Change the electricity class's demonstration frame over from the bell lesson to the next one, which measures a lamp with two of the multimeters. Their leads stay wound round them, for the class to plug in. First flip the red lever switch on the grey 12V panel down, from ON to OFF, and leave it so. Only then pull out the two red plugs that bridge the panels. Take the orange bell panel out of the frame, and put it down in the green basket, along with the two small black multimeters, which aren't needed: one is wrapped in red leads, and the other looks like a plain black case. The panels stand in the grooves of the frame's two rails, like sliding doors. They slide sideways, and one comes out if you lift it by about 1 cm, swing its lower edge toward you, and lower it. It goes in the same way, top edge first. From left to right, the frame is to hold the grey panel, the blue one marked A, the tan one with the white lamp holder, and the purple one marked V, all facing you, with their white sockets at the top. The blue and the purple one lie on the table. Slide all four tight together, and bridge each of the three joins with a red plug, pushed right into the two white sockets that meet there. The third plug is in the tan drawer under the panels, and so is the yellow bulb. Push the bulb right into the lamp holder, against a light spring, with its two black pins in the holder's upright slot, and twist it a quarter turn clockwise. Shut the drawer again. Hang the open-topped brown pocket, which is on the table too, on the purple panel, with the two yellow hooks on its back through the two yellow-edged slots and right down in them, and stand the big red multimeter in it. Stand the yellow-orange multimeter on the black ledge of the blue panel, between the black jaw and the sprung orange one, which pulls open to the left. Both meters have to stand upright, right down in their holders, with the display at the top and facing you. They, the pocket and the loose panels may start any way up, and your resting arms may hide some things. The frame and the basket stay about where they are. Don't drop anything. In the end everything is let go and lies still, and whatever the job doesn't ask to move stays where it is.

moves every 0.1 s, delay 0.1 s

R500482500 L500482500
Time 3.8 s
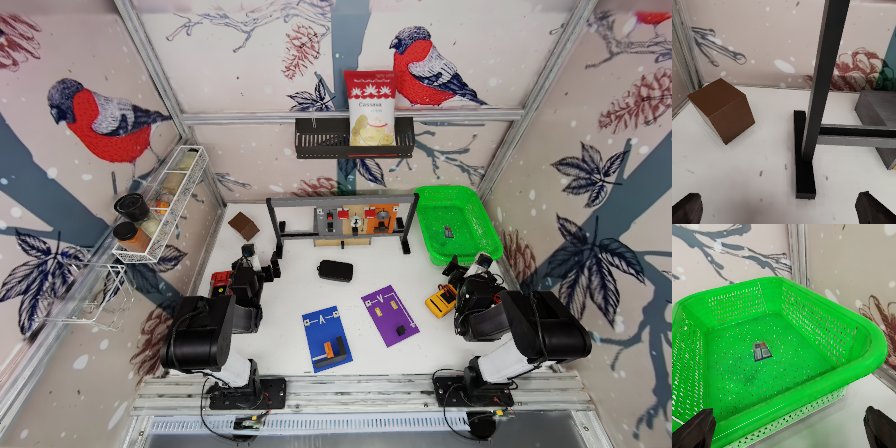C550 R606693371538517591591511460090 L433691378494523597600497506090

R499464499 L500465499
R494450497495497501500 L501450495494501500500
R489451496487494501500 L502447492488501500500
R484477492474492501500 L503467485476502500500
R479502488464489501500 L504493478466502500500
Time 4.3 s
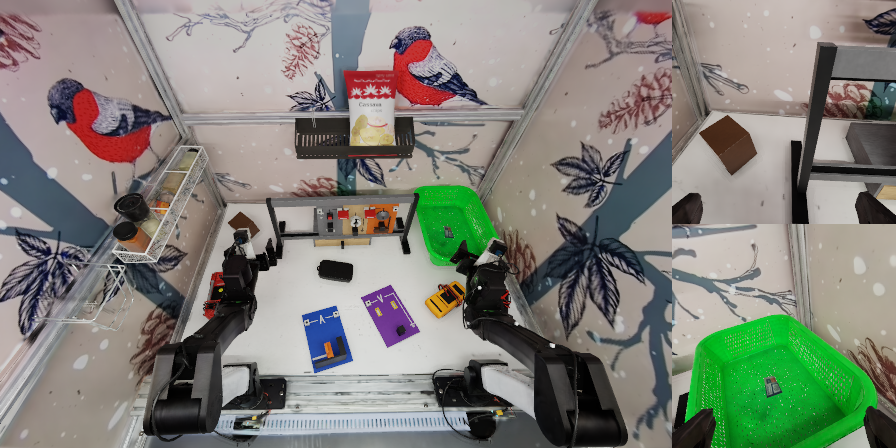C550 R605670371537511592591514462090 L434669378495518598600497506090

R477516485460488502500 L505511473460503500500
R477514482461488502500 L505513469459503500500
R477503480464488502500 L505505466461503500500
R476495479467488502500 L506496466464503500500
R477493478468488502500 L506495466465503500500
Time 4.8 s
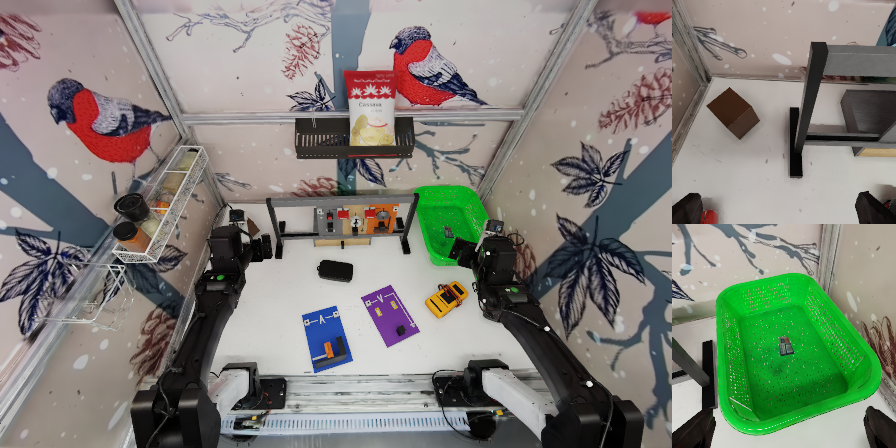C550 R598665369524542588596505471090 L434660373496548588600499505090

R477494477468488502500 L506497464464503500500
R478493476468488502500 L506496463464503500500
R477490475469488502500 L507493462465503500500
R478489474470487502500 L506491461466503499500
R478488472470487501500 L506491459466503499500
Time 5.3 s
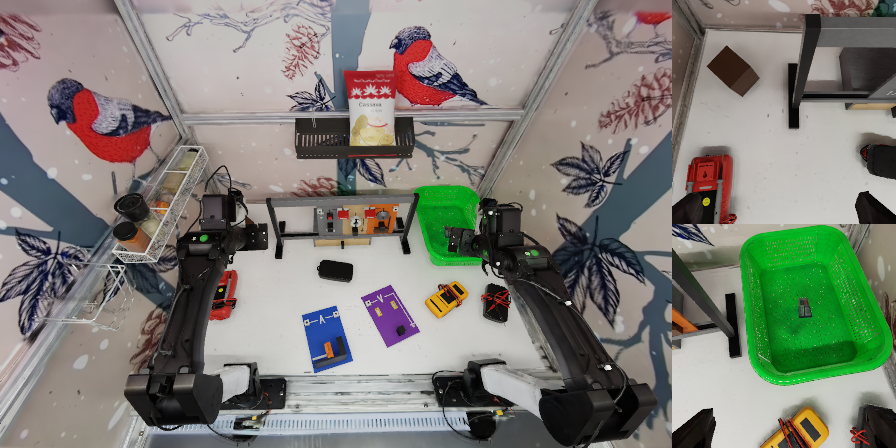C550 R589655366510570570599501485090 L436649367498576565600500503090

R483492473474489501500 L504498465474503500500
R486497475479491500500 L503506470481502500500
R491502477483494500500 L503511475487502500500
R492500481486494500500 L503507483492501500500
R493497485489495500500 L503503490495501500500
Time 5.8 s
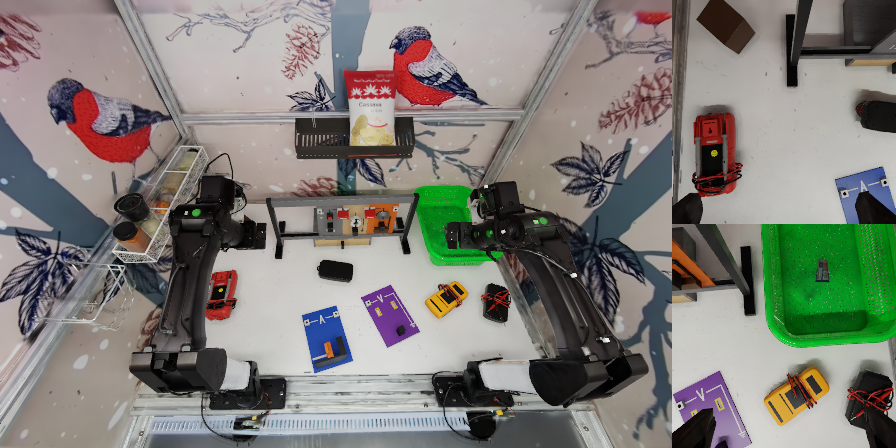C550 R584650361503585552600500494090 L436647360499589546600501502090

R493495488490495500500 L502502492496501500500
R493495489492495500500 L501500495
R495497491494496500500 L500499498
R497499491495497500500
R498500493497498500500
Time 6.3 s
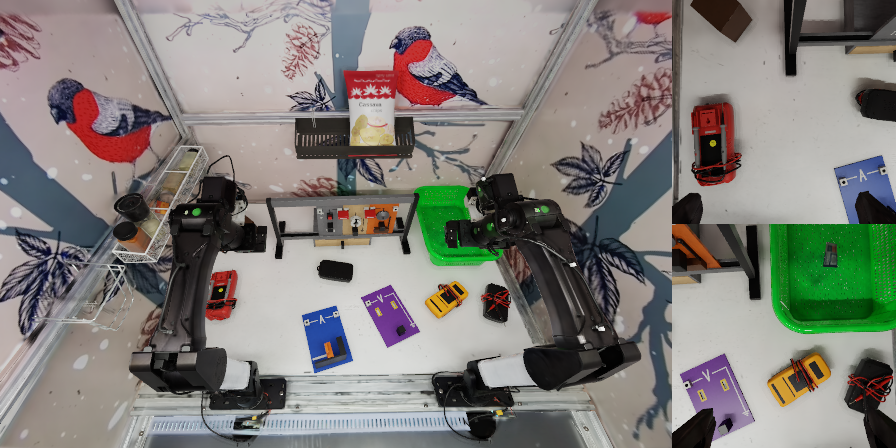C550 R582649359501589546600501497090 L437648357499590543600501501090

R498499495
R498498496
R498499496
R498498497
R498498498
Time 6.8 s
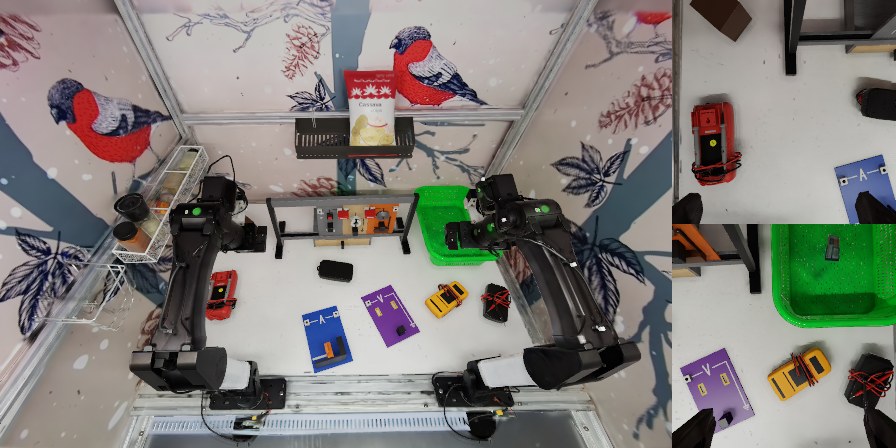C550 R582649357500590543600501498090 L437648357499591542600501501090

R499498499
hold
hold
hold
hold
L512504508506500500460
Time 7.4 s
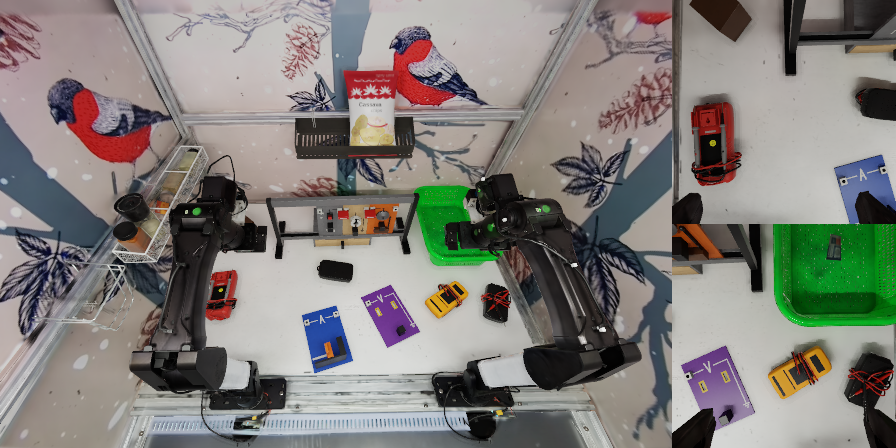C550 R581649357500590543600501499090 L437648357499591542600501500090

L524509516511499500460
L532513520514499500460
L531511523517496499460
L529506527521493499460
L527504529522492499478
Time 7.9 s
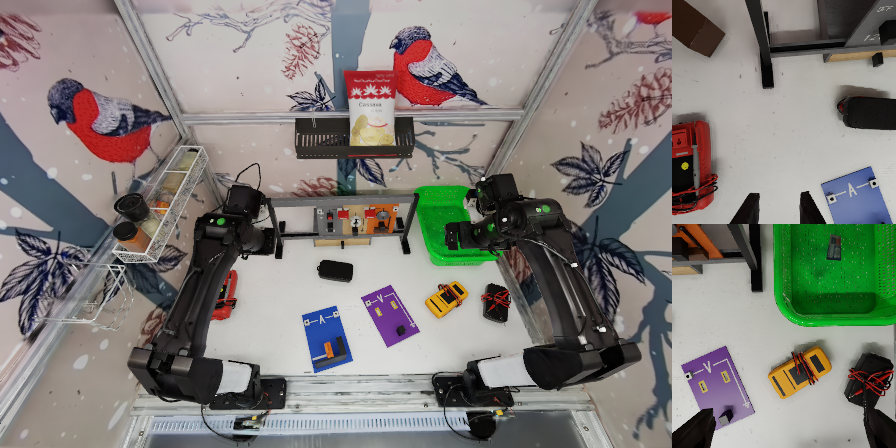C550 R581649357500590543600501499090 L449654362502587550600500495012

L528503530523492499500
L527502532523492499500
L526501531523492498500
L527500531523492498500
L528501532524492498500
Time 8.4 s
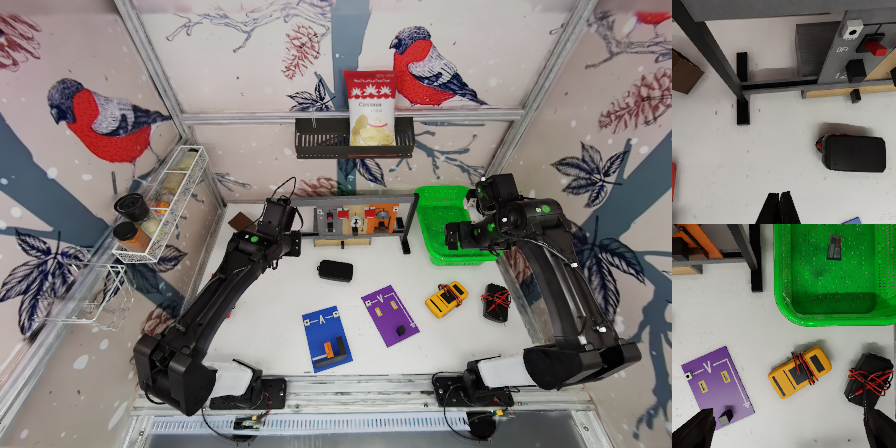C550 R581649357500590543600501499090 L462660369502577564600502495000

L528503531523492498500
L529506532522492498500
L529506532522492498500
L528503531522493497500
L528503529522493497500
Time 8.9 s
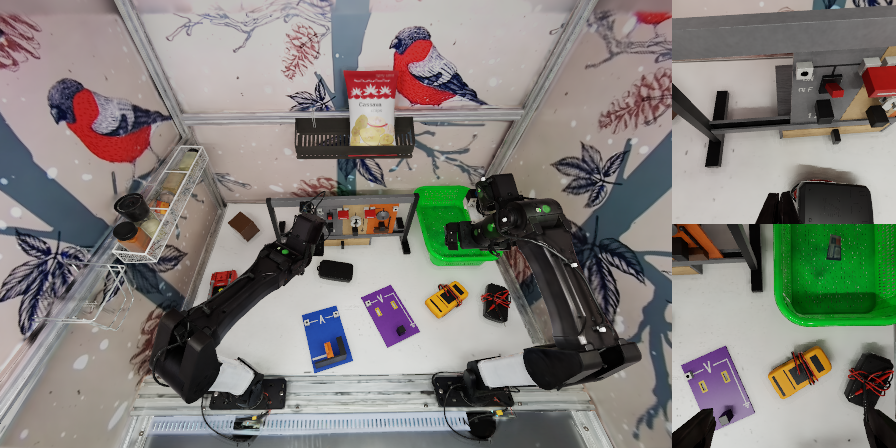C550 R581649357500590543600501499090 L476665378501561579600503497000

L526501527521493497500
L523500524520493497500
L518499520517494497500
L508496519514494498500
L502494518511495498500
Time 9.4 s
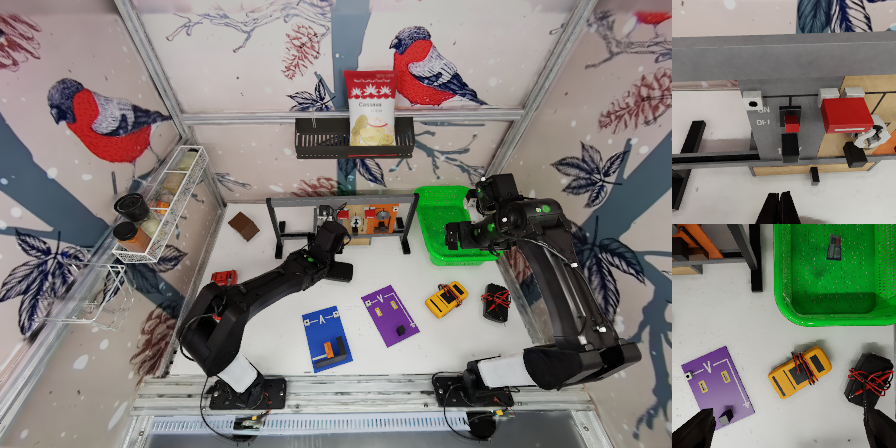C550 R581649357500590543600501499090 L490669387500543590600501500000

L499495516508496499500
L499495514506497499500
L499495513505497500500
L498493514505497499500
L497493514505497499500
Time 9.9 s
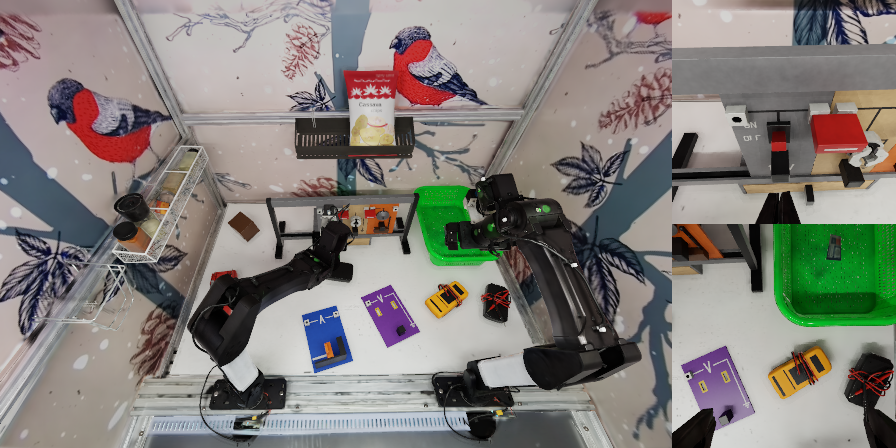C550 R581649357500590543600501499090 L492670392500538592600501500000

L497494514505497499500
L497494511504497499500
L497494508503497499500
L496493506503498499500
L495494505503497499500
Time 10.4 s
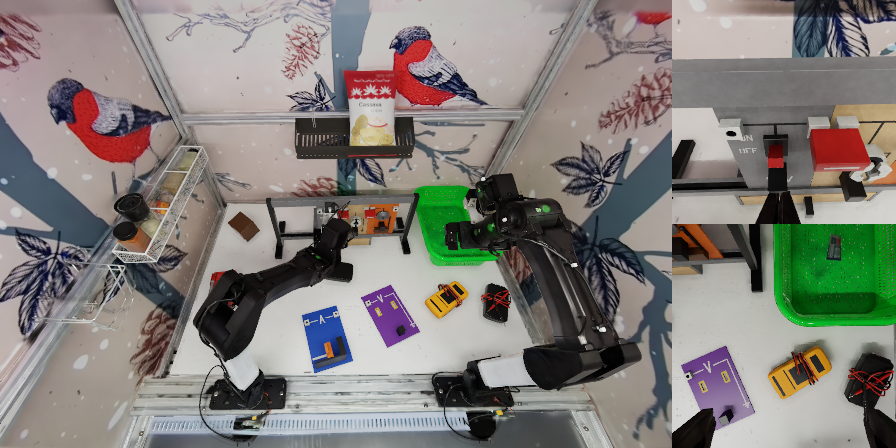C550 R581649357500590543600501499090 L493670394499536593600501501000

L495496504503497500500
L496496504502498500500
L496497503
L497498502
L498498501
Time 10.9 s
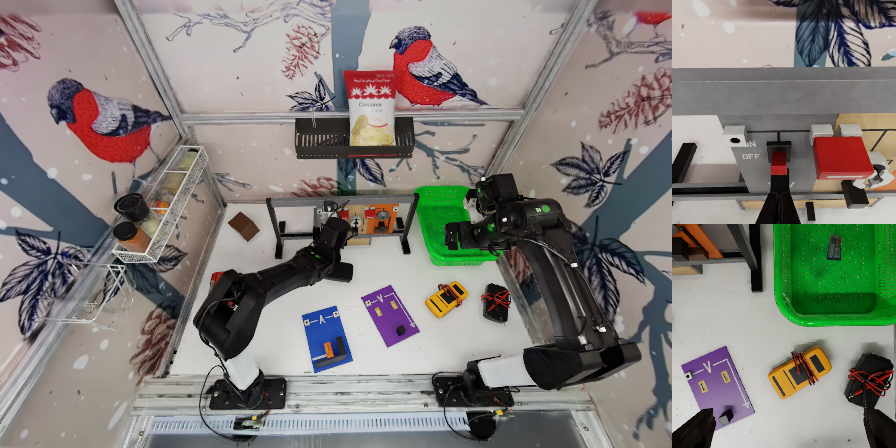C550 R581649357500590543600501499090 L492669395498535594600500502000

hold
hold
hold
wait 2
L500500509501500499500
L500500518
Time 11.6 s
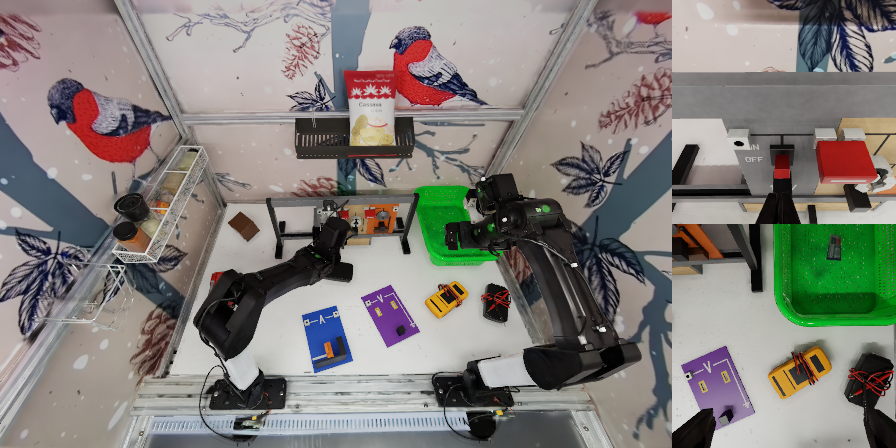C550 R581649357500590543600501499090 L492668396497534594600500503000

L500499525502501498500
L502499526502502498500
L504499517501503498500
L506499508501503499500
L506499501500503499500
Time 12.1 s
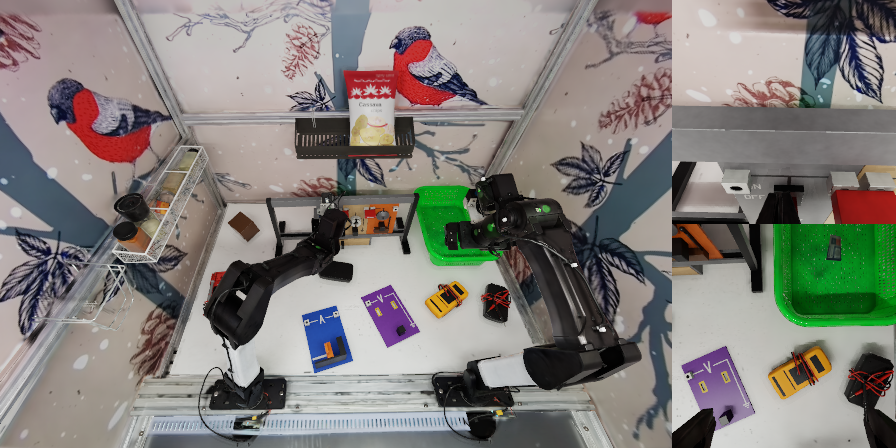C550 R581649357500590543600501499090 L490668404496532595600499505000

L505504499500503499500
L505509499500503499500
L505513499500503499500
L505519499
L504524498498503501500
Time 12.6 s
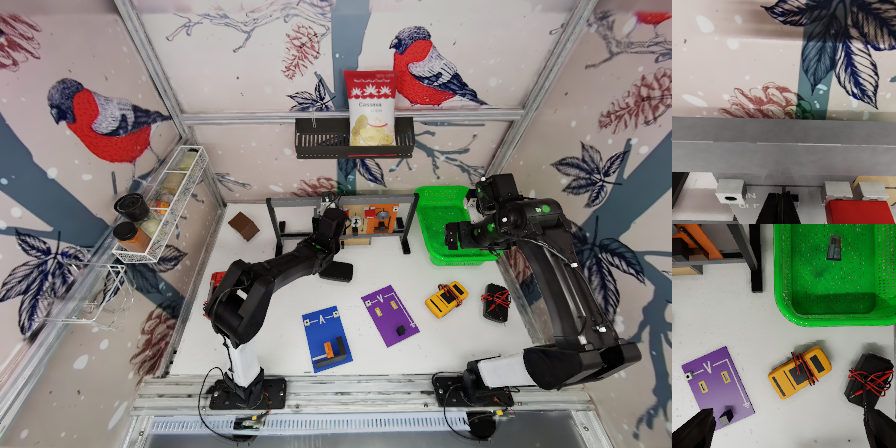C550 R581649357500590543600501499090 L491668405497530595600498504000

L503525497497503501500
L502522496497502501500
L502521496497502501500
L502523496497502501500
L502526495496502501500
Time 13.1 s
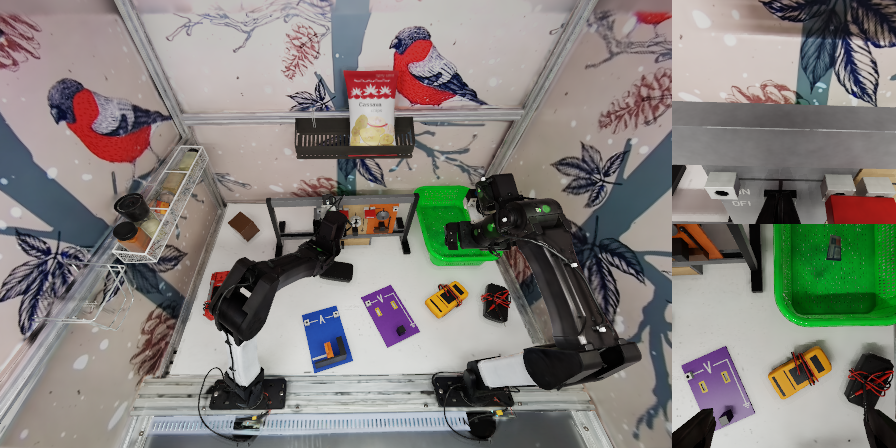C550 R581649357500590543600501499090 L492670406497529596600497504000

L501525495496502502500
L501522495496502502500
L501518495496502502500
L501517495496502502500
L501516494496502502500
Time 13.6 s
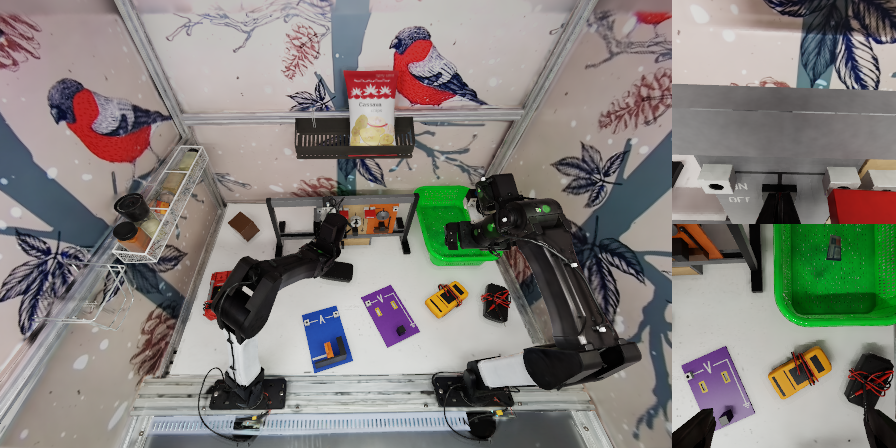C550 R581649357500590543600501499090 L492673406497529596600497504000

L501516494496502502500
L501515495496502501500
L502510497497502501500
L502507498
L501506498
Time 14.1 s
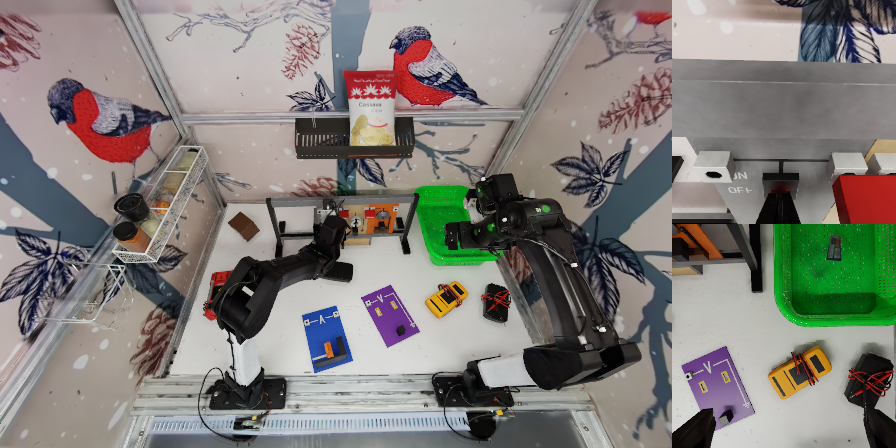C550 R581649357500590543600501499090 L492675405498530595600498503000

L501505498
L500504499
L500503499
L499502500
L499502500
L499502500
L500502499
L500502499
L500502499
L499502500
L499502500
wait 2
L500499486
L501496472
L499488461497500501500
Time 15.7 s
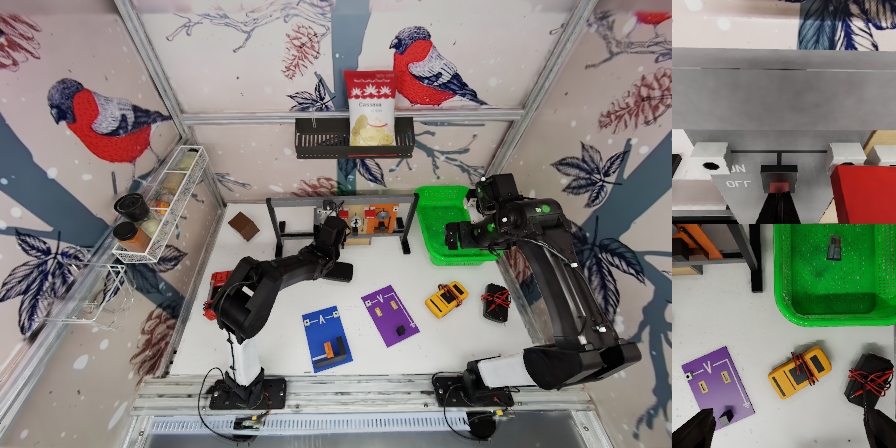C550 R581649357500590543600501499090 L492677404499532595600499502000

L500474458496501501500
L509458472498499498500
L516449485501497496500
L521452495501495495500
L518459499501495495500
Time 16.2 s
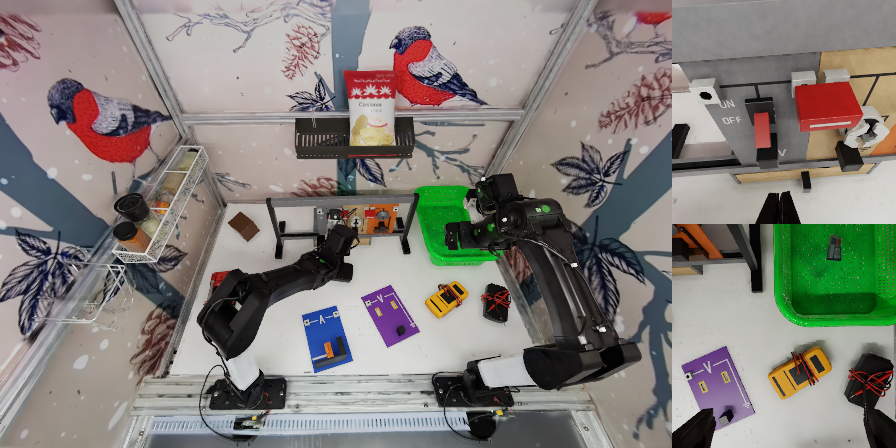C550 R581649357500590543600501499090 L497675391500543590600505497000

L510471506502494496540
L503483511502494497540
L501486514503495497538
L502482514504496495513
L504474515506496494507
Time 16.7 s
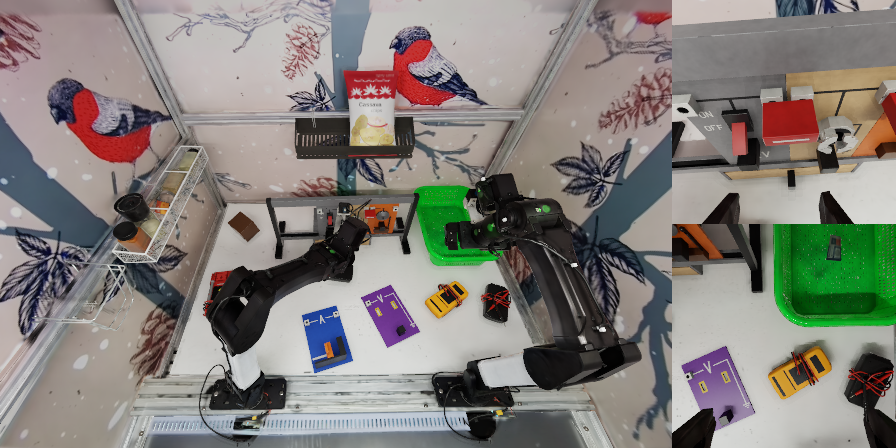C550 R581649357500590543600501499090 L501673391498548588600506499045

L504471516507496493500
L504472517508496493500
L502475516507496494500
L501475514507497494500
L500474512507497494500
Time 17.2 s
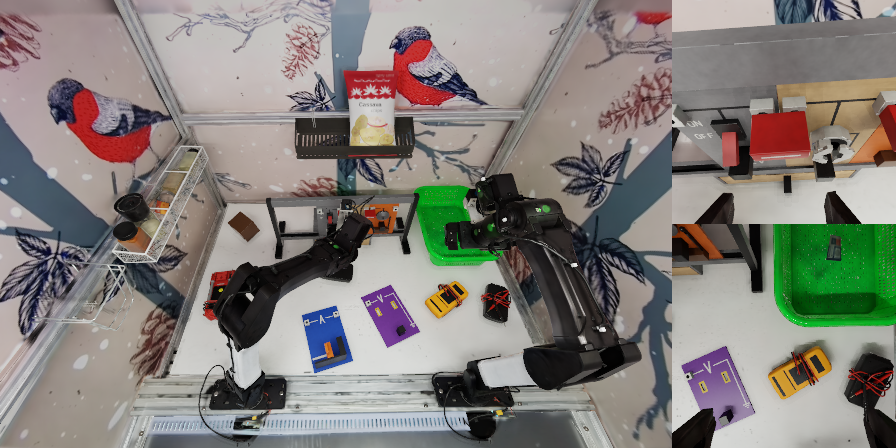C550 R581649357500590543600501499090 L503673394497549587600506500052

L500473510508497493500
L501473509508497493500
L501473509508497493500
L501473509508497493500
L501475508508498494500
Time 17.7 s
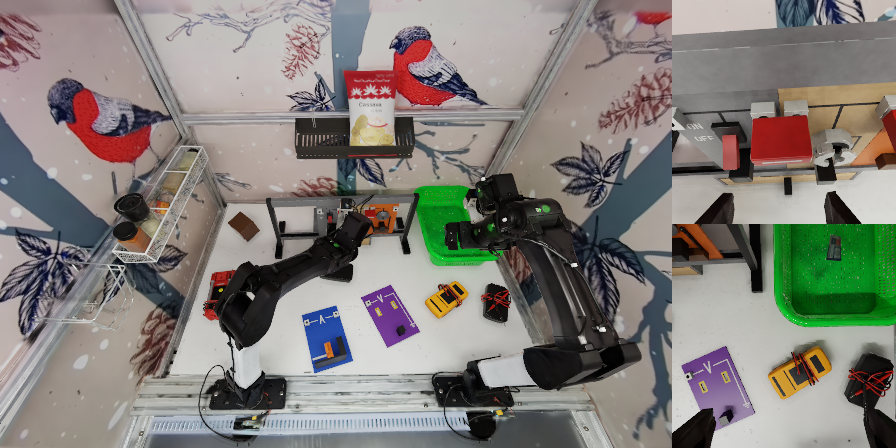C550 R581649357500590543600501499090 L503673394497549587600506500052

L500480506506498495500
L499486504504498497500
L499489502503499498500
L499493500
L499497499
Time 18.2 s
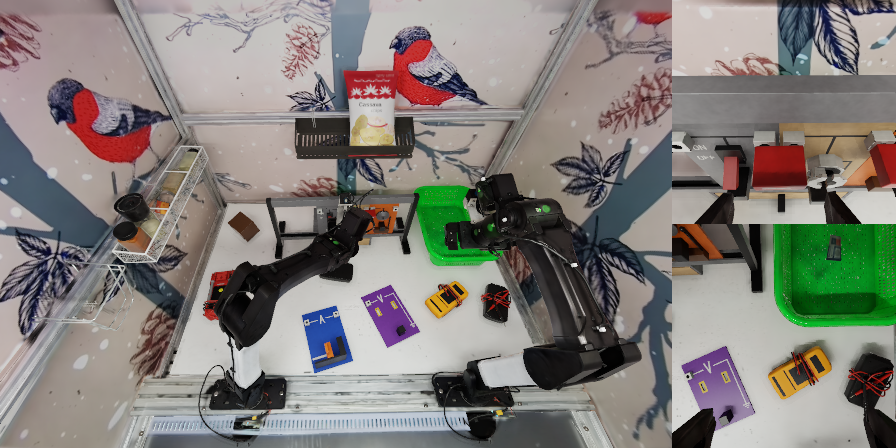C550 R581649357500590543600501499090 L504667397497544590600500503052

L499498498
L498499498
L498499498
L499499498
L499500498
L499502498
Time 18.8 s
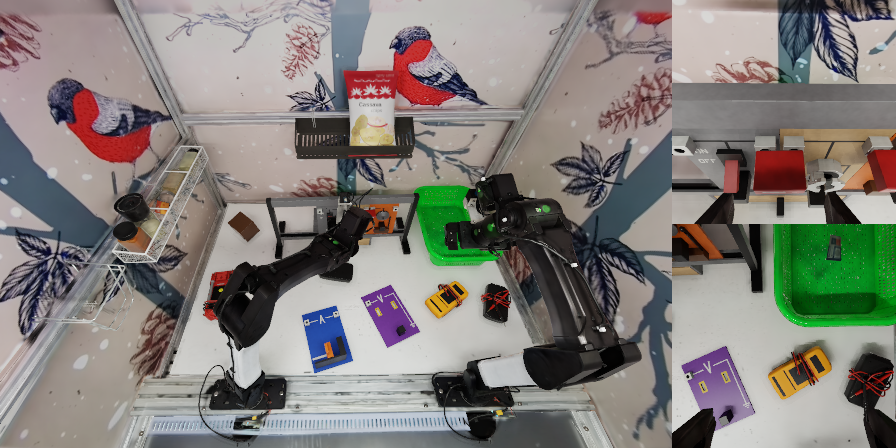C550 R581649357500590543600501499090 L503666397498543590600499503052

L499503499
L499504499
L500504499
L500503499
L500502499
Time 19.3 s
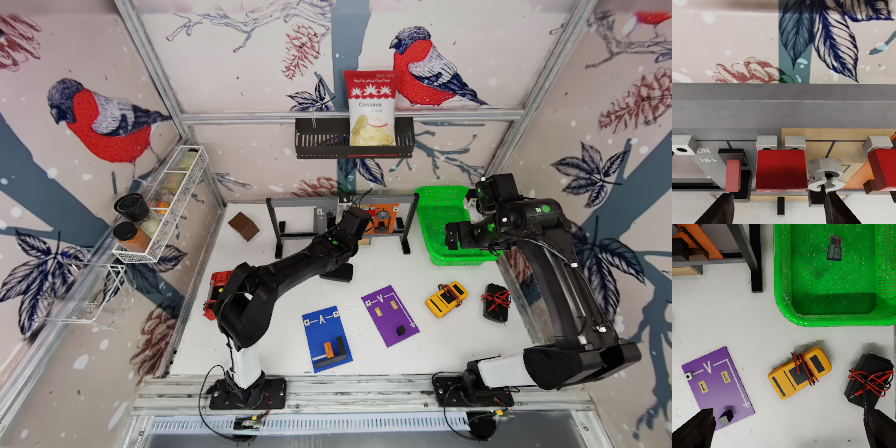C550 R581649357500590543600501499090 L503666397498543590600499503052

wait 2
L500503506501500500500
L501504511502500499500
L501504511
L503507513
L505511513
L506513513
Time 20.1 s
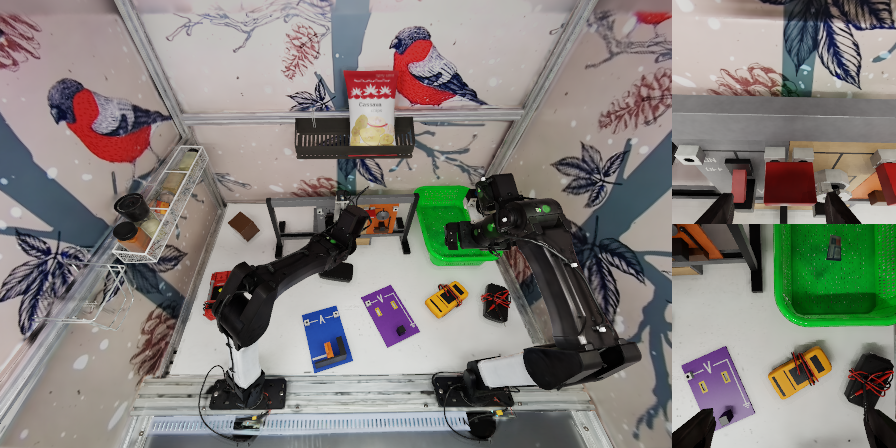C550 R581649357500590543600501499090 L502665399497541591600498504052

L507513512
L508512512
L509510513
L509510515
L508511514
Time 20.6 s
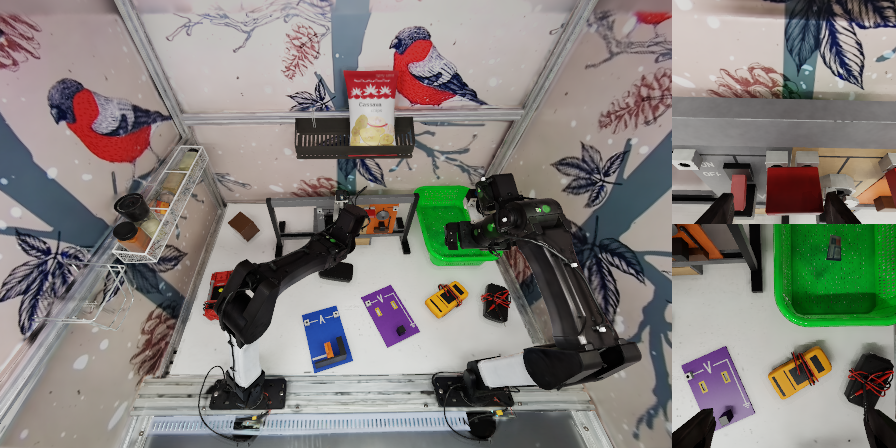C550 R581649357500590543600501499090 L501667401496541591600498505052

L507511512
L508508509
L509505508
L509505508
L508505508
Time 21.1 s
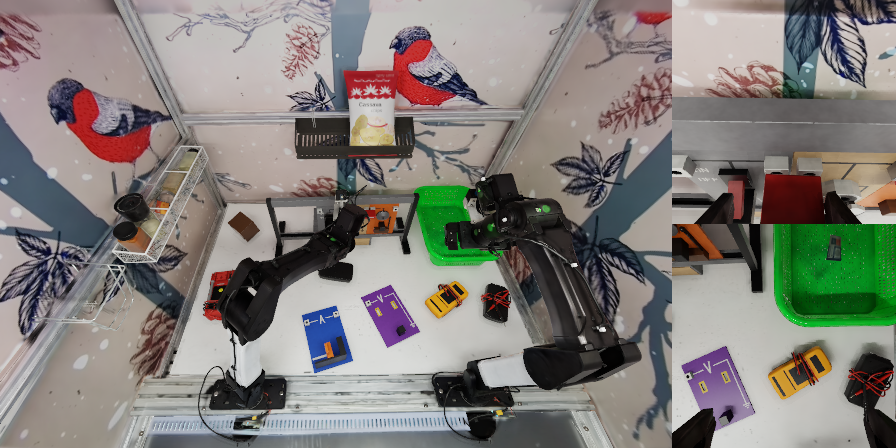C550 R581649357500590543600501499090 L501668403497541591600499504052

L507505506
L504503503
L502499502
L501497501
hold
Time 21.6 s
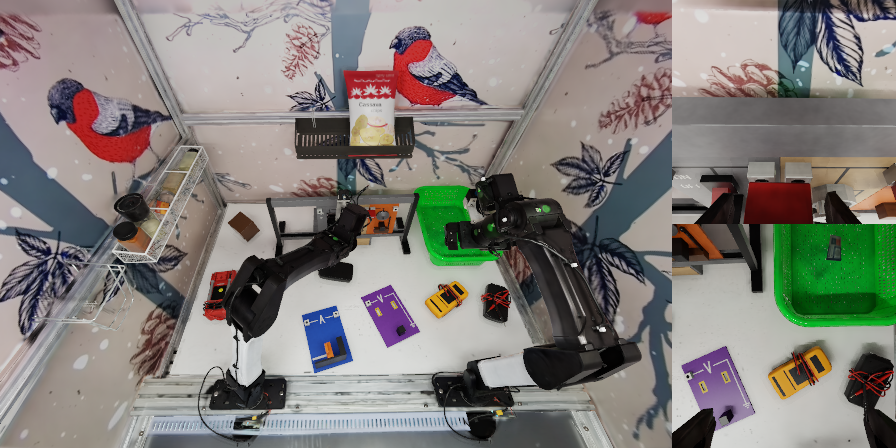C550 R581649357500590543600501499090 L503670404498542591600499503052

hold
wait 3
L499501499500500500495
L499501499500500500495
L499501499500500500492
L499502499500500500492
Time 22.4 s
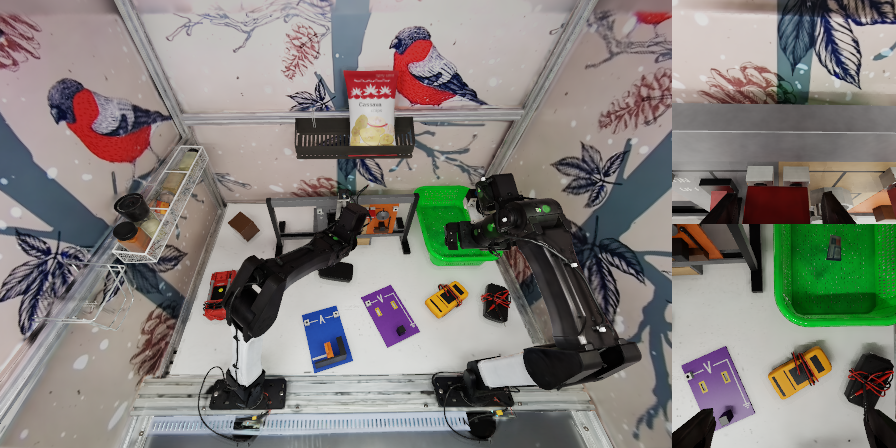C550 R581649357500590543600501499090 L503669404498541591600498503048

L499502499500500501492
L499502499500500501492
L499502499500500501492
L500503499500500500492
L500502499500500500495
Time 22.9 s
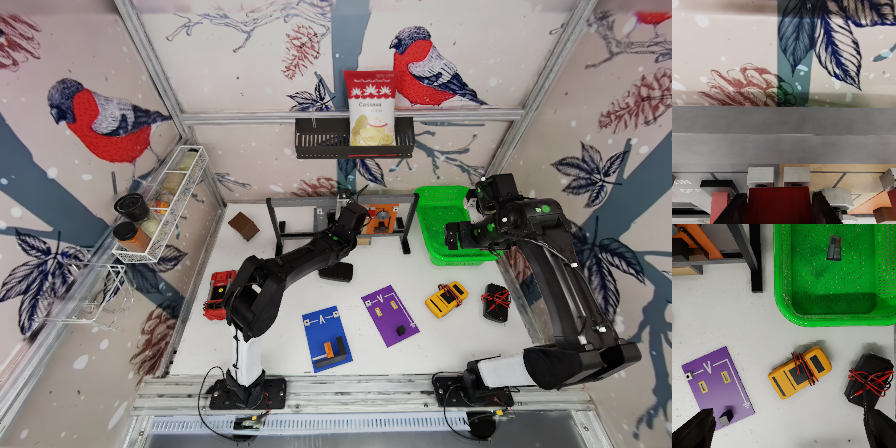C550 R581649357500590543600501499090 L503669405498540591600498503036

L500502499499500500495
L500502498499500500506
L500502498
L500502499
L500502499
L500502498
L500502499
L500502499
L499502499
L499502499
L500502499
L500502499
L500502499
L500502499
L499502499495501500500
L499502500491501500500
L500502498491501500500
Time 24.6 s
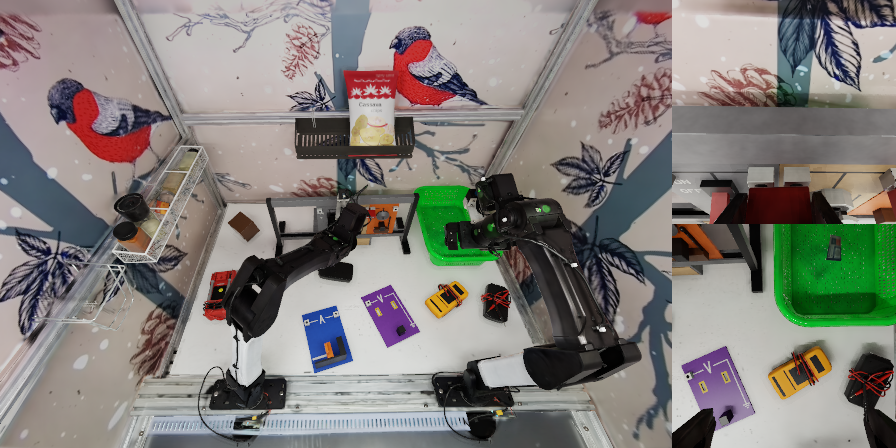C550 R581649357500590543600501499090 L503669405498541591600498503036

L499502498493501501500
L500502497496501501500
L500502496497501501500
L500503495
L500503494
L500503494497501501500
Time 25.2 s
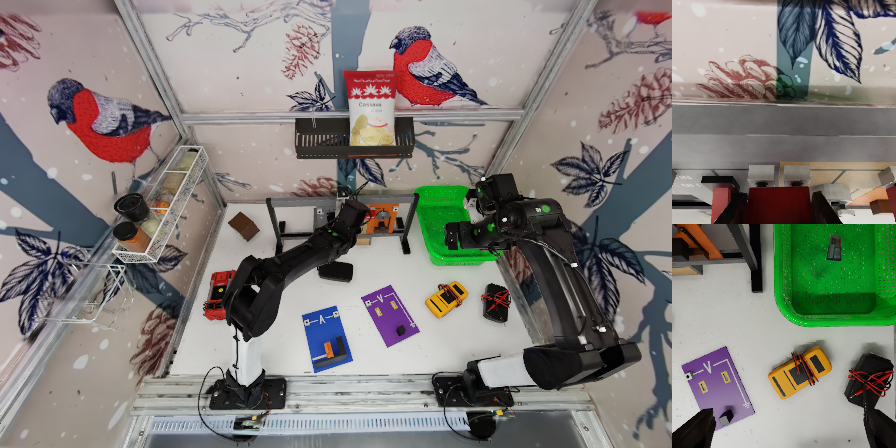C550 R581649357500590543600501499090 L503669404499545589600497503036

L499503494497501501500
L498503495497500502500
L498503496497500502500
L498503496498500502500
L497503496498500502500
L498502496
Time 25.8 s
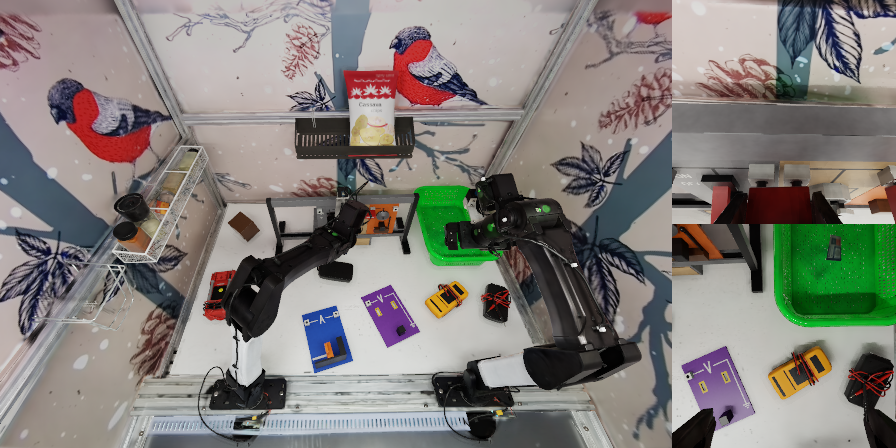C550 R581649357500590543600501499090 L503669404499546589600496503036

L498503497
L498503498
L498502499
L498502499
L498502500
L498502500
L499502500
L499502500
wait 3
L500502497
L500502494
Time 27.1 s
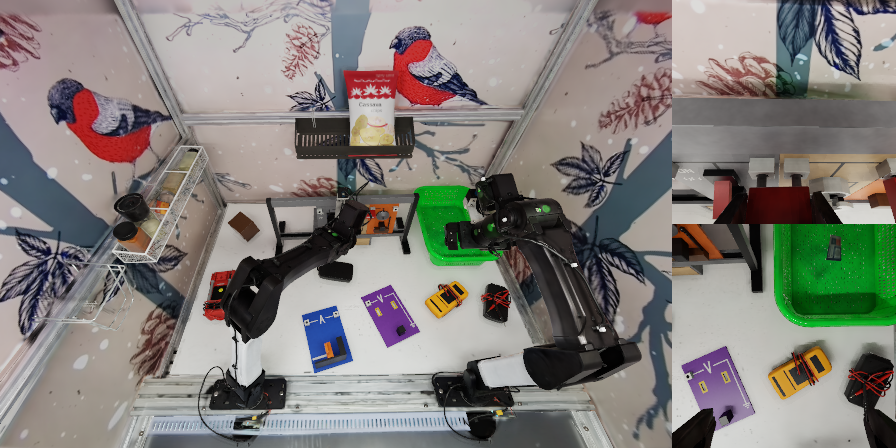C550 R581649357500590543600501499090 L503669403499546589600497502036

L499502492499500501500
L499502491
L499501494
L500500494
L503488497503500497500
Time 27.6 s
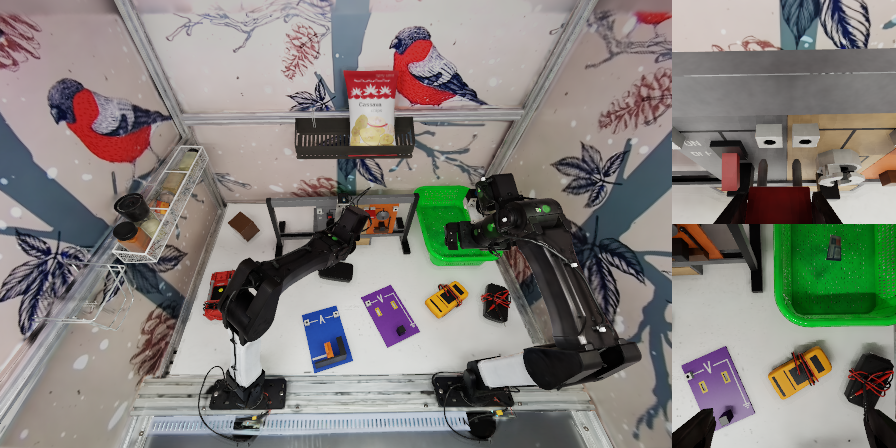C550 R581649357500590543600501499090 L501674398496552585600503502036

L508476500508500493500
L510470502510500492500
L510466505511500491500
L510462508512499490500
L509460510512499490500
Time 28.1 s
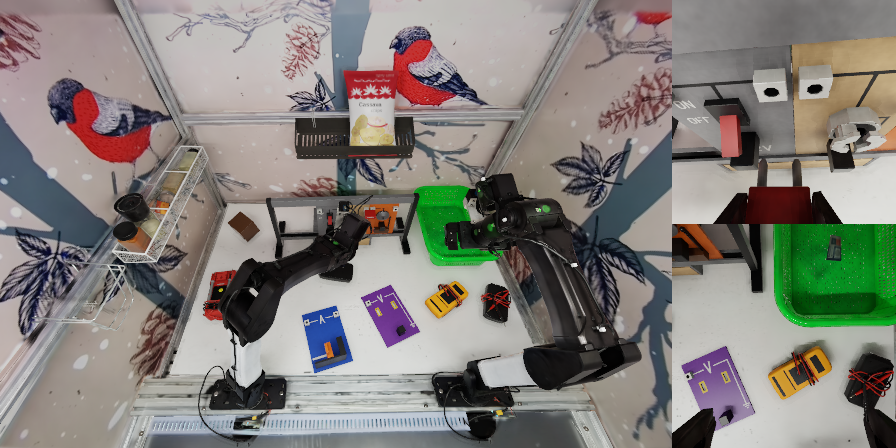C550 R581649357500590543600501499090 L501680395495557582600508501036

L509461510512499490500
L509462510512499490500
L509462510512499490500
L509463510511500490500
L509469510510500492500
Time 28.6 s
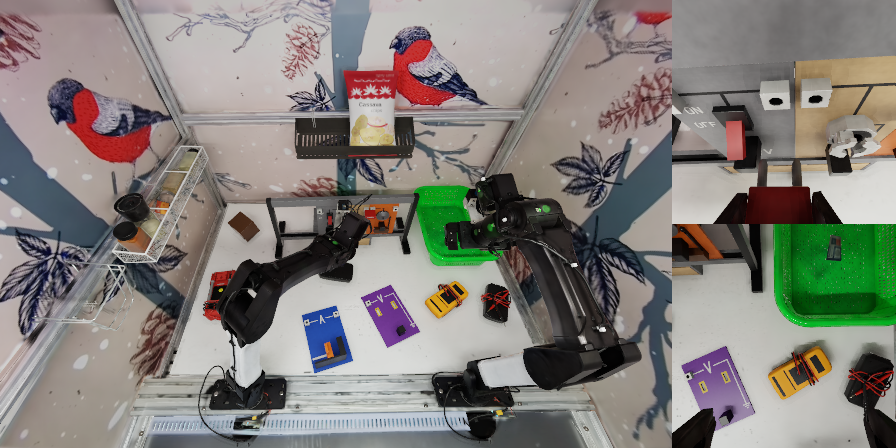C550 R581649357500590543600501499090 L501677395495554584600506502036

L508477509507500494500
L506486506505500496500
L504495503502500498500
L502501501
L500503500
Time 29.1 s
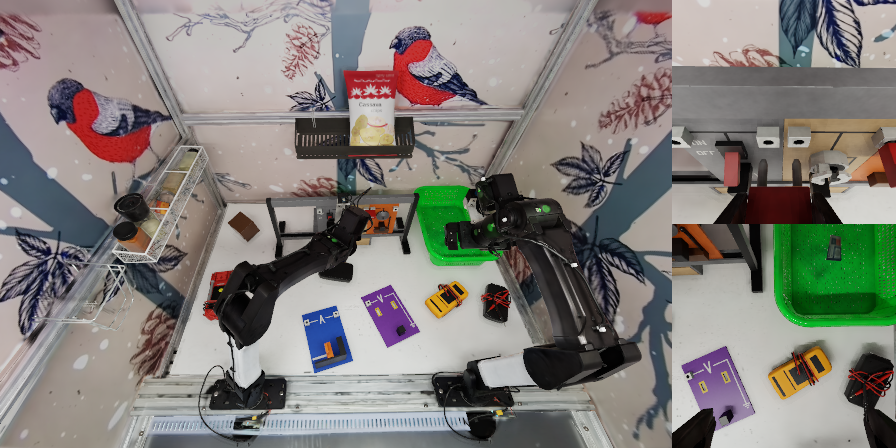C550 R581649357500590543600501499090 L503669397498548588600499503036

L500504500
L500503500
L500503500
L500503500
L500503500
L500503500
L500503500
L500504500
L500504500
L500504500
L504499486502501500500
L509495473505502499500
L508494471505502499500
L502492466511503498500
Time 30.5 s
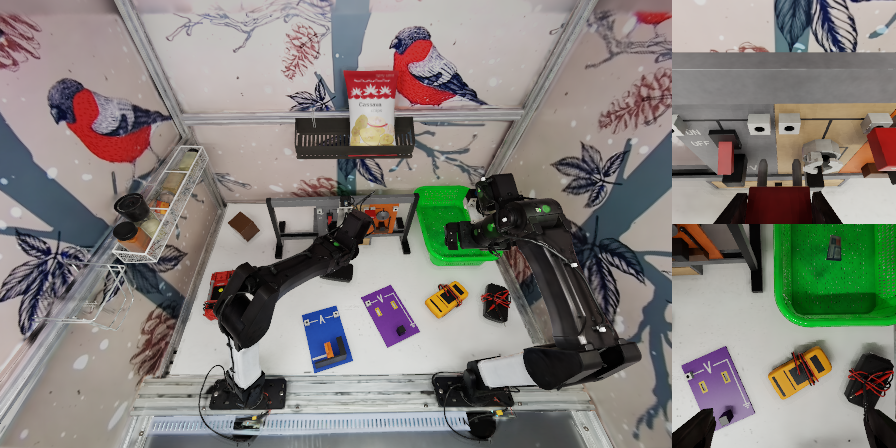C550 R581649357500590543600501499090 L505670393500547588600500500036

L495489465517502495500
L491491469517501496500
L487494473516501496500
L487496474515501495500
L480504470514501496500
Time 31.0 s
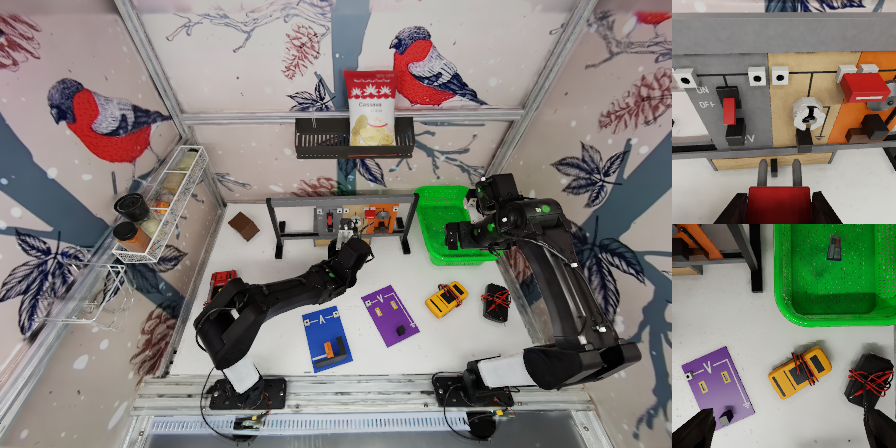C550 R581649357500590543600501499090 L504673379505537593600498496036

L485499479511501496500
L485500481509501496500
L482502480509500496500
L476512473507500497500
L482509480506500498500
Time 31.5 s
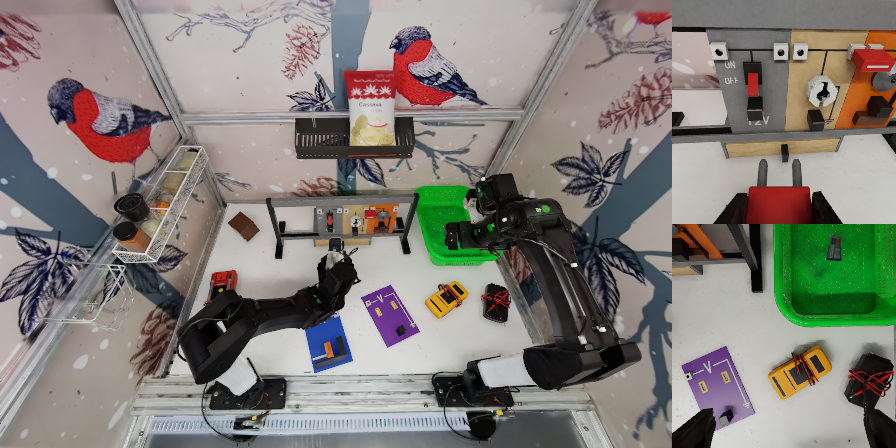C550 R581649357500590543600501499090 L497679369507528596600497494036

L481509483505500498500
L478510483505500497500
L472518478503501498500
L479513483503501499500
L479512486502501498500
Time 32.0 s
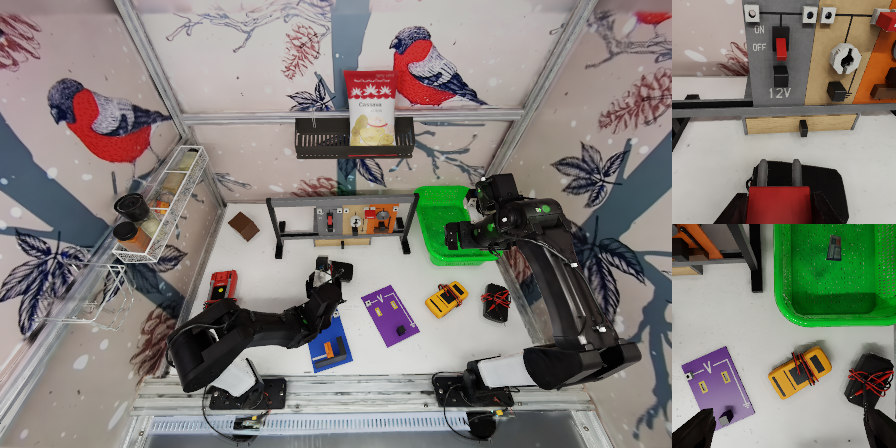C550 R581649357500590543600501499090 L489687361506527596600497494036

L477514488502500498500
L471521486500500499500
L467525490498500500500
L466524495497500499500
L466525498496501499500
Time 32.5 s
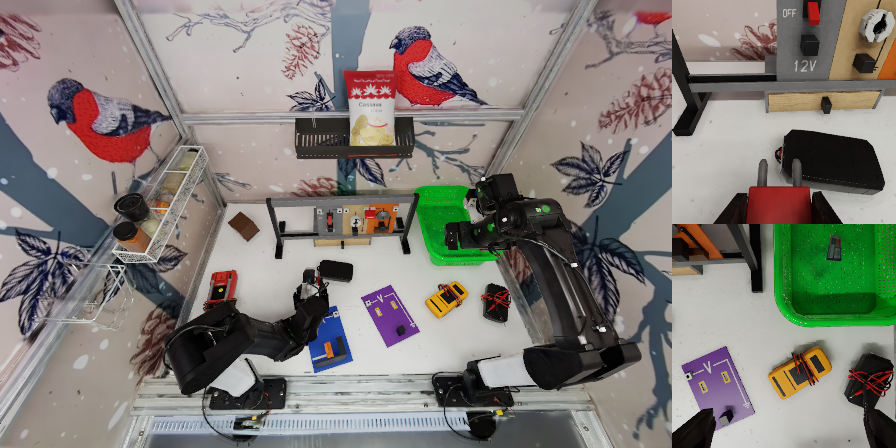C550 R581649357500590543600501499090 L478696357504529596600498496036

L468524504495502499500
L469525511493503500500
L471523516493504501500
L485516509495506500500
L490512513495507501500
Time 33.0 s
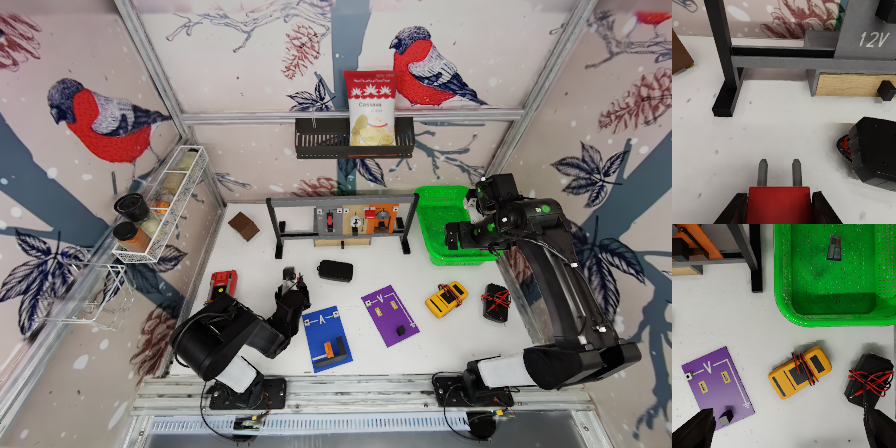C550 R581649357500590543600501499090 L462705362498537593600498503036

L490509520494506501500
L483509530493504501500
L489509522494505502500
L493514520492506502500
L495518518491506503500
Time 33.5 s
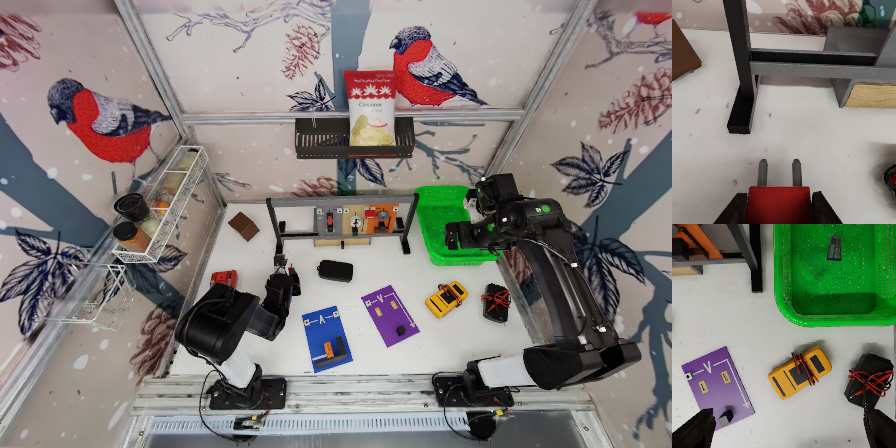C550 R581649357500590543600501499090 L455706372498541591600497504036

L494517522492505503500
L493514517494504502500
L498519506495505502500
L501522499496505502500
L502522497497504501500
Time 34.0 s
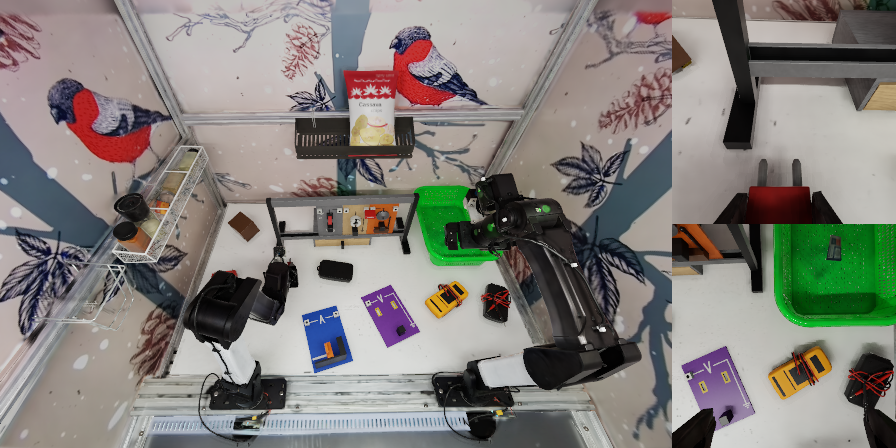C550 R581649357500590543600501499090 L452711380498548588600499502036

L502515498500503500500
L501508500502502500500
L501505501503502500500
L500505500503502500500
L500506500502502500500
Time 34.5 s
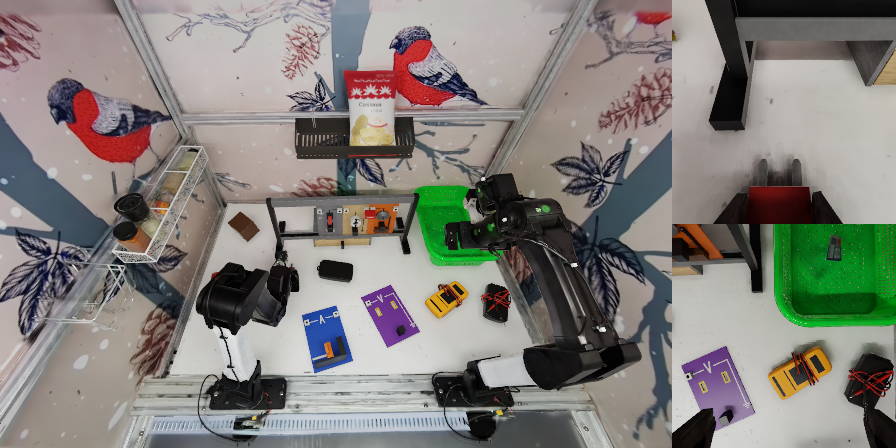C550 R581649357500590543600501499090 L453718380499551586600500501036

L500506499
L500503499
hold
L500501498
L500501498
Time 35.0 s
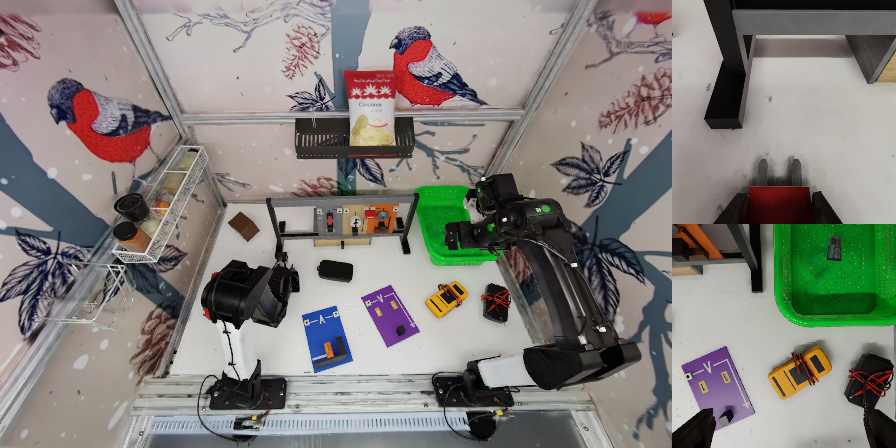C550 R581649357500590543600501499090 L453719380499550587600499501036

L500502498
L499502497
L499502496
L499502496
L500502497
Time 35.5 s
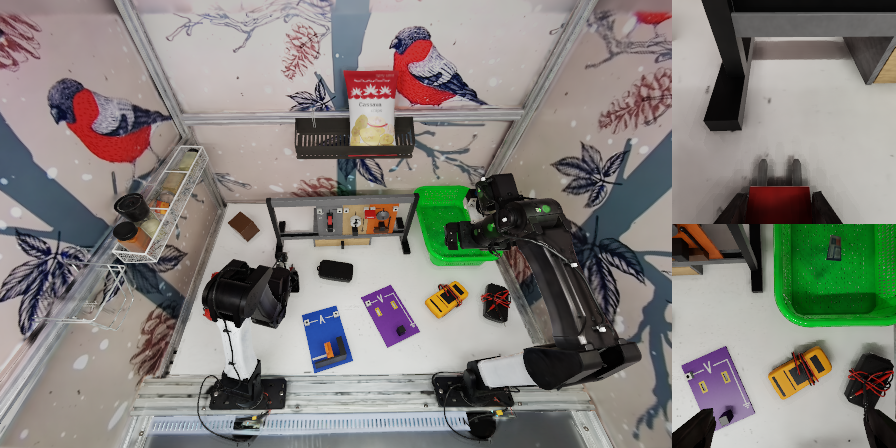C550 R581649357500590543600501499090 L453719380500549587600499500036

L500501498
hold
hold
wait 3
L500501499500500500519
L500501499500500500519
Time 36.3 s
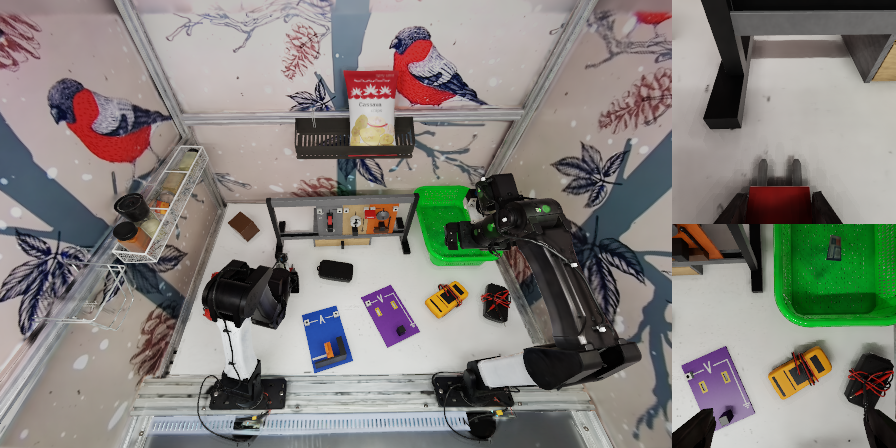C550 R581649357500590543600501499090 L453719380501549587600499499036

L500501500500500500512
hold
hold
hold
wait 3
L500499502
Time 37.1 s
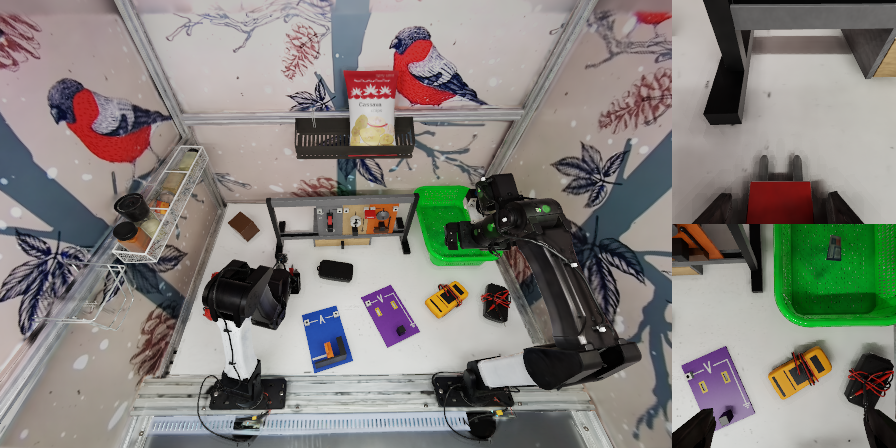C550 R581649357500590543600501499090 L453720379501549587600500499054

hold
hold
hold
L500498501
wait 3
L500497498
L500495495
L500493493
L500491490
L500491488
L500492487
L500490481
L500486476
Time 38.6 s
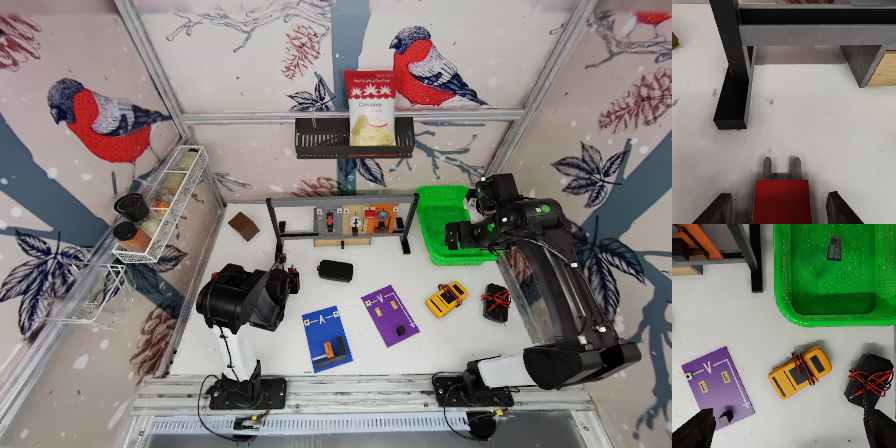C550 R581649357500590543600501499090 L452716377501548588600499499054

L509476479499499501500
L518470486500499502500
L527471500501497503495
L529475511501496504495
L531476518502494504492
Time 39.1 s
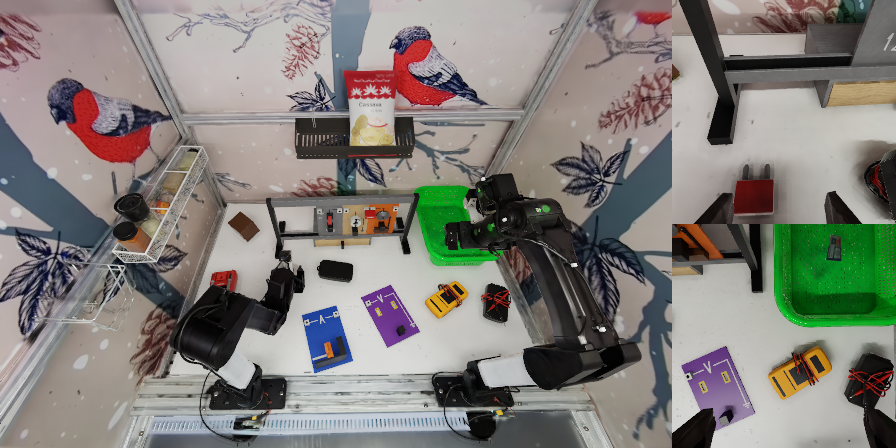C550 R581649357500590543600501499090 L461703375504542590600500496051

L530476518503494503495
L535477519503493503500
L538477520504493502500
L538482519505493501500
L532488516505494500500
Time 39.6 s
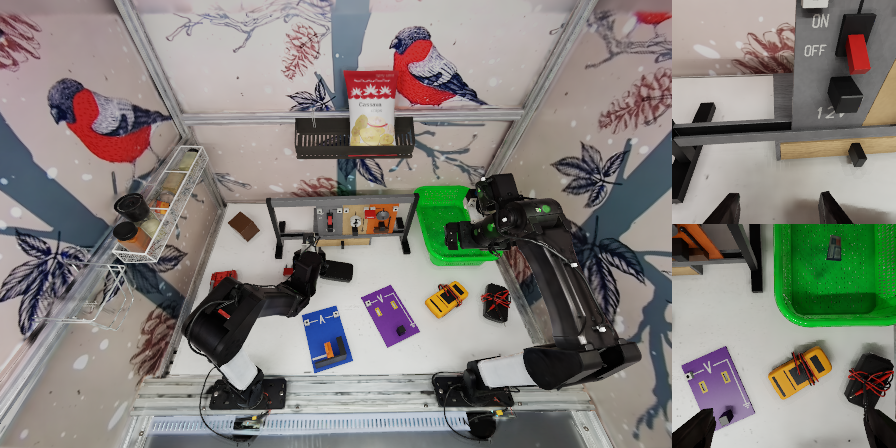C550 R581649357500590543600501499090 L479690385502534594600501497045

L523495513504494500500
L518496510504494500500
L512496512504495499500
L508497514504496498500
L505499514503497498500
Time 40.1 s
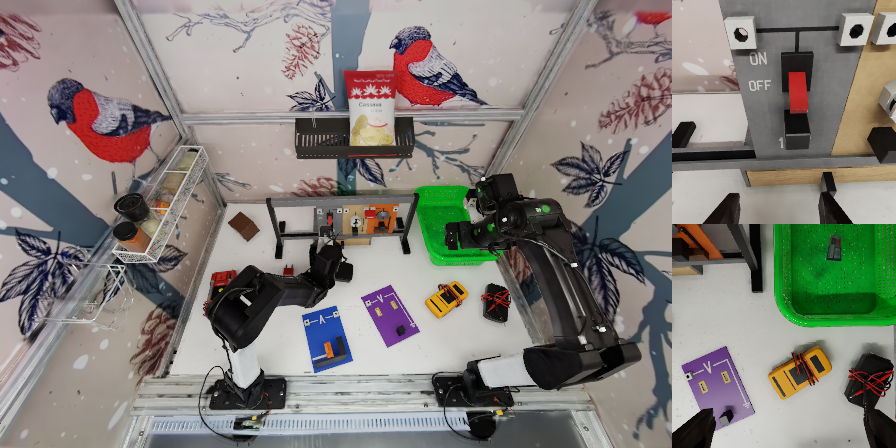C550 R581649357500590543600501499090 L489688391499529596600502501045

L505500512502498499500
L503499510
L502498510502498499500
L502499510
L502501510
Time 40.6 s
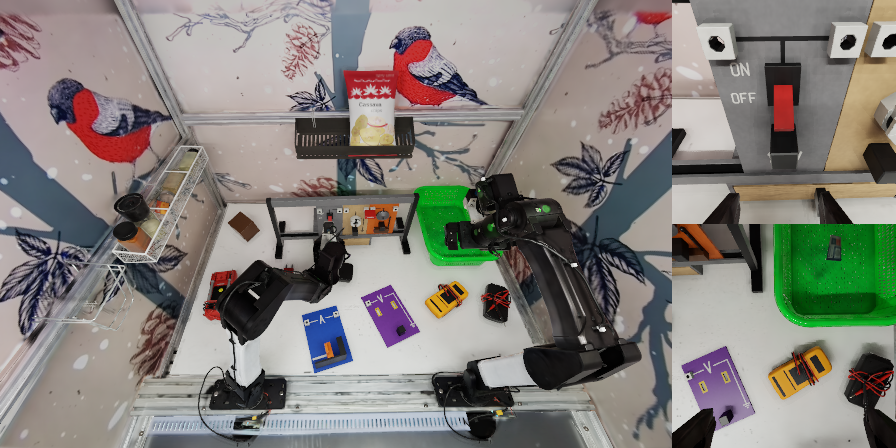C550 R581649357500590543600501499090 L491688395499527596600501501045

L502501508
L501501505
L500500503
hold
hold
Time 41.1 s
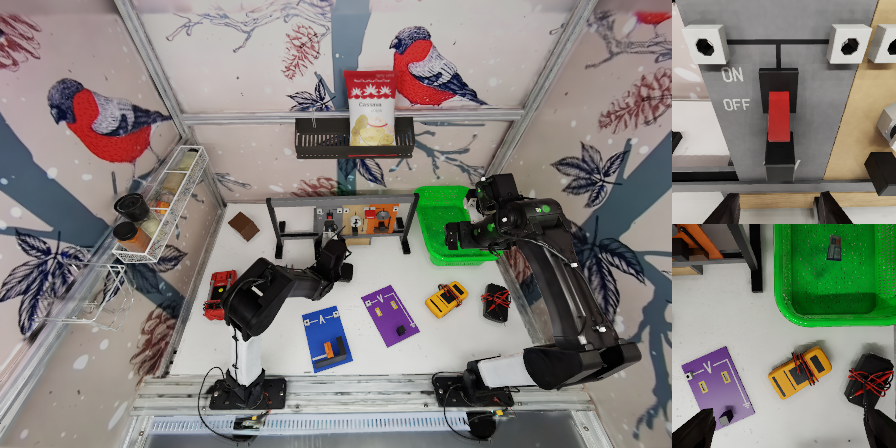C550 R581649357500590543600501499090 L492688397498526596600500502045

hold
hold
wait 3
L498502509501499500500
L496504519502500499500
L495505526
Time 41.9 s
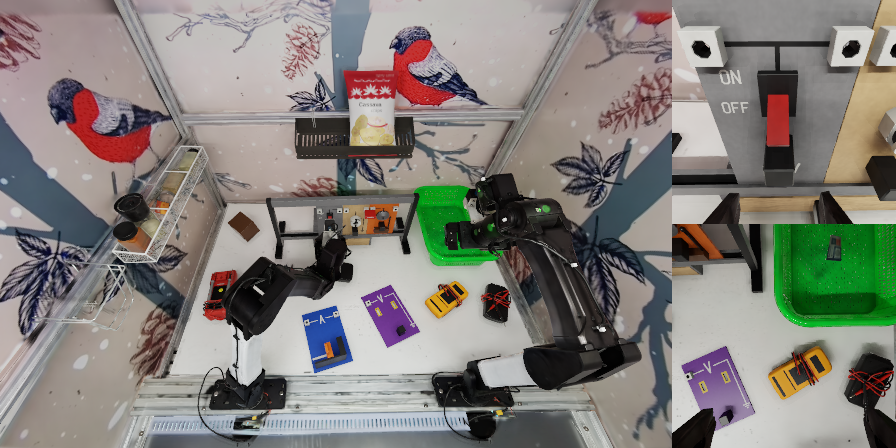C550 R581649357500590543600501499090 L492689399497526597600500503045

L496505528502501498500
L496501518502503498500
L495498508502504498500
L491498500501504499500
L487499497
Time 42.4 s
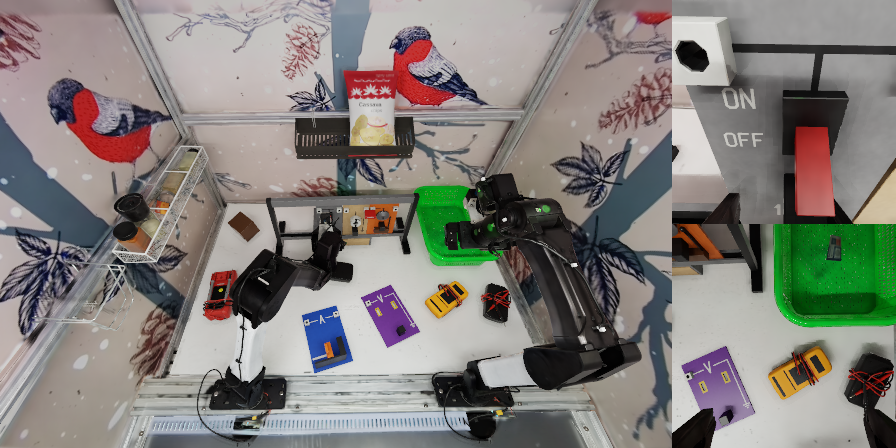C550 R581649357500590543600501499090 L488690407496524597600499504045

L485500496
L486498495
L488494495
L493492495
L493490495
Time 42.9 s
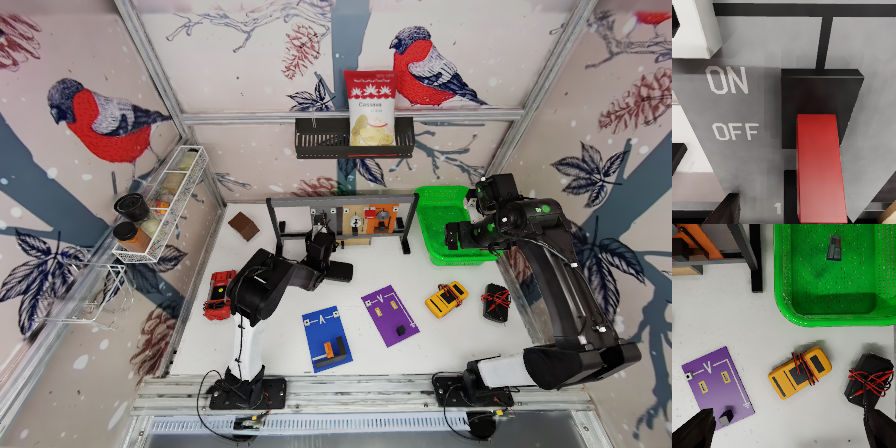C550 R581649357500590543600501499090 L483693408497525597600500504045

L493489495
L490489494
L490489495
L493489495
L497489495
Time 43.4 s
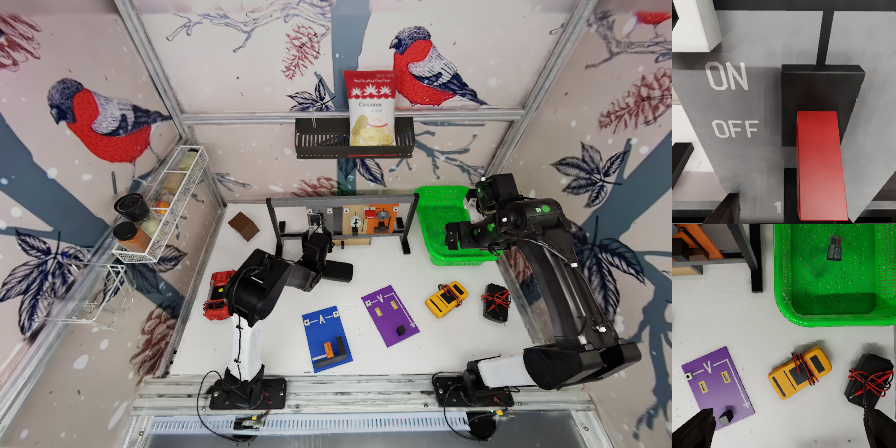C550 R581649357500590543600501499090 L480693407497525597600500503045

L499489495
L499489495
L499489495
L499489495
L500489496
L500492498
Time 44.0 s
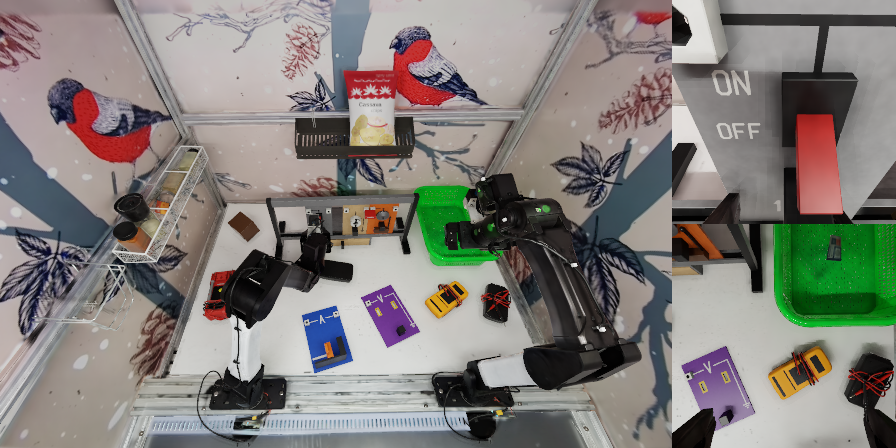C550 R581649357500590543600501499090 L479692407498525597600499503045

L501497499
hold
L501503499
L501503500
L501502500
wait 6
L490502500
L480502499
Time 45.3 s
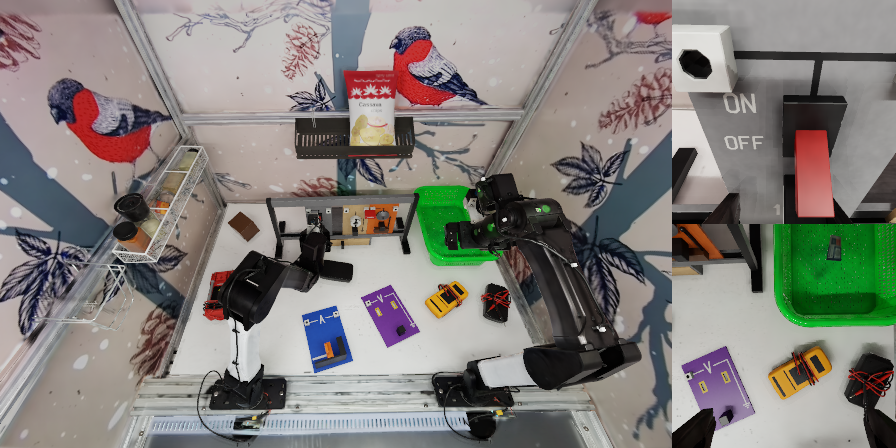C550 R581649357500590543600501499090 L479690406498524597600499502045

L471502498
L466499498
L466494499
L469492499
L471492499
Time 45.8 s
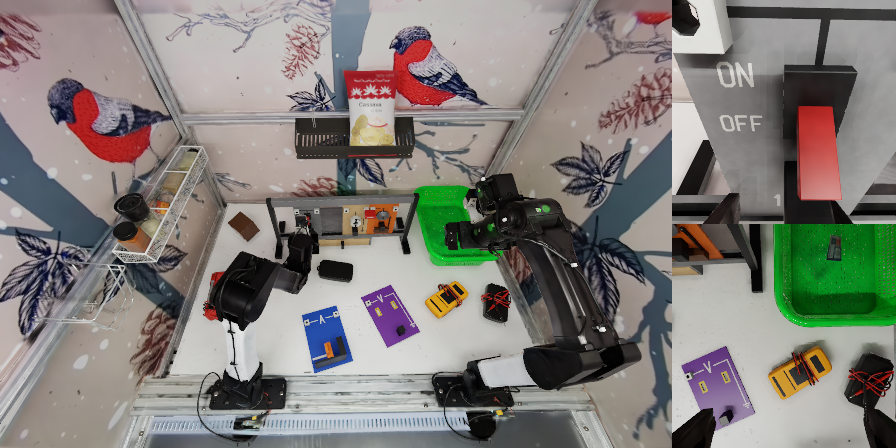C550 R581649357500590543600501499090 L468693406498526597600499503045

L473492499
L480492499
L484492500
L487493500
L490493500
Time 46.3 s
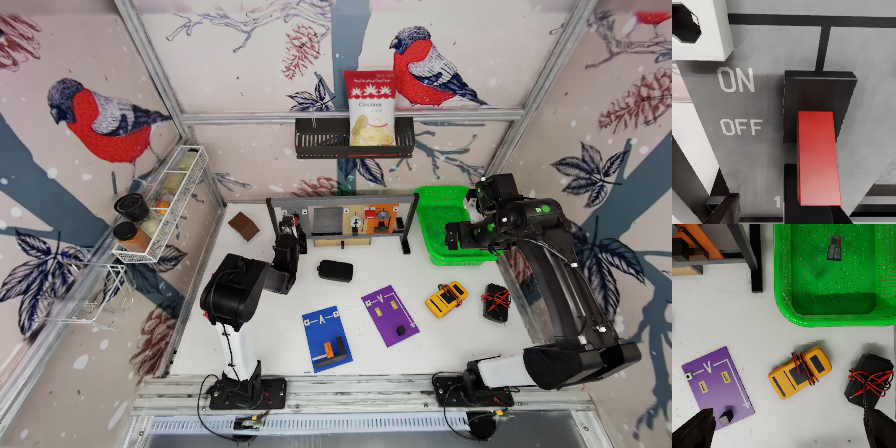C550 R581649357500590543600501499090 L459692405498526597600498502045

L489493499
L489493499
L489493499
L492494499
L495494499
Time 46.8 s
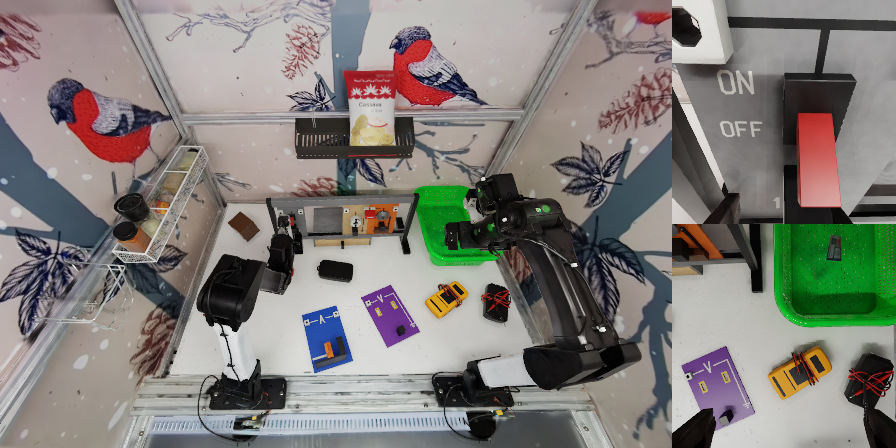C550 R581649357500590543600501499090 L456692405499526597600498502045

L500494500
L503493500
L505493500
L504493500
L502493500
L501494501
L501493501
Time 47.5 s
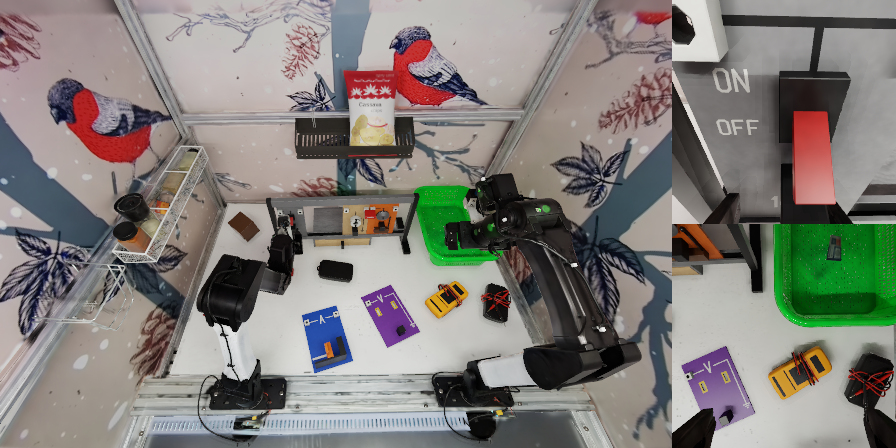C550 R581649357500590543600501499090 L456692405499526597600498502045

L500494501
L500494501
L500495501
L500496501
L501498501
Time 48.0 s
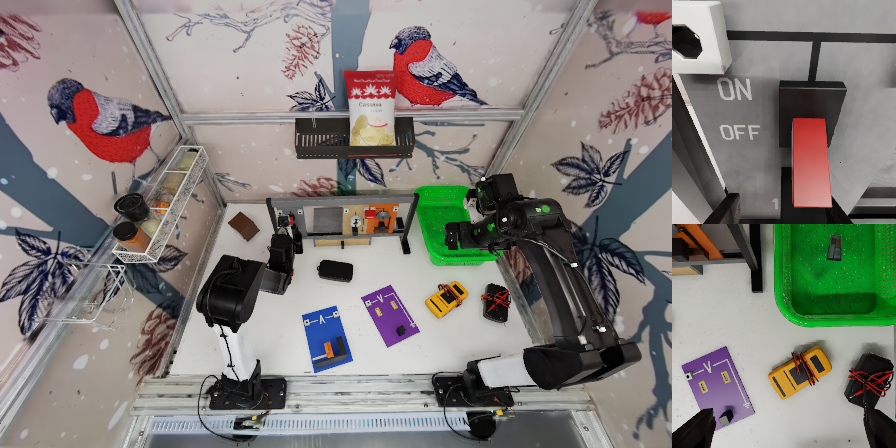C550 R581649357500590543600501499090 L456691405498525597600499503045

L501498501
L501498501
hold
hold
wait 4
R488504508504500500462 L500498490
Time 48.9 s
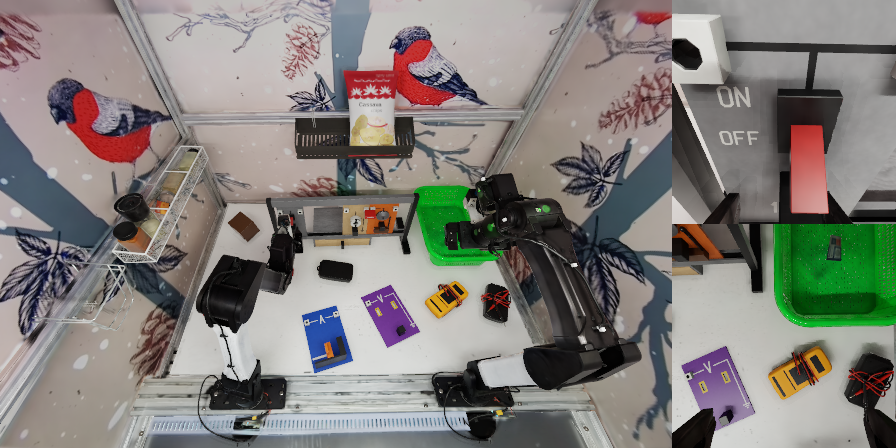C550 R581649357500590543600501499090 L456691405498524597600498503045

R475507516508499500462 L500496480
R466510522512499500479 L500496472
R466506526516502501500 L498498468498501501500
R468502530519504502500 L496501468496501502500
R469498531520505502500 L495502468494502502500
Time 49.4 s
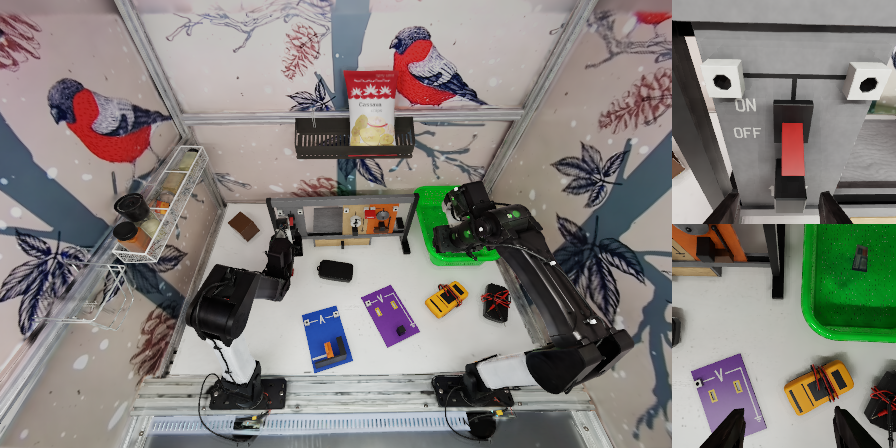C550 R569655361497588547600500505052 L456685398499521598600498501045

R469497533521505502500 L492500464490506503500
R468497533521505502500 L490500461486509504500
R468499534520505503500 L490501459484513505500
R467500535520505503500 L488506458481514506500
R466502536520505502500 L490516456477516507500
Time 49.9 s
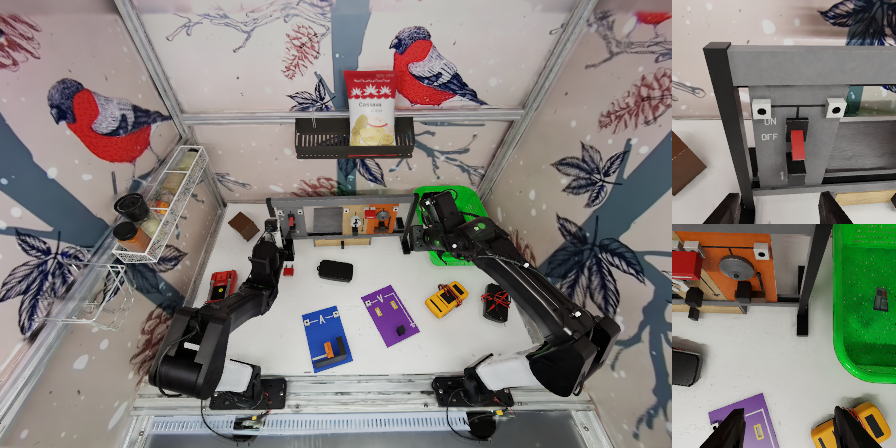C550 R555658370496577563600500507052 L453671386505521598600499495045

R465503535519505502500 L492522454474517507500
R465502534520505502500 L494520454474518506500
R466500534520505503500 L495513455475518505500
R466500533520505503500 L496507456477519505500
R465499534520505504500 L497506454477519504500
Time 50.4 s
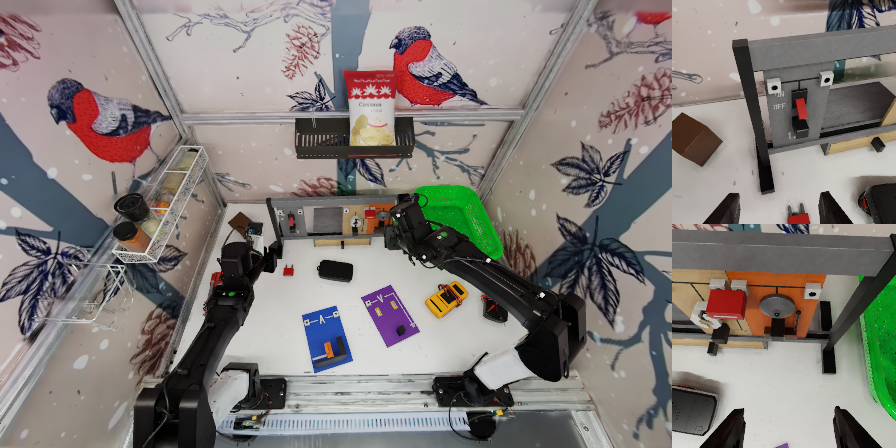C550 R541663380496565576600499507052 L446665371516537592598504481045

R466499532520504504500 L499508455477519503500
R470498529518504503500 L501510457478518502500
R477496524516504503500 L504513463480516501500
R485495523513504502500 L507517473484513499500
R491495521510503502500 L509518482488510498500
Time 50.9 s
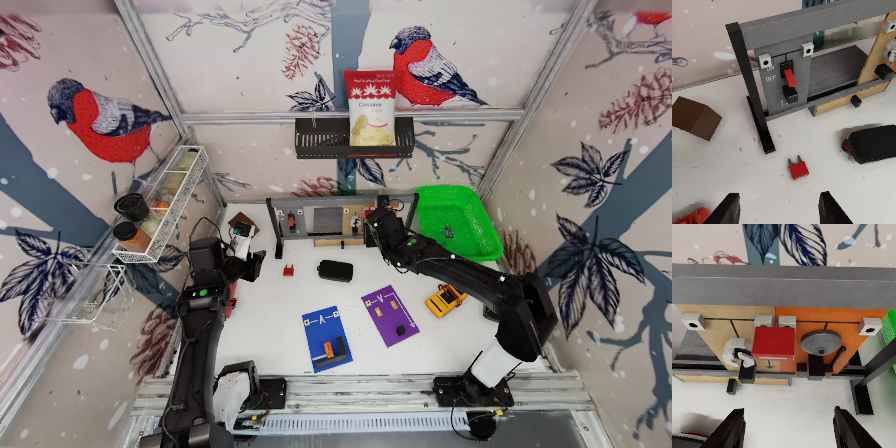C550 R528666389495552585600500506052 L441659359526552581594506466045

R495497519508503501500 L508517489491507497500
R497497518507502501500 L506513493494504498500
R498496517506502501500 L504510496495503498500
R498495516506502501500 L503509497496502498500
R498495516505502501500 L502508498496502498500
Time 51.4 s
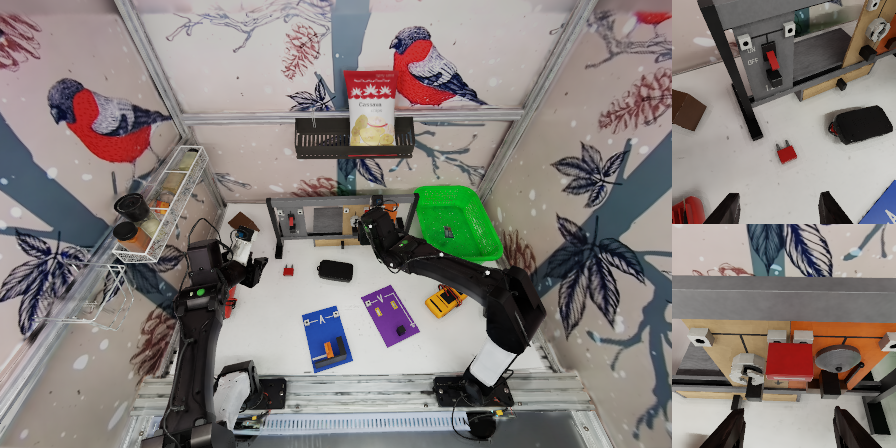C550 R525668393495548588600500506052 L443662356531557576592503461045

R499494516505502501500 L501506499497501498500
R500492516505502501500 L500504500
R501490513505502501500
R501489511505502501500
R502490510505502501500
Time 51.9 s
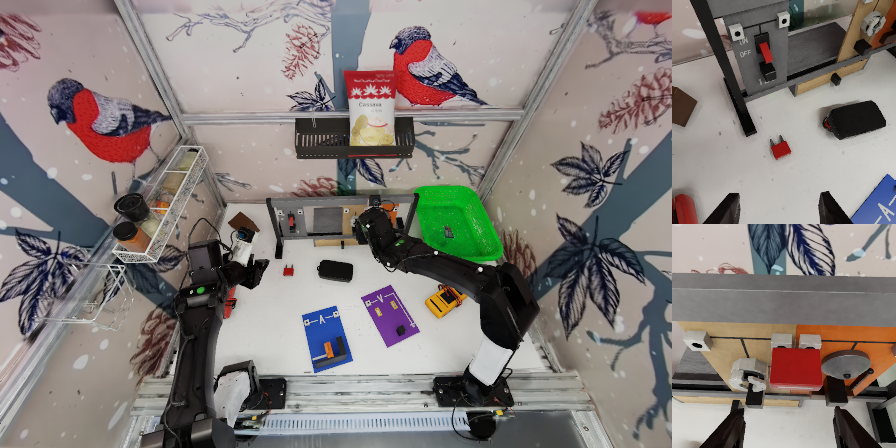C550 R524670395495547588600499506052 L444663355533559574591500459045

R502490510504502501500
R502491509504503501500
R502492508503502501500
R502495505503502501500
R502497502
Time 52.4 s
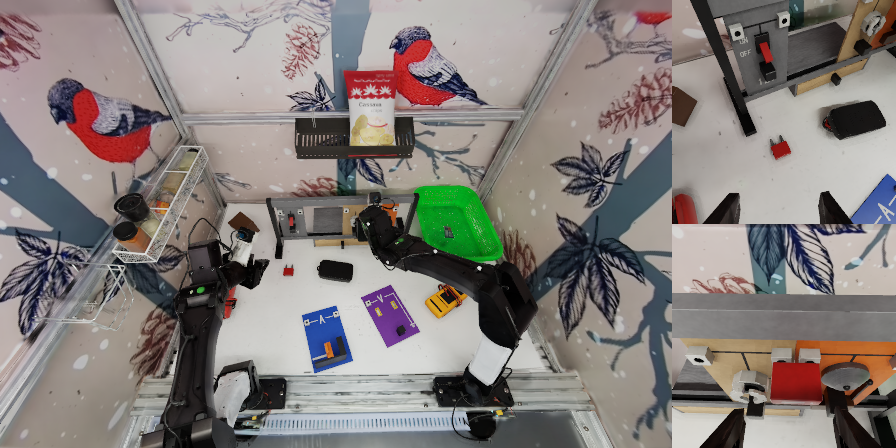C550 R524668397495544590600500505052 L443664355533559574591500459045

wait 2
R500502499
R500503499
R500503499
R500502499
R500503499
R500503499
R500502499
R500502499
R501505505498501500500
R502508509
R502507510
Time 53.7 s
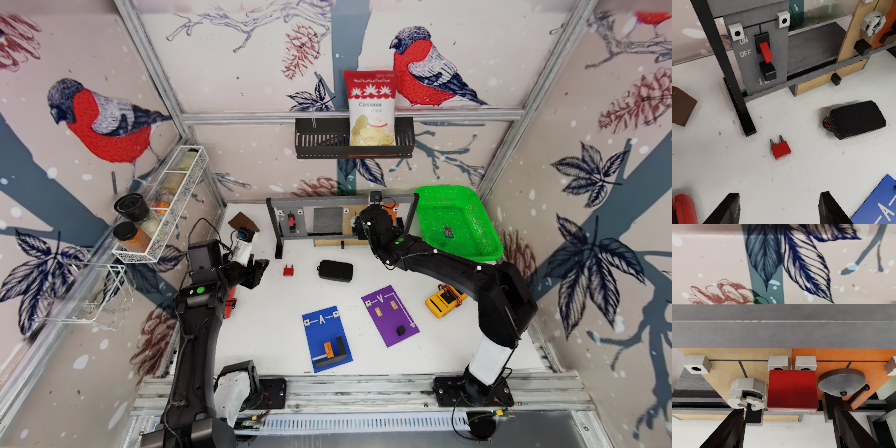C550 R524668398496543590600500504052 L443664355533559574591500459045

R501503511499501501500
R498496510
R497494511
R497495508
R497497509
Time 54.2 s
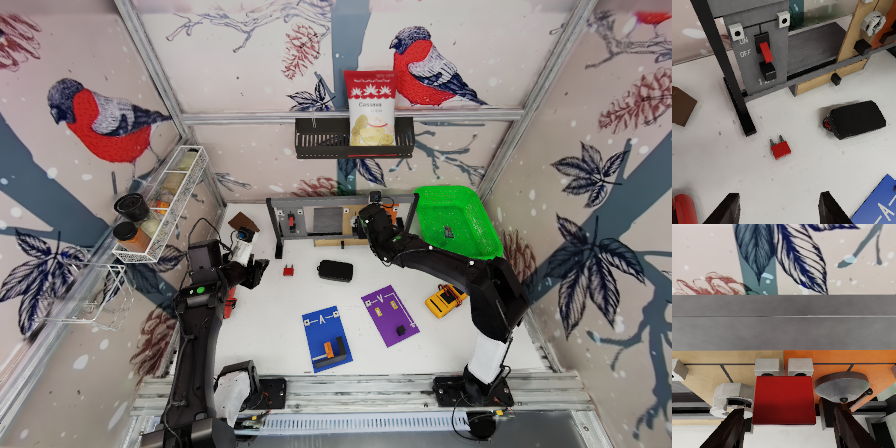C550 R526671402499545589600499501052 L443664355533559574591500459045

R496496509
R495496511
R496494510
R496493507
R496492505
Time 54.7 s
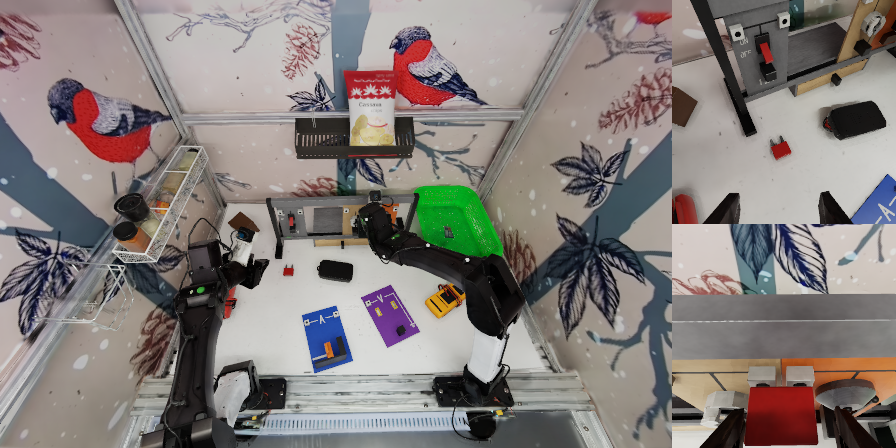C550 R526673404500546589600499501052 L443663355533558574591500459045

R495491504
R496491504
R496492503
R497493503
R498497501
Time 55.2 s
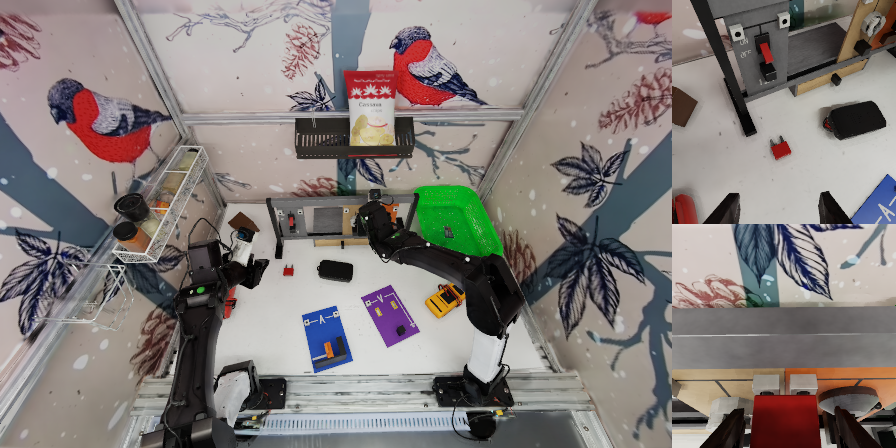C550 R525672405498545589600500502052 L443663355533558574591500459045

R499498501
hold
hold
R500500500500501499495
R500500500500501499495
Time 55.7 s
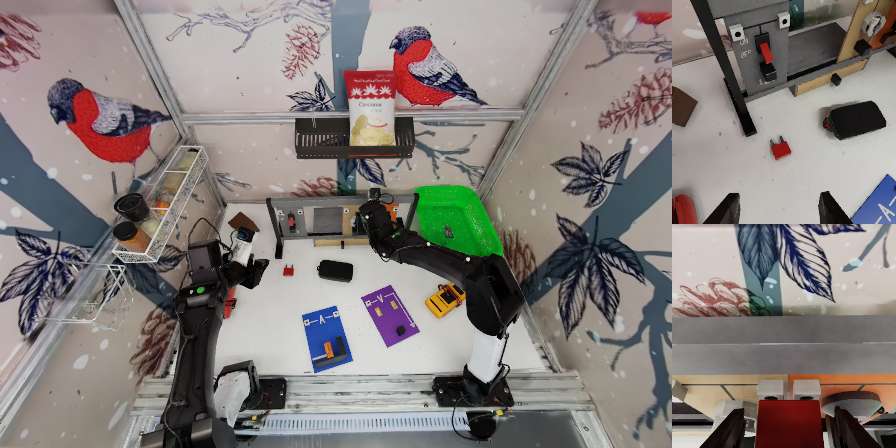C550 R525671405497544590600501503051 L443663355533558574591500459045

R501501500500501499492
R501502499499501499492
R501502499499501499492
R501502499499501499492
R501502498499500499492
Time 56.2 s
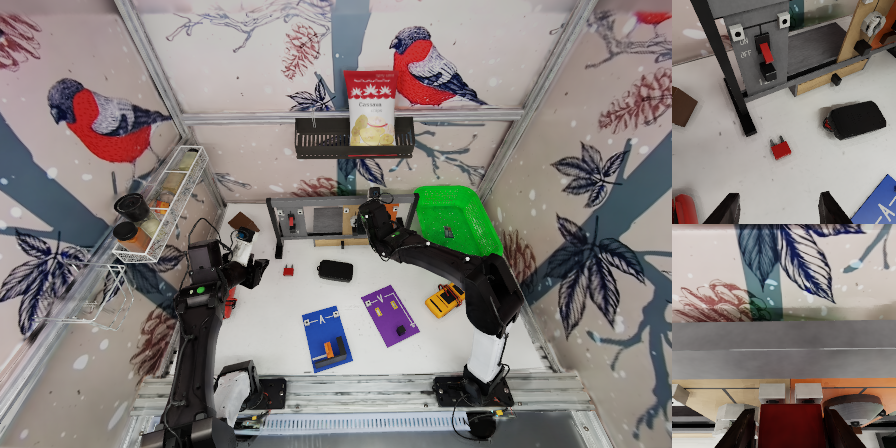C550 R524671405497544590600501502038 L443663355533558574591500459045

R501502498499500499492
R501502498499500499492
R501502498499500499495
R501502498499500499495
R501502498499500500506
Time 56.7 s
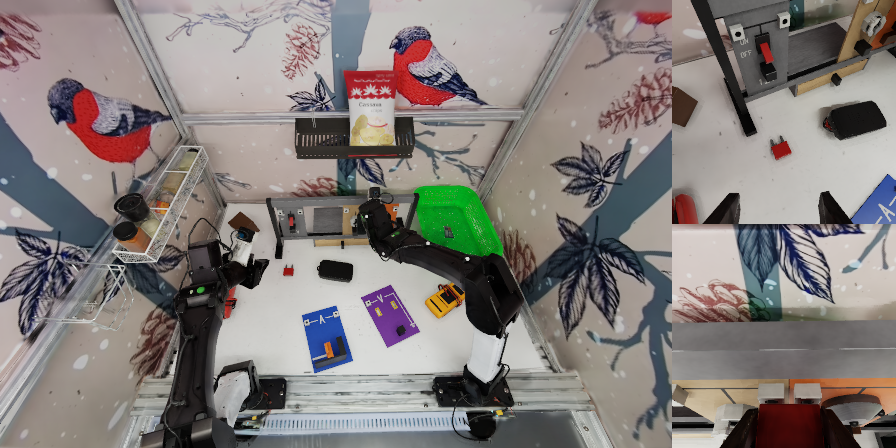C550 R524671405497544590600501502036 L443663355533558574591500459045

R501502499
R502502499
R501502498
R501502498
R501502498
R501502498
R501502498
R501502498
R501502498
R501502499
R501502499
R501502499
R500501499497500499500
R500501499495500500500
R500500500493500500500
R500500501492500500500
R500500501494500500500
R500500502497500501500
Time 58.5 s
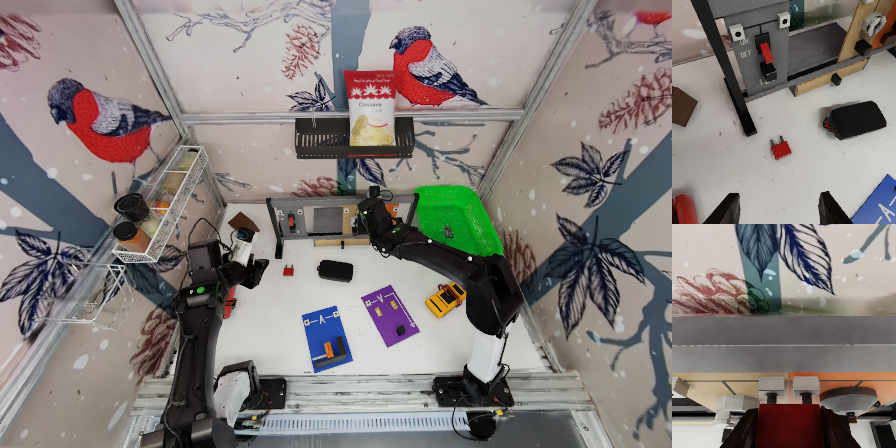C550 R525670404498550586600500503036 L443663355533558574591500459045

R500501502
R499501501
R499501500
R500501499
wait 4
R500501497
R500501495
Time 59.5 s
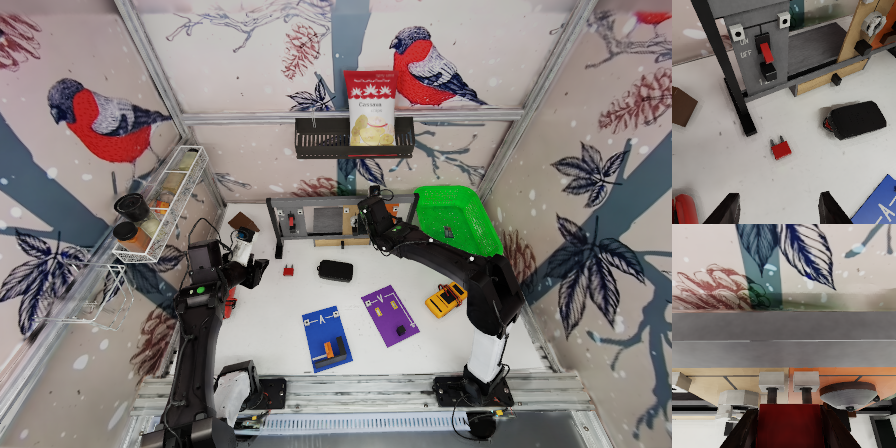C550 R525670403497552586600501503036 L443663355533558574591500459045

R500501492
R500501491
R501500494
R500498495
R497487497505500502500
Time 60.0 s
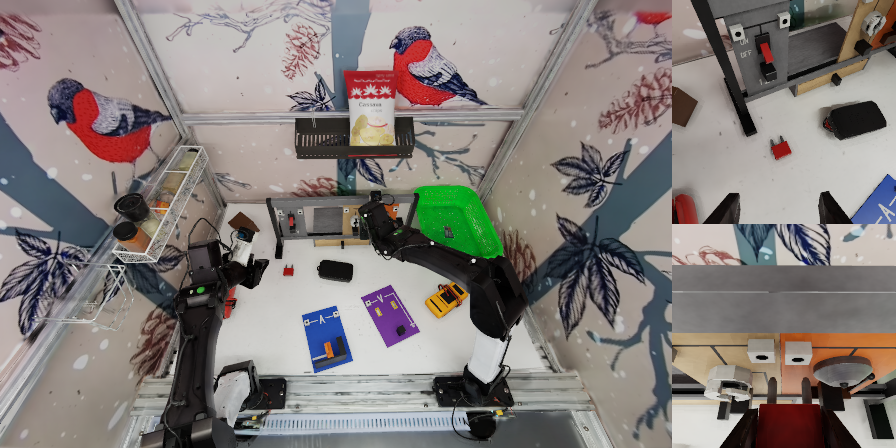C550 R526675400499556583600499503036 L443663355533558574591500459045

R495480497507500504500
R494477499508500505500
R492473502509500505500
R493473505509501505500
R493475506508501505500
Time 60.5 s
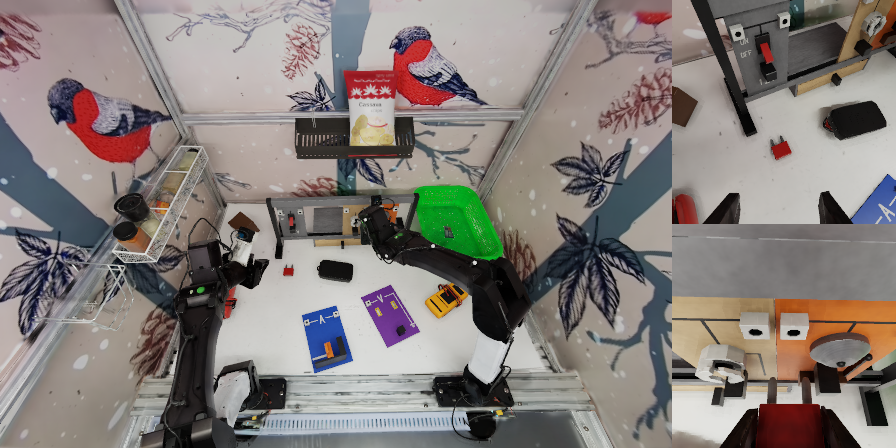C550 R527677397499558582600497503036 L443663355533558574591500459045

R493475506508501505500
R493475506508500505500
R493476506508500505500
R493477507507500505500
R495482506506500504500
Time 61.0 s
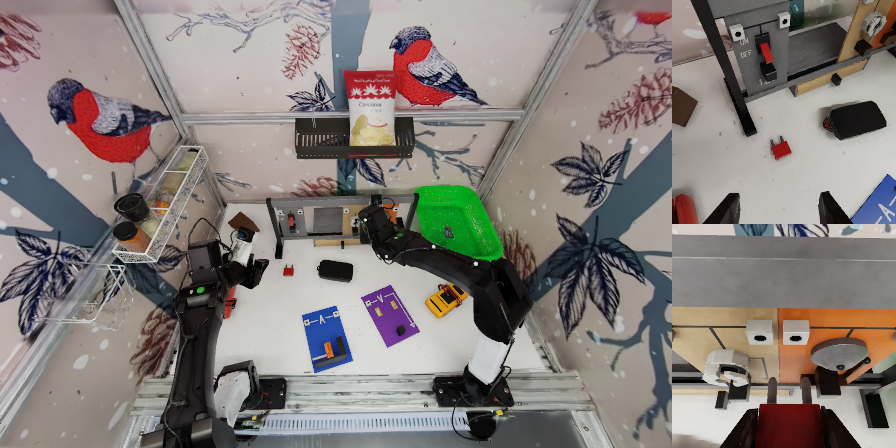C550 R526674397499555583600498503036 L443663355533558574591500459045

R496489505504500503500
R498495502
hold
hold
hold
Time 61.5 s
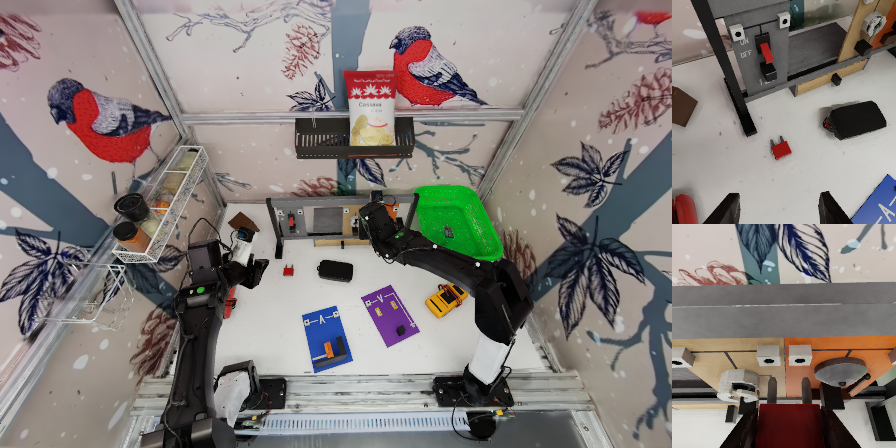C550 R525671398497551586600502502036 L443663355533558574591500459045

hold
R495498487501497501500
R490495473502495503500
R484493471506489507500
R482495476508486509500
R486502483510483511500
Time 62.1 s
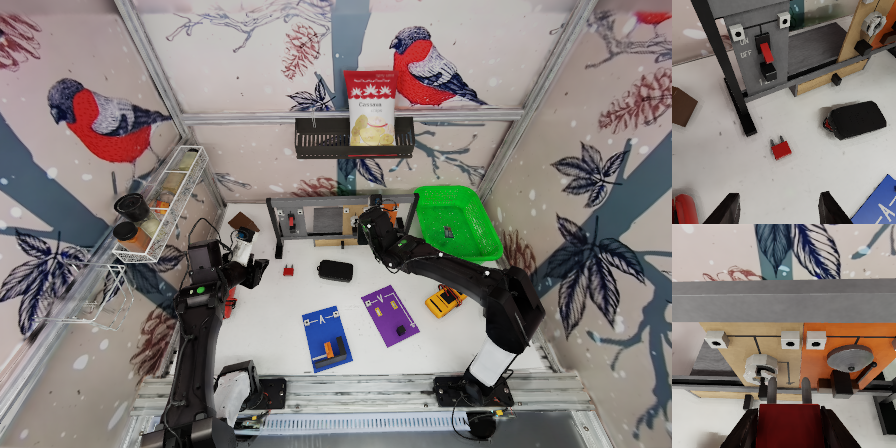C550 R522666391489547588599506509036 L443663355533558574591500459045

R487507483510481512500
R496514476511479512500
R502515471513478512500
R503509480511483510500
R508508484510486508500
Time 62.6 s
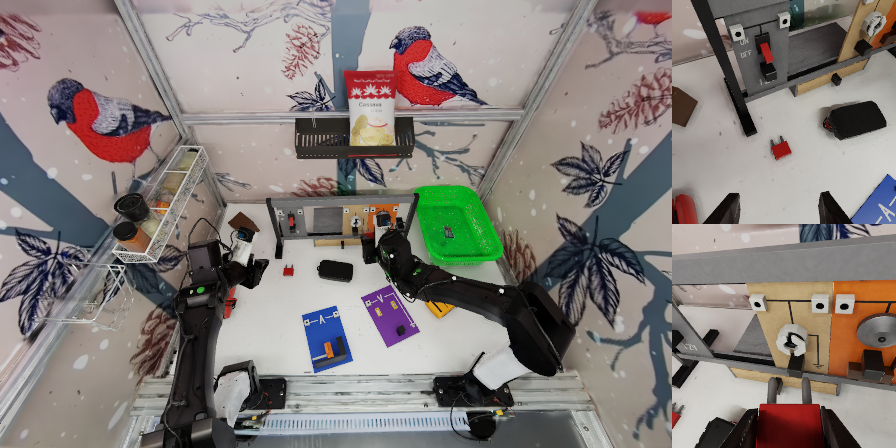C550 R521672380466535587594517530036 L443663356533558574591500459045

R511510485509488506500
R520521479507488504500
R514518484505491502500
R514518488504493501500
R517520489503494500500
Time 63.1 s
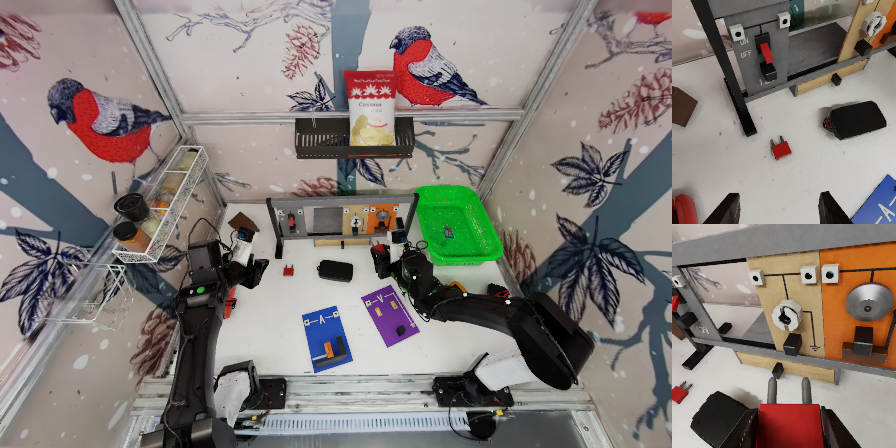C550 R528678374456526586589520540036 L443663356533558574591500459045

R527531486501495498500
R520526489500496498500
R518526493499497496500
R519527498499498495500
R527538499497500493500
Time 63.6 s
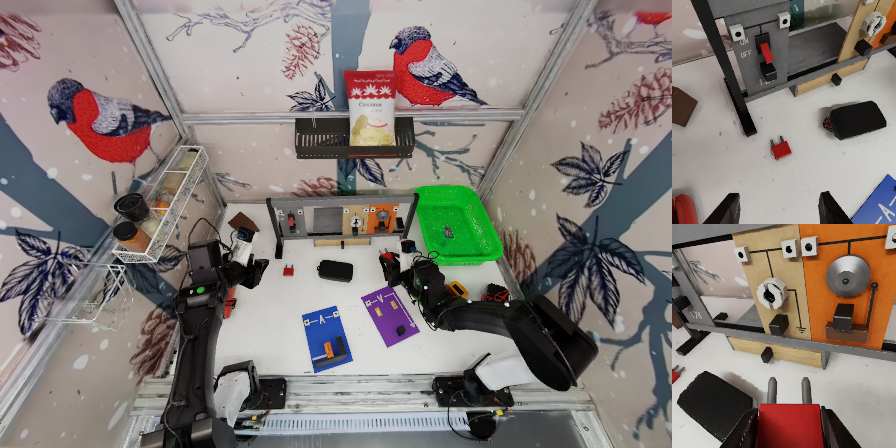C550 R536685371455525586589518542036 L443663356533558574591500459045

R529549505493502490500
R526552510491502488500
R523547513491503488500
R519542520491503488500
R515536528492504488500
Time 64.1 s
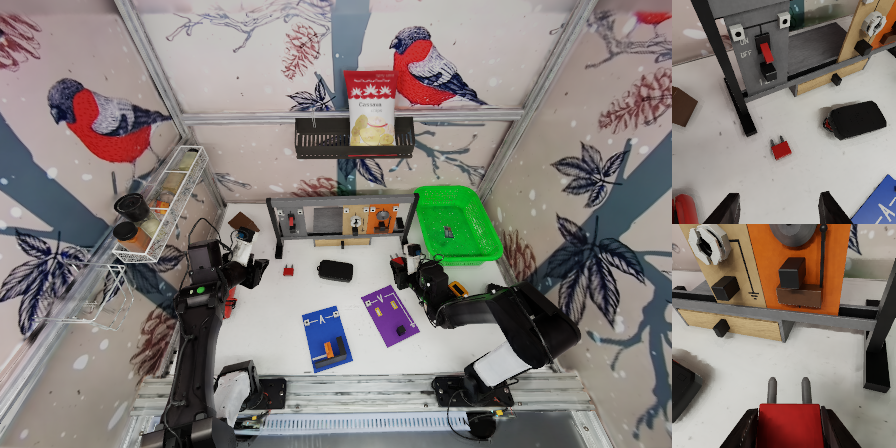C550 R546698375463535586593512535036 L443663356533558574591500459045

R511529523493503491500
R510532520491503491500
R511535518489504490500
R510533514490503491500
R510538509490503492500
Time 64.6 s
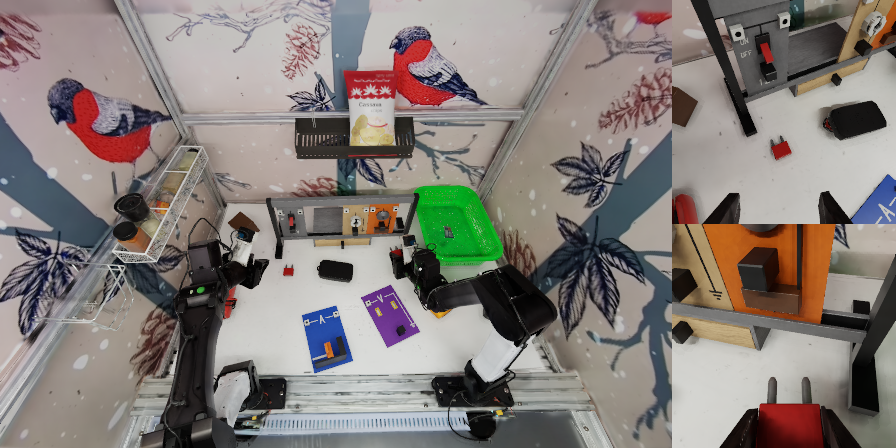C550 R548702386470540587595506530036 L443663356533558574591500459045

R510542503490502493500
R509544502491502494500
R509540500492501495500
R508533499495500497500
R507526500497500498500
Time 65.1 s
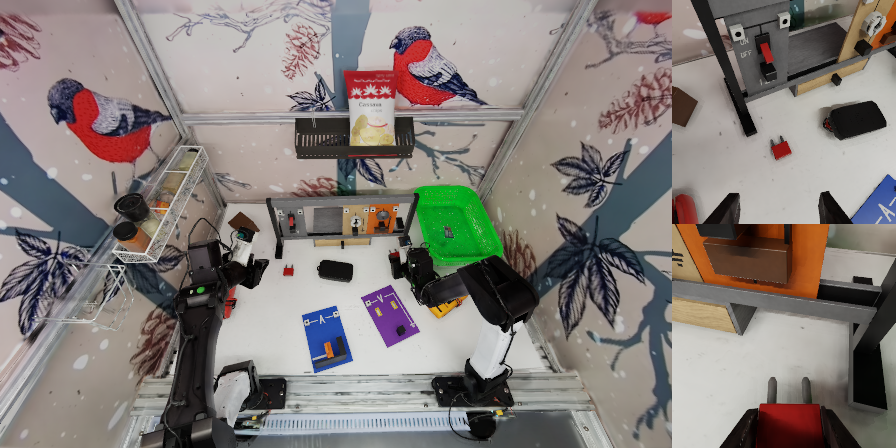C550 R550712389475548584596502527036 L443663356533558574591500459045

R506523500
R505521499
R505521498
R505522498
R505522497497500499500
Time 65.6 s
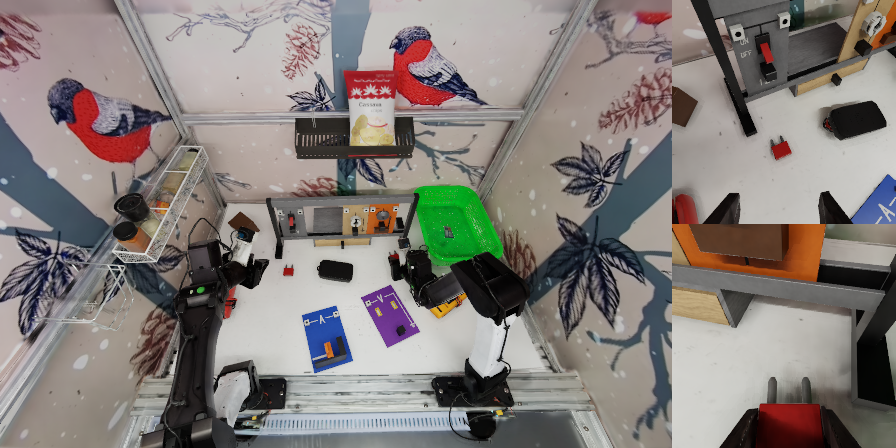C550 R550716390476547585596502527036 L443663356533558574591500459045

R505520497497500498500
R505517497497500498500
R506516497497500499500
R505516496497499498500
R505517496496499498500
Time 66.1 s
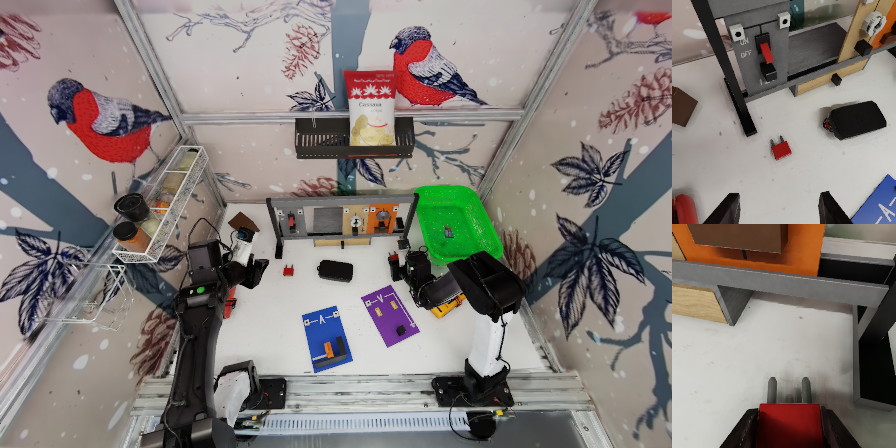C550 R550717390476547585596501527036 L443663356533558574591500459045

R505515495496499498500
R503510496
R501506496
R500505496
R500505496
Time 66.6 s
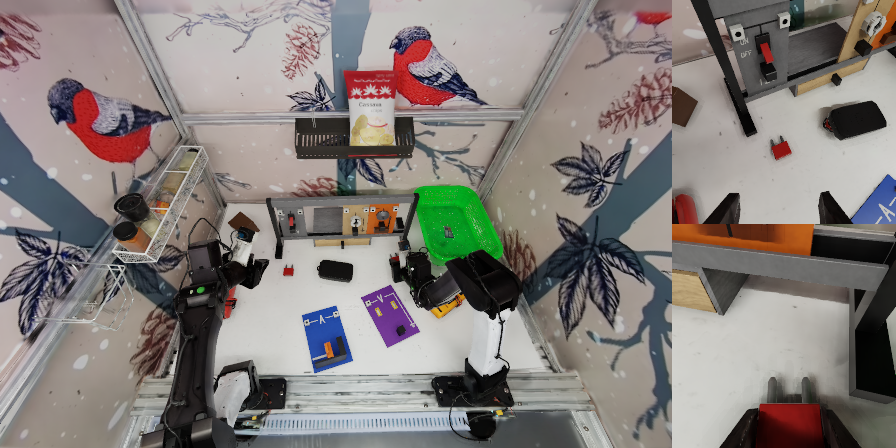C550 R551720390477549584597500526036 L443663356533558574591500459045

R500504497
R500503497
R501502498
hold
hold
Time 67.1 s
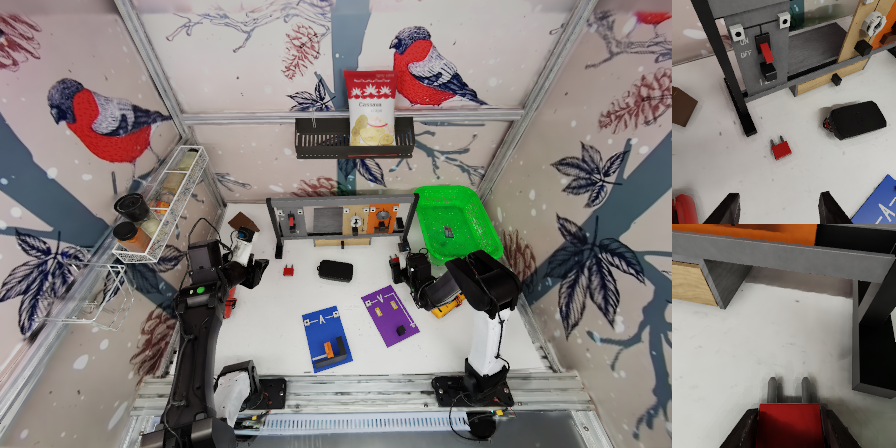C550 R551721389476550583596500527036 L443663356533558574591500459045

hold
R500500500500500500518
R500500500500500500518
R500500500500500500513
hold
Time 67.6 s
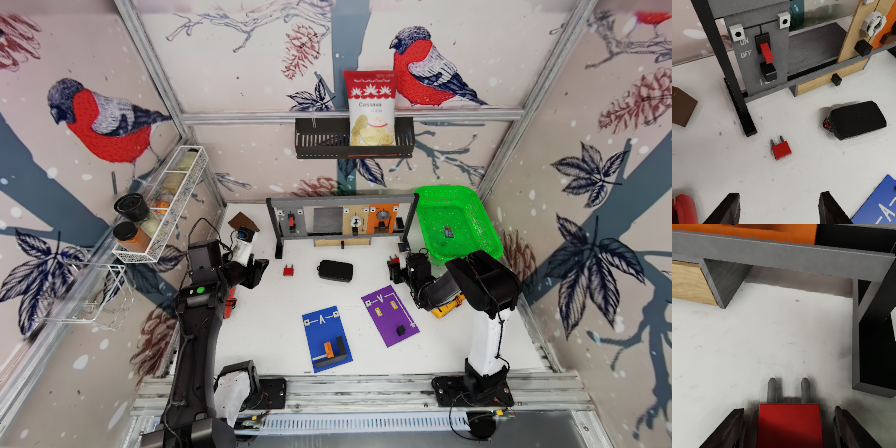C550 R551721389476550583596500527053 L443663356533558574591500459045

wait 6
R501498498
R502496495
R502493493
R503491491
R502489491
R502487493
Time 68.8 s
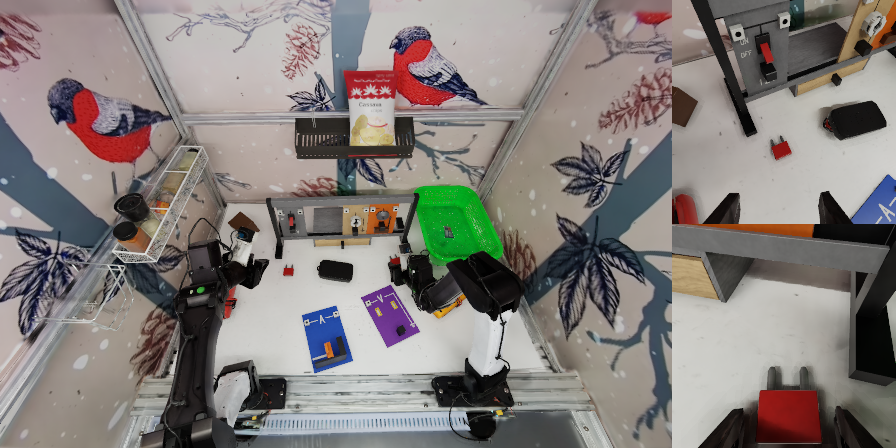C550 R552721387477551583596500527053 L443663356533558574591500459045

R502481490
R503477486
R500472481501497500500
R495470479500494499500
R485478484498489497500
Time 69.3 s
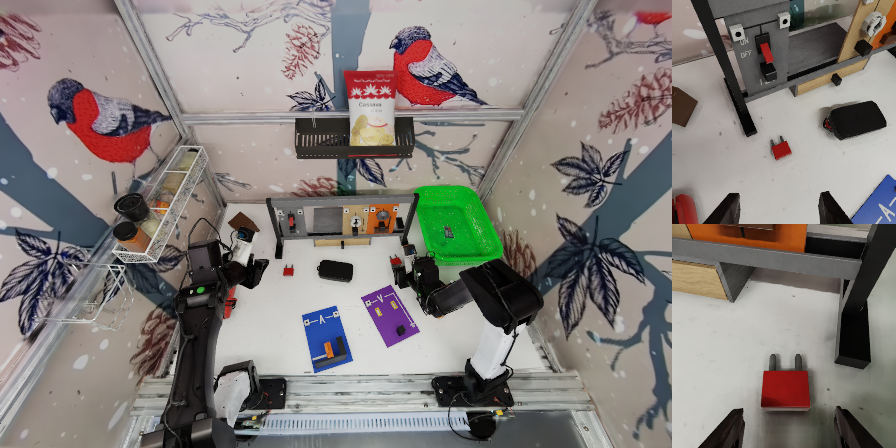C550 R554714382476550583596500528053 L443663356533558574591500459045

R478487489496485495500
R470496491494481494536
R465495493494478493536
R461489495496475494520
R459486495497474494500
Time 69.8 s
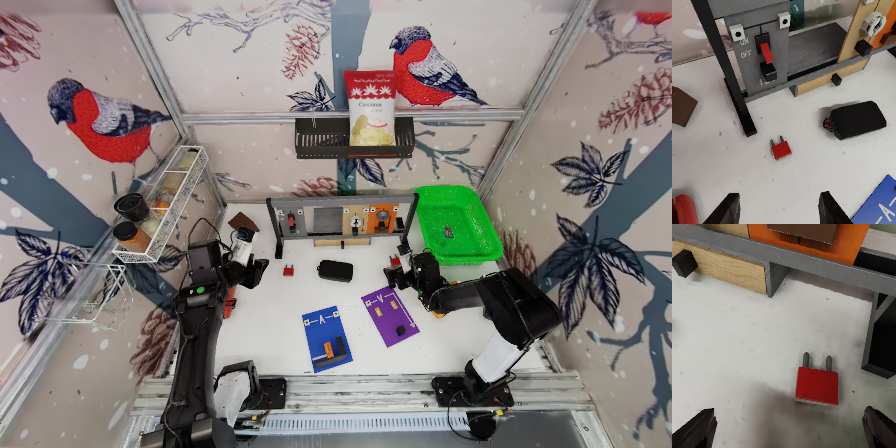C550 R548712378465556575590497544088 L443663356533558574591500459045

R458485494496473494500
R457486493496472493500
R458488491495472493500
R459492489494472492500
R461498487492473492500
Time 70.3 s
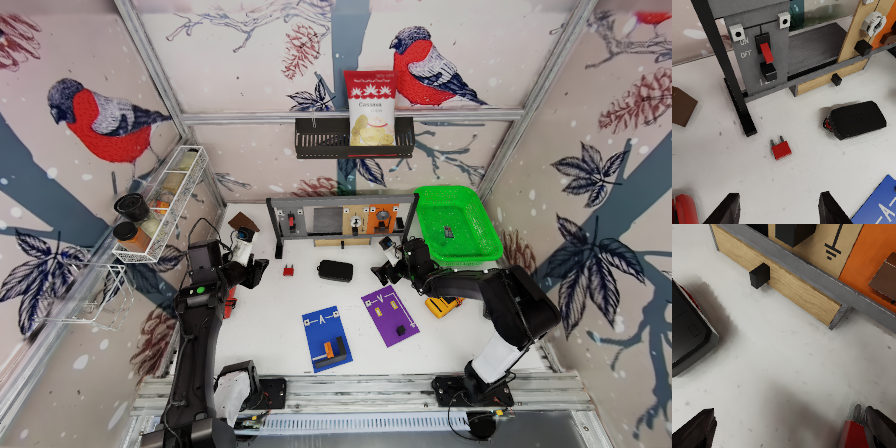C550 R534706379449561561572492569088 L443663356533558574591500459045

R463502485491473492500
R464502484491473492500
R465500483492473492500
R464498483492473492500
R464497482492473492500
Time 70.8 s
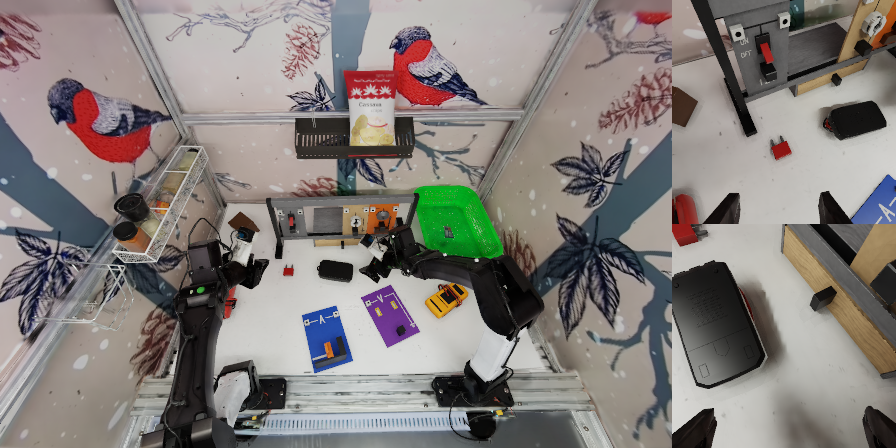C550 R522704379440568542551492586088 L443663356533558574591500459045

R465498482492473492500
R468499481491474492500
R476501480492479493500
R482506480492485495500
R486509481493489496500
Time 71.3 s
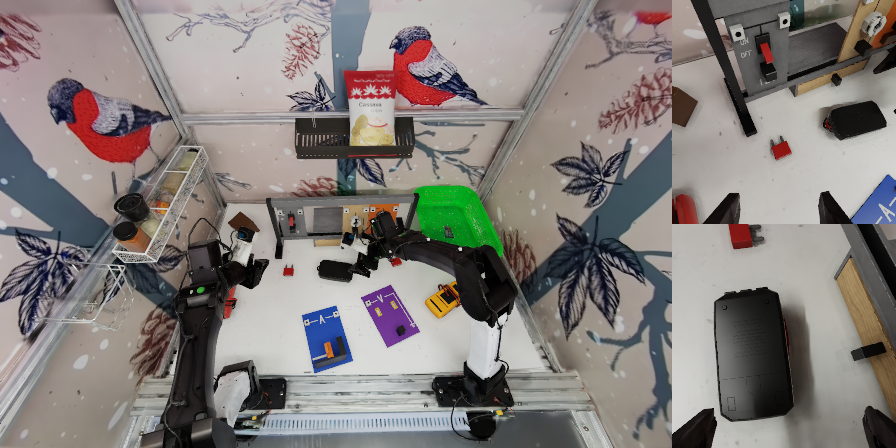C550 R510702378437575520522492597088 L443663356533558574591500459045

R486510485494492498500
R485507489495494499500
R485504490496495500500
R485501492497495500500
R485501493497495500500
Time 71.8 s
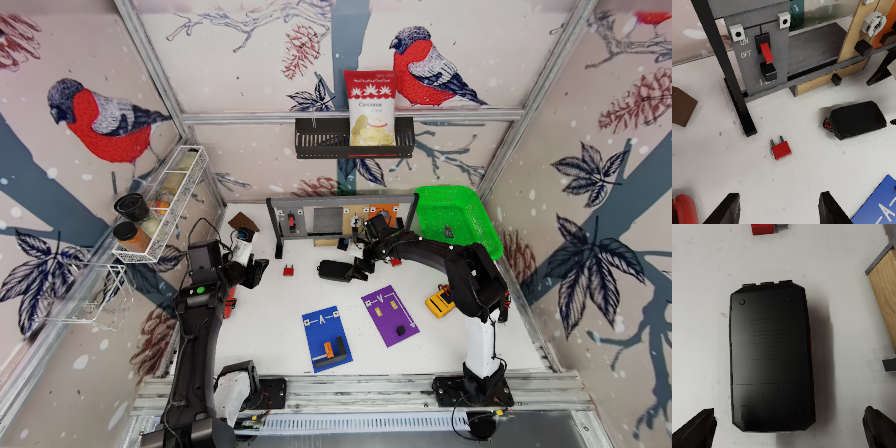C550 R507707376439578513516496599088 L443663356533558574591500459045

R485501493497495500500
R488500492497496500500
R491499491497496500500
R492498491497497500500
R493497492498497501500
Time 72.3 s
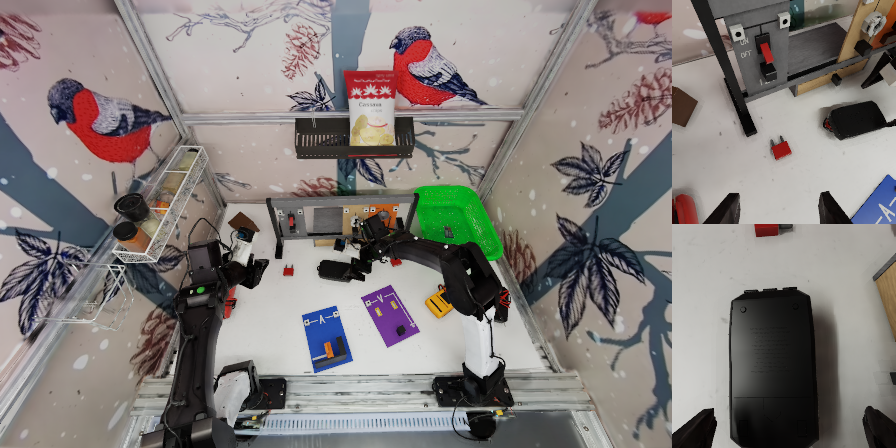C550 R505708376439578512514496599088 L443663356533558574591500459045

R493497493498497501500
R493497493498497501500
R493497493498497501500
R495498495
R498500497
hold
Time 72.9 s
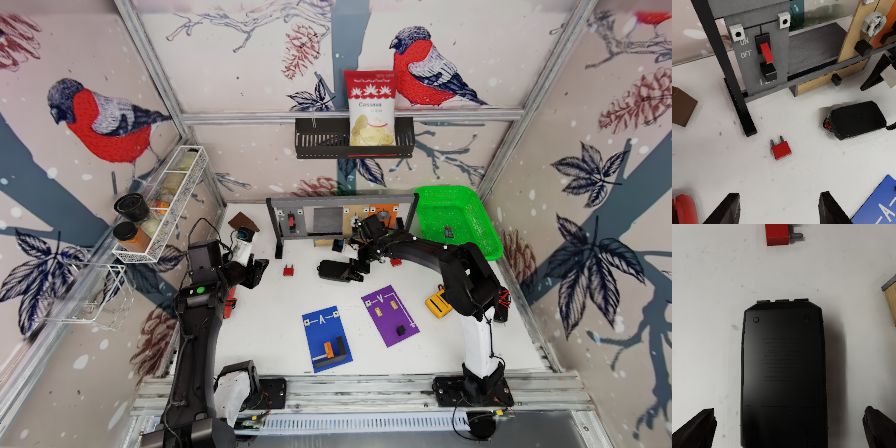C550 R503707374437578509511497599088 L443663356533558574591500459045

hold
hold
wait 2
R493506502
R487512502500501499500
R485514502
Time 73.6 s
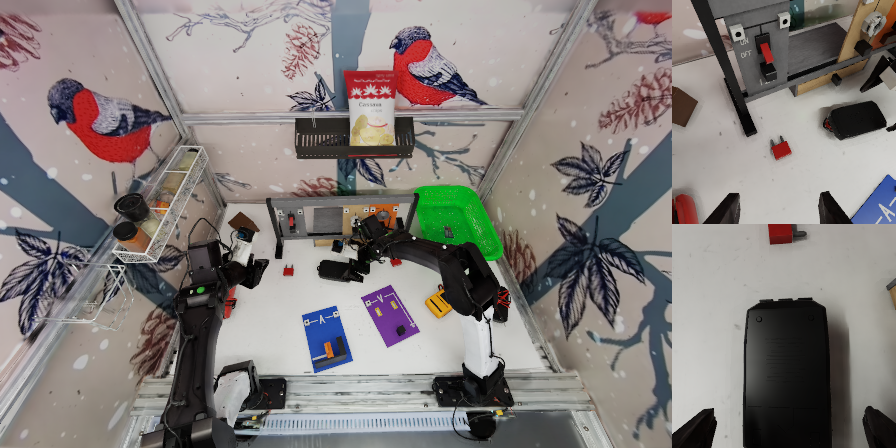C550 R502708374438578508511498599088 L443663356533558574591500459045

R485514502
R488510504
R490507508503503500500
R492505509503503500500
R492505508503503500500
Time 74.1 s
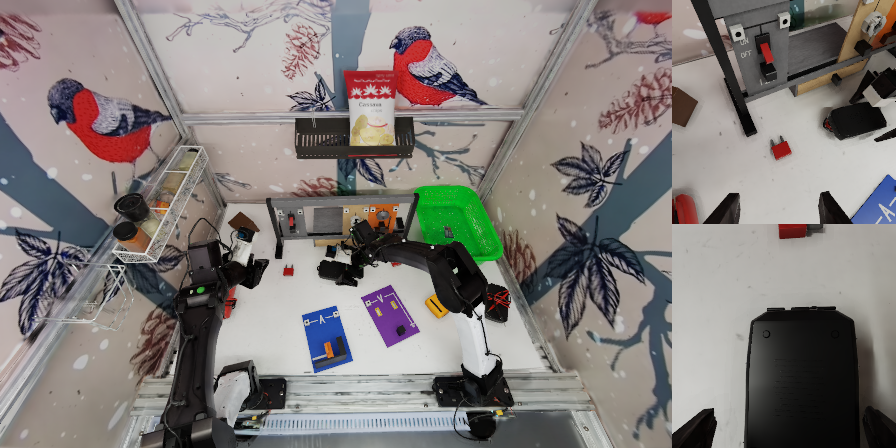C550 R497714373438579505508500600088 L443663356533558574591500459045

R492505507503503500500
R493506507502504500500
R493506507502503500500
R495503507502504500500
R497501507502503500500
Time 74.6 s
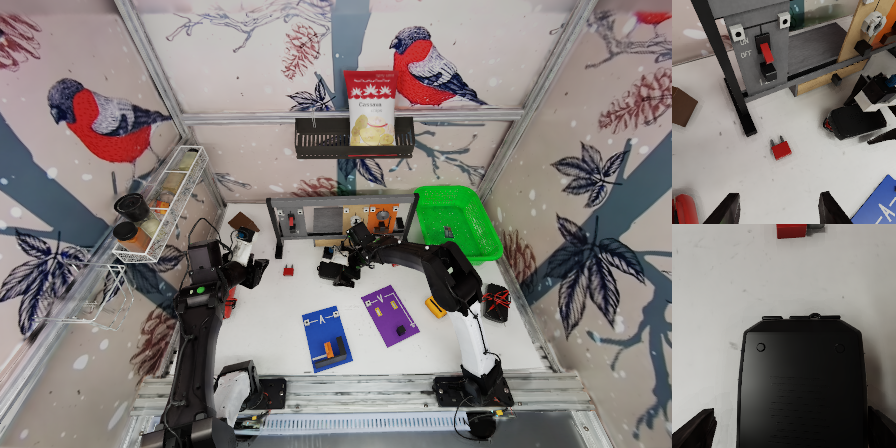C550 R495716373438578505508500600088 L443663356533558574591500459045

R497499506503503500500
R498499506503503500500
R498500505502503500500
R499500505502503500500
R499500504
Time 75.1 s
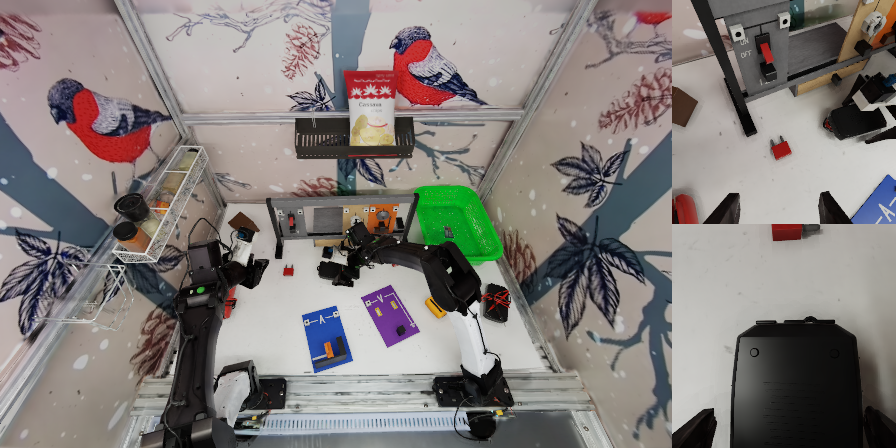C550 R495716374438578507509499600088 L443663356533558574591500459045

R500501502
hold
hold
R501502498
R502502498
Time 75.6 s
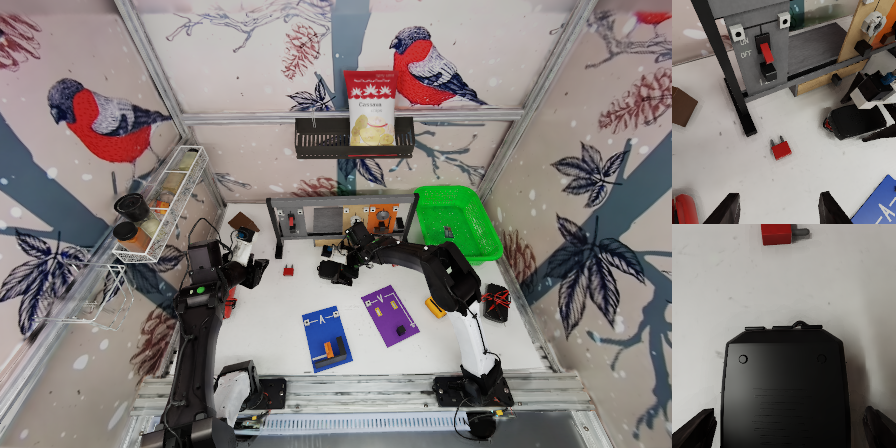C550 R494716375438578510511497599088 L443663356533558574591500459045

R502502498
R502502498
R501502498
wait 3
R500500499500500500491
R500500499500500500491
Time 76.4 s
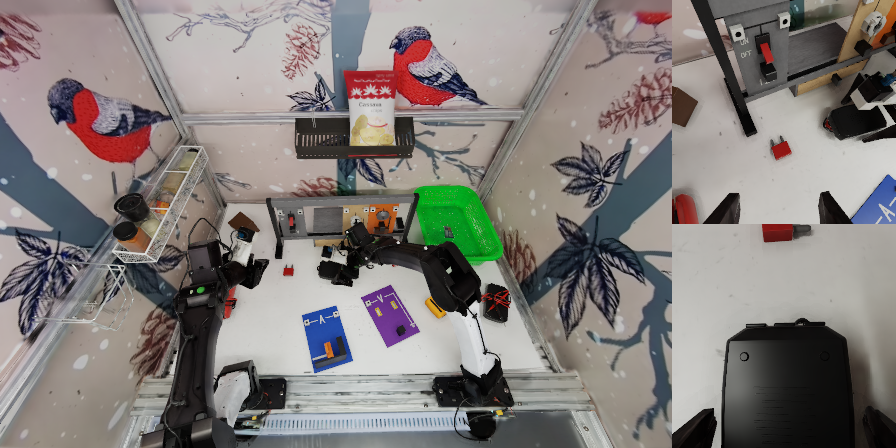C550 R494717375438578509511497599087 L443663356533558574591500459045

R500499499500500500482
R500498500500500500482
R500498501500500500482
R500498501500500500482
R499498501500500500491
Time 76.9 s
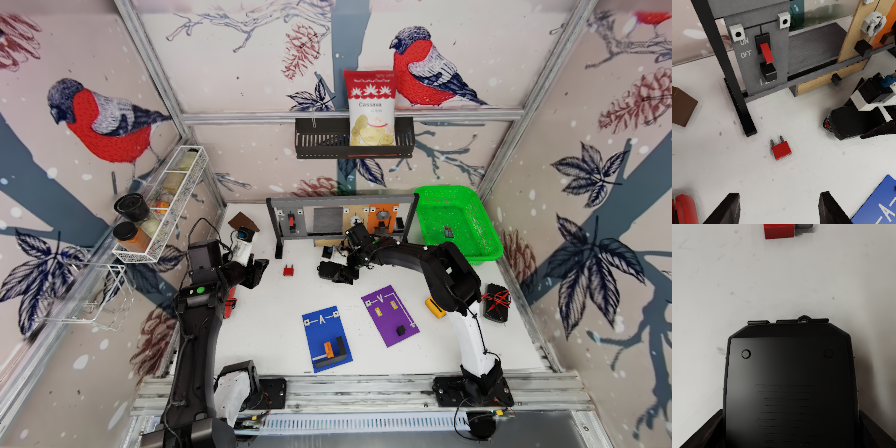C550 R495717375438578509511498599069 L443663356533558574591500459045

R499498500500500500491
R500498501500500500491
R500498501
hold
R499498500
R499498501
R500498501
R499498501
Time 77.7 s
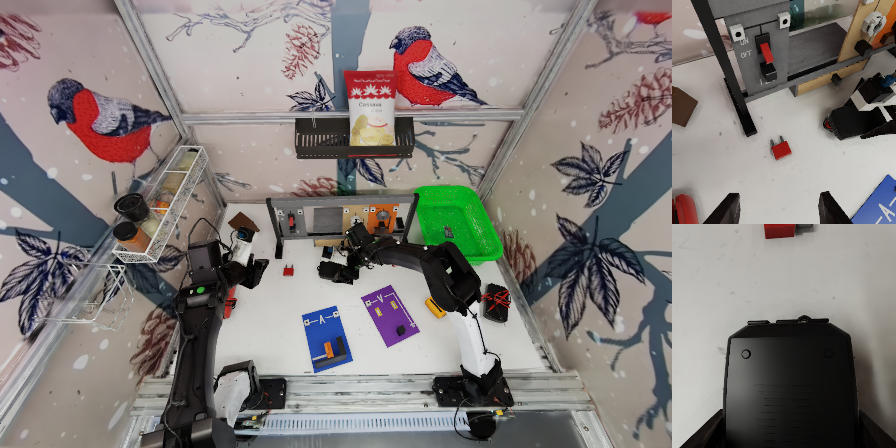C550 R495717375439579509511498599069 L443663356533558574591500459045

R499498501
R499499501
R499499501
R499499501
R499499501
R499499501
R499481501
R500463501
R506446503501502501490
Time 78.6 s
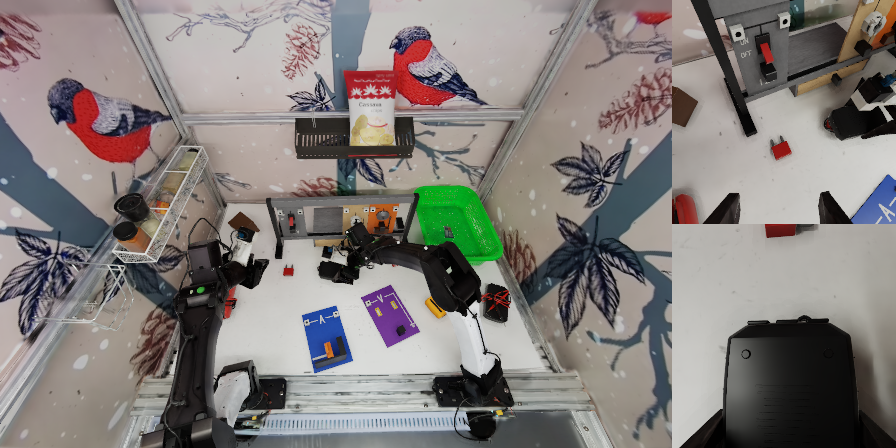C550 R495716374439579508511499599069 L443663356533558574591500459045

R513434504503503503490
R526427506504507504490
R536426508505510505490
R547430513504514505490
R553437513503516504490
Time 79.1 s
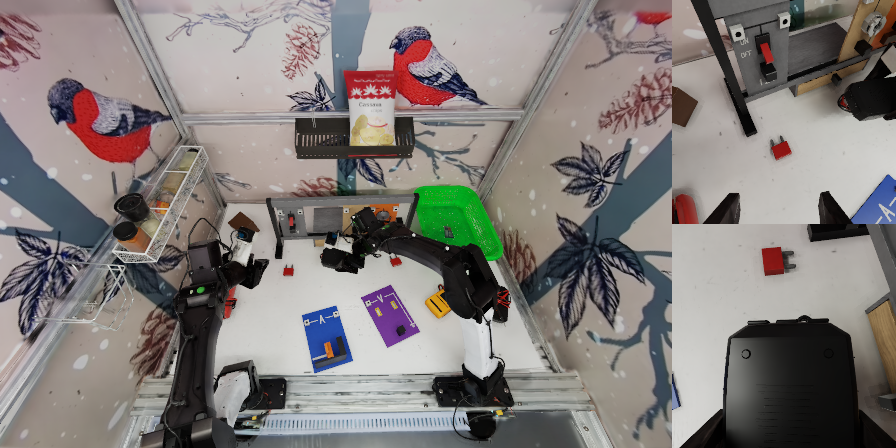C550 R500695376437577514516496599069 L443663356533558574591500459045

R555444508502516503490
R554449504501516503490
R554451502500516503490
R555450503501517504490
R557450503501518504490
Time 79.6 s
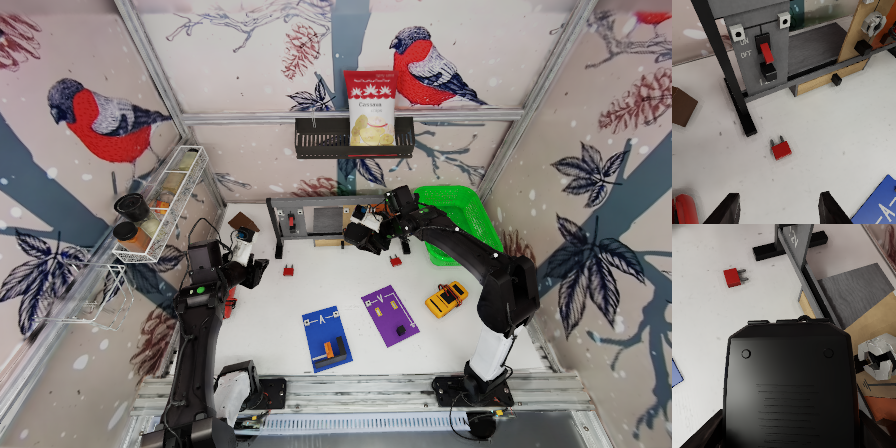C550 R519673381438573529536493593069 L443663356533558574591500459045

R557448504502518505490
R558446505503519505490
R558444506504520506490
R559446506504521506490
R561450506504522506490
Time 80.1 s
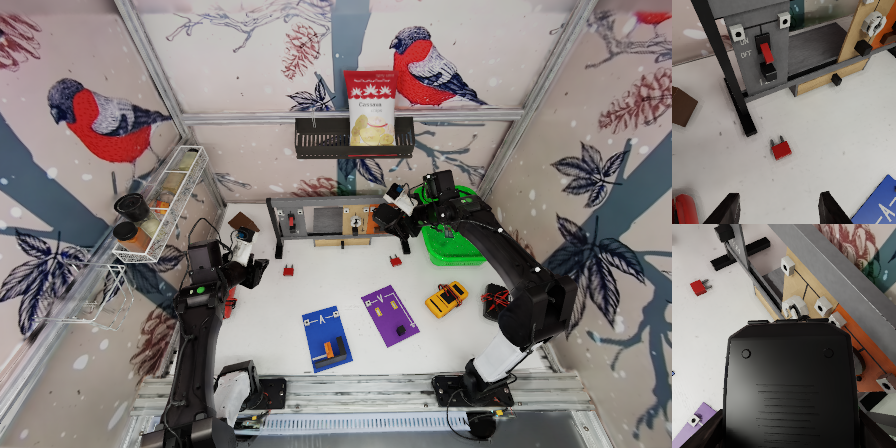C550 R540657385443569545557494582069 L443663356533558574591500459045

R556459507503521506490
R552467508503520505490
R545473508503519505490
R543479510503519504490
R545481513503520504490
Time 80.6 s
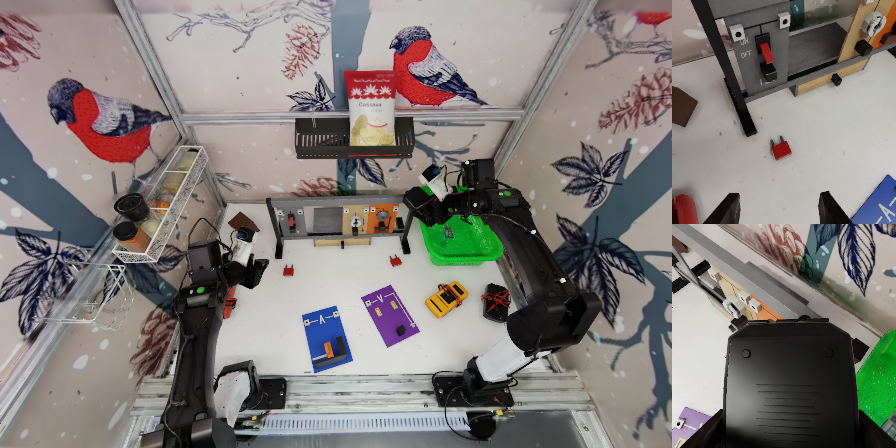C550 R560647389453567558576497565069 L443663356533558574591500459045

R542481514504518503490
R541487519505518503490
R539496524504518502490
R538503528503519502490
R536512534503518502490
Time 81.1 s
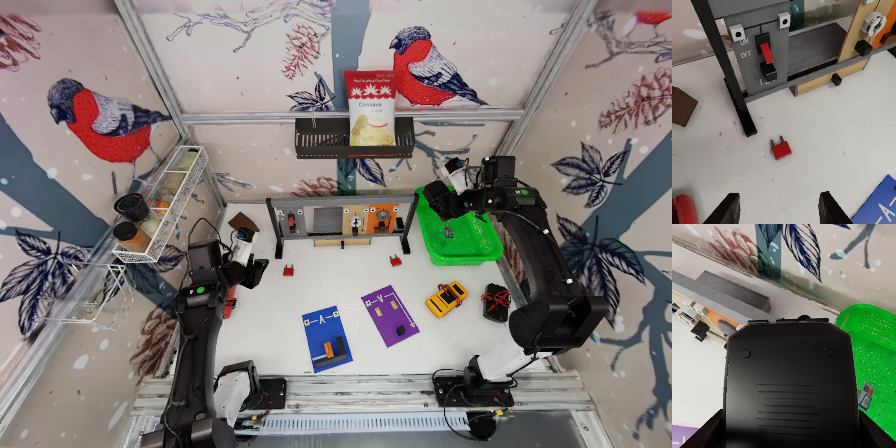C550 R575646394465566566588500547069 L443663356533558574591500459045

R535517537503518501490
R534519538504517501490
R531523539504517500490
R530525539503516500490
R528526539503516500490
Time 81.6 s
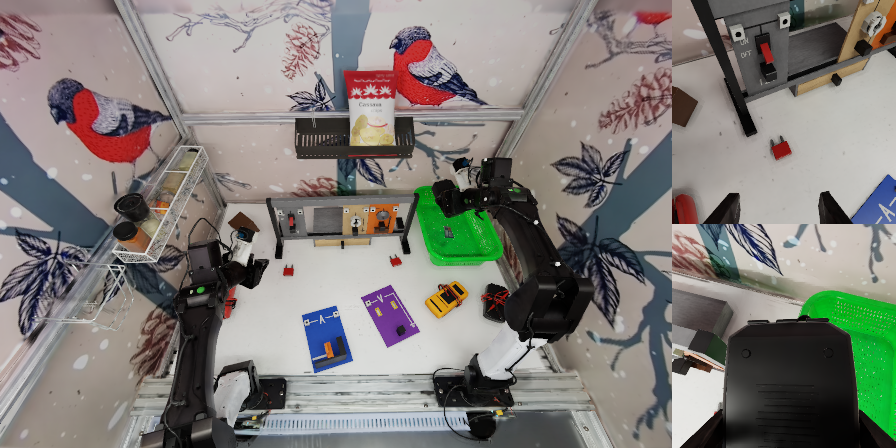C550 R585655405477567570595502530069 L443663356533558574591500459045

R523515529504512500490
R523513530505512499490
R522513532506511499490
R524519538506512499490
R521513531506510499490
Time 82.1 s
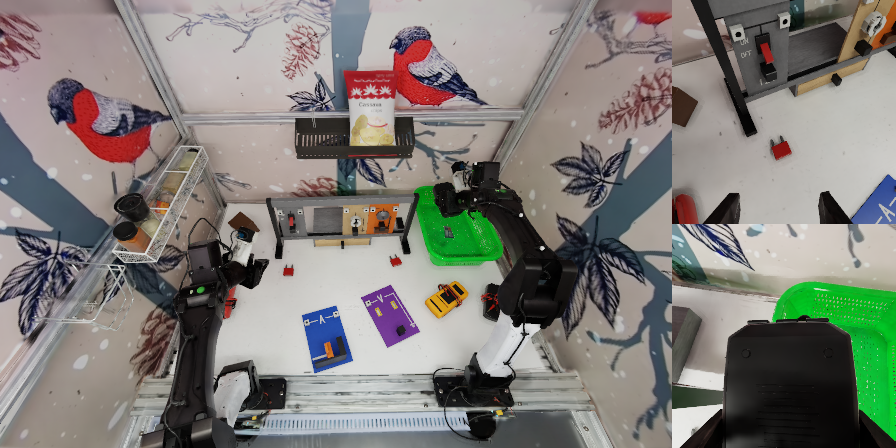C550 R590666415485570570598503518069 L443663356533558574591500459045

R521511531506510499490
R521505534508511498490
R522509541509512498490
R519506533508510498490
R517510532507509499490
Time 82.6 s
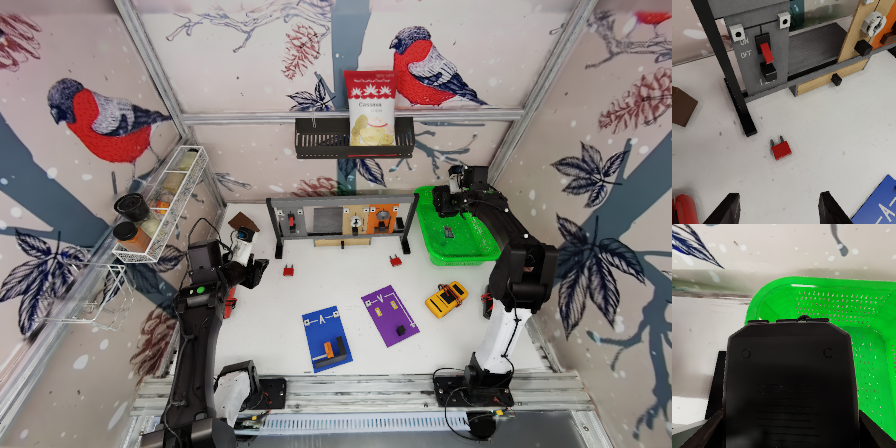C550 R594678424492571570600502509069 L443663356533558574591500459045

R516510533507508499490
R515507537508508499490
R513515535506507498490
R511522530504505498490
R510528523502504498490
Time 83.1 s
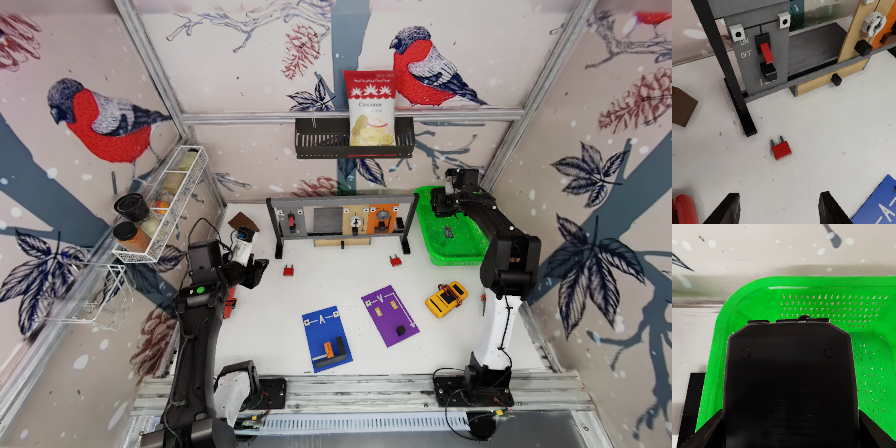C550 R596688433496572569600503503069 L443663356533558574591500459045

R509532516501503499490
R508520512502503499490
R508519511502503499490
R508521510501503499490
R508517509502502498490
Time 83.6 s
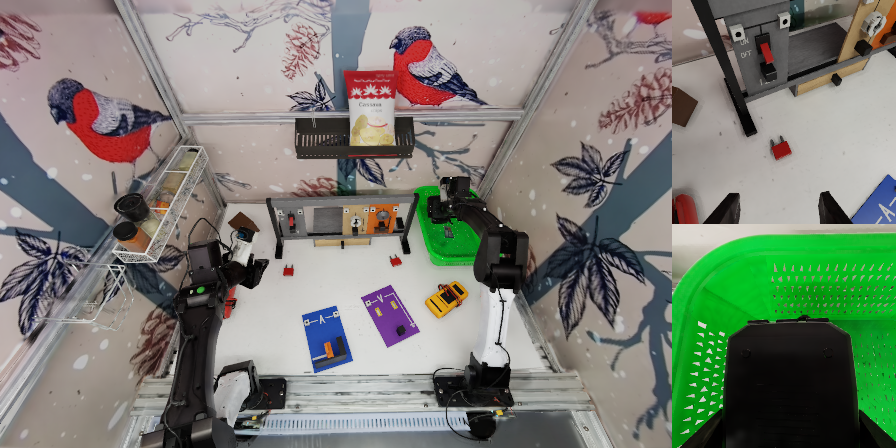C550 R597702436497576565600503501069 L443663356533558574591500459045

R508520508501502498490
R508517508501502498490
R508515509502502498490
R508513509502502498490
R508509509502502498490
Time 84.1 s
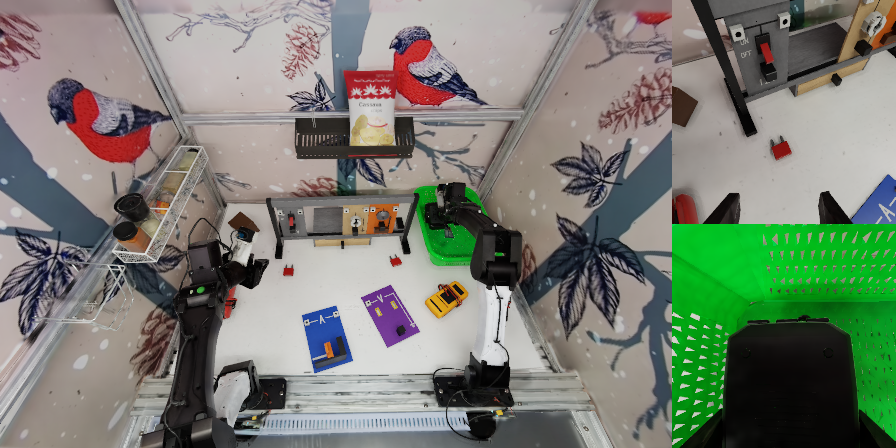C550 R597711436497579561600503501069 L443663356533558574591500459045

R508505510503502498490
R508502510504502498490
R508502509504502498490
R508503509503502499490
R507505509503502499490
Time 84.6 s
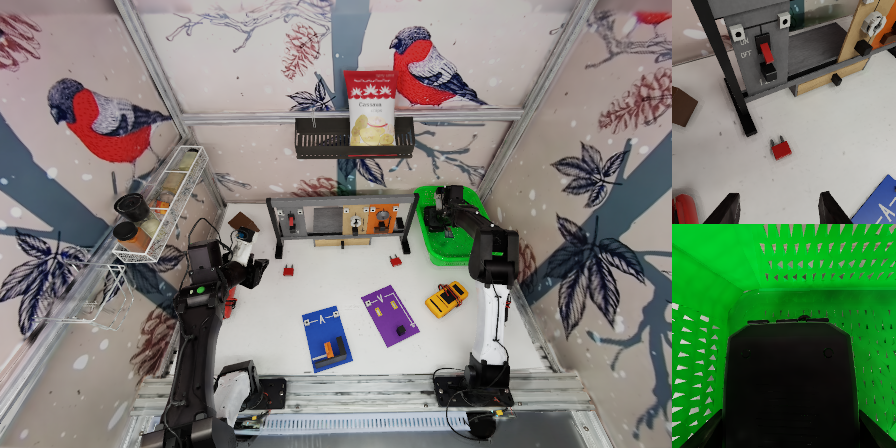C550 R597715436498580560600503501069 L443663356533558574591500459045

R507506509502502499490
R507506507502502498490
R507506505
R507506503
R507506503
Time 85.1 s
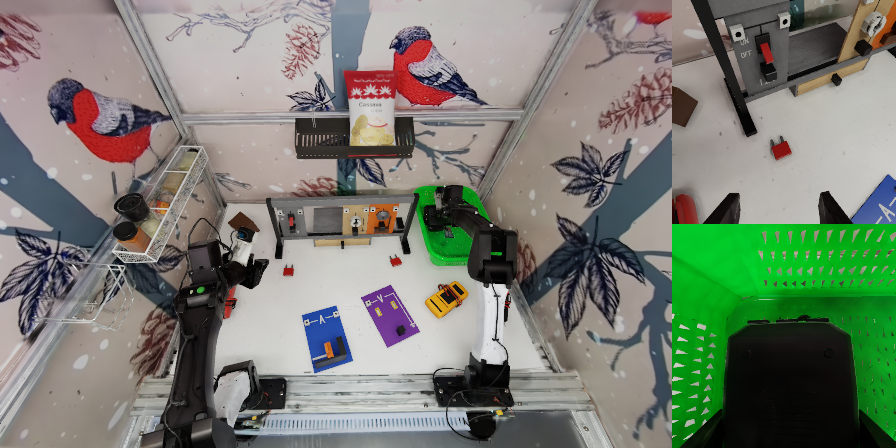C550 R597715437498580561600502501069 L443663356533558574591500459045

R507506503
R507506503
R506506502
R504505501
R502505500
R501505499
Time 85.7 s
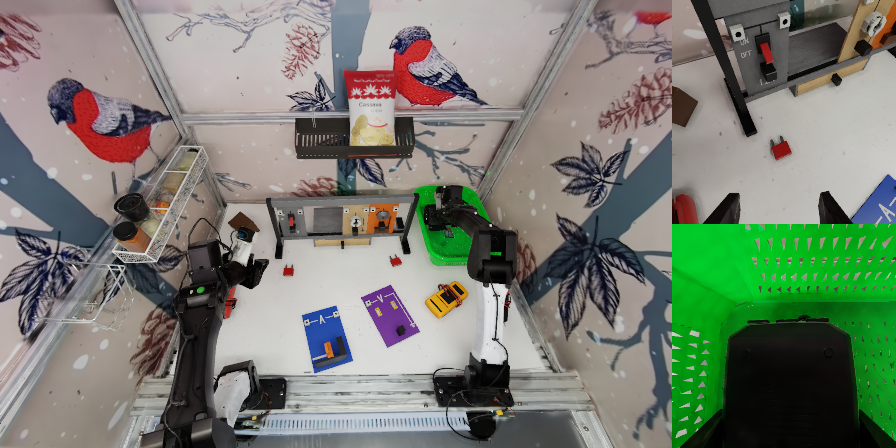C550 R598716438499578562600501500069 L443663356533558574591500459045

R501505498
R500505498
R500504498
R499504498
R499504498
R499504498
R500504497
R500504497
R499504497499500501514
R499504497499500501511
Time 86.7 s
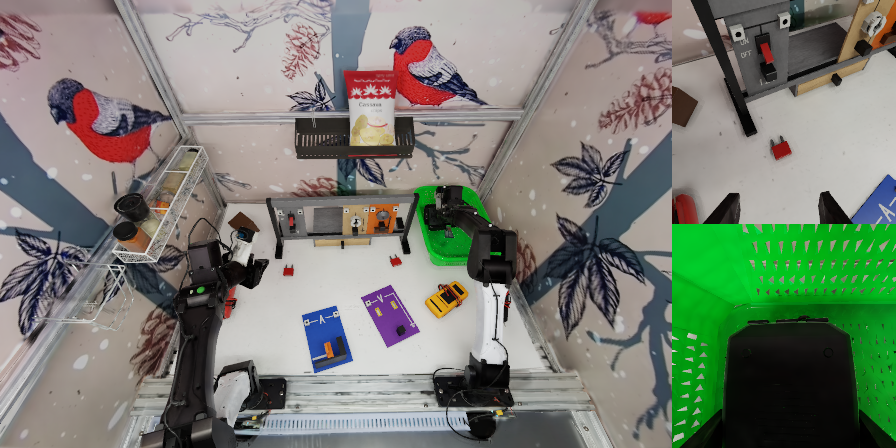C550 R598716439500578563600500499069 L443663356533558574591500459045

R500503498499500501508
R500497500
R501490502
R501489502
R501489502
R501490502
R501490502
R501490502
R501490502
R501490502
R501491502
R500491502
R500492502
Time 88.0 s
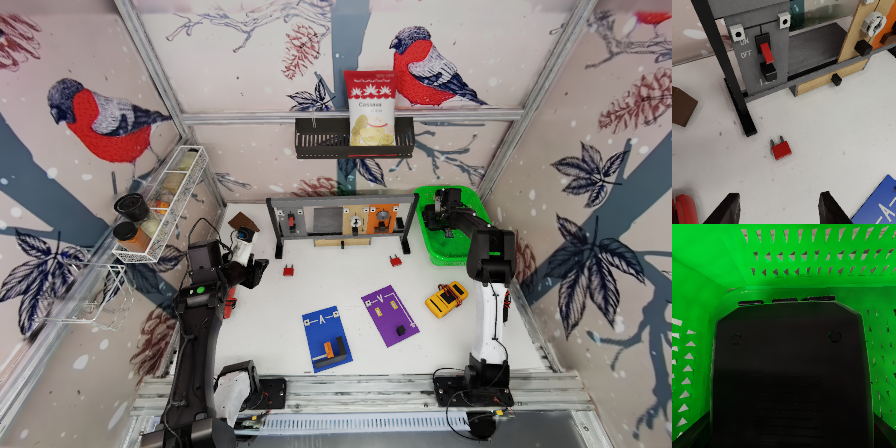C550 R598719438500580560600501499080 L443663356533558574591500459045

R500493502
R500497501
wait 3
R500494498
R500488496
R500482494
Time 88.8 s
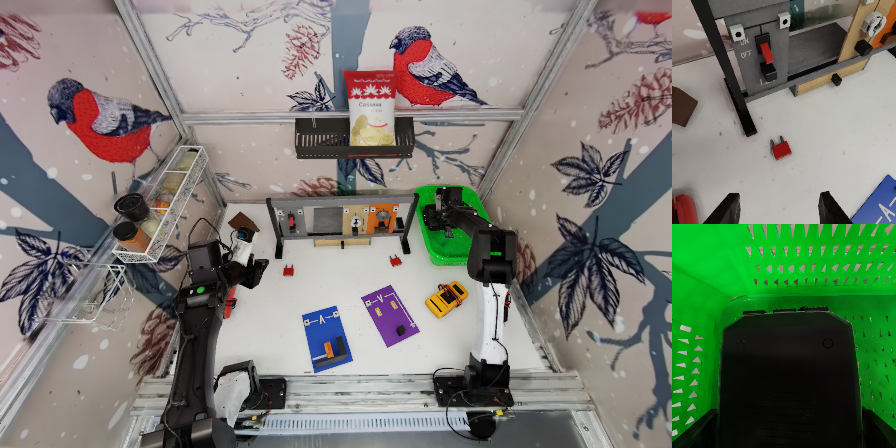C550 R599717438500579562600501499080 L443663356533558574591500459045

R500479492
R500480489
R500485487
R499481481496500500500
R499475477495500500500
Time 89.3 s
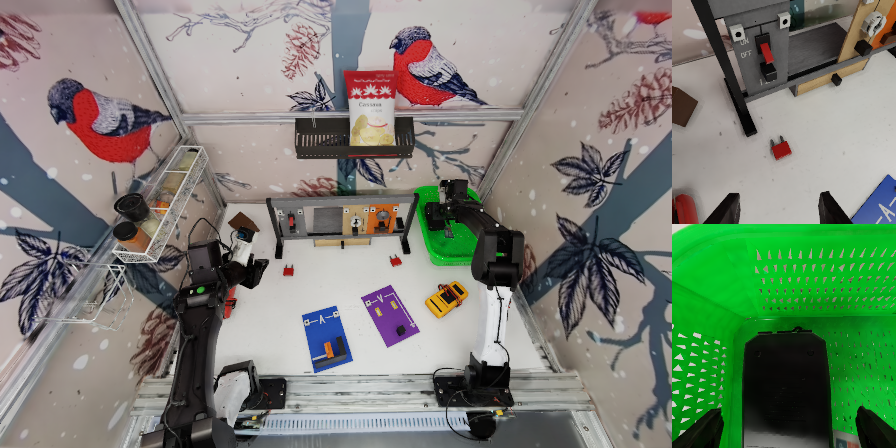C550 R599705437500576565600501499080 L443663356533558574591500459045

R500472468495500500500
R500471462495501500500
R501483454494502500510
R502494452494503499510
R502507458493503499506
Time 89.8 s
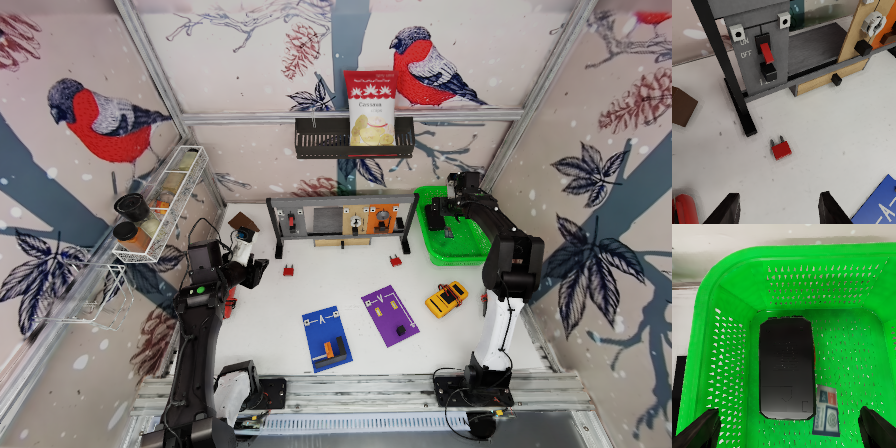C550 R598689426500576565600501498086 L443663356533558574591500459045

R505510459494504499500
R507508459495505499500
R508507459495506499500
R510501460497506499500
R510500459498506498500
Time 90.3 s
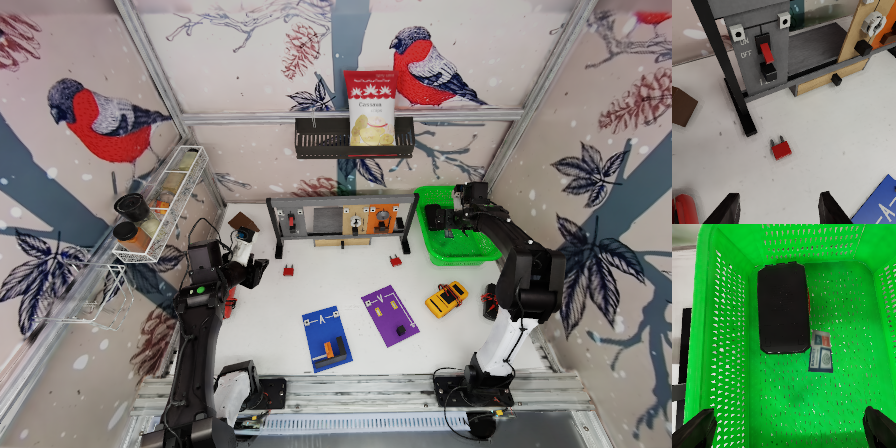C550 R599688409501580560600502495088 L443663356533558574591500459045

R511504455497506498500
R509506469497505498500
R510507470497505499500
R512511466496506499500
R513515455494507499500
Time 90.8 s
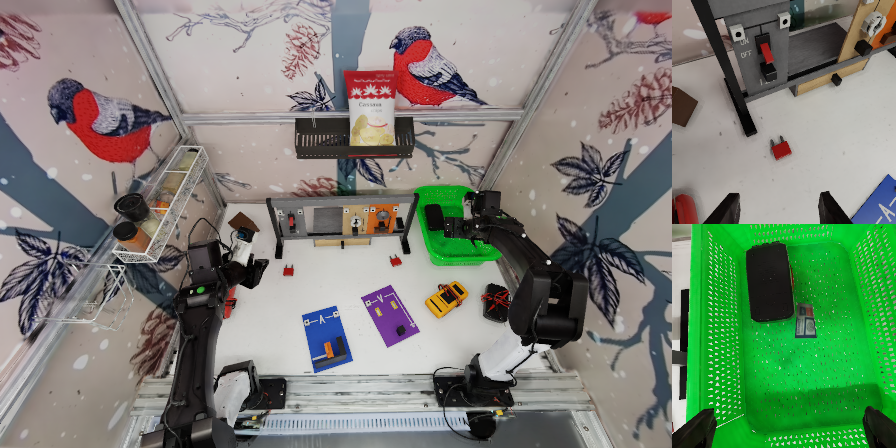C550 R602684395505579560599502490088 L443663356533558574591500459045

R510511467495505499500
R511510468496505499500
R512515464495505499500
R514519456493506499500
R515517454493506500500
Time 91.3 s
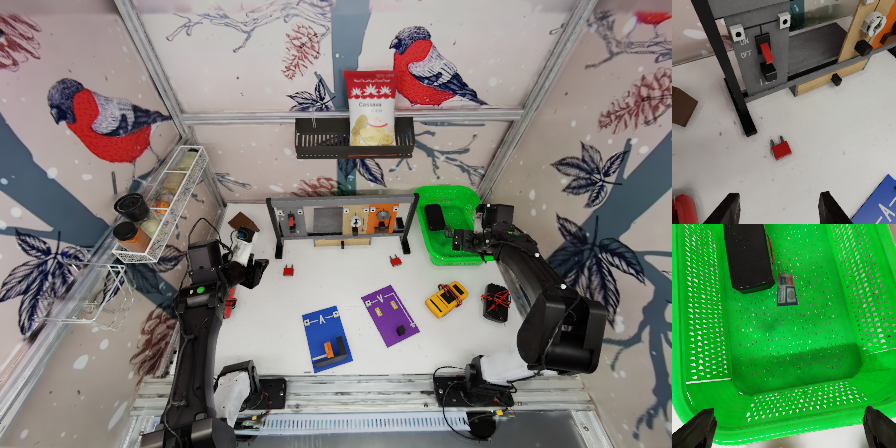C550 R606684381509580559599502483088 L443663356533558574591500459045

R515517455494506500500
R513520459493504500500
R512524458492504500500
R511525458492503500500
R510526458492502500500
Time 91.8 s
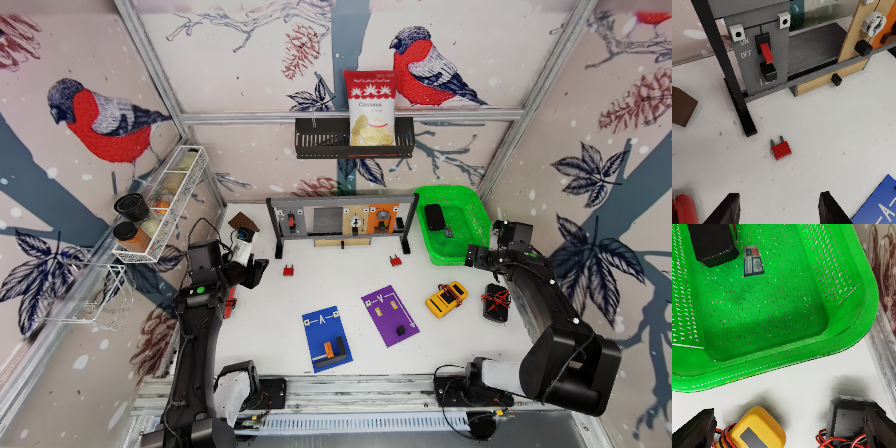C550 R613685365515581557596501473088 L443663356533558574591500459045

R509526458493502501500
R509526458493501501500
R509529455493501501500
R504525467493499501500
R503526467493499502500
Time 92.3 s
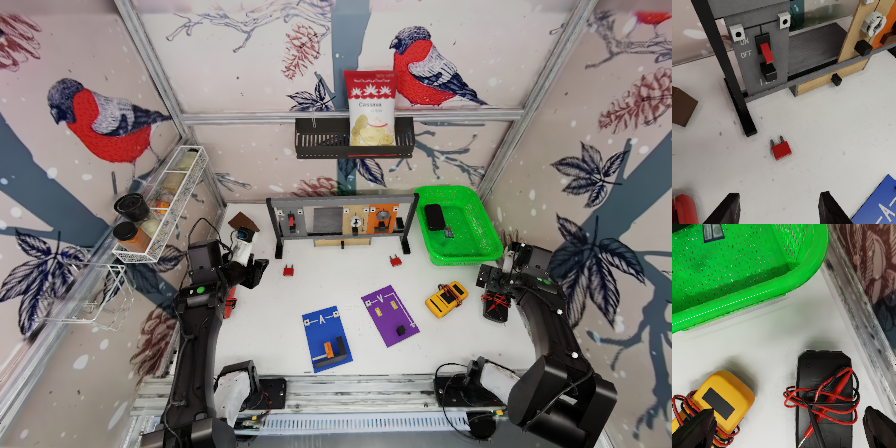C550 R619690349520582554594501465088 L443663356533558574591500459045

R502527469493499502500
R504530464493500503500
R501527468493499503500
R498522478494497503500
R496524487494496503500
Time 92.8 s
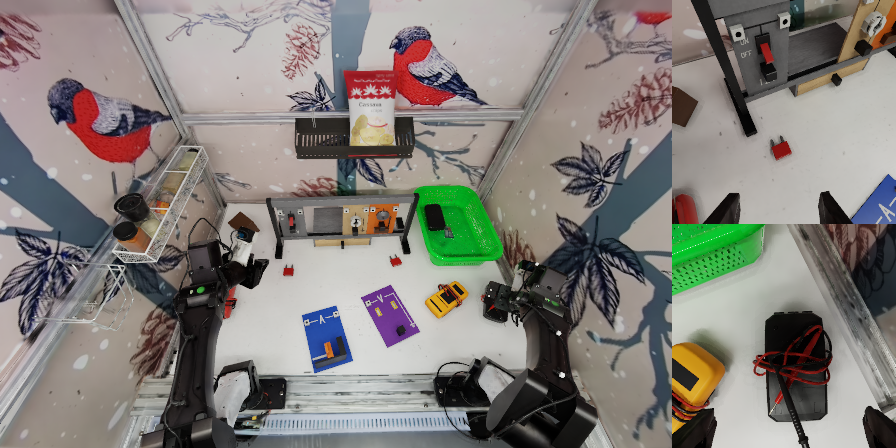C550 R623695338522583551592500460088 L443663356533558574591500459045

R496526492495496503500
R497528494495497503500
R499525496496497502500
R500522499497497501500
R501520499497497501500
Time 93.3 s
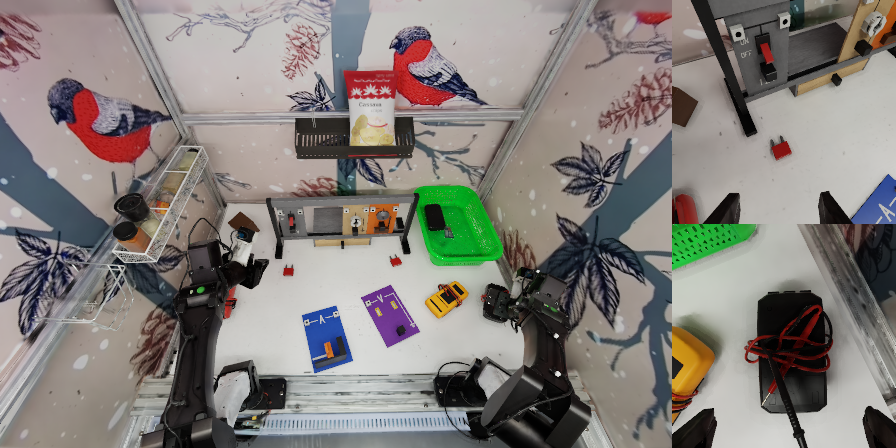C550 R623700335521584549592501460088 L443663356533558574591500459045

R501520499497498501500
R501521498497498501500
R499519498497498501500
R498516498497498502500
R498513498497497502500
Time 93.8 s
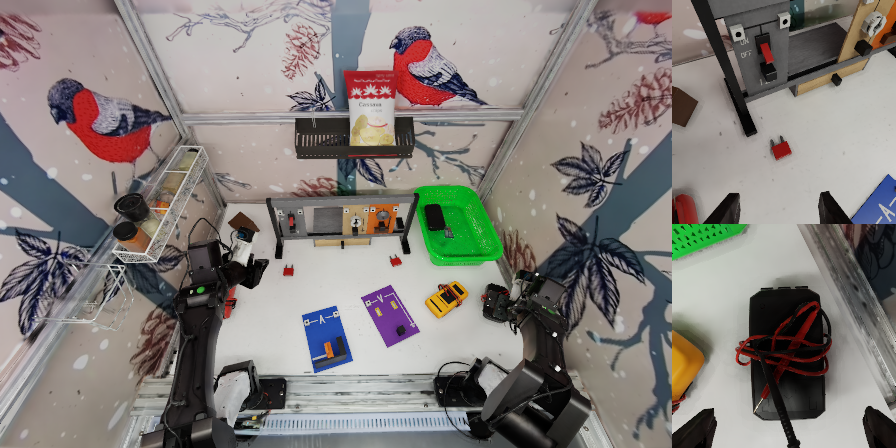C550 R624703335521584549592500460088 L443663356533558574591500459045

R498513498497497502500
R497513498497497502500
R496513498497497502500
R496511498497498501500
R497507498
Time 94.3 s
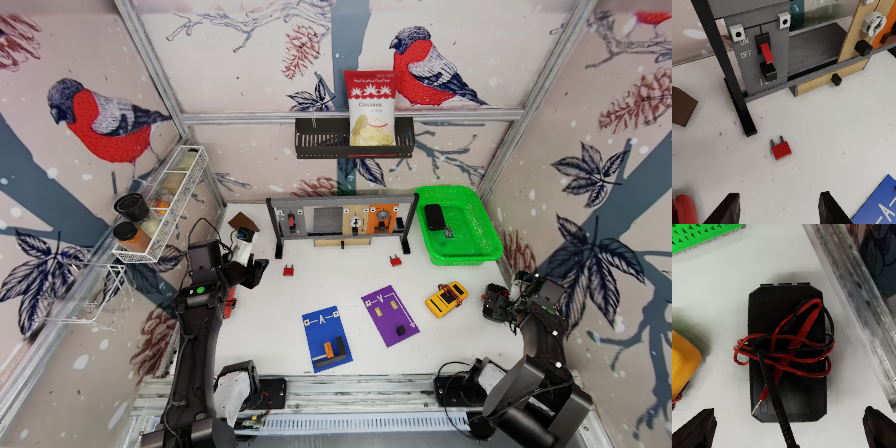C550 R624705335520585549592501461088 L443663356533558574591500459045

R499503500
hold
hold
hold
hold
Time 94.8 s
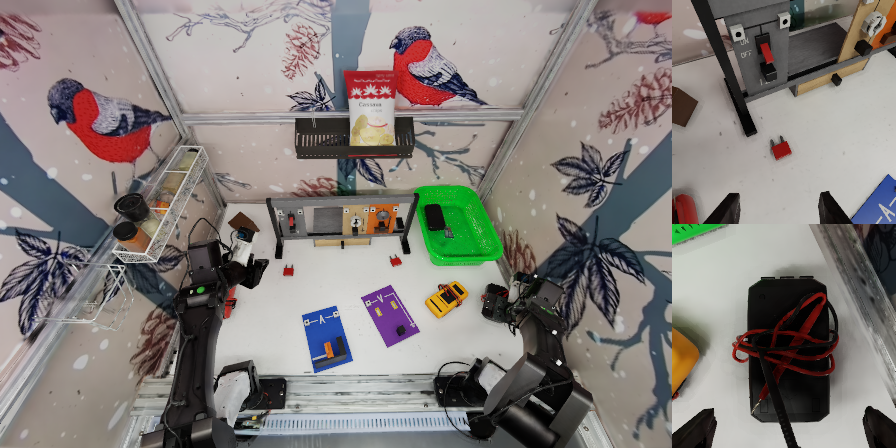C550 R623706335519586548592501462088 L443663356533558574591500459045

R502511503
R504519506500499500500
R504521507
R506515511
R507508514503499497500
R507506514504500497500
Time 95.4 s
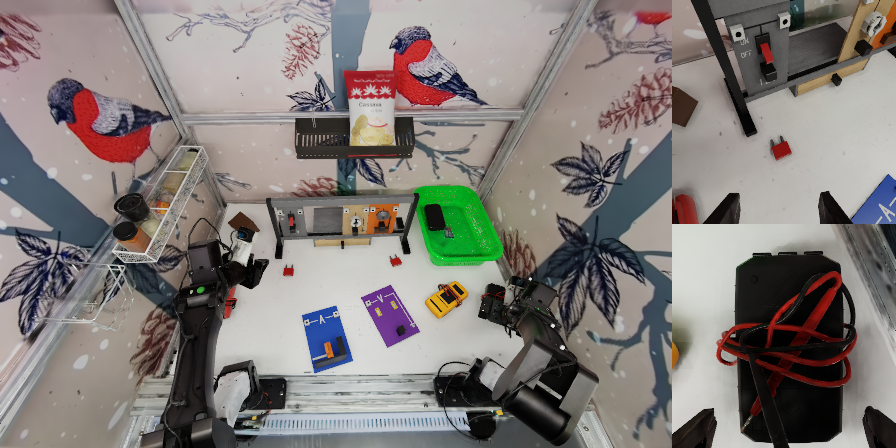C550 R624714336517587546593502463088 L443663356533558574591500459045

R506506511503500498500
R505505509
R505505509
R504505508
R504506507
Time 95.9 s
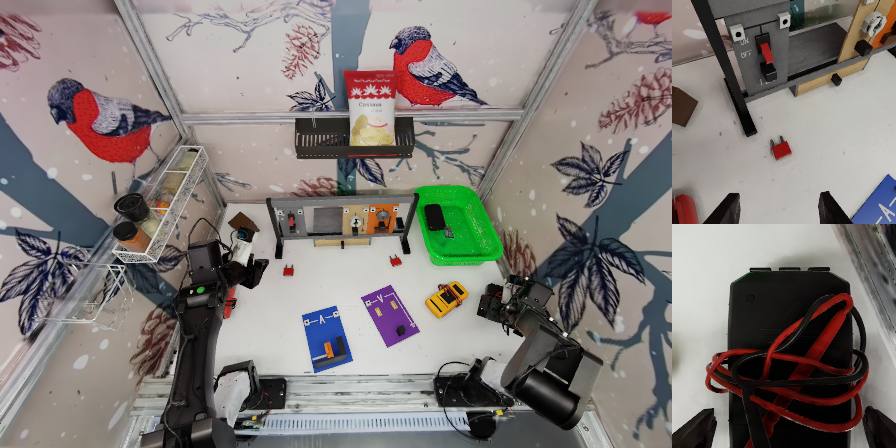C550 R625717339518586548593501464088 L443663356533558574591500459045

R503505506
R502502505
R502500503
R502499502
hold
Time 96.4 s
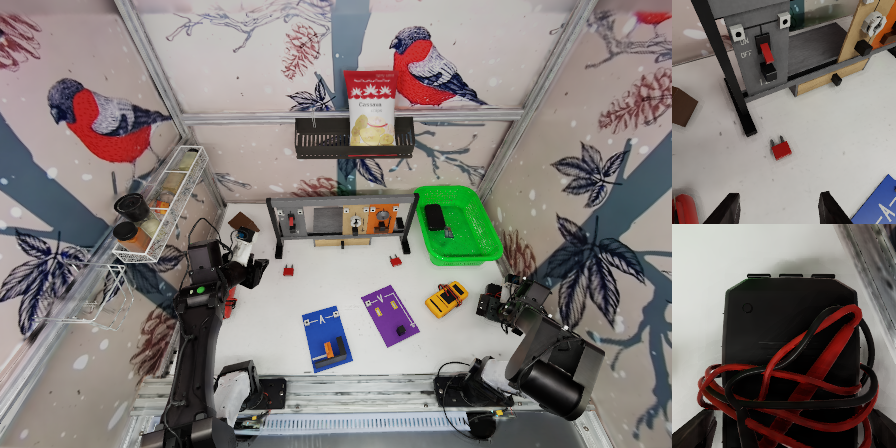C550 R626719340518586549594500465088 L443663356533558574591500459045

hold
hold
R500500500500501501491
R500500500500501500491
R500500500500500500482
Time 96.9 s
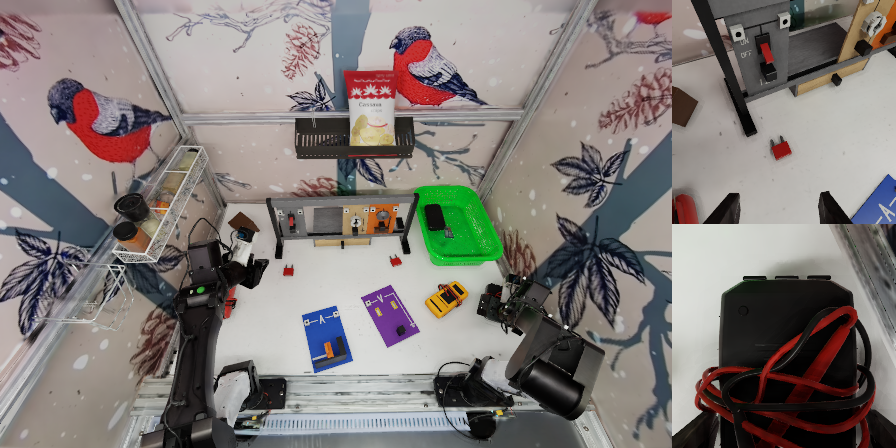C550 R626719340519585548593501463083 L443663356533558574591500459045

R500500500500500500482
R500500500500500500482
R500500500500500500482
R500500500500500500491
R500500500500500500491
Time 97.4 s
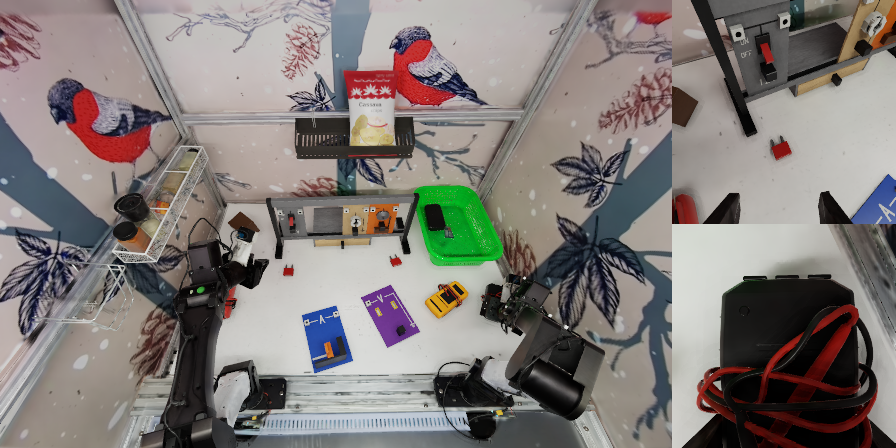C550 R626719340519585548593501463067 L443663356533558574591500459045

R500500500500500500491
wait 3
R499482500
R499464500
R496445500501499497490
R495432503503498494490
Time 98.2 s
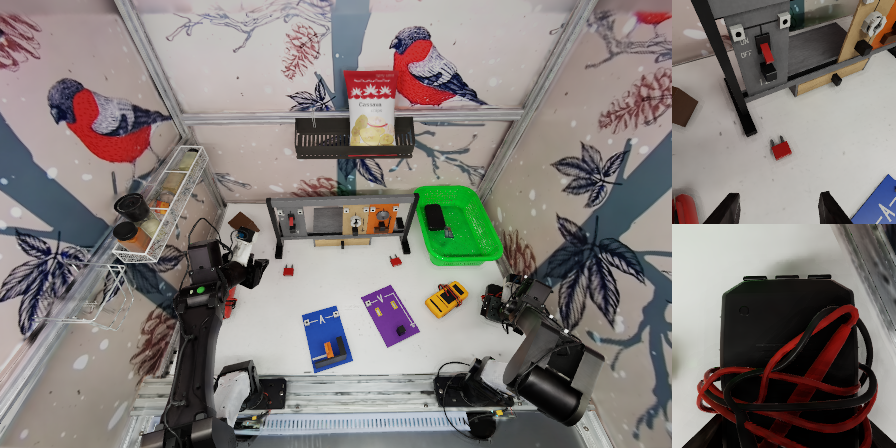C550 R625717339518587547593501463067 L443663356533558574591500459045

R489430503502497489490
R484433501501497486490
R487437506500496482490
R494438512501497479490
R506445528502498477490
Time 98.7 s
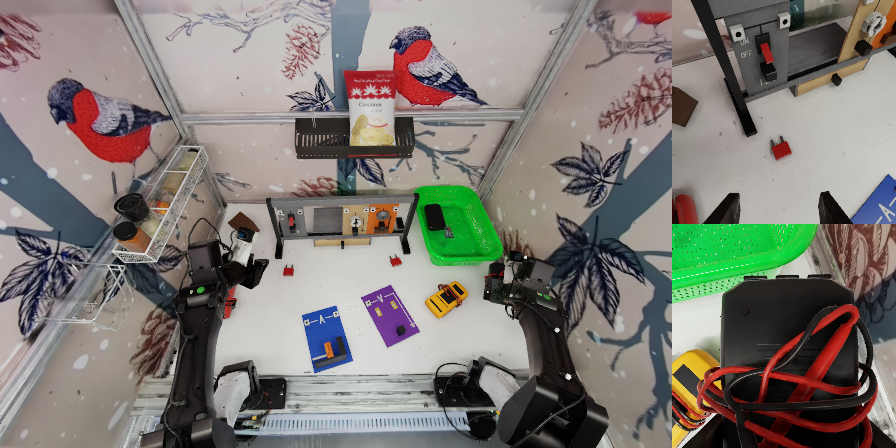C550 R620689345527579555595487472067 L443663356533558574591500459045

R514450541503498476490
R520464546503498481490
R522470549504498484490
R521471550507497486490
R518471553508496488490
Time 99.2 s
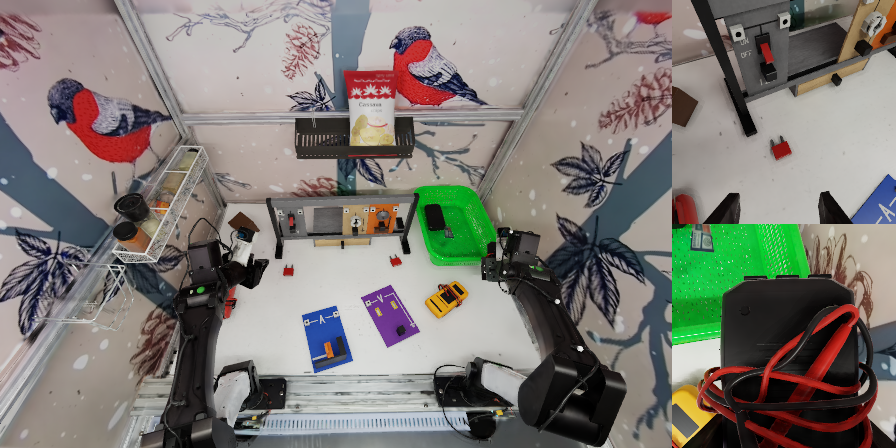C550 R622681358538576553593468479067 L443663356533558574591500459045

R515473555509495490490
R514474556509495492490
R512477557509495494490
R510479557508495496490
R508480557508495497490
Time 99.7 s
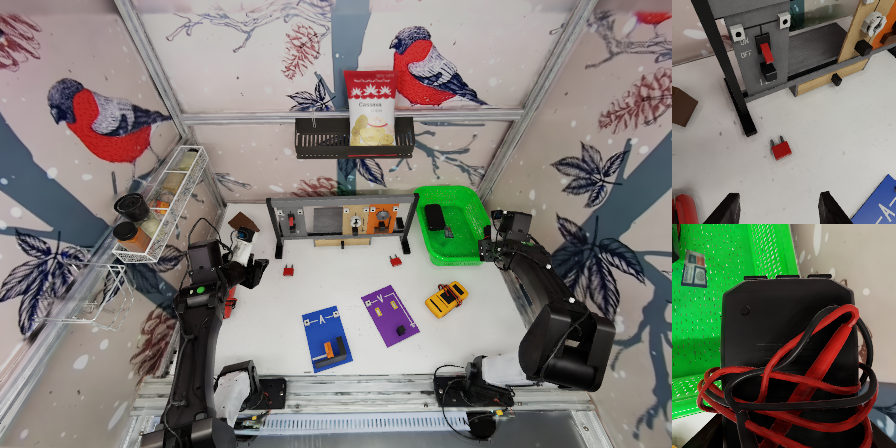C550 R626682376539574554592464484067 L443663356533558574591500459045

R505482557508495498490
R503483557508494500490
R502484557507494501490
R500484557507494502490
R498486555506495502490
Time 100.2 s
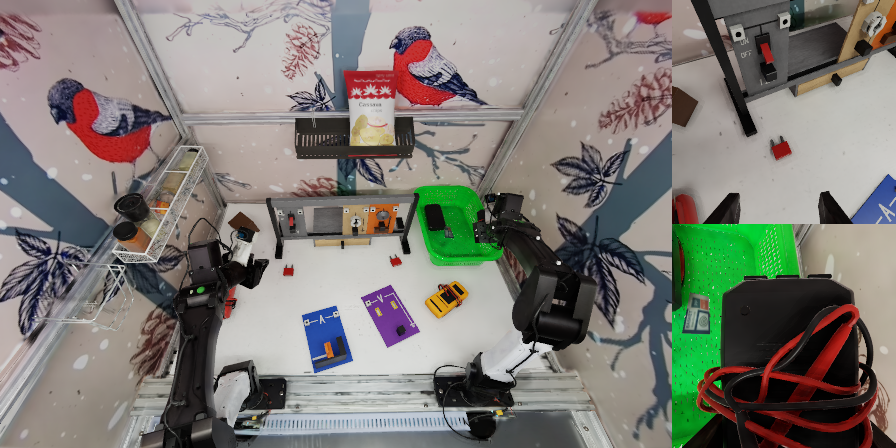C550 R628683395535574557593466487067 L443663356533558574591500459045

R496489552505494503490
R493491550504495504490
R492493548503495505490
R491492548503496505490
R490493547502496506490
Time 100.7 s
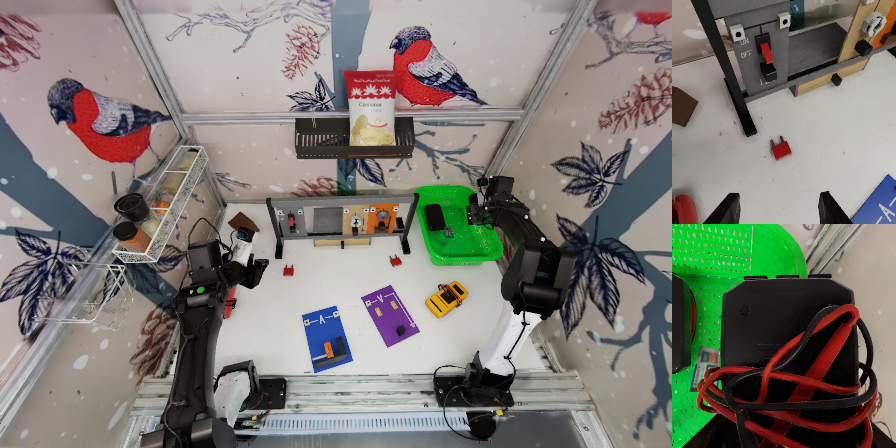C550 R627684415529574560595470492067 L443663356533558574591500459045

R489495546502496506490
R489497541502497506490
R491509533500498505490
R493520528499499504490
R496531517496499502490
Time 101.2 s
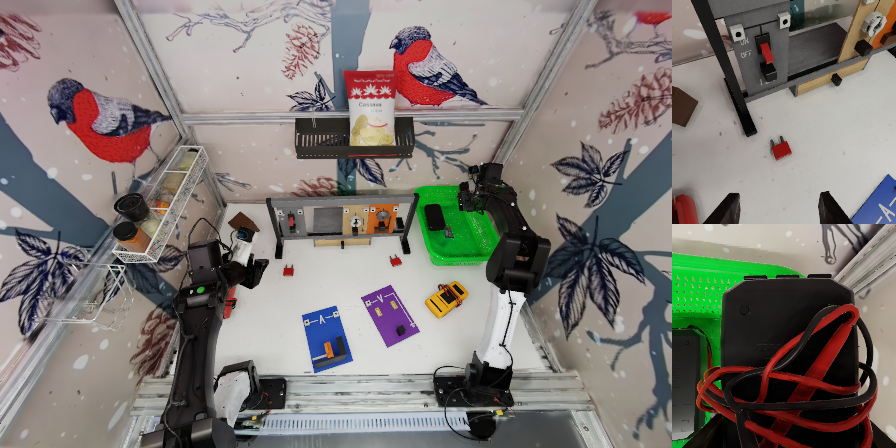C550 R625686432523575562597475495067 L443663356533558574591500459045

R498537509495500501490
R499523504497500501490
R500520504498500500490
R500521505498500500490
R500519505
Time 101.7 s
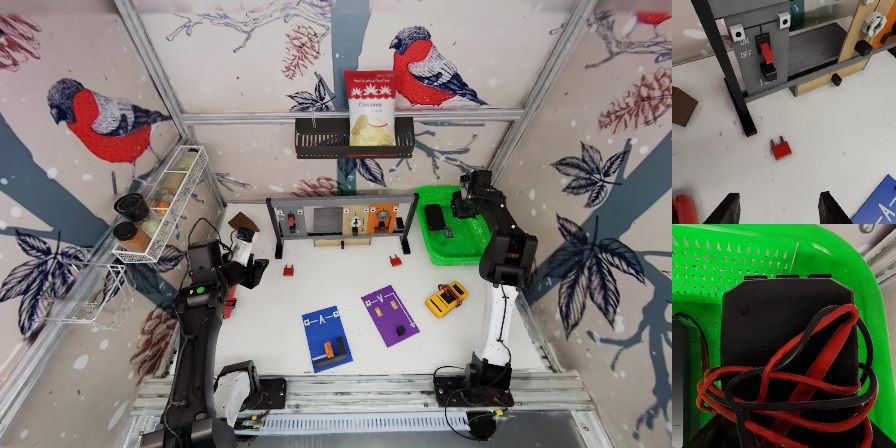C550 R624700434521580556597477497067 L443663356533558574591500459045

R500523505498500500490
R500520506498500500490
R500516507
R501510507500500499490
R501504508
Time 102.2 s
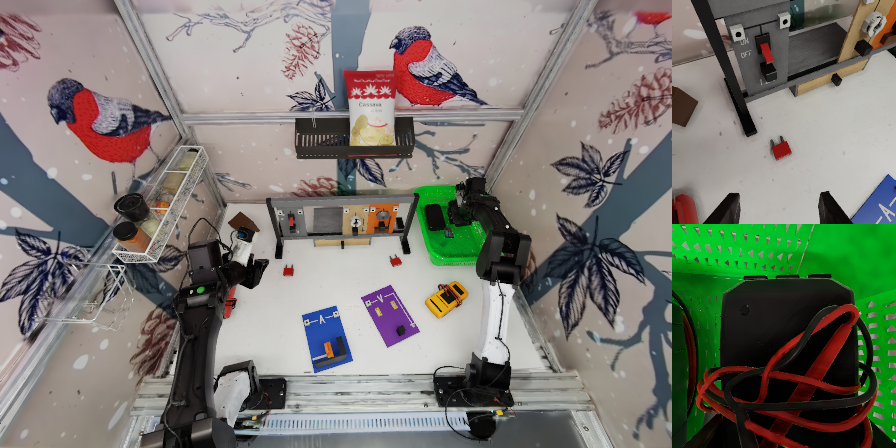C550 R623711433519585550598478499067 L443663356533558574591500459045

R502500509502500498490
R502499509503500498490
R502499509503500498490
R502500508502500498490
R503501508
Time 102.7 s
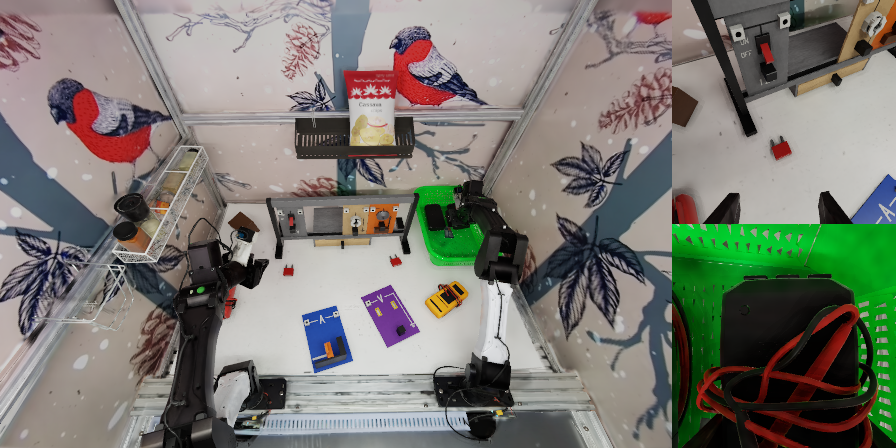C550 R623715433519586548598478500067 L443663356533558574591500459045

R502503509
R502501508
R502501507
R502500506
R502500505
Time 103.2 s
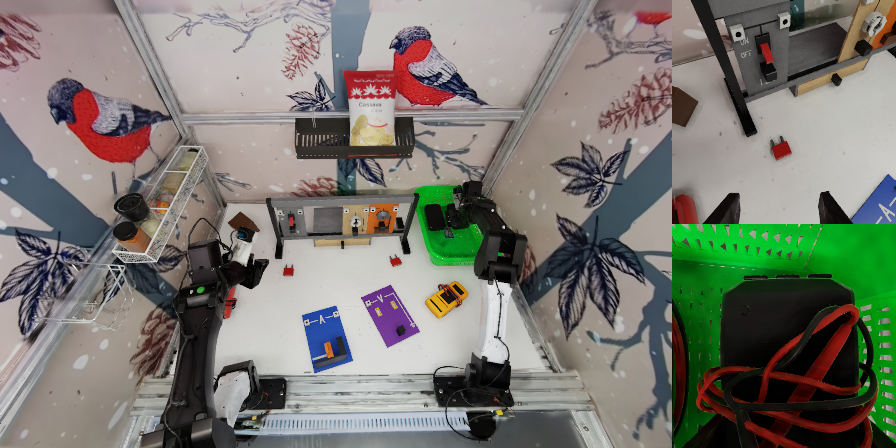C550 R623716434520585549598478500067 L443663356533558574591500459045

R502501505
R502500505
R502500505
R501500503
hold
hold
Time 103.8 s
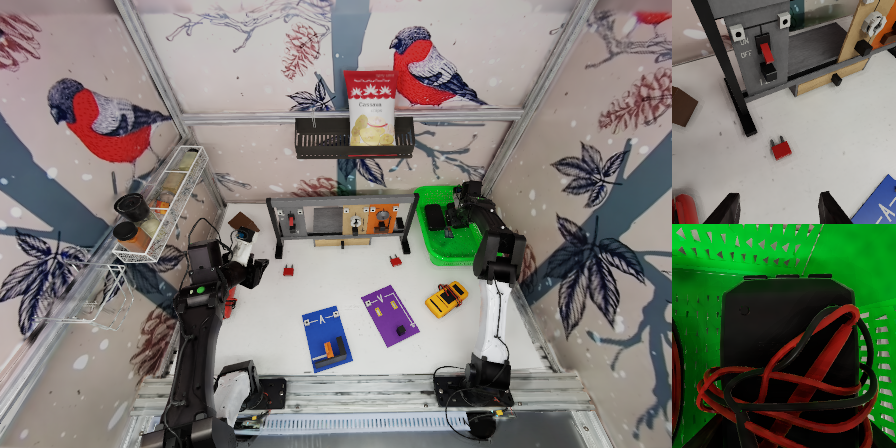C550 R623716435520584550597477499067 L443663356533558574591500459045

hold
R500500500499499500514
R500500500499499500513
R500500499499499500510
R499501497
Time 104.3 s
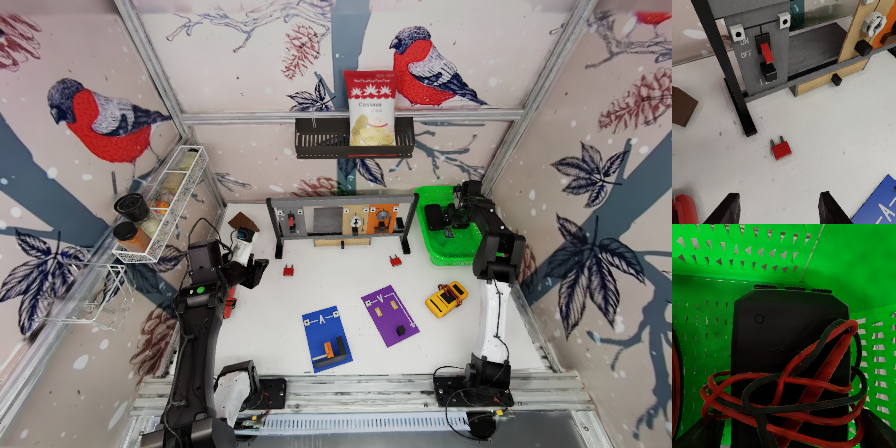C550 R624715436521584551597476499079 L443663356533558574591500459045

R499502496
R499502496
R500502497
R500501498
hold
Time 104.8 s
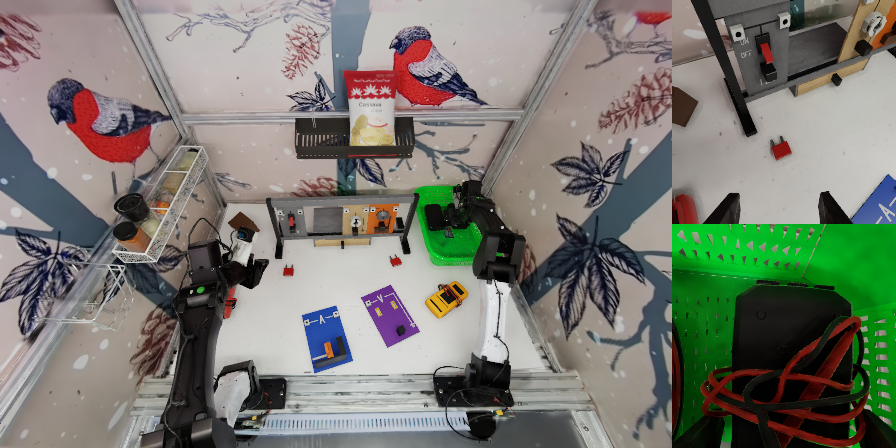C550 R624716436521584549597476500079 L443663356533558574591500459045

hold
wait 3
R500491498
R500483495
R499475492
R499466491
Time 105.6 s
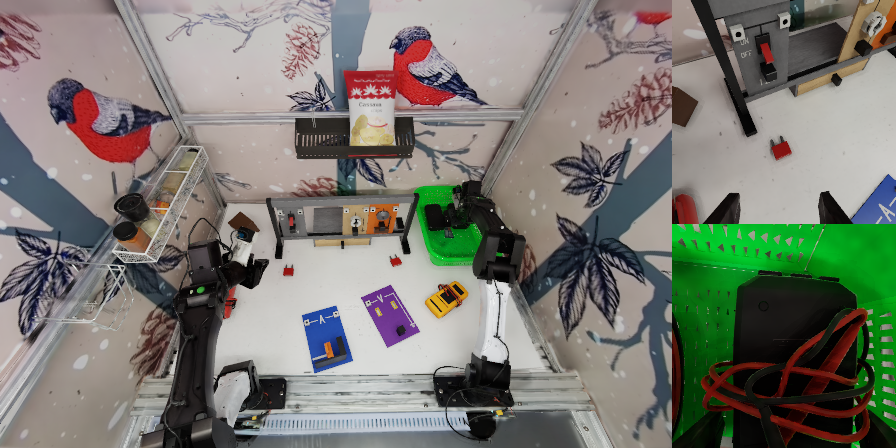C550 R623717434520585548597477500079 L443663356533558574591500459045

R499452488
R499440486503501500500
R495434482504500500491
R491434479505499500491
R480445476506497501482
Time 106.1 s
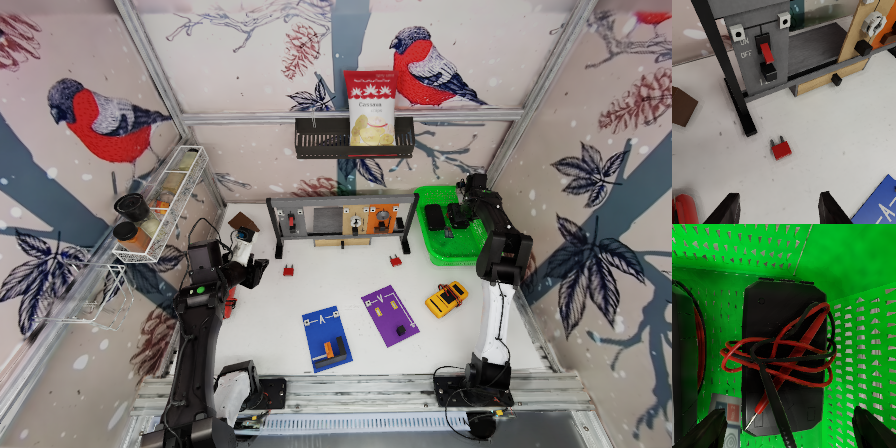C550 R623704431520585548597477500073 L443663356533558574591500459045

R471456474508494502482
R464465478509492503482
R461465484513491504488
R462461488516491504493
R463457487517491504500
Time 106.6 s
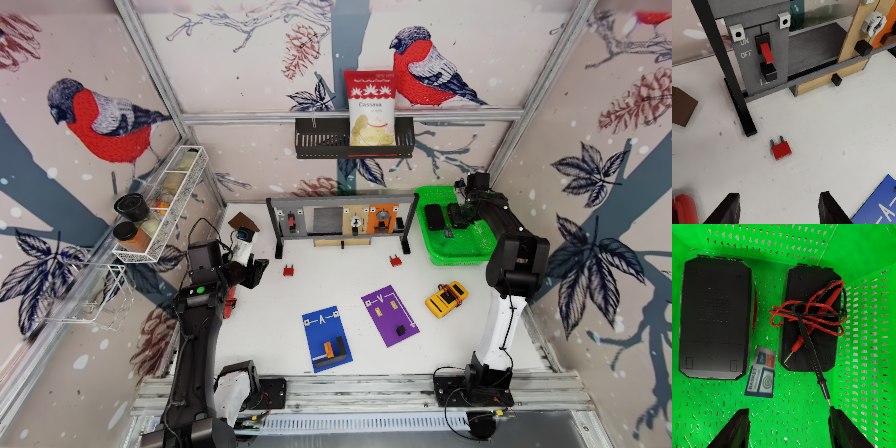C550 R612694419514585551598480506045 L443663356533558574591500459045

R474461494516494503500
R468455492518493504500
R460454485520493506500
R455456478519493507500
R454452481521494508500
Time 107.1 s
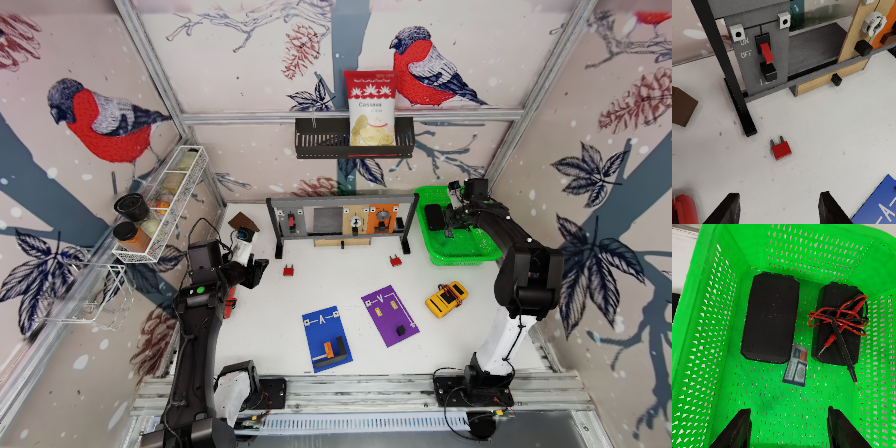C550 R600686411506578562597482513045 L443663356533558574591500459045

R458452487522496509500
R474465493517499508500
R473473492515500508500
R469476490516501508500
R467478487515501508500
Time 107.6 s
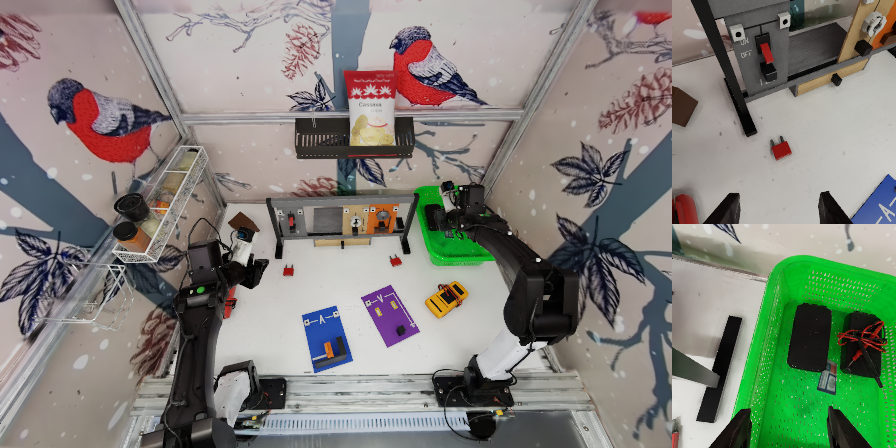C550 R586676405497567574598486517045 L443663356533558574591500459045

R463476487518502508500
R465474490520505509500
R469479490519506508500
R468483492518506508500
R469485493519508508500
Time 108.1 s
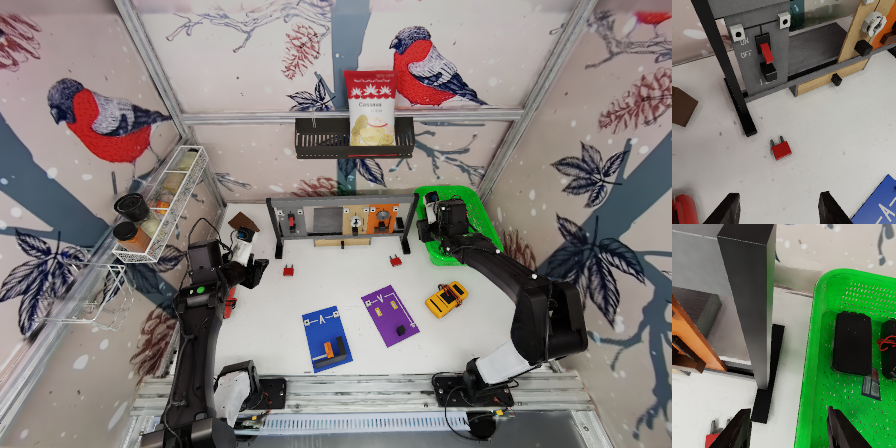C550 R569676398491558581598490518045 L443663356533558574591500459045

R467488492520508509500
R466491492520508509500
R468491494520509510500
R469492496520510510500
R481491500516509509500
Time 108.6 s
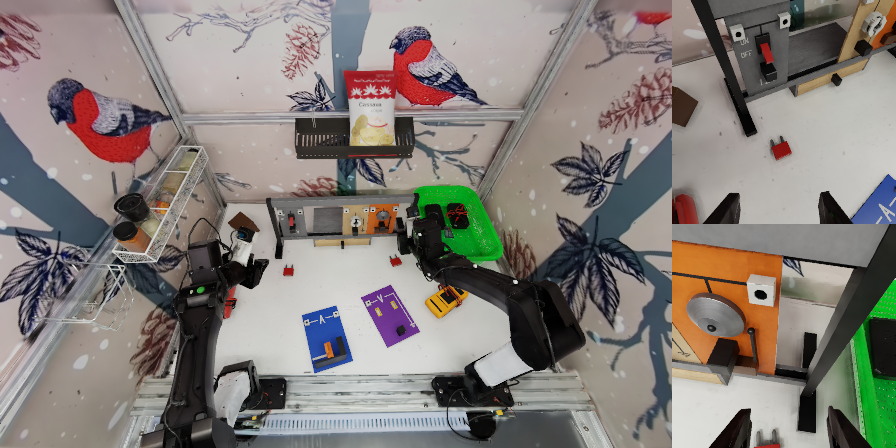C550 R553681394490546588599492515044 L443663356533558574591500459045

R483499500514509508500
R484501500513509508500
R481504498513508508500
R480506495511506507500
R490498497510506507500
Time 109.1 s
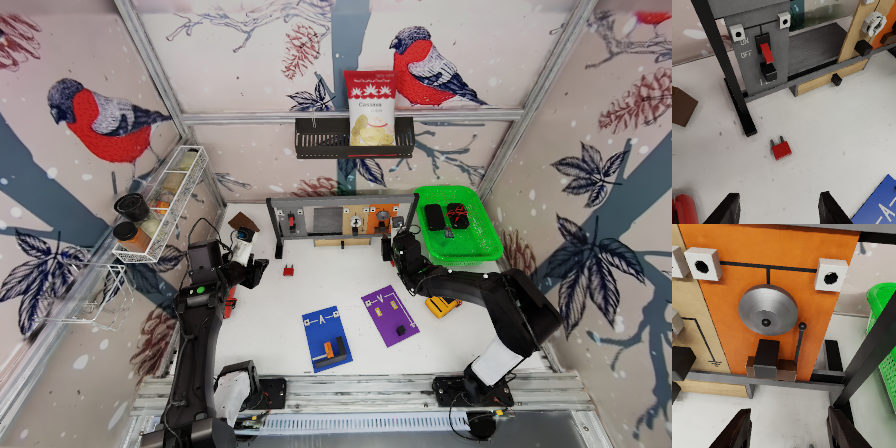C550 R542686392492537593599494510044 L443663356533558574591500459045

R497493505509506507500
R500492509508506507500
R499495510507505506500
R498494510507504506500
R497489511507503506500
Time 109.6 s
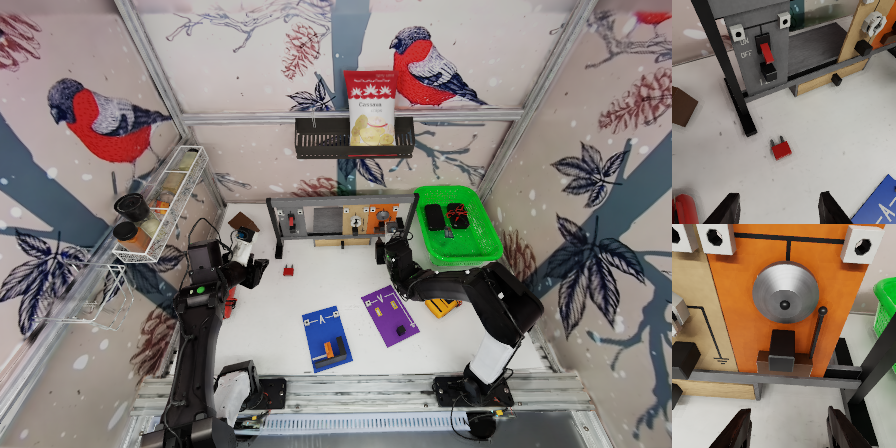C550 R539691393495533594600495507044 L443663356533558574591500459045

R496486511508503506500
R496487511507503506500
R497489510507503506500
R498489508506503505500
R500488506506503505500
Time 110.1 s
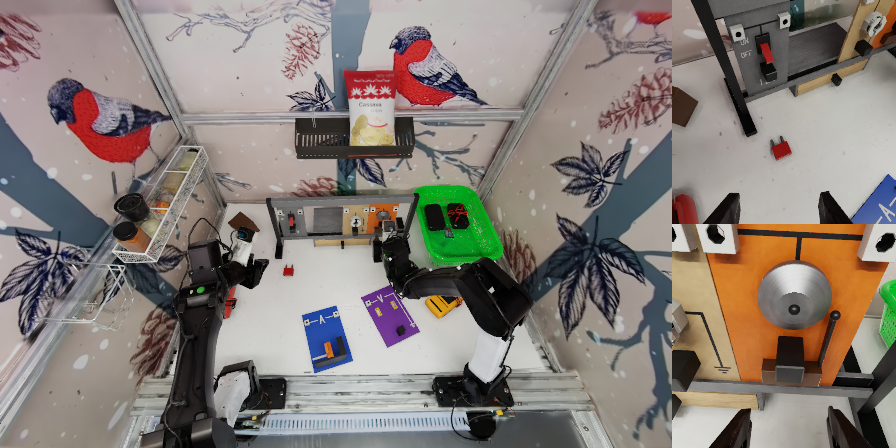C550 R538691396495531595600496506044 L443663356533558574591500459045

R501486504505503505500
R501486503505503505500
R501486503505502505500
R501487503505502505500
R501488502505502504500
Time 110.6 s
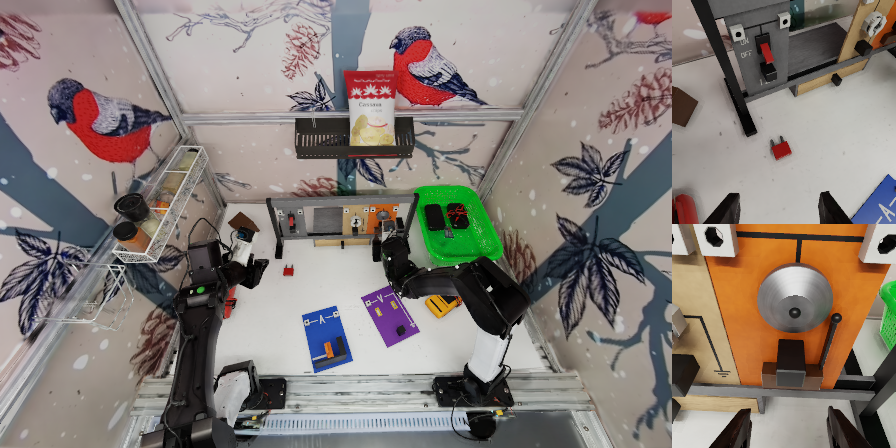C550 R537691397496530595600497506044 L443663356533558574591500459045

R501491502503502503500
R501494501502501502500
R500496500
R500497500
hold
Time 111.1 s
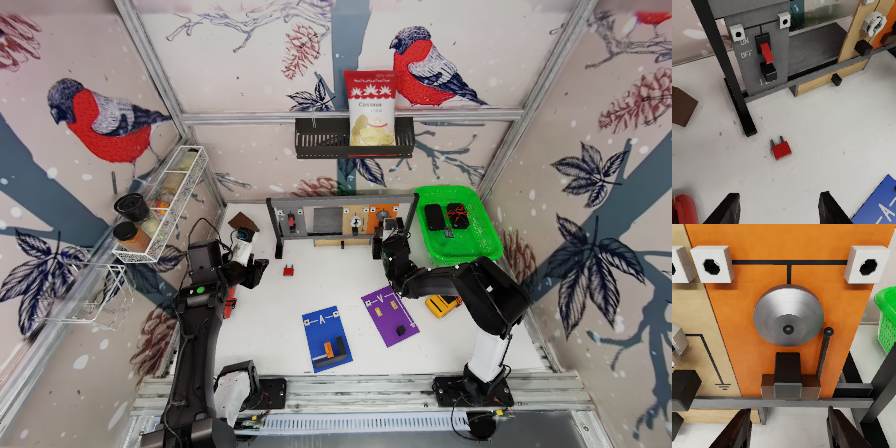C550 R538689398496527596600500504044 L443663356533558574591500459045

hold
R499500508499500500500
R499501515499501501500
R498503516
R500513515496500499500
R503522512494500497500
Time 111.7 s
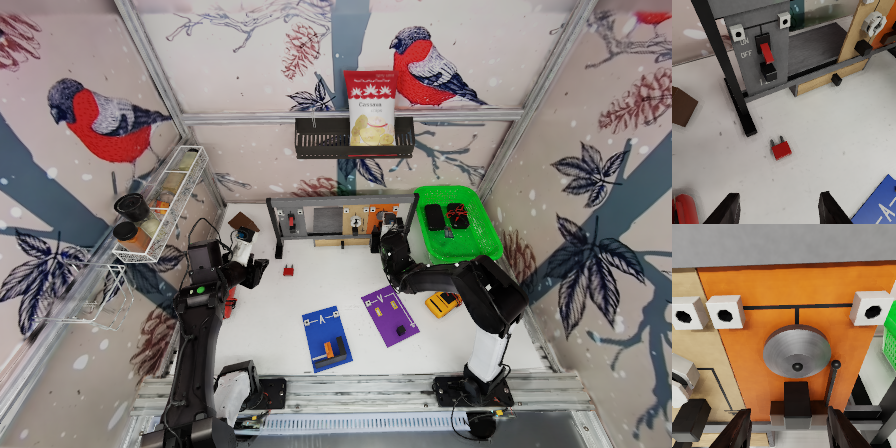C550 R536684402496523597600503503044 L443663356533558574591500459045

R502522511494500497500
R501521510495499497500
R500519507495499498500
R501519507495498497500
R501518508495498498500
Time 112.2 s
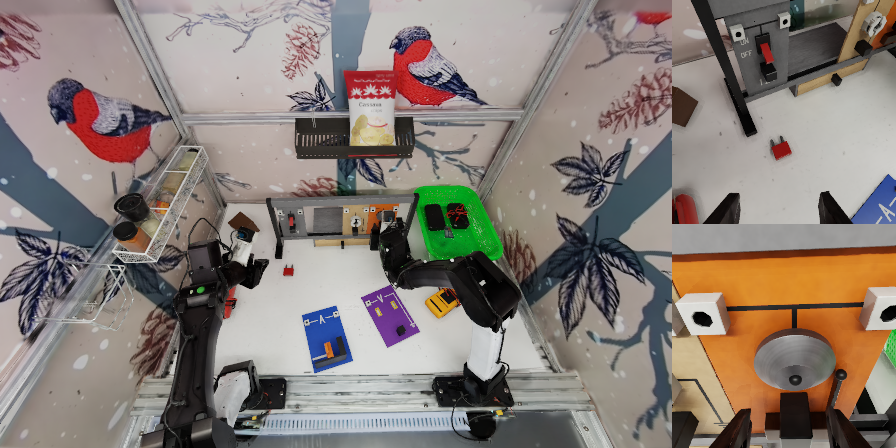C550 R536686405497524597600503502044 L443663356533558574591500459045

R501518510495499497500
R501518507495499497500
R500519503495499497500
R501518501495498497500
R501518501495498497500
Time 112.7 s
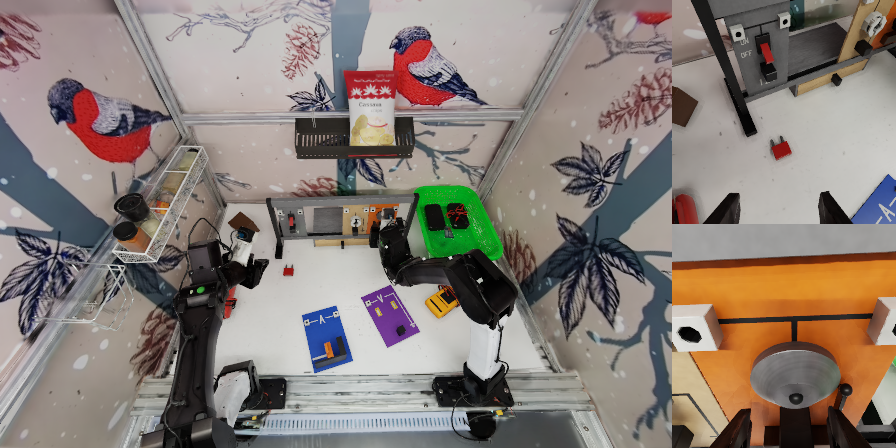C550 R536686408497523597600504502044 L443663356533558574591500459045

R501518501495498497500
R502518500495499497500
R502516500495499497500
R501511500497499498500
R500505500
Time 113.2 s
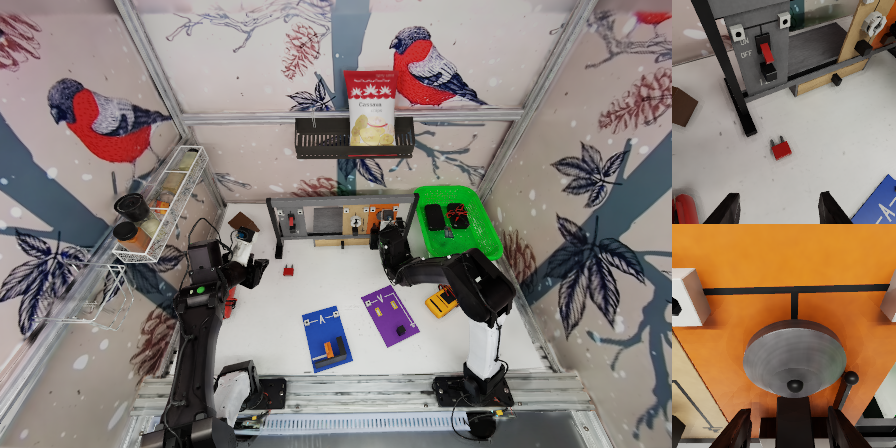C550 R536690408497527596600502503044 L443663356533558574591500459045

hold
hold
hold
R500499500500500499491
R500500500500500499491
R500500500500500499482
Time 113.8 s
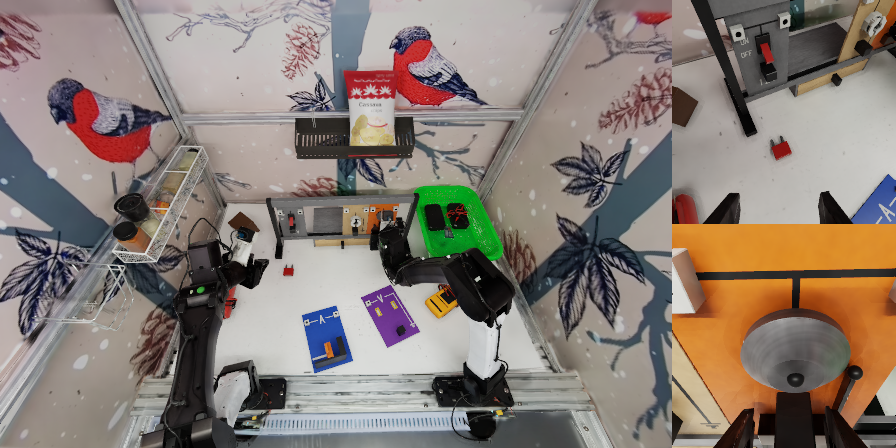C550 R536691408496528596600502503039 L443663356533558574591500459045

R500499500500500500482
R500499500500500500482
R499499500500500500485
R499499499500500500486
R499499499500500500491
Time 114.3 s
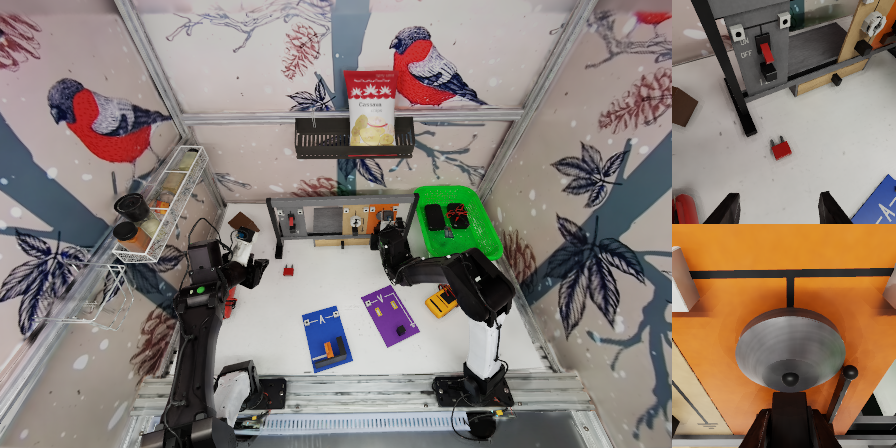C550 R537691408497528596600501503020 L443663356533558574591500459045

R499499499500500500491
R499500499500500500491
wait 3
R500497500
R500494500
R502492500
R503490499
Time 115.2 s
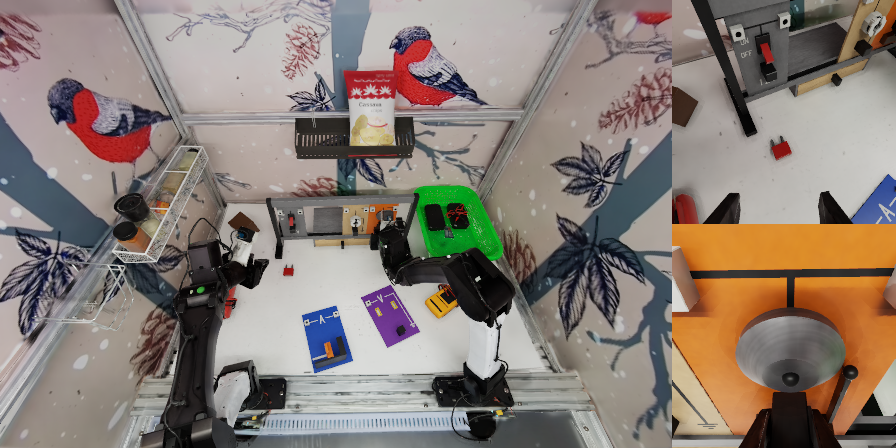C550 R537691408497528596600501503020 L443663356533558574591500459045

R505489499
R505488499
R506486498
R508485499
R508485499
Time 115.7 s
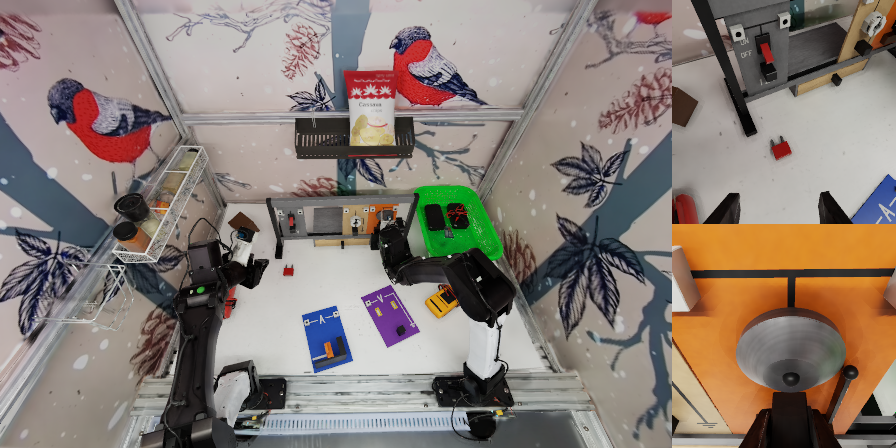C550 R537691408497529596600501503020 L443663356533558574591500459045

R507485498
R506485498
R506485498
R506485498
R506485498
R505486498
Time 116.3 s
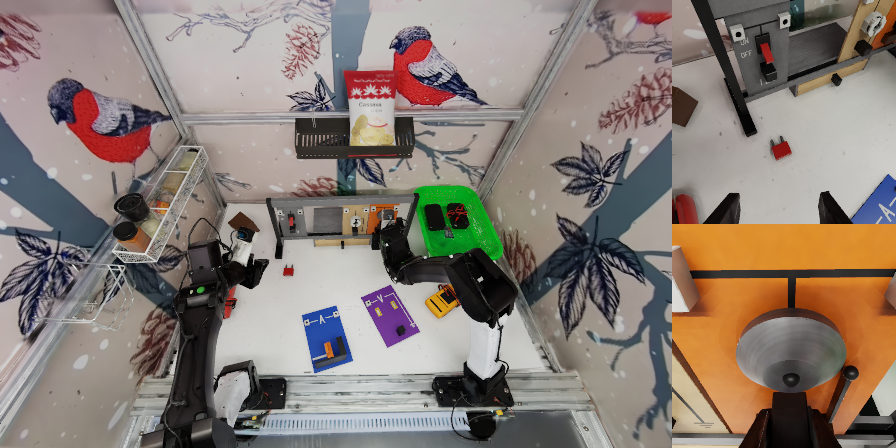C550 R538690408497530595600500503020 L443663356533558574591500459045

R502489498
R499493499
R498494501503500501490
R498495501503500502490
R499495502503500502490
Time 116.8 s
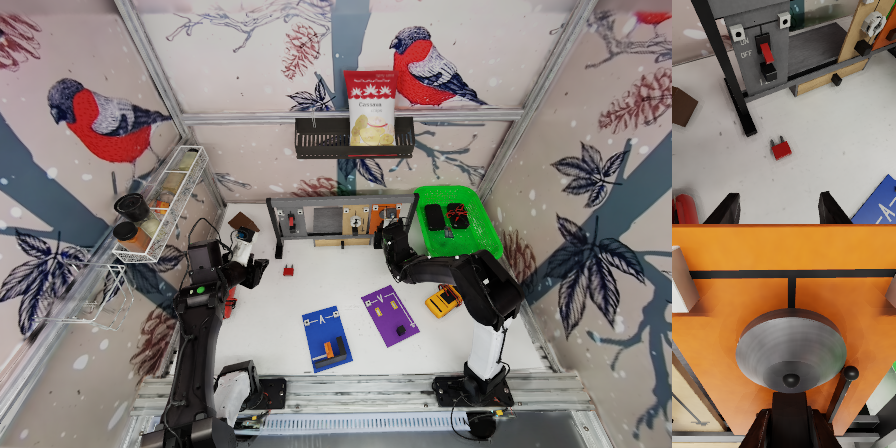C550 R539689407497531595600500503020 L443663356533558574591500459045

R499495502503500502490
R499495502
R498495502
R499495502
R499495502
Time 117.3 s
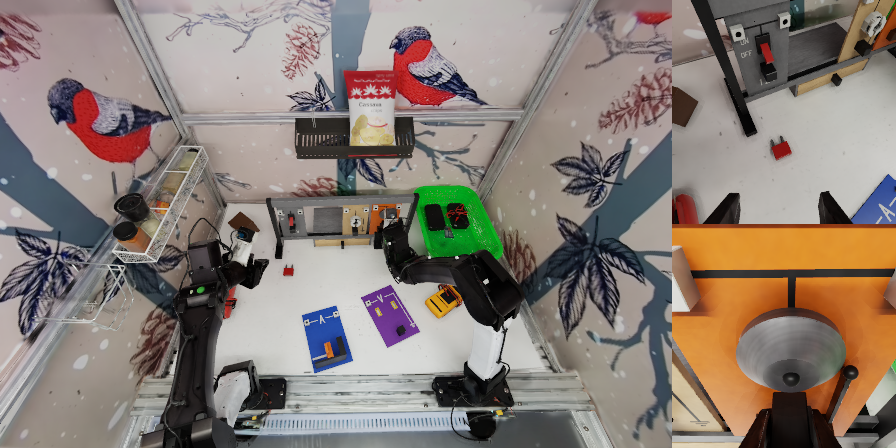C550 R539689407497530595600500503020 L443663356533558574591500459045

R499495502
R498495502
R499497501
R499498501
R499498501
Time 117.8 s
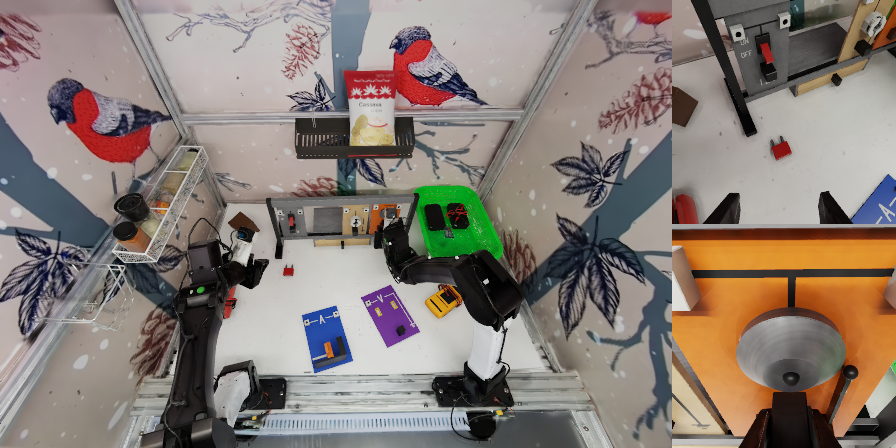C550 R539688407497529596600500503020 L443663356533558574591500459045

R499498501
R499498501
R499498501
R499498501
R500498501
R500498501
R500498501
R499498501
R500498499498500500490
R500498496495500500490
R500498494493500500490
R501499491490500499490
R502499492491500499490
R502499494492500499490
R502499495494501499490
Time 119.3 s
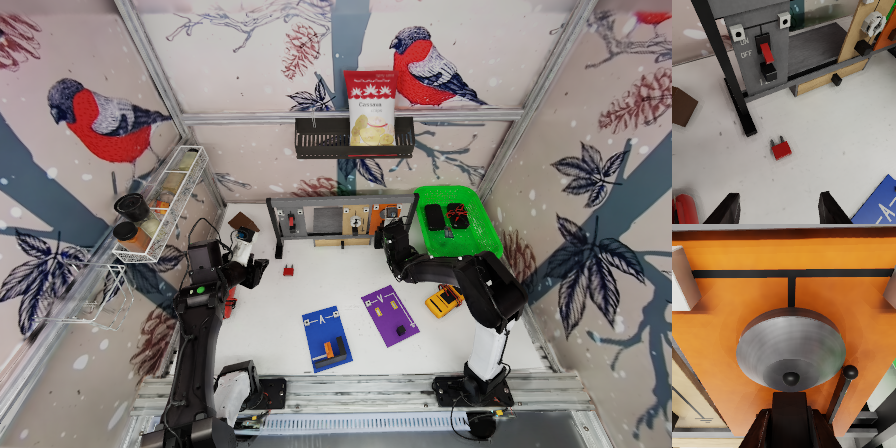C550 R539688406496533594600502503020 L443663356533558574591500459045

R502499496495501498490
R502499496495501498490
R502499496496501498490
R501499497496500498490
R501500498497500498490
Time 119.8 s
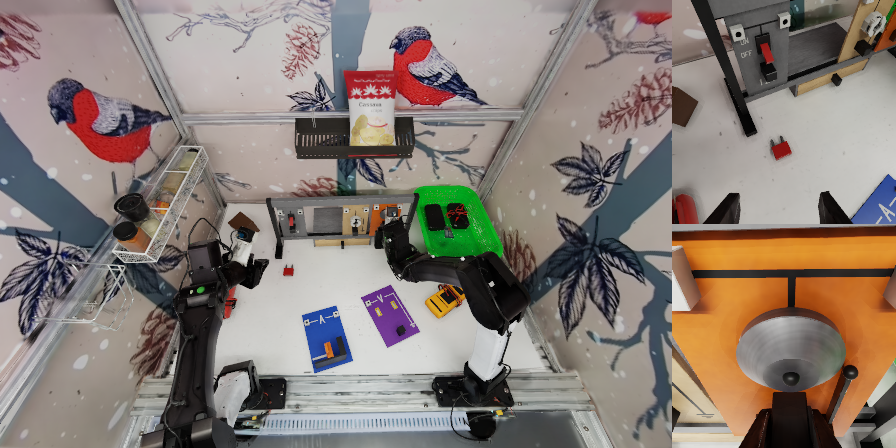C550 R540688406496536593600502503020 L443663356533558574591500459045

hold
hold
hold
hold
hold
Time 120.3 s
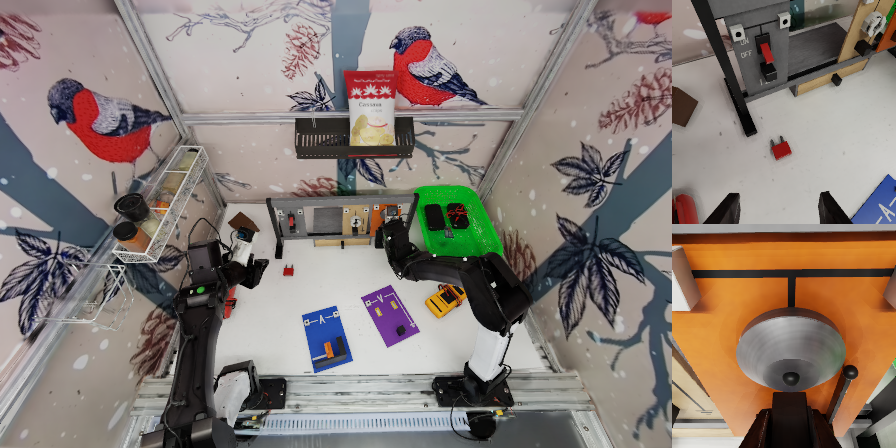C550 R540688405497538593600501503020 L443663356533558574591500459045

R500505498
R500510497499500500490
R500513496498500500490
R500516495
R500519494
R500522493497500500490
R500524492496500499490
R501527492496500499490
R501528492496500499490
R501528492496500499490
R501528492495500499490
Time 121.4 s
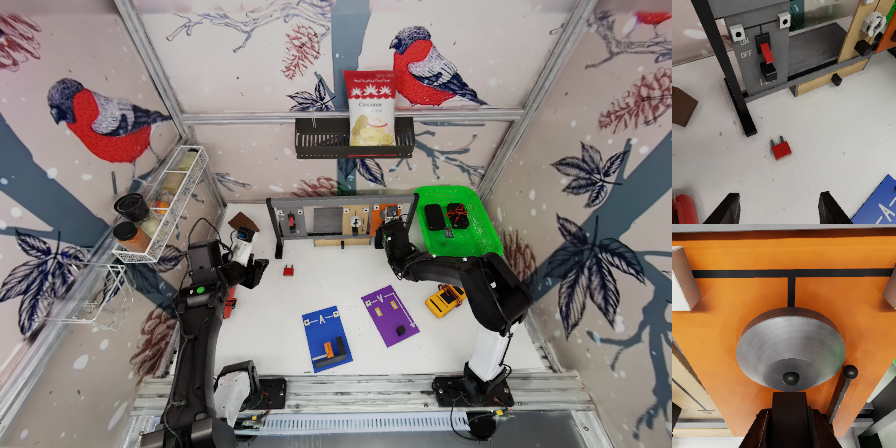C550 R540688405497537593600502503020 L443663356533558574591500459045

R501528492495500499490
R501528492495500499490
R501527492495500498490
R501525493494500497490
R501521495495499496490
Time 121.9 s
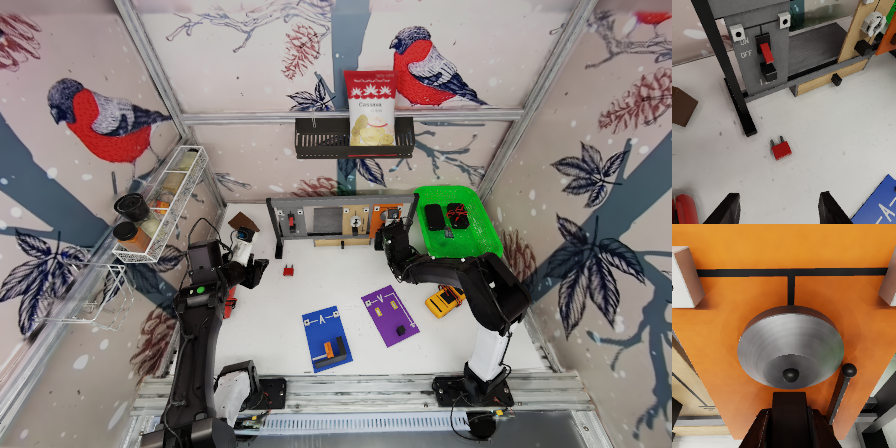C550 R539690404496537593600504502020 L443663356533558574591500459045

R501511499497499497490
R503502501
R503499502
R502499502
R501499501
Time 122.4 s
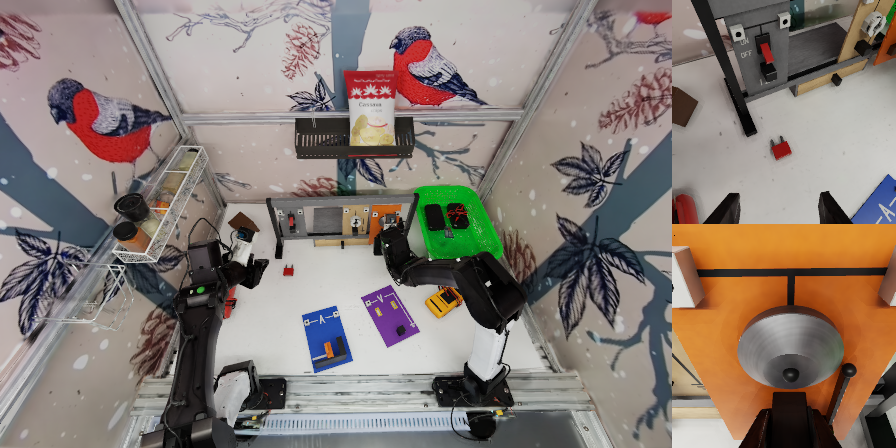C550 R539695403496541591600502503020 L443663356533558574591500459045

R500498501
R500497501
R500497501
R499497502
R499496502
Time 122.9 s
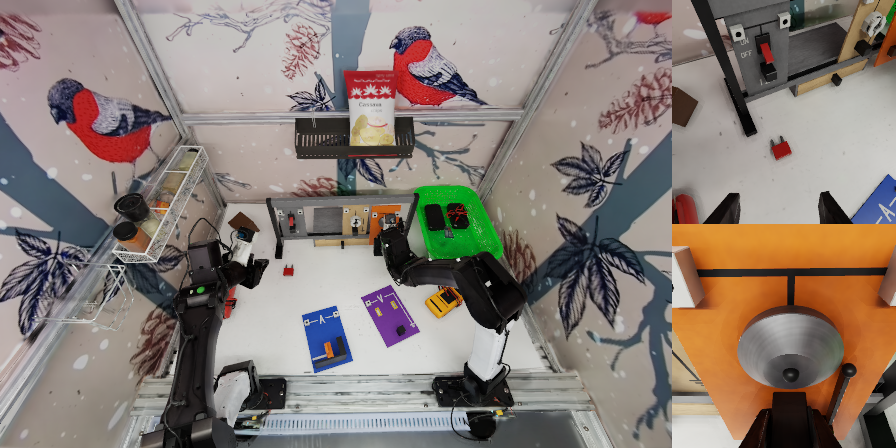C550 R539695402497541591600500504020 L443663356533558574591500459045

R500496502
R500495487
R501493472
R502493466
R508478463501499498490
R512464464500496497490
R526452473498492491490
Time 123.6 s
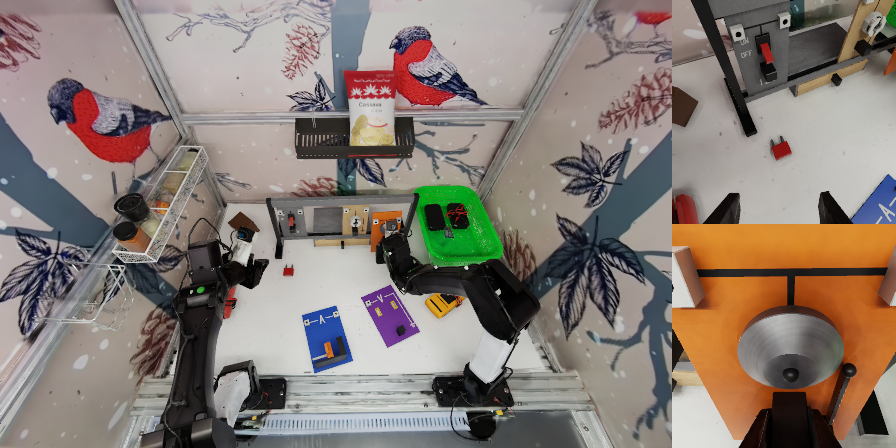C550 R540694393495543590600499506020 L443663356533558574591500459045

R533446483496488487490
R536453490493484482490
R537461494490483479490
R531468491488480478490
R528472488487478478490
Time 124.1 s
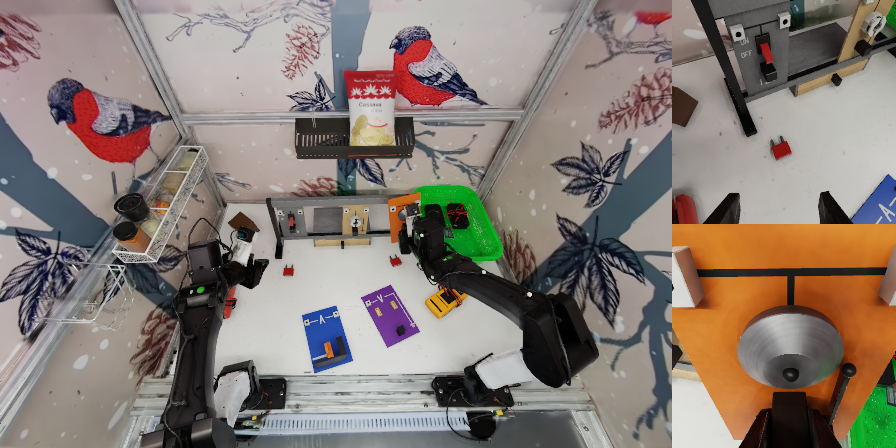C550 R553672390491544589598487516020 L443663356533558574591500459045

R528477486487477478490
R529479486487476478490
R528483485488476479490
R527486485488476480490
R526492485488476480490
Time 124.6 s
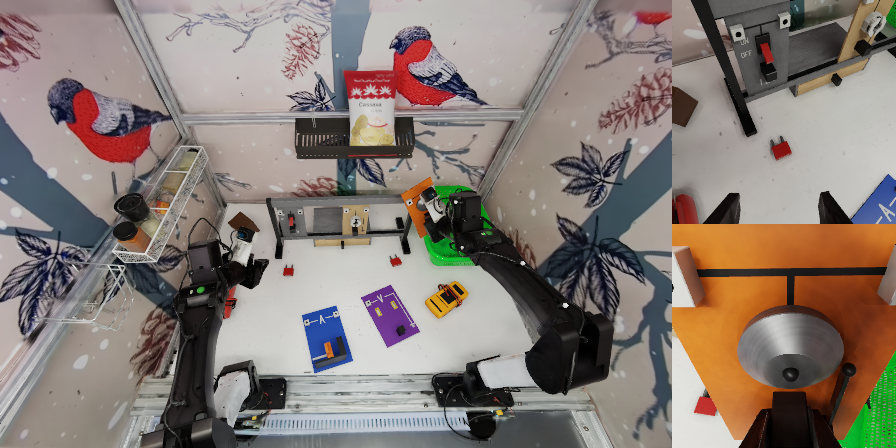C550 R570658389487558580584464540020 L443663356533558574591500459045

R526499487487476481490
R526508490485476481490
R527515491484476481490
R527519491485476482490
R528521491485476482490
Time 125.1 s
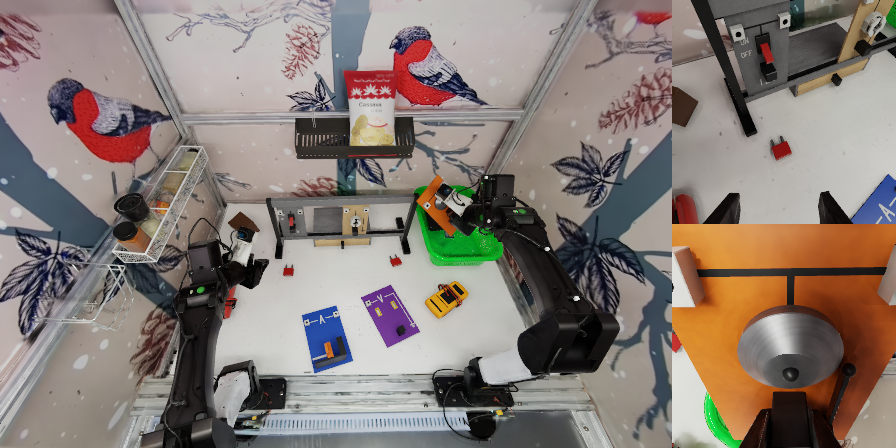C550 R586654388487571570562451561020 L443663356533558574591500459045

R528524493486476483490
R528527496486477483490
R516523495489482489490
R515525496489483490490
R517526498489483490490
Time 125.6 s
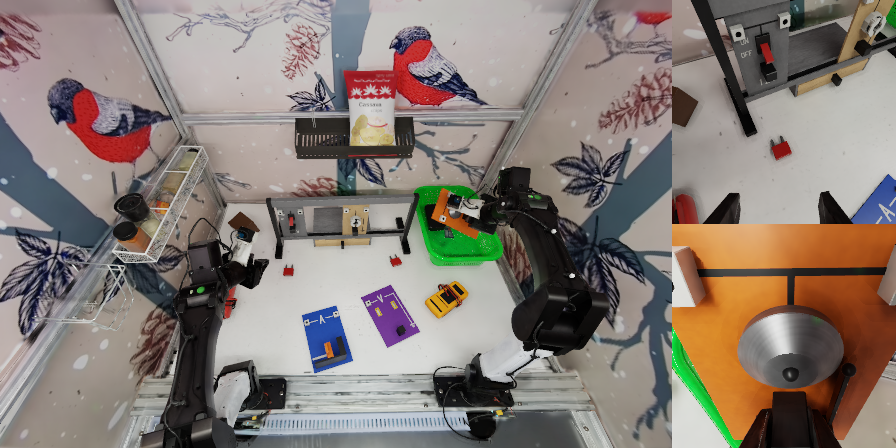C550 R600661389492582557536449578020 L443663356533558574591500459045

R517523501490485492490
R521529503490486492490
R521533502489486491490
R519531502490487491490
R520534505490488491490
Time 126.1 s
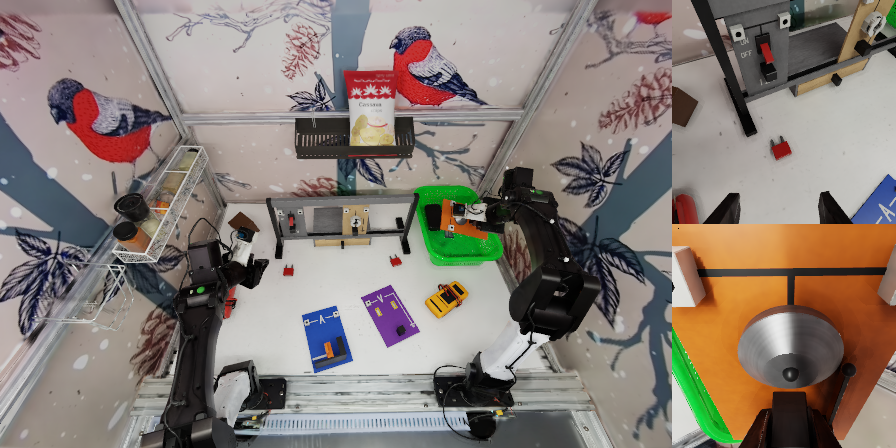C550 R610670392495587549516452586020 L443663356533558574591500459045

R520536508490488491490
R515530507491490494490
R509534509491493496490
R503537511490496499490
R498529508492497500490
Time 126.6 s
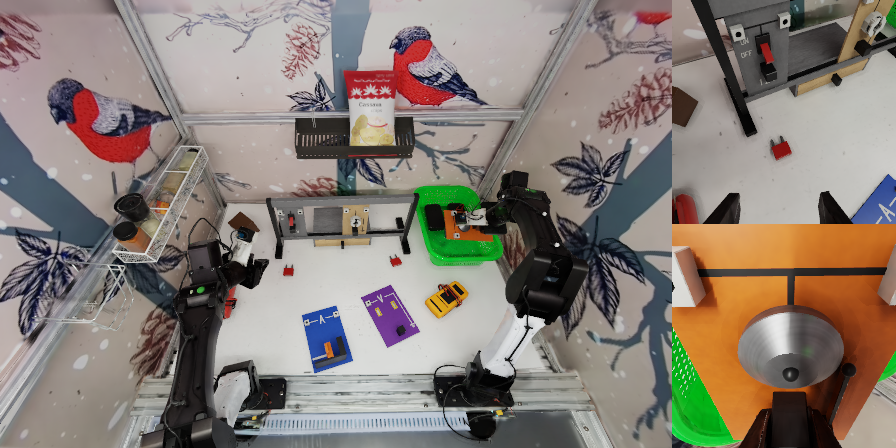C550 R618681397499591541501459591020 L443663356533558574591500459045

R496536503488498501490
R495542496483499502490
R494534495484499502490
R491541490481499503490
R488543485478499503490
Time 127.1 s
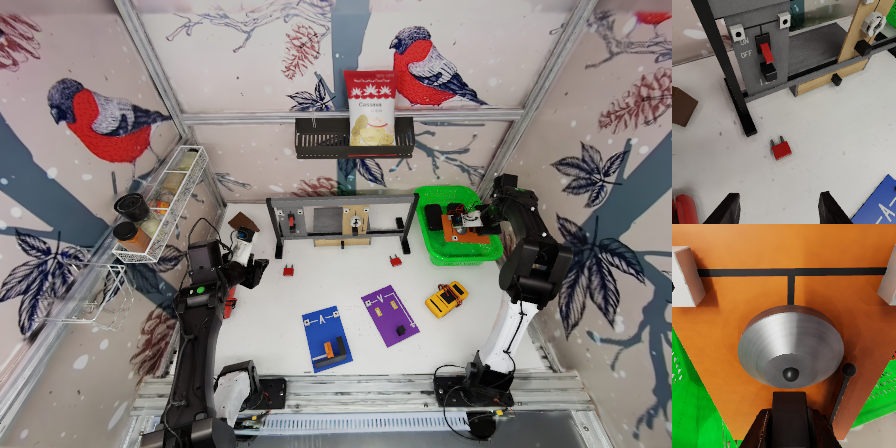C550 R621692402501594533500467594020 L443663356533558574591500459045

R488534485481499503490
R488535484481500503490
R488533481481500503490
R489530482482500503490
R489526482483500504490
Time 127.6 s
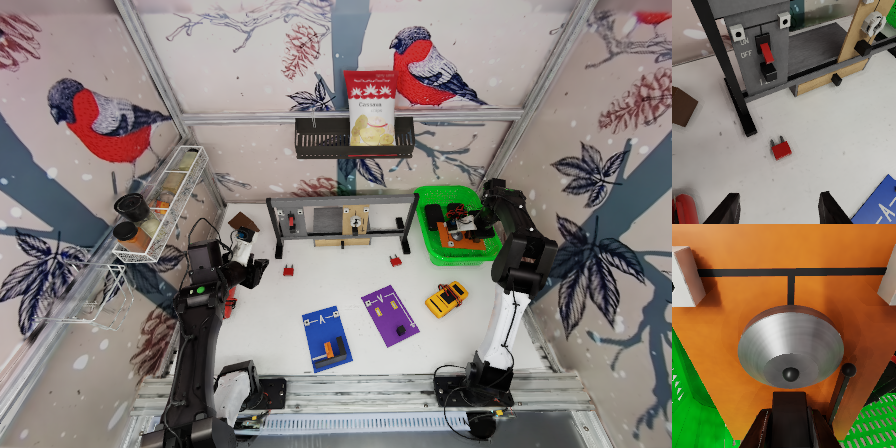C550 R621703403501598520500480598020 L443663356533558574591500459045

R488525480483500504490
R488521480484500504490
R488521480485500504490
R487520479485500504490
R487520479485500503490
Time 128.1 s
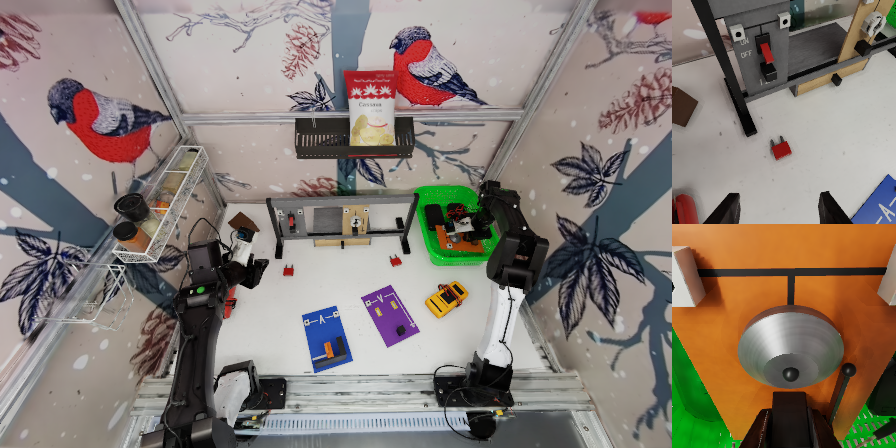C550 R621708404501599514500486599020 L443663356533558574591500459045

R487520480485500503490
R487520480485501503490
R487517479486501504490
R488514478487501504490
R488511478488501504490
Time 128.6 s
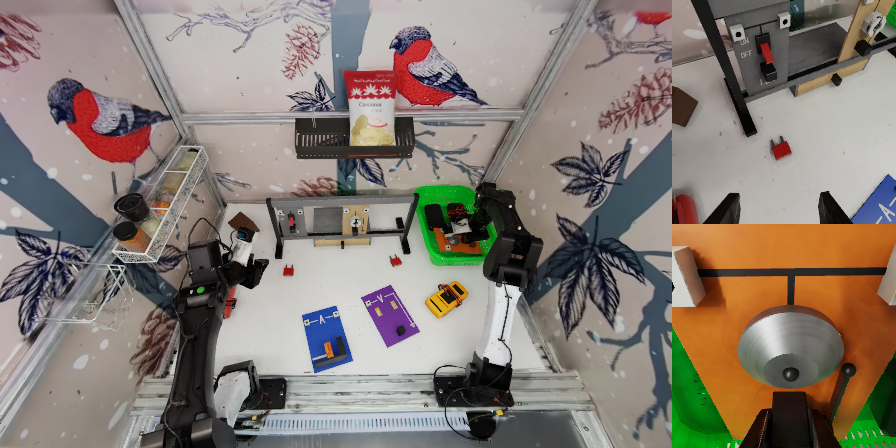C550 R621711404501600510499490600020 L443663356533558574591500459045

R489510479489501504490
R489510479489501504490
R489510479489501504490
R489510481489501503490
R490509483491501503490
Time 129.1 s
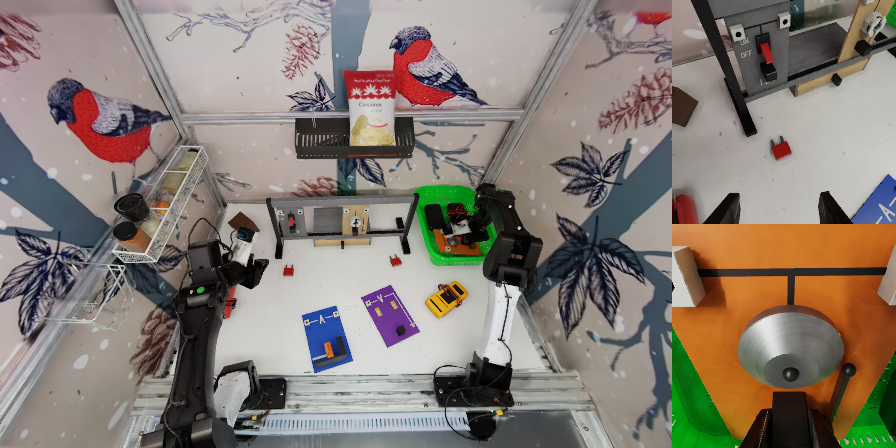C550 R620712402500600507500493600020 L443663356533558574591500459045

R492505488493500502490
R496501492496500501490
R499500494
hold
hold
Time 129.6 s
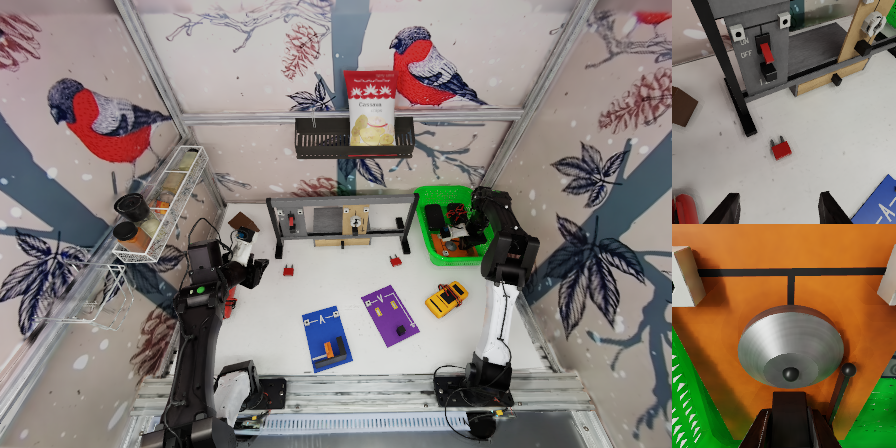C550 R618714398498600499500501600020 L443663356533558574591500459045

hold
R500500500500500501514
R501500500500500501514
R500500501501500500512
R500501501
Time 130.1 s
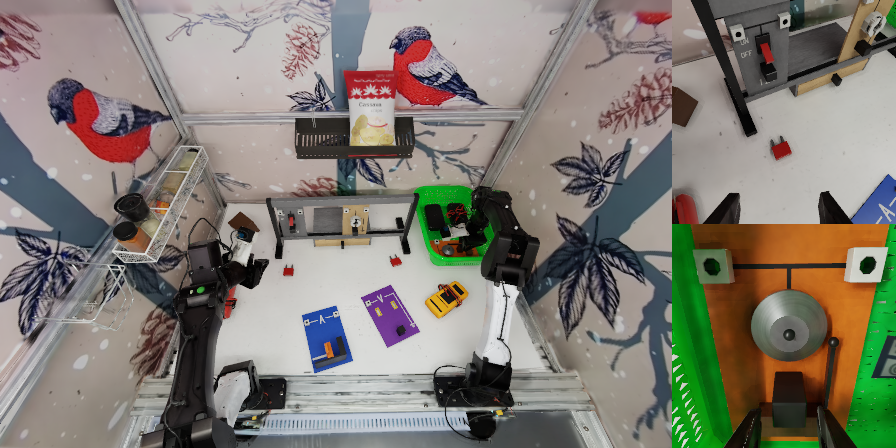C550 R617713398498600499500501600032 L443663356533558574591500459045

hold
R501502500
hold
hold
R501497502
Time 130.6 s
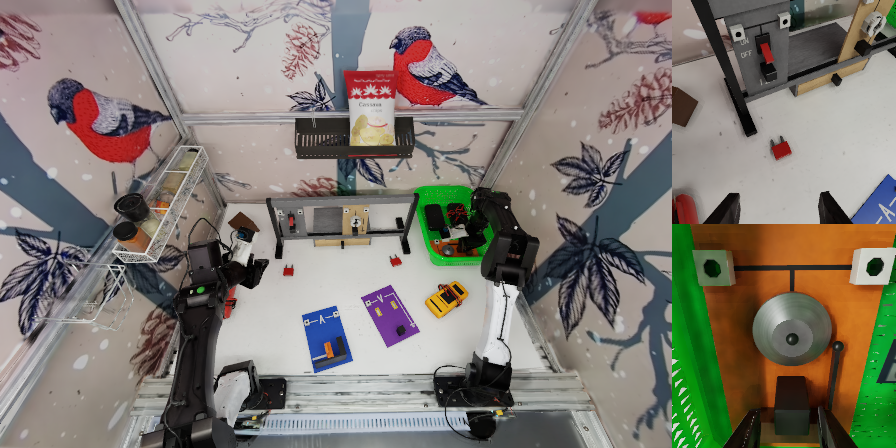C550 R617715398498600499500501600033 L443663356533558574591500459045

R501496502
R501496501
R501496500
R501496500
R501496500
R501495500
R501495500
R500496500
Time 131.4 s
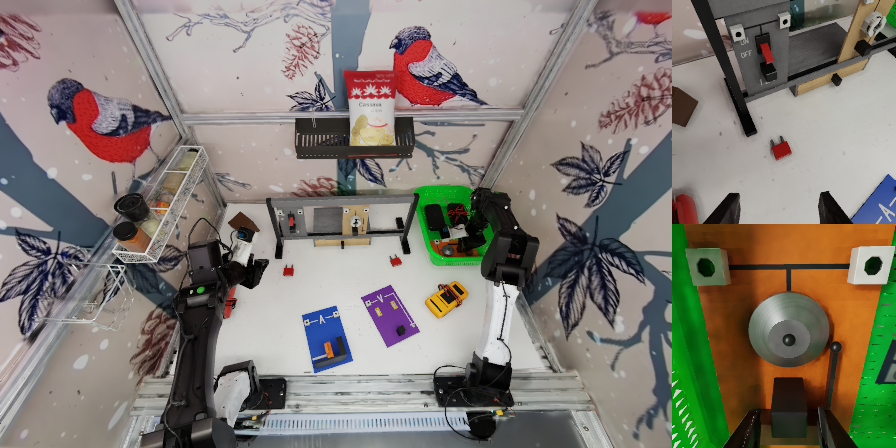C550 R617715399498600499500501600033 L443663356533558574591500460045

R500497500
hold
hold
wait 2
R501498499 L514503497504497500495
R500494498 L528507494508494500495
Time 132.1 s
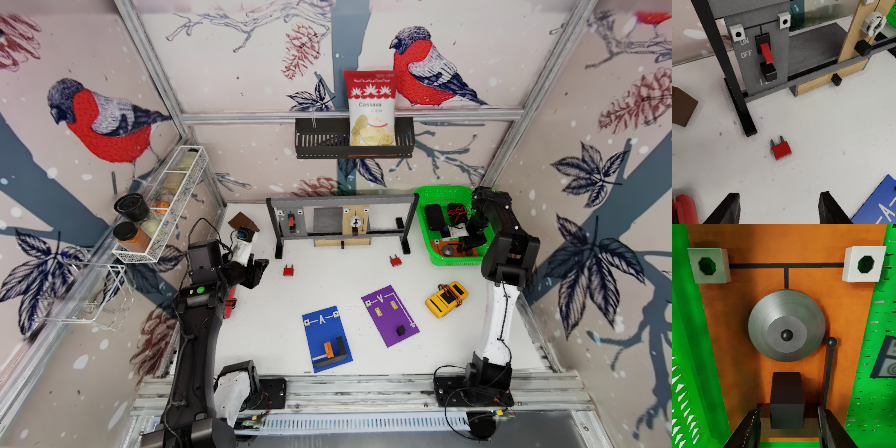C550 R617714399498600500500500600033 L443663356532558575592501460044

R500491498 L539509491512492500492
R500491499 L522502497510490499494
R501488499 L513502508512484498500
R500486499 L513505515515480497500
R500485499 L521514513515482497500
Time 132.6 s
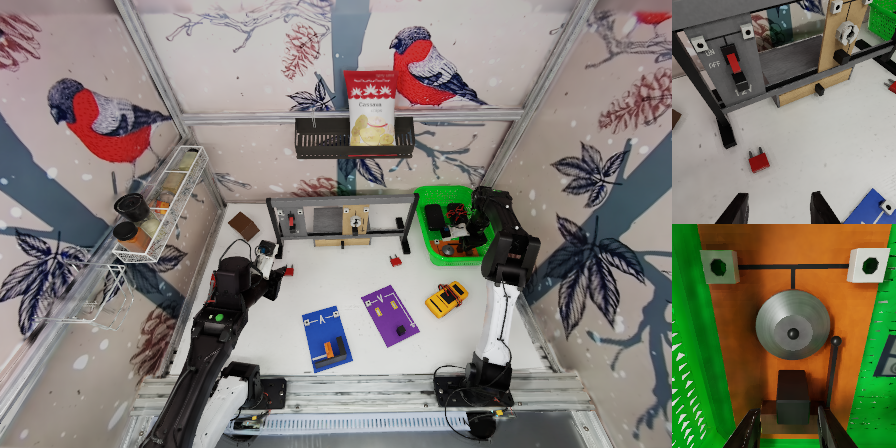C550 R617713398498600499500501600033 L457666351532551580592505460035

R500483500 L518513518515480496500
R501483500 L511506528518477495500
R500484499 L512507534518477494500
R500488498 L506502526515482494500
R500487498 L507498526515484493500
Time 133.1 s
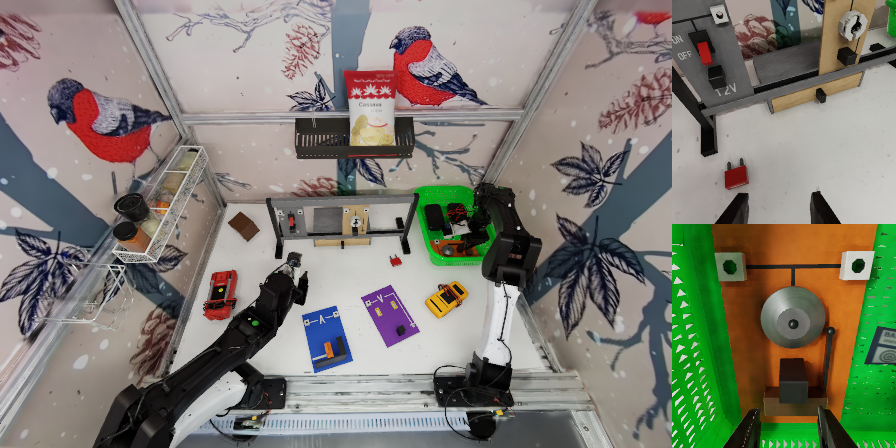C550 R617709398498600500500500600033 L470679355522543587595510471035

R500485498 L510494527516486491500
R500483498 L516504531515487492500
R500486498 L512504522511490493500
R500481497501500500500 L511502522511490492500
R500474496503500500500 L514498524512490491500
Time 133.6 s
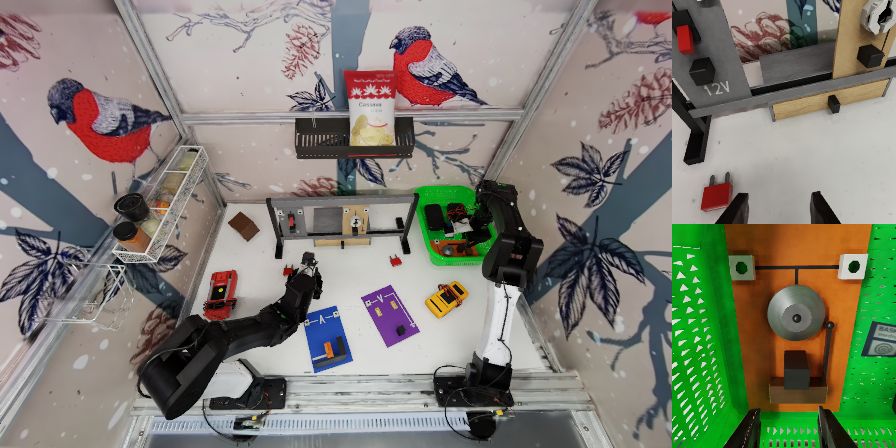C550 R617705397498600500500500600033 L476690364511538592598512484035

R500468495505500499500 L520508528510491492500
R500466495510500498500 L524510530509492492500
R501469495515500497500 L526505531509492491500
R502479498515500497500 L522500527509492491500
R502485506517501498500 L523503525508493492500
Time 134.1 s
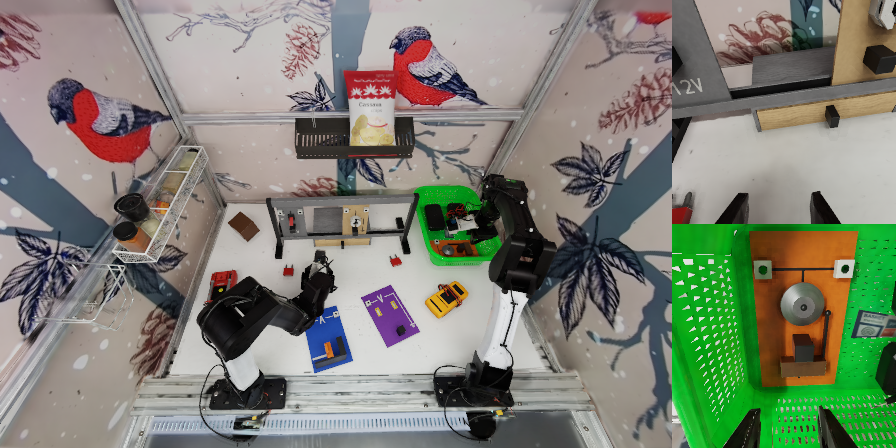C550 R616693392500600507500493600033 L485699374505532595599508492035

R502490510516503499500 L522510524506493494500
R501494508515504501500 L524517525504493495500
R501495509512504502500 L517512518503494496500
R498492507511506505500 L517513517503494496500
R495491504510509508500 L519515518503494497500
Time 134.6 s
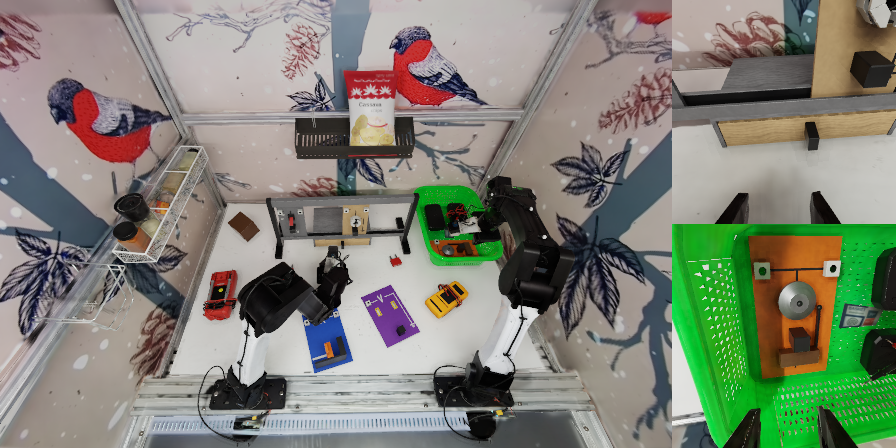C550 R615689390502598520502480598033 L494705384502528596600504497035

R492493498508510511500 L523520521502494497500
R488491493508513513500 L518523526501495498500
R486489491508514516500 L511521531500495499500
R487491494507513514500 L504517526500496500500
R485489494508514516500 L499513516499497501500
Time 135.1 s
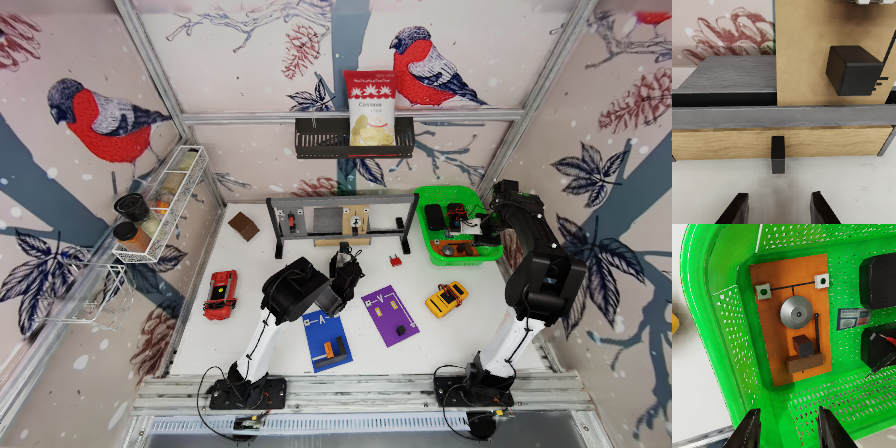C550 R611686385494596527516475595033 L504710394500525597600500500035

R483488492509516518500 L495511505498498501500
R479487486509518521500 L497510500
R479483486510520522500 L498509500
R478481488511520522500 L498509500
R478483489511520523500 L498509500
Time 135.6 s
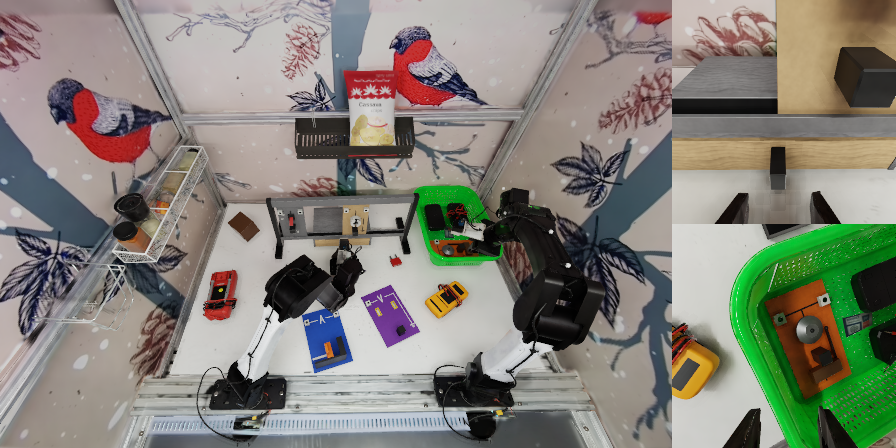C550 R604681376483592536539473588033 L504711396498525597600499502035

R478484489511520523500 L498508500
R479483490511520523500 L498506500
R479481491511520523500 L499503500
R479480492511520523500
R480480491511520524500
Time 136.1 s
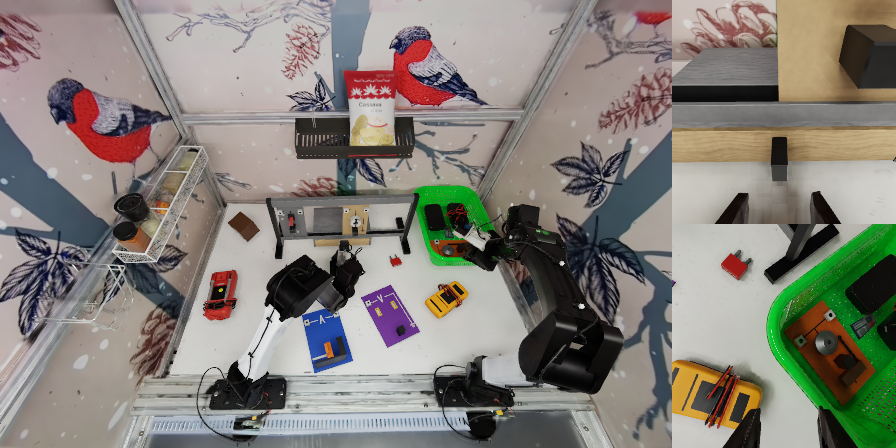C550 R596676367474584548562476575033 L503714396498526596600500502035

R480480491510519524500
R485484499508513518500
R486484501508512517500
R487487502507511516500
R487489498507511516500
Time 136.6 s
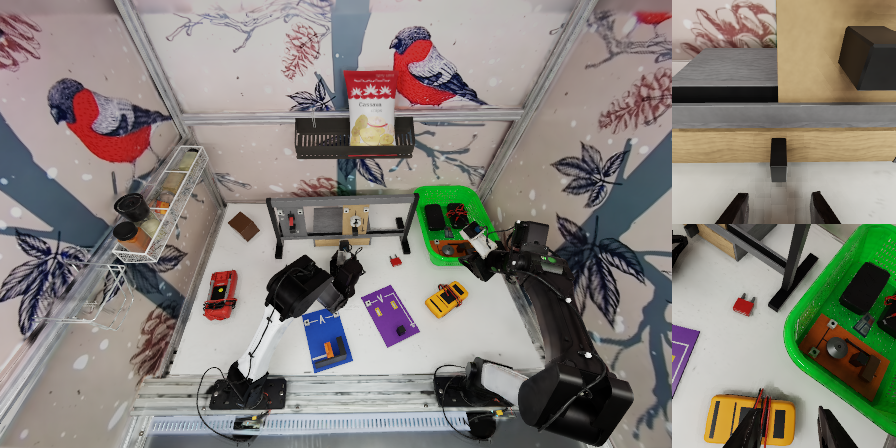C550 R590670359470572563582486556033 L504713396498526596600500502035

R489487502507507512500
R490487505506506511500
R491490506505505510500
R491492505505505509500
R491491504506504508500
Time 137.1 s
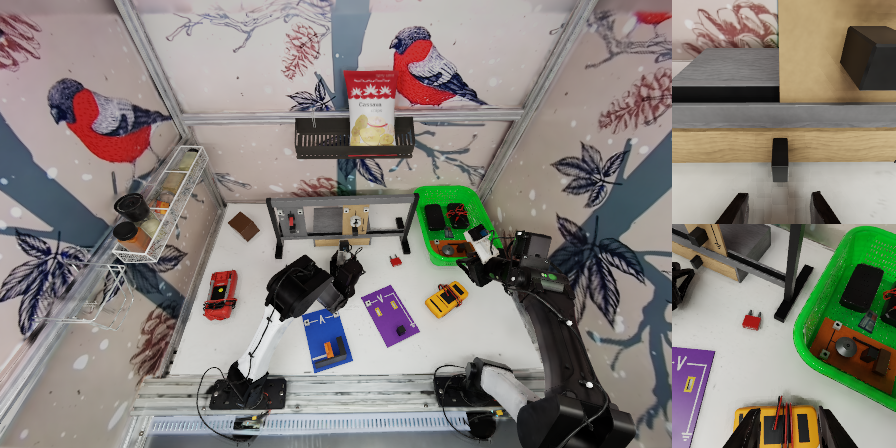C550 R586667355469566568589494546033 L503714396497526596600500503035

R492490505506504508500
R493490505506504507500
R494491506505504507500
R496493508505502505500
R498494510504502503500
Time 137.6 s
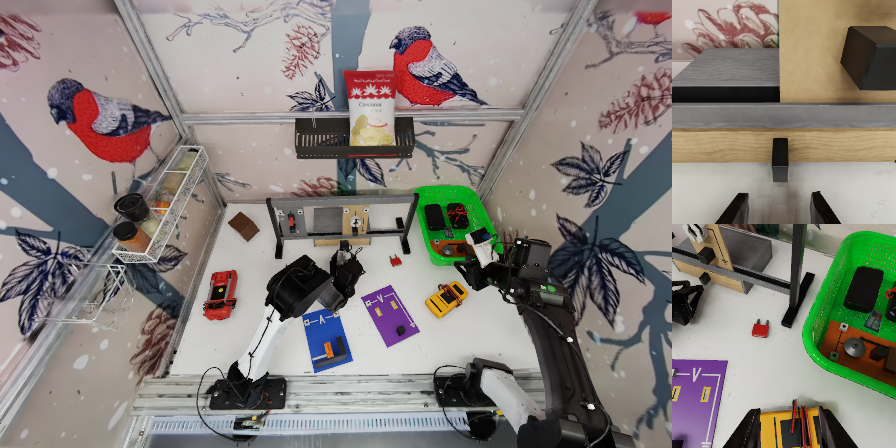C550 R584666353468562572591500541033 L503713396497526596600500503035

R499495511504501502500
R499495511504500501500
R500495511504500501500
R500495511504500500500
R500496510504500500500
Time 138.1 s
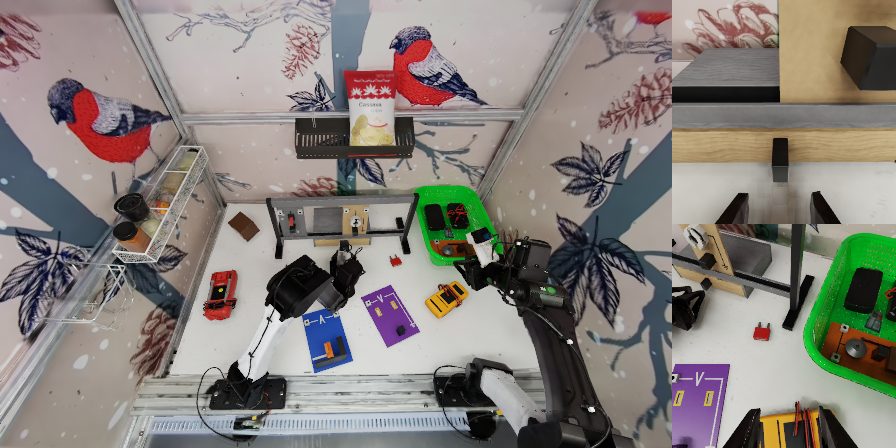C550 R583665353468561572592501540033 L503713396497526596600500503035

R500498508
R501498505
R501499503
hold
hold
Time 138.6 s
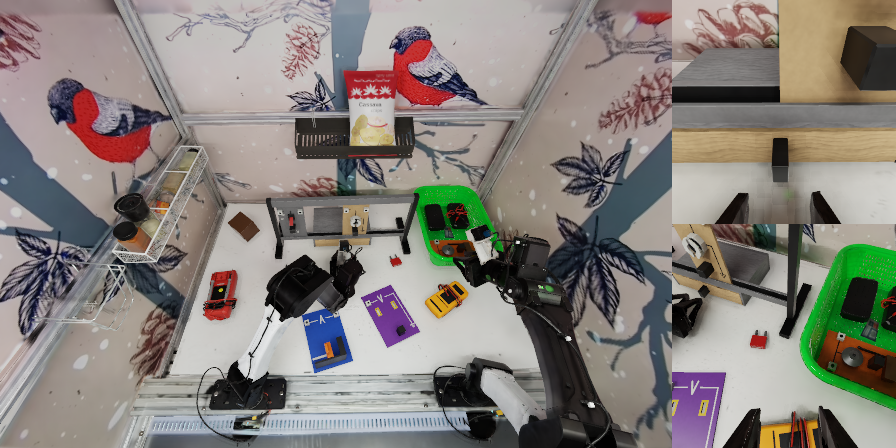C550 R583664355468558575592500540033 L503713396497526596600500503035

hold
hold
L499501508501500500500
L499502515
L499502515502500500500
L500501514
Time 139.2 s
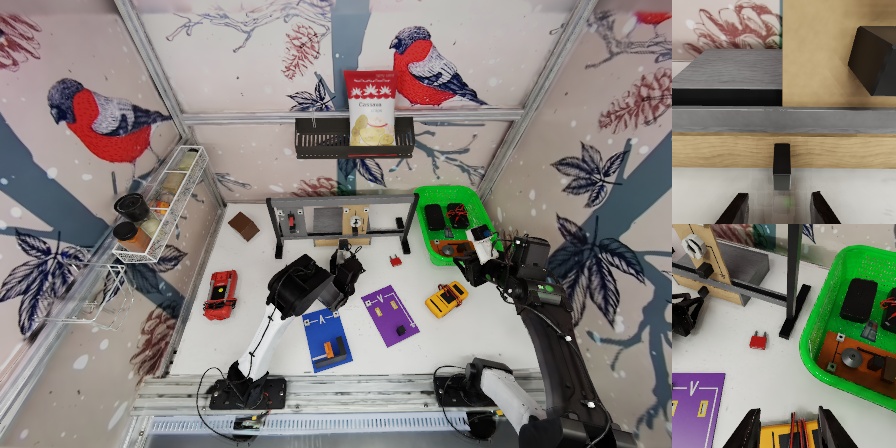C550 R583664356468558575592499540033 L503714399496525597600500504035

L503500512502503500500
L505500511502504499500
L504500511501503499500
L504500508501503500500
L504499508
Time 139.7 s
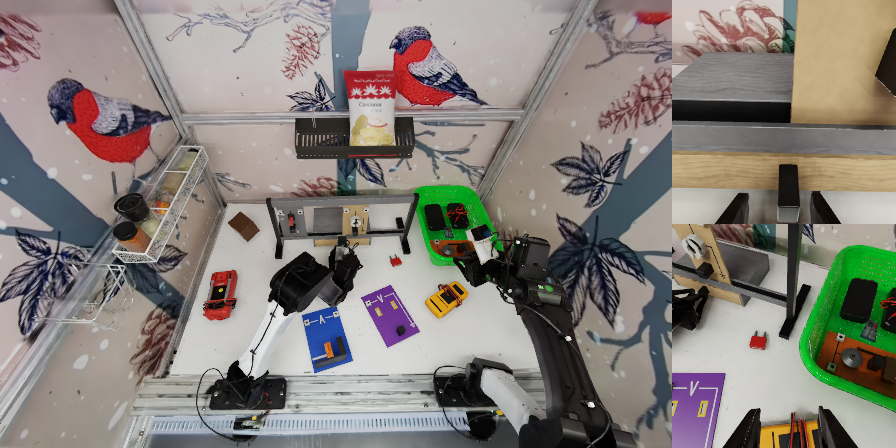C550 R583664356468558575592499540033 L502715403496524597600498505035

L504501508500503501500
L504502509
L503502507
L503502503
L503502500499503501500
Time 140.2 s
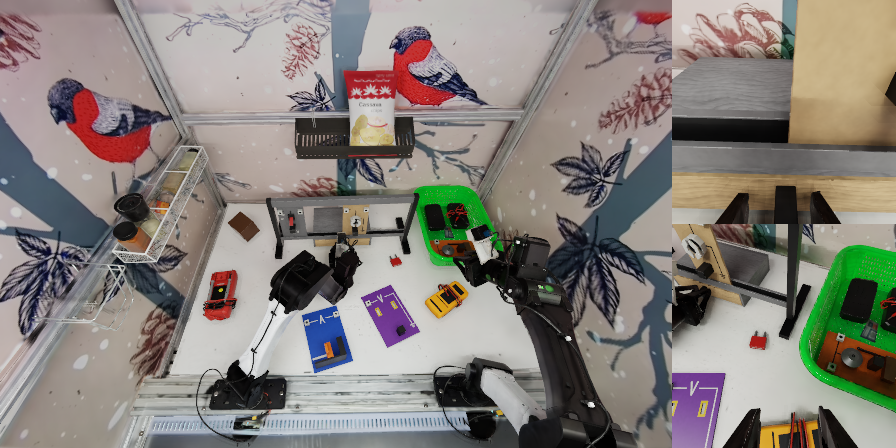C550 R583664356468558575592499540033 L502715406496522597600497504035

L504502500
L503502500
L503502500
L502502500
L501502500
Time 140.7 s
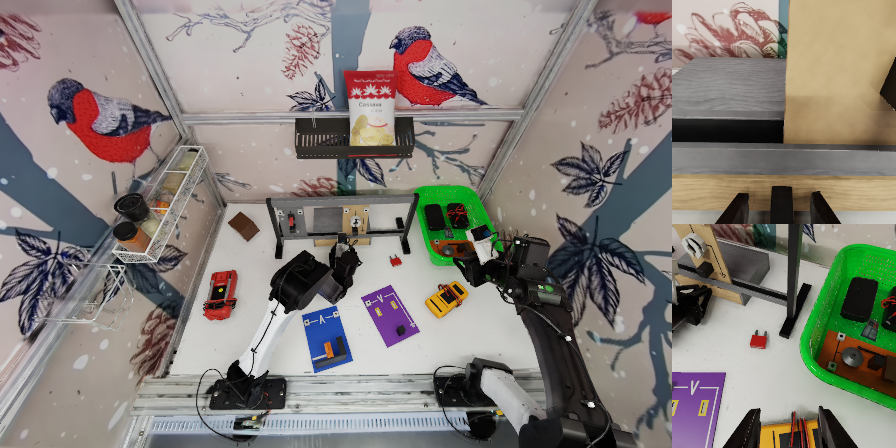C550 R583664355468558574592500540033 L503715407498523597600498503035

hold
hold
L500501499500499501495
L500501499500499501495
L500501499500499500494
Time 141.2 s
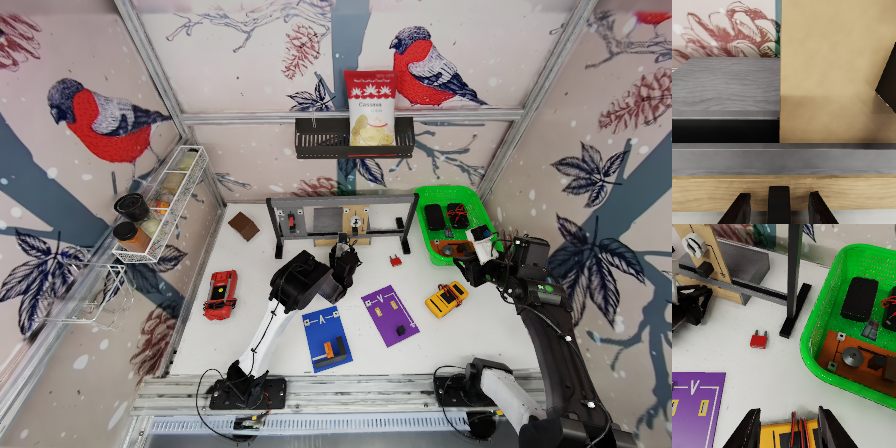C550 R583664355468558574592500540033 L503715407499523597600498501031

L500500500500499500494
L500499500500499500494
L500499500500499500494
L500499500500499500494
L500499500500500500494
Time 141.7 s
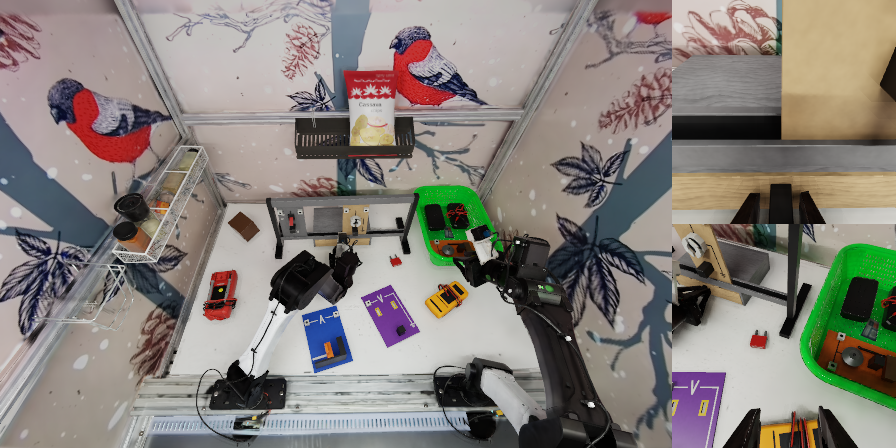C550 R583664355468558574592500540033 L503716407498523597600499502020

L500499500500500500494
L500499500500500499494
L500499500500500499495
L500499500500500500495
L500499500500500500495
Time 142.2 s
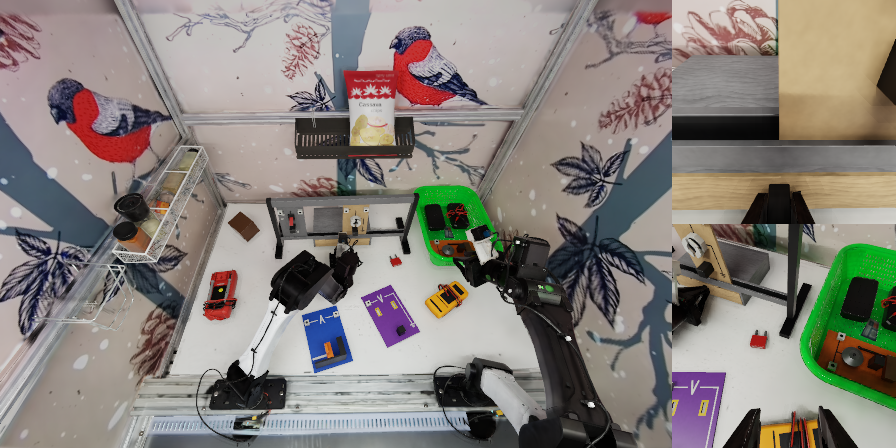C550 R583664355468558574592500540033 L503716407498523597600499502012

L500499500500500500495
L499499500500500500507
hold
hold
hold
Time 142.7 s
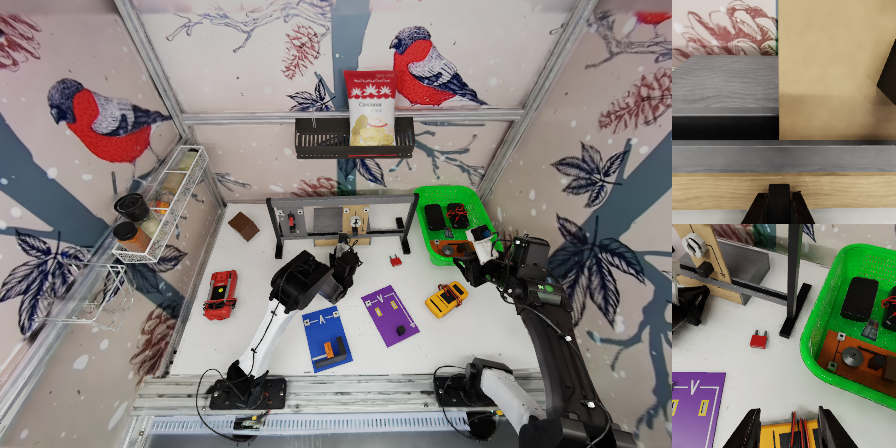C550 R583664355468558574592500540033 L503716407498523597600499502012

L500500494
L500500489
L500500482497500500500
L497501477495499500500
L497502471489499499500
L497502468485499499500
L497503466481500499500
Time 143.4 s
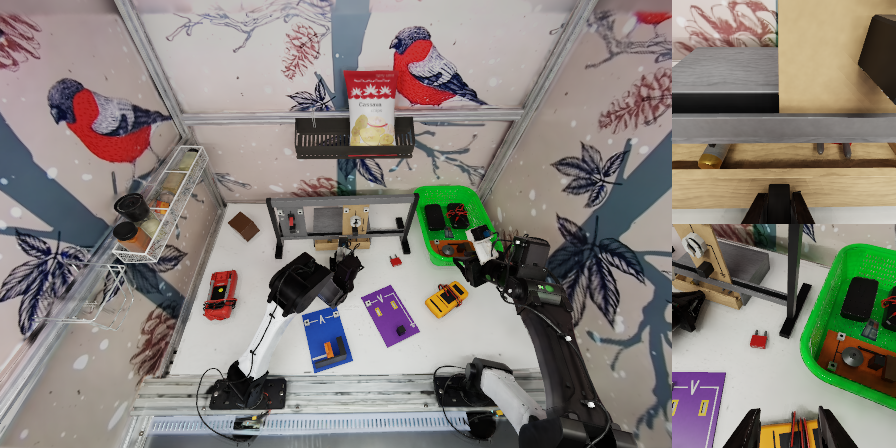C550 R583664355468558574592500540033 L503716401498528596600499502012

L497504465480500499500
L498505464480500499500
L498505463479500499500
L497505461479500499500
L497506460478500499500
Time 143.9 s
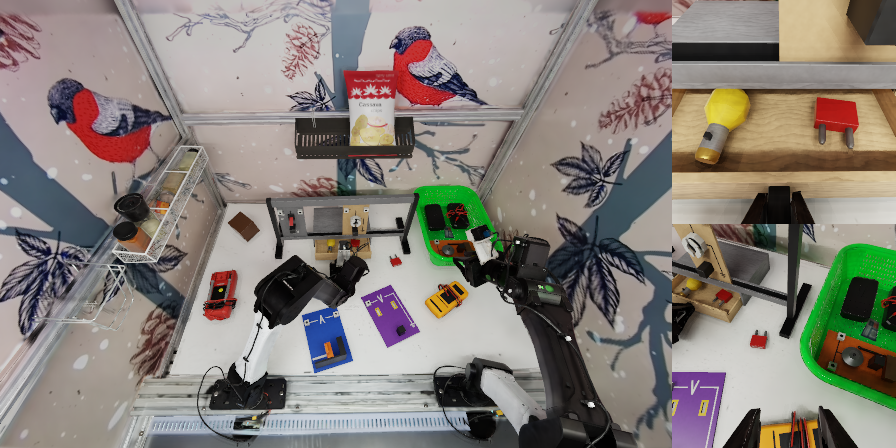C550 R583664355468558574592500540033 L504716389498548588600499502012

L497505469484500499500
L497505471485500499500
L497505472486500499500
L497505472485500499500
L497505477488500499500
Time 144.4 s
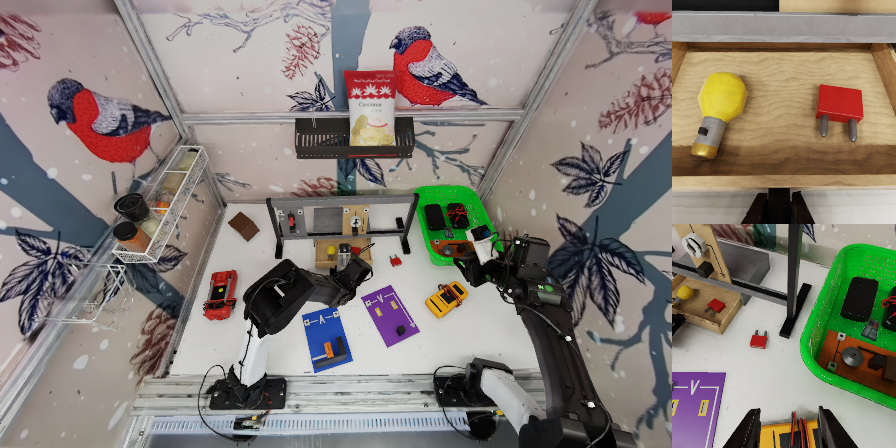C550 R583664355468558574592500540033 L504716380499561579600499502012

L496505480491500500500
L497505481493500500500
L497505480494500500500
L496505480494500500500
L496505479495500500500
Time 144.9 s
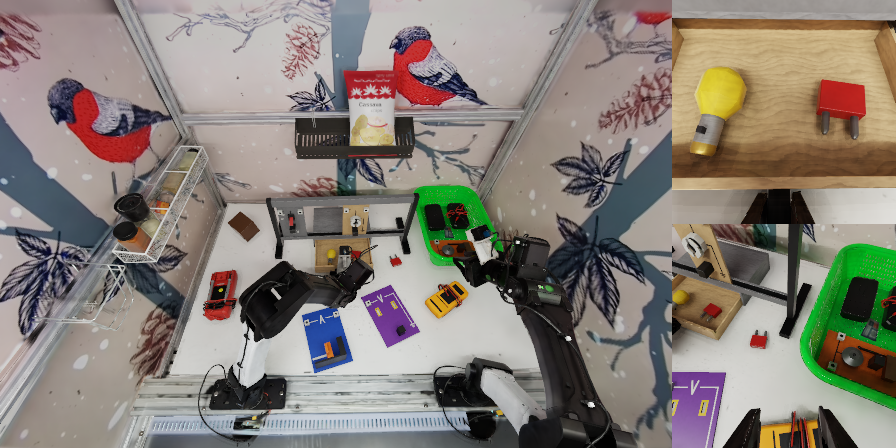C550 R583664355468558574592500540033 L504716376499565576600499502012

L496505479495500499500
L496505481495500500500
L496505485495500500500
L496505488496500500500
L496505489496500500500
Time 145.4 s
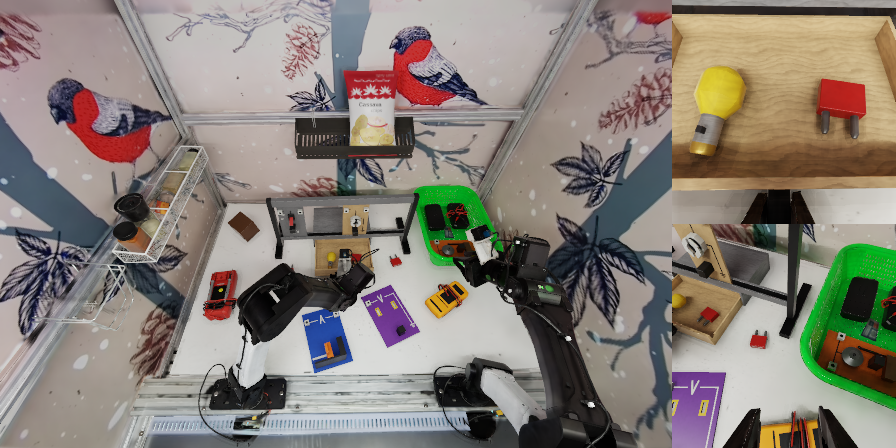C550 R583664355468558574592500540033 L504716373499566575600499502012

L496505489496500500500
L496505489496500500500
L496505490496500500500
L496504493496500500500
L497504496
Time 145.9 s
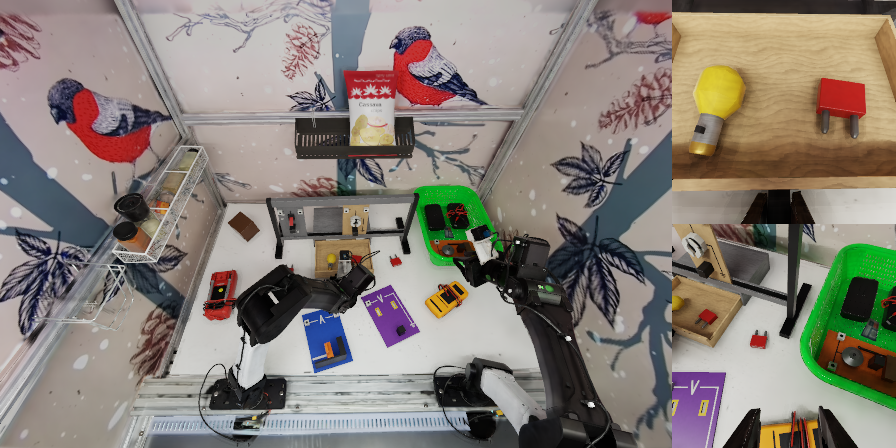C550 R583664355468558574592500540033 L504716371500567574600498502012

L499504497
L499503499
L499503499
L498503499
L498503499
L498503499
L498503499
L498503499
L498502499
L498503499
L499503499
L499502499
L499502499500500500518
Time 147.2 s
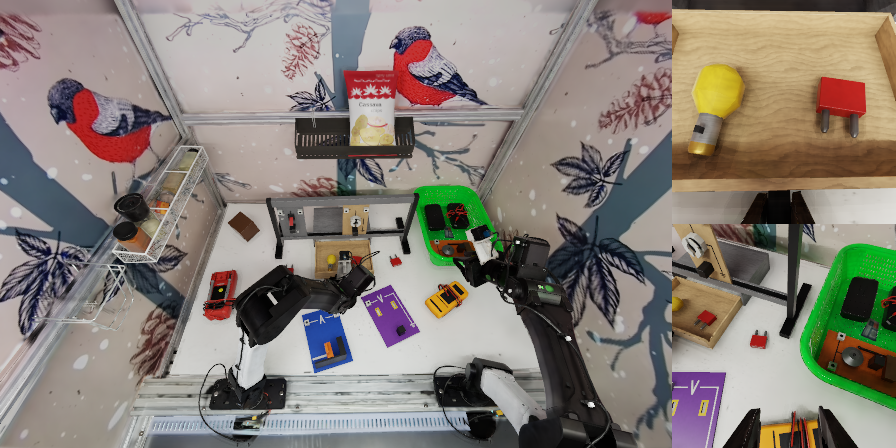C550 R583664355468558574592500540033 L504716370500568573600498502012

L499502499500500500518
L500498503502500501511
L507488511506500499500
L507488511506500499500
L507488511506500499500
L506489511506500499500
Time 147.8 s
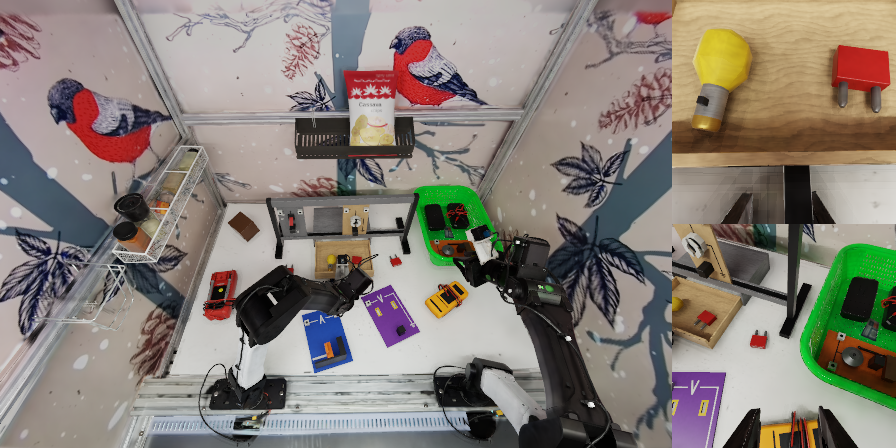C550 R583664355468558574592500540033 L502720367499572569600500502030

L505491509505500499500
L503495505
L501498502
hold
hold
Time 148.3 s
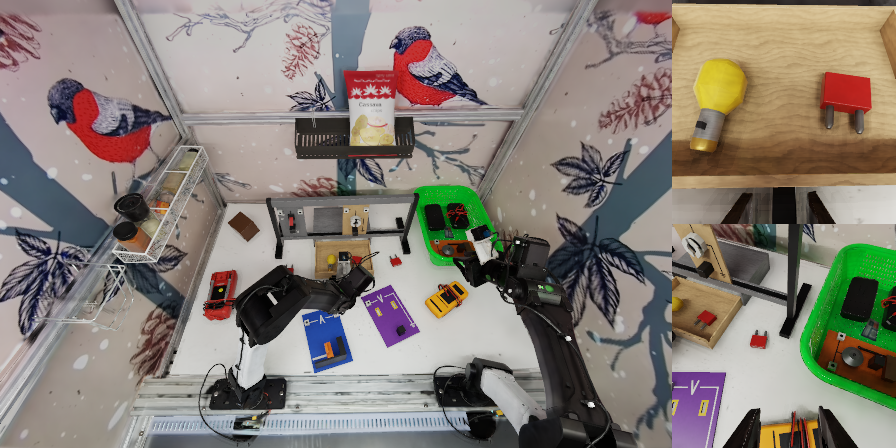C550 R583664355468558574592500540033 L504717370500568573600498502030

hold
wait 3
R492504503500494495521 L500496496
R483509507499487490521 L500490492
R477513510499482486511 L500480486
R477513512501481483500 L500471483
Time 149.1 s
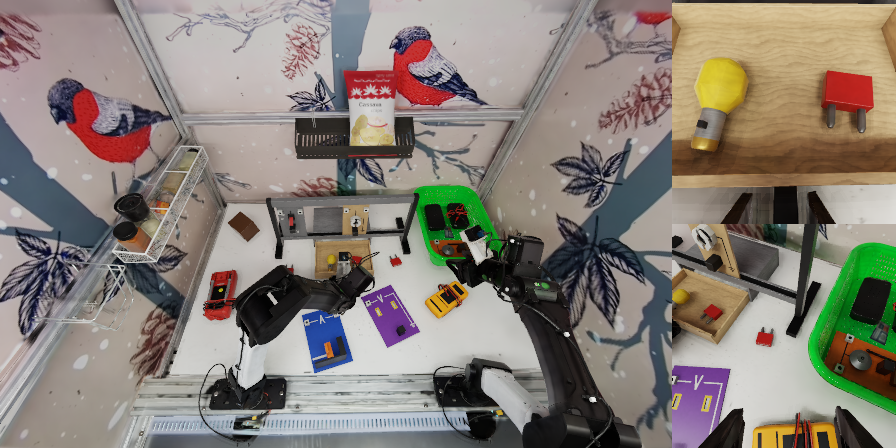C550 R579667356464561570588498547053 L503717370499569572600500502030

R481507513503482482500 L493458481501501498500
R482504514505482481500 L485453480502502497500
R489500514505487484500 L481463483
R491501512505488486500 L472473484500504501500
R491501512505489487500 L466481486499506503500
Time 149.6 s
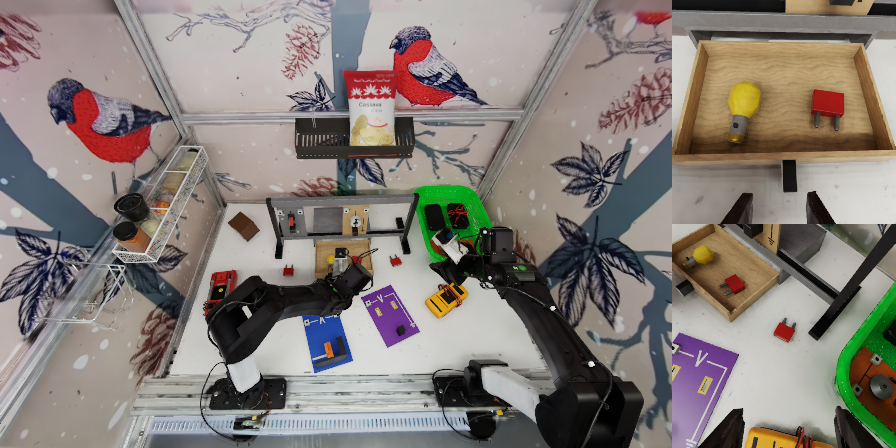C550 R570673359459569559573485567054 L501702365503566575600496500030

R488501512504488487500 L458481487499509503500
R491499511504491489500 L470483490500508501500
R492499511504491489500 L475481491500510500500
R492501510504490489500 L475482490500511501500
R488503511503488488500 L468480488500512501500
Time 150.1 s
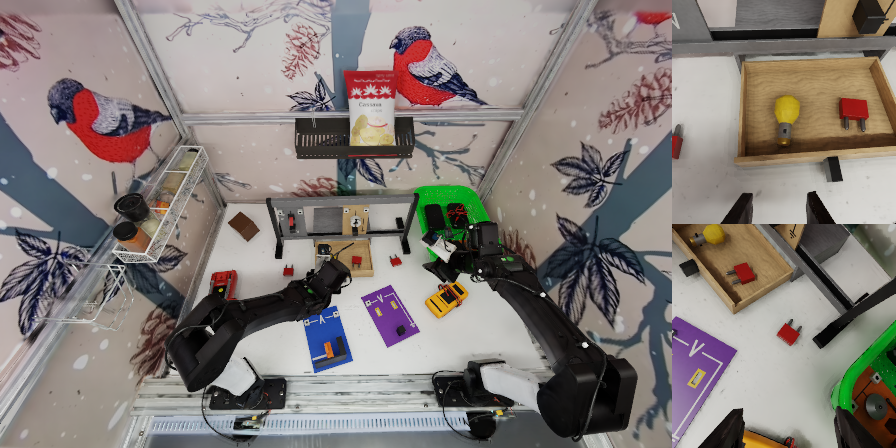C550 R566676361460573555560476576054 L488694363505565576600498495030

R492503509503491490500 L475483489500510500500
R491502509503490490500 L478483488500511500500
R490503509502490489500 L477487487499513501500
R487504511502488488500 L469485486498513502500
R491504508501491490500 L478488487499511501500
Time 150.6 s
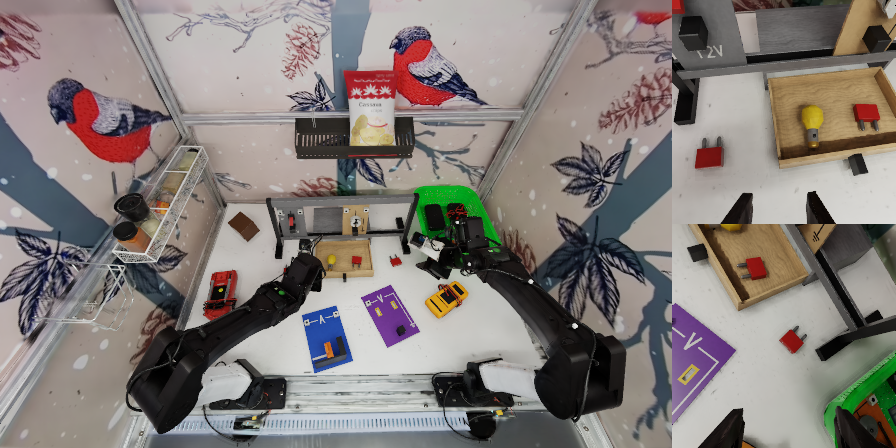C550 R561678364460577550546470584054 L475685362511562578599498488030

R492505506501491489500 L482487486499513501500
R491505506501490488500 L480489485498514501500
R487506507501487487500 L472485485499515501500
R492506505500490489500 L482487486500513500500
R493508504500490489500 L487486486500515500500
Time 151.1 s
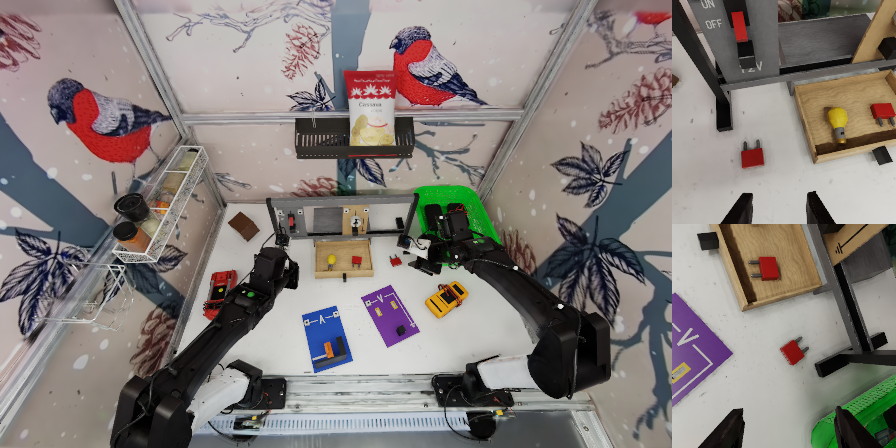C550 R555681367462581545530465589054 L460677361514561578598500482030

R492507505500490488500 L486483486500516499500
R488508506500488487500 L478475487501516499500
R491507505500490490500 L487474490503514498500
R492508504499490489500 L493473489504517498500
R491508505499489488500 L492475487503518498500
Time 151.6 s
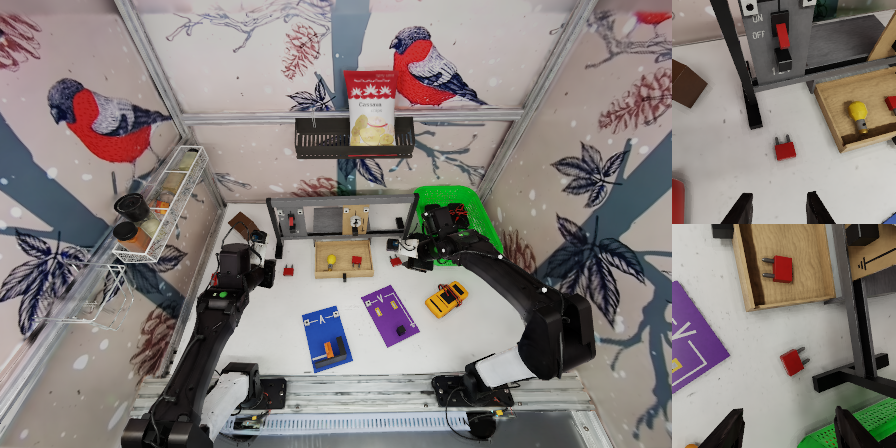C550 R551684369465585540514462591054 L448671359518561577597502475030

R487509506499487487500 L482472487503517498500
R484513507499484484500 L493476489503515498500
R483515507499482482500 L509486491502515497500
R481516508499480480500 L519496491501514497500
R481517508499479479500 L517497493501510497500
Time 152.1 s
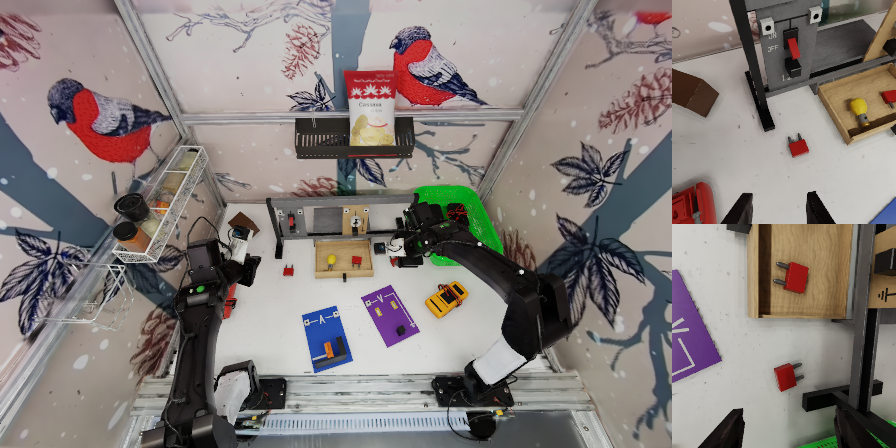C550 R543687373471589535492462592054 L439664357525560576594503467030

R483517507499479479500 L514495495502507497500
R484518507499479478500 L512494496502506497500
R485518506498479478500 L509494496502505497500
R484519506498478477500 L506495497502503498500
R485519505498478477500 L503496498
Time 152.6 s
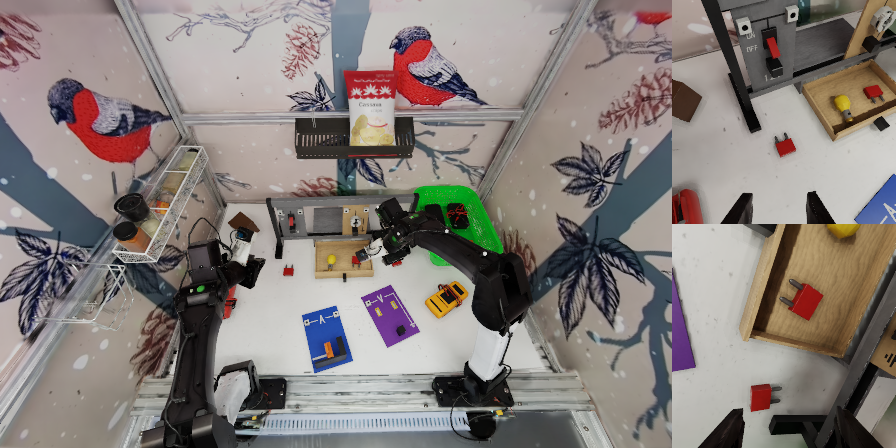C550 R534692378481593530463465586054 L442665356531560574592501461030

R486519504498478477500 L501498499
R487519503497478477500
R488519504497479477500
R489520503497479477500 L499501501
R490520502497479476500
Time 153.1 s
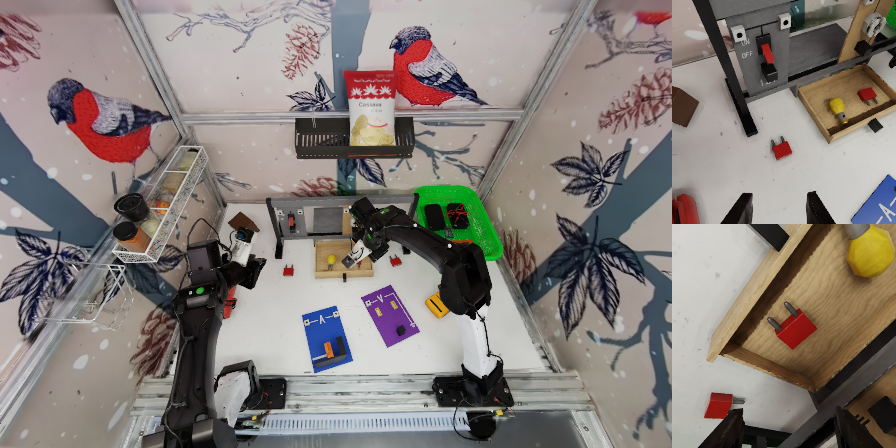C550 R522698384494596528433476571054 L443663355533558575591501460030

R490520501496479476500
R492519501496480476500
R499516497496484480500
R508518494495489483500
R514518493495493486500
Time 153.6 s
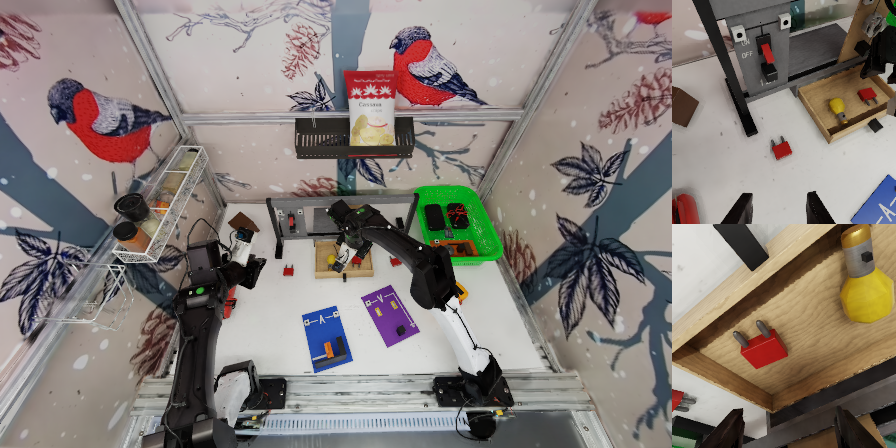C550 R513703389504596529416488553054 L443663355533558575591501460030

R512518497496495488500
R510519498497496490500
R509518498497496491500
R509517498498497492500
R508518499498497492500
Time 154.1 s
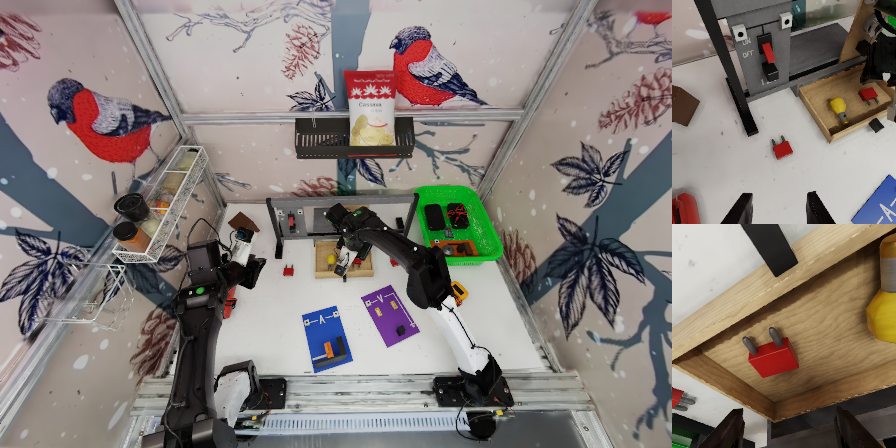C550 R514706389509596527413494549054 L443663355532558575592501460030

R509521498497497491500
R509520497497498492500
R509517497497498492500
R508512497498498493500
R509511496497499493500
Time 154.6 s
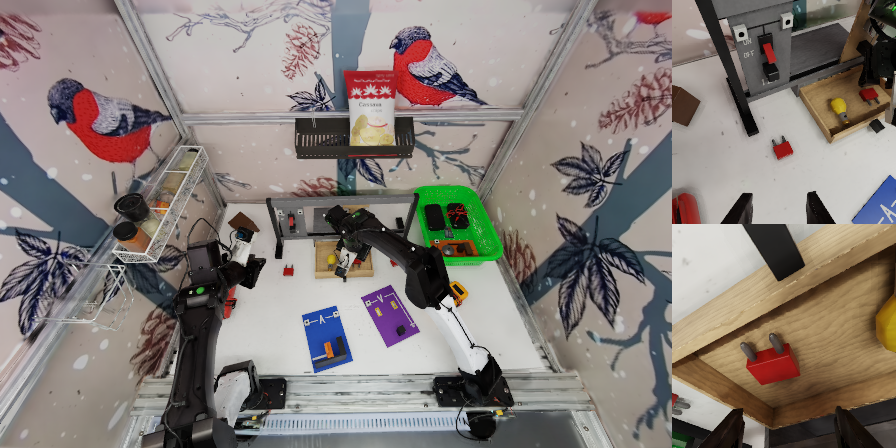C550 R514708389510596527412495548054 L443663356532558575592501460030

R509511496497499493500
R508511496497499494500
R507509497498499495500
R506503497499499496500
R504500497
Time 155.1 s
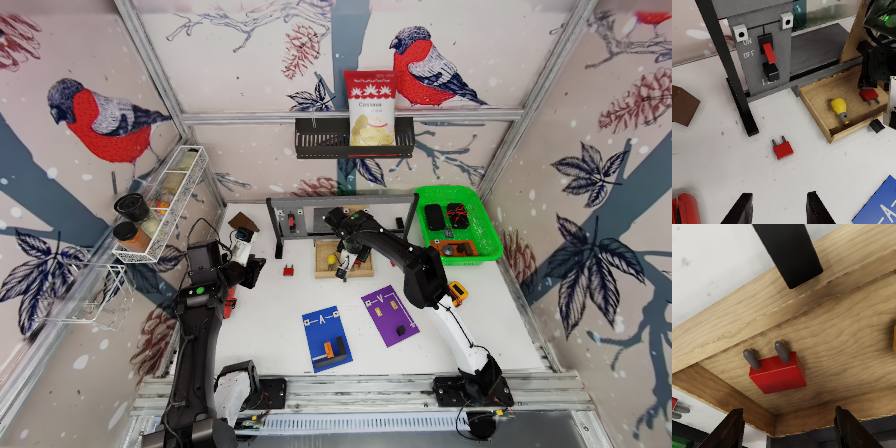C550 R515711389513596527412499547054 L443663356532558575592501460030

R503500497
R502501497
R500501498
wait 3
R500505499497500501500
R500508500496500502500
R500510500495500503500
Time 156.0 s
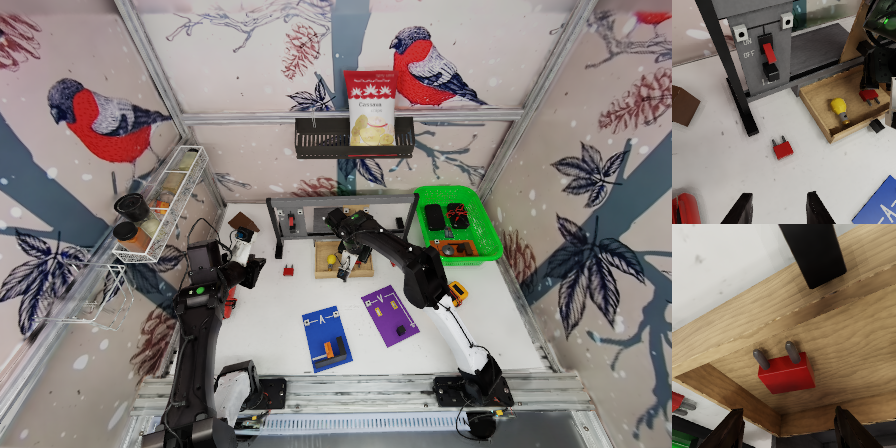C550 R517711389515595526411502546054 L443663356532558575592501460030

R500511502495501504500
R499509502495501504500
R500508504497501504500
R501508506498501503500
R501506506499501503500
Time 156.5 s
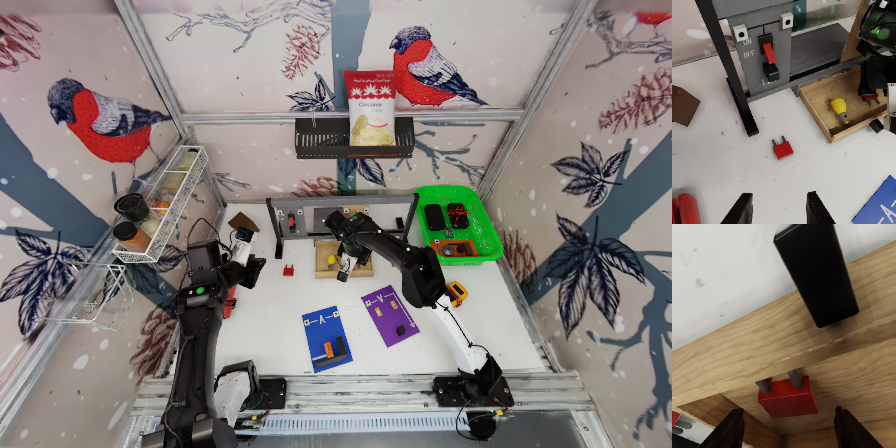C550 R516715387514597521411503546054 L443663356532558575592501460030

R501506506
R501506506
R501505505
R501505505
R501505505
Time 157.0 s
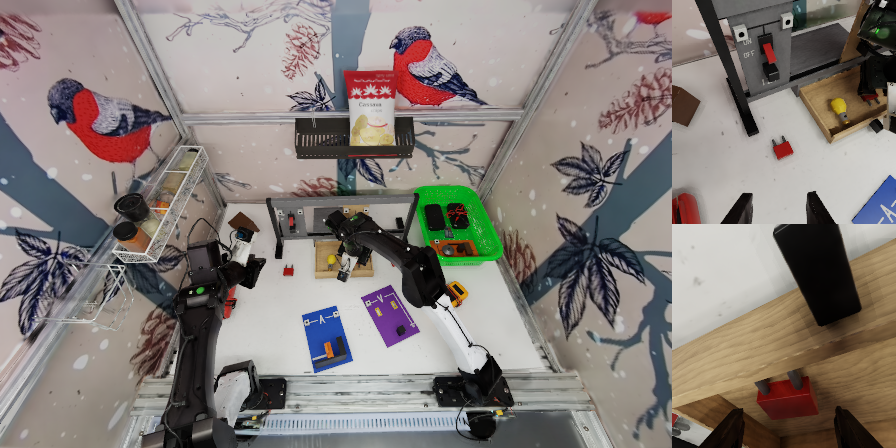C550 R516715388513597521411502545054 L443663356532558575592501460030

R501504505
R501504503
R499502501
R498499500
R498498500
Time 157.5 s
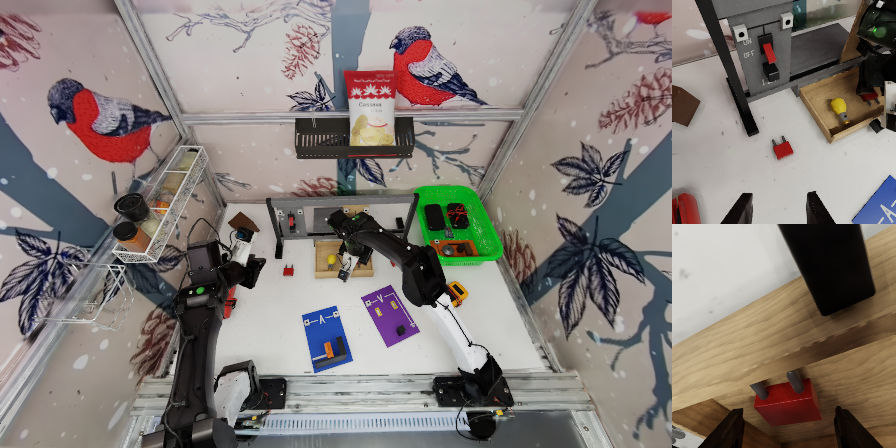C550 R517717389512597520412501547054 L443663356532558575592501460030

hold
hold
R499498500
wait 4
R500501501
R501505501
R501507501
R501509501
R502512501
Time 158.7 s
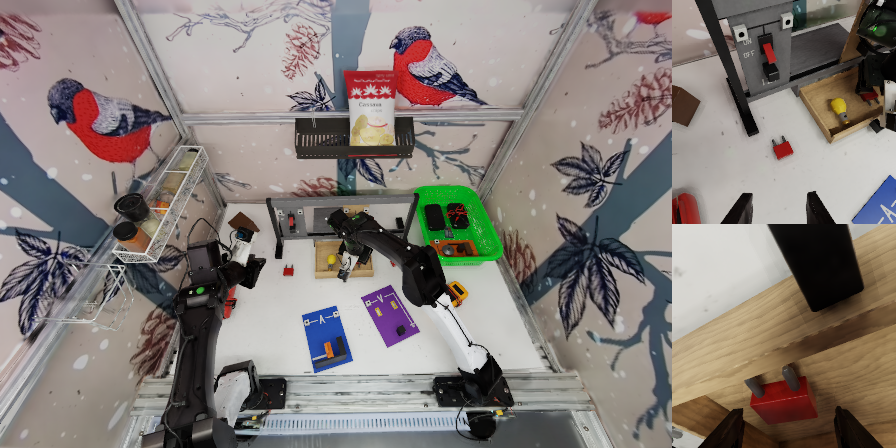C550 R516717389511597521411500546054 L443663356532558575592501460030

R503514500
R503512500
R503509500
R502507500
R503506500
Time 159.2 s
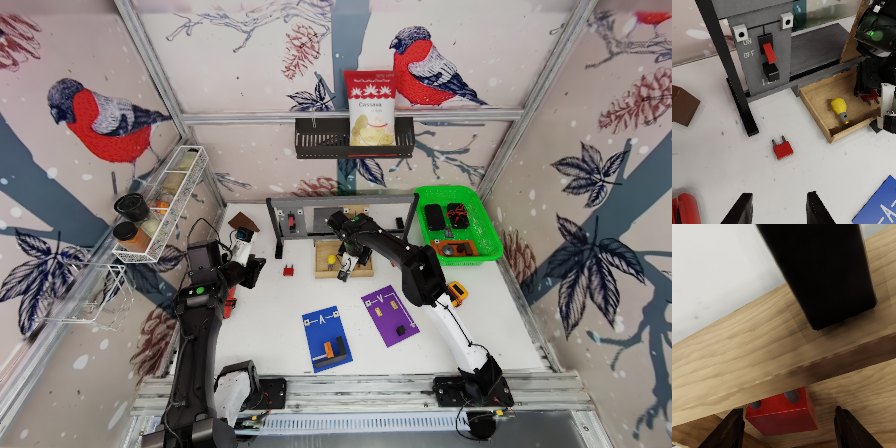C550 R516719390511597521411500546054 L443663356532558575592501460030

R503506500
R503506500
R503504500
R502502501
hold
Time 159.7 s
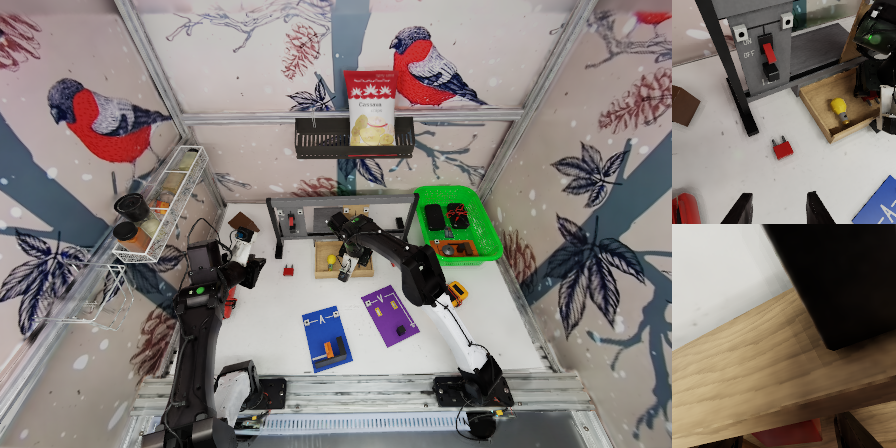C550 R517720389512597520411501546054 L443663356532558575592501460030

hold
hold
R500499501500500500495
R500499501500500500495
R500499501500500500492
R501499500500500500492
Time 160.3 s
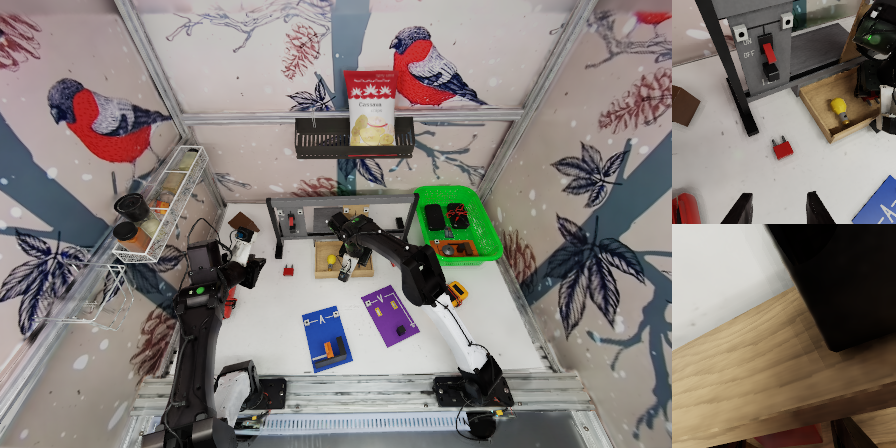C550 R517720390512597520411501546048 L443663356532558575592501460030

R501499499500500500492
R501499499500500500492
R500499499500500500492
R500499499500500499495
R501500499500500499495
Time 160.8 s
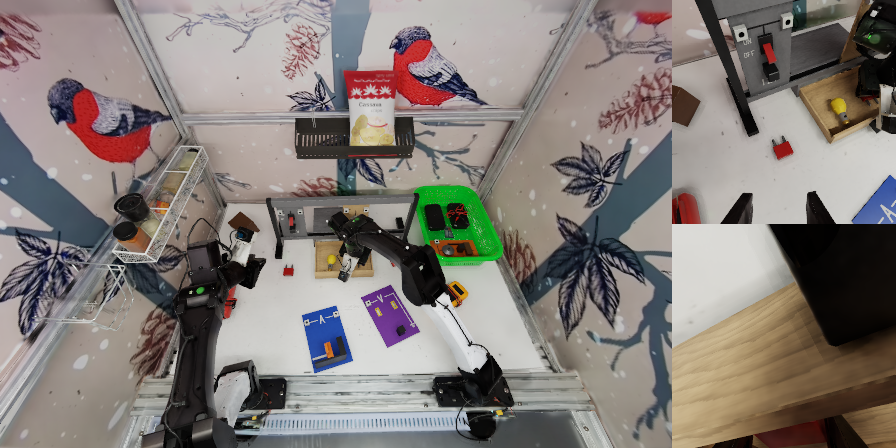C550 R517720390511597520411501546042 L443663356532558575592501460030

R500500499500500500506
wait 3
R500494498
R499489497
R499484496
R498479495
R496470495
R494463496
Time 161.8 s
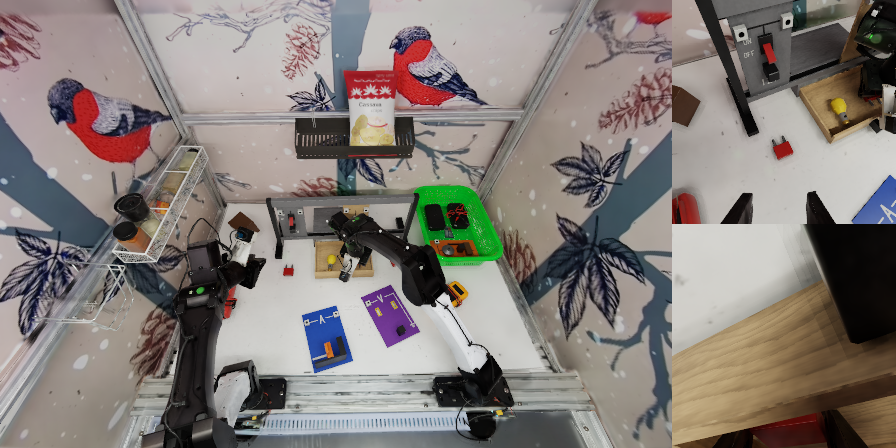C550 R518719389513597519411503546042 L443663356532558575592501460030

R494460496
R494459493
R494469493
R496483492
R497495492
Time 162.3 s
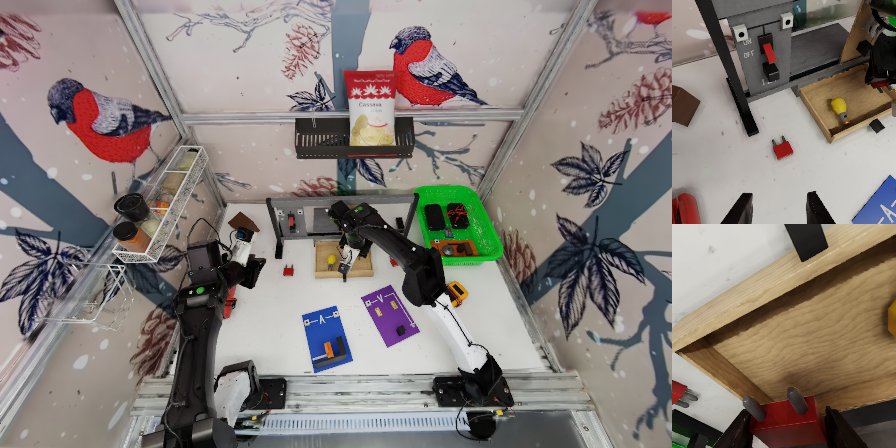C550 R517706389511597521411500546042 L443663356532558575592501460030

R497499493
R495499496
R495499497
R494499498
R496498499
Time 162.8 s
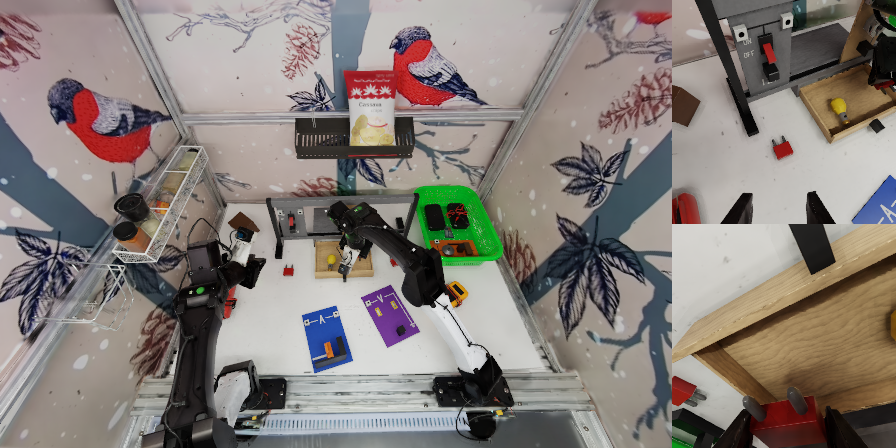C550 R517706387512597520411502546042 L443663356532558575592501460030

R498499500
hold
hold
hold
R506494488500503500500
R513489476500505501500
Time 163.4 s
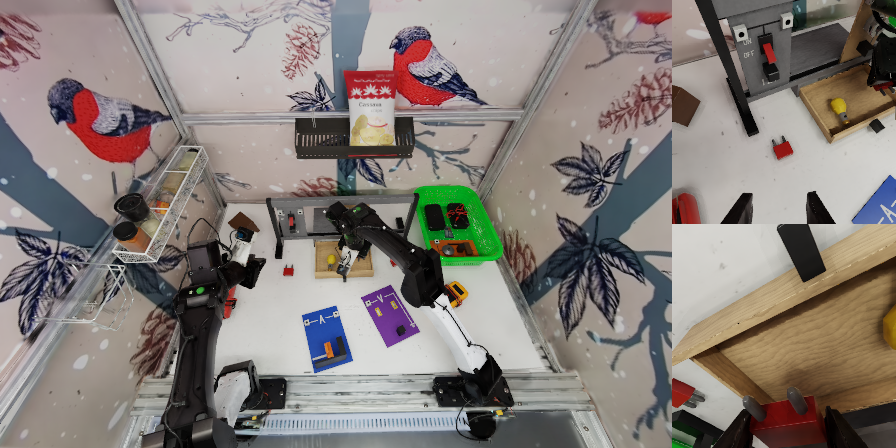C550 R516707387512597519412502547042 L443663356532558575592501460030

R511484478501505502500
R503468492506510507500
R498464504509515509500
R504471501506520508500
R509474498504523507500
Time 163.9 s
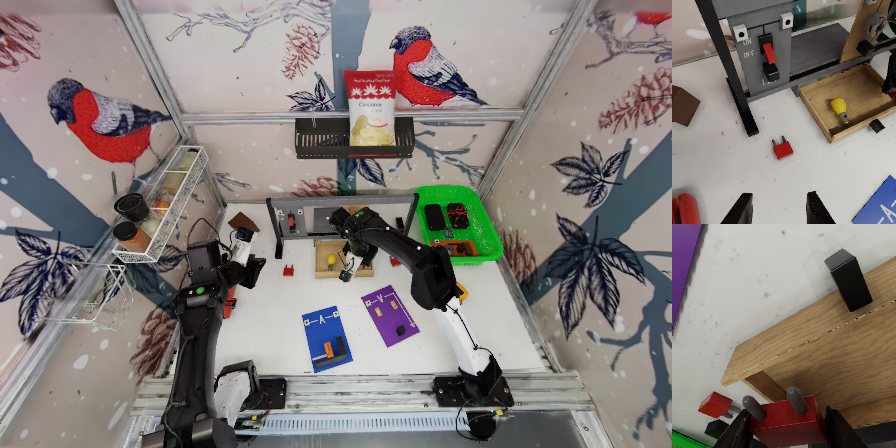C550 R520706380515598515417504556042 L443663356532558575592501460030

R512473496502525507500
R513472493501527506500
R515473492501528506500
R516473493501528506500
R515472493502529507500
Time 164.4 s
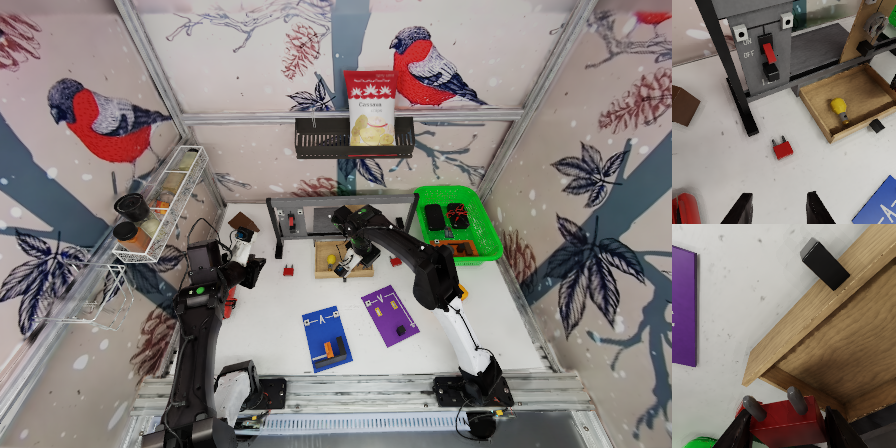C550 R522703377515598513434501575042 L443663356532558575592501460030

R515472493502529507500
R515475491501529506500
R515478490500529506500
R515481489500529505500
R515481489500529505500
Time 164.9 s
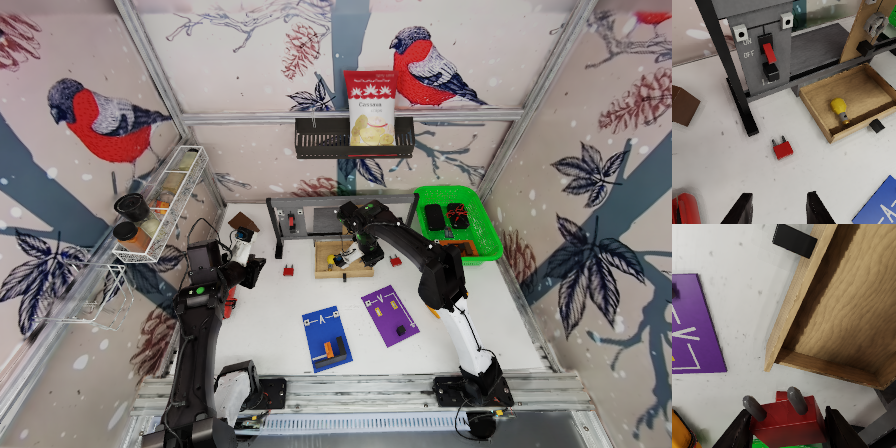C550 R526698375514599509465497594042 L443663356532558575592501460030

R514481490501529505500
R513481490501529506500
R513482490501529506500
R513482491501530506500
R512483491501530505500
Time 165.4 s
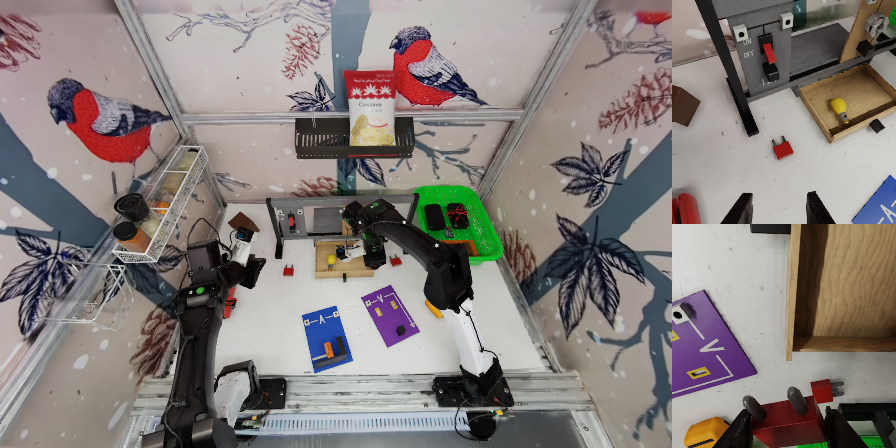C550 R529697371513599504497497600042 L443663356532558575592501460030

R511484491501530505500
R511486490500530505500
R512486490501530505500
R512486491501531505500
R511486493501530505500
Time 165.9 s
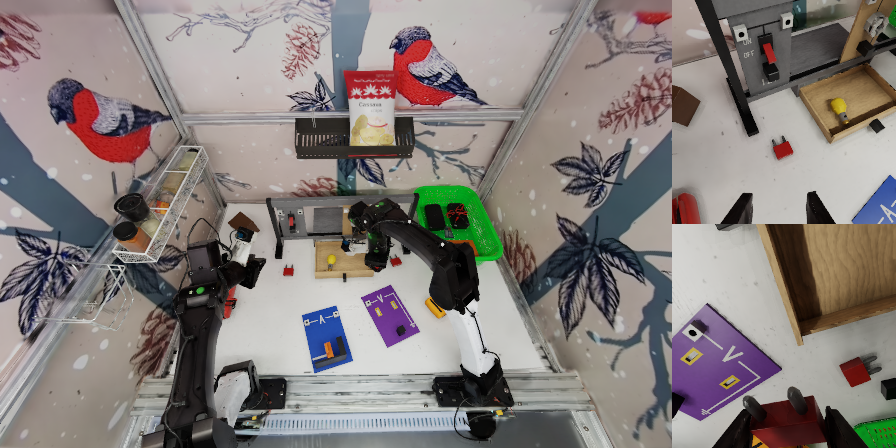C550 R532696368512599498531498595042 L443663356532558575592501460030

R507486497502522505500
R506488496502522505500
R507490495502524505500
R505489497502519505500
R505489500503521505500
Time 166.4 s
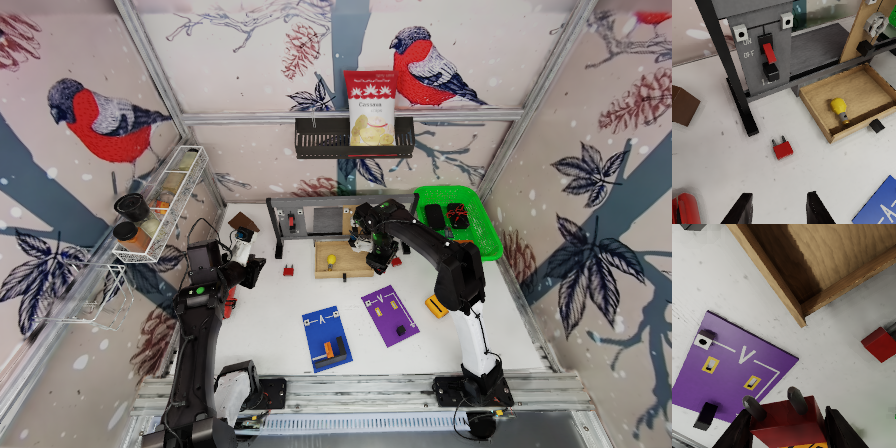C550 R535697365510599494556499583042 L443663356532558575592501460030

R505490501503523505500
R505490500503519505500
R503488501504513505500
R501487503504507505500
R500486503504504505500
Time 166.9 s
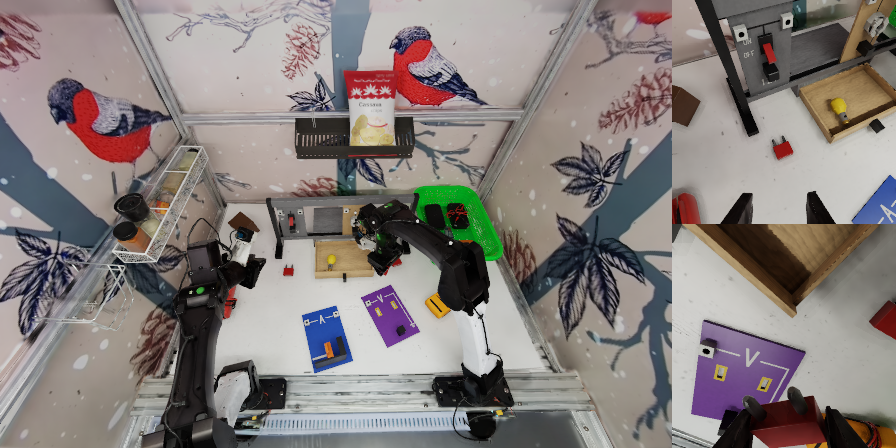C550 R536698364508599491572500570042 L443663356532558575592501460030

R500487503504503504500
R501487503504502504500
R501488503504501503500
R501493503502501502500
R500499501
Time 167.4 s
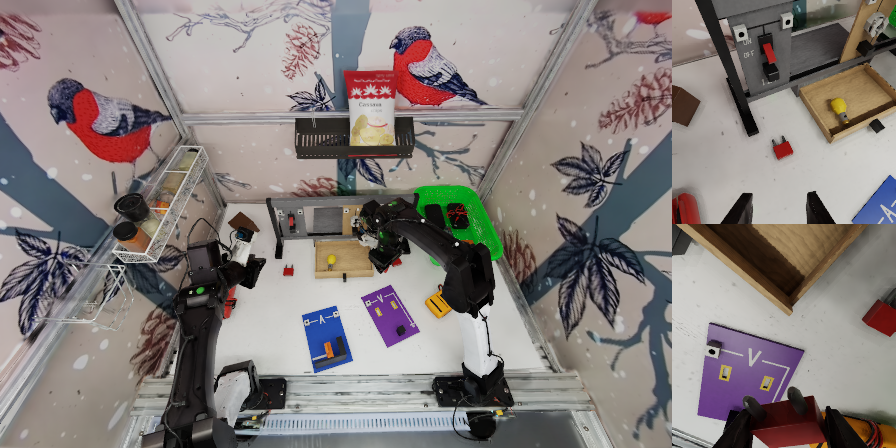C550 R536694365505600495574500568042 L443663356532558575592501460030

R500503501
R499503500
R500503500
R500503500
R500503500
R500502500
R500502500
R500502500
R500502500
R502504499499507500500
R504506498498515500500
R506508497498521501500
R506509497498525501500
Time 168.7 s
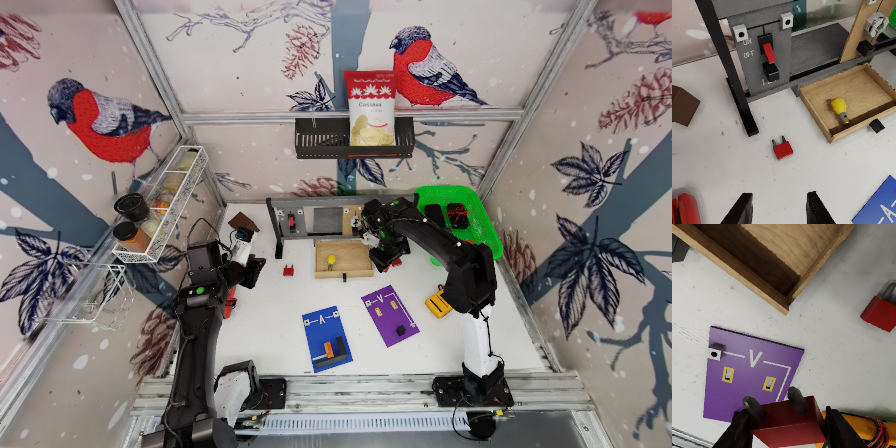C550 R536694365503600494578501562042 L443663356532558575592501460030

R506508498498526501500
R504504500499526502500
R504504501500525502500
R504505500499525502500
R504505501499525502500
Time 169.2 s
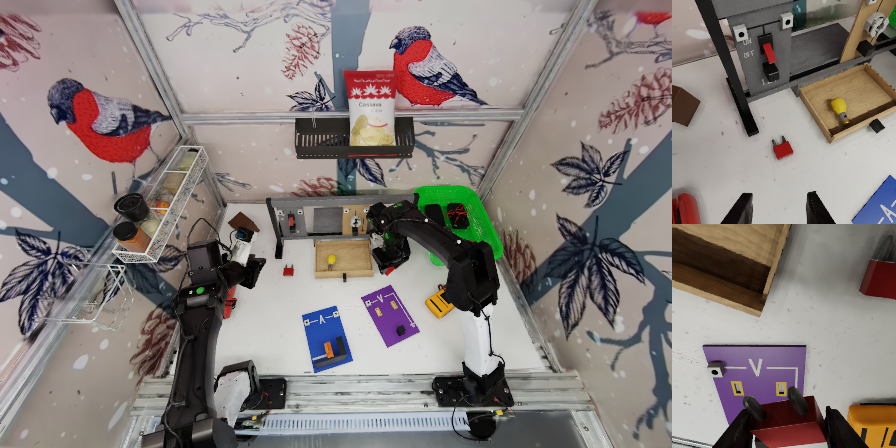C550 R539699365501599489593503536042 L443663356532558575592501460030

R504504503500525502500
R504505504500525501500
R504506504499525501500
R504507506498525501500
R505510507498526501500
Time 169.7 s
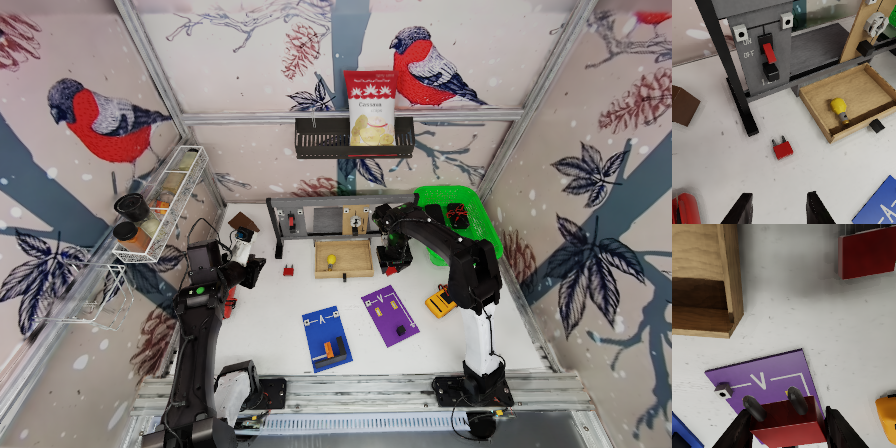C550 R541702366497599487600504506042 L443663356532558575592501460030

R505513507497524500500
R505516506496523499500
R504517506495520499500
R504516506495518499500
R504514507496517499500
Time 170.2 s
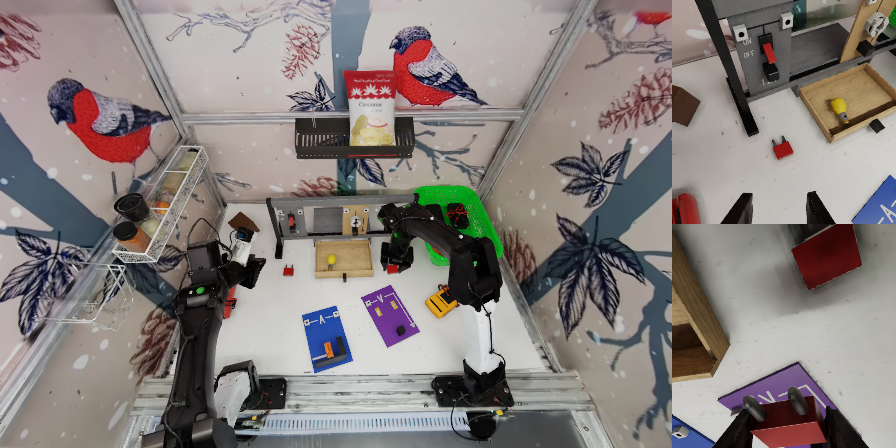C550 R543706369492599485598504479042 L443663356532558575592501460030

R503511508497515499500
R502509509498514500500
R501509511499514500500
R501515510499512500500
R500519509500510500500
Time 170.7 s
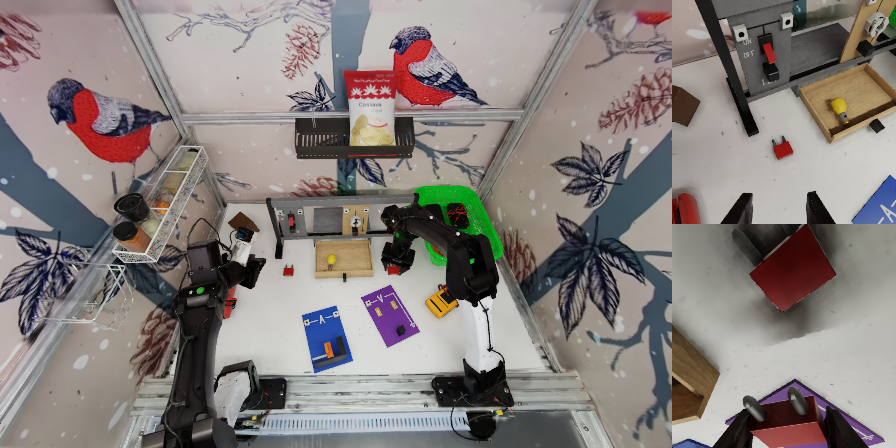C550 R545711371490598482592502461042 L443663356532558575592501460030

R500518507500507500500
R500518504499504499500
R501518501
R501518500
R501516499
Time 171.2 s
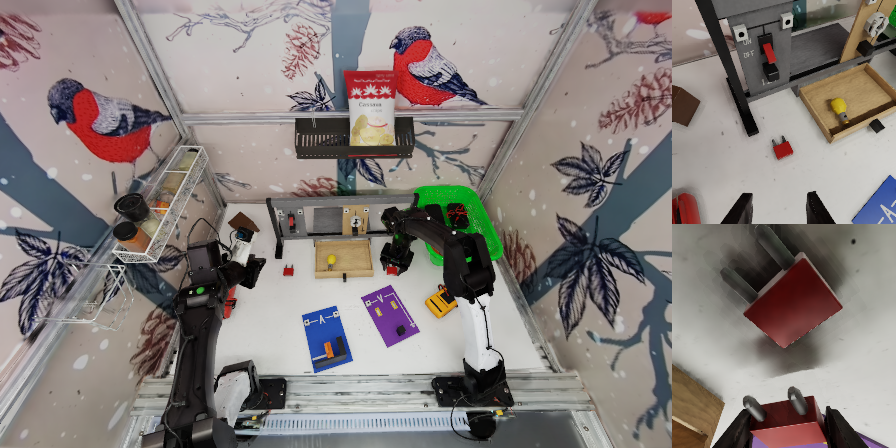C550 R545716374489598483589503455042 L443663356532558575592501460030

R502513498
R502513498
R502514498
R502514498
R502512498
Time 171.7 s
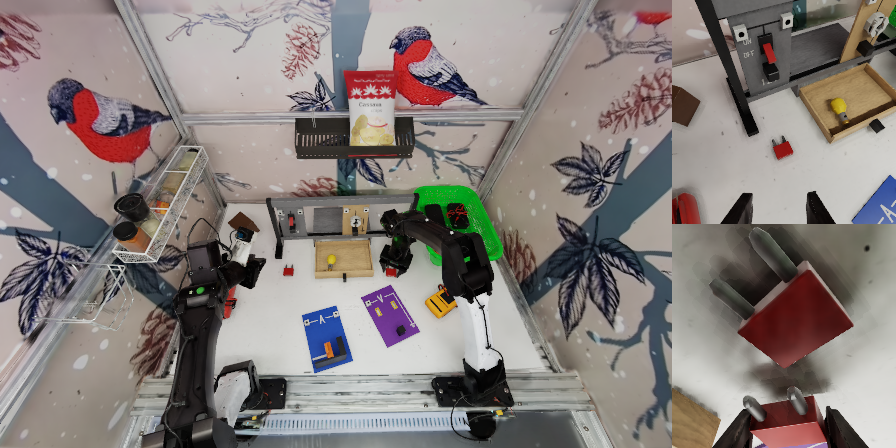C550 R544719374489598483589503455042 L443663356532558575592501460030

R502509498
R502507498
R502506497
R502506497
R503506497
R502505497
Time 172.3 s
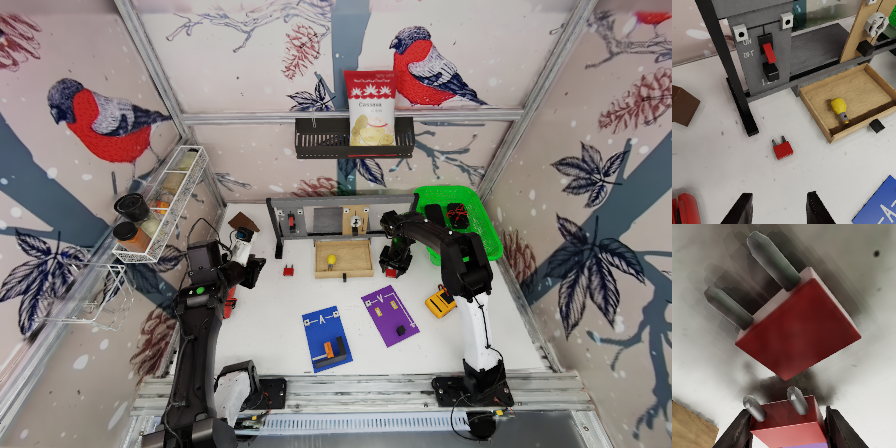C550 R544721374489598483589503455042 L443663356532558575592501460030

R502504497
R502502499
hold
hold
hold
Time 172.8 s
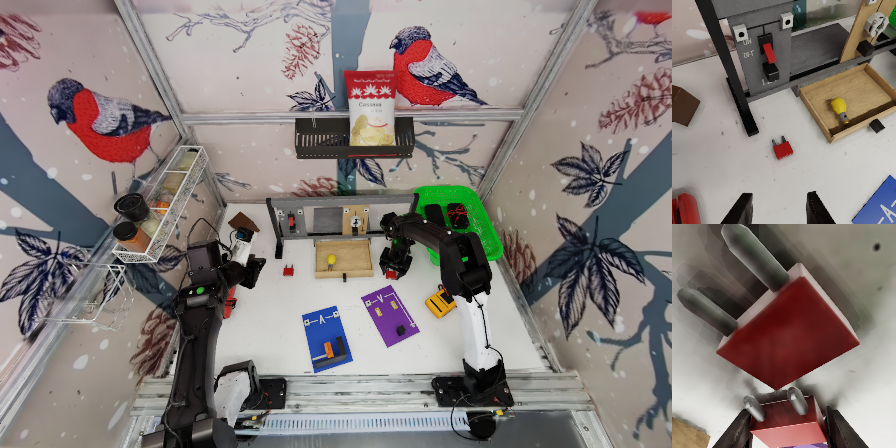C550 R545722373489598482589501454042 L443663356532558575592501460030

R500499500501500500515
R500499500501500500515
R500499500501500500511
hold
hold
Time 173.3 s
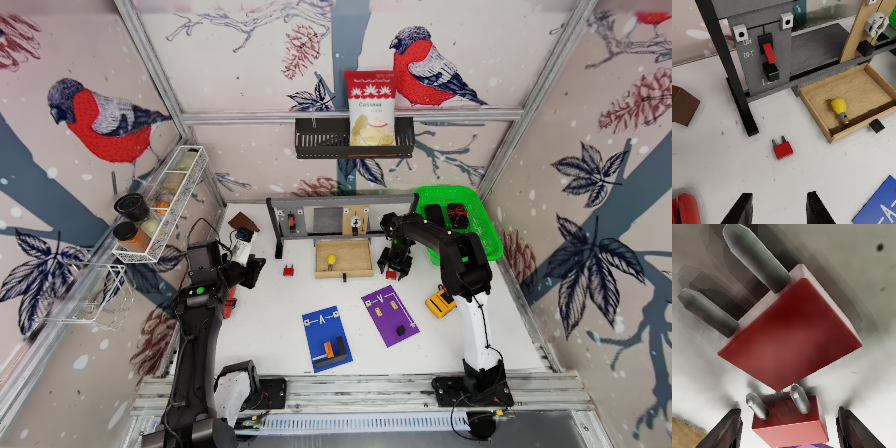C550 R545722373488598482589502454056 L443663356532558575592501460030

hold
hold
hold
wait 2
R501495500 L511508506498498501518
R501490500 L522516513496497502518
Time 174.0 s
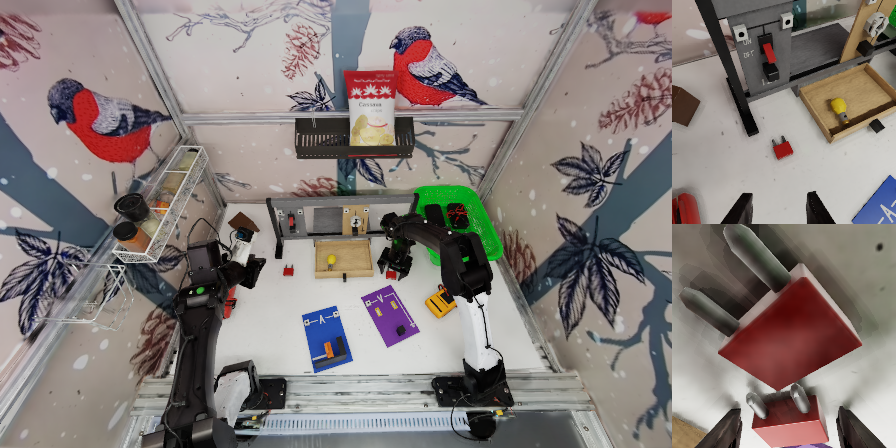C550 R545722373488598482589502454056 L443663356532558575592501460034

R501486500 L527522519494494502510
R500482501 L522524523494489502500
R499477502 L518521526495486503500
R498473504 L518519527496485503500
R498467505 L518519528496485503500
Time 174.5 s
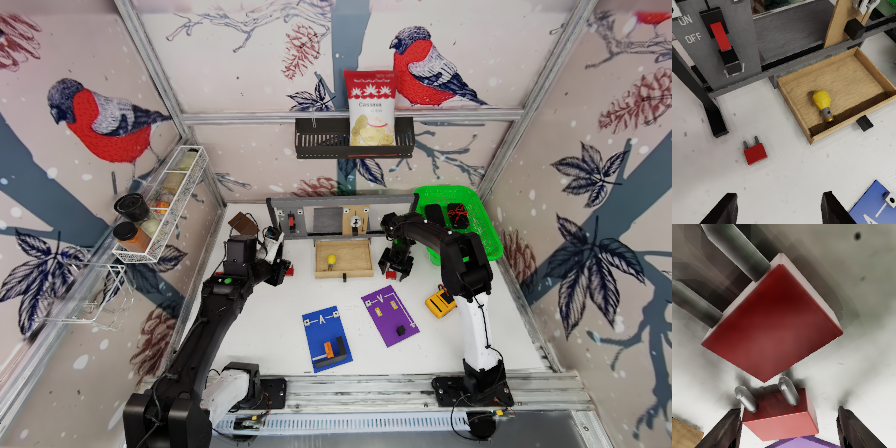C550 R546721372490598480589500454056 L457672360532566568591499458048

R498462505502499502500 L518518528496485503500
R499458505503499502500 L519514529497485502500
R501458503505498502500 L521509531497486502500
R503461500506497502500 L522508532498486502500
R505464499507496502500 L523509531497487502500
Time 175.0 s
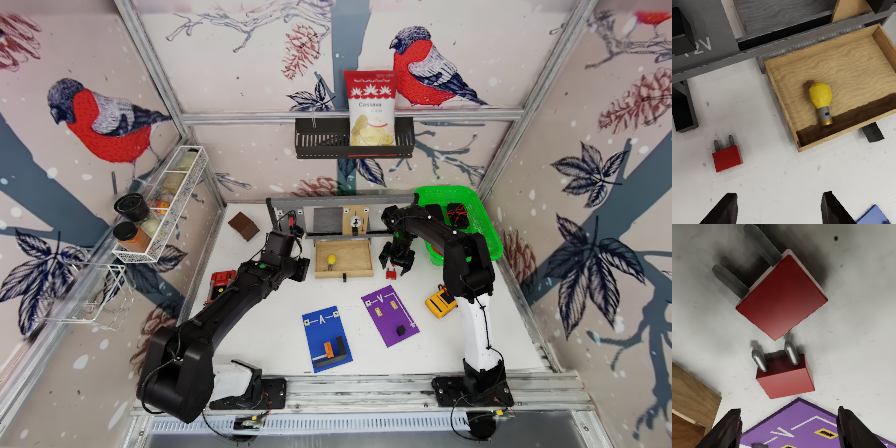C550 R546713373490598482589501454056 L470686367522577560594498467048

R506470498507494502500 L523513529496488502500
R507475496507494501500 L523516528494488502500
R508479496508493501500 L523517526493488502500
R509478498511492501500 L524520523492489503500
R509475501514491502500 L523522520491489503500
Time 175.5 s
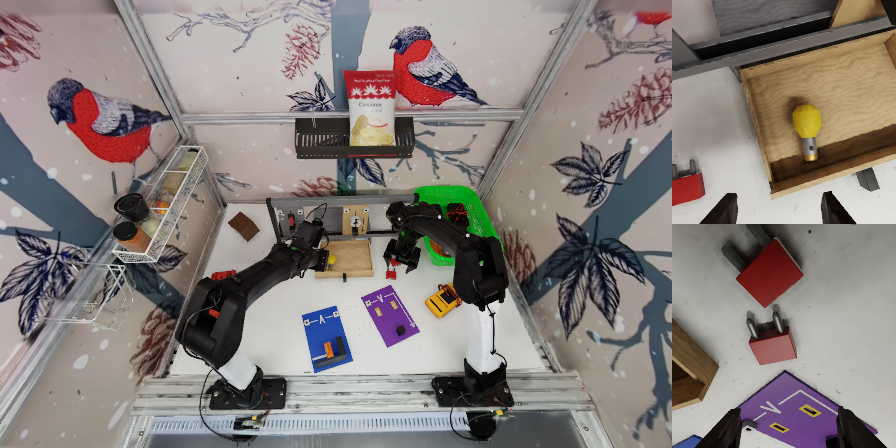C550 R548705370491599487591503459056 L482695377515583553597498475048

R509474504515491502500 L522524518491490504500
R511471505518489502500 L515529519492491504500
R514470504520487502500 L509534519494492504500
R511474505517489502500 L501527515496494503500
R511471507520488502500 L497516510499495503500
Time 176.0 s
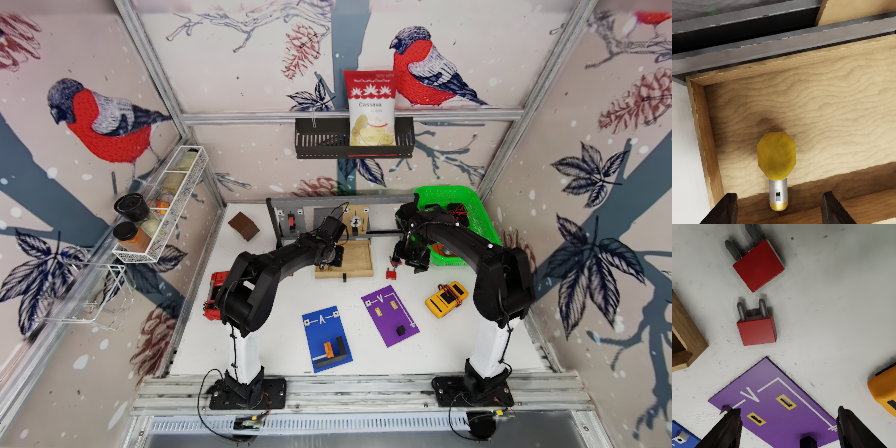C550 R554698366492600500595508470056 L492707384510589544598498482048

R512471508522487502500 L497502508501496502500
R516471504523485501500 L498495509503497501500
R517466506524484502500 L497495508503497501500
R517464509526483502500 L496496508502497501500
R517465509527483501500 L496497507502497501500
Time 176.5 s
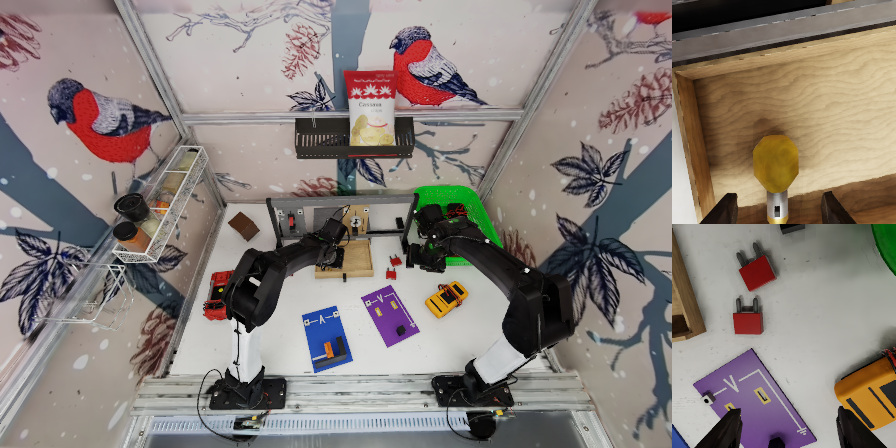C550 R561690363490597520598513485056 L492710384509590543599498483048

R517466507527482500500 L497497506502497501500
R517465507528482500500 L498499503
R516464507529482501500 L498501501
R515463506529481501500 L499502501
R513462505529480501500
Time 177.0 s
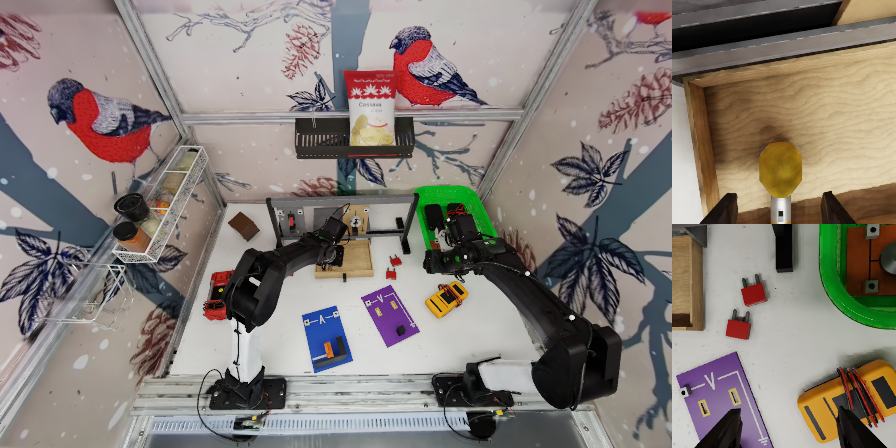C550 R571682360487590541599513502056 L492708386508589545599499485048

R512461505530479501500
R504468508523483501500
R502470507522483500500
R500471507521483500500
R503472503521485500500
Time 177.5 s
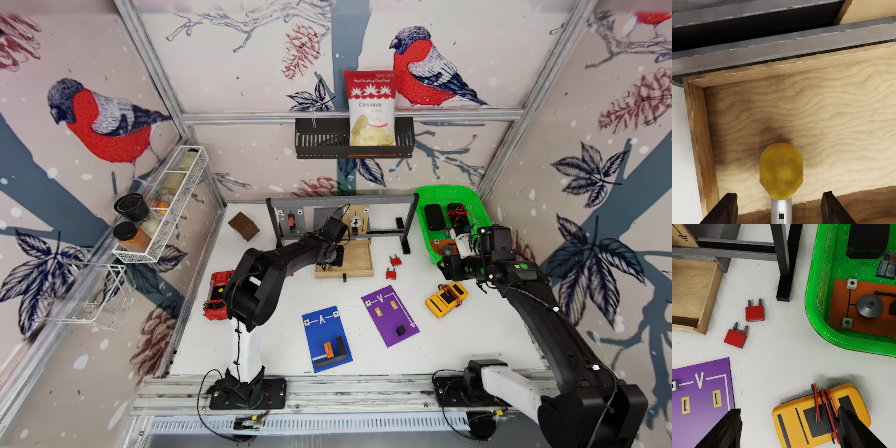C550 R579675357480577560597509521056 L492709386507589545599499486048

R500472505518487501500
R496472506517487501500
R496475506516488501500
R497476504515489501500
R498475504515490500500
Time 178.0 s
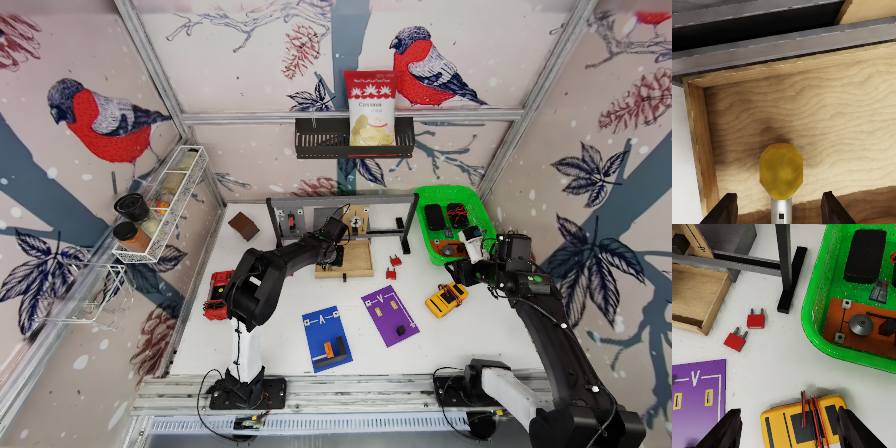C550 R582671355474570567595506530056 L492709386507589545599499486048

R497474504515490500500
R498476504515490500500
R497478504514491500500
R496479505512492500500
R493480507511492500500
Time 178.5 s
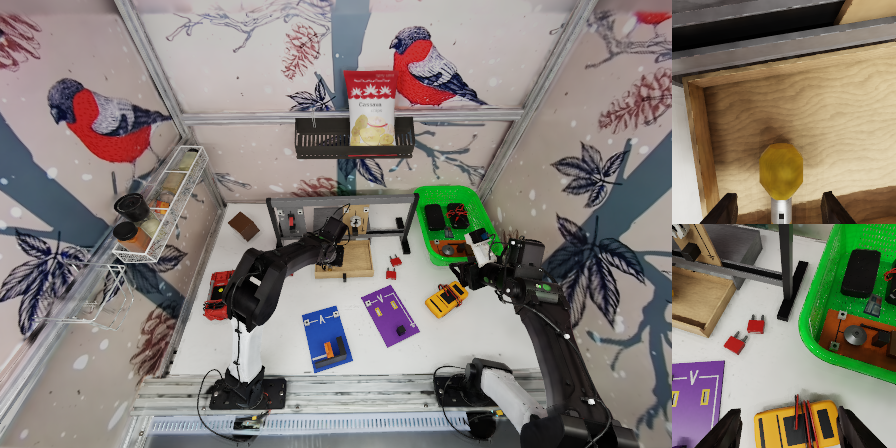C550 R584669353471565571594503535056 L492709386507589545599499486048

R494481507510493500500
R495482508509495500500
R496482507509495501500
R496484506507496501500
R497487505506497500500
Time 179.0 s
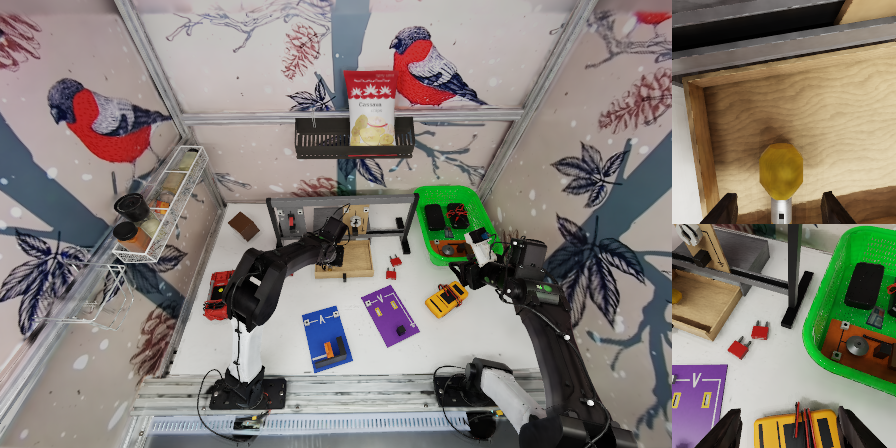C550 R583667354468561572592502539056 L492709386507589545599499486048

R498490503504499500500
R499492502
R500494501
R500496501
R500498501
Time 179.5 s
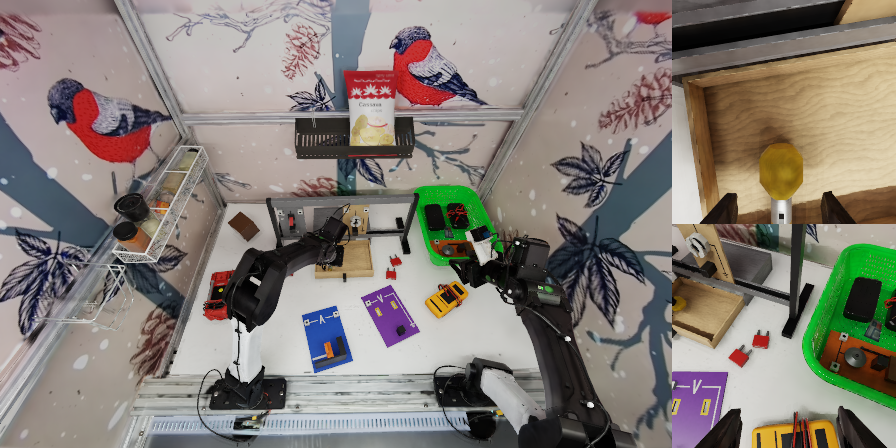C550 R583665355467558574591500541056 L492709386507589545599499486048

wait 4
R501502500
R501502500
hold
hold
hold
L501507503
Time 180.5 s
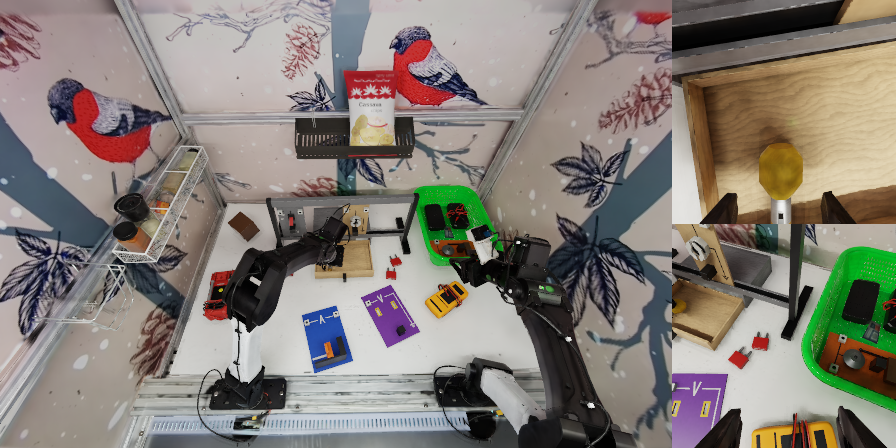C550 R583664355467558575591500540056 L492709386507589545599499486048

L501512506
L502515508499500500500
L502513509
L502507510
L501501509
L501500508
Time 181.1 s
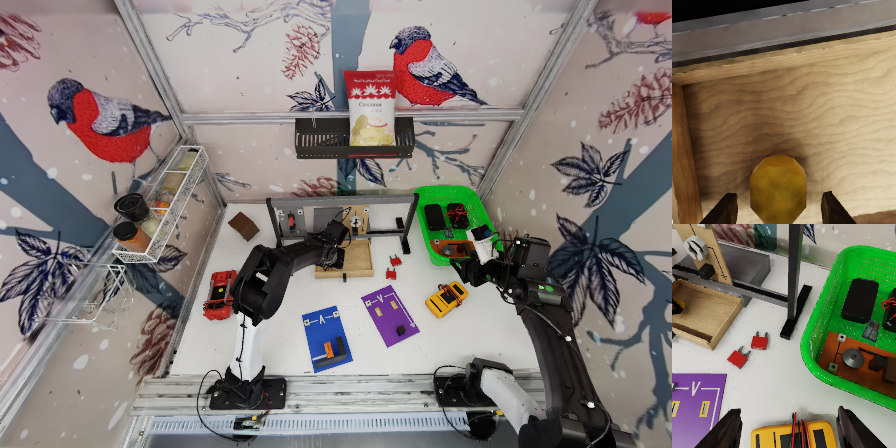C550 R583664355467558575592500540056 L493715387506590543599500486048

L501502508
L501504508
L500506508
L500504507
L500500507
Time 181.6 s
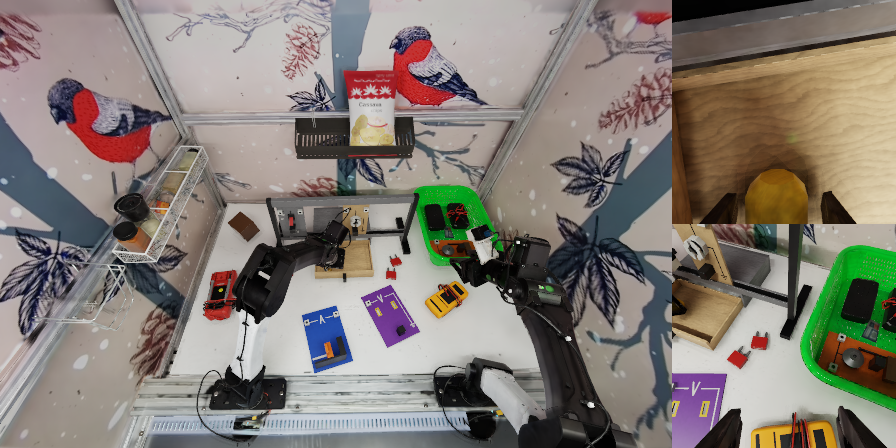C550 R583664355467558575592500540056 L493718389507590543599499486048

L500497506
L500496505
L500497504
L499497504
L500497503
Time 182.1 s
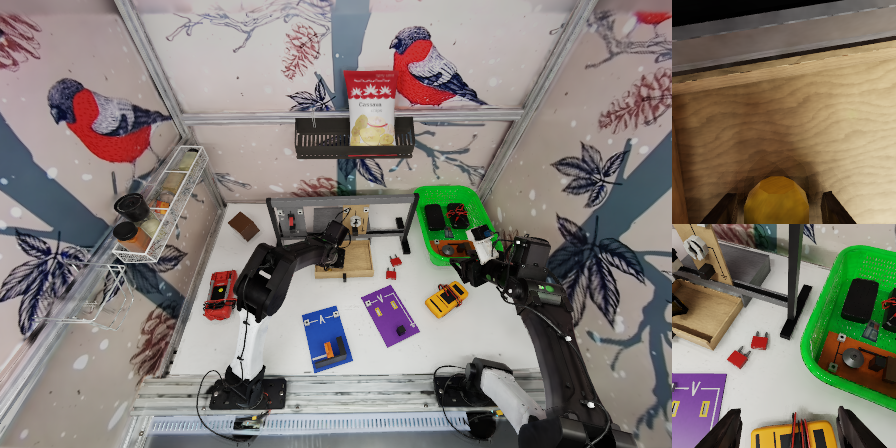C550 R583664355467558575592500540056 L493718390507590543599499486048

L500498502
hold
hold
hold
L500500500500500500494
L500500500500500500494
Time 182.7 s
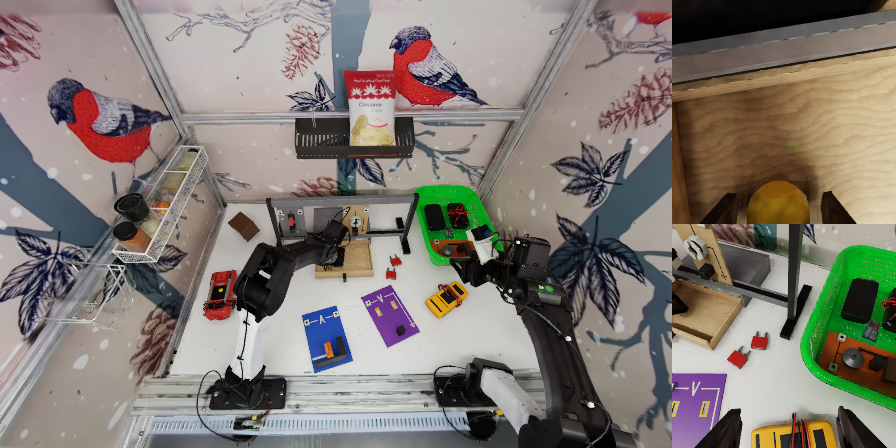C550 R583664355467558575592500540056 L493718390507589544599499486047

L500500500500500500488
L500500500500500500488
L500500500500500500488
L500500500500500500488
L500500500500500500494
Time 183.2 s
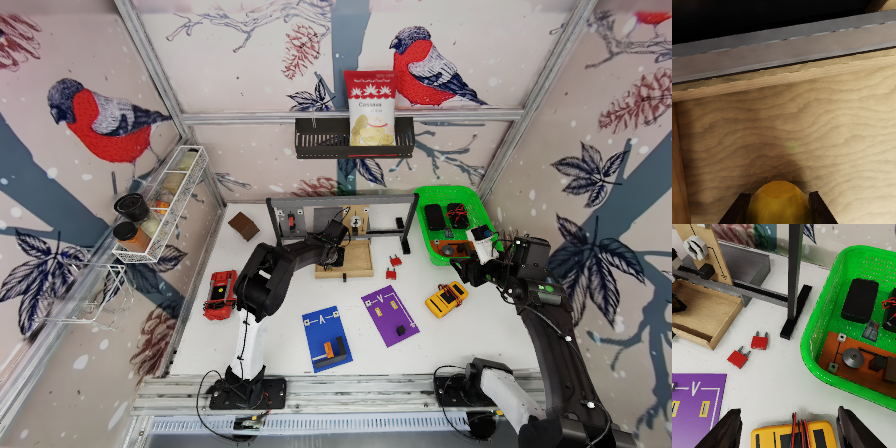C550 R583664355467558575592500540056 L493718390507589544599499486032

L500500500500500500494
L500500500500500500494
L500500500500500500504
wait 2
L500487497
L500475494
L498464490500502500500
L497454486501504500500
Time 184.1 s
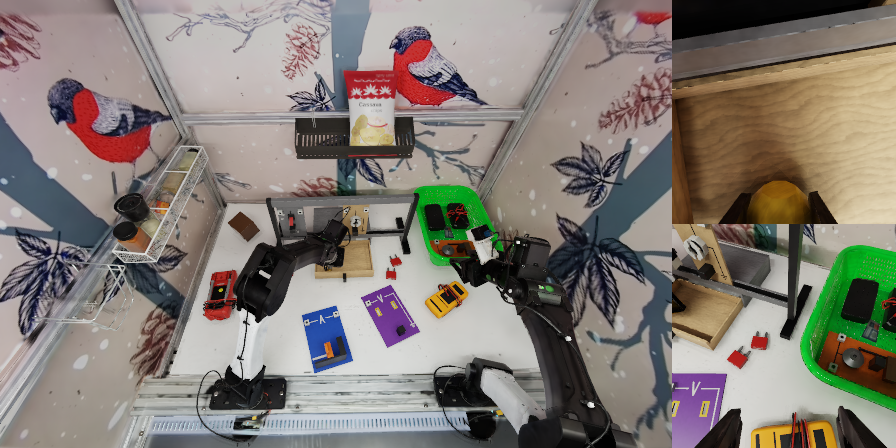C550 R583664355467558575592500540056 L492717390507590543599500486032

L495452483502508499500
L494458481502511499500
L490471477500514500500
L485484473498516502500
L483490471497518503500
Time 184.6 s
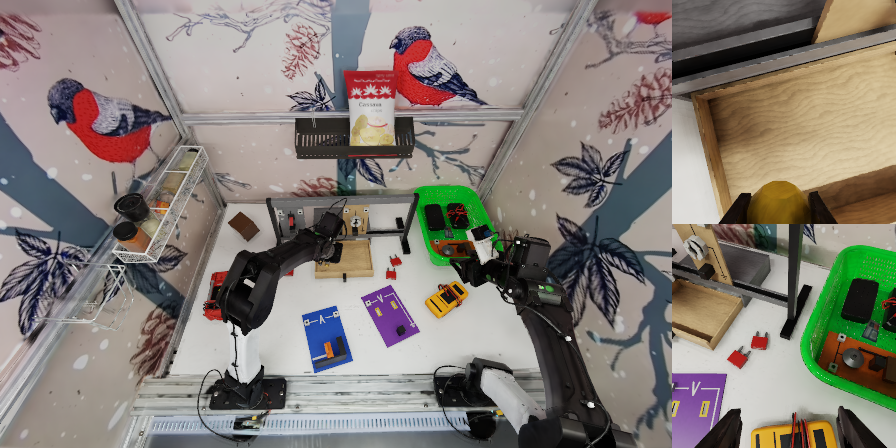C550 R583664355467558575592500540056 L492703386512588545597499477032

L483489471498520502500
L484486471500522501500
L484485471501524501500
L484487470501526501500
L484489470500528501500
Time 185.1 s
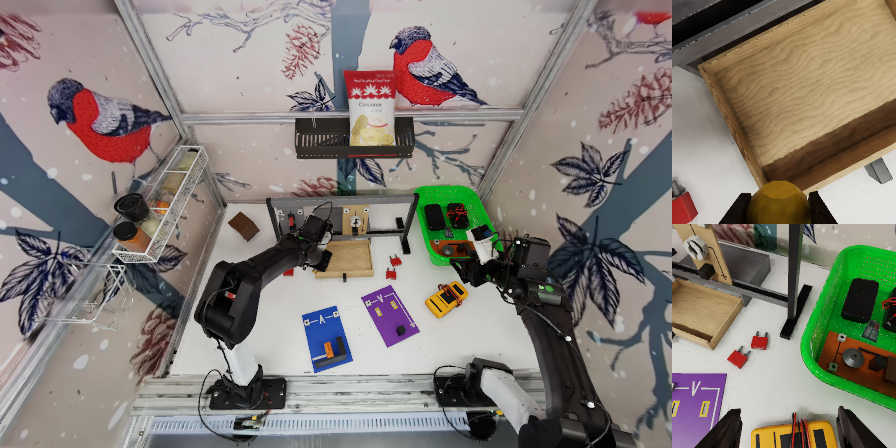C550 R583664355467558575592500540056 L484701378518590540590501457032

L483494469499530500500
L483496469499531500500
L483499468499532500500
L485501467499533500500
L485502468499533499500
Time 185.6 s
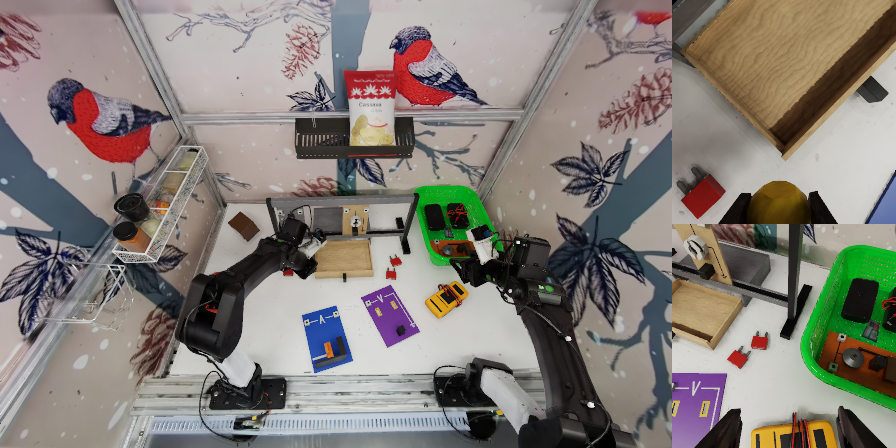C550 R583664355467558575592500540056 L475699369529590531570502429032

L485504468499533499500
L485506468499533498500
L486507468499533498500
L487508468499533497500
L487510469498533497500
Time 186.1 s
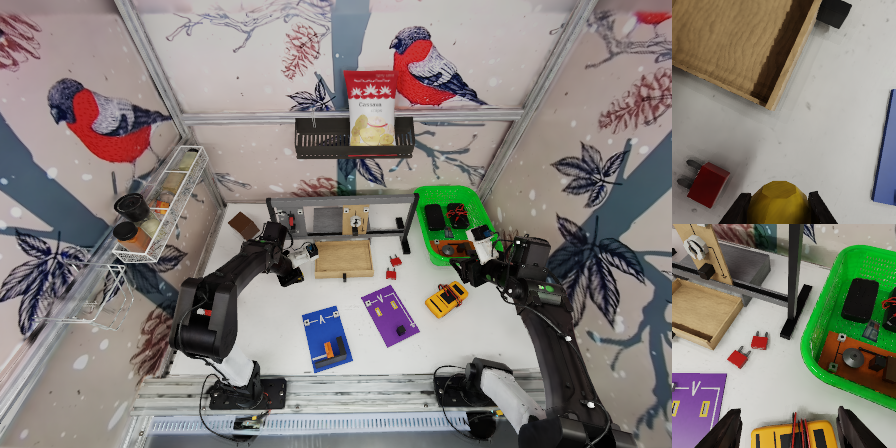C550 R583664355467558575592500540056 L466702362537591520541503409032

L487513468497533497500
L487517468496533497500
L489522469495532496500
L492523472495528496500
L496519475496522496500
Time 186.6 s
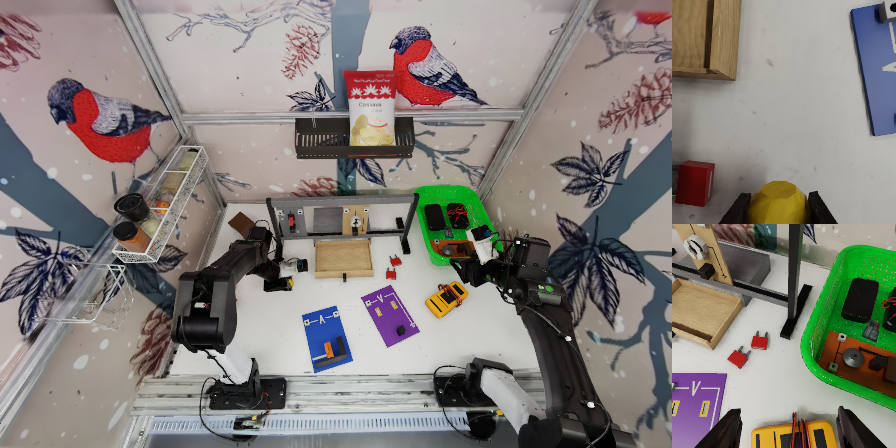C550 R583664355467558575592500540056 L458708357541591506507504400032

L501516479497515496500
L504515482496509495500
L506516484495505495500
L506515486495503496500
L505512486496501496500
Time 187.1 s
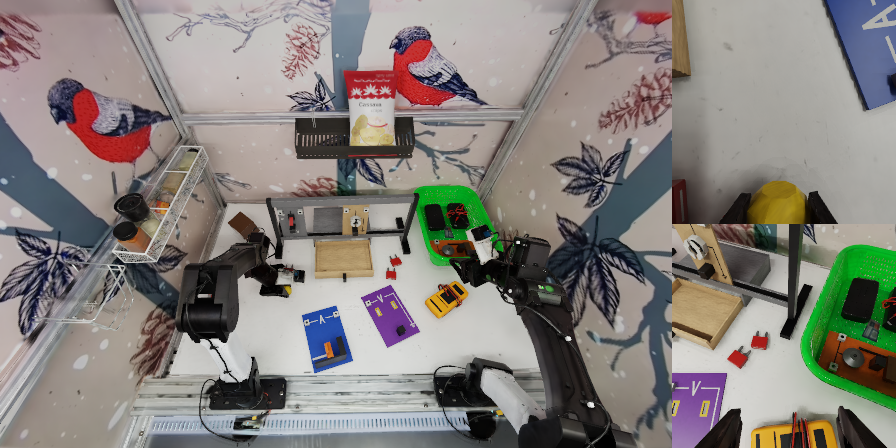C550 R583664355467558575592500540056 L456714354541591500491504400032

L505509487496500496500
L505509487496500496500
L506510487495500496500
L506510487495500496500
L506508486494500496500
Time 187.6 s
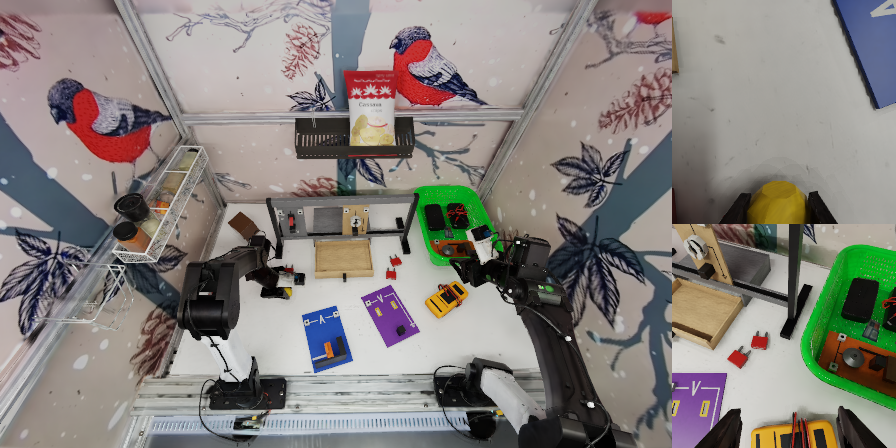C550 R583664355467558575592500540056 L456718355541591501490505401032

L506505486494500496500
L506503486494500496500
L505502486495500496500
L506501486495500496500
L506501485495500496500
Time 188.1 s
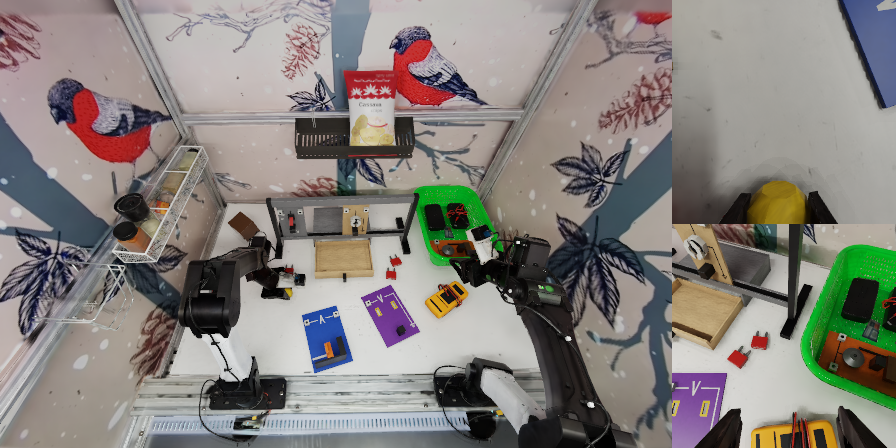C550 R583664355467558575592500540056 L456719355542591500490505401032

L505501487495500497500
L503500490496500498500
L502499494497500499500
L501499496
L500500497
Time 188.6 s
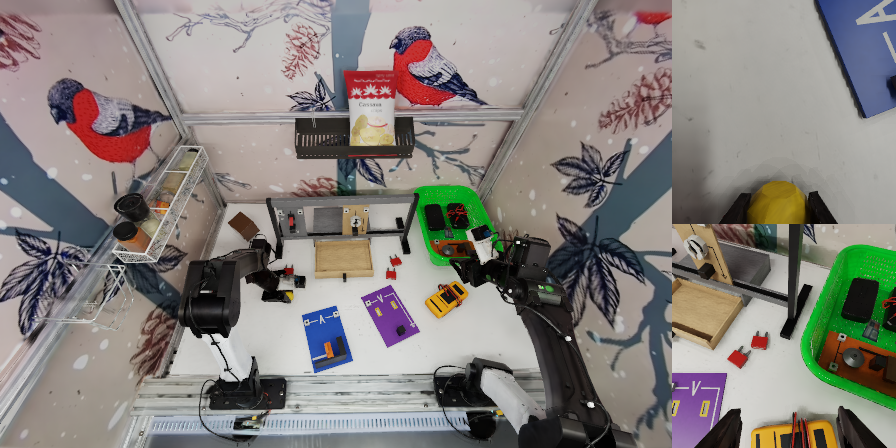C550 R583664355467558575592500540056 L457719352544590497490501400032

hold
hold
hold
L500500500500500500519
L500500500500500500519
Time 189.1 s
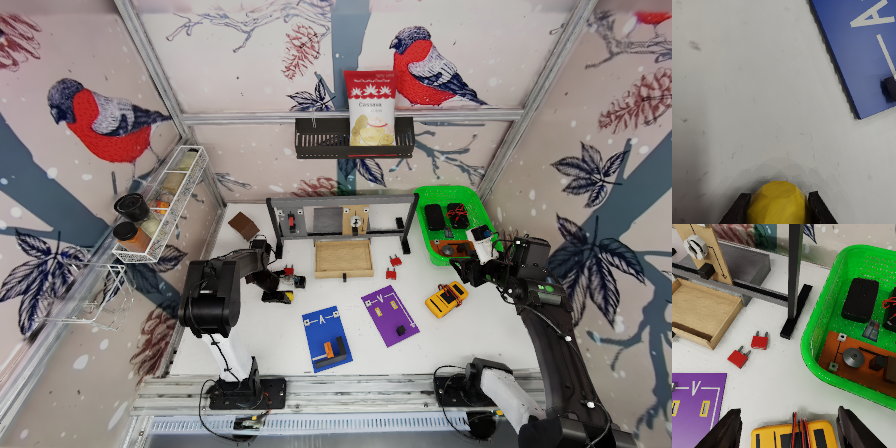C550 R583664355467558575592500540056 L457719351544590496490500400034

L500500500500500500513
hold
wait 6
R486505499500496500495 L499497500
R472511499500492500495 L498495500
R461514499500490500493 L497492501
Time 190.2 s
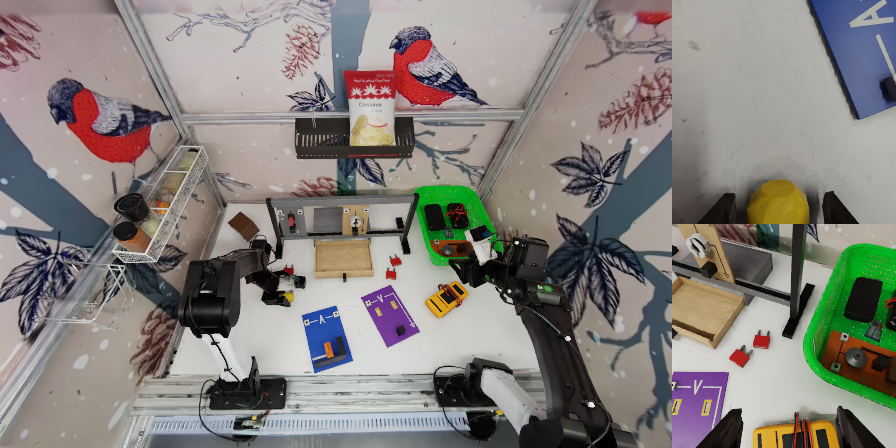C550 R581666355465559573590501543054 L457719351544590495490500400050

R461511501502491500500 L496490502
R463507504504493500500 L496487504
R464506506505494500500 L496485507503500500500
R477501508505497500500 L497486509504500500500
R477502509505498501500 L496483509505500500500
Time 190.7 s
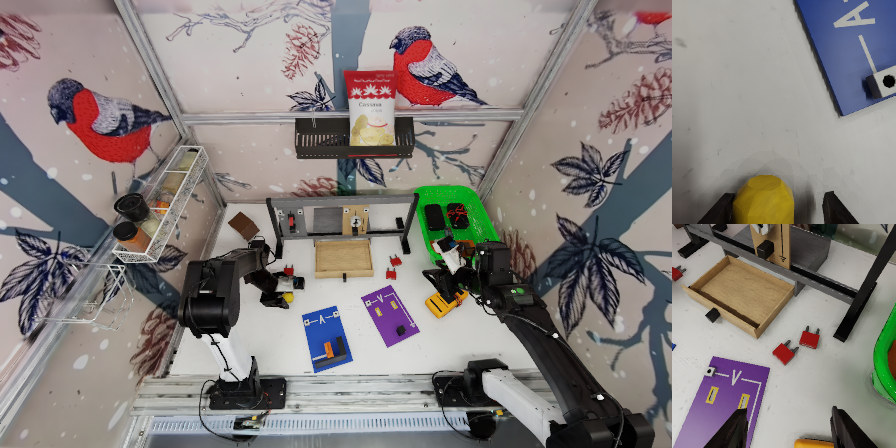C550 R562674352452561563581503559049 L456718349544589492490496401050

R473503509505497501500 L495482509505500500500
R463507507504494501500 L495479509505500500500
R474503508504496501500 L496482509504500500500
R475502510504497502500 L493474508504499500500
R471502509505496502500 L490466508504497499500
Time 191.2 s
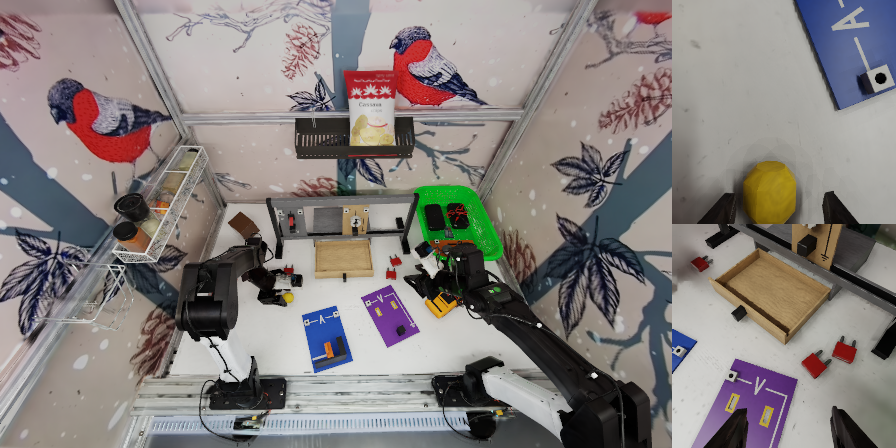C550 R551679351446562557574502567049 L455715350545589493491497400050

R461506508504493502500 L487457508505495499500
R471503507504495502500 L491464507505497499500
R472501509505496503500 L495471504504494497500
R469501509506496503500 L498476502504490496500
R459505507505493503500 L497475503504486495500
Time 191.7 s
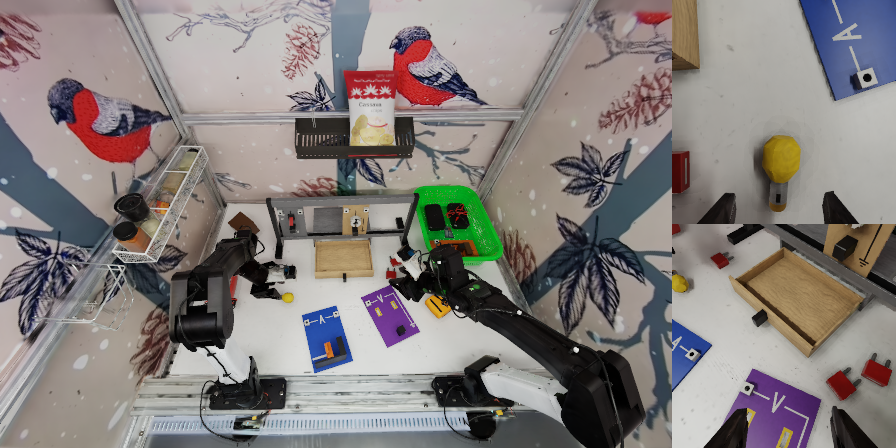C550 R539684351441562551567503574049 L452705351546589499496501400050

R470503506504495502500 L498479503504488496500
R470501508504496503500 L498480503504487495500
R467499509505495504500 L498482503503485494500
R457503508505492504500 L497479503504483494500
R467497509505495504500 L498481506505487495500
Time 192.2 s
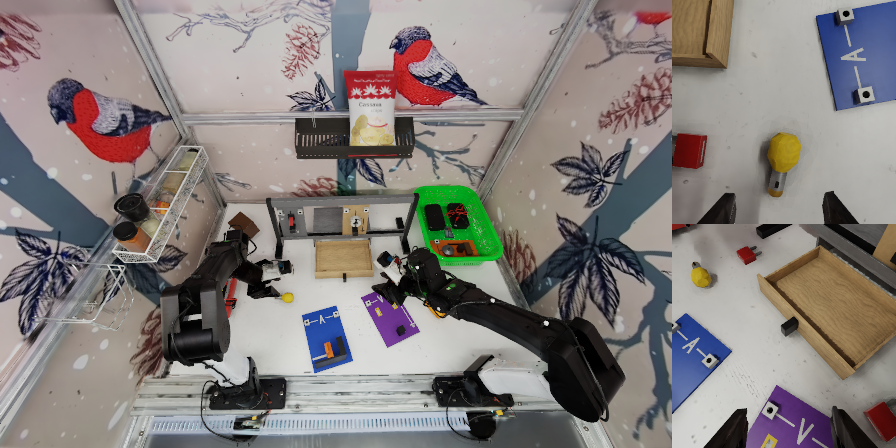C550 R526691350436564543558503582049 L450699351550586509512503401050

R464491512506494505500 L498480508506487495500
R459487513507494506500 L497480508505485495500
R451492512507491506500 L496478508506483494500
R463493509506493505500 L497481508506486496500
R463493509505493506500 L497480509506486495500
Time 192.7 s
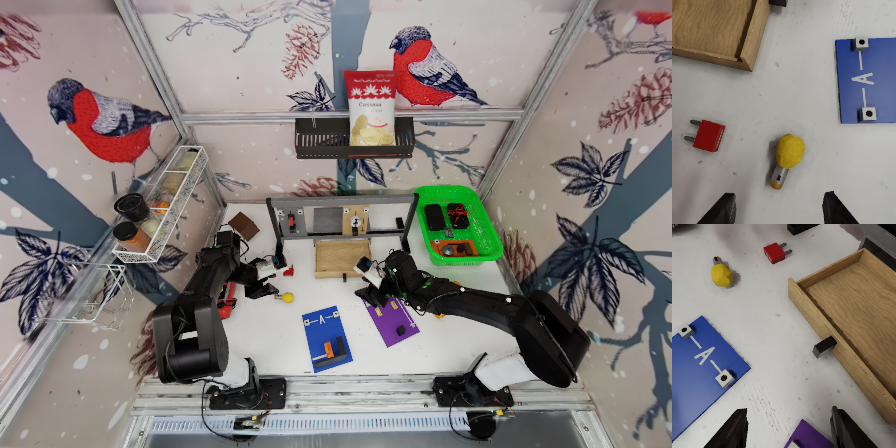C550 R513697349432564535548504587049 L450693351553583520528505404050

R459492509506492506500 L497480509506485495500
R449495508506489506500 L495478509506483494500
R460494506505491505500 L496481508506487495500
R461495506505491505500 L496480509506486495500
R458495506505490506500 L496480509506485495500
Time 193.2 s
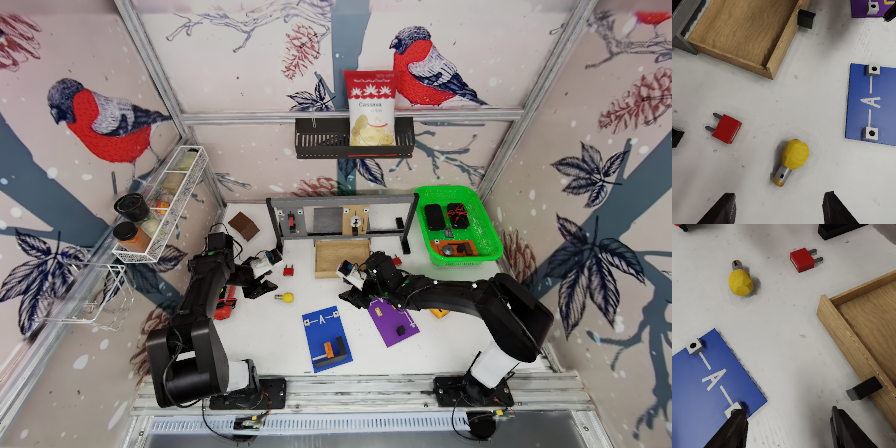C550 R501702350429564528540504592049 L449687351553579531543506410050

R449499505505488506500 L495477509507483494500
R460498503504490505500 L495479509507486496500
R461498503504490505500 L495479510507486495500
R459498504504490505500 L495479510506485495500
R450501504504488505500 L494476510507483494500
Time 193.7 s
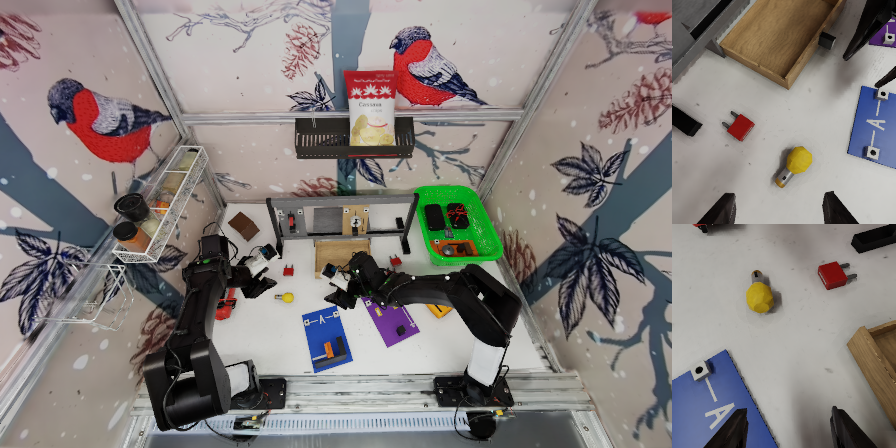C550 R489706349425563521530505595049 L448683352552575541556506418050

R461501501504490504500 L494479510507486496500
R462502500503489504500 L493476511508485495500
R461502501503489504500 L493476511508483495500
R459503502503489504500 L492475511508482495500
R464509498502491502500 L492473511508482495500
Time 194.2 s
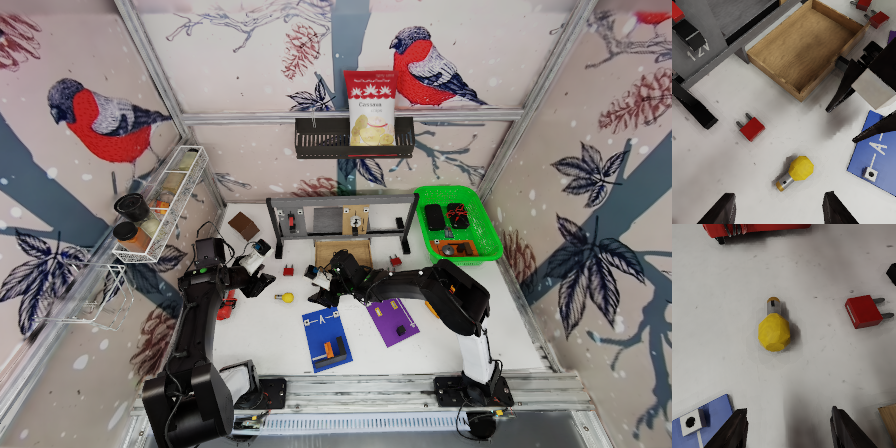C550 R475709351422561513519504598049 L447677352549571551570503428050

R471511497501494501500 L491475512508482496500
R475510499501496501500 L490478511507483497500
R479508501501497501500 L490480511507485498500
R483505501 L490482511507488499500
R487501501 L491482511507488500500
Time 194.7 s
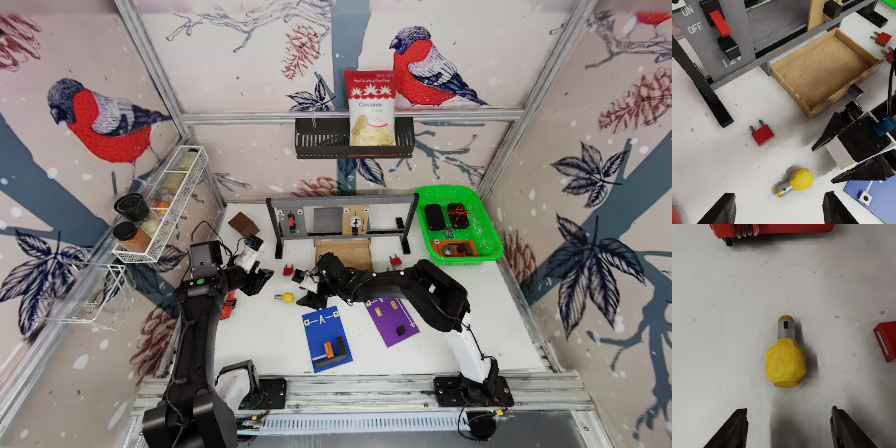C550 R464714350421560508512503599049 L446671352543565563582500443050

R491499501 L491482511507488500500
R493498501 L491481510508488500500
R493499502 L491480510508488500500
R493499502 L491480510508488500500
R493499502 L492480511508489500500
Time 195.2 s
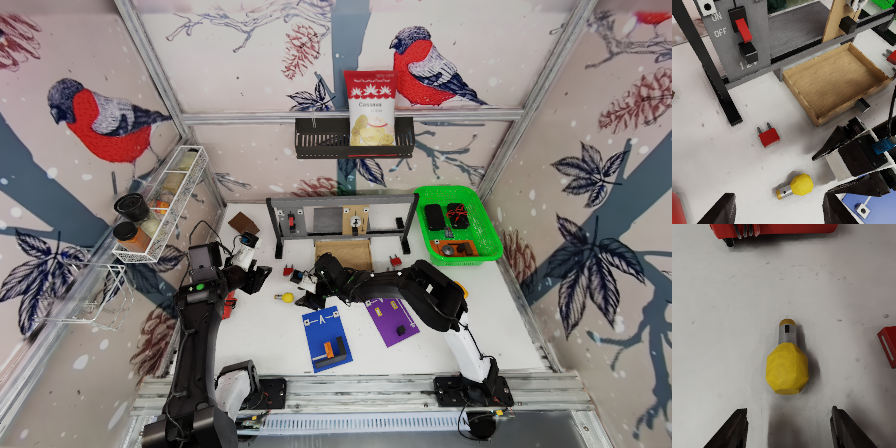C550 R463714350420560507512503599049 L445668353538563568588497453050

R495499501 L492483511508492501500
R497500500 L493485511507494502500
L493487510507495503500
L494487510507496503500
L494486510507497503500
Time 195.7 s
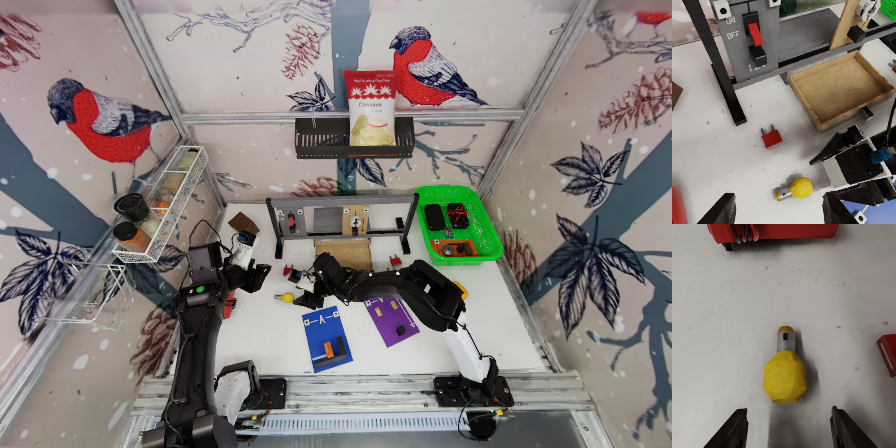C550 R462714351420560507511503599049 L444667353536562570590496458050

L494486510508497503500
L495487509507497503500
L497488507506498502500
L498492504504499501500
L499495502
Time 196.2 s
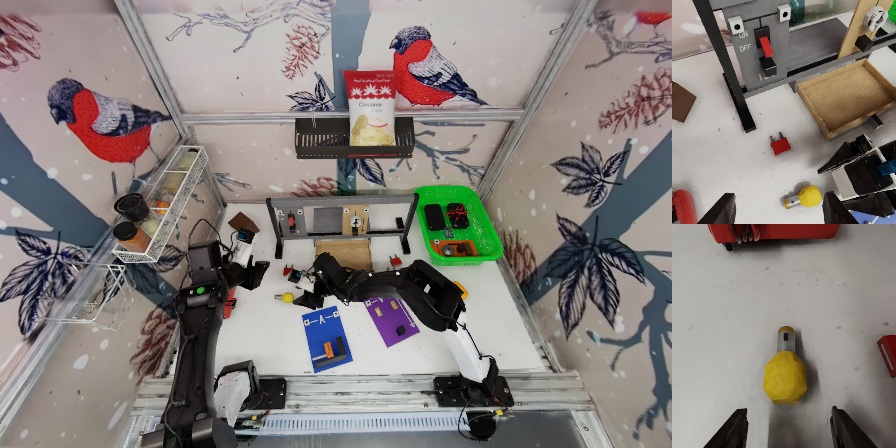C550 R462714351420559507511502599049 L443664355532559574592500460050

L499497501
hold
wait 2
R492503499500501500500
R486506499501502501500
R486506499501503501500
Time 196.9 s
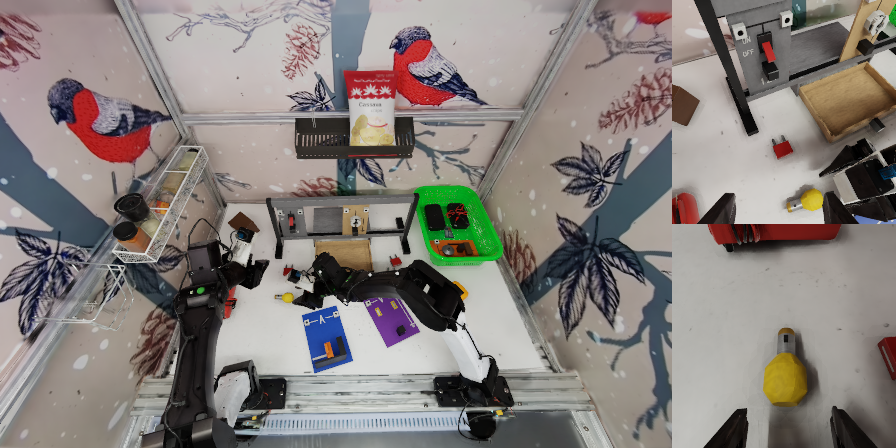C550 R461714351420559507510502599049 L443664355532559574592501460050

R488507501501504500500
R489504505501504501500
R489502509501504502500
R491502508500504501500
R493503507500504501500
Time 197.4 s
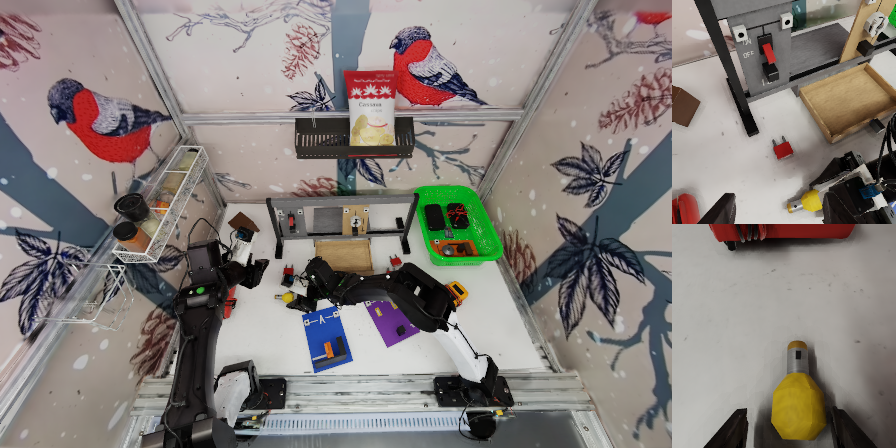C550 R456718349420559507509502600049 L443663356532558575592501460050

R492503505500504501500
R492504504500504500500
R493503504500504500500
R496501505500503501500
R499500505500503500500
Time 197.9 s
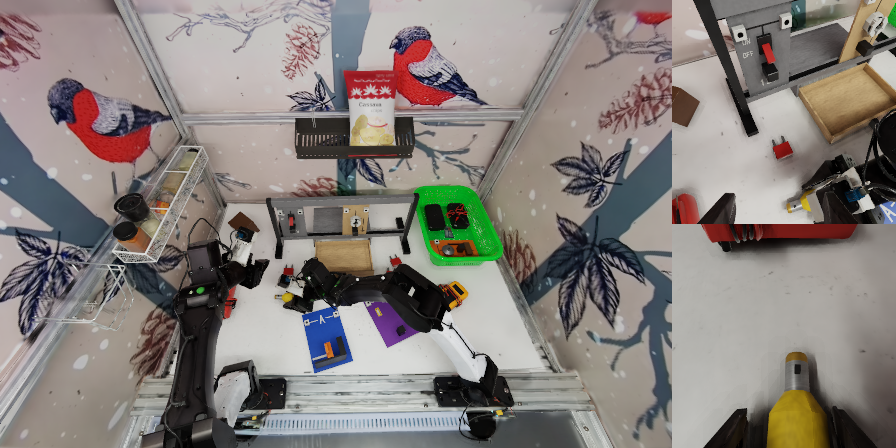C550 R453720350420559507510502599049 L443663355532558575592501460050

R500500505500504500500
R500499505500504500500
R501500505500503500500
R500500504
R500500503
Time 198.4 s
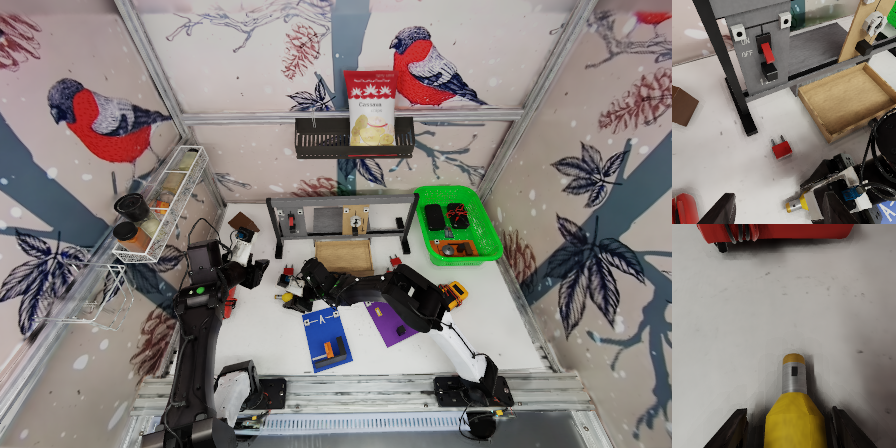C550 R453720350420559508511502599049 L443663355532558574592500460050

R500499503
R500499502
hold
hold
R500499501500500501494
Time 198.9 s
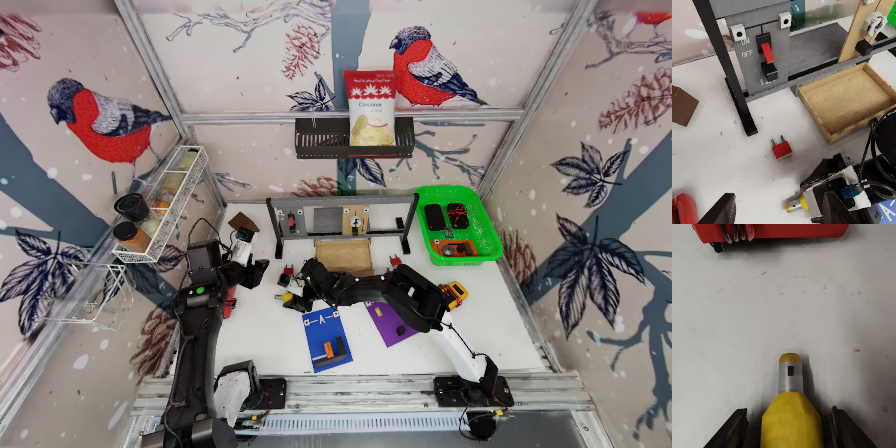C550 R453720351420559509513502599049 L443663355532558574592500460050

R500499501500500501494
R500500500500500500488
R501501499500500500488
R501501499500500500488
R501501500500500500488
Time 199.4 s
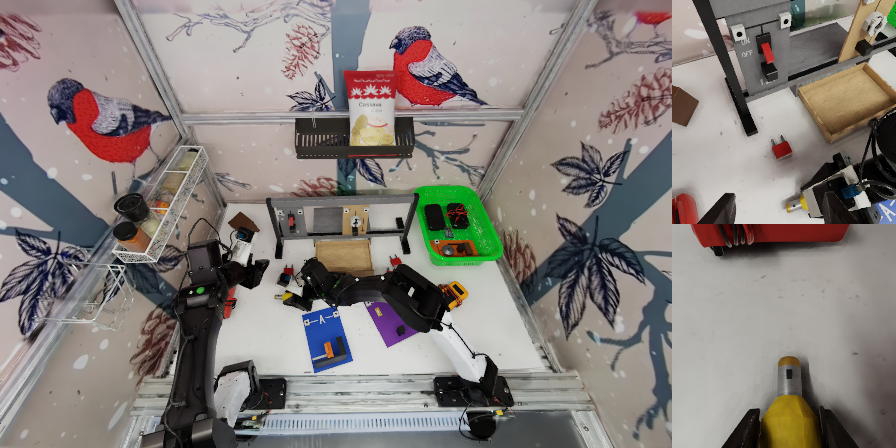C550 R452719351420559510513501599033 L443663355532558574592500460050

R501502500500500499488
R501502500500500499494
R501502499500500499494
R501501499500500500494
R501501499500500500504
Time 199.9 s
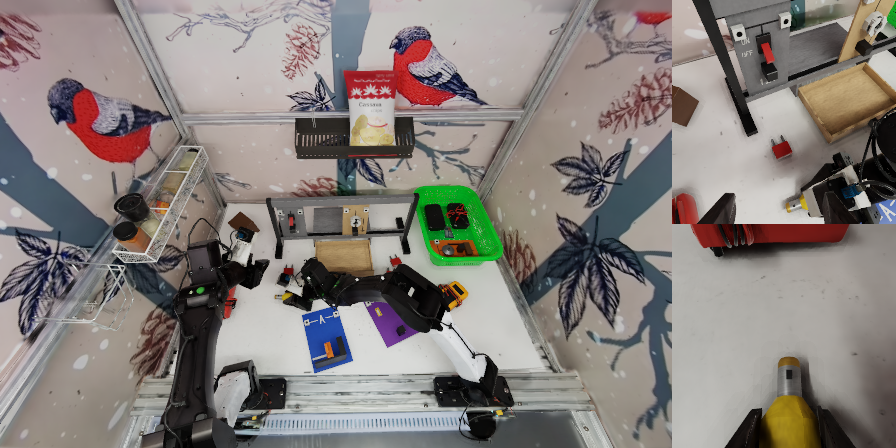C550 R452719351419559510513501599031 L443663355532558574592500460050

R501502500
R501502500
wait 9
R501486499
R502471499
R509462502499505499500
R516452506500509500500
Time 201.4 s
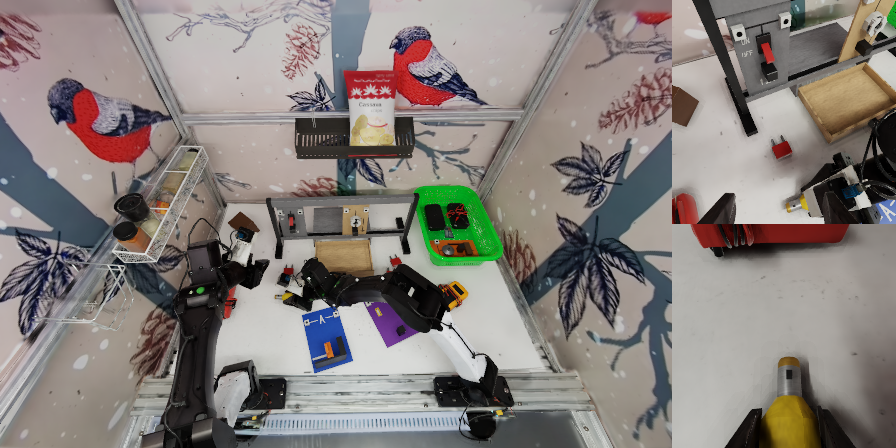C550 R453719351420559510513501599031 L443663355532558574592500460050

R524450510501514502500
R527452514503518504500
R531458517503522504500
R533461521504525505500
R534460524505527506500
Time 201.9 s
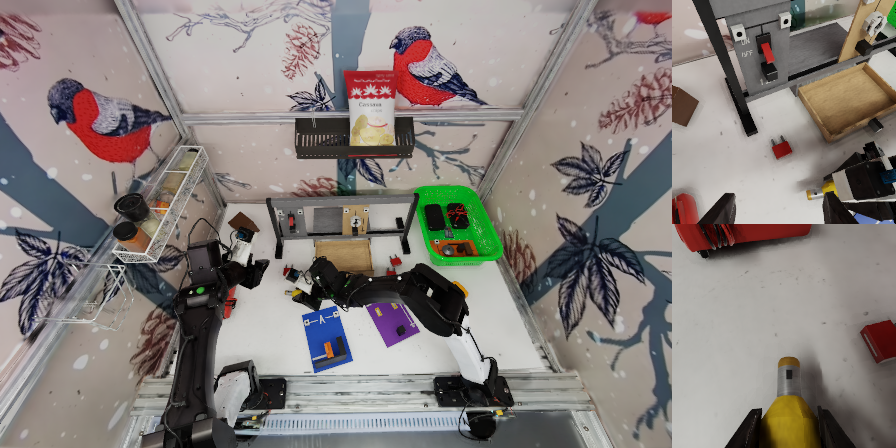C550 R463712351425563521529502596031 L443663355532558574592500460050

R533456525506529508500
R532453526507529509500
R532453526507530509500
R532455525508530509500
R533457523507530508500
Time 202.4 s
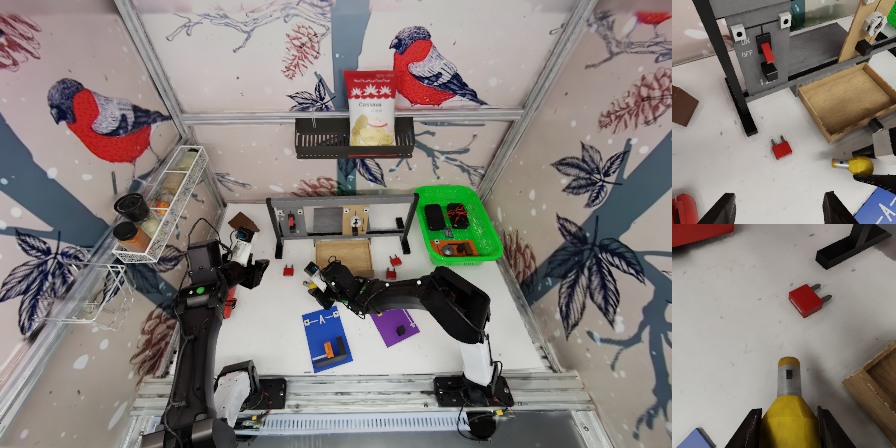C550 R477708356435562545557499582031 L443663355532558574592501460050

R534459522507529508500
R535459523507530508500
R536459523507530507500
R538460523506530506500
R540462524505530505500
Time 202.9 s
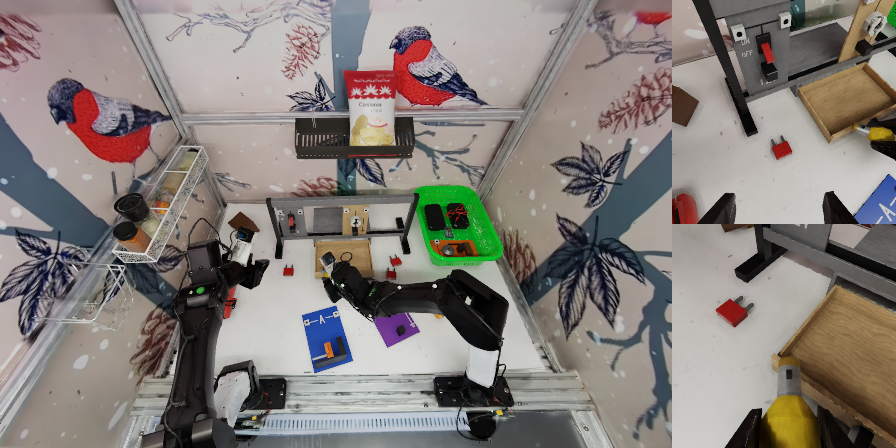C550 R489701363452557567581498559031 L443663355532558574592501460050

R542464524505530504500
R543465526505530504500
R545462530505530504500
R542457534506529505500
R537454532506526505500
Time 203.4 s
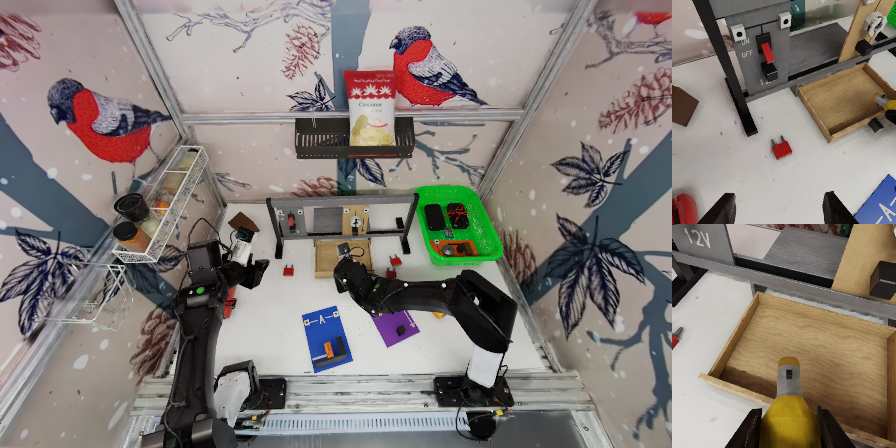C550 R502697371476556580595497531031 L443663355532558574592501460050

R531455528506523505500
R523463518505516504500
R517469516505512503500
R513474516504508502500
R510474519504507502500
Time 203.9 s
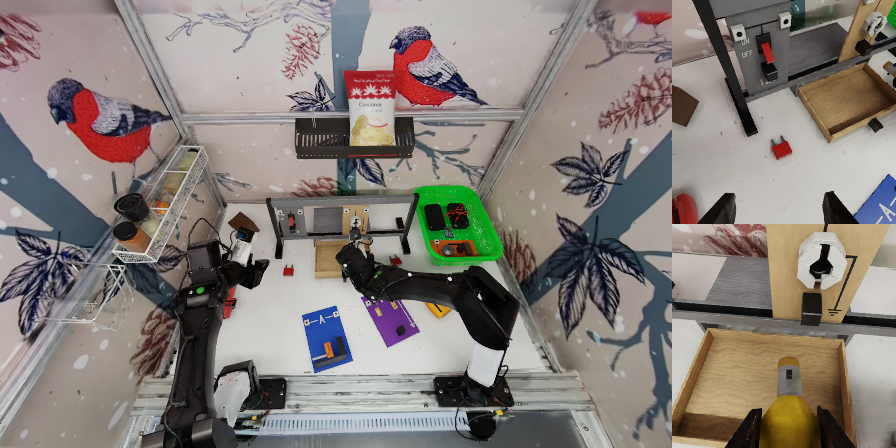C550 R510691379491553584599499512031 L443663355532558574592501460050

R508475519504506502500
R507480517503505501500
R506485514503504500500
R506487513502504499500
R505487513502504499500
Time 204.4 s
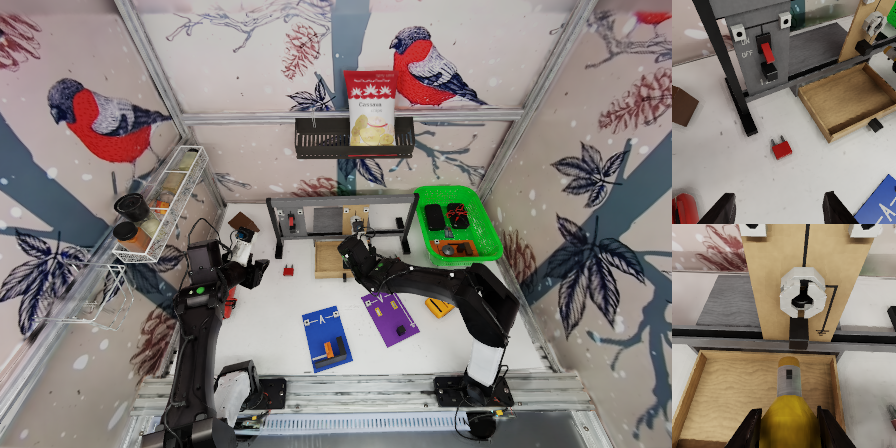C550 R512687384493551586600501508032 L443663355532558574592501460050

R504485513503503500500
R504484510503503500500
R504485507502503500500
R503485506503502500500
R503485506503502500500
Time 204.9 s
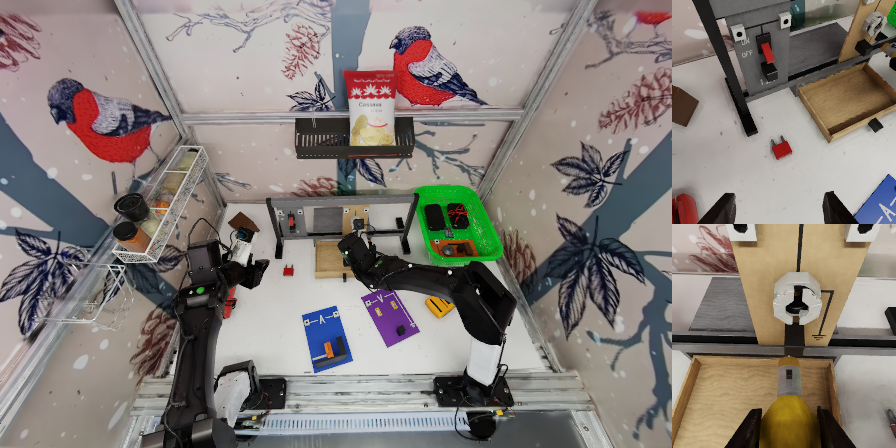C550 R512687386495551586600500506032 L443663355532558574592501460050

R503486505503502500500
R503486505503502500500
R503486505502502500500
R503489504
R503492502
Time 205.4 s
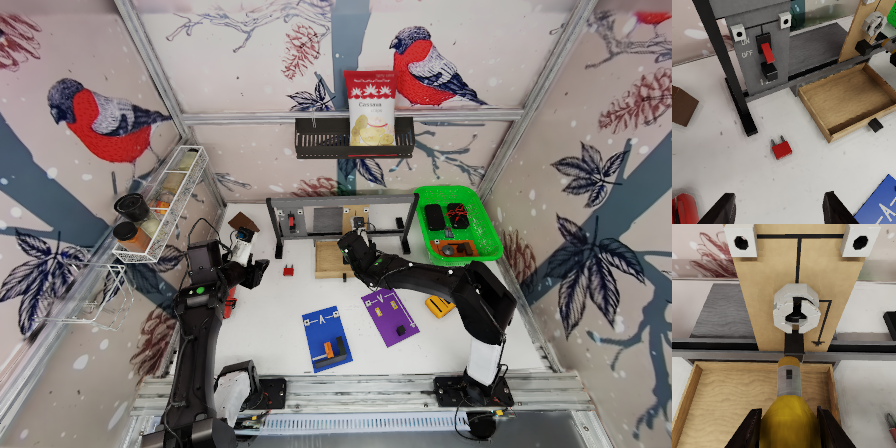C550 R512686387495550586600501505032 L443663355532558574592501460050

R503497500
R501498499
R500497499
R500497499
R500496500
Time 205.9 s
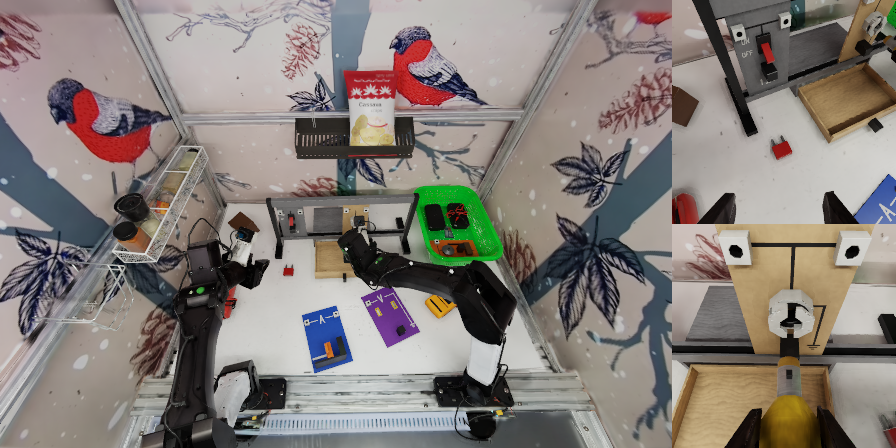C550 R513685388497550586600499504032 L443663355532558574592501460050

R499496500
R499496500
R500496500
R500496500
R500497500
R499497500
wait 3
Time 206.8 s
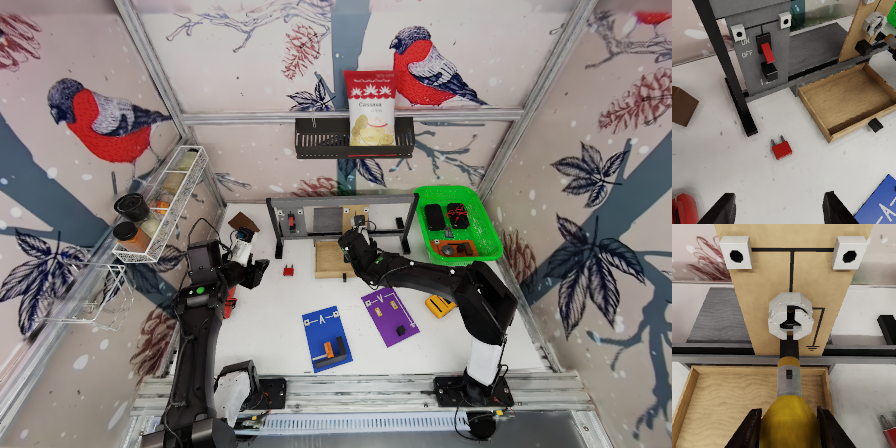C550 R513684388496550587600500504032 L443663355532558574592501460050

R500499503
R500499506
R500499509
R500501510
R499505507
R498509506498499500500
R496512507
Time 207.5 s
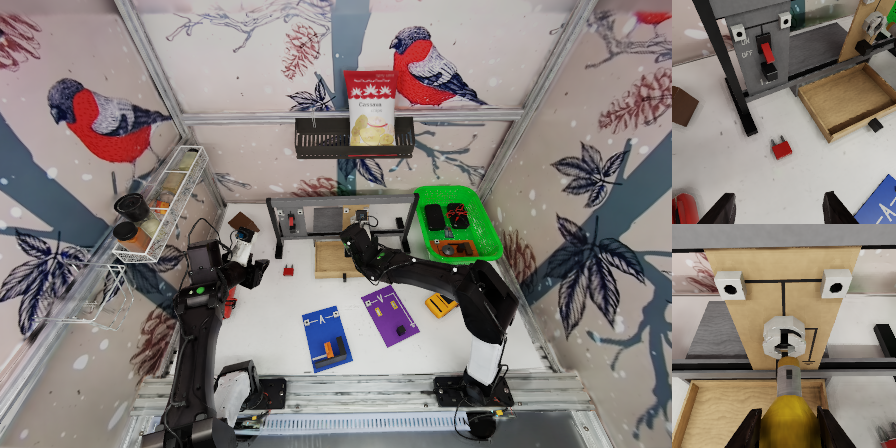C550 R514681390497548588600501503032 L443663355532558574592501460050

R496512506
R496514505497499499500
R496518502496499498500
R496520501496499497500
R496521500496499497500
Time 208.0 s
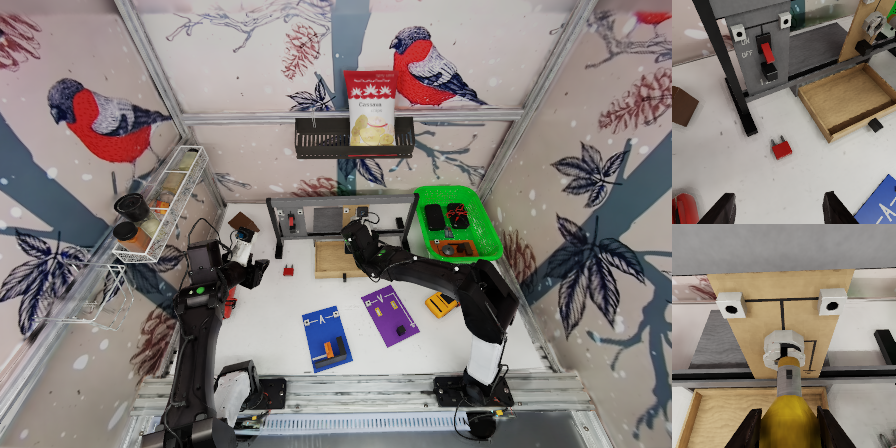C550 R514678392497547588600503502032 L443663355532558574592501460050

R497522500496499497500
R497520499496499497500
R498512499497499499500
R499504499
hold
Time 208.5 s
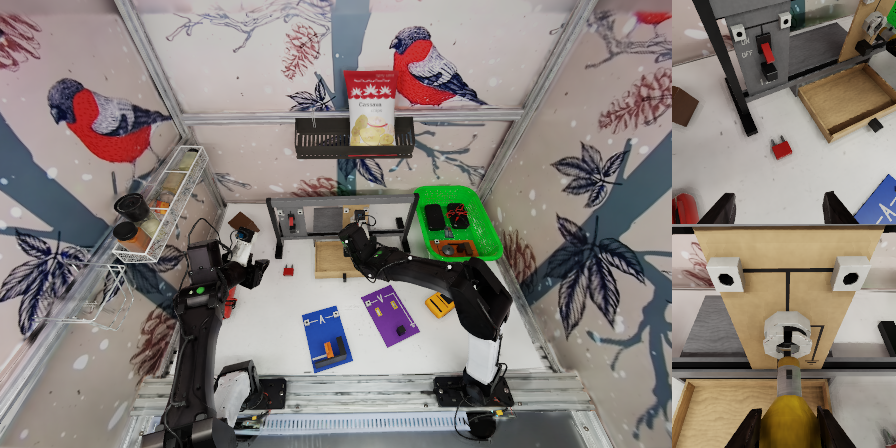C550 R514684392497550586600500503032 L443663355532558574592501460050

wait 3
R501499502
R500499504
R500499506
R500498508
R500500508
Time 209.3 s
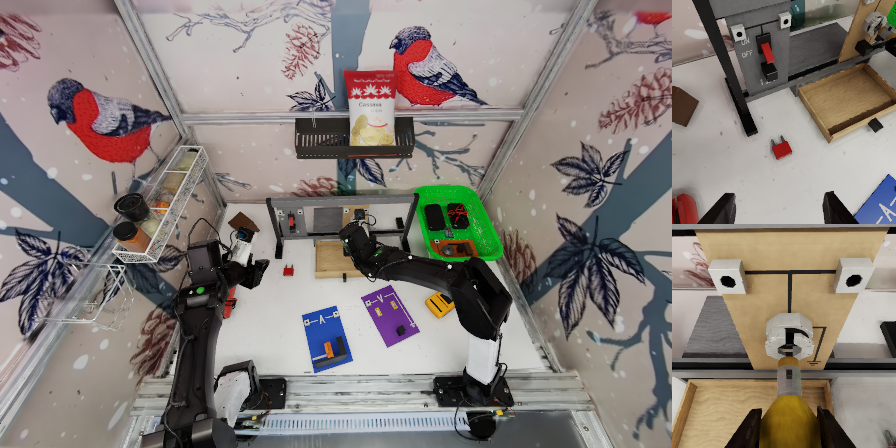C550 R513683393497550586600501503032 L443663355532558574592501460050

R501501508
R500502505
R500502503
R500501502
hold
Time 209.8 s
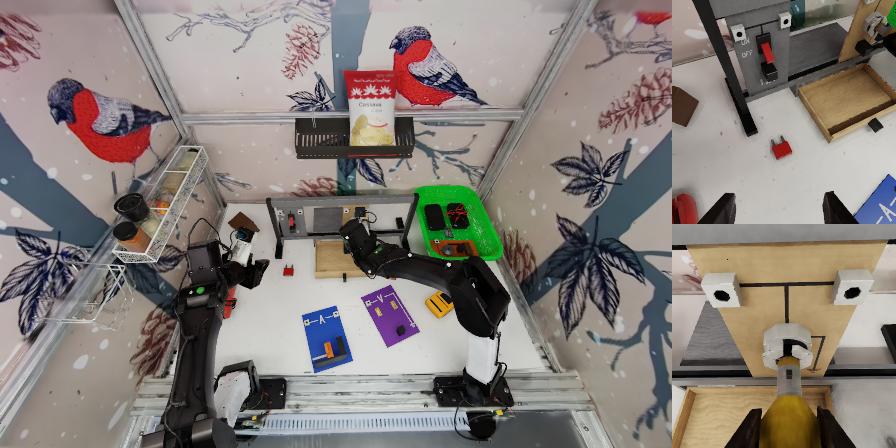C550 R514683395497550586600502503032 L443663355532558574592501460050

hold
hold
hold
hold
hold
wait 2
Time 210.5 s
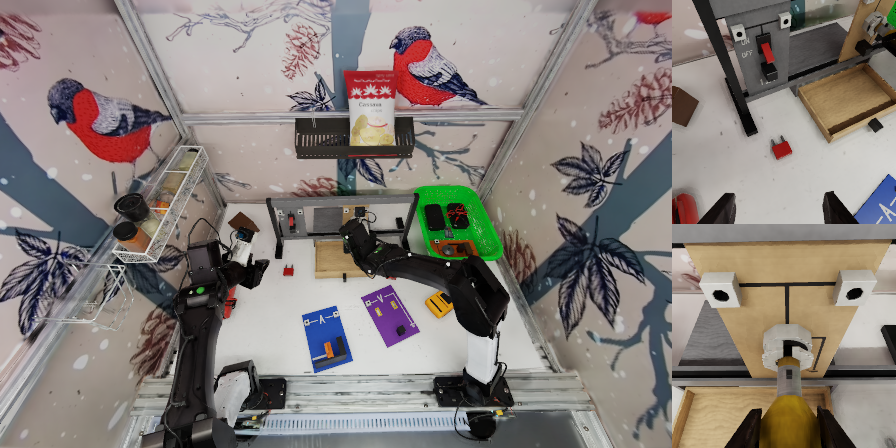C550 R514683395497550586600501503032 L443663355532558574592501460050

hold
R499500501
R499501502
R499501503
R500501503
R500501503
R500501503
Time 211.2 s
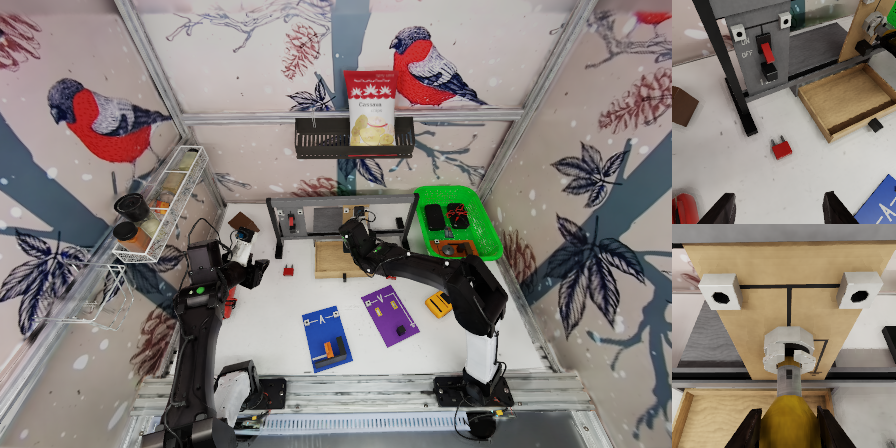C550 R513684396497551586600501503032 L443663355532558574592501460050

R499500502
hold
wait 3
R500500503
R500500506
R499500509
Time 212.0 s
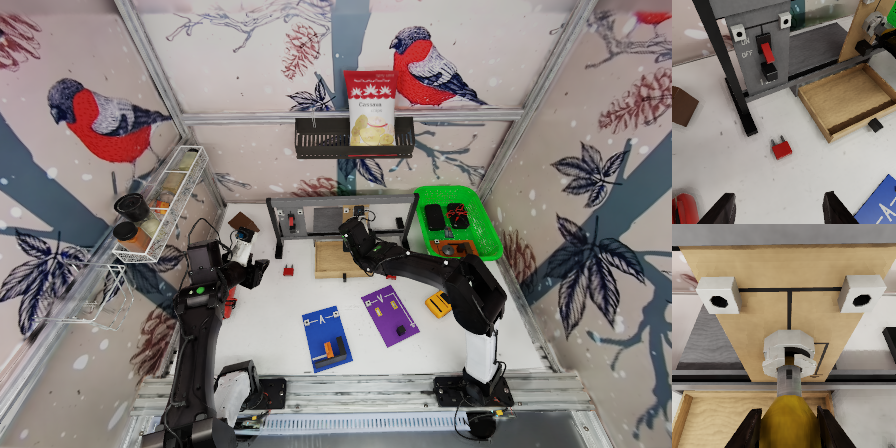C550 R513684397497550586600501503032 L443663355532558574592501460050

R499500509
R499500506
R500501502
hold
hold
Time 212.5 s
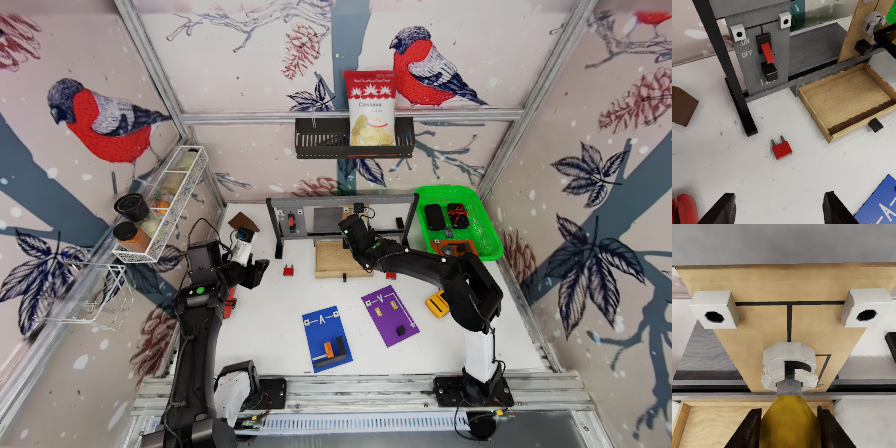C550 R513684400497550586600501503032 L443663355532558574592501460050

R500500499500499499509
hold
R500500499504500500500
R500500499507500500500
R500500499511500501500
R500500498513500501500
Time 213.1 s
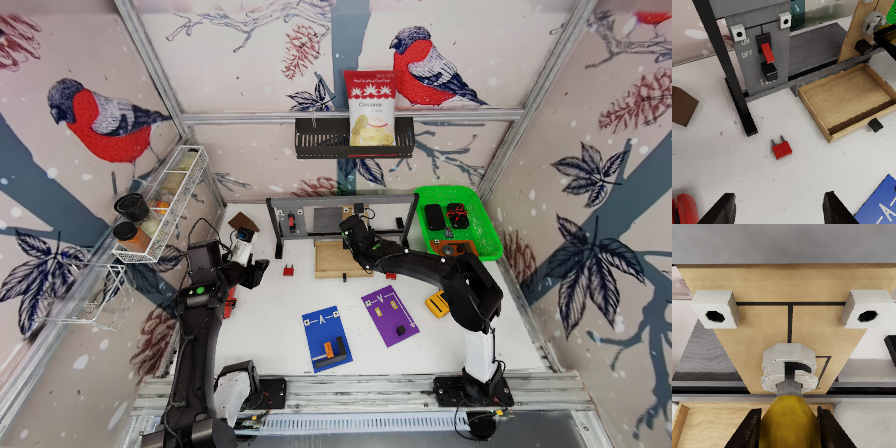C550 R513684400497549587600501503032 L443663355532558574592501460050

R501499498514501501500
R501499498514501500500
R501499498514501500500
R501499499514502500500
R502499499515503501500
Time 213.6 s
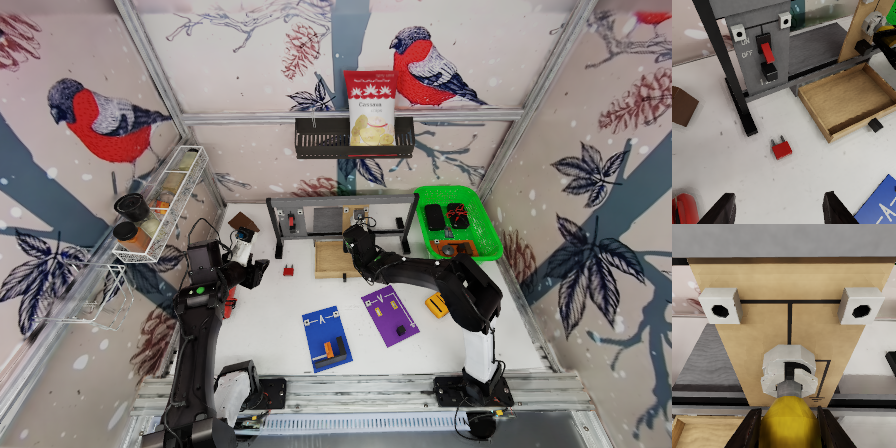C550 R513684400496534594600501504032 L443663355532558574592501460050

R502499499515503501500
R502498499515502501500
R502498499515502501500
R502498498515501501500
R501497497515501502500
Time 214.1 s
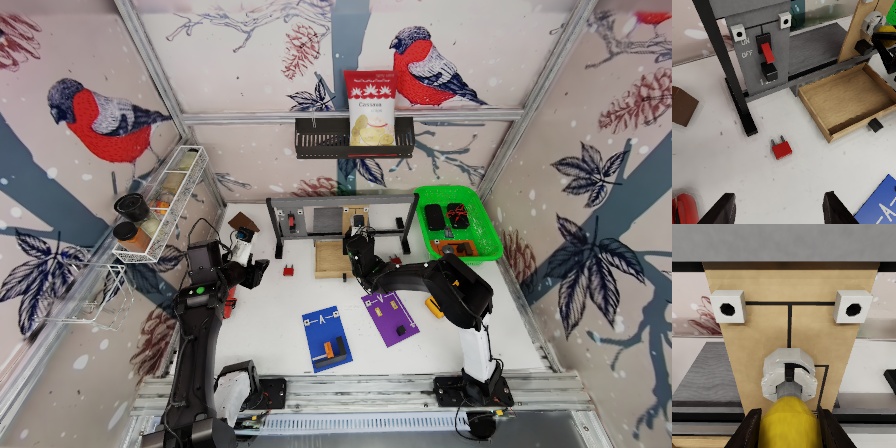C550 R513684401497519598600500503032 L443663355532558574592501460050

R500496496515501502500
R500496496514501501500
R501496496511500501500
R501496496507500501500
R500497495504499502500
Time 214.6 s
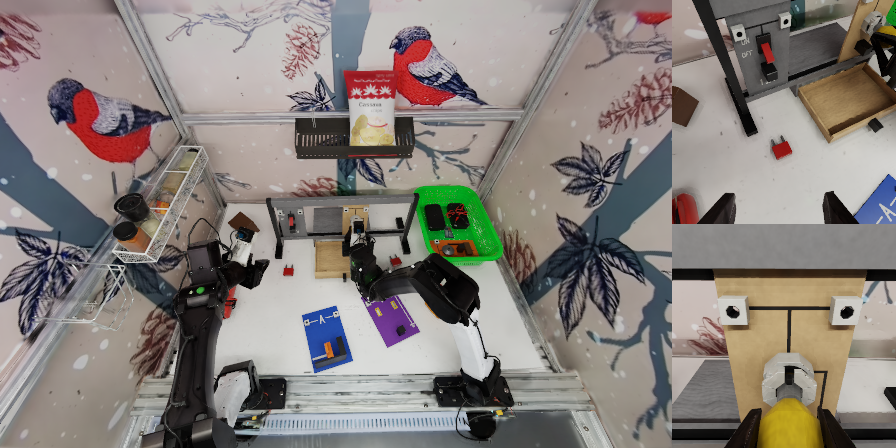C550 R513684401498505600600499502032 L443663355532558574592501460050

R500497495503499502500
R500497495503499502500
R500497495503500502500
R500497496502500502500
R500496498
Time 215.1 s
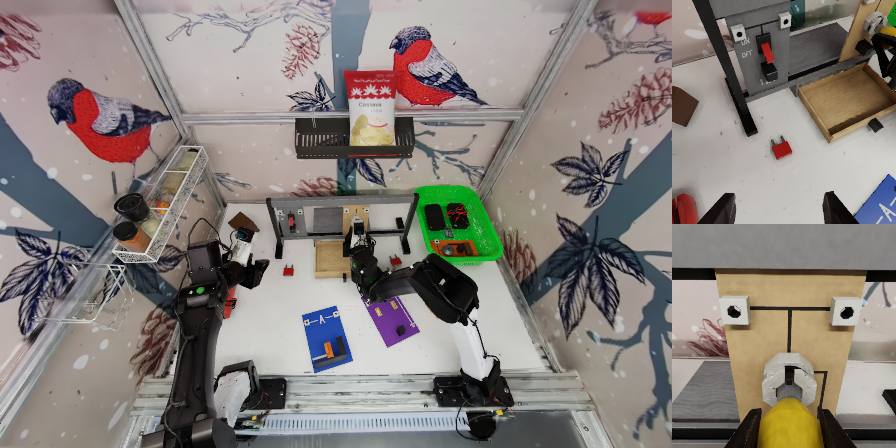C550 R514684401498503600600499502032 L443663355532558574592501460050

R501496499
R500497499
R500497500
R500497500
R500497500
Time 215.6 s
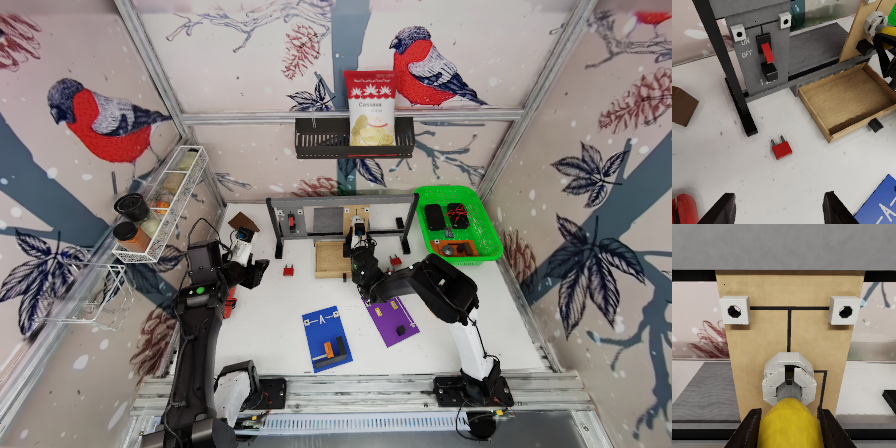C550 R514684400498502600600499502032 L443663355532558574592501460050

R500497500
R500498500
R500498500
R500498500
R500498500
R500498500
R500498500
R500498500
R500498500
R500497501497500501504
R500497502494499501500
R500496503491499501500
R500496504489499500500
R498496505488499500500
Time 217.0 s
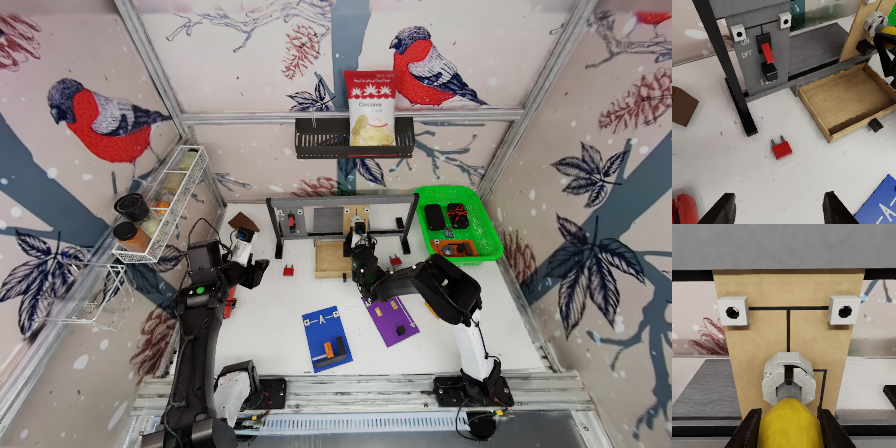C550 R514684400498506600600501502032 L443663355532558574592501460050

R498496505488498500500
R499497505491498500500
R500498504494499500500
R501498504496499500500
R501498503497500500500
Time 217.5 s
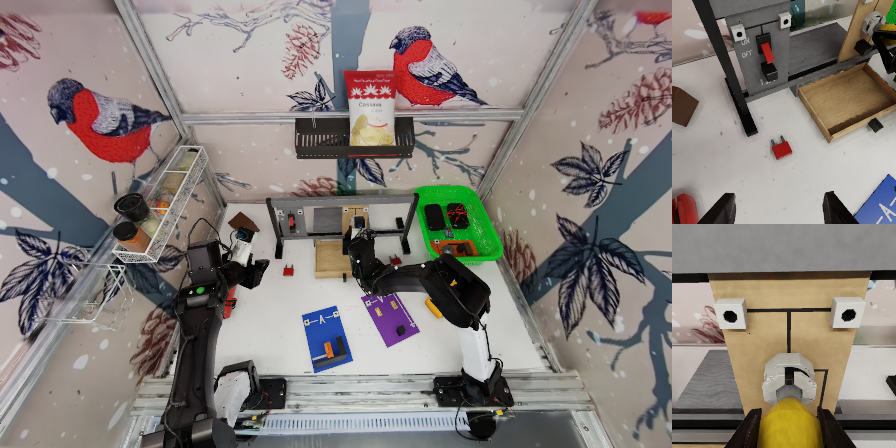C550 R513683401496515599600501503032 L443663355532558574592501460050

R501498503
R501498502
R501499502
R501499502
R501499501
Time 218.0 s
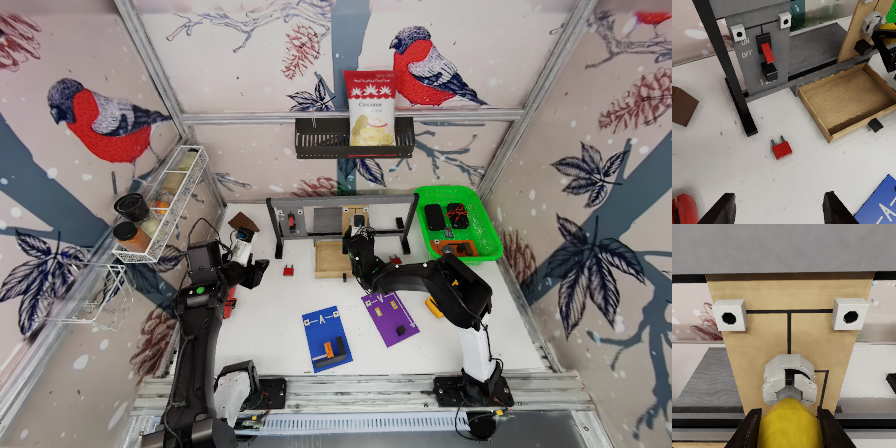C550 R513683401496518598600501503032 L443663355532558574592501460050

hold
hold
hold
R500499501501500507500
R500499502501501513500
R500499502501501519500
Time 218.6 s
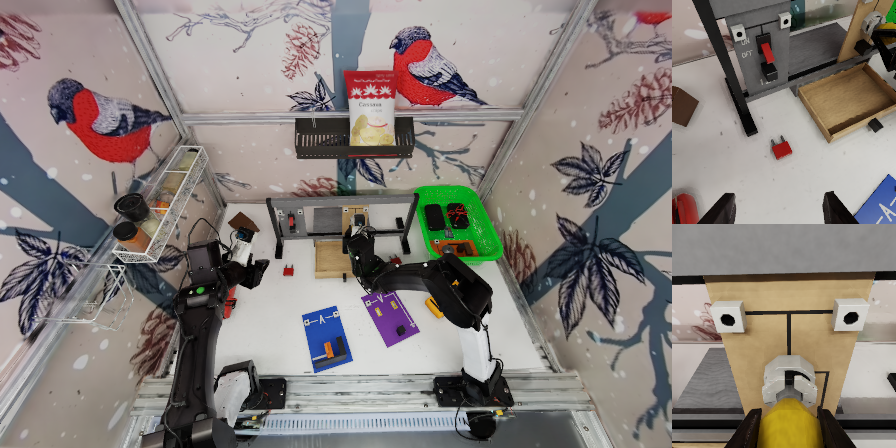C550 R513683401496518598600504503032 L443663355532558574592501460050

R500499502501501522500
R500499501501500524500
R500499500501500525500
R501498500502500519500
R502499500502500513500
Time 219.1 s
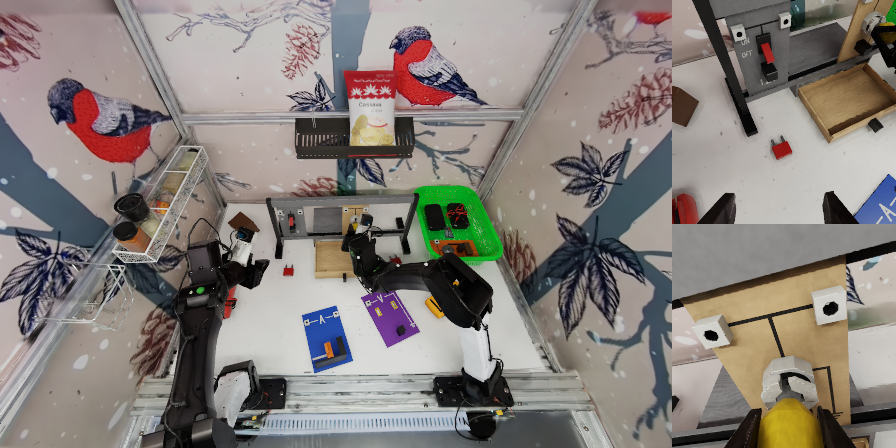C550 R513683402494518598597524501032 L443663355532558574592501460050

R502498500502500508500
R502498500502500505500
R502499500502500504500
R502499500502499503500
R502498500
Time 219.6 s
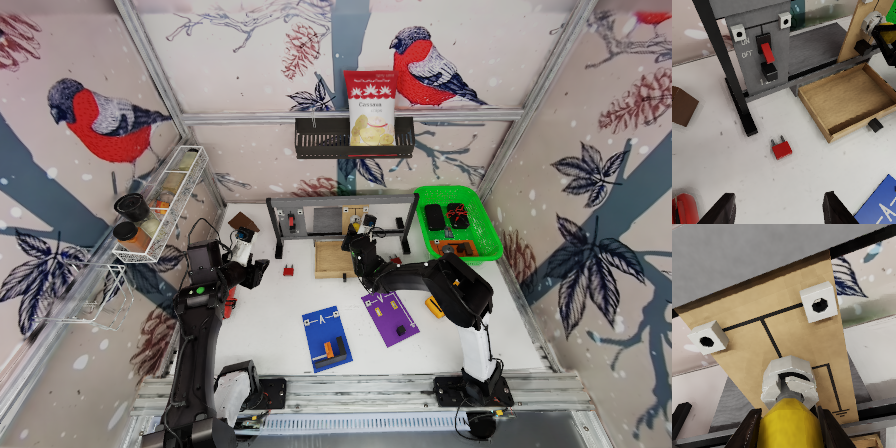C550 R513683402492517598594534501032 L443663355532558574592501460050

R501498500
hold
hold
hold
R501499500500500508500
R500500500500500516500
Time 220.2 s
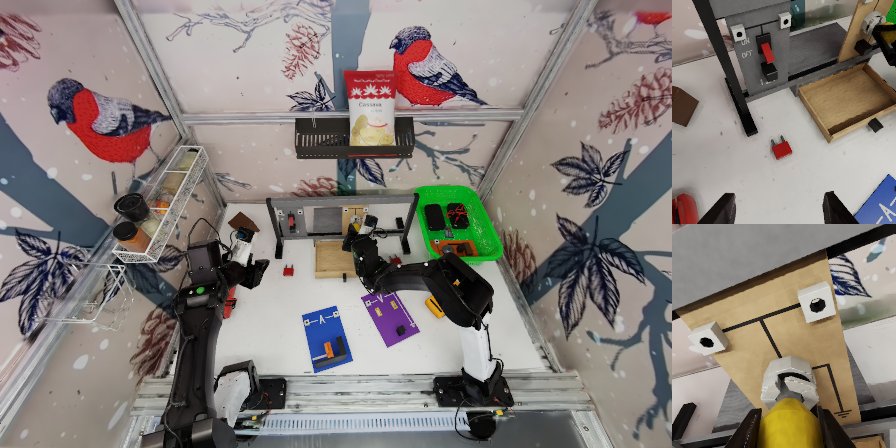C550 R513683402491516598593536503032 L443663355532558574592501460050

R500500499500500523500
R500500499500500526500
R500500499499500528500
R500500499499501528500
R500500500499501529500
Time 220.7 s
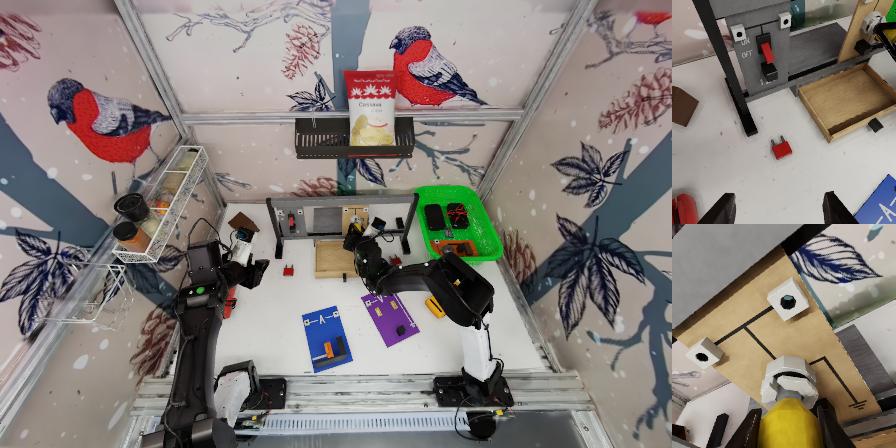C550 R513683402486513598580559503032 L443663355532558574592501460050

R500500500499501529500
R500501500499500529500
R499502500499500529500
R499503500499500529500
R498504500499500529500
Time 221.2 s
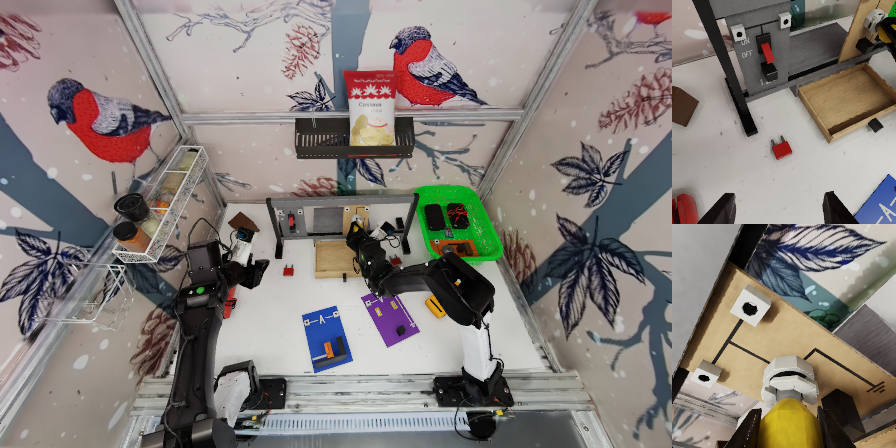C550 R514681402484509598555583502032 L443663355532558574592501460050

R498506500498500529500
R497509500498500529500
R497511500498500528500
R496512500498500528500
R496512500498500528500
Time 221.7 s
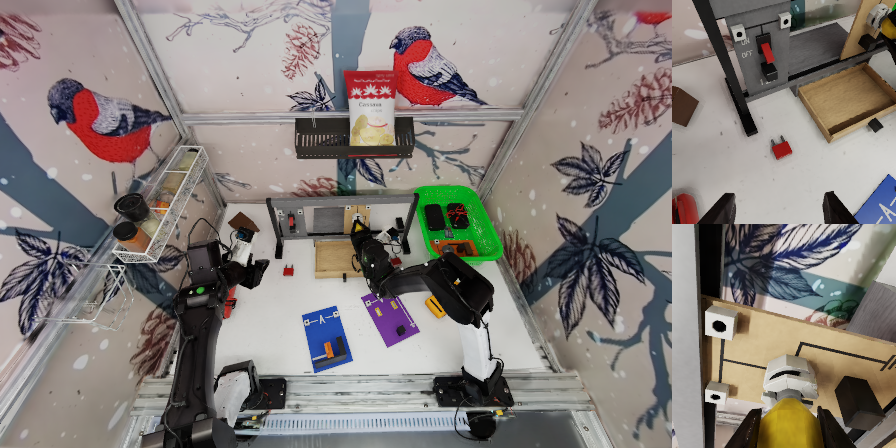C550 R515679402483503599522598501032 L443663355532558574592501460050

R497512500498499528500
R497512500498499520500
R497512500498499512500
R496512500499499505500
R496513500
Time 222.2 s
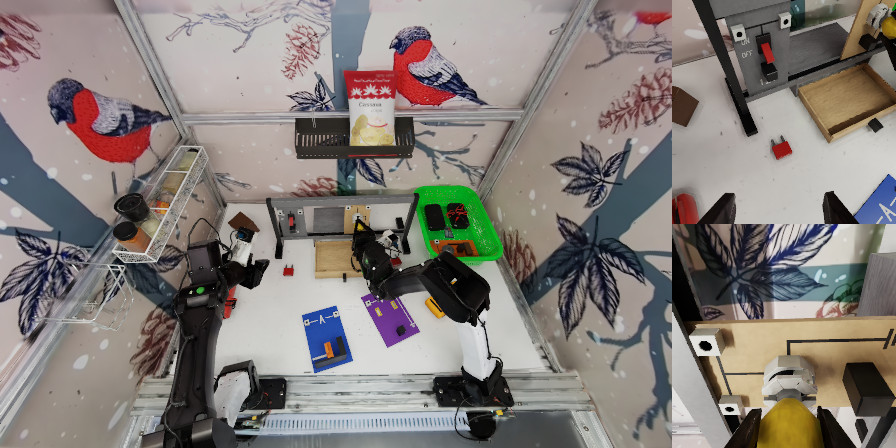C550 R515679402483499599495600500032 L443663355532558574592501460050

R496513500
R496513500
R497512500
R497512500498500498500
R497510500497500498500
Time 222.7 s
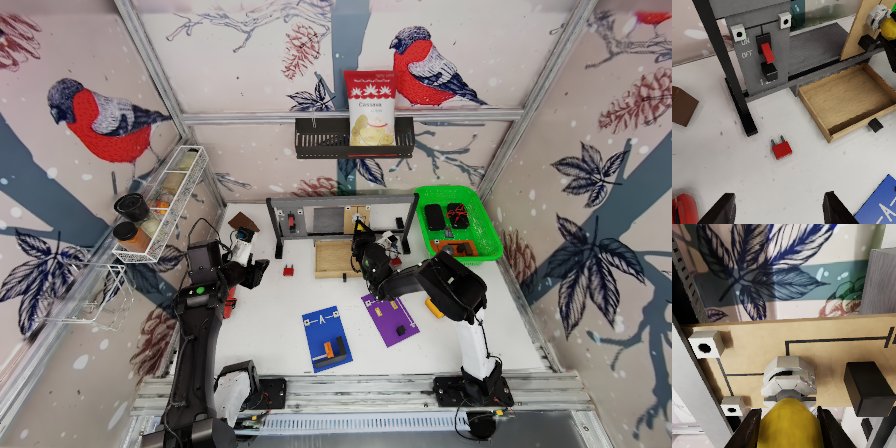C550 R515679402483497599492600502032 L443663355532558574592501460050

R498508500497500498500
R498504500
R498504500
R498503500
hold
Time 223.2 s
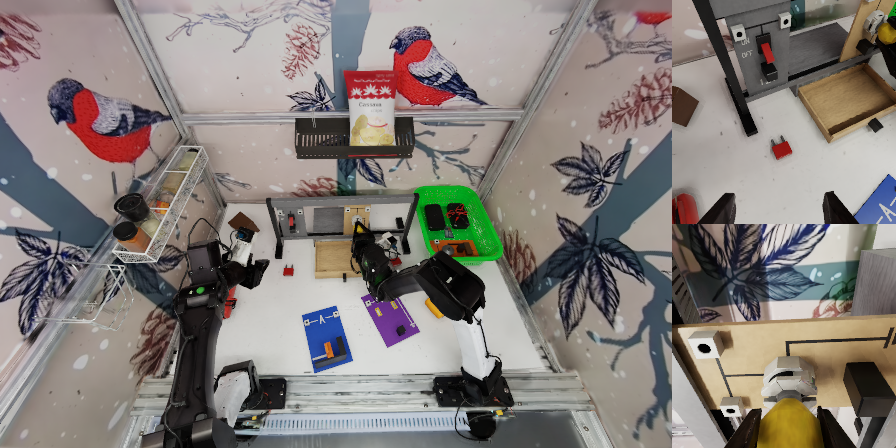C550 R515681402483499599493600500032 L443663355532558574592501460050

hold
R500501501499500499518
R500501500500500499518
R500501500500500499513
hold
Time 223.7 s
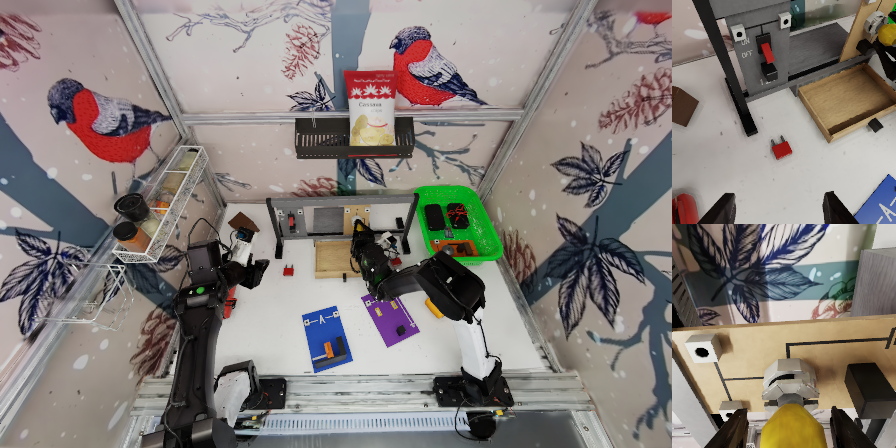C550 R514681402483499599493600500048 L443663355532558574592501460050

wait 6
R502501487 L508513504503498502500
R505501476 L515525507506496503500
R507501466 L519535510509494504500
R509490462502499500500 L517533515511490504500
R513487463502499498500 L514524523515487504500
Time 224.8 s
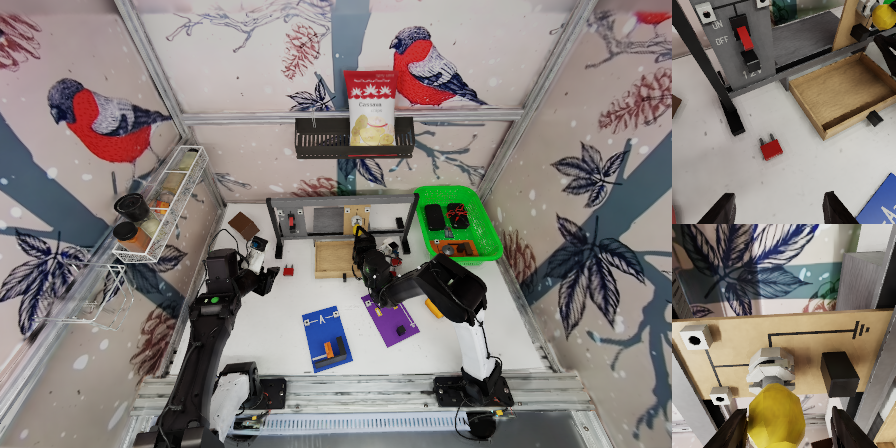C550 R515685396482502598496600497049 L450674355532558575591504458050

R516485465503499497500 L514518527517486504500
R519481473504498494500 L514515529518484503500
R520479479504496492500 L516513530517484502500
R520479484504495490500 L517510530518484501500
R519482486503493488500 L519505528517484499500
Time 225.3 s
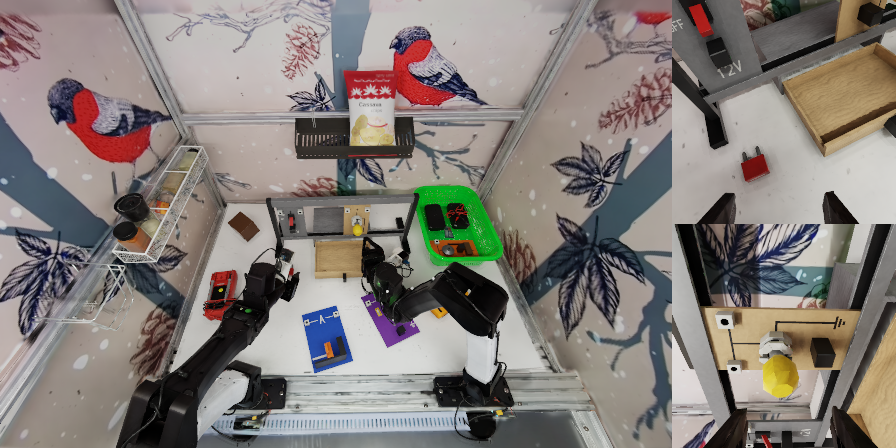C550 R521683384479504598506600497049 L462688361524552582592515463050

R521487489502493485500 L522502525515485498500
R521493489501493483500 L524499523514485496500
R520494489500492482500 L526500518510487495500
R519496488500491482500 L529499515507488493500
R519496488500491482500 L532496512505489491500
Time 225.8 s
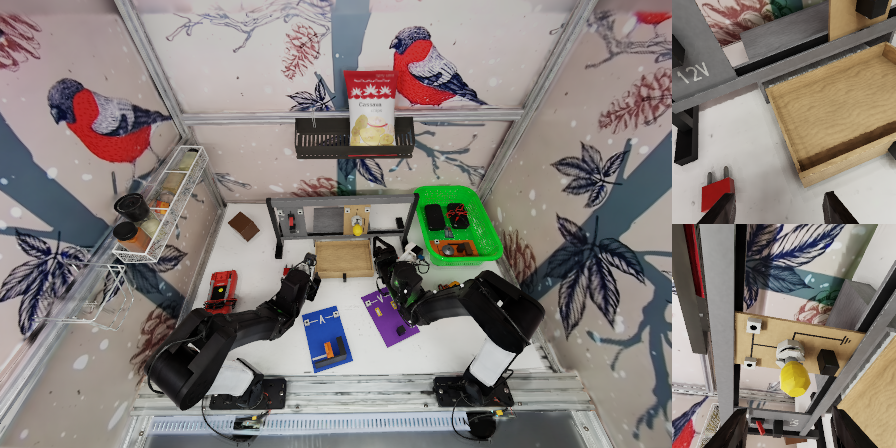C550 R529678381474505596520598500049 L474698366516548586594520471050

R519498487500491481500 L532501505502491490500
R519499487499491481500 L530509497498492491500
R518500487499491481500 L527515492495493492500
R520500486499491480500 L526518488493493493500
R521502485498490479500 L524522484491494494500
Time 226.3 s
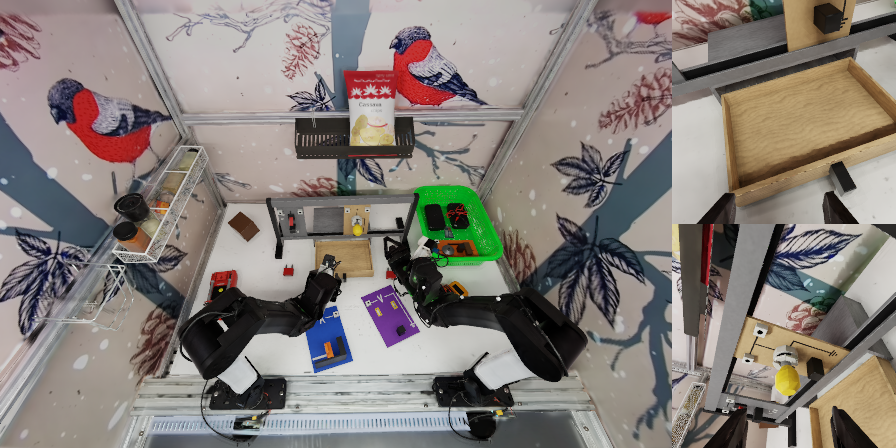C550 R538674377467510594541591504049 L492701365518547586596511474050

R518504485498491481500 L517521485492494495500
R519504485497490480500 L515525484492494496500
R520507483497489478500 L516529484492495497500
R517508485497491481500 L513524487493495498500
R519506484497490480500 L508523504496495499500
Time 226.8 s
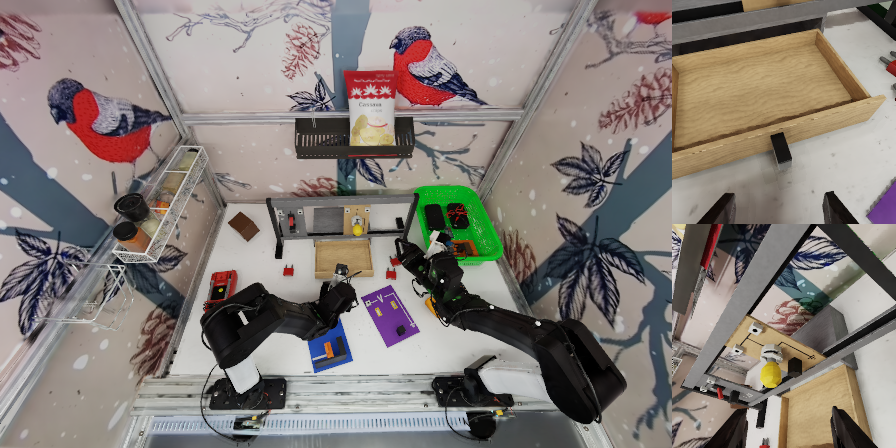C550 R547670374463518591560579509049 L503709358522555581596502473050

R520507482496489478500 L503521521498494499500
R527503482497489475500 L500516528500495500500
R527495481499487475500 L497508527500497499500
R524493482499486474500 L498499528502498499500
R524494481498485474500 L500497532504500499500
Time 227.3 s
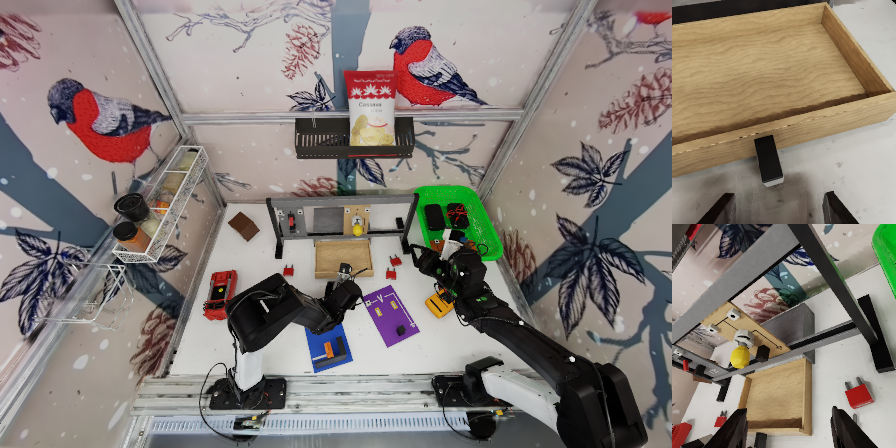C550 R558670369462530587578561513049 L505716364519558579597500477050

R523496479498485474500 L499500537508500499500
R524497478498485474500 L497502538511500499500
R524497478498485474500 L497501539513500499494
R524495478498485474500 L498496543516500498494
R522495479498485476500 L499491543517500497488
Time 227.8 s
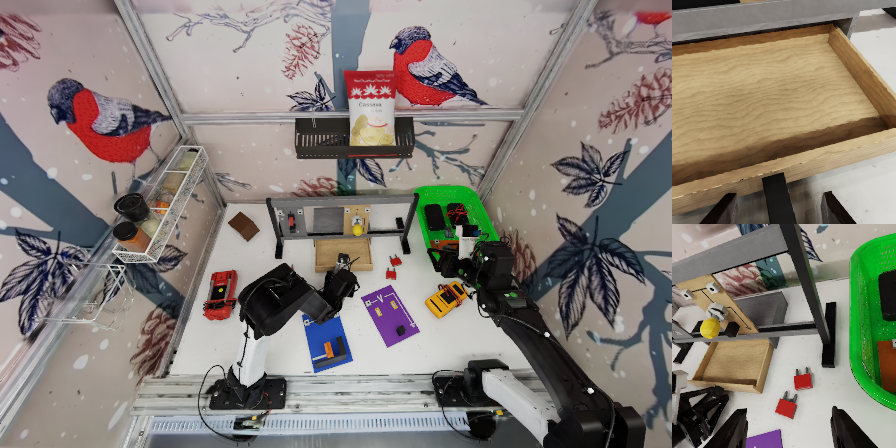C550 R571667364463544582591534523049 L504718377520551584597500477046

R517495480498486479500 L500489538516500496488
R513496481499487483500 L502488532515501496488
R506498485499490489500 L503488522511501497488
R504498488499492491500 L503488519510501497488
R503496490500493493500 L502489517509500497488
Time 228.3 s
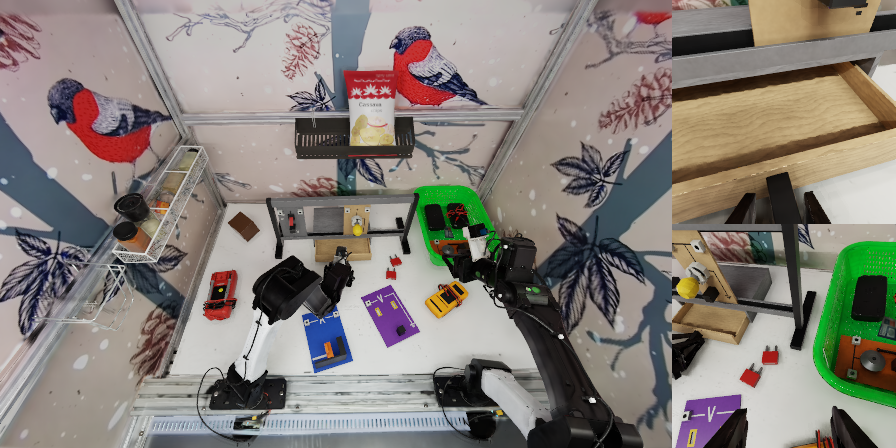C550 R579666359466554577594512533049 L504718388521539590597501477024

R505493492501494493500 L501492518509500497488
R506493493501495494500 L499494517508499498490
R504493494501495495500 L499494515508500499494
R504494494501495496500 L499494514507500500494
R504494495501496496500 L499494514507500501494
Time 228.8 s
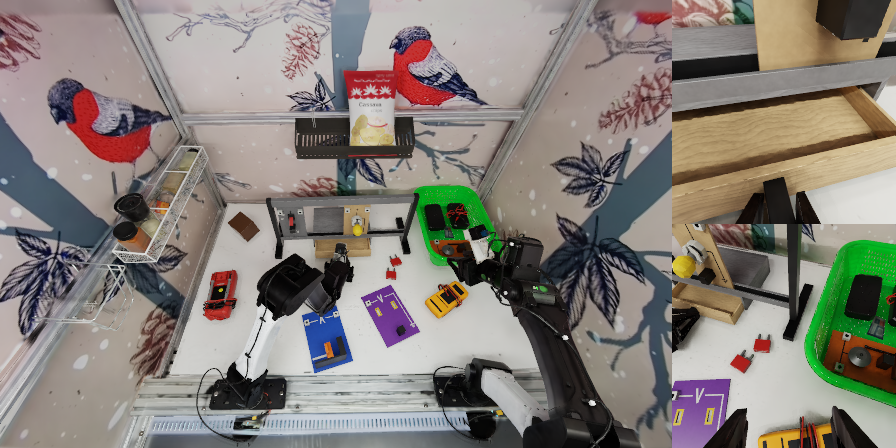C550 R582666356468558575593503537049 L504717393521533592598498478017

R502494495501496497500 L499494512507501501504
R499494496501497499500 L499494509506501501500
R498495497 L499494507505501501500
R498495498 L499494506505501501500
R498494499 L499494506505501501500
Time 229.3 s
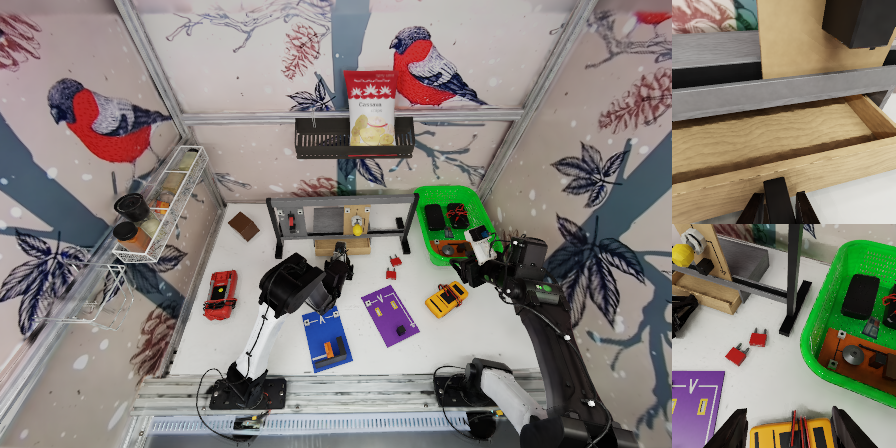C550 R583666355468559574592499540049 L504717395521531593598498479017

R498494499 L499494506505501501500
R498495499 L499494505504501501500
R499496499 L499494504503501501500
R499498499 L499495502
R500498500 L499495502
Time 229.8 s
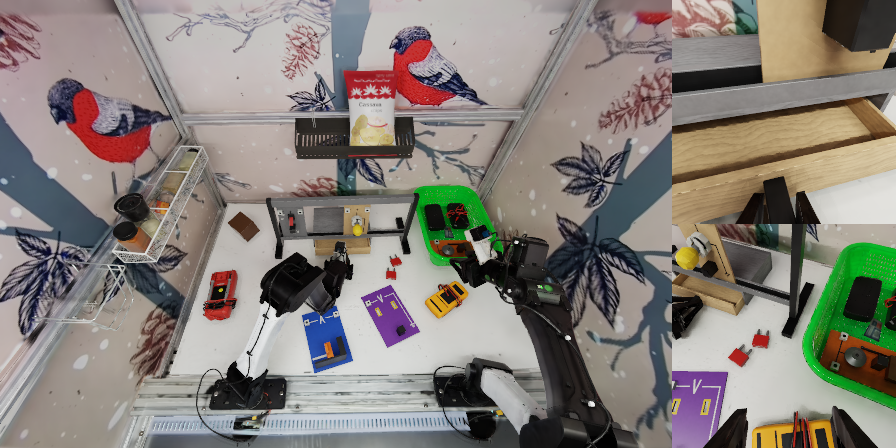C550 R583665355467559574591500541049 L504717395521529593598499478017

L499495502
L500495502
L500495501
L499495501
L500495501
L500495501
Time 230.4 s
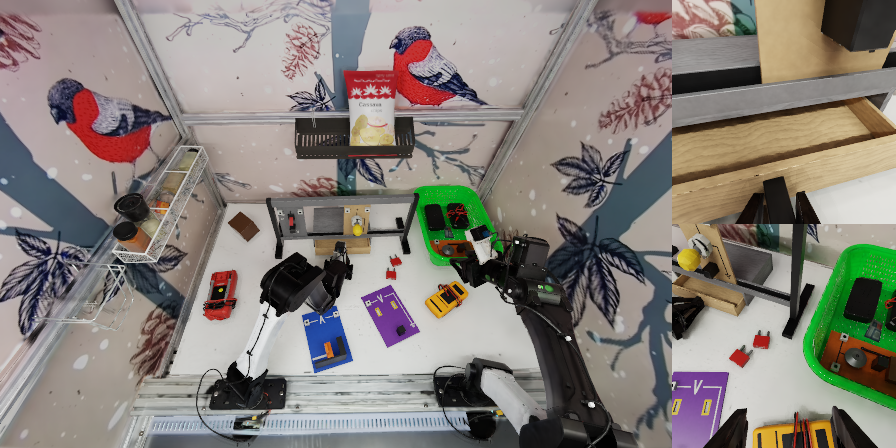C550 R582664355467558574591500541049 L504717396522529593597499477017

L500496501
L500496501
L500496501
L500496501
L500496501
L500496501
L500496501
L500496501
L500496501
L500496501
L500496503
L500496505
L500496505
L501496504
L501496504
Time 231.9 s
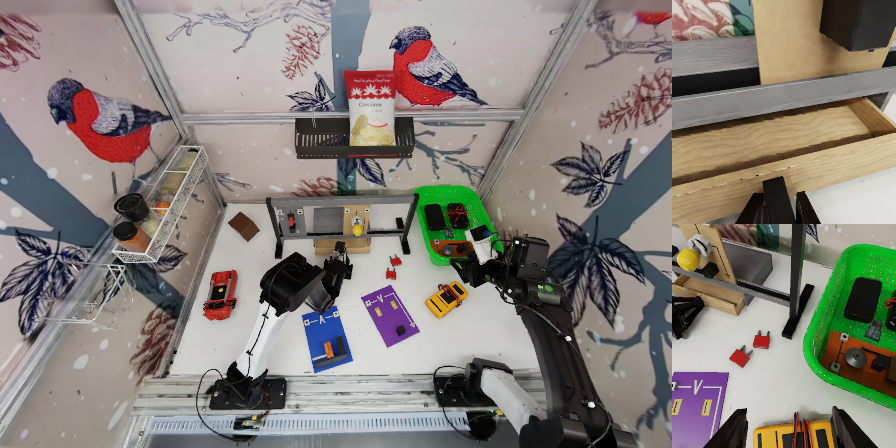C550 R582664355467558574591501541049 L504717396522529593597501477017

L501496504
L501496503
L501496503
L501496503
L501497503
L501497502
L501497502
L501497501
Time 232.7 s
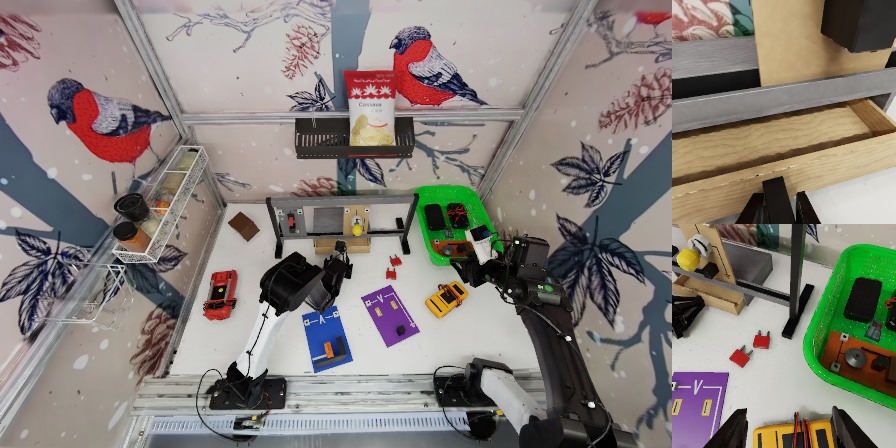C550 R582664355467558574591501541049 L504717396522529593597501477017

L501497501
L501497501
L501497501
L501497501
L501497501
L501497501
L501497501
L501497501
L501497503
L501497505
L501497507
L501497507
L501497505
L501497503
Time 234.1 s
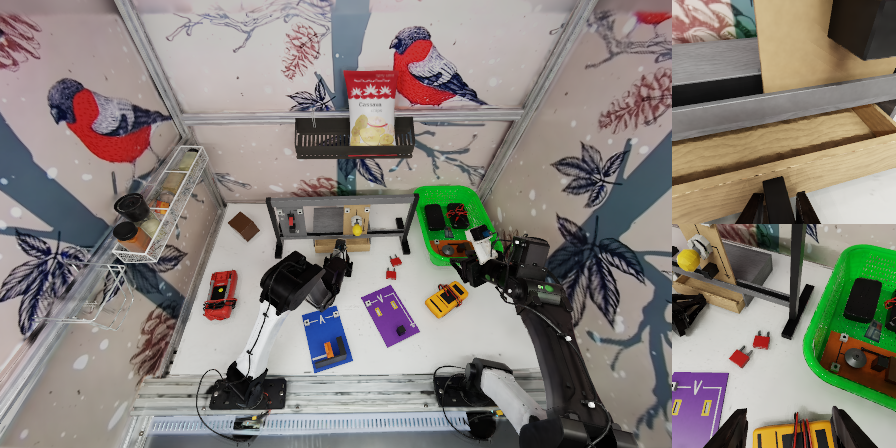C550 R582664355467558574591500541049 L503717398521529593597501477017

L501497501
L501497501
L501497501
L501497501
L501497501
L501497501
L501497501
L501497501
L501498500
L501497500
L501498500
L501497506
L501497511
L501497513
L501497512
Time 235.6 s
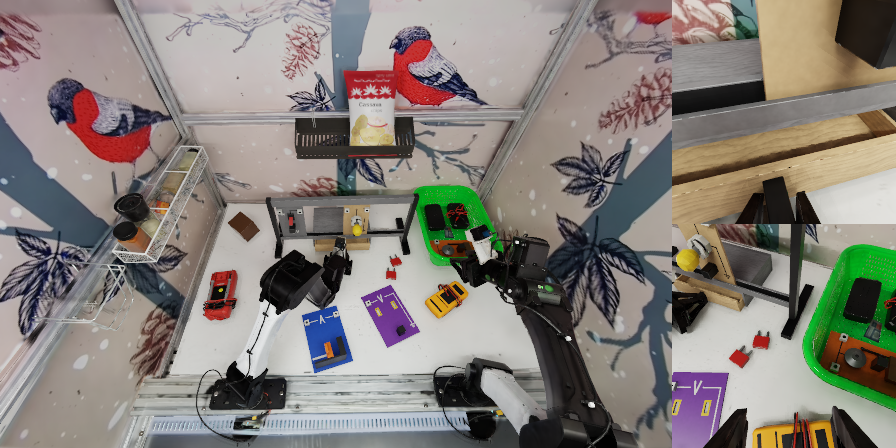C550 R582664355467558574591500541049 L503717401521529593597501477017

L501497510
L501497510
L502497509
L501497509
L502497509
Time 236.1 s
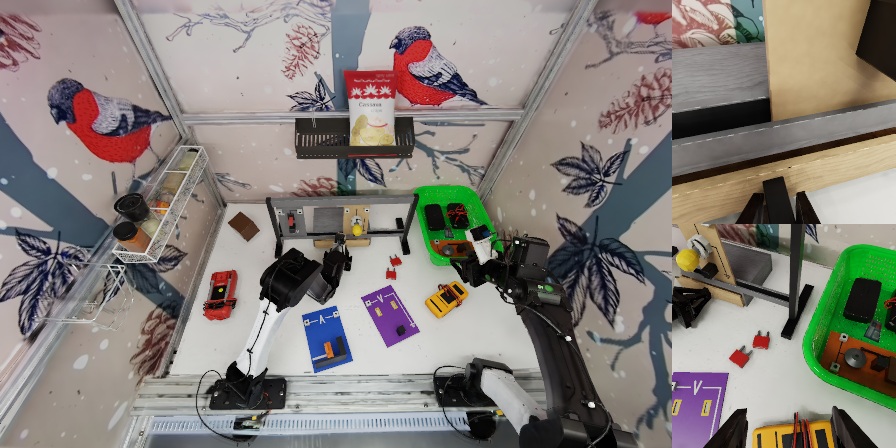C550 R582664355467558574591500541049 L503717404522529593597501477017

L502497507
L502497504
L502497502
L502497502
L502497502
L502497502
L501497501
L501497502
L501497502
L501497501
L501497501
L501497502
L501497502
L501498501
L500499500500500500500
L500499500500500500519
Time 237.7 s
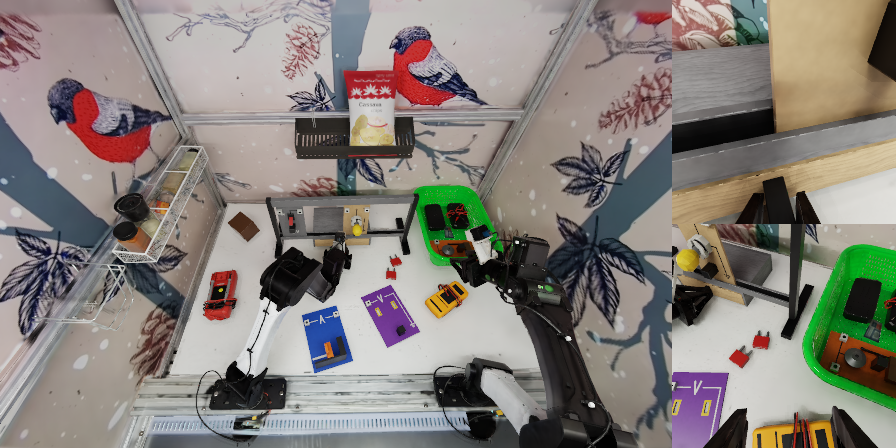C550 R582664355467558574591500541049 L503717406522529593597501477017

L500499500500500500519
L498501499500499501513
L493502501499497501500
L492502501499497501500
L492502501499497501500
L492502501499497501500
L492502501499497501500
L492502501499497501500
L493502501499497501500
L492502501499497501500
L492502501499497501500
L492502501499497501500
L492502501499497501500
L493502501499497501500
L492502501499497501500
L492502501499497501500
L492502501499497501500
L492502501499497501500
L492501497499497501500
L493499492499497501500
L493498488499497501500
L493497484499497501500
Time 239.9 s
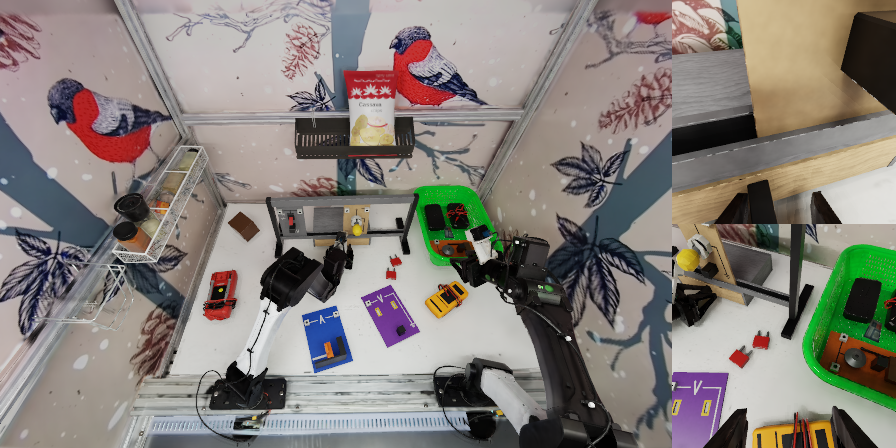C550 R583664355467558574591500541049 L505716406524528593597500475035

L492496479499497501500
L492501475497498503500
L492510461492498505500
L491528447485498509500
L488554449478498514500
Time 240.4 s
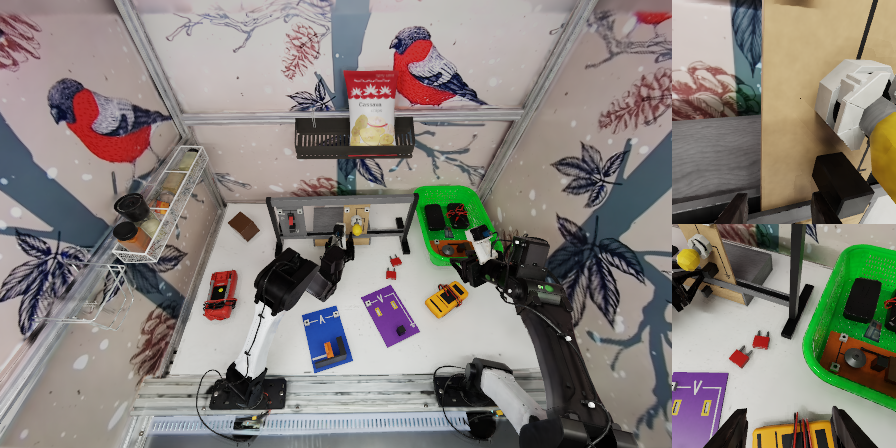C550 R583664355467558574591500541049 L506695405524507597597492476036

L490571459476499516500
L487579471475499517500
L483583474474498517500
L483583475474498517500
L484583475474499517500
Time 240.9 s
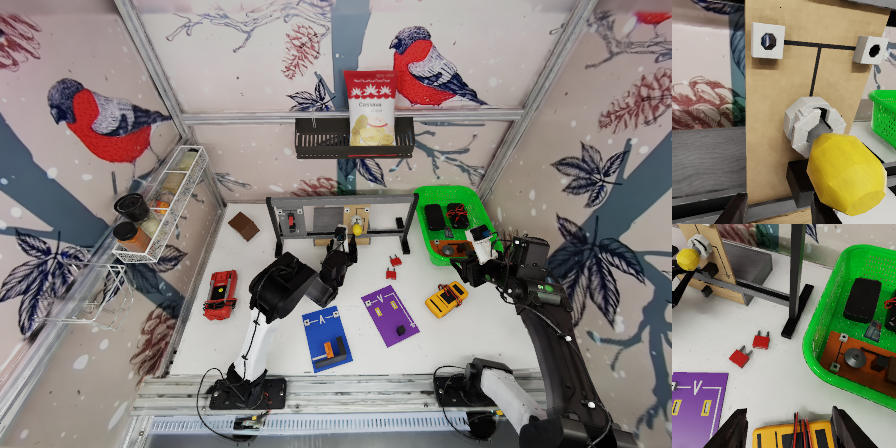C550 R583664355467558574591500541049 L508691399525505597597491476036

L486578477475499517500
L488569481478500516500
L491556479481500514500
L492543468477499512540
L493531457473498510540
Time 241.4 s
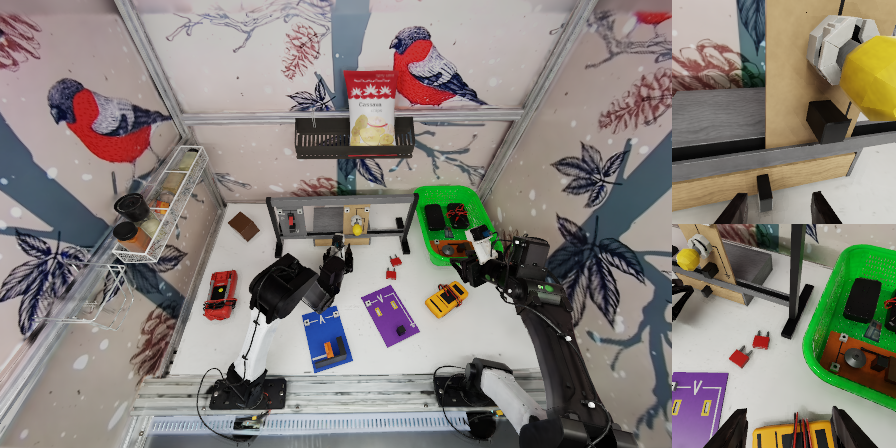C550 R583664355467558574591500541049 L504703394522519596597494478045

L495519465477498508524
L493507467478496505500
L489512465474494505500
L485520456468494507500
L483518450465493508500
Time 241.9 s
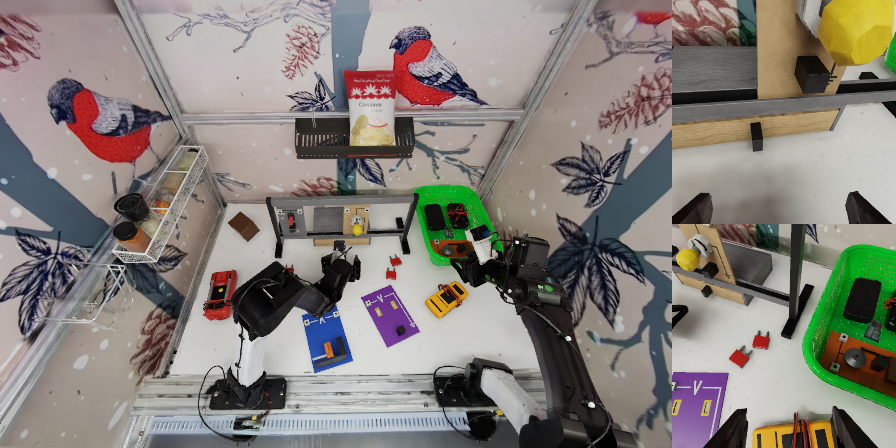C550 R583664355467558574591500541049 L504702383521538590598489482078

L483518447464494508500
L481518446463493508500
L479518444463494509500
L478517441463494509500
L478514438463494509500
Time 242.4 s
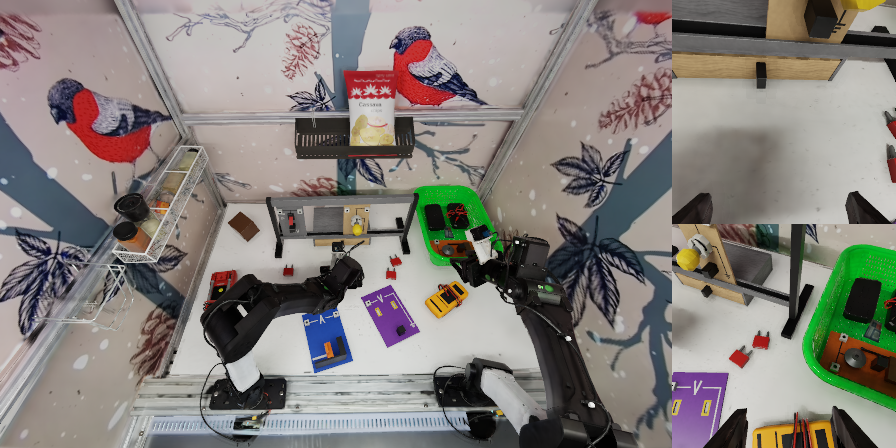C550 R583664355467558574591500541049 L504701369517564575598483492078

L477511437463494508500
L476508436463494508500
L474505435463494508500
L474503434463495508500
L473501432463495507500
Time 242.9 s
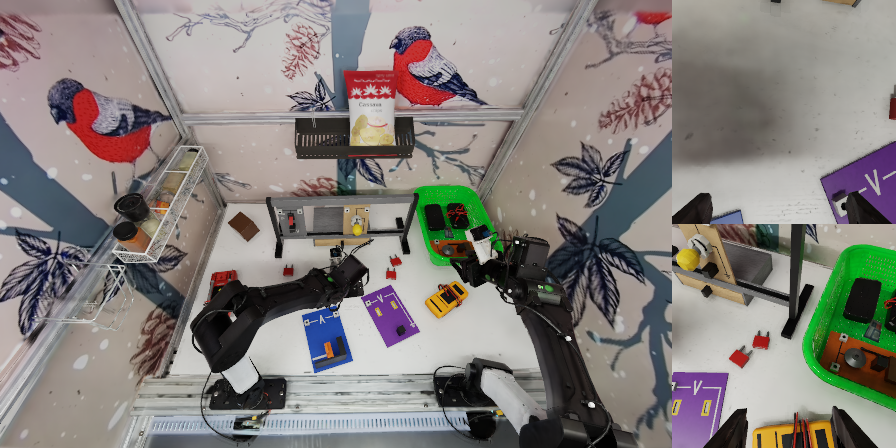C550 R583664355467558574591500541049 L503702354514586550598482504078

L473498432463495507500
L473496431463495507500
L474494431464495507500
L474492430464495507500
L473491432465495507500
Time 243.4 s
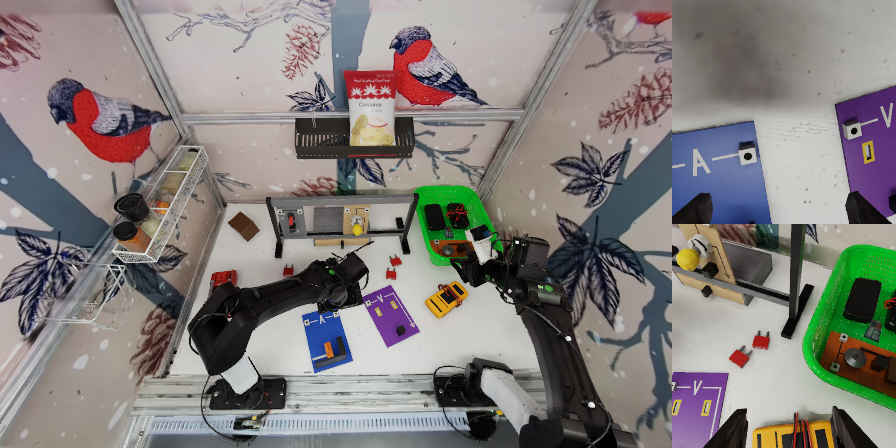C550 R583664355467558574591500541049 L501701338514597520597483516078

L474489435467495507500
L475488441470496507500
L476487447473497507500
L477488451476497507500
L477490454478498507500
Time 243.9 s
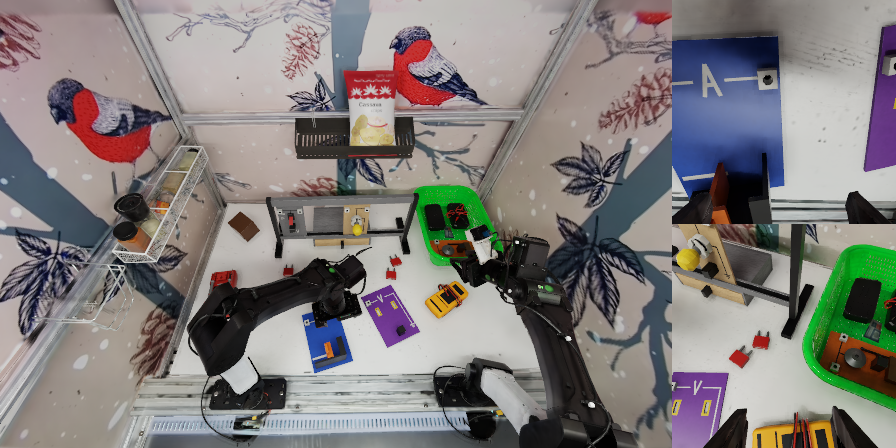C550 R583664355467558574591500541049 L500701325515599494596487524078

L478491460482498508500
L478496465485499508500
L477499468487500509500
L476502470488500509500
L477503472489500509500
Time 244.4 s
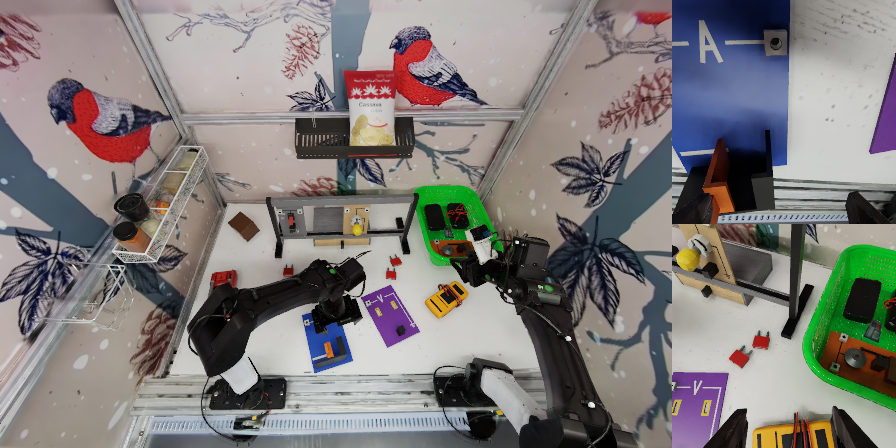C550 R583664355467558574591500541049 L500701320516598486596489527078

L478504473490500508500
L479504474490500508500
L479502475490500508500
L479499477490500508500
L479497477491501509500
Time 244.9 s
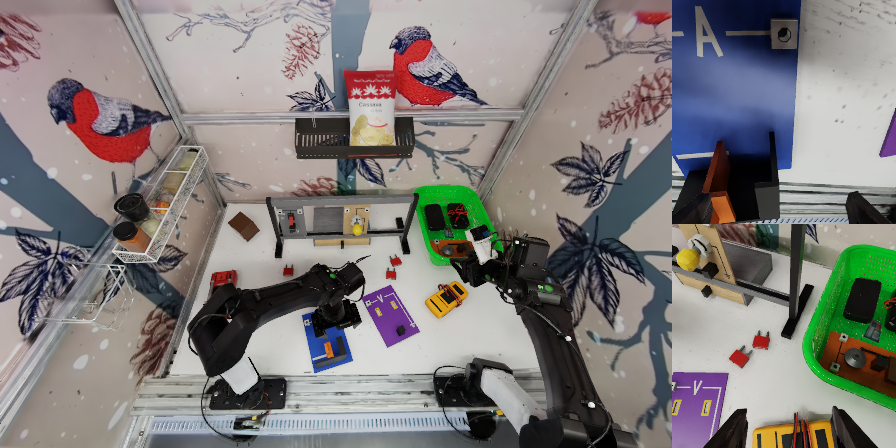C550 R583664355467558574591500541049 L500704318516597484595489528078

L478497477490501509500
L477497477490501510500
L477497477490500510500
L477497478491500510500
L478497480492500509500
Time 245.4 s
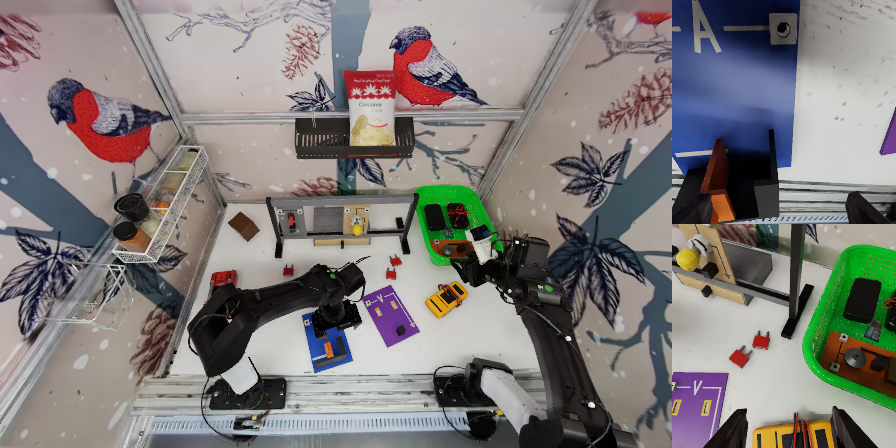C550 R583664355467558574591500541049 L499704317516597483596489528078

L480497483493500508500
L483498486494500507500
L486499489495500506500
L490500492496500505500
L493500495498500503500
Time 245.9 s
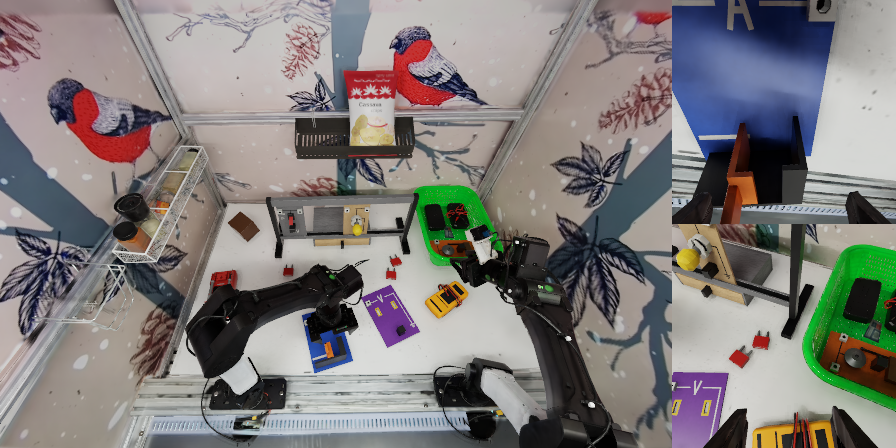C550 R583664355467558574591500541049 L496703314510597478596496528078

L496500497
hold
hold
hold
L501500501
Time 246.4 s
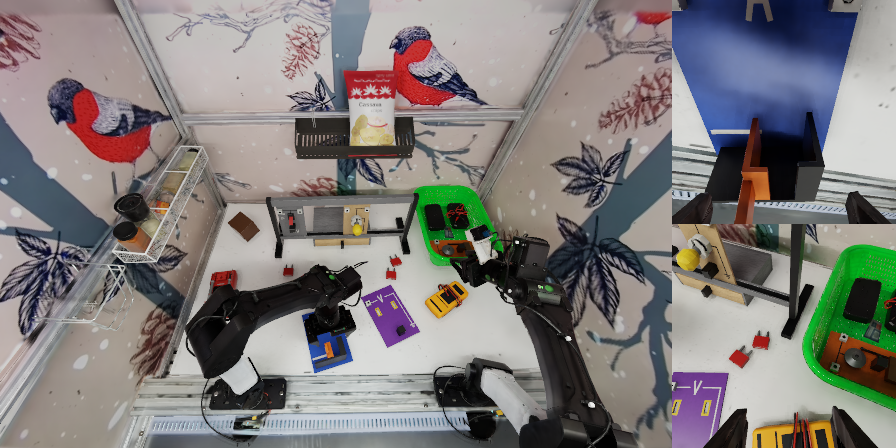C550 R583664355467558574591500541049 L494703312508597476596499528078

hold
hold
L501500502
L501501501
L501501501
hold
L502500501
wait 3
L501505499
L502511497
L502516494501499500500
L502518494
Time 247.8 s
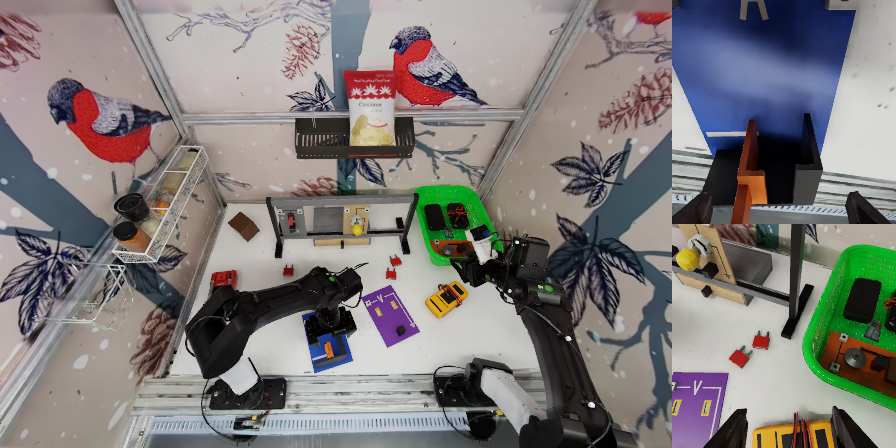C550 R583664355467558574591500541049 L494705312509597477596498528078

L503517496
L504515499
L504511501
L503512500
L502512499
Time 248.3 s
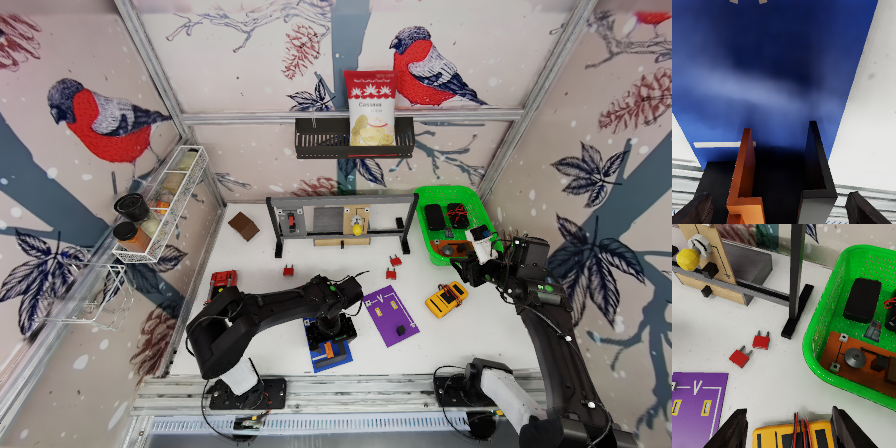C550 R583664355467558574591500541049 L495710310510597478596497528078

L500515498
L499513498
L500513499
L500513498
L500514498
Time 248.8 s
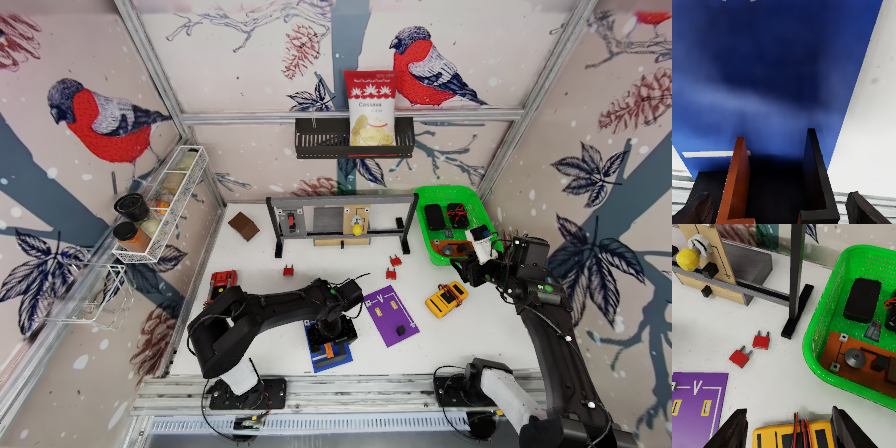C550 R583664355467558574591500541049 L496712309511597479596496529078

L499512498
L499509499
L499507499
L498506499
L497506498
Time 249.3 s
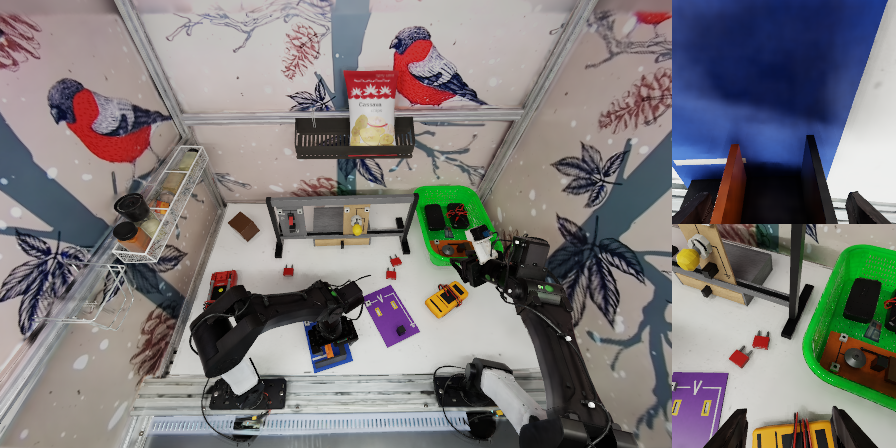C550 R583664355467558574591500541049 L496714309511597479596495529078

L497506498
L498504499
hold
hold
hold
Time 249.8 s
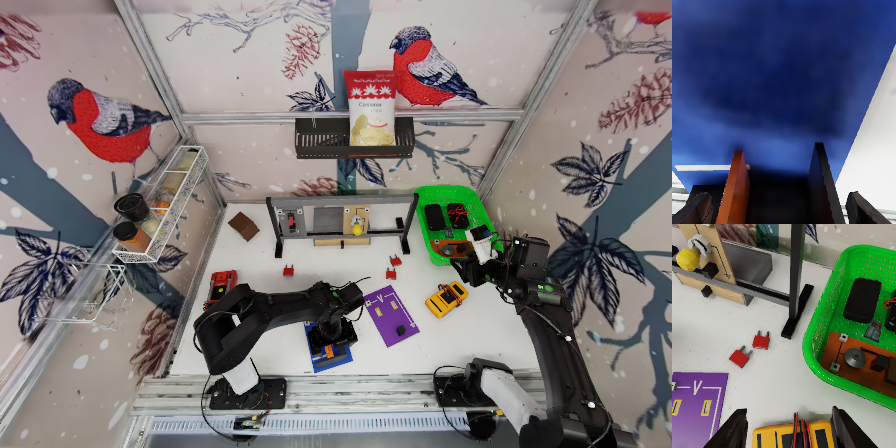C550 R583664355467558574591500541049 L496716309509597477596498529078

hold
L500499500500500500491
L500499500500500500491
L500499500500500500482
L500499500500500500482
L500499500500500500482
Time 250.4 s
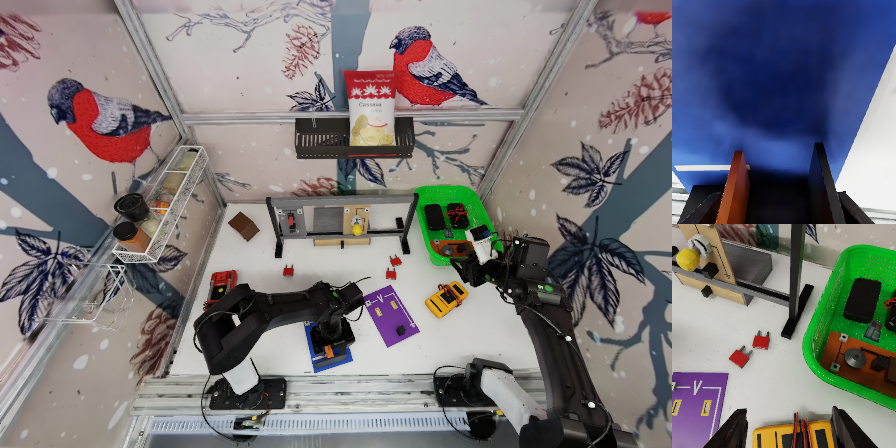C550 R583664355467558574591500541049 L496716309509597477596498529059

L500499500500500500482
L500499500500500500491
L500499500500500500491
L500499500500500500491
hold
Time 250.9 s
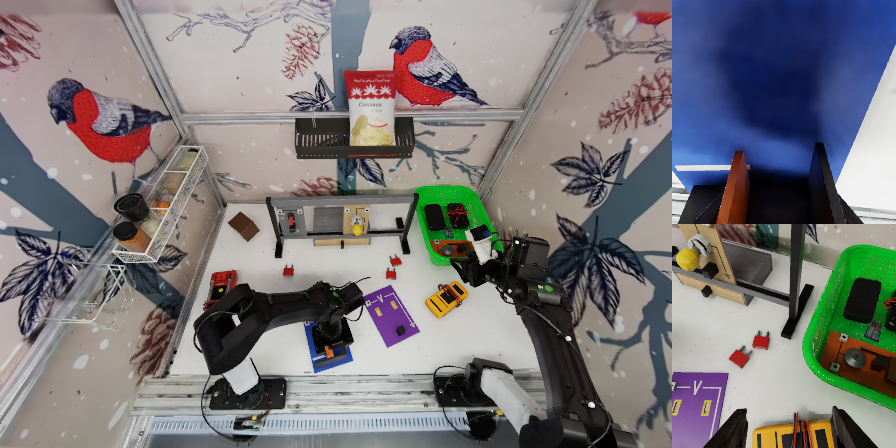C550 R583664355467558574591500541049 L496716309509597477596498529054

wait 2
L500481501
L500463501
L502449514506501498490
L504442526512502495490
L503452536517503494490
L500464541519503494490
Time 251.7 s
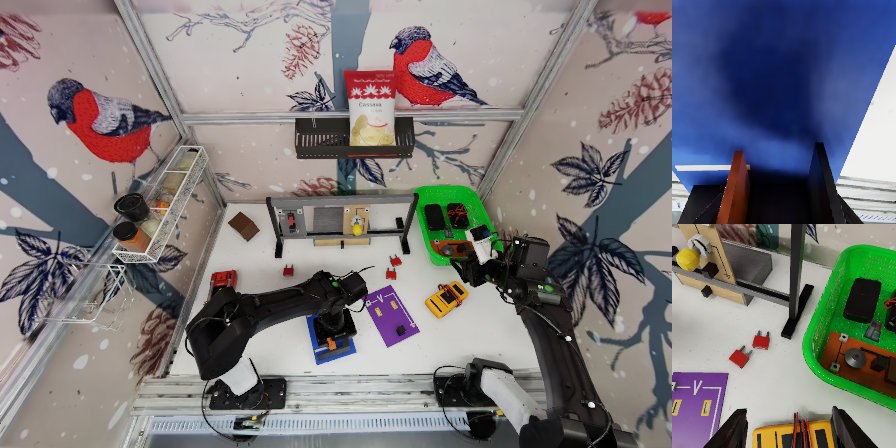C550 R583664355467558574591500541049 L498703313512598483596494528054

L498477536517503496490
L502476539520504494490
L508470544524504491490
L512465549529504488490
L515462551532504487490
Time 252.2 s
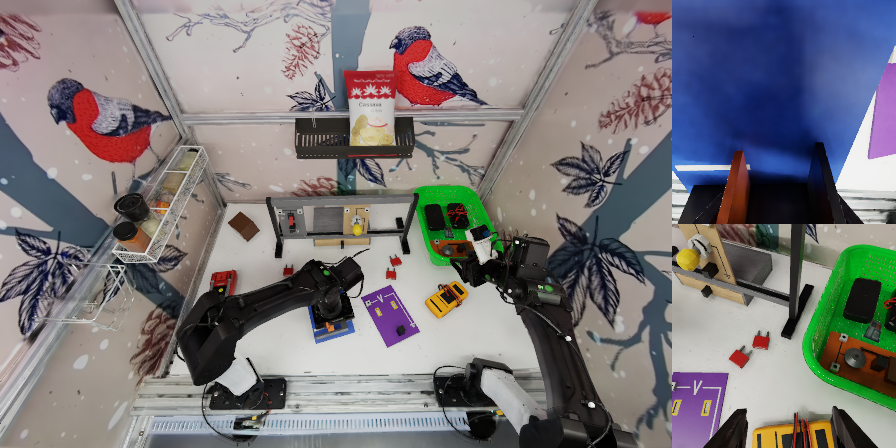C550 R583664355467558574591500541049 L497696324515599500596486524054

L516461548534503487490
L516463545534502487490
L515465541534501487490
L514467536534501488490
L515466533535500488490
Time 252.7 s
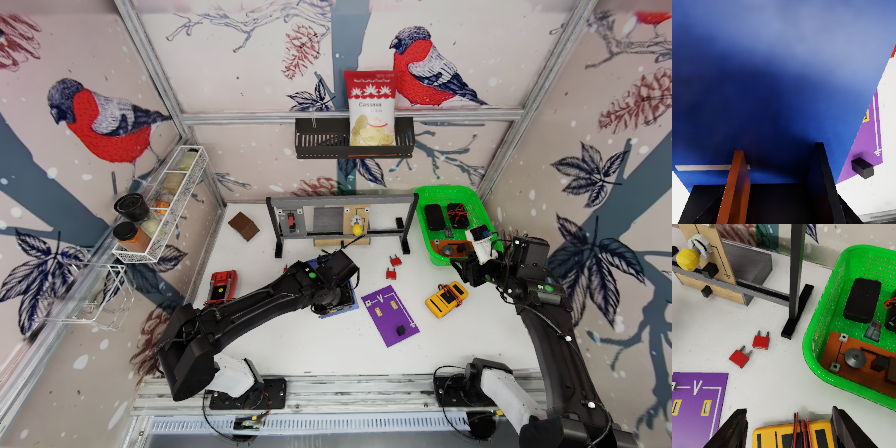C550 R583664355467558574591500541049 L499687336525592529594469515054

L517463530536499487490
L517460528537498486490
L516458526538496486490
L515457522538495487490
L514456520538493487490
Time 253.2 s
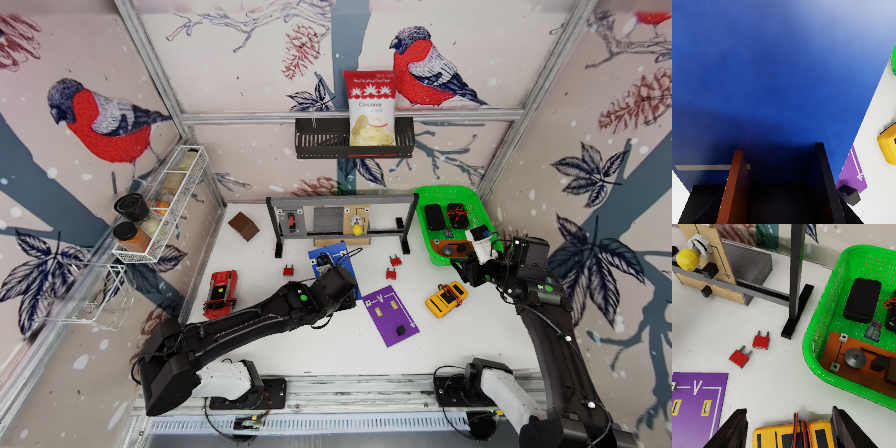C550 R583664355467558574591500541049 L502684339532577555592461502054

L511458517538491488490
L507459515538489489490
L501465517536486494490
L496470521534484498490
L490479532529484502490
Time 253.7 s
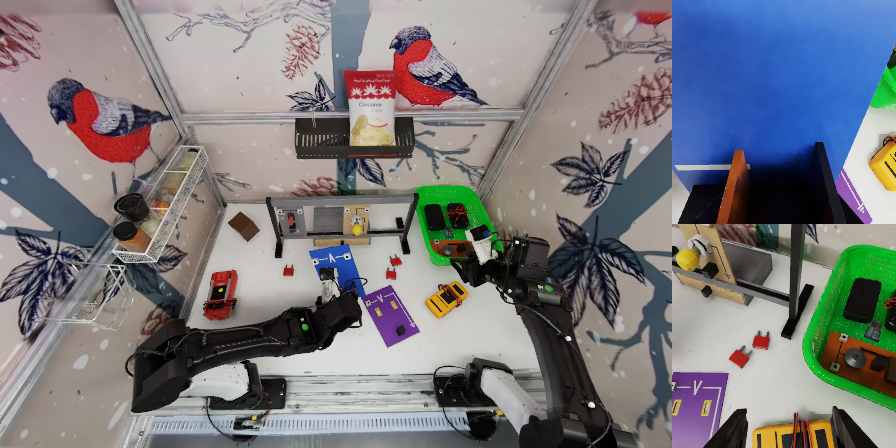C550 R583664355467558574591500541049 L504682338530554579592462491054

L486491540524484507490
L487492537518487506490
L487492540515490505490
L489491542513492505490
L488495546512493506490
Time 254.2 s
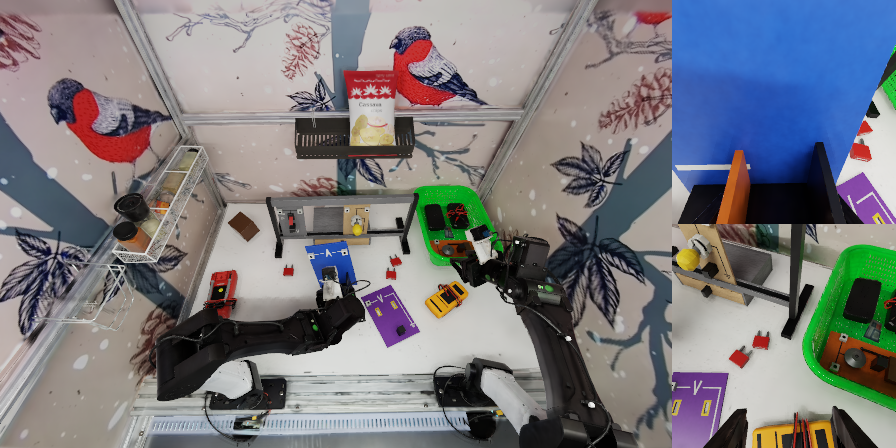C550 R583664355467558574591500541049 L499687349513543589597478497054

L493492535510496504490
L496491534509498502490
L498490537509499501490
L496496545508499503490
L499492537508499501490
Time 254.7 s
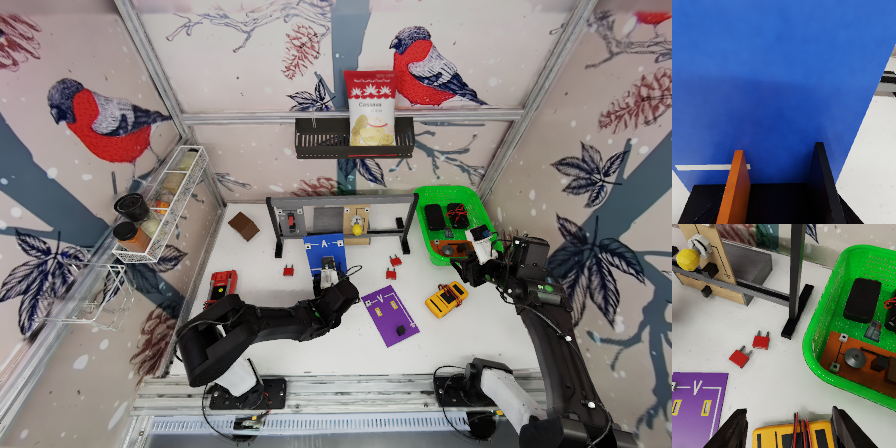C550 R583664355467558574591500541049 L493693362501542591600492502054

L504486539509501499490
L506480543511502498490
L505483550511501499490
L502487552510500499490
L504487549510501498490
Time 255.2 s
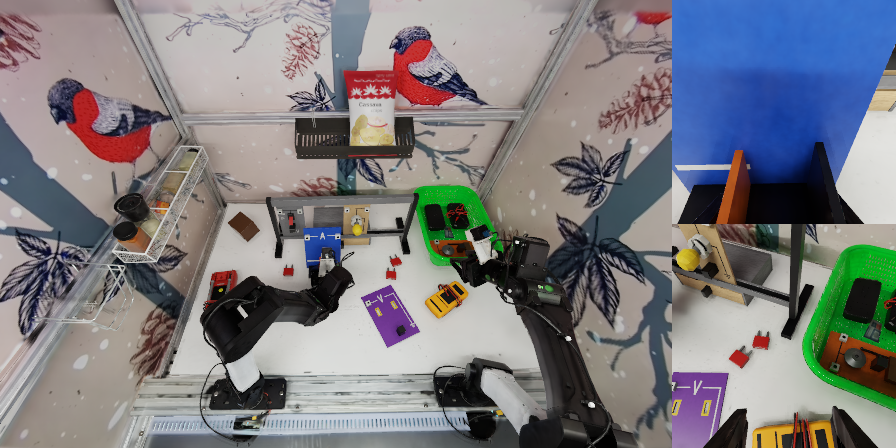C550 R583664355467558574591500541049 L489701374496544590600502504054

L507484544511502497490
L508479535511502496490
L509478531512502495490
L509477529512501494490
L508479529512501493490
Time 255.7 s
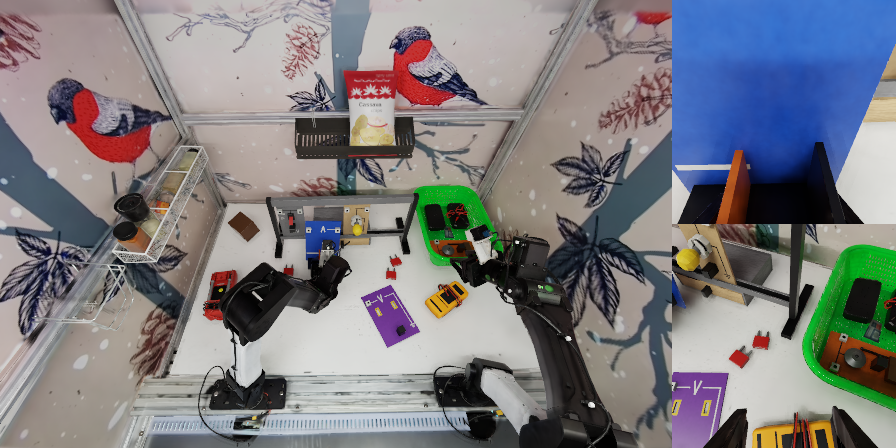C550 R583664355467558574591500541049 L488706384495545589600506503054

L507479527511500493490
L506477525511500493490
L507476524512500493490
L507475524512500493490
L506477524512500494490
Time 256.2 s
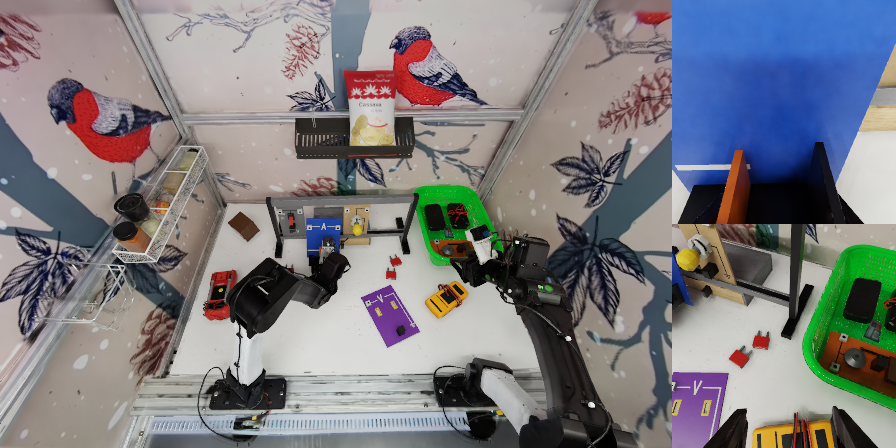C550 R583664355467558574591500541049 L488708389495545589600506502054

L506476523511500494490
L506474521511500494490
L506473518511500494490
L506473516511500494490
L505474515511500494490
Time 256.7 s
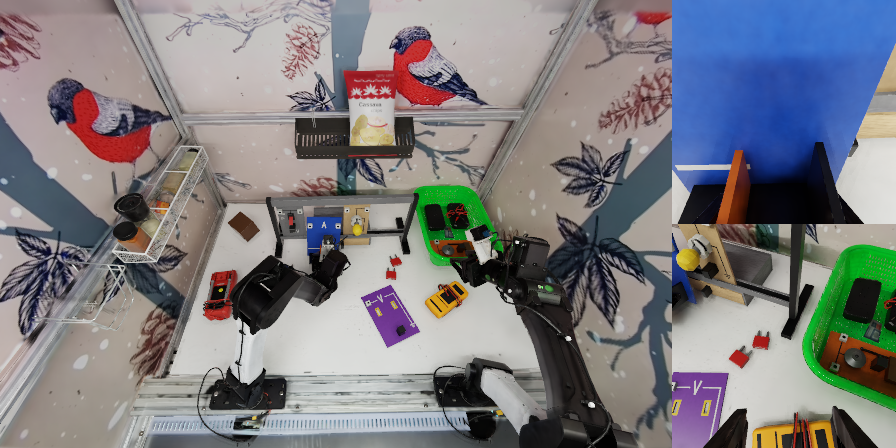C550 R583664355467558574591500541049 L489709391496545589600506502054

L505474515511499494490
L505474515511499494490
L505475514511499494490
L504479511509499495490
L503485507507499496490
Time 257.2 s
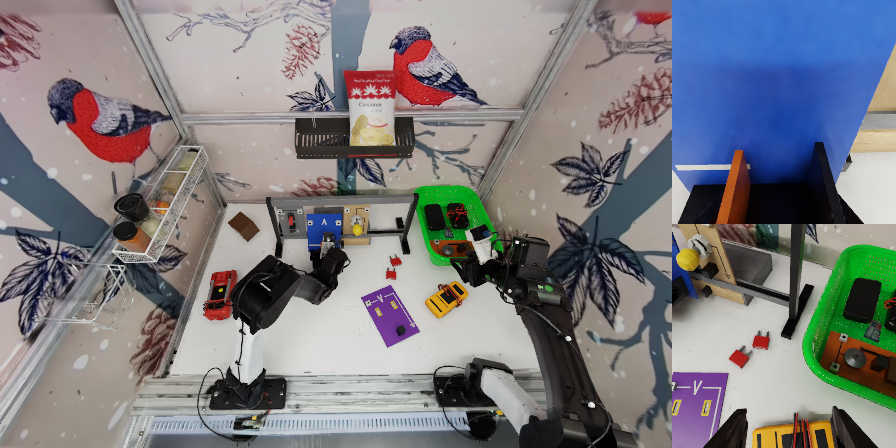C550 R583664355467558574591500541049 L490705393497541591600503502054

L501490504505499498490
L500494503503499499490
L499497501
hold
hold
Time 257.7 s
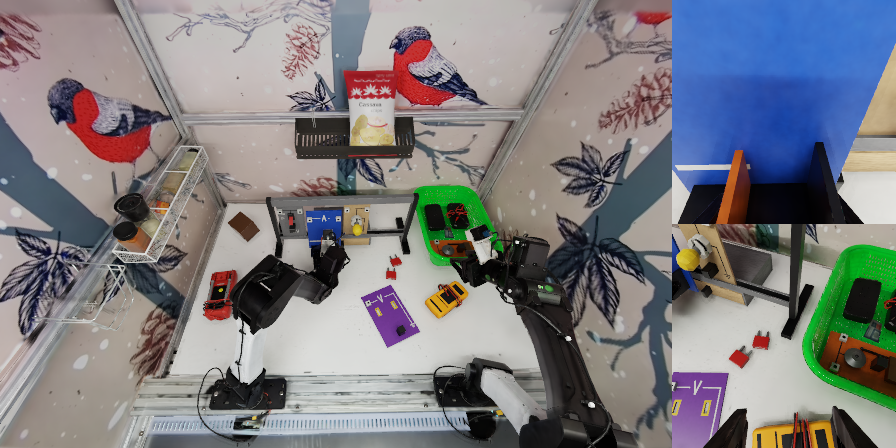C550 R583664355467558574591500541049 L490702395498536593600500503054

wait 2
L500500503501501499490
L501499506
L501497509502502499490
L503495510502502498490
L504493509502503498490
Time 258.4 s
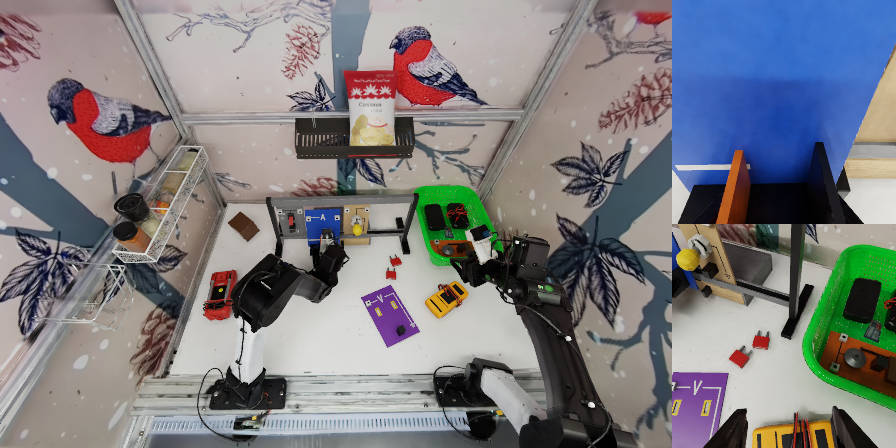C550 R583664355467558574591500541049 L489702397496535594600500504054

L505493507501503498490
L505494506500503499490
L504494506499503499490
L504497504499503500490
L504500501498503500490
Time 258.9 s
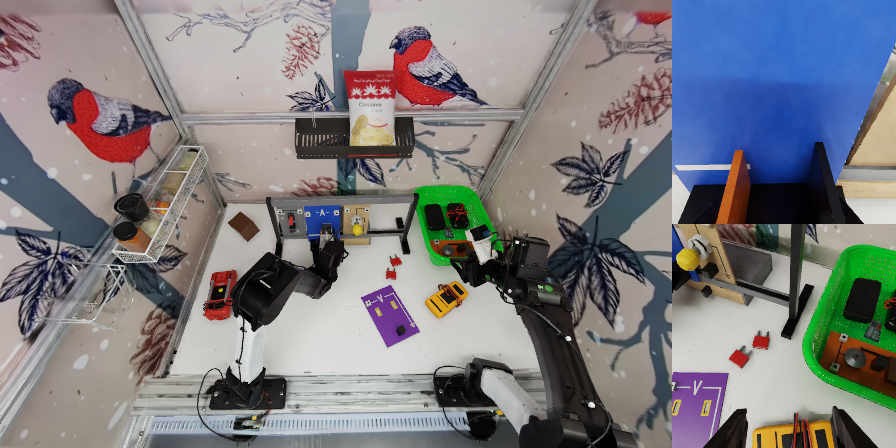C550 R583664355467558574591500541049 L489699400497532595600498504054

L504498499498503500490
L504495499498503500490
L504490499499503500490
L503486498
L503482498
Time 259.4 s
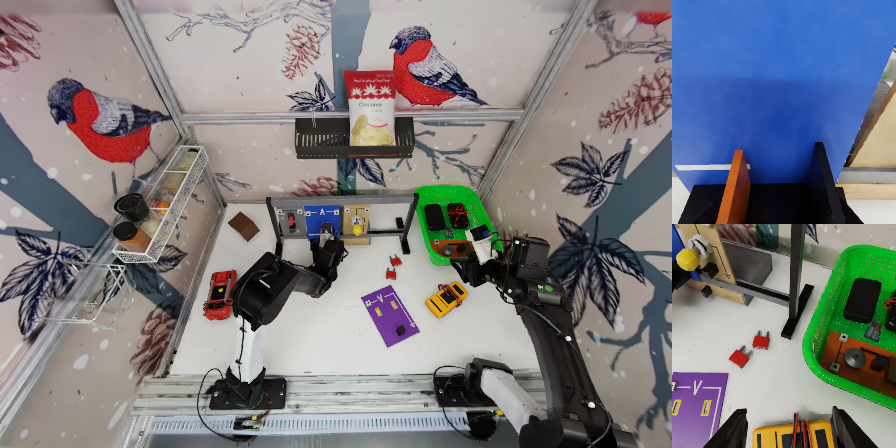C550 R583664355467558574591500541049 L489699400497533594600499503054

L503478498
L504479498
L504480500
L505480501501502498490
L505480501502502498490
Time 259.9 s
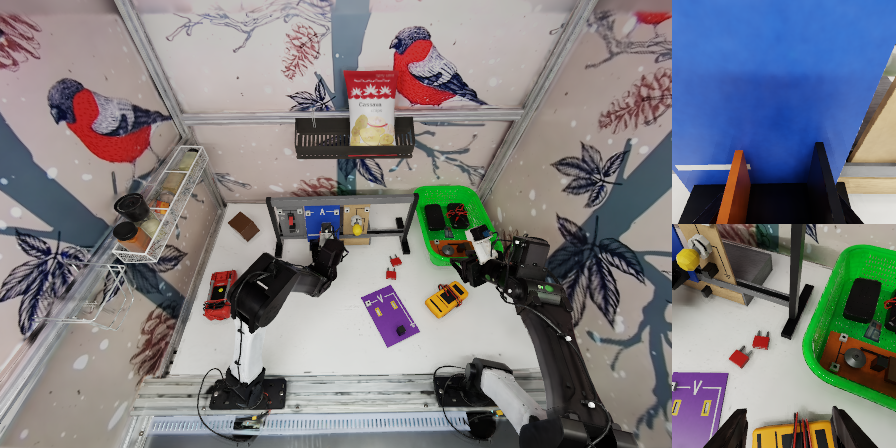C550 R583664355467558574591500541049 L489699399497536593600501503054

L505480501502502498490
L504480501502502498490
L504480501503502498490
L504485501503502498490
L502494499
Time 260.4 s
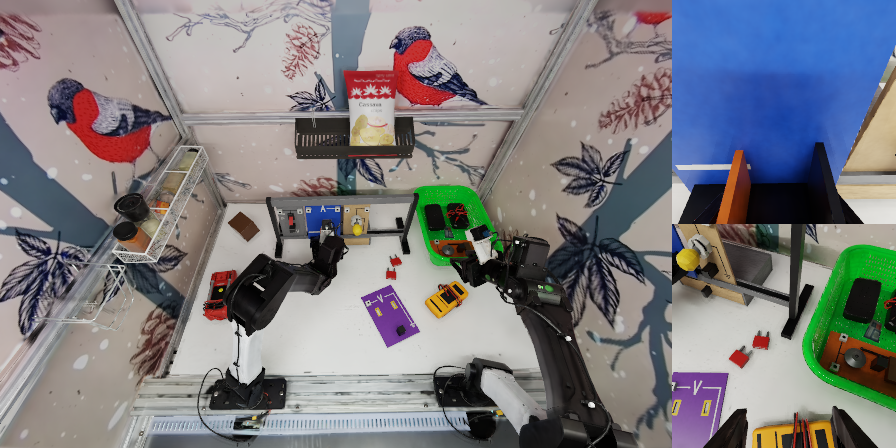C550 R583664355467558574591500541049 L490695400498535594600500502054

L500500499
hold
L500501502502500500490
L501501505504500500490
L501501507506500500490
L501501510508500500490
L501501512510499500490
L500501513511499500490
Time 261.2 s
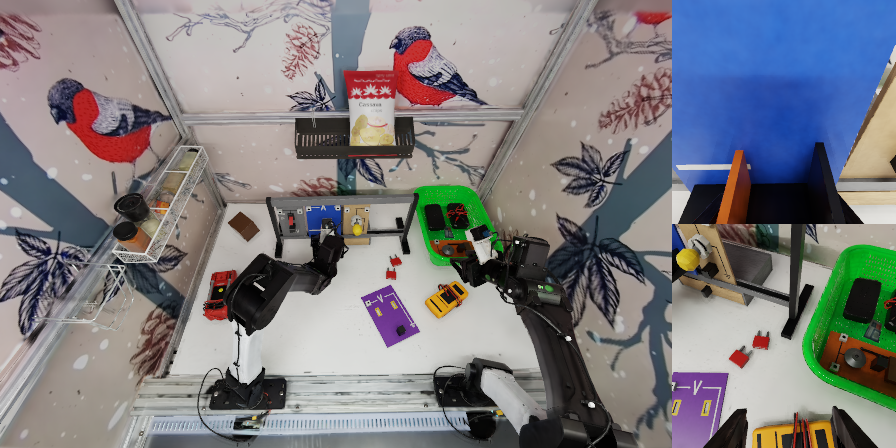C550 R583664355467558574591500541049 L490694401499532595600499501054

L500500510509499500490
L500499508507499500490
L500499505505499500490
L500499505504499500490
L500499504504499500490
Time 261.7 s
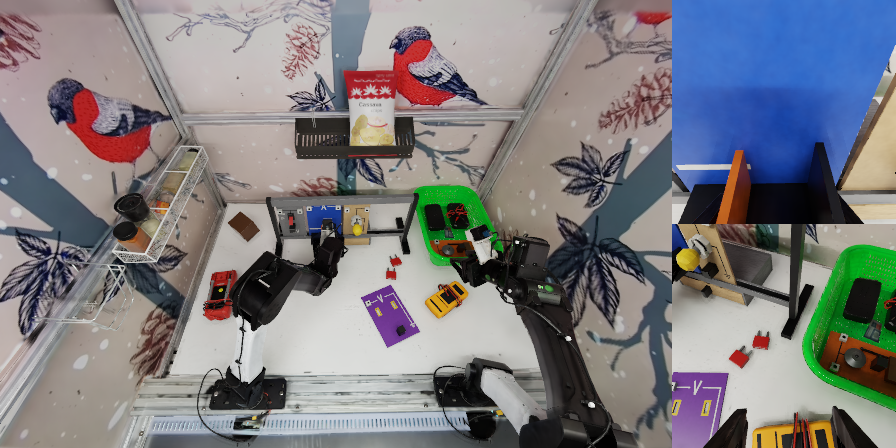C550 R583664355467558574591500541049 L490694403499527596600499501054

L500499504504499500490
L500499504504499500490
L500499503
L499498502
L499498502
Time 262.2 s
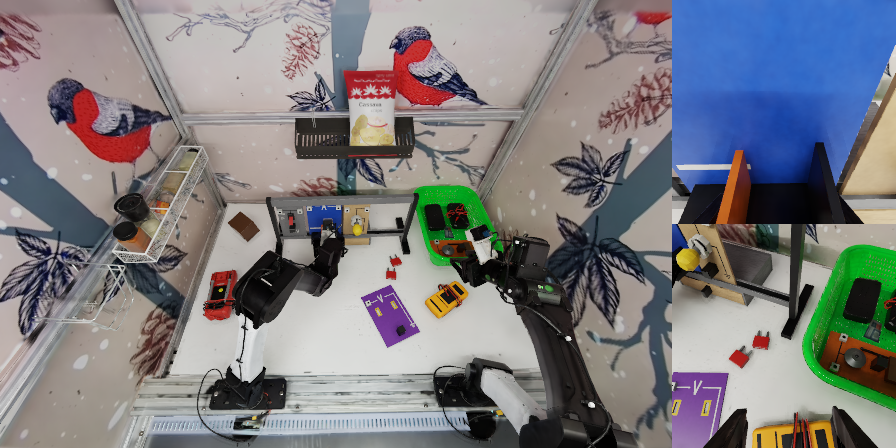C550 R583664355467558574591500541049 L491694403499525597600500502054

L499498502
L499498502
L499498502
L499498502
L499498502
L499498502
L499499502
L500501501500500500490
L500503500
L500504500
L500506500
L500508501
L500509501
L499510501
L499511501498500498490
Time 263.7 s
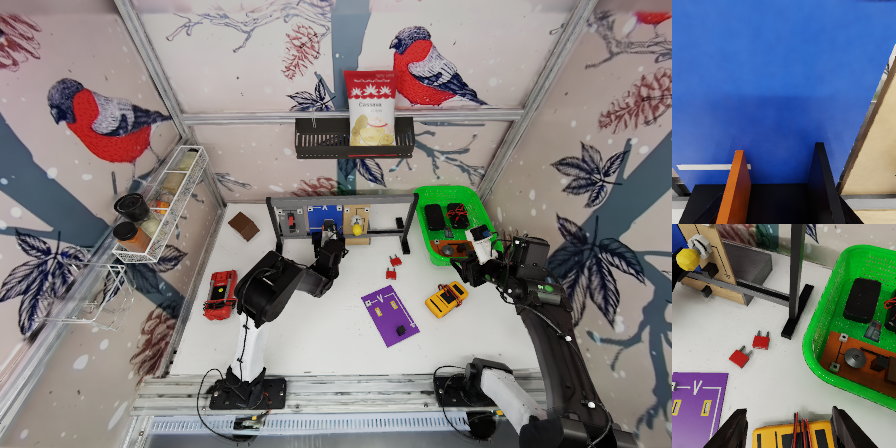C550 R583664355467558574591500541049 L491694403498523597600501502054

L498511500
L498511500497500498490
L498511499497500498490
L498511499497500498490
L498511499497500498490
L498511499497500498490
L498511499497500498490
L498511499497500498490
L498511499497500498490
L498511499497500498490
L498511499497500498490
L498511499497500498490
L498511499
L498511499
L498511499
L498511499
L498511499
L498510499
L498508498
L497507498498499498490
L497506498498499498490
L497507498498499498490
L497508498498499498490
L497508499498499498490
L497509499498499498490
L497509500498499498490
L497509501498499498490
L497509502498499498490
L497509503498499498490
L497509504498499498490
L497509505498499498490
L497510504498499498490
L497510504498499498490
L497510503498499498490
L497511502497499498490
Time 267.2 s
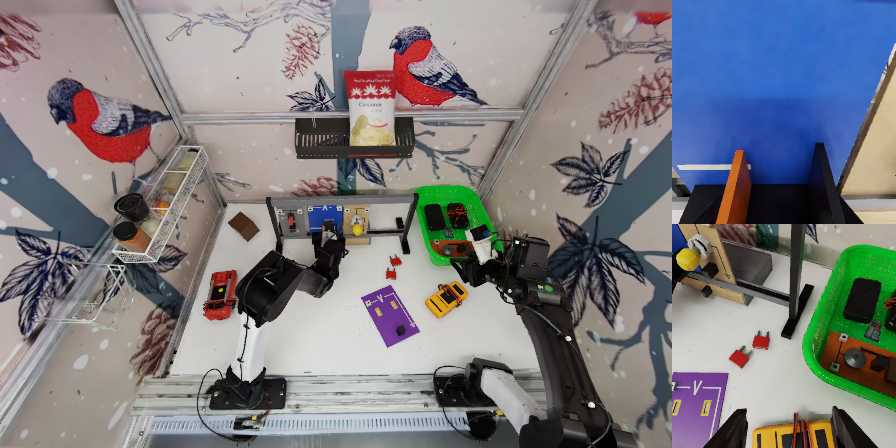C550 R583664355467558574591500541049 L491695403498523597600501502054

L497511501497499498490
L497512500497499498490
L497512501497499498490
L497512501497499498490
L497512501497499498490
L497512501497499498490
L497512500497499498490
L497512501497499498490
L497512501497499498490
L497512501497499498490
L497512501497499498490
L497512501497499498490
L497512501497499498490
L497512501497499498490
L497512501497499498490
L497511500497499498490
L497510500497499498490
L497508499497499498490
L497507499497498498490
L497507499497498498490
L497506498497498498490
L497507498497498498490
L497508498497498498490
L497508499497498498490
L497509499497498498490
L497509500497498498490
L497509501497498498490
L497509502497498498490
L497509503497498498490
L497509504497498498490
L497509505498498498490
L497509504498498498490
L497510504497498498490
L497510503497498498490
L497511502497498498490
L497511502497498498490
L497512501497498498490
L497512501497498498490
L497512501497498498490
L497512501497498498490
L497512501497498498490
L497512501497498498490
L497512501497498498490
L497512501497498498490
L497512501497498498490
L497512501497498498490
L497512501497498498490
L497512501497499498490
L497512501497498499490
L497512501497498498490
L497510500497498498490
L497509500497498499490
L497508500497498499490
L497507499497498499490
L497506499497498499490
L497505499498498499490
L497506499497498499490
L497507499497498499490
L497508499497498499490
L497508500498498499490
L497508501498498499490
L497508501497498499490
L497508502497498499490
L497508503497498499490
L497509504497498499490
L497509505498498499490
L497509505498498499490
L497509504497498499490
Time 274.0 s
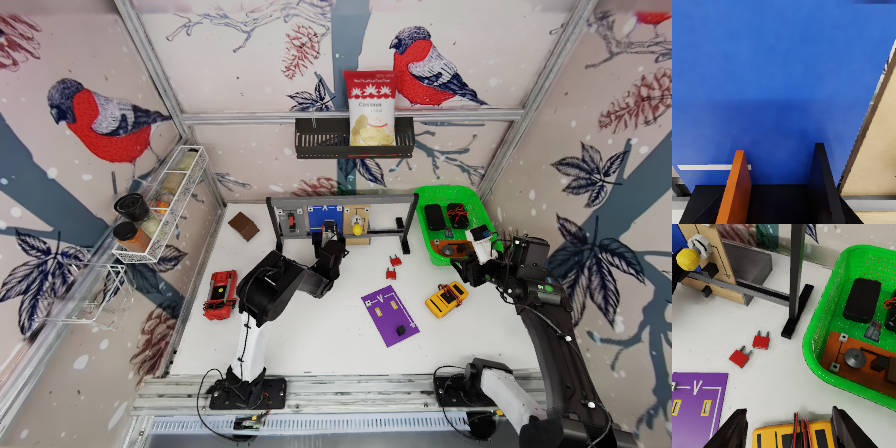C550 R583664355467558574591500541049 L491695403497522598600501502054

L497510503497498498490
L497510502497498498490
L497511502497498499490
L497512501497498499490
L497512501497498499490
L497511501497498499490
L497511501497498499490
L497512501497498499490
L497512501497498499490
L497512501497498499490
L497512501497498499490
L497512501497498499490
L497512501497498498490
L497511501497498498490
L497512501497498498490
L497512501497498498490
L497512501497498498490
L497510501497498499490
L497509500497498499490
L497508500497498499490
L497507499497498499490
L497506499498498499490
L497505498498498499490
L497506498498498499490
L497507498498498499490
L497507499498498499490
L497508499498498499490
L497508500498498499490
L497508501498498499490
L497508502498498498490
L497508503498498499490
L497508504498498499490
L497508505498498499490
L497509504498498498490
L497509504498498498490
L497510503498498499490
L497510502498498499490
L497511501498498499490
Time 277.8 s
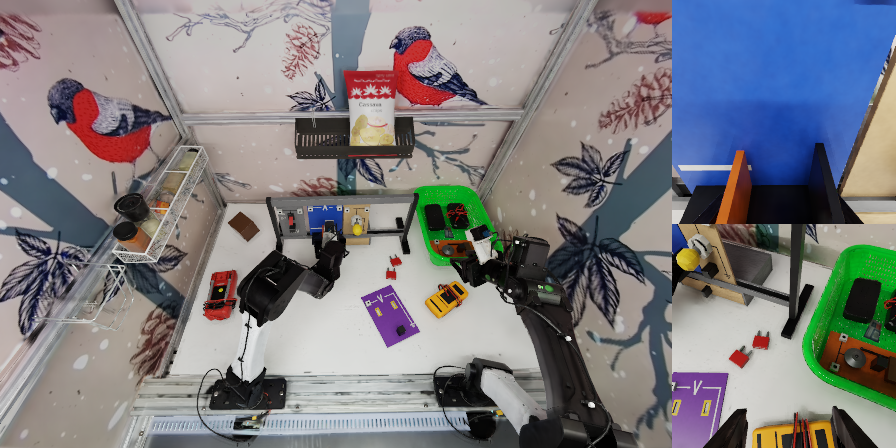C550 R583664355467558574591500541049 L491695403497521598600501503054

L497511501497498499490
L497511501497498498490
L497511501497498499490
L497511501497498499490
L497511501497498499490
L497511501497498499490
L497511501497498499490
L497511501497498499490
L497511501497498499490
L497511501497498499490
L497511501497498499490
L497511501497498499490
L497511501497498499490
L497511501497498499490
L497510500497498499490
L497509500497498499490
L497508499498498499490
L497507499498498499490
L497506498498498499490
L497505498498498499490
L497506498498498499490
L497507498498498499490
L497507499498498499490
L497508499498498499490
L497508500498498499490
L497508501498498499490
L497508502498498499490
L497508503498498499490
L497508504498498499490
L497508504498498499490
L497509504498498499490
L497509504498498499490
L497510503498498499490
L497510502498498499490
L497511501498498498490
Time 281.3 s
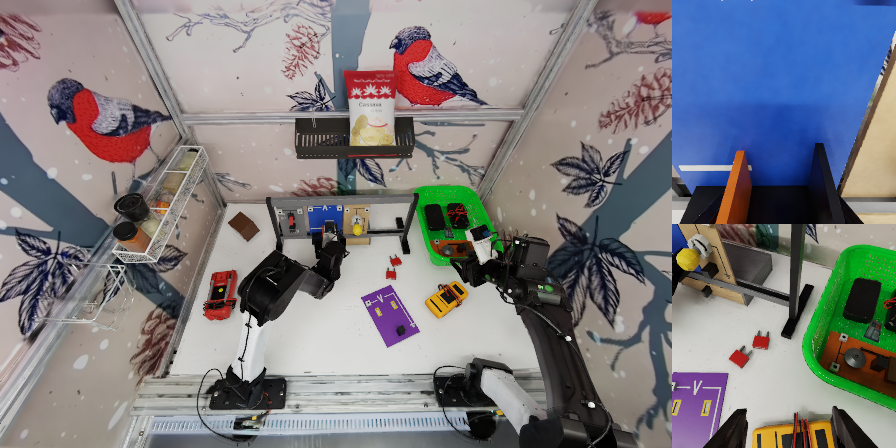C550 R583664355467558574591500541049 L491695403496520598600501504054

L497511500498498498490
L497511500497499499490
L497511501497499499490
L497511501497499499490
L497512500497499499490
L497511501497499499490
L497511501497499499490
L497512500497499499490
L497511501497499499490
L497511501497499499490
L497511501497499498490
L497511501497499498490
L497511500497499499490
L497511501497499499490
L497510500497499499490
L497509500
L497508499
L497507499498499499490
L497506498
L497505498
L497506498
L497507498
L496507499
L497508499
L497508500
L496508501
L497508502
L497508502
L497508504
L497508504
L497509504
L497509503
L497510503
L497510502
L497511501
L497511500
L497511500
L497511500
L497511500
L497511500
L497511500
L497511500
L497511500
L497511500
L497511500
L497511500
L497511500
L497511500
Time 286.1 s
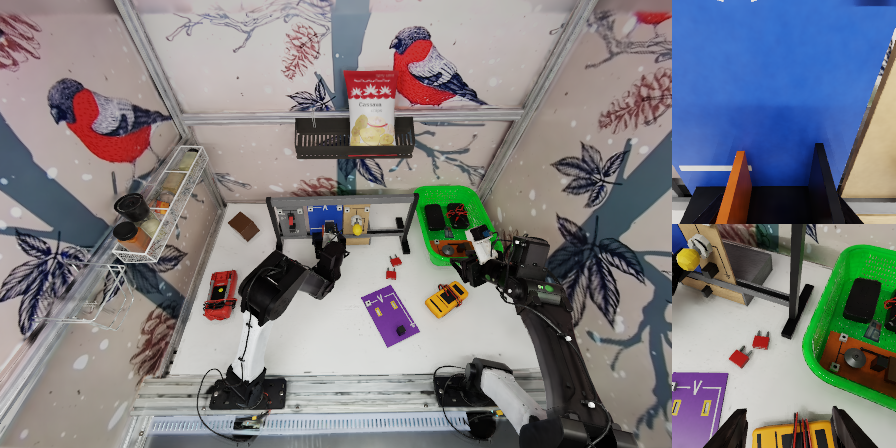C550 R583664355467558574591500541049 L491694403496520598600501504054

L497511500
L499505500499499499490
L501499499500500500490
L500501499
L500502499499500500490
L499504498
L499505498498500500490
L499507498
L498508498
L498508498
L498508498
L499508498
L499508498
L498508498
L498507498
L499508498
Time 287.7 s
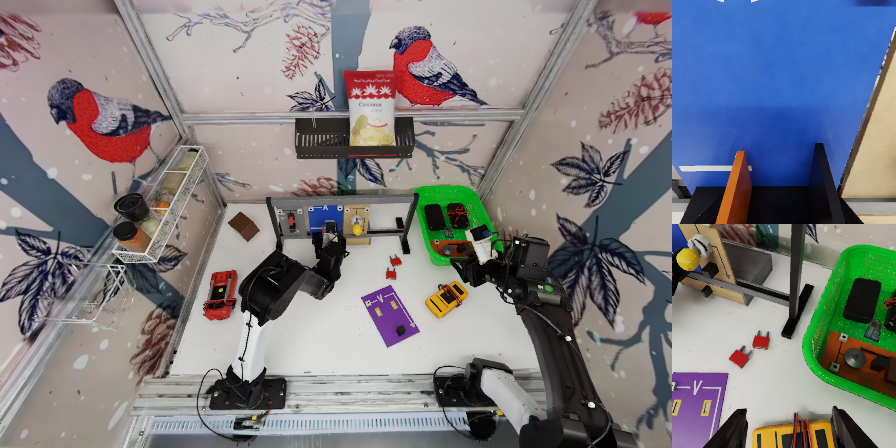C550 R583664355467558574591500541049 L491694403496519598600502503054

L499507498
L499507498
L499507498
L499507498
L499507498
L499506498
L499505498
L499503499
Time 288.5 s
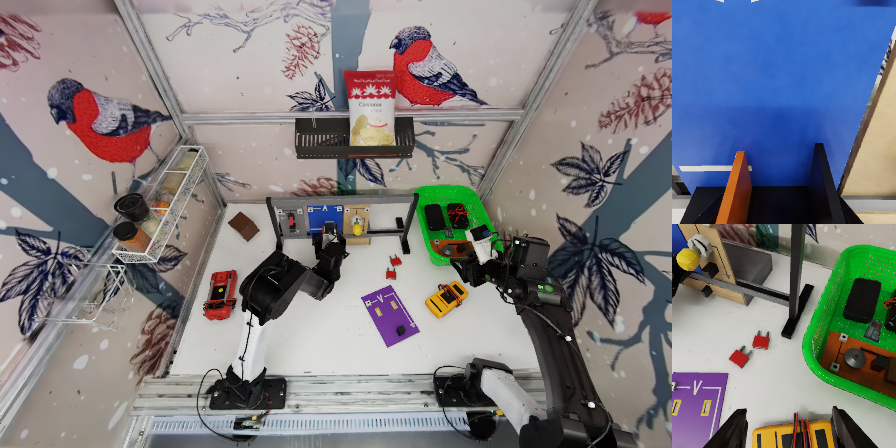C550 R583664355467558574591500541049 L491695403497519598600501503054

L499503499
L499503499
L499503499
L499503499
L499503499
L499503499
L499503499
L499503499
L499503499
L499503499
L499503499
L499503500
L499504500
L499505500
L499505500
L499506500
L499506500
L499507500
L499508500
L499508500
L499508500
L499508500
L499508500
L499507500
L499507500
L499507500
L500506500
L500506499
L500506500
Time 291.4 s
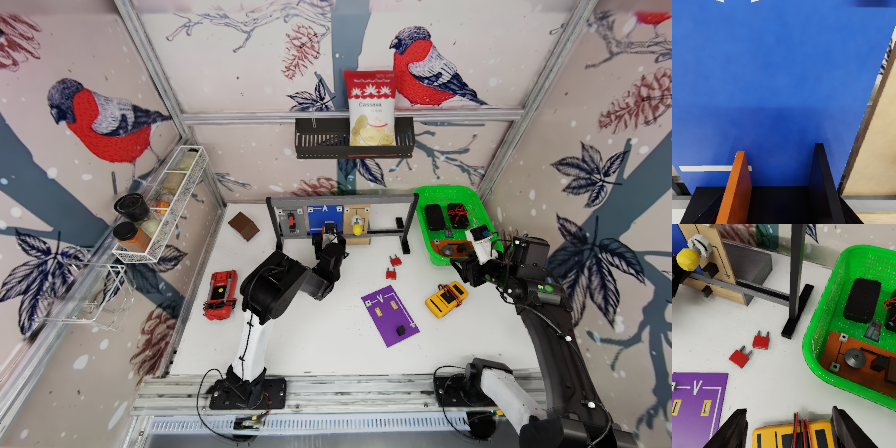C550 R583664355467558574591500541049 L491696403496519598600501503054

L500506499
L500505500
L500505500
L500505500
L500505499
L500505499
L500505499
L500504499
L500502499
L501505498
L501506498498500501490
L500508497
L500510497497501502490
L500510497497501502490
L500510497497501502490
L500511497497501502490
L500511497497501502490
L500510497497500501490
L501506497
L501504497
L501504498
L500504498
L499504498
L499504499
L498504499
L498504499
L499504499
L499504498
L499504498
L499504499
L498504499
L498504499
L500502499499500501490
L501499499500500500490
L501499499500500500521
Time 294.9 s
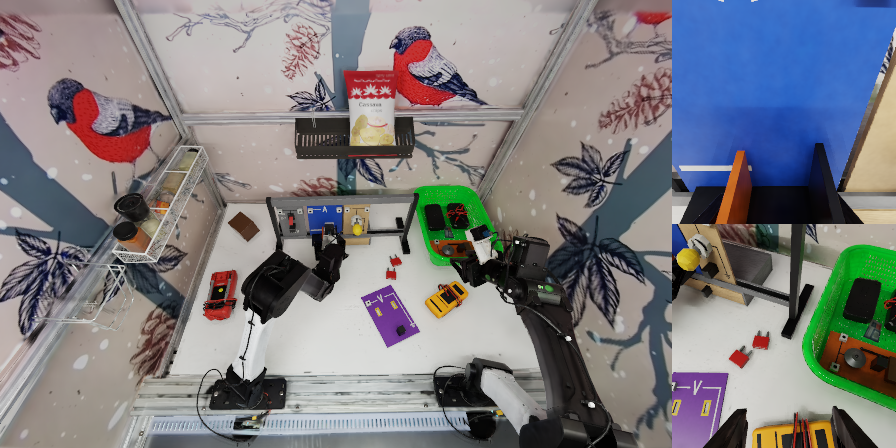C550 R583664355467558574591500541049 L491697403497519598600501503054

L500499499500500500521
L501496500501500499515
L504486504505501497500
L505486504505502496500
L506486504505502496500
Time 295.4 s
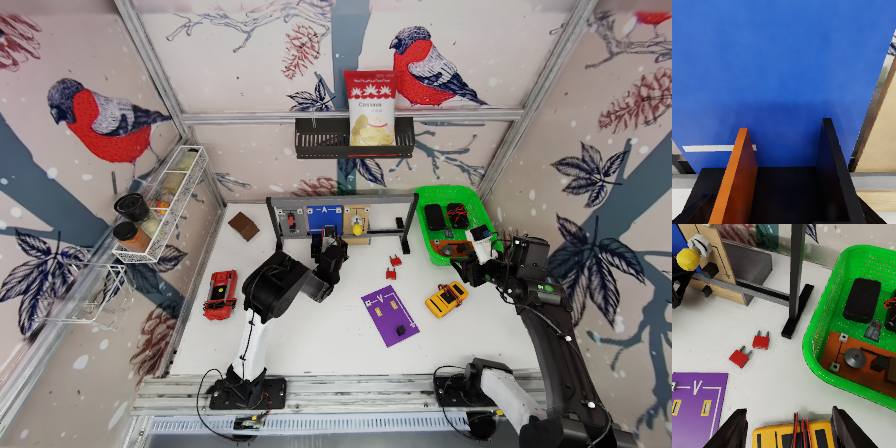C550 R583664355467558574591500541049 L490701402494524597600505504074

L506486504504502496500
L506486503504502496500
L505486504504502496500
L505487503504502497500
L505487503504501497500
L505487503504501497500
L504487503504501497500
L502488504504500497500
L502488503504500498500
L501489503504499498500
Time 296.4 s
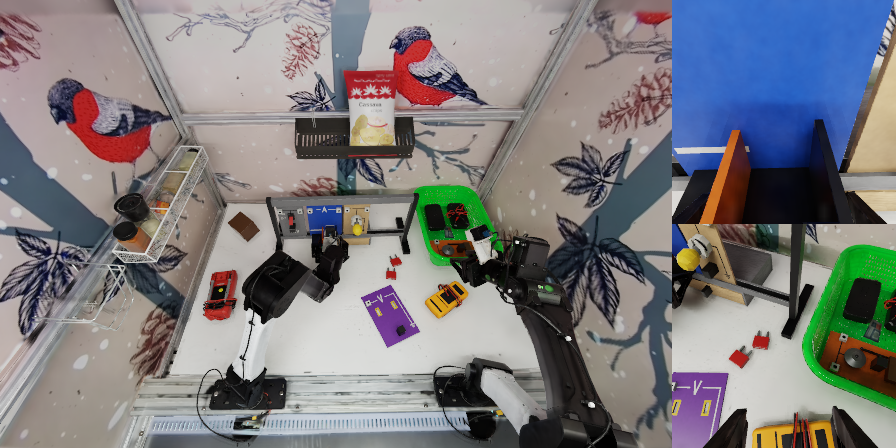C550 R583664355467558574591500541049 L491700402497523597600503502074

L501490503503499499500
L499492502
L498495501
L498497500
L498498500
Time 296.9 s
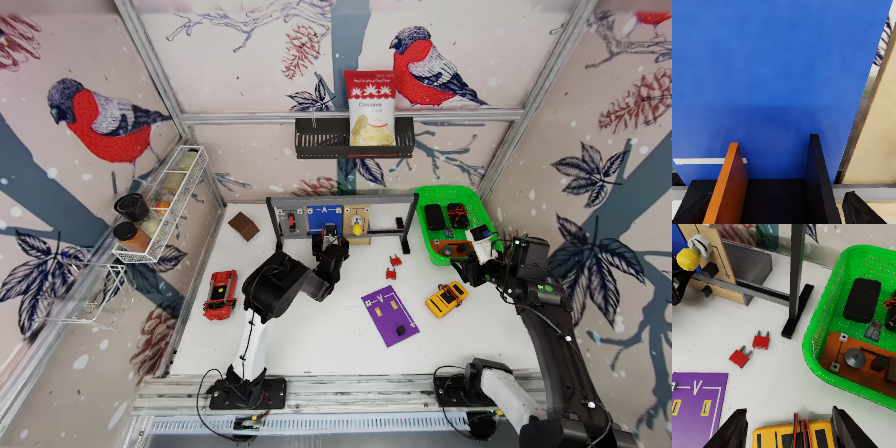C550 R583664355467558574591500541049 L492698403497521598600501502074

L498498500
L499498500
hold
hold
hold
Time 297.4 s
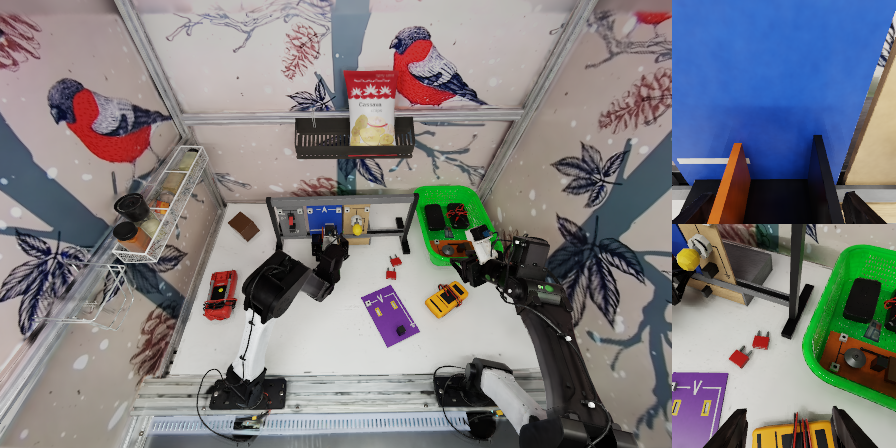C550 R583664355467558574591500541049 L491698403496521598600502503074

hold
R492508494493500497494 L501496488
R484516488486500494494 L501494476
R477523482480501492500 L500493465
R478525480477503490500 L500496459
R483527479476505489500 L496496461498501500500
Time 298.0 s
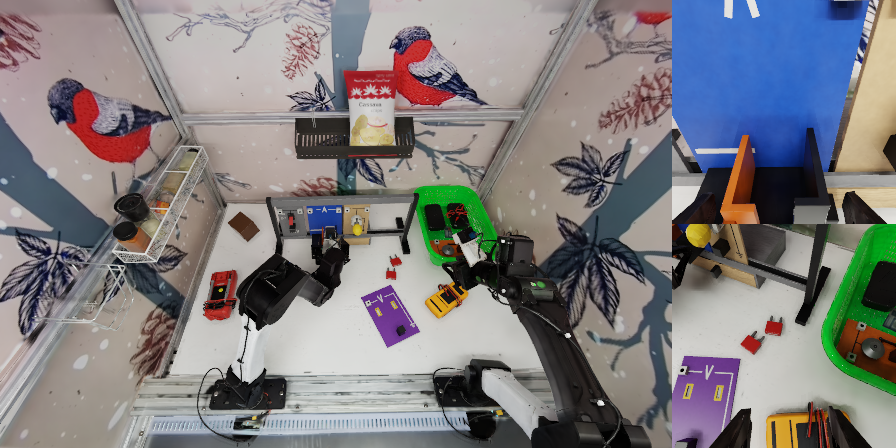C550 R575668352467568565589501545044 L492695396497520598600502503074

R486528479476507488500 L491496463
R488528479477507488500 L482492465496502499500
R488525479478507488500 L475491467493504500500
R495518484483507490500 L478497474492504501500
R496514485485507491500 L478499478490507502500
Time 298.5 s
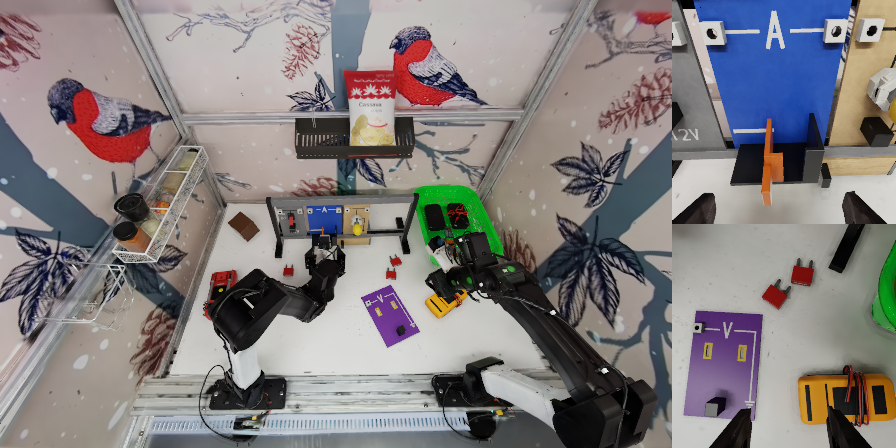C550 R566679345476587543589502545044 L487686382500520598600501500074

R495513486486507492500 L474505480487509504500
R490514485485505492500 L467507476484511505500
R494511488489504494500 L478510481487509504500
R495511488489504493500 L482512480486511505500
R494510487488504492500 L481518479483513507500
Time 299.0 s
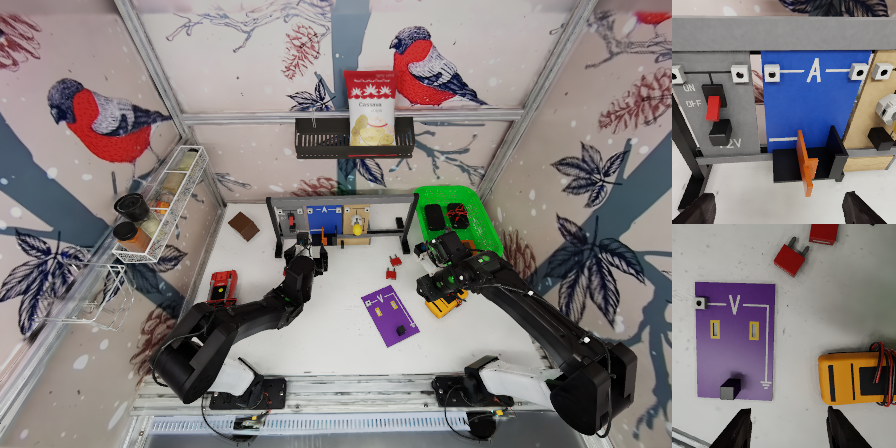C550 R561685341484595528591503542044 L476675376506523597600499494074

R489513485486502491500 L472515474481513508500
R488515484484503491500 L469507473483514507500
R489515482484503491500 L473509471482515506500
R489514482484503491500 L475512471480516507500
R489514482484503491500 L478510472479517506500
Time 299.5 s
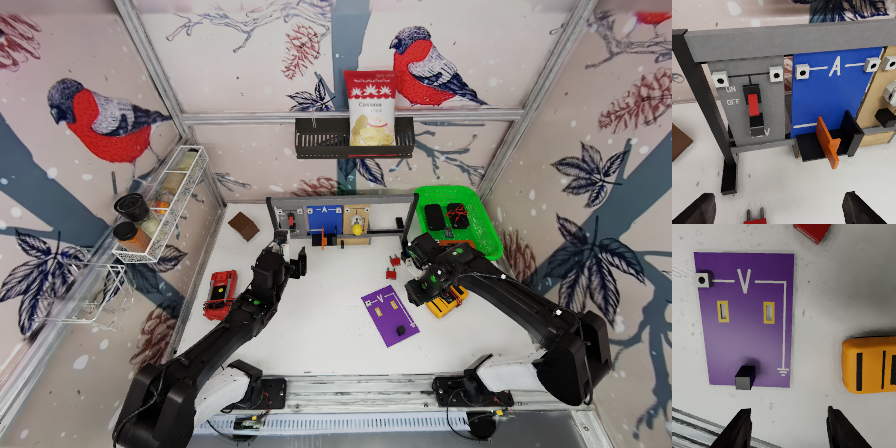C550 R554691337491599511591503542044 L461669369513533593599502485074

R489515481484503490500 L480503472480518504500
R489514480483502490500 L481501471481519503500
R488514480483502491500 L482502470481519502500
R489513479483502491500 L486504470482519501500
R491511480484502492500 L491504472483518500500
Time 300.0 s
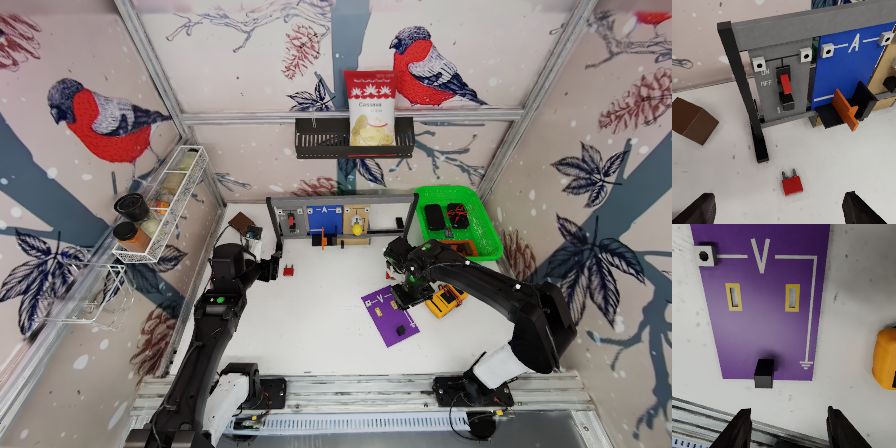C550 R548697333500600494591502541044 L446662362520547586597506475074

R494508481486502492500 L497505476485517499500
R498509482489501494500 L505509483488515498500
R501510483491501494500 L510513488490511497500
R503511484492501495500 L512514491492509496500
R505513485493501495500 L509511495494506496500
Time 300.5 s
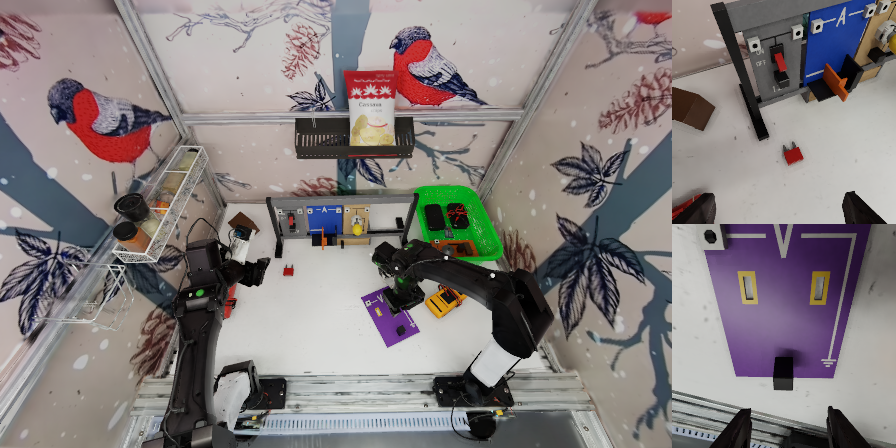C550 R544701330504599484592503539044 L442661356528556578593505463074

R506514485493500495500 L507508498496504497500
R505513486494500495500 L505507499496503497500
R504513487494500495500 L504505499497502497500
R504513487494500495500 L503503499498502498500
R505511487494500495500
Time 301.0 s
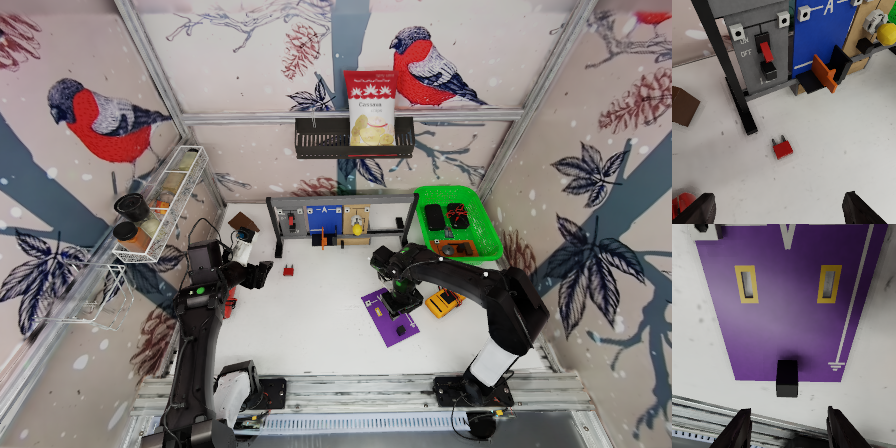C550 R543705329505598482592503539044 L443663355532559574591501459074

R505508488495500495500
R506505489495500496500
R506504489495500496500
R507504489495500495500
R507504489495500495500
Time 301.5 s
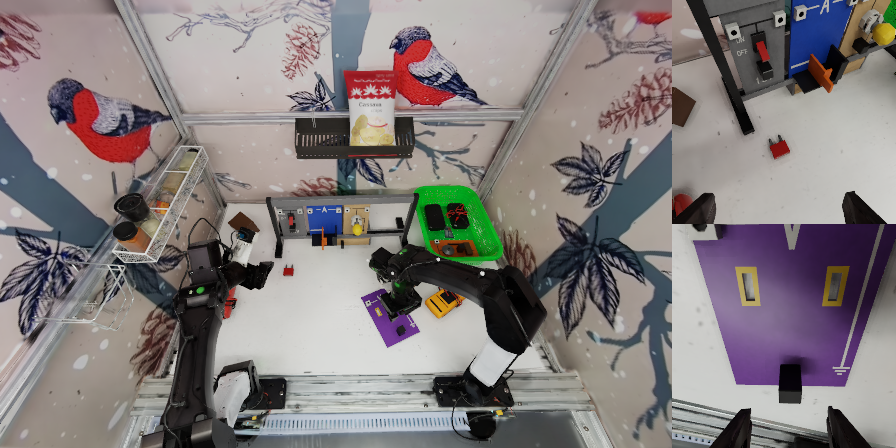C550 R543706328505598481592503539044 L444663355533559574591500459074

R507503489496499495500
R506502491496499496500
R505500494497500497500
R504499497
R502499499
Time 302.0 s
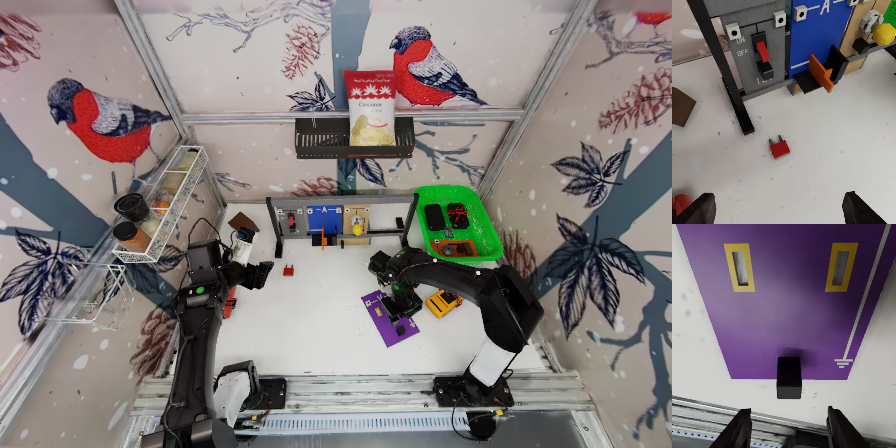C550 R544707326509597477592501539044 L444663355533559574591500459074

hold
hold
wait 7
R500509498
R501516495499500499500
R502520493
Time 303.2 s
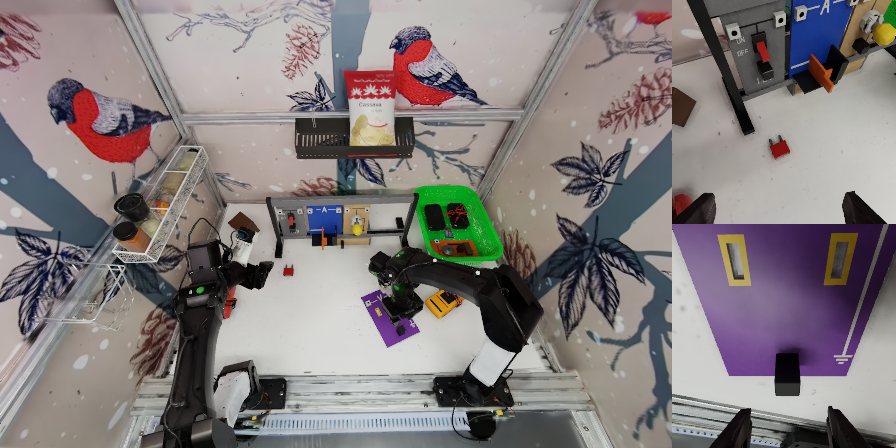C550 R545708325509597476592501539044 L444663355533559574591500459074

R501521494
R499520496
R498518497
R498516497
R498514498
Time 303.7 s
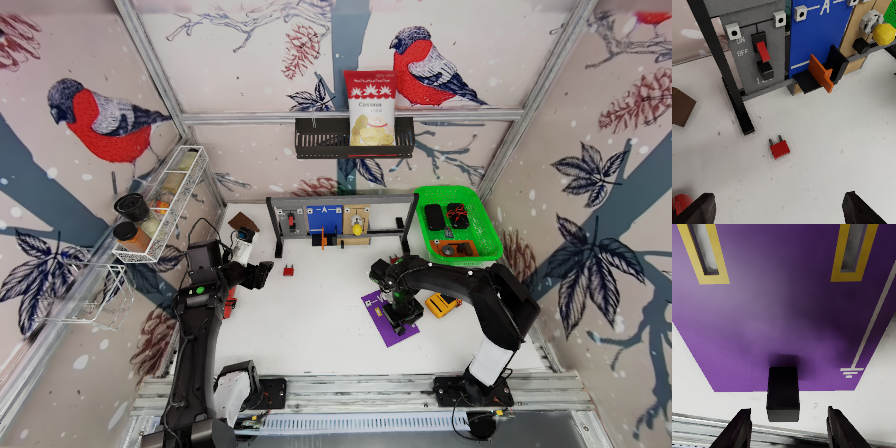C550 R547714323511596474592500538044 L444663355533559574591500459074

R498513498
R498513498
R498513497
R498510497
R498507498
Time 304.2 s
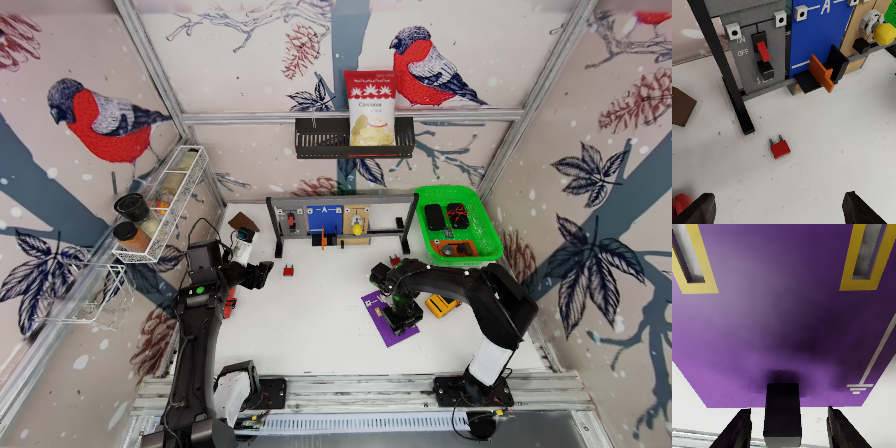C550 R547718322511596475592500538044 L444663355533559574591500459074

R498505498
R498505498
R498505498
R499504497
R499504498
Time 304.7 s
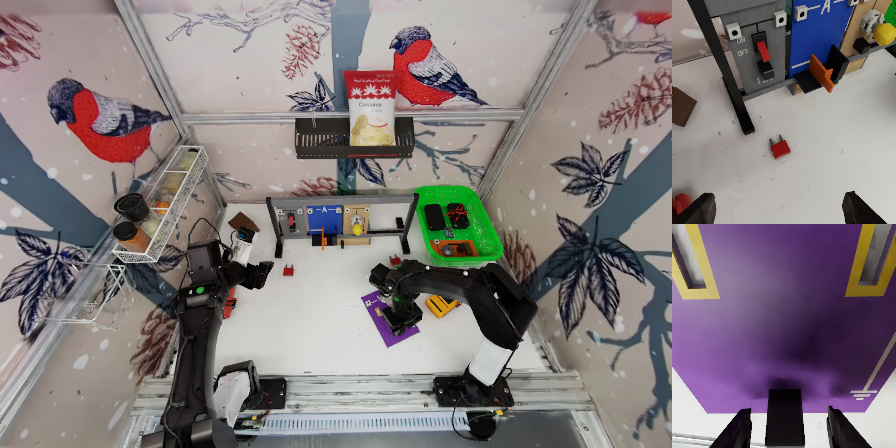C550 R547719322510596475592500538044 L444663355533559574591500459074

R499502498
hold
hold
hold
hold
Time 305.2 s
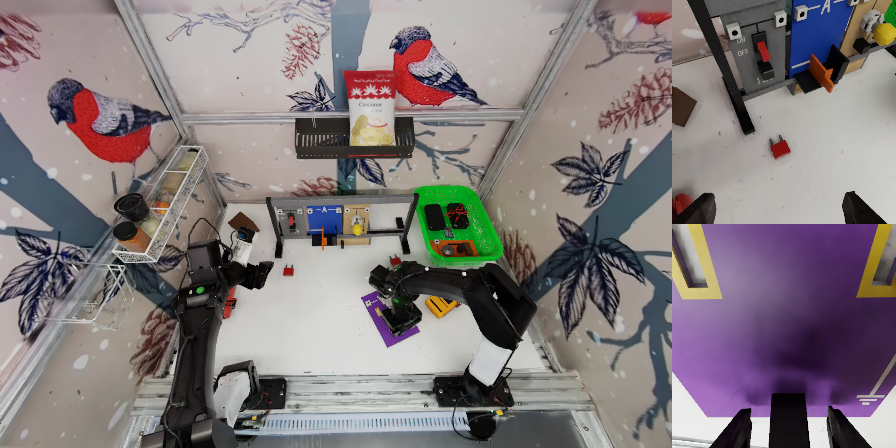C550 R546719322510596475592500539044 L444663355533559574591500459074

R500500500500500500491
R501500500500500499491
R500500500500500499482
R500500500500500500482
R501500500500500500482
R501499501500500500485
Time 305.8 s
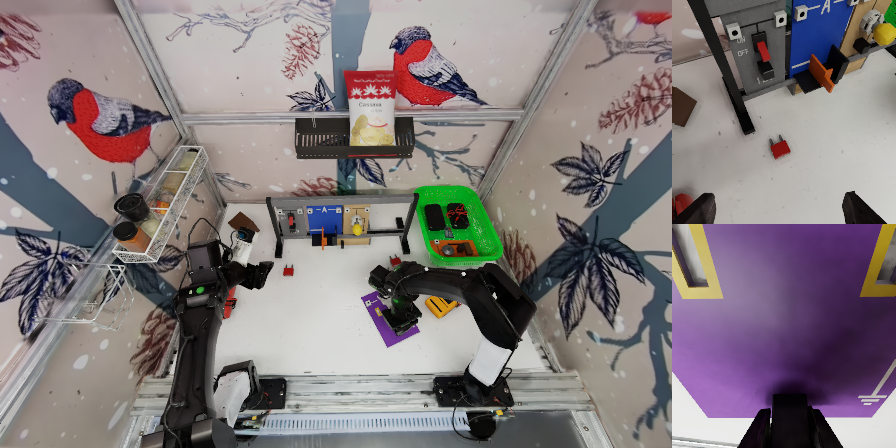C550 R546719321510596475592500539021 L444663355533559574591500459074

R501499501500500500486
R501499501500500500491
R501499501500500500491
R500499501500500500491
R500499500
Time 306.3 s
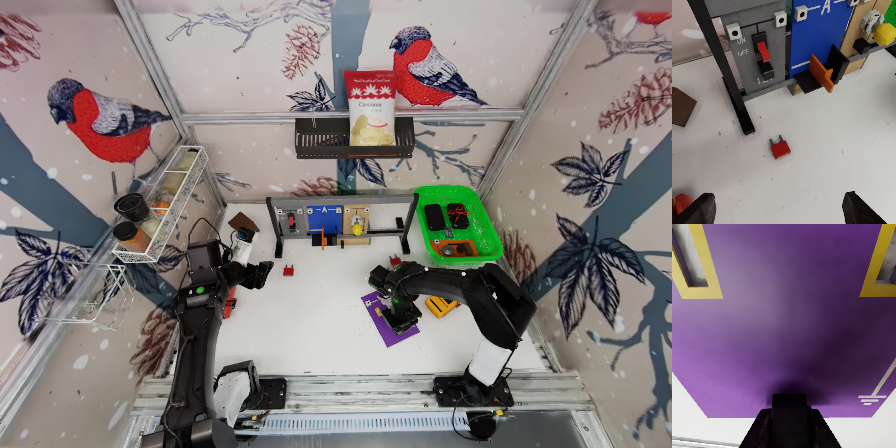C550 R546719321510596475592500539020 L444663355533559574591500459074

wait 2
R501481500
R501462500
R504447503506498500490
R507439508513495502490
R513446509519493501490
R517456509522490499490
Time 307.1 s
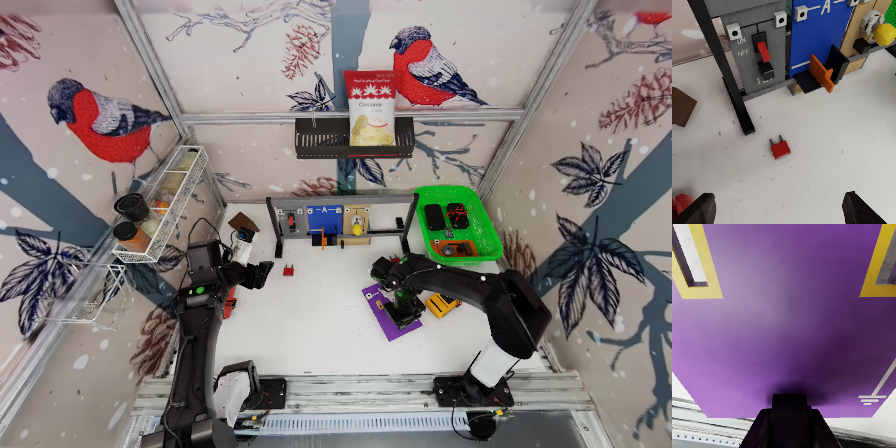C550 R547707323509598481592500539020 L444663355533559574591500459074

R516465510525489499490
R515468513526488499490
R513470513527488499490
R510469516528488499490
R507470516529489500490
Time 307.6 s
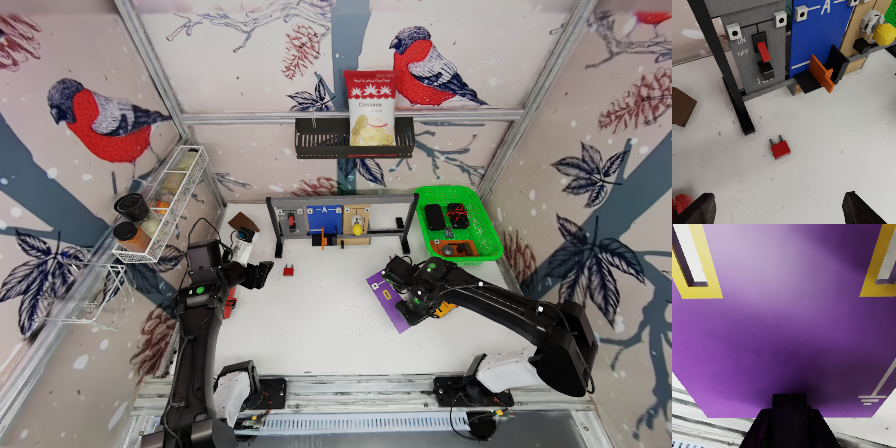C550 R552693324509599509586488549020 L444663355533559574591500459074

R504469517530489501490
R502467518530489502490
R498465520531489503490
R495464521532490504490
R493463520533490505490
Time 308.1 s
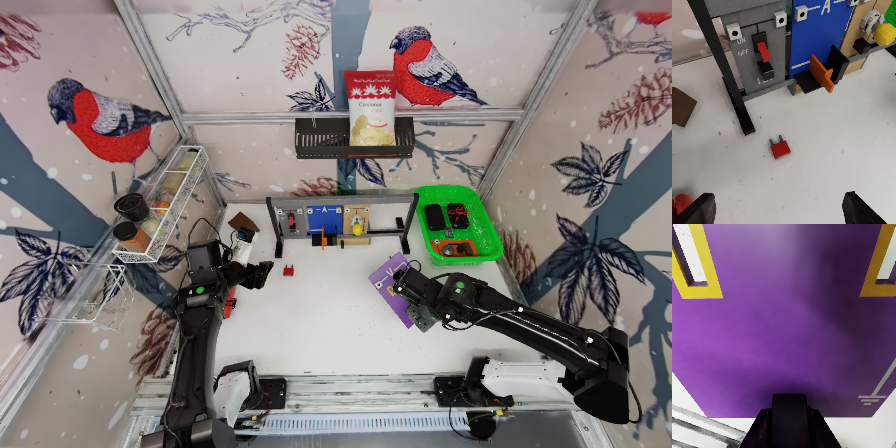C550 R554684325505592538578473556020 L444663355533559574591500459074

R490461520533490506490
R488459520533490507490
R485457520533491508490
R483455519533491509490
R480453518533491510490
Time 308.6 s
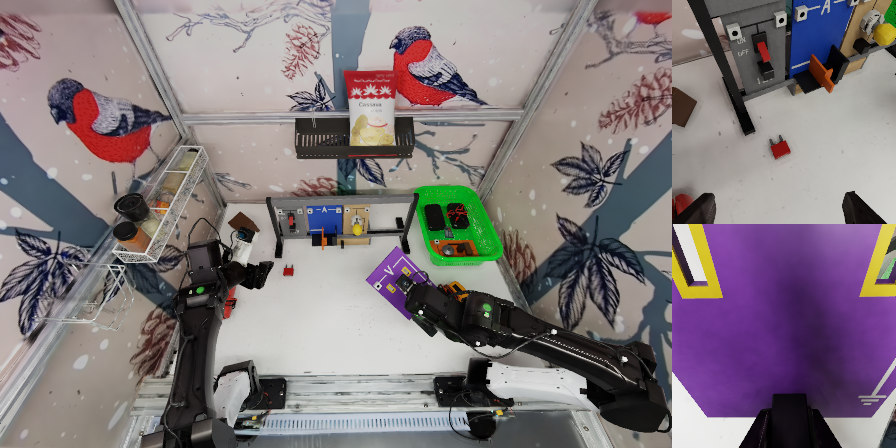C550 R553675327494577564568457559020 L444663355533559574591500459074

R478451517533491511490
R476449516533491513490
R474447515533492514490
R470444514532492517490
R467441513532492519490
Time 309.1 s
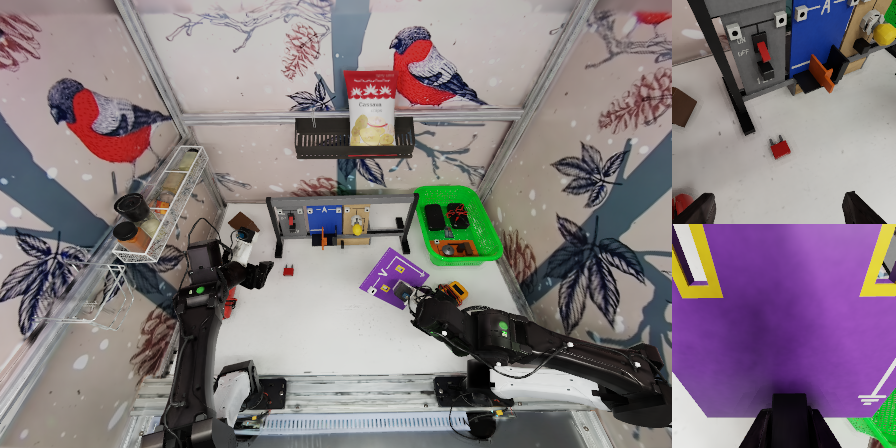C550 R546665330477554581559442556020 L444663355533559574591500459074

R462439514530492522490
R459437514529492525490
R456441518525494530490
R454445521521495533490
R462450517516496532490
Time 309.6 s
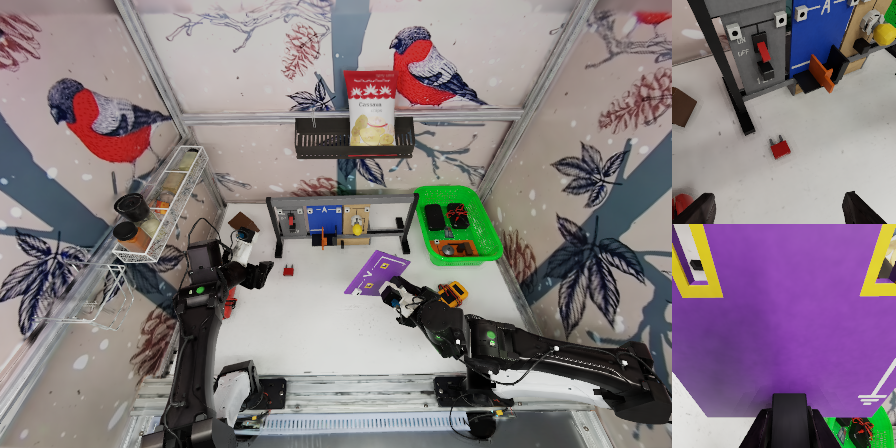C550 R532657334461528587559435548020 L444663355533559574591500459074

R471460523511501534490
R478468527506504537490
R485472526504506534490
R491482527501507533490
R496486527499508534490
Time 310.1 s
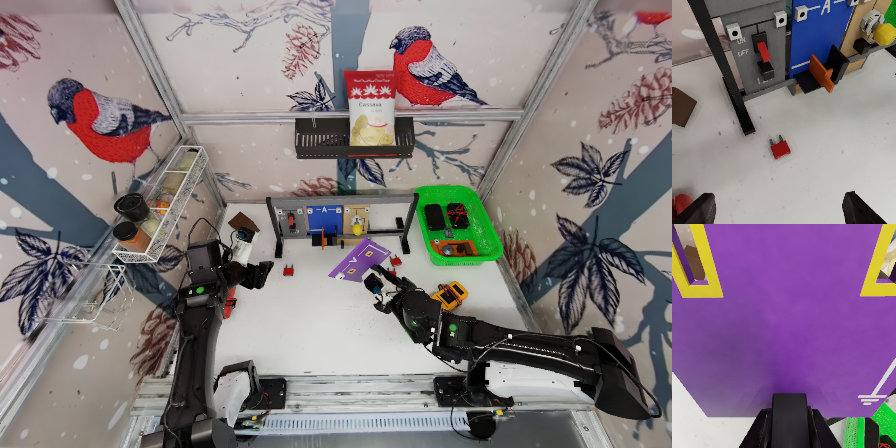C550 R522659344459519589570444544020 L444663355533559574591500459074

R499488528499510533490
R502494529498510531490
R505497529498510529490
R508499531498511529490
R505491523501508525490
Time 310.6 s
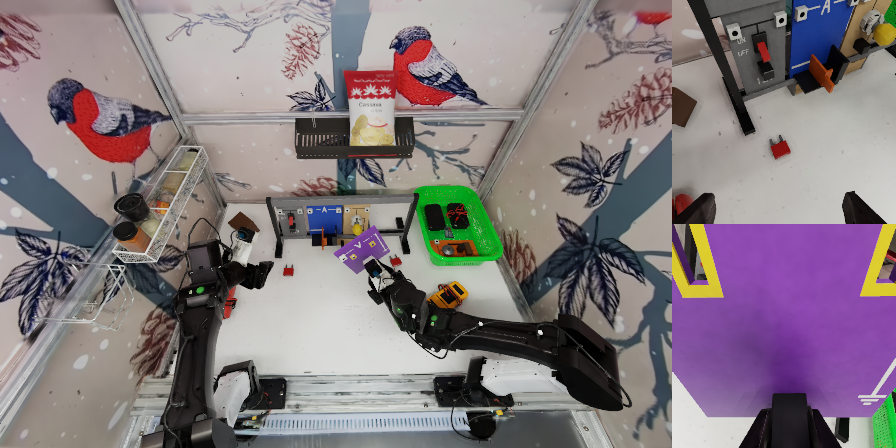C550 R523669355469521593584460538020 L444663355533559574591500459074

R504492522501508524490
R505493524501508524490
R509500530500511523490
R506494525502509521490
R506493525503508520490
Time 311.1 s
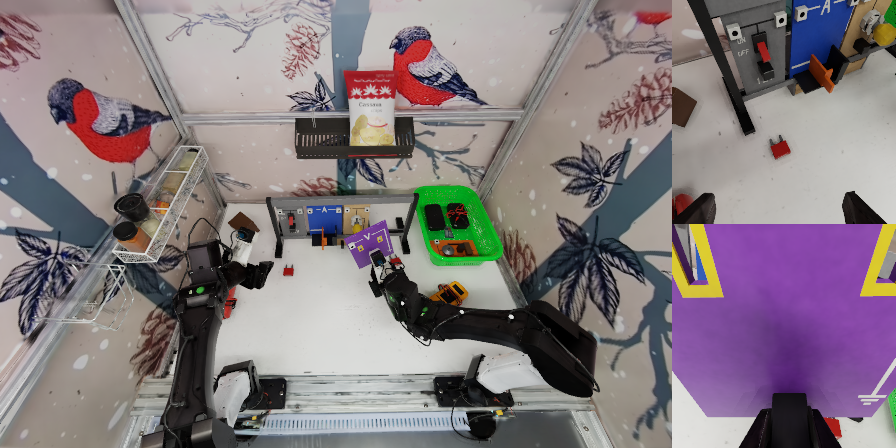C550 R527680363478528593591472530020 L444663355533559574591500459074

R506492527504508521490
R509497533503510521490
R505491526505508519490
R503489527506507519490
R503487531507508520490
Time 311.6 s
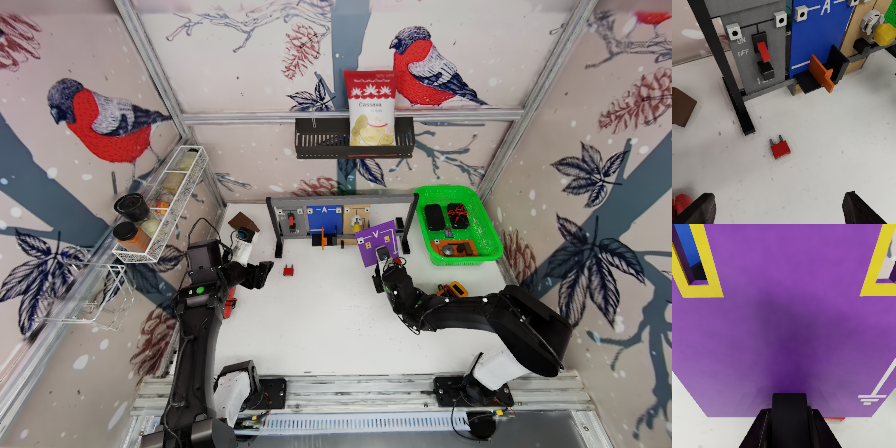C550 R533692371487536592595479522020 L444663355533559574591500459074

R507492537506510520490
R509496539506510518490
R508495539506509518490
R505490536508508517490
R502488539509507516490
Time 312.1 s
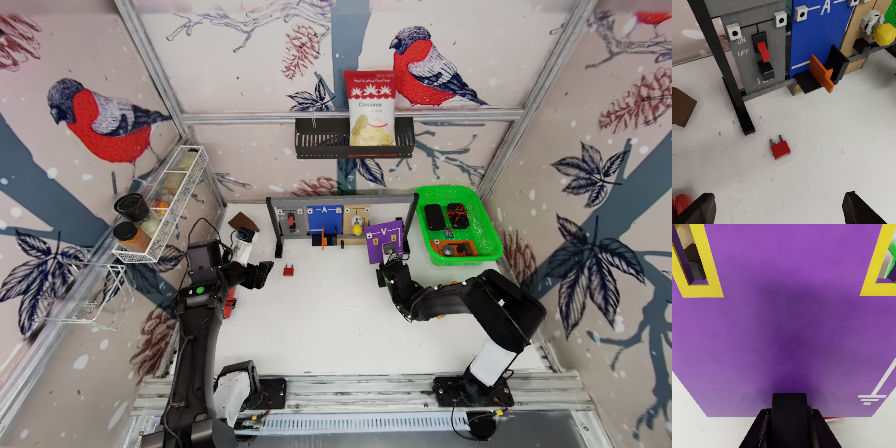C550 R540703380495543590598487511020 L444663355533559574591500459074

R499486540510506515490
R497486540511505514490
R496480532512504513490
R493477529513502512490
R491473529513501512490
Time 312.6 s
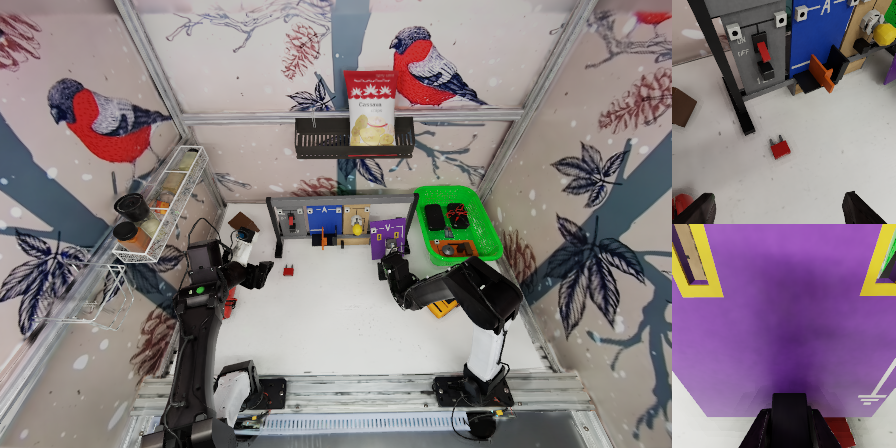C550 R543711388499546589599491506020 L444663355533559574591500459074

R491473531514501511490
R493473530513502510490
R493474526513502509490
R493473525513502509490
R494473524513501509490
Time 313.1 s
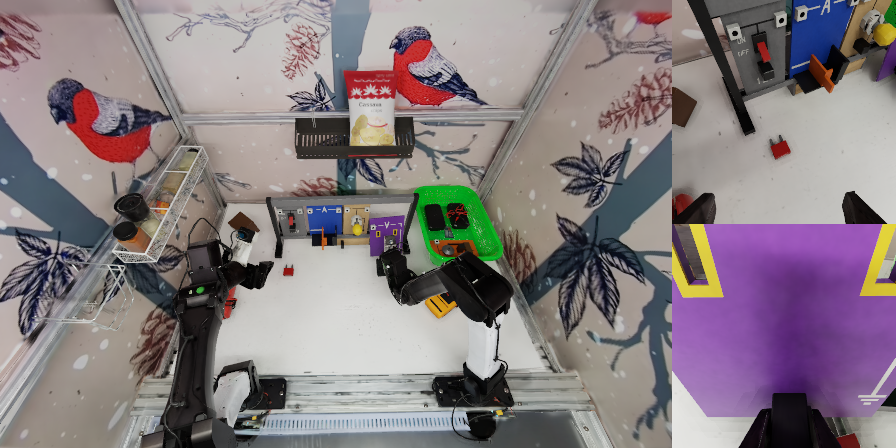C550 R543713393498546589600493505020 L444663355533559574591500459074

R495473525513501509490
R495473524513502508490
R494471522513502508490
R494470519513501508490
R494469517513501508490
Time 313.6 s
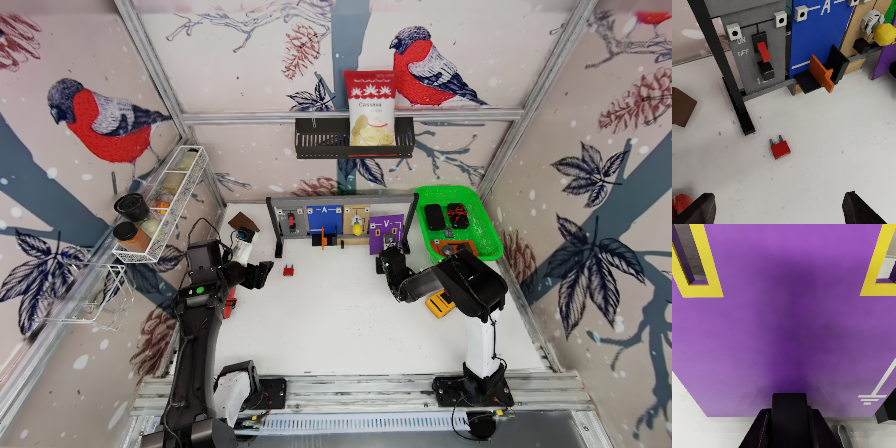C550 R542715396498546589600494505020 L444663355533559574591500459074

R495469517513501508490
R495469517513502507490
R495469516513502507490
R496471515512502507490
R498476512510502506490
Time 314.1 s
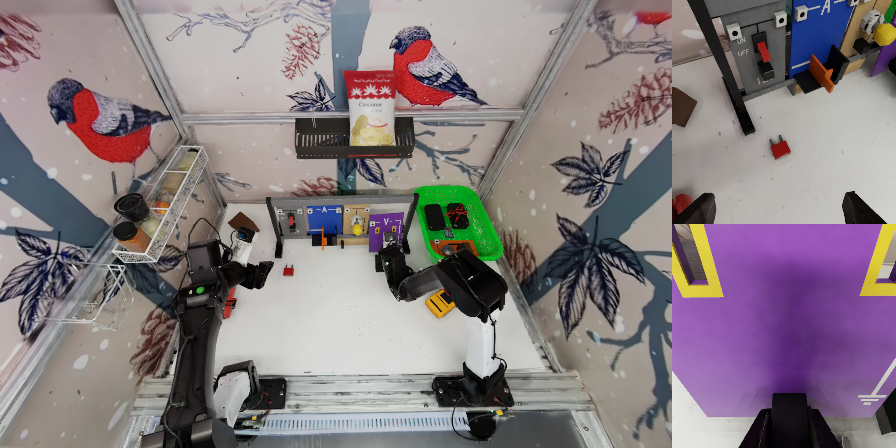C550 R541712398497543590600496505020 L444663355533559574591500459074

R499482508508501504490
R499487505506501503490
R499492503504501502490
R500496501
hold
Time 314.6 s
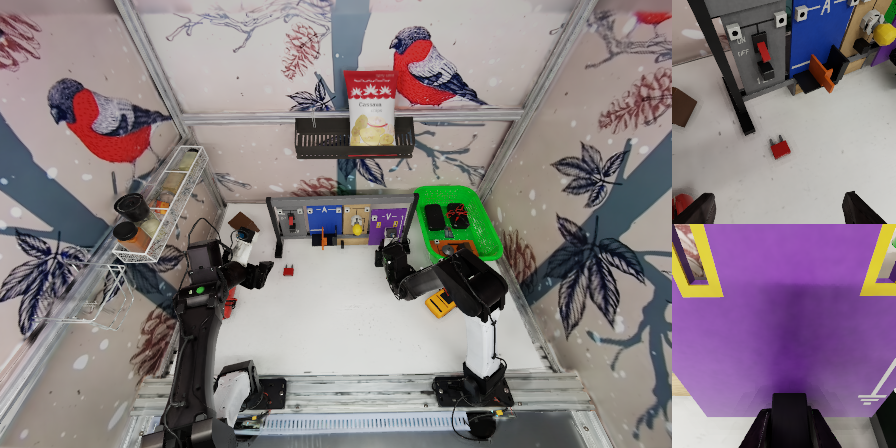C550 R541707400496535593600500504020 L444663355533559574591500459074

hold
R499502499
R499502499
R499502499
R499502499
R499502499
R500502499
R500502499
hold
R501501503498500500490
R502501508
R501498510
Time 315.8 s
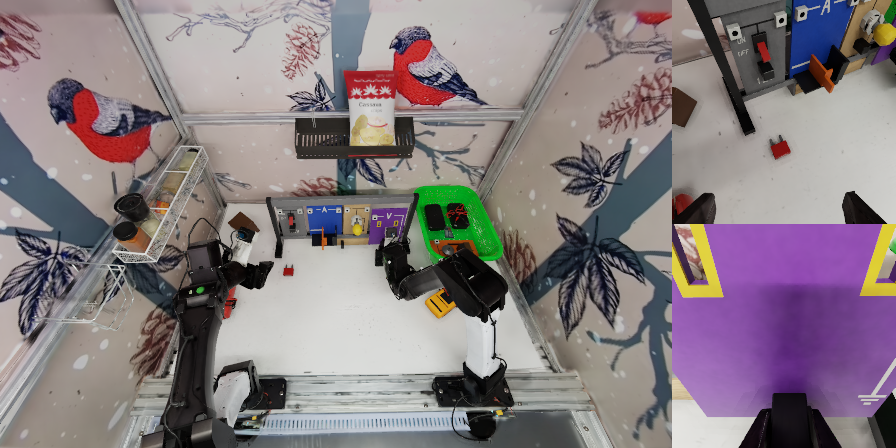C550 R541706401497535594600501503020 L444663355533559574591500459074

R502497509
R502498507
R501498507497499499490
R500499505
R500499503
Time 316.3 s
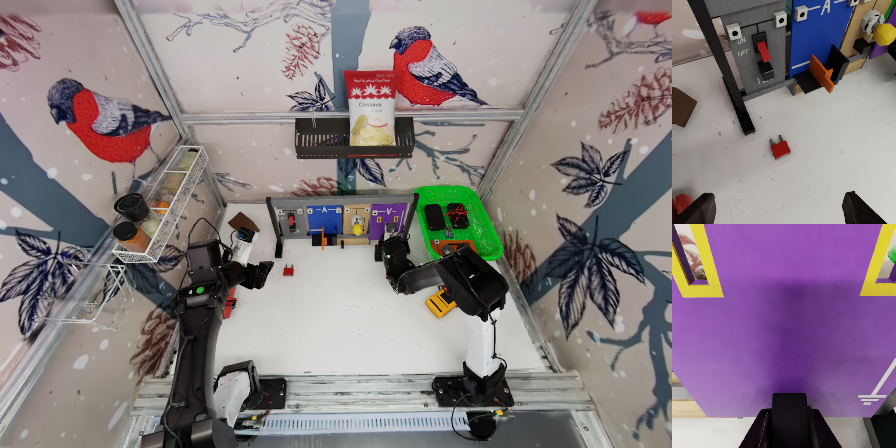C550 R541704404498535594600501502020 L444663355533559574591500459074

R501498500
R501495500
R501490500
R500484501
R500478501
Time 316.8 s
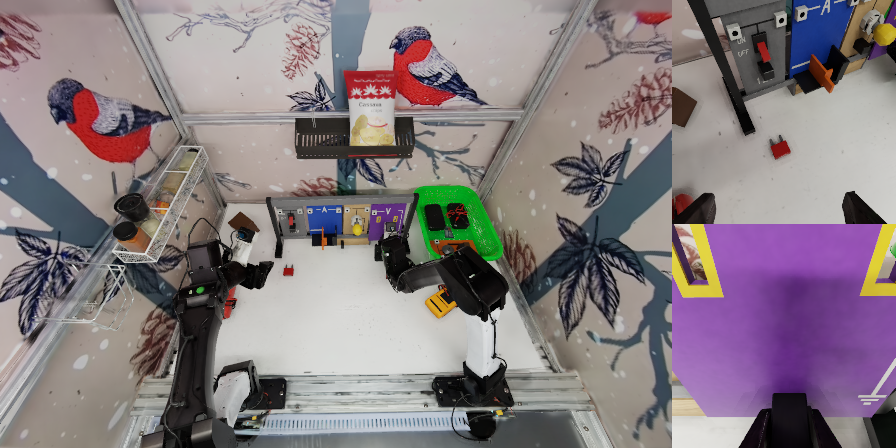C550 R542706404498538593600499502020 L444663355533559574591500459074

R500473502
R500473502502499502490
R500476502503499502490
R500481502502499502490
R500483501
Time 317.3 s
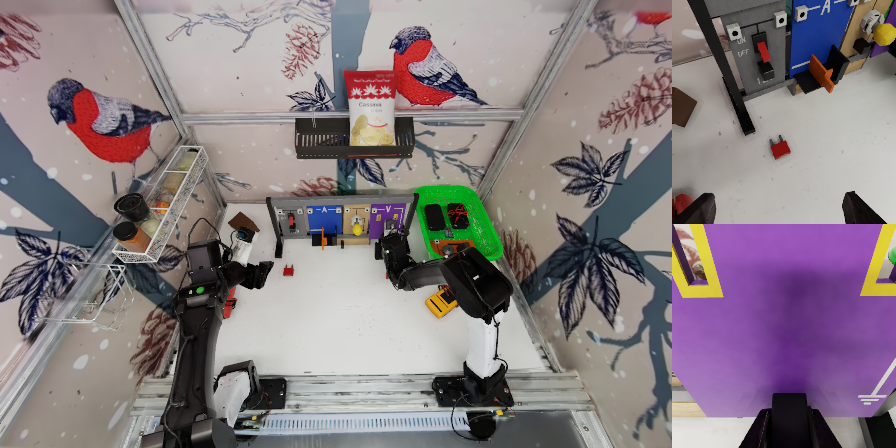C550 R542703404499538592600499502020 L444663355533559574591500459074

R500483501502499502490
R500483501502499502490
R500484502502499502490
R500489502
R500496501
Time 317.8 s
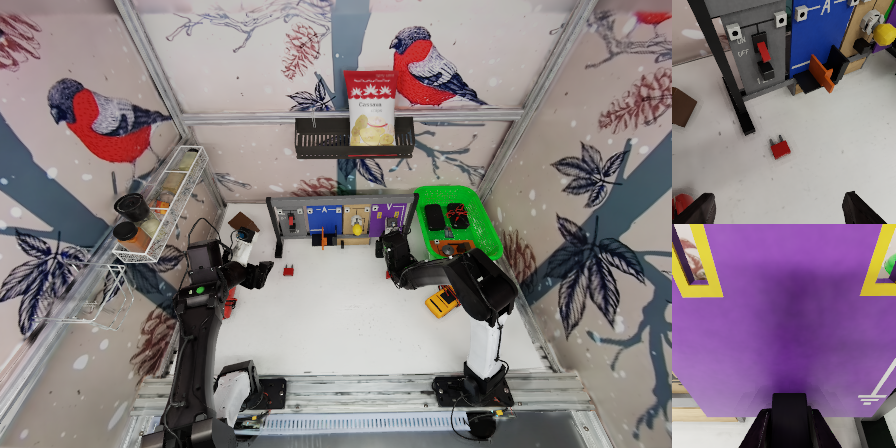C550 R542699405498537593600500503020 L444663355533559574591500459074

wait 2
R500501503502500500490
R500501506504500500490
R500501508506501500490
R500501511508501500490
R500501513510501500490
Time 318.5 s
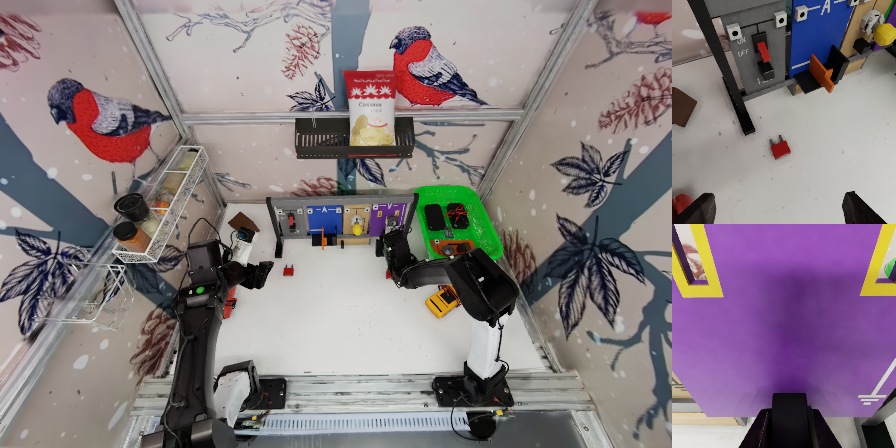C550 R542699405497536593600501503020 L444663355533559574591500459074

R500501514511501500490
R500500511509501500490
R500500508506501500490
R500500506504501500490
R500500505504501500490
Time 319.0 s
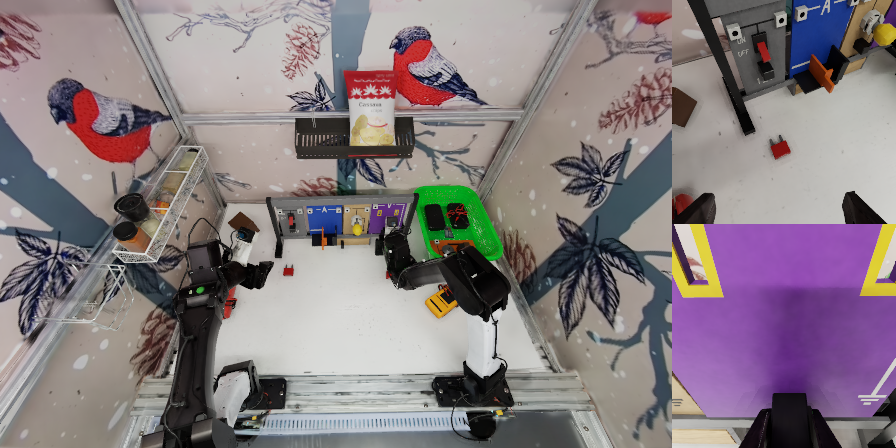C550 R541699408497530595600501503020 L444663355533559574591500459074

R500500505504501500490
R500500505504501500490
R500500504503501500490
R500500503
hold
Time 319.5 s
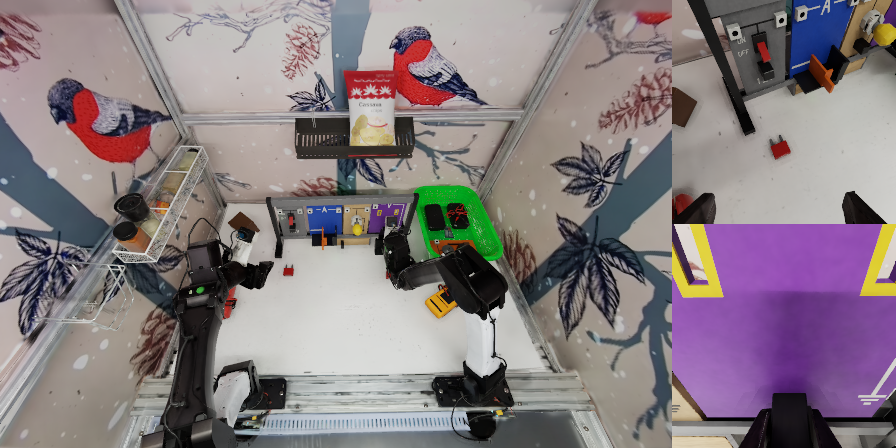C550 R541699409497528596600501503020 L444663355533559574591500459074

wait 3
R500502501
R499503500499499500490
R499505500
R500507500
R500508500
R499510500
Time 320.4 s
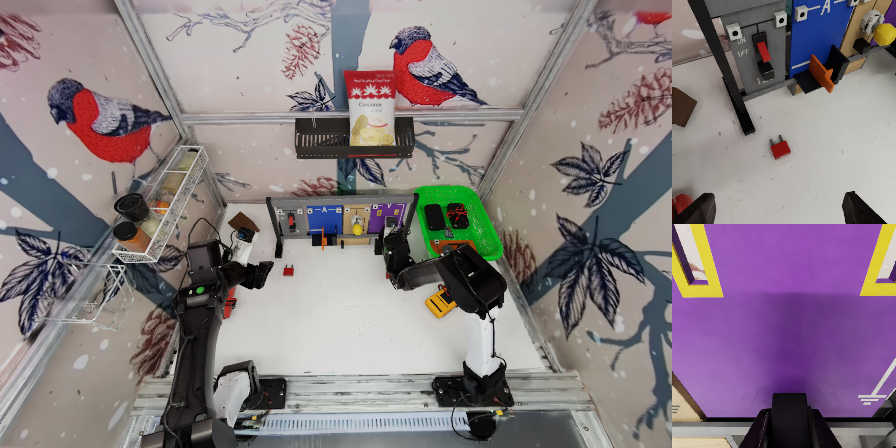C550 R541699409498527596600500502020 L444663355533559574591500459074

R500512499
R500513499497500500490
R500513498497500500490
R500512497496500500490
R500512497496500500490
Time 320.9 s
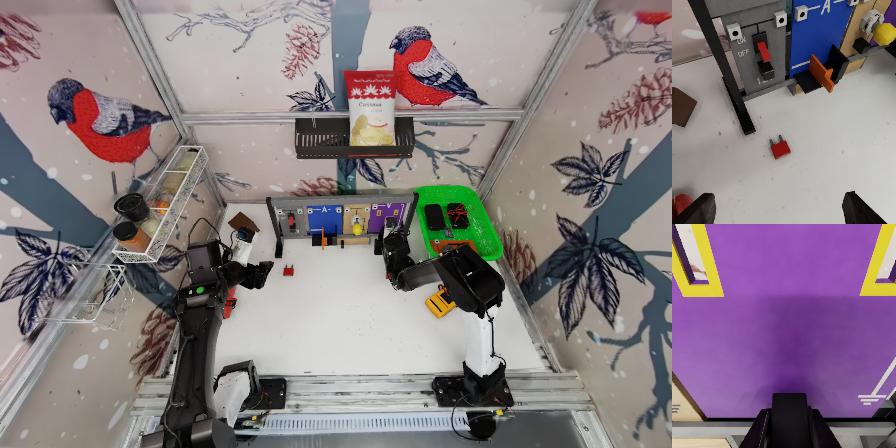C550 R541699409497526597600500503020 L444663355533559574591500459074

R500513497496500500490
R500512496496500500490
R500512496496500500490
R500512497496500500490
R501513497496500500490
R500513497496500500490
R500512497496500500490
R500512496496500500490
R500512497496500500490
R500512497496500500490
R500513497496500500490
R501512497496500500490
R500512497496500500490
R500512497496500500490
R500508498498500500490
R500504499499500499490
R500506499
R500508498
R500510498498500499490
R500512498497500499490
R500512498497500499490
R500512497497500499490
R500512497497500499490
R500512497497500499490
R500512497497500499490
R500512497497500499490
R500512497497500499490
R500512497497500499490
R500512497497500499490
R500512497497500499490
R500512497497500499490
R500512497497500499490
R500512497497500499490
R500512497497500499490
R500512497497500499490
R500512497497500499490
R501512497497500499490
R500508498498500499490
R500504499499500499490
R500506499
R500508498
R500510498498500499490
R500511498497499499490
R500512497497499499490
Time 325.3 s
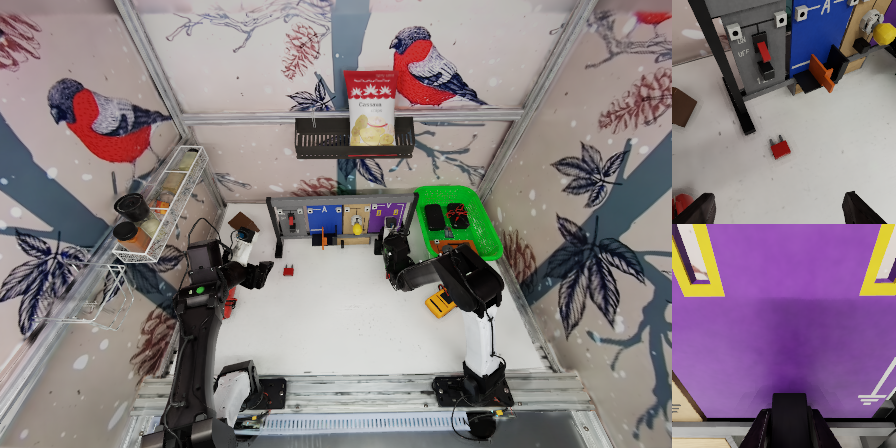C550 R541699409497525597600500503020 L444663355533559574591501459074

R500512497497500499490
R500512497497499499490
R500512497497499499490
R500512497497499499490
R500512497497500499490
R500512497497499499490
R500512497497500499490
R500512497497500499490
R500512497497499499490
R500512497497500499490
R500512497497500499490
R500512497497500499490
R500512497497499499490
R500512497497499499490
R500512497497500499490
R500512497497500499490
R500508498498500499490
R499504499499500499490
R499506499
R500508498
R500510498498500499490
R500511497497499499490
R500512497497499499490
R500512497497499499490
R500512497497500499490
R500512497497500499490
R500512497497500499490
R500512497497499499490
R500512497497499499490
R500512497497500499490
R500512497497499499490
R500512497497500499490
R500512497497500499490
R500512497497500499490
R500512497497499499490
R500512497497499499490
R500512497497500499490
R500512497497500499490
R500512497497500499490
R500508498498500499490
R499504499499500499490
R500505499
R500507499
R500509498498500499490
R500511498497499499490
R500511498497499499490
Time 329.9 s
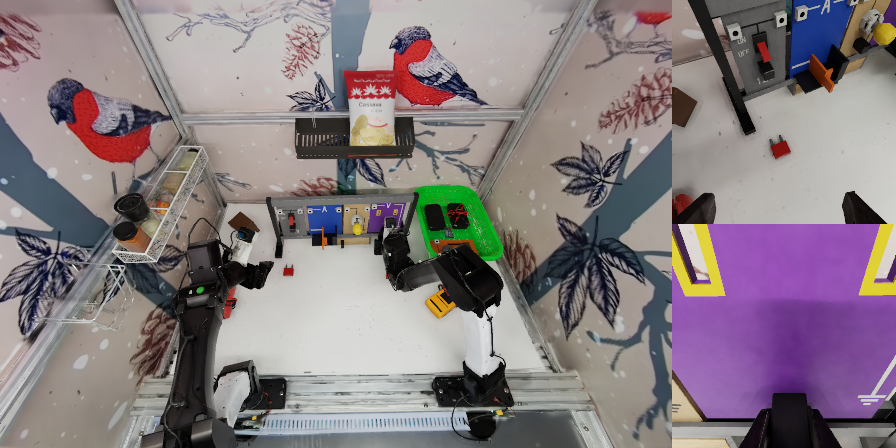C550 R541699409497525597600499503020 L444663355533559574591501459074

R500512498497500499490
R500511498497500499490
R500512498497499499490
R500512498497500499490
R500511498497500499490
R500511497497499499490
R500511498497499499490
R500511498497500499490
R500512497497500499490
R500511497497500499490
R500512497497499499490
R500512498497500499490
R500511498497500499490
R500511497497500499490
R500511498497500499490
R500511498497500499490
R500507498498500499490
R499503499499500499490
R499505499
R500508498498500499490
R500509498
R500511498497499499490
R500511498497500499490
R500511498497500499490
R500511498497500499490
R500512498497500499490
R500511498497499499490
R500511498497499499490
R500511498497500499490
R500511497497500499490
R500512498497499499490
R500512498497500499490
R500511498497500499490
R500511498497500499490
R500511497497500499490
R500511497497500499490
R500512497497500499490
R500512497497500499490
R500511498497499499490
R499507498498500499490
R499503499499500499490
R499505499
R500508498498500499490
R500509498
R500511497497500499490
R500511497497499499490
R500512497497499499490
R500511497497500499490
R500511497497500499490
R500511497497500499490
R500512497497499499490
R500511497497500499490
R500511497497499499490
R500512497497499499490
R500511497497500499490
R500511497497500499490
R500512497497500499490
R500512497497500499490
R500511497497500499490
R500511497497500499490
R500512497497500499490
R500511497497499499490
R499506498498500500490
R498500500498500502490
R498501499
R498503499497500501490
R499505498497500501490
R498507498497499501490
R498508497496499500490
R498510497496499500490
R499510497496499500490
R498510497496499500490
R498510497496499500490
R499510497496499500490
R499510497496499500490
R498510497496499500490
R498510497496499500490
R499510497496499500490
R498510497496499500490
R498510497496499500490
R498510497496499500490
R498510497496499500490
R499510497496499500490
R499510497496499500490
R498510497496499500490
R499510497496499500490
R498510496496499500490
R498511496496499500490
R499511496496499500490
R499511495496499500490
R499511495496499500490
R499512495496499500490
R499512494496499500490
R499512494496499500490
R499512494496499500490
R499512494496499500490
R499512494496499500490
R499512494496499500490
R499512494496499500490
R499512494496499500490
R499512494496499500490
R499512494496499500490
R499512494496499500490
R499512494496499500490
R499512494496499500490
R499512494496499500490
R498512494496499500490
R499512494496499500490
R499513494496499500490
R499514493496499500490
R499514493496499500490
R499515492496499500490
R498515492496499500490
R499515492496499500490
R499515492496499500490
R499515492496499500490
R499515492496500500490
R501514493495500500490
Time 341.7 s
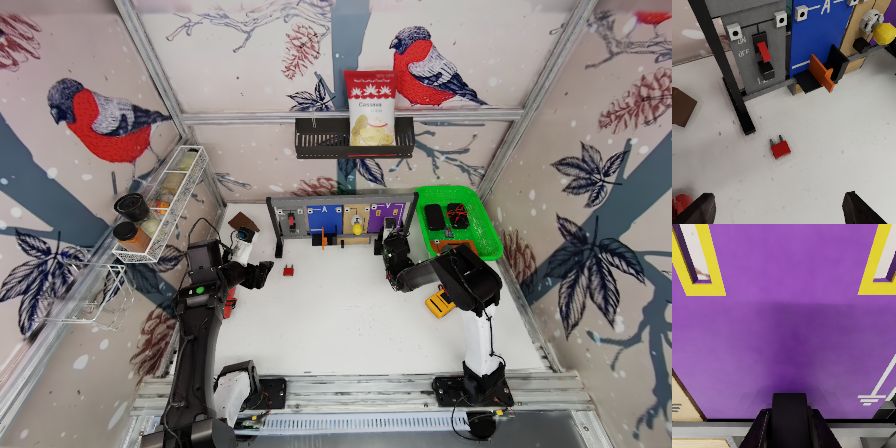C550 R541700409497524597600499503020 L444663355533559574591501459074

R502512494496500500490
R501512494496500500490
R501511495496500499490
R502511495496500498490
R501511496495500498490
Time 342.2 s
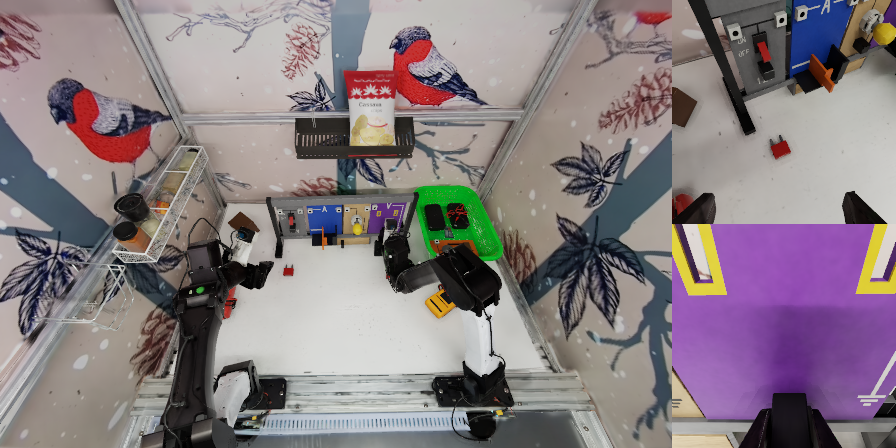C550 R541700409497523597600501503020 L444663355533559574591501459074

R501511496495500498490
R501511496495500498490
R501511496496500498490
R501511496496500498490
R501510496496500498490
R501510496496500498490
R501510496496500498490
R501510496496500498490
R501510496496500498490
R501510497496500498490
R501510497496500498490
R501511498496500498490
R501511498496500498490
R501510499496500498490
R501509499497500498490
R501509500497500498490
R501509500497500498490
R501510500497500498490
R501509501497500498490
R501510501497500498490
R501509501497500499490
R501509501497500499490
R501509501497500499490
R501509501497500499490
R501509500497500499490
R500509500497500499490
R500509500497500499490
R501509500497500499490
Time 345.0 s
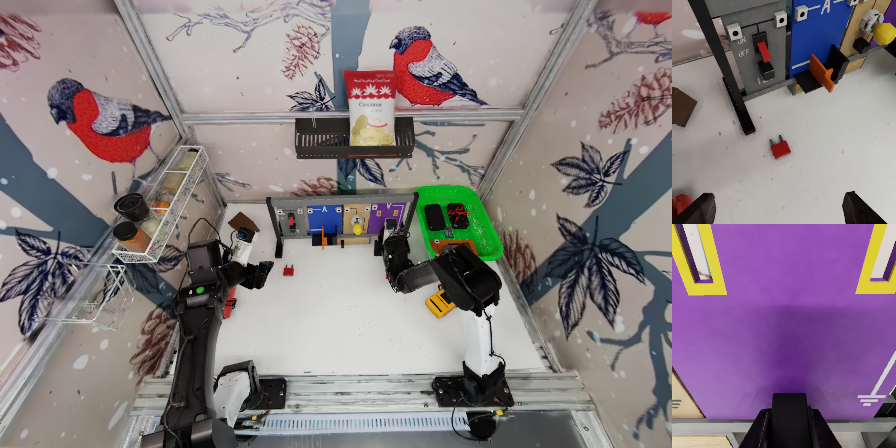C550 R541700409497524597600501503020 L444663355533559574591501459074

R501509500497500499490
R501509500497500499490
R501509500497499499490
R501509500497499499490
R501509500497499499490
R500509500497499499490
R499509500497499499490
R499509501497499499490
R499509501497498499490
R499509502497498499490
R499509501498498498490
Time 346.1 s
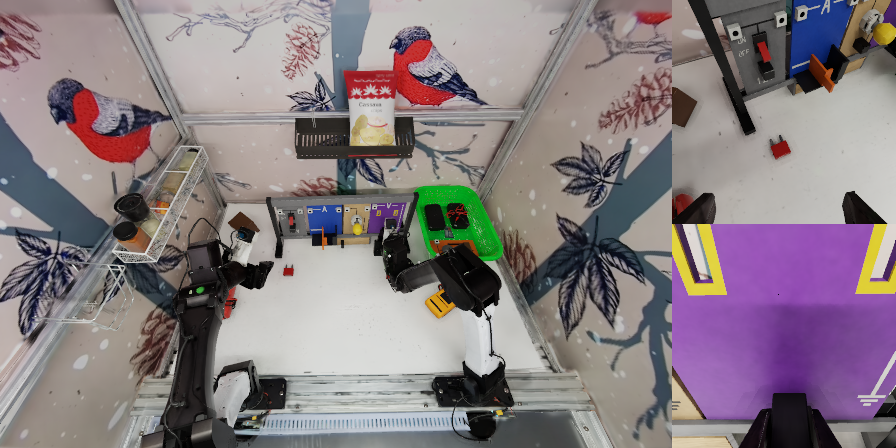C550 R541700409498524597600501502020 L444663355533559574591501459074

R499509501498498498490
R499509501498498499490
R499509501498498499490
R499509501498498498490
R499509501498498499490
R499508501498498499490
R499509501498498499490
R499509501498498499490
R499508501498498498490
R499508501498498498490
R499508501498498499490
R499508501498498499490
R499508501498498499490
R499509501498498498490
R499508501498498498490
R499507501498498499490
R499506501498498499490
R499506501498498499490
R499505501498498499490
R499504501498498498490
R499504501498498498490
R499504501498498499490
R499505501498498499490
R499505500498498498490
R499506500498498498490
R499506500498498499490
R499507500498498499490
R499507499498498498490
R499507499498498499490
R499507500498498498490
R499507500498498498490
R499507500498498499490
R499507500498498499490
R499507500498498498490
R499507499498498498490
R499507499498498499490
R499507500498498499490
R499507500498498499490
R499507499498498498490
R499507499498498498490
R499507500498498499490
R499507500498498499490
R499507500498498498490
R499507500498498498490
R499507501498497499490
R499507502498497499490
R499507503498497498490
R499507504498497498490
R499507504498497499490
R499507504498497499490
R499507504498497498490
R499507504498497498490
R499507504498497498490
R499507504498497499490
R499507504498497499490
R499507504498497499490
R499507504498497499490
R499507504498497499490
R499507504498497498490
R499507504498497498490
R499507504498497498490
R499507504498497499490
R499507504498497499490
R499507504498497498490
R498507506498497498490
R496508507498497499490
R496508507498497499490
R497508506498497499490
R497508506498497499490
R497508506498497499490
R497508506498497499490
R497508506498497499490
R497508506498497499490
R497508506498497499490
R497508506498497499490
R497508506498497499490
R497508506498497499490
R497508506498497499490
R497508506498497499490
R497508506498497499490
R497508506498497499490
R497509504498497499490
R497510503497497498490
R498511501497497498490
R498512500497497498490
R499513498497497498490
R499514496497497498490
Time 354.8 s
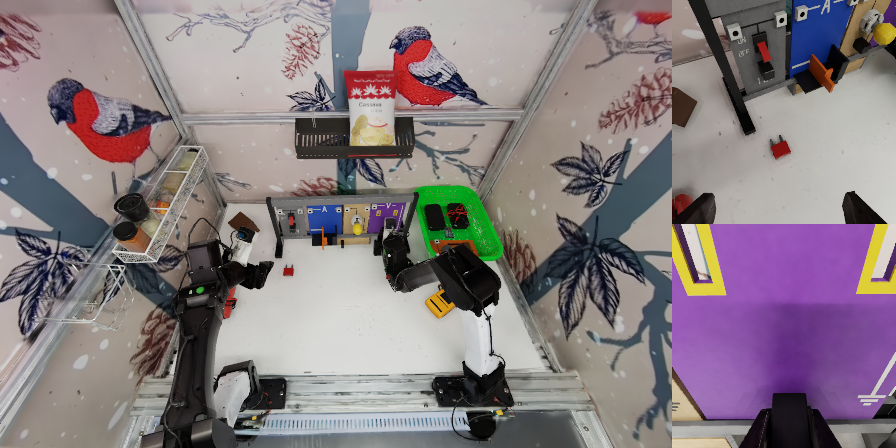C550 R541700409498524597600500502020 L444663355533559574591501459074

R499514497497497499490
R499514496497497499490
R499514496497497499490
R499514496497497499490
R499514496497497499490
R499514496497497499490
R499513496497497499490
R499513496497497499490
R500507497498498498490
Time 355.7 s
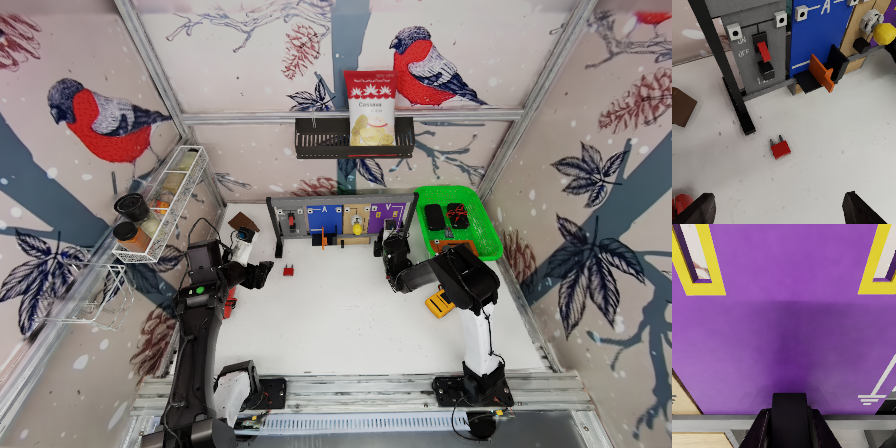C550 R541702409497525597600500503020 L444663355533559574591501459074

R499507497498498498490
R499507497498498498490
R500507497498498498490
R500507497498498498490
R499507497498498498490
R499507497498498498490
R499507497498498498490
R500507497498498498490
R500507497498498498490
R499504499499499499490
R499500500500500500490
R499500500500500500517
R500500500500500500517
R500496501501500500513
R495467511511500505500
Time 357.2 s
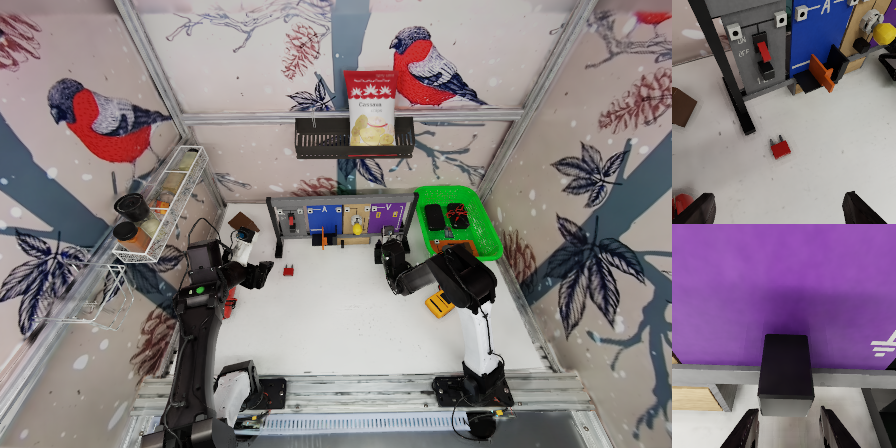C550 R542714405498539592600495504035 L444663355533559574591501459074

R491446519518500508500
R491441521520500509500
R491441521520500509500
R491443519519500509500
R492449516518500508500
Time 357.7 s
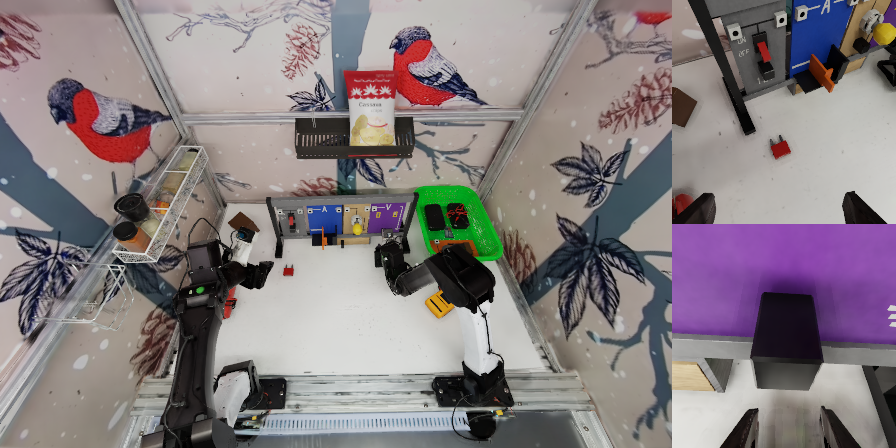C550 R542715405498540592600494504036 L444663355533559574591501459074

R494460512514500507500
R497474508510500505500
R499486504506500503500
R499492502504500502500
R499495501503500501500
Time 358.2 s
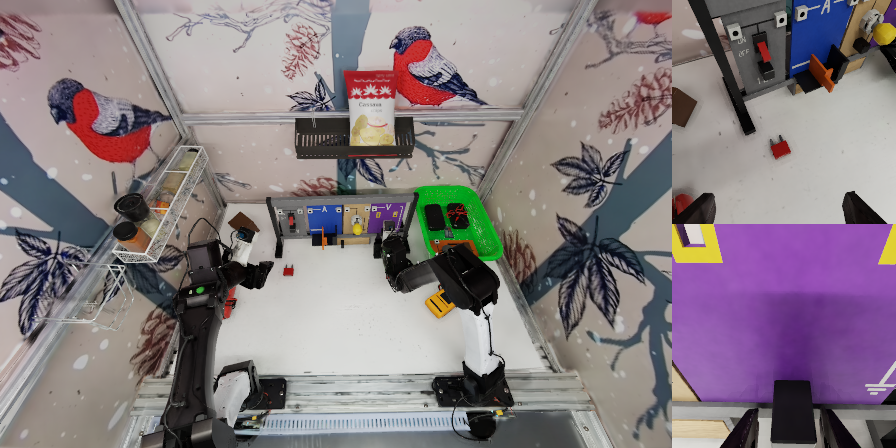C550 R540704409496529596600499504036 L444663355533559574591501459074

R500498500
hold
R501503499
R501504499
R501504499
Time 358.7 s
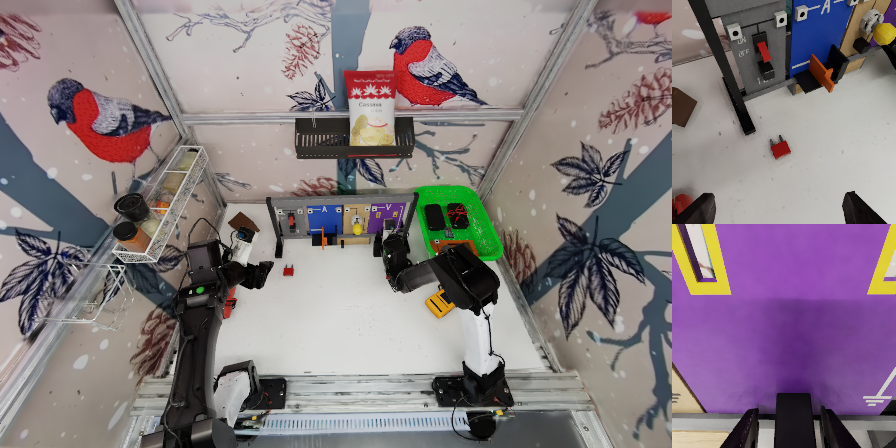C550 R540702409496526597600501504036 L444663355533559574591501459074

R501504499
R501504499
R501504499
R501504499
R499504499
R497503500497501500500
R496502500497501500500
R496501502496501500500
R491498502
R486497501499499502500
R483496499499498503500
R482497498499497503500
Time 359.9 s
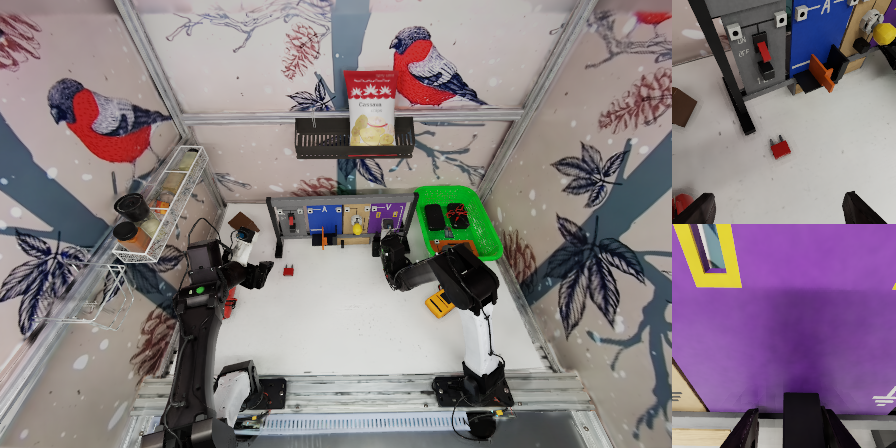C550 R539703409496528596600499504036 L444663355533559574591501459074

R480498499499497503500
R477498498499495503500
R479498498500496503500
R479498498500495503500
R479499498499495503500
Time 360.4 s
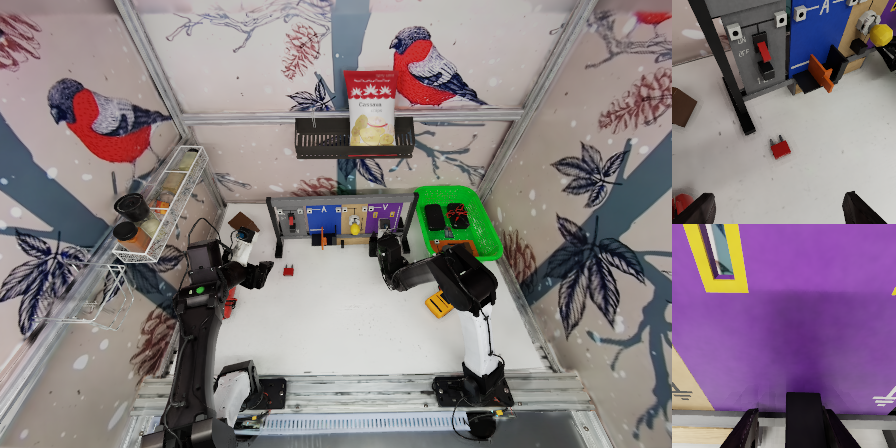C550 R536702409495529596600499505036 L444663355533559574591501459074

R476499498499494504500
R477499498499494504500
R477499498500495504500
R477500498500495503500
R476500498500495503500
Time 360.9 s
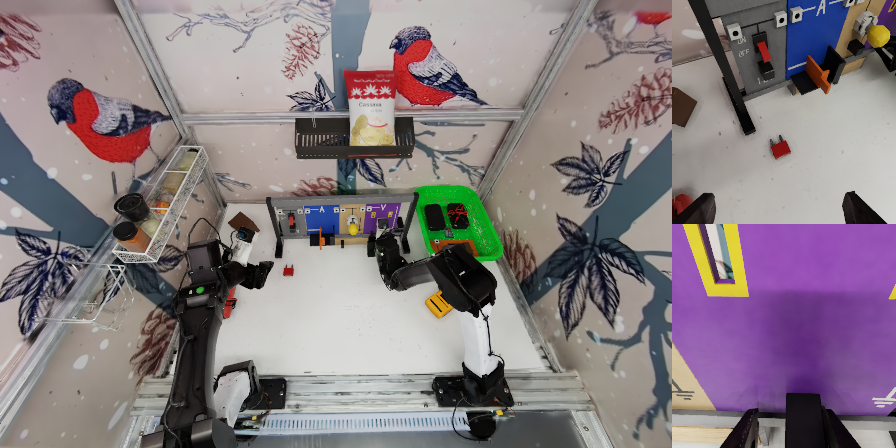C550 R534702409494529596600500506036 L444663355533559574591501459074

R476501499499496503500
R479501499499496503500
R481502499499496503500
R483503499500496503500
R483503499500496503500
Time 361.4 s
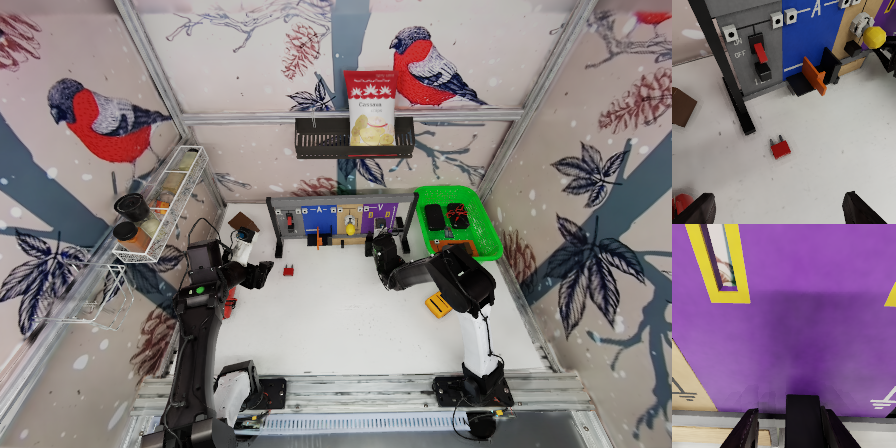C550 R532701409494529596600500506036 L444663355533559574591501459074

R483503499500496503500
R484503499500496503500
R488503498499496502500
R489503498499496502500
R489503498499496501500
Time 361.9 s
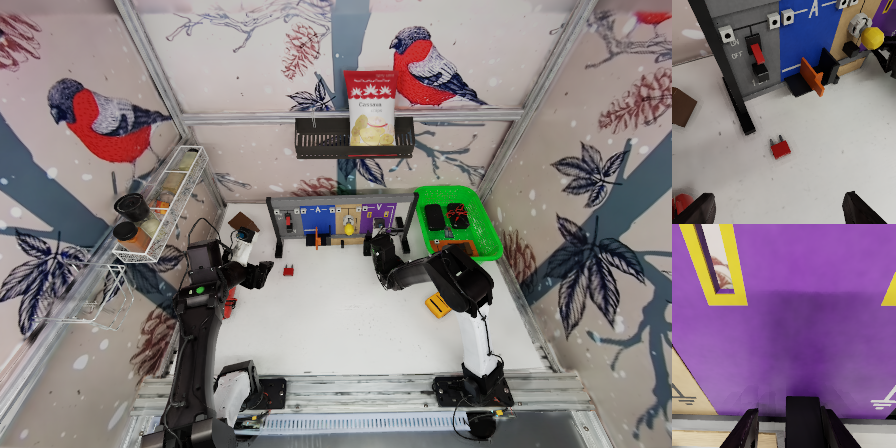C550 R531701409494528596600501506036 L444663355533559574591501459074

R490503498499496501500
R490503498499495501500
R490502497499495501500
R490502497499495501500
R491502497499495501500
R491502497499496501500
R491502497499496501500
R491502497499496501500
R491502497499496501500
R491502497499496501500
R491502497499496501500
R498501498500498500500
R504500498500500500500
R504498493
R504497488
R504497485
R504497486
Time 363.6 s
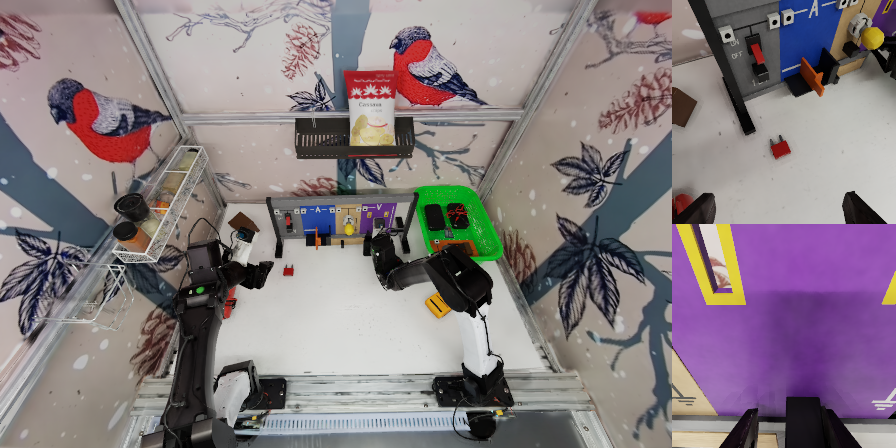C550 R531702409494528596600502506036 L444663355533559574591501459074

R504495485
R504493484
R505492482
R505490482
R505488483
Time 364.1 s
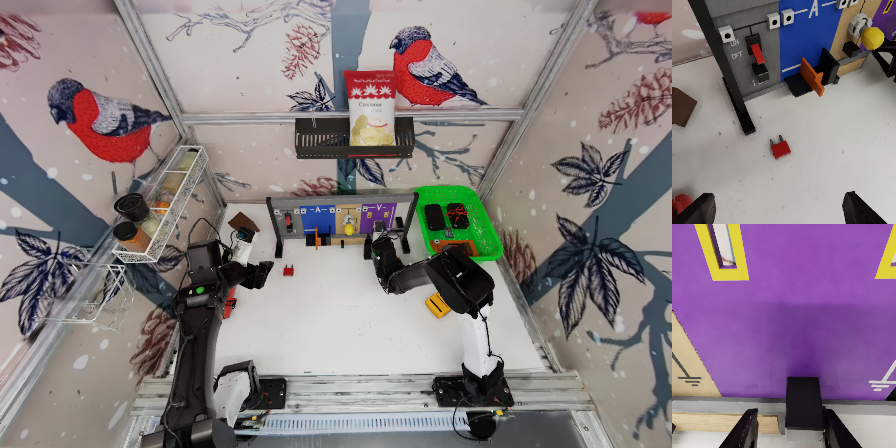C550 R531703406493529596600503507036 L444663355533559574591501459074

R505488487
R504488490
R504487492
R504487492
R504488492
R504487492
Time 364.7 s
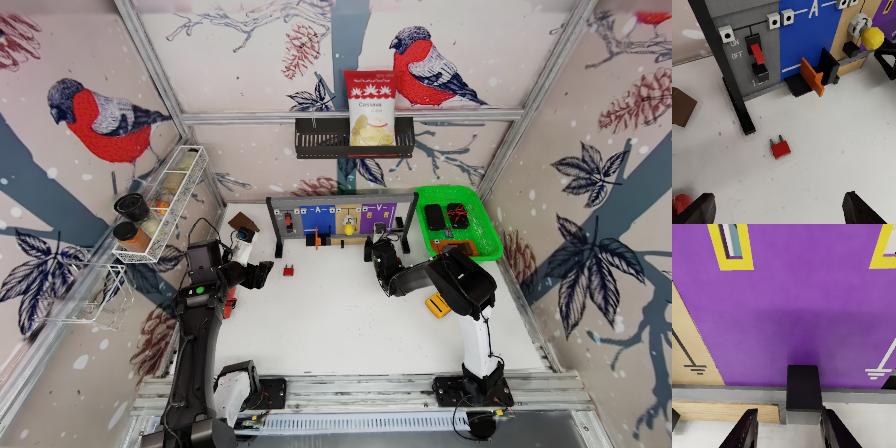C550 R531703404493529595600502507036 L444663355533559574591501459074

R504488494
R504489496
R508490499502503499500
R527496508501509498500
R534503512500512497500
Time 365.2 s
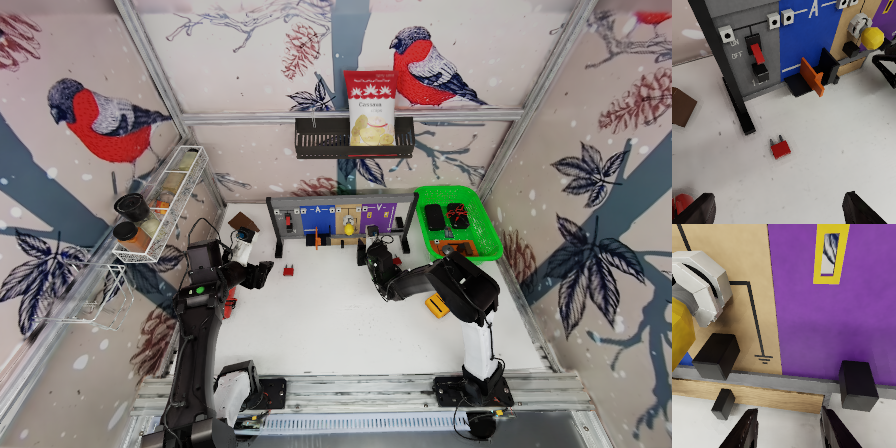C550 R522699399482528594598505517036 L444663355533559574591501459074

R529504510500510497500
R518503505500507497500
R507503500500504498500
R502502499
R500502499
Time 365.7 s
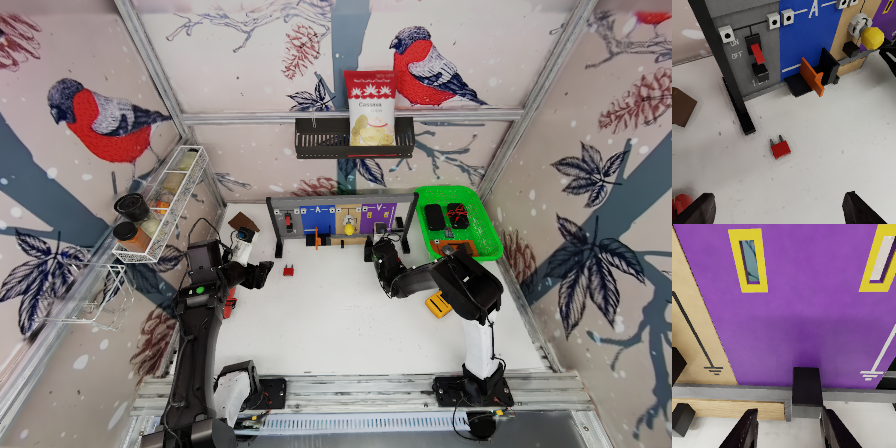C550 R530699402491528596600503508036 L444663355533559574591501459074

R499502499
R499502500
R499502500
R499502500
R498502500
R498502500
R499502500
R499502500
R503494488499499499500 L505503510505495500491
R507486476498498499500 L510506520509491501491
R509482472 L511506524511489501482
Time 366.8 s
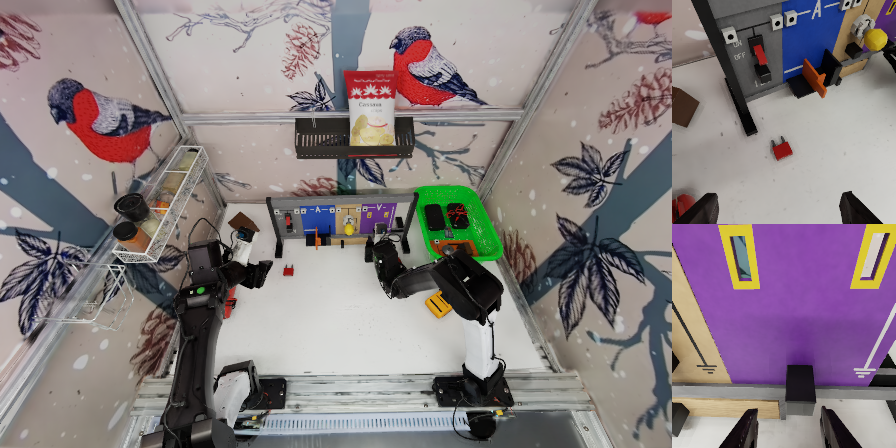C550 R531699402493528596600502507036 L443663356532558575592501460070

R514470473499496501500 L507502527513485501487
R519470476498495501500 L502496530516482500493
R527476474495493499500 L502496531517481500500
R521484482495494499500 L499494525514485500500
R523488482494494498500 L499494525514484499500
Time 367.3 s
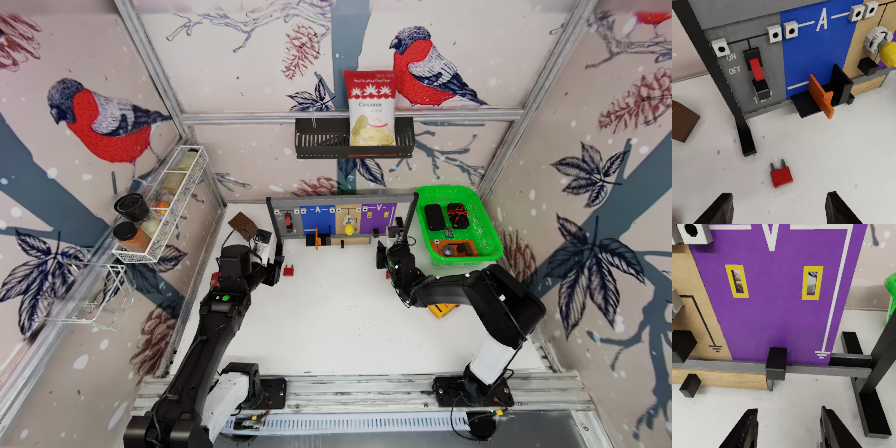C550 R539690389489532594599502511036 L452669363523550583595507469053

R523491479493492497500 L501494524515484499500
R528489473491491497500 L505499524515483499500
R521488480494493498500 L503498519513486499500
R520488480494492498500 L500496519514484499500
R521494476491491497500 L502495520516484498500
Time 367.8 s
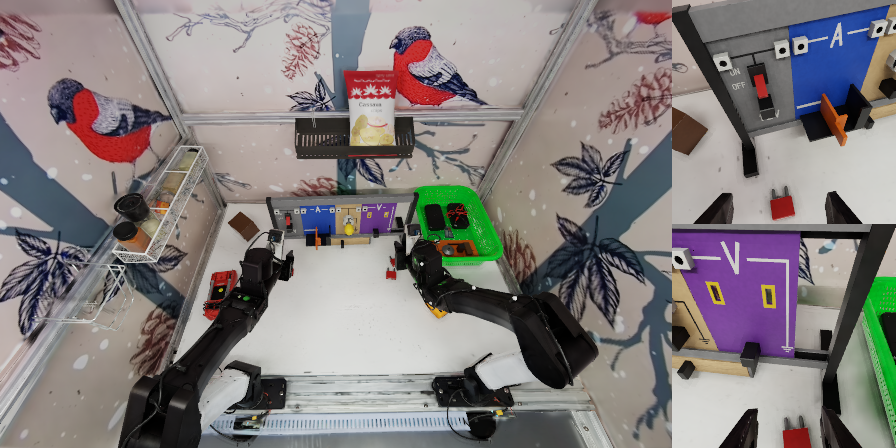C550 R550682383484536592599501516036 L456673370512540591598511482053

R528494471490491496500 L505499521517483498500
R520493477492492497500 L504498516514486498500
R519495476492491497500 L503496514515484497500
R520499474489490497500 L505494514517483496500
R527493471489490497500 L510502515517483496500
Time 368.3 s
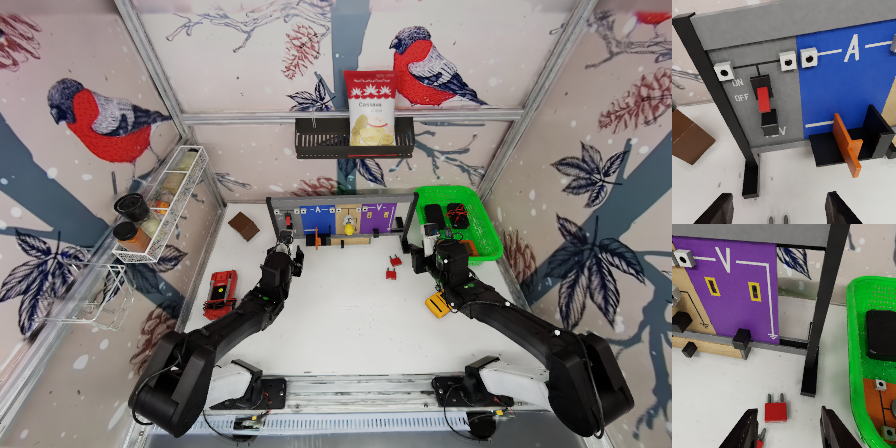C550 R560676375480542588597499523036 L460676376499529596599513497053

R518490476492492498500 L505503510514486496500
R514486476493490498500 L502506506513486495500
R515485476493489498500 L504508503512486493500
R524481472492489498500 L509519502510486493500
R516482478495491499500 L507516500508489494500
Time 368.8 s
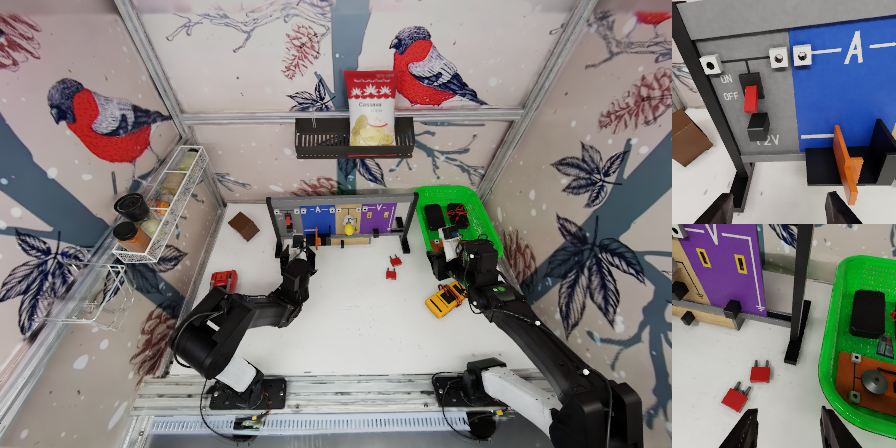C550 R572673366476551583596498528036 L466684380487519597599512510053

R513482475494489500500 L499514495504492493500
R514485473492488500500 L493512492501495491500
R522481469492488499500 L492521487497498491500
R511482476495489500500 L486534481490502493500
R496490481497489501500 L483538479486505494500
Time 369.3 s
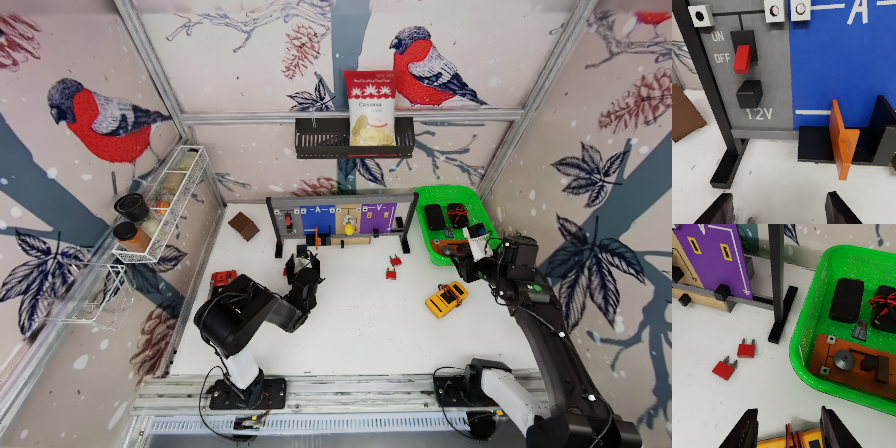C550 R585666359475557578595498532036 L468693378484521597599507514053

R487498487498490502500 L482535480486506495500
R489498491499493502500 L481530481486507494500
R491495495500495502500 L482527481487508495500
R492494496501496502500 L483526482487508495500
R495493497501498502500 L487523484489508496500
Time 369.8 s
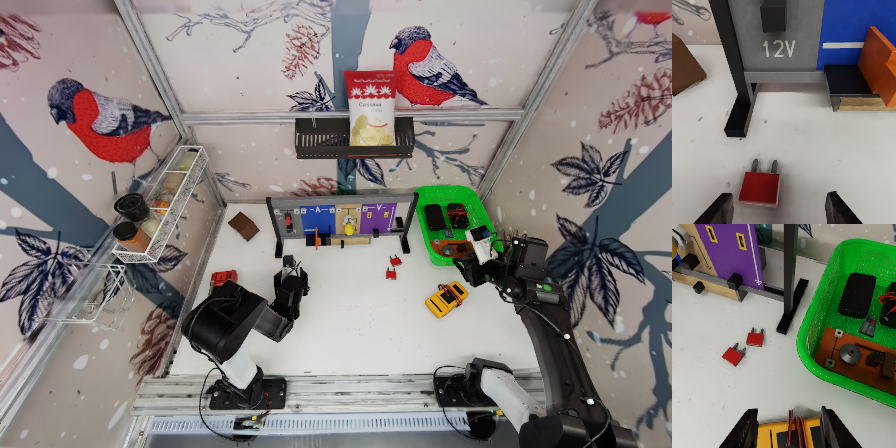C550 R584666356469560574592499539036 L459704371490536593600504509053

R497493499 L495515489492507497500
R499494500 L498513496494505498500
R500497501 L499511501496504499500
L496512503497503500500
L496512504497503501500
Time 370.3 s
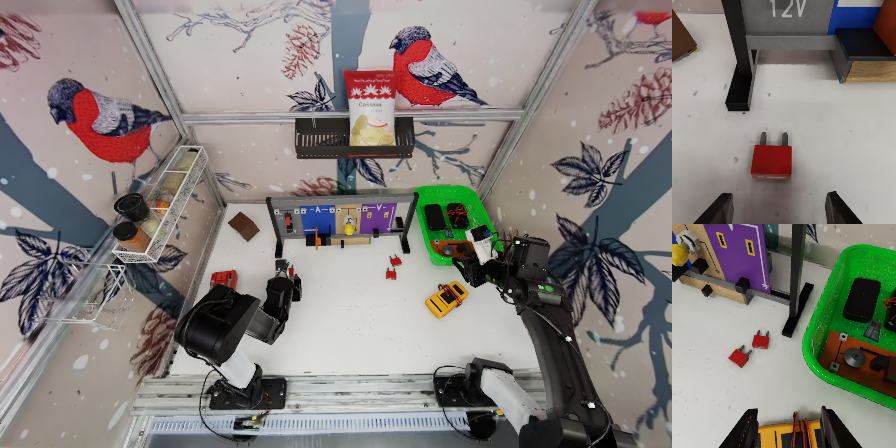C550 R583664355467558574591500541036 L455711368498547588600500503053

L497508506
L499504507500502500500
L499503509
L498503509500502500500
L498501507
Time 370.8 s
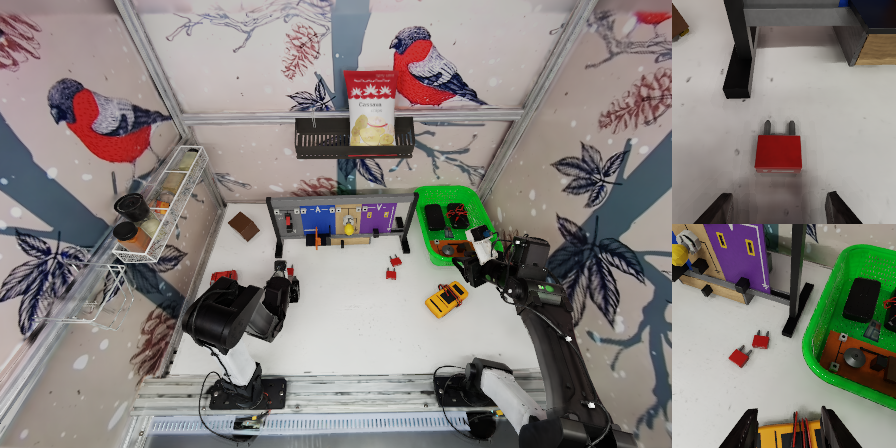C550 R583664355467558574591500541036 L453715369499550586600500501053

L499499505
L501499503
L501499503
L500499503
L500499503
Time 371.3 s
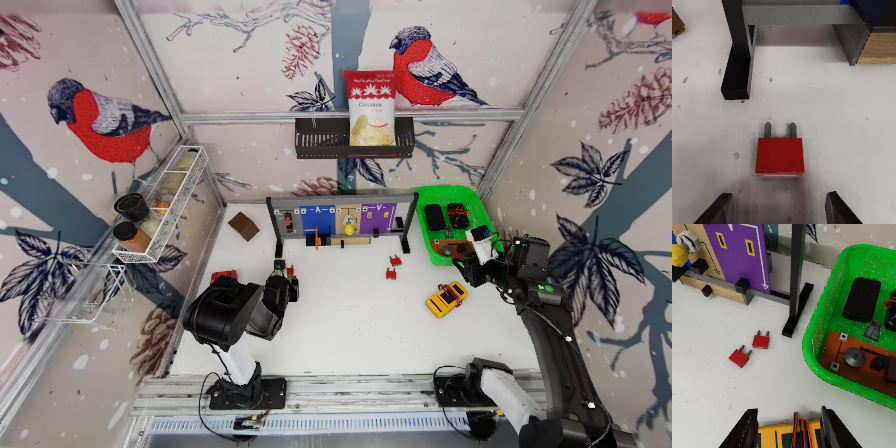C550 R583664355467558574591500540036 L453716370501551586600500499053

L500499503
L500499502
hold
hold
hold
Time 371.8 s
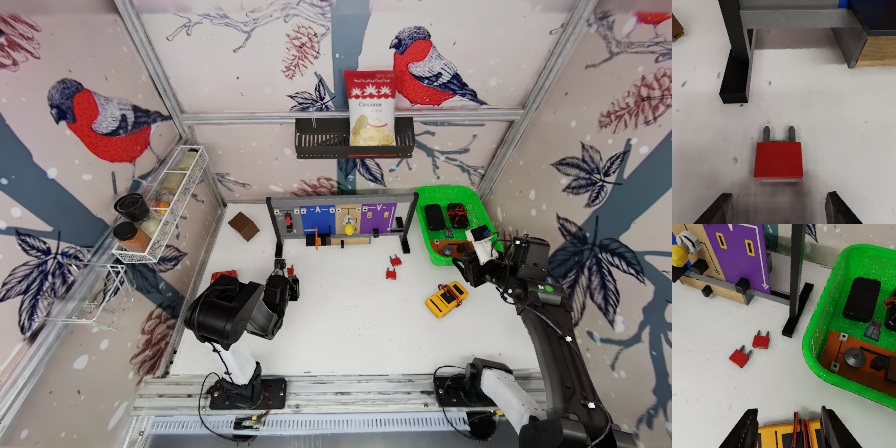C550 R583664355467558574591501540036 L453715371501550586600500499053

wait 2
L499504507501500500500
L499506513502500500500
L499507515
L501503514503501499500
L502500513503501499500
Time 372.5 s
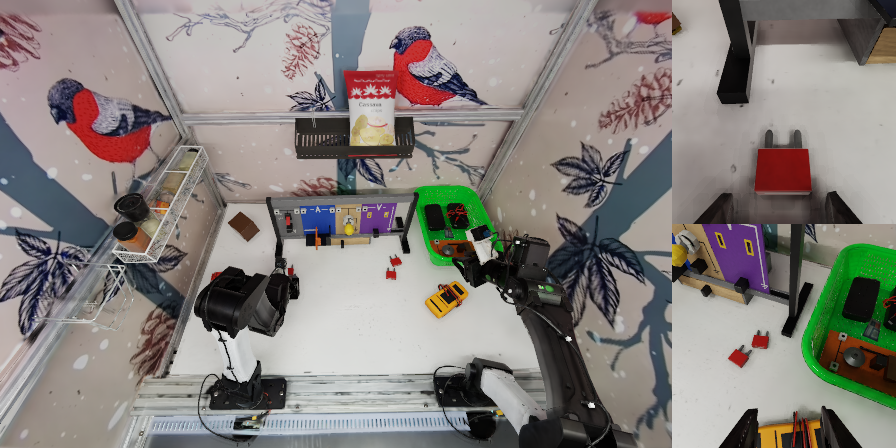C550 R583664355467558574592500540036 L452718374500550586600501500053

L502500511503501499500
L502501509
L502501506
L501502506
L501503506
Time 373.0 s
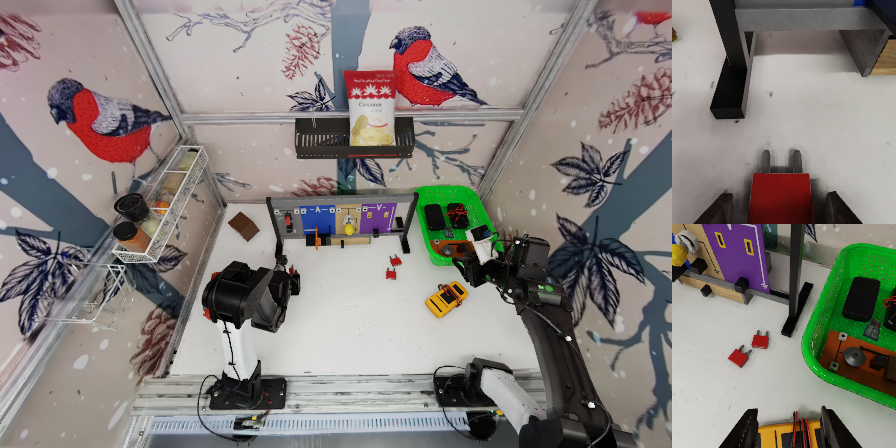C550 R583664355467558574592500540036 L453719378500548588600501500053

L501504506
L501503503
L502502501
hold
hold
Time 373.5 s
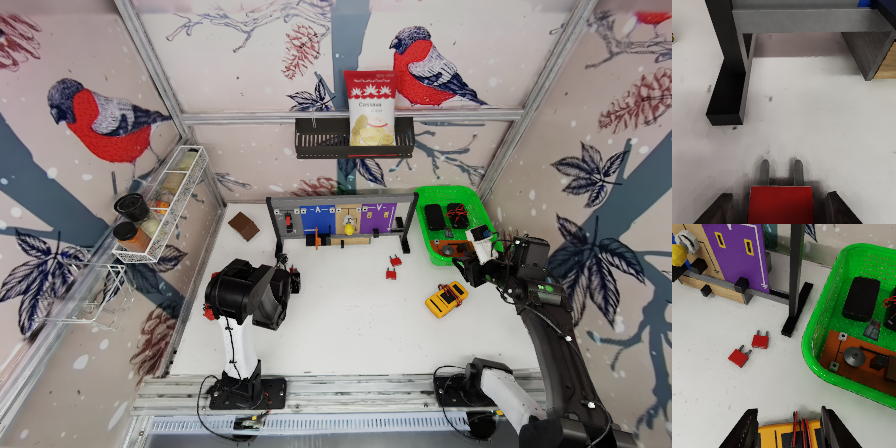C550 R583664355467558574592500540036 L453720380500547588600501500053

hold
hold
L501501499499501500495
L501501499499501500495
L500501499499501500492
L500500499499500500492
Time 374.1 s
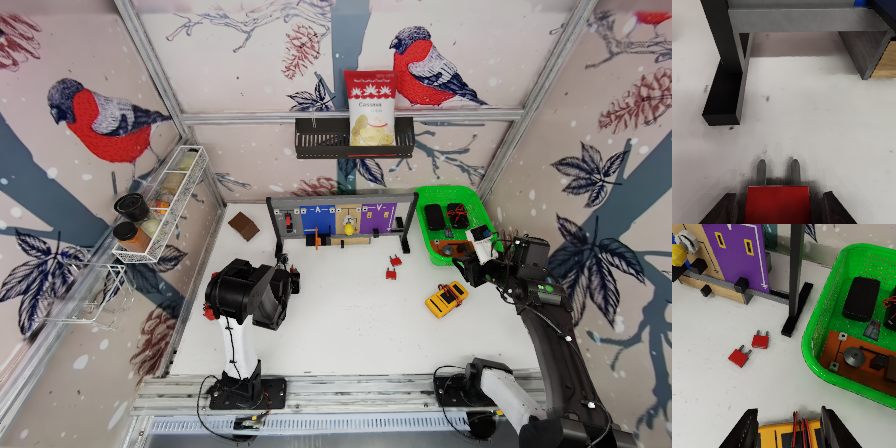C550 R583664355467558574592500540036 L453720380501548588600500499048

L499500499499500500492
L499500499499500500492
L500499500500500500492
L500499500500500500492
L500499500500500500495
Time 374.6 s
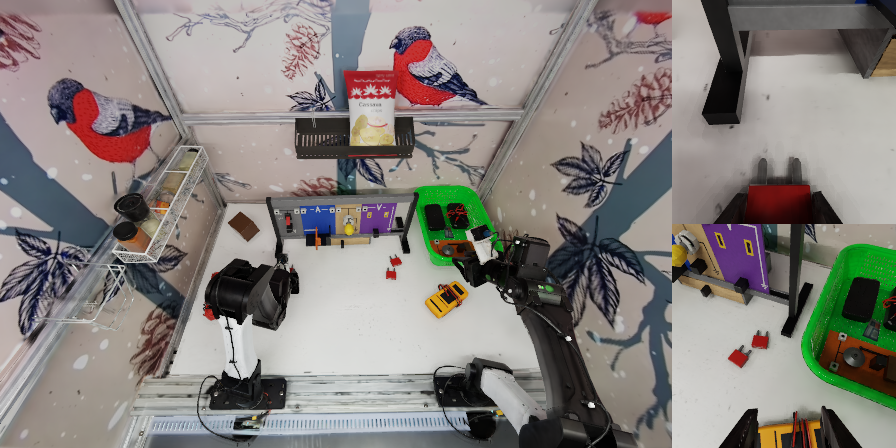C550 R583664355467558574592500540036 L453720380501548588600500499036

L500500500500500500495
L500499500500500500506
hold
hold
hold
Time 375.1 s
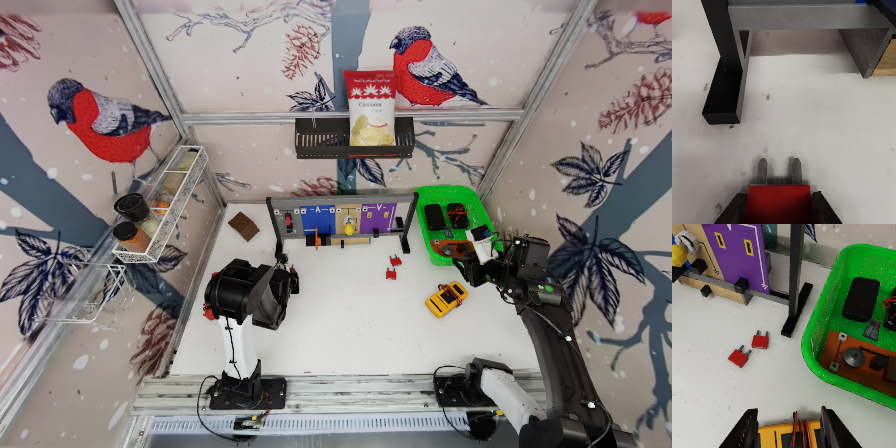C550 R583664355467558574592500540036 L453720380501548588600500499036

hold
L501483500
L501466500
L506448503
L512442505500499500500
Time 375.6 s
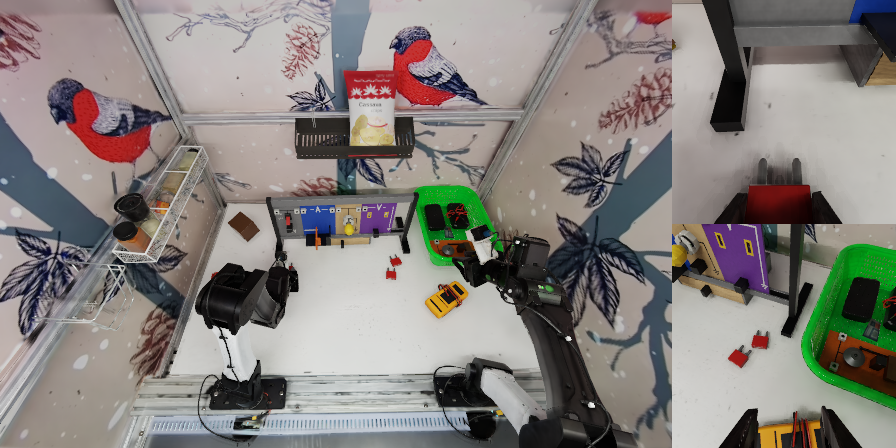C550 R583664355467558574592500540036 L453713380501547588600500499036

L517448505496498500500
L518456502492497501500
L516461501490496502500
L514461501490495502500
L514459501491494502500
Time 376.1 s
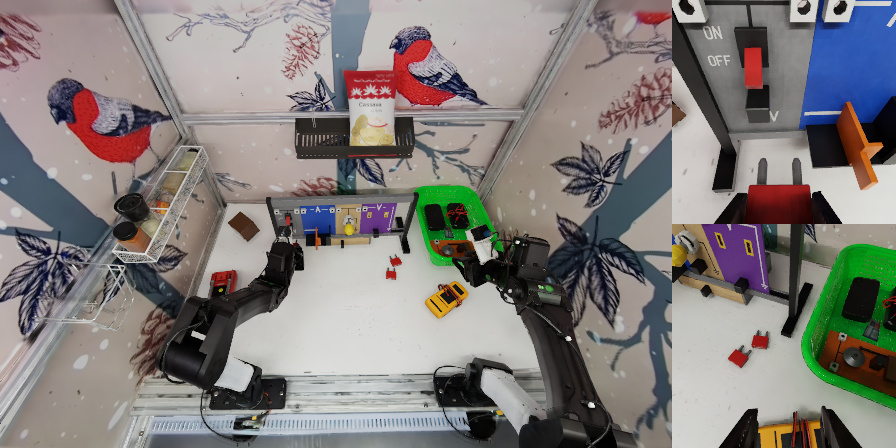C550 R583664355467558574592500540036 L460688384503543590600498498036

L514456501493494502500
L508470504494494502500
L501486507495495501500
L496500508495496501500
L498506509496497501500
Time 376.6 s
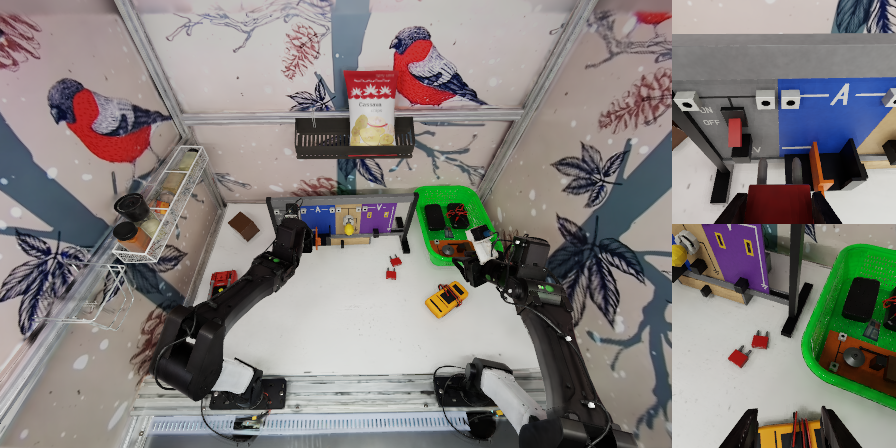C550 R583664355467558574592500540036 L467669387500547588600499500036

L498505511497497501500
L500500513
L500496514
L500495515501497499500
L500497512
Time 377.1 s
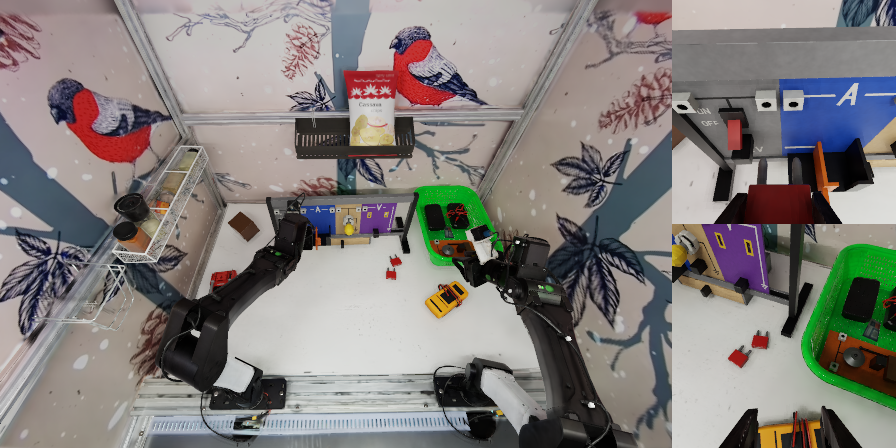C550 R583664355467558574592500540036 L467670390499551586600501501036

L500499509
L500500507
L499500506
L500500507
L499500506
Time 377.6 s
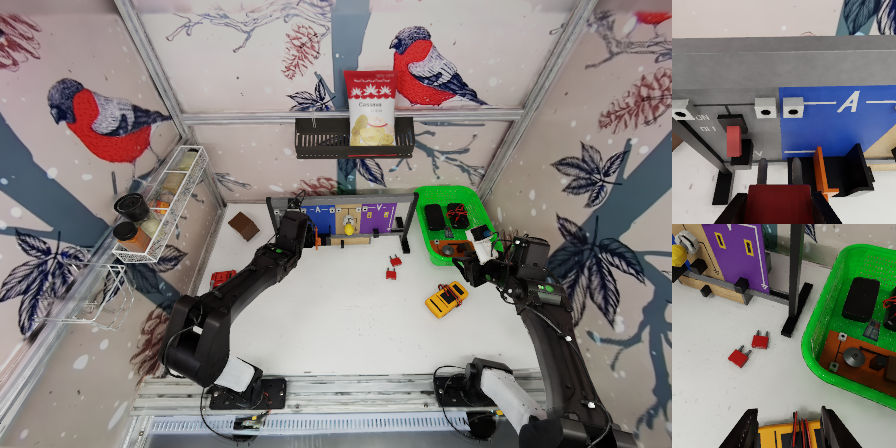C550 R583664355467558574592500540036 L467670391498551586600501501036

L499498504
L499496503
L500495502
L500496502
L500498501
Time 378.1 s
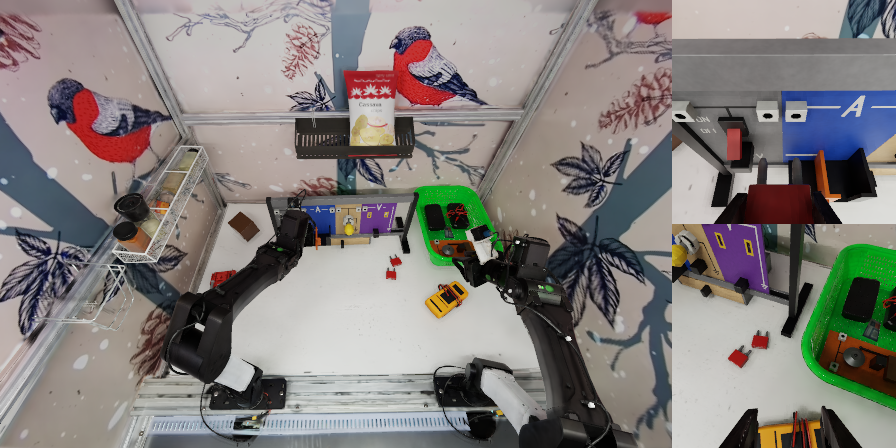C550 R583664355467558574592500540036 L467670392497551586600500503036

hold
hold
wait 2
L500501503501501500500
L500501506
L501501509
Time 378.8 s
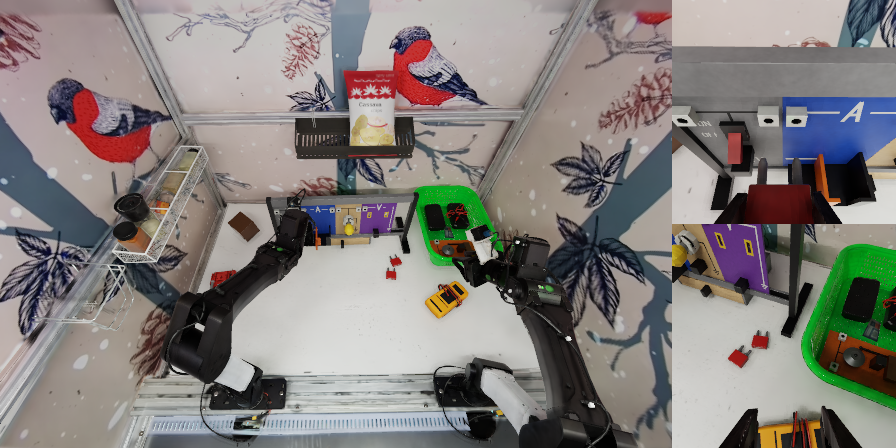C550 R583664355467558574592500540036 L467669393497550587600500504036

L502502510
L503500508501502500500
L503499508501503499500
L504499508501503499500
L504500507501503500500
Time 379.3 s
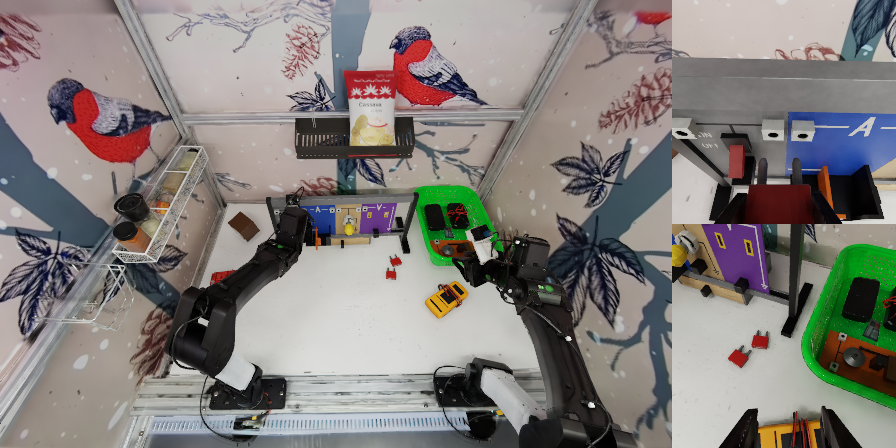C550 R583664355467558574592500540036 L466669396496549587600499505036

L505500505500503500500
L505500502500503500500
L505500501500503500500
L504501500500503500500
L504501500500503501500
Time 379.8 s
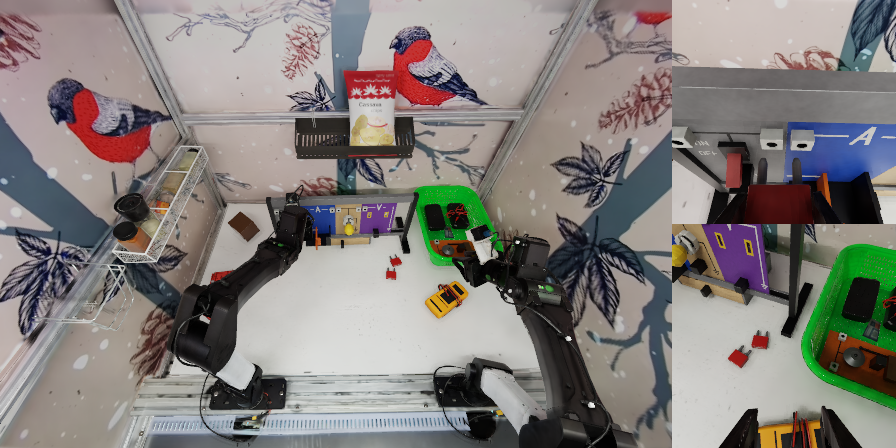C550 R583664355467558574592500540036 L466669397497548588600498505036

L503502500
L502502500
L501502500
L501503499
L500502499
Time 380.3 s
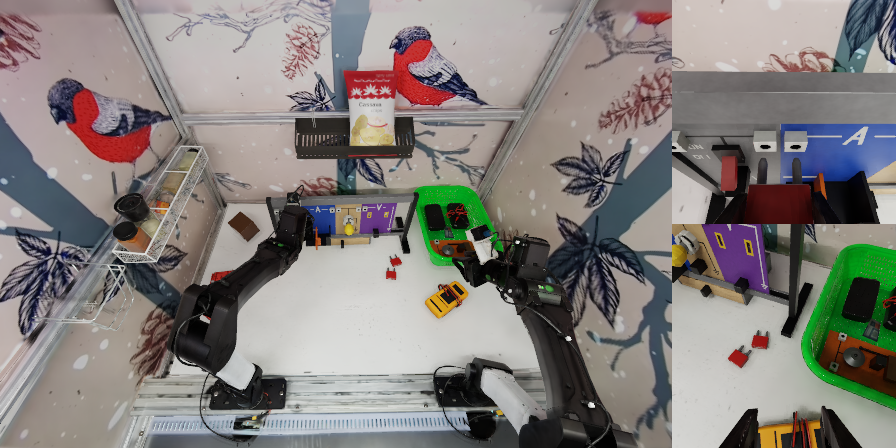C550 R583664355467558574592500540036 L467669398498548588600499502036

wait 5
L500502499
hold
L500502501
L500502503
L500502505
L499502506
L499499507
L499496508
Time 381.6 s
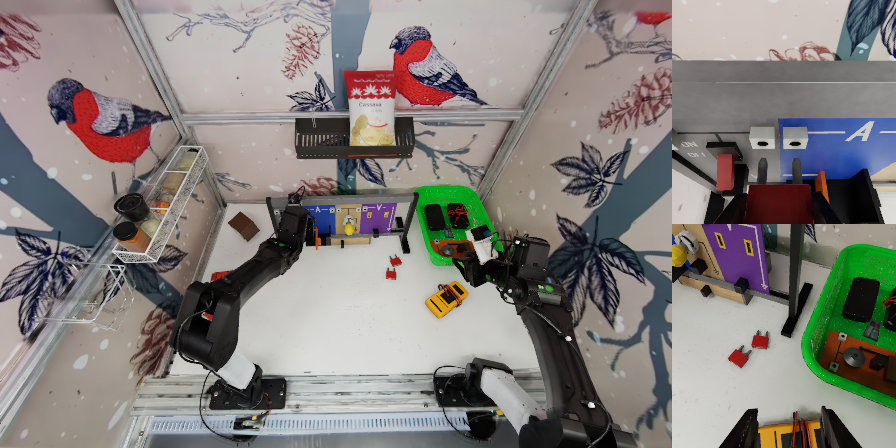C550 R583664355467558574592500540036 L467671398498549587600500502036

L500493508
L500491507
L501489506
L500489505
L500489505
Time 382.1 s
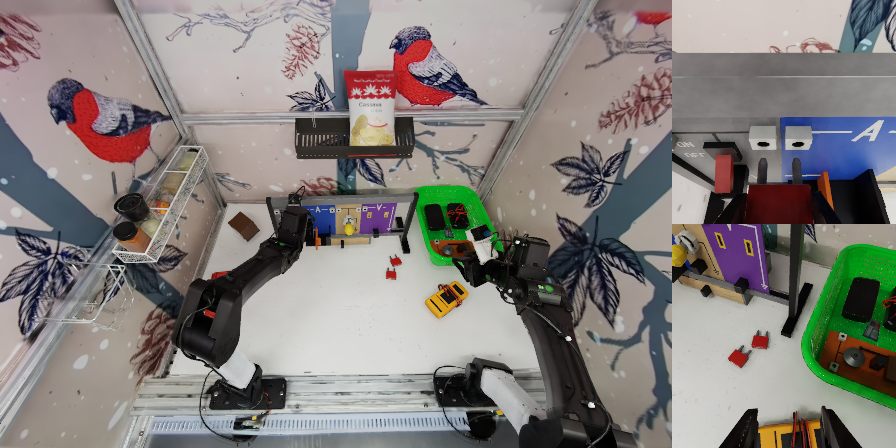C550 R583664355467558574592500540036 L467673399498550587600500502036

L500489505
L501491504
L501495502
hold
hold
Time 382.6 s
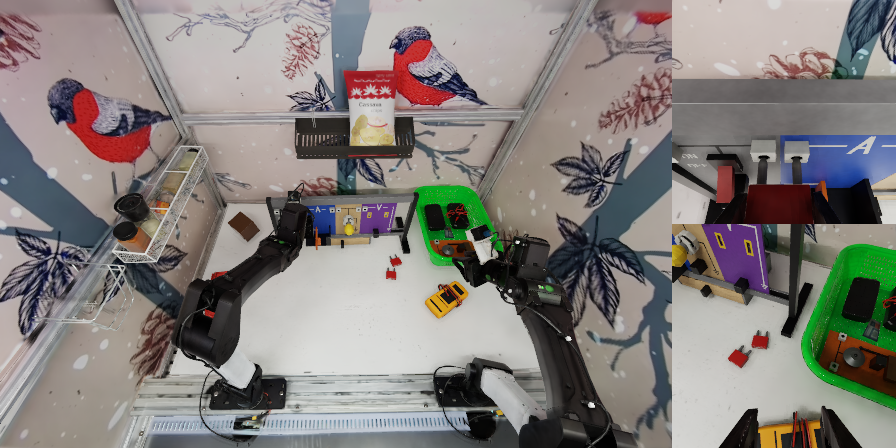C550 R583664355467558574592500540036 L467670400498548588600499502036

hold
L500500501
L500500502
L500500503
L500501503
L499501503
L500501503
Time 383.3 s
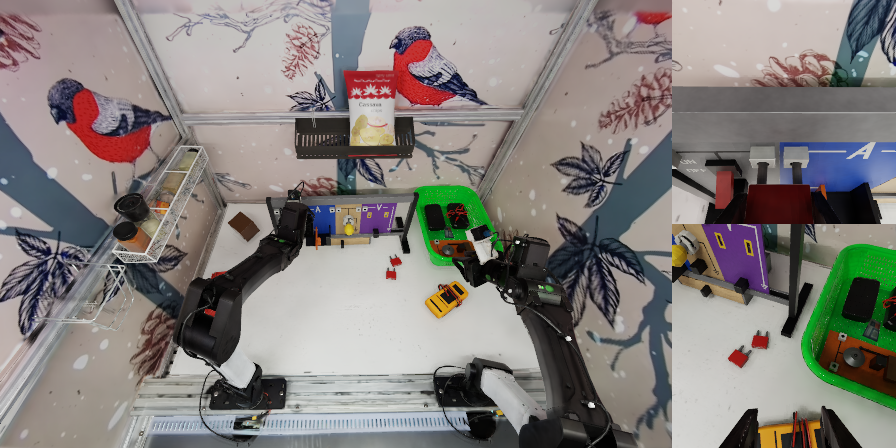C550 R583664355467558574592500540036 L467669401498548588600499503036

L500501502
hold
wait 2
L500501503
L499500506
L499500506
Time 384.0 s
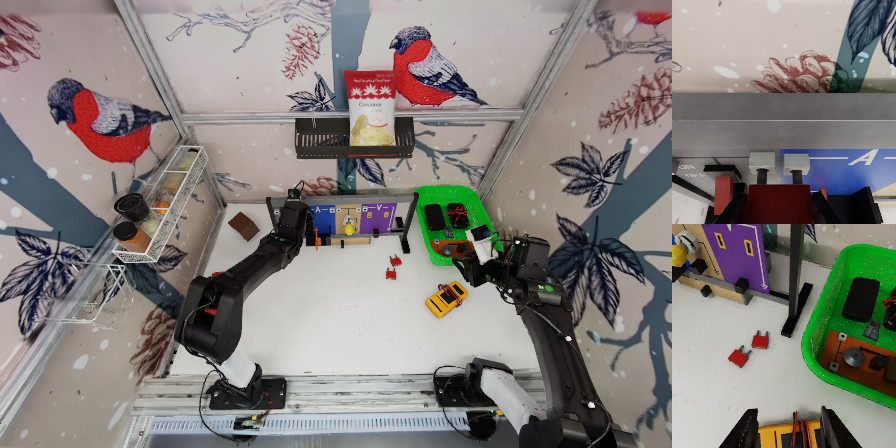C550 R583664355467558574592500540036 L467669402498548588600499503036

L500501506
L500501506
L499501505
L499501503
hold
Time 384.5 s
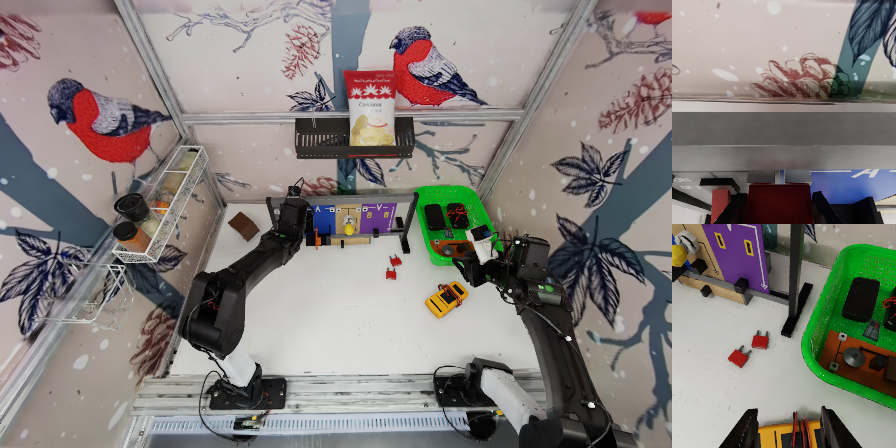C550 R583664355467558574592500540036 L467669405498548588600499502036

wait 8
L500500500
L500500499
L500500498
hold
L500500498500500500517
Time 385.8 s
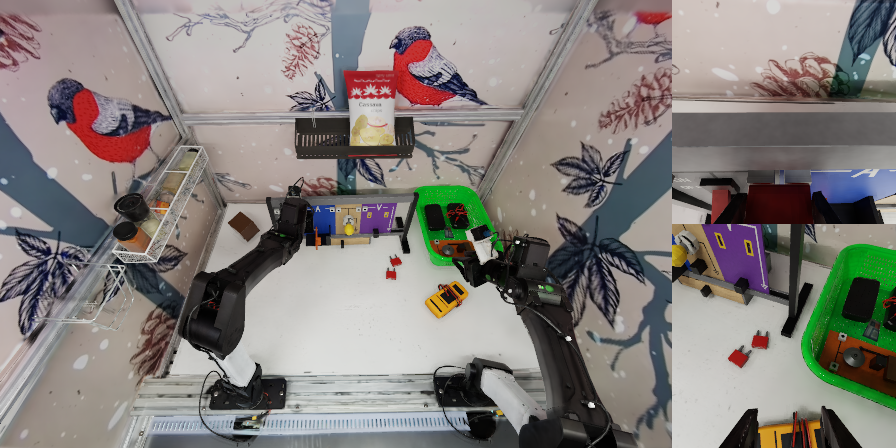C550 R583664355467558574592500540036 L467669405499548588600499502036

L500499498500500500517
L500499498500500500511
L502499496
L502499496
L502499496
L501499497
L500499497
L500499497
L500500497
L499499497
L499499497
L499500497
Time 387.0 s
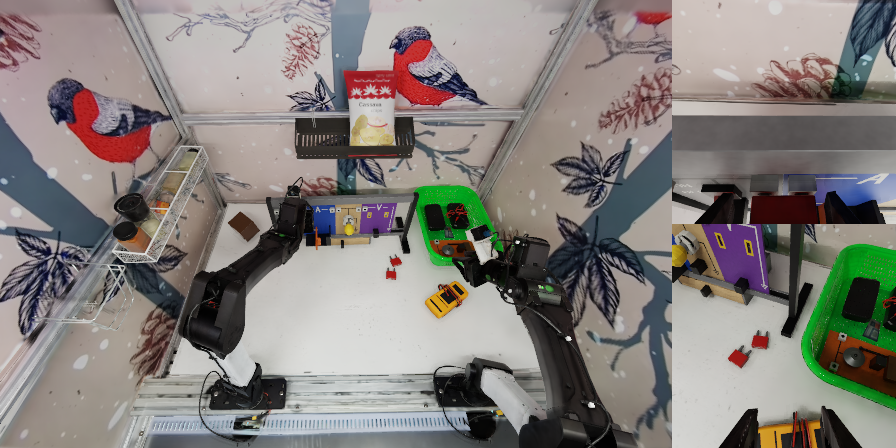C550 R583664355467558574592500540036 L466669405498548588600499503052

L499501498
L499502499
L499503499
L500502499
hold
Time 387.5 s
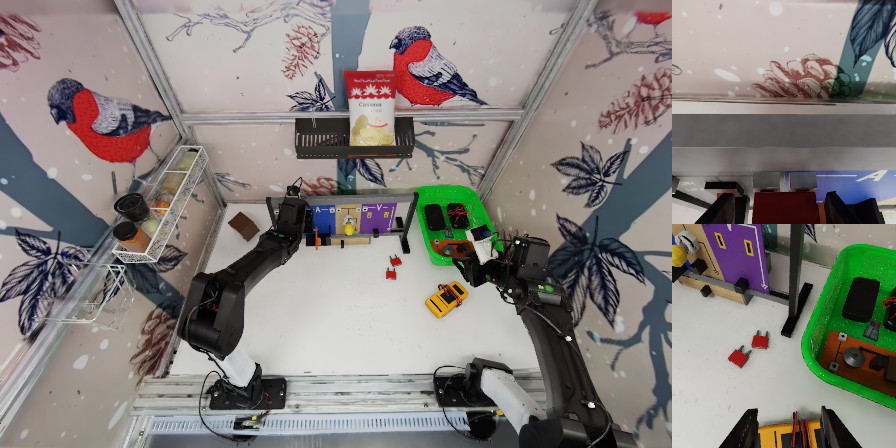C550 R583664355467558574592500540036 L466669405498548588600499503052

hold
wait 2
L500493488
L501486475
L509484466501501502500
L516484464502501503500
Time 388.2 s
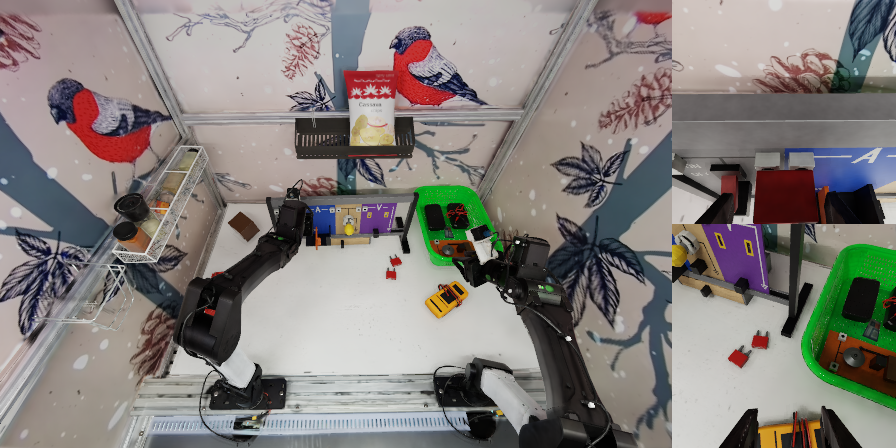C550 R583664355467558574592500540036 L466669402498549587600500502052

L525498471501501505500
L529512476500500507500
L525518483499499507500
L524521485500499507500
L525521487501498506500
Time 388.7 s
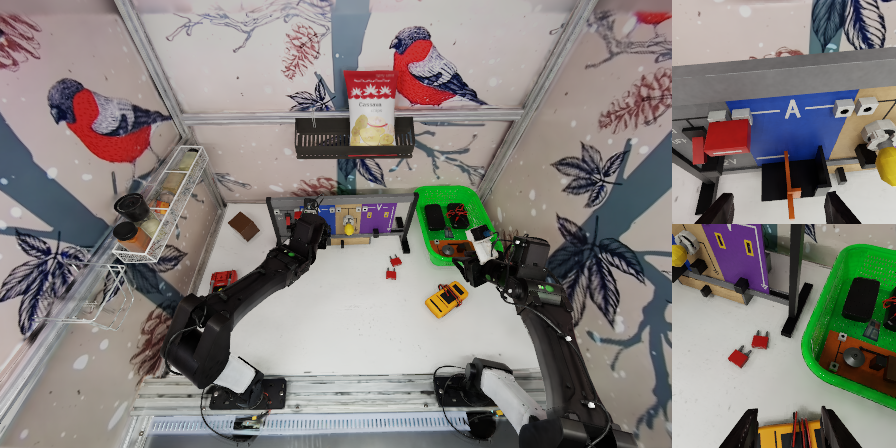C550 R583664355467558574592500540036 L479666388501546589600506495052

L529524487501498505500
L521520493501498504500
L520522494501498503500
L523523493501498502500
L529527490500498502500
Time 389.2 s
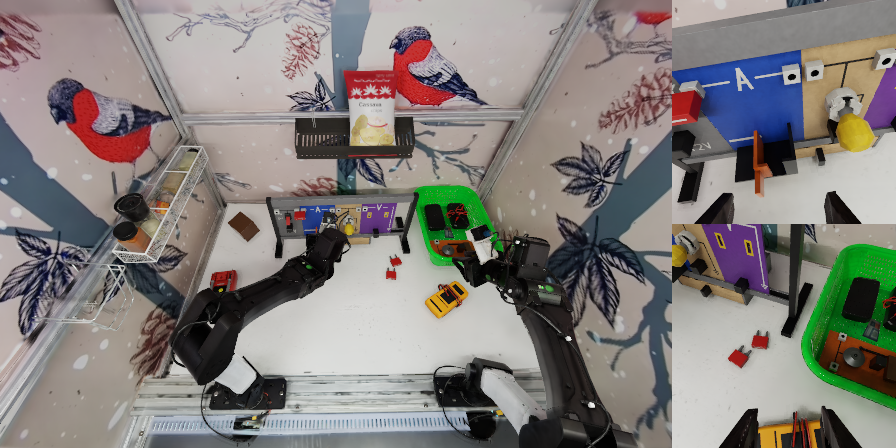C550 R583664355467558574592500540036 L490671381500545589599513493052

L524524492
L522525493499499500500
L523524493
L529529491500498499500
L524526492
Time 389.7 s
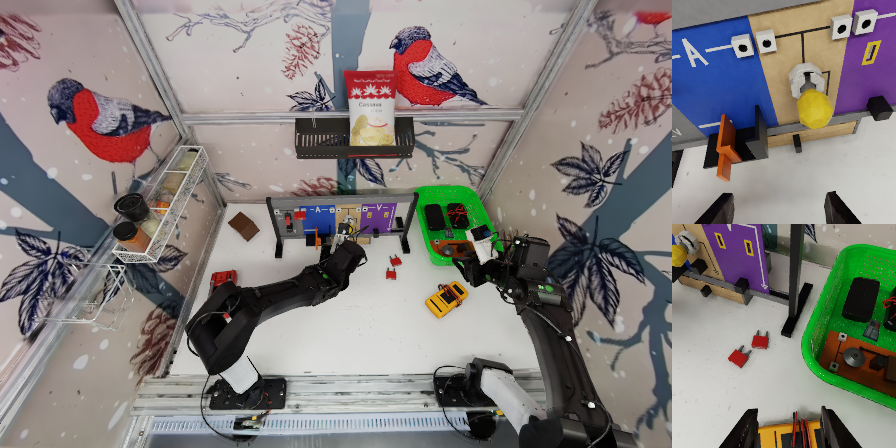C550 R583664355467558574592500540036 L500679376502546589599514491052

L525525493499499498500
L526522495500498497500
L532526494500498496500
L527521496500499497500
L528519496500499496500
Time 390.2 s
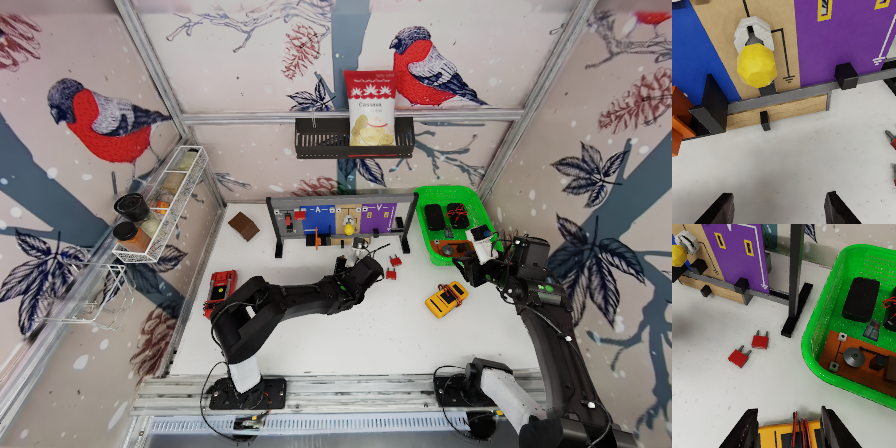C550 R583664355467558574592500540036 L511690371504548587598514488052

L529517497500498495500
L536521496500498494500
L528520496499498496500
L528523494499499496500
L529523495499498495500
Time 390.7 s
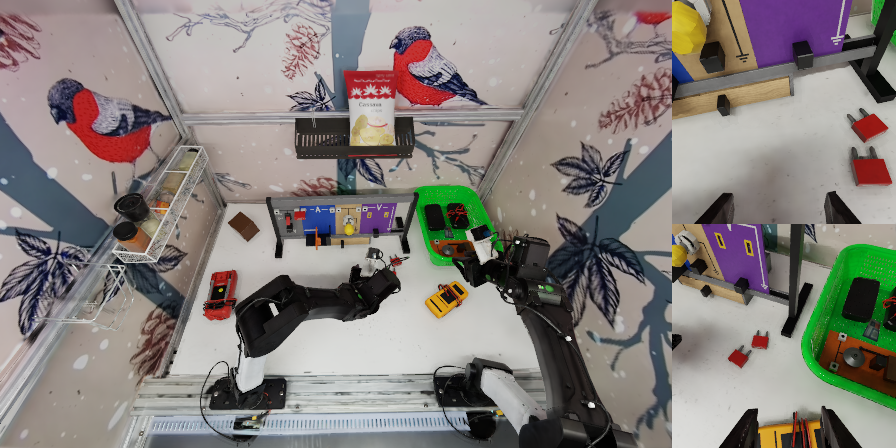C550 R583664355467558574592500540036 L523696367508550586598510485052

L535527495498499495500
L527523496499499496500
L528524495498499496500
L528523495498498496500
L531524496498498496500
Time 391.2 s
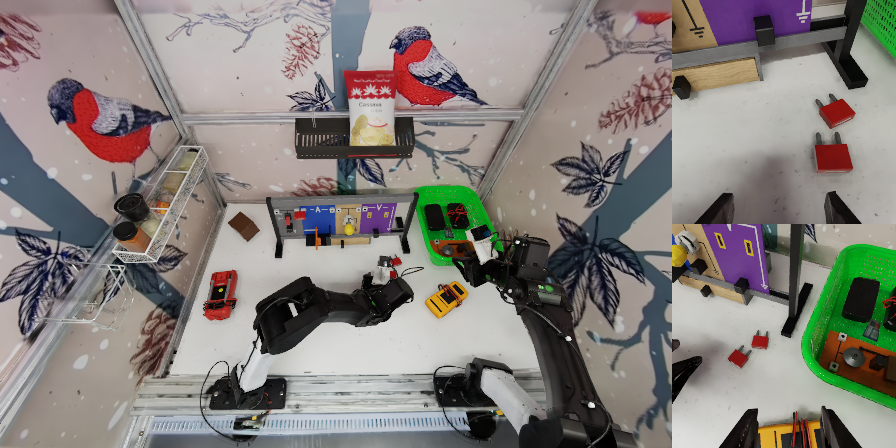C550 R583664355467558574592500540036 L533703364512551585599504484052

L527526493498499498500
L514523496
L508521503
L506520509
L506520511
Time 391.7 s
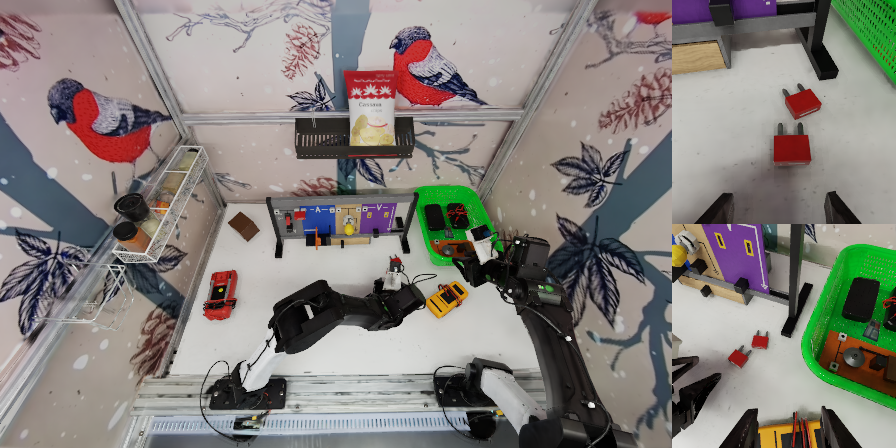C550 R583664355467558574592500540036 L542708362515552584599499483052

L505520510499498501500
L505519509
L505517510
L505517511
L505518511
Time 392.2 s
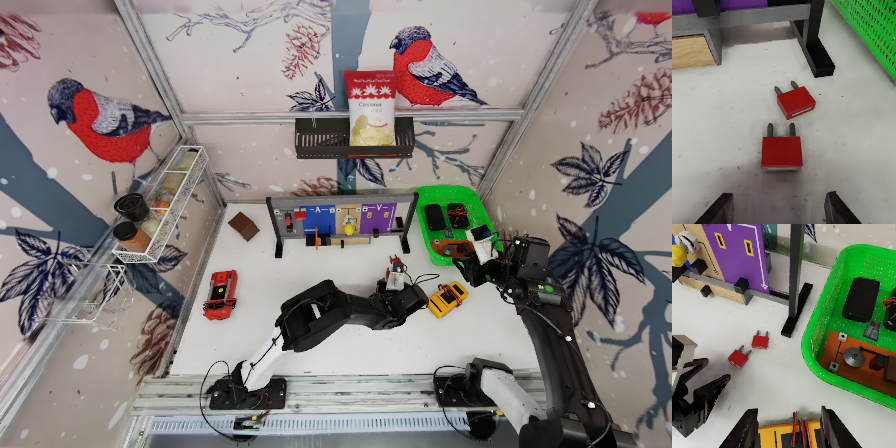C550 R583664355467558574592500540036 L545711363514552584599500483052

L504518509
L503516507
L502514506
L501513505
L501513505
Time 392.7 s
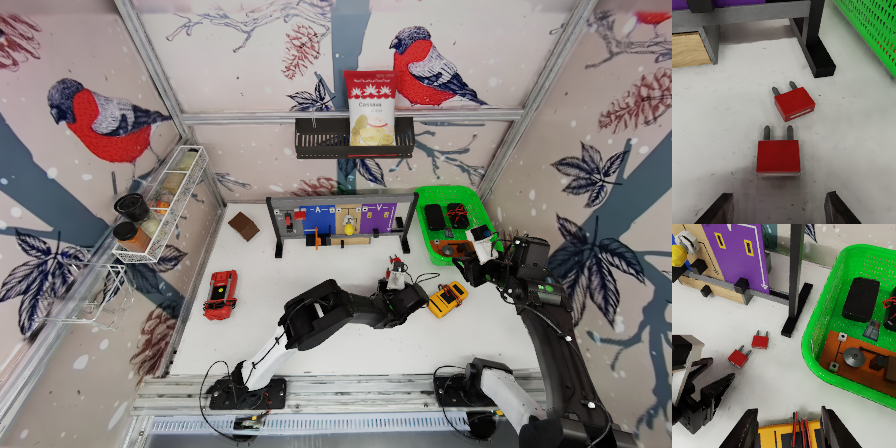C550 R583664355467558574592500540036 L546712365514552584599499484052

L500512504
L499508502
L501502501
hold
hold
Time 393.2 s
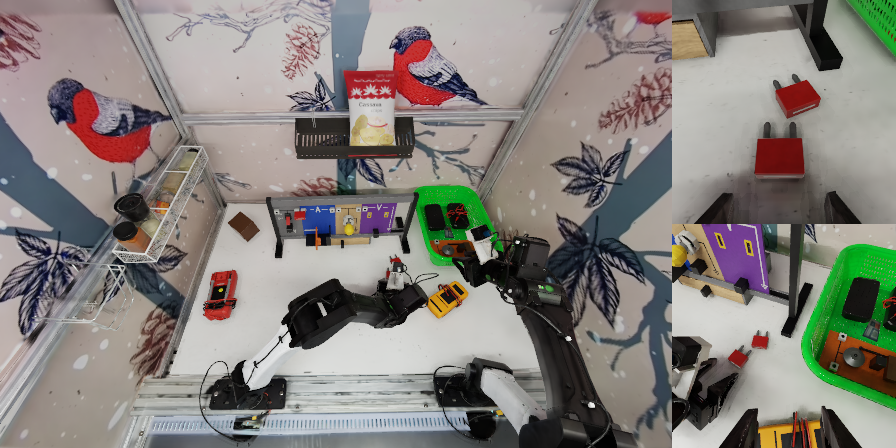C550 R583664355467558574592500540036 L546716366513553584599500485052

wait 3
L499503505501500500500
L500505510503500499500
L500507515504500499500
L500508516504500500500
L501505512
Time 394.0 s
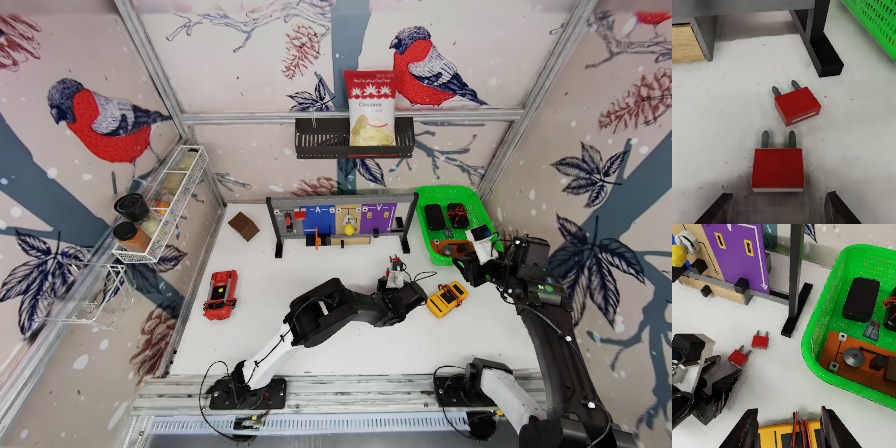C550 R583664355467558574592500540036 L546717369513551585599499485052

L503501510
L505499509
L504500510
L502502507
L501504507
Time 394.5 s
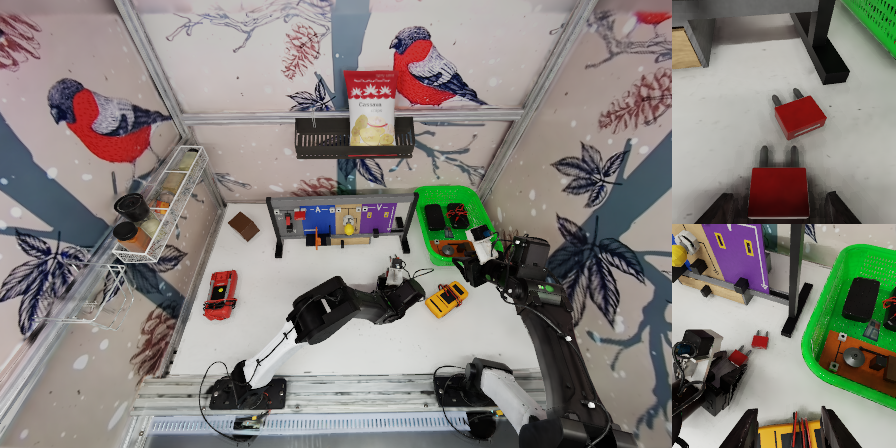C550 R583664355467558574592500540036 L547718373513549586599499485052

L502504507
L503504508
L502503507
L501502504
L501501502
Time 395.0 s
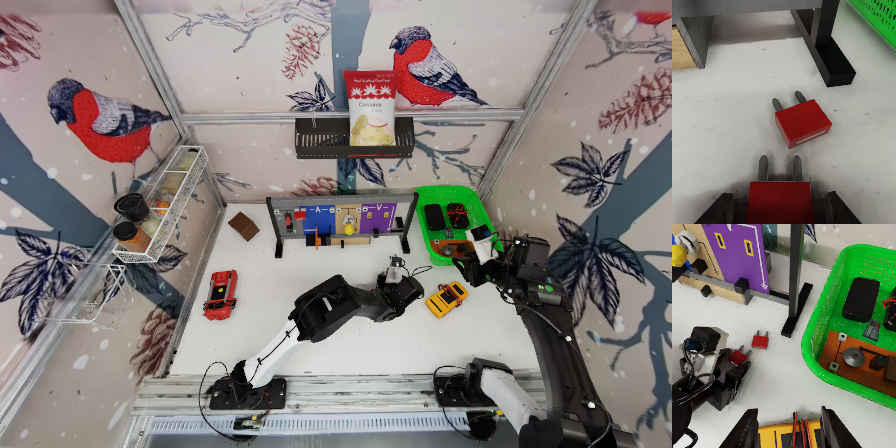C550 R583664355467558574592500540036 L547720375513549586599499485052

hold
hold
L501500501500501500495
L501500501500500500495
L500500500500500500492
L500500500500500500492
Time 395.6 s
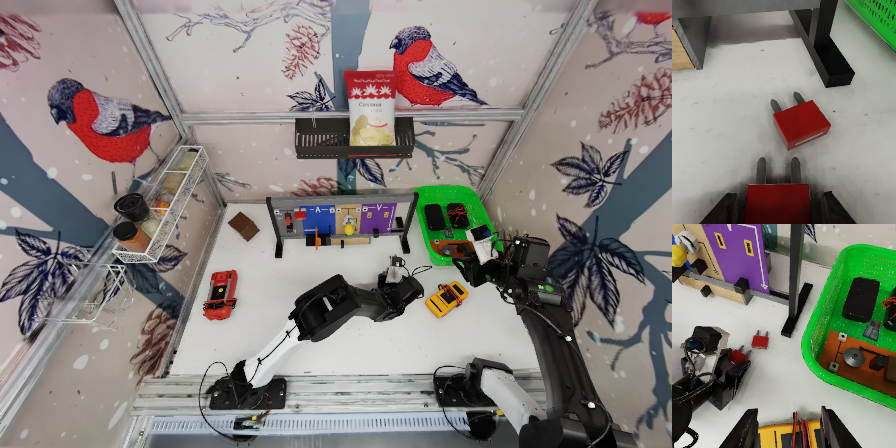C550 R583664355467558574592500540036 L547720375514549586599499485047

L499501500500500500492
L499501500500500500492
L499501500500500500492
L499501500500500500492
L499501500500500500495
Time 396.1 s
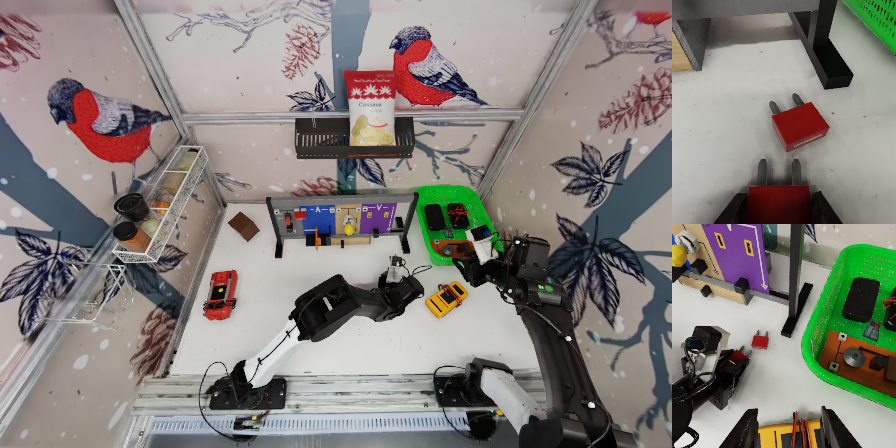C550 R583664355467558574592500540036 L547720375514549586599499485036

L499501499500500500495
L499501499500500500506
L499501499
L498501499
L498502499
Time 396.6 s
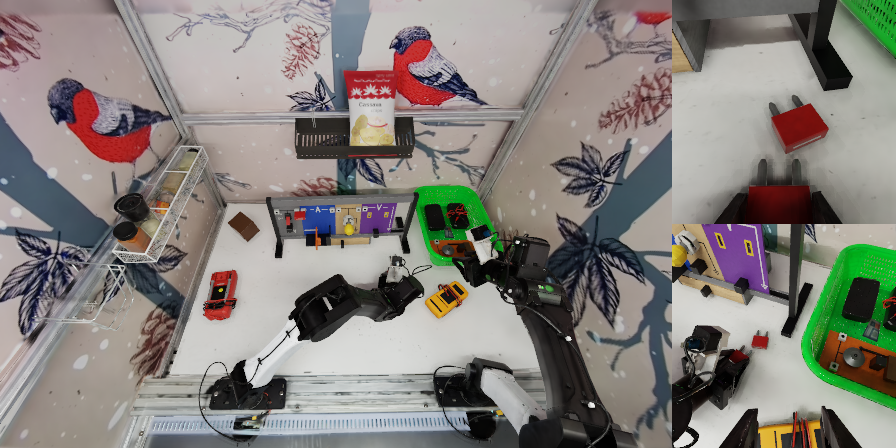C550 R583664355467558574592500540036 L548720375514548586599499485036

L498502499
hold
hold
hold
hold
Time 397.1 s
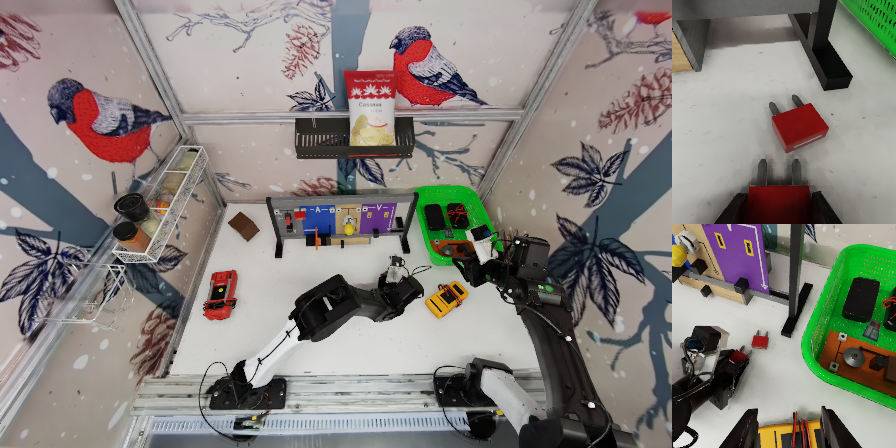C550 R583664355467558574592500540036 L548720375514548586599498484036

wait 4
L498484499
L497466500
L489449502500499503500
L483433506503498502500
L477419510506497500500
L472414512507496499500
L467417511508496500500
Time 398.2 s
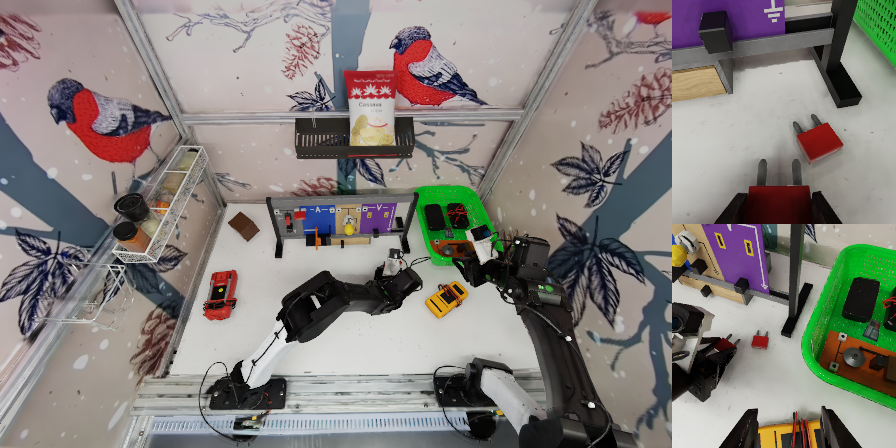C550 R583664355467558574592500540036 L541707376511550586599504485036

L464421510507495502500
L460425507507495502500
L459427506506495502500
L454430505505495501500
L452431506505494499500
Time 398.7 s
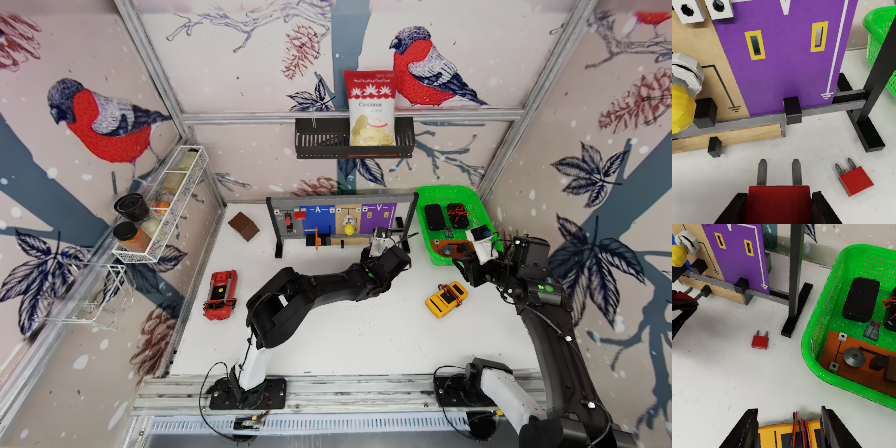C550 R583664355467558574592500540036 L527683379505547588599508490036

L451443506503494498500
L454454506502495496500
L459465505500496496500
L463481507499497495500
L468490508498498493500
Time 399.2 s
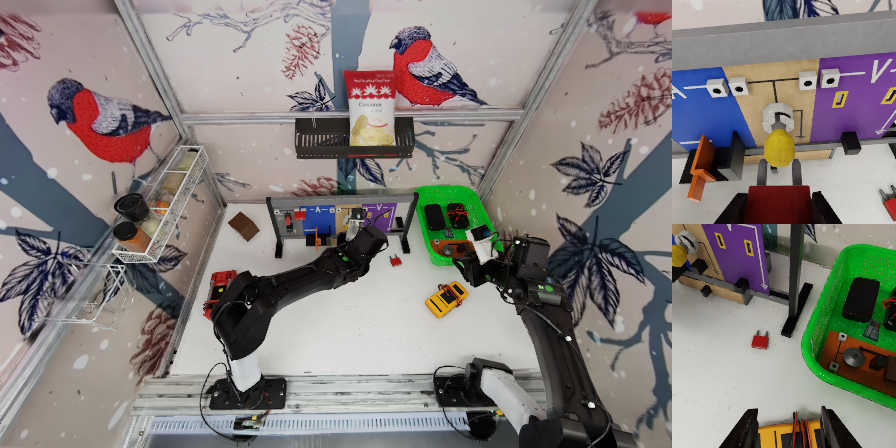C550 R583664355467558574592500540036 L508669383497546589600507500036

L473495508499499493500
L482491508500500492500
L492485510502501492500
L500479513504501492500
L502477515505501492500
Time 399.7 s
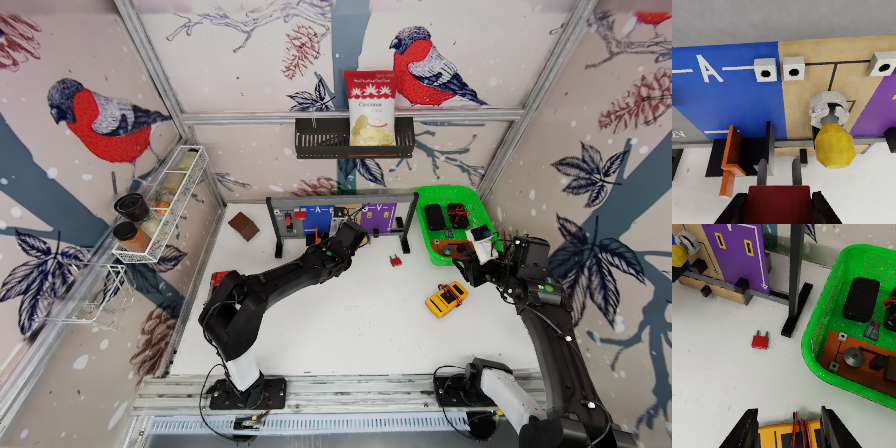C550 R583664355467558574592500540036 L497675386494553585600506503036

L504476515506501493500
L506476516507501493500
L507476517507501493500
L508477518507501494500
L508479518506501494500
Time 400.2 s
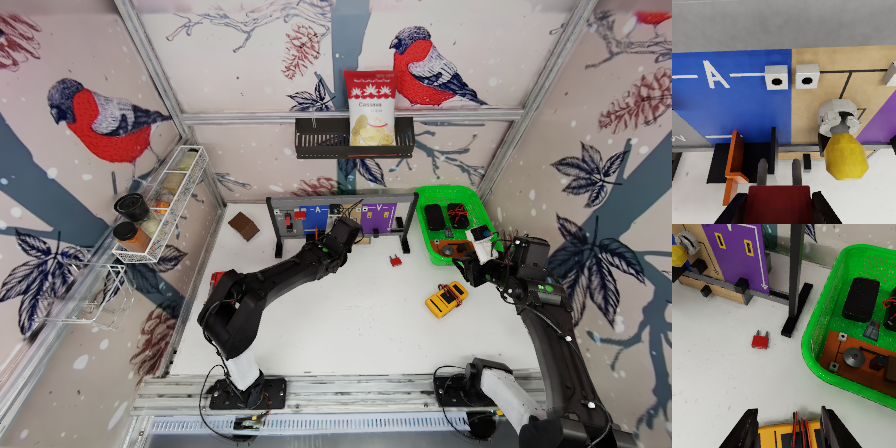C550 R583664355467558574592500540036 L495675389495554584600504503036

L508479516506501494500
L508478513506501494500
L509477511507501495500
L509476510507501495500
L509476510507501495500
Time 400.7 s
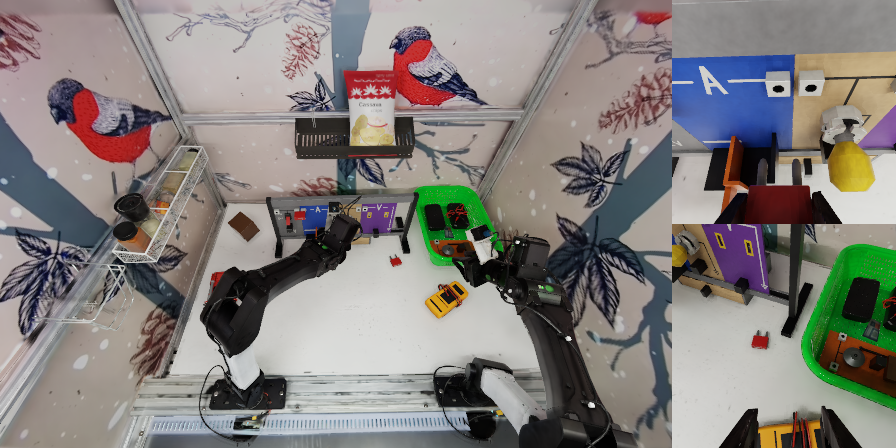C550 R583664355467558574592500540036 L494675391496554584600504503036

L509477509507500495500
L508479508506500495500
L505487505504500497500
L502495502
hold
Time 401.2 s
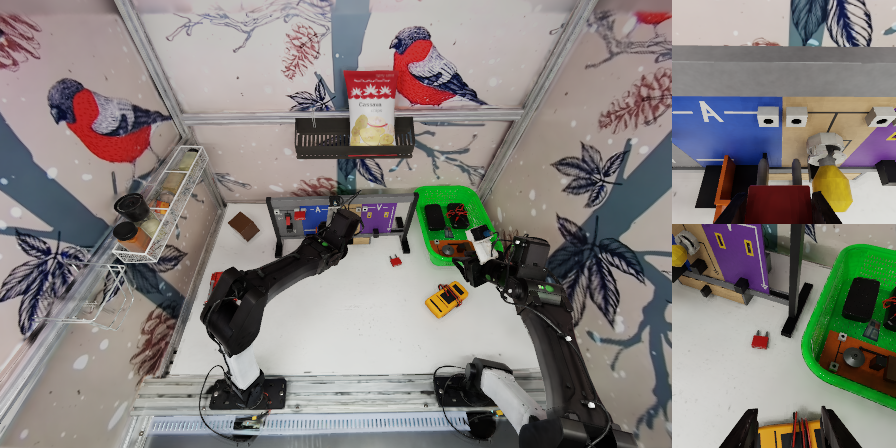C550 R583664355467558574592500540036 L497669394498549587600499503036

hold
L500502499
L500502499
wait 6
L499501503
L499501506500500500500
L500500508501500499500
L500497511
L500494510502500498500
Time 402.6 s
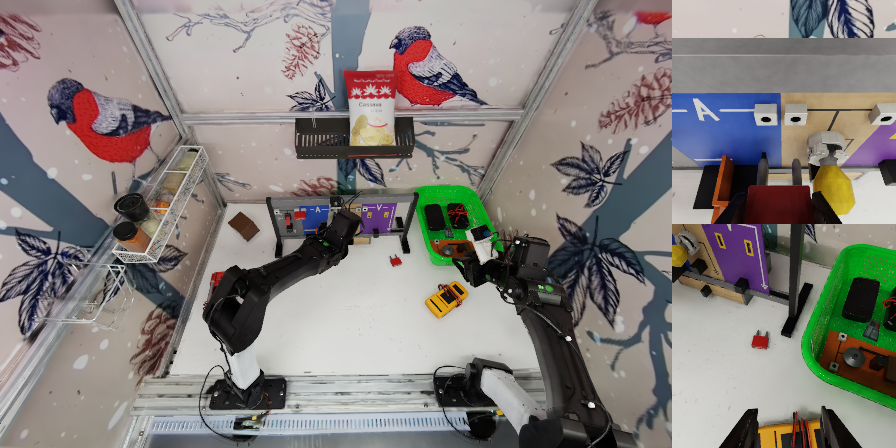C550 R583664355467558574592500540036 L497671394498550587600500503036

L501492511503501497500
L502493510503501497500
L503494509503501497500
L502494507502501498500
L502494505
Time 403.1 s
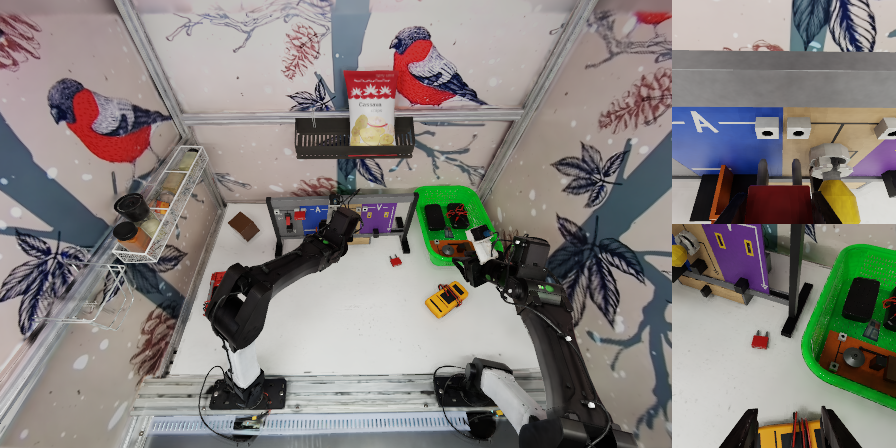C550 R583664355467558574592500540036 L497671397498549587600499503036

L502493504
L502493504
L501494504
L501495503
L500497502
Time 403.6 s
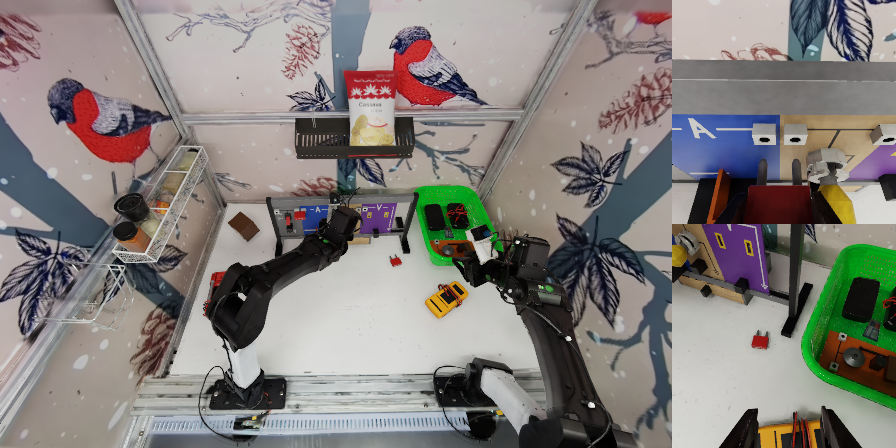C550 R583664355467558574592500540036 L497670398498548588600498503036

hold
hold
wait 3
L500499502
L500499504
L500499505
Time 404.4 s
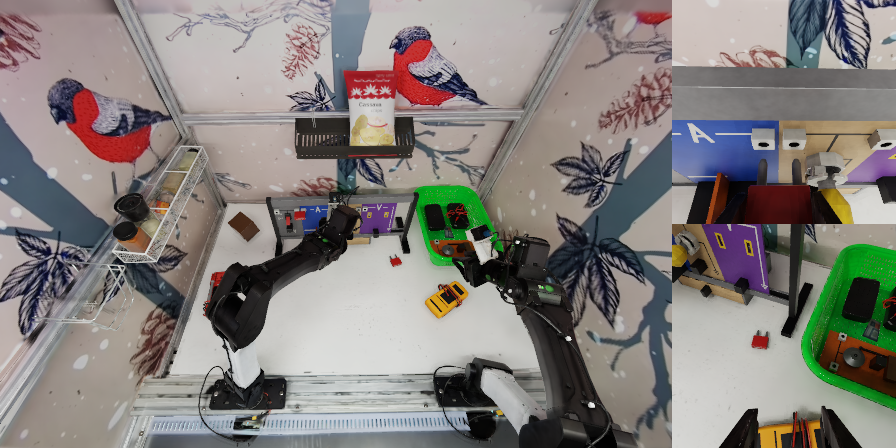C550 R583664355467558574592500540036 L497669398499547588600498502036

L499502506
L499503506
L499503506
L500503504
L501503501
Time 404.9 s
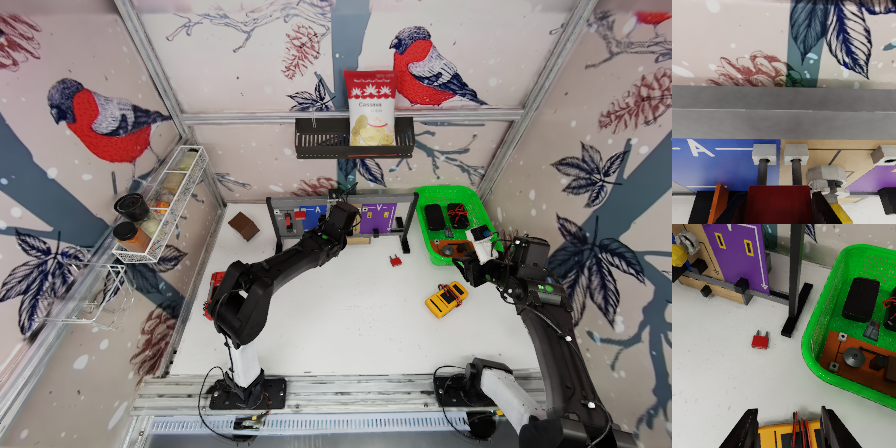C550 R583664355467558574592500540036 L497668401499547588600497503036

L501503499
L500503499
L500503499
L500503499
L501503499
L500503499
L500503499
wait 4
L500501501
L500502502
L500501502
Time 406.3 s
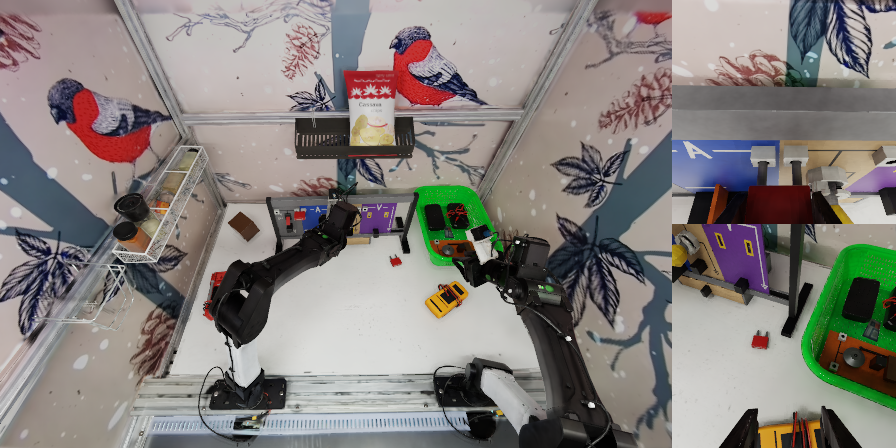C550 R583664355467558574592500540036 L497669401499547588600497502036

L500500503
L499500504
L499501505
L499501504
L499501503
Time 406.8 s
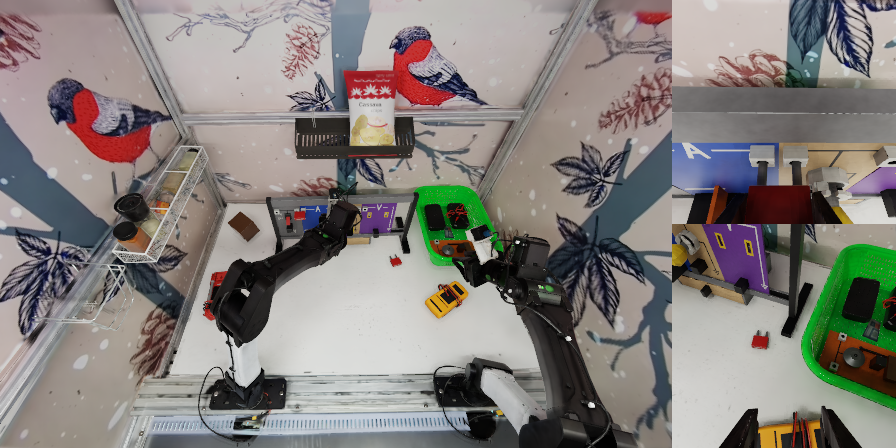C550 R583664355467558574592500540036 L497669402499547588600498502036

L500501502
L500501502
L500501502
hold
hold
hold
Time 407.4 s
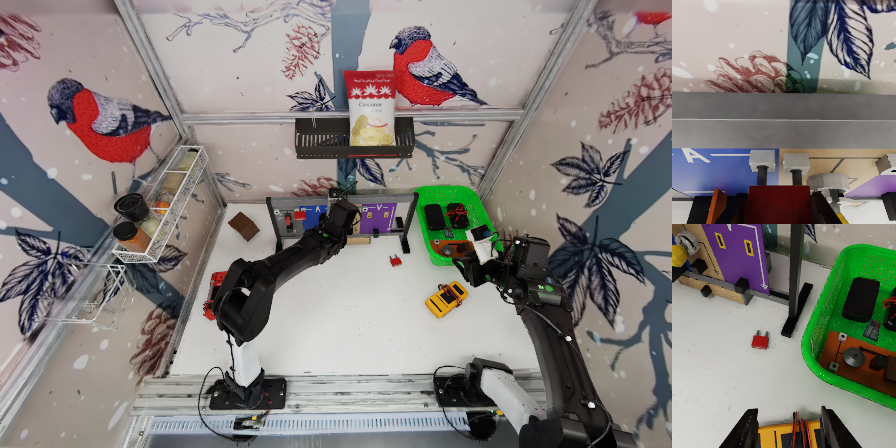C550 R583664355467558574592500540036 L497669403499547588600497502036

hold
L500501502
L499501505
L499501506
L499501507
L499501507
L499501506
L499501503
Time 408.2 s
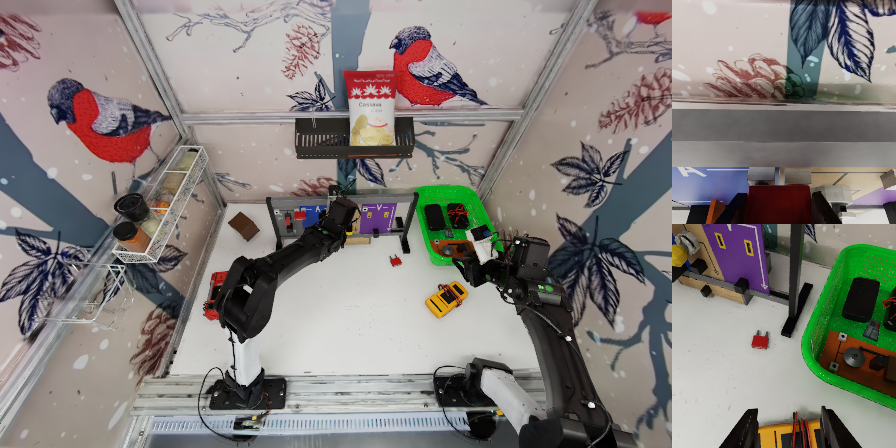C550 R583664355467558574592500540036 L497669406499547588600497502036

hold
hold
hold
L500501500
L499500498
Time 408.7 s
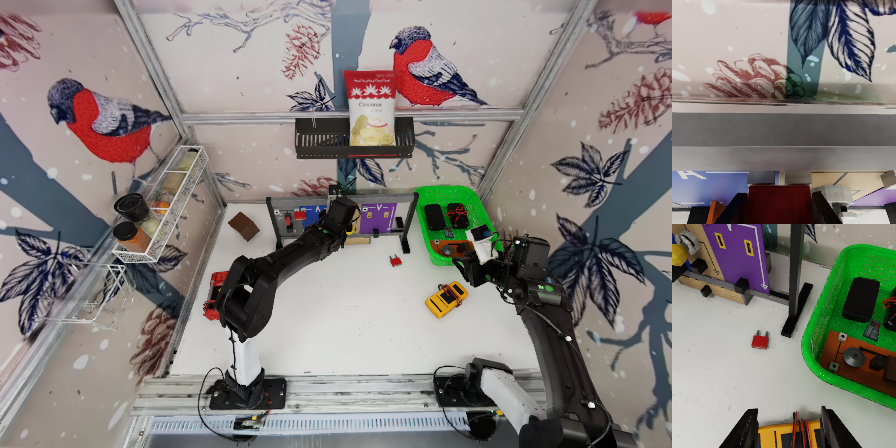C550 R583664355467558574592500540036 L497669406499547588600497502036

L500500498
L500500498
L500500498500500500517
L499500498500500500517
L499500498500500500511
L500499497
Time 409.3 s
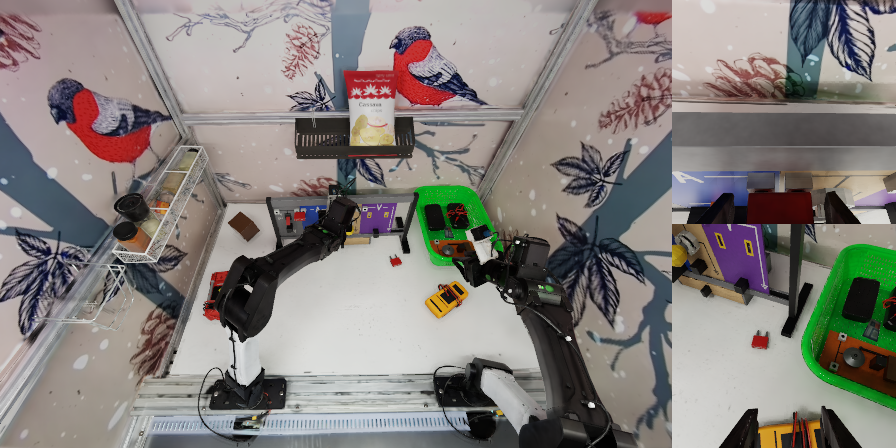C550 R583664355467558574592500540036 L497669406499548588600497502052

L500499497
L500499497
L500499497
L500500497
L500499498
L499498498
L499496499
L499496499
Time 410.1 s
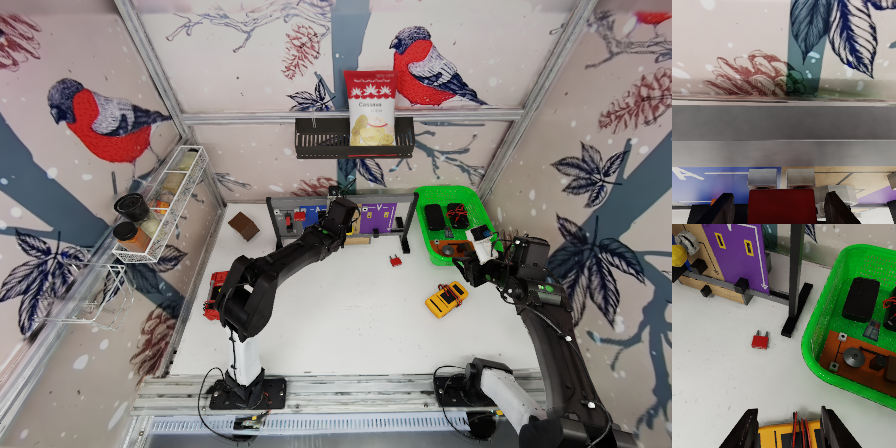C550 R583664355467558574592500540036 L496670406499548588600498502052

L499495500
L499495500
L499495500
L499496500
L499496500
L499496500
L500497500
hold
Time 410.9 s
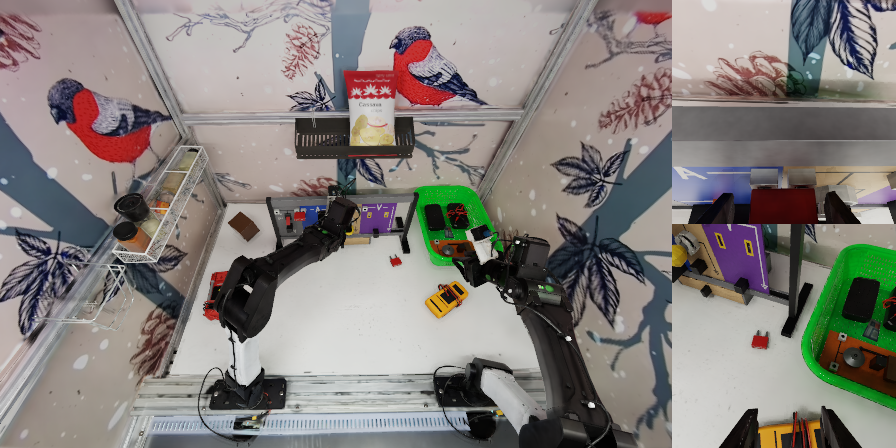C550 R583664355467558574592500540036 L496670406499548588600498502052

hold
hold
R489495510505499500516 L500496492
R478490520510498500516 L500491483
R472488527514498500509 L499488478
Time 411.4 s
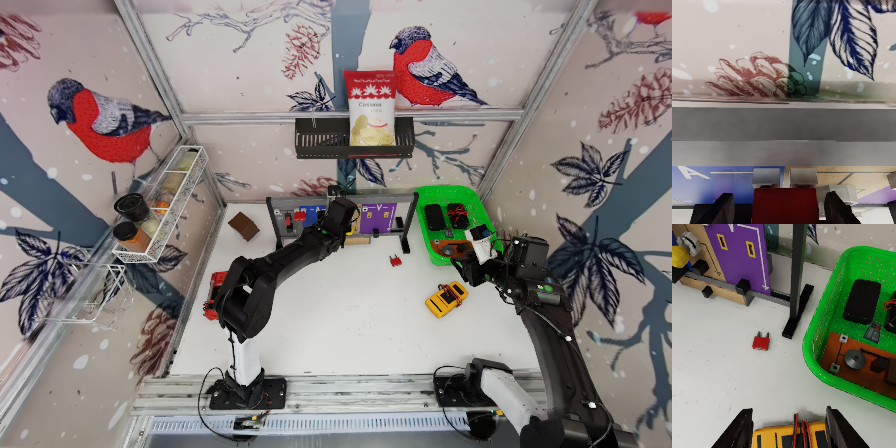C550 R582664355467558574591500541042 L496670405499548588600498503052

R474488532518500501500 L496486472500501500500
R476487536521502502500 L491490469499502500500
R483486531519503502500 L489498475497502501500
R485485528520504503500 L481502477496504502500
R486485525522504503500 L476506476495506502500
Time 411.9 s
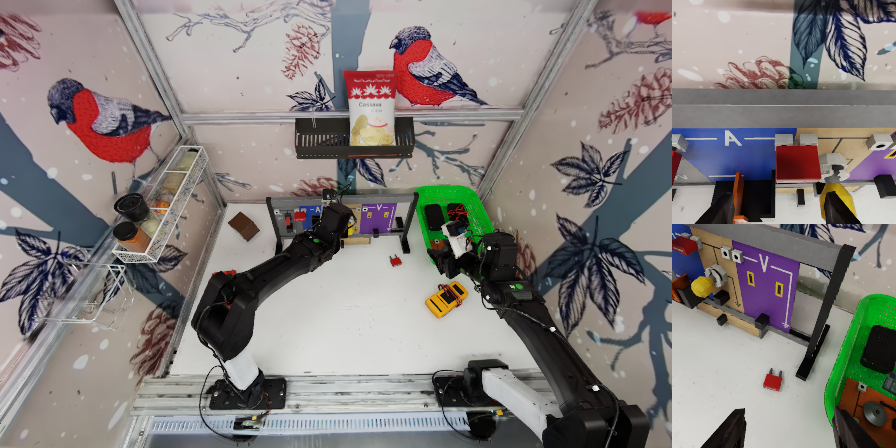C550 R568663365460544581588492548051 L493662395501545589600497501052

R485489522521503503500 L474510475495508502500
R485497519521503504500 L471506476495510502500
R487501516522504505500 L472504476496512502500
R487505513522504505500 L473506475495513502500
R492510508517505505500 L474507474495513503500
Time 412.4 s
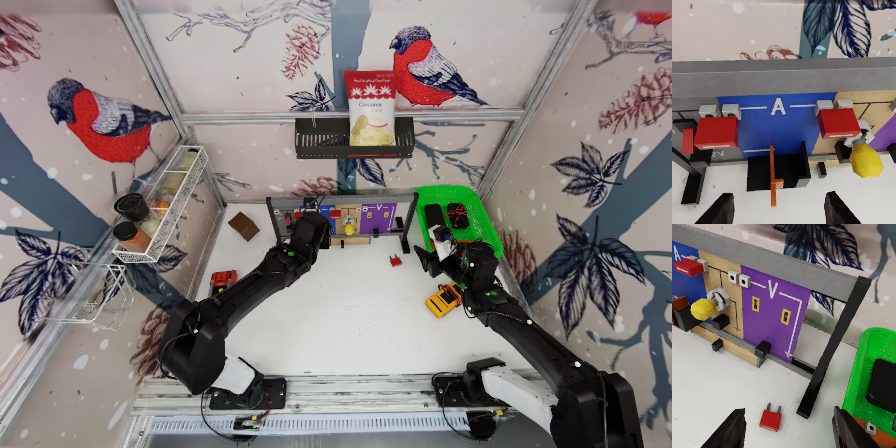C550 R560668370458528586587485547051 L479662384506548588600497494052

R497512505514507506500 L475508474494514503500
R500515502510508506500 L475510473494515503500
R501522502504509506500 L475512472493515503500
R503525503499510505500 L475512471493516503500
R504525504497510505500 L478512471492516503500
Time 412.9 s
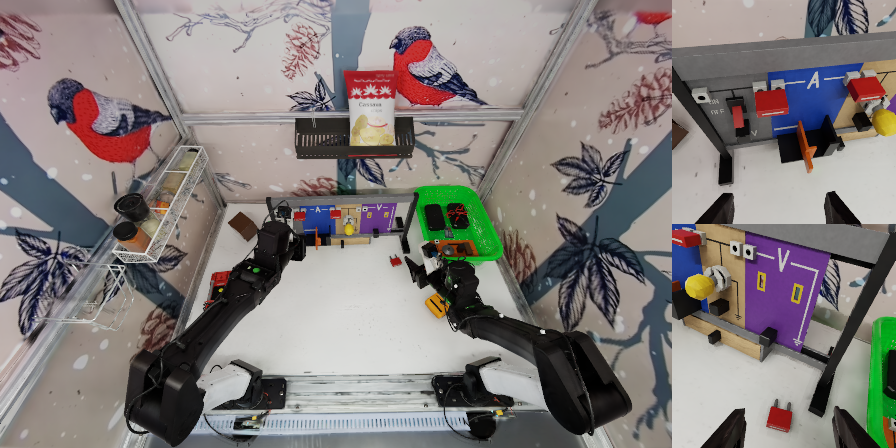C550 R556682370461524589589484543051 L464660374514549586599499485052

R505525505495510505500 L478513470492517503500
R504527506493510504500 L479514469492517503500
R504526506492509504500 L480515469492518503500
R502527508491509504500 L480515468492518502500
R501527511491509504500 L481514468491519502500
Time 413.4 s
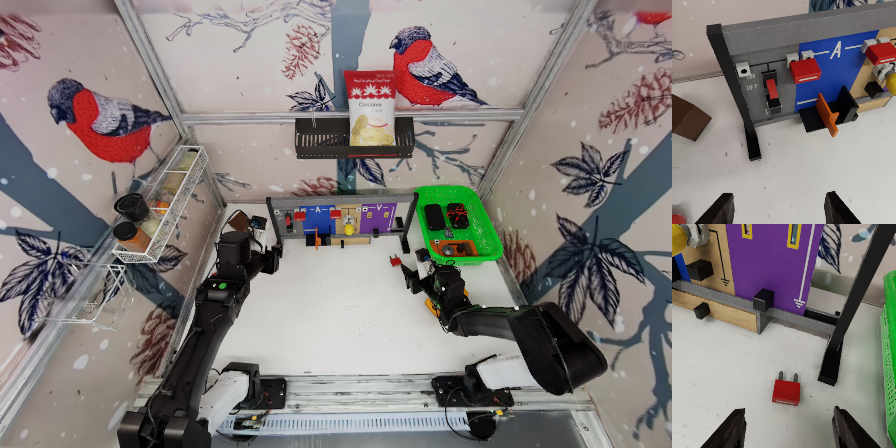C550 R556696371468535588592491537051 L449660364519552583597502476052

R499523513492509503500 L485514469492519501500
R498520517493508503500 L498512477493517499500
R498517518494508503500 L510506486495515498500
R498519517494508503500 L515502493497512497500
R499513511496506502500 L512499496499509497500
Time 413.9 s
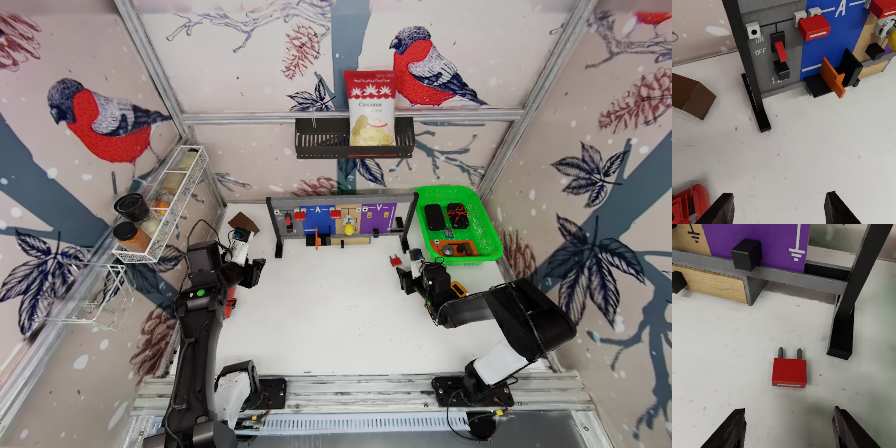C550 R555708375473546584595497531051 L440664356526559577594503466052

R500511510497505502500 L509497499499507498500
R500508511499504502500 L508497500499505498500
R500509512500504501500 L507497500499504498500
R500507511500504501500 L503498501
R500503511502503501500
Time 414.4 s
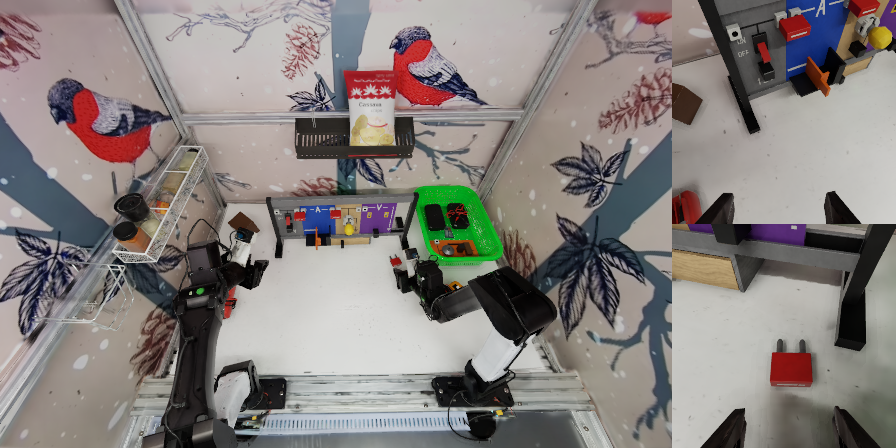C550 R554715377475552582596500529051 L443663355531559575592501461052

R500500512503503502500
R500501512503503502500
R500502512502503501500
R500500511503503501500
R501497509503503502500
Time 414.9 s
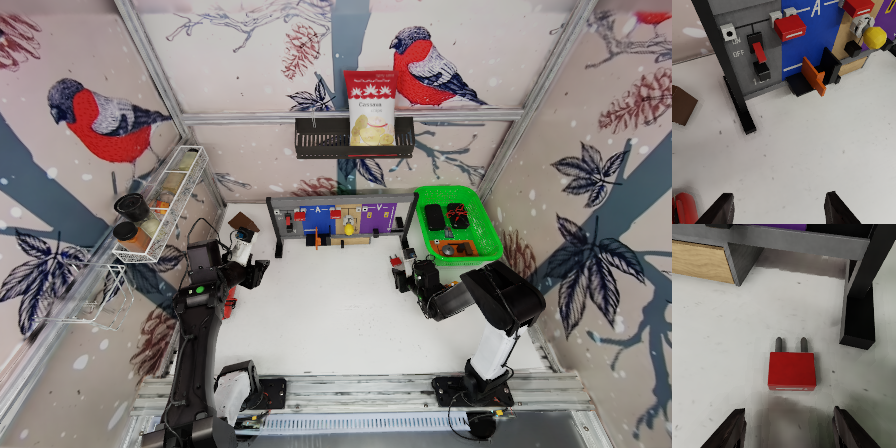C550 R554717379476552582596500529051 L443663355533559574591500459052

R502496507503503501500
R502496506503503501500
R502496506502503501500
R502496505502503501500
R502497504502502501500
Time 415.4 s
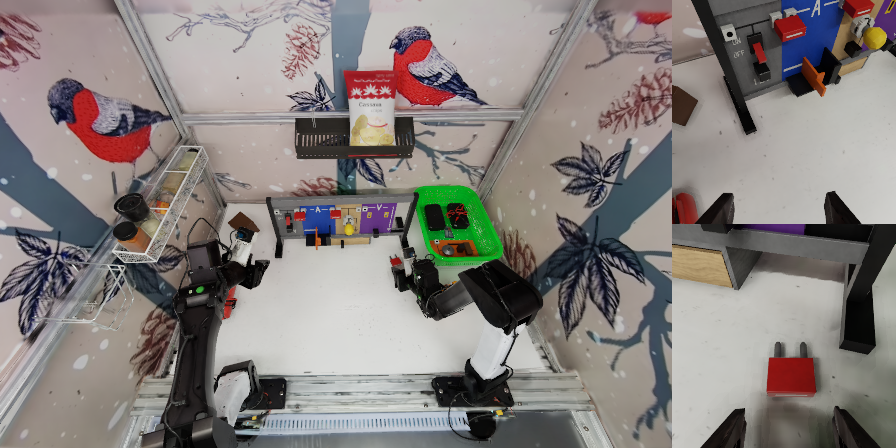C550 R554717380476551582596500528051 L443663355533559574591500459052

R502498503
R501500502
hold
hold
hold
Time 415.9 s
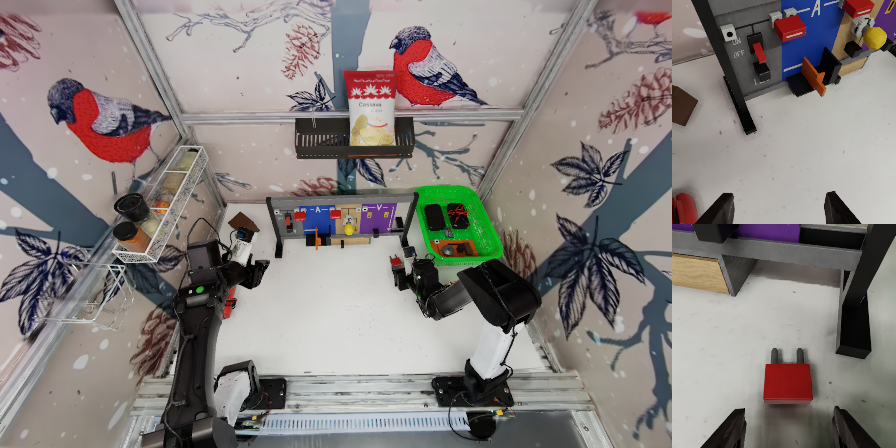C550 R554717381477550584596500526051 L443663355533559574591500459052

hold
R498504506
R496507511
R495509512501500500500
R496507510
R497505508
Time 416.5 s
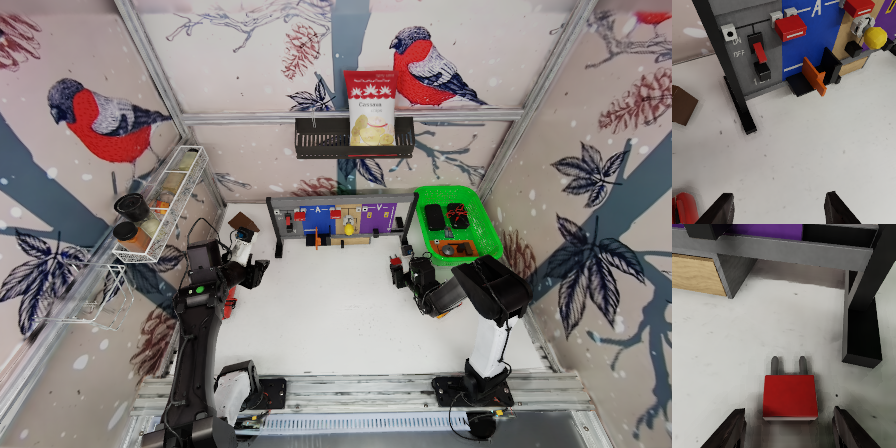C550 R553719384477550584596500526051 L443663355533559574591500460052

R498502509
R497502509
R498503506
R499504505
R499505505
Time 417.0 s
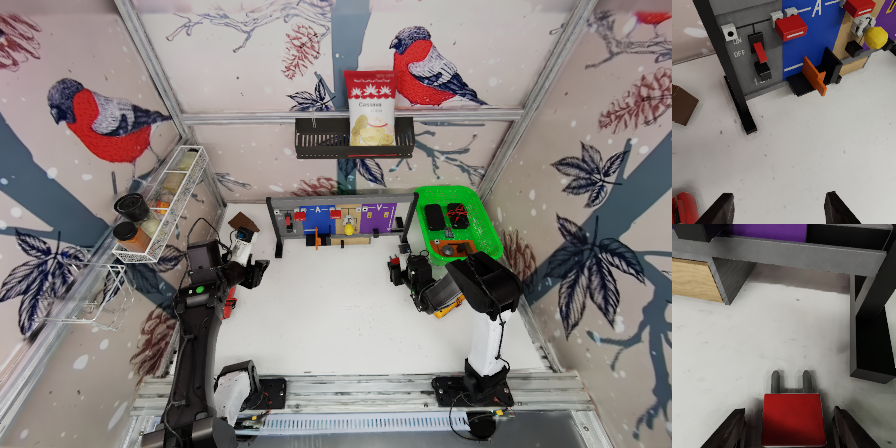C550 R551720388477549584596500526051 L443663355532559574591500460052

R499504505
R500503503
R501502500
R501502499
R501502499
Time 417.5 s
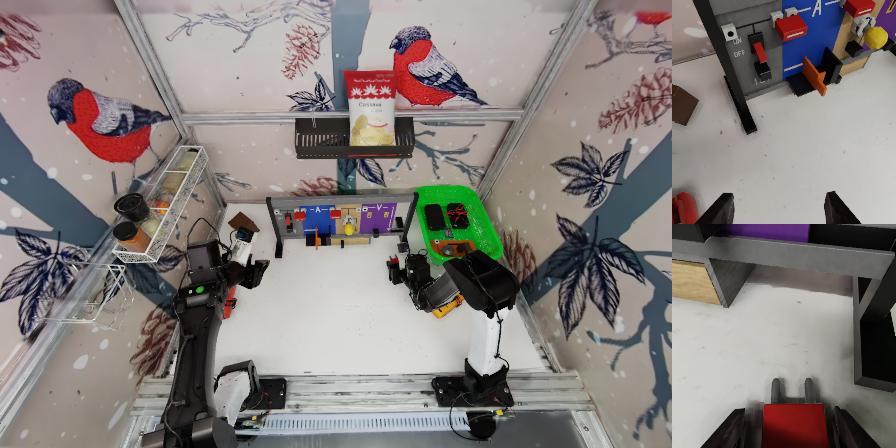C550 R551721389477548584597500526051 L443663355532559574591500460052

R501502499
R501502499
R501502499
R501502499
R501502499
R501502499
R501502499
R501502499
R500502499
R500502499
R500502499499500500495
R500502499499500500495
R500502499499500500492
R500502499499500500492
R500502499499500499492
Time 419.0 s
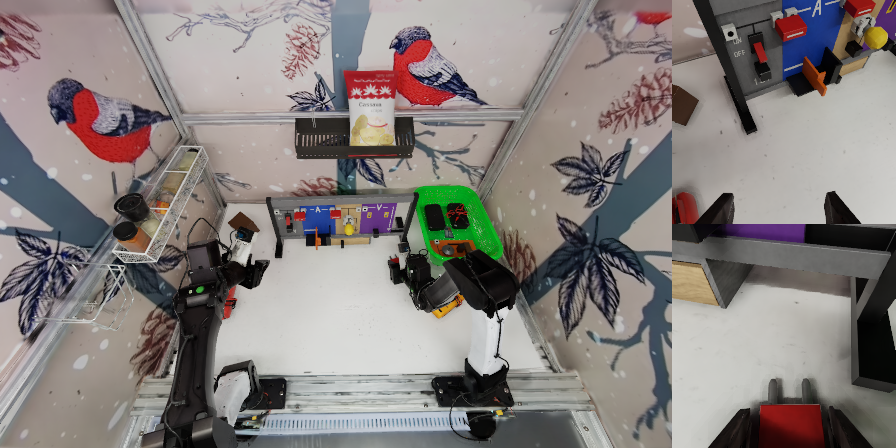C550 R551721389477548585597500526043 L443663355532559574591500460052

R500502499499500499492
R500502499499500500492
R500502499499499500492
R500502499499499500495
R501502499499500499495
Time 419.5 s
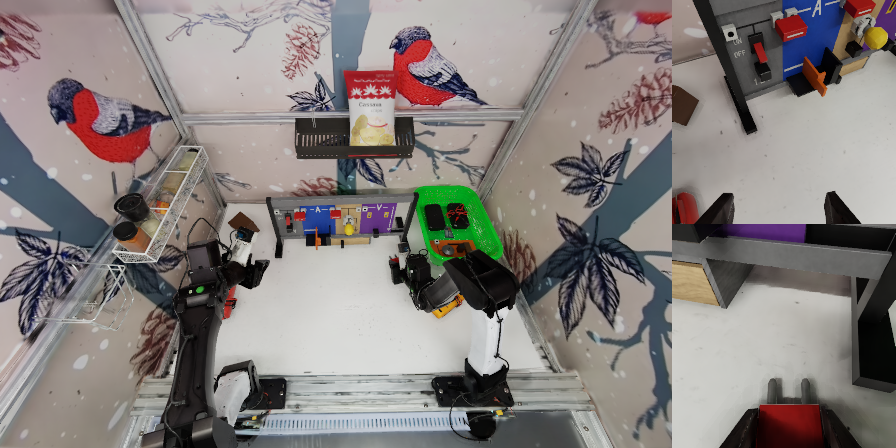C550 R551721389477548585597501526036 L443663355532559574591500460052

R501501499499500499506
R501502499
R501502499
R501502499
R501502499
hold
R501502499
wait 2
R500502499
R500501499
R500501498
R500501498
R500490498
R500478498
R498467498
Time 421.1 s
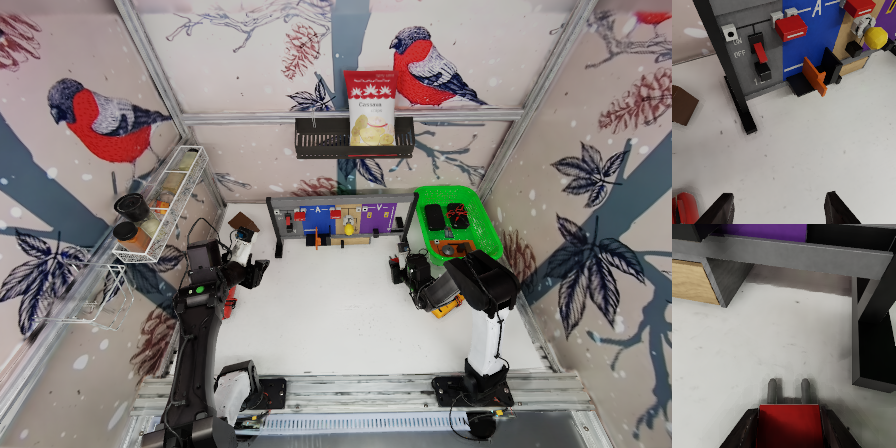C550 R551721389477549584596500526036 L443663355532559574591500460052

R495457501503501502500
R486447505506502503500
R479441508507504503500
R470432509508506504500
R465426508508508505500
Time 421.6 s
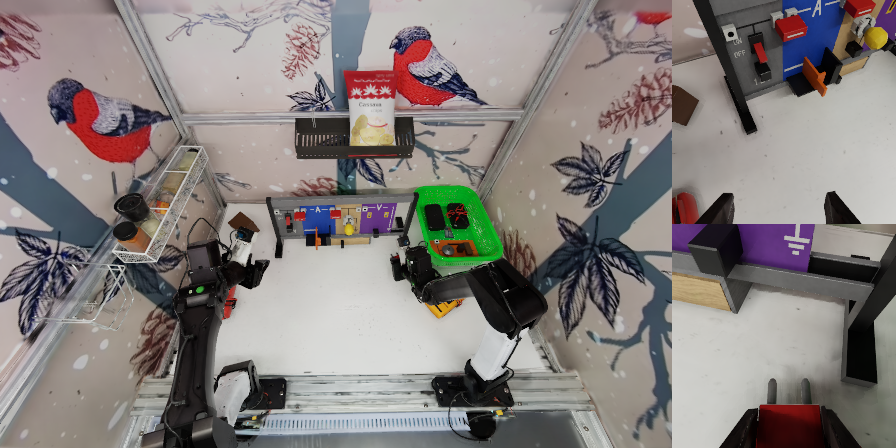C550 R549711387480556581597498526036 L443663355532559574591500460052

R464425507507510505500
R465427506506512505500
R465432504505513505500
R464435502505514505500
R462438502505516505500
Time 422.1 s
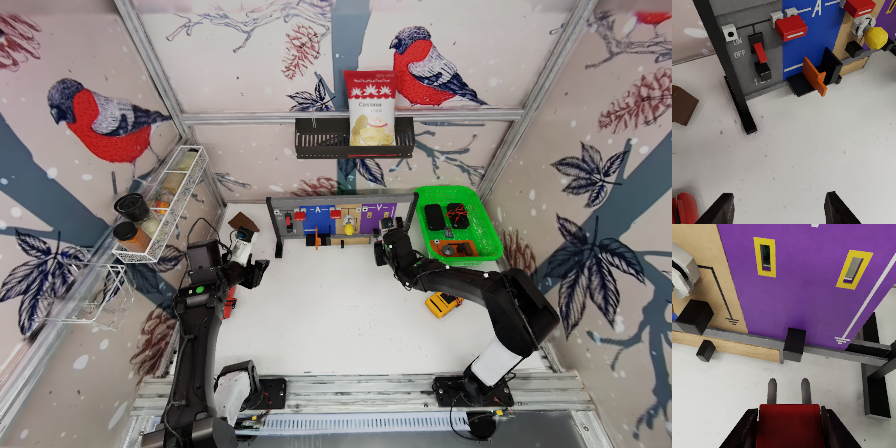C550 R533688388484554583598497521036 L443663355532559574591500460052

R459442502505517505500
R471462508504514504500
R486482511502512503500
R498493513502509503500
R498490515504508504500
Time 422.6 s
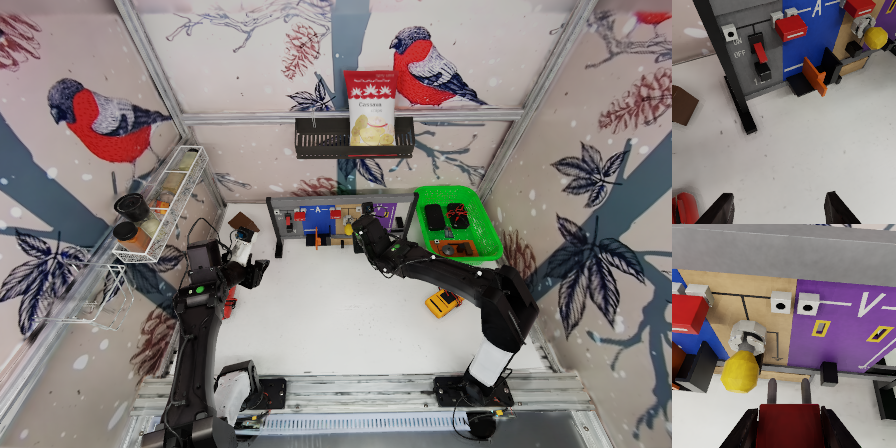C550 R519674389493554584599496511036 L443663355532559574591500460052

R496483517506506507500
R493478519508506508500
R492477520508505508500
R492478519508505508500
R493480516508505508500
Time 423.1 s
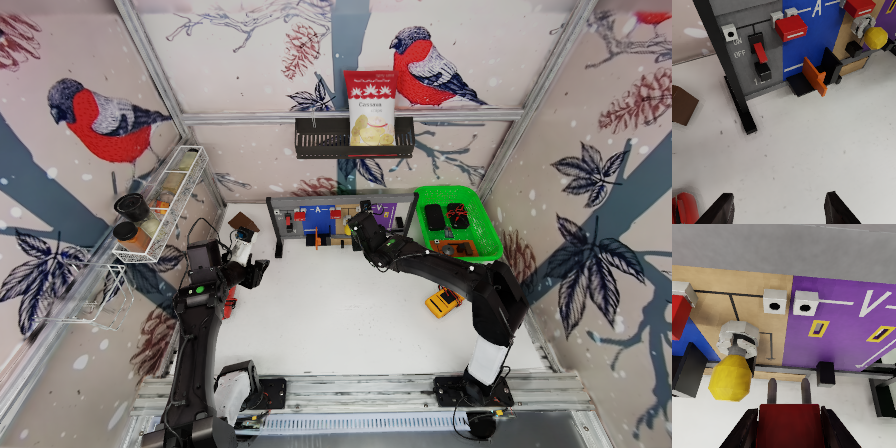C550 R519675391497556583599494508036 L443663355532559574591500460052

R494481513508504508500
R495481511508504508500
R495480511508504508500
R495480511508504508500
R495480511508504508500
R494481511508504508500
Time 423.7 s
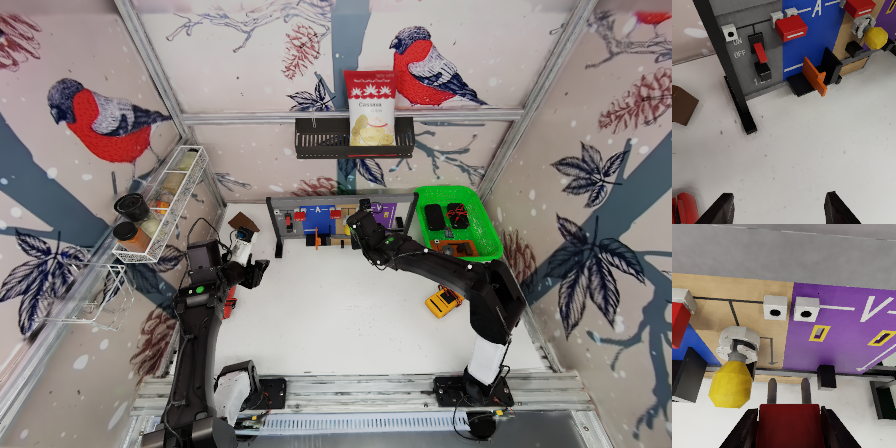C550 R519675392497556583600494507036 L443663355532559574591500460052

R495484509507503507500
R495489507506502505500
R497493504504501503500
R497496503
R498499501
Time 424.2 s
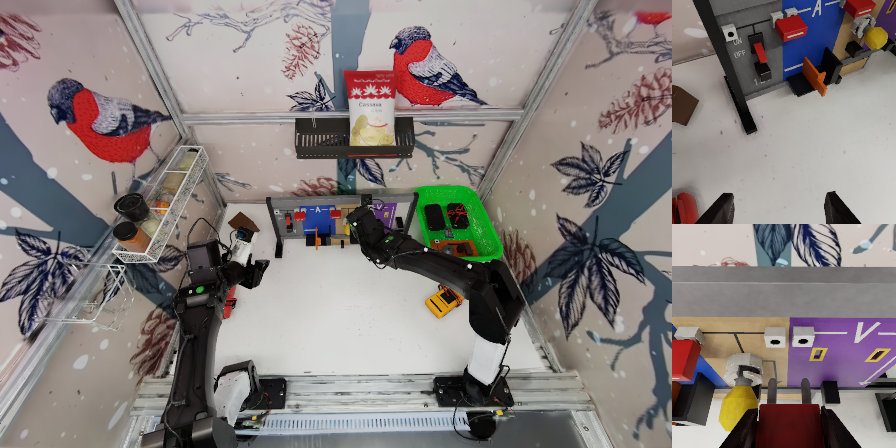C550 R518670395497550587600500503036 L443663355532559574591500460052

hold
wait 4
R500500502
R500500505
R500500507498499500500
R501502509
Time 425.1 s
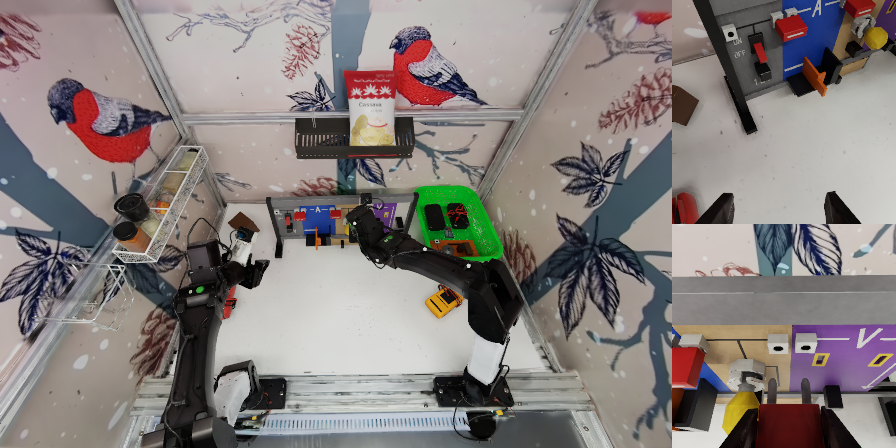C550 R518670396497549587600501503036 L443663355532559574591500460052

R502503509497499500500
R502505507496499499500
R501507503496498498500
R501507500496498498500
R501508498496498498500
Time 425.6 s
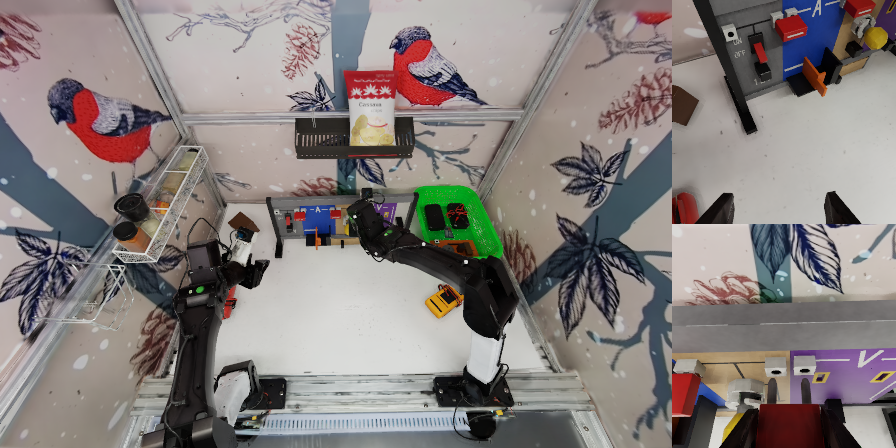C550 R518668400497548587600502502036 L443663355532559574591500460052

R501507498497498498500
R501507499497498498500
R501506499497498498500
R501506499497499498500
R501505499
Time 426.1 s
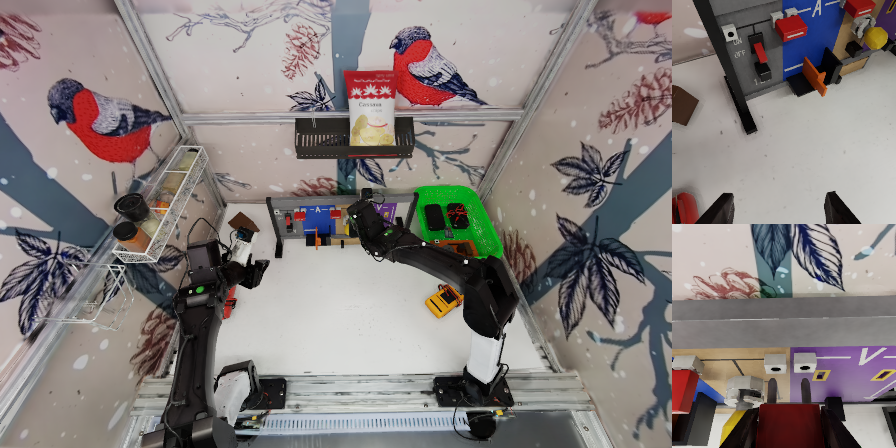C550 R518669400497550587600502502036 L443663355532559574591500460052

R500502499
hold
hold
hold
hold
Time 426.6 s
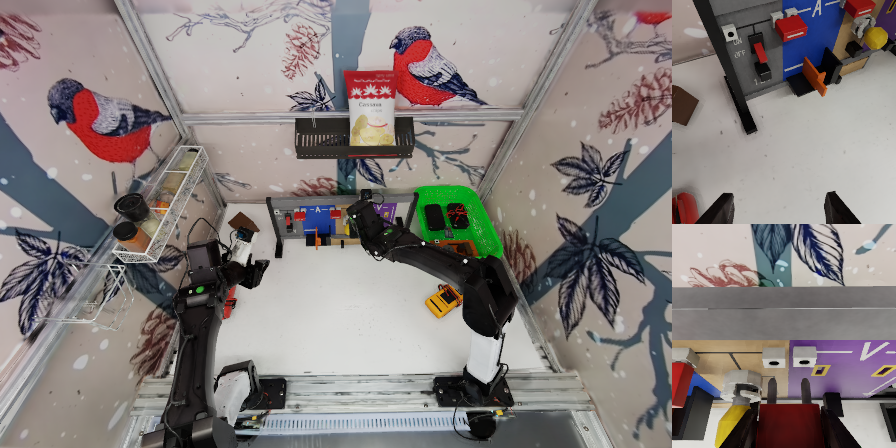C550 R518670400497552586600501503036 L443663355532559574591500460052

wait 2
R500499502
R500499504
R500499505
R501501506
R501502506
R501502506
R500501504
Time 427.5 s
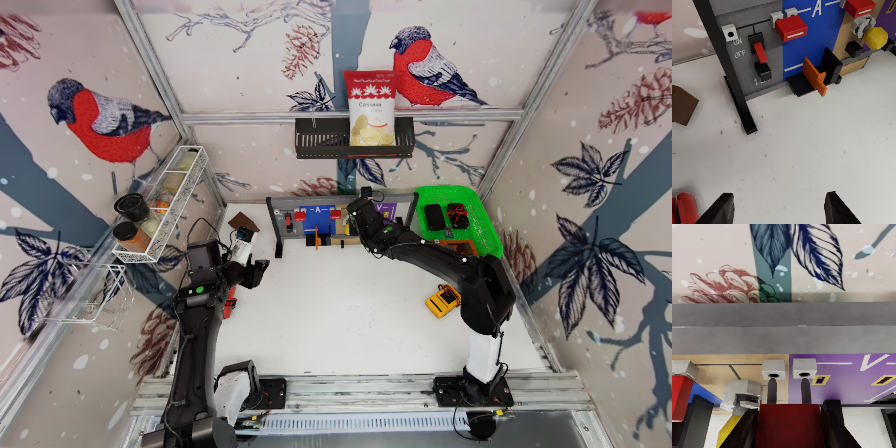C550 R518669401497551586600501503036 L443663355532559574591500460052

R500501502
hold
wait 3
R500502501
R500503501
R500502501
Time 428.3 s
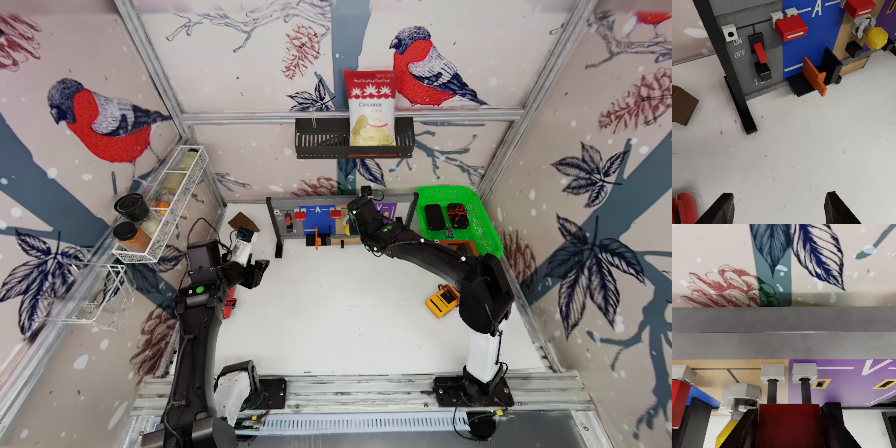C550 R518670402497551586600501503036 L443663355532559574591500460052

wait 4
R500500502
R500500503
R500499504
R500499504
R499499504
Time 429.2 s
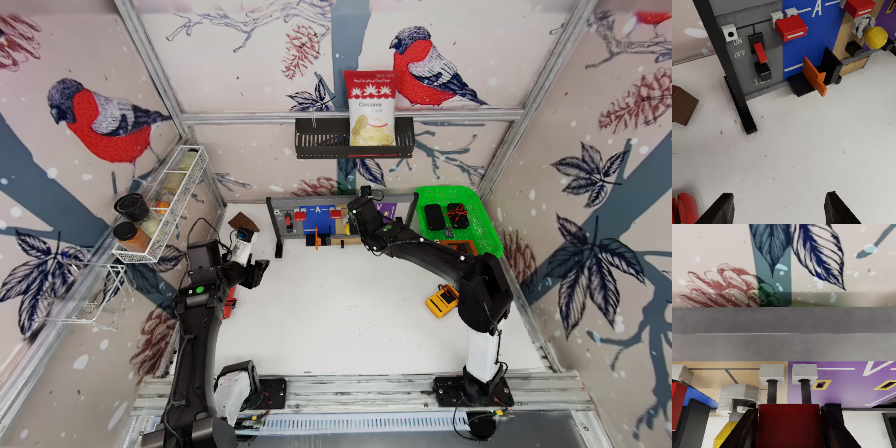C550 R518670403497552586600501503036 L443663355532559574591500460052

R500500503
hold
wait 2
R500500504
R500500507
R500500507
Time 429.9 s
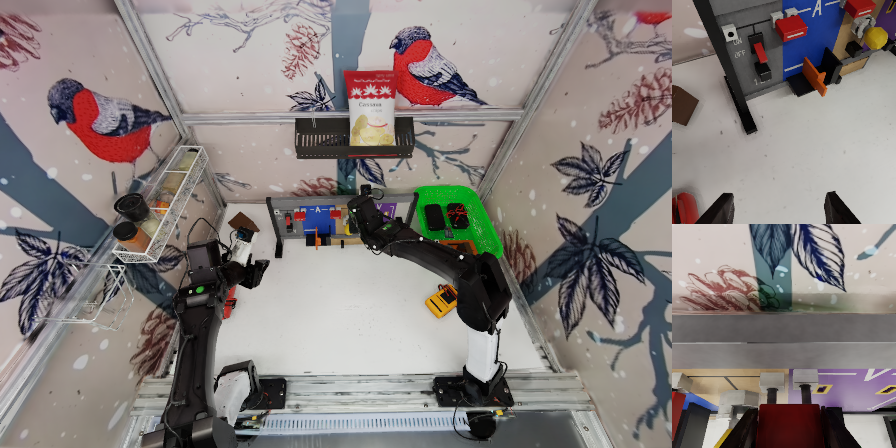C550 R518670404497551586600501503036 L443663355532559574591500460052

R500500506
R499500507
R499500506
R499501503
hold
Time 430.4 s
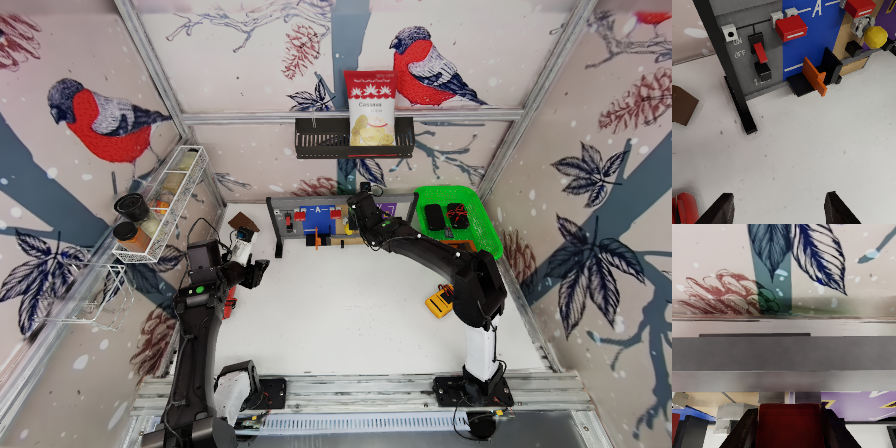C550 R518670407497551586600501503036 L443663355532559574591500460052

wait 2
R500500500
R500500499
hold
R500500498
R500500498500500500516
R500500498500500500516
R500500498500500500511
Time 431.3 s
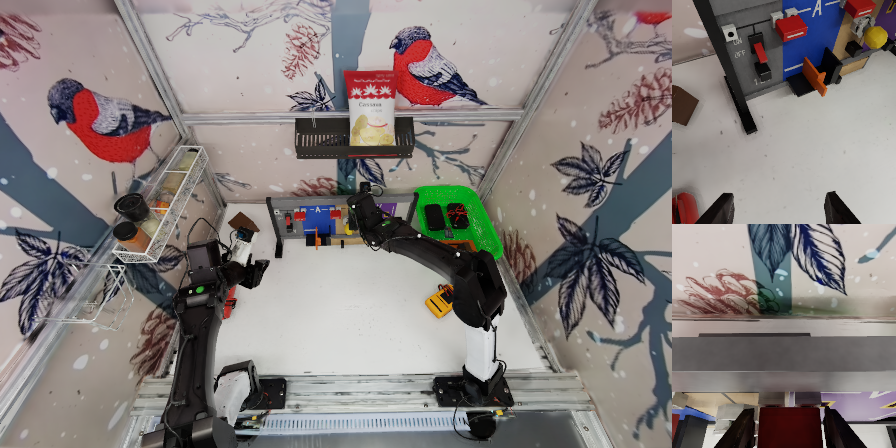C550 R518670407497551586600501503040 L443663355532559574591500460052

hold
hold
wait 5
R500495490 L500500515497496499538
R501490482 L500500530495491498538
R503484477 L499498539494488498520
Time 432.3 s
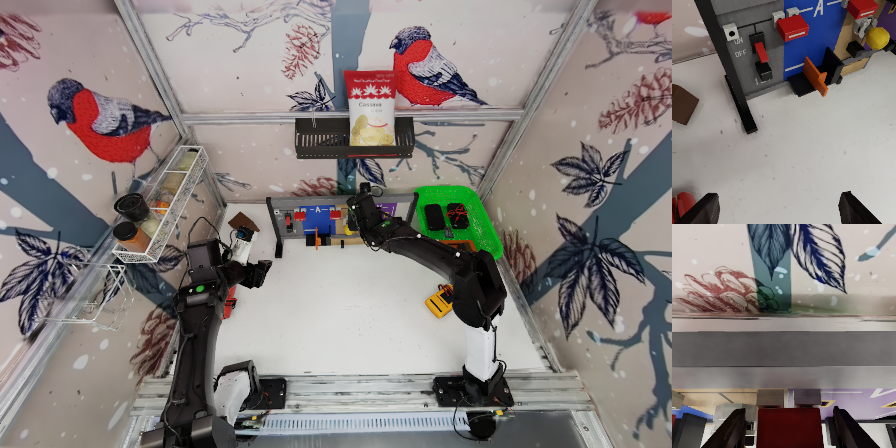C550 R518671407498552585600500503051 L443663357532560574592499460079

R507475471501499501500 L491499543493483497500
R513471467 L484500543492480497500
R514477473 L484496534495482498500
R523485474500498501500 L482500530495482498500
R529493475499496500500 L480505525494481497500
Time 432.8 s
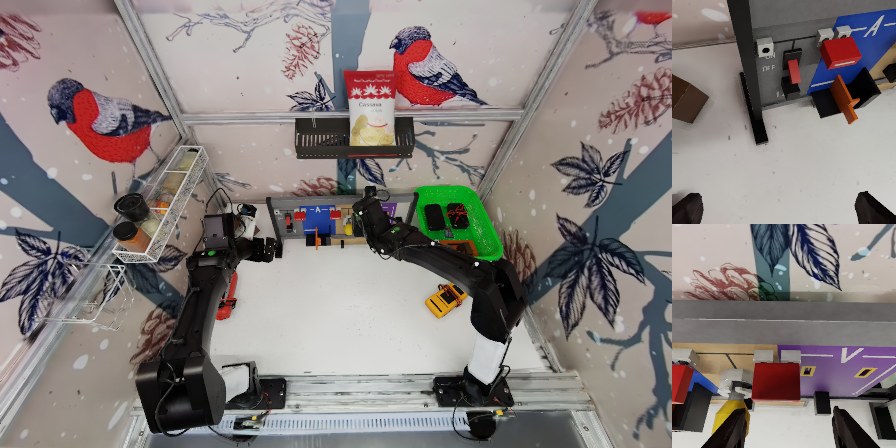C550 R521666397496552585600500505051 L441664373523567571597493476089

R531497476498495500500 L481506524494483497500
R532490479500494501500 L479509522494483497500
R533486481502493502500 L478510520494483497500
R533489478501492501500 L477510519494482497500
R533490478501491501500 L475511519494482497500
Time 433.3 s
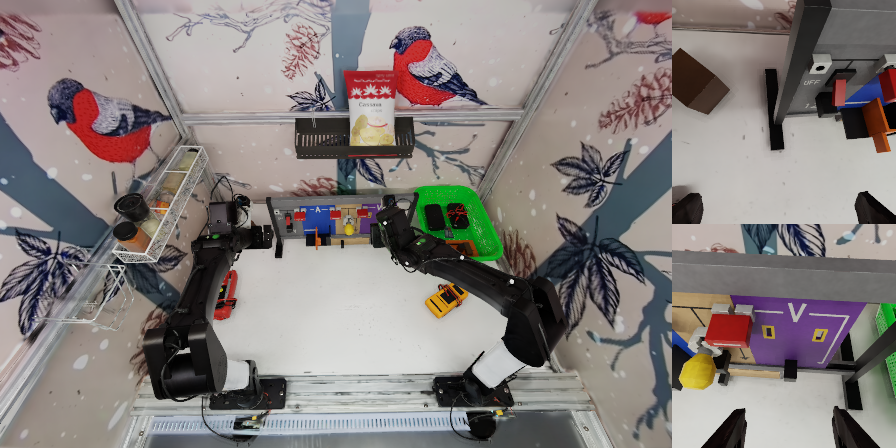C550 R535667387492555583599499510051 L436667382513572569599487495089

R532490478501490501500 L472513518494481497500
R531493478501490501500 L471514516494481497500
R530493477500490501500 L471516515494481497500
R530494476500489501500 L471517515494481497500
R529496475499489500500 L472517515494481497500
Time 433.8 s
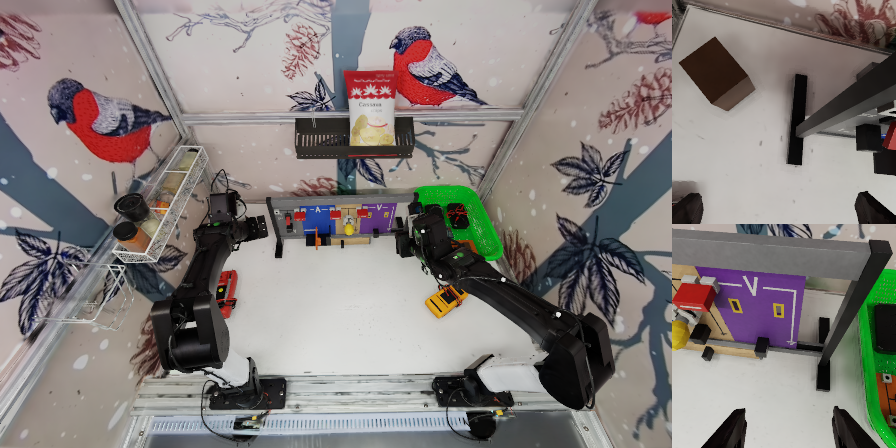C550 R550665378485555582598500518051 L427672390503576565597483515089

R531499473498489499500 L473518516495481496500
R530502472497488498500 L473518516495480496500
R529504471496488498500 L474519515495481496500
R528505470496487498500 L474519518495480497500
R527506469496486499500 L475520519495480497500
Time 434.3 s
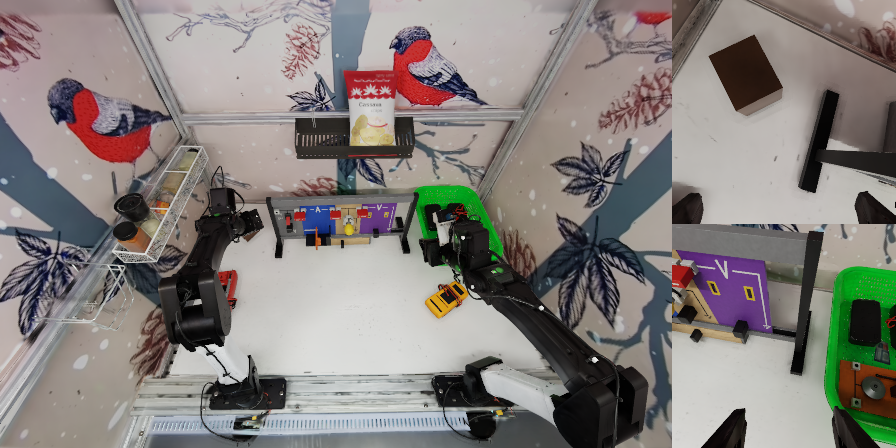C550 R566663370480554582597500524051 L419678398494579561591480536089

R525507469495486499500 L477520519494480497500
R524507468495485499500 L479522519494480497500
R522507467495484499500 L480523519494480497500
R520507468495484500500 L482523517494482497500
R505506476496486501500 L485524519493482497500
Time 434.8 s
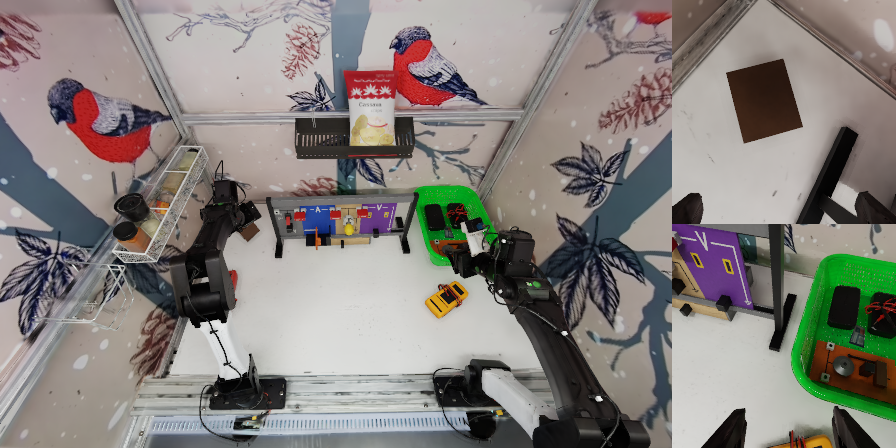C550 R583663360477557579595498530051 L413684409486581556581477554089

R492504483497487502500 L488524520493482497500
R485500489499489502500 L490523519493483498500
R488498492499492502500 L492521508493487499500
R491498494499494502500 L494522501493491499500
R492498495499496502500 L495522498494493500500
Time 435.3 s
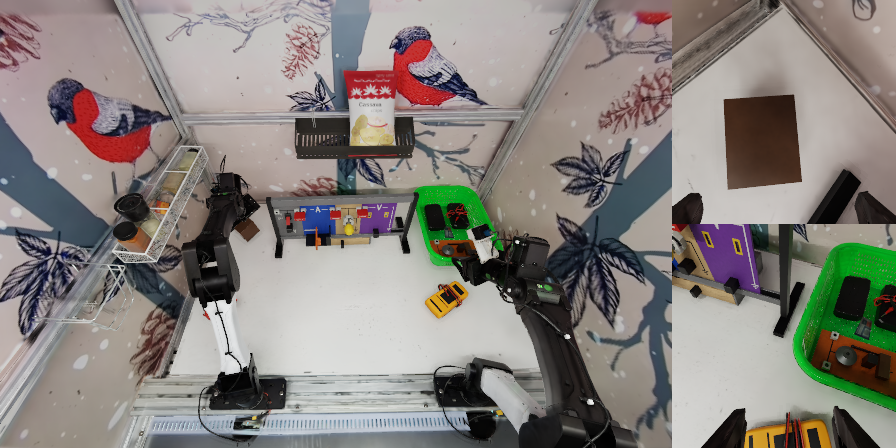C550 R585665357471559576593499537051 L408689419480583552570475567089

R494497496500497501500 L494521501494495500500
R496496498 L494522501495496501500
R499495499 L494520501495496501500
R500496500 L495519499495497501500
R500497501 L495517501496497501500
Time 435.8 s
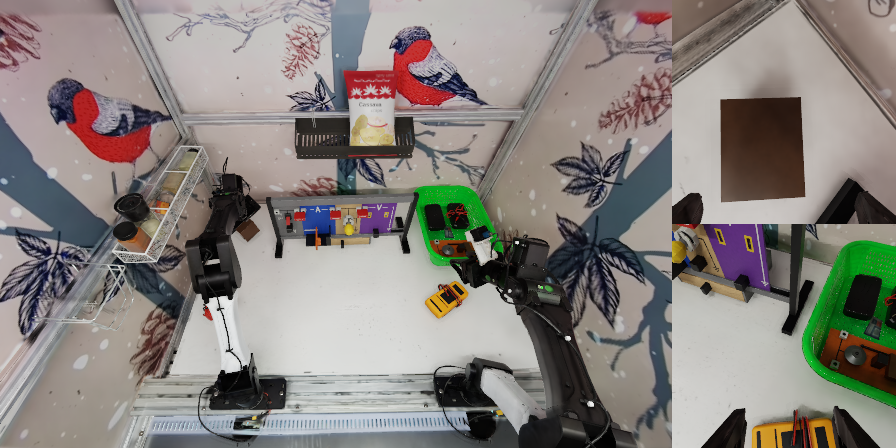C550 R583665355467559574591501541051 L408693421479585549567475570089

R501498501 L495518501496497501500
R501498501 L495517500496497501500
R501498501 L496515499496497502500
L496512498496497502500
L496510497497498502500
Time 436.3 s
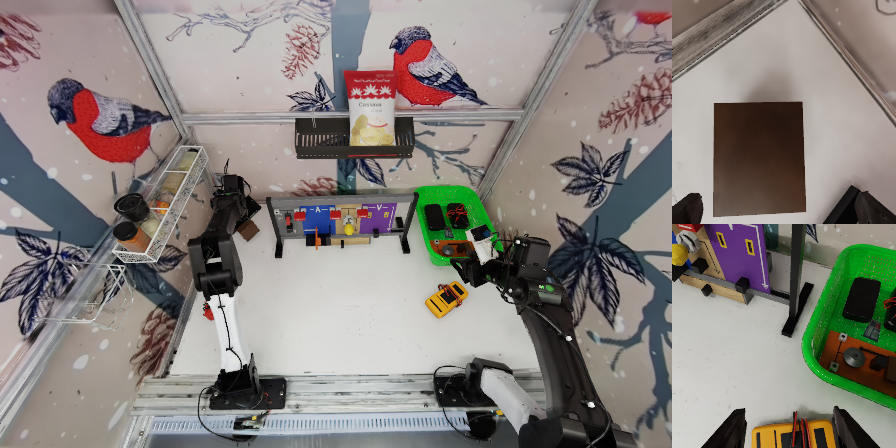C550 R583664355467558574591500541051 L407696423479585548566476571089

L496509497496498502500
L496511496496498502500
L497510496496498501500
L498509495497499501500
L499505496
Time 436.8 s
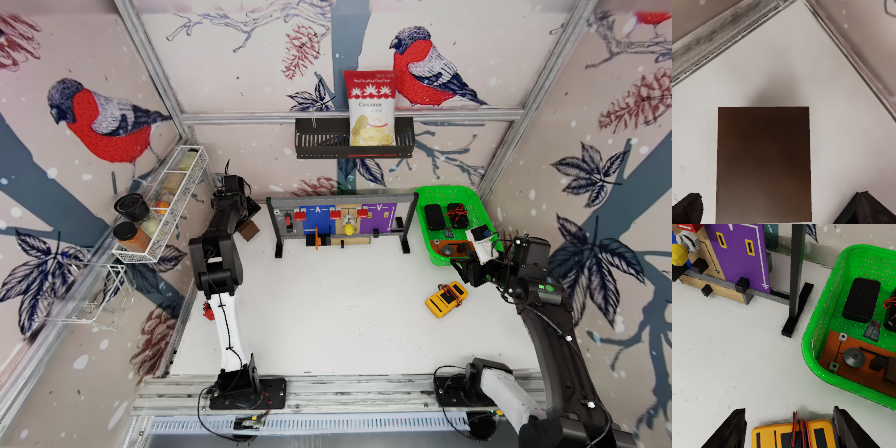C550 R583664355467558574591500541051 L406697423477585547565478573089

L500502497
L500502498
L501502498
L501502498
L501502498
hold
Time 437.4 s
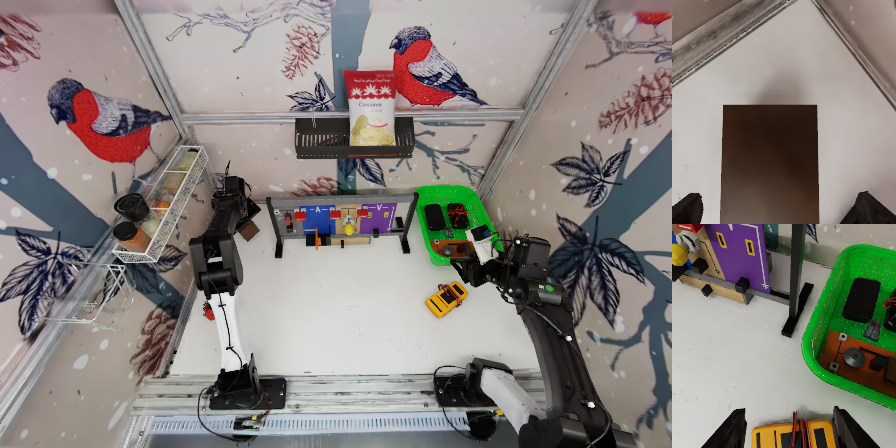C550 R583664355467558574591500541051 L406698422476586546565479573089

L500498500
L500497501
L500497501
L501497501
L495503504502499501500
L491509507504499501500
L489511508504499502500
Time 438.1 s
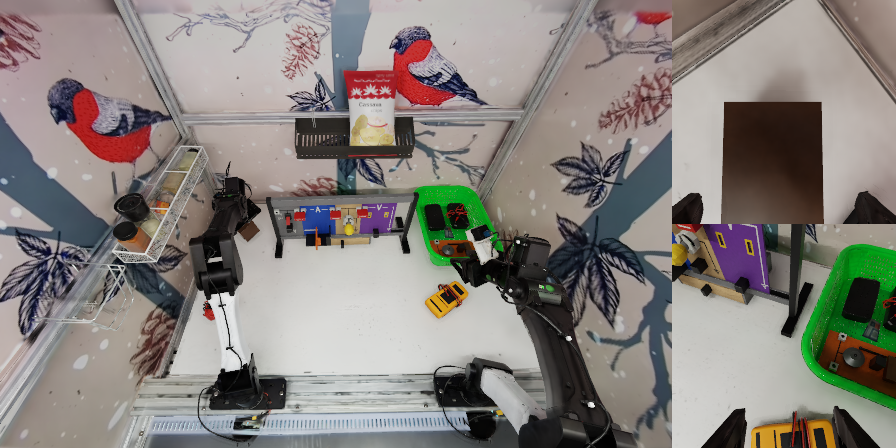C550 R583664355467558574591500541051 L406699422476586545565479573089

L491513510503499502500
L491511511503499501500
L490513510
L490514509
L491512508
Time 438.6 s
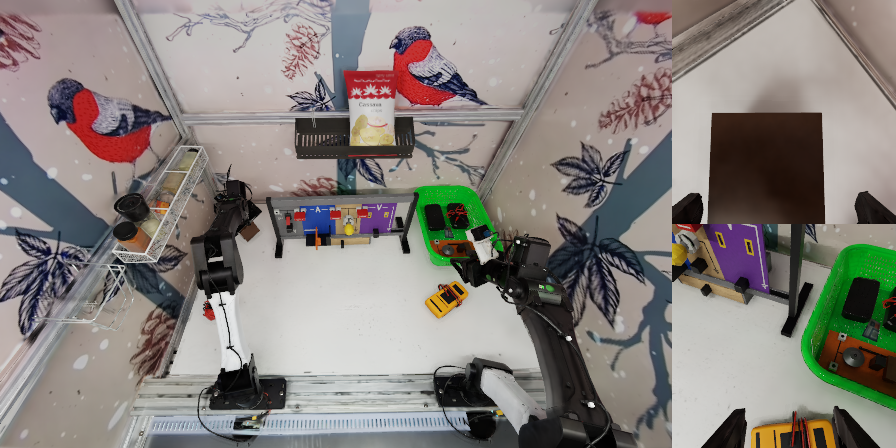C550 R583664355467559574591500541051 L405703424476584548565478573089

L492510509
L492508510
L492505511
L493503509
L493501508
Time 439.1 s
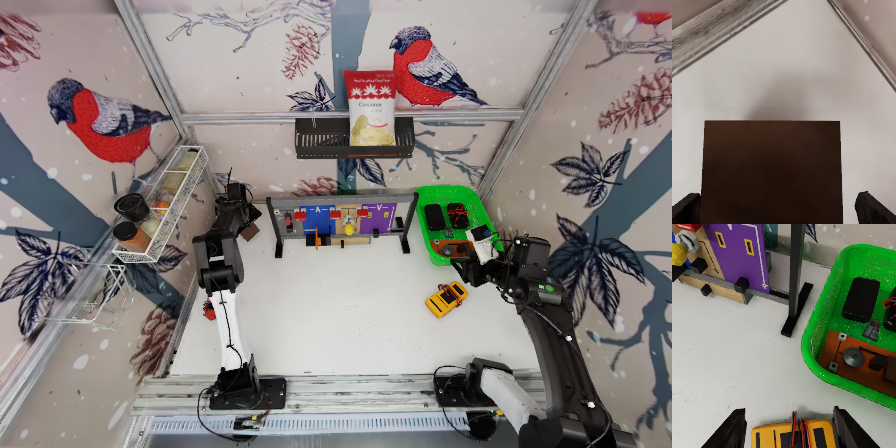C550 R583664355467559574591500541051 L404707425475585547564478573089

L494500507
L494500506
L494500506
L494500506
L495500505
L497501503
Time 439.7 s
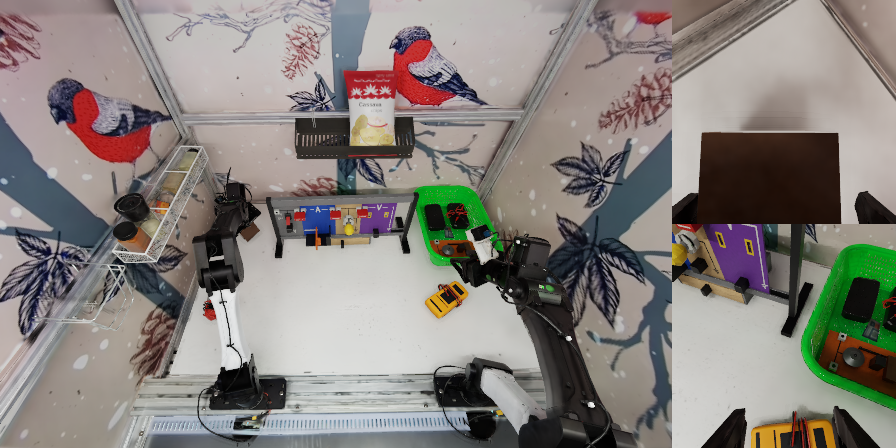C550 R583664355467559574591500541051 L403707426475584548564477573089

hold
hold
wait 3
L501500500500501500494
L501500500500501500494
L501500500500501500488
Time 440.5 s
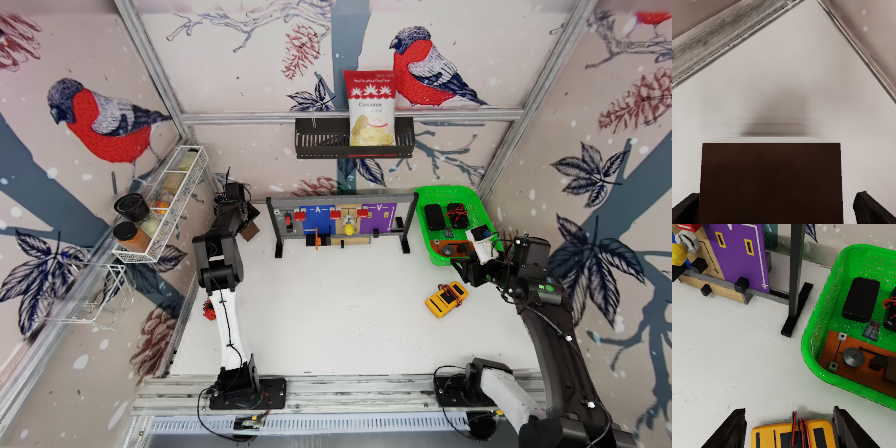C550 R583664355467559574591500541051 L402707427475584548565478573085

L501500500500500500488
L501500499499500500488
L501500499500500500488
L501500499500500500488
L501501499499500500488
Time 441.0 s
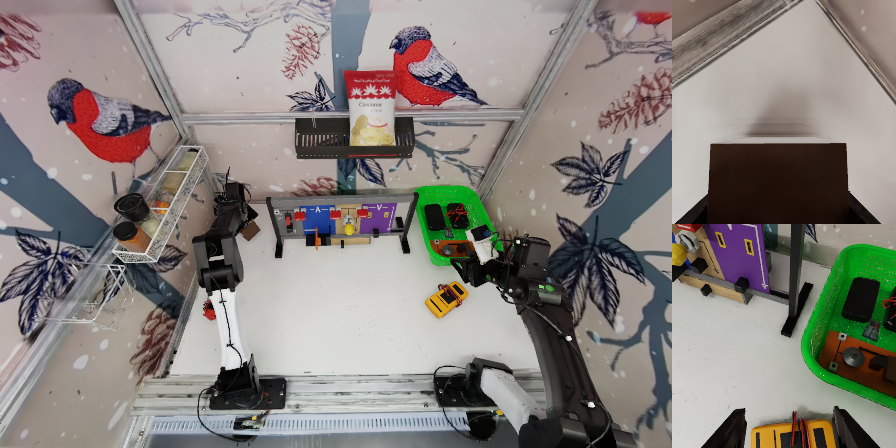C550 R583664355467559574591500541051 L402707427475584548565478573068

L501501499499500500494
L501500499500500500494
L501500499500500500494
L501500499500500500504
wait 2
L504486489
L506471478
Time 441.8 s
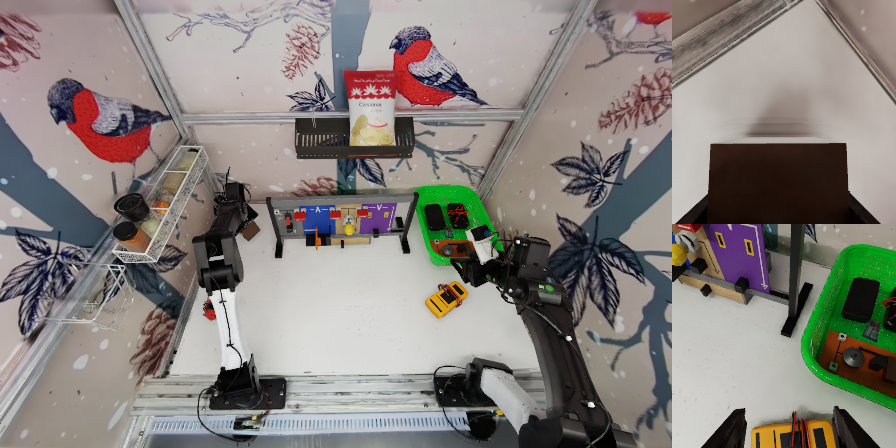C550 R583664355467558574591500541051 L402707427475584549565477573068

L513460463498500501500
L518450453498499502500
L521447455500499504500
L523450460502499505500
L520460465502498506500
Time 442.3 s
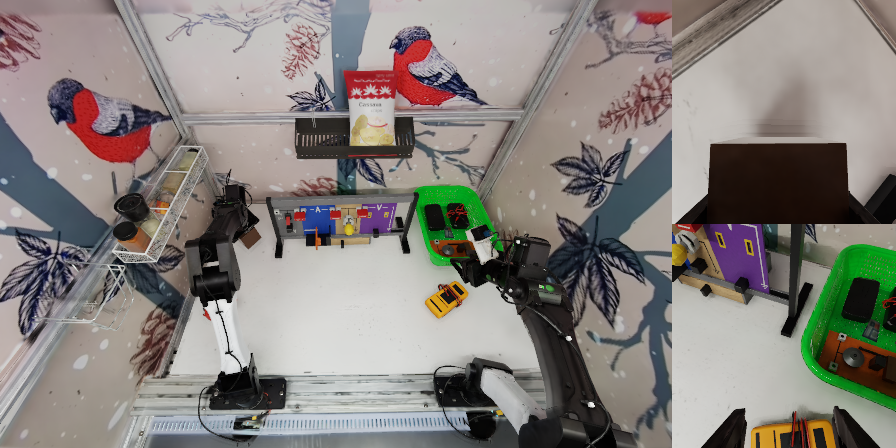C550 R583664355467558574591500541051 L408699412475587543566483573068

L519471464501498505500
L518477462500497505500
L517477464500497505500
L519475466501497505500
L521474466502497505500
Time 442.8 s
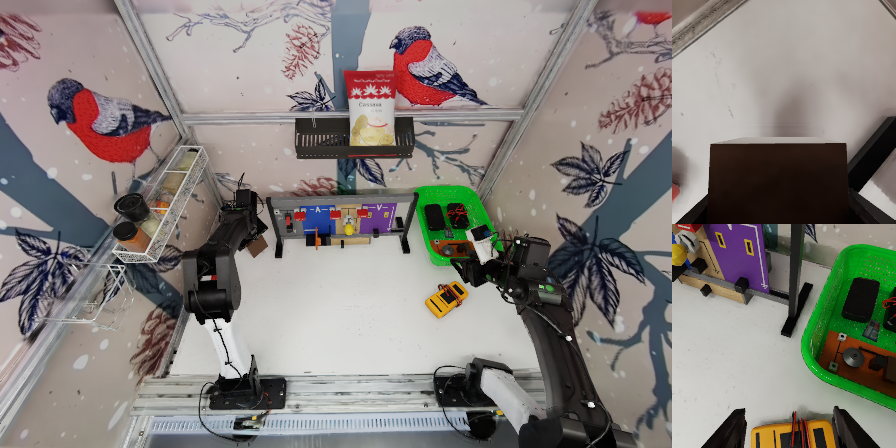C550 R583664355467558574591500541051 L419694399472587541568488572068

L519478466502496504500
L521480465501496504500
L521482465501496504500
L520484466501496504500
L522486465501496504500
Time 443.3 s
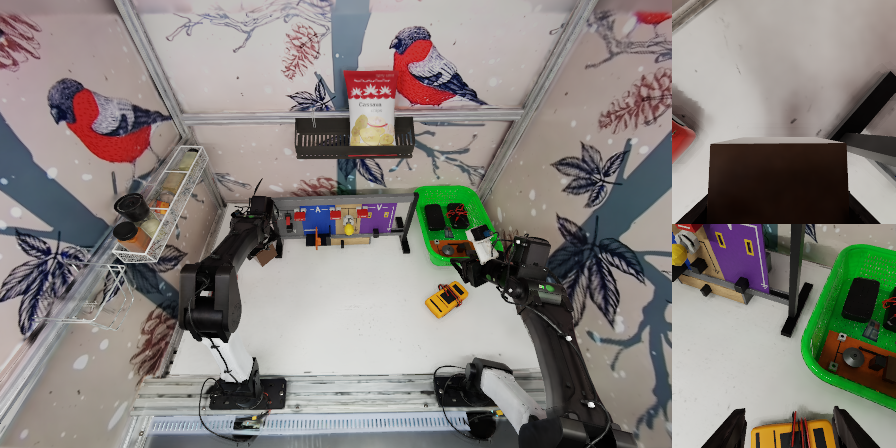C550 R583664355467558574591500541051 L429690388470587540570491571068

L522486465501496503500
L524488464501496503500
L514488473502496503500
L514490474502496503500
L517491473502496503500
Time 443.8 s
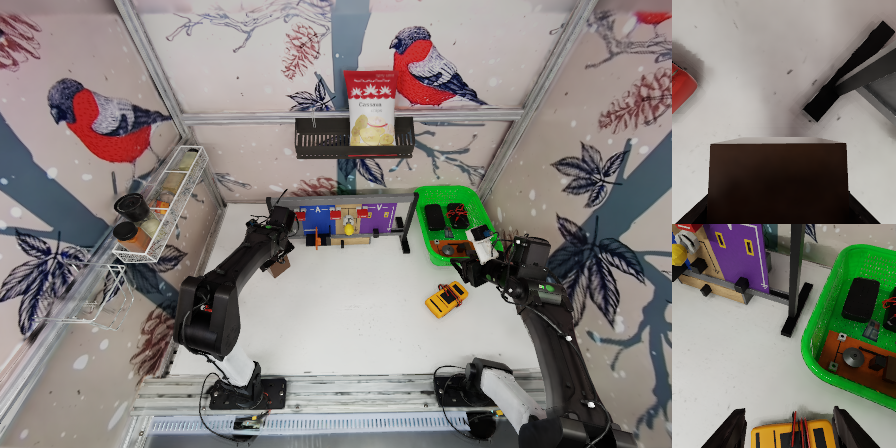C550 R583664355467558574591500541051 L442689376470587539572494569068

L522492468501496503500
L516491475502497502500
L516491476502496502500
L517492475502496502500
L523494472502497502500
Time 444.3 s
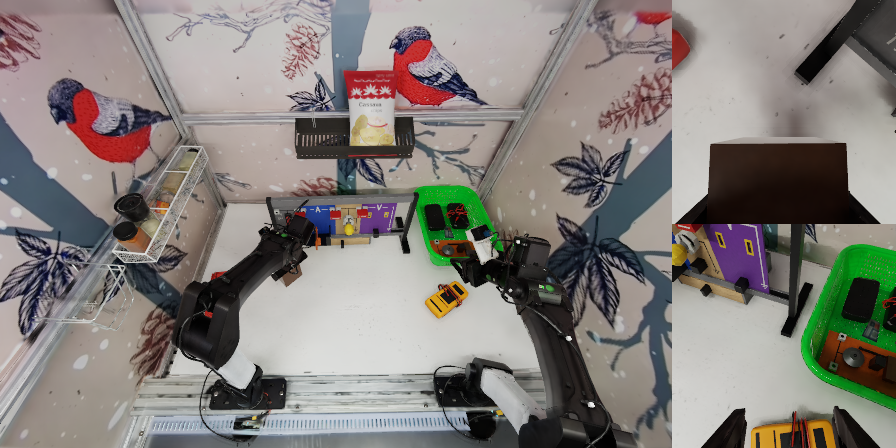C550 R583664355467558574591500541051 L454689368471587539573495568068

L517493477502498502500
L516493479503497502500
L517494480503497502500
L524495478503498501500
L518495482502498501500
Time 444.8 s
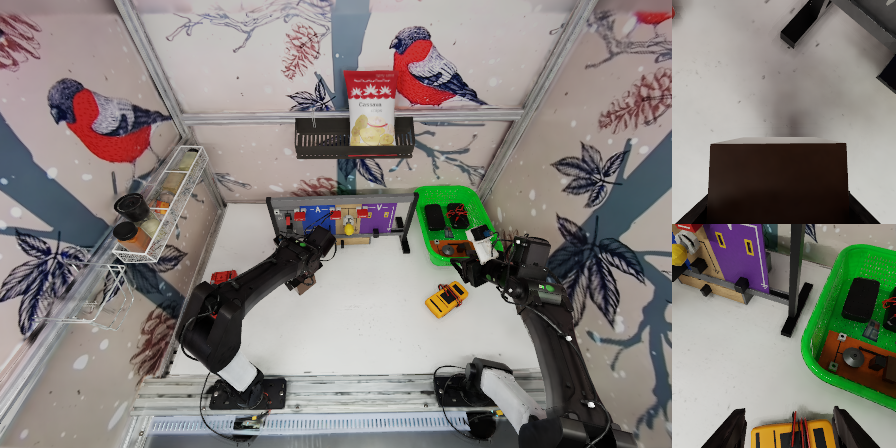C550 R583664355467558574591500541051 L467690360473587540575493565068

L518497486502497501500
L522498489502497502500
L530499489503499501500
L523497492503499501500
L522496495504499500500
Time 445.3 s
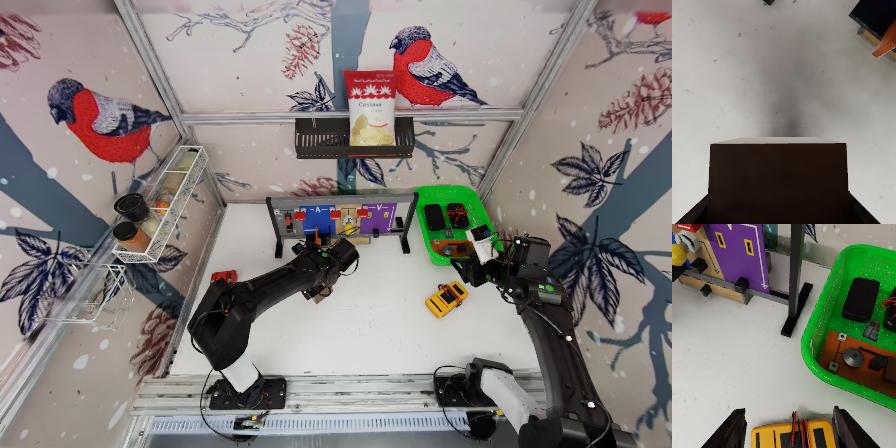C550 R583664355467558574591500541051 L481692354476588541578492562068

L525495499504499500500
L534497500504500500500
L526497499504500501500
L524497502504500500500
L525496507505501500500
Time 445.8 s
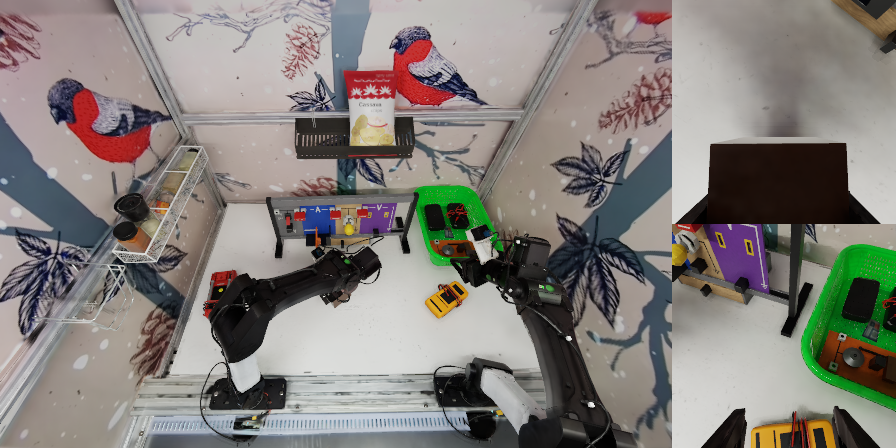C550 R583664355467558574591500541051 L494694352481588544580489558068

L534496511506502499500
L526496509505501500500
L527496511505502499500
L527495516505502499500
L534495521506503498500
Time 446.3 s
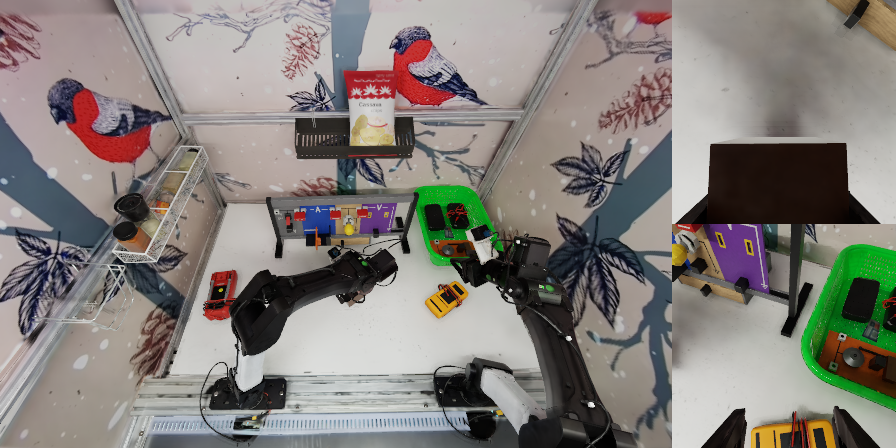C550 R583664355467558574591500541051 L507695354485587546582485555068

L525496517505502499500
L522502516505503500500
L519505516504503501500
L520506518504503500500
L516504516504503500500
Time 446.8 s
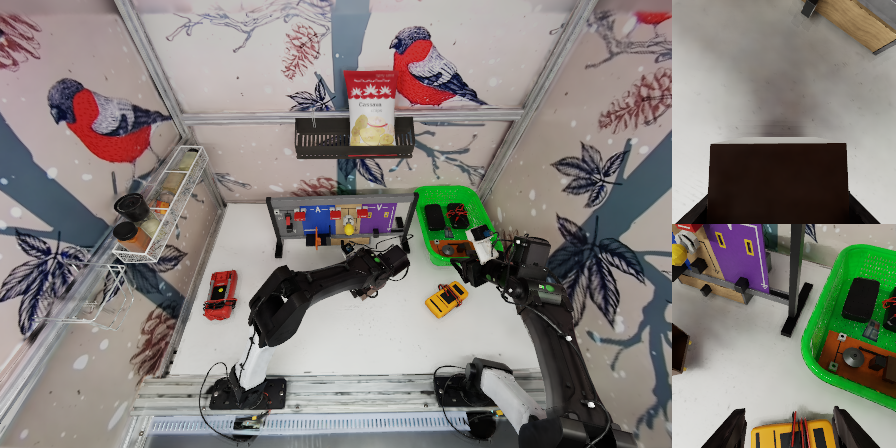C550 R583664355467558574591500541051 L518698360490586549584481551068

L508505511504502500500
L503505507503501501500
L500507505503500501500
L497510503502500502500
L495512502501499503500
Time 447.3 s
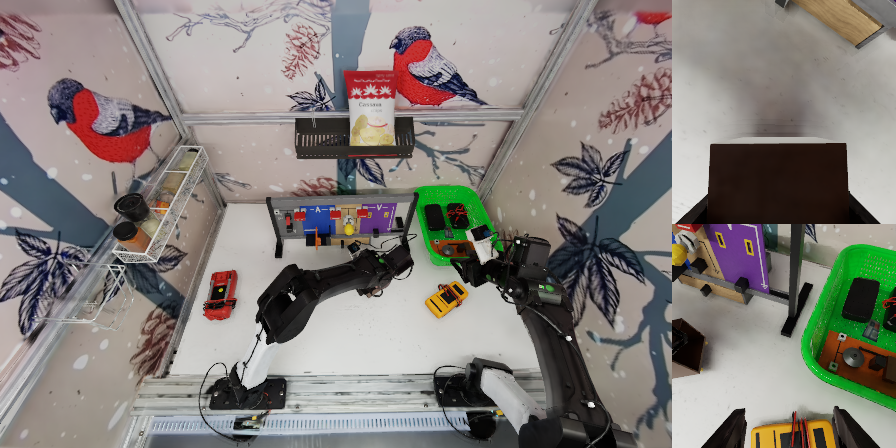C550 R583664355467558574591500541051 L522701363493585551584477549068

L495511502501499503500
L495510502501499503500
L494510501501499503500
L494510501501499503500
L494507501501499503500
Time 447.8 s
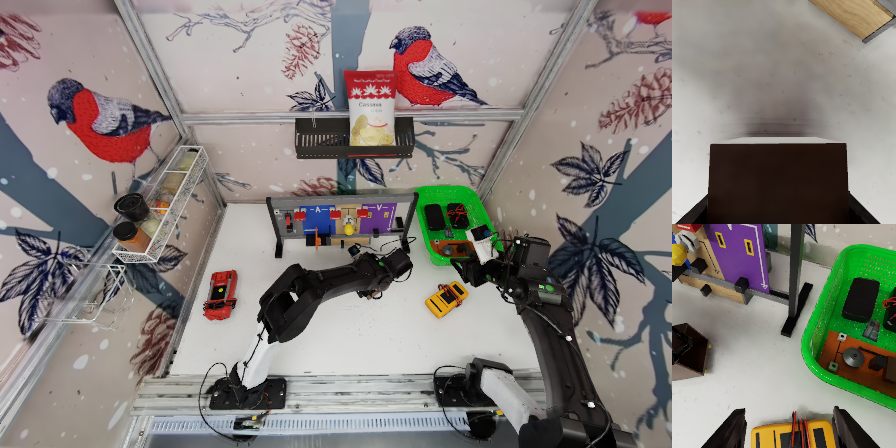C550 R583664355467558574591500541051 L522705363493585551584477549068

L494505501501499503500
L494503501501499503500
L493502501501499503500
L493502501501499504500
L492502500501499504500
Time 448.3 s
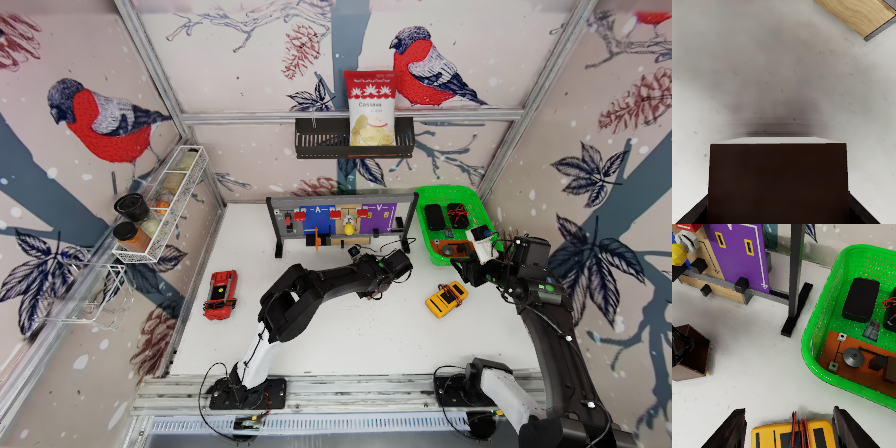C550 R583664355467558574591500541051 L523706363494585552584477549068

L493502500501499504500
L494501501501499503500
L496500501
L497500500
hold
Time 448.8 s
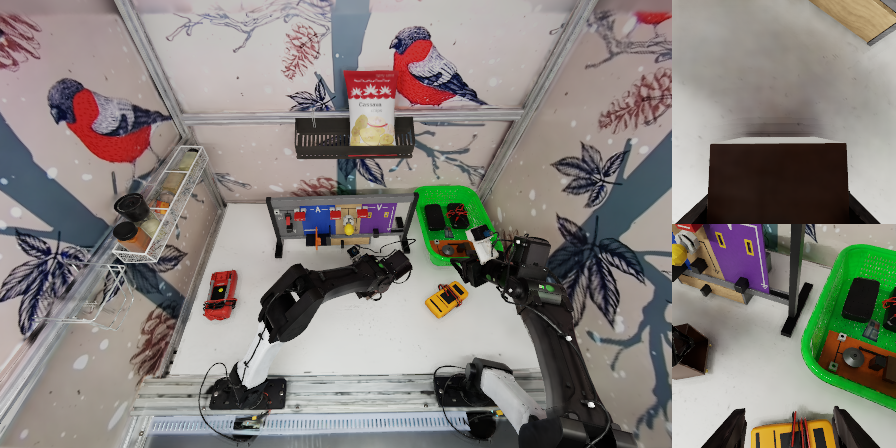C550 R583664355467558574591500541051 L521706364491585553584478549068

hold
L500500500500500500518
L500500500500500500518
L500500500500500500513
hold
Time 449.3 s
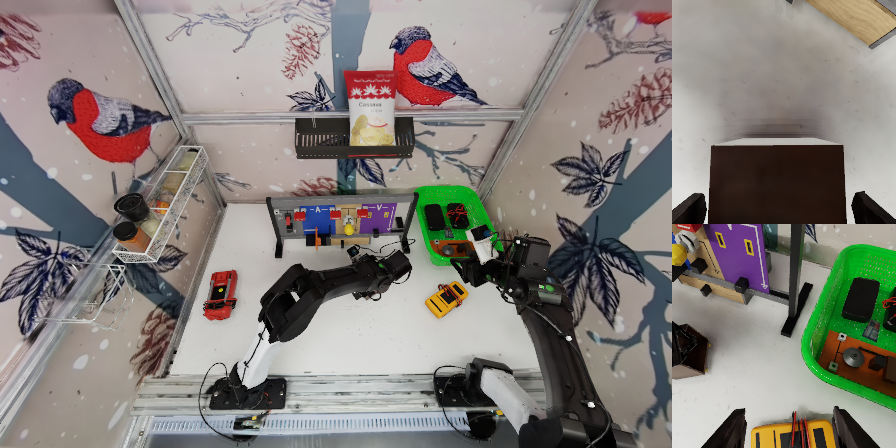C550 R583664355467558574591500541051 L521706364490584553584479549085

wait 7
L501496497
L502492495
L502487493
L503482492
R490503501495506502500 L504477493
R481506502490512504500 L506472494501500497500
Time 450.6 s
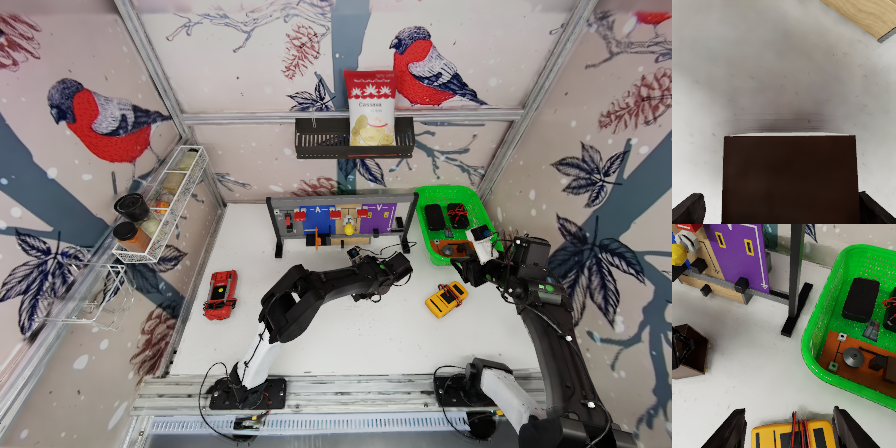C550 R583664355467558574591500541051 L520707362488585552585482549086

R475508503487518505500 L506460490502500496500
R480508505485524506500 L506449486502500496500
R494503506489523504500 L505452487502500496500
R497500506490524504500 L493450490504503496500
R495500505490524504500 L478453492505506498500
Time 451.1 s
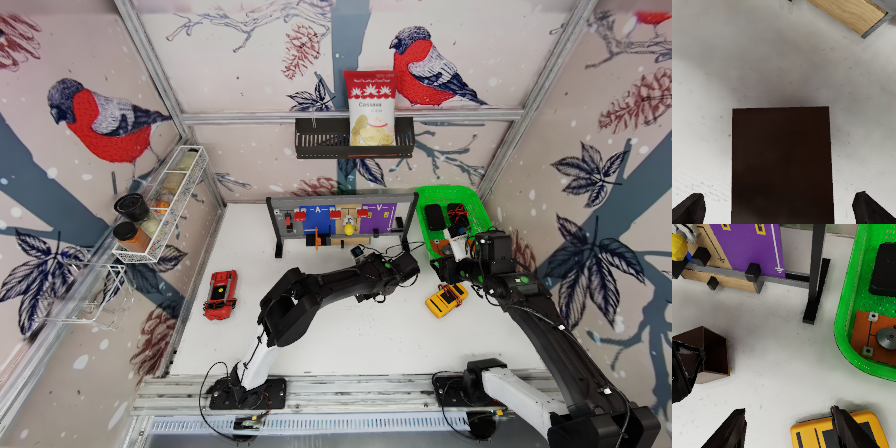C550 R571669356472569567595510529051 L522698358489585551586482548086

R491500503490521503500 L472458492506507500500
R490501503490520503500 L468463496507510501500
R493502502490521503500 L464469502509512502500
R491502502490520503500 L459474505509514503500
R490503502490520504500 L459472508511515502500
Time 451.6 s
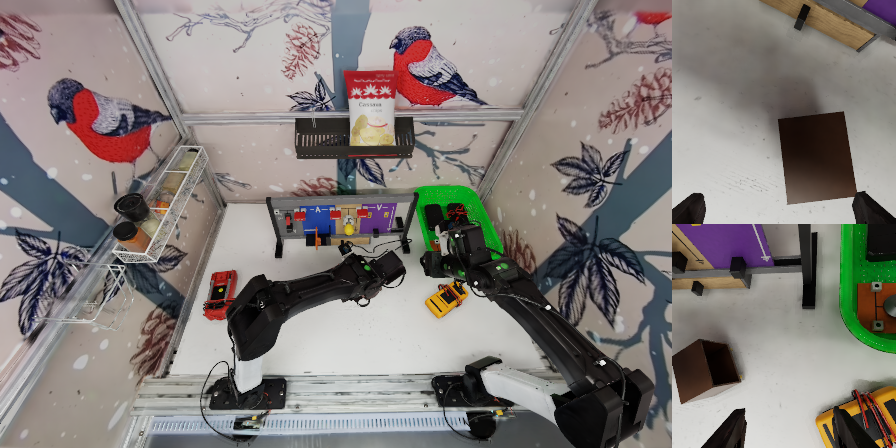C550 R564671358482577561598516509051 L510689353493583555591483538086

R489503501490520503500 L463469509512517500500
R489503501490520503500 L465469509512517500500
R488503501490520503500 L466470508512518501500
R489504501489520503500 L467471508511519501500
R489505500489520502500 L468473506511519501500
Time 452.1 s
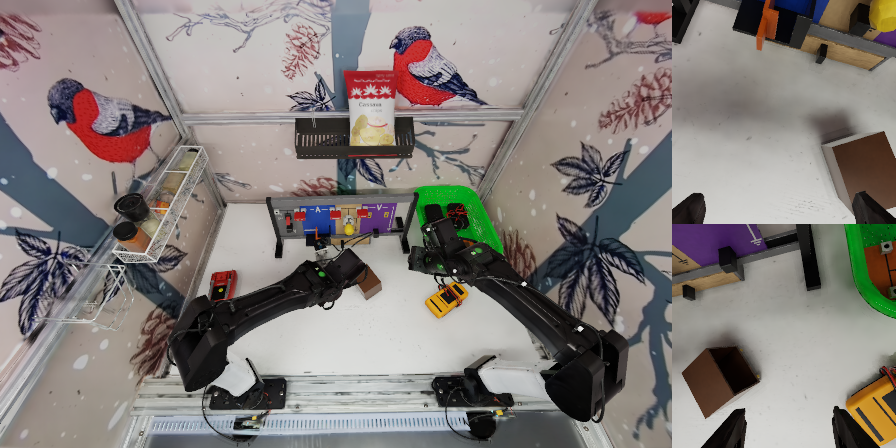C550 R556675359489584553597521488051 L490682354498577563597485521086

R488506499489519502500 L469473505511520501500
R487506498489519502500 L470474505511521501500
R488507498489519502500 L471474505510521501500
R488506499489519501500 L471474504511522502500
R488507498488519501500 L472474503511523502500
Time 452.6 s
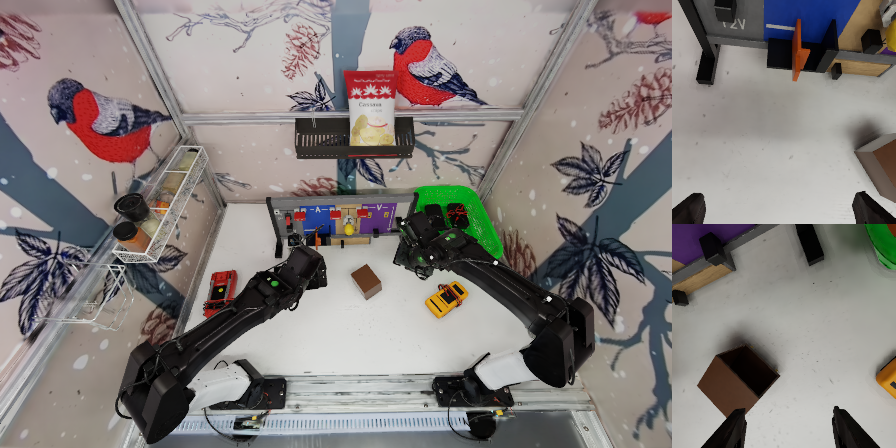C550 R549678361493590543592523469051 L474677355505572569599488505086

R487508497488518501500 L473475502511524502500
R487509496488518501538 L474474503511524502500
R486510495487517501538 L476474502512525502500
R485509494487516502521 L478474501512526503500
R484510494486517502500 L478474500513527503500
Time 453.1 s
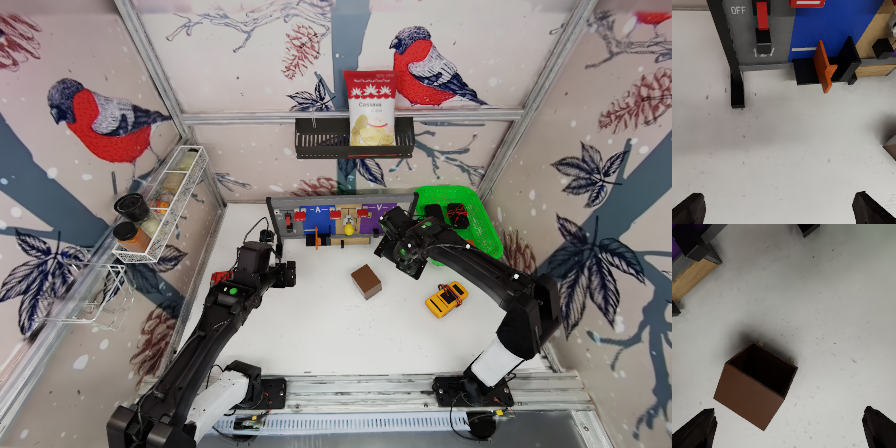C550 R540682363497595531582520447088 L453671356514567573599493488086

R484511493486517502500 L478474499513528504500
R484511493486516501500 L481473499513528504500
R481514492484518501500 L497473500512525502500
R478515492482519502500 L510473502512521501500
R476517492481521502500 L517476502511516500500
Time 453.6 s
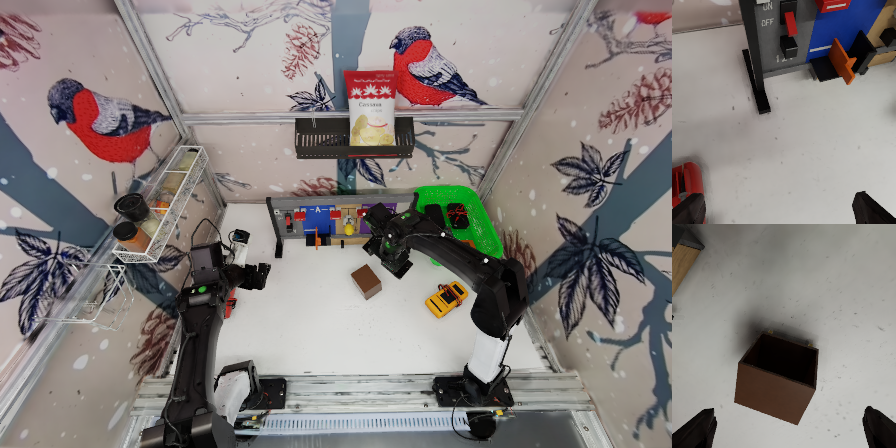C550 R532687365496598518570516430088 L439669355524565572596497471086

R479517490481520502500 L514478502510511500500
R486513487484516500500 L510478503509508500500
R494512486487512499500 L508479503509506500500
R498512486490508498500 L506480503508504500500
R500513488492505497500 L504485503506502500500
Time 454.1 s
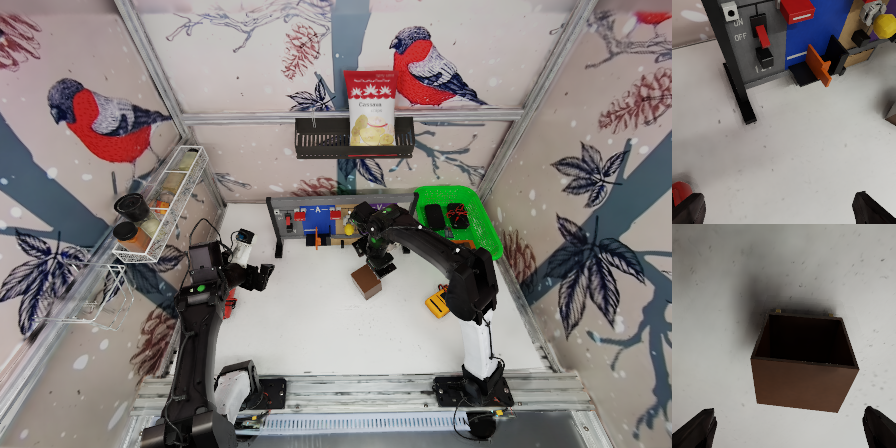C550 R523693366491600505554509416088 L442666355531562572592498461086

R501514490493504497500 L501490503504501500500
R501515491494503497500 L500495503
R502516491494502497500 L500499502
R502517491494502496500
R502517491494502496500
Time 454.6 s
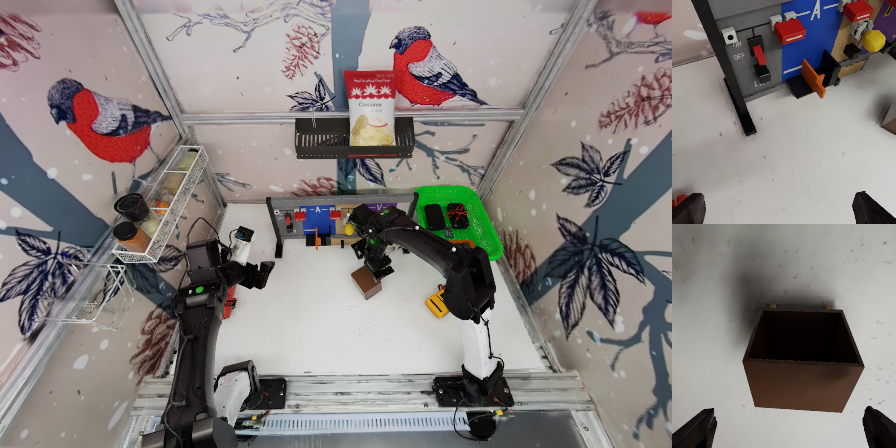C550 R522696365490599502551507414088 L443663355533558574591500459086

R503515492495502496500
R504512491495501496500
R504509491496501496500
R504508491496501495500 L499502500
R505508491495501495500 L499502500
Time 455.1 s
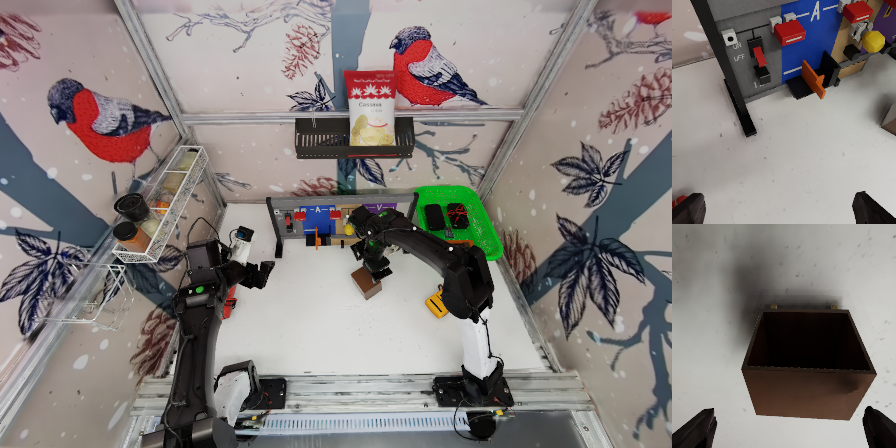C550 R521698366489599502550507413088 L443663356533558574591500459086

R505507491495500495500
R506506491496500495500
R505502494497500496500
R504499496
R503499499
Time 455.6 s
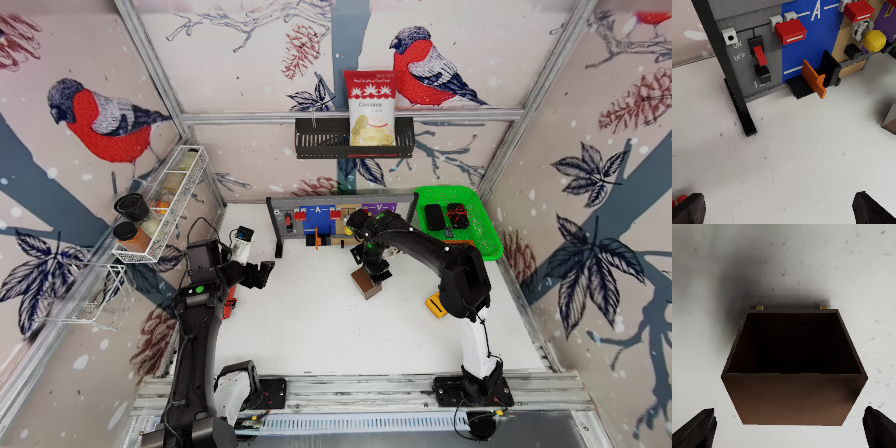C550 R521700363493600498550502413088 L443663356533558574591500459086

R502498501
R501498502
R500498503
R499499503
R499499502
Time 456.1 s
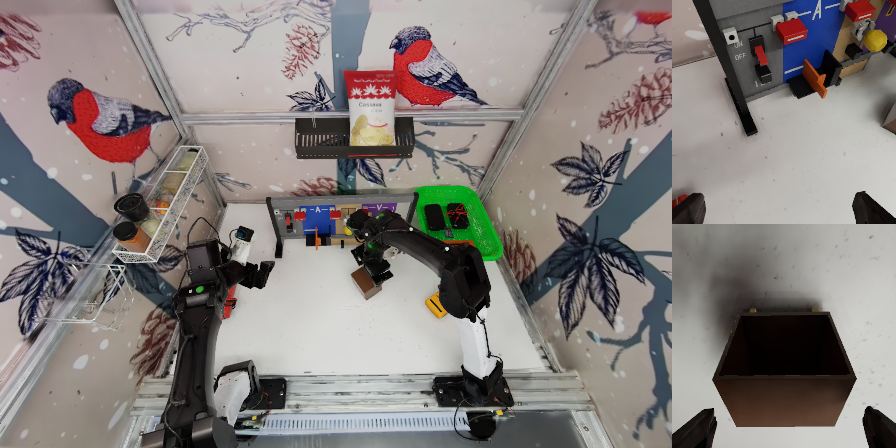C550 R522700363494600497550500413088 L443663356533558574591500460086

hold
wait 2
R500501499507501505500
R500502497513501510500
R500499497513501510500
R500500500500500500500
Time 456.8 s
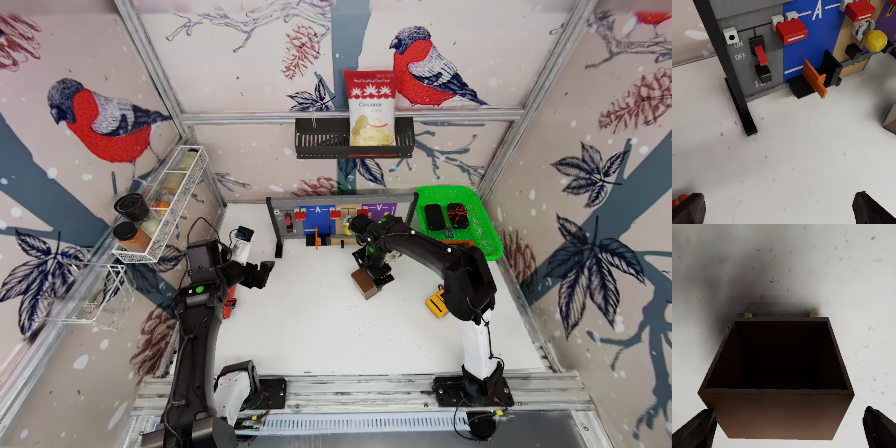C550 R523702362493600499549503413088 L443663356533558574592500460086

R500500500500500500500
R497498503
hold
R503500496
R502499498
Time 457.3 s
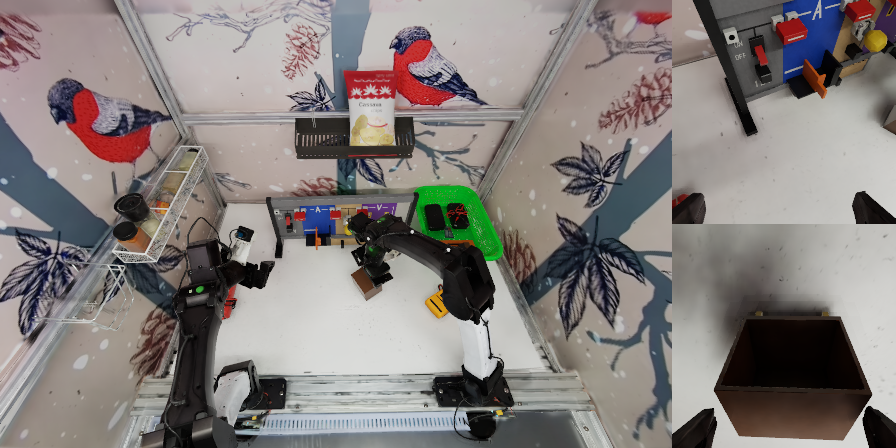C550 R522702363492600500549504413088 L443663356533558574592500460086

R501499498
hold
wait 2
R500498499501500501500
R501497498502500502500
R501495497503501503500
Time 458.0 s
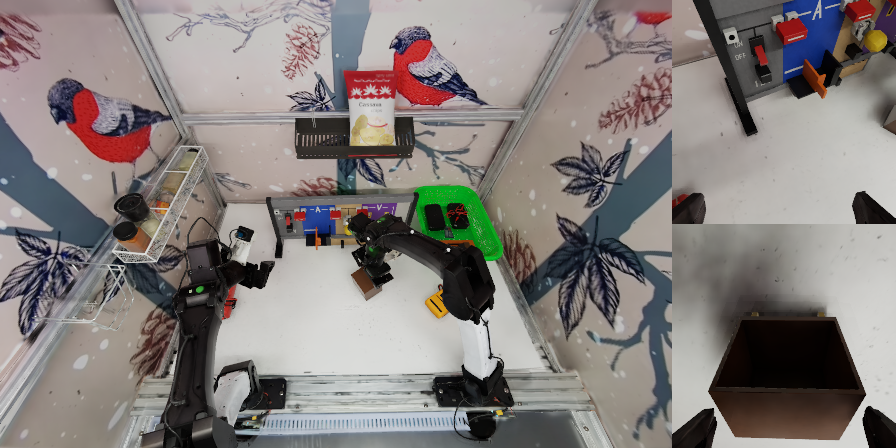C550 R523702362493600499549503413088 L443663356533558574592500460086

R501493496504501504500
R501490496505501504500
R499488497506501505500
R498489499505501505500
R497490501504501504500
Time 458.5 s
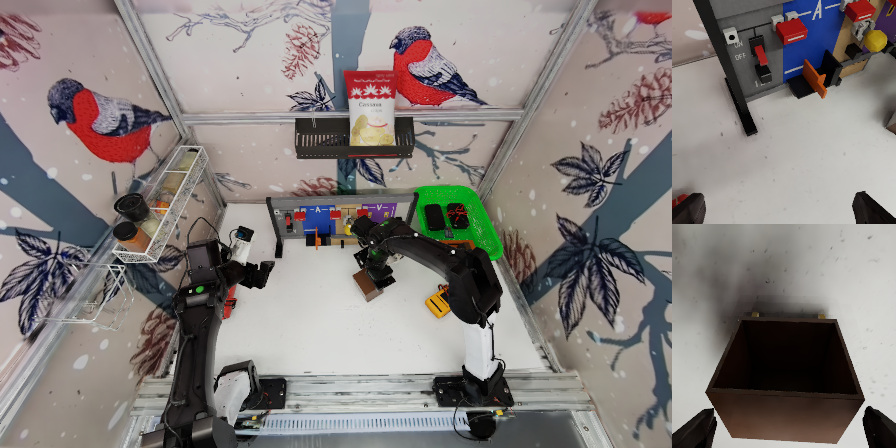C550 R524702360492600501549505413088 L443663356533558574592500460086

R496492503503500503500
R497493502503500503500
R497493502503500503500
R497493502503500503500
R497493501502500502500
R498495500
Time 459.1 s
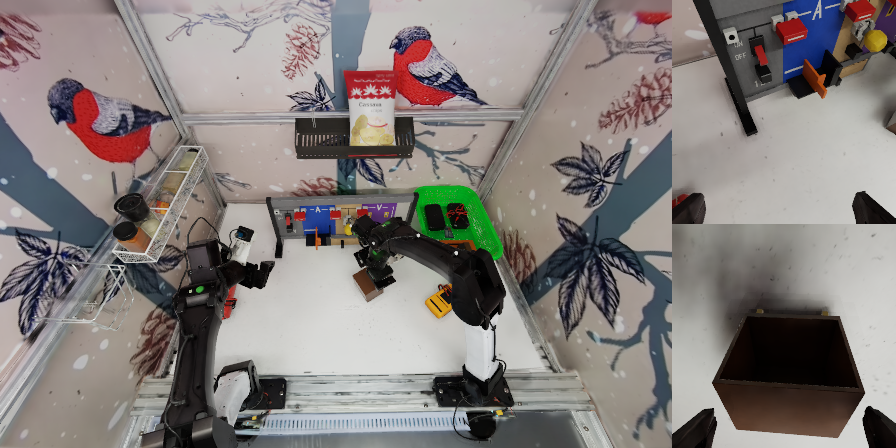C550 R523701361490599503548508413088 L443663356533558574592500460086

R499498500
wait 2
R501500498500501501500
R501501497
R502502496500502501500
R501503496500503501500
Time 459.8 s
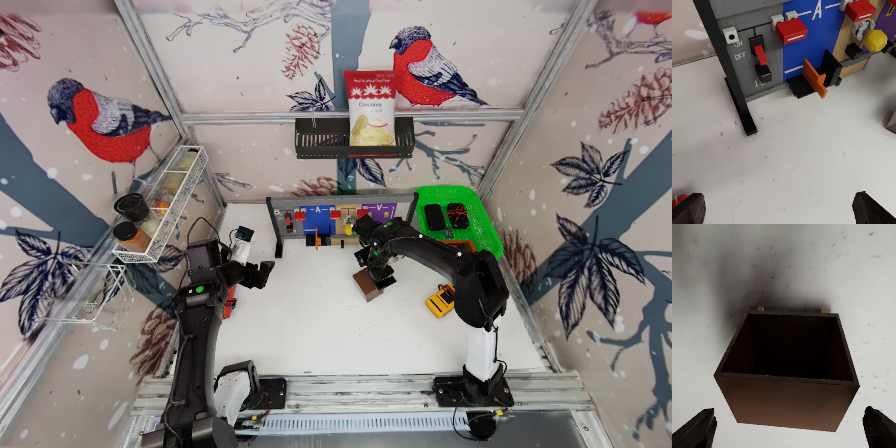C550 R524700360489599504548509413088 L443663356533558574592500460086

R501505497
R499505498
R498506500
R498506500
R499506499
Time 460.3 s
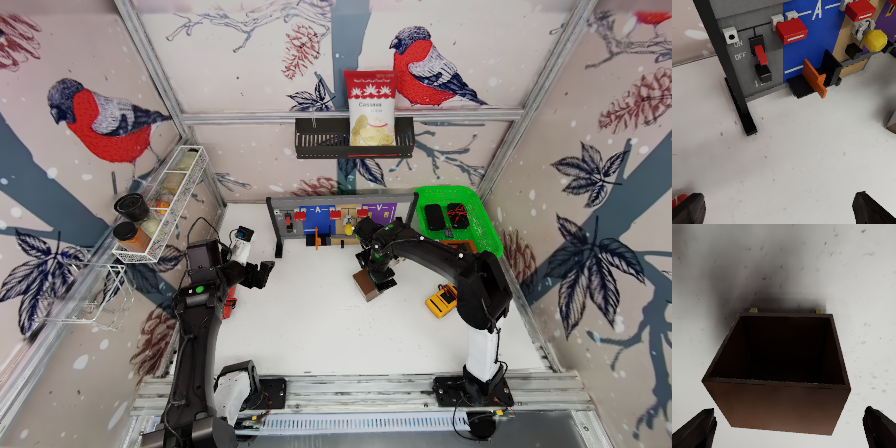C550 R524701359489599505546510411088 L443663356533558574592500460086

R500505499
R499503501
R498502503
R497502504
R496502506
R496502506
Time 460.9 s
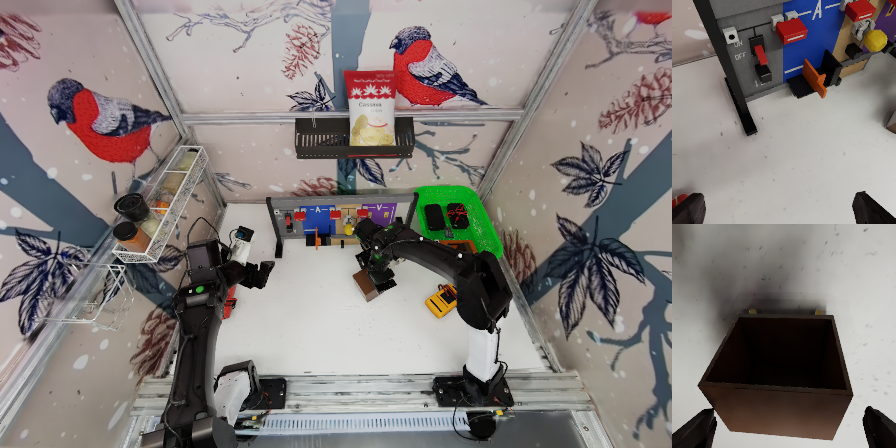C550 R524702359488599505545510411088 L443663356533558574592500460086

R496503506
R497507504
R498510503
R498512503
R498515502
R499517501
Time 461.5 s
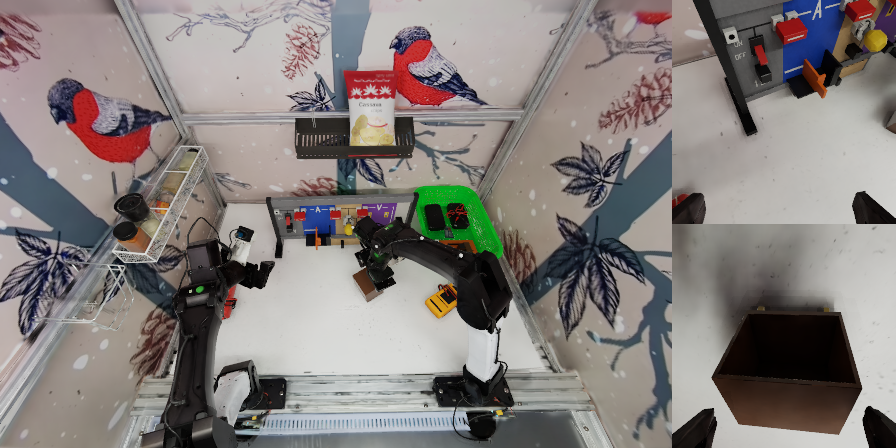C550 R523701361487599507545512412088 L443663356533558574592500460086

R499519500498500498500
R500521498496499497500
R500522498495499496500
R500523498494499496500
R500523498493499496500
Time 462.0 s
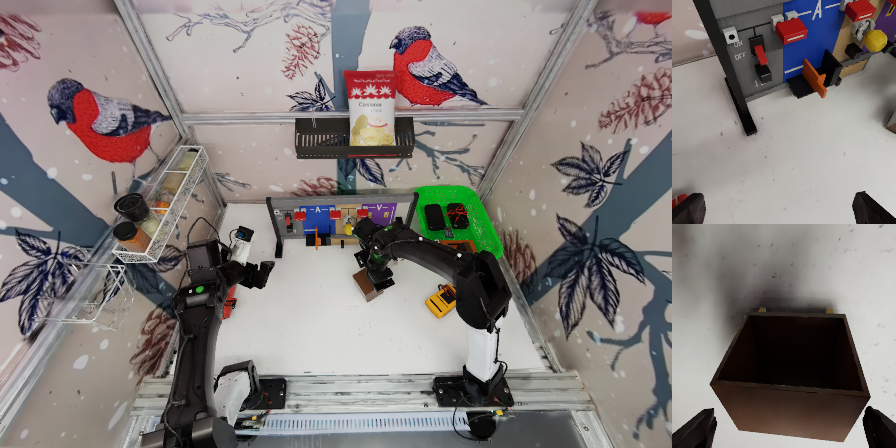C550 R523703361487599506545511412088 L443663356533558574592500460086

R500521498493499496500
R499519499493499496500
R499517499493499496500
R500517498493499496500
R501517497493499496500
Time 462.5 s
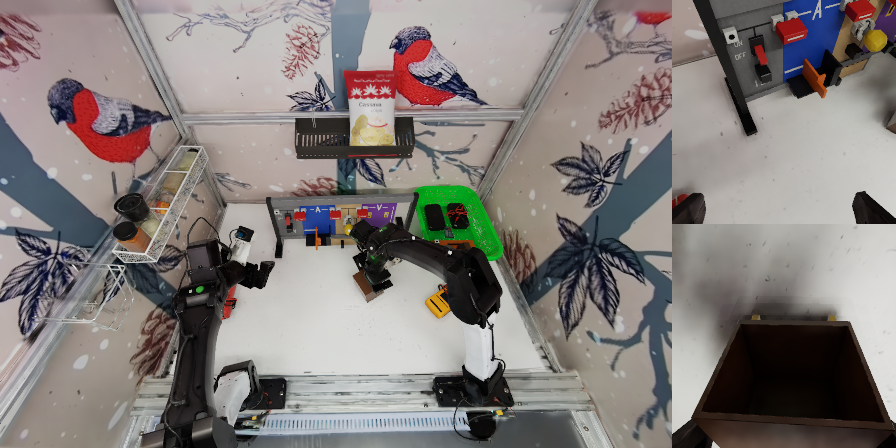C550 R522707361490599503546507411088 L443663356533558574592500460086

R501518496492499496500
R501516496493499497500
R501513497494499497500
R502511497495499497500
R502511497495499497500
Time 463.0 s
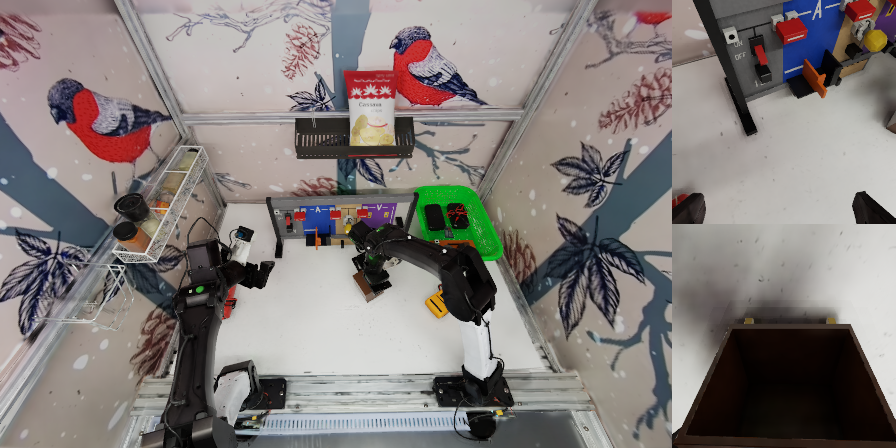C550 R522709361491600499546503411088 L443663356533558574592500460086

R502511497496499498500
R502512498496499498500
R502510498496499498500
R501506499497499499500
hold
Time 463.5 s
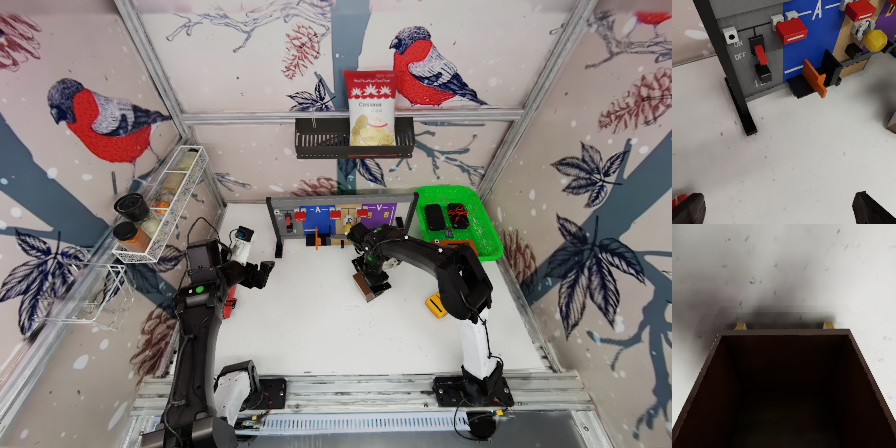C550 R522712360493600496546500411088 L443663356533558574592500460086

hold
hold
hold
R501499500500500500493
R500499500500500500493
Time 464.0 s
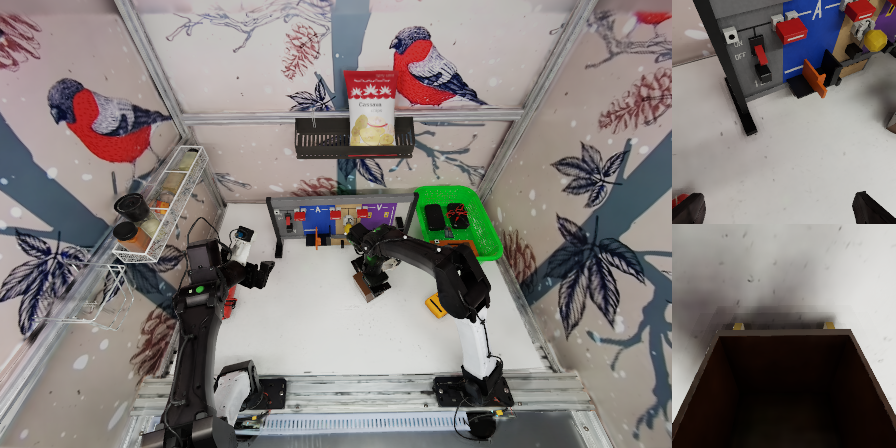C550 R522712360493600495547499412088 L443663356533558574592500460086

R500499500500500500486
R500499499500500500486
R500499500501500500493
R500499500501500500493
R500499500501500500493
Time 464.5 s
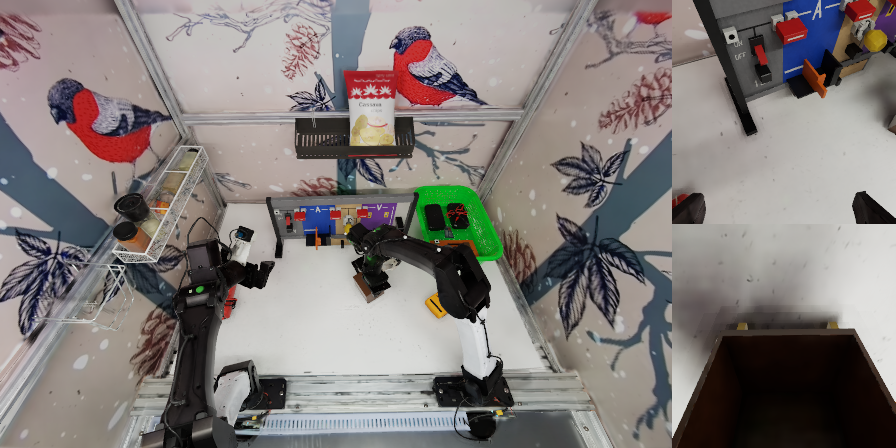C550 R522712360493600495547499412083 L443663356533558574592500460086

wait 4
R501482501
R502464501
R504454506506497497490
R505450511512493495490
R509463513516490491490
R511475513518487489490
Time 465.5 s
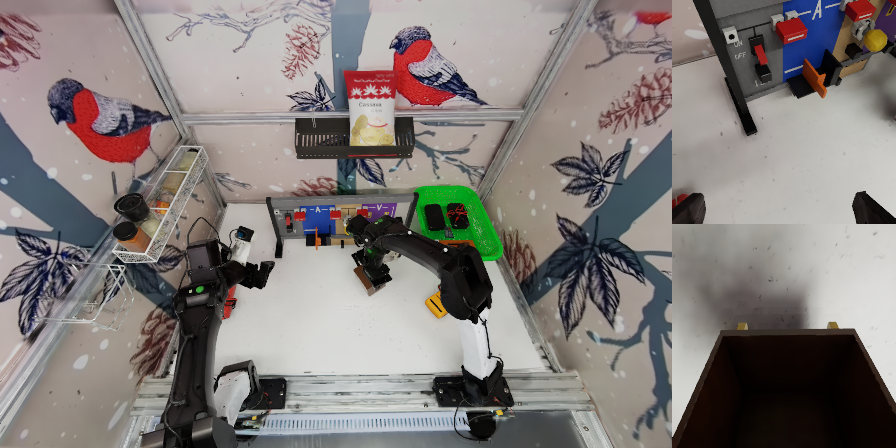C550 R523702362496600500549502413083 L443663356533558574592500460086

R510483515520486488490
R510486518521485488490
R510486520523485488490
R508485523524485489490
R507483523525485489490
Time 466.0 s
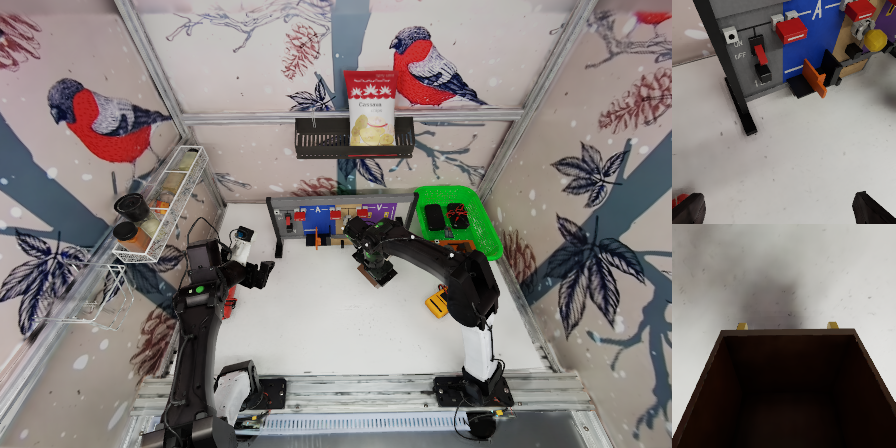C550 R527699365509598519564508424083 L443663356533558574592500460086

R506482525526485490490
R505481525527485490490
R504479526527485490490
R502478526528485490490
R501477527528485490490
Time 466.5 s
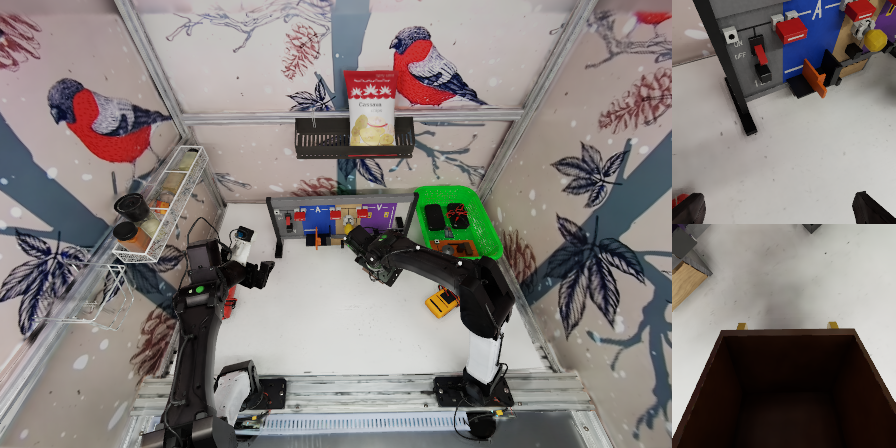C550 R531697368517589542579513440083 L443663356533558574592500460086

R500476526528485490490
R499474527529486491490
R498473527529486491490
R497471527530486492490
R496470527530485492490
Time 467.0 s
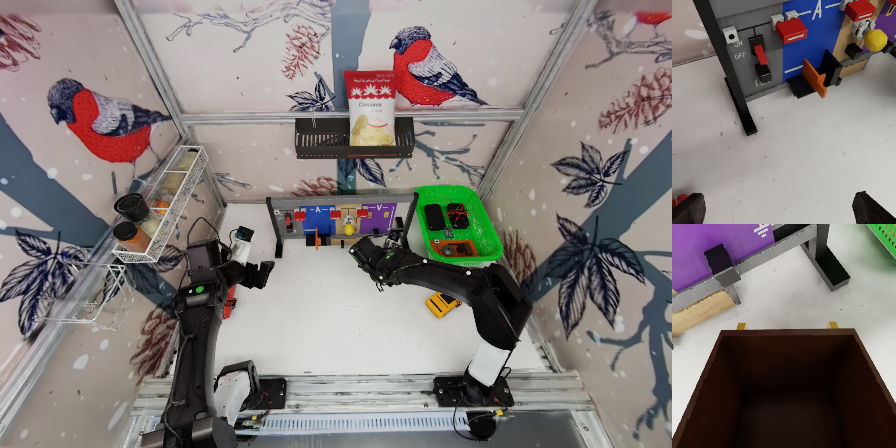C550 R535697372518575564591512461083 L443663356533558574592500460086

R495469527530485492490
R493467527530486493490
R493466528530487494490
R493465527530488495490
R493464526530488496490
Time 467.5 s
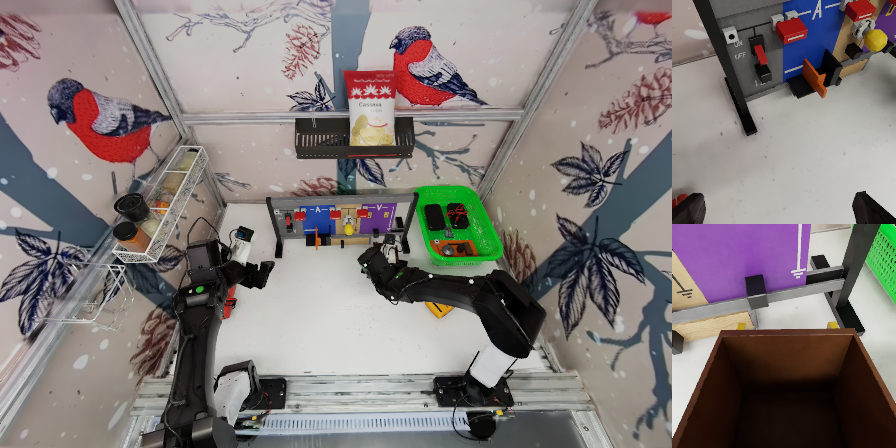C550 R536697376512556582599503484083 L443663356533558574592500460086

R494462526529489498490
R495462527528490499490
R494465528523493502490
R492470527518495504490
R491477524513496504490
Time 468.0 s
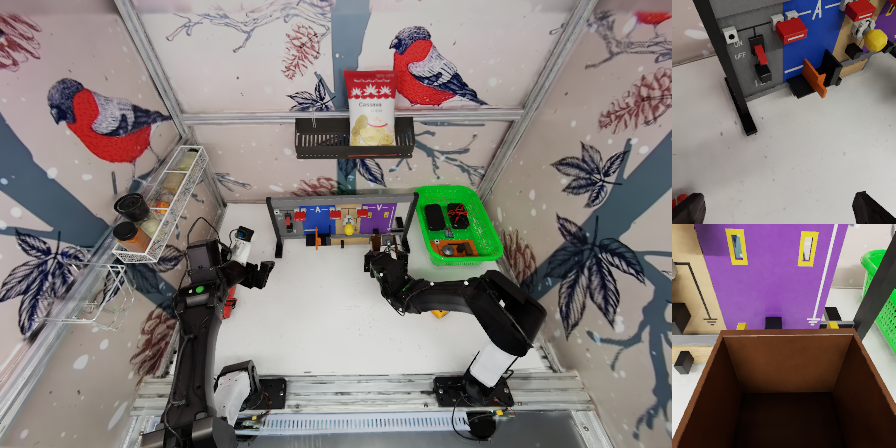C550 R536693382504537593600495498083 L443663356533558574592500460086

R492481521511497505490
R491481520510498505490
R491479520510498506490
R491477521510498507490
R492477520510498507490
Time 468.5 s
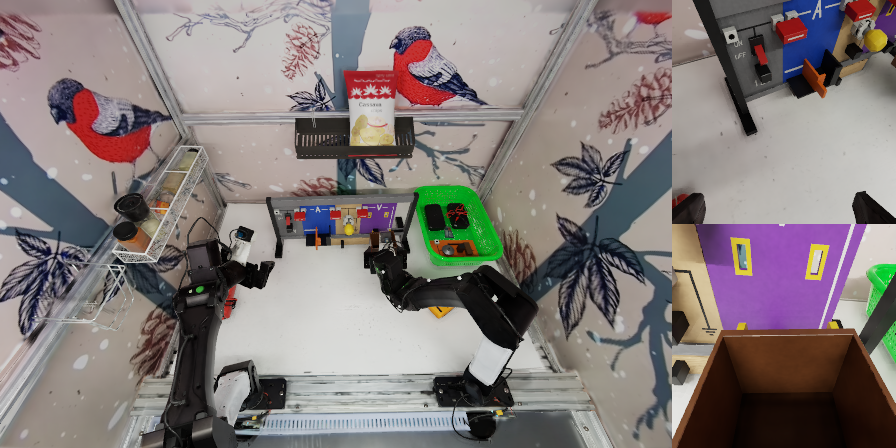C550 R536693386502534594600492501083 L443663356533558574592500460086

R492478517510499507490
R492480513509499507490
R491479511509499507490
R492479511509499507490
R492479511509500507490
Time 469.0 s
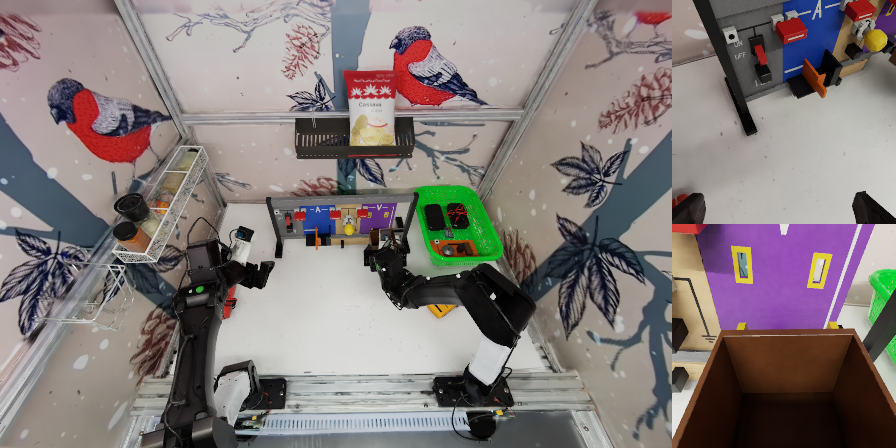C550 R536693388501533594600492502083 L443663356533558574592500460086

R493481510508500507490
R495484507507500506490
R498489505505500505490
R499493503503500503490
R500497501
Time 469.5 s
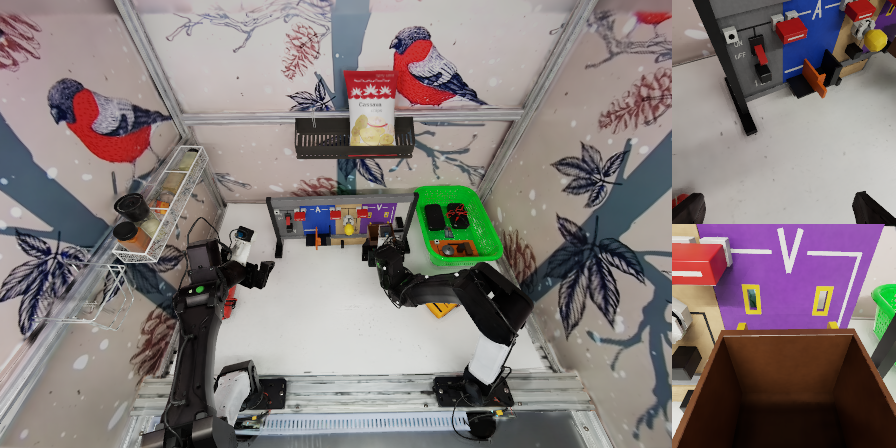C550 R534688391499526596600497502083 L443663356533558574592500460086

hold
hold
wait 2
R500501503
R500501507499501500490
R500501509
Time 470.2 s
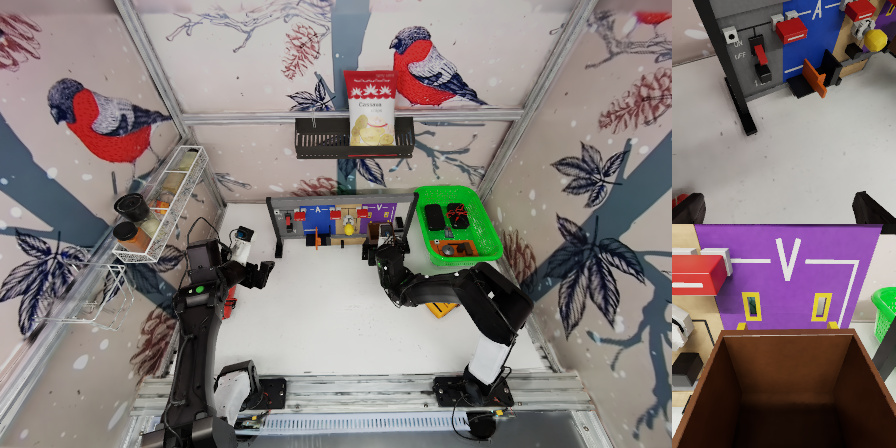C550 R534687391499525597600499502083 L443663356533558574592500460086

R500502510498501500490
R501504507497500500490
R501505506496500500490
R501506506496500500490
R501507505496500500490
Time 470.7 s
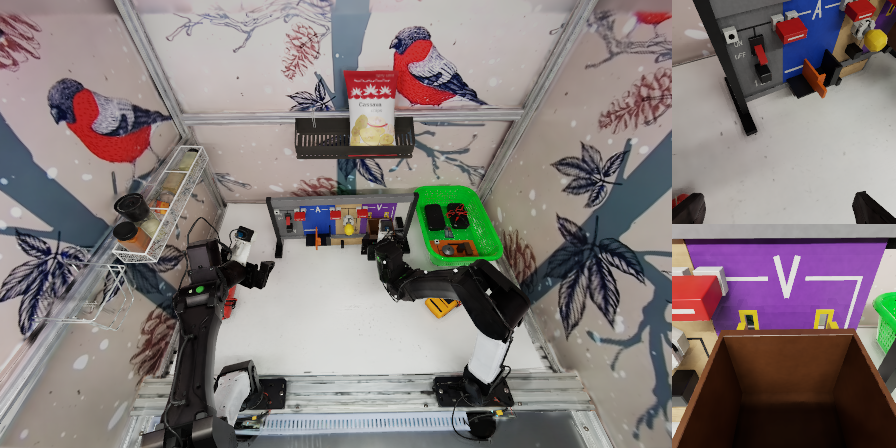C550 R533685395499525597600500501083 L443663356533558574592500460086

R501508503496500499490
R501508500496500499490
R500507499497500499490
R501506499
R501506499
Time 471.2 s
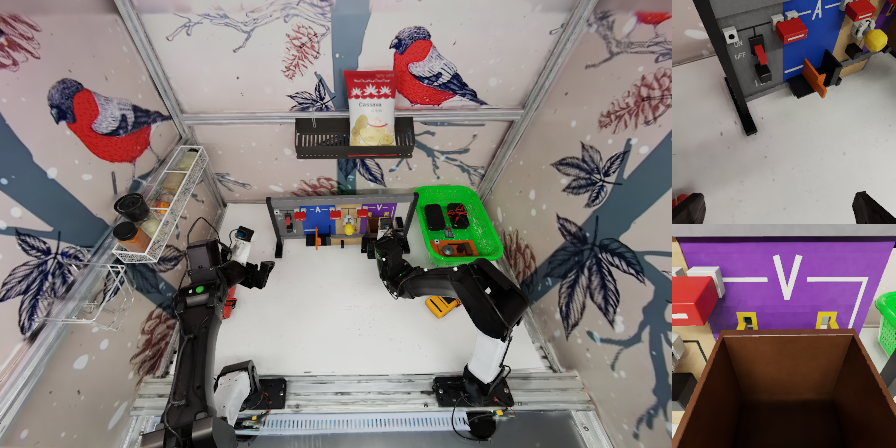C550 R533686396499526597600500501083 L443663356533558574592500460086

R501505499
R500504500
R500502500
hold
hold
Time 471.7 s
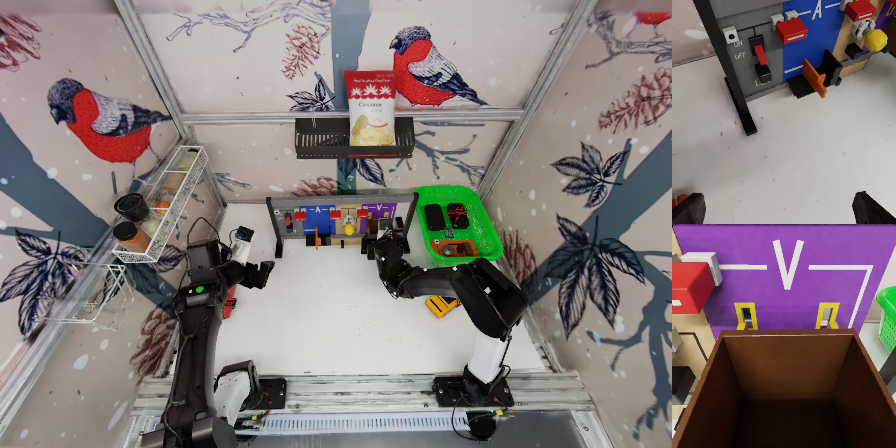C550 R533687396499528596600499501083 L443663356533558574592500460086

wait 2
R500498502
R500498505
R500498507
R500499507
R500500506
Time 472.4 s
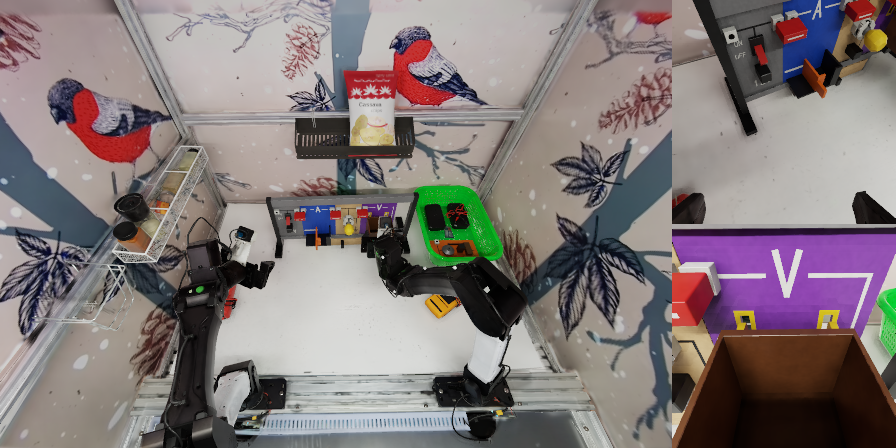C550 R533686398499527596600500501083 L443663356533558574592500460086

R500501506
R499501504
R500502503
hold
hold
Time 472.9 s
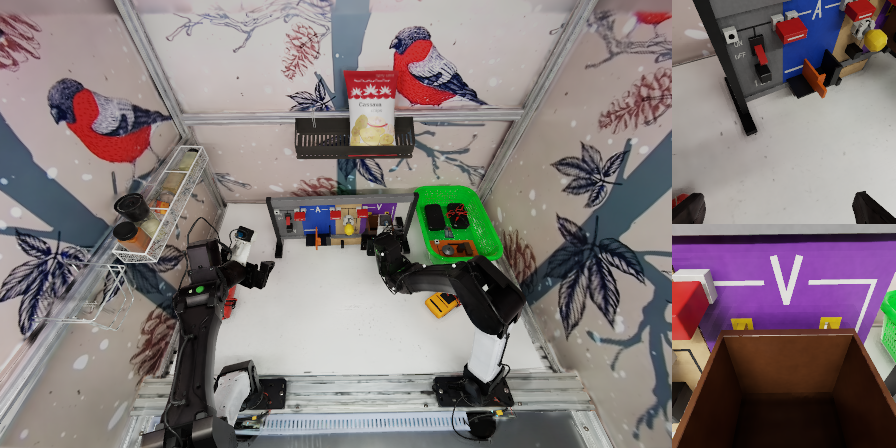C550 R533686400499528596600500501083 L443663356533558574592500460086

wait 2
R500501501
R500501502
R500500504
R499500504
R499500504
R499500504
R500501504
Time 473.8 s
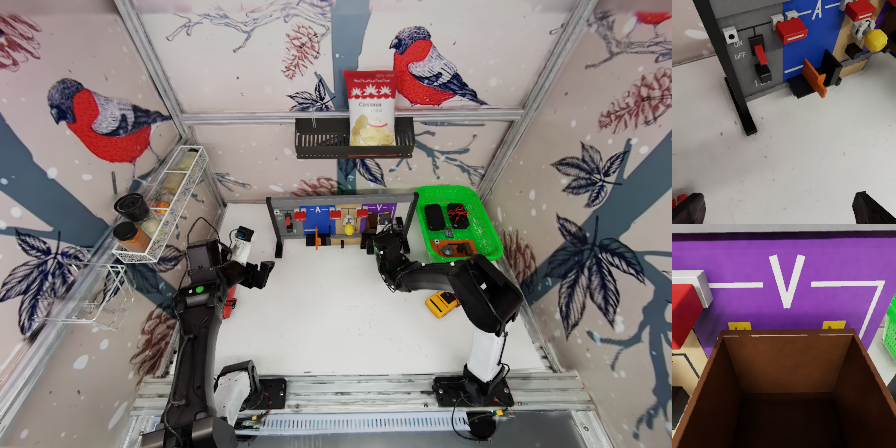C550 R533687401499528596600500501083 L443663356533558574592500460086

R500501504
R500501502
hold
hold
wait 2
R500501499
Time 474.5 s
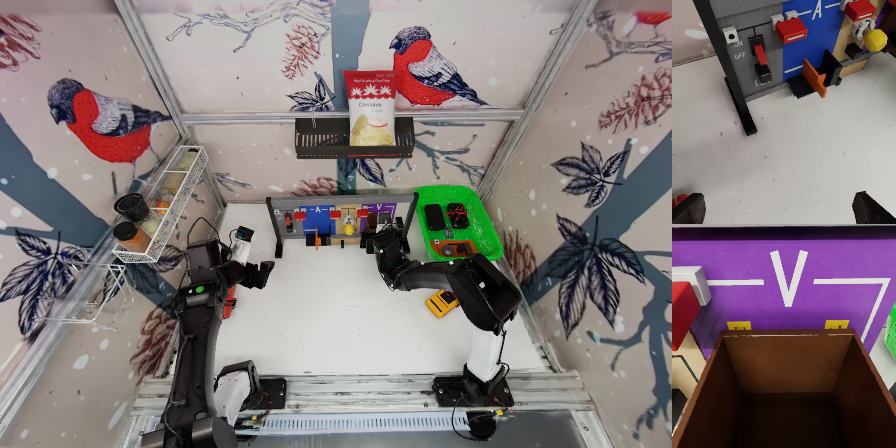C550 R533687402499528596600500501083 L443663356533558574592500460086

R501504497499501500490
R501506497
R501508497
R501510497
R501510497
R501507497
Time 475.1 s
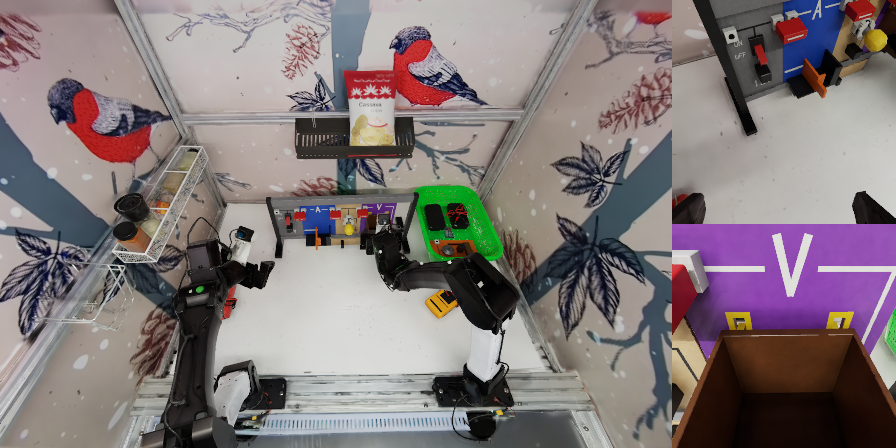C550 R533689402499529596600499501083 L443663356533558574592500460086

R501506497
R501505496
R501506495
R501506496
R501506496
R501505496
R501506496
R501505496
R502504496
R502504497
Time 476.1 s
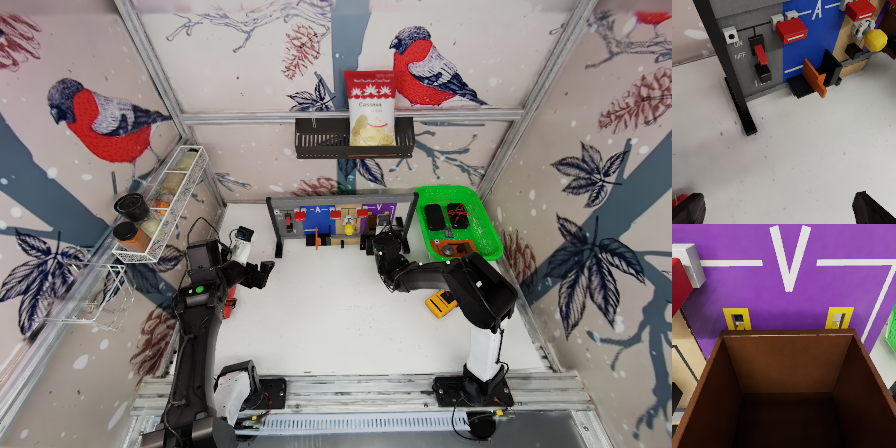C550 R533690402499528596600500501083 L443663356533558574592500460086

R502503498
R502503498
R502503498
R502503498
R502503498
R502503499
R502503499
R502503499
R502503499
R502503499
R502502499
R501501499500500500490
R500501499500500500514
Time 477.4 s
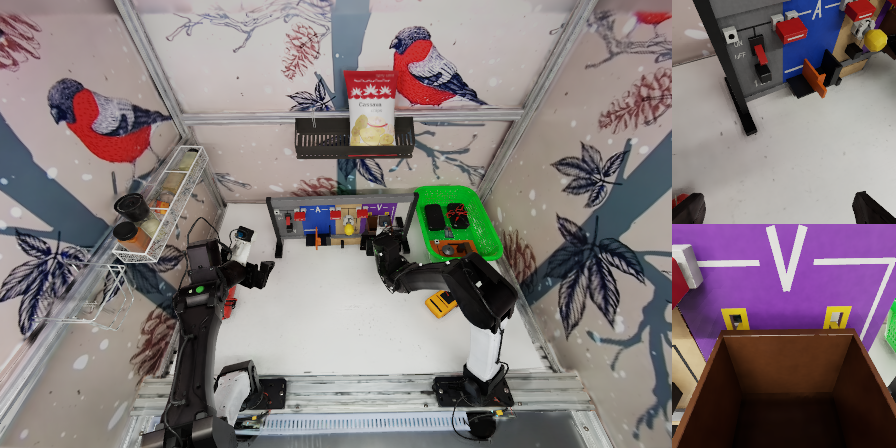C550 R533690402500528596600501500083 L443663356533558574592500460086

R500501499500500500507
R500501499499500500506
R497497501
R497497501
R497496501
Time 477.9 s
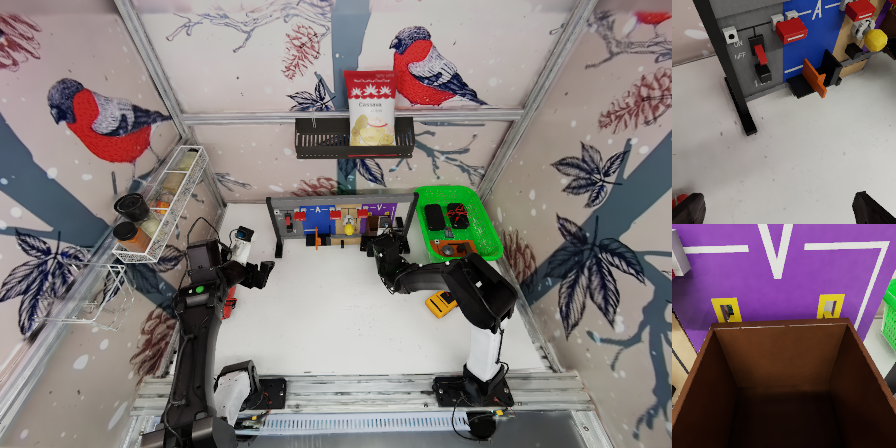C550 R534691401501529596600501499089 L443663356533558574592500460086

R497495501
R497496501
R497496501
R497494502
R497494502
R497493502
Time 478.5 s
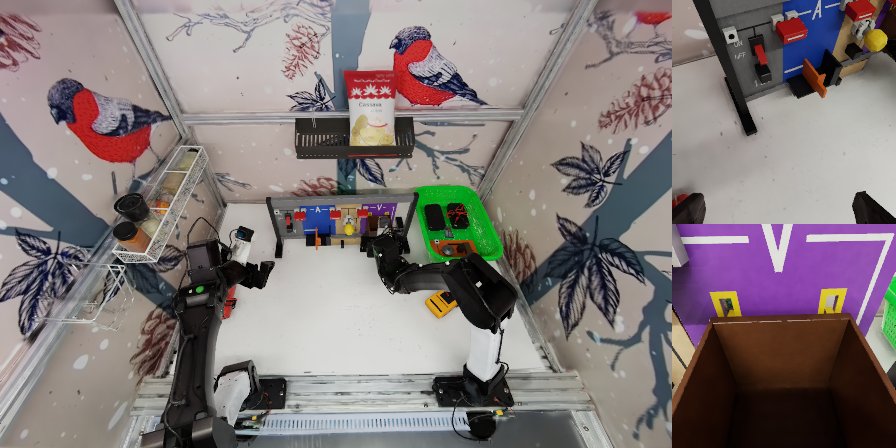C550 R534692401501530595600500499089 L443663356533558574592500460086

R497493502
R497493502
R497493502
R498494502
R498495501
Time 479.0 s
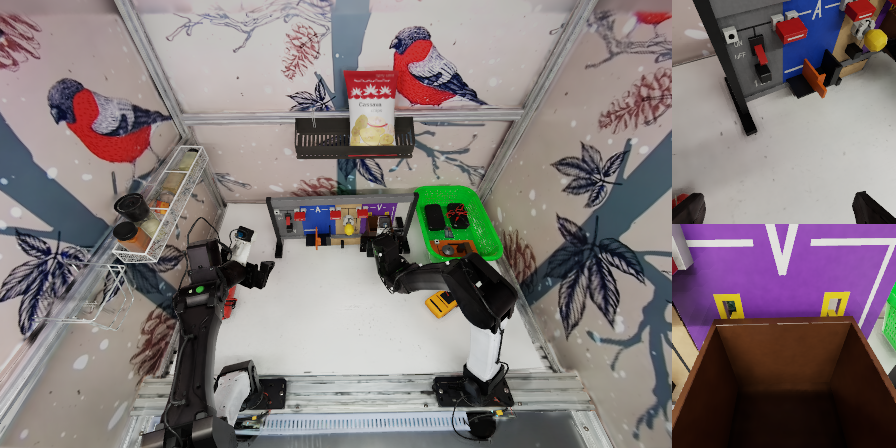C550 R534691401501530596600500499089 L443663356533558574592500460086

R499496500
R499496500
R500496501
R500497501
R500497500
R500497500
R500498500
hold
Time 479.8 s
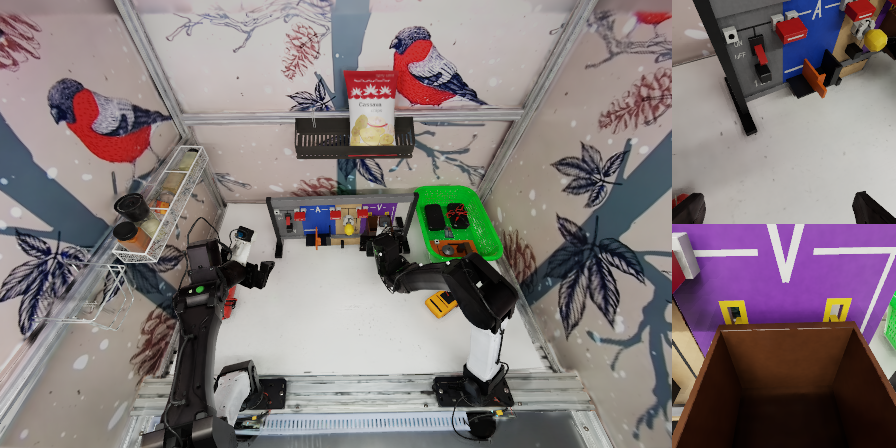C550 R534691401500529596600500500089 L443663356533558574592500460086

hold
hold
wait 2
R501502489 L492512498500495501500
R501502478 L484525496499490501500
R502502467 L476536494499486501500
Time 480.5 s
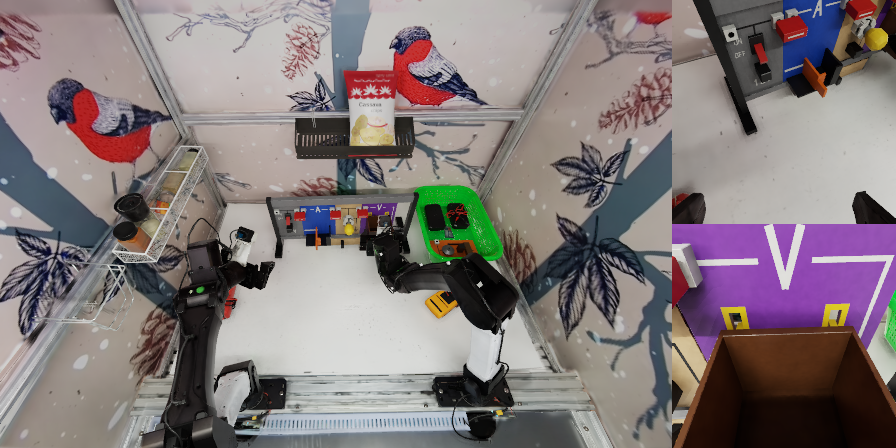C550 R534690400500528596600501500089 L443665355532559574592500460086

R501503473 L479522497500488502500
R505502473 L476518501502486502500
R509503471499501500500 L473517503503484503500
R510504466 L470523501502482503500
R518497467496498499500 L467524501501480502500
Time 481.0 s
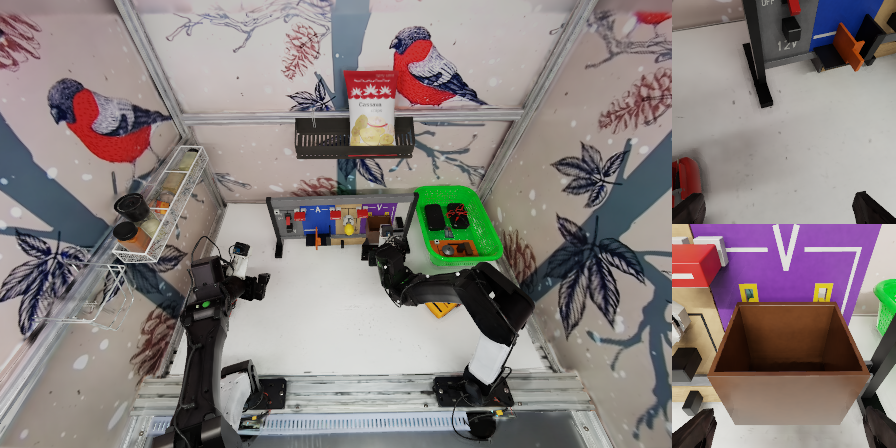C550 R534688389498528596600500502089 L436679352520563575597499474086

R526493470495497499500 L465519503501479503500
R530496473493496498500 L466515503502480503500
R532499475490494496500 L462514502500480502500
R535506477487492494500 L458515501499480502500
R534511476485490492500 L457515500497481501500
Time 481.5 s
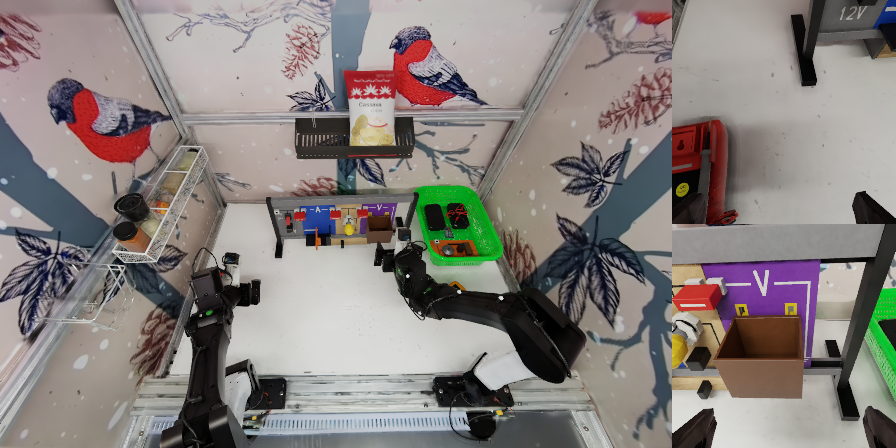C550 R543678379492527596600504507089 L425688352502565576600500496086

R533512475485489491500 L459516495496485501500
R531515474483487491500 L460517490495489501500
R530518473482487491500 L460517487494493501500
R531518472482487491500 L469518486495498501500
R529518470481486491500 L478516486496502501500
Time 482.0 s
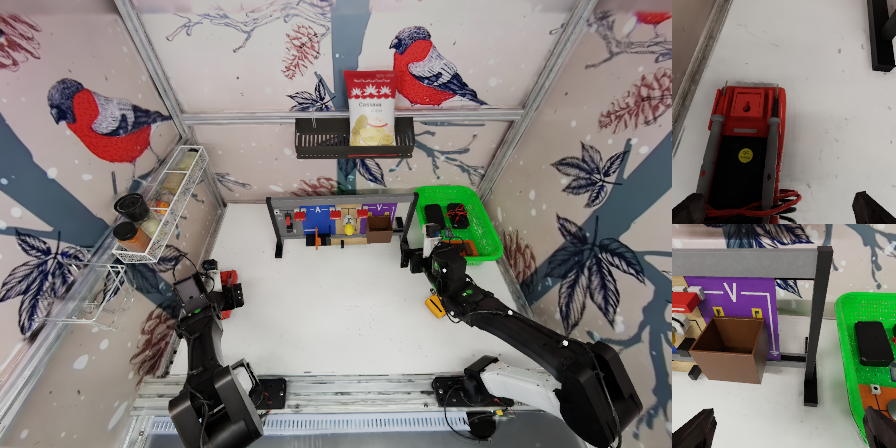C550 R559669372486533593599502514089 L408697348489572568599500517086

R526516472482485492500 L485511489498504501500
R524510472482485493500 L489513492499504501500
R522505473483484494500 L492515495499504500500
R519504474484484495500 L494515497499504501500
R510509477486486497500 L495509499500503501500
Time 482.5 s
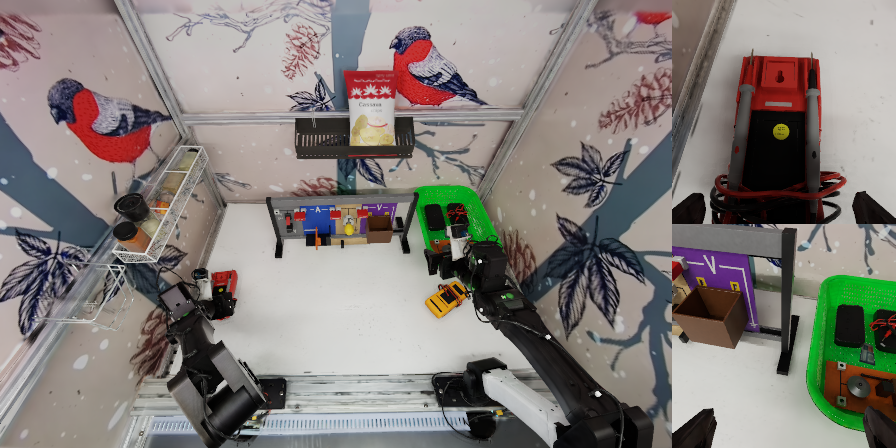C550 R574666365480544587597497523089 L402703343489576564599500517086

R504512479487487498500 L496504501501503502500
R502512480488488499500 L498500501
R506507483489490499500
R505504485491491500500
R502504487492492500500
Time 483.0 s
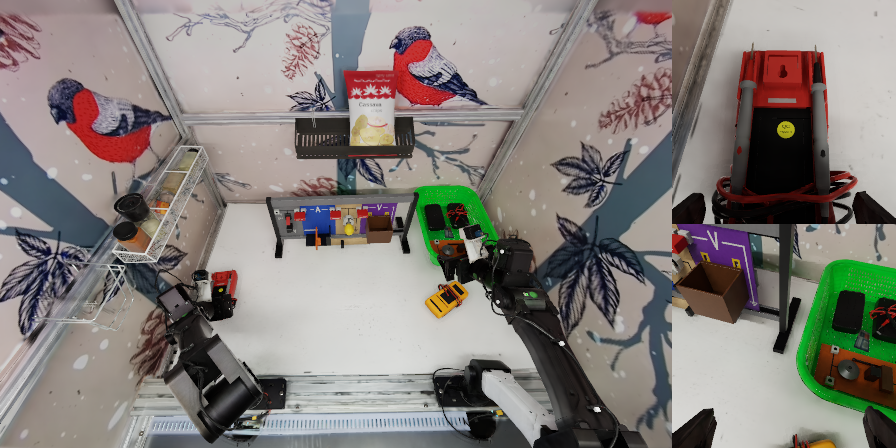C550 R580665360475552582595497531089 L401705343490576565599501515086

R501508488492492501500
R501508489492493501500
R502507491492494501500
R501506491493494501500
R500507492493495501500
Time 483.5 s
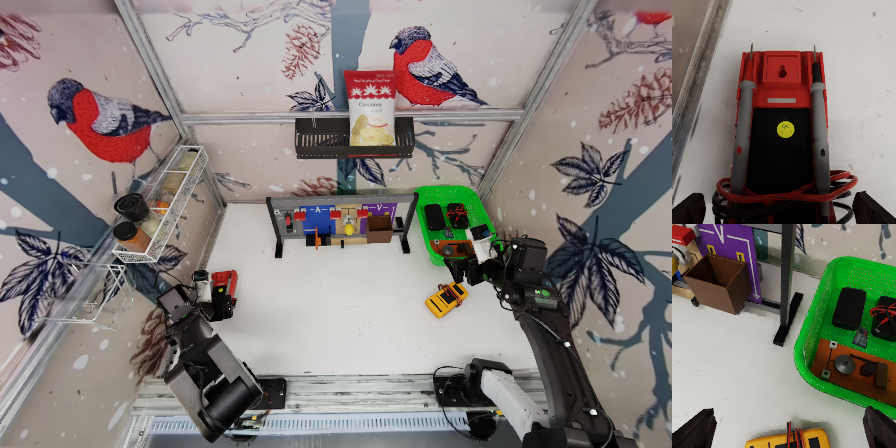C550 R583663357471555579593496537089 L401705343490575565599501514086

R498508493493496502500
R496509495494496502500
R496509496494497502500
R497509497494498502500
R498509497494498502500
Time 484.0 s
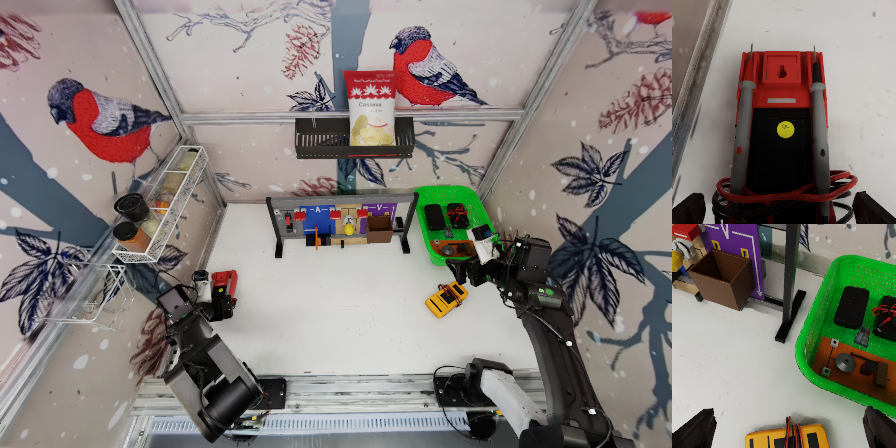C550 R583663356470556577592496539089 L401705343490575565599501514086

R498507497495499502500
R499504498497499501500
R499501498
hold
hold
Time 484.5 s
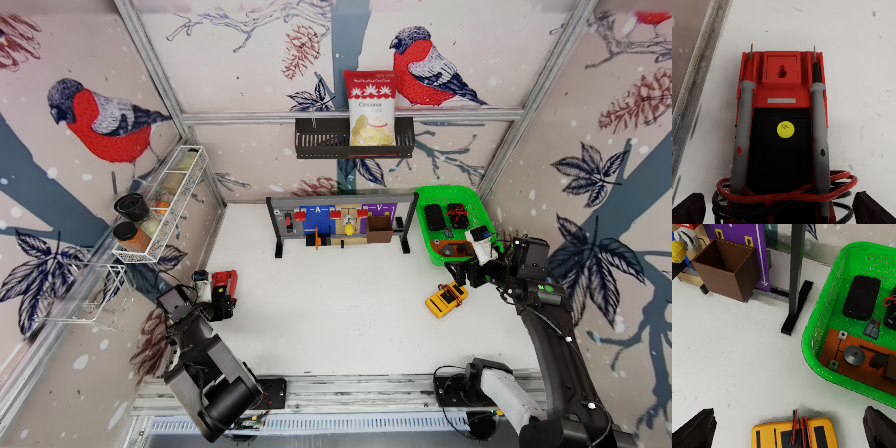C550 R583665355467559574591500540089 L401705343490575565599501514086

hold
hold
L499504503
L499508507500501499500
L499511510
L499510512502501500500
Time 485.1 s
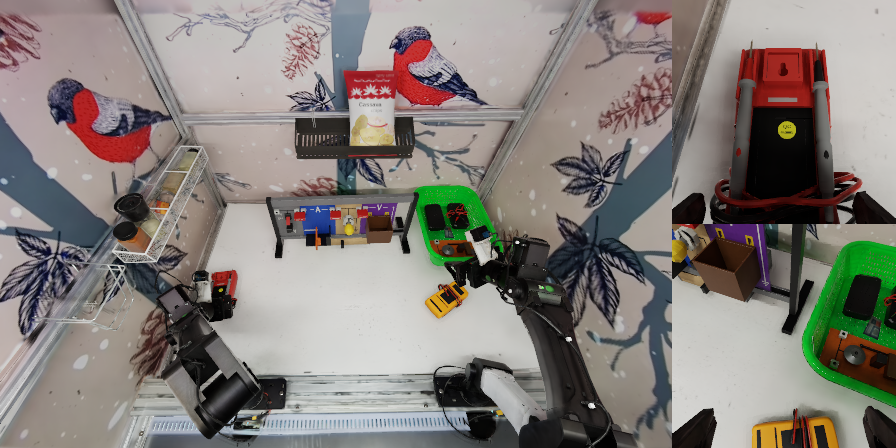C550 R583665355467559574591500541089 L400707344491576565599500514086

L498507513
L498506514
L497505514
L497506514
L496506512
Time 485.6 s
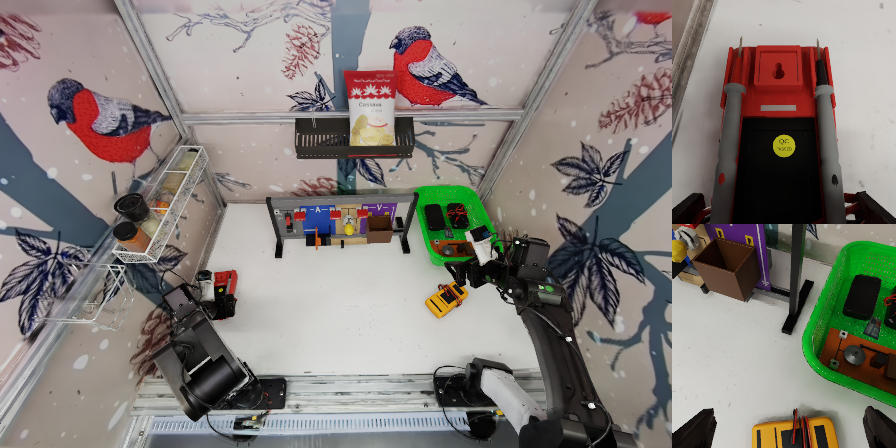C550 R583665355467559574591500541089 L400711347493575565599499512086

L496506511
L496504509
L497504509
L497504508
L497505508
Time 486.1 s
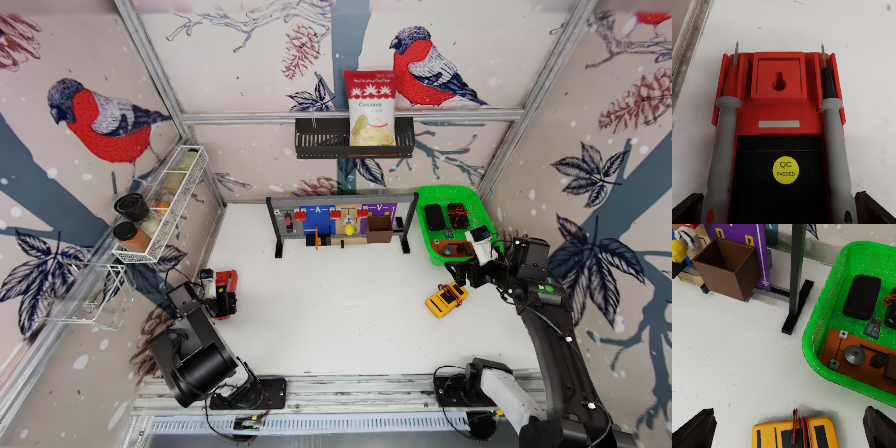C550 R583665355467559574591500541089 L400714350493575566599499512086

L497503506
L498501504
L498499503
L499499503
L499500502
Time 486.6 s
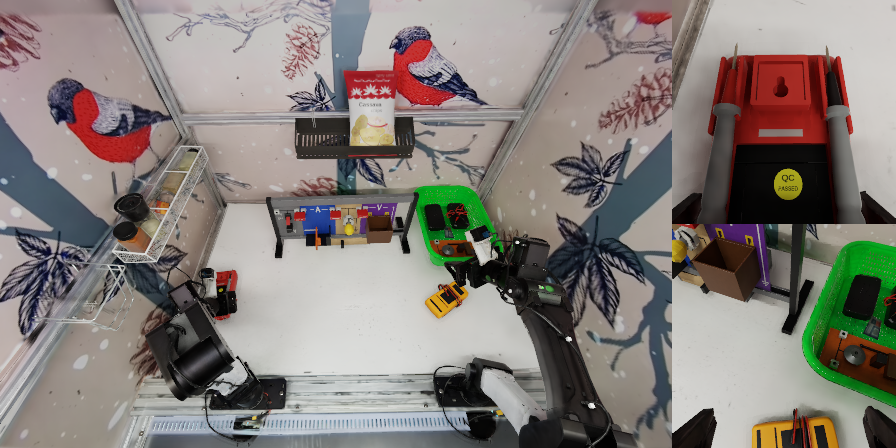C550 R583665355467559574591500541089 L399715352492574566599500512086

hold
hold
hold
L499500500499500500460
L500500500500500500460
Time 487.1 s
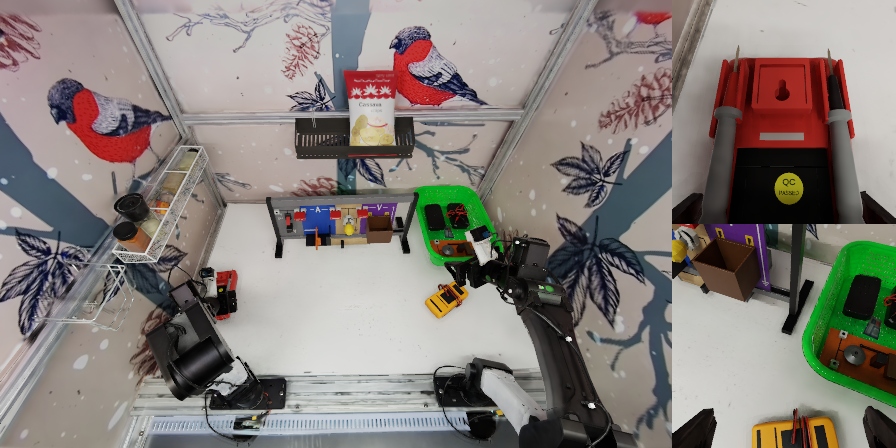C550 R583665355467559574591500541089 L399715352491574566599500513080

L499500500500500500460
L499500500500500500460
L499500500500500500460
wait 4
L506486502
L512473503
L513469503
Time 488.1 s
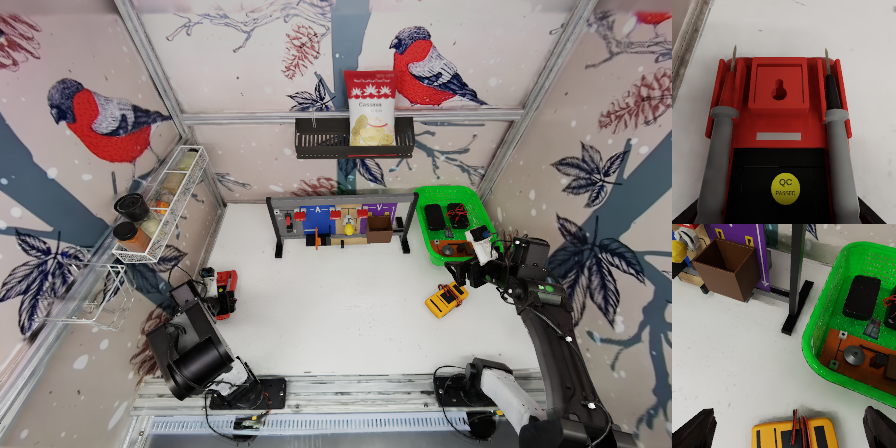C550 R583665355467559574591500541089 L400714352491575565599500513073

L520461505503503498490
L522454509506504497490
L521452512508504497490
L528453512510507495490
L534457510510509492490
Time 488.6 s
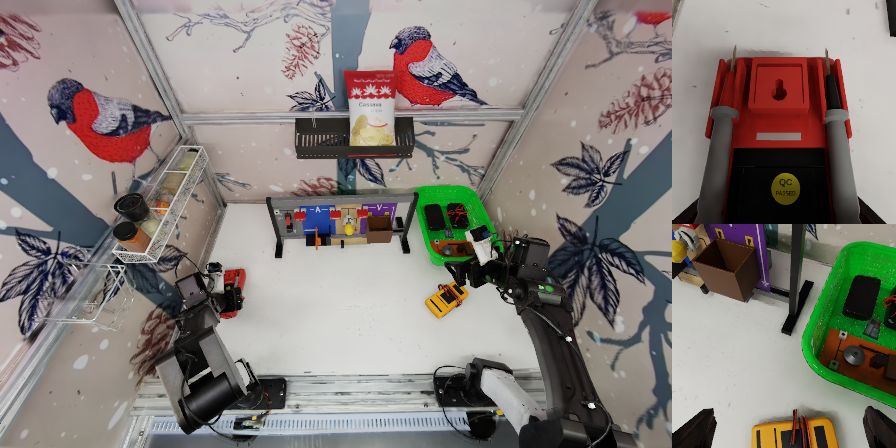C550 R583665355467559574591500541089 L409707350497578562599496509073

L539460509510511489490
R495498498501501506500 L543459510511513487490
R491497496501502511500 L544456511512513486490
R488496494501502515500 L544455511512513487490
R485499492500502519500 L545453511512513486490
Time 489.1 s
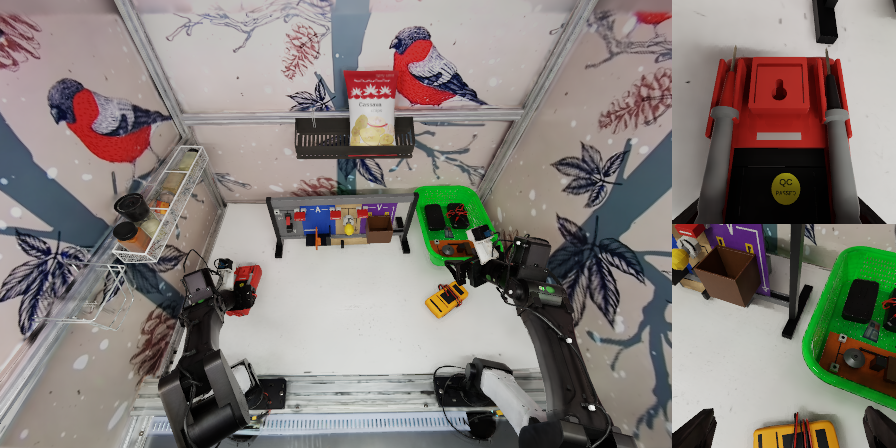C550 R582663355467556575592502539089 L424700349515577562598482498073

R483502491498501521500 L546453510511514486490
R483503491498501521500 L545454509510513485490
R482501491498501522500 L546454508509514485490
R482501491499502522500 L547453507509514484490
R482500491499501522500 L546453506509513484490
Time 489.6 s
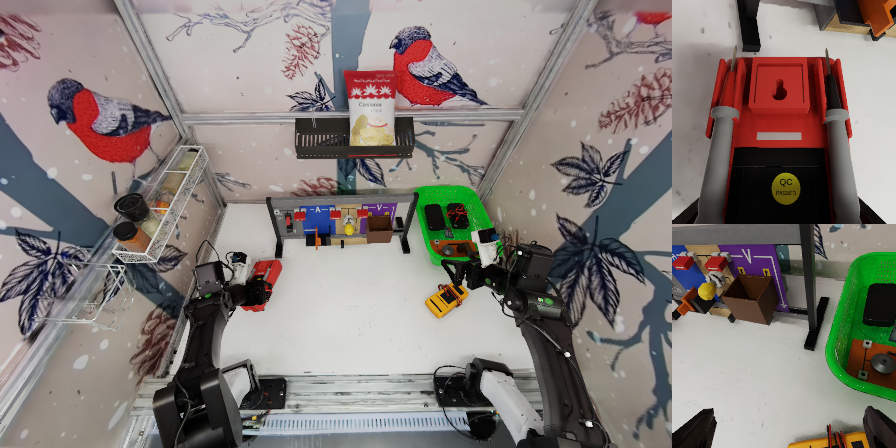C550 R578661352458547578591520537089 L439693350535573559593468485073

R482500491498501522500 L547453506508514484490
R482499492498501522500 L548452505507514483490
R482500493498500521500 L546452505507514484490
R481500492499500521500 L546453504506514483490
R481500492499500522500 L547455503504514482490
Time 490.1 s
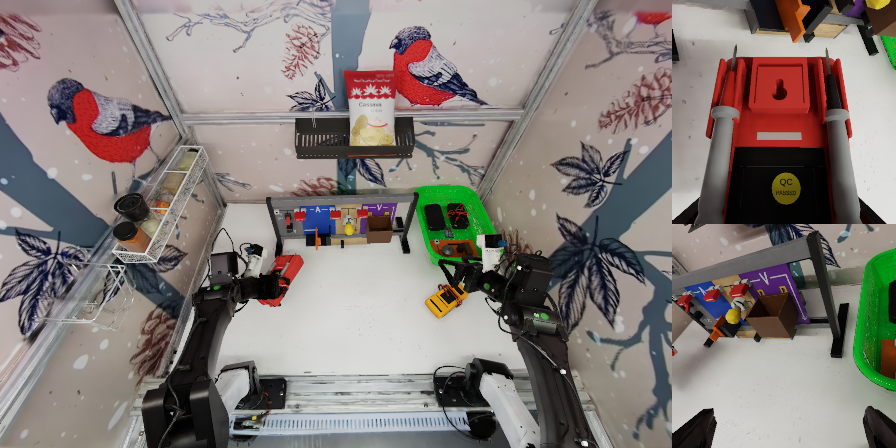C550 R574659350452536580586539534089 L455684350553567552584454472073

R482499492499500521500 L545457502503514483490
R483498493499500521500 L547455502503514482490
R483497494499500520500 L548453501503515482490
R485500495498500519500 L546453501503514483490
R486500495498501518500 L546451502503515482490
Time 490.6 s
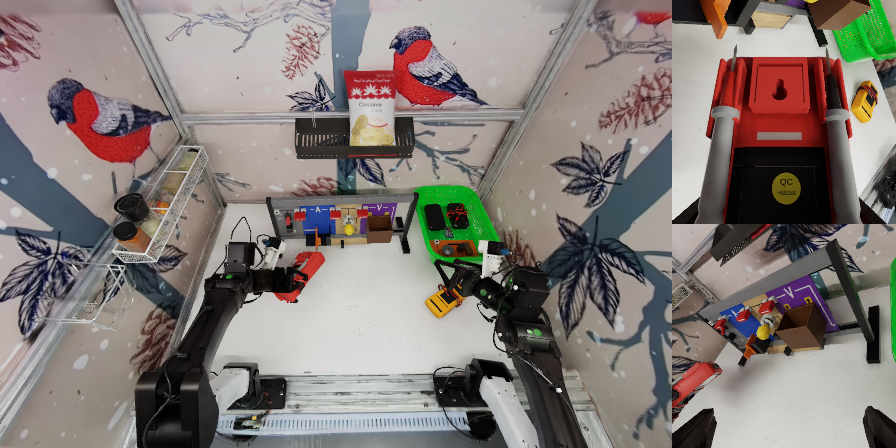C550 R568656347446522581575556535089 L470678349569561539572440465073

R488500495498503518500 L547450502502515482490
R490500496499503517500 L544451502502515482490
R491500496499504518500 L546450500502516482490
R492500497499504518500 L547449499501516482490
R492500497499504517500 L544450498502516482490
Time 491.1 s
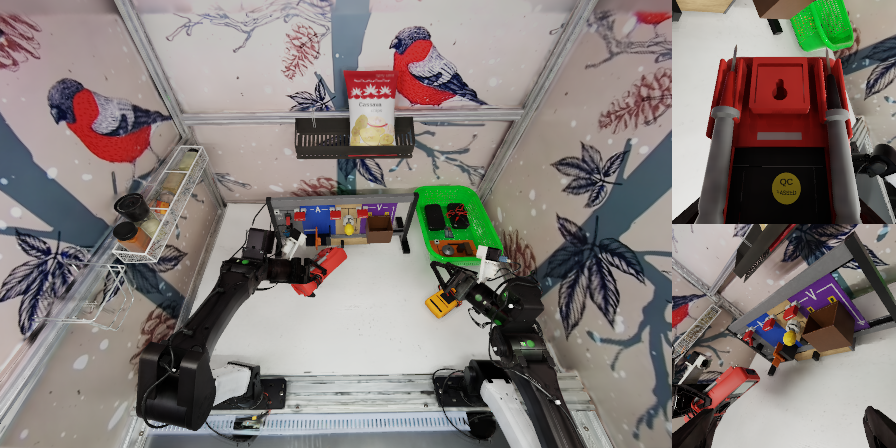C550 R563654344443512581564569535089 L484672349579556524561430462073

R493498498499504517500 L545449497501517482490
R493498498499505518500 L545448496499517482490
R494500499499505516500 L542449496500516483490
R495500498499505517500 L543449493498517482490
R496499499499506518500 L543449492497518482490
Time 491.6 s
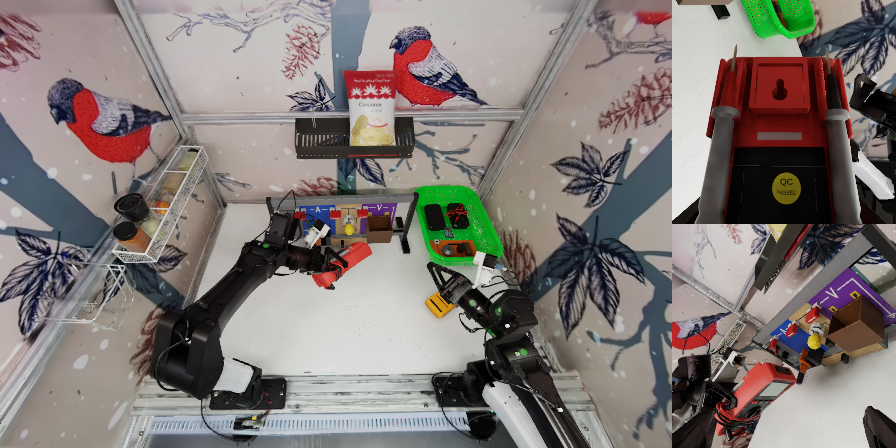C550 R558652342442500581548580535089 L501664350588547505545420461073

R496500499499506517500 L540451492497517483490
R495499499499506518500 L541449491497518483490
R496498499499507520500 L540448489495519484490
R499499499499506517500 L533451490497517485490
R499497499500507519500 L530454488496516486490
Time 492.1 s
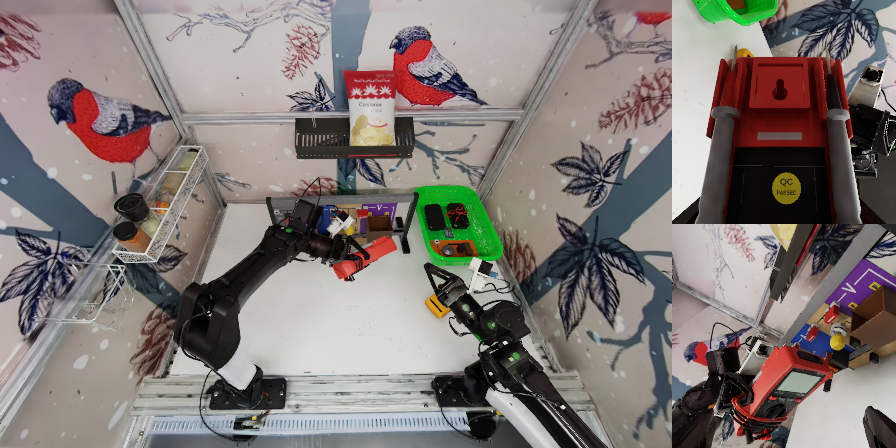C550 R553651340444489582532588534089 L517656351591538487532412464073

R498496499500508521500 L527457485494516487490
R493497496500507524500 L527457486493516487490
R493497497499508526500 L528457485494517487490
R497495498499510528500 L516462484496513488490
R499491497500511530500 L507466485498510489490
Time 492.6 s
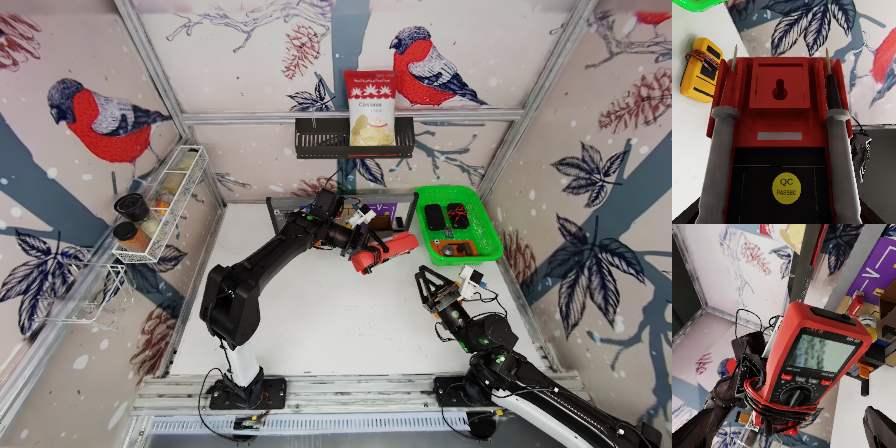C550 R547650337449478583512594533089 L528651350591532473523408468073

R504488502501510525500 L500469486499508490490
R510485506502509520500 L499469488500507490490
R514483508503508516500 L499470489501507490490
R510485506502505513500 L499470490502507490490
R504489506501503510500 L499472490502506491490
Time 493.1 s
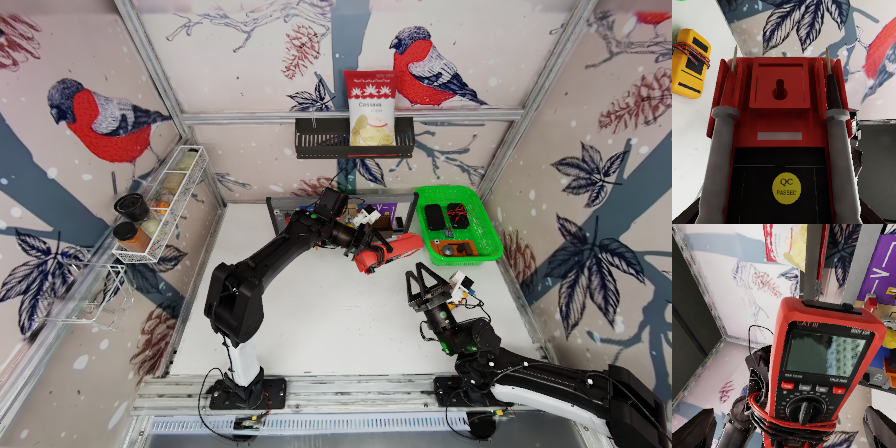C550 R544648339460470587497595531089 L530650349590530469521407471073

R500493507500501507500 L499478491502505493490
R499493507501501506500 L498486492501504495490
R500494504501500505500 L498491494501502497490
R500495501501499504500 L498493496502501498490
R500496499500499503500 L499494498
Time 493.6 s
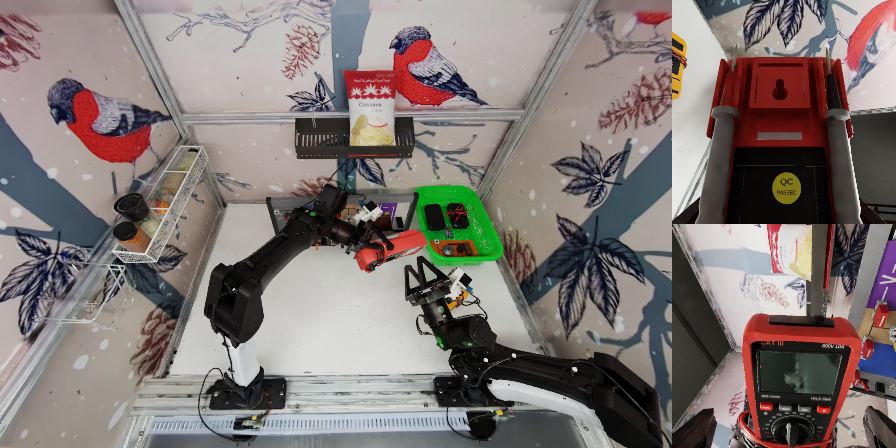C550 R544646342465467588491594532089 L530644347591523465513405470073

R500497499 L499495499
R500498498 L499495499
L499496499
L499498500
R499502499
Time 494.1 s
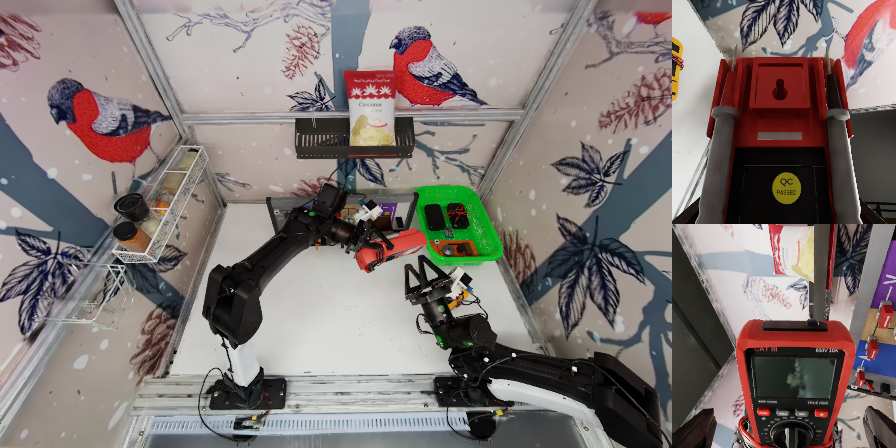C550 R545645342466465587489594533089 L530643347591523465512406469073

R498503500 L500502501
R498503500 L501502501
R498503500 L501502501
R499503500 L500502501
R499503501 L500502501
R499503501 L500502501
R499502500 L501502501
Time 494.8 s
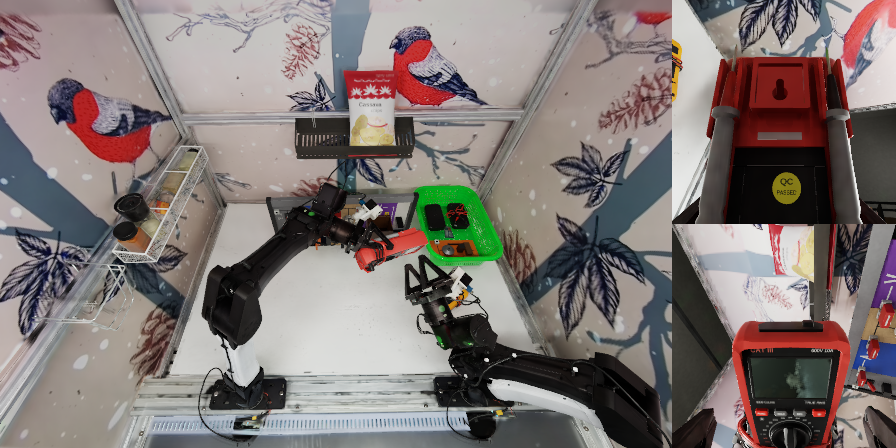C550 R545645342466465587488594533089 L529642346591523465511406468073

R499502500 L500502501
R497501503 L500502501
R496499505 L500502501
R494497506500499500500 L500502501
R495493507 L501502501
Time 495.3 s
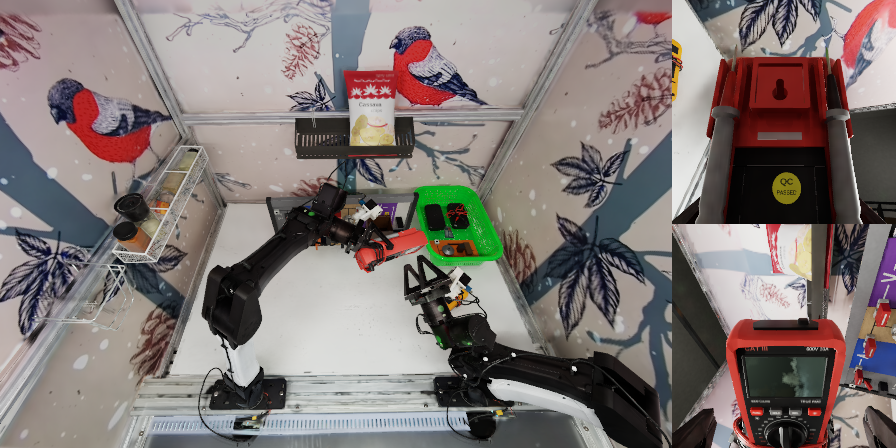C550 R544646342465467588489594532089 L529642346591523465511406468073

R497490508501499503500 L501502501
R498489508502499503500 L501502501
R499489505502499503500 L500502501
R499492503
R500492500502499502500
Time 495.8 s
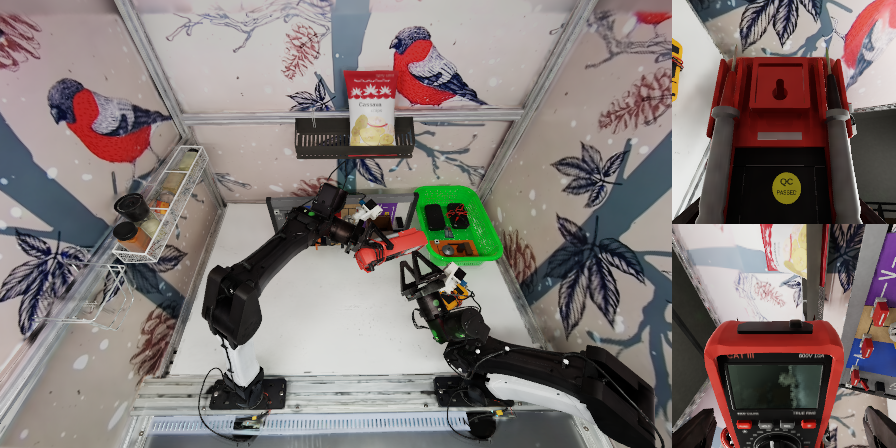C550 R542646345464468588490595530089 L529643347591523465512406468073

R501492501
R502492501
R502493501
R501494500
R501496500
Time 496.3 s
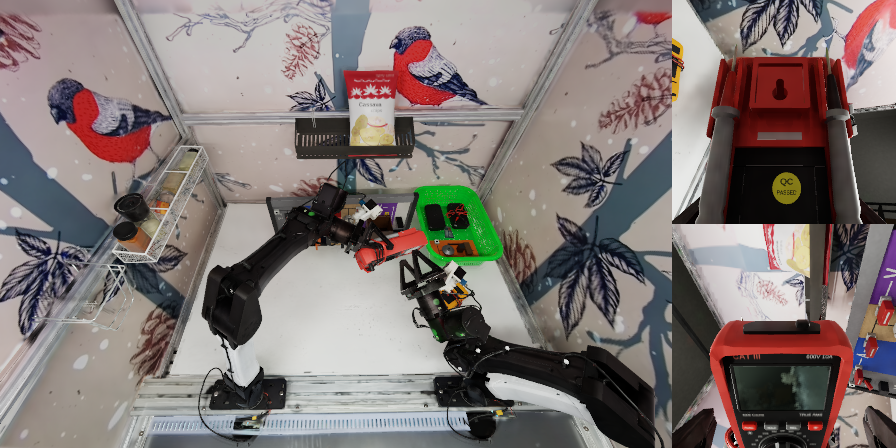C550 R542645345464467587489595531089 L529643347591523465512406468073

R501496500
R501497500
R501498500
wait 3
R500498502
R498497505
R497496507
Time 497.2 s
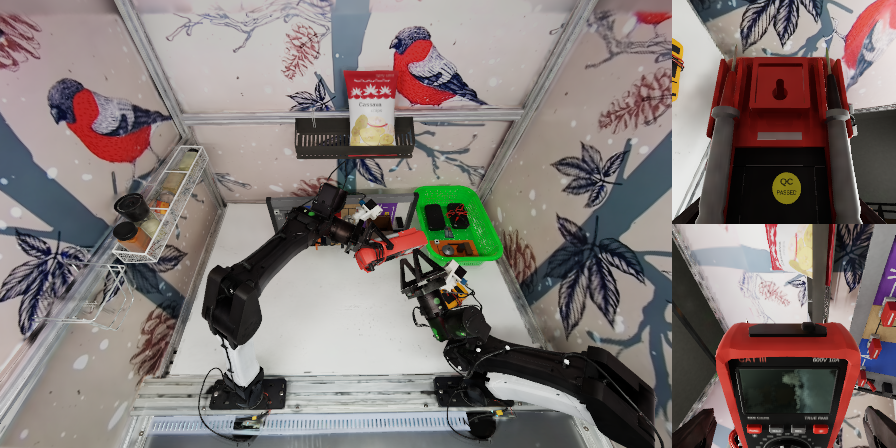C550 R542644346464466587488594532089 L529643347591523465512406468073

R495497509
R494499509
R494499509
R494500508
R494499508
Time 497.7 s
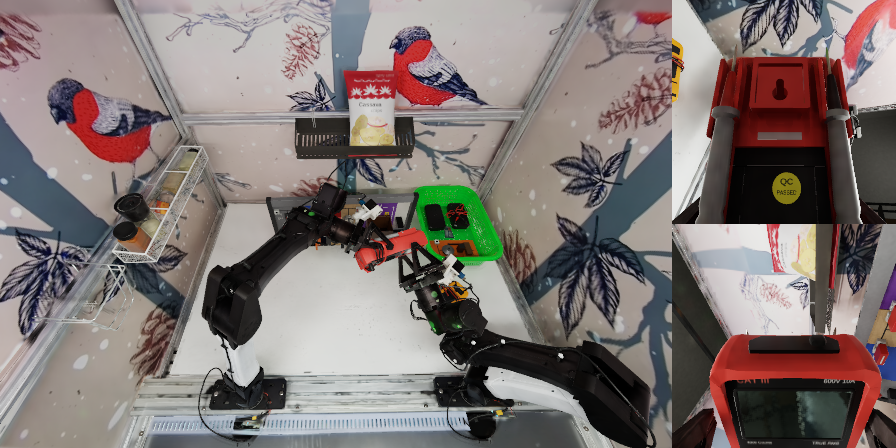C550 R541642349465466587488594532089 L530643347591523465512406468073

R494499508
R494499509
R496500506
R496500506
R495501507
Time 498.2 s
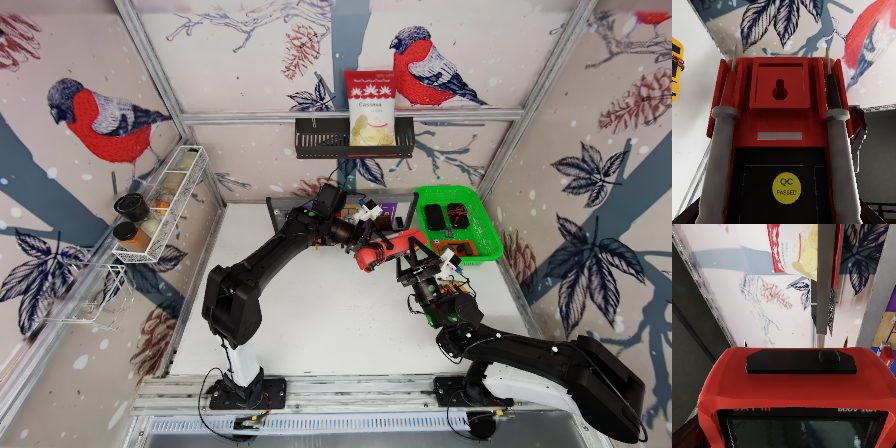C550 R540640352465466587488594532089 L529643347591523465512406468073

R495501506
R496502504
R498503501
R498503501
R499503501
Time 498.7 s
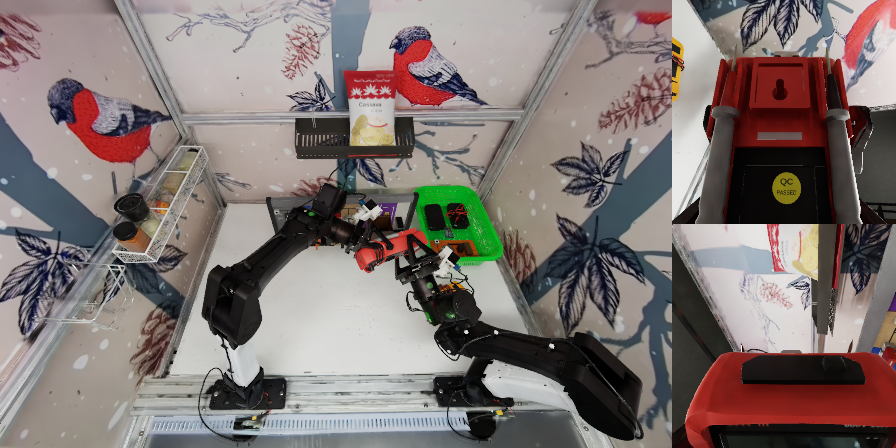C550 R539640353464466587488594532089 L529643347591523465512406468073

R499503502
R499503501
R499502501
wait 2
R499501500500500500460
R499501500500500500460
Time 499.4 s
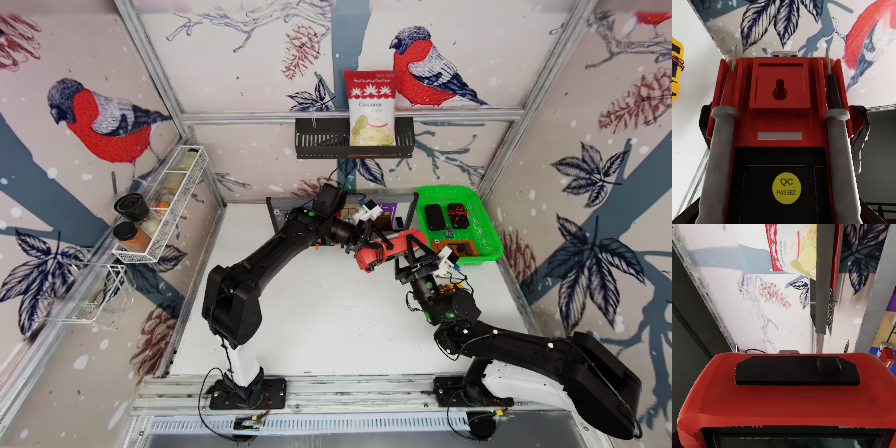C550 R539641354464466587488594532082 L529643347591523465512406468073

R500499500500500500460
R500499499500500500460
R500499499500500500460
hold
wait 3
L500500501500500500517
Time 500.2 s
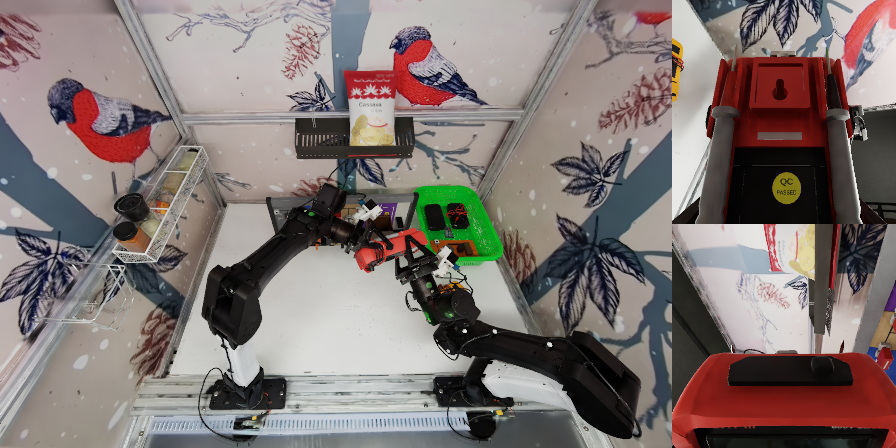C550 R539641354464467587488594531076 L529643347591523465512406468073

L500500501500500500517
L500500500500500500516
R502493499503501502490
R502493499503501502490
R503493499502501502490
R503493499502501502490 L497500502
R503494499502501502490 L494499503
R503494499502501502490 L491498503
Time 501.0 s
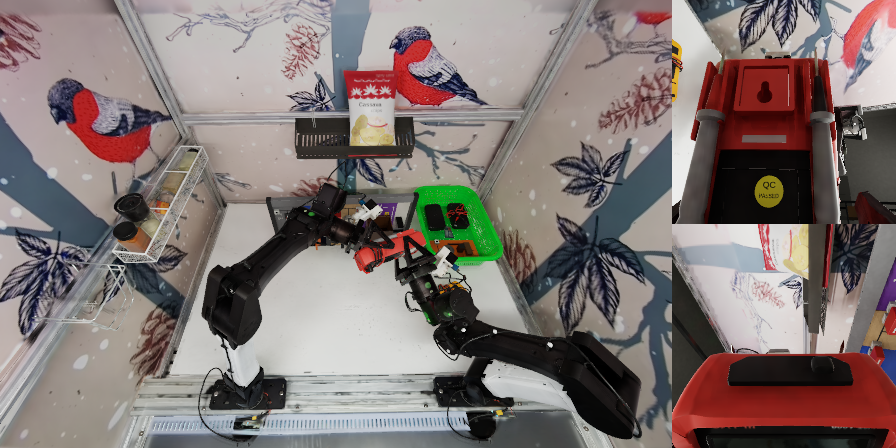C550 R538642354464469588490595530076 L529642347591523465511406468089

R502494499502501502490 L489498504
R502496499 L487499505
R501497500 L487500505
L486502506
L486503506497501501500
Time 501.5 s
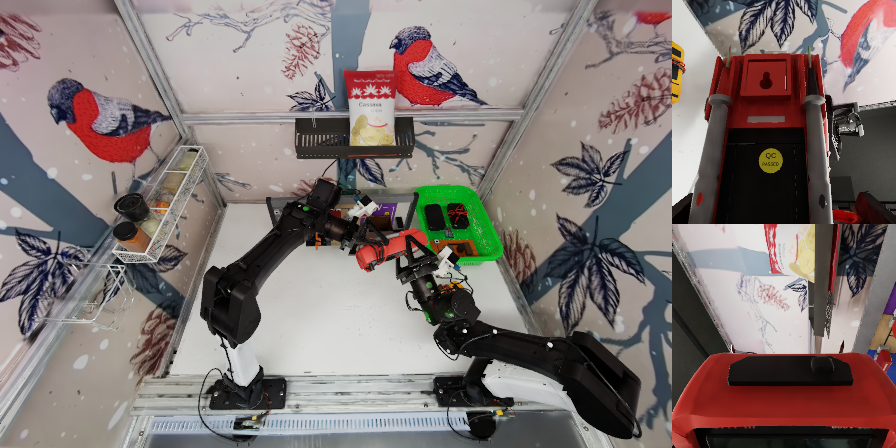C550 R539641354465467588489594532076 L526640347591523466511407466090

L487505507496501501500
R498502500 L491507505496501501500
R498502500 L492509503495501502500
R498502500 L492509504495501502500
R498502500 L491509505495501502500
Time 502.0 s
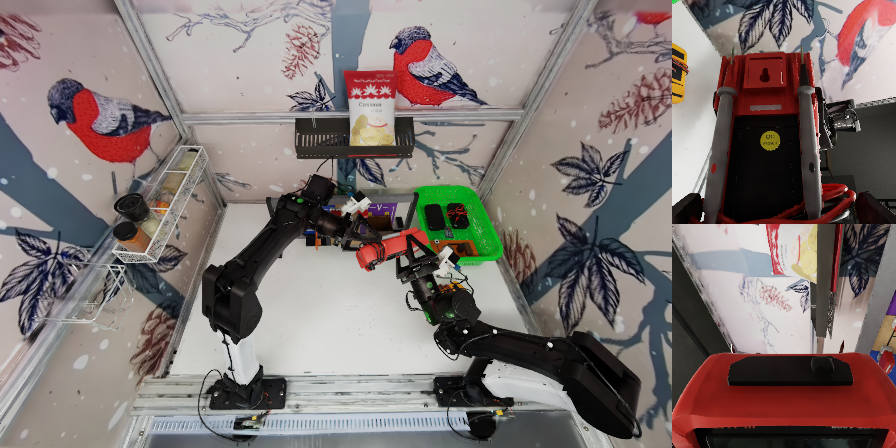C550 R539640354466466588489594532076 L522638349591523466510407464090

R499502501 L490508506495500502500
L491509504495500502500
L495512503494500503500
R500498499 L497513503494500503500
R500498499 L499513504494500503500
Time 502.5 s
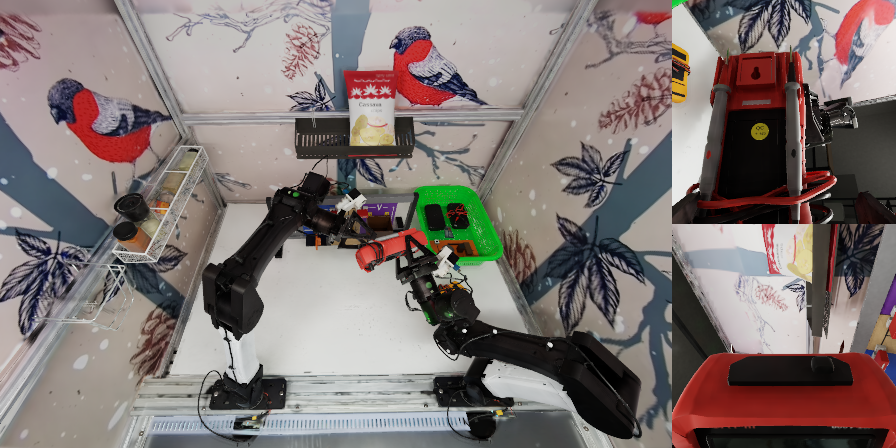C550 R539641354465468588490595531076 L519636350591523466509408463090

R500498499 L499513504494500502500
R500498499 L500513505494500502500
R500498499 L500513505494500502500
R500498499 L500512504494500502500
R500498499 L500507502496500502500
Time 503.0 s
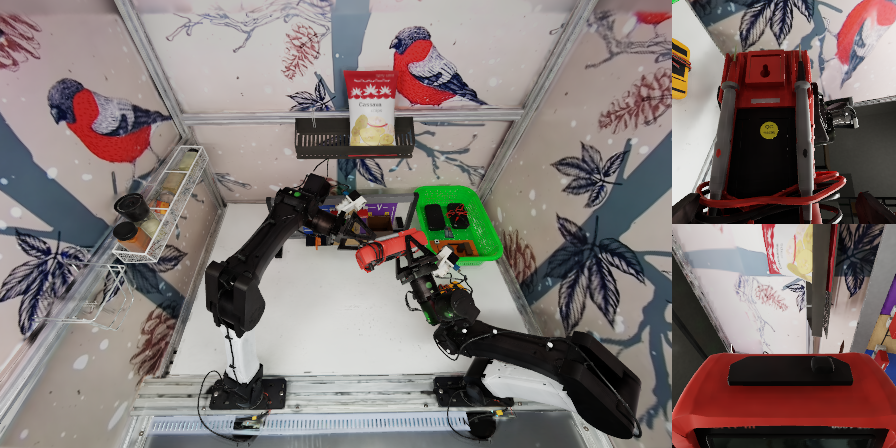C550 R539641354465468588490595531076 L519639350591523465510407466090

R500498499
R500498499 L499497499
L500498499
hold
hold
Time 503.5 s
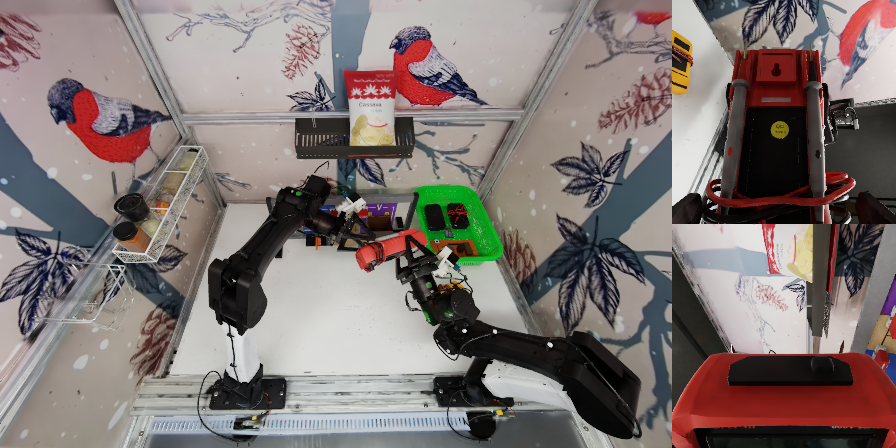C550 R539641354465467588490595531076 L519640351591523464511406468090

hold
hold
hold
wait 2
R503497504502504494490 L489498505503500499500
R506493508504508489490 L478495509505500498500
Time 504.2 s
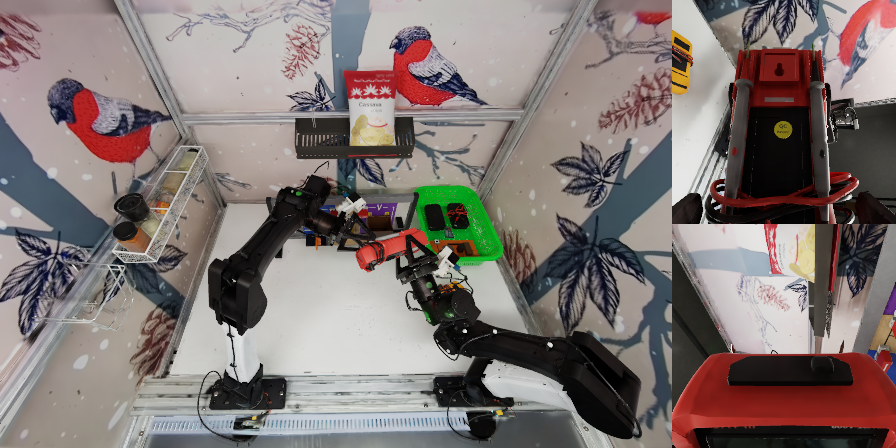C550 R539641354465467588489594532076 L518640351591523464511406468090

R508490512505512483490 L475494510512500496500
R509489514506515480490 L477497505516500494500
R511491517505517477490 L485505500519500497500
R511495518504519476490 L490509502522498499500
R510498519502520475490 L492512506525494502500
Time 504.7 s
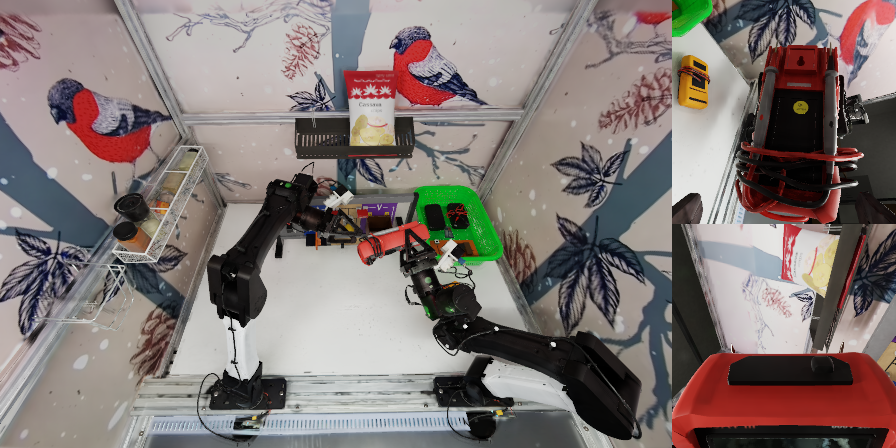C550 R540636356469464588509591540076 L511640356592524469508411455090

R508500520502520474490 L491512513529491505500
R507502521501520474490 L492514519530488507500
R506503522500520473490 L494517525530487508500
R506503522500520473490 L494521527528486509500
R505502522500520473490 L494520529528485509500
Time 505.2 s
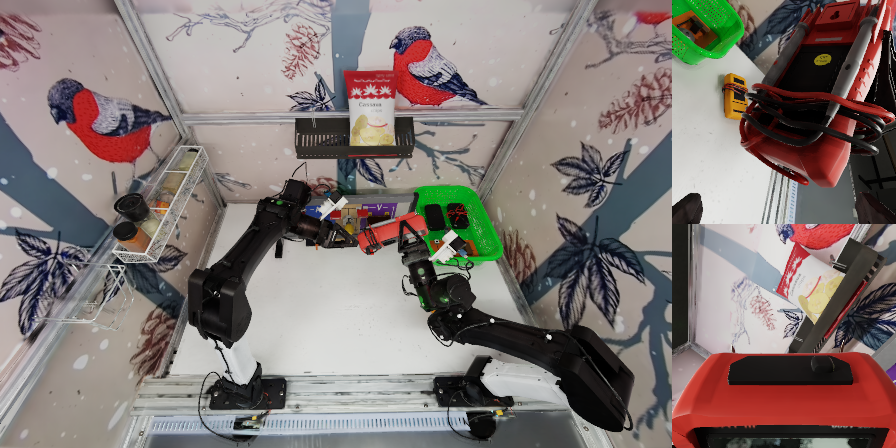C550 R540633362477466591540582541076 L508648358593535485517427434090

R505503522499519473490 L494518529529485509500
R503504523498519473490 L493516529529484509500
R502506523498518473490 L494514529530484509500
R502507525497518472490 L493513530530484508500
R501510526496517472490 L494512530530484508500
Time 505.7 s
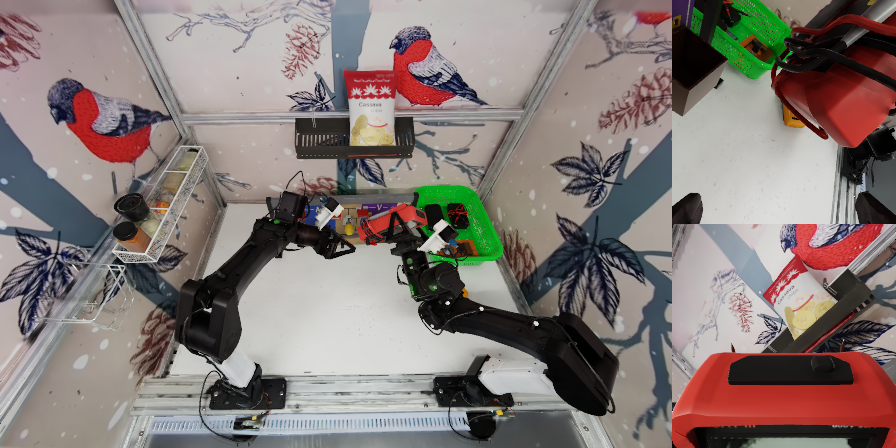C550 R539632368485469594567566533076 L505660365588546510535449421090

R501510527496517472490 L494510530531485508500
R500511528495516471490 L494508530531484508500
R499513528494515471490 L493506531532484508500
R499514529494514471490 L493504531533485507500
R499516530493513472490 L493502531533485507500
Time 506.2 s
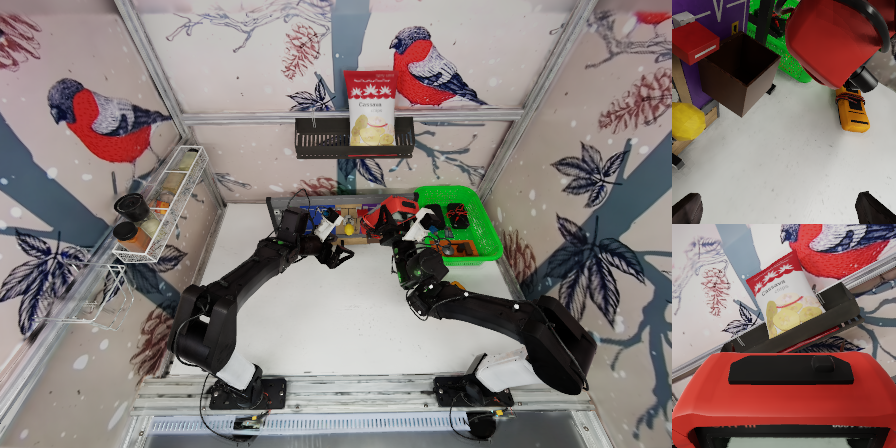C550 R536634377491475596588543520076 L503671371580550534551475417090

R500517528493511474490 L494493525527488505500
R500517526493510476490 L496484520521491502500
R502516522493509479490 L497479515516494500500
R502514521494508481490 L497481511512495499500
R503514520494507483490 L498486507509496500500
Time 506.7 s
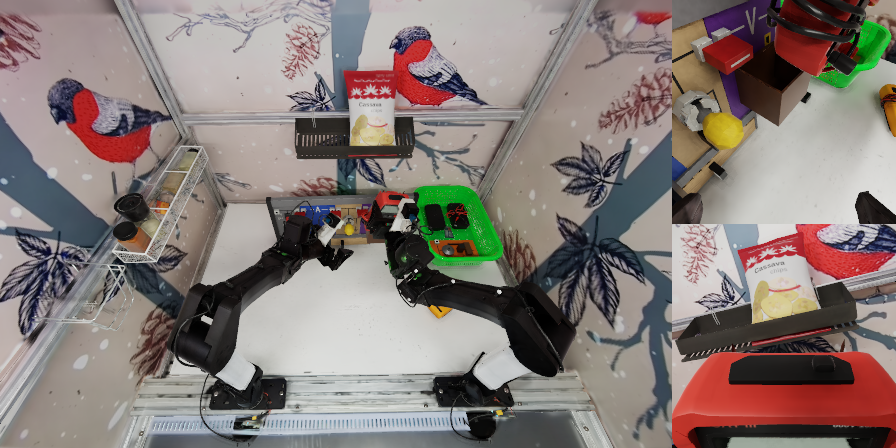C550 R533638385493480598597522511076 L502675376574546549558494419090

R504514520494507484490 L497488505507497500500
R504515522494506485490 L498489503505498500500
R504515523495506486490 L499491501504498499500
R504514521495505488490 L500496500
R504513519496503491490
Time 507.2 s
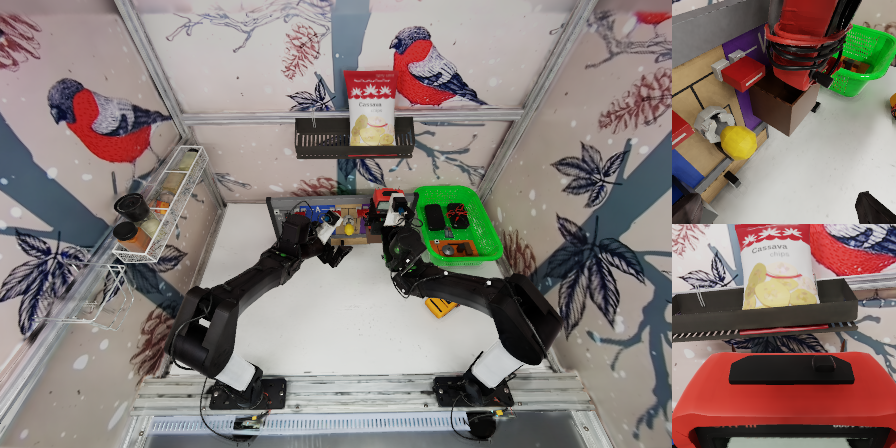C550 R532641392496484599600508506076 L502671378572543555561500420090

R504510516497502493490
R504507515497502495490
R503506514498502496490
R503506514498502496490
R504507514498502496490
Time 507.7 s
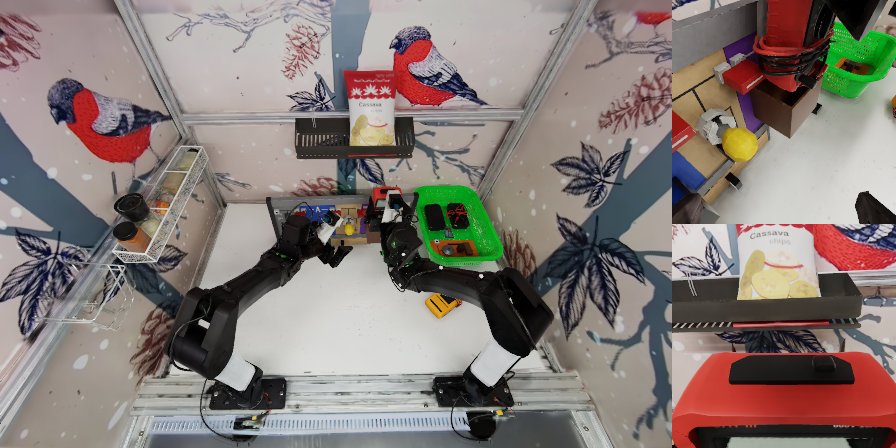C550 R532644397497486599600503504076 L502671378572542556561501421090

R505506512498502496490
R505504509498502497490
R505502507498502497490
R504501506498502497490
R505502506498502497490
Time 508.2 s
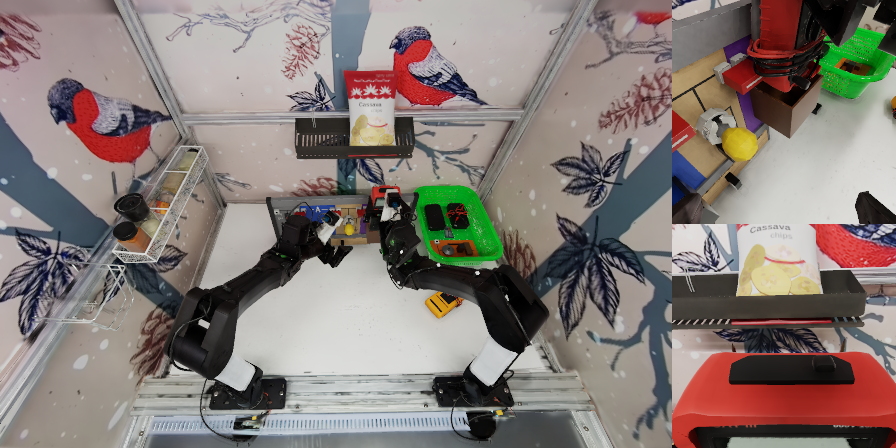C550 R532645399496487599600502504076 L502671378572542556561500421090

R505504506498502497490
R505505505498502497490
R503505503498501498490
R501503502
R500501500
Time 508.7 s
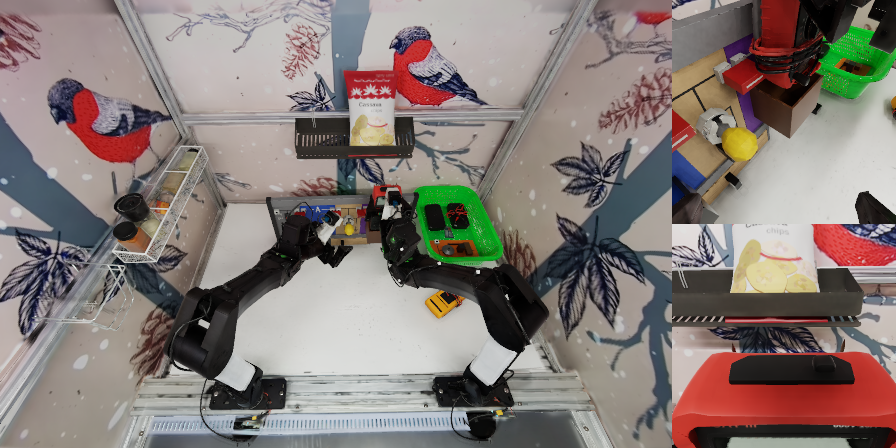C550 R533645400497488599600500503076 L502671378572542556561500421090

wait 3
R500500501
R501502502
R501504503
R501505504502500500490
R501504503
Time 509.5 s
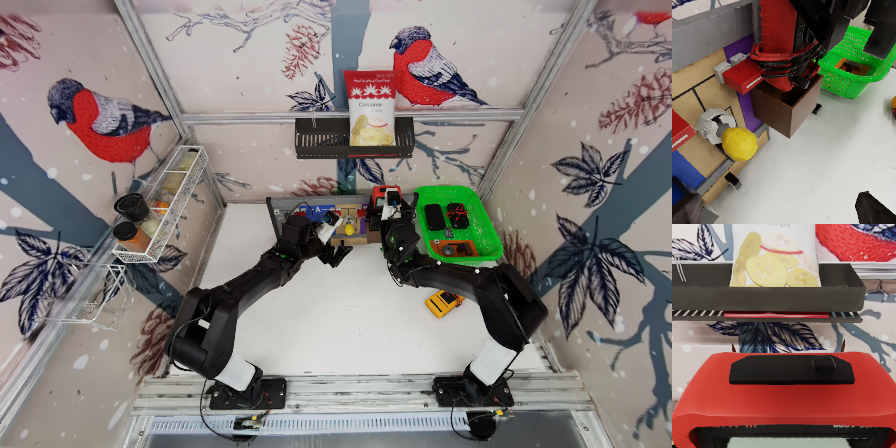C550 R533647401497490599600499503076 L502671378572542556561500421090

R500502502503500501490
R501500500503500502490
R501500499503500502490
R501499498503500502490
R501499498502500502490
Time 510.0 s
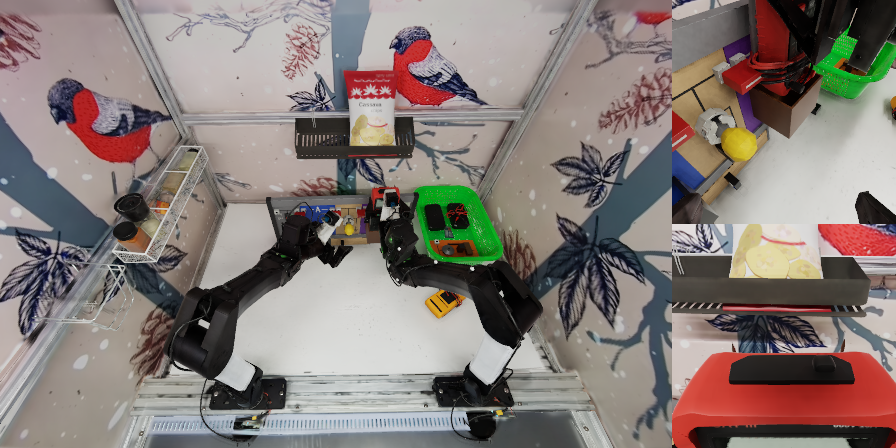C550 R533649402497490599600498503076 L502671378572542556561500421090

R502500498
R502500498
R502500498
R502500498
R502500498
R501502498
R501503499
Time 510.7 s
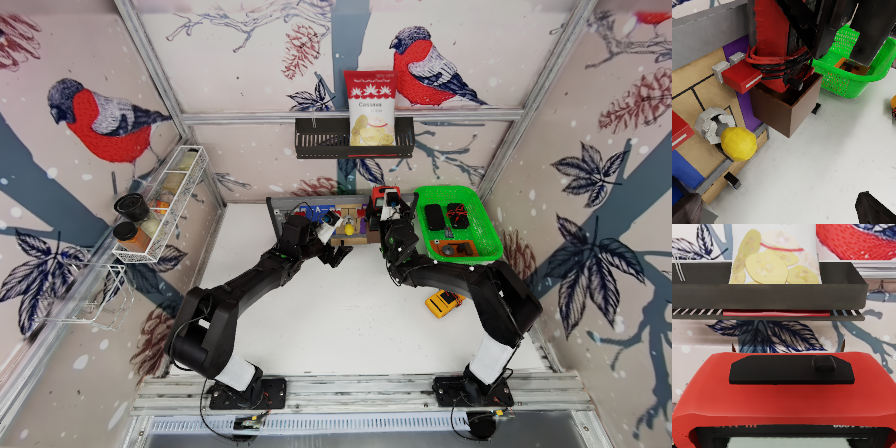C550 R533648402497488599600499503076 L502671378572542555561500421090

R501504499
R500503499
R500502500
hold
hold
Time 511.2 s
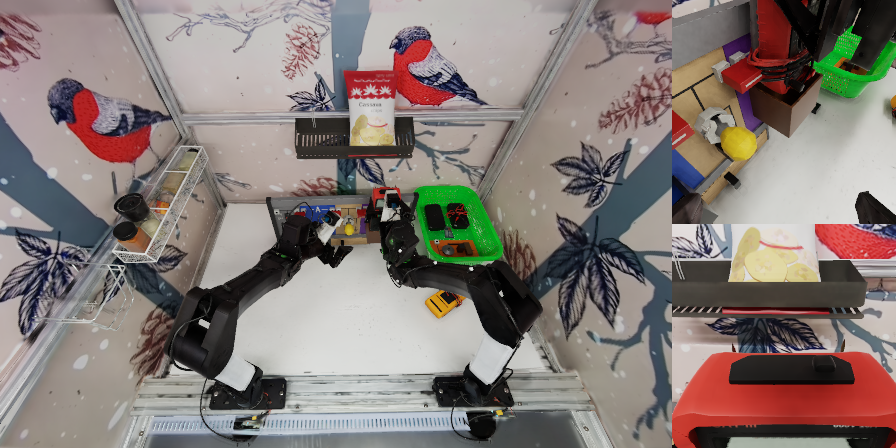C550 R534649402497488599600499503076 L502671378572542555561500421090

hold
R500502500
R499503501
R499505501
R499506501
R499507501
R500507501
R500506502
R500505502
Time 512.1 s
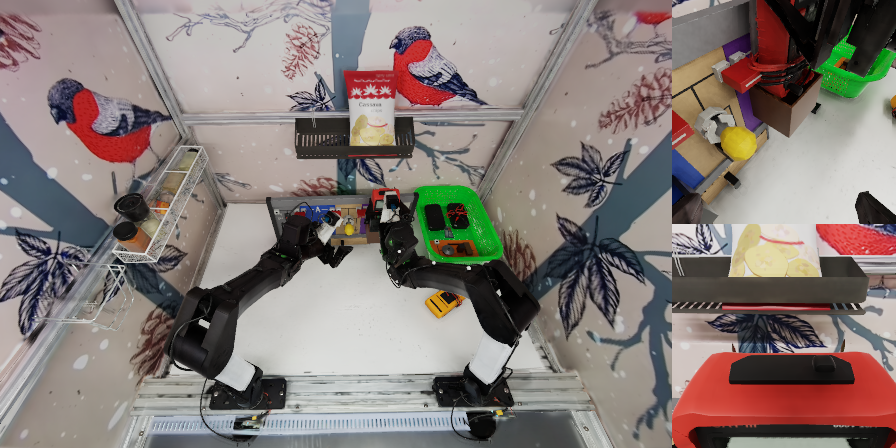C550 R533651402497488599600499503076 L502671378572542555561500421090

R500507502
R499508501
R499507501
R499505500
hold
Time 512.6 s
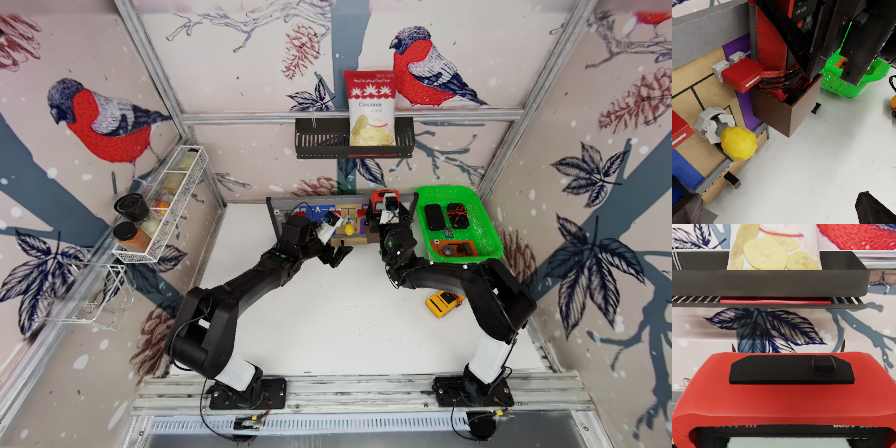C550 R533653402498488599600499502076 L502671378572542555561500421090

hold
hold
hold
hold
hold
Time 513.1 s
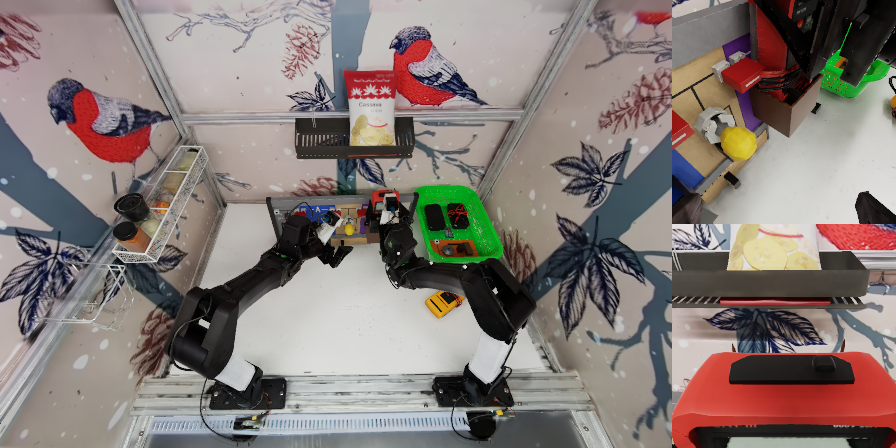C550 R533653402498488599600499502076 L502671378572542555561500421090

R500503500
R501505499
R501507499
R501508499
R500511500499500500490
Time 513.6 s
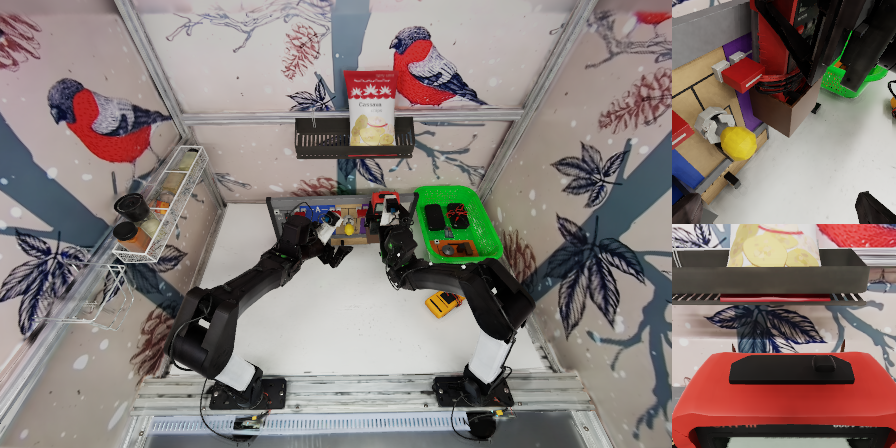C550 R534654402497488599600499503076 L502671378572542555561500421090

R500513501
R500514502497500500490
R500515502497500499490
R499515501
R499516501
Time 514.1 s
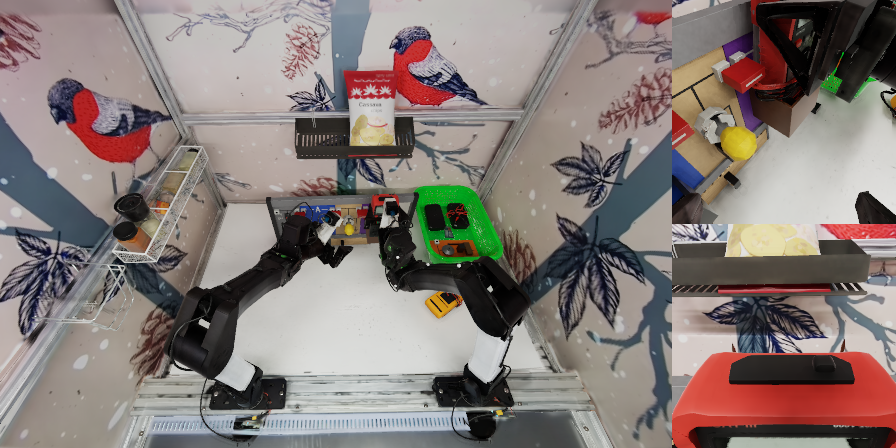C550 R534657402498488599600500502076 L502671378572542555561500421090

R499517501
R499516501497500499490
R499512501
R500511501
R500512501497500499490
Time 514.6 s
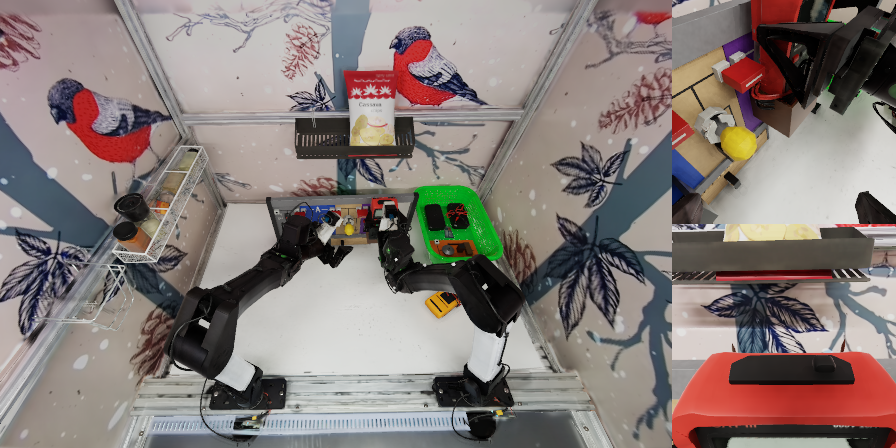C550 R534661403498489599600500502076 L502671378572542555561500421090

R500512501497500499490
R499513501497500499490
R499514501497500498490
R499512501497500498490
R500509501
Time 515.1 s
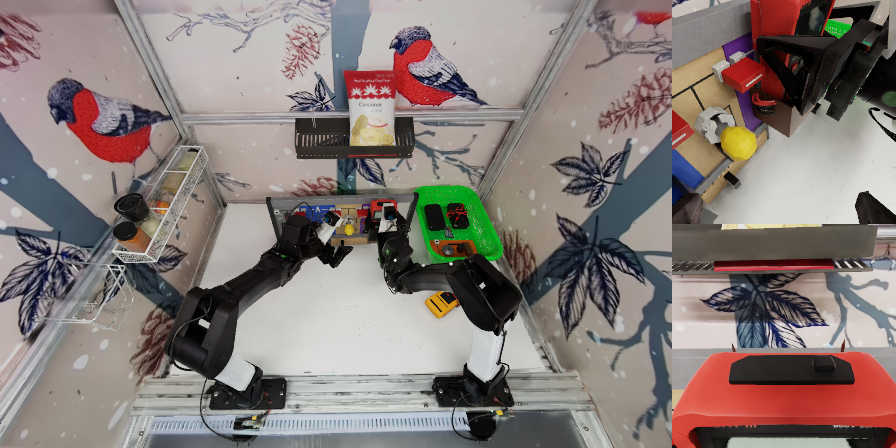C550 R534664403498491600600500502076 L502671378572542555561500421090

R500506500
R500505500
R500505500
R500505500
R500505500
R500505500
R500505500
R500505500
R500504500
R500504500
R500504500
R500504500
R500502500499500500490
R500500500500500500490
R500500500500500500514
R500500500500500500514
R500499500500500500513
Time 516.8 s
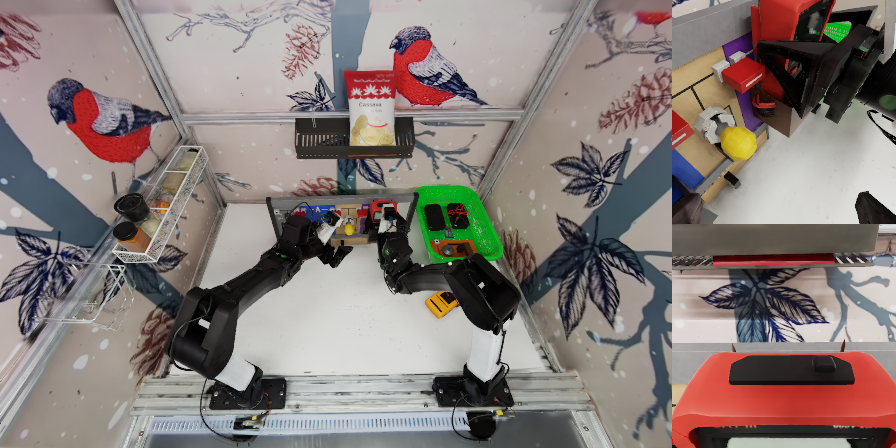C550 R534665403497491600600501503082 L502671378572542555561500421090

hold
hold
hold
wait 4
R501499485
R501496470
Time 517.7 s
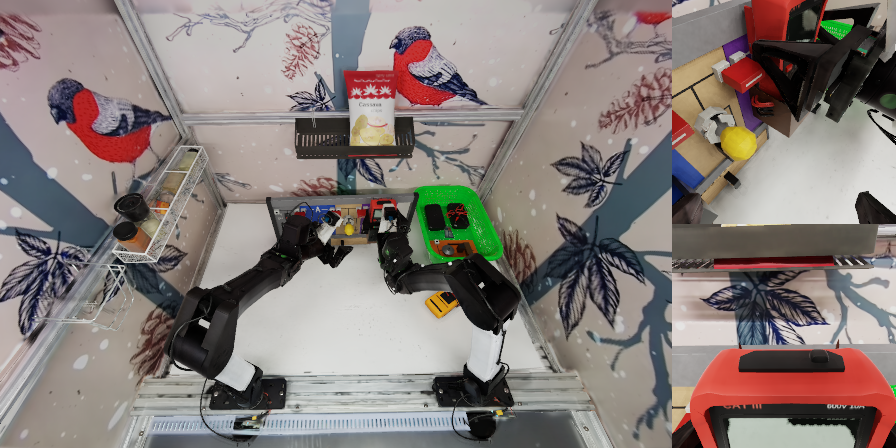C550 R534665403497491600600501503088 L502671378572542555561500421090

R502494467
R504490463498503503500
R509492461495506505500
R510498471495507504500
R515505478491509506500
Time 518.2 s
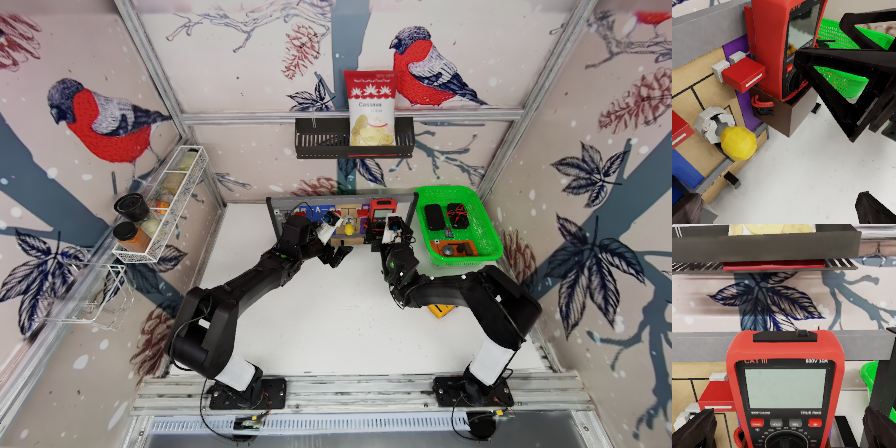C550 R535662390498494600600502502088 L502671378572542555561500421090

R519514485486511507500
R525520482481513508500
R527519479480515509500
R530520478478515510500
R531521478477516509500
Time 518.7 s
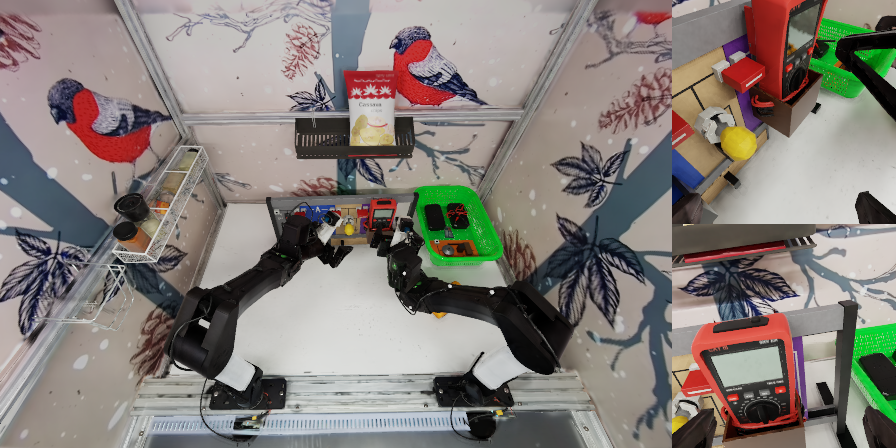C550 R542664384510509599599512489088 L502671378572542555561500421090

R532519478477516510500
R534518477478517510500
R537520475477517509500
R539522474477517508500
R542522473477517508500
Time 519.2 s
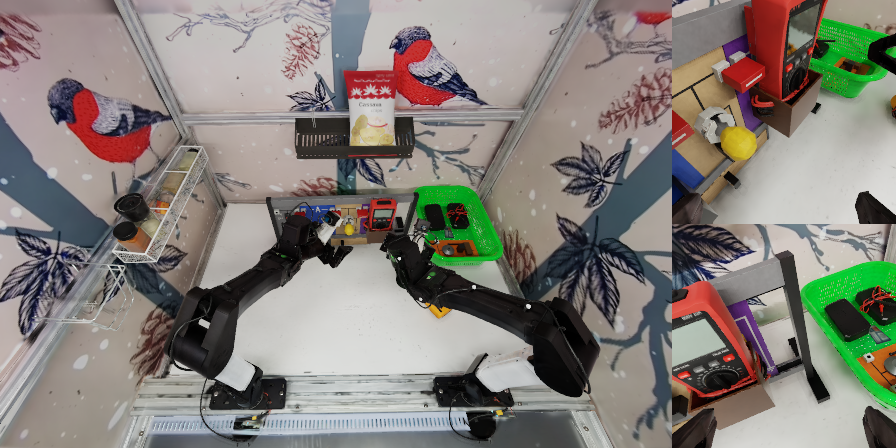C550 R552668377522536591593521469088 L502671378572542555561500421090

R540522472477516509500
R539522472477515510500
R538522472478515510500
R538523473478515510500
R536524473478514510500
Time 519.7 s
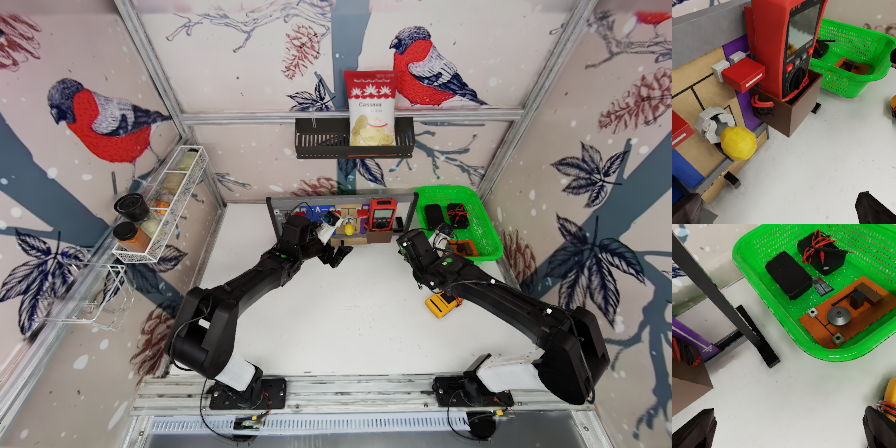C550 R567676369531562572582521446088 L502671378572542555561500421090

R535526474478514511500
R534527474479513511500
R522518480485509508500
R519519481486507507500
R520523482485507507500
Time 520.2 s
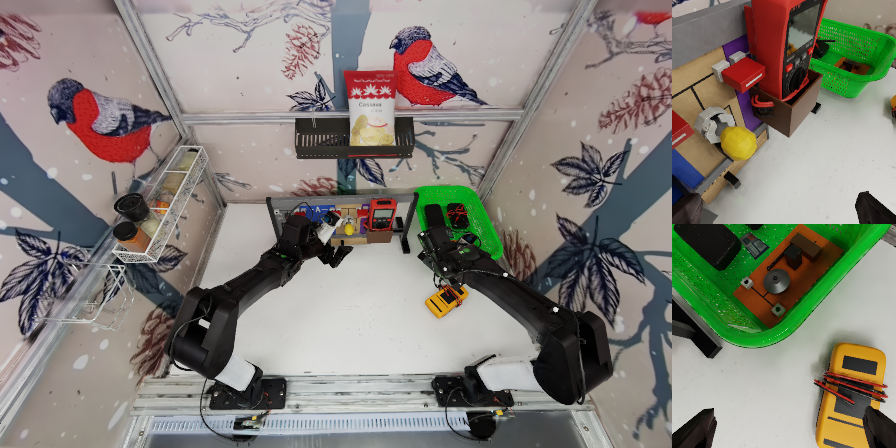C550 R580685362533580550568517429088 L502671378572542555561500421090

R527529481483509508500
R530536479481510507500
R526541478480508507500
R521540480481506506500
R518535482483504505500
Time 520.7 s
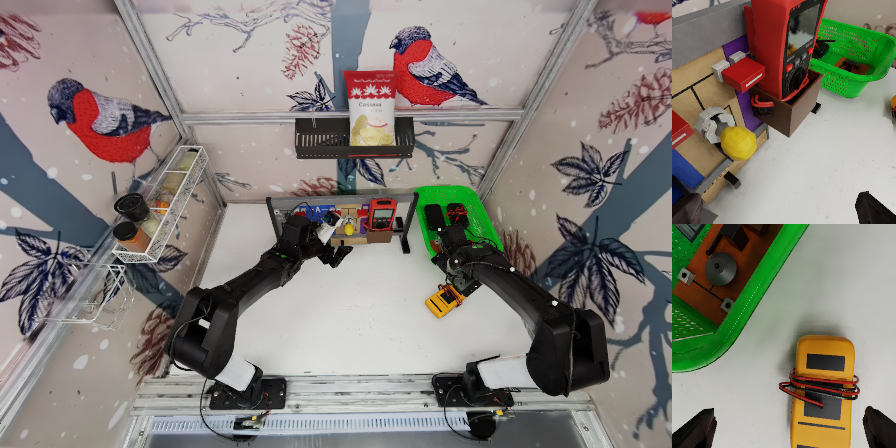C550 R591694358528590532555513417088 L502671378572542555561500421090

R510524486488501503500
R507521490491499501500
R505520493493498500500
R506521495494498500500
R507520496494499499500
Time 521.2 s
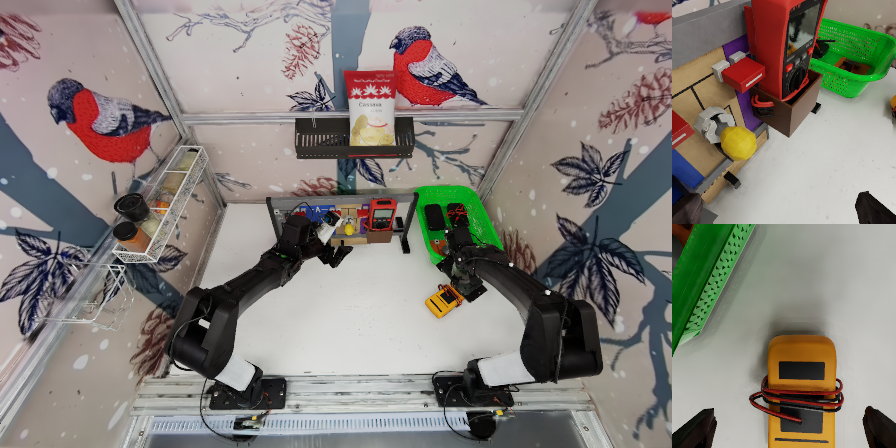C550 R594702355525594523551507414088 L502671378572542555561500421090

R506517497495499499500
R506515497496499499500
R506515496496499499500
R506515495495499499500
R505514496495499498500
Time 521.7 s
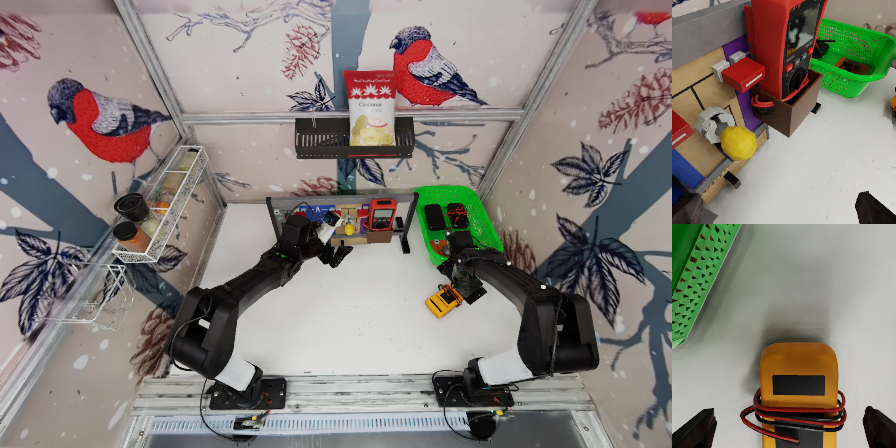C550 R596706356524595521550507414088 L502671378572542555561500421090

R504512495495498498500
R503510494495498498500
R503508494496498498500
R503507493496499498500
R503507493495499498500
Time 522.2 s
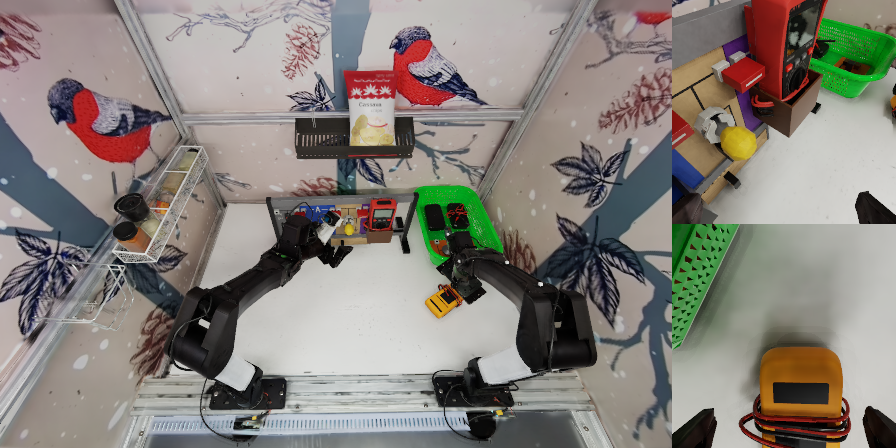C550 R596708356524595521550507414088 L502671378572542555561500421090

R503507493495499498500
R503506493496499498500
R503504494497499499500
R503502495
R503500498
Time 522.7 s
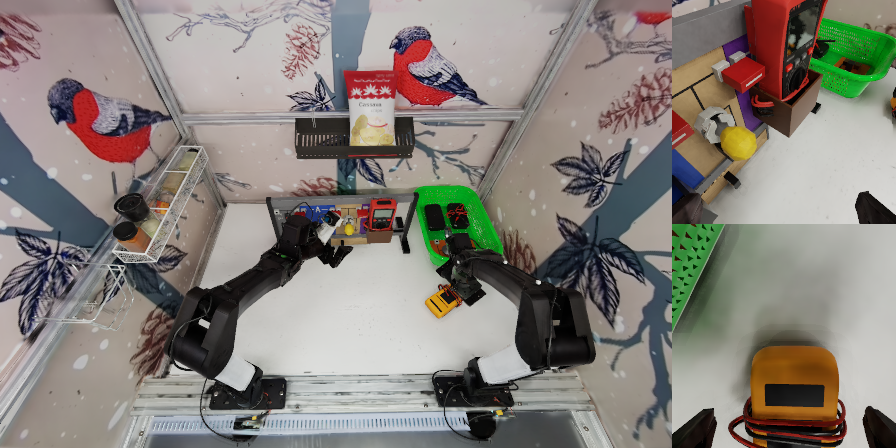C550 R597710355524595519552504414088 L502671378572542555561500421090

R501500498
hold
hold
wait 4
R502505501500501498500
R504511502501502497500
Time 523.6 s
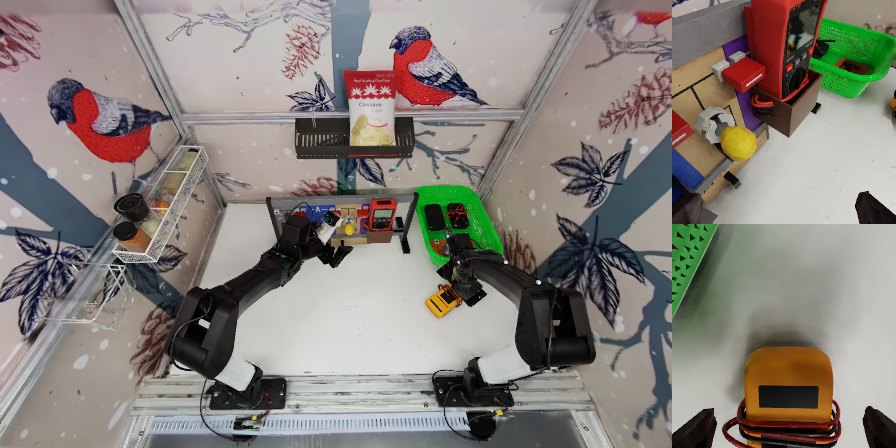C550 R597710354524595518552503414088 L502671378572542555561500421090

R505516504501502497500
R505517507502502497500
R503511509504502498500
R503509510504502499500
R503508510504502500500
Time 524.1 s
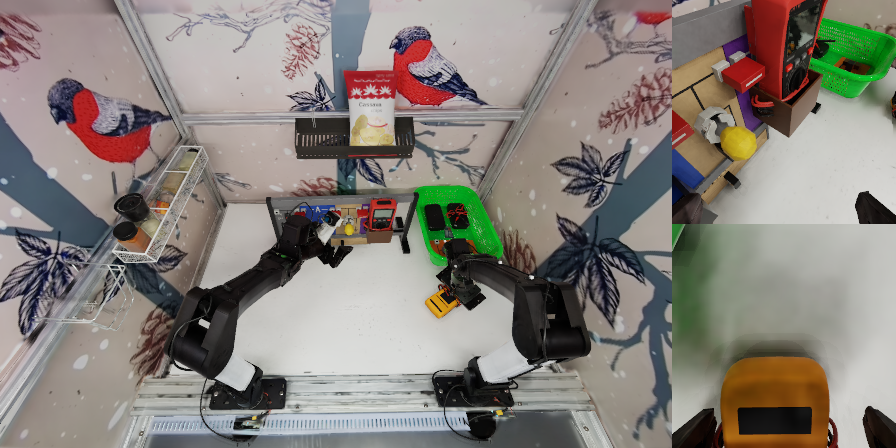C550 R599715353528595515551499414088 L502671378572542555561500421090

R504509510503501500500
R503507508503501500500
R503507508
R502507508
R503509508
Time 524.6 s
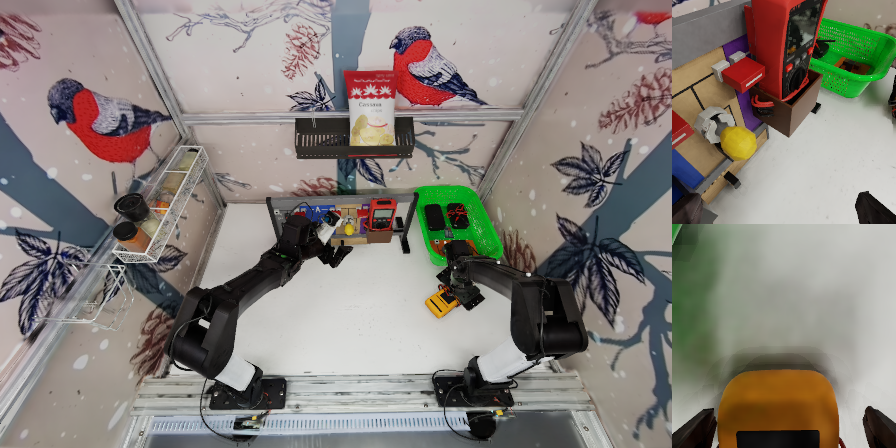C550 R600718354528594517550500413088 L502671378572542555561500421090

R502507507
R501504506
R500501506
R500501505
R500501505
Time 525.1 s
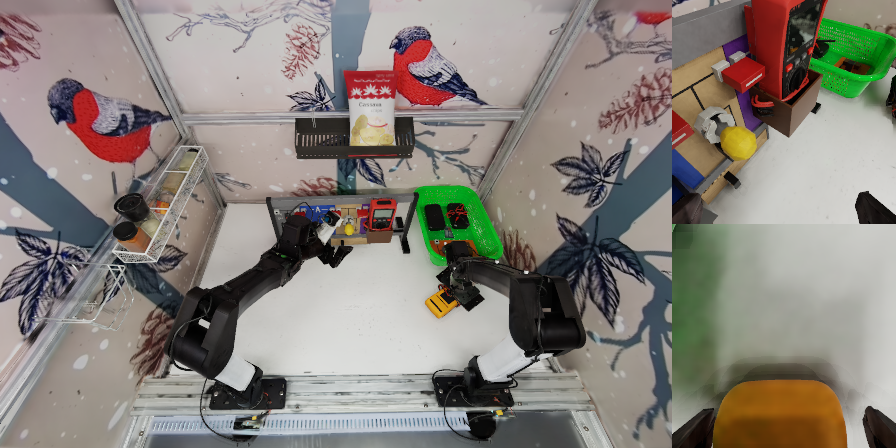C550 R600720355528594517550500413089 L502671378572542555561500421090

R500501505
R500501504
R500501503
hold
hold
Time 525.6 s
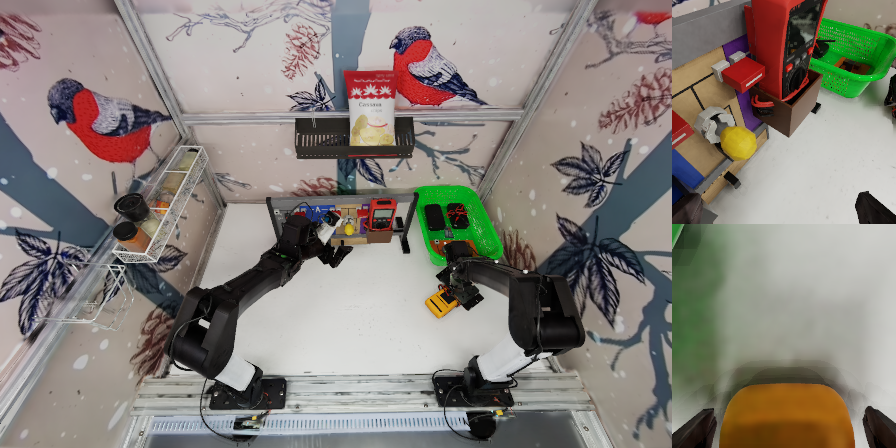C550 R600720356528594518550502414089 L502671378572542555561500421090

hold
R500500500500500500491
R500500500500500500491
R500500500500500500482
R500500500500500500482
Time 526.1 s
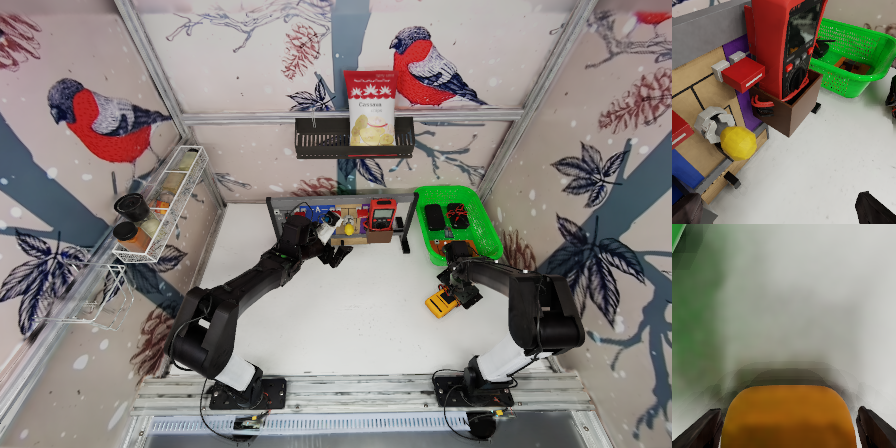C550 R600720356528594518550502413078 L502671378572542555561500421090

R500500500500500500482
R500500500500500500482
R500500499500500500482
R500500499500500500491
R500500499500500500491
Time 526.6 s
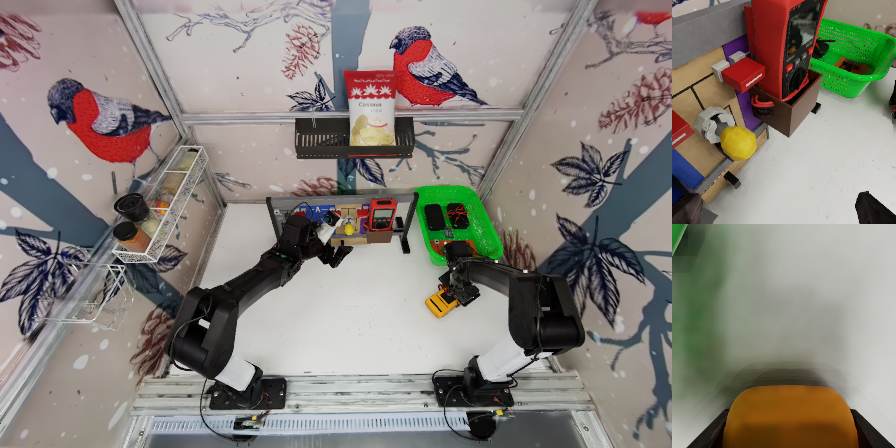C550 R600720356528594519550502414063 L502671378572542555561500421090

R500500499500500500491
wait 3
R500485499 L497492496
R499470499 L495484492
R499464499 L494481491
R488456503502498504490 L493473488
R476456504503497508490 L493467487503501500500
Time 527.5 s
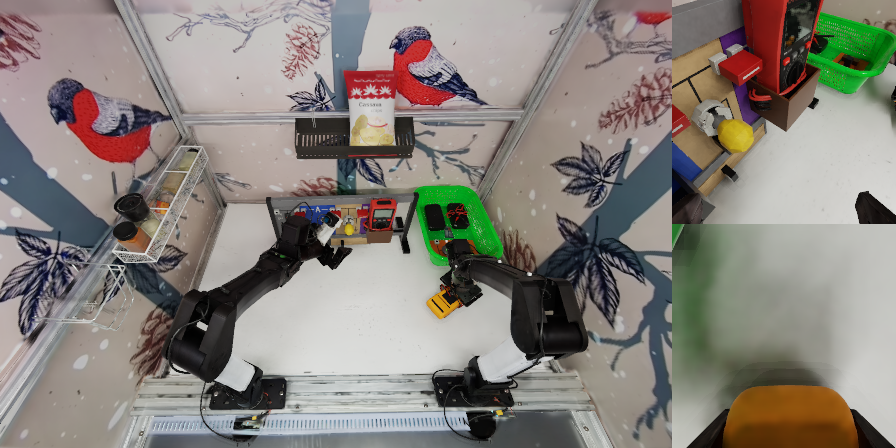C550 R600716355528594516550500413063 L501671376571544554561499421090

R472462501502496510490 L494469488503501500500
R461470499501495514490 L493468489503501500500
R454476497501495517490 L493469489503501499500
R450478498501494519490 L492470488503501499500
R447477499501494520490 L491468488503501499500
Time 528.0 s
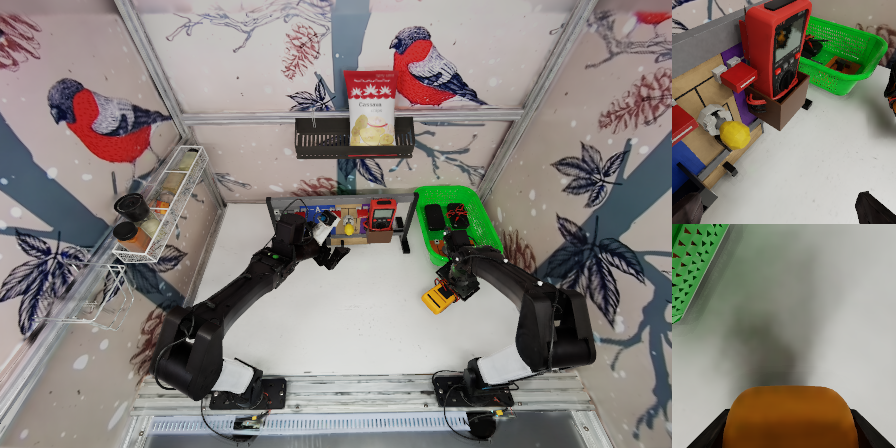C550 R591707354517597517555505417063 L499664372572544554561499421090

R445475500501495521490 L490467487504501500500
R446475501501495521490 L491467488504501500500
R445475500500495521490 L490469486504501500500
R444475499500495521490 L490470486503501500500
R445475499499495521490 L490472486503501500500
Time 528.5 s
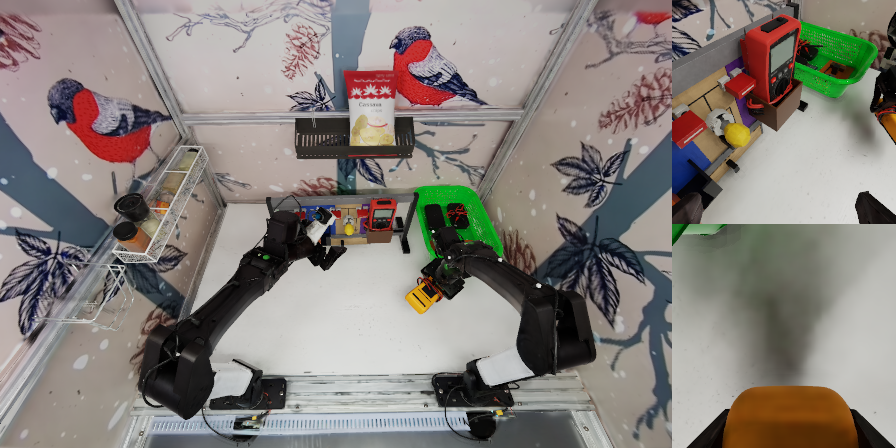C550 R574703353496599516560515422063 L496657367572544554560500420090

R444476498498495521490 L490471485503501500500
R444476497496494522490 L490472484504501499500
R445478497495494521490 L489473484504501499500
R443479496494494521490 L489472483504501500500
R442478496493494521490 L489473483503501500500
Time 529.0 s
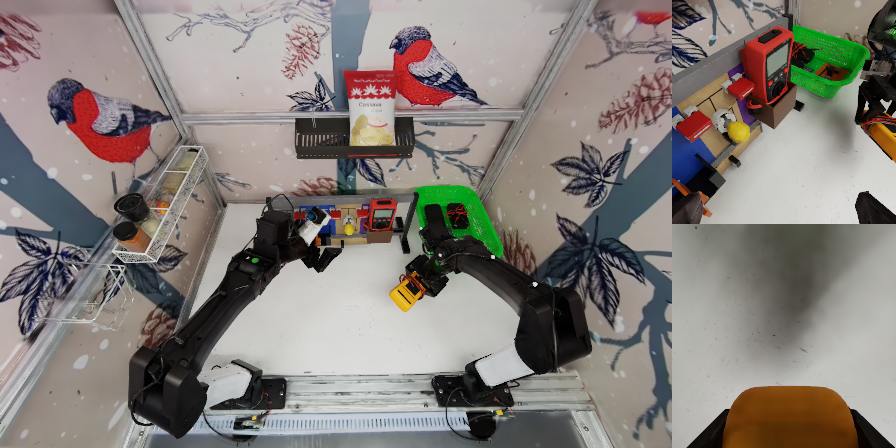C550 R557698353476596512563525426063 L493651362572544554560501420090

R443477495493494521490 L490473483503501500500
R443476495492493522490 L489474482503501500500
R442475494492493522490 L489475480504501500500
R444475494492493521490 L489476481504501500500
R443474493491493521490 L488476478504500500500
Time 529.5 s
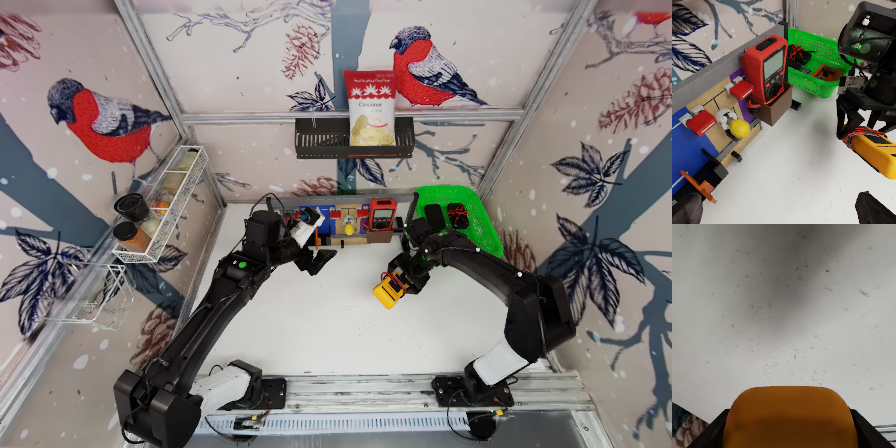C550 R540694352459591502564530429063 L489645357572543555560502420090

R442473493490493521490 L487475477504500500500
R443473494490493521490 L487476477504500500500
R442472492489492521490 L483474471505500500500
R442471491488491521490 L481475465505501500500
R444470491488492521490 L481476462505501500500
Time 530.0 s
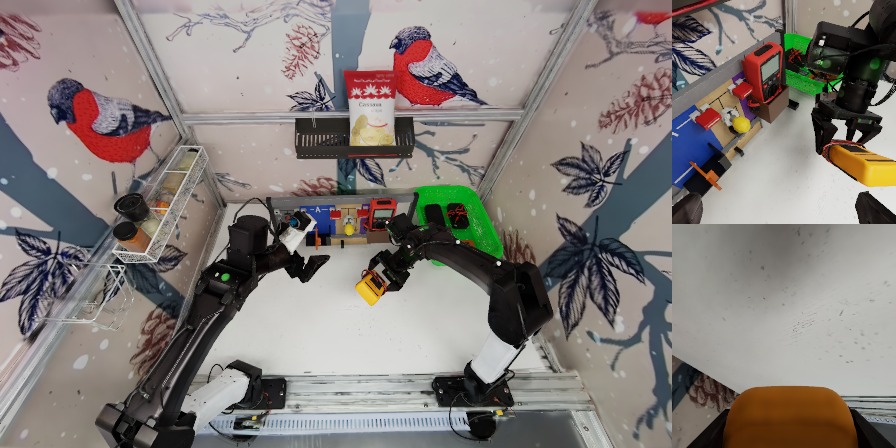C550 R523691351445583489564534432063 L485639349571542556560505420090

R446470489487492520490 L481480458507501501500
R449471488487492519490 L481486456508501501500
R449470488486491519490 L480492454508500501500
R461473488489493516490 L486499467505500501500
R462472487488493515490 L491515471505500502500
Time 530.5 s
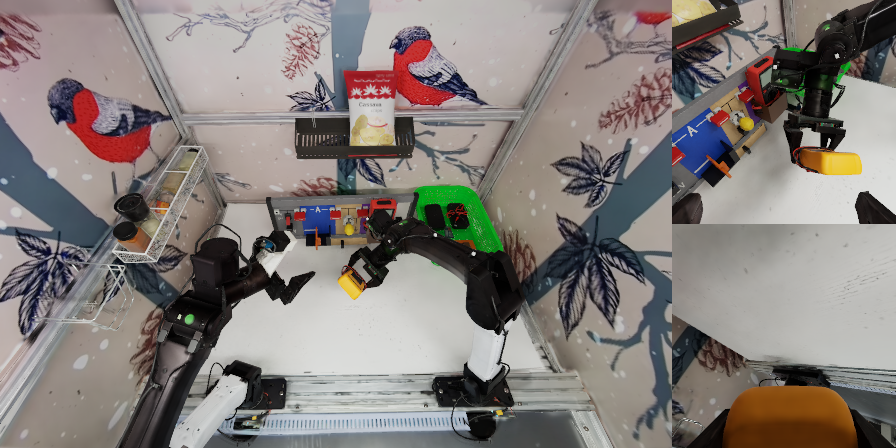C550 R507687351434572476565537434063 L477631333571534562561514422090

R460471486487492515490 L494526473508499502500
R454469488486491517490 L493533470511498502500
R464474487488493514490 L498529480515496501500
R478477485489495511490 L502525496518494500500
R488478487492497509490 L505530509517491499500
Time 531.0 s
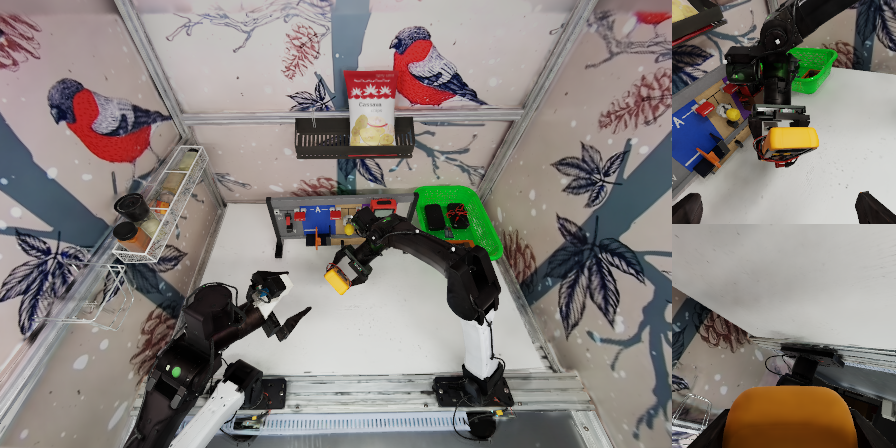C550 R495685350430563466566538435063 L477644319574529561556523421090

R490477490493498508490 L505528520516487498500
R490478491494498508490 L504518525516486495500
R490479491494498508490 L504508526516486494500
R491481492495498507490 L503499523515488493500
R492485493496498506490 L505490520513492493500
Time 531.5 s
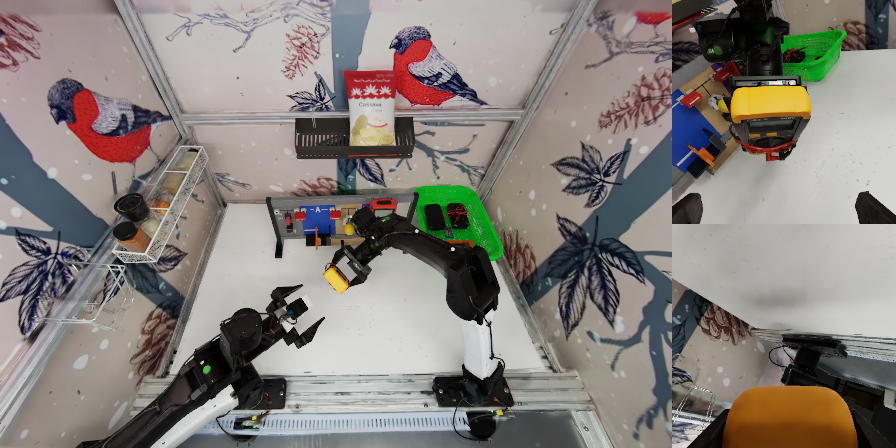C550 R494682349428559463565538434063 L482663323569526567558534426090

R495490494498498504490 L506485519511494493500
R497495497 L507486518508495494500
L506490515506496495500
L505490512506497496500
L503490511506497496500
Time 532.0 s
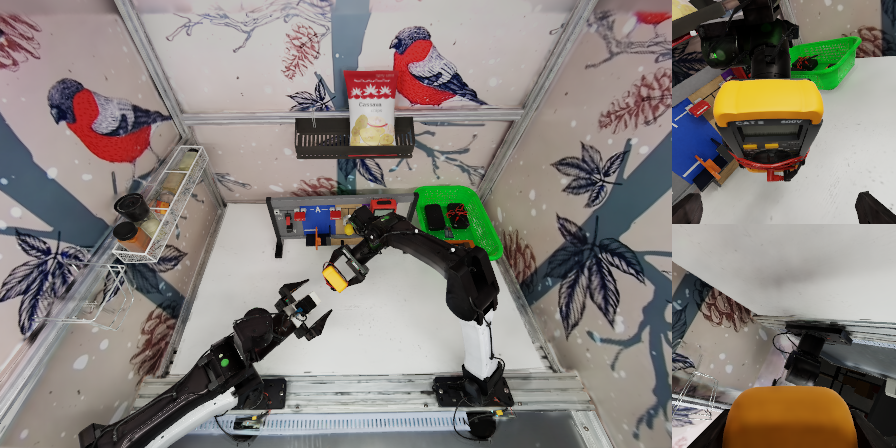C550 R492679347426555460564538434063 L486664328568519571562537431090

L503491510505498496500
L503493510504498497500
L503494509504498497500
L502493506504498497500
L500493504504499497500
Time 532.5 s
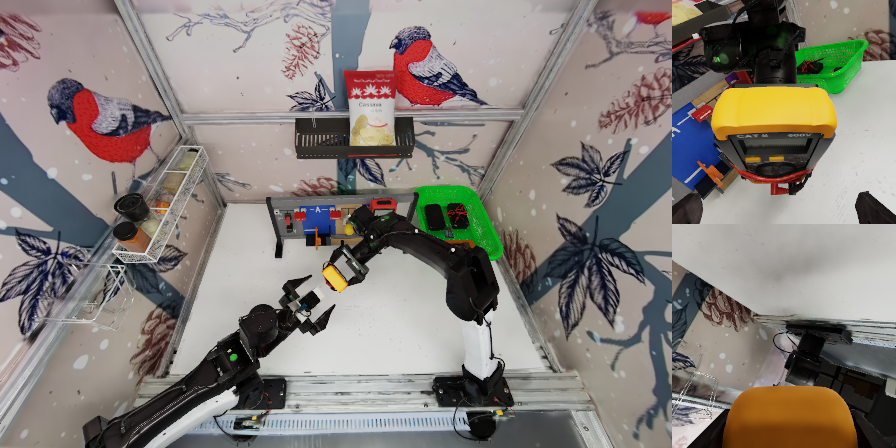C550 R492679347426555460564539434063 L488664331567517572563538433090

L499491503504499497500
L498492502503499498500
L498494502503499498500
L498495502
L498495501
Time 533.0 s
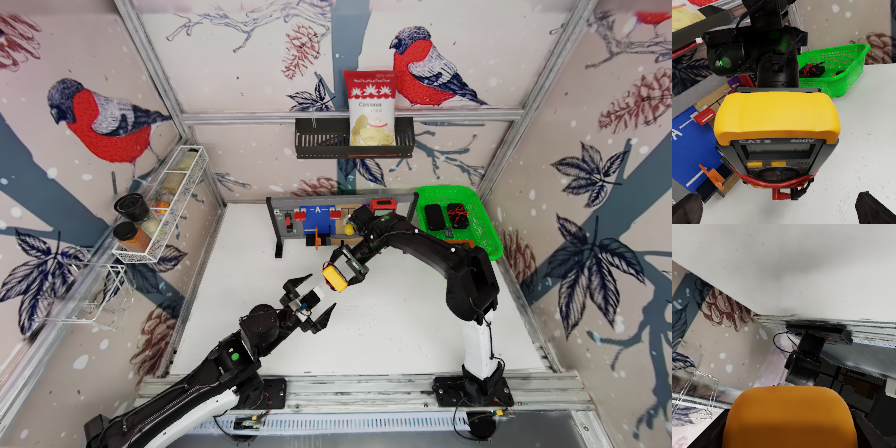C550 R492679347426555460564539434063 L488663331567515573564538433090

L499496500
L499496500
hold
hold
hold
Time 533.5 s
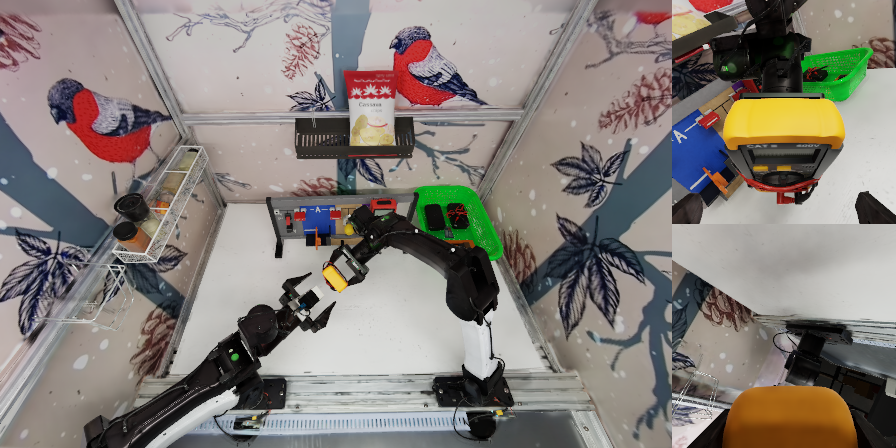C550 R492679347426555460564539434063 L488662332567513573565539434090

hold
L504502504500499501500
L508504509501498501500
L513505512
L513505514502498501500
L512500513503498500500
L511496512503499498500
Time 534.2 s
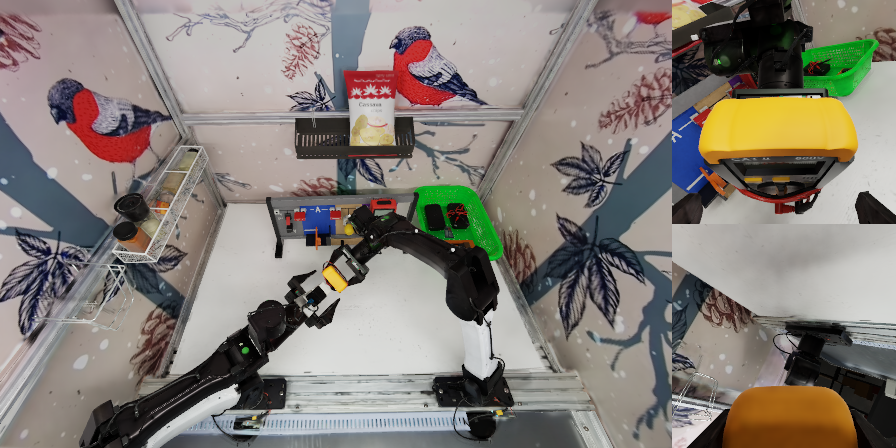C550 R492679347426555460564539434063 L491665335565515574565540435090

L508494509503499498500
L508493508503499498500
L508493506502500498500
L508494507
L506492506
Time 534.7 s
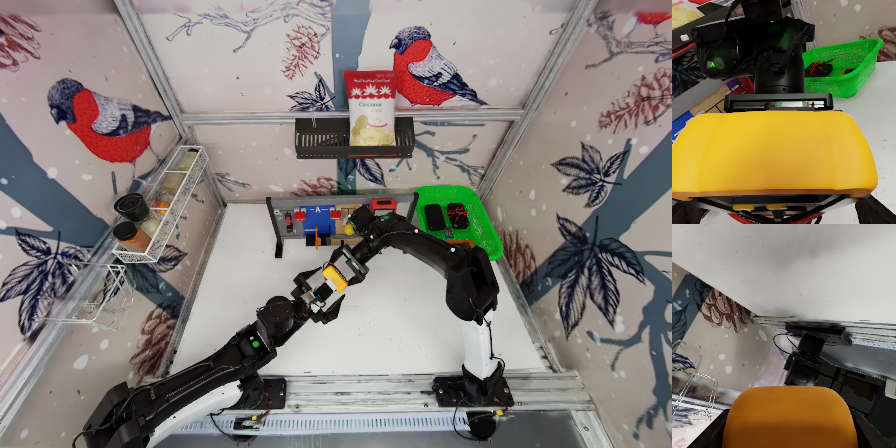C550 R492679347426555460564539434063 L494666339565514575565541436090

L507492507
L507490508502500497500
L507488508502500497500
L506487506503500497500
L505486503503501497500
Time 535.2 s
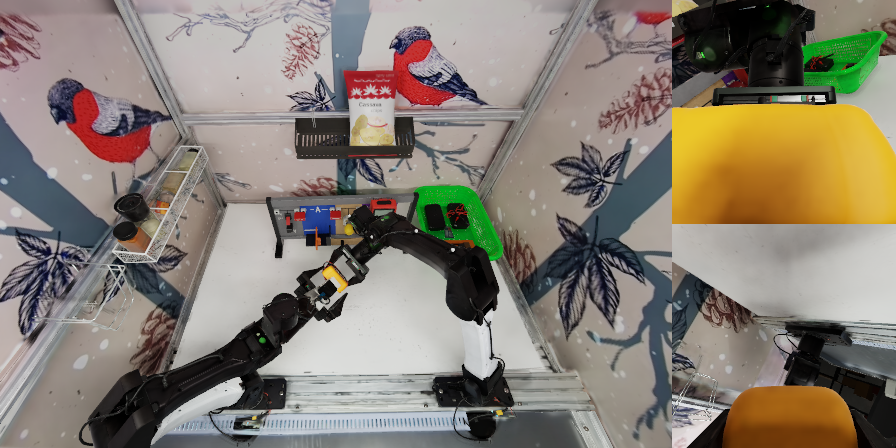C550 R492679347426555460564539434063 L496669341564516575565541436090

L504485503503501497500
L504487502502501497500
L504489502
L504489501
L503491501
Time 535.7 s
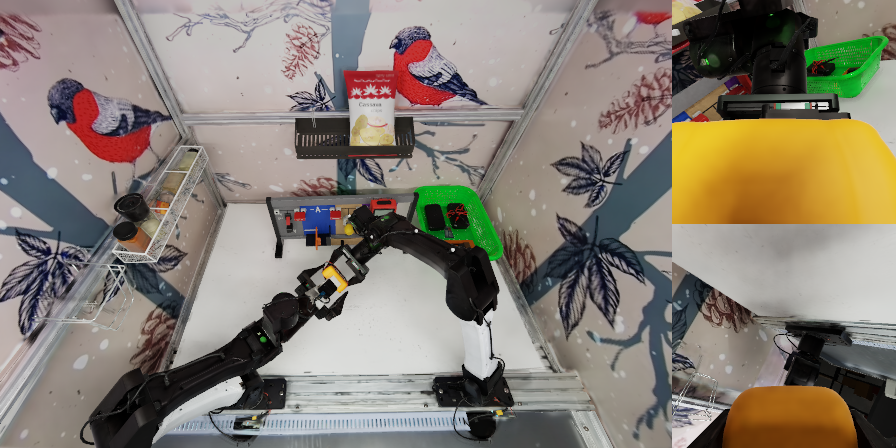C550 R492679347426555460564539434063 L496667341564514575566541437090

L502493501
L501498500
hold
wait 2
L500501500499499501491
L500501500499499501491
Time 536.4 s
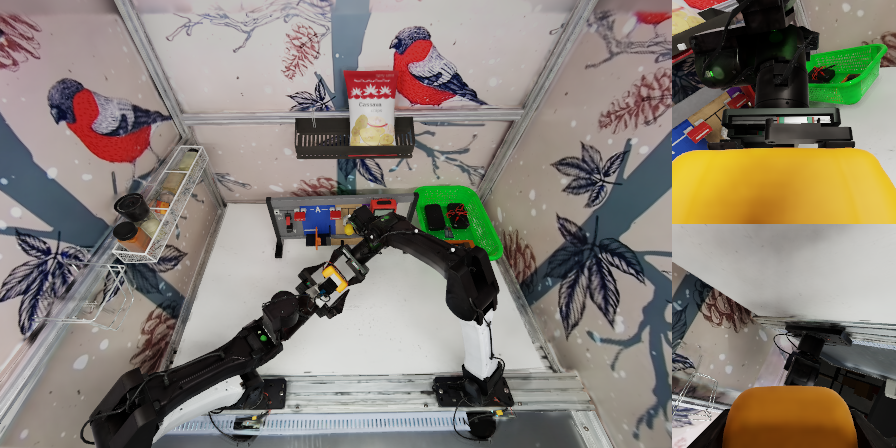C550 R492679347426555460564539434063 L497665342565512575566541437088

L500501500499499501482
L500503500499500501482
L499504500499500501482
L499503501499499501482
L499503500499500501491
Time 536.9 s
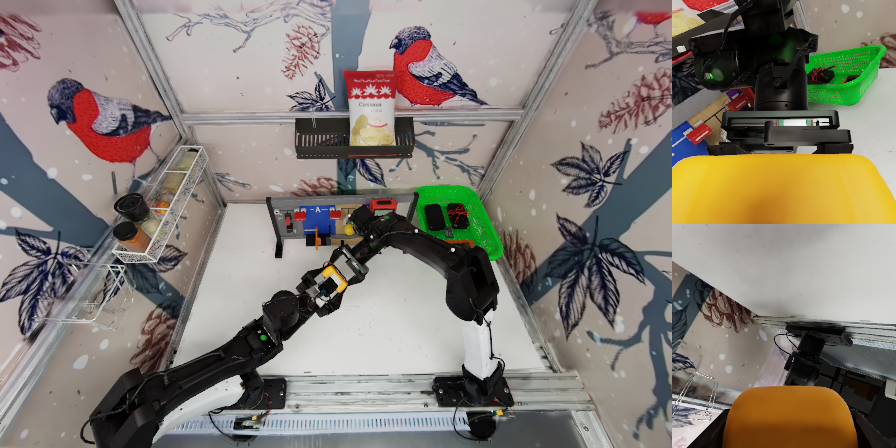C550 R492679347426555461564539434063 L498665341565512575565541436067

L499503500499500501491
L499503500499500501491
L499502500
L499502500
L499503500
L500503500
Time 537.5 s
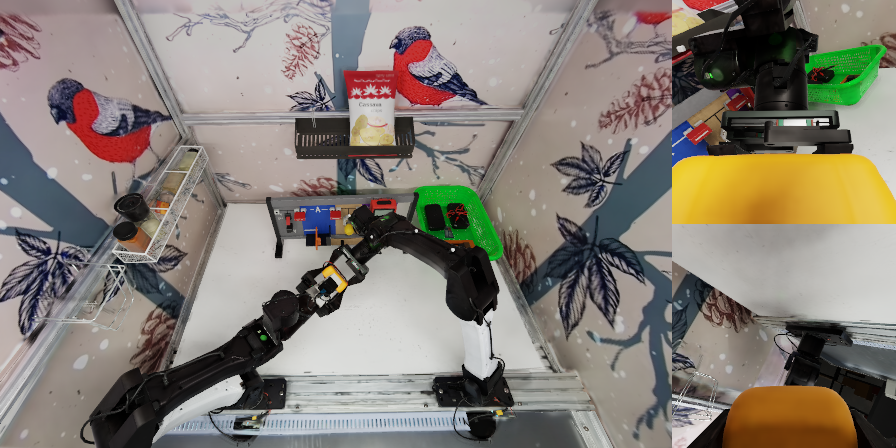C550 R492679347426555460564539434063 L498665341565512575565541436067

L500503500
L500503500
L499503500
L499503500
L499502500
L500502500
L500502500
L500502500
R501500499500500500521 L500502500
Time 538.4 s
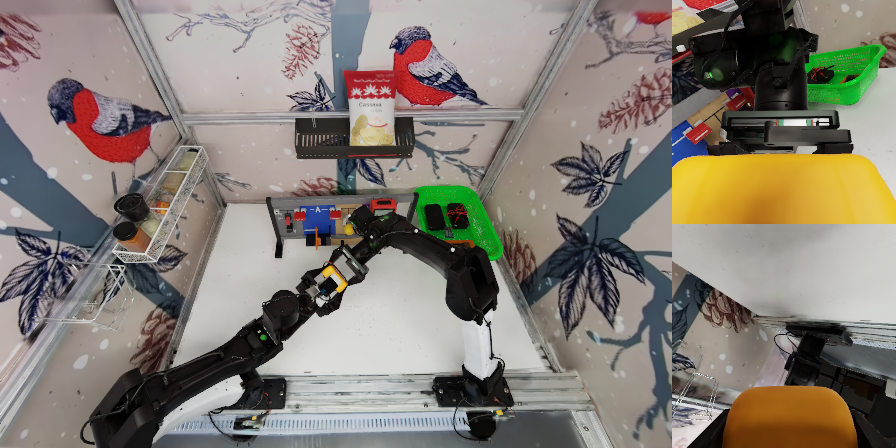C550 R492679347426555460564539434063 L498665342565513575565541436067

R501500499500500500521 L500502500
R501500499500500500515
L502488500504500496490
L502482501506500494490
L502481501506500493490
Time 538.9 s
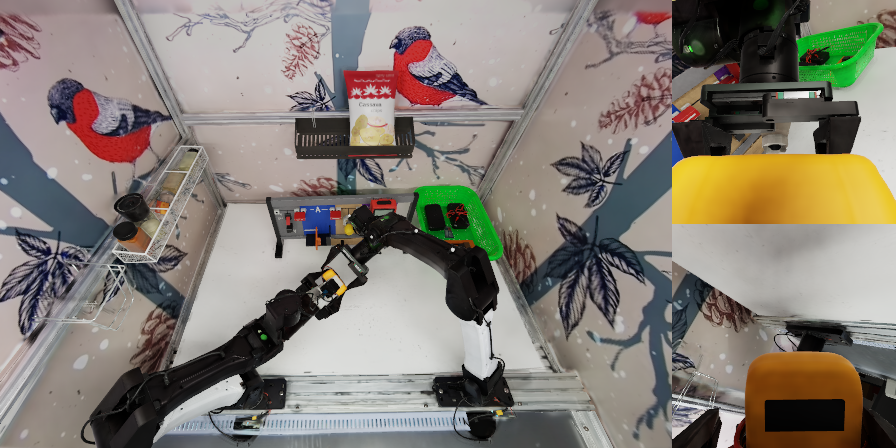C550 R492679347426555460564539434082 L497670341564521574563541434067

R504498501 L502482501506500494490
R507496503 L501485500505500495490
R510493504 L501490500504500496490
R511491506 L500494500502500498490
R514487509 L499497500
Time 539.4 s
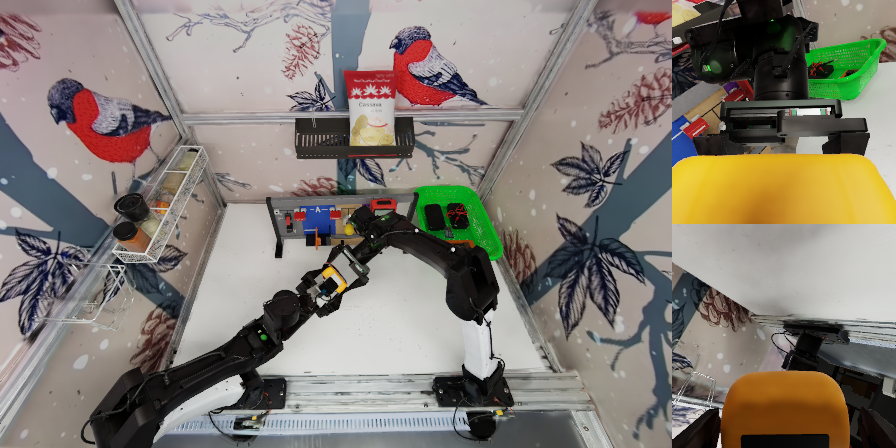C550 R493679347427555460565538434082 L497666342565514575565541436067

R517486510
R519485510
R521486510
R515492506
R509500502497499498500
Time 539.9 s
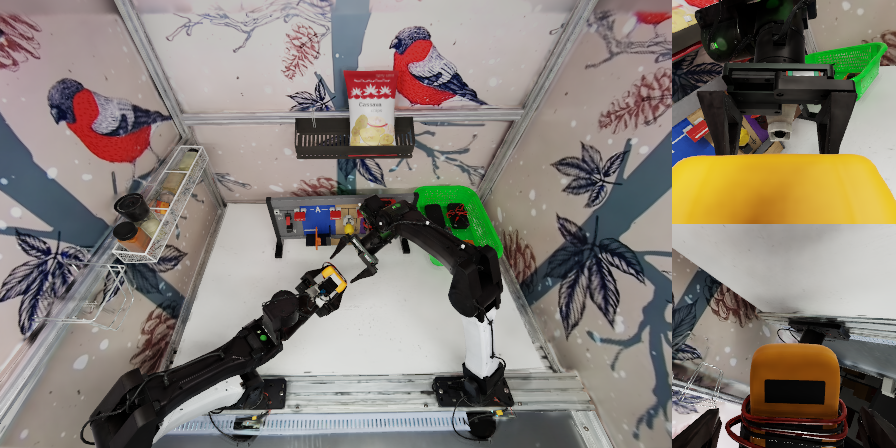C550 R499671352425555462563542435082 L497665342565513575566541436067

R504506498496499498500
R502507499497499498500
R501506500497500498500
R501506501
R500505501
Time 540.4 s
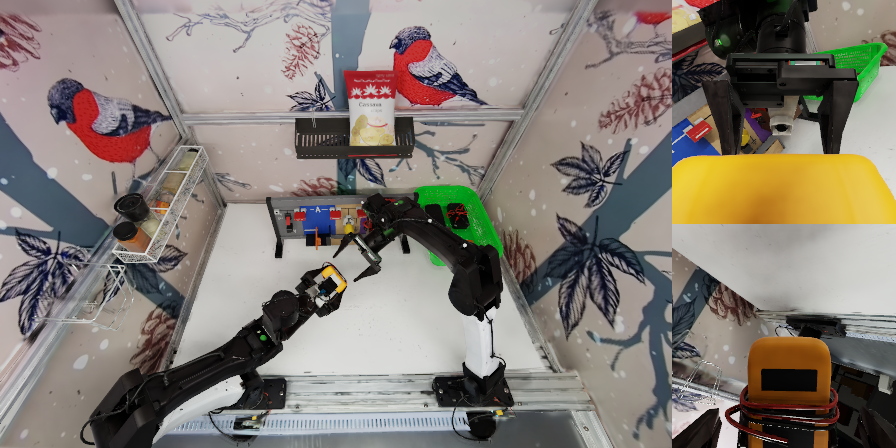C550 R501671352426555461565540435082 L497665342565513575565541436067

R500502502
hold
hold
hold
hold
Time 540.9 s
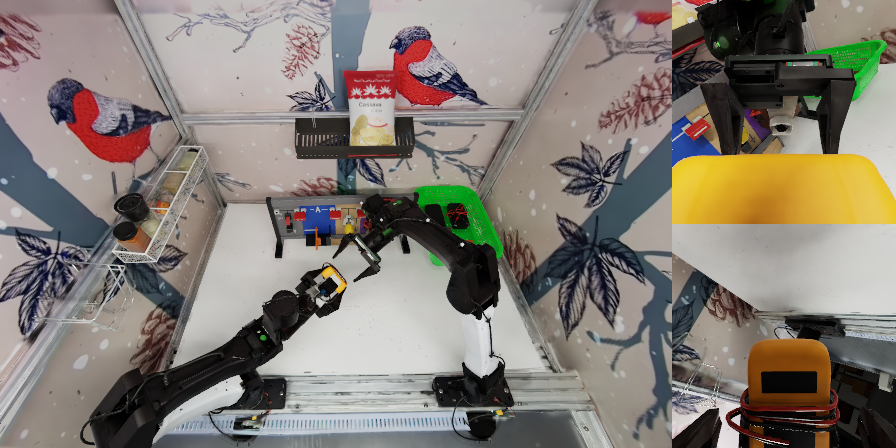C550 R501672352427555460565539435082 L497666342565514575565541436067

hold
R514498494501500500500
R527495487
R530493484502500501500
R525487486509497504500
R517484489516494508500
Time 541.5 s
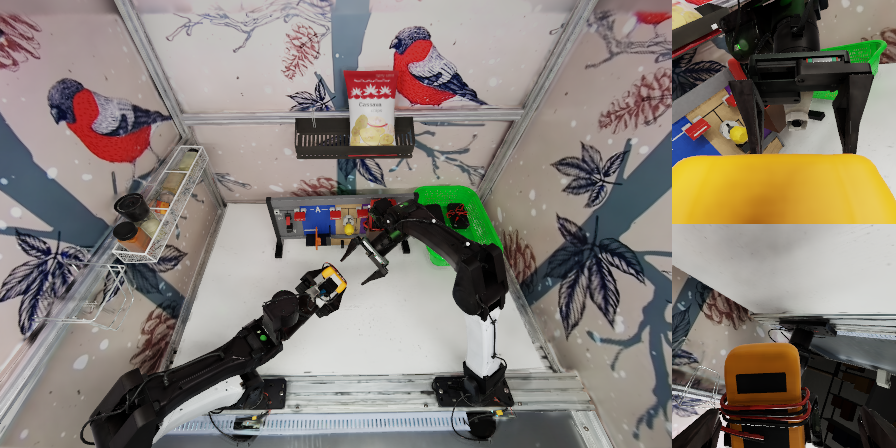C550 R507674350427555460564537433082 L497666342565514575565541436067

R510489493519492509500
R506495498521492510500
R502497503523492511500
R500497504525492511500
R499495504525493511500 L499485507501496498490
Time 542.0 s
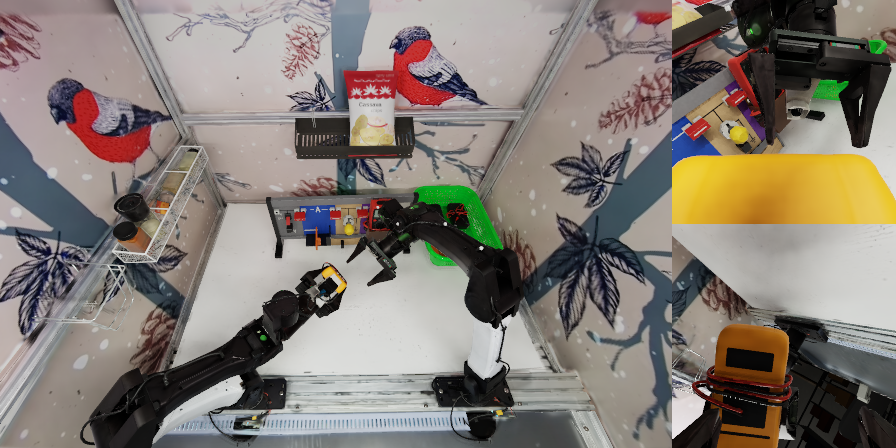C550 R511673349425555463565553445082 L497666342565514575565541436067

R499494504525494510500 L497472514501493497490
R499494505523494509500 L495461519501490496490
R499495506524494509500 L492458524500485494490
R499496506525494509500 L488466527498480493490
R500497504522495507500 L489482523496482495490
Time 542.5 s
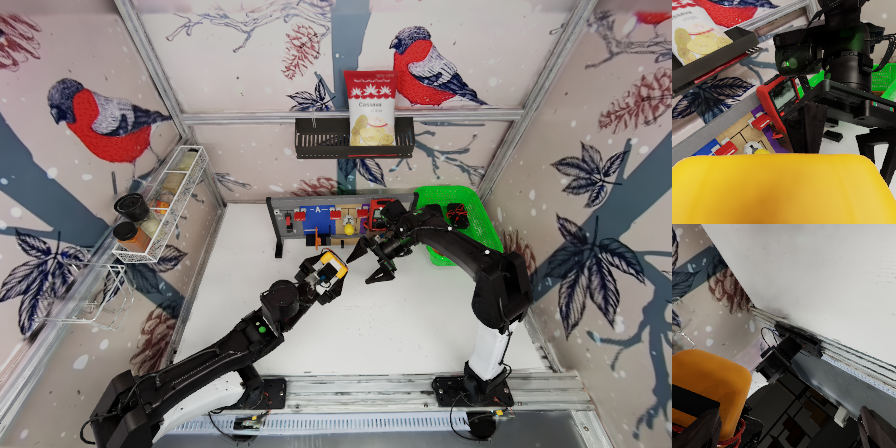C550 R510673349422554469562569463082 L497651346559506581573539444067

R500495506525495508500 L487496522495480494490
R499495507528494509500 L486504521495478492490
R499497507531494509500 L485514523495476489490
R498497508533493510500 L484517525497474485490
R498497509533494509500 L481520529498474483490
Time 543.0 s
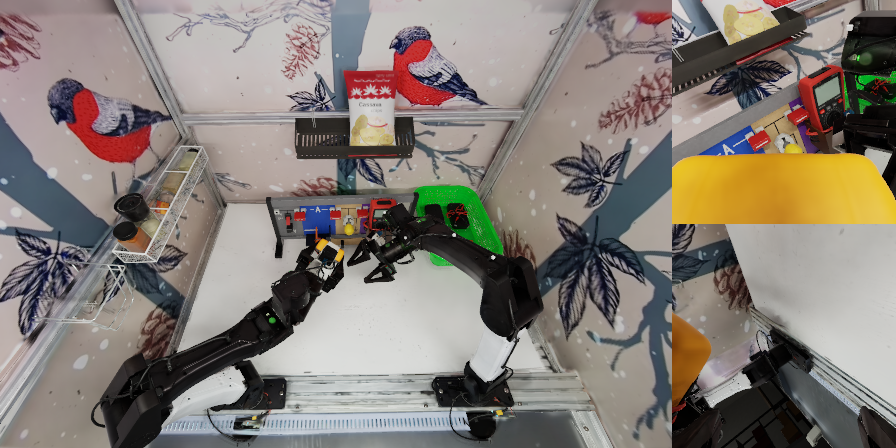C550 R510674350419553475558579481082 L494650354541508591585534459067

R497496509533494509500 L480525531499475482490
R497495509529495507500 L481525526499480484490
R497494508528495507500 L480526528498482486490
R496494508529495507500 L479525531499484486490
R497495506526496506500 L482522529499486487490
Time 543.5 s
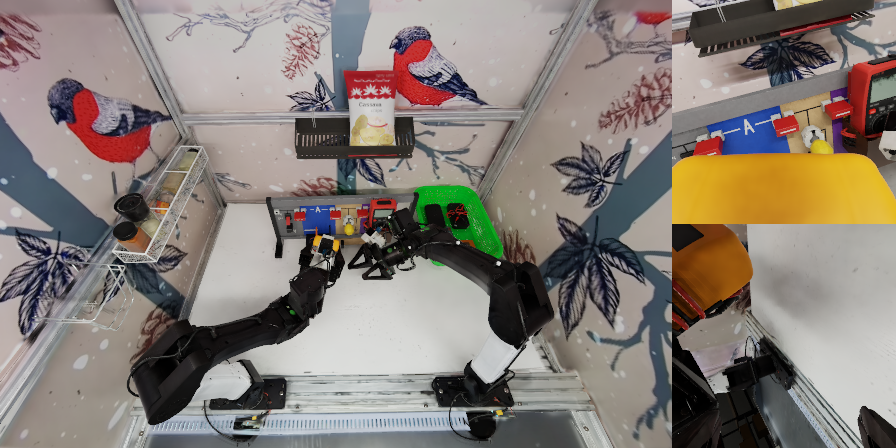C550 R510677351416552484551586510082 L489659366516507599597518483067

R497495506529496506500 L485520529499488488490
R496494507532496507500 L488514528500489488490
R496495507535495507500 L489508531501490489490
R495494509537495508500 L489509532500491490490
R493493509538494508500 L490509531500493492490
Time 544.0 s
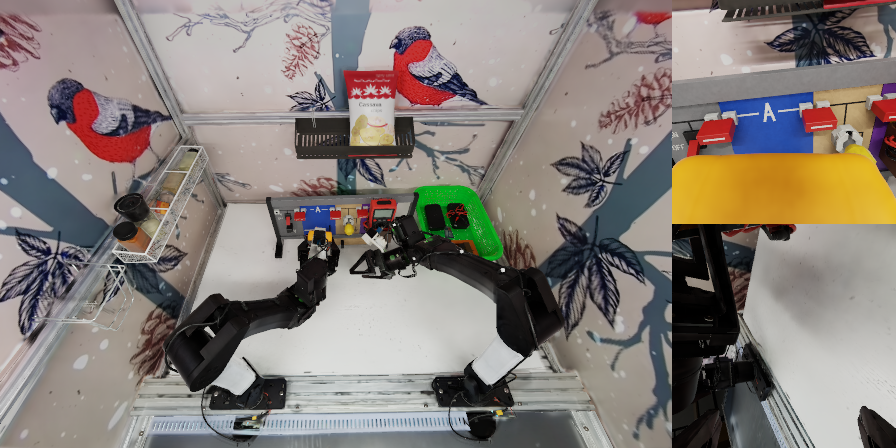C550 R511680351414550493545583534082 L484667378502509600600508497067

R492492509537495507500 L493508529500495494490
R492489508531496506500 L497507522500497495490
R493487507528497505500 L499506519500499497490
R494487507526498505500 L500505516
R495489505524498504500 L500505517
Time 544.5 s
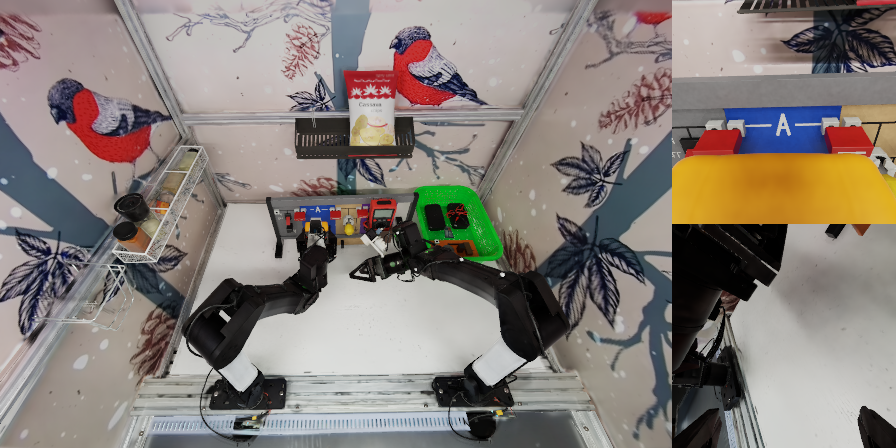C550 R510682353412548501540573556082 L482668387496508600600503504067

R495489503522498504500 L500506515
R495489503519498504500 L500507512
R494490503524498504500 L500507508
R494491504529497504500 L500508505
R493493504534497504500 L500508504
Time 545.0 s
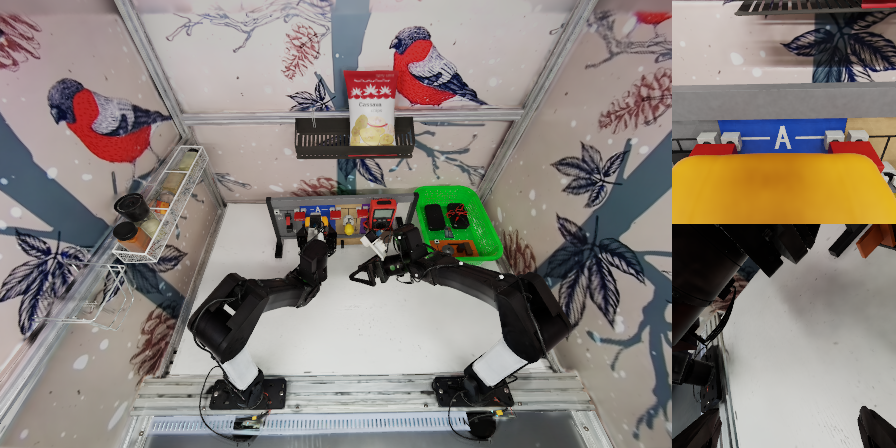C550 R510683354411545506536562570082 L482668392496508600600502504067

R493491507537497504500 L499508503
R493487507530498504500 L499508503
R494482507523499505500 L499508503
R495481506517500504500 L499507503
R496484504513501504500 L500503502
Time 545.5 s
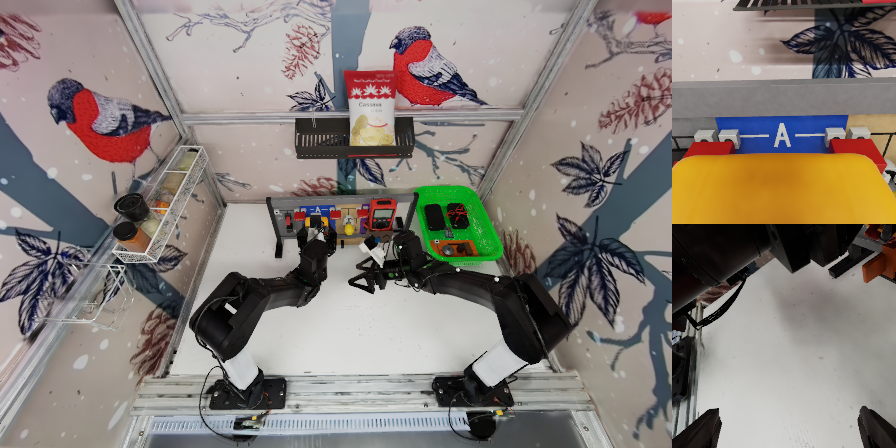C550 R509685354410542512532543584082 L482669392496509600600503504067

R497486502510501503500 L500500501
R497487501509501503500
R498488501507501502500
R498491501506501502500
R499495501503501501500
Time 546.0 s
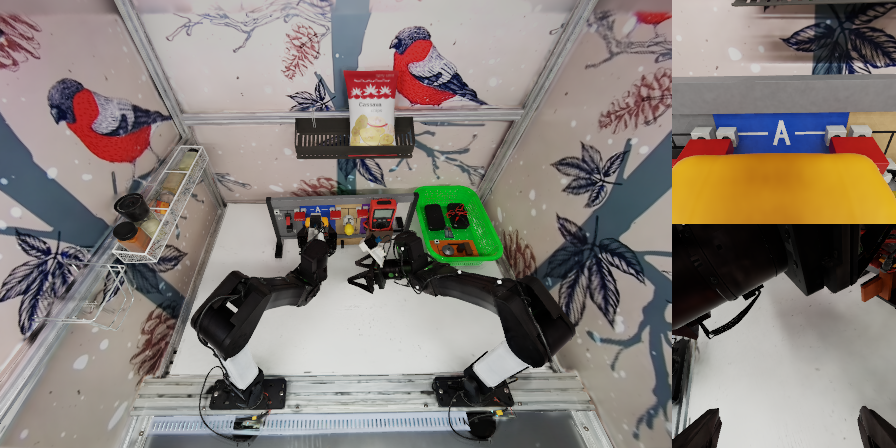C550 R508682355409539516531537587082 L482670393496509600600502503067

hold
hold
hold
R499504501507499500500
R498506502515498500500
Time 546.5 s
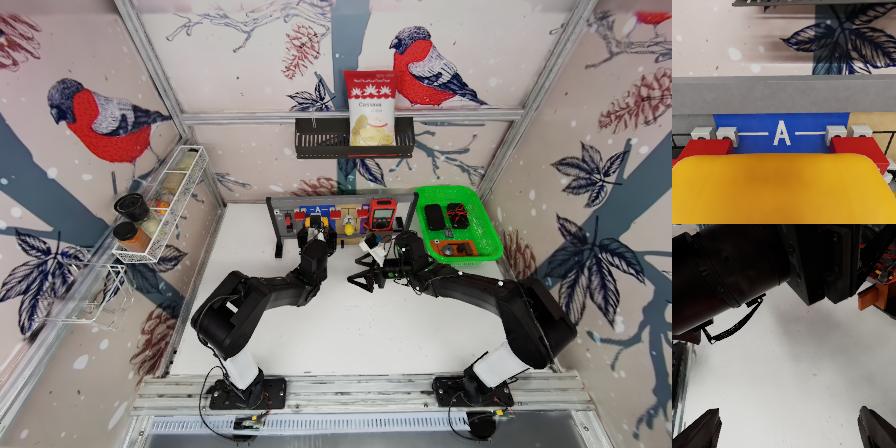C550 R508682355409538518532534588082 L482670393496509600600502504067

R497508503522497500500
R495507506526497499500
R494506509528497499500
R493508511529498499500
R494512512529498498500
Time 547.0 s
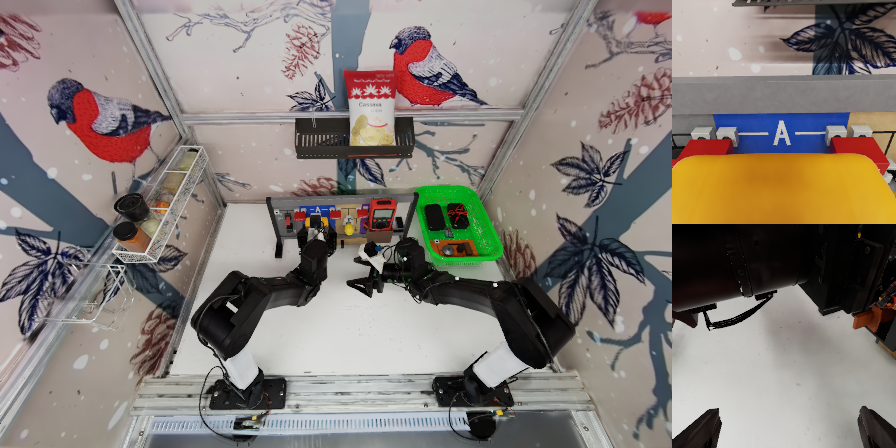C550 R507683355409533523529513595082 L482670393496509600600502504067

R494512512529498498500
R494510513529498497500
R493508513530499497500
R493508513530499497500
R493510513529499497500
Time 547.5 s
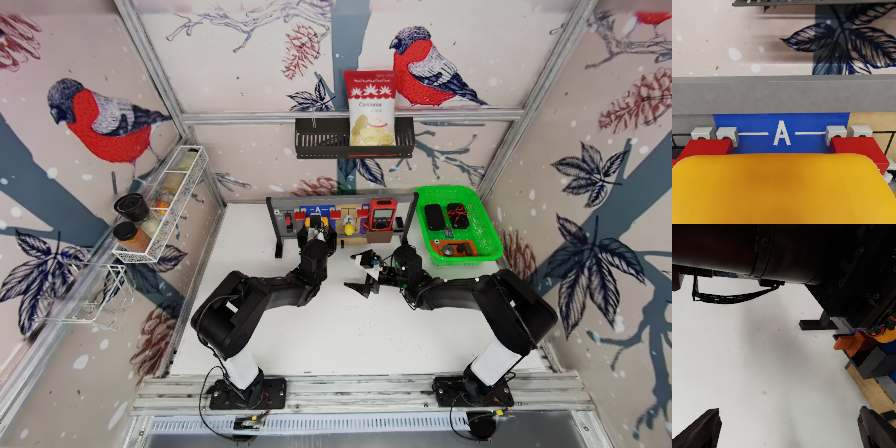C550 R505687358409527531526479594082 L482670393496509600600502504067

R493511514529500496491
R492510514529500496491
R492510514529500496482
R492510515529500495482
R491509517529501495482
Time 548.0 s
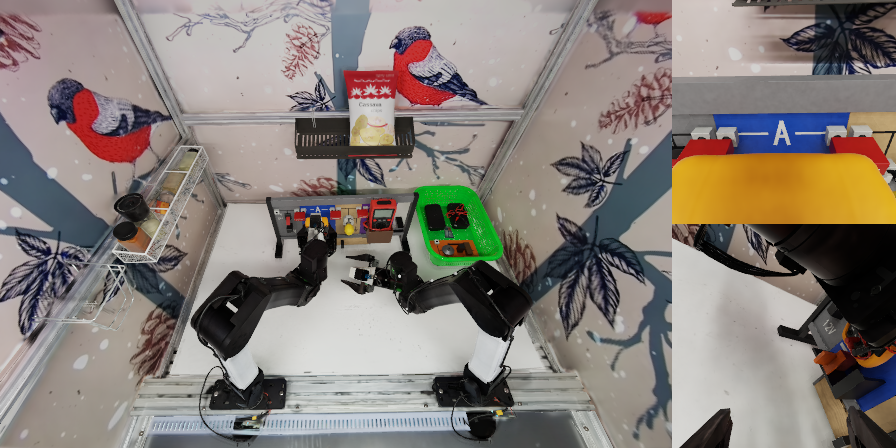C550 R502692363409519538522444580064 L482670393496509600600502504067

R490507519530501496482
R488504521530501496487
R488503522530501496495
R488503523529501496500
R488505523529501496500
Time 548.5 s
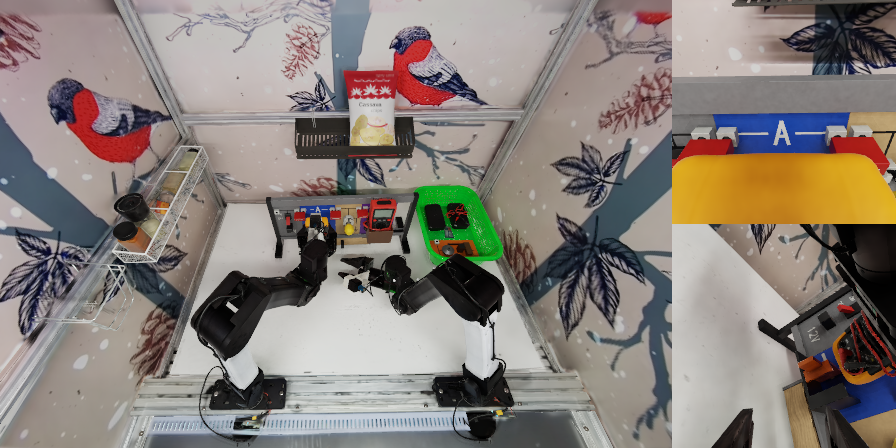C550 R499695369410511542516419556042 L482670393496509600600502504067

R488507523529502495500
R488509524528502495500
R488509524527503495500
R488509525526503495500
R489510525525503495500
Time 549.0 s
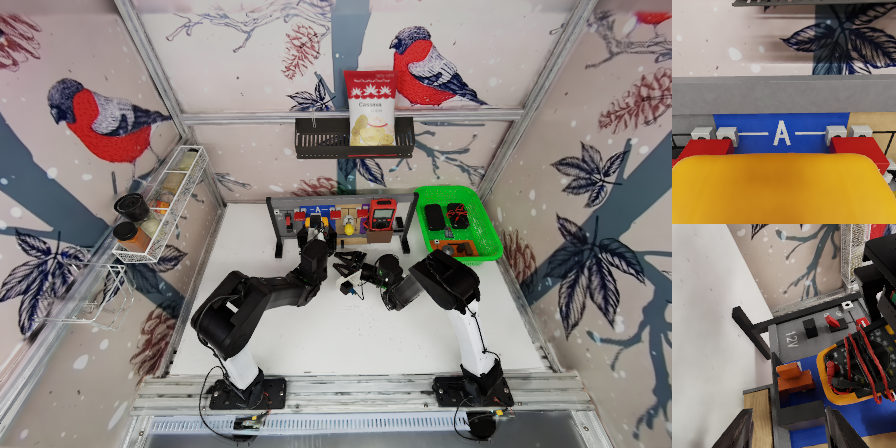C550 R494697377410501545512404525042 L482670393496509600600502504067

R489511524523503495500
R494510518516503496500
R494510515510503497500
R493509514505502498500
R490508515503502499500
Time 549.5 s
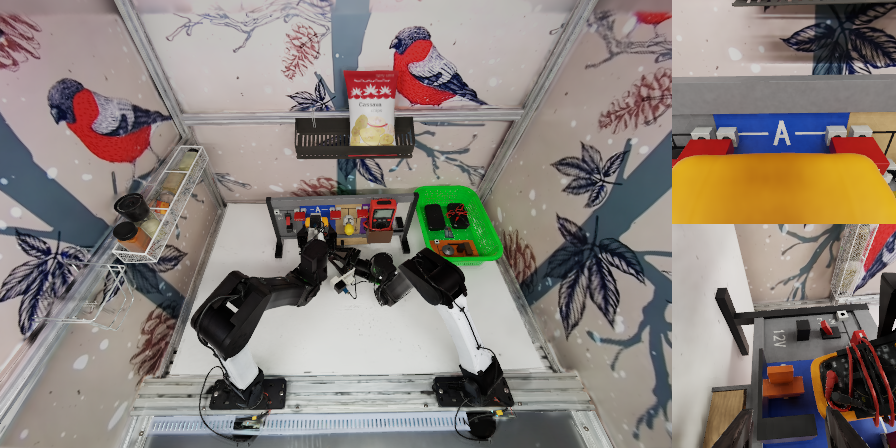C550 R490698383411494545508400501042 L482670393496509600600502504067

R490512513501502498500
R491516510499502498500
R491519509498501497500
R491521509497501497500
R491520510497502496500
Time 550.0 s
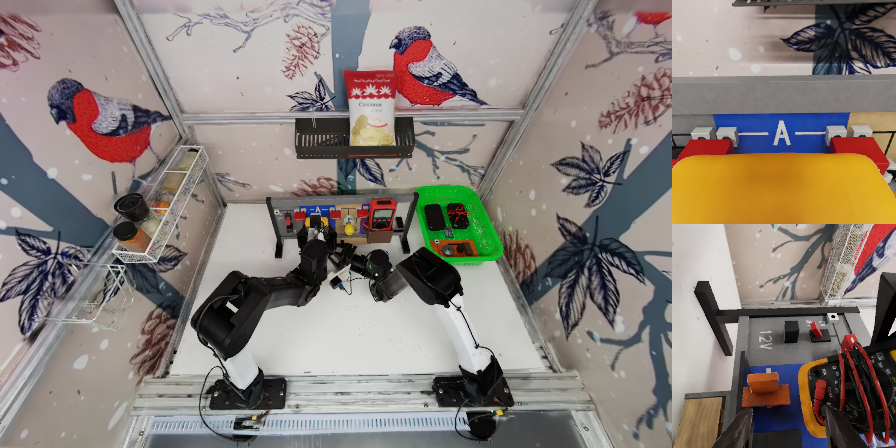C550 R487695386411489545509401494042 L482670393496509600600502504067

R493520509497502497500
R495520507496501497500
R497522506495501497500
R499522505495501497500
R499520505495501497500
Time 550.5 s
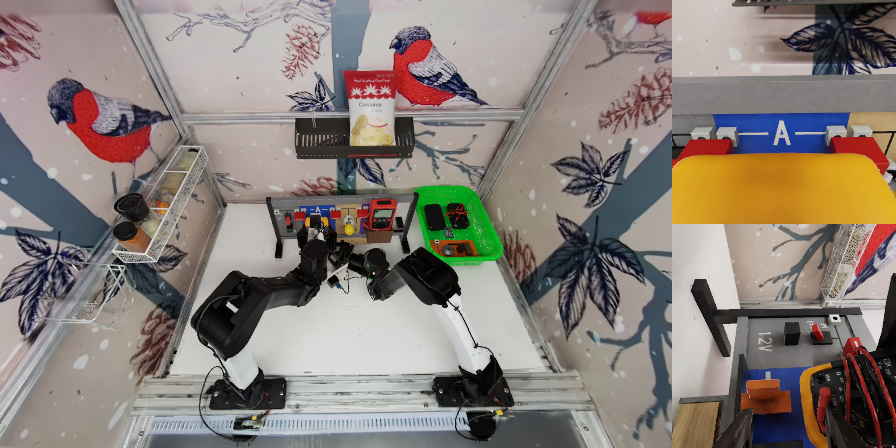C550 R485695388411489545509401493042 L482670393496509600600502504067

R499520505495501497500
R499518505496501497500
R500512503497501498500
R500504502
hold
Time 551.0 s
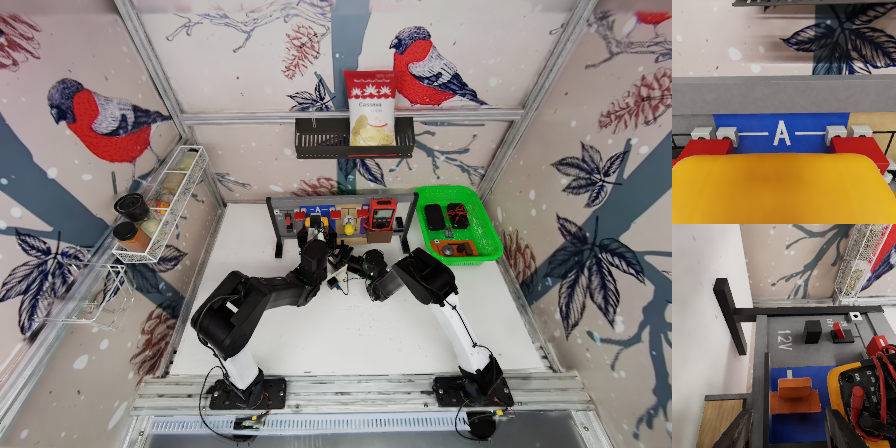C550 R485701389412494546506400497042 L482670393496509600600502504067

R500497501
R500497501
R500497500
R500498500
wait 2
R494497503500501501500
R489496505
R487496505
R487501504499501501500
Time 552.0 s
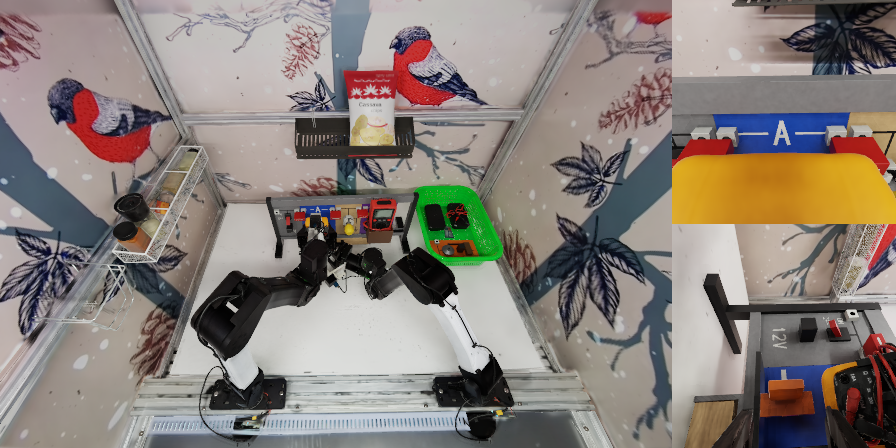C550 R483698390412492547507400496042 L482670393496509600600502504067

R489507503
R490509503497501499500
R490508503497501499500
R492506502
R492506502
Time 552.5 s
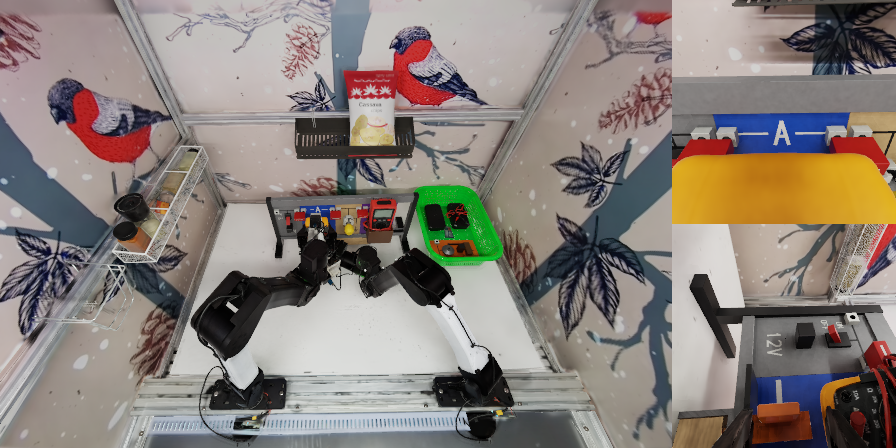C550 R479697392413491548508400495042 L482670393496509600600502504067

R492507502
R493507502
R494507500
R496507499
R497507498
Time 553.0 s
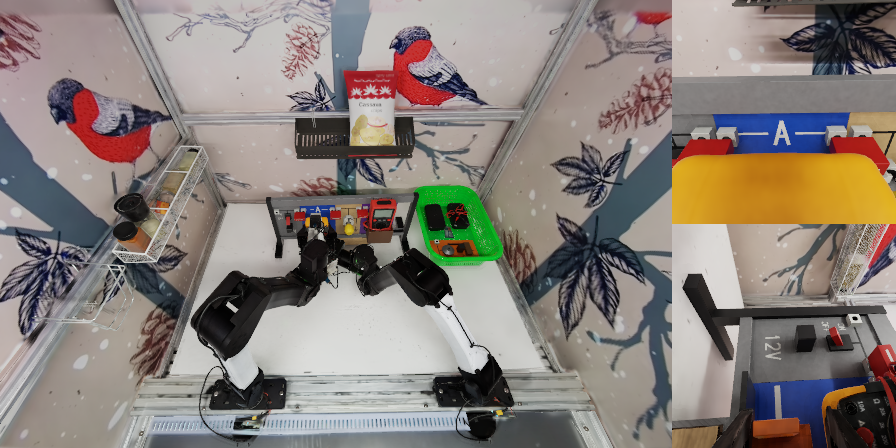C550 R477697393413491549508400495042 L482670393496509600600502504067

R498507498
R498506498
R498505498
R499503499
hold
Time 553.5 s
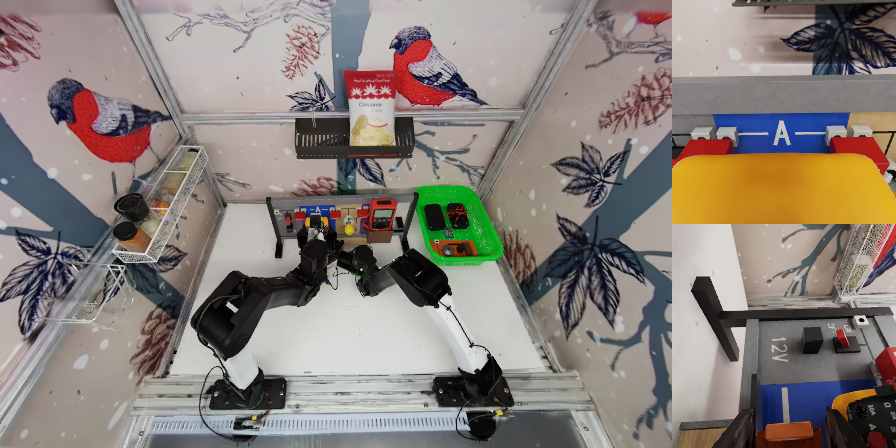C550 R477699393413492548507400496042 L482670393496509600600502504067

hold
hold
R500500500500500501494
R500500500500500500494
R500500500500500500488
R500498500500500500488
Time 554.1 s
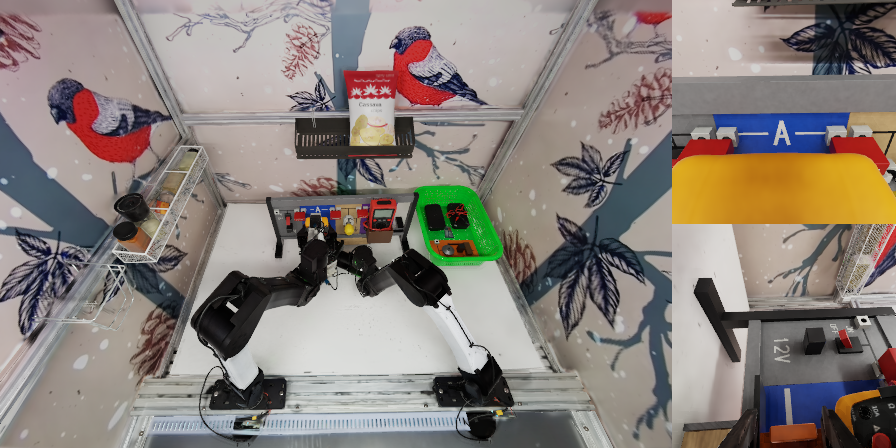C550 R477699393413493548507400497035 L482670393496509600600502504066

R500498500500500500488
R500498500500500500488
R500500500500500500488
R500500500500500500494
R500500500500500500494
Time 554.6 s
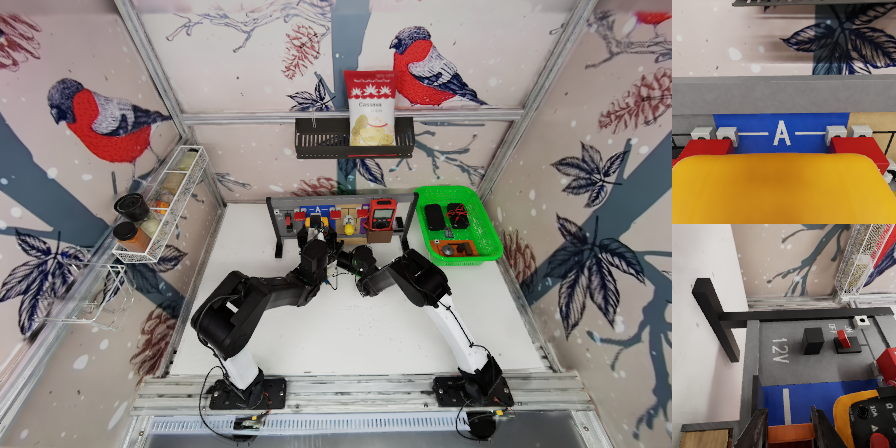C550 R477699393413492548507400497024 L482670393496509600600502504066

R500500500500500500494
R500500500500500500504
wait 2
R495500500
R490500500
R486499500
R483499500
R484500500
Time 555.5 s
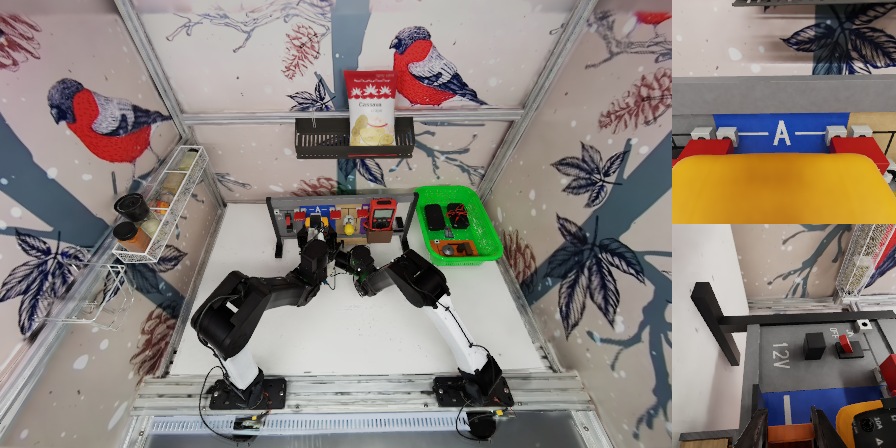C550 R474699393413493548507400498024 L482670393496509600600502504066

R485500500
R487499500
R488499501
R489499501
R489500501
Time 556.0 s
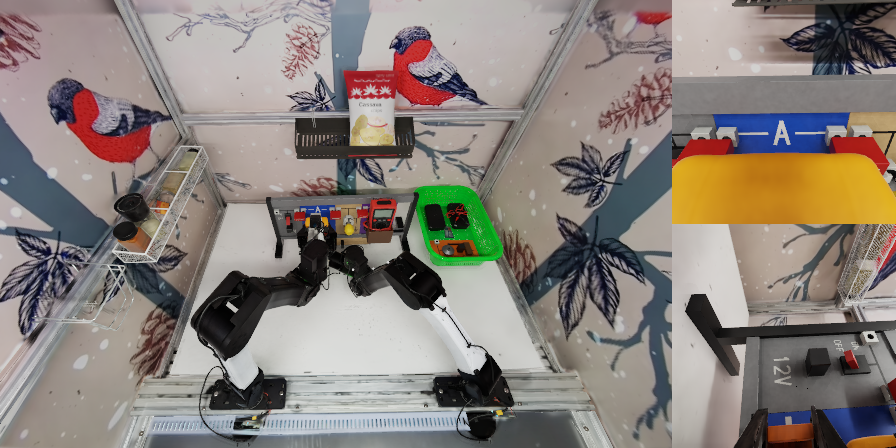C550 R469699393413493548507400498024 L482670393496509600600502504066

R491500501
R494500501
R497500501
R498499501
R498500501
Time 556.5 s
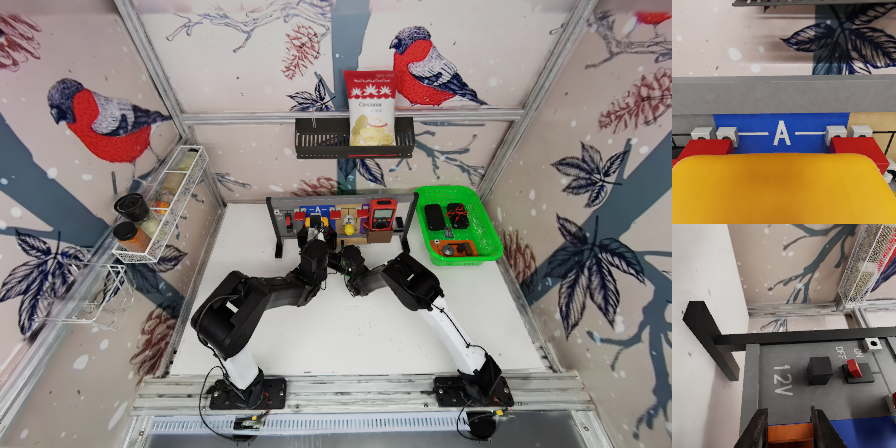C550 R467699393413493548507400498024 L482670393496509600600502504066

hold
hold
hold
hold
hold
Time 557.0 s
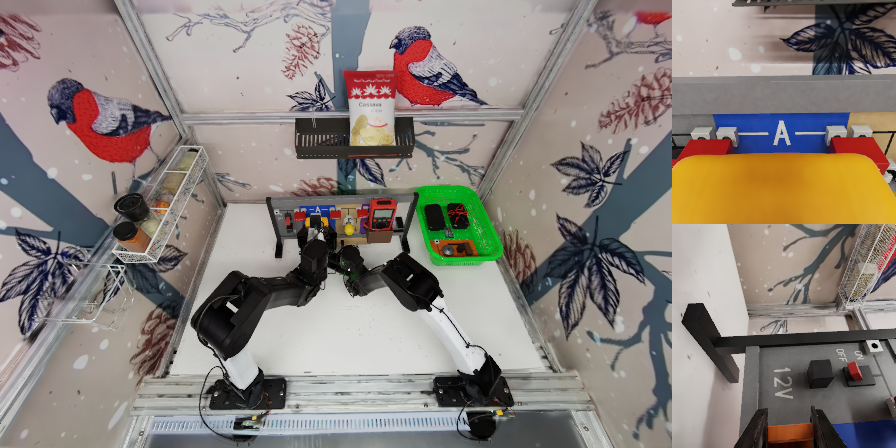C550 R466699393413493548507400498024 L482670393496509600600502504066

L500502502
L500505504
L501507506
L501509507
L502506506
L502504506500500499490
L503505507498500499490
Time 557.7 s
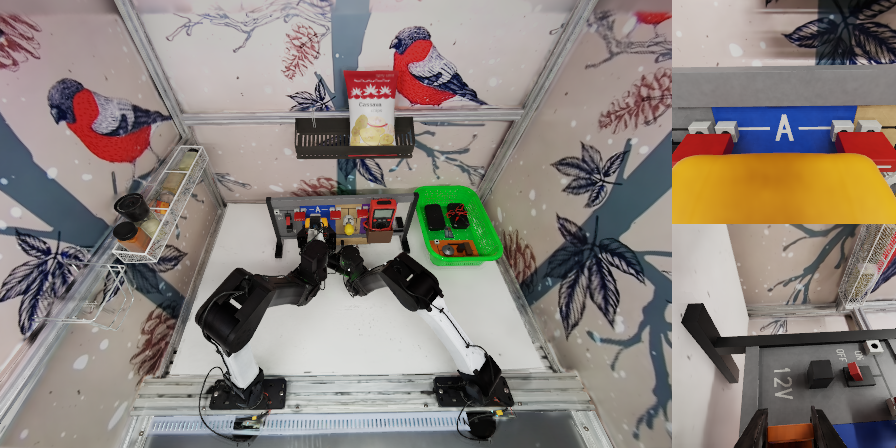C550 R466699393413493548507400498024 L481672394496509600600502504066

L503506508495501499490
L503507509493501499490
L502506507494500500490
L502505505496500500490
L502503503
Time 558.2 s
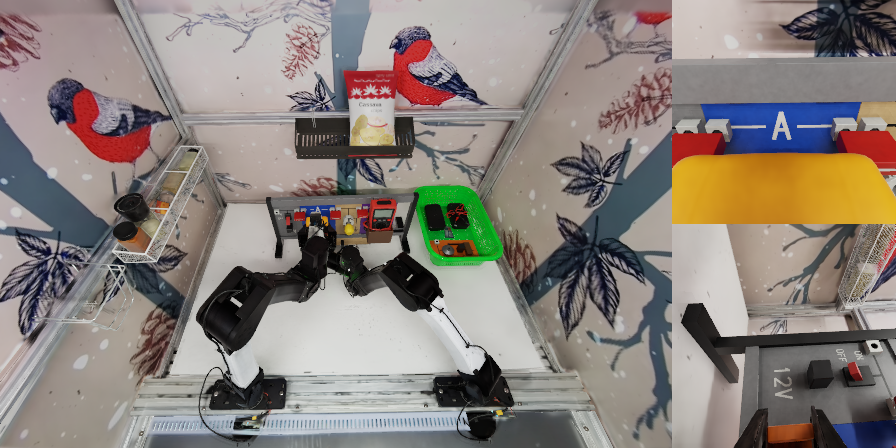C550 R466699393413492548507400498024 L482673396497513599600502503066

L502502503
L502501503
L502501503
L501501502
L501501501
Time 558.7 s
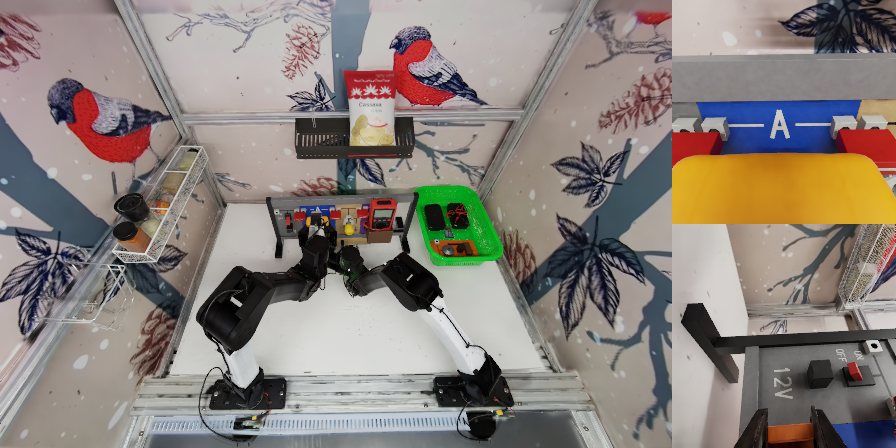C550 R466699393413492548507400498024 L482674396497514599600502503066

L500502501
hold
hold
hold
hold
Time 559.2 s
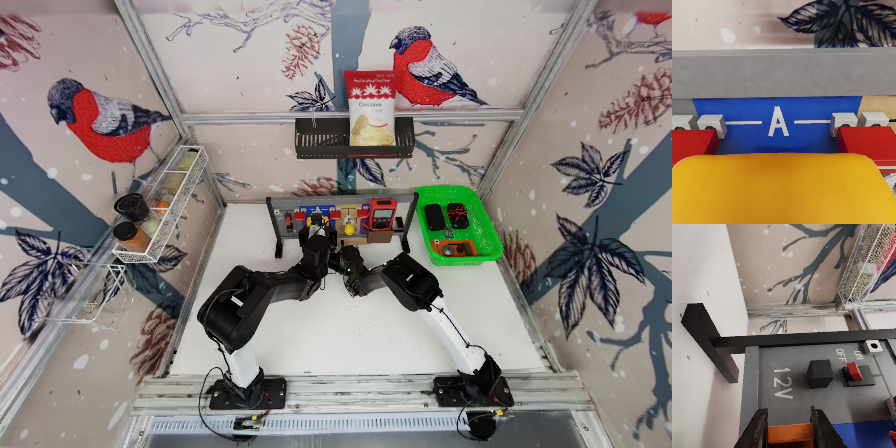C550 R466699393413492548508400498024 L482674396497515599600502503066

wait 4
L500500502498500499490
L500501503495500499490
L500503505492500500490
L499505504490500500490
L499507503489500500490
L498510503489501500490
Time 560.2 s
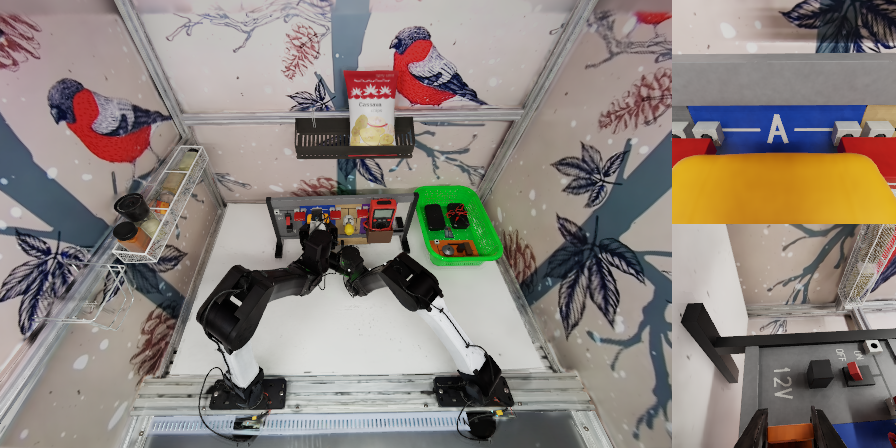C550 R466699393413492548508400498024 L483674398495520598600501504066

L497512503489501500490
L497514503489502500490
L497516503489502500490
L497519503489502500490
L497521503489502500490
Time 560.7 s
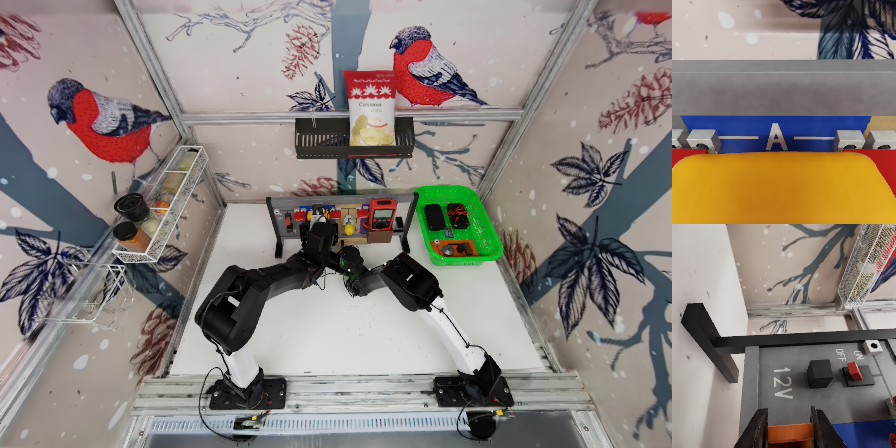C550 R466699393413492548508400498024 L483673400494527596600501505066

L498524503488502500490
L498526502487502501490
L499527501487502501490
L499525500488501502490
L500520500490501501490
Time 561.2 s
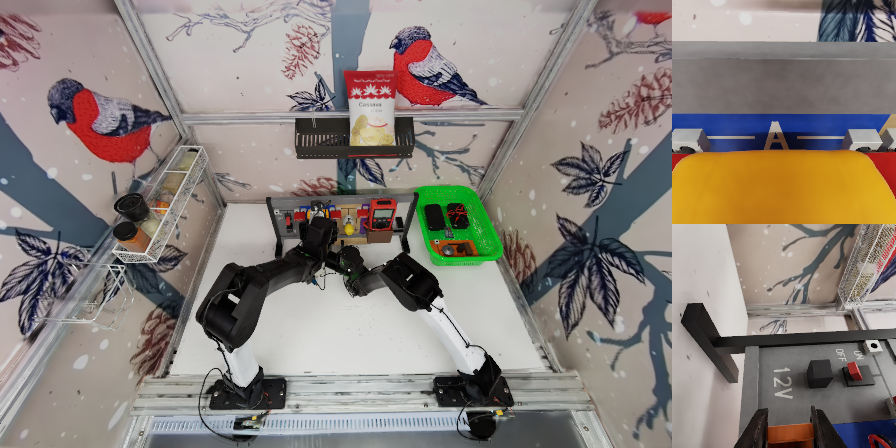C550 R466699393413492548508400498024 L482677402497536593600500503066

L501514500493501501490
L501510500495500500490
L500510500495500501490
L499510500495500501490
L499508499496500501490
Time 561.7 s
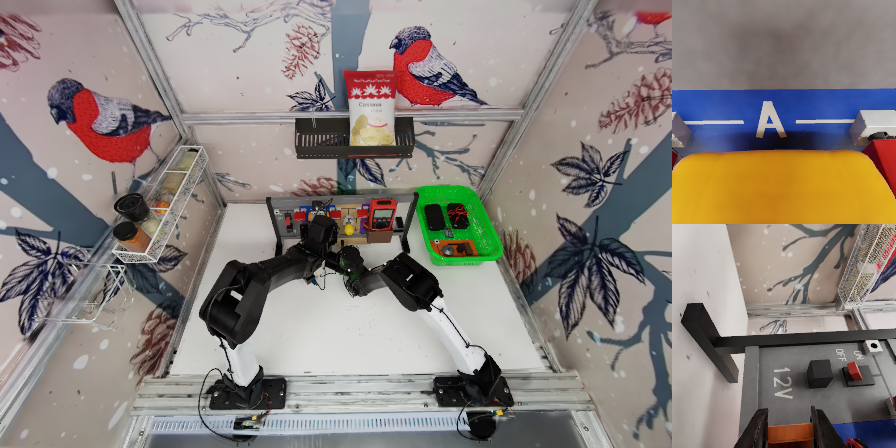C550 R466699393413492548508400498024 L483680403498542591600501502066

L499507499
L499506498
L499505499
L499505498
L499505498
L499505498
L499505498
L499504498
L499504499
L499504499
L499504499
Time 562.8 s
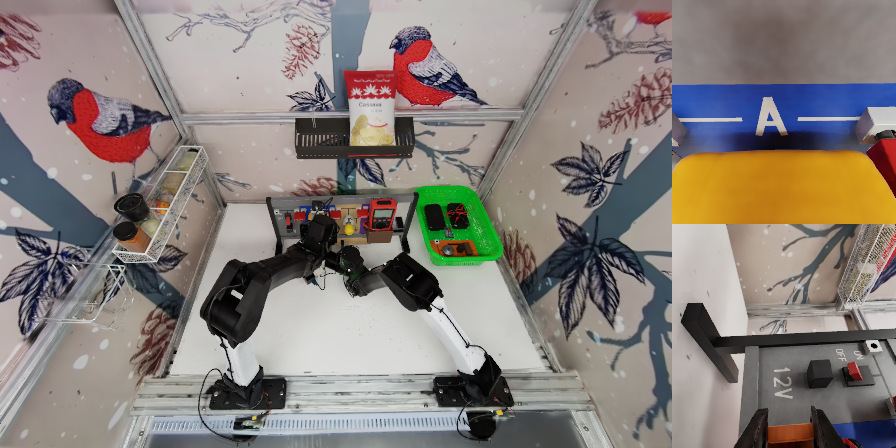C550 R466699393413492548507400498024 L483681403498544590600500502066

L499504498
L499503498
L499503498
L499504498
L499505498
L499505498
L499506497
L499506497
L499507497
L499507497
L499507497
L499507497
L499507497
L499507497
L499507497
L499506497
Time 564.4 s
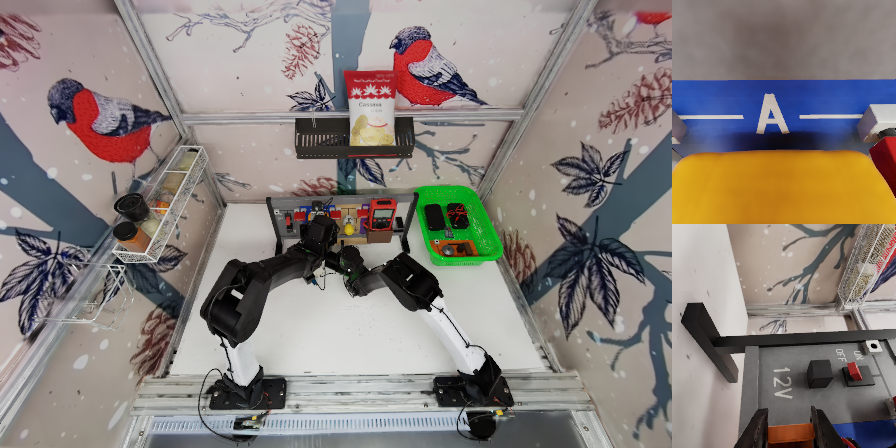C550 R466699393413492548507400497024 L482682403498544590600500503066

L499505498
L499505498
L499505498
L500504498
L500504498
L499504498
L499504499
L499504499
L500504499
L500503498
L499503499
L499503499
L499503499
L500503499
L500503499
L500502499
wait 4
R502500500 L500502499
R504500500 L500502499
R506500500 L500503500
R506500498 L500503500
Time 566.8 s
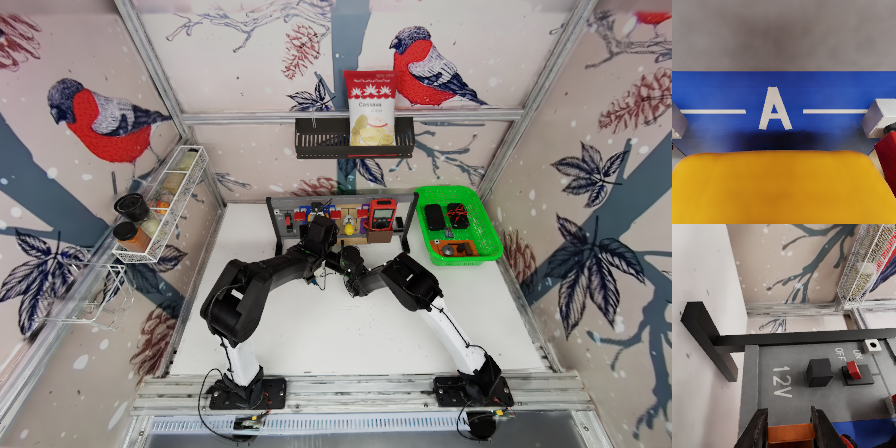C550 R467699393413492549508400497024 L482682403497544590600500503066

R506500498 L501504500
R506500498 L501503500
R506500498 L501502500
R507500498 L500502500
R509500498 L500502500
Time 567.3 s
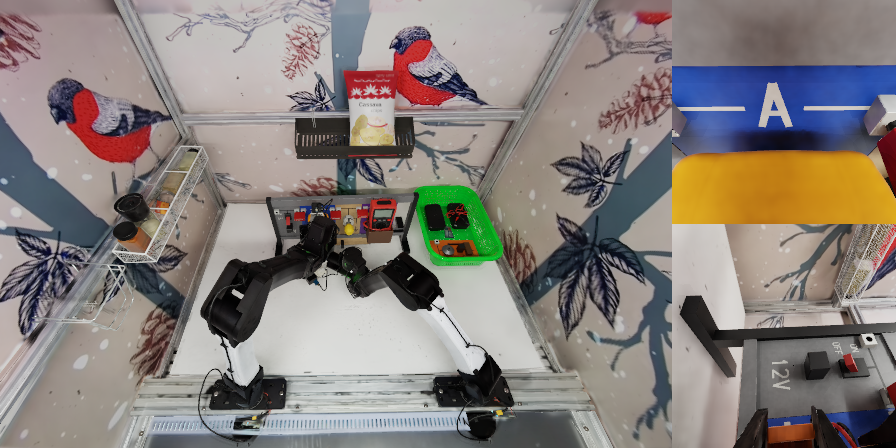C550 R469699393414491549509400496025 L482683403497544590600501503066

R510500498 L500502500
R507500498 L499502500
R503500498499497499500 L499502500
R501500498499497499500 L498502500
R500500498499497499500 L498502500
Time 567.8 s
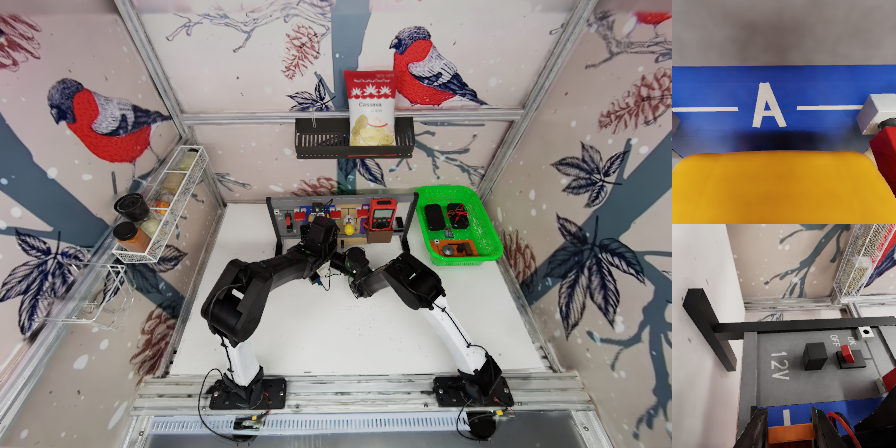C550 R471699393414490550509400496025 L483683403498544590600500502066

L498502500
L498502499
L499502499
L499502500
L499502500
L499502500
hold
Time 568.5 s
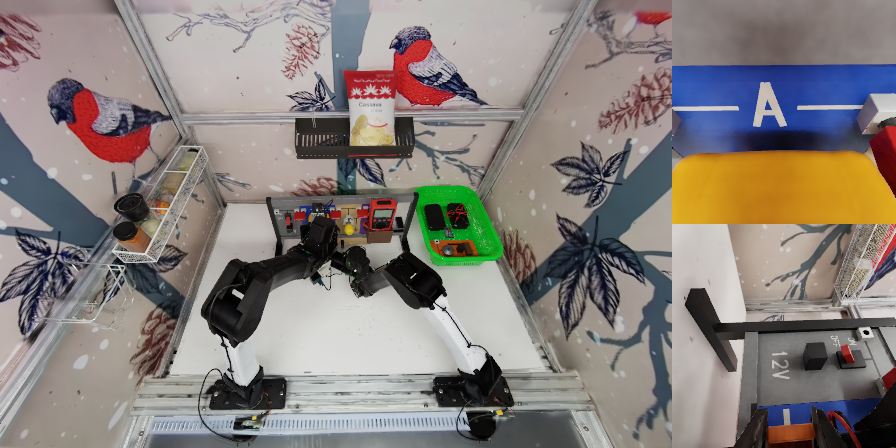C550 R472699393413491549508400496025 L483683403498544590600500502066

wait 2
L499502500
L499503500
L500504500
L500504500
L500505499
L500506500
L500506500
L500506500
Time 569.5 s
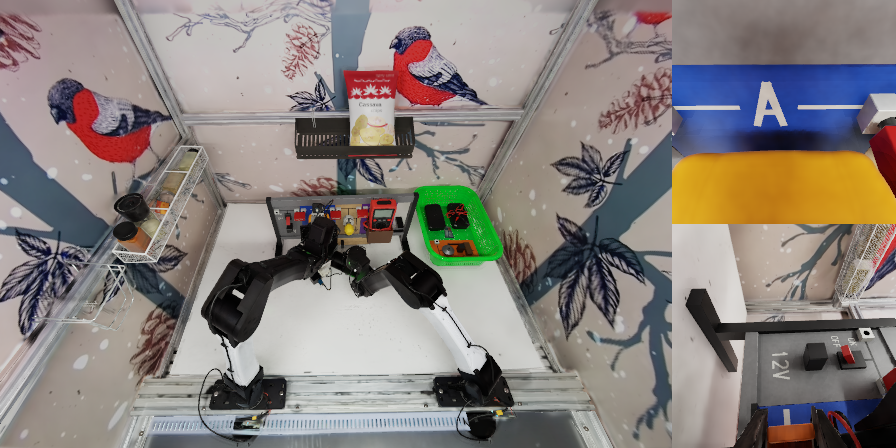C550 R472699393413491548507400496025 L483683403497543590600500503066

L500506500
L500506500
L501506499
L500506499
L500506500
L500506500
L500506499
L500506499
L500506499
L501506499
L500506499
L500503500499500500490
L500500500
R500500500499500500518 L500501500500500500520
R500500500499500500518 L500501500500500500520
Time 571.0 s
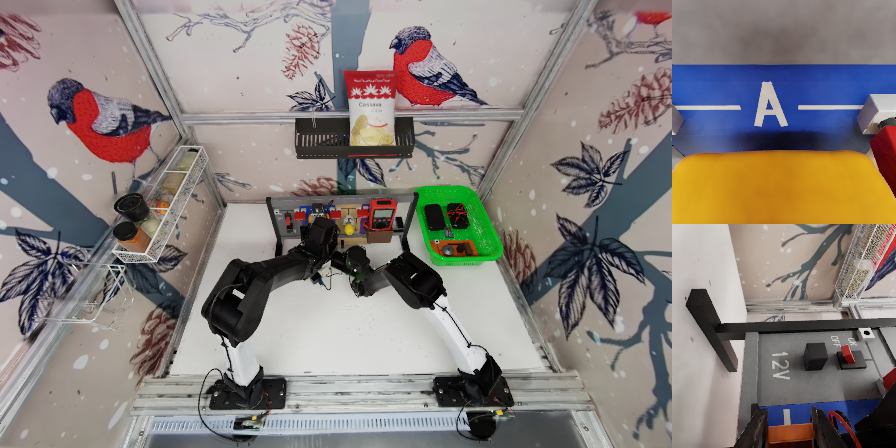C550 R472699393413492548507400496027 L483683402497543590600501503069

R500499500500501500513 L500498501500500499514
R501491501503501502500 L506478506506502496500
R501491502503501502500 L506479506505502496500
R501492502503501502500 L506479506505502496500
R500492501503501502500 L506479506505502496500
R500492501503501502500 L505480506505502496500
R500492501503500502500 L505480505505502496500
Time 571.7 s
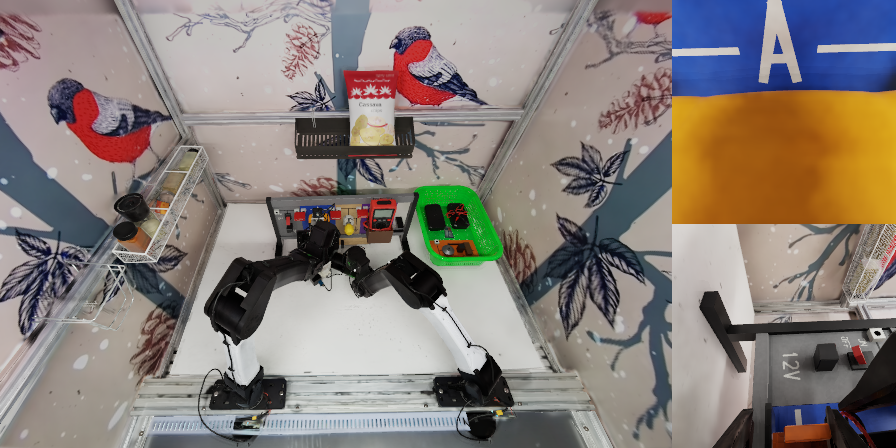C550 R472701392412495548506400499042 L481689401494548588600504505085

R501492501502501502500 L504480505506501496500
R500493501 L503481505506500497500
R500494500 L502482505506500497500
R500496501 L502484505505500497500
R500497501 L501488503504500498500
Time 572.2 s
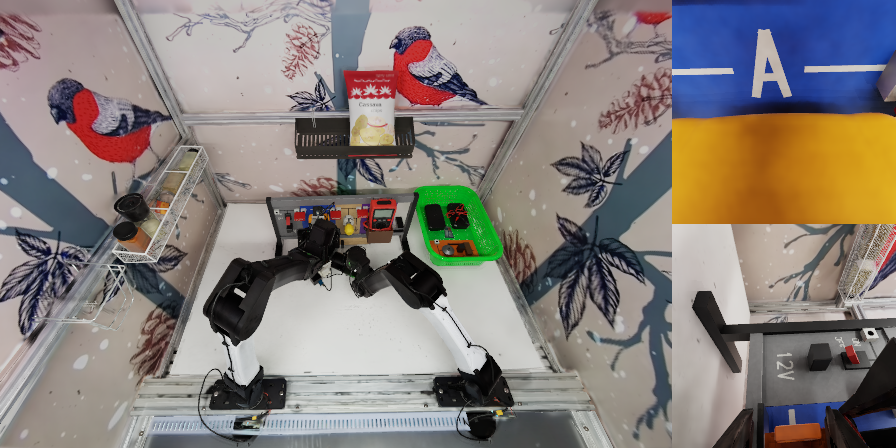C550 R472700392413493548507400498042 L482686402496547588600502503085

R500498501 L501494502
R500498501
R500498501
L499503500
L499503500
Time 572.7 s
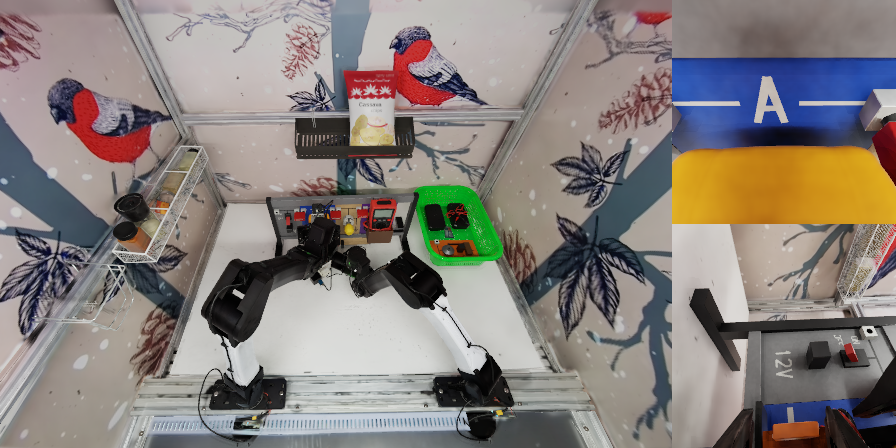C550 R472700393413492549507400497042 L483683402497543590600500503085

L499503500
L499503500
L499503499
L499503499
L499503499
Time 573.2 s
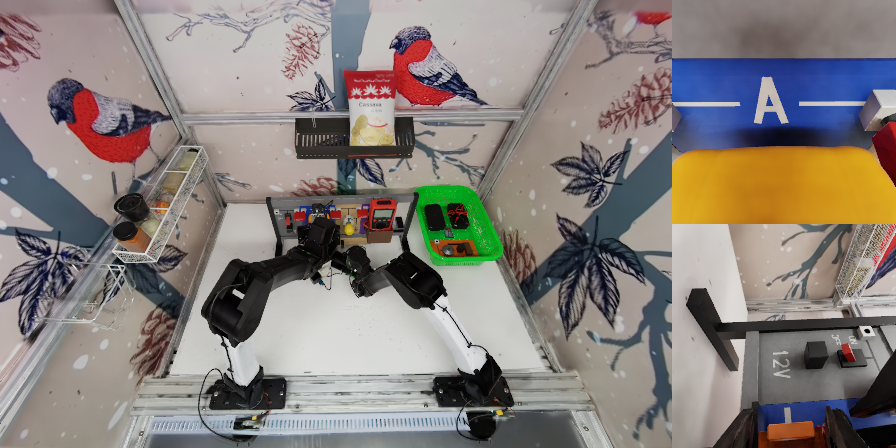C550 R472699393413492549508400497042 L483683402497543590600500503085

L499503499
R507502496 L500499492
R513503493 L500496484
R519504488 L500493477
R522504486 L499491473
R531502484499500501500 L501493474
R539499483498501503500 L501497477
R534497485498501504500 L498503482497498501500
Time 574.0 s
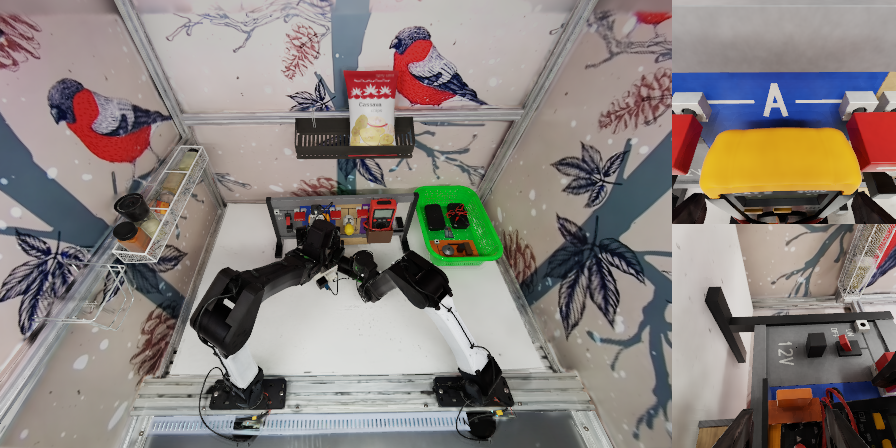C550 R478700389413494550506400499042 L483678397498542591600500502085

R533490487494503507500 L498505482497498501500
R533487487489506509500 L498504480497498501500
R539486486484508511500 L500502477499499501491
R542483489482510512500 L501500476501500501491
R545485491481512513500 L502498476504500502482
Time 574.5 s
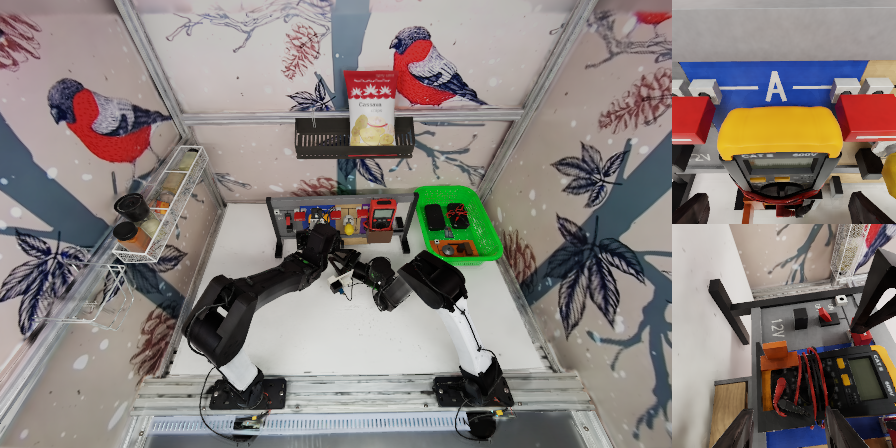C550 R492696382417495556513401509042 L483676391497542591600501503079

R547488492479513513500 L502495478507500503482
R534495495484510510500 L502495485507500502482
R534496495483510510500 L504489491509500501482
R537498494481510510500 L506483495510500501482
R532503493483508507500 L506486495508500501482
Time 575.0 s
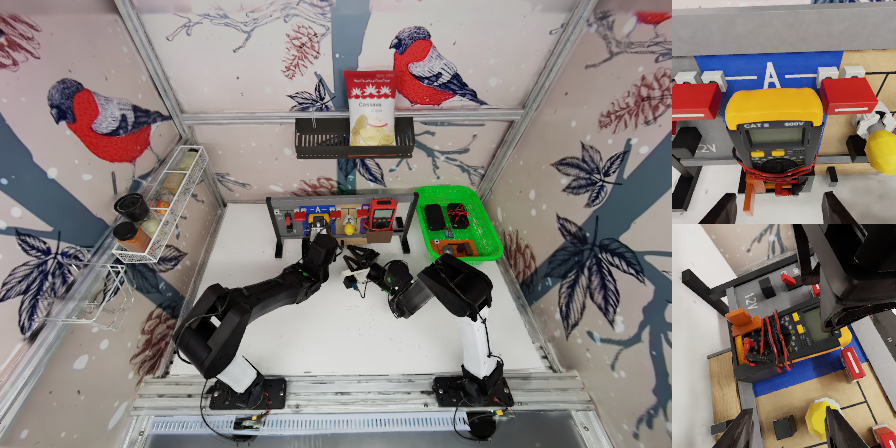C550 R506688378426495567528407524042 L484675385497535593600503501045

R534501494482509508500 L510488498507499500482
R536505493479510508500 L512491501505499499482
R531513493480508505500 L511494501503499499482
R533509493480509506500 L514497504502499499486
R536510492478509507500 L516500506502499499489
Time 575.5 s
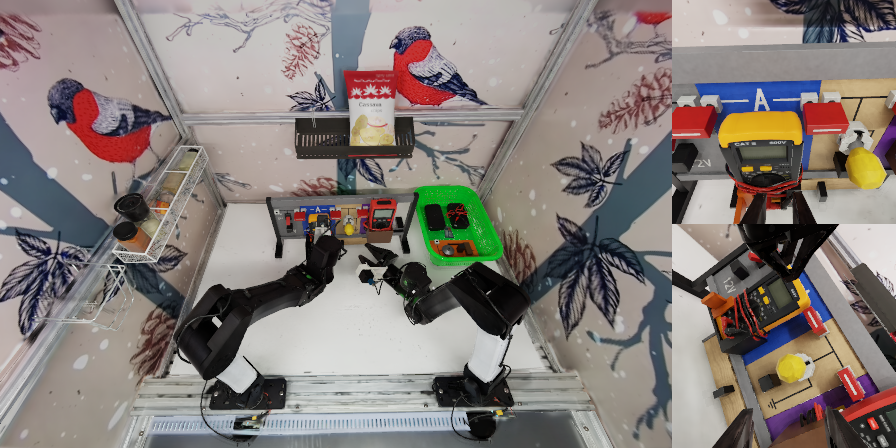C550 R518681375434498575541416534042 L488670385498528596600502502011

R530516492479507504500 L514503505501499499493
R533513492478508506500 L515505505
R534515491476509506500 L515504506
R529522491478507504500 L514503505
R532519490477508505500 L514505506500499498500
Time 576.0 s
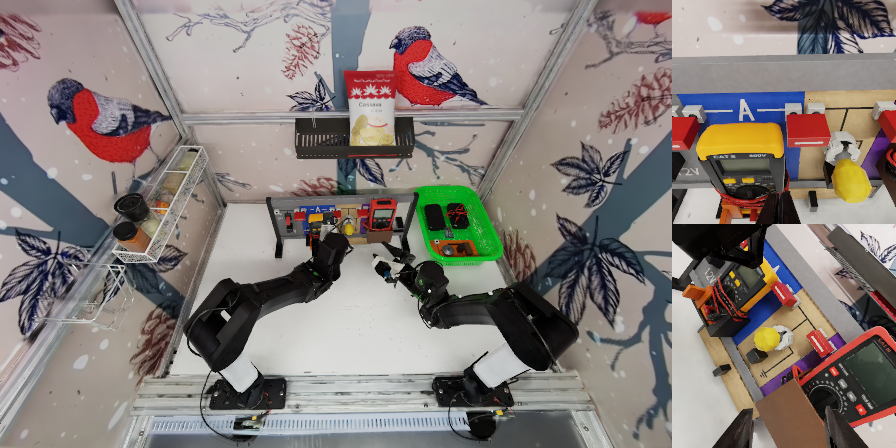C550 R529676372441503580552426542042 L491669387497527596600502502000

R534522490474508505500 L513506507
R529526490476507503500 L512506507
R531521489476508505500 L510506509
R532527487472508505500 L508506511
R528528490475506504500 L507506510
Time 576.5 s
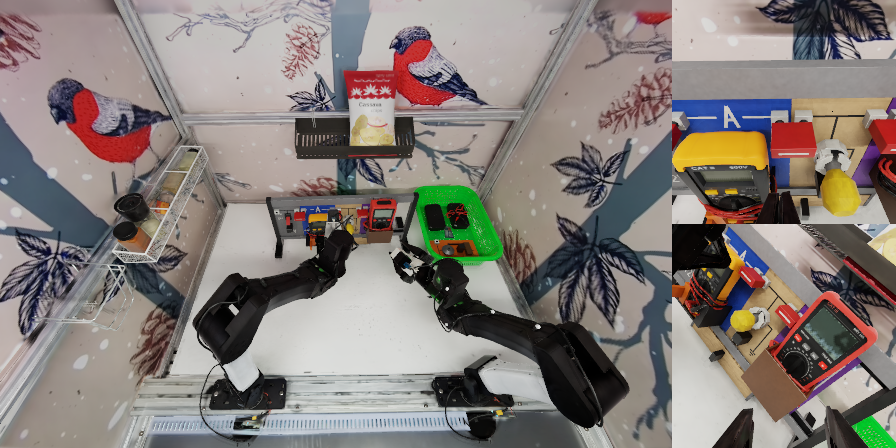C550 R543670368449512585565440547042 L495669390497526597600501503000

R529522488475507505500 L506507511
R529520488473506507500 L504507513
R522517490477504506500 L504507512
R525510489478505508500 L504507508
R526512486475505508500 L505507504
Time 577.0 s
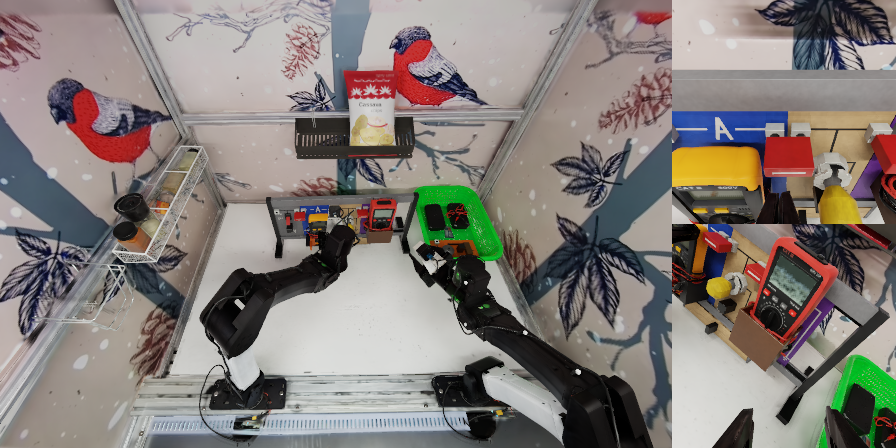C550 R556669365459525588575455548042 L496669394496526597600500504000

R521514488478504507500 L506507502
R523509486477505508500 L505507502
R524511485475504510500 L505507502
R521512488478504508500 L505506502
R519509486479503509500 L503504501
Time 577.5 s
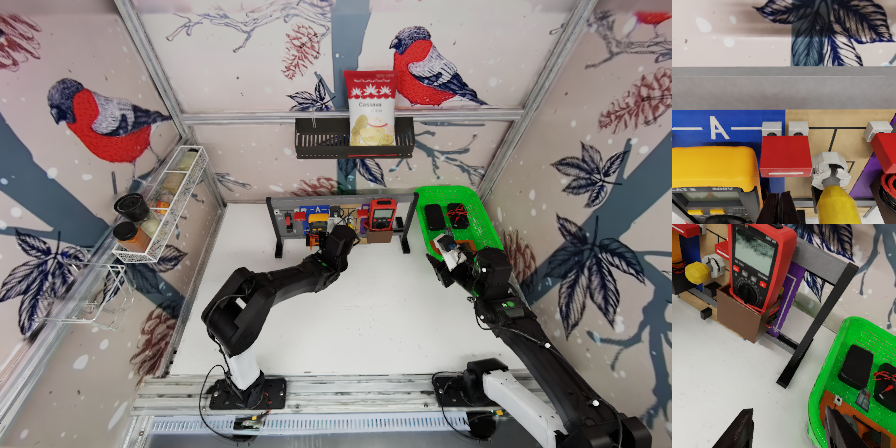C550 R567666362465537586583470547042 L496669394497526596600501503000

R515511485479502509500 L502501501
R517509486480502509500
R511508489484501508500
R505511490485500508500
R503513491485499507500
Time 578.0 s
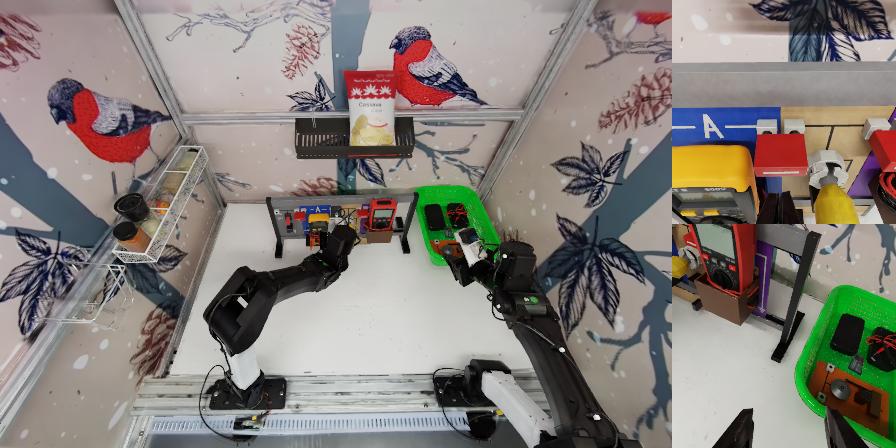C550 R578663359470547583589484542042 L497670395497527596600501502000

R505510493487500507500
R505507494488500506500
R503507495489499506500
R503507495490499506500
R503508496491499506500
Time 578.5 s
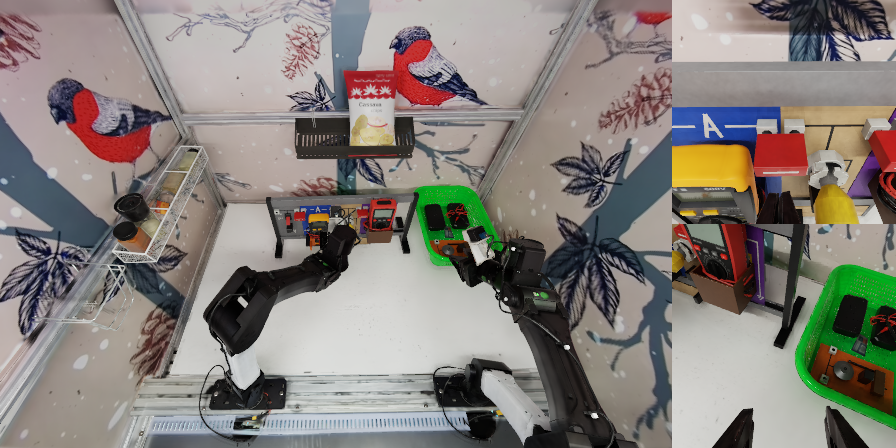C550 R582663356470553579591492540042 L497670395497527596600500503000

R502507495491499505500
R499507497492498504500
R497507498494497504500
R496508499495497503500
R496508500495497503500
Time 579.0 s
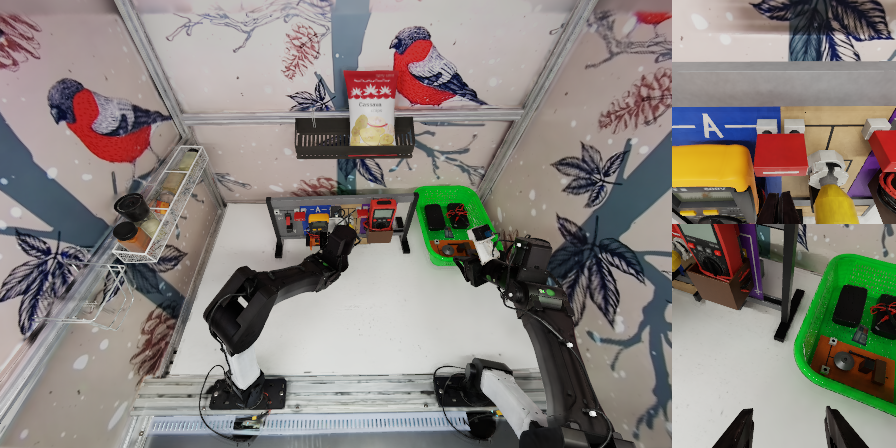C550 R584662355471556577592496538042 L497670395497527596600500503000

R496508500495497503500
R496508500496497503500
R497506500497497502500
R498503500
R499502500
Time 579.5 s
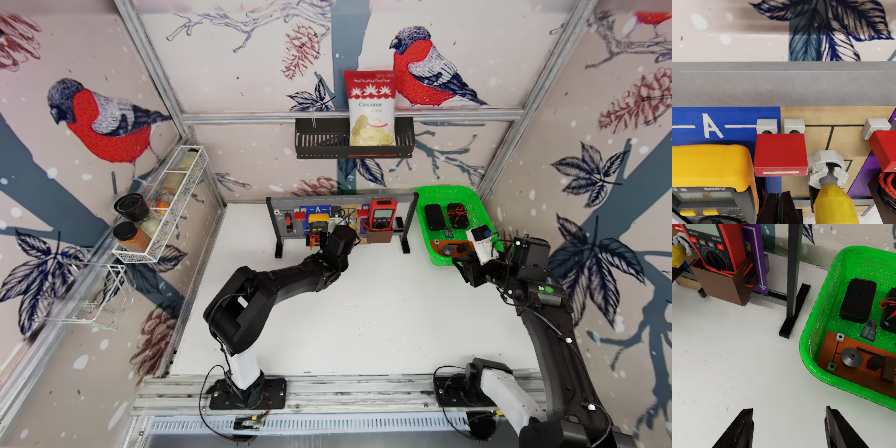C550 R583664355468558575592500540042 L497670395497527596600500503000

hold
hold
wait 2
L500499503501500499500
L500499506
L500498509502500499500
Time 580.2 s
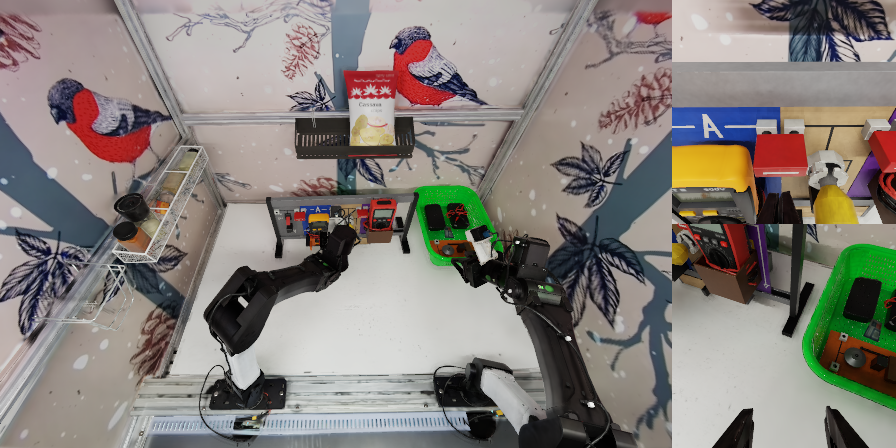C550 R583664355467558574591500541042 L497670395498526596600500503000

L499497511
L498497509502501499500
L499497507
L499498505
L500500504
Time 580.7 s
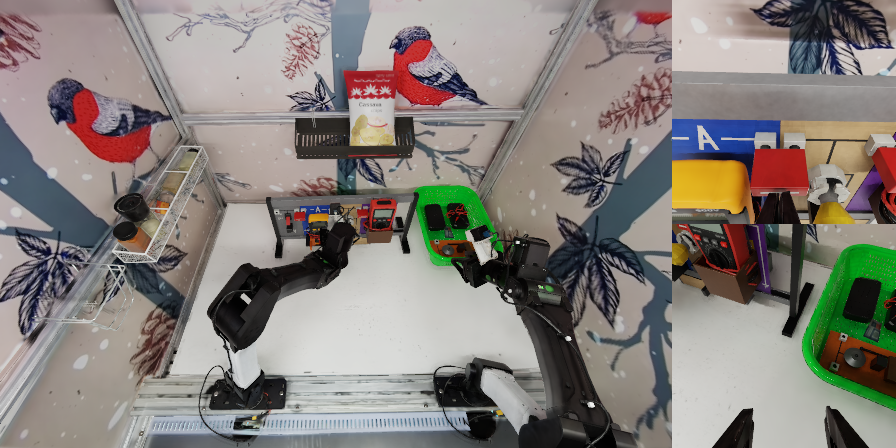C550 R583664355467558574591500541042 L497670398498524597600498503000

L499500504
L499500505
L499499505
L499499505
L498500504
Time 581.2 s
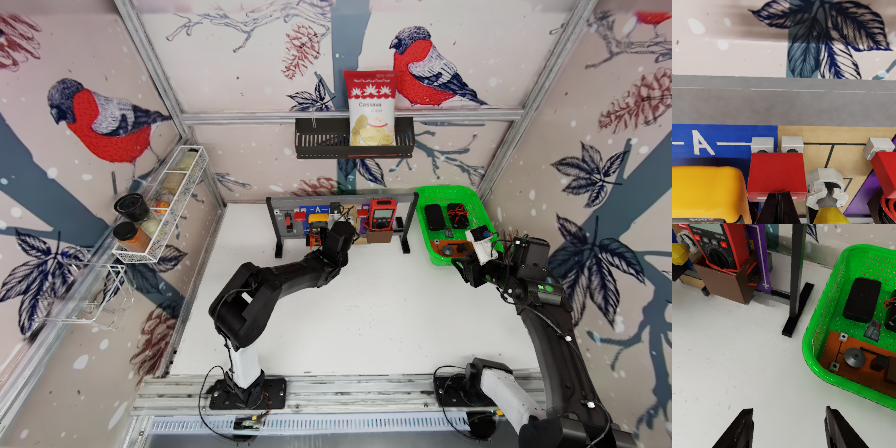C550 R583664355467558574591500541042 L497669399498524597600497502000

L498501503
L498502503
L498502502
L498502502
L498502502
L498502502
L498502501
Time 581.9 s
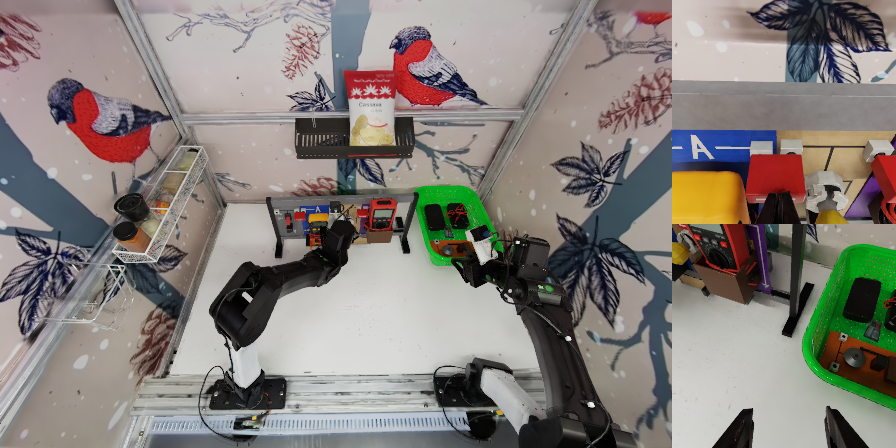C550 R583664355467558574591500541042 L497669400499524597600498502000

L498502501
L499502501
L499502500
L499502500
L499502500
L499502500
L499502500
L499502500
L499502486
L499503472
L490506463498498499500
L482501458499498497500
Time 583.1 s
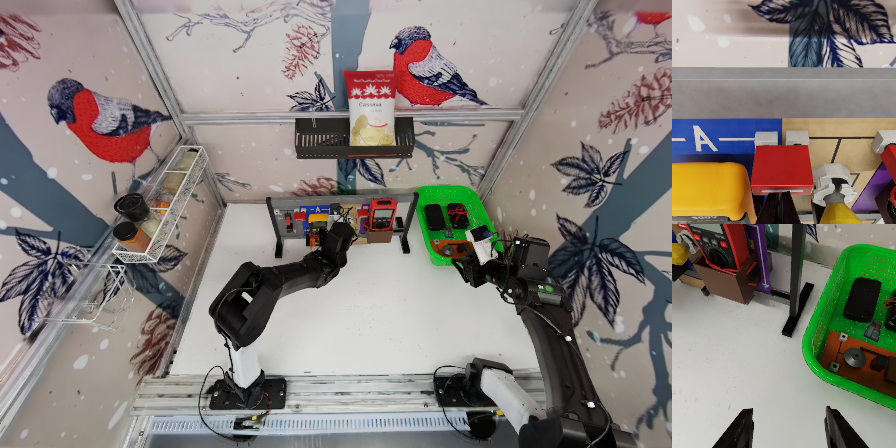C550 R583664355467558574591500541042 L496673398498526596600501502000

L472487467501498494500
L462482477501497493500
L469484485501498494500
L466488491501499496500
L467492492
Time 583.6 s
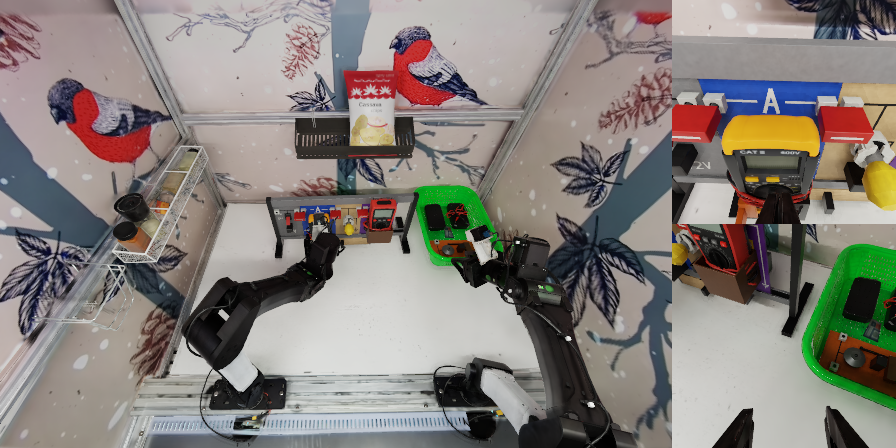C550 R583664355467558574591500541042 L484672389494528596600498507000

L473493492500503499500
L476489495502504500500
L483488496503506501500
L484491495504506501500
L489490495504505501500
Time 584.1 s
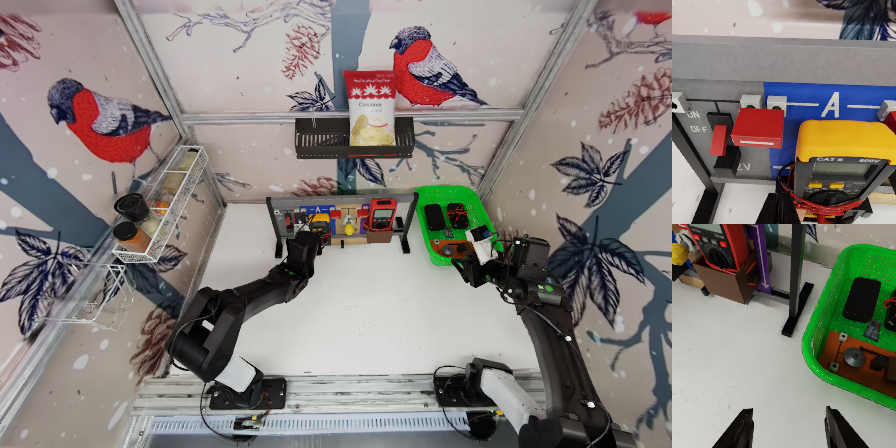C550 R583664355467558574591500541042 L470673390493530595600500508000

L497487499505505499500
L502485503505505499500
L502485504505504498500
L503486505505504498500
L504487507505504498500
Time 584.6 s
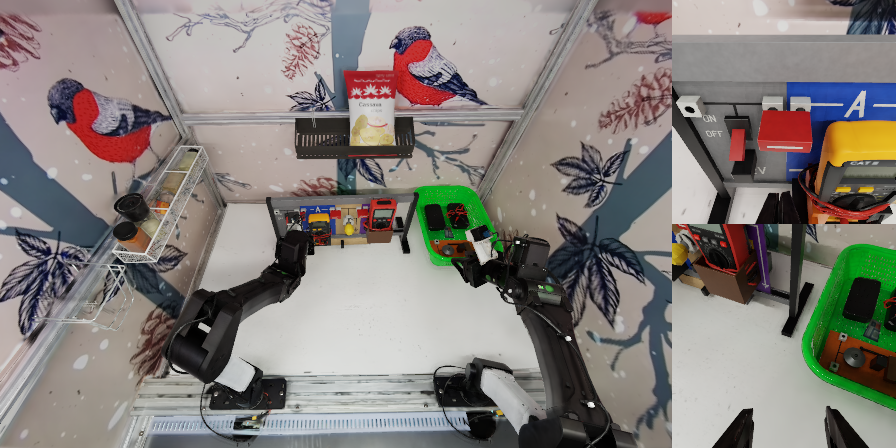C550 R583664355467558574591500541042 L466673391494530595600501506000

L505487508505503499500
L505487509505503499500
L506485506505503499500
L506484503505503498500
L507485501505503498500
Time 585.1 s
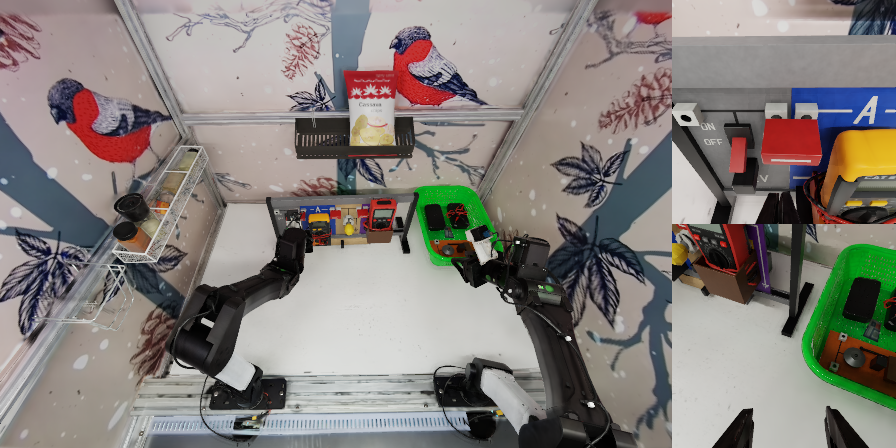C550 R583664355467558574591500541042 L465674394495530595600502505000

L507485501505502498500
L507485500505502498500
L506486500505502498500
L506487500504502498500
L505489499503502499500
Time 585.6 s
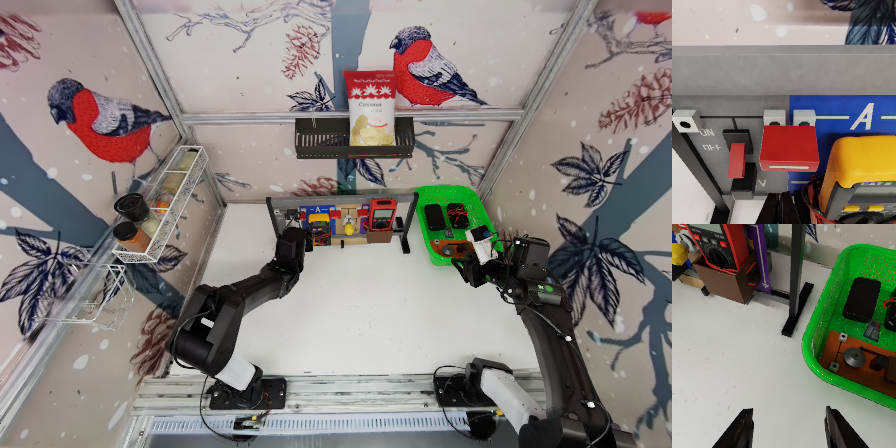C550 R583664355467558574591500541042 L466673394496528596600501504000

L503491499
L502493499
L501494499
L500495499
L500496499
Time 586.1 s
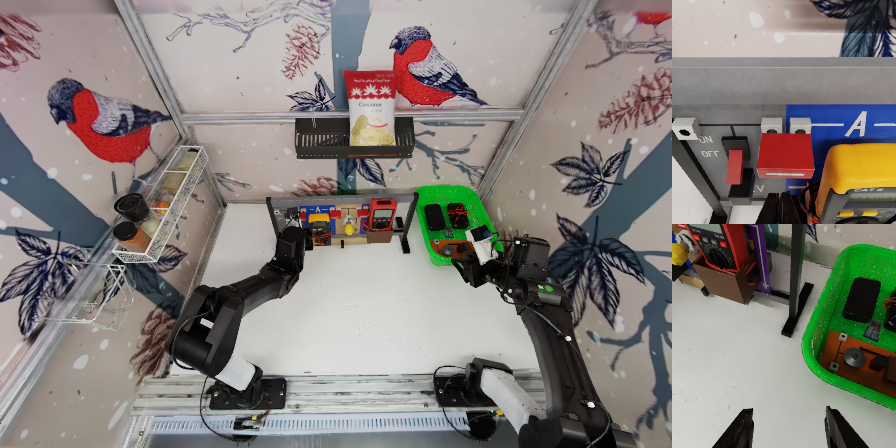C550 R583664355467558574591500541042 L466671394496527596600500504000

hold
hold
hold
L500502500
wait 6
L502501504500500499500
L503500506501501499500
L503500507
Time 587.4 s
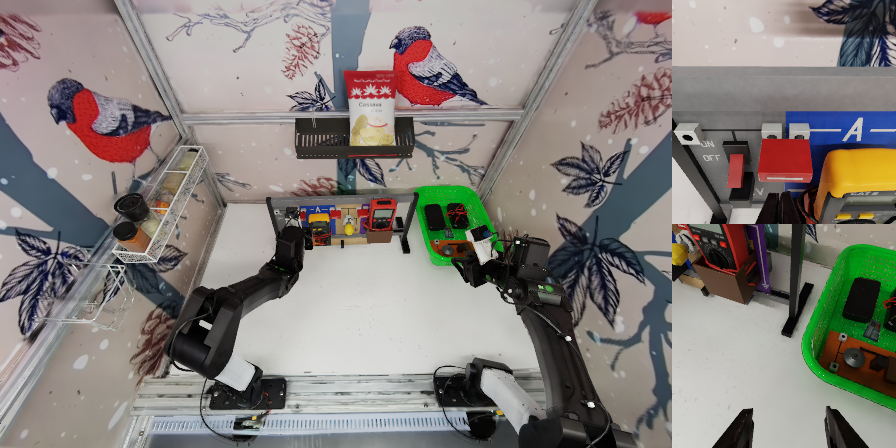C550 R583664355467558574591500541042 L466669395497525597600500503000

L502503508
L502506509500501499500
L502507508
L501508507
L500507507
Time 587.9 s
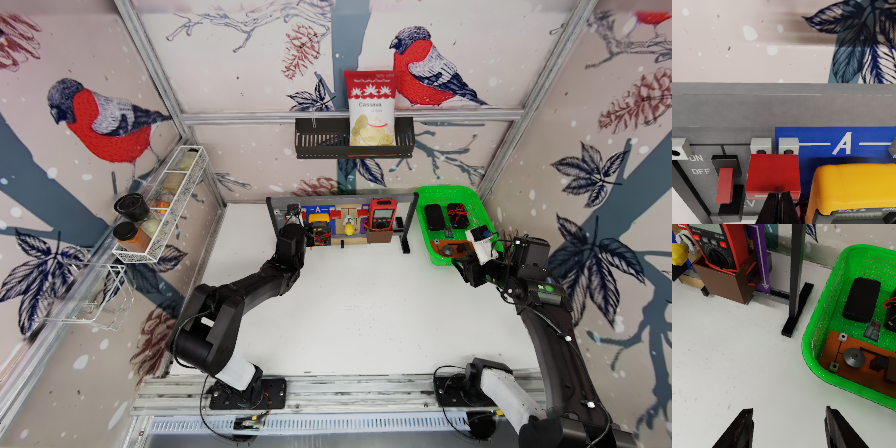C550 R583664355467558574591500541042 L468668396500523597600498501000

L499506507
L498506507
L497507506
L497508506
L496508505
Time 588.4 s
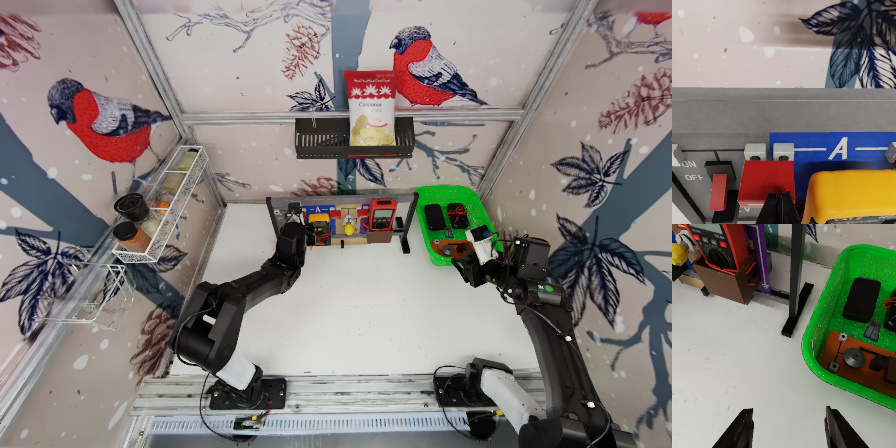C550 R583664355467558574591500541042 L469667398500523597600498500000

L496508504
L496508504
L496508504
L497507503
L498505502
L498505501
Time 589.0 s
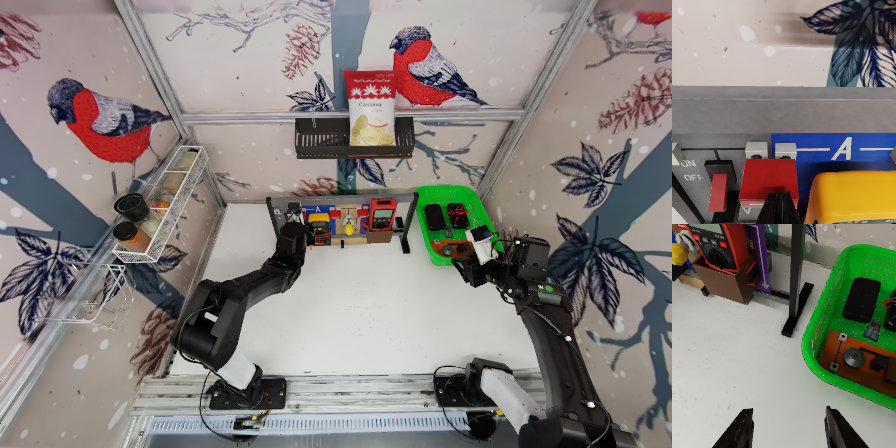C550 R583664355467558574591500541042 L468668398500523597600498500000

L498505501
L498505500
L498505500
L498505500
L498505500
L498505500
L498504499
L498504499
L498504499
L498504500
L498505500
L497505500
L497505501
L497505501
L497506502
L497506501
L497505501
L497506501
L497506501
L497506501
L497505501
L497505501
L497506501
L497505501
L497506501
L497506501
L497506501
L497506501
L497505502
L497506503
L497505503
L497505504
L497506504
L497506504
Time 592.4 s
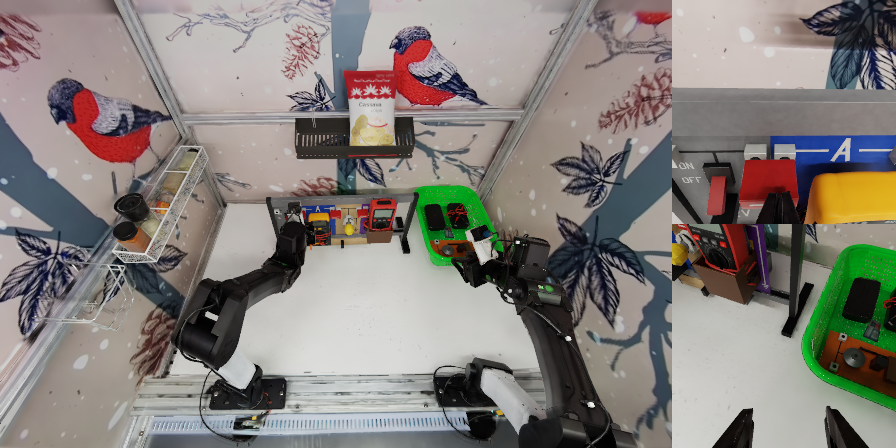C550 R583664355467558574591500541042 L468668399500522597600497500000

L497506502
L498505502
L498505502
L498505502
L498505502
L498505502
L498505502
L498505502
L498505502
L498505502
L498505502
L498505500
L499504498
L499504496
L499503494
L499503491
L499503487
L500504480
L501501475
L506489466503501498500
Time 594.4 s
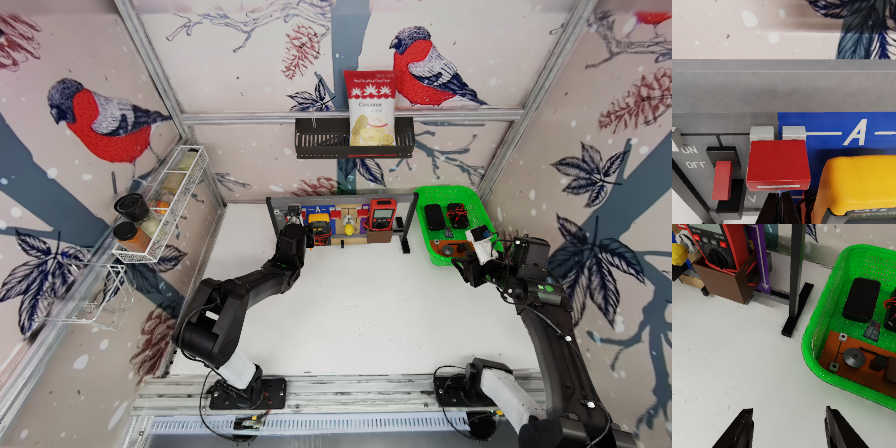C550 R583664355467558574591500541042 L467674397498528596600500502000

L510477461506501496500
L525470463503503496500
L535469469498503496500
L531475479497502497500
L531475483495501497540
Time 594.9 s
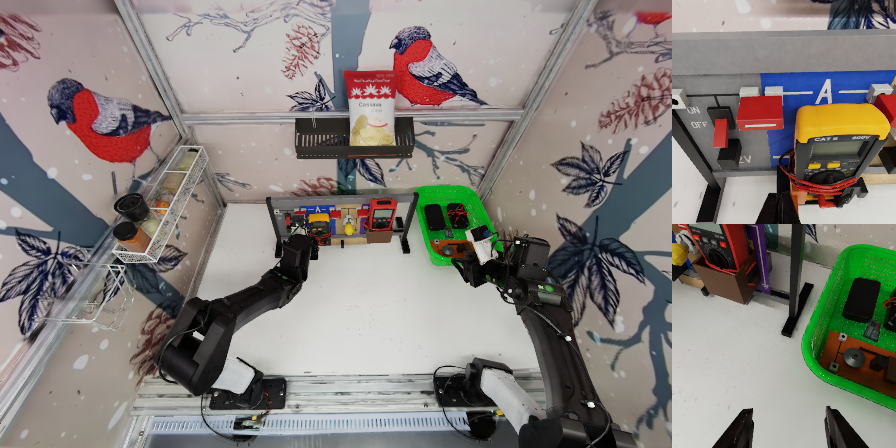C550 R583664355467558574591500541042 L473672386500533595600501499000

L528477483495501498540
L529475483495501497540
L523479485497501497521
L518483486497500497514
L515487488497500498500
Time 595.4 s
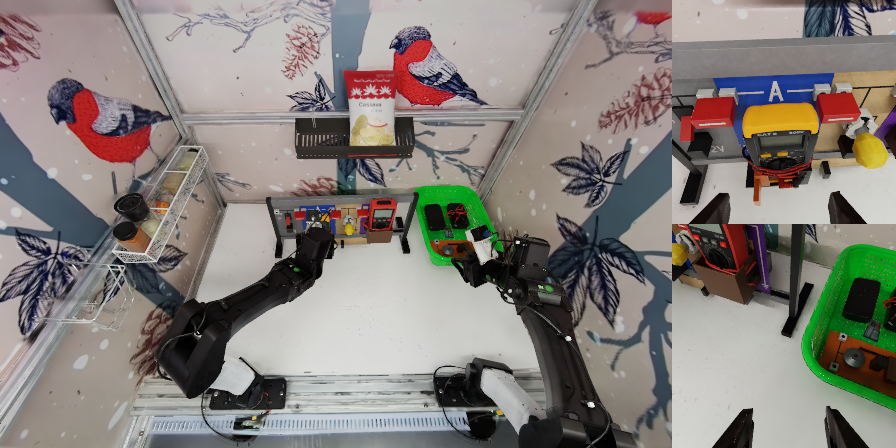C550 R583664355467558574591500541042 L483667382502541591600501498058

L517485489
L518485490499501497500
L516486491500501497500
L515485492500501497500
L515485493501501497500
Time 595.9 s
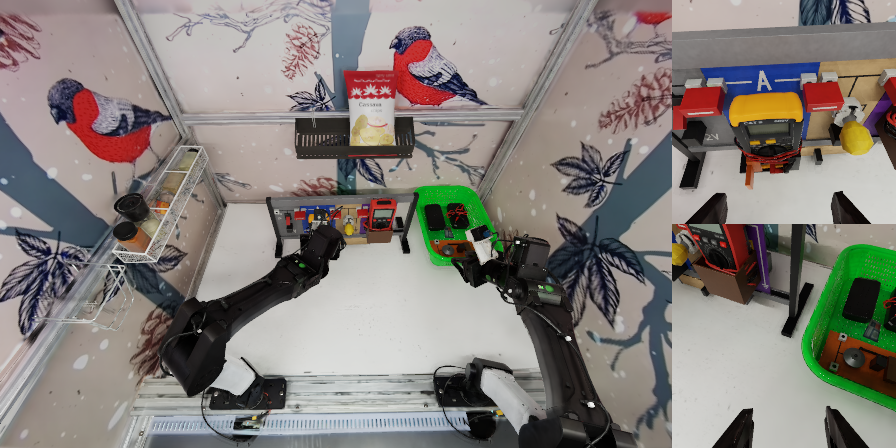C550 R583664355467558574591500541042 L486666379501547588600503498060

L516484493501501497500
L514484493502501496500
L511485494502501496500
L509485495503501496500
L508485496504501496500
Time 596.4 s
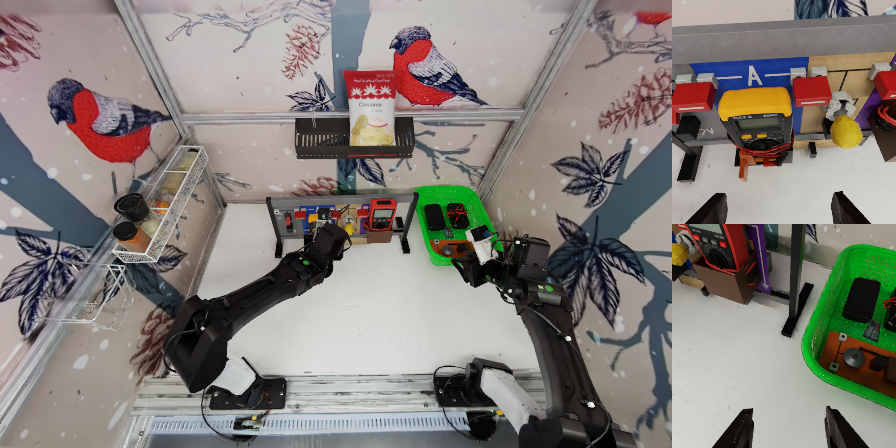C550 R583664355467558574591500541042 L489666378501550586600503497060

L509484497505501496500
L509484497505501496500
L509484497505501496500
L508485498504501496500
L505485500504500496500
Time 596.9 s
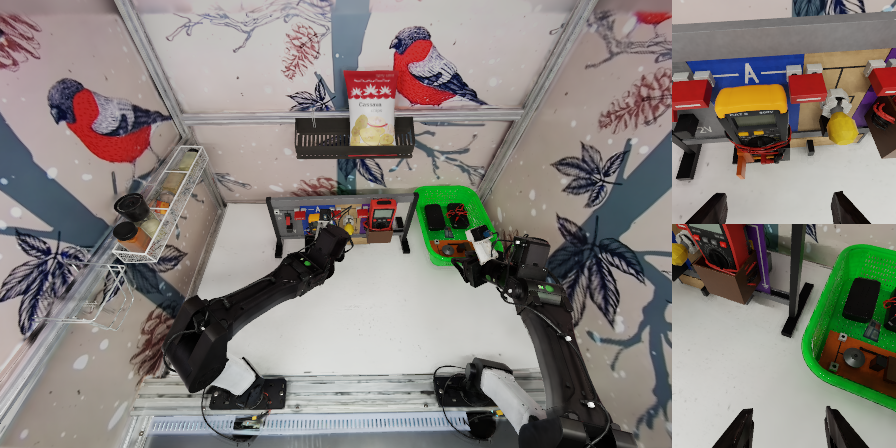C550 R583664355467558574591500541042 L490666377501550586600503497060

L502487501504500496500
L500490500503500497500
L500494499
L499497499
hold
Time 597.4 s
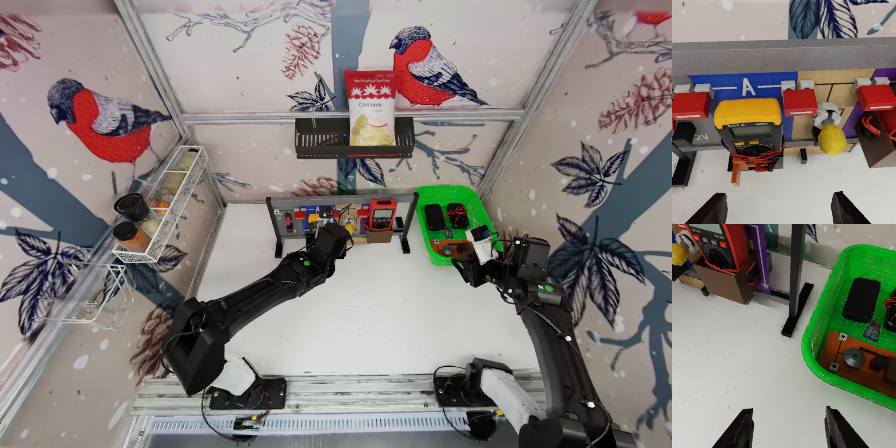C550 R583664355467558574591500541042 L491662377503547588600500497060

L500503499
L500504499
L499504499
L500504499
L500503499
L500503499
L500503499
L500503499
L502507505502499501500
L505510510506499501500
L507513515508498501500
L510514519510497501500
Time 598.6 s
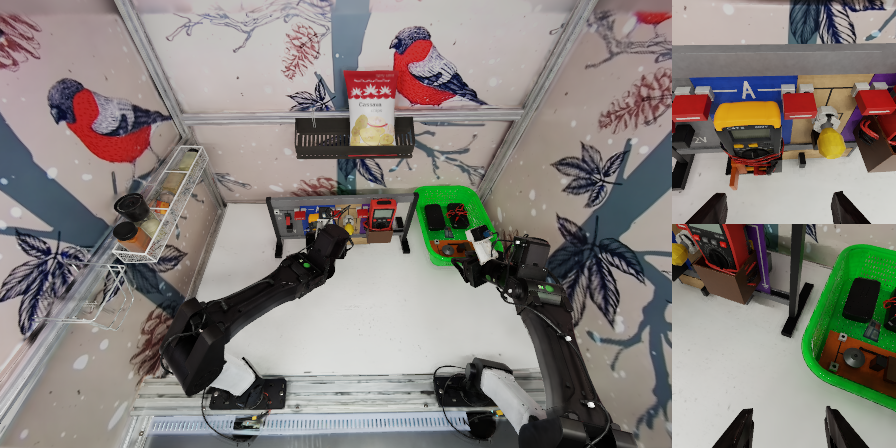C550 R583664355467558574591500541042 L491663378503544590600498497060

L511513522511497501500
L511511522512497500500
L510509522513497500500
L510507522513496500500
L508505522511497500500
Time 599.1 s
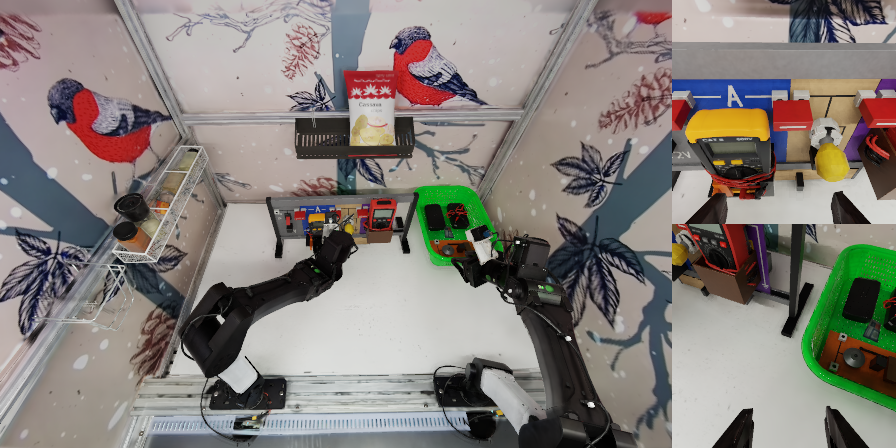C550 R583664355467558574591500541042 L495669384500534594600499500060

L506503522509497500500
L503500522507498500500
L502499523505499501500
L500497524503499501500
L500495524
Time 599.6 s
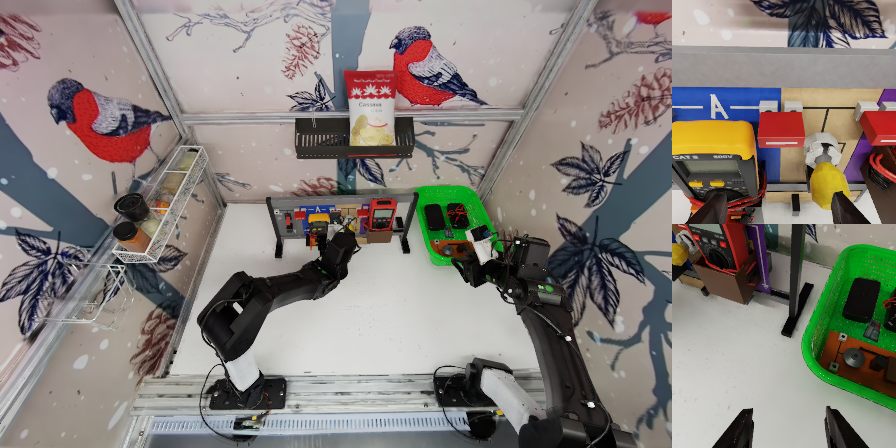C550 R583664355467558574591500541042 L497671390498526596600498502060

L503495518
L504499516
L504502515
L503502515
L503502515
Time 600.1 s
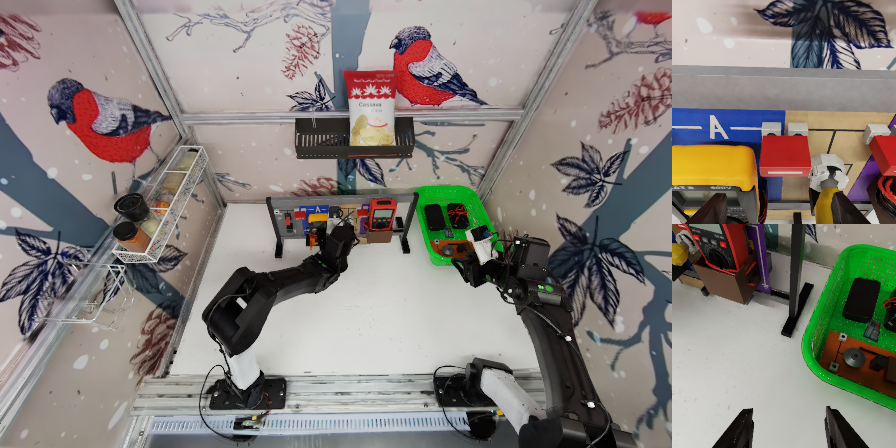C550 R583664355467558574591500541042 L496669394497524597600498504060

L504501514
L504502513
L503503512
L503503511500502501491
L503503512500502501491
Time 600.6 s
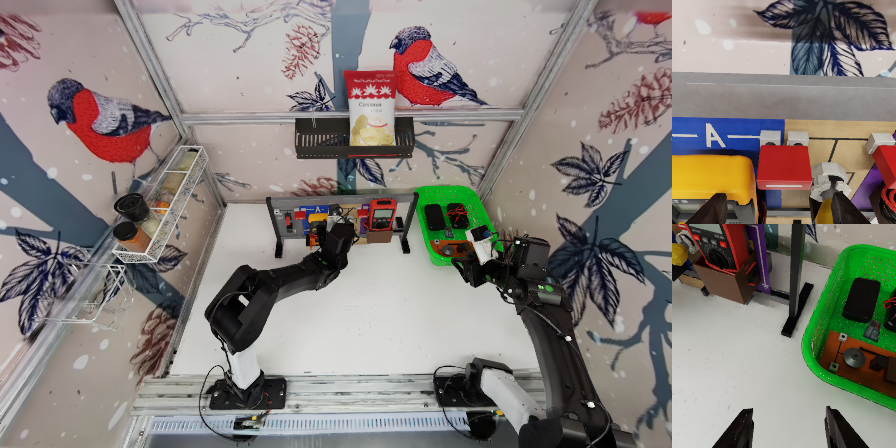C550 R583664355467558574591500541042 L496669397497524597600498504058

L503503512500502501482
L504503512500502501482
L505503511500502501482
L504503510500501501482
L504502509500501501482
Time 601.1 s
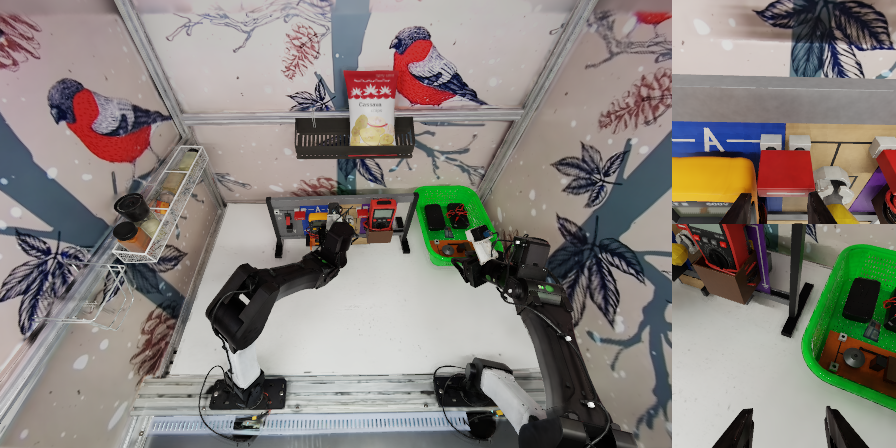C550 R583664355467558574591500541042 L496669398497524597600498503028

L503502508500501501484
L503502508500501501488
L502503506500501501491
L501502504
L500501502
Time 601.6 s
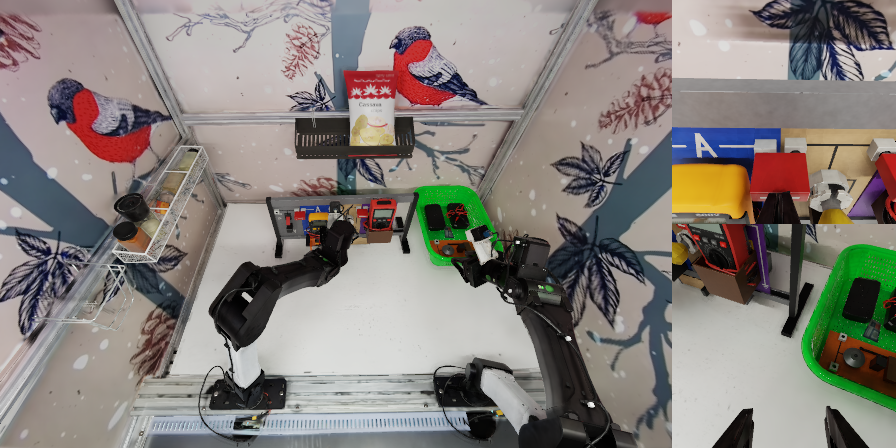C550 R583664355467558574591500541042 L497669400498524597600498503000

L500501502
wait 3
L500501499
L500501497
L500501496
L500501495
L500502490
L500502485
L500502479
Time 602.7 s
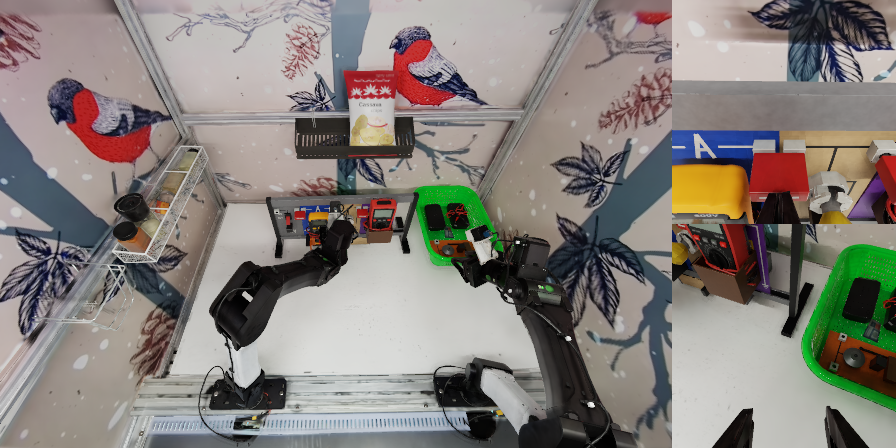C550 R583664355467558574591500541042 L497670400498524597600499502000

L498502474
L498494466500499499540
L497486460501499497540
L490476457495500497540
L483473457489501498521
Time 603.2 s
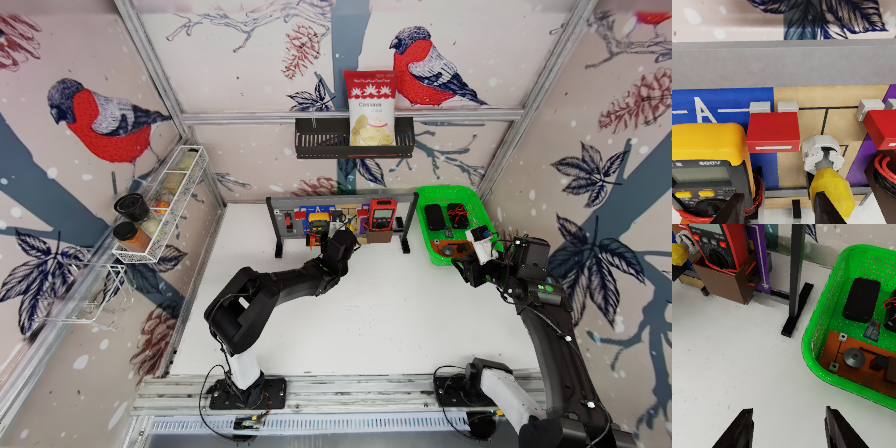C550 R583664355467558574591500541042 L498672391500527596600501500043

L476473458482502500513
L477477458478504501500
L484489468481503502500
L488502477486501502500
L491513483490500503500
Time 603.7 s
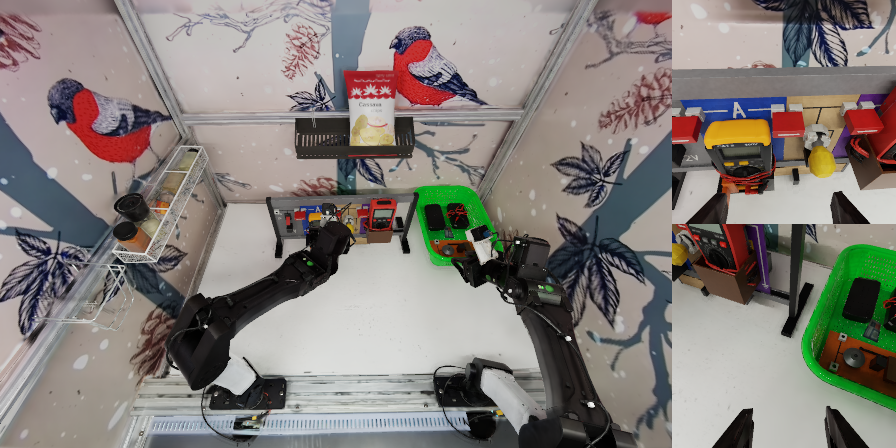C550 R583664355467558574591500541042 L493659380505541591600498496060

L493512487493500503500
L494505491497499501500
L495501492
L496499494
L497497495
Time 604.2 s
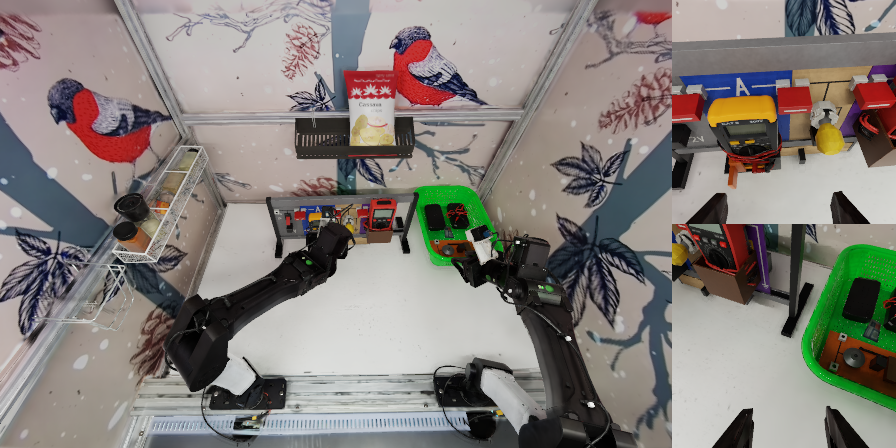C550 R583664355467558574591500541042 L492663378504548588600501495060

L497497496
L498499498
L498501499
L499502500
hold
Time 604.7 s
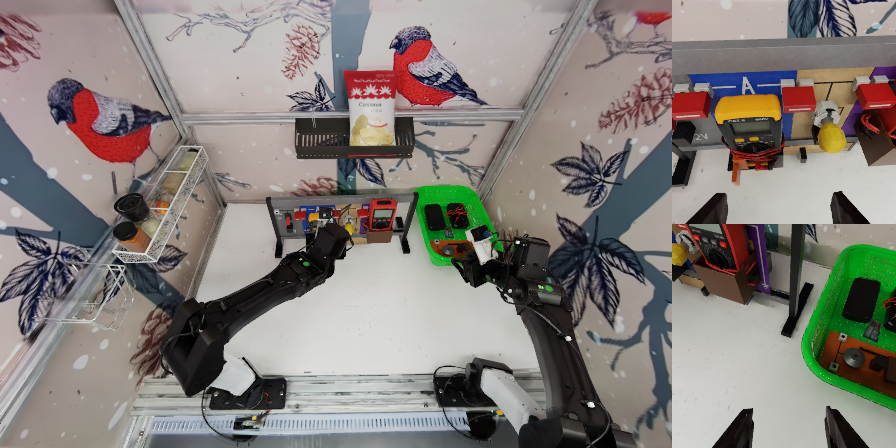C550 R583664355467558574591500541042 L491662377503547588600500496060

hold
hold
hold
hold
hold
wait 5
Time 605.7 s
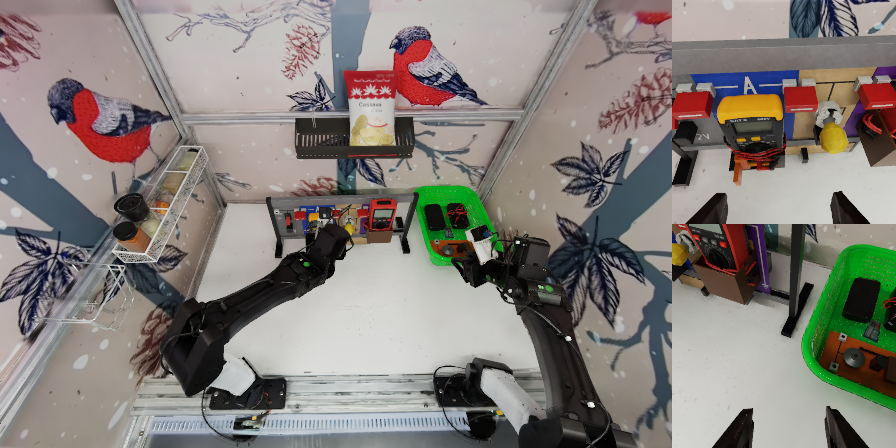C550 R583664355467558574591500541042 L491662377503547588600500497060

hold
hold
hold
hold
hold
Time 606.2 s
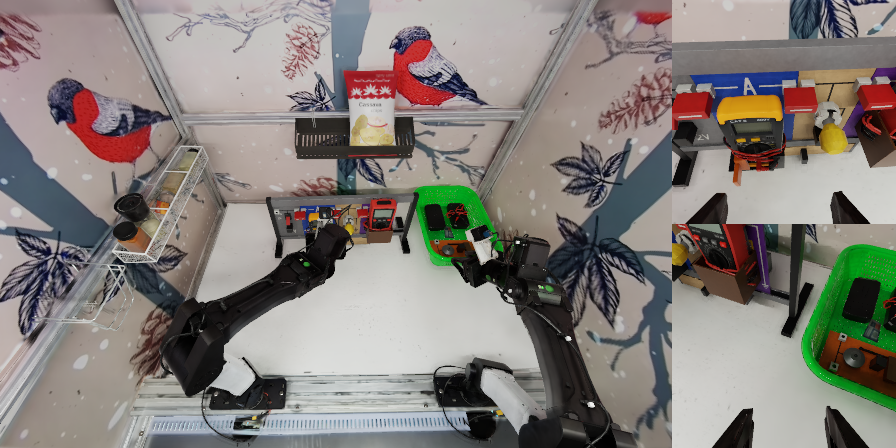C550 R583664355467558574591500541042 L491662377503547588600500497060

done
